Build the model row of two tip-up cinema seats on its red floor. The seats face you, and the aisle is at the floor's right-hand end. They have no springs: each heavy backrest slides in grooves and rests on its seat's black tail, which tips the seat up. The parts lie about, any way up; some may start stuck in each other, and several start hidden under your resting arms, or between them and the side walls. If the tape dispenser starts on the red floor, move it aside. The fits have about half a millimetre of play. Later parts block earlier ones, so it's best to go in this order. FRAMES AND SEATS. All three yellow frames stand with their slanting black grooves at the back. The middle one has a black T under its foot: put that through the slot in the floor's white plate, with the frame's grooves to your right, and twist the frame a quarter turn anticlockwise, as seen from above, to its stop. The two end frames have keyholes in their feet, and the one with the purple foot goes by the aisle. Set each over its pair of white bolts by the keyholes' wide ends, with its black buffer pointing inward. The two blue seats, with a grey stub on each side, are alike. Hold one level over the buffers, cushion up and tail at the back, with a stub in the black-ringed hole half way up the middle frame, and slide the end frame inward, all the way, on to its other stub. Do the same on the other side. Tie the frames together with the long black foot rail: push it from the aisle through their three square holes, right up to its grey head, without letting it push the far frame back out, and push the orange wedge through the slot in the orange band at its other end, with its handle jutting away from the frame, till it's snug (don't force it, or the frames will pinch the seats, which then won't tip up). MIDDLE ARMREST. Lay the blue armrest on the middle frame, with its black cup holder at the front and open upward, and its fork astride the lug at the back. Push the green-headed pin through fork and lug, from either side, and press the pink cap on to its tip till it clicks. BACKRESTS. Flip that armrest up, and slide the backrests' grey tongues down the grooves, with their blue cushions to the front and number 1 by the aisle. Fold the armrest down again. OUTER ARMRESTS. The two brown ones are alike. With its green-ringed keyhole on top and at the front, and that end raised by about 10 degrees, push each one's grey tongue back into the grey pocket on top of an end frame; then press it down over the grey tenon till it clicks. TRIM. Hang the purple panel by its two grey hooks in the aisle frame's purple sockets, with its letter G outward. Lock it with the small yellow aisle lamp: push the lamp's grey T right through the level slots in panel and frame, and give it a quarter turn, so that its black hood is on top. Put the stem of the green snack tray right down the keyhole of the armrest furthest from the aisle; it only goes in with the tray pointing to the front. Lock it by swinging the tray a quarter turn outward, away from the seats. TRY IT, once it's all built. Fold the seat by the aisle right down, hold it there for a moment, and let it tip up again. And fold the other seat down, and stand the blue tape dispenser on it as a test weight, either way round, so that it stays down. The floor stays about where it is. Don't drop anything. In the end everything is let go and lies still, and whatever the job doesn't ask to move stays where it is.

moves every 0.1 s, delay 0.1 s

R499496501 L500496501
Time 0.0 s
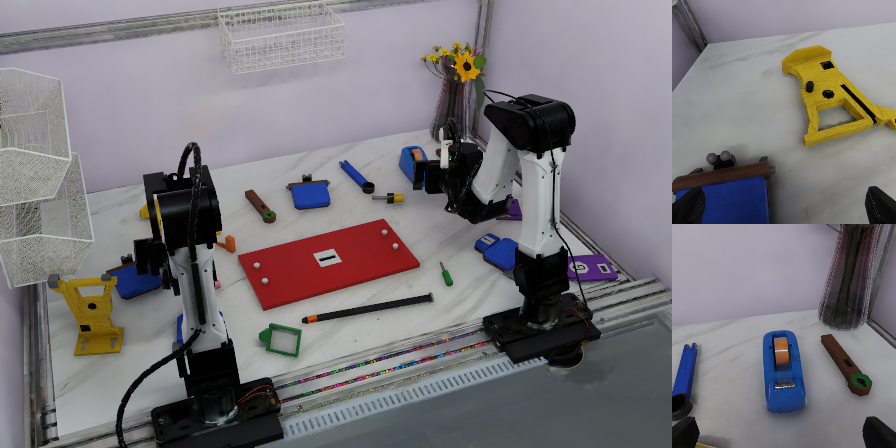C536 R557706585483520596598504517094 L414715521456541580590515542095

R499493502501500501500 L499493503501500500500
R499489502 L499489502
R499484502 L499485503
R499478502 L499480503
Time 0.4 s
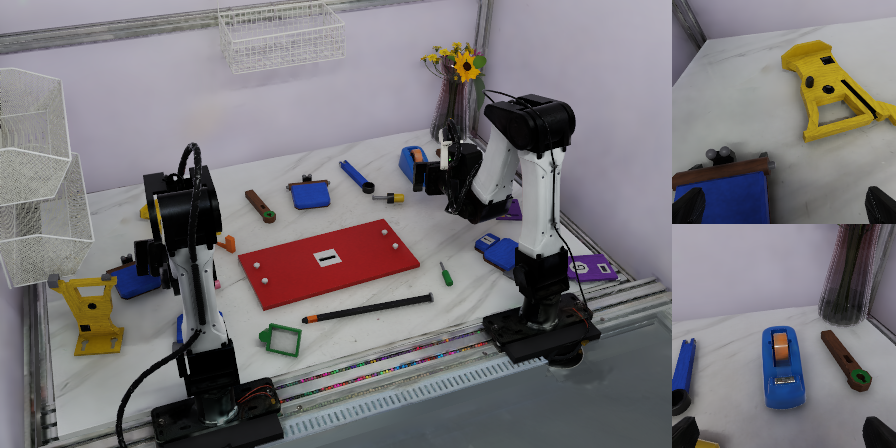C536 R558707584483522596599504517094 L414714520456542579590516542095

R499472502503500501500 L499478503
R499470502503500501500 L499477503
R499470502 L499477503
R499472502 L499478503
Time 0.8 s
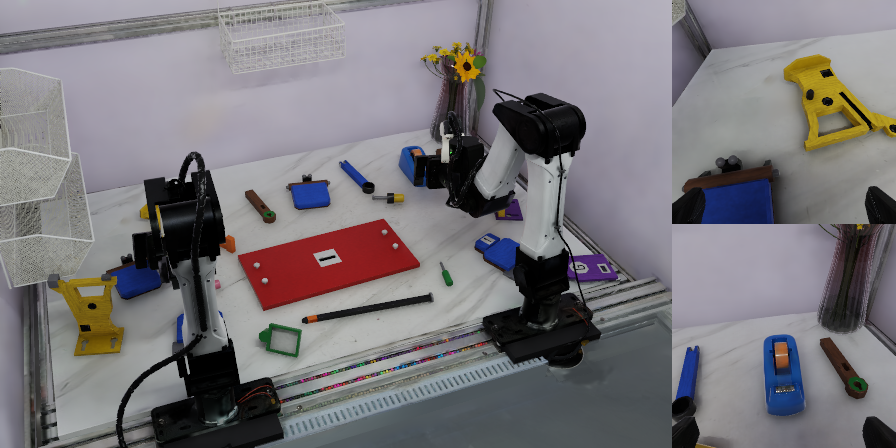C536 R557701584483520596598504517094 L414709520456540580590515542095

R499474501 L499479502
R499473501 L500478502
R499473501 L500478502
R500471502 L500476502
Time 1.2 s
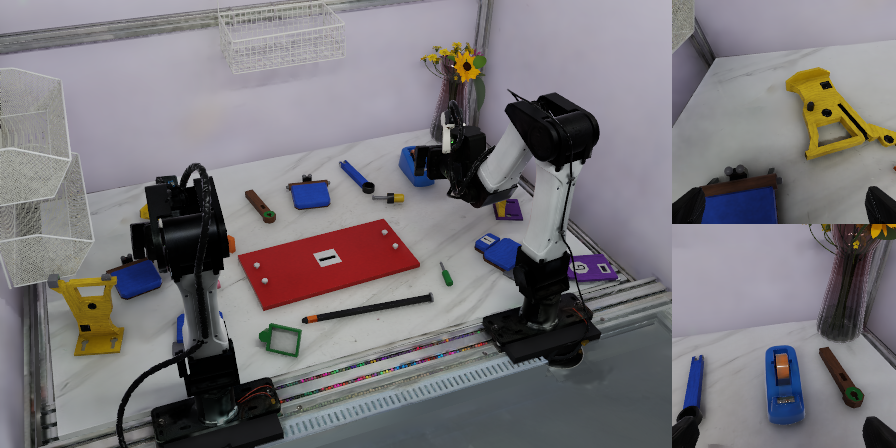C536 R557695584483521596598504517094 L414703520456540580590516542095

R500471502 L500476502
R499470501 L500476501
R499470500 L500475501
R499470500 L500474501
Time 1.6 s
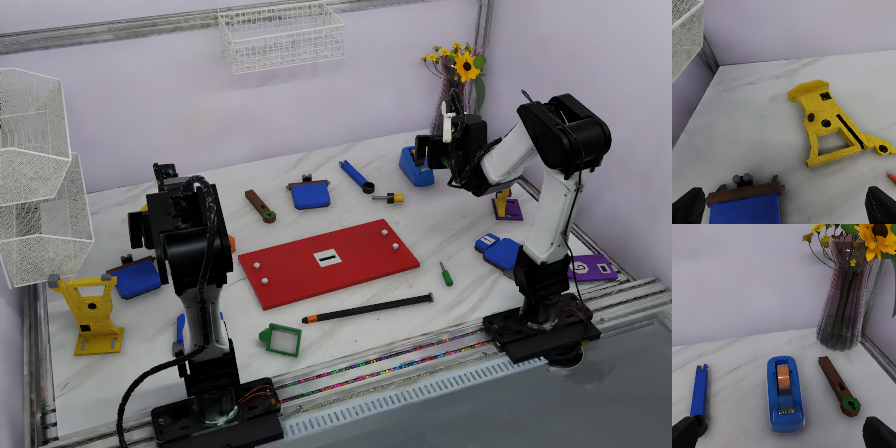C536 R557689584483521596598504517094 L414697520456540580590516542095

R500469501 L500473501
R498469502500499500500 L500472501
R496469504499498499500 L501472501
R484474514491495495500 L501471500
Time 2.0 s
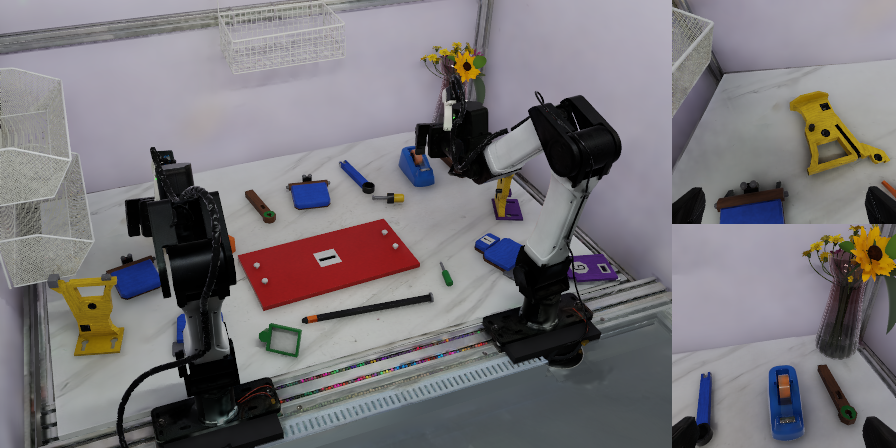C536 R557682585483521596598504517094 L414690521456540580590516542095

R474481524483493490500 L501470500
R467486527474490486500 L502469501499500499500
R467501523466488482500 L503468502
R472514505459486480500 L505470514494503496500
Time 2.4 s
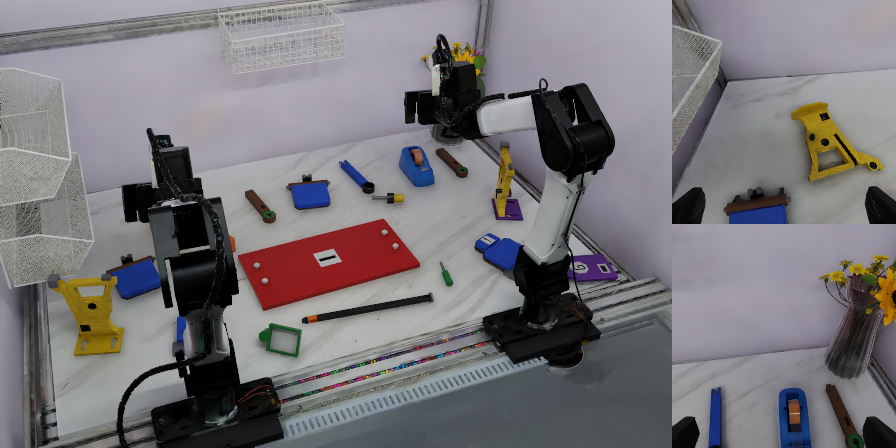C536 R548669598479536591597500523094 L414682521456541580590516541095

R477519489456485479500 L507472524489505493500
R486520470454485480500 L511475537482507489500
R493519457454485481500 L516483541476508485500
R501519447457487483500 L522494535471509483500
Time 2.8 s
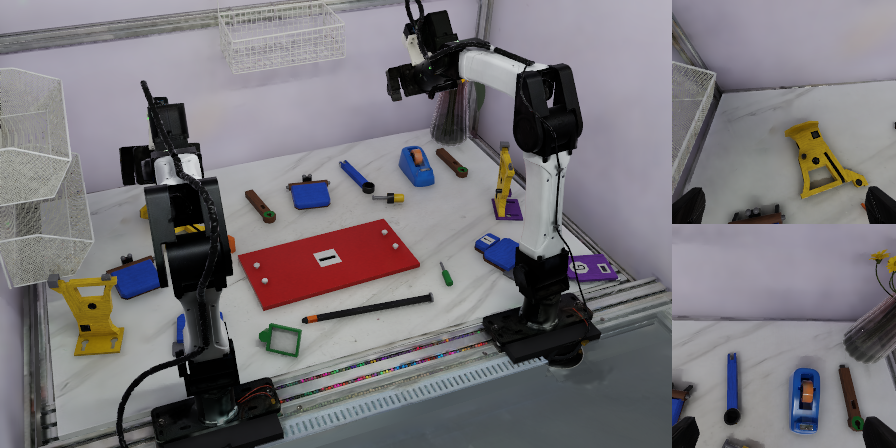C536 R540666600476568570593495536094 L415669534463551577592514536095

R506518442460489485500 L526501526468509482500
R508517446467491488500 L530510512466508481500
R507514454474493491500 L533515503465507481500
R506512466482495494500 L532519491467506482500
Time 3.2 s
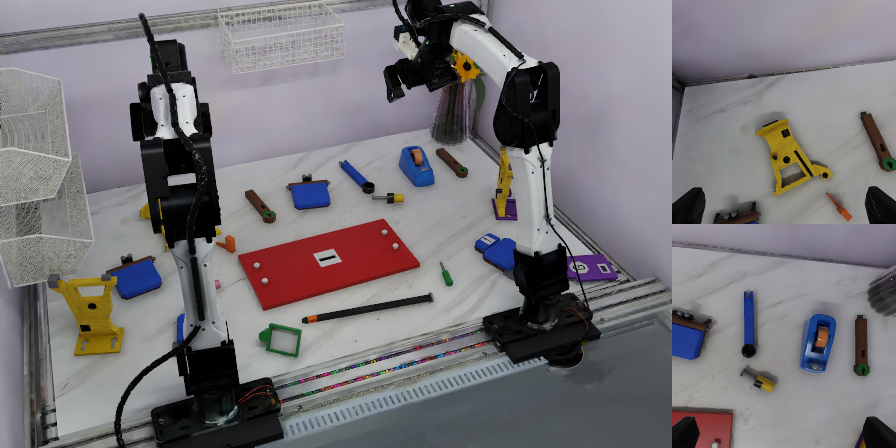C536 R541668589480587545590498544094 L421665548478573564597507525095

R504508476488496496500 L531520483469505484500
R501505485493497498500 L525520477474503487500
R499502491496498499500 L521515477480502490500
R498501494497498500500 L515512480486501494500
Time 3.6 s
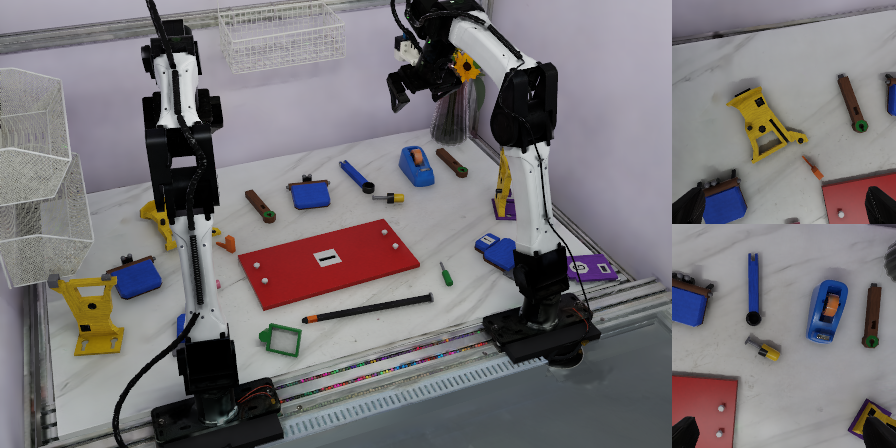C536 R542670585482591537589499546094 L427668547490588547598501520095

R498500495498498500500 L510508485491501496500
R498500496 L507505491494500497500
R498500497 L505503495496500498500
R499499499 L504502497497500498500
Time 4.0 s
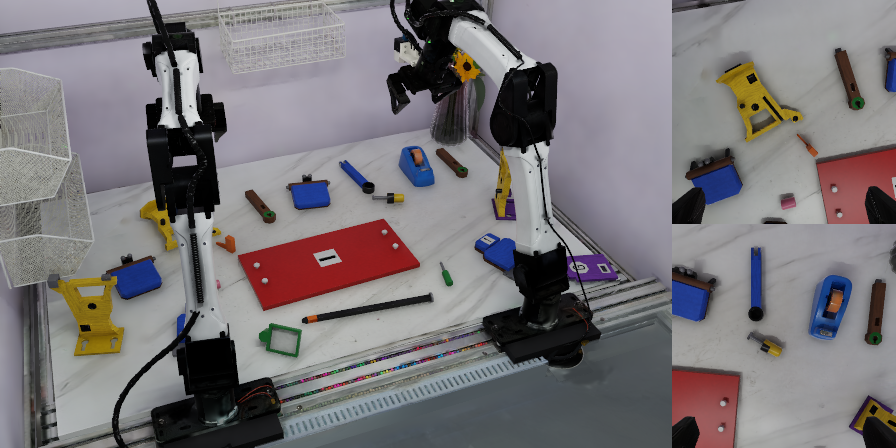C536 R542670583481592535588500547094 L428669544492591542598500519095

L504502497
L503502498
L503501499
hold
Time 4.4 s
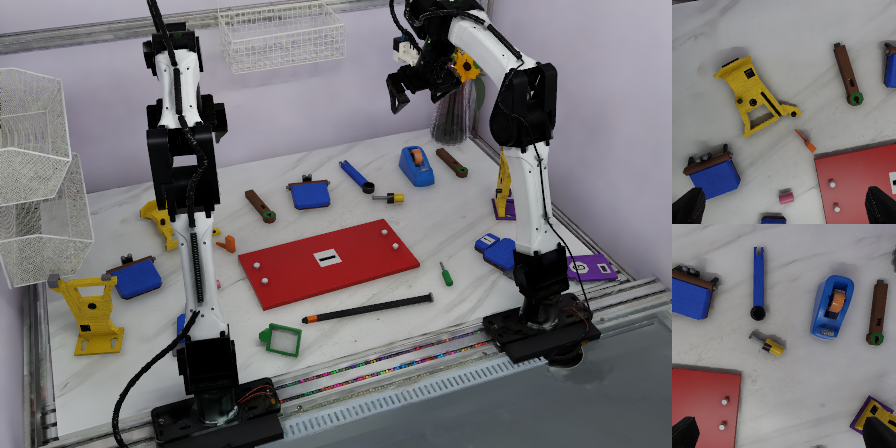C536 R542670583481592535588500547094 L429670543493592540598499519095

hold
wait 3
R501501497 L500501498
R502501494 L502501495
R508502482 L504502485
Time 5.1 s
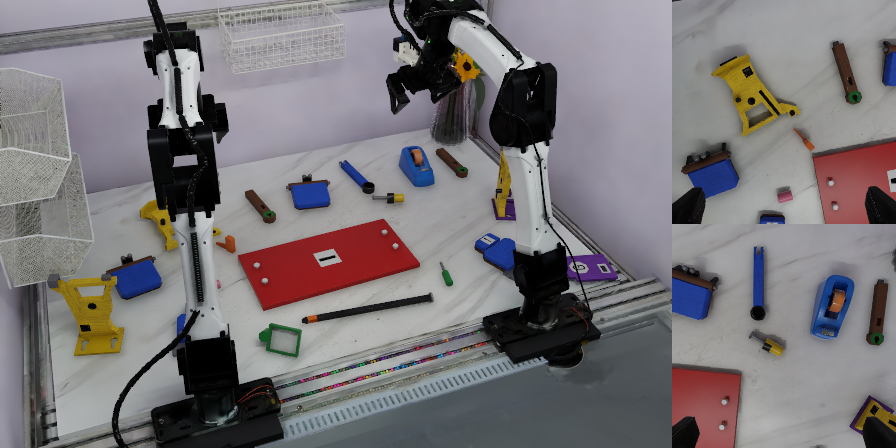C536 R542671583481592534588500547094 L430671543494592538598499519095

R513498472500499500500 L506498476
R520489456 L510491457503501501500
R524481447505499502500 L513483444506501502500
R529484436505499502500 L516483433506501502500
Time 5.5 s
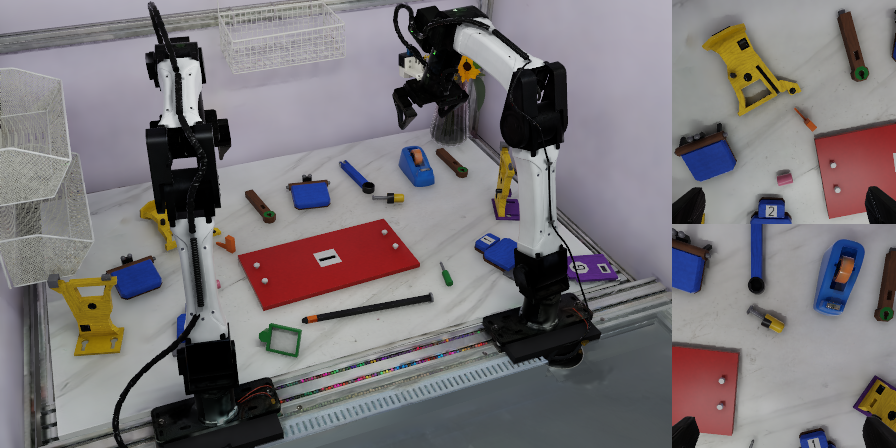C536 R548674571484594530588500548094 L432675531495594533598499519095

R532488431503499501500 L517485430506501502500
R533492431 L518491429504501502500
R534495432 L518497426501501501500
R533498433 L517500428
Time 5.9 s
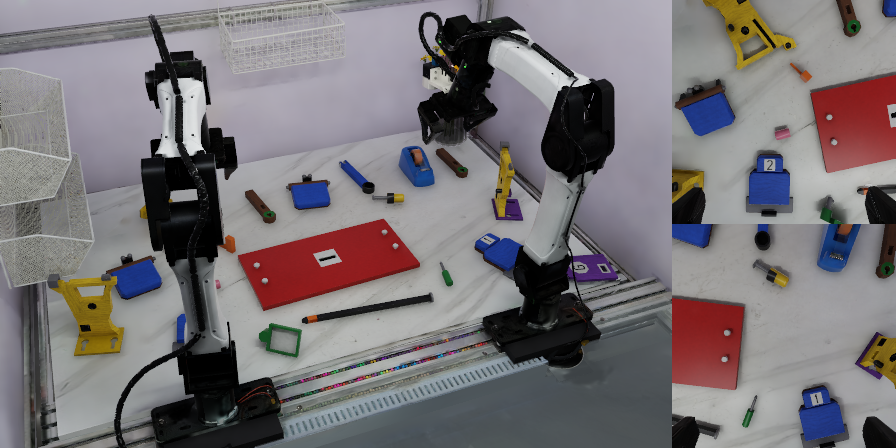C536 R557670549482593532587500549094 L439670507495593538599498517095

R532500435500500499500 L516501429
R527501446 L513503440498500501500
R523503456 L510504450
R516505470498501498500 L504506466497500501500
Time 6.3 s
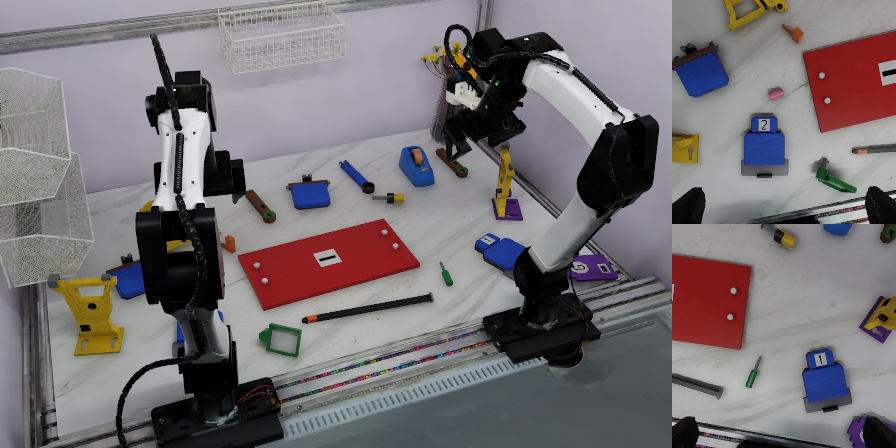C536 R565669531480592533586500551094 L444669488497592540599497515095

R511505480498501498500 L501507477497499502500
R507505488 L498506487497499502500
R506504493 L498505491
R505503494 L497504493
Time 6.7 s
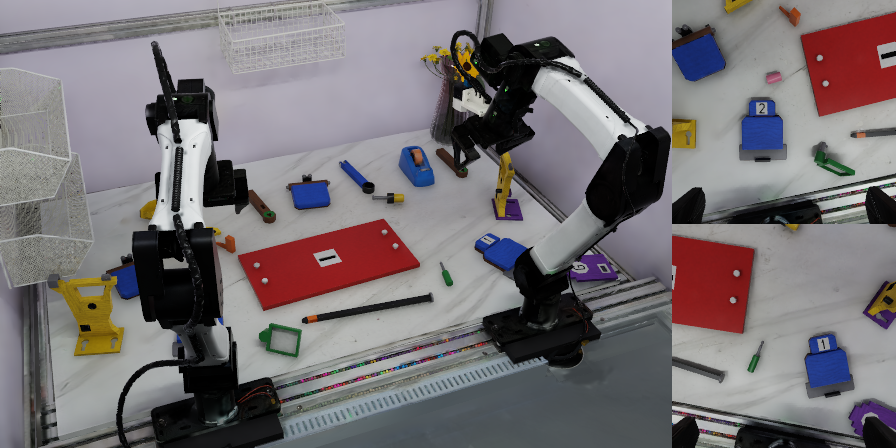C536 R566669528481593531586500552094 L445669484497593538599497514095

R505503495 L496504494
R505502495 L496504495
R505502495 L496504495
R504501496 L497503495
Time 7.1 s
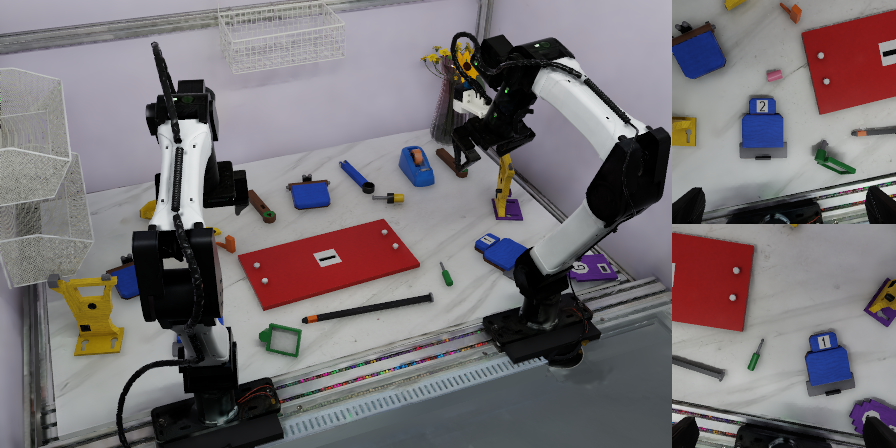C536 R567670527481593531586501551094 L445670483496593537599498515095

R503501498 L498501497
R502501500 L499500498
hold
hold
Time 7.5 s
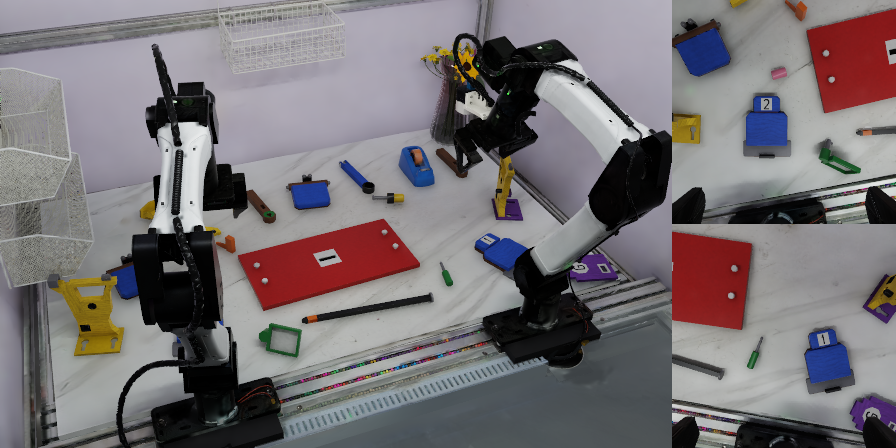C536 R568670526482593532586500550094 L444670483495593537599499515095

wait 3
R495498507501500501500
R491495514502501501500
R482496528503503501500
R473495540505504501500
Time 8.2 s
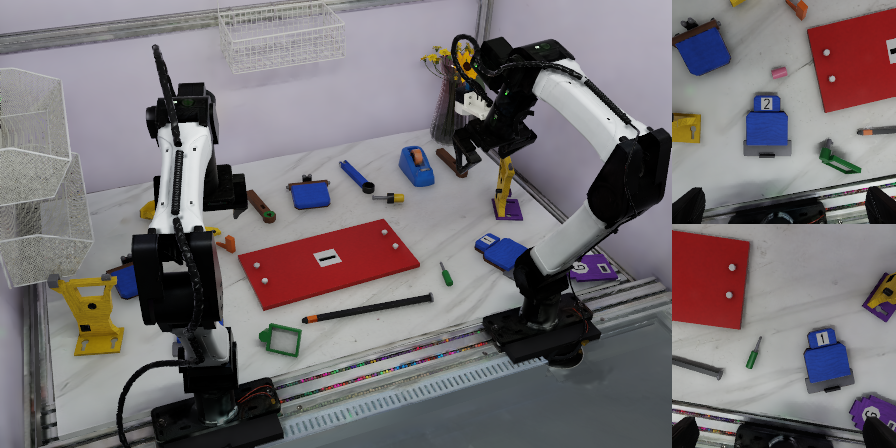C536 R566671528483594530587499550094 L445670483495593537599499515095

R460496554508506502500
R452498563510507502500
R444502569511509504500
R441504571512510505500
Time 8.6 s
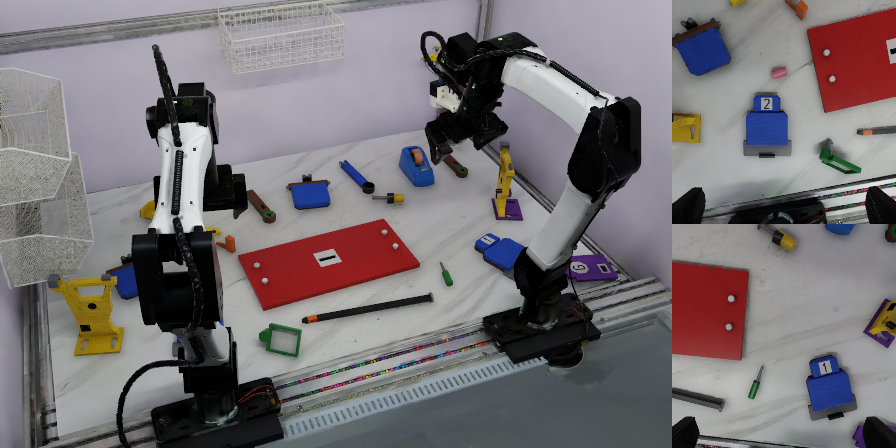C536 R553674543487594532589496546094 L445670483495593537599499515095

R438509568513510506500
R435511565514510506500
R433516560514510507500
R432520558514510507500
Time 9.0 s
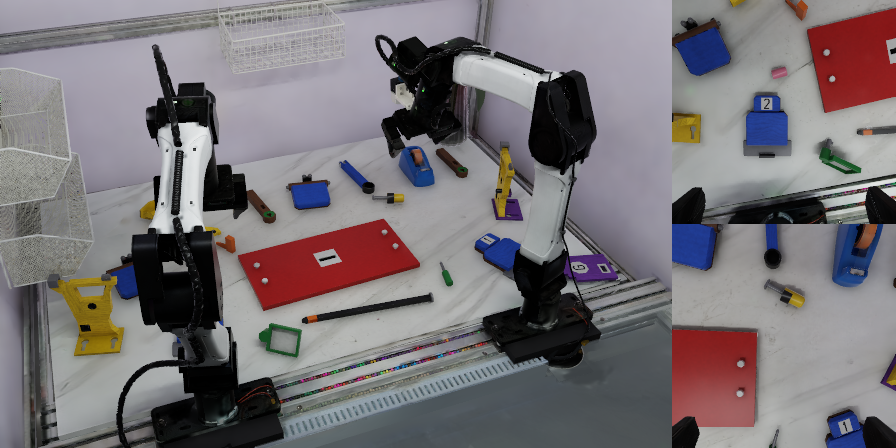C536 R534683561489591540592494540094 L445670482495593537599499515095

R432525553513511508500
R431528550513511508500
R431533544513511509500
R432537540513510509500
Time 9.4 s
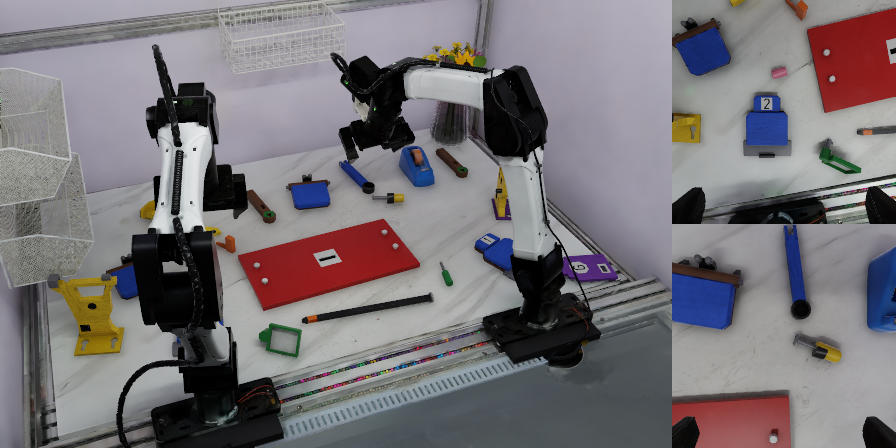C536 R514696574490588547594493532094 L445670482495593537599499515095

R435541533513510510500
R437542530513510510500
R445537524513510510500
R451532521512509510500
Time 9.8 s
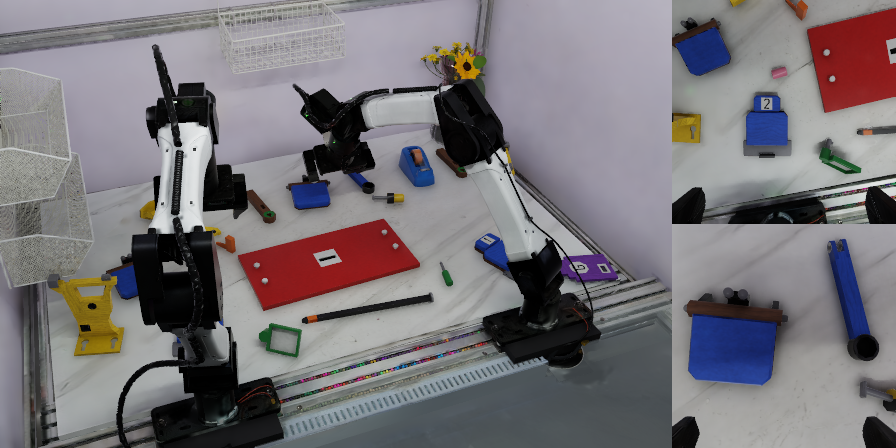C536 R496714579490583554597495526094 L445670482495593537599499515095

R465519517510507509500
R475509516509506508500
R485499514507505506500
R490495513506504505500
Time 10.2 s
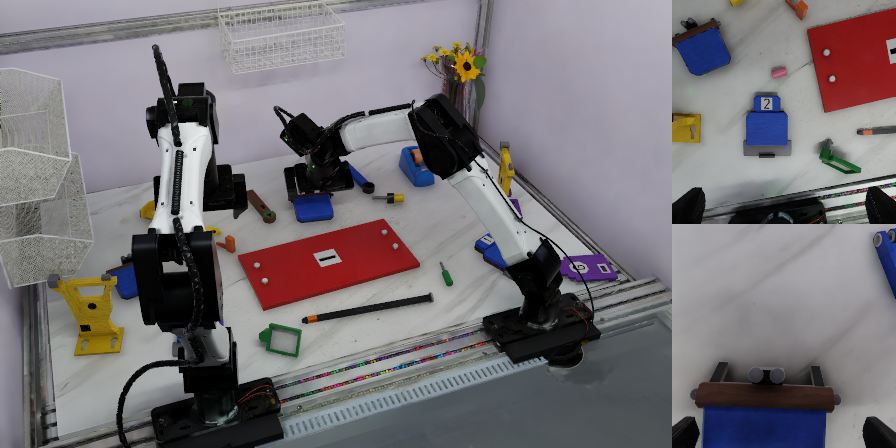C536 R489721581488580559598499521094 L445670482495593537599499515095

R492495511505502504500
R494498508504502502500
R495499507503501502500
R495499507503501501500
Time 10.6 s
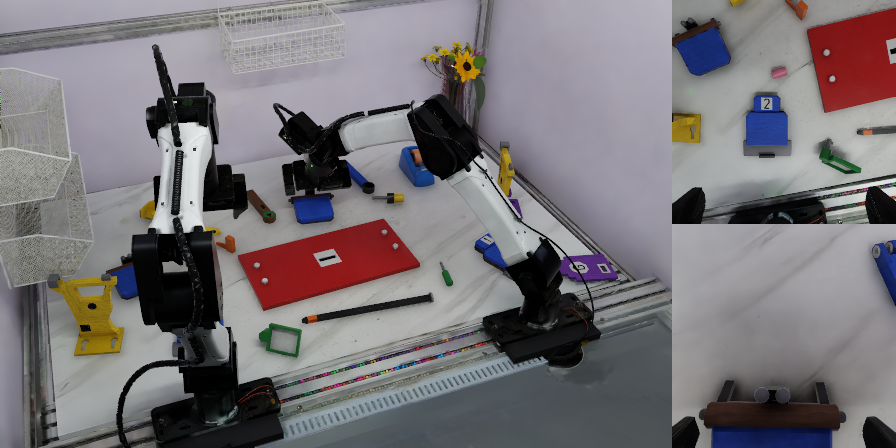C536 R488720582488579561598500520094 L445670482495593537599499515095

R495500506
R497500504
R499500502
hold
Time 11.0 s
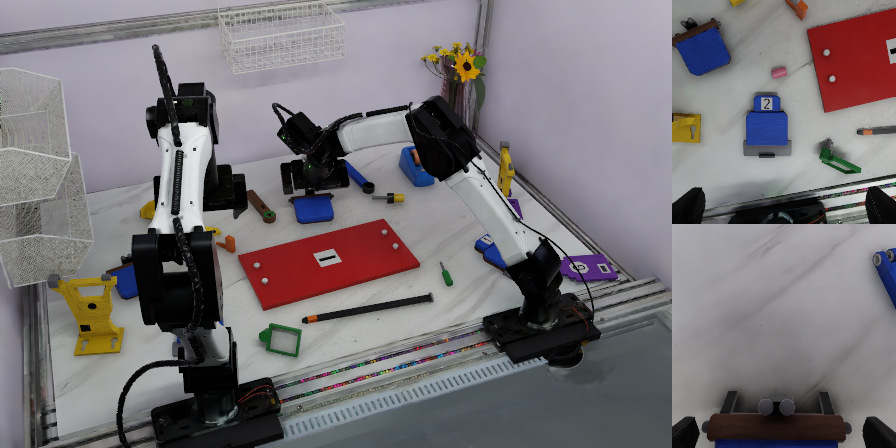C536 R487720584487577562598501519094 L445670482495593537599499515095

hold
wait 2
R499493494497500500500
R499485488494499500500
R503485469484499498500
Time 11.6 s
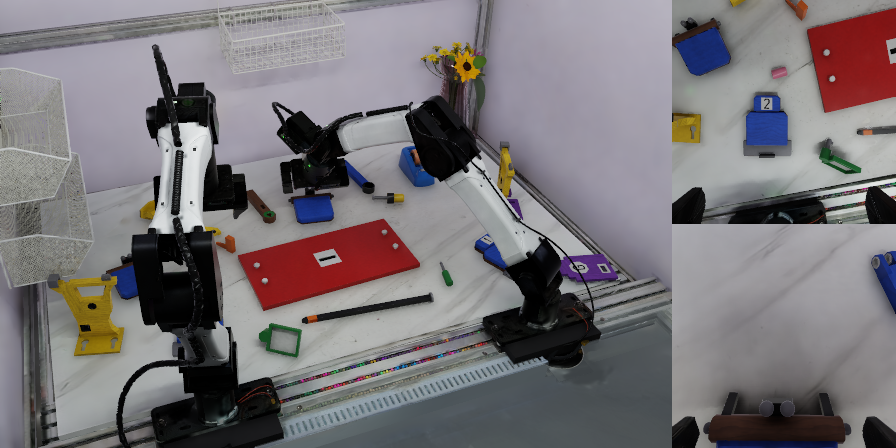C536 R486718584487577562598501519094 L445670482495593537599499515095

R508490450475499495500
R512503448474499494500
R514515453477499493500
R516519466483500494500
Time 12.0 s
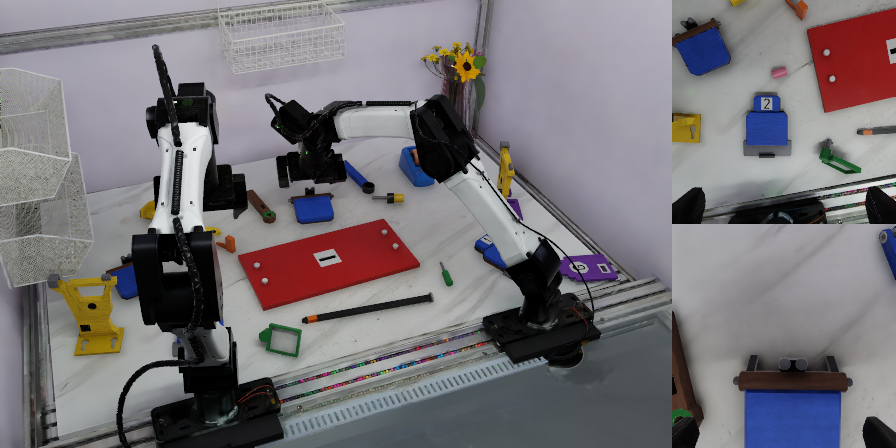C536 R486716574489587549598502519094 L445670482495593537599499515095

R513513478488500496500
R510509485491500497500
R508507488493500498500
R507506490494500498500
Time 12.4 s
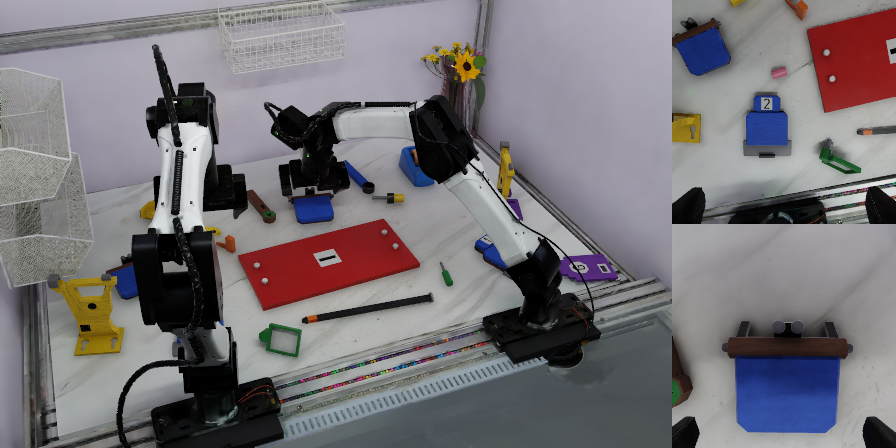C536 R487718571491590544598500519094 L445670482495593537599499515095

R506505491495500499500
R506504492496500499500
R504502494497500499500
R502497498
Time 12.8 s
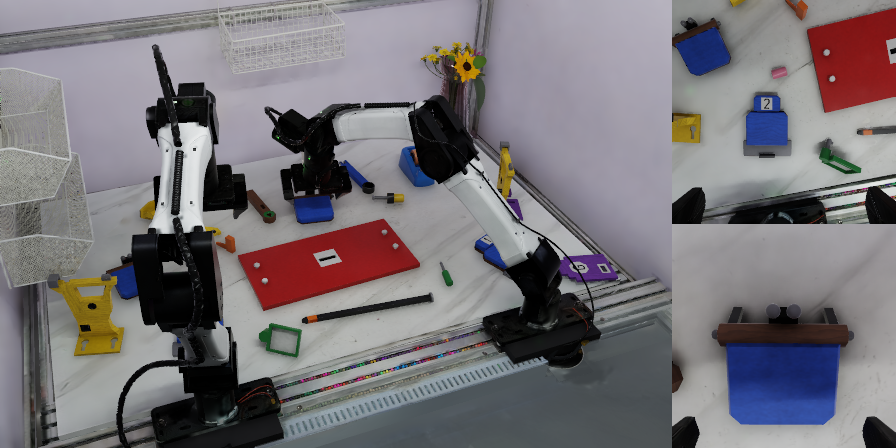C536 R489720568493592539598499519094 L445670482495593537599499515095

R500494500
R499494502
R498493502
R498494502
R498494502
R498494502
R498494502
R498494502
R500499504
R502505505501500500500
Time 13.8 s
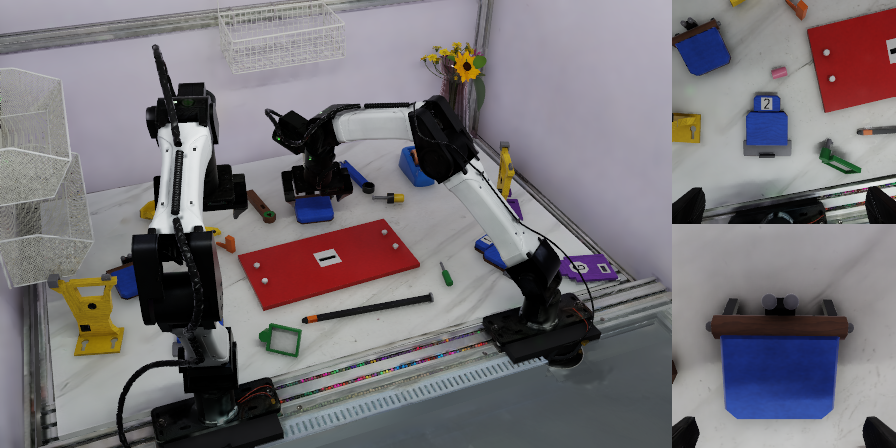C536 R489720568493592539598499519094 L445670482495593537599499515095

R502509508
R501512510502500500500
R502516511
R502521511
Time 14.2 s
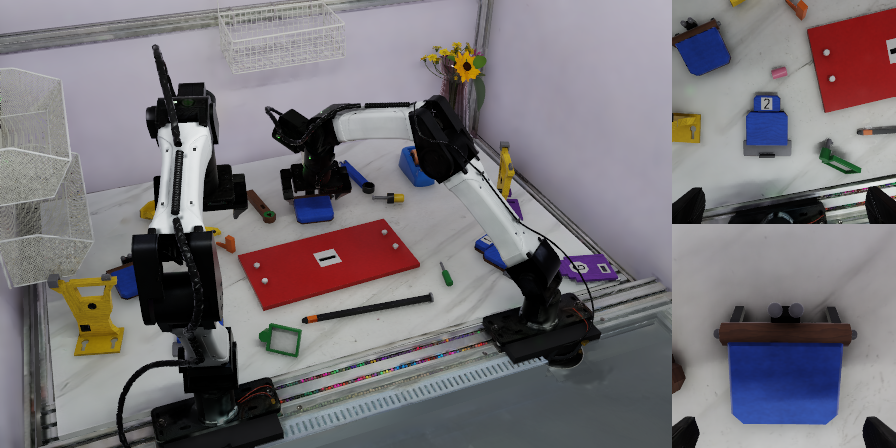C536 R488719570490591541598502518094 L445670482495593537599499515095

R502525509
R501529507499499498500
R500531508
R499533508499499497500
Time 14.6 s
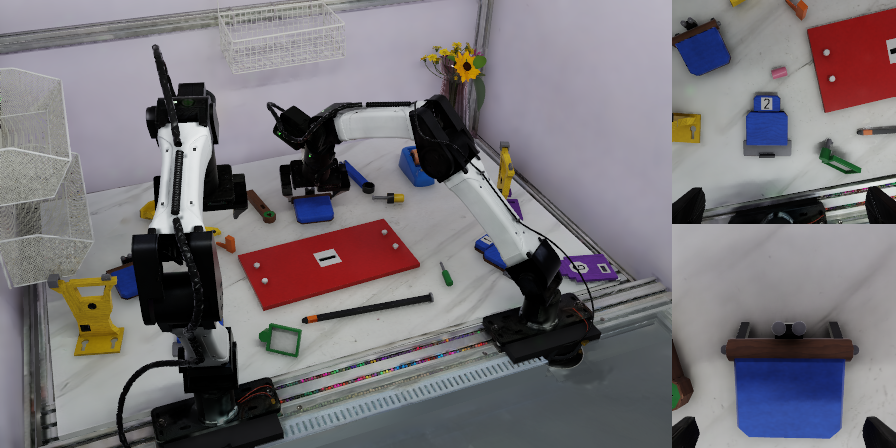C536 R487719572488590543598505518094 L445670482495593537599499515095

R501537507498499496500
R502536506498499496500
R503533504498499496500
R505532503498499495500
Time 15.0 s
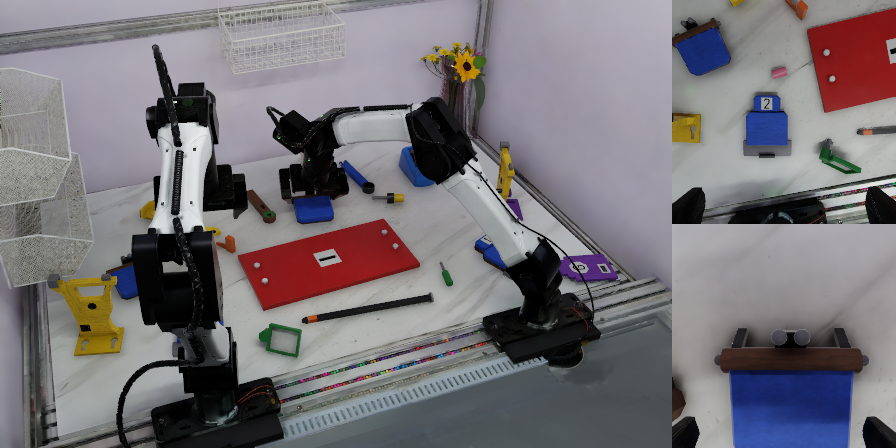C536 R486722573488590543598504518094 L445670482495593537599499515095

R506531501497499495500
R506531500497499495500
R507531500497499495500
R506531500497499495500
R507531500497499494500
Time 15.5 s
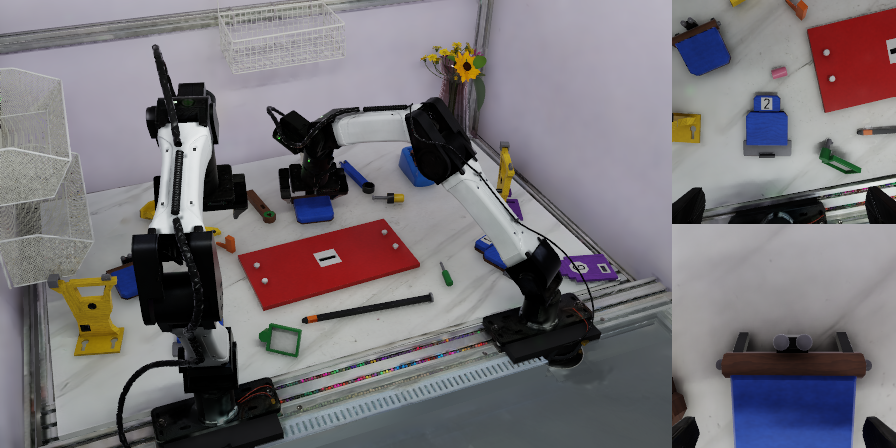C536 R486722574488589543598505518094 L445670482495593537599499515095

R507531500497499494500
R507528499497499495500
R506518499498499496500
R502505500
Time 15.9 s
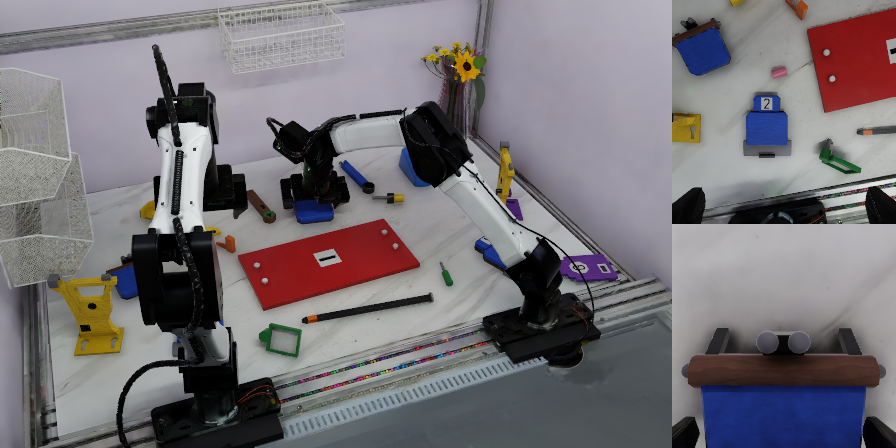C536 R488731573493591540598500518094 L445670482495593537599499515095

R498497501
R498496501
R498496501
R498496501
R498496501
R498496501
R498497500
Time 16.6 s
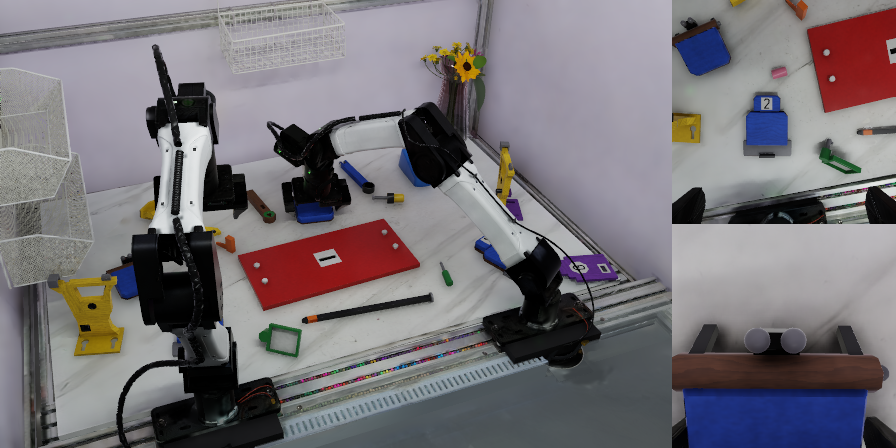C536 R488731574492591540598500519094 L445670482495593537599499515095

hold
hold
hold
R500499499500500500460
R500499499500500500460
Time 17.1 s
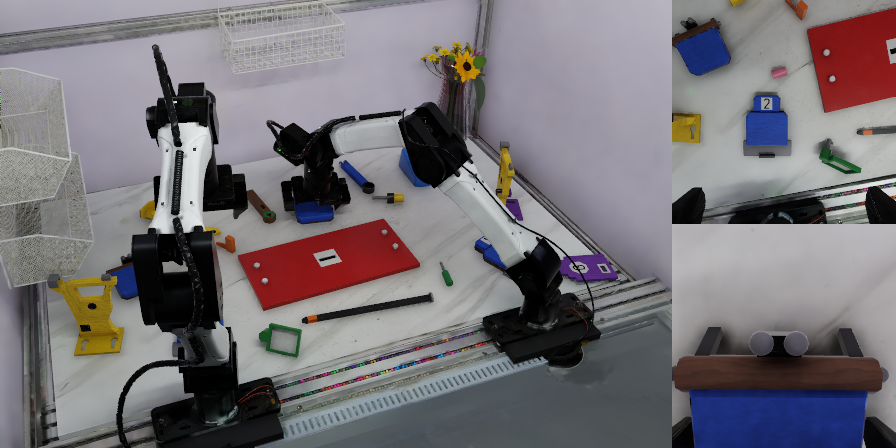C536 R488730574492591540598500519084 L445670482495593537599499515095

R500500499500500500460
R500499500500500500460
R500499500500500500460
R501495500
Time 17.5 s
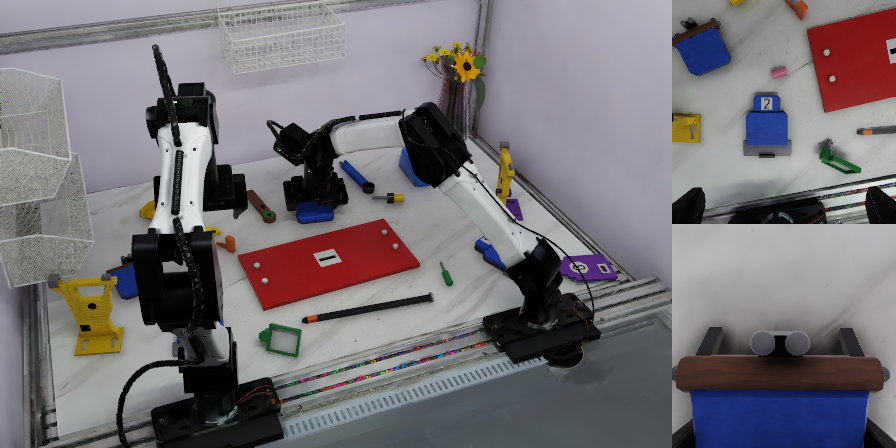C536 R488730574492591540598500519084 L445670482495593537599499515095

R501490500
R501482500
R500475500
R503473506500496501490
R508474511500493500490
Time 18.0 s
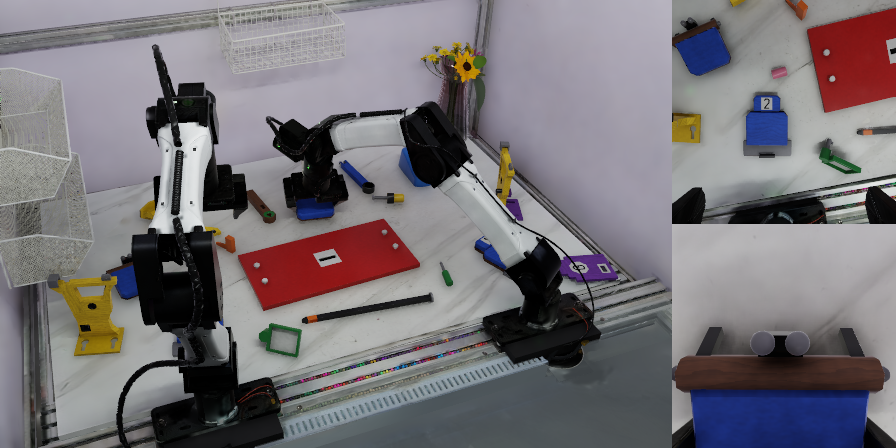C536 R488727574492591540598500520084 L445670482495593537599499515095

R520488525499483499490
R529496539499475500490
R526495539501475502490
R516489533503477504490
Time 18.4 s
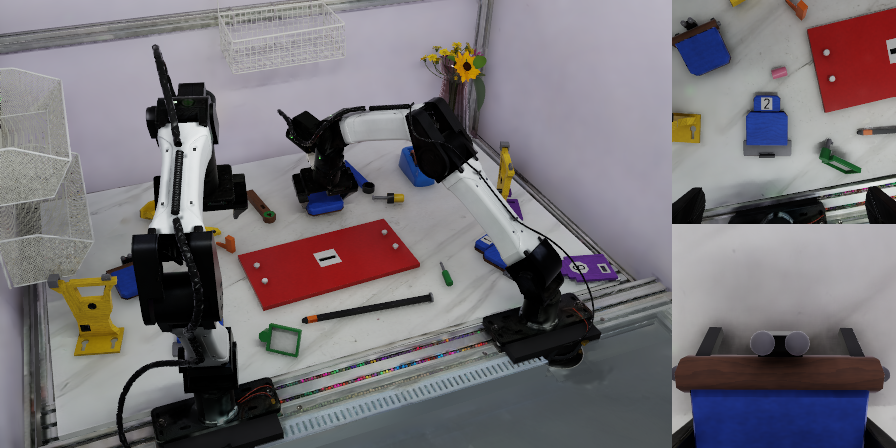C536 R497730583489593534594498534084 L445670482495593537599499515095

R500483516504482504490
R491483502504487504490
R488483497503491504490
R490483497503494504490
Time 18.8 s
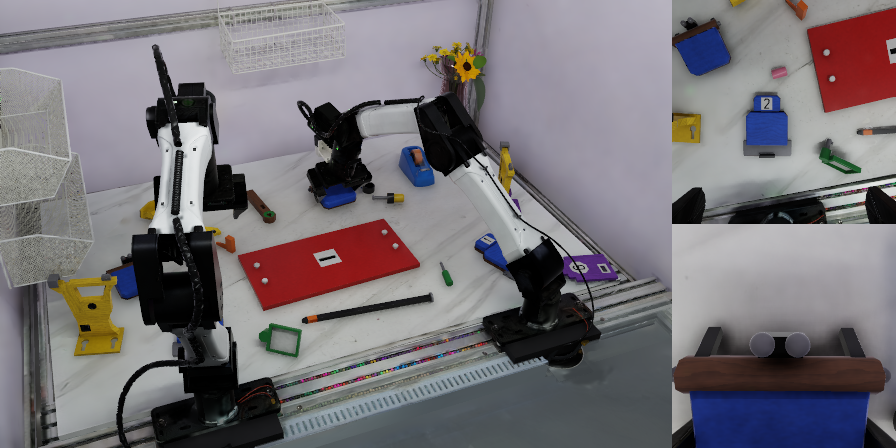C536 R499730588485593534589498545084 L445670482495593537599499515095

R492483497503496504490
R493483498503497504490
R493484499502498504490
R494487501502499503490
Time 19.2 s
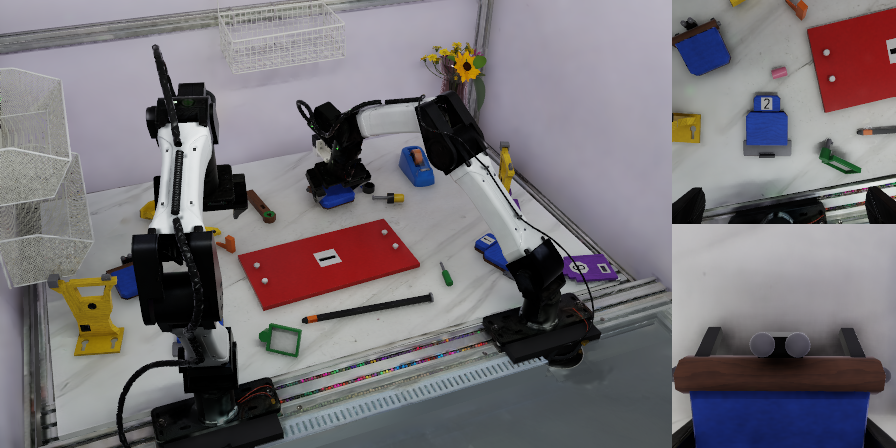C536 R498727587482592535588499548084 L445670482495593537599499515095

R497494501
hold
hold
hold
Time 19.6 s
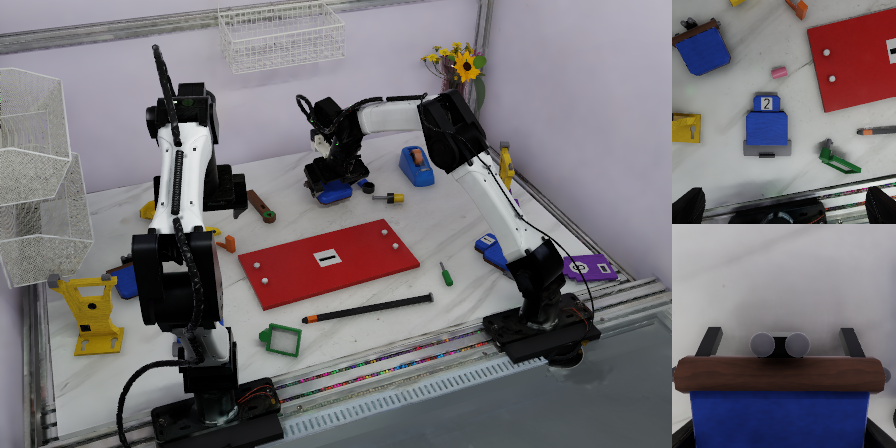C536 R497726587481591535588500548084 L445670482495593537599499515095

R500504500
R500507500499500499490
R500509500
R500511500
R499513501
R498514502498500500490
R499517501
R500520499497500498490
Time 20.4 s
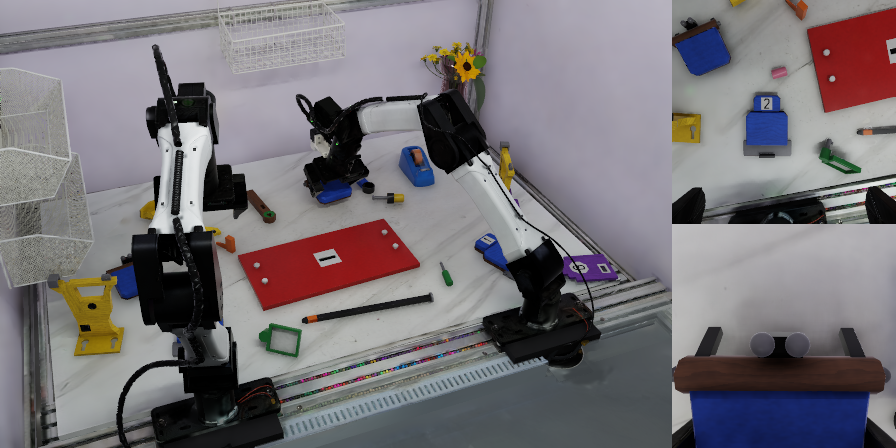C536 R497725588480591536588501548084 L445670482495593537599499515095

R502520499497500498490
R503521499497500497490
R503521498497500497490
R503520499497501497490
R503521499497501497490
R503521499497501497490
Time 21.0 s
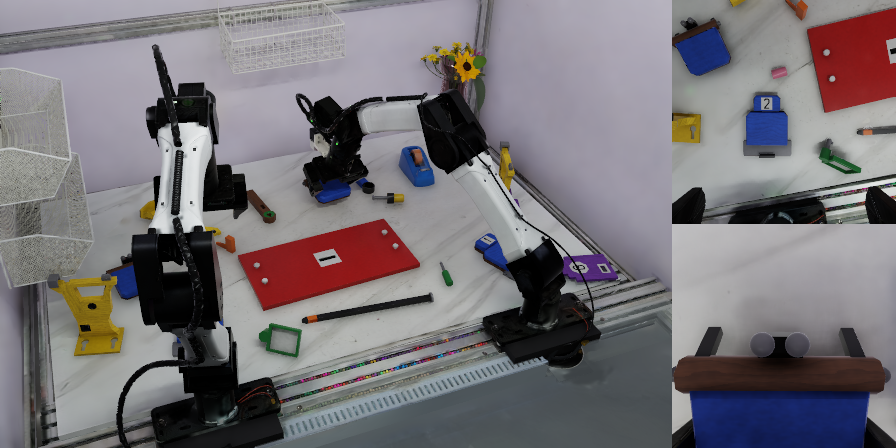C536 R497726588479591536588501548084 L445670482495593537599499515095

R503519499497500497490
R502514499
R501506500
hold
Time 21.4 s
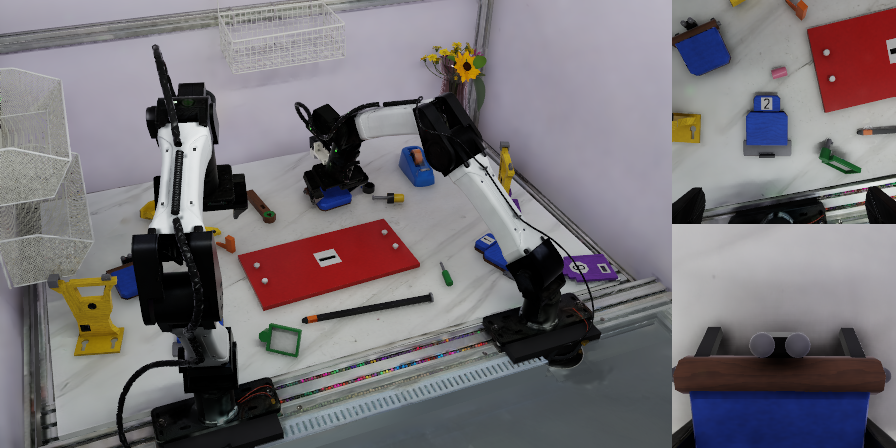C536 R497730587481592534588500548084 L445670482495593537599499515095

hold
hold
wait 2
R501500500500500500514
R501500499500500500511
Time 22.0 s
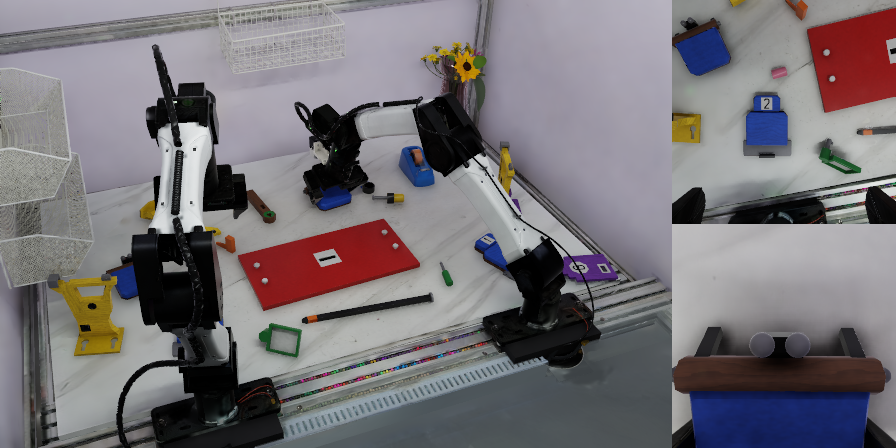C536 R497730587481592534588500548084 L445670482495593537599499515095

R501500499500500500510
hold
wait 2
R502498496 L497498507502499500500
R503496492499500499500 L495496513503498501500
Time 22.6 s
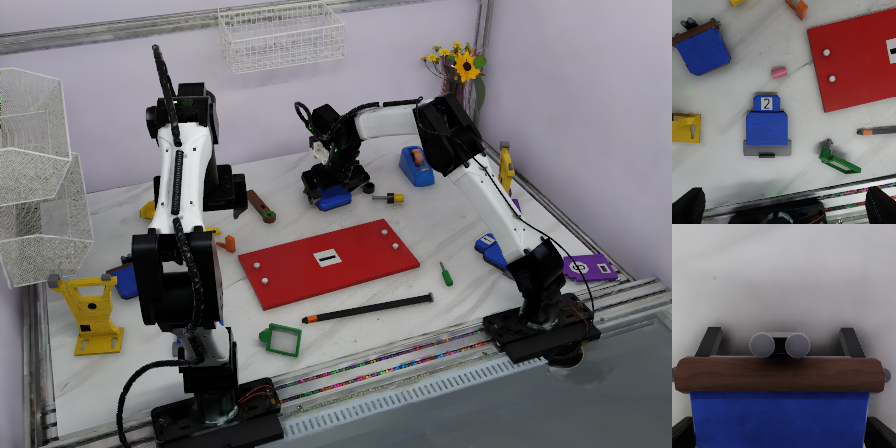C536 R497731587482592534588500548094 L445670482495593537599499515095

R504485490 L490498527503495502500
R503471489 L486501540503494502500
R503467489 L478504558505490504500
R501465490 L472508571506488505500
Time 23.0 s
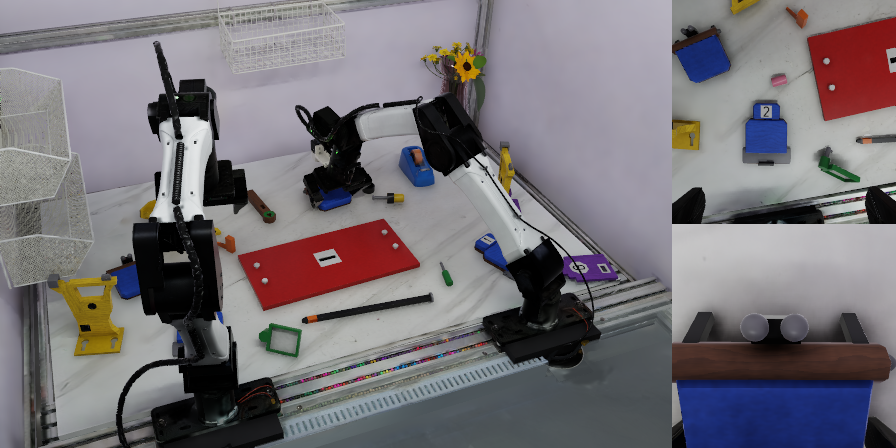C536 R499730585483593532588499548094 L443672490494593535598500518095

R499470494502500502500 L467512579508485507500
R499477497502500502500 L464513583511484507500
R499481498 L461516583512483508495
R499482498 L459519582513483508495
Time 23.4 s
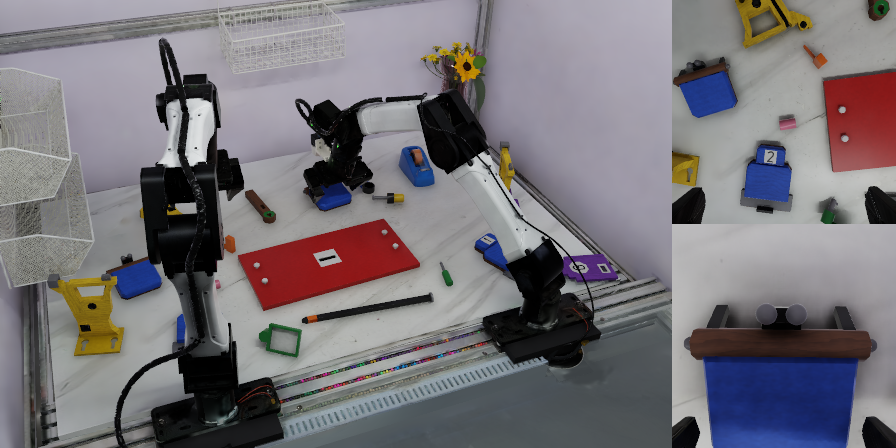C536 R499727584483593532587499549094 L435683516485593535595504531092

R499482498 L458525580513483508495
R499482498 L458528578513483508500
R499482498 L457533574513483509500
R499484498 L456536572513482509500
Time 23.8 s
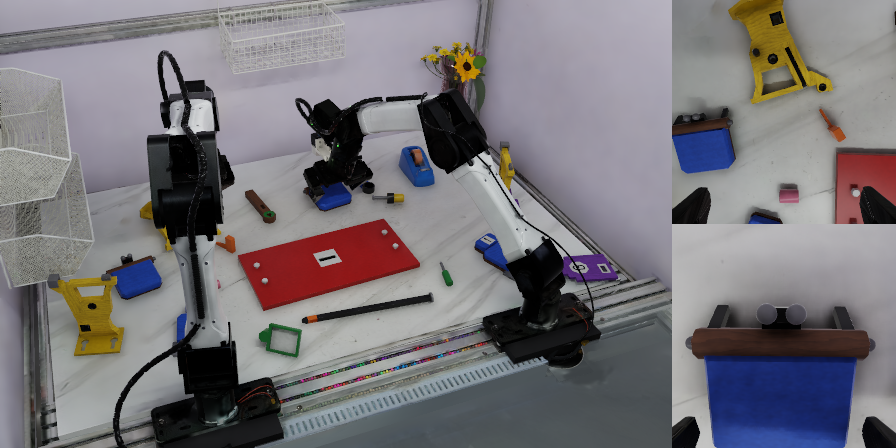C536 R499725584482593532587500549094 L427695535477590536591507542089

R499489499 L455540565513482509500
R500498499 L455542561513482508500
R501504499 L459538551513484508500
R501505499 L462532544512485508500
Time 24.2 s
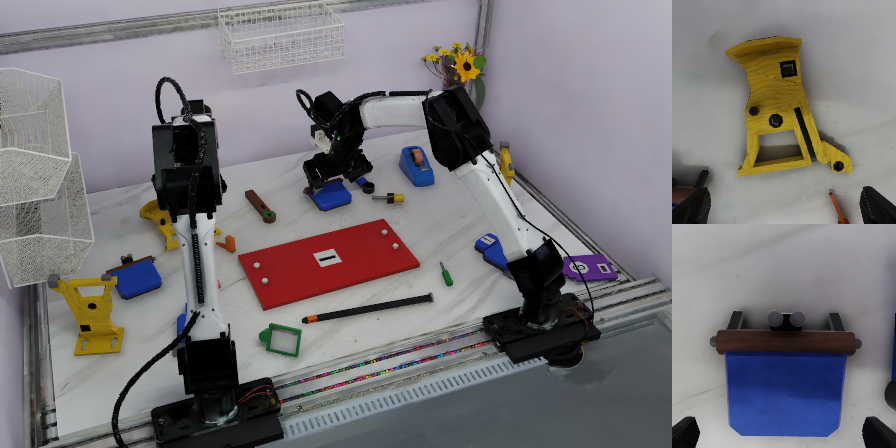C536 R498721584481592534587500549094 L418713551467587537583508554089

R501504500 L470519533511488507500
R500504500 L474509526510491506500
R500504500 L480501516508493505500
R500504501 L483497511506494504500
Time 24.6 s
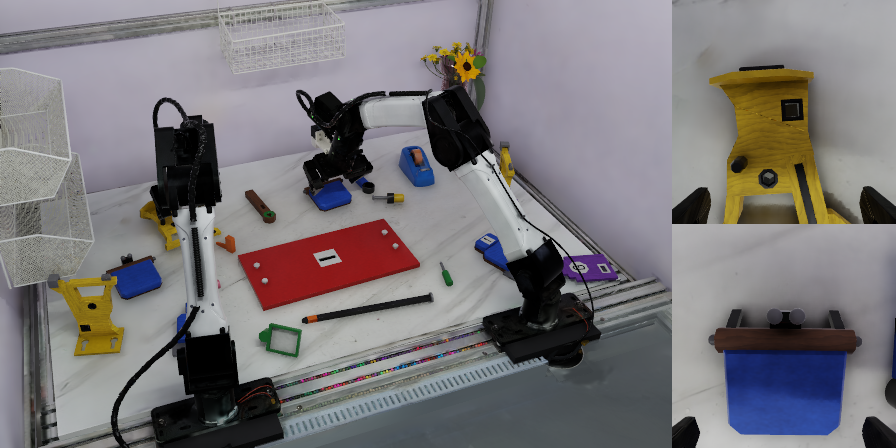C536 R498721584481592534587500549094 L413719558462583540579507560089

R500504500 L485497508504495503500
R500503500 L487499506503496503500
R500504501 L487500505502496503500
R500503501 L487501504502496503500
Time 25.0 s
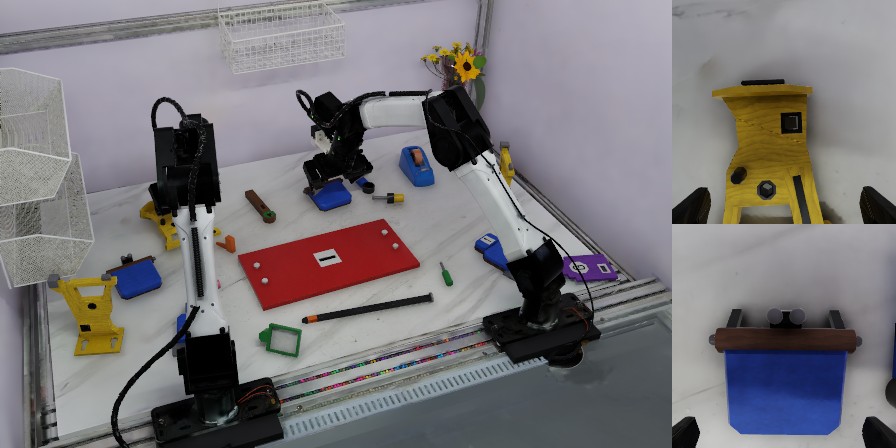C536 R498721584481592534587500549094 L413718559461582542579506561089

R500503501 L489501503501497502500
R500503501 L493500502
R500503501 L497499502
R500503501 L500499501
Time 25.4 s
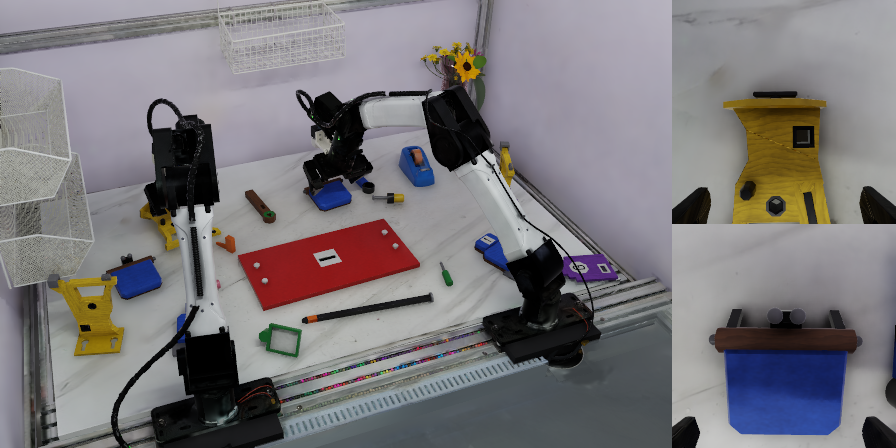C536 R498721584481592534587500549094 L410719560458581541577507564089

R500503501
R500503501
hold
hold
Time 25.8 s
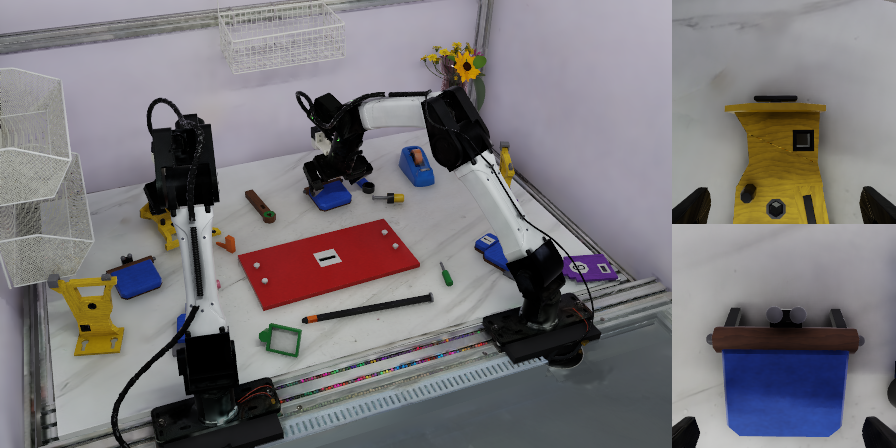C536 R498723584481593533587500549094 L409718560458581541577507564089

hold
R500498501
R500498501
R500498501
R500498501
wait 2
L499504502
L496507504
L492515508
L488520512
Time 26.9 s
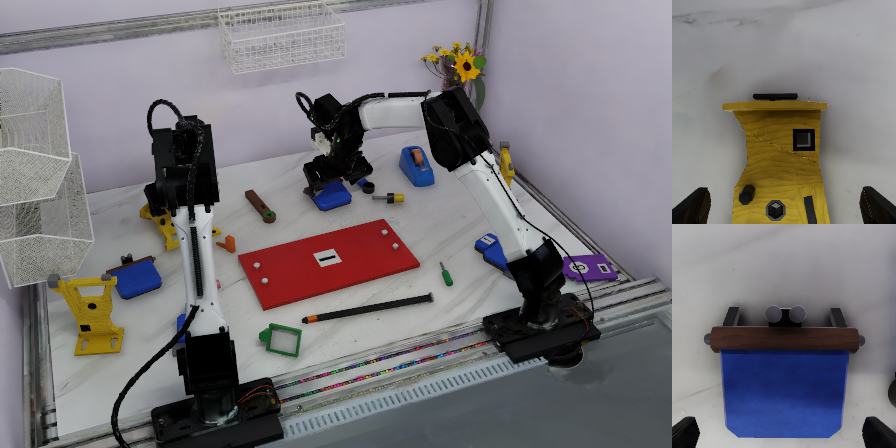C536 R498723584482593533587500549094 L409722561458582540576508564088

L485519514
L485517514
L489510513
L492504511502502500500
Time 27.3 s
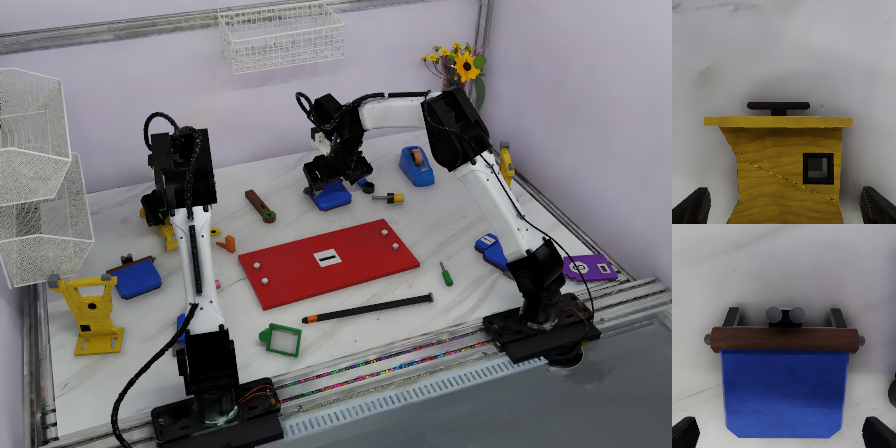C536 R498723584482593533587500549094 L405729563457582538575509565088

L496499509
L497496507
L498496506
L499497505
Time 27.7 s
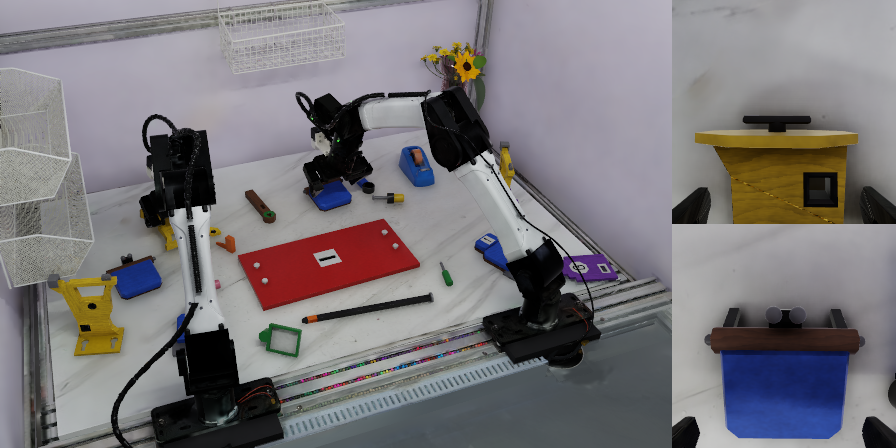C536 R498723584481592533587500549094 L404729564457582539576509565088

L499497505
L499498504
L499499503
L499500502
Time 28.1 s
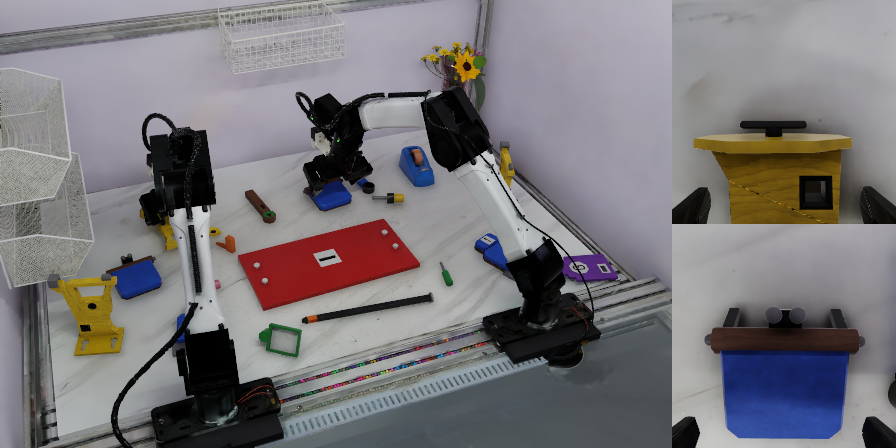C536 R498723584481592533587500549094 L404729565458581540576508564088

hold
hold
hold
hold
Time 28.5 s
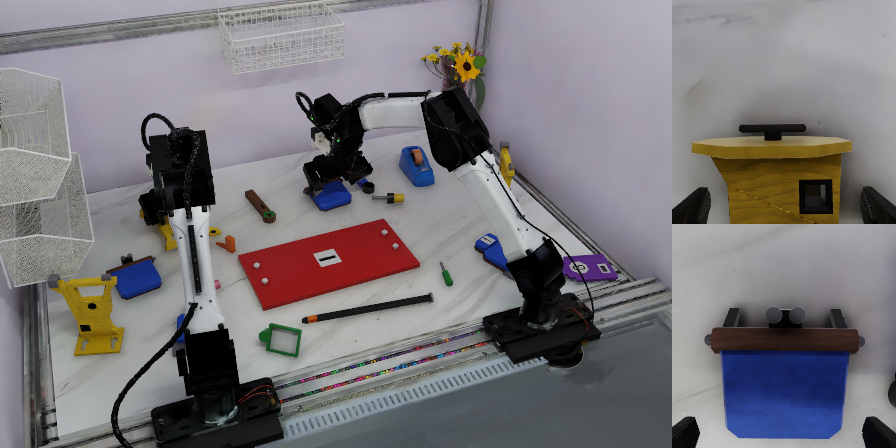C536 R498723584481592533587500549094 L404729565458581540577508564088

L500499500500499501460
L500500500500499501460
L500500500500499501460
L500500499500499500460
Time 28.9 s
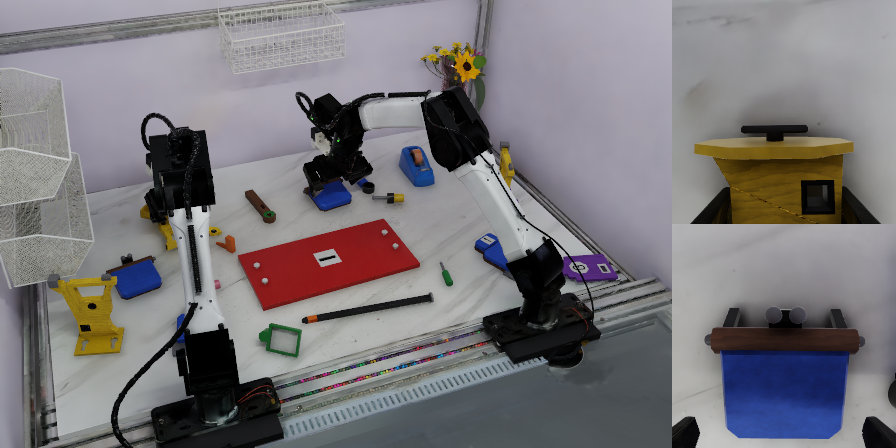C536 R498723584481592533587500549094 L404729565458581540577508564060

L500500499500499500460
L500500499500500500460
R499494501501500501500 L500496499
R499488501502500502500 L500492499
R498472502504500504500 L500486499
R497456503506500507500 L500480499
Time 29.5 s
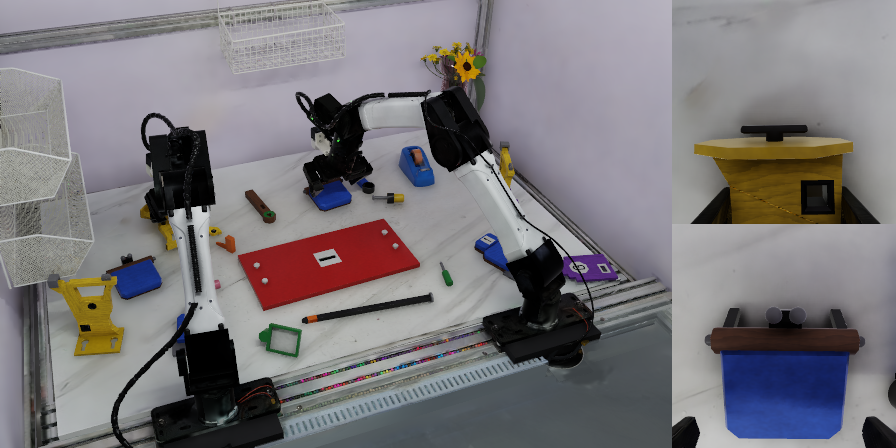C536 R498722584481592534587500549094 L404729565458582540577508564059

R496434502509500511500 L506472502502500497490
R496419501512500513500 L512465504505500494490
R497412498513499515500 L536464511511500479490
R499413495513499516500 L556464517518500465490
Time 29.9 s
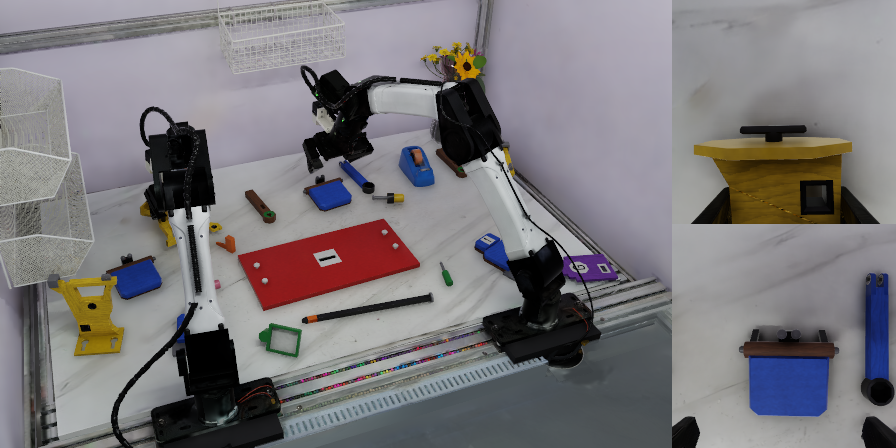C536 R497700585471585544587505549094 L406727565462584540576504564059

R498417491512499519491 L577459520521500450490
R496420487512499521491 L592453521522500441490
R484423481512496530484 L599444515519501436490
R472424476512494538489 L600437508515503434490
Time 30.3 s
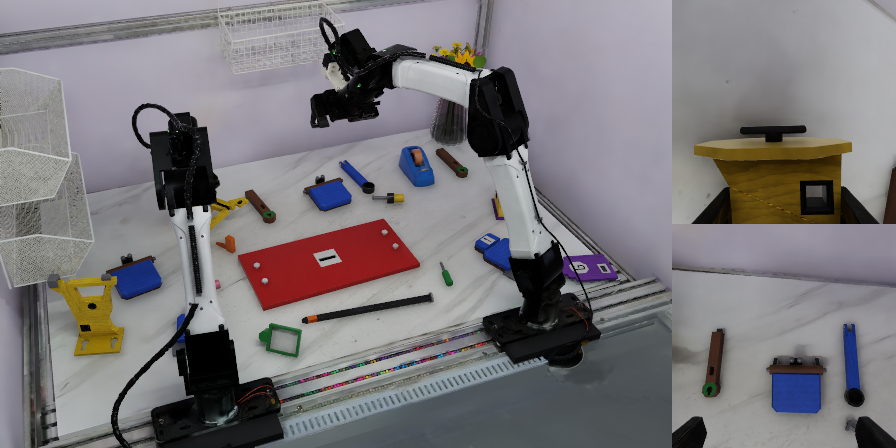C536 R498673583456570556586514550080 L426721571502584554565458564059

R459431465510487548478 L597429498509505433490
R449434458510482555483 L595423490504508433490
R452444446508477557475 L588417481499511435490
R458446438507473558483 L584413473496514437490
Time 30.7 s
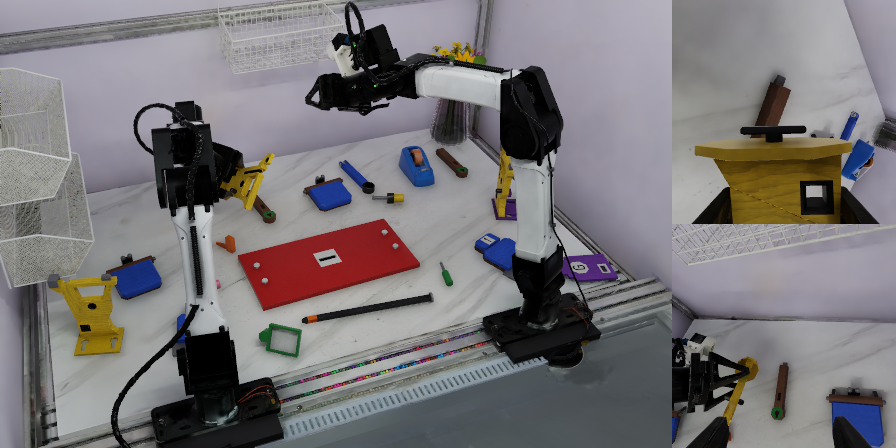C536 R488661571427541554568543560051 L450707571549566557528426561059

R474449426507469556487 L571415468494516445490
R488448418507467554495 L560419465493517451490
R497465422505469545500 L545433469495515463490
R501483428504470536500 L533445472496513472490
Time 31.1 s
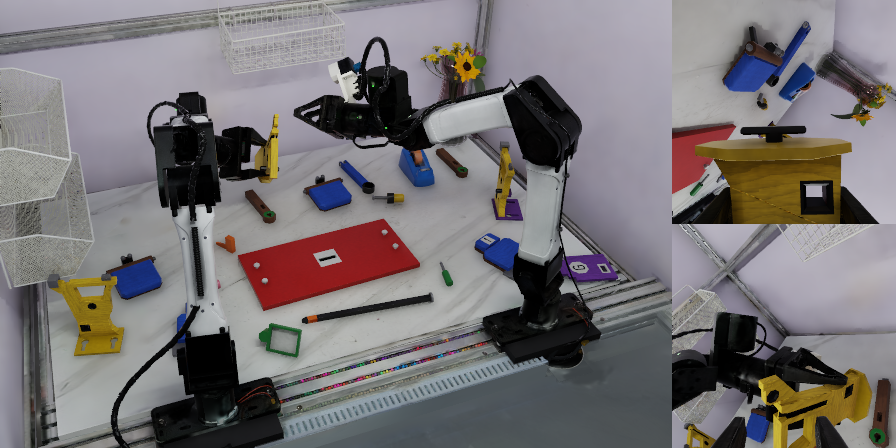C536 R482660551406503533527565571038 L466691565579540546499425567059

R498499453502478522500 L523457478499510482490
R494513475500486512500 L516465482501507488490
R492515489499491505500 L513470485503506492490
R493517493498494501500 L512472486504505494490
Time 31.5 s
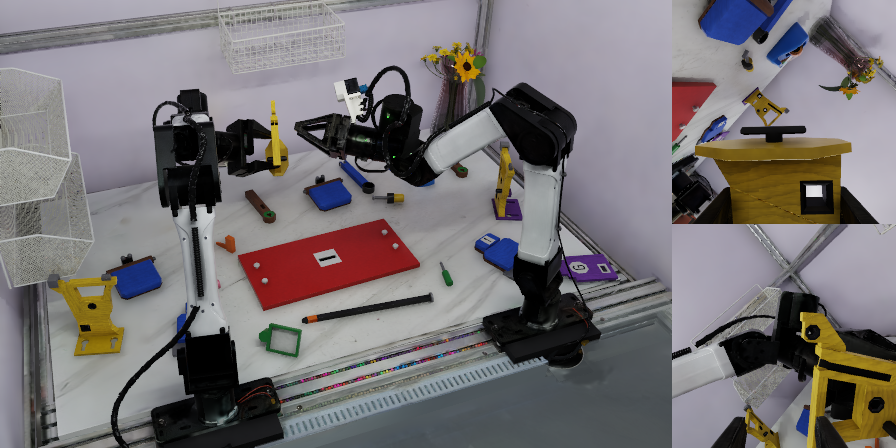C536 R481662542403488519505568573038 L469687563584533542493429570059

R496511492499495500500 L511473487504505494490
R497508493500496500500 L511473487504505495490
R497508493500496500500 L509475489504505496490
R497509494500497500500 L506483493503504497490
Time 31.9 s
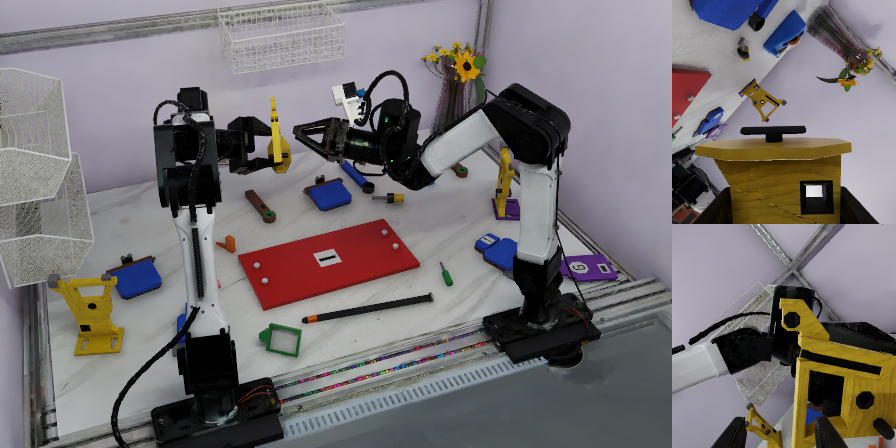C536 R481662541402487518504568573038 L471682561587529541493427568059

R497510494500497500500 L503494496
R497510494499497499500 L501502499
R497510495499497499500 L500504500
R498507496 L499505501
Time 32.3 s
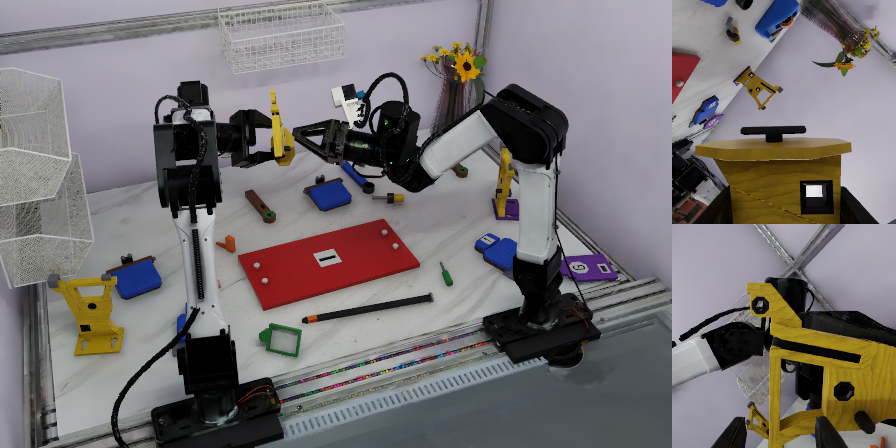C536 R480664540402487516503568573038 L472679560588527539492426567059

R499503498 L499505501
L499504501
L499504502
L499503502
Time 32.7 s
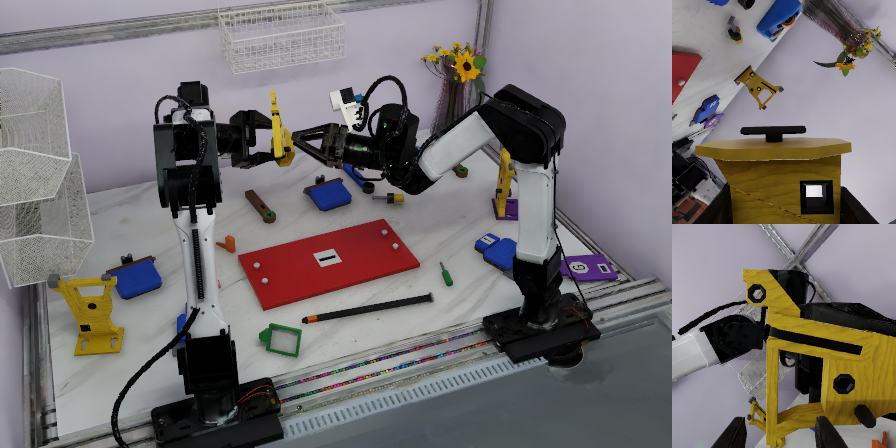C536 R480664540402487515502569573038 L472679560588527539493427568059

L499503502
L499503502
L499503502
R498493501 L499503502
R495487501 L499502502
R487488502499500499500 L499502502
R480489504498500499500 L499502502
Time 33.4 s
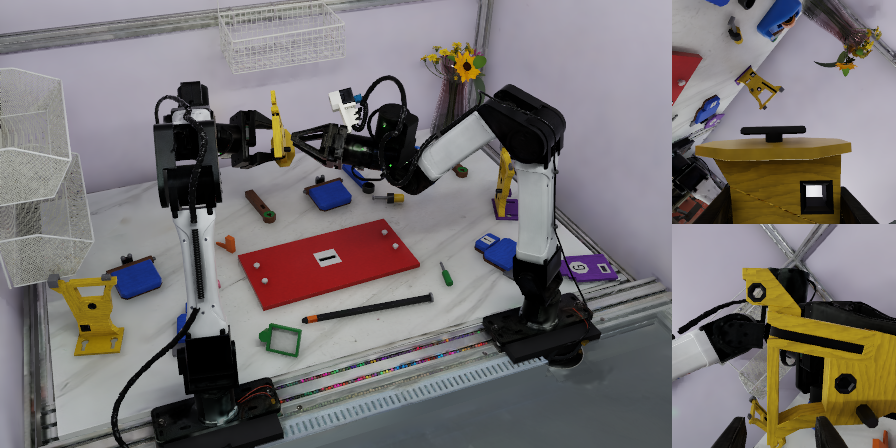C536 R479664539402488514502569572038 L472679560588527539493426567059

R476492505 L499502501
R475499506499501498500
R481502507498502497500
R487500508499503498500
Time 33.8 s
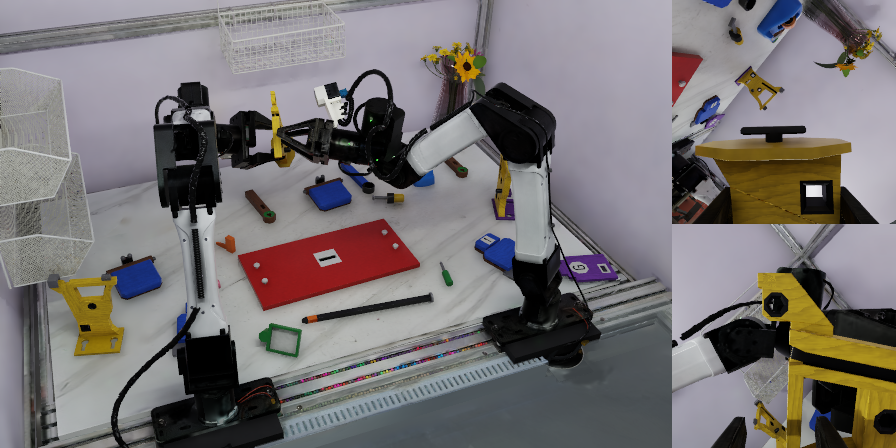C536 R472662539401488511500569572038 L472680560588527539493427568058

R493497508499503499500
R495497507500503499500
R497497507500503499500
R497497506
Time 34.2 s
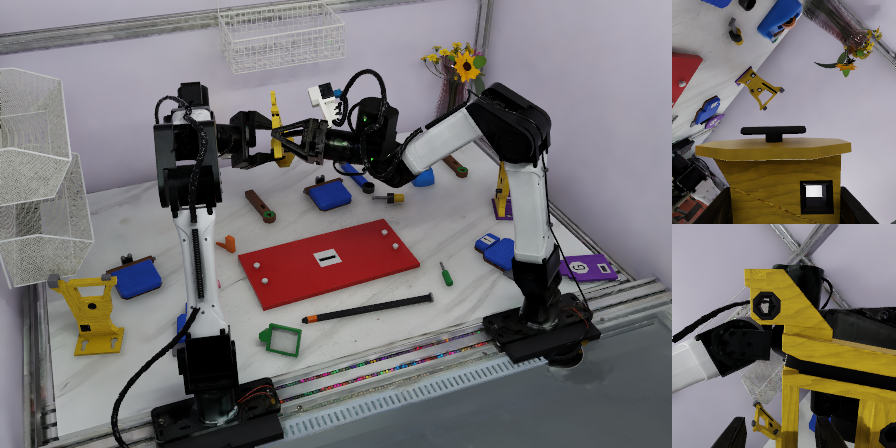C536 R471662539401489512500570572038 L472680560588527539493427567058

R497497506
R497497506
R498497505
R499499504
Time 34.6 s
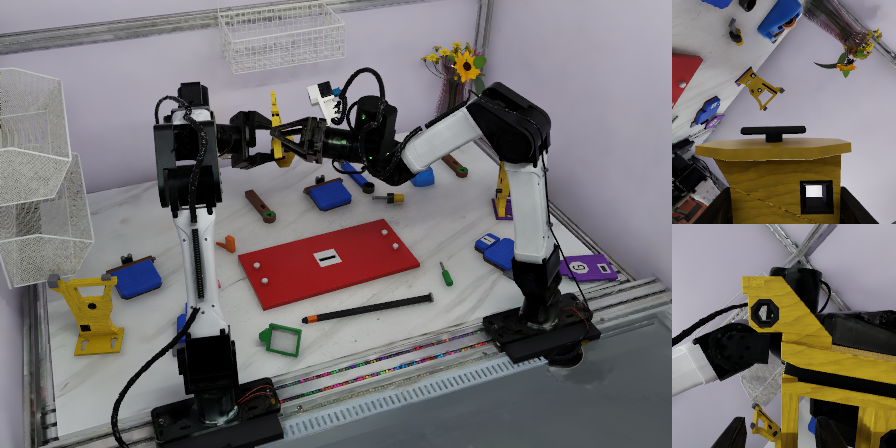C536 R470662540401489513502570571038 L472680560588527539493427568058

hold
hold
hold
hold
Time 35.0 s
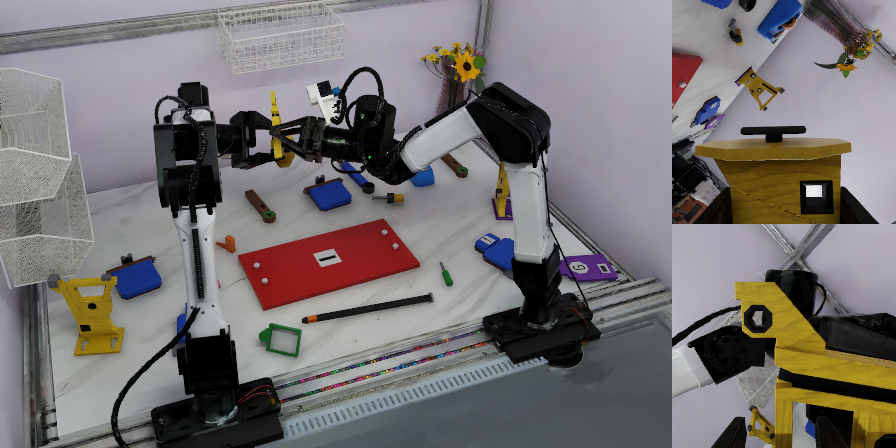C536 R470662541402490514503570571038 L472680560588527539493427568058

hold
R500499499500500501462
R500499499500500501462
R500499500500500501484
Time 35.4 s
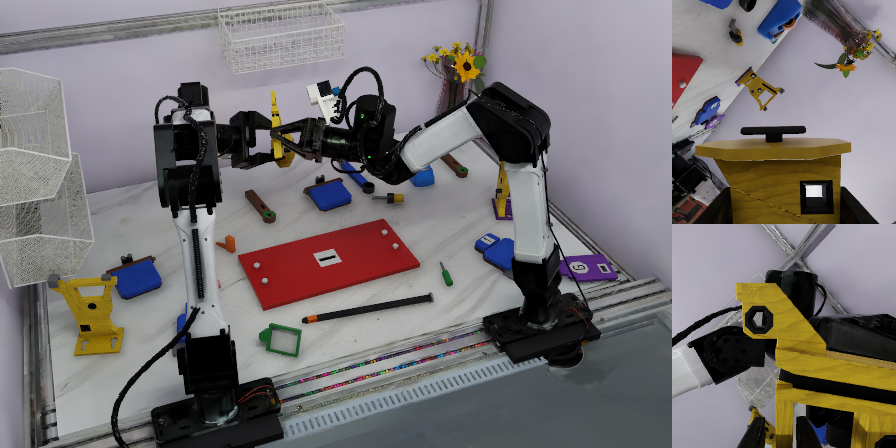C536 R470662541402490515504570571008 L472680560588527539493427568058

R500498498500499501493
R500498498500499501493
R500498498500499501493
R500498498 L500500500500499500514
R500498498 L500500500500499500514
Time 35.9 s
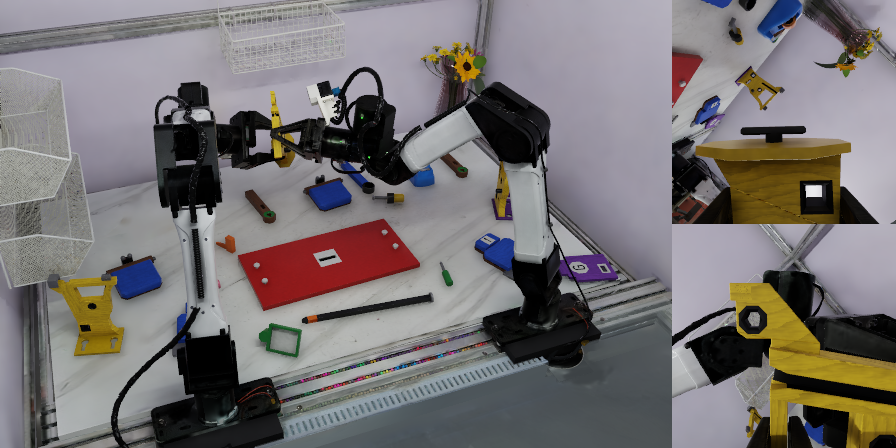C536 R470662541402490515504570571008 L472680560588527539493427568059

R500498498 L500500500500499500513
R501497499
R501496499
R501496500 L501501498
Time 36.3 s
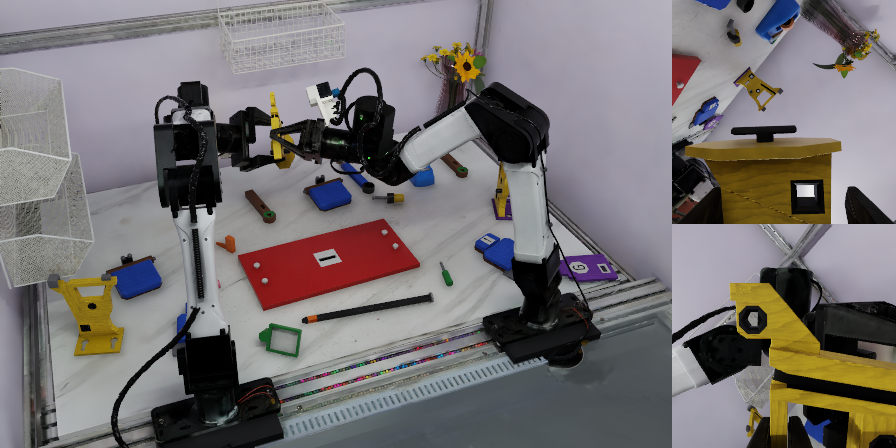C536 R470663541402490515503570571008 L472680561588527539492426567071

R501496500 L497498498501500501500
R501497500 L494493499
R501498500 L491492498
R501498500 L490492496
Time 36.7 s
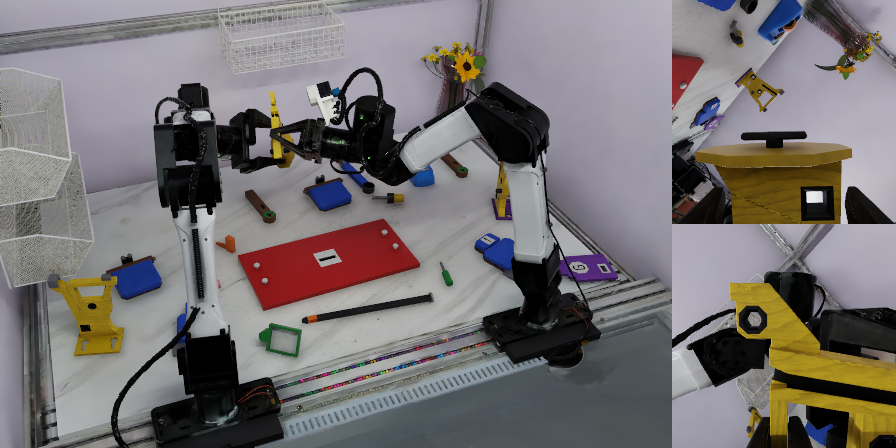C536 R470662541402490515503570571008 L472680560588528539493427568071

R501498500 L486492495
L484493493
L484493492501501499500
L485493492
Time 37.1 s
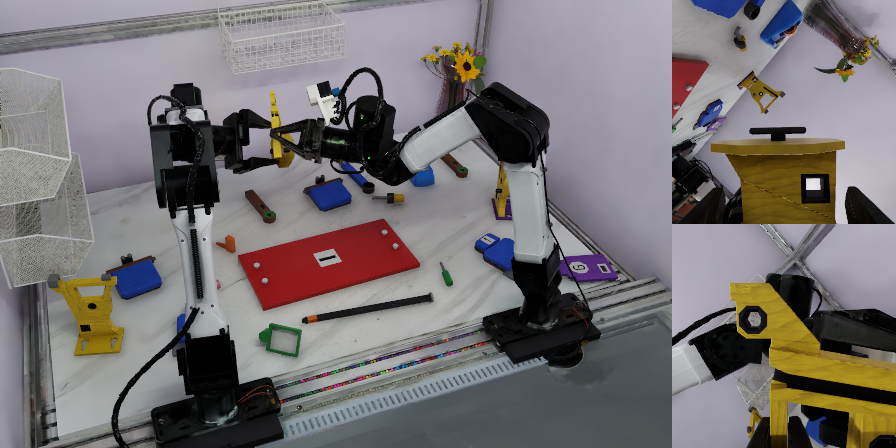C536 R470662541402489514503570571008 L467681559587529540493427568071

L487491491
L488489491501502498500
L488488490501503498500
L488488490501503498500
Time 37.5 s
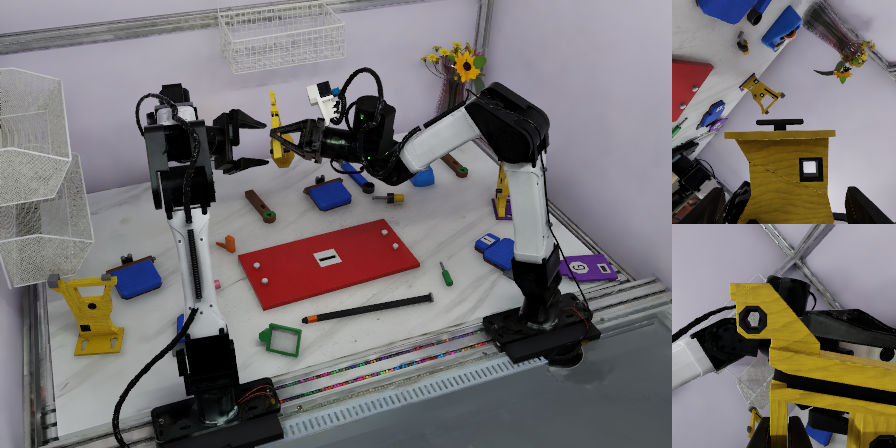C536 R470662541402489514503570571008 L463679557586530541493427568071

L489489490501503497500
L490494490500502497500
L492497491499502497500
L493496492499502497500
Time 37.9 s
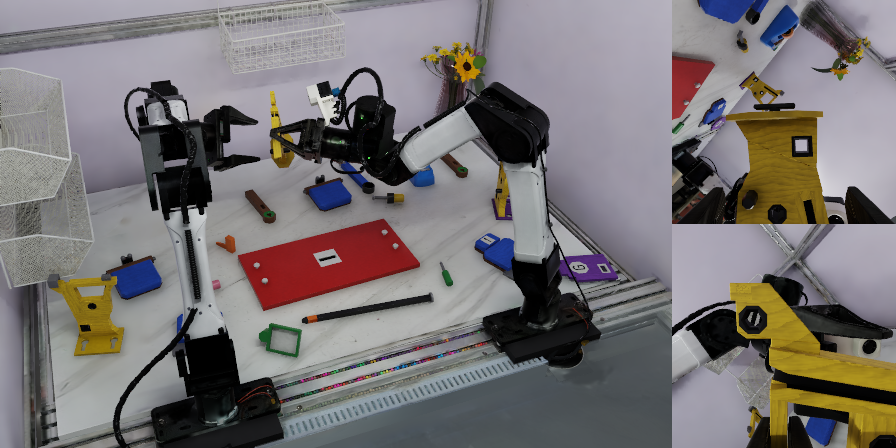C536 R470662541402489514503570571008 L459677555586530541493426567071

L495494494500503497500
L496495496500503497500
R506498502 L499491495501502497500
R512497505499500500493 L500488494502502497500
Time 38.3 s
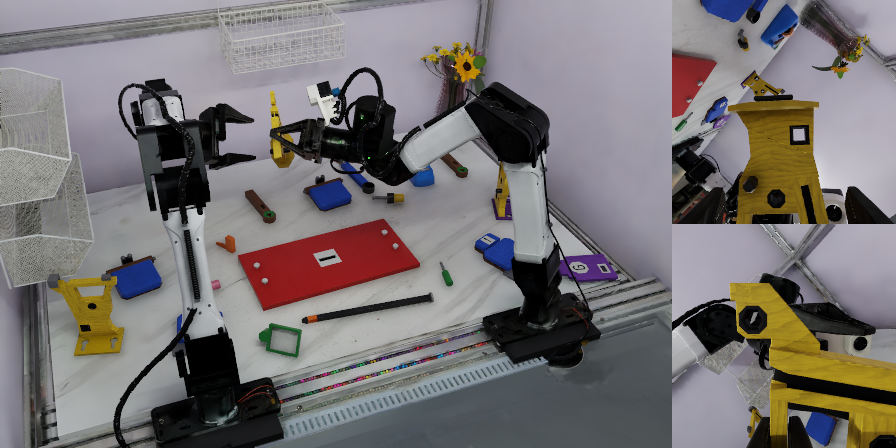C536 R470662541402489514503570571008 L458675554586530541494426567071

R522488508498501502493 L502476490505502498500
R532479513498503504493 L503463486509502499500
R539474521491510508493 L509443478514502502500
R543472527485516511493 L515428470518503505500
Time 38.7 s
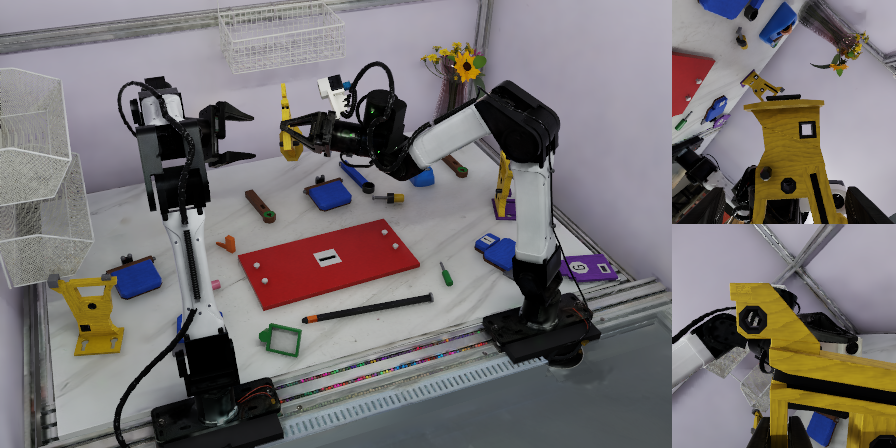C536 R478656544402486517502571570008 L458670553586529542495423563071

R520498525472525514493 L526430460522504514500
R498522525461533515493 L534441455523505522500
R485545518455539518493 L541474454521509536500
R483560512453543519493 L542502457518511547500
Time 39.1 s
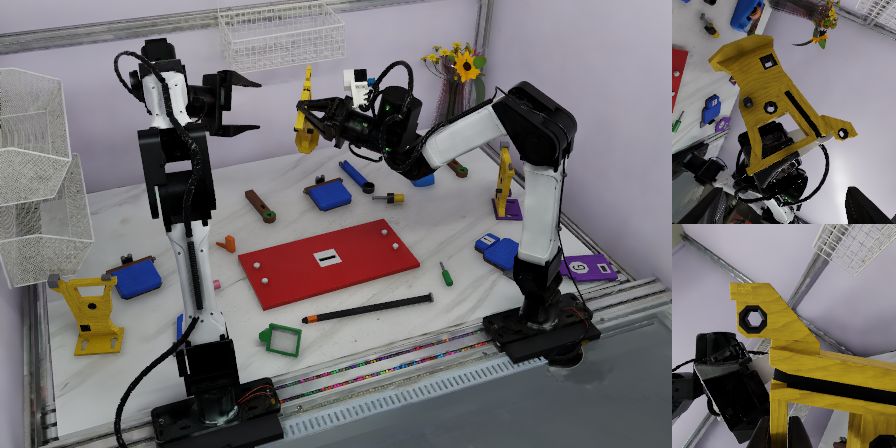C536 R480655547412481544504588547008 L467647540582533546513410541071

R500570506457550519493 L531528459514514555500
R517570500462555520493 L518539459512516560500
R536564487471556520493 L503540457511519561500
R549561477478556518493 L492535455511522561500
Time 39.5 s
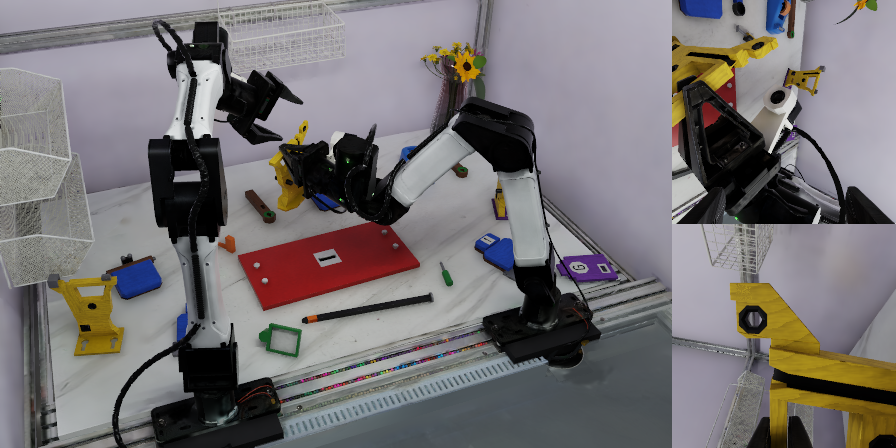C536 R476677540440495580502600508008 L480653528564565542563425520071

R558546478487549510493 L485527458508522554500
R562533481493542503493 L480521463506521548500
R554520492498531497493 L480515473503516536500
R543516498499522492493 L482511480502512527500
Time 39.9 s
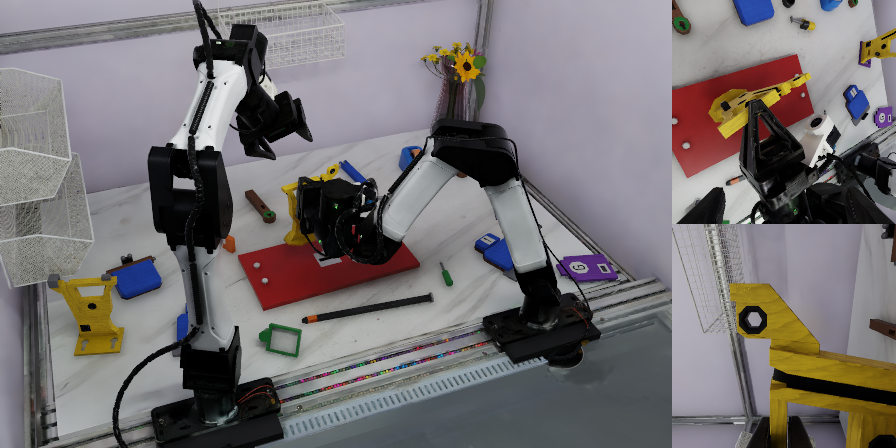C536 R489685531474498596493600500008 L478659517537584538592460498071

R527513501500514492493 L487506487501507517500
R514512501500508492493 L491503491500505511500
R508516500500505492493 L494501493500503506500
R505524499499503490493 L496500494499502504500
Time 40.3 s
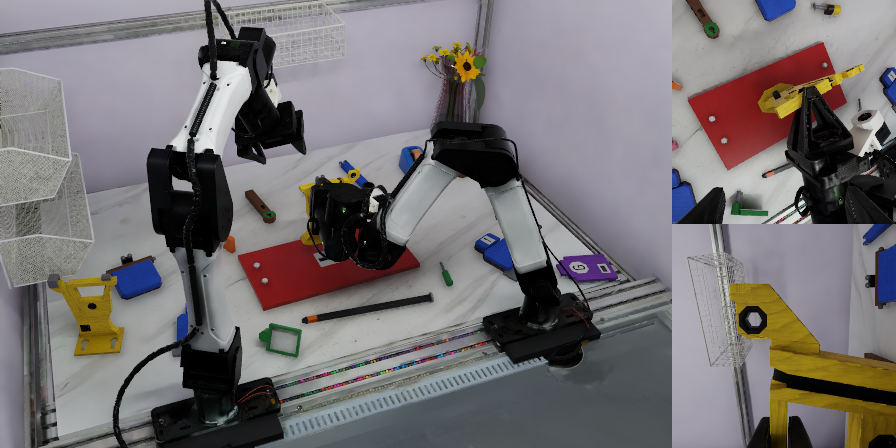C536 R494685532484498599492600501008 L476660515529588538596471493071

R503531499499502490493 L498500495499502503500
R502538499499502490493 L498500495499502503500
R502538499500501490493 L499499496
R503533499500501492493 L500498498
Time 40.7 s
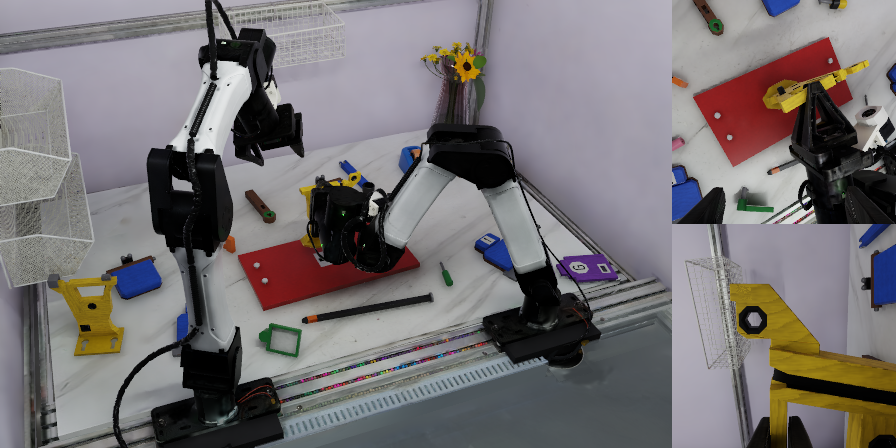C536 R494689532484498599493600501008 L475661514527589536596473492071

R504524499500501493493 L501497499
R503518499499501492493 L501497500
R503518499499502491493 L500497501
R504519499499502490493
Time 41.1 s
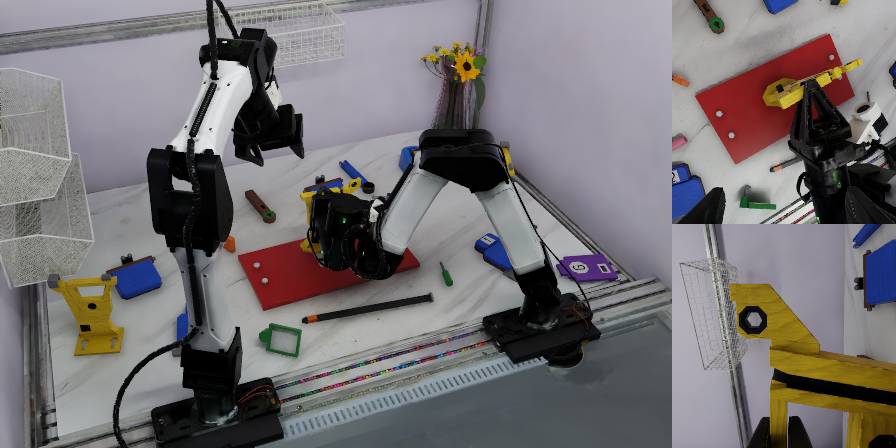C536 R494690532485498599491600501008 L475661514527589536596474492071

R504518499500502491493
R503517499500501491493
R502514499500501493493
R501507499500500496493
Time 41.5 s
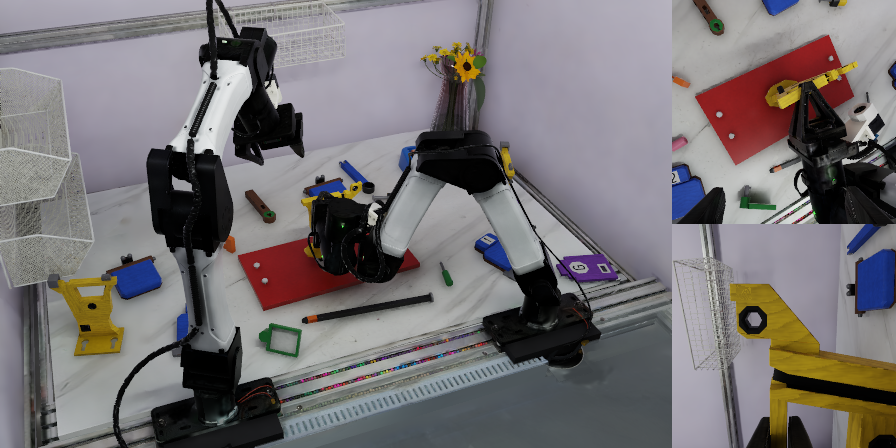C536 R495694532486499599498600500008 L475660514527589536596474491071

R500502499
hold
hold
hold
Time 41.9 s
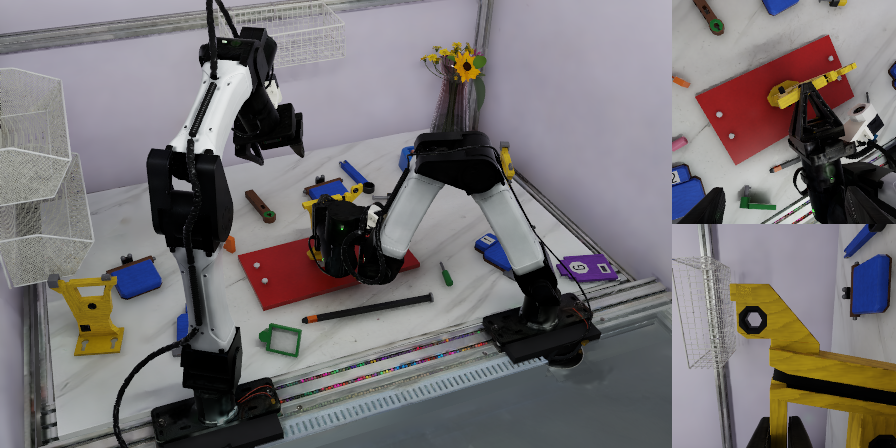C536 R495694531486499599499600500008 L475660514527589536596474491071

hold
R500499500
R500497500499501500493
R500496499
R500495499499501500493
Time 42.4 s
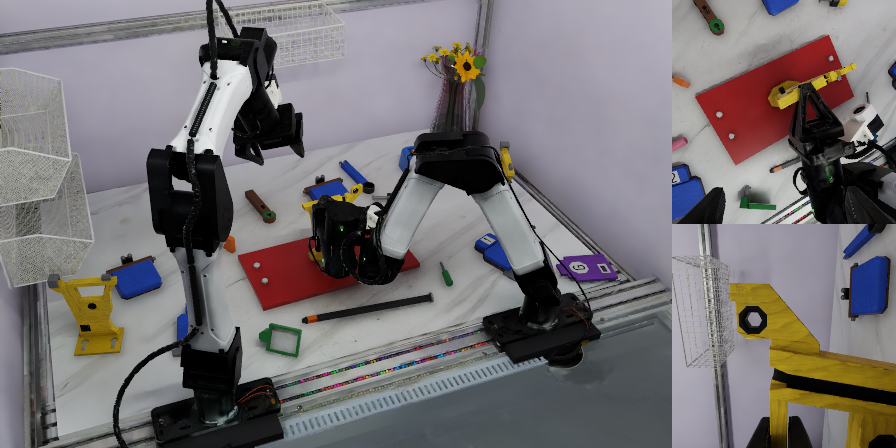C536 R495696531486500599502600500008 L475660514527589536596474491071

R500492499
R500492500500501503493
R500493500500501503493
R500495500500501503493
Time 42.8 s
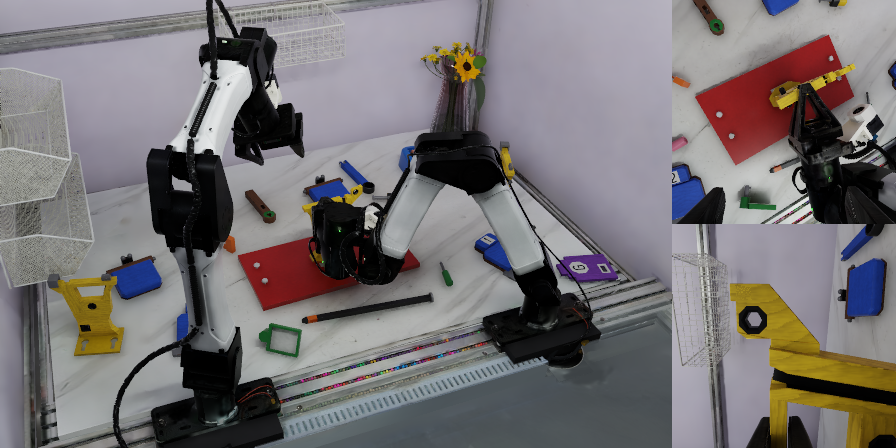C536 R495696531486500599502600500008 L475660514527589536596474491071

R500495500500501503493
R500496499500501503493
R500496499500501503493
R500496500500501503493
R500496500
R500496500
R500496500
R500496500
R499496500
R499497500
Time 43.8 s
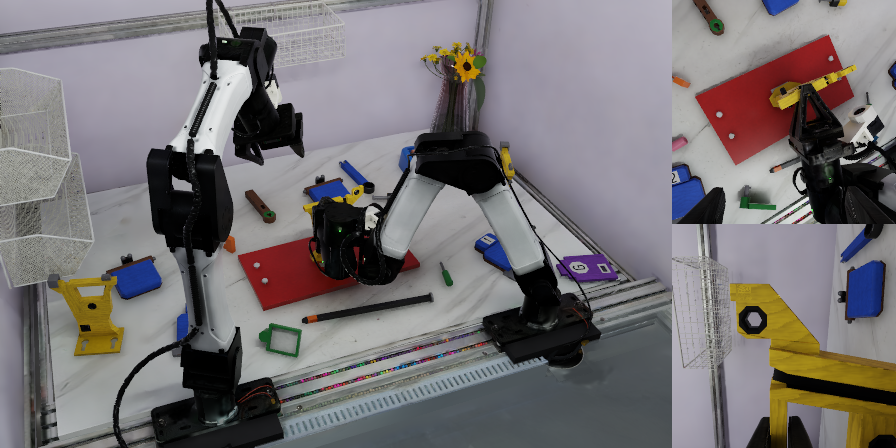C536 R496695531487500599502600500008 L475660514527589536596474491071

R499497501
R499498500
hold
hold
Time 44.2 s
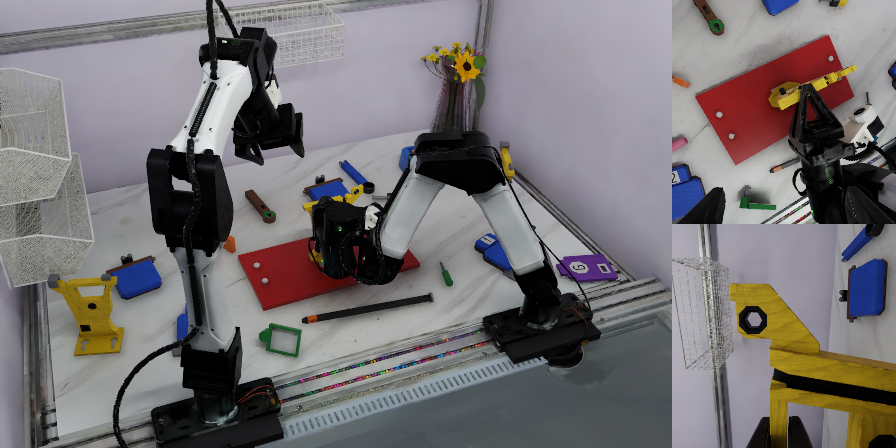C536 R495695531487500599500600500008 L475660514527589536596474491071

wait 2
R500501500
R500503500
R499503500
R499504500
R499506501
R500507502500500498493
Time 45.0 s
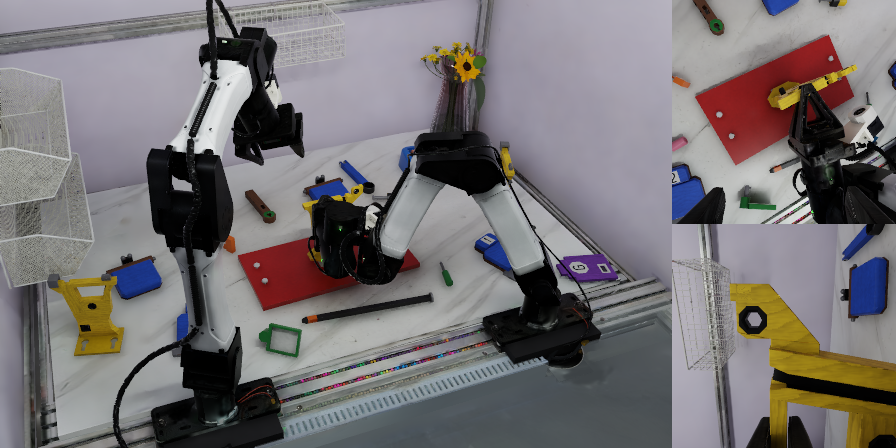C536 R495695531487500599499600500008 L475660514527589536596474491071

R500508502
R501508501
R501509501500500497493
R500510501500500496493
R500511501500500497493
R500513501500500497493
R500513501
R500512501
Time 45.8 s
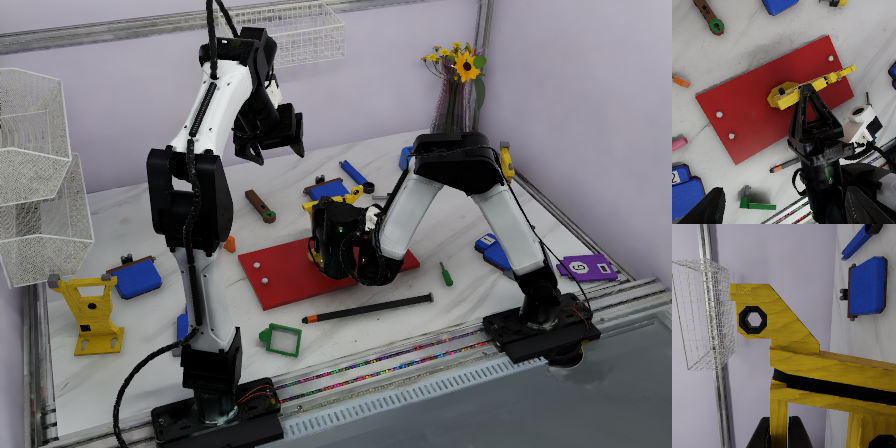C536 R495696531487500599499600500008 L475660514527589536596474491071

R500510501
R500509501
R500509501
R500509501
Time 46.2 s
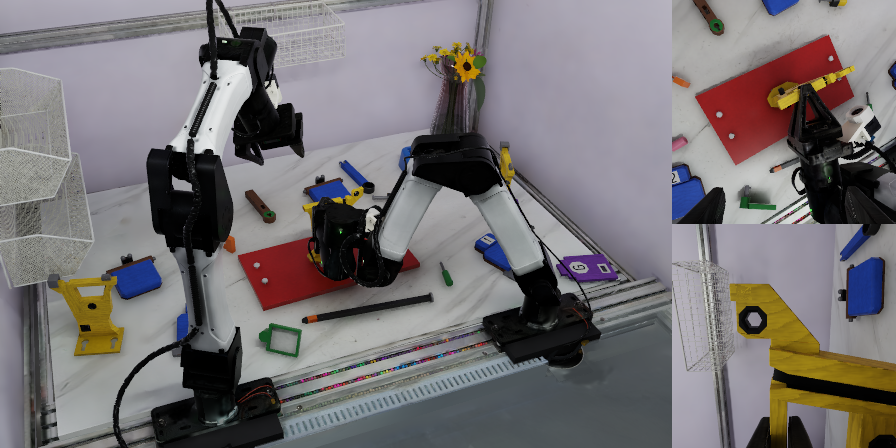C536 R496696531488500599498600500008 L475660514527589536596474491071

R500509501
R499508500
R499507500
R499507500
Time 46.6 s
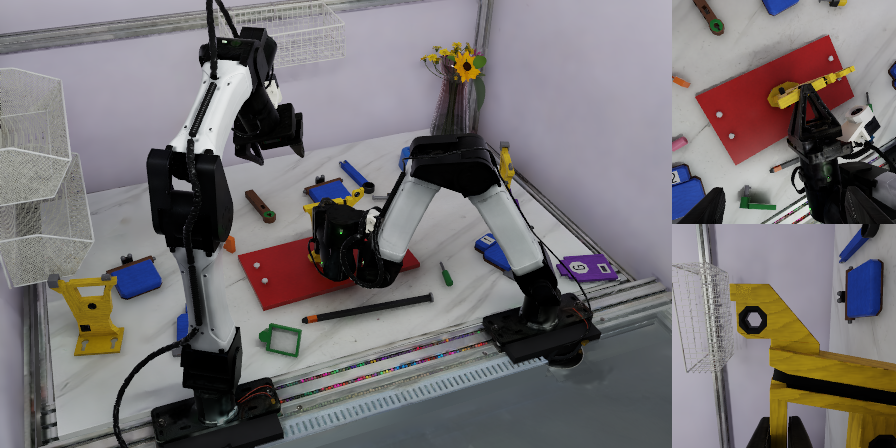C536 R496696531488500599498600500008 L475660514527589536596474491071

R499507500
R499506500
R499506500
R499507500
R499506500
R499506500
R499506500
R499506500
R500502500500499499493
R500498500
R499494500
R499490500
R499489500
R499487500
R500487500
R501486500
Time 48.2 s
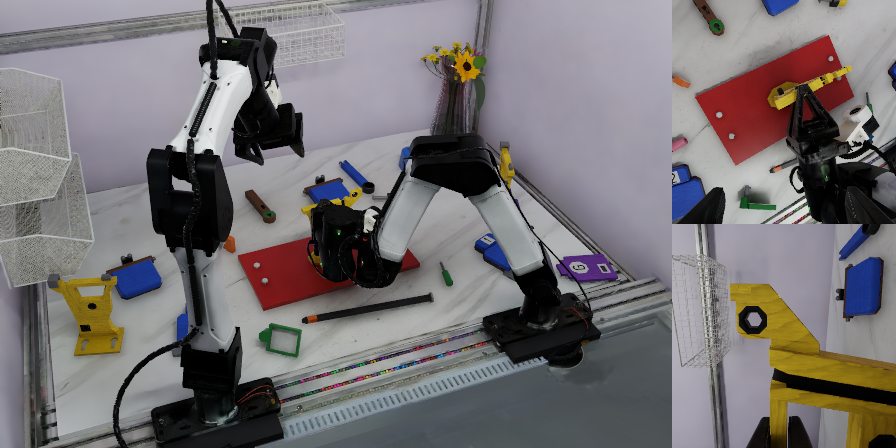C536 R495697531486500599502600500008 L475660514527589536596474491071

R503485500
R503484500500501503493
R503485500500501503493
R503486500500501503493
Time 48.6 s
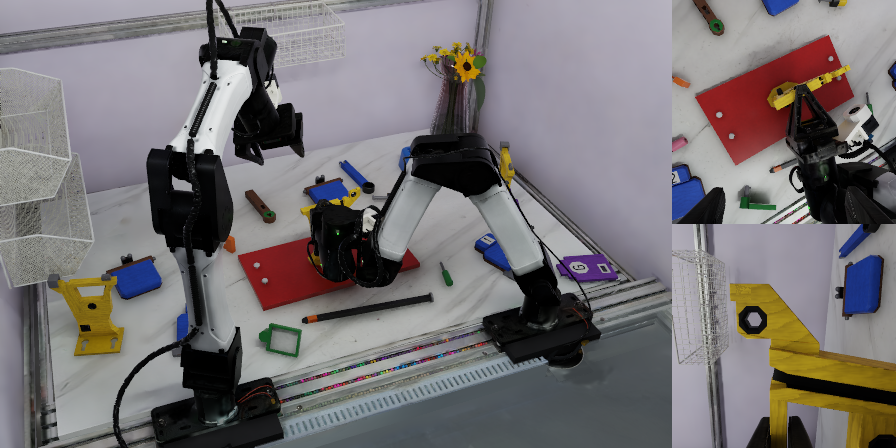C536 R494697531485501599503600500008 L475660514527589536596474491071

R504489500500502504493
R504491500500502504493
R504491500500502504493
R504492500500502504493
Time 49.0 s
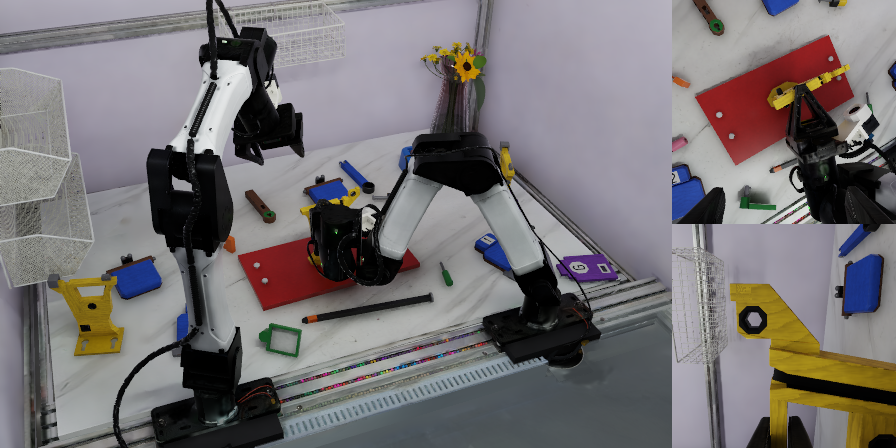C536 R494697531485501599504600499008 L475660514527589536596474491071

R504492500500502504493
R504492500500502504493
R504492500500502504493
R504492499500502504493
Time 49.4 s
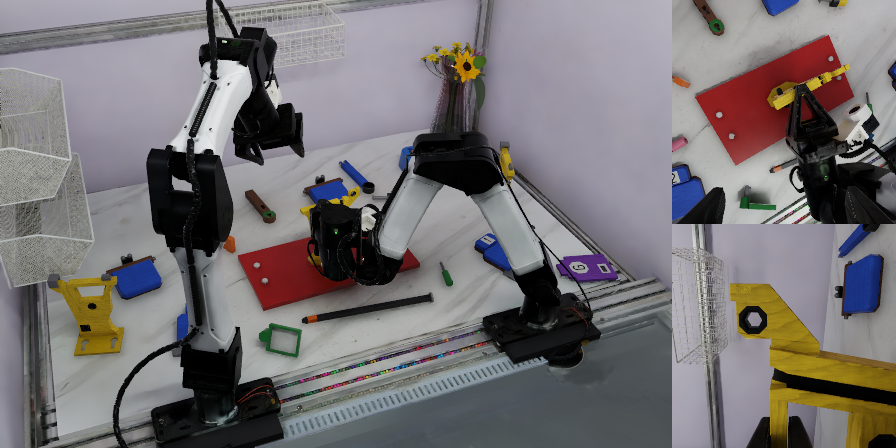C536 R494697531485501599503600499008 L475660514527589536596474491071

R504492499500502504493
R503492500500502504493
R503492500500502503493
R503492500501502503493
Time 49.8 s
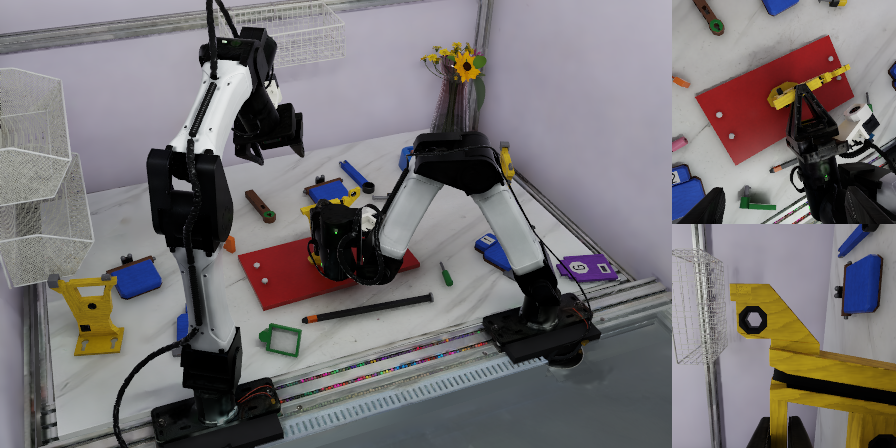C536 R495697531485501599503600499008 L475660514527589536596474491071

R502493499
R497507500
R493520500500497493493
R491521500500496492493
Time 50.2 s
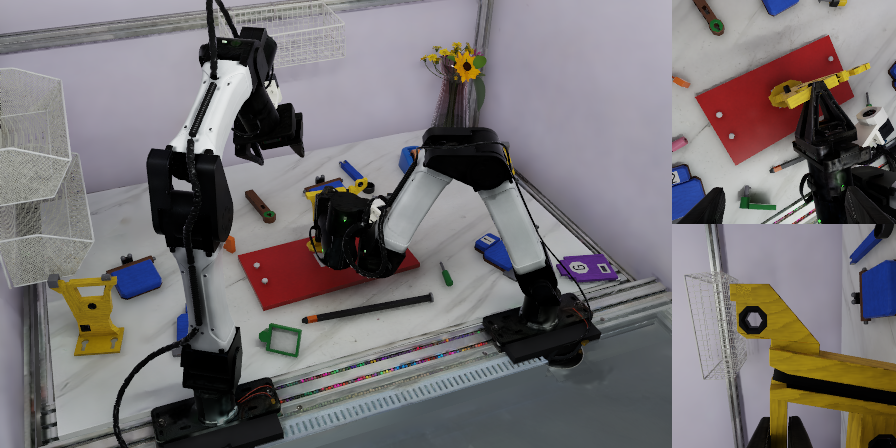C536 R497690531490499599494600500008 L475660514527589536596474491071

R492519500500496493493
R493514500500497495493
R495507500500497498493
R497502500
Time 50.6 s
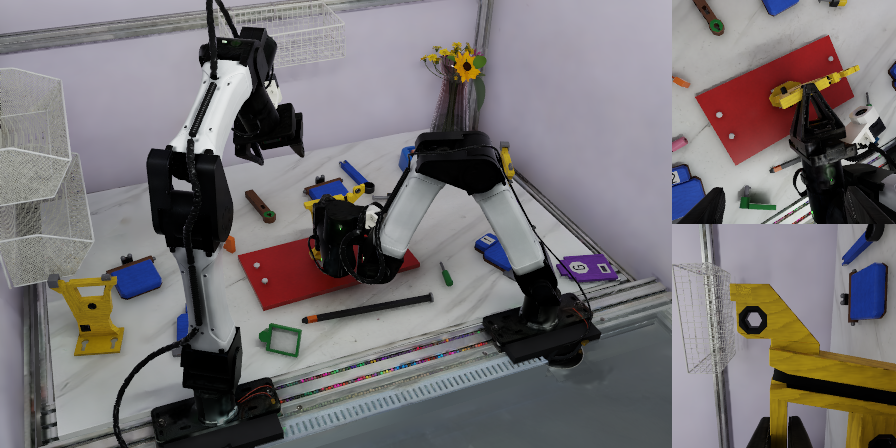C536 R496695531488500599501600500008 L475660514527589536596474491071

hold
hold
hold
hold
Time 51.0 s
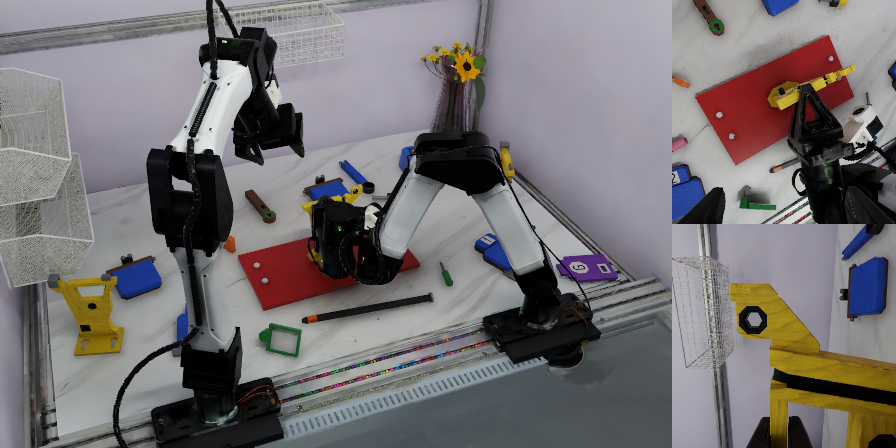C536 R495695531486500599500600500008 L475660514527589536596474491071

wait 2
R502501500500501500493
R502502499500502500493
R501503499
R501503500500503499493
R501503501500502499493
R501502503500500500493
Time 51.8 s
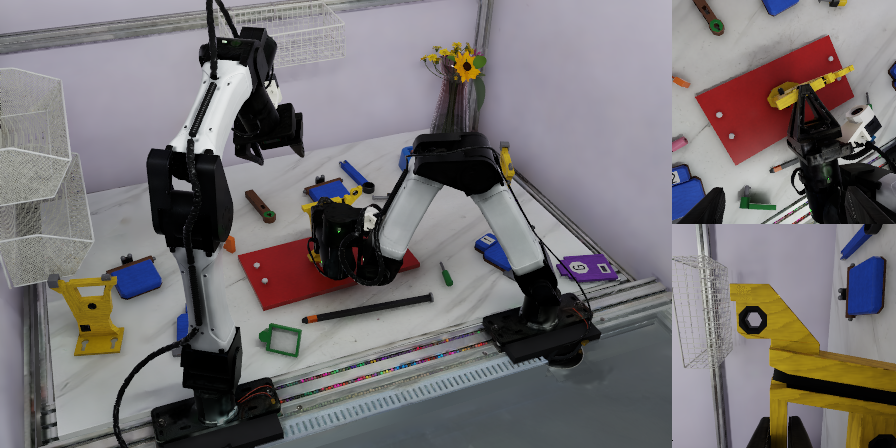C536 R495696531487500599500600500008 L475660514527589536596474491071

R502502502
R504503501500499499493
R503504500
R503505499500501499493
R502505500
R502505500
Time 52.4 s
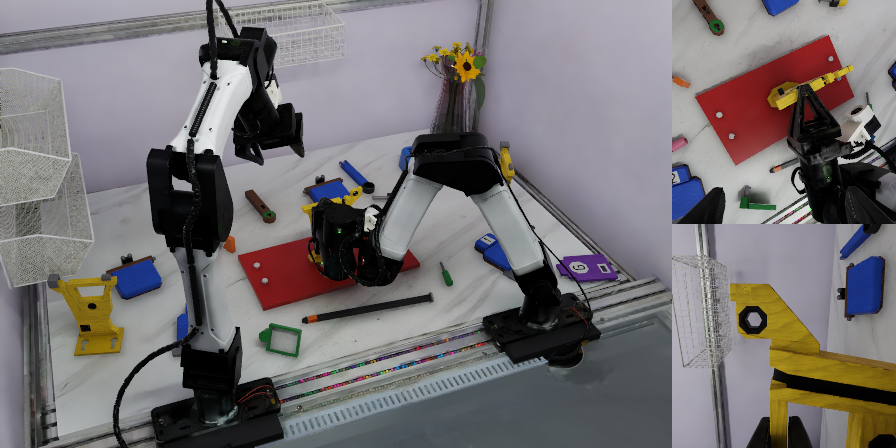C536 R495696531486500599500600500008 L475660514527589536596474491071

R502506501
R502506501
R502505501
R502504501
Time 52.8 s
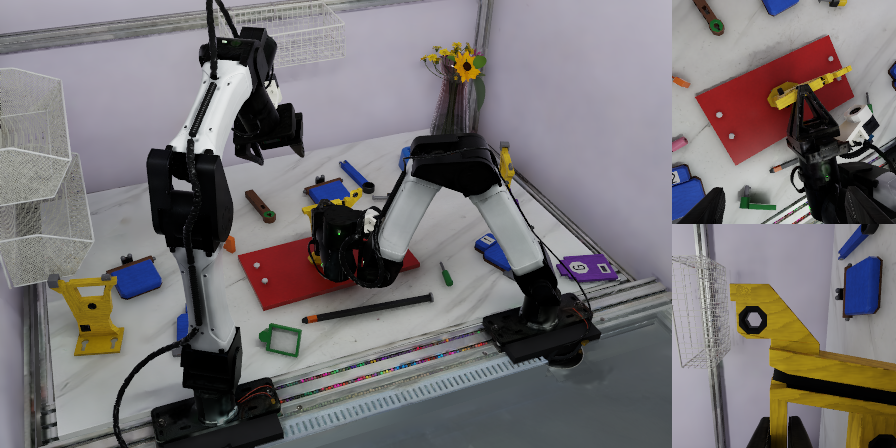C536 R495697531486500599501600500008 L475660514527589536596474491071

R502503500
R502502500
R502502500
hold
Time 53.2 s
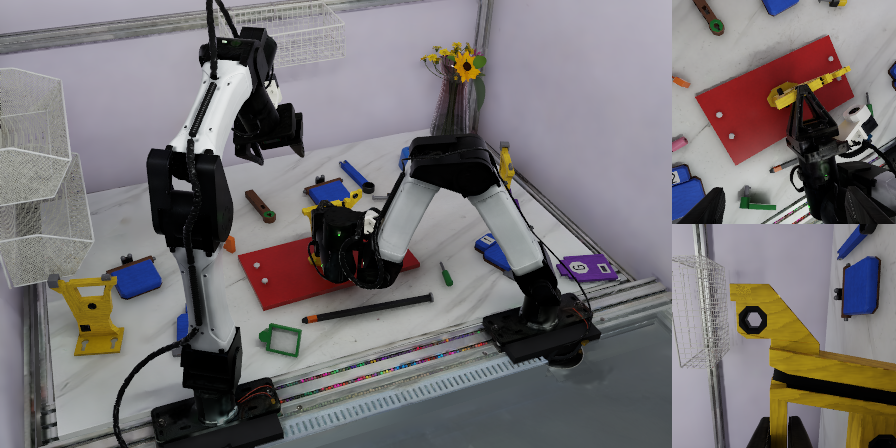C536 R495698531486500599500600500008 L475660514527589536596474491071

hold
hold
hold
R500501500500498500493
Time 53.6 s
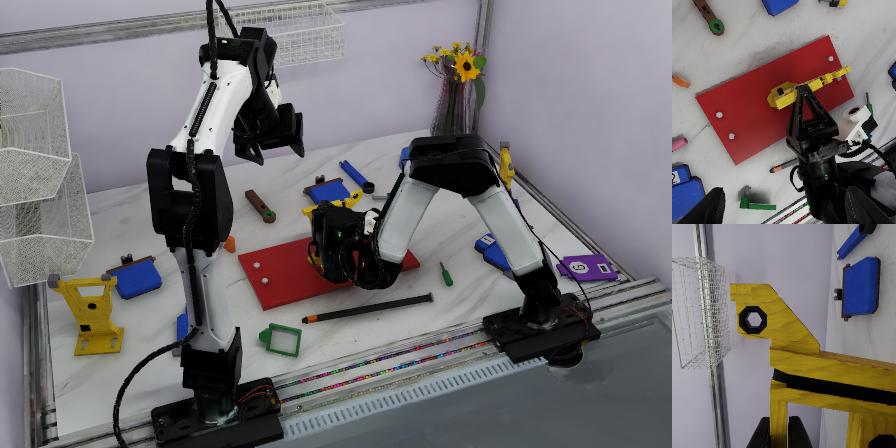C536 R495698531487500599500600500008 L475660514527589536596474491071

R500501501500495500493
R499501501500486500493
R499500500500478500493
R497500499501466499493
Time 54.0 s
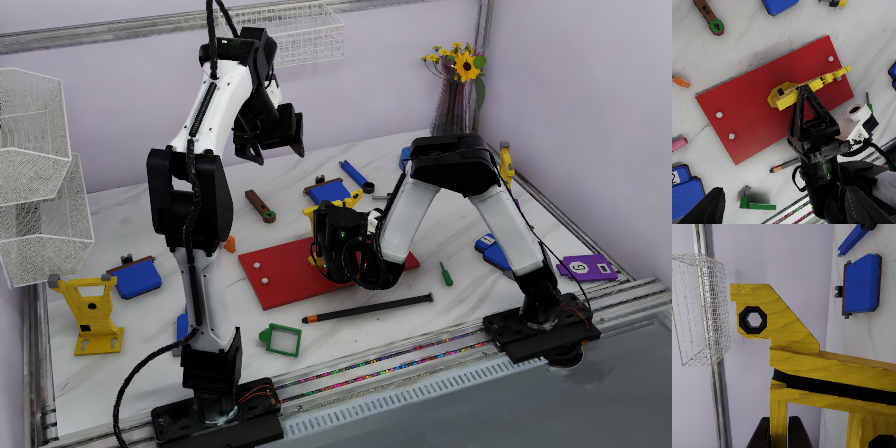C536 R496698531478500598500600500008 L475660514527589536596474491071

R495500498501458499493
R493500497501452499493
R491499495501448499493
R491499494501448499493
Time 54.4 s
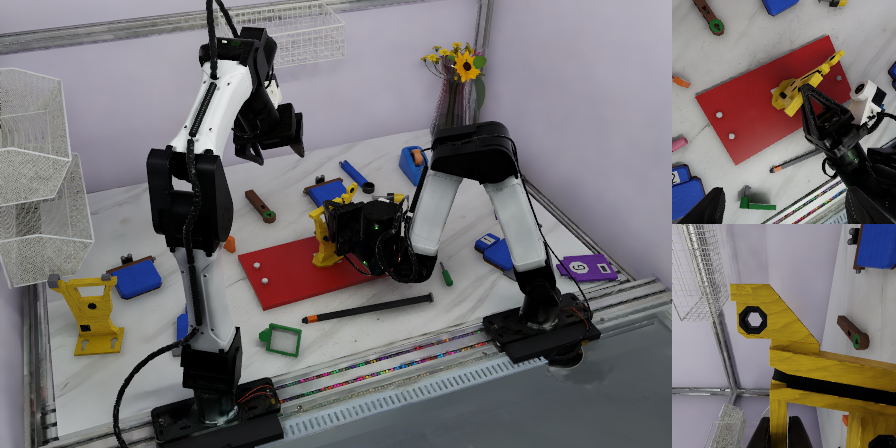C536 R496698531440499580500600501008 L475660514527589536596474491071

R492499493501449499493
R493500492501450499493
R494500492501451498493
R495501492501451498493
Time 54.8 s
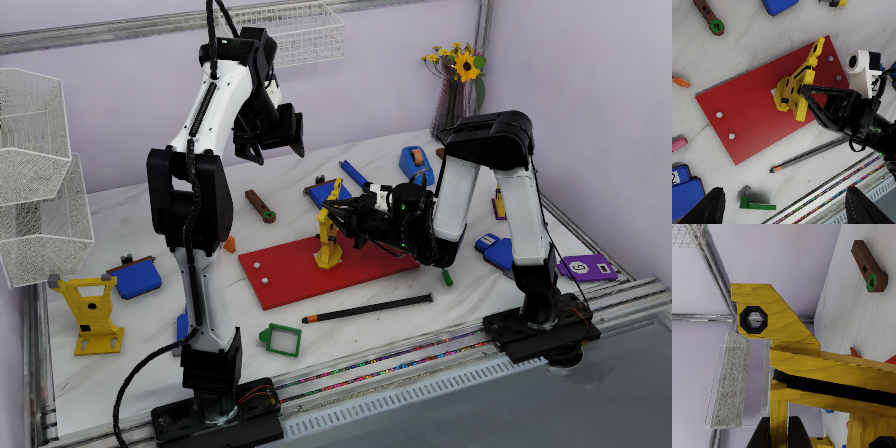C536 R494698531410499543499600501008 L475660514527589536596474491071

R497501491501451498493
R498501492501455498493
R499501492501460498493
R500501494501471498493
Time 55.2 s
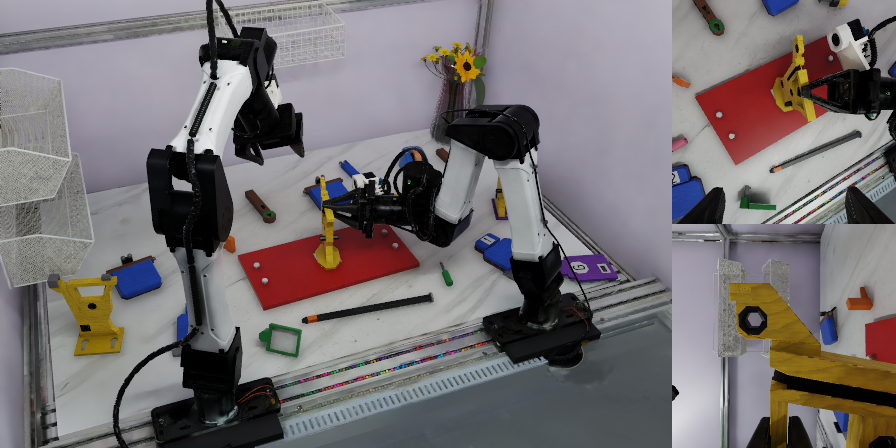C536 R494698530400499499499600500008 L475660514527589536596474491071

R500501495501479499493
R501501496500488499493
R501500497500493499493
R501500498500496499493
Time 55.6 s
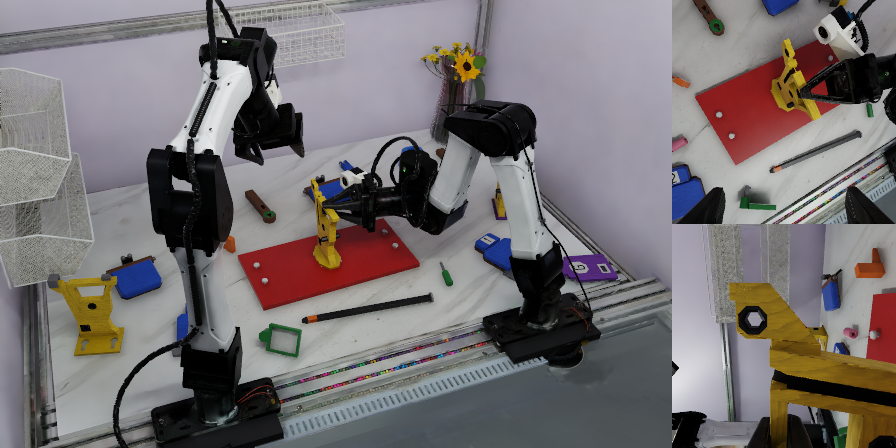C536 R494698529401500483500600500008 L475660514527589536596474491071

hold
hold
hold
hold
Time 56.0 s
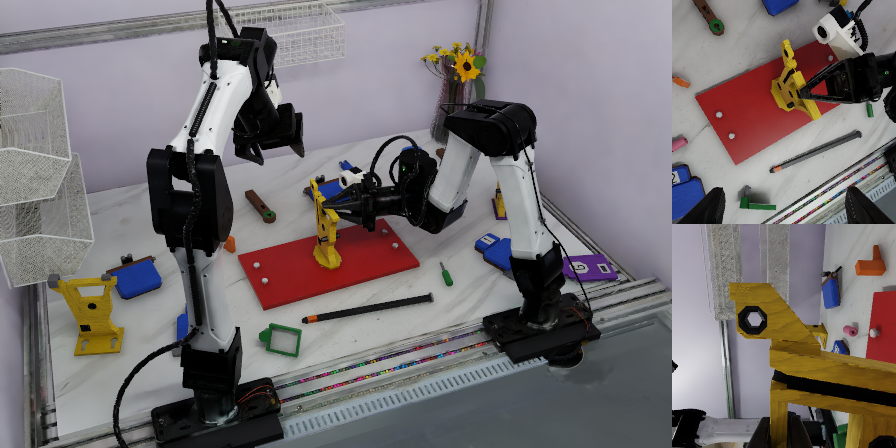C536 R494698529402500482500600501008 L475660514527589536596474491071

hold
hold
hold
hold
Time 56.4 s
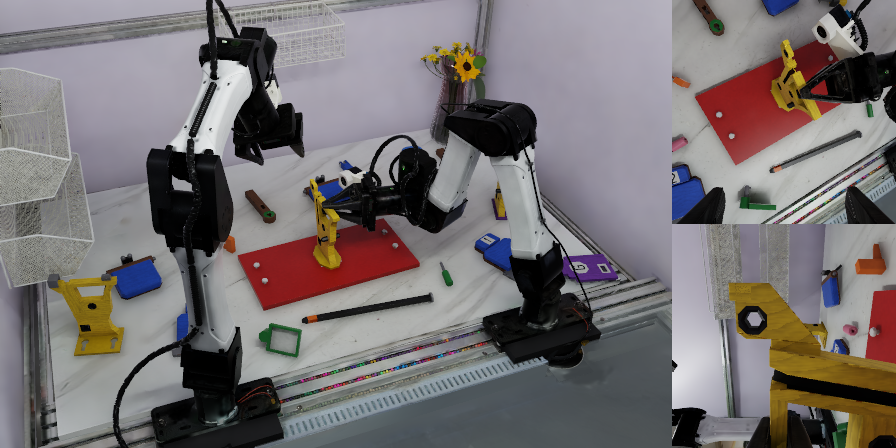C536 R494698529402500482500600501008 L475660514527589536596474491071

R501500499500500500514
R501500499500500500512
R501500499500500500510
R500497499
R500495499
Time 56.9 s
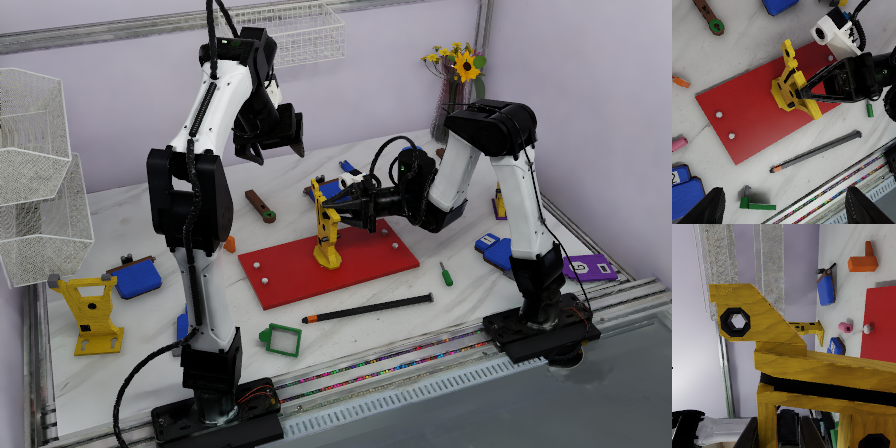C536 R494699529402502481502600499019 L475660514527589536596474491071

R500495500
R505495499502501502500 L494503501500496500500
R509496499502502502500 L488506503500492501500
R519497501 L477514502498485503500
R525496504 L465520500496477505500
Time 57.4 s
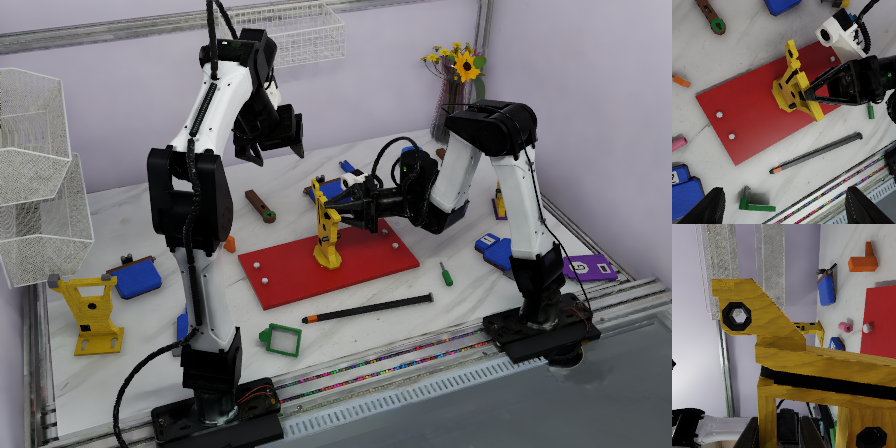C536 R496699529402501483501600500019 L474663515525590536597475496071

R523496504 L449526496495466508493
R516496501 L437530492495458511493
R507495498 L428533486497451514489
R502493497502498502500 L423534482498447516493
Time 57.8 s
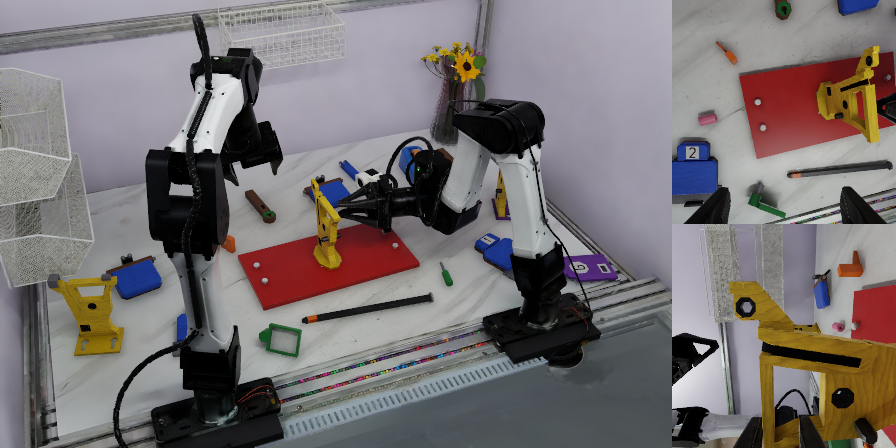C536 R502700531401502484502600499019 L457674513504594533593485532062

R500492498502498502500 L422532475500445518489
R500492499 L421529470502444519493
R500492500 L423527462505444522489
R500493501 L425524456506445524492
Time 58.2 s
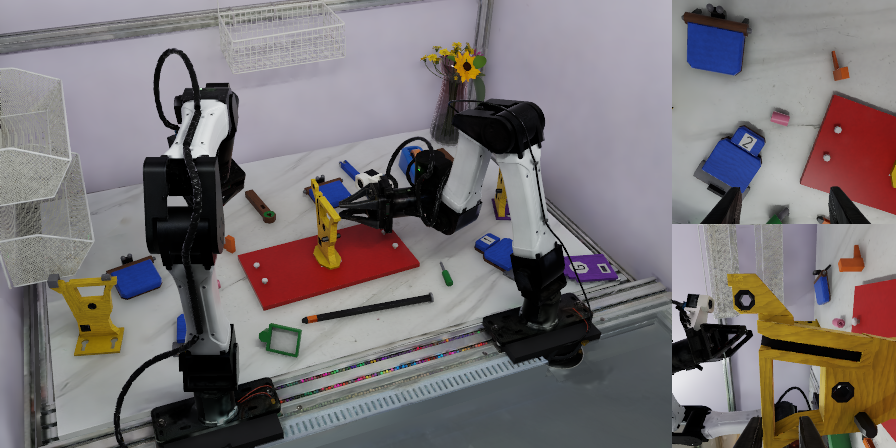C536 R502700530402502483502600499019 L434687504473593523565501576049

R500493501 L430520450508447526495
R500493501 L434516447509448528500
R499493501 L444511449509455527500
R499495501 L453506453509461526500
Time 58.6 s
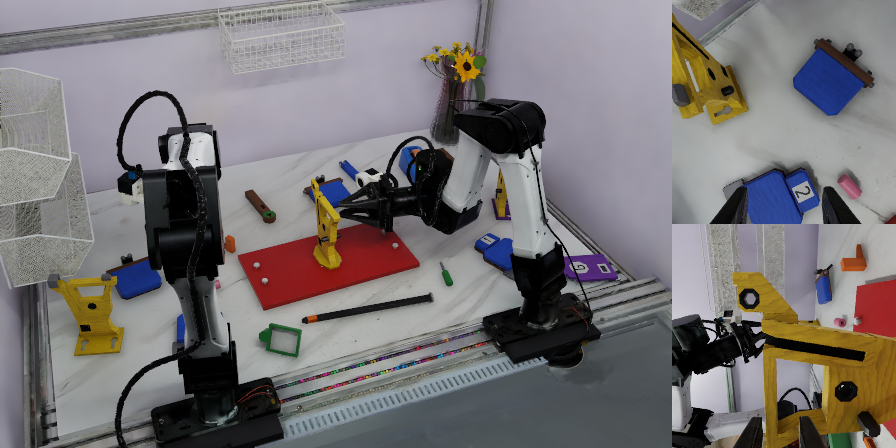C536 R502699530402501482501600500019 L416696488445584505519506598044

R499497501 L466500464508472521500
L476497472506480517500
L485494482503488512500
L490495487501493509500
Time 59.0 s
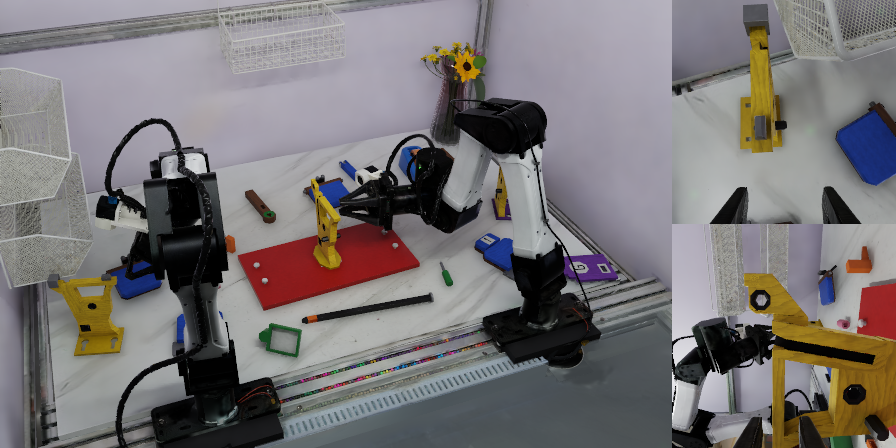C536 R502698530402500482500600501019 L408697481433575498495499600044

L493496489499496506500
L495497489497497505500
L495497489497498504500
L496497489497498504500
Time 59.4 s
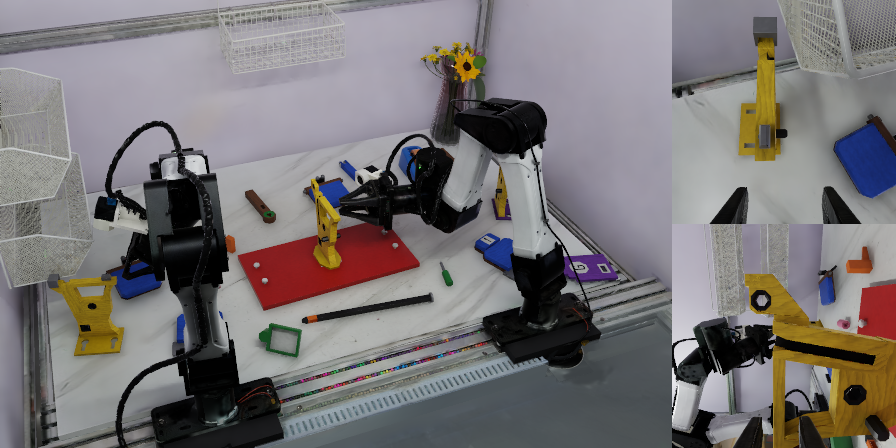C536 R502698530402500482500600501019 L407696481431573498493497600044

L497498490497498503500
L498498493497499502500
L499500495
L500500496
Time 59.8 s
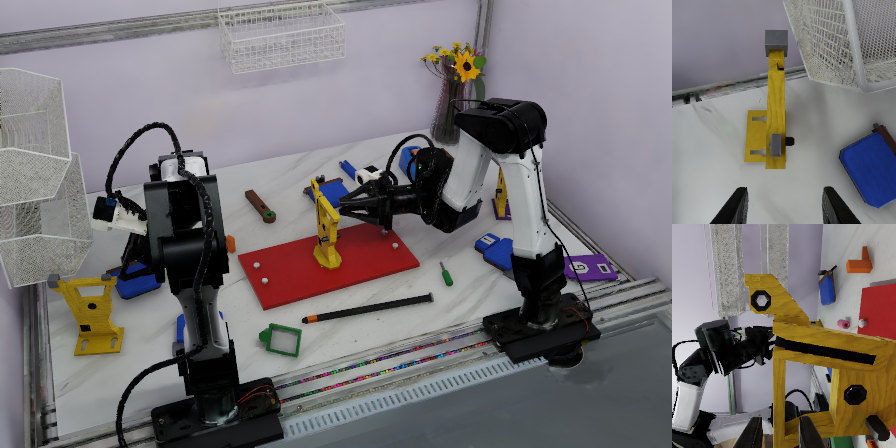C536 R502698530402500482500600501019 L406696479429571495492498600044

L501501498
hold
hold
hold
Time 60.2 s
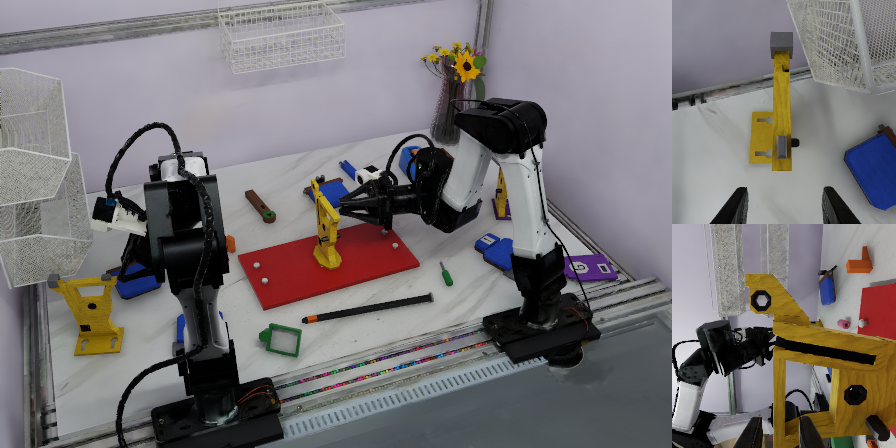C536 R502698530402500482500600501019 L406696478429570494491499600044

hold
L499503500
L499504500499501499500
L495508500
L491509501
L488513502
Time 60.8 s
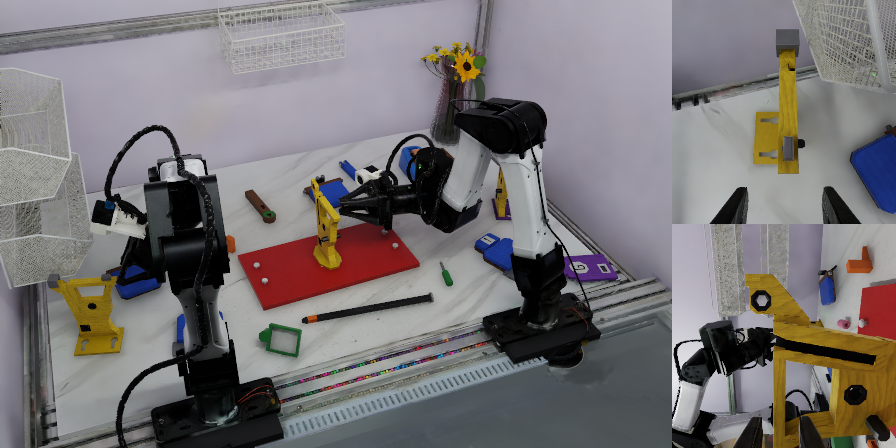C536 R502698530402500482500600501019 L405698476429570492490501600044

L487515504501502498500
L486514507502502499500
L487513509503503499500
L489512510503503499500
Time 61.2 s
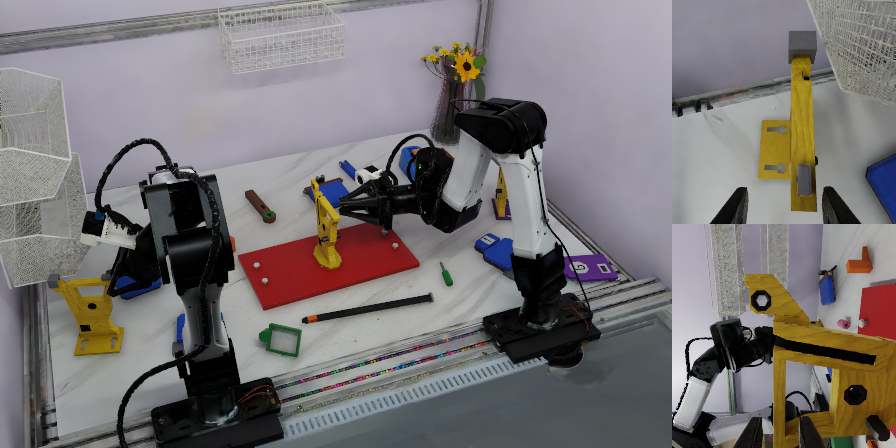C536 R502698530402500482500600501019 L400702475429570490489502599044

L490512510503503498500
L493509511503503498500
L495507510503503498500
L498506510502503498500
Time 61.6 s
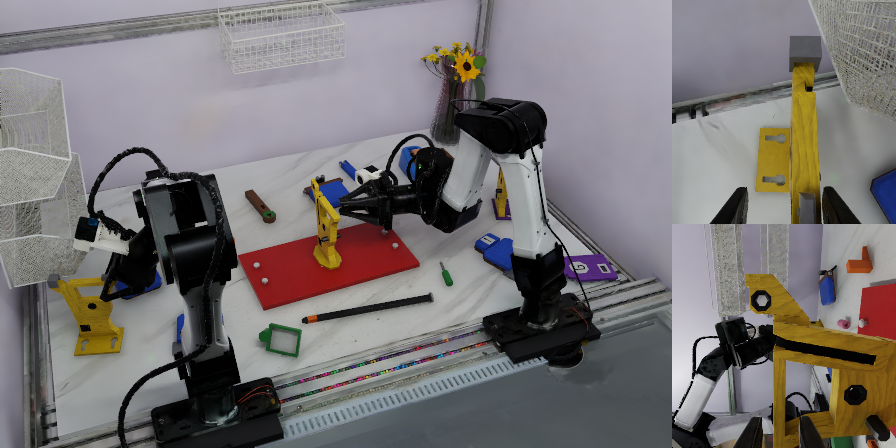C536 R502698530402500482500600501019 L398704475429569491489502599044

L499505509502503498500
L500505508502503497500
L501505507501503497500
L501505507501502497500
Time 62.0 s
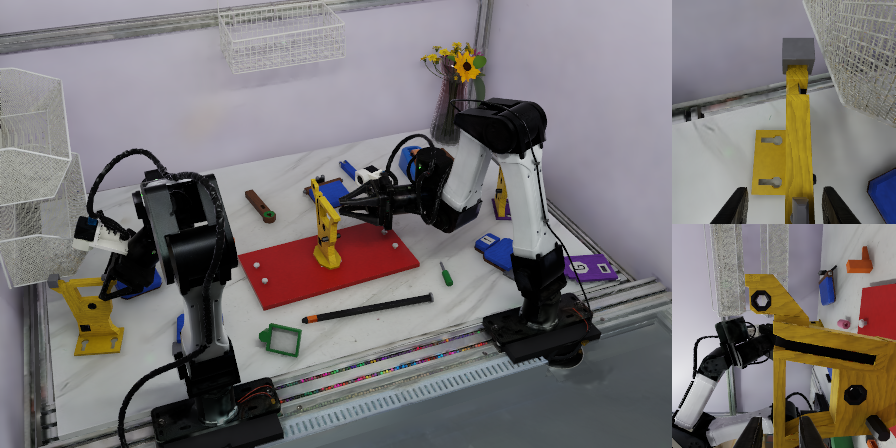C536 R502698530402500482500600501019 L397704475429569492490501599044

L501504507502502497500
L501504506502502498500
L500502505
L500501503
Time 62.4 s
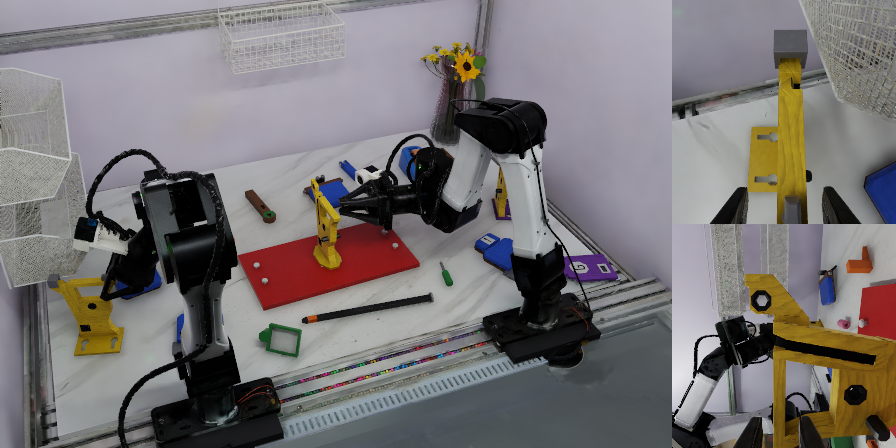C536 R502698530402500482500600501019 L398705477430571494491500600044

hold
hold
hold
hold
L500500499499499500460
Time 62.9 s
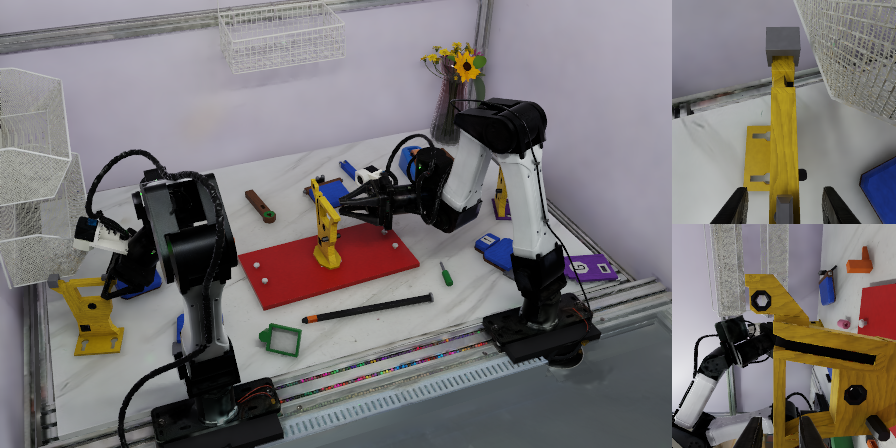C536 R502698530402500482500600501019 L398705477430571495492500600044

L500500499499499500460
L500500499499500500478
L500500499500500500487
L500500499500500500487
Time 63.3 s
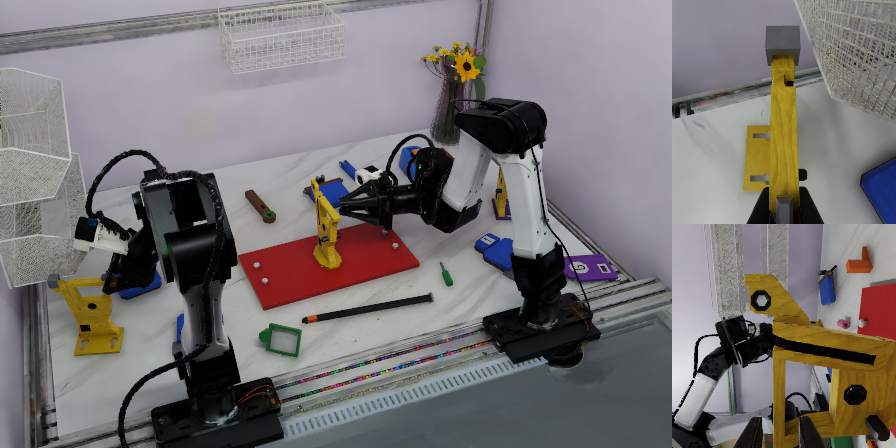C536 R502698530402500482500600501019 L398705477430571494492500600014

L500500499500500500487
R504497501 L501495502501500501490
R507494502 L502490505503500502490
R518482506 L503488504502501502490
R526474508 L504485504
R512464500507503496500 L506481504
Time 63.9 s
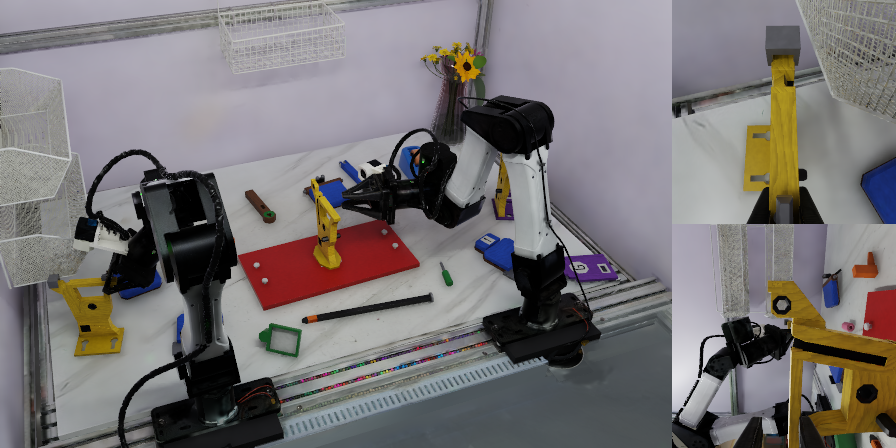C536 R506691533401499484498600503019 L398705477430572494492501600014

R493462490513505493500 L507477505503500502490
R465483471522507486500 L508473505504500502490
R447508464529510479500 L508471504504500502490
R449540456536512469500 L513470498506501500490
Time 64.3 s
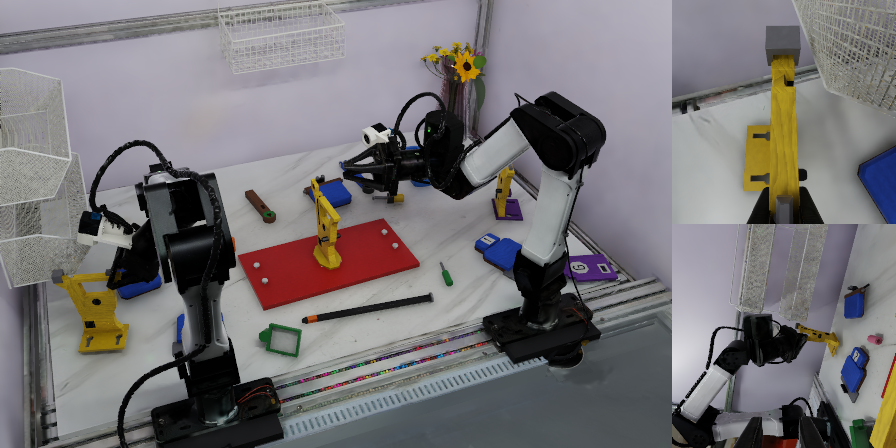C536 R498674523401503485499597526019 L401701477431572494493501600014

R459555455543513463500 L517469493509501498490
R480553458552510462500 L527471478516505492490
R494545462559506463500 L535473466521508488490
R511537468562502465500 L550472478524520489490
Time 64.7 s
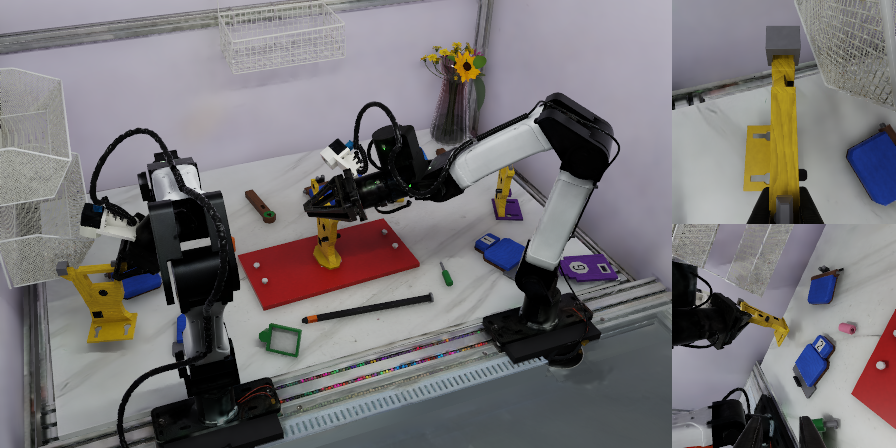C536 R485684501407537495526573563019 L407692473435575508496486599014

R520530472564498466500 L561475495523531491490
R529521478565494468500 L563473530518537497490
R533512482565492470500 L559469553514536503490
R536503487566489473500 L558467560512531507490
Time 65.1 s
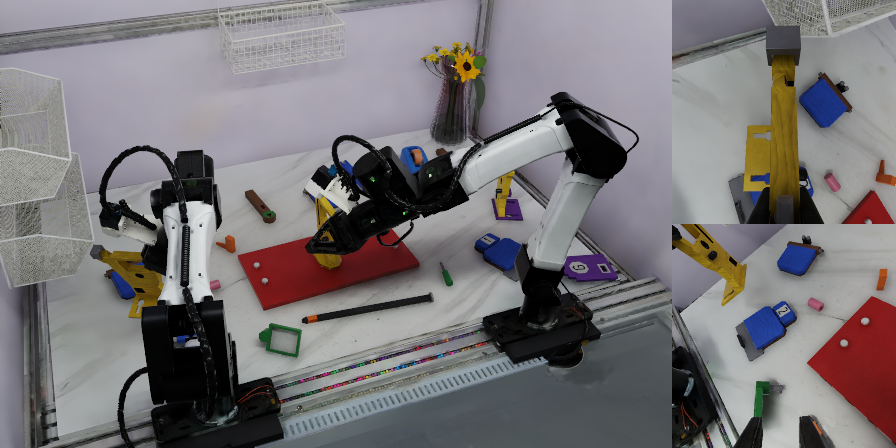C536 R490690485420559514529516594019 L427684475450574544530468590014

R537497490566488475500 L556461560515525509490
R536491495567487477500 L557461556517523508490
R533486497567486479500 L558461553517523506490
R522502506563487480500 L553463559514528502490
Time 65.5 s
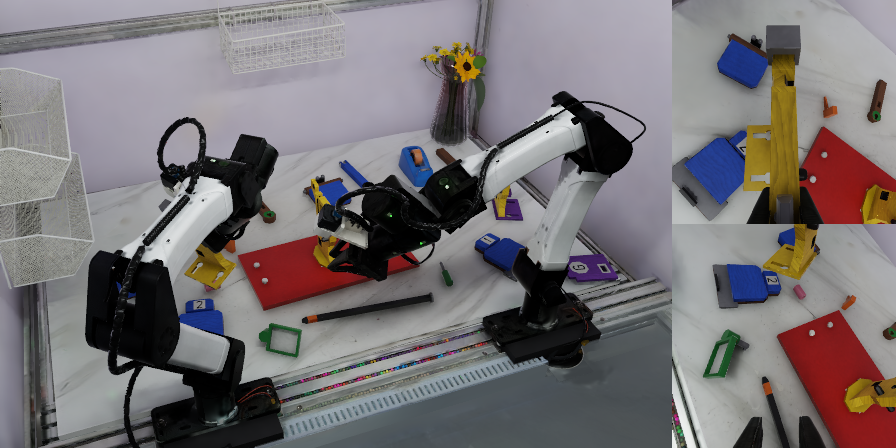C536 R499688475428559535506454589019 L448679491463569562560468573014

R511519513560488482500 L548464567511534500490
R498536525544494487500 L543492562501536507490
R490547531529497491500 L543517553494537514490
R487532525515499498500 L538530533491530520490
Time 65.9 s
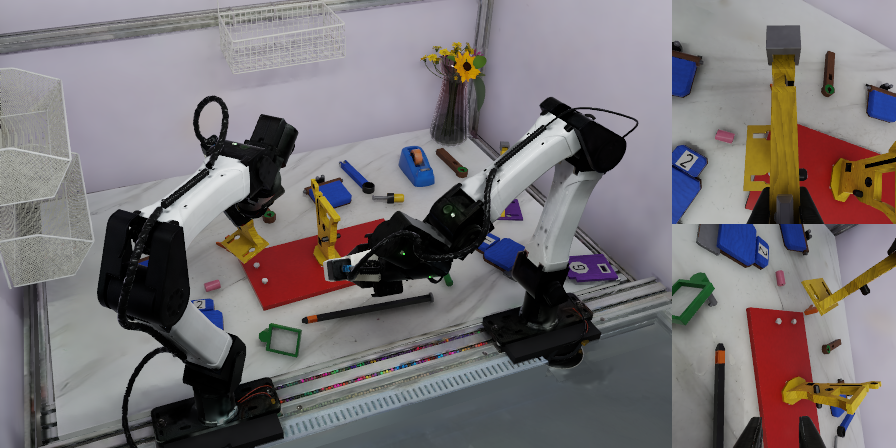C536 R502698478431551552484420558019 L459681507477571566581477553014

R486516519508501503500 L530534516491521522490
R488502506504500505500 L522520507496513517490
R491499501502499504500 L513507506501507513490
R496502501 L505493509506502507490
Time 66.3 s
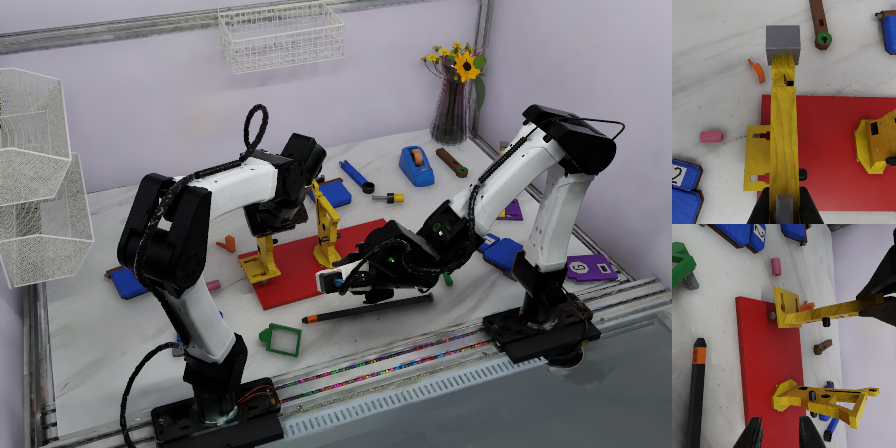C536 R499699483429546554488417554019 L467694509476577560593500538014

R499506502 L503487510508501503490
R501508502 L503489510509500501490
R502509503 L504492510508500500490
R502509503 L503499508508500500490
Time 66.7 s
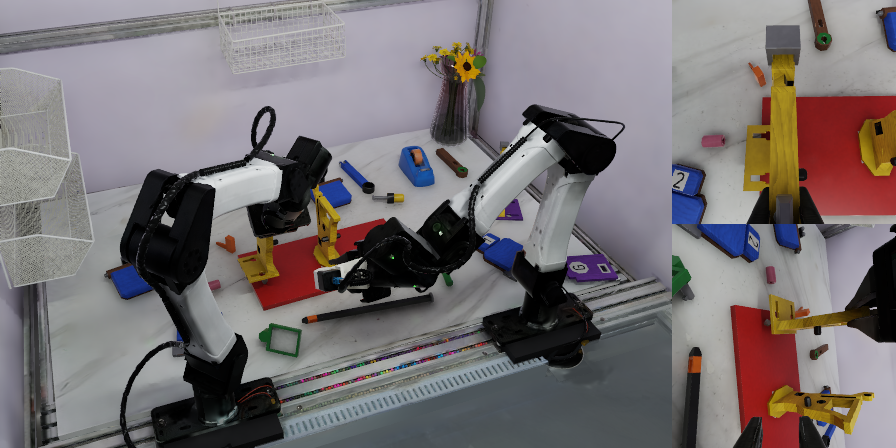C536 R498698482428545554489417554019 L467694509474575561593502538014

R502509503502501498500 L503504508507500500490
R502508502 L503507507507500500490
R501506502 L504505509507501500490
R501504502 L505500510507501500490
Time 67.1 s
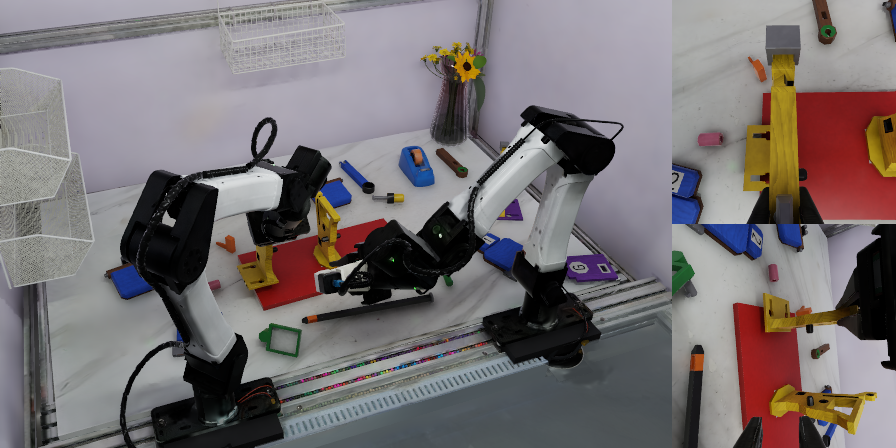C536 R498700482429545554487416553019 L467699509474574562593502538014

R500501502 L505498509506501500490
L504497507505501500490
L504497505504501500490
L504497504504501500490
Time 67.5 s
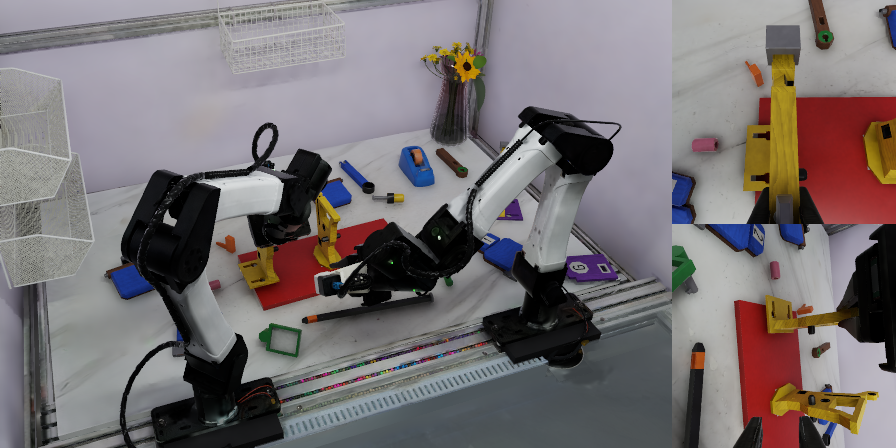C536 R498701483429545555487416553019 L467699510474573563593501538014

L504497504504501500490
L504497504504501500490
L504496503
L503496503
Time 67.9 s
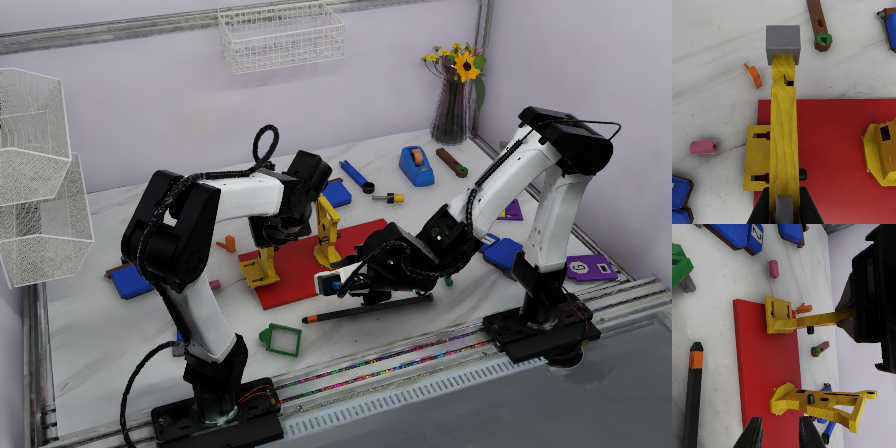C536 R498700483430545555488416553019 L468699511474572564593501537014

L502496502
L500496502
L500497502
L500497501
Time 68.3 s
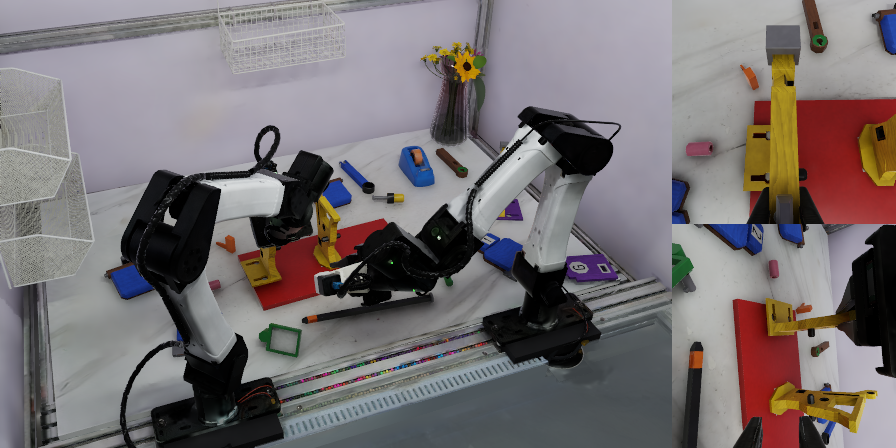C536 R498701483430545555488416553019 L468699511475572565593500537014

L499497501
L499498500
L499498500
L499498500
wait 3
L500500500
L500502501499499499490
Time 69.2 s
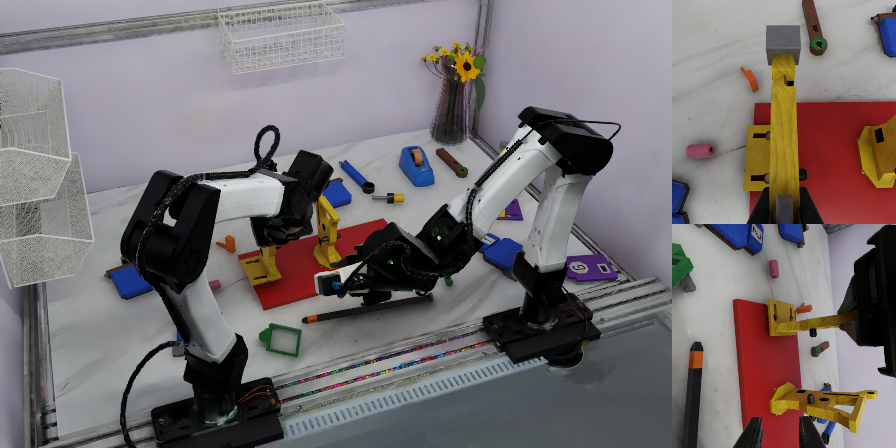C536 R498701483430545555488416553019 L468699511474571566593500537014

L499503501
L499503501
L499504501
L500504502
L502505501
L503506500
L503507499
L501507498
L499508498
L497508499
L498507501
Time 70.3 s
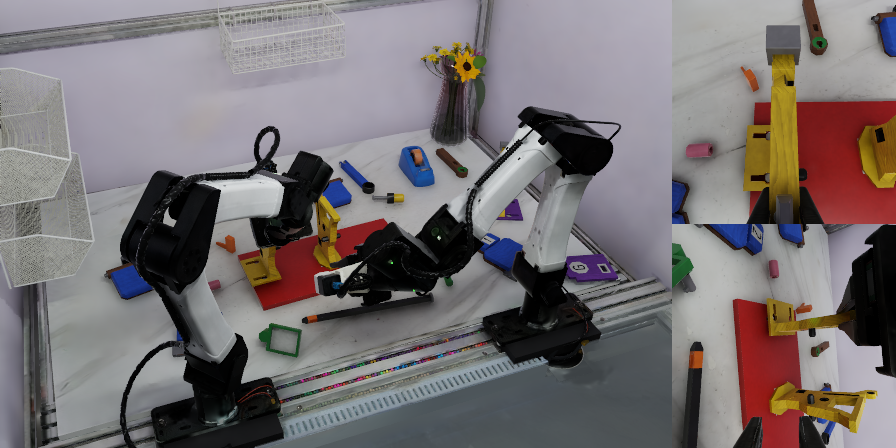C536 R498701483430545555488416553019 L468699511474571565593500537014

L499505502
L502505501
L502506500
L502508500
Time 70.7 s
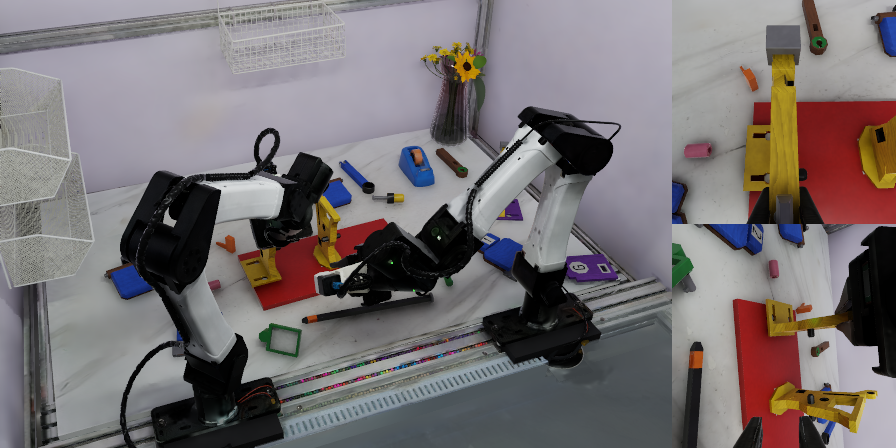C536 R498701483430545555488416553019 L468699511474571566593499537014

L500509500
L500509500
L500509500
L500508501
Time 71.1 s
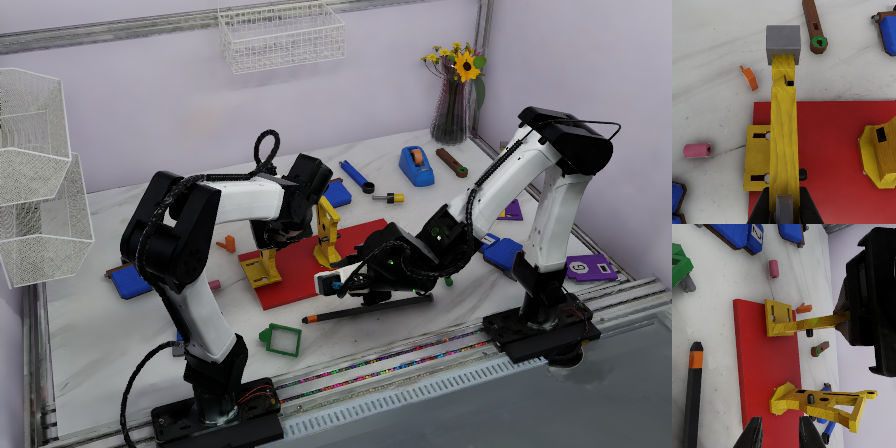C536 R498701483430545555488416553019 L468700511475571566593499537014

L500508501
L500508501
L501508500
L501508500
L501507500
L500505500
hold
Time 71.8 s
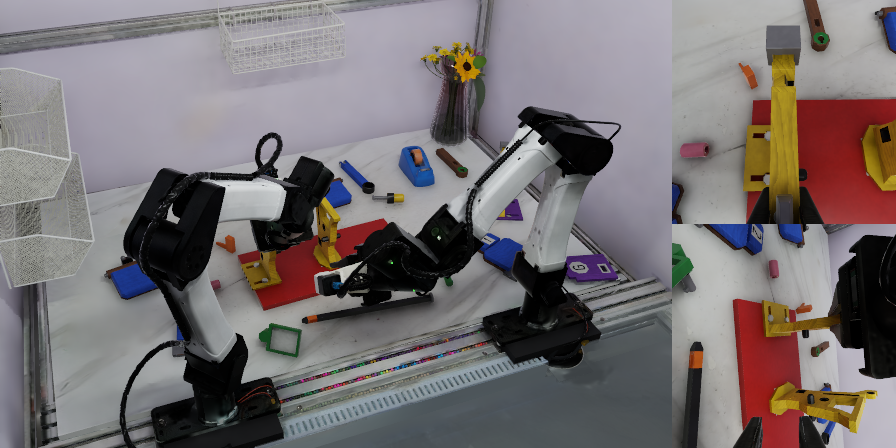C536 R498701483430545555488416553019 L469702512474571565593500537014

L501501498
L501501498
L501501498
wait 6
L500501498499501500514
L500500499499501500512
L500500499499501500510
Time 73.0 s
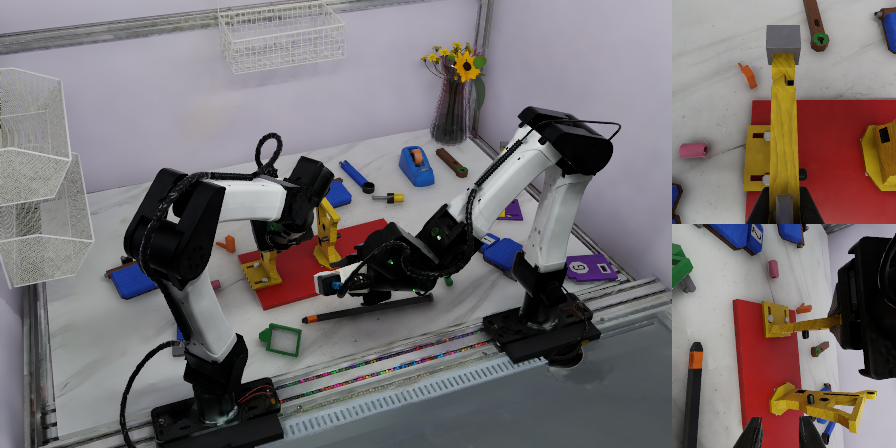C536 R498700483430545555488416553019 L469702511475572565593499537025

hold
L499498501
L499497501
L500492502503499500500
L502488503504499500500
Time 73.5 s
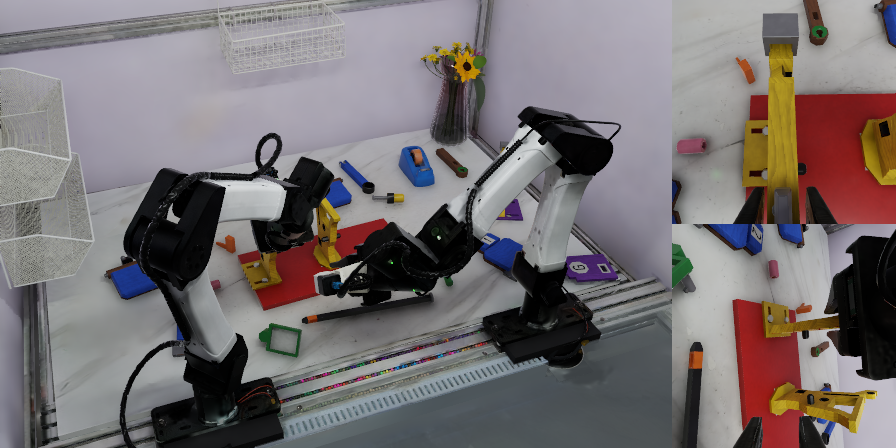C536 R498700483430545555488416553019 L469702511475572564593499536025

L502487500503499500500
L502487497
L504484493
L505481491503499501500
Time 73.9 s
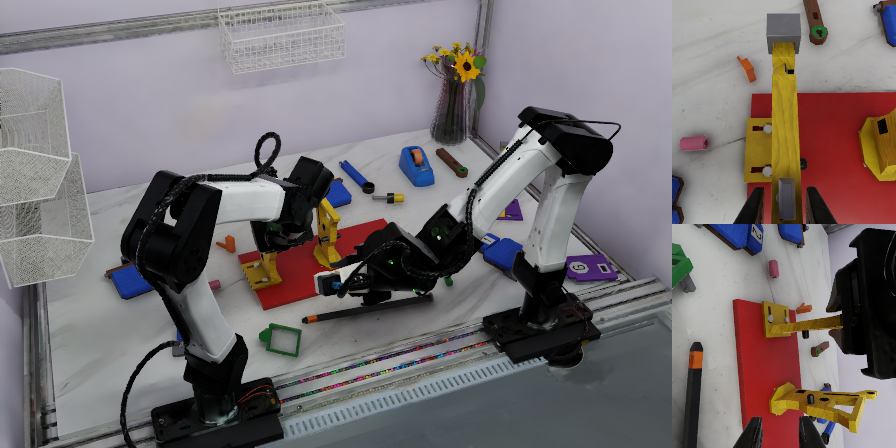C536 R498700483430545555488416553019 L470701509476573564593499536025

L505478490503498501500
L504477490502498502500
L497473492502495502500
L490469495502492502500
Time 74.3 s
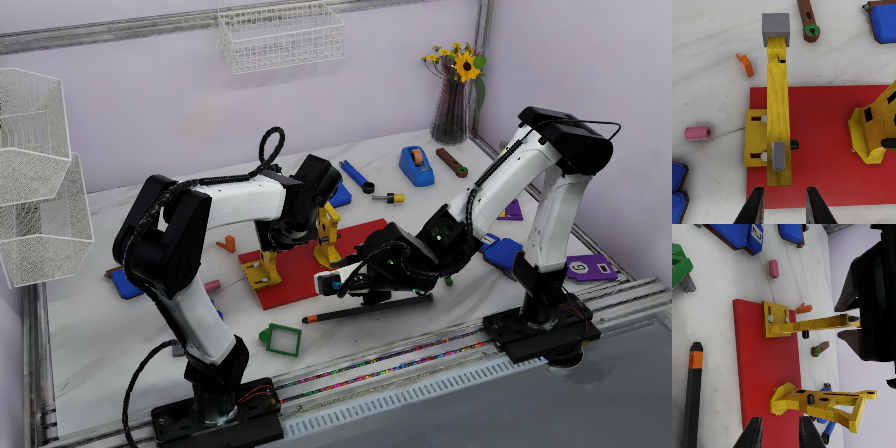C536 R498700483430545555488416553019 L472696505477573565594498535025

R501493500499500502500 L475458501501487503500
R501486500498500505500 L463449505501484503500
R501468504495501510500 L457448505500483503500
R501450508492503516500 L457455500499484504500
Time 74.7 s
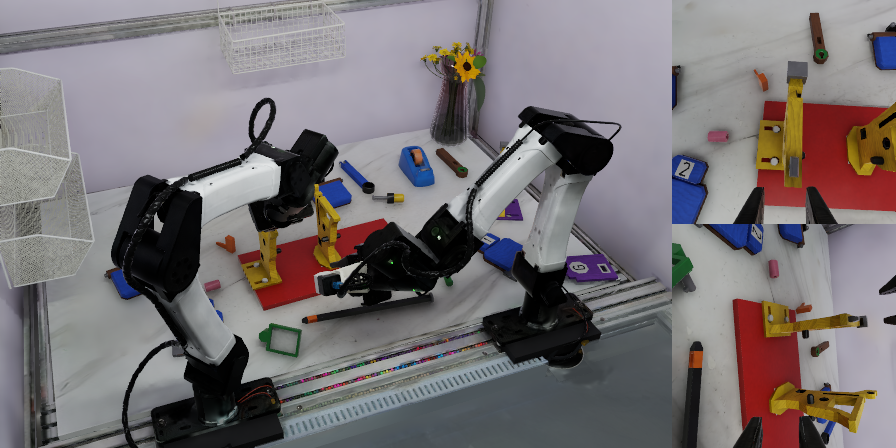C536 R498699483429544555489416553019 L465681507470571563588495547025

R501447531489509516500 L469471495497489505500
R500454551487515514500 L478483495497493505500
R504475570485520506500 L486492496497496504500
R508492574484521501500 L491495498499497504500
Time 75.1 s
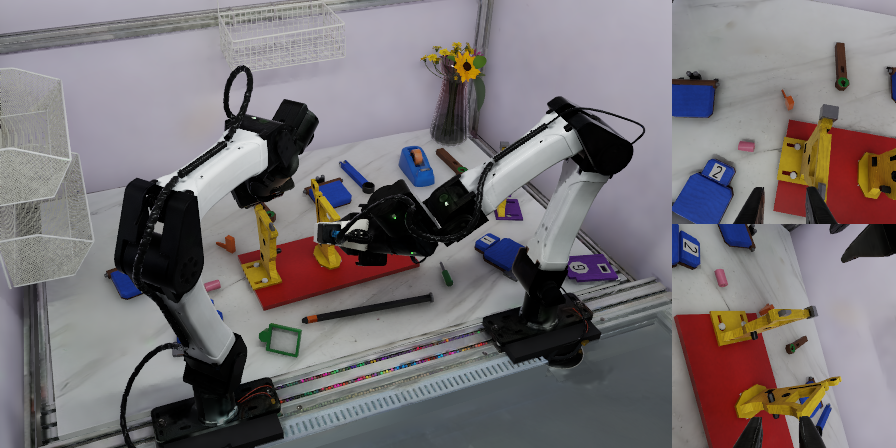C536 R498683499433539563511422561019 L458675506464572559584498554025

R515500573483520499508 L494494501500498503500
R519503571482520499508 L496494502501498502500
R526507568481520500508 L496493503502498502500
R529509565480521501500 L496493504502498502500
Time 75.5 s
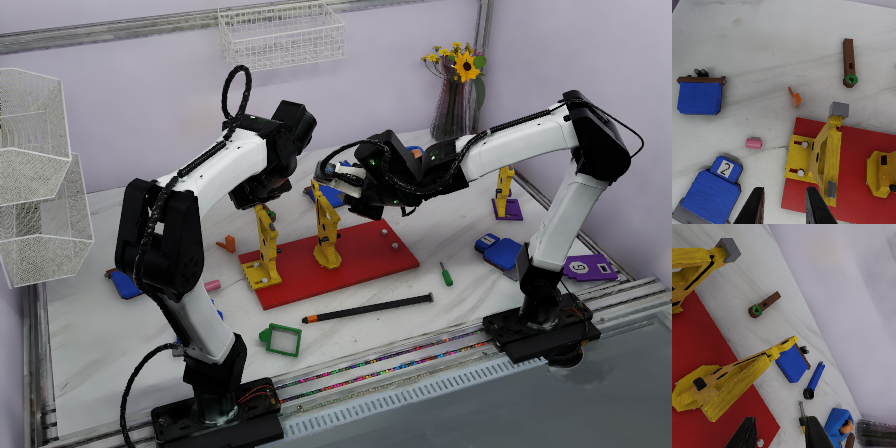C536 R505680528451548573530431566028 L457675505463573558584499554025

R537511561479521502505 L497493504502498502500
R540510558479522503500 L497494503502498502500
R547511554479522504505 L497497502
R551511550479523505500 L498500501
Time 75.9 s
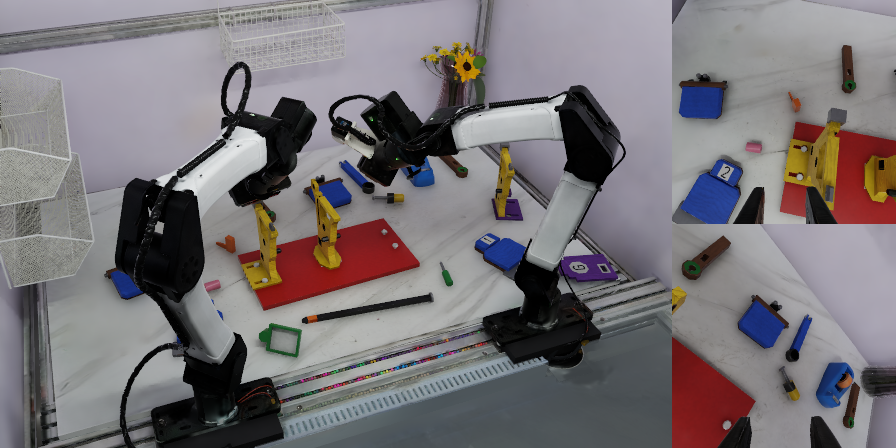C536 R519681552471560575551444565034 L456673506462571559583499555025

R556512545479524506506
R559511541479524508500
R563511534479525510505
R566511529479526511500
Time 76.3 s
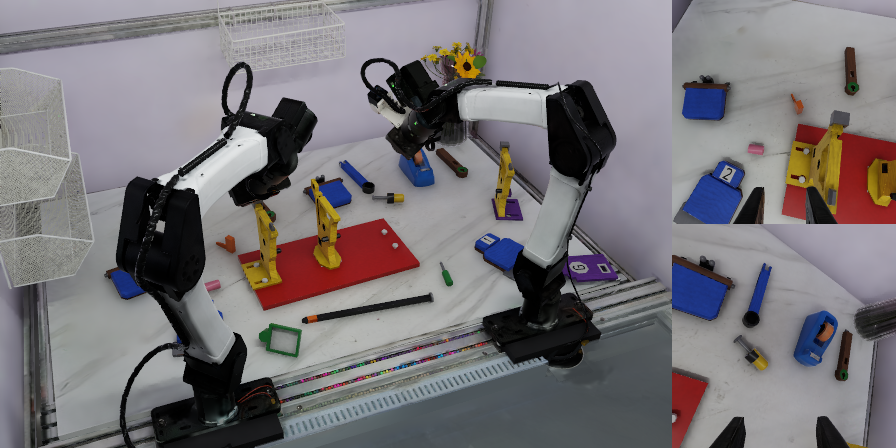C536 R541682570489571569573459554041 L456673506461571559583500556025

R568512522479526513500
R568512518479527514500
R570513510480528515500
R570513506480529517500
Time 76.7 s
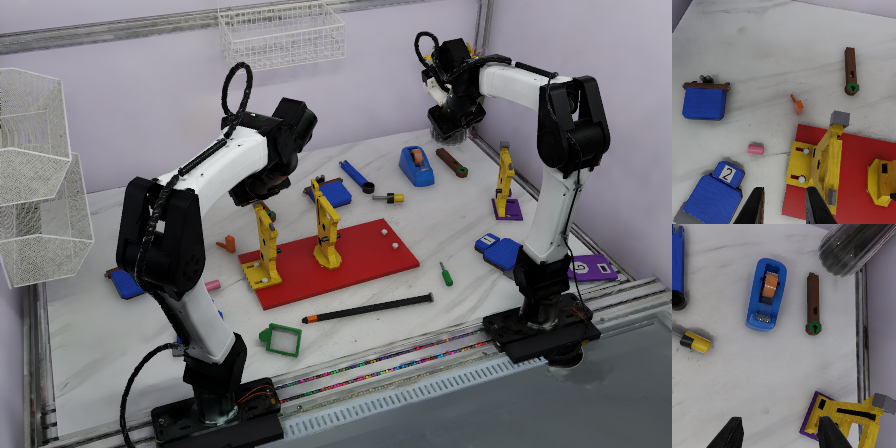C536 R568683581502582558592476531042 L456673506461571559583500556025

R569517499480529518500
R567520495479529519500
R546533492479522516500
R526542492478515513500
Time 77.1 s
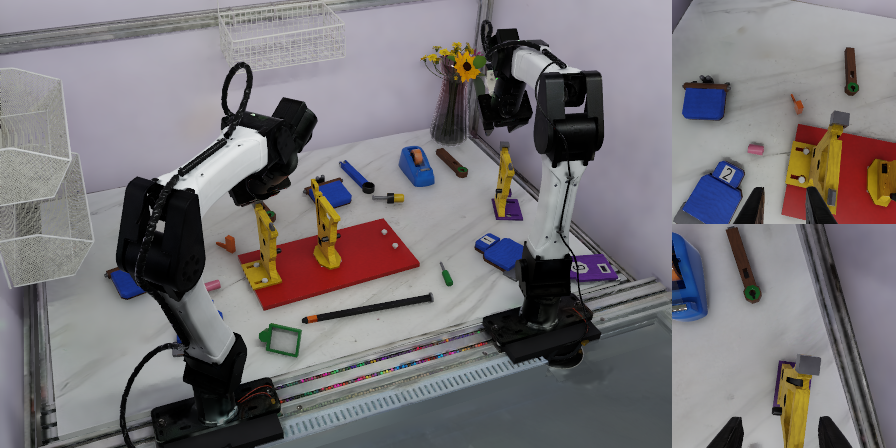C536 R595687583507590542600493499042 L456673506461571559583500556025

R504541491482507509500
R493532493486502507500
R492515493493500505500
R493506495496500504500
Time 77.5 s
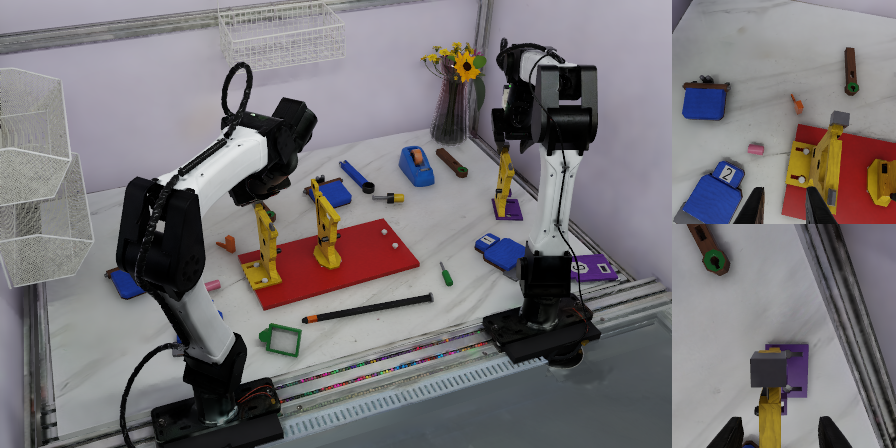C536 R597698582504596527600498495042 L456673506461571559583500556025

R494503496498500503500
R495502496498500503500
R495503496498500502500
R495503496498500502500
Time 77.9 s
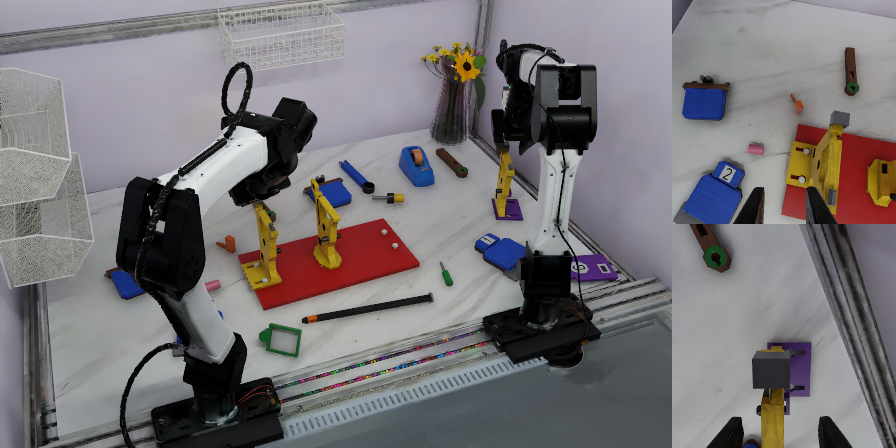C536 R597698582503596527600499495042 L456673506461571559583500556025

R495502496
R496502497
R498502497
R499502499
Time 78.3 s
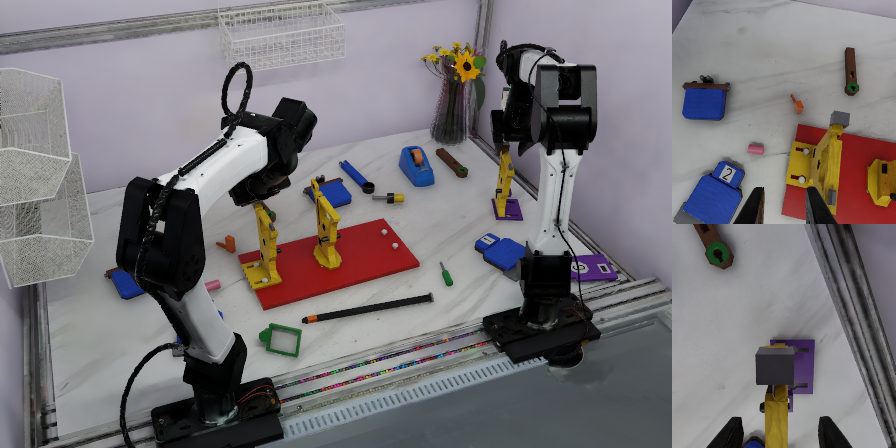C536 R596698581502597526600500494042 L456673506461571559583500556025

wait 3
R499508499
R498514500498500500500
R497523503
R496527507499499500500
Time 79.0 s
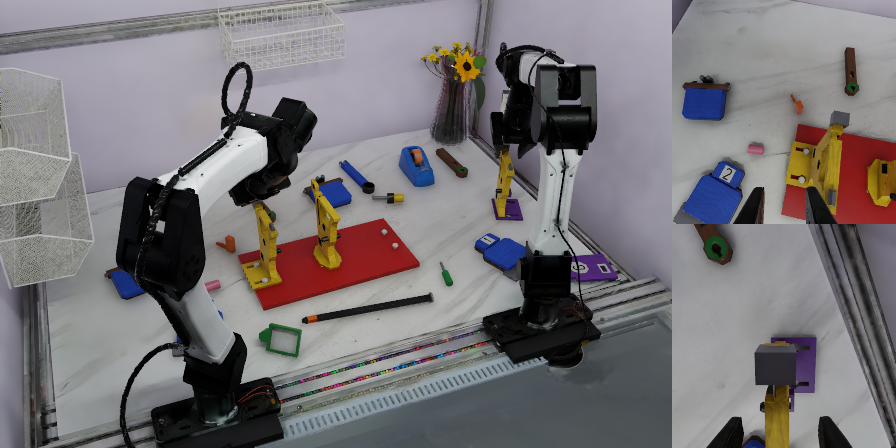C536 R596701581501597524600500494042 L456673506461571559583500556025

R498528509
R499526511
R501517512504500500500
R501511511504500500500
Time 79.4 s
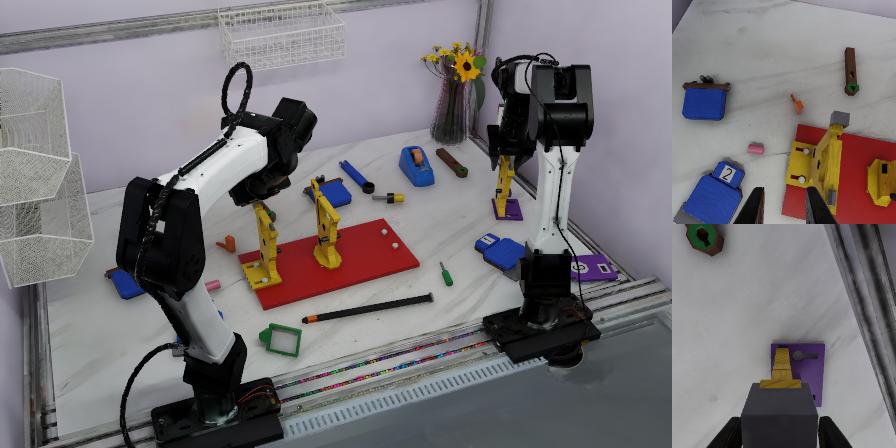C536 R595709582501598522600500494042 L456673506461571559583500556025

R501505508504500500500
R501502506
R501503503
R501503502
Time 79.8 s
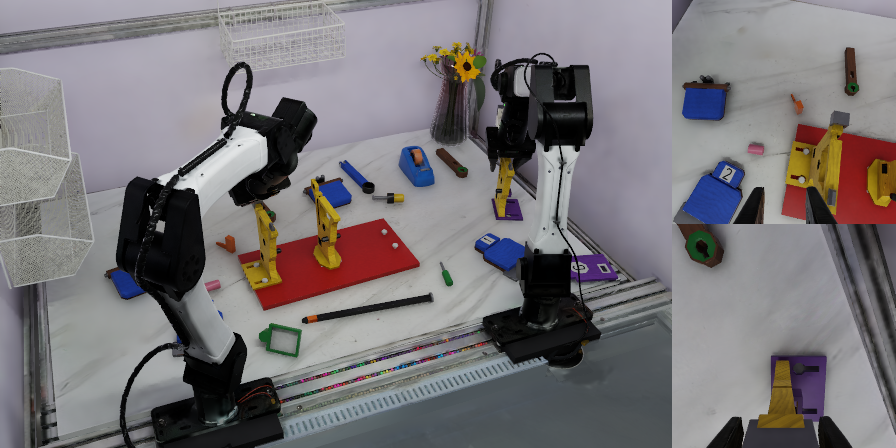C536 R595710584501597525600500494042 L456673506461571559583500556025

R501503501
R501503500
R500502500
hold
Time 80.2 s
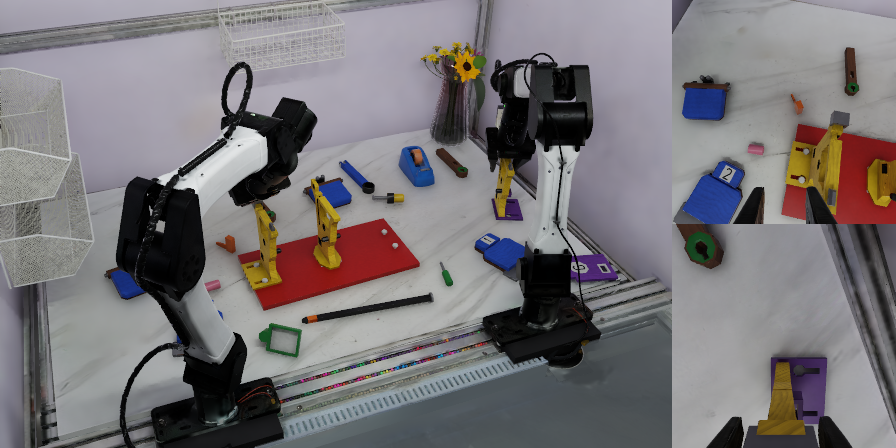C536 R595711584501597525600500494042 L456673506461571559583500556025

hold
hold
hold
hold
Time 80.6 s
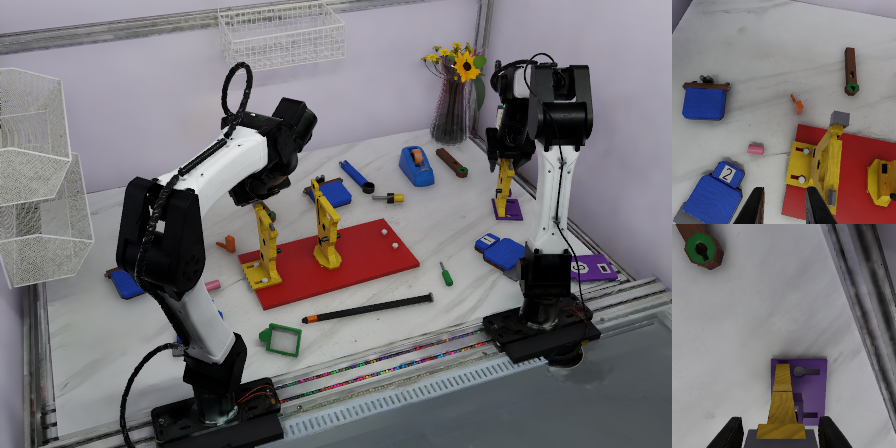C536 R595711584501597526600500494042 L456673506461571559583500556025

R500500500500500500460
R500500500500500500460
R500500500500500500480
R500500500500500500487
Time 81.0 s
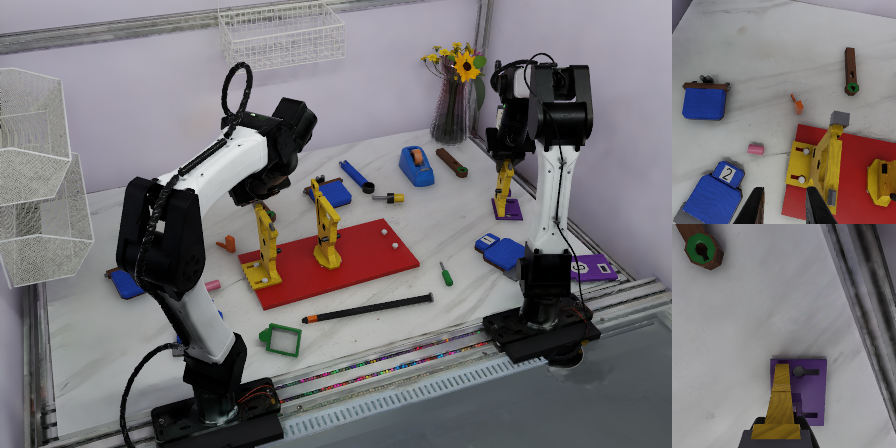C536 R595711584501597526600500494014 L456673506461571559583500556025

R501500500500500500487
R501500500500500500487
R500495500
R499489501501500500490
R499485500
R500481500
R499474501
R497467502
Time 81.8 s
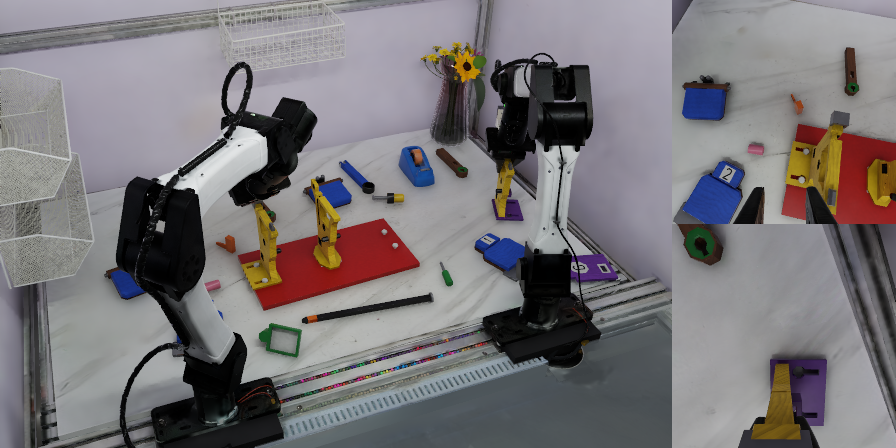C536 R595709584501597524600500494014 L456673506461571559583500556025

R484467500502498499490
R470469498501496499490
R447475491501492499490
R433479487501490499490
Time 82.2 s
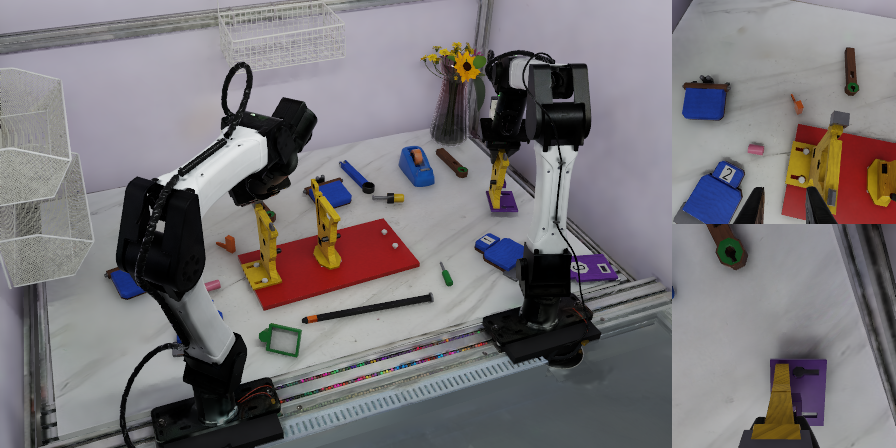C536 R586704584499597524600501500014 L456673506461571559583500556025

R428482481501490499490
R429480478503491499490
R433478475504492499490
R436476472505493499490
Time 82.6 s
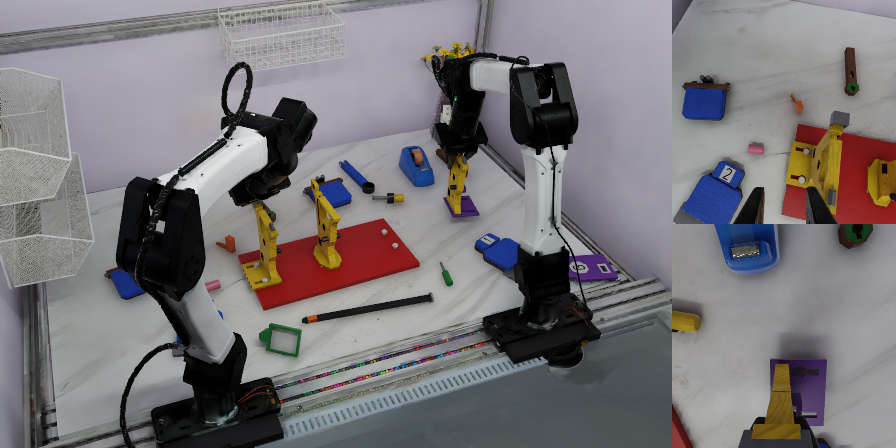C536 R560704576495598519599501517014 L456673506461571559583500556025

R438475467506493500490
R440474464506493500490
R445474461506493501490
R449475459506493501490
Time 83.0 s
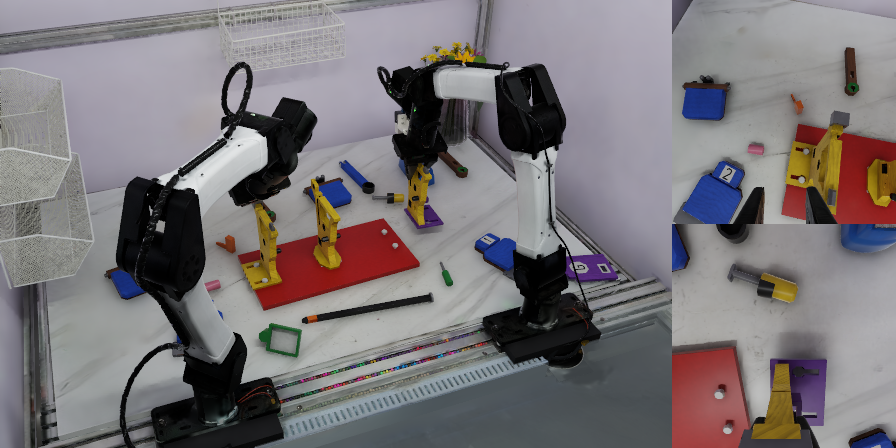C536 R537703563493598518595501531014 L456673506461571559583500556025

R460476463506495501490
R468476468506496501490
R480476479506499501490
R489476489506501502490
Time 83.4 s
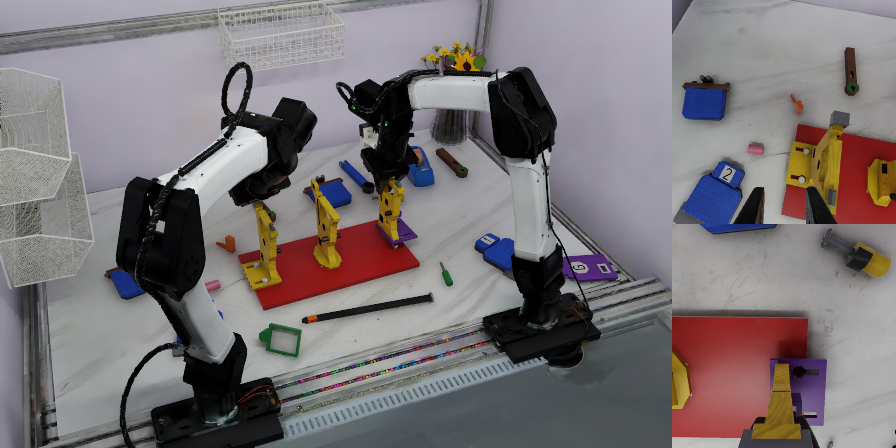C536 R523702549491598517592501540014 L456673506461571559583500556025

R497477498506502502490
R501479503506502502490
R503484504506502501490
R504489503506502501490
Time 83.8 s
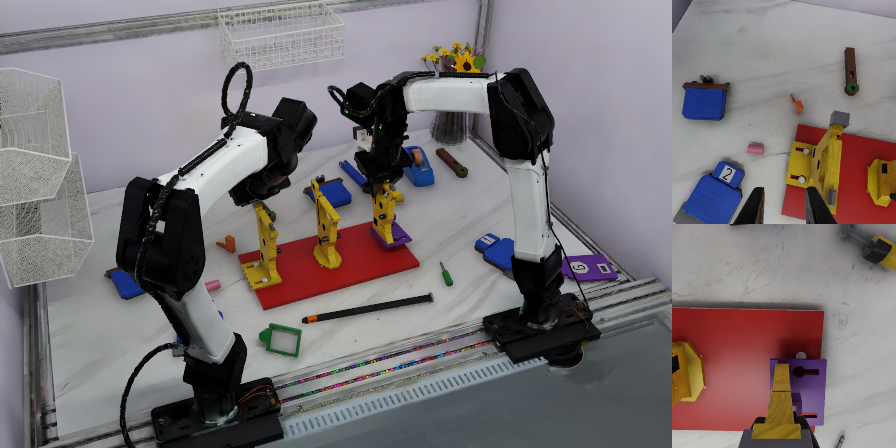C536 R522702548491598518592501540014 L456673506461571559583500556025

R503495503506502501490
R503500503505501501490
R501502504505501501490
R499502505506501501490
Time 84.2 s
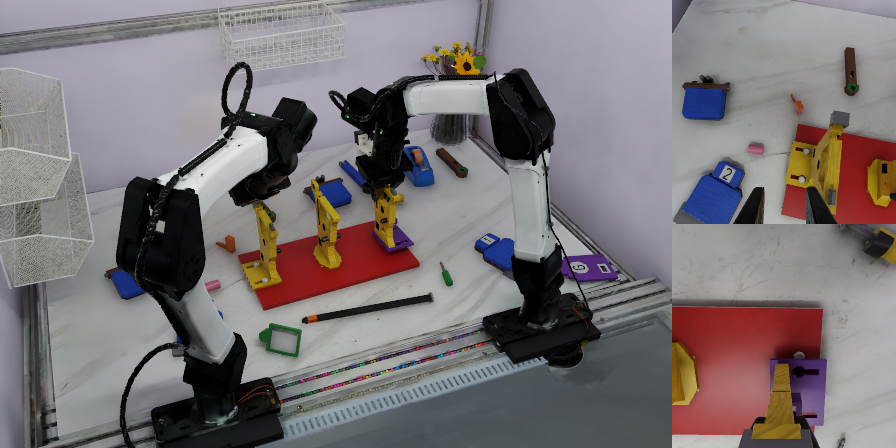C536 R522705547492598518592500539014 L456673506461571559583500556025

R499498506506501502490
R498496507506501502490
R498496507505501502490
R498496507505501502490
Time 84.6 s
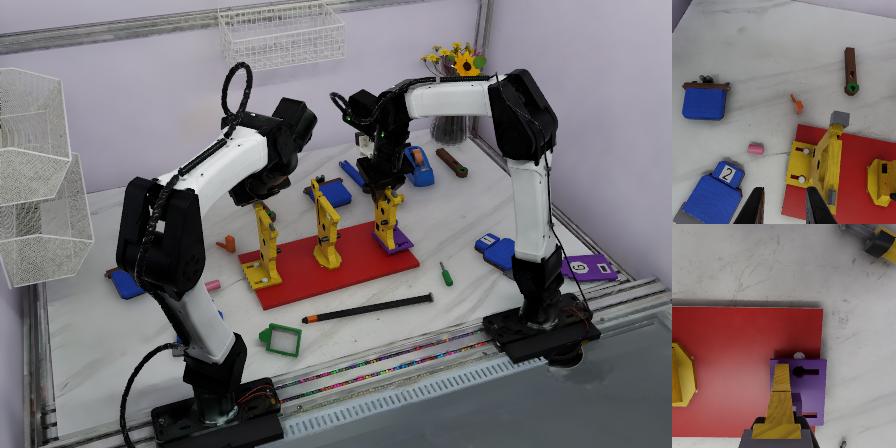C536 R522705547491598519592501539014 L456673506461571559583500556025

R498497507505501501490
R498497507505501501490
R498497507504501501490
R498496507504501501490
R498497507504501501490
R498497506504501501490
R501497502
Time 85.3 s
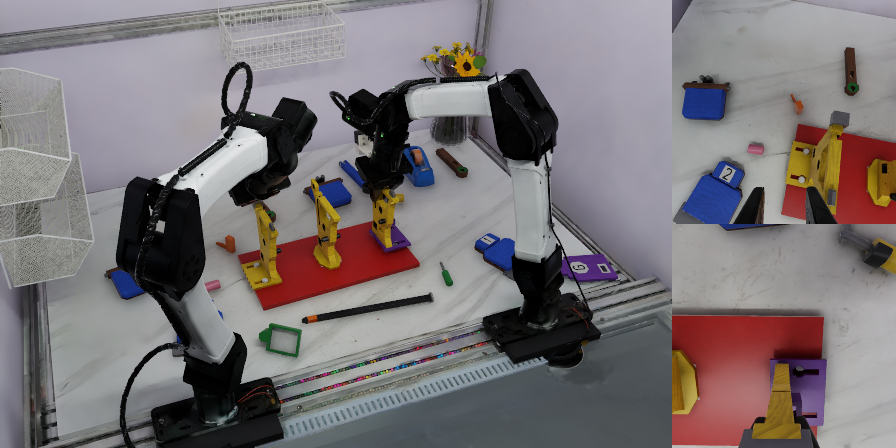C536 R521705549490597523592501539014 L456673506461571559583500556025

R503497499
R503497497
R503497497
R503498497
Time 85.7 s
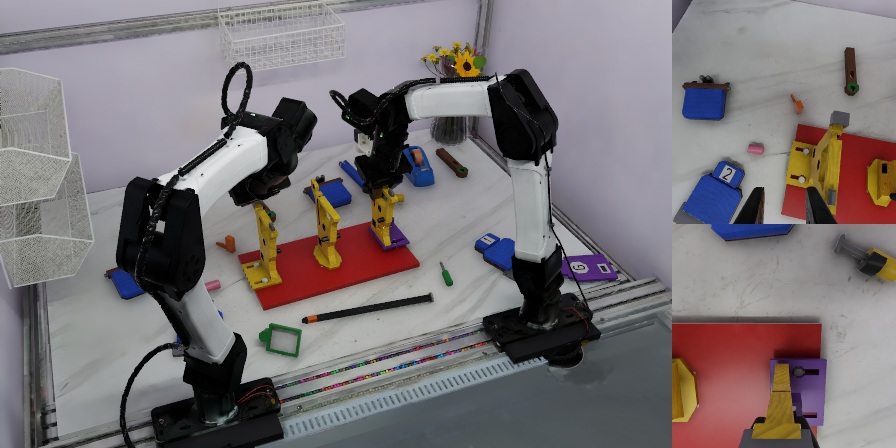C536 R521705550490597524592500538014 L456673506461571559583500556025

R502497497
R501497498
R500497499
R499497500
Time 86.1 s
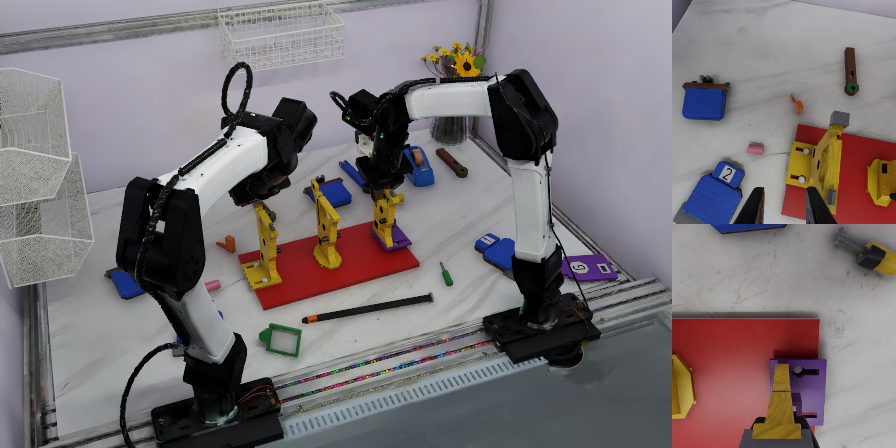C536 R522705549491597523592499538014 L456673506461571559583500556025

R499497500
R500497500
R500498500
R498495501
R497493501
R497493501
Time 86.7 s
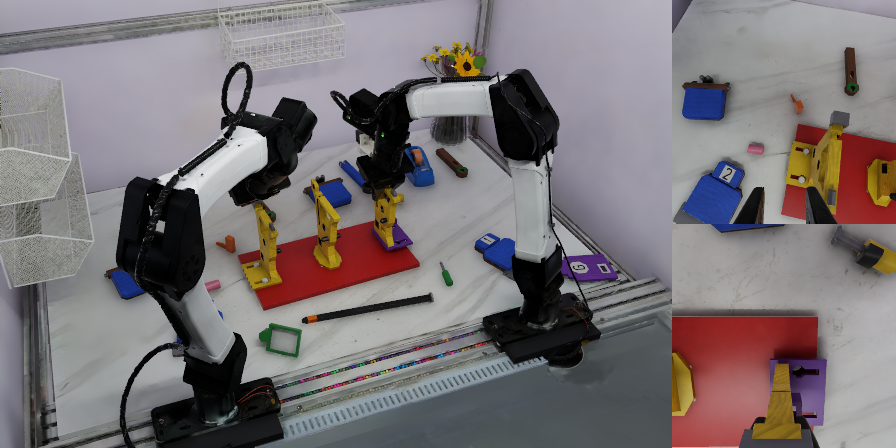C536 R523704549491597523592499538014 L456673506461571559583500556025

R497494501501500502490
R498498500
hold
R499503500
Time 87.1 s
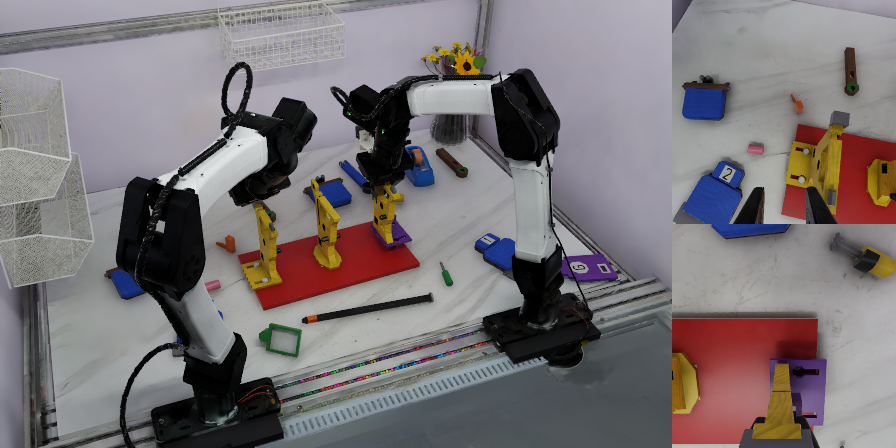C536 R522702549490597524592500538014 L456673506461571559583500556025

R498506500
R498506500
R499507500
R499507500
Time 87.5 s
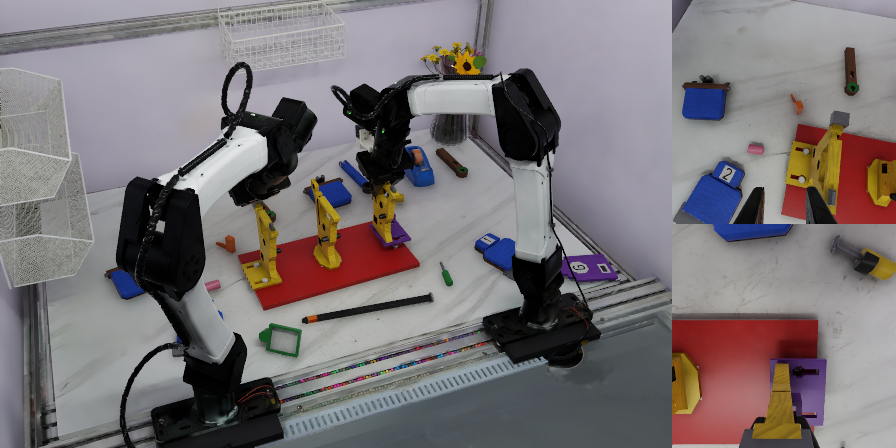C536 R522702549490597524592500538014 L456673506461571559583500556025

R500507500
R499506500
R500506499
R500505499
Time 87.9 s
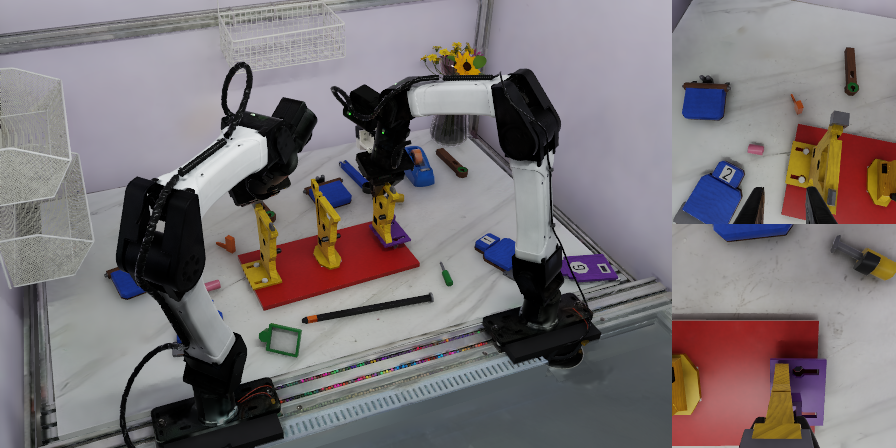C536 R522703549490597524592500538014 L456673506461571559583500556025

R499504500
hold
hold
hold
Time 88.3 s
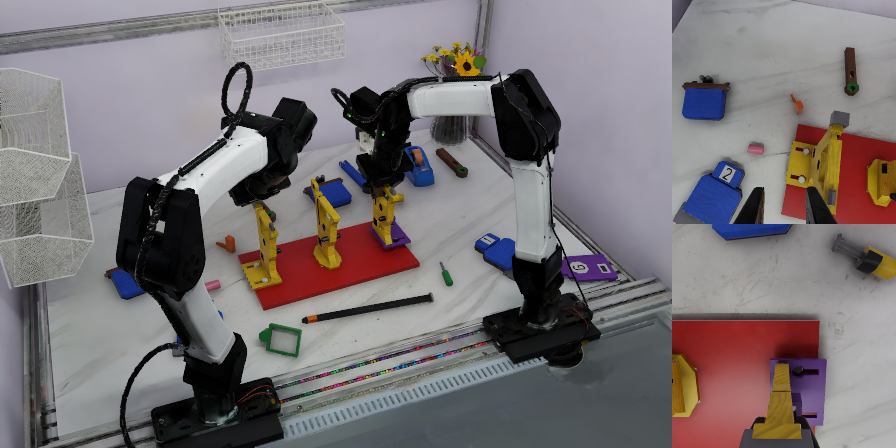C536 R522704549489596524592501538014 L456673506461571559583500556025

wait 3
R500501499
hold
R501502499
R501502499
R501503499
R501503499
R500503500
R500503501
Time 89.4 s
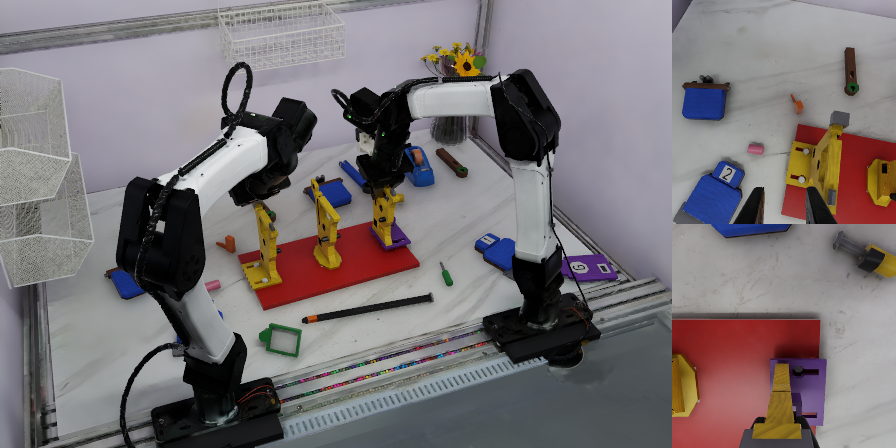C536 R522704549490597523592501538014 L456673506461571559583499556025

R500503500
R500504499
R499503499
R498502500
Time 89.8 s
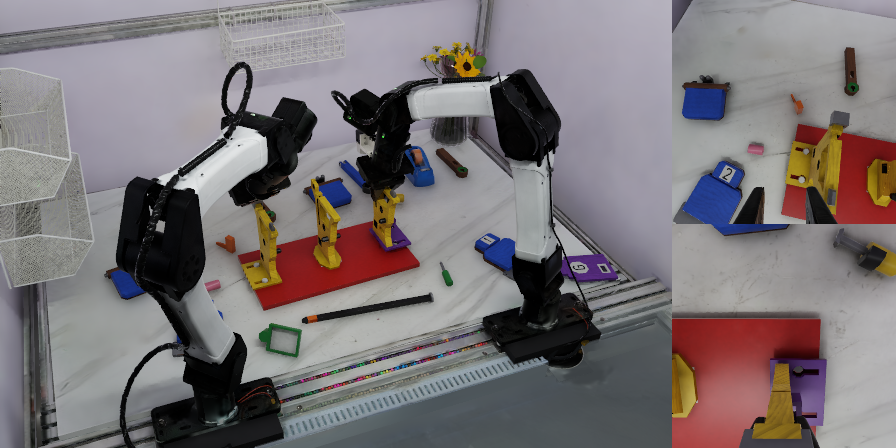C536 R522705549490597523592500538014 L456673506461571559583499556025

R499502502
R500503503
R502504502499500499490
R503504502
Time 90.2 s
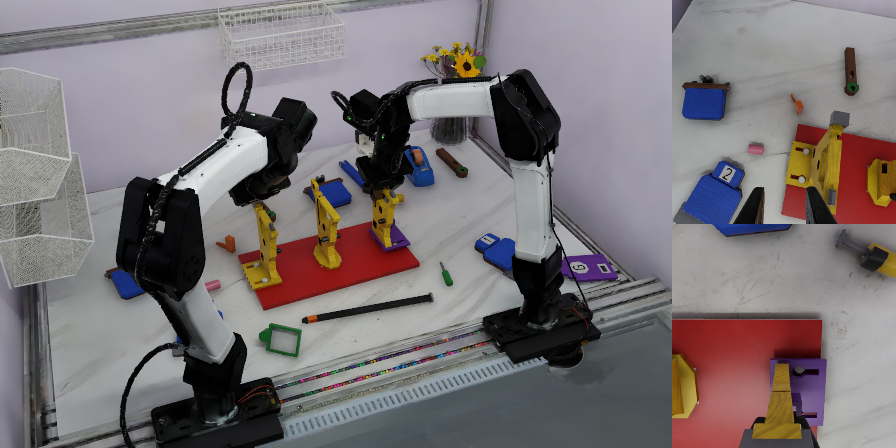C536 R522705549489597524592501538014 L456673506461571559583499556025

R503505500
R501505498
R500506498
R500506500
R501507500
R502507501
R502508501
R502509501
R502510501
R502511501
R502511501
R502511501
R502511501
R502511501
R501511501
R501510501
R501511501
R501511501
R502511501
R501510501
R502511501
R501511501
R502510501
R501504501500500499490
R500497500
R501494501
R501491502
R502491502
R501490503
R500491504
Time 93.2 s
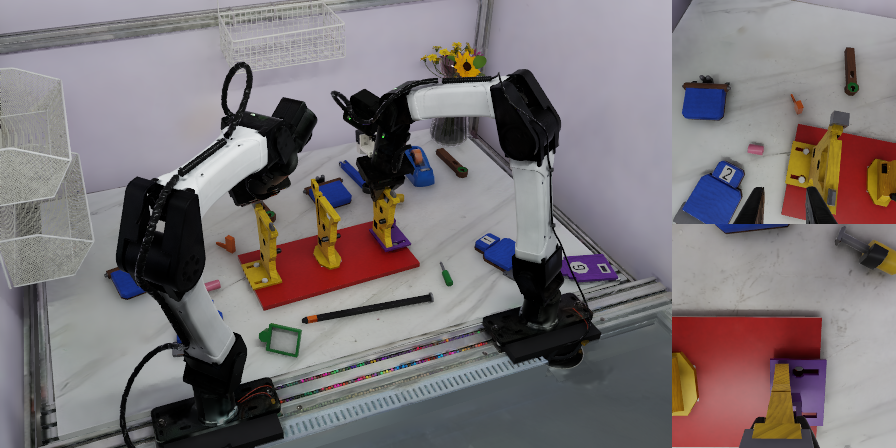C536 R522705548490597523592501538014 L456673506461571559583499556025

R500492503
R499492503
R500493503
R500493503
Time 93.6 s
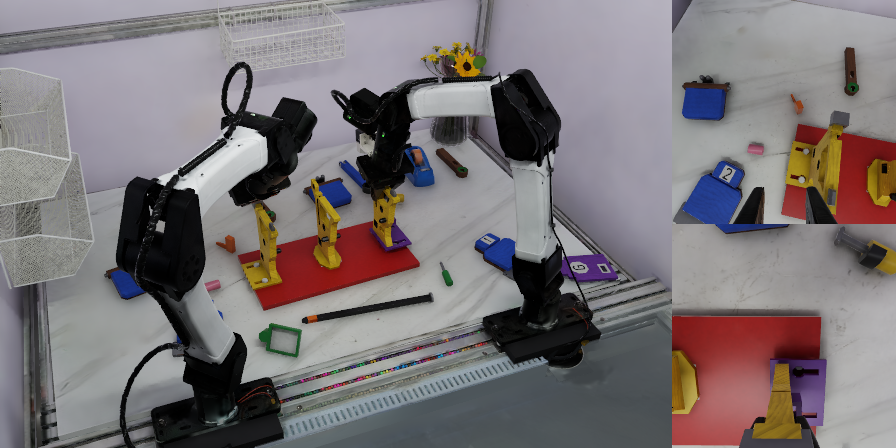C536 R522704548490597523592501538014 L456673506461571559583499556025

R499496503
R500500502
R501504501
R501505501
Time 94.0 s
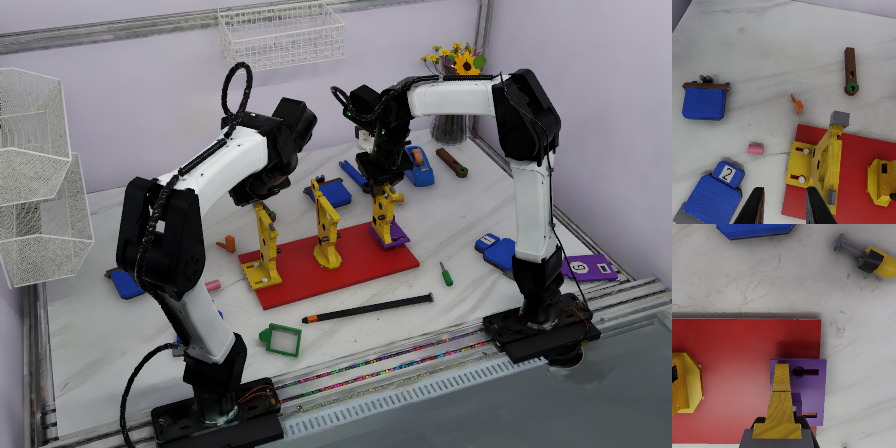C536 R521703549489597523592501539014 L456673506461571559583499556025

R501505501
R501505501
R501505501
R501505501
R501505501
R501505501
R502503500
R501502500
hold
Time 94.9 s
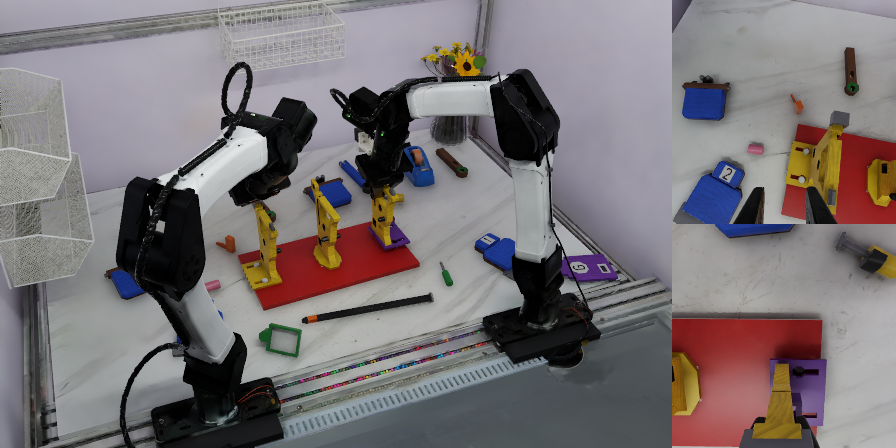C536 R522704549490597523592501539014 L456673506461571559583499556025

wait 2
R501501500
R501501501
R501502501
hold
R501502501
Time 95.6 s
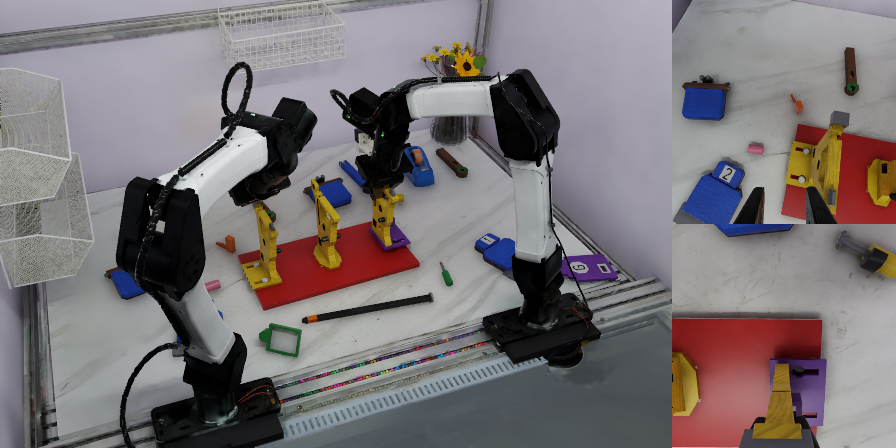C536 R522704549489597523592501539014 L456673506461571559583499556025

R501502501
R501502501
R501502501500499500490
R500502499
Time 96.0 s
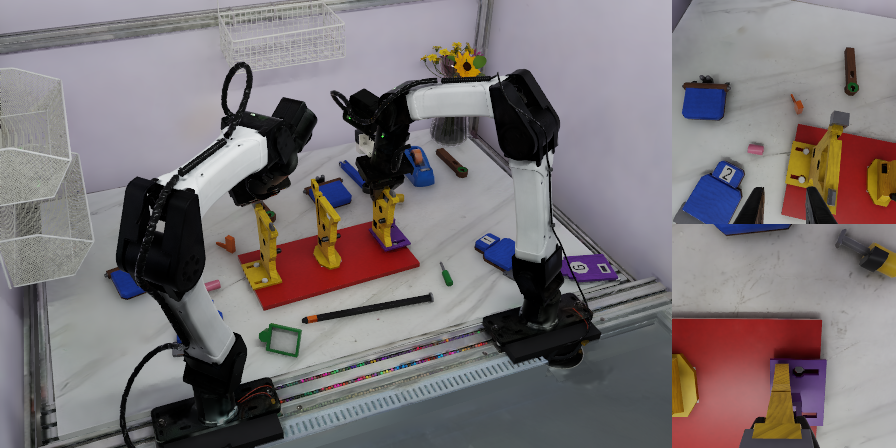C536 R522705549490597523592501539014 L456673506461571559583499556025

R500502497500498500490
R498501497500499500490
R497501498500501500490
R499501499
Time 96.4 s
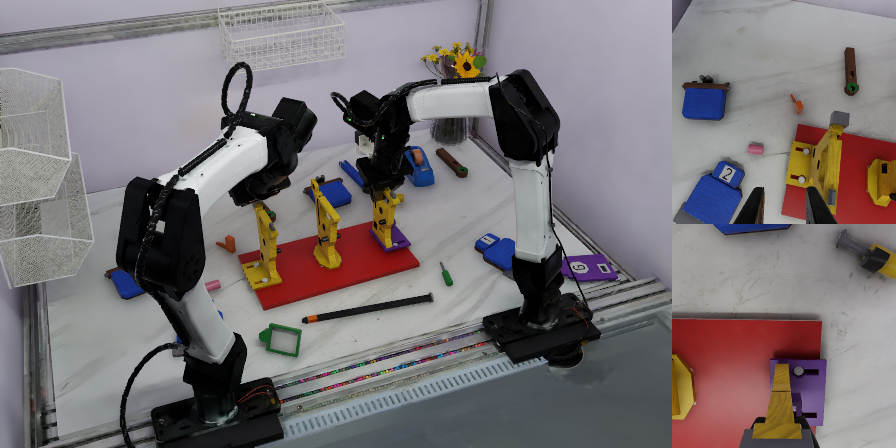C536 R522706549490597523592500539014 L456673506461571559583499556025

R501502502499503499490
R502502501499503499490
R503502499
R502500497500501500490
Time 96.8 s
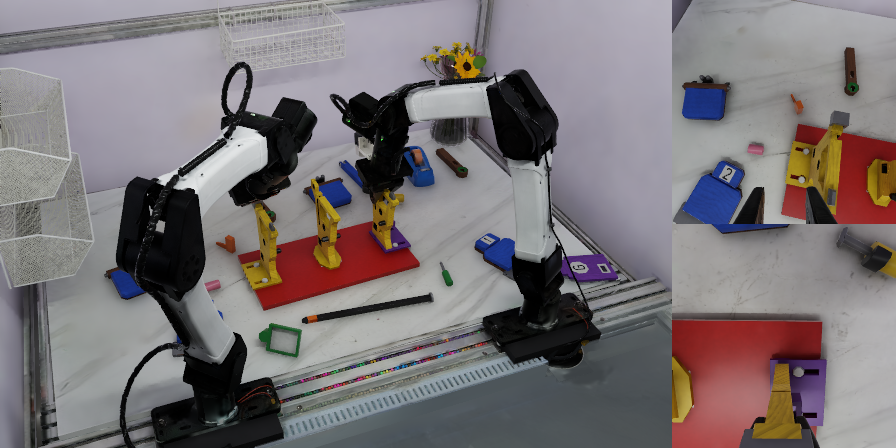C536 R522707549490597523592500539014 L456673506461571559583499556025

R501500494500499500490
R500500496
R500499497
R501499498
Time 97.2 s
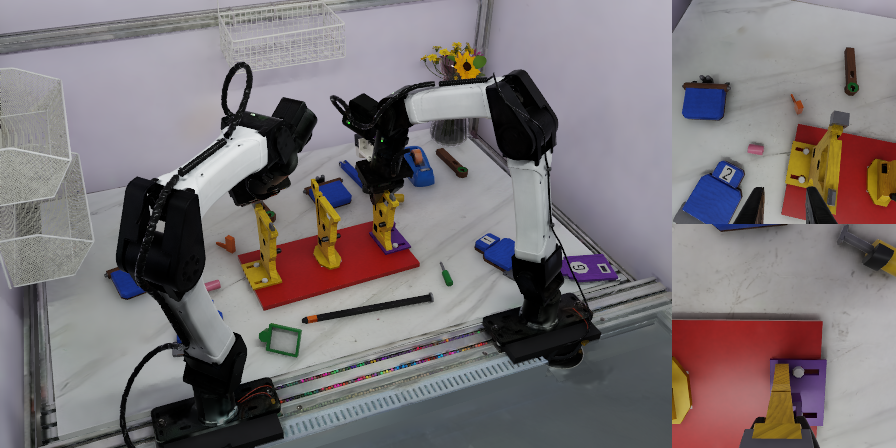C536 R522707549490597523592500539014 L456673506461571559583499556025

R500500498
R500501498
R500502498
R500502498
R499502498
R500502498
R499502498
R500502498
R500502498
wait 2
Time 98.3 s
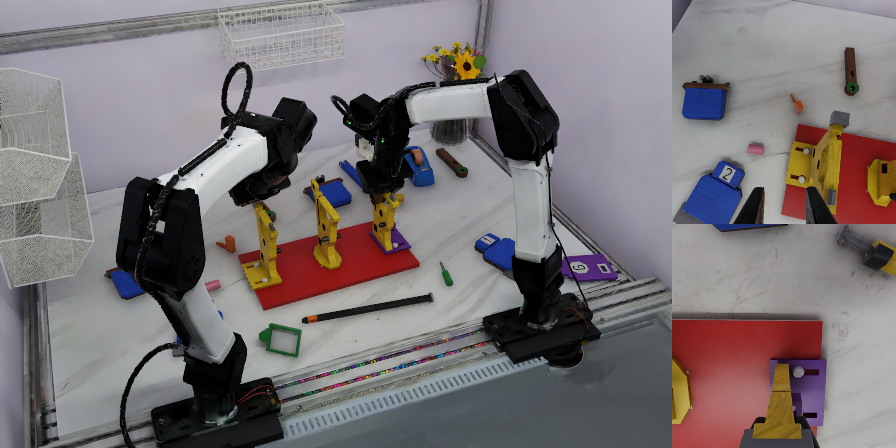C536 R522707549490597523592500539014 L456673506461571559583499556025

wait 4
R500501500500501500514
R500502499500501500512
R500501499499501500510
R499498500
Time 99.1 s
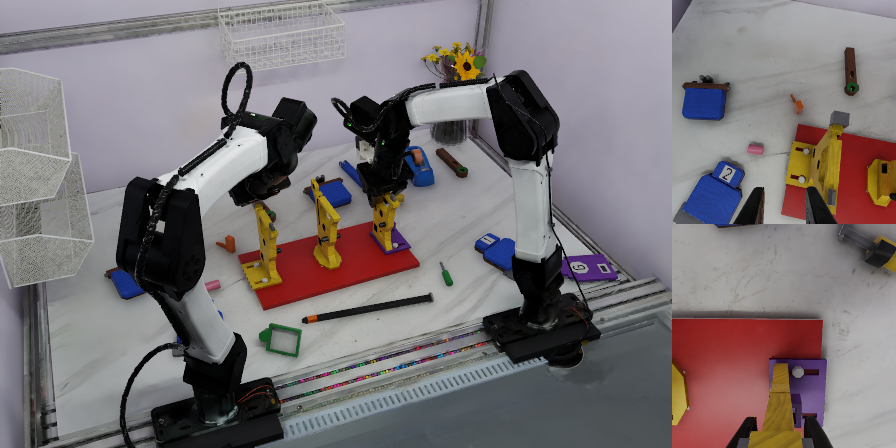C536 R523709549490597523592500539025 L456673506461571559583499556025

R498496501
R498496501
R497489501501500501500
R496483500502500502500
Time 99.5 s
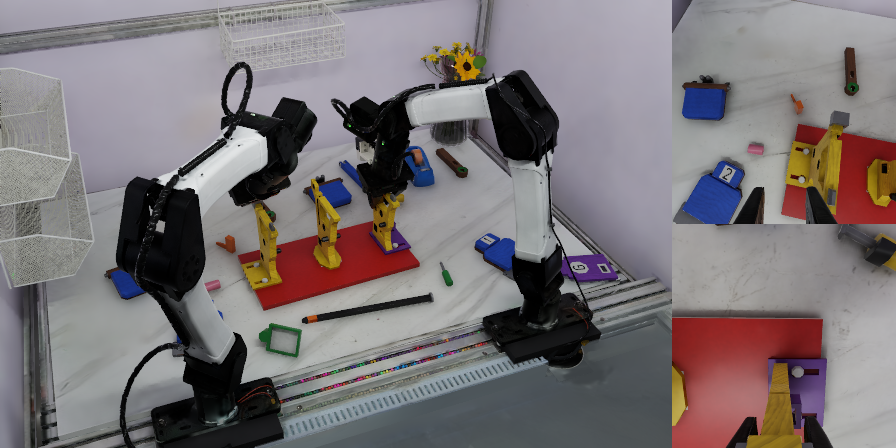C536 R522708549490597523592500539025 L456673506461571559583499556025

R498481498
R501481495
R504476493
R505470492501500500500
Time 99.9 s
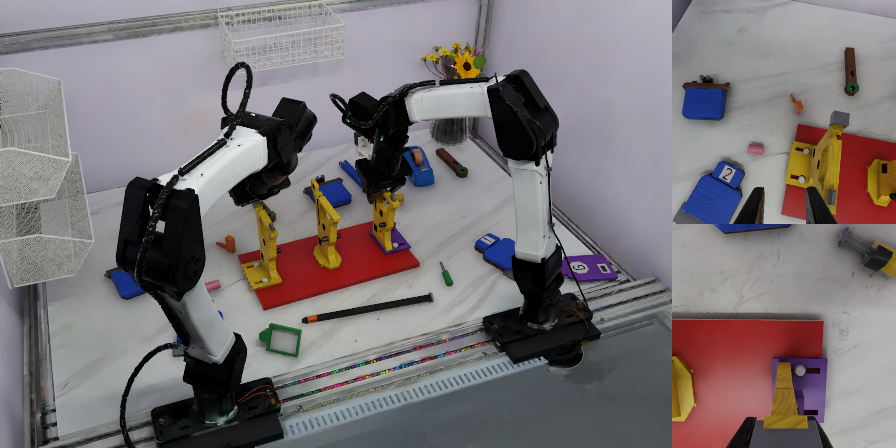C536 R522706549491597523592500539025 L456673506461571559583499556025

R505464491
R506460490
R503466498502499502500
R499472508503499502500
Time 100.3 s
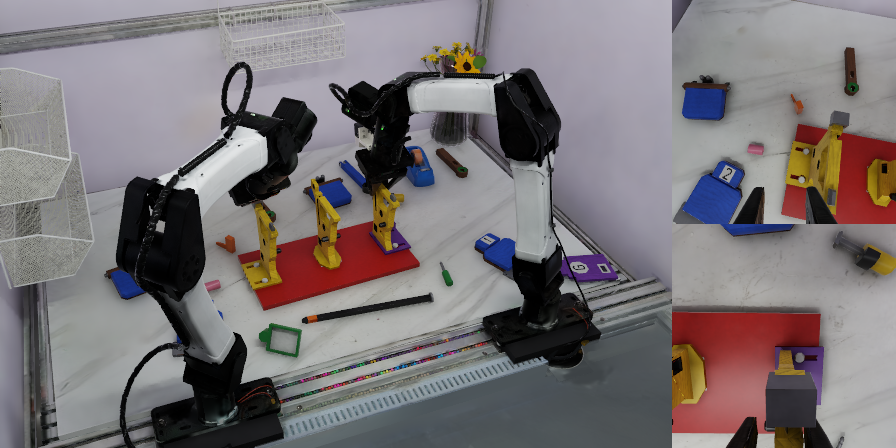C536 R522698547490597523592500539025 L456673506461571559583499556025

R483481528507497505519
R468490543509496508519
R460502559512495509535
R457506566514494510525
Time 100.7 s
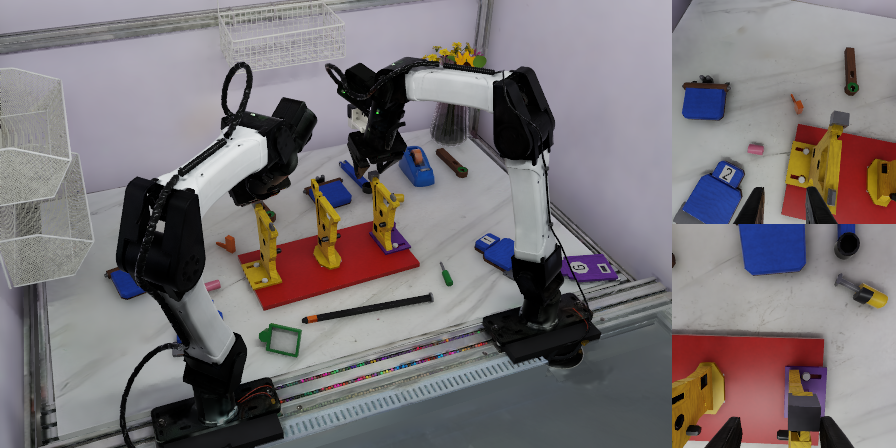C536 R514693558483594530591503541055 L456673506461571559583499556025

R457515568514493509538
R457515569515493509525
R465526557510494506515
R473538544506494502500
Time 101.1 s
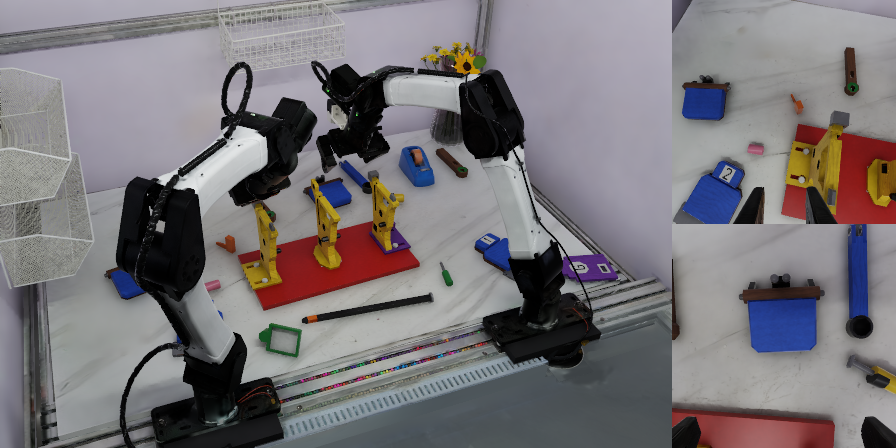C536 R503702577477589539589503545093 L456673506461571559583499556025

R484542525501495498500
R491542513498496497500
R495526506498497498500
R496514505
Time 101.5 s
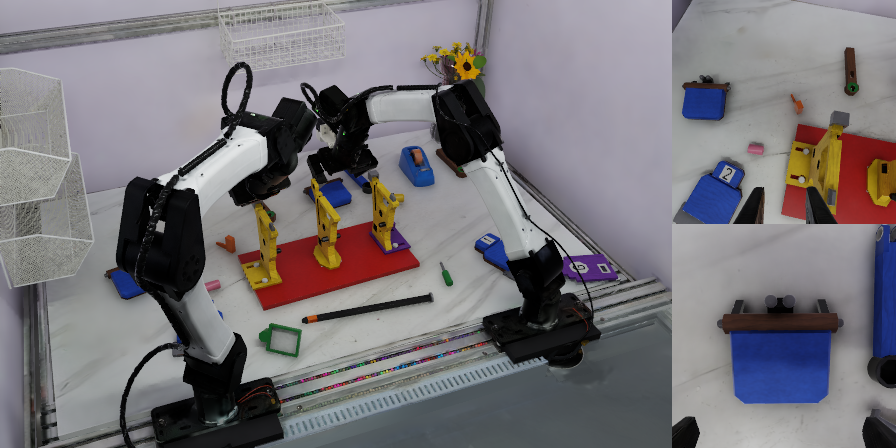C536 R501718581482592535588500547094 L456673506461571559583499556025

R495502506
R495498506501499502500
R497499504
R497499504
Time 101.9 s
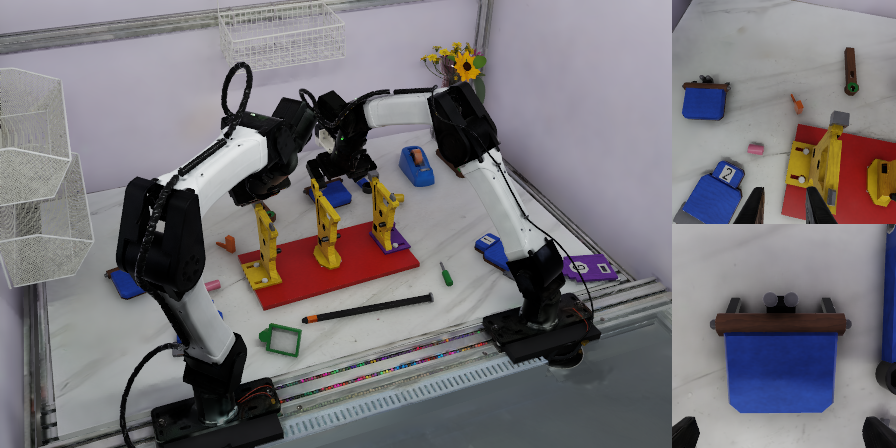C536 R500719582481592536588500547094 L456673506461571559583499556025

R499500502
R499500502
hold
hold
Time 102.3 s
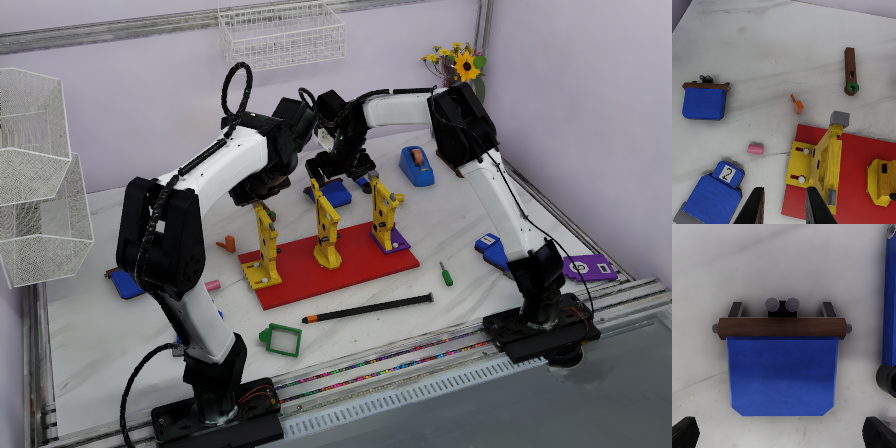C536 R499719582481591536588500548094 L456673506461571559583499556025

hold
hold
hold
hold
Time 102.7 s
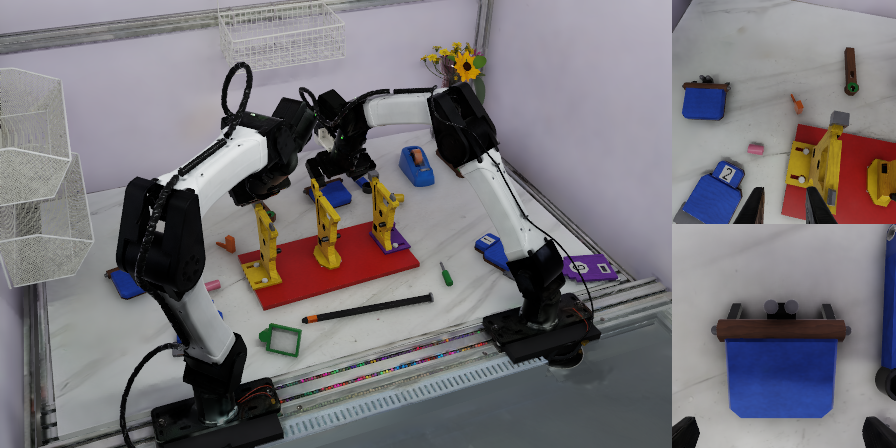C536 R500719583481591535588500548094 L456673506461571559583499556025

hold
R501504499
R502507499499500499500
R501512501
R500516502
R497514507501500501500
R493509511503500503500
R492507512503500503500
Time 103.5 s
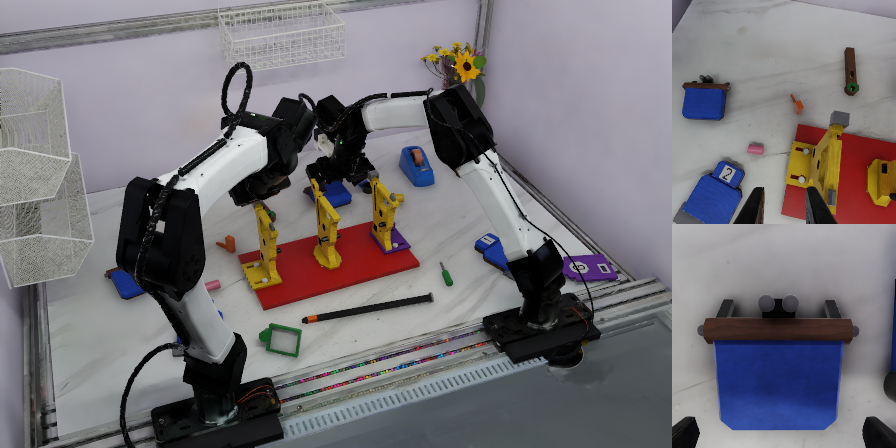C536 R499724584481592535588500548094 L456673506461571559583499556025

R493509511503500502500
R494511509
R495512507
R495510507
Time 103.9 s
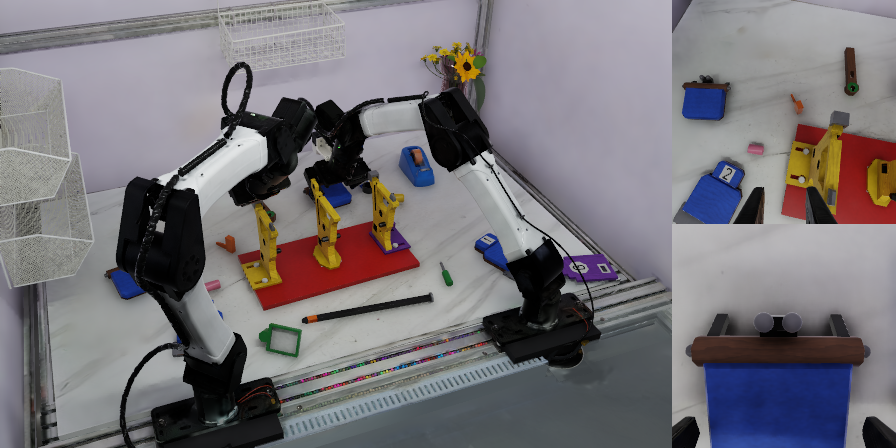C536 R498728586481592535588500548094 L456673506461571559583499556025

R495508507
R496505505501500501500
R497502504
R498500503
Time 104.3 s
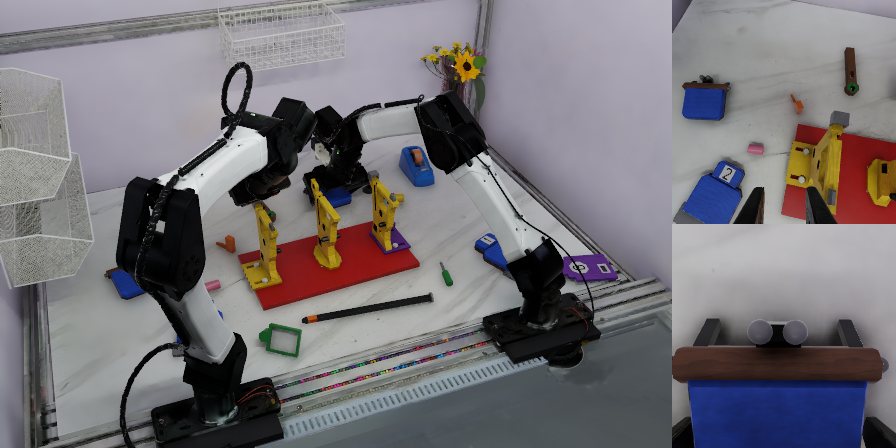C536 R498731587481592535588500548094 L456673506461571559583499556025

R498499503
R498499503
R498499502
R498499502
R498499502
R499499502
hold
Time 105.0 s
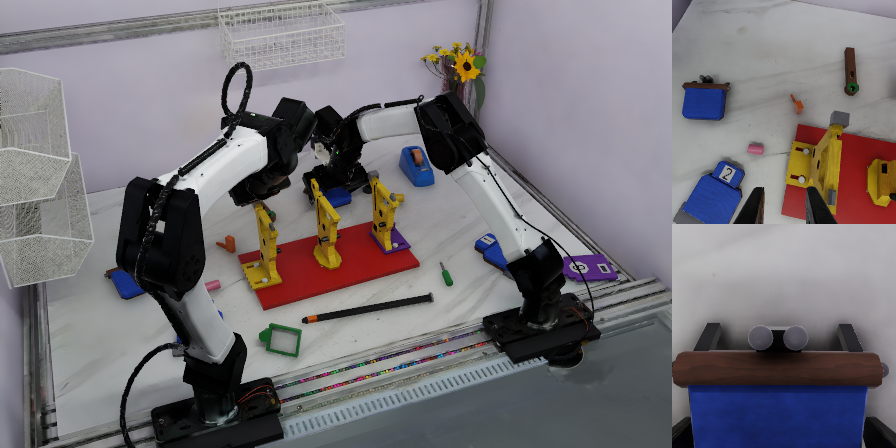C536 R497730587480591536588500548094 L456673506461571559583499556025

hold
hold
hold
hold
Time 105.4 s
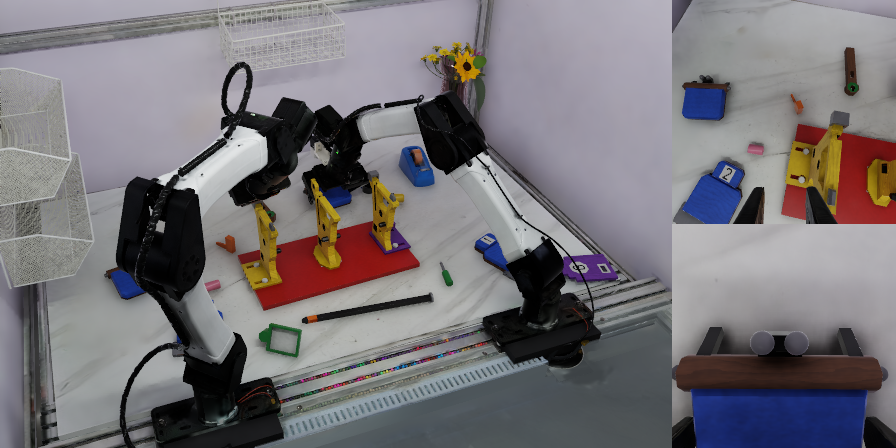C536 R497730587480591536588500548094 L456673506461571559583499556025

R501501499499500500460
R501501499499500500460
R501501499499500500460
R501501499500500500460
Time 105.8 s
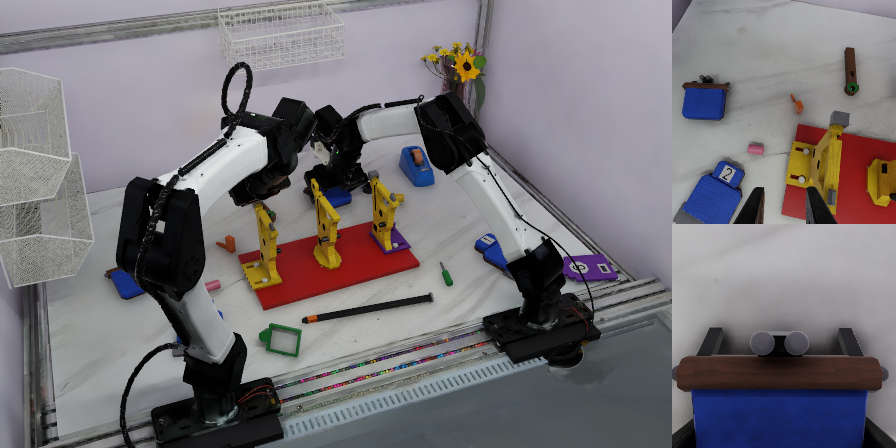C536 R497730587480591536588500548084 L456673506461571559583499556025

R501501499500500500460
R501496500
R500491499
R500485499
R500480499
R503472502501502500490
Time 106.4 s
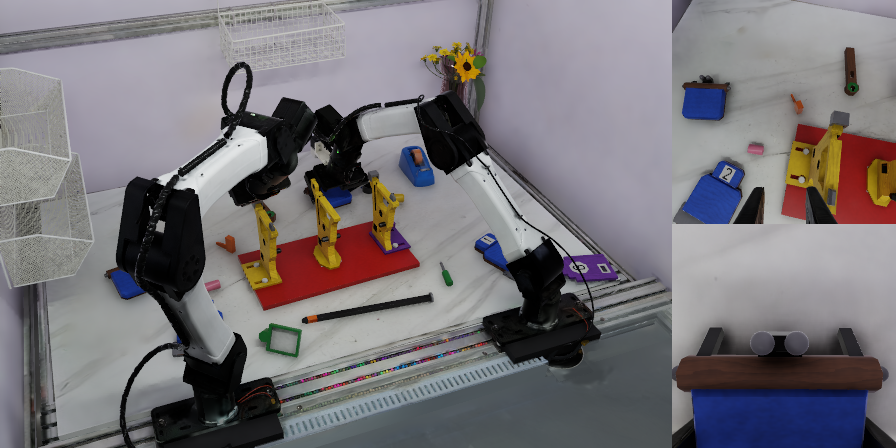C536 R497730587480591535588500548084 L456673506461571559583499556025

R505465504501503501490
R524467508500512501490
R542469511499521501490
R561467516500531503490
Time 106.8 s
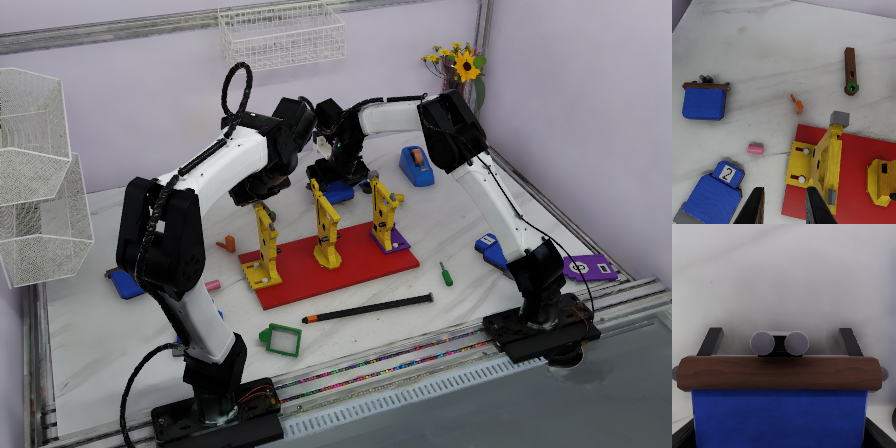C536 R502727589483593534590501543084 L456673506461571559583499556025

R573462520502539504490
R578459519504543505490
R579459518506545505490
R580463510507545505490
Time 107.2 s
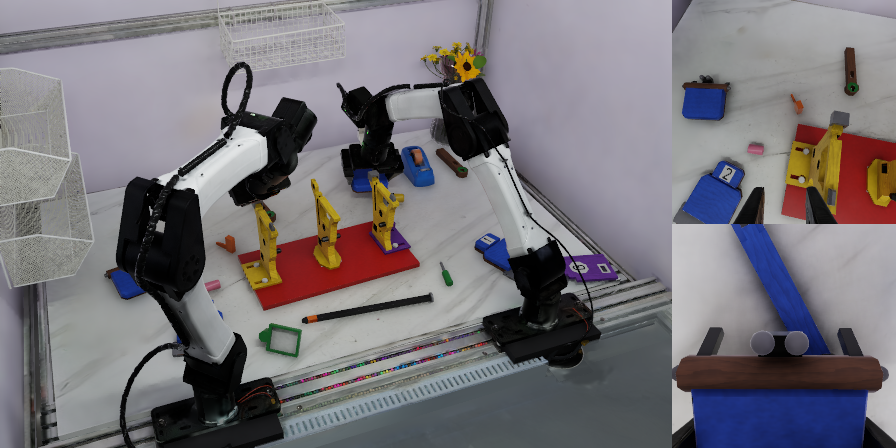C536 R526721594495593536600504505084 L456673506461571559583499556025

R580467505507546504490
R581470499508546504490
R581472497509547503490
R582475490509548502490
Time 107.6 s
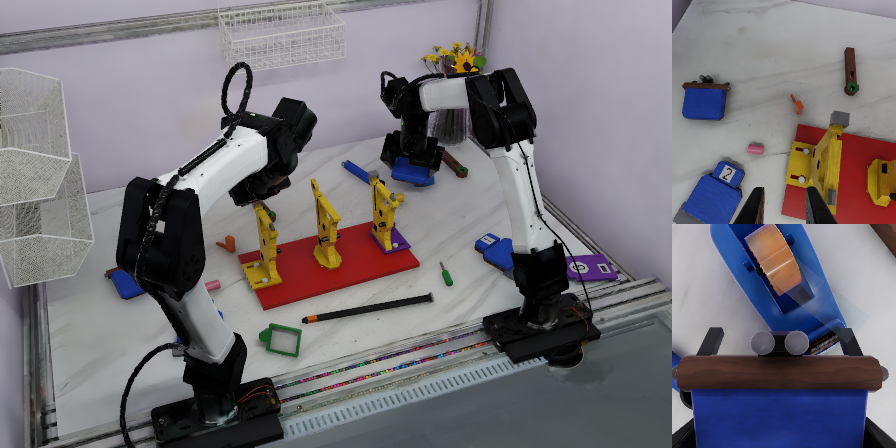C536 R552717594509593537592506461084 L456673506461571559583499556025

R582478486510548502490
R576490480507545499490
R570501477505542497490
R548516481500530495490
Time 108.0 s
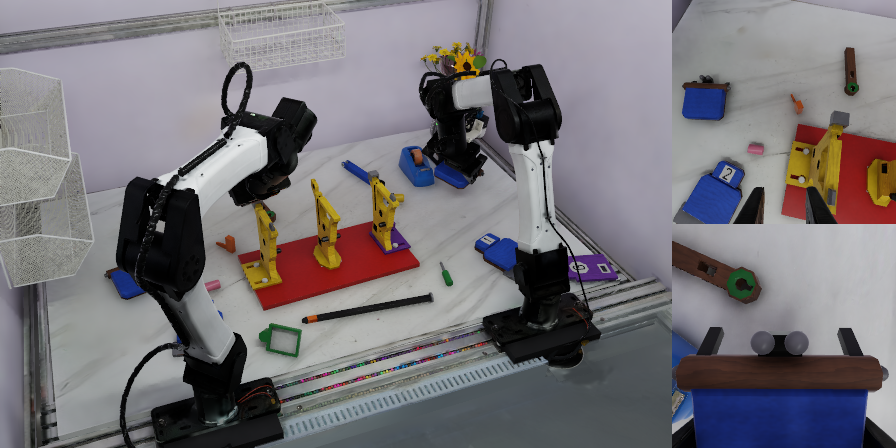C536 R576718589524592531566508425084 L456673506461571559583499556025

R530526483495519493490
R514519490496510494490
R509516492496506494490
R506505494498503494490
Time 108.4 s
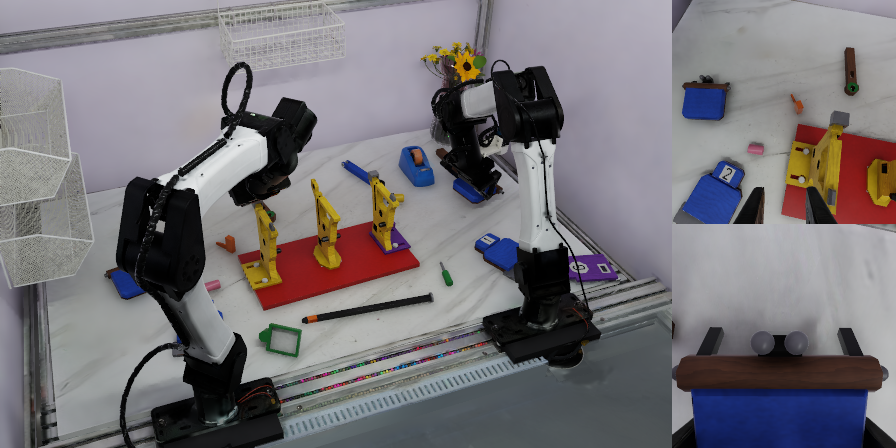C536 R582726585530593523554503416084 L456673506461571559583499556025

R506498495500502495490
R506497495500502495490
R506497496500502495490
R506497495500502495490
R505497496500501495490
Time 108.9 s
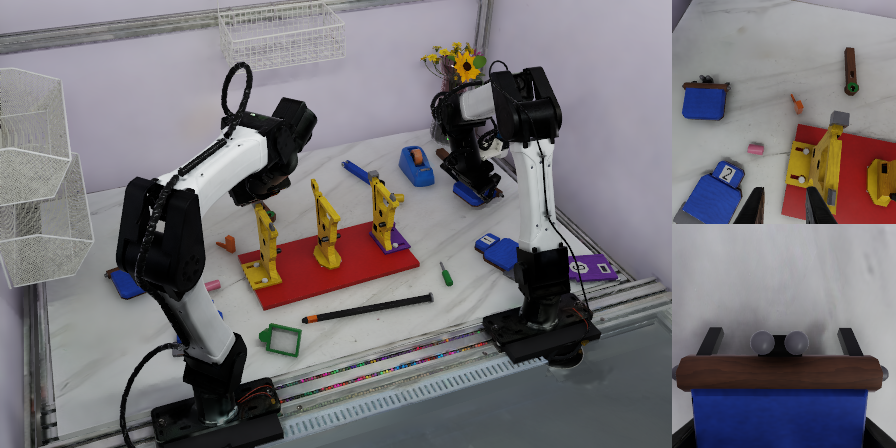C536 R582726585531593522553503416084 L456673506461571559583499556025

R505497496500501495490
R504498496500501497490
R502499497
R500499497
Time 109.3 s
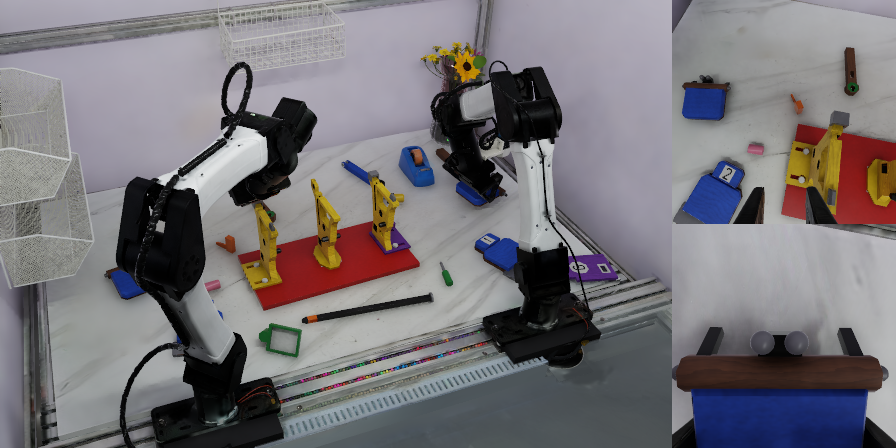C536 R584726585534591522552501415084 L456673506461571559583499556025

R499497499
R498498500
R498498500
R499498500
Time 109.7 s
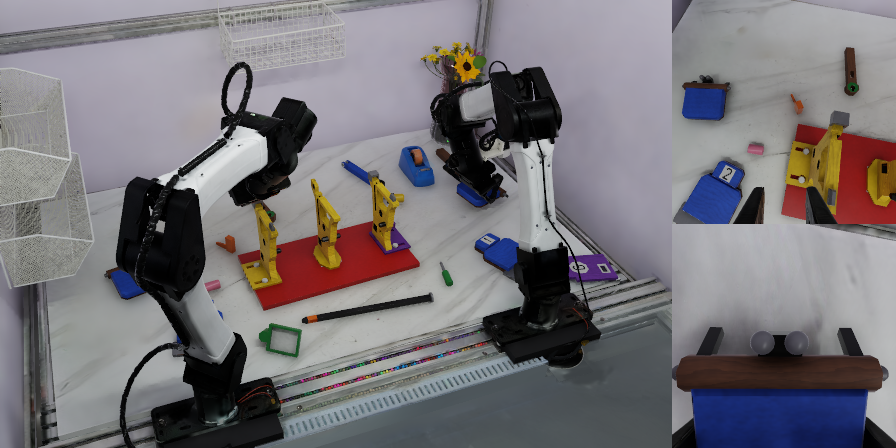C536 R584726584535591522552500415084 L456673506461571559583499556025

R499498500
R500498500
R499497501
R499497501
R499497501
R499501500
R499505500500500500490
R498510500
R497513502
R498513502
R499513503
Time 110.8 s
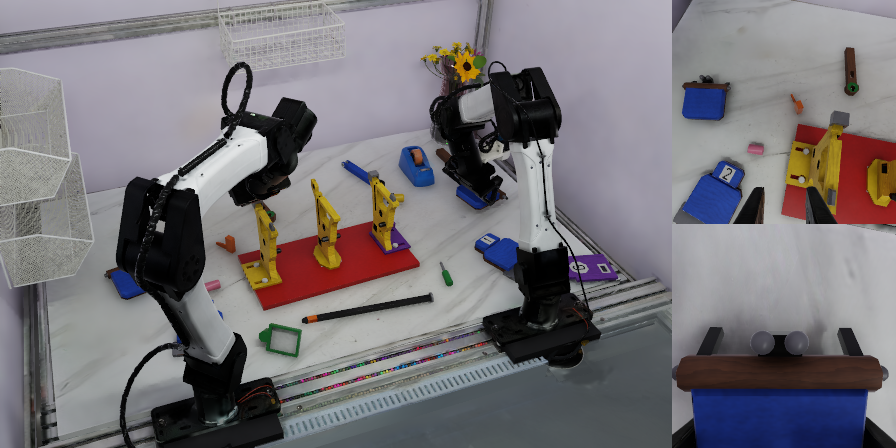C536 R584727583535591522553500415084 L456673506461571559583499556025

R500512503
R500512502
R500512500
R501512500
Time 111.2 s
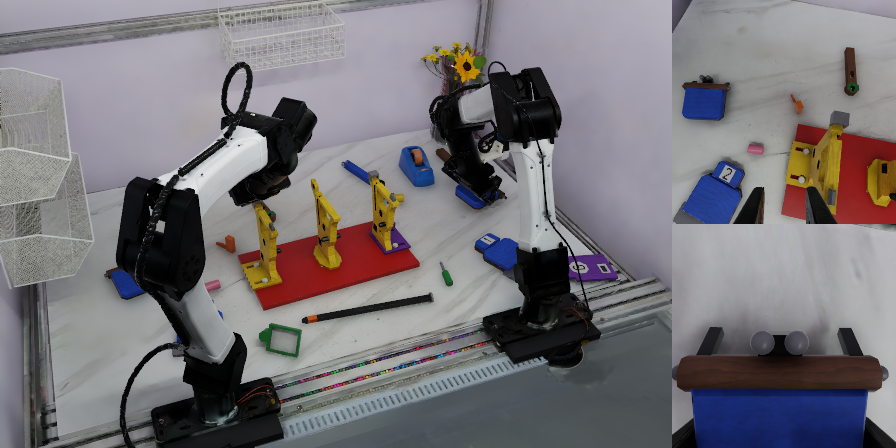C536 R583727584534591523553502415084 L456673506461571559583499556025

R501512500
R501512500
R501512499
R501509499
R500504499
R500501501
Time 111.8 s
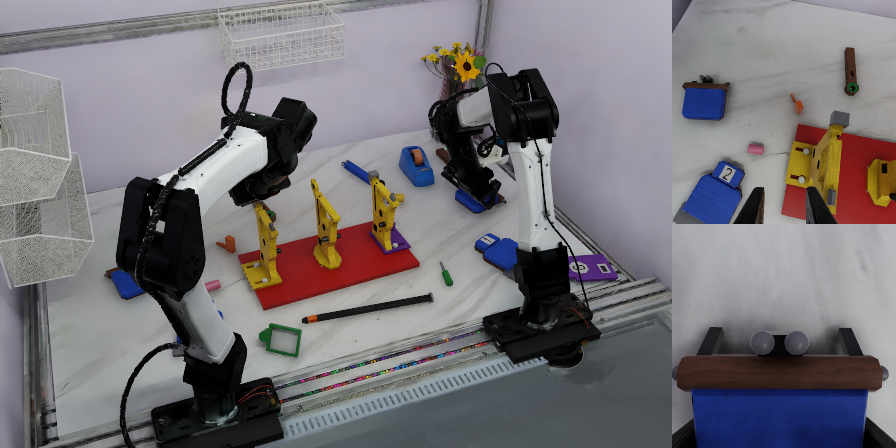C536 R583730584535591521552500415084 L456673506461571559583499556025

hold
hold
R500499500501500500514
R500499500501500500512
R500499500500500500511
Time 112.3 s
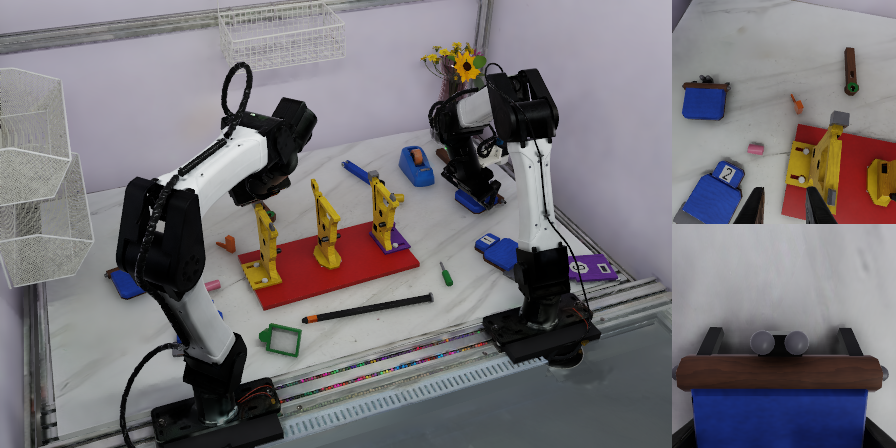C536 R583730584535591522552500415094 L456673506461571559583499556025

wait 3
R498492502501500500500
R495486503502500501500
R493480500
R490474498
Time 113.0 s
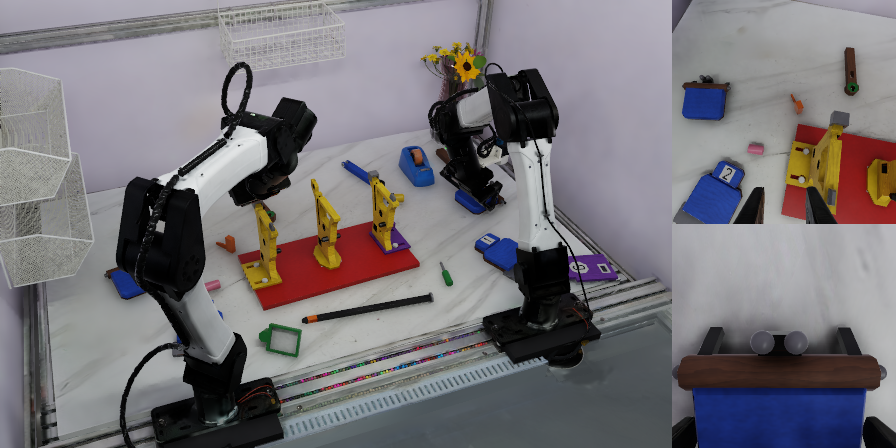C536 R583730584535591521552500415094 L456673506461571559583499556025

R485468492504501492500
R482462487508502484500
R476474482516501472500
R477489477522501463500
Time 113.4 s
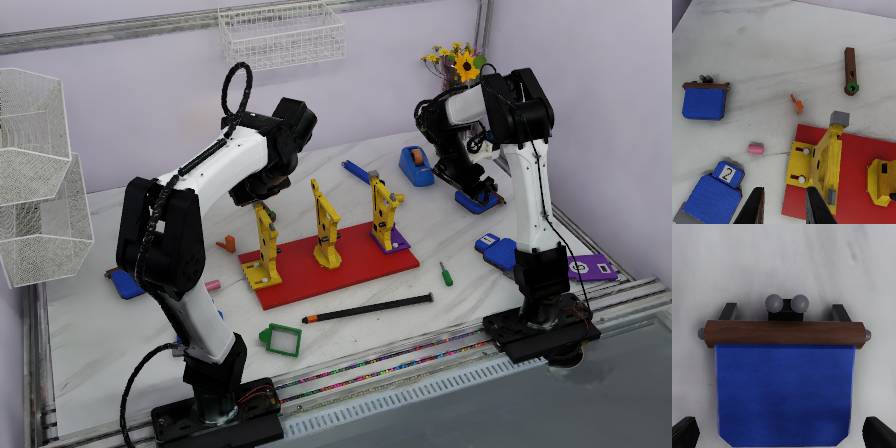C536 R575724581545585526554497416094 L456673506461571559583499556025

R485495482523502467500
R495498491522503475500
R507496499516504485500
R511492503511504491500
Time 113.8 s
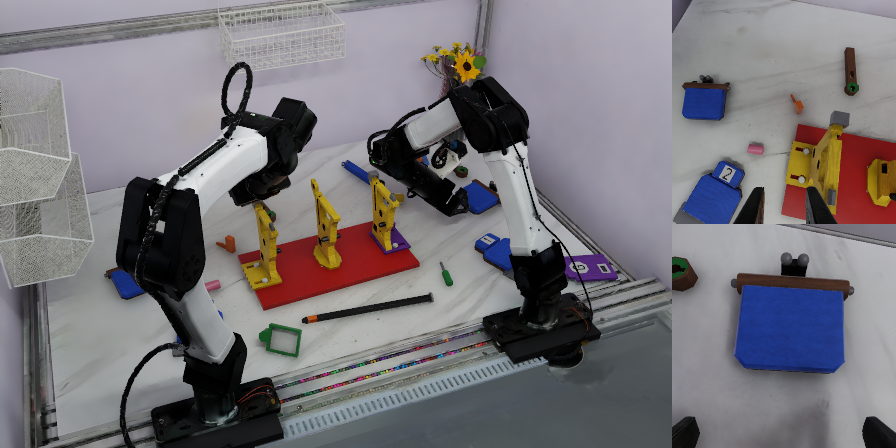C536 R568725575564564542555499417094 L456673506461571559583499556025

R507493503506502495500
R505497501503501496500
R505499500501501497500
R505500499
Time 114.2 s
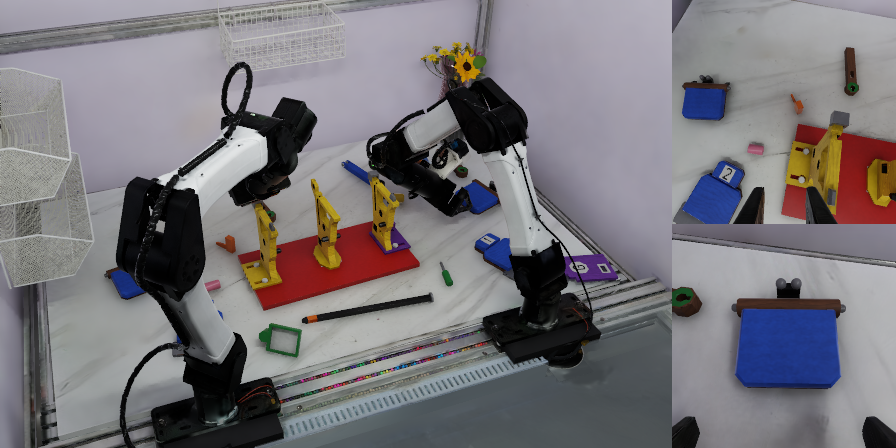C536 R569723577567560544554502416094 L456673506461571559583499556025

R504501499
R503501498
R502502498
R502501498
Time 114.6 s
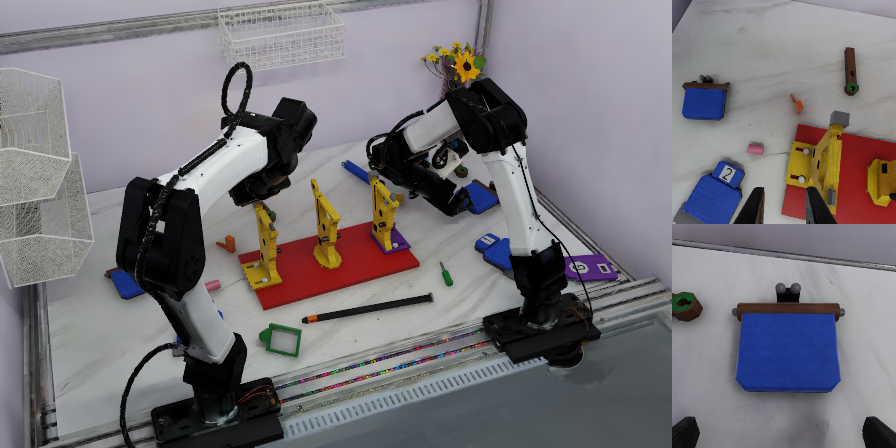C536 R569723577568559544553502415094 L456673506461571559583499556025

R502501498
R501500498
hold
hold
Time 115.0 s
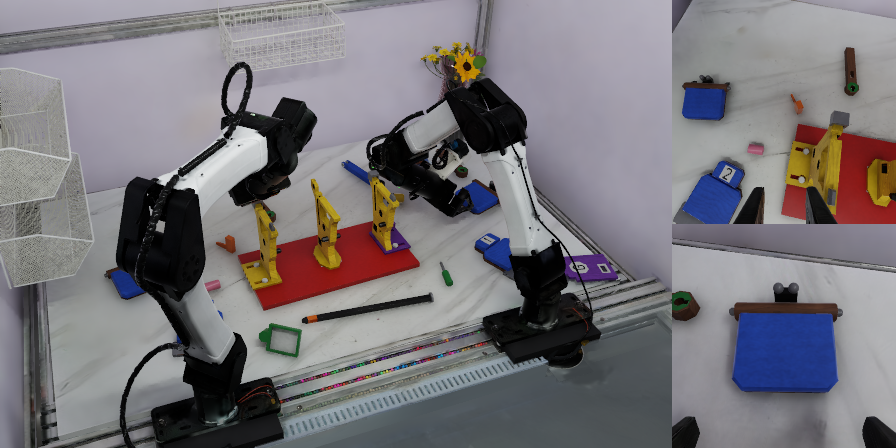C536 R570723576568558544553501415094 L456673506461571559583499556025

hold
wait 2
R502501501
R505502502499500499500
R508505504
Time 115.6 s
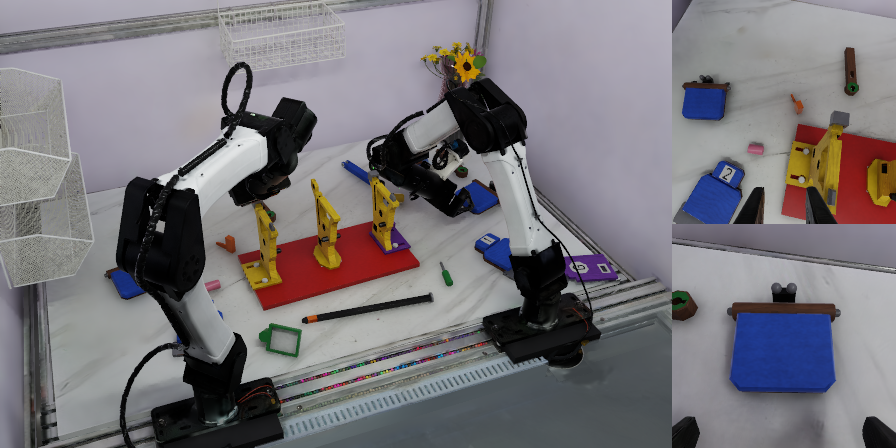C536 R570723576569558543553500415094 L456673506461571559583499556025

R510506507500501500500
R511509509
R510511510
R509511511
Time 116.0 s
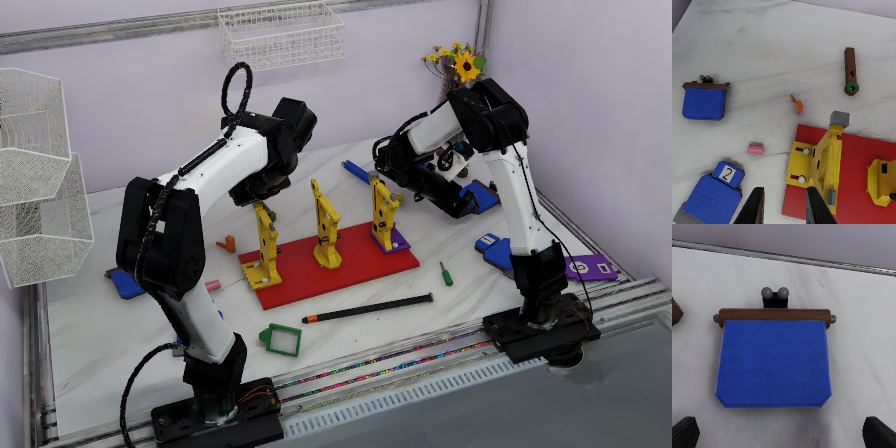C536 R574725577570558541551499414094 L456673506461571559583499556025

R508510512
R507509513
R506508513502498501500
R505507511
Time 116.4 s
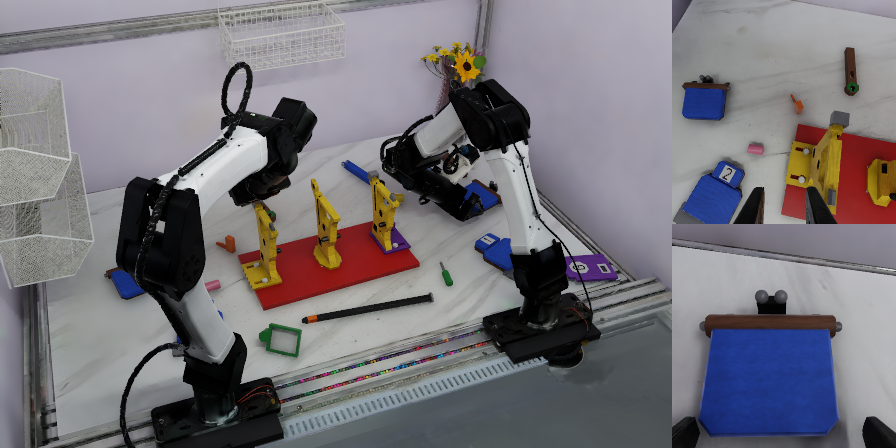C536 R577728579570558541551499414094 L456673506461571559583499556025

R504507510
R503505509
R501504508
R500502506
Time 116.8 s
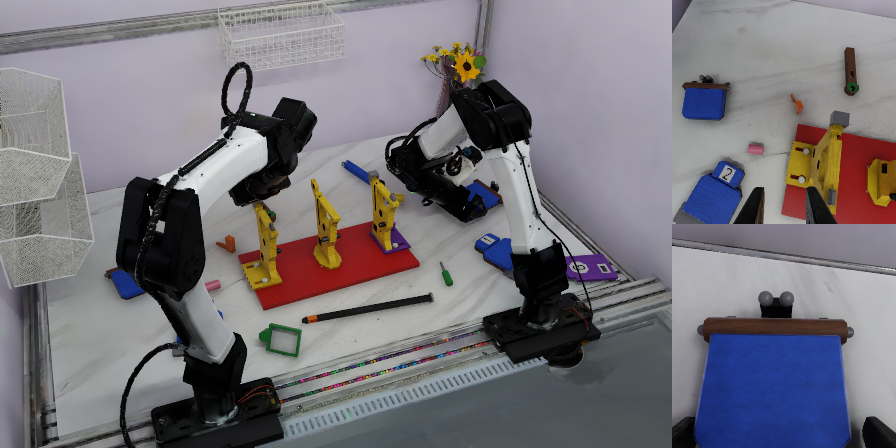C536 R579730580570558542552500415094 L456673506461571559583499556025

R499501505
R499501504
R499501504
R499501504
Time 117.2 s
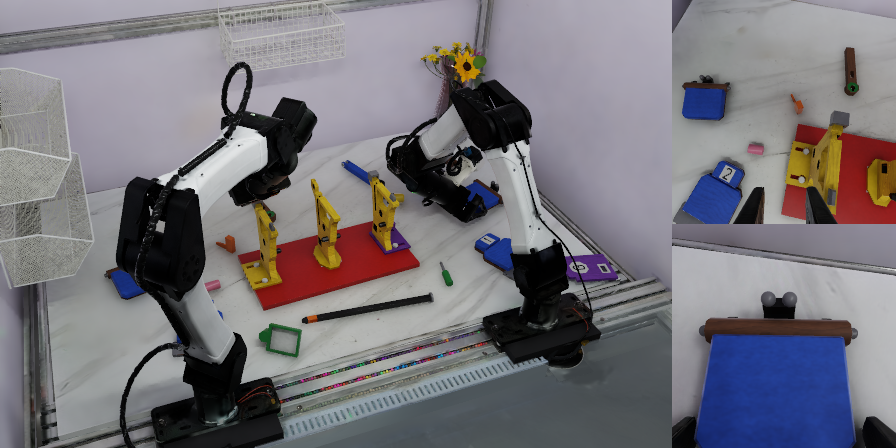C536 R579730581569558542552500415094 L456673506461571559583499556025

R500501504
R500501502
hold
hold
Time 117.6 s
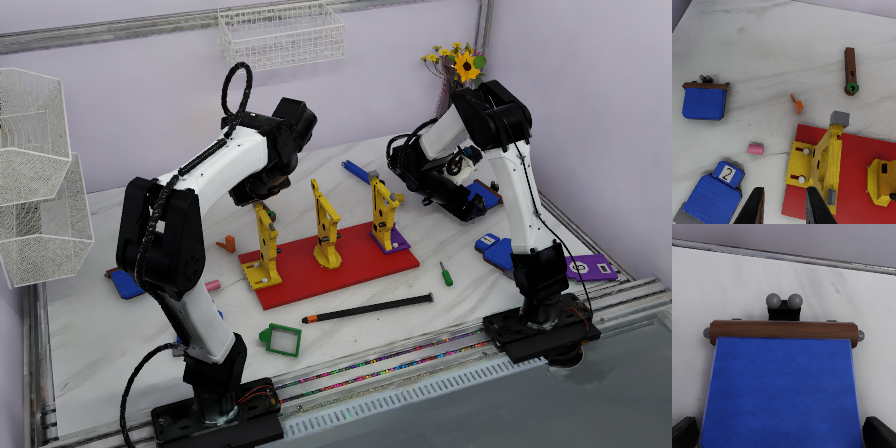C536 R579730582569558543553501415094 L456673506461571559583499556025

hold
hold
R500500499500500500460
R500500500500500500460
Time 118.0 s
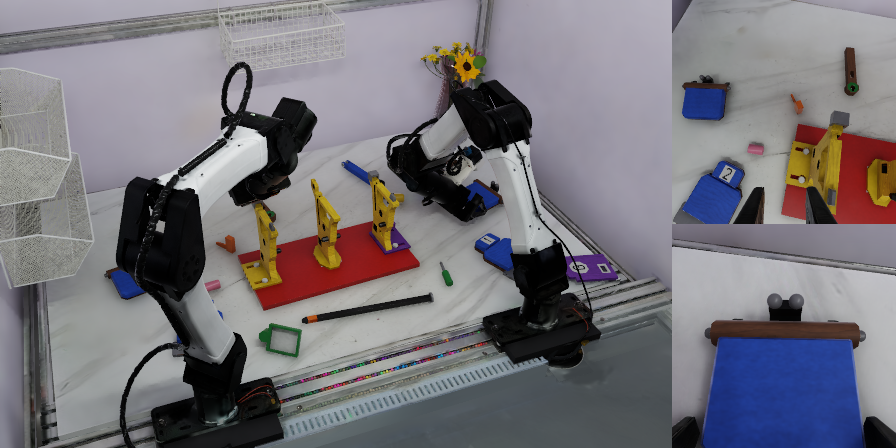C536 R579730582569558543553501415084 L456673506461571559583499556025

R500500500500500501460
R500500500500500501460
R499500500500500501460
R499493502
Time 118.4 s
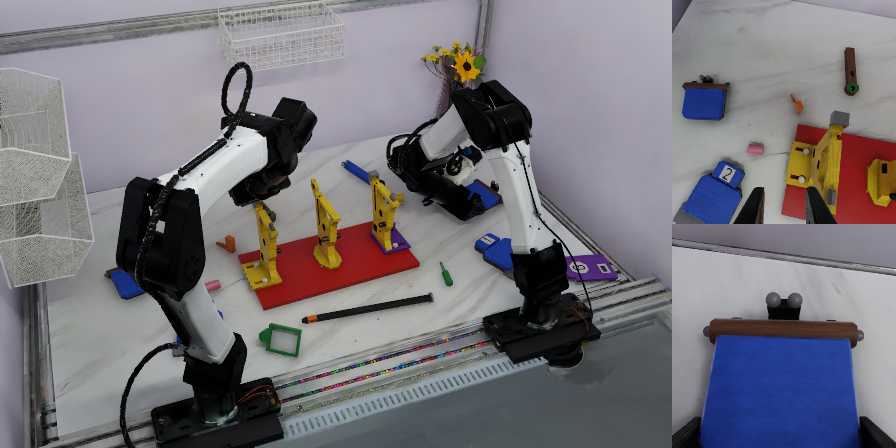C536 R579730581569558543553500415084 L456673506461571559583499556025

R498486504502500501490
R498479503
R498472502
R492460506504500502490
R485449512509499504490
R471435525519499508490
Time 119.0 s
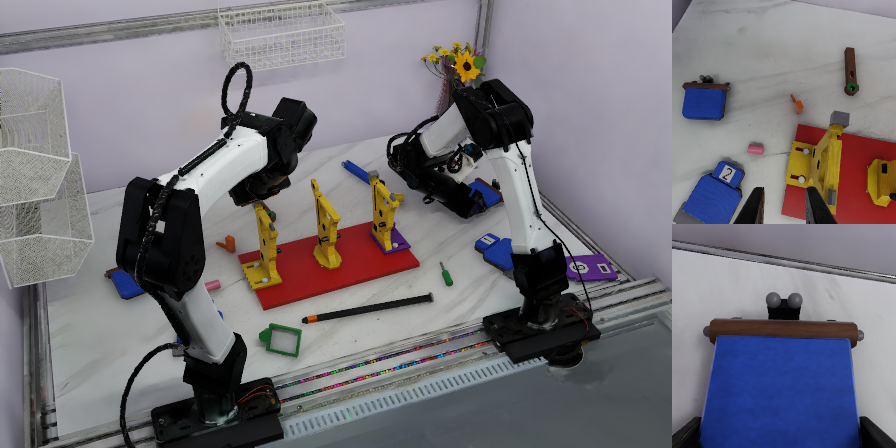C536 R579726582569558543553500415084 L456673506461571559583499556025

R461427532527499511490
R454419534532499513490
R453413533535500514490
R456407527537501515490
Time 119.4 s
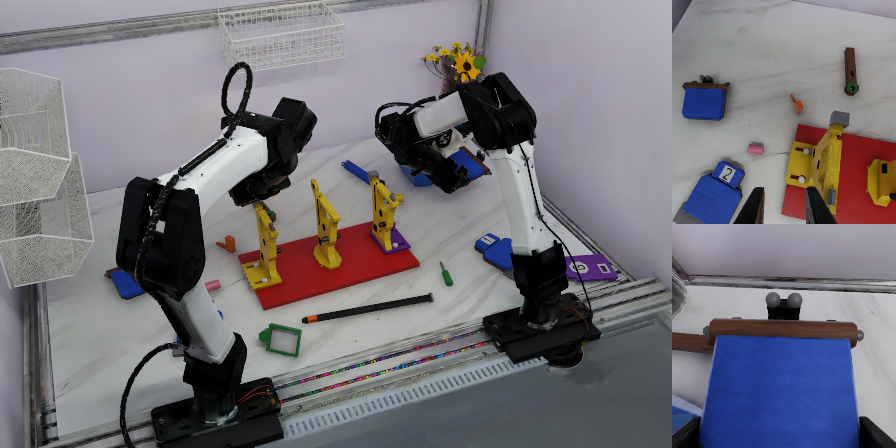C536 R566709591561554557554524419084 L456673506461571559583499556025

R458402523538502517490
R459399515537503519490
R459396511537502521490
R460394502536502523490
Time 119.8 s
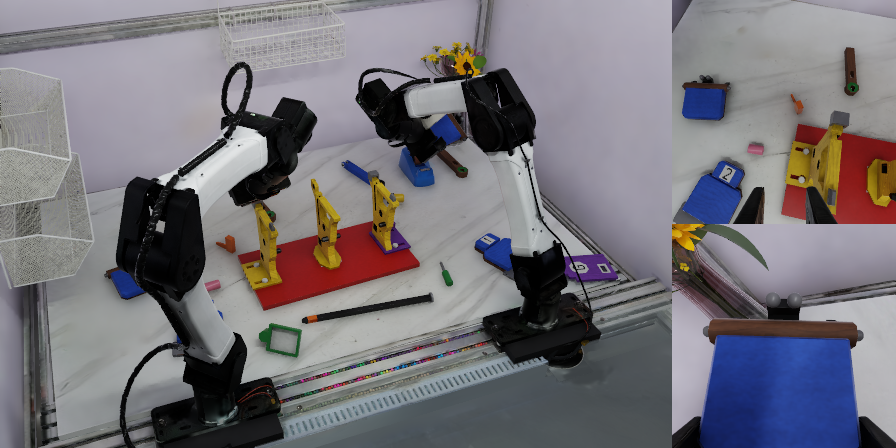C536 R552687598554543573548555432083 L456673506461571559583499556025

R462395494535501524490
R460396485533499525490
R460398479531497527490
R456405470526494527490
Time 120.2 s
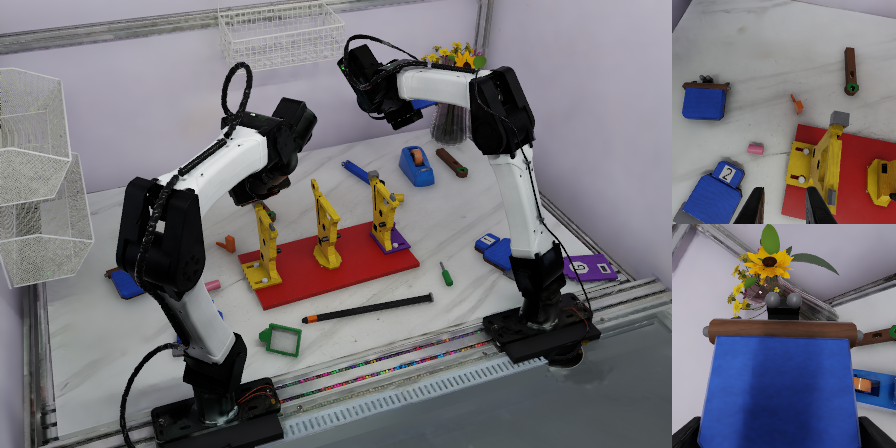C536 R538664597543531584536580452083 L456673506461571559583499556025

R454410463522491528490
R451421454517487526490
R451430448513484524490
R450442442508481521490
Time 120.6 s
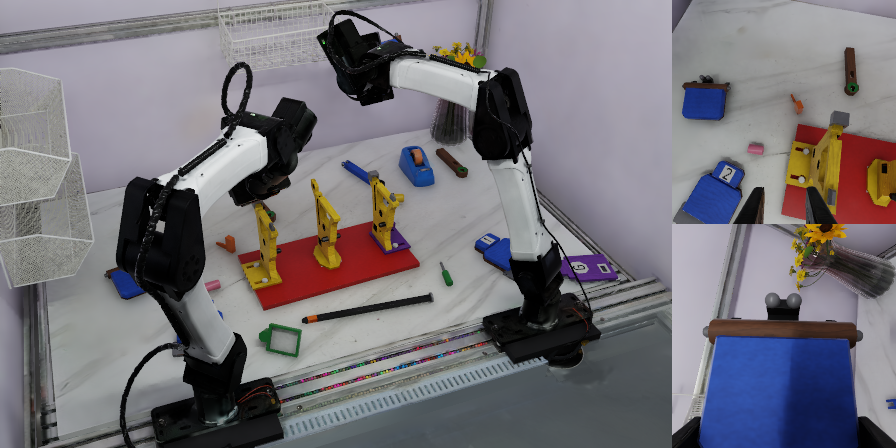C536 R519646585525525594523592469083 L456673506461571559583499556025

R449449440504478520490
R449459436500476517490
R450466433498473515490
R453473429495472512490 L499494498502500499500
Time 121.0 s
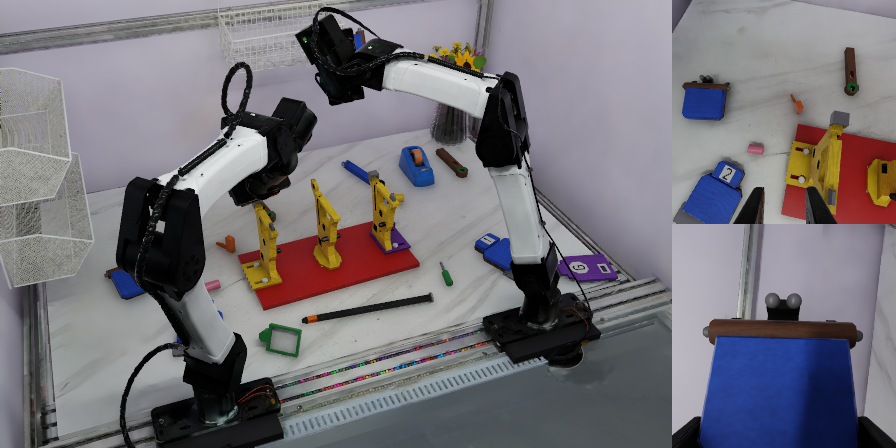C536 R500639567500526597519595475083 L456673506461571559583499556025

R456477427494471510490 L498488495505500498500
R460481424492471508490 L488477489510497496500
R463483422492471507490 L479468485513495494500
R468489419490471505490 L456472483512485495500
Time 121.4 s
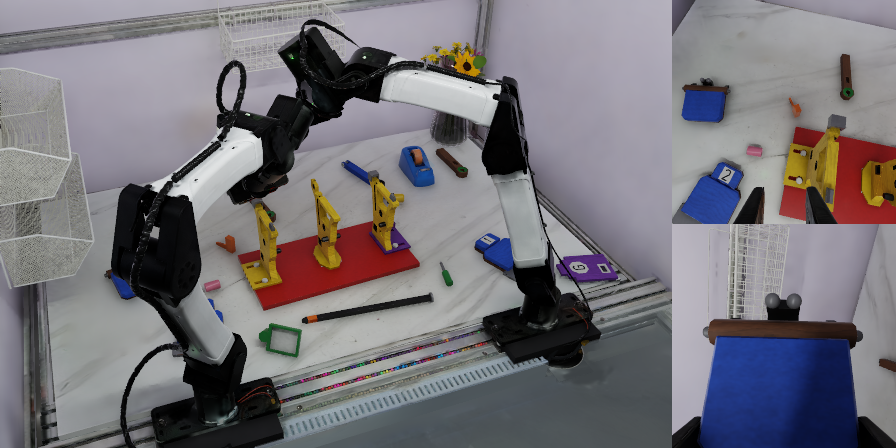C536 R484641544473533590526593474083 L453667504462567564582492557025

R472494417490471503490 L439481483509477497500
R479495416489471502490 L429493482504471499495
R483494415489471501490 L427499480500470500495
R490496414488471500490 L433518485490478497492
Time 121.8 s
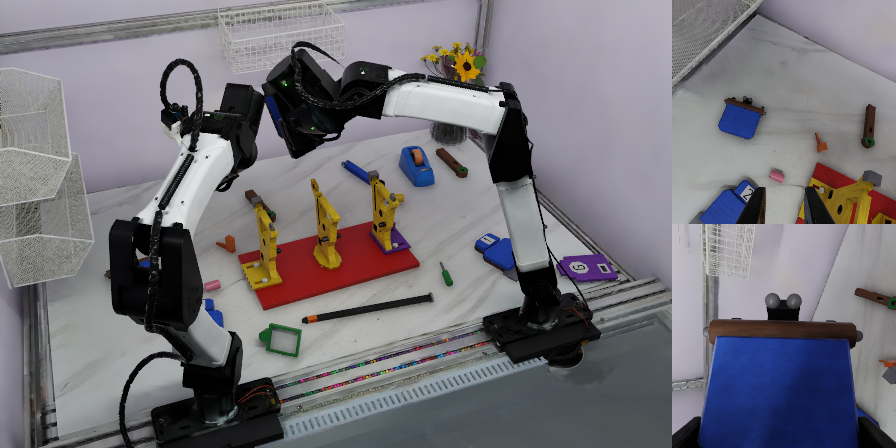C536 R473645518450543575538589474083 L430662498445563555560484578021

R494498413488471499490 L439533491481487494494
R501500412488472497490 L470556511471511486492
R506501412488472496490 L499569528467532479495
R512504413488472495490 L528572540471549473495
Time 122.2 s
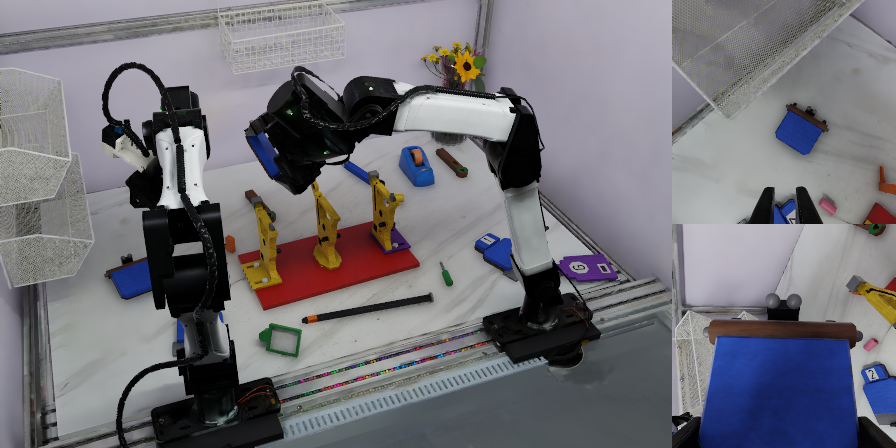C536 R470651491436555554553582479083 L413677496447580529551502586011

R517504414488472494490 L543567543477556469500
R524505415489472492490 L554557540486559467500
R528505416490472491490 L561553538491561465500
R535507418490472490490 L567546535499561462493
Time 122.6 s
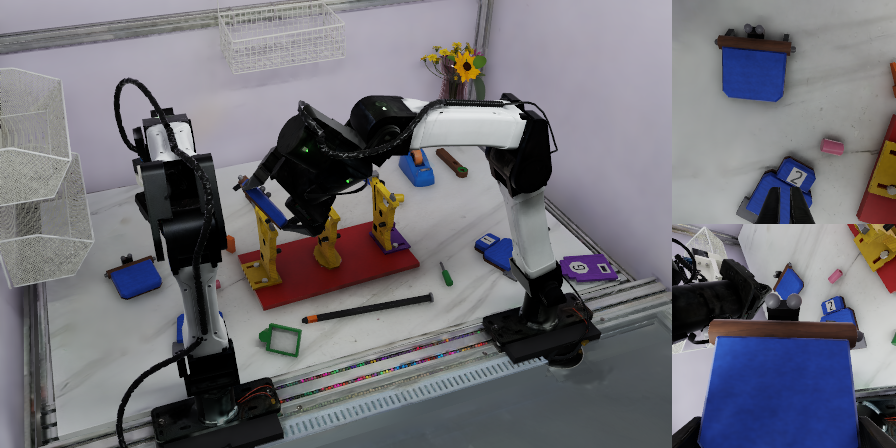C536 R474658464432566531567574490083 L426700506491597521587498549007

R541508421490472489490 L569541532504559459493
R547509424491472488490 L569535529512555457500
R551508427492472487490 L568530526516552454500
R557508431493472486490 L560526520518541457500
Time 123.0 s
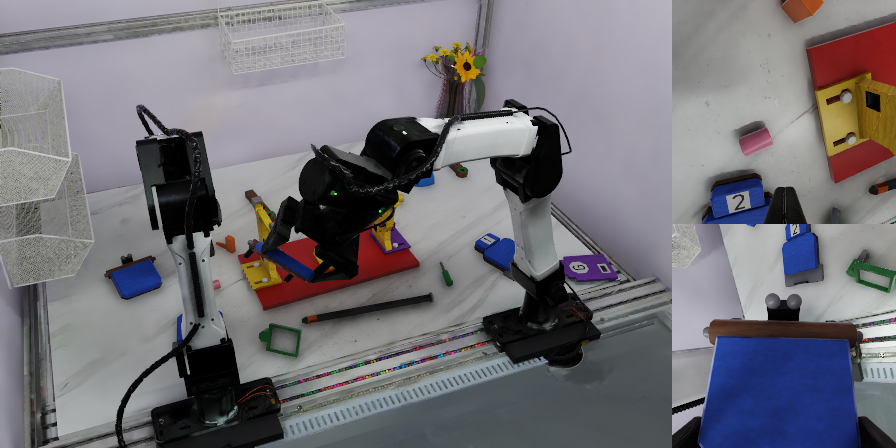C536 R485666440438578509579561506083 L444716513538592511592462500000

R562510435494472485490 L552524515516532459500
R567516443497471483490 L536516509512520470500
R571519449499469482490 L524510506507511479500
R550529479506473484490 L514500505506505487500
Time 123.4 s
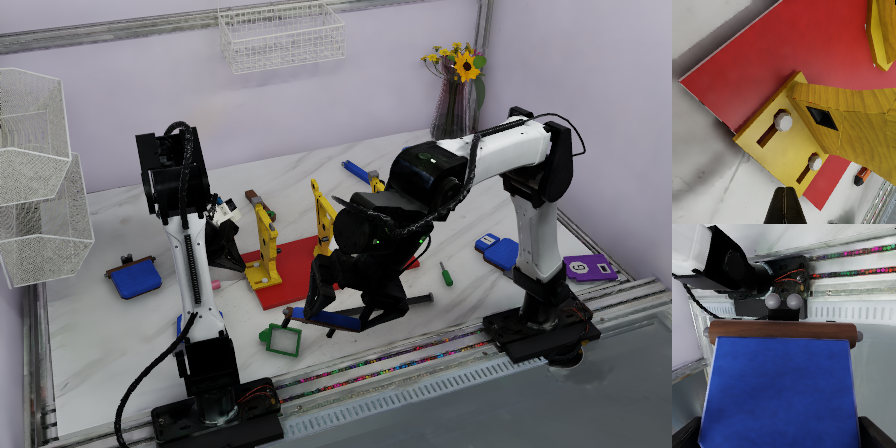C536 R503676421455589494584545529083 L455726514565576503574437476000

R528537505512476487490 L510495505505502491500
R497531536515486494490 L512497502502502492500
R475521554515493500490 L516501498499501492500
R462511563515498505490 L519503500499501493500
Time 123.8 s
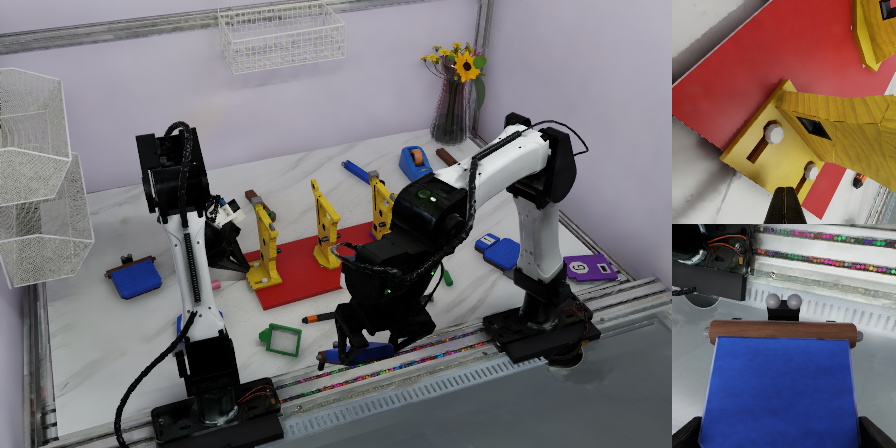C536 R508691428470595503584525548083 L456726515567574505572436473000

R458507567516500508490 L521506503499501493500
R461505570517501508490 L521506503498501493500
R464504572518502508490 L519506502498500493500
R468503576519504506490 L513502502498499494500
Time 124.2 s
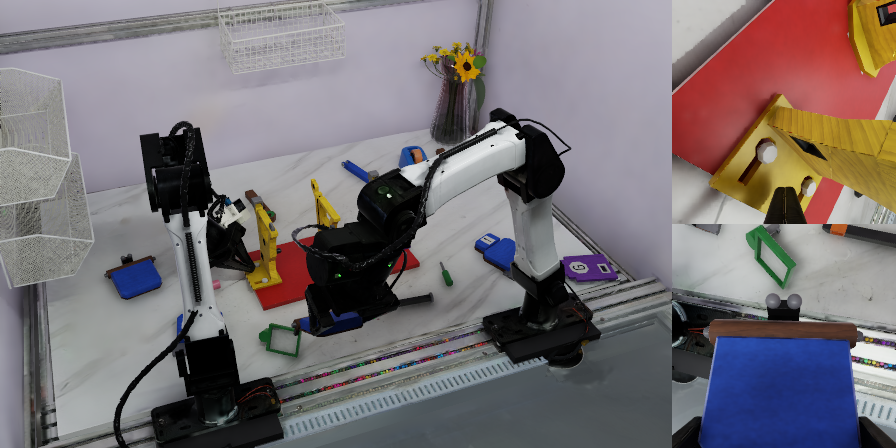C536 R498697452469593520586518548083 L459727517568573504571436471000

R472502578519505506490 L510499502499499494500
R478502580520505504490 L510499500499499494500
R484503581520505502490 L510499499499500494500
R489501575519505500490 L510499499499500494500
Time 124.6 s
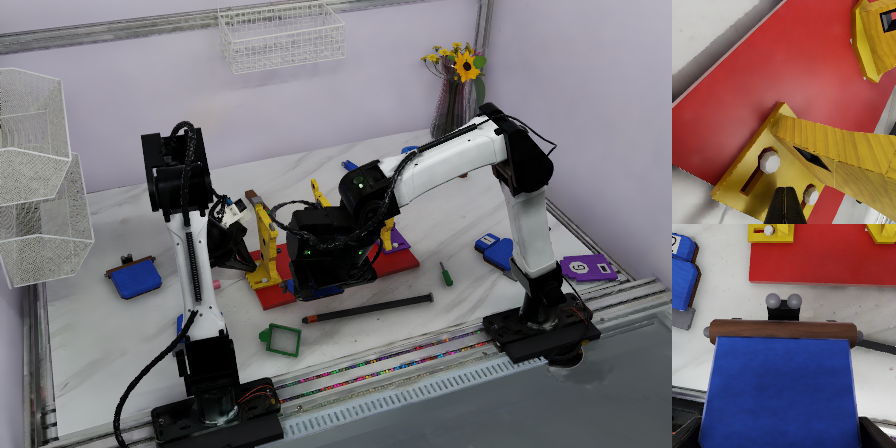C536 R493701478472588539590509543083 L459727518567574506572437471000

R492499568518505500490 L510499498498500494500
R495498551515503500490 L510499498498500494500
R497497538512502500490 L510499497498500494500
R496495521508500501490 L507500497498500496500
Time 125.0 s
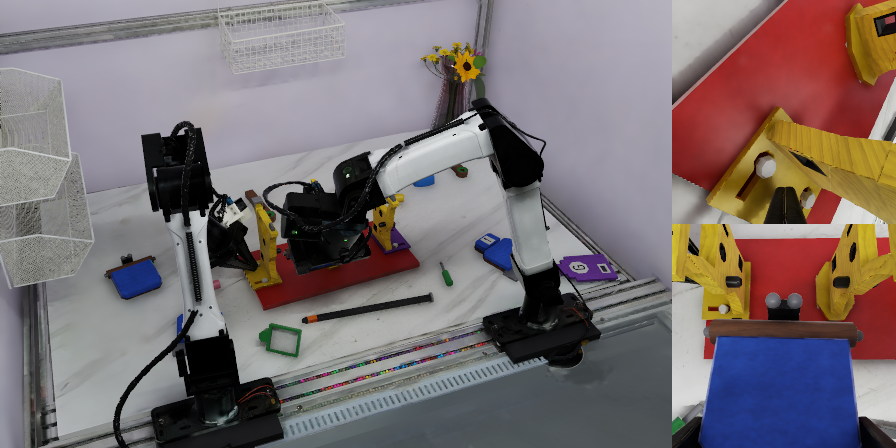C536 R493703497478582553593501538083 L460727518570572506570434471000

R494494510506499502490 L504500497498500497500
R495494504504499502490 L502501497
R495495503503499502490 L501501497
R496495502502500502490 L500500497
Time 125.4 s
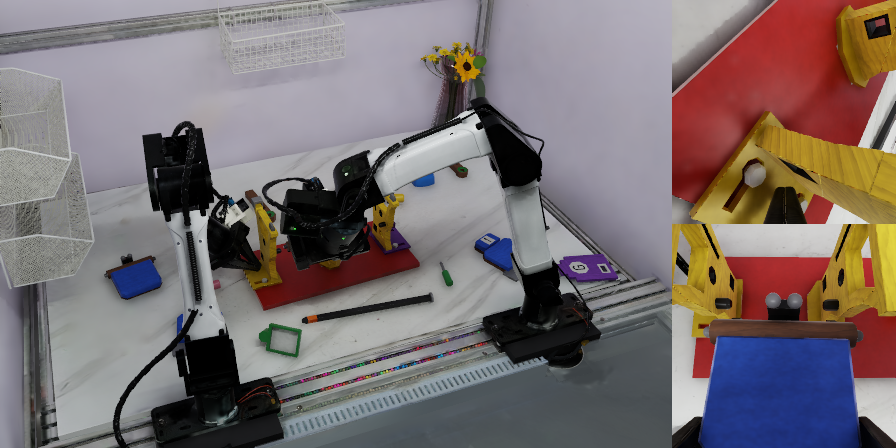C536 R492702499478580555592499538083 L461727518572570505568432472000

R496495501502500502490
R497495501
R497496501
R497497500
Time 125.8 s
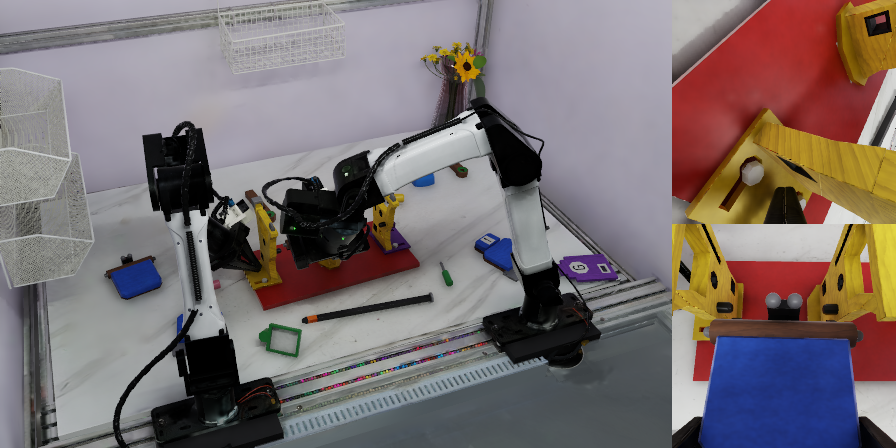C536 R492702500477579556592499538083 L462727517572569505568432472000

R498497500
R498498500
R498498499
R498498499
R499498499
R499498499
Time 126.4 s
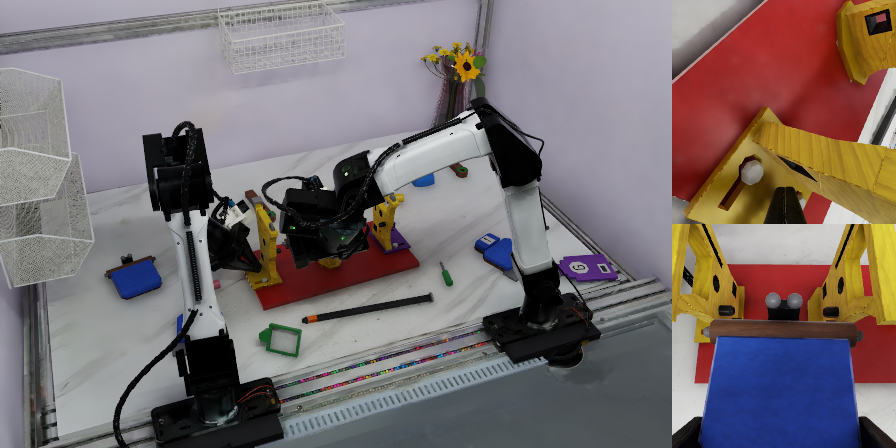C536 R492701500477579557592500538083 L462727517572569504568432473000

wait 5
R501500499500499500490
R500500498
R500500496500498500490
R500500495499497500490
R500500497
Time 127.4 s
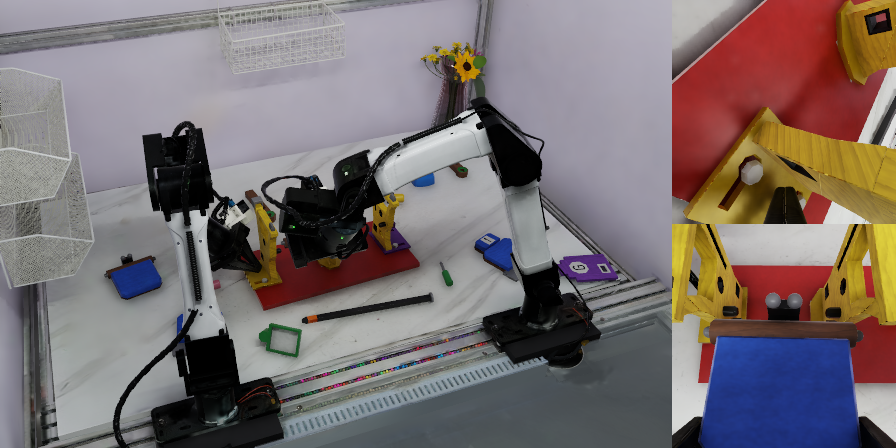C536 R491701499476579556592500539083 L462727517572569504568432472000

hold
R500501501
R500502503
R499503505
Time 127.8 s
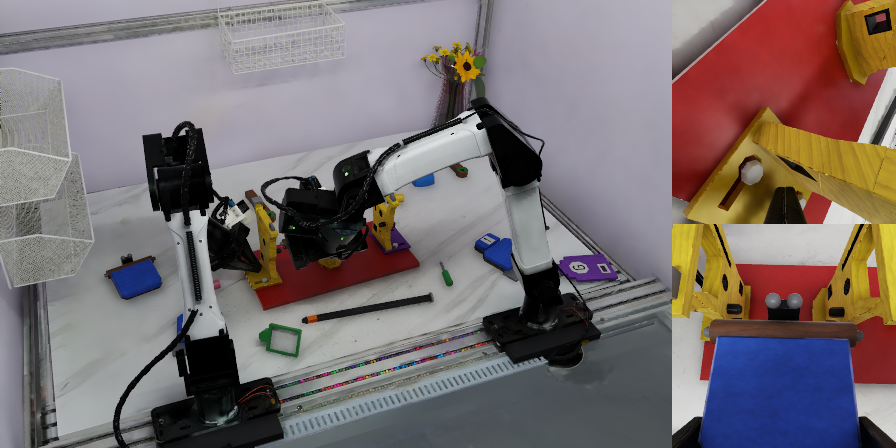C536 R491701499475579556591500540083 L462727517572569504568432472000

R499505507
R499507509
R498509512
R498512514
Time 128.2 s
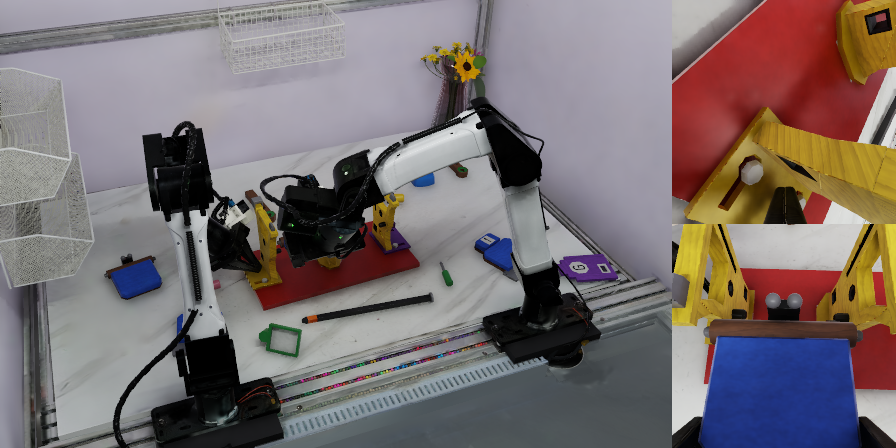C536 R490701501474578557591501541083 L462727517572569504568432472000

R497515515
R496518515
R495519515
R496516510
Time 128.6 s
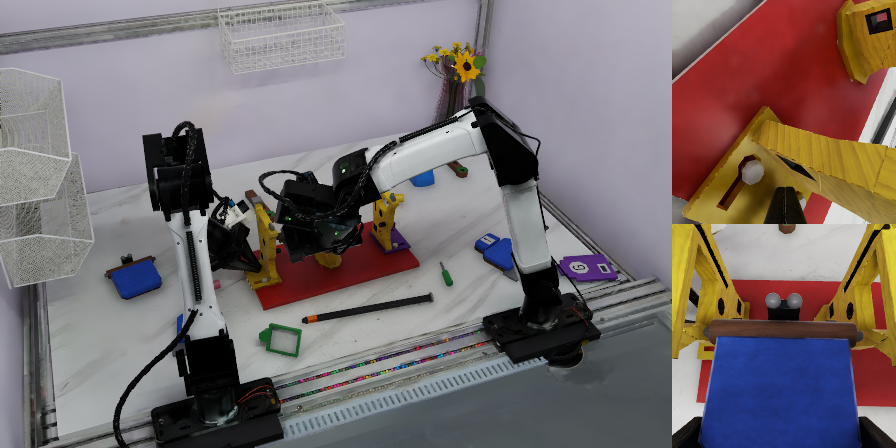C536 R488703506475578558592500540083 L462727517572570504568432472000

R496515508
R497514506
R497514507
R499514506
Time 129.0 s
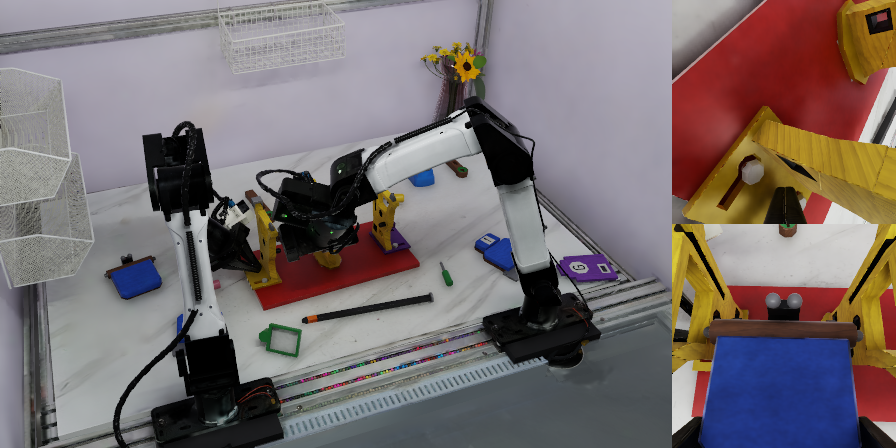C536 R487704508474578558592501540083 L462727517572570504568432472000

R499514506
R499514506
R499513505
R500513503
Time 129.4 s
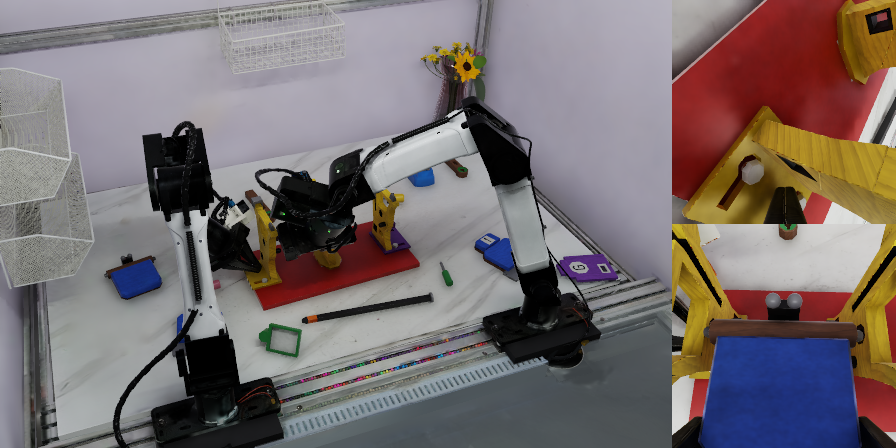C536 R486705510474578558591500540083 L462727517572570504568432472000

R500512502
R501511501
R501511501
R501511501
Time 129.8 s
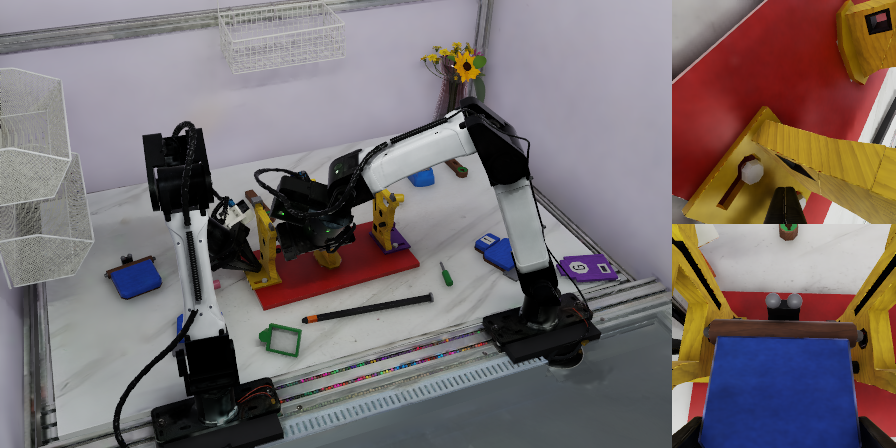C536 R486706511474578557591500541083 L462727517572570504568432472000

R502511500
R501509500
R501506499
R499502499
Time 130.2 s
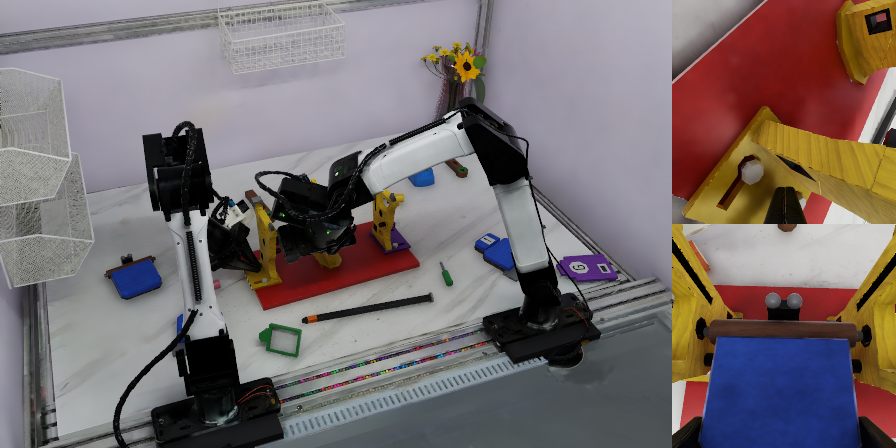C536 R486708511475579555591500541083 L462727517572570504568432472000

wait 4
R500499501501501500490
hold
R501499501
R502499502502501501490
R504499503
R505499504
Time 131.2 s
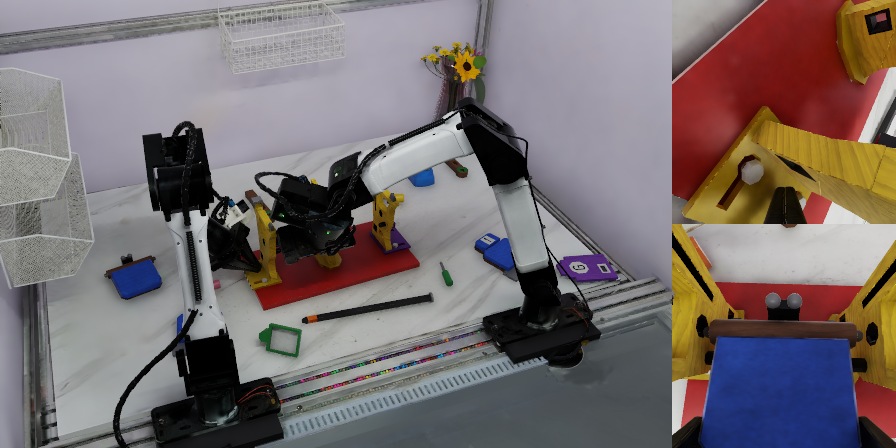C536 R486709511474579555591501541083 L462727517572570504568432472000

R506499503
R506496504501501500490
R505493504
R506492504501500501490
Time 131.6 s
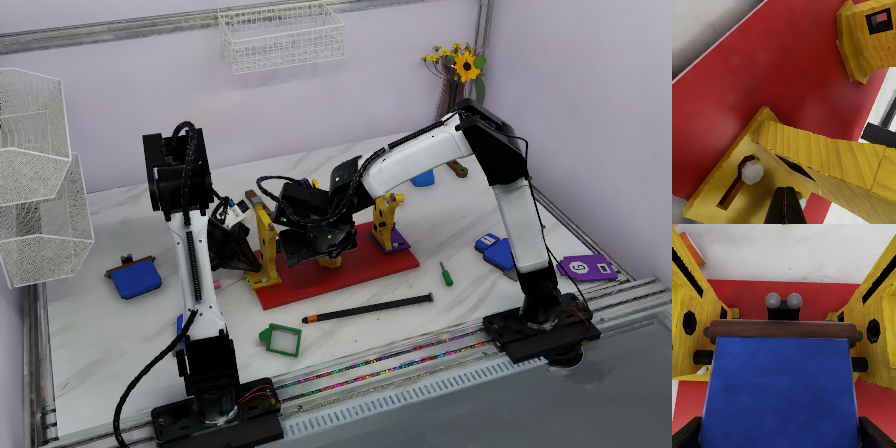C536 R487710511475579556591500541083 L462727517572570504568432472000

R506492504
R506492504
R506490504
R506489504
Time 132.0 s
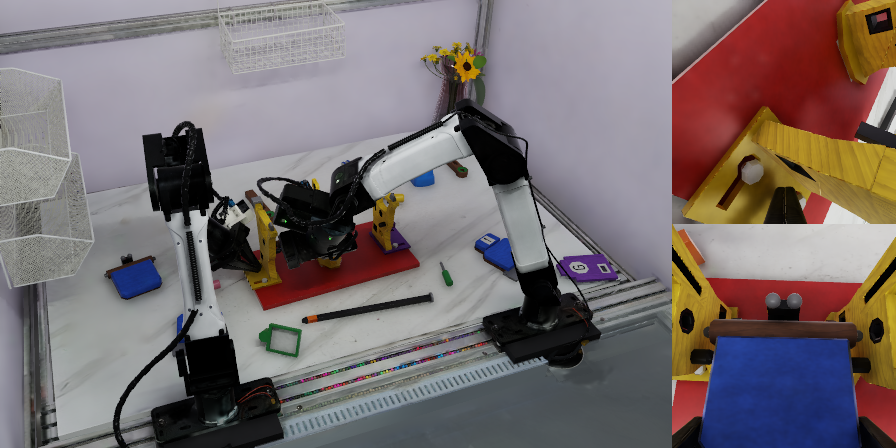C536 R487711511474579555591500541083 L462727517572570504568432472000

R506489503
R505491503
R504495503
R504499503
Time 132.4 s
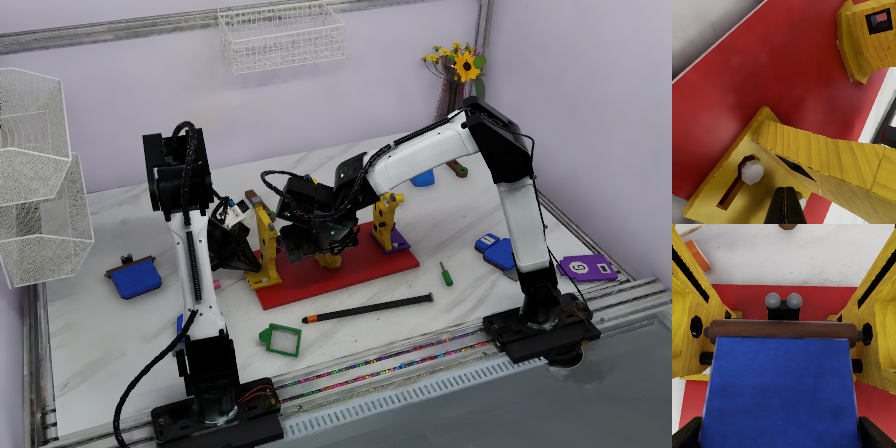C536 R488708512473579555591502541083 L462727517572570504568432472000

R502502501
R501502501
R501502501
R501502501
R500502500
R500502500
R501502501
R500502500
R500502500
R500502500
R500501500 L501500501
R500500500
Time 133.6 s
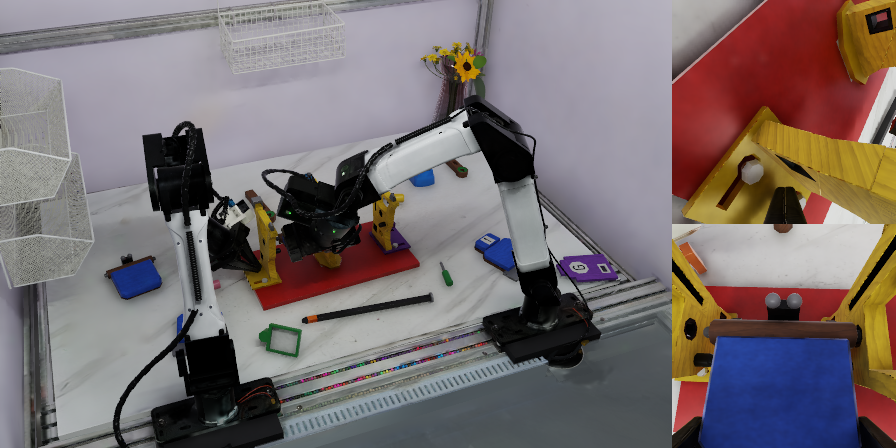C536 R489708512474579556591500541083 L462727517572570504568432472000

R499500499 L503500502
R500501499 L506501503
L509501504
R500501500500501500490 L511501505
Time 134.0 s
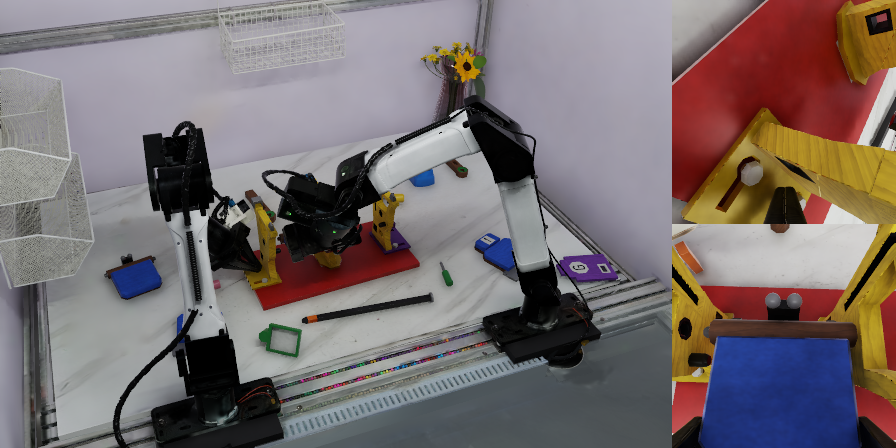C536 R489708512474578557591500541083 L462727517571570504568432472000

L511500505
L511500505
L509499505
L510499506
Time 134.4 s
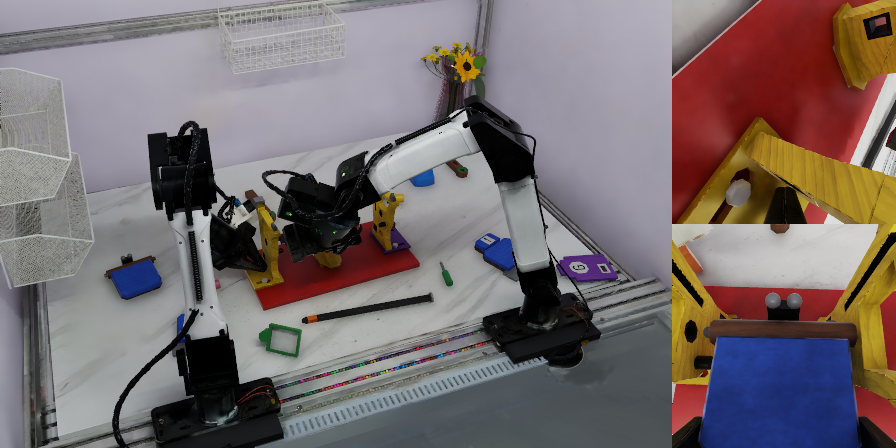C536 R489708512474578557591500541083 L465728518571570504568432472000

L510499506
L508499505
L508499505
L508499504
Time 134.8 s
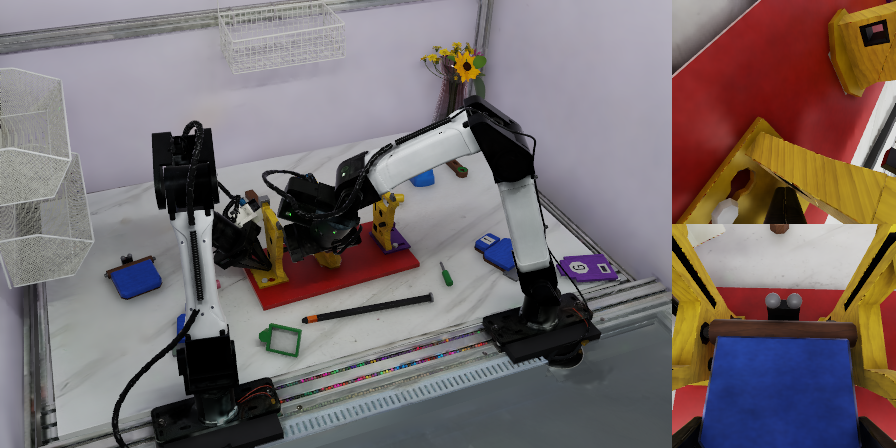C536 R489708512474578557592501540083 L467728519571570504568433472000

L507499504
L507499503
L505498503
L505498503
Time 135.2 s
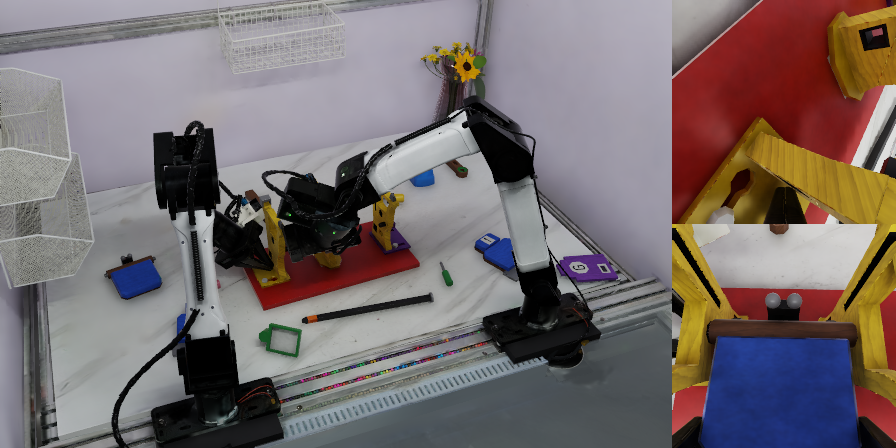C536 R489708512474578557592501540083 L467728519571570504569433473000

L505498503
L505498503
L505498503
L505498503
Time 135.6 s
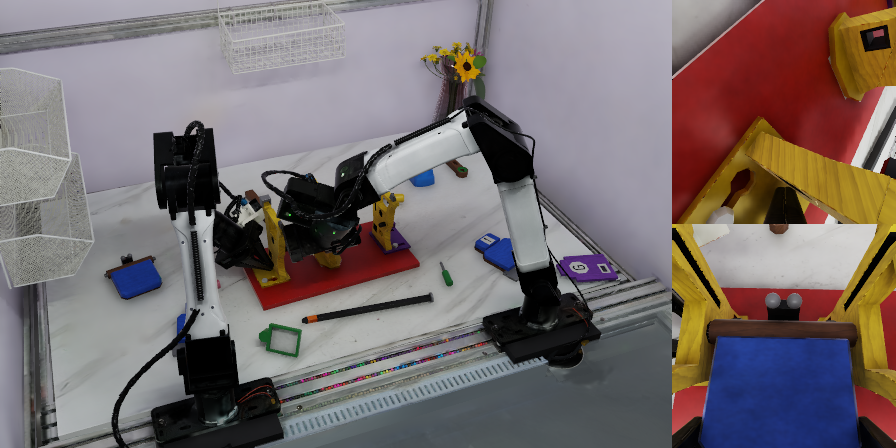C536 R489708512475578557592501540083 L467728519571571504569432474000

L504498503
L504498503
L504498502
L504498502
L504498502
L504498501
L504498501
L504498501
L504498501
L504499501
L504498501
L504498501
R500500499499500500514 L499498499
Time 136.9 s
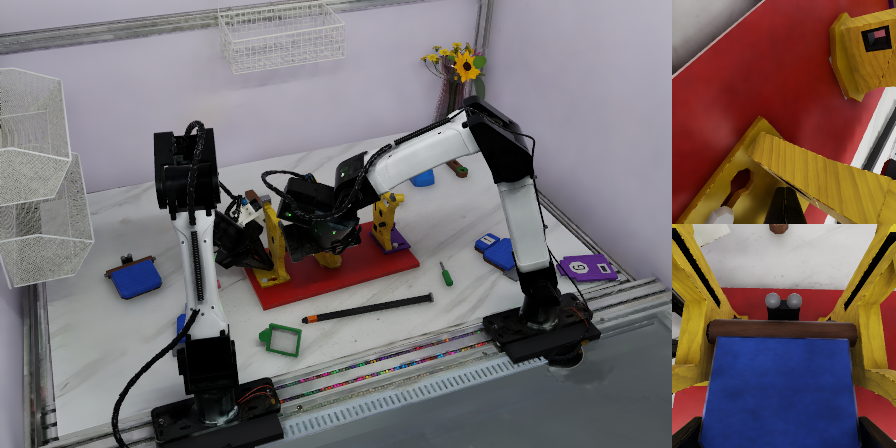C536 R489708512475578557592501540083 L468728519570571504569433474000

R500500499499500500512 L494498498
R500500499499500500511 L493498497
R498500499 L493498498
R497495496500499502500 L491495501503500499500
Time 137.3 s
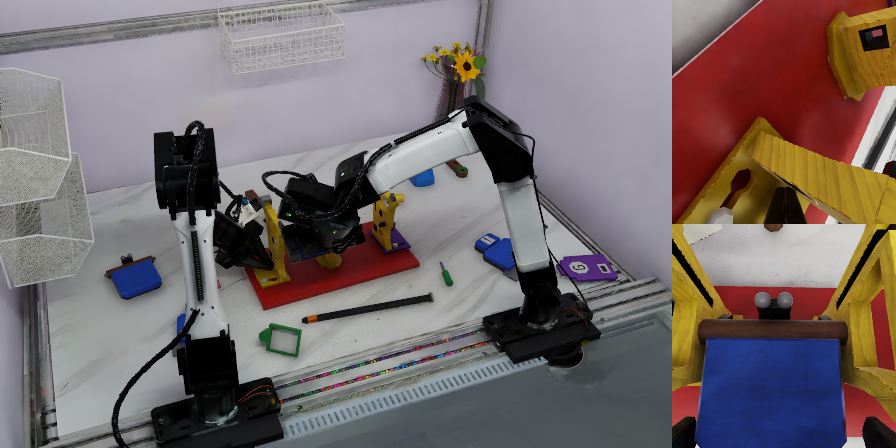C536 R490708513476579557592499539094 L468728519570571504569433472000

R497490494500498503500 L489492504503499499500
R499486490 L486490502
R502481487 L483488499501499500500
R502480486500499502500 L476483493501496503500
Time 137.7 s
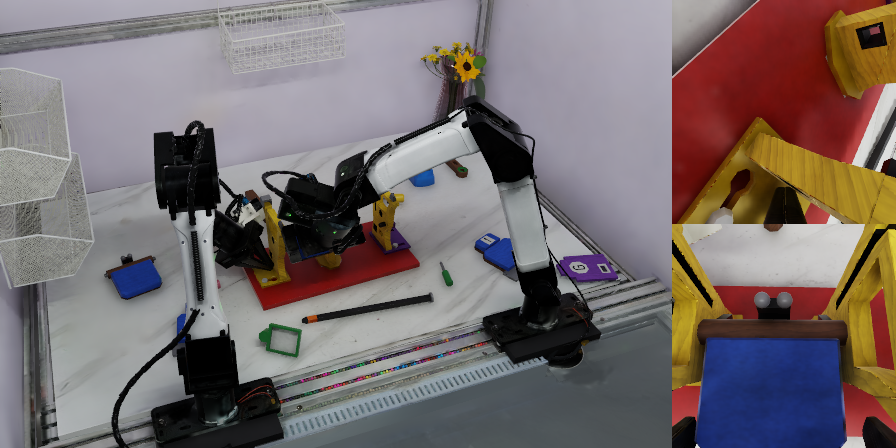C536 R490708512477579557592499539094 L468727519571570504568433470000

R502479487 L469480487500493506500
R501482492 L446487486506483518525
R502486495 L427499484510474530525
R501487495 L409511485514463539540
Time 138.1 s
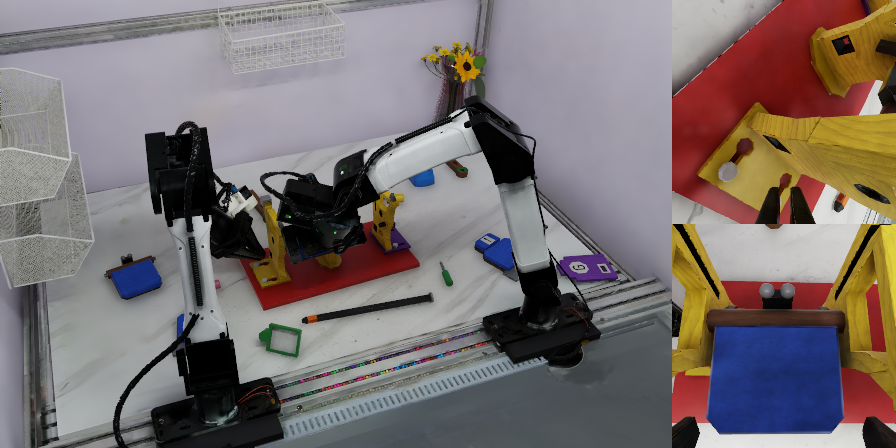C536 R490707510478579557592498539094 L459720516564575518576442471024

R500487495500498503500 L398514492518456543531
R500487495500498503500 L392510493522450543540
R500487495500498503500 L389503492524446542534
R499487495500498503500 L392492486527443538531
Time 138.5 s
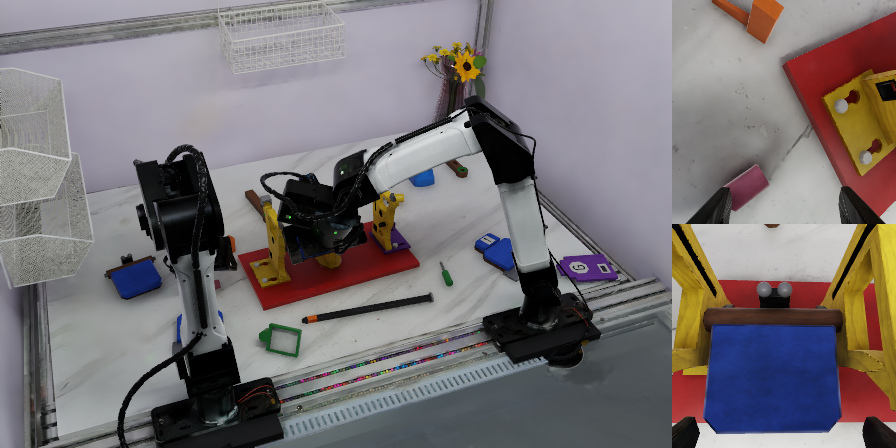C536 R491706510478579557592498539094 L437723509521583552597476498079

R499488495500498503500 L395483480530442536516
R499493497 L412488480526450529506
R500498498 L428494482522459523500
L446495491516471516500
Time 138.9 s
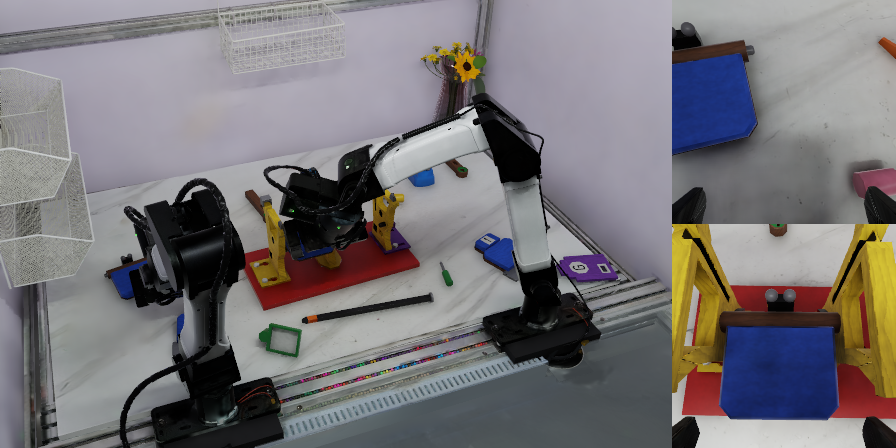C536 R490703509475578557592501540094 L418725502478569569593495535094

R500502500 L457494495511479513500
L464489498508484510500
R500502500 L470490497505487508500
L474495493502488506500
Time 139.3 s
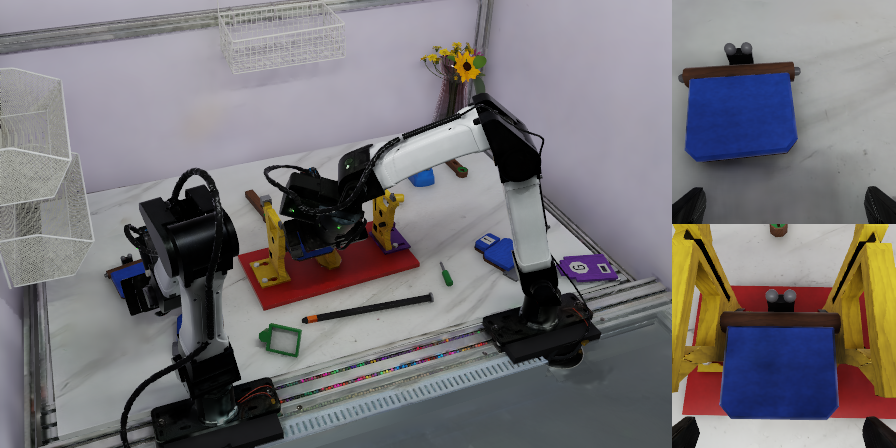C536 R490703509475578557592501540094 L413724503468560574590497543094

L476500490500488505500
R500502500 L477502488498489504500
L478504487498489504500
L482503489498491503500
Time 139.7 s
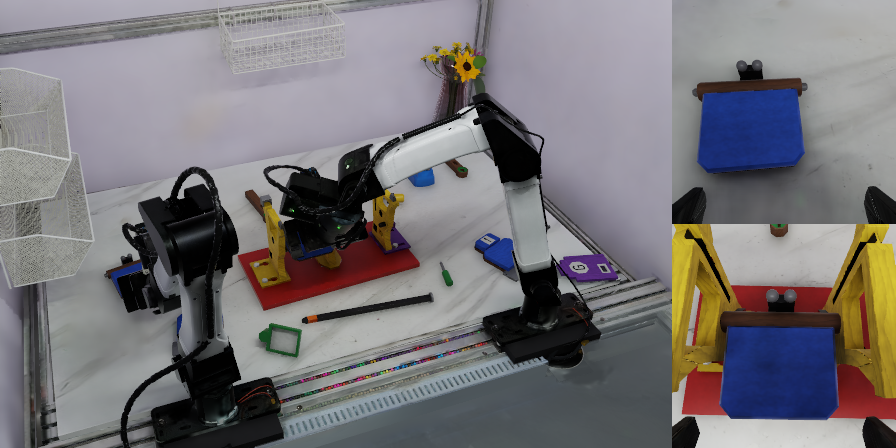C536 R490703509475578557592500540094 L410723503463558573588498547094

L488503493498493503500
L493500496499496502500
L496499498
hold
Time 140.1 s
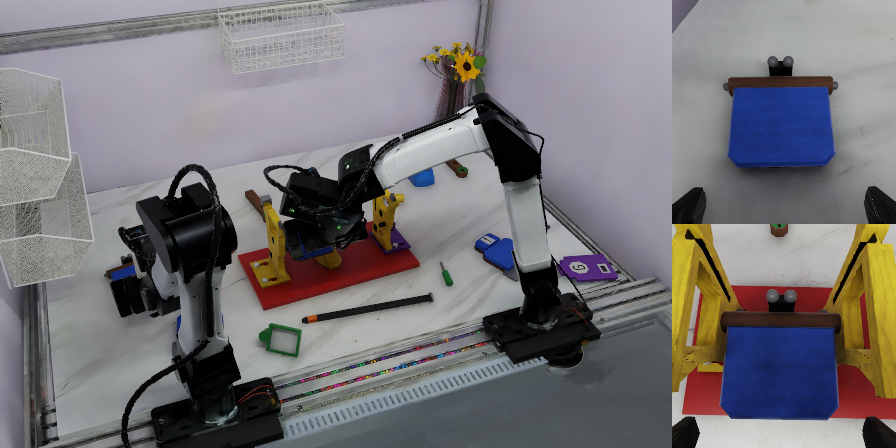C536 R490703509475578557592500540094 L407724501458558570586501552094

hold
R501502500
R501502500
hold
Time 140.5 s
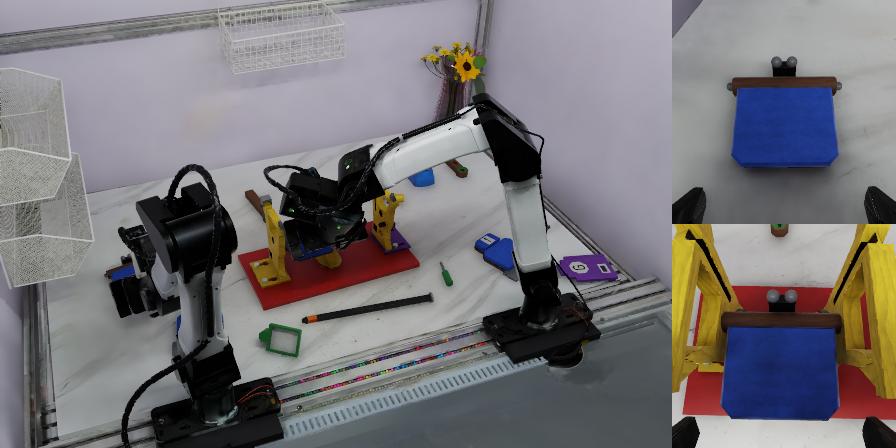C536 R490703509475578557592500540094 L407724501457558569585501552094

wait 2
L499497504
L497495507502500501500
L496498508501501500500
L496501509
L495504512
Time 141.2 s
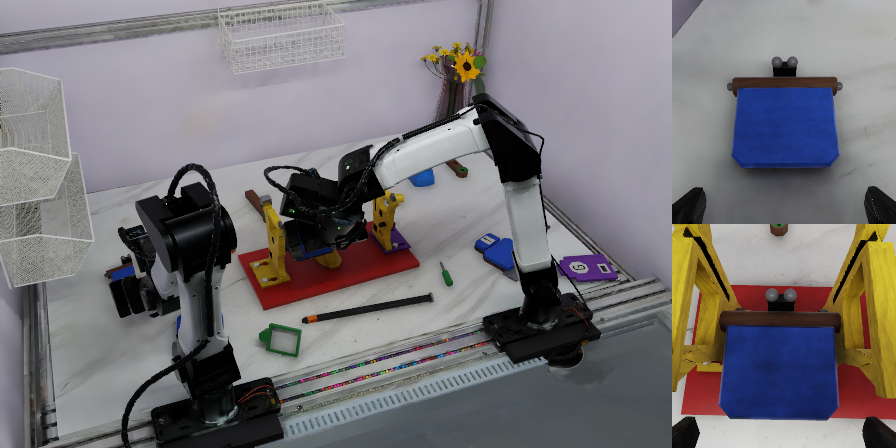C536 R490703509475578557592500540094 L407725501457559569585501552094

L493505515
L492503517
L491501518503501501500
L491499518504501502500
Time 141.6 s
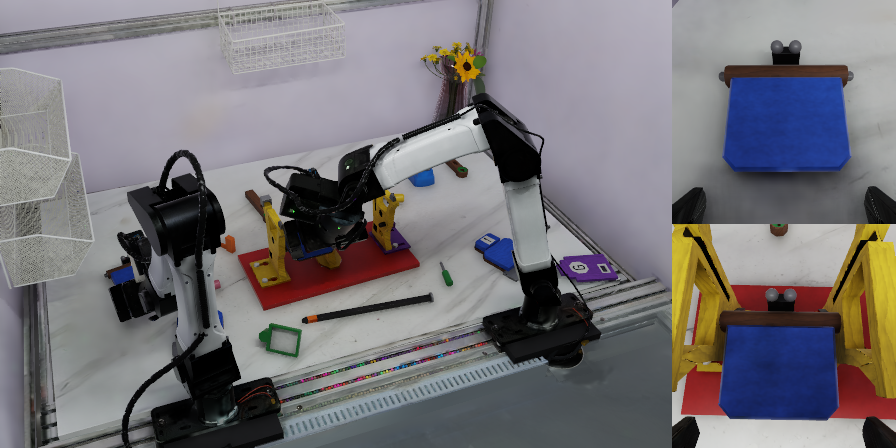C536 R490703509475578557592500540094 L405729503458561568585501552094

L491499518503501502500
L491501516503501502500
L492501516503501501500
L493500515503501501500
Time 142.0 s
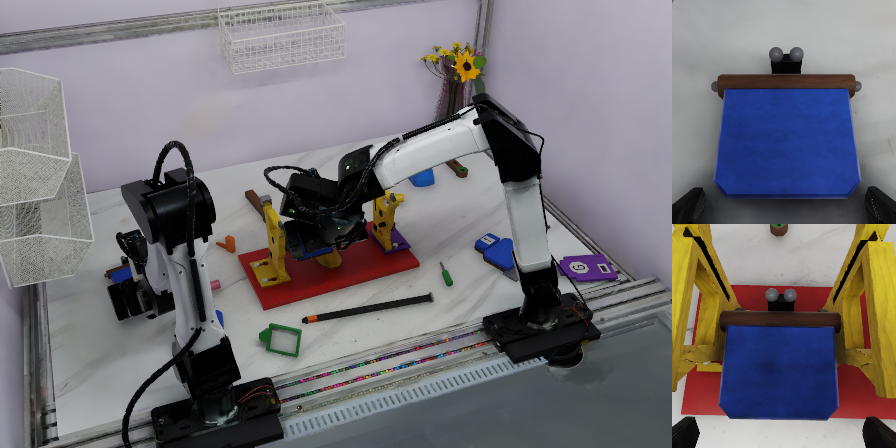C536 R490703509475578557592500540094 L403731506458560568585501552094

L494499513
L495498511
L496499509
L497499507
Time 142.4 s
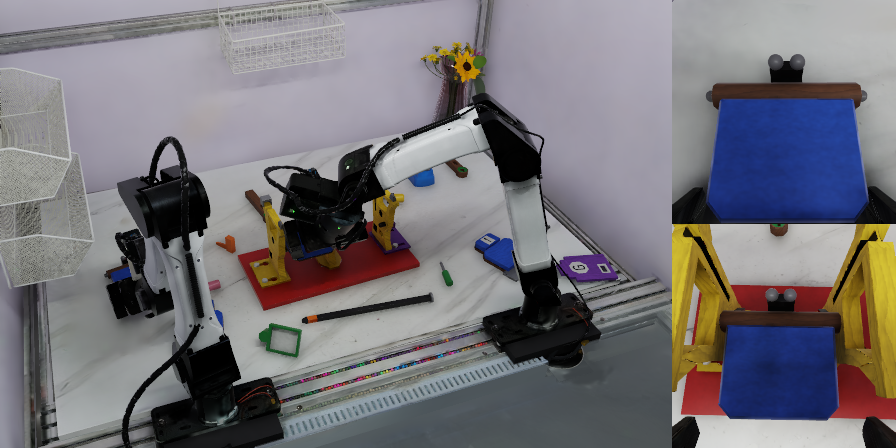C536 R490703509475578557592500540094 L402732507458559569585501552094

L498498507
L498497507
L498498506
L498498506
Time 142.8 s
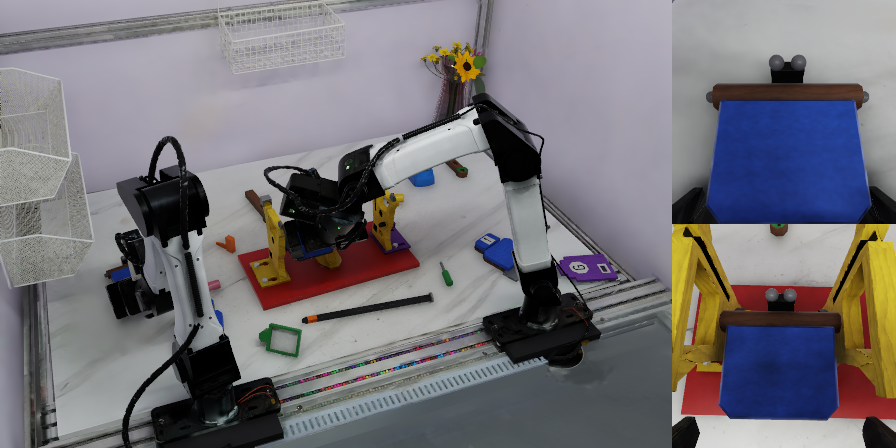C536 R490703509475578557592500540094 L402731508457559569585501552094

L499499505
L500500503
hold
hold
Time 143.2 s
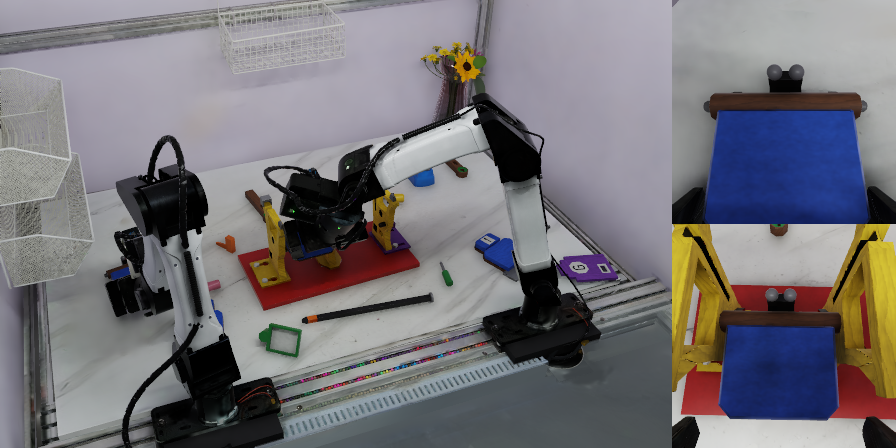C536 R490703509475578557592500540094 L402731509458558570586500552094

hold
hold
L500500500499500500460
L500500500499500500460
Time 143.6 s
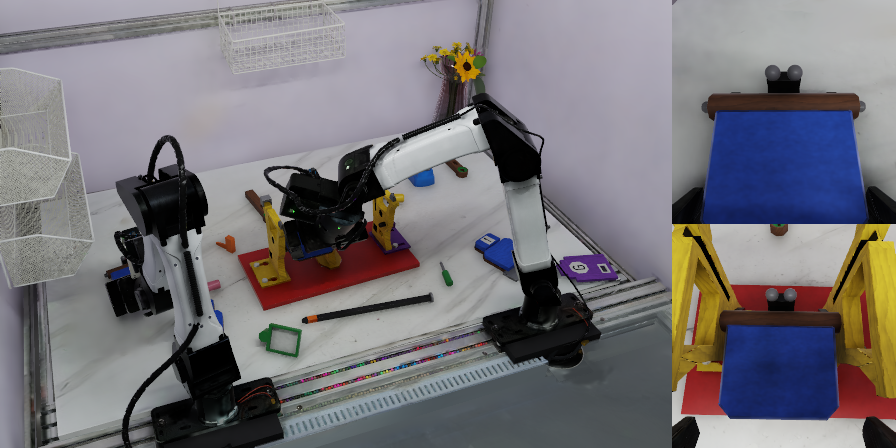C536 R490703509475578557591500540094 L402731509458558570586500552084

L500500500499500500460
L500500500499500500460
L500500499499500500460
R500492497501499501500 L500498499500500500490
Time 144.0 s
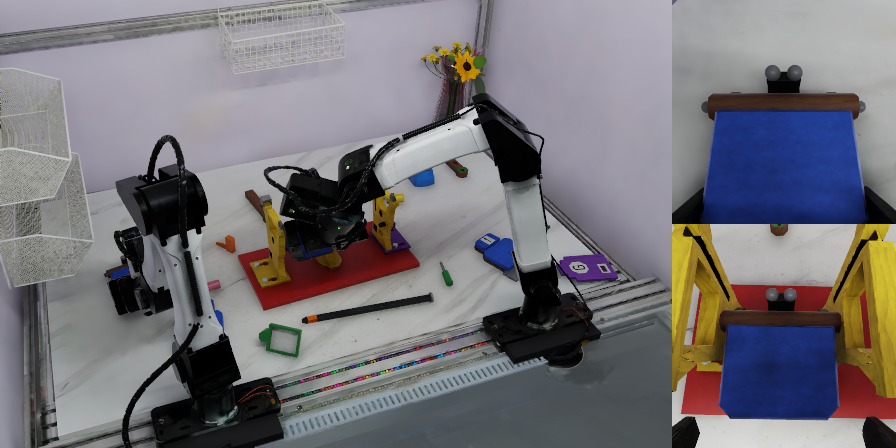C536 R490703509475578557591500540094 L402731509458558570586500552084

R499484495502497501500 L499495499
R501468489503494503500 L500492499
R502451483504491504500 L500489499
R505428477505489508500 L500485500
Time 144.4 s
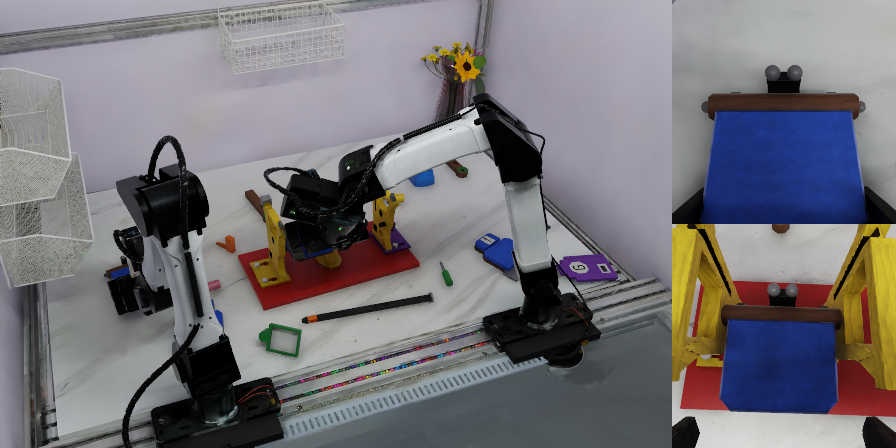C536 R491701506473578556590499544094 L402730509458559569586500552084

R509413475506487510500 L499483501
R518408479508488510500 L499481501
R527409483509489509500 L499481500
R537414498508493509494 L501482497498501500490
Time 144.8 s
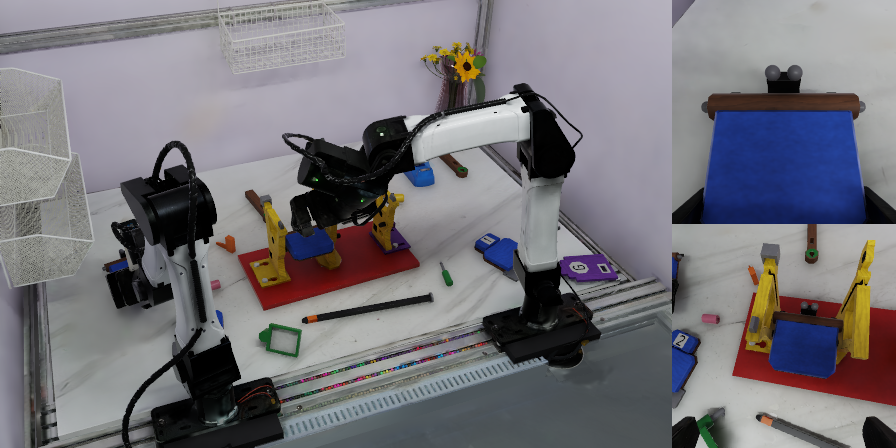C536 R493675497456572553582509556094 L402725509458558570586500552084

R544418509507497510494 L503484494495502500490
R549428530505505513491 L511486479485506500490
R550435543502511515494 L518488466477509499490
R549453560500519517490 L532489450469513498490
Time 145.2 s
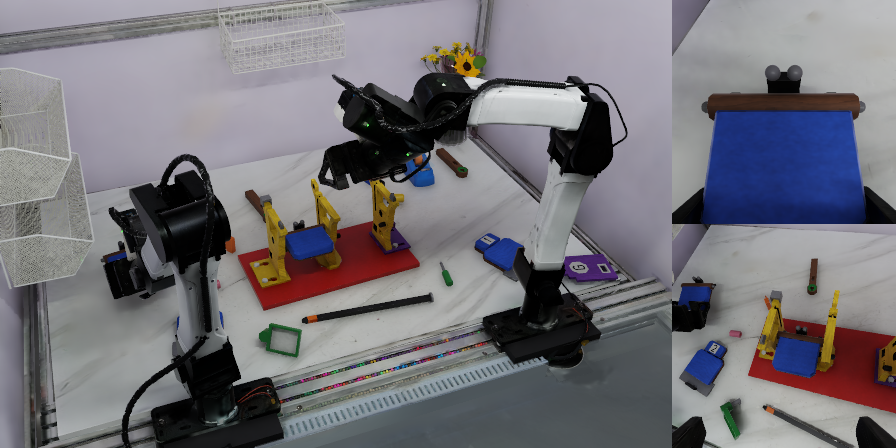C536 R506653501447564555580519557083 L403718506459562567587505549084

R546466567498525518493 L543493439464517496490
R545475567497527520488 L557493435461519494490
R542479565496528522492 L566491435459521493490
R543480563497528525487 L572481455465520496490
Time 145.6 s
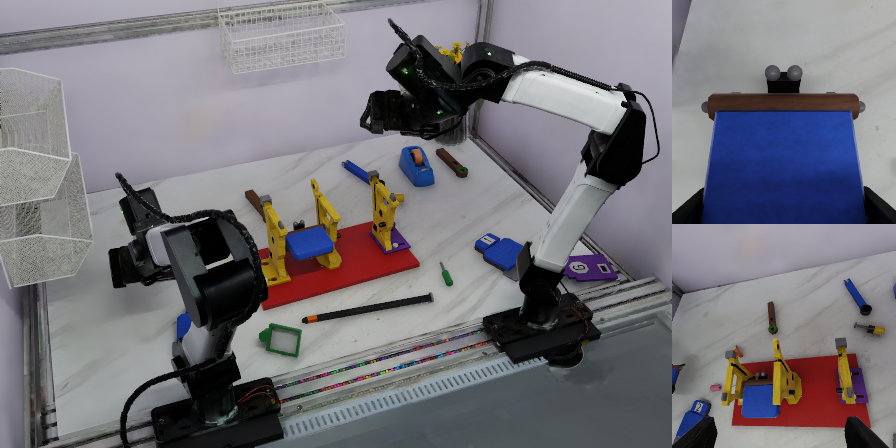C536 R524645525457558569590533529069 L416708493469578555594515531084

R544479561498528527491 L569472471470517499490
R548480557501528528487 L564467490480512503490
R550480555503527528492 L555463502489506506490
R553482551505525526486 L551463510498502507490
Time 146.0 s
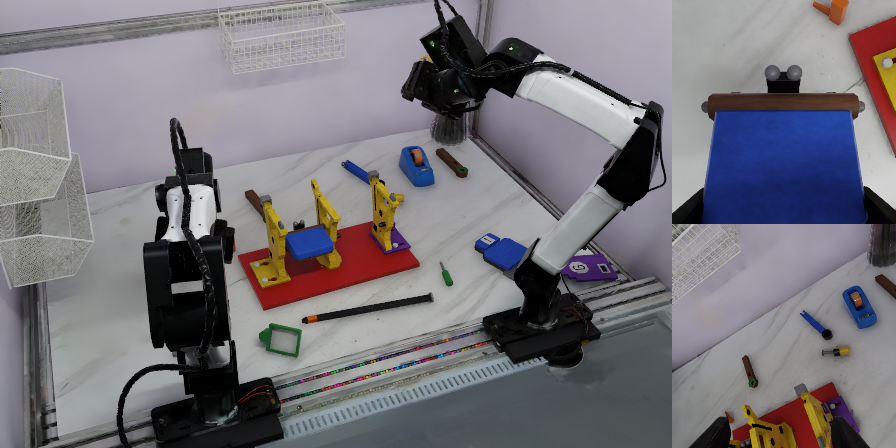C536 R543643546473551582585552496053 L441695494482587546598520502084

R555482549506523524490 L549463516505499507490
R555486546508516518484 L552463518510497505490
R555490544509510512489 L554464519513497503490
R540505544506490500480 L558465516515497500490
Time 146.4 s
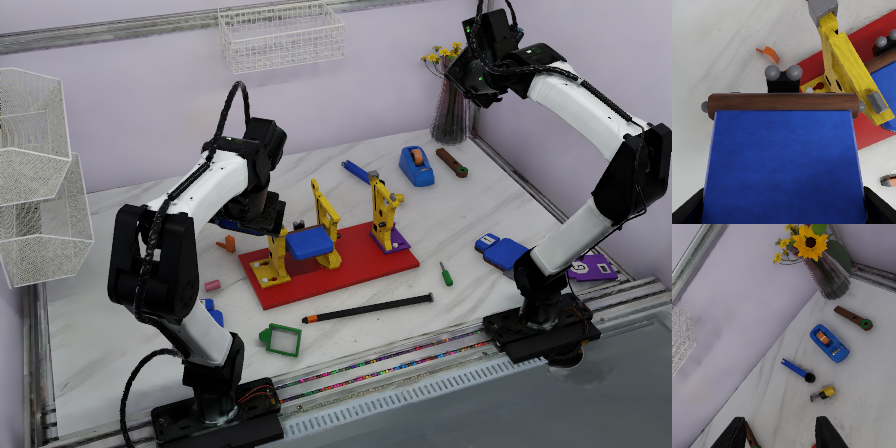C536 R567644562491546588572565474033 L463684500484583554597523493084

R522516544504472489485 L559465513516496498490
R489517534505451481482 L563467506517496495490
R461516523507437477490 L564469502517496494490
R440513507512428480487 L565473495516496492490
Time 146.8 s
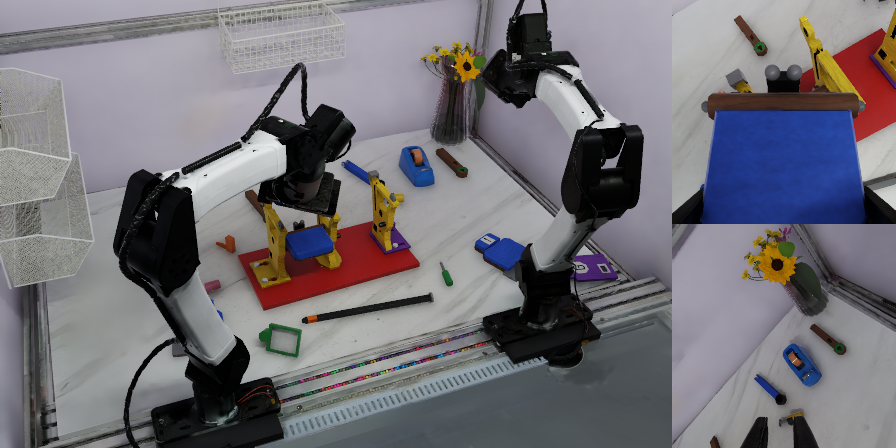C536 R575657575470554579585552496004 L492673502494574567598517490084

R435510497516425484493 L566474492515496490490
R436510491521426494500 L566478486514496489490
R438513486522426502500 L566482482513495487490
R440531478513434513500 L564496483510491487490
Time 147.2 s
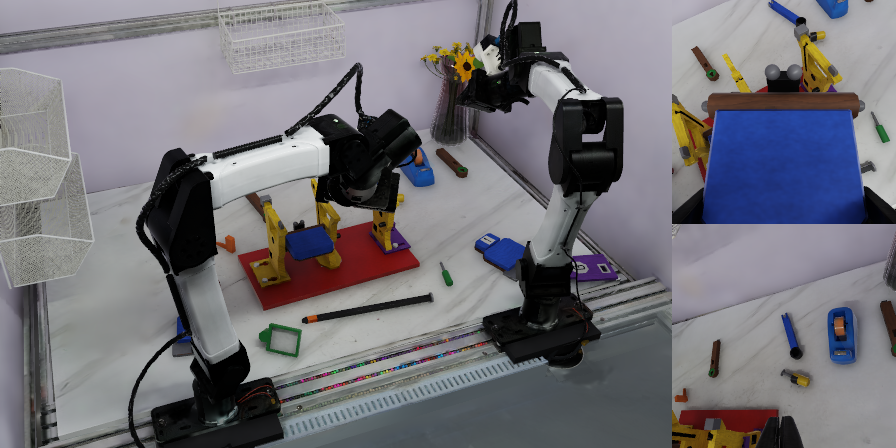C536 R559666575433554551575545549000 L515668497505568573599506487084

R441545473504443520500 L563508486507488486490
R449553470491460520500 L538533509500480490490
R455557468480473517500 L514552528495473493490
R464556468473485510500 L487559542492470497490
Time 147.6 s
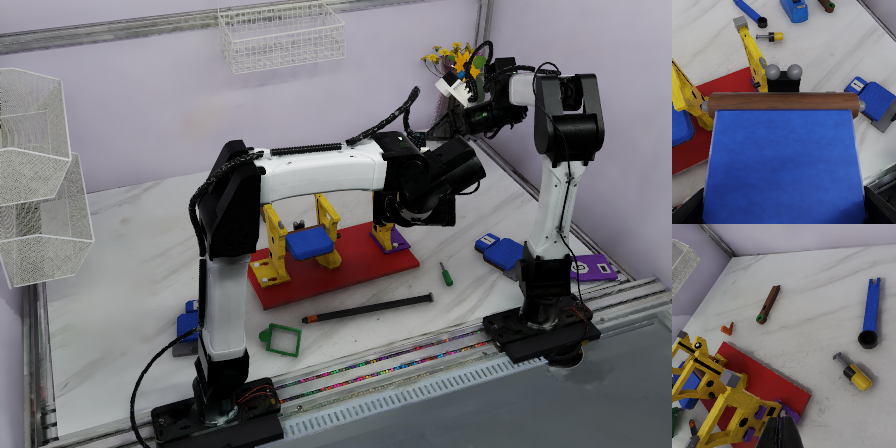C536 R545688569412546511540561569000 L533678495503568573600496499084

R470557469469492504500 L474560546490470498490
R475559465465497499500 L471551537489475498490
R478561463463500495500 L473545528490479499490
R483554463465502493500 L480532517492485499490
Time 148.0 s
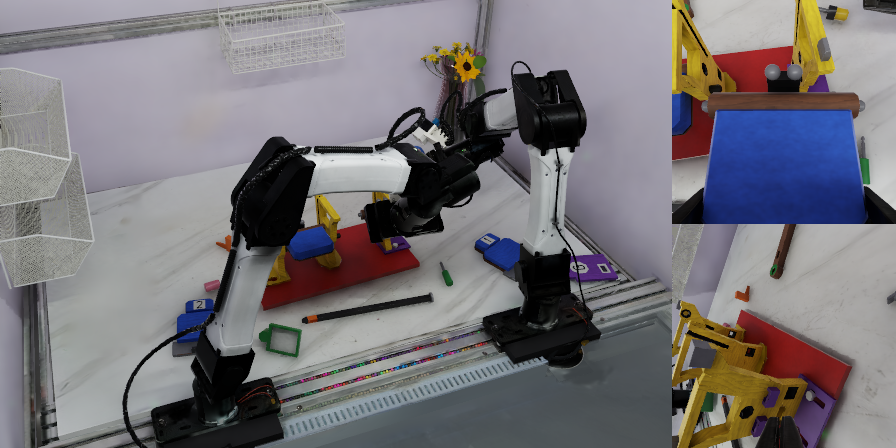C536 R537709557412547490538580546000 L524696510483576562596498528084

R487549466468502491500 L485524510494489500490
R492536474476502492500 L491512503497494501490
R495526480482502494500 L495505500499497502490
R497513489489502497500 L496501498500498502490
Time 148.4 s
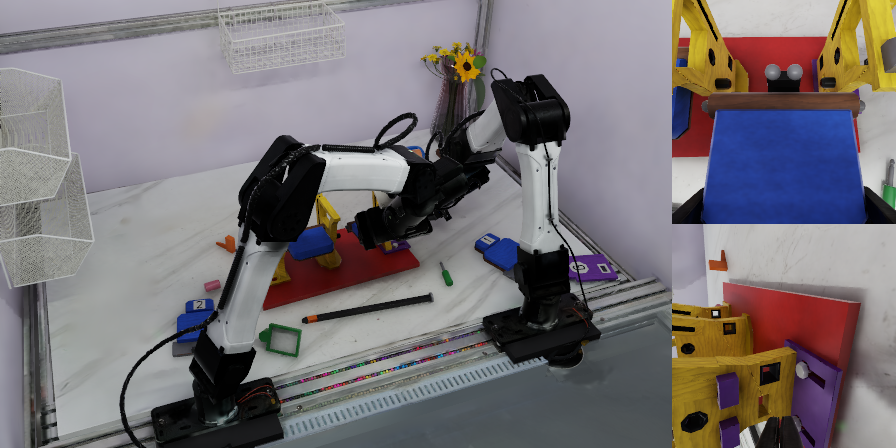C536 R534722548417550477546586522000 L521702513480580557593498536084

R497505495494501499500 L496501498500498503490
R496503497496500500500 L496501499500499503490
R495503496497500500500 L496501499500499503490
R493505495 L495502498499499504490
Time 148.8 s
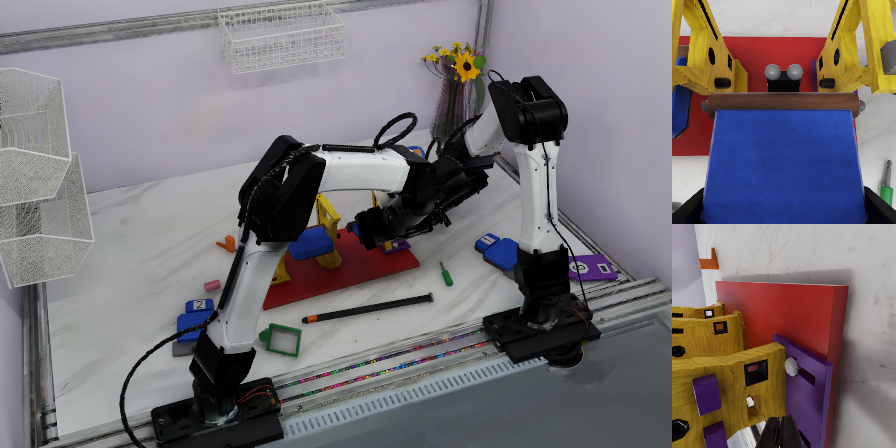C536 R533723547417550477547586519000 L521702513480579557593497537084

R490507494 L495502498499499503490
R489507494 L496501499500500503490
R488507494 L496501499
R491506496 L496500499
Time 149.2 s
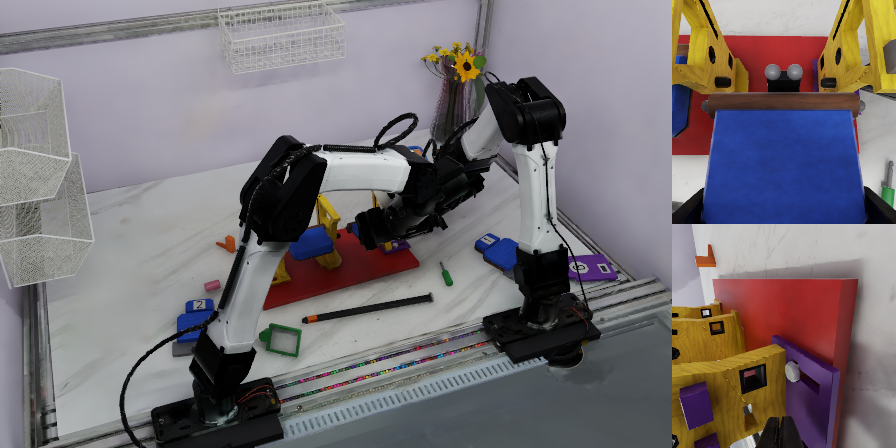C536 R531725545417551476547586518000 L521702513479580557593497537084

R493505497 L496500500
R496503499 L497500500
R497503498 L497500500
R497503497 L498500500
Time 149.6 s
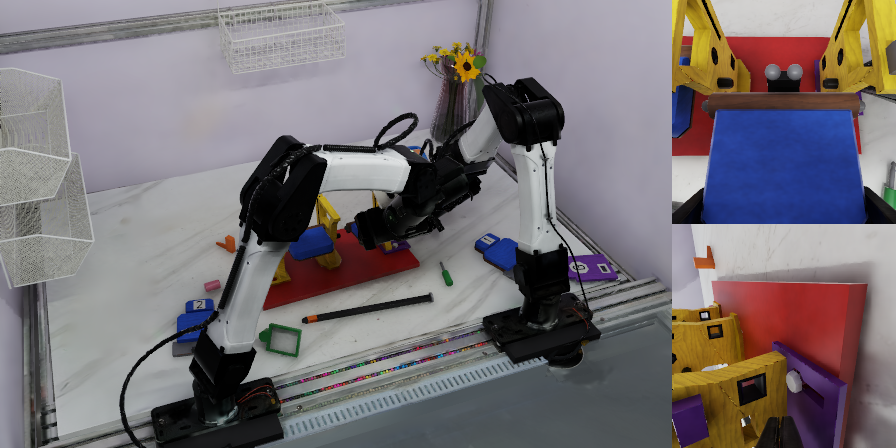C536 R530726545417551477547586518000 L521702513478579557593498537084

R497503496 L498501500
R498502496 L499501499
R499501498
hold
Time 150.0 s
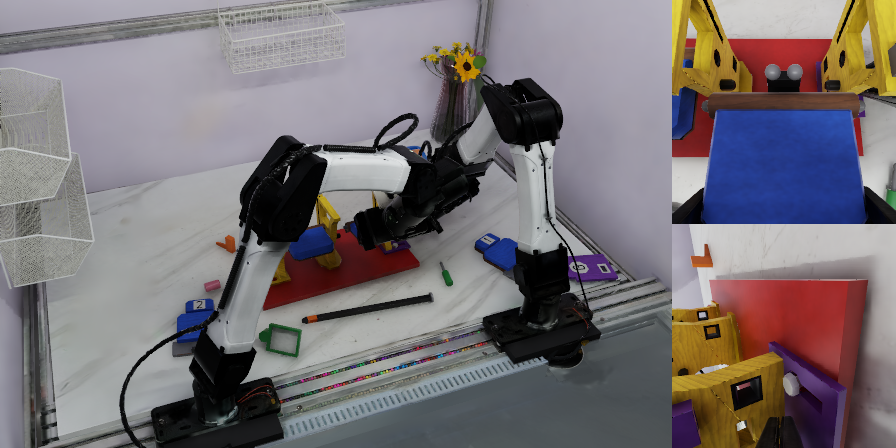C536 R529727545417551476548586517000 L520702513478579557593499538084

hold
R499498500
R499498500
R499498500
R499498500 L500500501
R499498500
R499498500 L499501502
R499498500 L499502503501500500490
R499498500 L498504505
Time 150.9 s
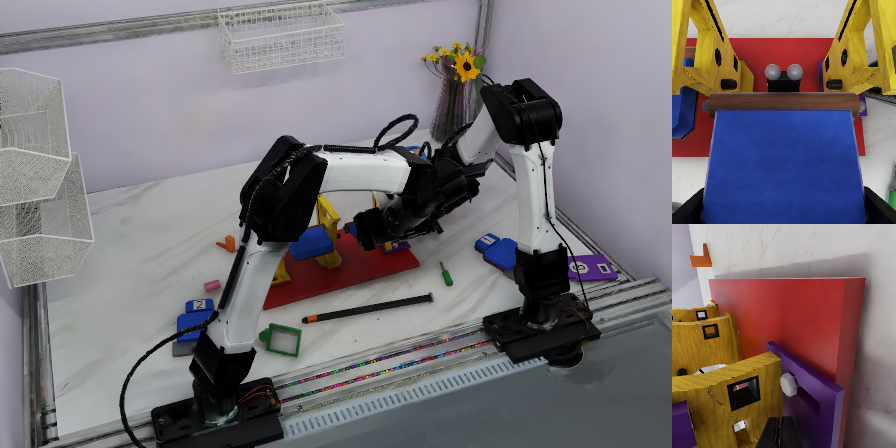C536 R529727545417550475548586517000 L520703512477579557593500537084

L497504509
L496505513
L495506517
L494507519
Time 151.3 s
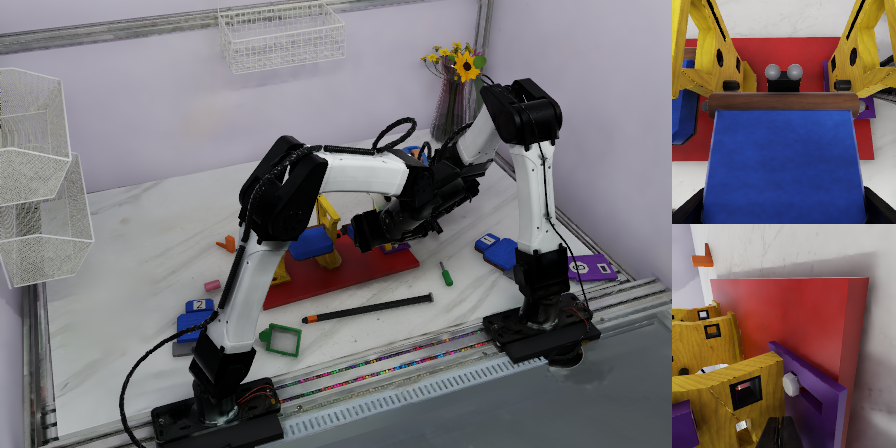C536 R529727545417550475547587516000 L518704514476579557593501538084

L495509520
L497508515
L498509515
L499510513
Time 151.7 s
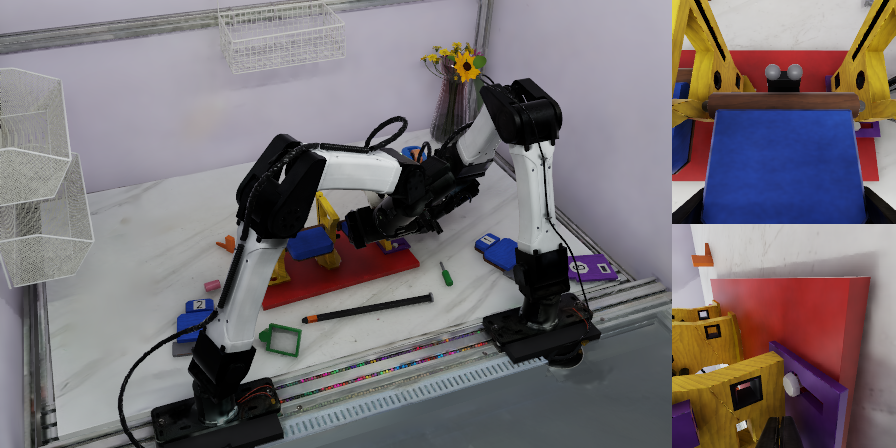C536 R529727544417550475547587516000 L516706519476578558593500538084

L499510512
L499509510
L500508510
L500508510
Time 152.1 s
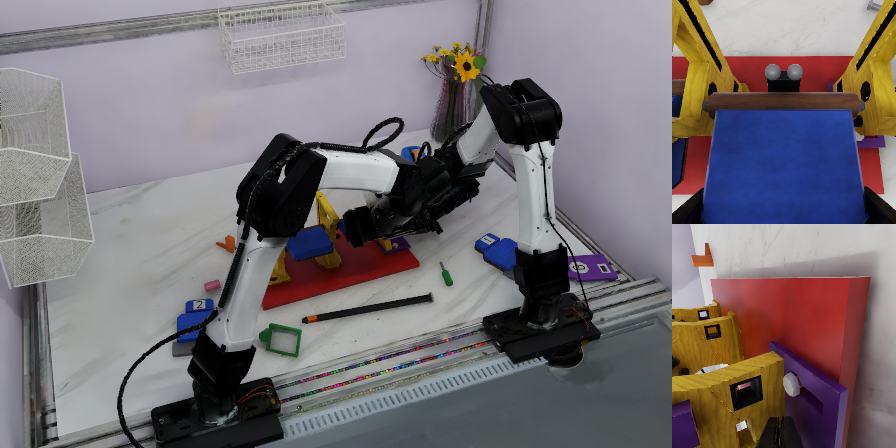C536 R529727544417550475547587516000 L515707521476578558593500538084

L500509510
L500509509
L501508507
L502507505
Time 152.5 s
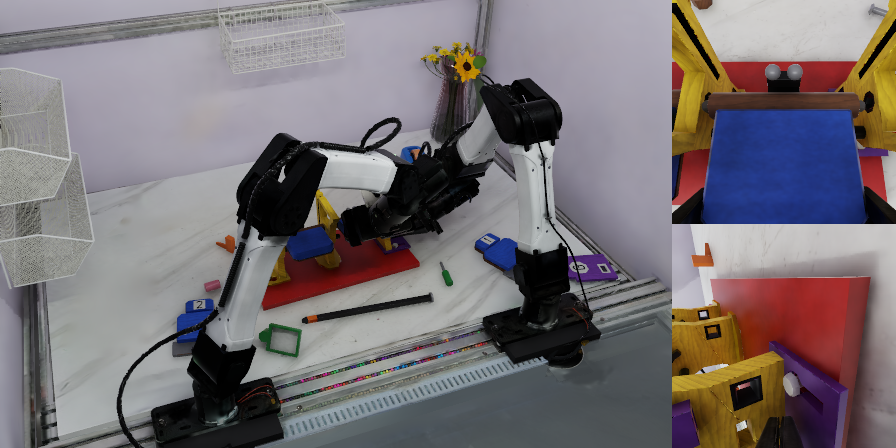C536 R529727544417550475547587516000 L514708523476578558593500538084

L502506504
L502506504
L502506503
L502506502
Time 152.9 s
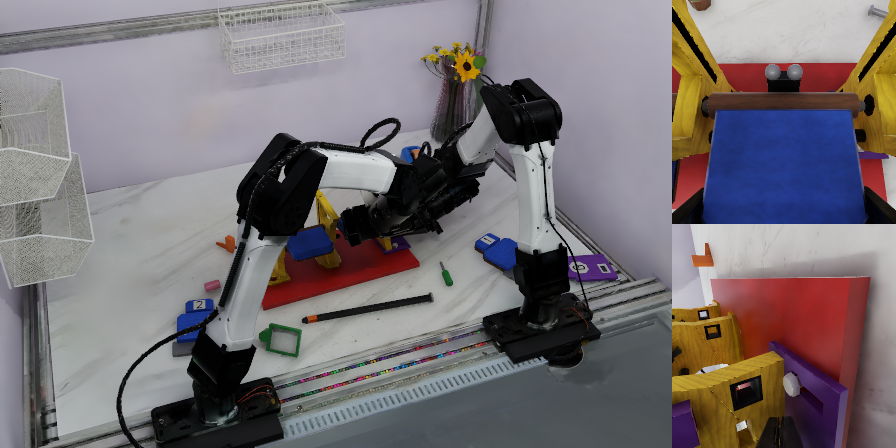C536 R529727544417550475547587516000 L514709524476578558593500538084

L503504501
L503502500
hold
hold
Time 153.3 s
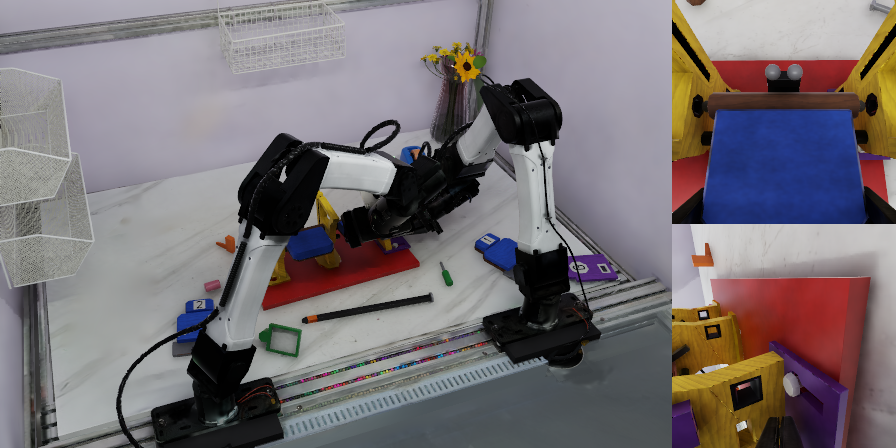C536 R529727545417550475547587517000 L514710524477578558593500537084

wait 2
L501499501
L503499502
L505499502
L507497503
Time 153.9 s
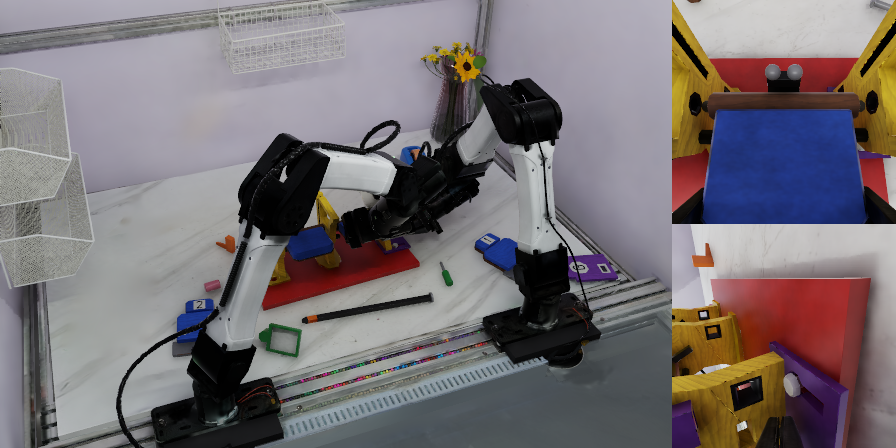C536 R529727545417550475547587517000 L515711524477579557593500537084

L506495502
L504494501
L501494499
L499494499
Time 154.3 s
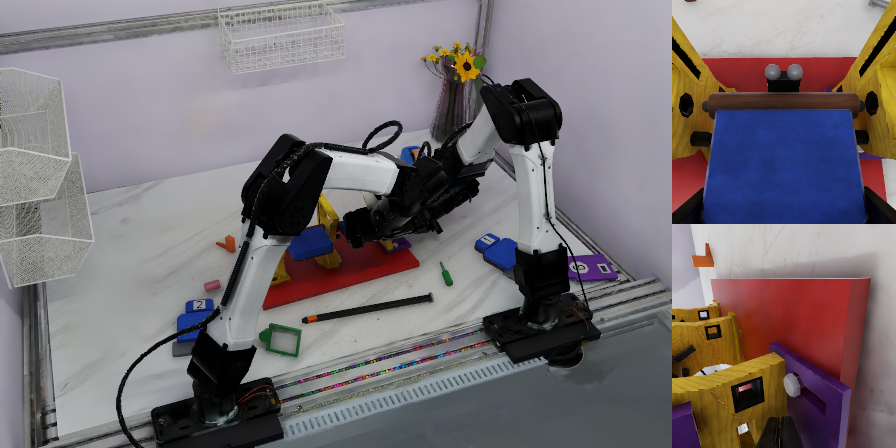C536 R529726545417550475547587517000 L515711525477579557593500537084

L498495499
L498495498
L498495499
L498494499
L498494499
L498494499
L499494499
L499492500
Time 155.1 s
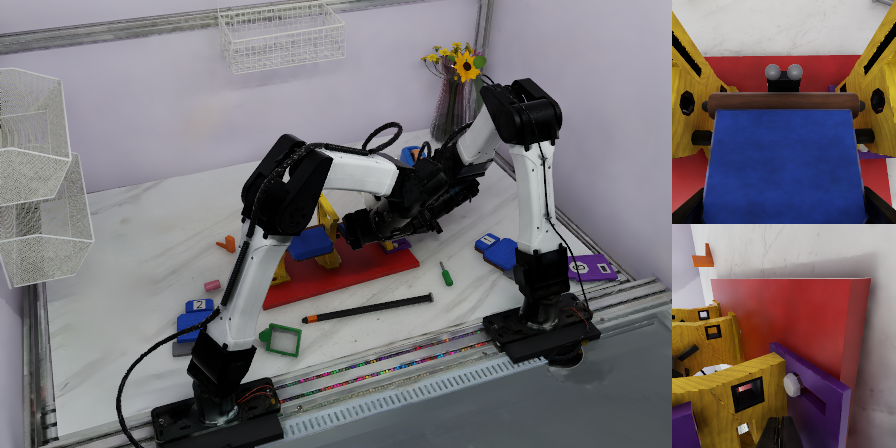C536 R529726545417550475547587517000 L515712524476579556593501537084

L500492500
L500493500
L500496500
hold
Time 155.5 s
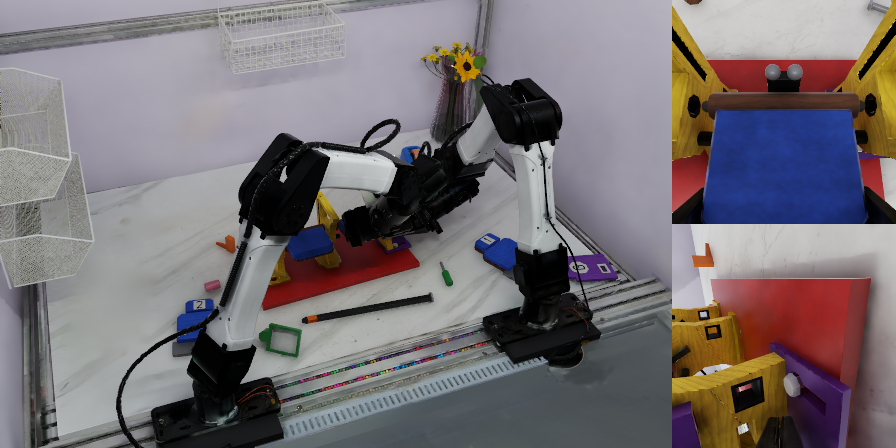C536 R529726545417550475547587517000 L515709524478579558593499537084

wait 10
L499502499
L499502499
L497503498500500501490
L494503498
L493502498500499502490
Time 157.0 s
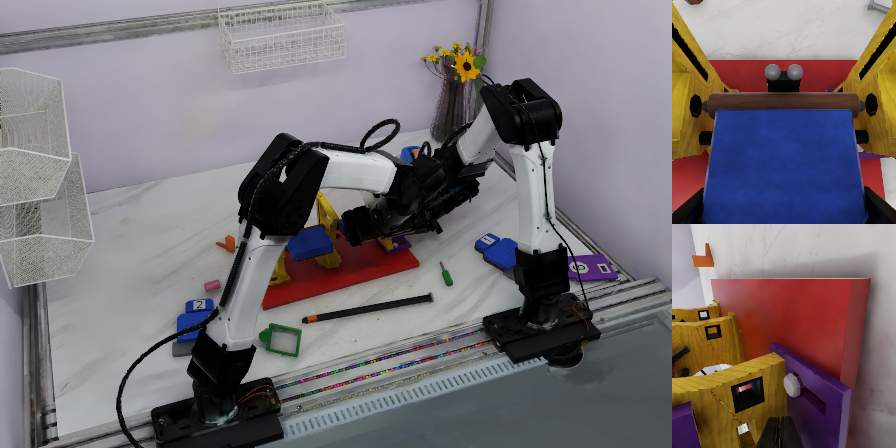C536 R529726545417550475547587517000 L514710524477579557593501537085

L494498500
L494497500
L493497499502500499490
L494497499
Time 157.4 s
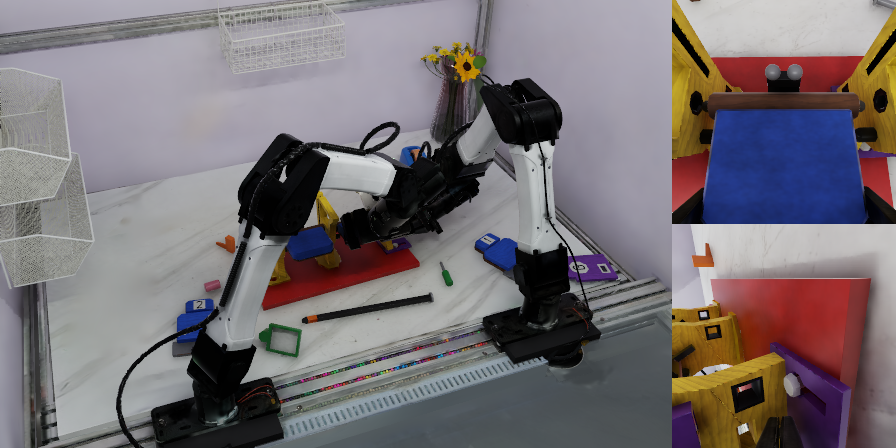C536 R529726545417550475547587517000 L514711524477579557593500537085

L494495500
L496495501
L495495501
L495495501
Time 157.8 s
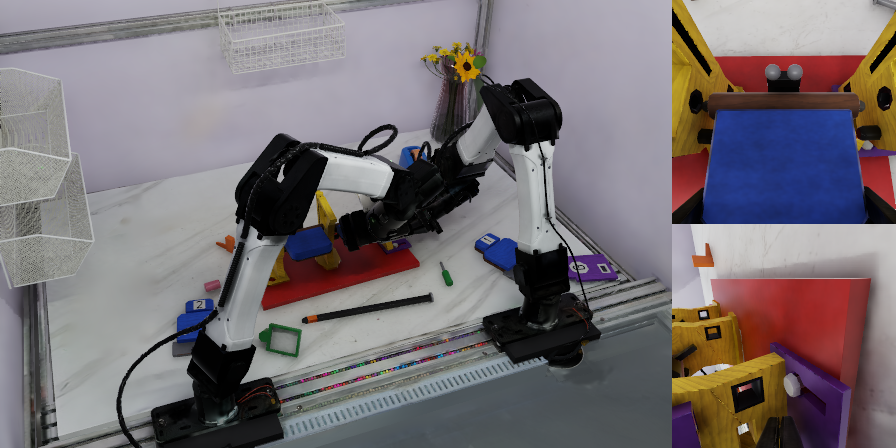C536 R529726545417550475547587517000 L514711523478578558593499537085

L495495501
L496495501
L496497501
L497498500
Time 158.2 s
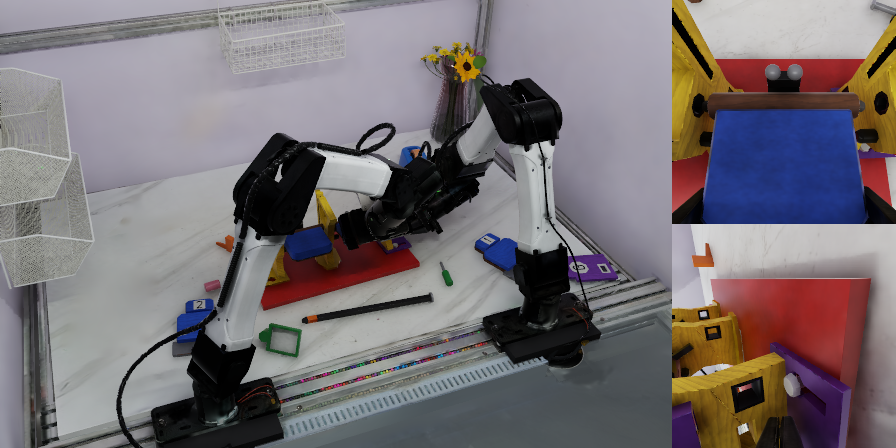C536 R529726545417550475547587517000 L513710524479578558593498537085

L497500500
L497500500
L497500500
L498500500
L498500500
L498500500
L498500500
L498500500
L498500500
L498500500
L501500500
L503500501500500500490
L507499502
L509499503500500501490
L511498503
L513501504
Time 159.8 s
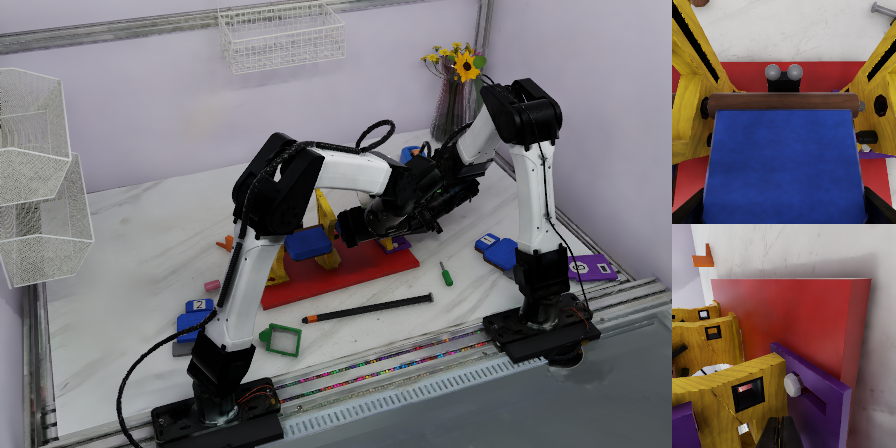C536 R529726545417550475547587517000 L513709523477579558593499537084

L514501505
L514501505
L514501505
L514501505
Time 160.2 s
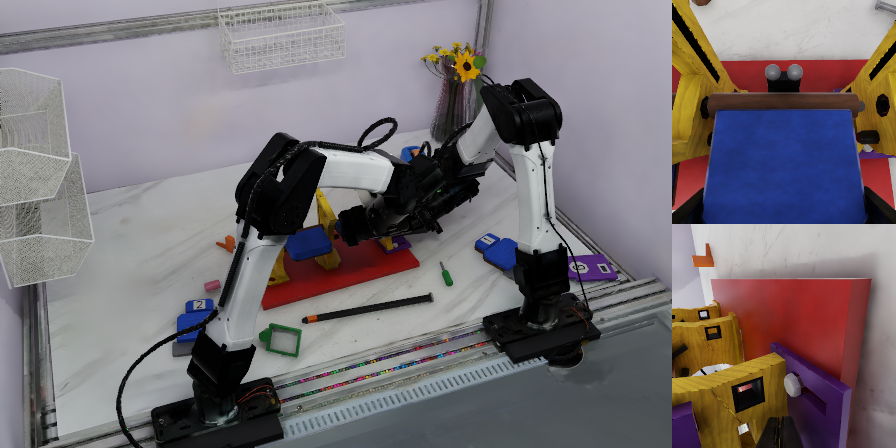C536 R529726545417550475547587517000 L513709524476579557593501537084

L514501505
L511501504
L508501503
L505502500501500499490
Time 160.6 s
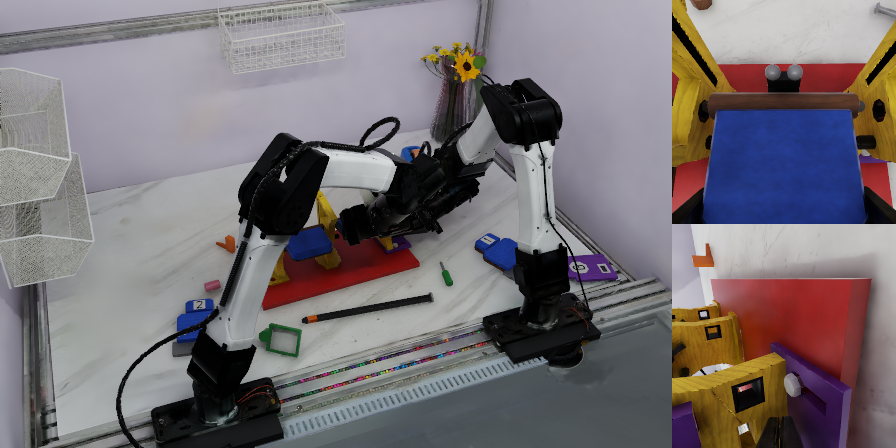C536 R529726545417550475547587517000 L513709525475578558592502538084

L503503499
L501504498
L500504498
L501504497
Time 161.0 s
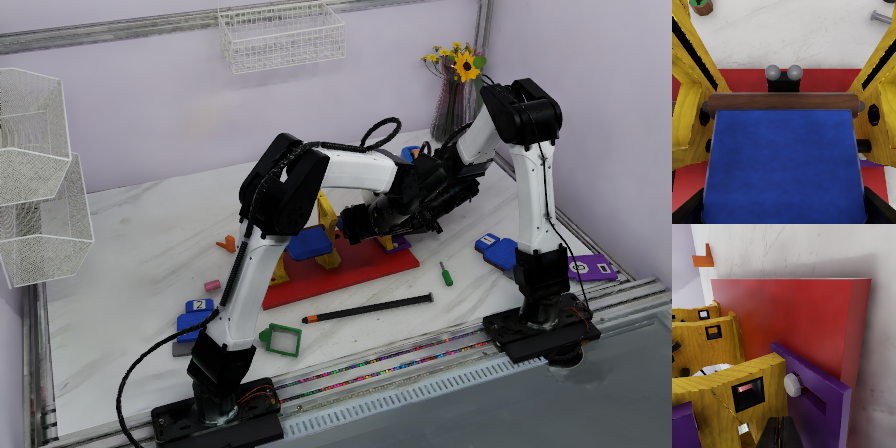C536 R529726545417550475547587517000 L514708525474577559592501538084

L501505497
L500505497
L500505497
L500505496
L500504496
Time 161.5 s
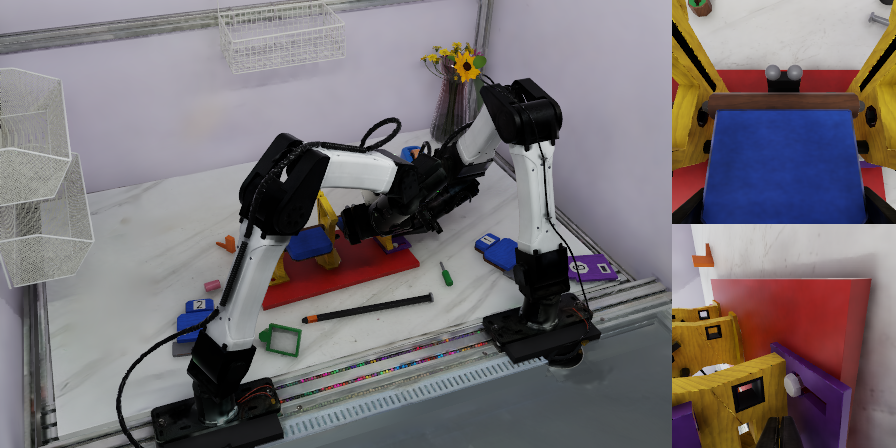C536 R529726545417550475547587517000 L514709525475577559592501539084

L500503497
L501501498
L501501498
hold
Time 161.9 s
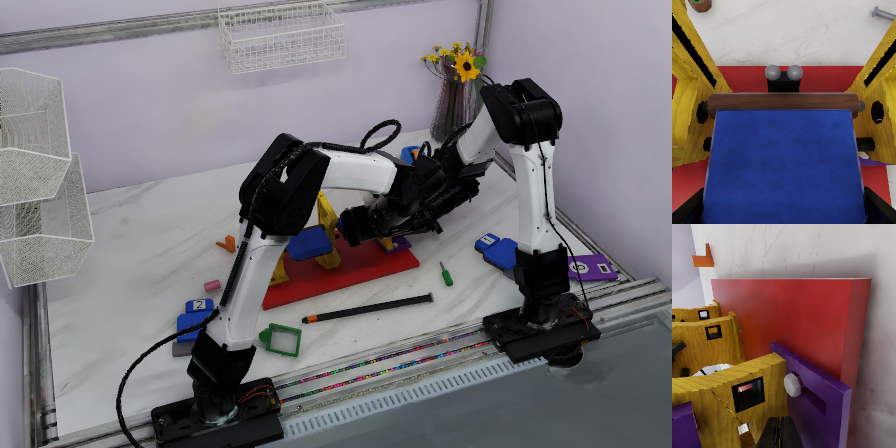C536 R529726545417550475547587517000 L514710525475577558592501538084

hold
hold
hold
hold
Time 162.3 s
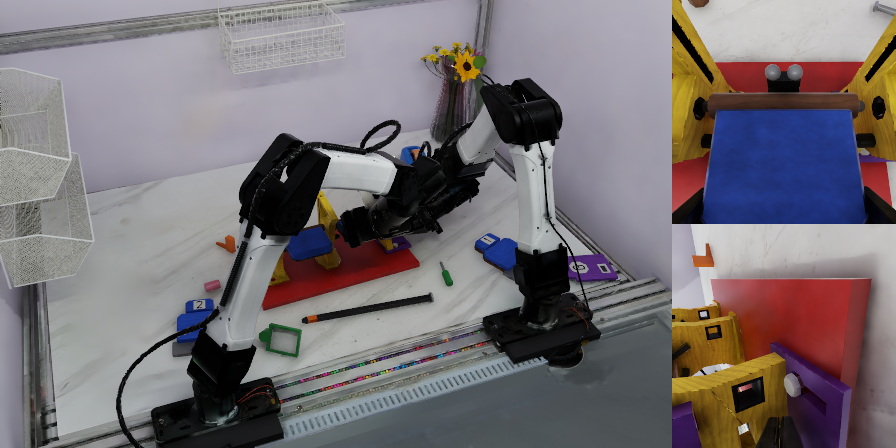C536 R529726545417550475547587517000 L514710524476578557592501538084

L501498500
L501499500
L502499500500501499490
L503498499
L503498499
L502498500
L500497499
L497497498500500499490
L496496499
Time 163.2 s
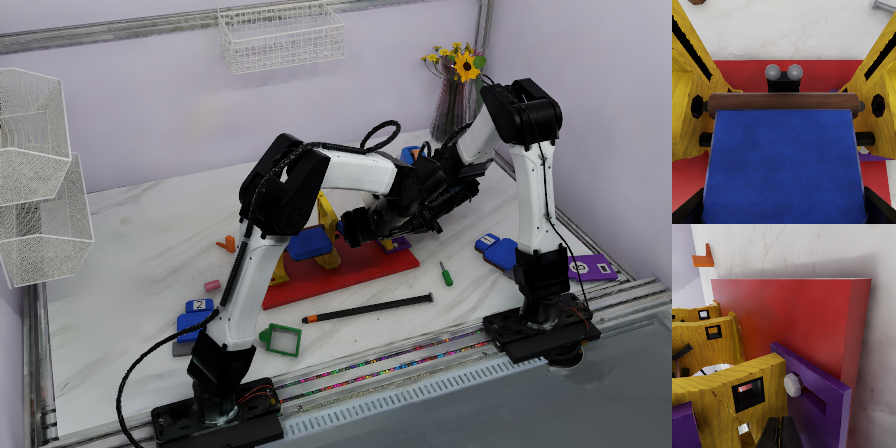C536 R529726545417550475547587517000 L514711524476579557593501538084

L497494500
L498496501
L498498501501500500490
L498500499502500501490
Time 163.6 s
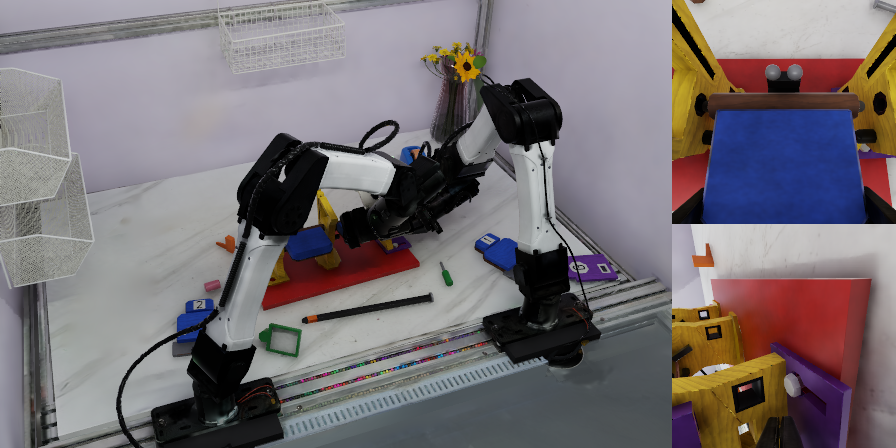C536 R529726545417550475547587517000 L514710524477579557593500538084

L500500498
L497498498
L494496500500499502490
L494495500
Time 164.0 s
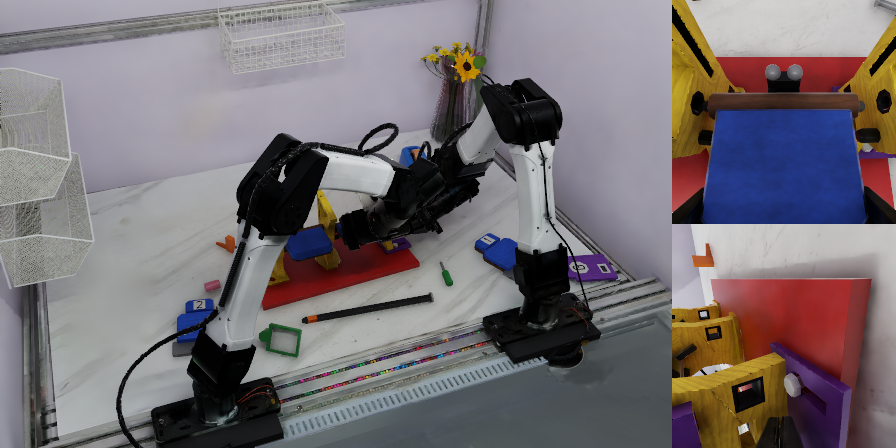C536 R529726545417550475547587517000 L514711524477579557593499538084

L494495500500500501490
L496494500
L496494500
L496495499
L496496499
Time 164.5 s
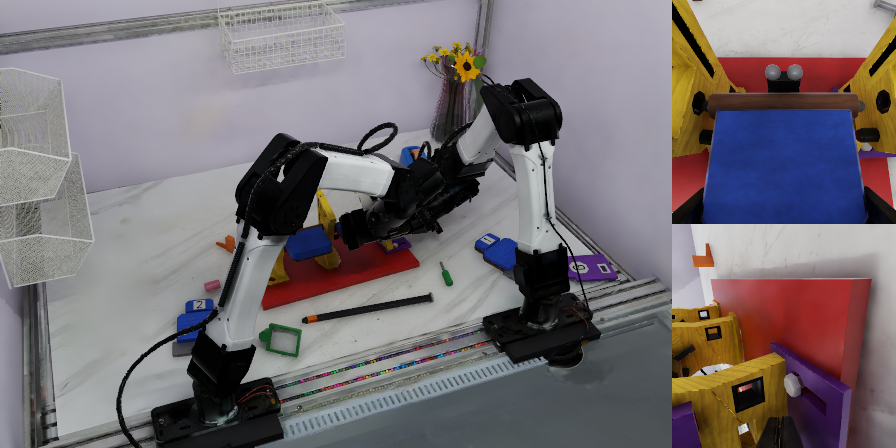C536 R529726545417550475547587517000 L514710523477578558593499538085

L496497499
L497498500
L497499500
L498500501
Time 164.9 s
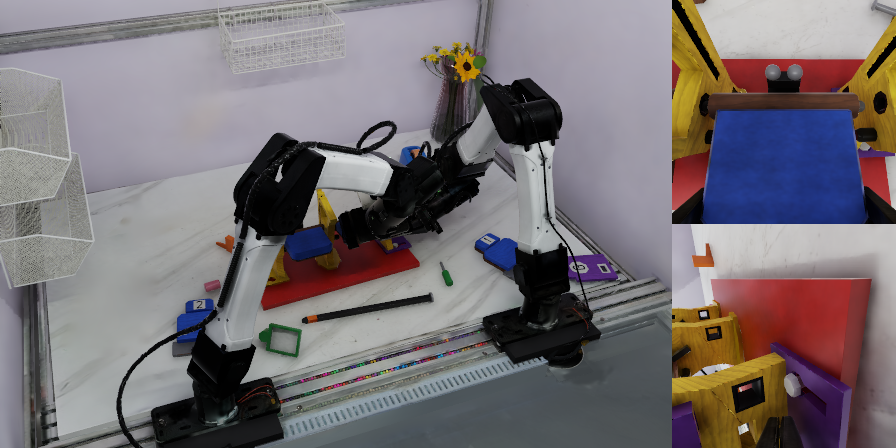C536 R529726545417550475547587517000 L513709523478578558593499537085

L498500501
L498500501
L498500501
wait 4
R499499499 L500500500
R497500498 L498500500
R495500497 L497500500
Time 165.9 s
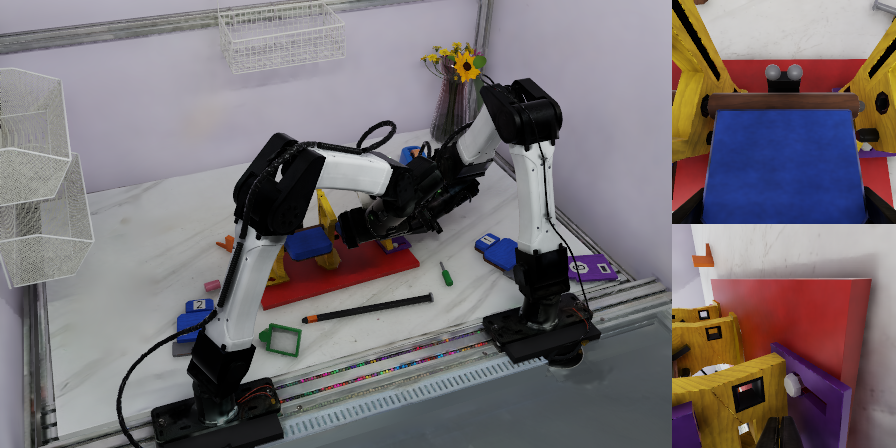C536 R529726545417550475547587517000 L513709523477578558593499537085

R494500495 L497501500501499501490
R493501495 L498501500
R493502494 L498501500
R493503494
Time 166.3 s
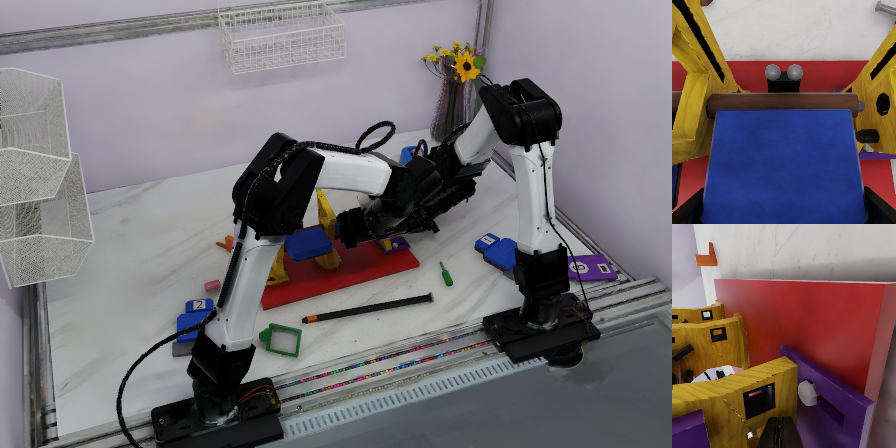C536 R526725544417549475546587517000 L512709523477578558593500537085

R492503494
R493504494
R495504496
R496504496
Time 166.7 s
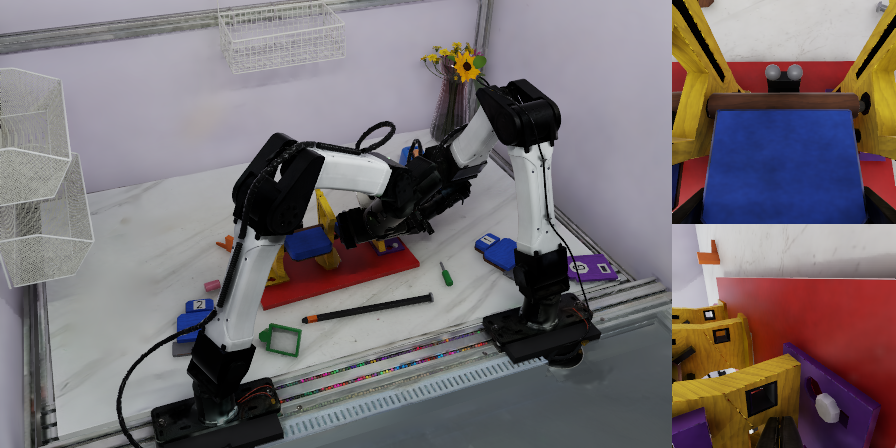C536 R524725542417549474546587517000 L512709523476578558593500537085

R495504497
R495504496500501500500
R494504496
R496504496
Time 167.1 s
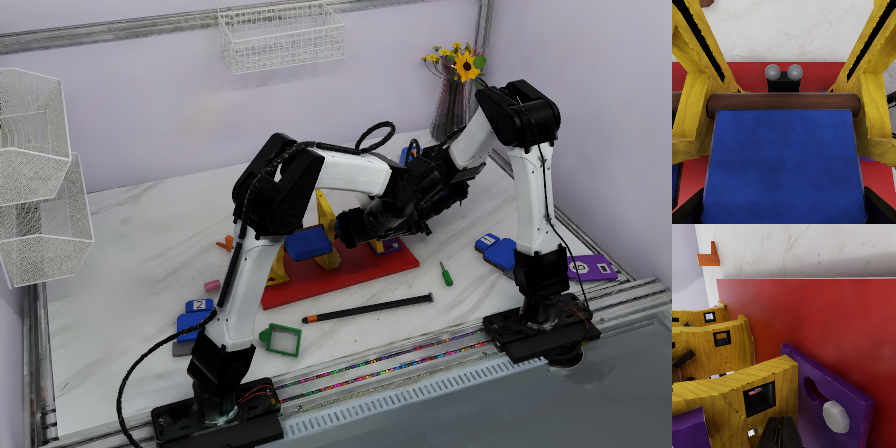C536 R523725542416549476546587516000 L512709523476578558593500538085

R495503496
R495503496
R496503496
R496503495
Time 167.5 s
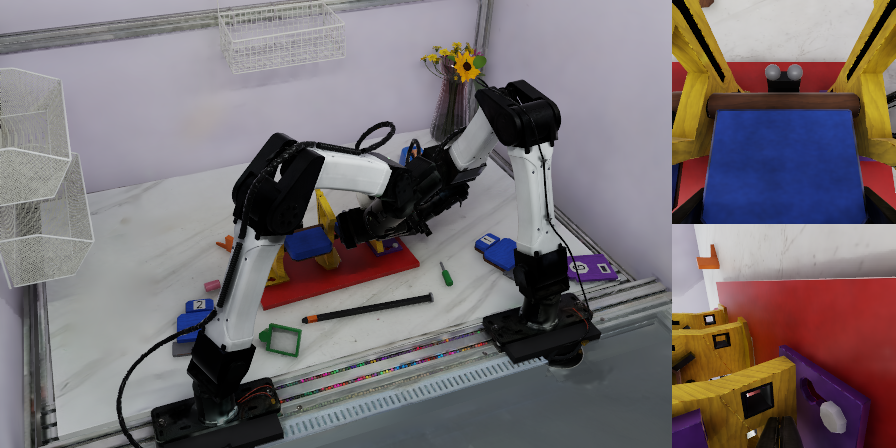C536 R523726542416549476547587514000 L512709523476578558593500538085

R496503496
R496503496
R496502495
R496502495
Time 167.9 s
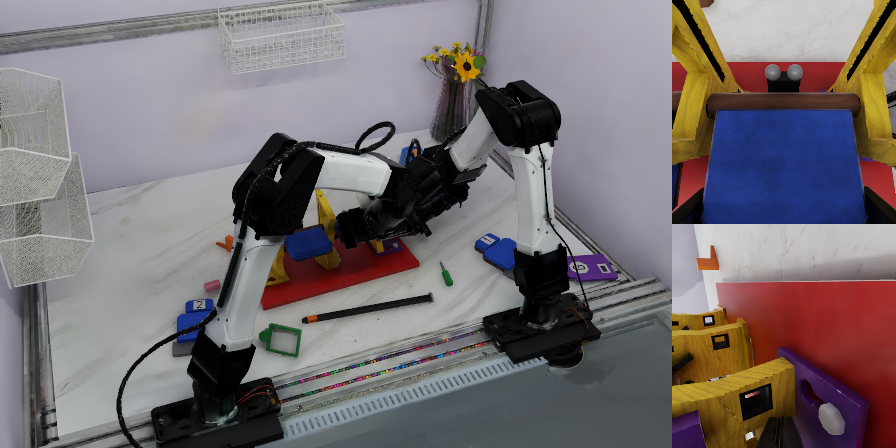C536 R523726542416549477547587515000 L512709523476578558593500538085

R496502495
R496502495
R496501495
R496501495
R496502495
R496501495
R500500500 L500501500500500500514
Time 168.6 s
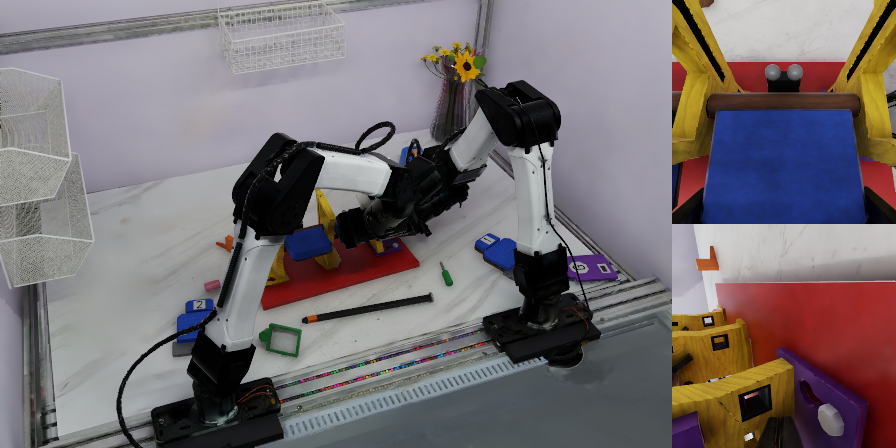C536 R523726542416549477547587515000 L512709523476578558593500538085

R503499504501499501500 L500501500500500500511
R505500503 L500500500500500500510
R506501502500498501500 L502500500
R507498502 L506495500
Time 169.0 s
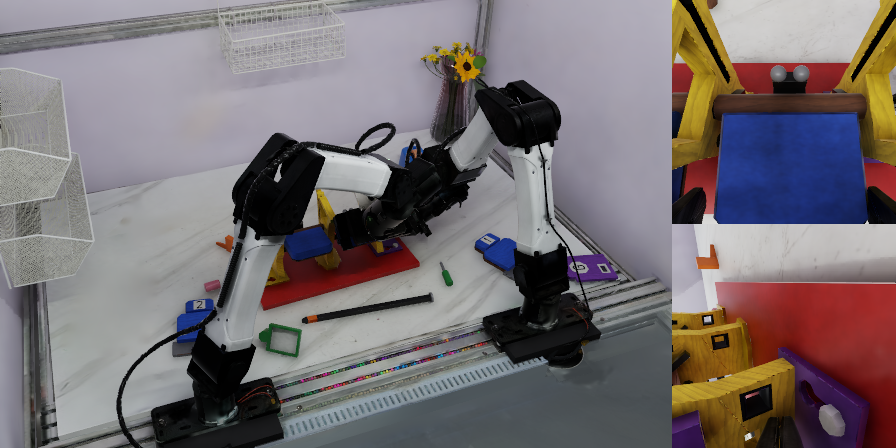C536 R523726542416549477546587518000 L511710523475577559592501538094

R507496502499499500500 L508491499501501498500
R509494503 L510488496
R512493505 L510486494
R514491507 L513483490497506500500
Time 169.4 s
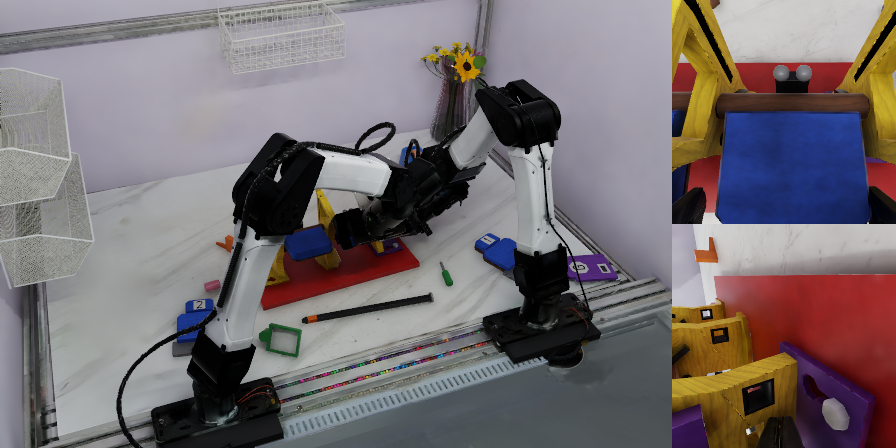C536 R523725542417550475547586519000 L511709522475577558592501539094

R515489507 L516480487493510502500
R512489505 L520479484485522506490
R510490504 L523483481477533511490
R508493503 L524488475470544514478
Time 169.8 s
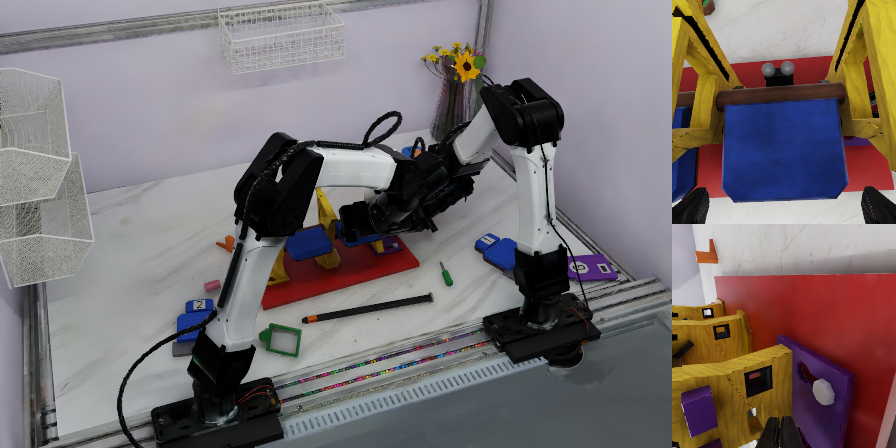C536 R526724543418551475547586519000 L515703520477580555596510525085

R507495503498501501500 L524492471467551516483
R506495504 L524504467465556516477
R505495504 L524515464464559515485
R504494505 L524533461464561513478
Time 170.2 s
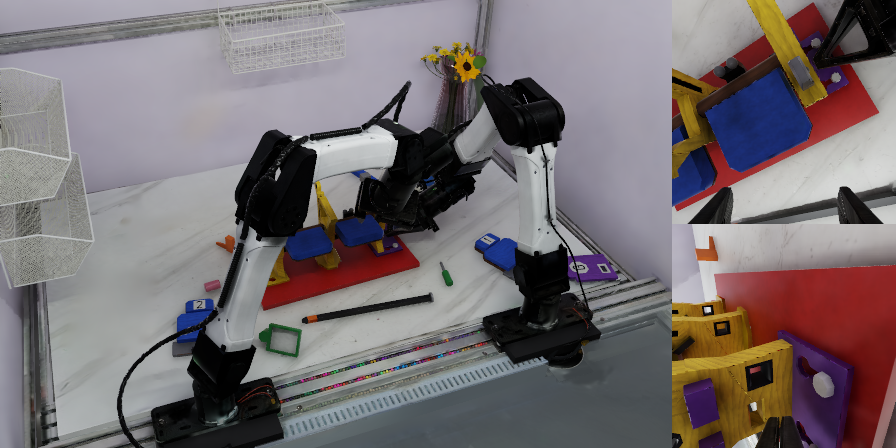C536 R526724542418551475547586519000 L520699515487590541594525476055

R504495505 L524545460465562510485
R504495504 L526549461467562505492
R502497502 L526551461469561501500
R501498500 L526545466474553497500
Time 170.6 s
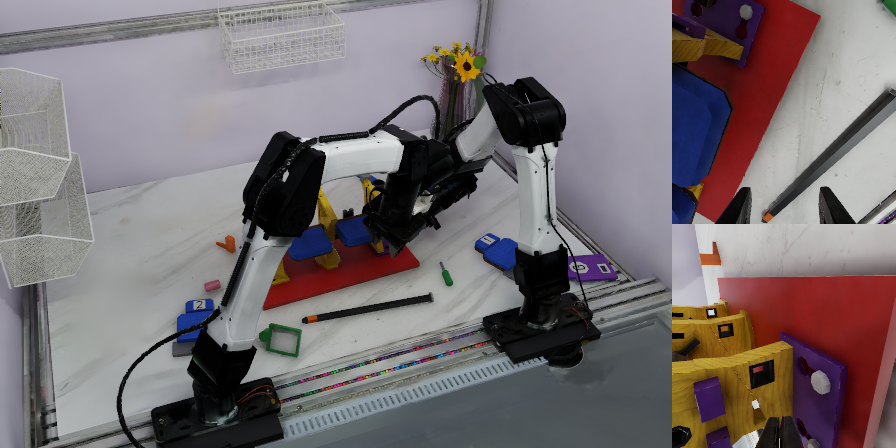C536 R528723544417550475547587517000 L524710505492598517562519424040

L525538470478546493500
L524526478484535492500
L522518484488526492500
L519513488491516493500
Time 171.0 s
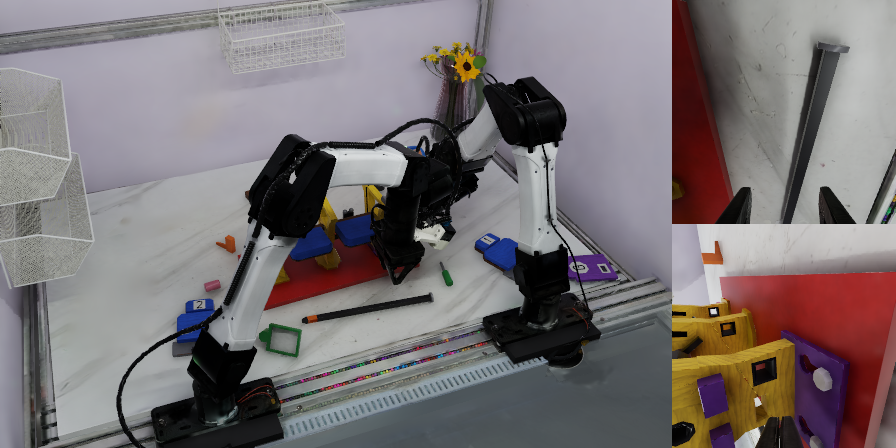C536 R528723543417549475546587517000 L527717499497600505531506405040

L515511490493510495500
L513510491494506496500
L512510491494505496500
L512510491494504496500
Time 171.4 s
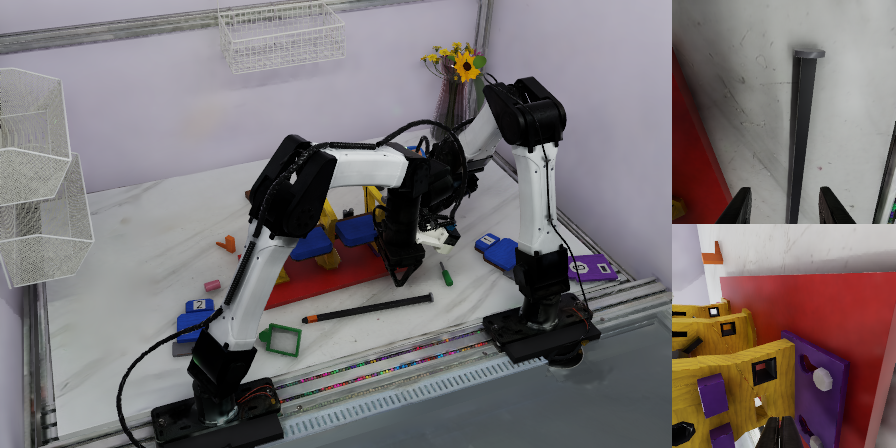C536 R528723543417549475546587517000 L528718499499600504525504403040

L511510491494503496500
L510509493495502497500
L507505494497502498500
L504501497
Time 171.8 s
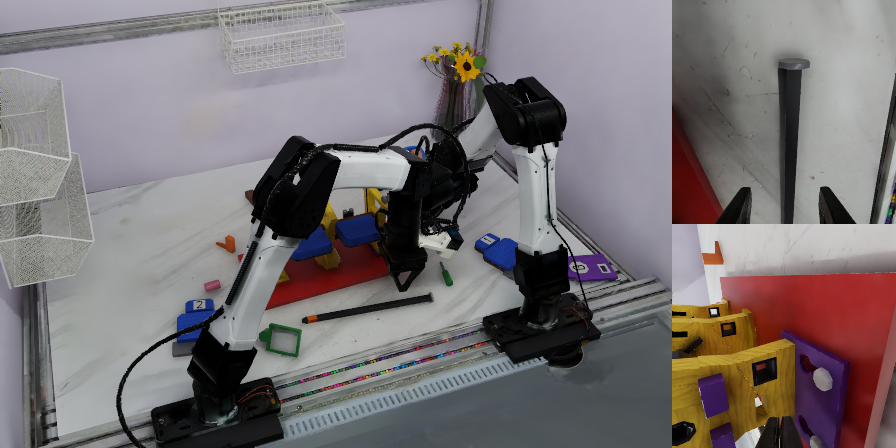C536 R528723544417549475546587517000 L531720497501600499523499403040

L502499499
hold
hold
hold
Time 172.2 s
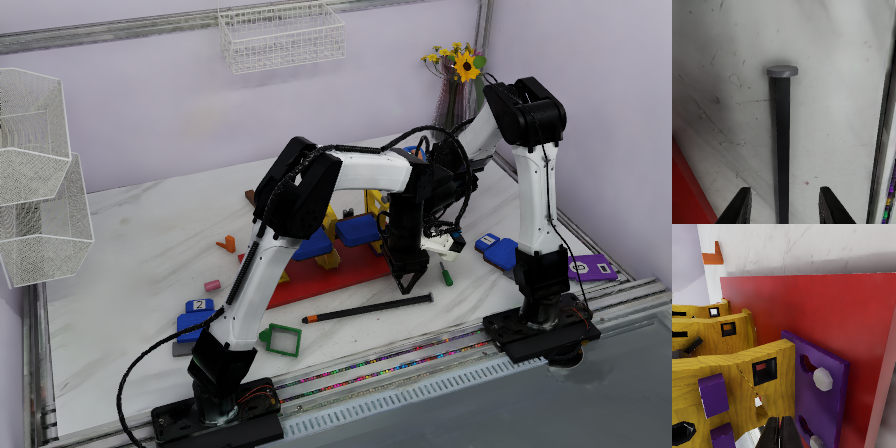C536 R528723544417549475546587517000 L532720496502600498522498402040

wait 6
L499504501
L499509500500499501500
L499518500
L499525501
L500530501
L501532501
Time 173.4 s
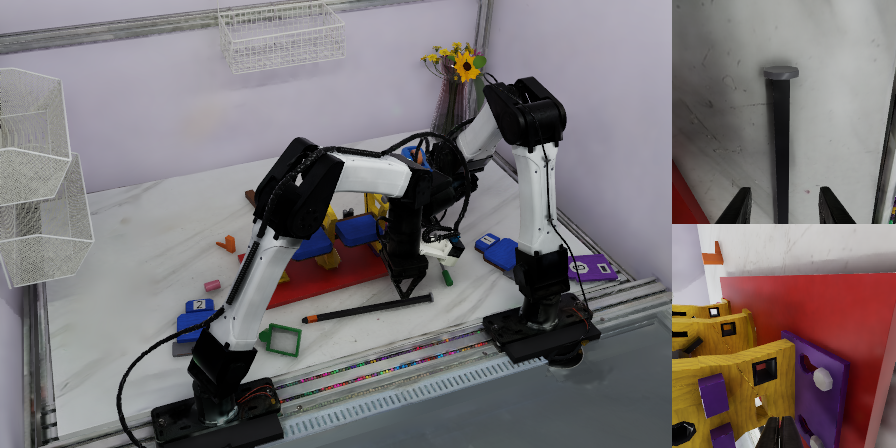C536 R528723544417549475546587517000 L531726496502600498522498402040

L502525502
L503518503
L503510503
L502507502
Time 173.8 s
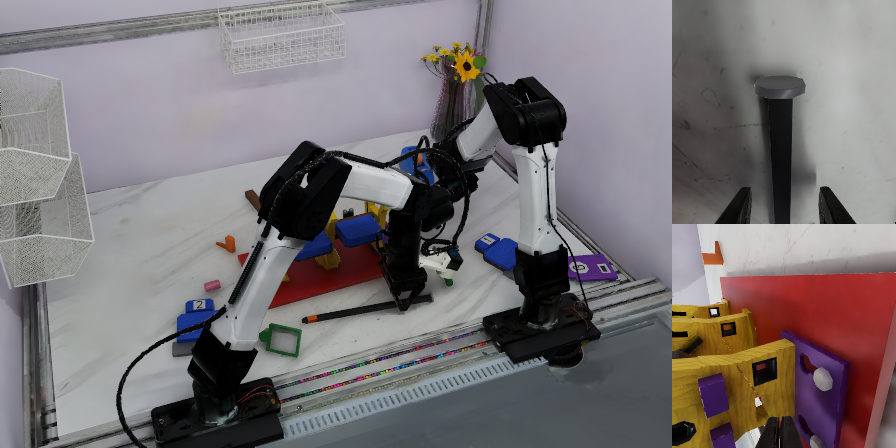C536 R528723544417549475546587517000 L532731496502600498522498402040

L500506500
L499506499
L498506499
L498506499
L498505499
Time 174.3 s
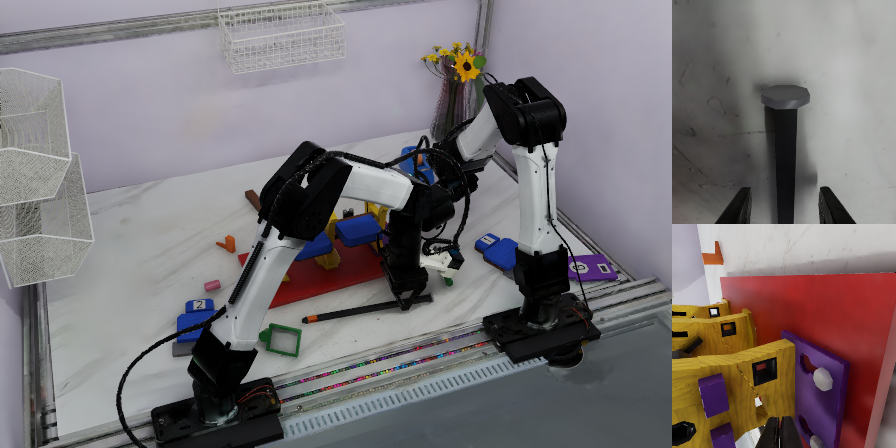C536 R528723544417549475546587517000 L532731497502600498522498402040

L499504499
L500502499
hold
hold
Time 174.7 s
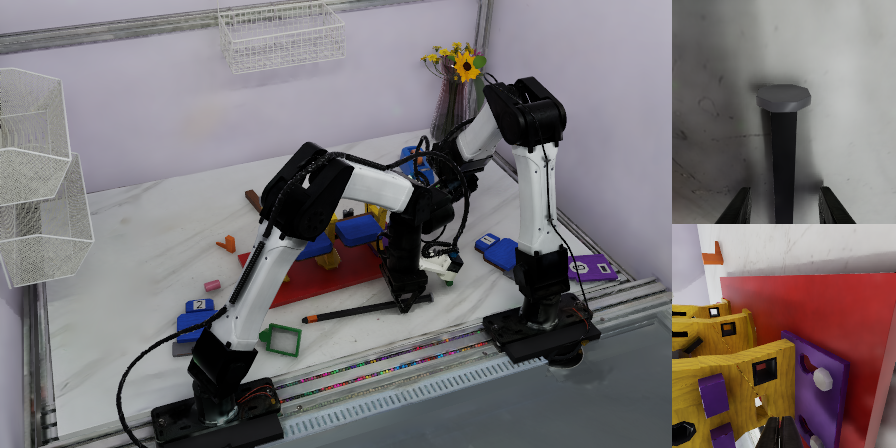C536 R528723544417549475546587517000 L532732496502600498522498403040

hold
L500500500500500499460
L500500500500500499460
L500499500500500499483
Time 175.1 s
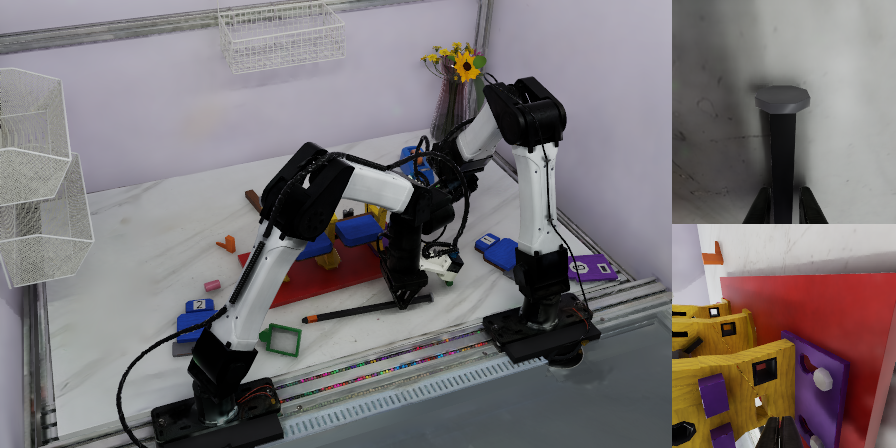C536 R528723544417549475546587517000 L532733496502600498522498403009

L499499501501500500492
L499499501501500500491
L500499501500500499491
R503495504 L501493502
R506489509502500499500 L502488503501500499491
R514476516503500499514 L502483503
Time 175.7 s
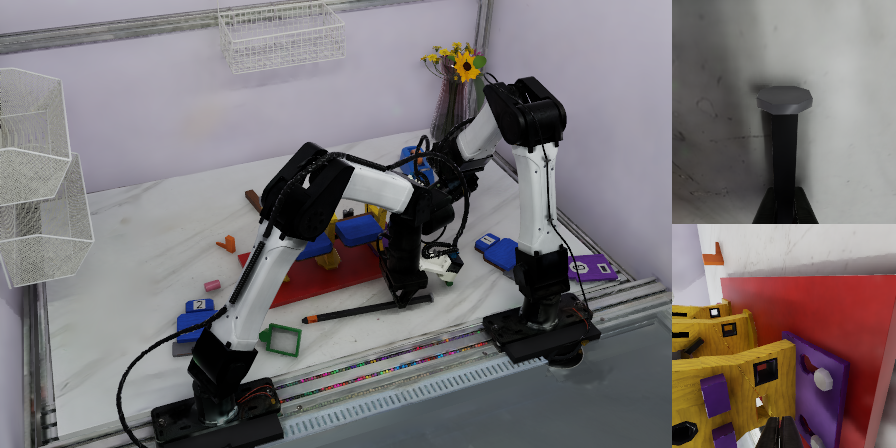C536 R528721545417549476547587517000 L532733496502600498522498403010

R521466518503499499506 L501478503
R529452517504499498506 L500469505501499498491
R534443512503498498500 L500460508501497497491
R532434501505496496509 L502444523504489488491
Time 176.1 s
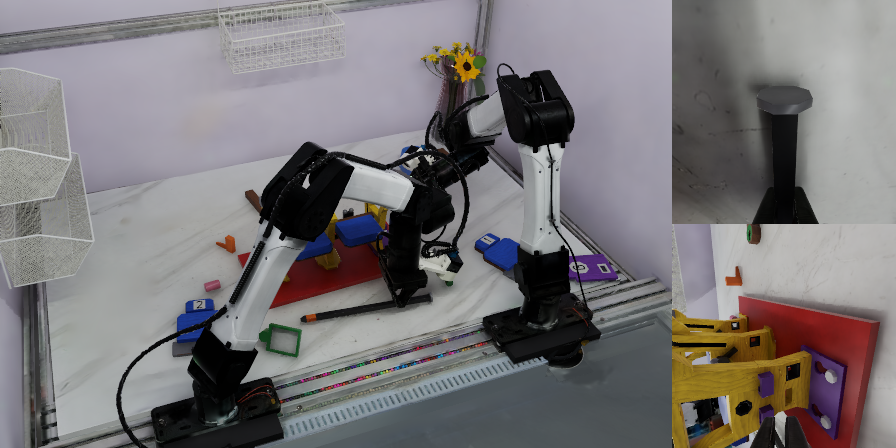C536 R535706556415550482546586522007 L531731496500600497523497403010

R528429493507495495507 L504432535507482479491
R517427480510493493508 L500421548508474471491
R508426474513493491505 L500414555510470466491
R501428470517495491507 L499412554510471463492
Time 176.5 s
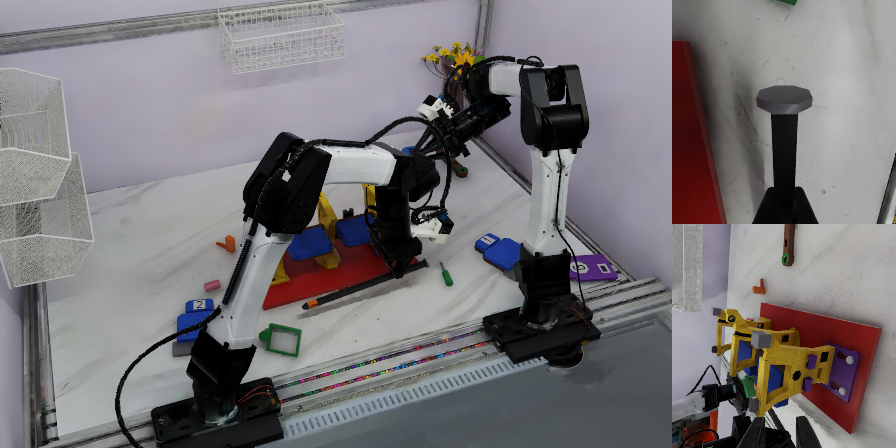C536 R541679557417555489548579537018 L529714507519598504543496410009

R498429470520497491505 L499410552511473462492
R495432468522500493507 L494407547511476462491
R495433471523503495500 L490405543512478463491
R496435470523506498506 L486404537512481464491
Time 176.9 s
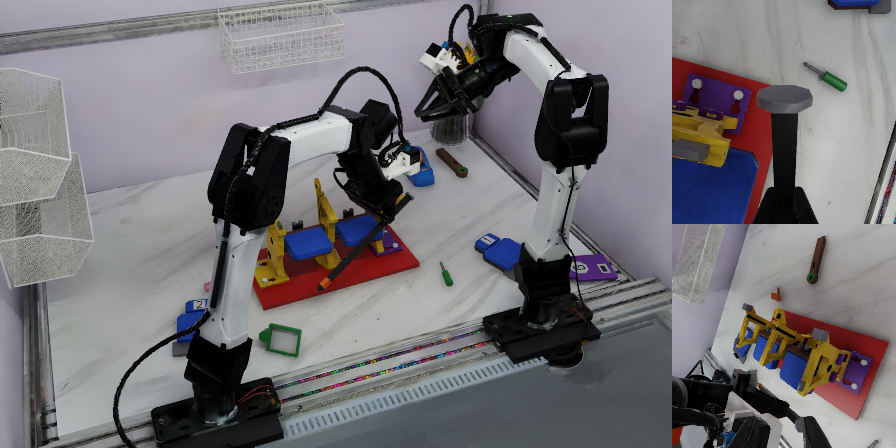C536 R540652547420560503550563559026 L524692522544587522565486425009

R497436470522507500500 L484404532513484466491
R500436469521508504506 L485412524513488470491
R502435470521509507505 L486420518513491473491
R506437469520510511506 L492434512511494479491
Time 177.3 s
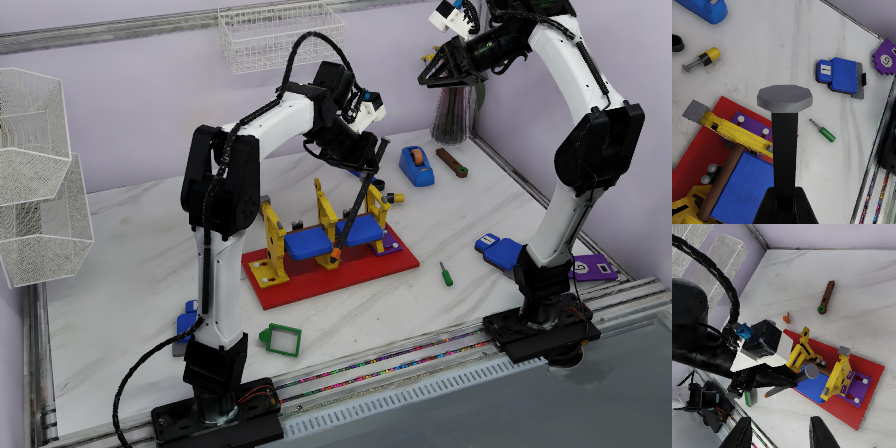C536 R540628532418553522550548572034 L516672531560571538572474436010

R508436467519510513500 L495447508510497484491
R512437468517510516500 L500461505508499489491
R513437469515509518500 L501469504507500492491
R518439469511509521500 L501471503507501494491
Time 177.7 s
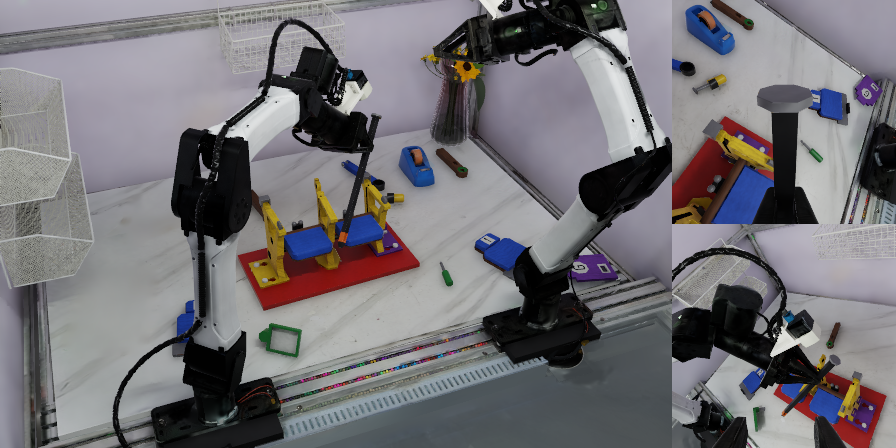C536 R544608516413533535547540578037 L515665532564564541572469438010

R521439468509508524500 L500472503508501494491
R499473500496508515500 L500472503508501495491
R474508533483507506500 L500472503508501495491
R456539559476508495500 L500474503507500495491
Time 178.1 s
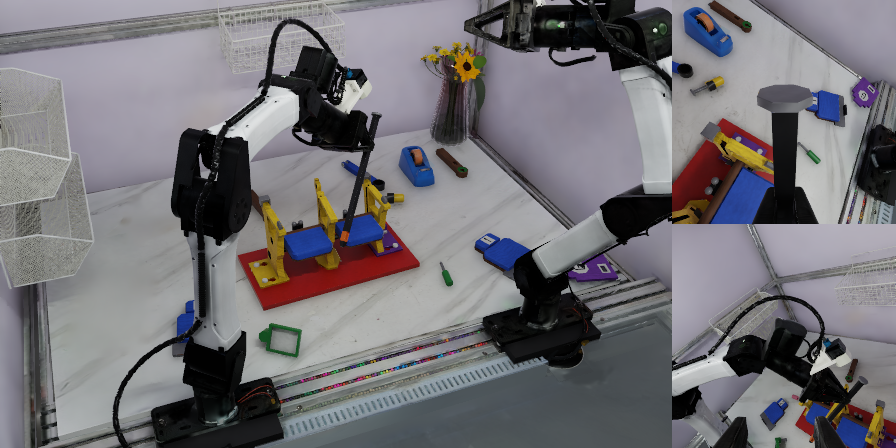C536 R548596503408515536539546580037 L515664532565563542571468437010

R451555570476510488500 L500478502506500496491
R455559564480508486500 L501484502505500497491
R461558553483506486500 L501493501
R466561546485504486500
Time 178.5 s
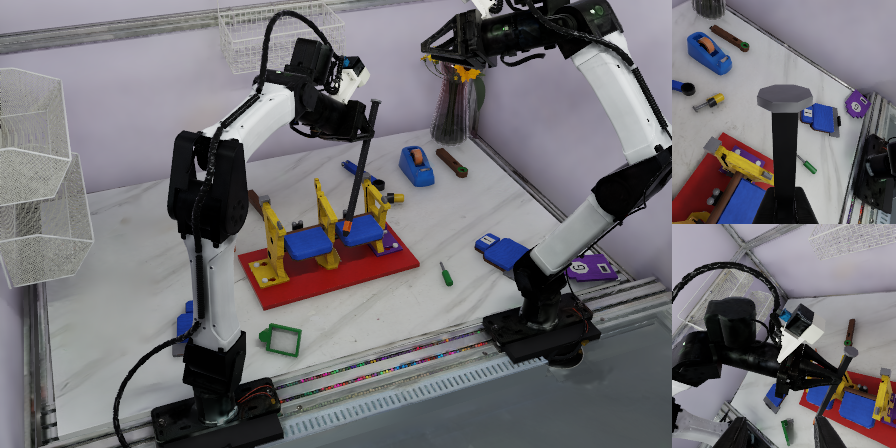C536 R535617522415541533553559561037 L515657533568557546569469435010

R469562540486503486500 L500503501
R472561534487502486500 L500504501
R475557530488502487500 L500504500
R481542523492502491500 L500503500
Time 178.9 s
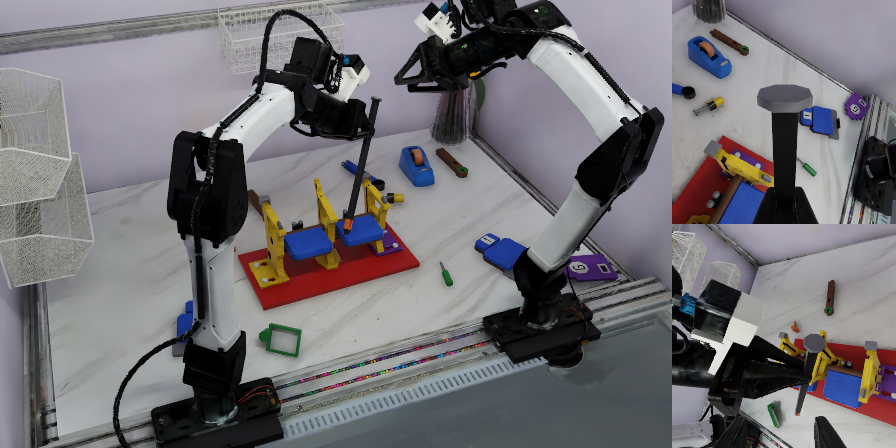C536 R528636531424559526563559550037 L516657533568557546569469435010

R486531517495501494500 L499504500
R490517512499501497500 L500503500
R491511511 L500503500
R492508511 L500503500
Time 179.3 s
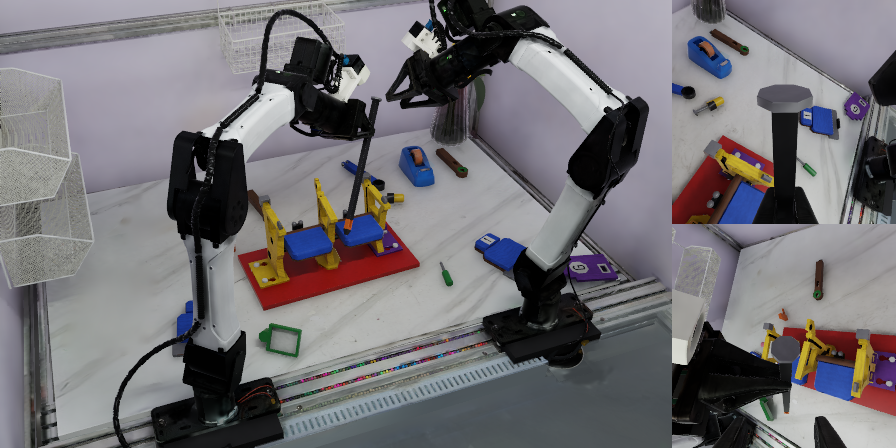C536 R526642533427564523566559546037 L516657533568557546569469435010

R492508510 L500503500
R492508510 L500503500
R492508510 L500503500
R493507509 L500503500
R495505506 L500503500
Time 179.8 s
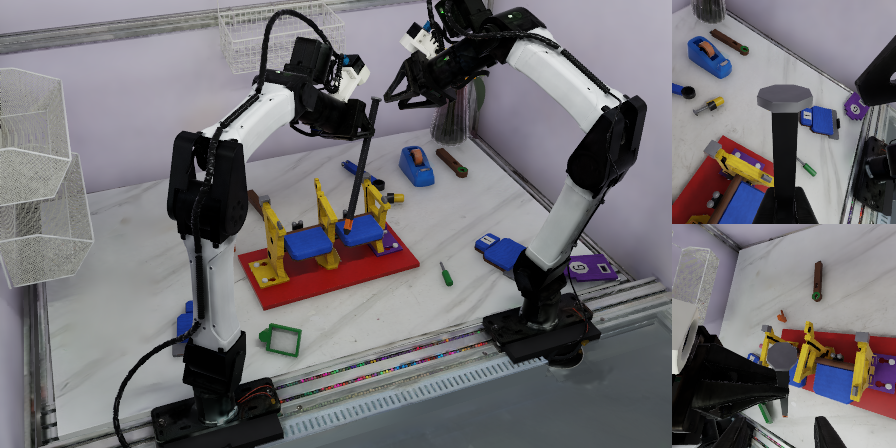C536 R525643534427564523567559546037 L516657533568557546569469435010

R497501503 L500503500
L499503500
L500503500
L500503500
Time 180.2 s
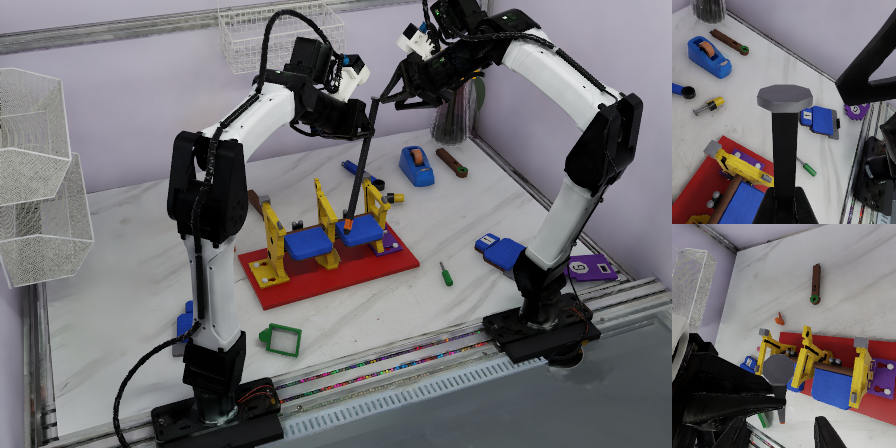C536 R524644535427564524567558547037 L516657533568557546569469435010

L499503500
R496503501 L499503500
R492506502500500499500 L500503500
R487510504 L499503500
R485513506 L500502501
R485514507
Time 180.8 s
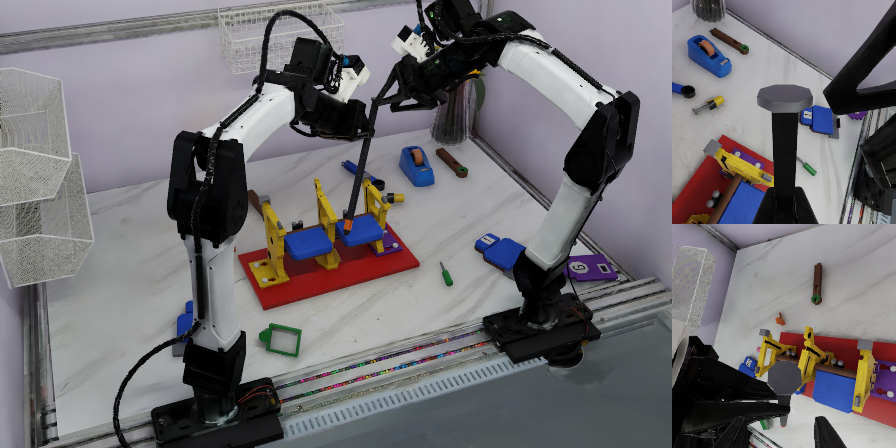C536 R520647536428565523567557547037 L515658533568557545569469435010

R485513508
R488508507
R491504506
R495501504
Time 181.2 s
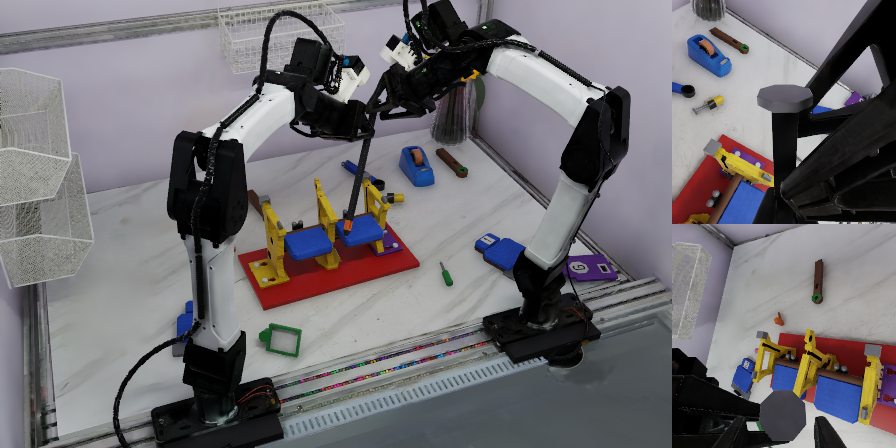C536 R517650537428565523567557547037 L515658533568557545569469435010

R498500502
R499501501
hold
hold
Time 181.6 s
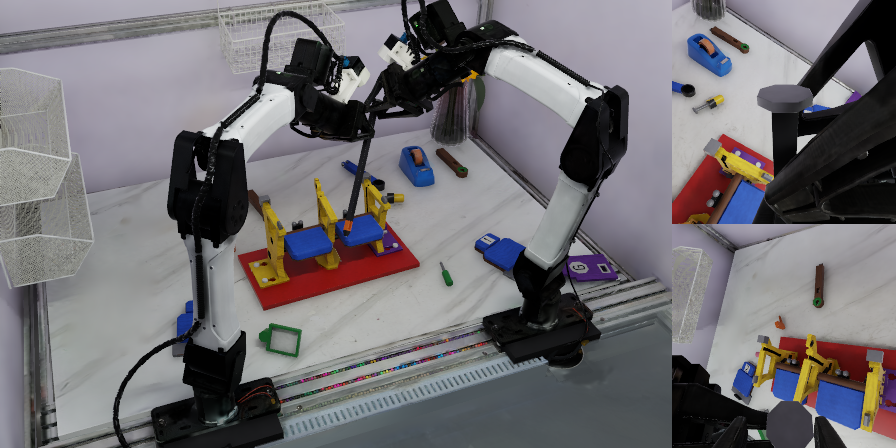C536 R516649538428565524567558547037 L515658533568558545570469435010

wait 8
R501500501
R503501501500500501500
R502503502
R501504503500501500500
R501499502
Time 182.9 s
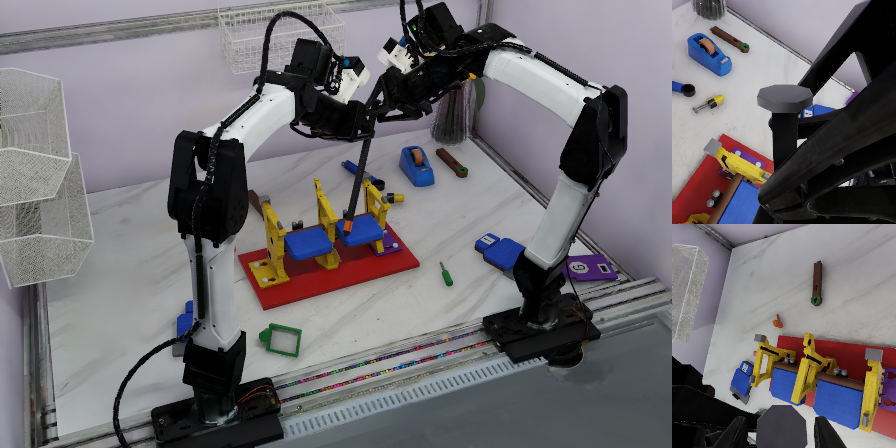C536 R516652538428566523568557546037 L515658533568558545570469435010

R501496502
R502497502
R502497502
R502497502
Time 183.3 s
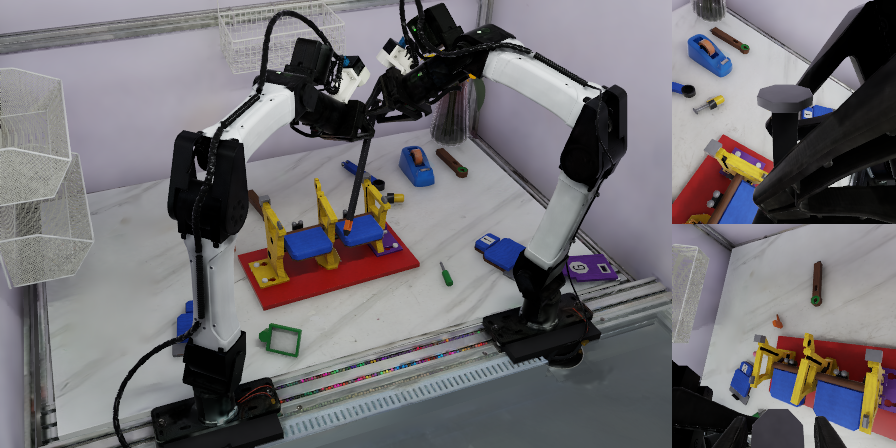C536 R516652538428565524567557546037 L516658533568558545570469435010

R502497501
R502498500
R502498500
R502498500
R502498500
R501498500
R501498500
R501498499
R501498499
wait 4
R500501500500500500463
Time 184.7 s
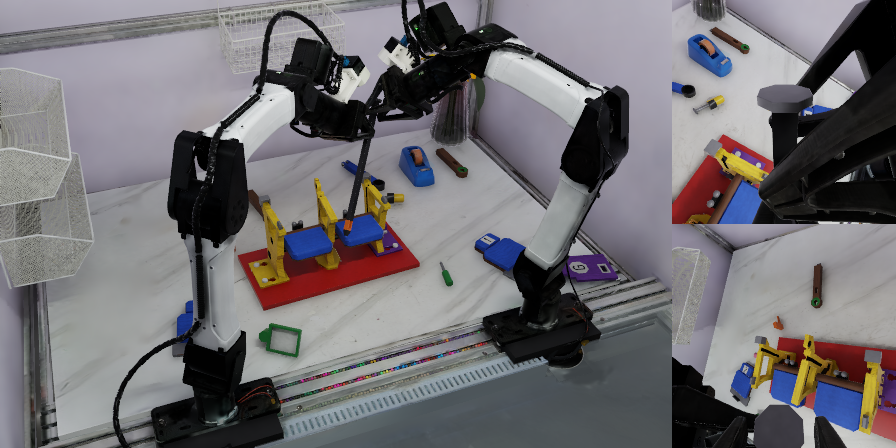C536 R516651538428565524567558547037 L516658533568558545570469435010

R499501500500500500463
R499501500500500500484
R499500500500500500492
R499500500500500500491
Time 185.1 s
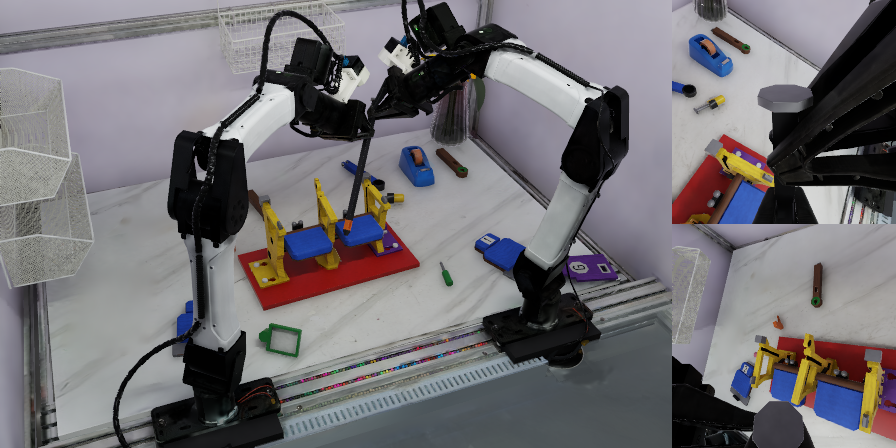C536 R516651538428565524567558547009 L515658533568558546570469436009

R499500500500499500491
L500500499500501500514
L500500499500501500514
L500500499500501500512
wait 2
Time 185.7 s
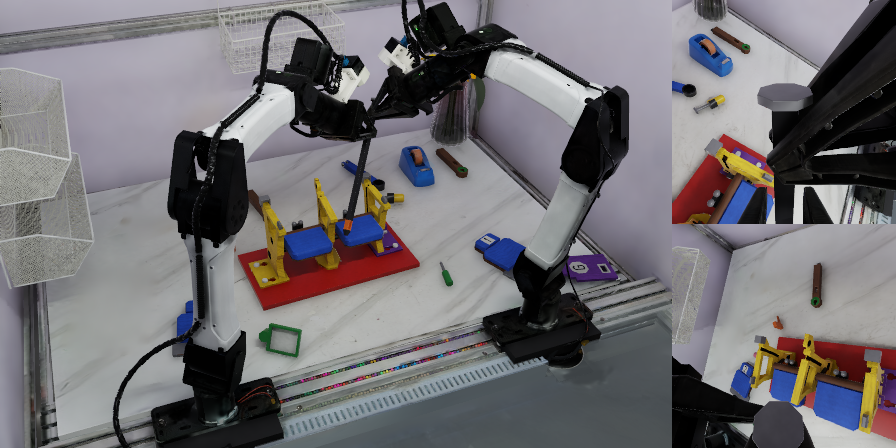C536 R516651538428565524567558546009 L515658533568558546570469436022

hold
L497497498
L495494496
L488489492
L483484488
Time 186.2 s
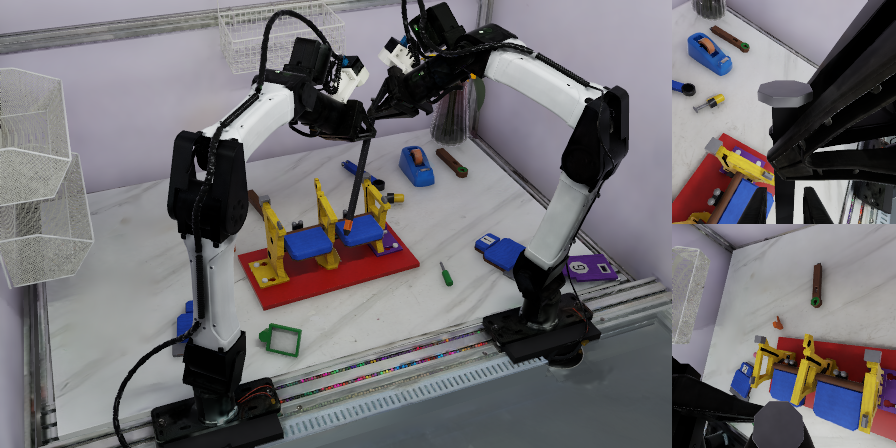C536 R516651538428565524567557547009 L514658533568558545570468436022

L483482486
L486480485
L488489491500501500500
L489500498497501501500
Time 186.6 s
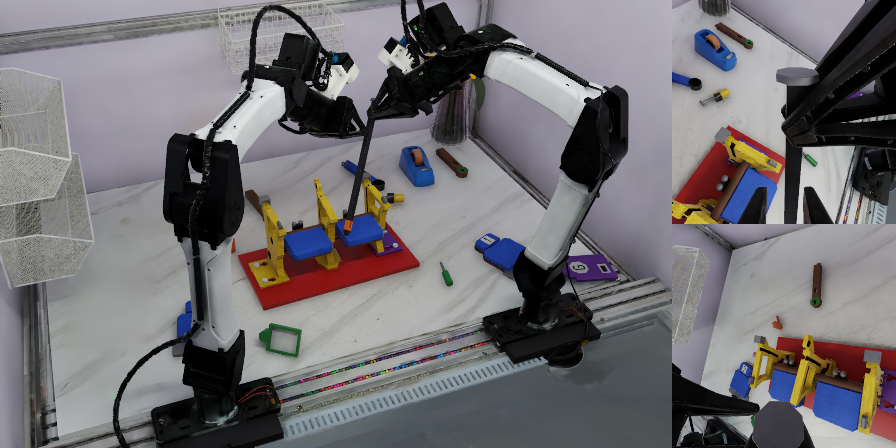C536 R516651538428565524567557547009 L509655531568559545570468436022

L477514507491501500500
L466527514486502500500
L450540518479502496500
L442547515474503493500
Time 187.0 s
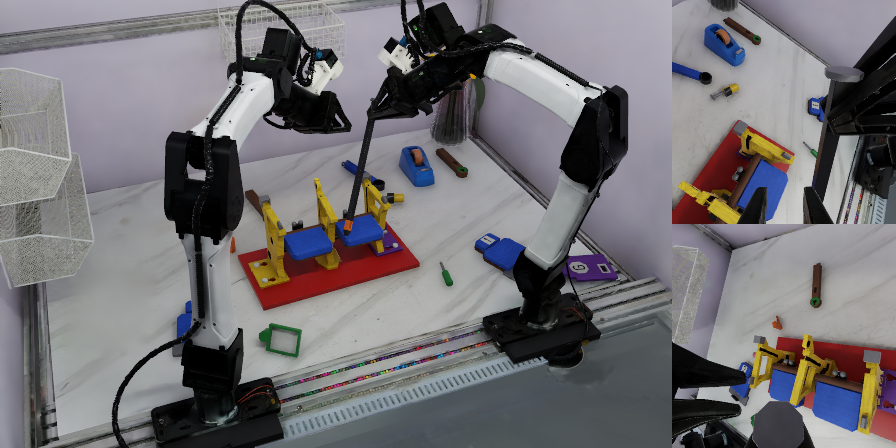C536 R516651538428565524567557547009 L499659537567562541571462440022

R501489499500501502491 L444552510471504488500
R502480499501501504491 L450553506471504484500
R505464497503502506491 L473556500473504486500
R507455494504502508491 L491555497476504488500
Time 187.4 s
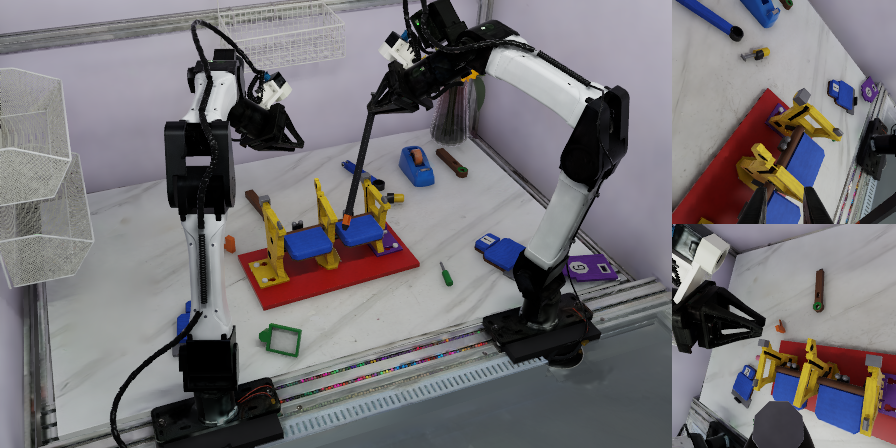C536 R517646539426562527566558548010 L477678546572564525568441456022

R512442488506502511491 L504539493483504492500
R517434484506503513491 L510523493489504494500
R525428479507504514491 L508507493494503496500
R532423475508505516491 L507501494497502497500
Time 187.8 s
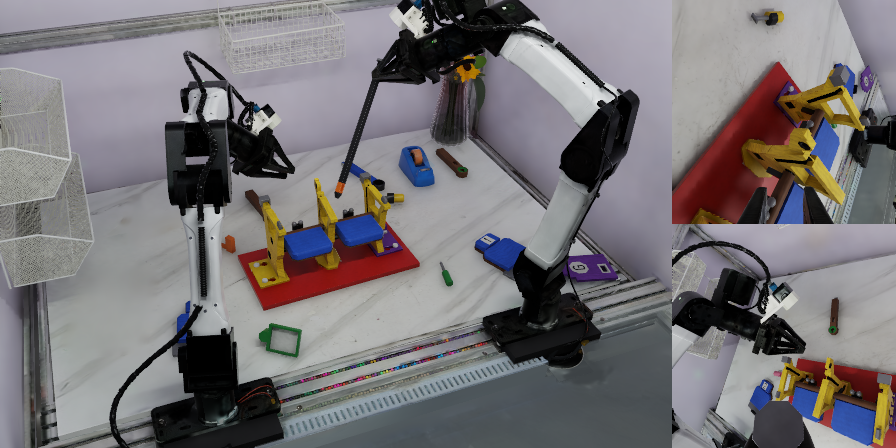C536 R520622536419547535558561554010 L477688546576563516564433463022

R539425475508508516491 L507500494497502497500
R543429477507510517491 L506502494496501497500
R548437490505516517491 L506502494496501497500
R551443503502521517491 L506503494496501498500
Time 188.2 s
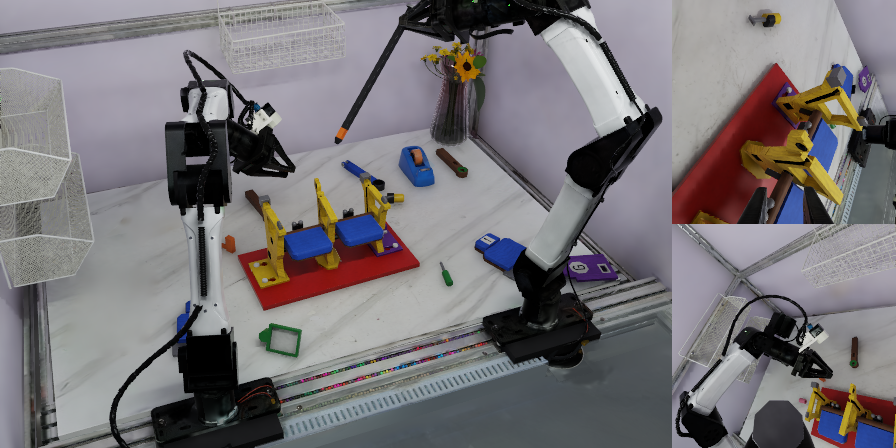C536 R531599530415527545551565557010 L477688546576563516563432462022

R557450518500528518491 L505503495497501498500
R561453528499533520491 L505503495497501499500
R559472545495536519491 L504504496
R556486556491536518491 L502504497
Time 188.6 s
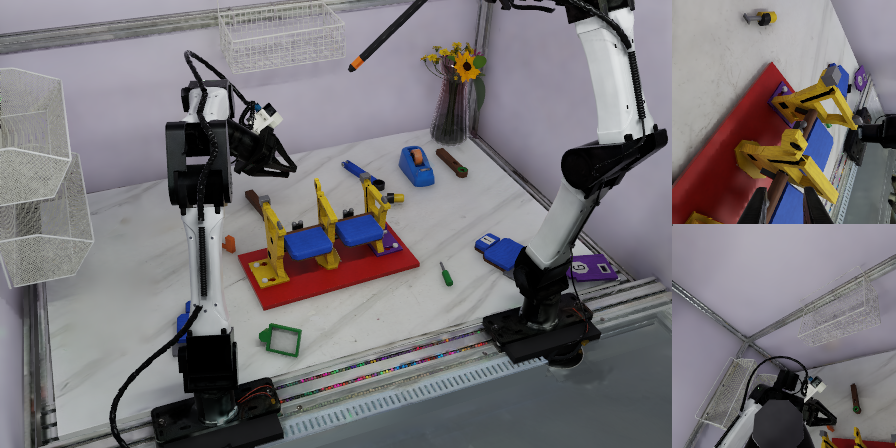C536 R552581536431508572554572544009 L478687545577562514562431463022

R543513570484531513491 L501504498
R534529575481526510491 L500504499
R522546575478518507491 L499503499
R517554570477514505491
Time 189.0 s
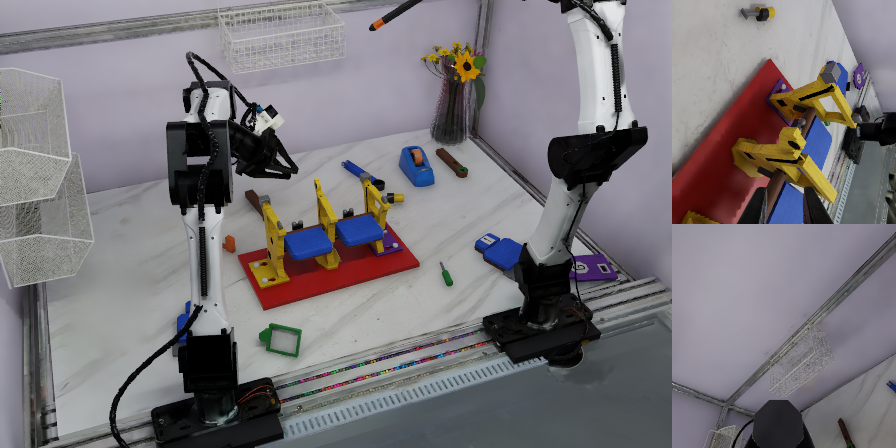C536 R565591562455521587555583509009 L478688545577562513562430464022

R514558559477511504491
R512558550478509503491
R511566545477507502491
R510573544475506501491
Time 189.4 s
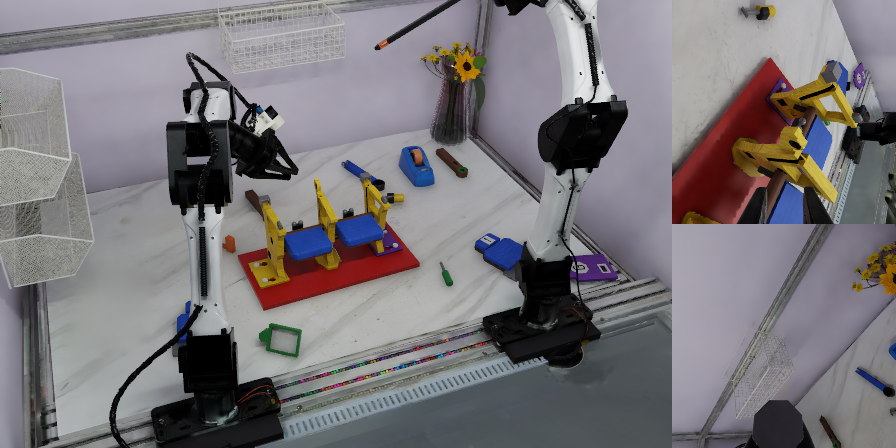C536 R569607577461538584554583488010 L478688545577562513562430464022

R509579540474505501491
R508581535473504502491
R507584527472503502491
R507585522472503502491
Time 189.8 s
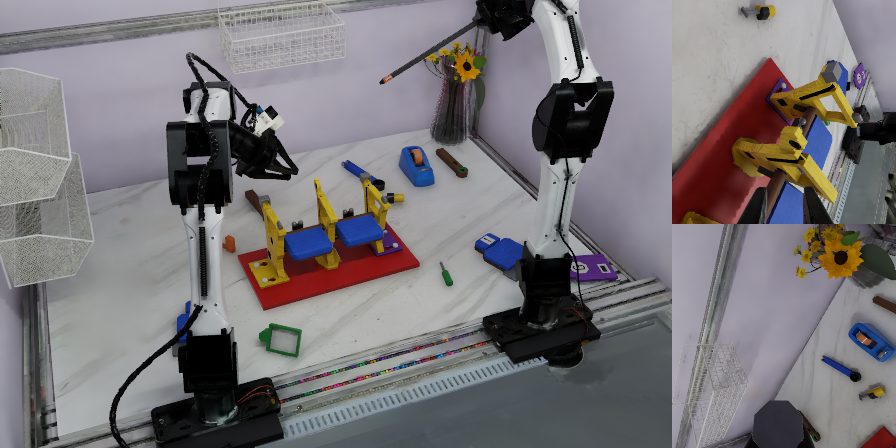C536 R573631589465559573553576463010 L478688545577562513562430464022

R505588514471502503491
R505591509471502503491
R505592501470503504491
R505592496469503504491
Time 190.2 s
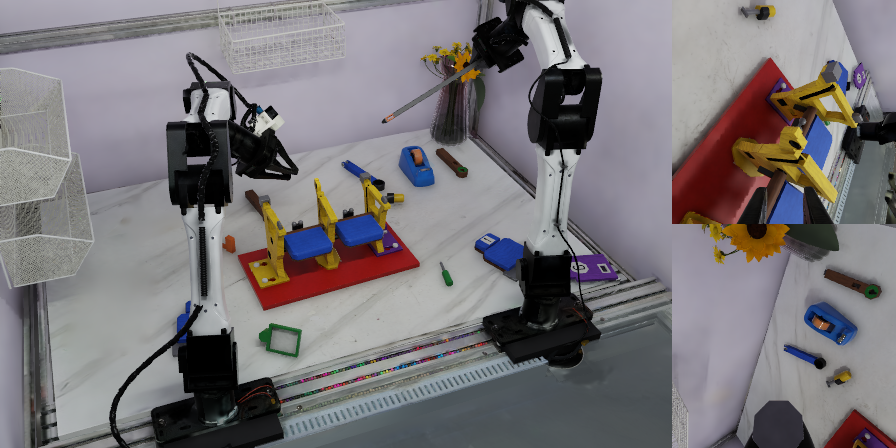C536 R575659594466577553551563442010 L478688545577562513562430464022

R505590489469503505491
R505590483468503505491
R505590473466503506491
R504588467465504506491
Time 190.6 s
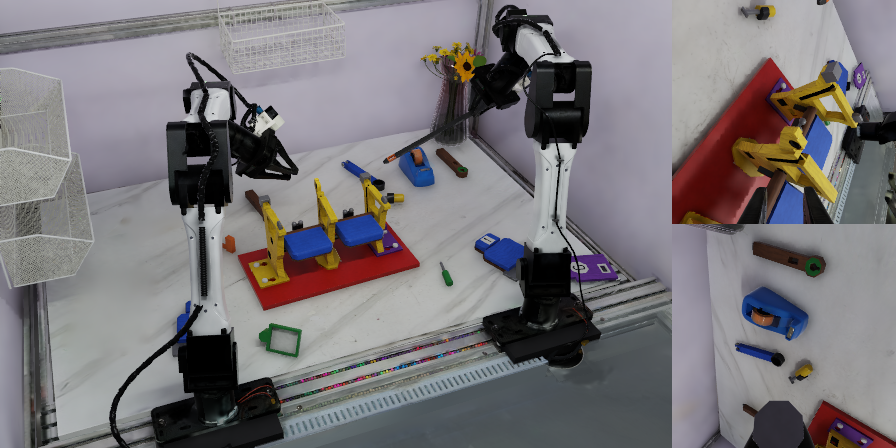C536 R577686592463588529547545424010 L478688545577562513562430464022

R502584458464504507491
R501581451464505507491
R500569449466505507491
R499558450469505506491
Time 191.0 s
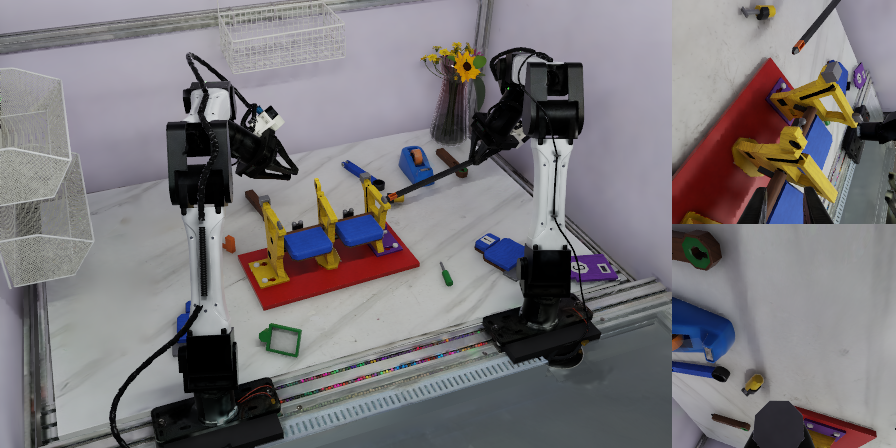C536 R579712582459591502542521412010 L478688545577562513562430464022

R498541459475504505491
R497528463479503505491
R497515472484503504491
R497508476487502503491
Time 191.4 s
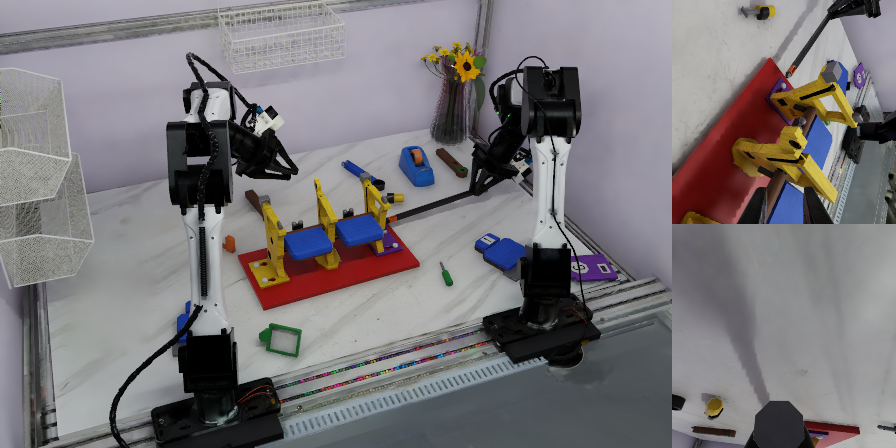C536 R579722576455589489540509409010 L478688545577562513562430464022

R493504478490501502491
R488503479492500501491
R484506476491500501491
R482506476492501501491
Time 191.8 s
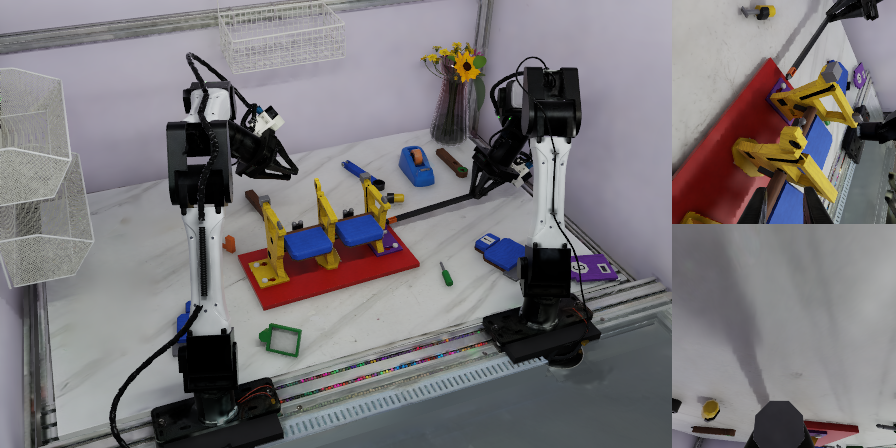C536 R579723574455588488539508408010 L478688545577562513562430464022

R484504477492501501491
R488502479492502501491
R492497484493502501491
R494496484494502501491
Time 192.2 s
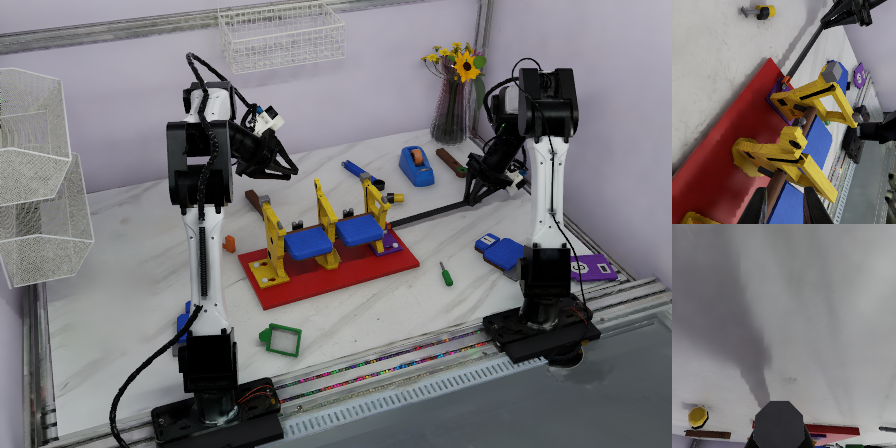C536 R576726572454588486539506408010 L478688545577562513562430464022

R495496484494501500491
R495496483494501500491
R495496483494501500491
R495496483494501500491
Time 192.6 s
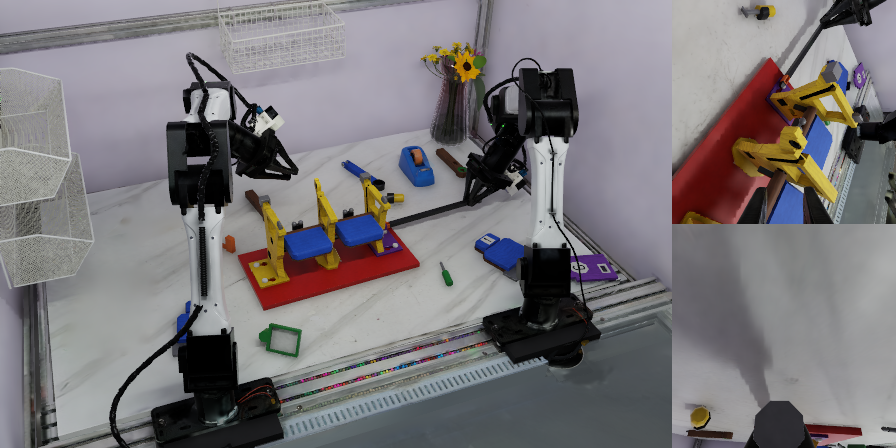C536 R576726572454588486538505408010 L478688545577562513562430464022

R495496486494500500491
R497495490496500500491
R499496493
R500497496
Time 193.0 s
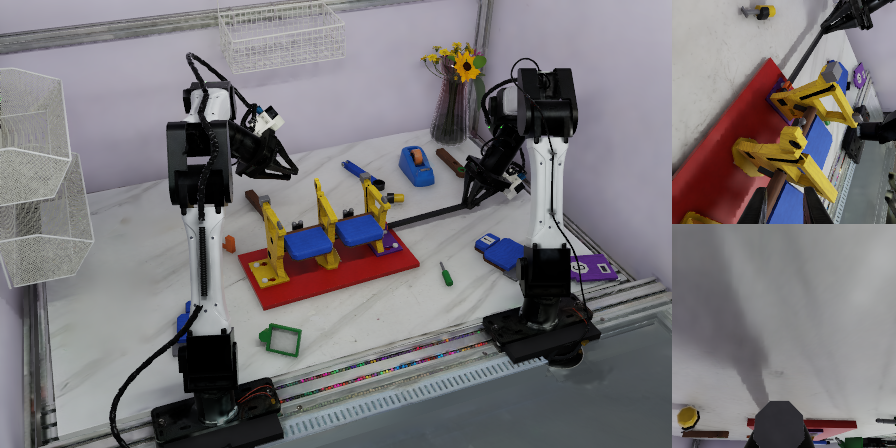C536 R574725569454587482538502408010 L478688545577562513562430464022

R500498498
hold
hold
hold
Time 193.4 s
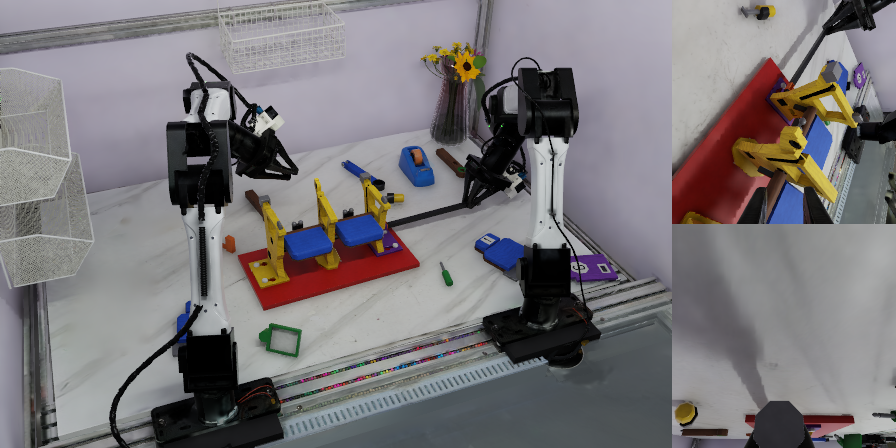C536 R574725568454587482538501408010 L478688545577562513562430464022

hold
R502501501
R504500501
R505500502500500501491
R504500502
R504500503
R503500503
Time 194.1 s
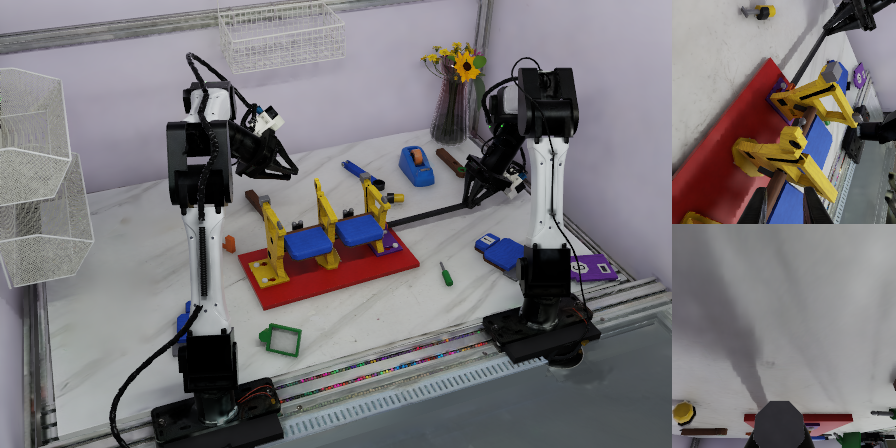C536 R574724568454587481538500408010 L478688545577562513562430464022

R501500503
R499500503
R499500502
R498501502
R499501502
R500501502
R500501502
R500501502
R500501502
R500501502
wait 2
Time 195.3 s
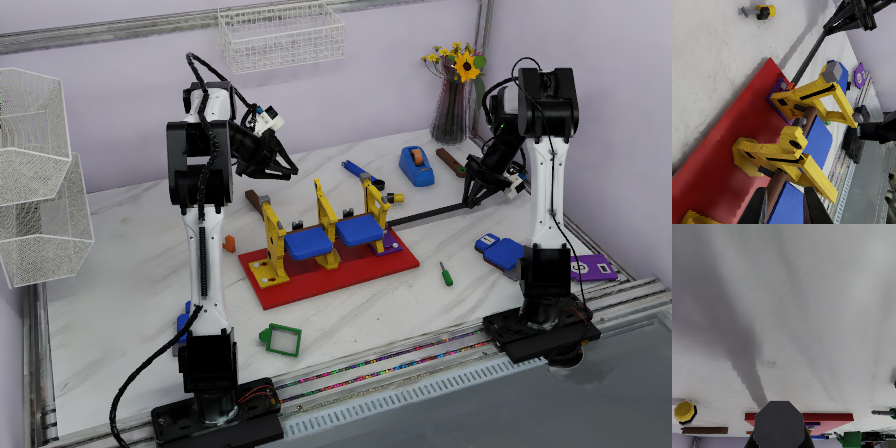C536 R574724568453586482538501407010 L478688545577562513562430464022

hold
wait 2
R499500499
R498500498
R497499498499500501491
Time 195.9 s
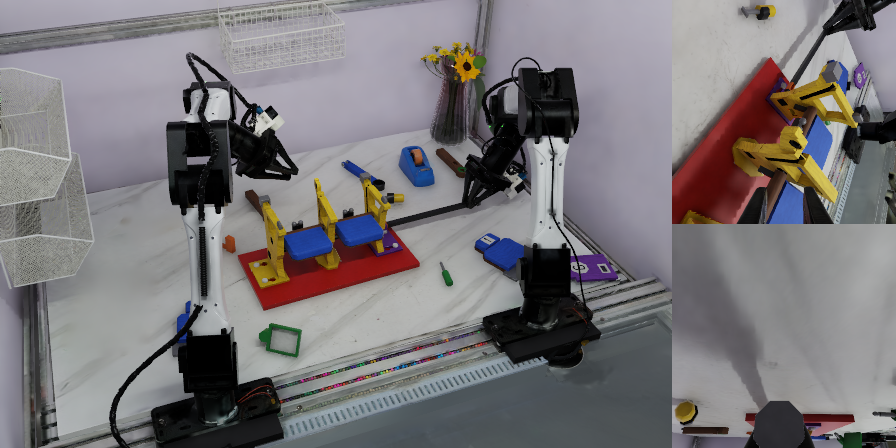C536 R574725568453586482538501407010 L478688545577562513562430464022

R496498499
R495498500
R495498500
R495499499
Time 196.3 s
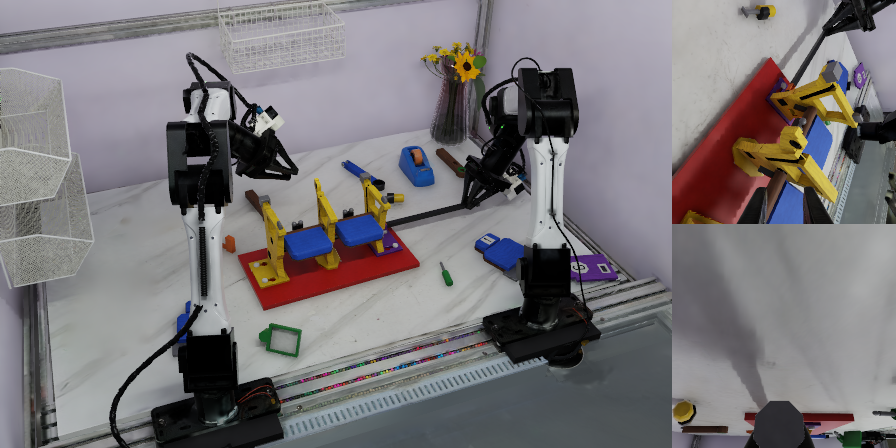C536 R574725568452586481538501408010 L478688545577562513562430464022

R496499498
R496499498499500501491
R496498497
R496497499
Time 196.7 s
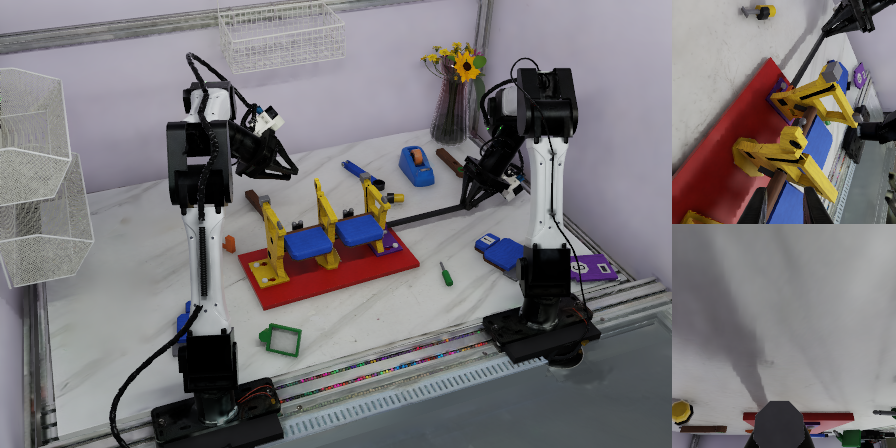C536 R573725567452586481538501408010 L478688545577562513562430464022

R495497499
R495497499
R495497498
R493498498
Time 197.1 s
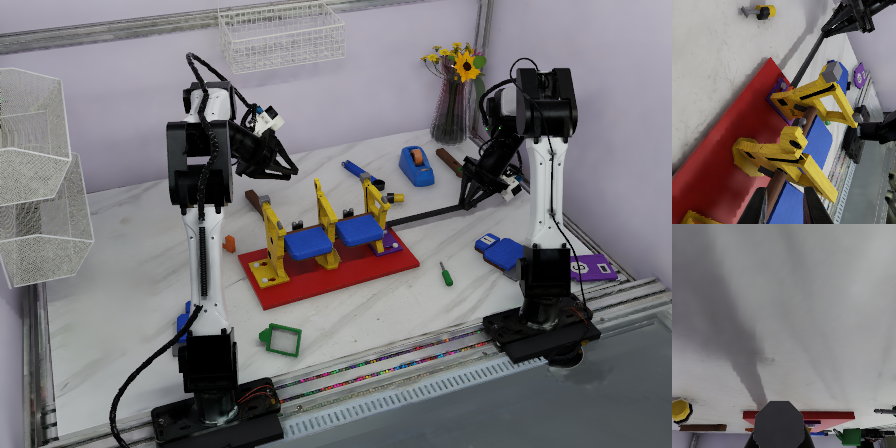C536 R572725567452585480538501408010 L478688545577562513562430464022

R491498497
R491497497501500499491
R493496498
R495496499
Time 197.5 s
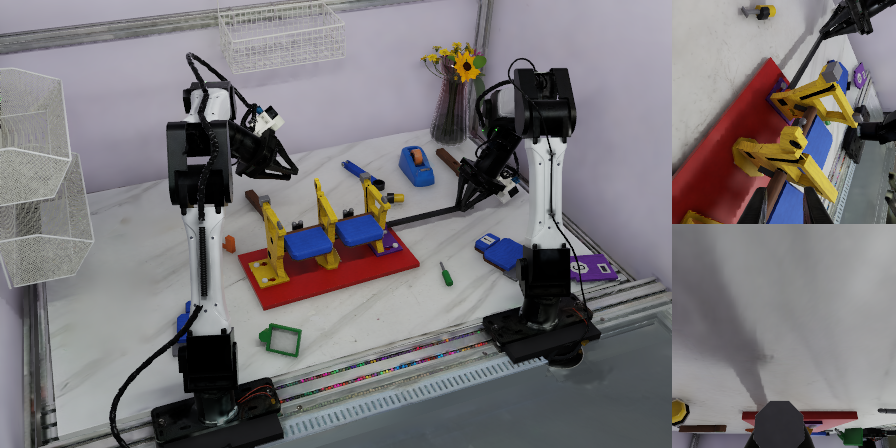C536 R570725566452585480538500407009 L478688545577562513562430464022

R497497500
R498498499
R499497500
R499497500
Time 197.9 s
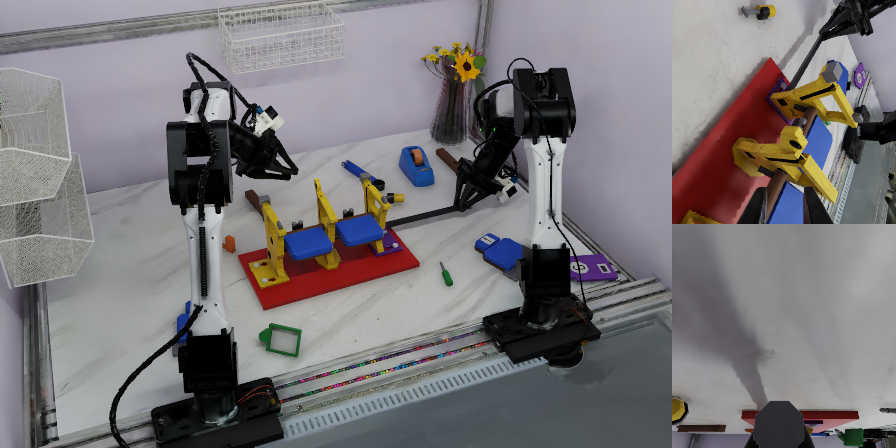C536 R569725566452585481538500408010 L478688545577562513562430464022

R499497500
R499497500
R500497500
R500498500
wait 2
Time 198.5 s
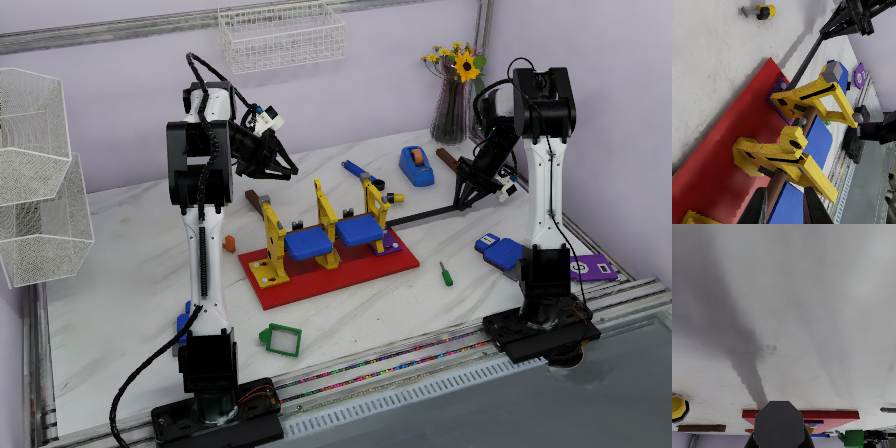C536 R569725566452586481538501408010 L478688544577562513562430464022

hold
R498500499 L498498503501500500500
R495500498 L495495506502500500500
R491500495 L487486515507500501500
R487500494 L479478525511500502500
R482501493 L460472528518501504495
R478501491 L446470525522502505495
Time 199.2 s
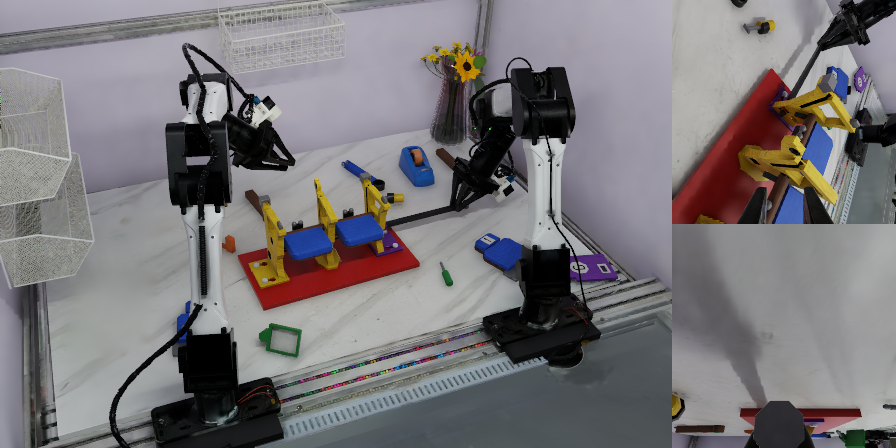C536 R566724564453586481538500407010 L474682551576562519563436456021

R474502490 L438491500520508505492
R473501490 L438511476516513505495
R473502489 L453531451510517502493
R473502489 L467535438510520499495
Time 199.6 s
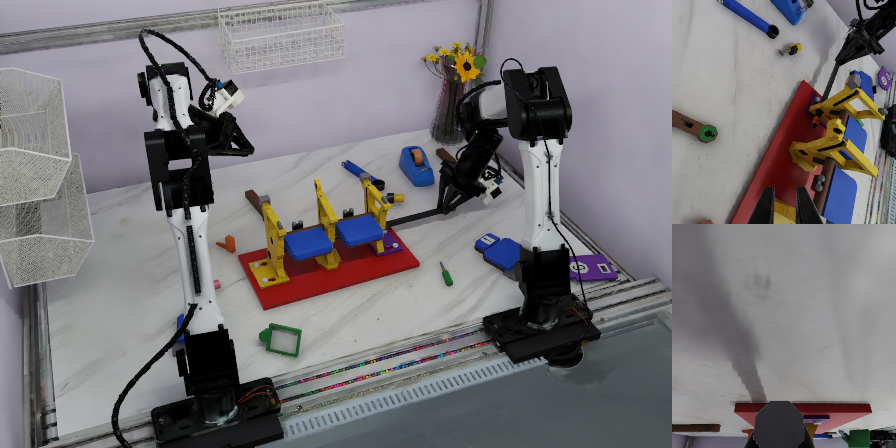C536 R557724561454587481538501408010 L452686549574563524564446445011

R476502490 L485529431514520496495
R478502492 L495519433519519494500
R484502494 L508523442520515493495
R488502496 L516532453521512493500
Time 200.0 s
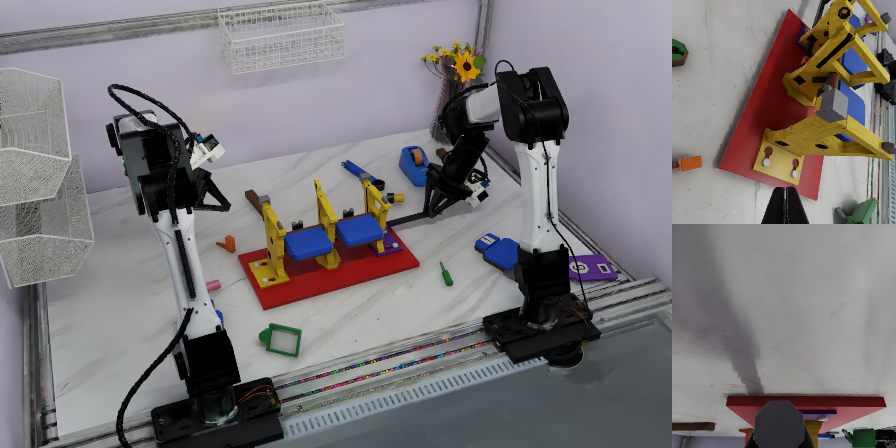C536 R550724558454587481538500408009 L448700524581558512550443434000

R491501497 L528543473517509495500
R492501498 L533549490515506496500
R492501498 L531542505514502498500
R493500498500499503491 L531535511512501498500
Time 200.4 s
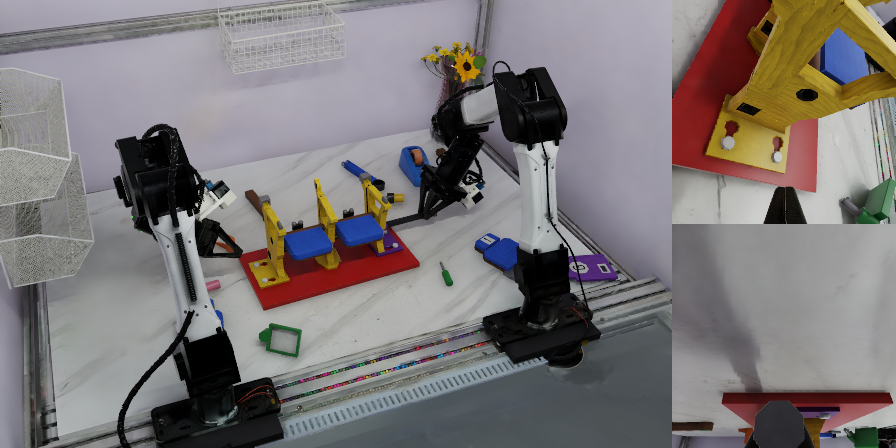C536 R548724557454587481538500408009 L457718512585553508541445427000

R493500498500499503491 L521522513509498498500
R493500498499499503491 L513513513506497497500
R492499497499499504491 L507505511504497497500
R491499497499499504491 L505500509502497496500
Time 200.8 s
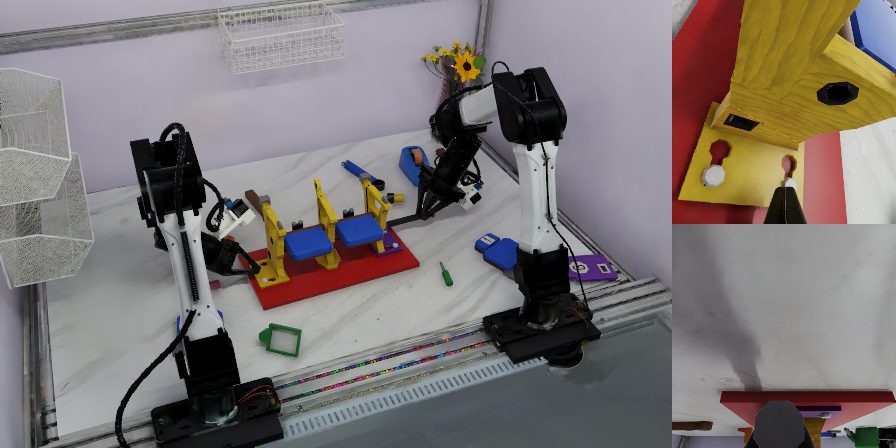C536 R547724556454586481538500408010 L462724514584553512541452423000

R489499496499499504491 L505498505500498496500
R487498495499499504491 L505497503499498495500
R485499494499499504491 L507498502499499495500
R484499494499499503491 L509499502499499495500
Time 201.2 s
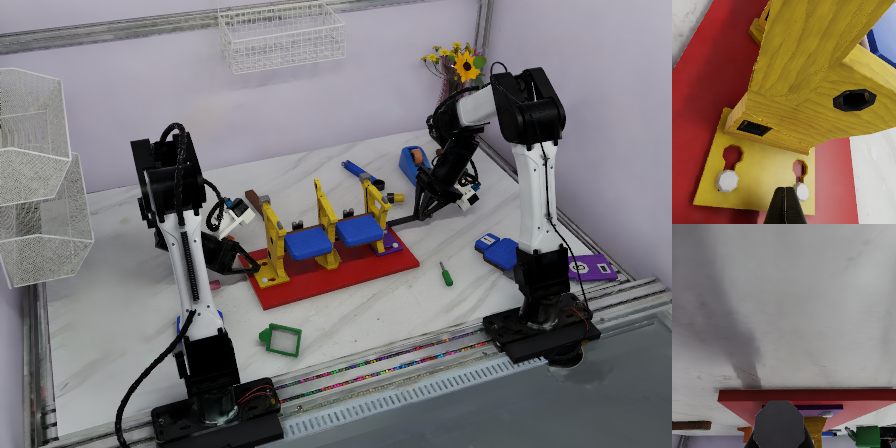C536 R545724556453586481538500408010 L462724515584553513542453423000

R485499494500499503491 L513503504499499496500
R485499494500499503491 L516505505498499497500
R488499495500499503491 L514505506499499497500
R490498497499499503491 L511504506499499497500
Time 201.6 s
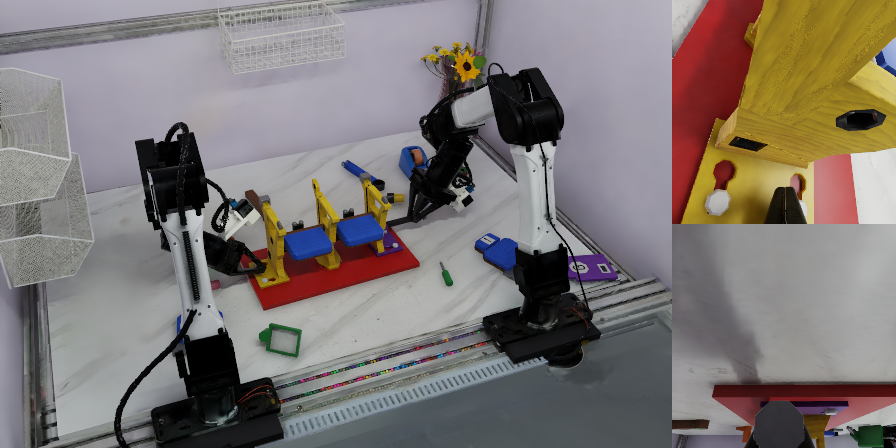C536 R542724554453586481538500408009 L466726516585552512541452423000

R493498498499499503491 L506502505499498497500
R494498498499499504491 L504501503499498497500
R494498498500499504491 L504500501499499497500
R494498498500499504491 L504499500
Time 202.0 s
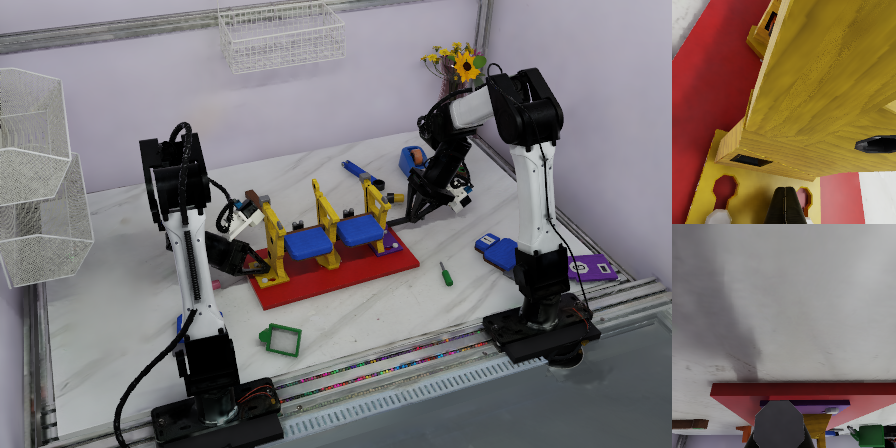C536 R541724554453586481538500407009 L466727517585552513542452423000

R495498498499499503491 L503499500
R495498498499499503491 L503499500
R495498499499499503491 L503499500
R495498499499499503491 L502499500
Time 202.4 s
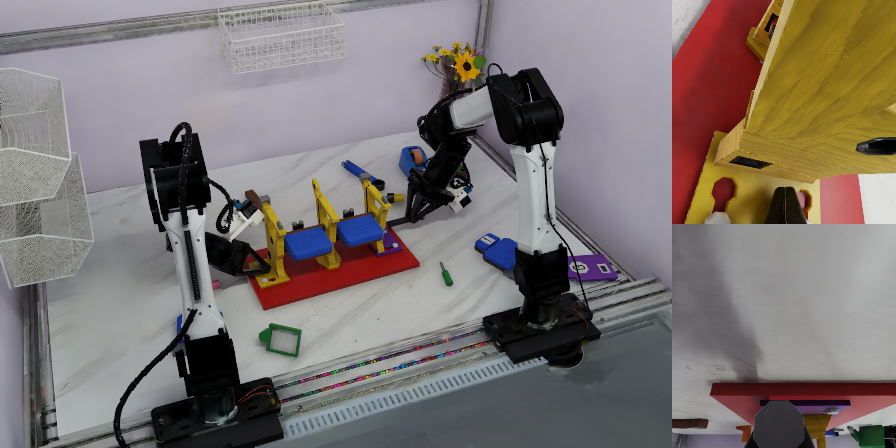C536 R541724554453586481538500408010 L467727517585550513541451423000

R495498499499499503491
R496498499499499503491
R496498499499499503491
R496498499
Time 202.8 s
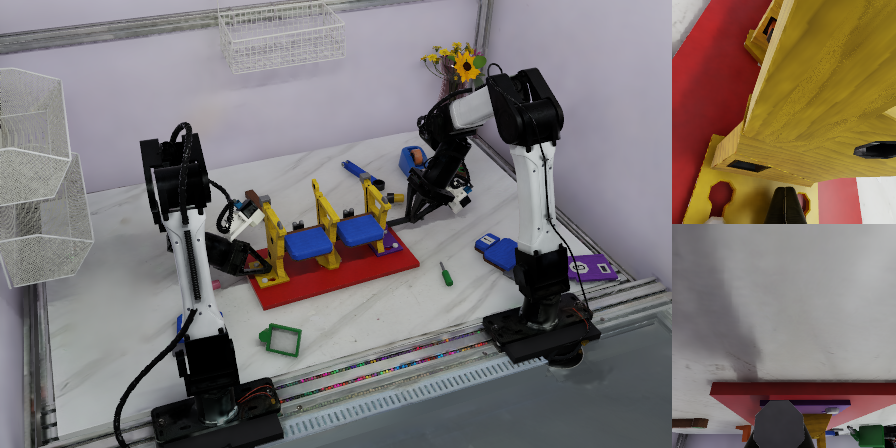C536 R541724554453586481538501408010 L467726517586550513541450423000

R496499499
R496499499
R496499499
R496498499
R497499499
R497499499
R497499499
R498499499
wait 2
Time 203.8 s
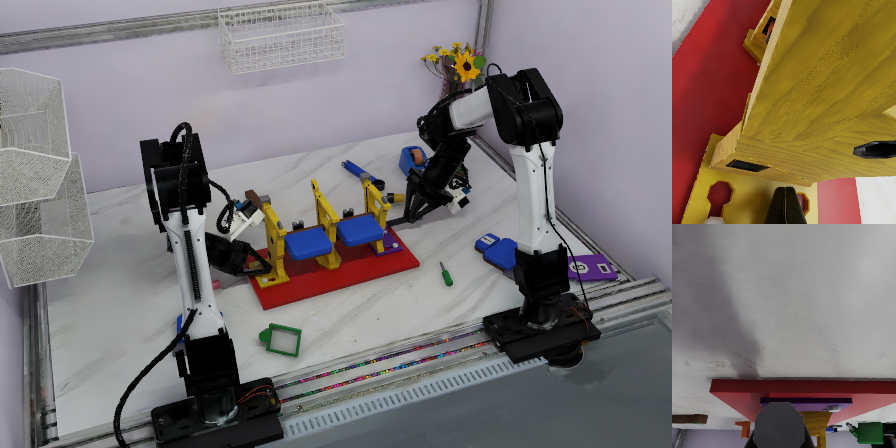C536 R540724554451585480539501408010 L467726516586550513541450424000

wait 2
R499500499 L501500500
R497501498
R492501496 L502499501
R486501493 L503498502
R479500491 L504497503
R477501489 L505497503
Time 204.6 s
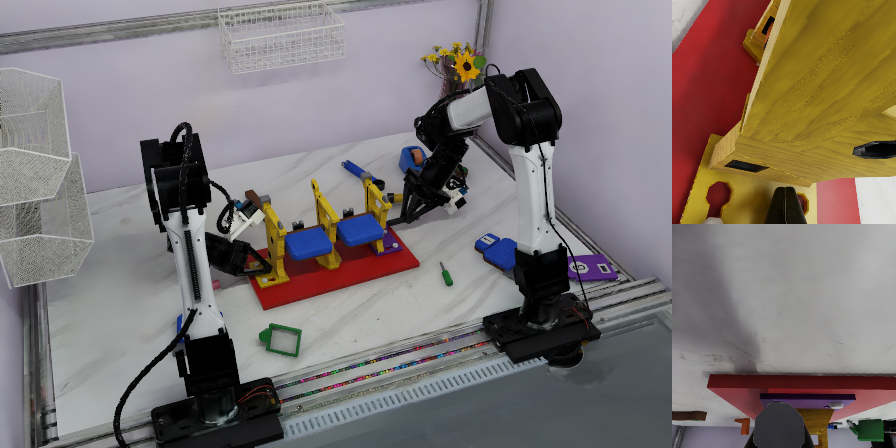C536 R537724553450584479539501408010 L467726516586550513541449424000

R476501489501501498491 L506497504502501500500
R476501488501501497491 L507497504
R479502491502502496491 L508497505
R482503493503502496491 L508497505
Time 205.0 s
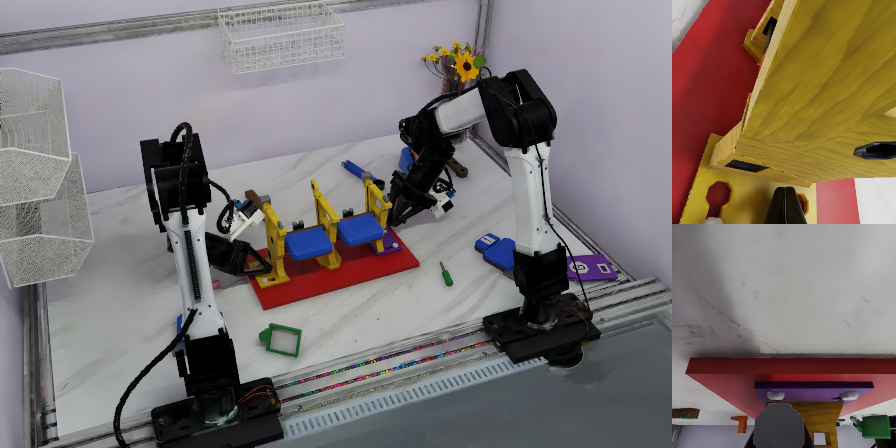C536 R529724550450584478539500408010 L467726516586549513541449424000

R489503497503502496491 L508497505
R494503500504502496491 L507498505
R499503501504502496491 L507498505
R500503501504502496491 L507498505
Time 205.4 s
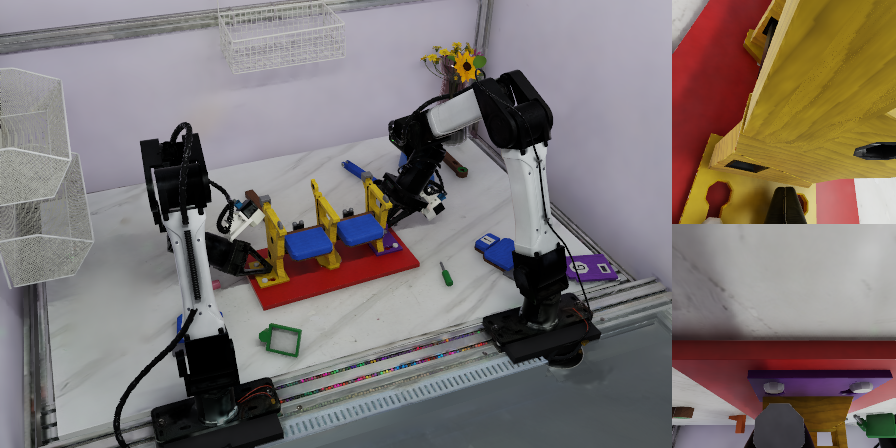C536 R526724548450584478539499408010 L467726516586549513541449424000

R501503501504502496521 L507498505
R502503501504502496521 L507498505
R503504503504502495517 L507498504
R513509511507504490500 L507498504
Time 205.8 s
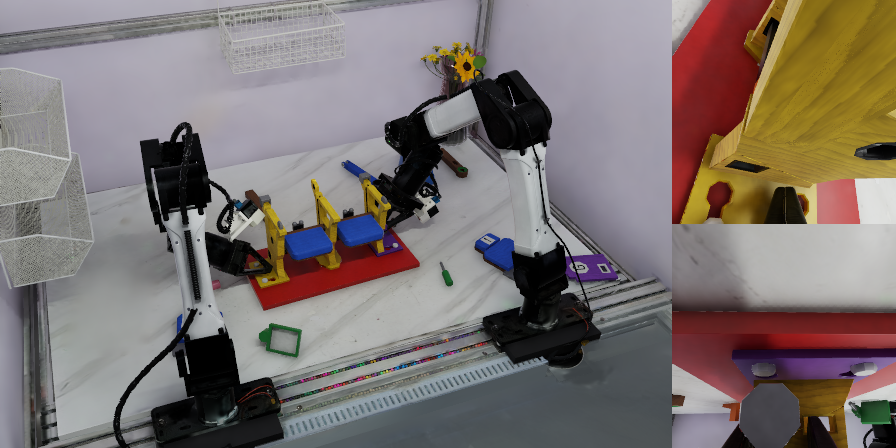C536 R522722545446580474541498409029 L467726517586549513541449424000

R513509511507504490500 L507498504
R513509511507504490500 L507498504
R516506514508504491500 L507498504
R519503517508503491500 L507498504
R525503519508503491500 L507498504
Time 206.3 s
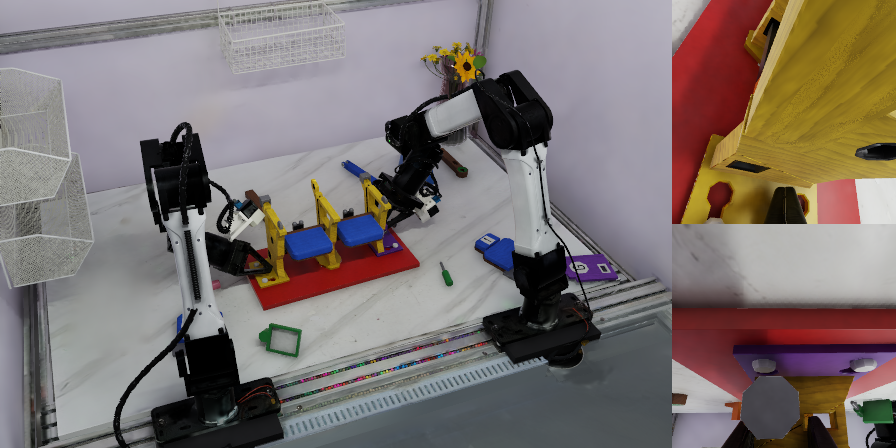C536 R522721546446580476540499408029 L467726517586549513541449424000

R529505520507502491500 L507498504
R537505522507502491500 L507498504
R541504522507500491500 L507498504
R538507517509496493500 L507498504
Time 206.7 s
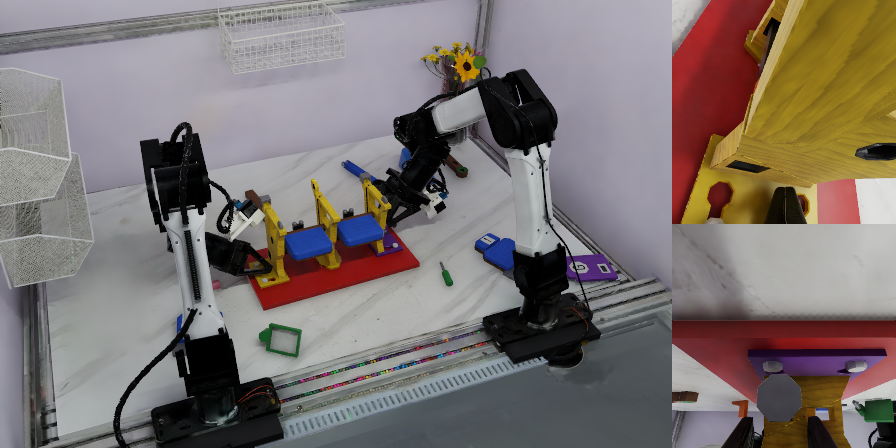C536 R528720549445581478538500407029 L467726517586549513541449424000

R534510511512492496500 L507498504
R525510508517486500500 L507498504
R519510506520483503500 L507498504
R513509511523481506493 L507498504
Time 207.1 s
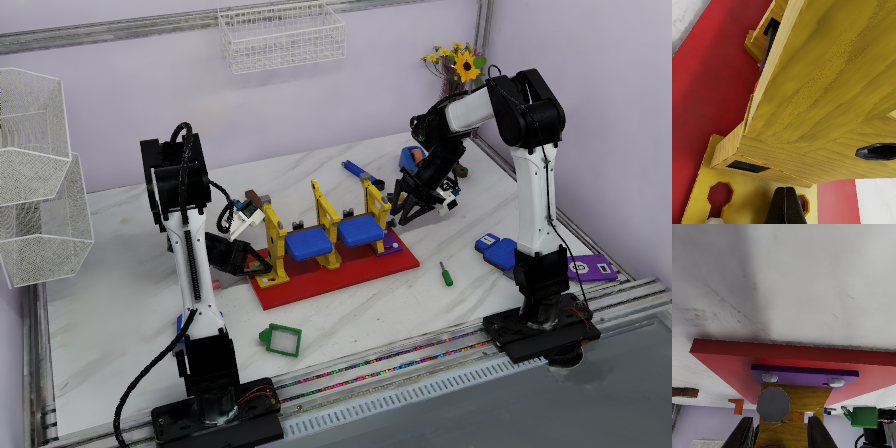C536 R534721549443579479546510412029 L467726517586549513541449424000

R511508513525481507493 L507498504
R511508514526481508491 L507498504
R511508514526481508494 L507498504
R510509514526481508492 L507498504
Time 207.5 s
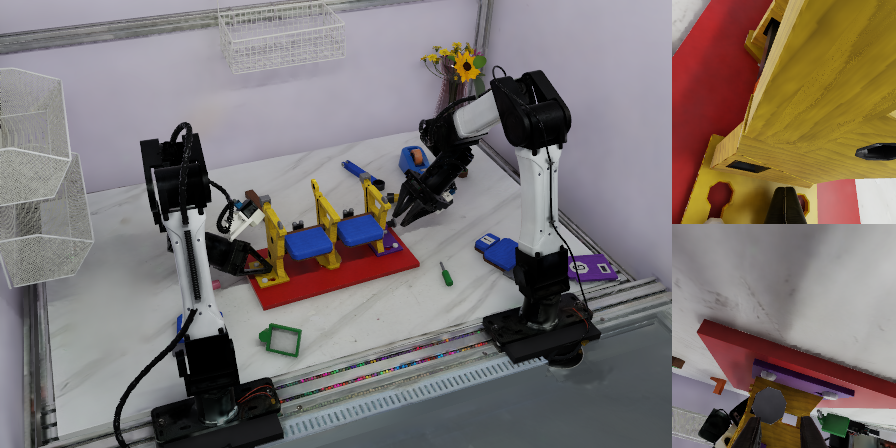C536 R535721550434574483558535426017 L467726517586549513541449424000

R509510514525480508495 L507498504
R509510512525480509494 L507498504
R509509512525480509500 L507498504
R510512510525481509495 L507498504
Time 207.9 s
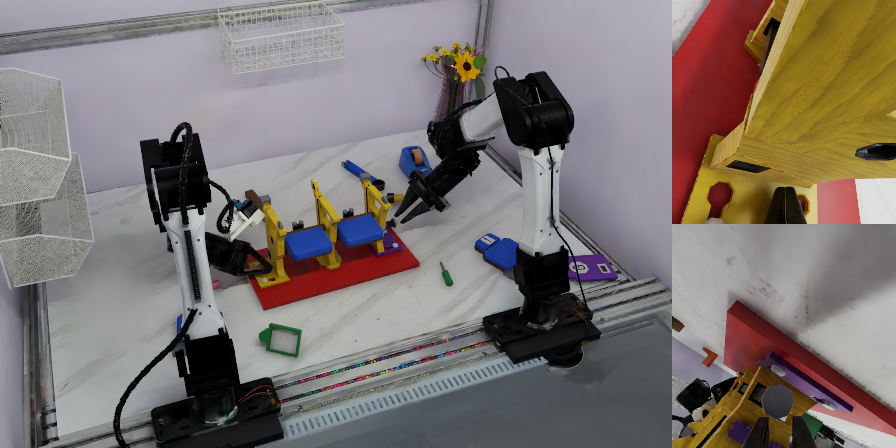C536 R535720551427566484563557447008 L467726517586549513541449424000

R510514509524481508500 L507498504
R509514510524481508493 L507498504
R508513513524481508500 L507498504
R509515511524480509500 L507498504
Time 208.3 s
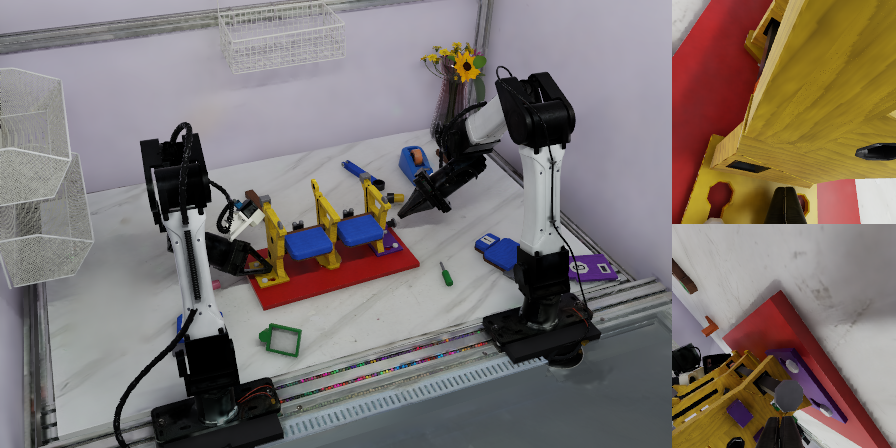C536 R535719552421559483561572468000 L467726517586549513541449424000

R509515510524480509500 L507498504
R509515508523481509500 L507498504
R509516505522481508500 L507498504
R508516504520483507500 L507498504
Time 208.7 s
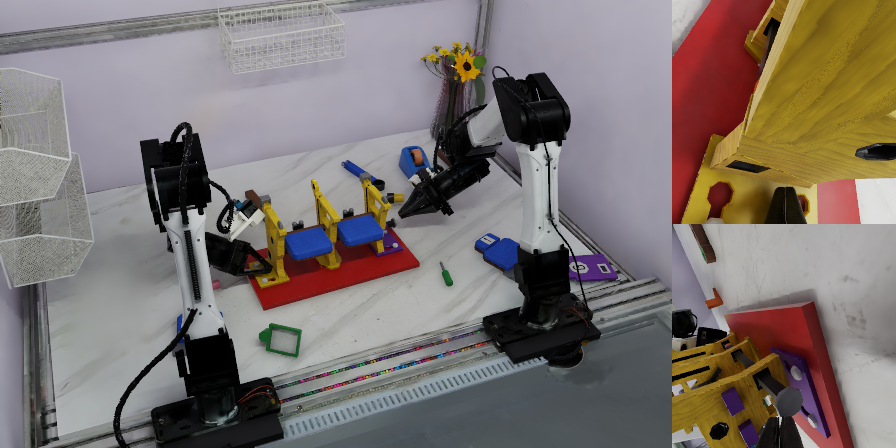C536 R535720553416551480553585495000 L467726517586549513541449424000

R509516504518485505500 L507498504
R509515503513488502500 L507498504
R509516502510491500500 L507498504
R509516502506495498500 L507498504
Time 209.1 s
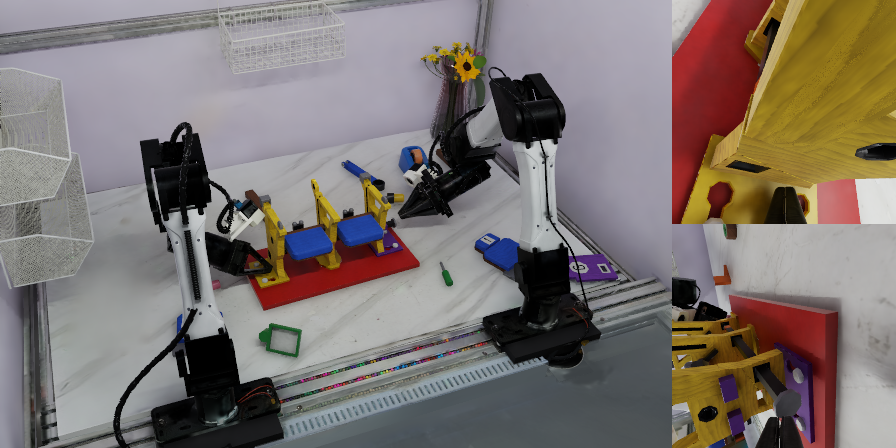C536 R535720553414546476543589514000 L467726517586549513541449424000

R509517502504497496500 L507498504
R510517503502499495500 L507498504
R510517503501499494500 L507498504
R510518503500500494500 L507498504
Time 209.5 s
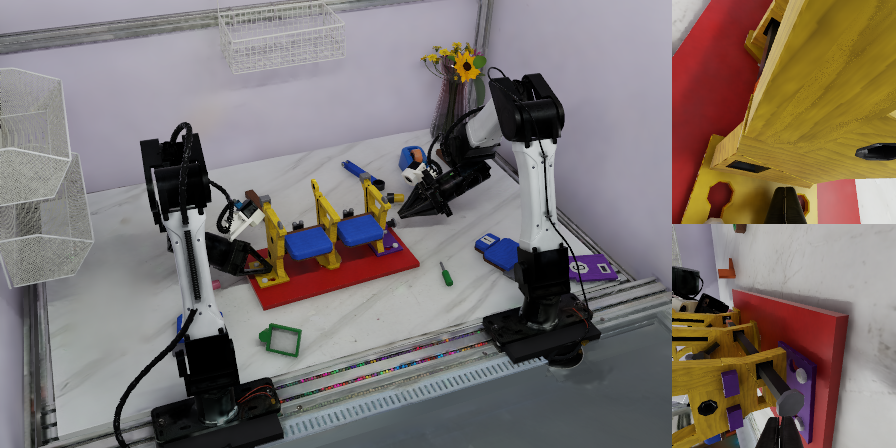C536 R535720553414545476542589517000 L467726517586549513541449424000

R508516503500500494500 L507498504
R506512502501499494500 L507498504
R504507502502499495500 L507498504
R503504501501500497500 L507498504
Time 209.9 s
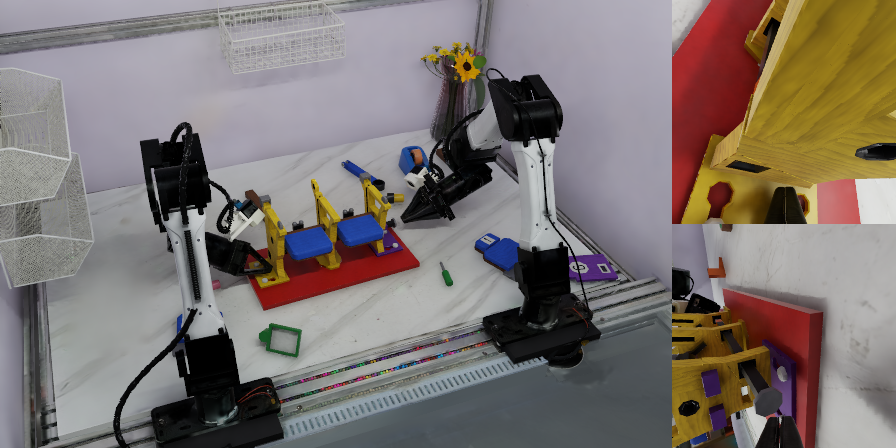C536 R537723554416548475545588517000 L467726517586549513541449424000

R502503500 L507498504
L507498504
L507498504
L507498504
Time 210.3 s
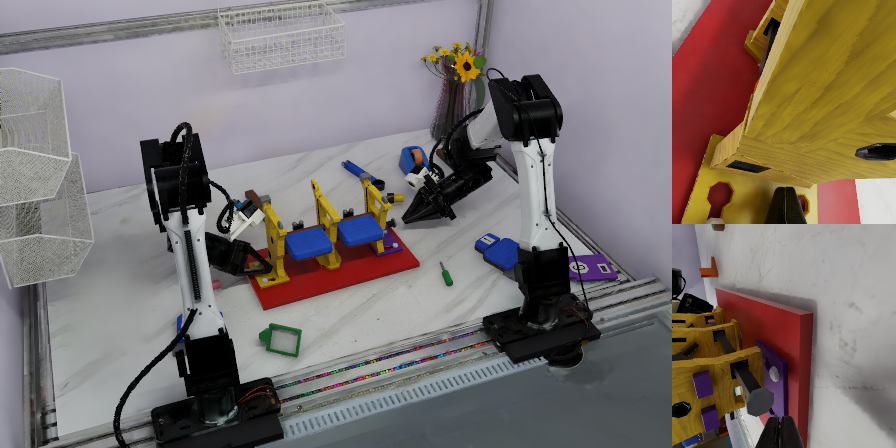C536 R537724554417550475546587518000 L467726517586549513541449424000

L507498504
R498500498 L504499502501501500500
R496500498499499500500 L501500501500500500500
R493500496 L502500501
R490500495 L504499502
R488500494 L505499502501501500500
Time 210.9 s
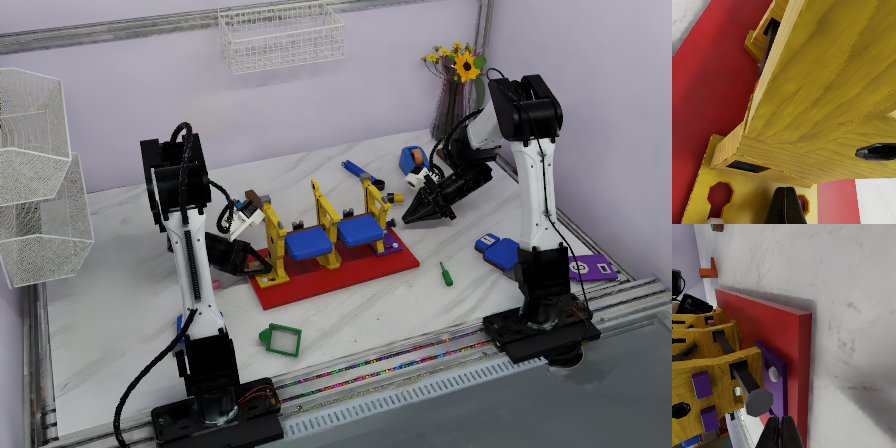C536 R537724554417550476547587517000 L467726517586549513541449424000

R485500492 L507498503
R485498492 L508498504
R486496494500500502500 L509497504502501500500
R487493496 L509497504
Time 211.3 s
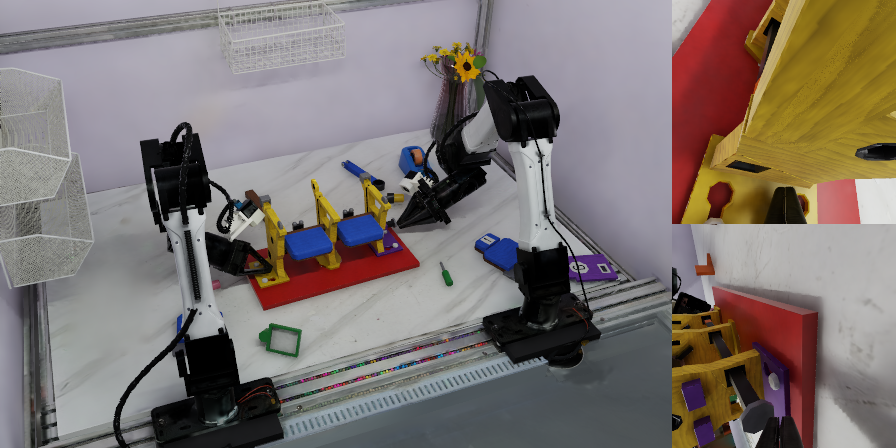C536 R533726551417550474547587515000 L468726517586549513541449424000

R486491497502499503500 L509497504
R485489496502499503500 L509497504
R483488496502499504500 L508497504
R482488495502499504500 L508497504
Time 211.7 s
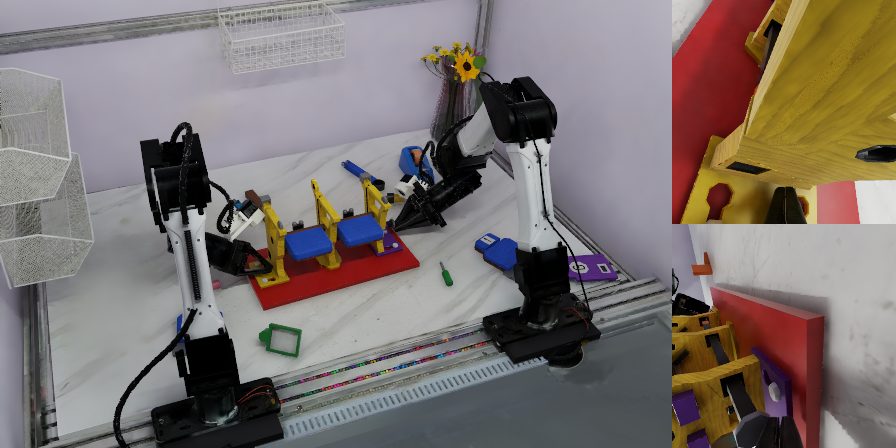C536 R531727550418550473548587514000 L468726517586549514541449425000

R481487495503499504500 L508497504502502500500
R480485495503499504500 L508497504502502500500
R481485495503499504500 L508497504502502500500
R484485497503499504500 L508497504502502500500
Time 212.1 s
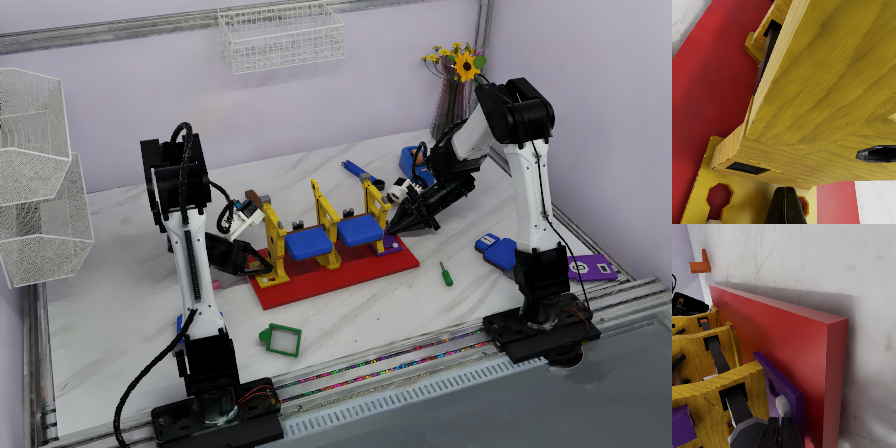C536 R528727548418550473549587512000 L468726517586549514541449425000

R481485496504498505500 L508497504502502500500
R479485495505497506500 L508497504502502500500
R477485494506496506500 L508497504502502500500
R474485493506495507500 L508497504502502500500
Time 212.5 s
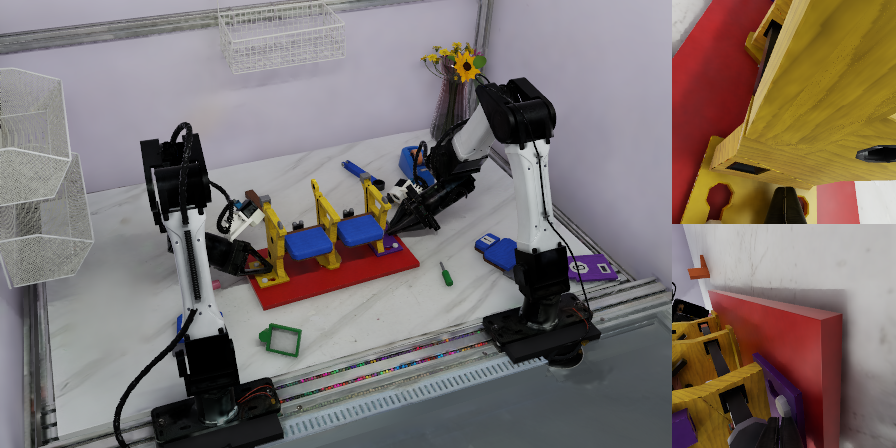C536 R528727548418551474550586509000 L468726517586549514541449425000

R472485492507494507500 L508497504502502500500
R472485492507494508500 L508497504502502500500
R471485492508493508500 L508497504502502500500
R471485492508492509500 L508497504502502500500
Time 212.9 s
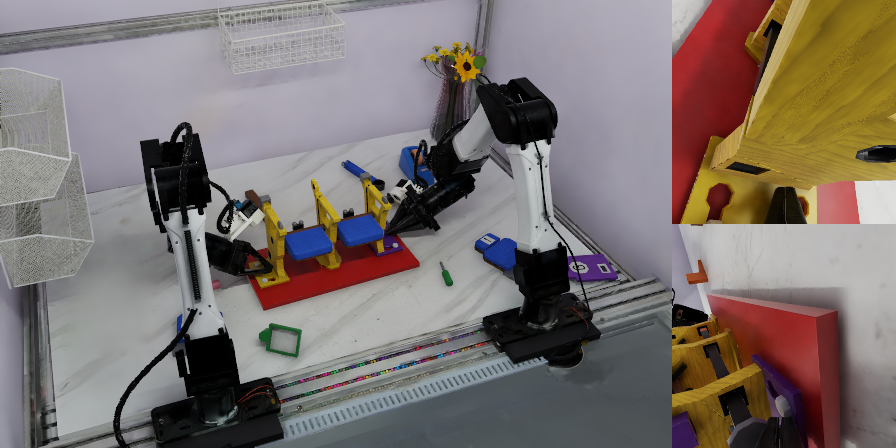C536 R528727548418552475552585506000 L468726517586549514541449425000

R471485492508492509500 L508497504502502500500
R471485492509491509500 L508497504502502500500
R471485492509491509500 L508497504502502500500
R471485492509491509500 L508497504502502500500
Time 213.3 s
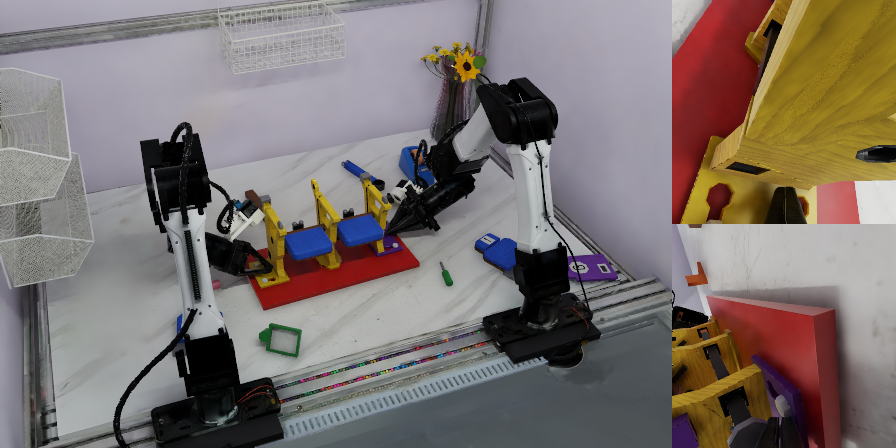C536 R528727548418552475552585505000 L468726517586549514541449425000

R471485492509491509500 L508497504502502500500
R471485492509491509500 L508497504502502500500
R471485492509491510500 L508497504502502500500
R471485492509491510500 L508497504502502500500
R471485492509491510500 L508497504502502500500
R471485492509491510500 L508497504502502500500
R471485492509491510500 L508497504502502500500
R471485492509491510500 L508497504502502500500
R500500500500500500500 L500500500500500500500
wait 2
R498499499
R497499499
R500499503502499502500
R503498506503499503500
R509500507506497504500
R513500508508495506500
R514496509509494506500
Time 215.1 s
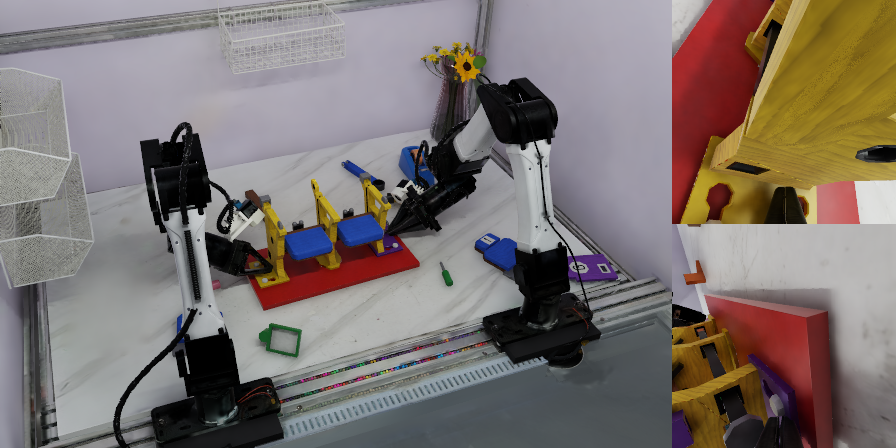C536 R530728549418552476551586509000 L468726517586549514541449425000

R512493507508494506500
R504485504506495505500
R499480503503496504500
R497483501501498504500
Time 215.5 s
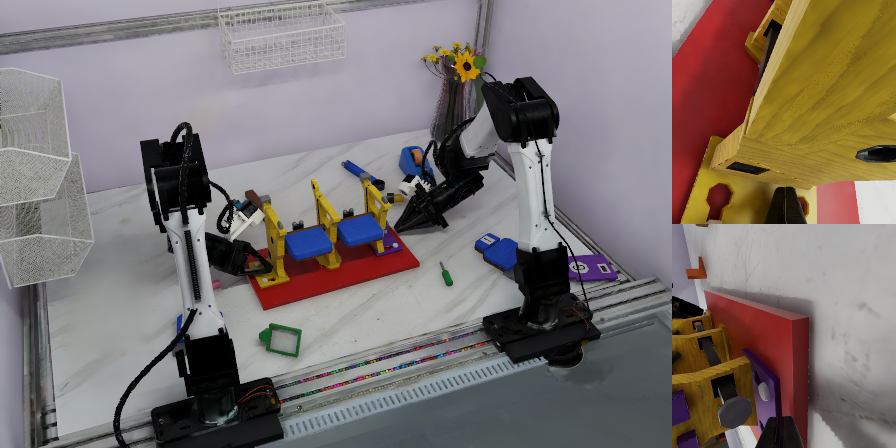C536 R533727551418552476549586517000 L468726517586549514541449425000

R497486501501499504500
R498489499500499503500
R498489499501499503500
R498489500501499504500
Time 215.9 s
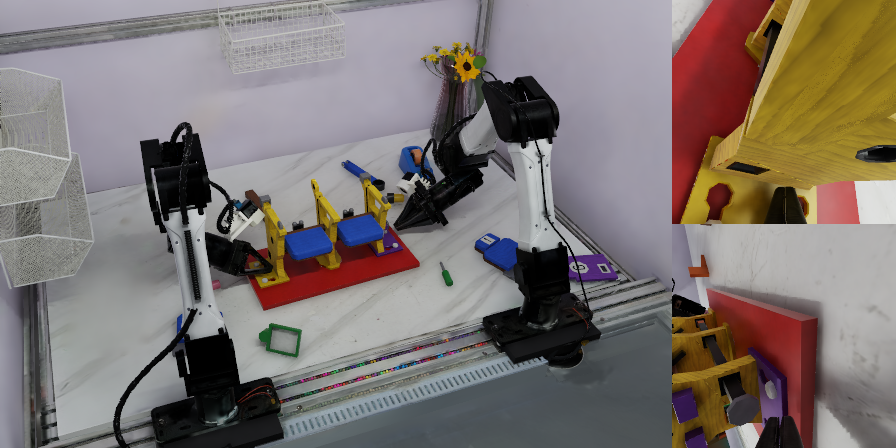C536 R533727551418552475549586517000 L468726517586549514541449425000

R497489501501499504500
R497489501501499504500
R497489502501500503500
R498491502
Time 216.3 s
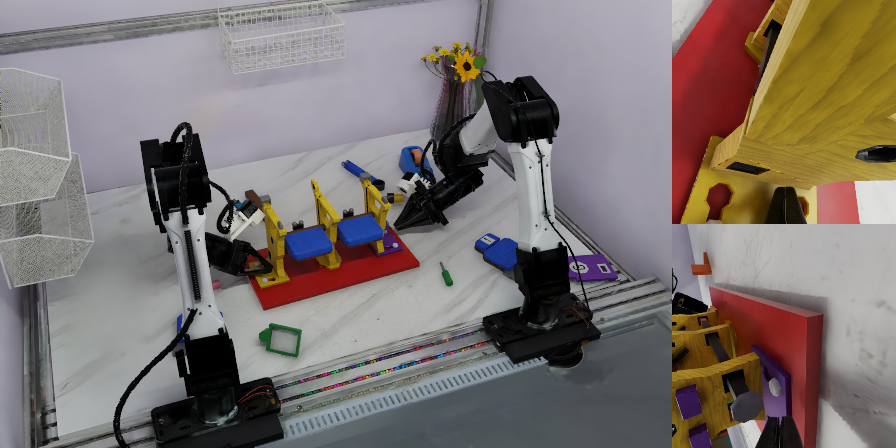C536 R532726551417550474548586517000 L468726517586549514541449425000

R499493501
R499494501
R500497501
hold
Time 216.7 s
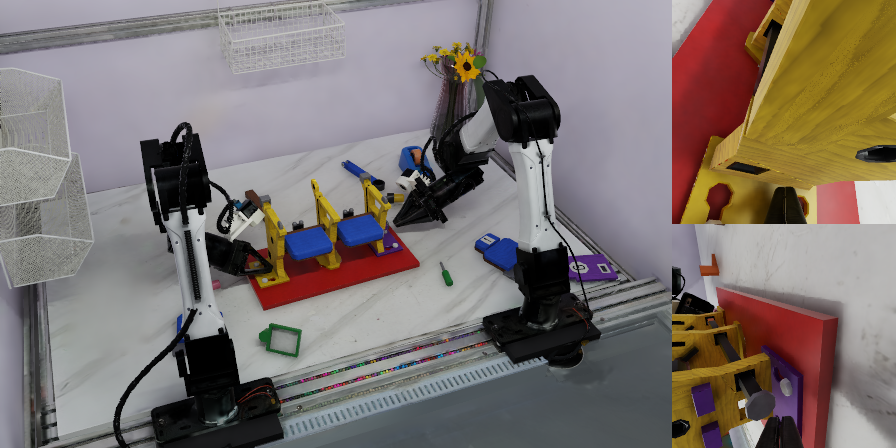C536 R532724551417549475546587518000 L468726517586549514541449425000

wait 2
R498500499500500500500
R495500497500499500500 L502500500
R492500496 L503499501
R490500496 L504499502501501500500
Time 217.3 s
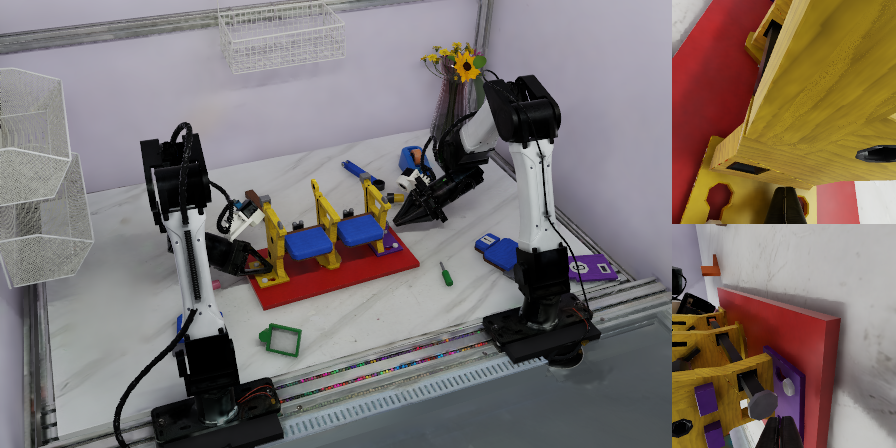C536 R532724551417549475546587517000 L468726517586549514541449425000

R487501494 L505498502
R487502493499500501500 L507498503502501500500
R488503492498500501500 L509497504503502500500
R489503493498499502500 L510496504503502500500
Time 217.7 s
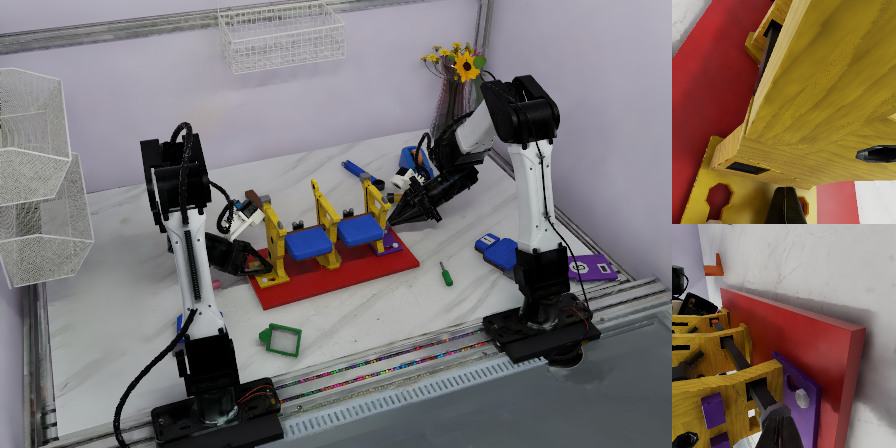C536 R528723550416549474545587518000 L468726517586549514541448425000

R489502493 L511495505503502499500
R488502492498499502500 L512494505504502499500
R487503491498499502500 L512494505504502499500
R486503491 L512494505504502499500
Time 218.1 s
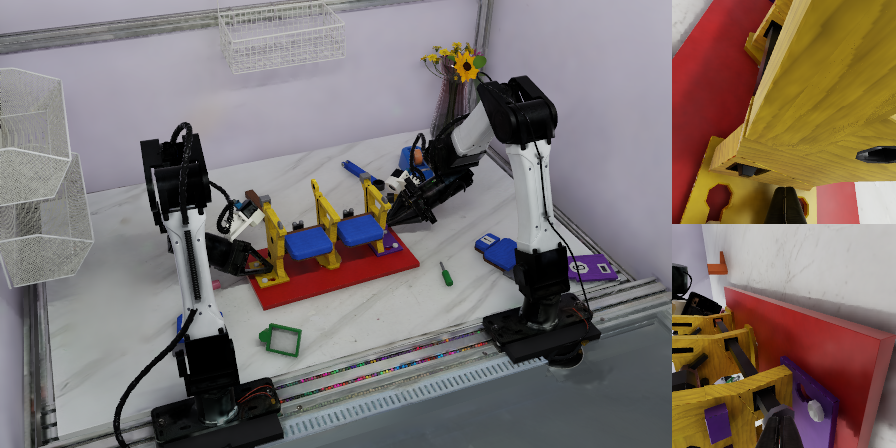C536 R525723549416547473544588517000 L468726517587548514541448425000

R489503493 L511494505504503499500
R490502493 L511494505504503499500
R491501494500499501500 L511494505504503499500
R490501494 L511494505504503499500
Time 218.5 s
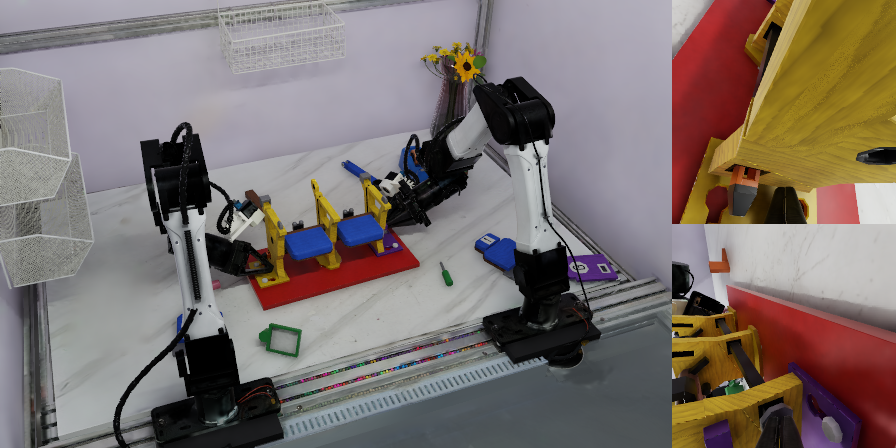C536 R522723547416546472543589516000 L468726517587548514541448425000

R490502494 L511494505504503499500
R490502494 L511494505504503499500
R490502493 L511494505504503499500
R489502493 L511494505504503499500
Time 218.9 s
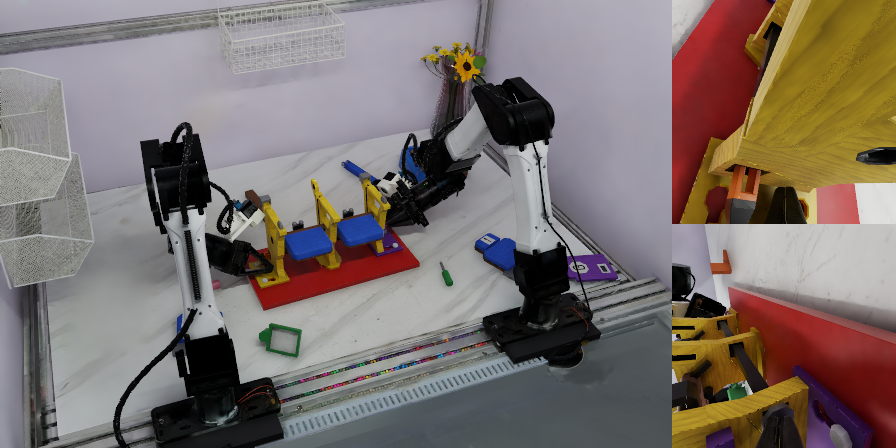C536 R521723547415546473543589515000 L468726517587548514541448425000

R489502493502497501500 L511494505504503499500
R489502493502497501500 L511494505504503499500
R489502493503497501500 L511494505504503499500
R489502493503497501500 L511494505504503499500
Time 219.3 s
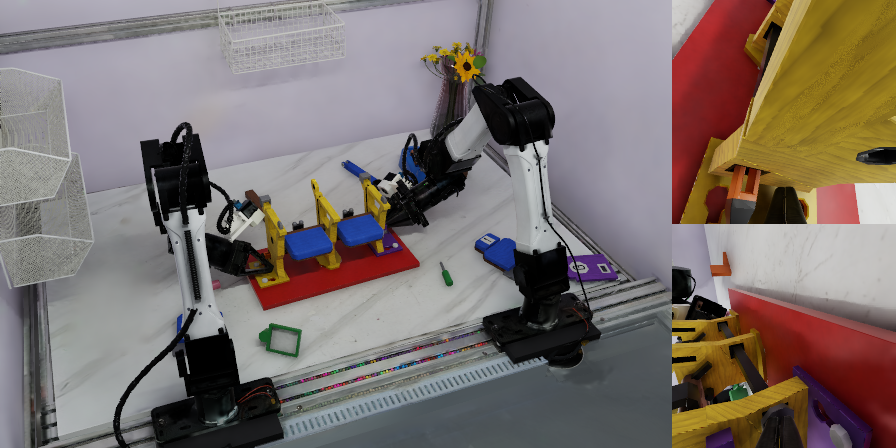C536 R521723547415546473544589513000 L468726517587548514541448425000

R490502493503496502500 L511494505504503499500
R490502493503496501500 L511494505504503499500
R489502493503496501500 L511494505504503499500
R489502493503496502500 L511494505504503499500
R489502493503496502500 L511494505504503499500
R490502493503496501500 L511494505504503499500
R490502493503496501500 L511494505504503499500
R489502493503496501500 L511494505504503499500
R489502493503496501500 L511494505504503499500
R495501496503498501500 L511494505504503499500
R501501499502500500500 L511494505504503499500
R503502500503500498500 L511494505504503499500
R505503500504500497500 L511494505504503499500
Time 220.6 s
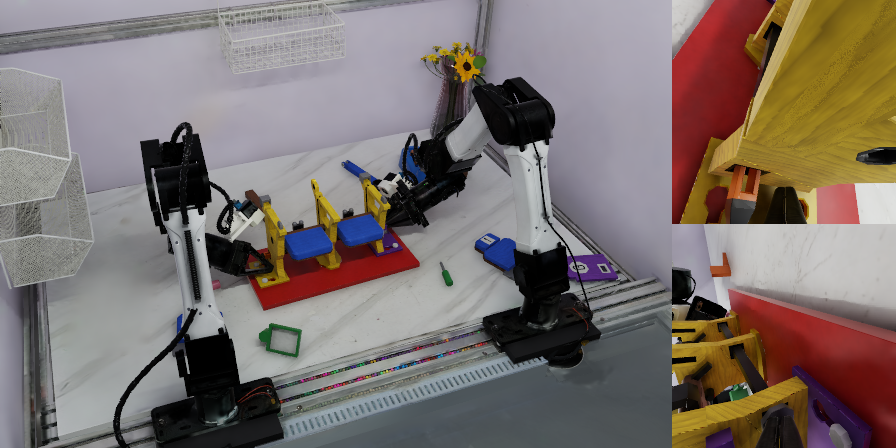C536 R522723547415546473544589513000 L468726517587548514541448425000

R504504500505500497500 L511494505504503499500
R503506500505500497500 L511494505504503499500
R503508500504500497500 L511494505504503499500
R503509500503500497500 L511494505504503499500
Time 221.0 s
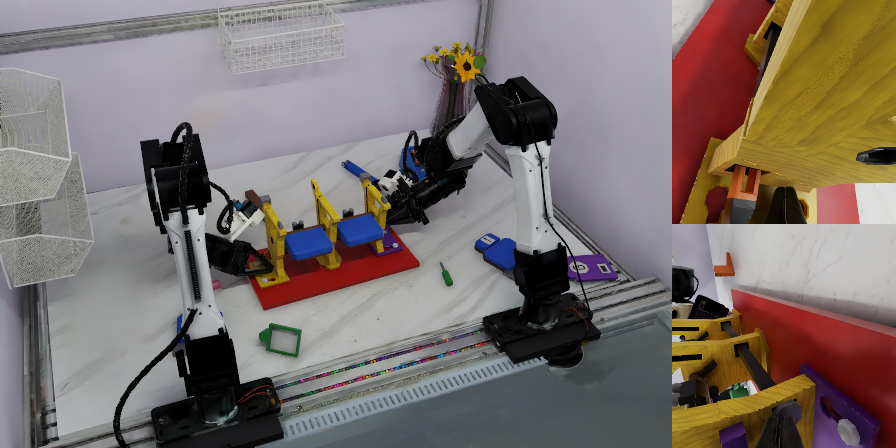C536 R522722547415546474544589515000 L468726517587548514541448425000

R503509500503500497500 L511494505504503499500
R503509500503500497500 L511494505504503499500
R503509500503500497500 L511494505504503499500
R502508500503500497500 L511494505504503499500
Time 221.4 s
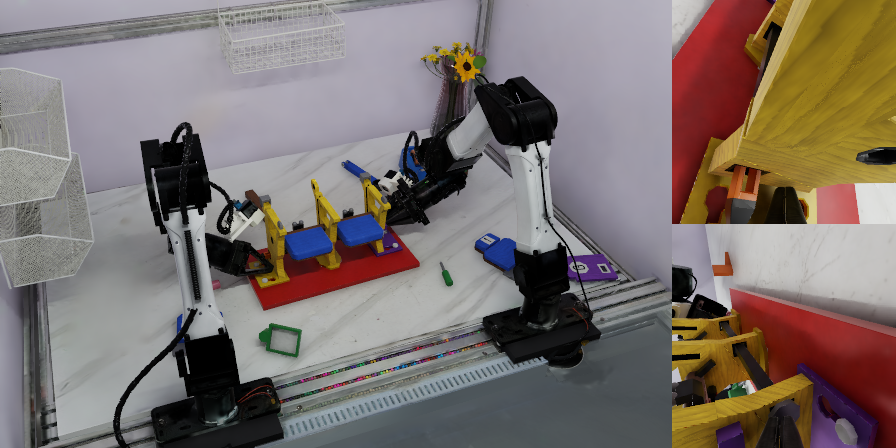C536 R522722547416547474544588516000 L468726517587548514541448425000

R501506501 L511494505504503499500
R500503501 L511494505504503499500
L511494505504503499500
L511494505504503499500
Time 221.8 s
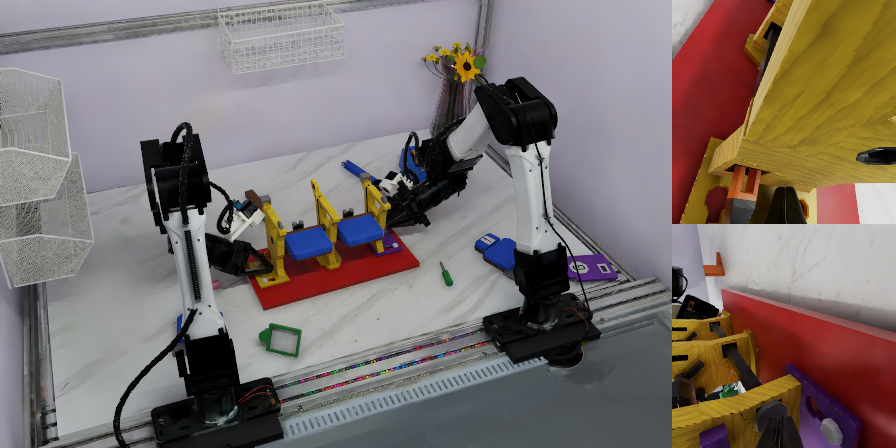C536 R522724548417549475546587518000 L468726517587548514541448425000

L511494505504503499500
L511494505504503499500
L511494505504503499500
R500500499 L506497502502502500500
R499501499 L501500500500500500500
R496500497499499501500 L503499501
R493500496498498502500 L504499501501501500500
R491500494498498502500 L505498502501502501500
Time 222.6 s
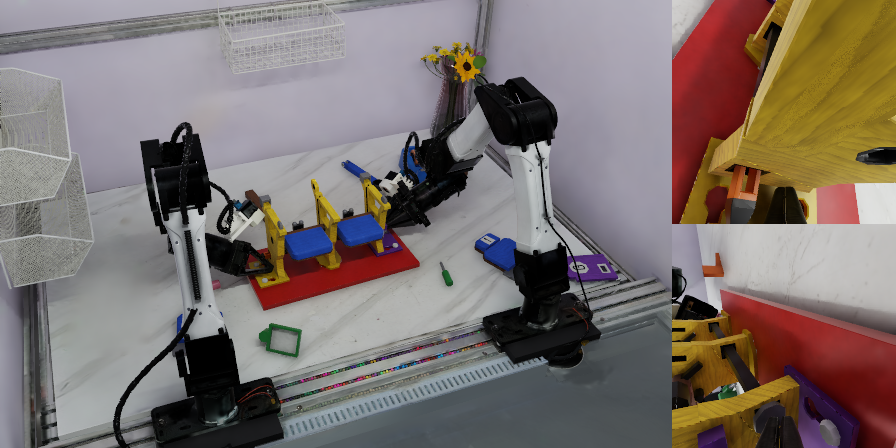C536 R522724547417550475546587519000 L468726517587548514541448425000

R489500493497497503500 L506498502502502501500
R488499493496497504500 L507497503502503501500
R487499493496497505500 L509496504503503501500
R486499492496496505500 L510495504503503500500
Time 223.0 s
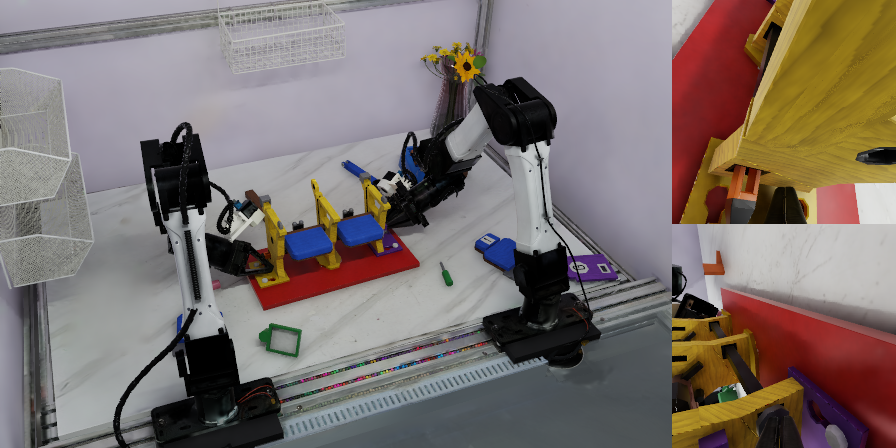C536 R522724547417549475546587519000 L468726517587548514541448425000

R486499492496496505500 L511494505504503499500
R486499492497496505500 L512493505504503499500
R486499492496496505500 L513492505504503498500
R486498491497496505500 L514491506505503498500
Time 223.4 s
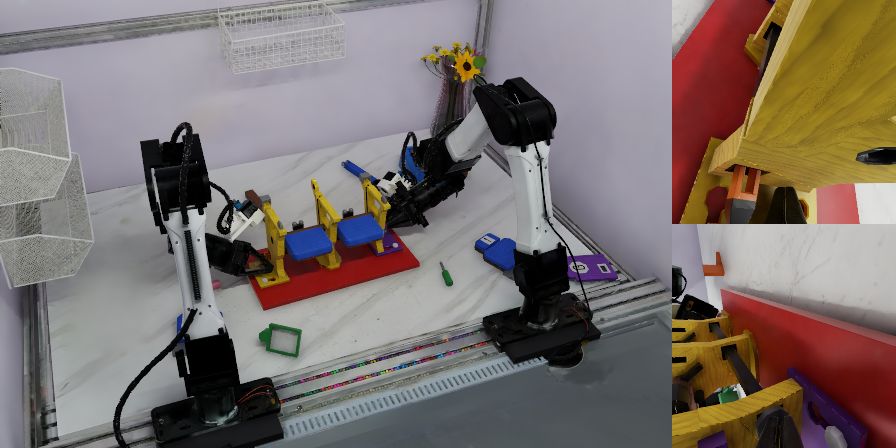C536 R521724547417549475546587518000 L468726517587548514541448425000

R486498491497496505500 L514491506505503498500
R486498491497495505500 L514491506505503497500
R486498491497495505500 L515490506505504497500
R486498491497495505500 L515490506505504497500
R486498491497495505500 L515490506505503497500
R487498492497496505500 L514490506505503497500
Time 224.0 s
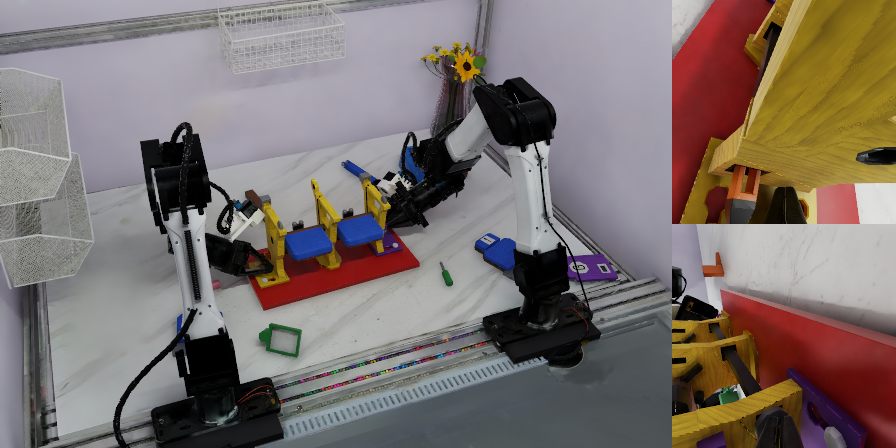C536 R521724547417549475546587518000 L468726517587548514541448425000

R487498491497496505500 L515491506505504497500
R487497491497495505500 L515490506505504497500
R487497491497495505500 L514490506505503497500
R487497491497495505500 L514490506505503497500
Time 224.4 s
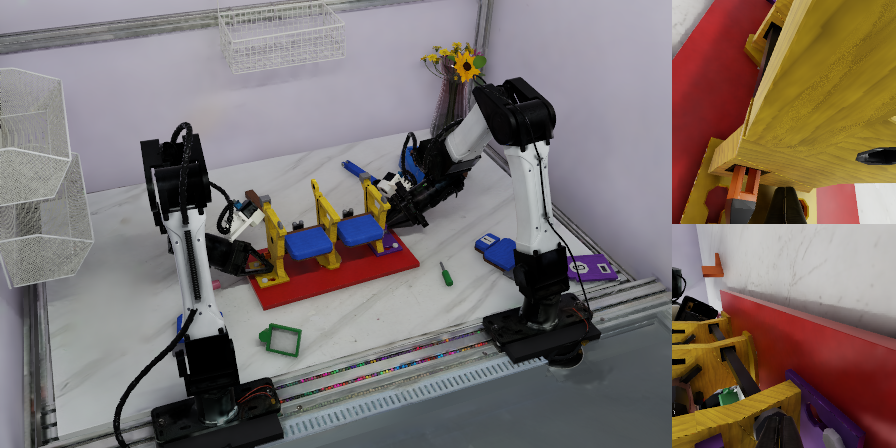C536 R521724547417549475546587518000 L468726517587548514541448425000

R487497491497495505500 L515490506505504497500
R487497491497495505500 L515490506505504497500
R487497491497495505500 L514490506505503497500
R487497491497495505500 L514490506505503498500
R487497491498495505500 L514490506505504497500
R487497491498495505500 L515490506505504497500
R493498495499497503500 L507495503503503500500
R498499499500499501500 L501498501502502502500
R500499499500499500500 L500499501501502502500
R502499500 L500499501501499502500
R504498500500500500500 L499499502502495502500
R504498500 L498499502502491502500
R505498500 L497498502503488502500
R505498500 L495496505504487502500
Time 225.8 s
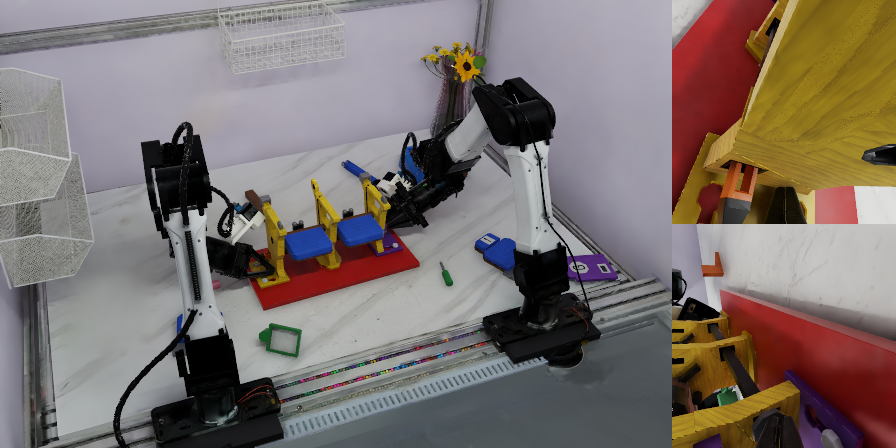C536 R521724548417549475546587519000 L469727515586548518545446428000

R505498500 L493496508505486502500
R505498500 L492496510505487502500
R505498500 L492496510505488502500
R503498500 L492496510505491502500
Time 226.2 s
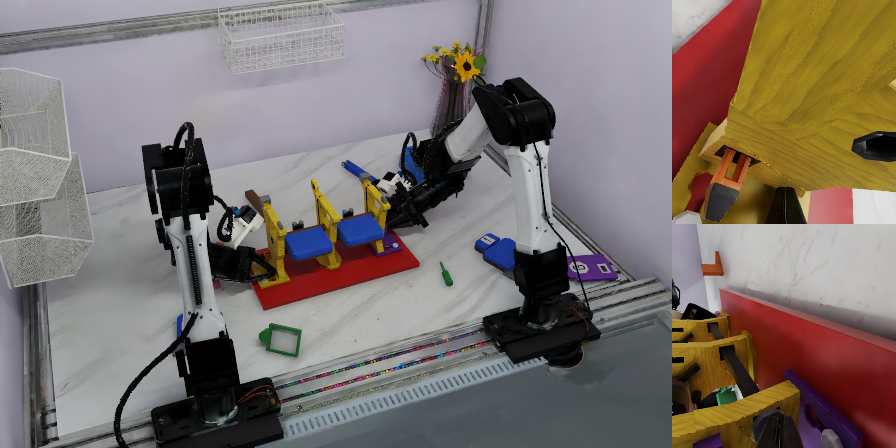C536 R522724547417550475546587519000 L469727515584547528552446434000

R502498501 L492496509505493502500
R501497502 L493495509505496502500
R500497502 L494495507505497503500
R497497500500500501500 L496495505505499503500
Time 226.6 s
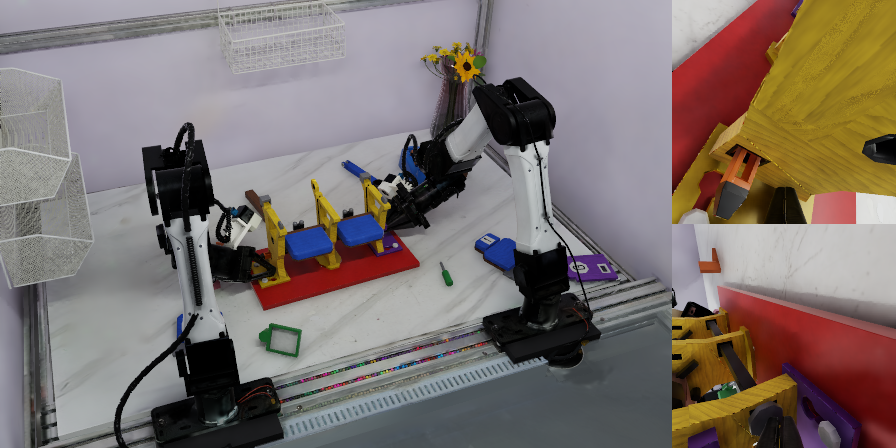C536 R522725547417550474547587517000 L469727516583546531554445436000

R495497499500499502500 L498494504505500502500
R494497498 L500493504506500502500
R492497497500498502500 L502492504506501501500
R491497497500498503500 L504491505506501501500
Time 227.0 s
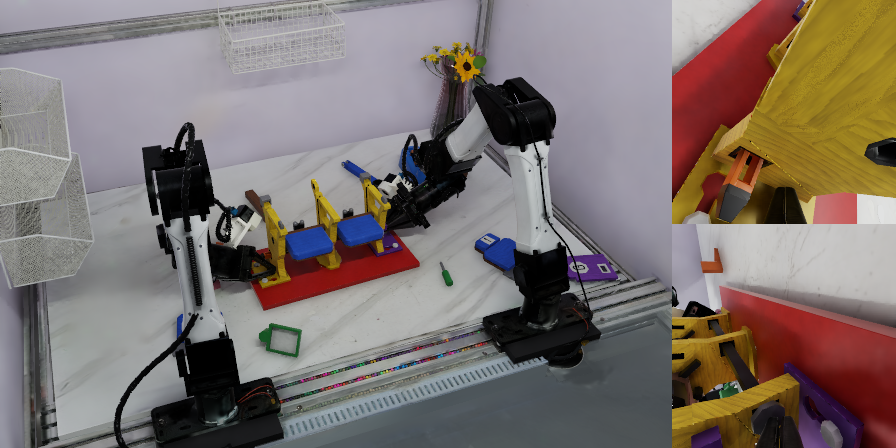C536 R522724546417549474546587517000 L469727517583546531555445437000

R490497497500498503500 L506490505507502500500
R489498497499498503500 L507490505507502500500
R488498496499498503500 L508489505508503500500
R488498496499498503500 L508489506509503500500
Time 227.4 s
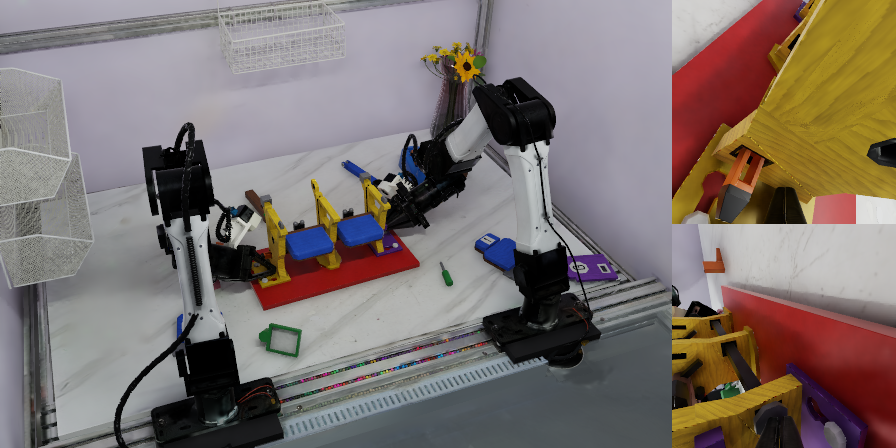C536 R522724546417548474546587517000 L469727517583546532555444438000

R488498496500497503500 L508488506509503500500
R488498495500497503500 L508488506509503500500
R488498495500497504500 L508488506509503500500
R488498495500497503500 L508488506509504500500
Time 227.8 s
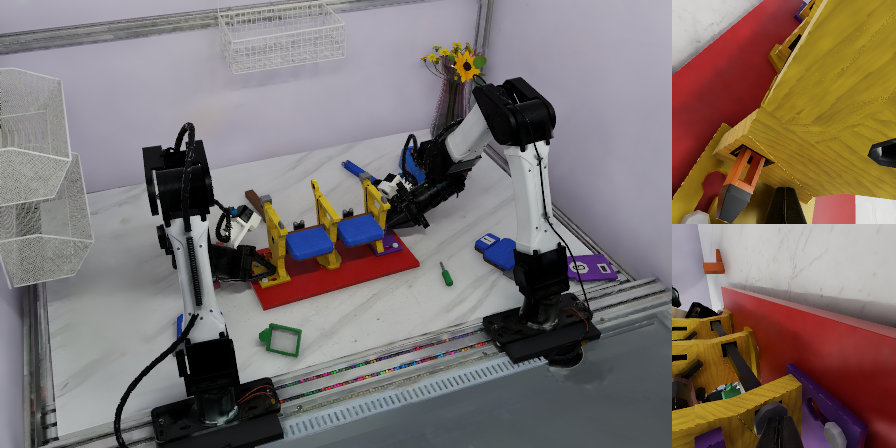C536 R522724546417548474546587516000 L469727517583546532555444438000

R488498495500497503500 L508488506509504500500
R488498496501497504500 L508488506509504500500
R489498496501497504500 L508488506509504500500
R489498496501497504500 L508488506509504500500
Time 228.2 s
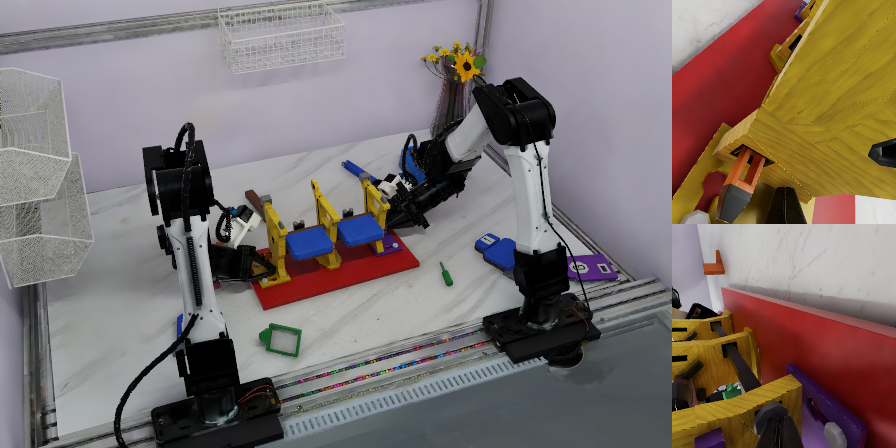C536 R522724547417548474546588515000 L469727517583546532555444438000

R489498496501497504500 L508488506509504500500
R489498496501497504500 L508488506509504500500
R489498496502497504500 L508488506509504500500
R489498496502496504500 L508488506509504500500
R489498496502496504500 L508488506509504500500
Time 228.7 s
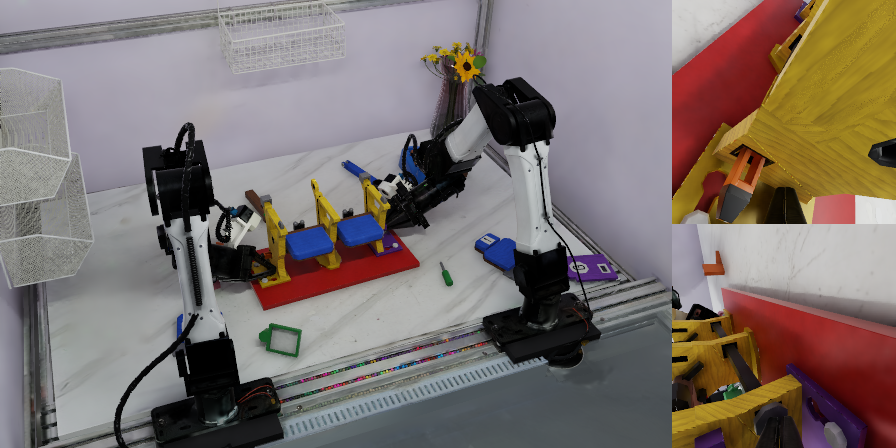C536 R522724547417548474546588515000 L469727517583546532555444438000

R489498496502496504500 L508488506509504500500
R489498496502496504500 L508488506509504500500
R489498496502496504500 L508488506509504500500
R496499500502498502500 L502494503506502501500
R503499504502500500500 L495500501503499503500
R507498506503500500500 L493498500504499504500
R510496508504500500500 L491496500506500505500
R514495508503501500500 L488490502507500505500
R516493508 L485484504509500504500
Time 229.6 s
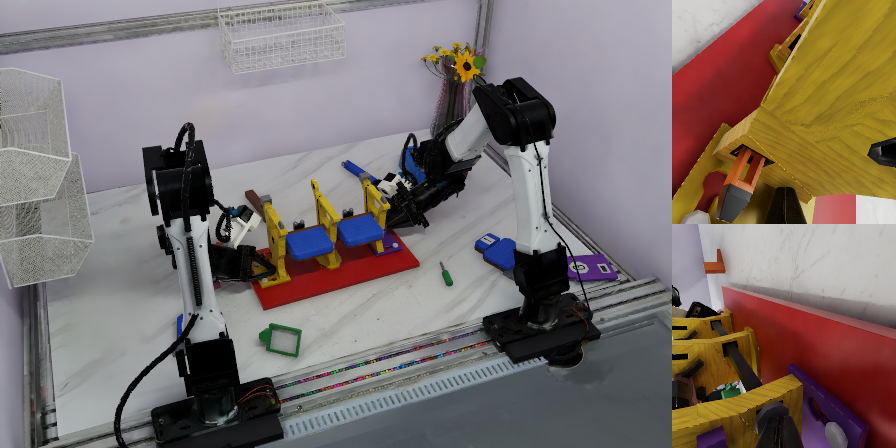C536 R522723547416548473545588518000 L469727516583546532555445437000

R519493508 L482480503508499504500
R518492507 L479477502507499504500
R515493505 L470466499504499506514
R513495504 L463457497502500509510
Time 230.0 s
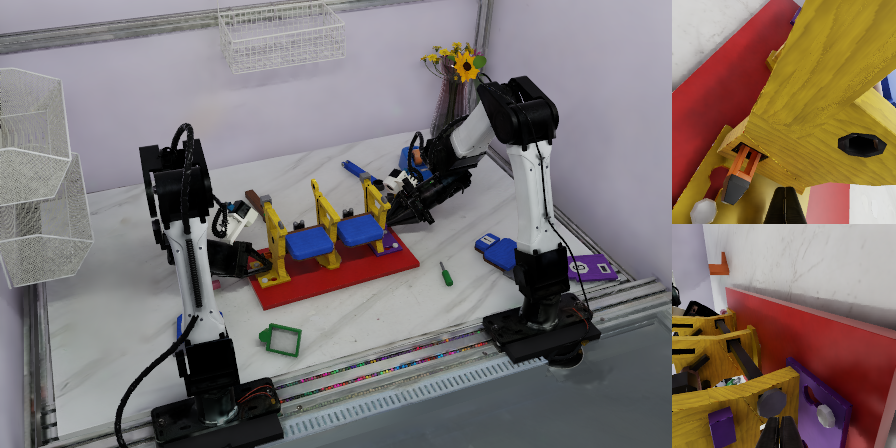C536 R525722549416547475544588518000 L466722517582547532555447436003

R510497503 L458453505495503522526
R509499503 L458458510488506534517
R508499504 L459467520483504547528
R508499504 L458477523479501556519
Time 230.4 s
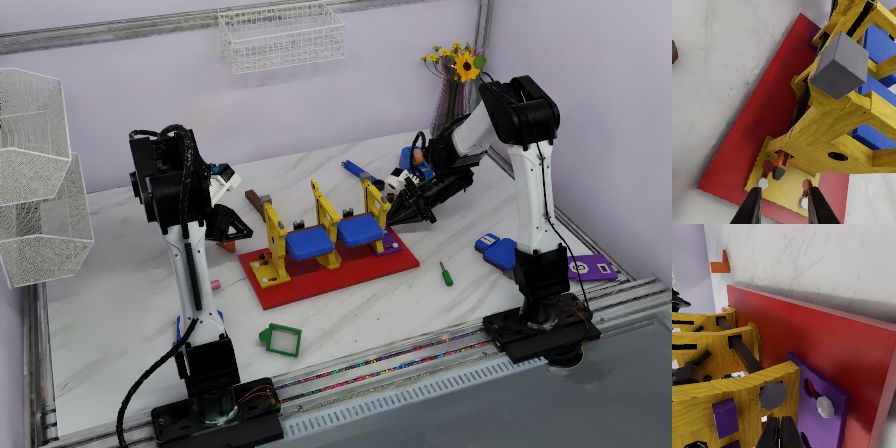C536 R526722548416547474544588519000 L454704527568566532566464434036

R508499504 L460503525481495556511
R508499504500502497500 L456525527484489554500
R507499504 L461549509486488539500
R504499503 L466558499489490526500
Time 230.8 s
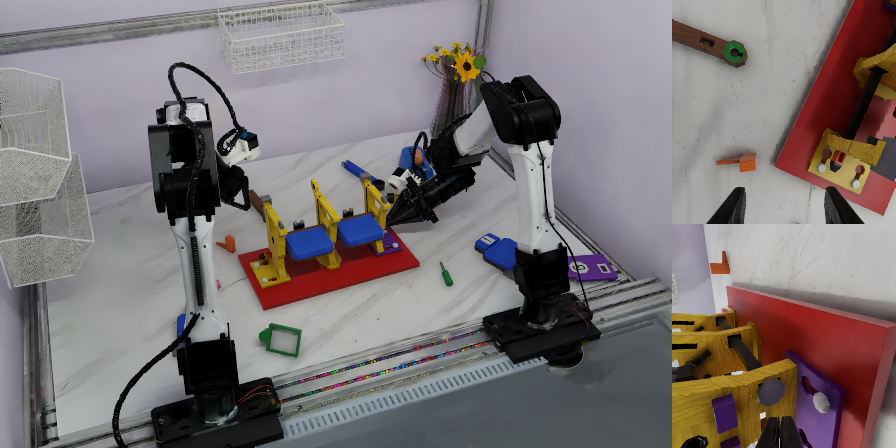C536 R527721549416548475544588517000 L450706537530593521576490436047

R503500502 L471542498496492516500
R502502501 L476525504501495511500
R502503501 L479509509504496508500
R501503501 L481502509504497506500
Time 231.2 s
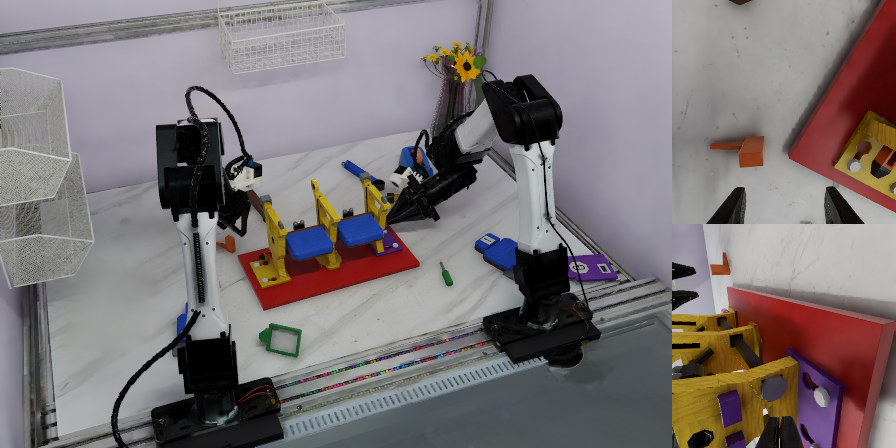C536 R528721549416549475545587518000 L447716536520596517579494439047

R501502501 L483503505503497505500
L484503503502497505500
L485503502501497505500
L485503501501497505500
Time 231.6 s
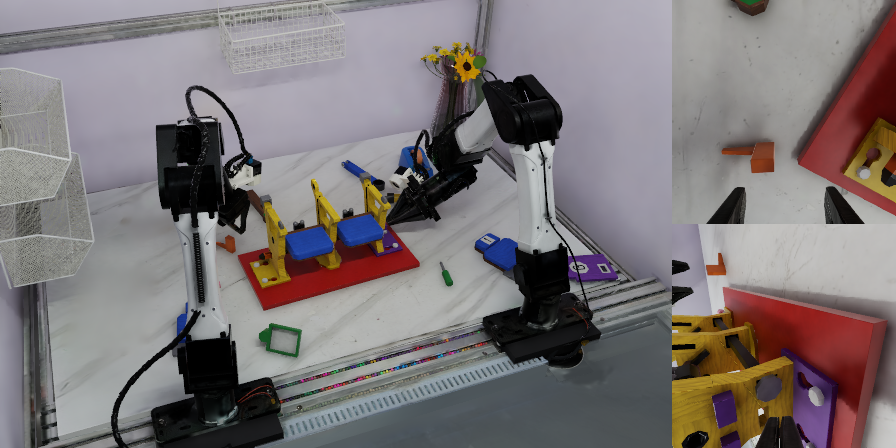C536 R528721549417550475546587518000 L447716537519596519579496439047

L487503500500498504500
L489502499500498503500
L493501500
L497501500
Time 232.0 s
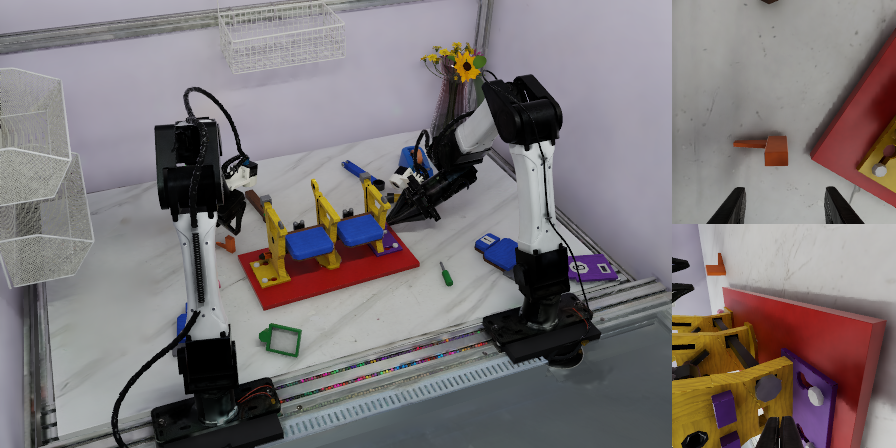C536 R528721549417550475546587518000 L444717537515597520581499441047

hold
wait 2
L502504500
L503509500
L504518503500500499500
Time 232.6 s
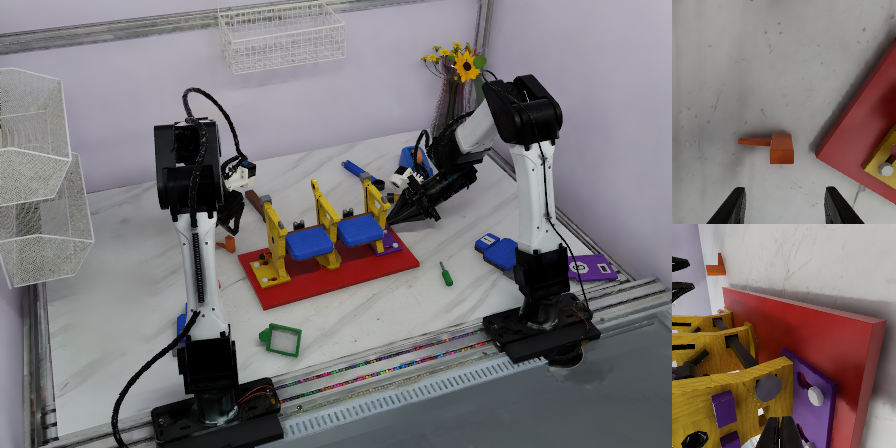C536 R528721549417550475546587518000 L443718537515597520581500441047

L505524506
L505527508
L505527509
L504518509
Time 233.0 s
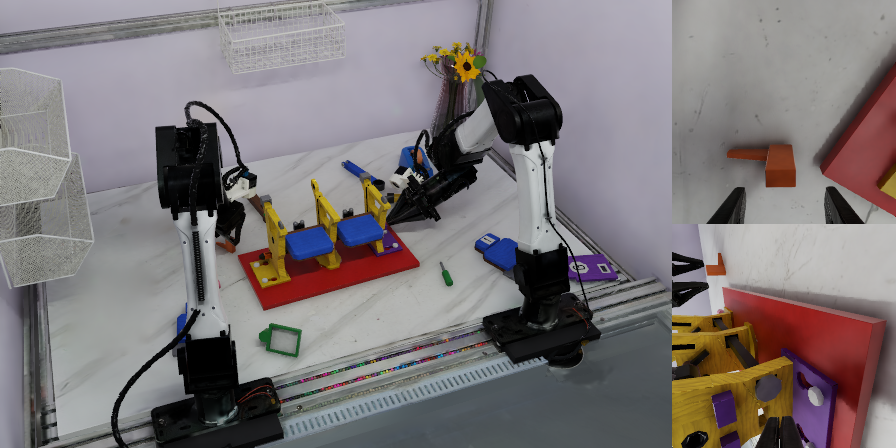C536 R528721549417550475546587518000 L443727538515597518581498442047

L504511509
L505505507
L505502505
L505502503
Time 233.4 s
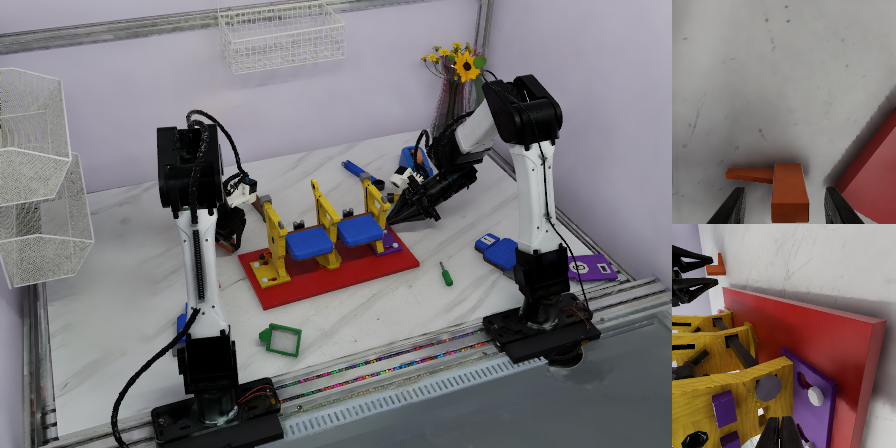C536 R528721549417550475546587518000 L443729539515597520582500442047

L506502501
L506502501
L506502501
L505502500
L503501500
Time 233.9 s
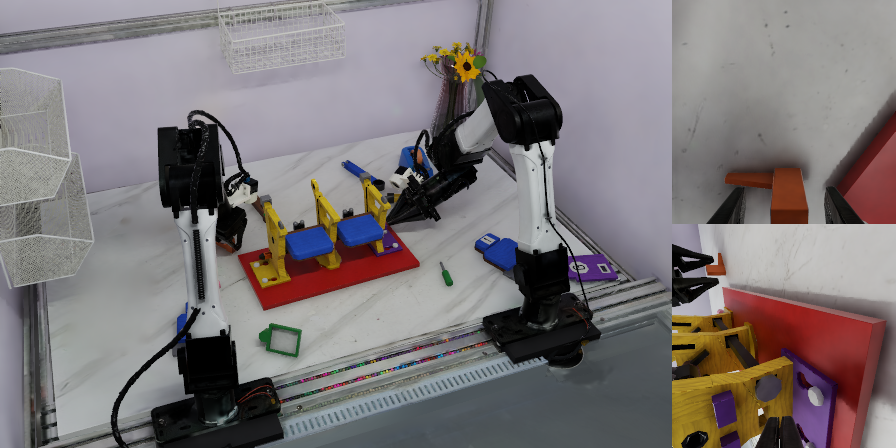C536 R528721549417550475546587518000 L444729540515597520581499442047

hold
hold
hold
L501500500500500499460
L501500500500500500460
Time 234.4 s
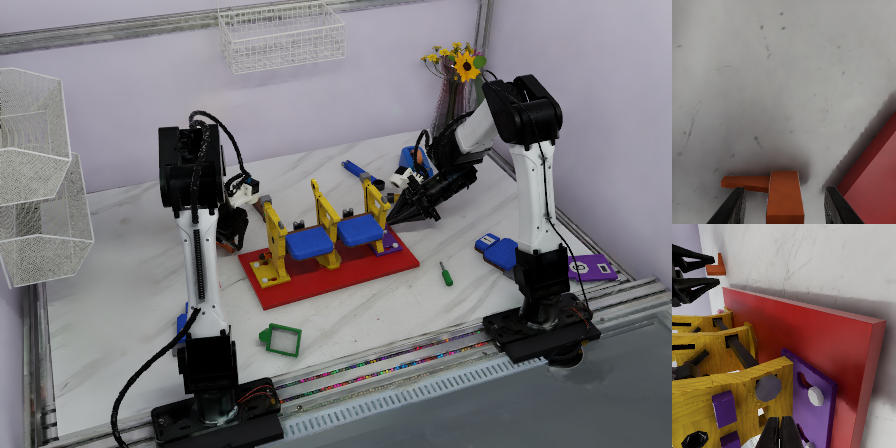C536 R528721549417550475546587518000 L444729540515597520581499442028

L501500500500500500473
L500500500500500500484
L500500500500501500484
L500500500500501500484
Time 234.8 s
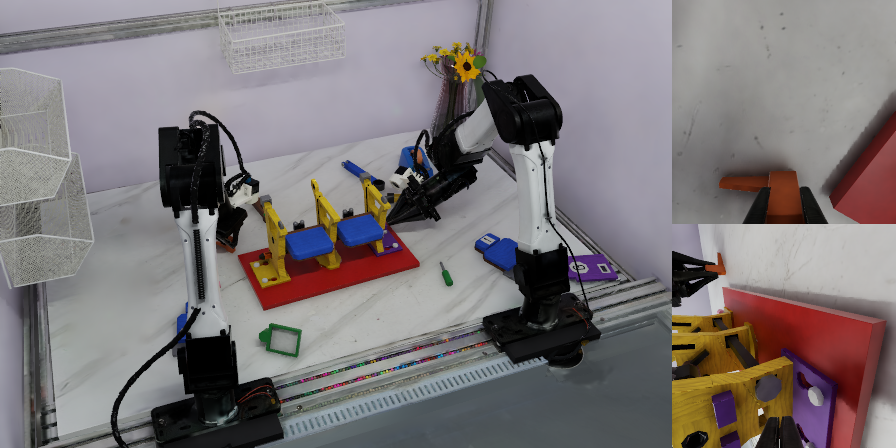C536 R528721549417550475546587518000 L444729540515597520581499442017

L501494502501501500490
L501489503502500500490
L501485502
L501482501
L499475501
L497467501501500500490
L484465500502498500490
L472466497503497500490
L453479485503494500490
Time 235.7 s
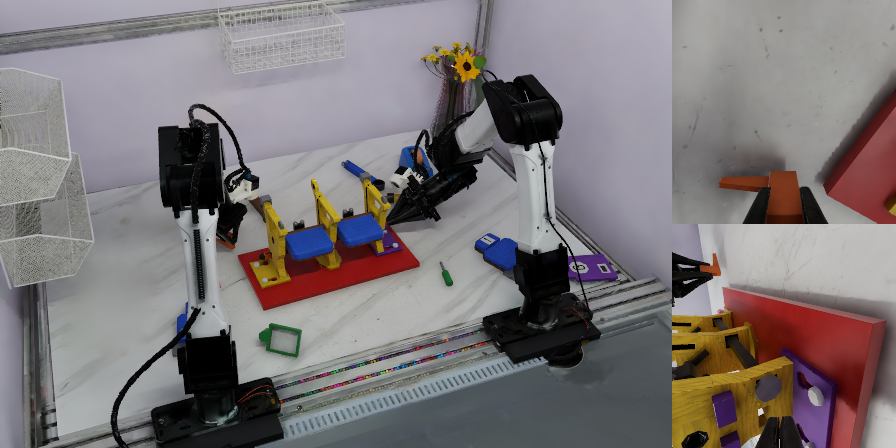C536 R528721549417550475546587518000 L441725539515597519583498444017

L436489476502492500490
L432494472502491501490
L435495471503492501490
L449492477504495502490
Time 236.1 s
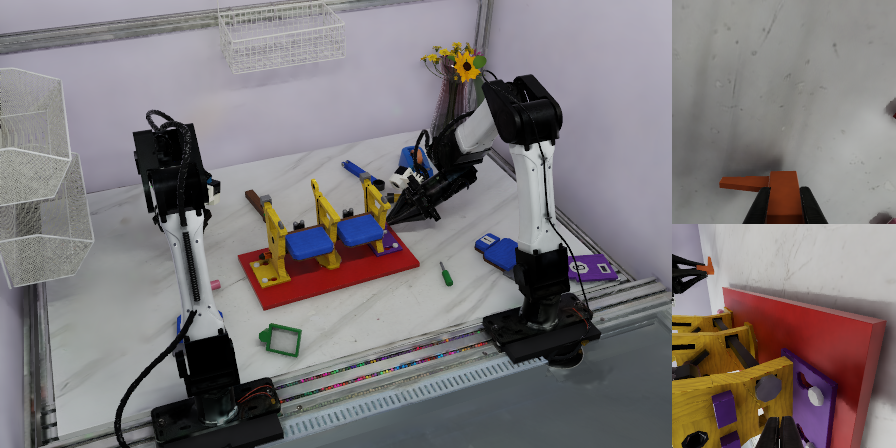C536 R528721549417550475546587518000 L422728530514598517589496454017

L458489482505497502490
L471485490506499503490
L480484495506500503490
L489483499505501502490
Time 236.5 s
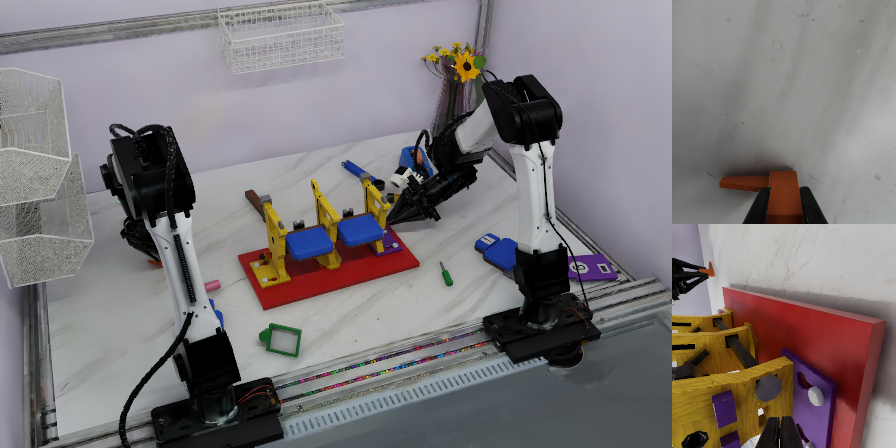C536 R528721549417550475546587518000 L411729525512597519591497459017

L493483501505502502490
L495484502504501502490
L495484501504501502490
L495484501504501501490
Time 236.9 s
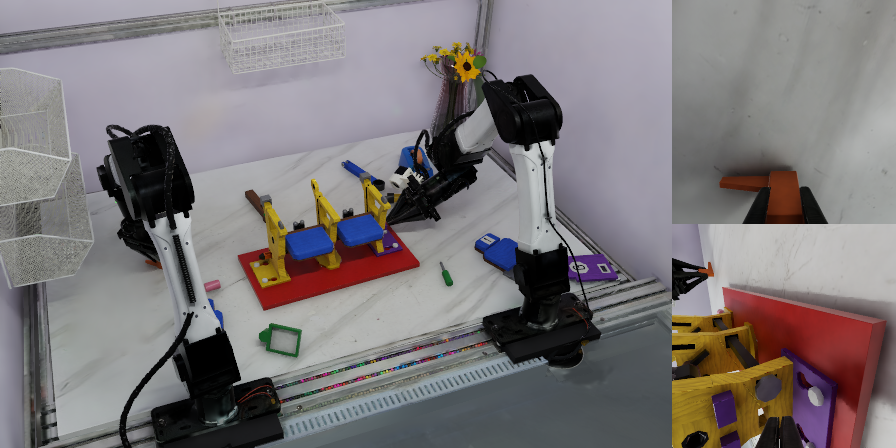C536 R528721549417550475546587518000 L411729525512597519591497458017

L495484501504501501490
L495486501504500501490
L496490501
L499495501
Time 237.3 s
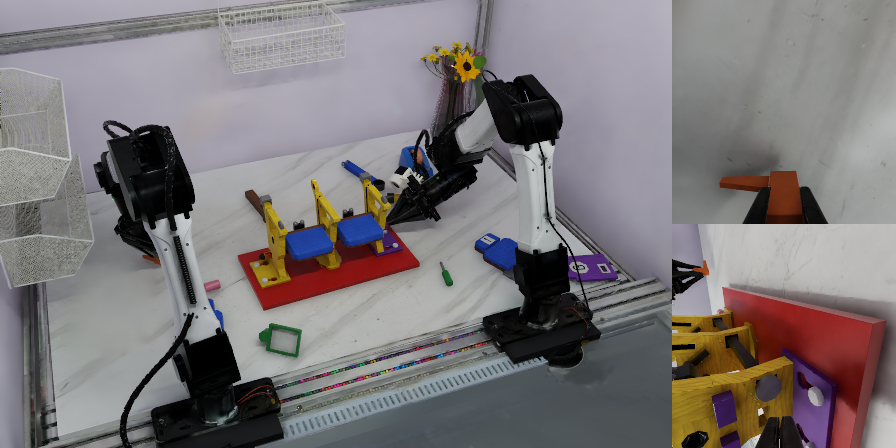C536 R528721549417550475546587518000 L409725525511597523591500458017

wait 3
L500504499
L501508499498500500490
L501511499
L502514499
L502517499
L502520500
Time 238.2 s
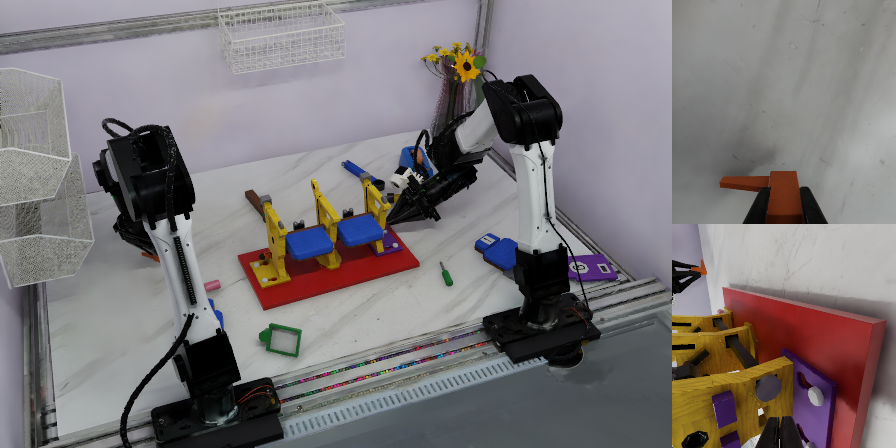C536 R528721549417550475546587518000 L409724526511597524591501457017

L502520499497500499490
L501519498497500499490
L502518498497500499490
L502517498497500499490
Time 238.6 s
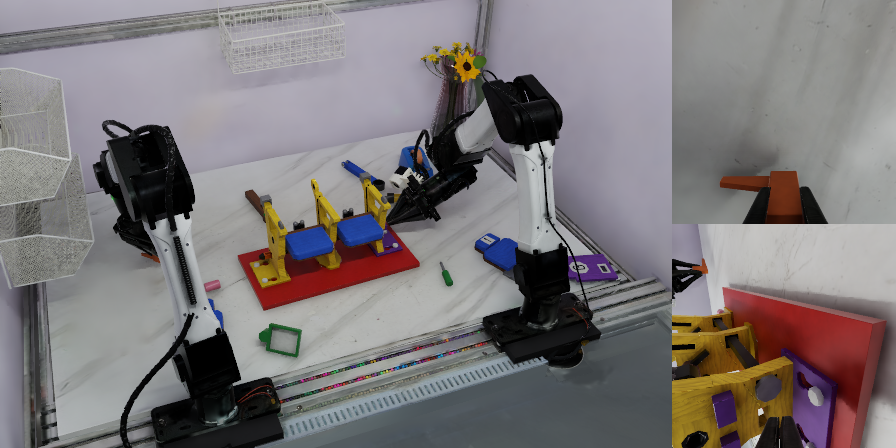C536 R528721549417550475546587518000 L409725526510596524591501457017

L503517497497500499490
L503517496496500499490
L503514496496500499490
L501508498
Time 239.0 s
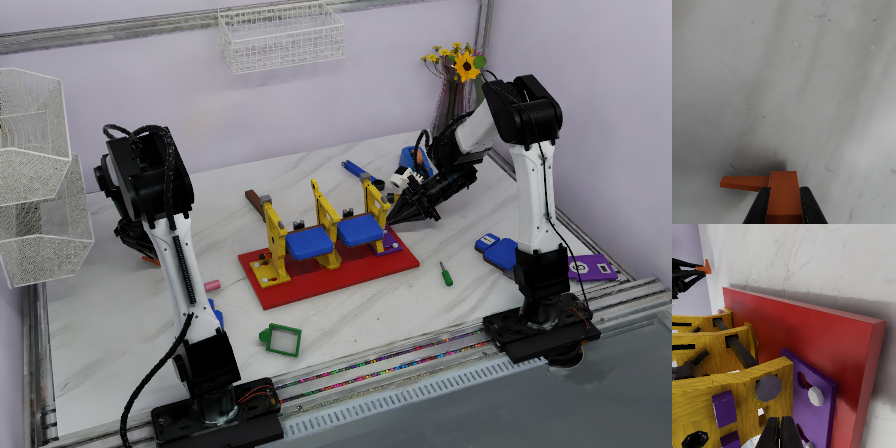C536 R528721549417550475546587518000 L409729526512597522591499457017

L499502499
hold
hold
L499500500500500501516
L499500500500500501516
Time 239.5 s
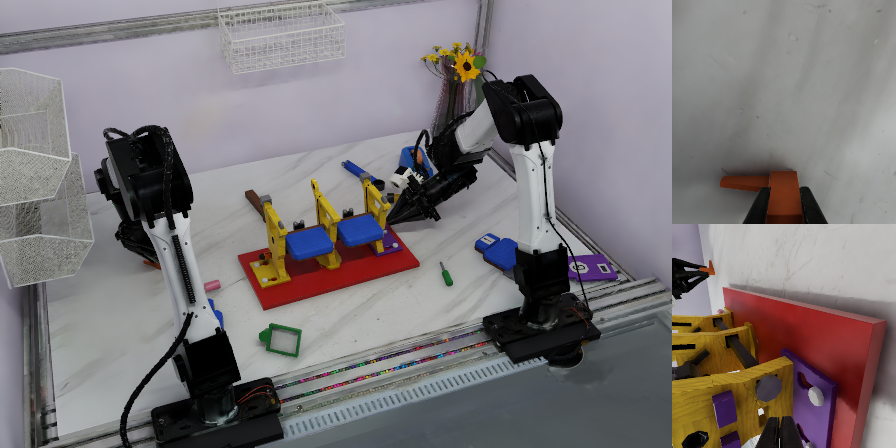C536 R528721549417550475546587518000 L409729525512597522591499457018

L499500500500500501514
hold
hold
hold
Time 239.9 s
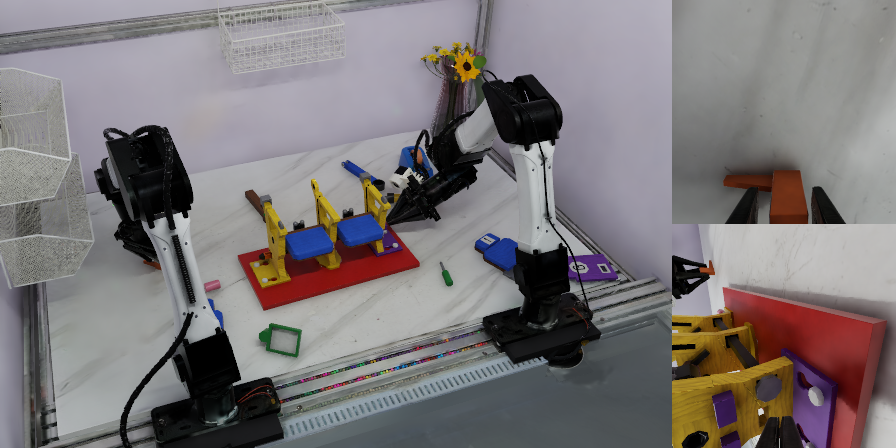C536 R528721549417550475546587518000 L409730525511597521591499458032

L499494501
L498489502502500499500
L498484500
L498480500
L500471500501498501500
L501463501501496503500
L500454503501483511500
L500451502500470518500
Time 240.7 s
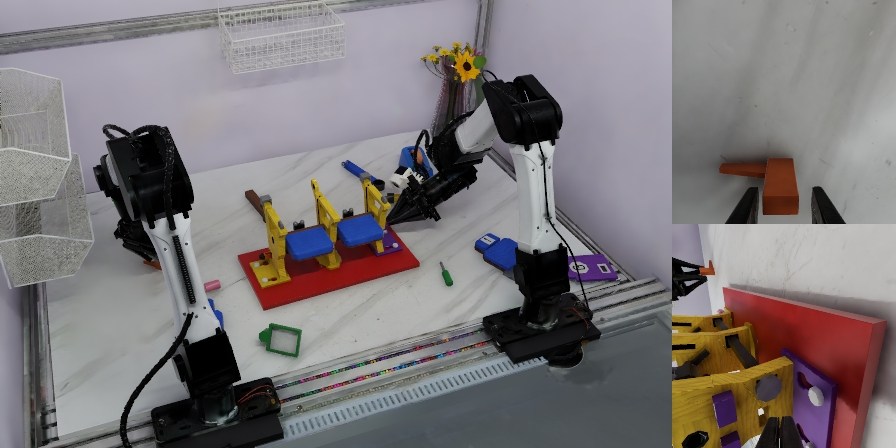C536 R528721549417550475546587518000 L409725524508598519592500462032

L502448506505457524500
L501449507510449526500
L497464506519443526506
L491475510527441526506
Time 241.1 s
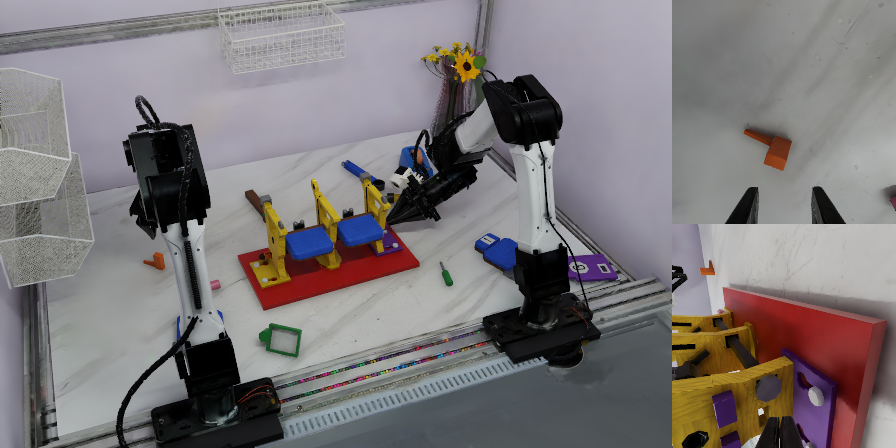C536 R528721549417550475546587518000 L413712527478595522597523499034

L492496509535442524507
L492507511542444524500
L495511506550448521500
L497507504556451520500
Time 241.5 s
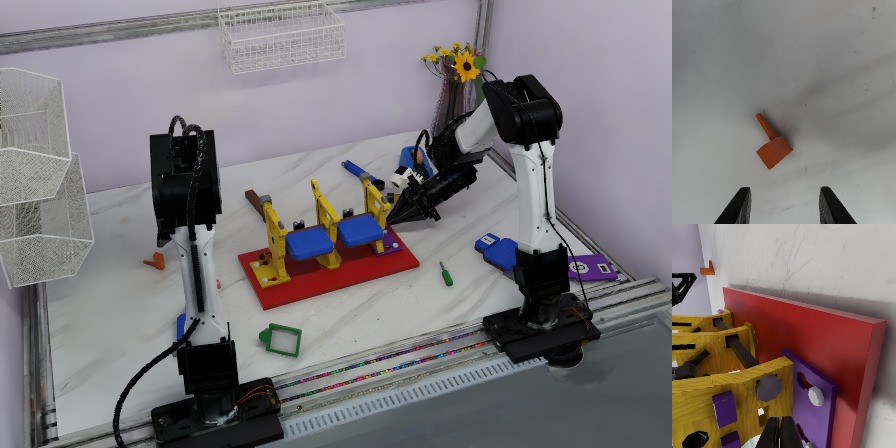C536 R528721549417550475546587518000 L416721524447581525579536550041

L497499502556459517500
L497491501554465514500
L495485503545474511500
L494482503536480508500
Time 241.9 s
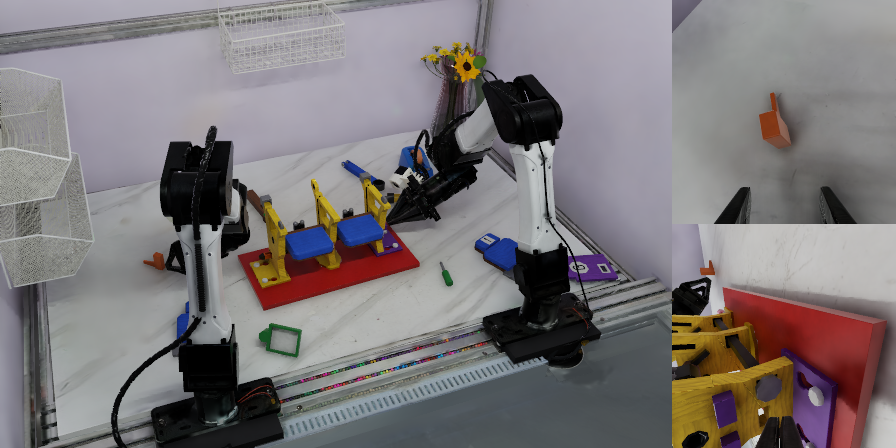C536 R528721549417550475546587518000 L418726520428561534554517583041

L494481506525487506500
L495484506516491504500
L496488505510494504500
L497491503506496503500
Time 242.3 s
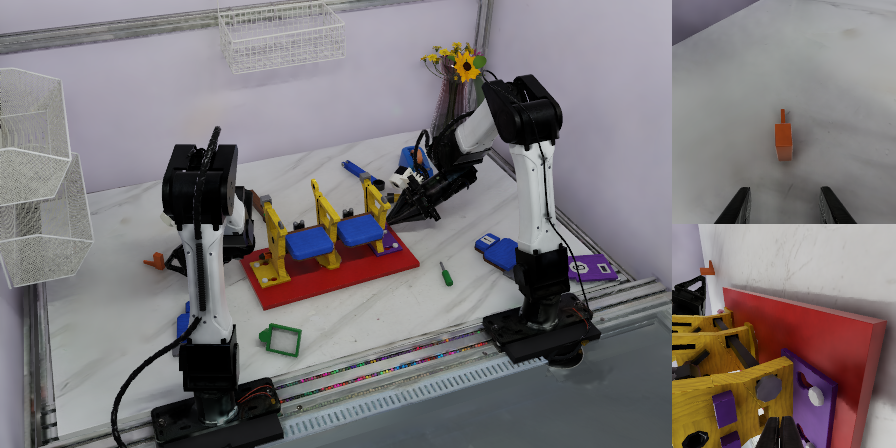C536 R528721549417550475546587518000 L417723521424553537545502589041

L498492502504497503500
L499493502503498503500
L499494502502498503500
L499495502
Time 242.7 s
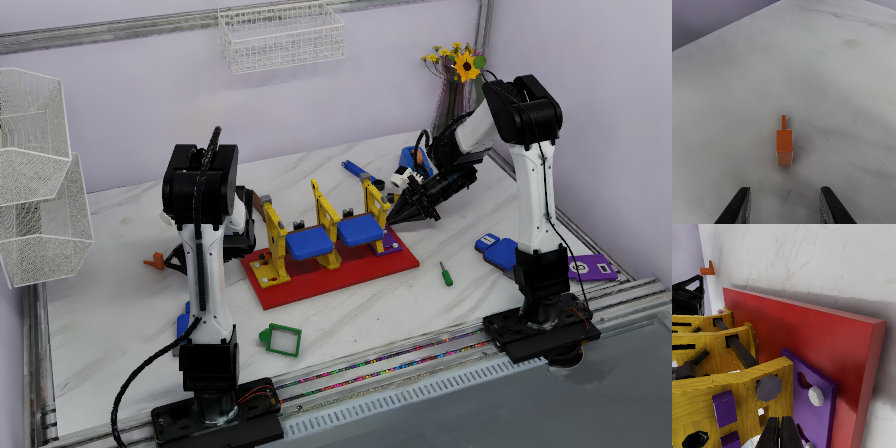C536 R528721549417550475546587518000 L417722521422550537544501590041

L499497502
L499498502
L500498502
L500499502
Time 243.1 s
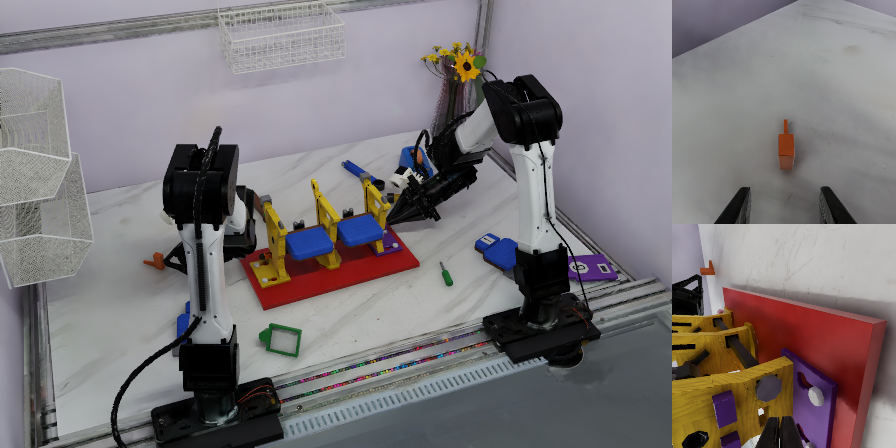C536 R528721549417550475546587518000 L416722521421549537543501590041

hold
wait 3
L496501504501500499500
L491502507
L484506509
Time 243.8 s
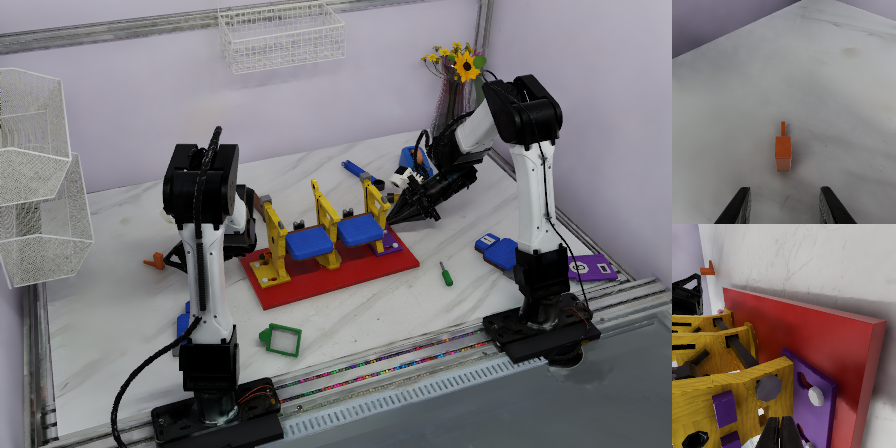C536 R528721549417550475546587518000 L416721522421549537543500590041

L479511509501499498500
L477514509
L479515510
L485511509500503498500
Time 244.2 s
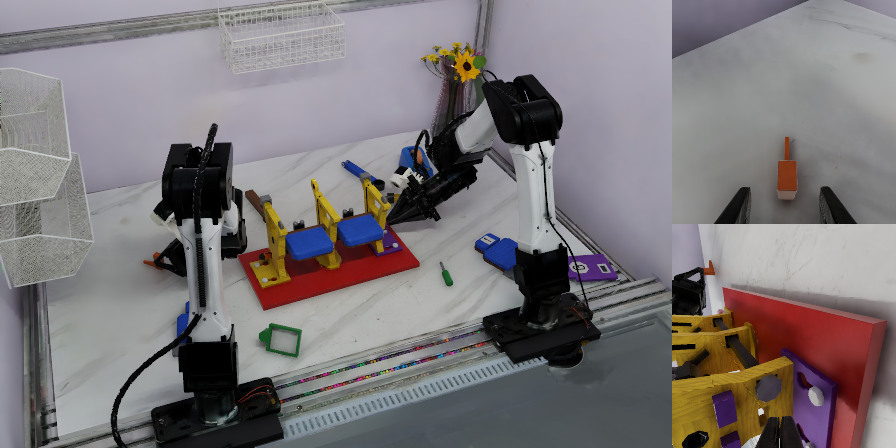C536 R528721549417550475546587518000 L409725524420549534539500592041

L490508507500503499500
L495504506500503499500
L498502505501503499500
L498502504
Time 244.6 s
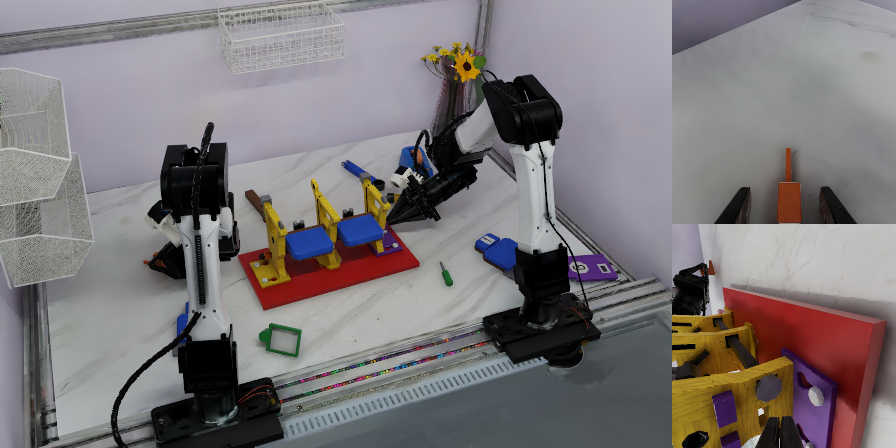C536 R528721549417550475546587518000 L407727525420548535540500591041

L498502503
L498503501
L498504500
L499503500
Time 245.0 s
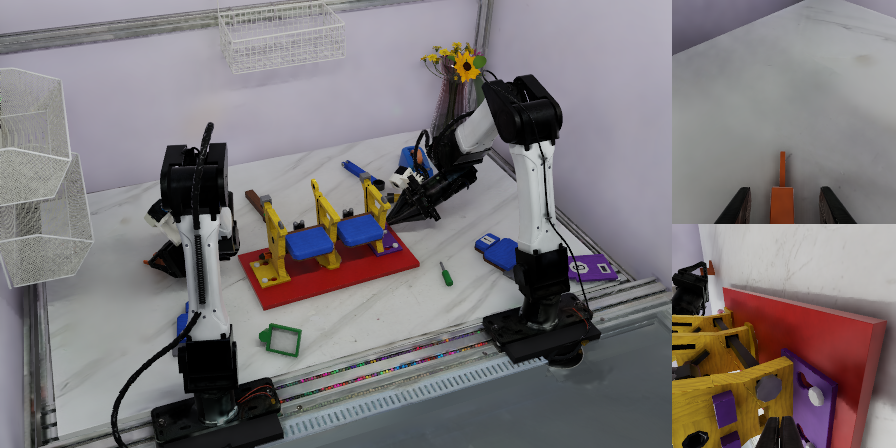C536 R528721549417550475546587518000 L407727526420548537541499591041

L500503499
L501503499
L500502498
L500502498
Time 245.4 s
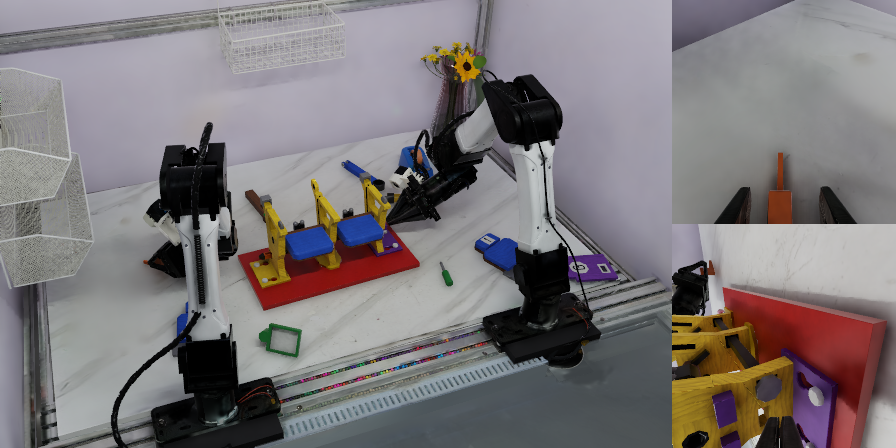C536 R528721549417550475546587518000 L407727526421549538542499591041

L500501498
L500501498
L500501498
L500501498499500500460
L500501498499500500460
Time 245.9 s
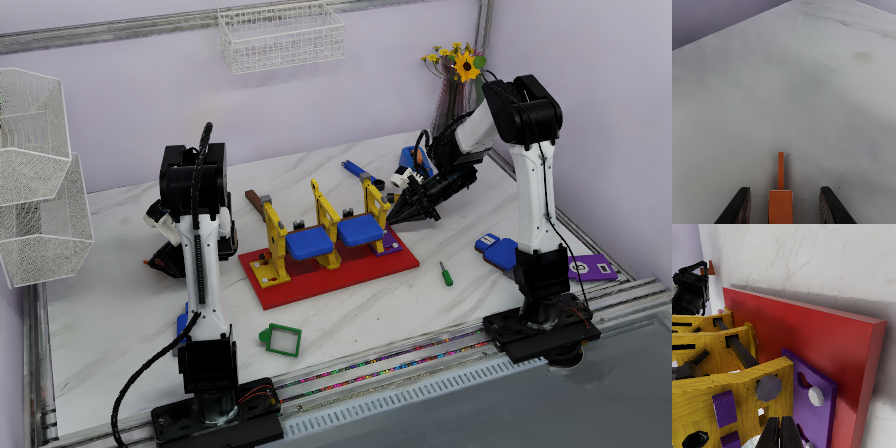C536 R528721549417550475546587518000 L407727526421549537542499591019

L500500499499500500481
L500500499499500500490
L500500499499500500490
L500500499499500500490
R499495501502499501500 L500497501500500500490
R499489502503499502500 L501493503501501500490
R498473504509499504500 L501488502
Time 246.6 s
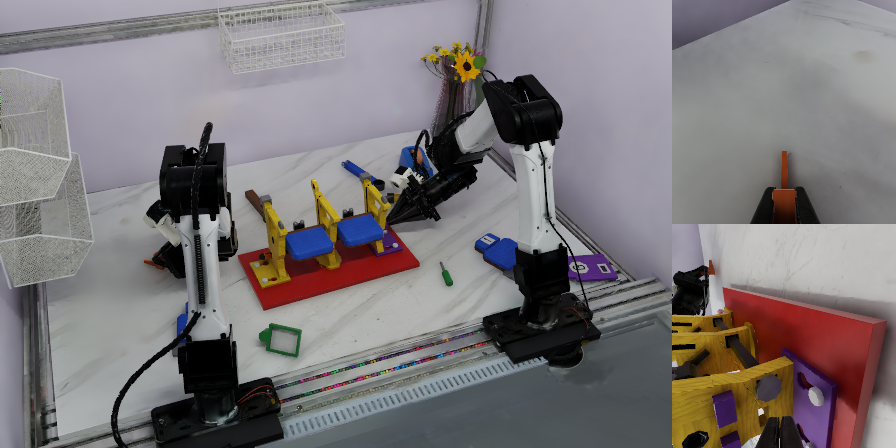C536 R528721549417550475546587519000 L407727526421549537542499591011

R497458506514500506500 L501484502
R495434503523498507500 L501477502
R492420499530497508500 L501469504
R482423486539491503500 L507467512506501491490
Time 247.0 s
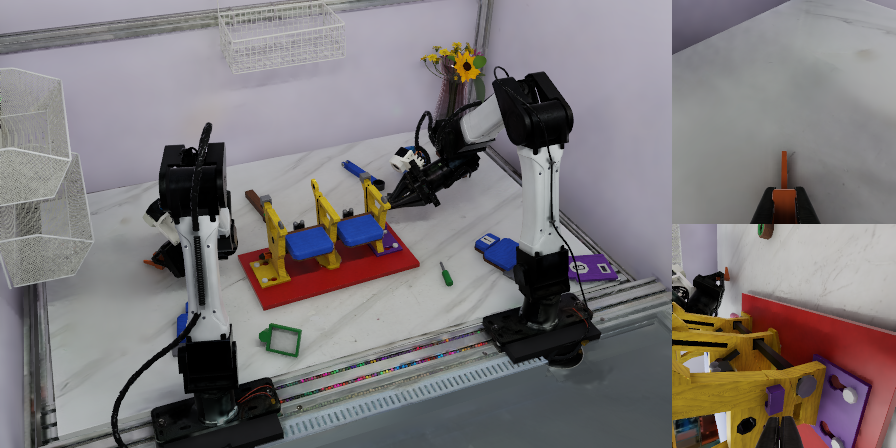C536 R527705551414548484540585535000 L407725524422550536543501590011

R472433476547486497500 L513467521509502483490
R460457467553480488500 L530469527512501465490
R456474468557479483500 L546473526512500450490
R457488470559479480500 L561479511508495439490
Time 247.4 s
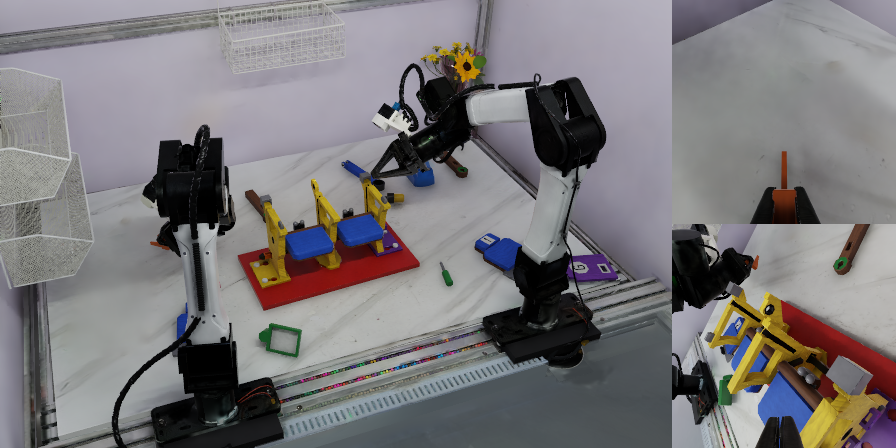C536 R514685539418556489528556578000 L413715533437564544543482589011

R459494472561480479500 L572485495503490432490
R463491472563481480500 L580498477495484430490
R465485471565481482500 L584504468490480429490
R469483470565481483500 L584503464485476431490
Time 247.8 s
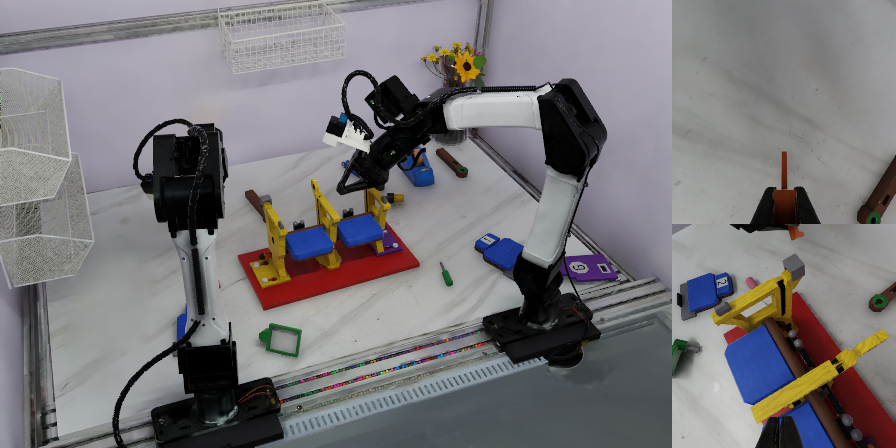C536 R498685521431573501504502600000 L432713533482590540515462591011

R471483470564481484500 L582497465483473433490
R479503487549488483500 L571489472482474442490
R485525503534495482500 L561485477482476450490
R495532518520503485500 L546484485485481462490
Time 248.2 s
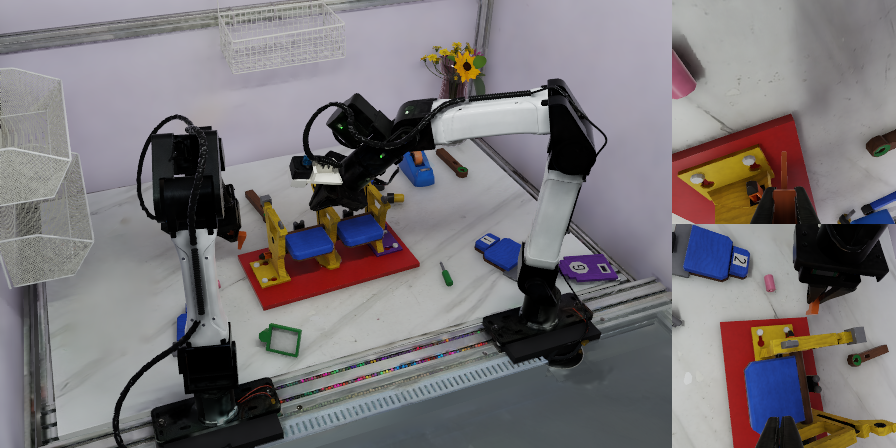C536 R487685507439577520476458587000 L451714523526593526476481595011

R499525518513505489500 L533485490488486472490
R500505513509504497500 L521487494492491482490
R498496509507503500500 L513489498495494489490
R498494507506503501500 L510495498497496493490
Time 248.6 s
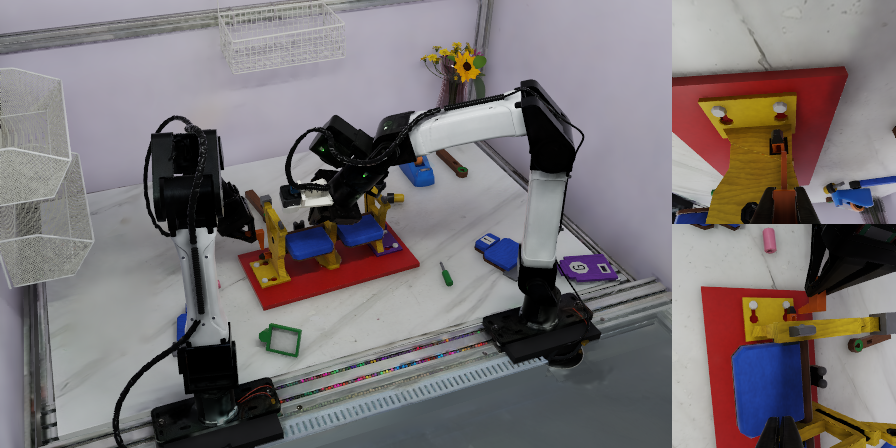C536 R488693510448581527473454585000 L458712520542588521464495593011

R498494506505503502500 L508501497497498495490
R497494506504503502500 L509506498498499496490
R497494505504503502500 L510510498498499496490
R497494504504502502500 L509508500498499496490
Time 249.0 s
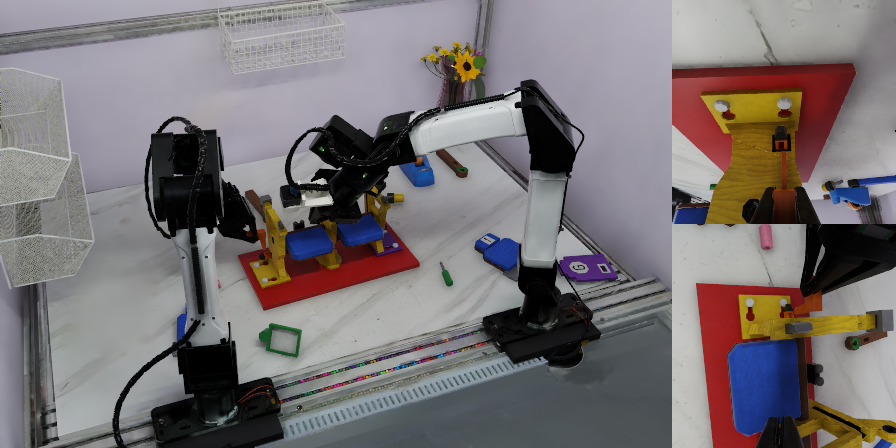C536 R488693511449581529474453584000 L459713520543588521463496593011

R497494502503501502500 L506503503499499496490
R496495501 L505499503500499497490
R497496501 L506498502500499497490
R498497500 L506498502
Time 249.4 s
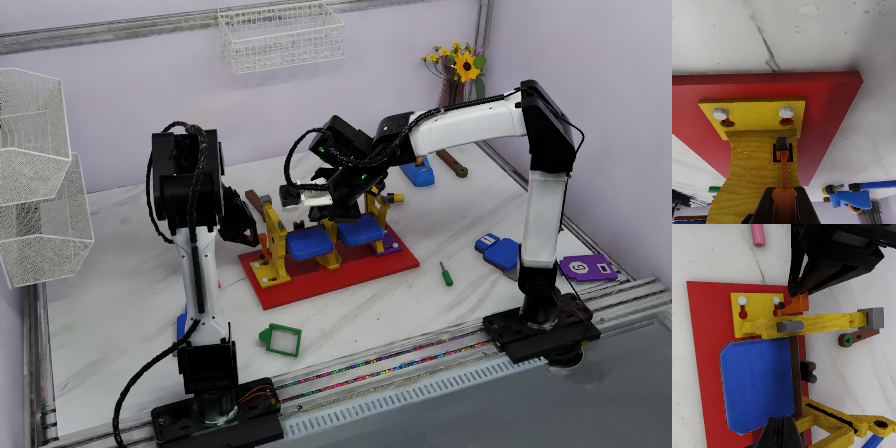C536 R488692512448579532475450583000 L459715521543588521462496593011

L506498501499499497490
L506498500499499497490
L505498500
L504498500
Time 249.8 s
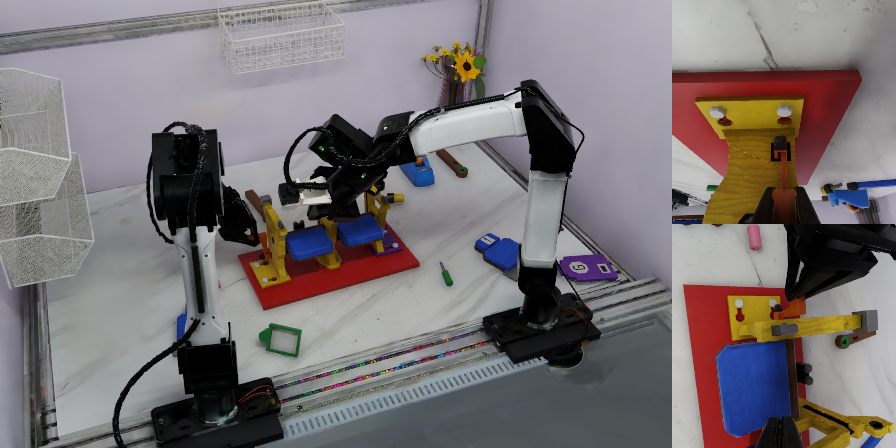C536 R488691512448579532475450583000 L459715521544587521461497592011

L503498500
L502499500
hold
hold
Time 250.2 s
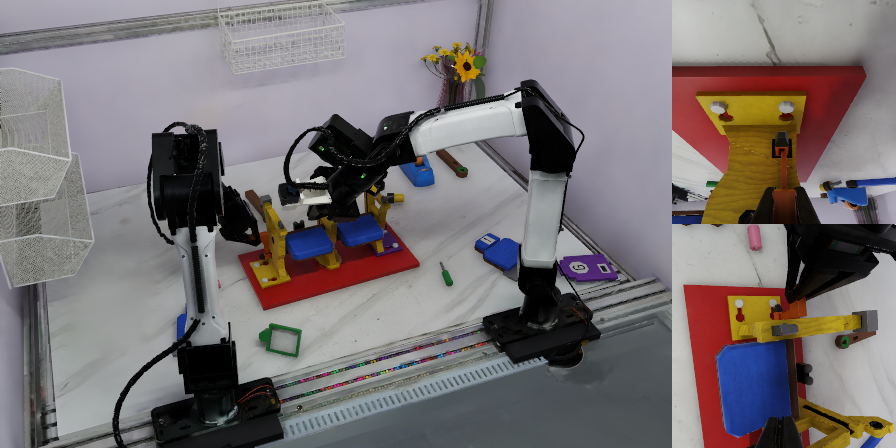C536 R488691512448579532475450583000 L460714521545587522461498592011

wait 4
L500499500
hold
L499497499
L499494500500500499490
L499493500
L499493500
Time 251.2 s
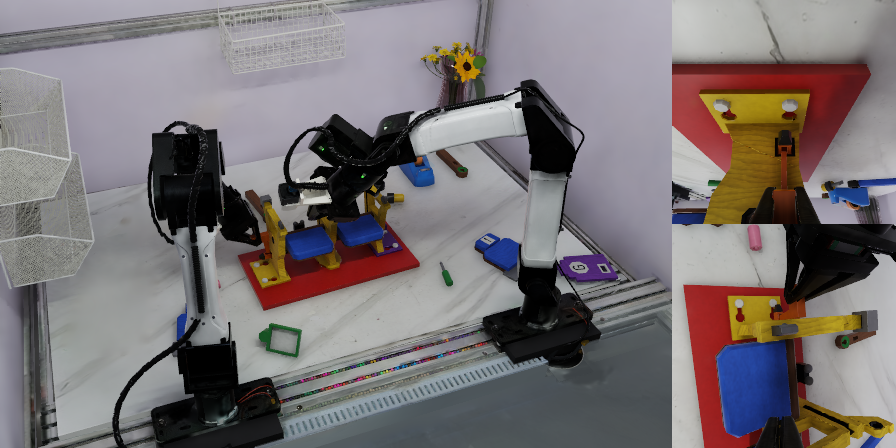C536 R488691512448579532475450583000 L460714521546587521461498592011

L499496500
L498498500
L498499501
L498501501
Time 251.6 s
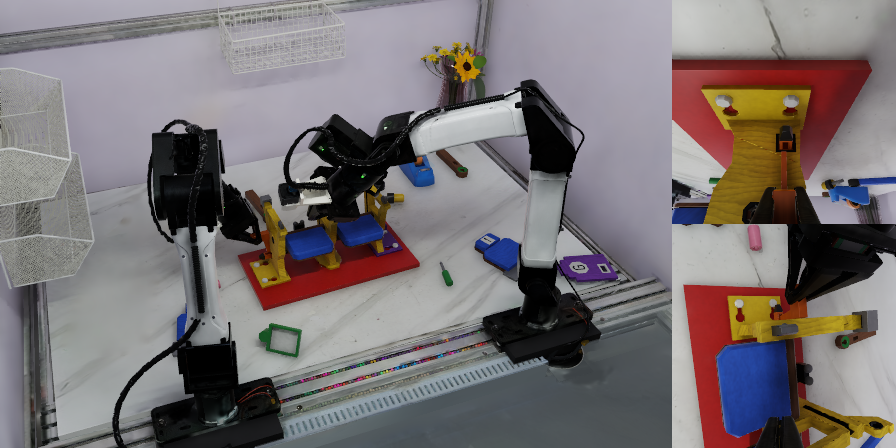C536 R488691512448579532475450583000 L460713521546586520461499592011

L498501501
L498502501
L499502501
L499502501
L498502501
L499502501
L499502500
L499502499
L499502498
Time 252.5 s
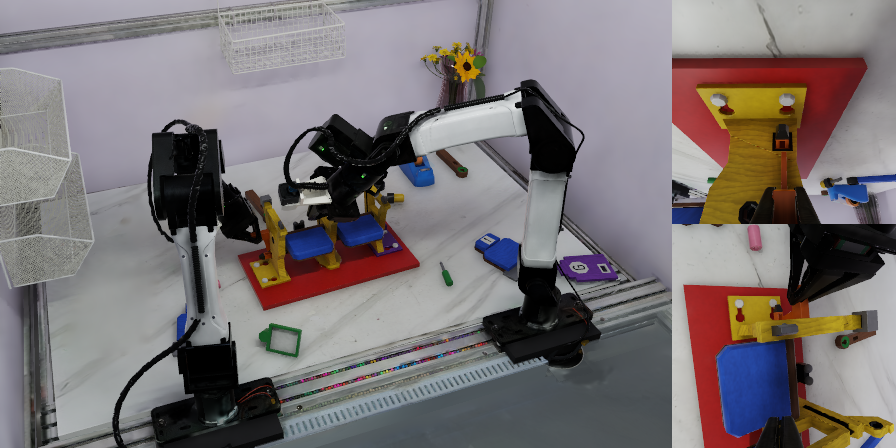C536 R488691512448579532475450583000 L460713521546586521461498592011

L500501498
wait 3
L499500500
L498500500
L499501500
hold
hold
L499501500
L499502501
L499502500
L499502500
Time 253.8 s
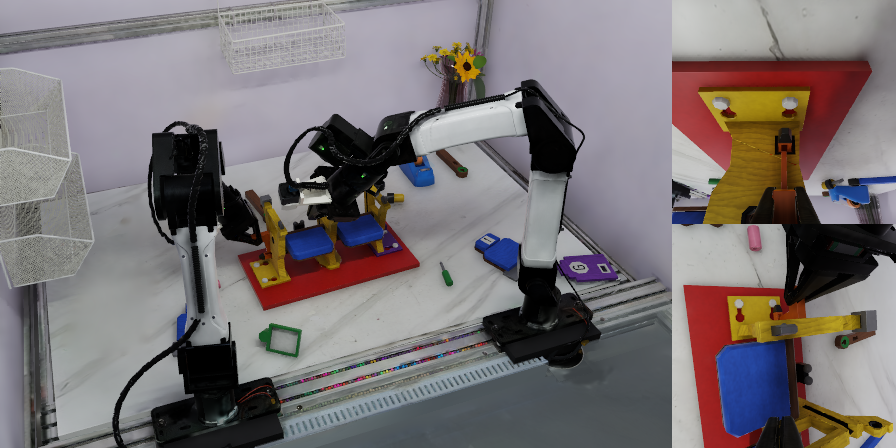C536 R488691512448579532475450583000 L461714521546586521461498592011

L499502500
L499502500
L499503500
L499503500
L499502500
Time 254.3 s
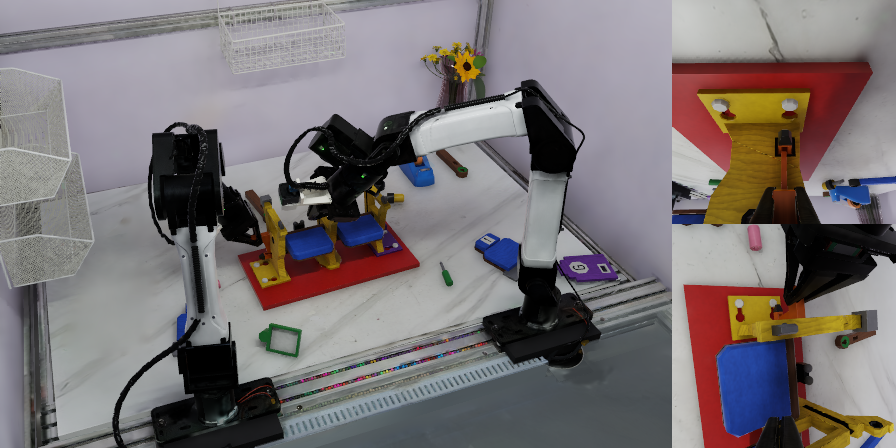C536 R488691512448579532475450583000 L461715521546586521462498592011

L499501501
L498501501
L499502500
L500501500
L501501499
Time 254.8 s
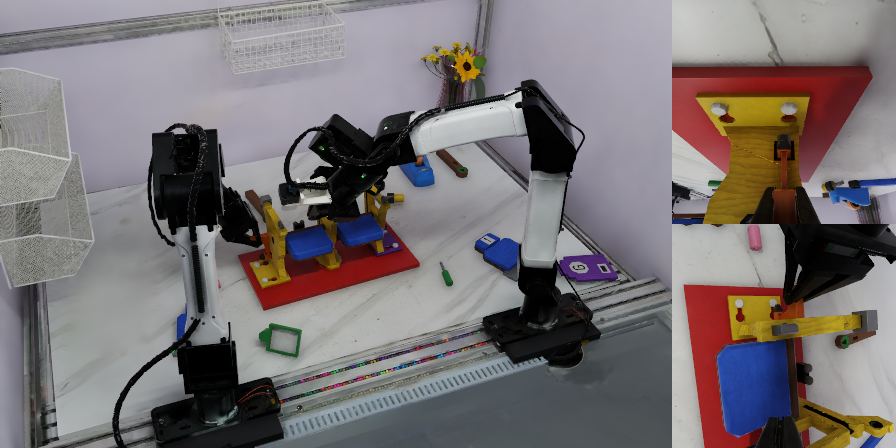C536 R488691512448579532475450583000 L460715521546586521461498592011

L501501498
L500501499
hold
L500500500
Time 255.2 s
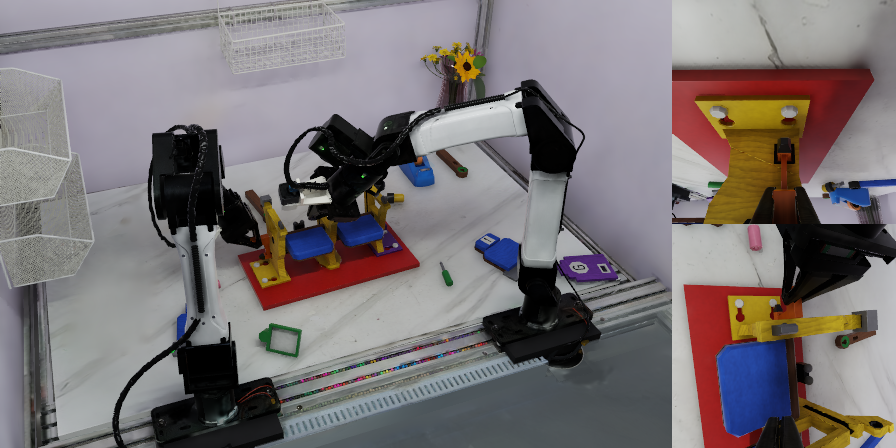C536 R488691512448579532475450583000 L460716521546586521461498592011

hold
L500501500
L501501500
L501502500
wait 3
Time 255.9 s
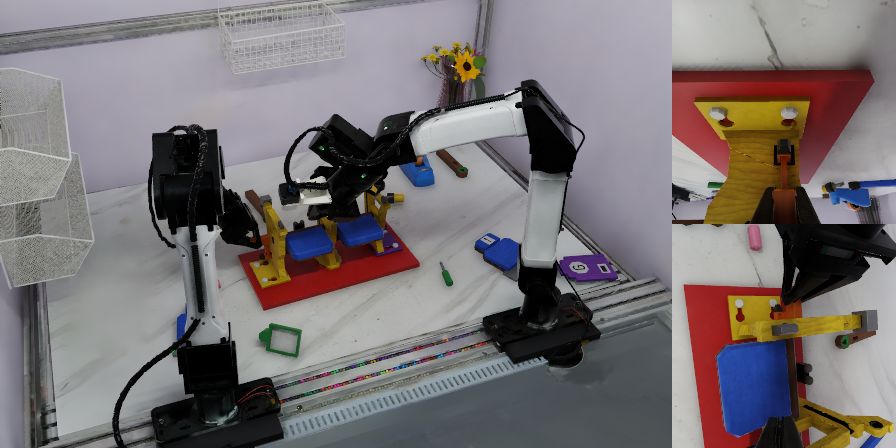C536 R488691512448579532475450583000 L460716521546586521461498592011

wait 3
L500501500
L500503500
L500506500
L500509499
L500510499499500500490
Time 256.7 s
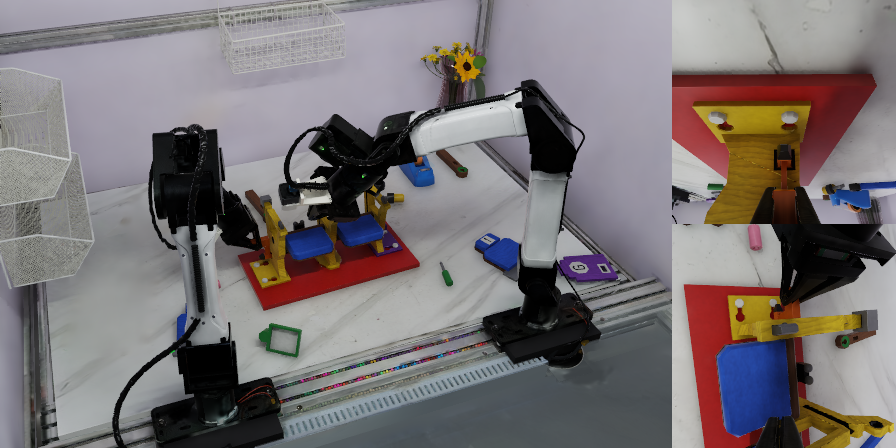C536 R488691512448579532475450583000 L460718521546586521461498592011

L500507499
L500507498498500501490
L499507496
L499508496497500502490
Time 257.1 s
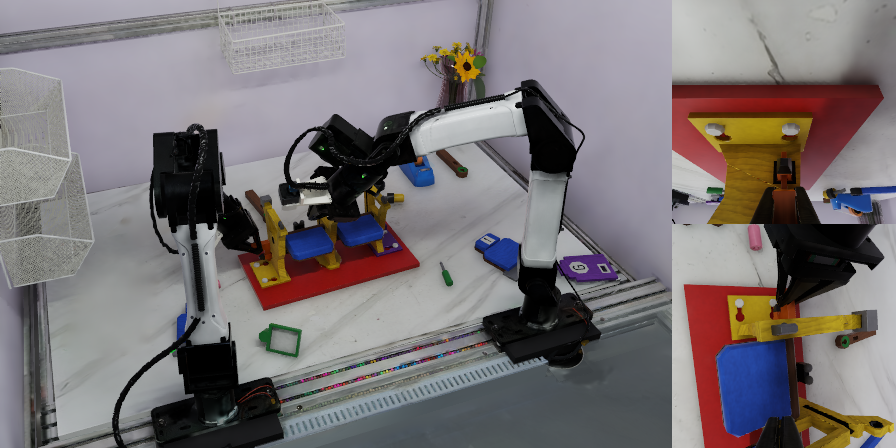C536 R488691512448579532475450583000 L460720521547586521461499592011

L498509495497500502490
L497510494496499503490
L496510494496499503490
L497510493496499503490
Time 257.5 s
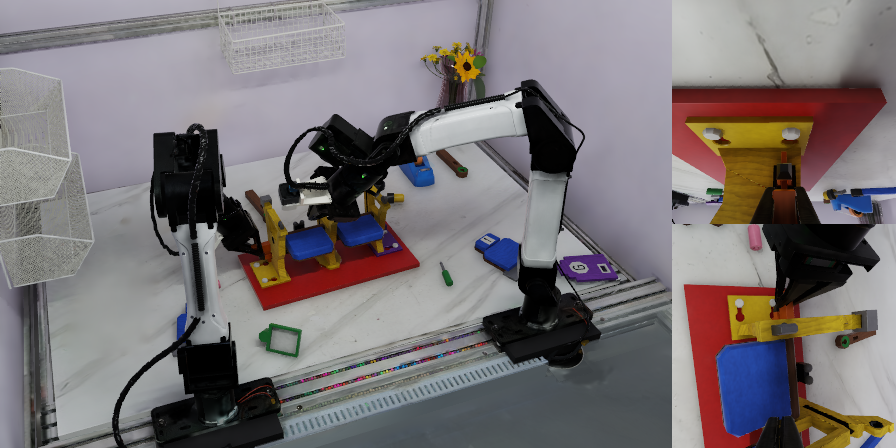C536 R488691512448579532475450583000 L461721521547586521461499592011

L497510493496499503490
L497510493496499503490
L496509493496499503490
L497509493496499503490
L497509493496499502490
L497509493496499502490
L497509493496499503490
L497509493496500503490
L497509493496499502490
L497509494496499502490
L497509494496499503490
L497509493496500503490
L497509493496500502490
L499504497498500501490
L501500500500500500490
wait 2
L500500499500500501514
L500500499500500501512
L500500499500500501510
L501496503
L501495504
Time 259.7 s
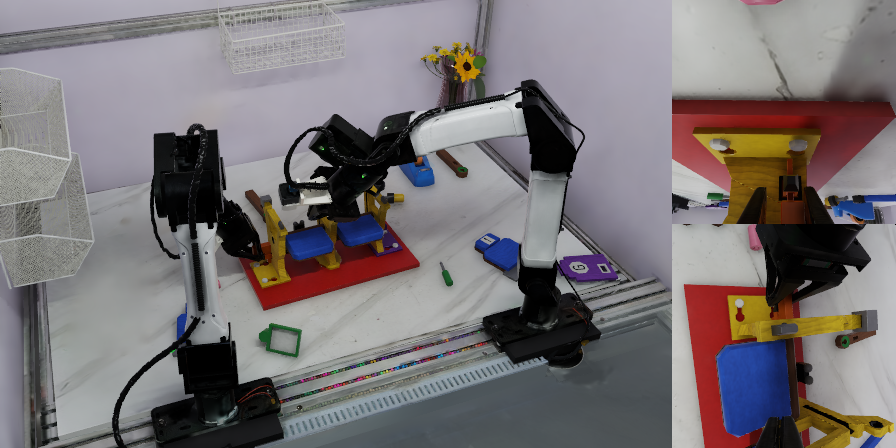C536 R488691512448579532475450583000 L460722519546587519461500592022

L501495504
R498497506498503500500 L498489506503500500500
R497494512496505501500 L495483508505500500500
R492485527494511502514 L492479505504500499500
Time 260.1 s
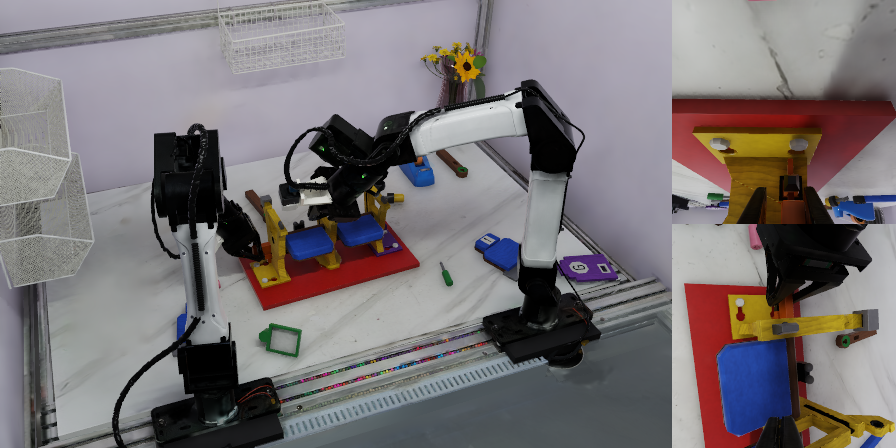C536 R488691512448580532475451583000 L460721520546587520461499592022

R486478540492516503508 L491477501503500499500
R485475558490523503517 L490475496
R489478567487527502510 L489473495
R499485575484531502521 L491475496
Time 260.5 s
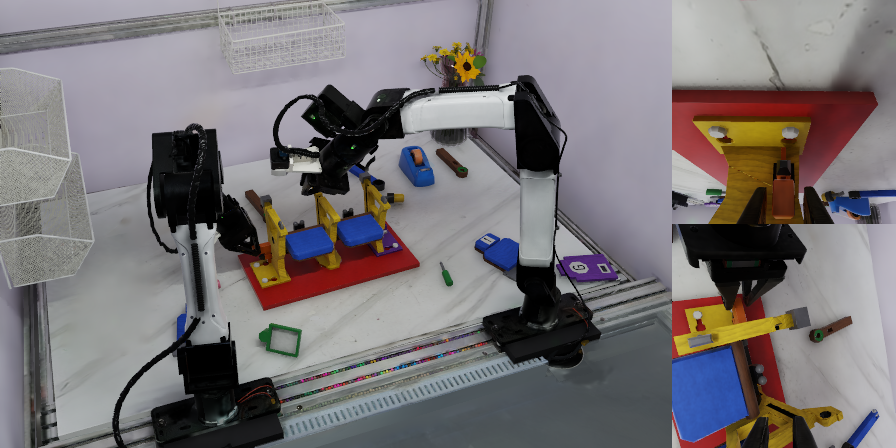C536 R483680529450578537495455589019 L458718520545587520460500592022

R506491578482533503514 L494479497
R515506578482534503517 L497485497501501499500
R518519577481534504510 L499489497
R521535574482532504511 L498489499
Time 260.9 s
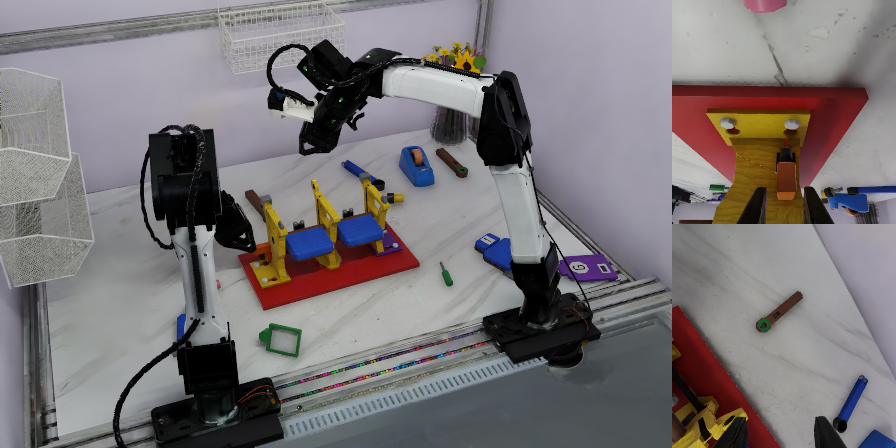C536 R486674556458580543530467590042 L457716519545587519461500592022

R520544573483531506506 L498489500
R523557567484529506500 L498489501503501499500
R524564563486528506500 L498489501503501499500
R524564560488527508500 L498489501503501499500
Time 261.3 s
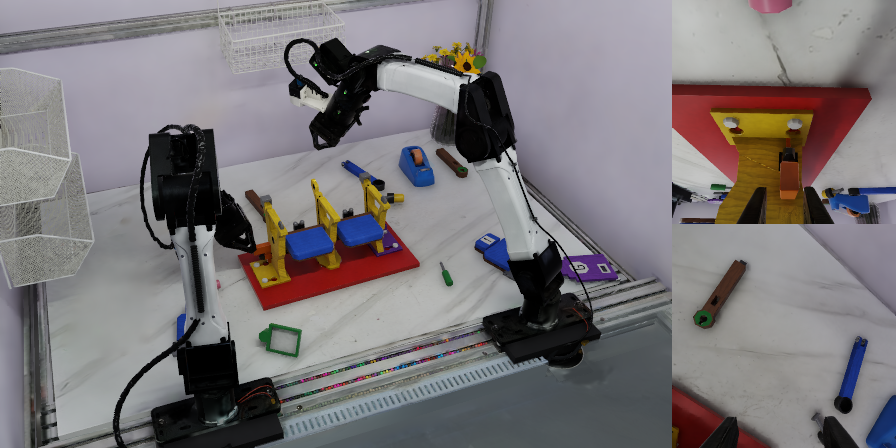C536 R496688578469585543557481580048 L457716518545587518461501592022

R525564559490527509500 L498490502503500499500
R527564557491526510500 L499491502
R530562556493525510500 L501495501
R528556548494522510500 L501498500
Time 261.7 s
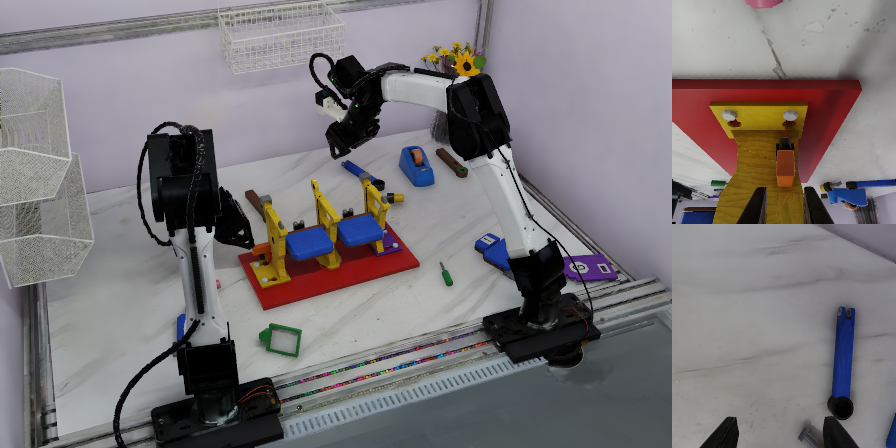C536 R507706594475587542577492563048 L457713519546586521461499592022

R526551541496519509500
R517538529497514507500
R509528521498510506500
R502519514499506505500
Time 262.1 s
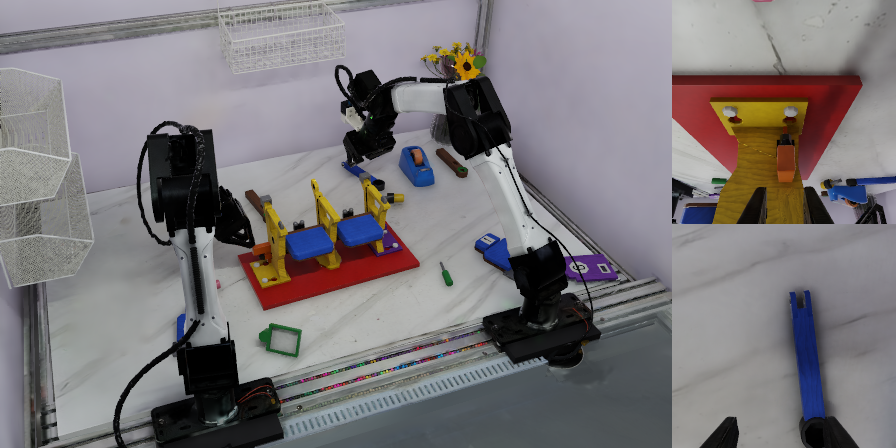C536 R515716604477587543587498550048 L457713519546586521461499592022

R500515509499504503500
R501516507498503502500
R503517506498503501500
R503517505498502501500
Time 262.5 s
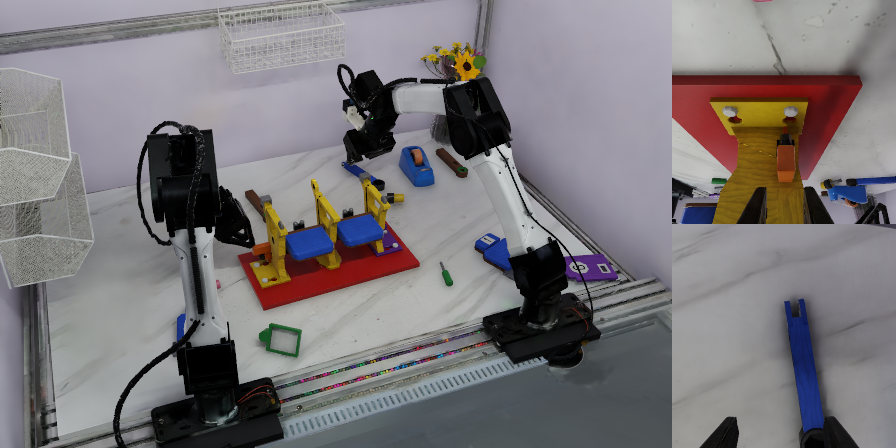C536 R514716605476586544588500548048 L457713519546586521461499592022

R503517505498502500500
R503516504
R503512502
R501503502
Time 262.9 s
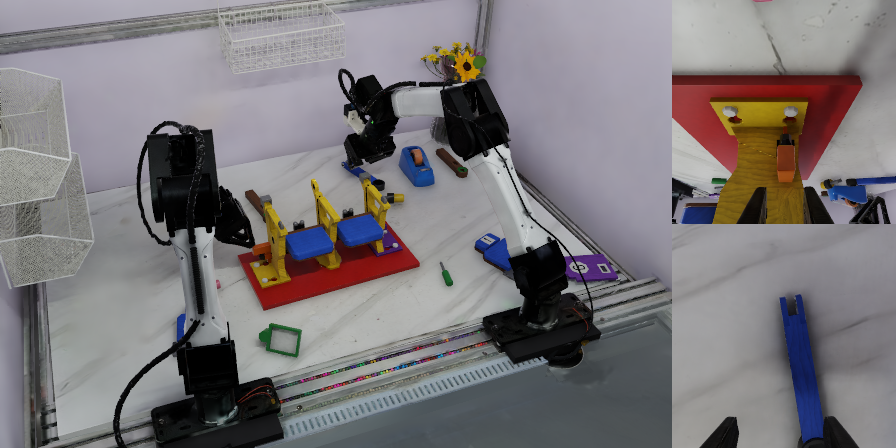C536 R515721605477587543588500547048 L457713519546586521461499592022

R499496502
R499495501
R499496501
R499496501
R499496501
R499496501
R499496501
R499496501
R499496501
R504495503501494501500
R509495504501489500500
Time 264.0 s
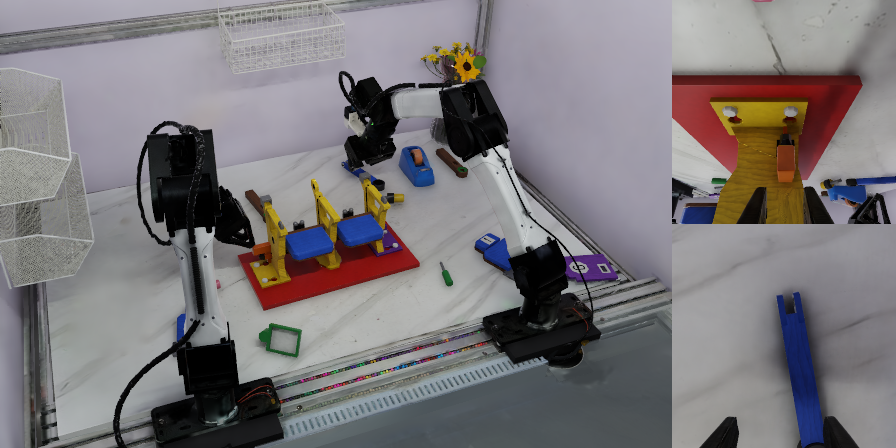C536 R515721606476587543588501547048 L457713519546586521461499592022

R514497506501485500500
R515498506501483499500
R509498502501486500500
R501498497501490500500
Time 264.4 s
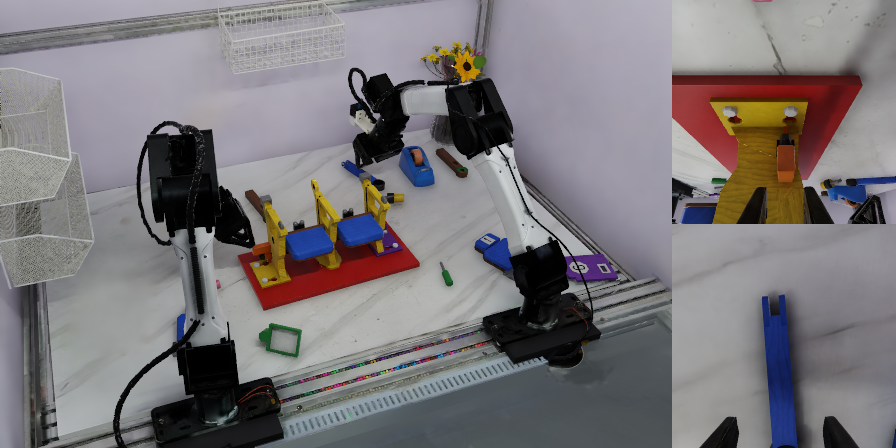C536 R521721609471587540583501556048 L457713519546586521461499592022

R496498494501493500500
R496499494500495500500
R497499494500496500500
R498499494500497500500
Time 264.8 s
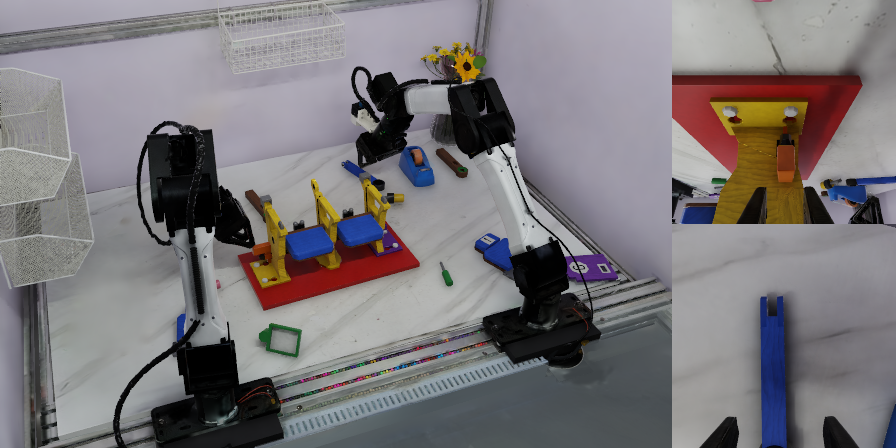C536 R520721609470587539580501559048 L457713519546586521461499592022

R498499495
R499496497
R498492499
R498492500
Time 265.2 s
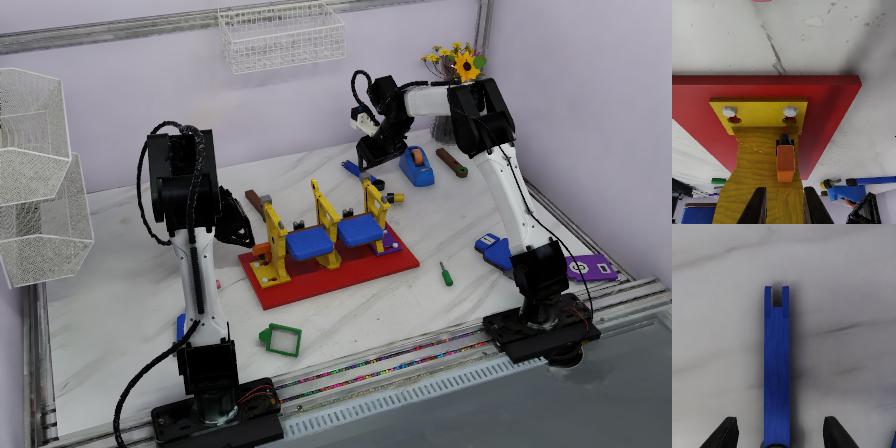C536 R521722608470587538579501561048 L457713519546586521461499592022

R498494500
R498497500
hold
R500502499
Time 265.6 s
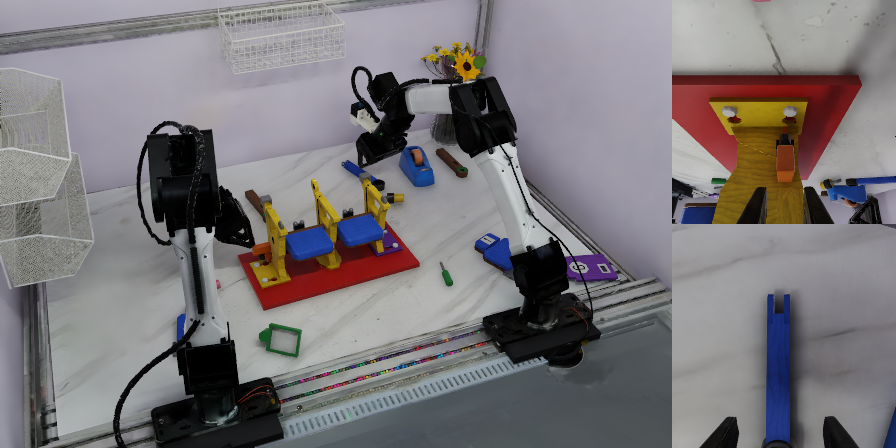C536 R520720608469586539579501561048 L457713519546586521461499592022

R501502500
R501502500
R501502500
R501502500
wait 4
R497503502
R493505505501500500500
R490514508
R487524510
R488533512
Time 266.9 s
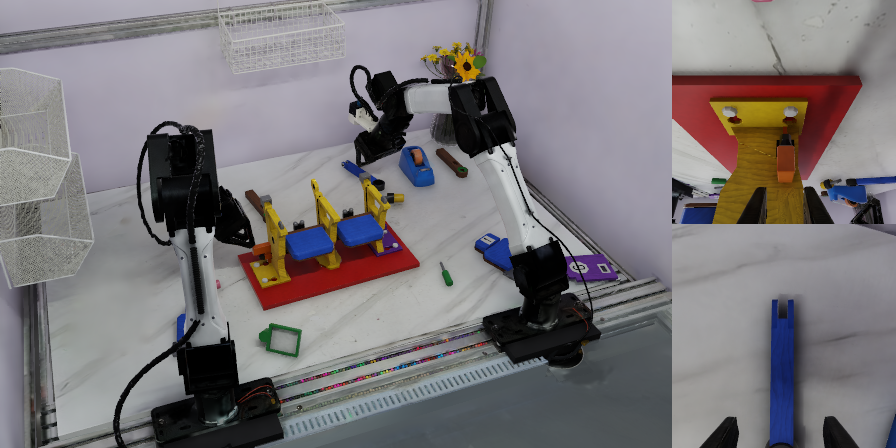C536 R518719609467585541579501562048 L457713519546586521461499592022

R490540512
R494534511498501498500
R496525510
R497515508
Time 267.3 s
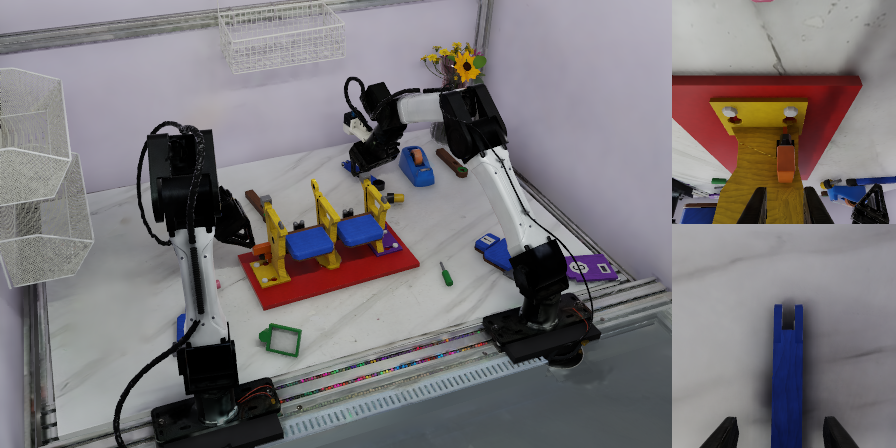C536 R516728611468586539578501562048 L457713519546586521461499592022

R499512505
R499512504
R499513504
R499513504
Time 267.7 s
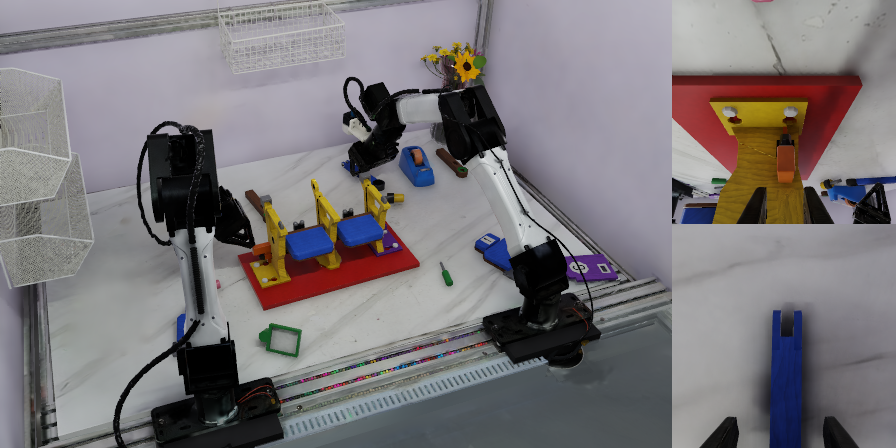C536 R516728612468586539578501562048 L457713519546586521461499592022

R499513504
R500513502
R501509501
R500504501
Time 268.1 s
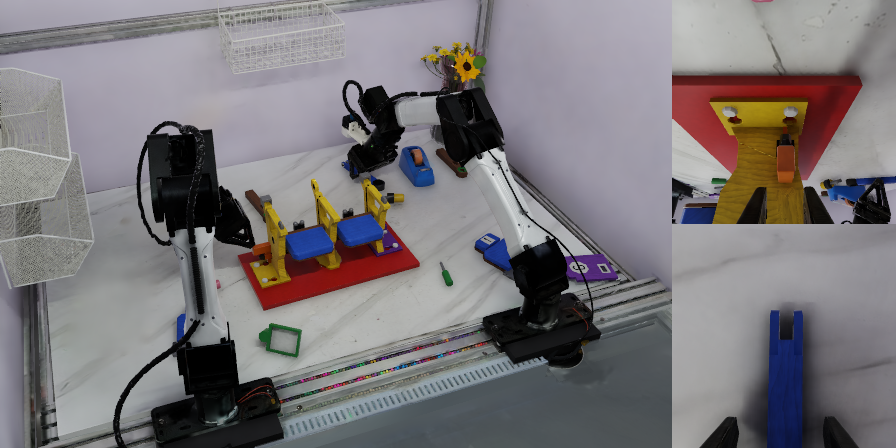C536 R516731612468587538579501562048 L457713519546586521461499592022

hold
R499498501
hold
hold
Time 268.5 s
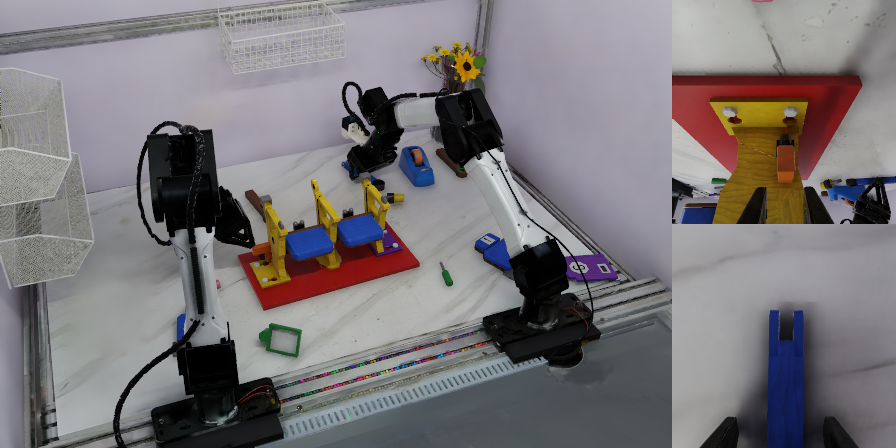C536 R515731613469587539579501562048 L457713519546586521461499592022

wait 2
R500500500500500500460
R500500500500500500460
R500500500500500500472
R500500500500500500483
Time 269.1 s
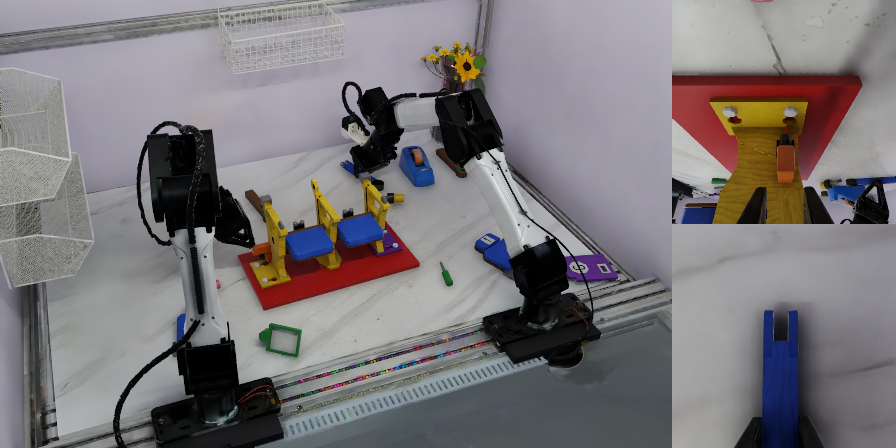C536 R515731613469587539579501561018 L457713519546586521461499592022

R500500500500500500483
R500500500500500500483
R500494500
R500489500
R500484499
R501481498
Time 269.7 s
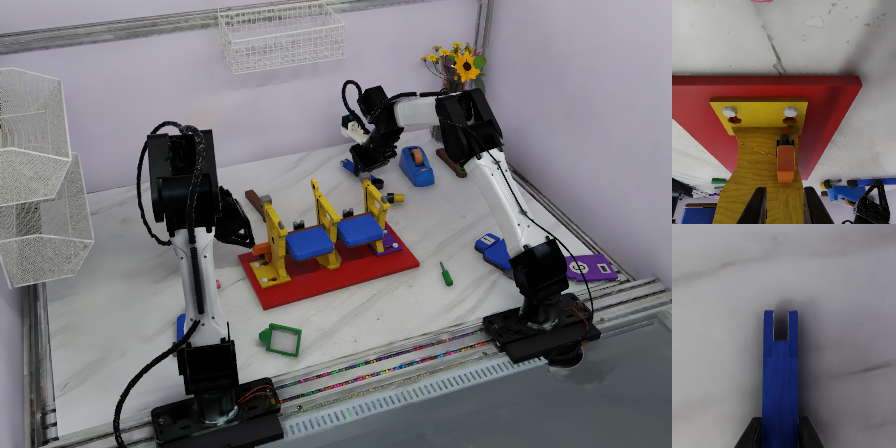C536 R515729613468586540579501561018 L457713519546586521461499592022

R502475495500499499490
R502467493501498498490
R507456480506495494490
R512444469511492489490
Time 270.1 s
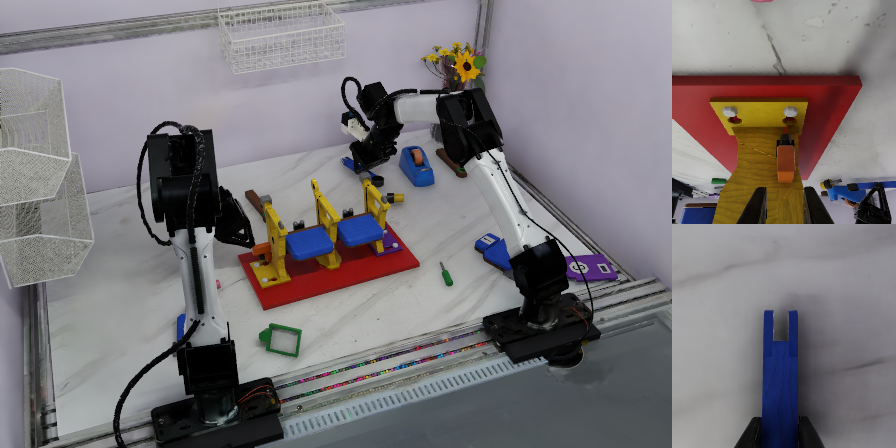C536 R516727612471588538579500562018 L457713519546586521461499592022

R515429455516490486490
R514420452520489485490
R507423448518492487490
R501430446515495489490
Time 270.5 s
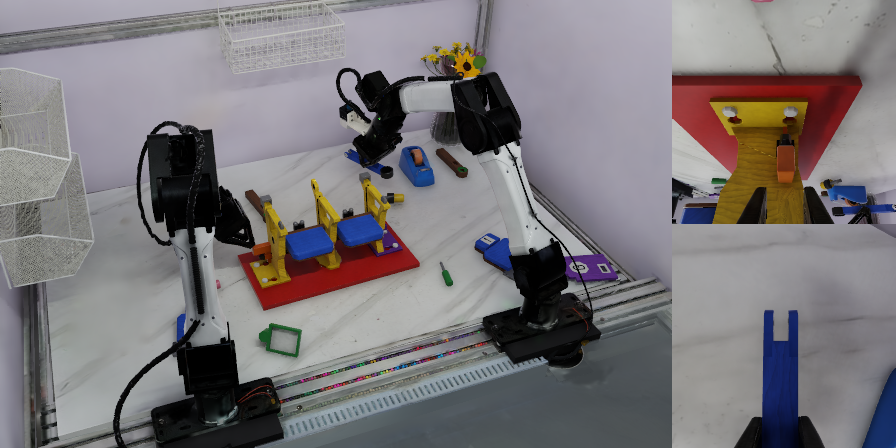C536 R518708595478586547570481569018 L457713519546586521461499592022

R493434446511499492490
R491436444508502495490
R492440442504505497490
R495439442503507499490
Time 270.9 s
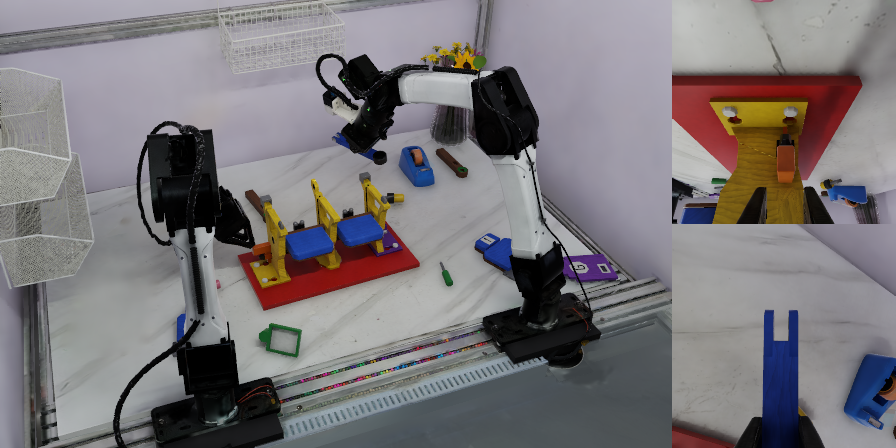C536 R509690577480582553565471570018 L457713519546586521461499592022

R499439440502509501490
R504440437502509502490
R509444435501511503490
R513447433500512504490
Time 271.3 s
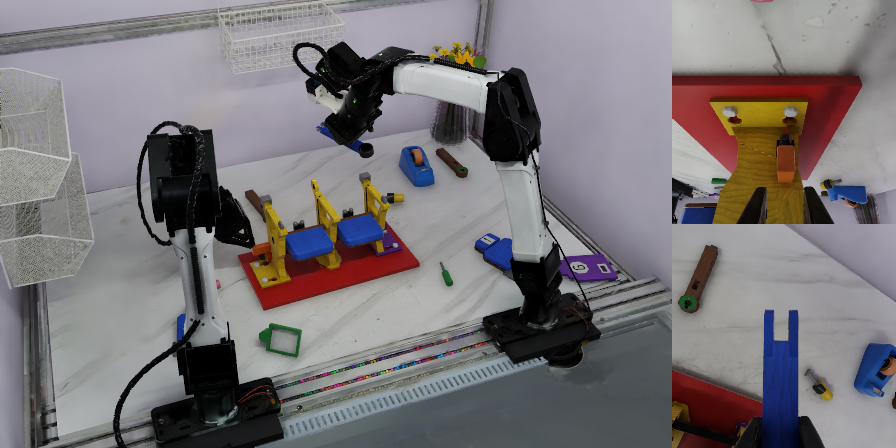C536 R502674558478580556568471568018 L457713519546586521461499592022

R513461432497516508490
R512475431494519511490
R505513447489523511490
R497543464485526511490
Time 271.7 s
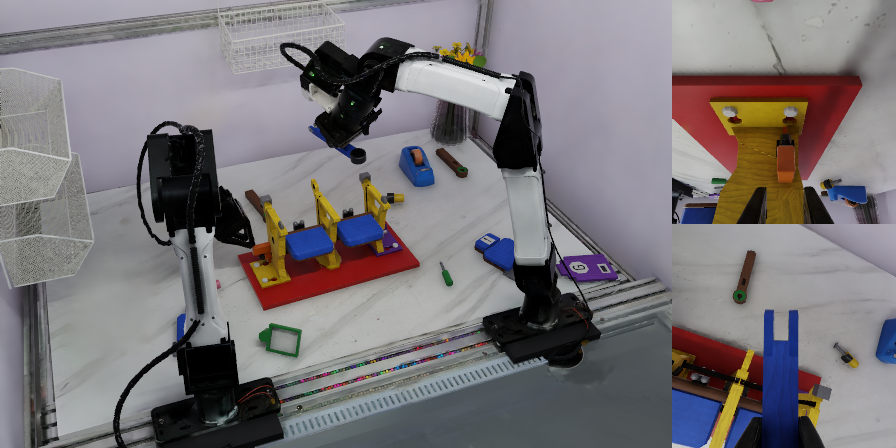C536 R498666534476581553576482562018 L457713519546586521461499592022

R496553482485525509490
R494550491487523510490
R492533495490517510490
R494522496493512508490
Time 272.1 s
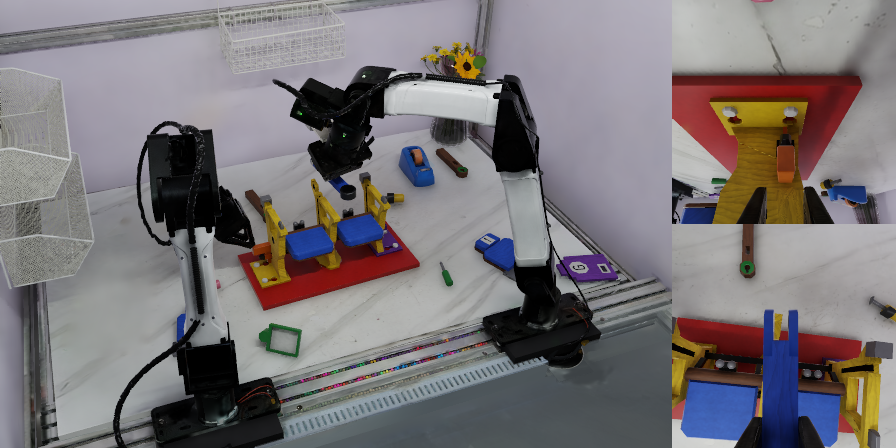C536 R497682530482586547589494545018 L457713519546586521461499592022

R496508497496507506490
R500502498498504504490
R503504499
R505506500
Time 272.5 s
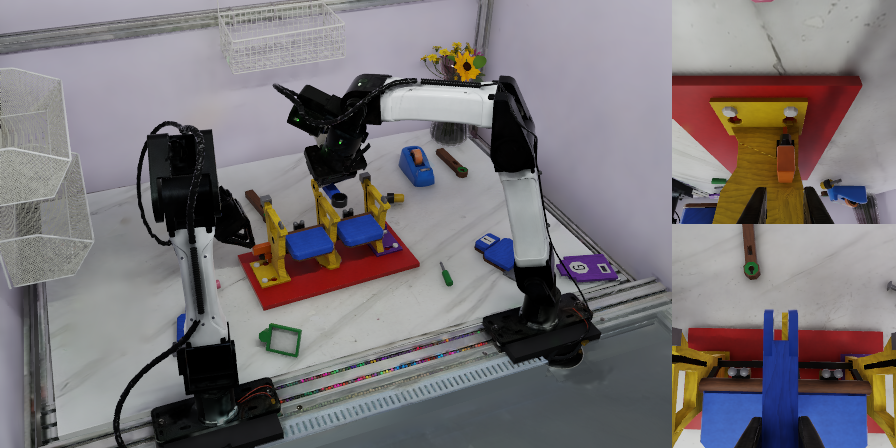C536 R494683530479586546592501540018 L457713519546586521461499592022

R507513501
R507518503
R506517502
R503511501
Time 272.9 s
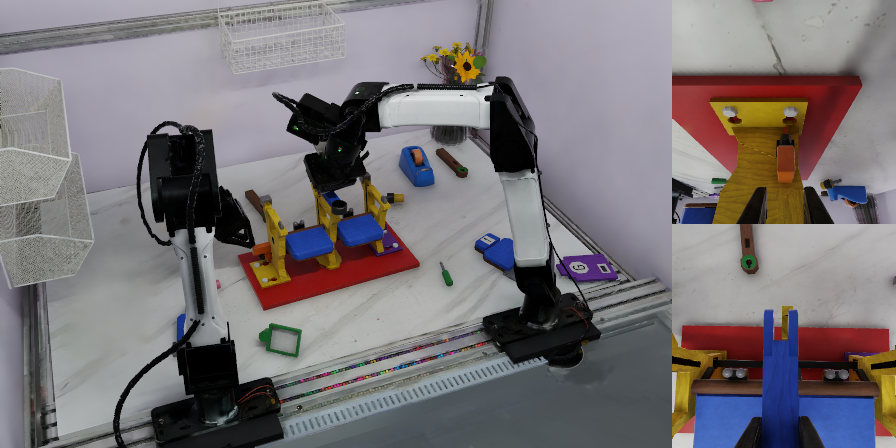C536 R495689529480587545592500540018 L457713519546586521461499592022

R502503501
R504501501
R506500501
R507501501
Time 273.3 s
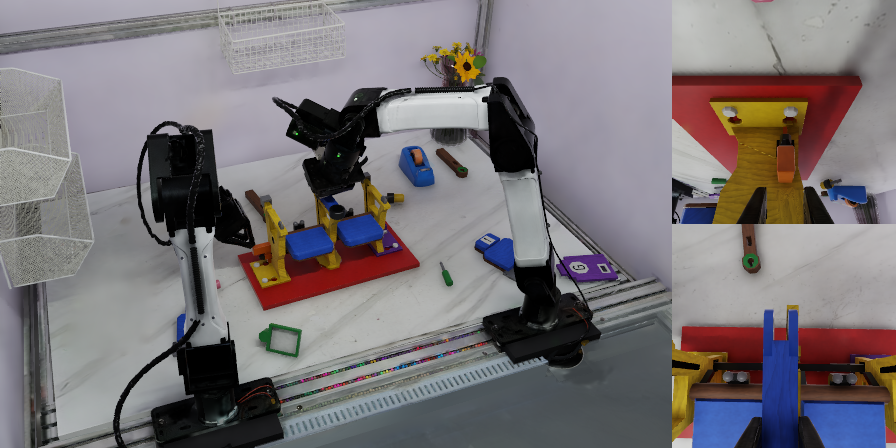C536 R494690530479586546592502540018 L457713519546586521461499592022

R508500500
R508500500
R507499500
R505496500
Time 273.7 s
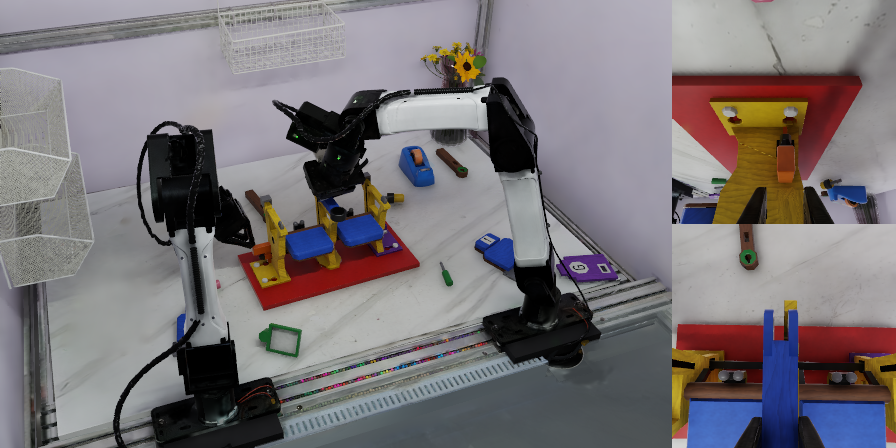C536 R494691530480587546592501540018 L457713519546586521461499592022

R505495501
R504496501
R503496501
R502499500
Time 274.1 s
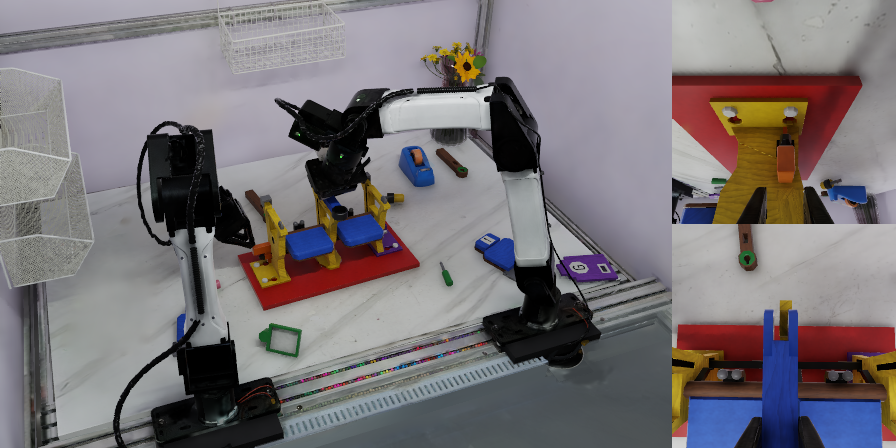C536 R495690530479586546592502539018 L457713519546586521461499592022

hold
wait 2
R500501501
R500500501500501498490
R501501502
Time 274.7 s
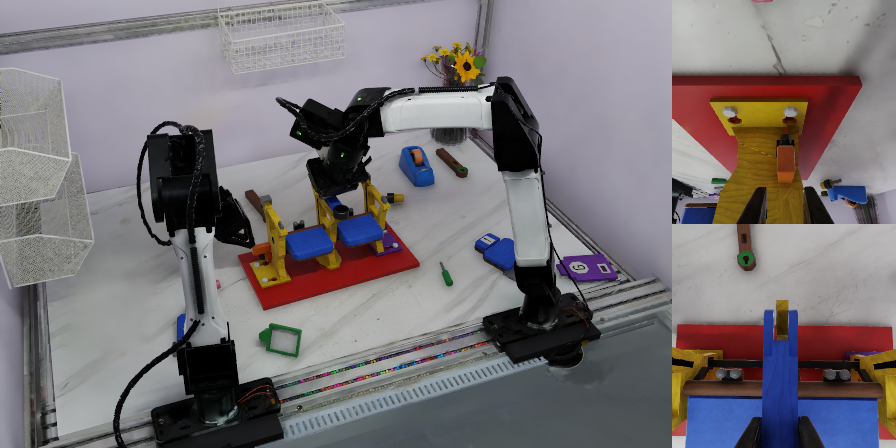C536 R496690530479587546592501539018 L457713519546586521461499592022

R501502502
R498502502
R496502500
R495503500
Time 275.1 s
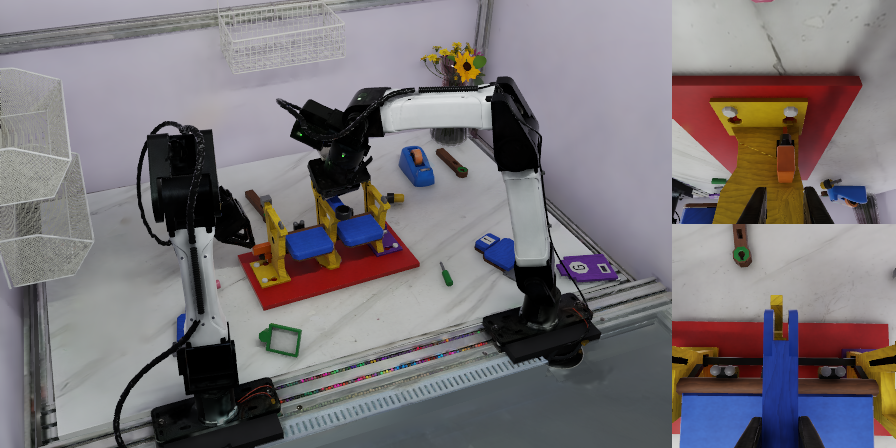C536 R497690530481587545592500539018 L457713519546586521461499592022

R494504499500500500490
R495505501
R497505502
R498506502
R499507502
R498507501
R495506500
R496506499
R496507500
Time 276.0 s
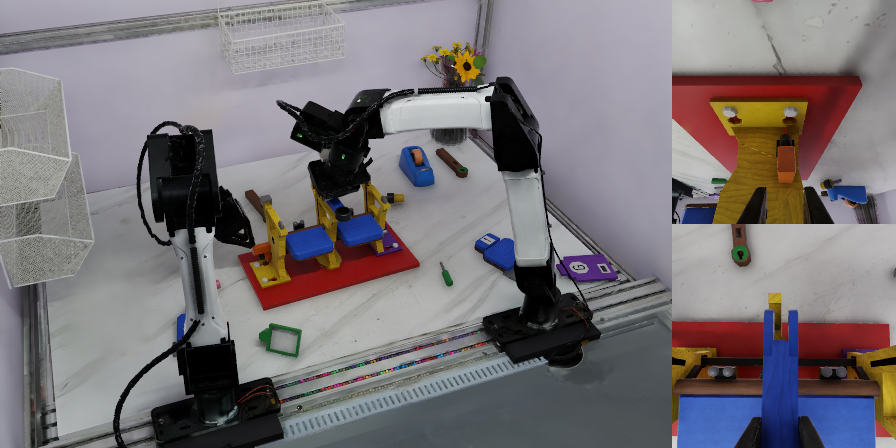C536 R497691530481587545592500539018 L457713519546586521461499592022

R496509500
R496512500
R496513501
R497513500
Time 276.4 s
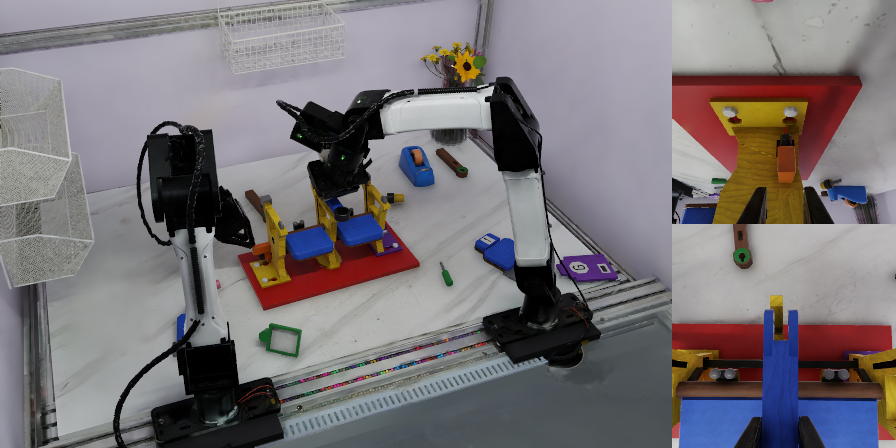C536 R496691530480586546592501539018 L457713519546586521461499592022

R497513499
R498512499
R498512499
R499512499
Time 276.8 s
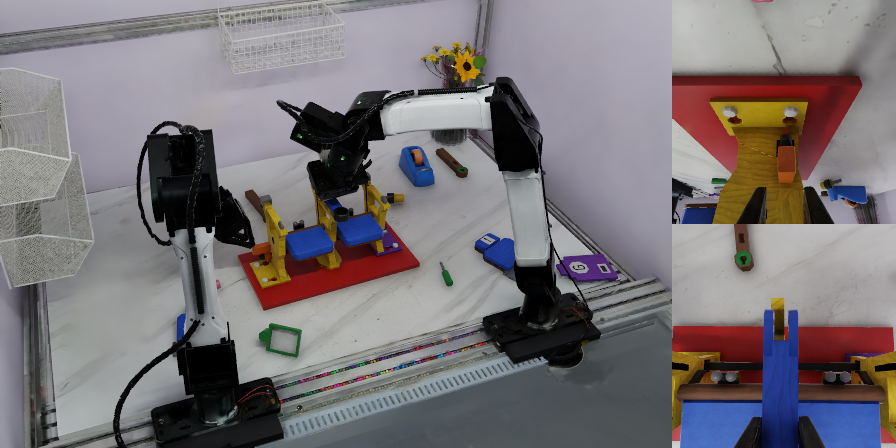C536 R496691530479586546592501539018 L457713519546586521461499592022

R499512499
R499512499
R499512498
R500511498
R500511498
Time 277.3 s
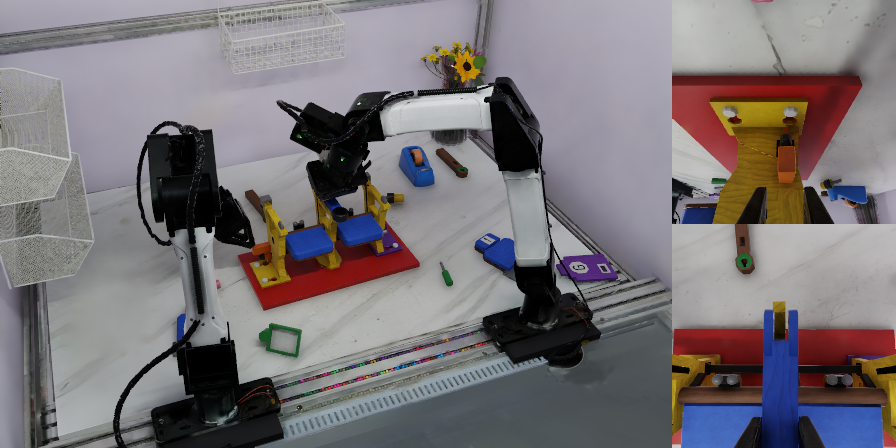C536 R495692531479585547592502539018 L457713519546586521461499592022

R501511498498500497490
R501510498498500497490
R501510498498500497490
R501510498498500497490
R501510498498500497490
R501510498498500497490
R501510498499500497490
R501510498499500497490
R501510498498500497490
R501510498498500497490
R501510498498500497490
R501503499499499498490
R500497501
R501493499498499498490
R501490498497499497490
R501490497497499497490
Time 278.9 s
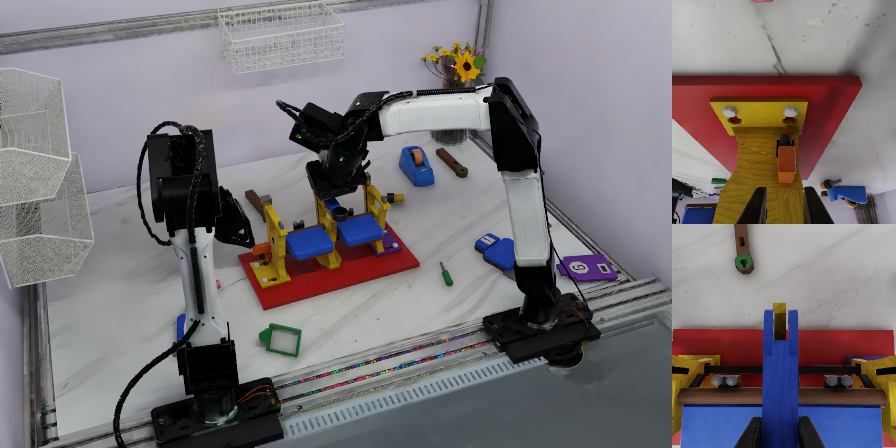C536 R495691531480586547592501539018 L457713519546586521461499592022

R501489495498499498490
R501490495
R501490496
R501490498
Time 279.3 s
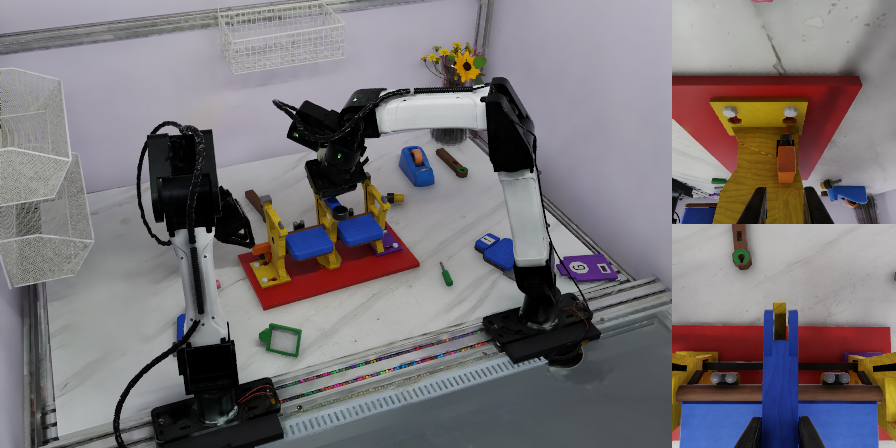C536 R495691531482587546592499539018 L457713519546586521461499592022

R500490498
R500491500
R497490502502500503490
R497493503502500503490
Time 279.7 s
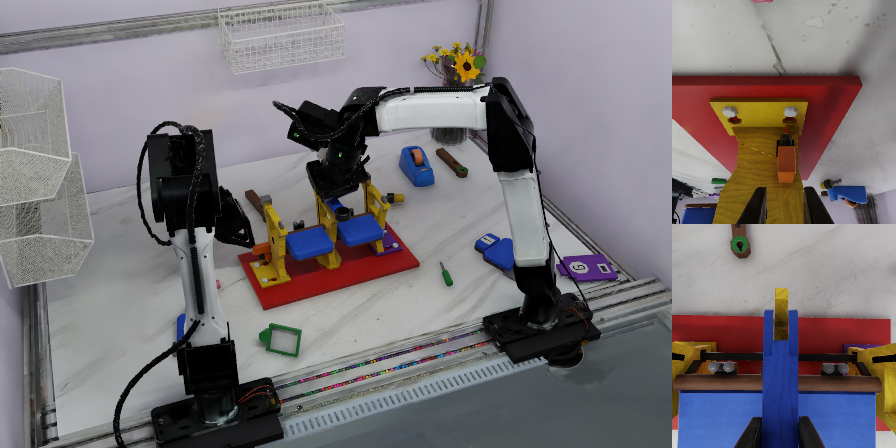C536 R496691529483589542592499540018 L457713519546586521461499592022

R497496503502500503490
R497497503502500503490
R497497503502500503490
R497497503502500503490
R497497502502500503490
R497497502502500503490
R498497502502500502490
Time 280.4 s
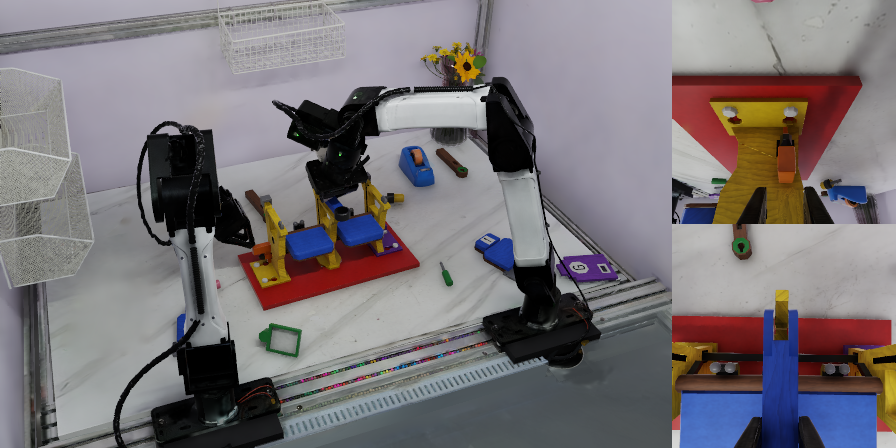C536 R496691529482589543592499540018 L457713519546586521461499592022

R499496502
R499495502
R499495502
R500495502
R500495502
R500496502
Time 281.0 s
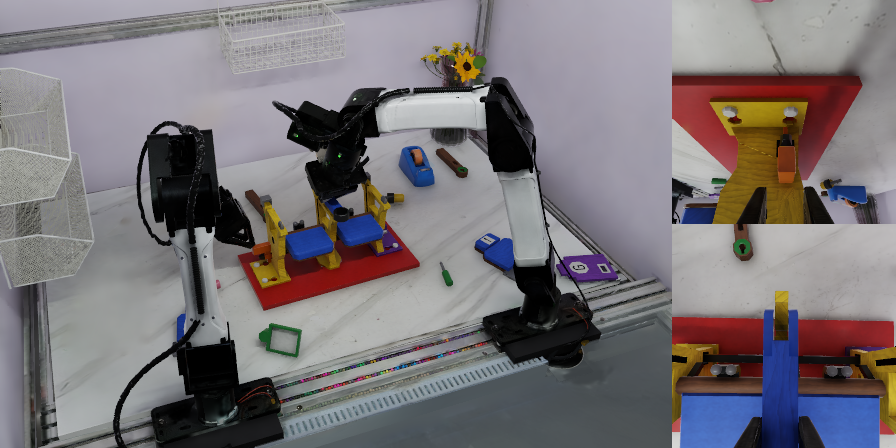C536 R496692529482588543592499540018 L457713519546586521461499592022

R500496501
R500497501
R501498500
hold
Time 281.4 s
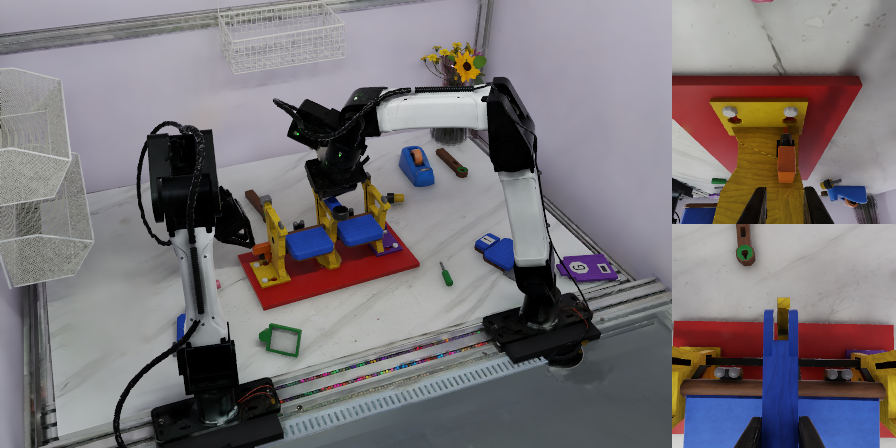C536 R495690530480588544592501540018 L457713519546586521461499592022

R503501500
R503502500
R502502500
R502502499
R502502499
R502502500
R502501500
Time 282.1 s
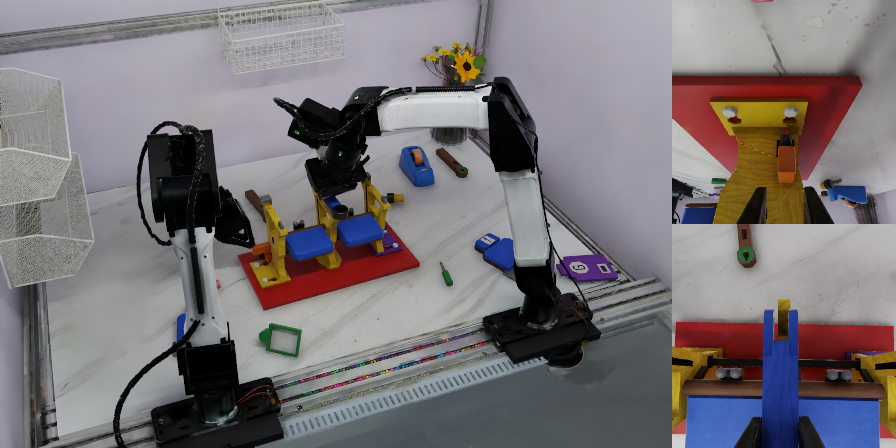C536 R495690530480588544592500540018 L457713519546586521461499592022

R501501500
hold
hold
hold
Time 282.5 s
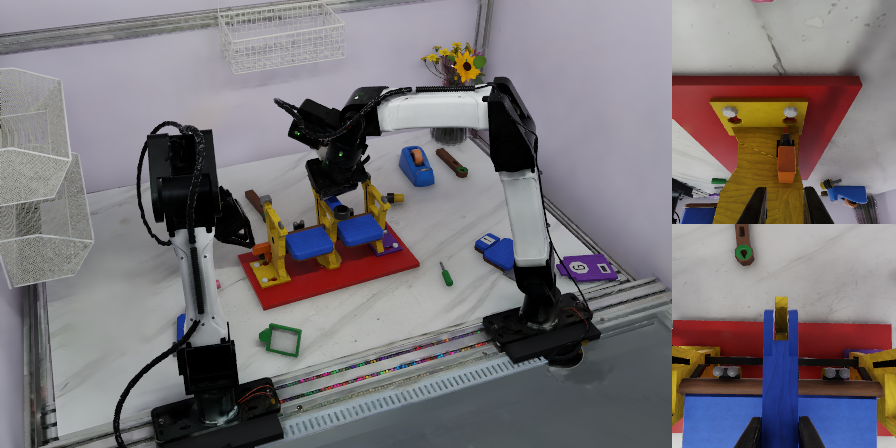C536 R496690530481588544592500540018 L457713519546586521461499592022

R498501500
R498502500501501501490
R499503501
R500504501
R500504499
R499503498500499501490
R498504497
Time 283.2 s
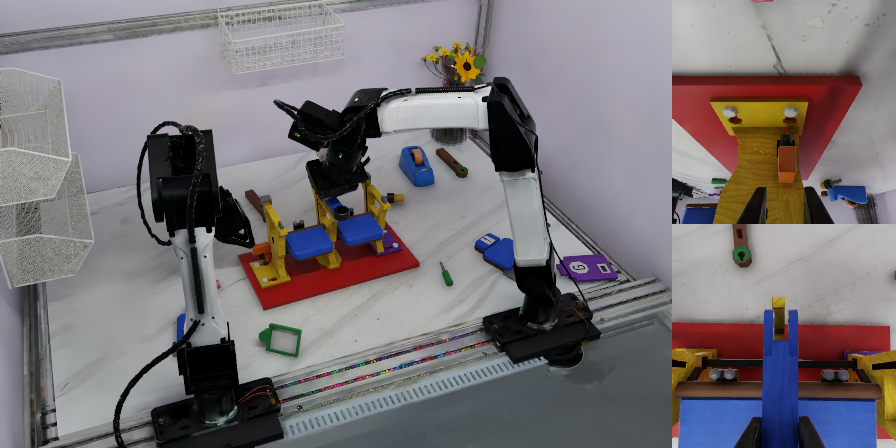C536 R496691530481587545592499539018 L457713519546586521461499592022

R498505497499497500490
R499505497499499500490
R500506497
R500507497
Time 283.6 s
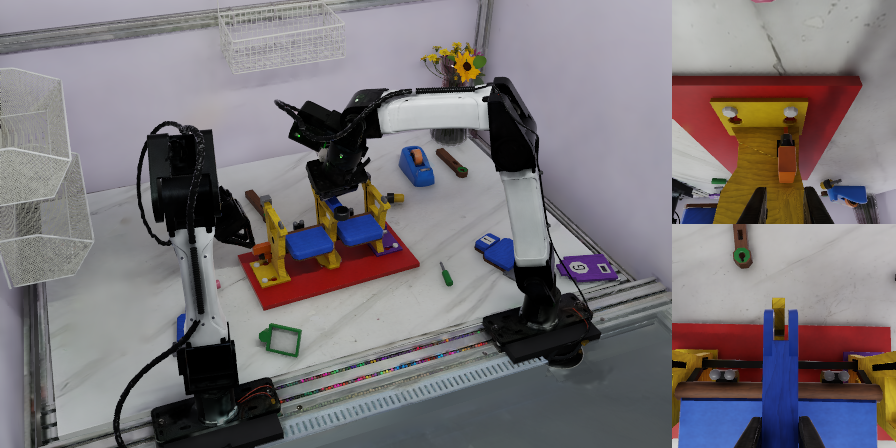C536 R496691530481587545592500540018 L457713519546586521461499592022

R500508497
R499510498
R499512498
R499513498
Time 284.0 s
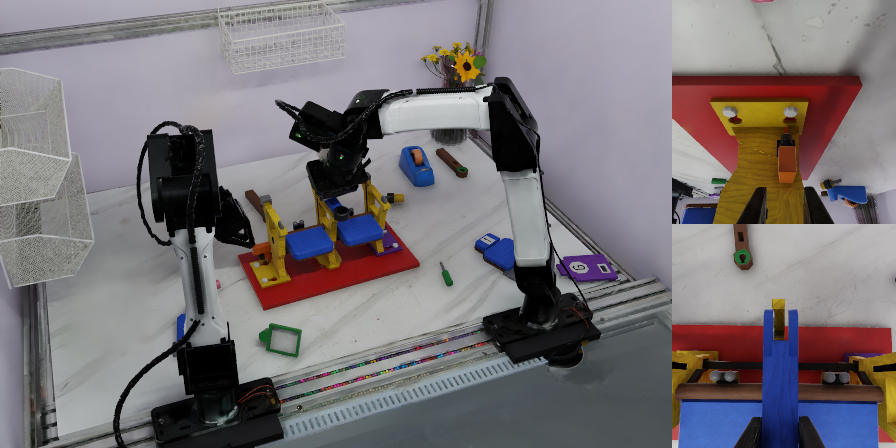C536 R496691531480586546592500539018 L457713519546586521461499592022

R499513497498500499490
R500513497
R500513496
R500513496498499498490
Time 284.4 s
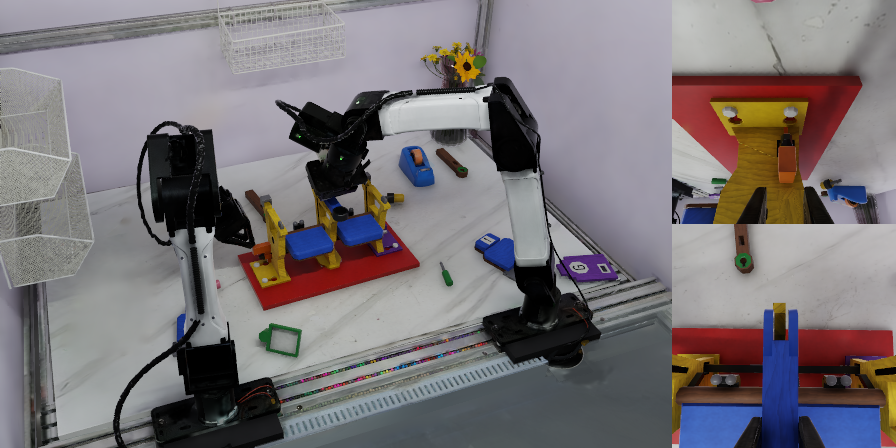C536 R495691531479586547592501539018 L457713519546586521461499592022

R500513496497499498490
R501513496497499498490
R501512496497499498490
R501512496497499498490
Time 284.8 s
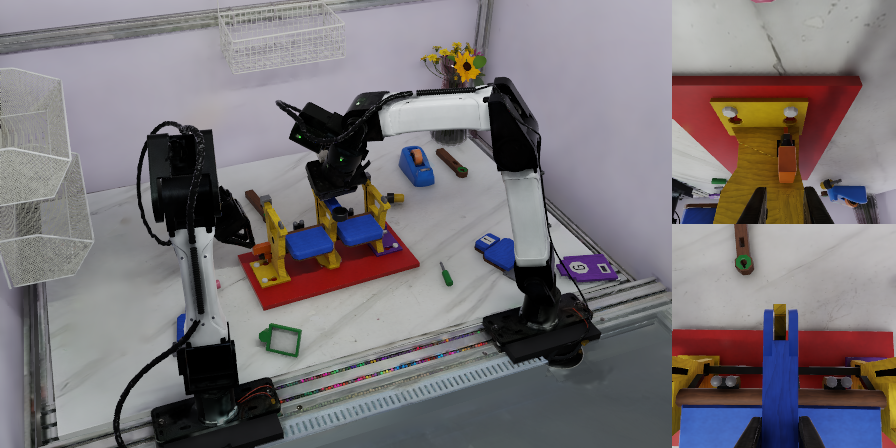C536 R495692531479585548592501539018 L457713519546586521461499592022

R501512496497499498490
R501511496497499497490
R501511496497499497490
R501511496497499497490
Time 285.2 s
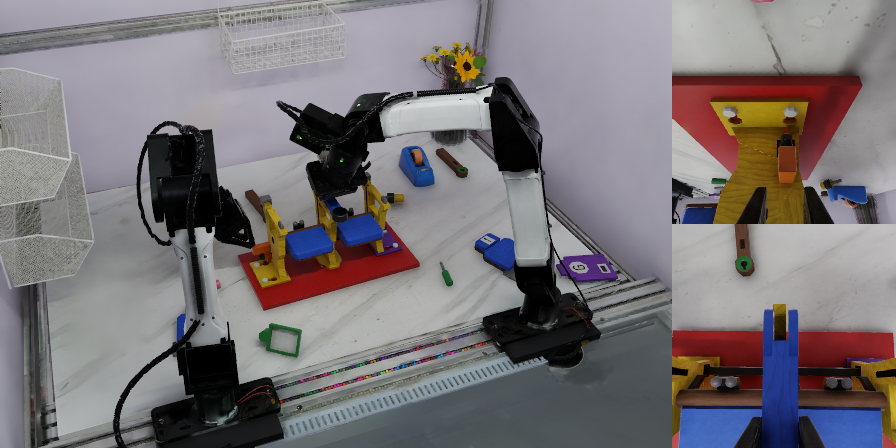C536 R495692531479585548592501539018 L457713519546586521461499592022

R501511496497499497490
R501511497497499497490
R501510497497499497490
R501510496497499497490
R501510496497499497490
R501510496497499497490
R501510497497499497490
R501510497497499498490
R501510497497499498490
R501503499498500498490
R501496501
R501493499497499498490
R500489498496499498490
R501489495496499499490
R500488494
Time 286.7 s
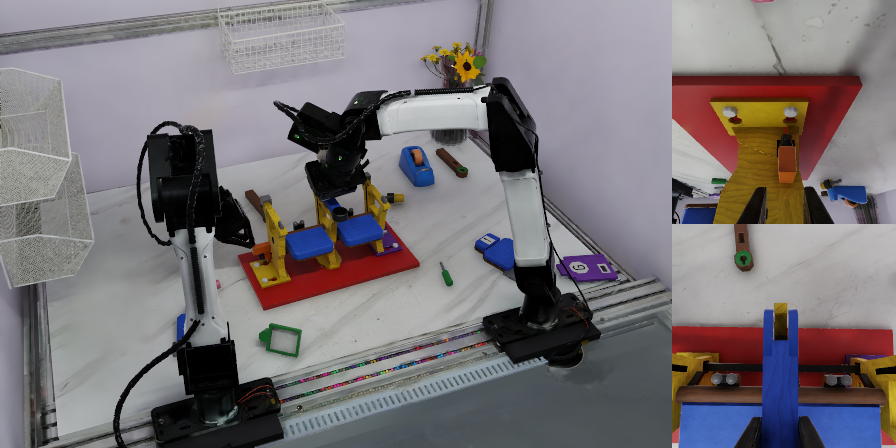C536 R496694529483589543591498540018 L457713519546586521461499592022

R498480500502500503490
R497479502503500504490
R497479503503501505490
R496479503503501505490
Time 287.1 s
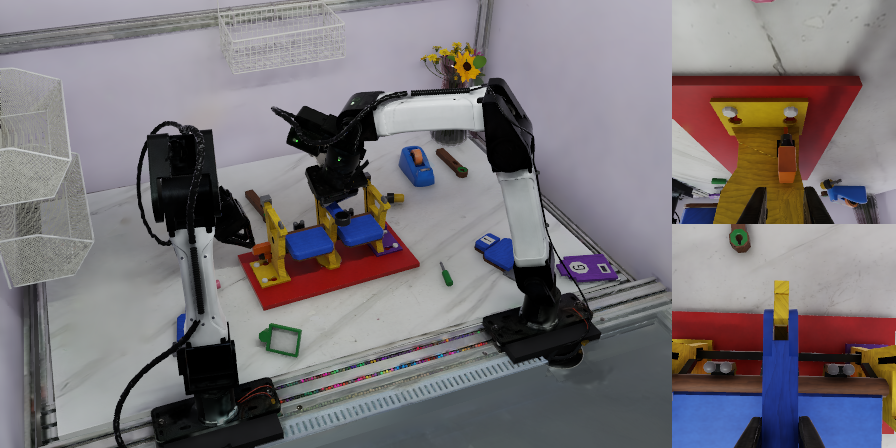C536 R496694529483589542591498541018 L457713519546586521461499592022

R496480503503501505490
R496480503503501505490
R496484504503501505490
R496487504504501505490
R496490504503501504490
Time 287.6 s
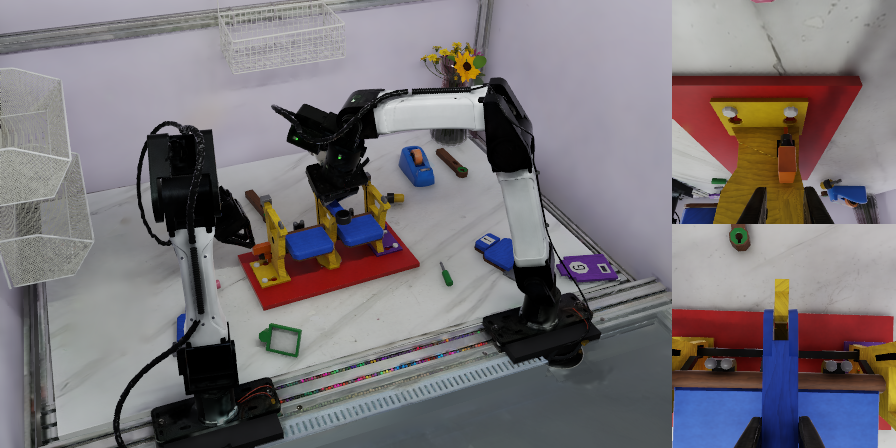C536 R497693528484590541591498541018 L457713519546586521461499592022

R496490504503501504490
R496490504504501504490
R496490504503501504490
R496490504503500504490
R496490504503500504490
R497491504503500504490
R498491504503500503490
R499492503503500503490
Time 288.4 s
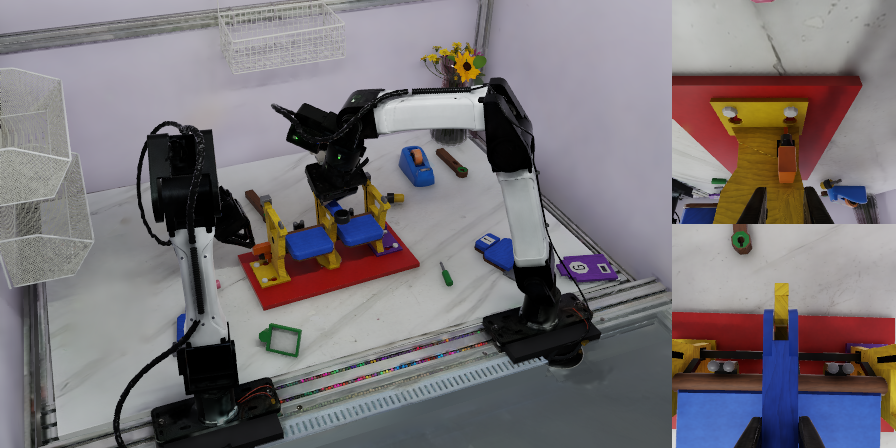C536 R496692529483589542592499540018 L457713519546586521461499592022

R499494502502500502490
R500497501
hold
R502503500
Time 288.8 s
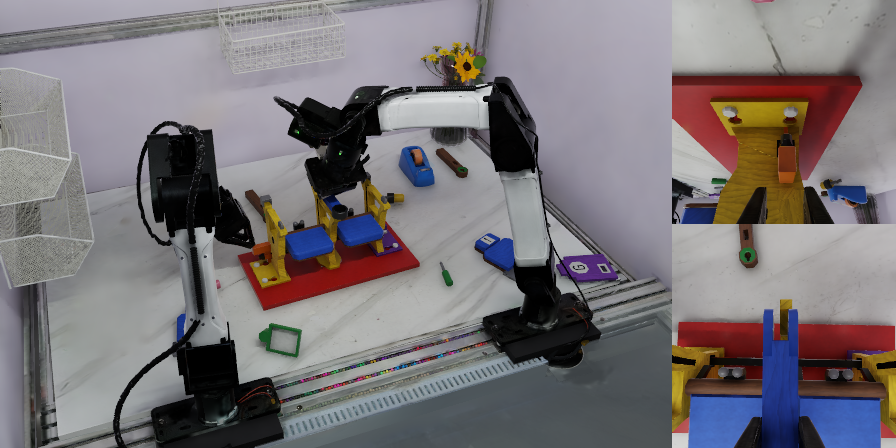C536 R495690530479587544592502540018 L457713519546586521461499592022

R503504499
R503503499
R503504499
R503504499
R503503499
R503503499
R502503499
R501503500
R500502500
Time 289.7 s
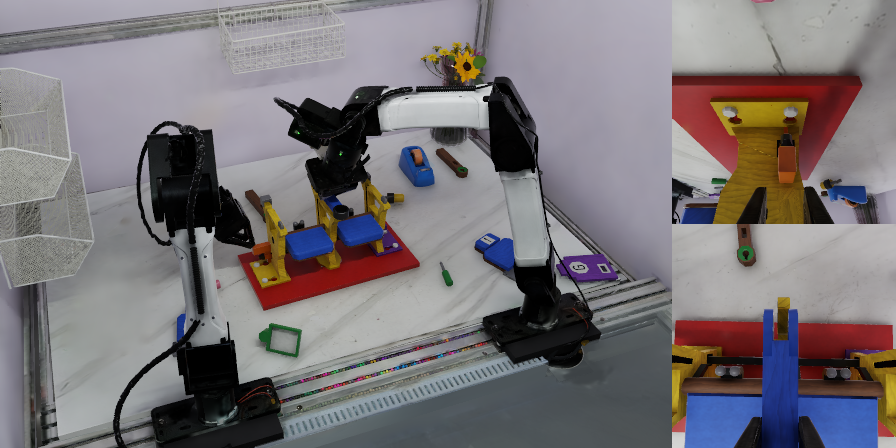C536 R496690530481588544592500540018 L457713519546586521461499592022

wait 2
R499502500501501500490
R498502500501502500490
R500503501
R501504502500503501490
R500505501500501501490
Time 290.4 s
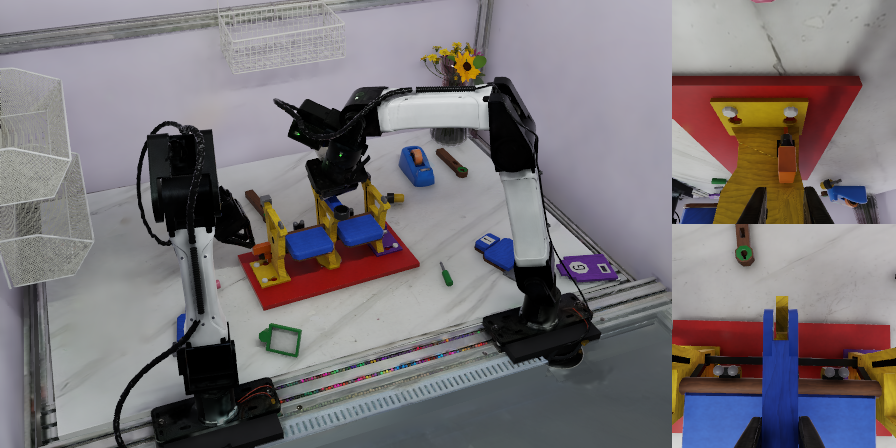C536 R496691529482588545592499540018 L457713519546586521461499592022

R499504500500500501490
R497503500500498501490
R498503499499497500490
R500504500498497500490
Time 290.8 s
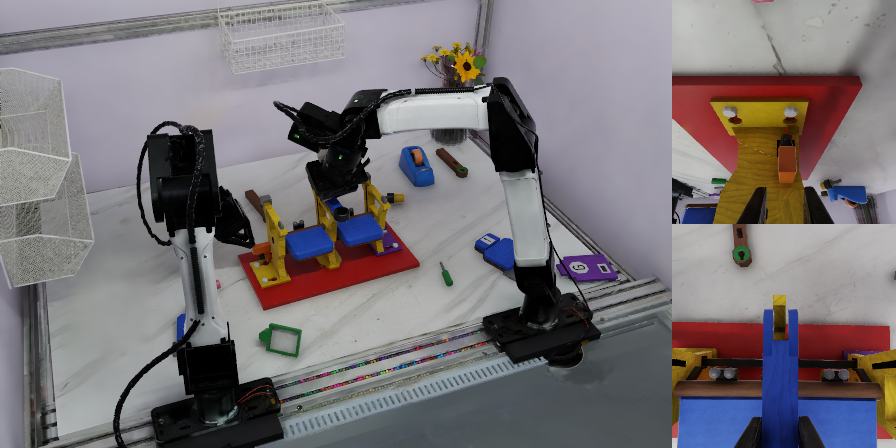C536 R496691530481587546592498540018 L457713519546586521461499592022

R501504500498498500490
R500504499
R498502496498501502490
R498503496498501502490
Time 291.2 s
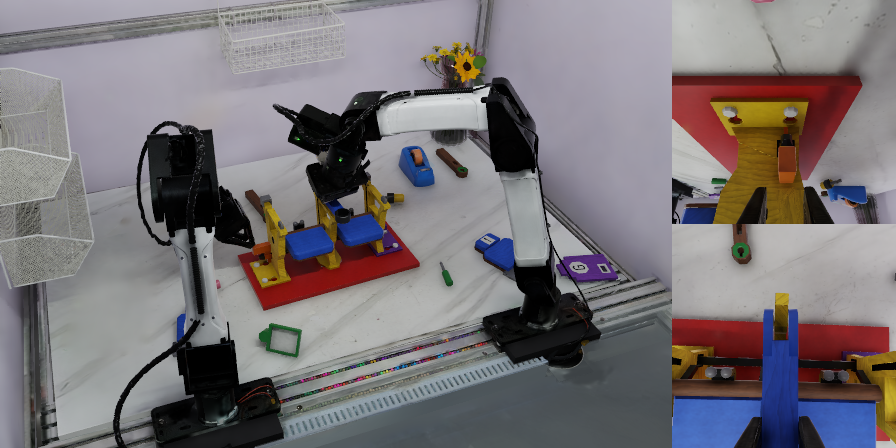C536 R496692530482587546591497541018 L457713519546586521461499592022

R498503498498501502490
R498505499
R498507499
R498507499
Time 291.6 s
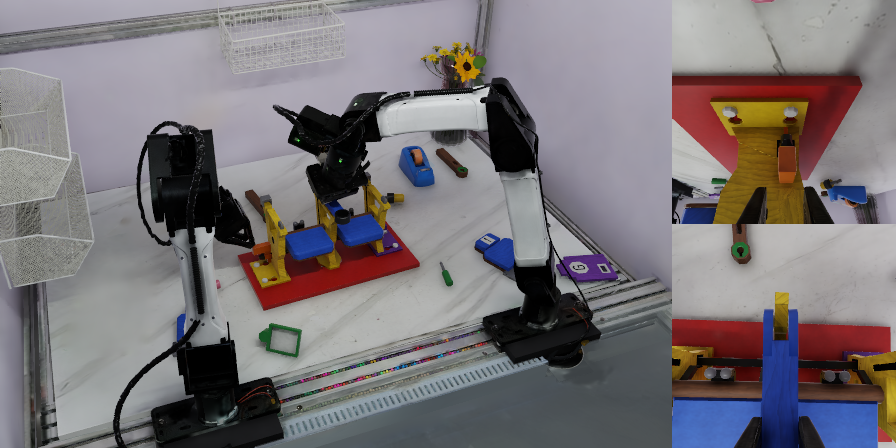C536 R496693530482587546591497541018 L457713519546586521461499592022

R498506499498501502490
R498505499
R499504498
R498503498
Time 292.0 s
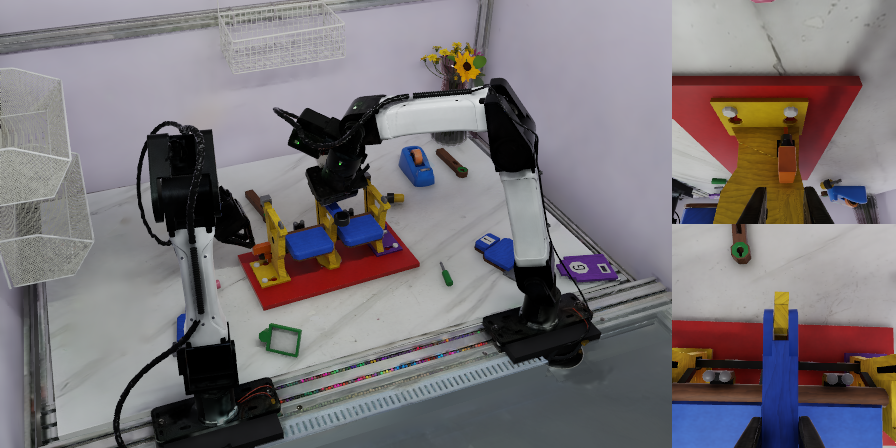C536 R496694530482587546591498541018 L457713519546586521461499592022

R499503498
R499502498
R498502498
R499502498
R499501499
R499501499
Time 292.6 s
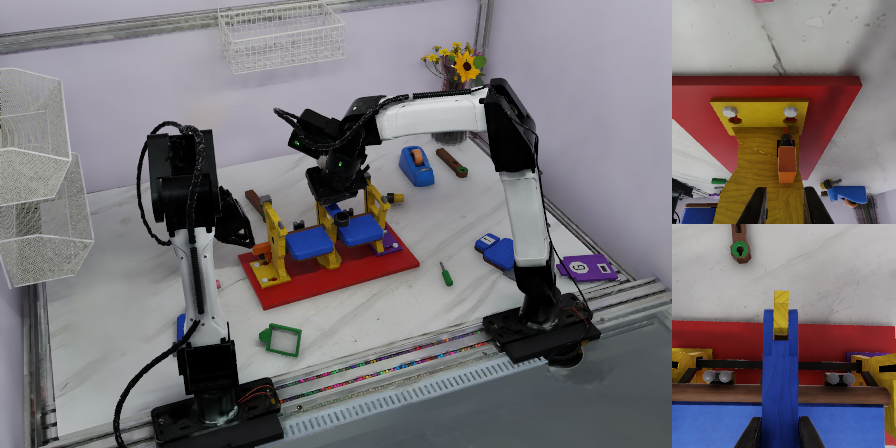C536 R496694530481587546592499540018 L457713519546586521461499592022

R499501499
R499501498
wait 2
R499501500500500500514
R499501500500500500512
R499501500500500500510
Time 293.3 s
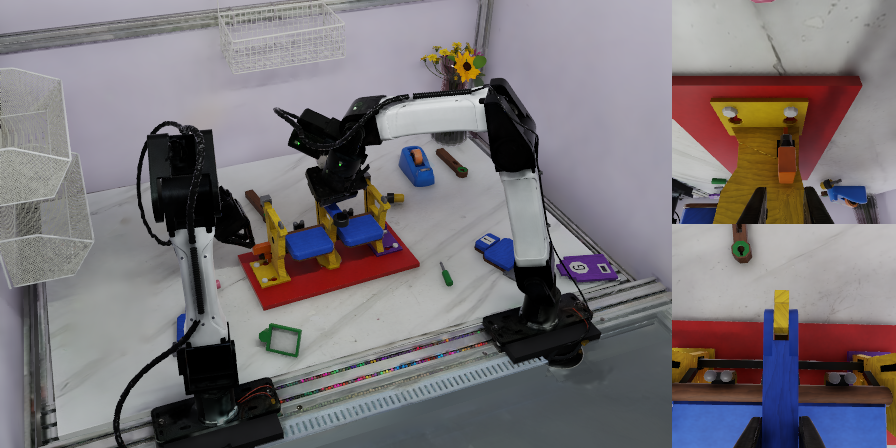C536 R495695529480588544591500540030 L457713519546586521461499592022

R500498502
R500497503
R501498503
R500492503
R500487502503500501500
R502484499
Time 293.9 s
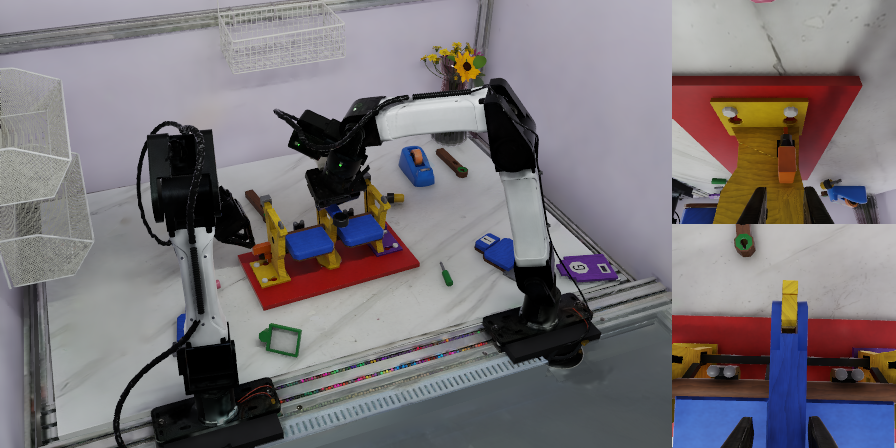C536 R495695529480588543591501540030 L457713519546586521461499592022

R504482497
R516479490502502499500
R527475484502503498500
R547469478502506499500
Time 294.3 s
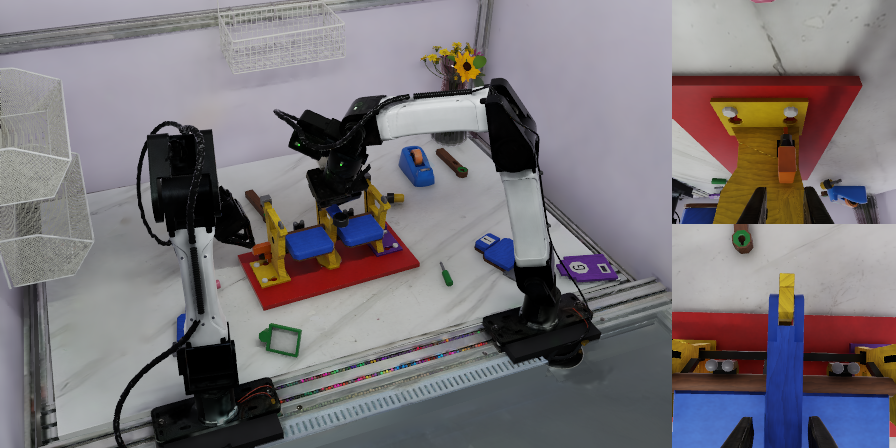C536 R497693526482588543592500540030 L457713519546586521461499592022

R564469475502508499500
R578482475501510498506
R581494477502512498506
R576517480502512499508
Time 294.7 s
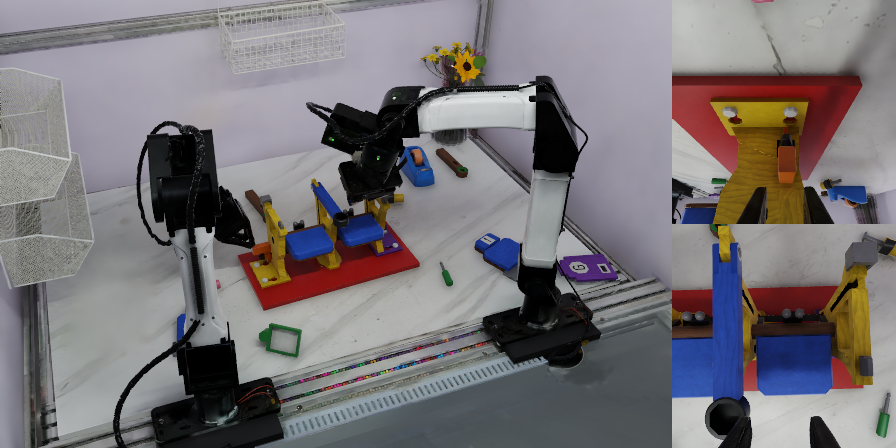C536 R517686518483588544594501533035 L457713519546586521461499592022

R569532483502511499505
R561545488503510500506
R552549491503510502500
R545550494504509504500
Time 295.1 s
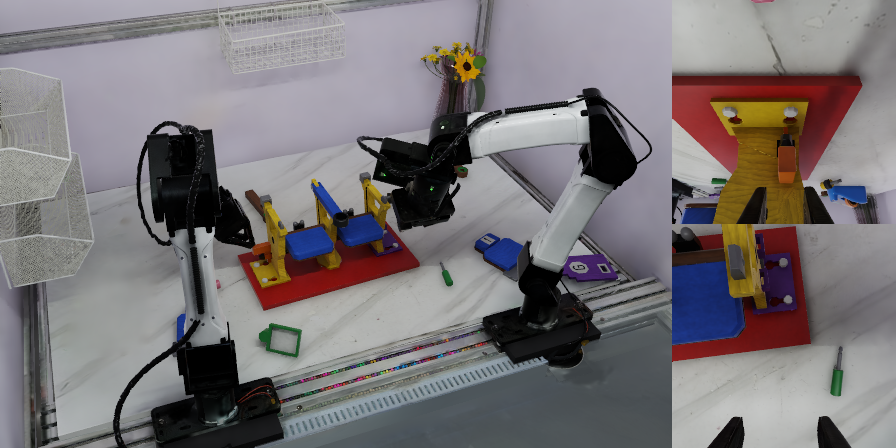C536 R541701511492589545597497524042 L457713519546586521461499592022

R541549495504508504500
R532540498504507505500
R526533500505506505500
R515520502505504505500
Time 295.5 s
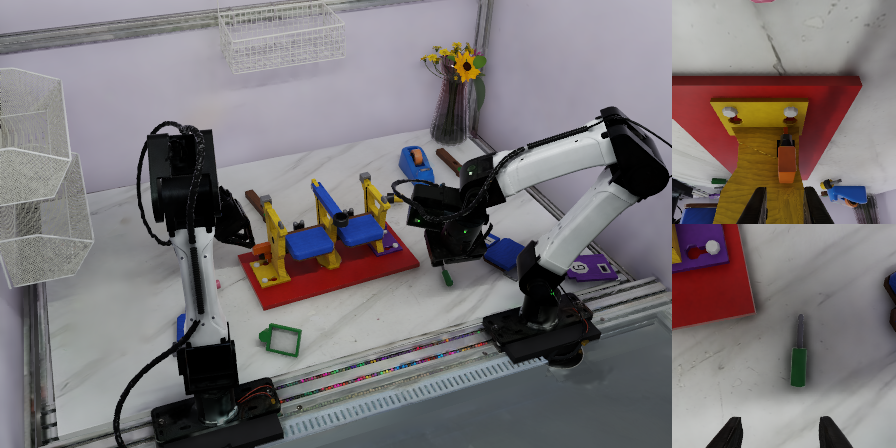C536 R555718508494589546598498517042 L457713519546586521461499592022

R510512502504503503500
R503503503504502502500
R501500504504501501500
R502499504504500500500
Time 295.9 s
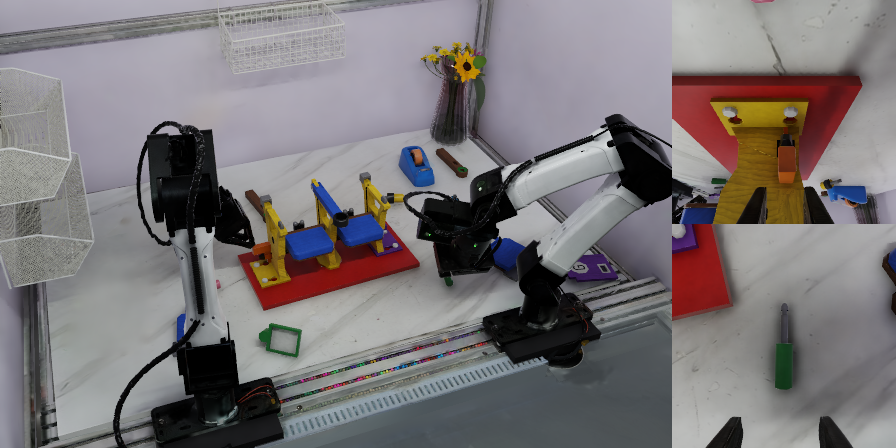C536 R556721508492588547599501515042 L457713519546586521461499592022

R503499504503500499500
R504498503503500499500
R504498503503500499500
R504498503
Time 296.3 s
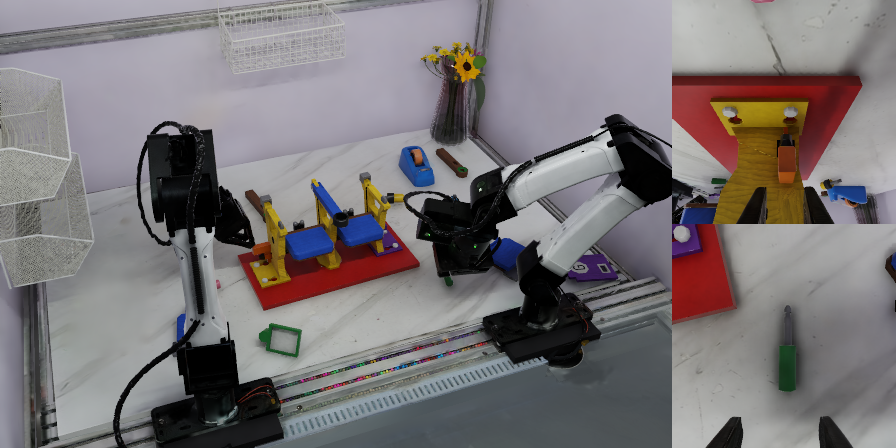C536 R556721508491587548599502515042 L457713519546586521461499592022

R504499502
R503500501
hold
hold
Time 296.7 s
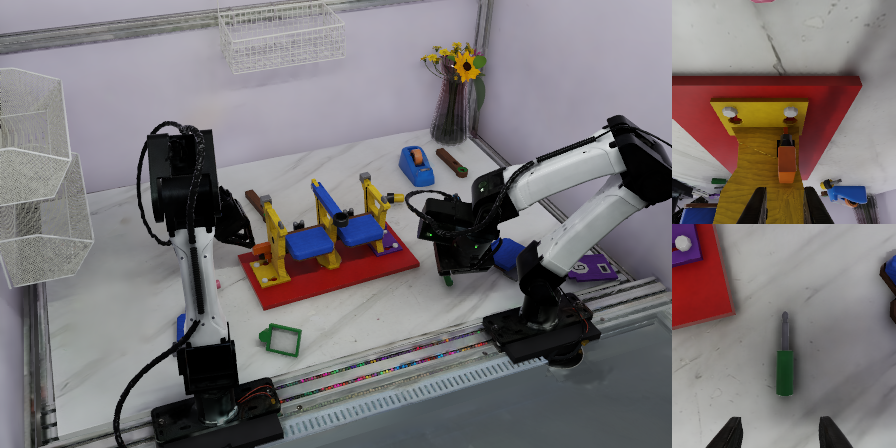C536 R557720509492587549599501515042 L457713519546586521461499592022

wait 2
R501503500
R501505502499500499500
R500508504
R498509505
R497512507
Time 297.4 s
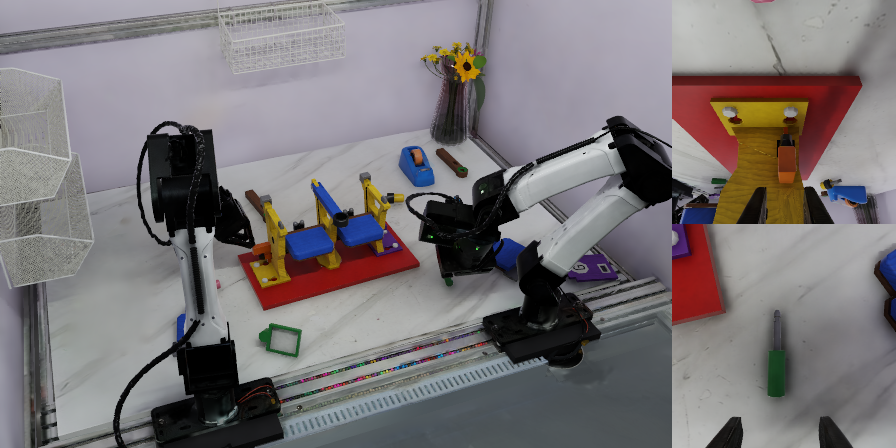C536 R558722510494587549599499514042 L457713519546586521461499592022

R495514507
R493515508
R491515508
R490514508499498502500
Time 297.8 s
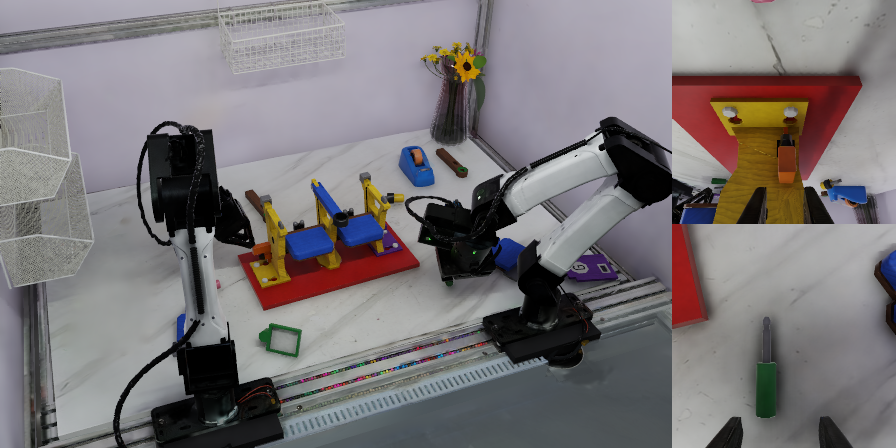C536 R559727512496586550599497513042 L457713519546586521461499592022

R490513507499498503500
R490512505498498503500
R490510505498499503500
R490507503498499503500
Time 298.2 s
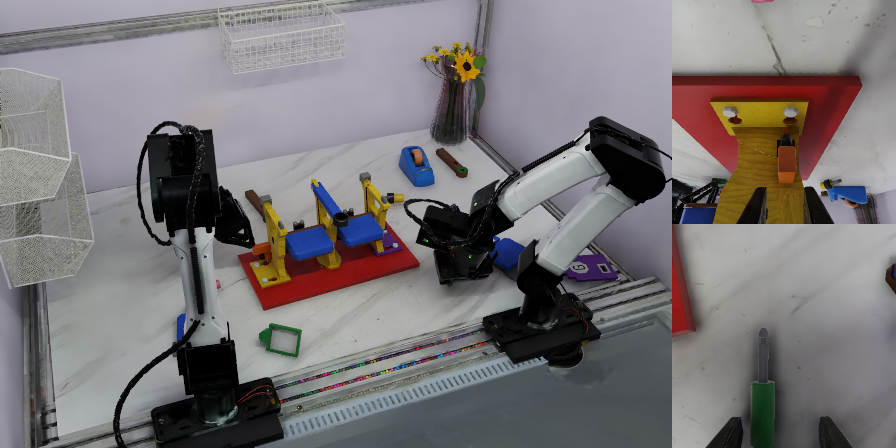C536 R559730515496586551599496514042 L457713519546586521461499592022

R491505501498499504500
R492504500497499503500
R494504499497499503500
R494503499497499502500
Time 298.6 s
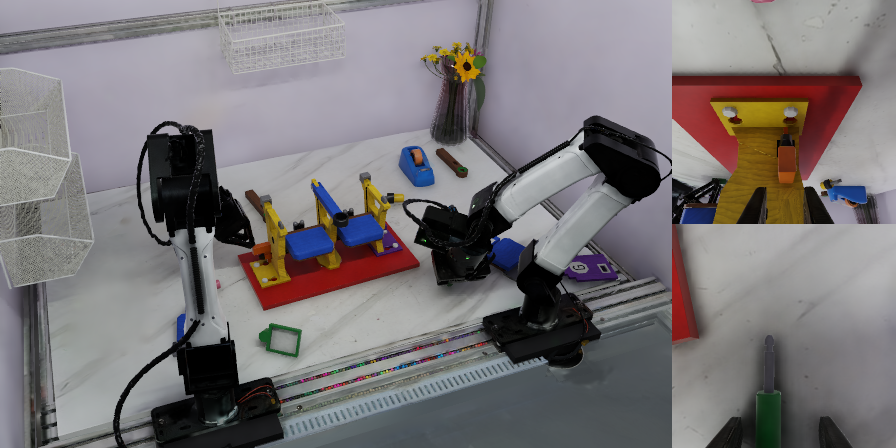C536 R558731515495586551599498514042 L457713519546586521461499592022

R495503498497499502500
R496502498497499501500
R497501499
R498501499
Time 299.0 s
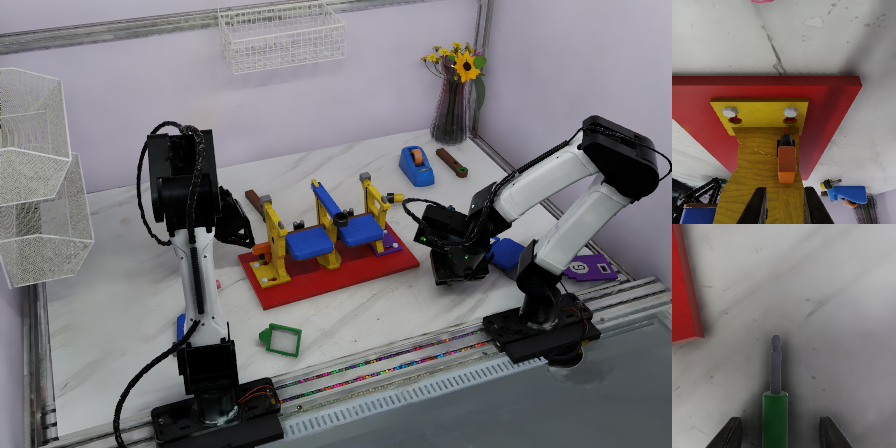C536 R557731515493587549599499515042 L457713519546586521461499592022

hold
hold
hold
hold
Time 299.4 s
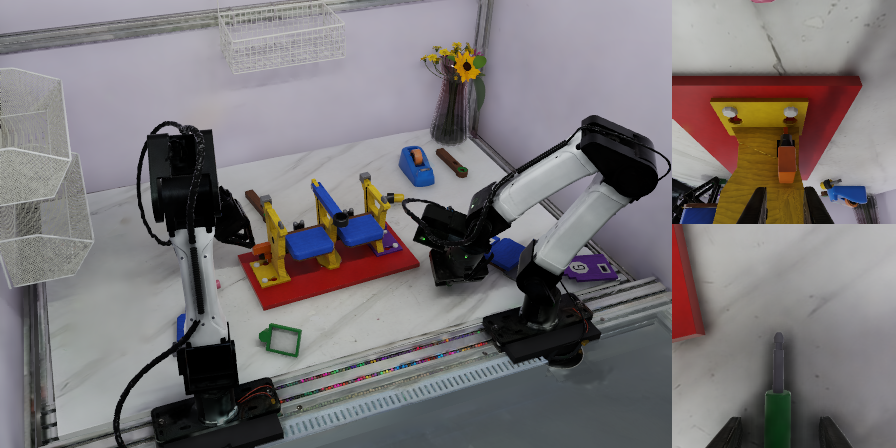C536 R557732515493587548599499515042 L457713519546586521461499592022

R500499501501500501460
R500499501501500500460
R500499501501500500479
R500499501501500500488
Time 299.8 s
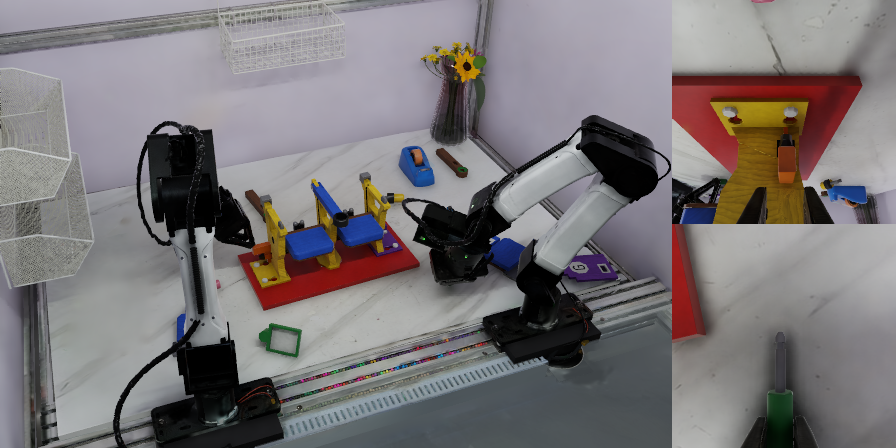C536 R557732515493587549599499515013 L457713519546586521461499592022

R500499501501500500488
R500499501501500500488
R498496501501500501490 L500495500502500500500
R496492501 L500490501504500501500
R498490501 L501474501510500502500
R499488501 L501459502515501503500
R500485500 L507443501524506508500
R502483500 L512435499531511512500
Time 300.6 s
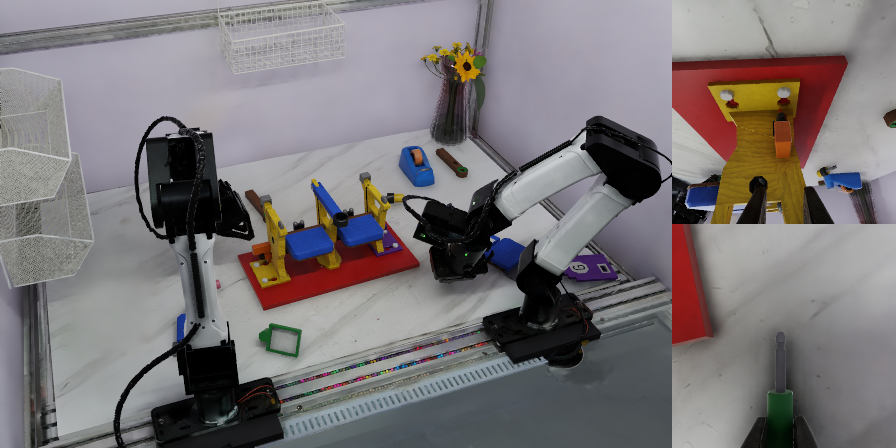C536 R556729515492587549599501515013 L457703519544584531461486591022

R501480500 L523447502535521521500
R502478500 L532460507538530528500
R498468501502500507490 L539478515538536534500
R494459502504499515490 L539486520538538538500
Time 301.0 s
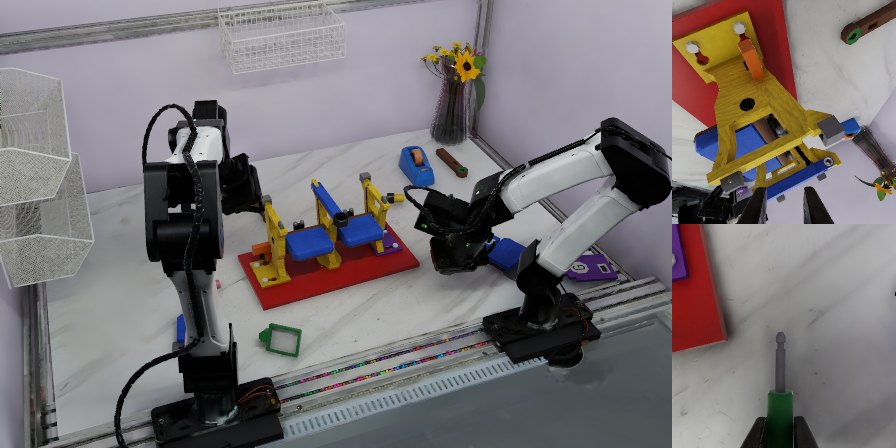C536 R555723515490586550599503515013 L467688517539578549492450586022

R489443503507495522490 L539486521540537539500
R485432502509490524490 L539481521542536539500
R477431503506475508490 L534476519540530534500
R470435503505462490490 L529473518538525530500
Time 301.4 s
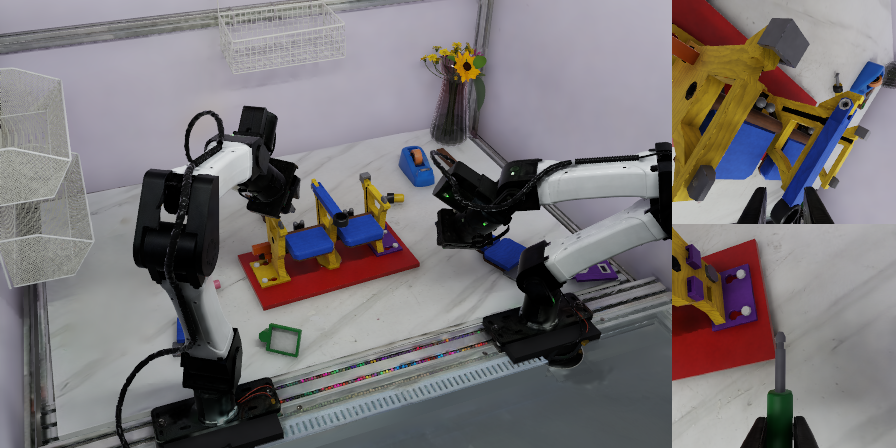C536 R551702517464574556593527524013 L482688519536573558544432559022

R460449506503450476490 L518475517530517522500
R454463505501442469490 L511478514524511515500
R452478509499437471490 L504480513517505509500
R449484512497433474490 L503483510513503505500
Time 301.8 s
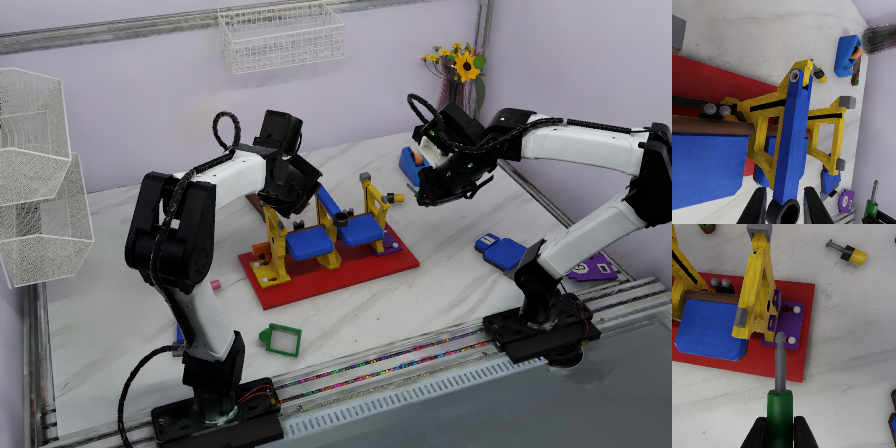C536 R537687524464584540577503563013 L487685521533567566563432537022

R448492521496430482490 L502485509510502503500
R446497527495428487490 L503486508509501501500
R450508533495428496490 L503486507508501501500
R453514535494430502490 L503487506508500500500
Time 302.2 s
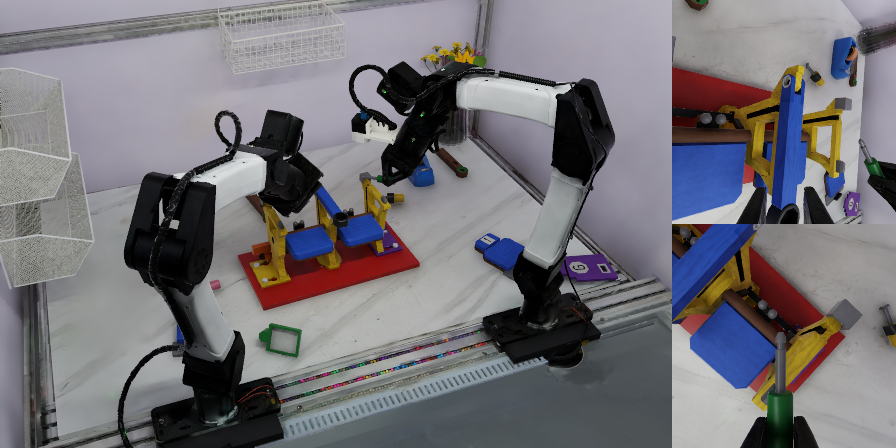C536 R520686538465593514527496596013 L487684522533566568565432535022

R464517530495438508490 L502488505506500500500
R470516525495446512490 L502492504505500500500
R480511511495459513490 L501496502
R485505503495470512490
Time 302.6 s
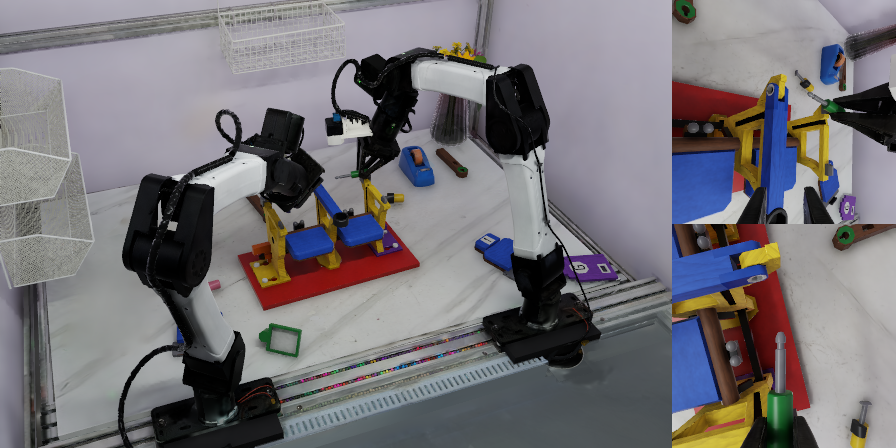C536 R511692553459591492476498597013 L488681523533561572565430530022

R492505493495481508490
R495503490494488505490
R494506487493493503490
R492510484492496501490
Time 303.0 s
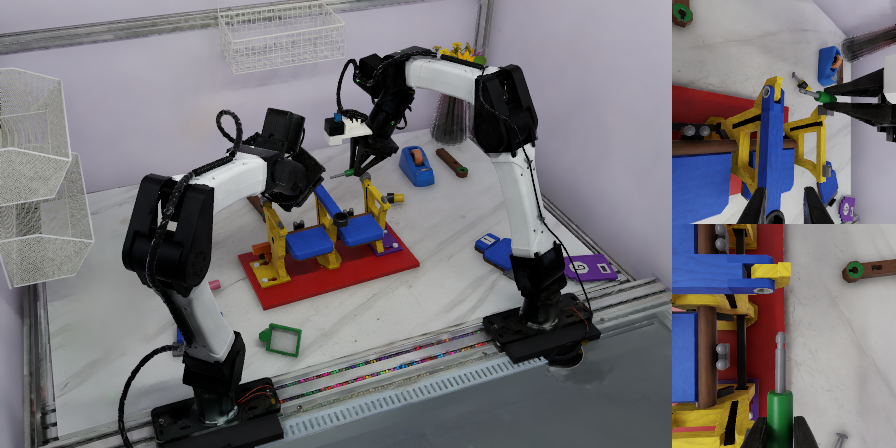C536 R509693554456589487462494592013 L488681523533561572565430530022

R488511484492497501490
R485512484492498501490
R485510484492498502490
R487507486492499502490
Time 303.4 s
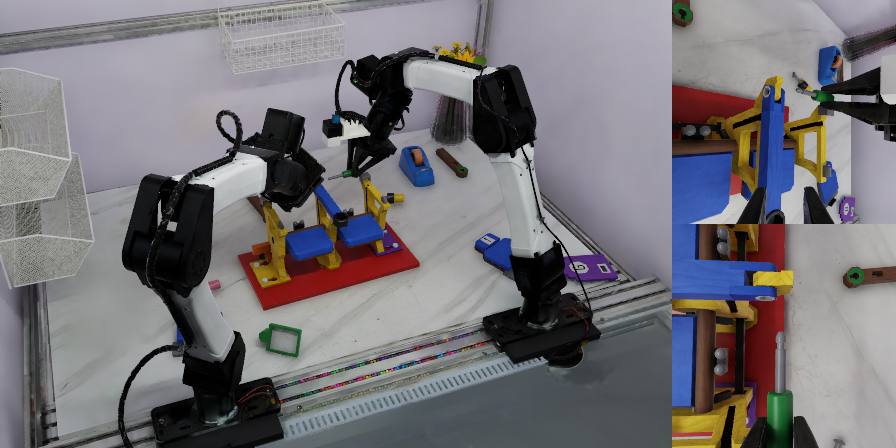C536 R507694552456589487460494592013 L488681523533561572565430530022

R491504489492500502490
R493504490492500502490
R494504490493500502490
R494503490493500502490
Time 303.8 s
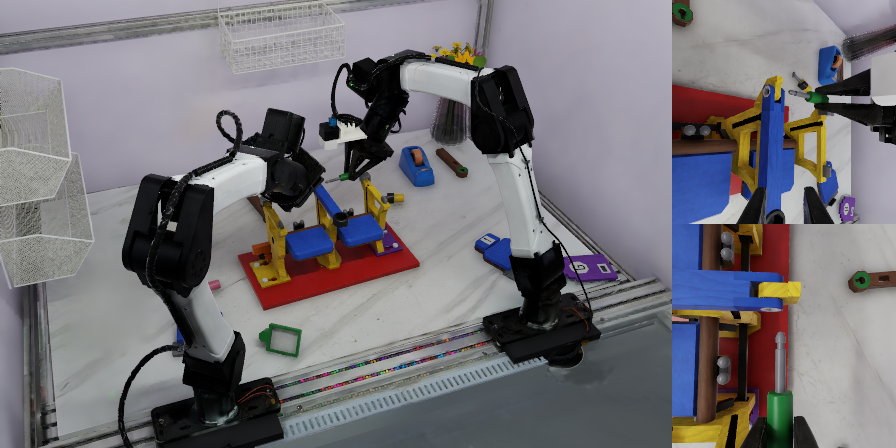C536 R506694552456589486461495592013 L488681523533561572565430530022

R494503490493500502490
R494503490493500502490
R494503491493499502490
R496503493495499501490
R498501496497500501490
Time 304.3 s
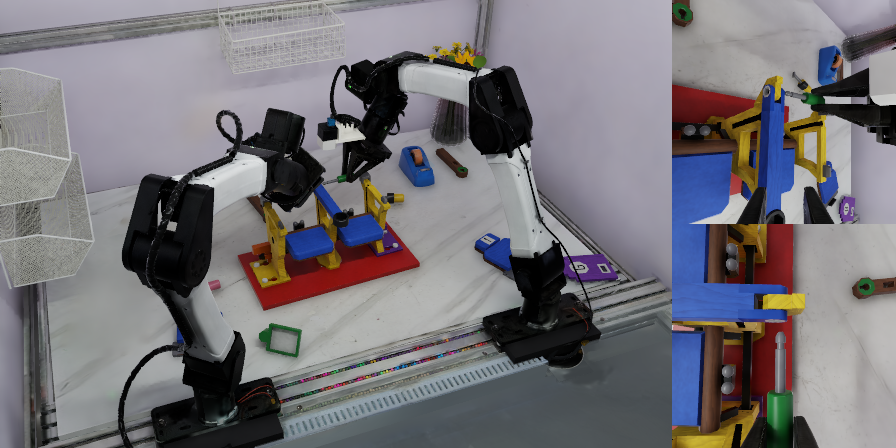C536 R505695550455587482460499592013 L488681523533561572565430530022

R499498498
R500498499
hold
hold
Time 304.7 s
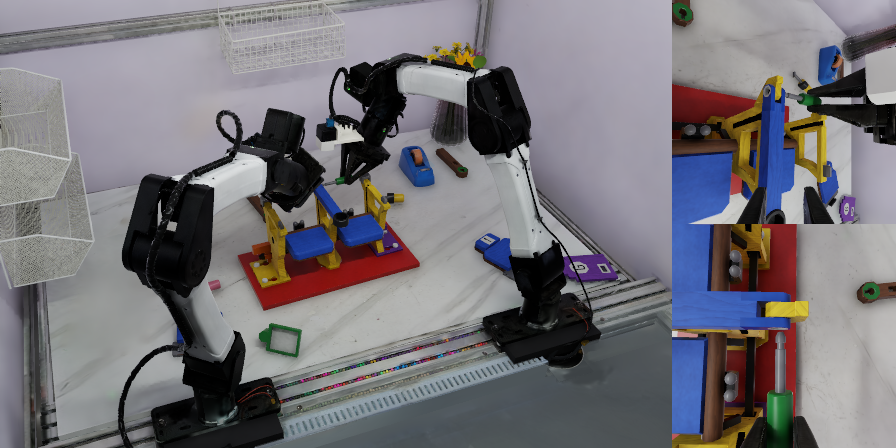C536 R504696550454587480461500592013 L488681523533561572565430530022

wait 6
R502499501
R502499501
R504498502
R506497503
R506496504
R506496503
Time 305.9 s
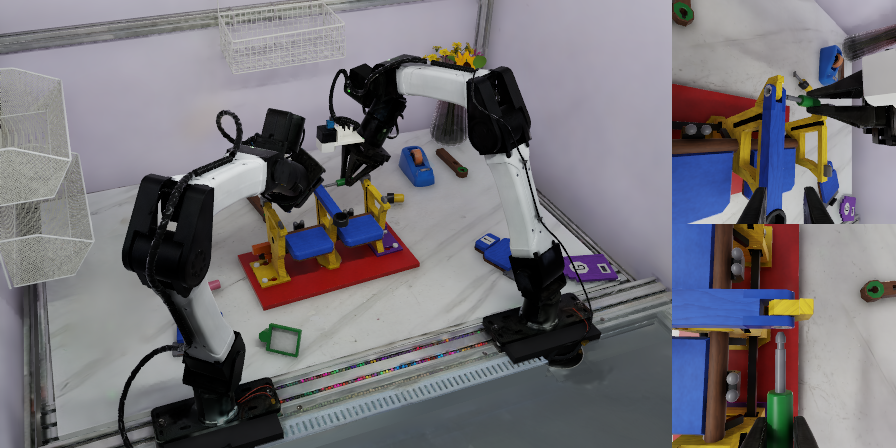C536 R505696549455587480461501592013 L488681523533561572565430530022

R505495503
R504495502
R502494501
R500495500
R500495500
R500494501
R500494502
R500494502
R500494502
R500494502
R500494502
R500495502
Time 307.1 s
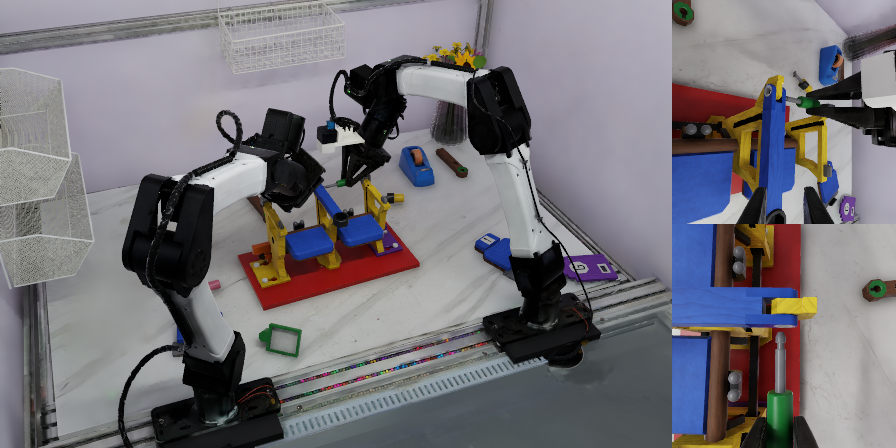C536 R505696549455587480461501592013 L488681523533561572565430530022

R500497502
R500498502
hold
hold
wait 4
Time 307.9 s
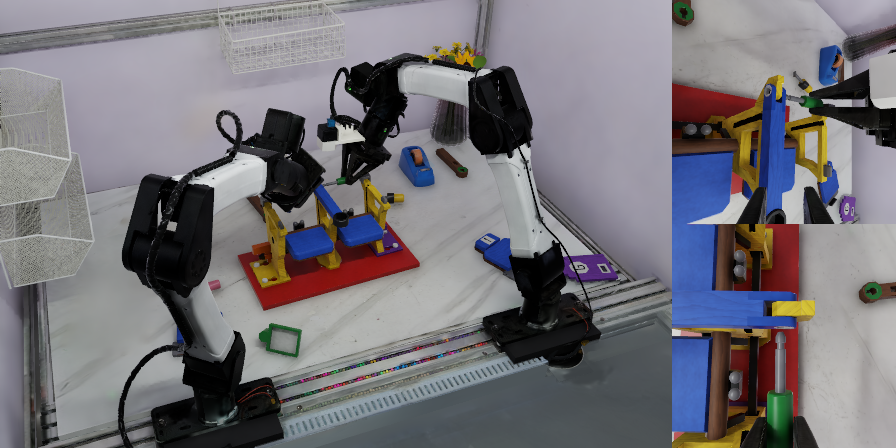C536 R505695549454587481461500592013 L488681523533561572565430530022

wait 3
R499502500
R498503500
R498504500
R497504499
R497504498499500500490
R497503497
R496502497
R495501497
R494502497499500501490
R494503497
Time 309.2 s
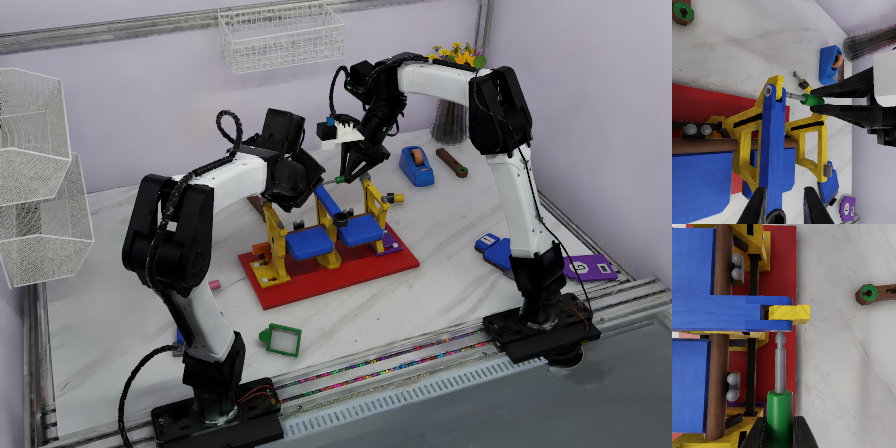C536 R504694549453586481461499592013 L488681523533561572565430530022

R495506496
R495507495
R494506495
R494505494
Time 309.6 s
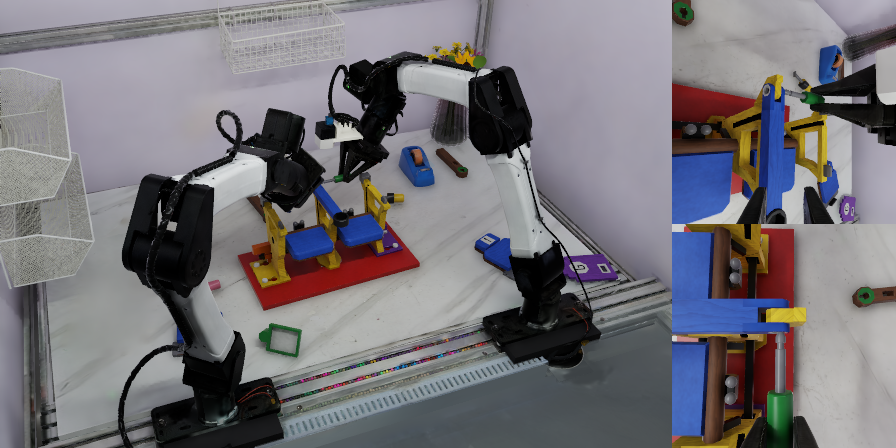C536 R503694550453586482461498592013 L488681523533561572565430530022

R494506494
R494506494
R493506494
R493506494498499499490
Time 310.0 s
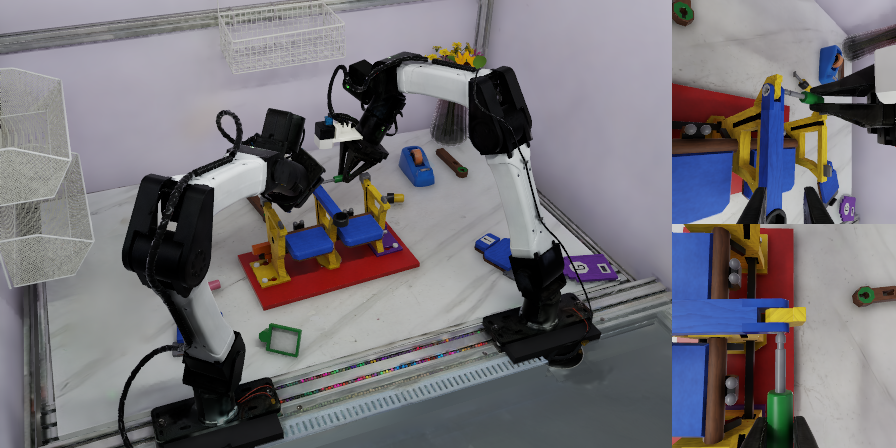C536 R503694549453587482462499592013 L488681523533561572565430530022

R493506494
R493506494
R493506494
R493506495
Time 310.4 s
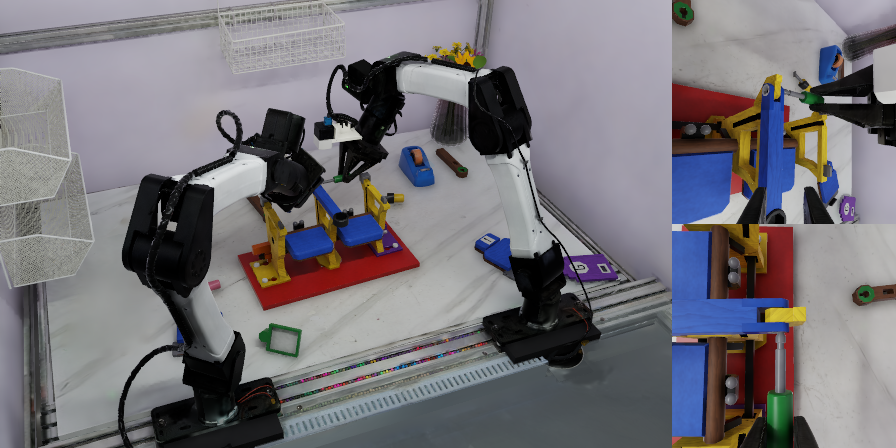C536 R503694549454587483462498592013 L488681523533561572565430530022

R494506495
R494506495
R494506495
R494505495
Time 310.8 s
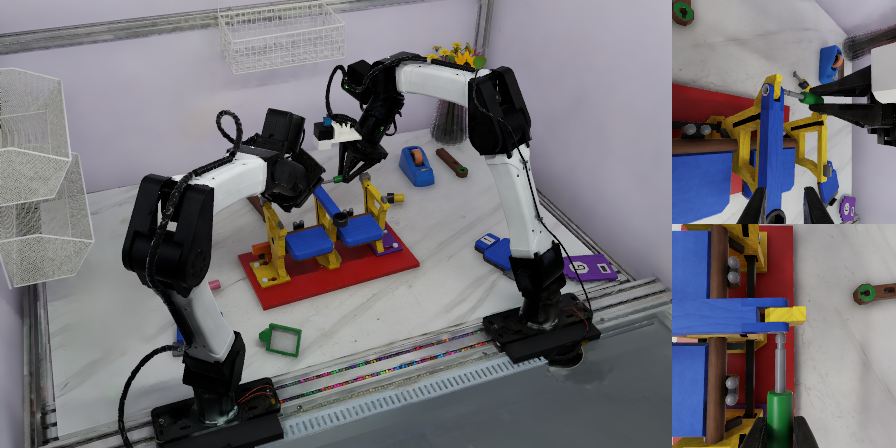C536 R502695548454587481461500592013 L488681523533561572565430530022

R498501499
R506501502
R509501504
R508501503
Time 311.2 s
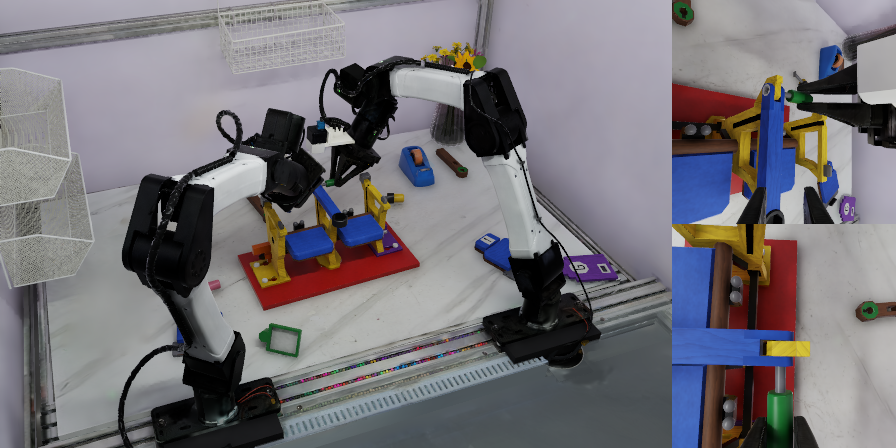C536 R499695547453586481459498591013 L488681523533561572565430530022

R507501502
R506501502
R505501501
R504501501
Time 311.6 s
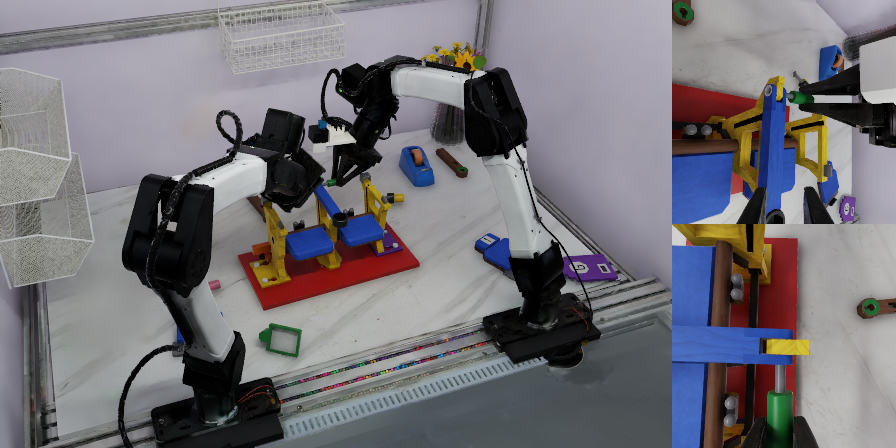C536 R500695548453586480460499592013 L488681523533561572565430530022

R503501501
R503501501
R500500501501500500490
R497499501
R495499499
R492498498501500501490
R489498496
R487497496501501502490
R485497494
R483497494
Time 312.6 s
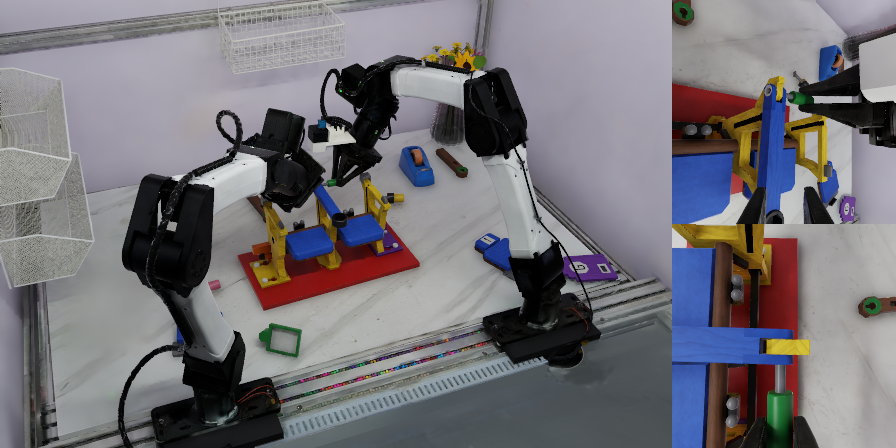C536 R500695547453586480462501592013 L488681523533561572565430530022

R488498497502501501490
R494500499501502499490
R496500500
R496500501
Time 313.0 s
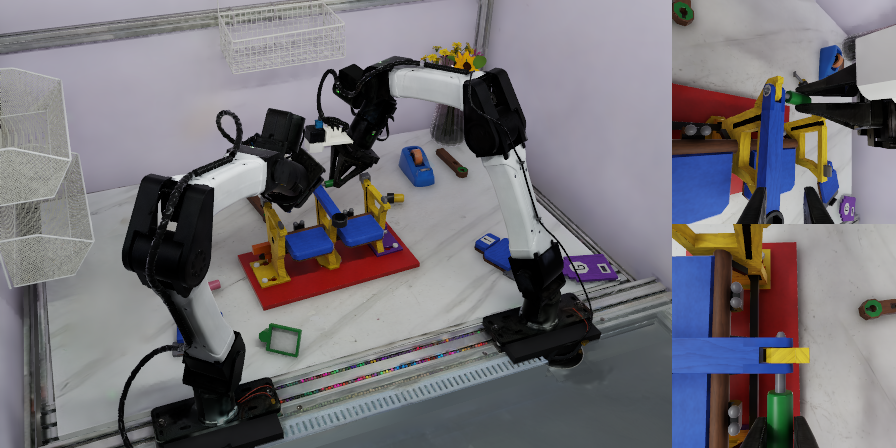C536 R499695547453586480463502593013 L488681523533561572565430530022

R495500500503500500514
R493499500503499500512
R495495501504499501510 L496500502499502503500
R496491503504499501500 L492500504499503505500
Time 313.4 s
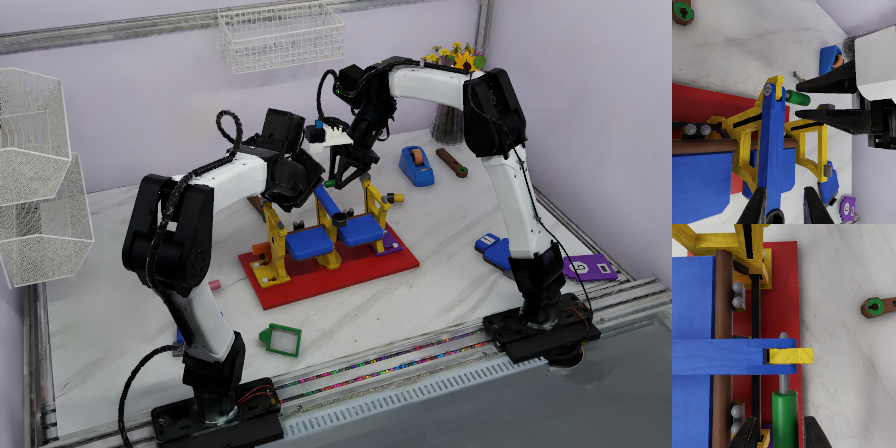C536 R499695546453586479464503593025 L488681523533561572565430530022

R499484505505499502500 L480504506498510515500
R502478506505499502500 L469507509498516523500
R502481506505499502500 L454513508496526533507
R502485506504499502500 L447520503493535540507
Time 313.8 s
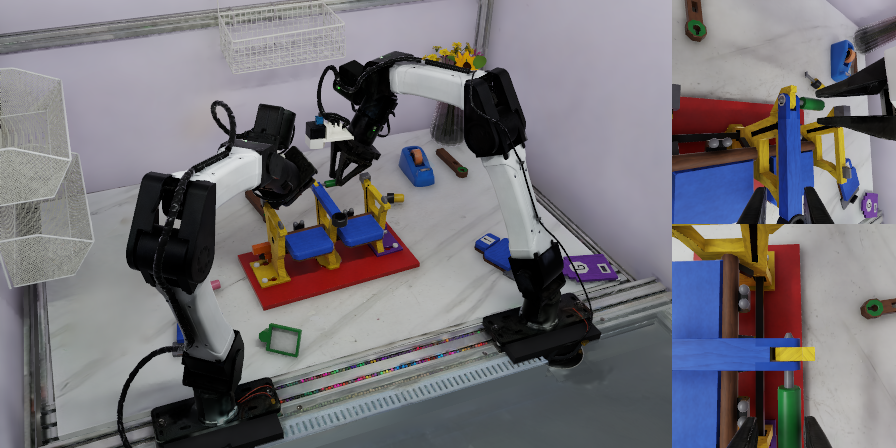C536 R500692546454586479463503593025 L479683525529568568579443524025

R500491506504499501500 L442526494491545541511
R498494505504499501500 L442529488489552540508
R496495505504499502500 L443536479489557534510
R496498505504499502500 L447540475490560528507
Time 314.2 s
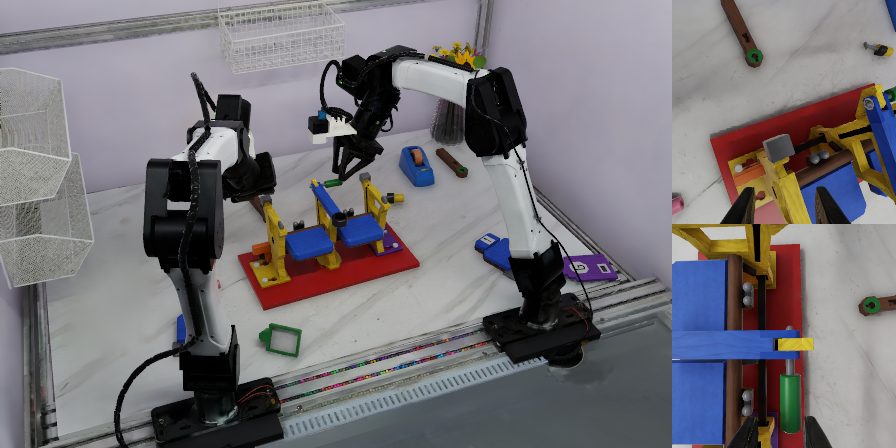C536 R501690546454586479463504593025 L459690526522583551597479493039

R496498505505499502500 L452551467492562519509
R496498506505499502500 L457558463494563512506
R496498506504500502500 L463557462500562506500
R495498505504500502500 L469557459504560501500
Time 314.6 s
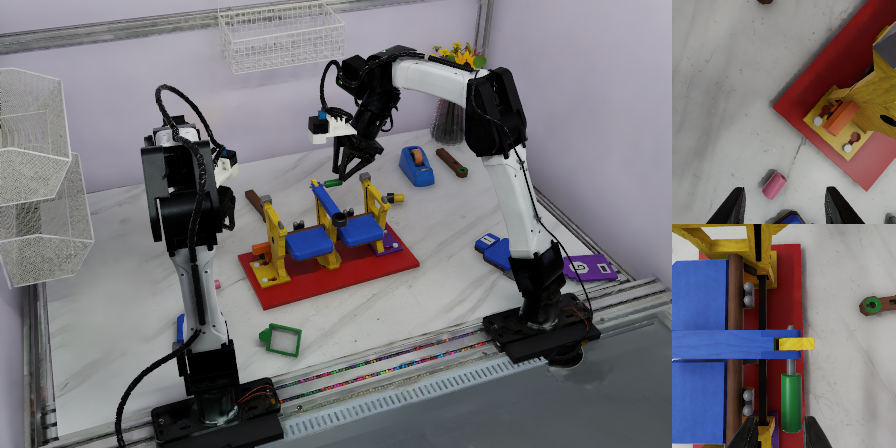C536 R501690546454586479463504593024 L440707517528591530583493445047

R496498505504500501500 L479546463508553497500
R497498504504500501500 L486536469511546495500
R498498503 L495522479511535494500
R498498501 L500513486509525494500
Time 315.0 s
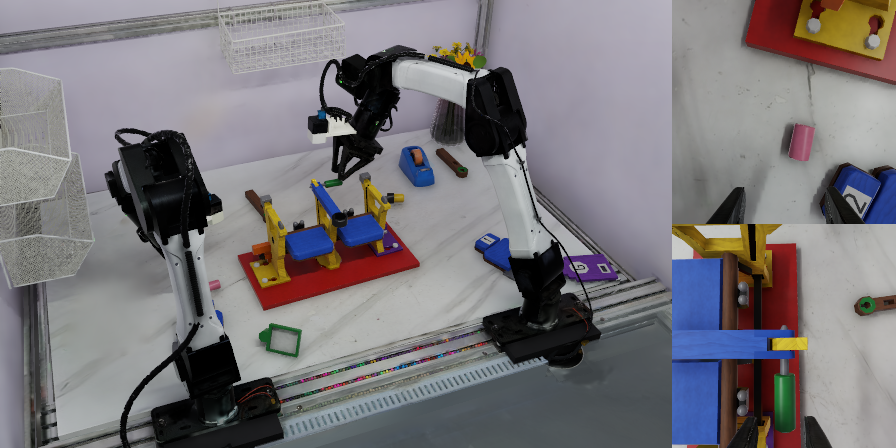C536 R500690548454586481463501593024 L431720508538590522552499415047

L505506491505516494500
R500498499 L508503492502509494500
R501498499 L508503492499505494500
R501498498 L508504492498502493500
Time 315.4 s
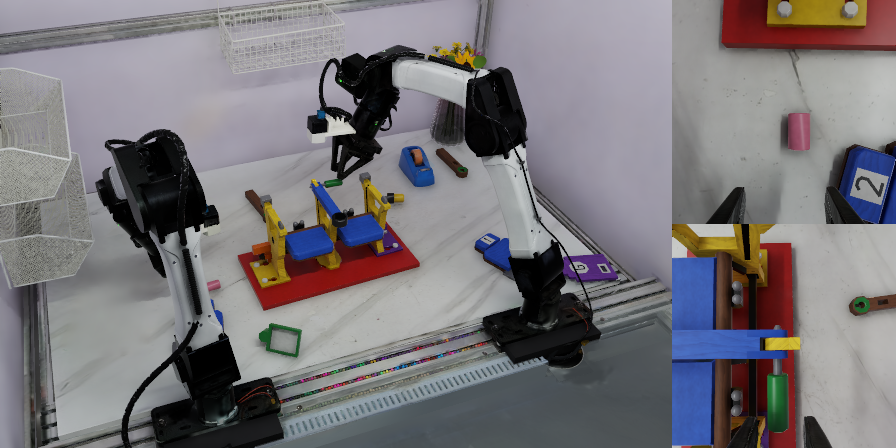C536 R500690548453587482464500593024 L430720508541588523541506409047

R501498498 L507504492497501493500
R501498498 L507504492496500493500
R500498499 L506503492496500494500
R500497499 L505502494497500496500
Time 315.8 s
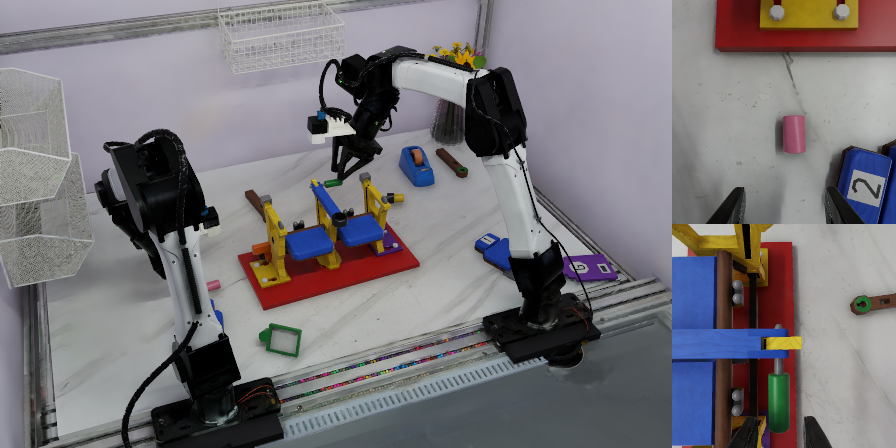C536 R500691548454587482464500593024 L431721506544587522540503408047

R500497499 L503500497
R500497499 L501500498
R500497499
hold
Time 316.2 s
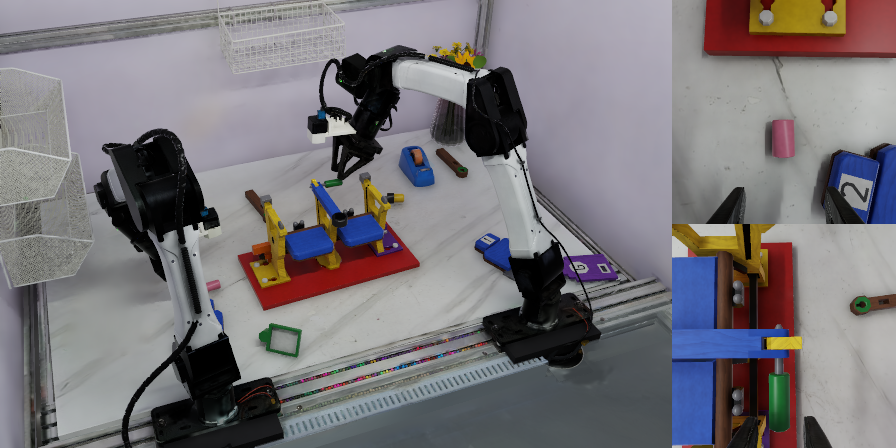C536 R500690548453587482464500593024 L432721505546586521540501408047

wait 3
L502502501
L505505502
L507510504
L507514507
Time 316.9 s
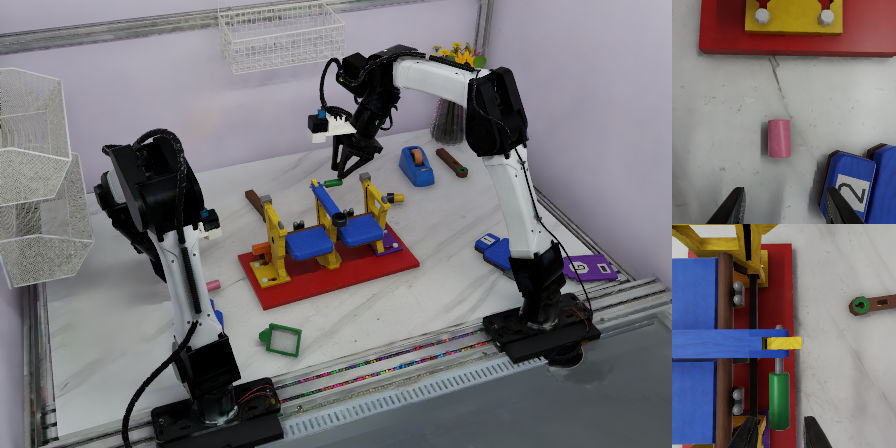C536 R500690548453587482464499593024 L433722505546586520540499408047

L509518510
L510520511
L510519512
L509518513503499502500
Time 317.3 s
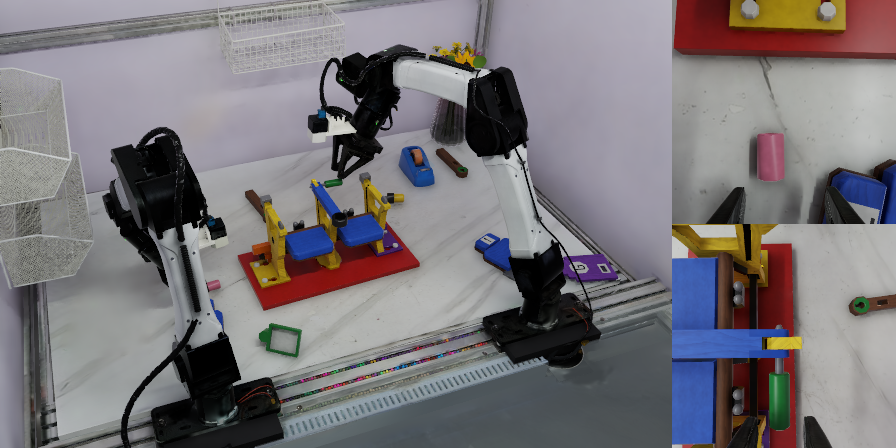C536 R500690548453587482464499593024 L436729505547586518539498408047

L506512513503499502500
L503508512503499502500
L501503510502499502500
L501502507
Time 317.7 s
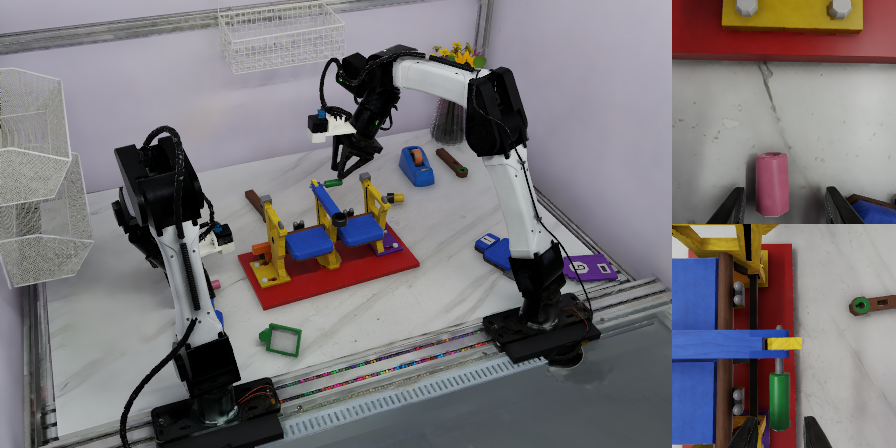C536 R500690548453587482463499593024 L438732507546586519540499408047

L501501506
L501501505
L501501505
L501500505
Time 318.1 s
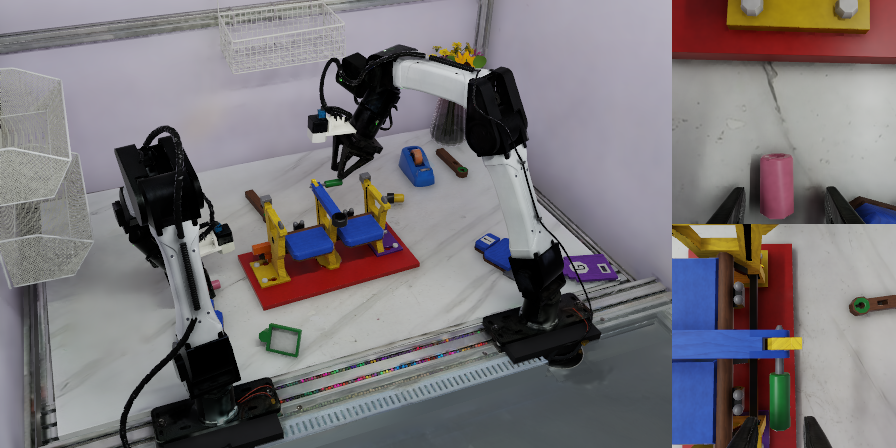C536 R500690548453587482463499593024 L438732507546586520540499408047

L501500504
L500500503
hold
hold
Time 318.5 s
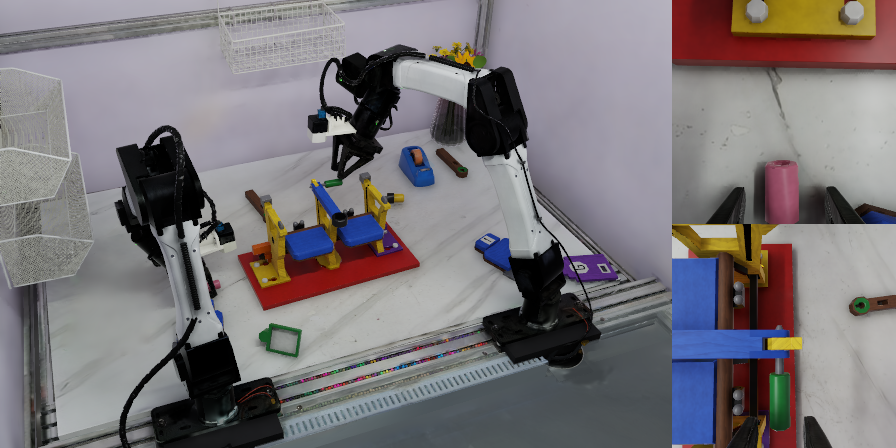C536 R500690548453587482463499593024 L438732508546586520540500408047

hold
hold
L499500500500500500460
L499500500500500500460
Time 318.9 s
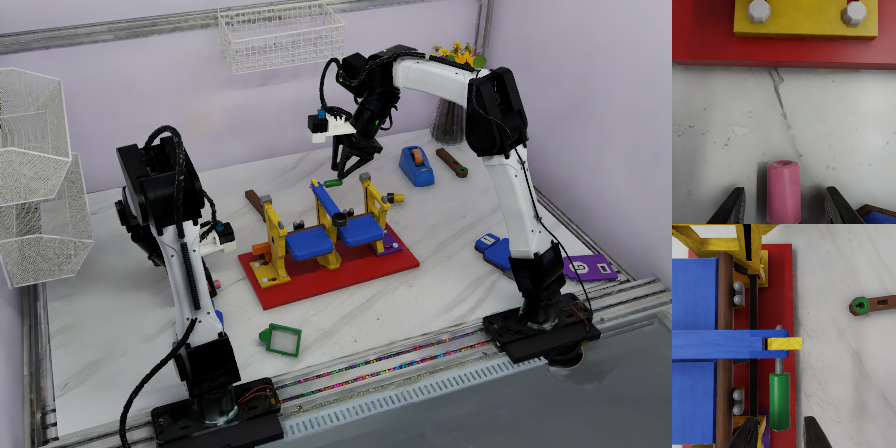C536 R500690548453587482463499593024 L438732508546586521540500408028

L499500500500500500472
L499500500500500500484
L499500500500500500484
L499500500500500500484
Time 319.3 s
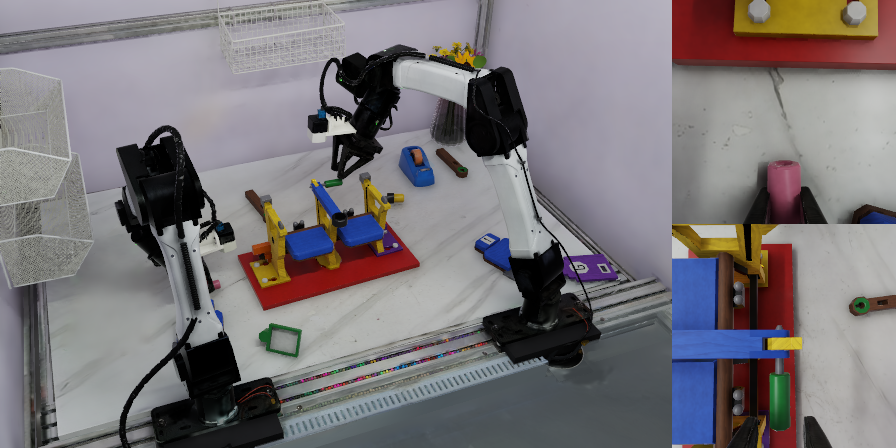C536 R500690548453587482463499593024 L438732508546586520540500408017

R503504501492505500494 L499495502501500501490
R507507502485509499494 L499490504
R513511505470519500478 L499486503
R518514508457527500481 L499482502
R516517508457526499495 L500477500
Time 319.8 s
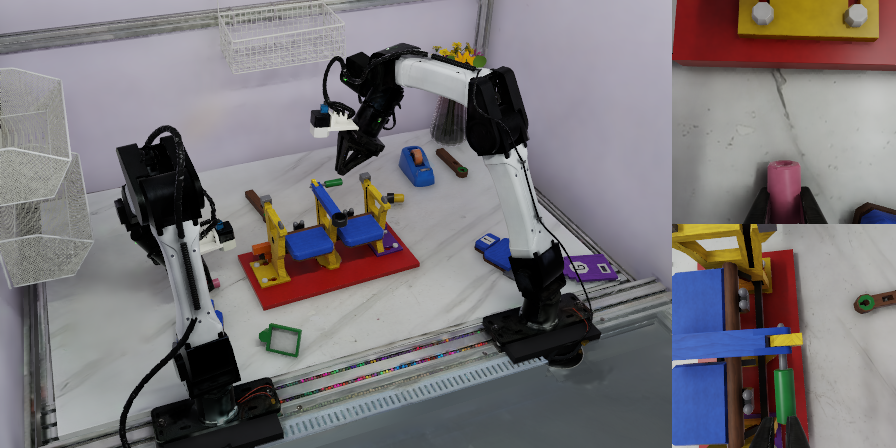C536 R503689549449582474476515596000 L438731509546586520540500408017

R511514503461522499500 L501471499
R503506496474513500500 L500458503505500503490
R498501493484506501500 L499448506509500505490
R495505493489503501500 L503435513514500507490
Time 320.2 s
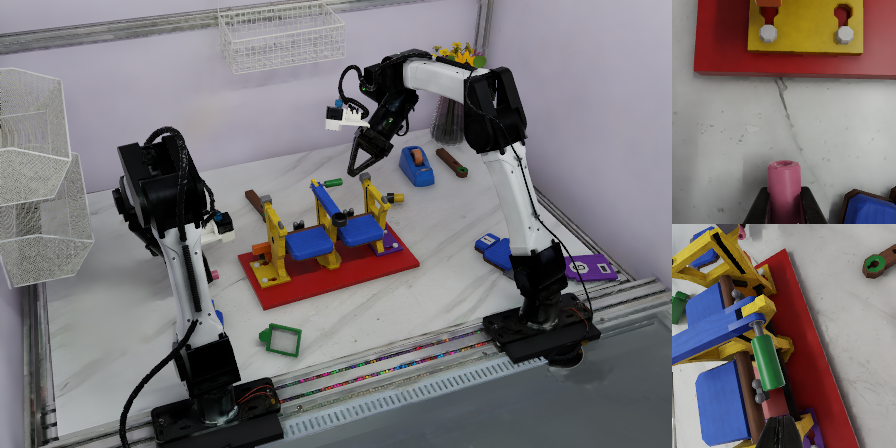C536 R507692551444574462493541591000 L438722510544587523540504408017

R493511492492501500500 L507426519517500509490
R490514492493501499500 L520429529513501506490
R487516492494500499500 L531436536508501502490
R488515494494501500500 L542446539502500498490
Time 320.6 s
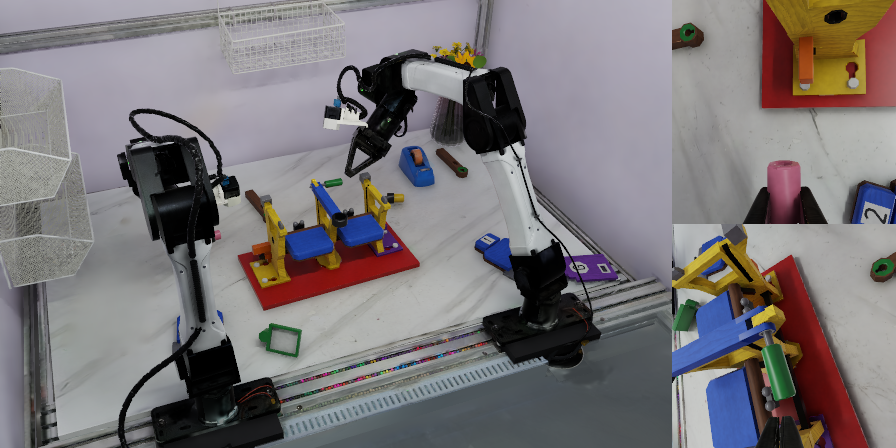C536 R505692549443573461493543590000 L443700519539585536536522409017

R491515497495501500500 L548453536498498496490
R495514500495502500500 L553461532495497495490
R497511501495501500500 L557464528493497494490
R498511500495501499500 L557479525490496495490
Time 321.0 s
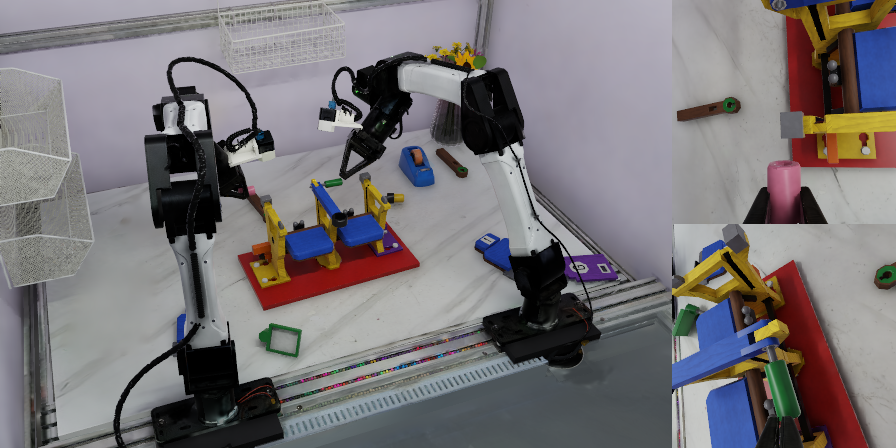C536 R503692549443572462493543590000 L461686531544583534533520408017

R499511500495501499500 L555494522487496495490
R499511500495501499500 L535518514484495497490
R499511500495500499500 L516533509483495499490
R499511500495500499500 L502529503487495500490
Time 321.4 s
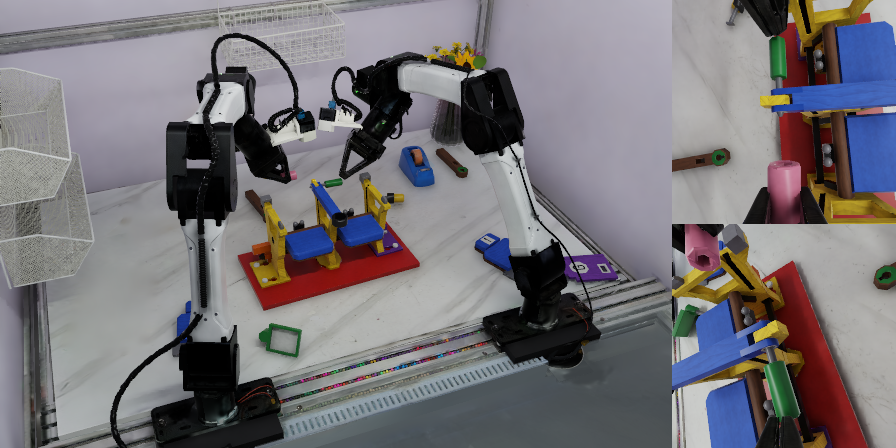C536 R503692549443572461493543590000 L478690537547585521533505406017

R499511500495501499500 L497519503493496500490
R499509500496501500500 L497503503
R500505500 L497496504
R500505500 L499496505
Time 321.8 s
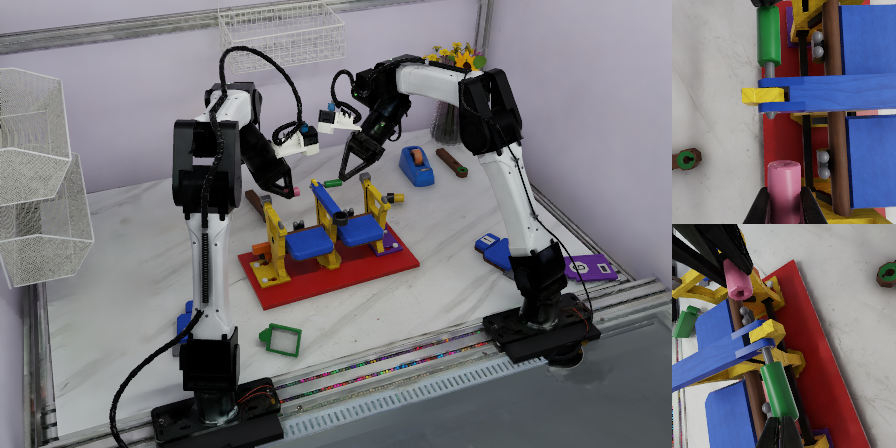C536 R502693549442571460494545589000 L477695537547587515535498406017

R500506499 L501497507
R500505499 L505499509
R501505499 L509501510
R501505499 L508500509
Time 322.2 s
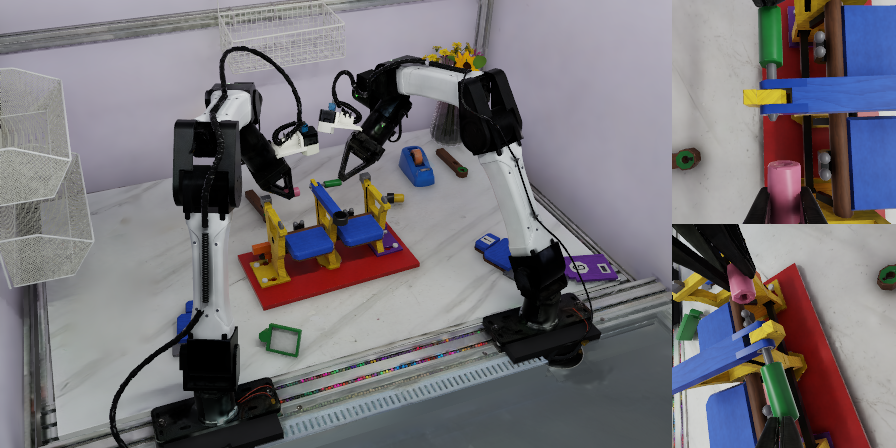C536 R502693549441570459493546588000 L478696537547587515536497407017

R501505499 L508499508503499501490
R501505499 L504497507503499501490
R501505499500499497500 L501497507503499501490
R502505499 L500497507503499500490
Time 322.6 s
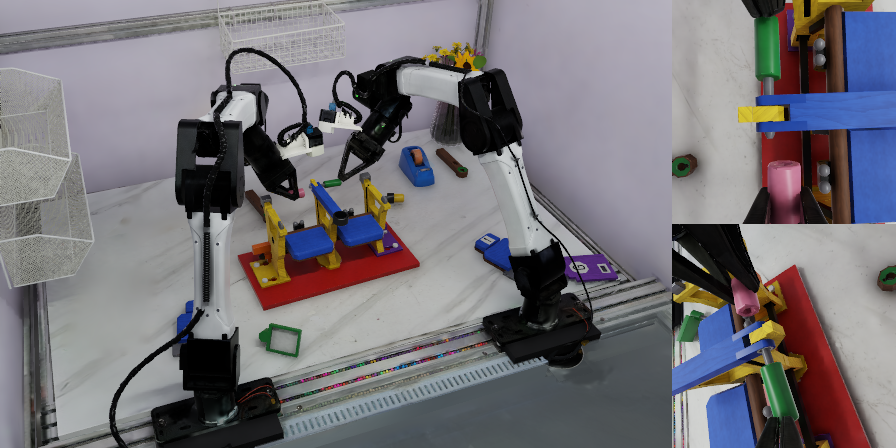C536 R502694549441569459493547588000 L480697538546587515536497407017

R502504499 L500497507503499500490
R502504499 L500497507503500500490
R502504499 L500497506
R501504499 L500497504
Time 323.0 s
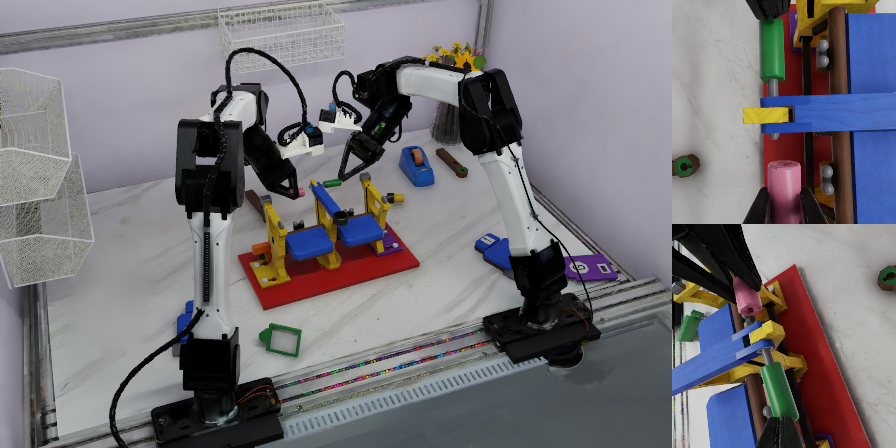C536 R502694549441569459493547588000 L480696539546587516536498407017

R501504499 L500497503
R501504499 L500498501
R501504499
R501504499
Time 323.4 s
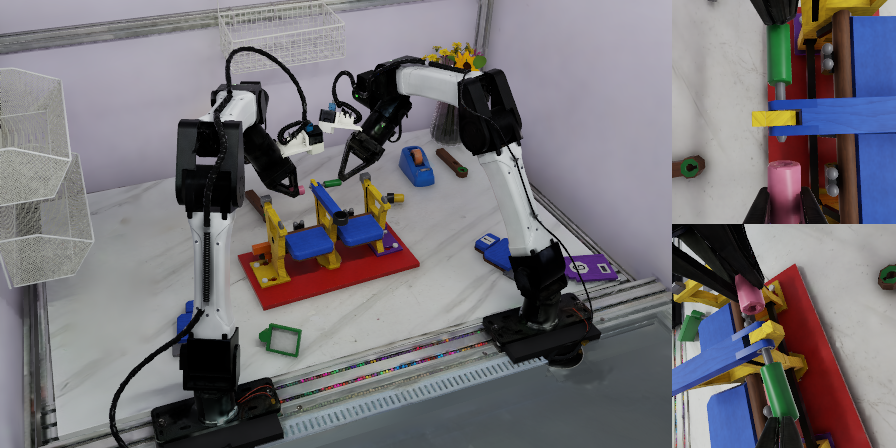C536 R502694549441569459494547588000 L480696539546587517536499407017

R501504499
R501504499
R500502499501499499500 L501499500500500501490
R500499499500500500500 L501499501499499502490
R498500499 L502500501
R496500498500499500500 L502502500
R495501497 L502504498
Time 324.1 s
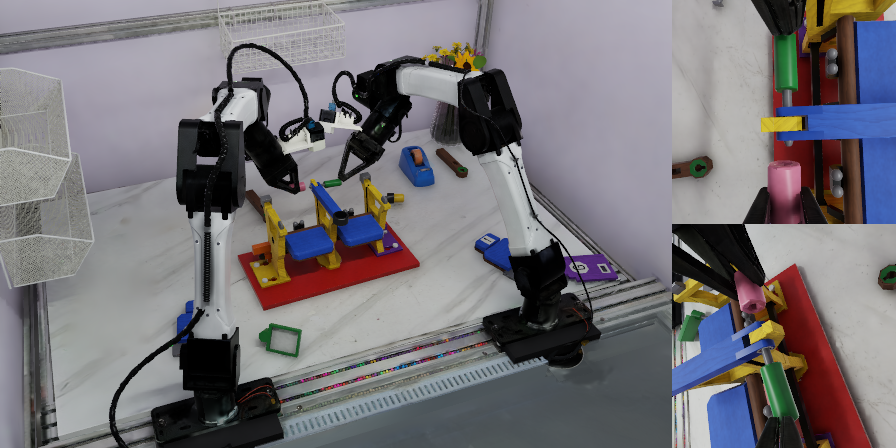C536 R502694549441569459494547588000 L480695541545587519536501407017

R493501496 L502504498497500500490
R493501496 L502502498
R493501496501498500500 L503501497498500499490
R493501496 L504502497
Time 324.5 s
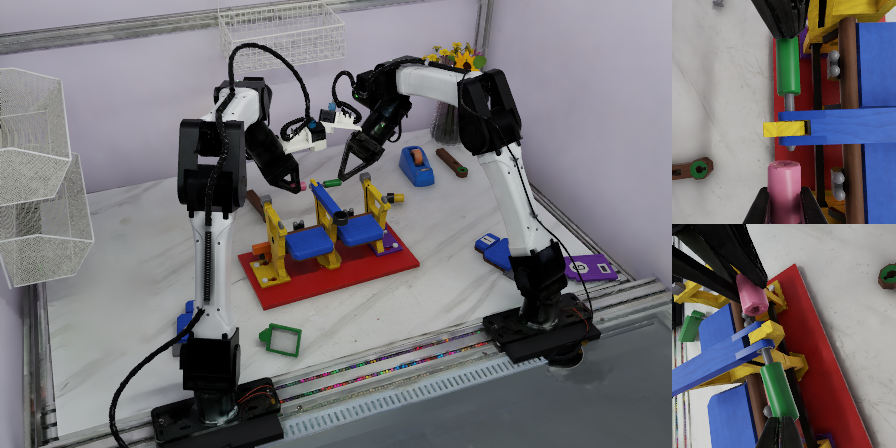C536 R502694549441569459494547588000 L480695541545587519536501407017

R493501496 L504503497
R493501496 L504503497
R493501496 L503503497
R493501496 L504502498499500498490
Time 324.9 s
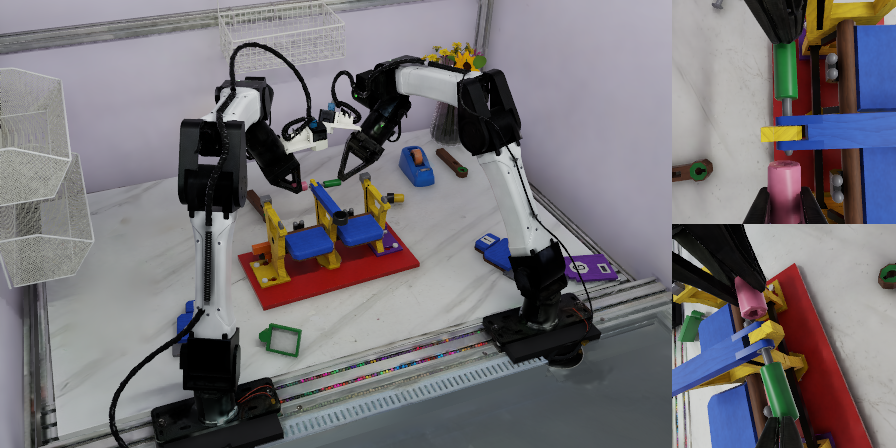C536 R502693549441570459494547588000 L481695541545587519536501407017

R493501496 L505502499
R493501496 L507502499
R493501496 L508501500
R493501496 L509501501499501497490
R493501496 L510500502500501497490
R493501496 L511500503500501496490
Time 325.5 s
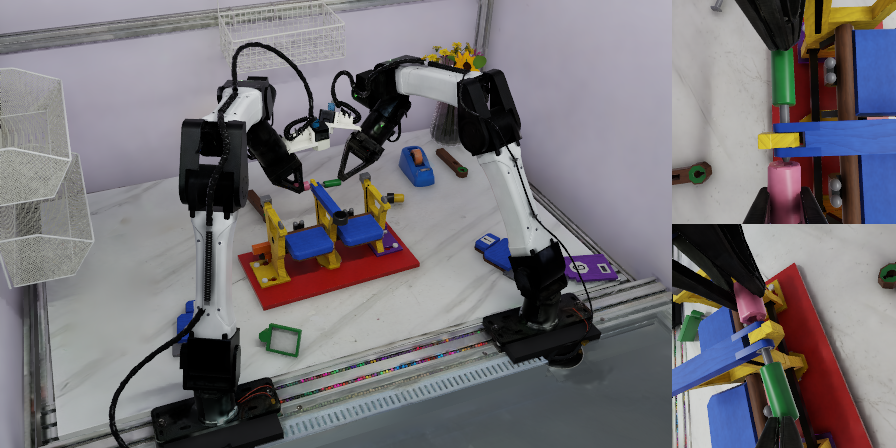C536 R502694549442570459494547588000 L482695541545587518536501407017

R493501496 L513499503501501496490
R493501495 L515499504501502496490
R493501496 L517498505502502495490
R493501496 L516496506502502495490
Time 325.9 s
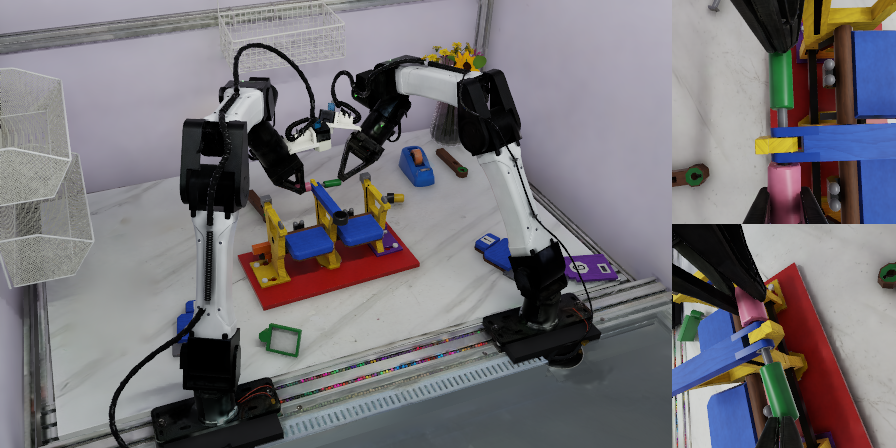C536 R502694549442570459494547588000 L483695541545588517536500407017

R493501495 L516495505502502495490
R493501495 L516495505503502495490
R492501495 L516495505503502495490
R492501495 L516495505503502495490
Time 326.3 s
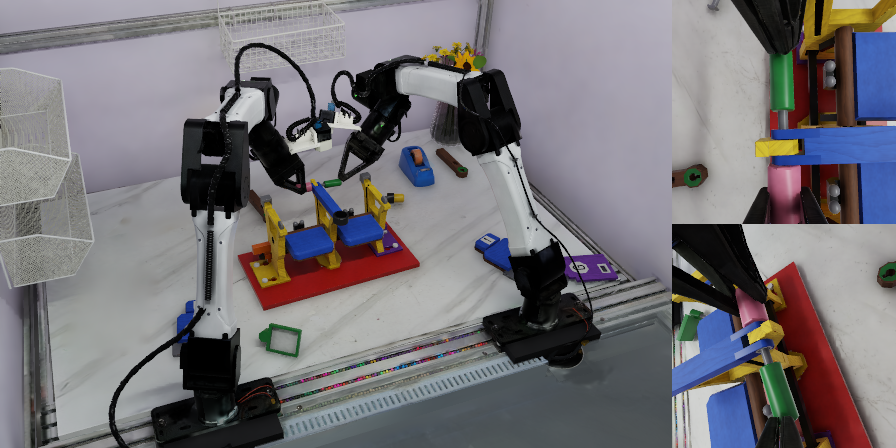C536 R502694549442570459494547588000 L483695541545588517537499407017

R492501495 L516495505504503495490
R493501495 L516495505504503495490
R492501495 L516495506504503495490
R492501495 L515495505504503495490
R492501495 L514495505504503495490
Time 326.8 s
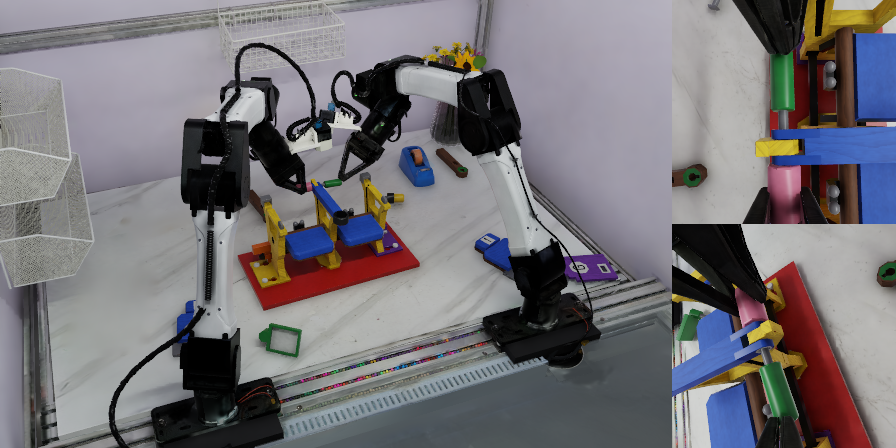C536 R502694549442570459495547588000 L483695541545588517537499407017

R492500495500498502500 L514495505504503495490
R491500495500498503500 L513495505503503496490
R491500495500498503500 L513495505503503496490
R491500495500498503500 L513495505503503495490
R491500495500498503500 L513495505503503495490
R491500495500498503500 L513495505503503496490
R491500495500498503500 L513495505503503495490
R491500495500498503500 L513495505503503495490
R491500495500498503500 L513495505503503496490
R491500495500498503500 L513495505503503496490
R498500498500499501500 L504498502502501498490
R504500502500500500500 L496500499500500500490
R507501503 L492501498
R509503503500499500500 L489501496
R509505504 L488502496
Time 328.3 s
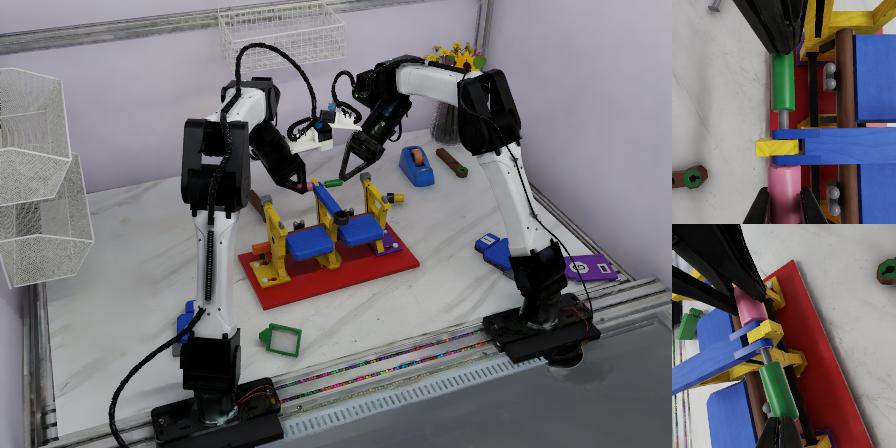C536 R503694549442571459495547588000 L484695542545587517537500407017

R508506504 L487502495
R506504503 L487501494
R504501502 L487501494
R503501502 L487501494
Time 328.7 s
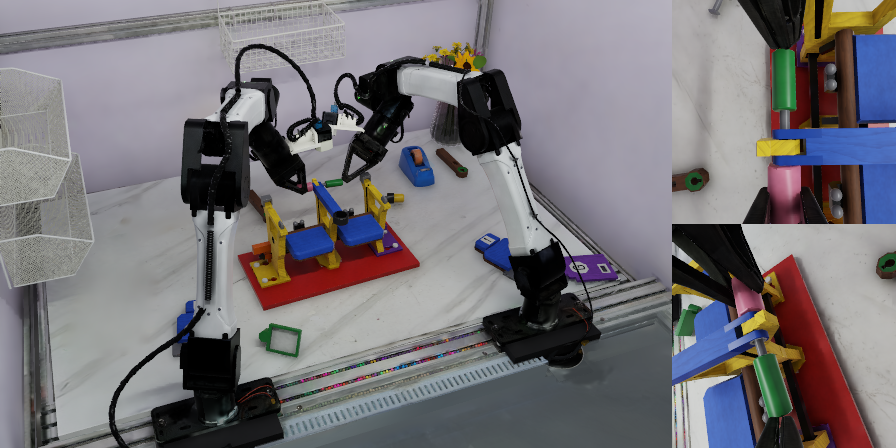C536 R504695550443571458494547588000 L484696542546587518536500407017

R503501501 L487501494
R501501500 L487501494
R500501499 L488501494498498501490
R498501498 L490500493498498502490
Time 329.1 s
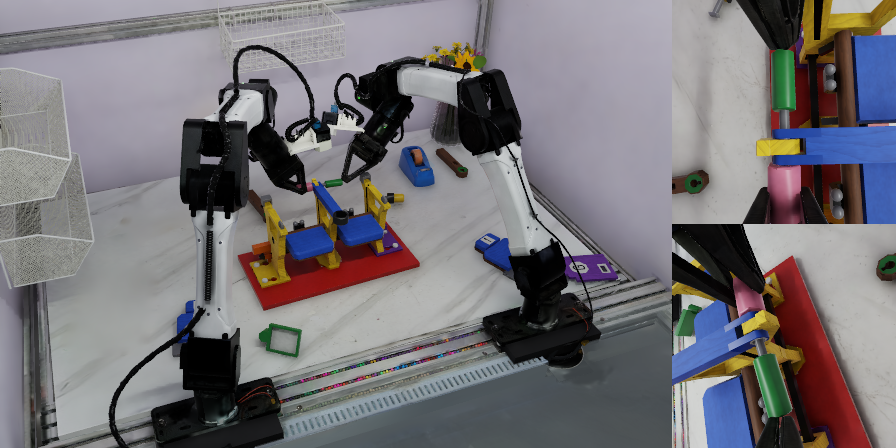C536 R504695550442570458494547588000 L483696542548586518535500406017

R497500497 L492500494498498502490
R496499496500499500500 L493500495498499502490
R495497495 L493500496498499502490
R493496494 L494500496498499502490
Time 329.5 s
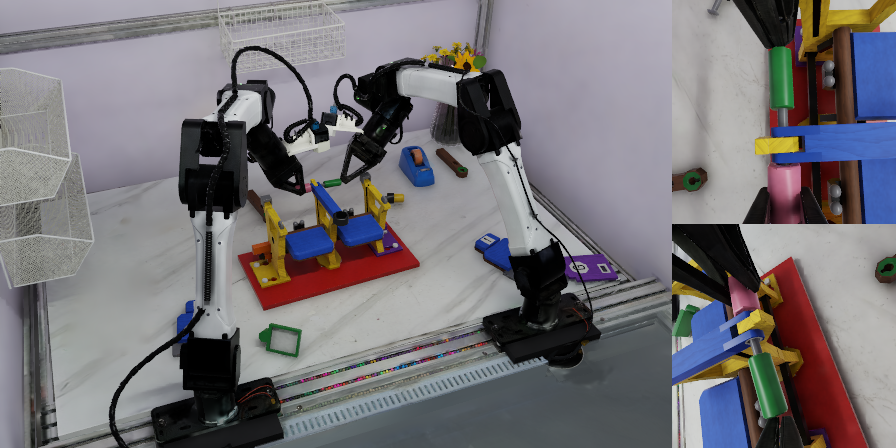C536 R503696550442570459493546588000 L482696541547586517535499407017

R491496493499499501500 L496499497
R490495493 L498499498
R489494492 L498498500
R489494492499499502500 L499498501
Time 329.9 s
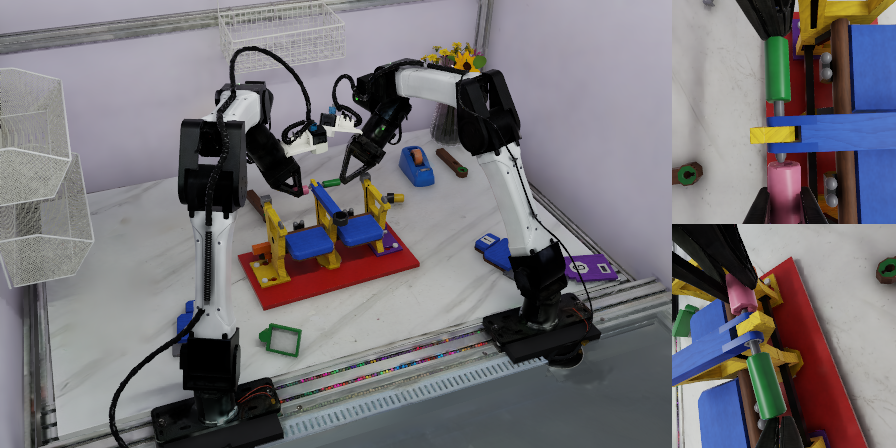C536 R503696550443571459493546588000 L481696540546587516536498407017

R489493492498499503500 L500498501
R488493492499499503500 L500498502
R488492491499499503500 L500498502
R488492491499498503500 L501498502
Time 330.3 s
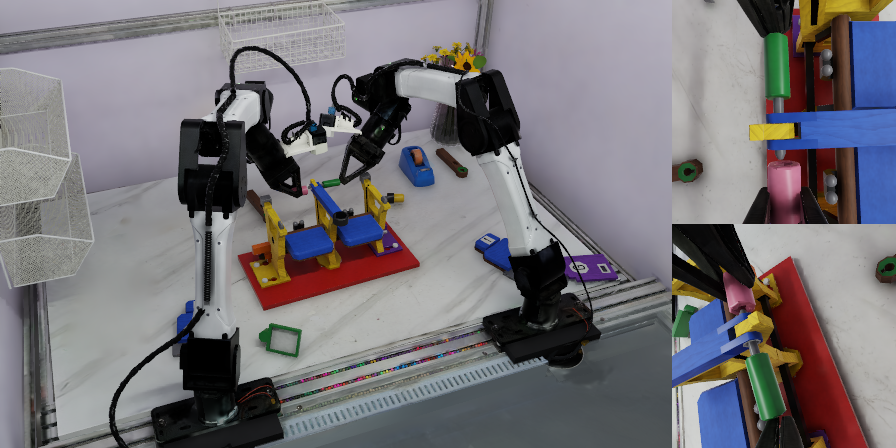C536 R503696550443571459494546588000 L481696540546587516536498407017

R489492491499498504500 L501498502
R489492491499498504500 L501498502
R488492491499498504500
R488492491499498504500
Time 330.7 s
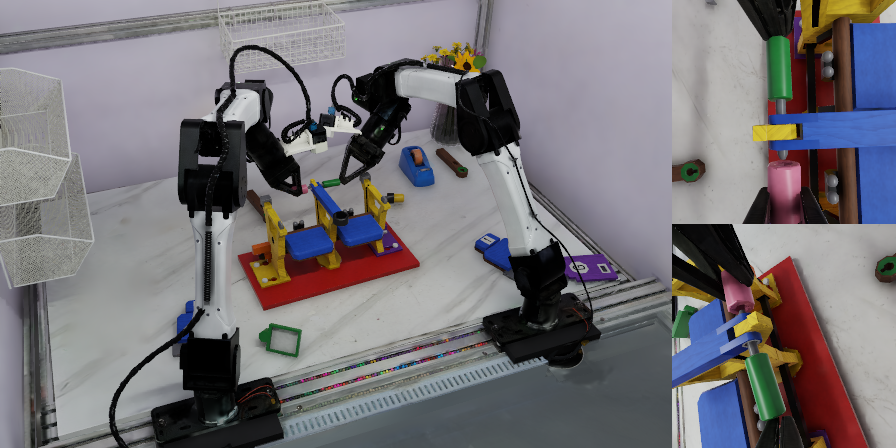C536 R503696550443571459494546588000 L481696540546587517536499407017

R489492492499498504500
R489492492499498504500
R489492492499498504500
R489492492499498504500
R489492492499498504500
R489492492499498504500
R489492491499498504500
R489492491499498504500
R489492492499498504500
R489492492499498504500
R496495496499499502500
R503497499500500500500 L500500500
R503496499 L499501500
R503495498 L498502499
R503495498 L498503499
R503495498 L498504499500499501490
R501495497 L498504499
R498494495499499501500 L498504499
R496493494 L498503498
R495492494499499502500 L498504498
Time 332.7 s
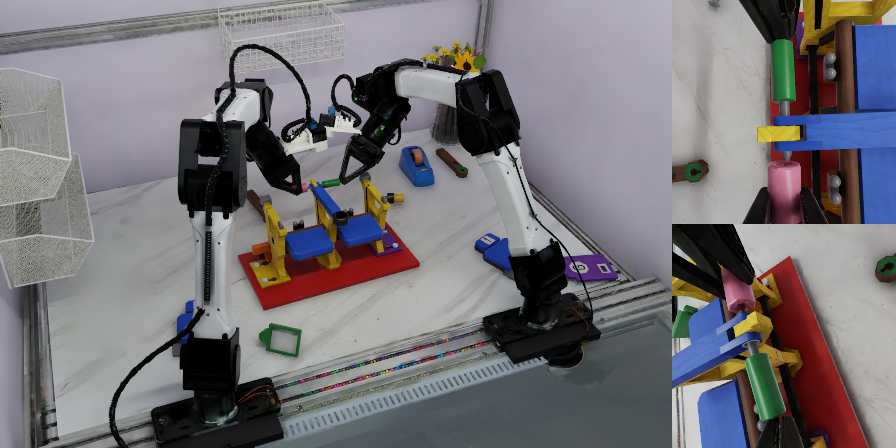C536 R503696550443571459494547588000 L481696541546587517536500407017

R495492492 L499503498
R494492491499499503500
R493493491499499503500
R491494492499498503500 L500498500
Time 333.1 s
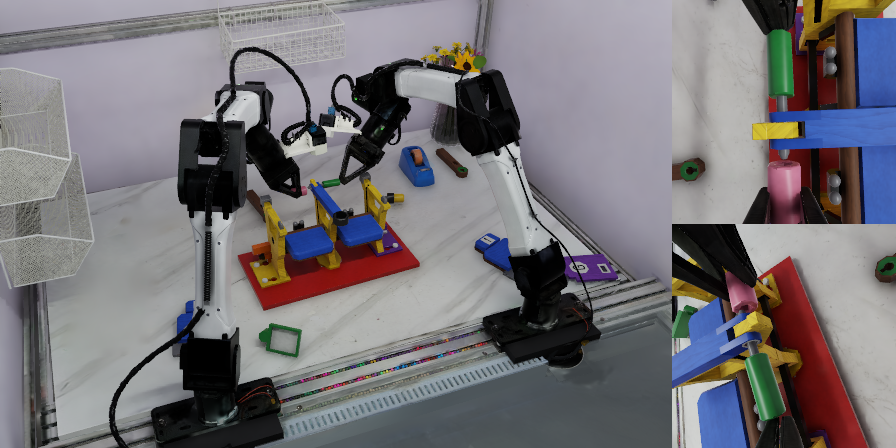C536 R503696550443571459494546588000 L481697540545588517537500407017

R490493492499498503500
R489492493499498503500
R489490492499498503500
R489489490499498503500
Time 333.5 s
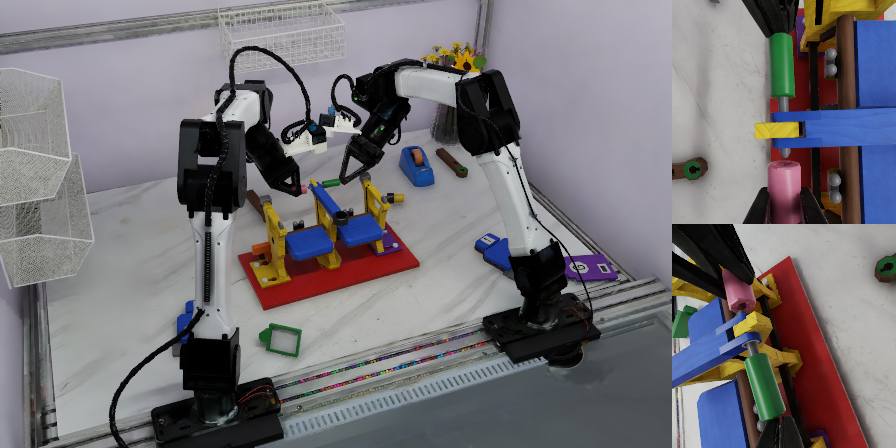C536 R503696550443571459495546588000 L481696540545588518537500407017

R489490489499498504500
R489491488499498505500
R488491489499498505500
R488491490499498505500
R488491490498498505500
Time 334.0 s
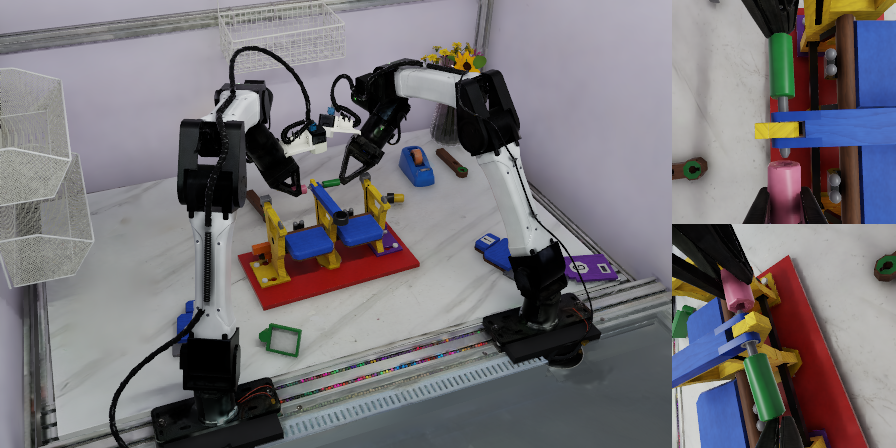C536 R503696550443571459495546589000 L481696540545588518537500407017

R488490490498498505500
R488490490498497505500
R488490490498497505500
R488490490498498505500
R488490490498498505500
R488490490498498505500
R488490490499497505500
R488490490499497505500
R488490490498498505500
R488490490498498505500
R488490490498498505500
R488490490499497505500
R488490490499497505500
R488490490498498505500
R495493496500499503500 L501500499501501500490
R503495502501500501500 L503500499502501501490
R505492502 L503499499505501502490
R506489501 L501496501510501504490
R507489501501498503514 L501492503515501505490
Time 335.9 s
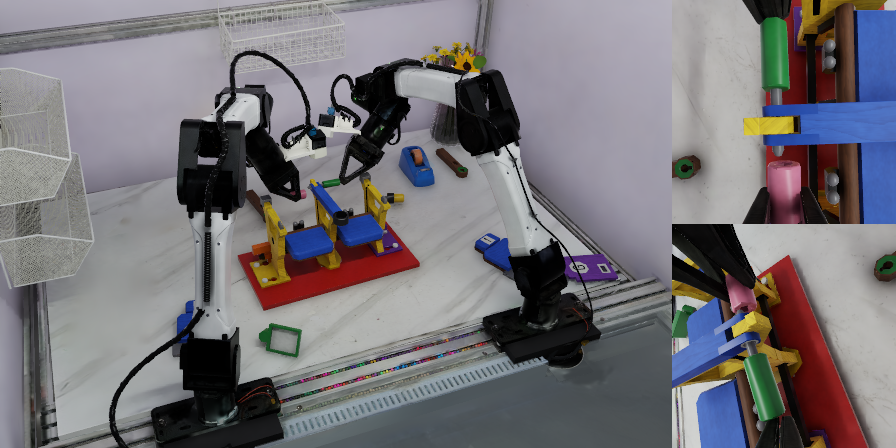C536 R503696550443571459495546589000 L480699538543588517537500407017

R507489501501496505507 L501489506518501506490
R505488501503492509519 L500489510520501506490
R502487501505489513513 L499490512521500507490
R500483502506488517524 L499492513520500506490
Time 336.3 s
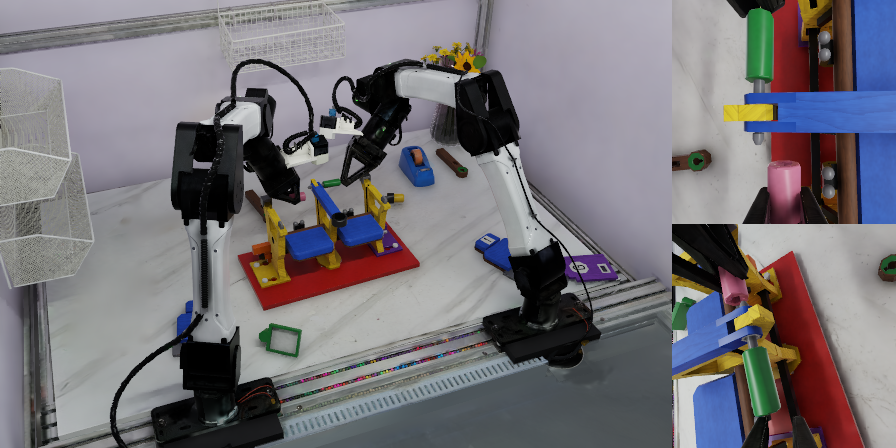C536 R504698549445571456488545589021 L480698537539588529536514408017

R496477504508487521515 L499491513520500506490
R495474505508489521508 L500490514517501505490
R495474507507491520500 L500489514514501504490
R496474508506494517500 L501489514511501503490
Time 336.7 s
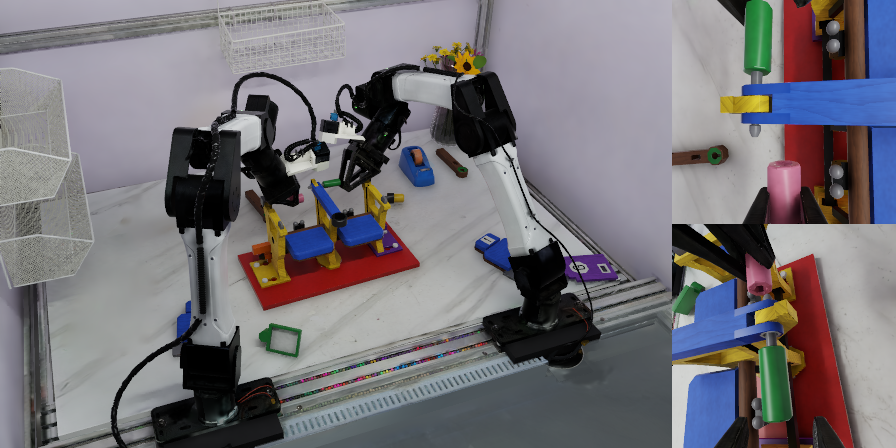C536 R503698548443567452471538588036 L479698537535585539536527411017

R497474508504496514500 L501491511508501502490
R498475508503498512500 L502492508506501501490
R499476507502500510500 L502492506506501501490
R498479504501501509500 L502493505505501500490
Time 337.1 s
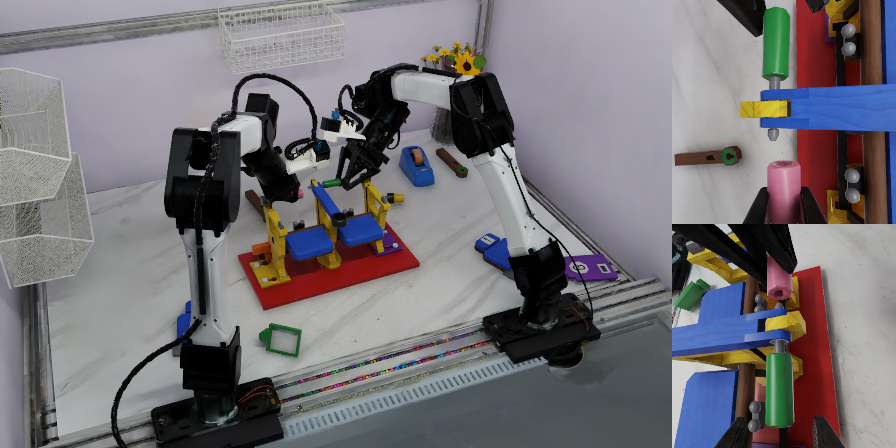C536 R502697548442565451465534587036 L479697539534584543536531412017

R496481500500502508500 L501495503503501500490
R493485498501501507500 L500497502
R490489497501501506500
R488488497502502506500
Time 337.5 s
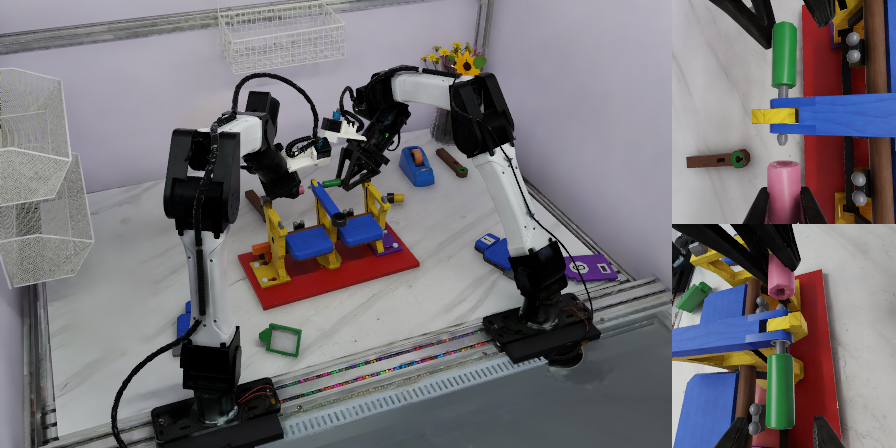C536 R502698548441564450464535587036 L479696540534583545535534412017

R486489495502502506500
R488488497503502506500
R490482501504502507500
R491480502504501508500
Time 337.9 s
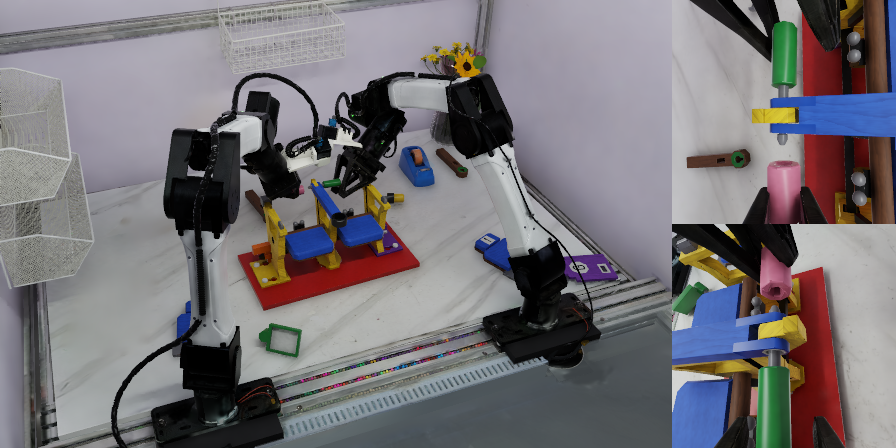C536 R500701546441564450466536587036 L479696540534583545535534412017

R492480501504501507500
R492480501504500507500
R492480500504500507500
R492480500504500507500
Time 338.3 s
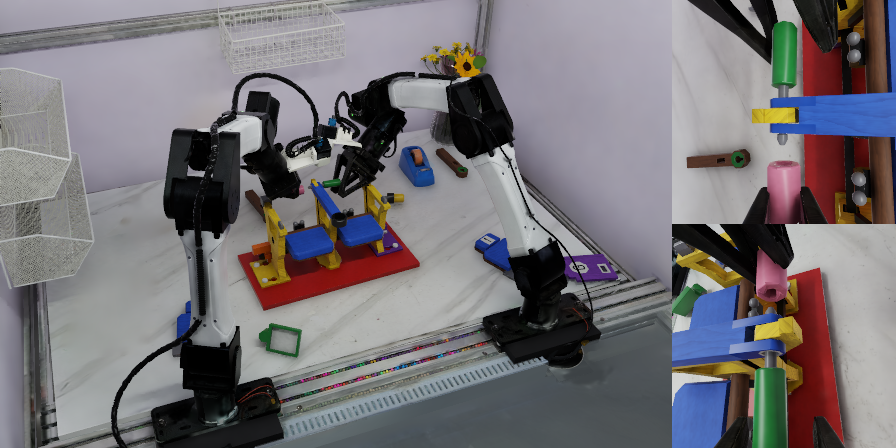C536 R500701547440564451466535587036 L479696540534583545535534412017

R493481500503500507500
R496483499502500505500
R500489500
R502496501
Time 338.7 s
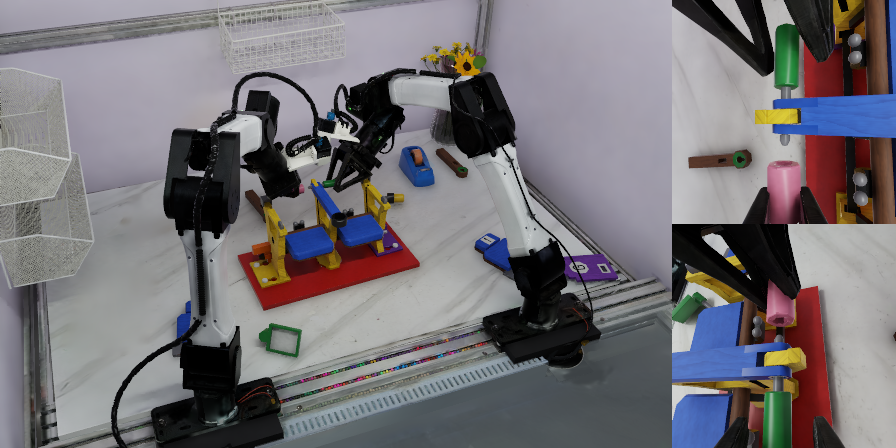C536 R497696546437561453463530588036 L479695540534582545535534413017

R503500502
R503501502
R503501501
R502501500
R502501500
R502501500
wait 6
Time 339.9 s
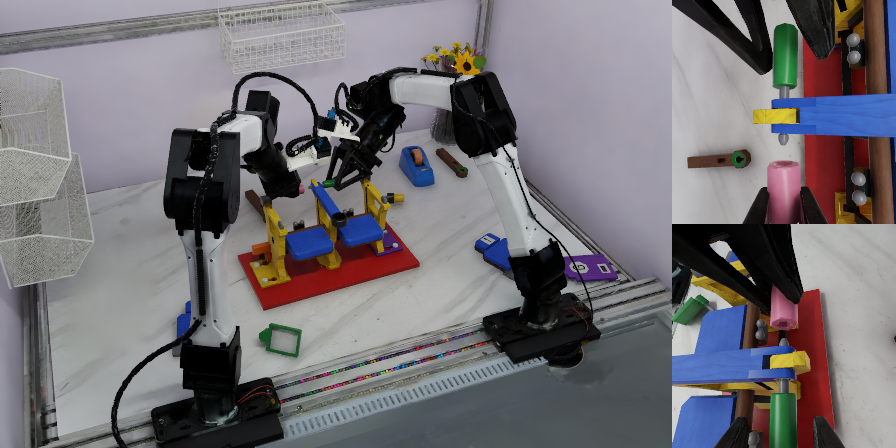C536 R498696546437561452463531588036 L479695540534582545535534412017

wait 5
R500500501
R500501502
R500501503500501500500
R500501503500501500464
R500501502500501500464
R499501501500500500485
R498501500500500500487
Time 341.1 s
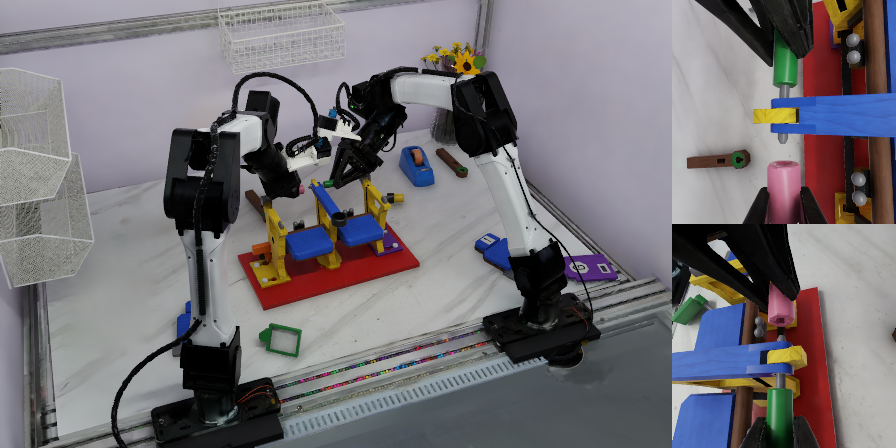C536 R498696547437561453464531588013 L479696540534583545535533412017

R498501500500500501487
R498501500500500501487
hold
hold
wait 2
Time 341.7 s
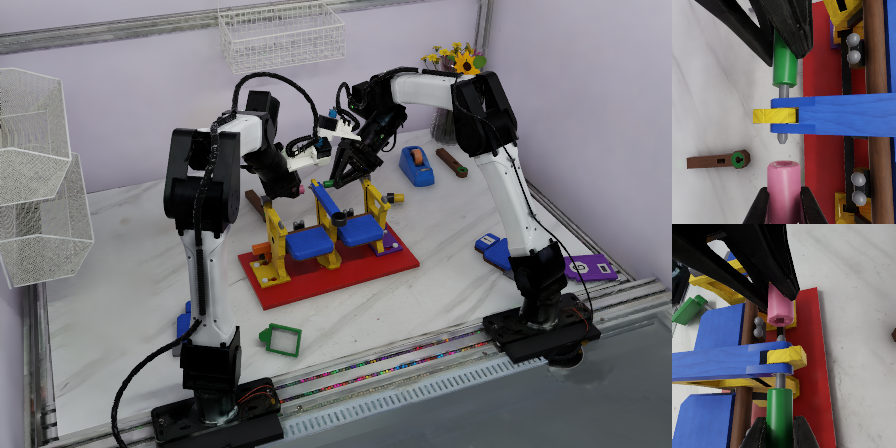C536 R498696547437561453464531588013 L479696540534583545535533412017

hold
hold
R500500500
R500499501501499500490
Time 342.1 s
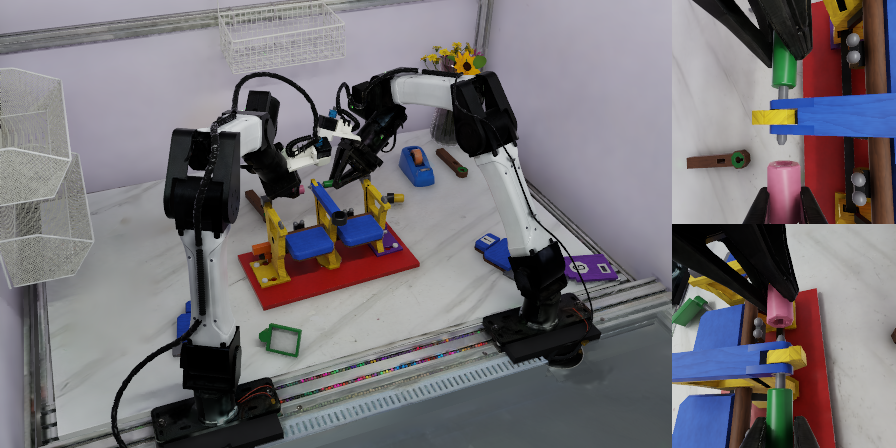C536 R498696547436561453464531588013 L479696540534583545535533412017

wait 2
R499499500500498500490
R499498499
R497498499
R496498500
R495498500
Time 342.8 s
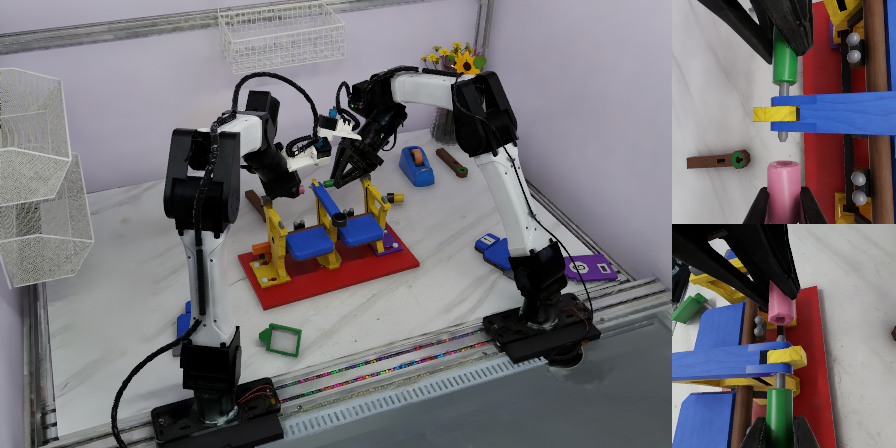C536 R499696547437562453464530588013 L479696540534583545535533412017

R494499500
R493499499499499503490
R493500498499499503490
R492499498499499503490
R492499498499499503490
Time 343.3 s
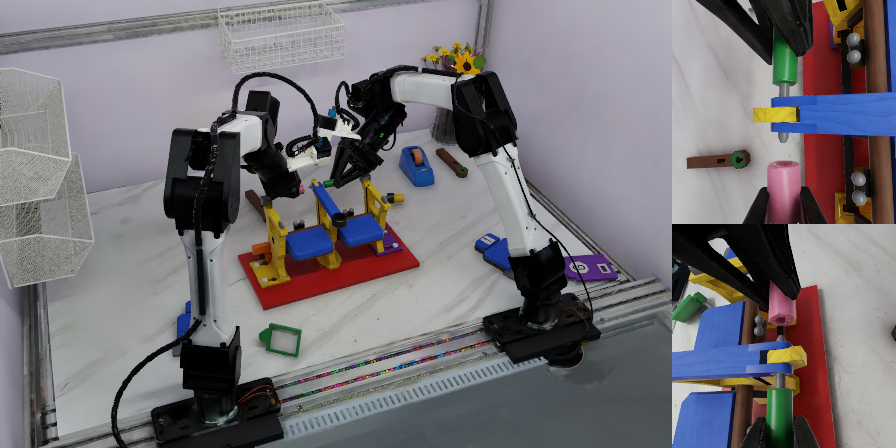C536 R498695546438563453464530588013 L479696540534583545535533412017

R492498498498499503490
R491498497498499503490
R489497496498498504490
R487496495498498505490
R487496494498498505490
R487496494498498505490
R488496494498498505490
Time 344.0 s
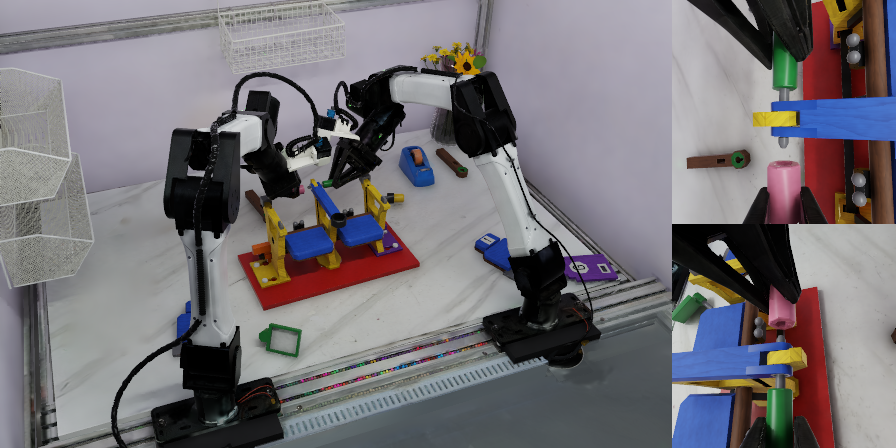C536 R498696546438563453463529588013 L479696540534583545535533412017

R489496495497498505490
R490496495497498504490
R490496495497498504490
R490496495497499504490
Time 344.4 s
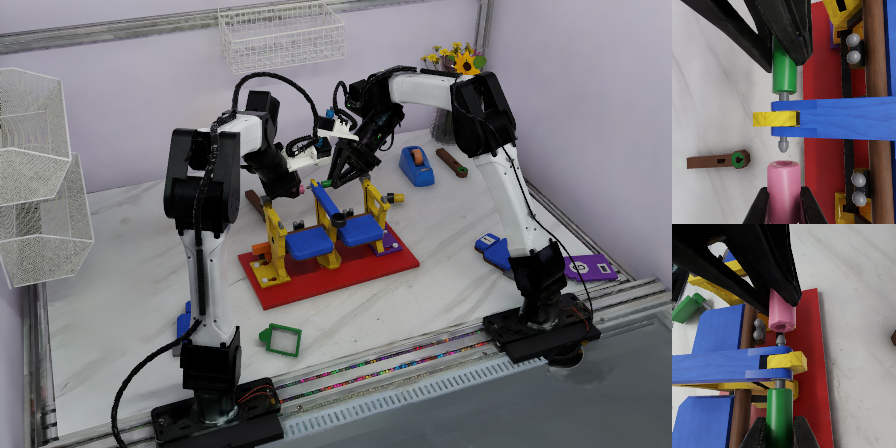C536 R497695546438563453463529588013 L479696540534583545535533412017

R491496495497499504490
R494496496497499504490
R495496497497500503490
R496496497497500503490
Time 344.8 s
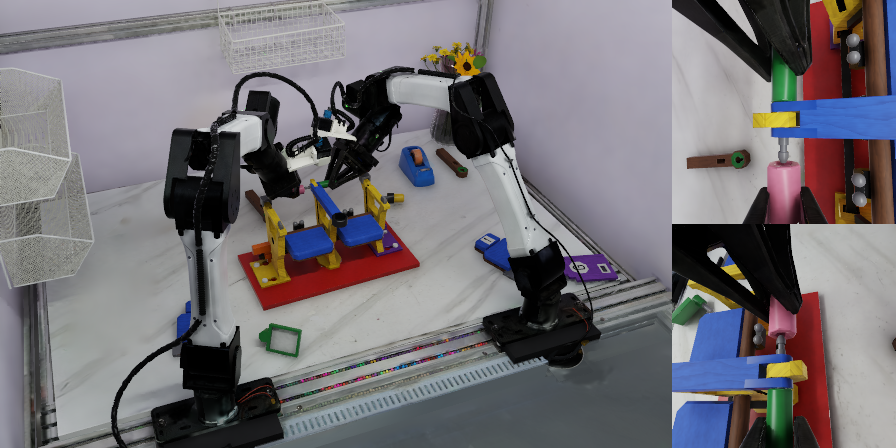C536 R496696546438562453462529588013 L479696540534583545535533412017

R496496497498499503490
R496496497498499503490
R496496497498499503490
R496496497499499503490
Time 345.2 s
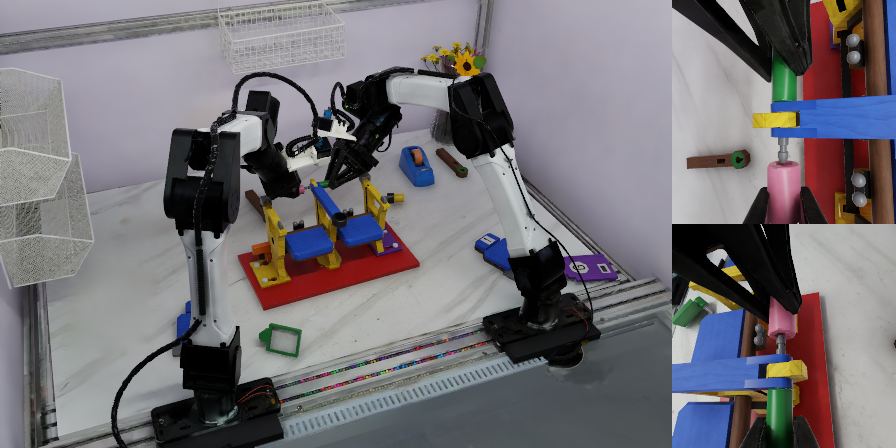C536 R496696546437561452463530588013 L479696540534583545535533412017

R496496497
R497496497
R497496497
R497496497
R499498498500500501490 L501500500
R500499499 L502499500500501499490
R499499499 L502500501
R498498498500499501490 L503500501
R496497497501498501490 L504500502
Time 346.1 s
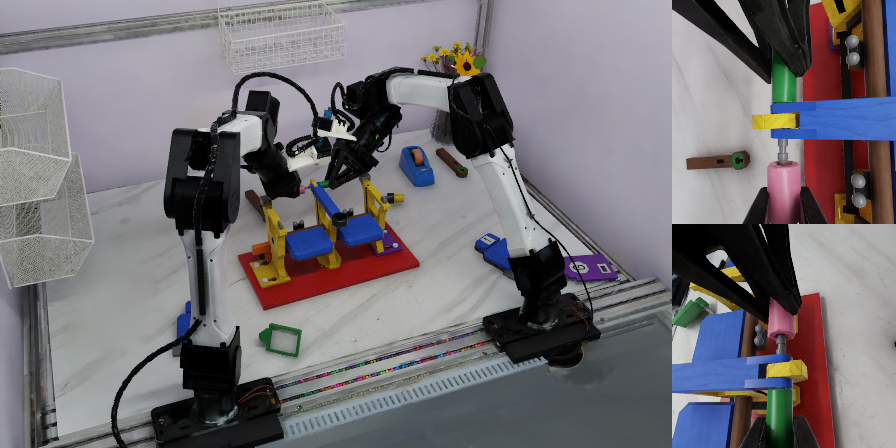C536 R496696546437561452463531588013 L480696540535582545535533412017

R495496496 L504498502501501499490
R494496495501497502490 L504497502
R493495495501497502490 L505496501
R493495495501497502490 L506496501502502498490
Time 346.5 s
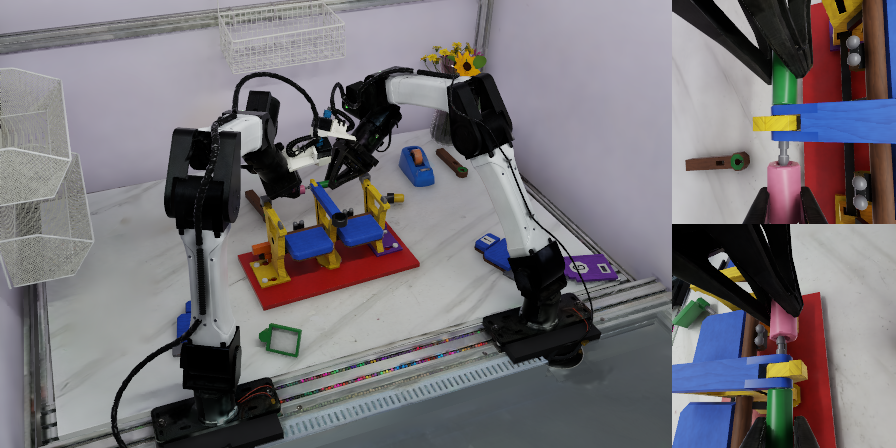C536 R496696546438561451463532587013 L480696540535582545535533412017

R492495494502497503490 L507497502
R492495494502497503490 L507497502
R492495495502497504490 L506498501
R492495495502497504490 L506498501
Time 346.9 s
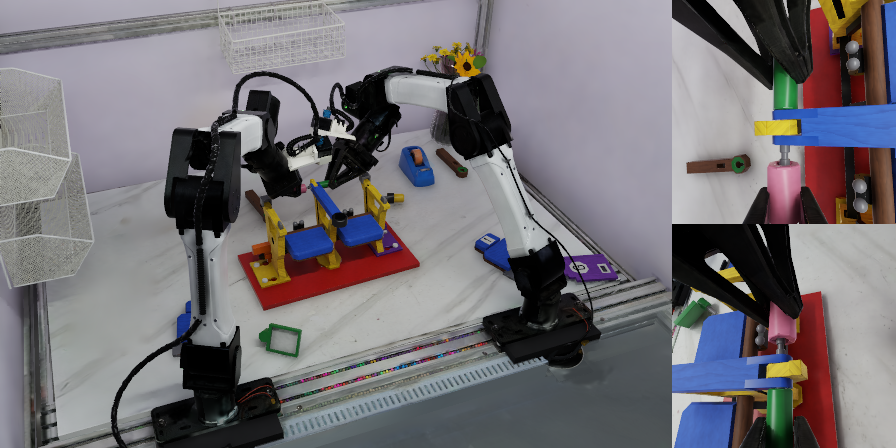C536 R496696546438561451463533587013 L481695540536582545534533412017

R492495495502497504490 L507497502
R492495494502497503490 L508497503
R492495494502497503490 L509496503502502498490
R492495495502497504490 L510496503502502498490
R493495495502497504490 L512495504502502498490
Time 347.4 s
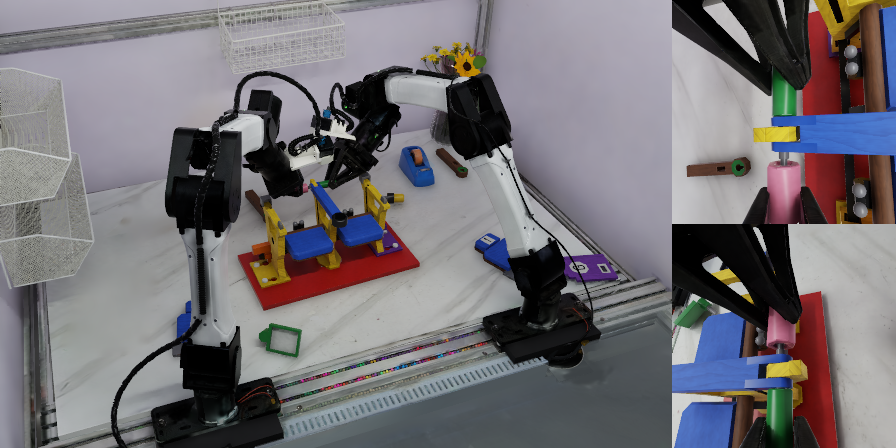C536 R496696546438561451463533587013 L481695540536582545534533412017

R492495495502497504490 L514495504503502497490
R492495494502497504490 L515494505503502497490
R492495494502497504490 L516493505503502497490
R493495495502497504490 L517493505503503497490
R492495494502497504490 L516492505503503496490
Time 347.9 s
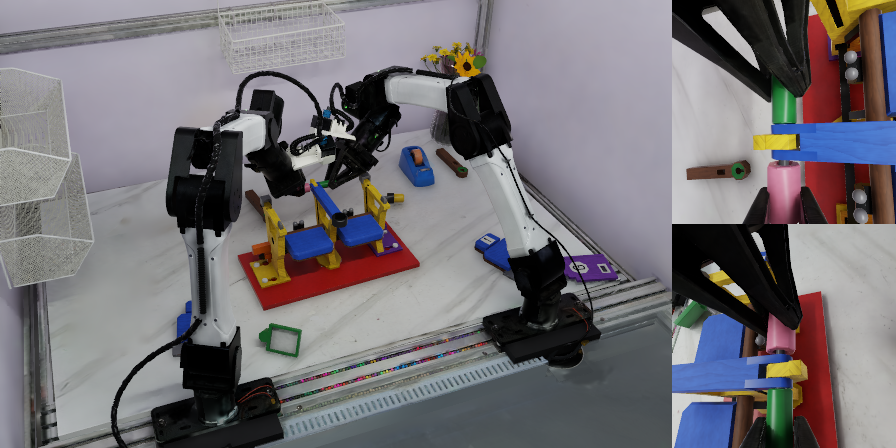C536 R496696546438561451463533587013 L482695541537582545534533412017

R492495494502497504490 L517492506504503496490
R492495495502497504490 L517492506504503496490
R492495495502497504490 L518492506504503496490
R492495494502497504490 L517492506504503496490
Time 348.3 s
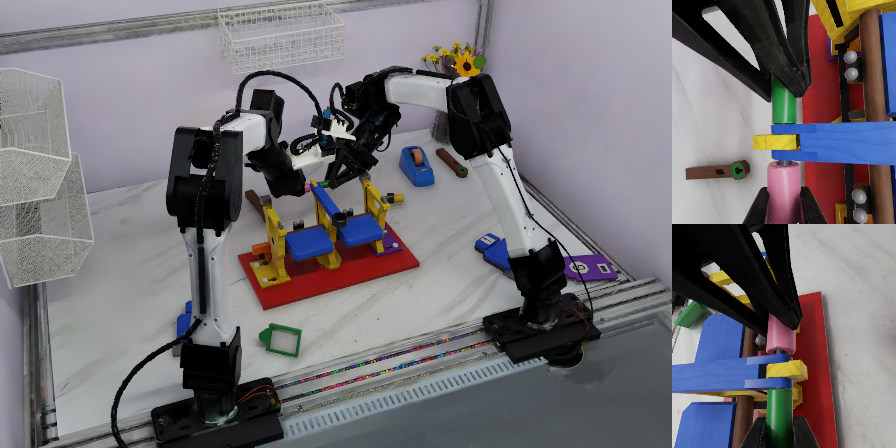C536 R496696546438561451463533587013 L483695541537582545533533412017

R492495494502497504490 L515492504504503496490
R492495494502497504490 L515492504504503496490
R492495494502497504490 L515492504504503496490
R492495494502497504490 L515492504504503496490
R492495494502497504490 L514492504504503497490
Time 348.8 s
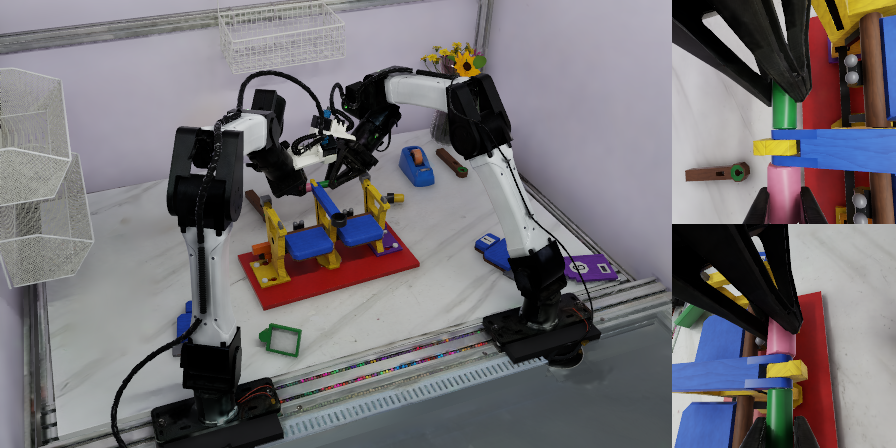C536 R496696546438561451463533587013 L483695541537582544534533412017

R492495494502497504490 L514492504504503497490
R492495495502497504490 L514492505504503497490
R492495494502497504490 L514492505504503497490
R492495494502497504490 L513492504504504497490
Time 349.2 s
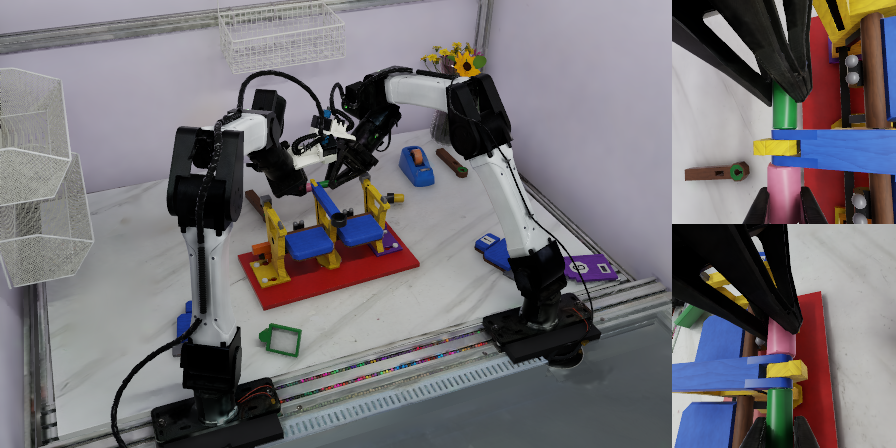C536 R496696546438561451463533587013 L483695541536582545535533412017

R492495494502497504490 L513492504504504497490
R492495494502497504490 L514492504504504497490
R492495494502497504490 L514492504504504497490
R492495494502497504490 L514492504504504497490
R492495494502497504490 L513492504504504497490
R497497497502498502490 L507498500502502499490
R503500500501500501490 L500505496499501501490
R502500500 L500503497500501501490
R502500501502500502490 L501502497
R501500501502500502514 L501501499
R501499500503500502512 L501501500501501500490
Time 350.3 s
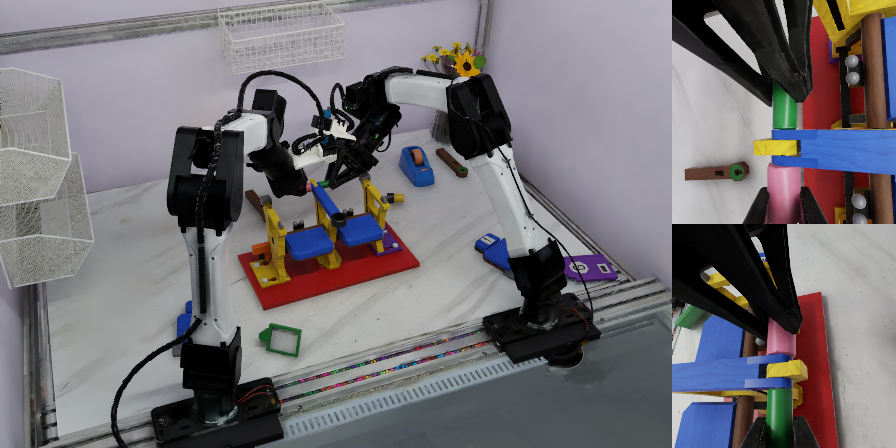C536 R496696546437560450463533587014 L483695541536582545535533412017

R502498503503500501510 L501501500501501500514
R512504509505501495500 L498501499500500500512
R521503515506502492500 L497501498500500500510
R527502518506502490500 L492504496
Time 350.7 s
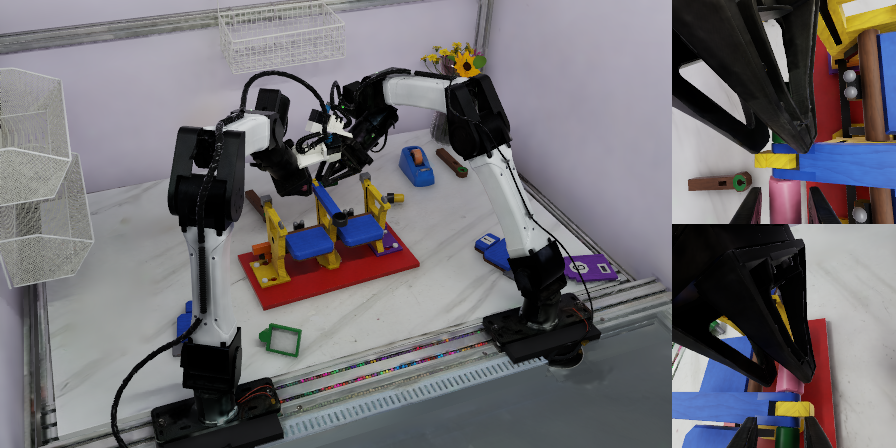C536 R492691544432552448457530585025 L486694542540579546533534412028

R531504519506502489500 L489505496498497503500
R535508521505503487500 L490505496497498503500
R533515518504503486500 L491505495497498503500
R530519515504502485500 L492505495498498503500
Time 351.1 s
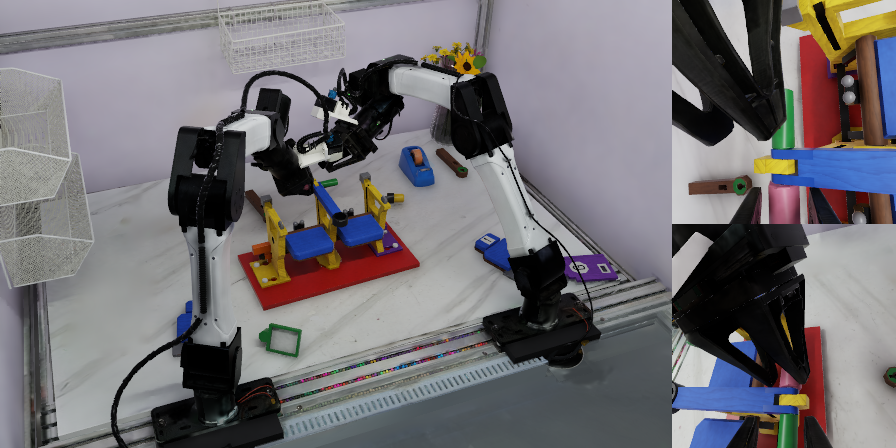C536 R495684548430551449457527586025 L486695542539580545533534412028

R526523510503501485500 L490498497499498502500
R523524509504501486500 L488491498
R523525510504502486500 L488483497501497500500
R522525511504502486500 L489475495502497500500
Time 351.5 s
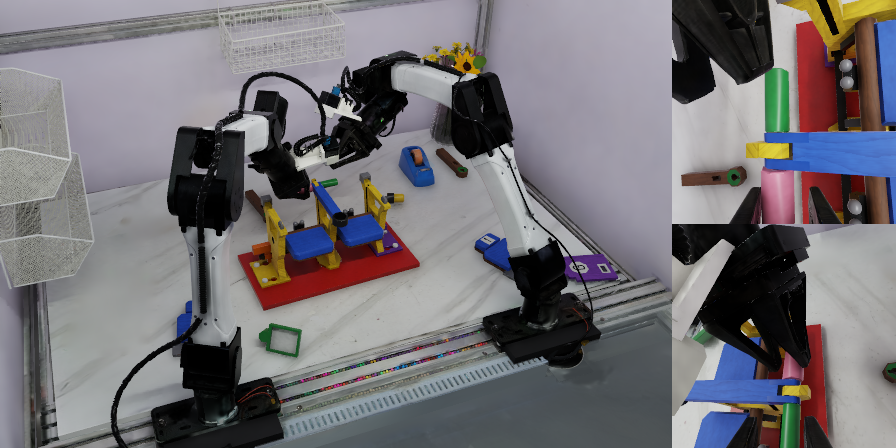C536 R496684547431551449457528586025 L483696540537582543534531411028

R522525511504502486500 L490453502508492498500
R522525511504502486500 L489435510512487496500
R520524510504502486500 L489415520517480492500
R517524507505501487500 L490405524519476488500
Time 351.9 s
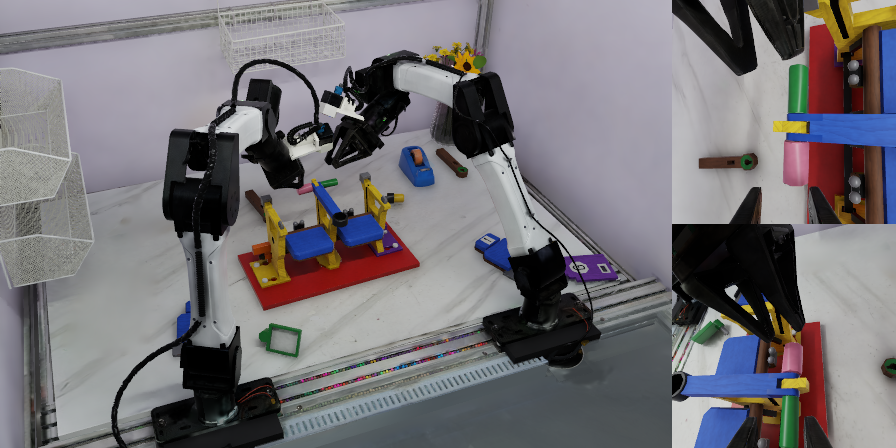C536 R498685549431552450459529586025 L480682542535577553542537417028

R512521504505500488500 L484421526513466481507
R509517503505499490500 L478440528506458474507
R506511504505499493500 L472493528493451470509
R504507503504500495500 L468534529484447468505
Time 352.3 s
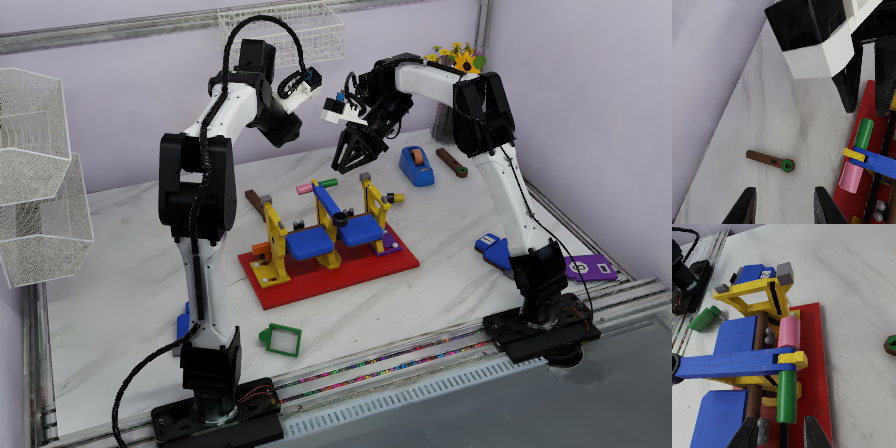C536 R501689549435558450461532587025 L476662549527566570574532441037

R502503503503500497500 L468568529478448469507
R500500502 L470583527476448472505
R499498502 L477579526480450478508
R498497501 L483570528484450483505
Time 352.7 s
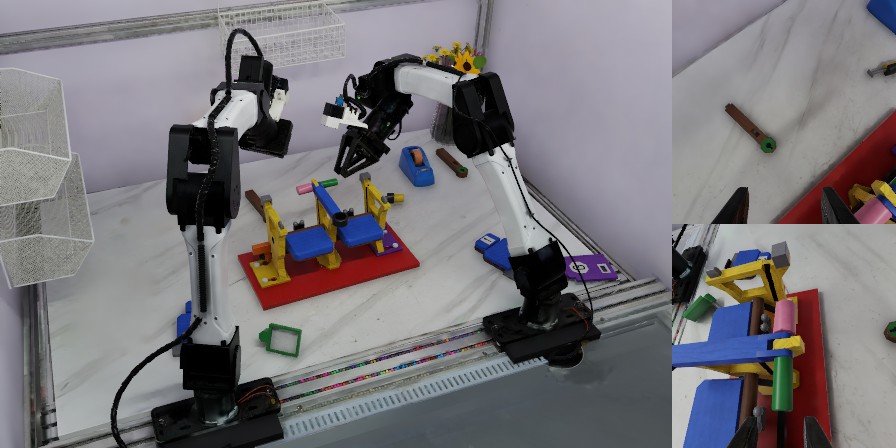C536 R502691550438561451462531587025 L467686556513579560598499480046

R498497501 L487567531489452490500
R499498500 L487565535492453496500
R499498500 L492559529495459502500
L495553524497465505500
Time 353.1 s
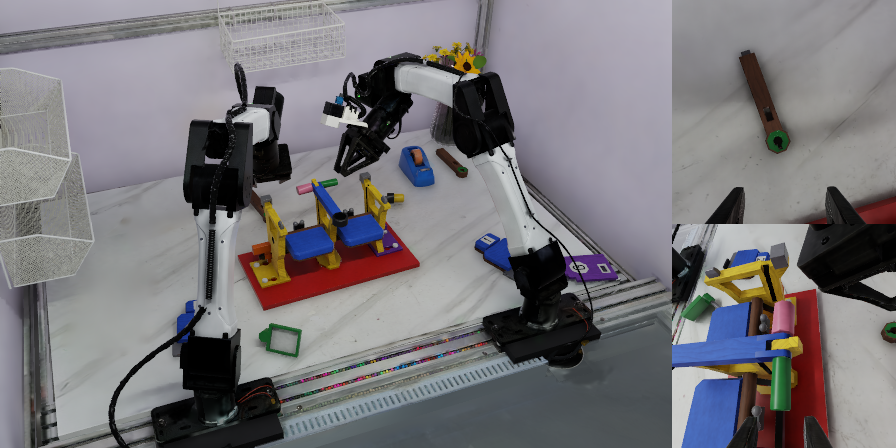C536 R502690550437561452462530587025 L463711565494587548597493525048

L495537514499473506500
L493523510500479506500
L493509506501486505500
L495502505502491504500
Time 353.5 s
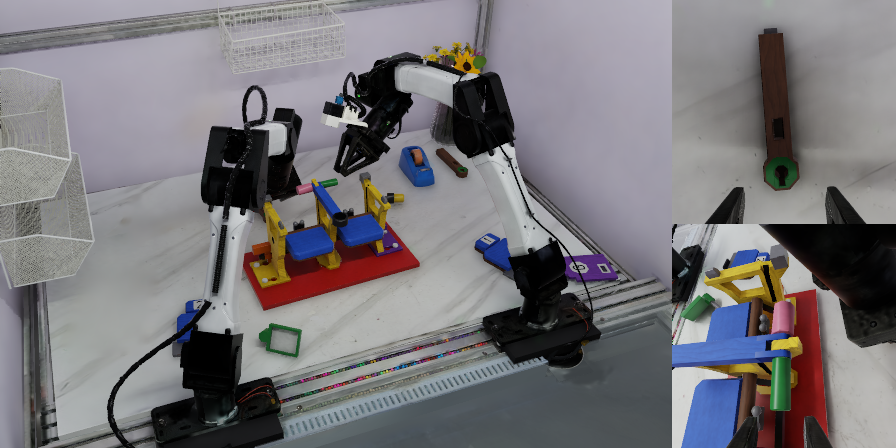C536 R502690550437561452462530587025 L462721568481588543589498545048

L498501503501495503500
L500502502501497503500
L500502502500498503500
L501502502500498503500
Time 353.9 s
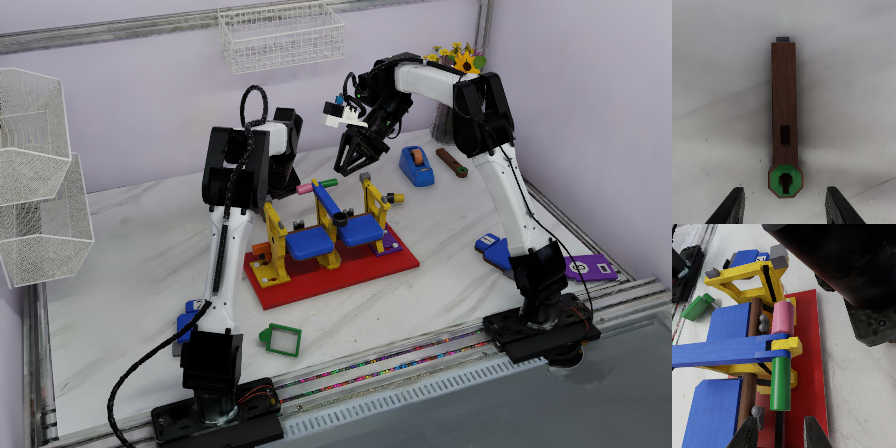C536 R502690550437561452462530587025 L461721568478588543588498548048

L501503502
L501504501
L500503499
hold
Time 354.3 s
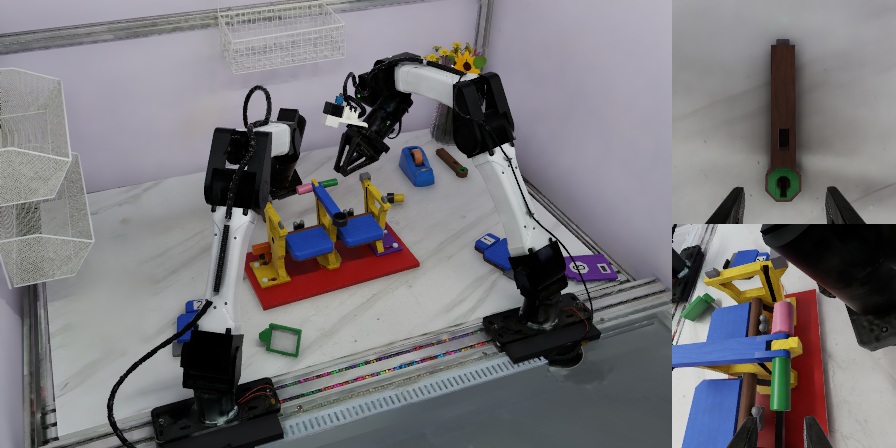C536 R502690550437561452462530587025 L461722568476587543587500549048

hold
hold
hold
hold
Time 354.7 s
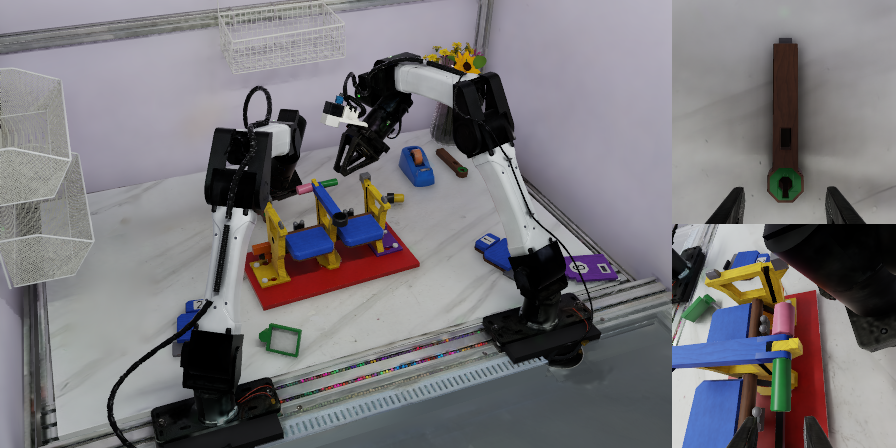C536 R501690550437561452462530587025 L461721569476587543587500549048

hold
L497503504
L494506507501500499500
L491515511
L491523512
L490526514
L489525515
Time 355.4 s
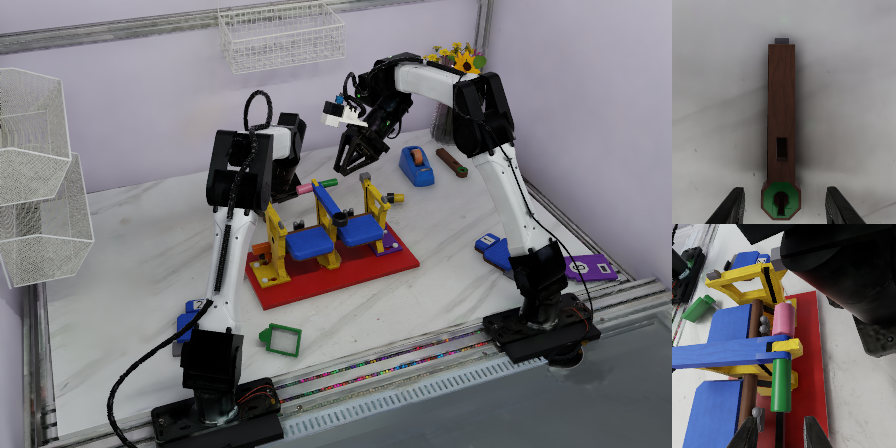C536 R501690550437561452462530587025 L460727571475587542587501549048

L492517513
L495510511
L497504508502502499500
L498501507502502499500
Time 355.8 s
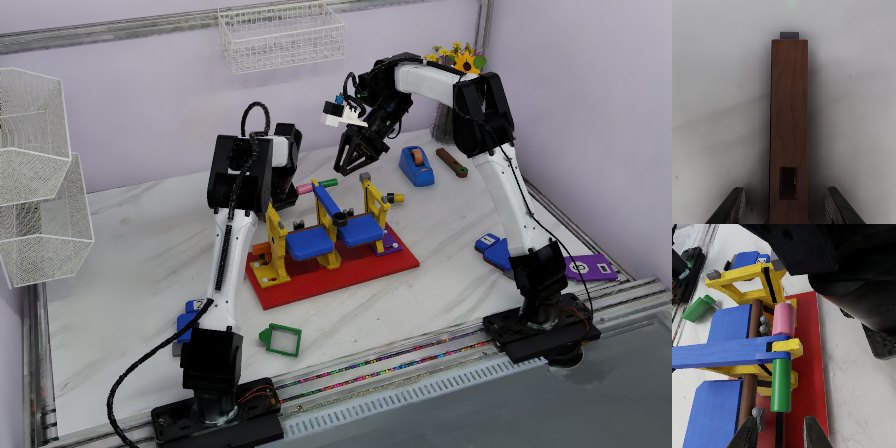C536 R501690550437561452462530587025 L458732573475587542587501550048

L498501506
L498502505
L498502504
L498503503
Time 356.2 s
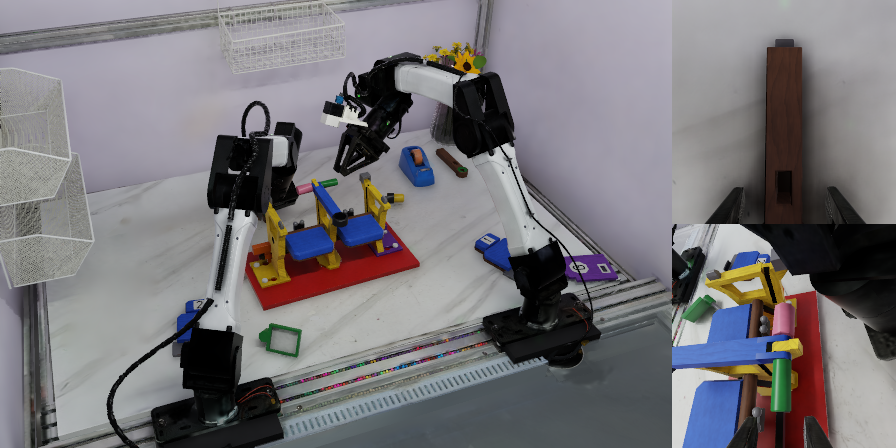C536 R501690550437561452462530587025 L458731573475587543587501549048

L498502503
L498502502
L499502501
hold
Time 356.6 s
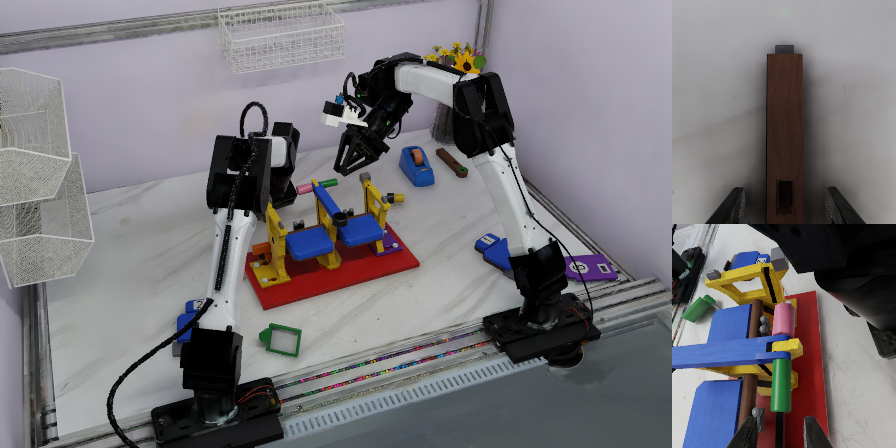C536 R501690550437561452462530587025 L458732574476587543587500549048

hold
hold
hold
hold
L501500499500500500460
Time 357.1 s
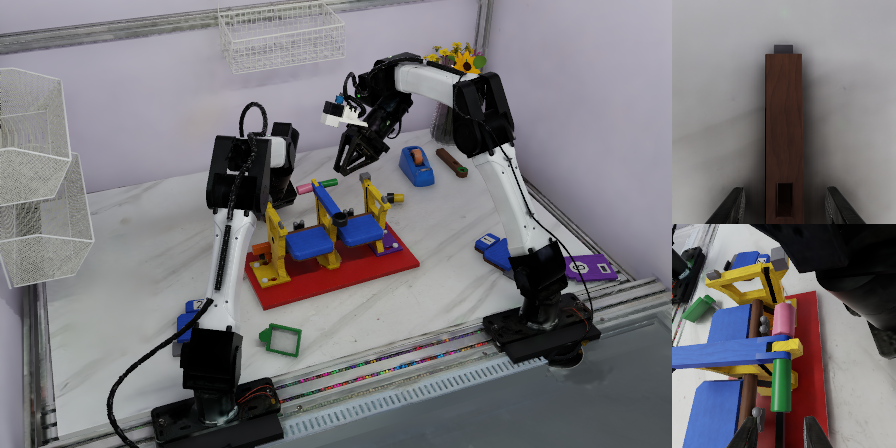C536 R501690550437561452462530587025 L458732574476587543588500548048

L501500499500500500460
L500500499500500500471
L499499497498500500481
L500498497499500500481
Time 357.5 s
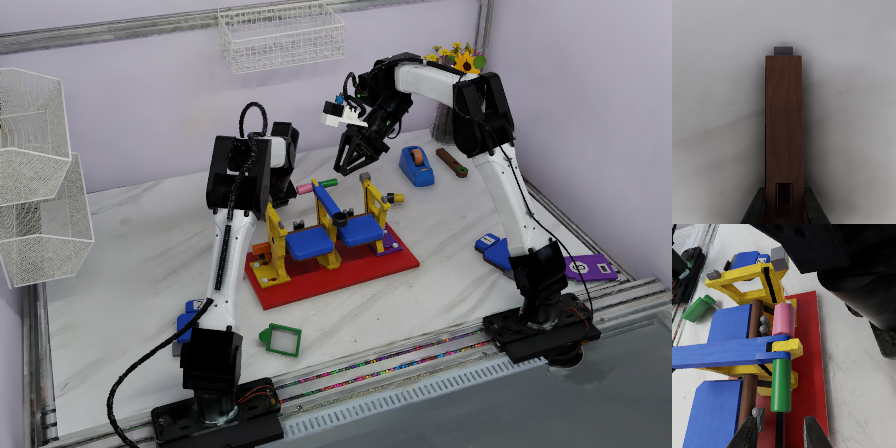C536 R501690550437561452462530587025 L458732575477586544588499548020

L500498497499500500481
L499493498
L499488498
L499481498
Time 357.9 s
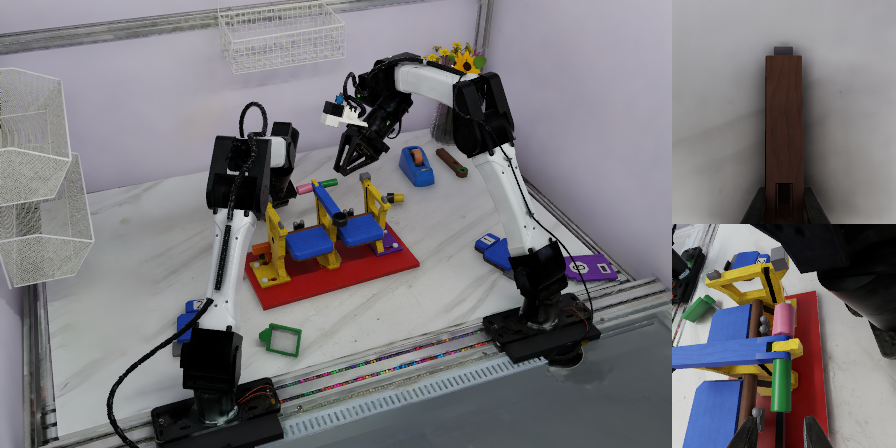C536 R501690550437561452462530587025 L458732575477587544588499548020

L499474499
L493470498
L487468497
L465480493499498500490
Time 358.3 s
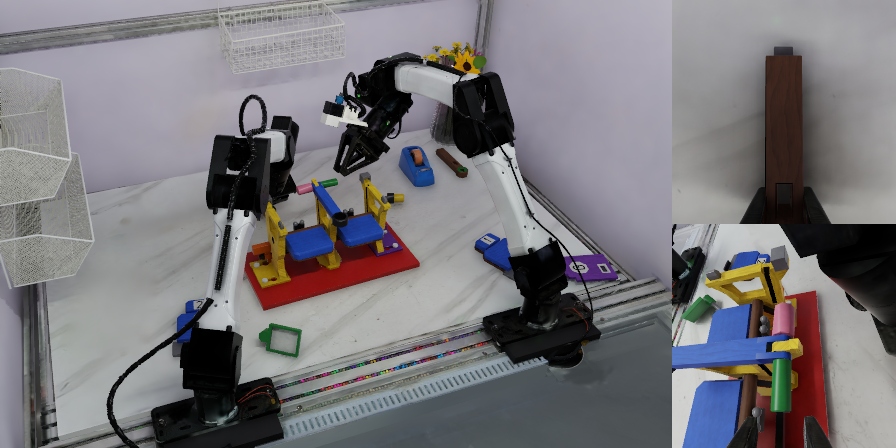C536 R501690550437561452462530587025 L457729575477587543588500548020

L445487492500496500490
L435489491502495500490
L435489491503495500490
L457483497505498500490
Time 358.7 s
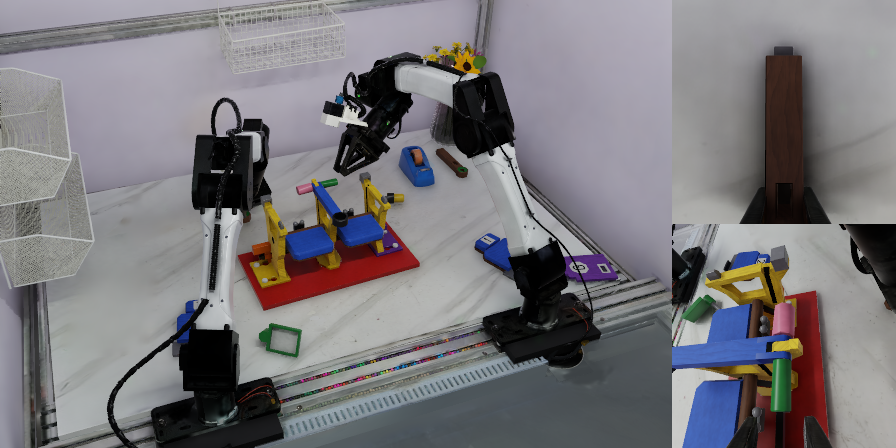C536 R501690550437561452462530587025 L438731572474589538584501554020

L475481500505500501490
L492480502504502501490
L501480502504502500490
L503479501504502500490
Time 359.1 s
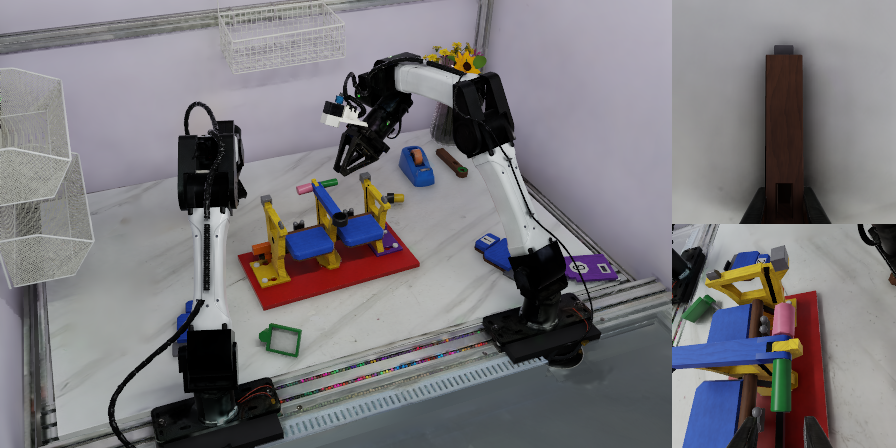C536 R501690550437561452462530587025 L430732572473588539583501555020

L503479501504501500490
L503480501504501500490
L503480501504501500490
L502481501504501500490
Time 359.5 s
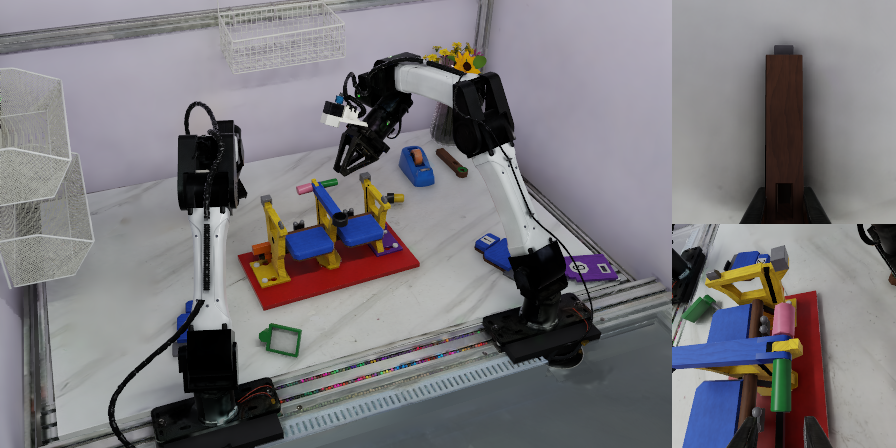C536 R501690550437561452462530587025 L430730571474588539584501555020

L501485502503500500490
L501494502
L501502500
L501504500
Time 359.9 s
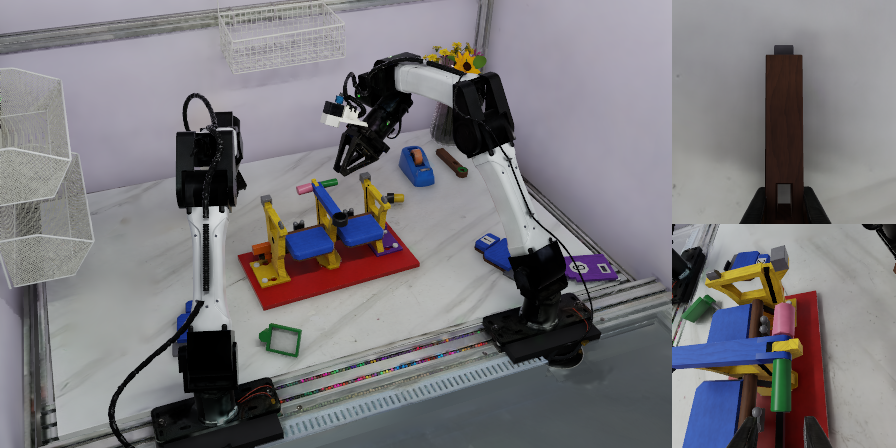C536 R501690550437561452462530587025 L430725572474587543584499554020

L501504500
L501504500
L501504500
L501504500
L501504500
L501504500
L500503500
L500503500
L499504499
L499505499
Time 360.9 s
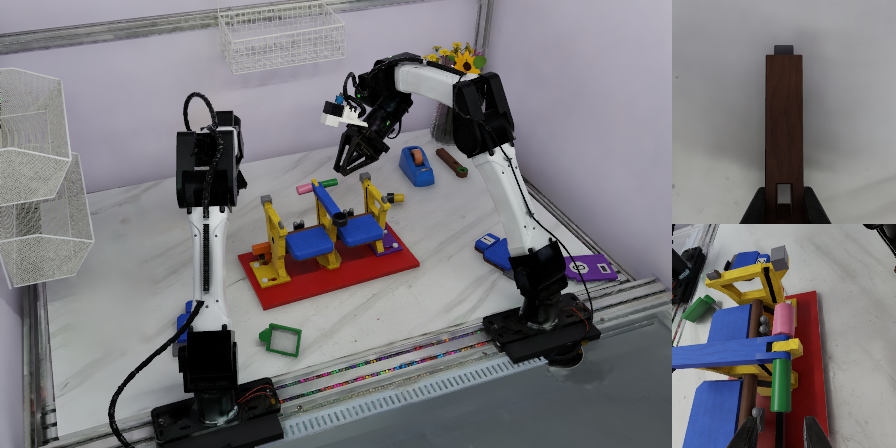C536 R501690550437561452462530587025 L431725573474586543584499554020

L500505498
L500504499
L500502499
hold
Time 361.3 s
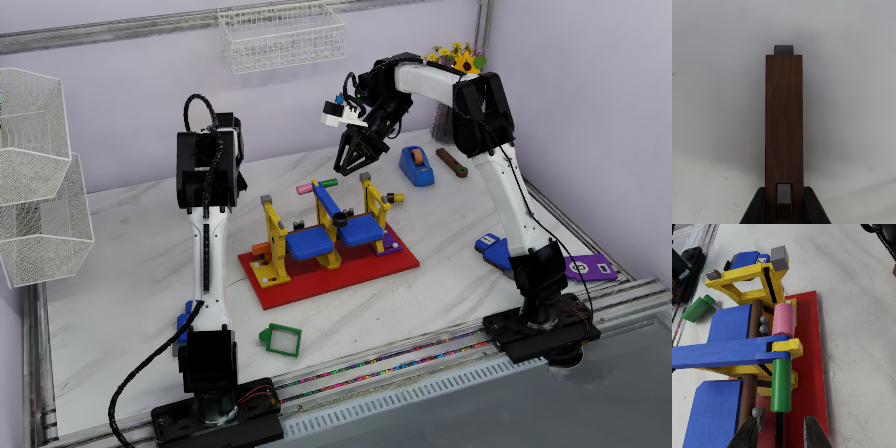C536 R501690550437561452462530587025 L431726572474587542584499554020

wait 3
L500499501
L500502501
L499505501
L499509501
L499512501
L499514501
L499515500
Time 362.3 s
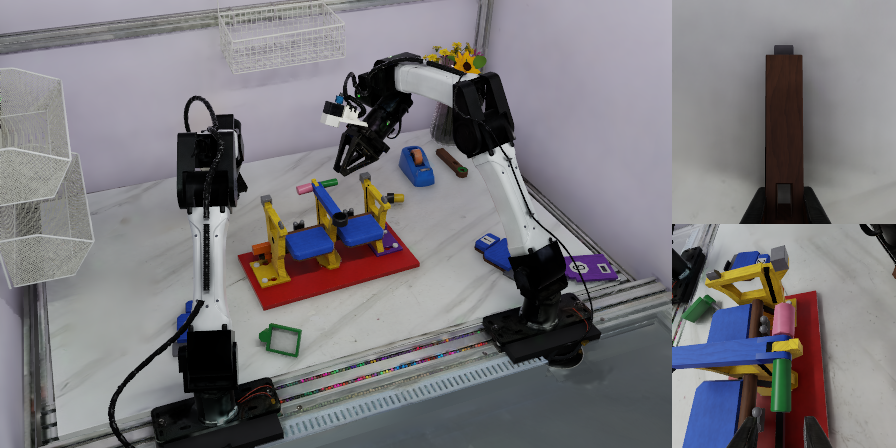C536 R501690550437561452462530587025 L431728573474587542584499554020

L500514499
L500511499
L500508499
L500507499
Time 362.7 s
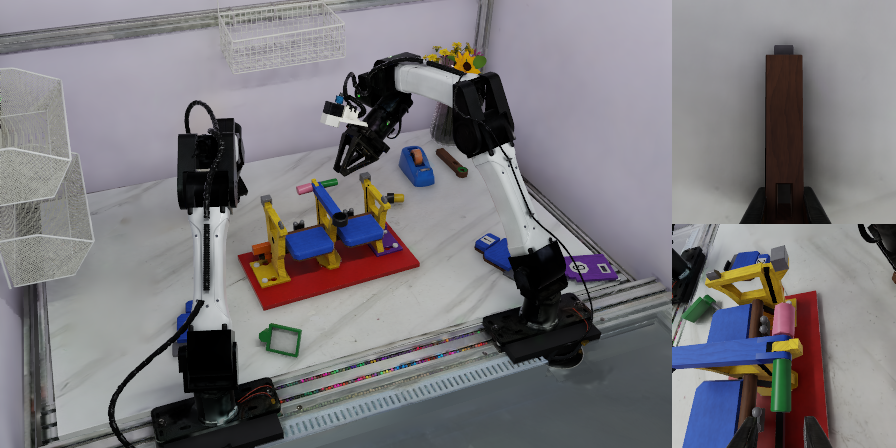C536 R501690550437561452462530587025 L431730573474587542584499554020

L500507498
L500507498
L500506498
L500503499
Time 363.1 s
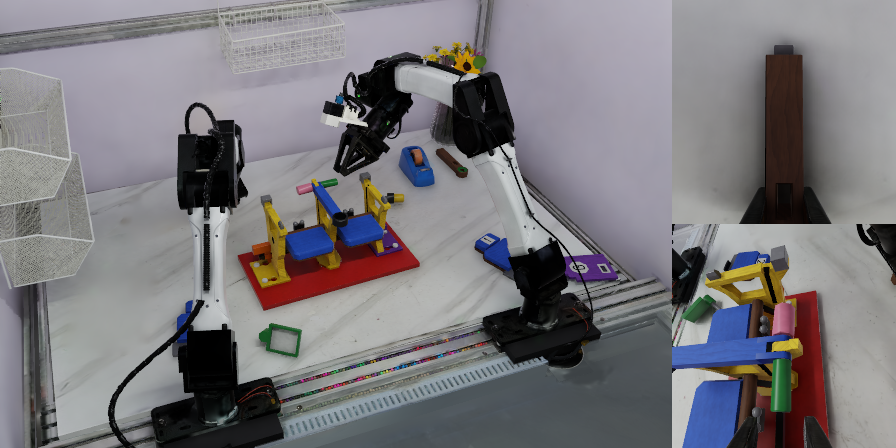C536 R501690550437561452462530587025 L431731572474587542584499554020

hold
hold
hold
hold
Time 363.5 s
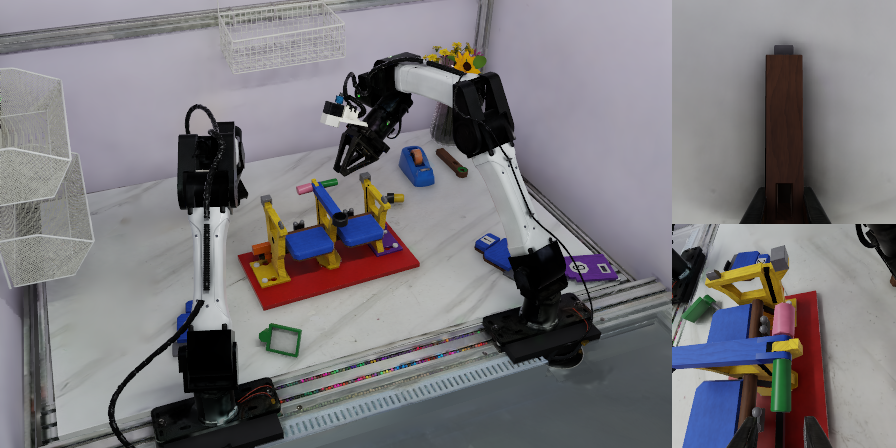C536 R501690550437561452462530587025 L431732572474587542584499554020

hold
L500494502
L500489504501500500490
L501489504
L501490504
L501493502
L500496501500500500490
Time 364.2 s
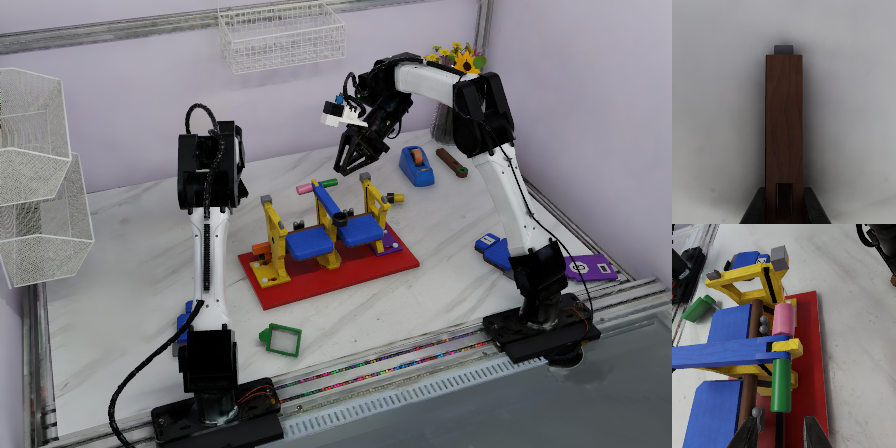C536 R501690550437561452462530587025 L431731573474587542584499554020

L500496501500500500516
L499496501500500500516
L499495501500500500514
L499495501
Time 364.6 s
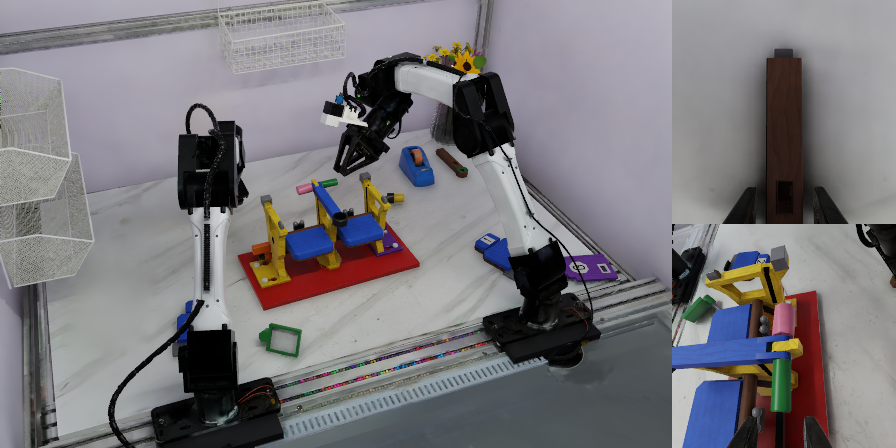C536 R501690550437561452462530587025 L431731573474587542584499554034

L500496501
L499496501
R502494500499502500500 L502494497
R505488501498505500500 L504493494499500500500
R510466502497512501500 L506485493
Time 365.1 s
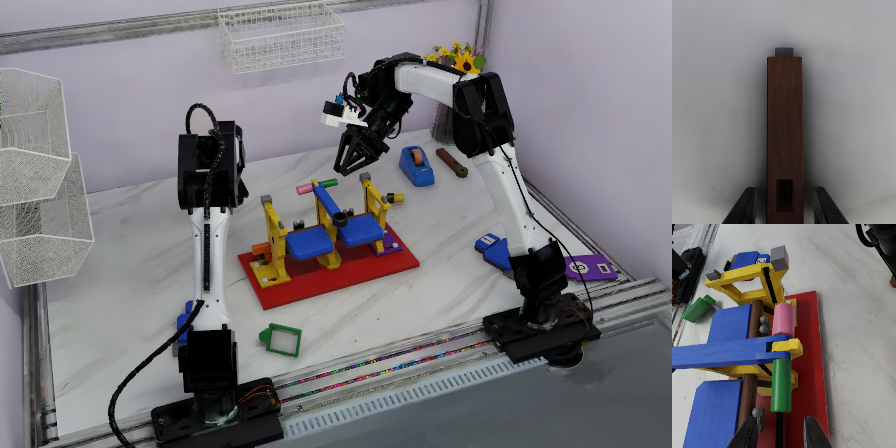C536 R501690550437561452463531587025 L431731572474587542584499554034

R516444503496518502500 L508476492501501500500
R524420500494524505500 L507453495506500500500
R527406496493527507500 L505430498511500501500
R528412489490526507500 L509409500516500501500
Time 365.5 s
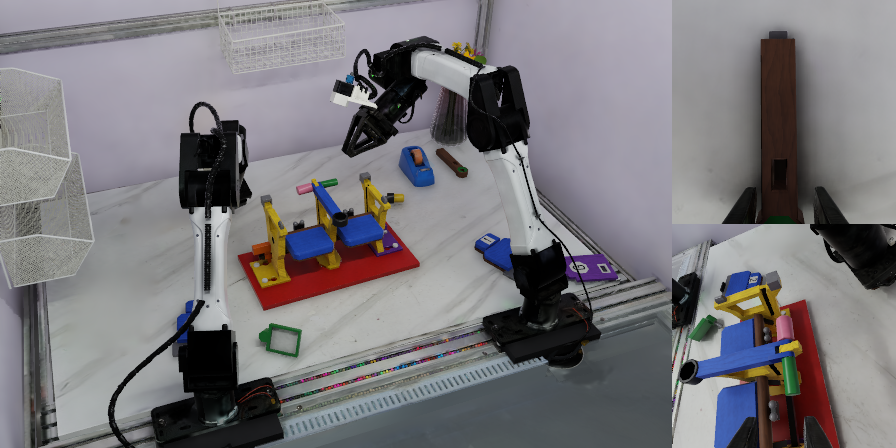C536 R508672551427558464481533592025 L434726571475587542585499553034

R527421486487525507500 L515401499519500501500
R520446487487519506500 L533414489516500501505
R514464490489514504500 L548430479512500500505
R506482495492508503500 L560451469506500500506
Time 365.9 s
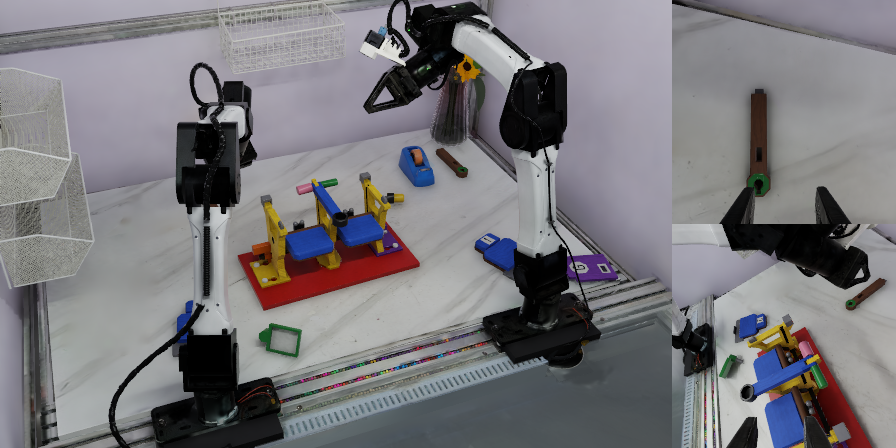C536 R515651547417551476499541591025 L442698571475578558586489551039

R502491498495504502500 L564462463504500499500
R501495499498502502500 L560469456503499500505
R502495499 L556471451503498500500
R502495499 L552472446503497500505
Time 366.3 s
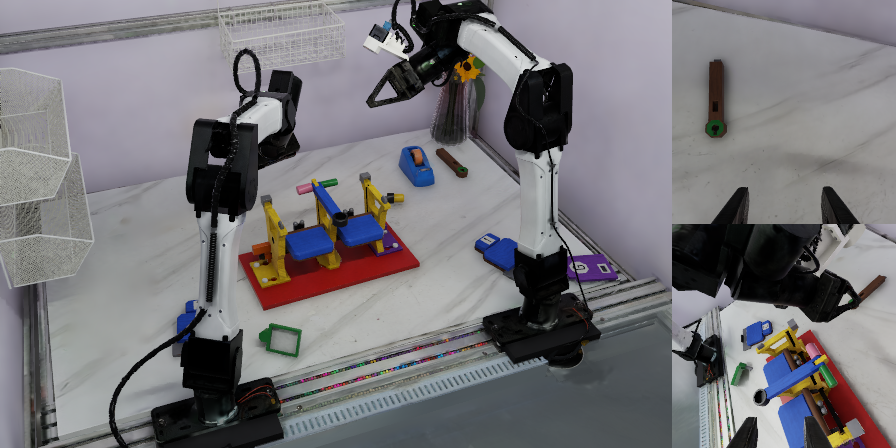C536 R515650547417550476502545589025 L467690559479577561588488546045

R502495499 L549472444504497500500
R502494499 L545476439504498501506
R501493499 L540478436504498501500
R501495499 L535481432505498502500
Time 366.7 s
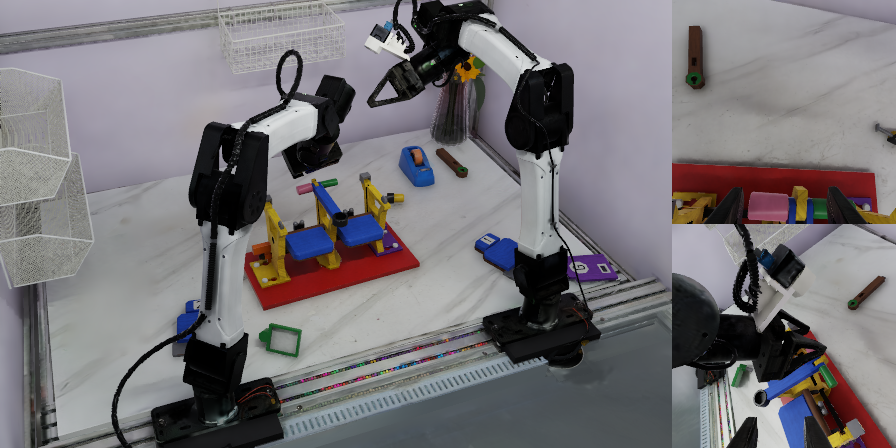C536 R516649547416549477502545589025 L487683541482575564590487541051

R500498499 L531482430505498502500
L525488429506499504500
L520493430506499505500
L510512448502498509500
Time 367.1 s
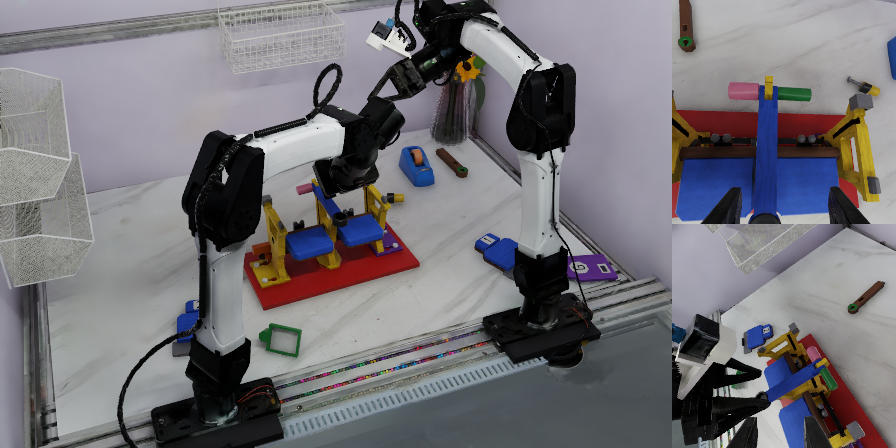C536 R516649547416549477501544590025 L502680519485572568593487535051

L503527468498497513500
L495528487497496512500
L490525496497495511500
L488514498498496508500
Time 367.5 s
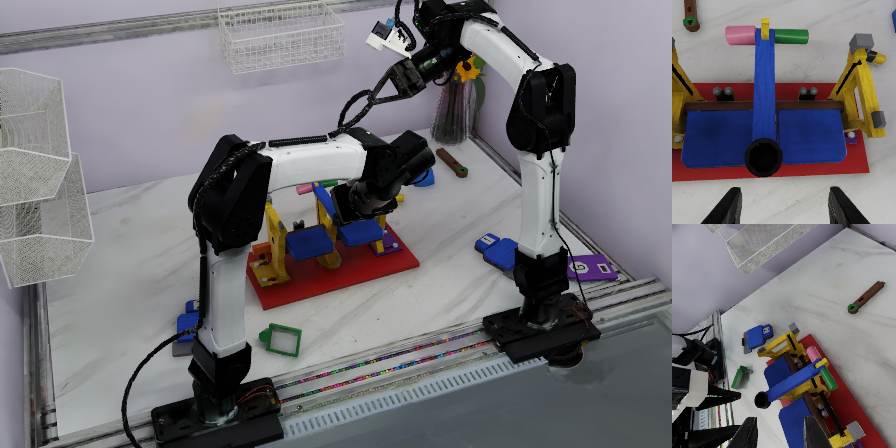C536 R516649547416549477501544590025 L506688511478572566593496535051

L489504498500498505500
L490500498500498504500
L491500498501499503500
L491500498500499504500
L491500498500499504500
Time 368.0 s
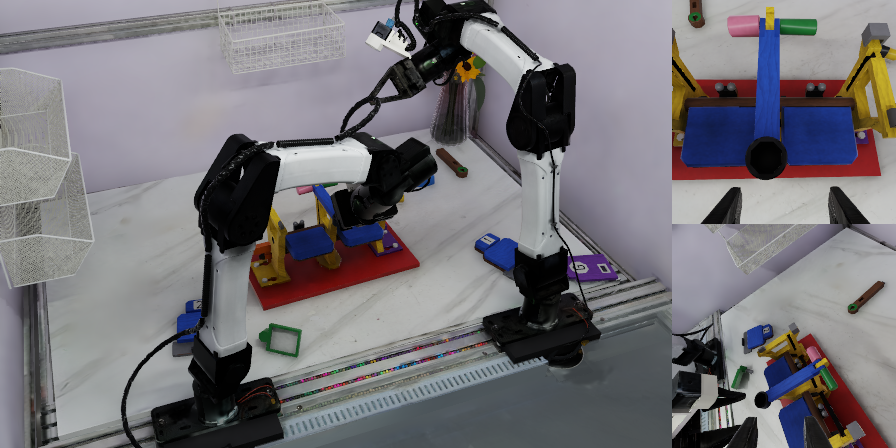C536 R516649547416549477501544590025 L506689511477572565593497537051

L492499498500499503500
L494500498
L496499499
L498498499
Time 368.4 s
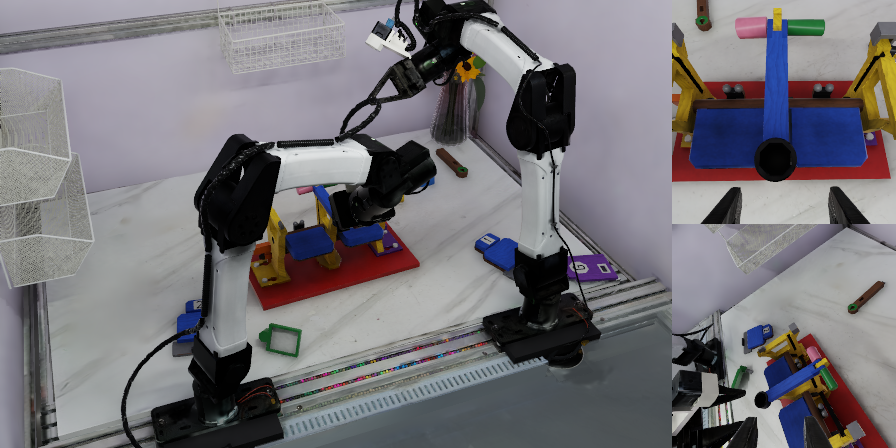C536 R516649547416549477501544590025 L504689511474571565593500537051

L499498500
L500498500
L500498500
L500498500
L500498500
hold
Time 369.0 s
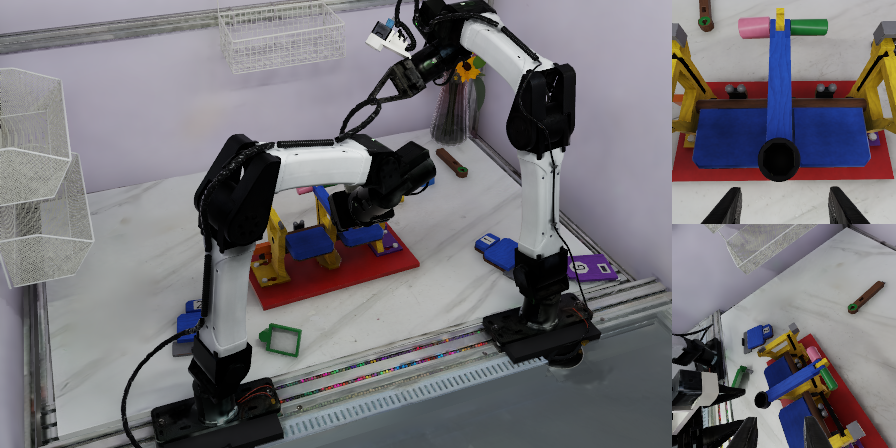C536 R516649547416549477501544590025 L504689511474571565593500537051

hold
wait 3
L499502503
L496504506
L495509510
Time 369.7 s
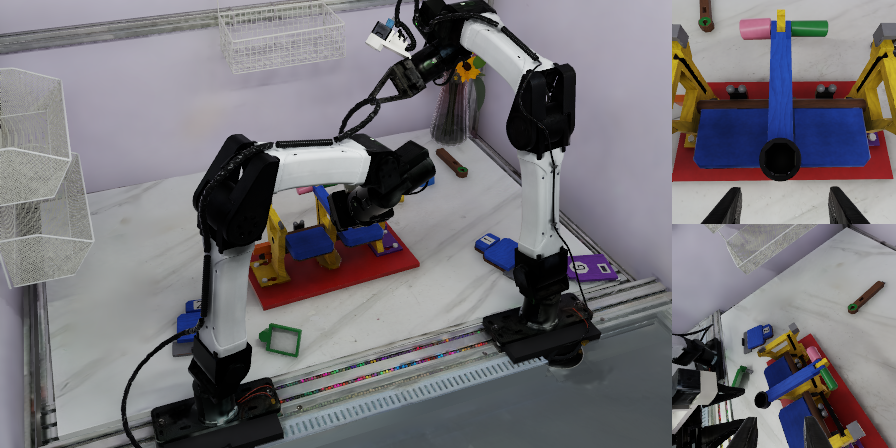C536 R516649547416549477501544590025 L503689511474571565593500537051

L493512514
L495515516
L497516517
L500513515
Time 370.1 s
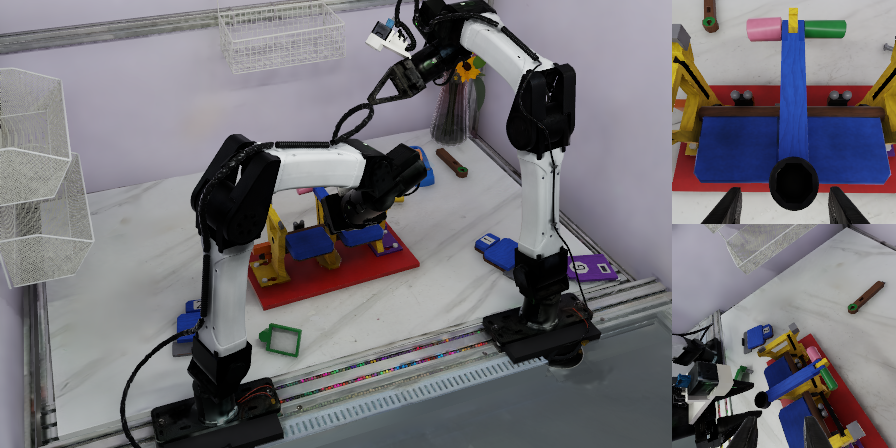C536 R516649547416549477501544590025 L500693514472571565592501539051

L502511513
L505508508500502499473
L505507505499501499473
L505507503498501499485
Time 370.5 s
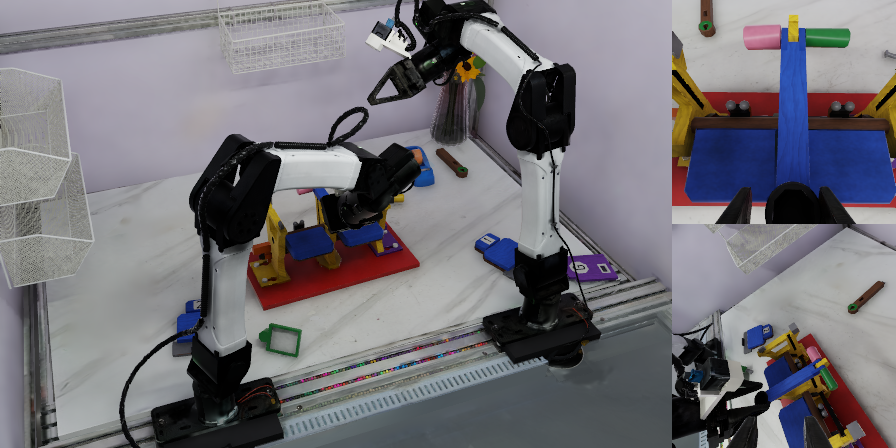C536 R516649547416549477501544590025 L499694517473570566592500539030

L504507503498501500495
L504507503498501500495
L504507503498501500495
L504507502498501500505
L504506502
L505501503499501499500
L505495503499501498500
L504490503
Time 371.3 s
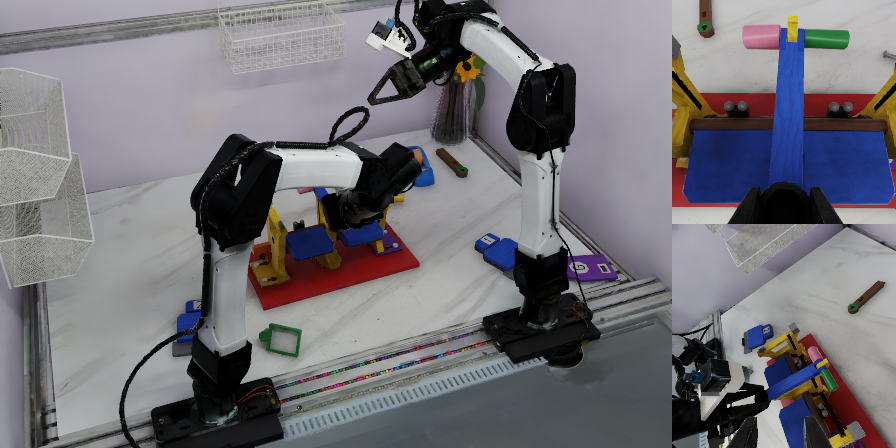C536 R516649547416549477501544590025 L499694517472570566592500539030

L503485503
L502477504
L501469506
L498462510502501500500
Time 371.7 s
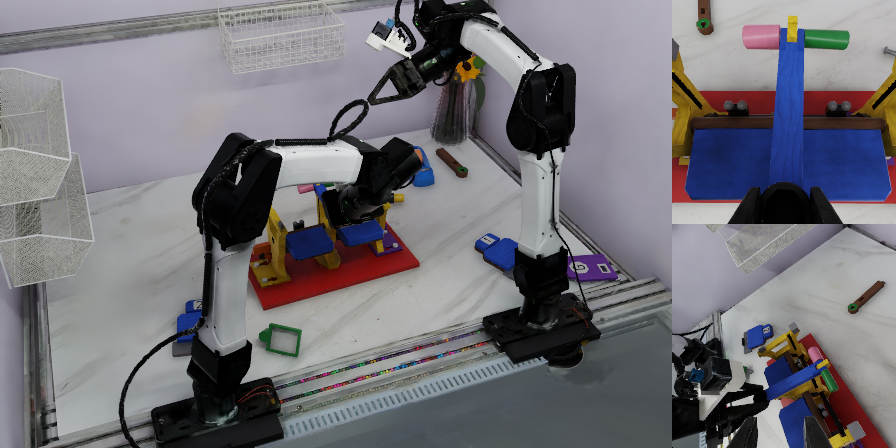C536 R516649547416549477501544590025 L500692517473573563593501538030

L496456515503500501500
L492448524505500501500
L488442531507500500500
L482444538508499500500
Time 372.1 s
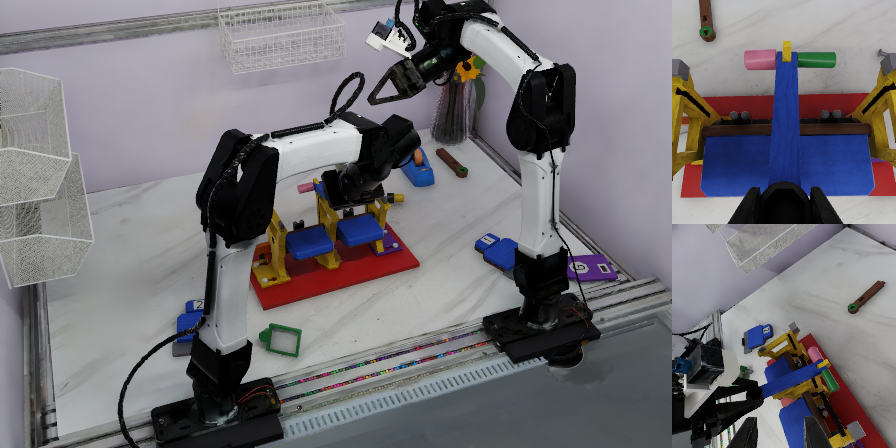C536 R516649547416549477501544590025 L500682521475576560593502536030

L478449543508498501500
L476458547508498502500
L475467549507498502500
L475478549505499502500
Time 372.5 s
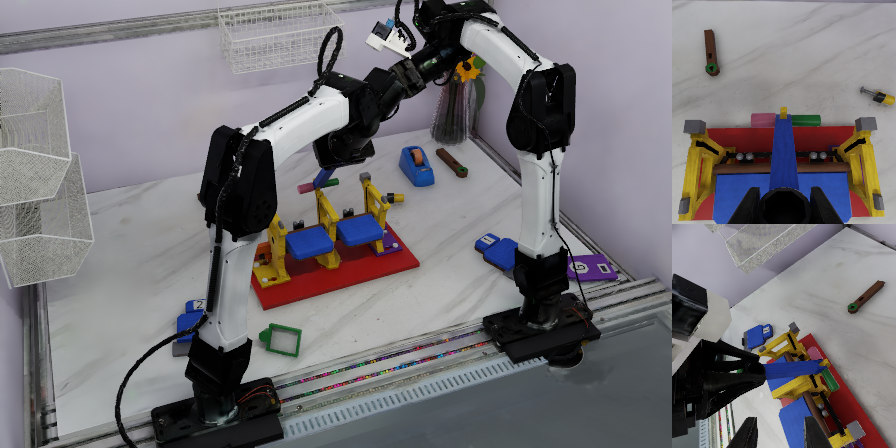C536 R516649547416549477502544590025 L493667535476573564593499537030

L476485549504499502500
L478493546503499502500
L481498543503499501500
L485503532
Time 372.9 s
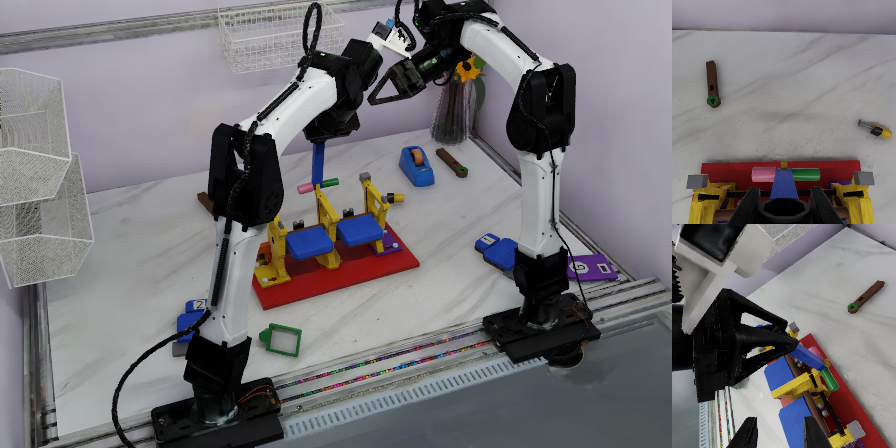C536 R516649547416549477502544590025 L488664546476572565593499536030

L488505523501499501500
L493506513
L496505507
L497505504
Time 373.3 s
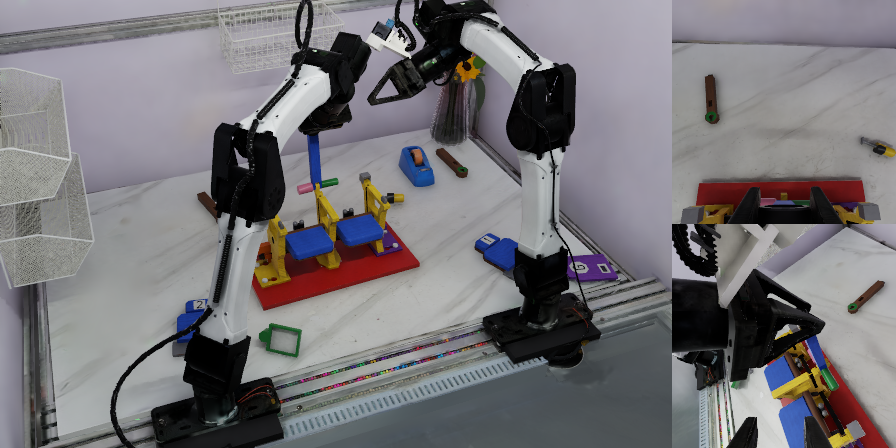C536 R516649547416549477502544590025 L486664552475571566593499537030

L498505502
L497505502
L498505502
L498505502
L498504502
L498504501
L498504501
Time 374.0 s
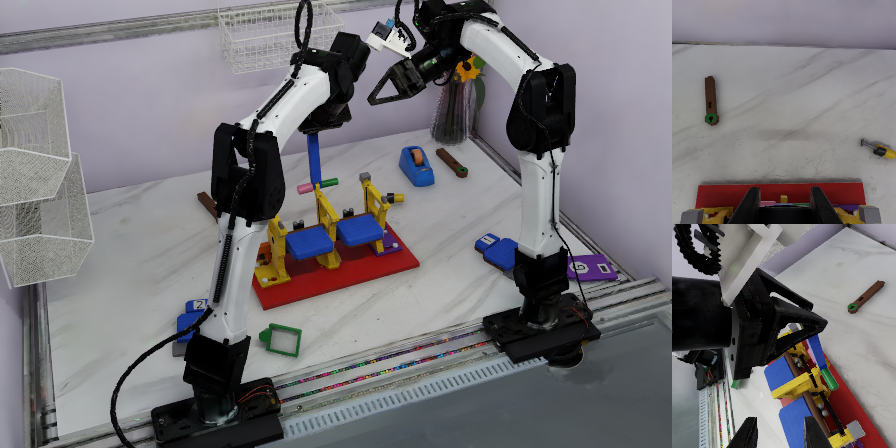C536 R516649547416549477502544590025 L486664552475571566593498537030

L499504500
L499504500
L499504499
L500503498
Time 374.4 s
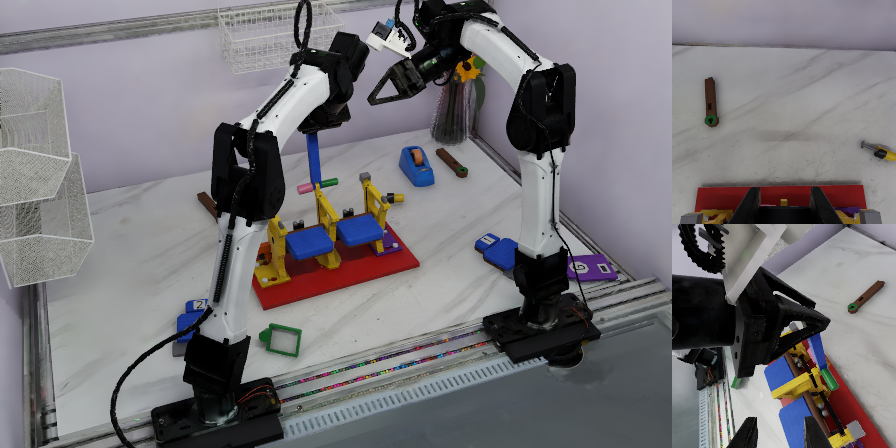C536 R516649547416549477502544590025 L485664553475570567593498537030

L500503498
L500503498
L500503498
L500503498
L500503498
L500503498499499501519
L500503498499499501519
L500500498500500500512
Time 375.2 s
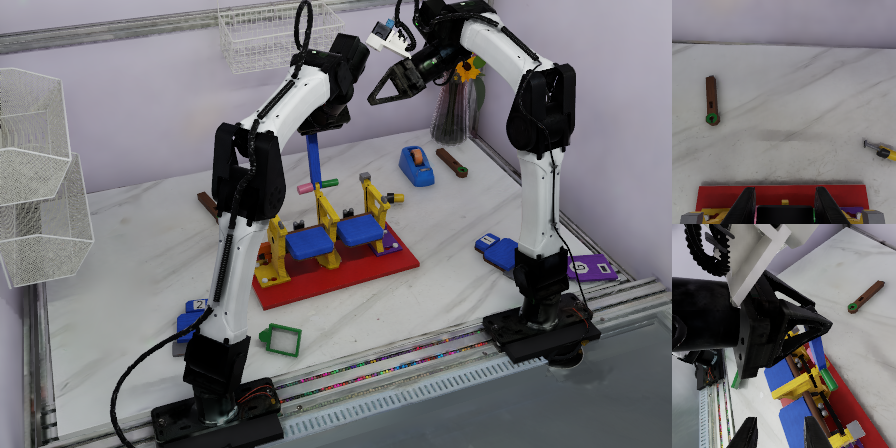C536 R516649547416549477502544590025 L485669553473573563593502538047

L500485498504501499500
L501476499507501497500
L501475500507501497500
L503470498508501497500
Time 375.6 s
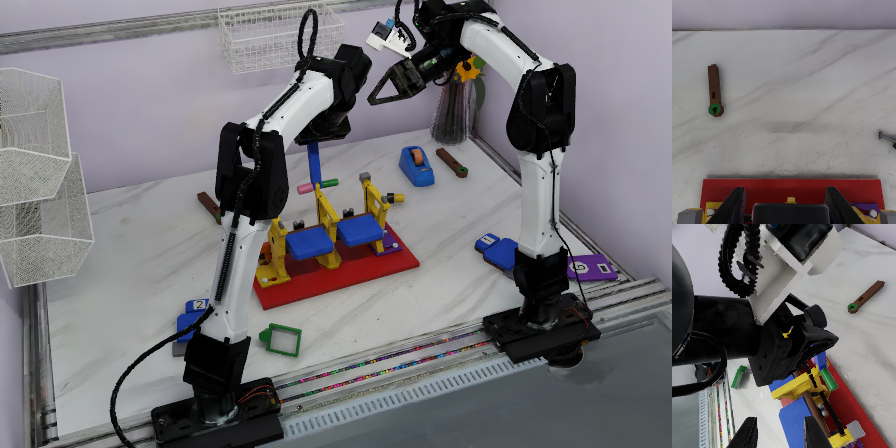C536 R516649547416549477502544590025 L485671552472574561593504538047

L505468497508501497500
L507472495507501497500
L507478493504501498500
L507477486503501499500
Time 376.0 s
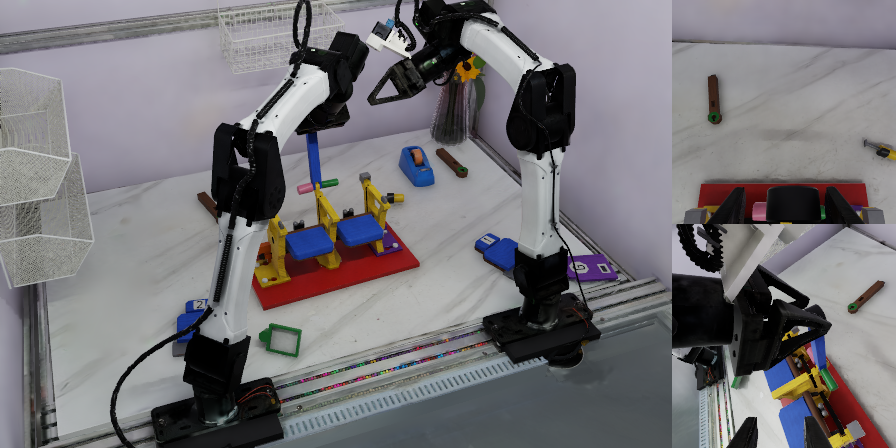C536 R516649547416549477502544590025 L485663552475571566593498538047

L506472482503501499500
L490467477
L474463473
L456486474493501503509
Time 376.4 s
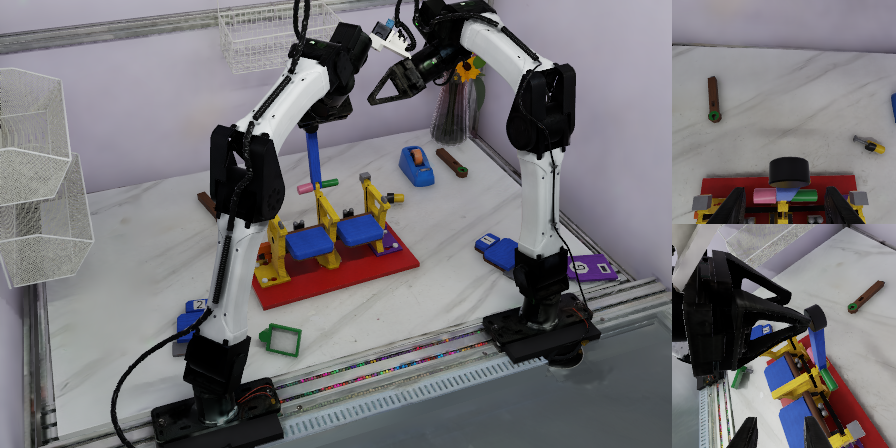C536 R516649547416549477502544590025 L485655546477569568593495536047

L444513477484503506509
L441546481473505508511
L448566482466507508507
L457571478464510505510
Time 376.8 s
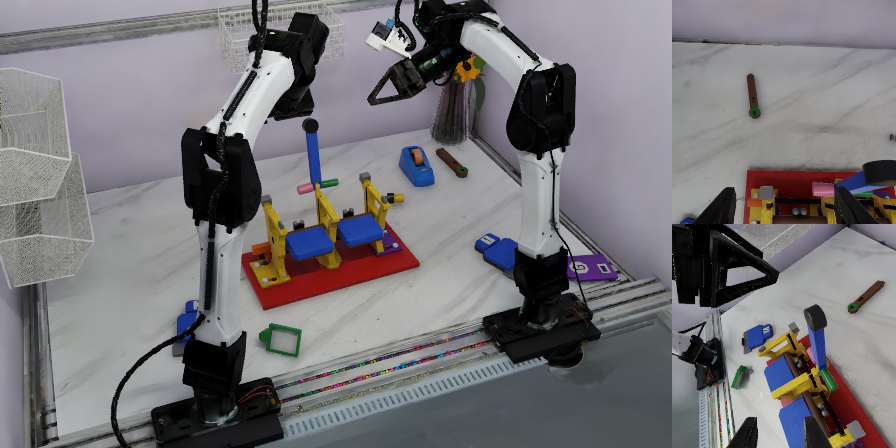C536 R516649547416549477502544590025 L461661539470580553592509538063

L461569473463511502507
L462568466463511498510
L463567461463510494507
L467568454462509490510
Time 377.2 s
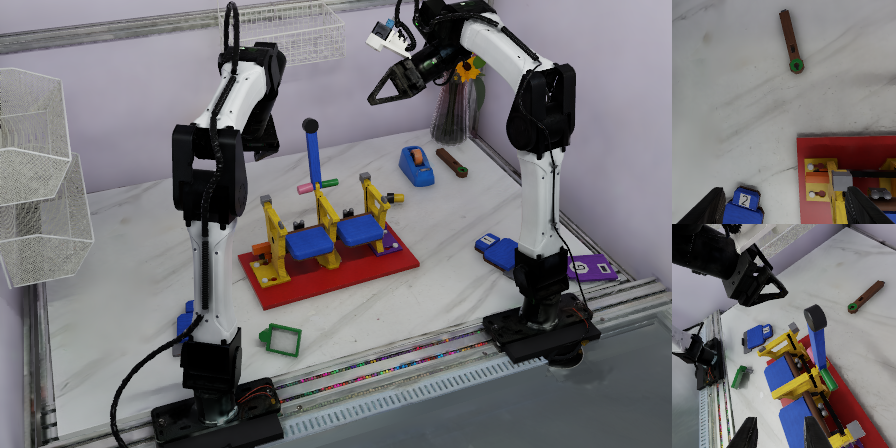C536 R516649547416549477502544590025 L448678532471592528593520530074

L471564449462509487507
L477562443463508482508
L481562439463507479505
L489562437462506475500
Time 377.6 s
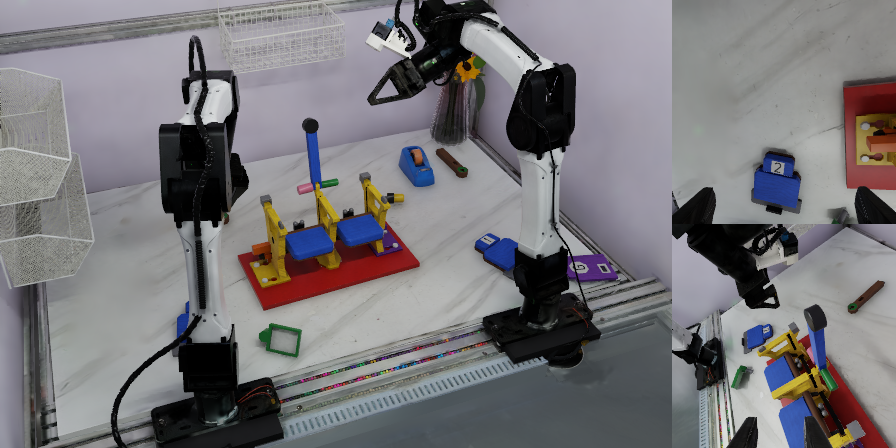C536 R516649547416549477502544590025 L435695516483599497596517522085

L495561439463505473500
L504558452466504475500
L509554463469503479500
L512540476476503485500
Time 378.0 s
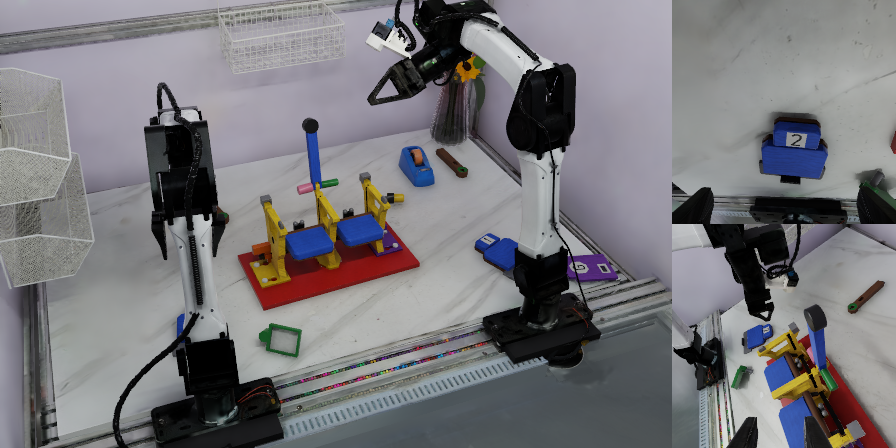C536 R516649547416549477502544590025 L430714503501594466598505518085

L512528480481502489500
L511514483487501492500
L510506485490501493500
L510504485490500494500
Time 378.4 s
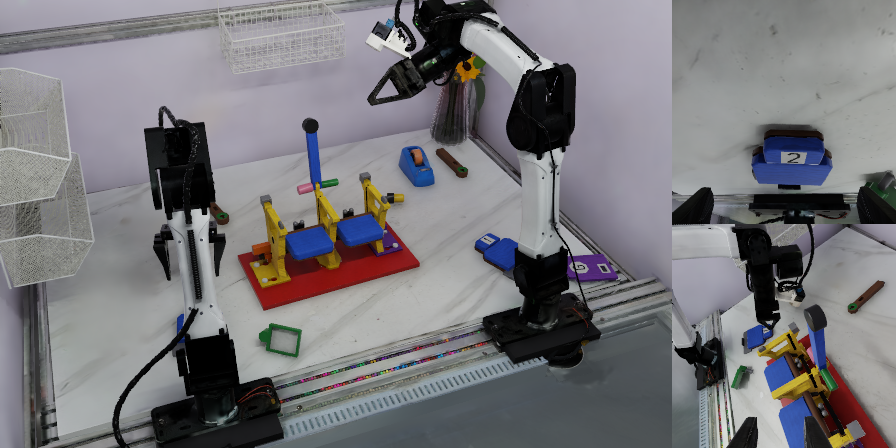C536 R516649547416549477502544590025 L431720501505591459599502516085

L509504485490500494500
L509504485490500494500
L509504485490500494500
L508503487491500495500
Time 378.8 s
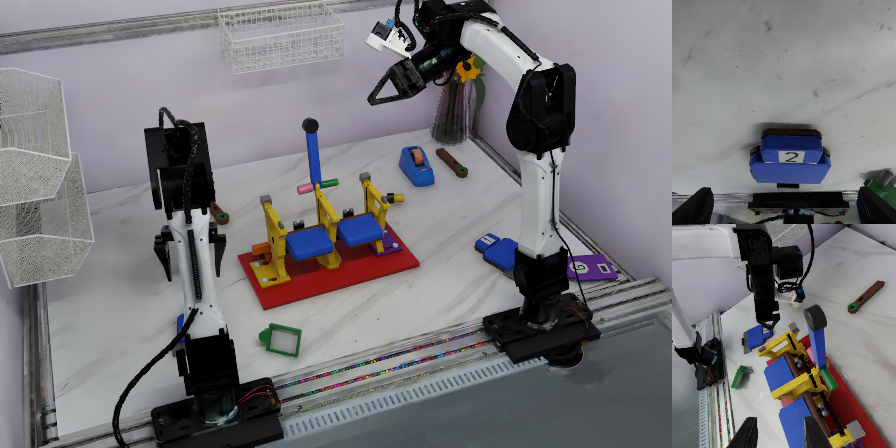C536 R516649547416549477502544590025 L432720500507589456599500516085

L506501490494500497500
L503499494497500498500
L501499497
hold
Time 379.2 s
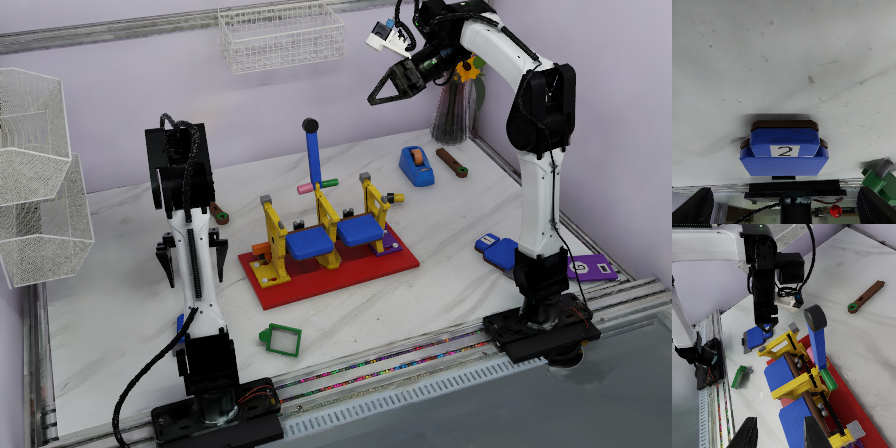C536 R516649547416549477502544590025 L434721497510587451599498516085

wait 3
L500501500
L500502500501501501500
L500508497
L500514496502501502500
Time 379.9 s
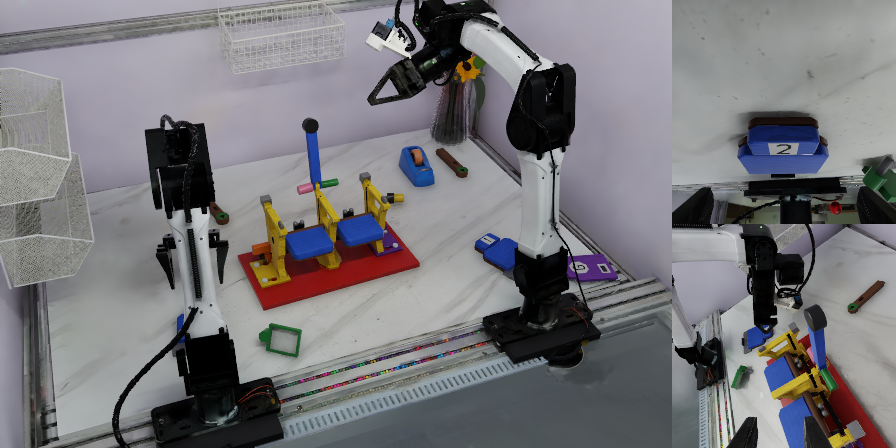C536 R516649547416549477502544590025 L434722496510586449599497516085

L499519495503501502500
L498521497505501502500
L497520500506500502500
L497518502507500503500
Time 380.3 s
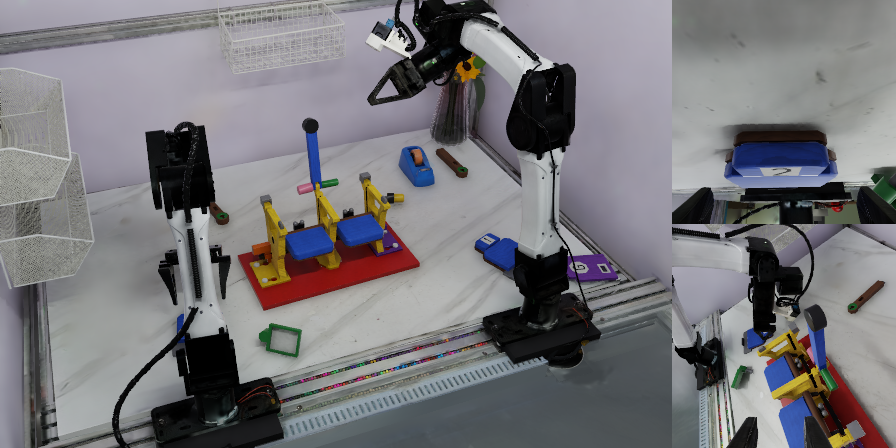C536 R516649547416549477502544590025 L435728490511583446599497516085

L497513505507500503500
L497509506506500502500
L496503509506500502500
L496501508506500502500
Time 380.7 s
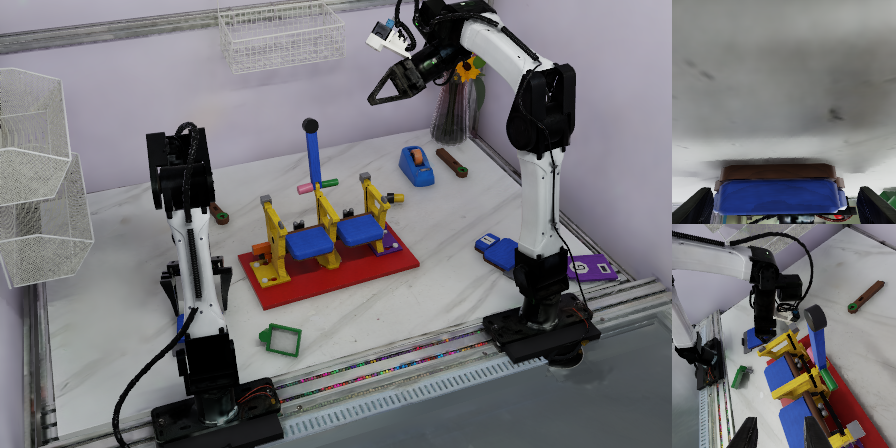C536 R516649547416549477502544590025 L436732490511584447599497516085

L496500507505500502500
L497499506505500502500
L496498507505500502500
L496498507504500502500
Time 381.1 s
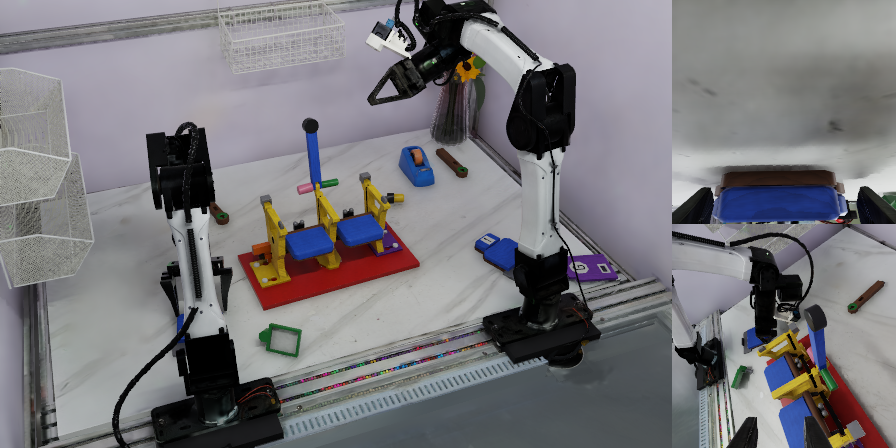C536 R516649547416549477502544590025 L436733490511585448599497516085

L497498506504500502500
L497497505503500502500
L497497504503500502500
L498498502
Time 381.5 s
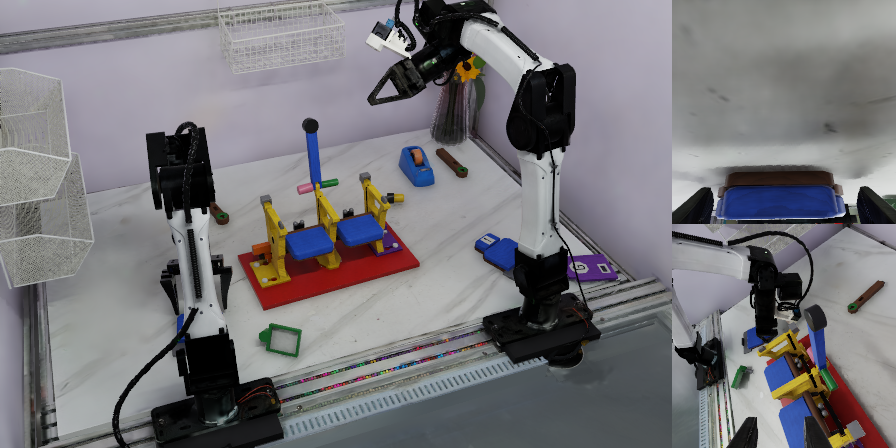C536 R516649547416549477502544590025 L435732491510586451599497516085

hold
hold
hold
hold
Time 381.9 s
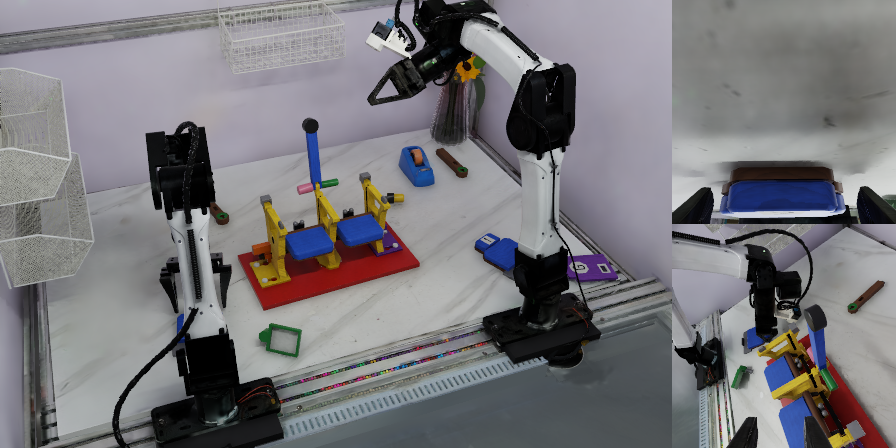C536 R516649547416549477502544590025 L435732492509587451599498515085

hold
L500501499499500500460
L500501500499500500460
L500501499499500500460
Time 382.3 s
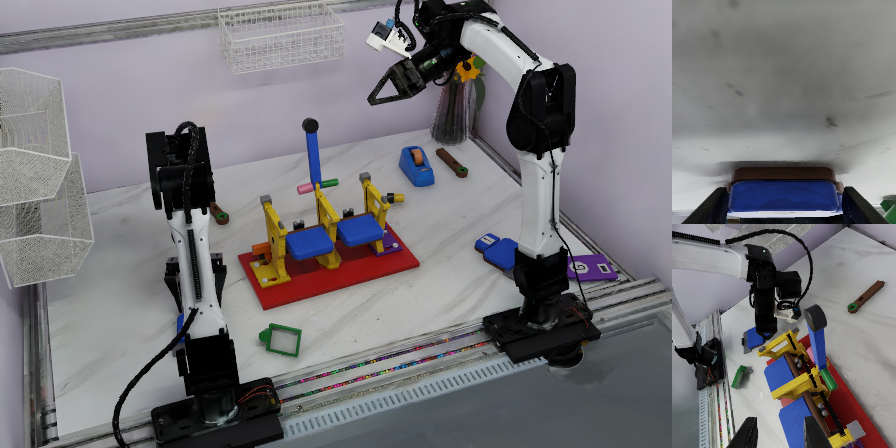C536 R516649547416549477502544590025 L435732492509587451599498515053

L500501500499500499460
L500501500499500499460
L500501500499500499460
R498504499505498500500 L500496502501500500490
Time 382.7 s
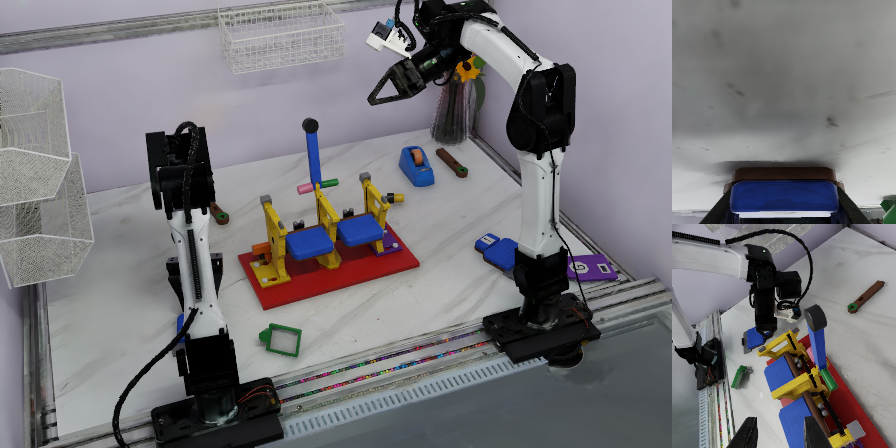C536 R516649547416549477502544590025 L435732492509587451599498515053

R497509497509496501500 L500491505
R495522496523491504500 L501485504
R492530494536486507500 L501480502
R490539491550481511500 L502472496500500499490
R489542493560478514500 L503463493
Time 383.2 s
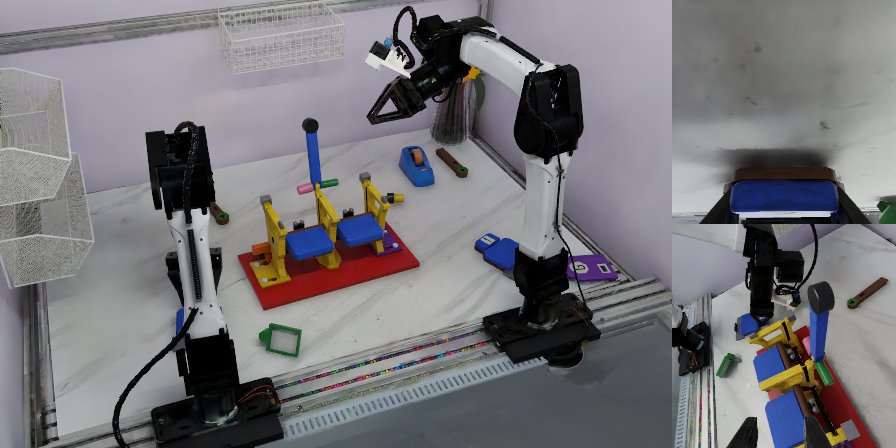C536 R516661542417552478491527596025 L434730494508588454599498515053

R491543493562478515500 L503445497508500502490
R492539495563479516500 L502432501516500504490
R492524500552484514500 L504420503527500508490
R493511504542489512500 L505413505533501510490
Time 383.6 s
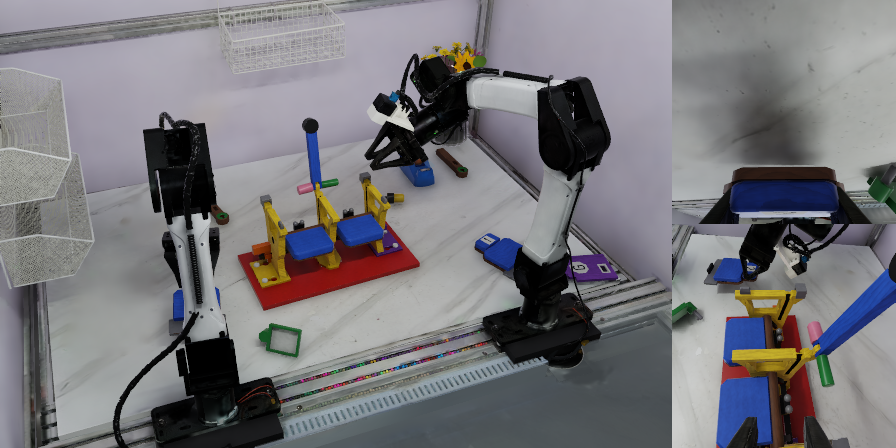C536 R516679534416553485469478593025 L433713497505595470599500515053

R492496510529494509500 L510416514537501515490
R493492509519497507500 L514422524539500519490
R494492507512498504500 L521431539540498519490
R496495504507499503500 L523435551541495518490
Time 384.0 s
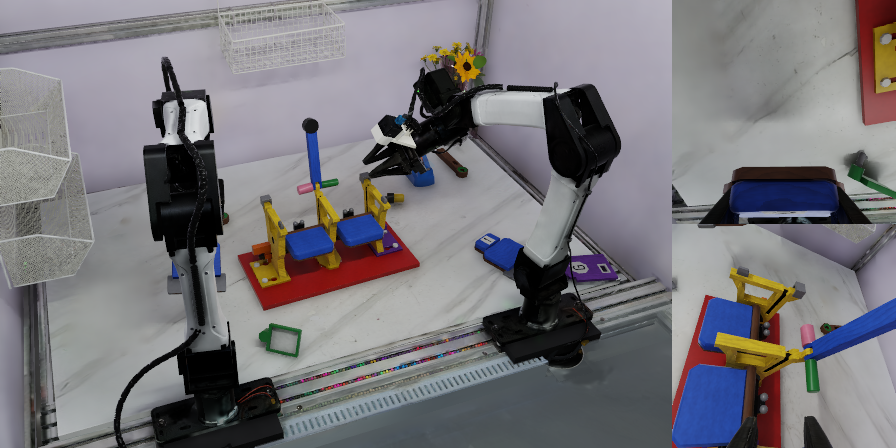C536 R515679536414550492467457584025 L438687500489599508599510514053

R497497502505499502500 L528436557543491514490
R497497502504499501500 L531434561546489511490
R498498501 L537430556547487505490
R499498501 L540425553549487501490
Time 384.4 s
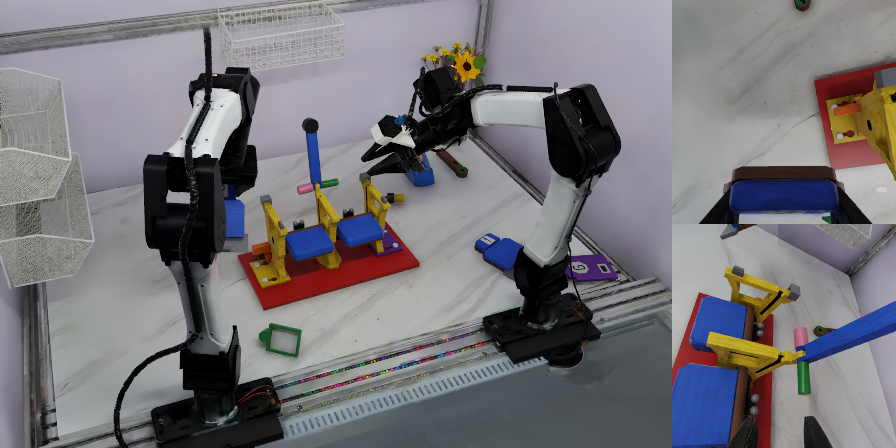C536 R514679537413549492467454582025 L451673513477589539597516520053

R500498501 L547424549549486495490
L552426546548486491490
L551449546539488491490
L548473548529489492490
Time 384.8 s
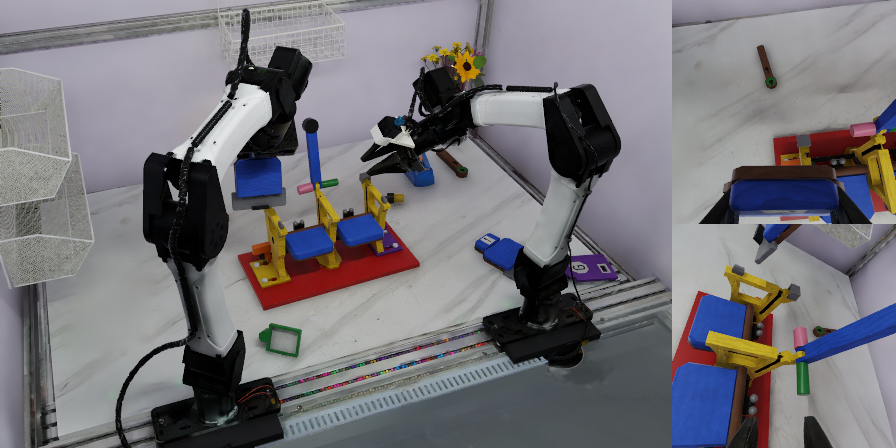C536 R514679537413549493467453582025 L468657523477571567596503529053

L533501545516490497490
L523514539509492500490
L512506529508494500490
L508494522509496499490
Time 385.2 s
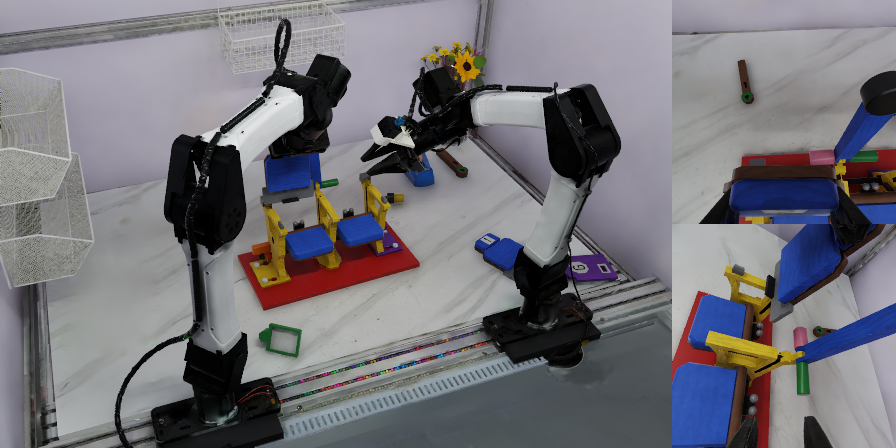C536 R514679537413549493467453582025 L476667532472571565594506535053

L506483516511497498490
L506479514512498497490
L504483512512498498490
L504488510511498498490
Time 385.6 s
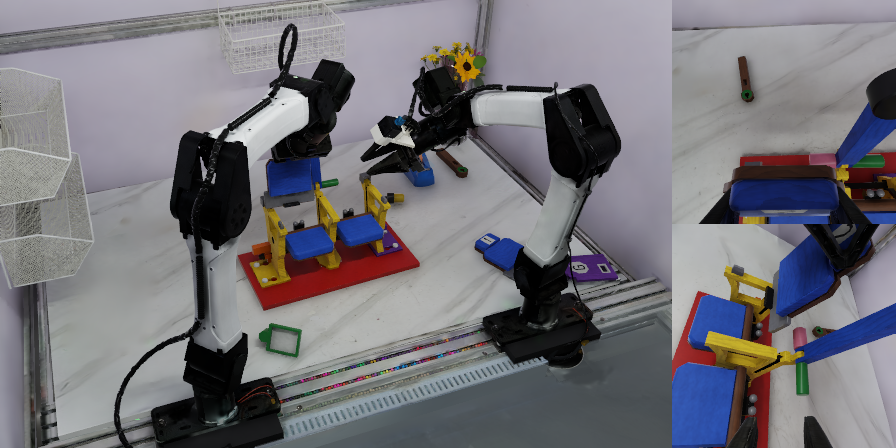C536 R514678537413549493467453582025 L476668533471571565593506536053

L504494510511498498490
L504500510510498498490
L505495511511499498490
L506491511511499497490
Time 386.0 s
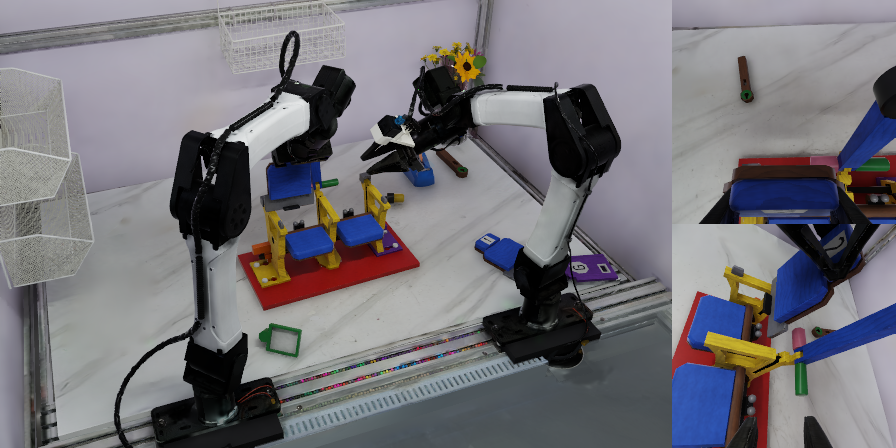C536 R514678537413549493467453582025 L476671534470569566593506537053

L506491511510499497490
L507491510509500497490
L507491511509500497490
L507492511509500497490
L507491511508500497490
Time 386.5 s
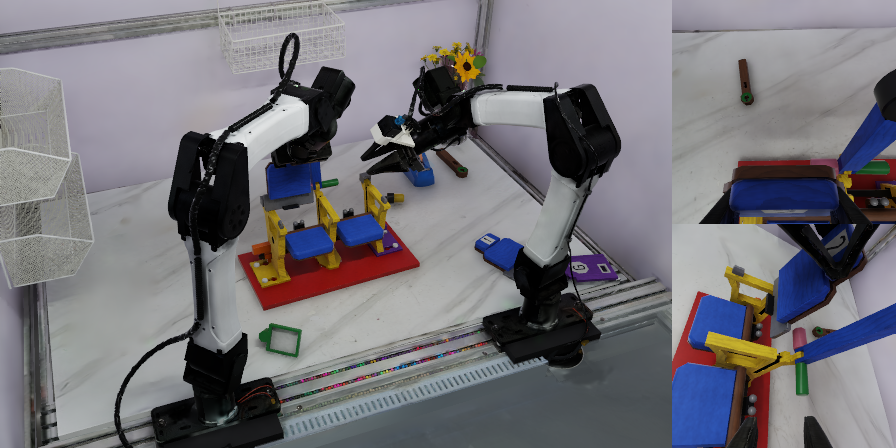C536 R514678537413549493467453582025 L476671534469568567593505537053

L507492509507500497490
L506492507506500497490
L505493505505500498490
L503494503504500498490
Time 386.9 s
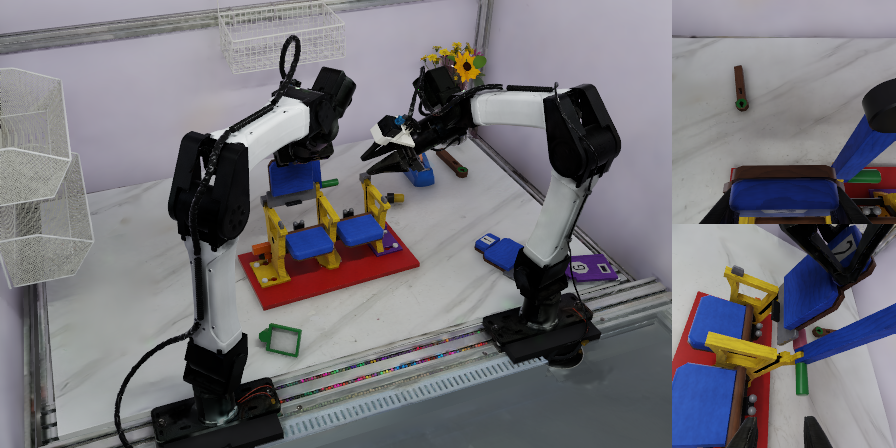C536 R514678537413549493467453582025 L477670536471565570593502537053

L501494502
L499496500
L498496499
L498497499
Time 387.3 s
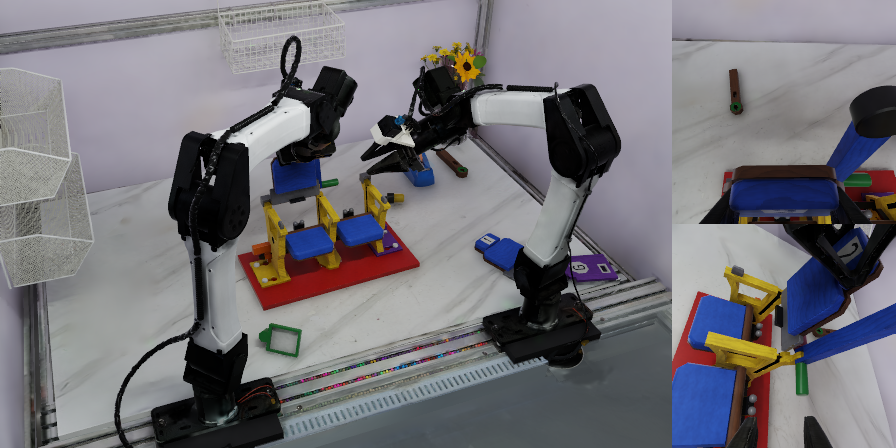C536 R514678537413549493467453582025 L478669537472564571593500537053

L498497499
L498497499
L498497499
L499497499
L499498499
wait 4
L500500498
L499502498
L498503498
L499504499
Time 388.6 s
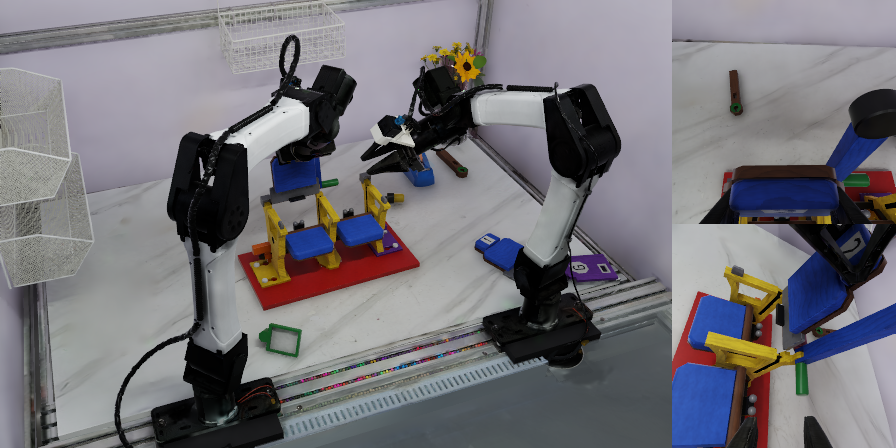C536 R514678537413549493467453582025 L478669536472564571593499537053

L500505501
L501505501
L502506500499500501490
L502506500
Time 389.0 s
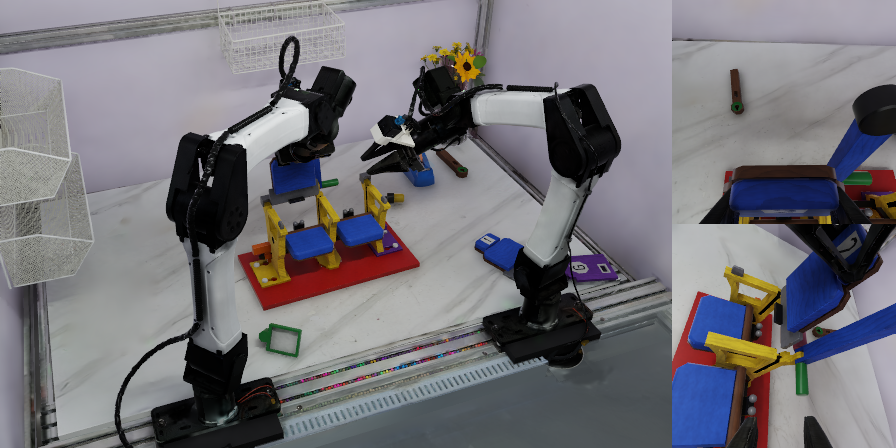C536 R514678537413549493467453582025 L478669536472564571593500537053

L502506499
L501507499
L500508499
L501506500
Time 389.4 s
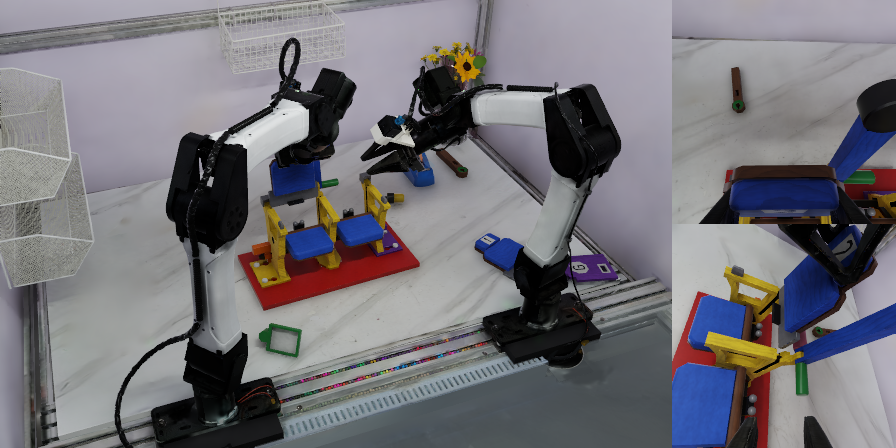C536 R514678537413549493467453582025 L477671535471565570593501538053

L503504501
L503504501
L503505500
L503508500
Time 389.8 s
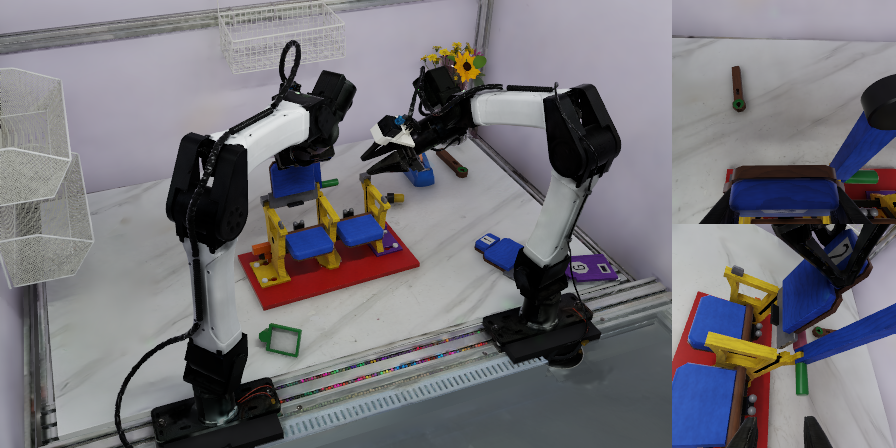C536 R514678537413549493467453582025 L477671535471565571593500538053

L503510500
L503509499
L503508499
L502506499
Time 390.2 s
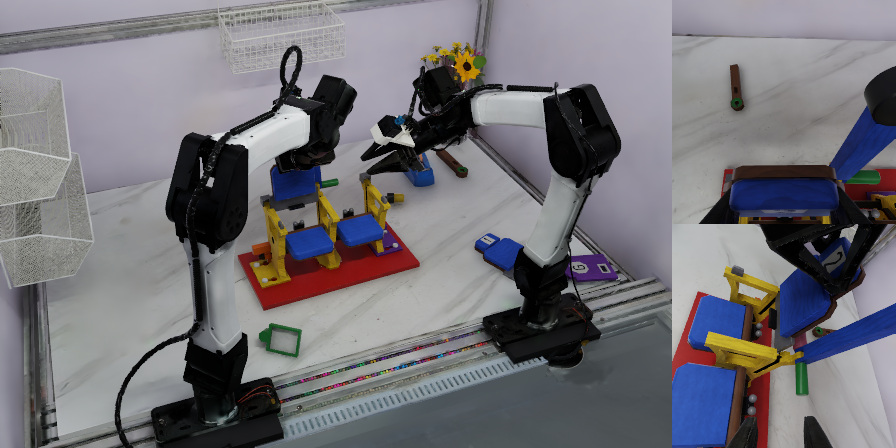C536 R514678537413549493467453582025 L478673535471564571593500538053

L502505499
L502504499
L502503499
L501502499
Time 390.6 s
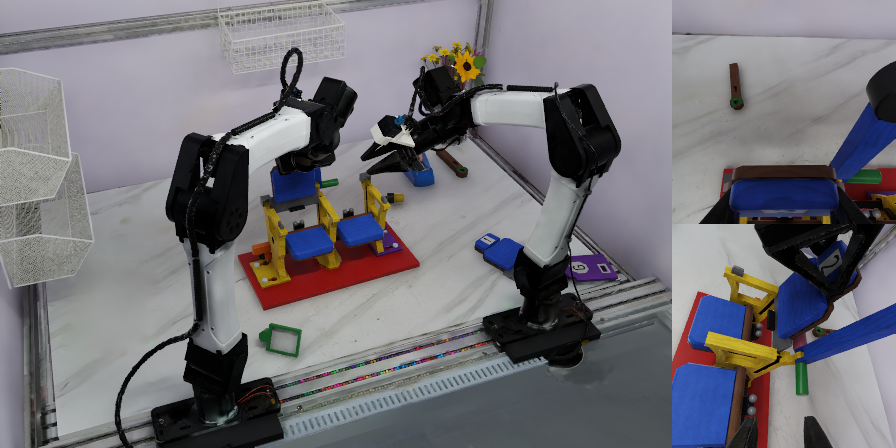C536 R514678537413549493467453582025 L478674535471564571593500538053

L502502499
L501502500
L501502500
L501502500
hold
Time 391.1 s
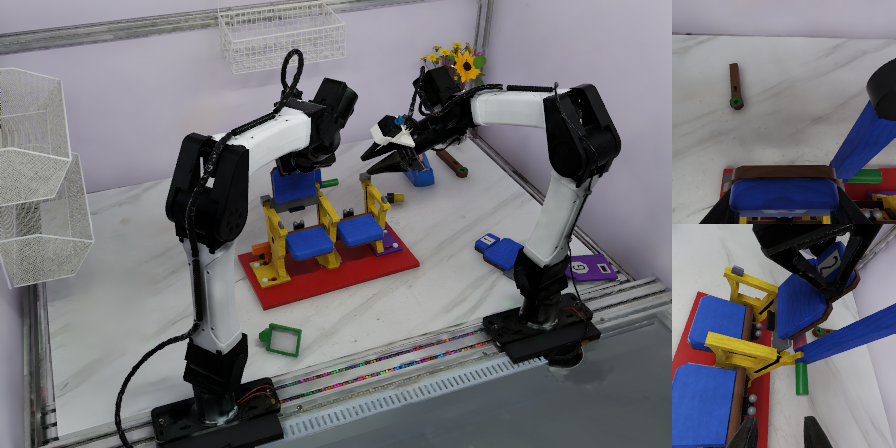C536 R514678537413549493467453582025 L478674535471564571593500538053

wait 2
L501502499
L500503499
L501509498501500500490
L501514497
L502516497
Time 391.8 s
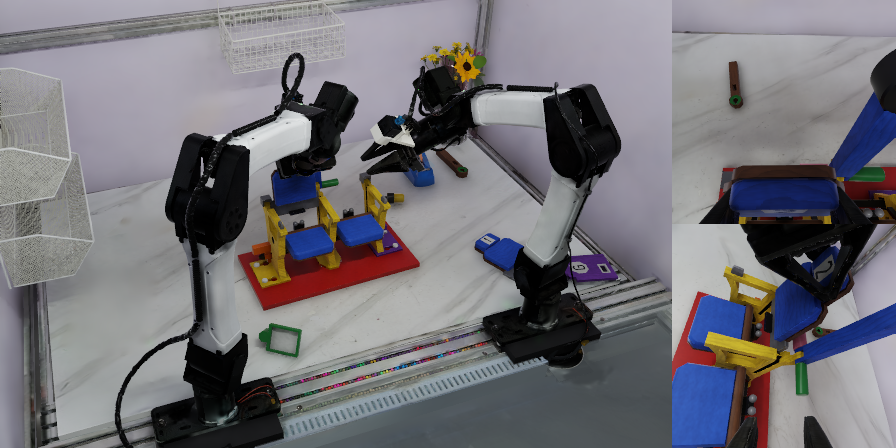C536 R514678537413549493467453582025 L478677535471564571593500538053

L502516498
L501514498
L501513499
L501511499
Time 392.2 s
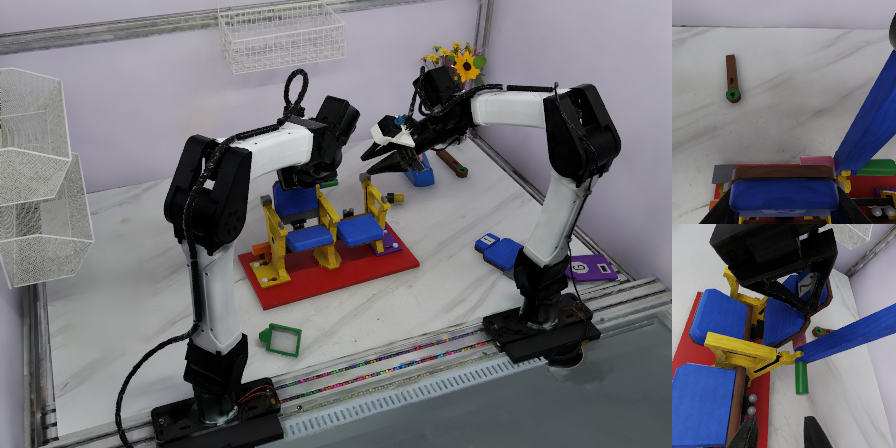C536 R514678537413549493467453582025 L479682534471564571593501537053

L501510499
L500507499
L500505500
L500502500
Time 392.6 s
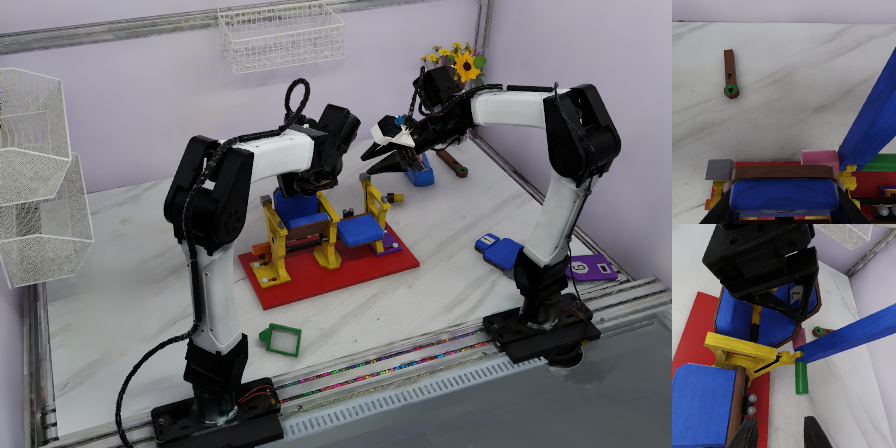C536 R514678537413549493467453582025 L479685533471564571593501537053

hold
L500500501500500499514
L500500501500500499512
L500500500500500499511
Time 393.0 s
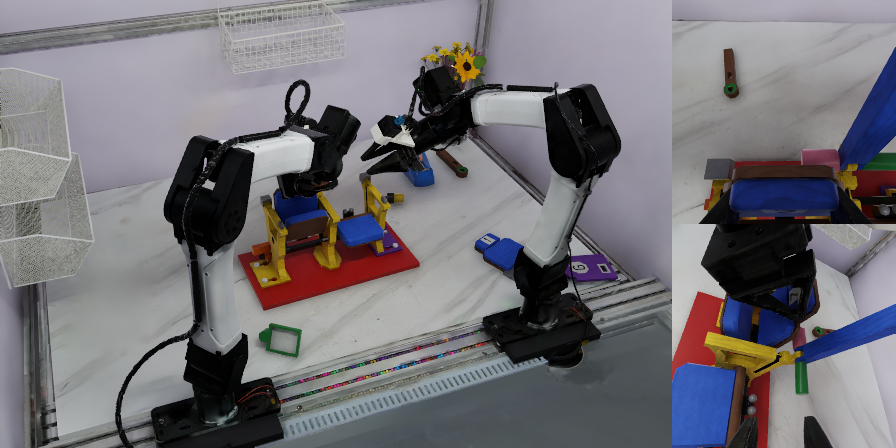C536 R514678537413549493467453582025 L479685534471563572593500537064

L499502500
L499504499
L499504499
R502501505498503498500 L500499498
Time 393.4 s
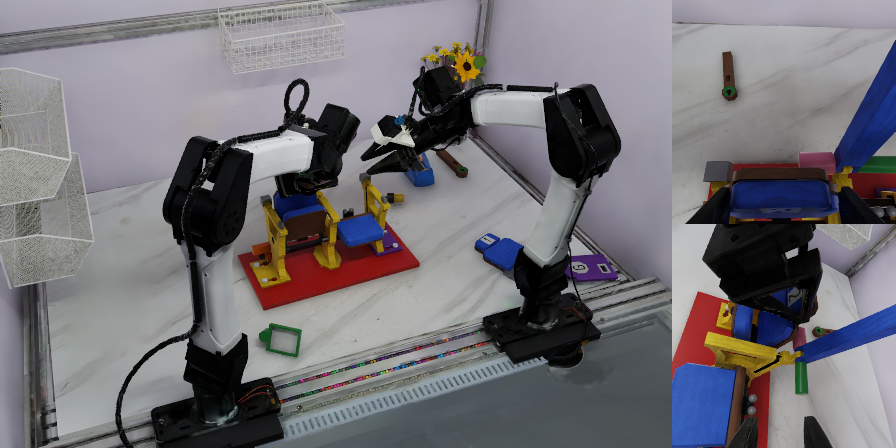C536 R514678537413549493467453582025 L479684534471563572593499537064

R504502510495506496500 L502495497499500500500
R509509516489512489500 L504491492
R515520522483518483500 L506487487
R527535527474527473520 L506485487
R538546528467533465520 L503486489
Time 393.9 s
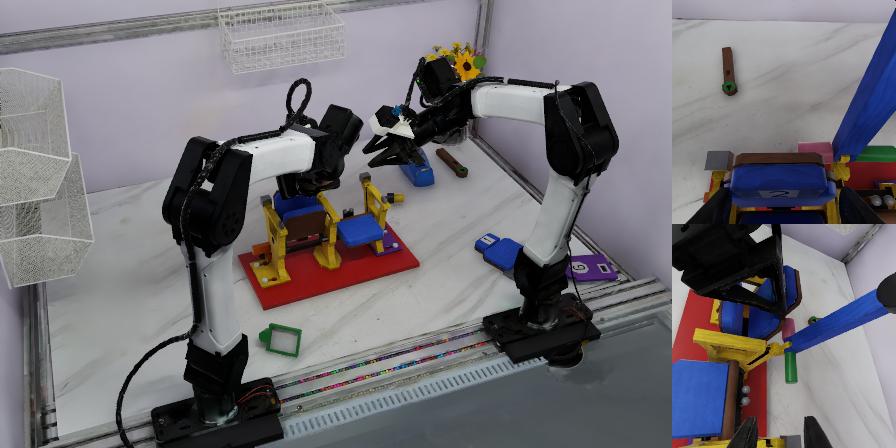C536 R516678542418557498473463589034 L481683531473564572593499536064

R551552524463539459528 L499491494
R561554519462541455517 L498497496
R572560509462543451524 L499498498
R579562503463543449515 L499498498
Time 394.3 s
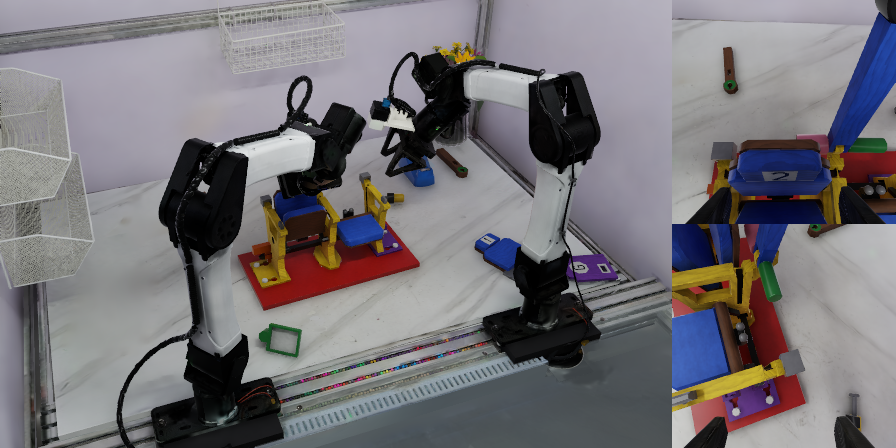C536 R529689552443582502502499600068 L481682529472564572593498537064

R586565494465542447517 L499498498
R590565489468541445510 L499498498
R592561481471537444505 L499498498
R592557475473533443500 L499498498
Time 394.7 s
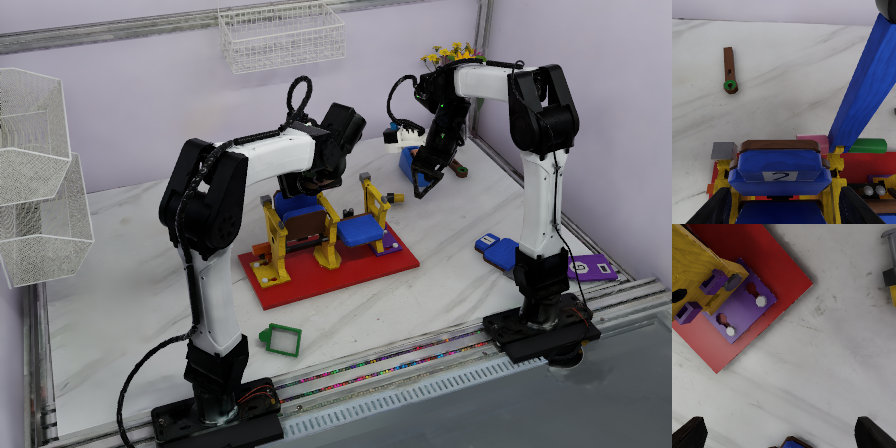C536 R551708553486598487545518588085 L481682529472564572593498537064

R584543475478526448500 L499498498
R576533475482521453500 L499498499
R558519479487514464500 L499498500
R544510483490510472500 L500498500
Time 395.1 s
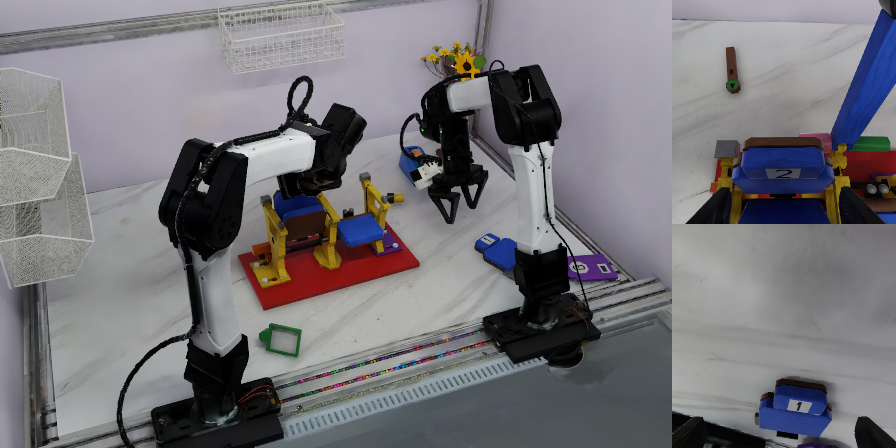C536 R570720550520594471569507572085 L481682529471564572593500537064

R530504485492506481500 L501498501
R522502485492503486500 L501498501
R517501486492501490500 L501498501
R515502486492501491500
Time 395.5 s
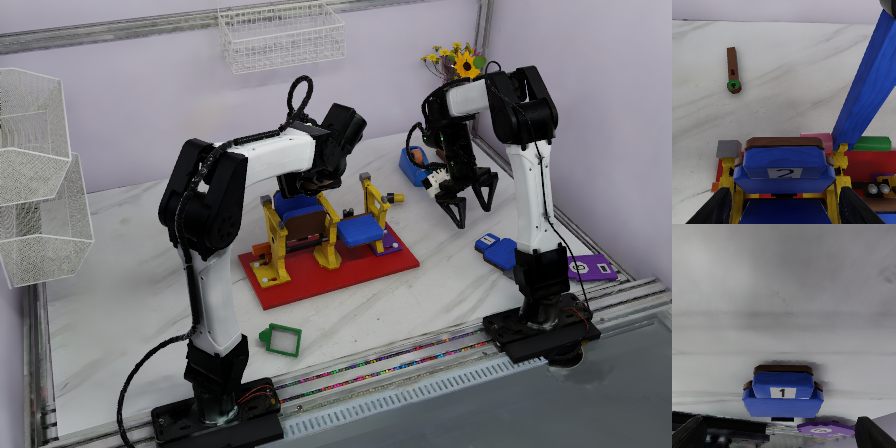C536 R574720549527591470573501568085 L481681529471564572593500537064

R514502486492501492500
R514502486492501492500
R512502488493500494500
R509501490495500496500
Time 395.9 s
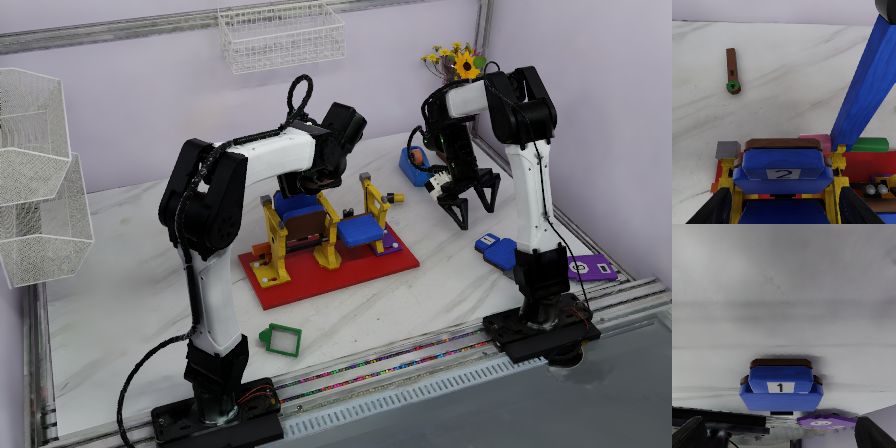C536 R577720548531589466574500568085 L481681529471563572593500537064

R505501493497500497500
R502500497
hold
hold
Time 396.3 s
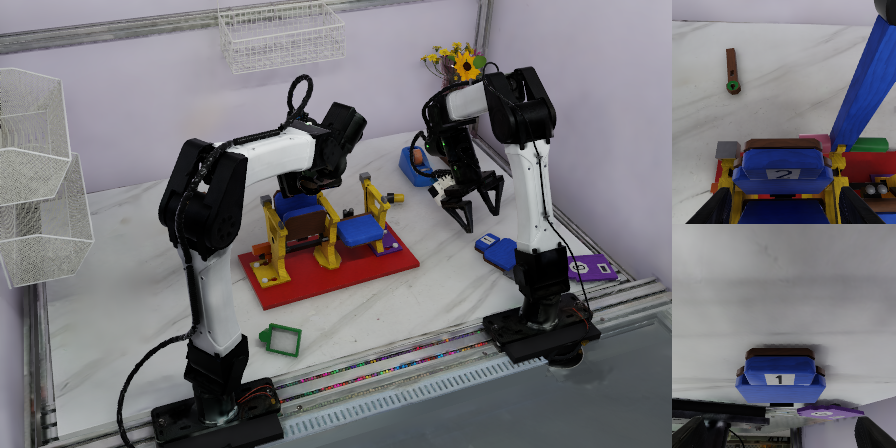C536 R578721546534587463574500568085 L481681529471563572593500537064

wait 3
R500502500
R501504500501499501500
R503510498
R504515497
R505519498502499502500
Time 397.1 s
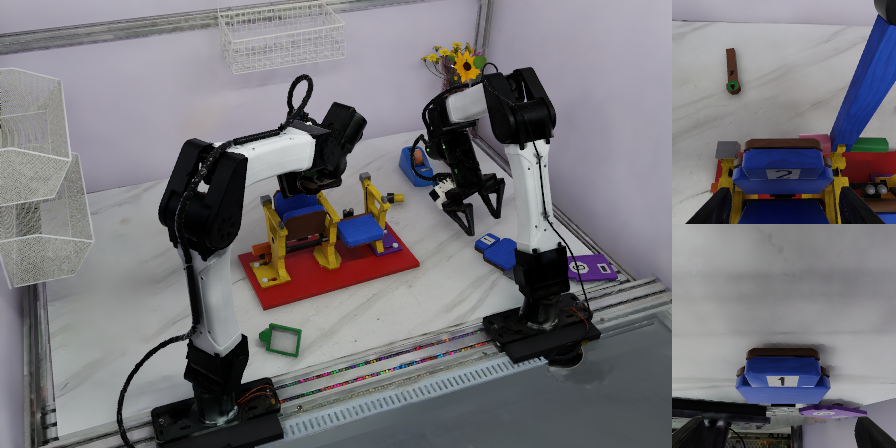C536 R579723544535585461574501568085 L481681529471563572593499537064

R506521499503499502500
R506521500504499502500
R505521501504499502500
R503516504504499502500
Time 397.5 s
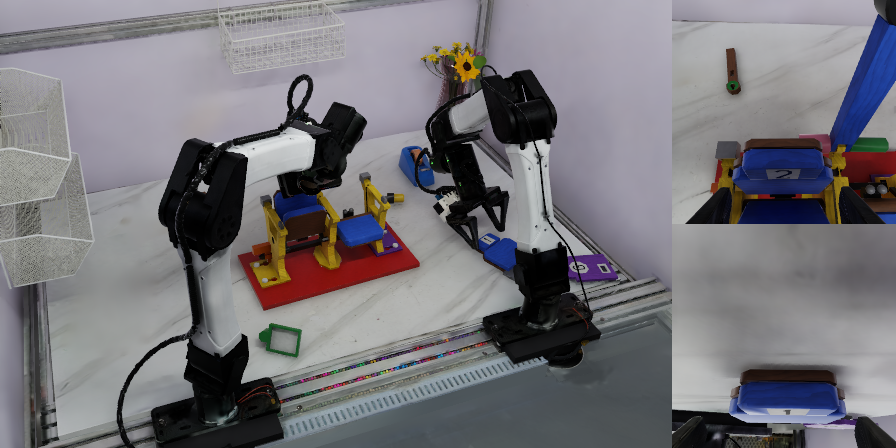C536 R582729540535585460574501567085 L481681529471563572593499537064

R501511506504499503500
R500507506504499502500
R500505505503498502500
R500504505502498502500
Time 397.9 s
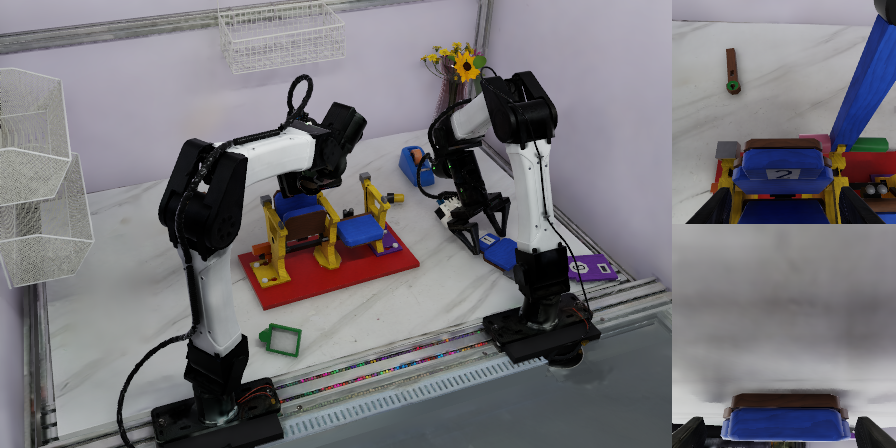C536 R582731540534586461574501567085 L481681529471563572593499537064

R500503505502499502500
R500502504
R500502504
R500501503
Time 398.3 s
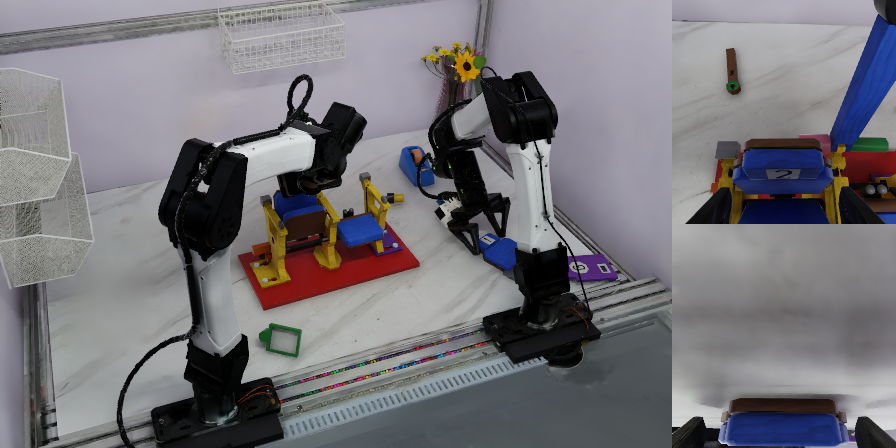C536 R582731541534586462574501567085 L481681529471563572593499537064

R499501502
hold
hold
hold
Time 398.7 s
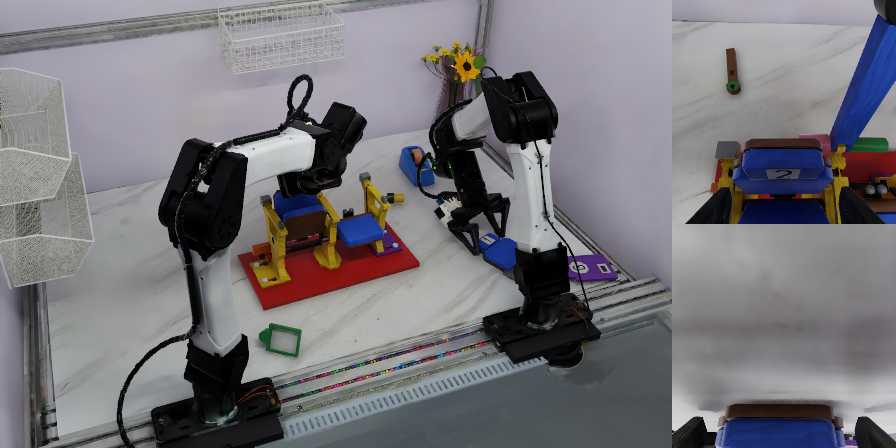C536 R582732542533587463573501568085 L481681529471563572593499537064

hold
R500499500500500500460
R500499500500500500460
R500499500500500500460
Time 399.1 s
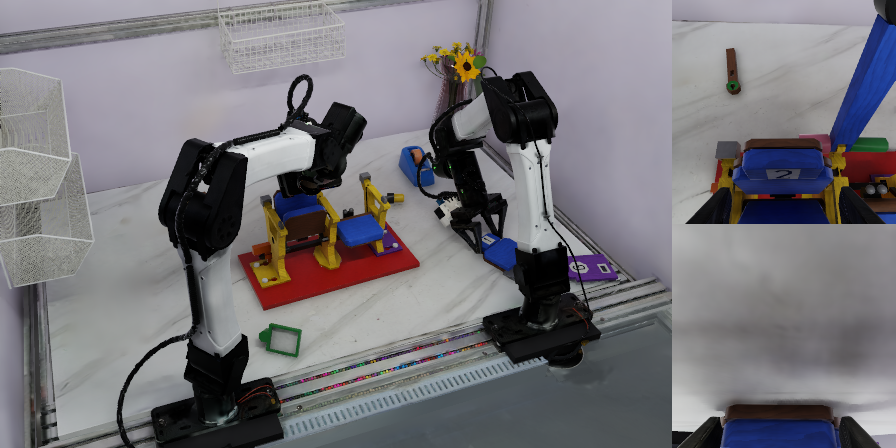C536 R582732542533587463573501568053 L481681529471563572593499537064

R500499500500500500460
R500499500500500500460
R500499500500500500460
R499495502 L503499495500502501500
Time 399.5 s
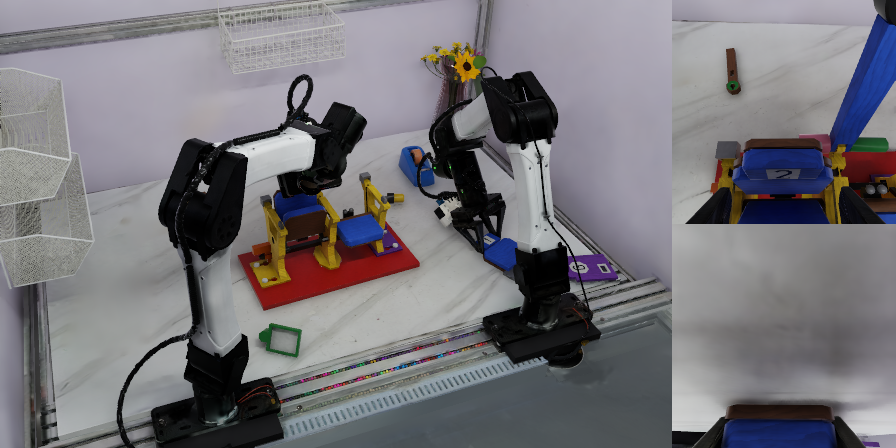C536 R582732542533587463573501568054 L481681529472563572593499537064

R499491504501500500490 L506498491501505502500
R499486503 L514489476504513502500
R500480502 L520481463507519503500
R498472501502500500490 L524474450511526503500
R496464500503500499490 L527472446514530503500
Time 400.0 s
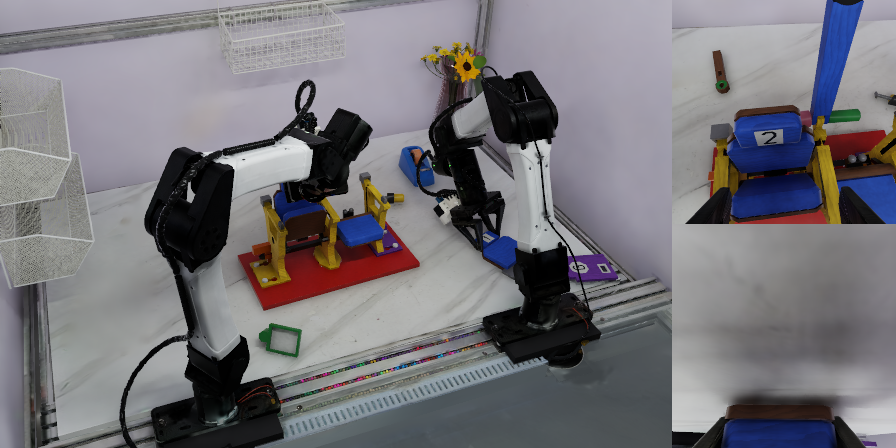C536 R582730543533588465573500568054 L488676518485559580598498520064

R482457512514499499490 L522479446514530504500
R470454523524499500490 L519485448514529504500
R454448530534499502490 L513492464511522504500
R446444534540501505490 L509498477509516504500
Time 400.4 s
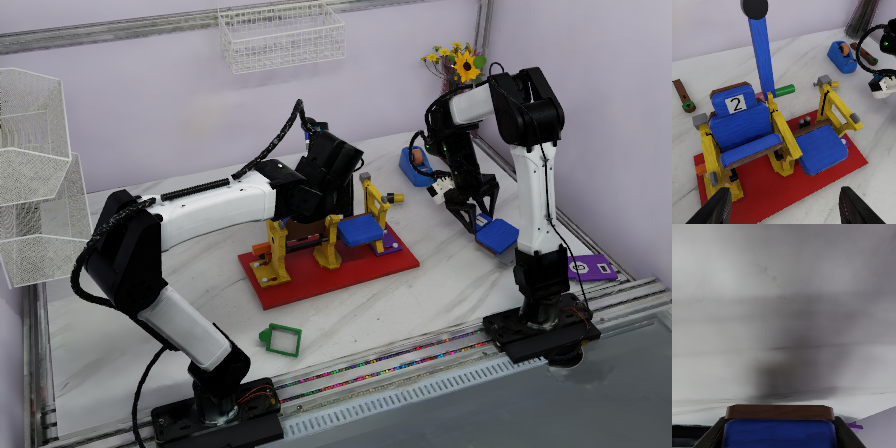C536 R573719548532593483571489569054 L494668499512546588599497489064

R443440533543504510490 L506501492505508504500
R442437532544506514490 L504505498502504503500
R442432526542507518490 L503505501501502503500
R441427523541508522490 L501505501
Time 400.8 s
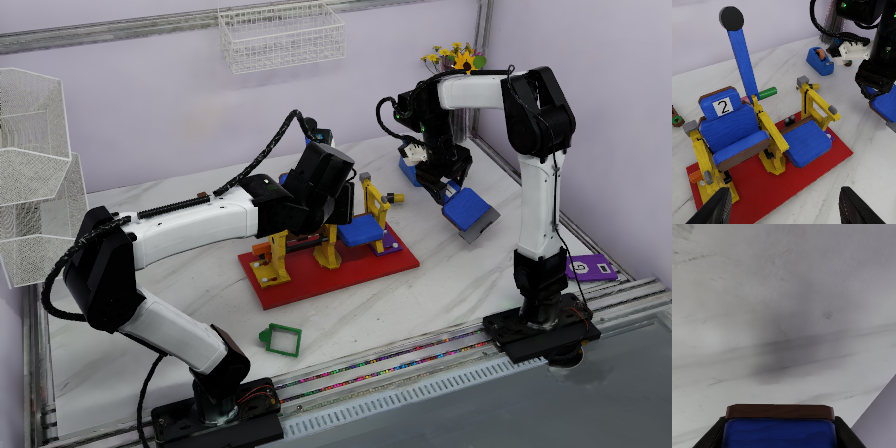C536 R555702554521596519573471562054 L495667497516542589598498483064

R442422516539509526490 L501506501
R443417511537509529490 L501506501
R446413504535509533490 L501506501
R448409500533509536490 L501504500
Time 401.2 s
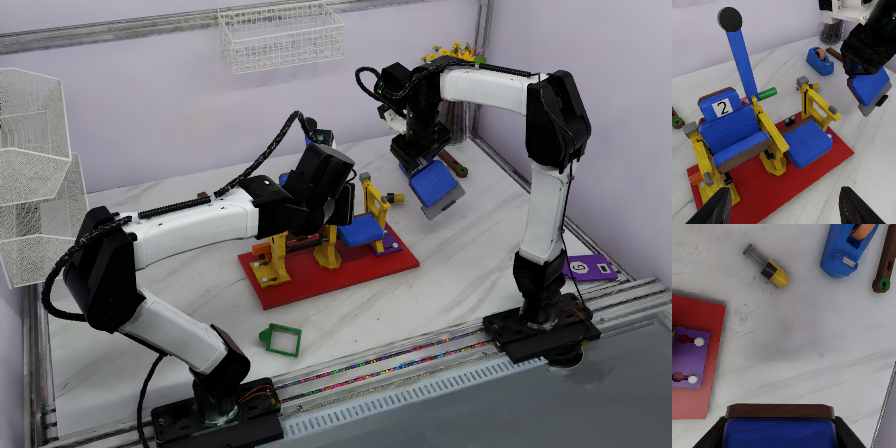C536 R539684554502588547580471552054 L495667497516542589598500482064

R452406494530509540490 L501502500
R454402490527509543490
R453402485524508546490
R451402481520508548490
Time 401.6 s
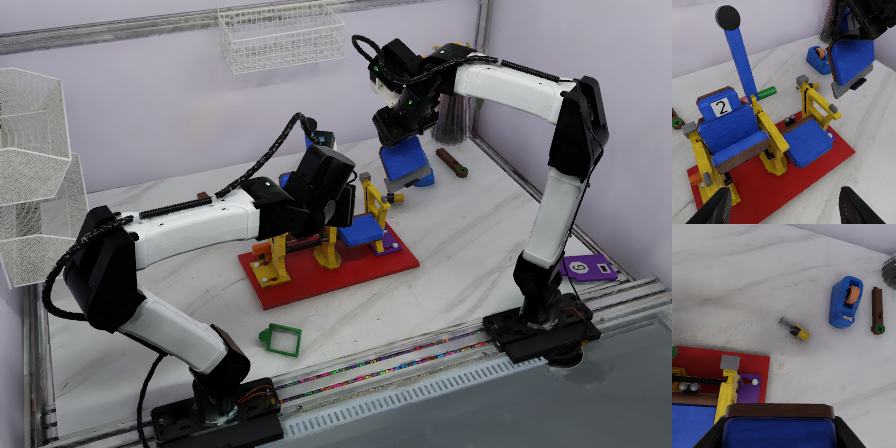C536 R524661546476572565589489545053 L496668497516542589598501482064

R445441490513507536490
R441478502507507523490
R449509513503508511490
R455525518501507503490
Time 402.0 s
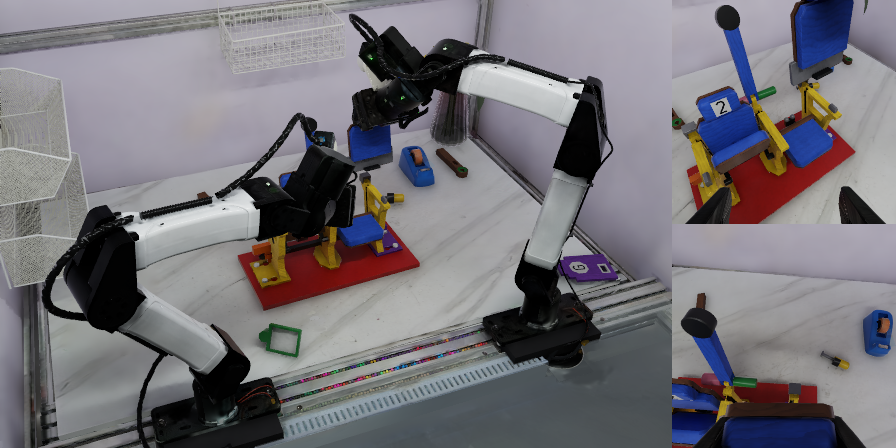C536 R511659543469566568590499543053 L496668497516542589598501482064

R468512514502505504490
R477496512505504507490
R482480509507504511490
R484473509508504513490
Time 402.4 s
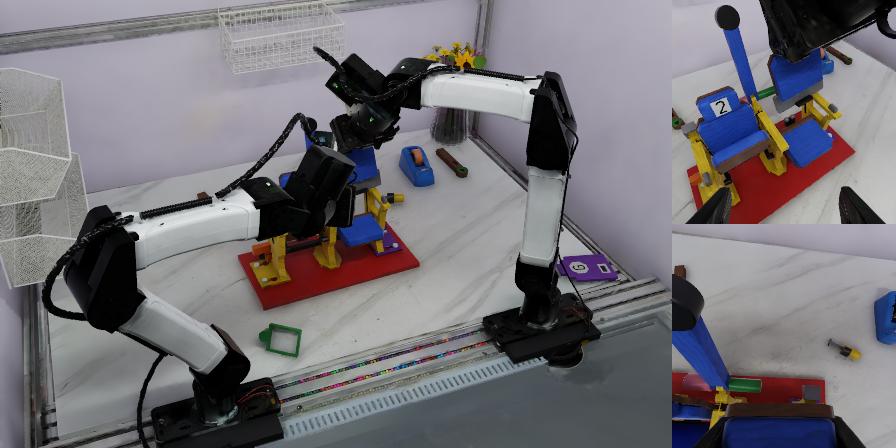C536 R507669545475572565591493542053 L496668497516542589598501482064

R486478508507504512490
R488484507507503511490
R487490507507503511490
R487495507507503511490
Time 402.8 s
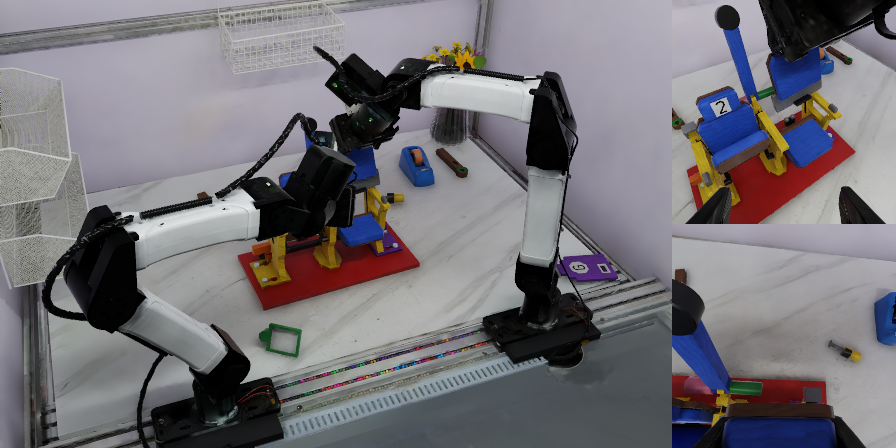C536 R507671545476572565591493541053 L496668497516542589598501482064

R486489507507503512490
R486489506506502511490
R485489505505502510490
R486490505504501510490
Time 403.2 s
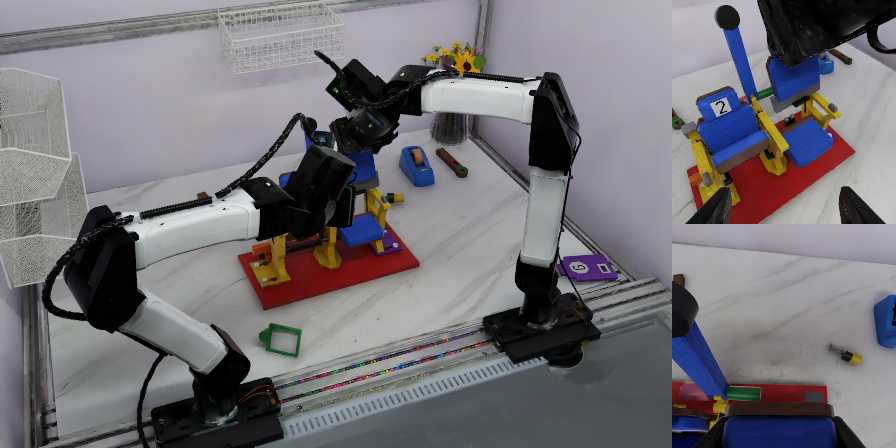C536 R507671546475569568592494540053 L496668497516542589598501482064

R486490504504501509490
R486490504504501509490
R487490503503501509490
R487490503503501509490
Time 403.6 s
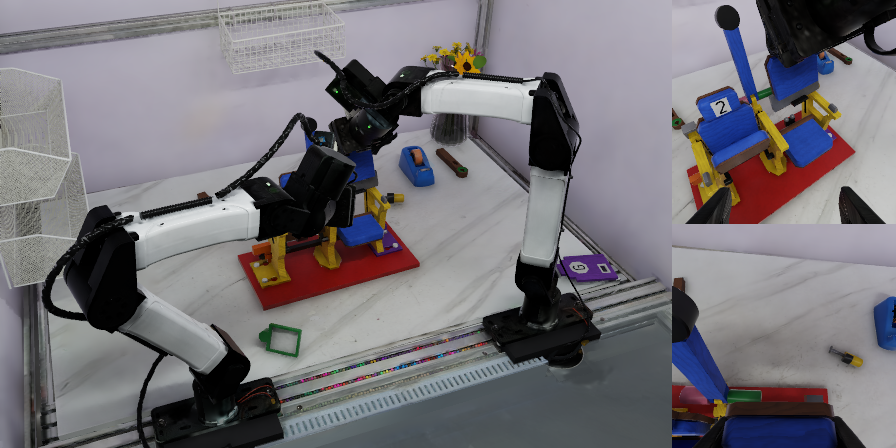C536 R506670546474568569592495539053 L496668497516542589598501482064

R489490502502501508490
R491491501502500506490
R494492501502500504490
R497494501
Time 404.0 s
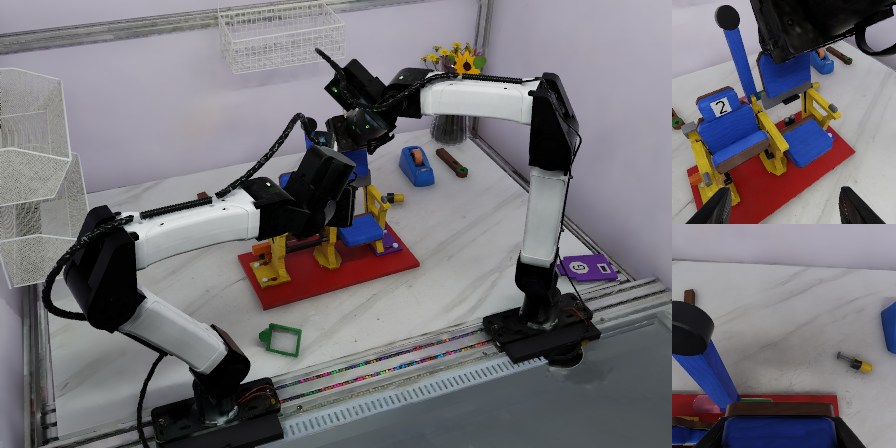C536 R504669546471565570592500539053 L496668497516542589598501482064

R499496501
R500497501
R501498501
R501498501
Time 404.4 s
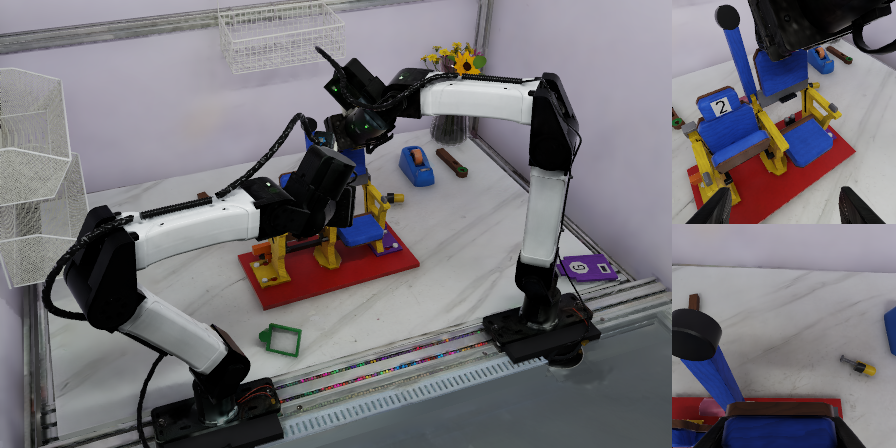C536 R503669547470564570592500539053 L496668497516542589598501482064

R501498501
R501498501
R501498501
R501498501
R501498501
R500498501
R501498501
R501500500
R501502499502500501490
R500503499
R500504499
R502504499
R503504500
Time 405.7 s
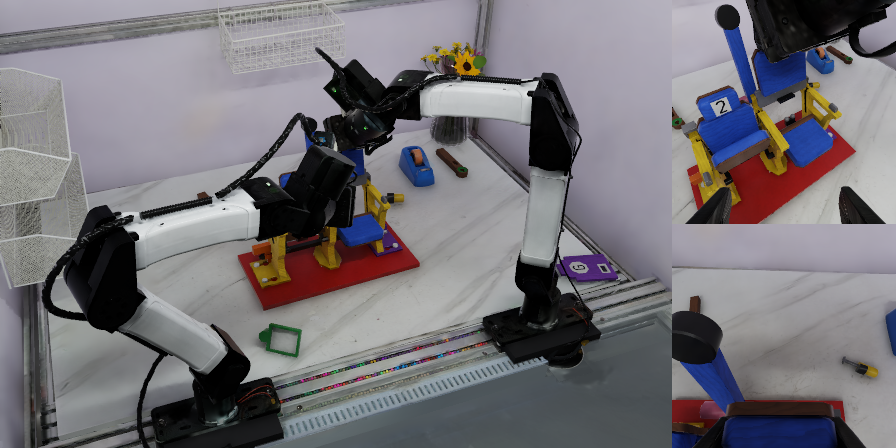C536 R503669547469563571592501539053 L496668497516542589598501482064

R504505499
R505505498
R505504497500500499490
R505503496
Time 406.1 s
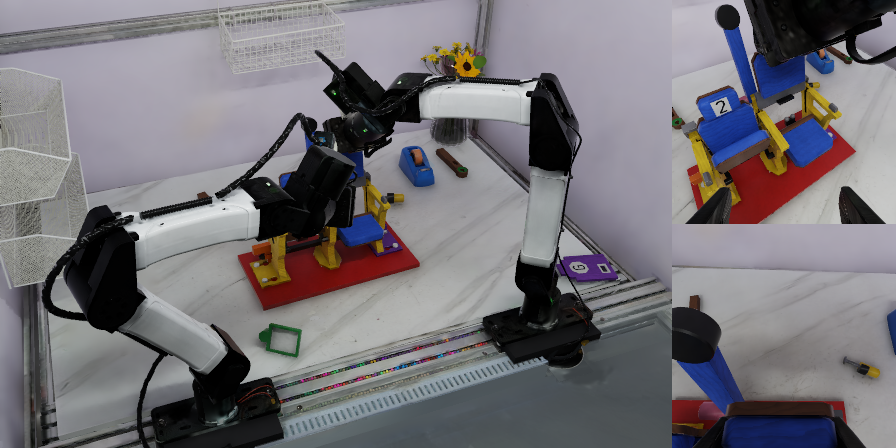C536 R503671547469564571592501539053 L496668497516542589598501482064

R504503496
R504504497
R505505496
R504506496
R504508496
R504511496
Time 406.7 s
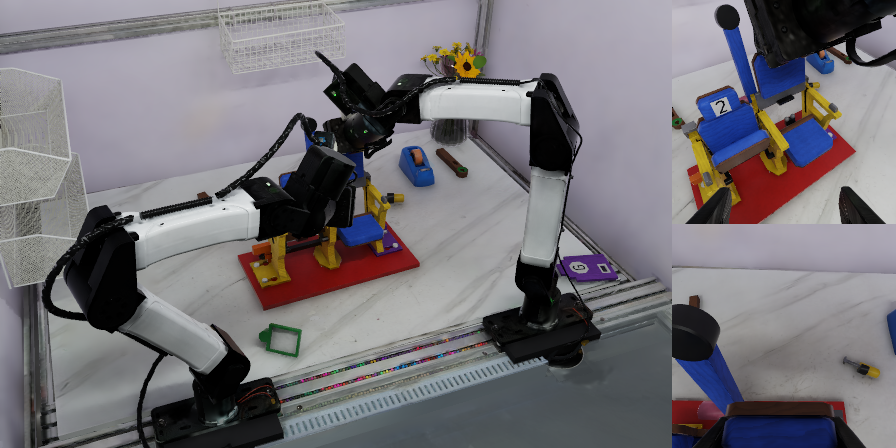C536 R503671547469563571592501539053 L496668497516542589598501482064

R504512495
R504512496
R504513496499500499490
R503513496
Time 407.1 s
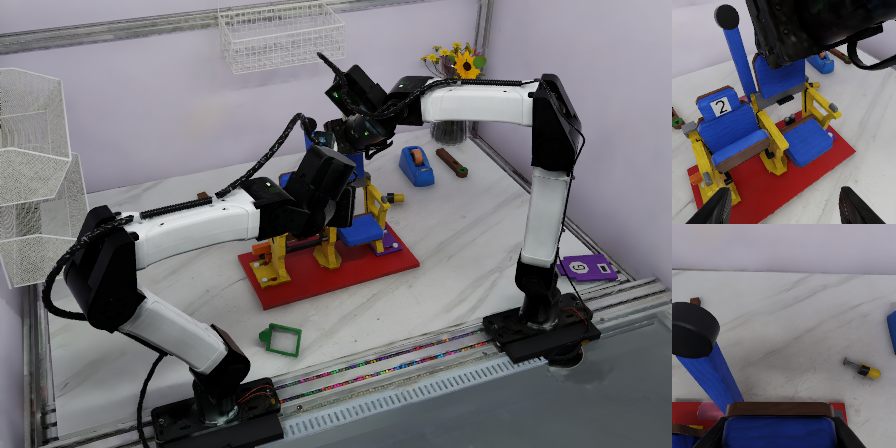C536 R503671547469562572592502539053 L496668497516542589598501482064

R503513496
R503513496
R503513496
R502513497
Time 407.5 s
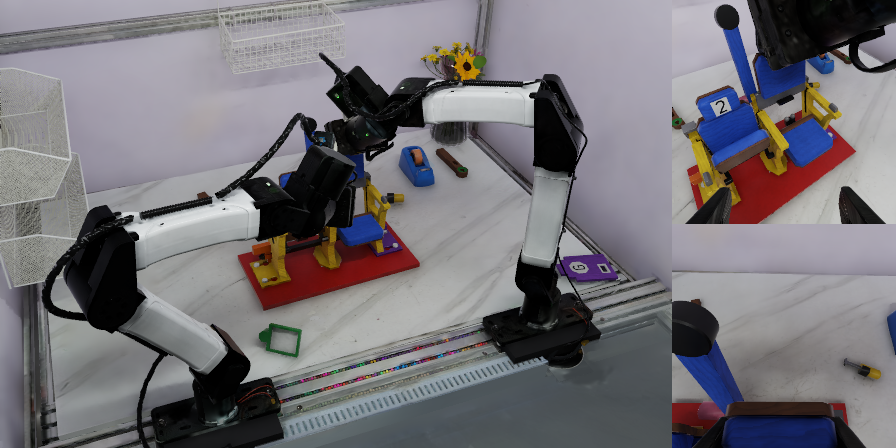C536 R503671546468561573592502538054 L496668497516542589598501482064

R502512497498499497490
R501512497498499497490
R501512498498499496490
R501512498498499496490
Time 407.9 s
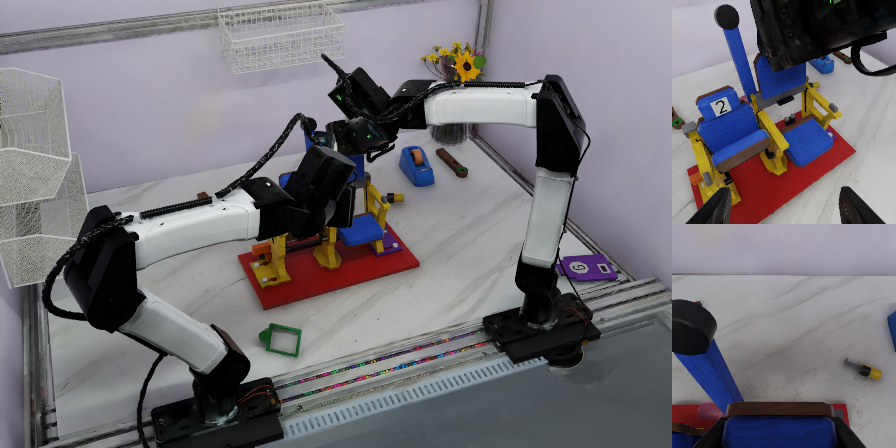C536 R503671546468560573592503538054 L496668497516542589598501482064

R501512498498499496490
R501511498498499496490
R501511498498499496490
R501511498498499496490
R501511498498499496490
R501511498498499496490
R501511498498499496490
R501511498498499496490
R501511498498499496490
R500504500499499498490
R500497502500500499490
R499494503499500498490
R498492505498499497490
R499489504497499497490
R500487503498499498490
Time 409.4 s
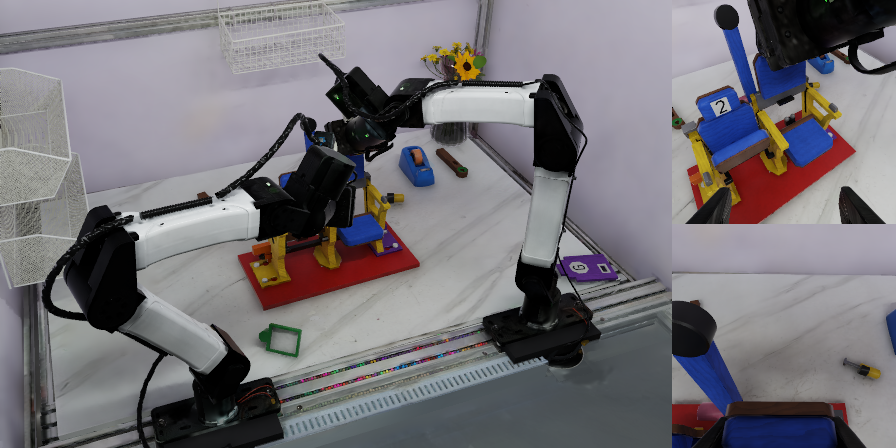C536 R503671547470562572593501538054 L496668497516542589598501482064

R501486501
R502485501
R501480501
R502479501500499503490
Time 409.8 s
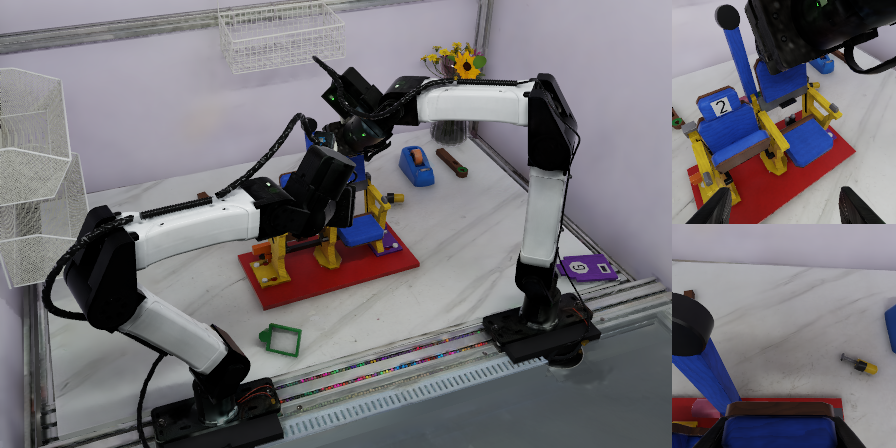C536 R503672546471564571592499538054 L496668497516542589598501482064

R502479501500499503490
R502480501500499503490
R502480501501499503490
R502481501501499503490
R501483500501499503490
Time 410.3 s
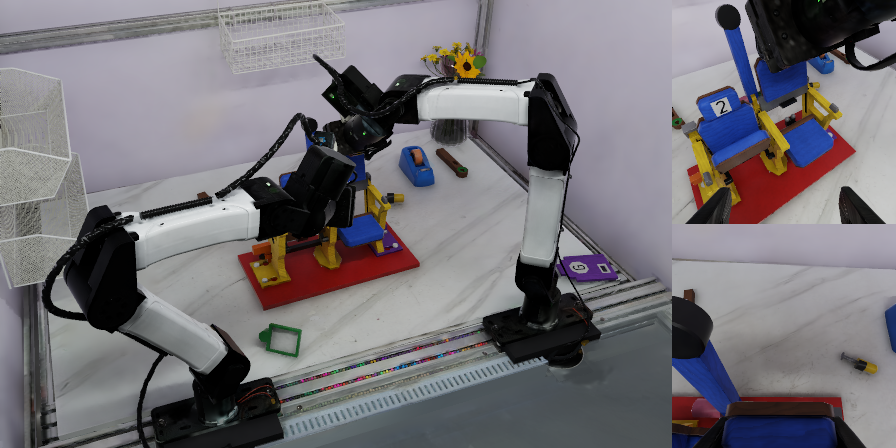C536 R503672547471565570592499539054 L496668497516542589598501482064

R500488499501500503490
R500490499502500503490
R500490500502500503490
R501490501502500503490
R501490501502500503490
R501490501502500503490
R501490501502500503490
R501490501502500503490
R501490501501500503490
R501491501501500503490
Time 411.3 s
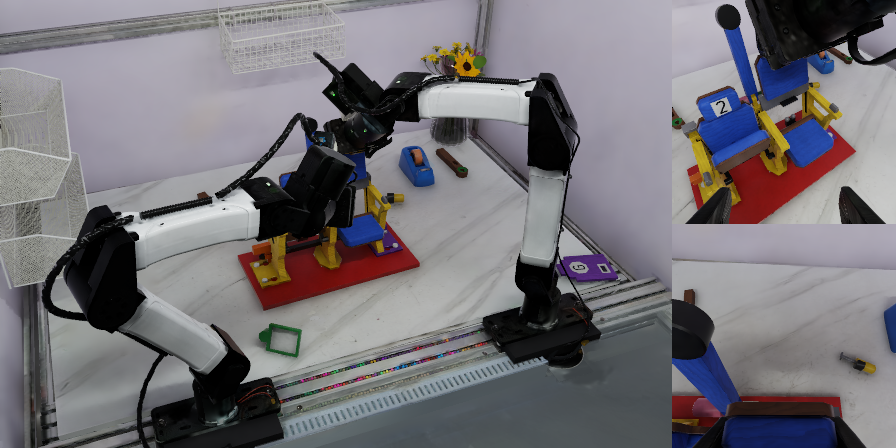C536 R503671547471565570592499539054 L496668497516542589598501482064

R500492500501500503490
R499495500
R498498501
R498500502
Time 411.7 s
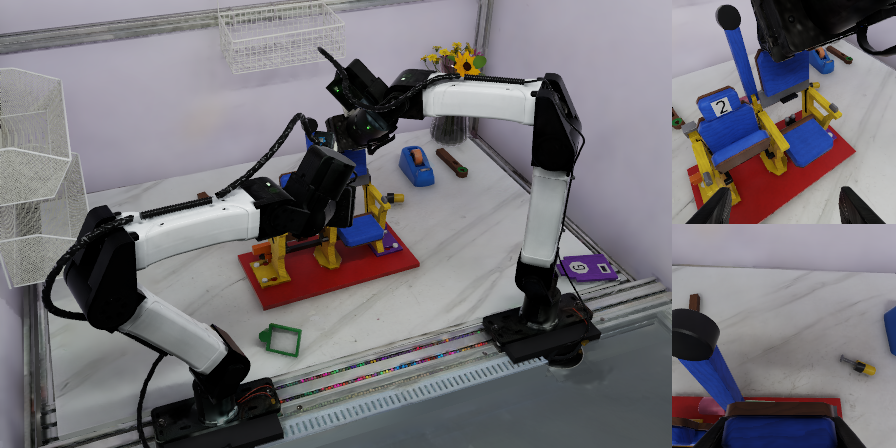C536 R504669546469564570592501539054 L496668497516542589598501482064

R498501501
R498501501
R498501501
R498501502
R498501501
R499501501
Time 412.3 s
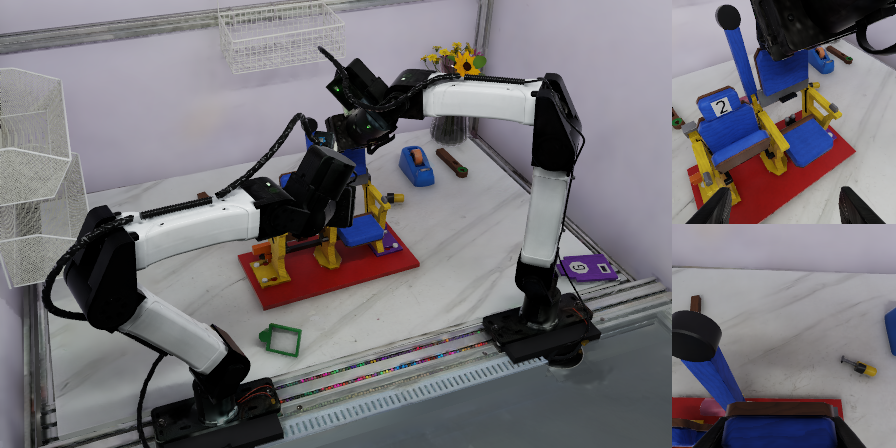C536 R503668546469564571592501539054 L496668497516542589598501482064

hold
R499502501
R500502499501501500490
R500501498
R500502499501502499490
R500503500
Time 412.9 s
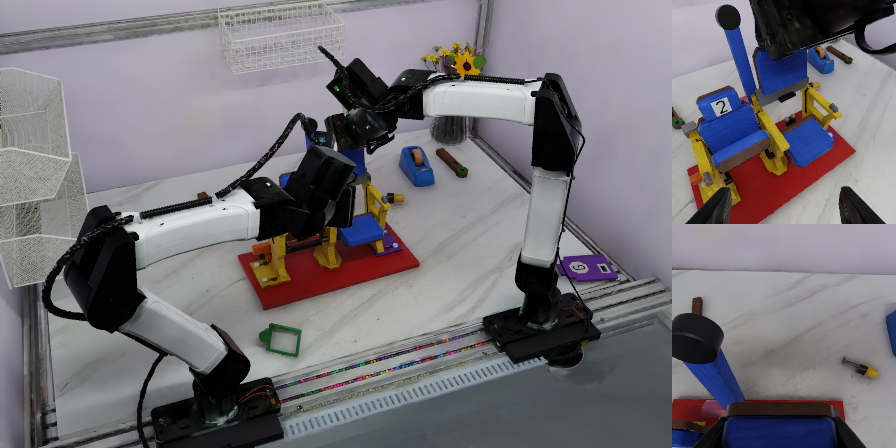C536 R503668546469563571592502539054 L496668497516542589598501482064

R501504501
R502505503501501499490
R503505503
R505506502501499499490
R503504499
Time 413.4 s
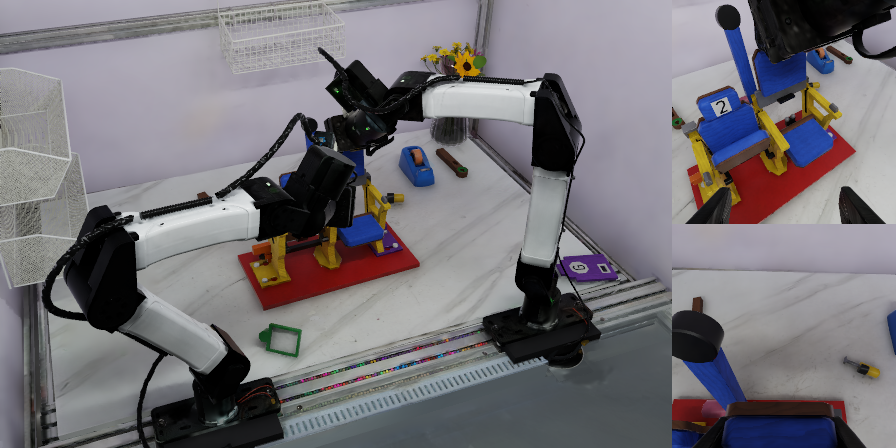C536 R503670546469563571592501540053 L496668497516542589598501482064

R502502497
R501497497500500500490
R500498498
R502499500500502500490
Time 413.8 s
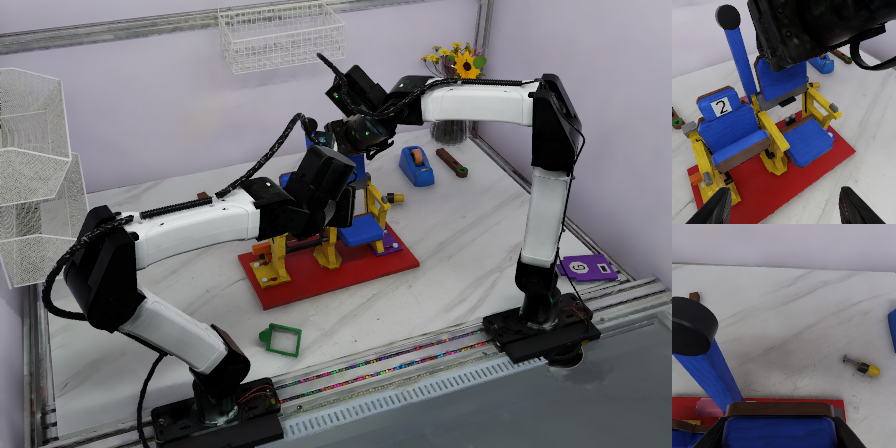C536 R503671546469564571592501540054 L496668497516542589598501482064

R502499500500503499490
R503500500500502499490
R503501499500501499490
R503501499
R503502499
R503505498
R502508498501501500490
R502508498
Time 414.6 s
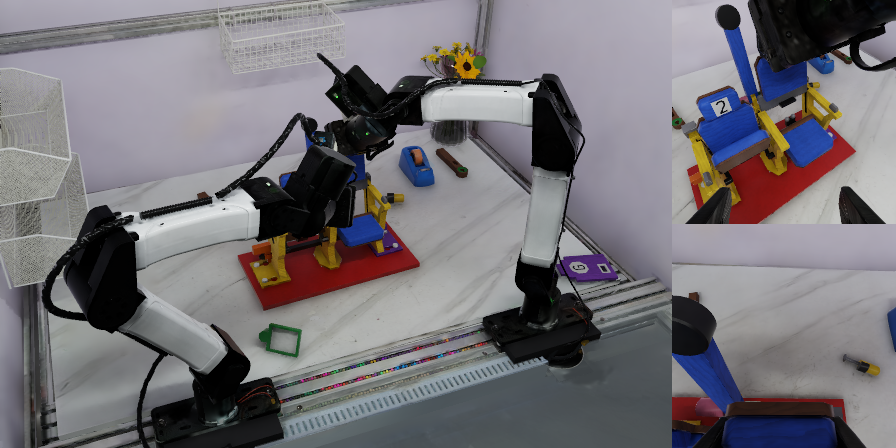C536 R503672546470564571592501539054 L496668497516542589598501482064

R502506497
R501501498
R501499498
R502498498
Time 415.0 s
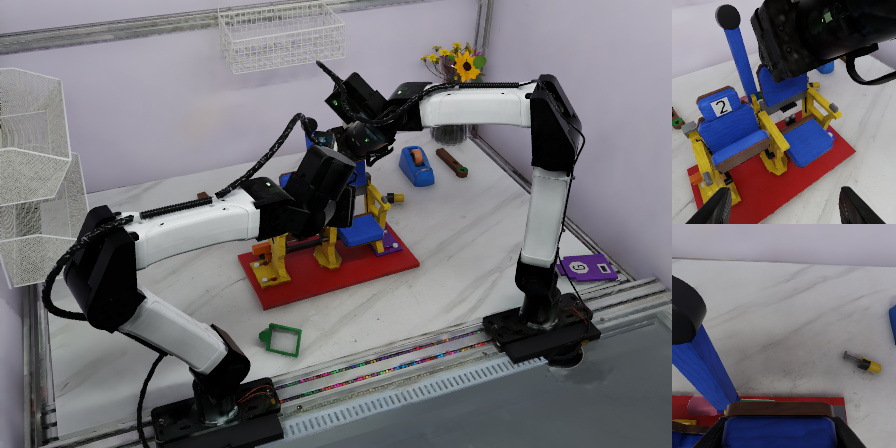C536 R504675546470564571592500539054 L496668497516542589598501482064

R502497498
R502497498
R502496499
R502495499
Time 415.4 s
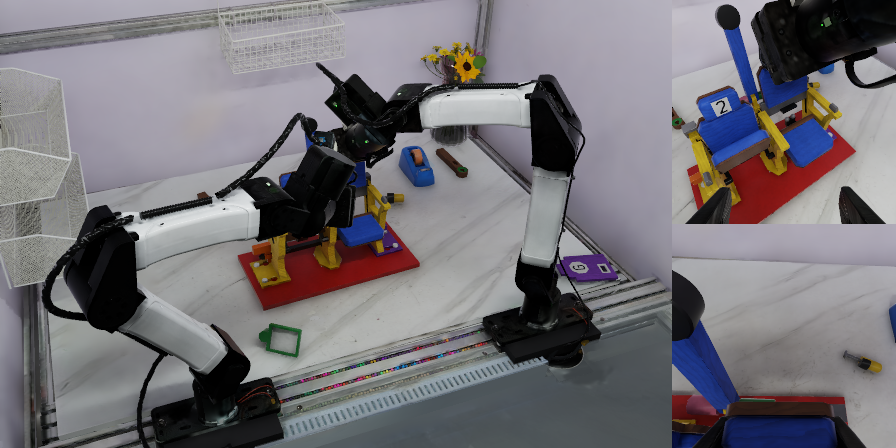C536 R504675546470564571592500539054 L496668497516542589598501482064

R501495499
R501496499
R501498499
hold
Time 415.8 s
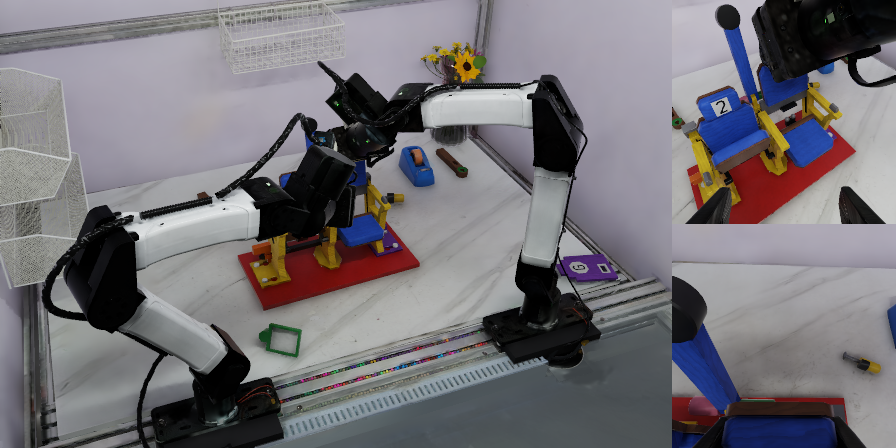C536 R504674546470563572592501538054 L496668497516542589598501482064

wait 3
R500502500
R501504499
R501510498
R501516497
R500520497
R500522497
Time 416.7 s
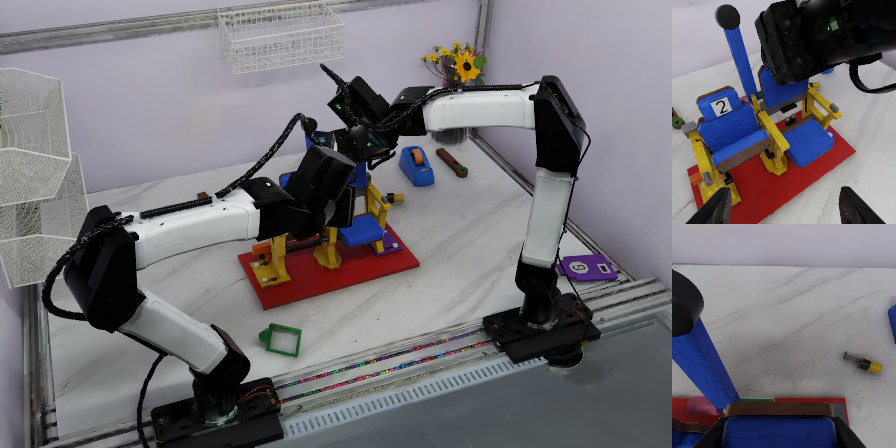C536 R504677545469562572592501538054 L496668497516542589598501482064

R500521497
R500520497
R500517498
R500518498
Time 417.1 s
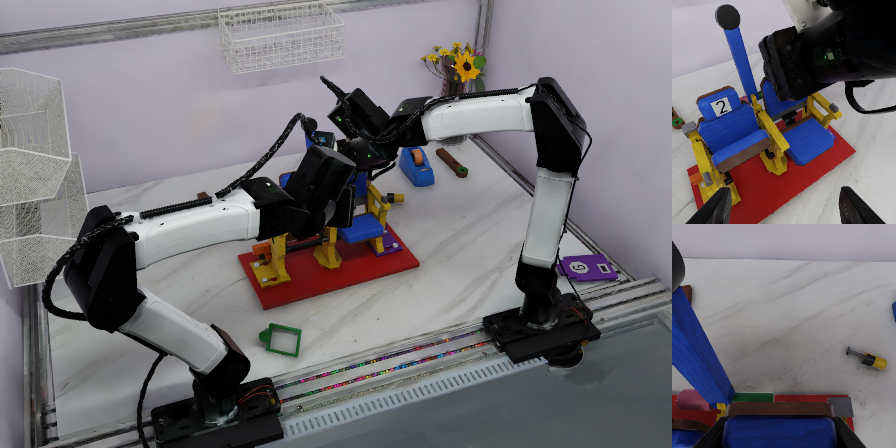C536 R505680544469561573592501538054 L496668497516542589598501482064

R500517498
R499517498
R499516499498499498490
R499516499498499497490
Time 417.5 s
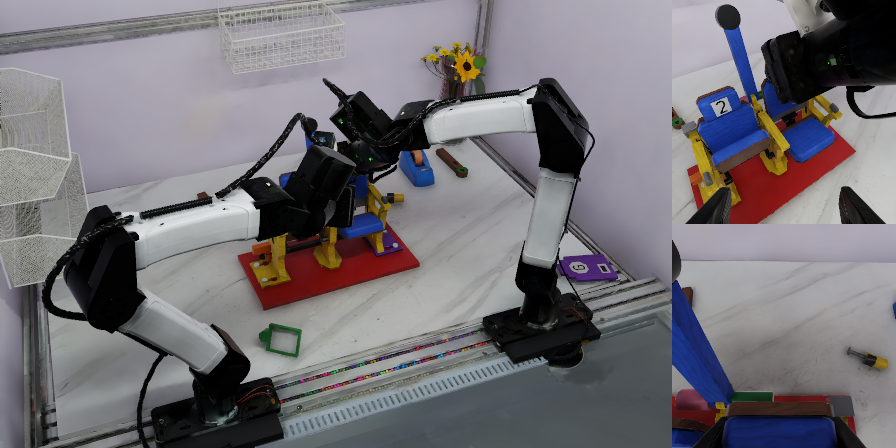C536 R505681544469560573593502538054 L496668497516542589598501482064

R499516498498499497514
R499516498497499497512
R499516498497499497511
R499513499498499497500
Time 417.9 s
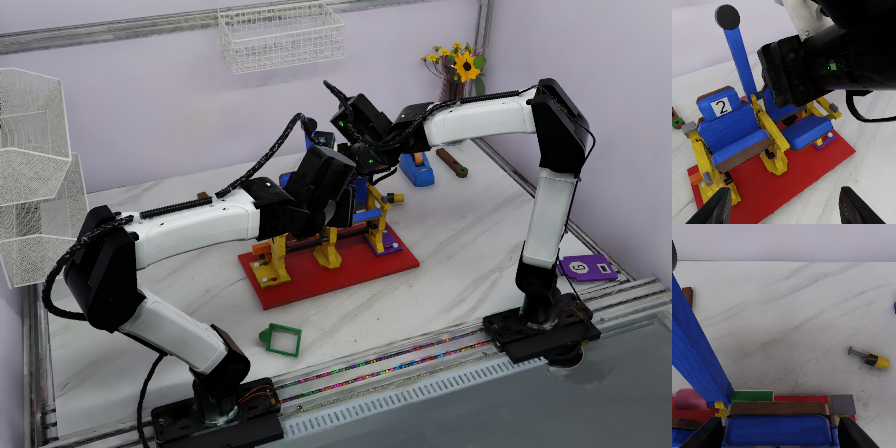C536 R505682544469561573593502538065 L496668497516542589598501482064

R499511500498499497500
R499508500498499497500
R500502499 L491502497496502494500
R501496498 L483503493492503488500
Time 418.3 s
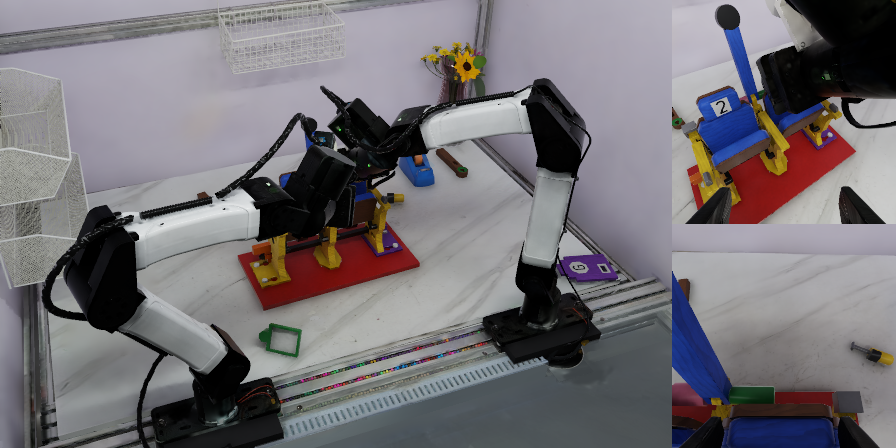C536 R504685544469562572592501539065 L496668497517542589598500481064

R503489495500500500500 L475505475485508476500
R504483491 L472507459479514466500
R501472490 L483510454480517467500
R499460491500501501500 L497512455482518473500
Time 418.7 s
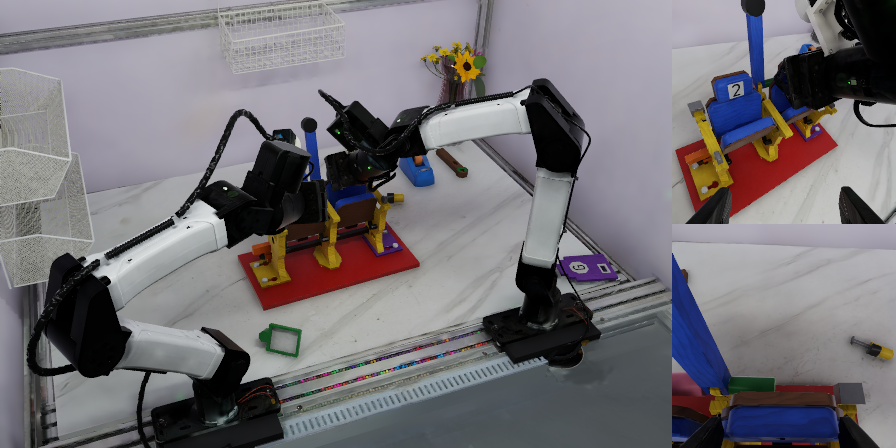C536 R504685541470565570592500540065 L481665490531543585593470481064

R490444502499502501494 L513514468486517484500
R482437511498502500494 L516515480489513492500
R476448516496502497492 L511510489493508496500
R477467515493501492495 L507505494496505497500
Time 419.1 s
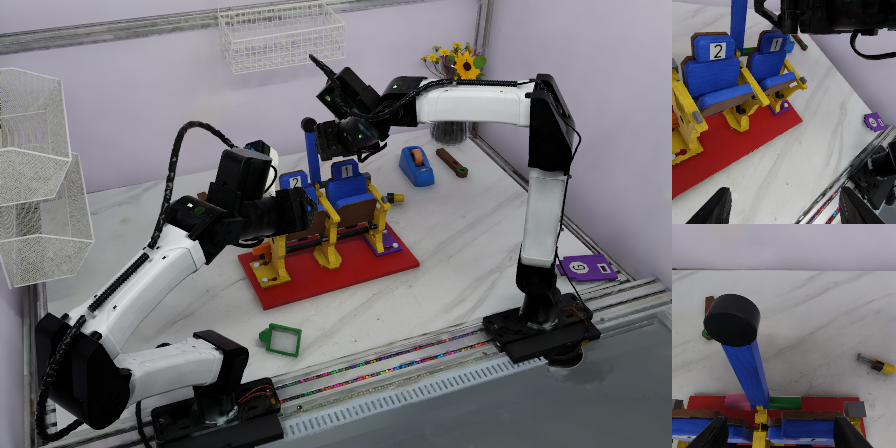C536 R495664543465562571592506540057 L484667483546546576586457474064

R486486512492501490500 L505504496498503498500
R493493509492501490500 L503503497499502498500
R504499504494501491500 L501502499
R507498502495501493500
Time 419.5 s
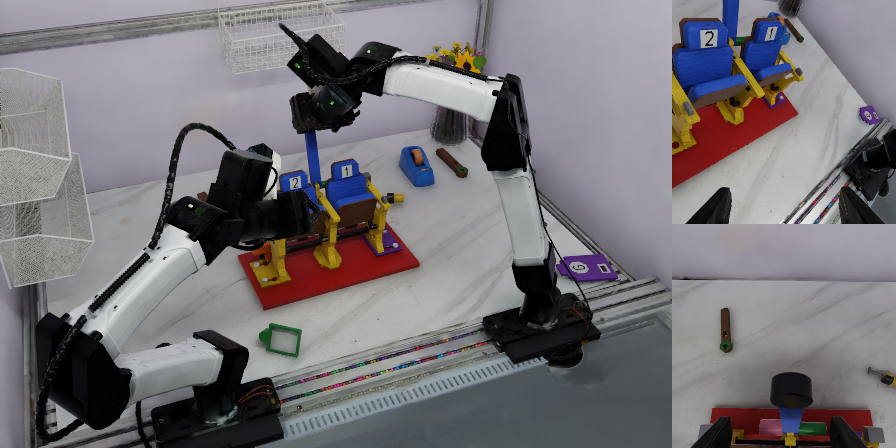C536 R487659547468567567592504539055 L485669482549548573585455473064

R510500501497501494500 L500498500
R509500502498501496500 L500498500
R508501503499501497500
R507499503
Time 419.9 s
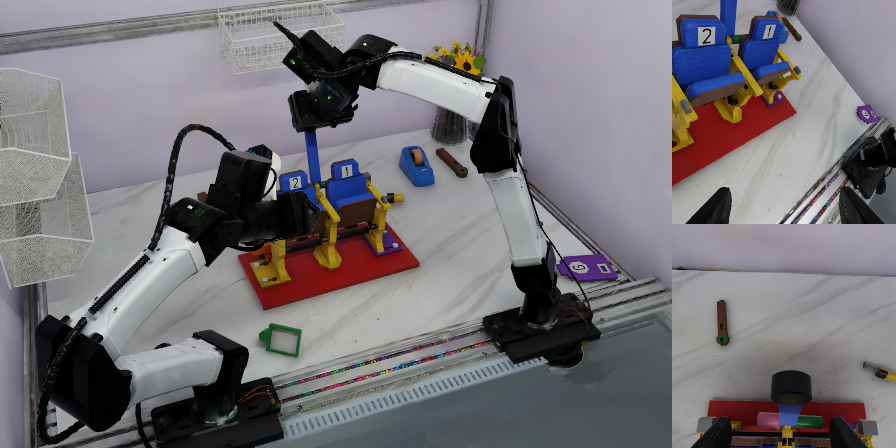C536 R488659547471570565592501540055 L485668482549547573585454472064

R506499504
R506499504
R504498503
R502497502
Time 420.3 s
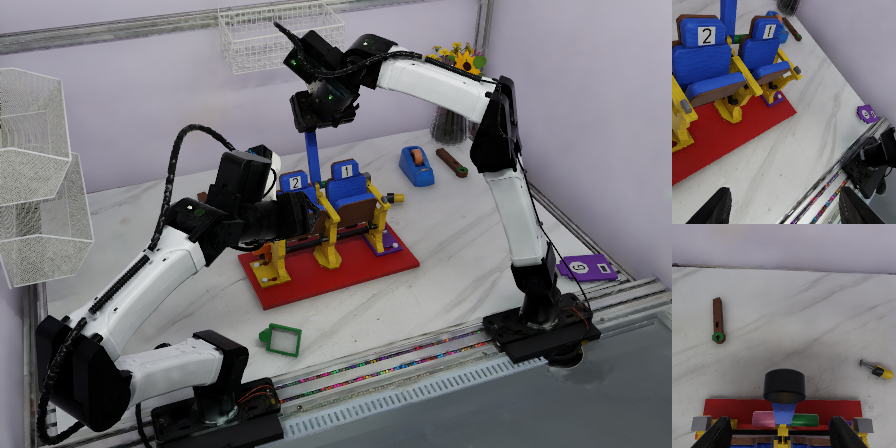C536 R489659547472571565592500539055 L485669482549547573585455472064

R500497500
hold
hold
hold
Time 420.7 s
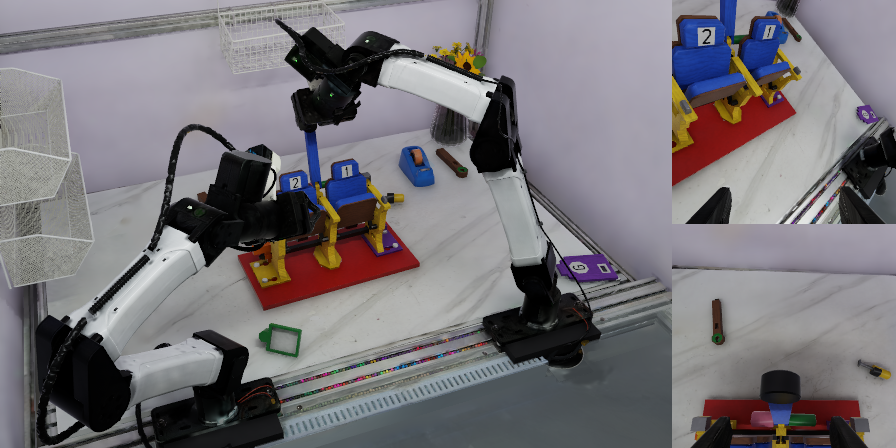C536 R489659547472571565592501539055 L485668482549547573585454472064

hold
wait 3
R499504503
R498508505500500499500
R496513510
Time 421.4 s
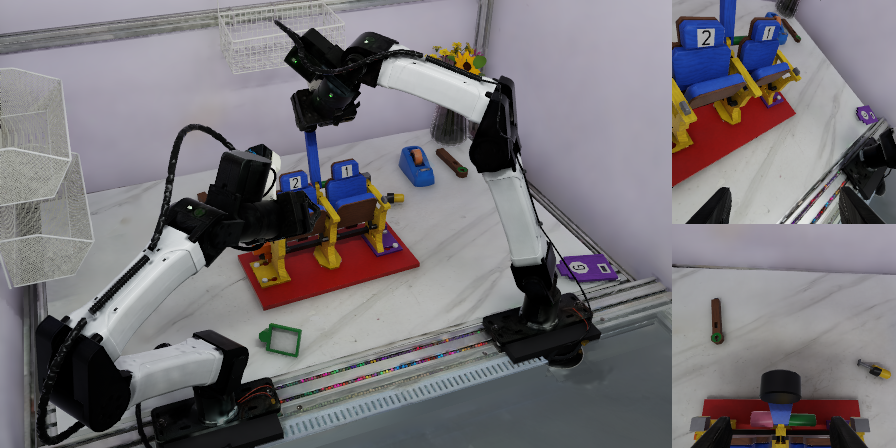C536 R489659548472571565592501539055 L485668482549547573585454472064

R494517514
R492521516
R490521516
R491517512
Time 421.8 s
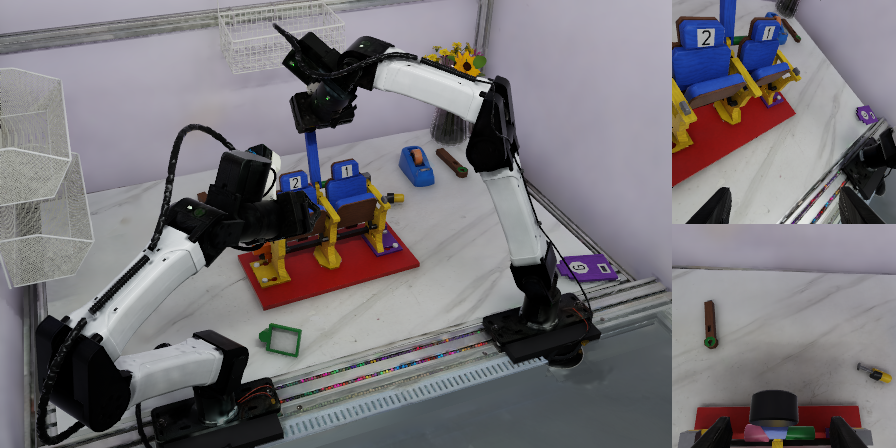C536 R488663552474571565593499537055 L485668482549547573585454472064

R492511509
R495506505500499502469
R496503502500499502469
R497503501500499501484
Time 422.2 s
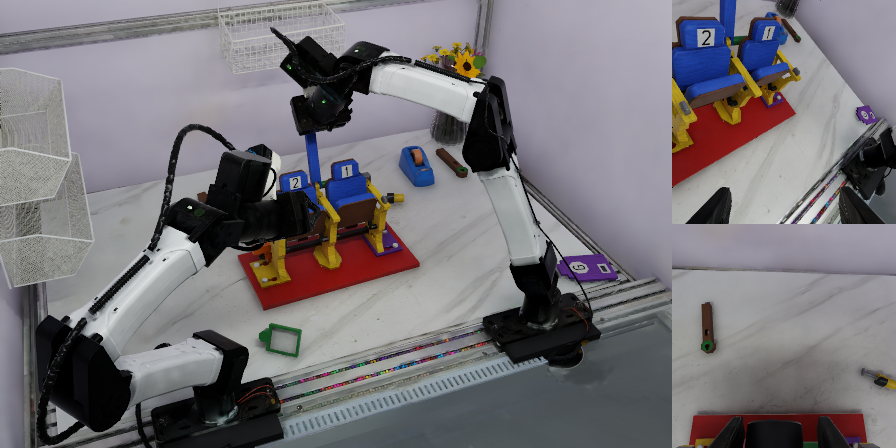C536 R487665554474571566593500538029 L485668482549547573585454472064

R498503500500499501495
R498503500500499501495
R498503500500499501495
R499503500500499501505
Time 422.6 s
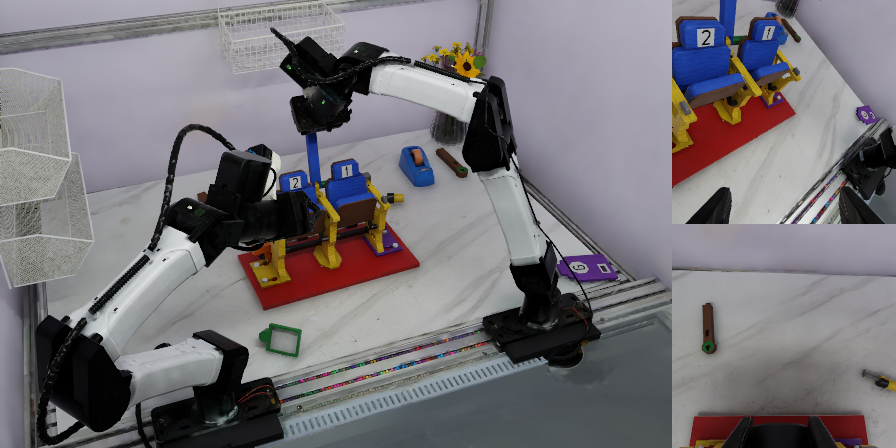C536 R486665554473570566592499538029 L485668482549547573585454472064

R499503499
R501500493
R502497488498499500500
R506497480497500500500
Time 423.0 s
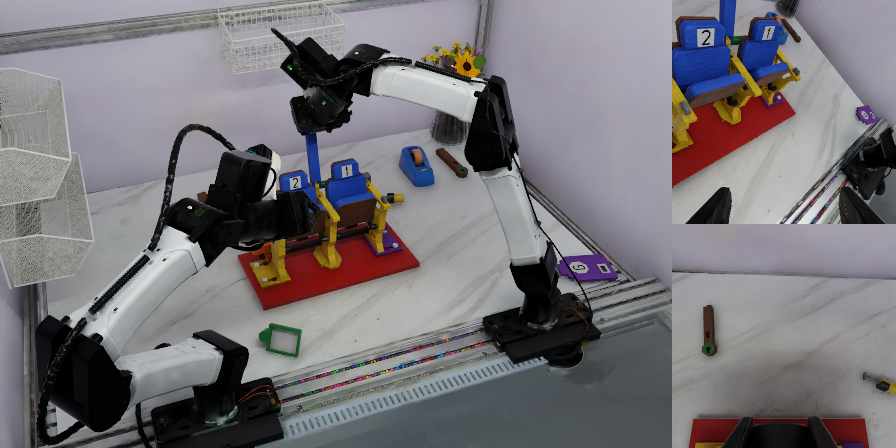C536 R486665555473570566592500538029 L485668482549547573585454472064

R511496473496500499500
R517498459493500498500
R521500448491499496500
R526507438490498495500
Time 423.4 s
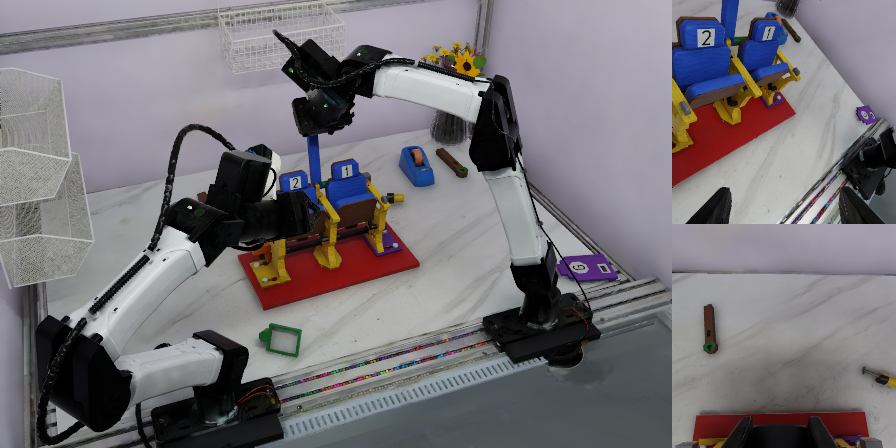C536 R488664549473570567593501536030 L485668482549547573585454472064

R529515433488498494500
R527527433487498494500
R524536437486498494500
R522546444485498493500
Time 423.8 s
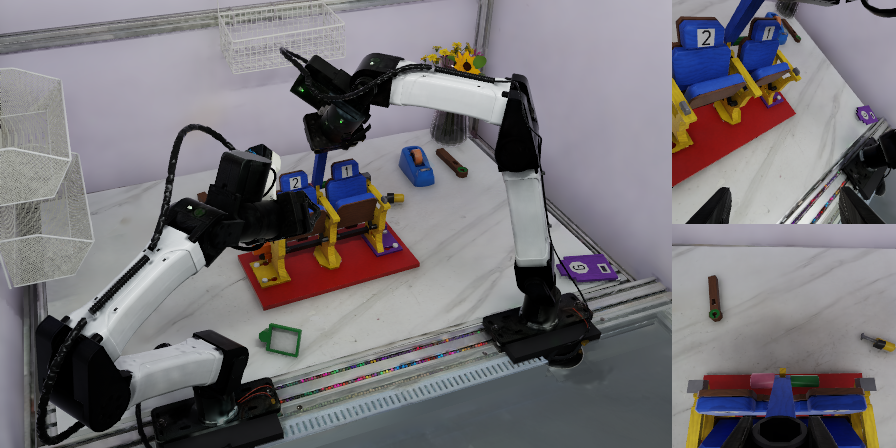C536 R495668533474574563593501537030 L485668482549547573585454472064

R520554449485498493500
R517559458485499493500
R514562465486499493500
R509558477487500493500
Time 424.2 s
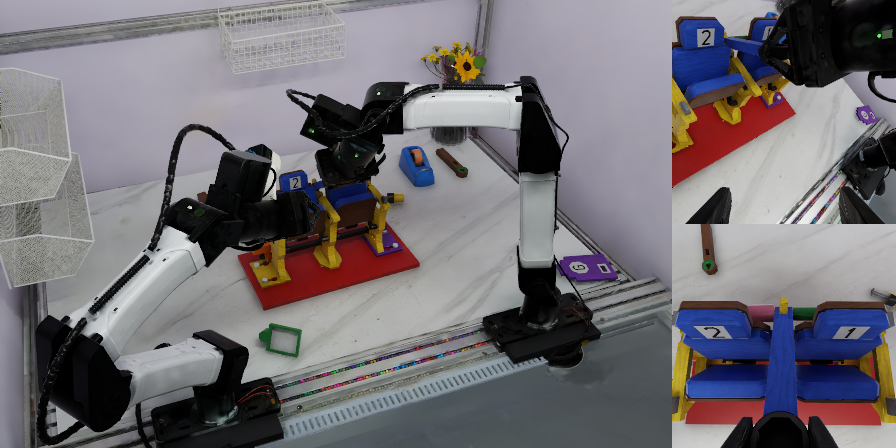C536 R500683519477581554592500539030 L485668482549547573585454472064

R504549486490501495500
R500530492493501498500
R500521494495500498500
R500513496496500498500
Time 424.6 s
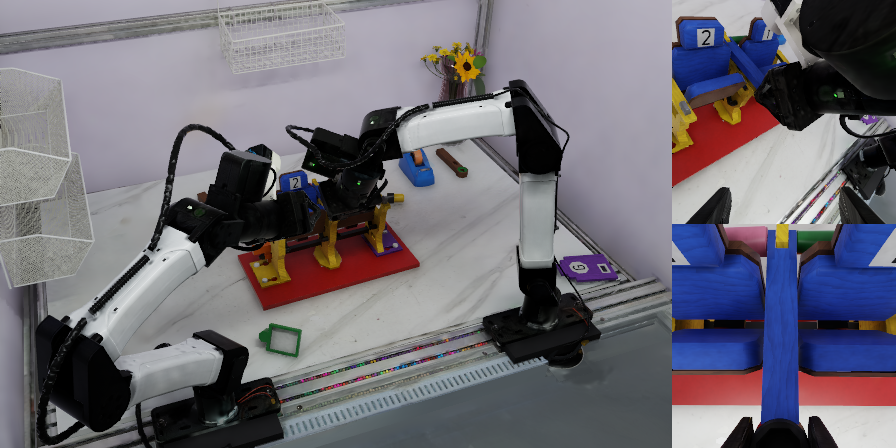C536 R501694517479585549592500538030 L485668482549547573585454472064

R501509497497500498500
R501507497498499498500
R501506497498499498500
R501505497498499498500
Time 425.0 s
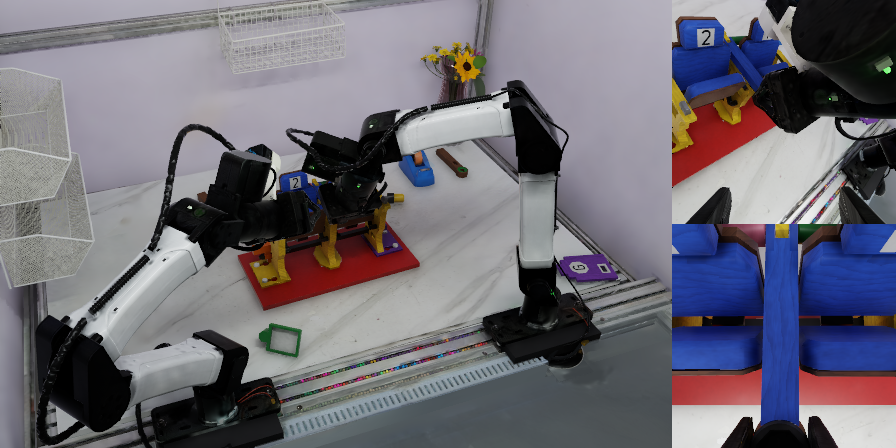C536 R501695516479585548593501538030 L485668482549547573585454472064

R501504497498499498500
R501504498
R501503498
R501503498
R501502498
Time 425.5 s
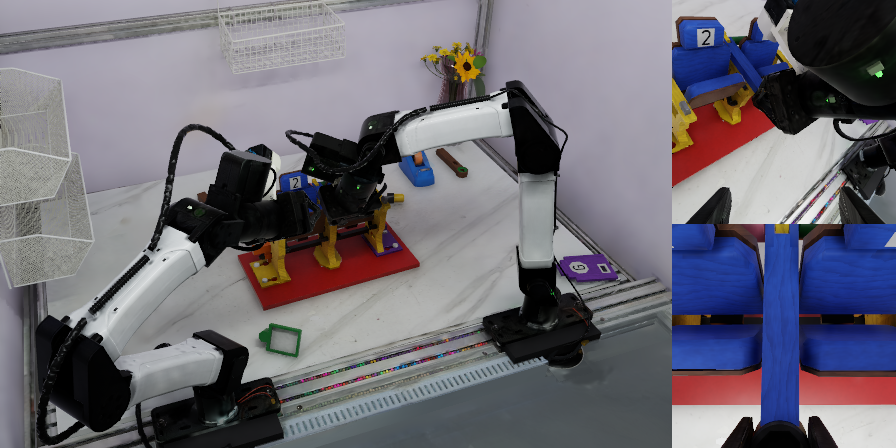C536 R501696516480586547593501538030 L485668482549547573585454472064

hold
hold
hold
hold
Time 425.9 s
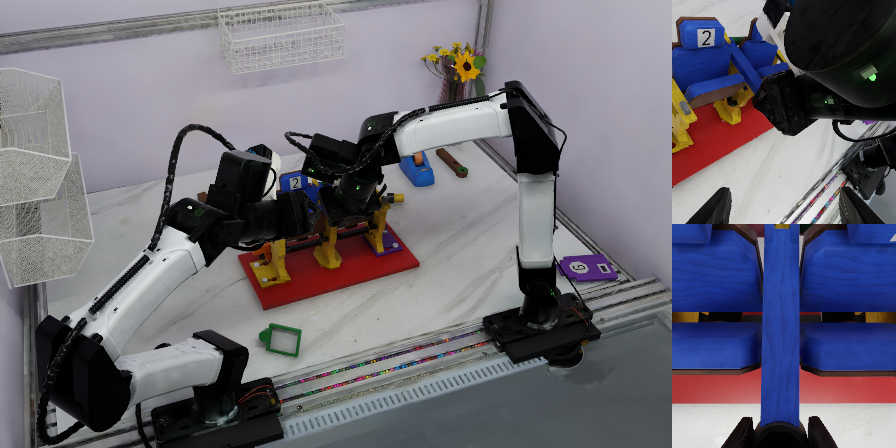C536 R501696516480586547592501538029 L485668482549547573585454472064

R501499499500500499519
R500499500500500499519
R500497502501500500512
R498492505503501502500
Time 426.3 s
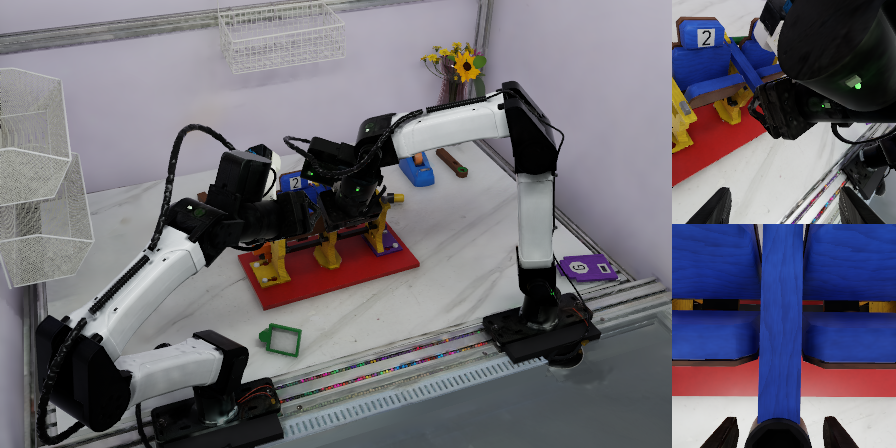C536 R502698515482588543592499539047 L485668482549547573585454472064

R498491504503501503500
R498492504503501503500
R499487503504501503500 L498494497502500499500
R499481502504501505500 L496489495505500497500
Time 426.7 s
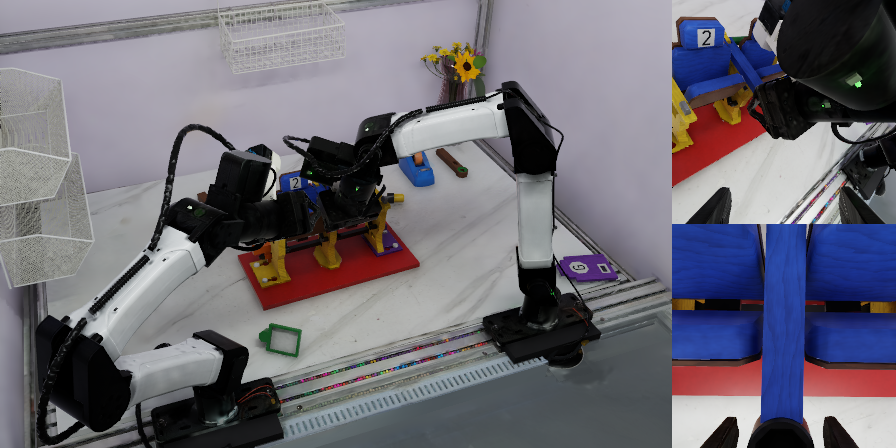C536 R502698515482588544592499539047 L485668482549547573584454472064

R501475498504501504500 L484478492510496494500
R505472493503501503500 L474471491513491492500
R506476491 L453473502512478494500
R508482492 L437480513508468496500
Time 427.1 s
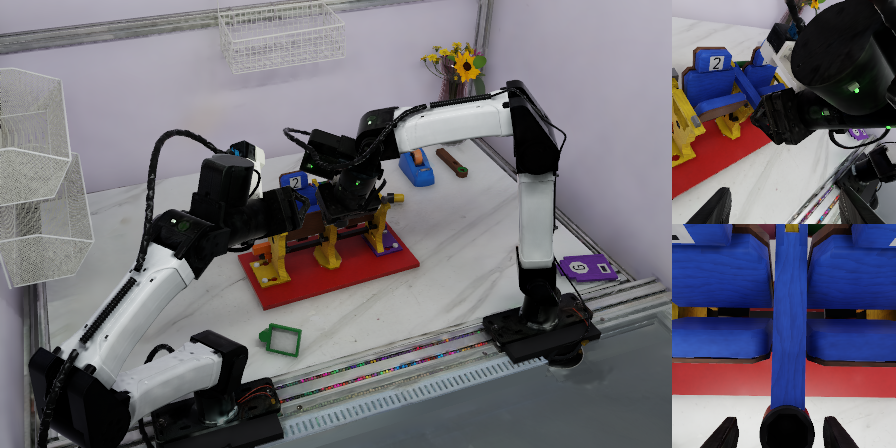C536 R501692514479587545592501540047 L477660480546532583583451473064

R509491497501502499500 L429486533499462501500
R507496499 L431486544493462504500
R505496500 L449487558488473505500
R504496500 L461492568485480506500
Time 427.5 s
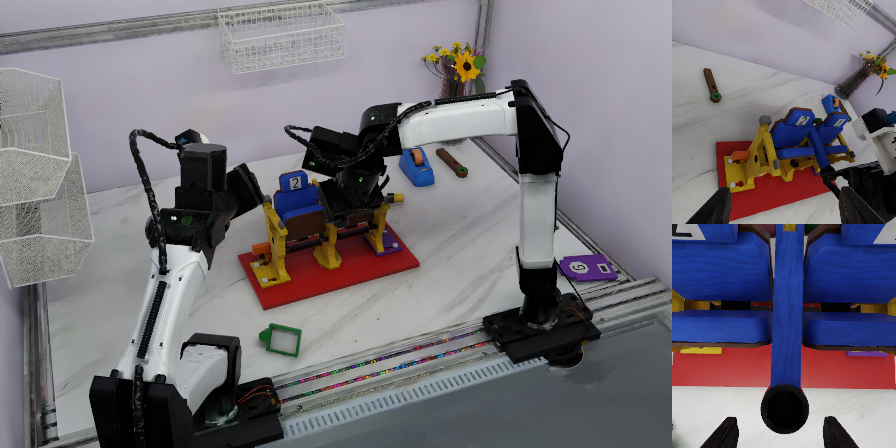C536 R502691513481587545592500540047 L454657493505539592587453515064

R503496500 L469500573484485506500
R503496500 L473503574486488506500
R503496500 L478510573487491506495
R502496500 L481518572487492506495
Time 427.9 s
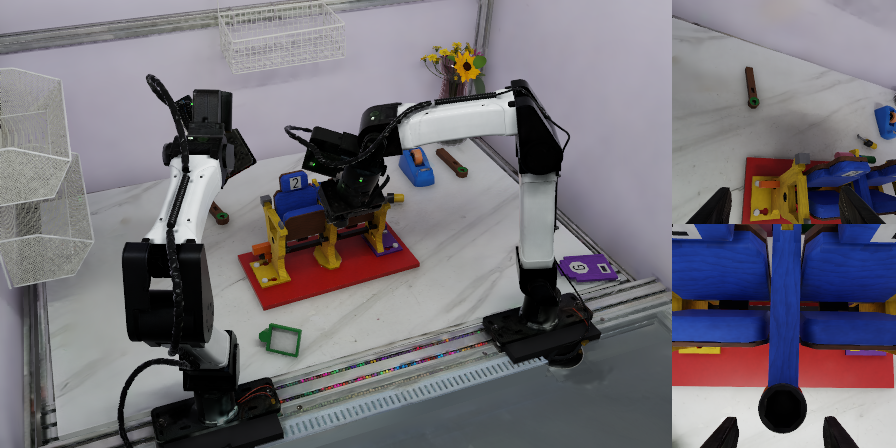C536 R502691513481587546592500539047 L447664519491560579586464537062

R502497500 L484526568488494507500
R502498500 L484532566489495507500
L485542561488495507500
L486547558488496506500
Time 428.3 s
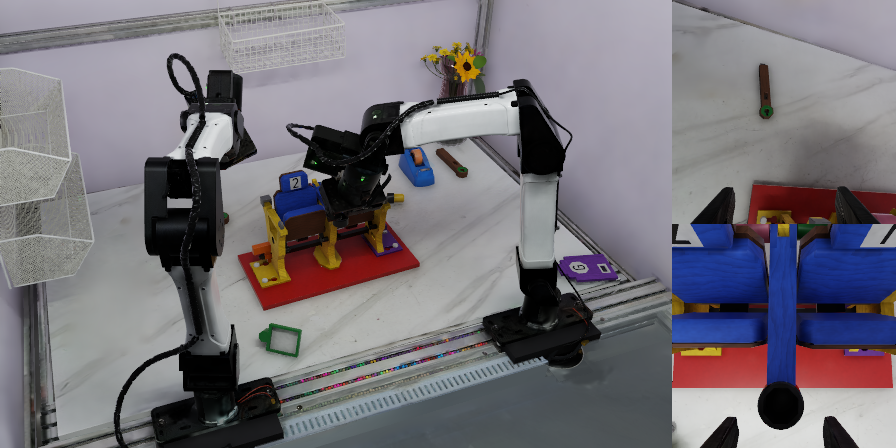C536 R503689513480586547592501538047 L444678540484572567585476546060

R501502500 L486553553488496506500
R501502500 L486558548488497506500
R501502500 L486563540487497506500
R501502500 L486565534487497506500
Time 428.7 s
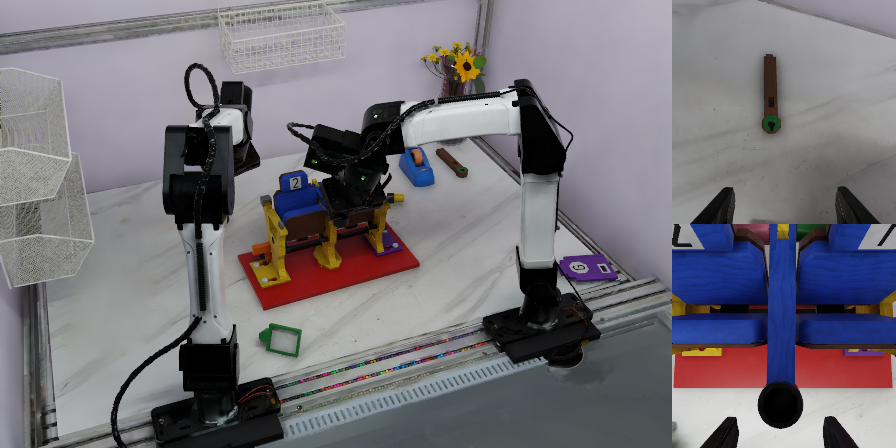C536 R503689513480586547592501538047 L442702557478582553585489552060

R501502500 L488560522488498505500
R501502500 L490553512489498504500
R501502500 L491536504492499503500
L492523503494499503500
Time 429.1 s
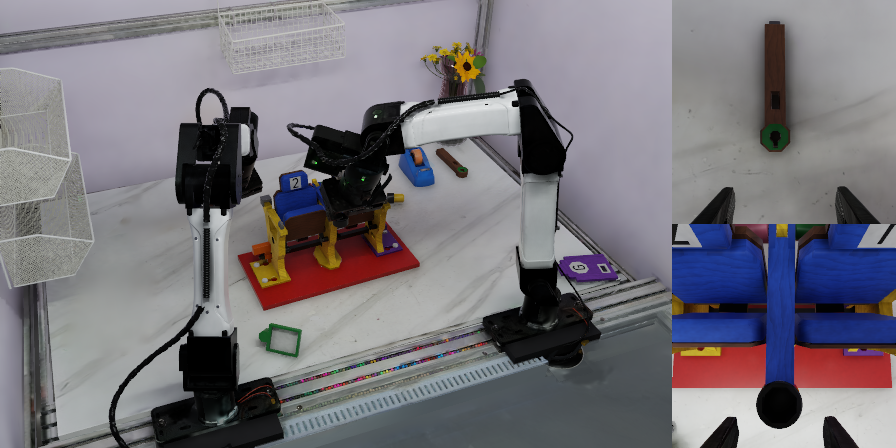C536 R503690513480586547592500538047 L441719560475587544584497554060

L493510503497500503500
L493505503
L494504502
L494504501
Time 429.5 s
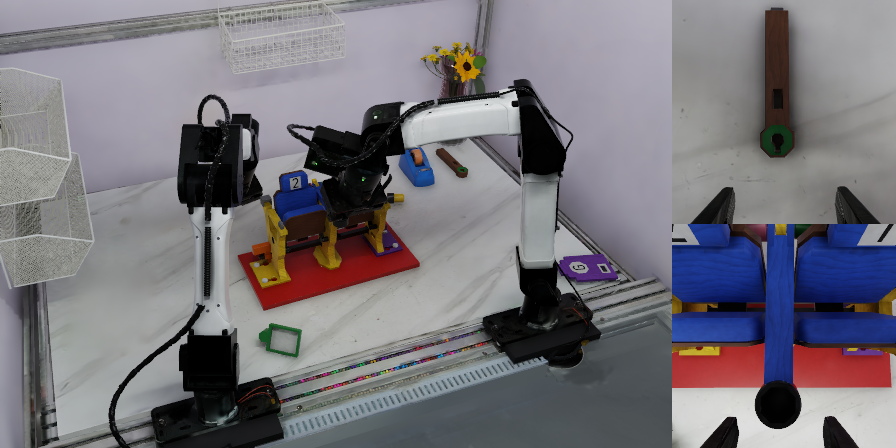C536 R503690513481586547592500538047 L440720561475587543584498553060

L494504501
L495504501
L495504500
L497504498
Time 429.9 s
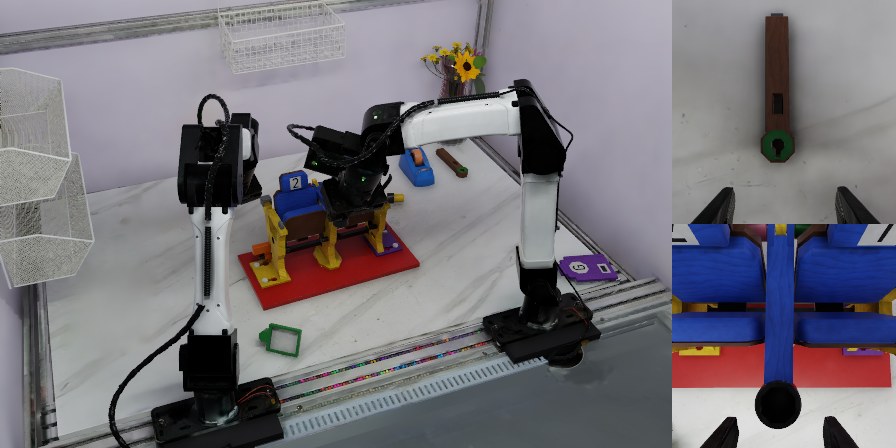C536 R503690513481586547592500538047 L439720562474586543584499553060

L498503497
L499502498
hold
hold
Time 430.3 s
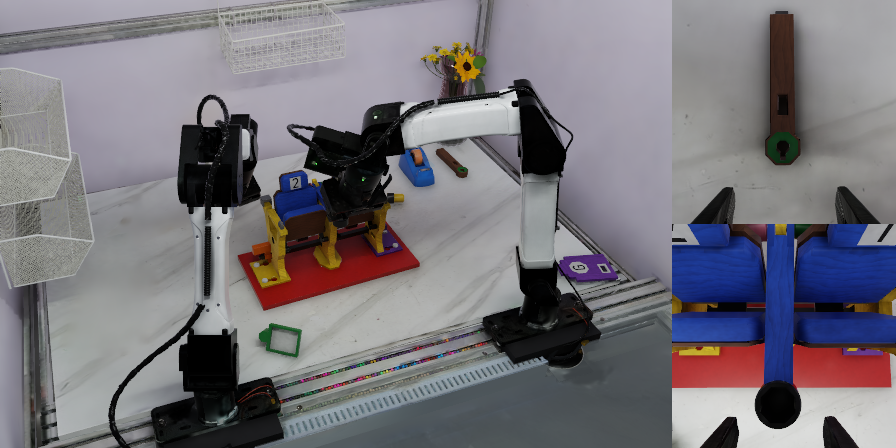C536 R503690513481586547592500538047 L439721561473587542585500553060

hold
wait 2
L499503503
L498506506501500499500
L496515509
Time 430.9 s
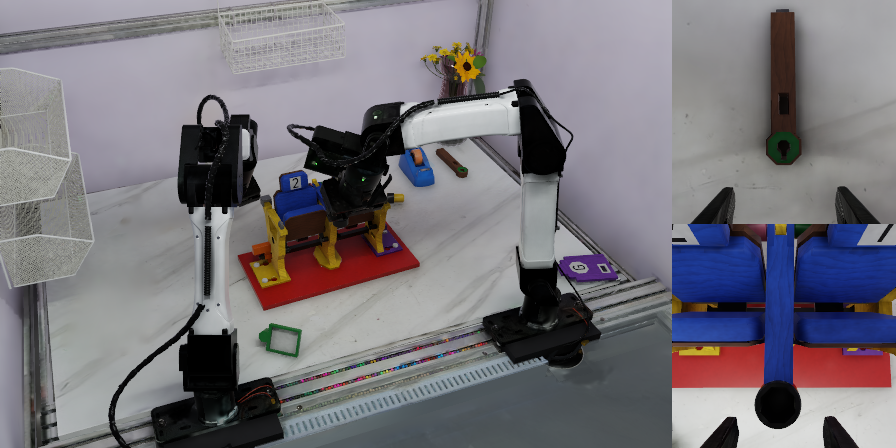C536 R503690513481586547592500538047 L438722562473587541584501554060

L494522511
L493524514
L494522515
L497513514503501499500
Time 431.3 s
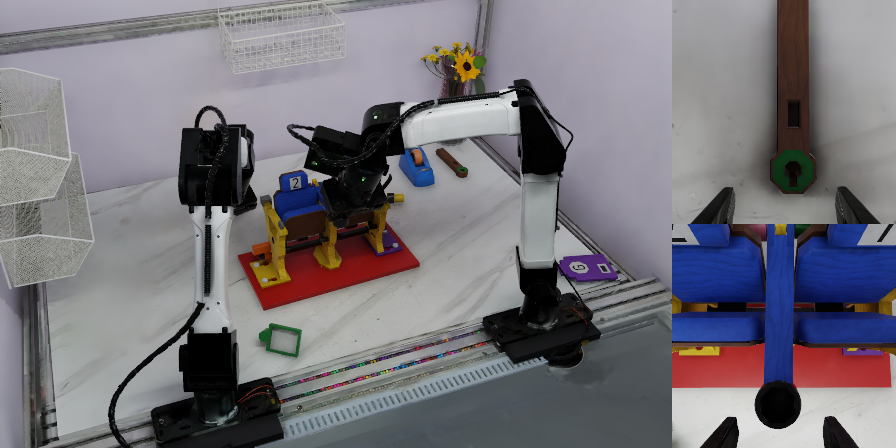C536 R503690513481586547592500538047 L435731563472588539584503555060

L500506513504501499500
L502499511504501499500
L503500507503501498500
L503500505
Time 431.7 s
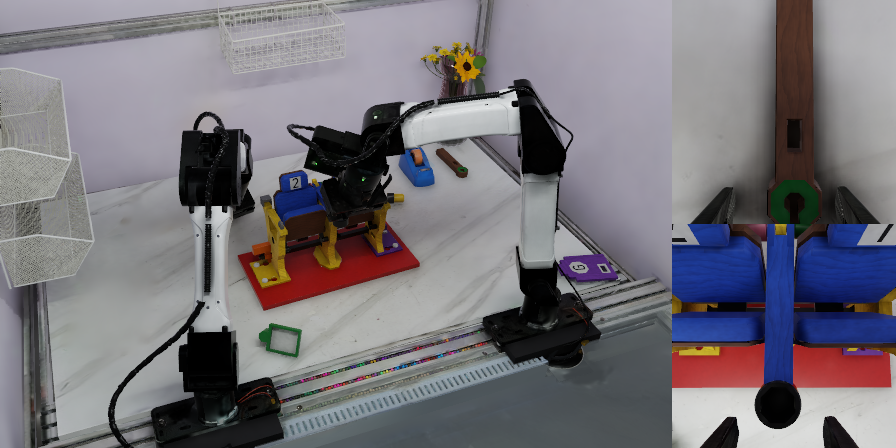C536 R503690513481586547592500538047 L434732565472587540584502555060

L503499505
L503499505
L503499504
L503499504
L503500502
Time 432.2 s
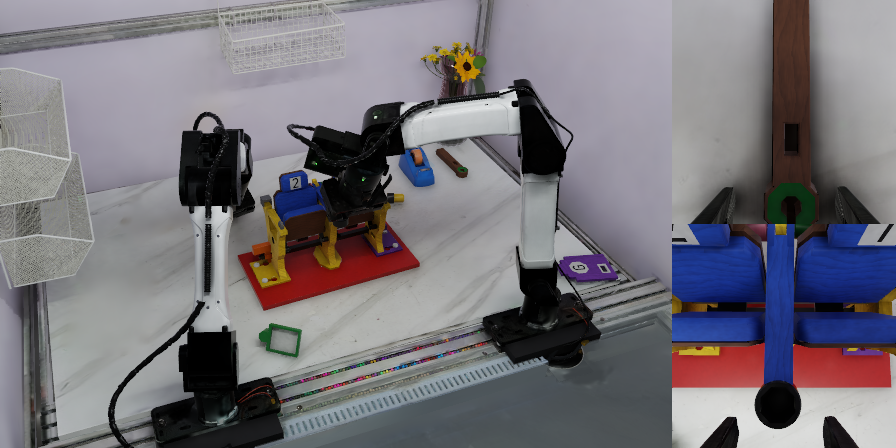C536 R503690513481586547592500538047 L435732566473587541584501554060

L502500501
hold
hold
hold
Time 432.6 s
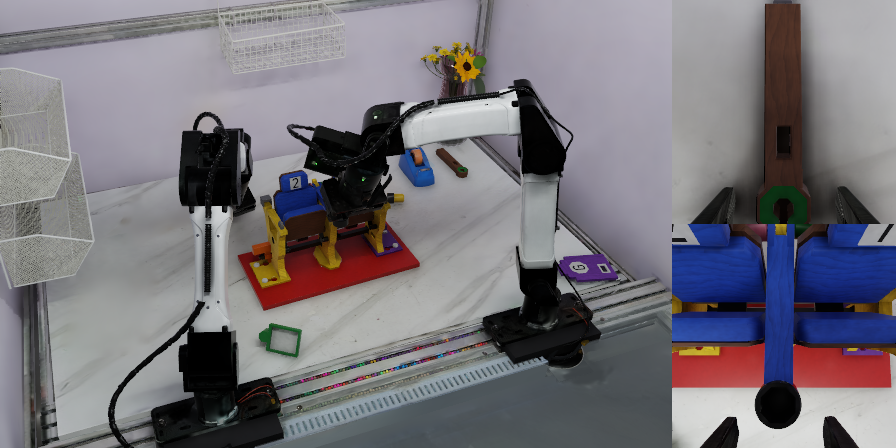C536 R503690513481586547592500538047 L435732566474587542584499554060

hold
L500501499499500501460
L500501499499500501460
L500501499499500501460
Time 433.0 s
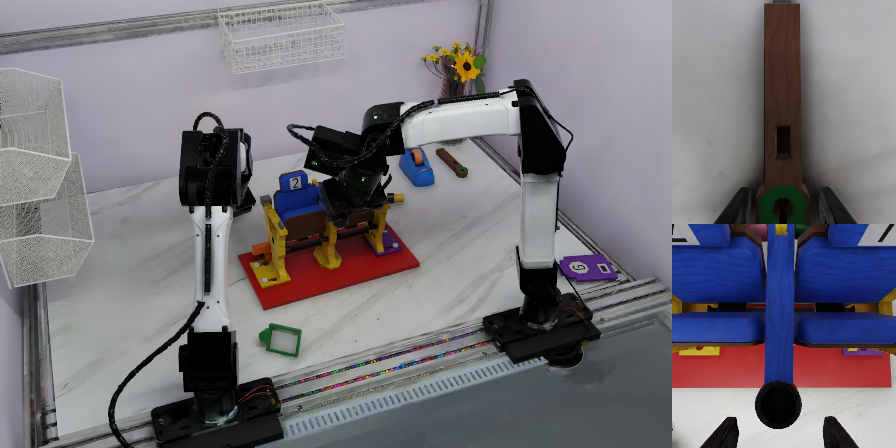C536 R503690513480586547592500538047 L435732566474587542584499554028

L500501499499500501473
L500501499499500501473
L500501499499500501473
R500494502499497500500 L500495499500500500490
R501488504499495501500 L500489500
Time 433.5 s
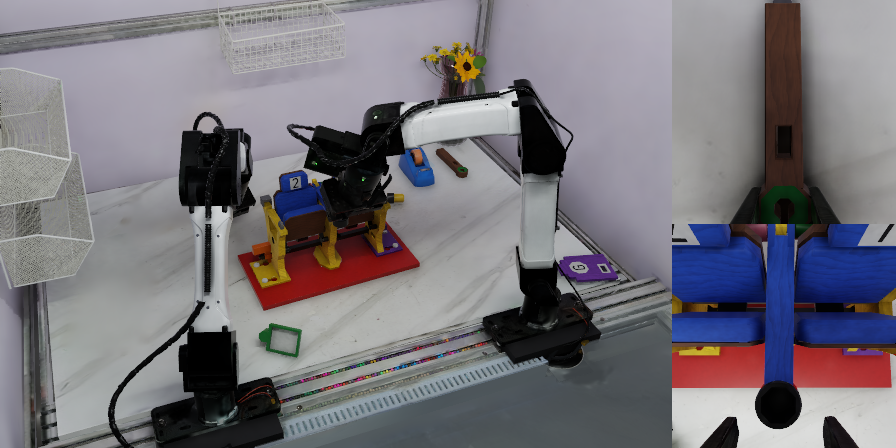C536 R503690513480586547592500539047 L435732566474587542584499554028

R501469504498485504500 L500483500
R501451505498478507500 L500477500
R503429503502468511500 L500465501503500500490
R504417500505461513500 L500454502504500500490
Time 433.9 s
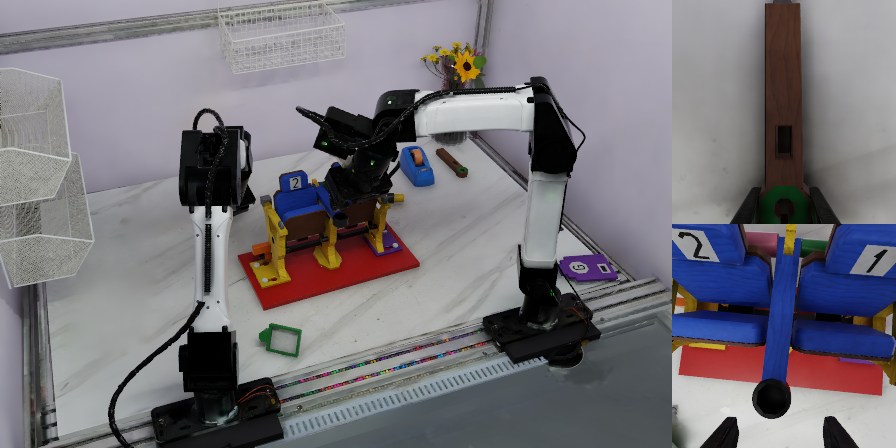C536 R504679515469586541585506553047 L435730566474588540584500554028

R511414496511456513500 L500432504510500500490
R515416493515455513500 L500409507517500501490
R516428489518458510500 L502393505522500501490
R515437486519462509500 L504389503524500500490
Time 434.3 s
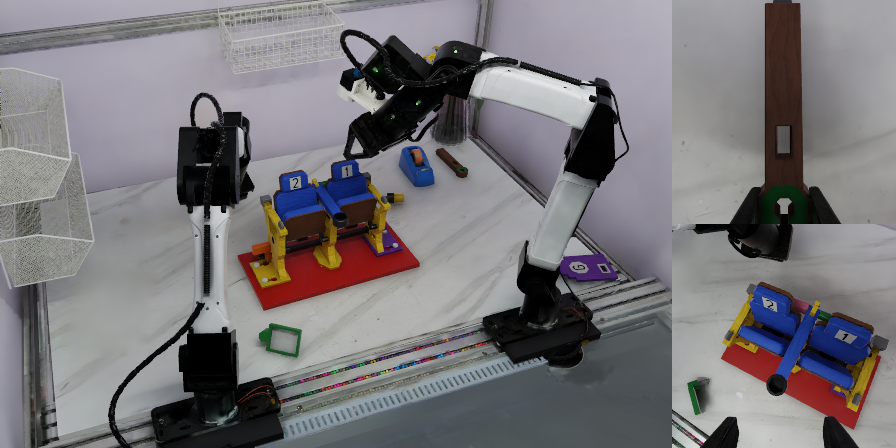C536 R511649515439571534554507584047 L435710567474583550584495554028

R509457486515471506500 L508396494522500500490
R505473489511479504500 L511405486520501499490
R499487492506487502500 L520412475517502498490
R496492495502492501500 L530416466515503497490
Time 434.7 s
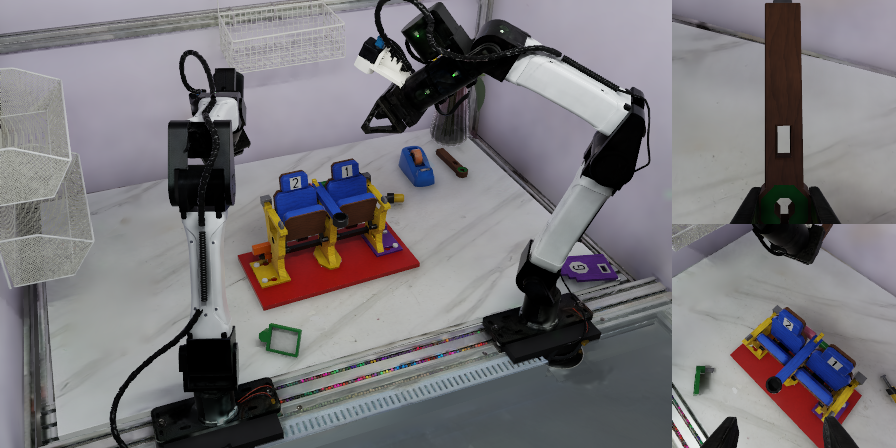C536 R514641513431566529538499592047 L436685565474572564585486551028

R496494497501495502500 L543433453509505494490
R496493498500497502500 L551448444505505492490
R495493499500498502500 L554473434497506491490
R495493499 L554489429493506491490
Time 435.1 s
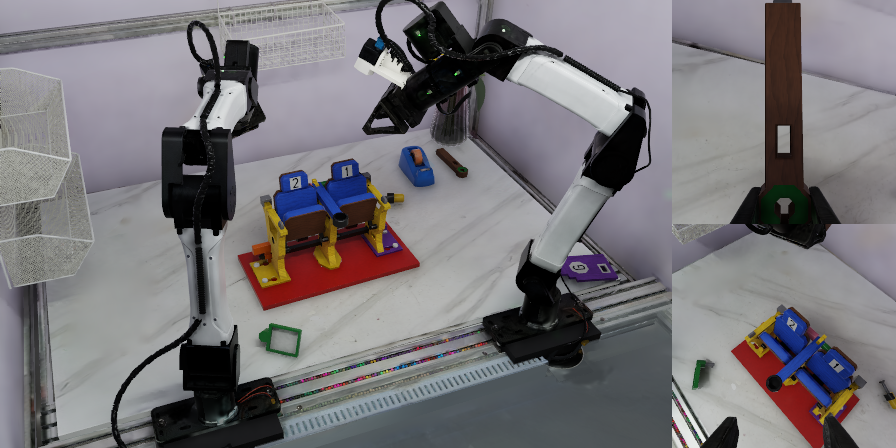C536 R514641512430566528535498594047 L453666548484569570588478543028

R496494499 L549504424488506492490
R496498500 L545511421485505493490
R496501501 L538516418483505494490
R497501501 L532519416482504495490
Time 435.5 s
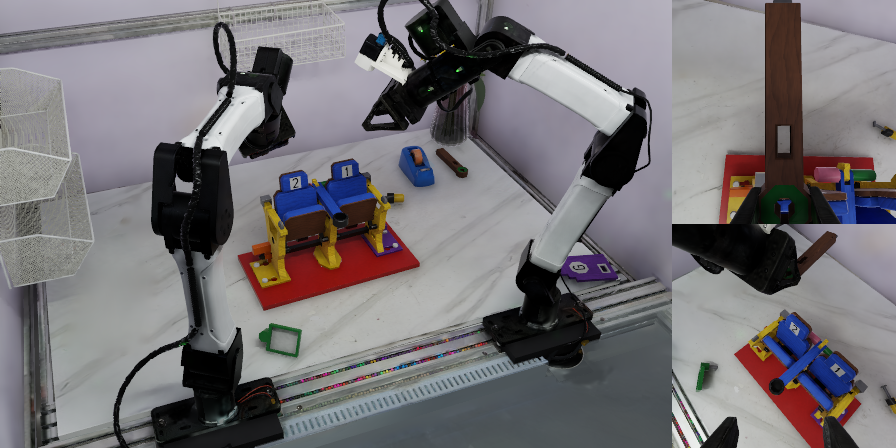C536 R513640512429565527534499594047 L469669526493580560590480538028

L524524414480504497490
L519527414479503499490
L513535433477502503490
L508542451475500506490
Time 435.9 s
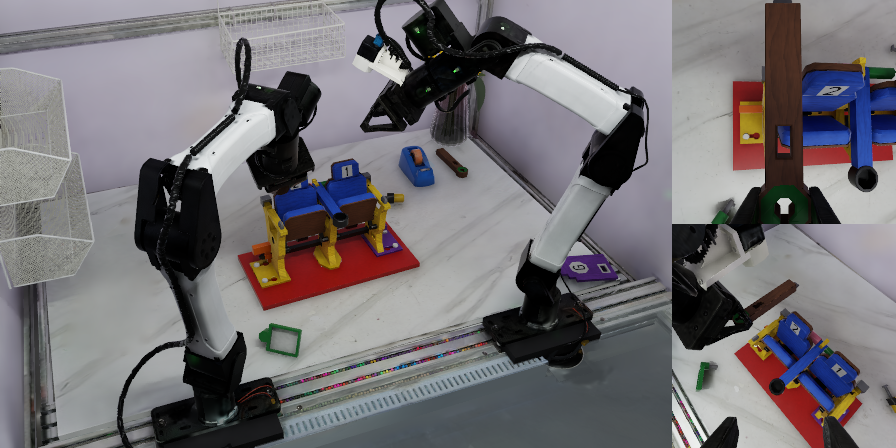C536 R513640512429565527534499594047 L475676505495589545593488535028

L503537473480498506490
L502532484485498505490
L500516488492498502490
L500505490497498499490
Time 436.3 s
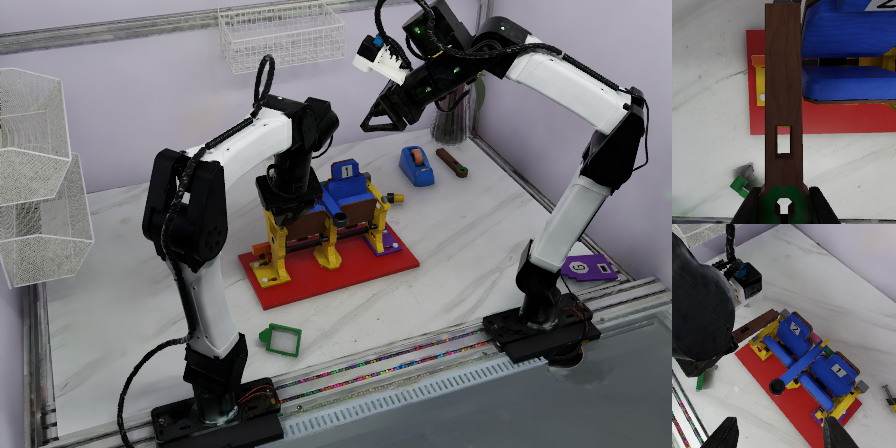C536 R513640512429565527534499594047 L476686501488595530593500536028

L499502495
L498504499
L498508503500499500490
L500511507
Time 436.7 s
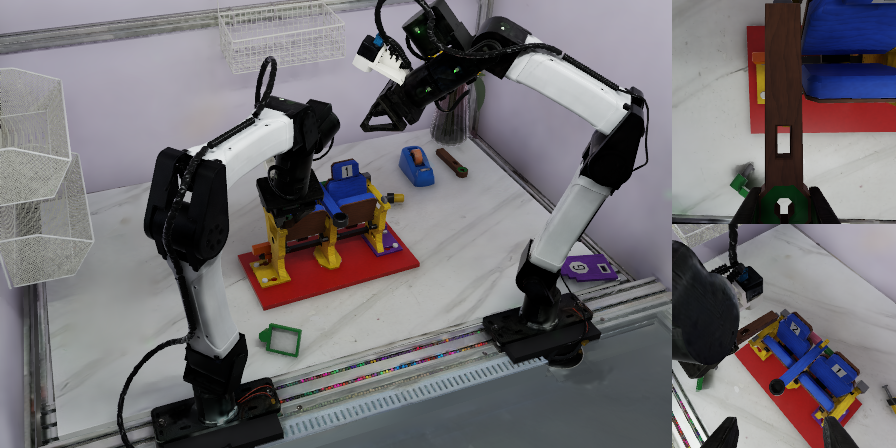C536 R513640512429565527534499594047 L476686501488595530593500537028

L500511506
L500509503500499499490
L499505500
L499503498
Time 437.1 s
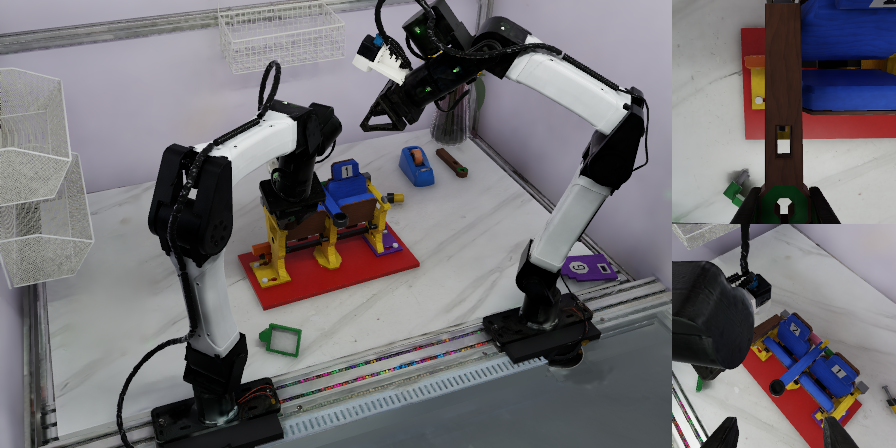C536 R513640512429565527534499594047 L477689503488595530593500537028

L498502498
L498502498
L499503497
L499503497
L499502497
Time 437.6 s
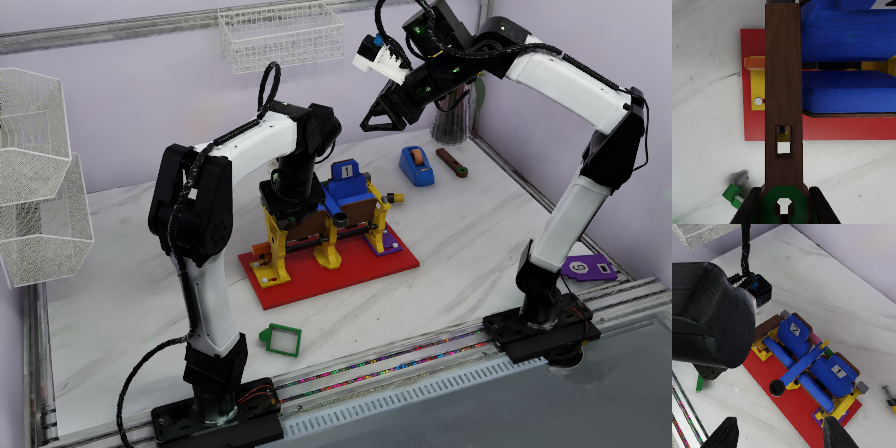C536 R513640512429565527534499594047 L477690503488595529593500537028

L499499498
L499498498
L499498498
L500497498
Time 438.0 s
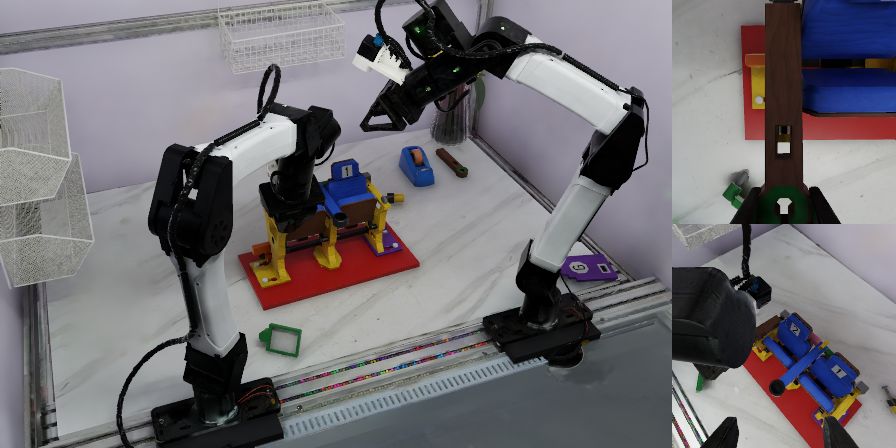C536 R513640512429565527534499594047 L477690503488595529593500537028

L500497499
hold
hold
hold
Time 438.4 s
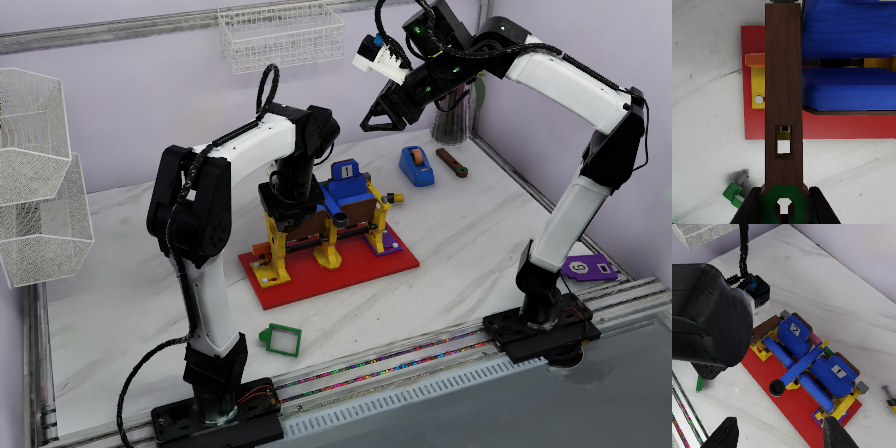C536 R513640512429565527534499594047 L477690503489595529593499538028

L500499501
L500499502
L500499503
L500499504
L499499504
L499499504501500501490
L499499505
L499499505
L500499506502500501490
L500499507503500501490
L500499508503500501490
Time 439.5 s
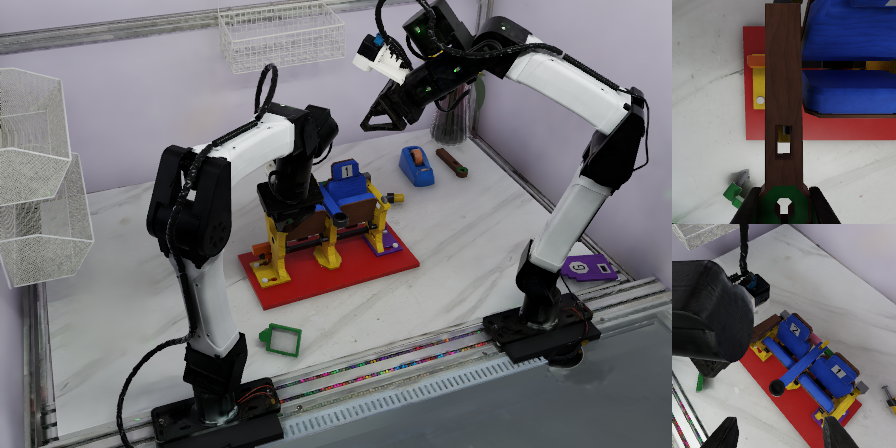C536 R513640512429565527534499594047 L476690503489595529592499538028

L500499508503500501490
L499500507503500502490
L498501508
L498501508502500502490
L497502508
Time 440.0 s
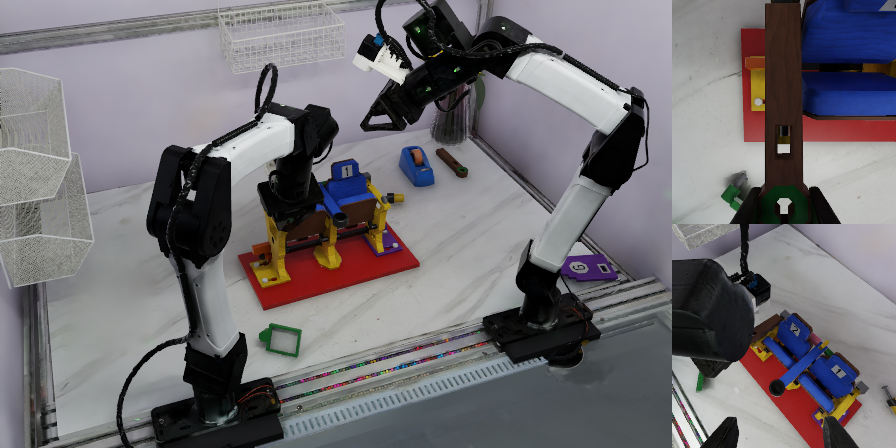C536 R513640512429565527534499594047 L477690504489595530592498538028

L497502508
L497502508
L497502508
L497502508
L498502508
L498502508
L498501508
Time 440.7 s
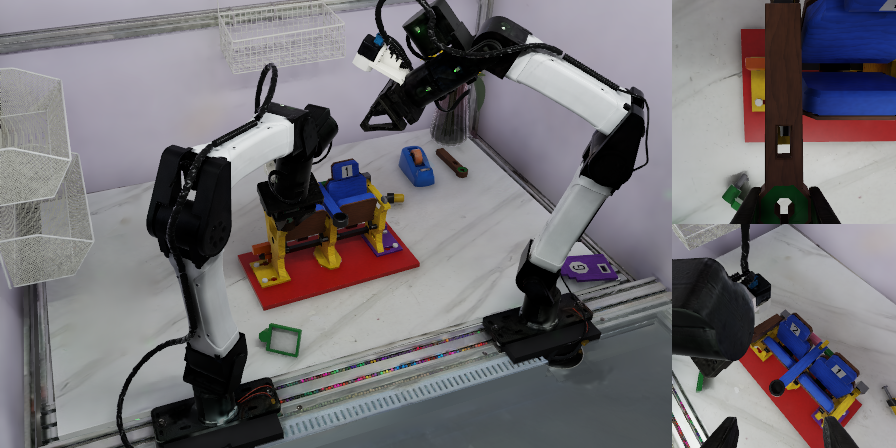C536 R513640512429565527534499594047 L476690504489595530593499537028

L498501508
L499500503
L500498500
hold
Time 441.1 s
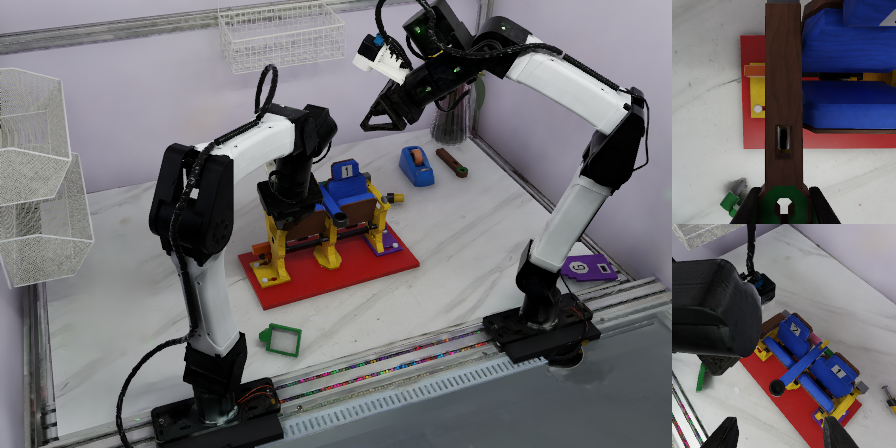C536 R513640512429565527534499594047 L476691506488594531593499538028

L500498500
hold
hold
hold
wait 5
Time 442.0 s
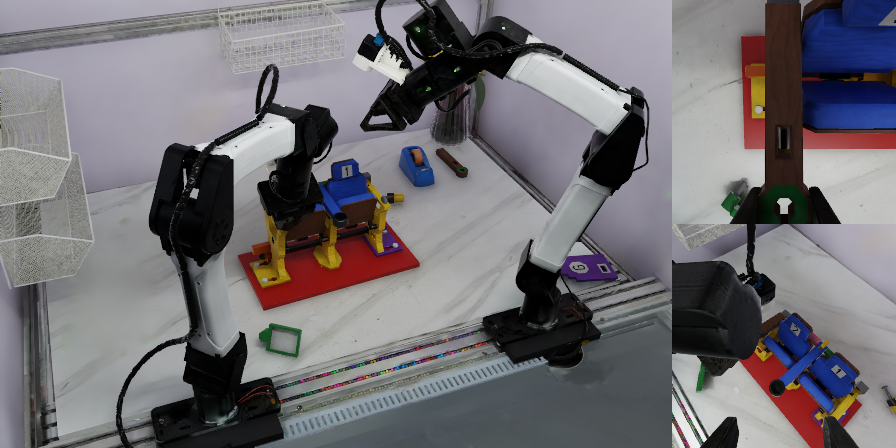C536 R513640512429565527534499594047 L476691506488594531593500538028

L500499500
L501500499
L501501499502501501490
L501502499503501501490
L500503499504500501490
L501503499505500500490
L502503499505500500490
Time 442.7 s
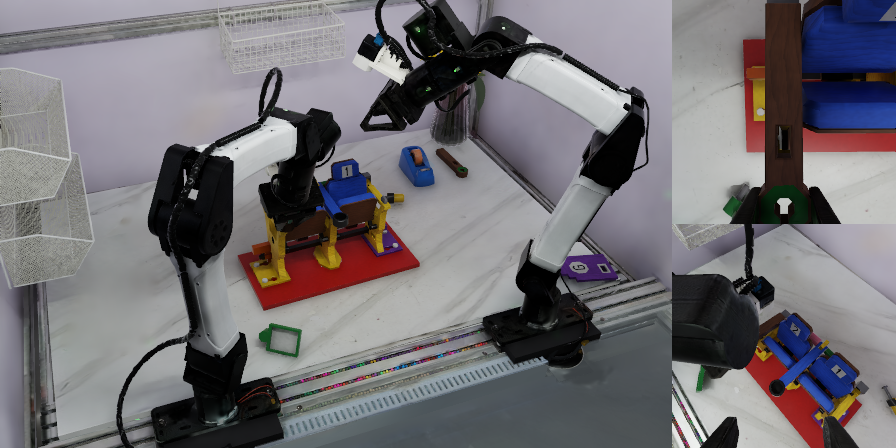C536 R513640512429565527534499594047 L476692505485593534593501537028

L502503499505500500490
L501503499504499500490
L501504499504499499490
L501505497
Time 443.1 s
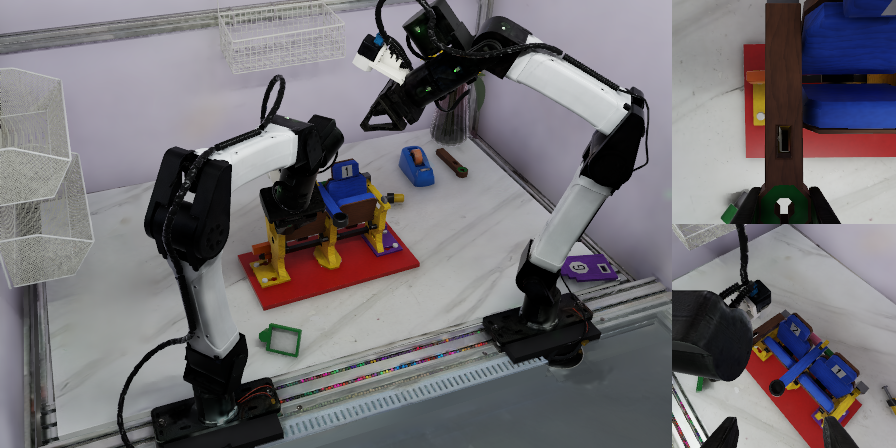C536 R513640512429565527534499594047 L476693505483591537593502537028

L501506496502500499490
L502507495
L501509493500501500490
L501510492
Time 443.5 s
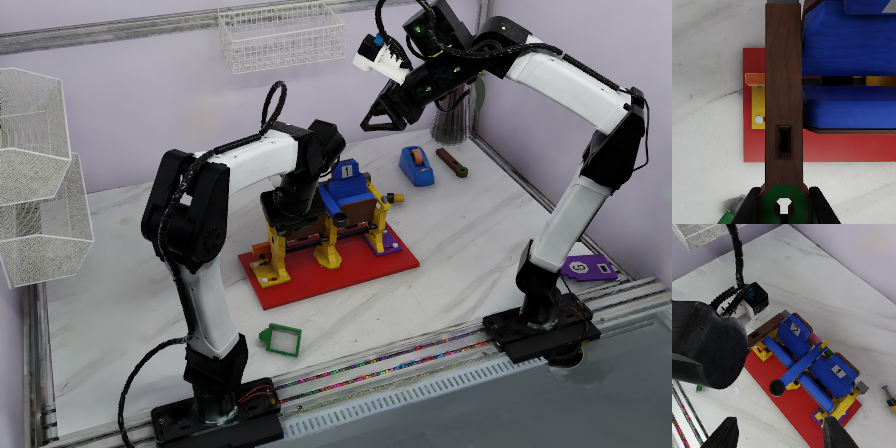C536 R513640512429565527534499594047 L476694505483590541593501537028

L501512491498501500490
L501513491497501500490
L500515490496501501490
L500515489495501501490
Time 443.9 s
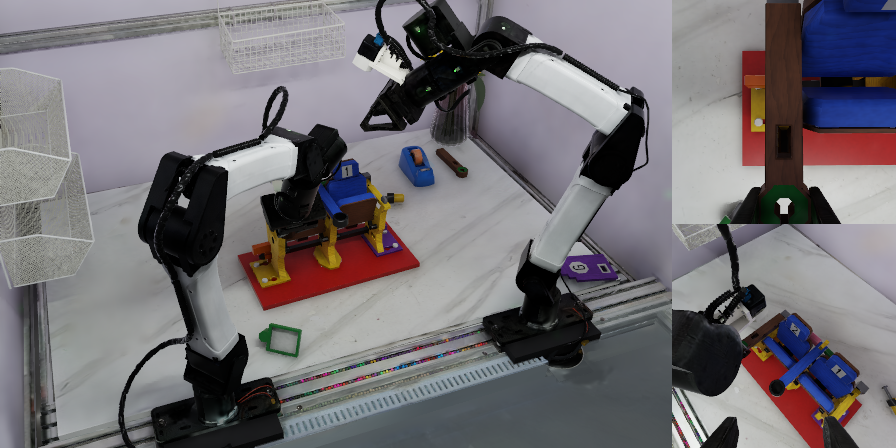C536 R513640512429565527534499594047 L476695505482588544593501537028

L500516488495501500490
L501515488494501500490
L501515487494501499490
L501514487493502499490
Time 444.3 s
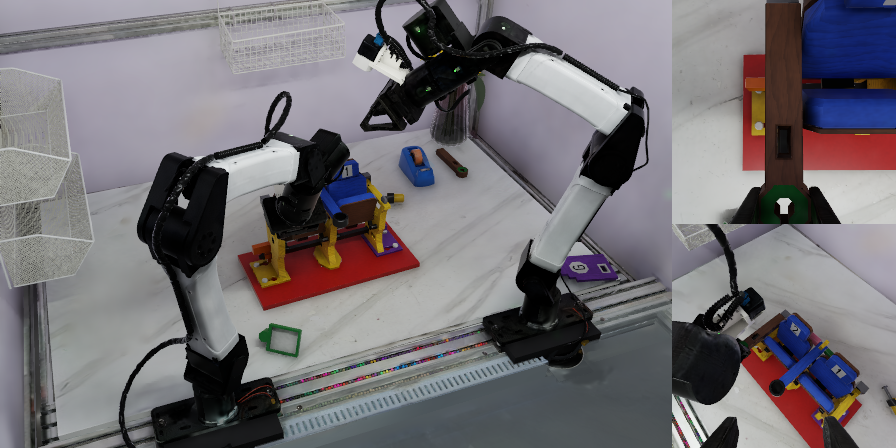C536 R513640512429565527534499594047 L476695505480587545593501537028

L501513487492501499490
L501513487492502499490
L501513487492502499490
L501513487492501499490
L501512488492501499490
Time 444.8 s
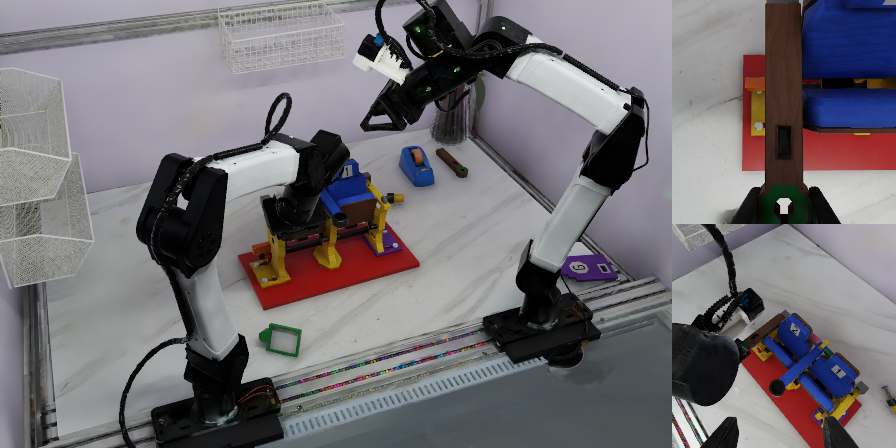C536 R513640512429565527534499594047 L476696505481587546593501537028

L501512489492501499490
L501511490493502499490
L501511490493501499490
L501511490493501499490
L501511490493501499490
L501511490493501499490
L501511490493501499490
L501511490493501499490
L501511490493501499490
L501511490493501499490
L501511490493501499490
L500505495496500499490
L499500500500499499490
L498500500
L499501500499500498490
L499500499499500498514
L500500500499499498510
R497506506500501499500 L502495499500500498509
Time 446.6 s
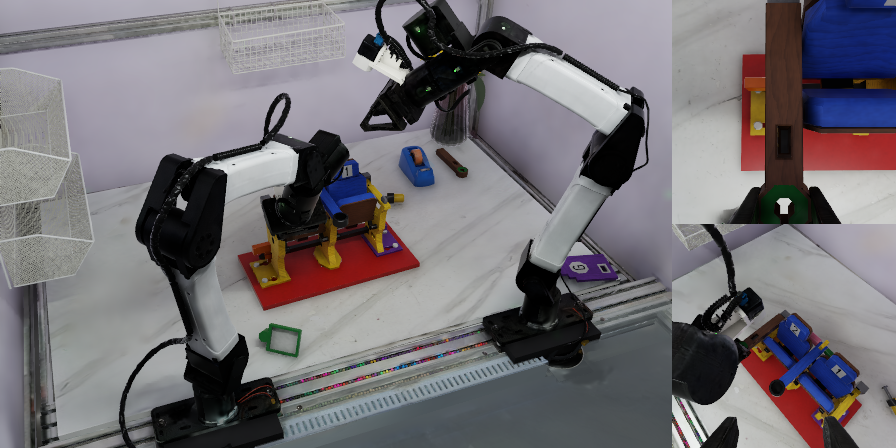C536 R513640512429565527534499594047 L476697504481588544593501537038

R493512511499502498500 L505485501502500498500
R489518525499505498500 L507478500503500498500
R485525537499507498500 L507473498504500498500
R482534552499509497500 L507473498504500498500
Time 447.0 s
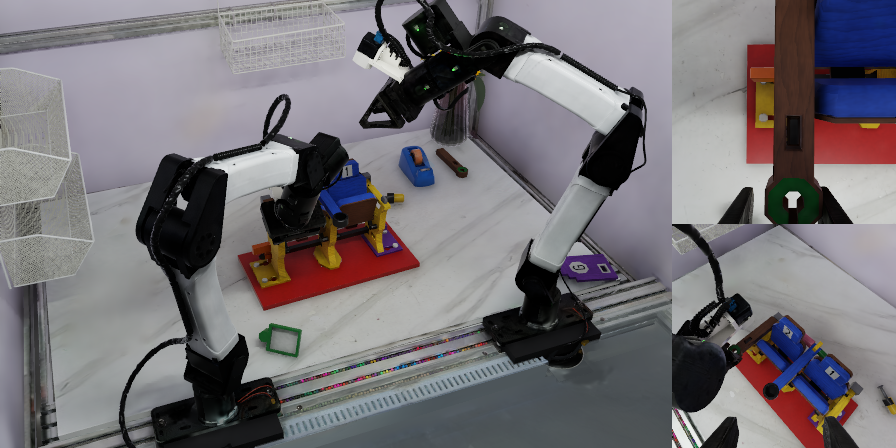C536 R512642518431565531540499592047 L476696502480589542593503538038

R482538561499509498500 L506475498504500498500
R486540568500509499500 L504479501505499498500
R490541570500509499500 L503482503505499497500
R497542570500509500500 L503483505506500497500
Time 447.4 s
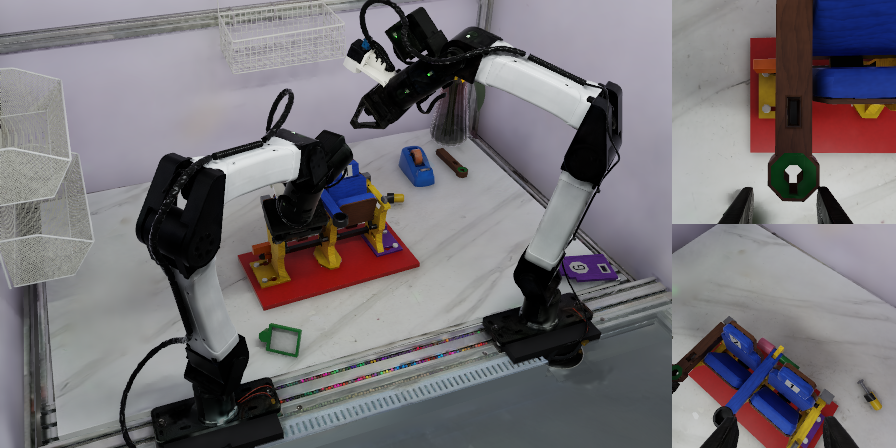C536 R511654540438568540553498585047 L476695501480589541593504538038

R502543570500509500500 L503483506506500497500
R510545568500509500506 L503483506506500497500
R514545567501508501506 L503483506506500497500
R521546564501508501500 L503483506506500497500
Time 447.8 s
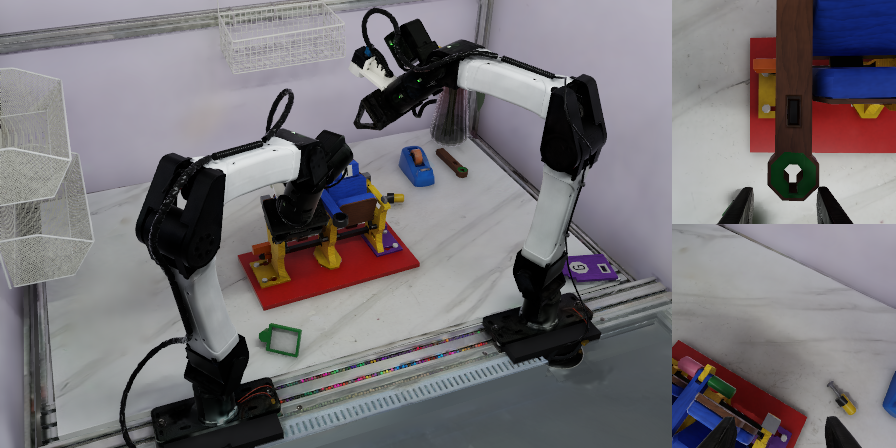C536 R516667562446569548565498576053 L476695501480589541593504538038

R525547562500508501500 L503483506506500497500
R531548558500508500500 L503484506506500497500
R535549555500508500500 L503488505504500498500
R540551550500508500500 L502494503
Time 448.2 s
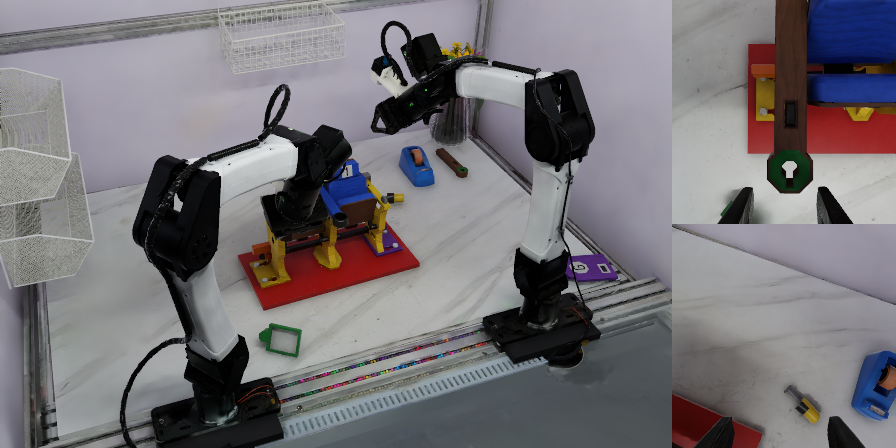C536 R529681582453570554575498566053 L477691501482588544593500538038

R544552547500508501500 L501499502
R548552542500508501505
R551552539500508501505
R554551533500508501500
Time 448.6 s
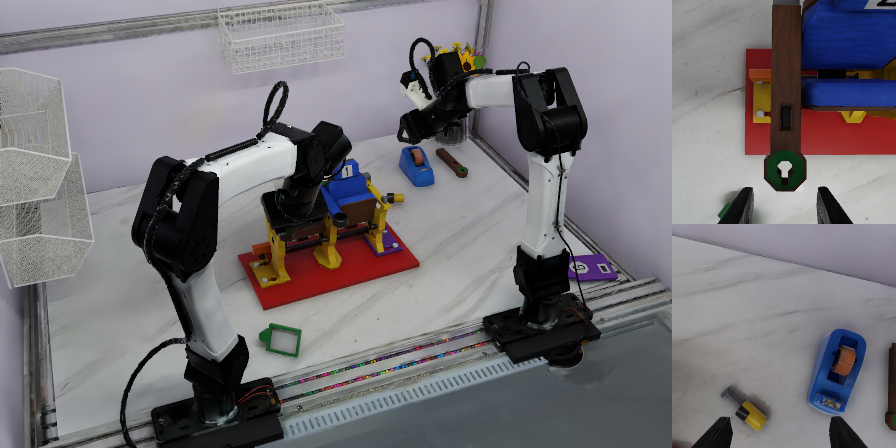C536 R547696596461570560583499555057 L477690502483588545593499538038

R557551529500508501500
R559552522500507501500
R559552518500507501500
R552547511500506501500
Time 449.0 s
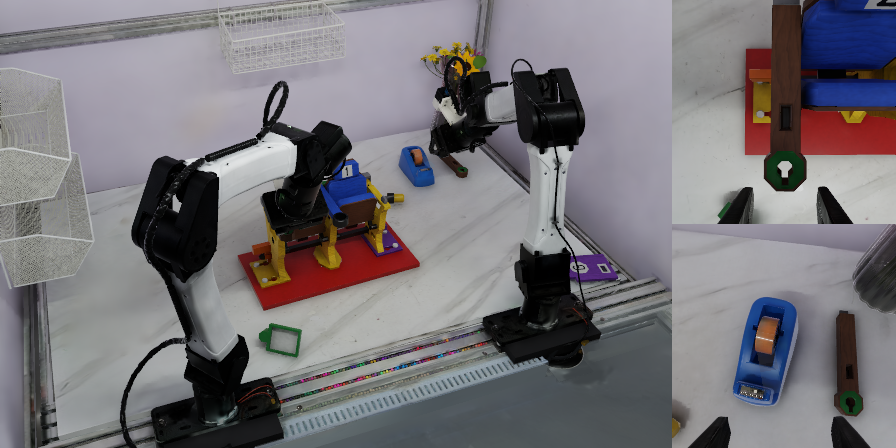C536 R568710604470571564590499544057 L477690502483588545593499538038

R545541507500505501500
R530531503
R519524501500500501500
R507518498
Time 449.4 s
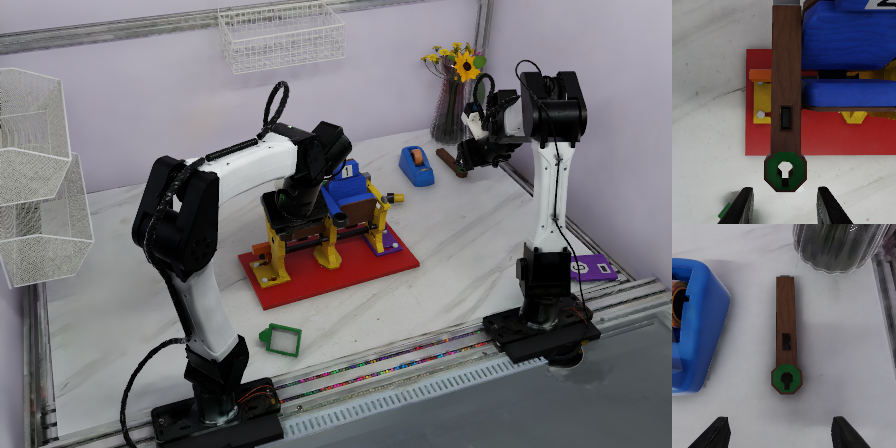C536 R582718607475570567593499537057 L477690502482588545593500538038

R500516496
R498516494497498501500
R498517493497498501500
R498518493496498501500
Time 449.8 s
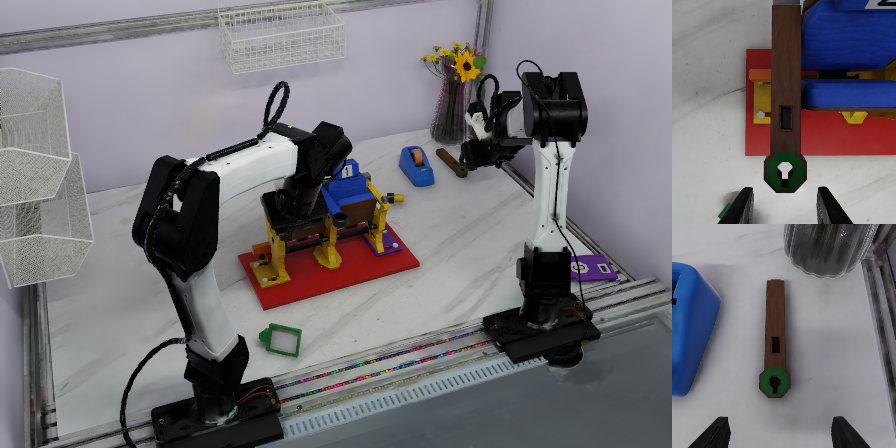C536 R583718608475569568593498537057 L477690502482588545593500538038

R498518493496498501500
R499515494496499501500
R500509495
R500503498
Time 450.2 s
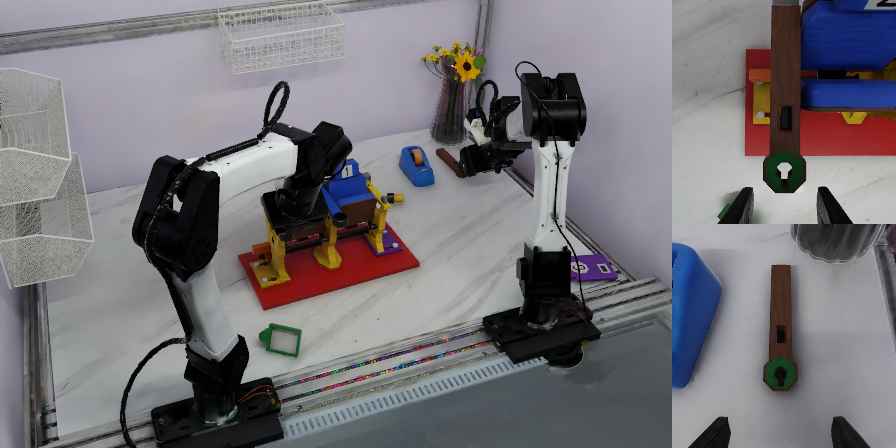C536 R582722606473571565592500538057 L477690502482588545593500538038

hold
hold
R498500505501500500500
R496501511
R493508517
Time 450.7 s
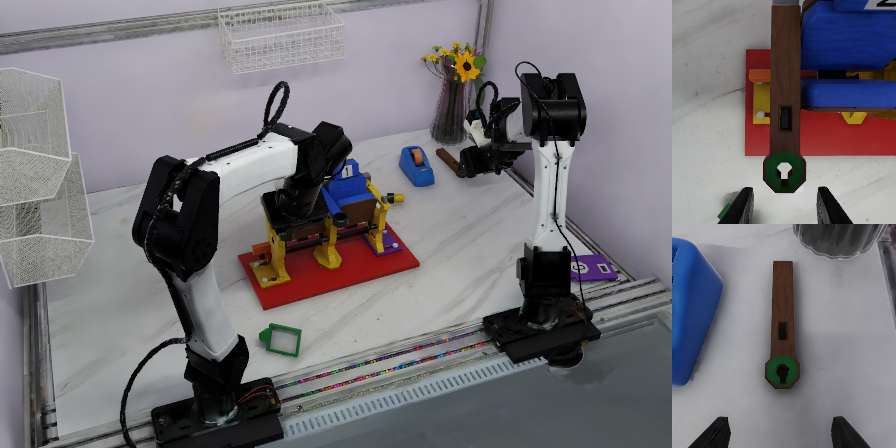C536 R582723606473571565592500538057 L477690502482588545593500538038

R491512522
R490512524
R489511523
R490506519
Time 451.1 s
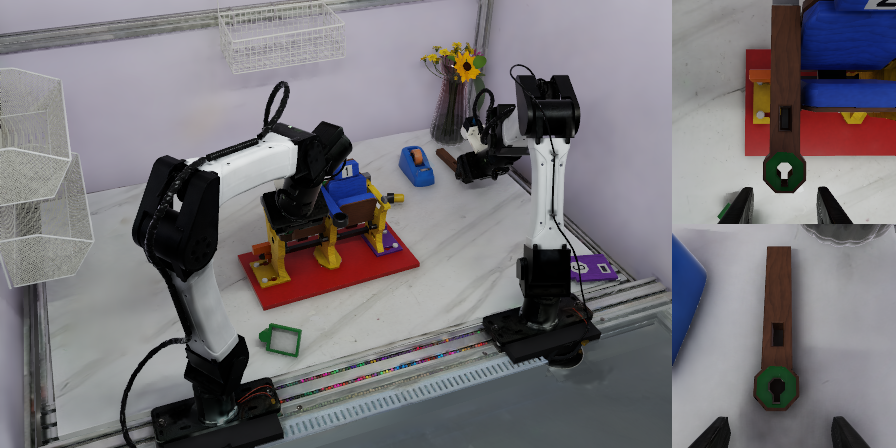C536 R581731610472572563592501539057 L477690502482588545593500538038

R493502515502501500500
R496498510
R497497508
R497498505
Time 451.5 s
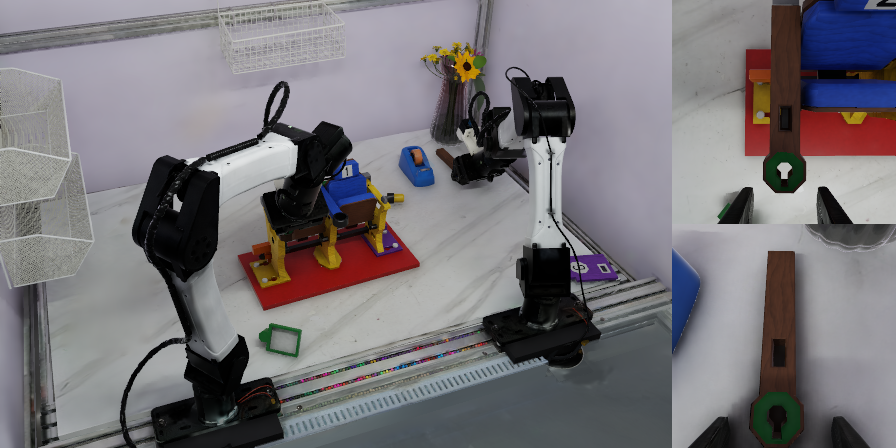C536 R580732613472571565592501540057 L477690502482588545593500538038

R497497505
R497497505
R497497505
R497498504
R498499502
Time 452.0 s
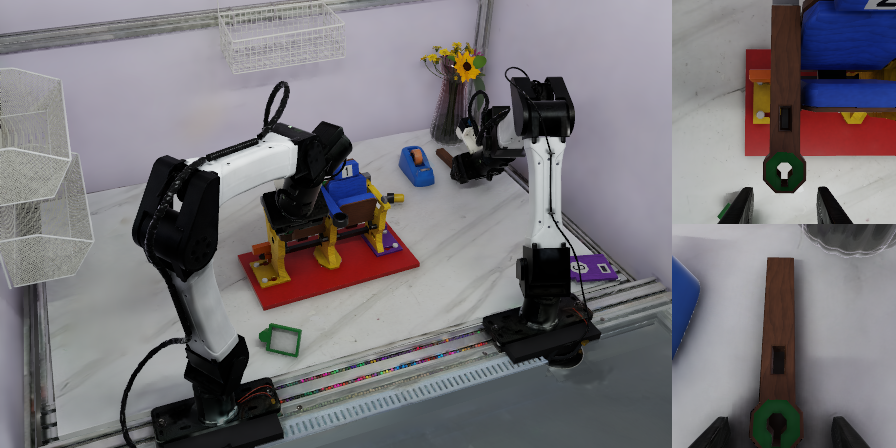C536 R579731614472570565592501539057 L477690502482588545593500538038

hold
hold
hold
hold
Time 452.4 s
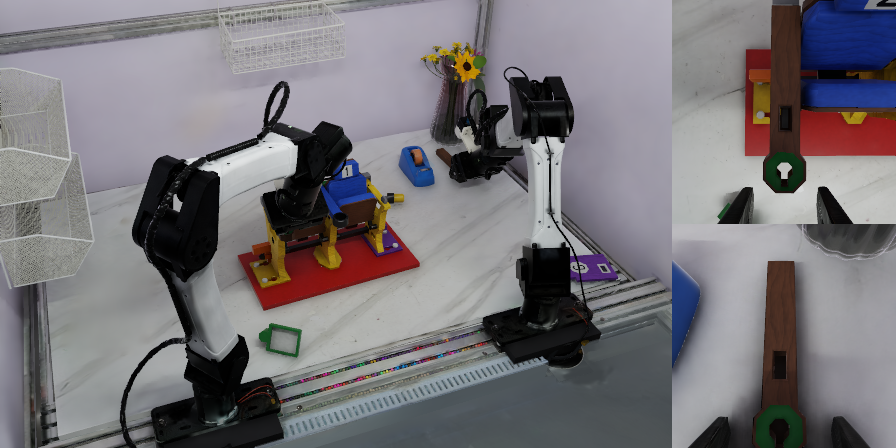C536 R579731614473571565592501538057 L477690502482588545593500538038

hold
hold
R500500500501500500460
R500500500501500500460
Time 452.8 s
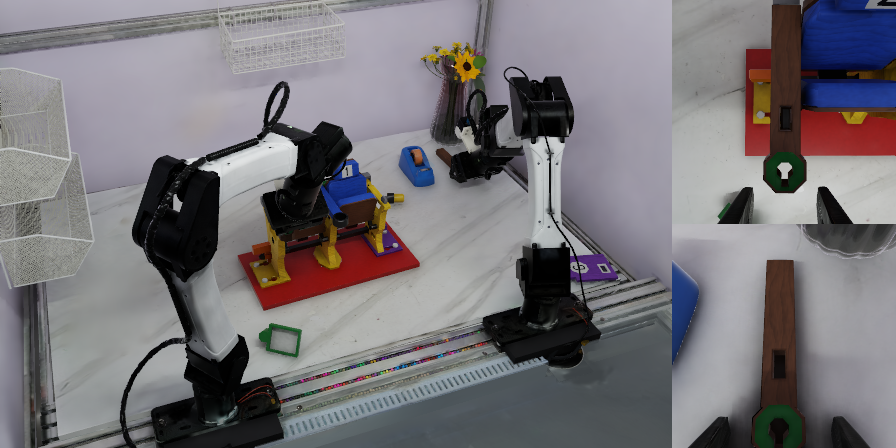C536 R579731614473571565592501538039 L477690502482588545593500538038

R500500500501500500461
R500500500501500500474
R500500500501500500474
R500500500501500500474
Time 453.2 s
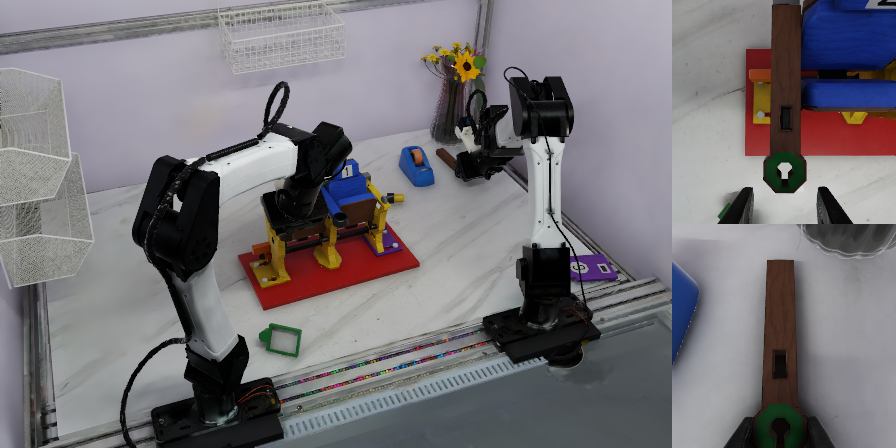C536 R579731614473571565592500538027 L477690502482588545593500538038

R500495500 L503495504501504499500
R501491499 L507490509502507497500
R501485499 L519476518505521495500
R500478498 L531462526509534492500
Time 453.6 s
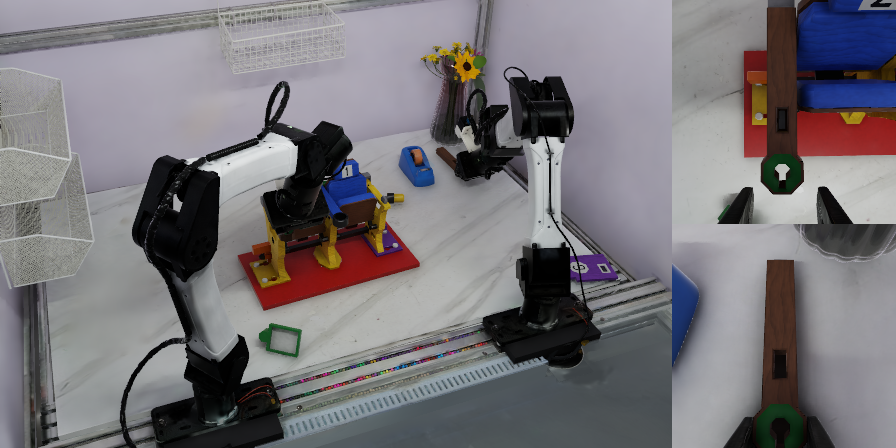C536 R579731614473571565592500538027 L478690503485588546595500532038

R498466496499501500490 L540443533516546492500
R495454493 L544429535522553493500
R485442478497503498490 L542420531527554496500
R477436464494505496490 L540417527531552499500
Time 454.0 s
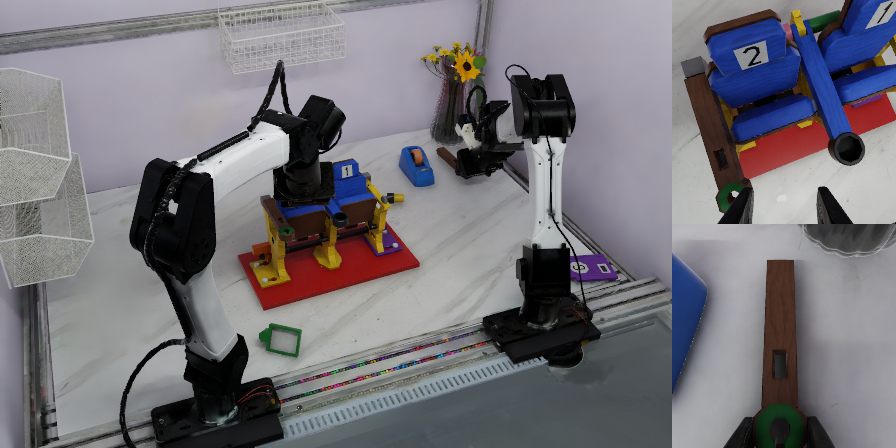C536 R578725612474573563593501537027 L489676512512581558599493490038

R473433449493507495490 L531431519527542500500
R476437438491509494490 L524445512523532500500
R488446429490512493490 L516461507516521499500
R497453424490513491490 L510470504512513498500
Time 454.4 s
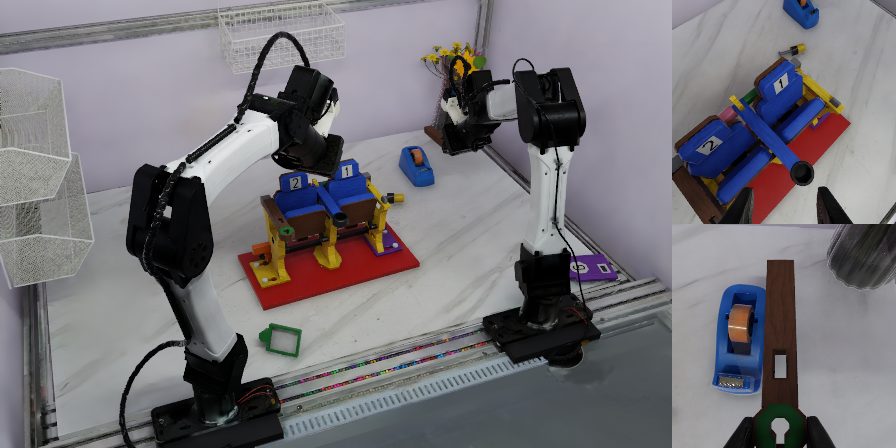C536 R565702598479575562594498534027 L496664516530571564591499458038

R506459419491514490490 L507473503509508496500
R511461416492514490490 L505473503509505496500
R518462415494514489490 L504474503508504495500
R524463415496513489490 L503474503508504495500
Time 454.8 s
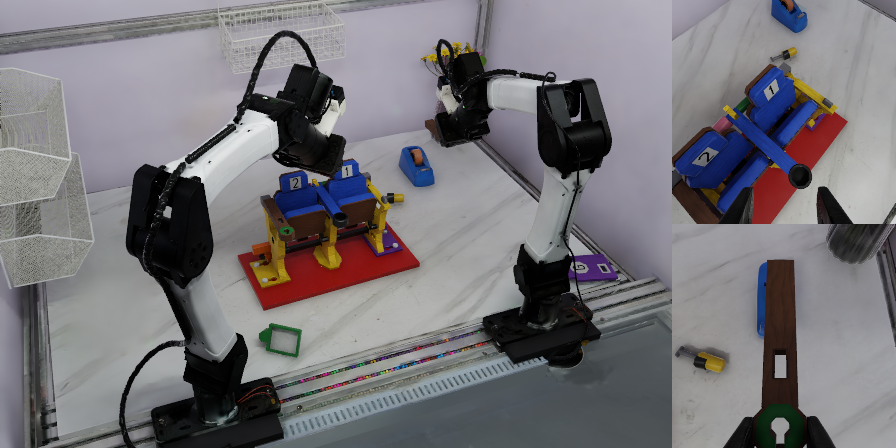C536 R562686575489579561596492527027 L497663516532570564589501454038

R529460417501513490490 L503476503507503495500
R533456419505513491490 L502483502505502497500
R523448435511510495490 L502493501502501498500
R513441450516508499490
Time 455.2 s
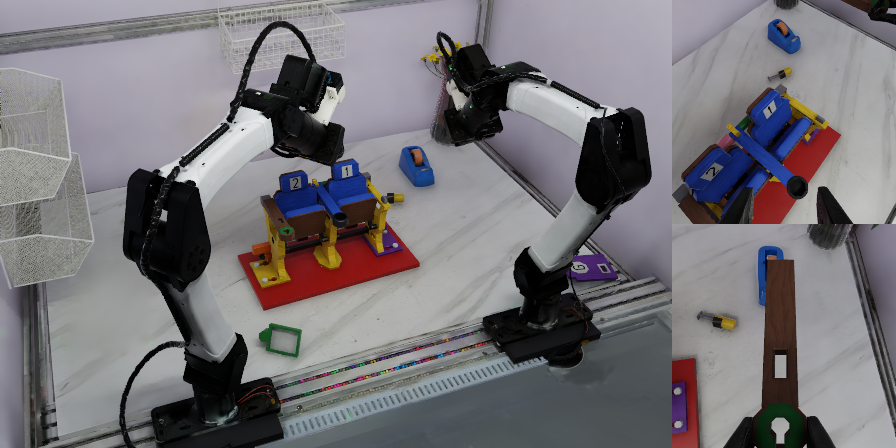C536 R565671552497574567597486521027 L498656517537564568588500452038

R490438482519506505490 L500504500
R472438505520504510490 L500504500
R458445519518502514490 L499504500
R446449524517500516490 L499504500
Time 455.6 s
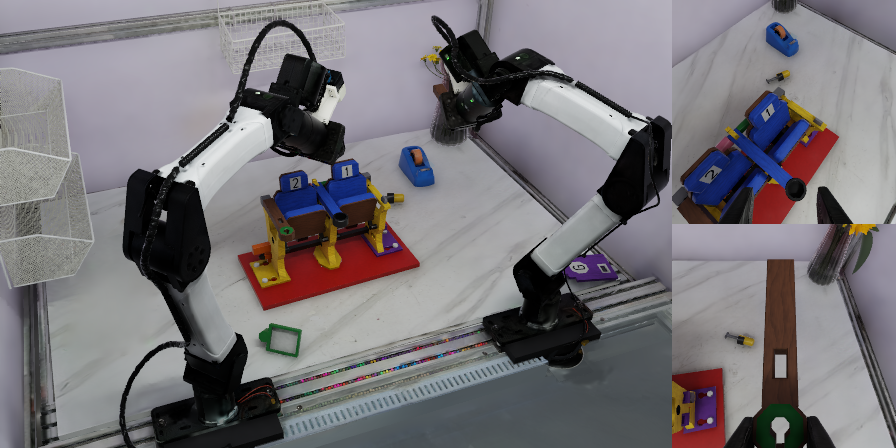C536 R554654549490562578597489521027 L498656517538563568587500451038

R436459514513496518490 L499504500
R429466505510493520490 L500504500
R440499485500492514490 L500504500
R453527471492492508490 L500504500
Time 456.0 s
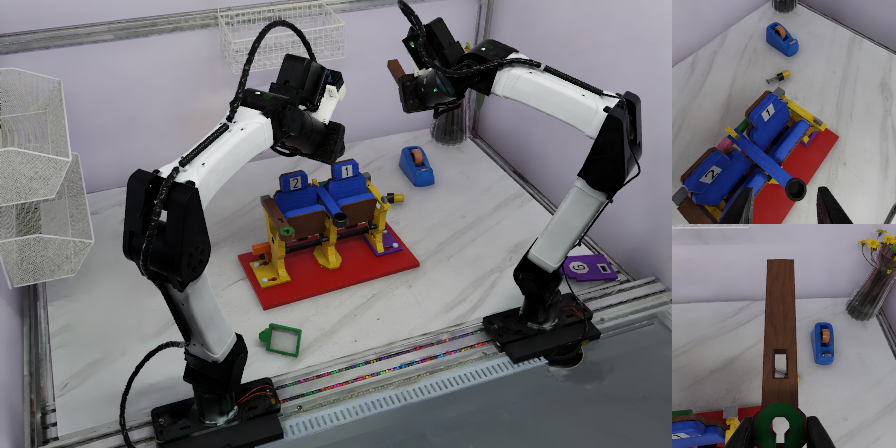C536 R530649551474554580595501530027 L498656517538563568587500451038

R477545459486493502490 L500504500
R493556453482494497490 L500503500
R508560451479496493490 L500503500
R518559448479497491490 L500503500
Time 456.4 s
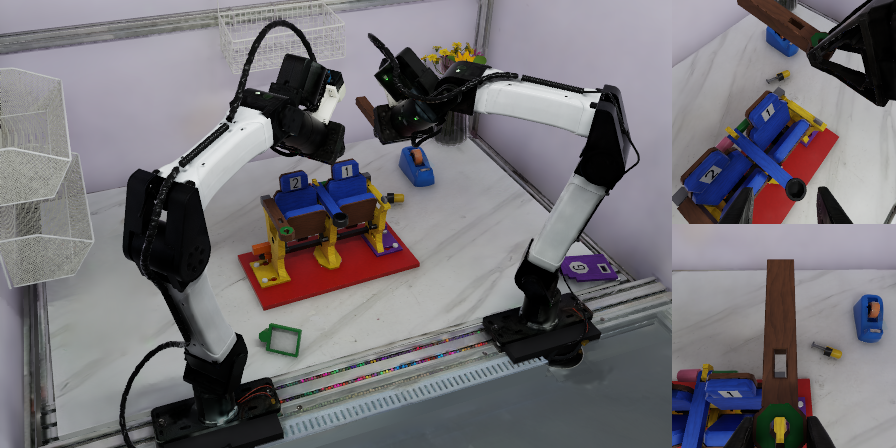C536 R522666537469567568592504539027 L498656517538563568587500451038

R526552452481499490490 L500503500
R530545456483500490490 L500503500
R527530468487502492490 L500503500
R524521476490502494490 L500502499
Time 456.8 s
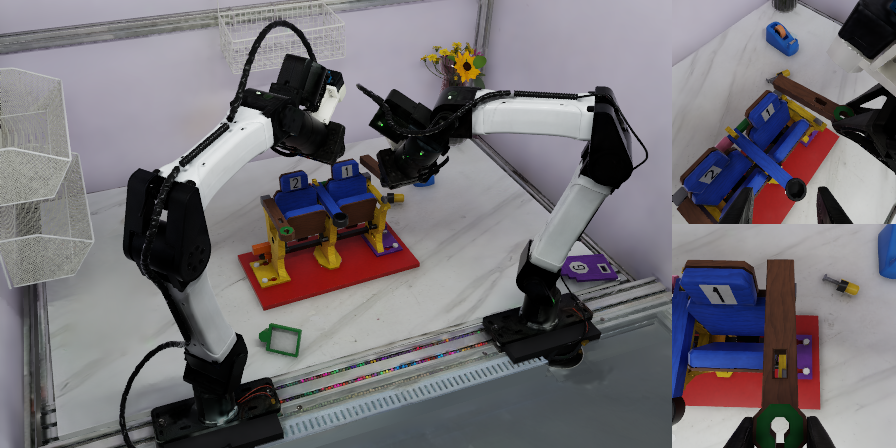C536 R528684523476582553592500540027 L498657517537564567587500451038

R518509486494502497490
R514502492497501499490
R509502497
R506503501499500498490
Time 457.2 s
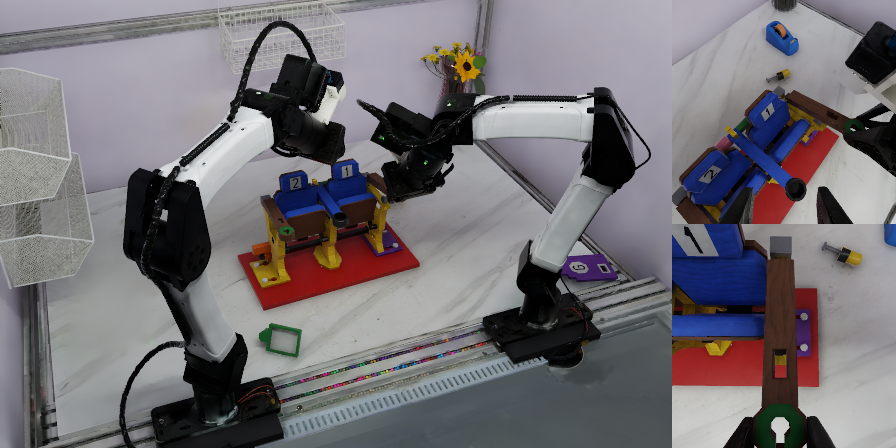C536 R529686521478584550592501539027 L498657517537564567587500452038

R502506504500501499490
R498509507
R498509506
R499506505
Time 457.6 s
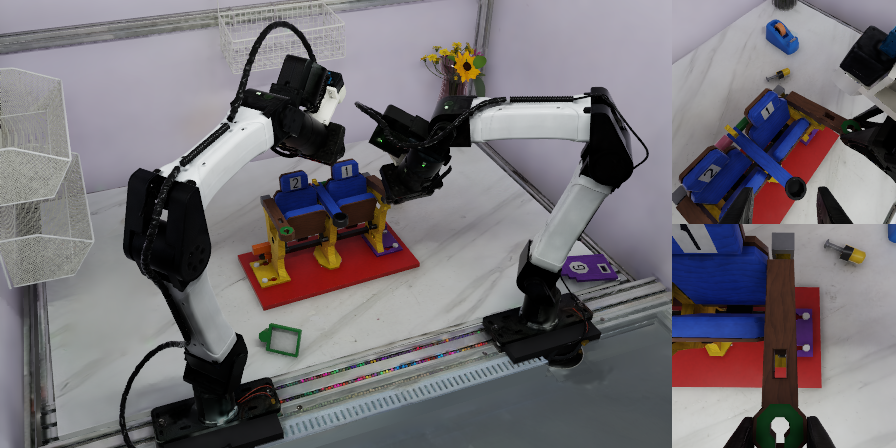C536 R528688522479584550592501538027 L498657517537564567587500452038

R501501502
R502499501
R503499501
R503499501
R503499501
R503499501
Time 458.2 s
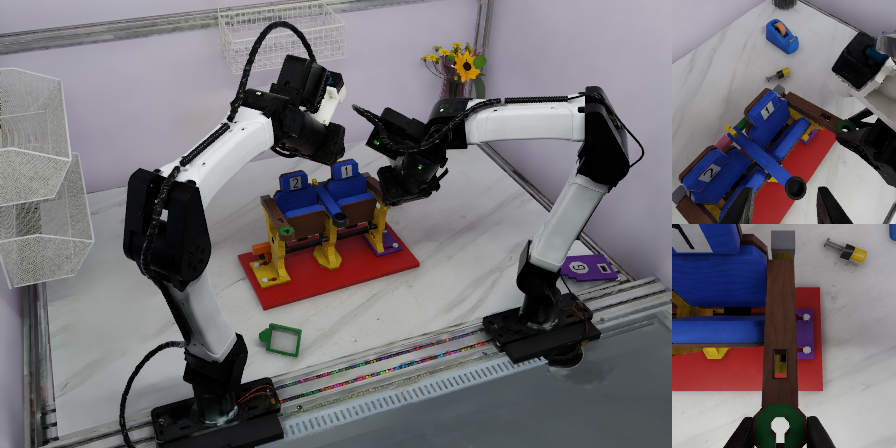C536 R527689523479584550592500538027 L498657517537564567587500452038

R503499501
R503499500
R503498500
R502498500
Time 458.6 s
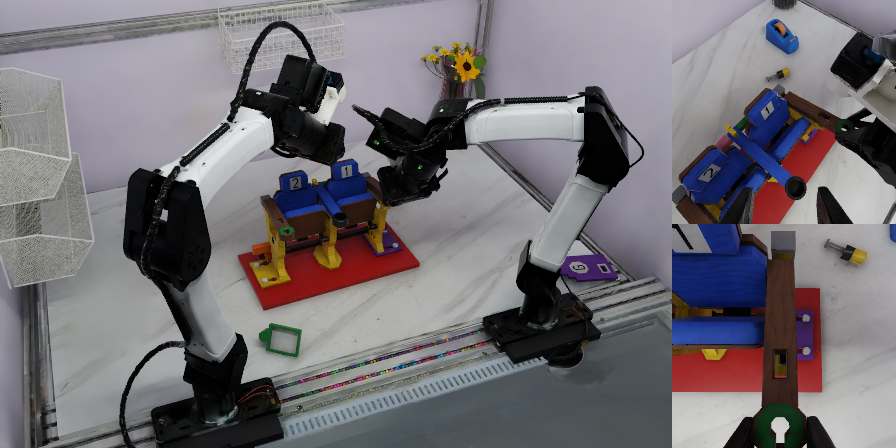C536 R528689523479584550592500539027 L498657517537564567587500452038

R502498500
R502499500
hold
hold
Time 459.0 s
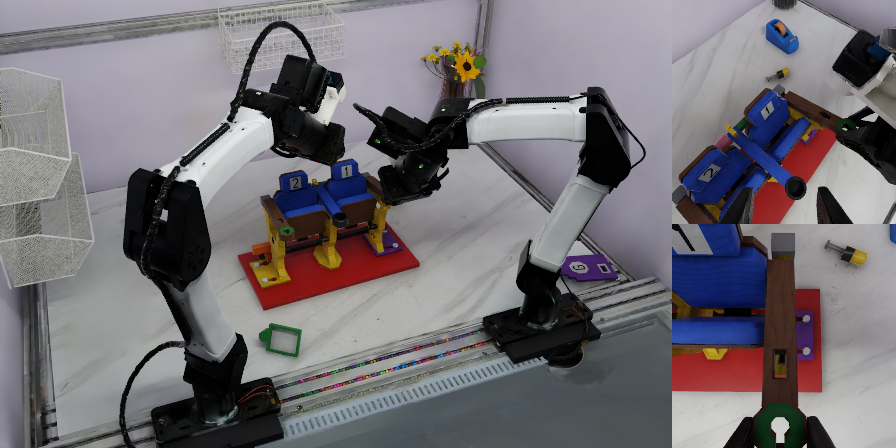C536 R528688523478584550592500539027 L498657517537564567587500452038

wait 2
R501500500501500500490
R500499501502501501490
R500500503
R499500504
R497499505503501501490
R496498505503501502490
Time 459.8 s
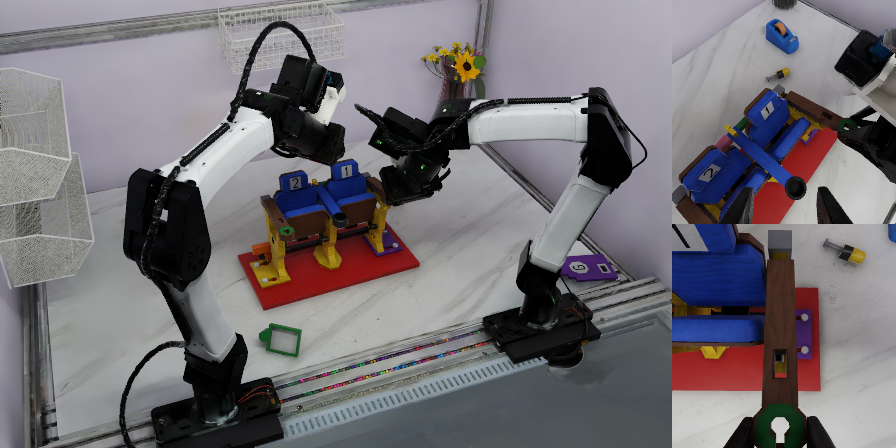C536 R528689523478584550592500539027 L498657517537564567587500452038

R496498505504501502490
R495498505504501502490
R496498506504501501490
R497497507504501502490
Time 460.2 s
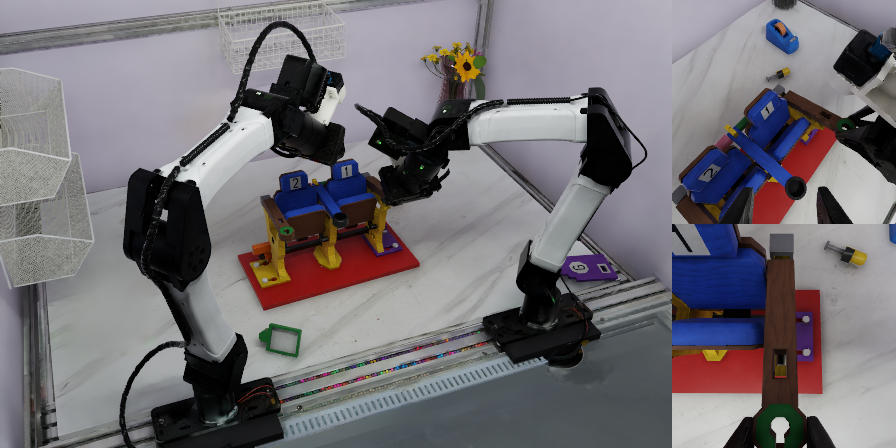C536 R528689523478583551592501539027 L498657517537564567587500452038

R497498507504501501490
R498499507503501500490
R498499508503501500490
R497500508503501500490
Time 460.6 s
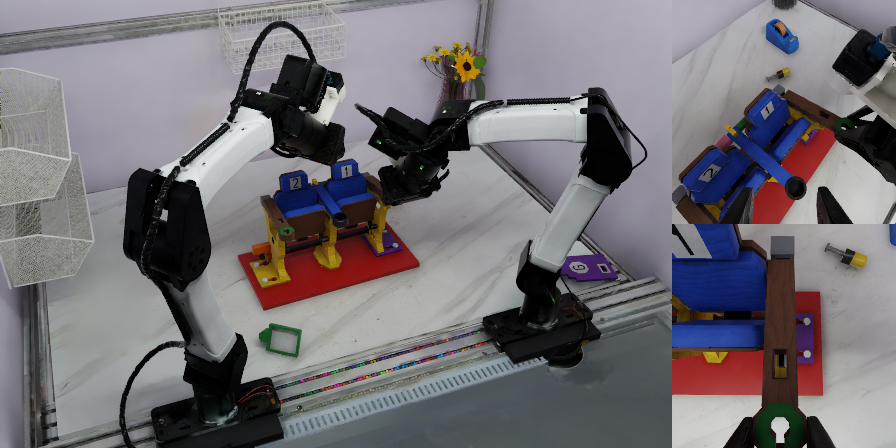C536 R528689524478583551592501539027 L498657517537564567587500452038

R497500507
R496500506
R496500506
R496500506503501501490
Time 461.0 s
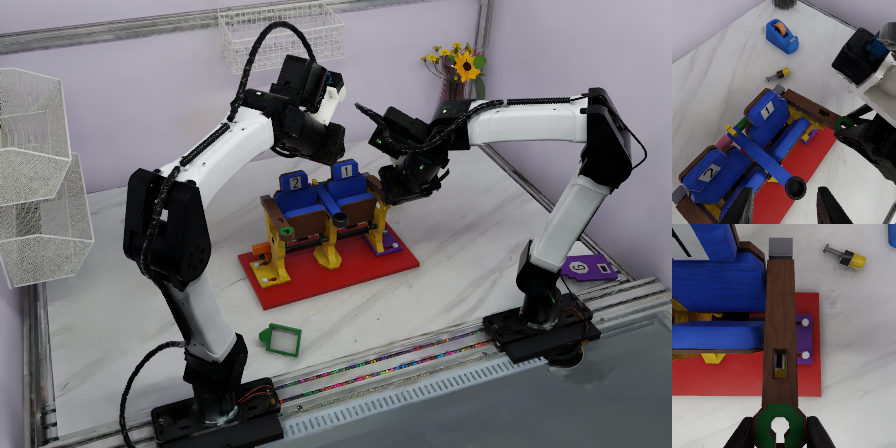C536 R528689524478583551592501539027 L498657517537564567587500452038

R496500506503501501490
R497500506
R497499505
R498499504
R498498503
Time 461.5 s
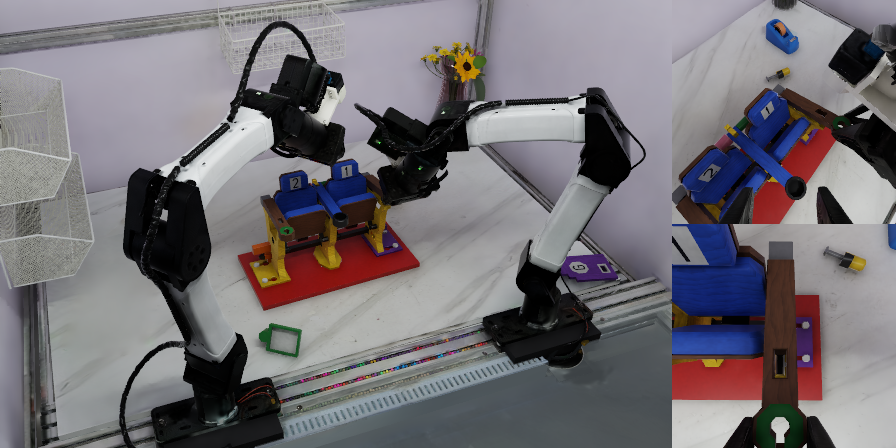C536 R527689525478582552592501539027 L498657517537564567587500452038

R499498502
R499498502
R499497501
R499497501
R499498501
R499498501
R499498501
R499498501
R499498501
R500499500
R500501500
R500502500503500501490
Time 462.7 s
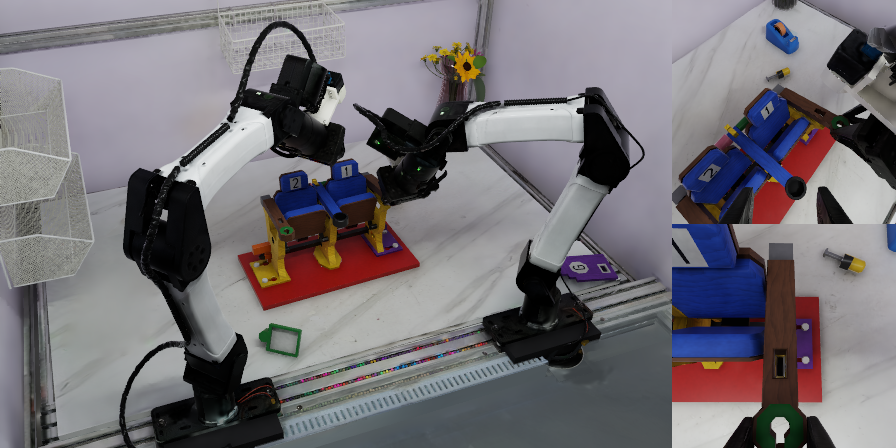C536 R527690525478582553592500538027 L498657517537564567587500452038

R500503500504500502490
R501503499504500502490
R500503499503500503490
R500502498503500503490
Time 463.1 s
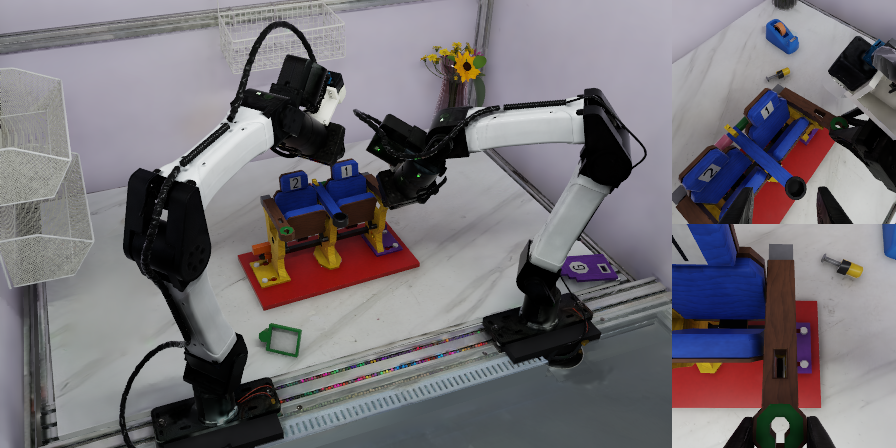C536 R527691525478579557592498539027 L498657517537564567587500452038

R500503498503500504490
R500503498502500504490
R501504498502500503490
R501505497
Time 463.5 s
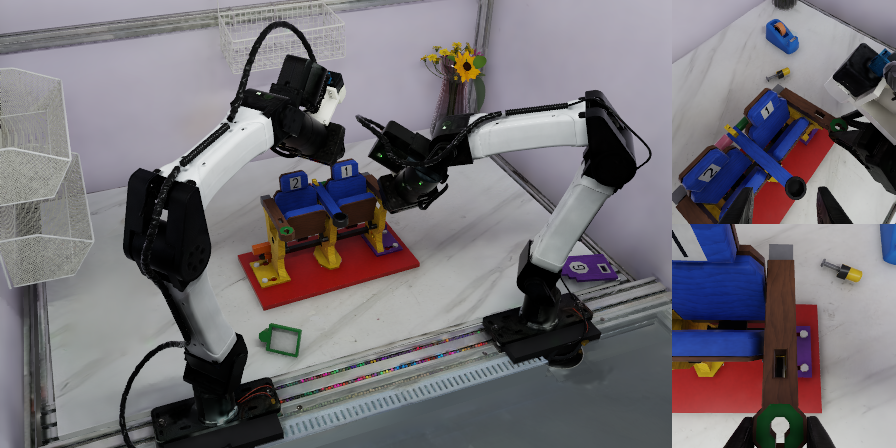C536 R527692525476577560592499539027 L498657517537564567587500452038

R502506497
R503508496500500501490
R504510495500499500490
R504511494
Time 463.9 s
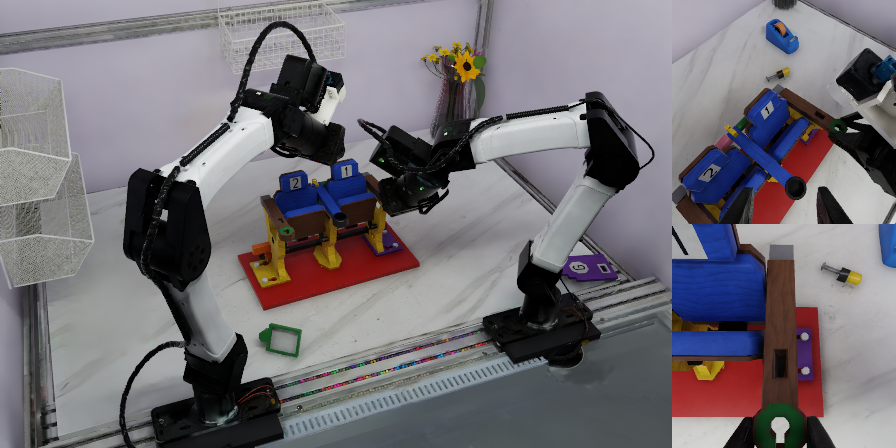C536 R527693525475574562592499539027 L498657517537564567587500452038

R505513494
R506515494499499498490
R507516493498498497490
R507516493497498497490
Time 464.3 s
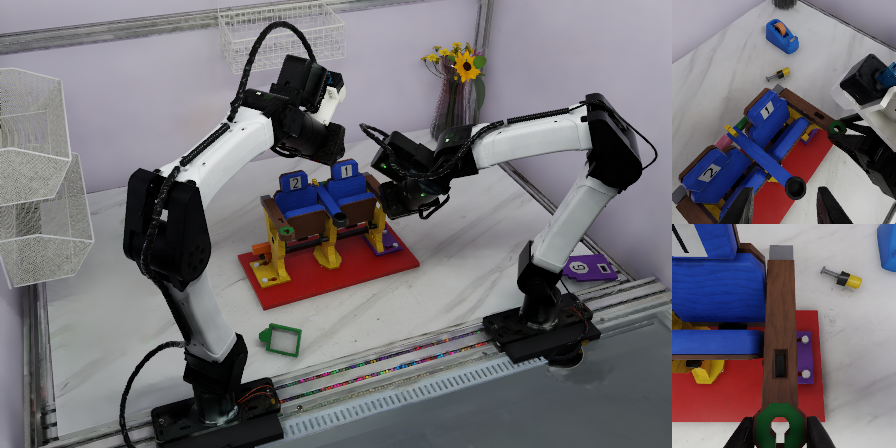C536 R527694525474572565592499539027 L498657517537564567587500452038

R507516492496498496490
R507515491496498496490
R508516491495498496490
R508515492495498496490
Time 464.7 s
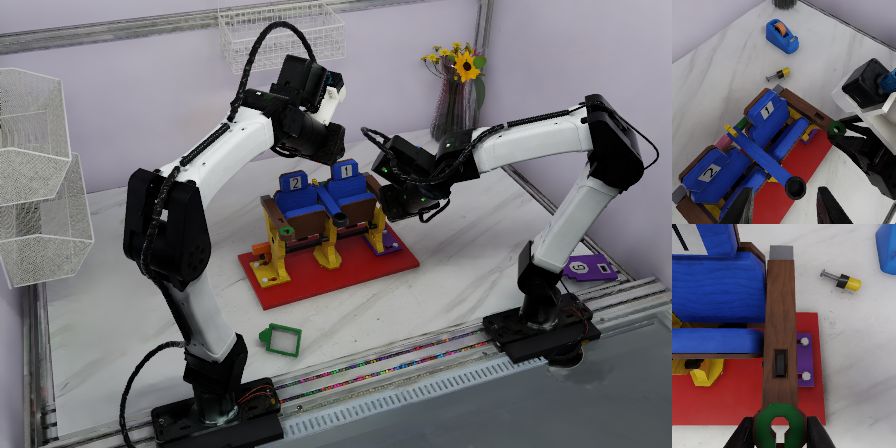C536 R527695525473570566592499539027 L498657517537564567587500452038

R508515493495498495490
R507515492495498495490
R507515492495498495490
R507515492495498495490
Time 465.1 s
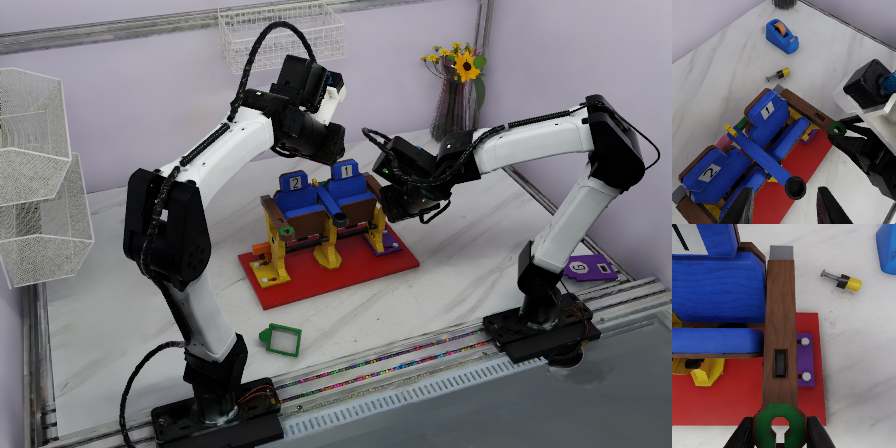C536 R527695525473570566592499539027 L498657517537564567587500452038

R508514493495498495490
R507514493495498495490
R507514493495498494490
R507514493495498494490
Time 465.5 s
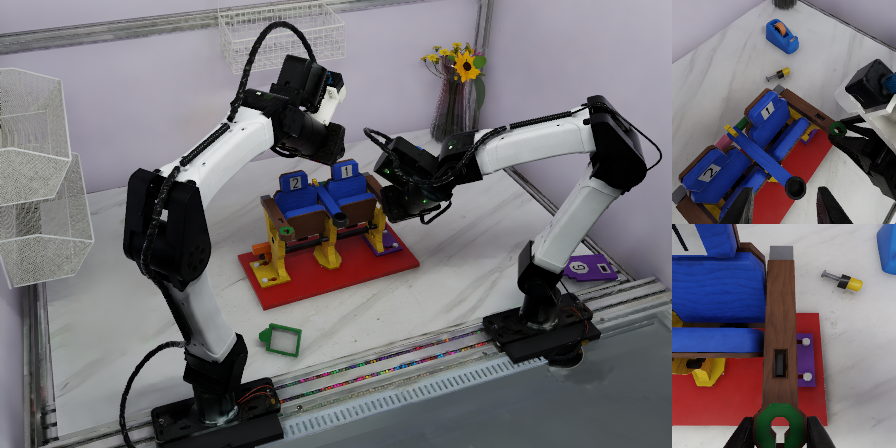C536 R527695525472570566592500539027 L498657517537564567587500452038

R507514493495498494490
R506513493495498495490
R506513493495498495490
R506513493495498495490
R506513493495498495490
R506513493495498494490
R506513493495498495490
R505513493495498495490
R506513493495498495490
R506513493495498494490
R506513493495498494490
R502505497497499498490
R499497501500501501490
R499498501
R501500501499501499490
R502500501499501499514
R502501500499500499510
R502498499500500500509
R499491498
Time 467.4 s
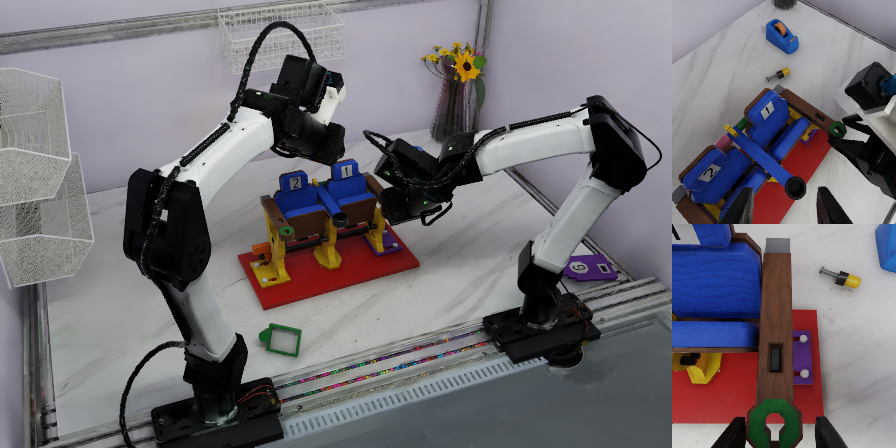C536 R529696524474571565592498539037 L498657517537564567587500452038

R498485496501500503500
R499483494501500503500
R502475492501501505500
R503466492502502508500
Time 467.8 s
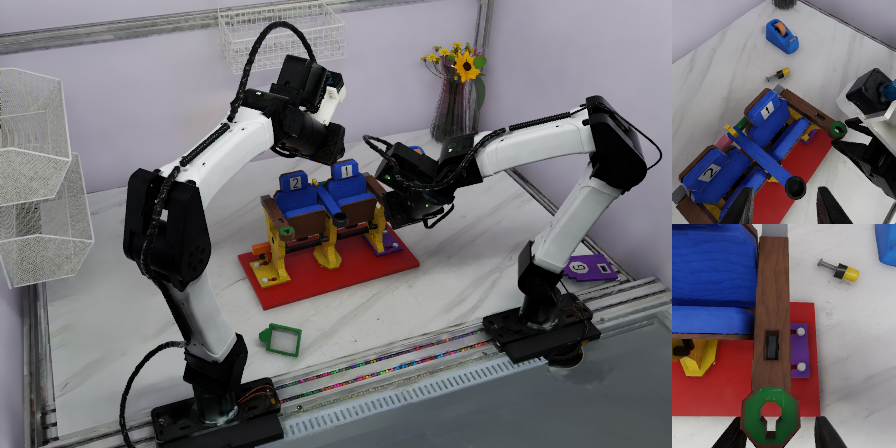C536 R530697522476573564592496539037 L498657517537564567587500452038

R516462506502509513500
R528462520502515517500
R544476536501525515511
R554492546499532511511
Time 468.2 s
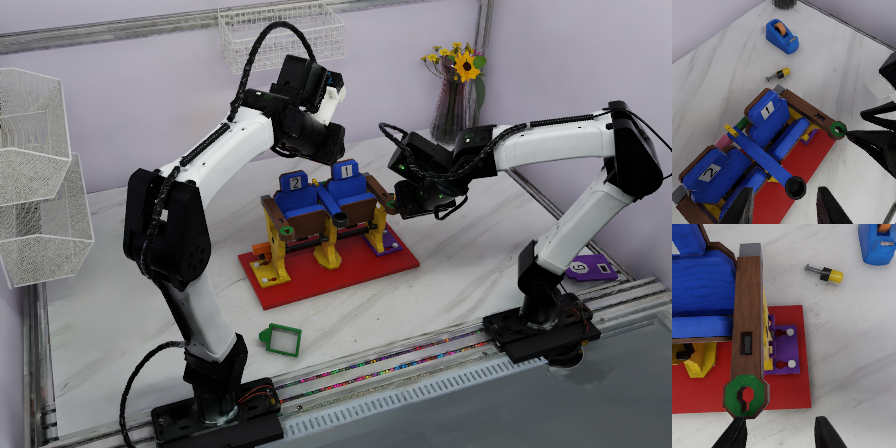C536 R539689526476569568596507527042 L498657517537564567587500452038

R559508543497534505517
R560514539495534504511
R561517530495534505516
R563519525494535505510
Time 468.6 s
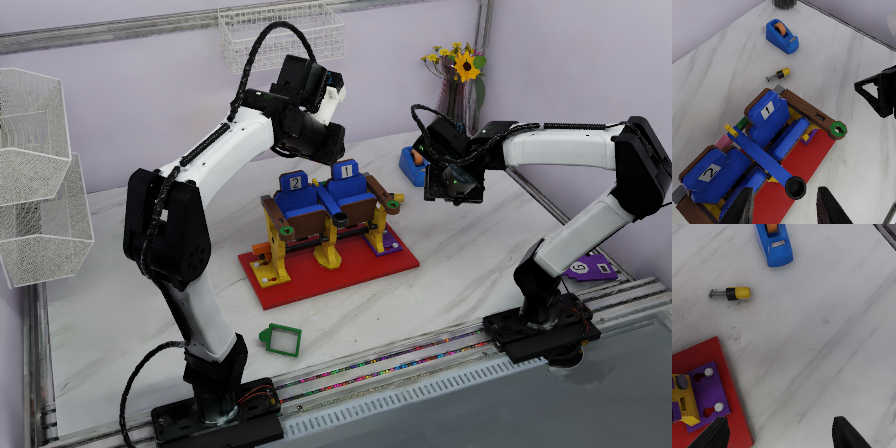C536 R562696540506572569599506486063 L498657517537564567587500452038

R565520516494535505516
R567520511495536506511
R567521501495536506517
R567521495495537506511
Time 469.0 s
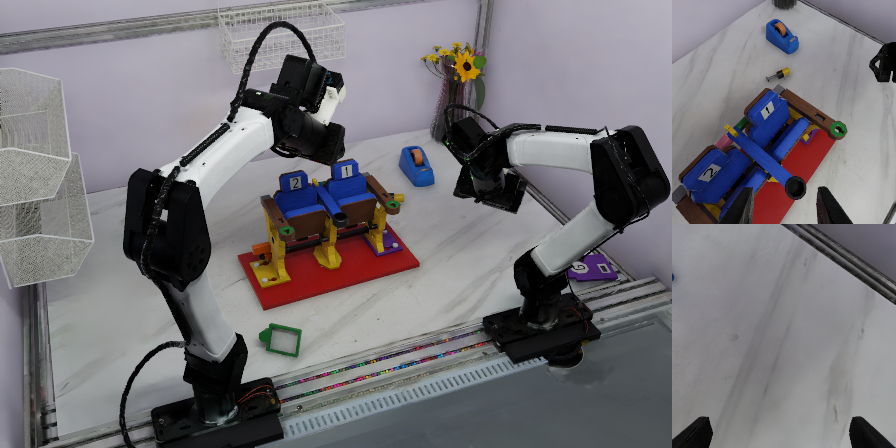C536 R587705543532578554584504445084 L498657517537564567587500452038

R565521486496538507511
R564522479496539507505
R558522471497539507500
R554521466497539507500
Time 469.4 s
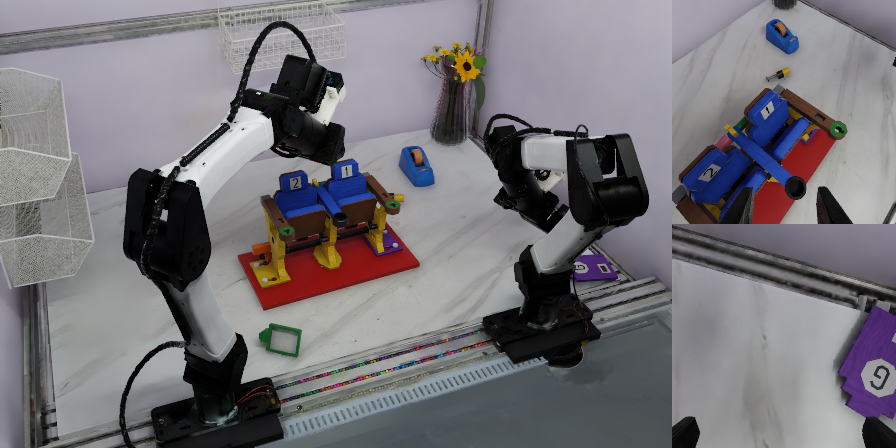C536 R611714534549583529551500414094 L498657517537564567587500452038

R542518466498534507500
R533515468499530506500
R519508479501521505500
R512504488502514504500
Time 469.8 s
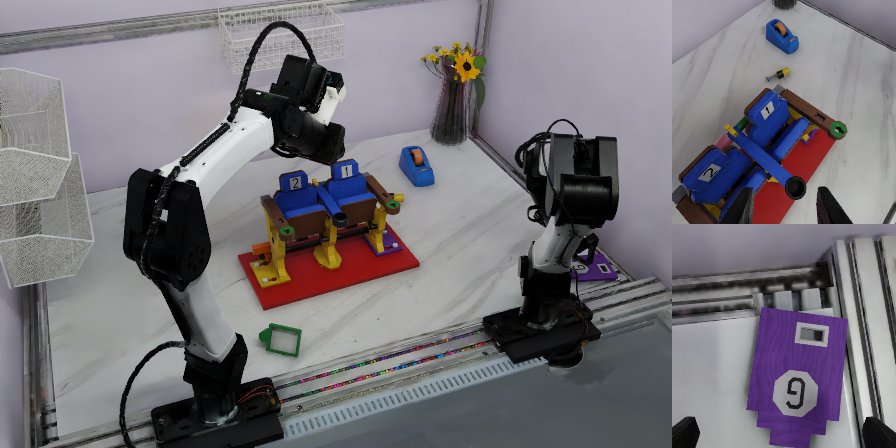C536 R624721521551586506517497401094 L498657517537564567587500452038

R505499498503507502500
R502497503503504502500
R500496506504501501500
R500496506504501501500
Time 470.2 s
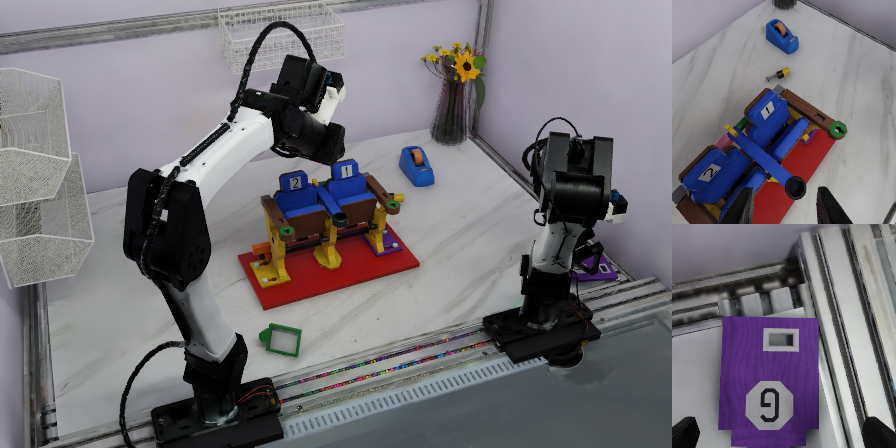C536 R625722519550587503511497401094 L498657517537564567587500452038

R501495506504501501500
R501494507504501500500
R501494507504501500500
R501494507504500500500
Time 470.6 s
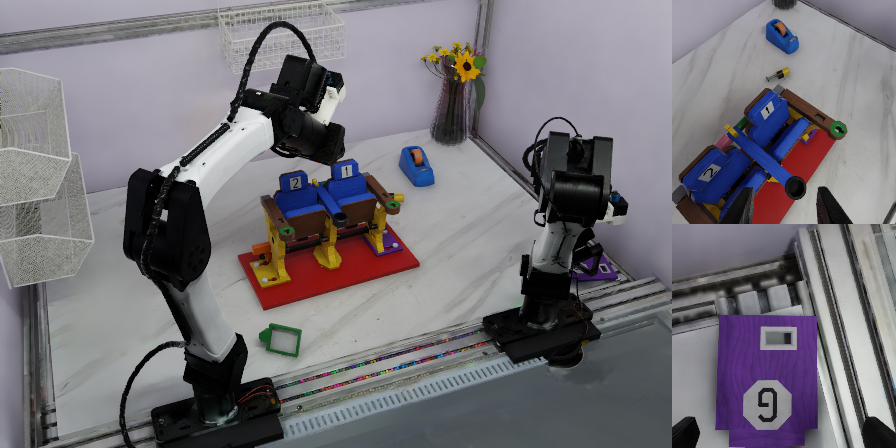C536 R625722518549587502510497401094 L498657517537564567587500452038

R501494507503500500500
R501495506
R501497504
hold
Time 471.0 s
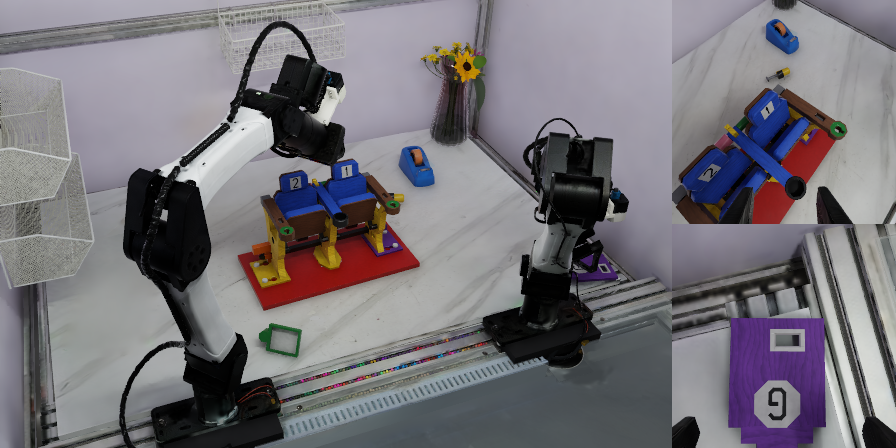C536 R625720520549587505510500401094 L498657517537564567587500452038

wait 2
R501502500
R502503500
R503505501
R504507501
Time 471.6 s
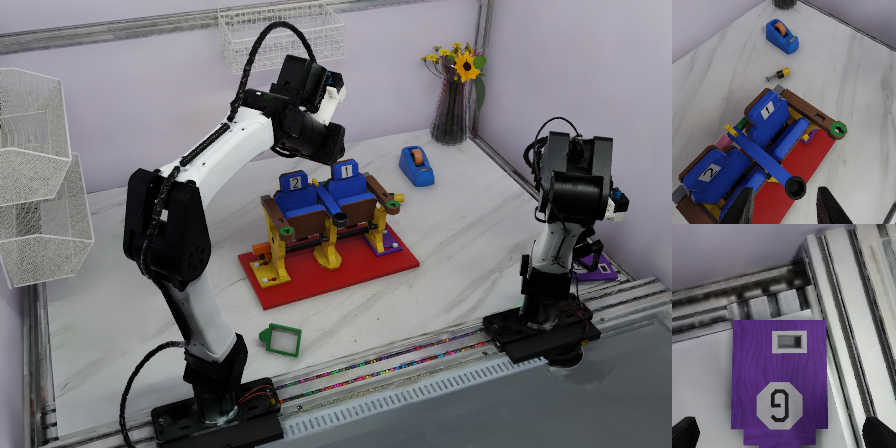C536 R626721520549587505509500400094 L498657517537564567587500452038

R505511500
R505514500
R505517498498497500500
R505519497498497500500
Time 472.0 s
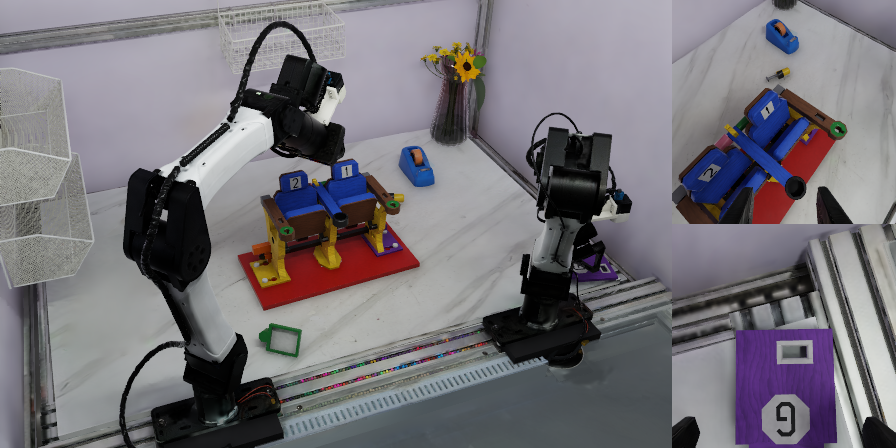C536 R628723521549587505508501400094 L498657517537564567587500452038

R506518498499497500500
R506517499
R506516500
R505516499
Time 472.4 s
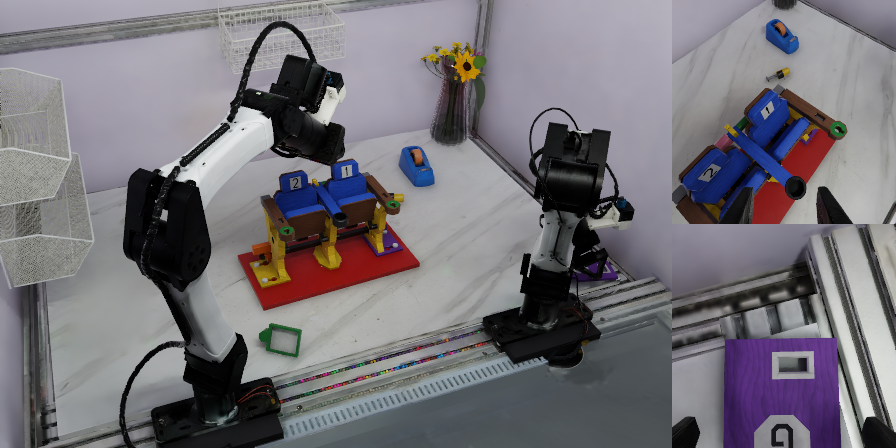C536 R630727521549587505509501400094 L498657517537564567587500452038

R504515499
R503513498
R502510498
R500508497
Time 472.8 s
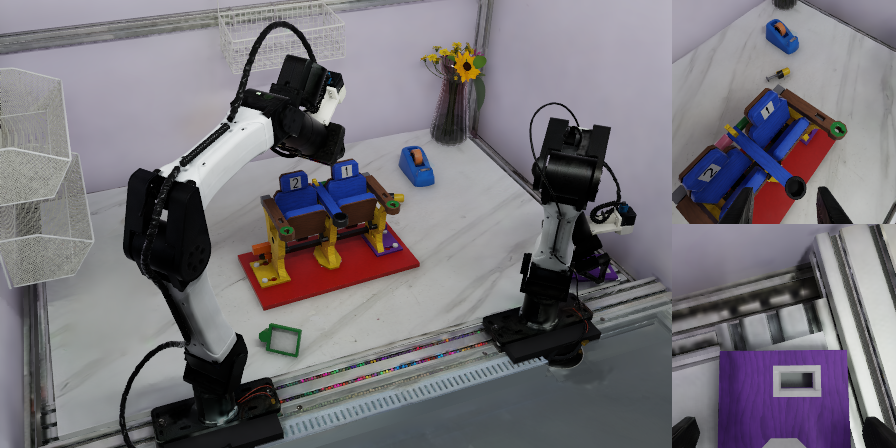C536 R632730522549587506509502400094 L498657517537564567587500452038

R499507497
R498507495497498500500
R497508494497499501500
R497507494497499501500
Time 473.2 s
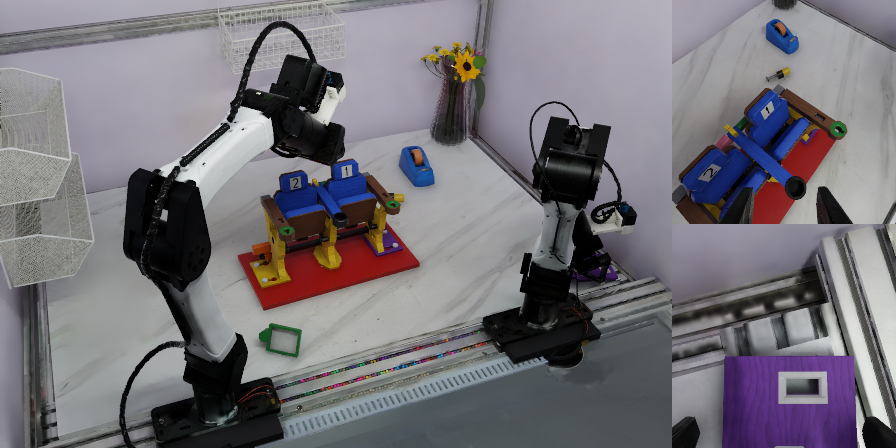C536 R632730522550587507510502400094 L498657517537564567587500452038

R498506495
R499503497
hold
hold
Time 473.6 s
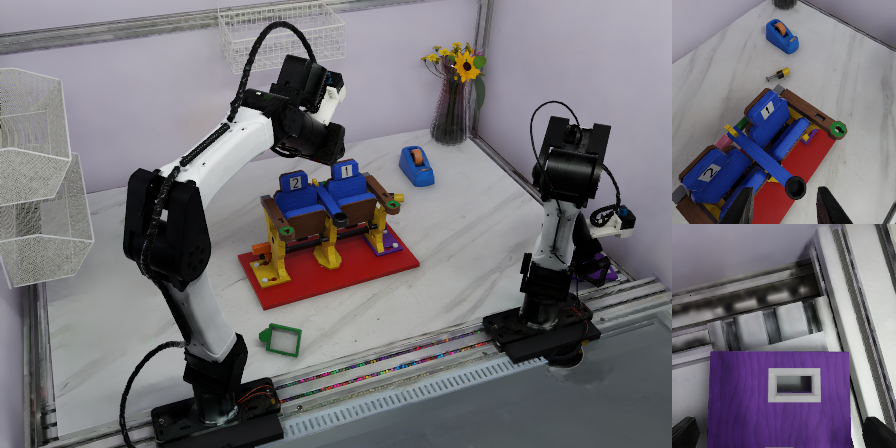C536 R631731521549587505510500401094 L498657517537564567587500452038

hold
hold
R500500500500500500460
R500500500500500500460
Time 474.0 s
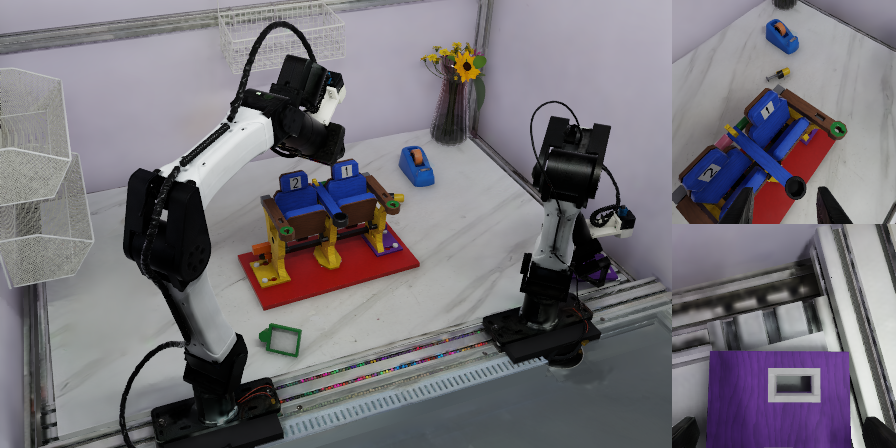C536 R631731521549587505511500401075 L498657517537564567587500452038

R500500500500500500460
R500500500500500500460
R500500500500500500460
R501496502501500499490 L504510501499501504500
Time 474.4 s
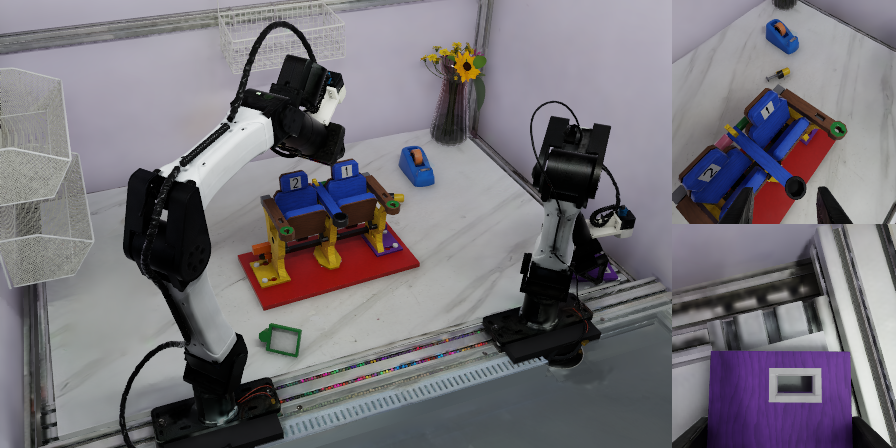C536 R631731521549587505511500401076 L498657517537564567587500452038

R503492504 L509519502499501508500
R503489503 L519535506501503518500
R502487502 L530548510503505528500
R502482502 L539559509507507539500
R502478503 L540562507511508545500
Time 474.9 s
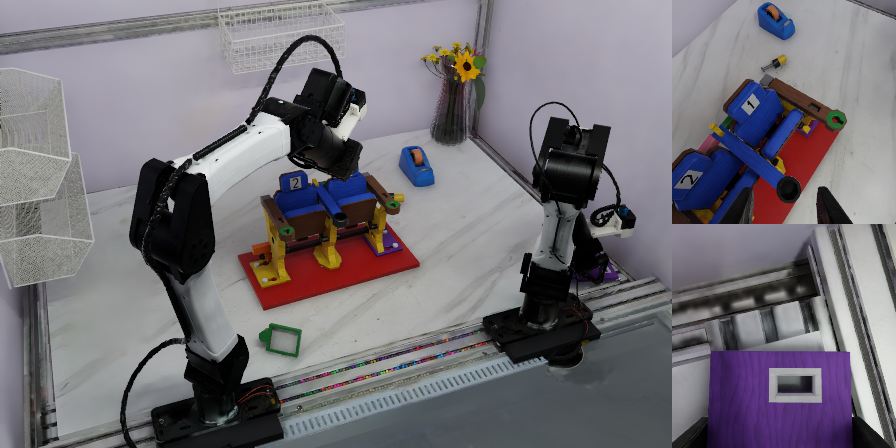C536 R631730520549587505511500401076 L508670516528571564582518445038

R501475503 L537556500516509547500
R500473503 L532547496519508547500
R491470507501498504490 L520530498518505537500
R481467513501496508490 L510516500516503528500
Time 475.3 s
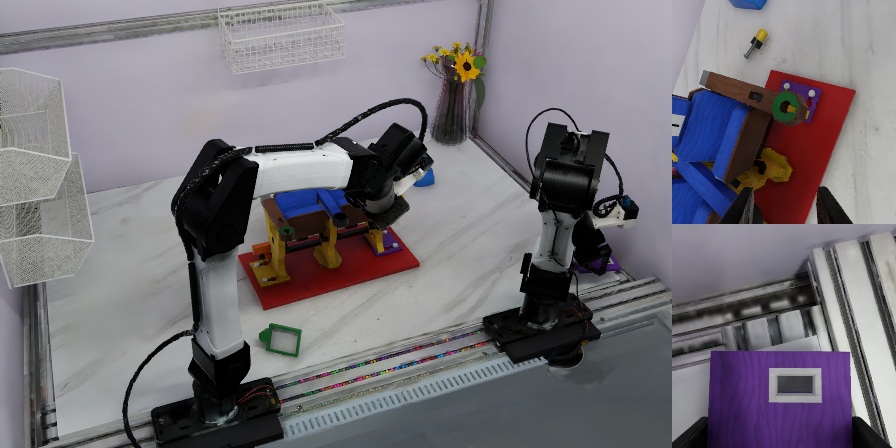C536 R631724521549587506511501401076 L523689511508571570555556438038

R461473525501492518490 L499503505512499517500
R443482532500489527490 L494498508509497510500
R429494533497488535490 L494499507506497506500
R421500531496489539490 L497502505503498505500
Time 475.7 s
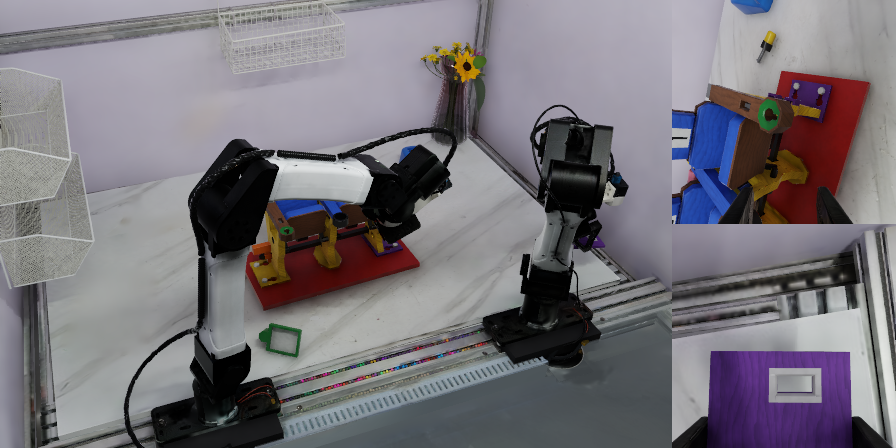C536 R619717532530595512523505403076 L523688512501564577549567444038

R415499527495490541490 L497504503502499504500
R411495525494491542490 L498505502501499504500
R409490521492492542490 L498505502501499504500
R407487517490493541490 L498506502501499504500
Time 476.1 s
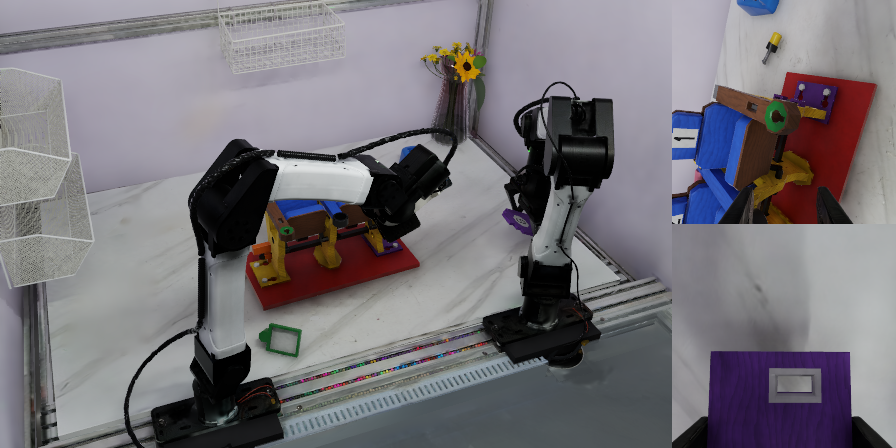C536 R595718543491599508532511406076 L523688512500563578548568445038

R407483511487494541490 L499505501500499503500
R406480507485494541490 L499503500
R407476502481495541490
R407473498479495540490
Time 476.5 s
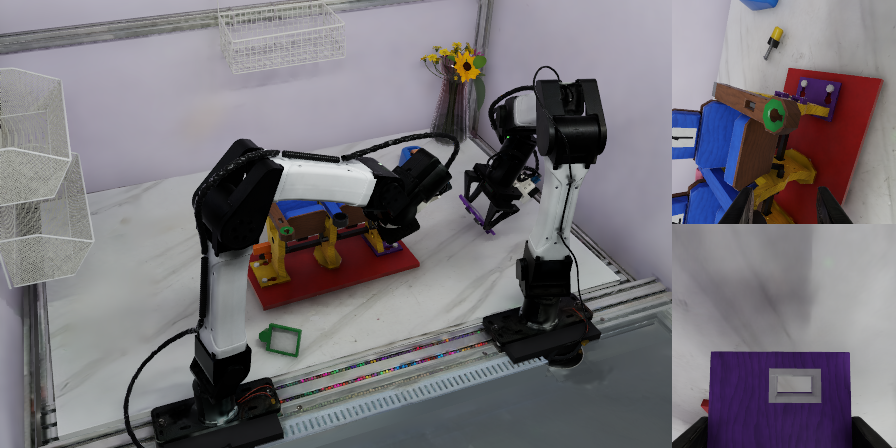C536 R569716548455589495537513408076 L523689513498563578547570446038

R409471493476496539490
R411470490474497538490
R424477488476498532490
R436484488478499526490
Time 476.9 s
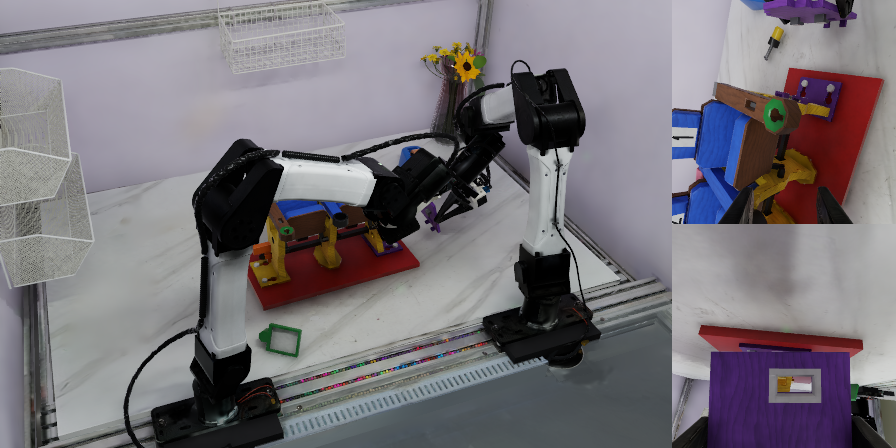C536 R543713547430567474540507409076 L523689513498562578547570446038

R457493488484501518490
R472498490488502512490
R484495496493502508490
R489492499495502506490
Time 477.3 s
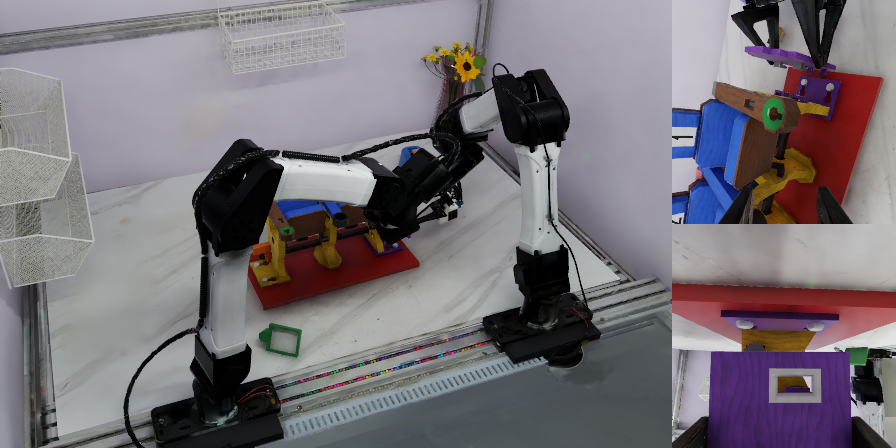C536 R533714545423555468540502408076 L523689512497563578546570445038

R490491498496501505490
R489491495496501504490
R486493492496500504490
R483495490495500504490
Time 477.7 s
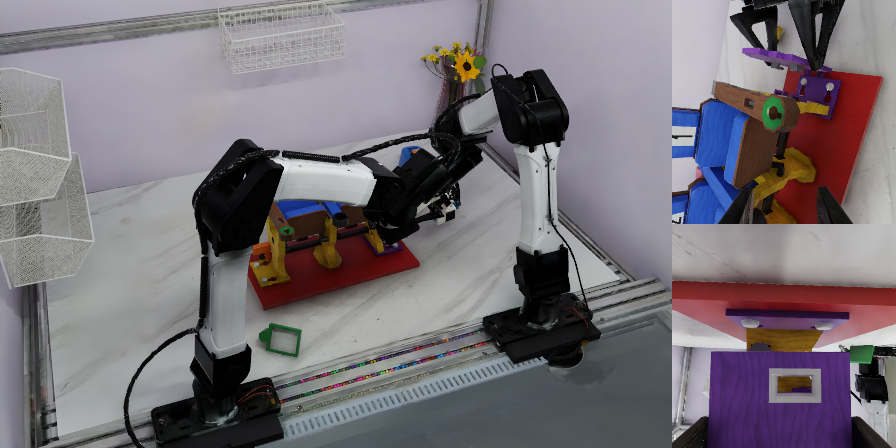C536 R532714545422555469539503408076 L523689512497563578546570445038

R481495490496500504490
R481495491496501504490
R483493493496501504490
R486492494497501504490
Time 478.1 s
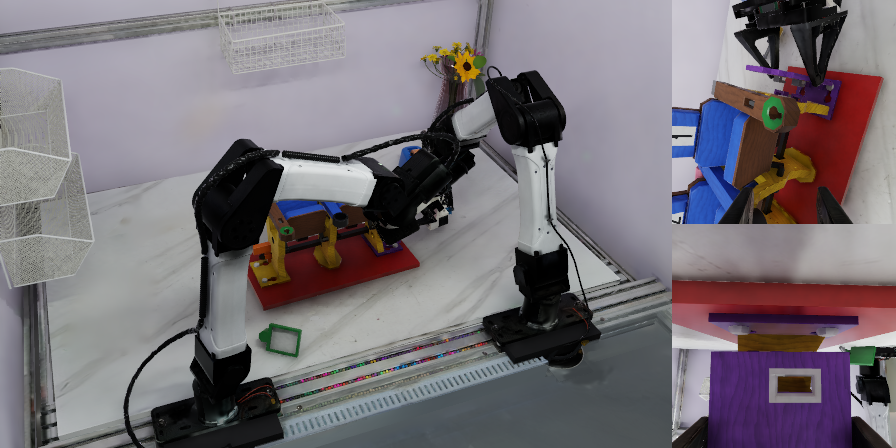C536 R528716543423555468539501408076 L523689512497563578547570445038

R490489496497501504490
R492489496497500504490
R494488495497500504490
R494488495497500504490
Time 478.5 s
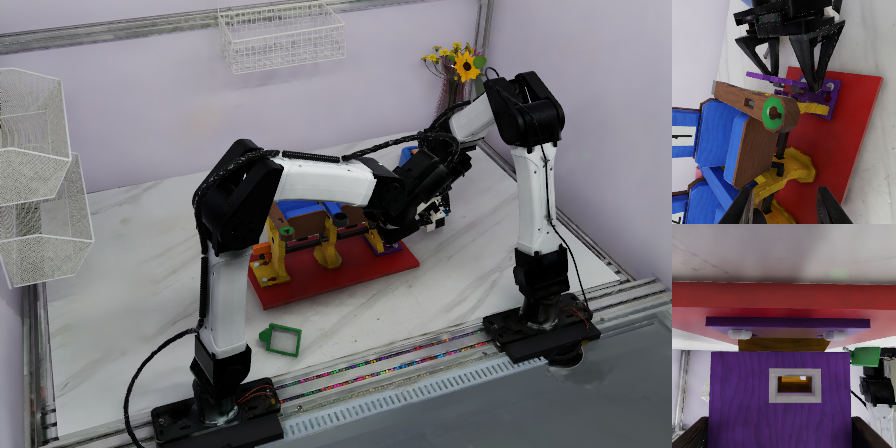C536 R527716543422554469538501408076 L523689512497563578547570445038

R494488495497500504490
R494488495497499504490
R495489495498499503490
R497491496
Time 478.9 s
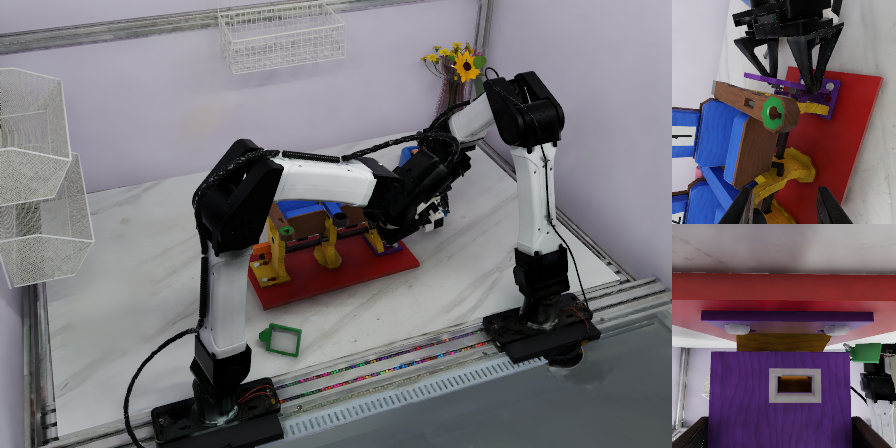C536 R526715543421553468538501408076 L523689512497563578547570445038

R497492498
R497493498
R498497499
hold
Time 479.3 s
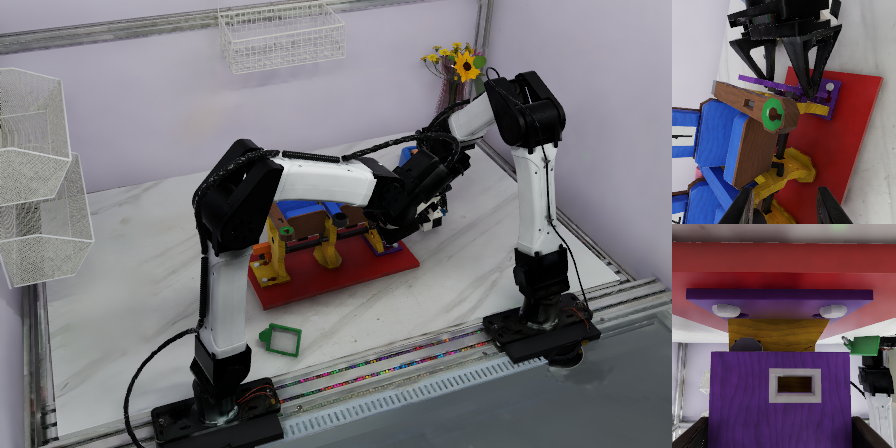C536 R525713541421550466539500408076 L523689512497563578547570445038

R501500503
R501500504
R501501503
R502502502
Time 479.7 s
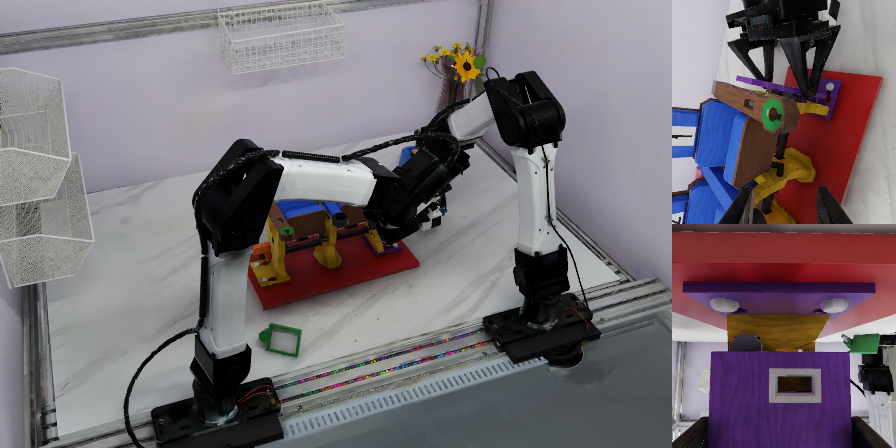C536 R525713542420550466539500408076 L523689512497563578547570445038

R502502501
R502502501
R501502500
R501502500
R501502500
R503501501
R504500502
R505500503
R506500505
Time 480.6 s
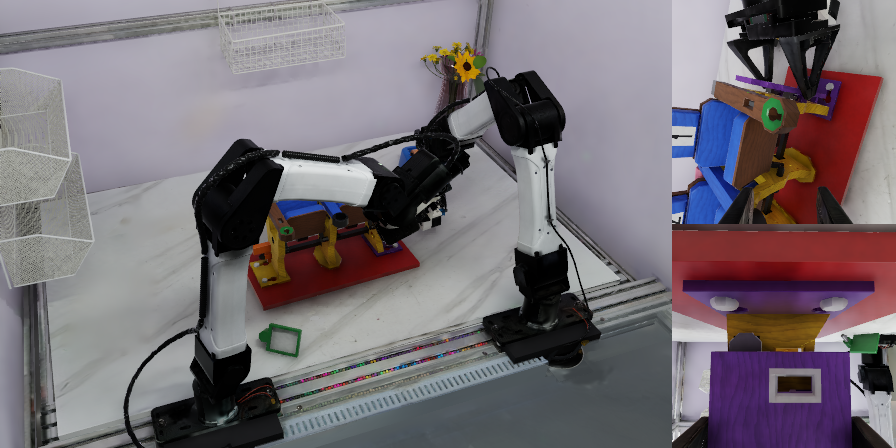C536 R525713542421551466539500408076 L523689512497563578547570445038

R504500504
R502502502
R500504500
R498504499
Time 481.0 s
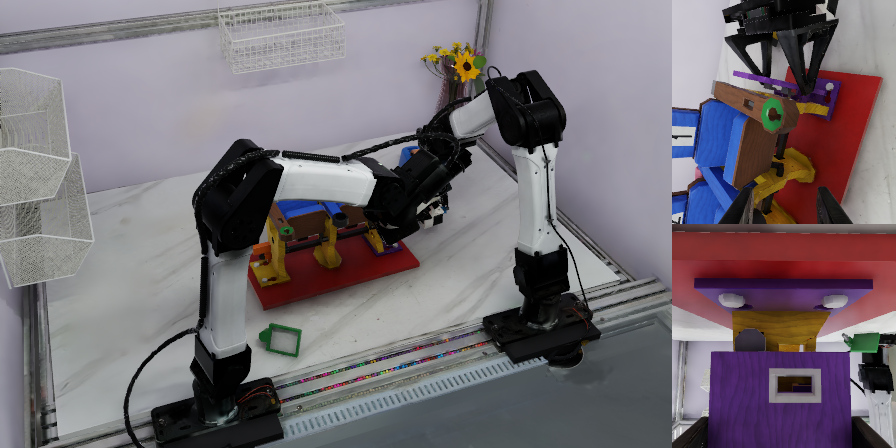C536 R526712542420551467539500408076 L523689512497563578547570445038

R498504499
R498505499
R498505499
R499505499
R499505498
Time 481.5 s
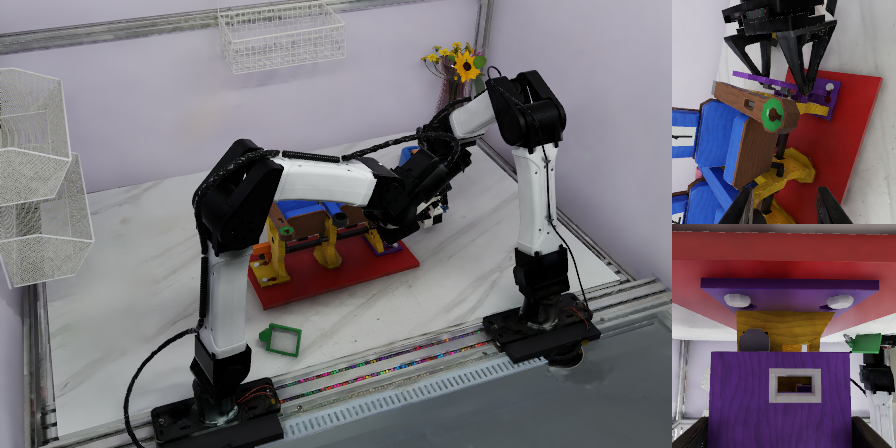C536 R526712543420551467539501408076 L523689512497563578547570445038

R499505498
R499505498
R500504498
R500504498
R501503498
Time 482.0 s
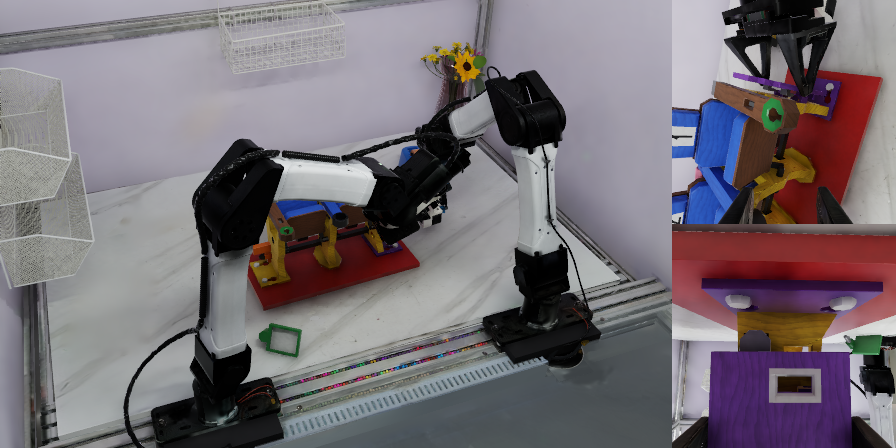C536 R525712543420551467539501408076 L523689512497563578547570445038

R500503498
R500502499
hold
hold
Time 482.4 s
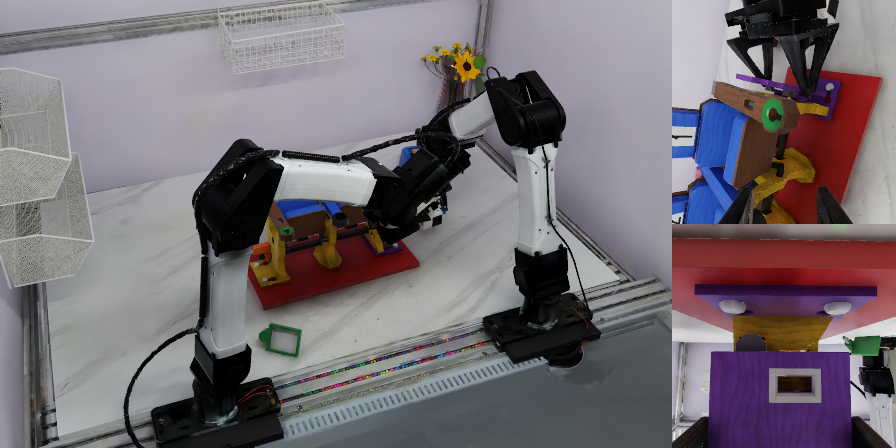C536 R525713542421551467539501408076 L523689512497563578547570445038

hold
R500501500
R499501499
R497502498
R496502497
R497501498
R498499499
R499498501
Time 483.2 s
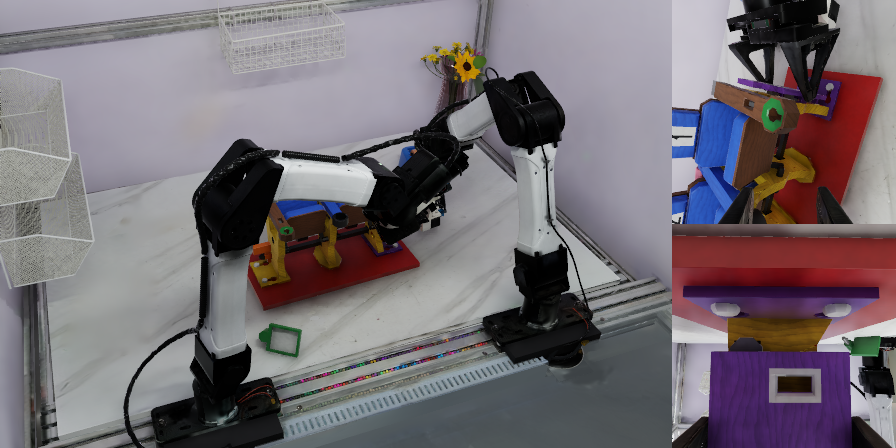C536 R524714542421551467539500408076 L523689512497563578547570445038

hold
R500499500
R500500499
R499501500
R499502500
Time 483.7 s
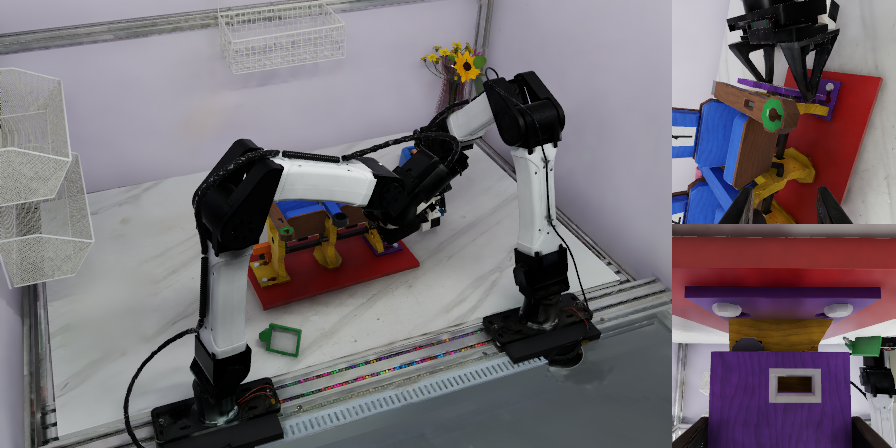C536 R524714542421551467539500408076 L523689512497563578547570445038

R499502501
R500503501
R501503501
R503504500
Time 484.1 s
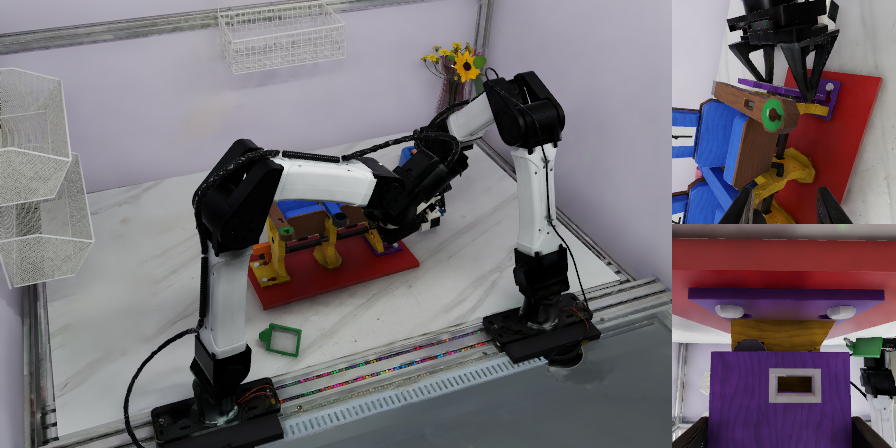C536 R524714542421551467539501408076 L523689512497563578547570445038

R502505499
R502506498
R502507499499500500490
R502506501
R501506501
R501506501
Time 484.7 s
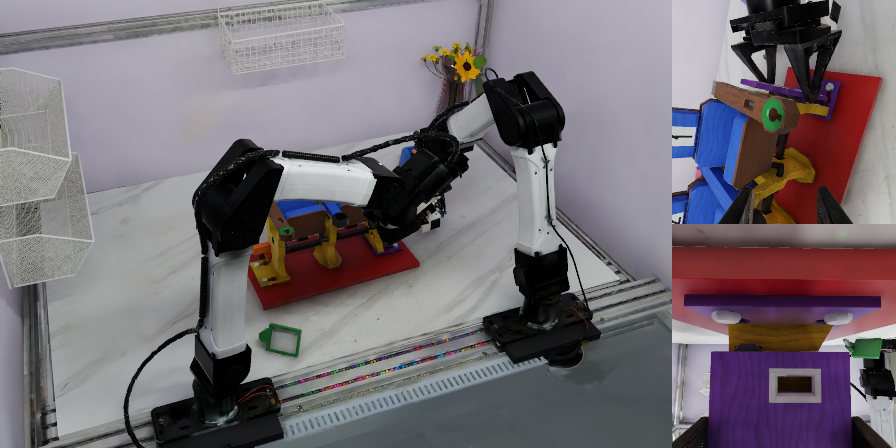C536 R524715542421551467539501408076 L523689512497563578547570445038

R501507501
R501508501
R501508501499500501490
R501507500
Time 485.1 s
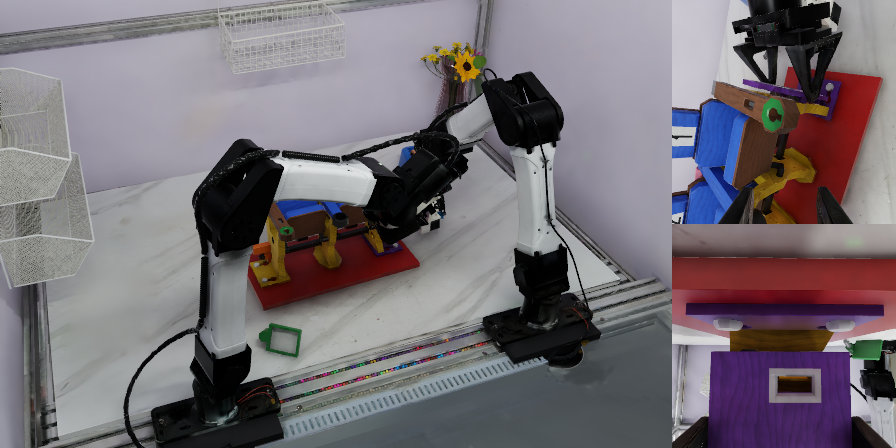C536 R524716542421551467539500408076 L523689512497563578547570445038

R501505500
R501504500
R501503500
R501503500
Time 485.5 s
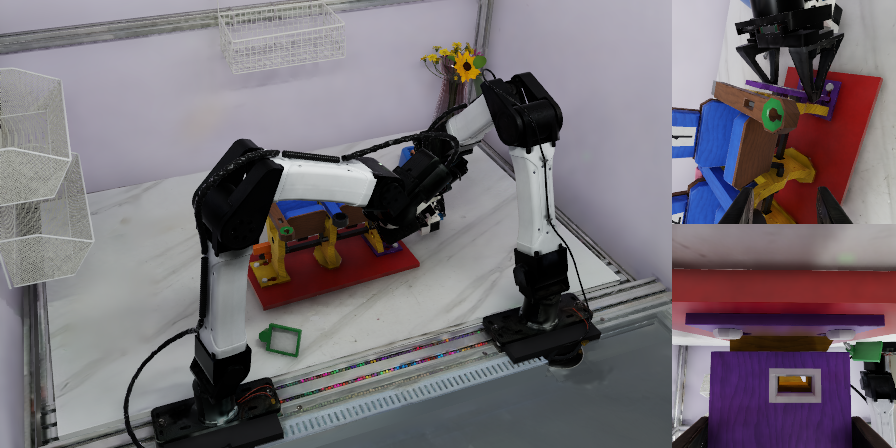C536 R524717542421551467539501408076 L523689512497563578547570445038

R501502500
R501502500
R500502499
R500502499
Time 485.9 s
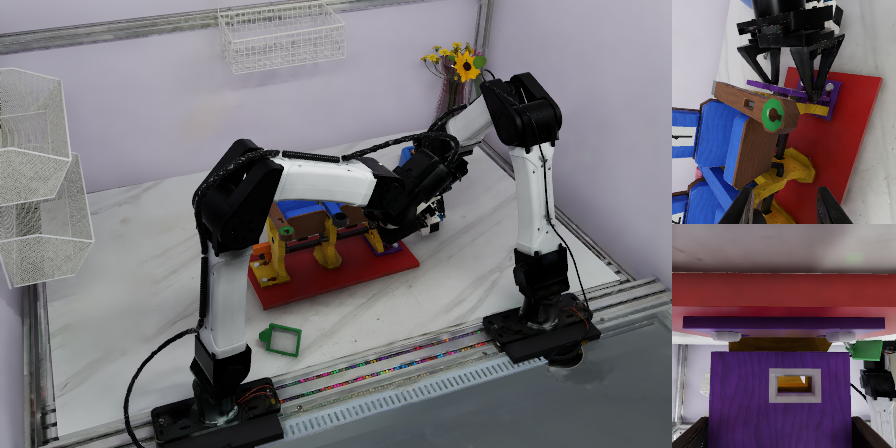C536 R524717542420550467539500408076 L523689512497563578547570445038

R501502499
R501502500
R501502500
R501502500
R501502500
R501502500
R501502500500500499514
R501502500500500499512
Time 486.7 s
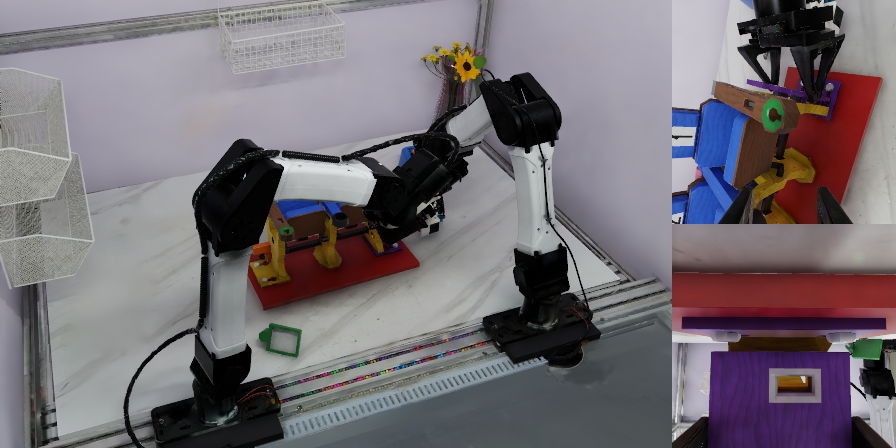C536 R524717542420549466539500408076 L523689512497563578547570445038

R501502500500500499511
hold
R499495501
R499495501
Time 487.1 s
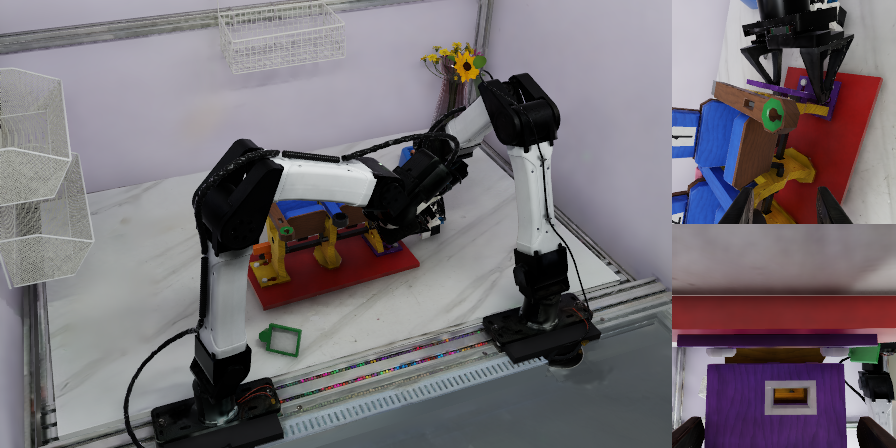C536 R525718541421551466539499408087 L523689512497563578547570445038

R499492503
R500489506502501502500
R503488506
R505487507
R509485509
R511484510503500501500
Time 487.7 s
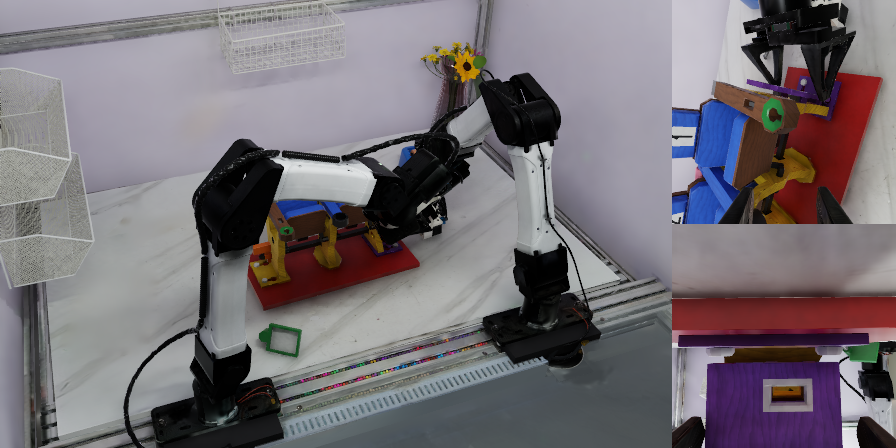C536 R526718542421551466539499408087 L523689512497563578547570445038

R511472517511499502500
R511461523519498502500
R512443532532497502500
R513428539542496502500
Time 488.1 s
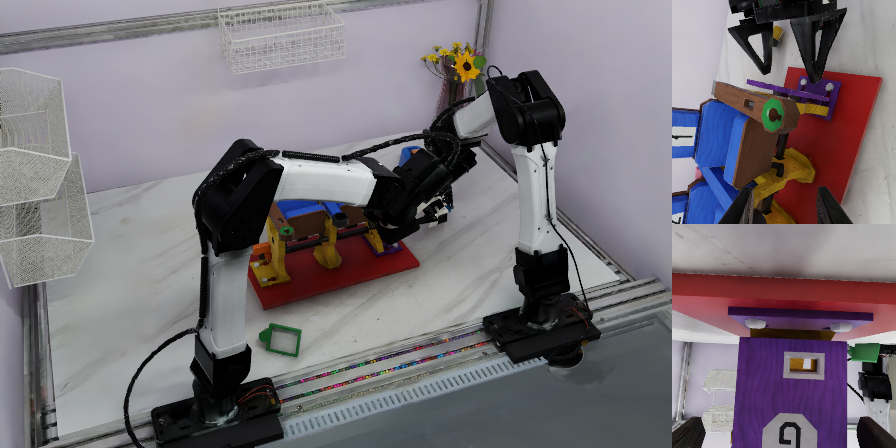C536 R530710548420554472539511409087 L523689512497563578547570445038

R516419539547496501500
R519418536548497499500
R523420529547498496491
R525420524546499495491
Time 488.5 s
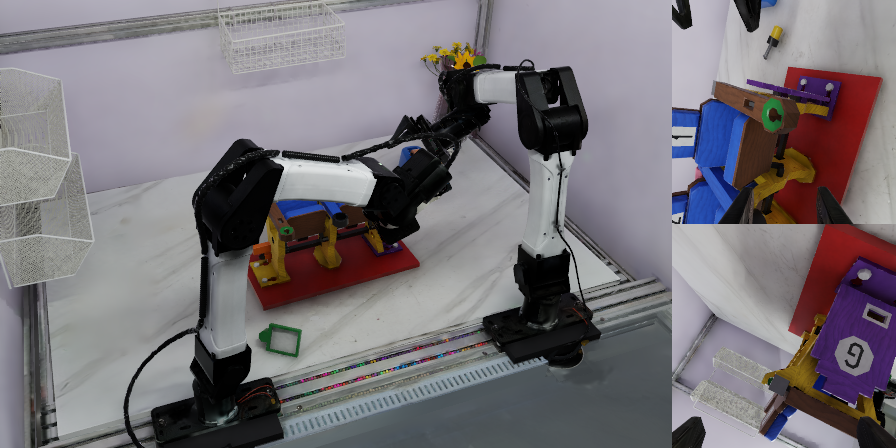C536 R535686560420561497542551425083 L523689512497563578547570445038

R527418519547499493491
R528415515547500492495
R530414509548501490493
R532413504548502488495
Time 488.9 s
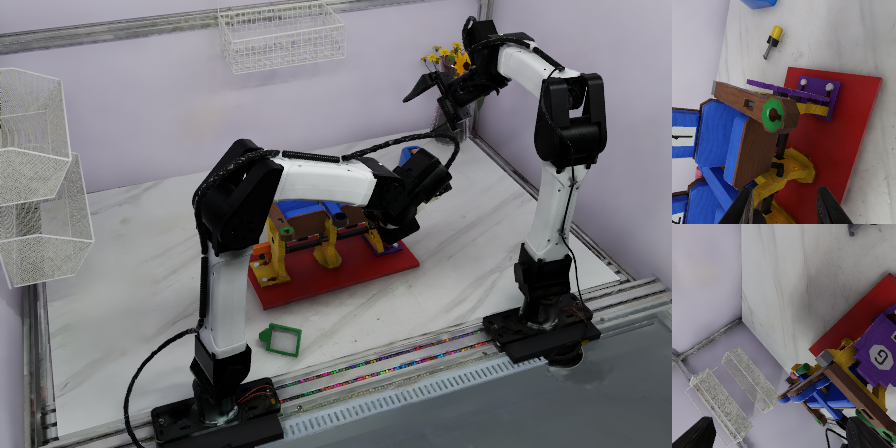C536 R542661565424561524546576454072 L523689512497563578547570445038

R535414500549503485492
R537413498550504482495
R539415500552504476491
R540417502553505470493
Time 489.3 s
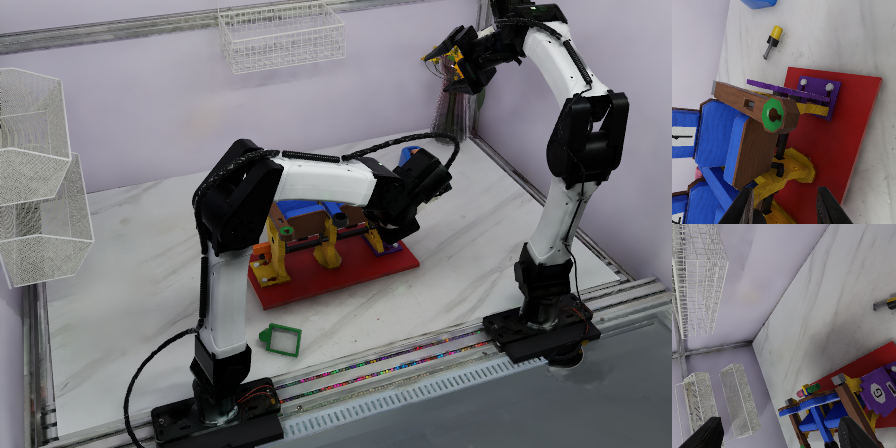C536 R552636563434554553558581490063 L523689512497563578547570445038

R538431519551506460488
R536446534547507453491
R527472556538506446486
R517494571530505441490
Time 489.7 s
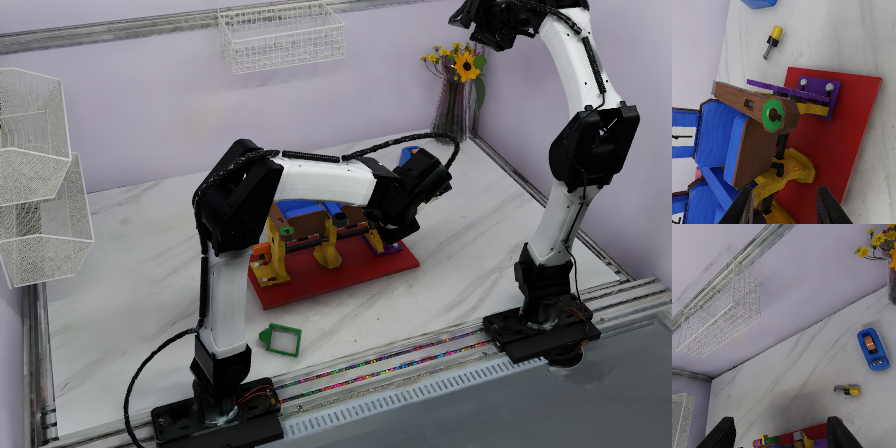C536 R561619570456546577585549519046 L523689512497563578547570445038

R505516577521502440487
R498524574517500441492
R490527563514495446490
R485528555512492449494
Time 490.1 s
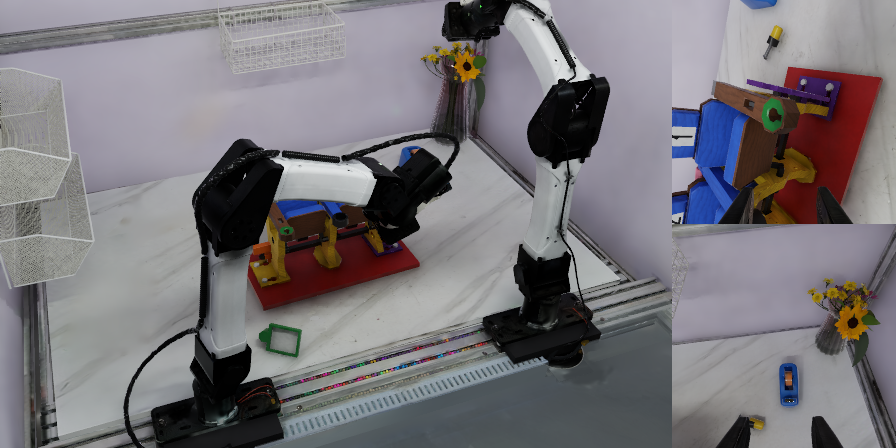C536 R558635592483559579596492527031 L523689512497563578547570445038

R479536543507488455495
R474544536503486459500
R470548525501483465500
R467552518499482470500
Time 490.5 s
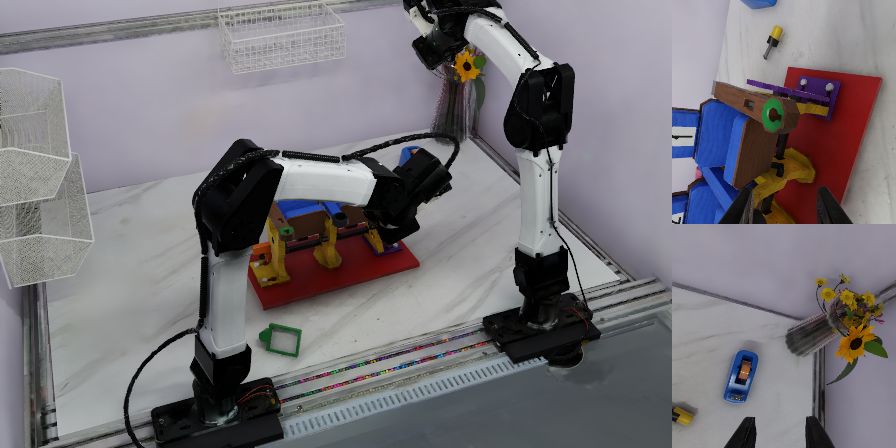C536 R549655602497567574577455544027 L523689512497563578547570445038

R466556508497481475500
R464556504496480480500
R465559496494479483500
R467560493493479485500
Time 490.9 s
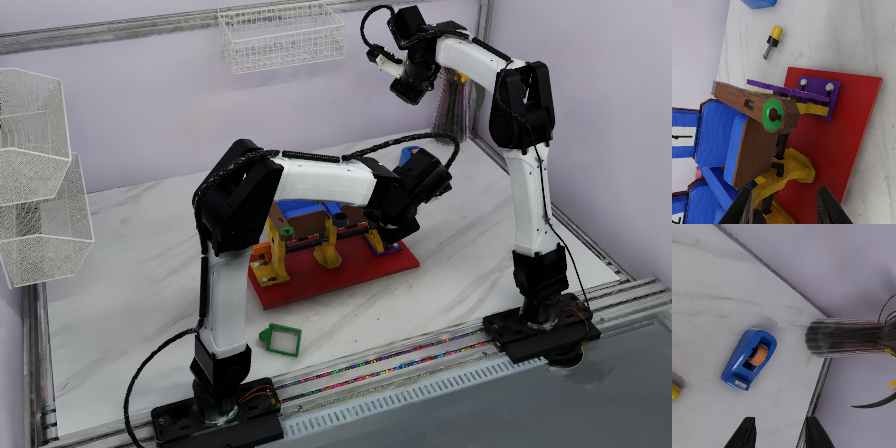C536 R539677600500577564552445566027 L523689512497563578547570445038

R469562486492479486500
R469563481491479488500
R471563475490479490500
R473562472489479491500
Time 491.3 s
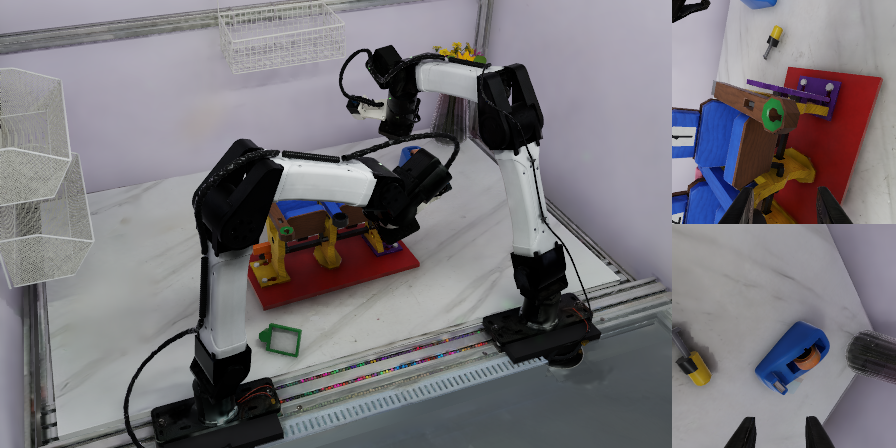C536 R533700591503586552527450582027 L523689512497563578547570445038

R478554473491481493500
R482548475492482494500
R485533483495487497500
R487522490497490499500
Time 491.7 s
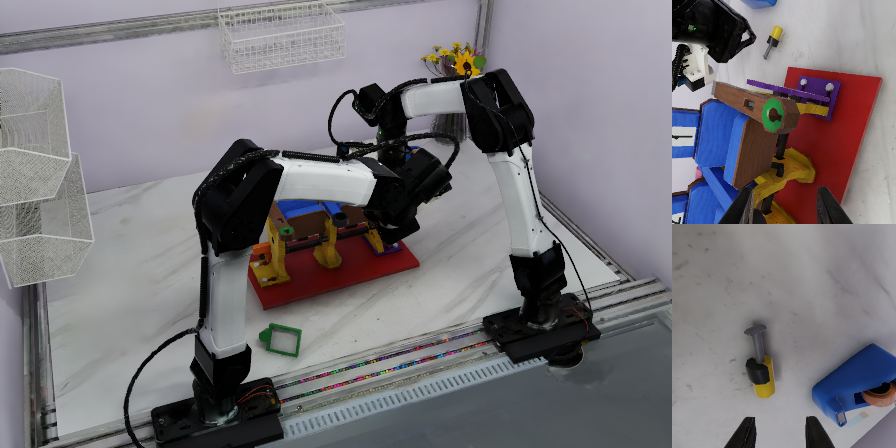C536 R529717581504591540507460591027 L523689512497563578547570445038

R488510497500494502500
R490505500501496503500
R491502502501498503500
R491500503501499503500
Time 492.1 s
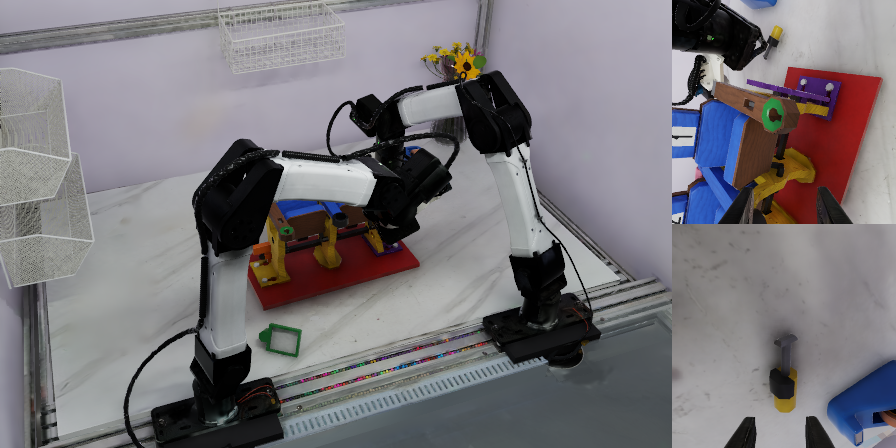C536 R529719579503592539502461592027 L523689512497563578547570445038

R492500503501499503500
R492500503501499503500
R492500502
R494500502
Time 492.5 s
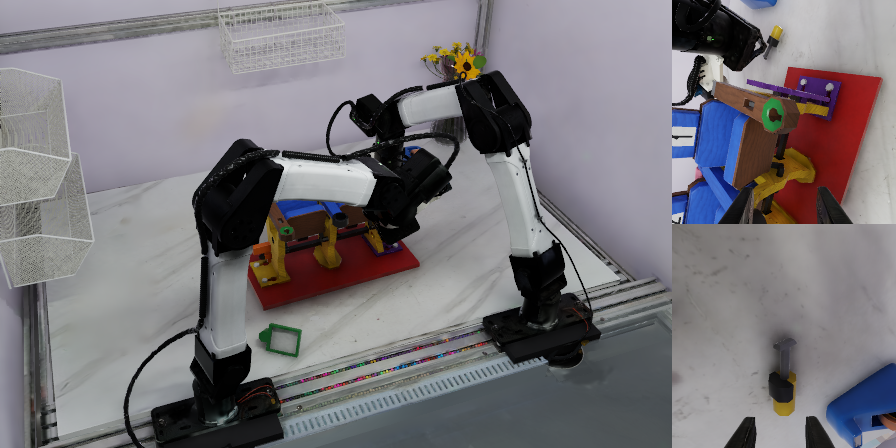C536 R528719580501592539502460592027 L523689512497563578547570445038

R496500501
R498499502
R499498502
R500498501
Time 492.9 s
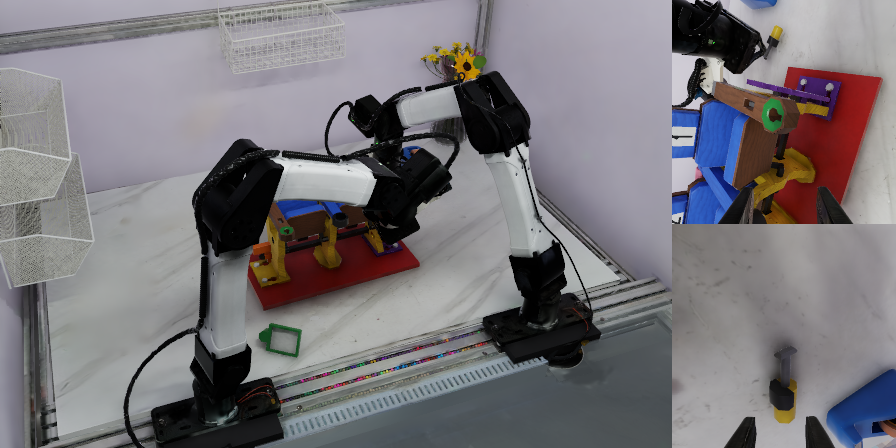C536 R527720580500592540502460592027 L523689512497563578547570445038

R500498501
R500498501
R500498501
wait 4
R501501502
R502503503
R502505507
R501508510501501500500
R501514510
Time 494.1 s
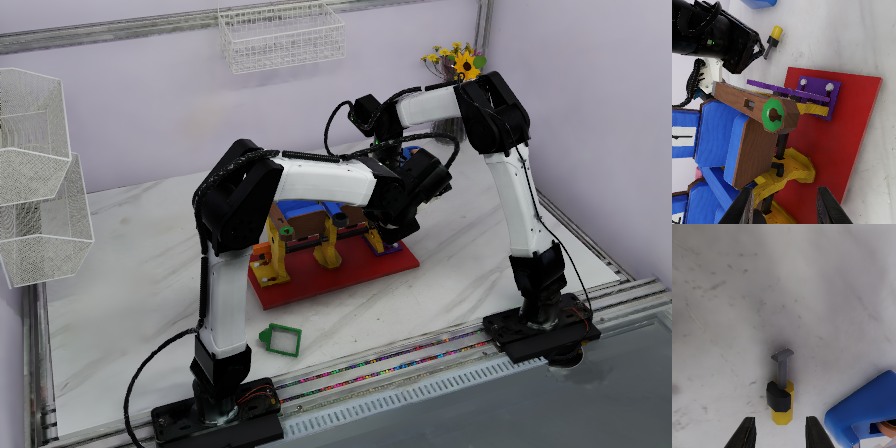C536 R526720581500592540502460592027 L523689512497563578547570445038

R503518509
R505520507499501499500
R506522504
R506522504
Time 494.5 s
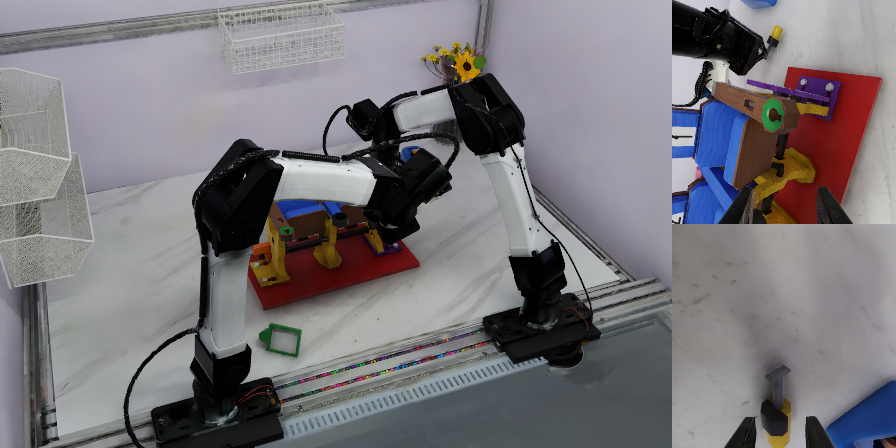C536 R525725583500591540503460591027 L523689512497563578547570445038

R505520504
R506517504
R506515504
R505511504
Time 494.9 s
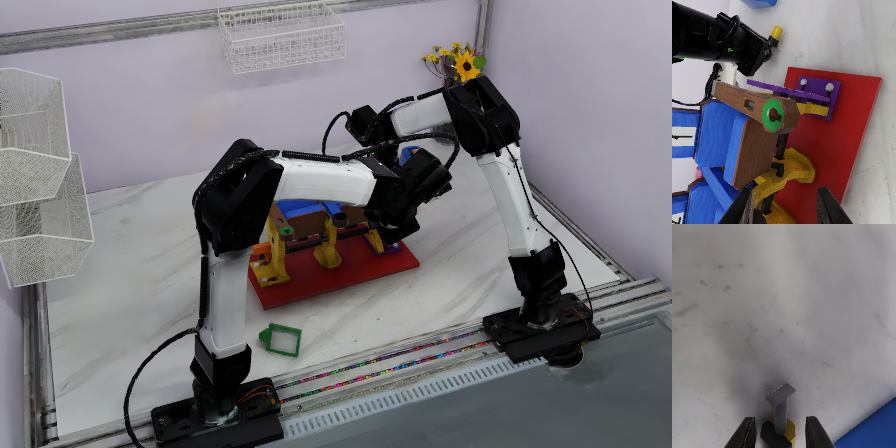C536 R525728584500592540503460591027 L523689512497563578547570445038

R505509503500500500500
R504506502
R504505502
R506506500
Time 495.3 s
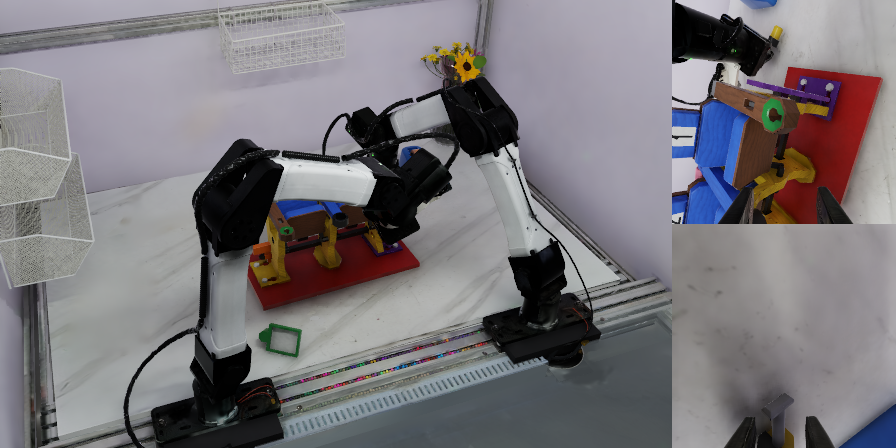C536 R525729585499591541503459591027 L523689512497563578547570445038

R507506499
R507506498
R505504498
R502502499
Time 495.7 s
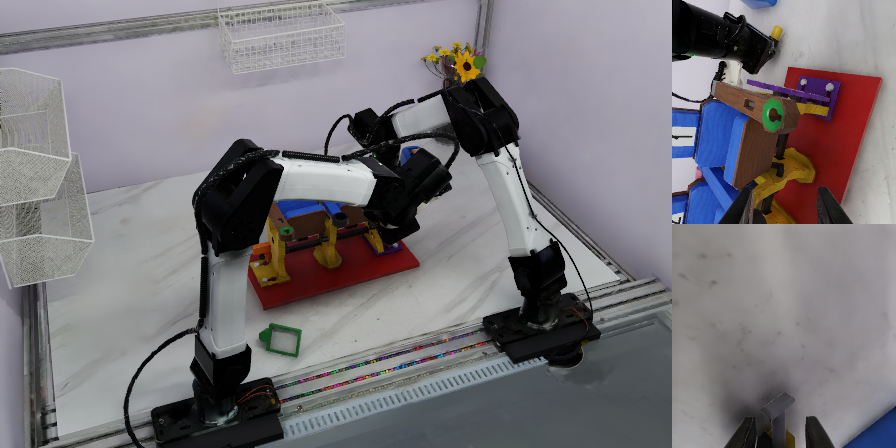C536 R526731585500591540503460591027 L523689512497563578547570445038

hold
hold
hold
R500500499499500500473
R500500500500500500473
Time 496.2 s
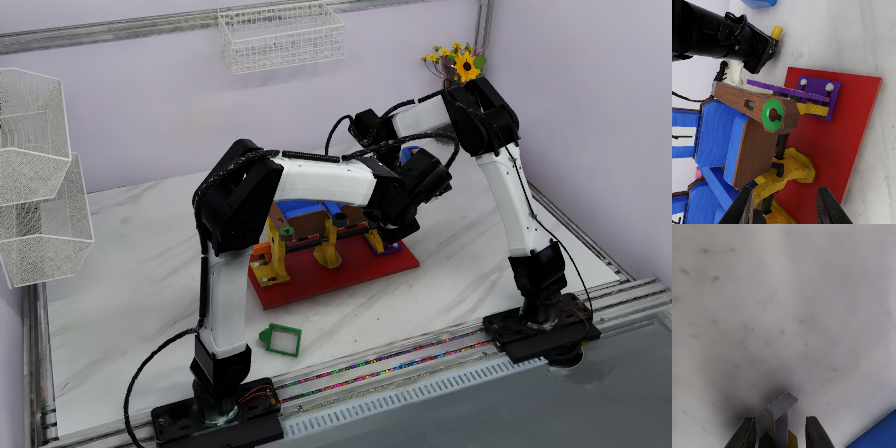C536 R526731585500592540503460592009 L523689512497563578547570445038

R500500499500500499491
R500500500500500499494
R500500500500500499494
R500500500500500499494
R500494501501500500494
R500488503501500501494
R500484502
R500480501
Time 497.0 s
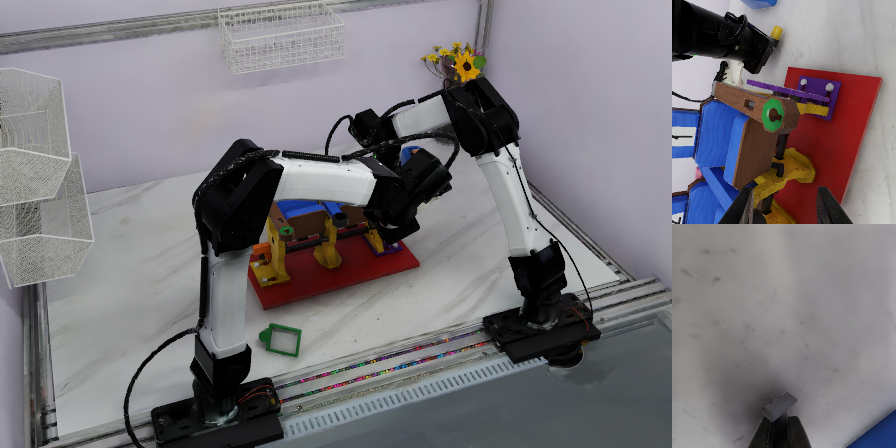C536 R527731585500592540502460592007 L523689512497563578547570445038

R501472501
R502464502501500501494
R517463494496500500494
R532463486492501500494
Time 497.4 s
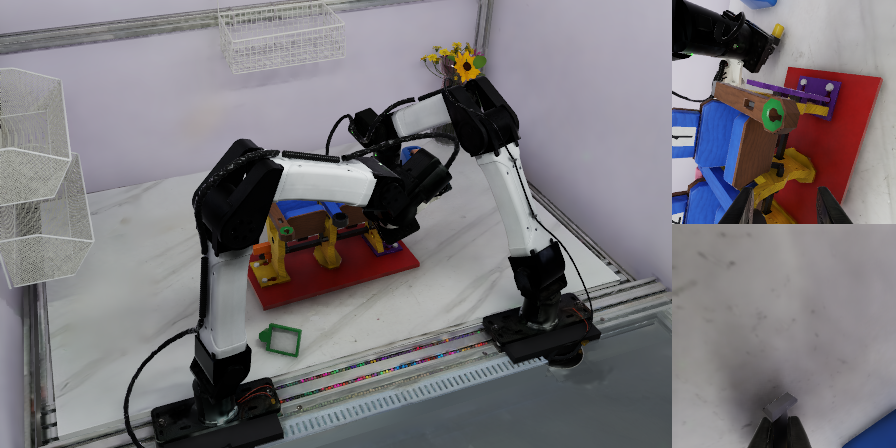C536 R528729583503593536501464593007 L523689512497563578547570445038

R551468473486502500494
R561475463481502500494
R560492453477501501494
R554504449477500503494
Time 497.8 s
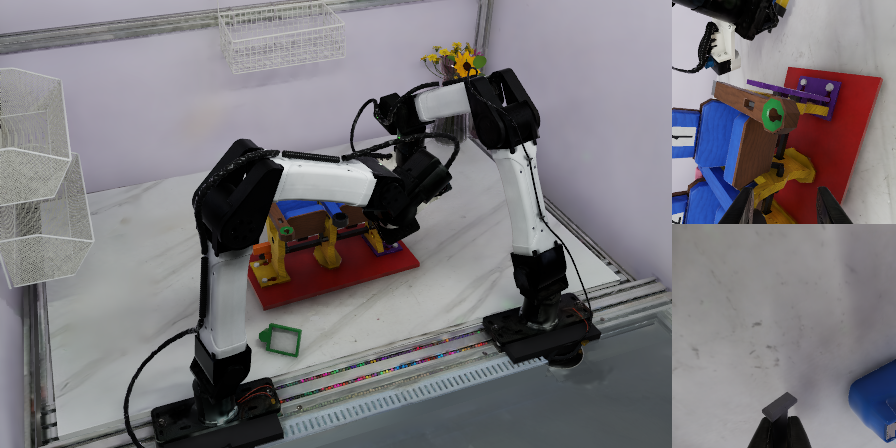C536 R546722577505597522506478597007 L523689512497563578547570445038

R540510451480499504494
R529509458484499505494
R514500473490498505494
R505494483495498505494
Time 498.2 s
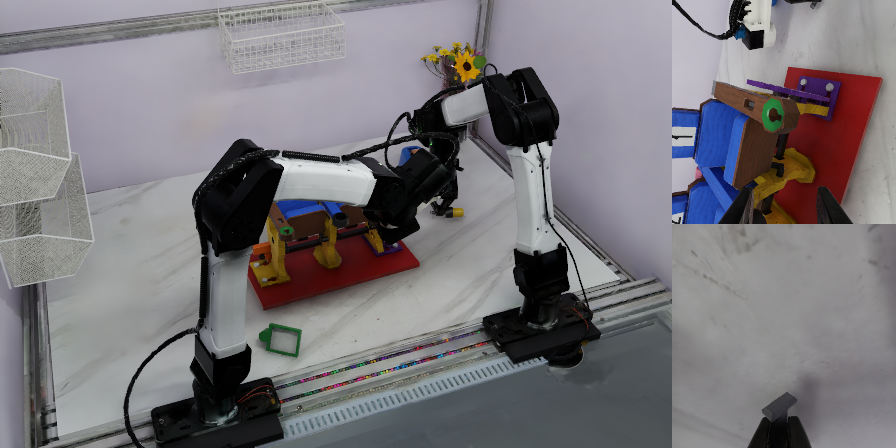C536 R559729564504600502508498600007 L523689512497563578547570445038

R500490491498499505494
R499489493499499504494
R499489495500499503494
R499489495
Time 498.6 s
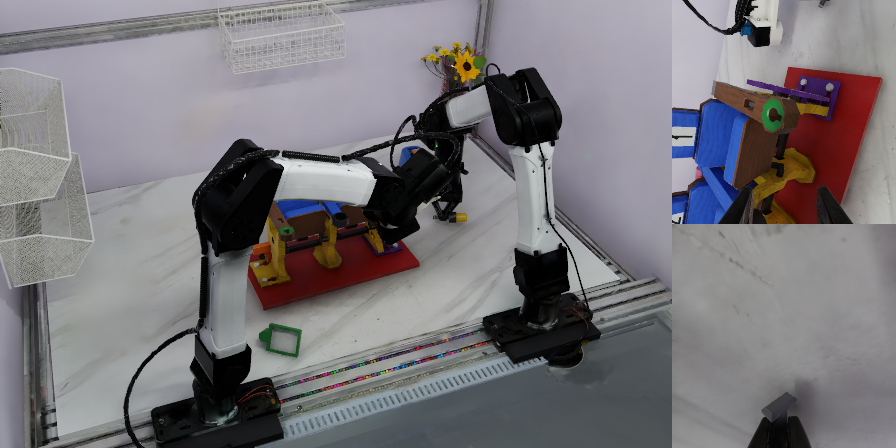C536 R559729563502600500508500600007 L523689512497563578547570445038

R499489495
R499489495
R499491496
R500495497
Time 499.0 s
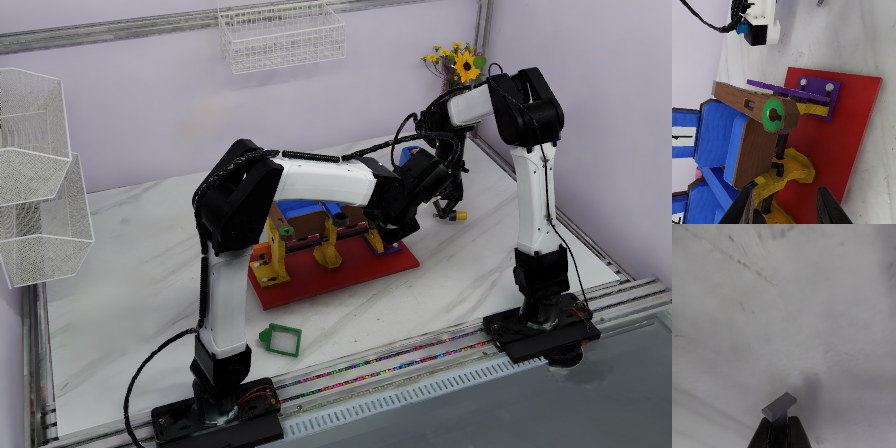C536 R559726562500600501507499600007 L523689512497563578547570445038

R501500497
R501501498
hold
hold
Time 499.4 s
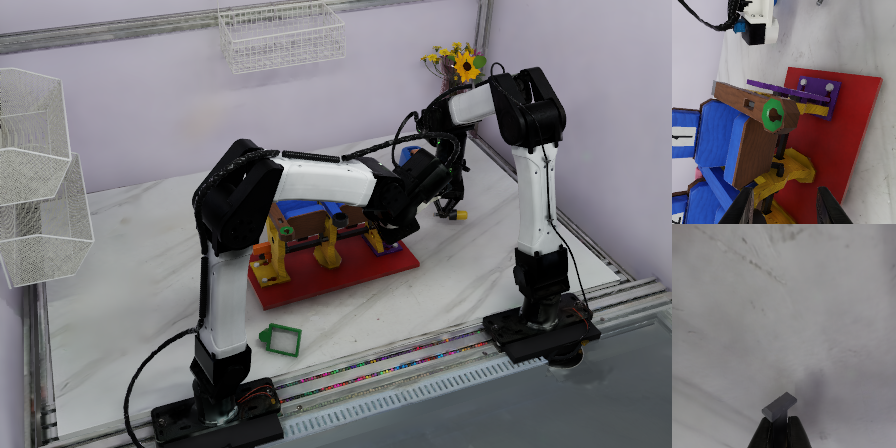C536 R559726561500600500507500600007 L523689512497563578547570445038

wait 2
R500504501
R500507500
R500510500
R499511502
R497512504
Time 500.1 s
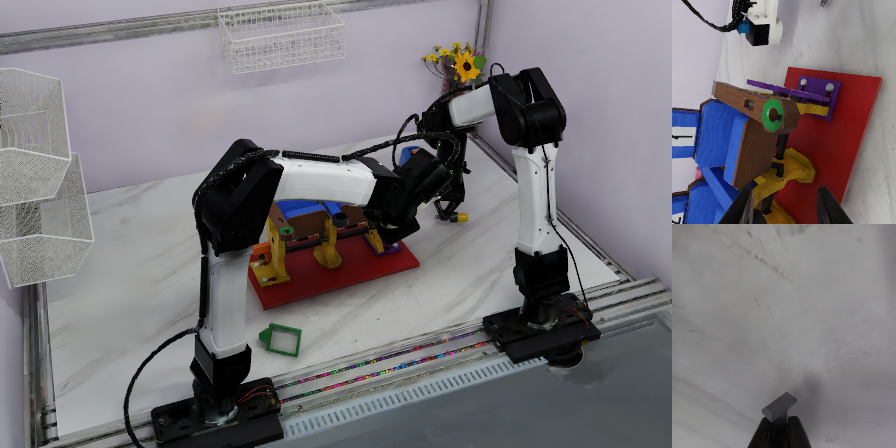C536 R559727560500600499507501600007 L523689512497563578547570445038

R497514504
R498513503
R498513502
R498511502
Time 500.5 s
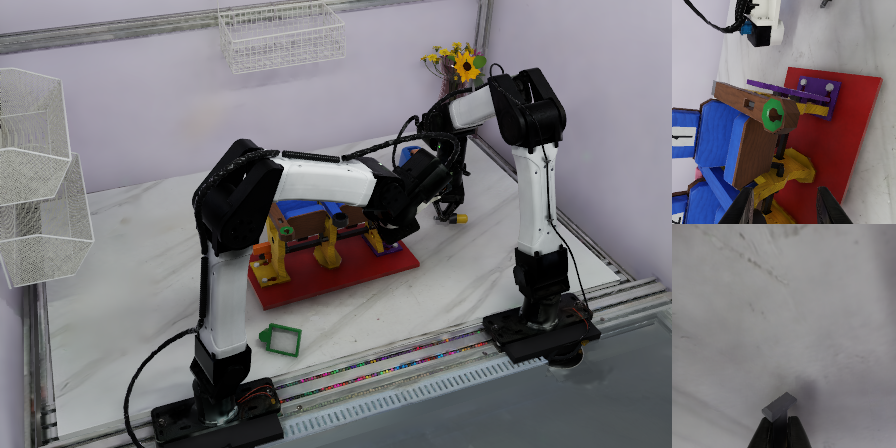C536 R559728561499600501507499600007 L523689512497563578547570445038

R499511502
R499511501
R499511500
R499509500
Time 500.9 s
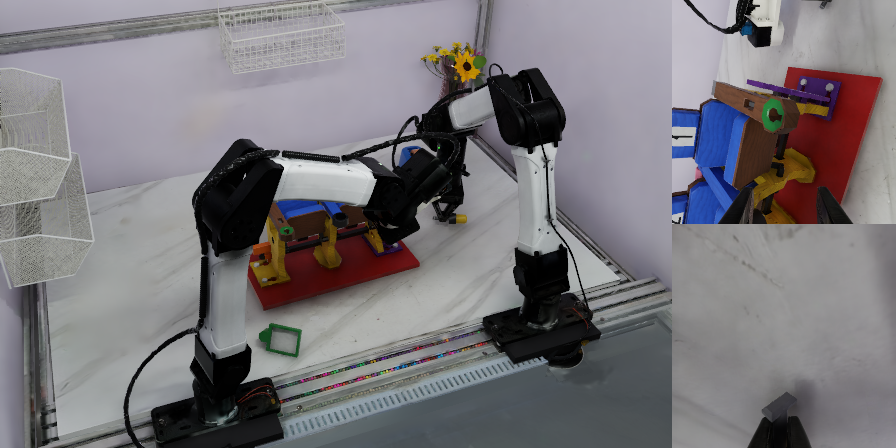C536 R559730562499600501507499600007 L523689512497563578547570445038

R499505500
hold
hold
hold
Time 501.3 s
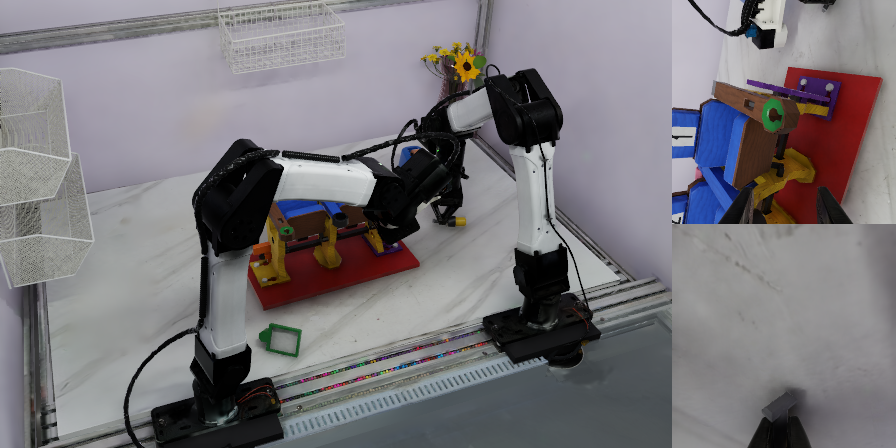C536 R559731562499600501507500600007 L523689512497563578547570445038

hold
R501500499500501500516
R501500500500501500516
R500500500500500500513
hold
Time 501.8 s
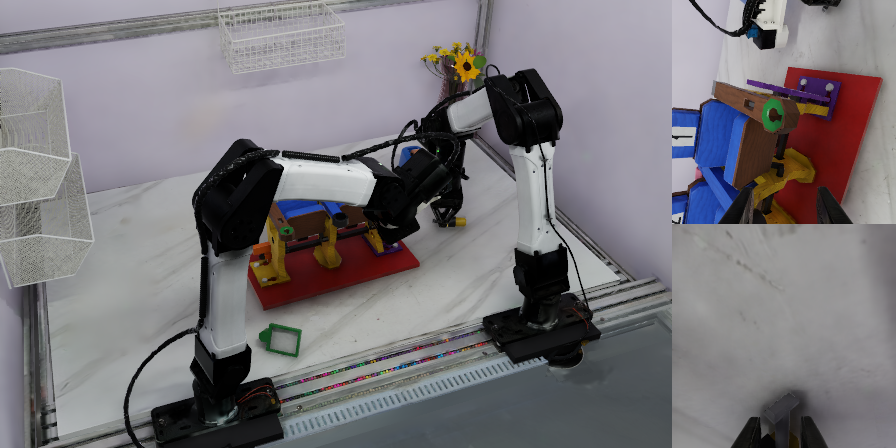C536 R559731562500600500507500600021 L523689512497563578547570445038

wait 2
R500494503
R499488505502500501500
R500482504
R501477503501499502500
R512464500496498512508
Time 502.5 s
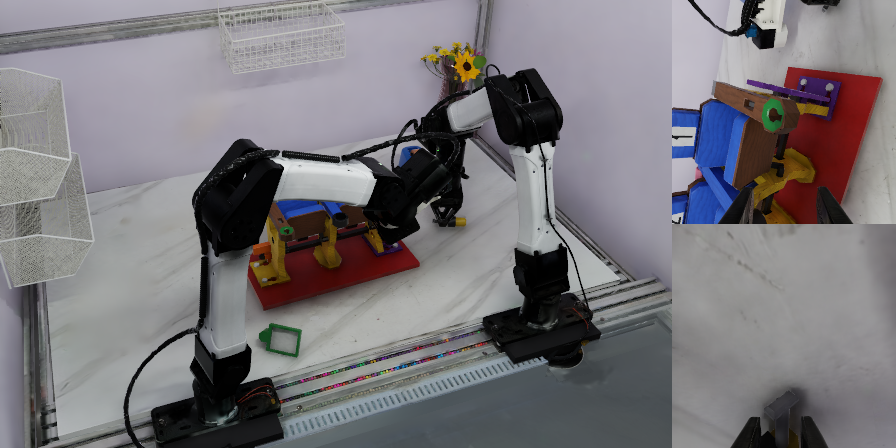C536 R559730562500600499507501600021 L523689512497563578547570445038

R523451498492498522508
R536452494493498538521
R538460488495497551517
R530487486503495553513
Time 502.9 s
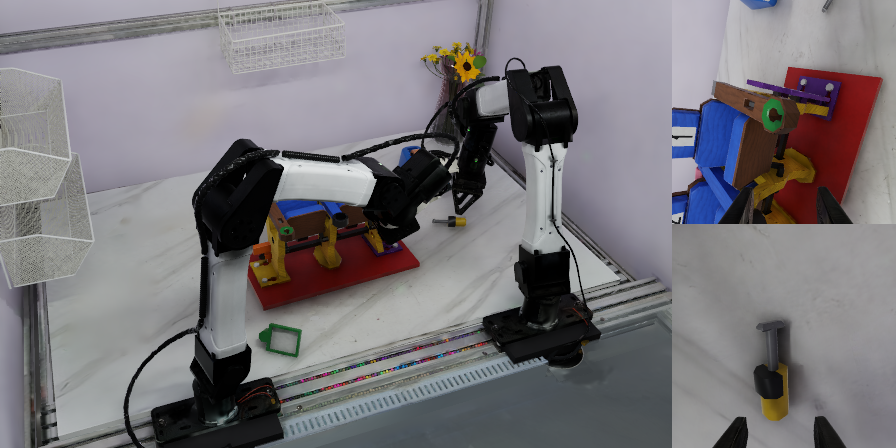C536 R573720563472596494512510599045 L523689512497563578547570445038

R519508489511495552500
R503509495515494540500
R495502505518495529500
R491492510516495517500
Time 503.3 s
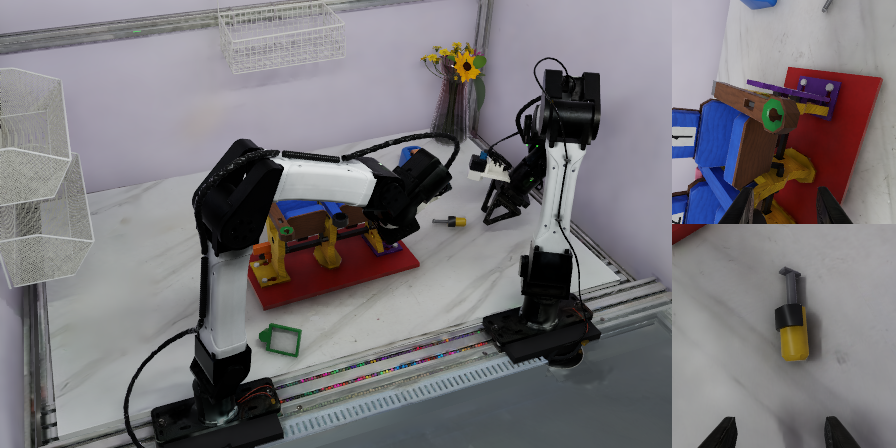C536 R581725558436577499511510599049 L523689512497563578547570445038

R492489508512496511500
R494491505507498506500
R497493502504499505500
R498494501503500504500
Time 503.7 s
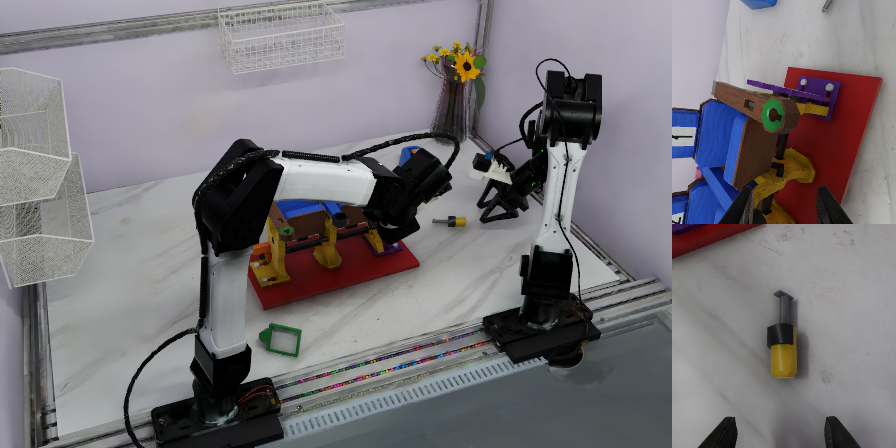C536 R580724560432573504507502600049 L523689512497563578547570445038

R498494500502500503500
R498496499
R499496499
R499497500
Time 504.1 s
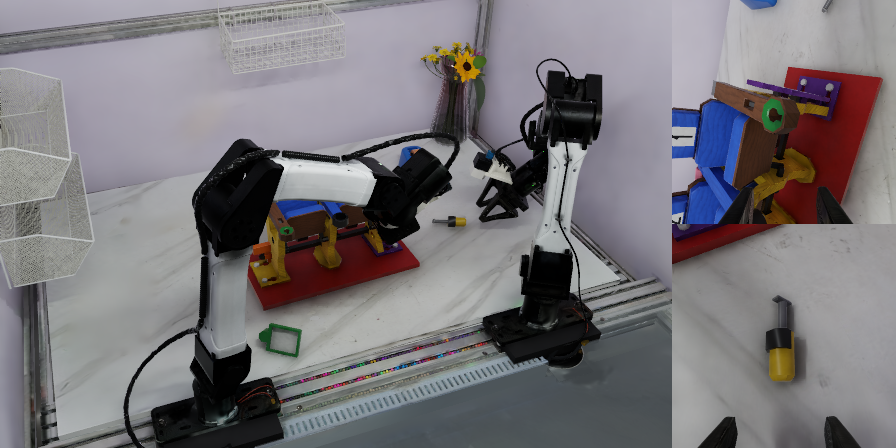C536 R579723560430571504507501600049 L523689512497563578547570445038

R500497500
R500497500
R500497500
R500498500
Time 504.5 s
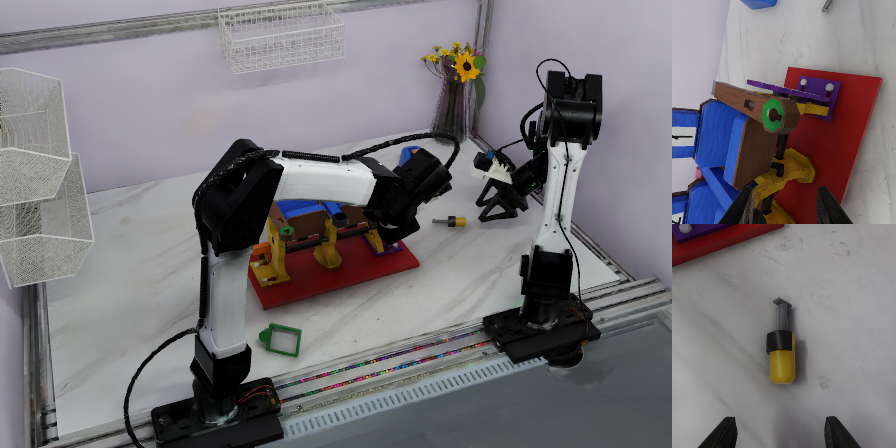C536 R579723560429571505507500600049 L523689512497563578547570445038

hold
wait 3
R497502499
R494504499499499501500
R490509500
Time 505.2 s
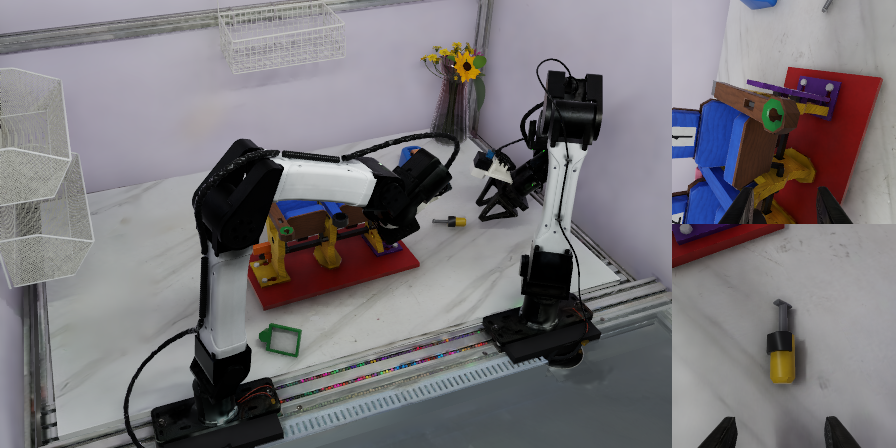C536 R579723560429571505507501600049 L523689512497563578547570445038

R487513503
R482517503
R481519505
R482520506
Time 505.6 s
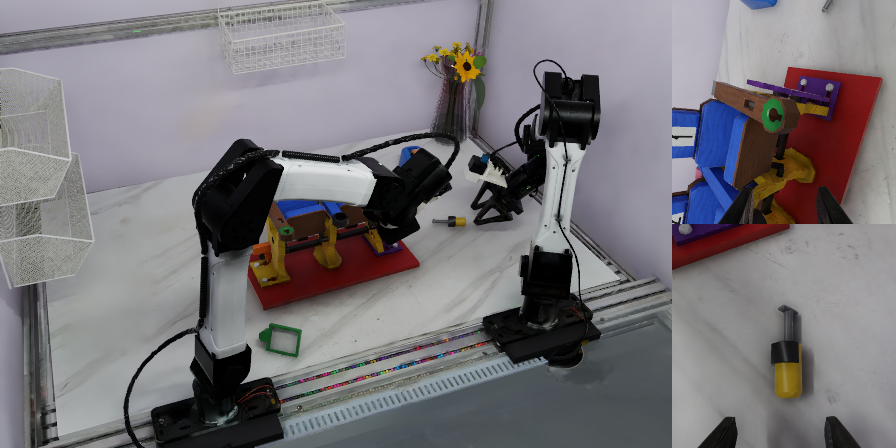C536 R575725560429571504506500600049 L523689512497563578547570445038

R484520506
R488519506
R491516505500501500500
R494512505
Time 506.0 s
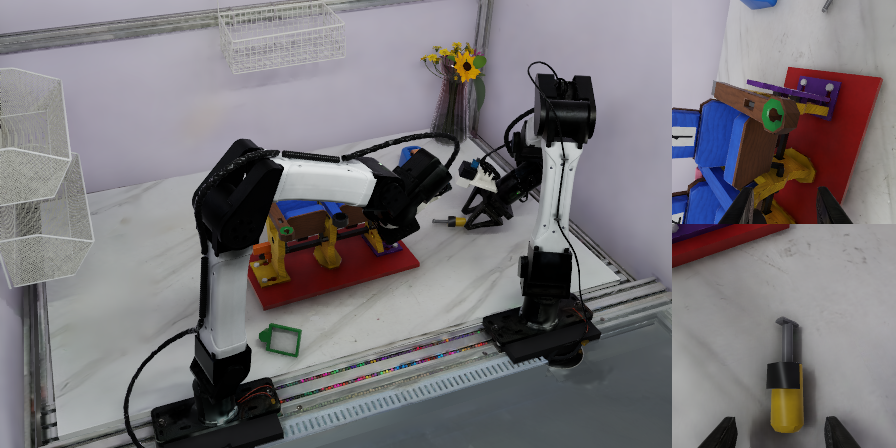C536 R571728561430571505506499600049 L523689512497563578547570445038

R496510503
R497508503
R497508502
R497508501
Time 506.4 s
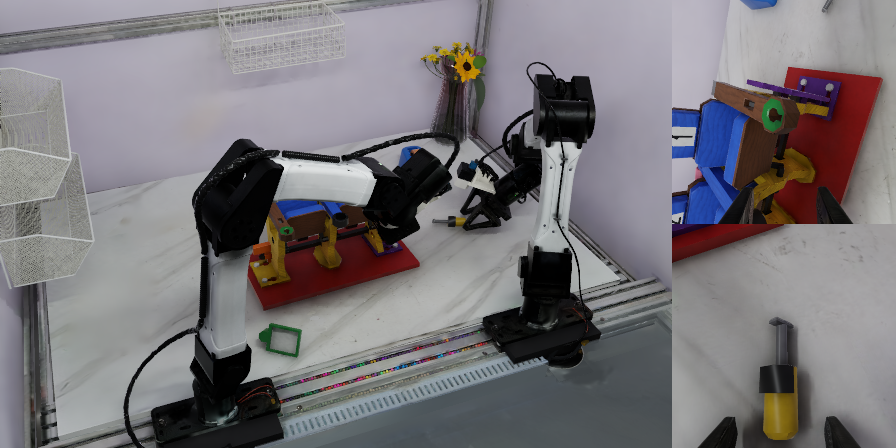C536 R571729561430571506507498600049 L523689512497563578547570445038

R497507500
R498505500
R499502500
hold
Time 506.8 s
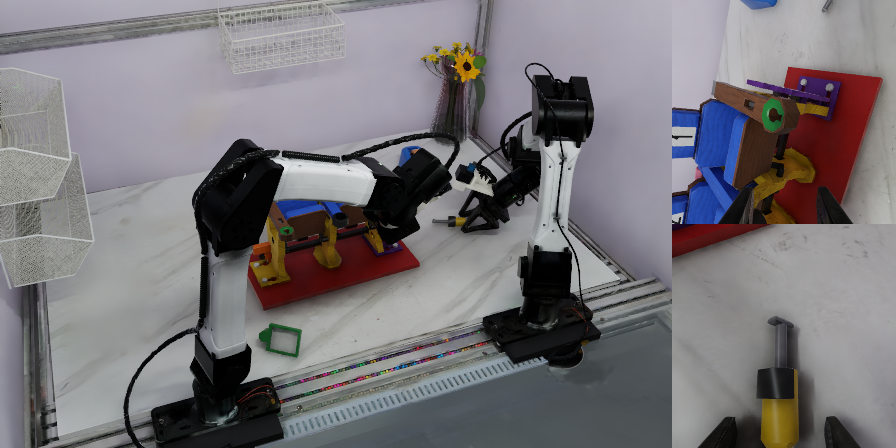C536 R570731561430571505507499600049 L523689512497563578547570445038

hold
hold
R500500500499500500460
R500500500499500500460
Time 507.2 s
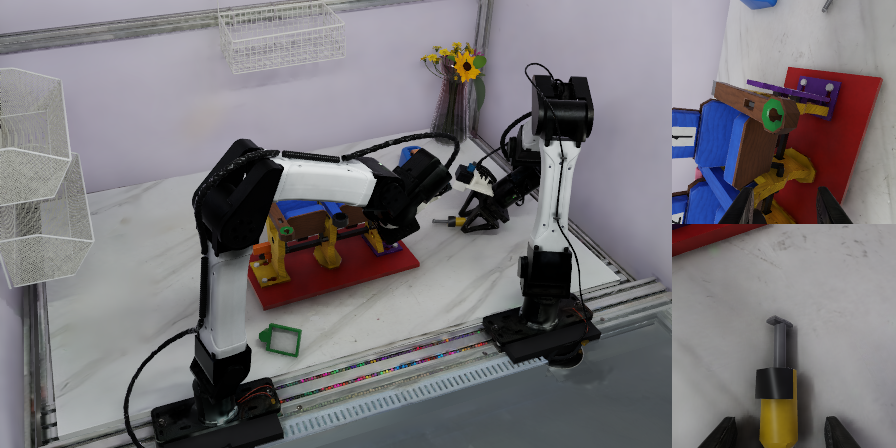C536 R570731561430571505507499600031 L523689512497563578547570445038

R500500500500500500469
R500499500500500500482
R500499500500500500482
R500499500500500500482
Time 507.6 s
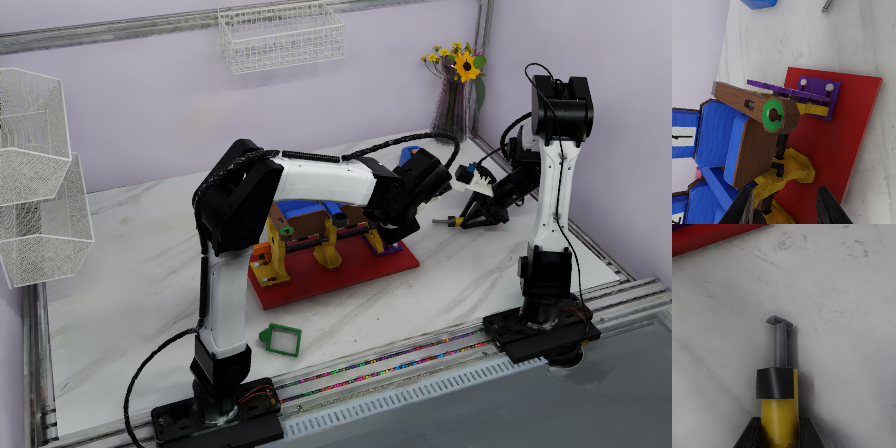C536 R570731561429571505507500600019 L523689512497563578547570445038

R501495502 L501494504498497495500
R501491505502500500490 L501489508495495490500
R501488504 L502479512488489480500
R501485503 L500476514481484472500
R501479502 L496478510475479469500
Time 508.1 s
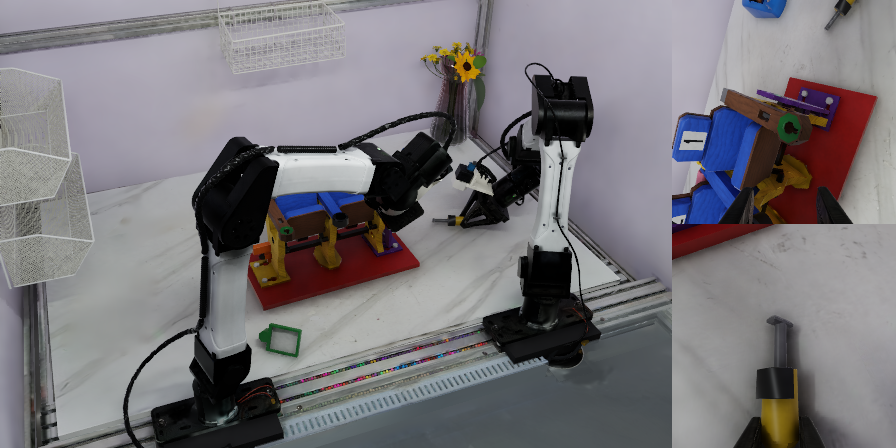C536 R570731561429571504507501600019 L525680516504566575562557446038

R501472502502500500490 L492485501470478469500
R494472500508497500490 L492498491472483476500
R487476497514493501490 L492507487475487483500
R471484491527485503490 L494516486481492492500
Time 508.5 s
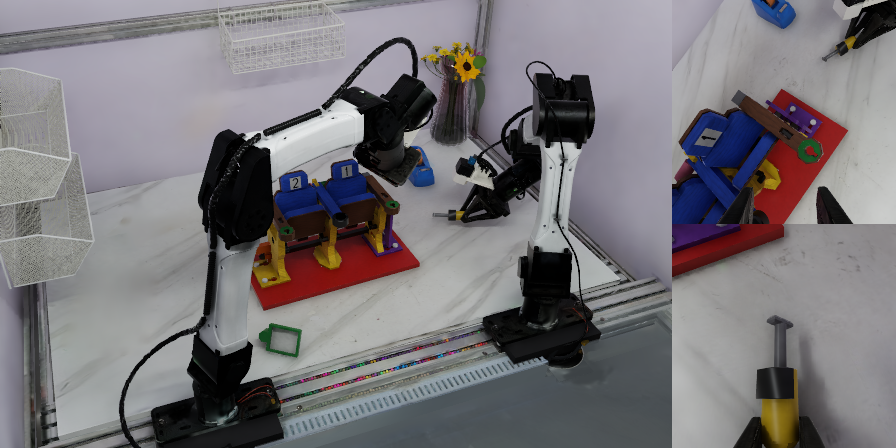C536 R569725561429571505505498600019 L523670519513578562584524452038

R458490489538479505490 L497517489487496497500
R453490488547476508490 L498516493491498500500
R453484493554475510490 L498513497494499501500
R462479498552478511490 L498511499495499501500
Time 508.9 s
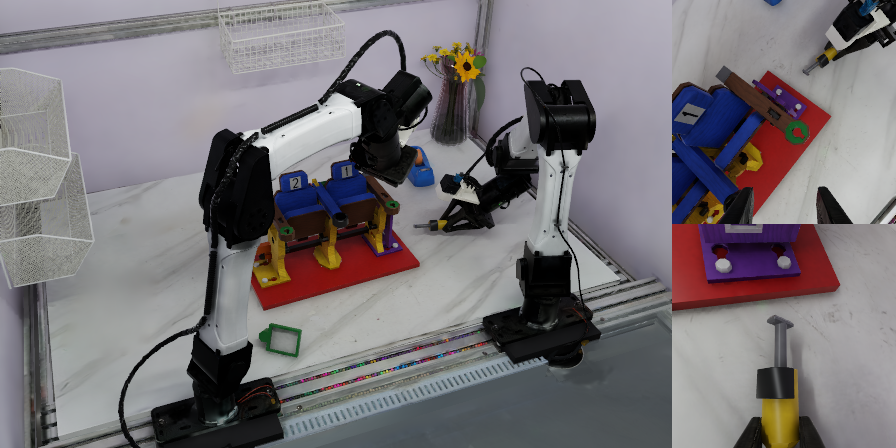C536 R553726549423563509481464591019 L523672516515582555586517452038

R468475501548481510490 L498510500496499501500
R478475507538486508490 L498510501496499501500
R484477508530490507490 L498508501497499501500
R491481511521494505490 L498506501
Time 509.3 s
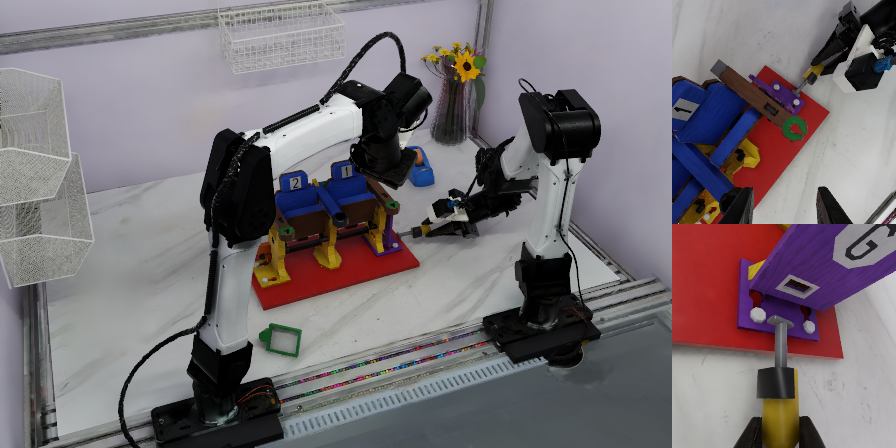C536 R547724547418555514473440575019 L522674516514584553586516452038

R495485509515497503490
R497490507511499502490
R497494505508500501490
R494496503507500501490
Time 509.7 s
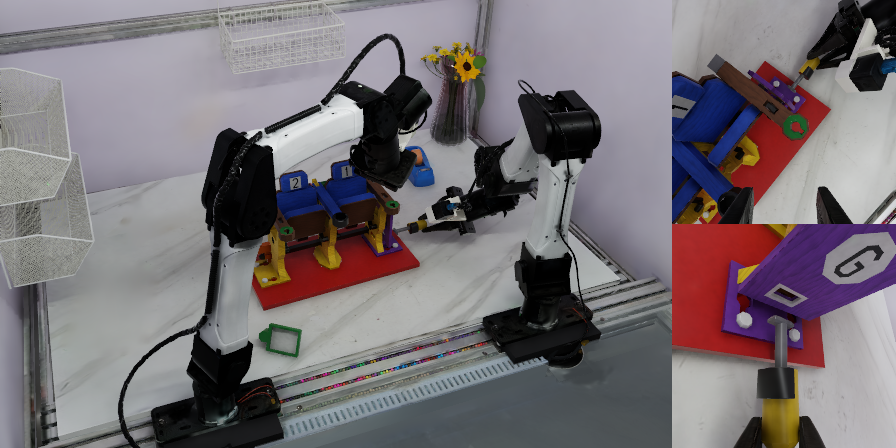C536 R546723547416552516472434570019 L522674516513584552586516452038

R492496503506500501490
R491497502506500501490
R491499503505501500490
R494499504505502500490
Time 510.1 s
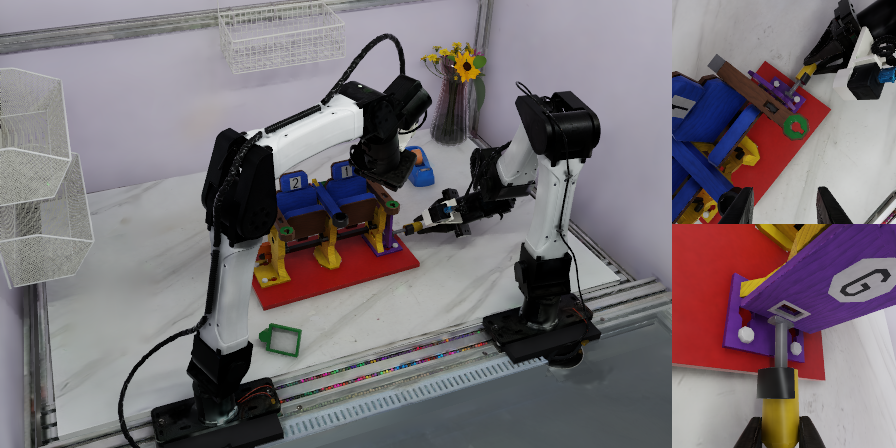C536 R542723546415551515472433568019 L522674516513584552586516452038

R496498506506502500490
R500499508505503499490
R500499508505503499490
R500499507504502499490
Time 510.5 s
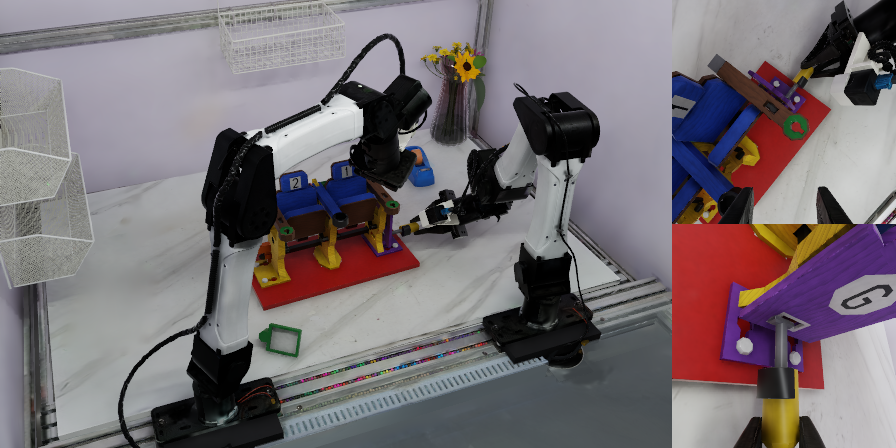C536 R541723546415550516472432567019 L522674516513584552586516452038

R501499507504502499490
R501499506504502499490
R501499506504502499490
R501500505504502499490
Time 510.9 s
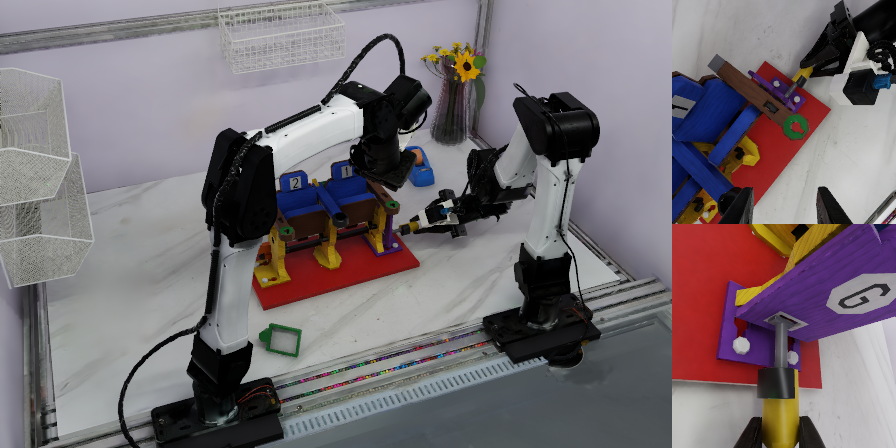C536 R541722546415550517473431567019 L522674516513584552586516452038

R501500504503502499490
R501500503
R501499502
hold
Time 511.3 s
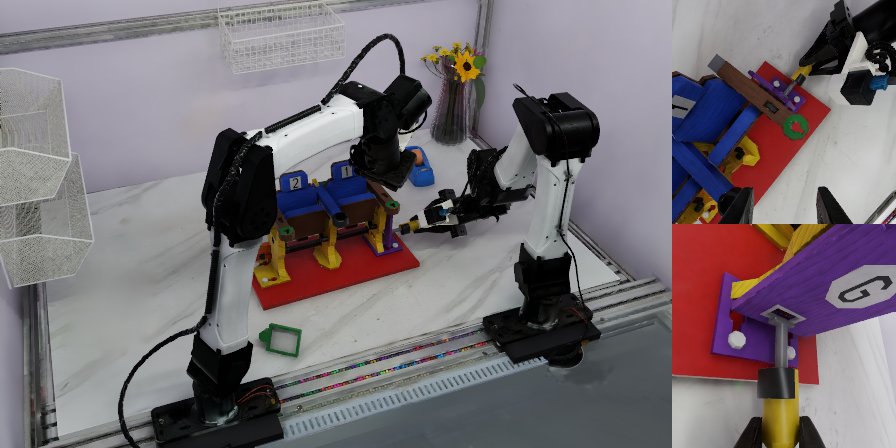C536 R541723547416550519473429565019 L522674516513584552586516452038

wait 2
R500499499498500499490
R499498499497500498490
R498498499497500498490
R496495501498500499490
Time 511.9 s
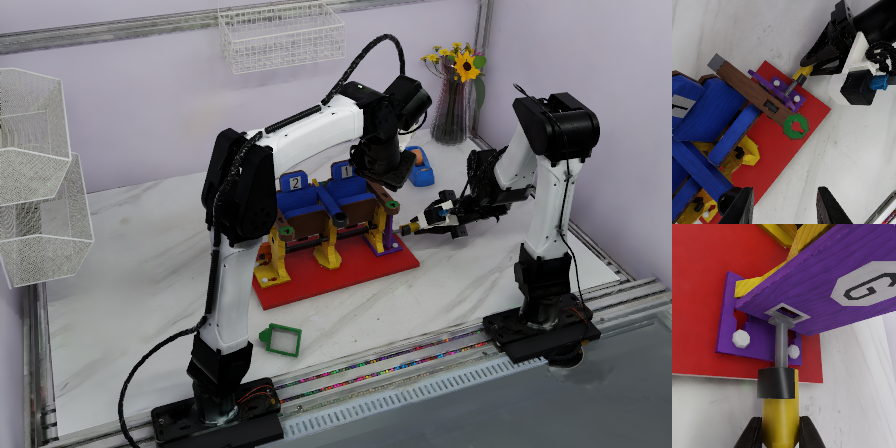C536 R542723546416552518472432567019 L522675516513584552586516452038

R495495503501500500490
R495495504504500502490
R495495503506500503490
R495496501507499504490
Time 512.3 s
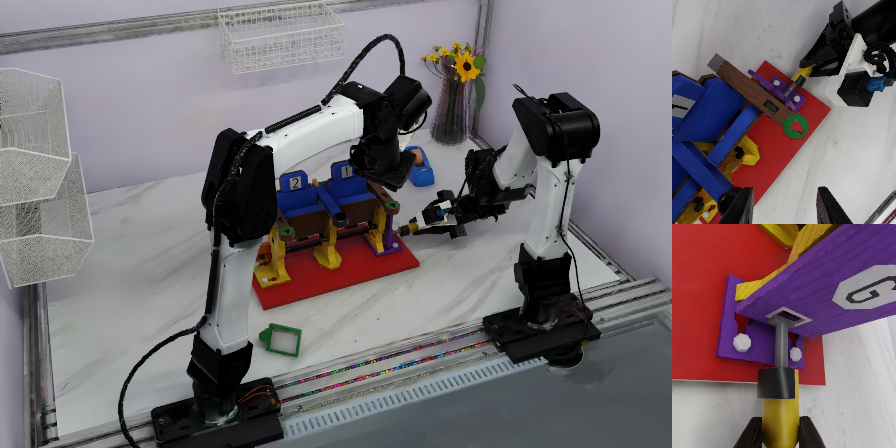C536 R541723546417552519473431567019 L522675516513584552586516452038

R495497499505499503490
R495496498504498502490
R494496498500498501490
R493495498497498500490
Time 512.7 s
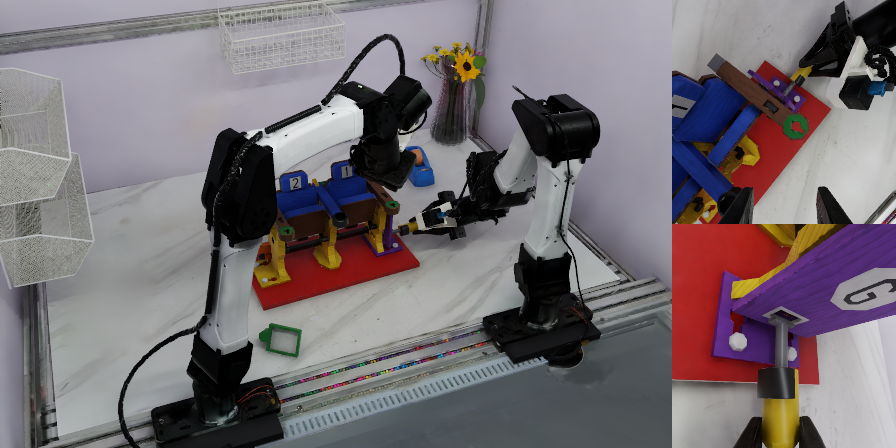C536 R541723546416550522474428565019 L522675516513584552586516452038

R492496498495498499490
R491496498494498499490
R491496497496497500490
R490496495497497501490
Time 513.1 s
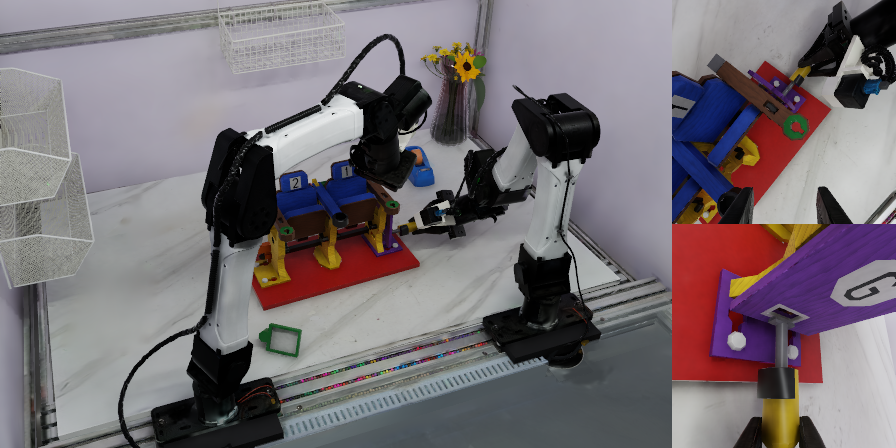C536 R541724547418553521473432568019 L522675516513584552586516452038

R490495493500496503490
R490494493503496504490
R489493492505495505490
R488492493506495505490
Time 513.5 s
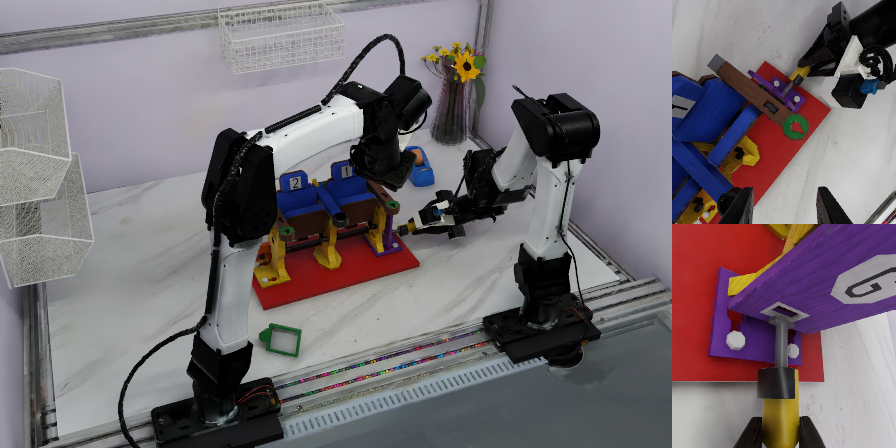C536 R541724547418553522474431567019 L522675516513584552586516452038

R486493493505495505490
R485494493503495504490
R485494492500494503490
R485493490497494503490
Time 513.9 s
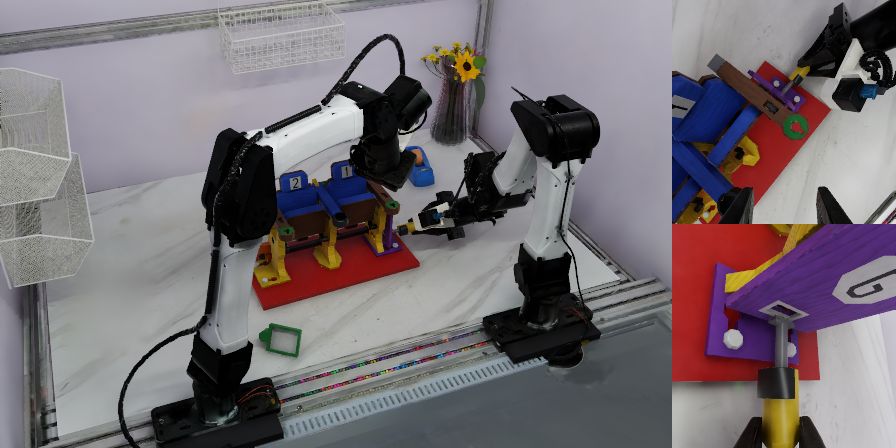C536 R541724548419552526475429565019 L522675516513584552586516452038

R484493489497493503490
R484493489497493503490
R483492489498492504490
R483492488498492504490
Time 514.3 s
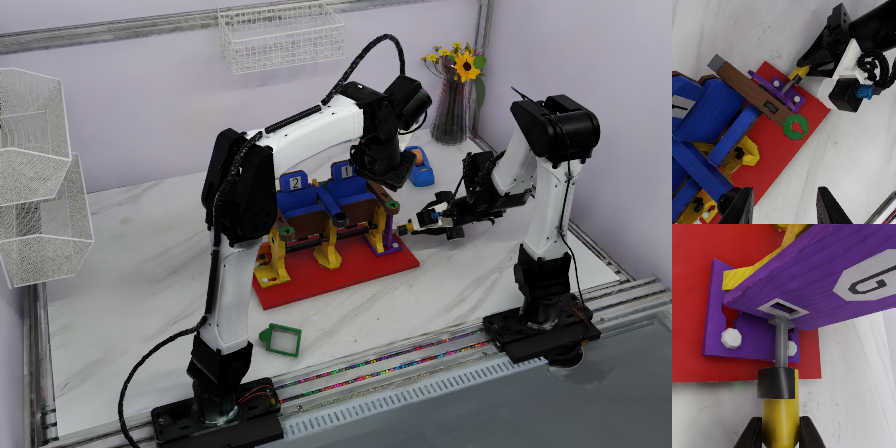C536 R540724548420554526475430567019 L522675516513584552586516452038

R483492488498492505490
R483491488499491505490
R483491487499491505490
R483491487499491505490
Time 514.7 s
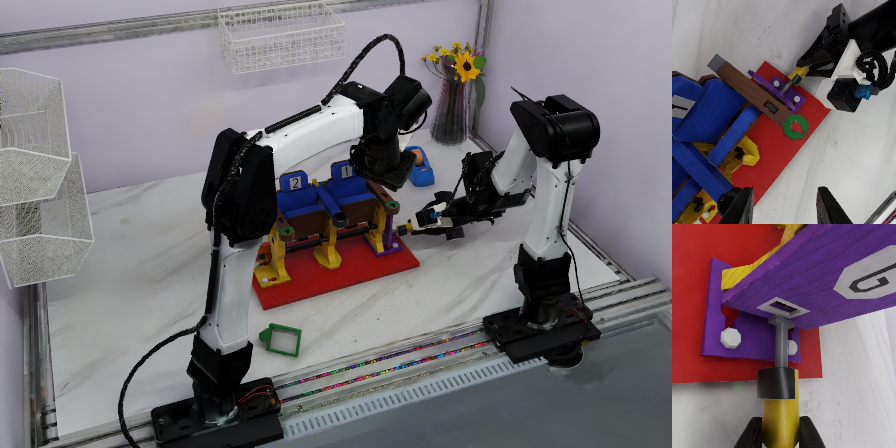C536 R540725548420554526475430567019 L522675516513584552586516452038

R483491487499491505490
R483491487499491505490
R483491487499491505490
R483491487499491505490
R483491487499491505490
R483491487499491505490
R483491487499491505490
R483491487499490505490
R483491487499490505490
R500500500500500500490
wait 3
R500500500
R500500501500498501490
R501501503499495502490
R502501504499493503490
R503498502499492504490
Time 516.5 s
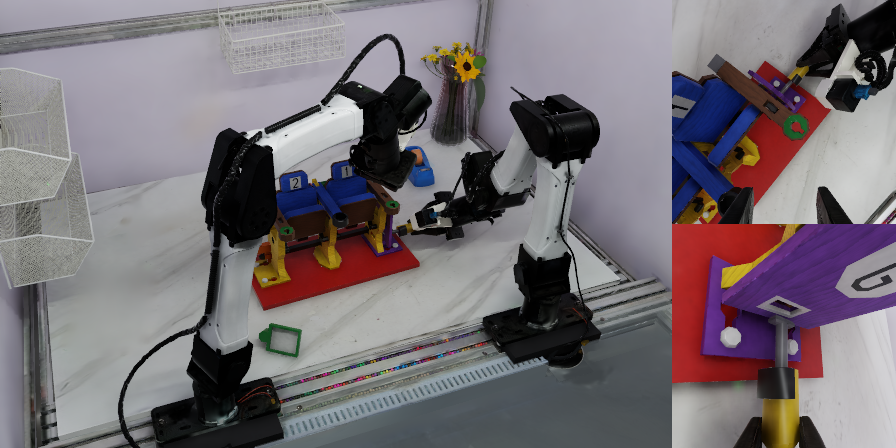C536 R541725549420554524474431567019 L522675516513584552586516452038

R504494499499493504490
R504491495499494503490
R503490494500495503490
R502489496501496503490
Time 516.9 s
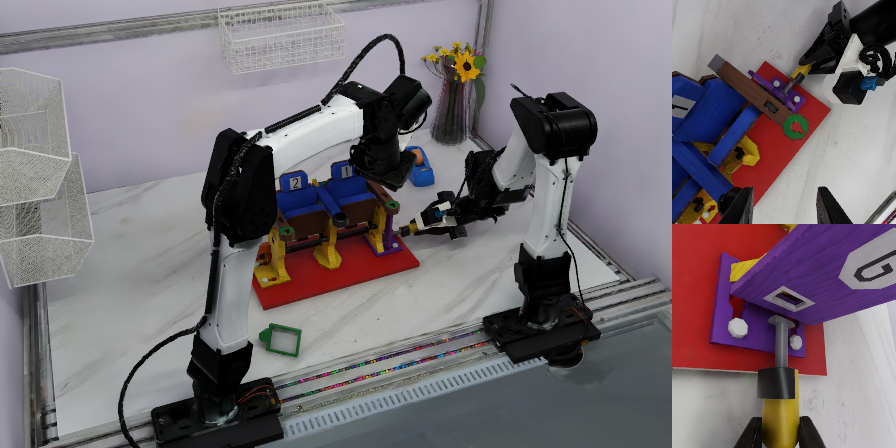C536 R542725547418554520472432568019 L522675516513584552586516452038

R502488498501497503490
R501491499501498502490
R501492500501498502490
R500493501501498502490
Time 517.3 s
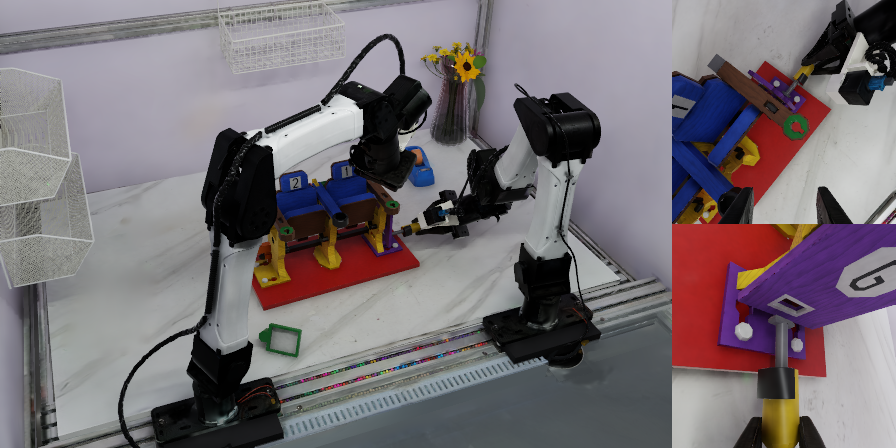C536 R543724547418554520472432567019 L522675516513584552586516452038

R500494501501498502490
R499493502501498503490
R498493502502498503490
R496493501502498502490
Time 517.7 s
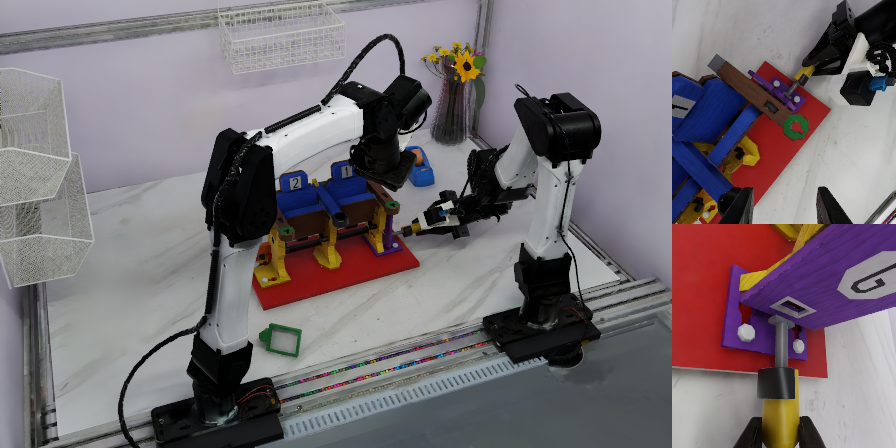C536 R543724546417553519472432567019 L522675516513584552586516452038

R494495500
R494495500
R495496500
R496496501
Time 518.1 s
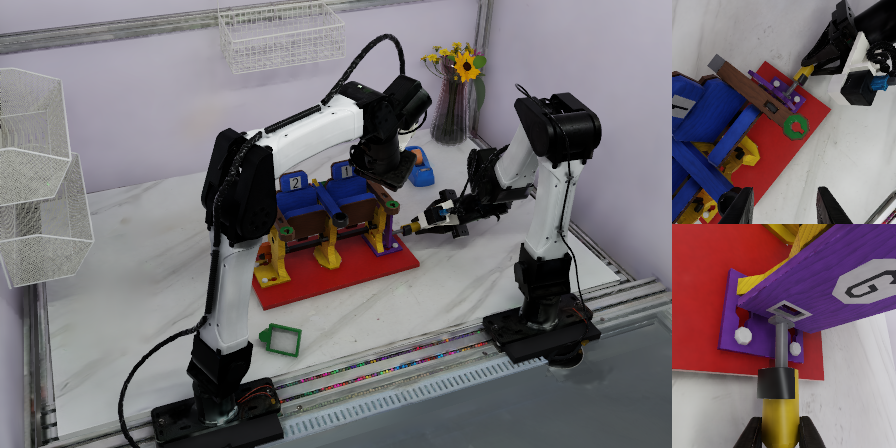C536 R542723546417553519471431567019 L522675516513584552586516452038

R497497501
R497497501
R497497501
R498498501
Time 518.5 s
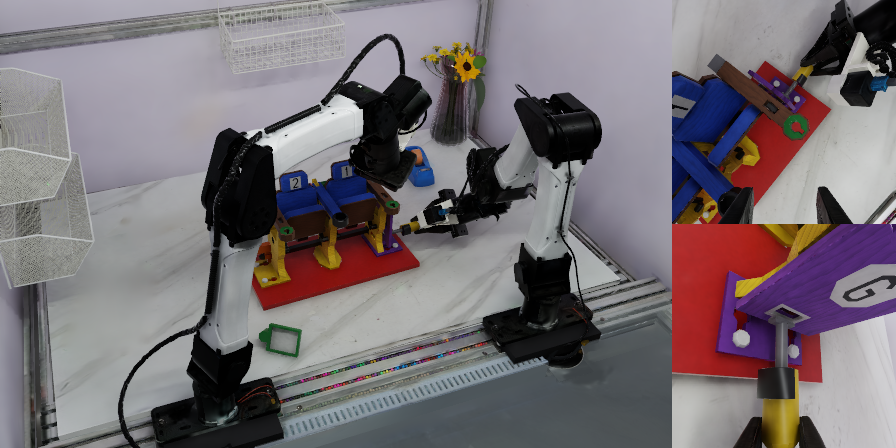C536 R541723546417552519472431566019 L522675516513584552586516452038

R499499501
hold
hold
hold
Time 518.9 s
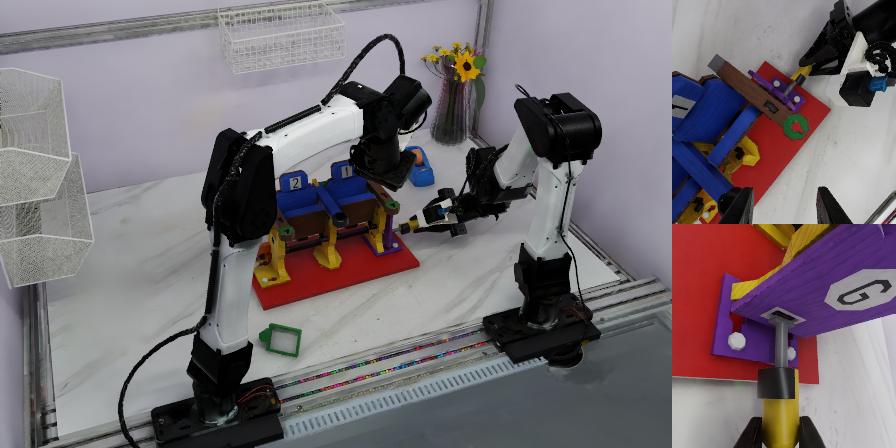C536 R541722547417552519472430566019 L522675516513584552586516452038

hold
R499500499498500499490
R497500499496500498490
R497499499495500498490
R497499500495501498490
R498501500498501499490
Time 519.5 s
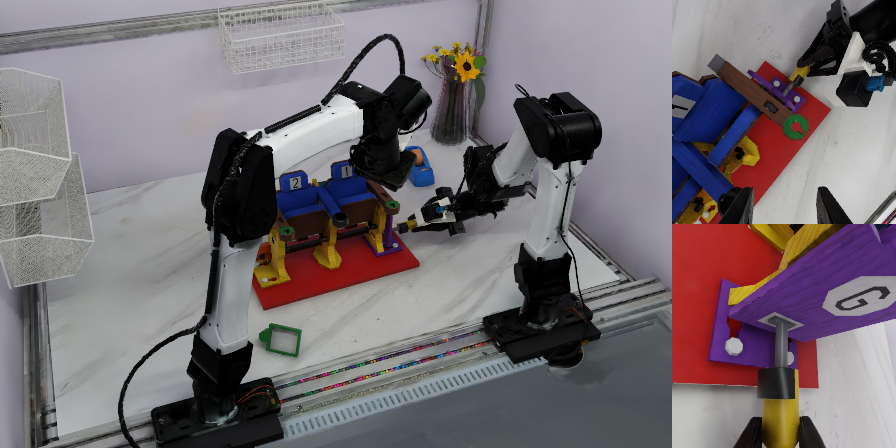C536 R540722546417553517471432568019 L522675516513584552586516452038

R497501501503501501490
R497501500506500503490
R497503498508500504490
R498502497506500503490
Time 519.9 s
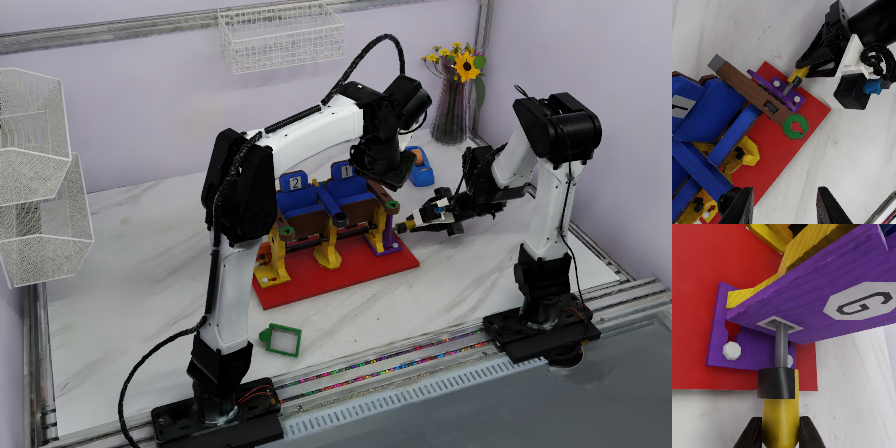C536 R539722546416551520472429565019 L522675516513584552586516452038

R498501497503500502490
R497500499498500500490
R497500499495500498490
R497501500492500497490
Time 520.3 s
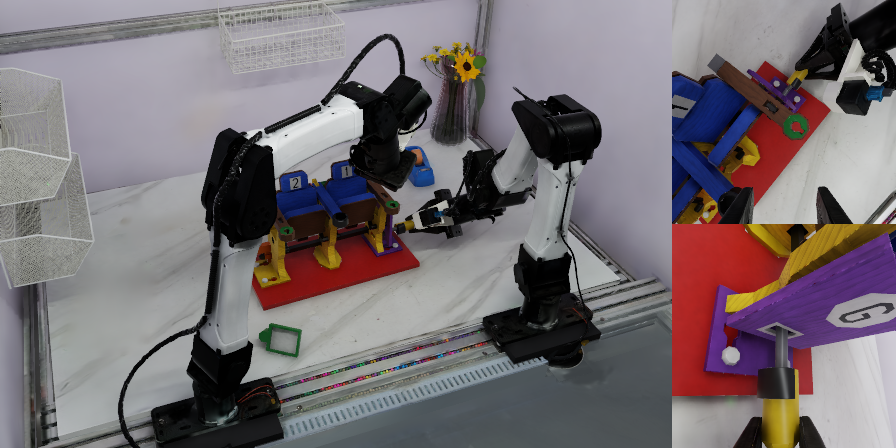C536 R538722545416550520473428564019 L522675516513584552586516452038

R497502502491501496490
R499504500493501496490
R499505498495501497490
R500504497500501499490
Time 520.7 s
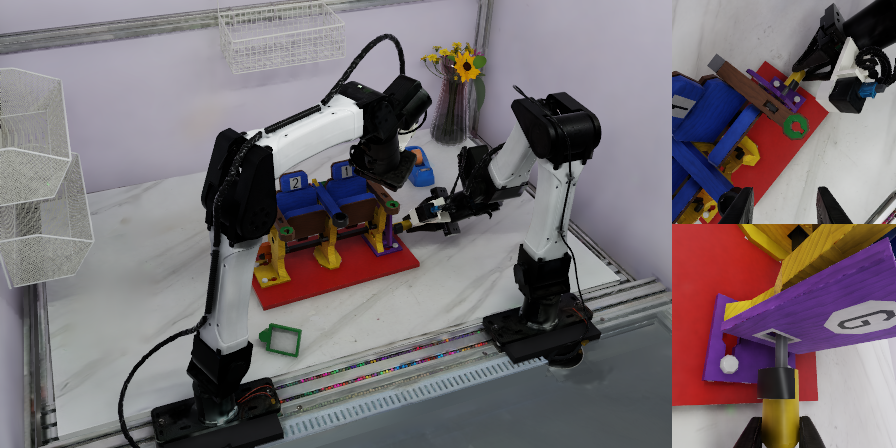C536 R537722546417553517471433568019 L522675516513584552586516452038

R499502496503501501490
R498501497506500502490
R497499498508500503490
R497500499504500501490
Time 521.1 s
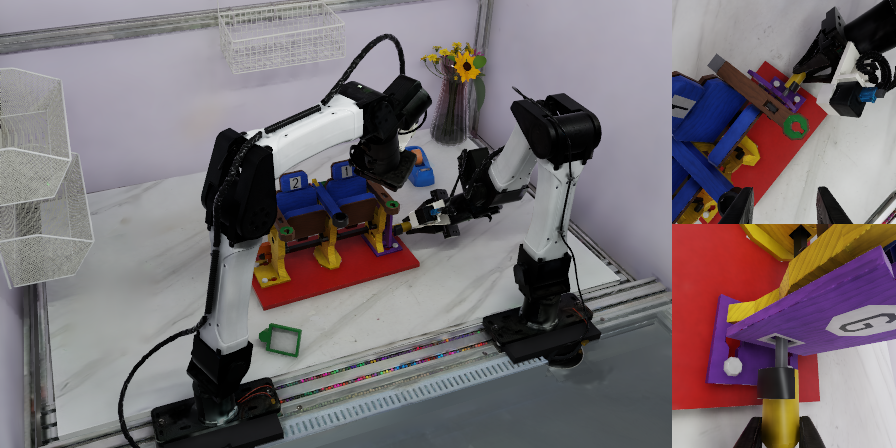C536 R537722545416551519472430566019 L522675516513584552586516452038

R496501499499500500490
R496501498497500499490
R496500498
R496500498
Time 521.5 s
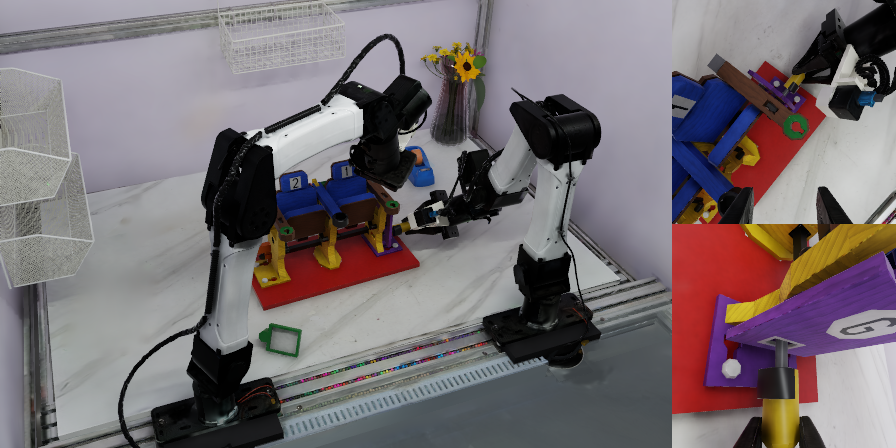C536 R537722545417551520473430566019 L522675516513584552586516452038

R496500498
R497500499
R498500499
hold
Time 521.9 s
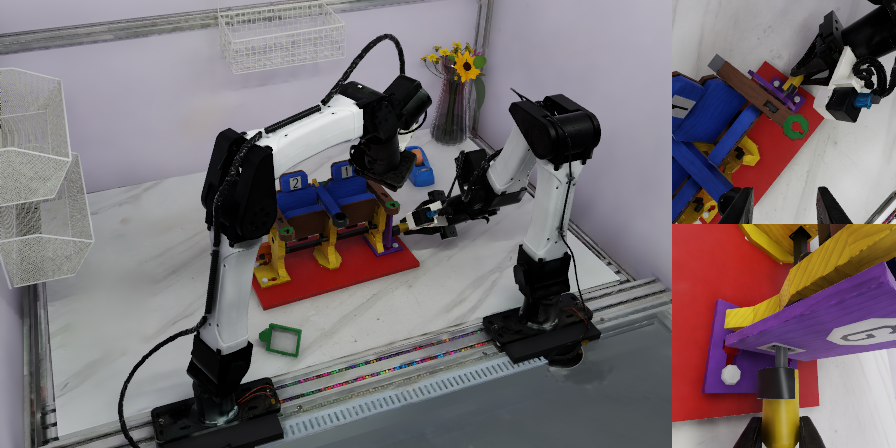C536 R536722545417552520472430566019 L522675516513584552586516452038

hold
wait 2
R498500499
R497501498498499500490
R497500498
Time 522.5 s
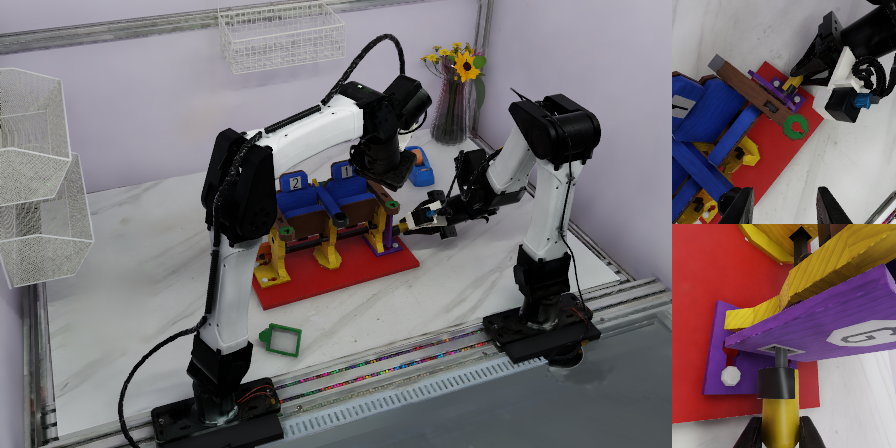C536 R535722545417552519472431566019 L522675516513584552586516452038

R497500498
R497500498
R496500498500500501490
R496501498501500501490
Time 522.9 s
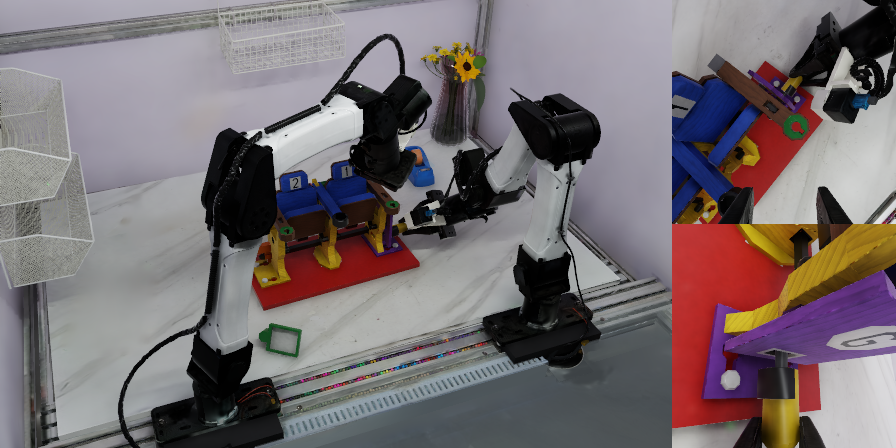C536 R535722544417553519472431567019 L522675516513584552586516452038

R495501497502500501490
R495501497
R497501498
R498501498
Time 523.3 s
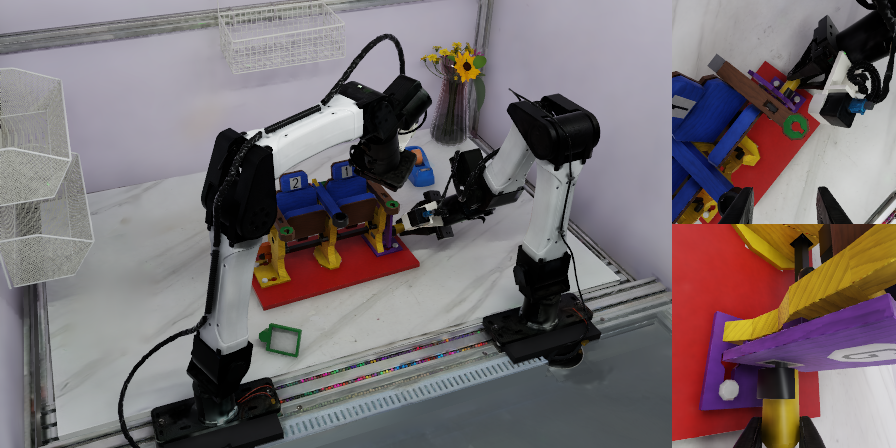C536 R533722544417552519471431566019 L522675516513584552586516452038

R498501499500500501490
R499500499
R499500499
R497500497500499502490
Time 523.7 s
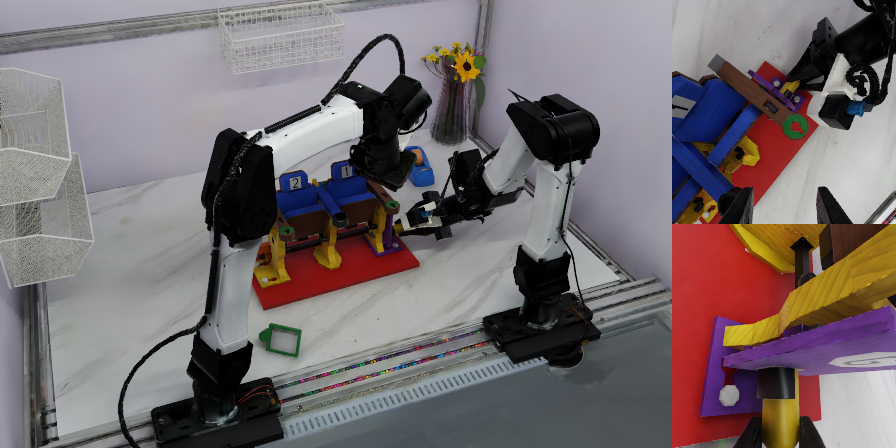C536 R533722543417553518471431567019 L522675516513584552586516452038

R496499495500498502490
R496498495500498502490
R495498495500497503490
R495498495500497503490
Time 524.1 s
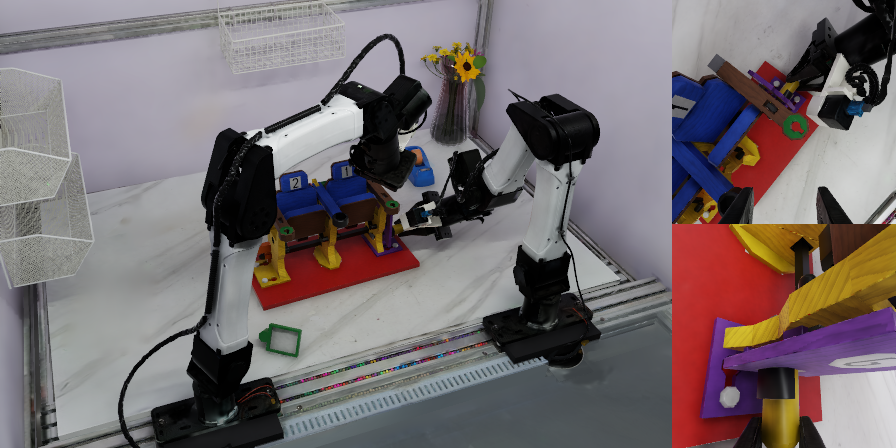C536 R533722543417553518472432567019 L522675516513584552586516452038

R495498495500497503490
R495498495500497503490
R495498495501497503490
R495498495501497502490
R495498495501497502490
R495498495500497502490
R496498495500497502490
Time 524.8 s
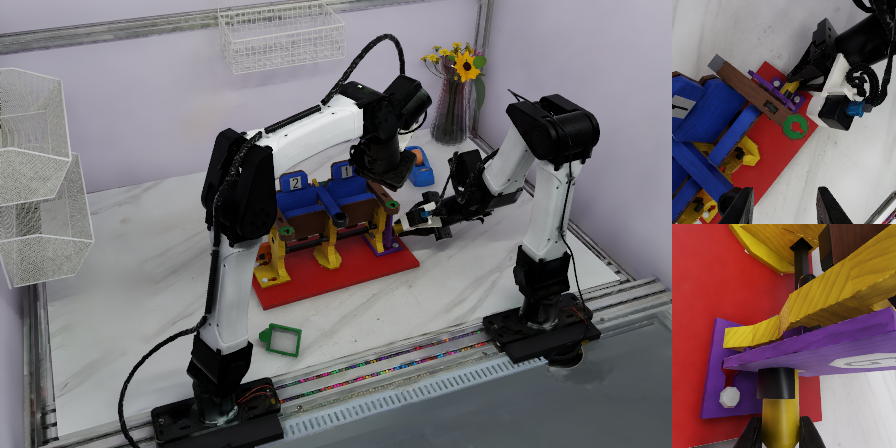C536 R533722543417552519472431567019 L522675516513584552586516452038

R496498495500497502490
R496498495500497502490
R496498495500497502490
R496498495500497502490
R496498495500497502490
R497499498500498501490
R498499502500499500490
R498500501
hold
R498500500
R499500499
R499500499500499500514
R499500499500499500513
R499500499500499500511
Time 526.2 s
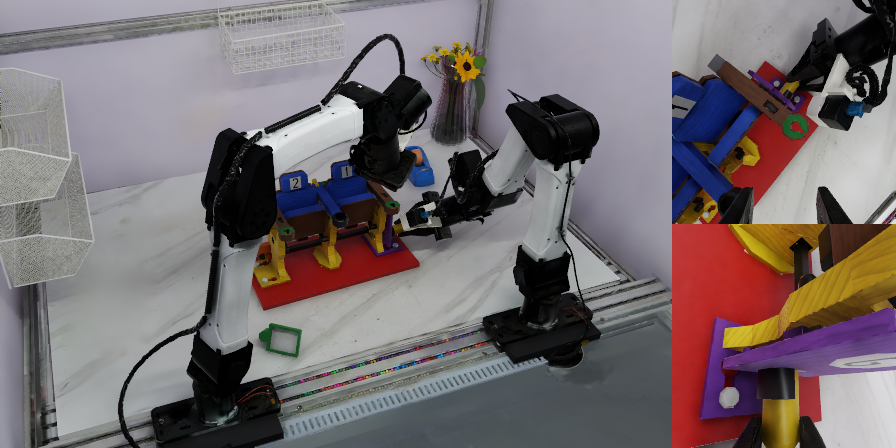C536 R531721542415550516471430566031 L522675516513584552586516452038

R505503504499502498500
R508505507499504497500
R507505507499504497500
R510504505499504497500
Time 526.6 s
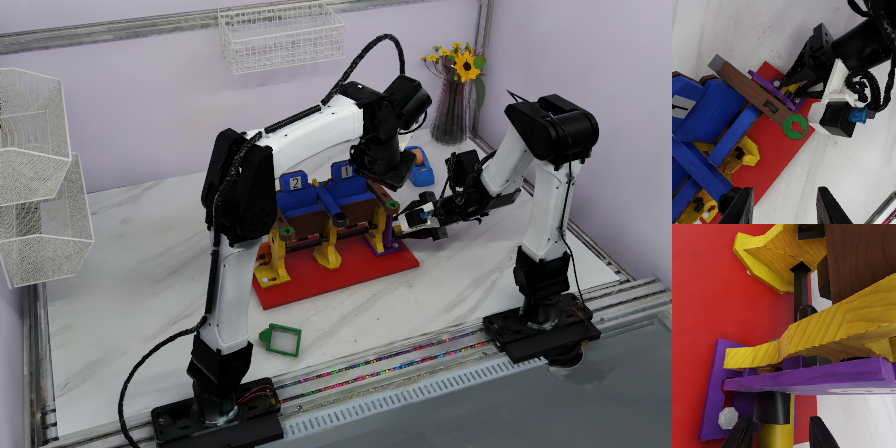C536 R531721541414549515471430565031 L522675516513584552586516452038

R512503504499504497500
R514502500499503497500
R514499497500502497500
R514495496
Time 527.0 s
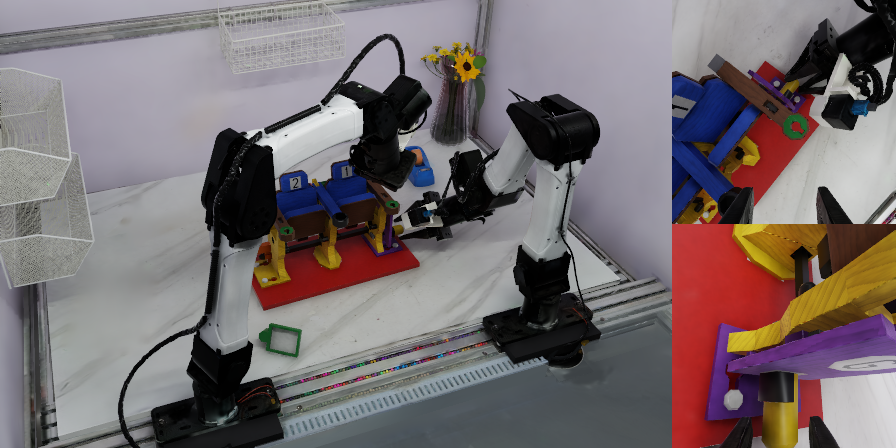C536 R534721543416551517472432568031 L522675516513584552586516452038

R514494495
R511496495
R508497495500499499500
R504498495
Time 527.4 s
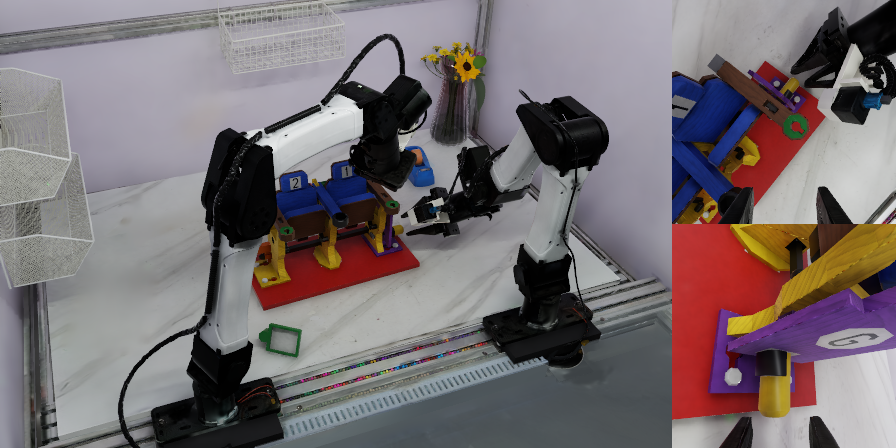C536 R537720543417552519472432568031 L522675516513584552586516452038

R502497496
R501497497
R501496498
R501496498
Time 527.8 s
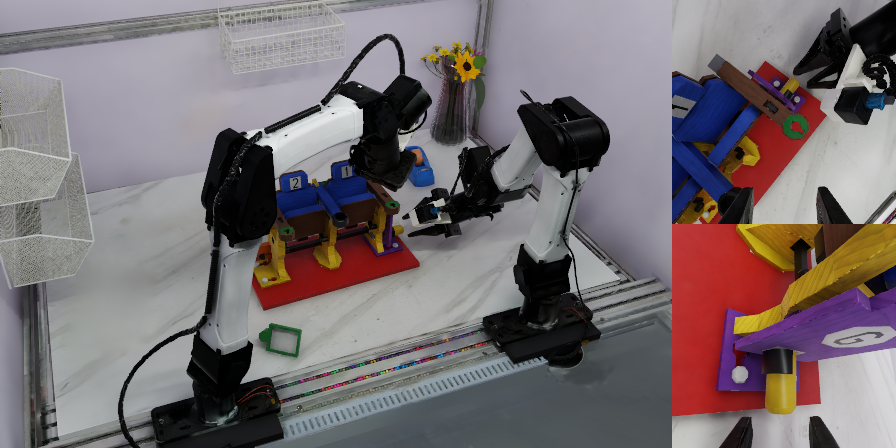C536 R537720542417553518472433568031 L522675516513584552586516452038

R501496498
R501497498
hold
R501501498
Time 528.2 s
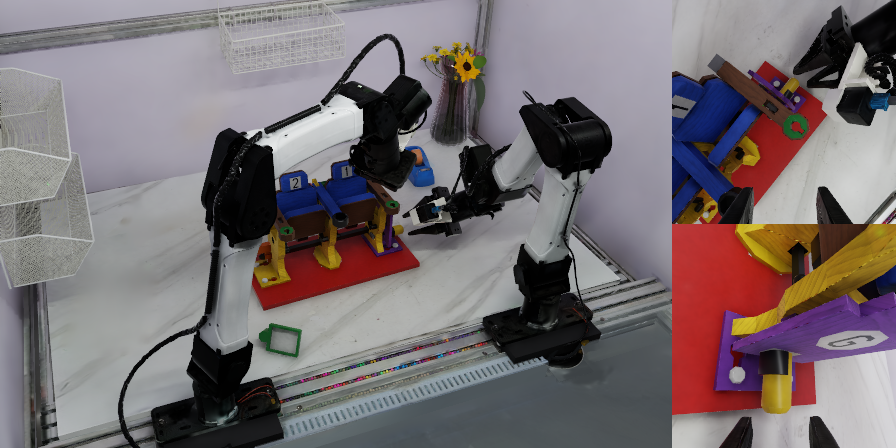C536 R537719542417552518472431567031 L522675516513584552586516452038

R501502499
R501502499
hold
hold
R500501499
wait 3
R499501502501497503500
R498500505502494507500
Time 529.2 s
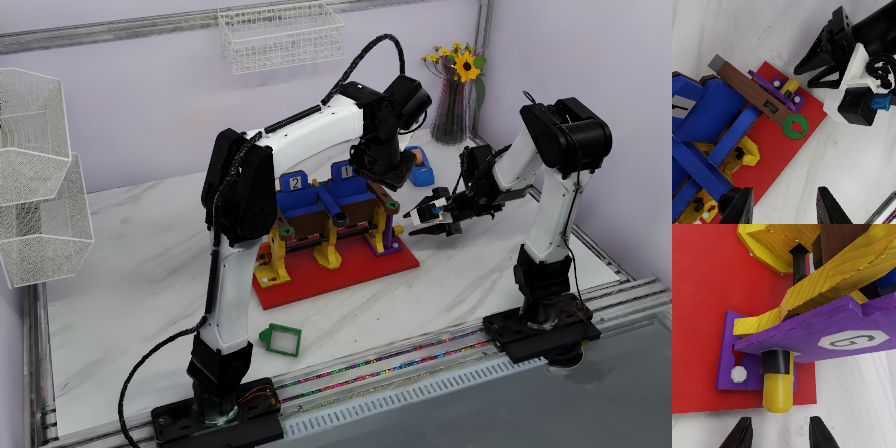C536 R538719542416552518472431567031 L522675516513584552586516452038

R499503503501492509505
R499504501501491510505
R497498501503493508500
R496495502504495506500
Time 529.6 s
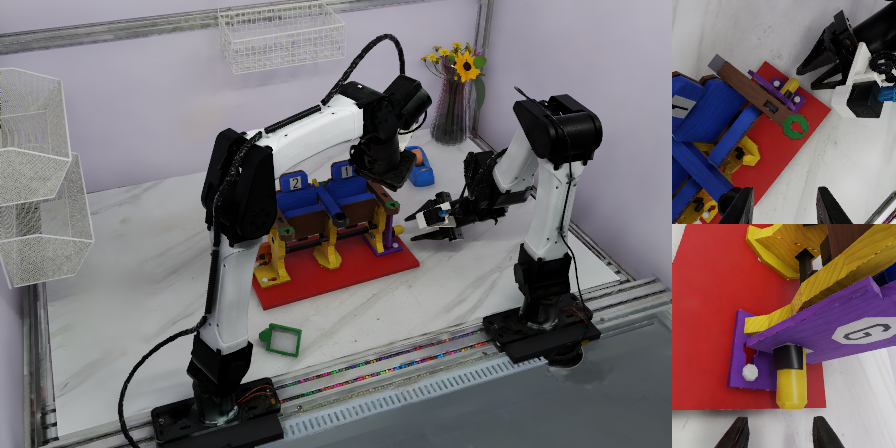C536 R539722541412546512473431567035 L522675516513584552586516452038

R496494503504496504500
R497496504502498502500
R498498504
R498499504
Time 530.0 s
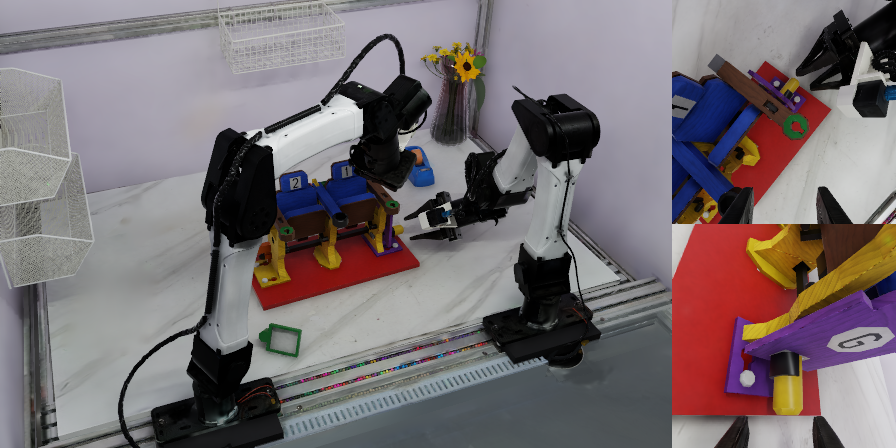C536 R538720541410543510473429565035 L522675516513584552586516452038

R499499504
R499500503
R499499502
hold
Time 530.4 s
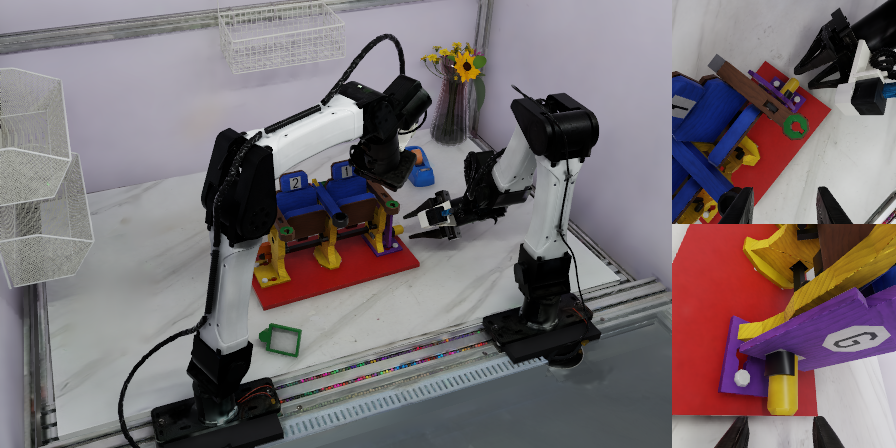C536 R538720542410543510473428565035 L522675516513584552586516452038

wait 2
R500503497
R499507493498499500500
R497507494500499500500
R496507494501500501500
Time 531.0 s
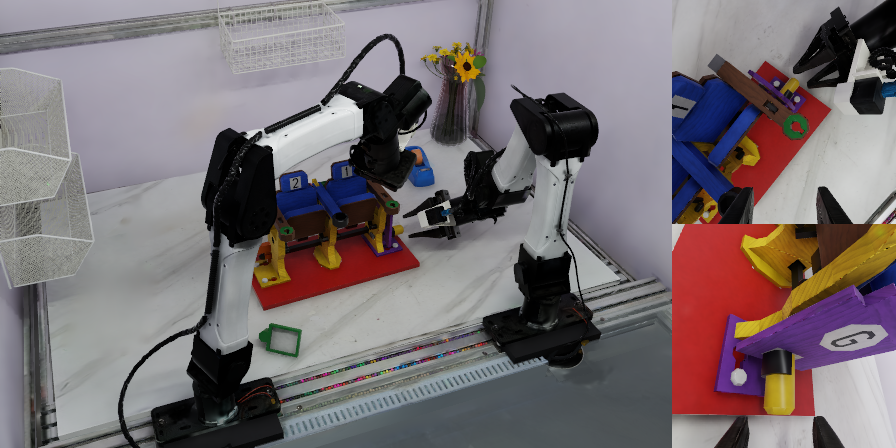C536 R538720543410543511473428564035 L522675516513584552586516452038

R495505496504500502500
R493504497505500503500
R492503499507500503500
R492502499508501503500
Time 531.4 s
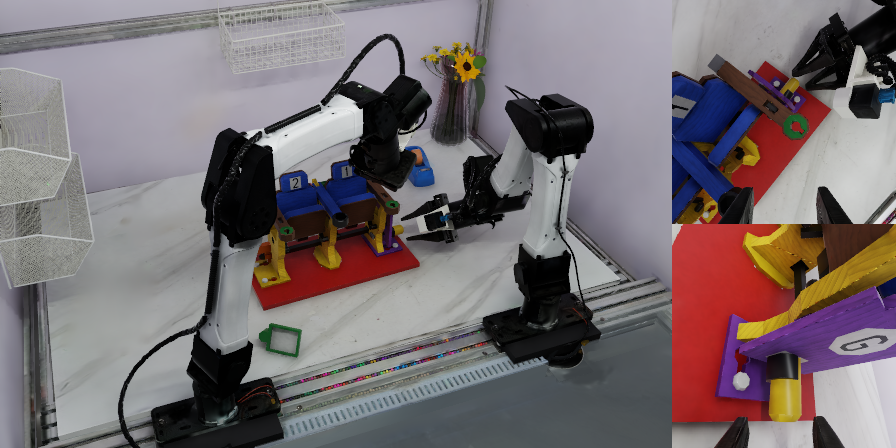C536 R536722542409539512475424560035 L522675516513584552586516452038

R492502500508501503500
R492502501508501503500
R492502503509502503500
R493502503509502503500
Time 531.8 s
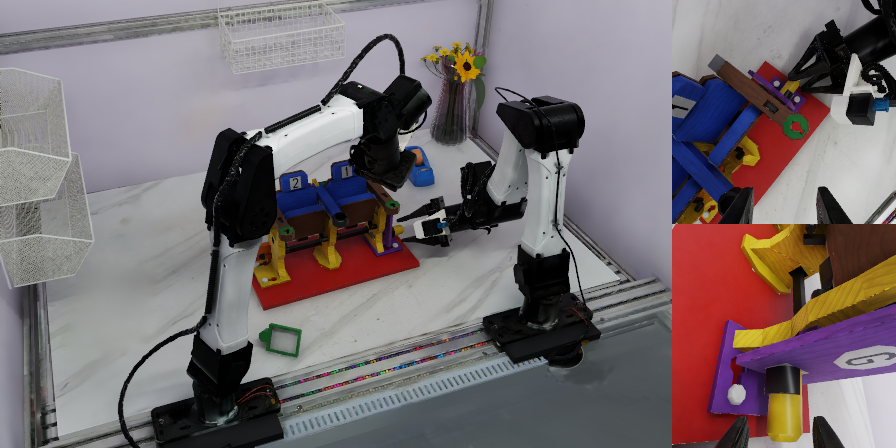C536 R533722542407534514478418552035 L522675516513584552586516452038

R494502502508503502500
R495501503507503502500
R497500503506504501500
R498500503504504500500
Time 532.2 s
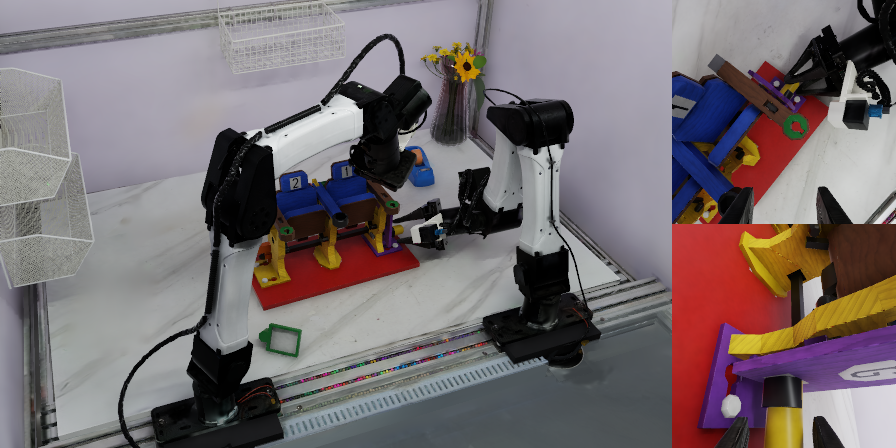C536 R532723543406531515480414547035 L522675516513584552586516452038

R499501502502503500465
R500502501500503499465
R500503500499503499481
R500503499499503499481
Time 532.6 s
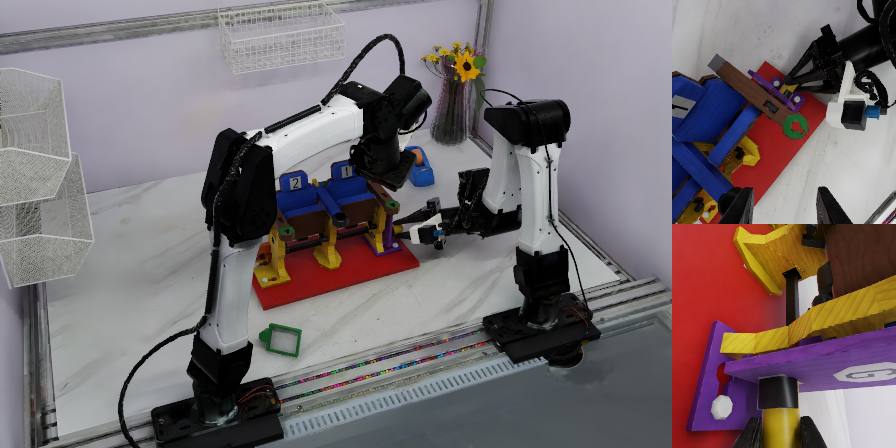C536 R531722543406530517481413545020 L522675516513584552586516452038

R501503499499502499480
R501503499
R501503499
R500502499
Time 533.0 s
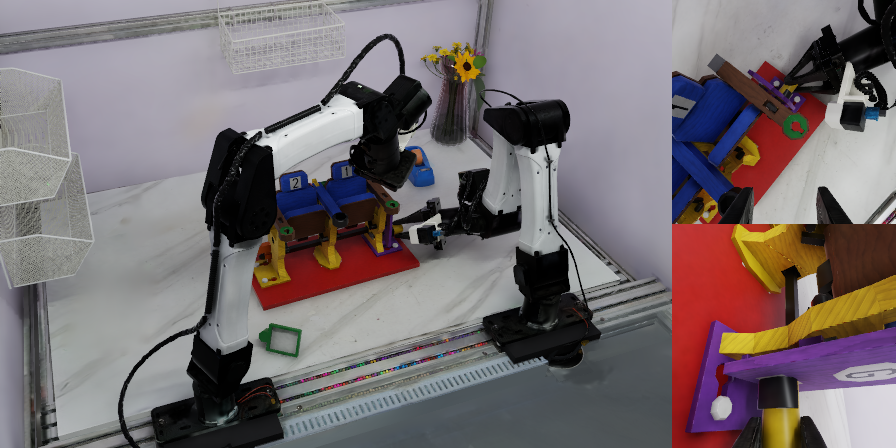C536 R531722543406530518481413546020 L522675516513584552586516452038

R501502499
R501502500
R501502499
R500502500
R500502499
R500502500
R501502499
R500502500
R501502500
R500502499
R500502499
R500502499
hold
R500498502500499500490
R499495504501498501490
R499496503498497501490
R500497502496496500490
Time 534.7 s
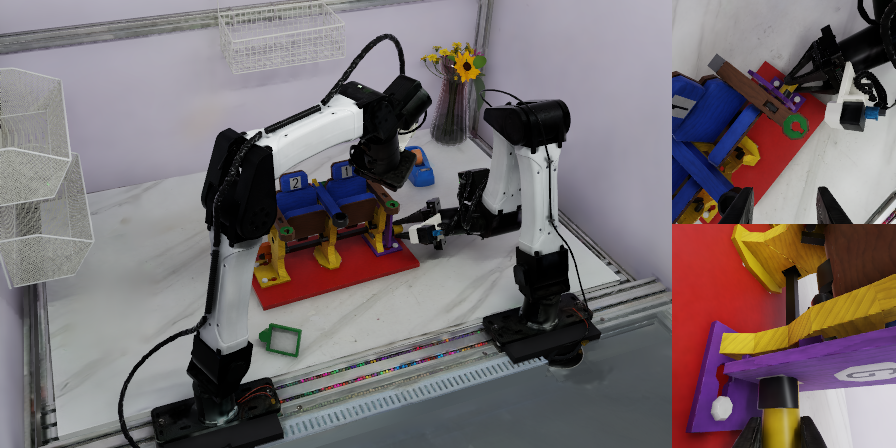C536 R531722543406530517481414547020 L522675516513584552586516452037

R500498500491497497490
R500499499488498495490
R500499497485499494490
R500500495482499493490
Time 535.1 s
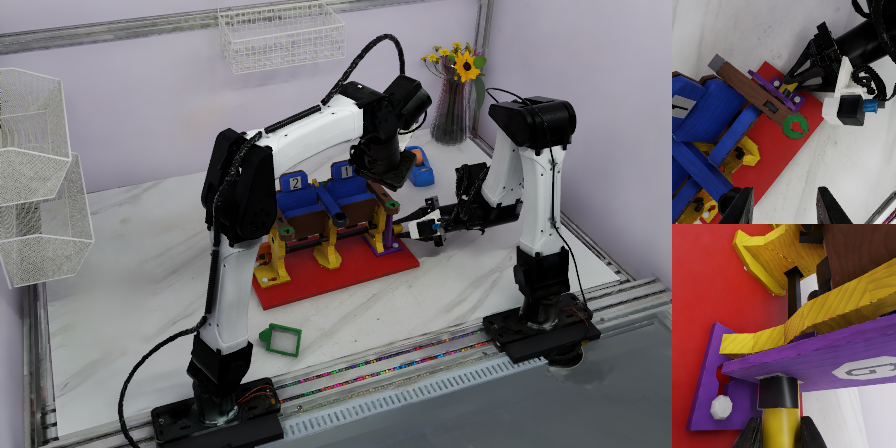C536 R531722544407536512477420556020 L522675516513584552586516452037

R500500494478499492490
R500500493474498490490
R501502492469498488490
R501503491464498486490
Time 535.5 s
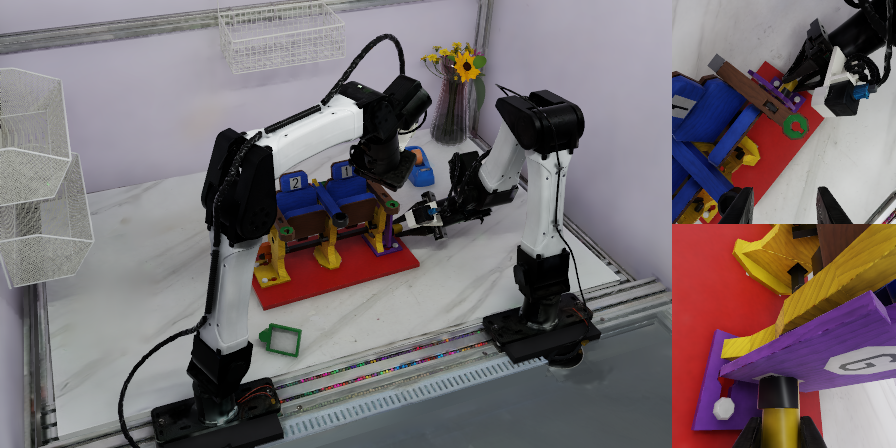C536 R531723544411546502470438572020 L522675516513584552586516452037

R502503490461499485490
R502502489459499485490
R503502488459500484490
R503501488459500484490
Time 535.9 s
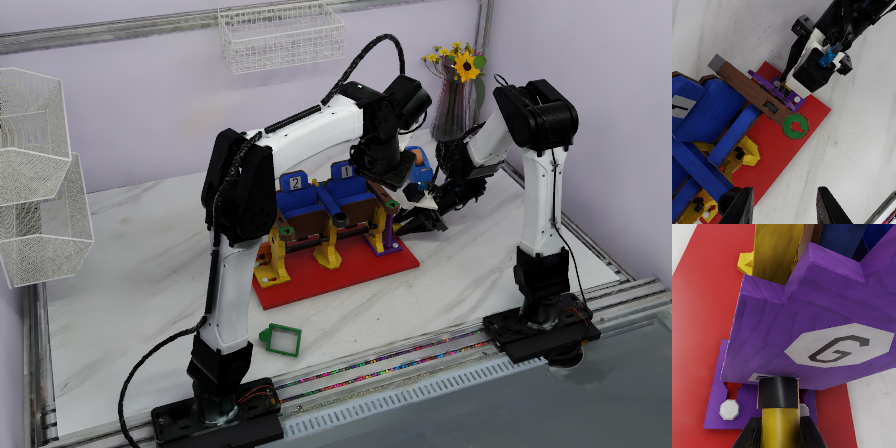C536 R531723544419556483463473589020 L522675516513584552586516452037

R503500488459500484490
R502500489460500484490
R502499489461500484490
R502499489461500484490
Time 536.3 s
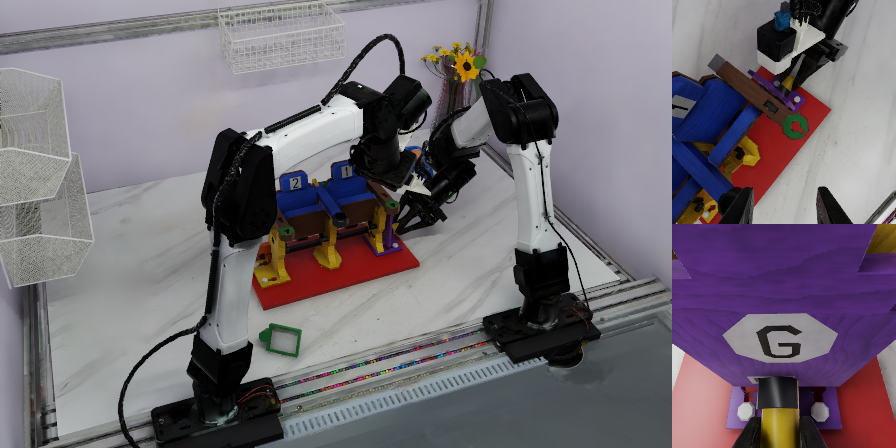C536 R531723544428557461461514591020 L522675516513584552586516452037

R502499490466500486490
R502499491470501487490
R502499492480501491490
R503500494487501494490
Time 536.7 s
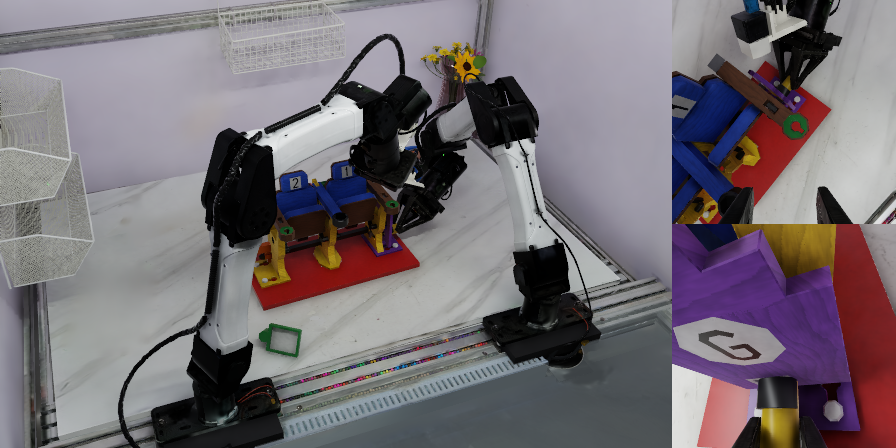C536 R531723544434552445464542583020 L522675516513584552586516452037

R502500494492500496490
R501500496494500498490
R500500499497501499490
hold
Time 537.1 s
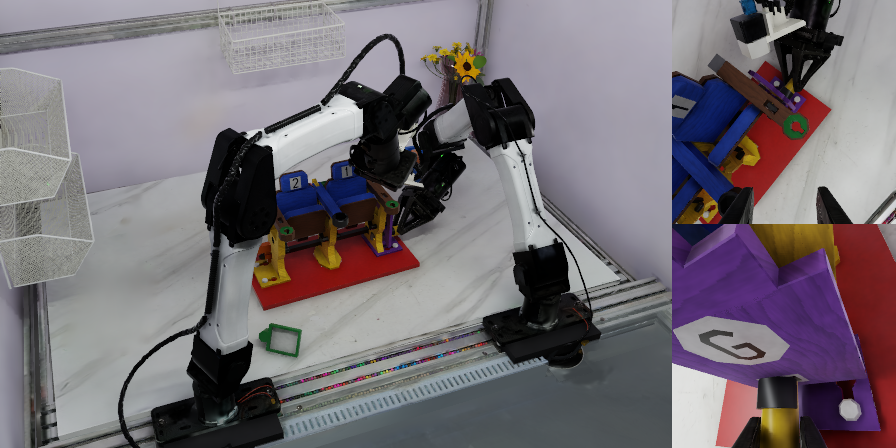C536 R532723542436551442465548581020 L522675516513584553586516452037

hold
hold
hold
hold
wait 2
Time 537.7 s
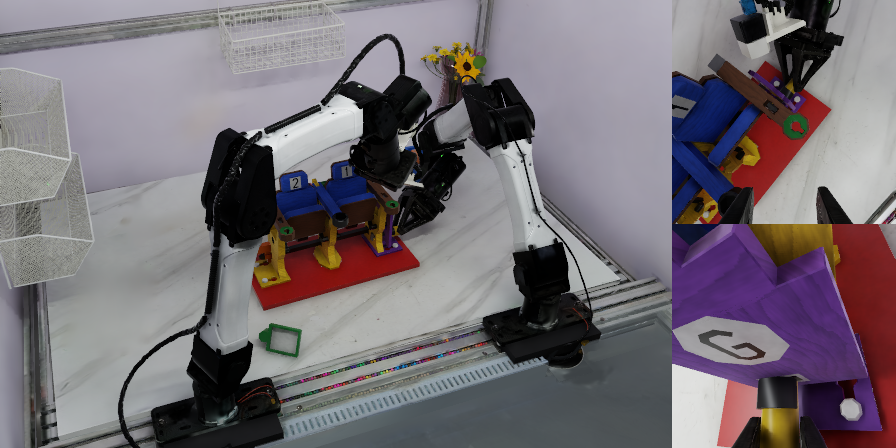C536 R532723542436551442466549580020 L522675516513584553586516452037

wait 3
R500501500501500502490
R501501498502501503490
R501502498503501504490
R501502499504500504490
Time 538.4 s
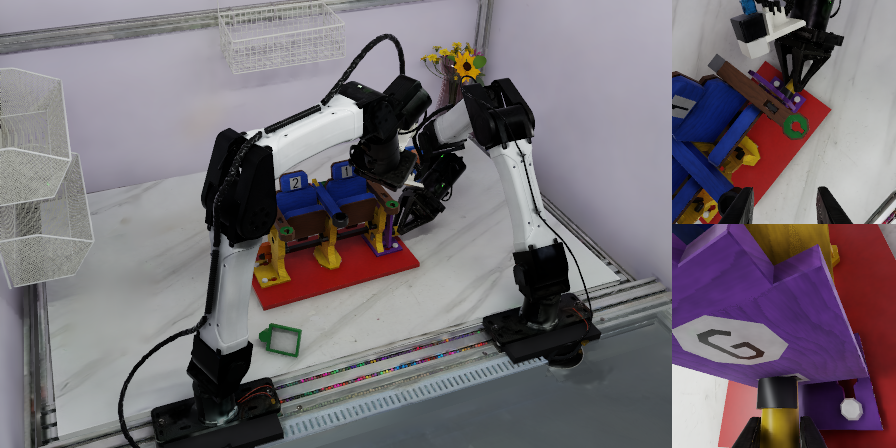C536 R532723542435549442467550580020 L522675516513584553586516452037

R500502500504498502490
R500502500504498502490
R500502501504498502490
R500502500504498502490
R500502500504498502514
R500502500505498502513
R500502500504498502511
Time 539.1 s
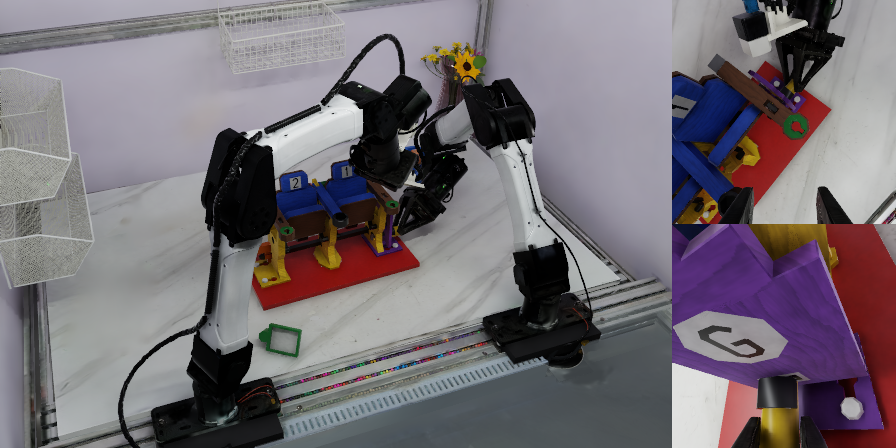C536 R532723542434549443466549581032 L522675516513584553586516452037

R500501500503499501500
hold
hold
R502497503
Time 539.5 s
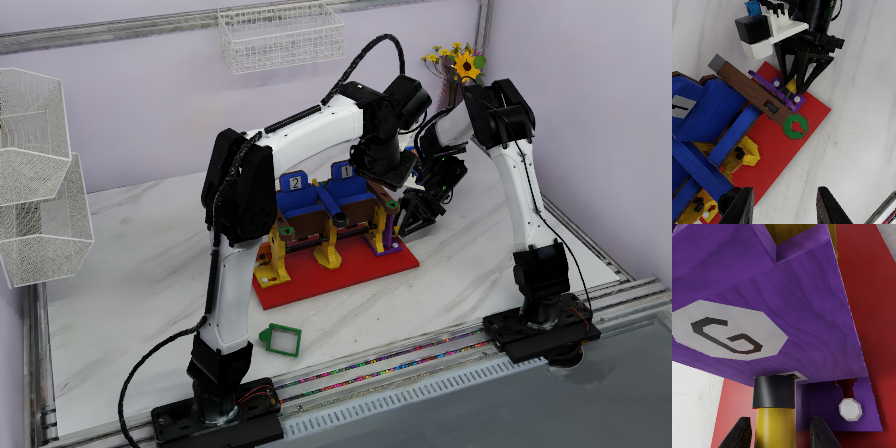C536 R532724542435550443465547581032 L522675516513584553586516452037

R504495506501499499500
R509491510
R512487513
R513488510
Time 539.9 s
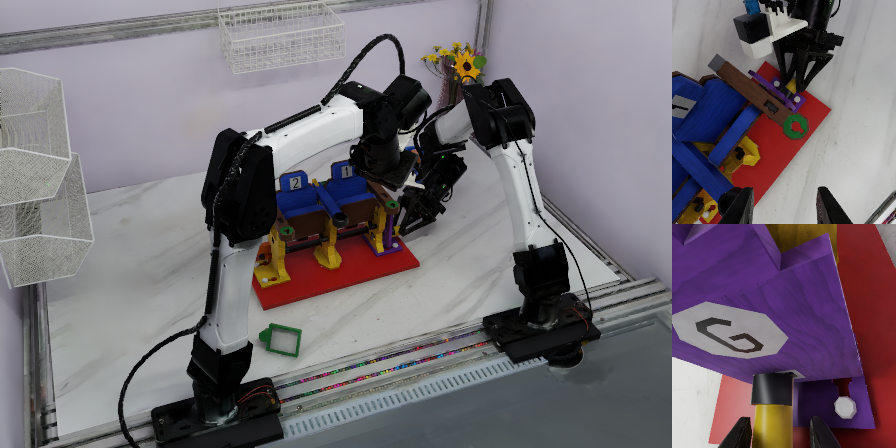C536 R532722544436552444463543582032 L522675516513584553586516452037

R513491505497502499500
R510494501496502499500
R506496500496501499500
R505497500496501499500
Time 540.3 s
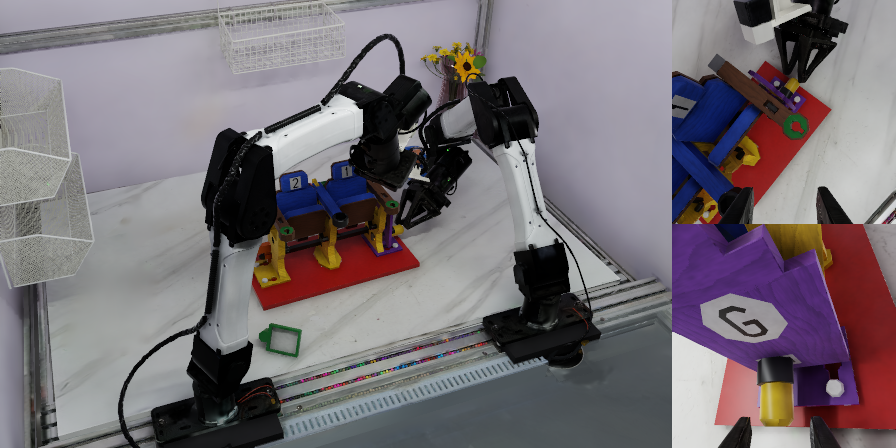C536 R535721545435552444463543582032 L522675516513584553586516452037

R504497500497501499500
R504498501497502499500
R503498502497502499500
R503498502497502499500
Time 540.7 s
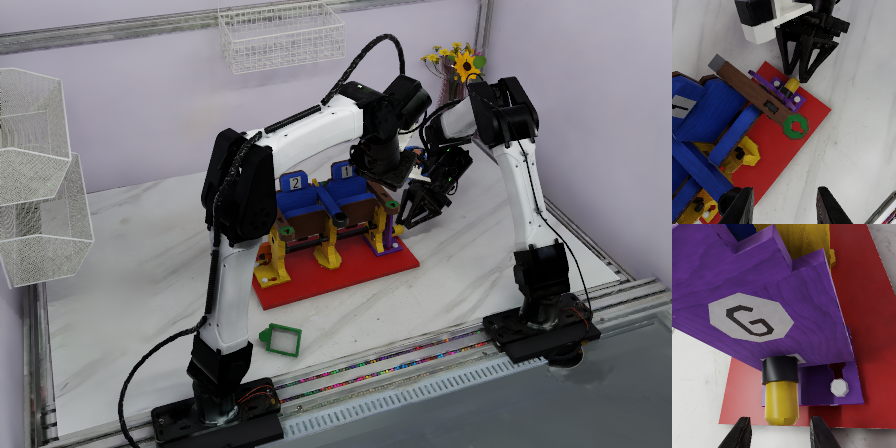C536 R535720545435551443463544582032 L522674516513584553586516452037

R502498501
hold
hold
hold
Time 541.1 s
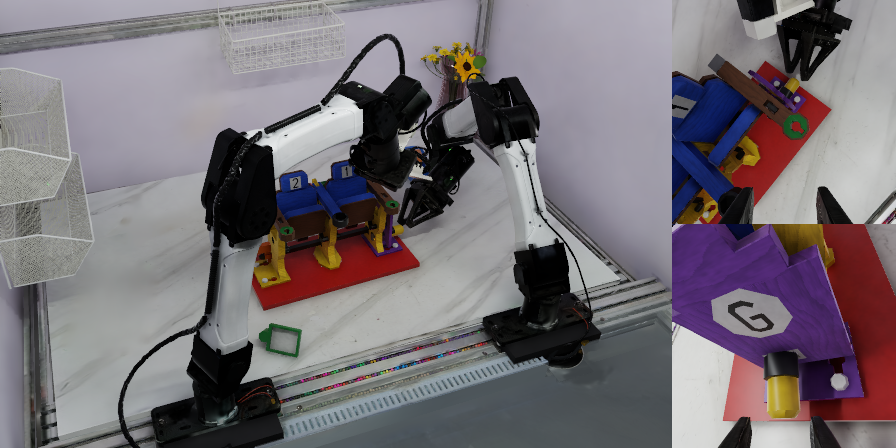C536 R536720545435550443464546581032 L522674516513584553586516452037

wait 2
R499493502503500501500 L494500499499499501500
R499486502506500502500 L488501499
R498469504512500504500 L473498500498496501500
R498453506518500506500 L459494501497494500500
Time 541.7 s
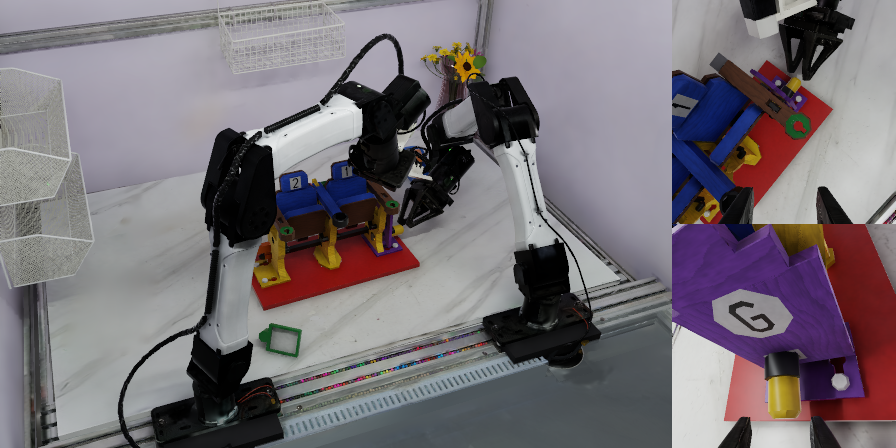C536 R536719546435551444464545582032 L520675517512584552587516454037

R494432501526498509500 L442489499496490499500
R491422494529496511500 L431488495494489499500
R482426476528491511500 L424491485492488499500
R473434461525486510500 L422494479491487498500
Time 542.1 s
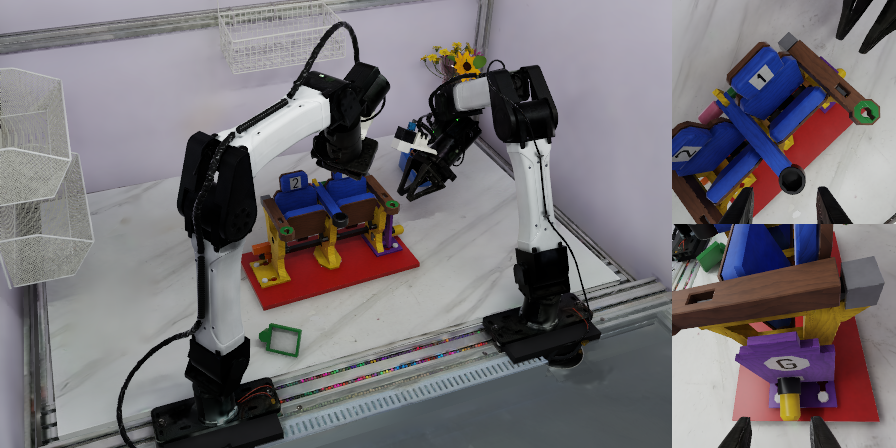C536 R534697546431559458460517590032 L497669519505585553594514468037

R464452444518479509500 L424499469490487497500
R460465436514476508500 L426501463490487497500
R463478432509474506500 L431503455490486496500
R465483429507474506500 L435505449490486495500
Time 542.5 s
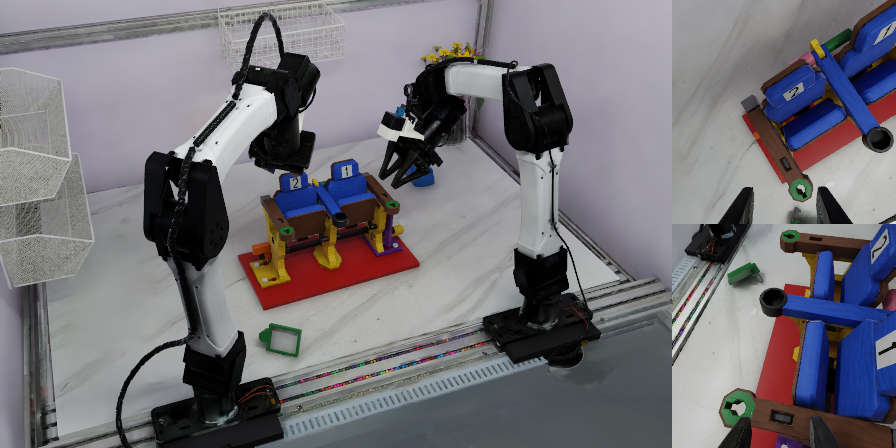C536 R521684527438561450438501578032 L470667511497588548599510487037

R471486426506473506500 L443508442490486493500
R475487424506473506500 L449511438490485493500
R482489421505473505500 L464513441491487492500
R487491421504473505500 L474514446492489492500
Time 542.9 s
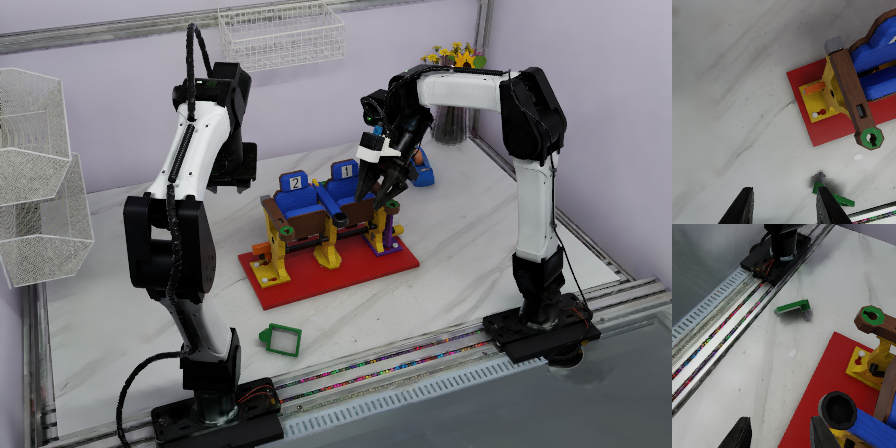C536 R511681502455561434416497555032 L448667494491590543599505509037

R494497420503473504500 L488513460492494493500
R499502421503474502500 L496512472493497494500
R504505421504475502500 L503510485494501495500
R506506423505476502500 L504509492495502496500
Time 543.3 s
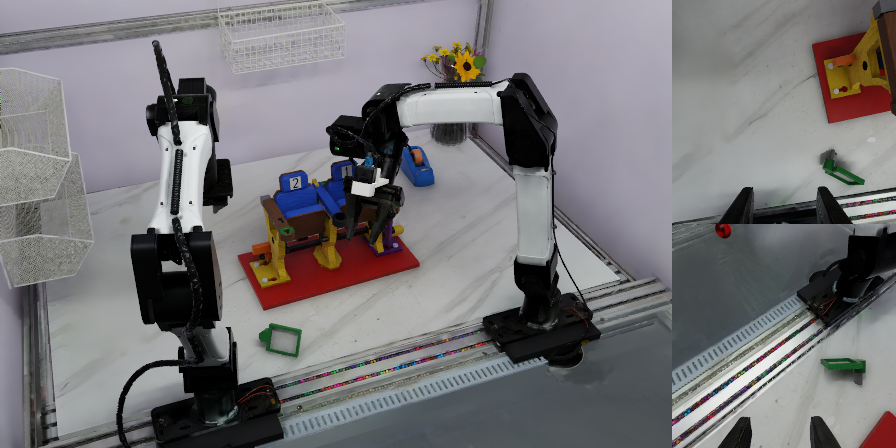C536 R510682474479561424403499526032 L443669484492591540598501518037

R507514427508480502500 L505506496496502497500
R507520430510483502500 L505505497497502498500
R501535437514492501500 L505505497497502498500
R494543443516500502500 L505505497497502498500
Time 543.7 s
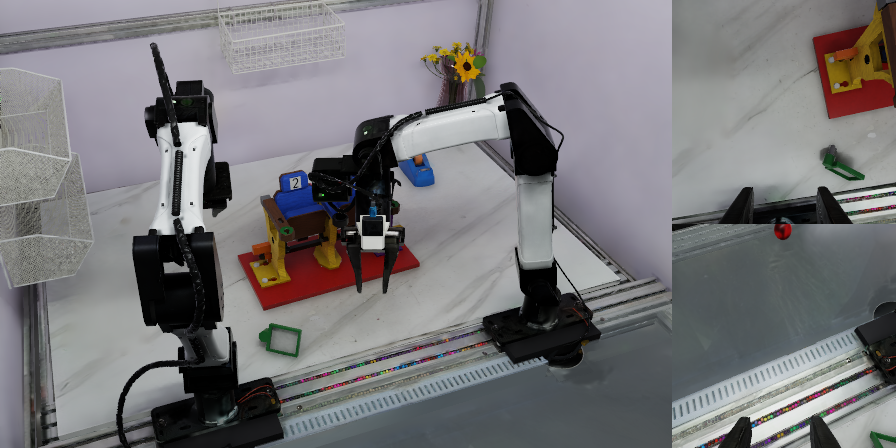C536 R515690449502567426400505501032 L443669483492592539598501518037

R476554458518518503500 L504505498497502498500
R460558469519533506500 L503504499
R441552489514550511500 L502502500
R428540501508561516500 L501502500
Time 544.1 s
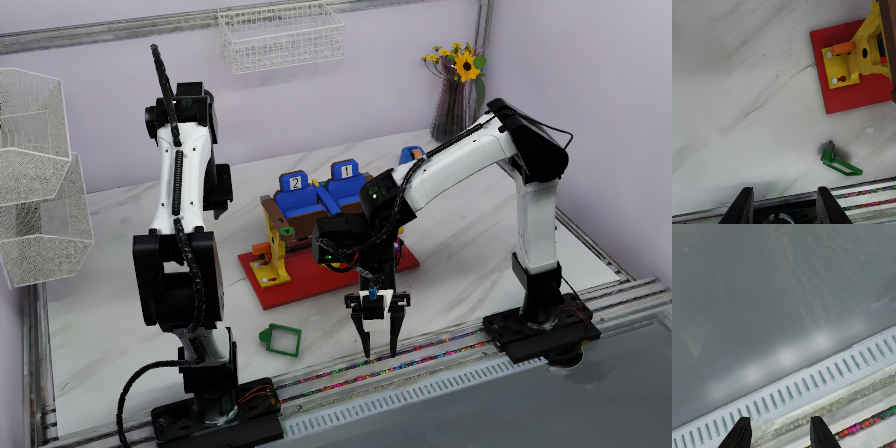C536 R515712437499582442403512519032 L444670483494593537599500516037

R422522515499567520500
R419504521492569524500
R425488524484568527500
R432477526478567529500
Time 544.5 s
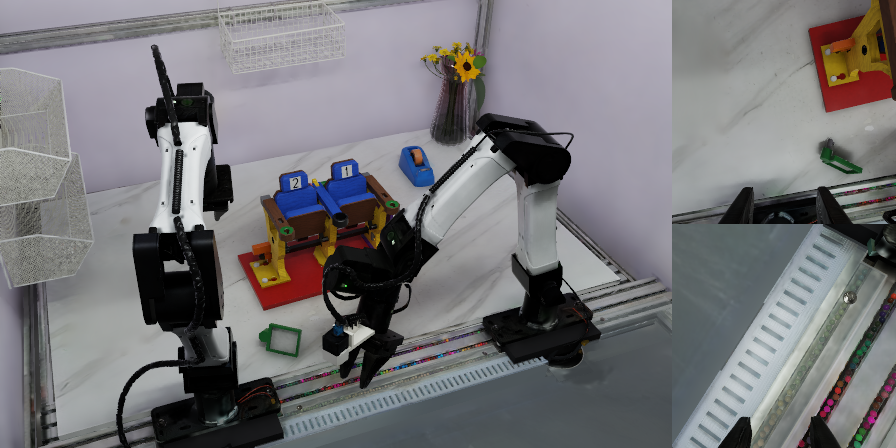C536 R503728445463584461433504574032 L444670483495593536599500516037

R443470529472565530500
R451463531468563532500
R461456533464559534500
R469451535461556536500
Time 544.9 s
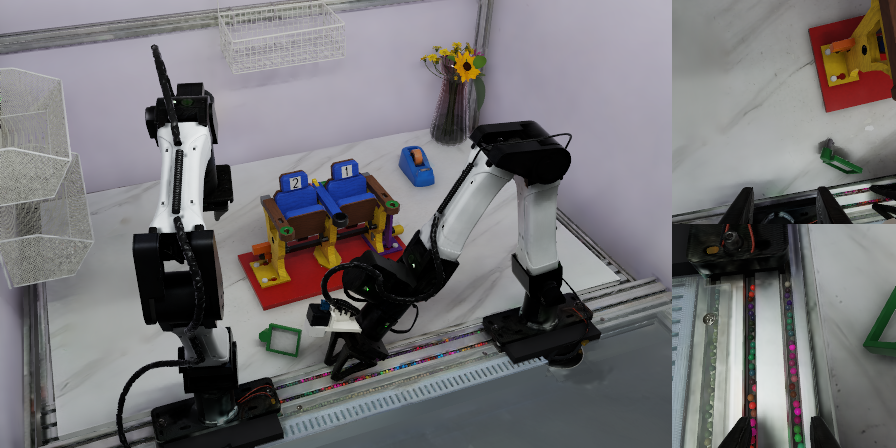C536 R495730455432571480486514598032 L444670483495593536599500516037

R478456532462549534500
R485462530465543531500
R487470520475530525500
R488475511484519519500
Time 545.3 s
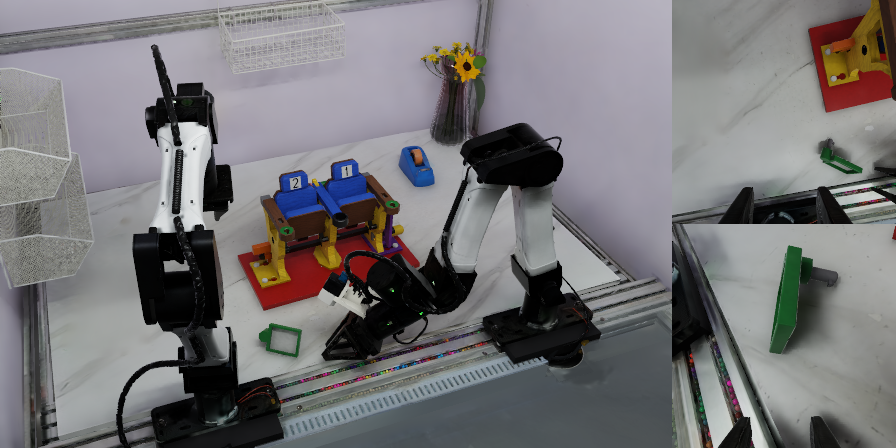C536 R495729465417555498524539589032 L444670483495593536599500516037

R487473504490510516500
R489473501494506515500
R490474500496504513500
R491476500497503512500
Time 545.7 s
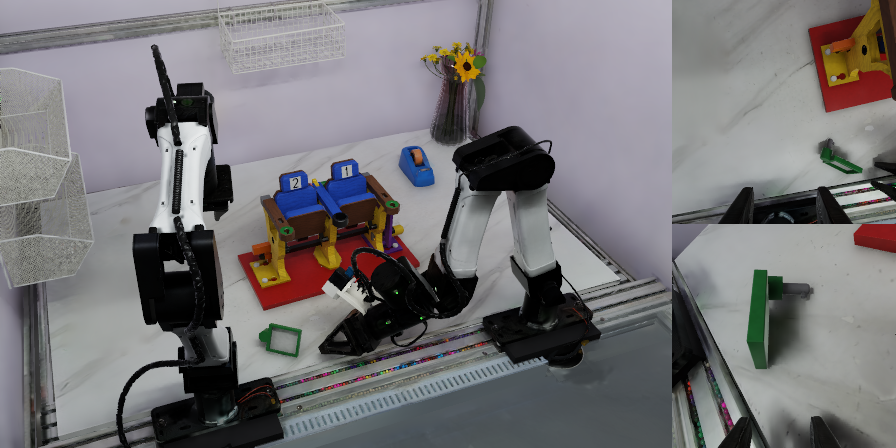C536 R494728466414552500528546584032 L444670483495593536599500516037

R492478500498503511500
R493478500498503511500
R493479499498502511500
R494482498498501509500
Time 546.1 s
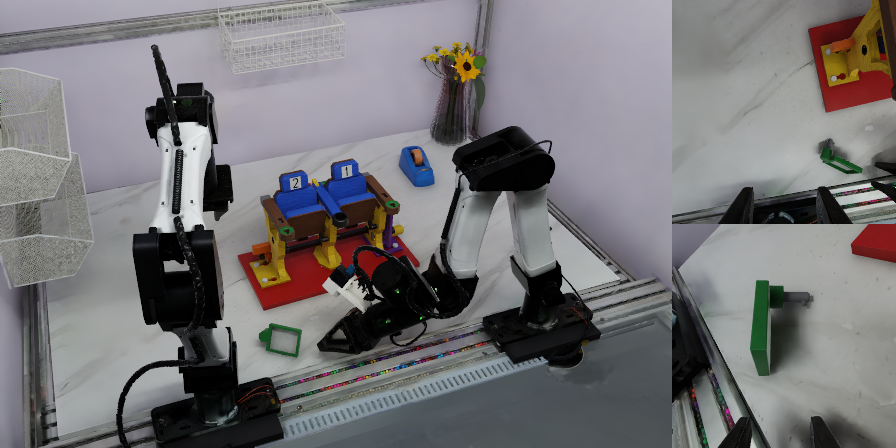C536 R493727466413549502528547584032 L444670483495593536599500516037

R494484499499501508500
R495488499499500506500
R497492499499500504500
R499496499
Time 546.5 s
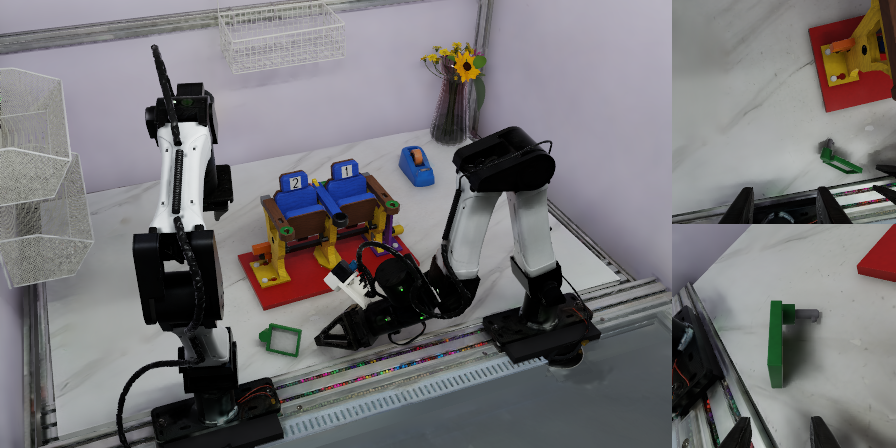C536 R492723466410543502525550583032 L444670483495593536599500516037

hold
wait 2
R494501500
R488501500
R479505500
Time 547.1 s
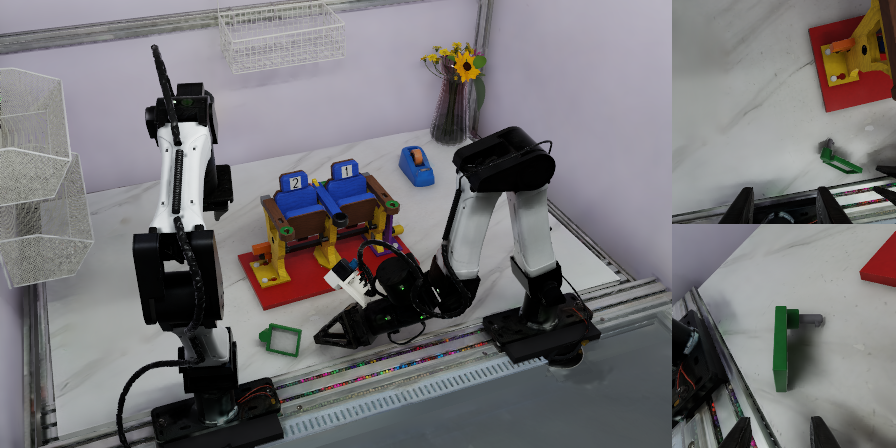C536 R491722466409542502525551583032 L444670483495593536599500516037

R473510500501499499500
R474517501501498498500
R476517502501498498500
R482513501
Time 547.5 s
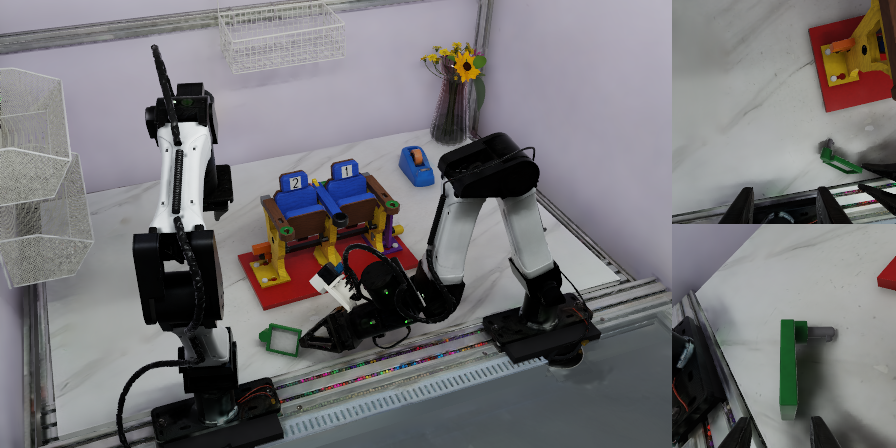C536 R484726466410543502526550583032 L444670483495593536599500516037

R487509500500498499500
R492505499
R494503500
R494503501
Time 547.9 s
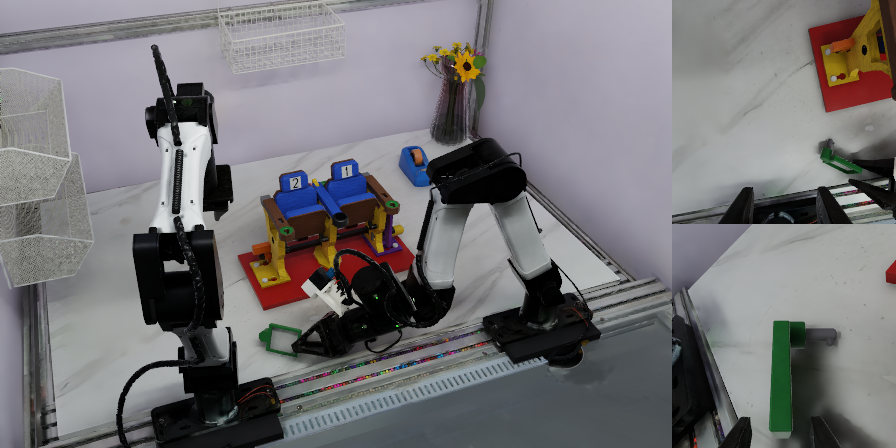C536 R482727466410543502526550583032 L444670483495593536599500516037

R495503501
R495503501
R496503501
R498502499
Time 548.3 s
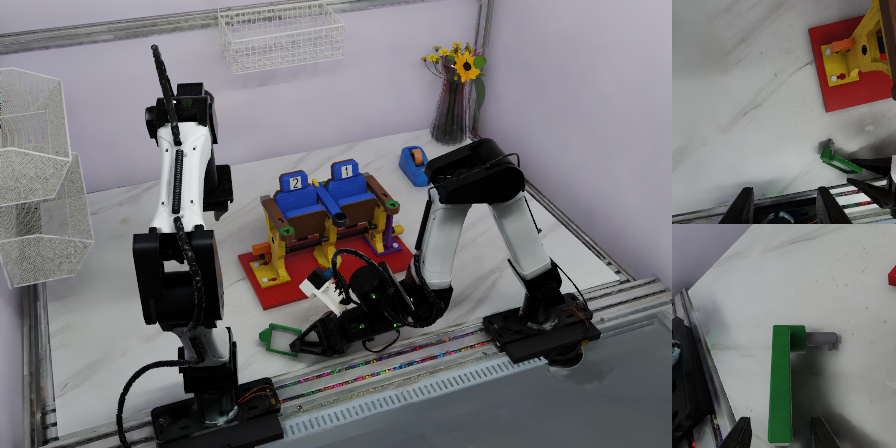C536 R481728466410543501525550583032 L444670483495593536599500516037

R500502499
hold
hold
R500501500501500500468
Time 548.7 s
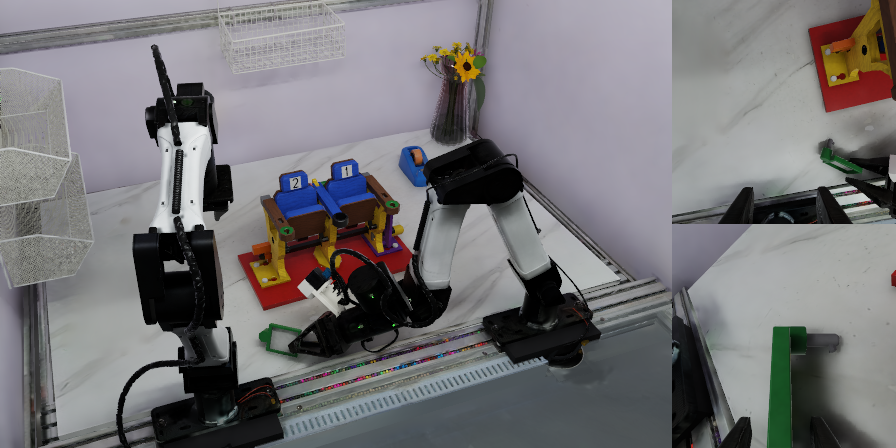C536 R480728466410543501525550583032 L444670483495593536599500516037

R500501500501500499468
R500501500500500500487
R500501500500500500492
R501501500500500500492
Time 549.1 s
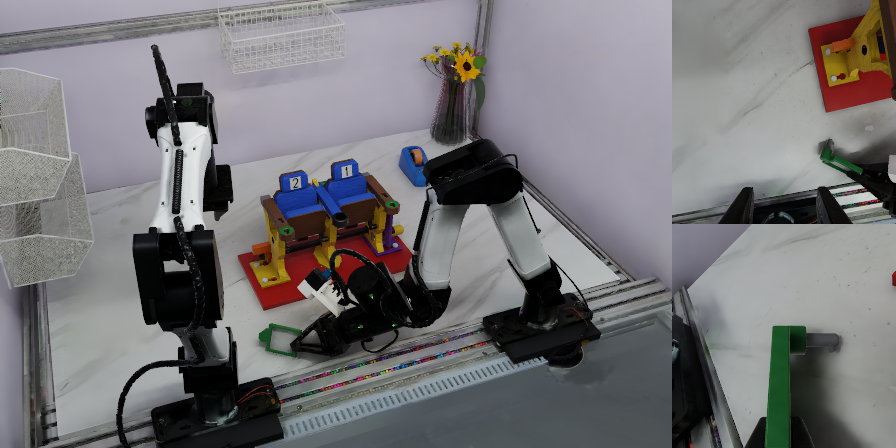C536 R480728466410543501525550583009 L444670483495593536599500516037

R501500500500500500492
R500497500
R499494499
R499491499
R500486499
R501480500
R500474500
R499466499499500503492
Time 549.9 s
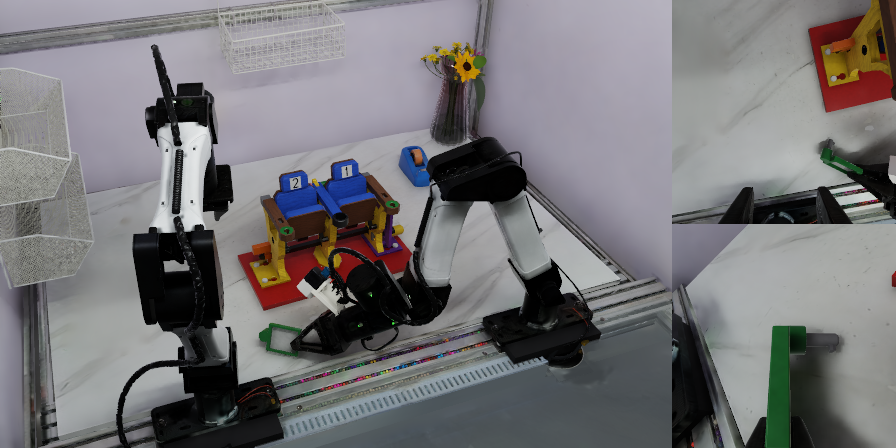C536 R481726466411545501525549583009 L444670483495593536599500516037

R498462499498500504492
R497446499497501510492
R496431500495501515491
R497414502492503521491
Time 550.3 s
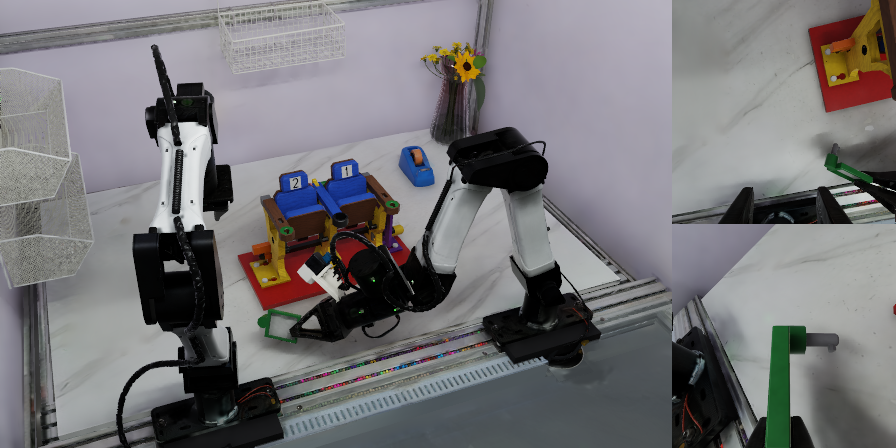C536 R480714466408539500522552583009 L444670483495593536599500516037

R499406505490505524491
R501412515482514525491
R501420526473522524491
R499441537464531523491
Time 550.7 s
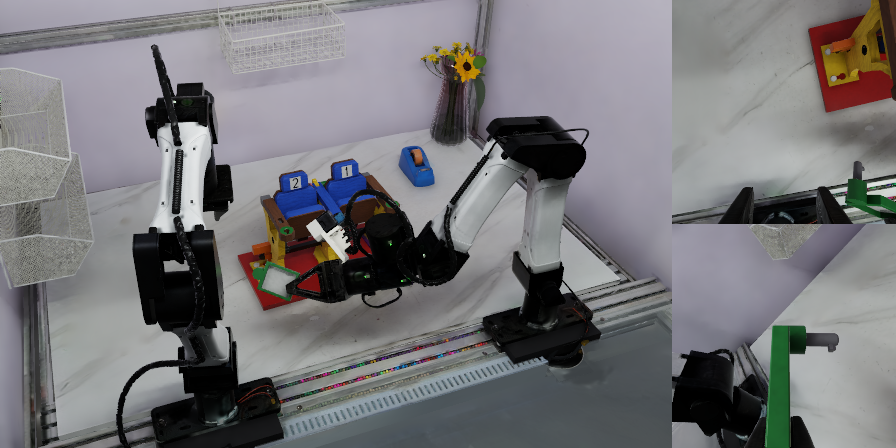C536 R479691469402519505516565574009 L444670483495593536599500516037

R498455544457537524491
R502467546454539526491
R505476547453539528491
R510483541458535527491
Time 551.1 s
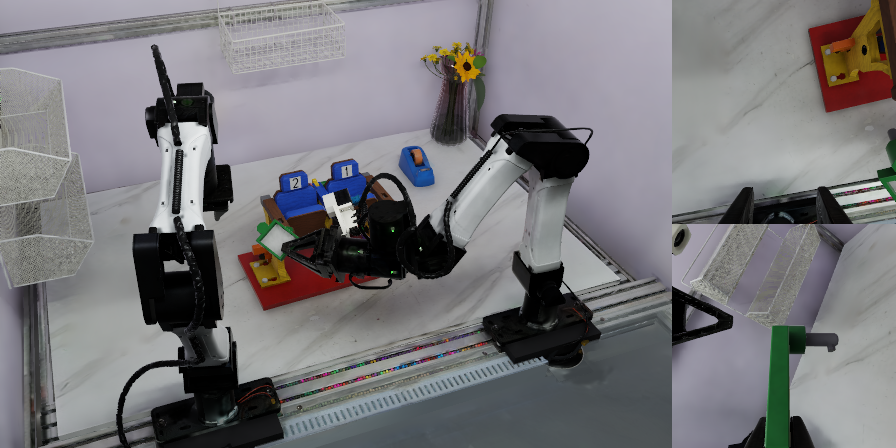C536 R478682481407507535520591537009 L444670483495593536599500516037

R512485536463531527491
R512485525473523523491
R510487517480517518491
R508489510487510512491
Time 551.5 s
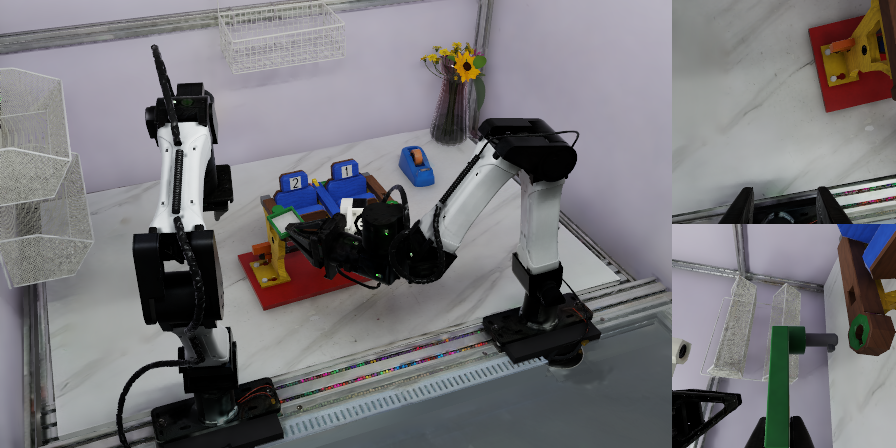C536 R480680489418502557507600507009 L444670483495593536599500516037

R505490505492506509492
R505498502496504505492
R506504501498503502491
R505509500498502501491
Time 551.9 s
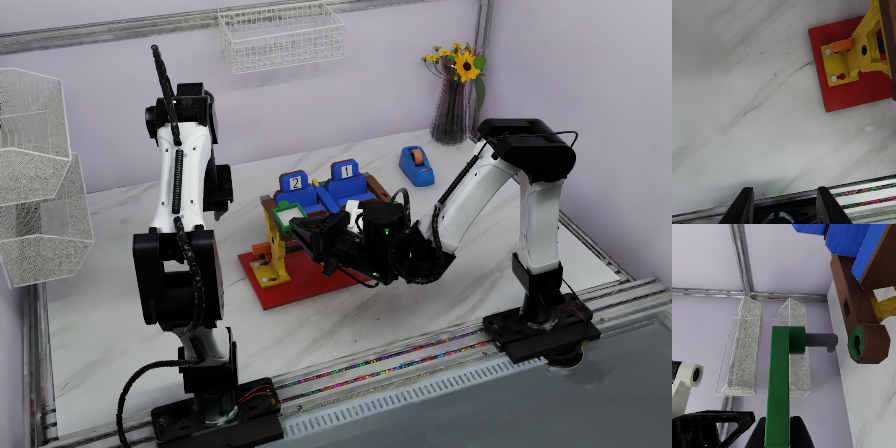C536 R481680491420500560502600502009 L444670483495593536599500516037

R504511500
R503508499498501502491
R502504499498501503491
R503500499498501503491
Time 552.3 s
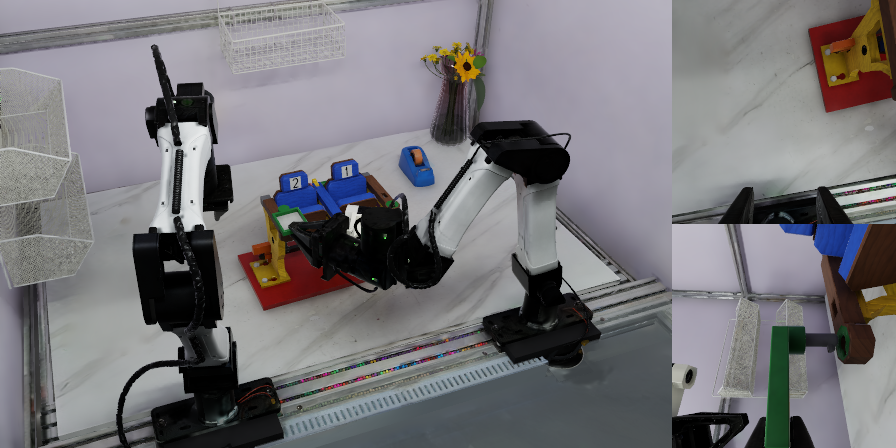C536 R481682491420500560502600501009 L444670483495593536599500516037

R504499499498501503491
R504499499
R504500499
R504501499
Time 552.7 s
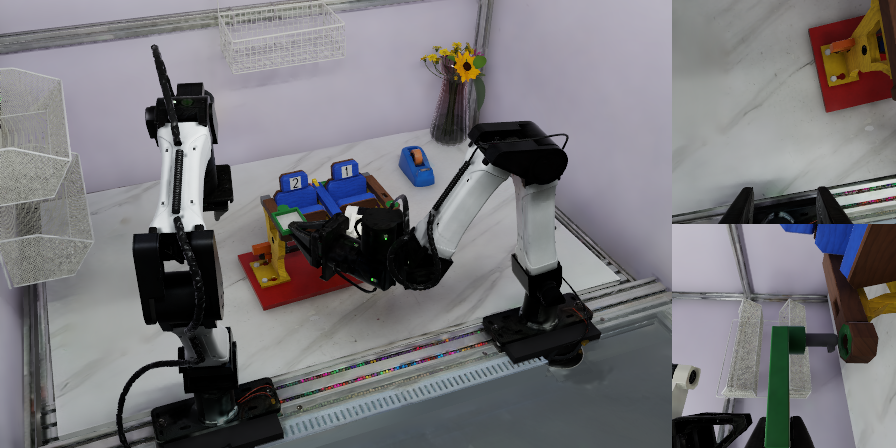C536 R481681491420499561499600500009 L444670483495593536599500516037

R504502499
R503502500
R502501500
hold
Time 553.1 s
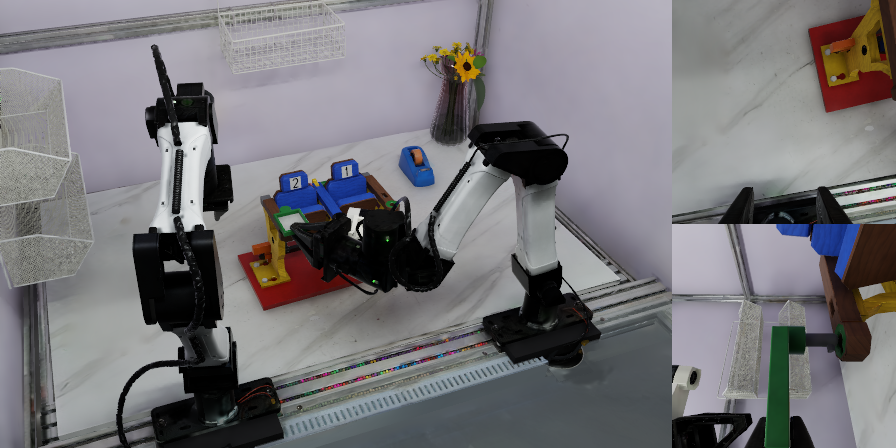C536 R482682491421500561499600500009 L444670483495593536599500516037

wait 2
R500501499501500499491
R500502498
R500503499
R499504500
R499505501501501498491
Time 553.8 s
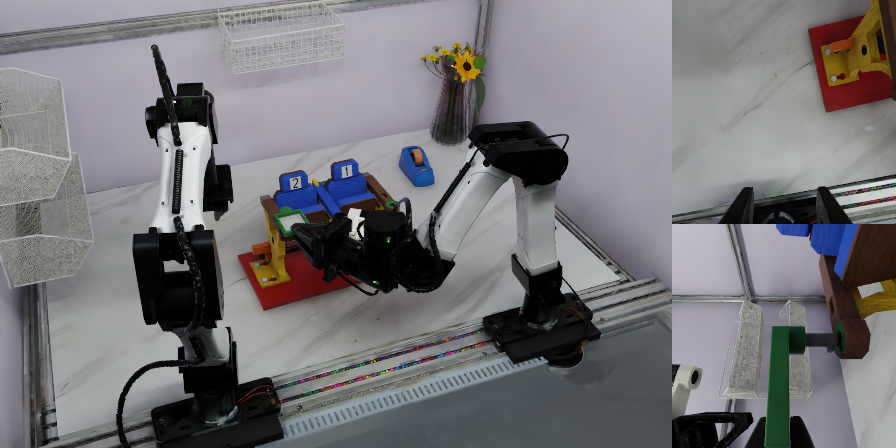C536 R482682490421499561499600500009 L444670483495593536599500516037

R499505502
R500505501
R500505501
R500506500
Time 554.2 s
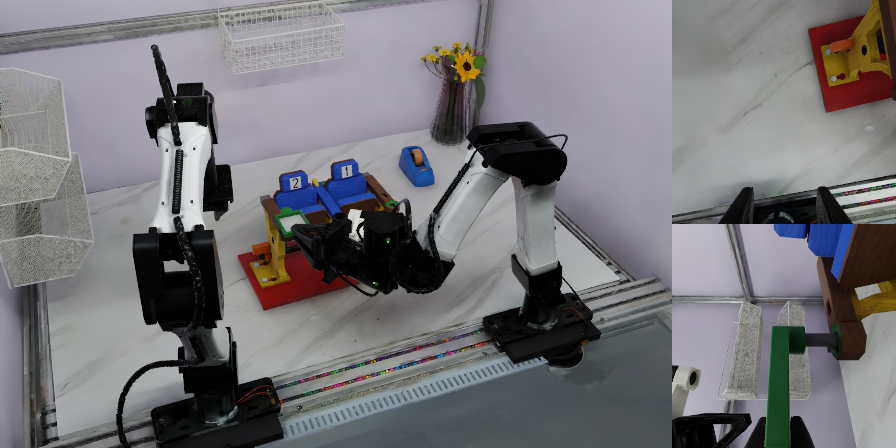C536 R482683490421500562499600500010 L444670483495593536599500516037

R499506499
R499506499
R499507500501500497491
R499507500501500497491
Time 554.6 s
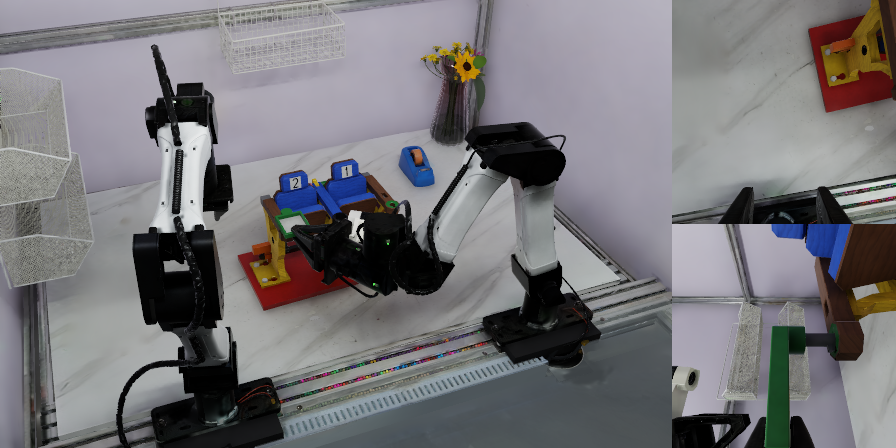C536 R482683490421499562499600500010 L444670483495593536599500516037

R499508500501500497491
R499512500501500497491
R499514500
R499514500501500497491
R499512500
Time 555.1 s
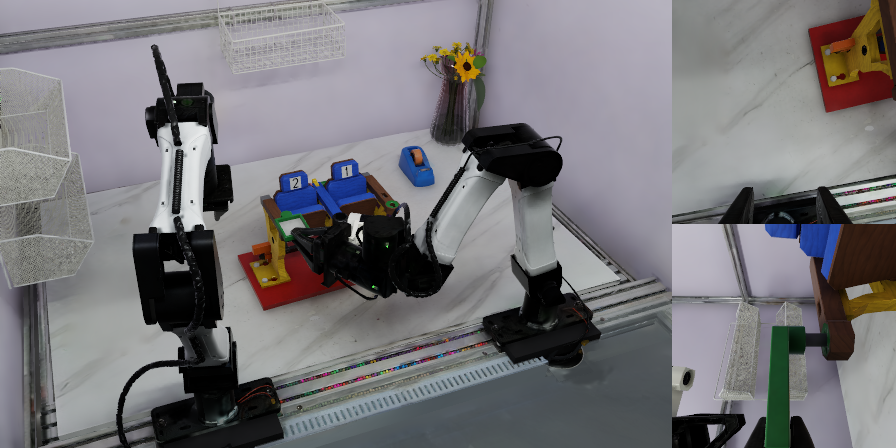C536 R482686490421500562500600500010 L444670483495593536599500516037

R499510500
R500509500
R500507501
R500505501
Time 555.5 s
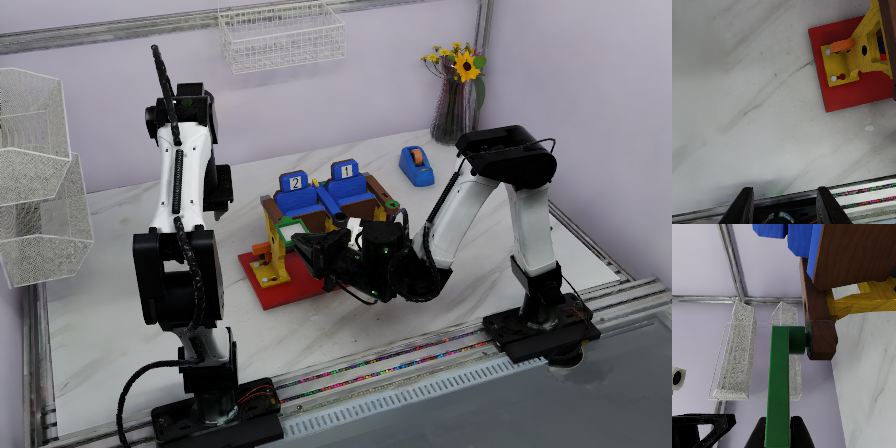C536 R482688490422500562500600500010 L444670483495593536599500516037

R499505500
R499505500
R499505500
R500504500
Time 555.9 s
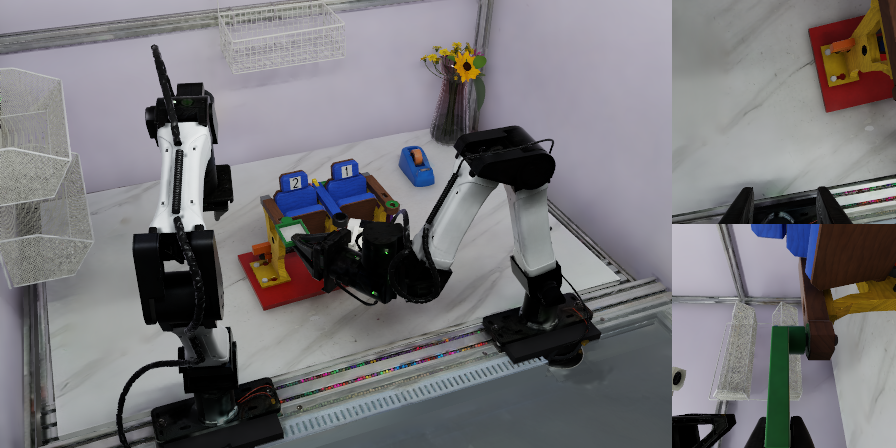C536 R482688490422500562500600500010 L444670483495593536599500516037

R500504500
R500503500
R499503500
R500502501
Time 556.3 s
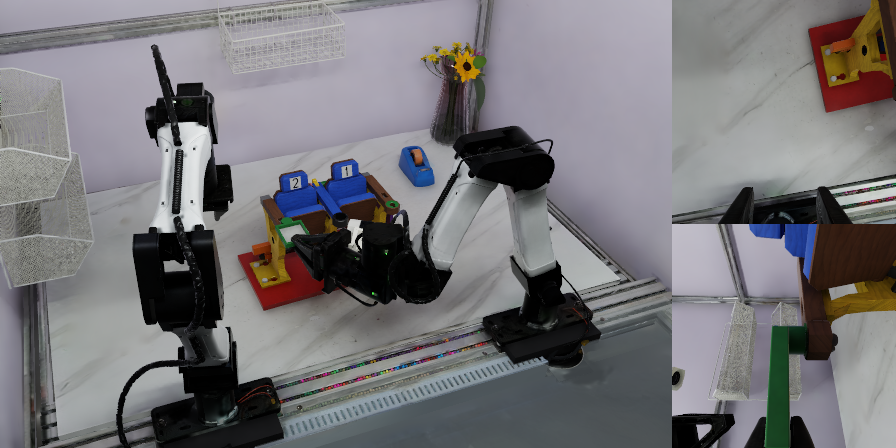C536 R482688490422500562500600500010 L444670483495593536599500516037

R500502500
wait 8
R500501501501500500514
R500501500501500500512
R500501501501500500510
R499495501
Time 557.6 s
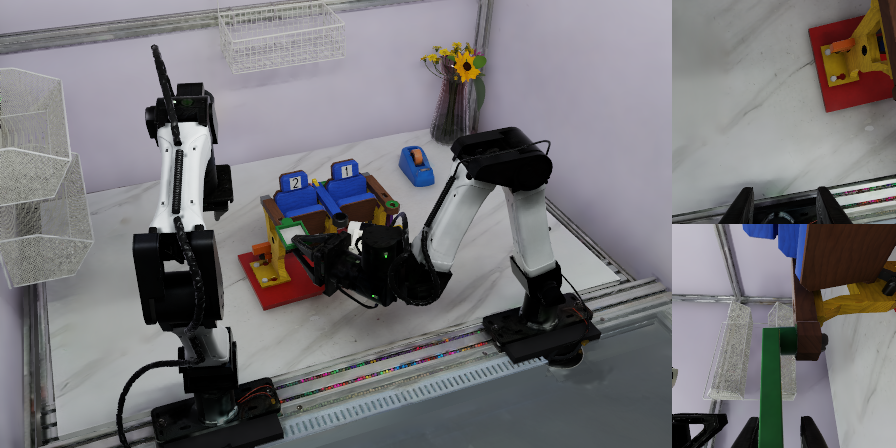C536 R482691490422502562503600501021 L444670483495593536599500516037

R499493500
R499494500
R504493497 L504502506500498500500
R509492493498501503500 L508505511499497501500
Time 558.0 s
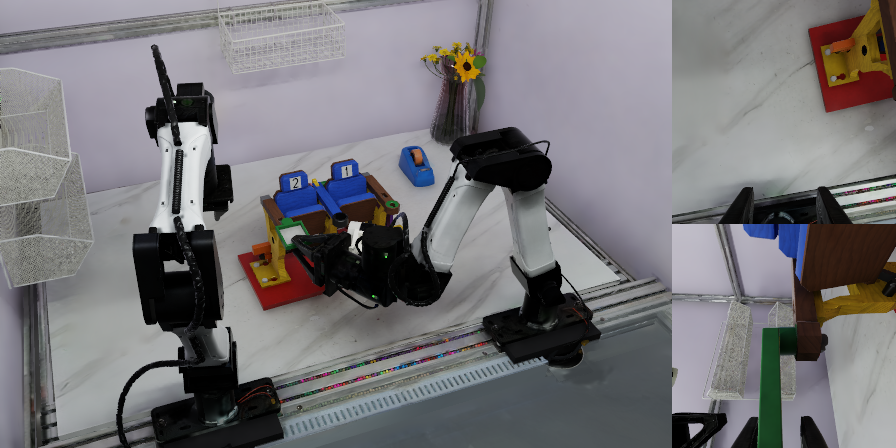C536 R482690490422501562502600501021 L444670483495593536599499516037

R518492485498500502500 L524511522499493502519
R526492479498501501500 L536514529500489503519
R536481474498501502500 L550517532504484504532
R541473473498503502500 L555518531508479504522
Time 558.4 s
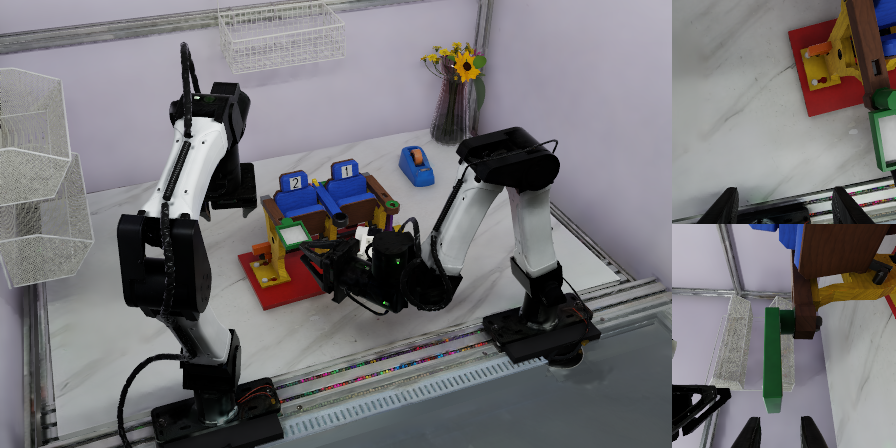C536 R488689483420501560502600501021 L458675490494594534599501515066

R538473480498504501500 L555515524513478503513
R531479488499505500500 L551510518516478501500
R520492499501505498500 L534505512515480501500
R512501502502504497500 L519502509512483501500
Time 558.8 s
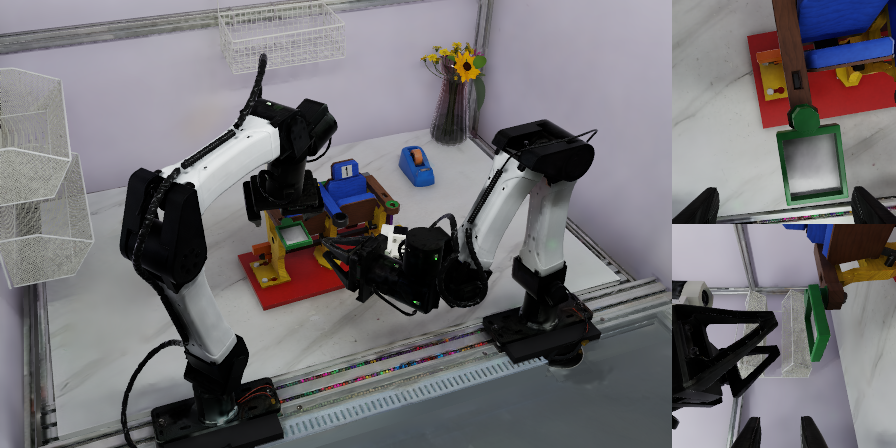C536 R497681476420499560498600499021 L480680494489590542597499526078

R506502503502503497500 L503500507509487501500
R504500502 L496499505506491502500
R503500501 L494499503503494503500
R503500501 L494500501502496504500
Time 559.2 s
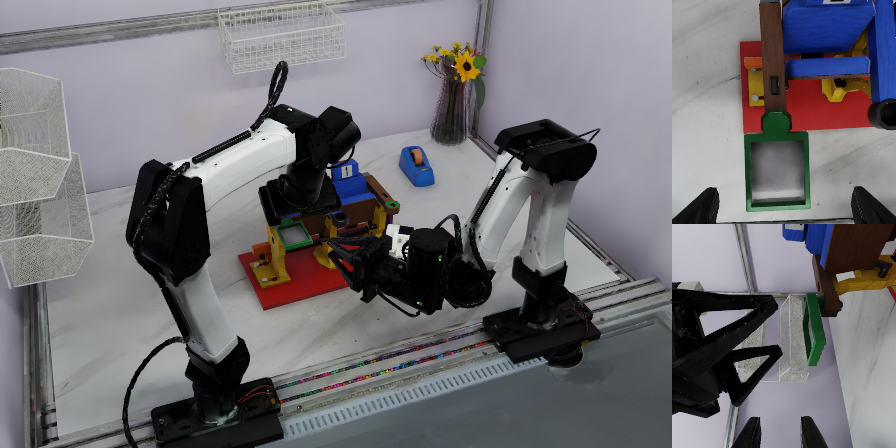C536 R498681477421500562499600500021 L481680495487588545594496534078

R503499500 L494500501501497504500
R502499500 L495500500501498504500
R502499500 L495501500500499504500
L496501499
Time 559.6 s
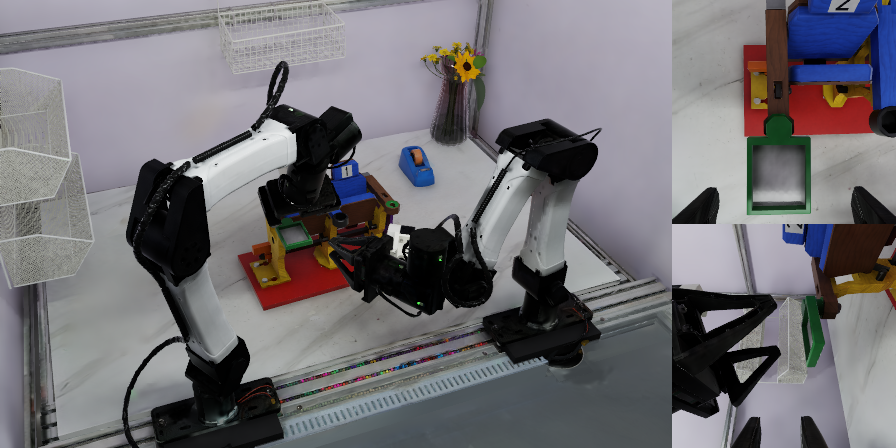C536 R498681477422500562500600501021 L481680496485587547593497536078

L497501499
L498501498
hold
hold
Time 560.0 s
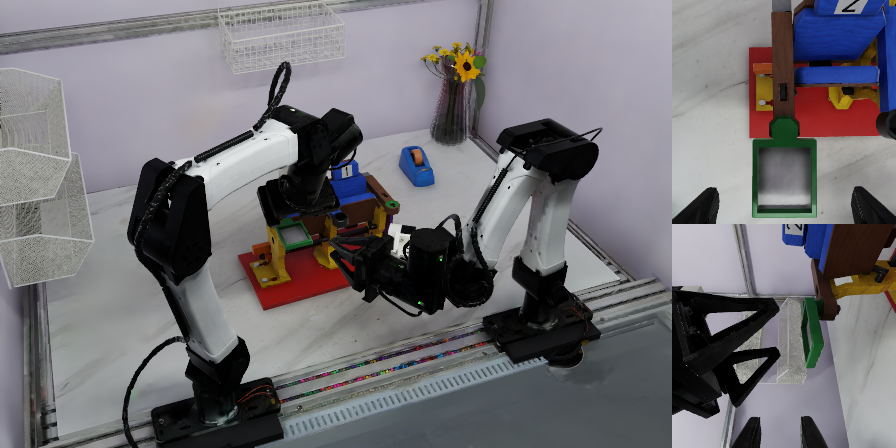C536 R499681477422500562501600501021 L480680496483587546593499536078

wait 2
L500502501501501500500
L499504502503501501500
L497511506504500502500
L496514510506500502500
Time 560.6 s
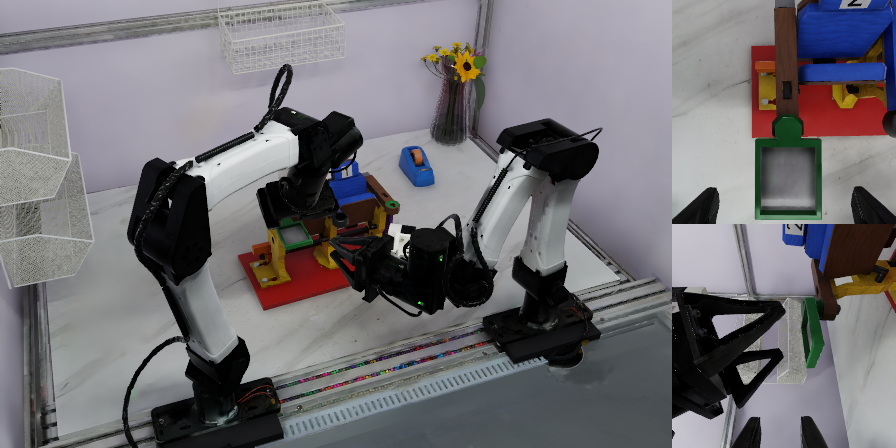C536 R499681477422500562501600501021 L479682495481587545593502536078

L497516514505500500500
L498516516505500499500
L499512517505501498500
L498511517504501498500
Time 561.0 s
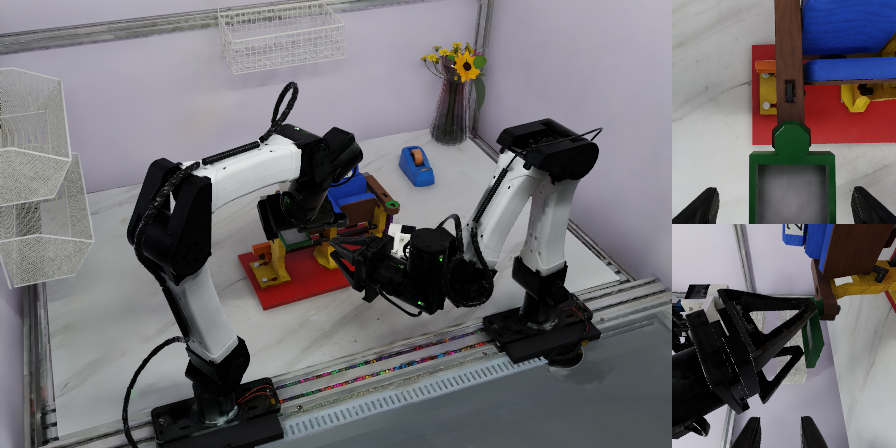C536 R499681477422500562501600501021 L478689497479586547593503536078

L498506514504501498500
L499502512504500498500
L500500508503501498500
L500499507
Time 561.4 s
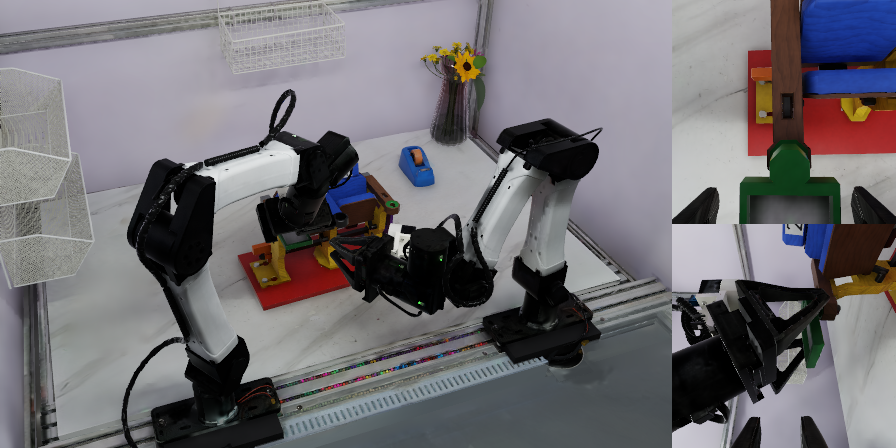C536 R499681477422500562501600501021 L478691500480585549593501536078

L499499505
L499499504
L499499504
L499499503
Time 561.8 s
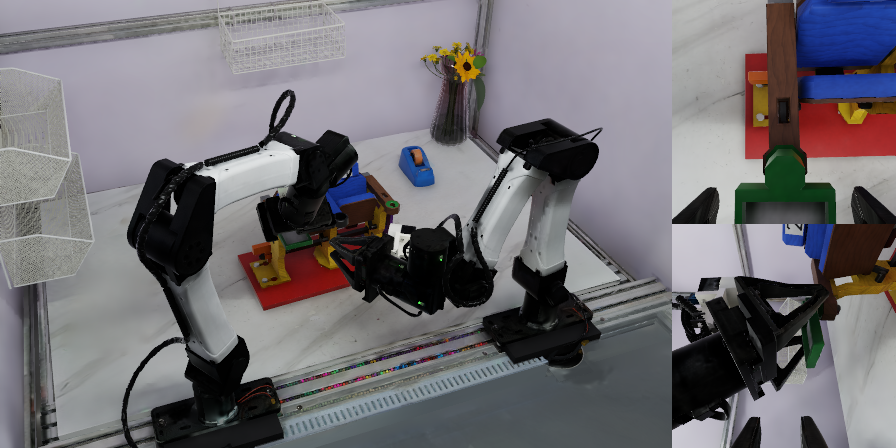C536 R499681477422500562501600501021 L478691501480585550593501536078

hold
hold
hold
hold
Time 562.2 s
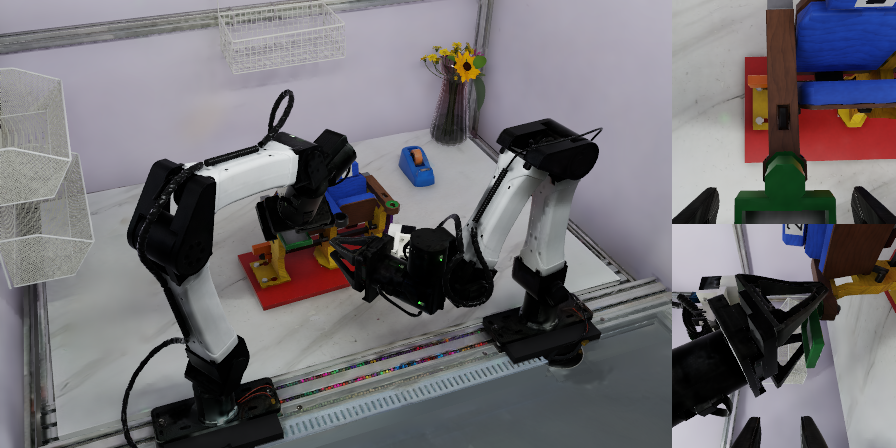C536 R499681477422500562501600501021 L478691501481584550594500535078

hold
hold
hold
hold
L501501499500500500460
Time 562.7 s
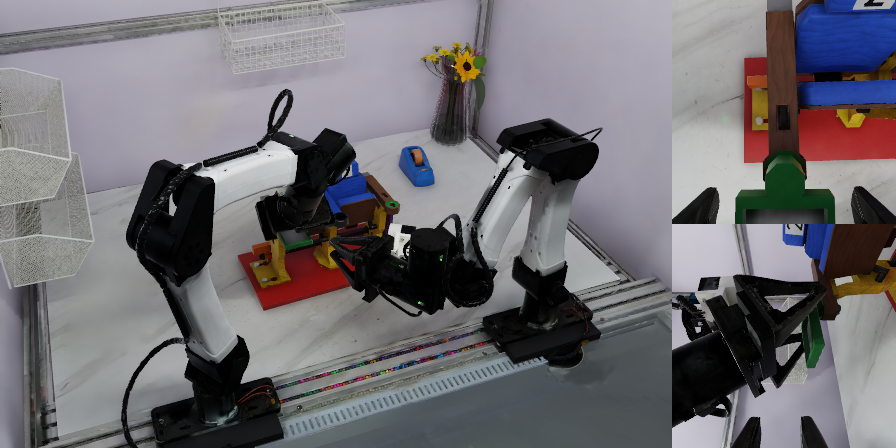C536 R499681477422500562501600501021 L478691501481584550594500535078

L500501499500500500460
L500500499500499500460
L500500500500499500460
L500500500500500500460
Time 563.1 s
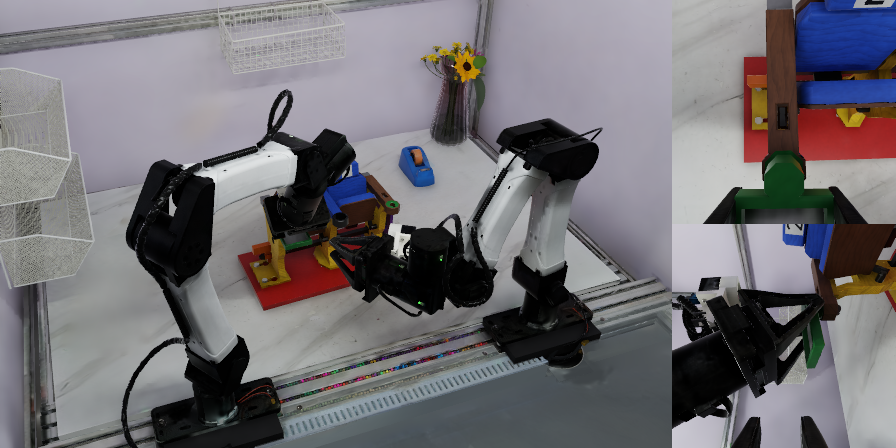C536 R499681477422500562501600501021 L478691501481584550594500535049

L500500500500500501460
L500501499497500500490
L499503499495500499490
L499503498494508498490
L498504498494515498490
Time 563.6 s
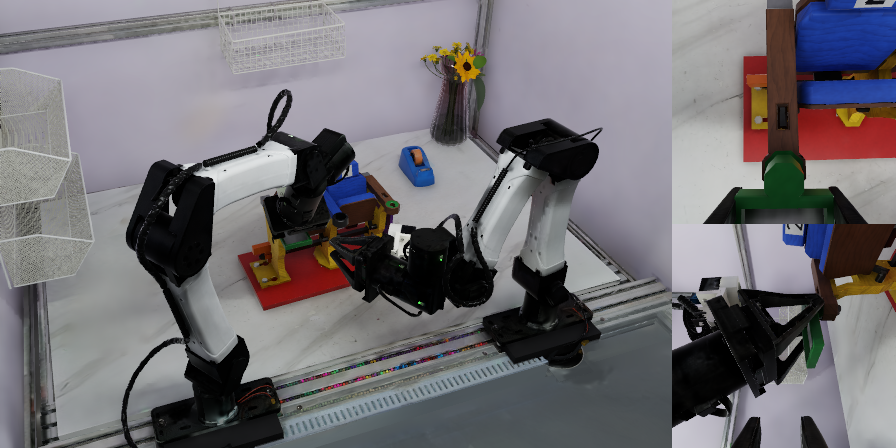C536 R499681477422500562501600501021 L478691501483585549594499535049

L497504497495528500490
L497505497496538501490
L497505498497546502490
L498505499498551503490
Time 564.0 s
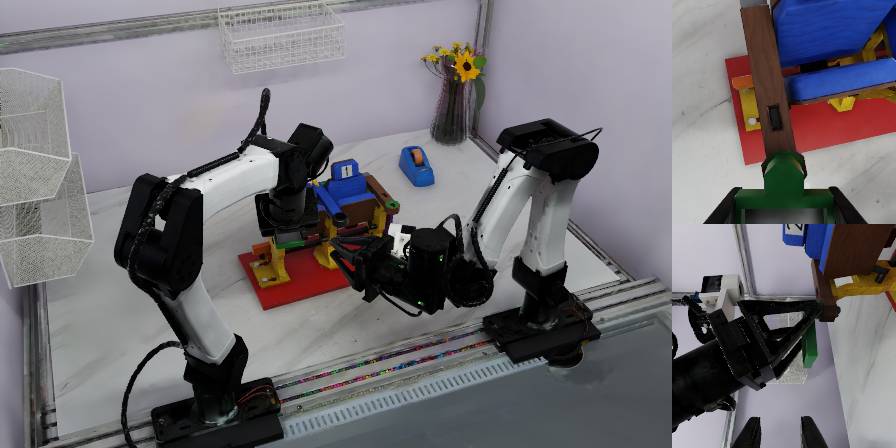C536 R499681477422500562501600501021 L476691501500587550600495508049

L498506499498554505490
L499506499499556505490
L499506499500556505490
L499506499501557504490
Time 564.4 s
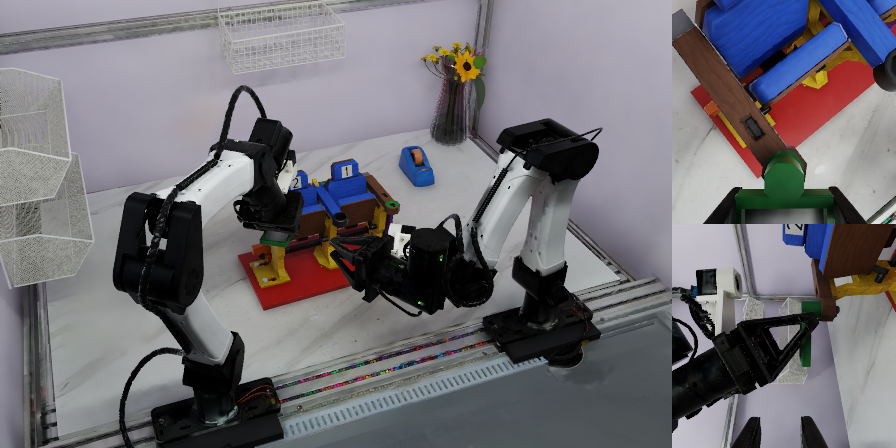C536 R499681477422500562501600501021 L475690502524586544592495460049

L500505500501556504490
L500505501501555504490
L500504500501549504490
L501504500501543503490
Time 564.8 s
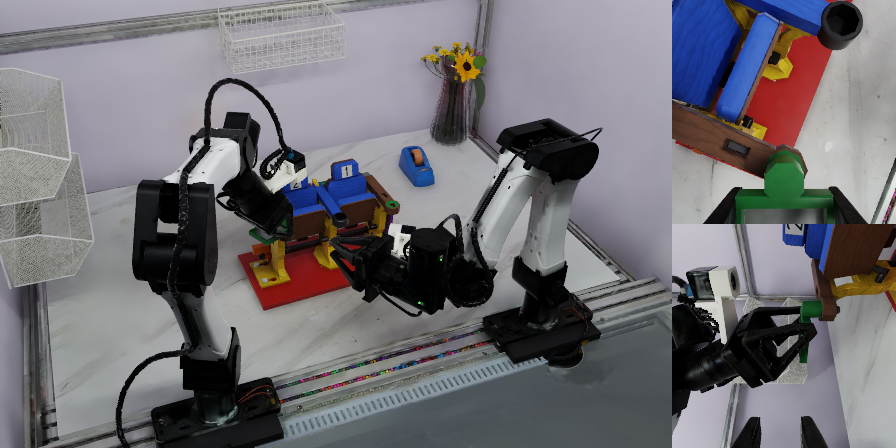C536 R499681477422500562501600501021 L475691502541587528562496421049

L501504499502532502490
L501504499501523501490
L500504499500515500490
L501504499499509500490
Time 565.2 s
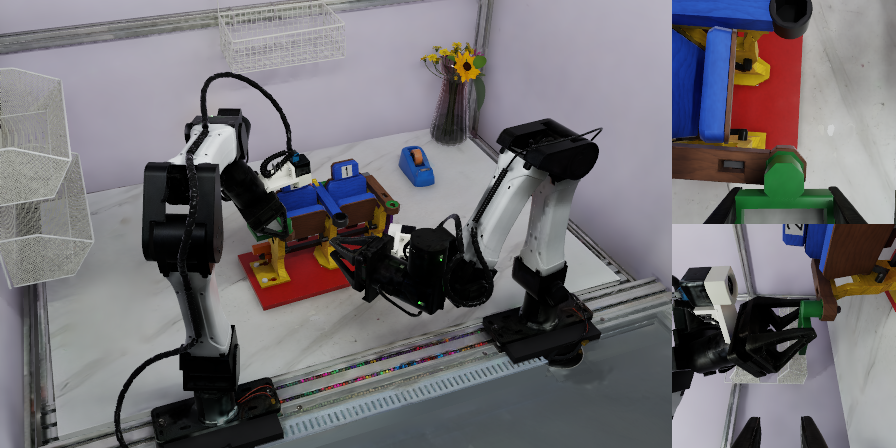C536 R499681477422500562501600501021 L475691503545587520540500408049

L501504499499505500490
L501504499498503500490
L501504499498502499490
L501503500
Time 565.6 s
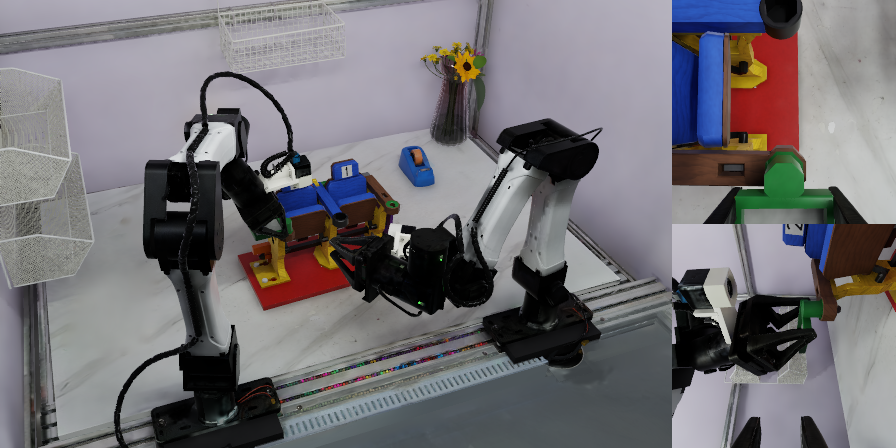C536 R499681477422500562501600501021 L475691503546587519537501407049

L500503500
L500503500
L500503499
L500503499
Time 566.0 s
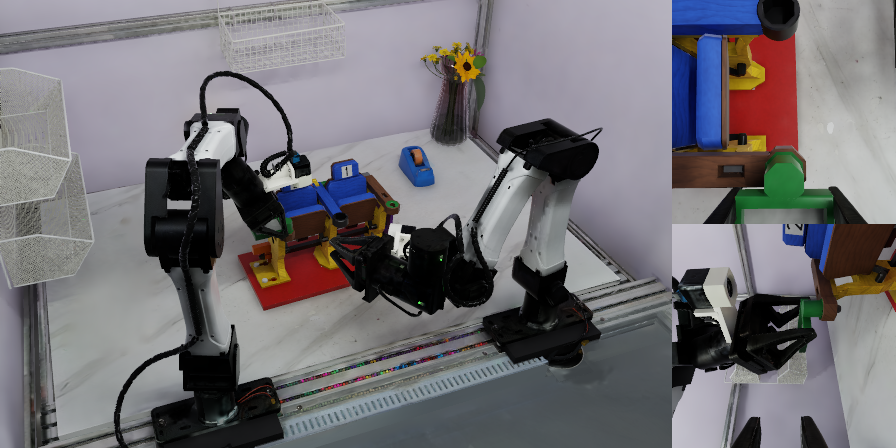C536 R499681477422500562501600501021 L475691503547586518536500407049

L500503499
L500503499
L500503499
L500502498
L500502498499498499490
L500501498
L500501498
L500501498499498499514
L500500499499499500512
R501494501499500502500 L499495499500499500511
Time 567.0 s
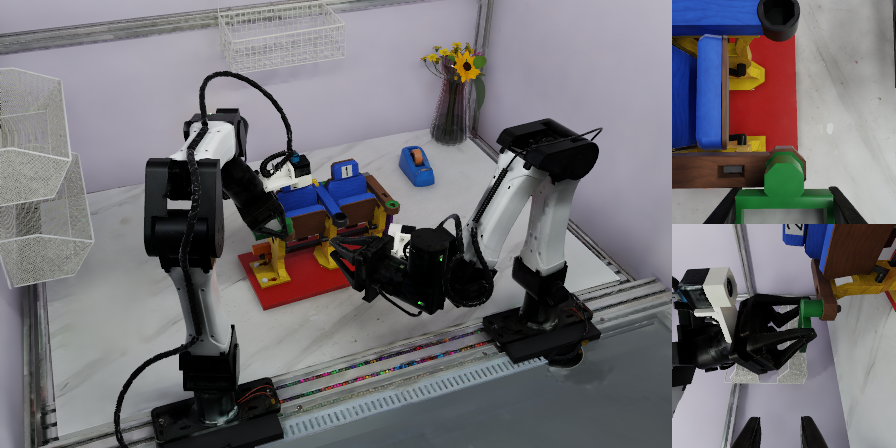C536 R499681477422500562500600501021 L475692502547587516536497407060

R503488501498500503500 L498485502504500500500
R508473504495500508500 L495477502505500499500
R512462506493500512500 L492472502506500499500
R518445512490500517500 L491468501506500499500
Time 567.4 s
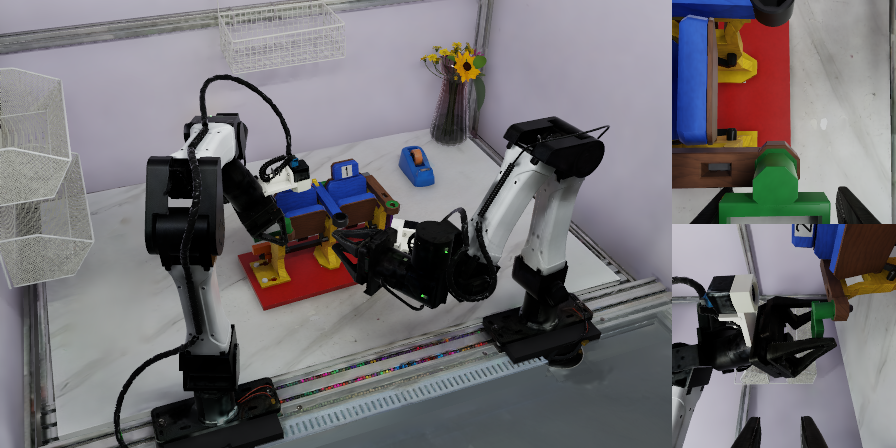C536 R501674478422497562492600496021 L473692501546587514538495408060

R521435517489500520500 L492467499506501499500
R518429524492500517500 L495471498506501499500
R511429528496500512500 L497475499506502499500
R483442532505499496492 L500479500506502499500
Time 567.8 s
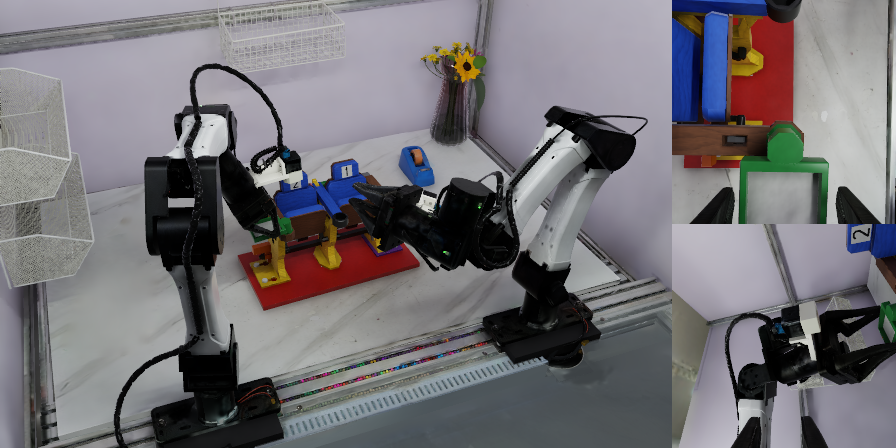C536 R509651485425487565470594484021 L470688501546588514539495408060

R458457533513497480492 L501480501506502499500
R443487538515494463492 L502481503507501499500
R440514541513492451500 L502481504507501498500
R451545547504490442495 L501481504507501498500
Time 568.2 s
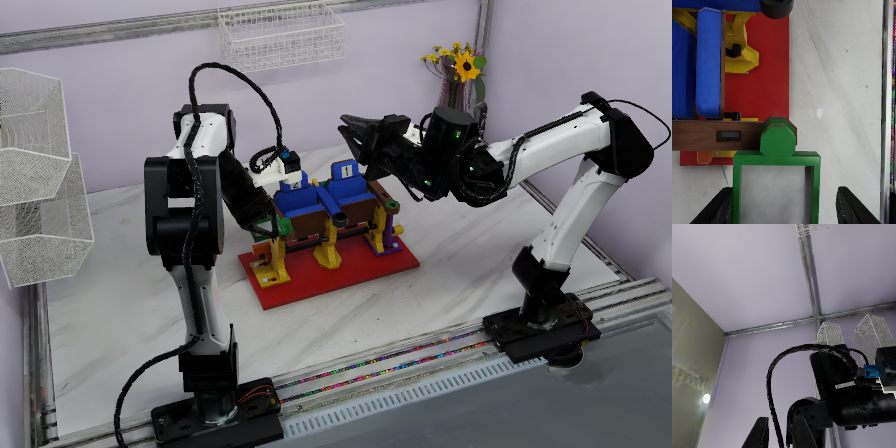C536 R499632502427491568483598494010 L470688500546588514538494408060

R464564552496490438500 L502483503507501499500
R491577553484492438493 L502487501505501498500
R512583551475494439500 L503493500503501498500
R536585542465497443500 L502497501
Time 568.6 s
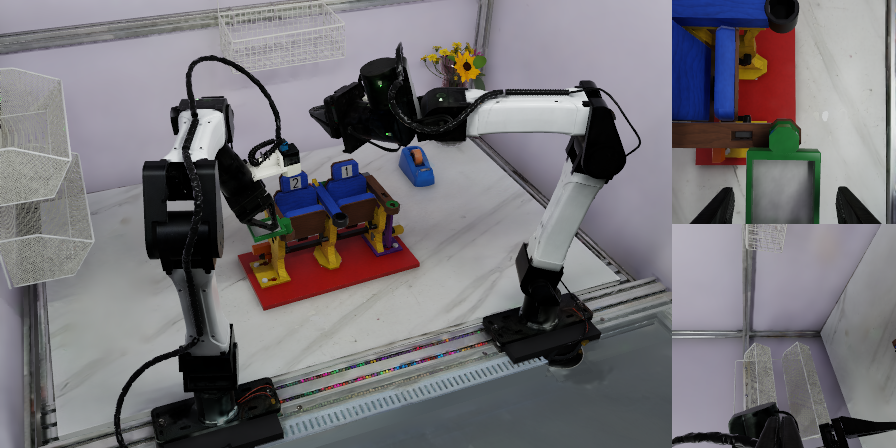C536 R491644523433535565535593486000 L470683501547587518537500407060

R552584533459501446500
R555589519456504450500
R552591509455505453500
R535586498464504462500
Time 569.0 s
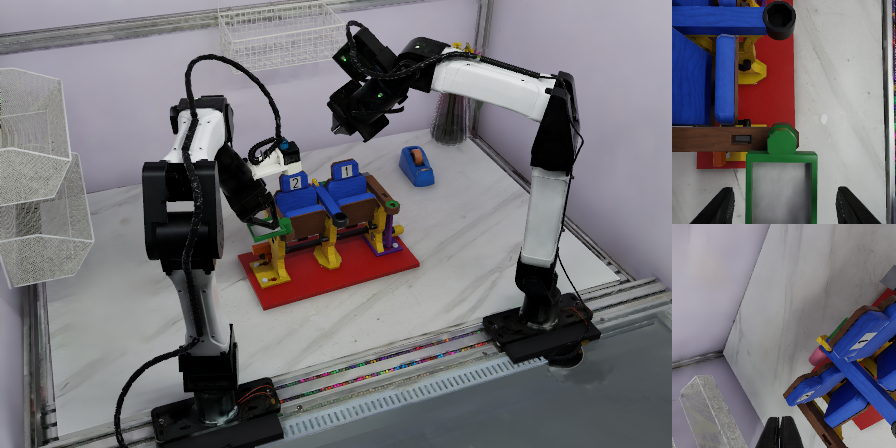C536 R503665537463581545568557454000 L471683501548586518537499407060

R521575494473502470500
R512550491483501480500
R505531494490500488500
R504514499495501493500
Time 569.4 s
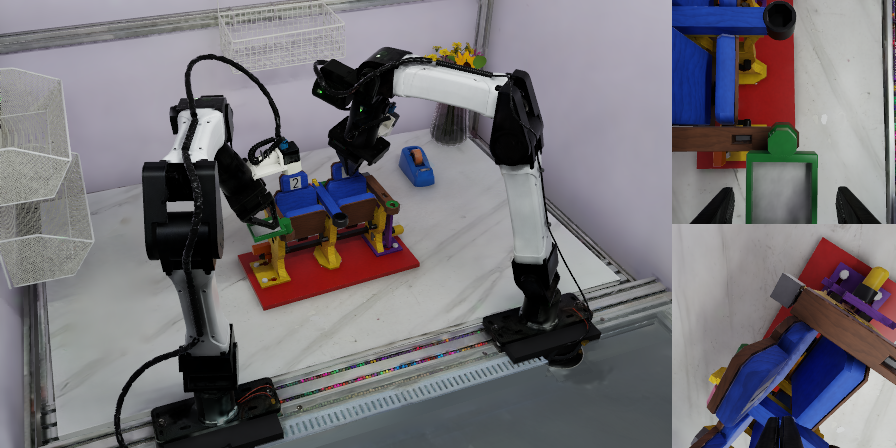C536 R508684536486596526578527443000 L471683501548586518537499407060

R503506500497501496500
R502505501498501497500
R502506501498501497500
R502506502498501496500
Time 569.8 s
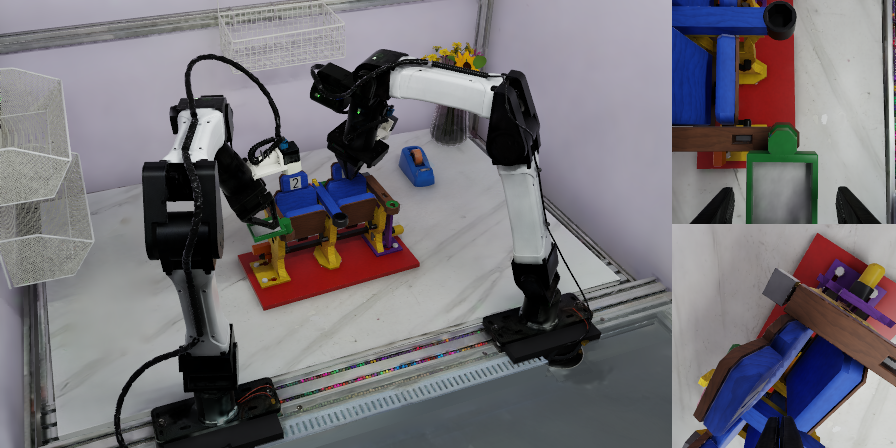C536 R507684536486596525578527443000 L471683501548586518537499407060

R503506501498501496500
R503505502498501497500
R503504501
hold
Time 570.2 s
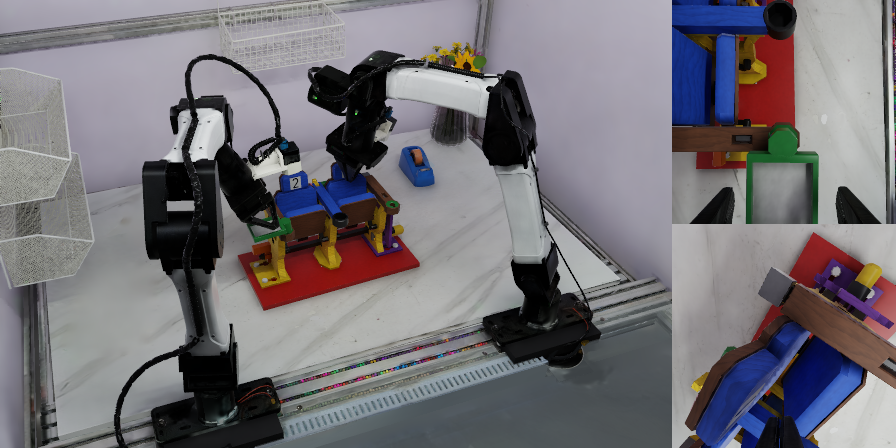C536 R508686536488596524579524443000 L471683501548586518537499407060

hold
hold
hold
hold
hold
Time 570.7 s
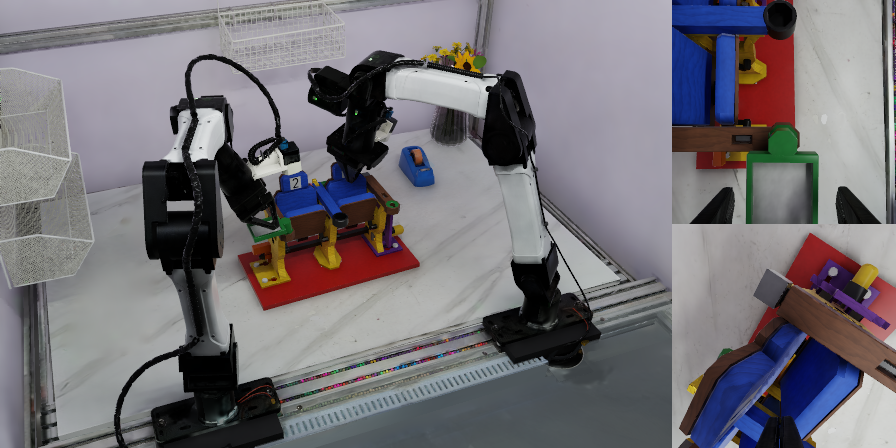C536 R508686536489597523578523442000 L471683501548586518537499407060

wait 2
R499501499
R499504499
R499509500
R500514500
R500522501
R499525503
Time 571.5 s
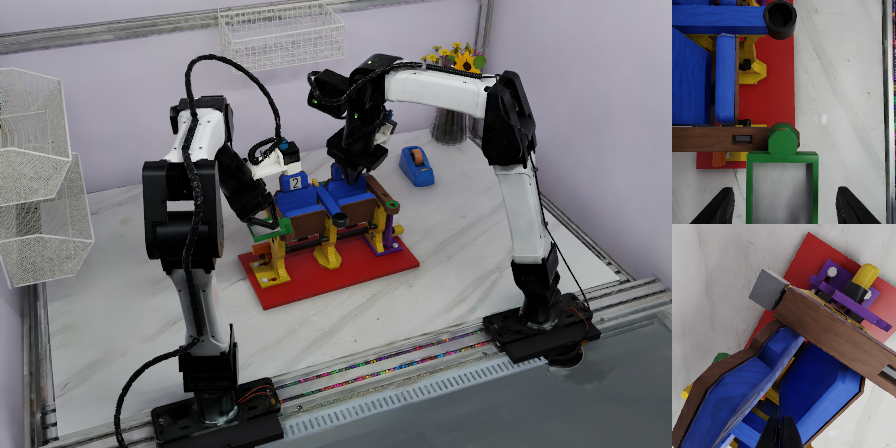C536 R508689536490597523579521442000 L471683501548586518537499407060

R500521499
R500516494
R503509486
R506501481502499503500
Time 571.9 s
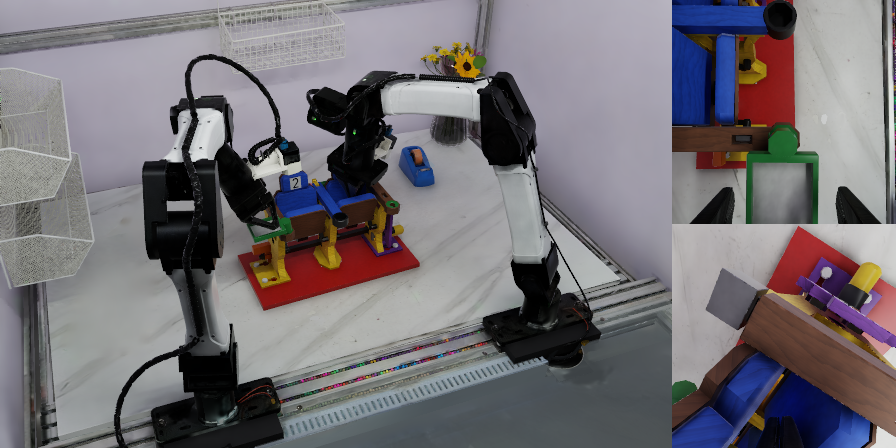C536 R509698536492597522578520441000 L471683501548586518537499407060

R508498475502499503500
R509498474503499503500
R509504476503500502500
R510509478
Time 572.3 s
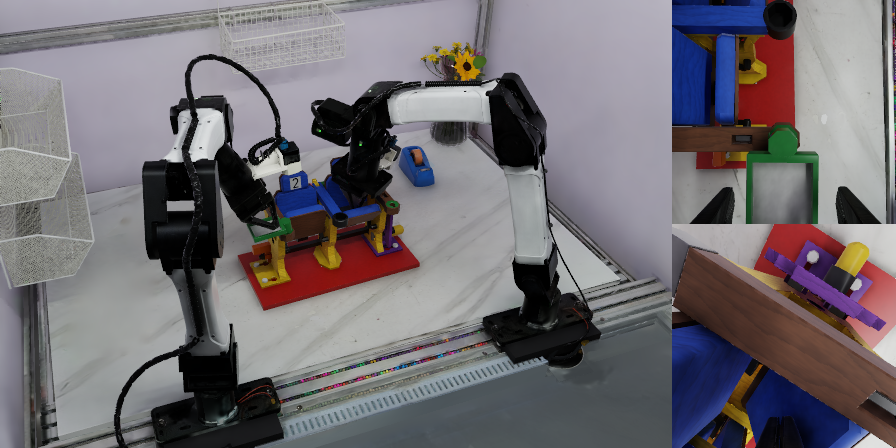C536 R511699529490597522578521442000 L471683501548586518537499407060

R508512482
R507512486
R505509490502500502500
R504507493
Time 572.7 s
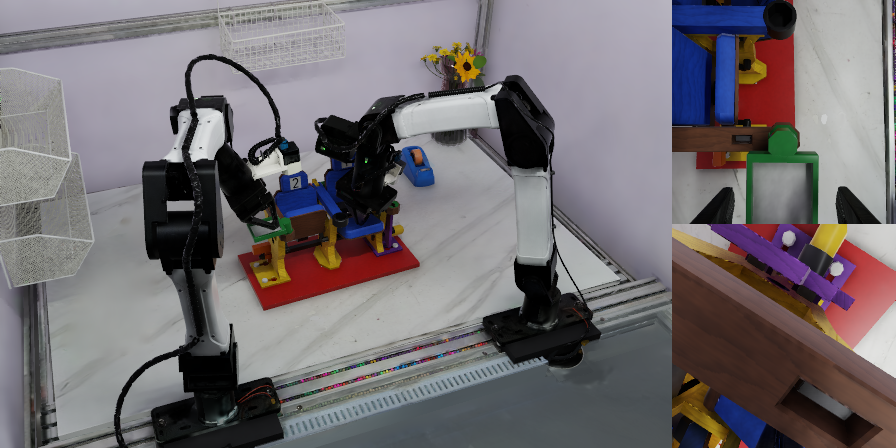C536 R513705524491597522578520441000 L471683501548586518537499407060

R504505494502499502500
R504504494
R504504494
R504503494502499500500
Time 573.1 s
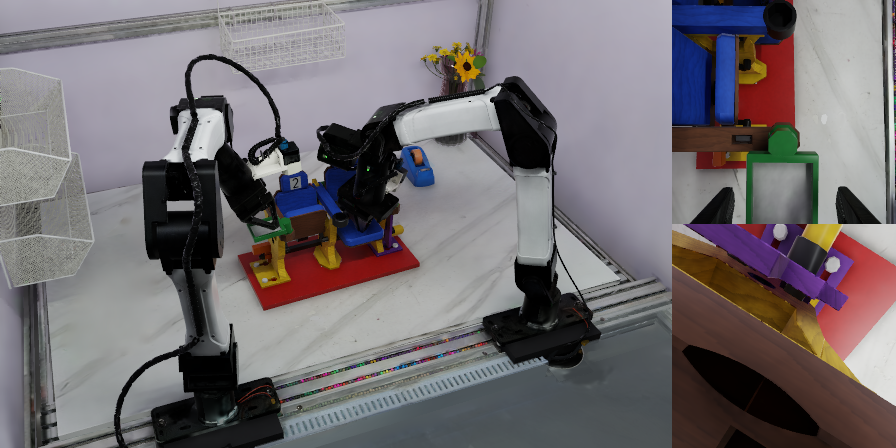C536 R513707524490597522578522441000 L471683501548586518537499407060

R505505493
R505506493
R506506493500498498500
R505506493
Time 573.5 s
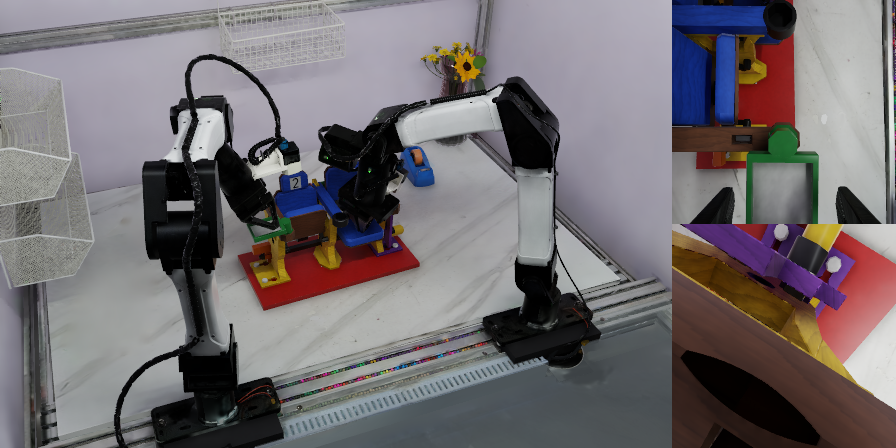C536 R513707524489597523577523441000 L471683501548586518537499407060

R505506493
R505506493
R505506493
R505506493
R505506493
R505506493498499498500
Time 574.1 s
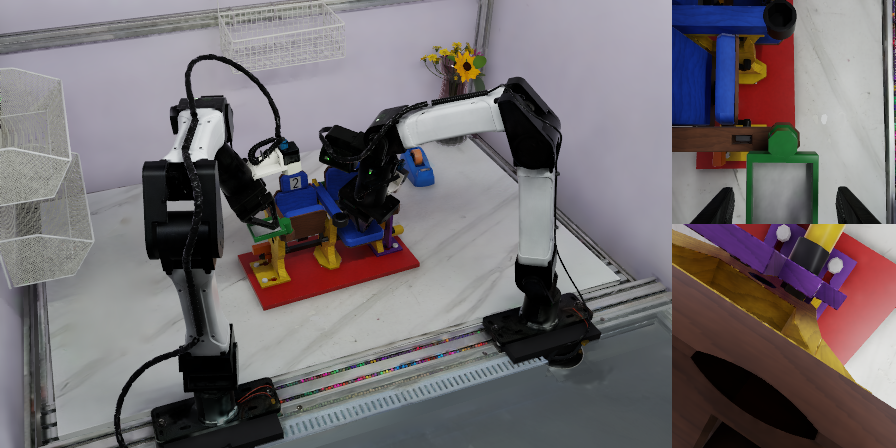C536 R513707524488596525577525442000 L471683501548586518537499407060

R506505494498499497500
R506505494497499497500
R505505494497499497500
R505505494497500497500
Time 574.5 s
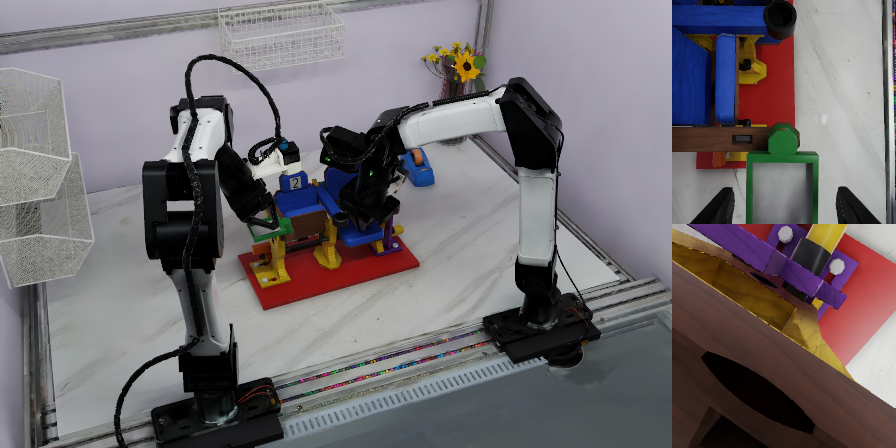C536 R513707523488596526577525442000 L471683501548586518537499407060

R505505494497500497500
R505505495497500497500
R505505495497499497500
R505505494497499497500
R505505495497500497500
R505505495497500497500
R505505495497500497500
R505505495497499497500
R505505495497499497500
R505505495497500497500
R502500496498500499500
R499496498499500500500
R501494499
R502492500498500499500
R501486503
R500480507
R495475515
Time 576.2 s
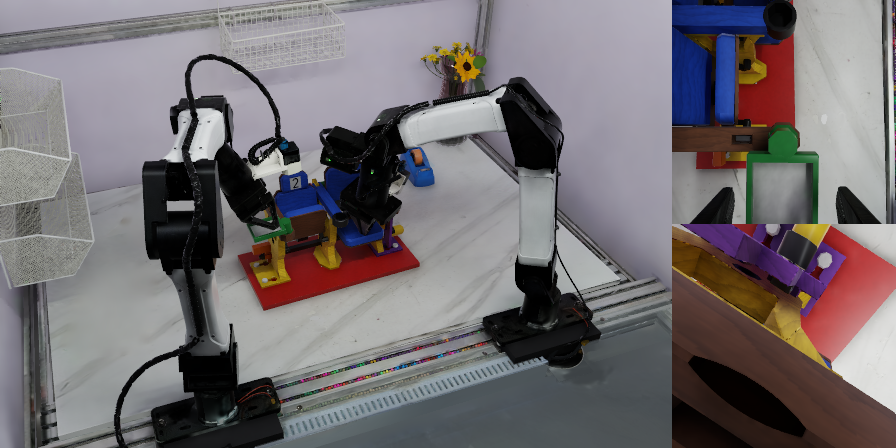C536 R515707521492598520579519441000 L471683501548586518537499407060

R489470522504501503500
R485468528506501505500
R484468533506501506500
R484471535507501506500
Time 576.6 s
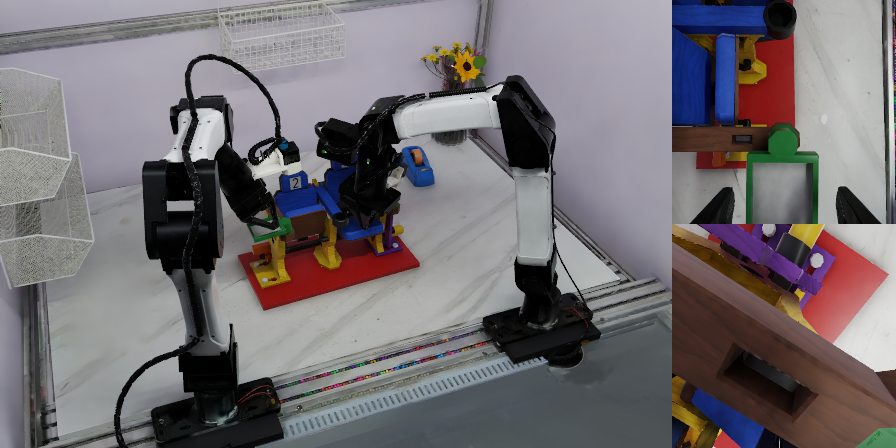C536 R514702522494598518580516442000 L471683501548586518537499407060

R484474537507501506500
R483477537507501506500
R483478537507501506500
R484474534507501506500
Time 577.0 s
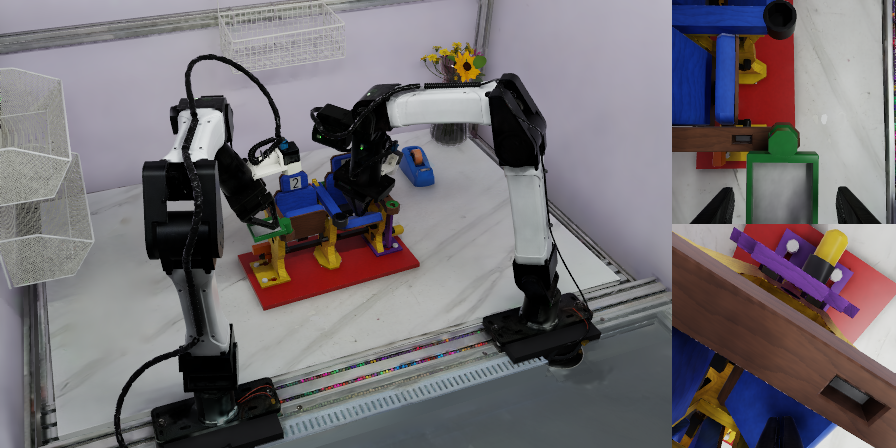C536 R512700529494598517579515441000 L471683501548586518537499407060

R486470530507501506500
R489465524507501506500
R492462520507501505500
R495465518507501505500
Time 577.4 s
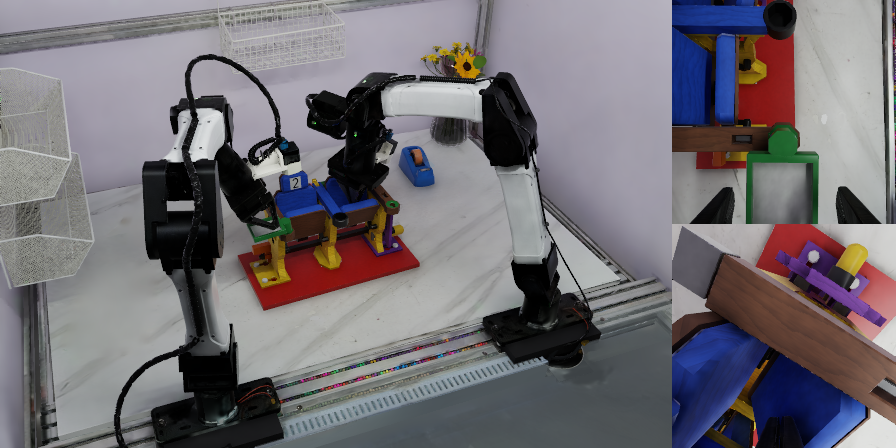C536 R509694532493598518579517441000 L471683501548586518537499407060

R496468517507501504500
R496474517507501504500
R495477518507501505500
R493480518507501506500
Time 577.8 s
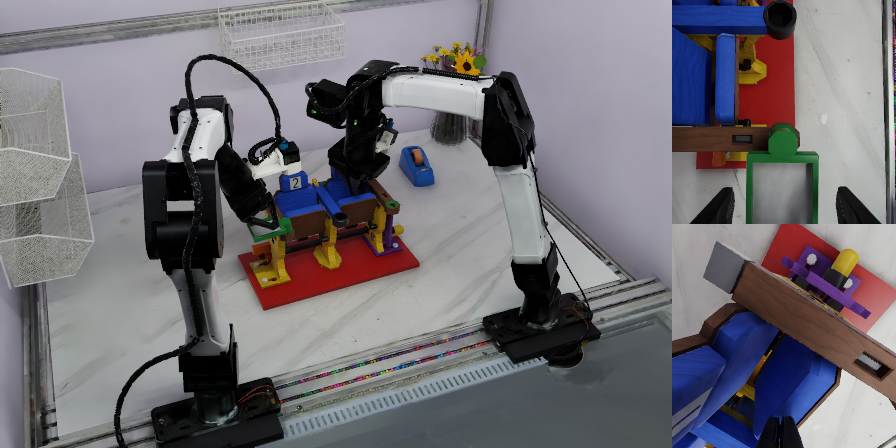C536 R510690531494598517580515442000 L471683501548586518537499407060

R493482519507501506500
R491482520508502507500
R491482520508502507500
R490482521508502507500
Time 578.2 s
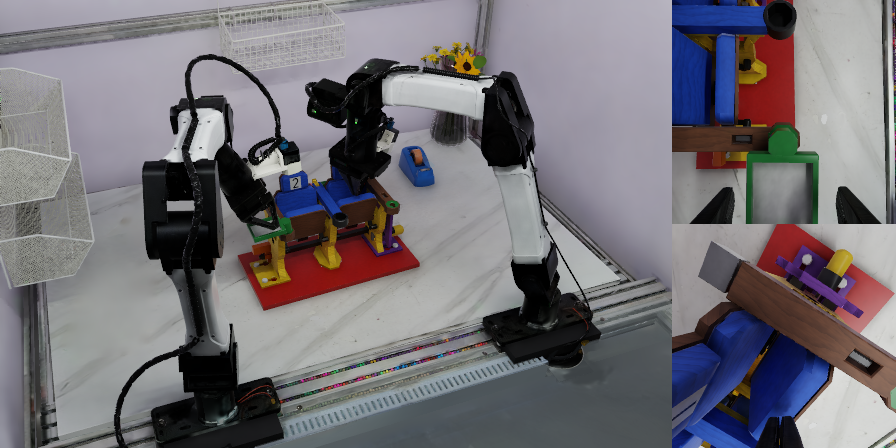C536 R510690531494598517580515442000 L471683501548586518537499407060

R491484519508502506500
R494490515507501504500
R497496509505500502500
R499498505
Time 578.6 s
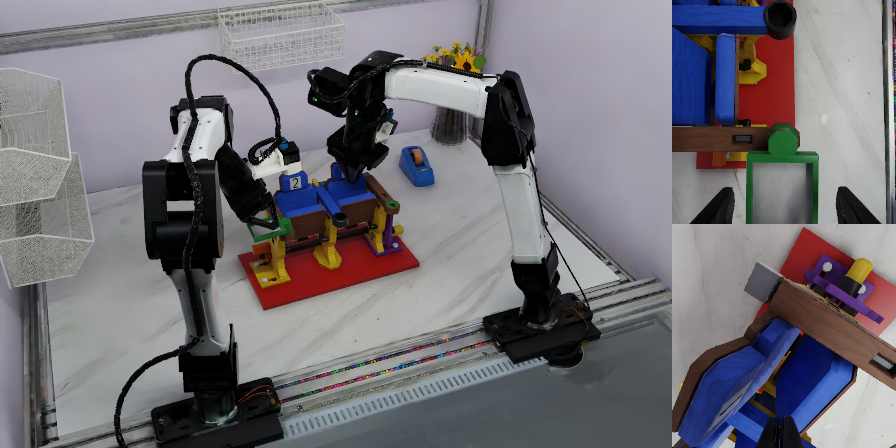C536 R508686535489597522578522442000 L471683501548586518537499407060

R500499503
hold
R502500499
R502500498
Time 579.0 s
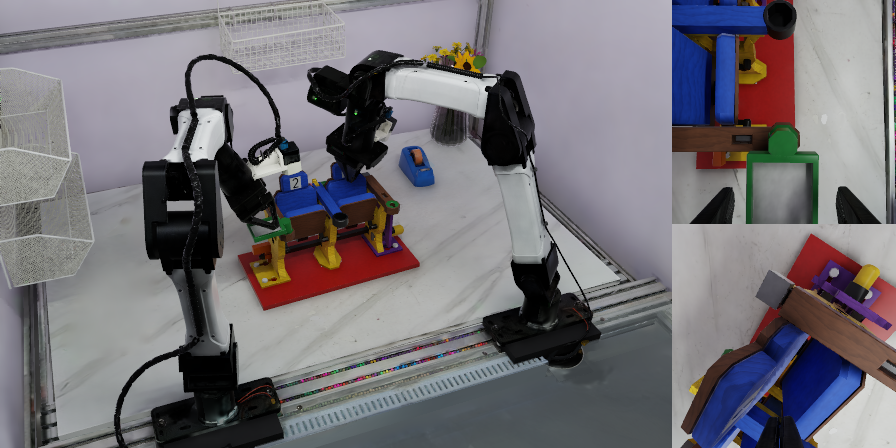C536 R508686536489596524578523442000 L471683501548586518537499407060

R502501498
R502500498
R502499498
R501498499
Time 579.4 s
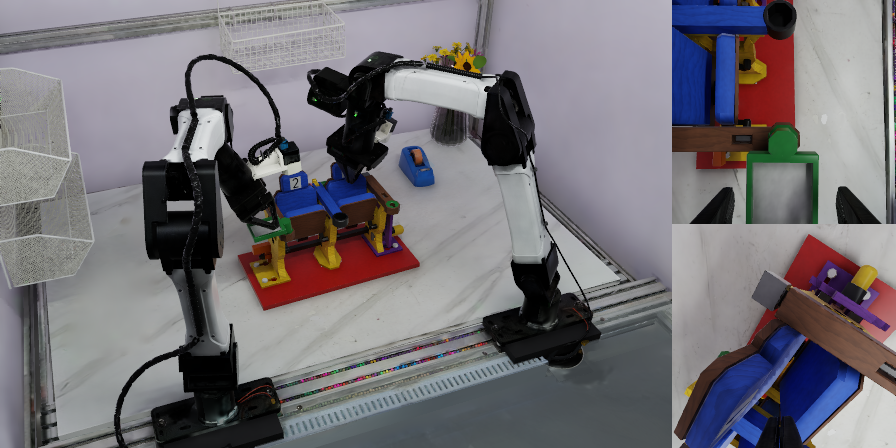C536 R508686536490597523579522442000 L471683501548586518537499407060

R501498499
R500497499
R500497499
R501491499501500502500
R503486498502500504500
R506474498504500507500
R509466497505500510500
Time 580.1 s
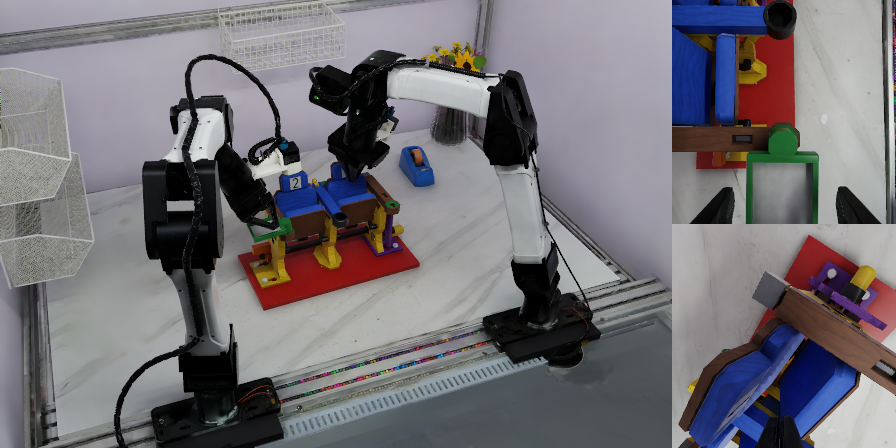C536 R509683536487596525578525443000 L471683501548586518537499407060

R504467519512494514514
R499474540518489517510
R493495564523484513523
R485510576526481510515
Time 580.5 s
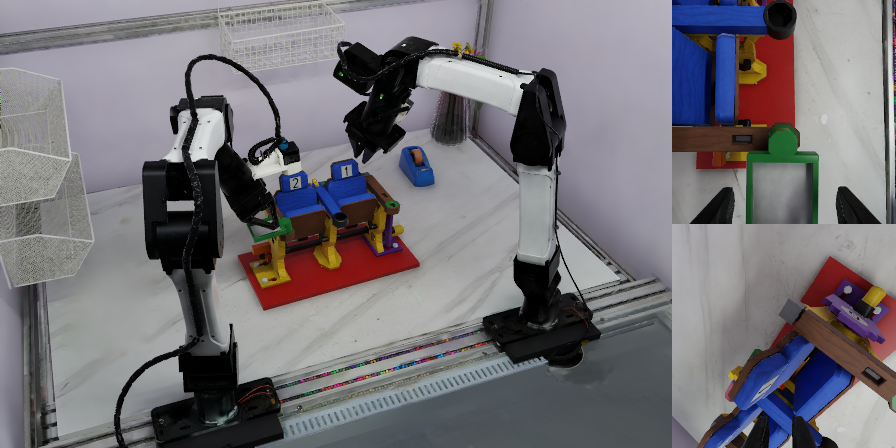C536 R515675544474589537576542451017 L471683501548586518537499407060

R483522580528478505525
R485526580529477502516
R493523579532477500524
R499522579534478497517
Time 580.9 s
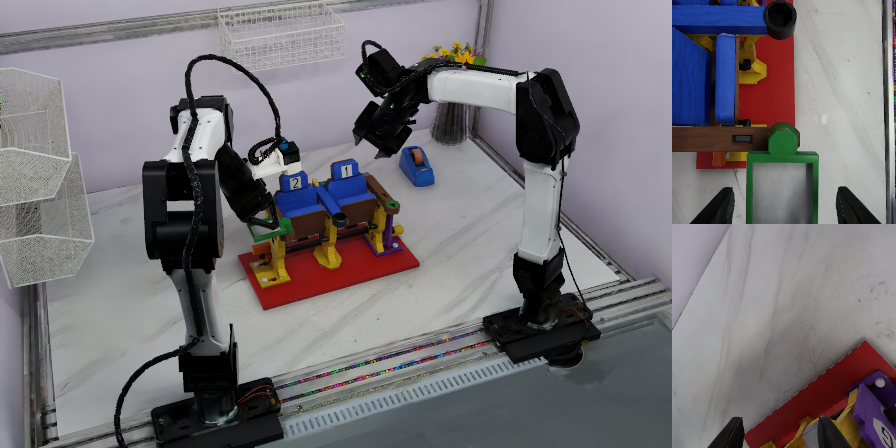C536 R518686567468579552583550474048 L471683501548586518537499407060

R510523574535479494526
R517521572536480491517
R527519564537481488521
R533517559538483485513
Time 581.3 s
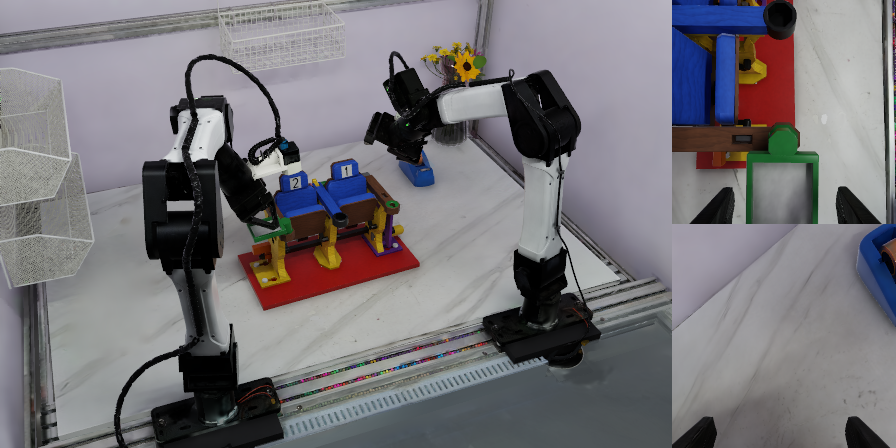C536 R530698586469567567590543499079 L471683501548586518537499407060

R541516549538484482507
R545515543537486479500
R542520532532487478500
R537525524527488478500
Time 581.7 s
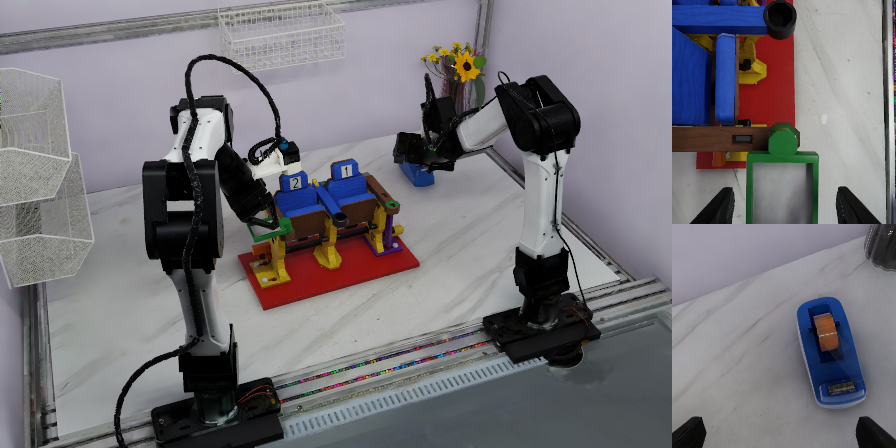C536 R551710597477555580597519516086 L471683501548586518537499407060

R518529515517489484500
R504531509509490490500
R493520507505492496500
R490514505503493499500
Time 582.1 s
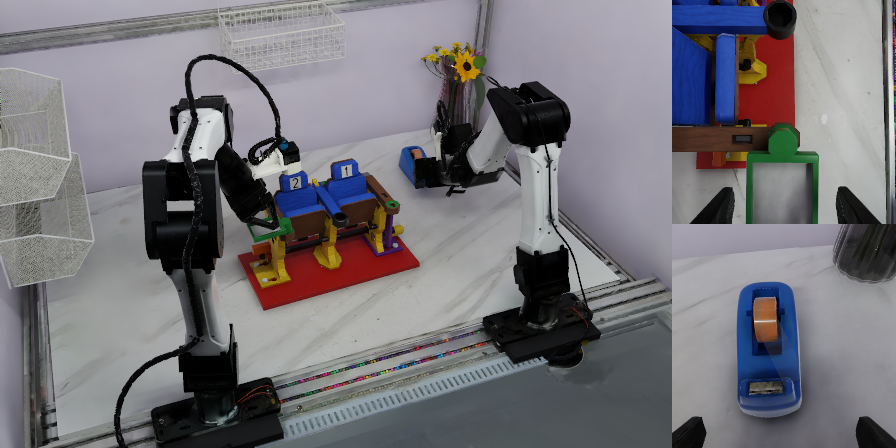C536 R558722599480552583597501523086 L471683501548586518537499407060

R491507504503495501500
R491505503502496502500
R492504503502496502500
R492504502501496502500
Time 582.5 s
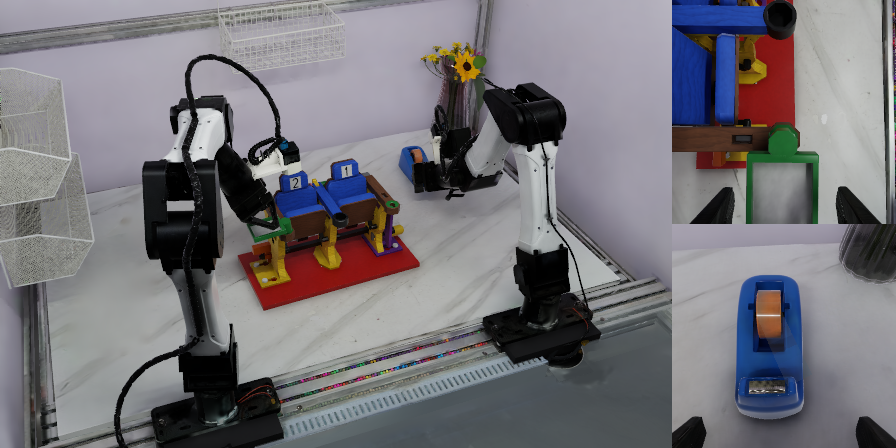C536 R558722599480552583597500524086 L471683501548586518537499407060

R492504502501496502500
R492505502501496503500
R493503502501497502500
R495501502
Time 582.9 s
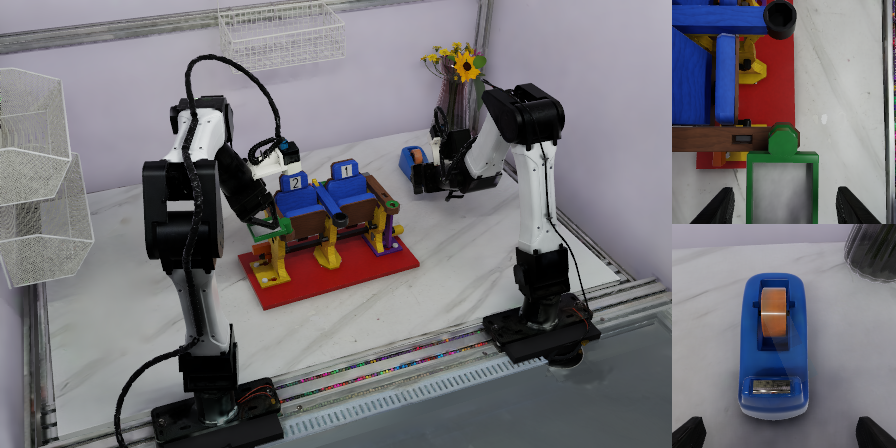C536 R557724599477552582597501526086 L471683501548586518537499407060

R497498502
R498497502
R499499501
hold
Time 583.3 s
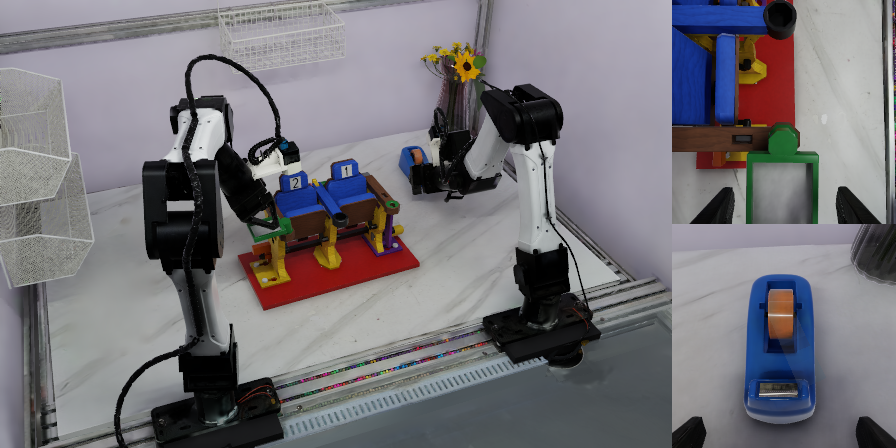C536 R556724599476551583596501527086 L471683501548586518537499407060

hold
R498499507501501500500
R496498513
R495503519
R495509522
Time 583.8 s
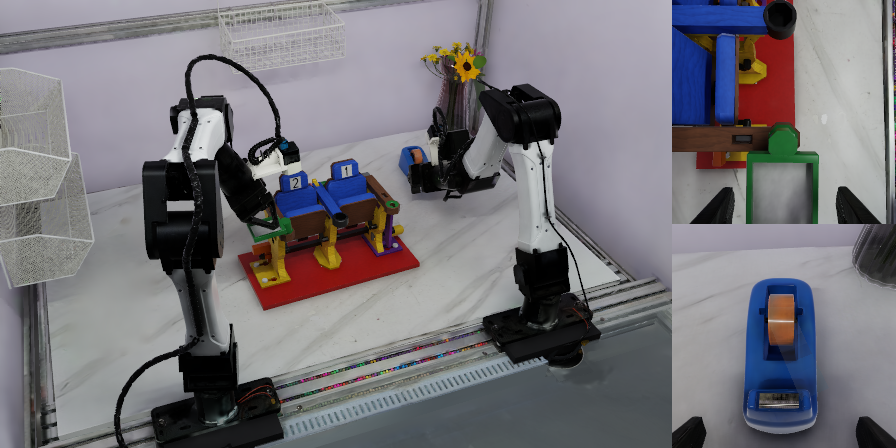C536 R555724603476549584596501527086 L471683501548586518537499407060

R496515521
R496517519
R497511514
R498505510
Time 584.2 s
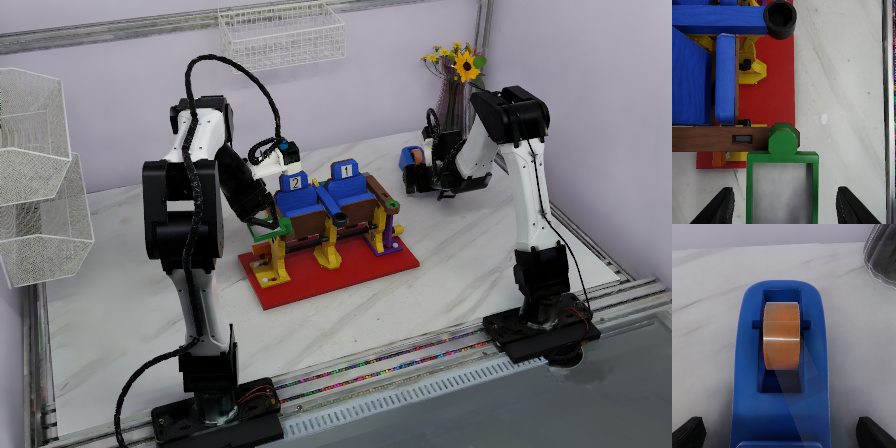C536 R553730609476551583596501527086 L471683501548586518537499407060

R499500505
R500498504
R500498503
R500498502
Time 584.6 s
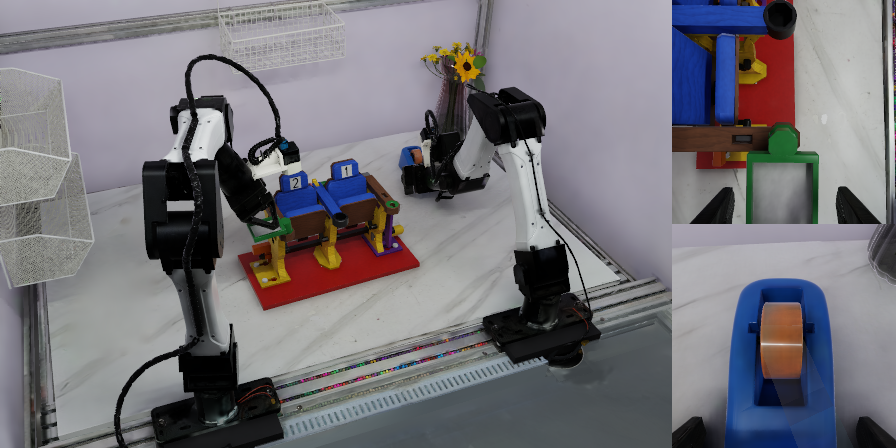C536 R553730610476550583596501527086 L471683501548586518537499407060

R501499502
R501499502
hold
hold
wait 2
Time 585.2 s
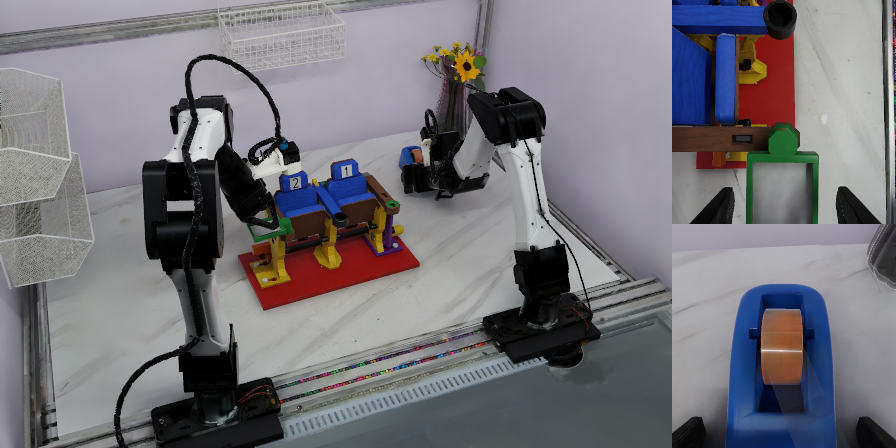C536 R552730610476550583596501527086 L471683501548586518537499407060

hold
R500500500499500500460
R500500500499500500460
R500500500499500500460
R500501499499500500460
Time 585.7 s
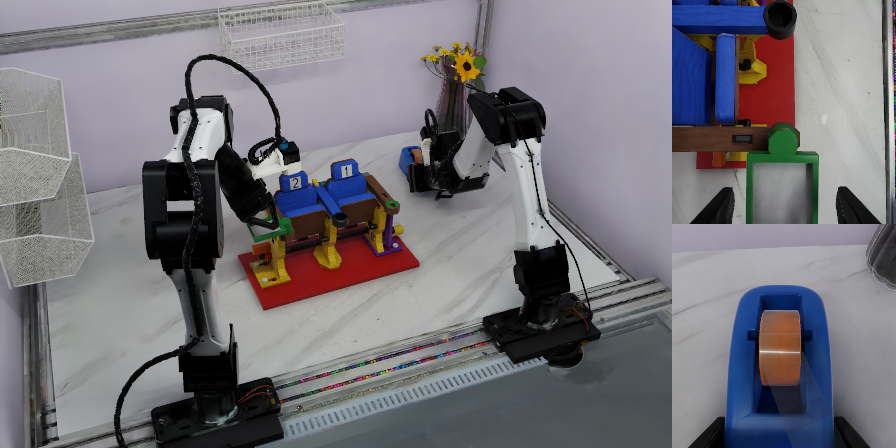C536 R553730610476550583596501527058 L471683501548586518537499407060

R500501499499500500460
R500501499499500500460
R500496499 L494497502500497500500
R499491499500500500490 L488494504499495500500
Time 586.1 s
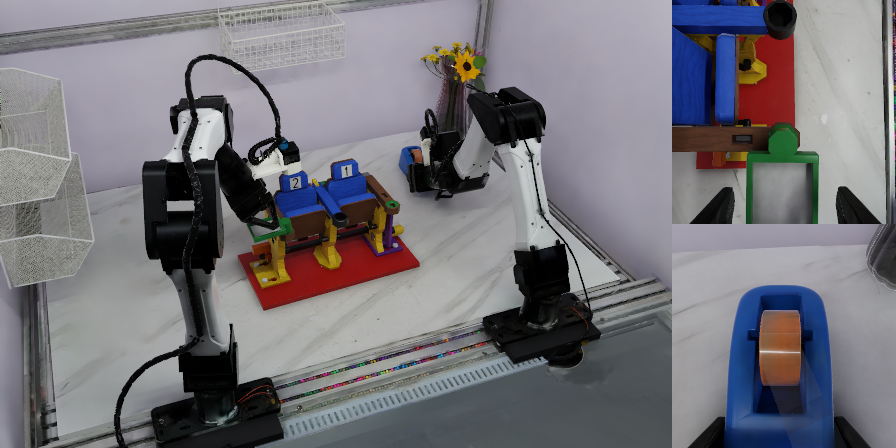C536 R553730610476550583596501527058 L470683501548586518537499407060

R500485499 L471485506500488500500
R500480499 L458477508500483500500
R500469498 L461479504500484500500
R499459499502499501490 L473484500499489500500
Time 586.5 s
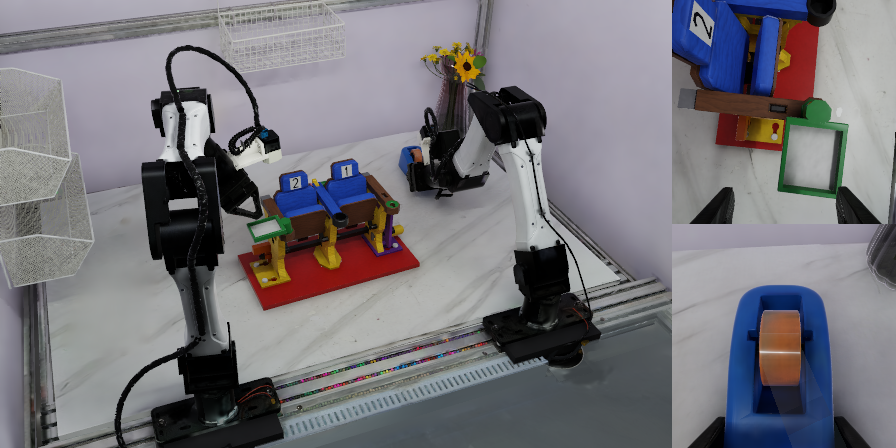C536 R553729610477552582596501527058 L458677505543586528552502415060

R493439500507499504490 L490494496497495499500
R487420504513499506490 L497498496497498499500
R469405503515499510490 L500500497
R453396501516498513490 L500499499
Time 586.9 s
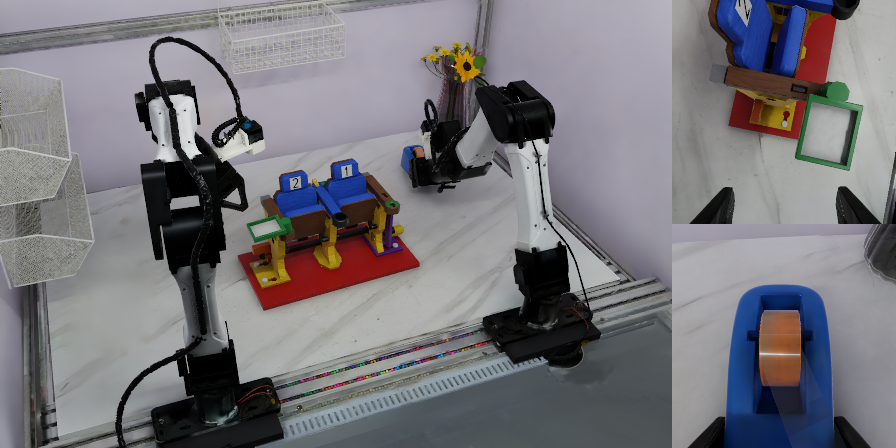C536 R552722607477557579596502527058 L456676504543586528555500417060

R435401493512497515490
R429411486507496515490
R432423476501498513490
R437432469498499512490
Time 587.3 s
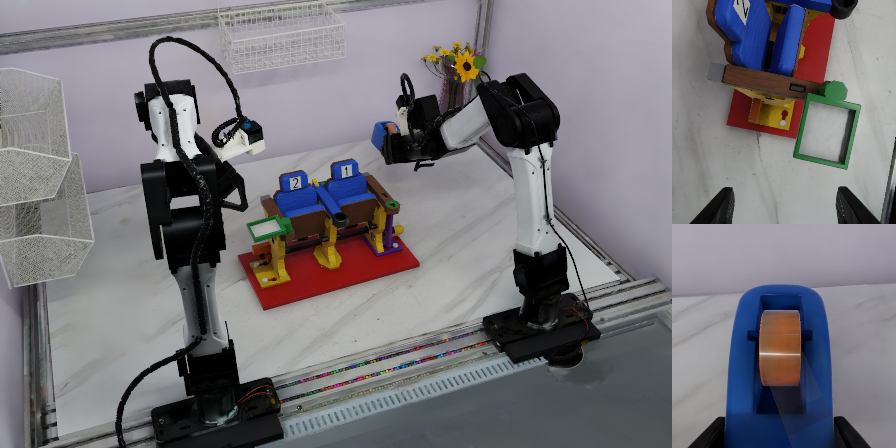C536 R529705601465554577593510535058 L456676504543586527555499417060

R444436462496501511490
R448435457496502510490
R453433453496502510490
R456430450497503510490
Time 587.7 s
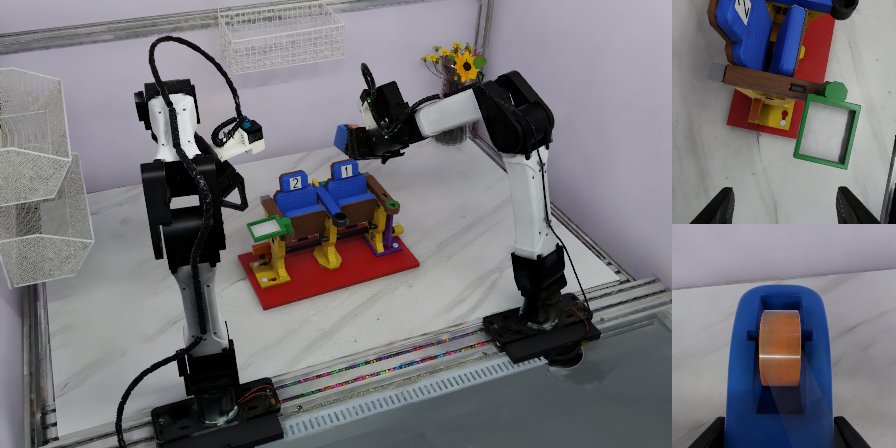C536 R509698586461564566591517538058 L456676504543586528556499417060

R463429445497503509490
R468430442497504508490
R476432438498504507490
R483433436498504506490
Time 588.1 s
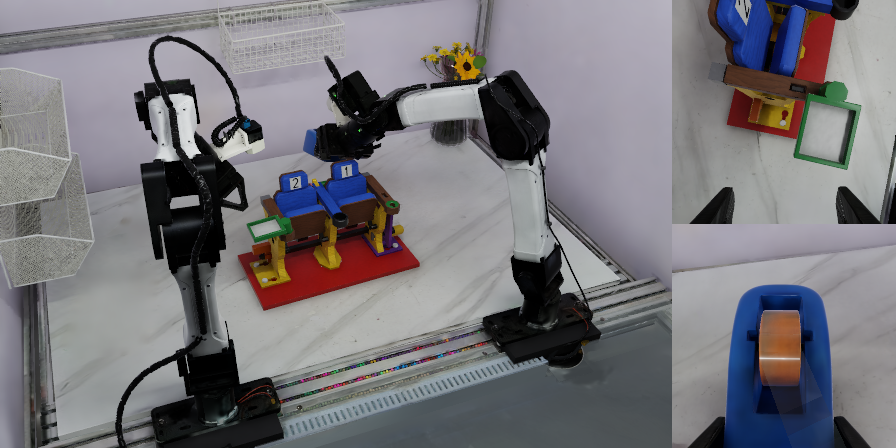C536 R493687563458571557589522539058 L456676504543586528556499417060

R492435434498505505490
R497438430497504504490
R504443425497503502490
R512443428498504501490
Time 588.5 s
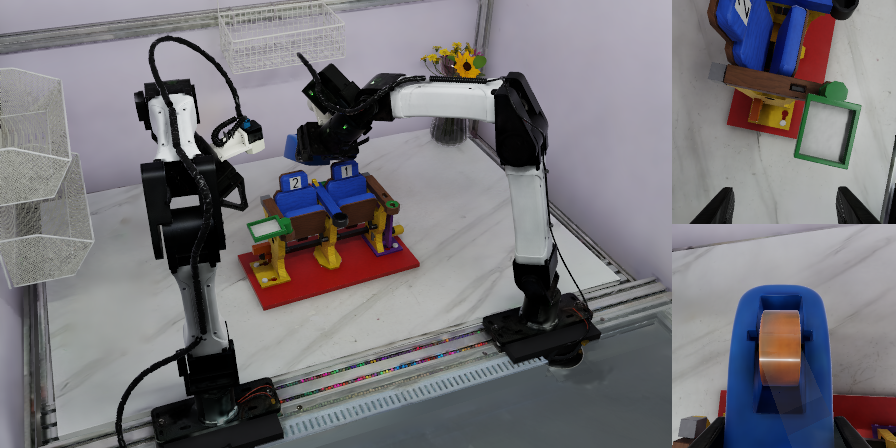C536 R487678540458576550589522541058 L456676504543586528556499417060

R522446433499506500490
R528448436501506498490
R529465439502505493490
R529481441503504488490
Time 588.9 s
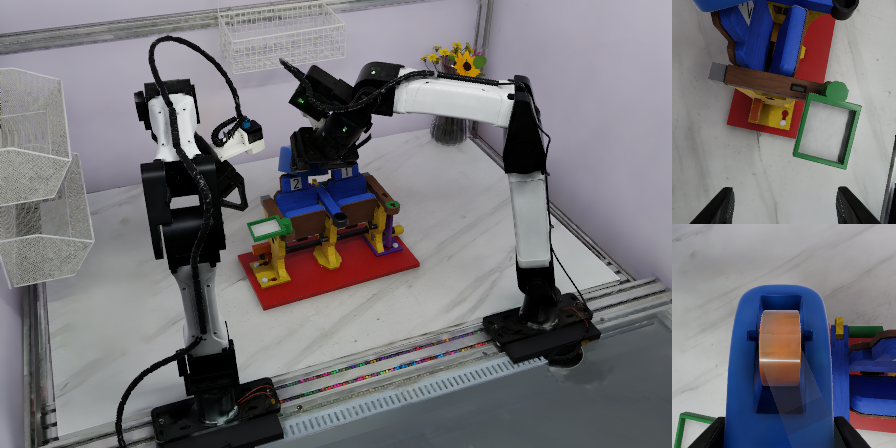C536 R488667516461580546589519542058 L456676504543586528556499417060

R519507465504505485490
R508528490506507483490
R504529509507508486490
R503517516508507492490
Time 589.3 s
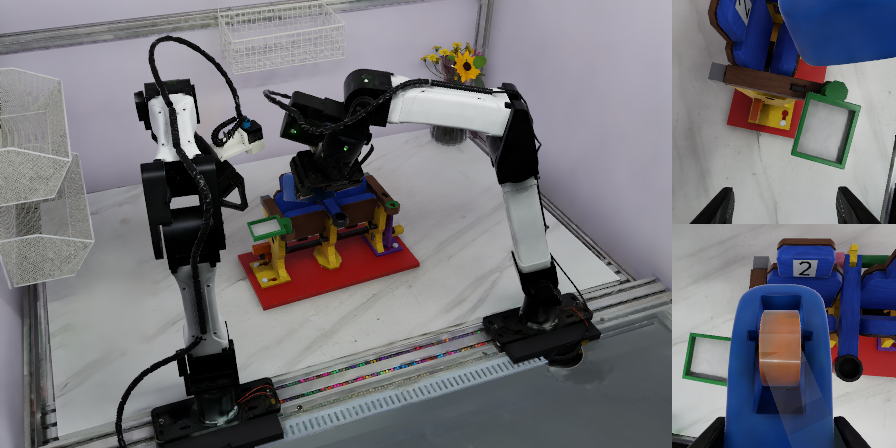C536 R490676502477587543590503543058 L456676504543586528556499417060

R503495515508505500490
R504484515508504503490
R504483515508504504490
R504483515508504503490
R504483515508504504490
R504483515508504503490
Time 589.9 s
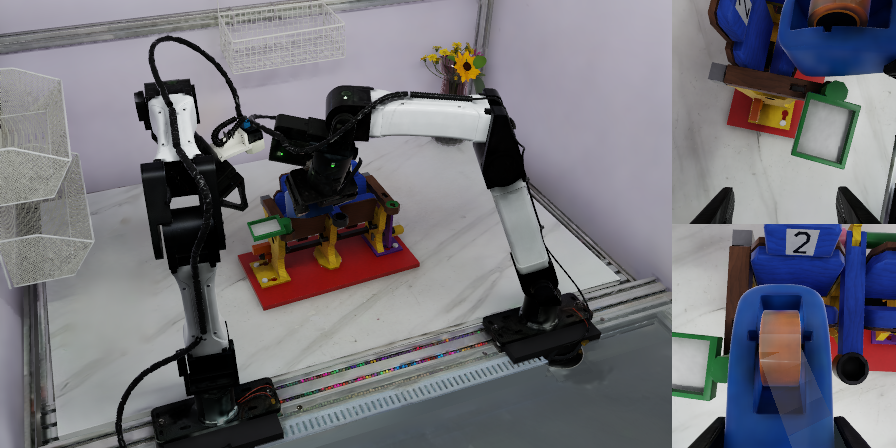C536 R490679503480588543591500541058 L456676504543586528556499417060

R504484513507503503490
R504485510506502503490
R503489507504501502490
R503491503503501502490
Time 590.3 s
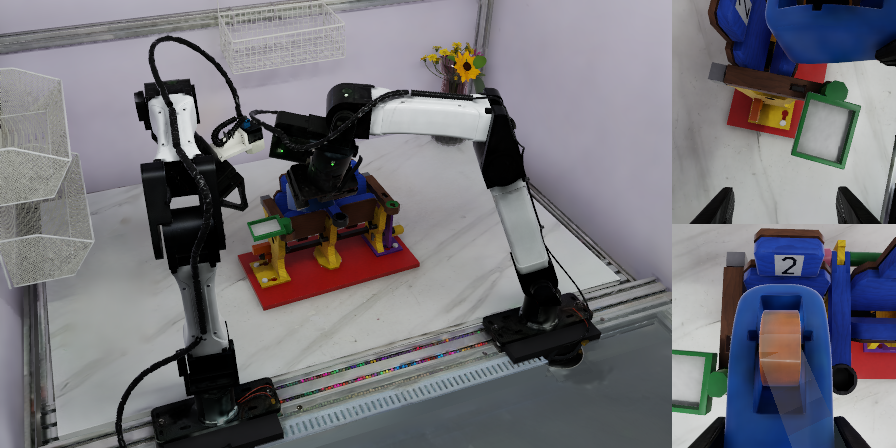C536 R490677506480585548592499539058 L456676504543586528556499417060

R502492501
R502494500
R501497499
hold
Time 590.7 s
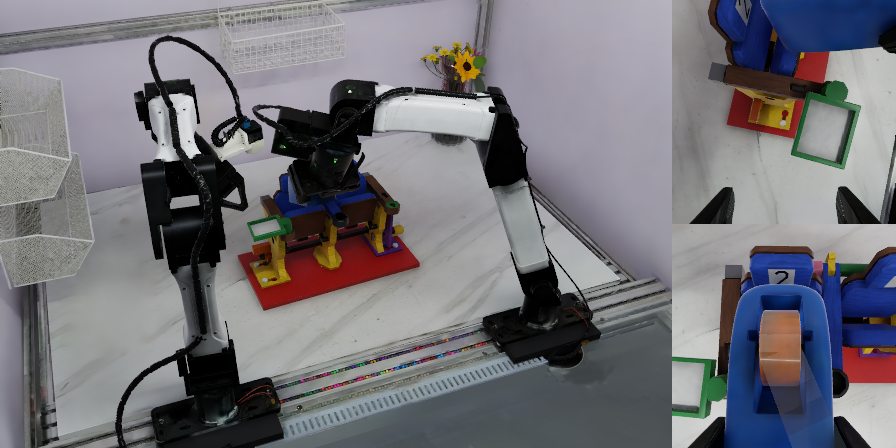C536 R491674506479584550592500538058 L456676504543586528556499417060

R499501498
R499502499
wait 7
R500502501
R501503502501500499490
R500504503
R500506505
R499510506
R498515507500500500490
R498517508
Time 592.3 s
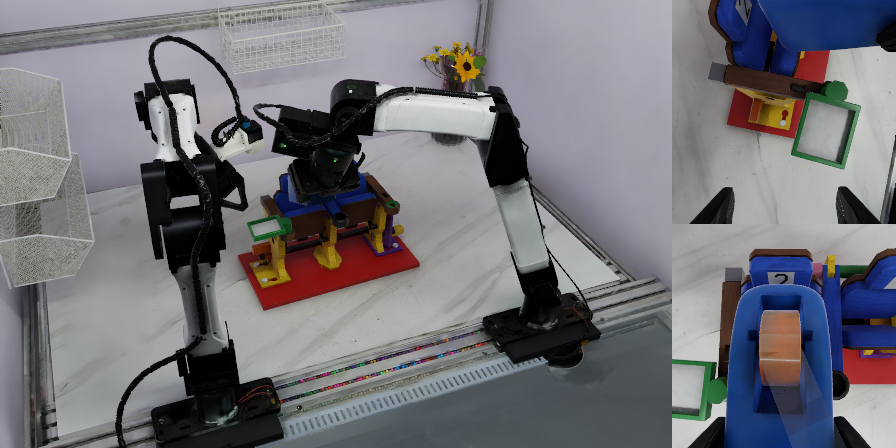C536 R491676507480584550593500538058 L456676504543586528556499417060

R497516507
R496510505
R497506503
R498502502
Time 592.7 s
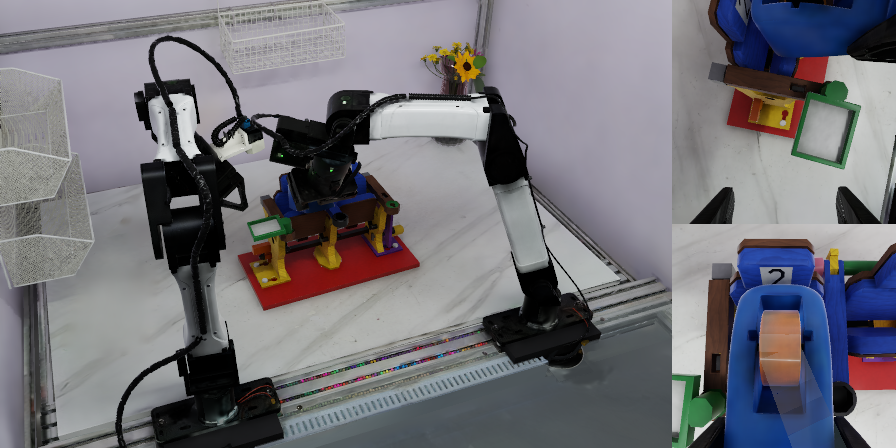C536 R490681509481584551593499537058 L456676504543586528556499417060

hold
hold
R502501501
R502501500
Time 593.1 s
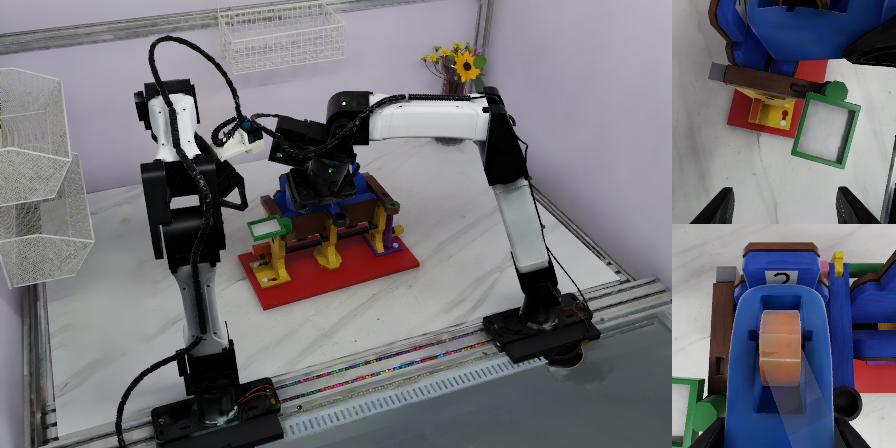C536 R489681509480584551593500537058 L456676504543586528556499417060

R502501500
hold
hold
hold
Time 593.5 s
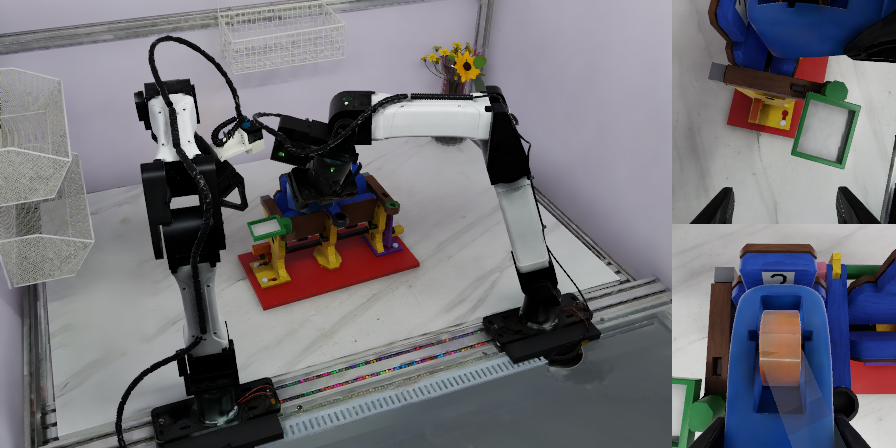C536 R490680510479584551592500538058 L456676504543586528556499417060

hold
hold
hold
hold
R501502499
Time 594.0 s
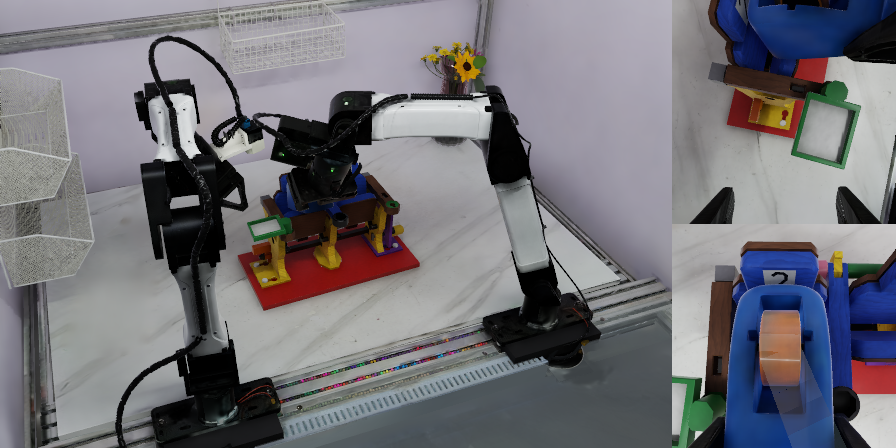C536 R490681510479584550592500538058 L456676504543586528556499417060

R501504498
R501506496500500499490
R500507495499499499490
R500507492
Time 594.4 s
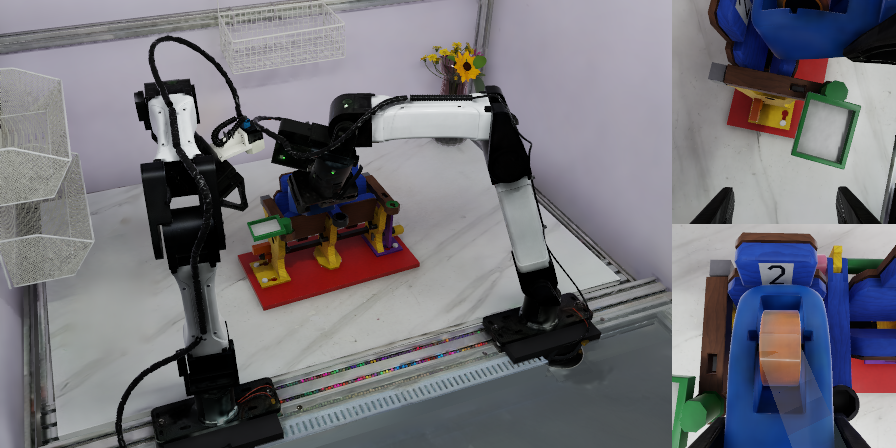C536 R490682509480584550592499538058 L456676504543586528556499417060

R502508490
R504509487
R505511483
R506512482499500497490
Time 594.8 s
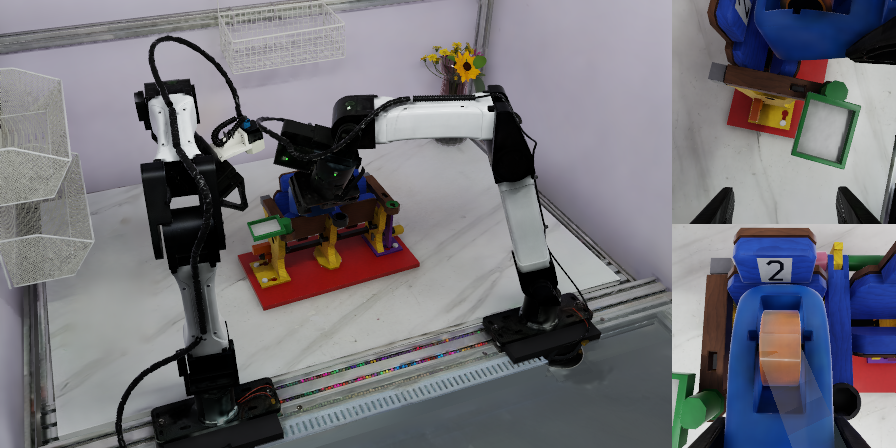C536 R491683507478584550592501539058 L456676504543586528556499417060

R505513483500500497490
R504512487500500497490
R505512489502500497490
R504511490503501498490
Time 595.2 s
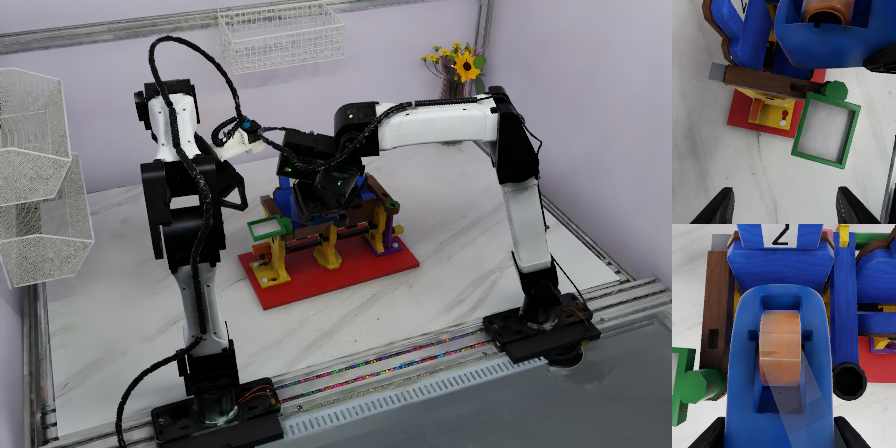C536 R492685504479584549592500539058 L456676504543586528556499417060

R504510492504501499490
R504508493505501500490
R503506496506501501490
R502503498506502501490
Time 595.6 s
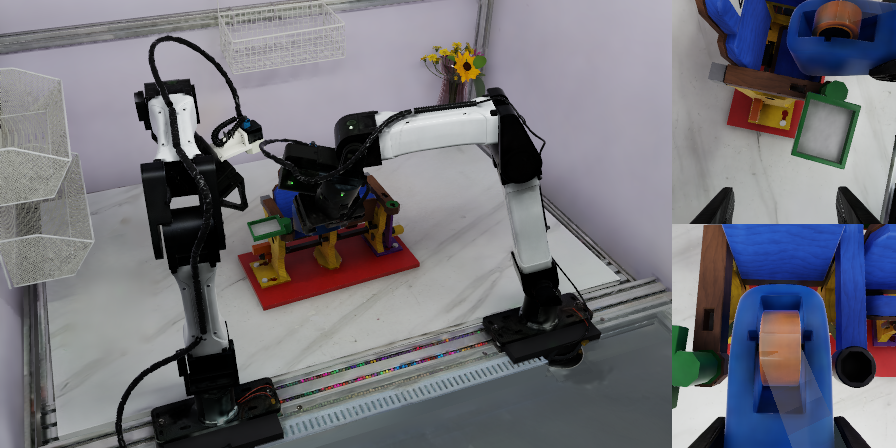C536 R493688501479584550592500540058 L456676504543586528556499417060

R502501499506502501490
R501500500505502500490
R502500500504501500490
R502500501504501500490
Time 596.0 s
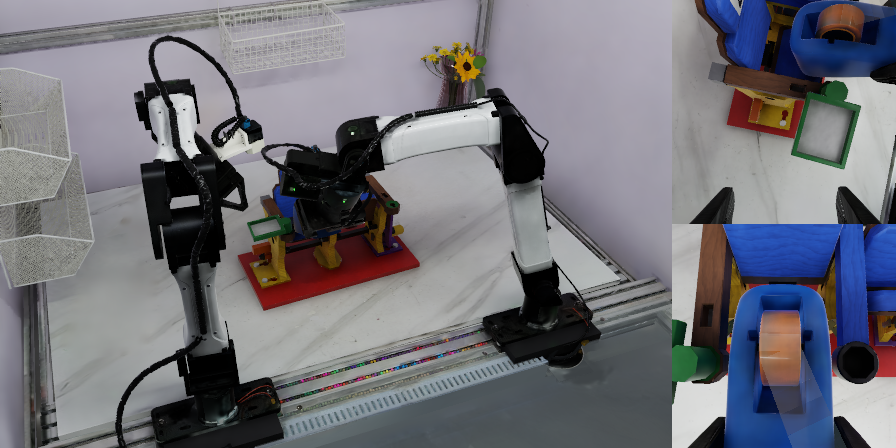C536 R493688501478583552592500539058 L456676504543586528556499417060

R502500501504501499490
R501499501504501499490
hold
hold
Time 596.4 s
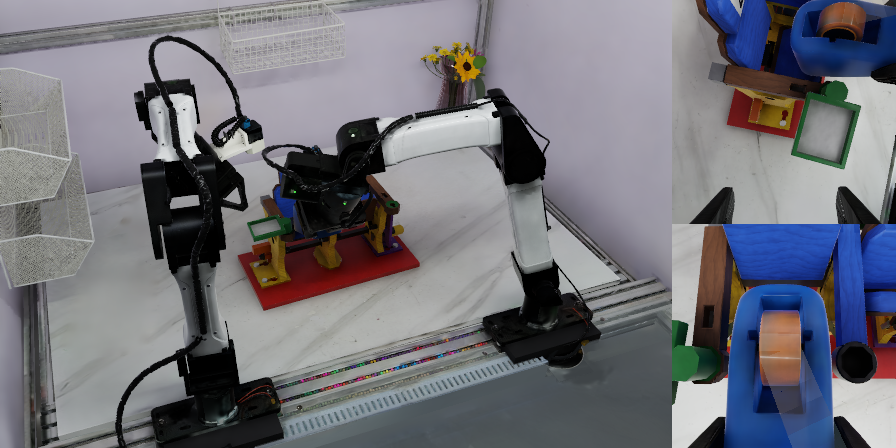C536 R493688501478581554592500539058 L456676504543586528556499417060

hold
hold
hold
hold
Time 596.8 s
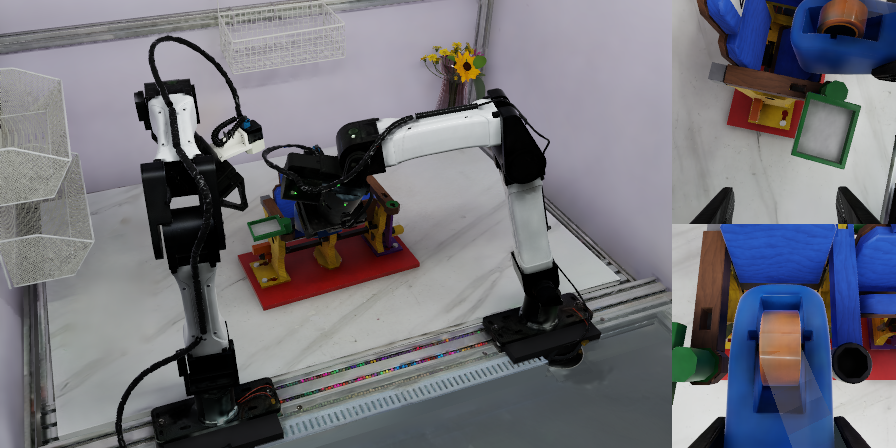C536 R493688501478581555592499538058 L456676504543586528556499417060

hold
R499502499
R499503499
R498503499
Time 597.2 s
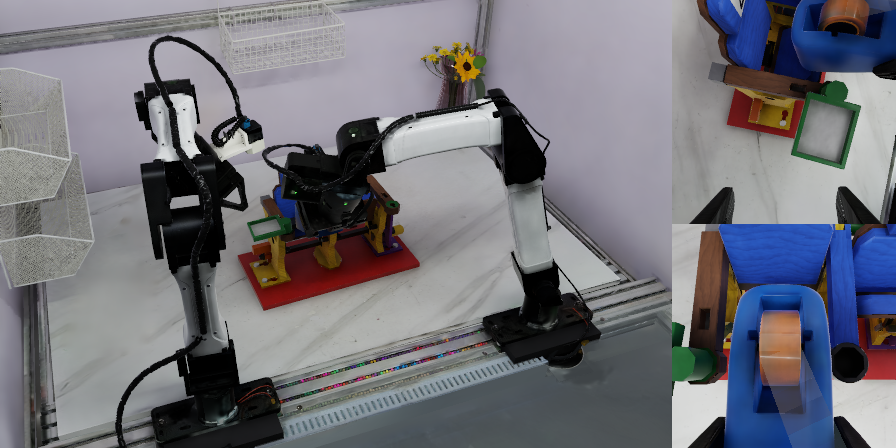C536 R494687501479581555592498538058 L456676504543586528556499417060

R498503499
R498504499499500501490
R498504498
R498506497500499502490
R498509496502499503490
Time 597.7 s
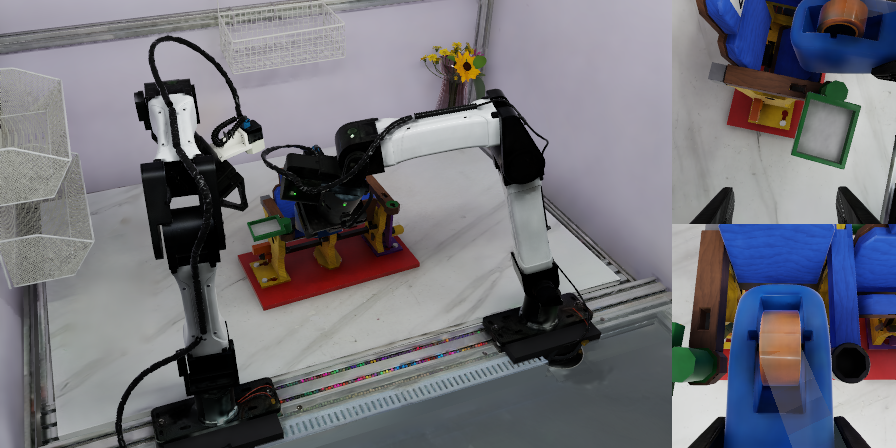C536 R493688501479580555592498538058 L456676504543586528556499417060

R499514496506499504490
R500516497509499505490
R499515502511500507490
R497511508512501509490
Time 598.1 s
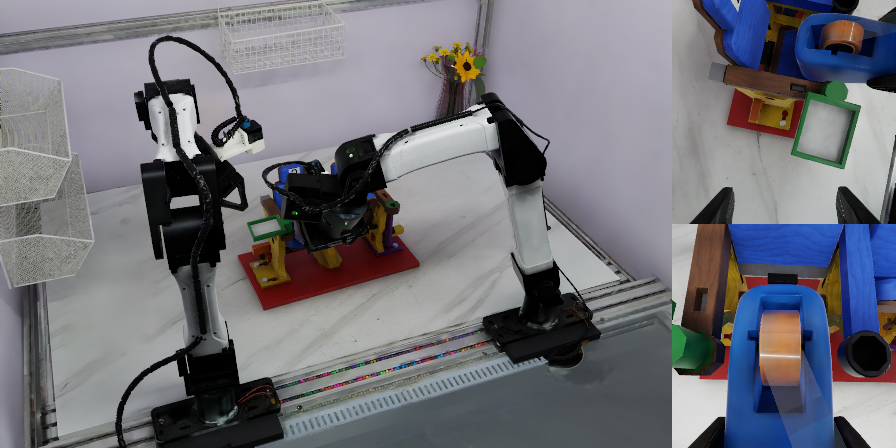C536 R494695499477577560591495540058 L456676504543586528556499417060

R495507513512502510490
R494505515512502510490
R494504516512502510490
R495505516512501509490
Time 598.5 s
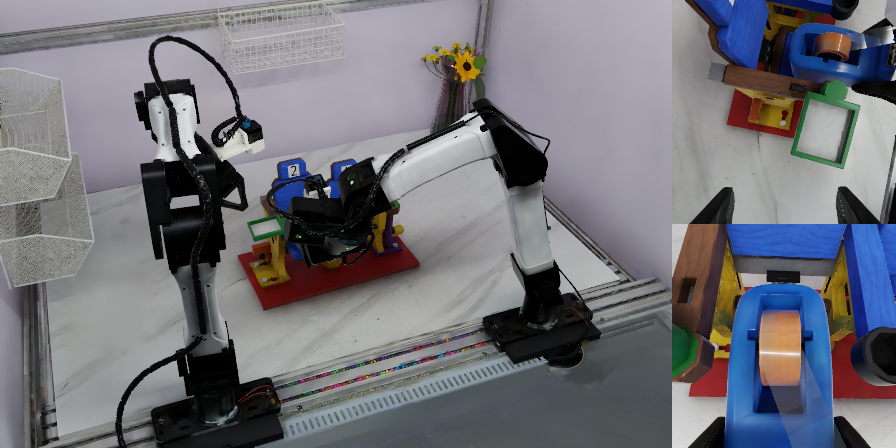C536 R492700501473568568592497539058 L456676504543586528556499417060

R496503514510501507490
R497503512509500506490
R497503510509500506490
R497505510509500505490
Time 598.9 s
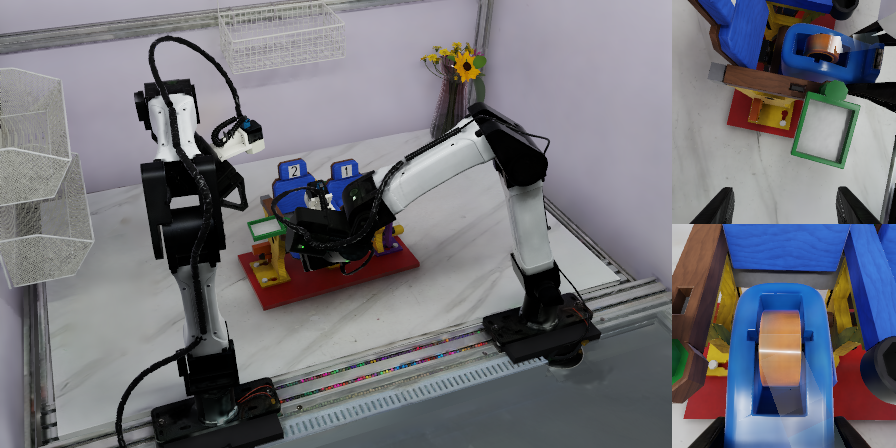C536 R491702504470560574592499539058 L456676504543586528556499417060

R498503509507501504490
R499504509508501504490
R499506508509501504490
R501506508509501503490
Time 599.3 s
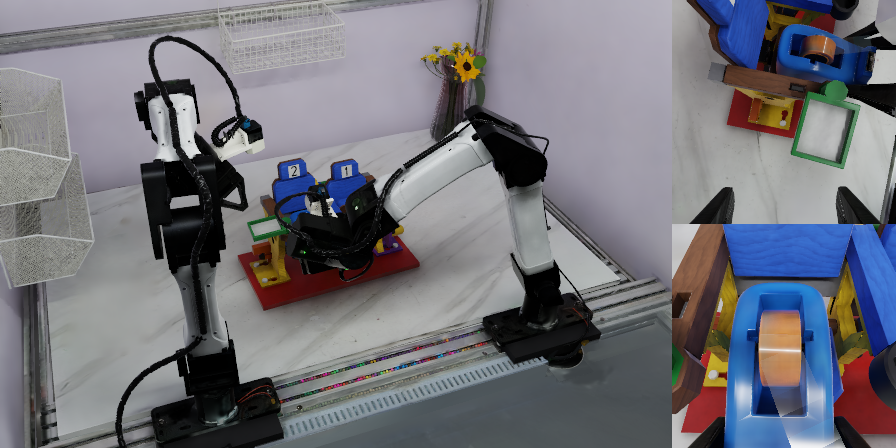C536 R490704505467555577592500539058 L456676504543586528556499417060

R501505506508501502490
R501504505507501502490
R502504505505501501490
R502504505504500500490
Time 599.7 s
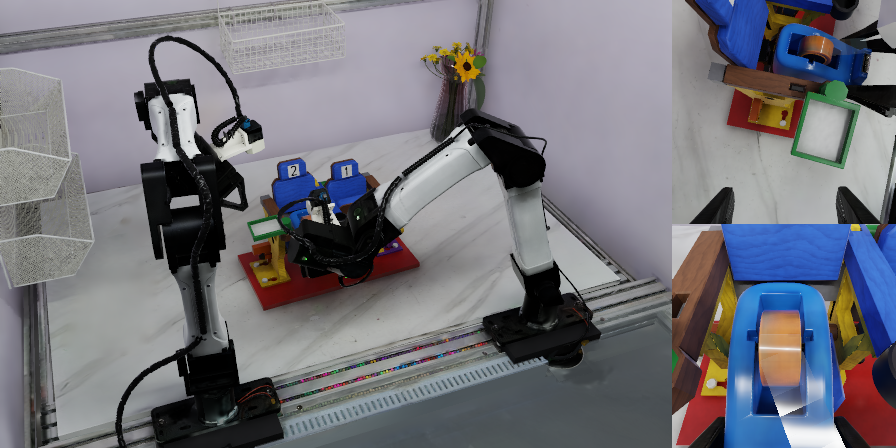C536 R490704505466550580592501538058 L456676504543586528556499417060

R502504504
R503504504
R503504504
R503503504
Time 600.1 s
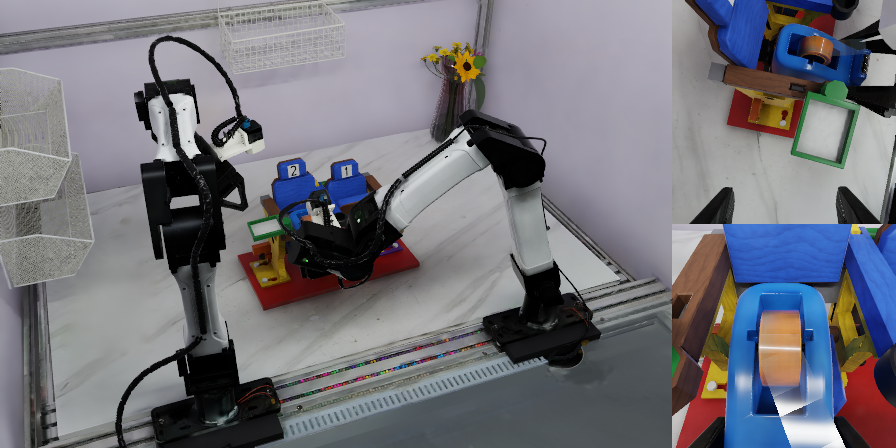C536 R490704506466548581592501539058 L456676504543586528556499417060

R503503503
R503503502
R503503502
R503502502
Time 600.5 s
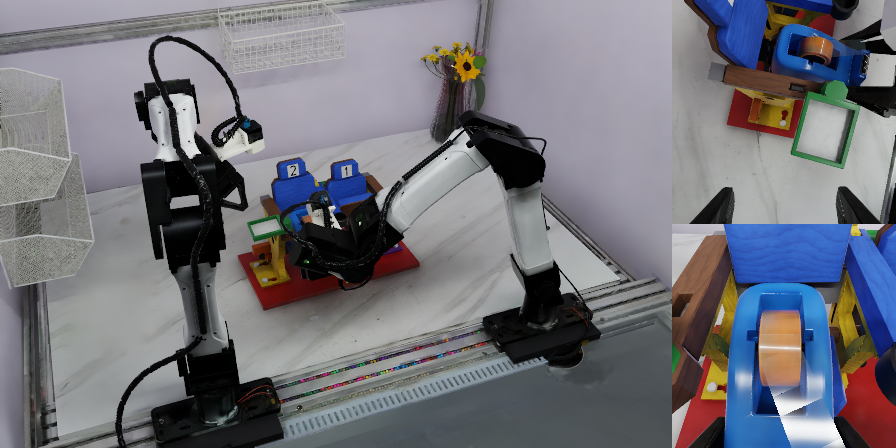C536 R490704506465547581592501539058 L456676504543586528556499417060

R503502502
R503502501
R503502501
R503502501
R503502501
R502502501
R502502501
R502502501
R502502501
R501502501
R501502501
R501502501
R501501501
R501501501
R501501501
R501501501
R501501501
R501501501500501499514
R501501501500501499512
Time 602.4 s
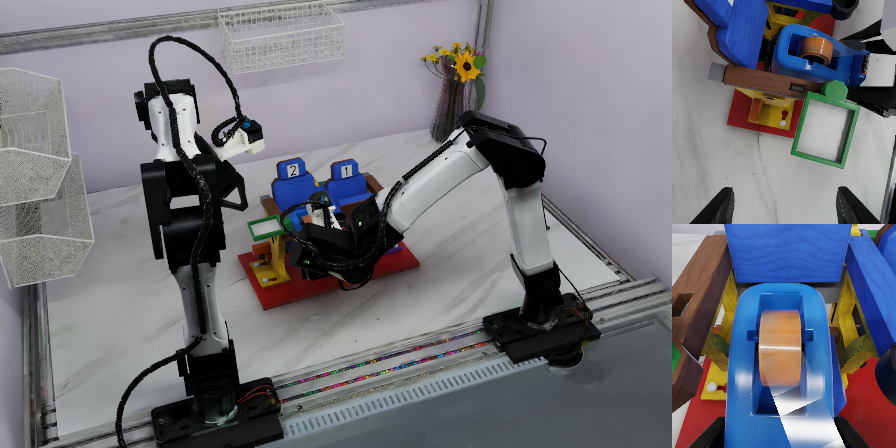C536 R490704506465547581592501539058 L456676504543586528556499417060

R501501501500500499511
R497500496
R496500496
R496500496
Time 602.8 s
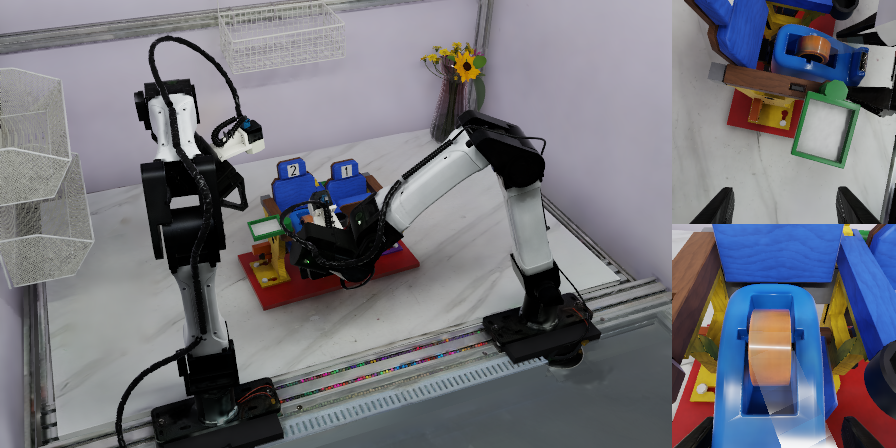C536 R491705507467548582592498538069 L456676504543586528556499417060

R495495495499499504500
R493490494499499505500
R495490491499499505500
R497490489499499504500
R499488486499499504500
R501486482499499504500
R501485479499499504500
R501483478499499504500
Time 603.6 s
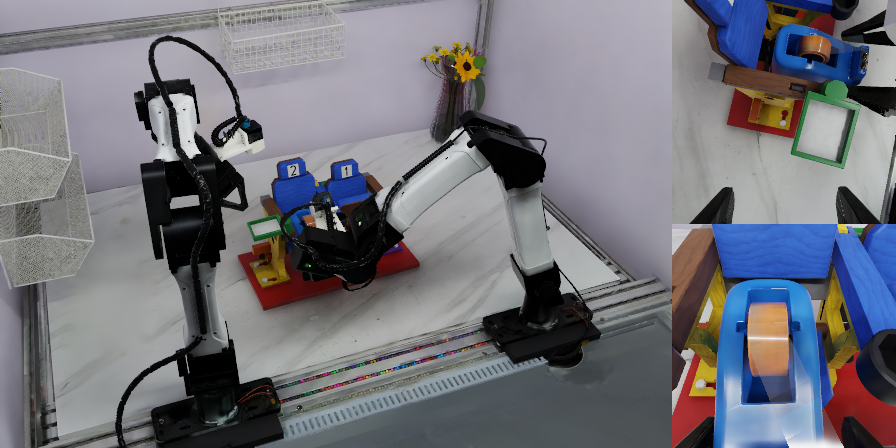C536 R493705504468548582593496538069 L456676504543586528556499417060

R501481479499499505500
R501481479498499506500
R503475481498499506500
R504468483498499507500
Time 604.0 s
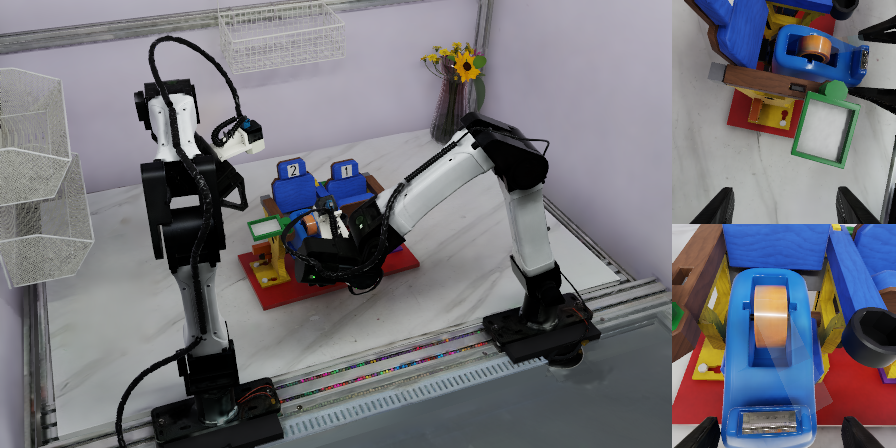C536 R495703500469548582592494538069 L456676504543586528556499417060

R510451490498499507500
R516437496498499507500
R519434501498499507500
R519439502498499506500
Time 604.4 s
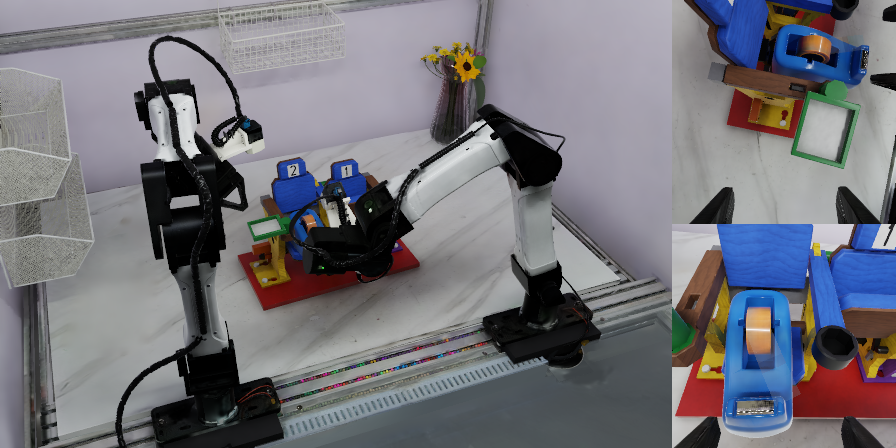C536 R499690500468548582592497538069 L456676504543586528556499417060

R515458500499499505500
R510471498499499504500
R505482496499499504500
R501485495498499505500
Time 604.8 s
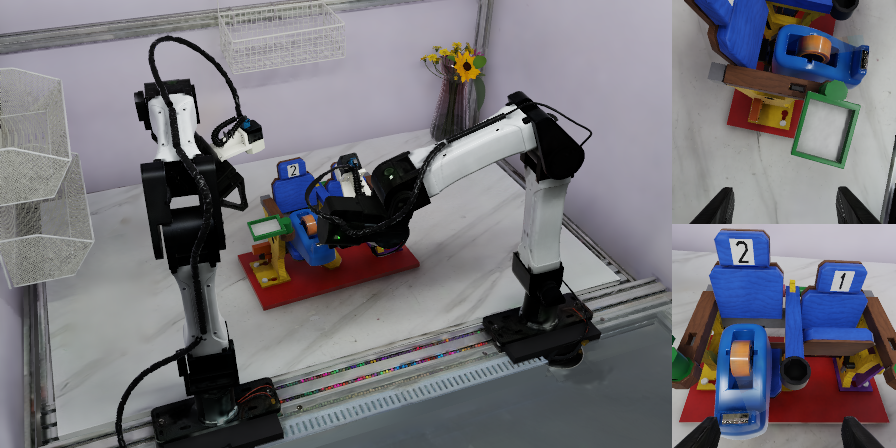C536 R504682501469548582592495538069 L456676504543586528556499417060

R498484494498499507500
R496484494498499508500
R496484493498498508500
R495484493498498508500
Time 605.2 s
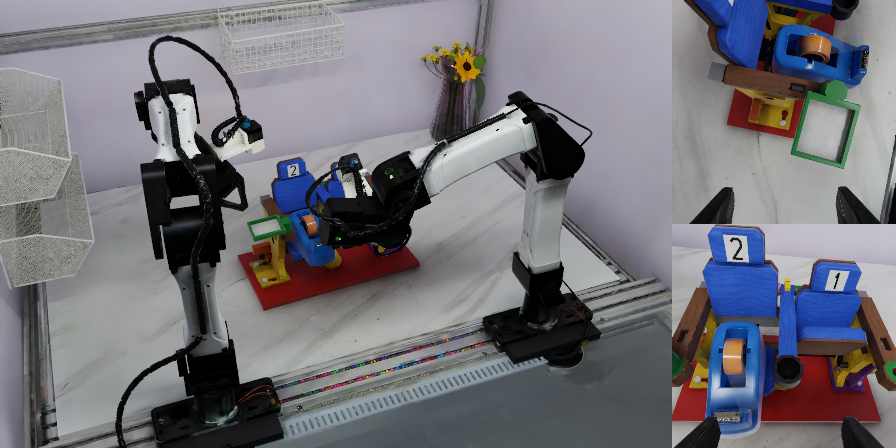C536 R505682501470548582592494538069 L456676504543586528556499417060

R495485494498498508500
R496490496498499505500
R497496498
R498501498
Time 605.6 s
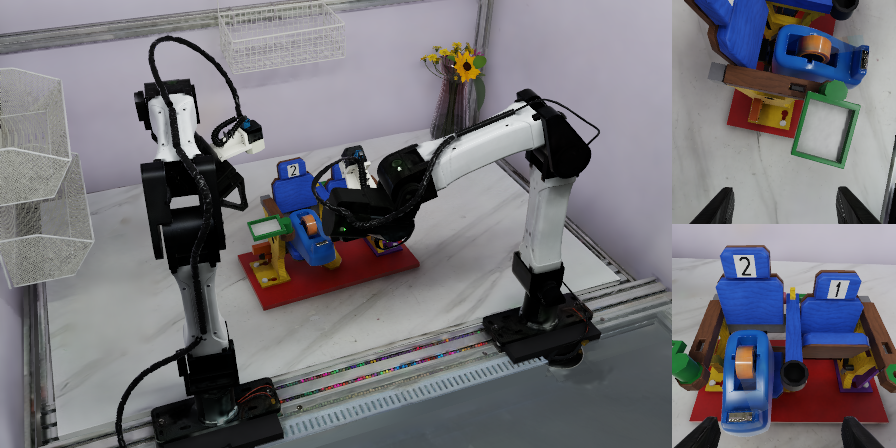C536 R504678500466547581592500539069 L456676504543586528556499417061

R499503499
R500503499
R500503499
R500503500
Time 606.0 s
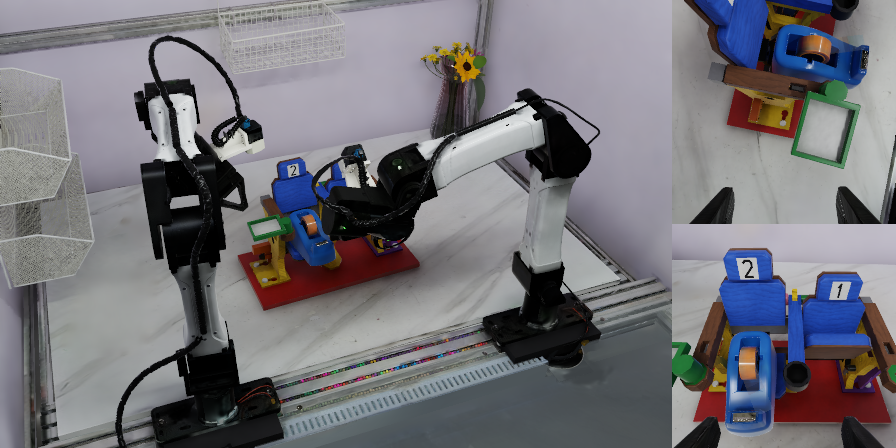C536 R504678500465547581592501539069 L456676504543586528556499417061

R500503499
R500503500
R500503500
R500503500
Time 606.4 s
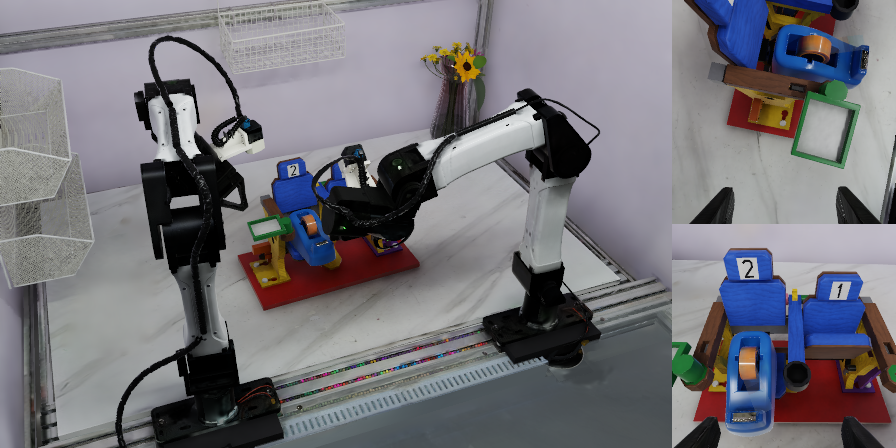C536 R504678500465547581592501539069 L456676504543586528556499417061

R500503500
R500503500
R500503500
R500503500
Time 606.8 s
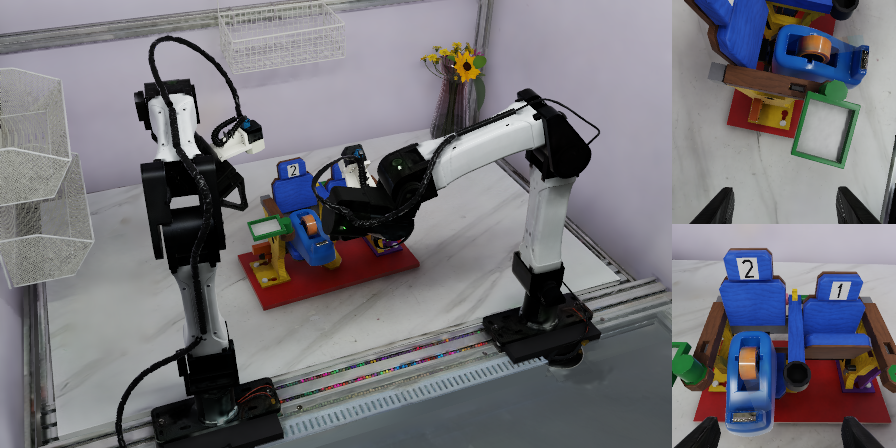C536 R504678500465547581592501539069 L456676504543586528556499417061

R500503500
R500503500
R500502500
R500502500
R500502500
done
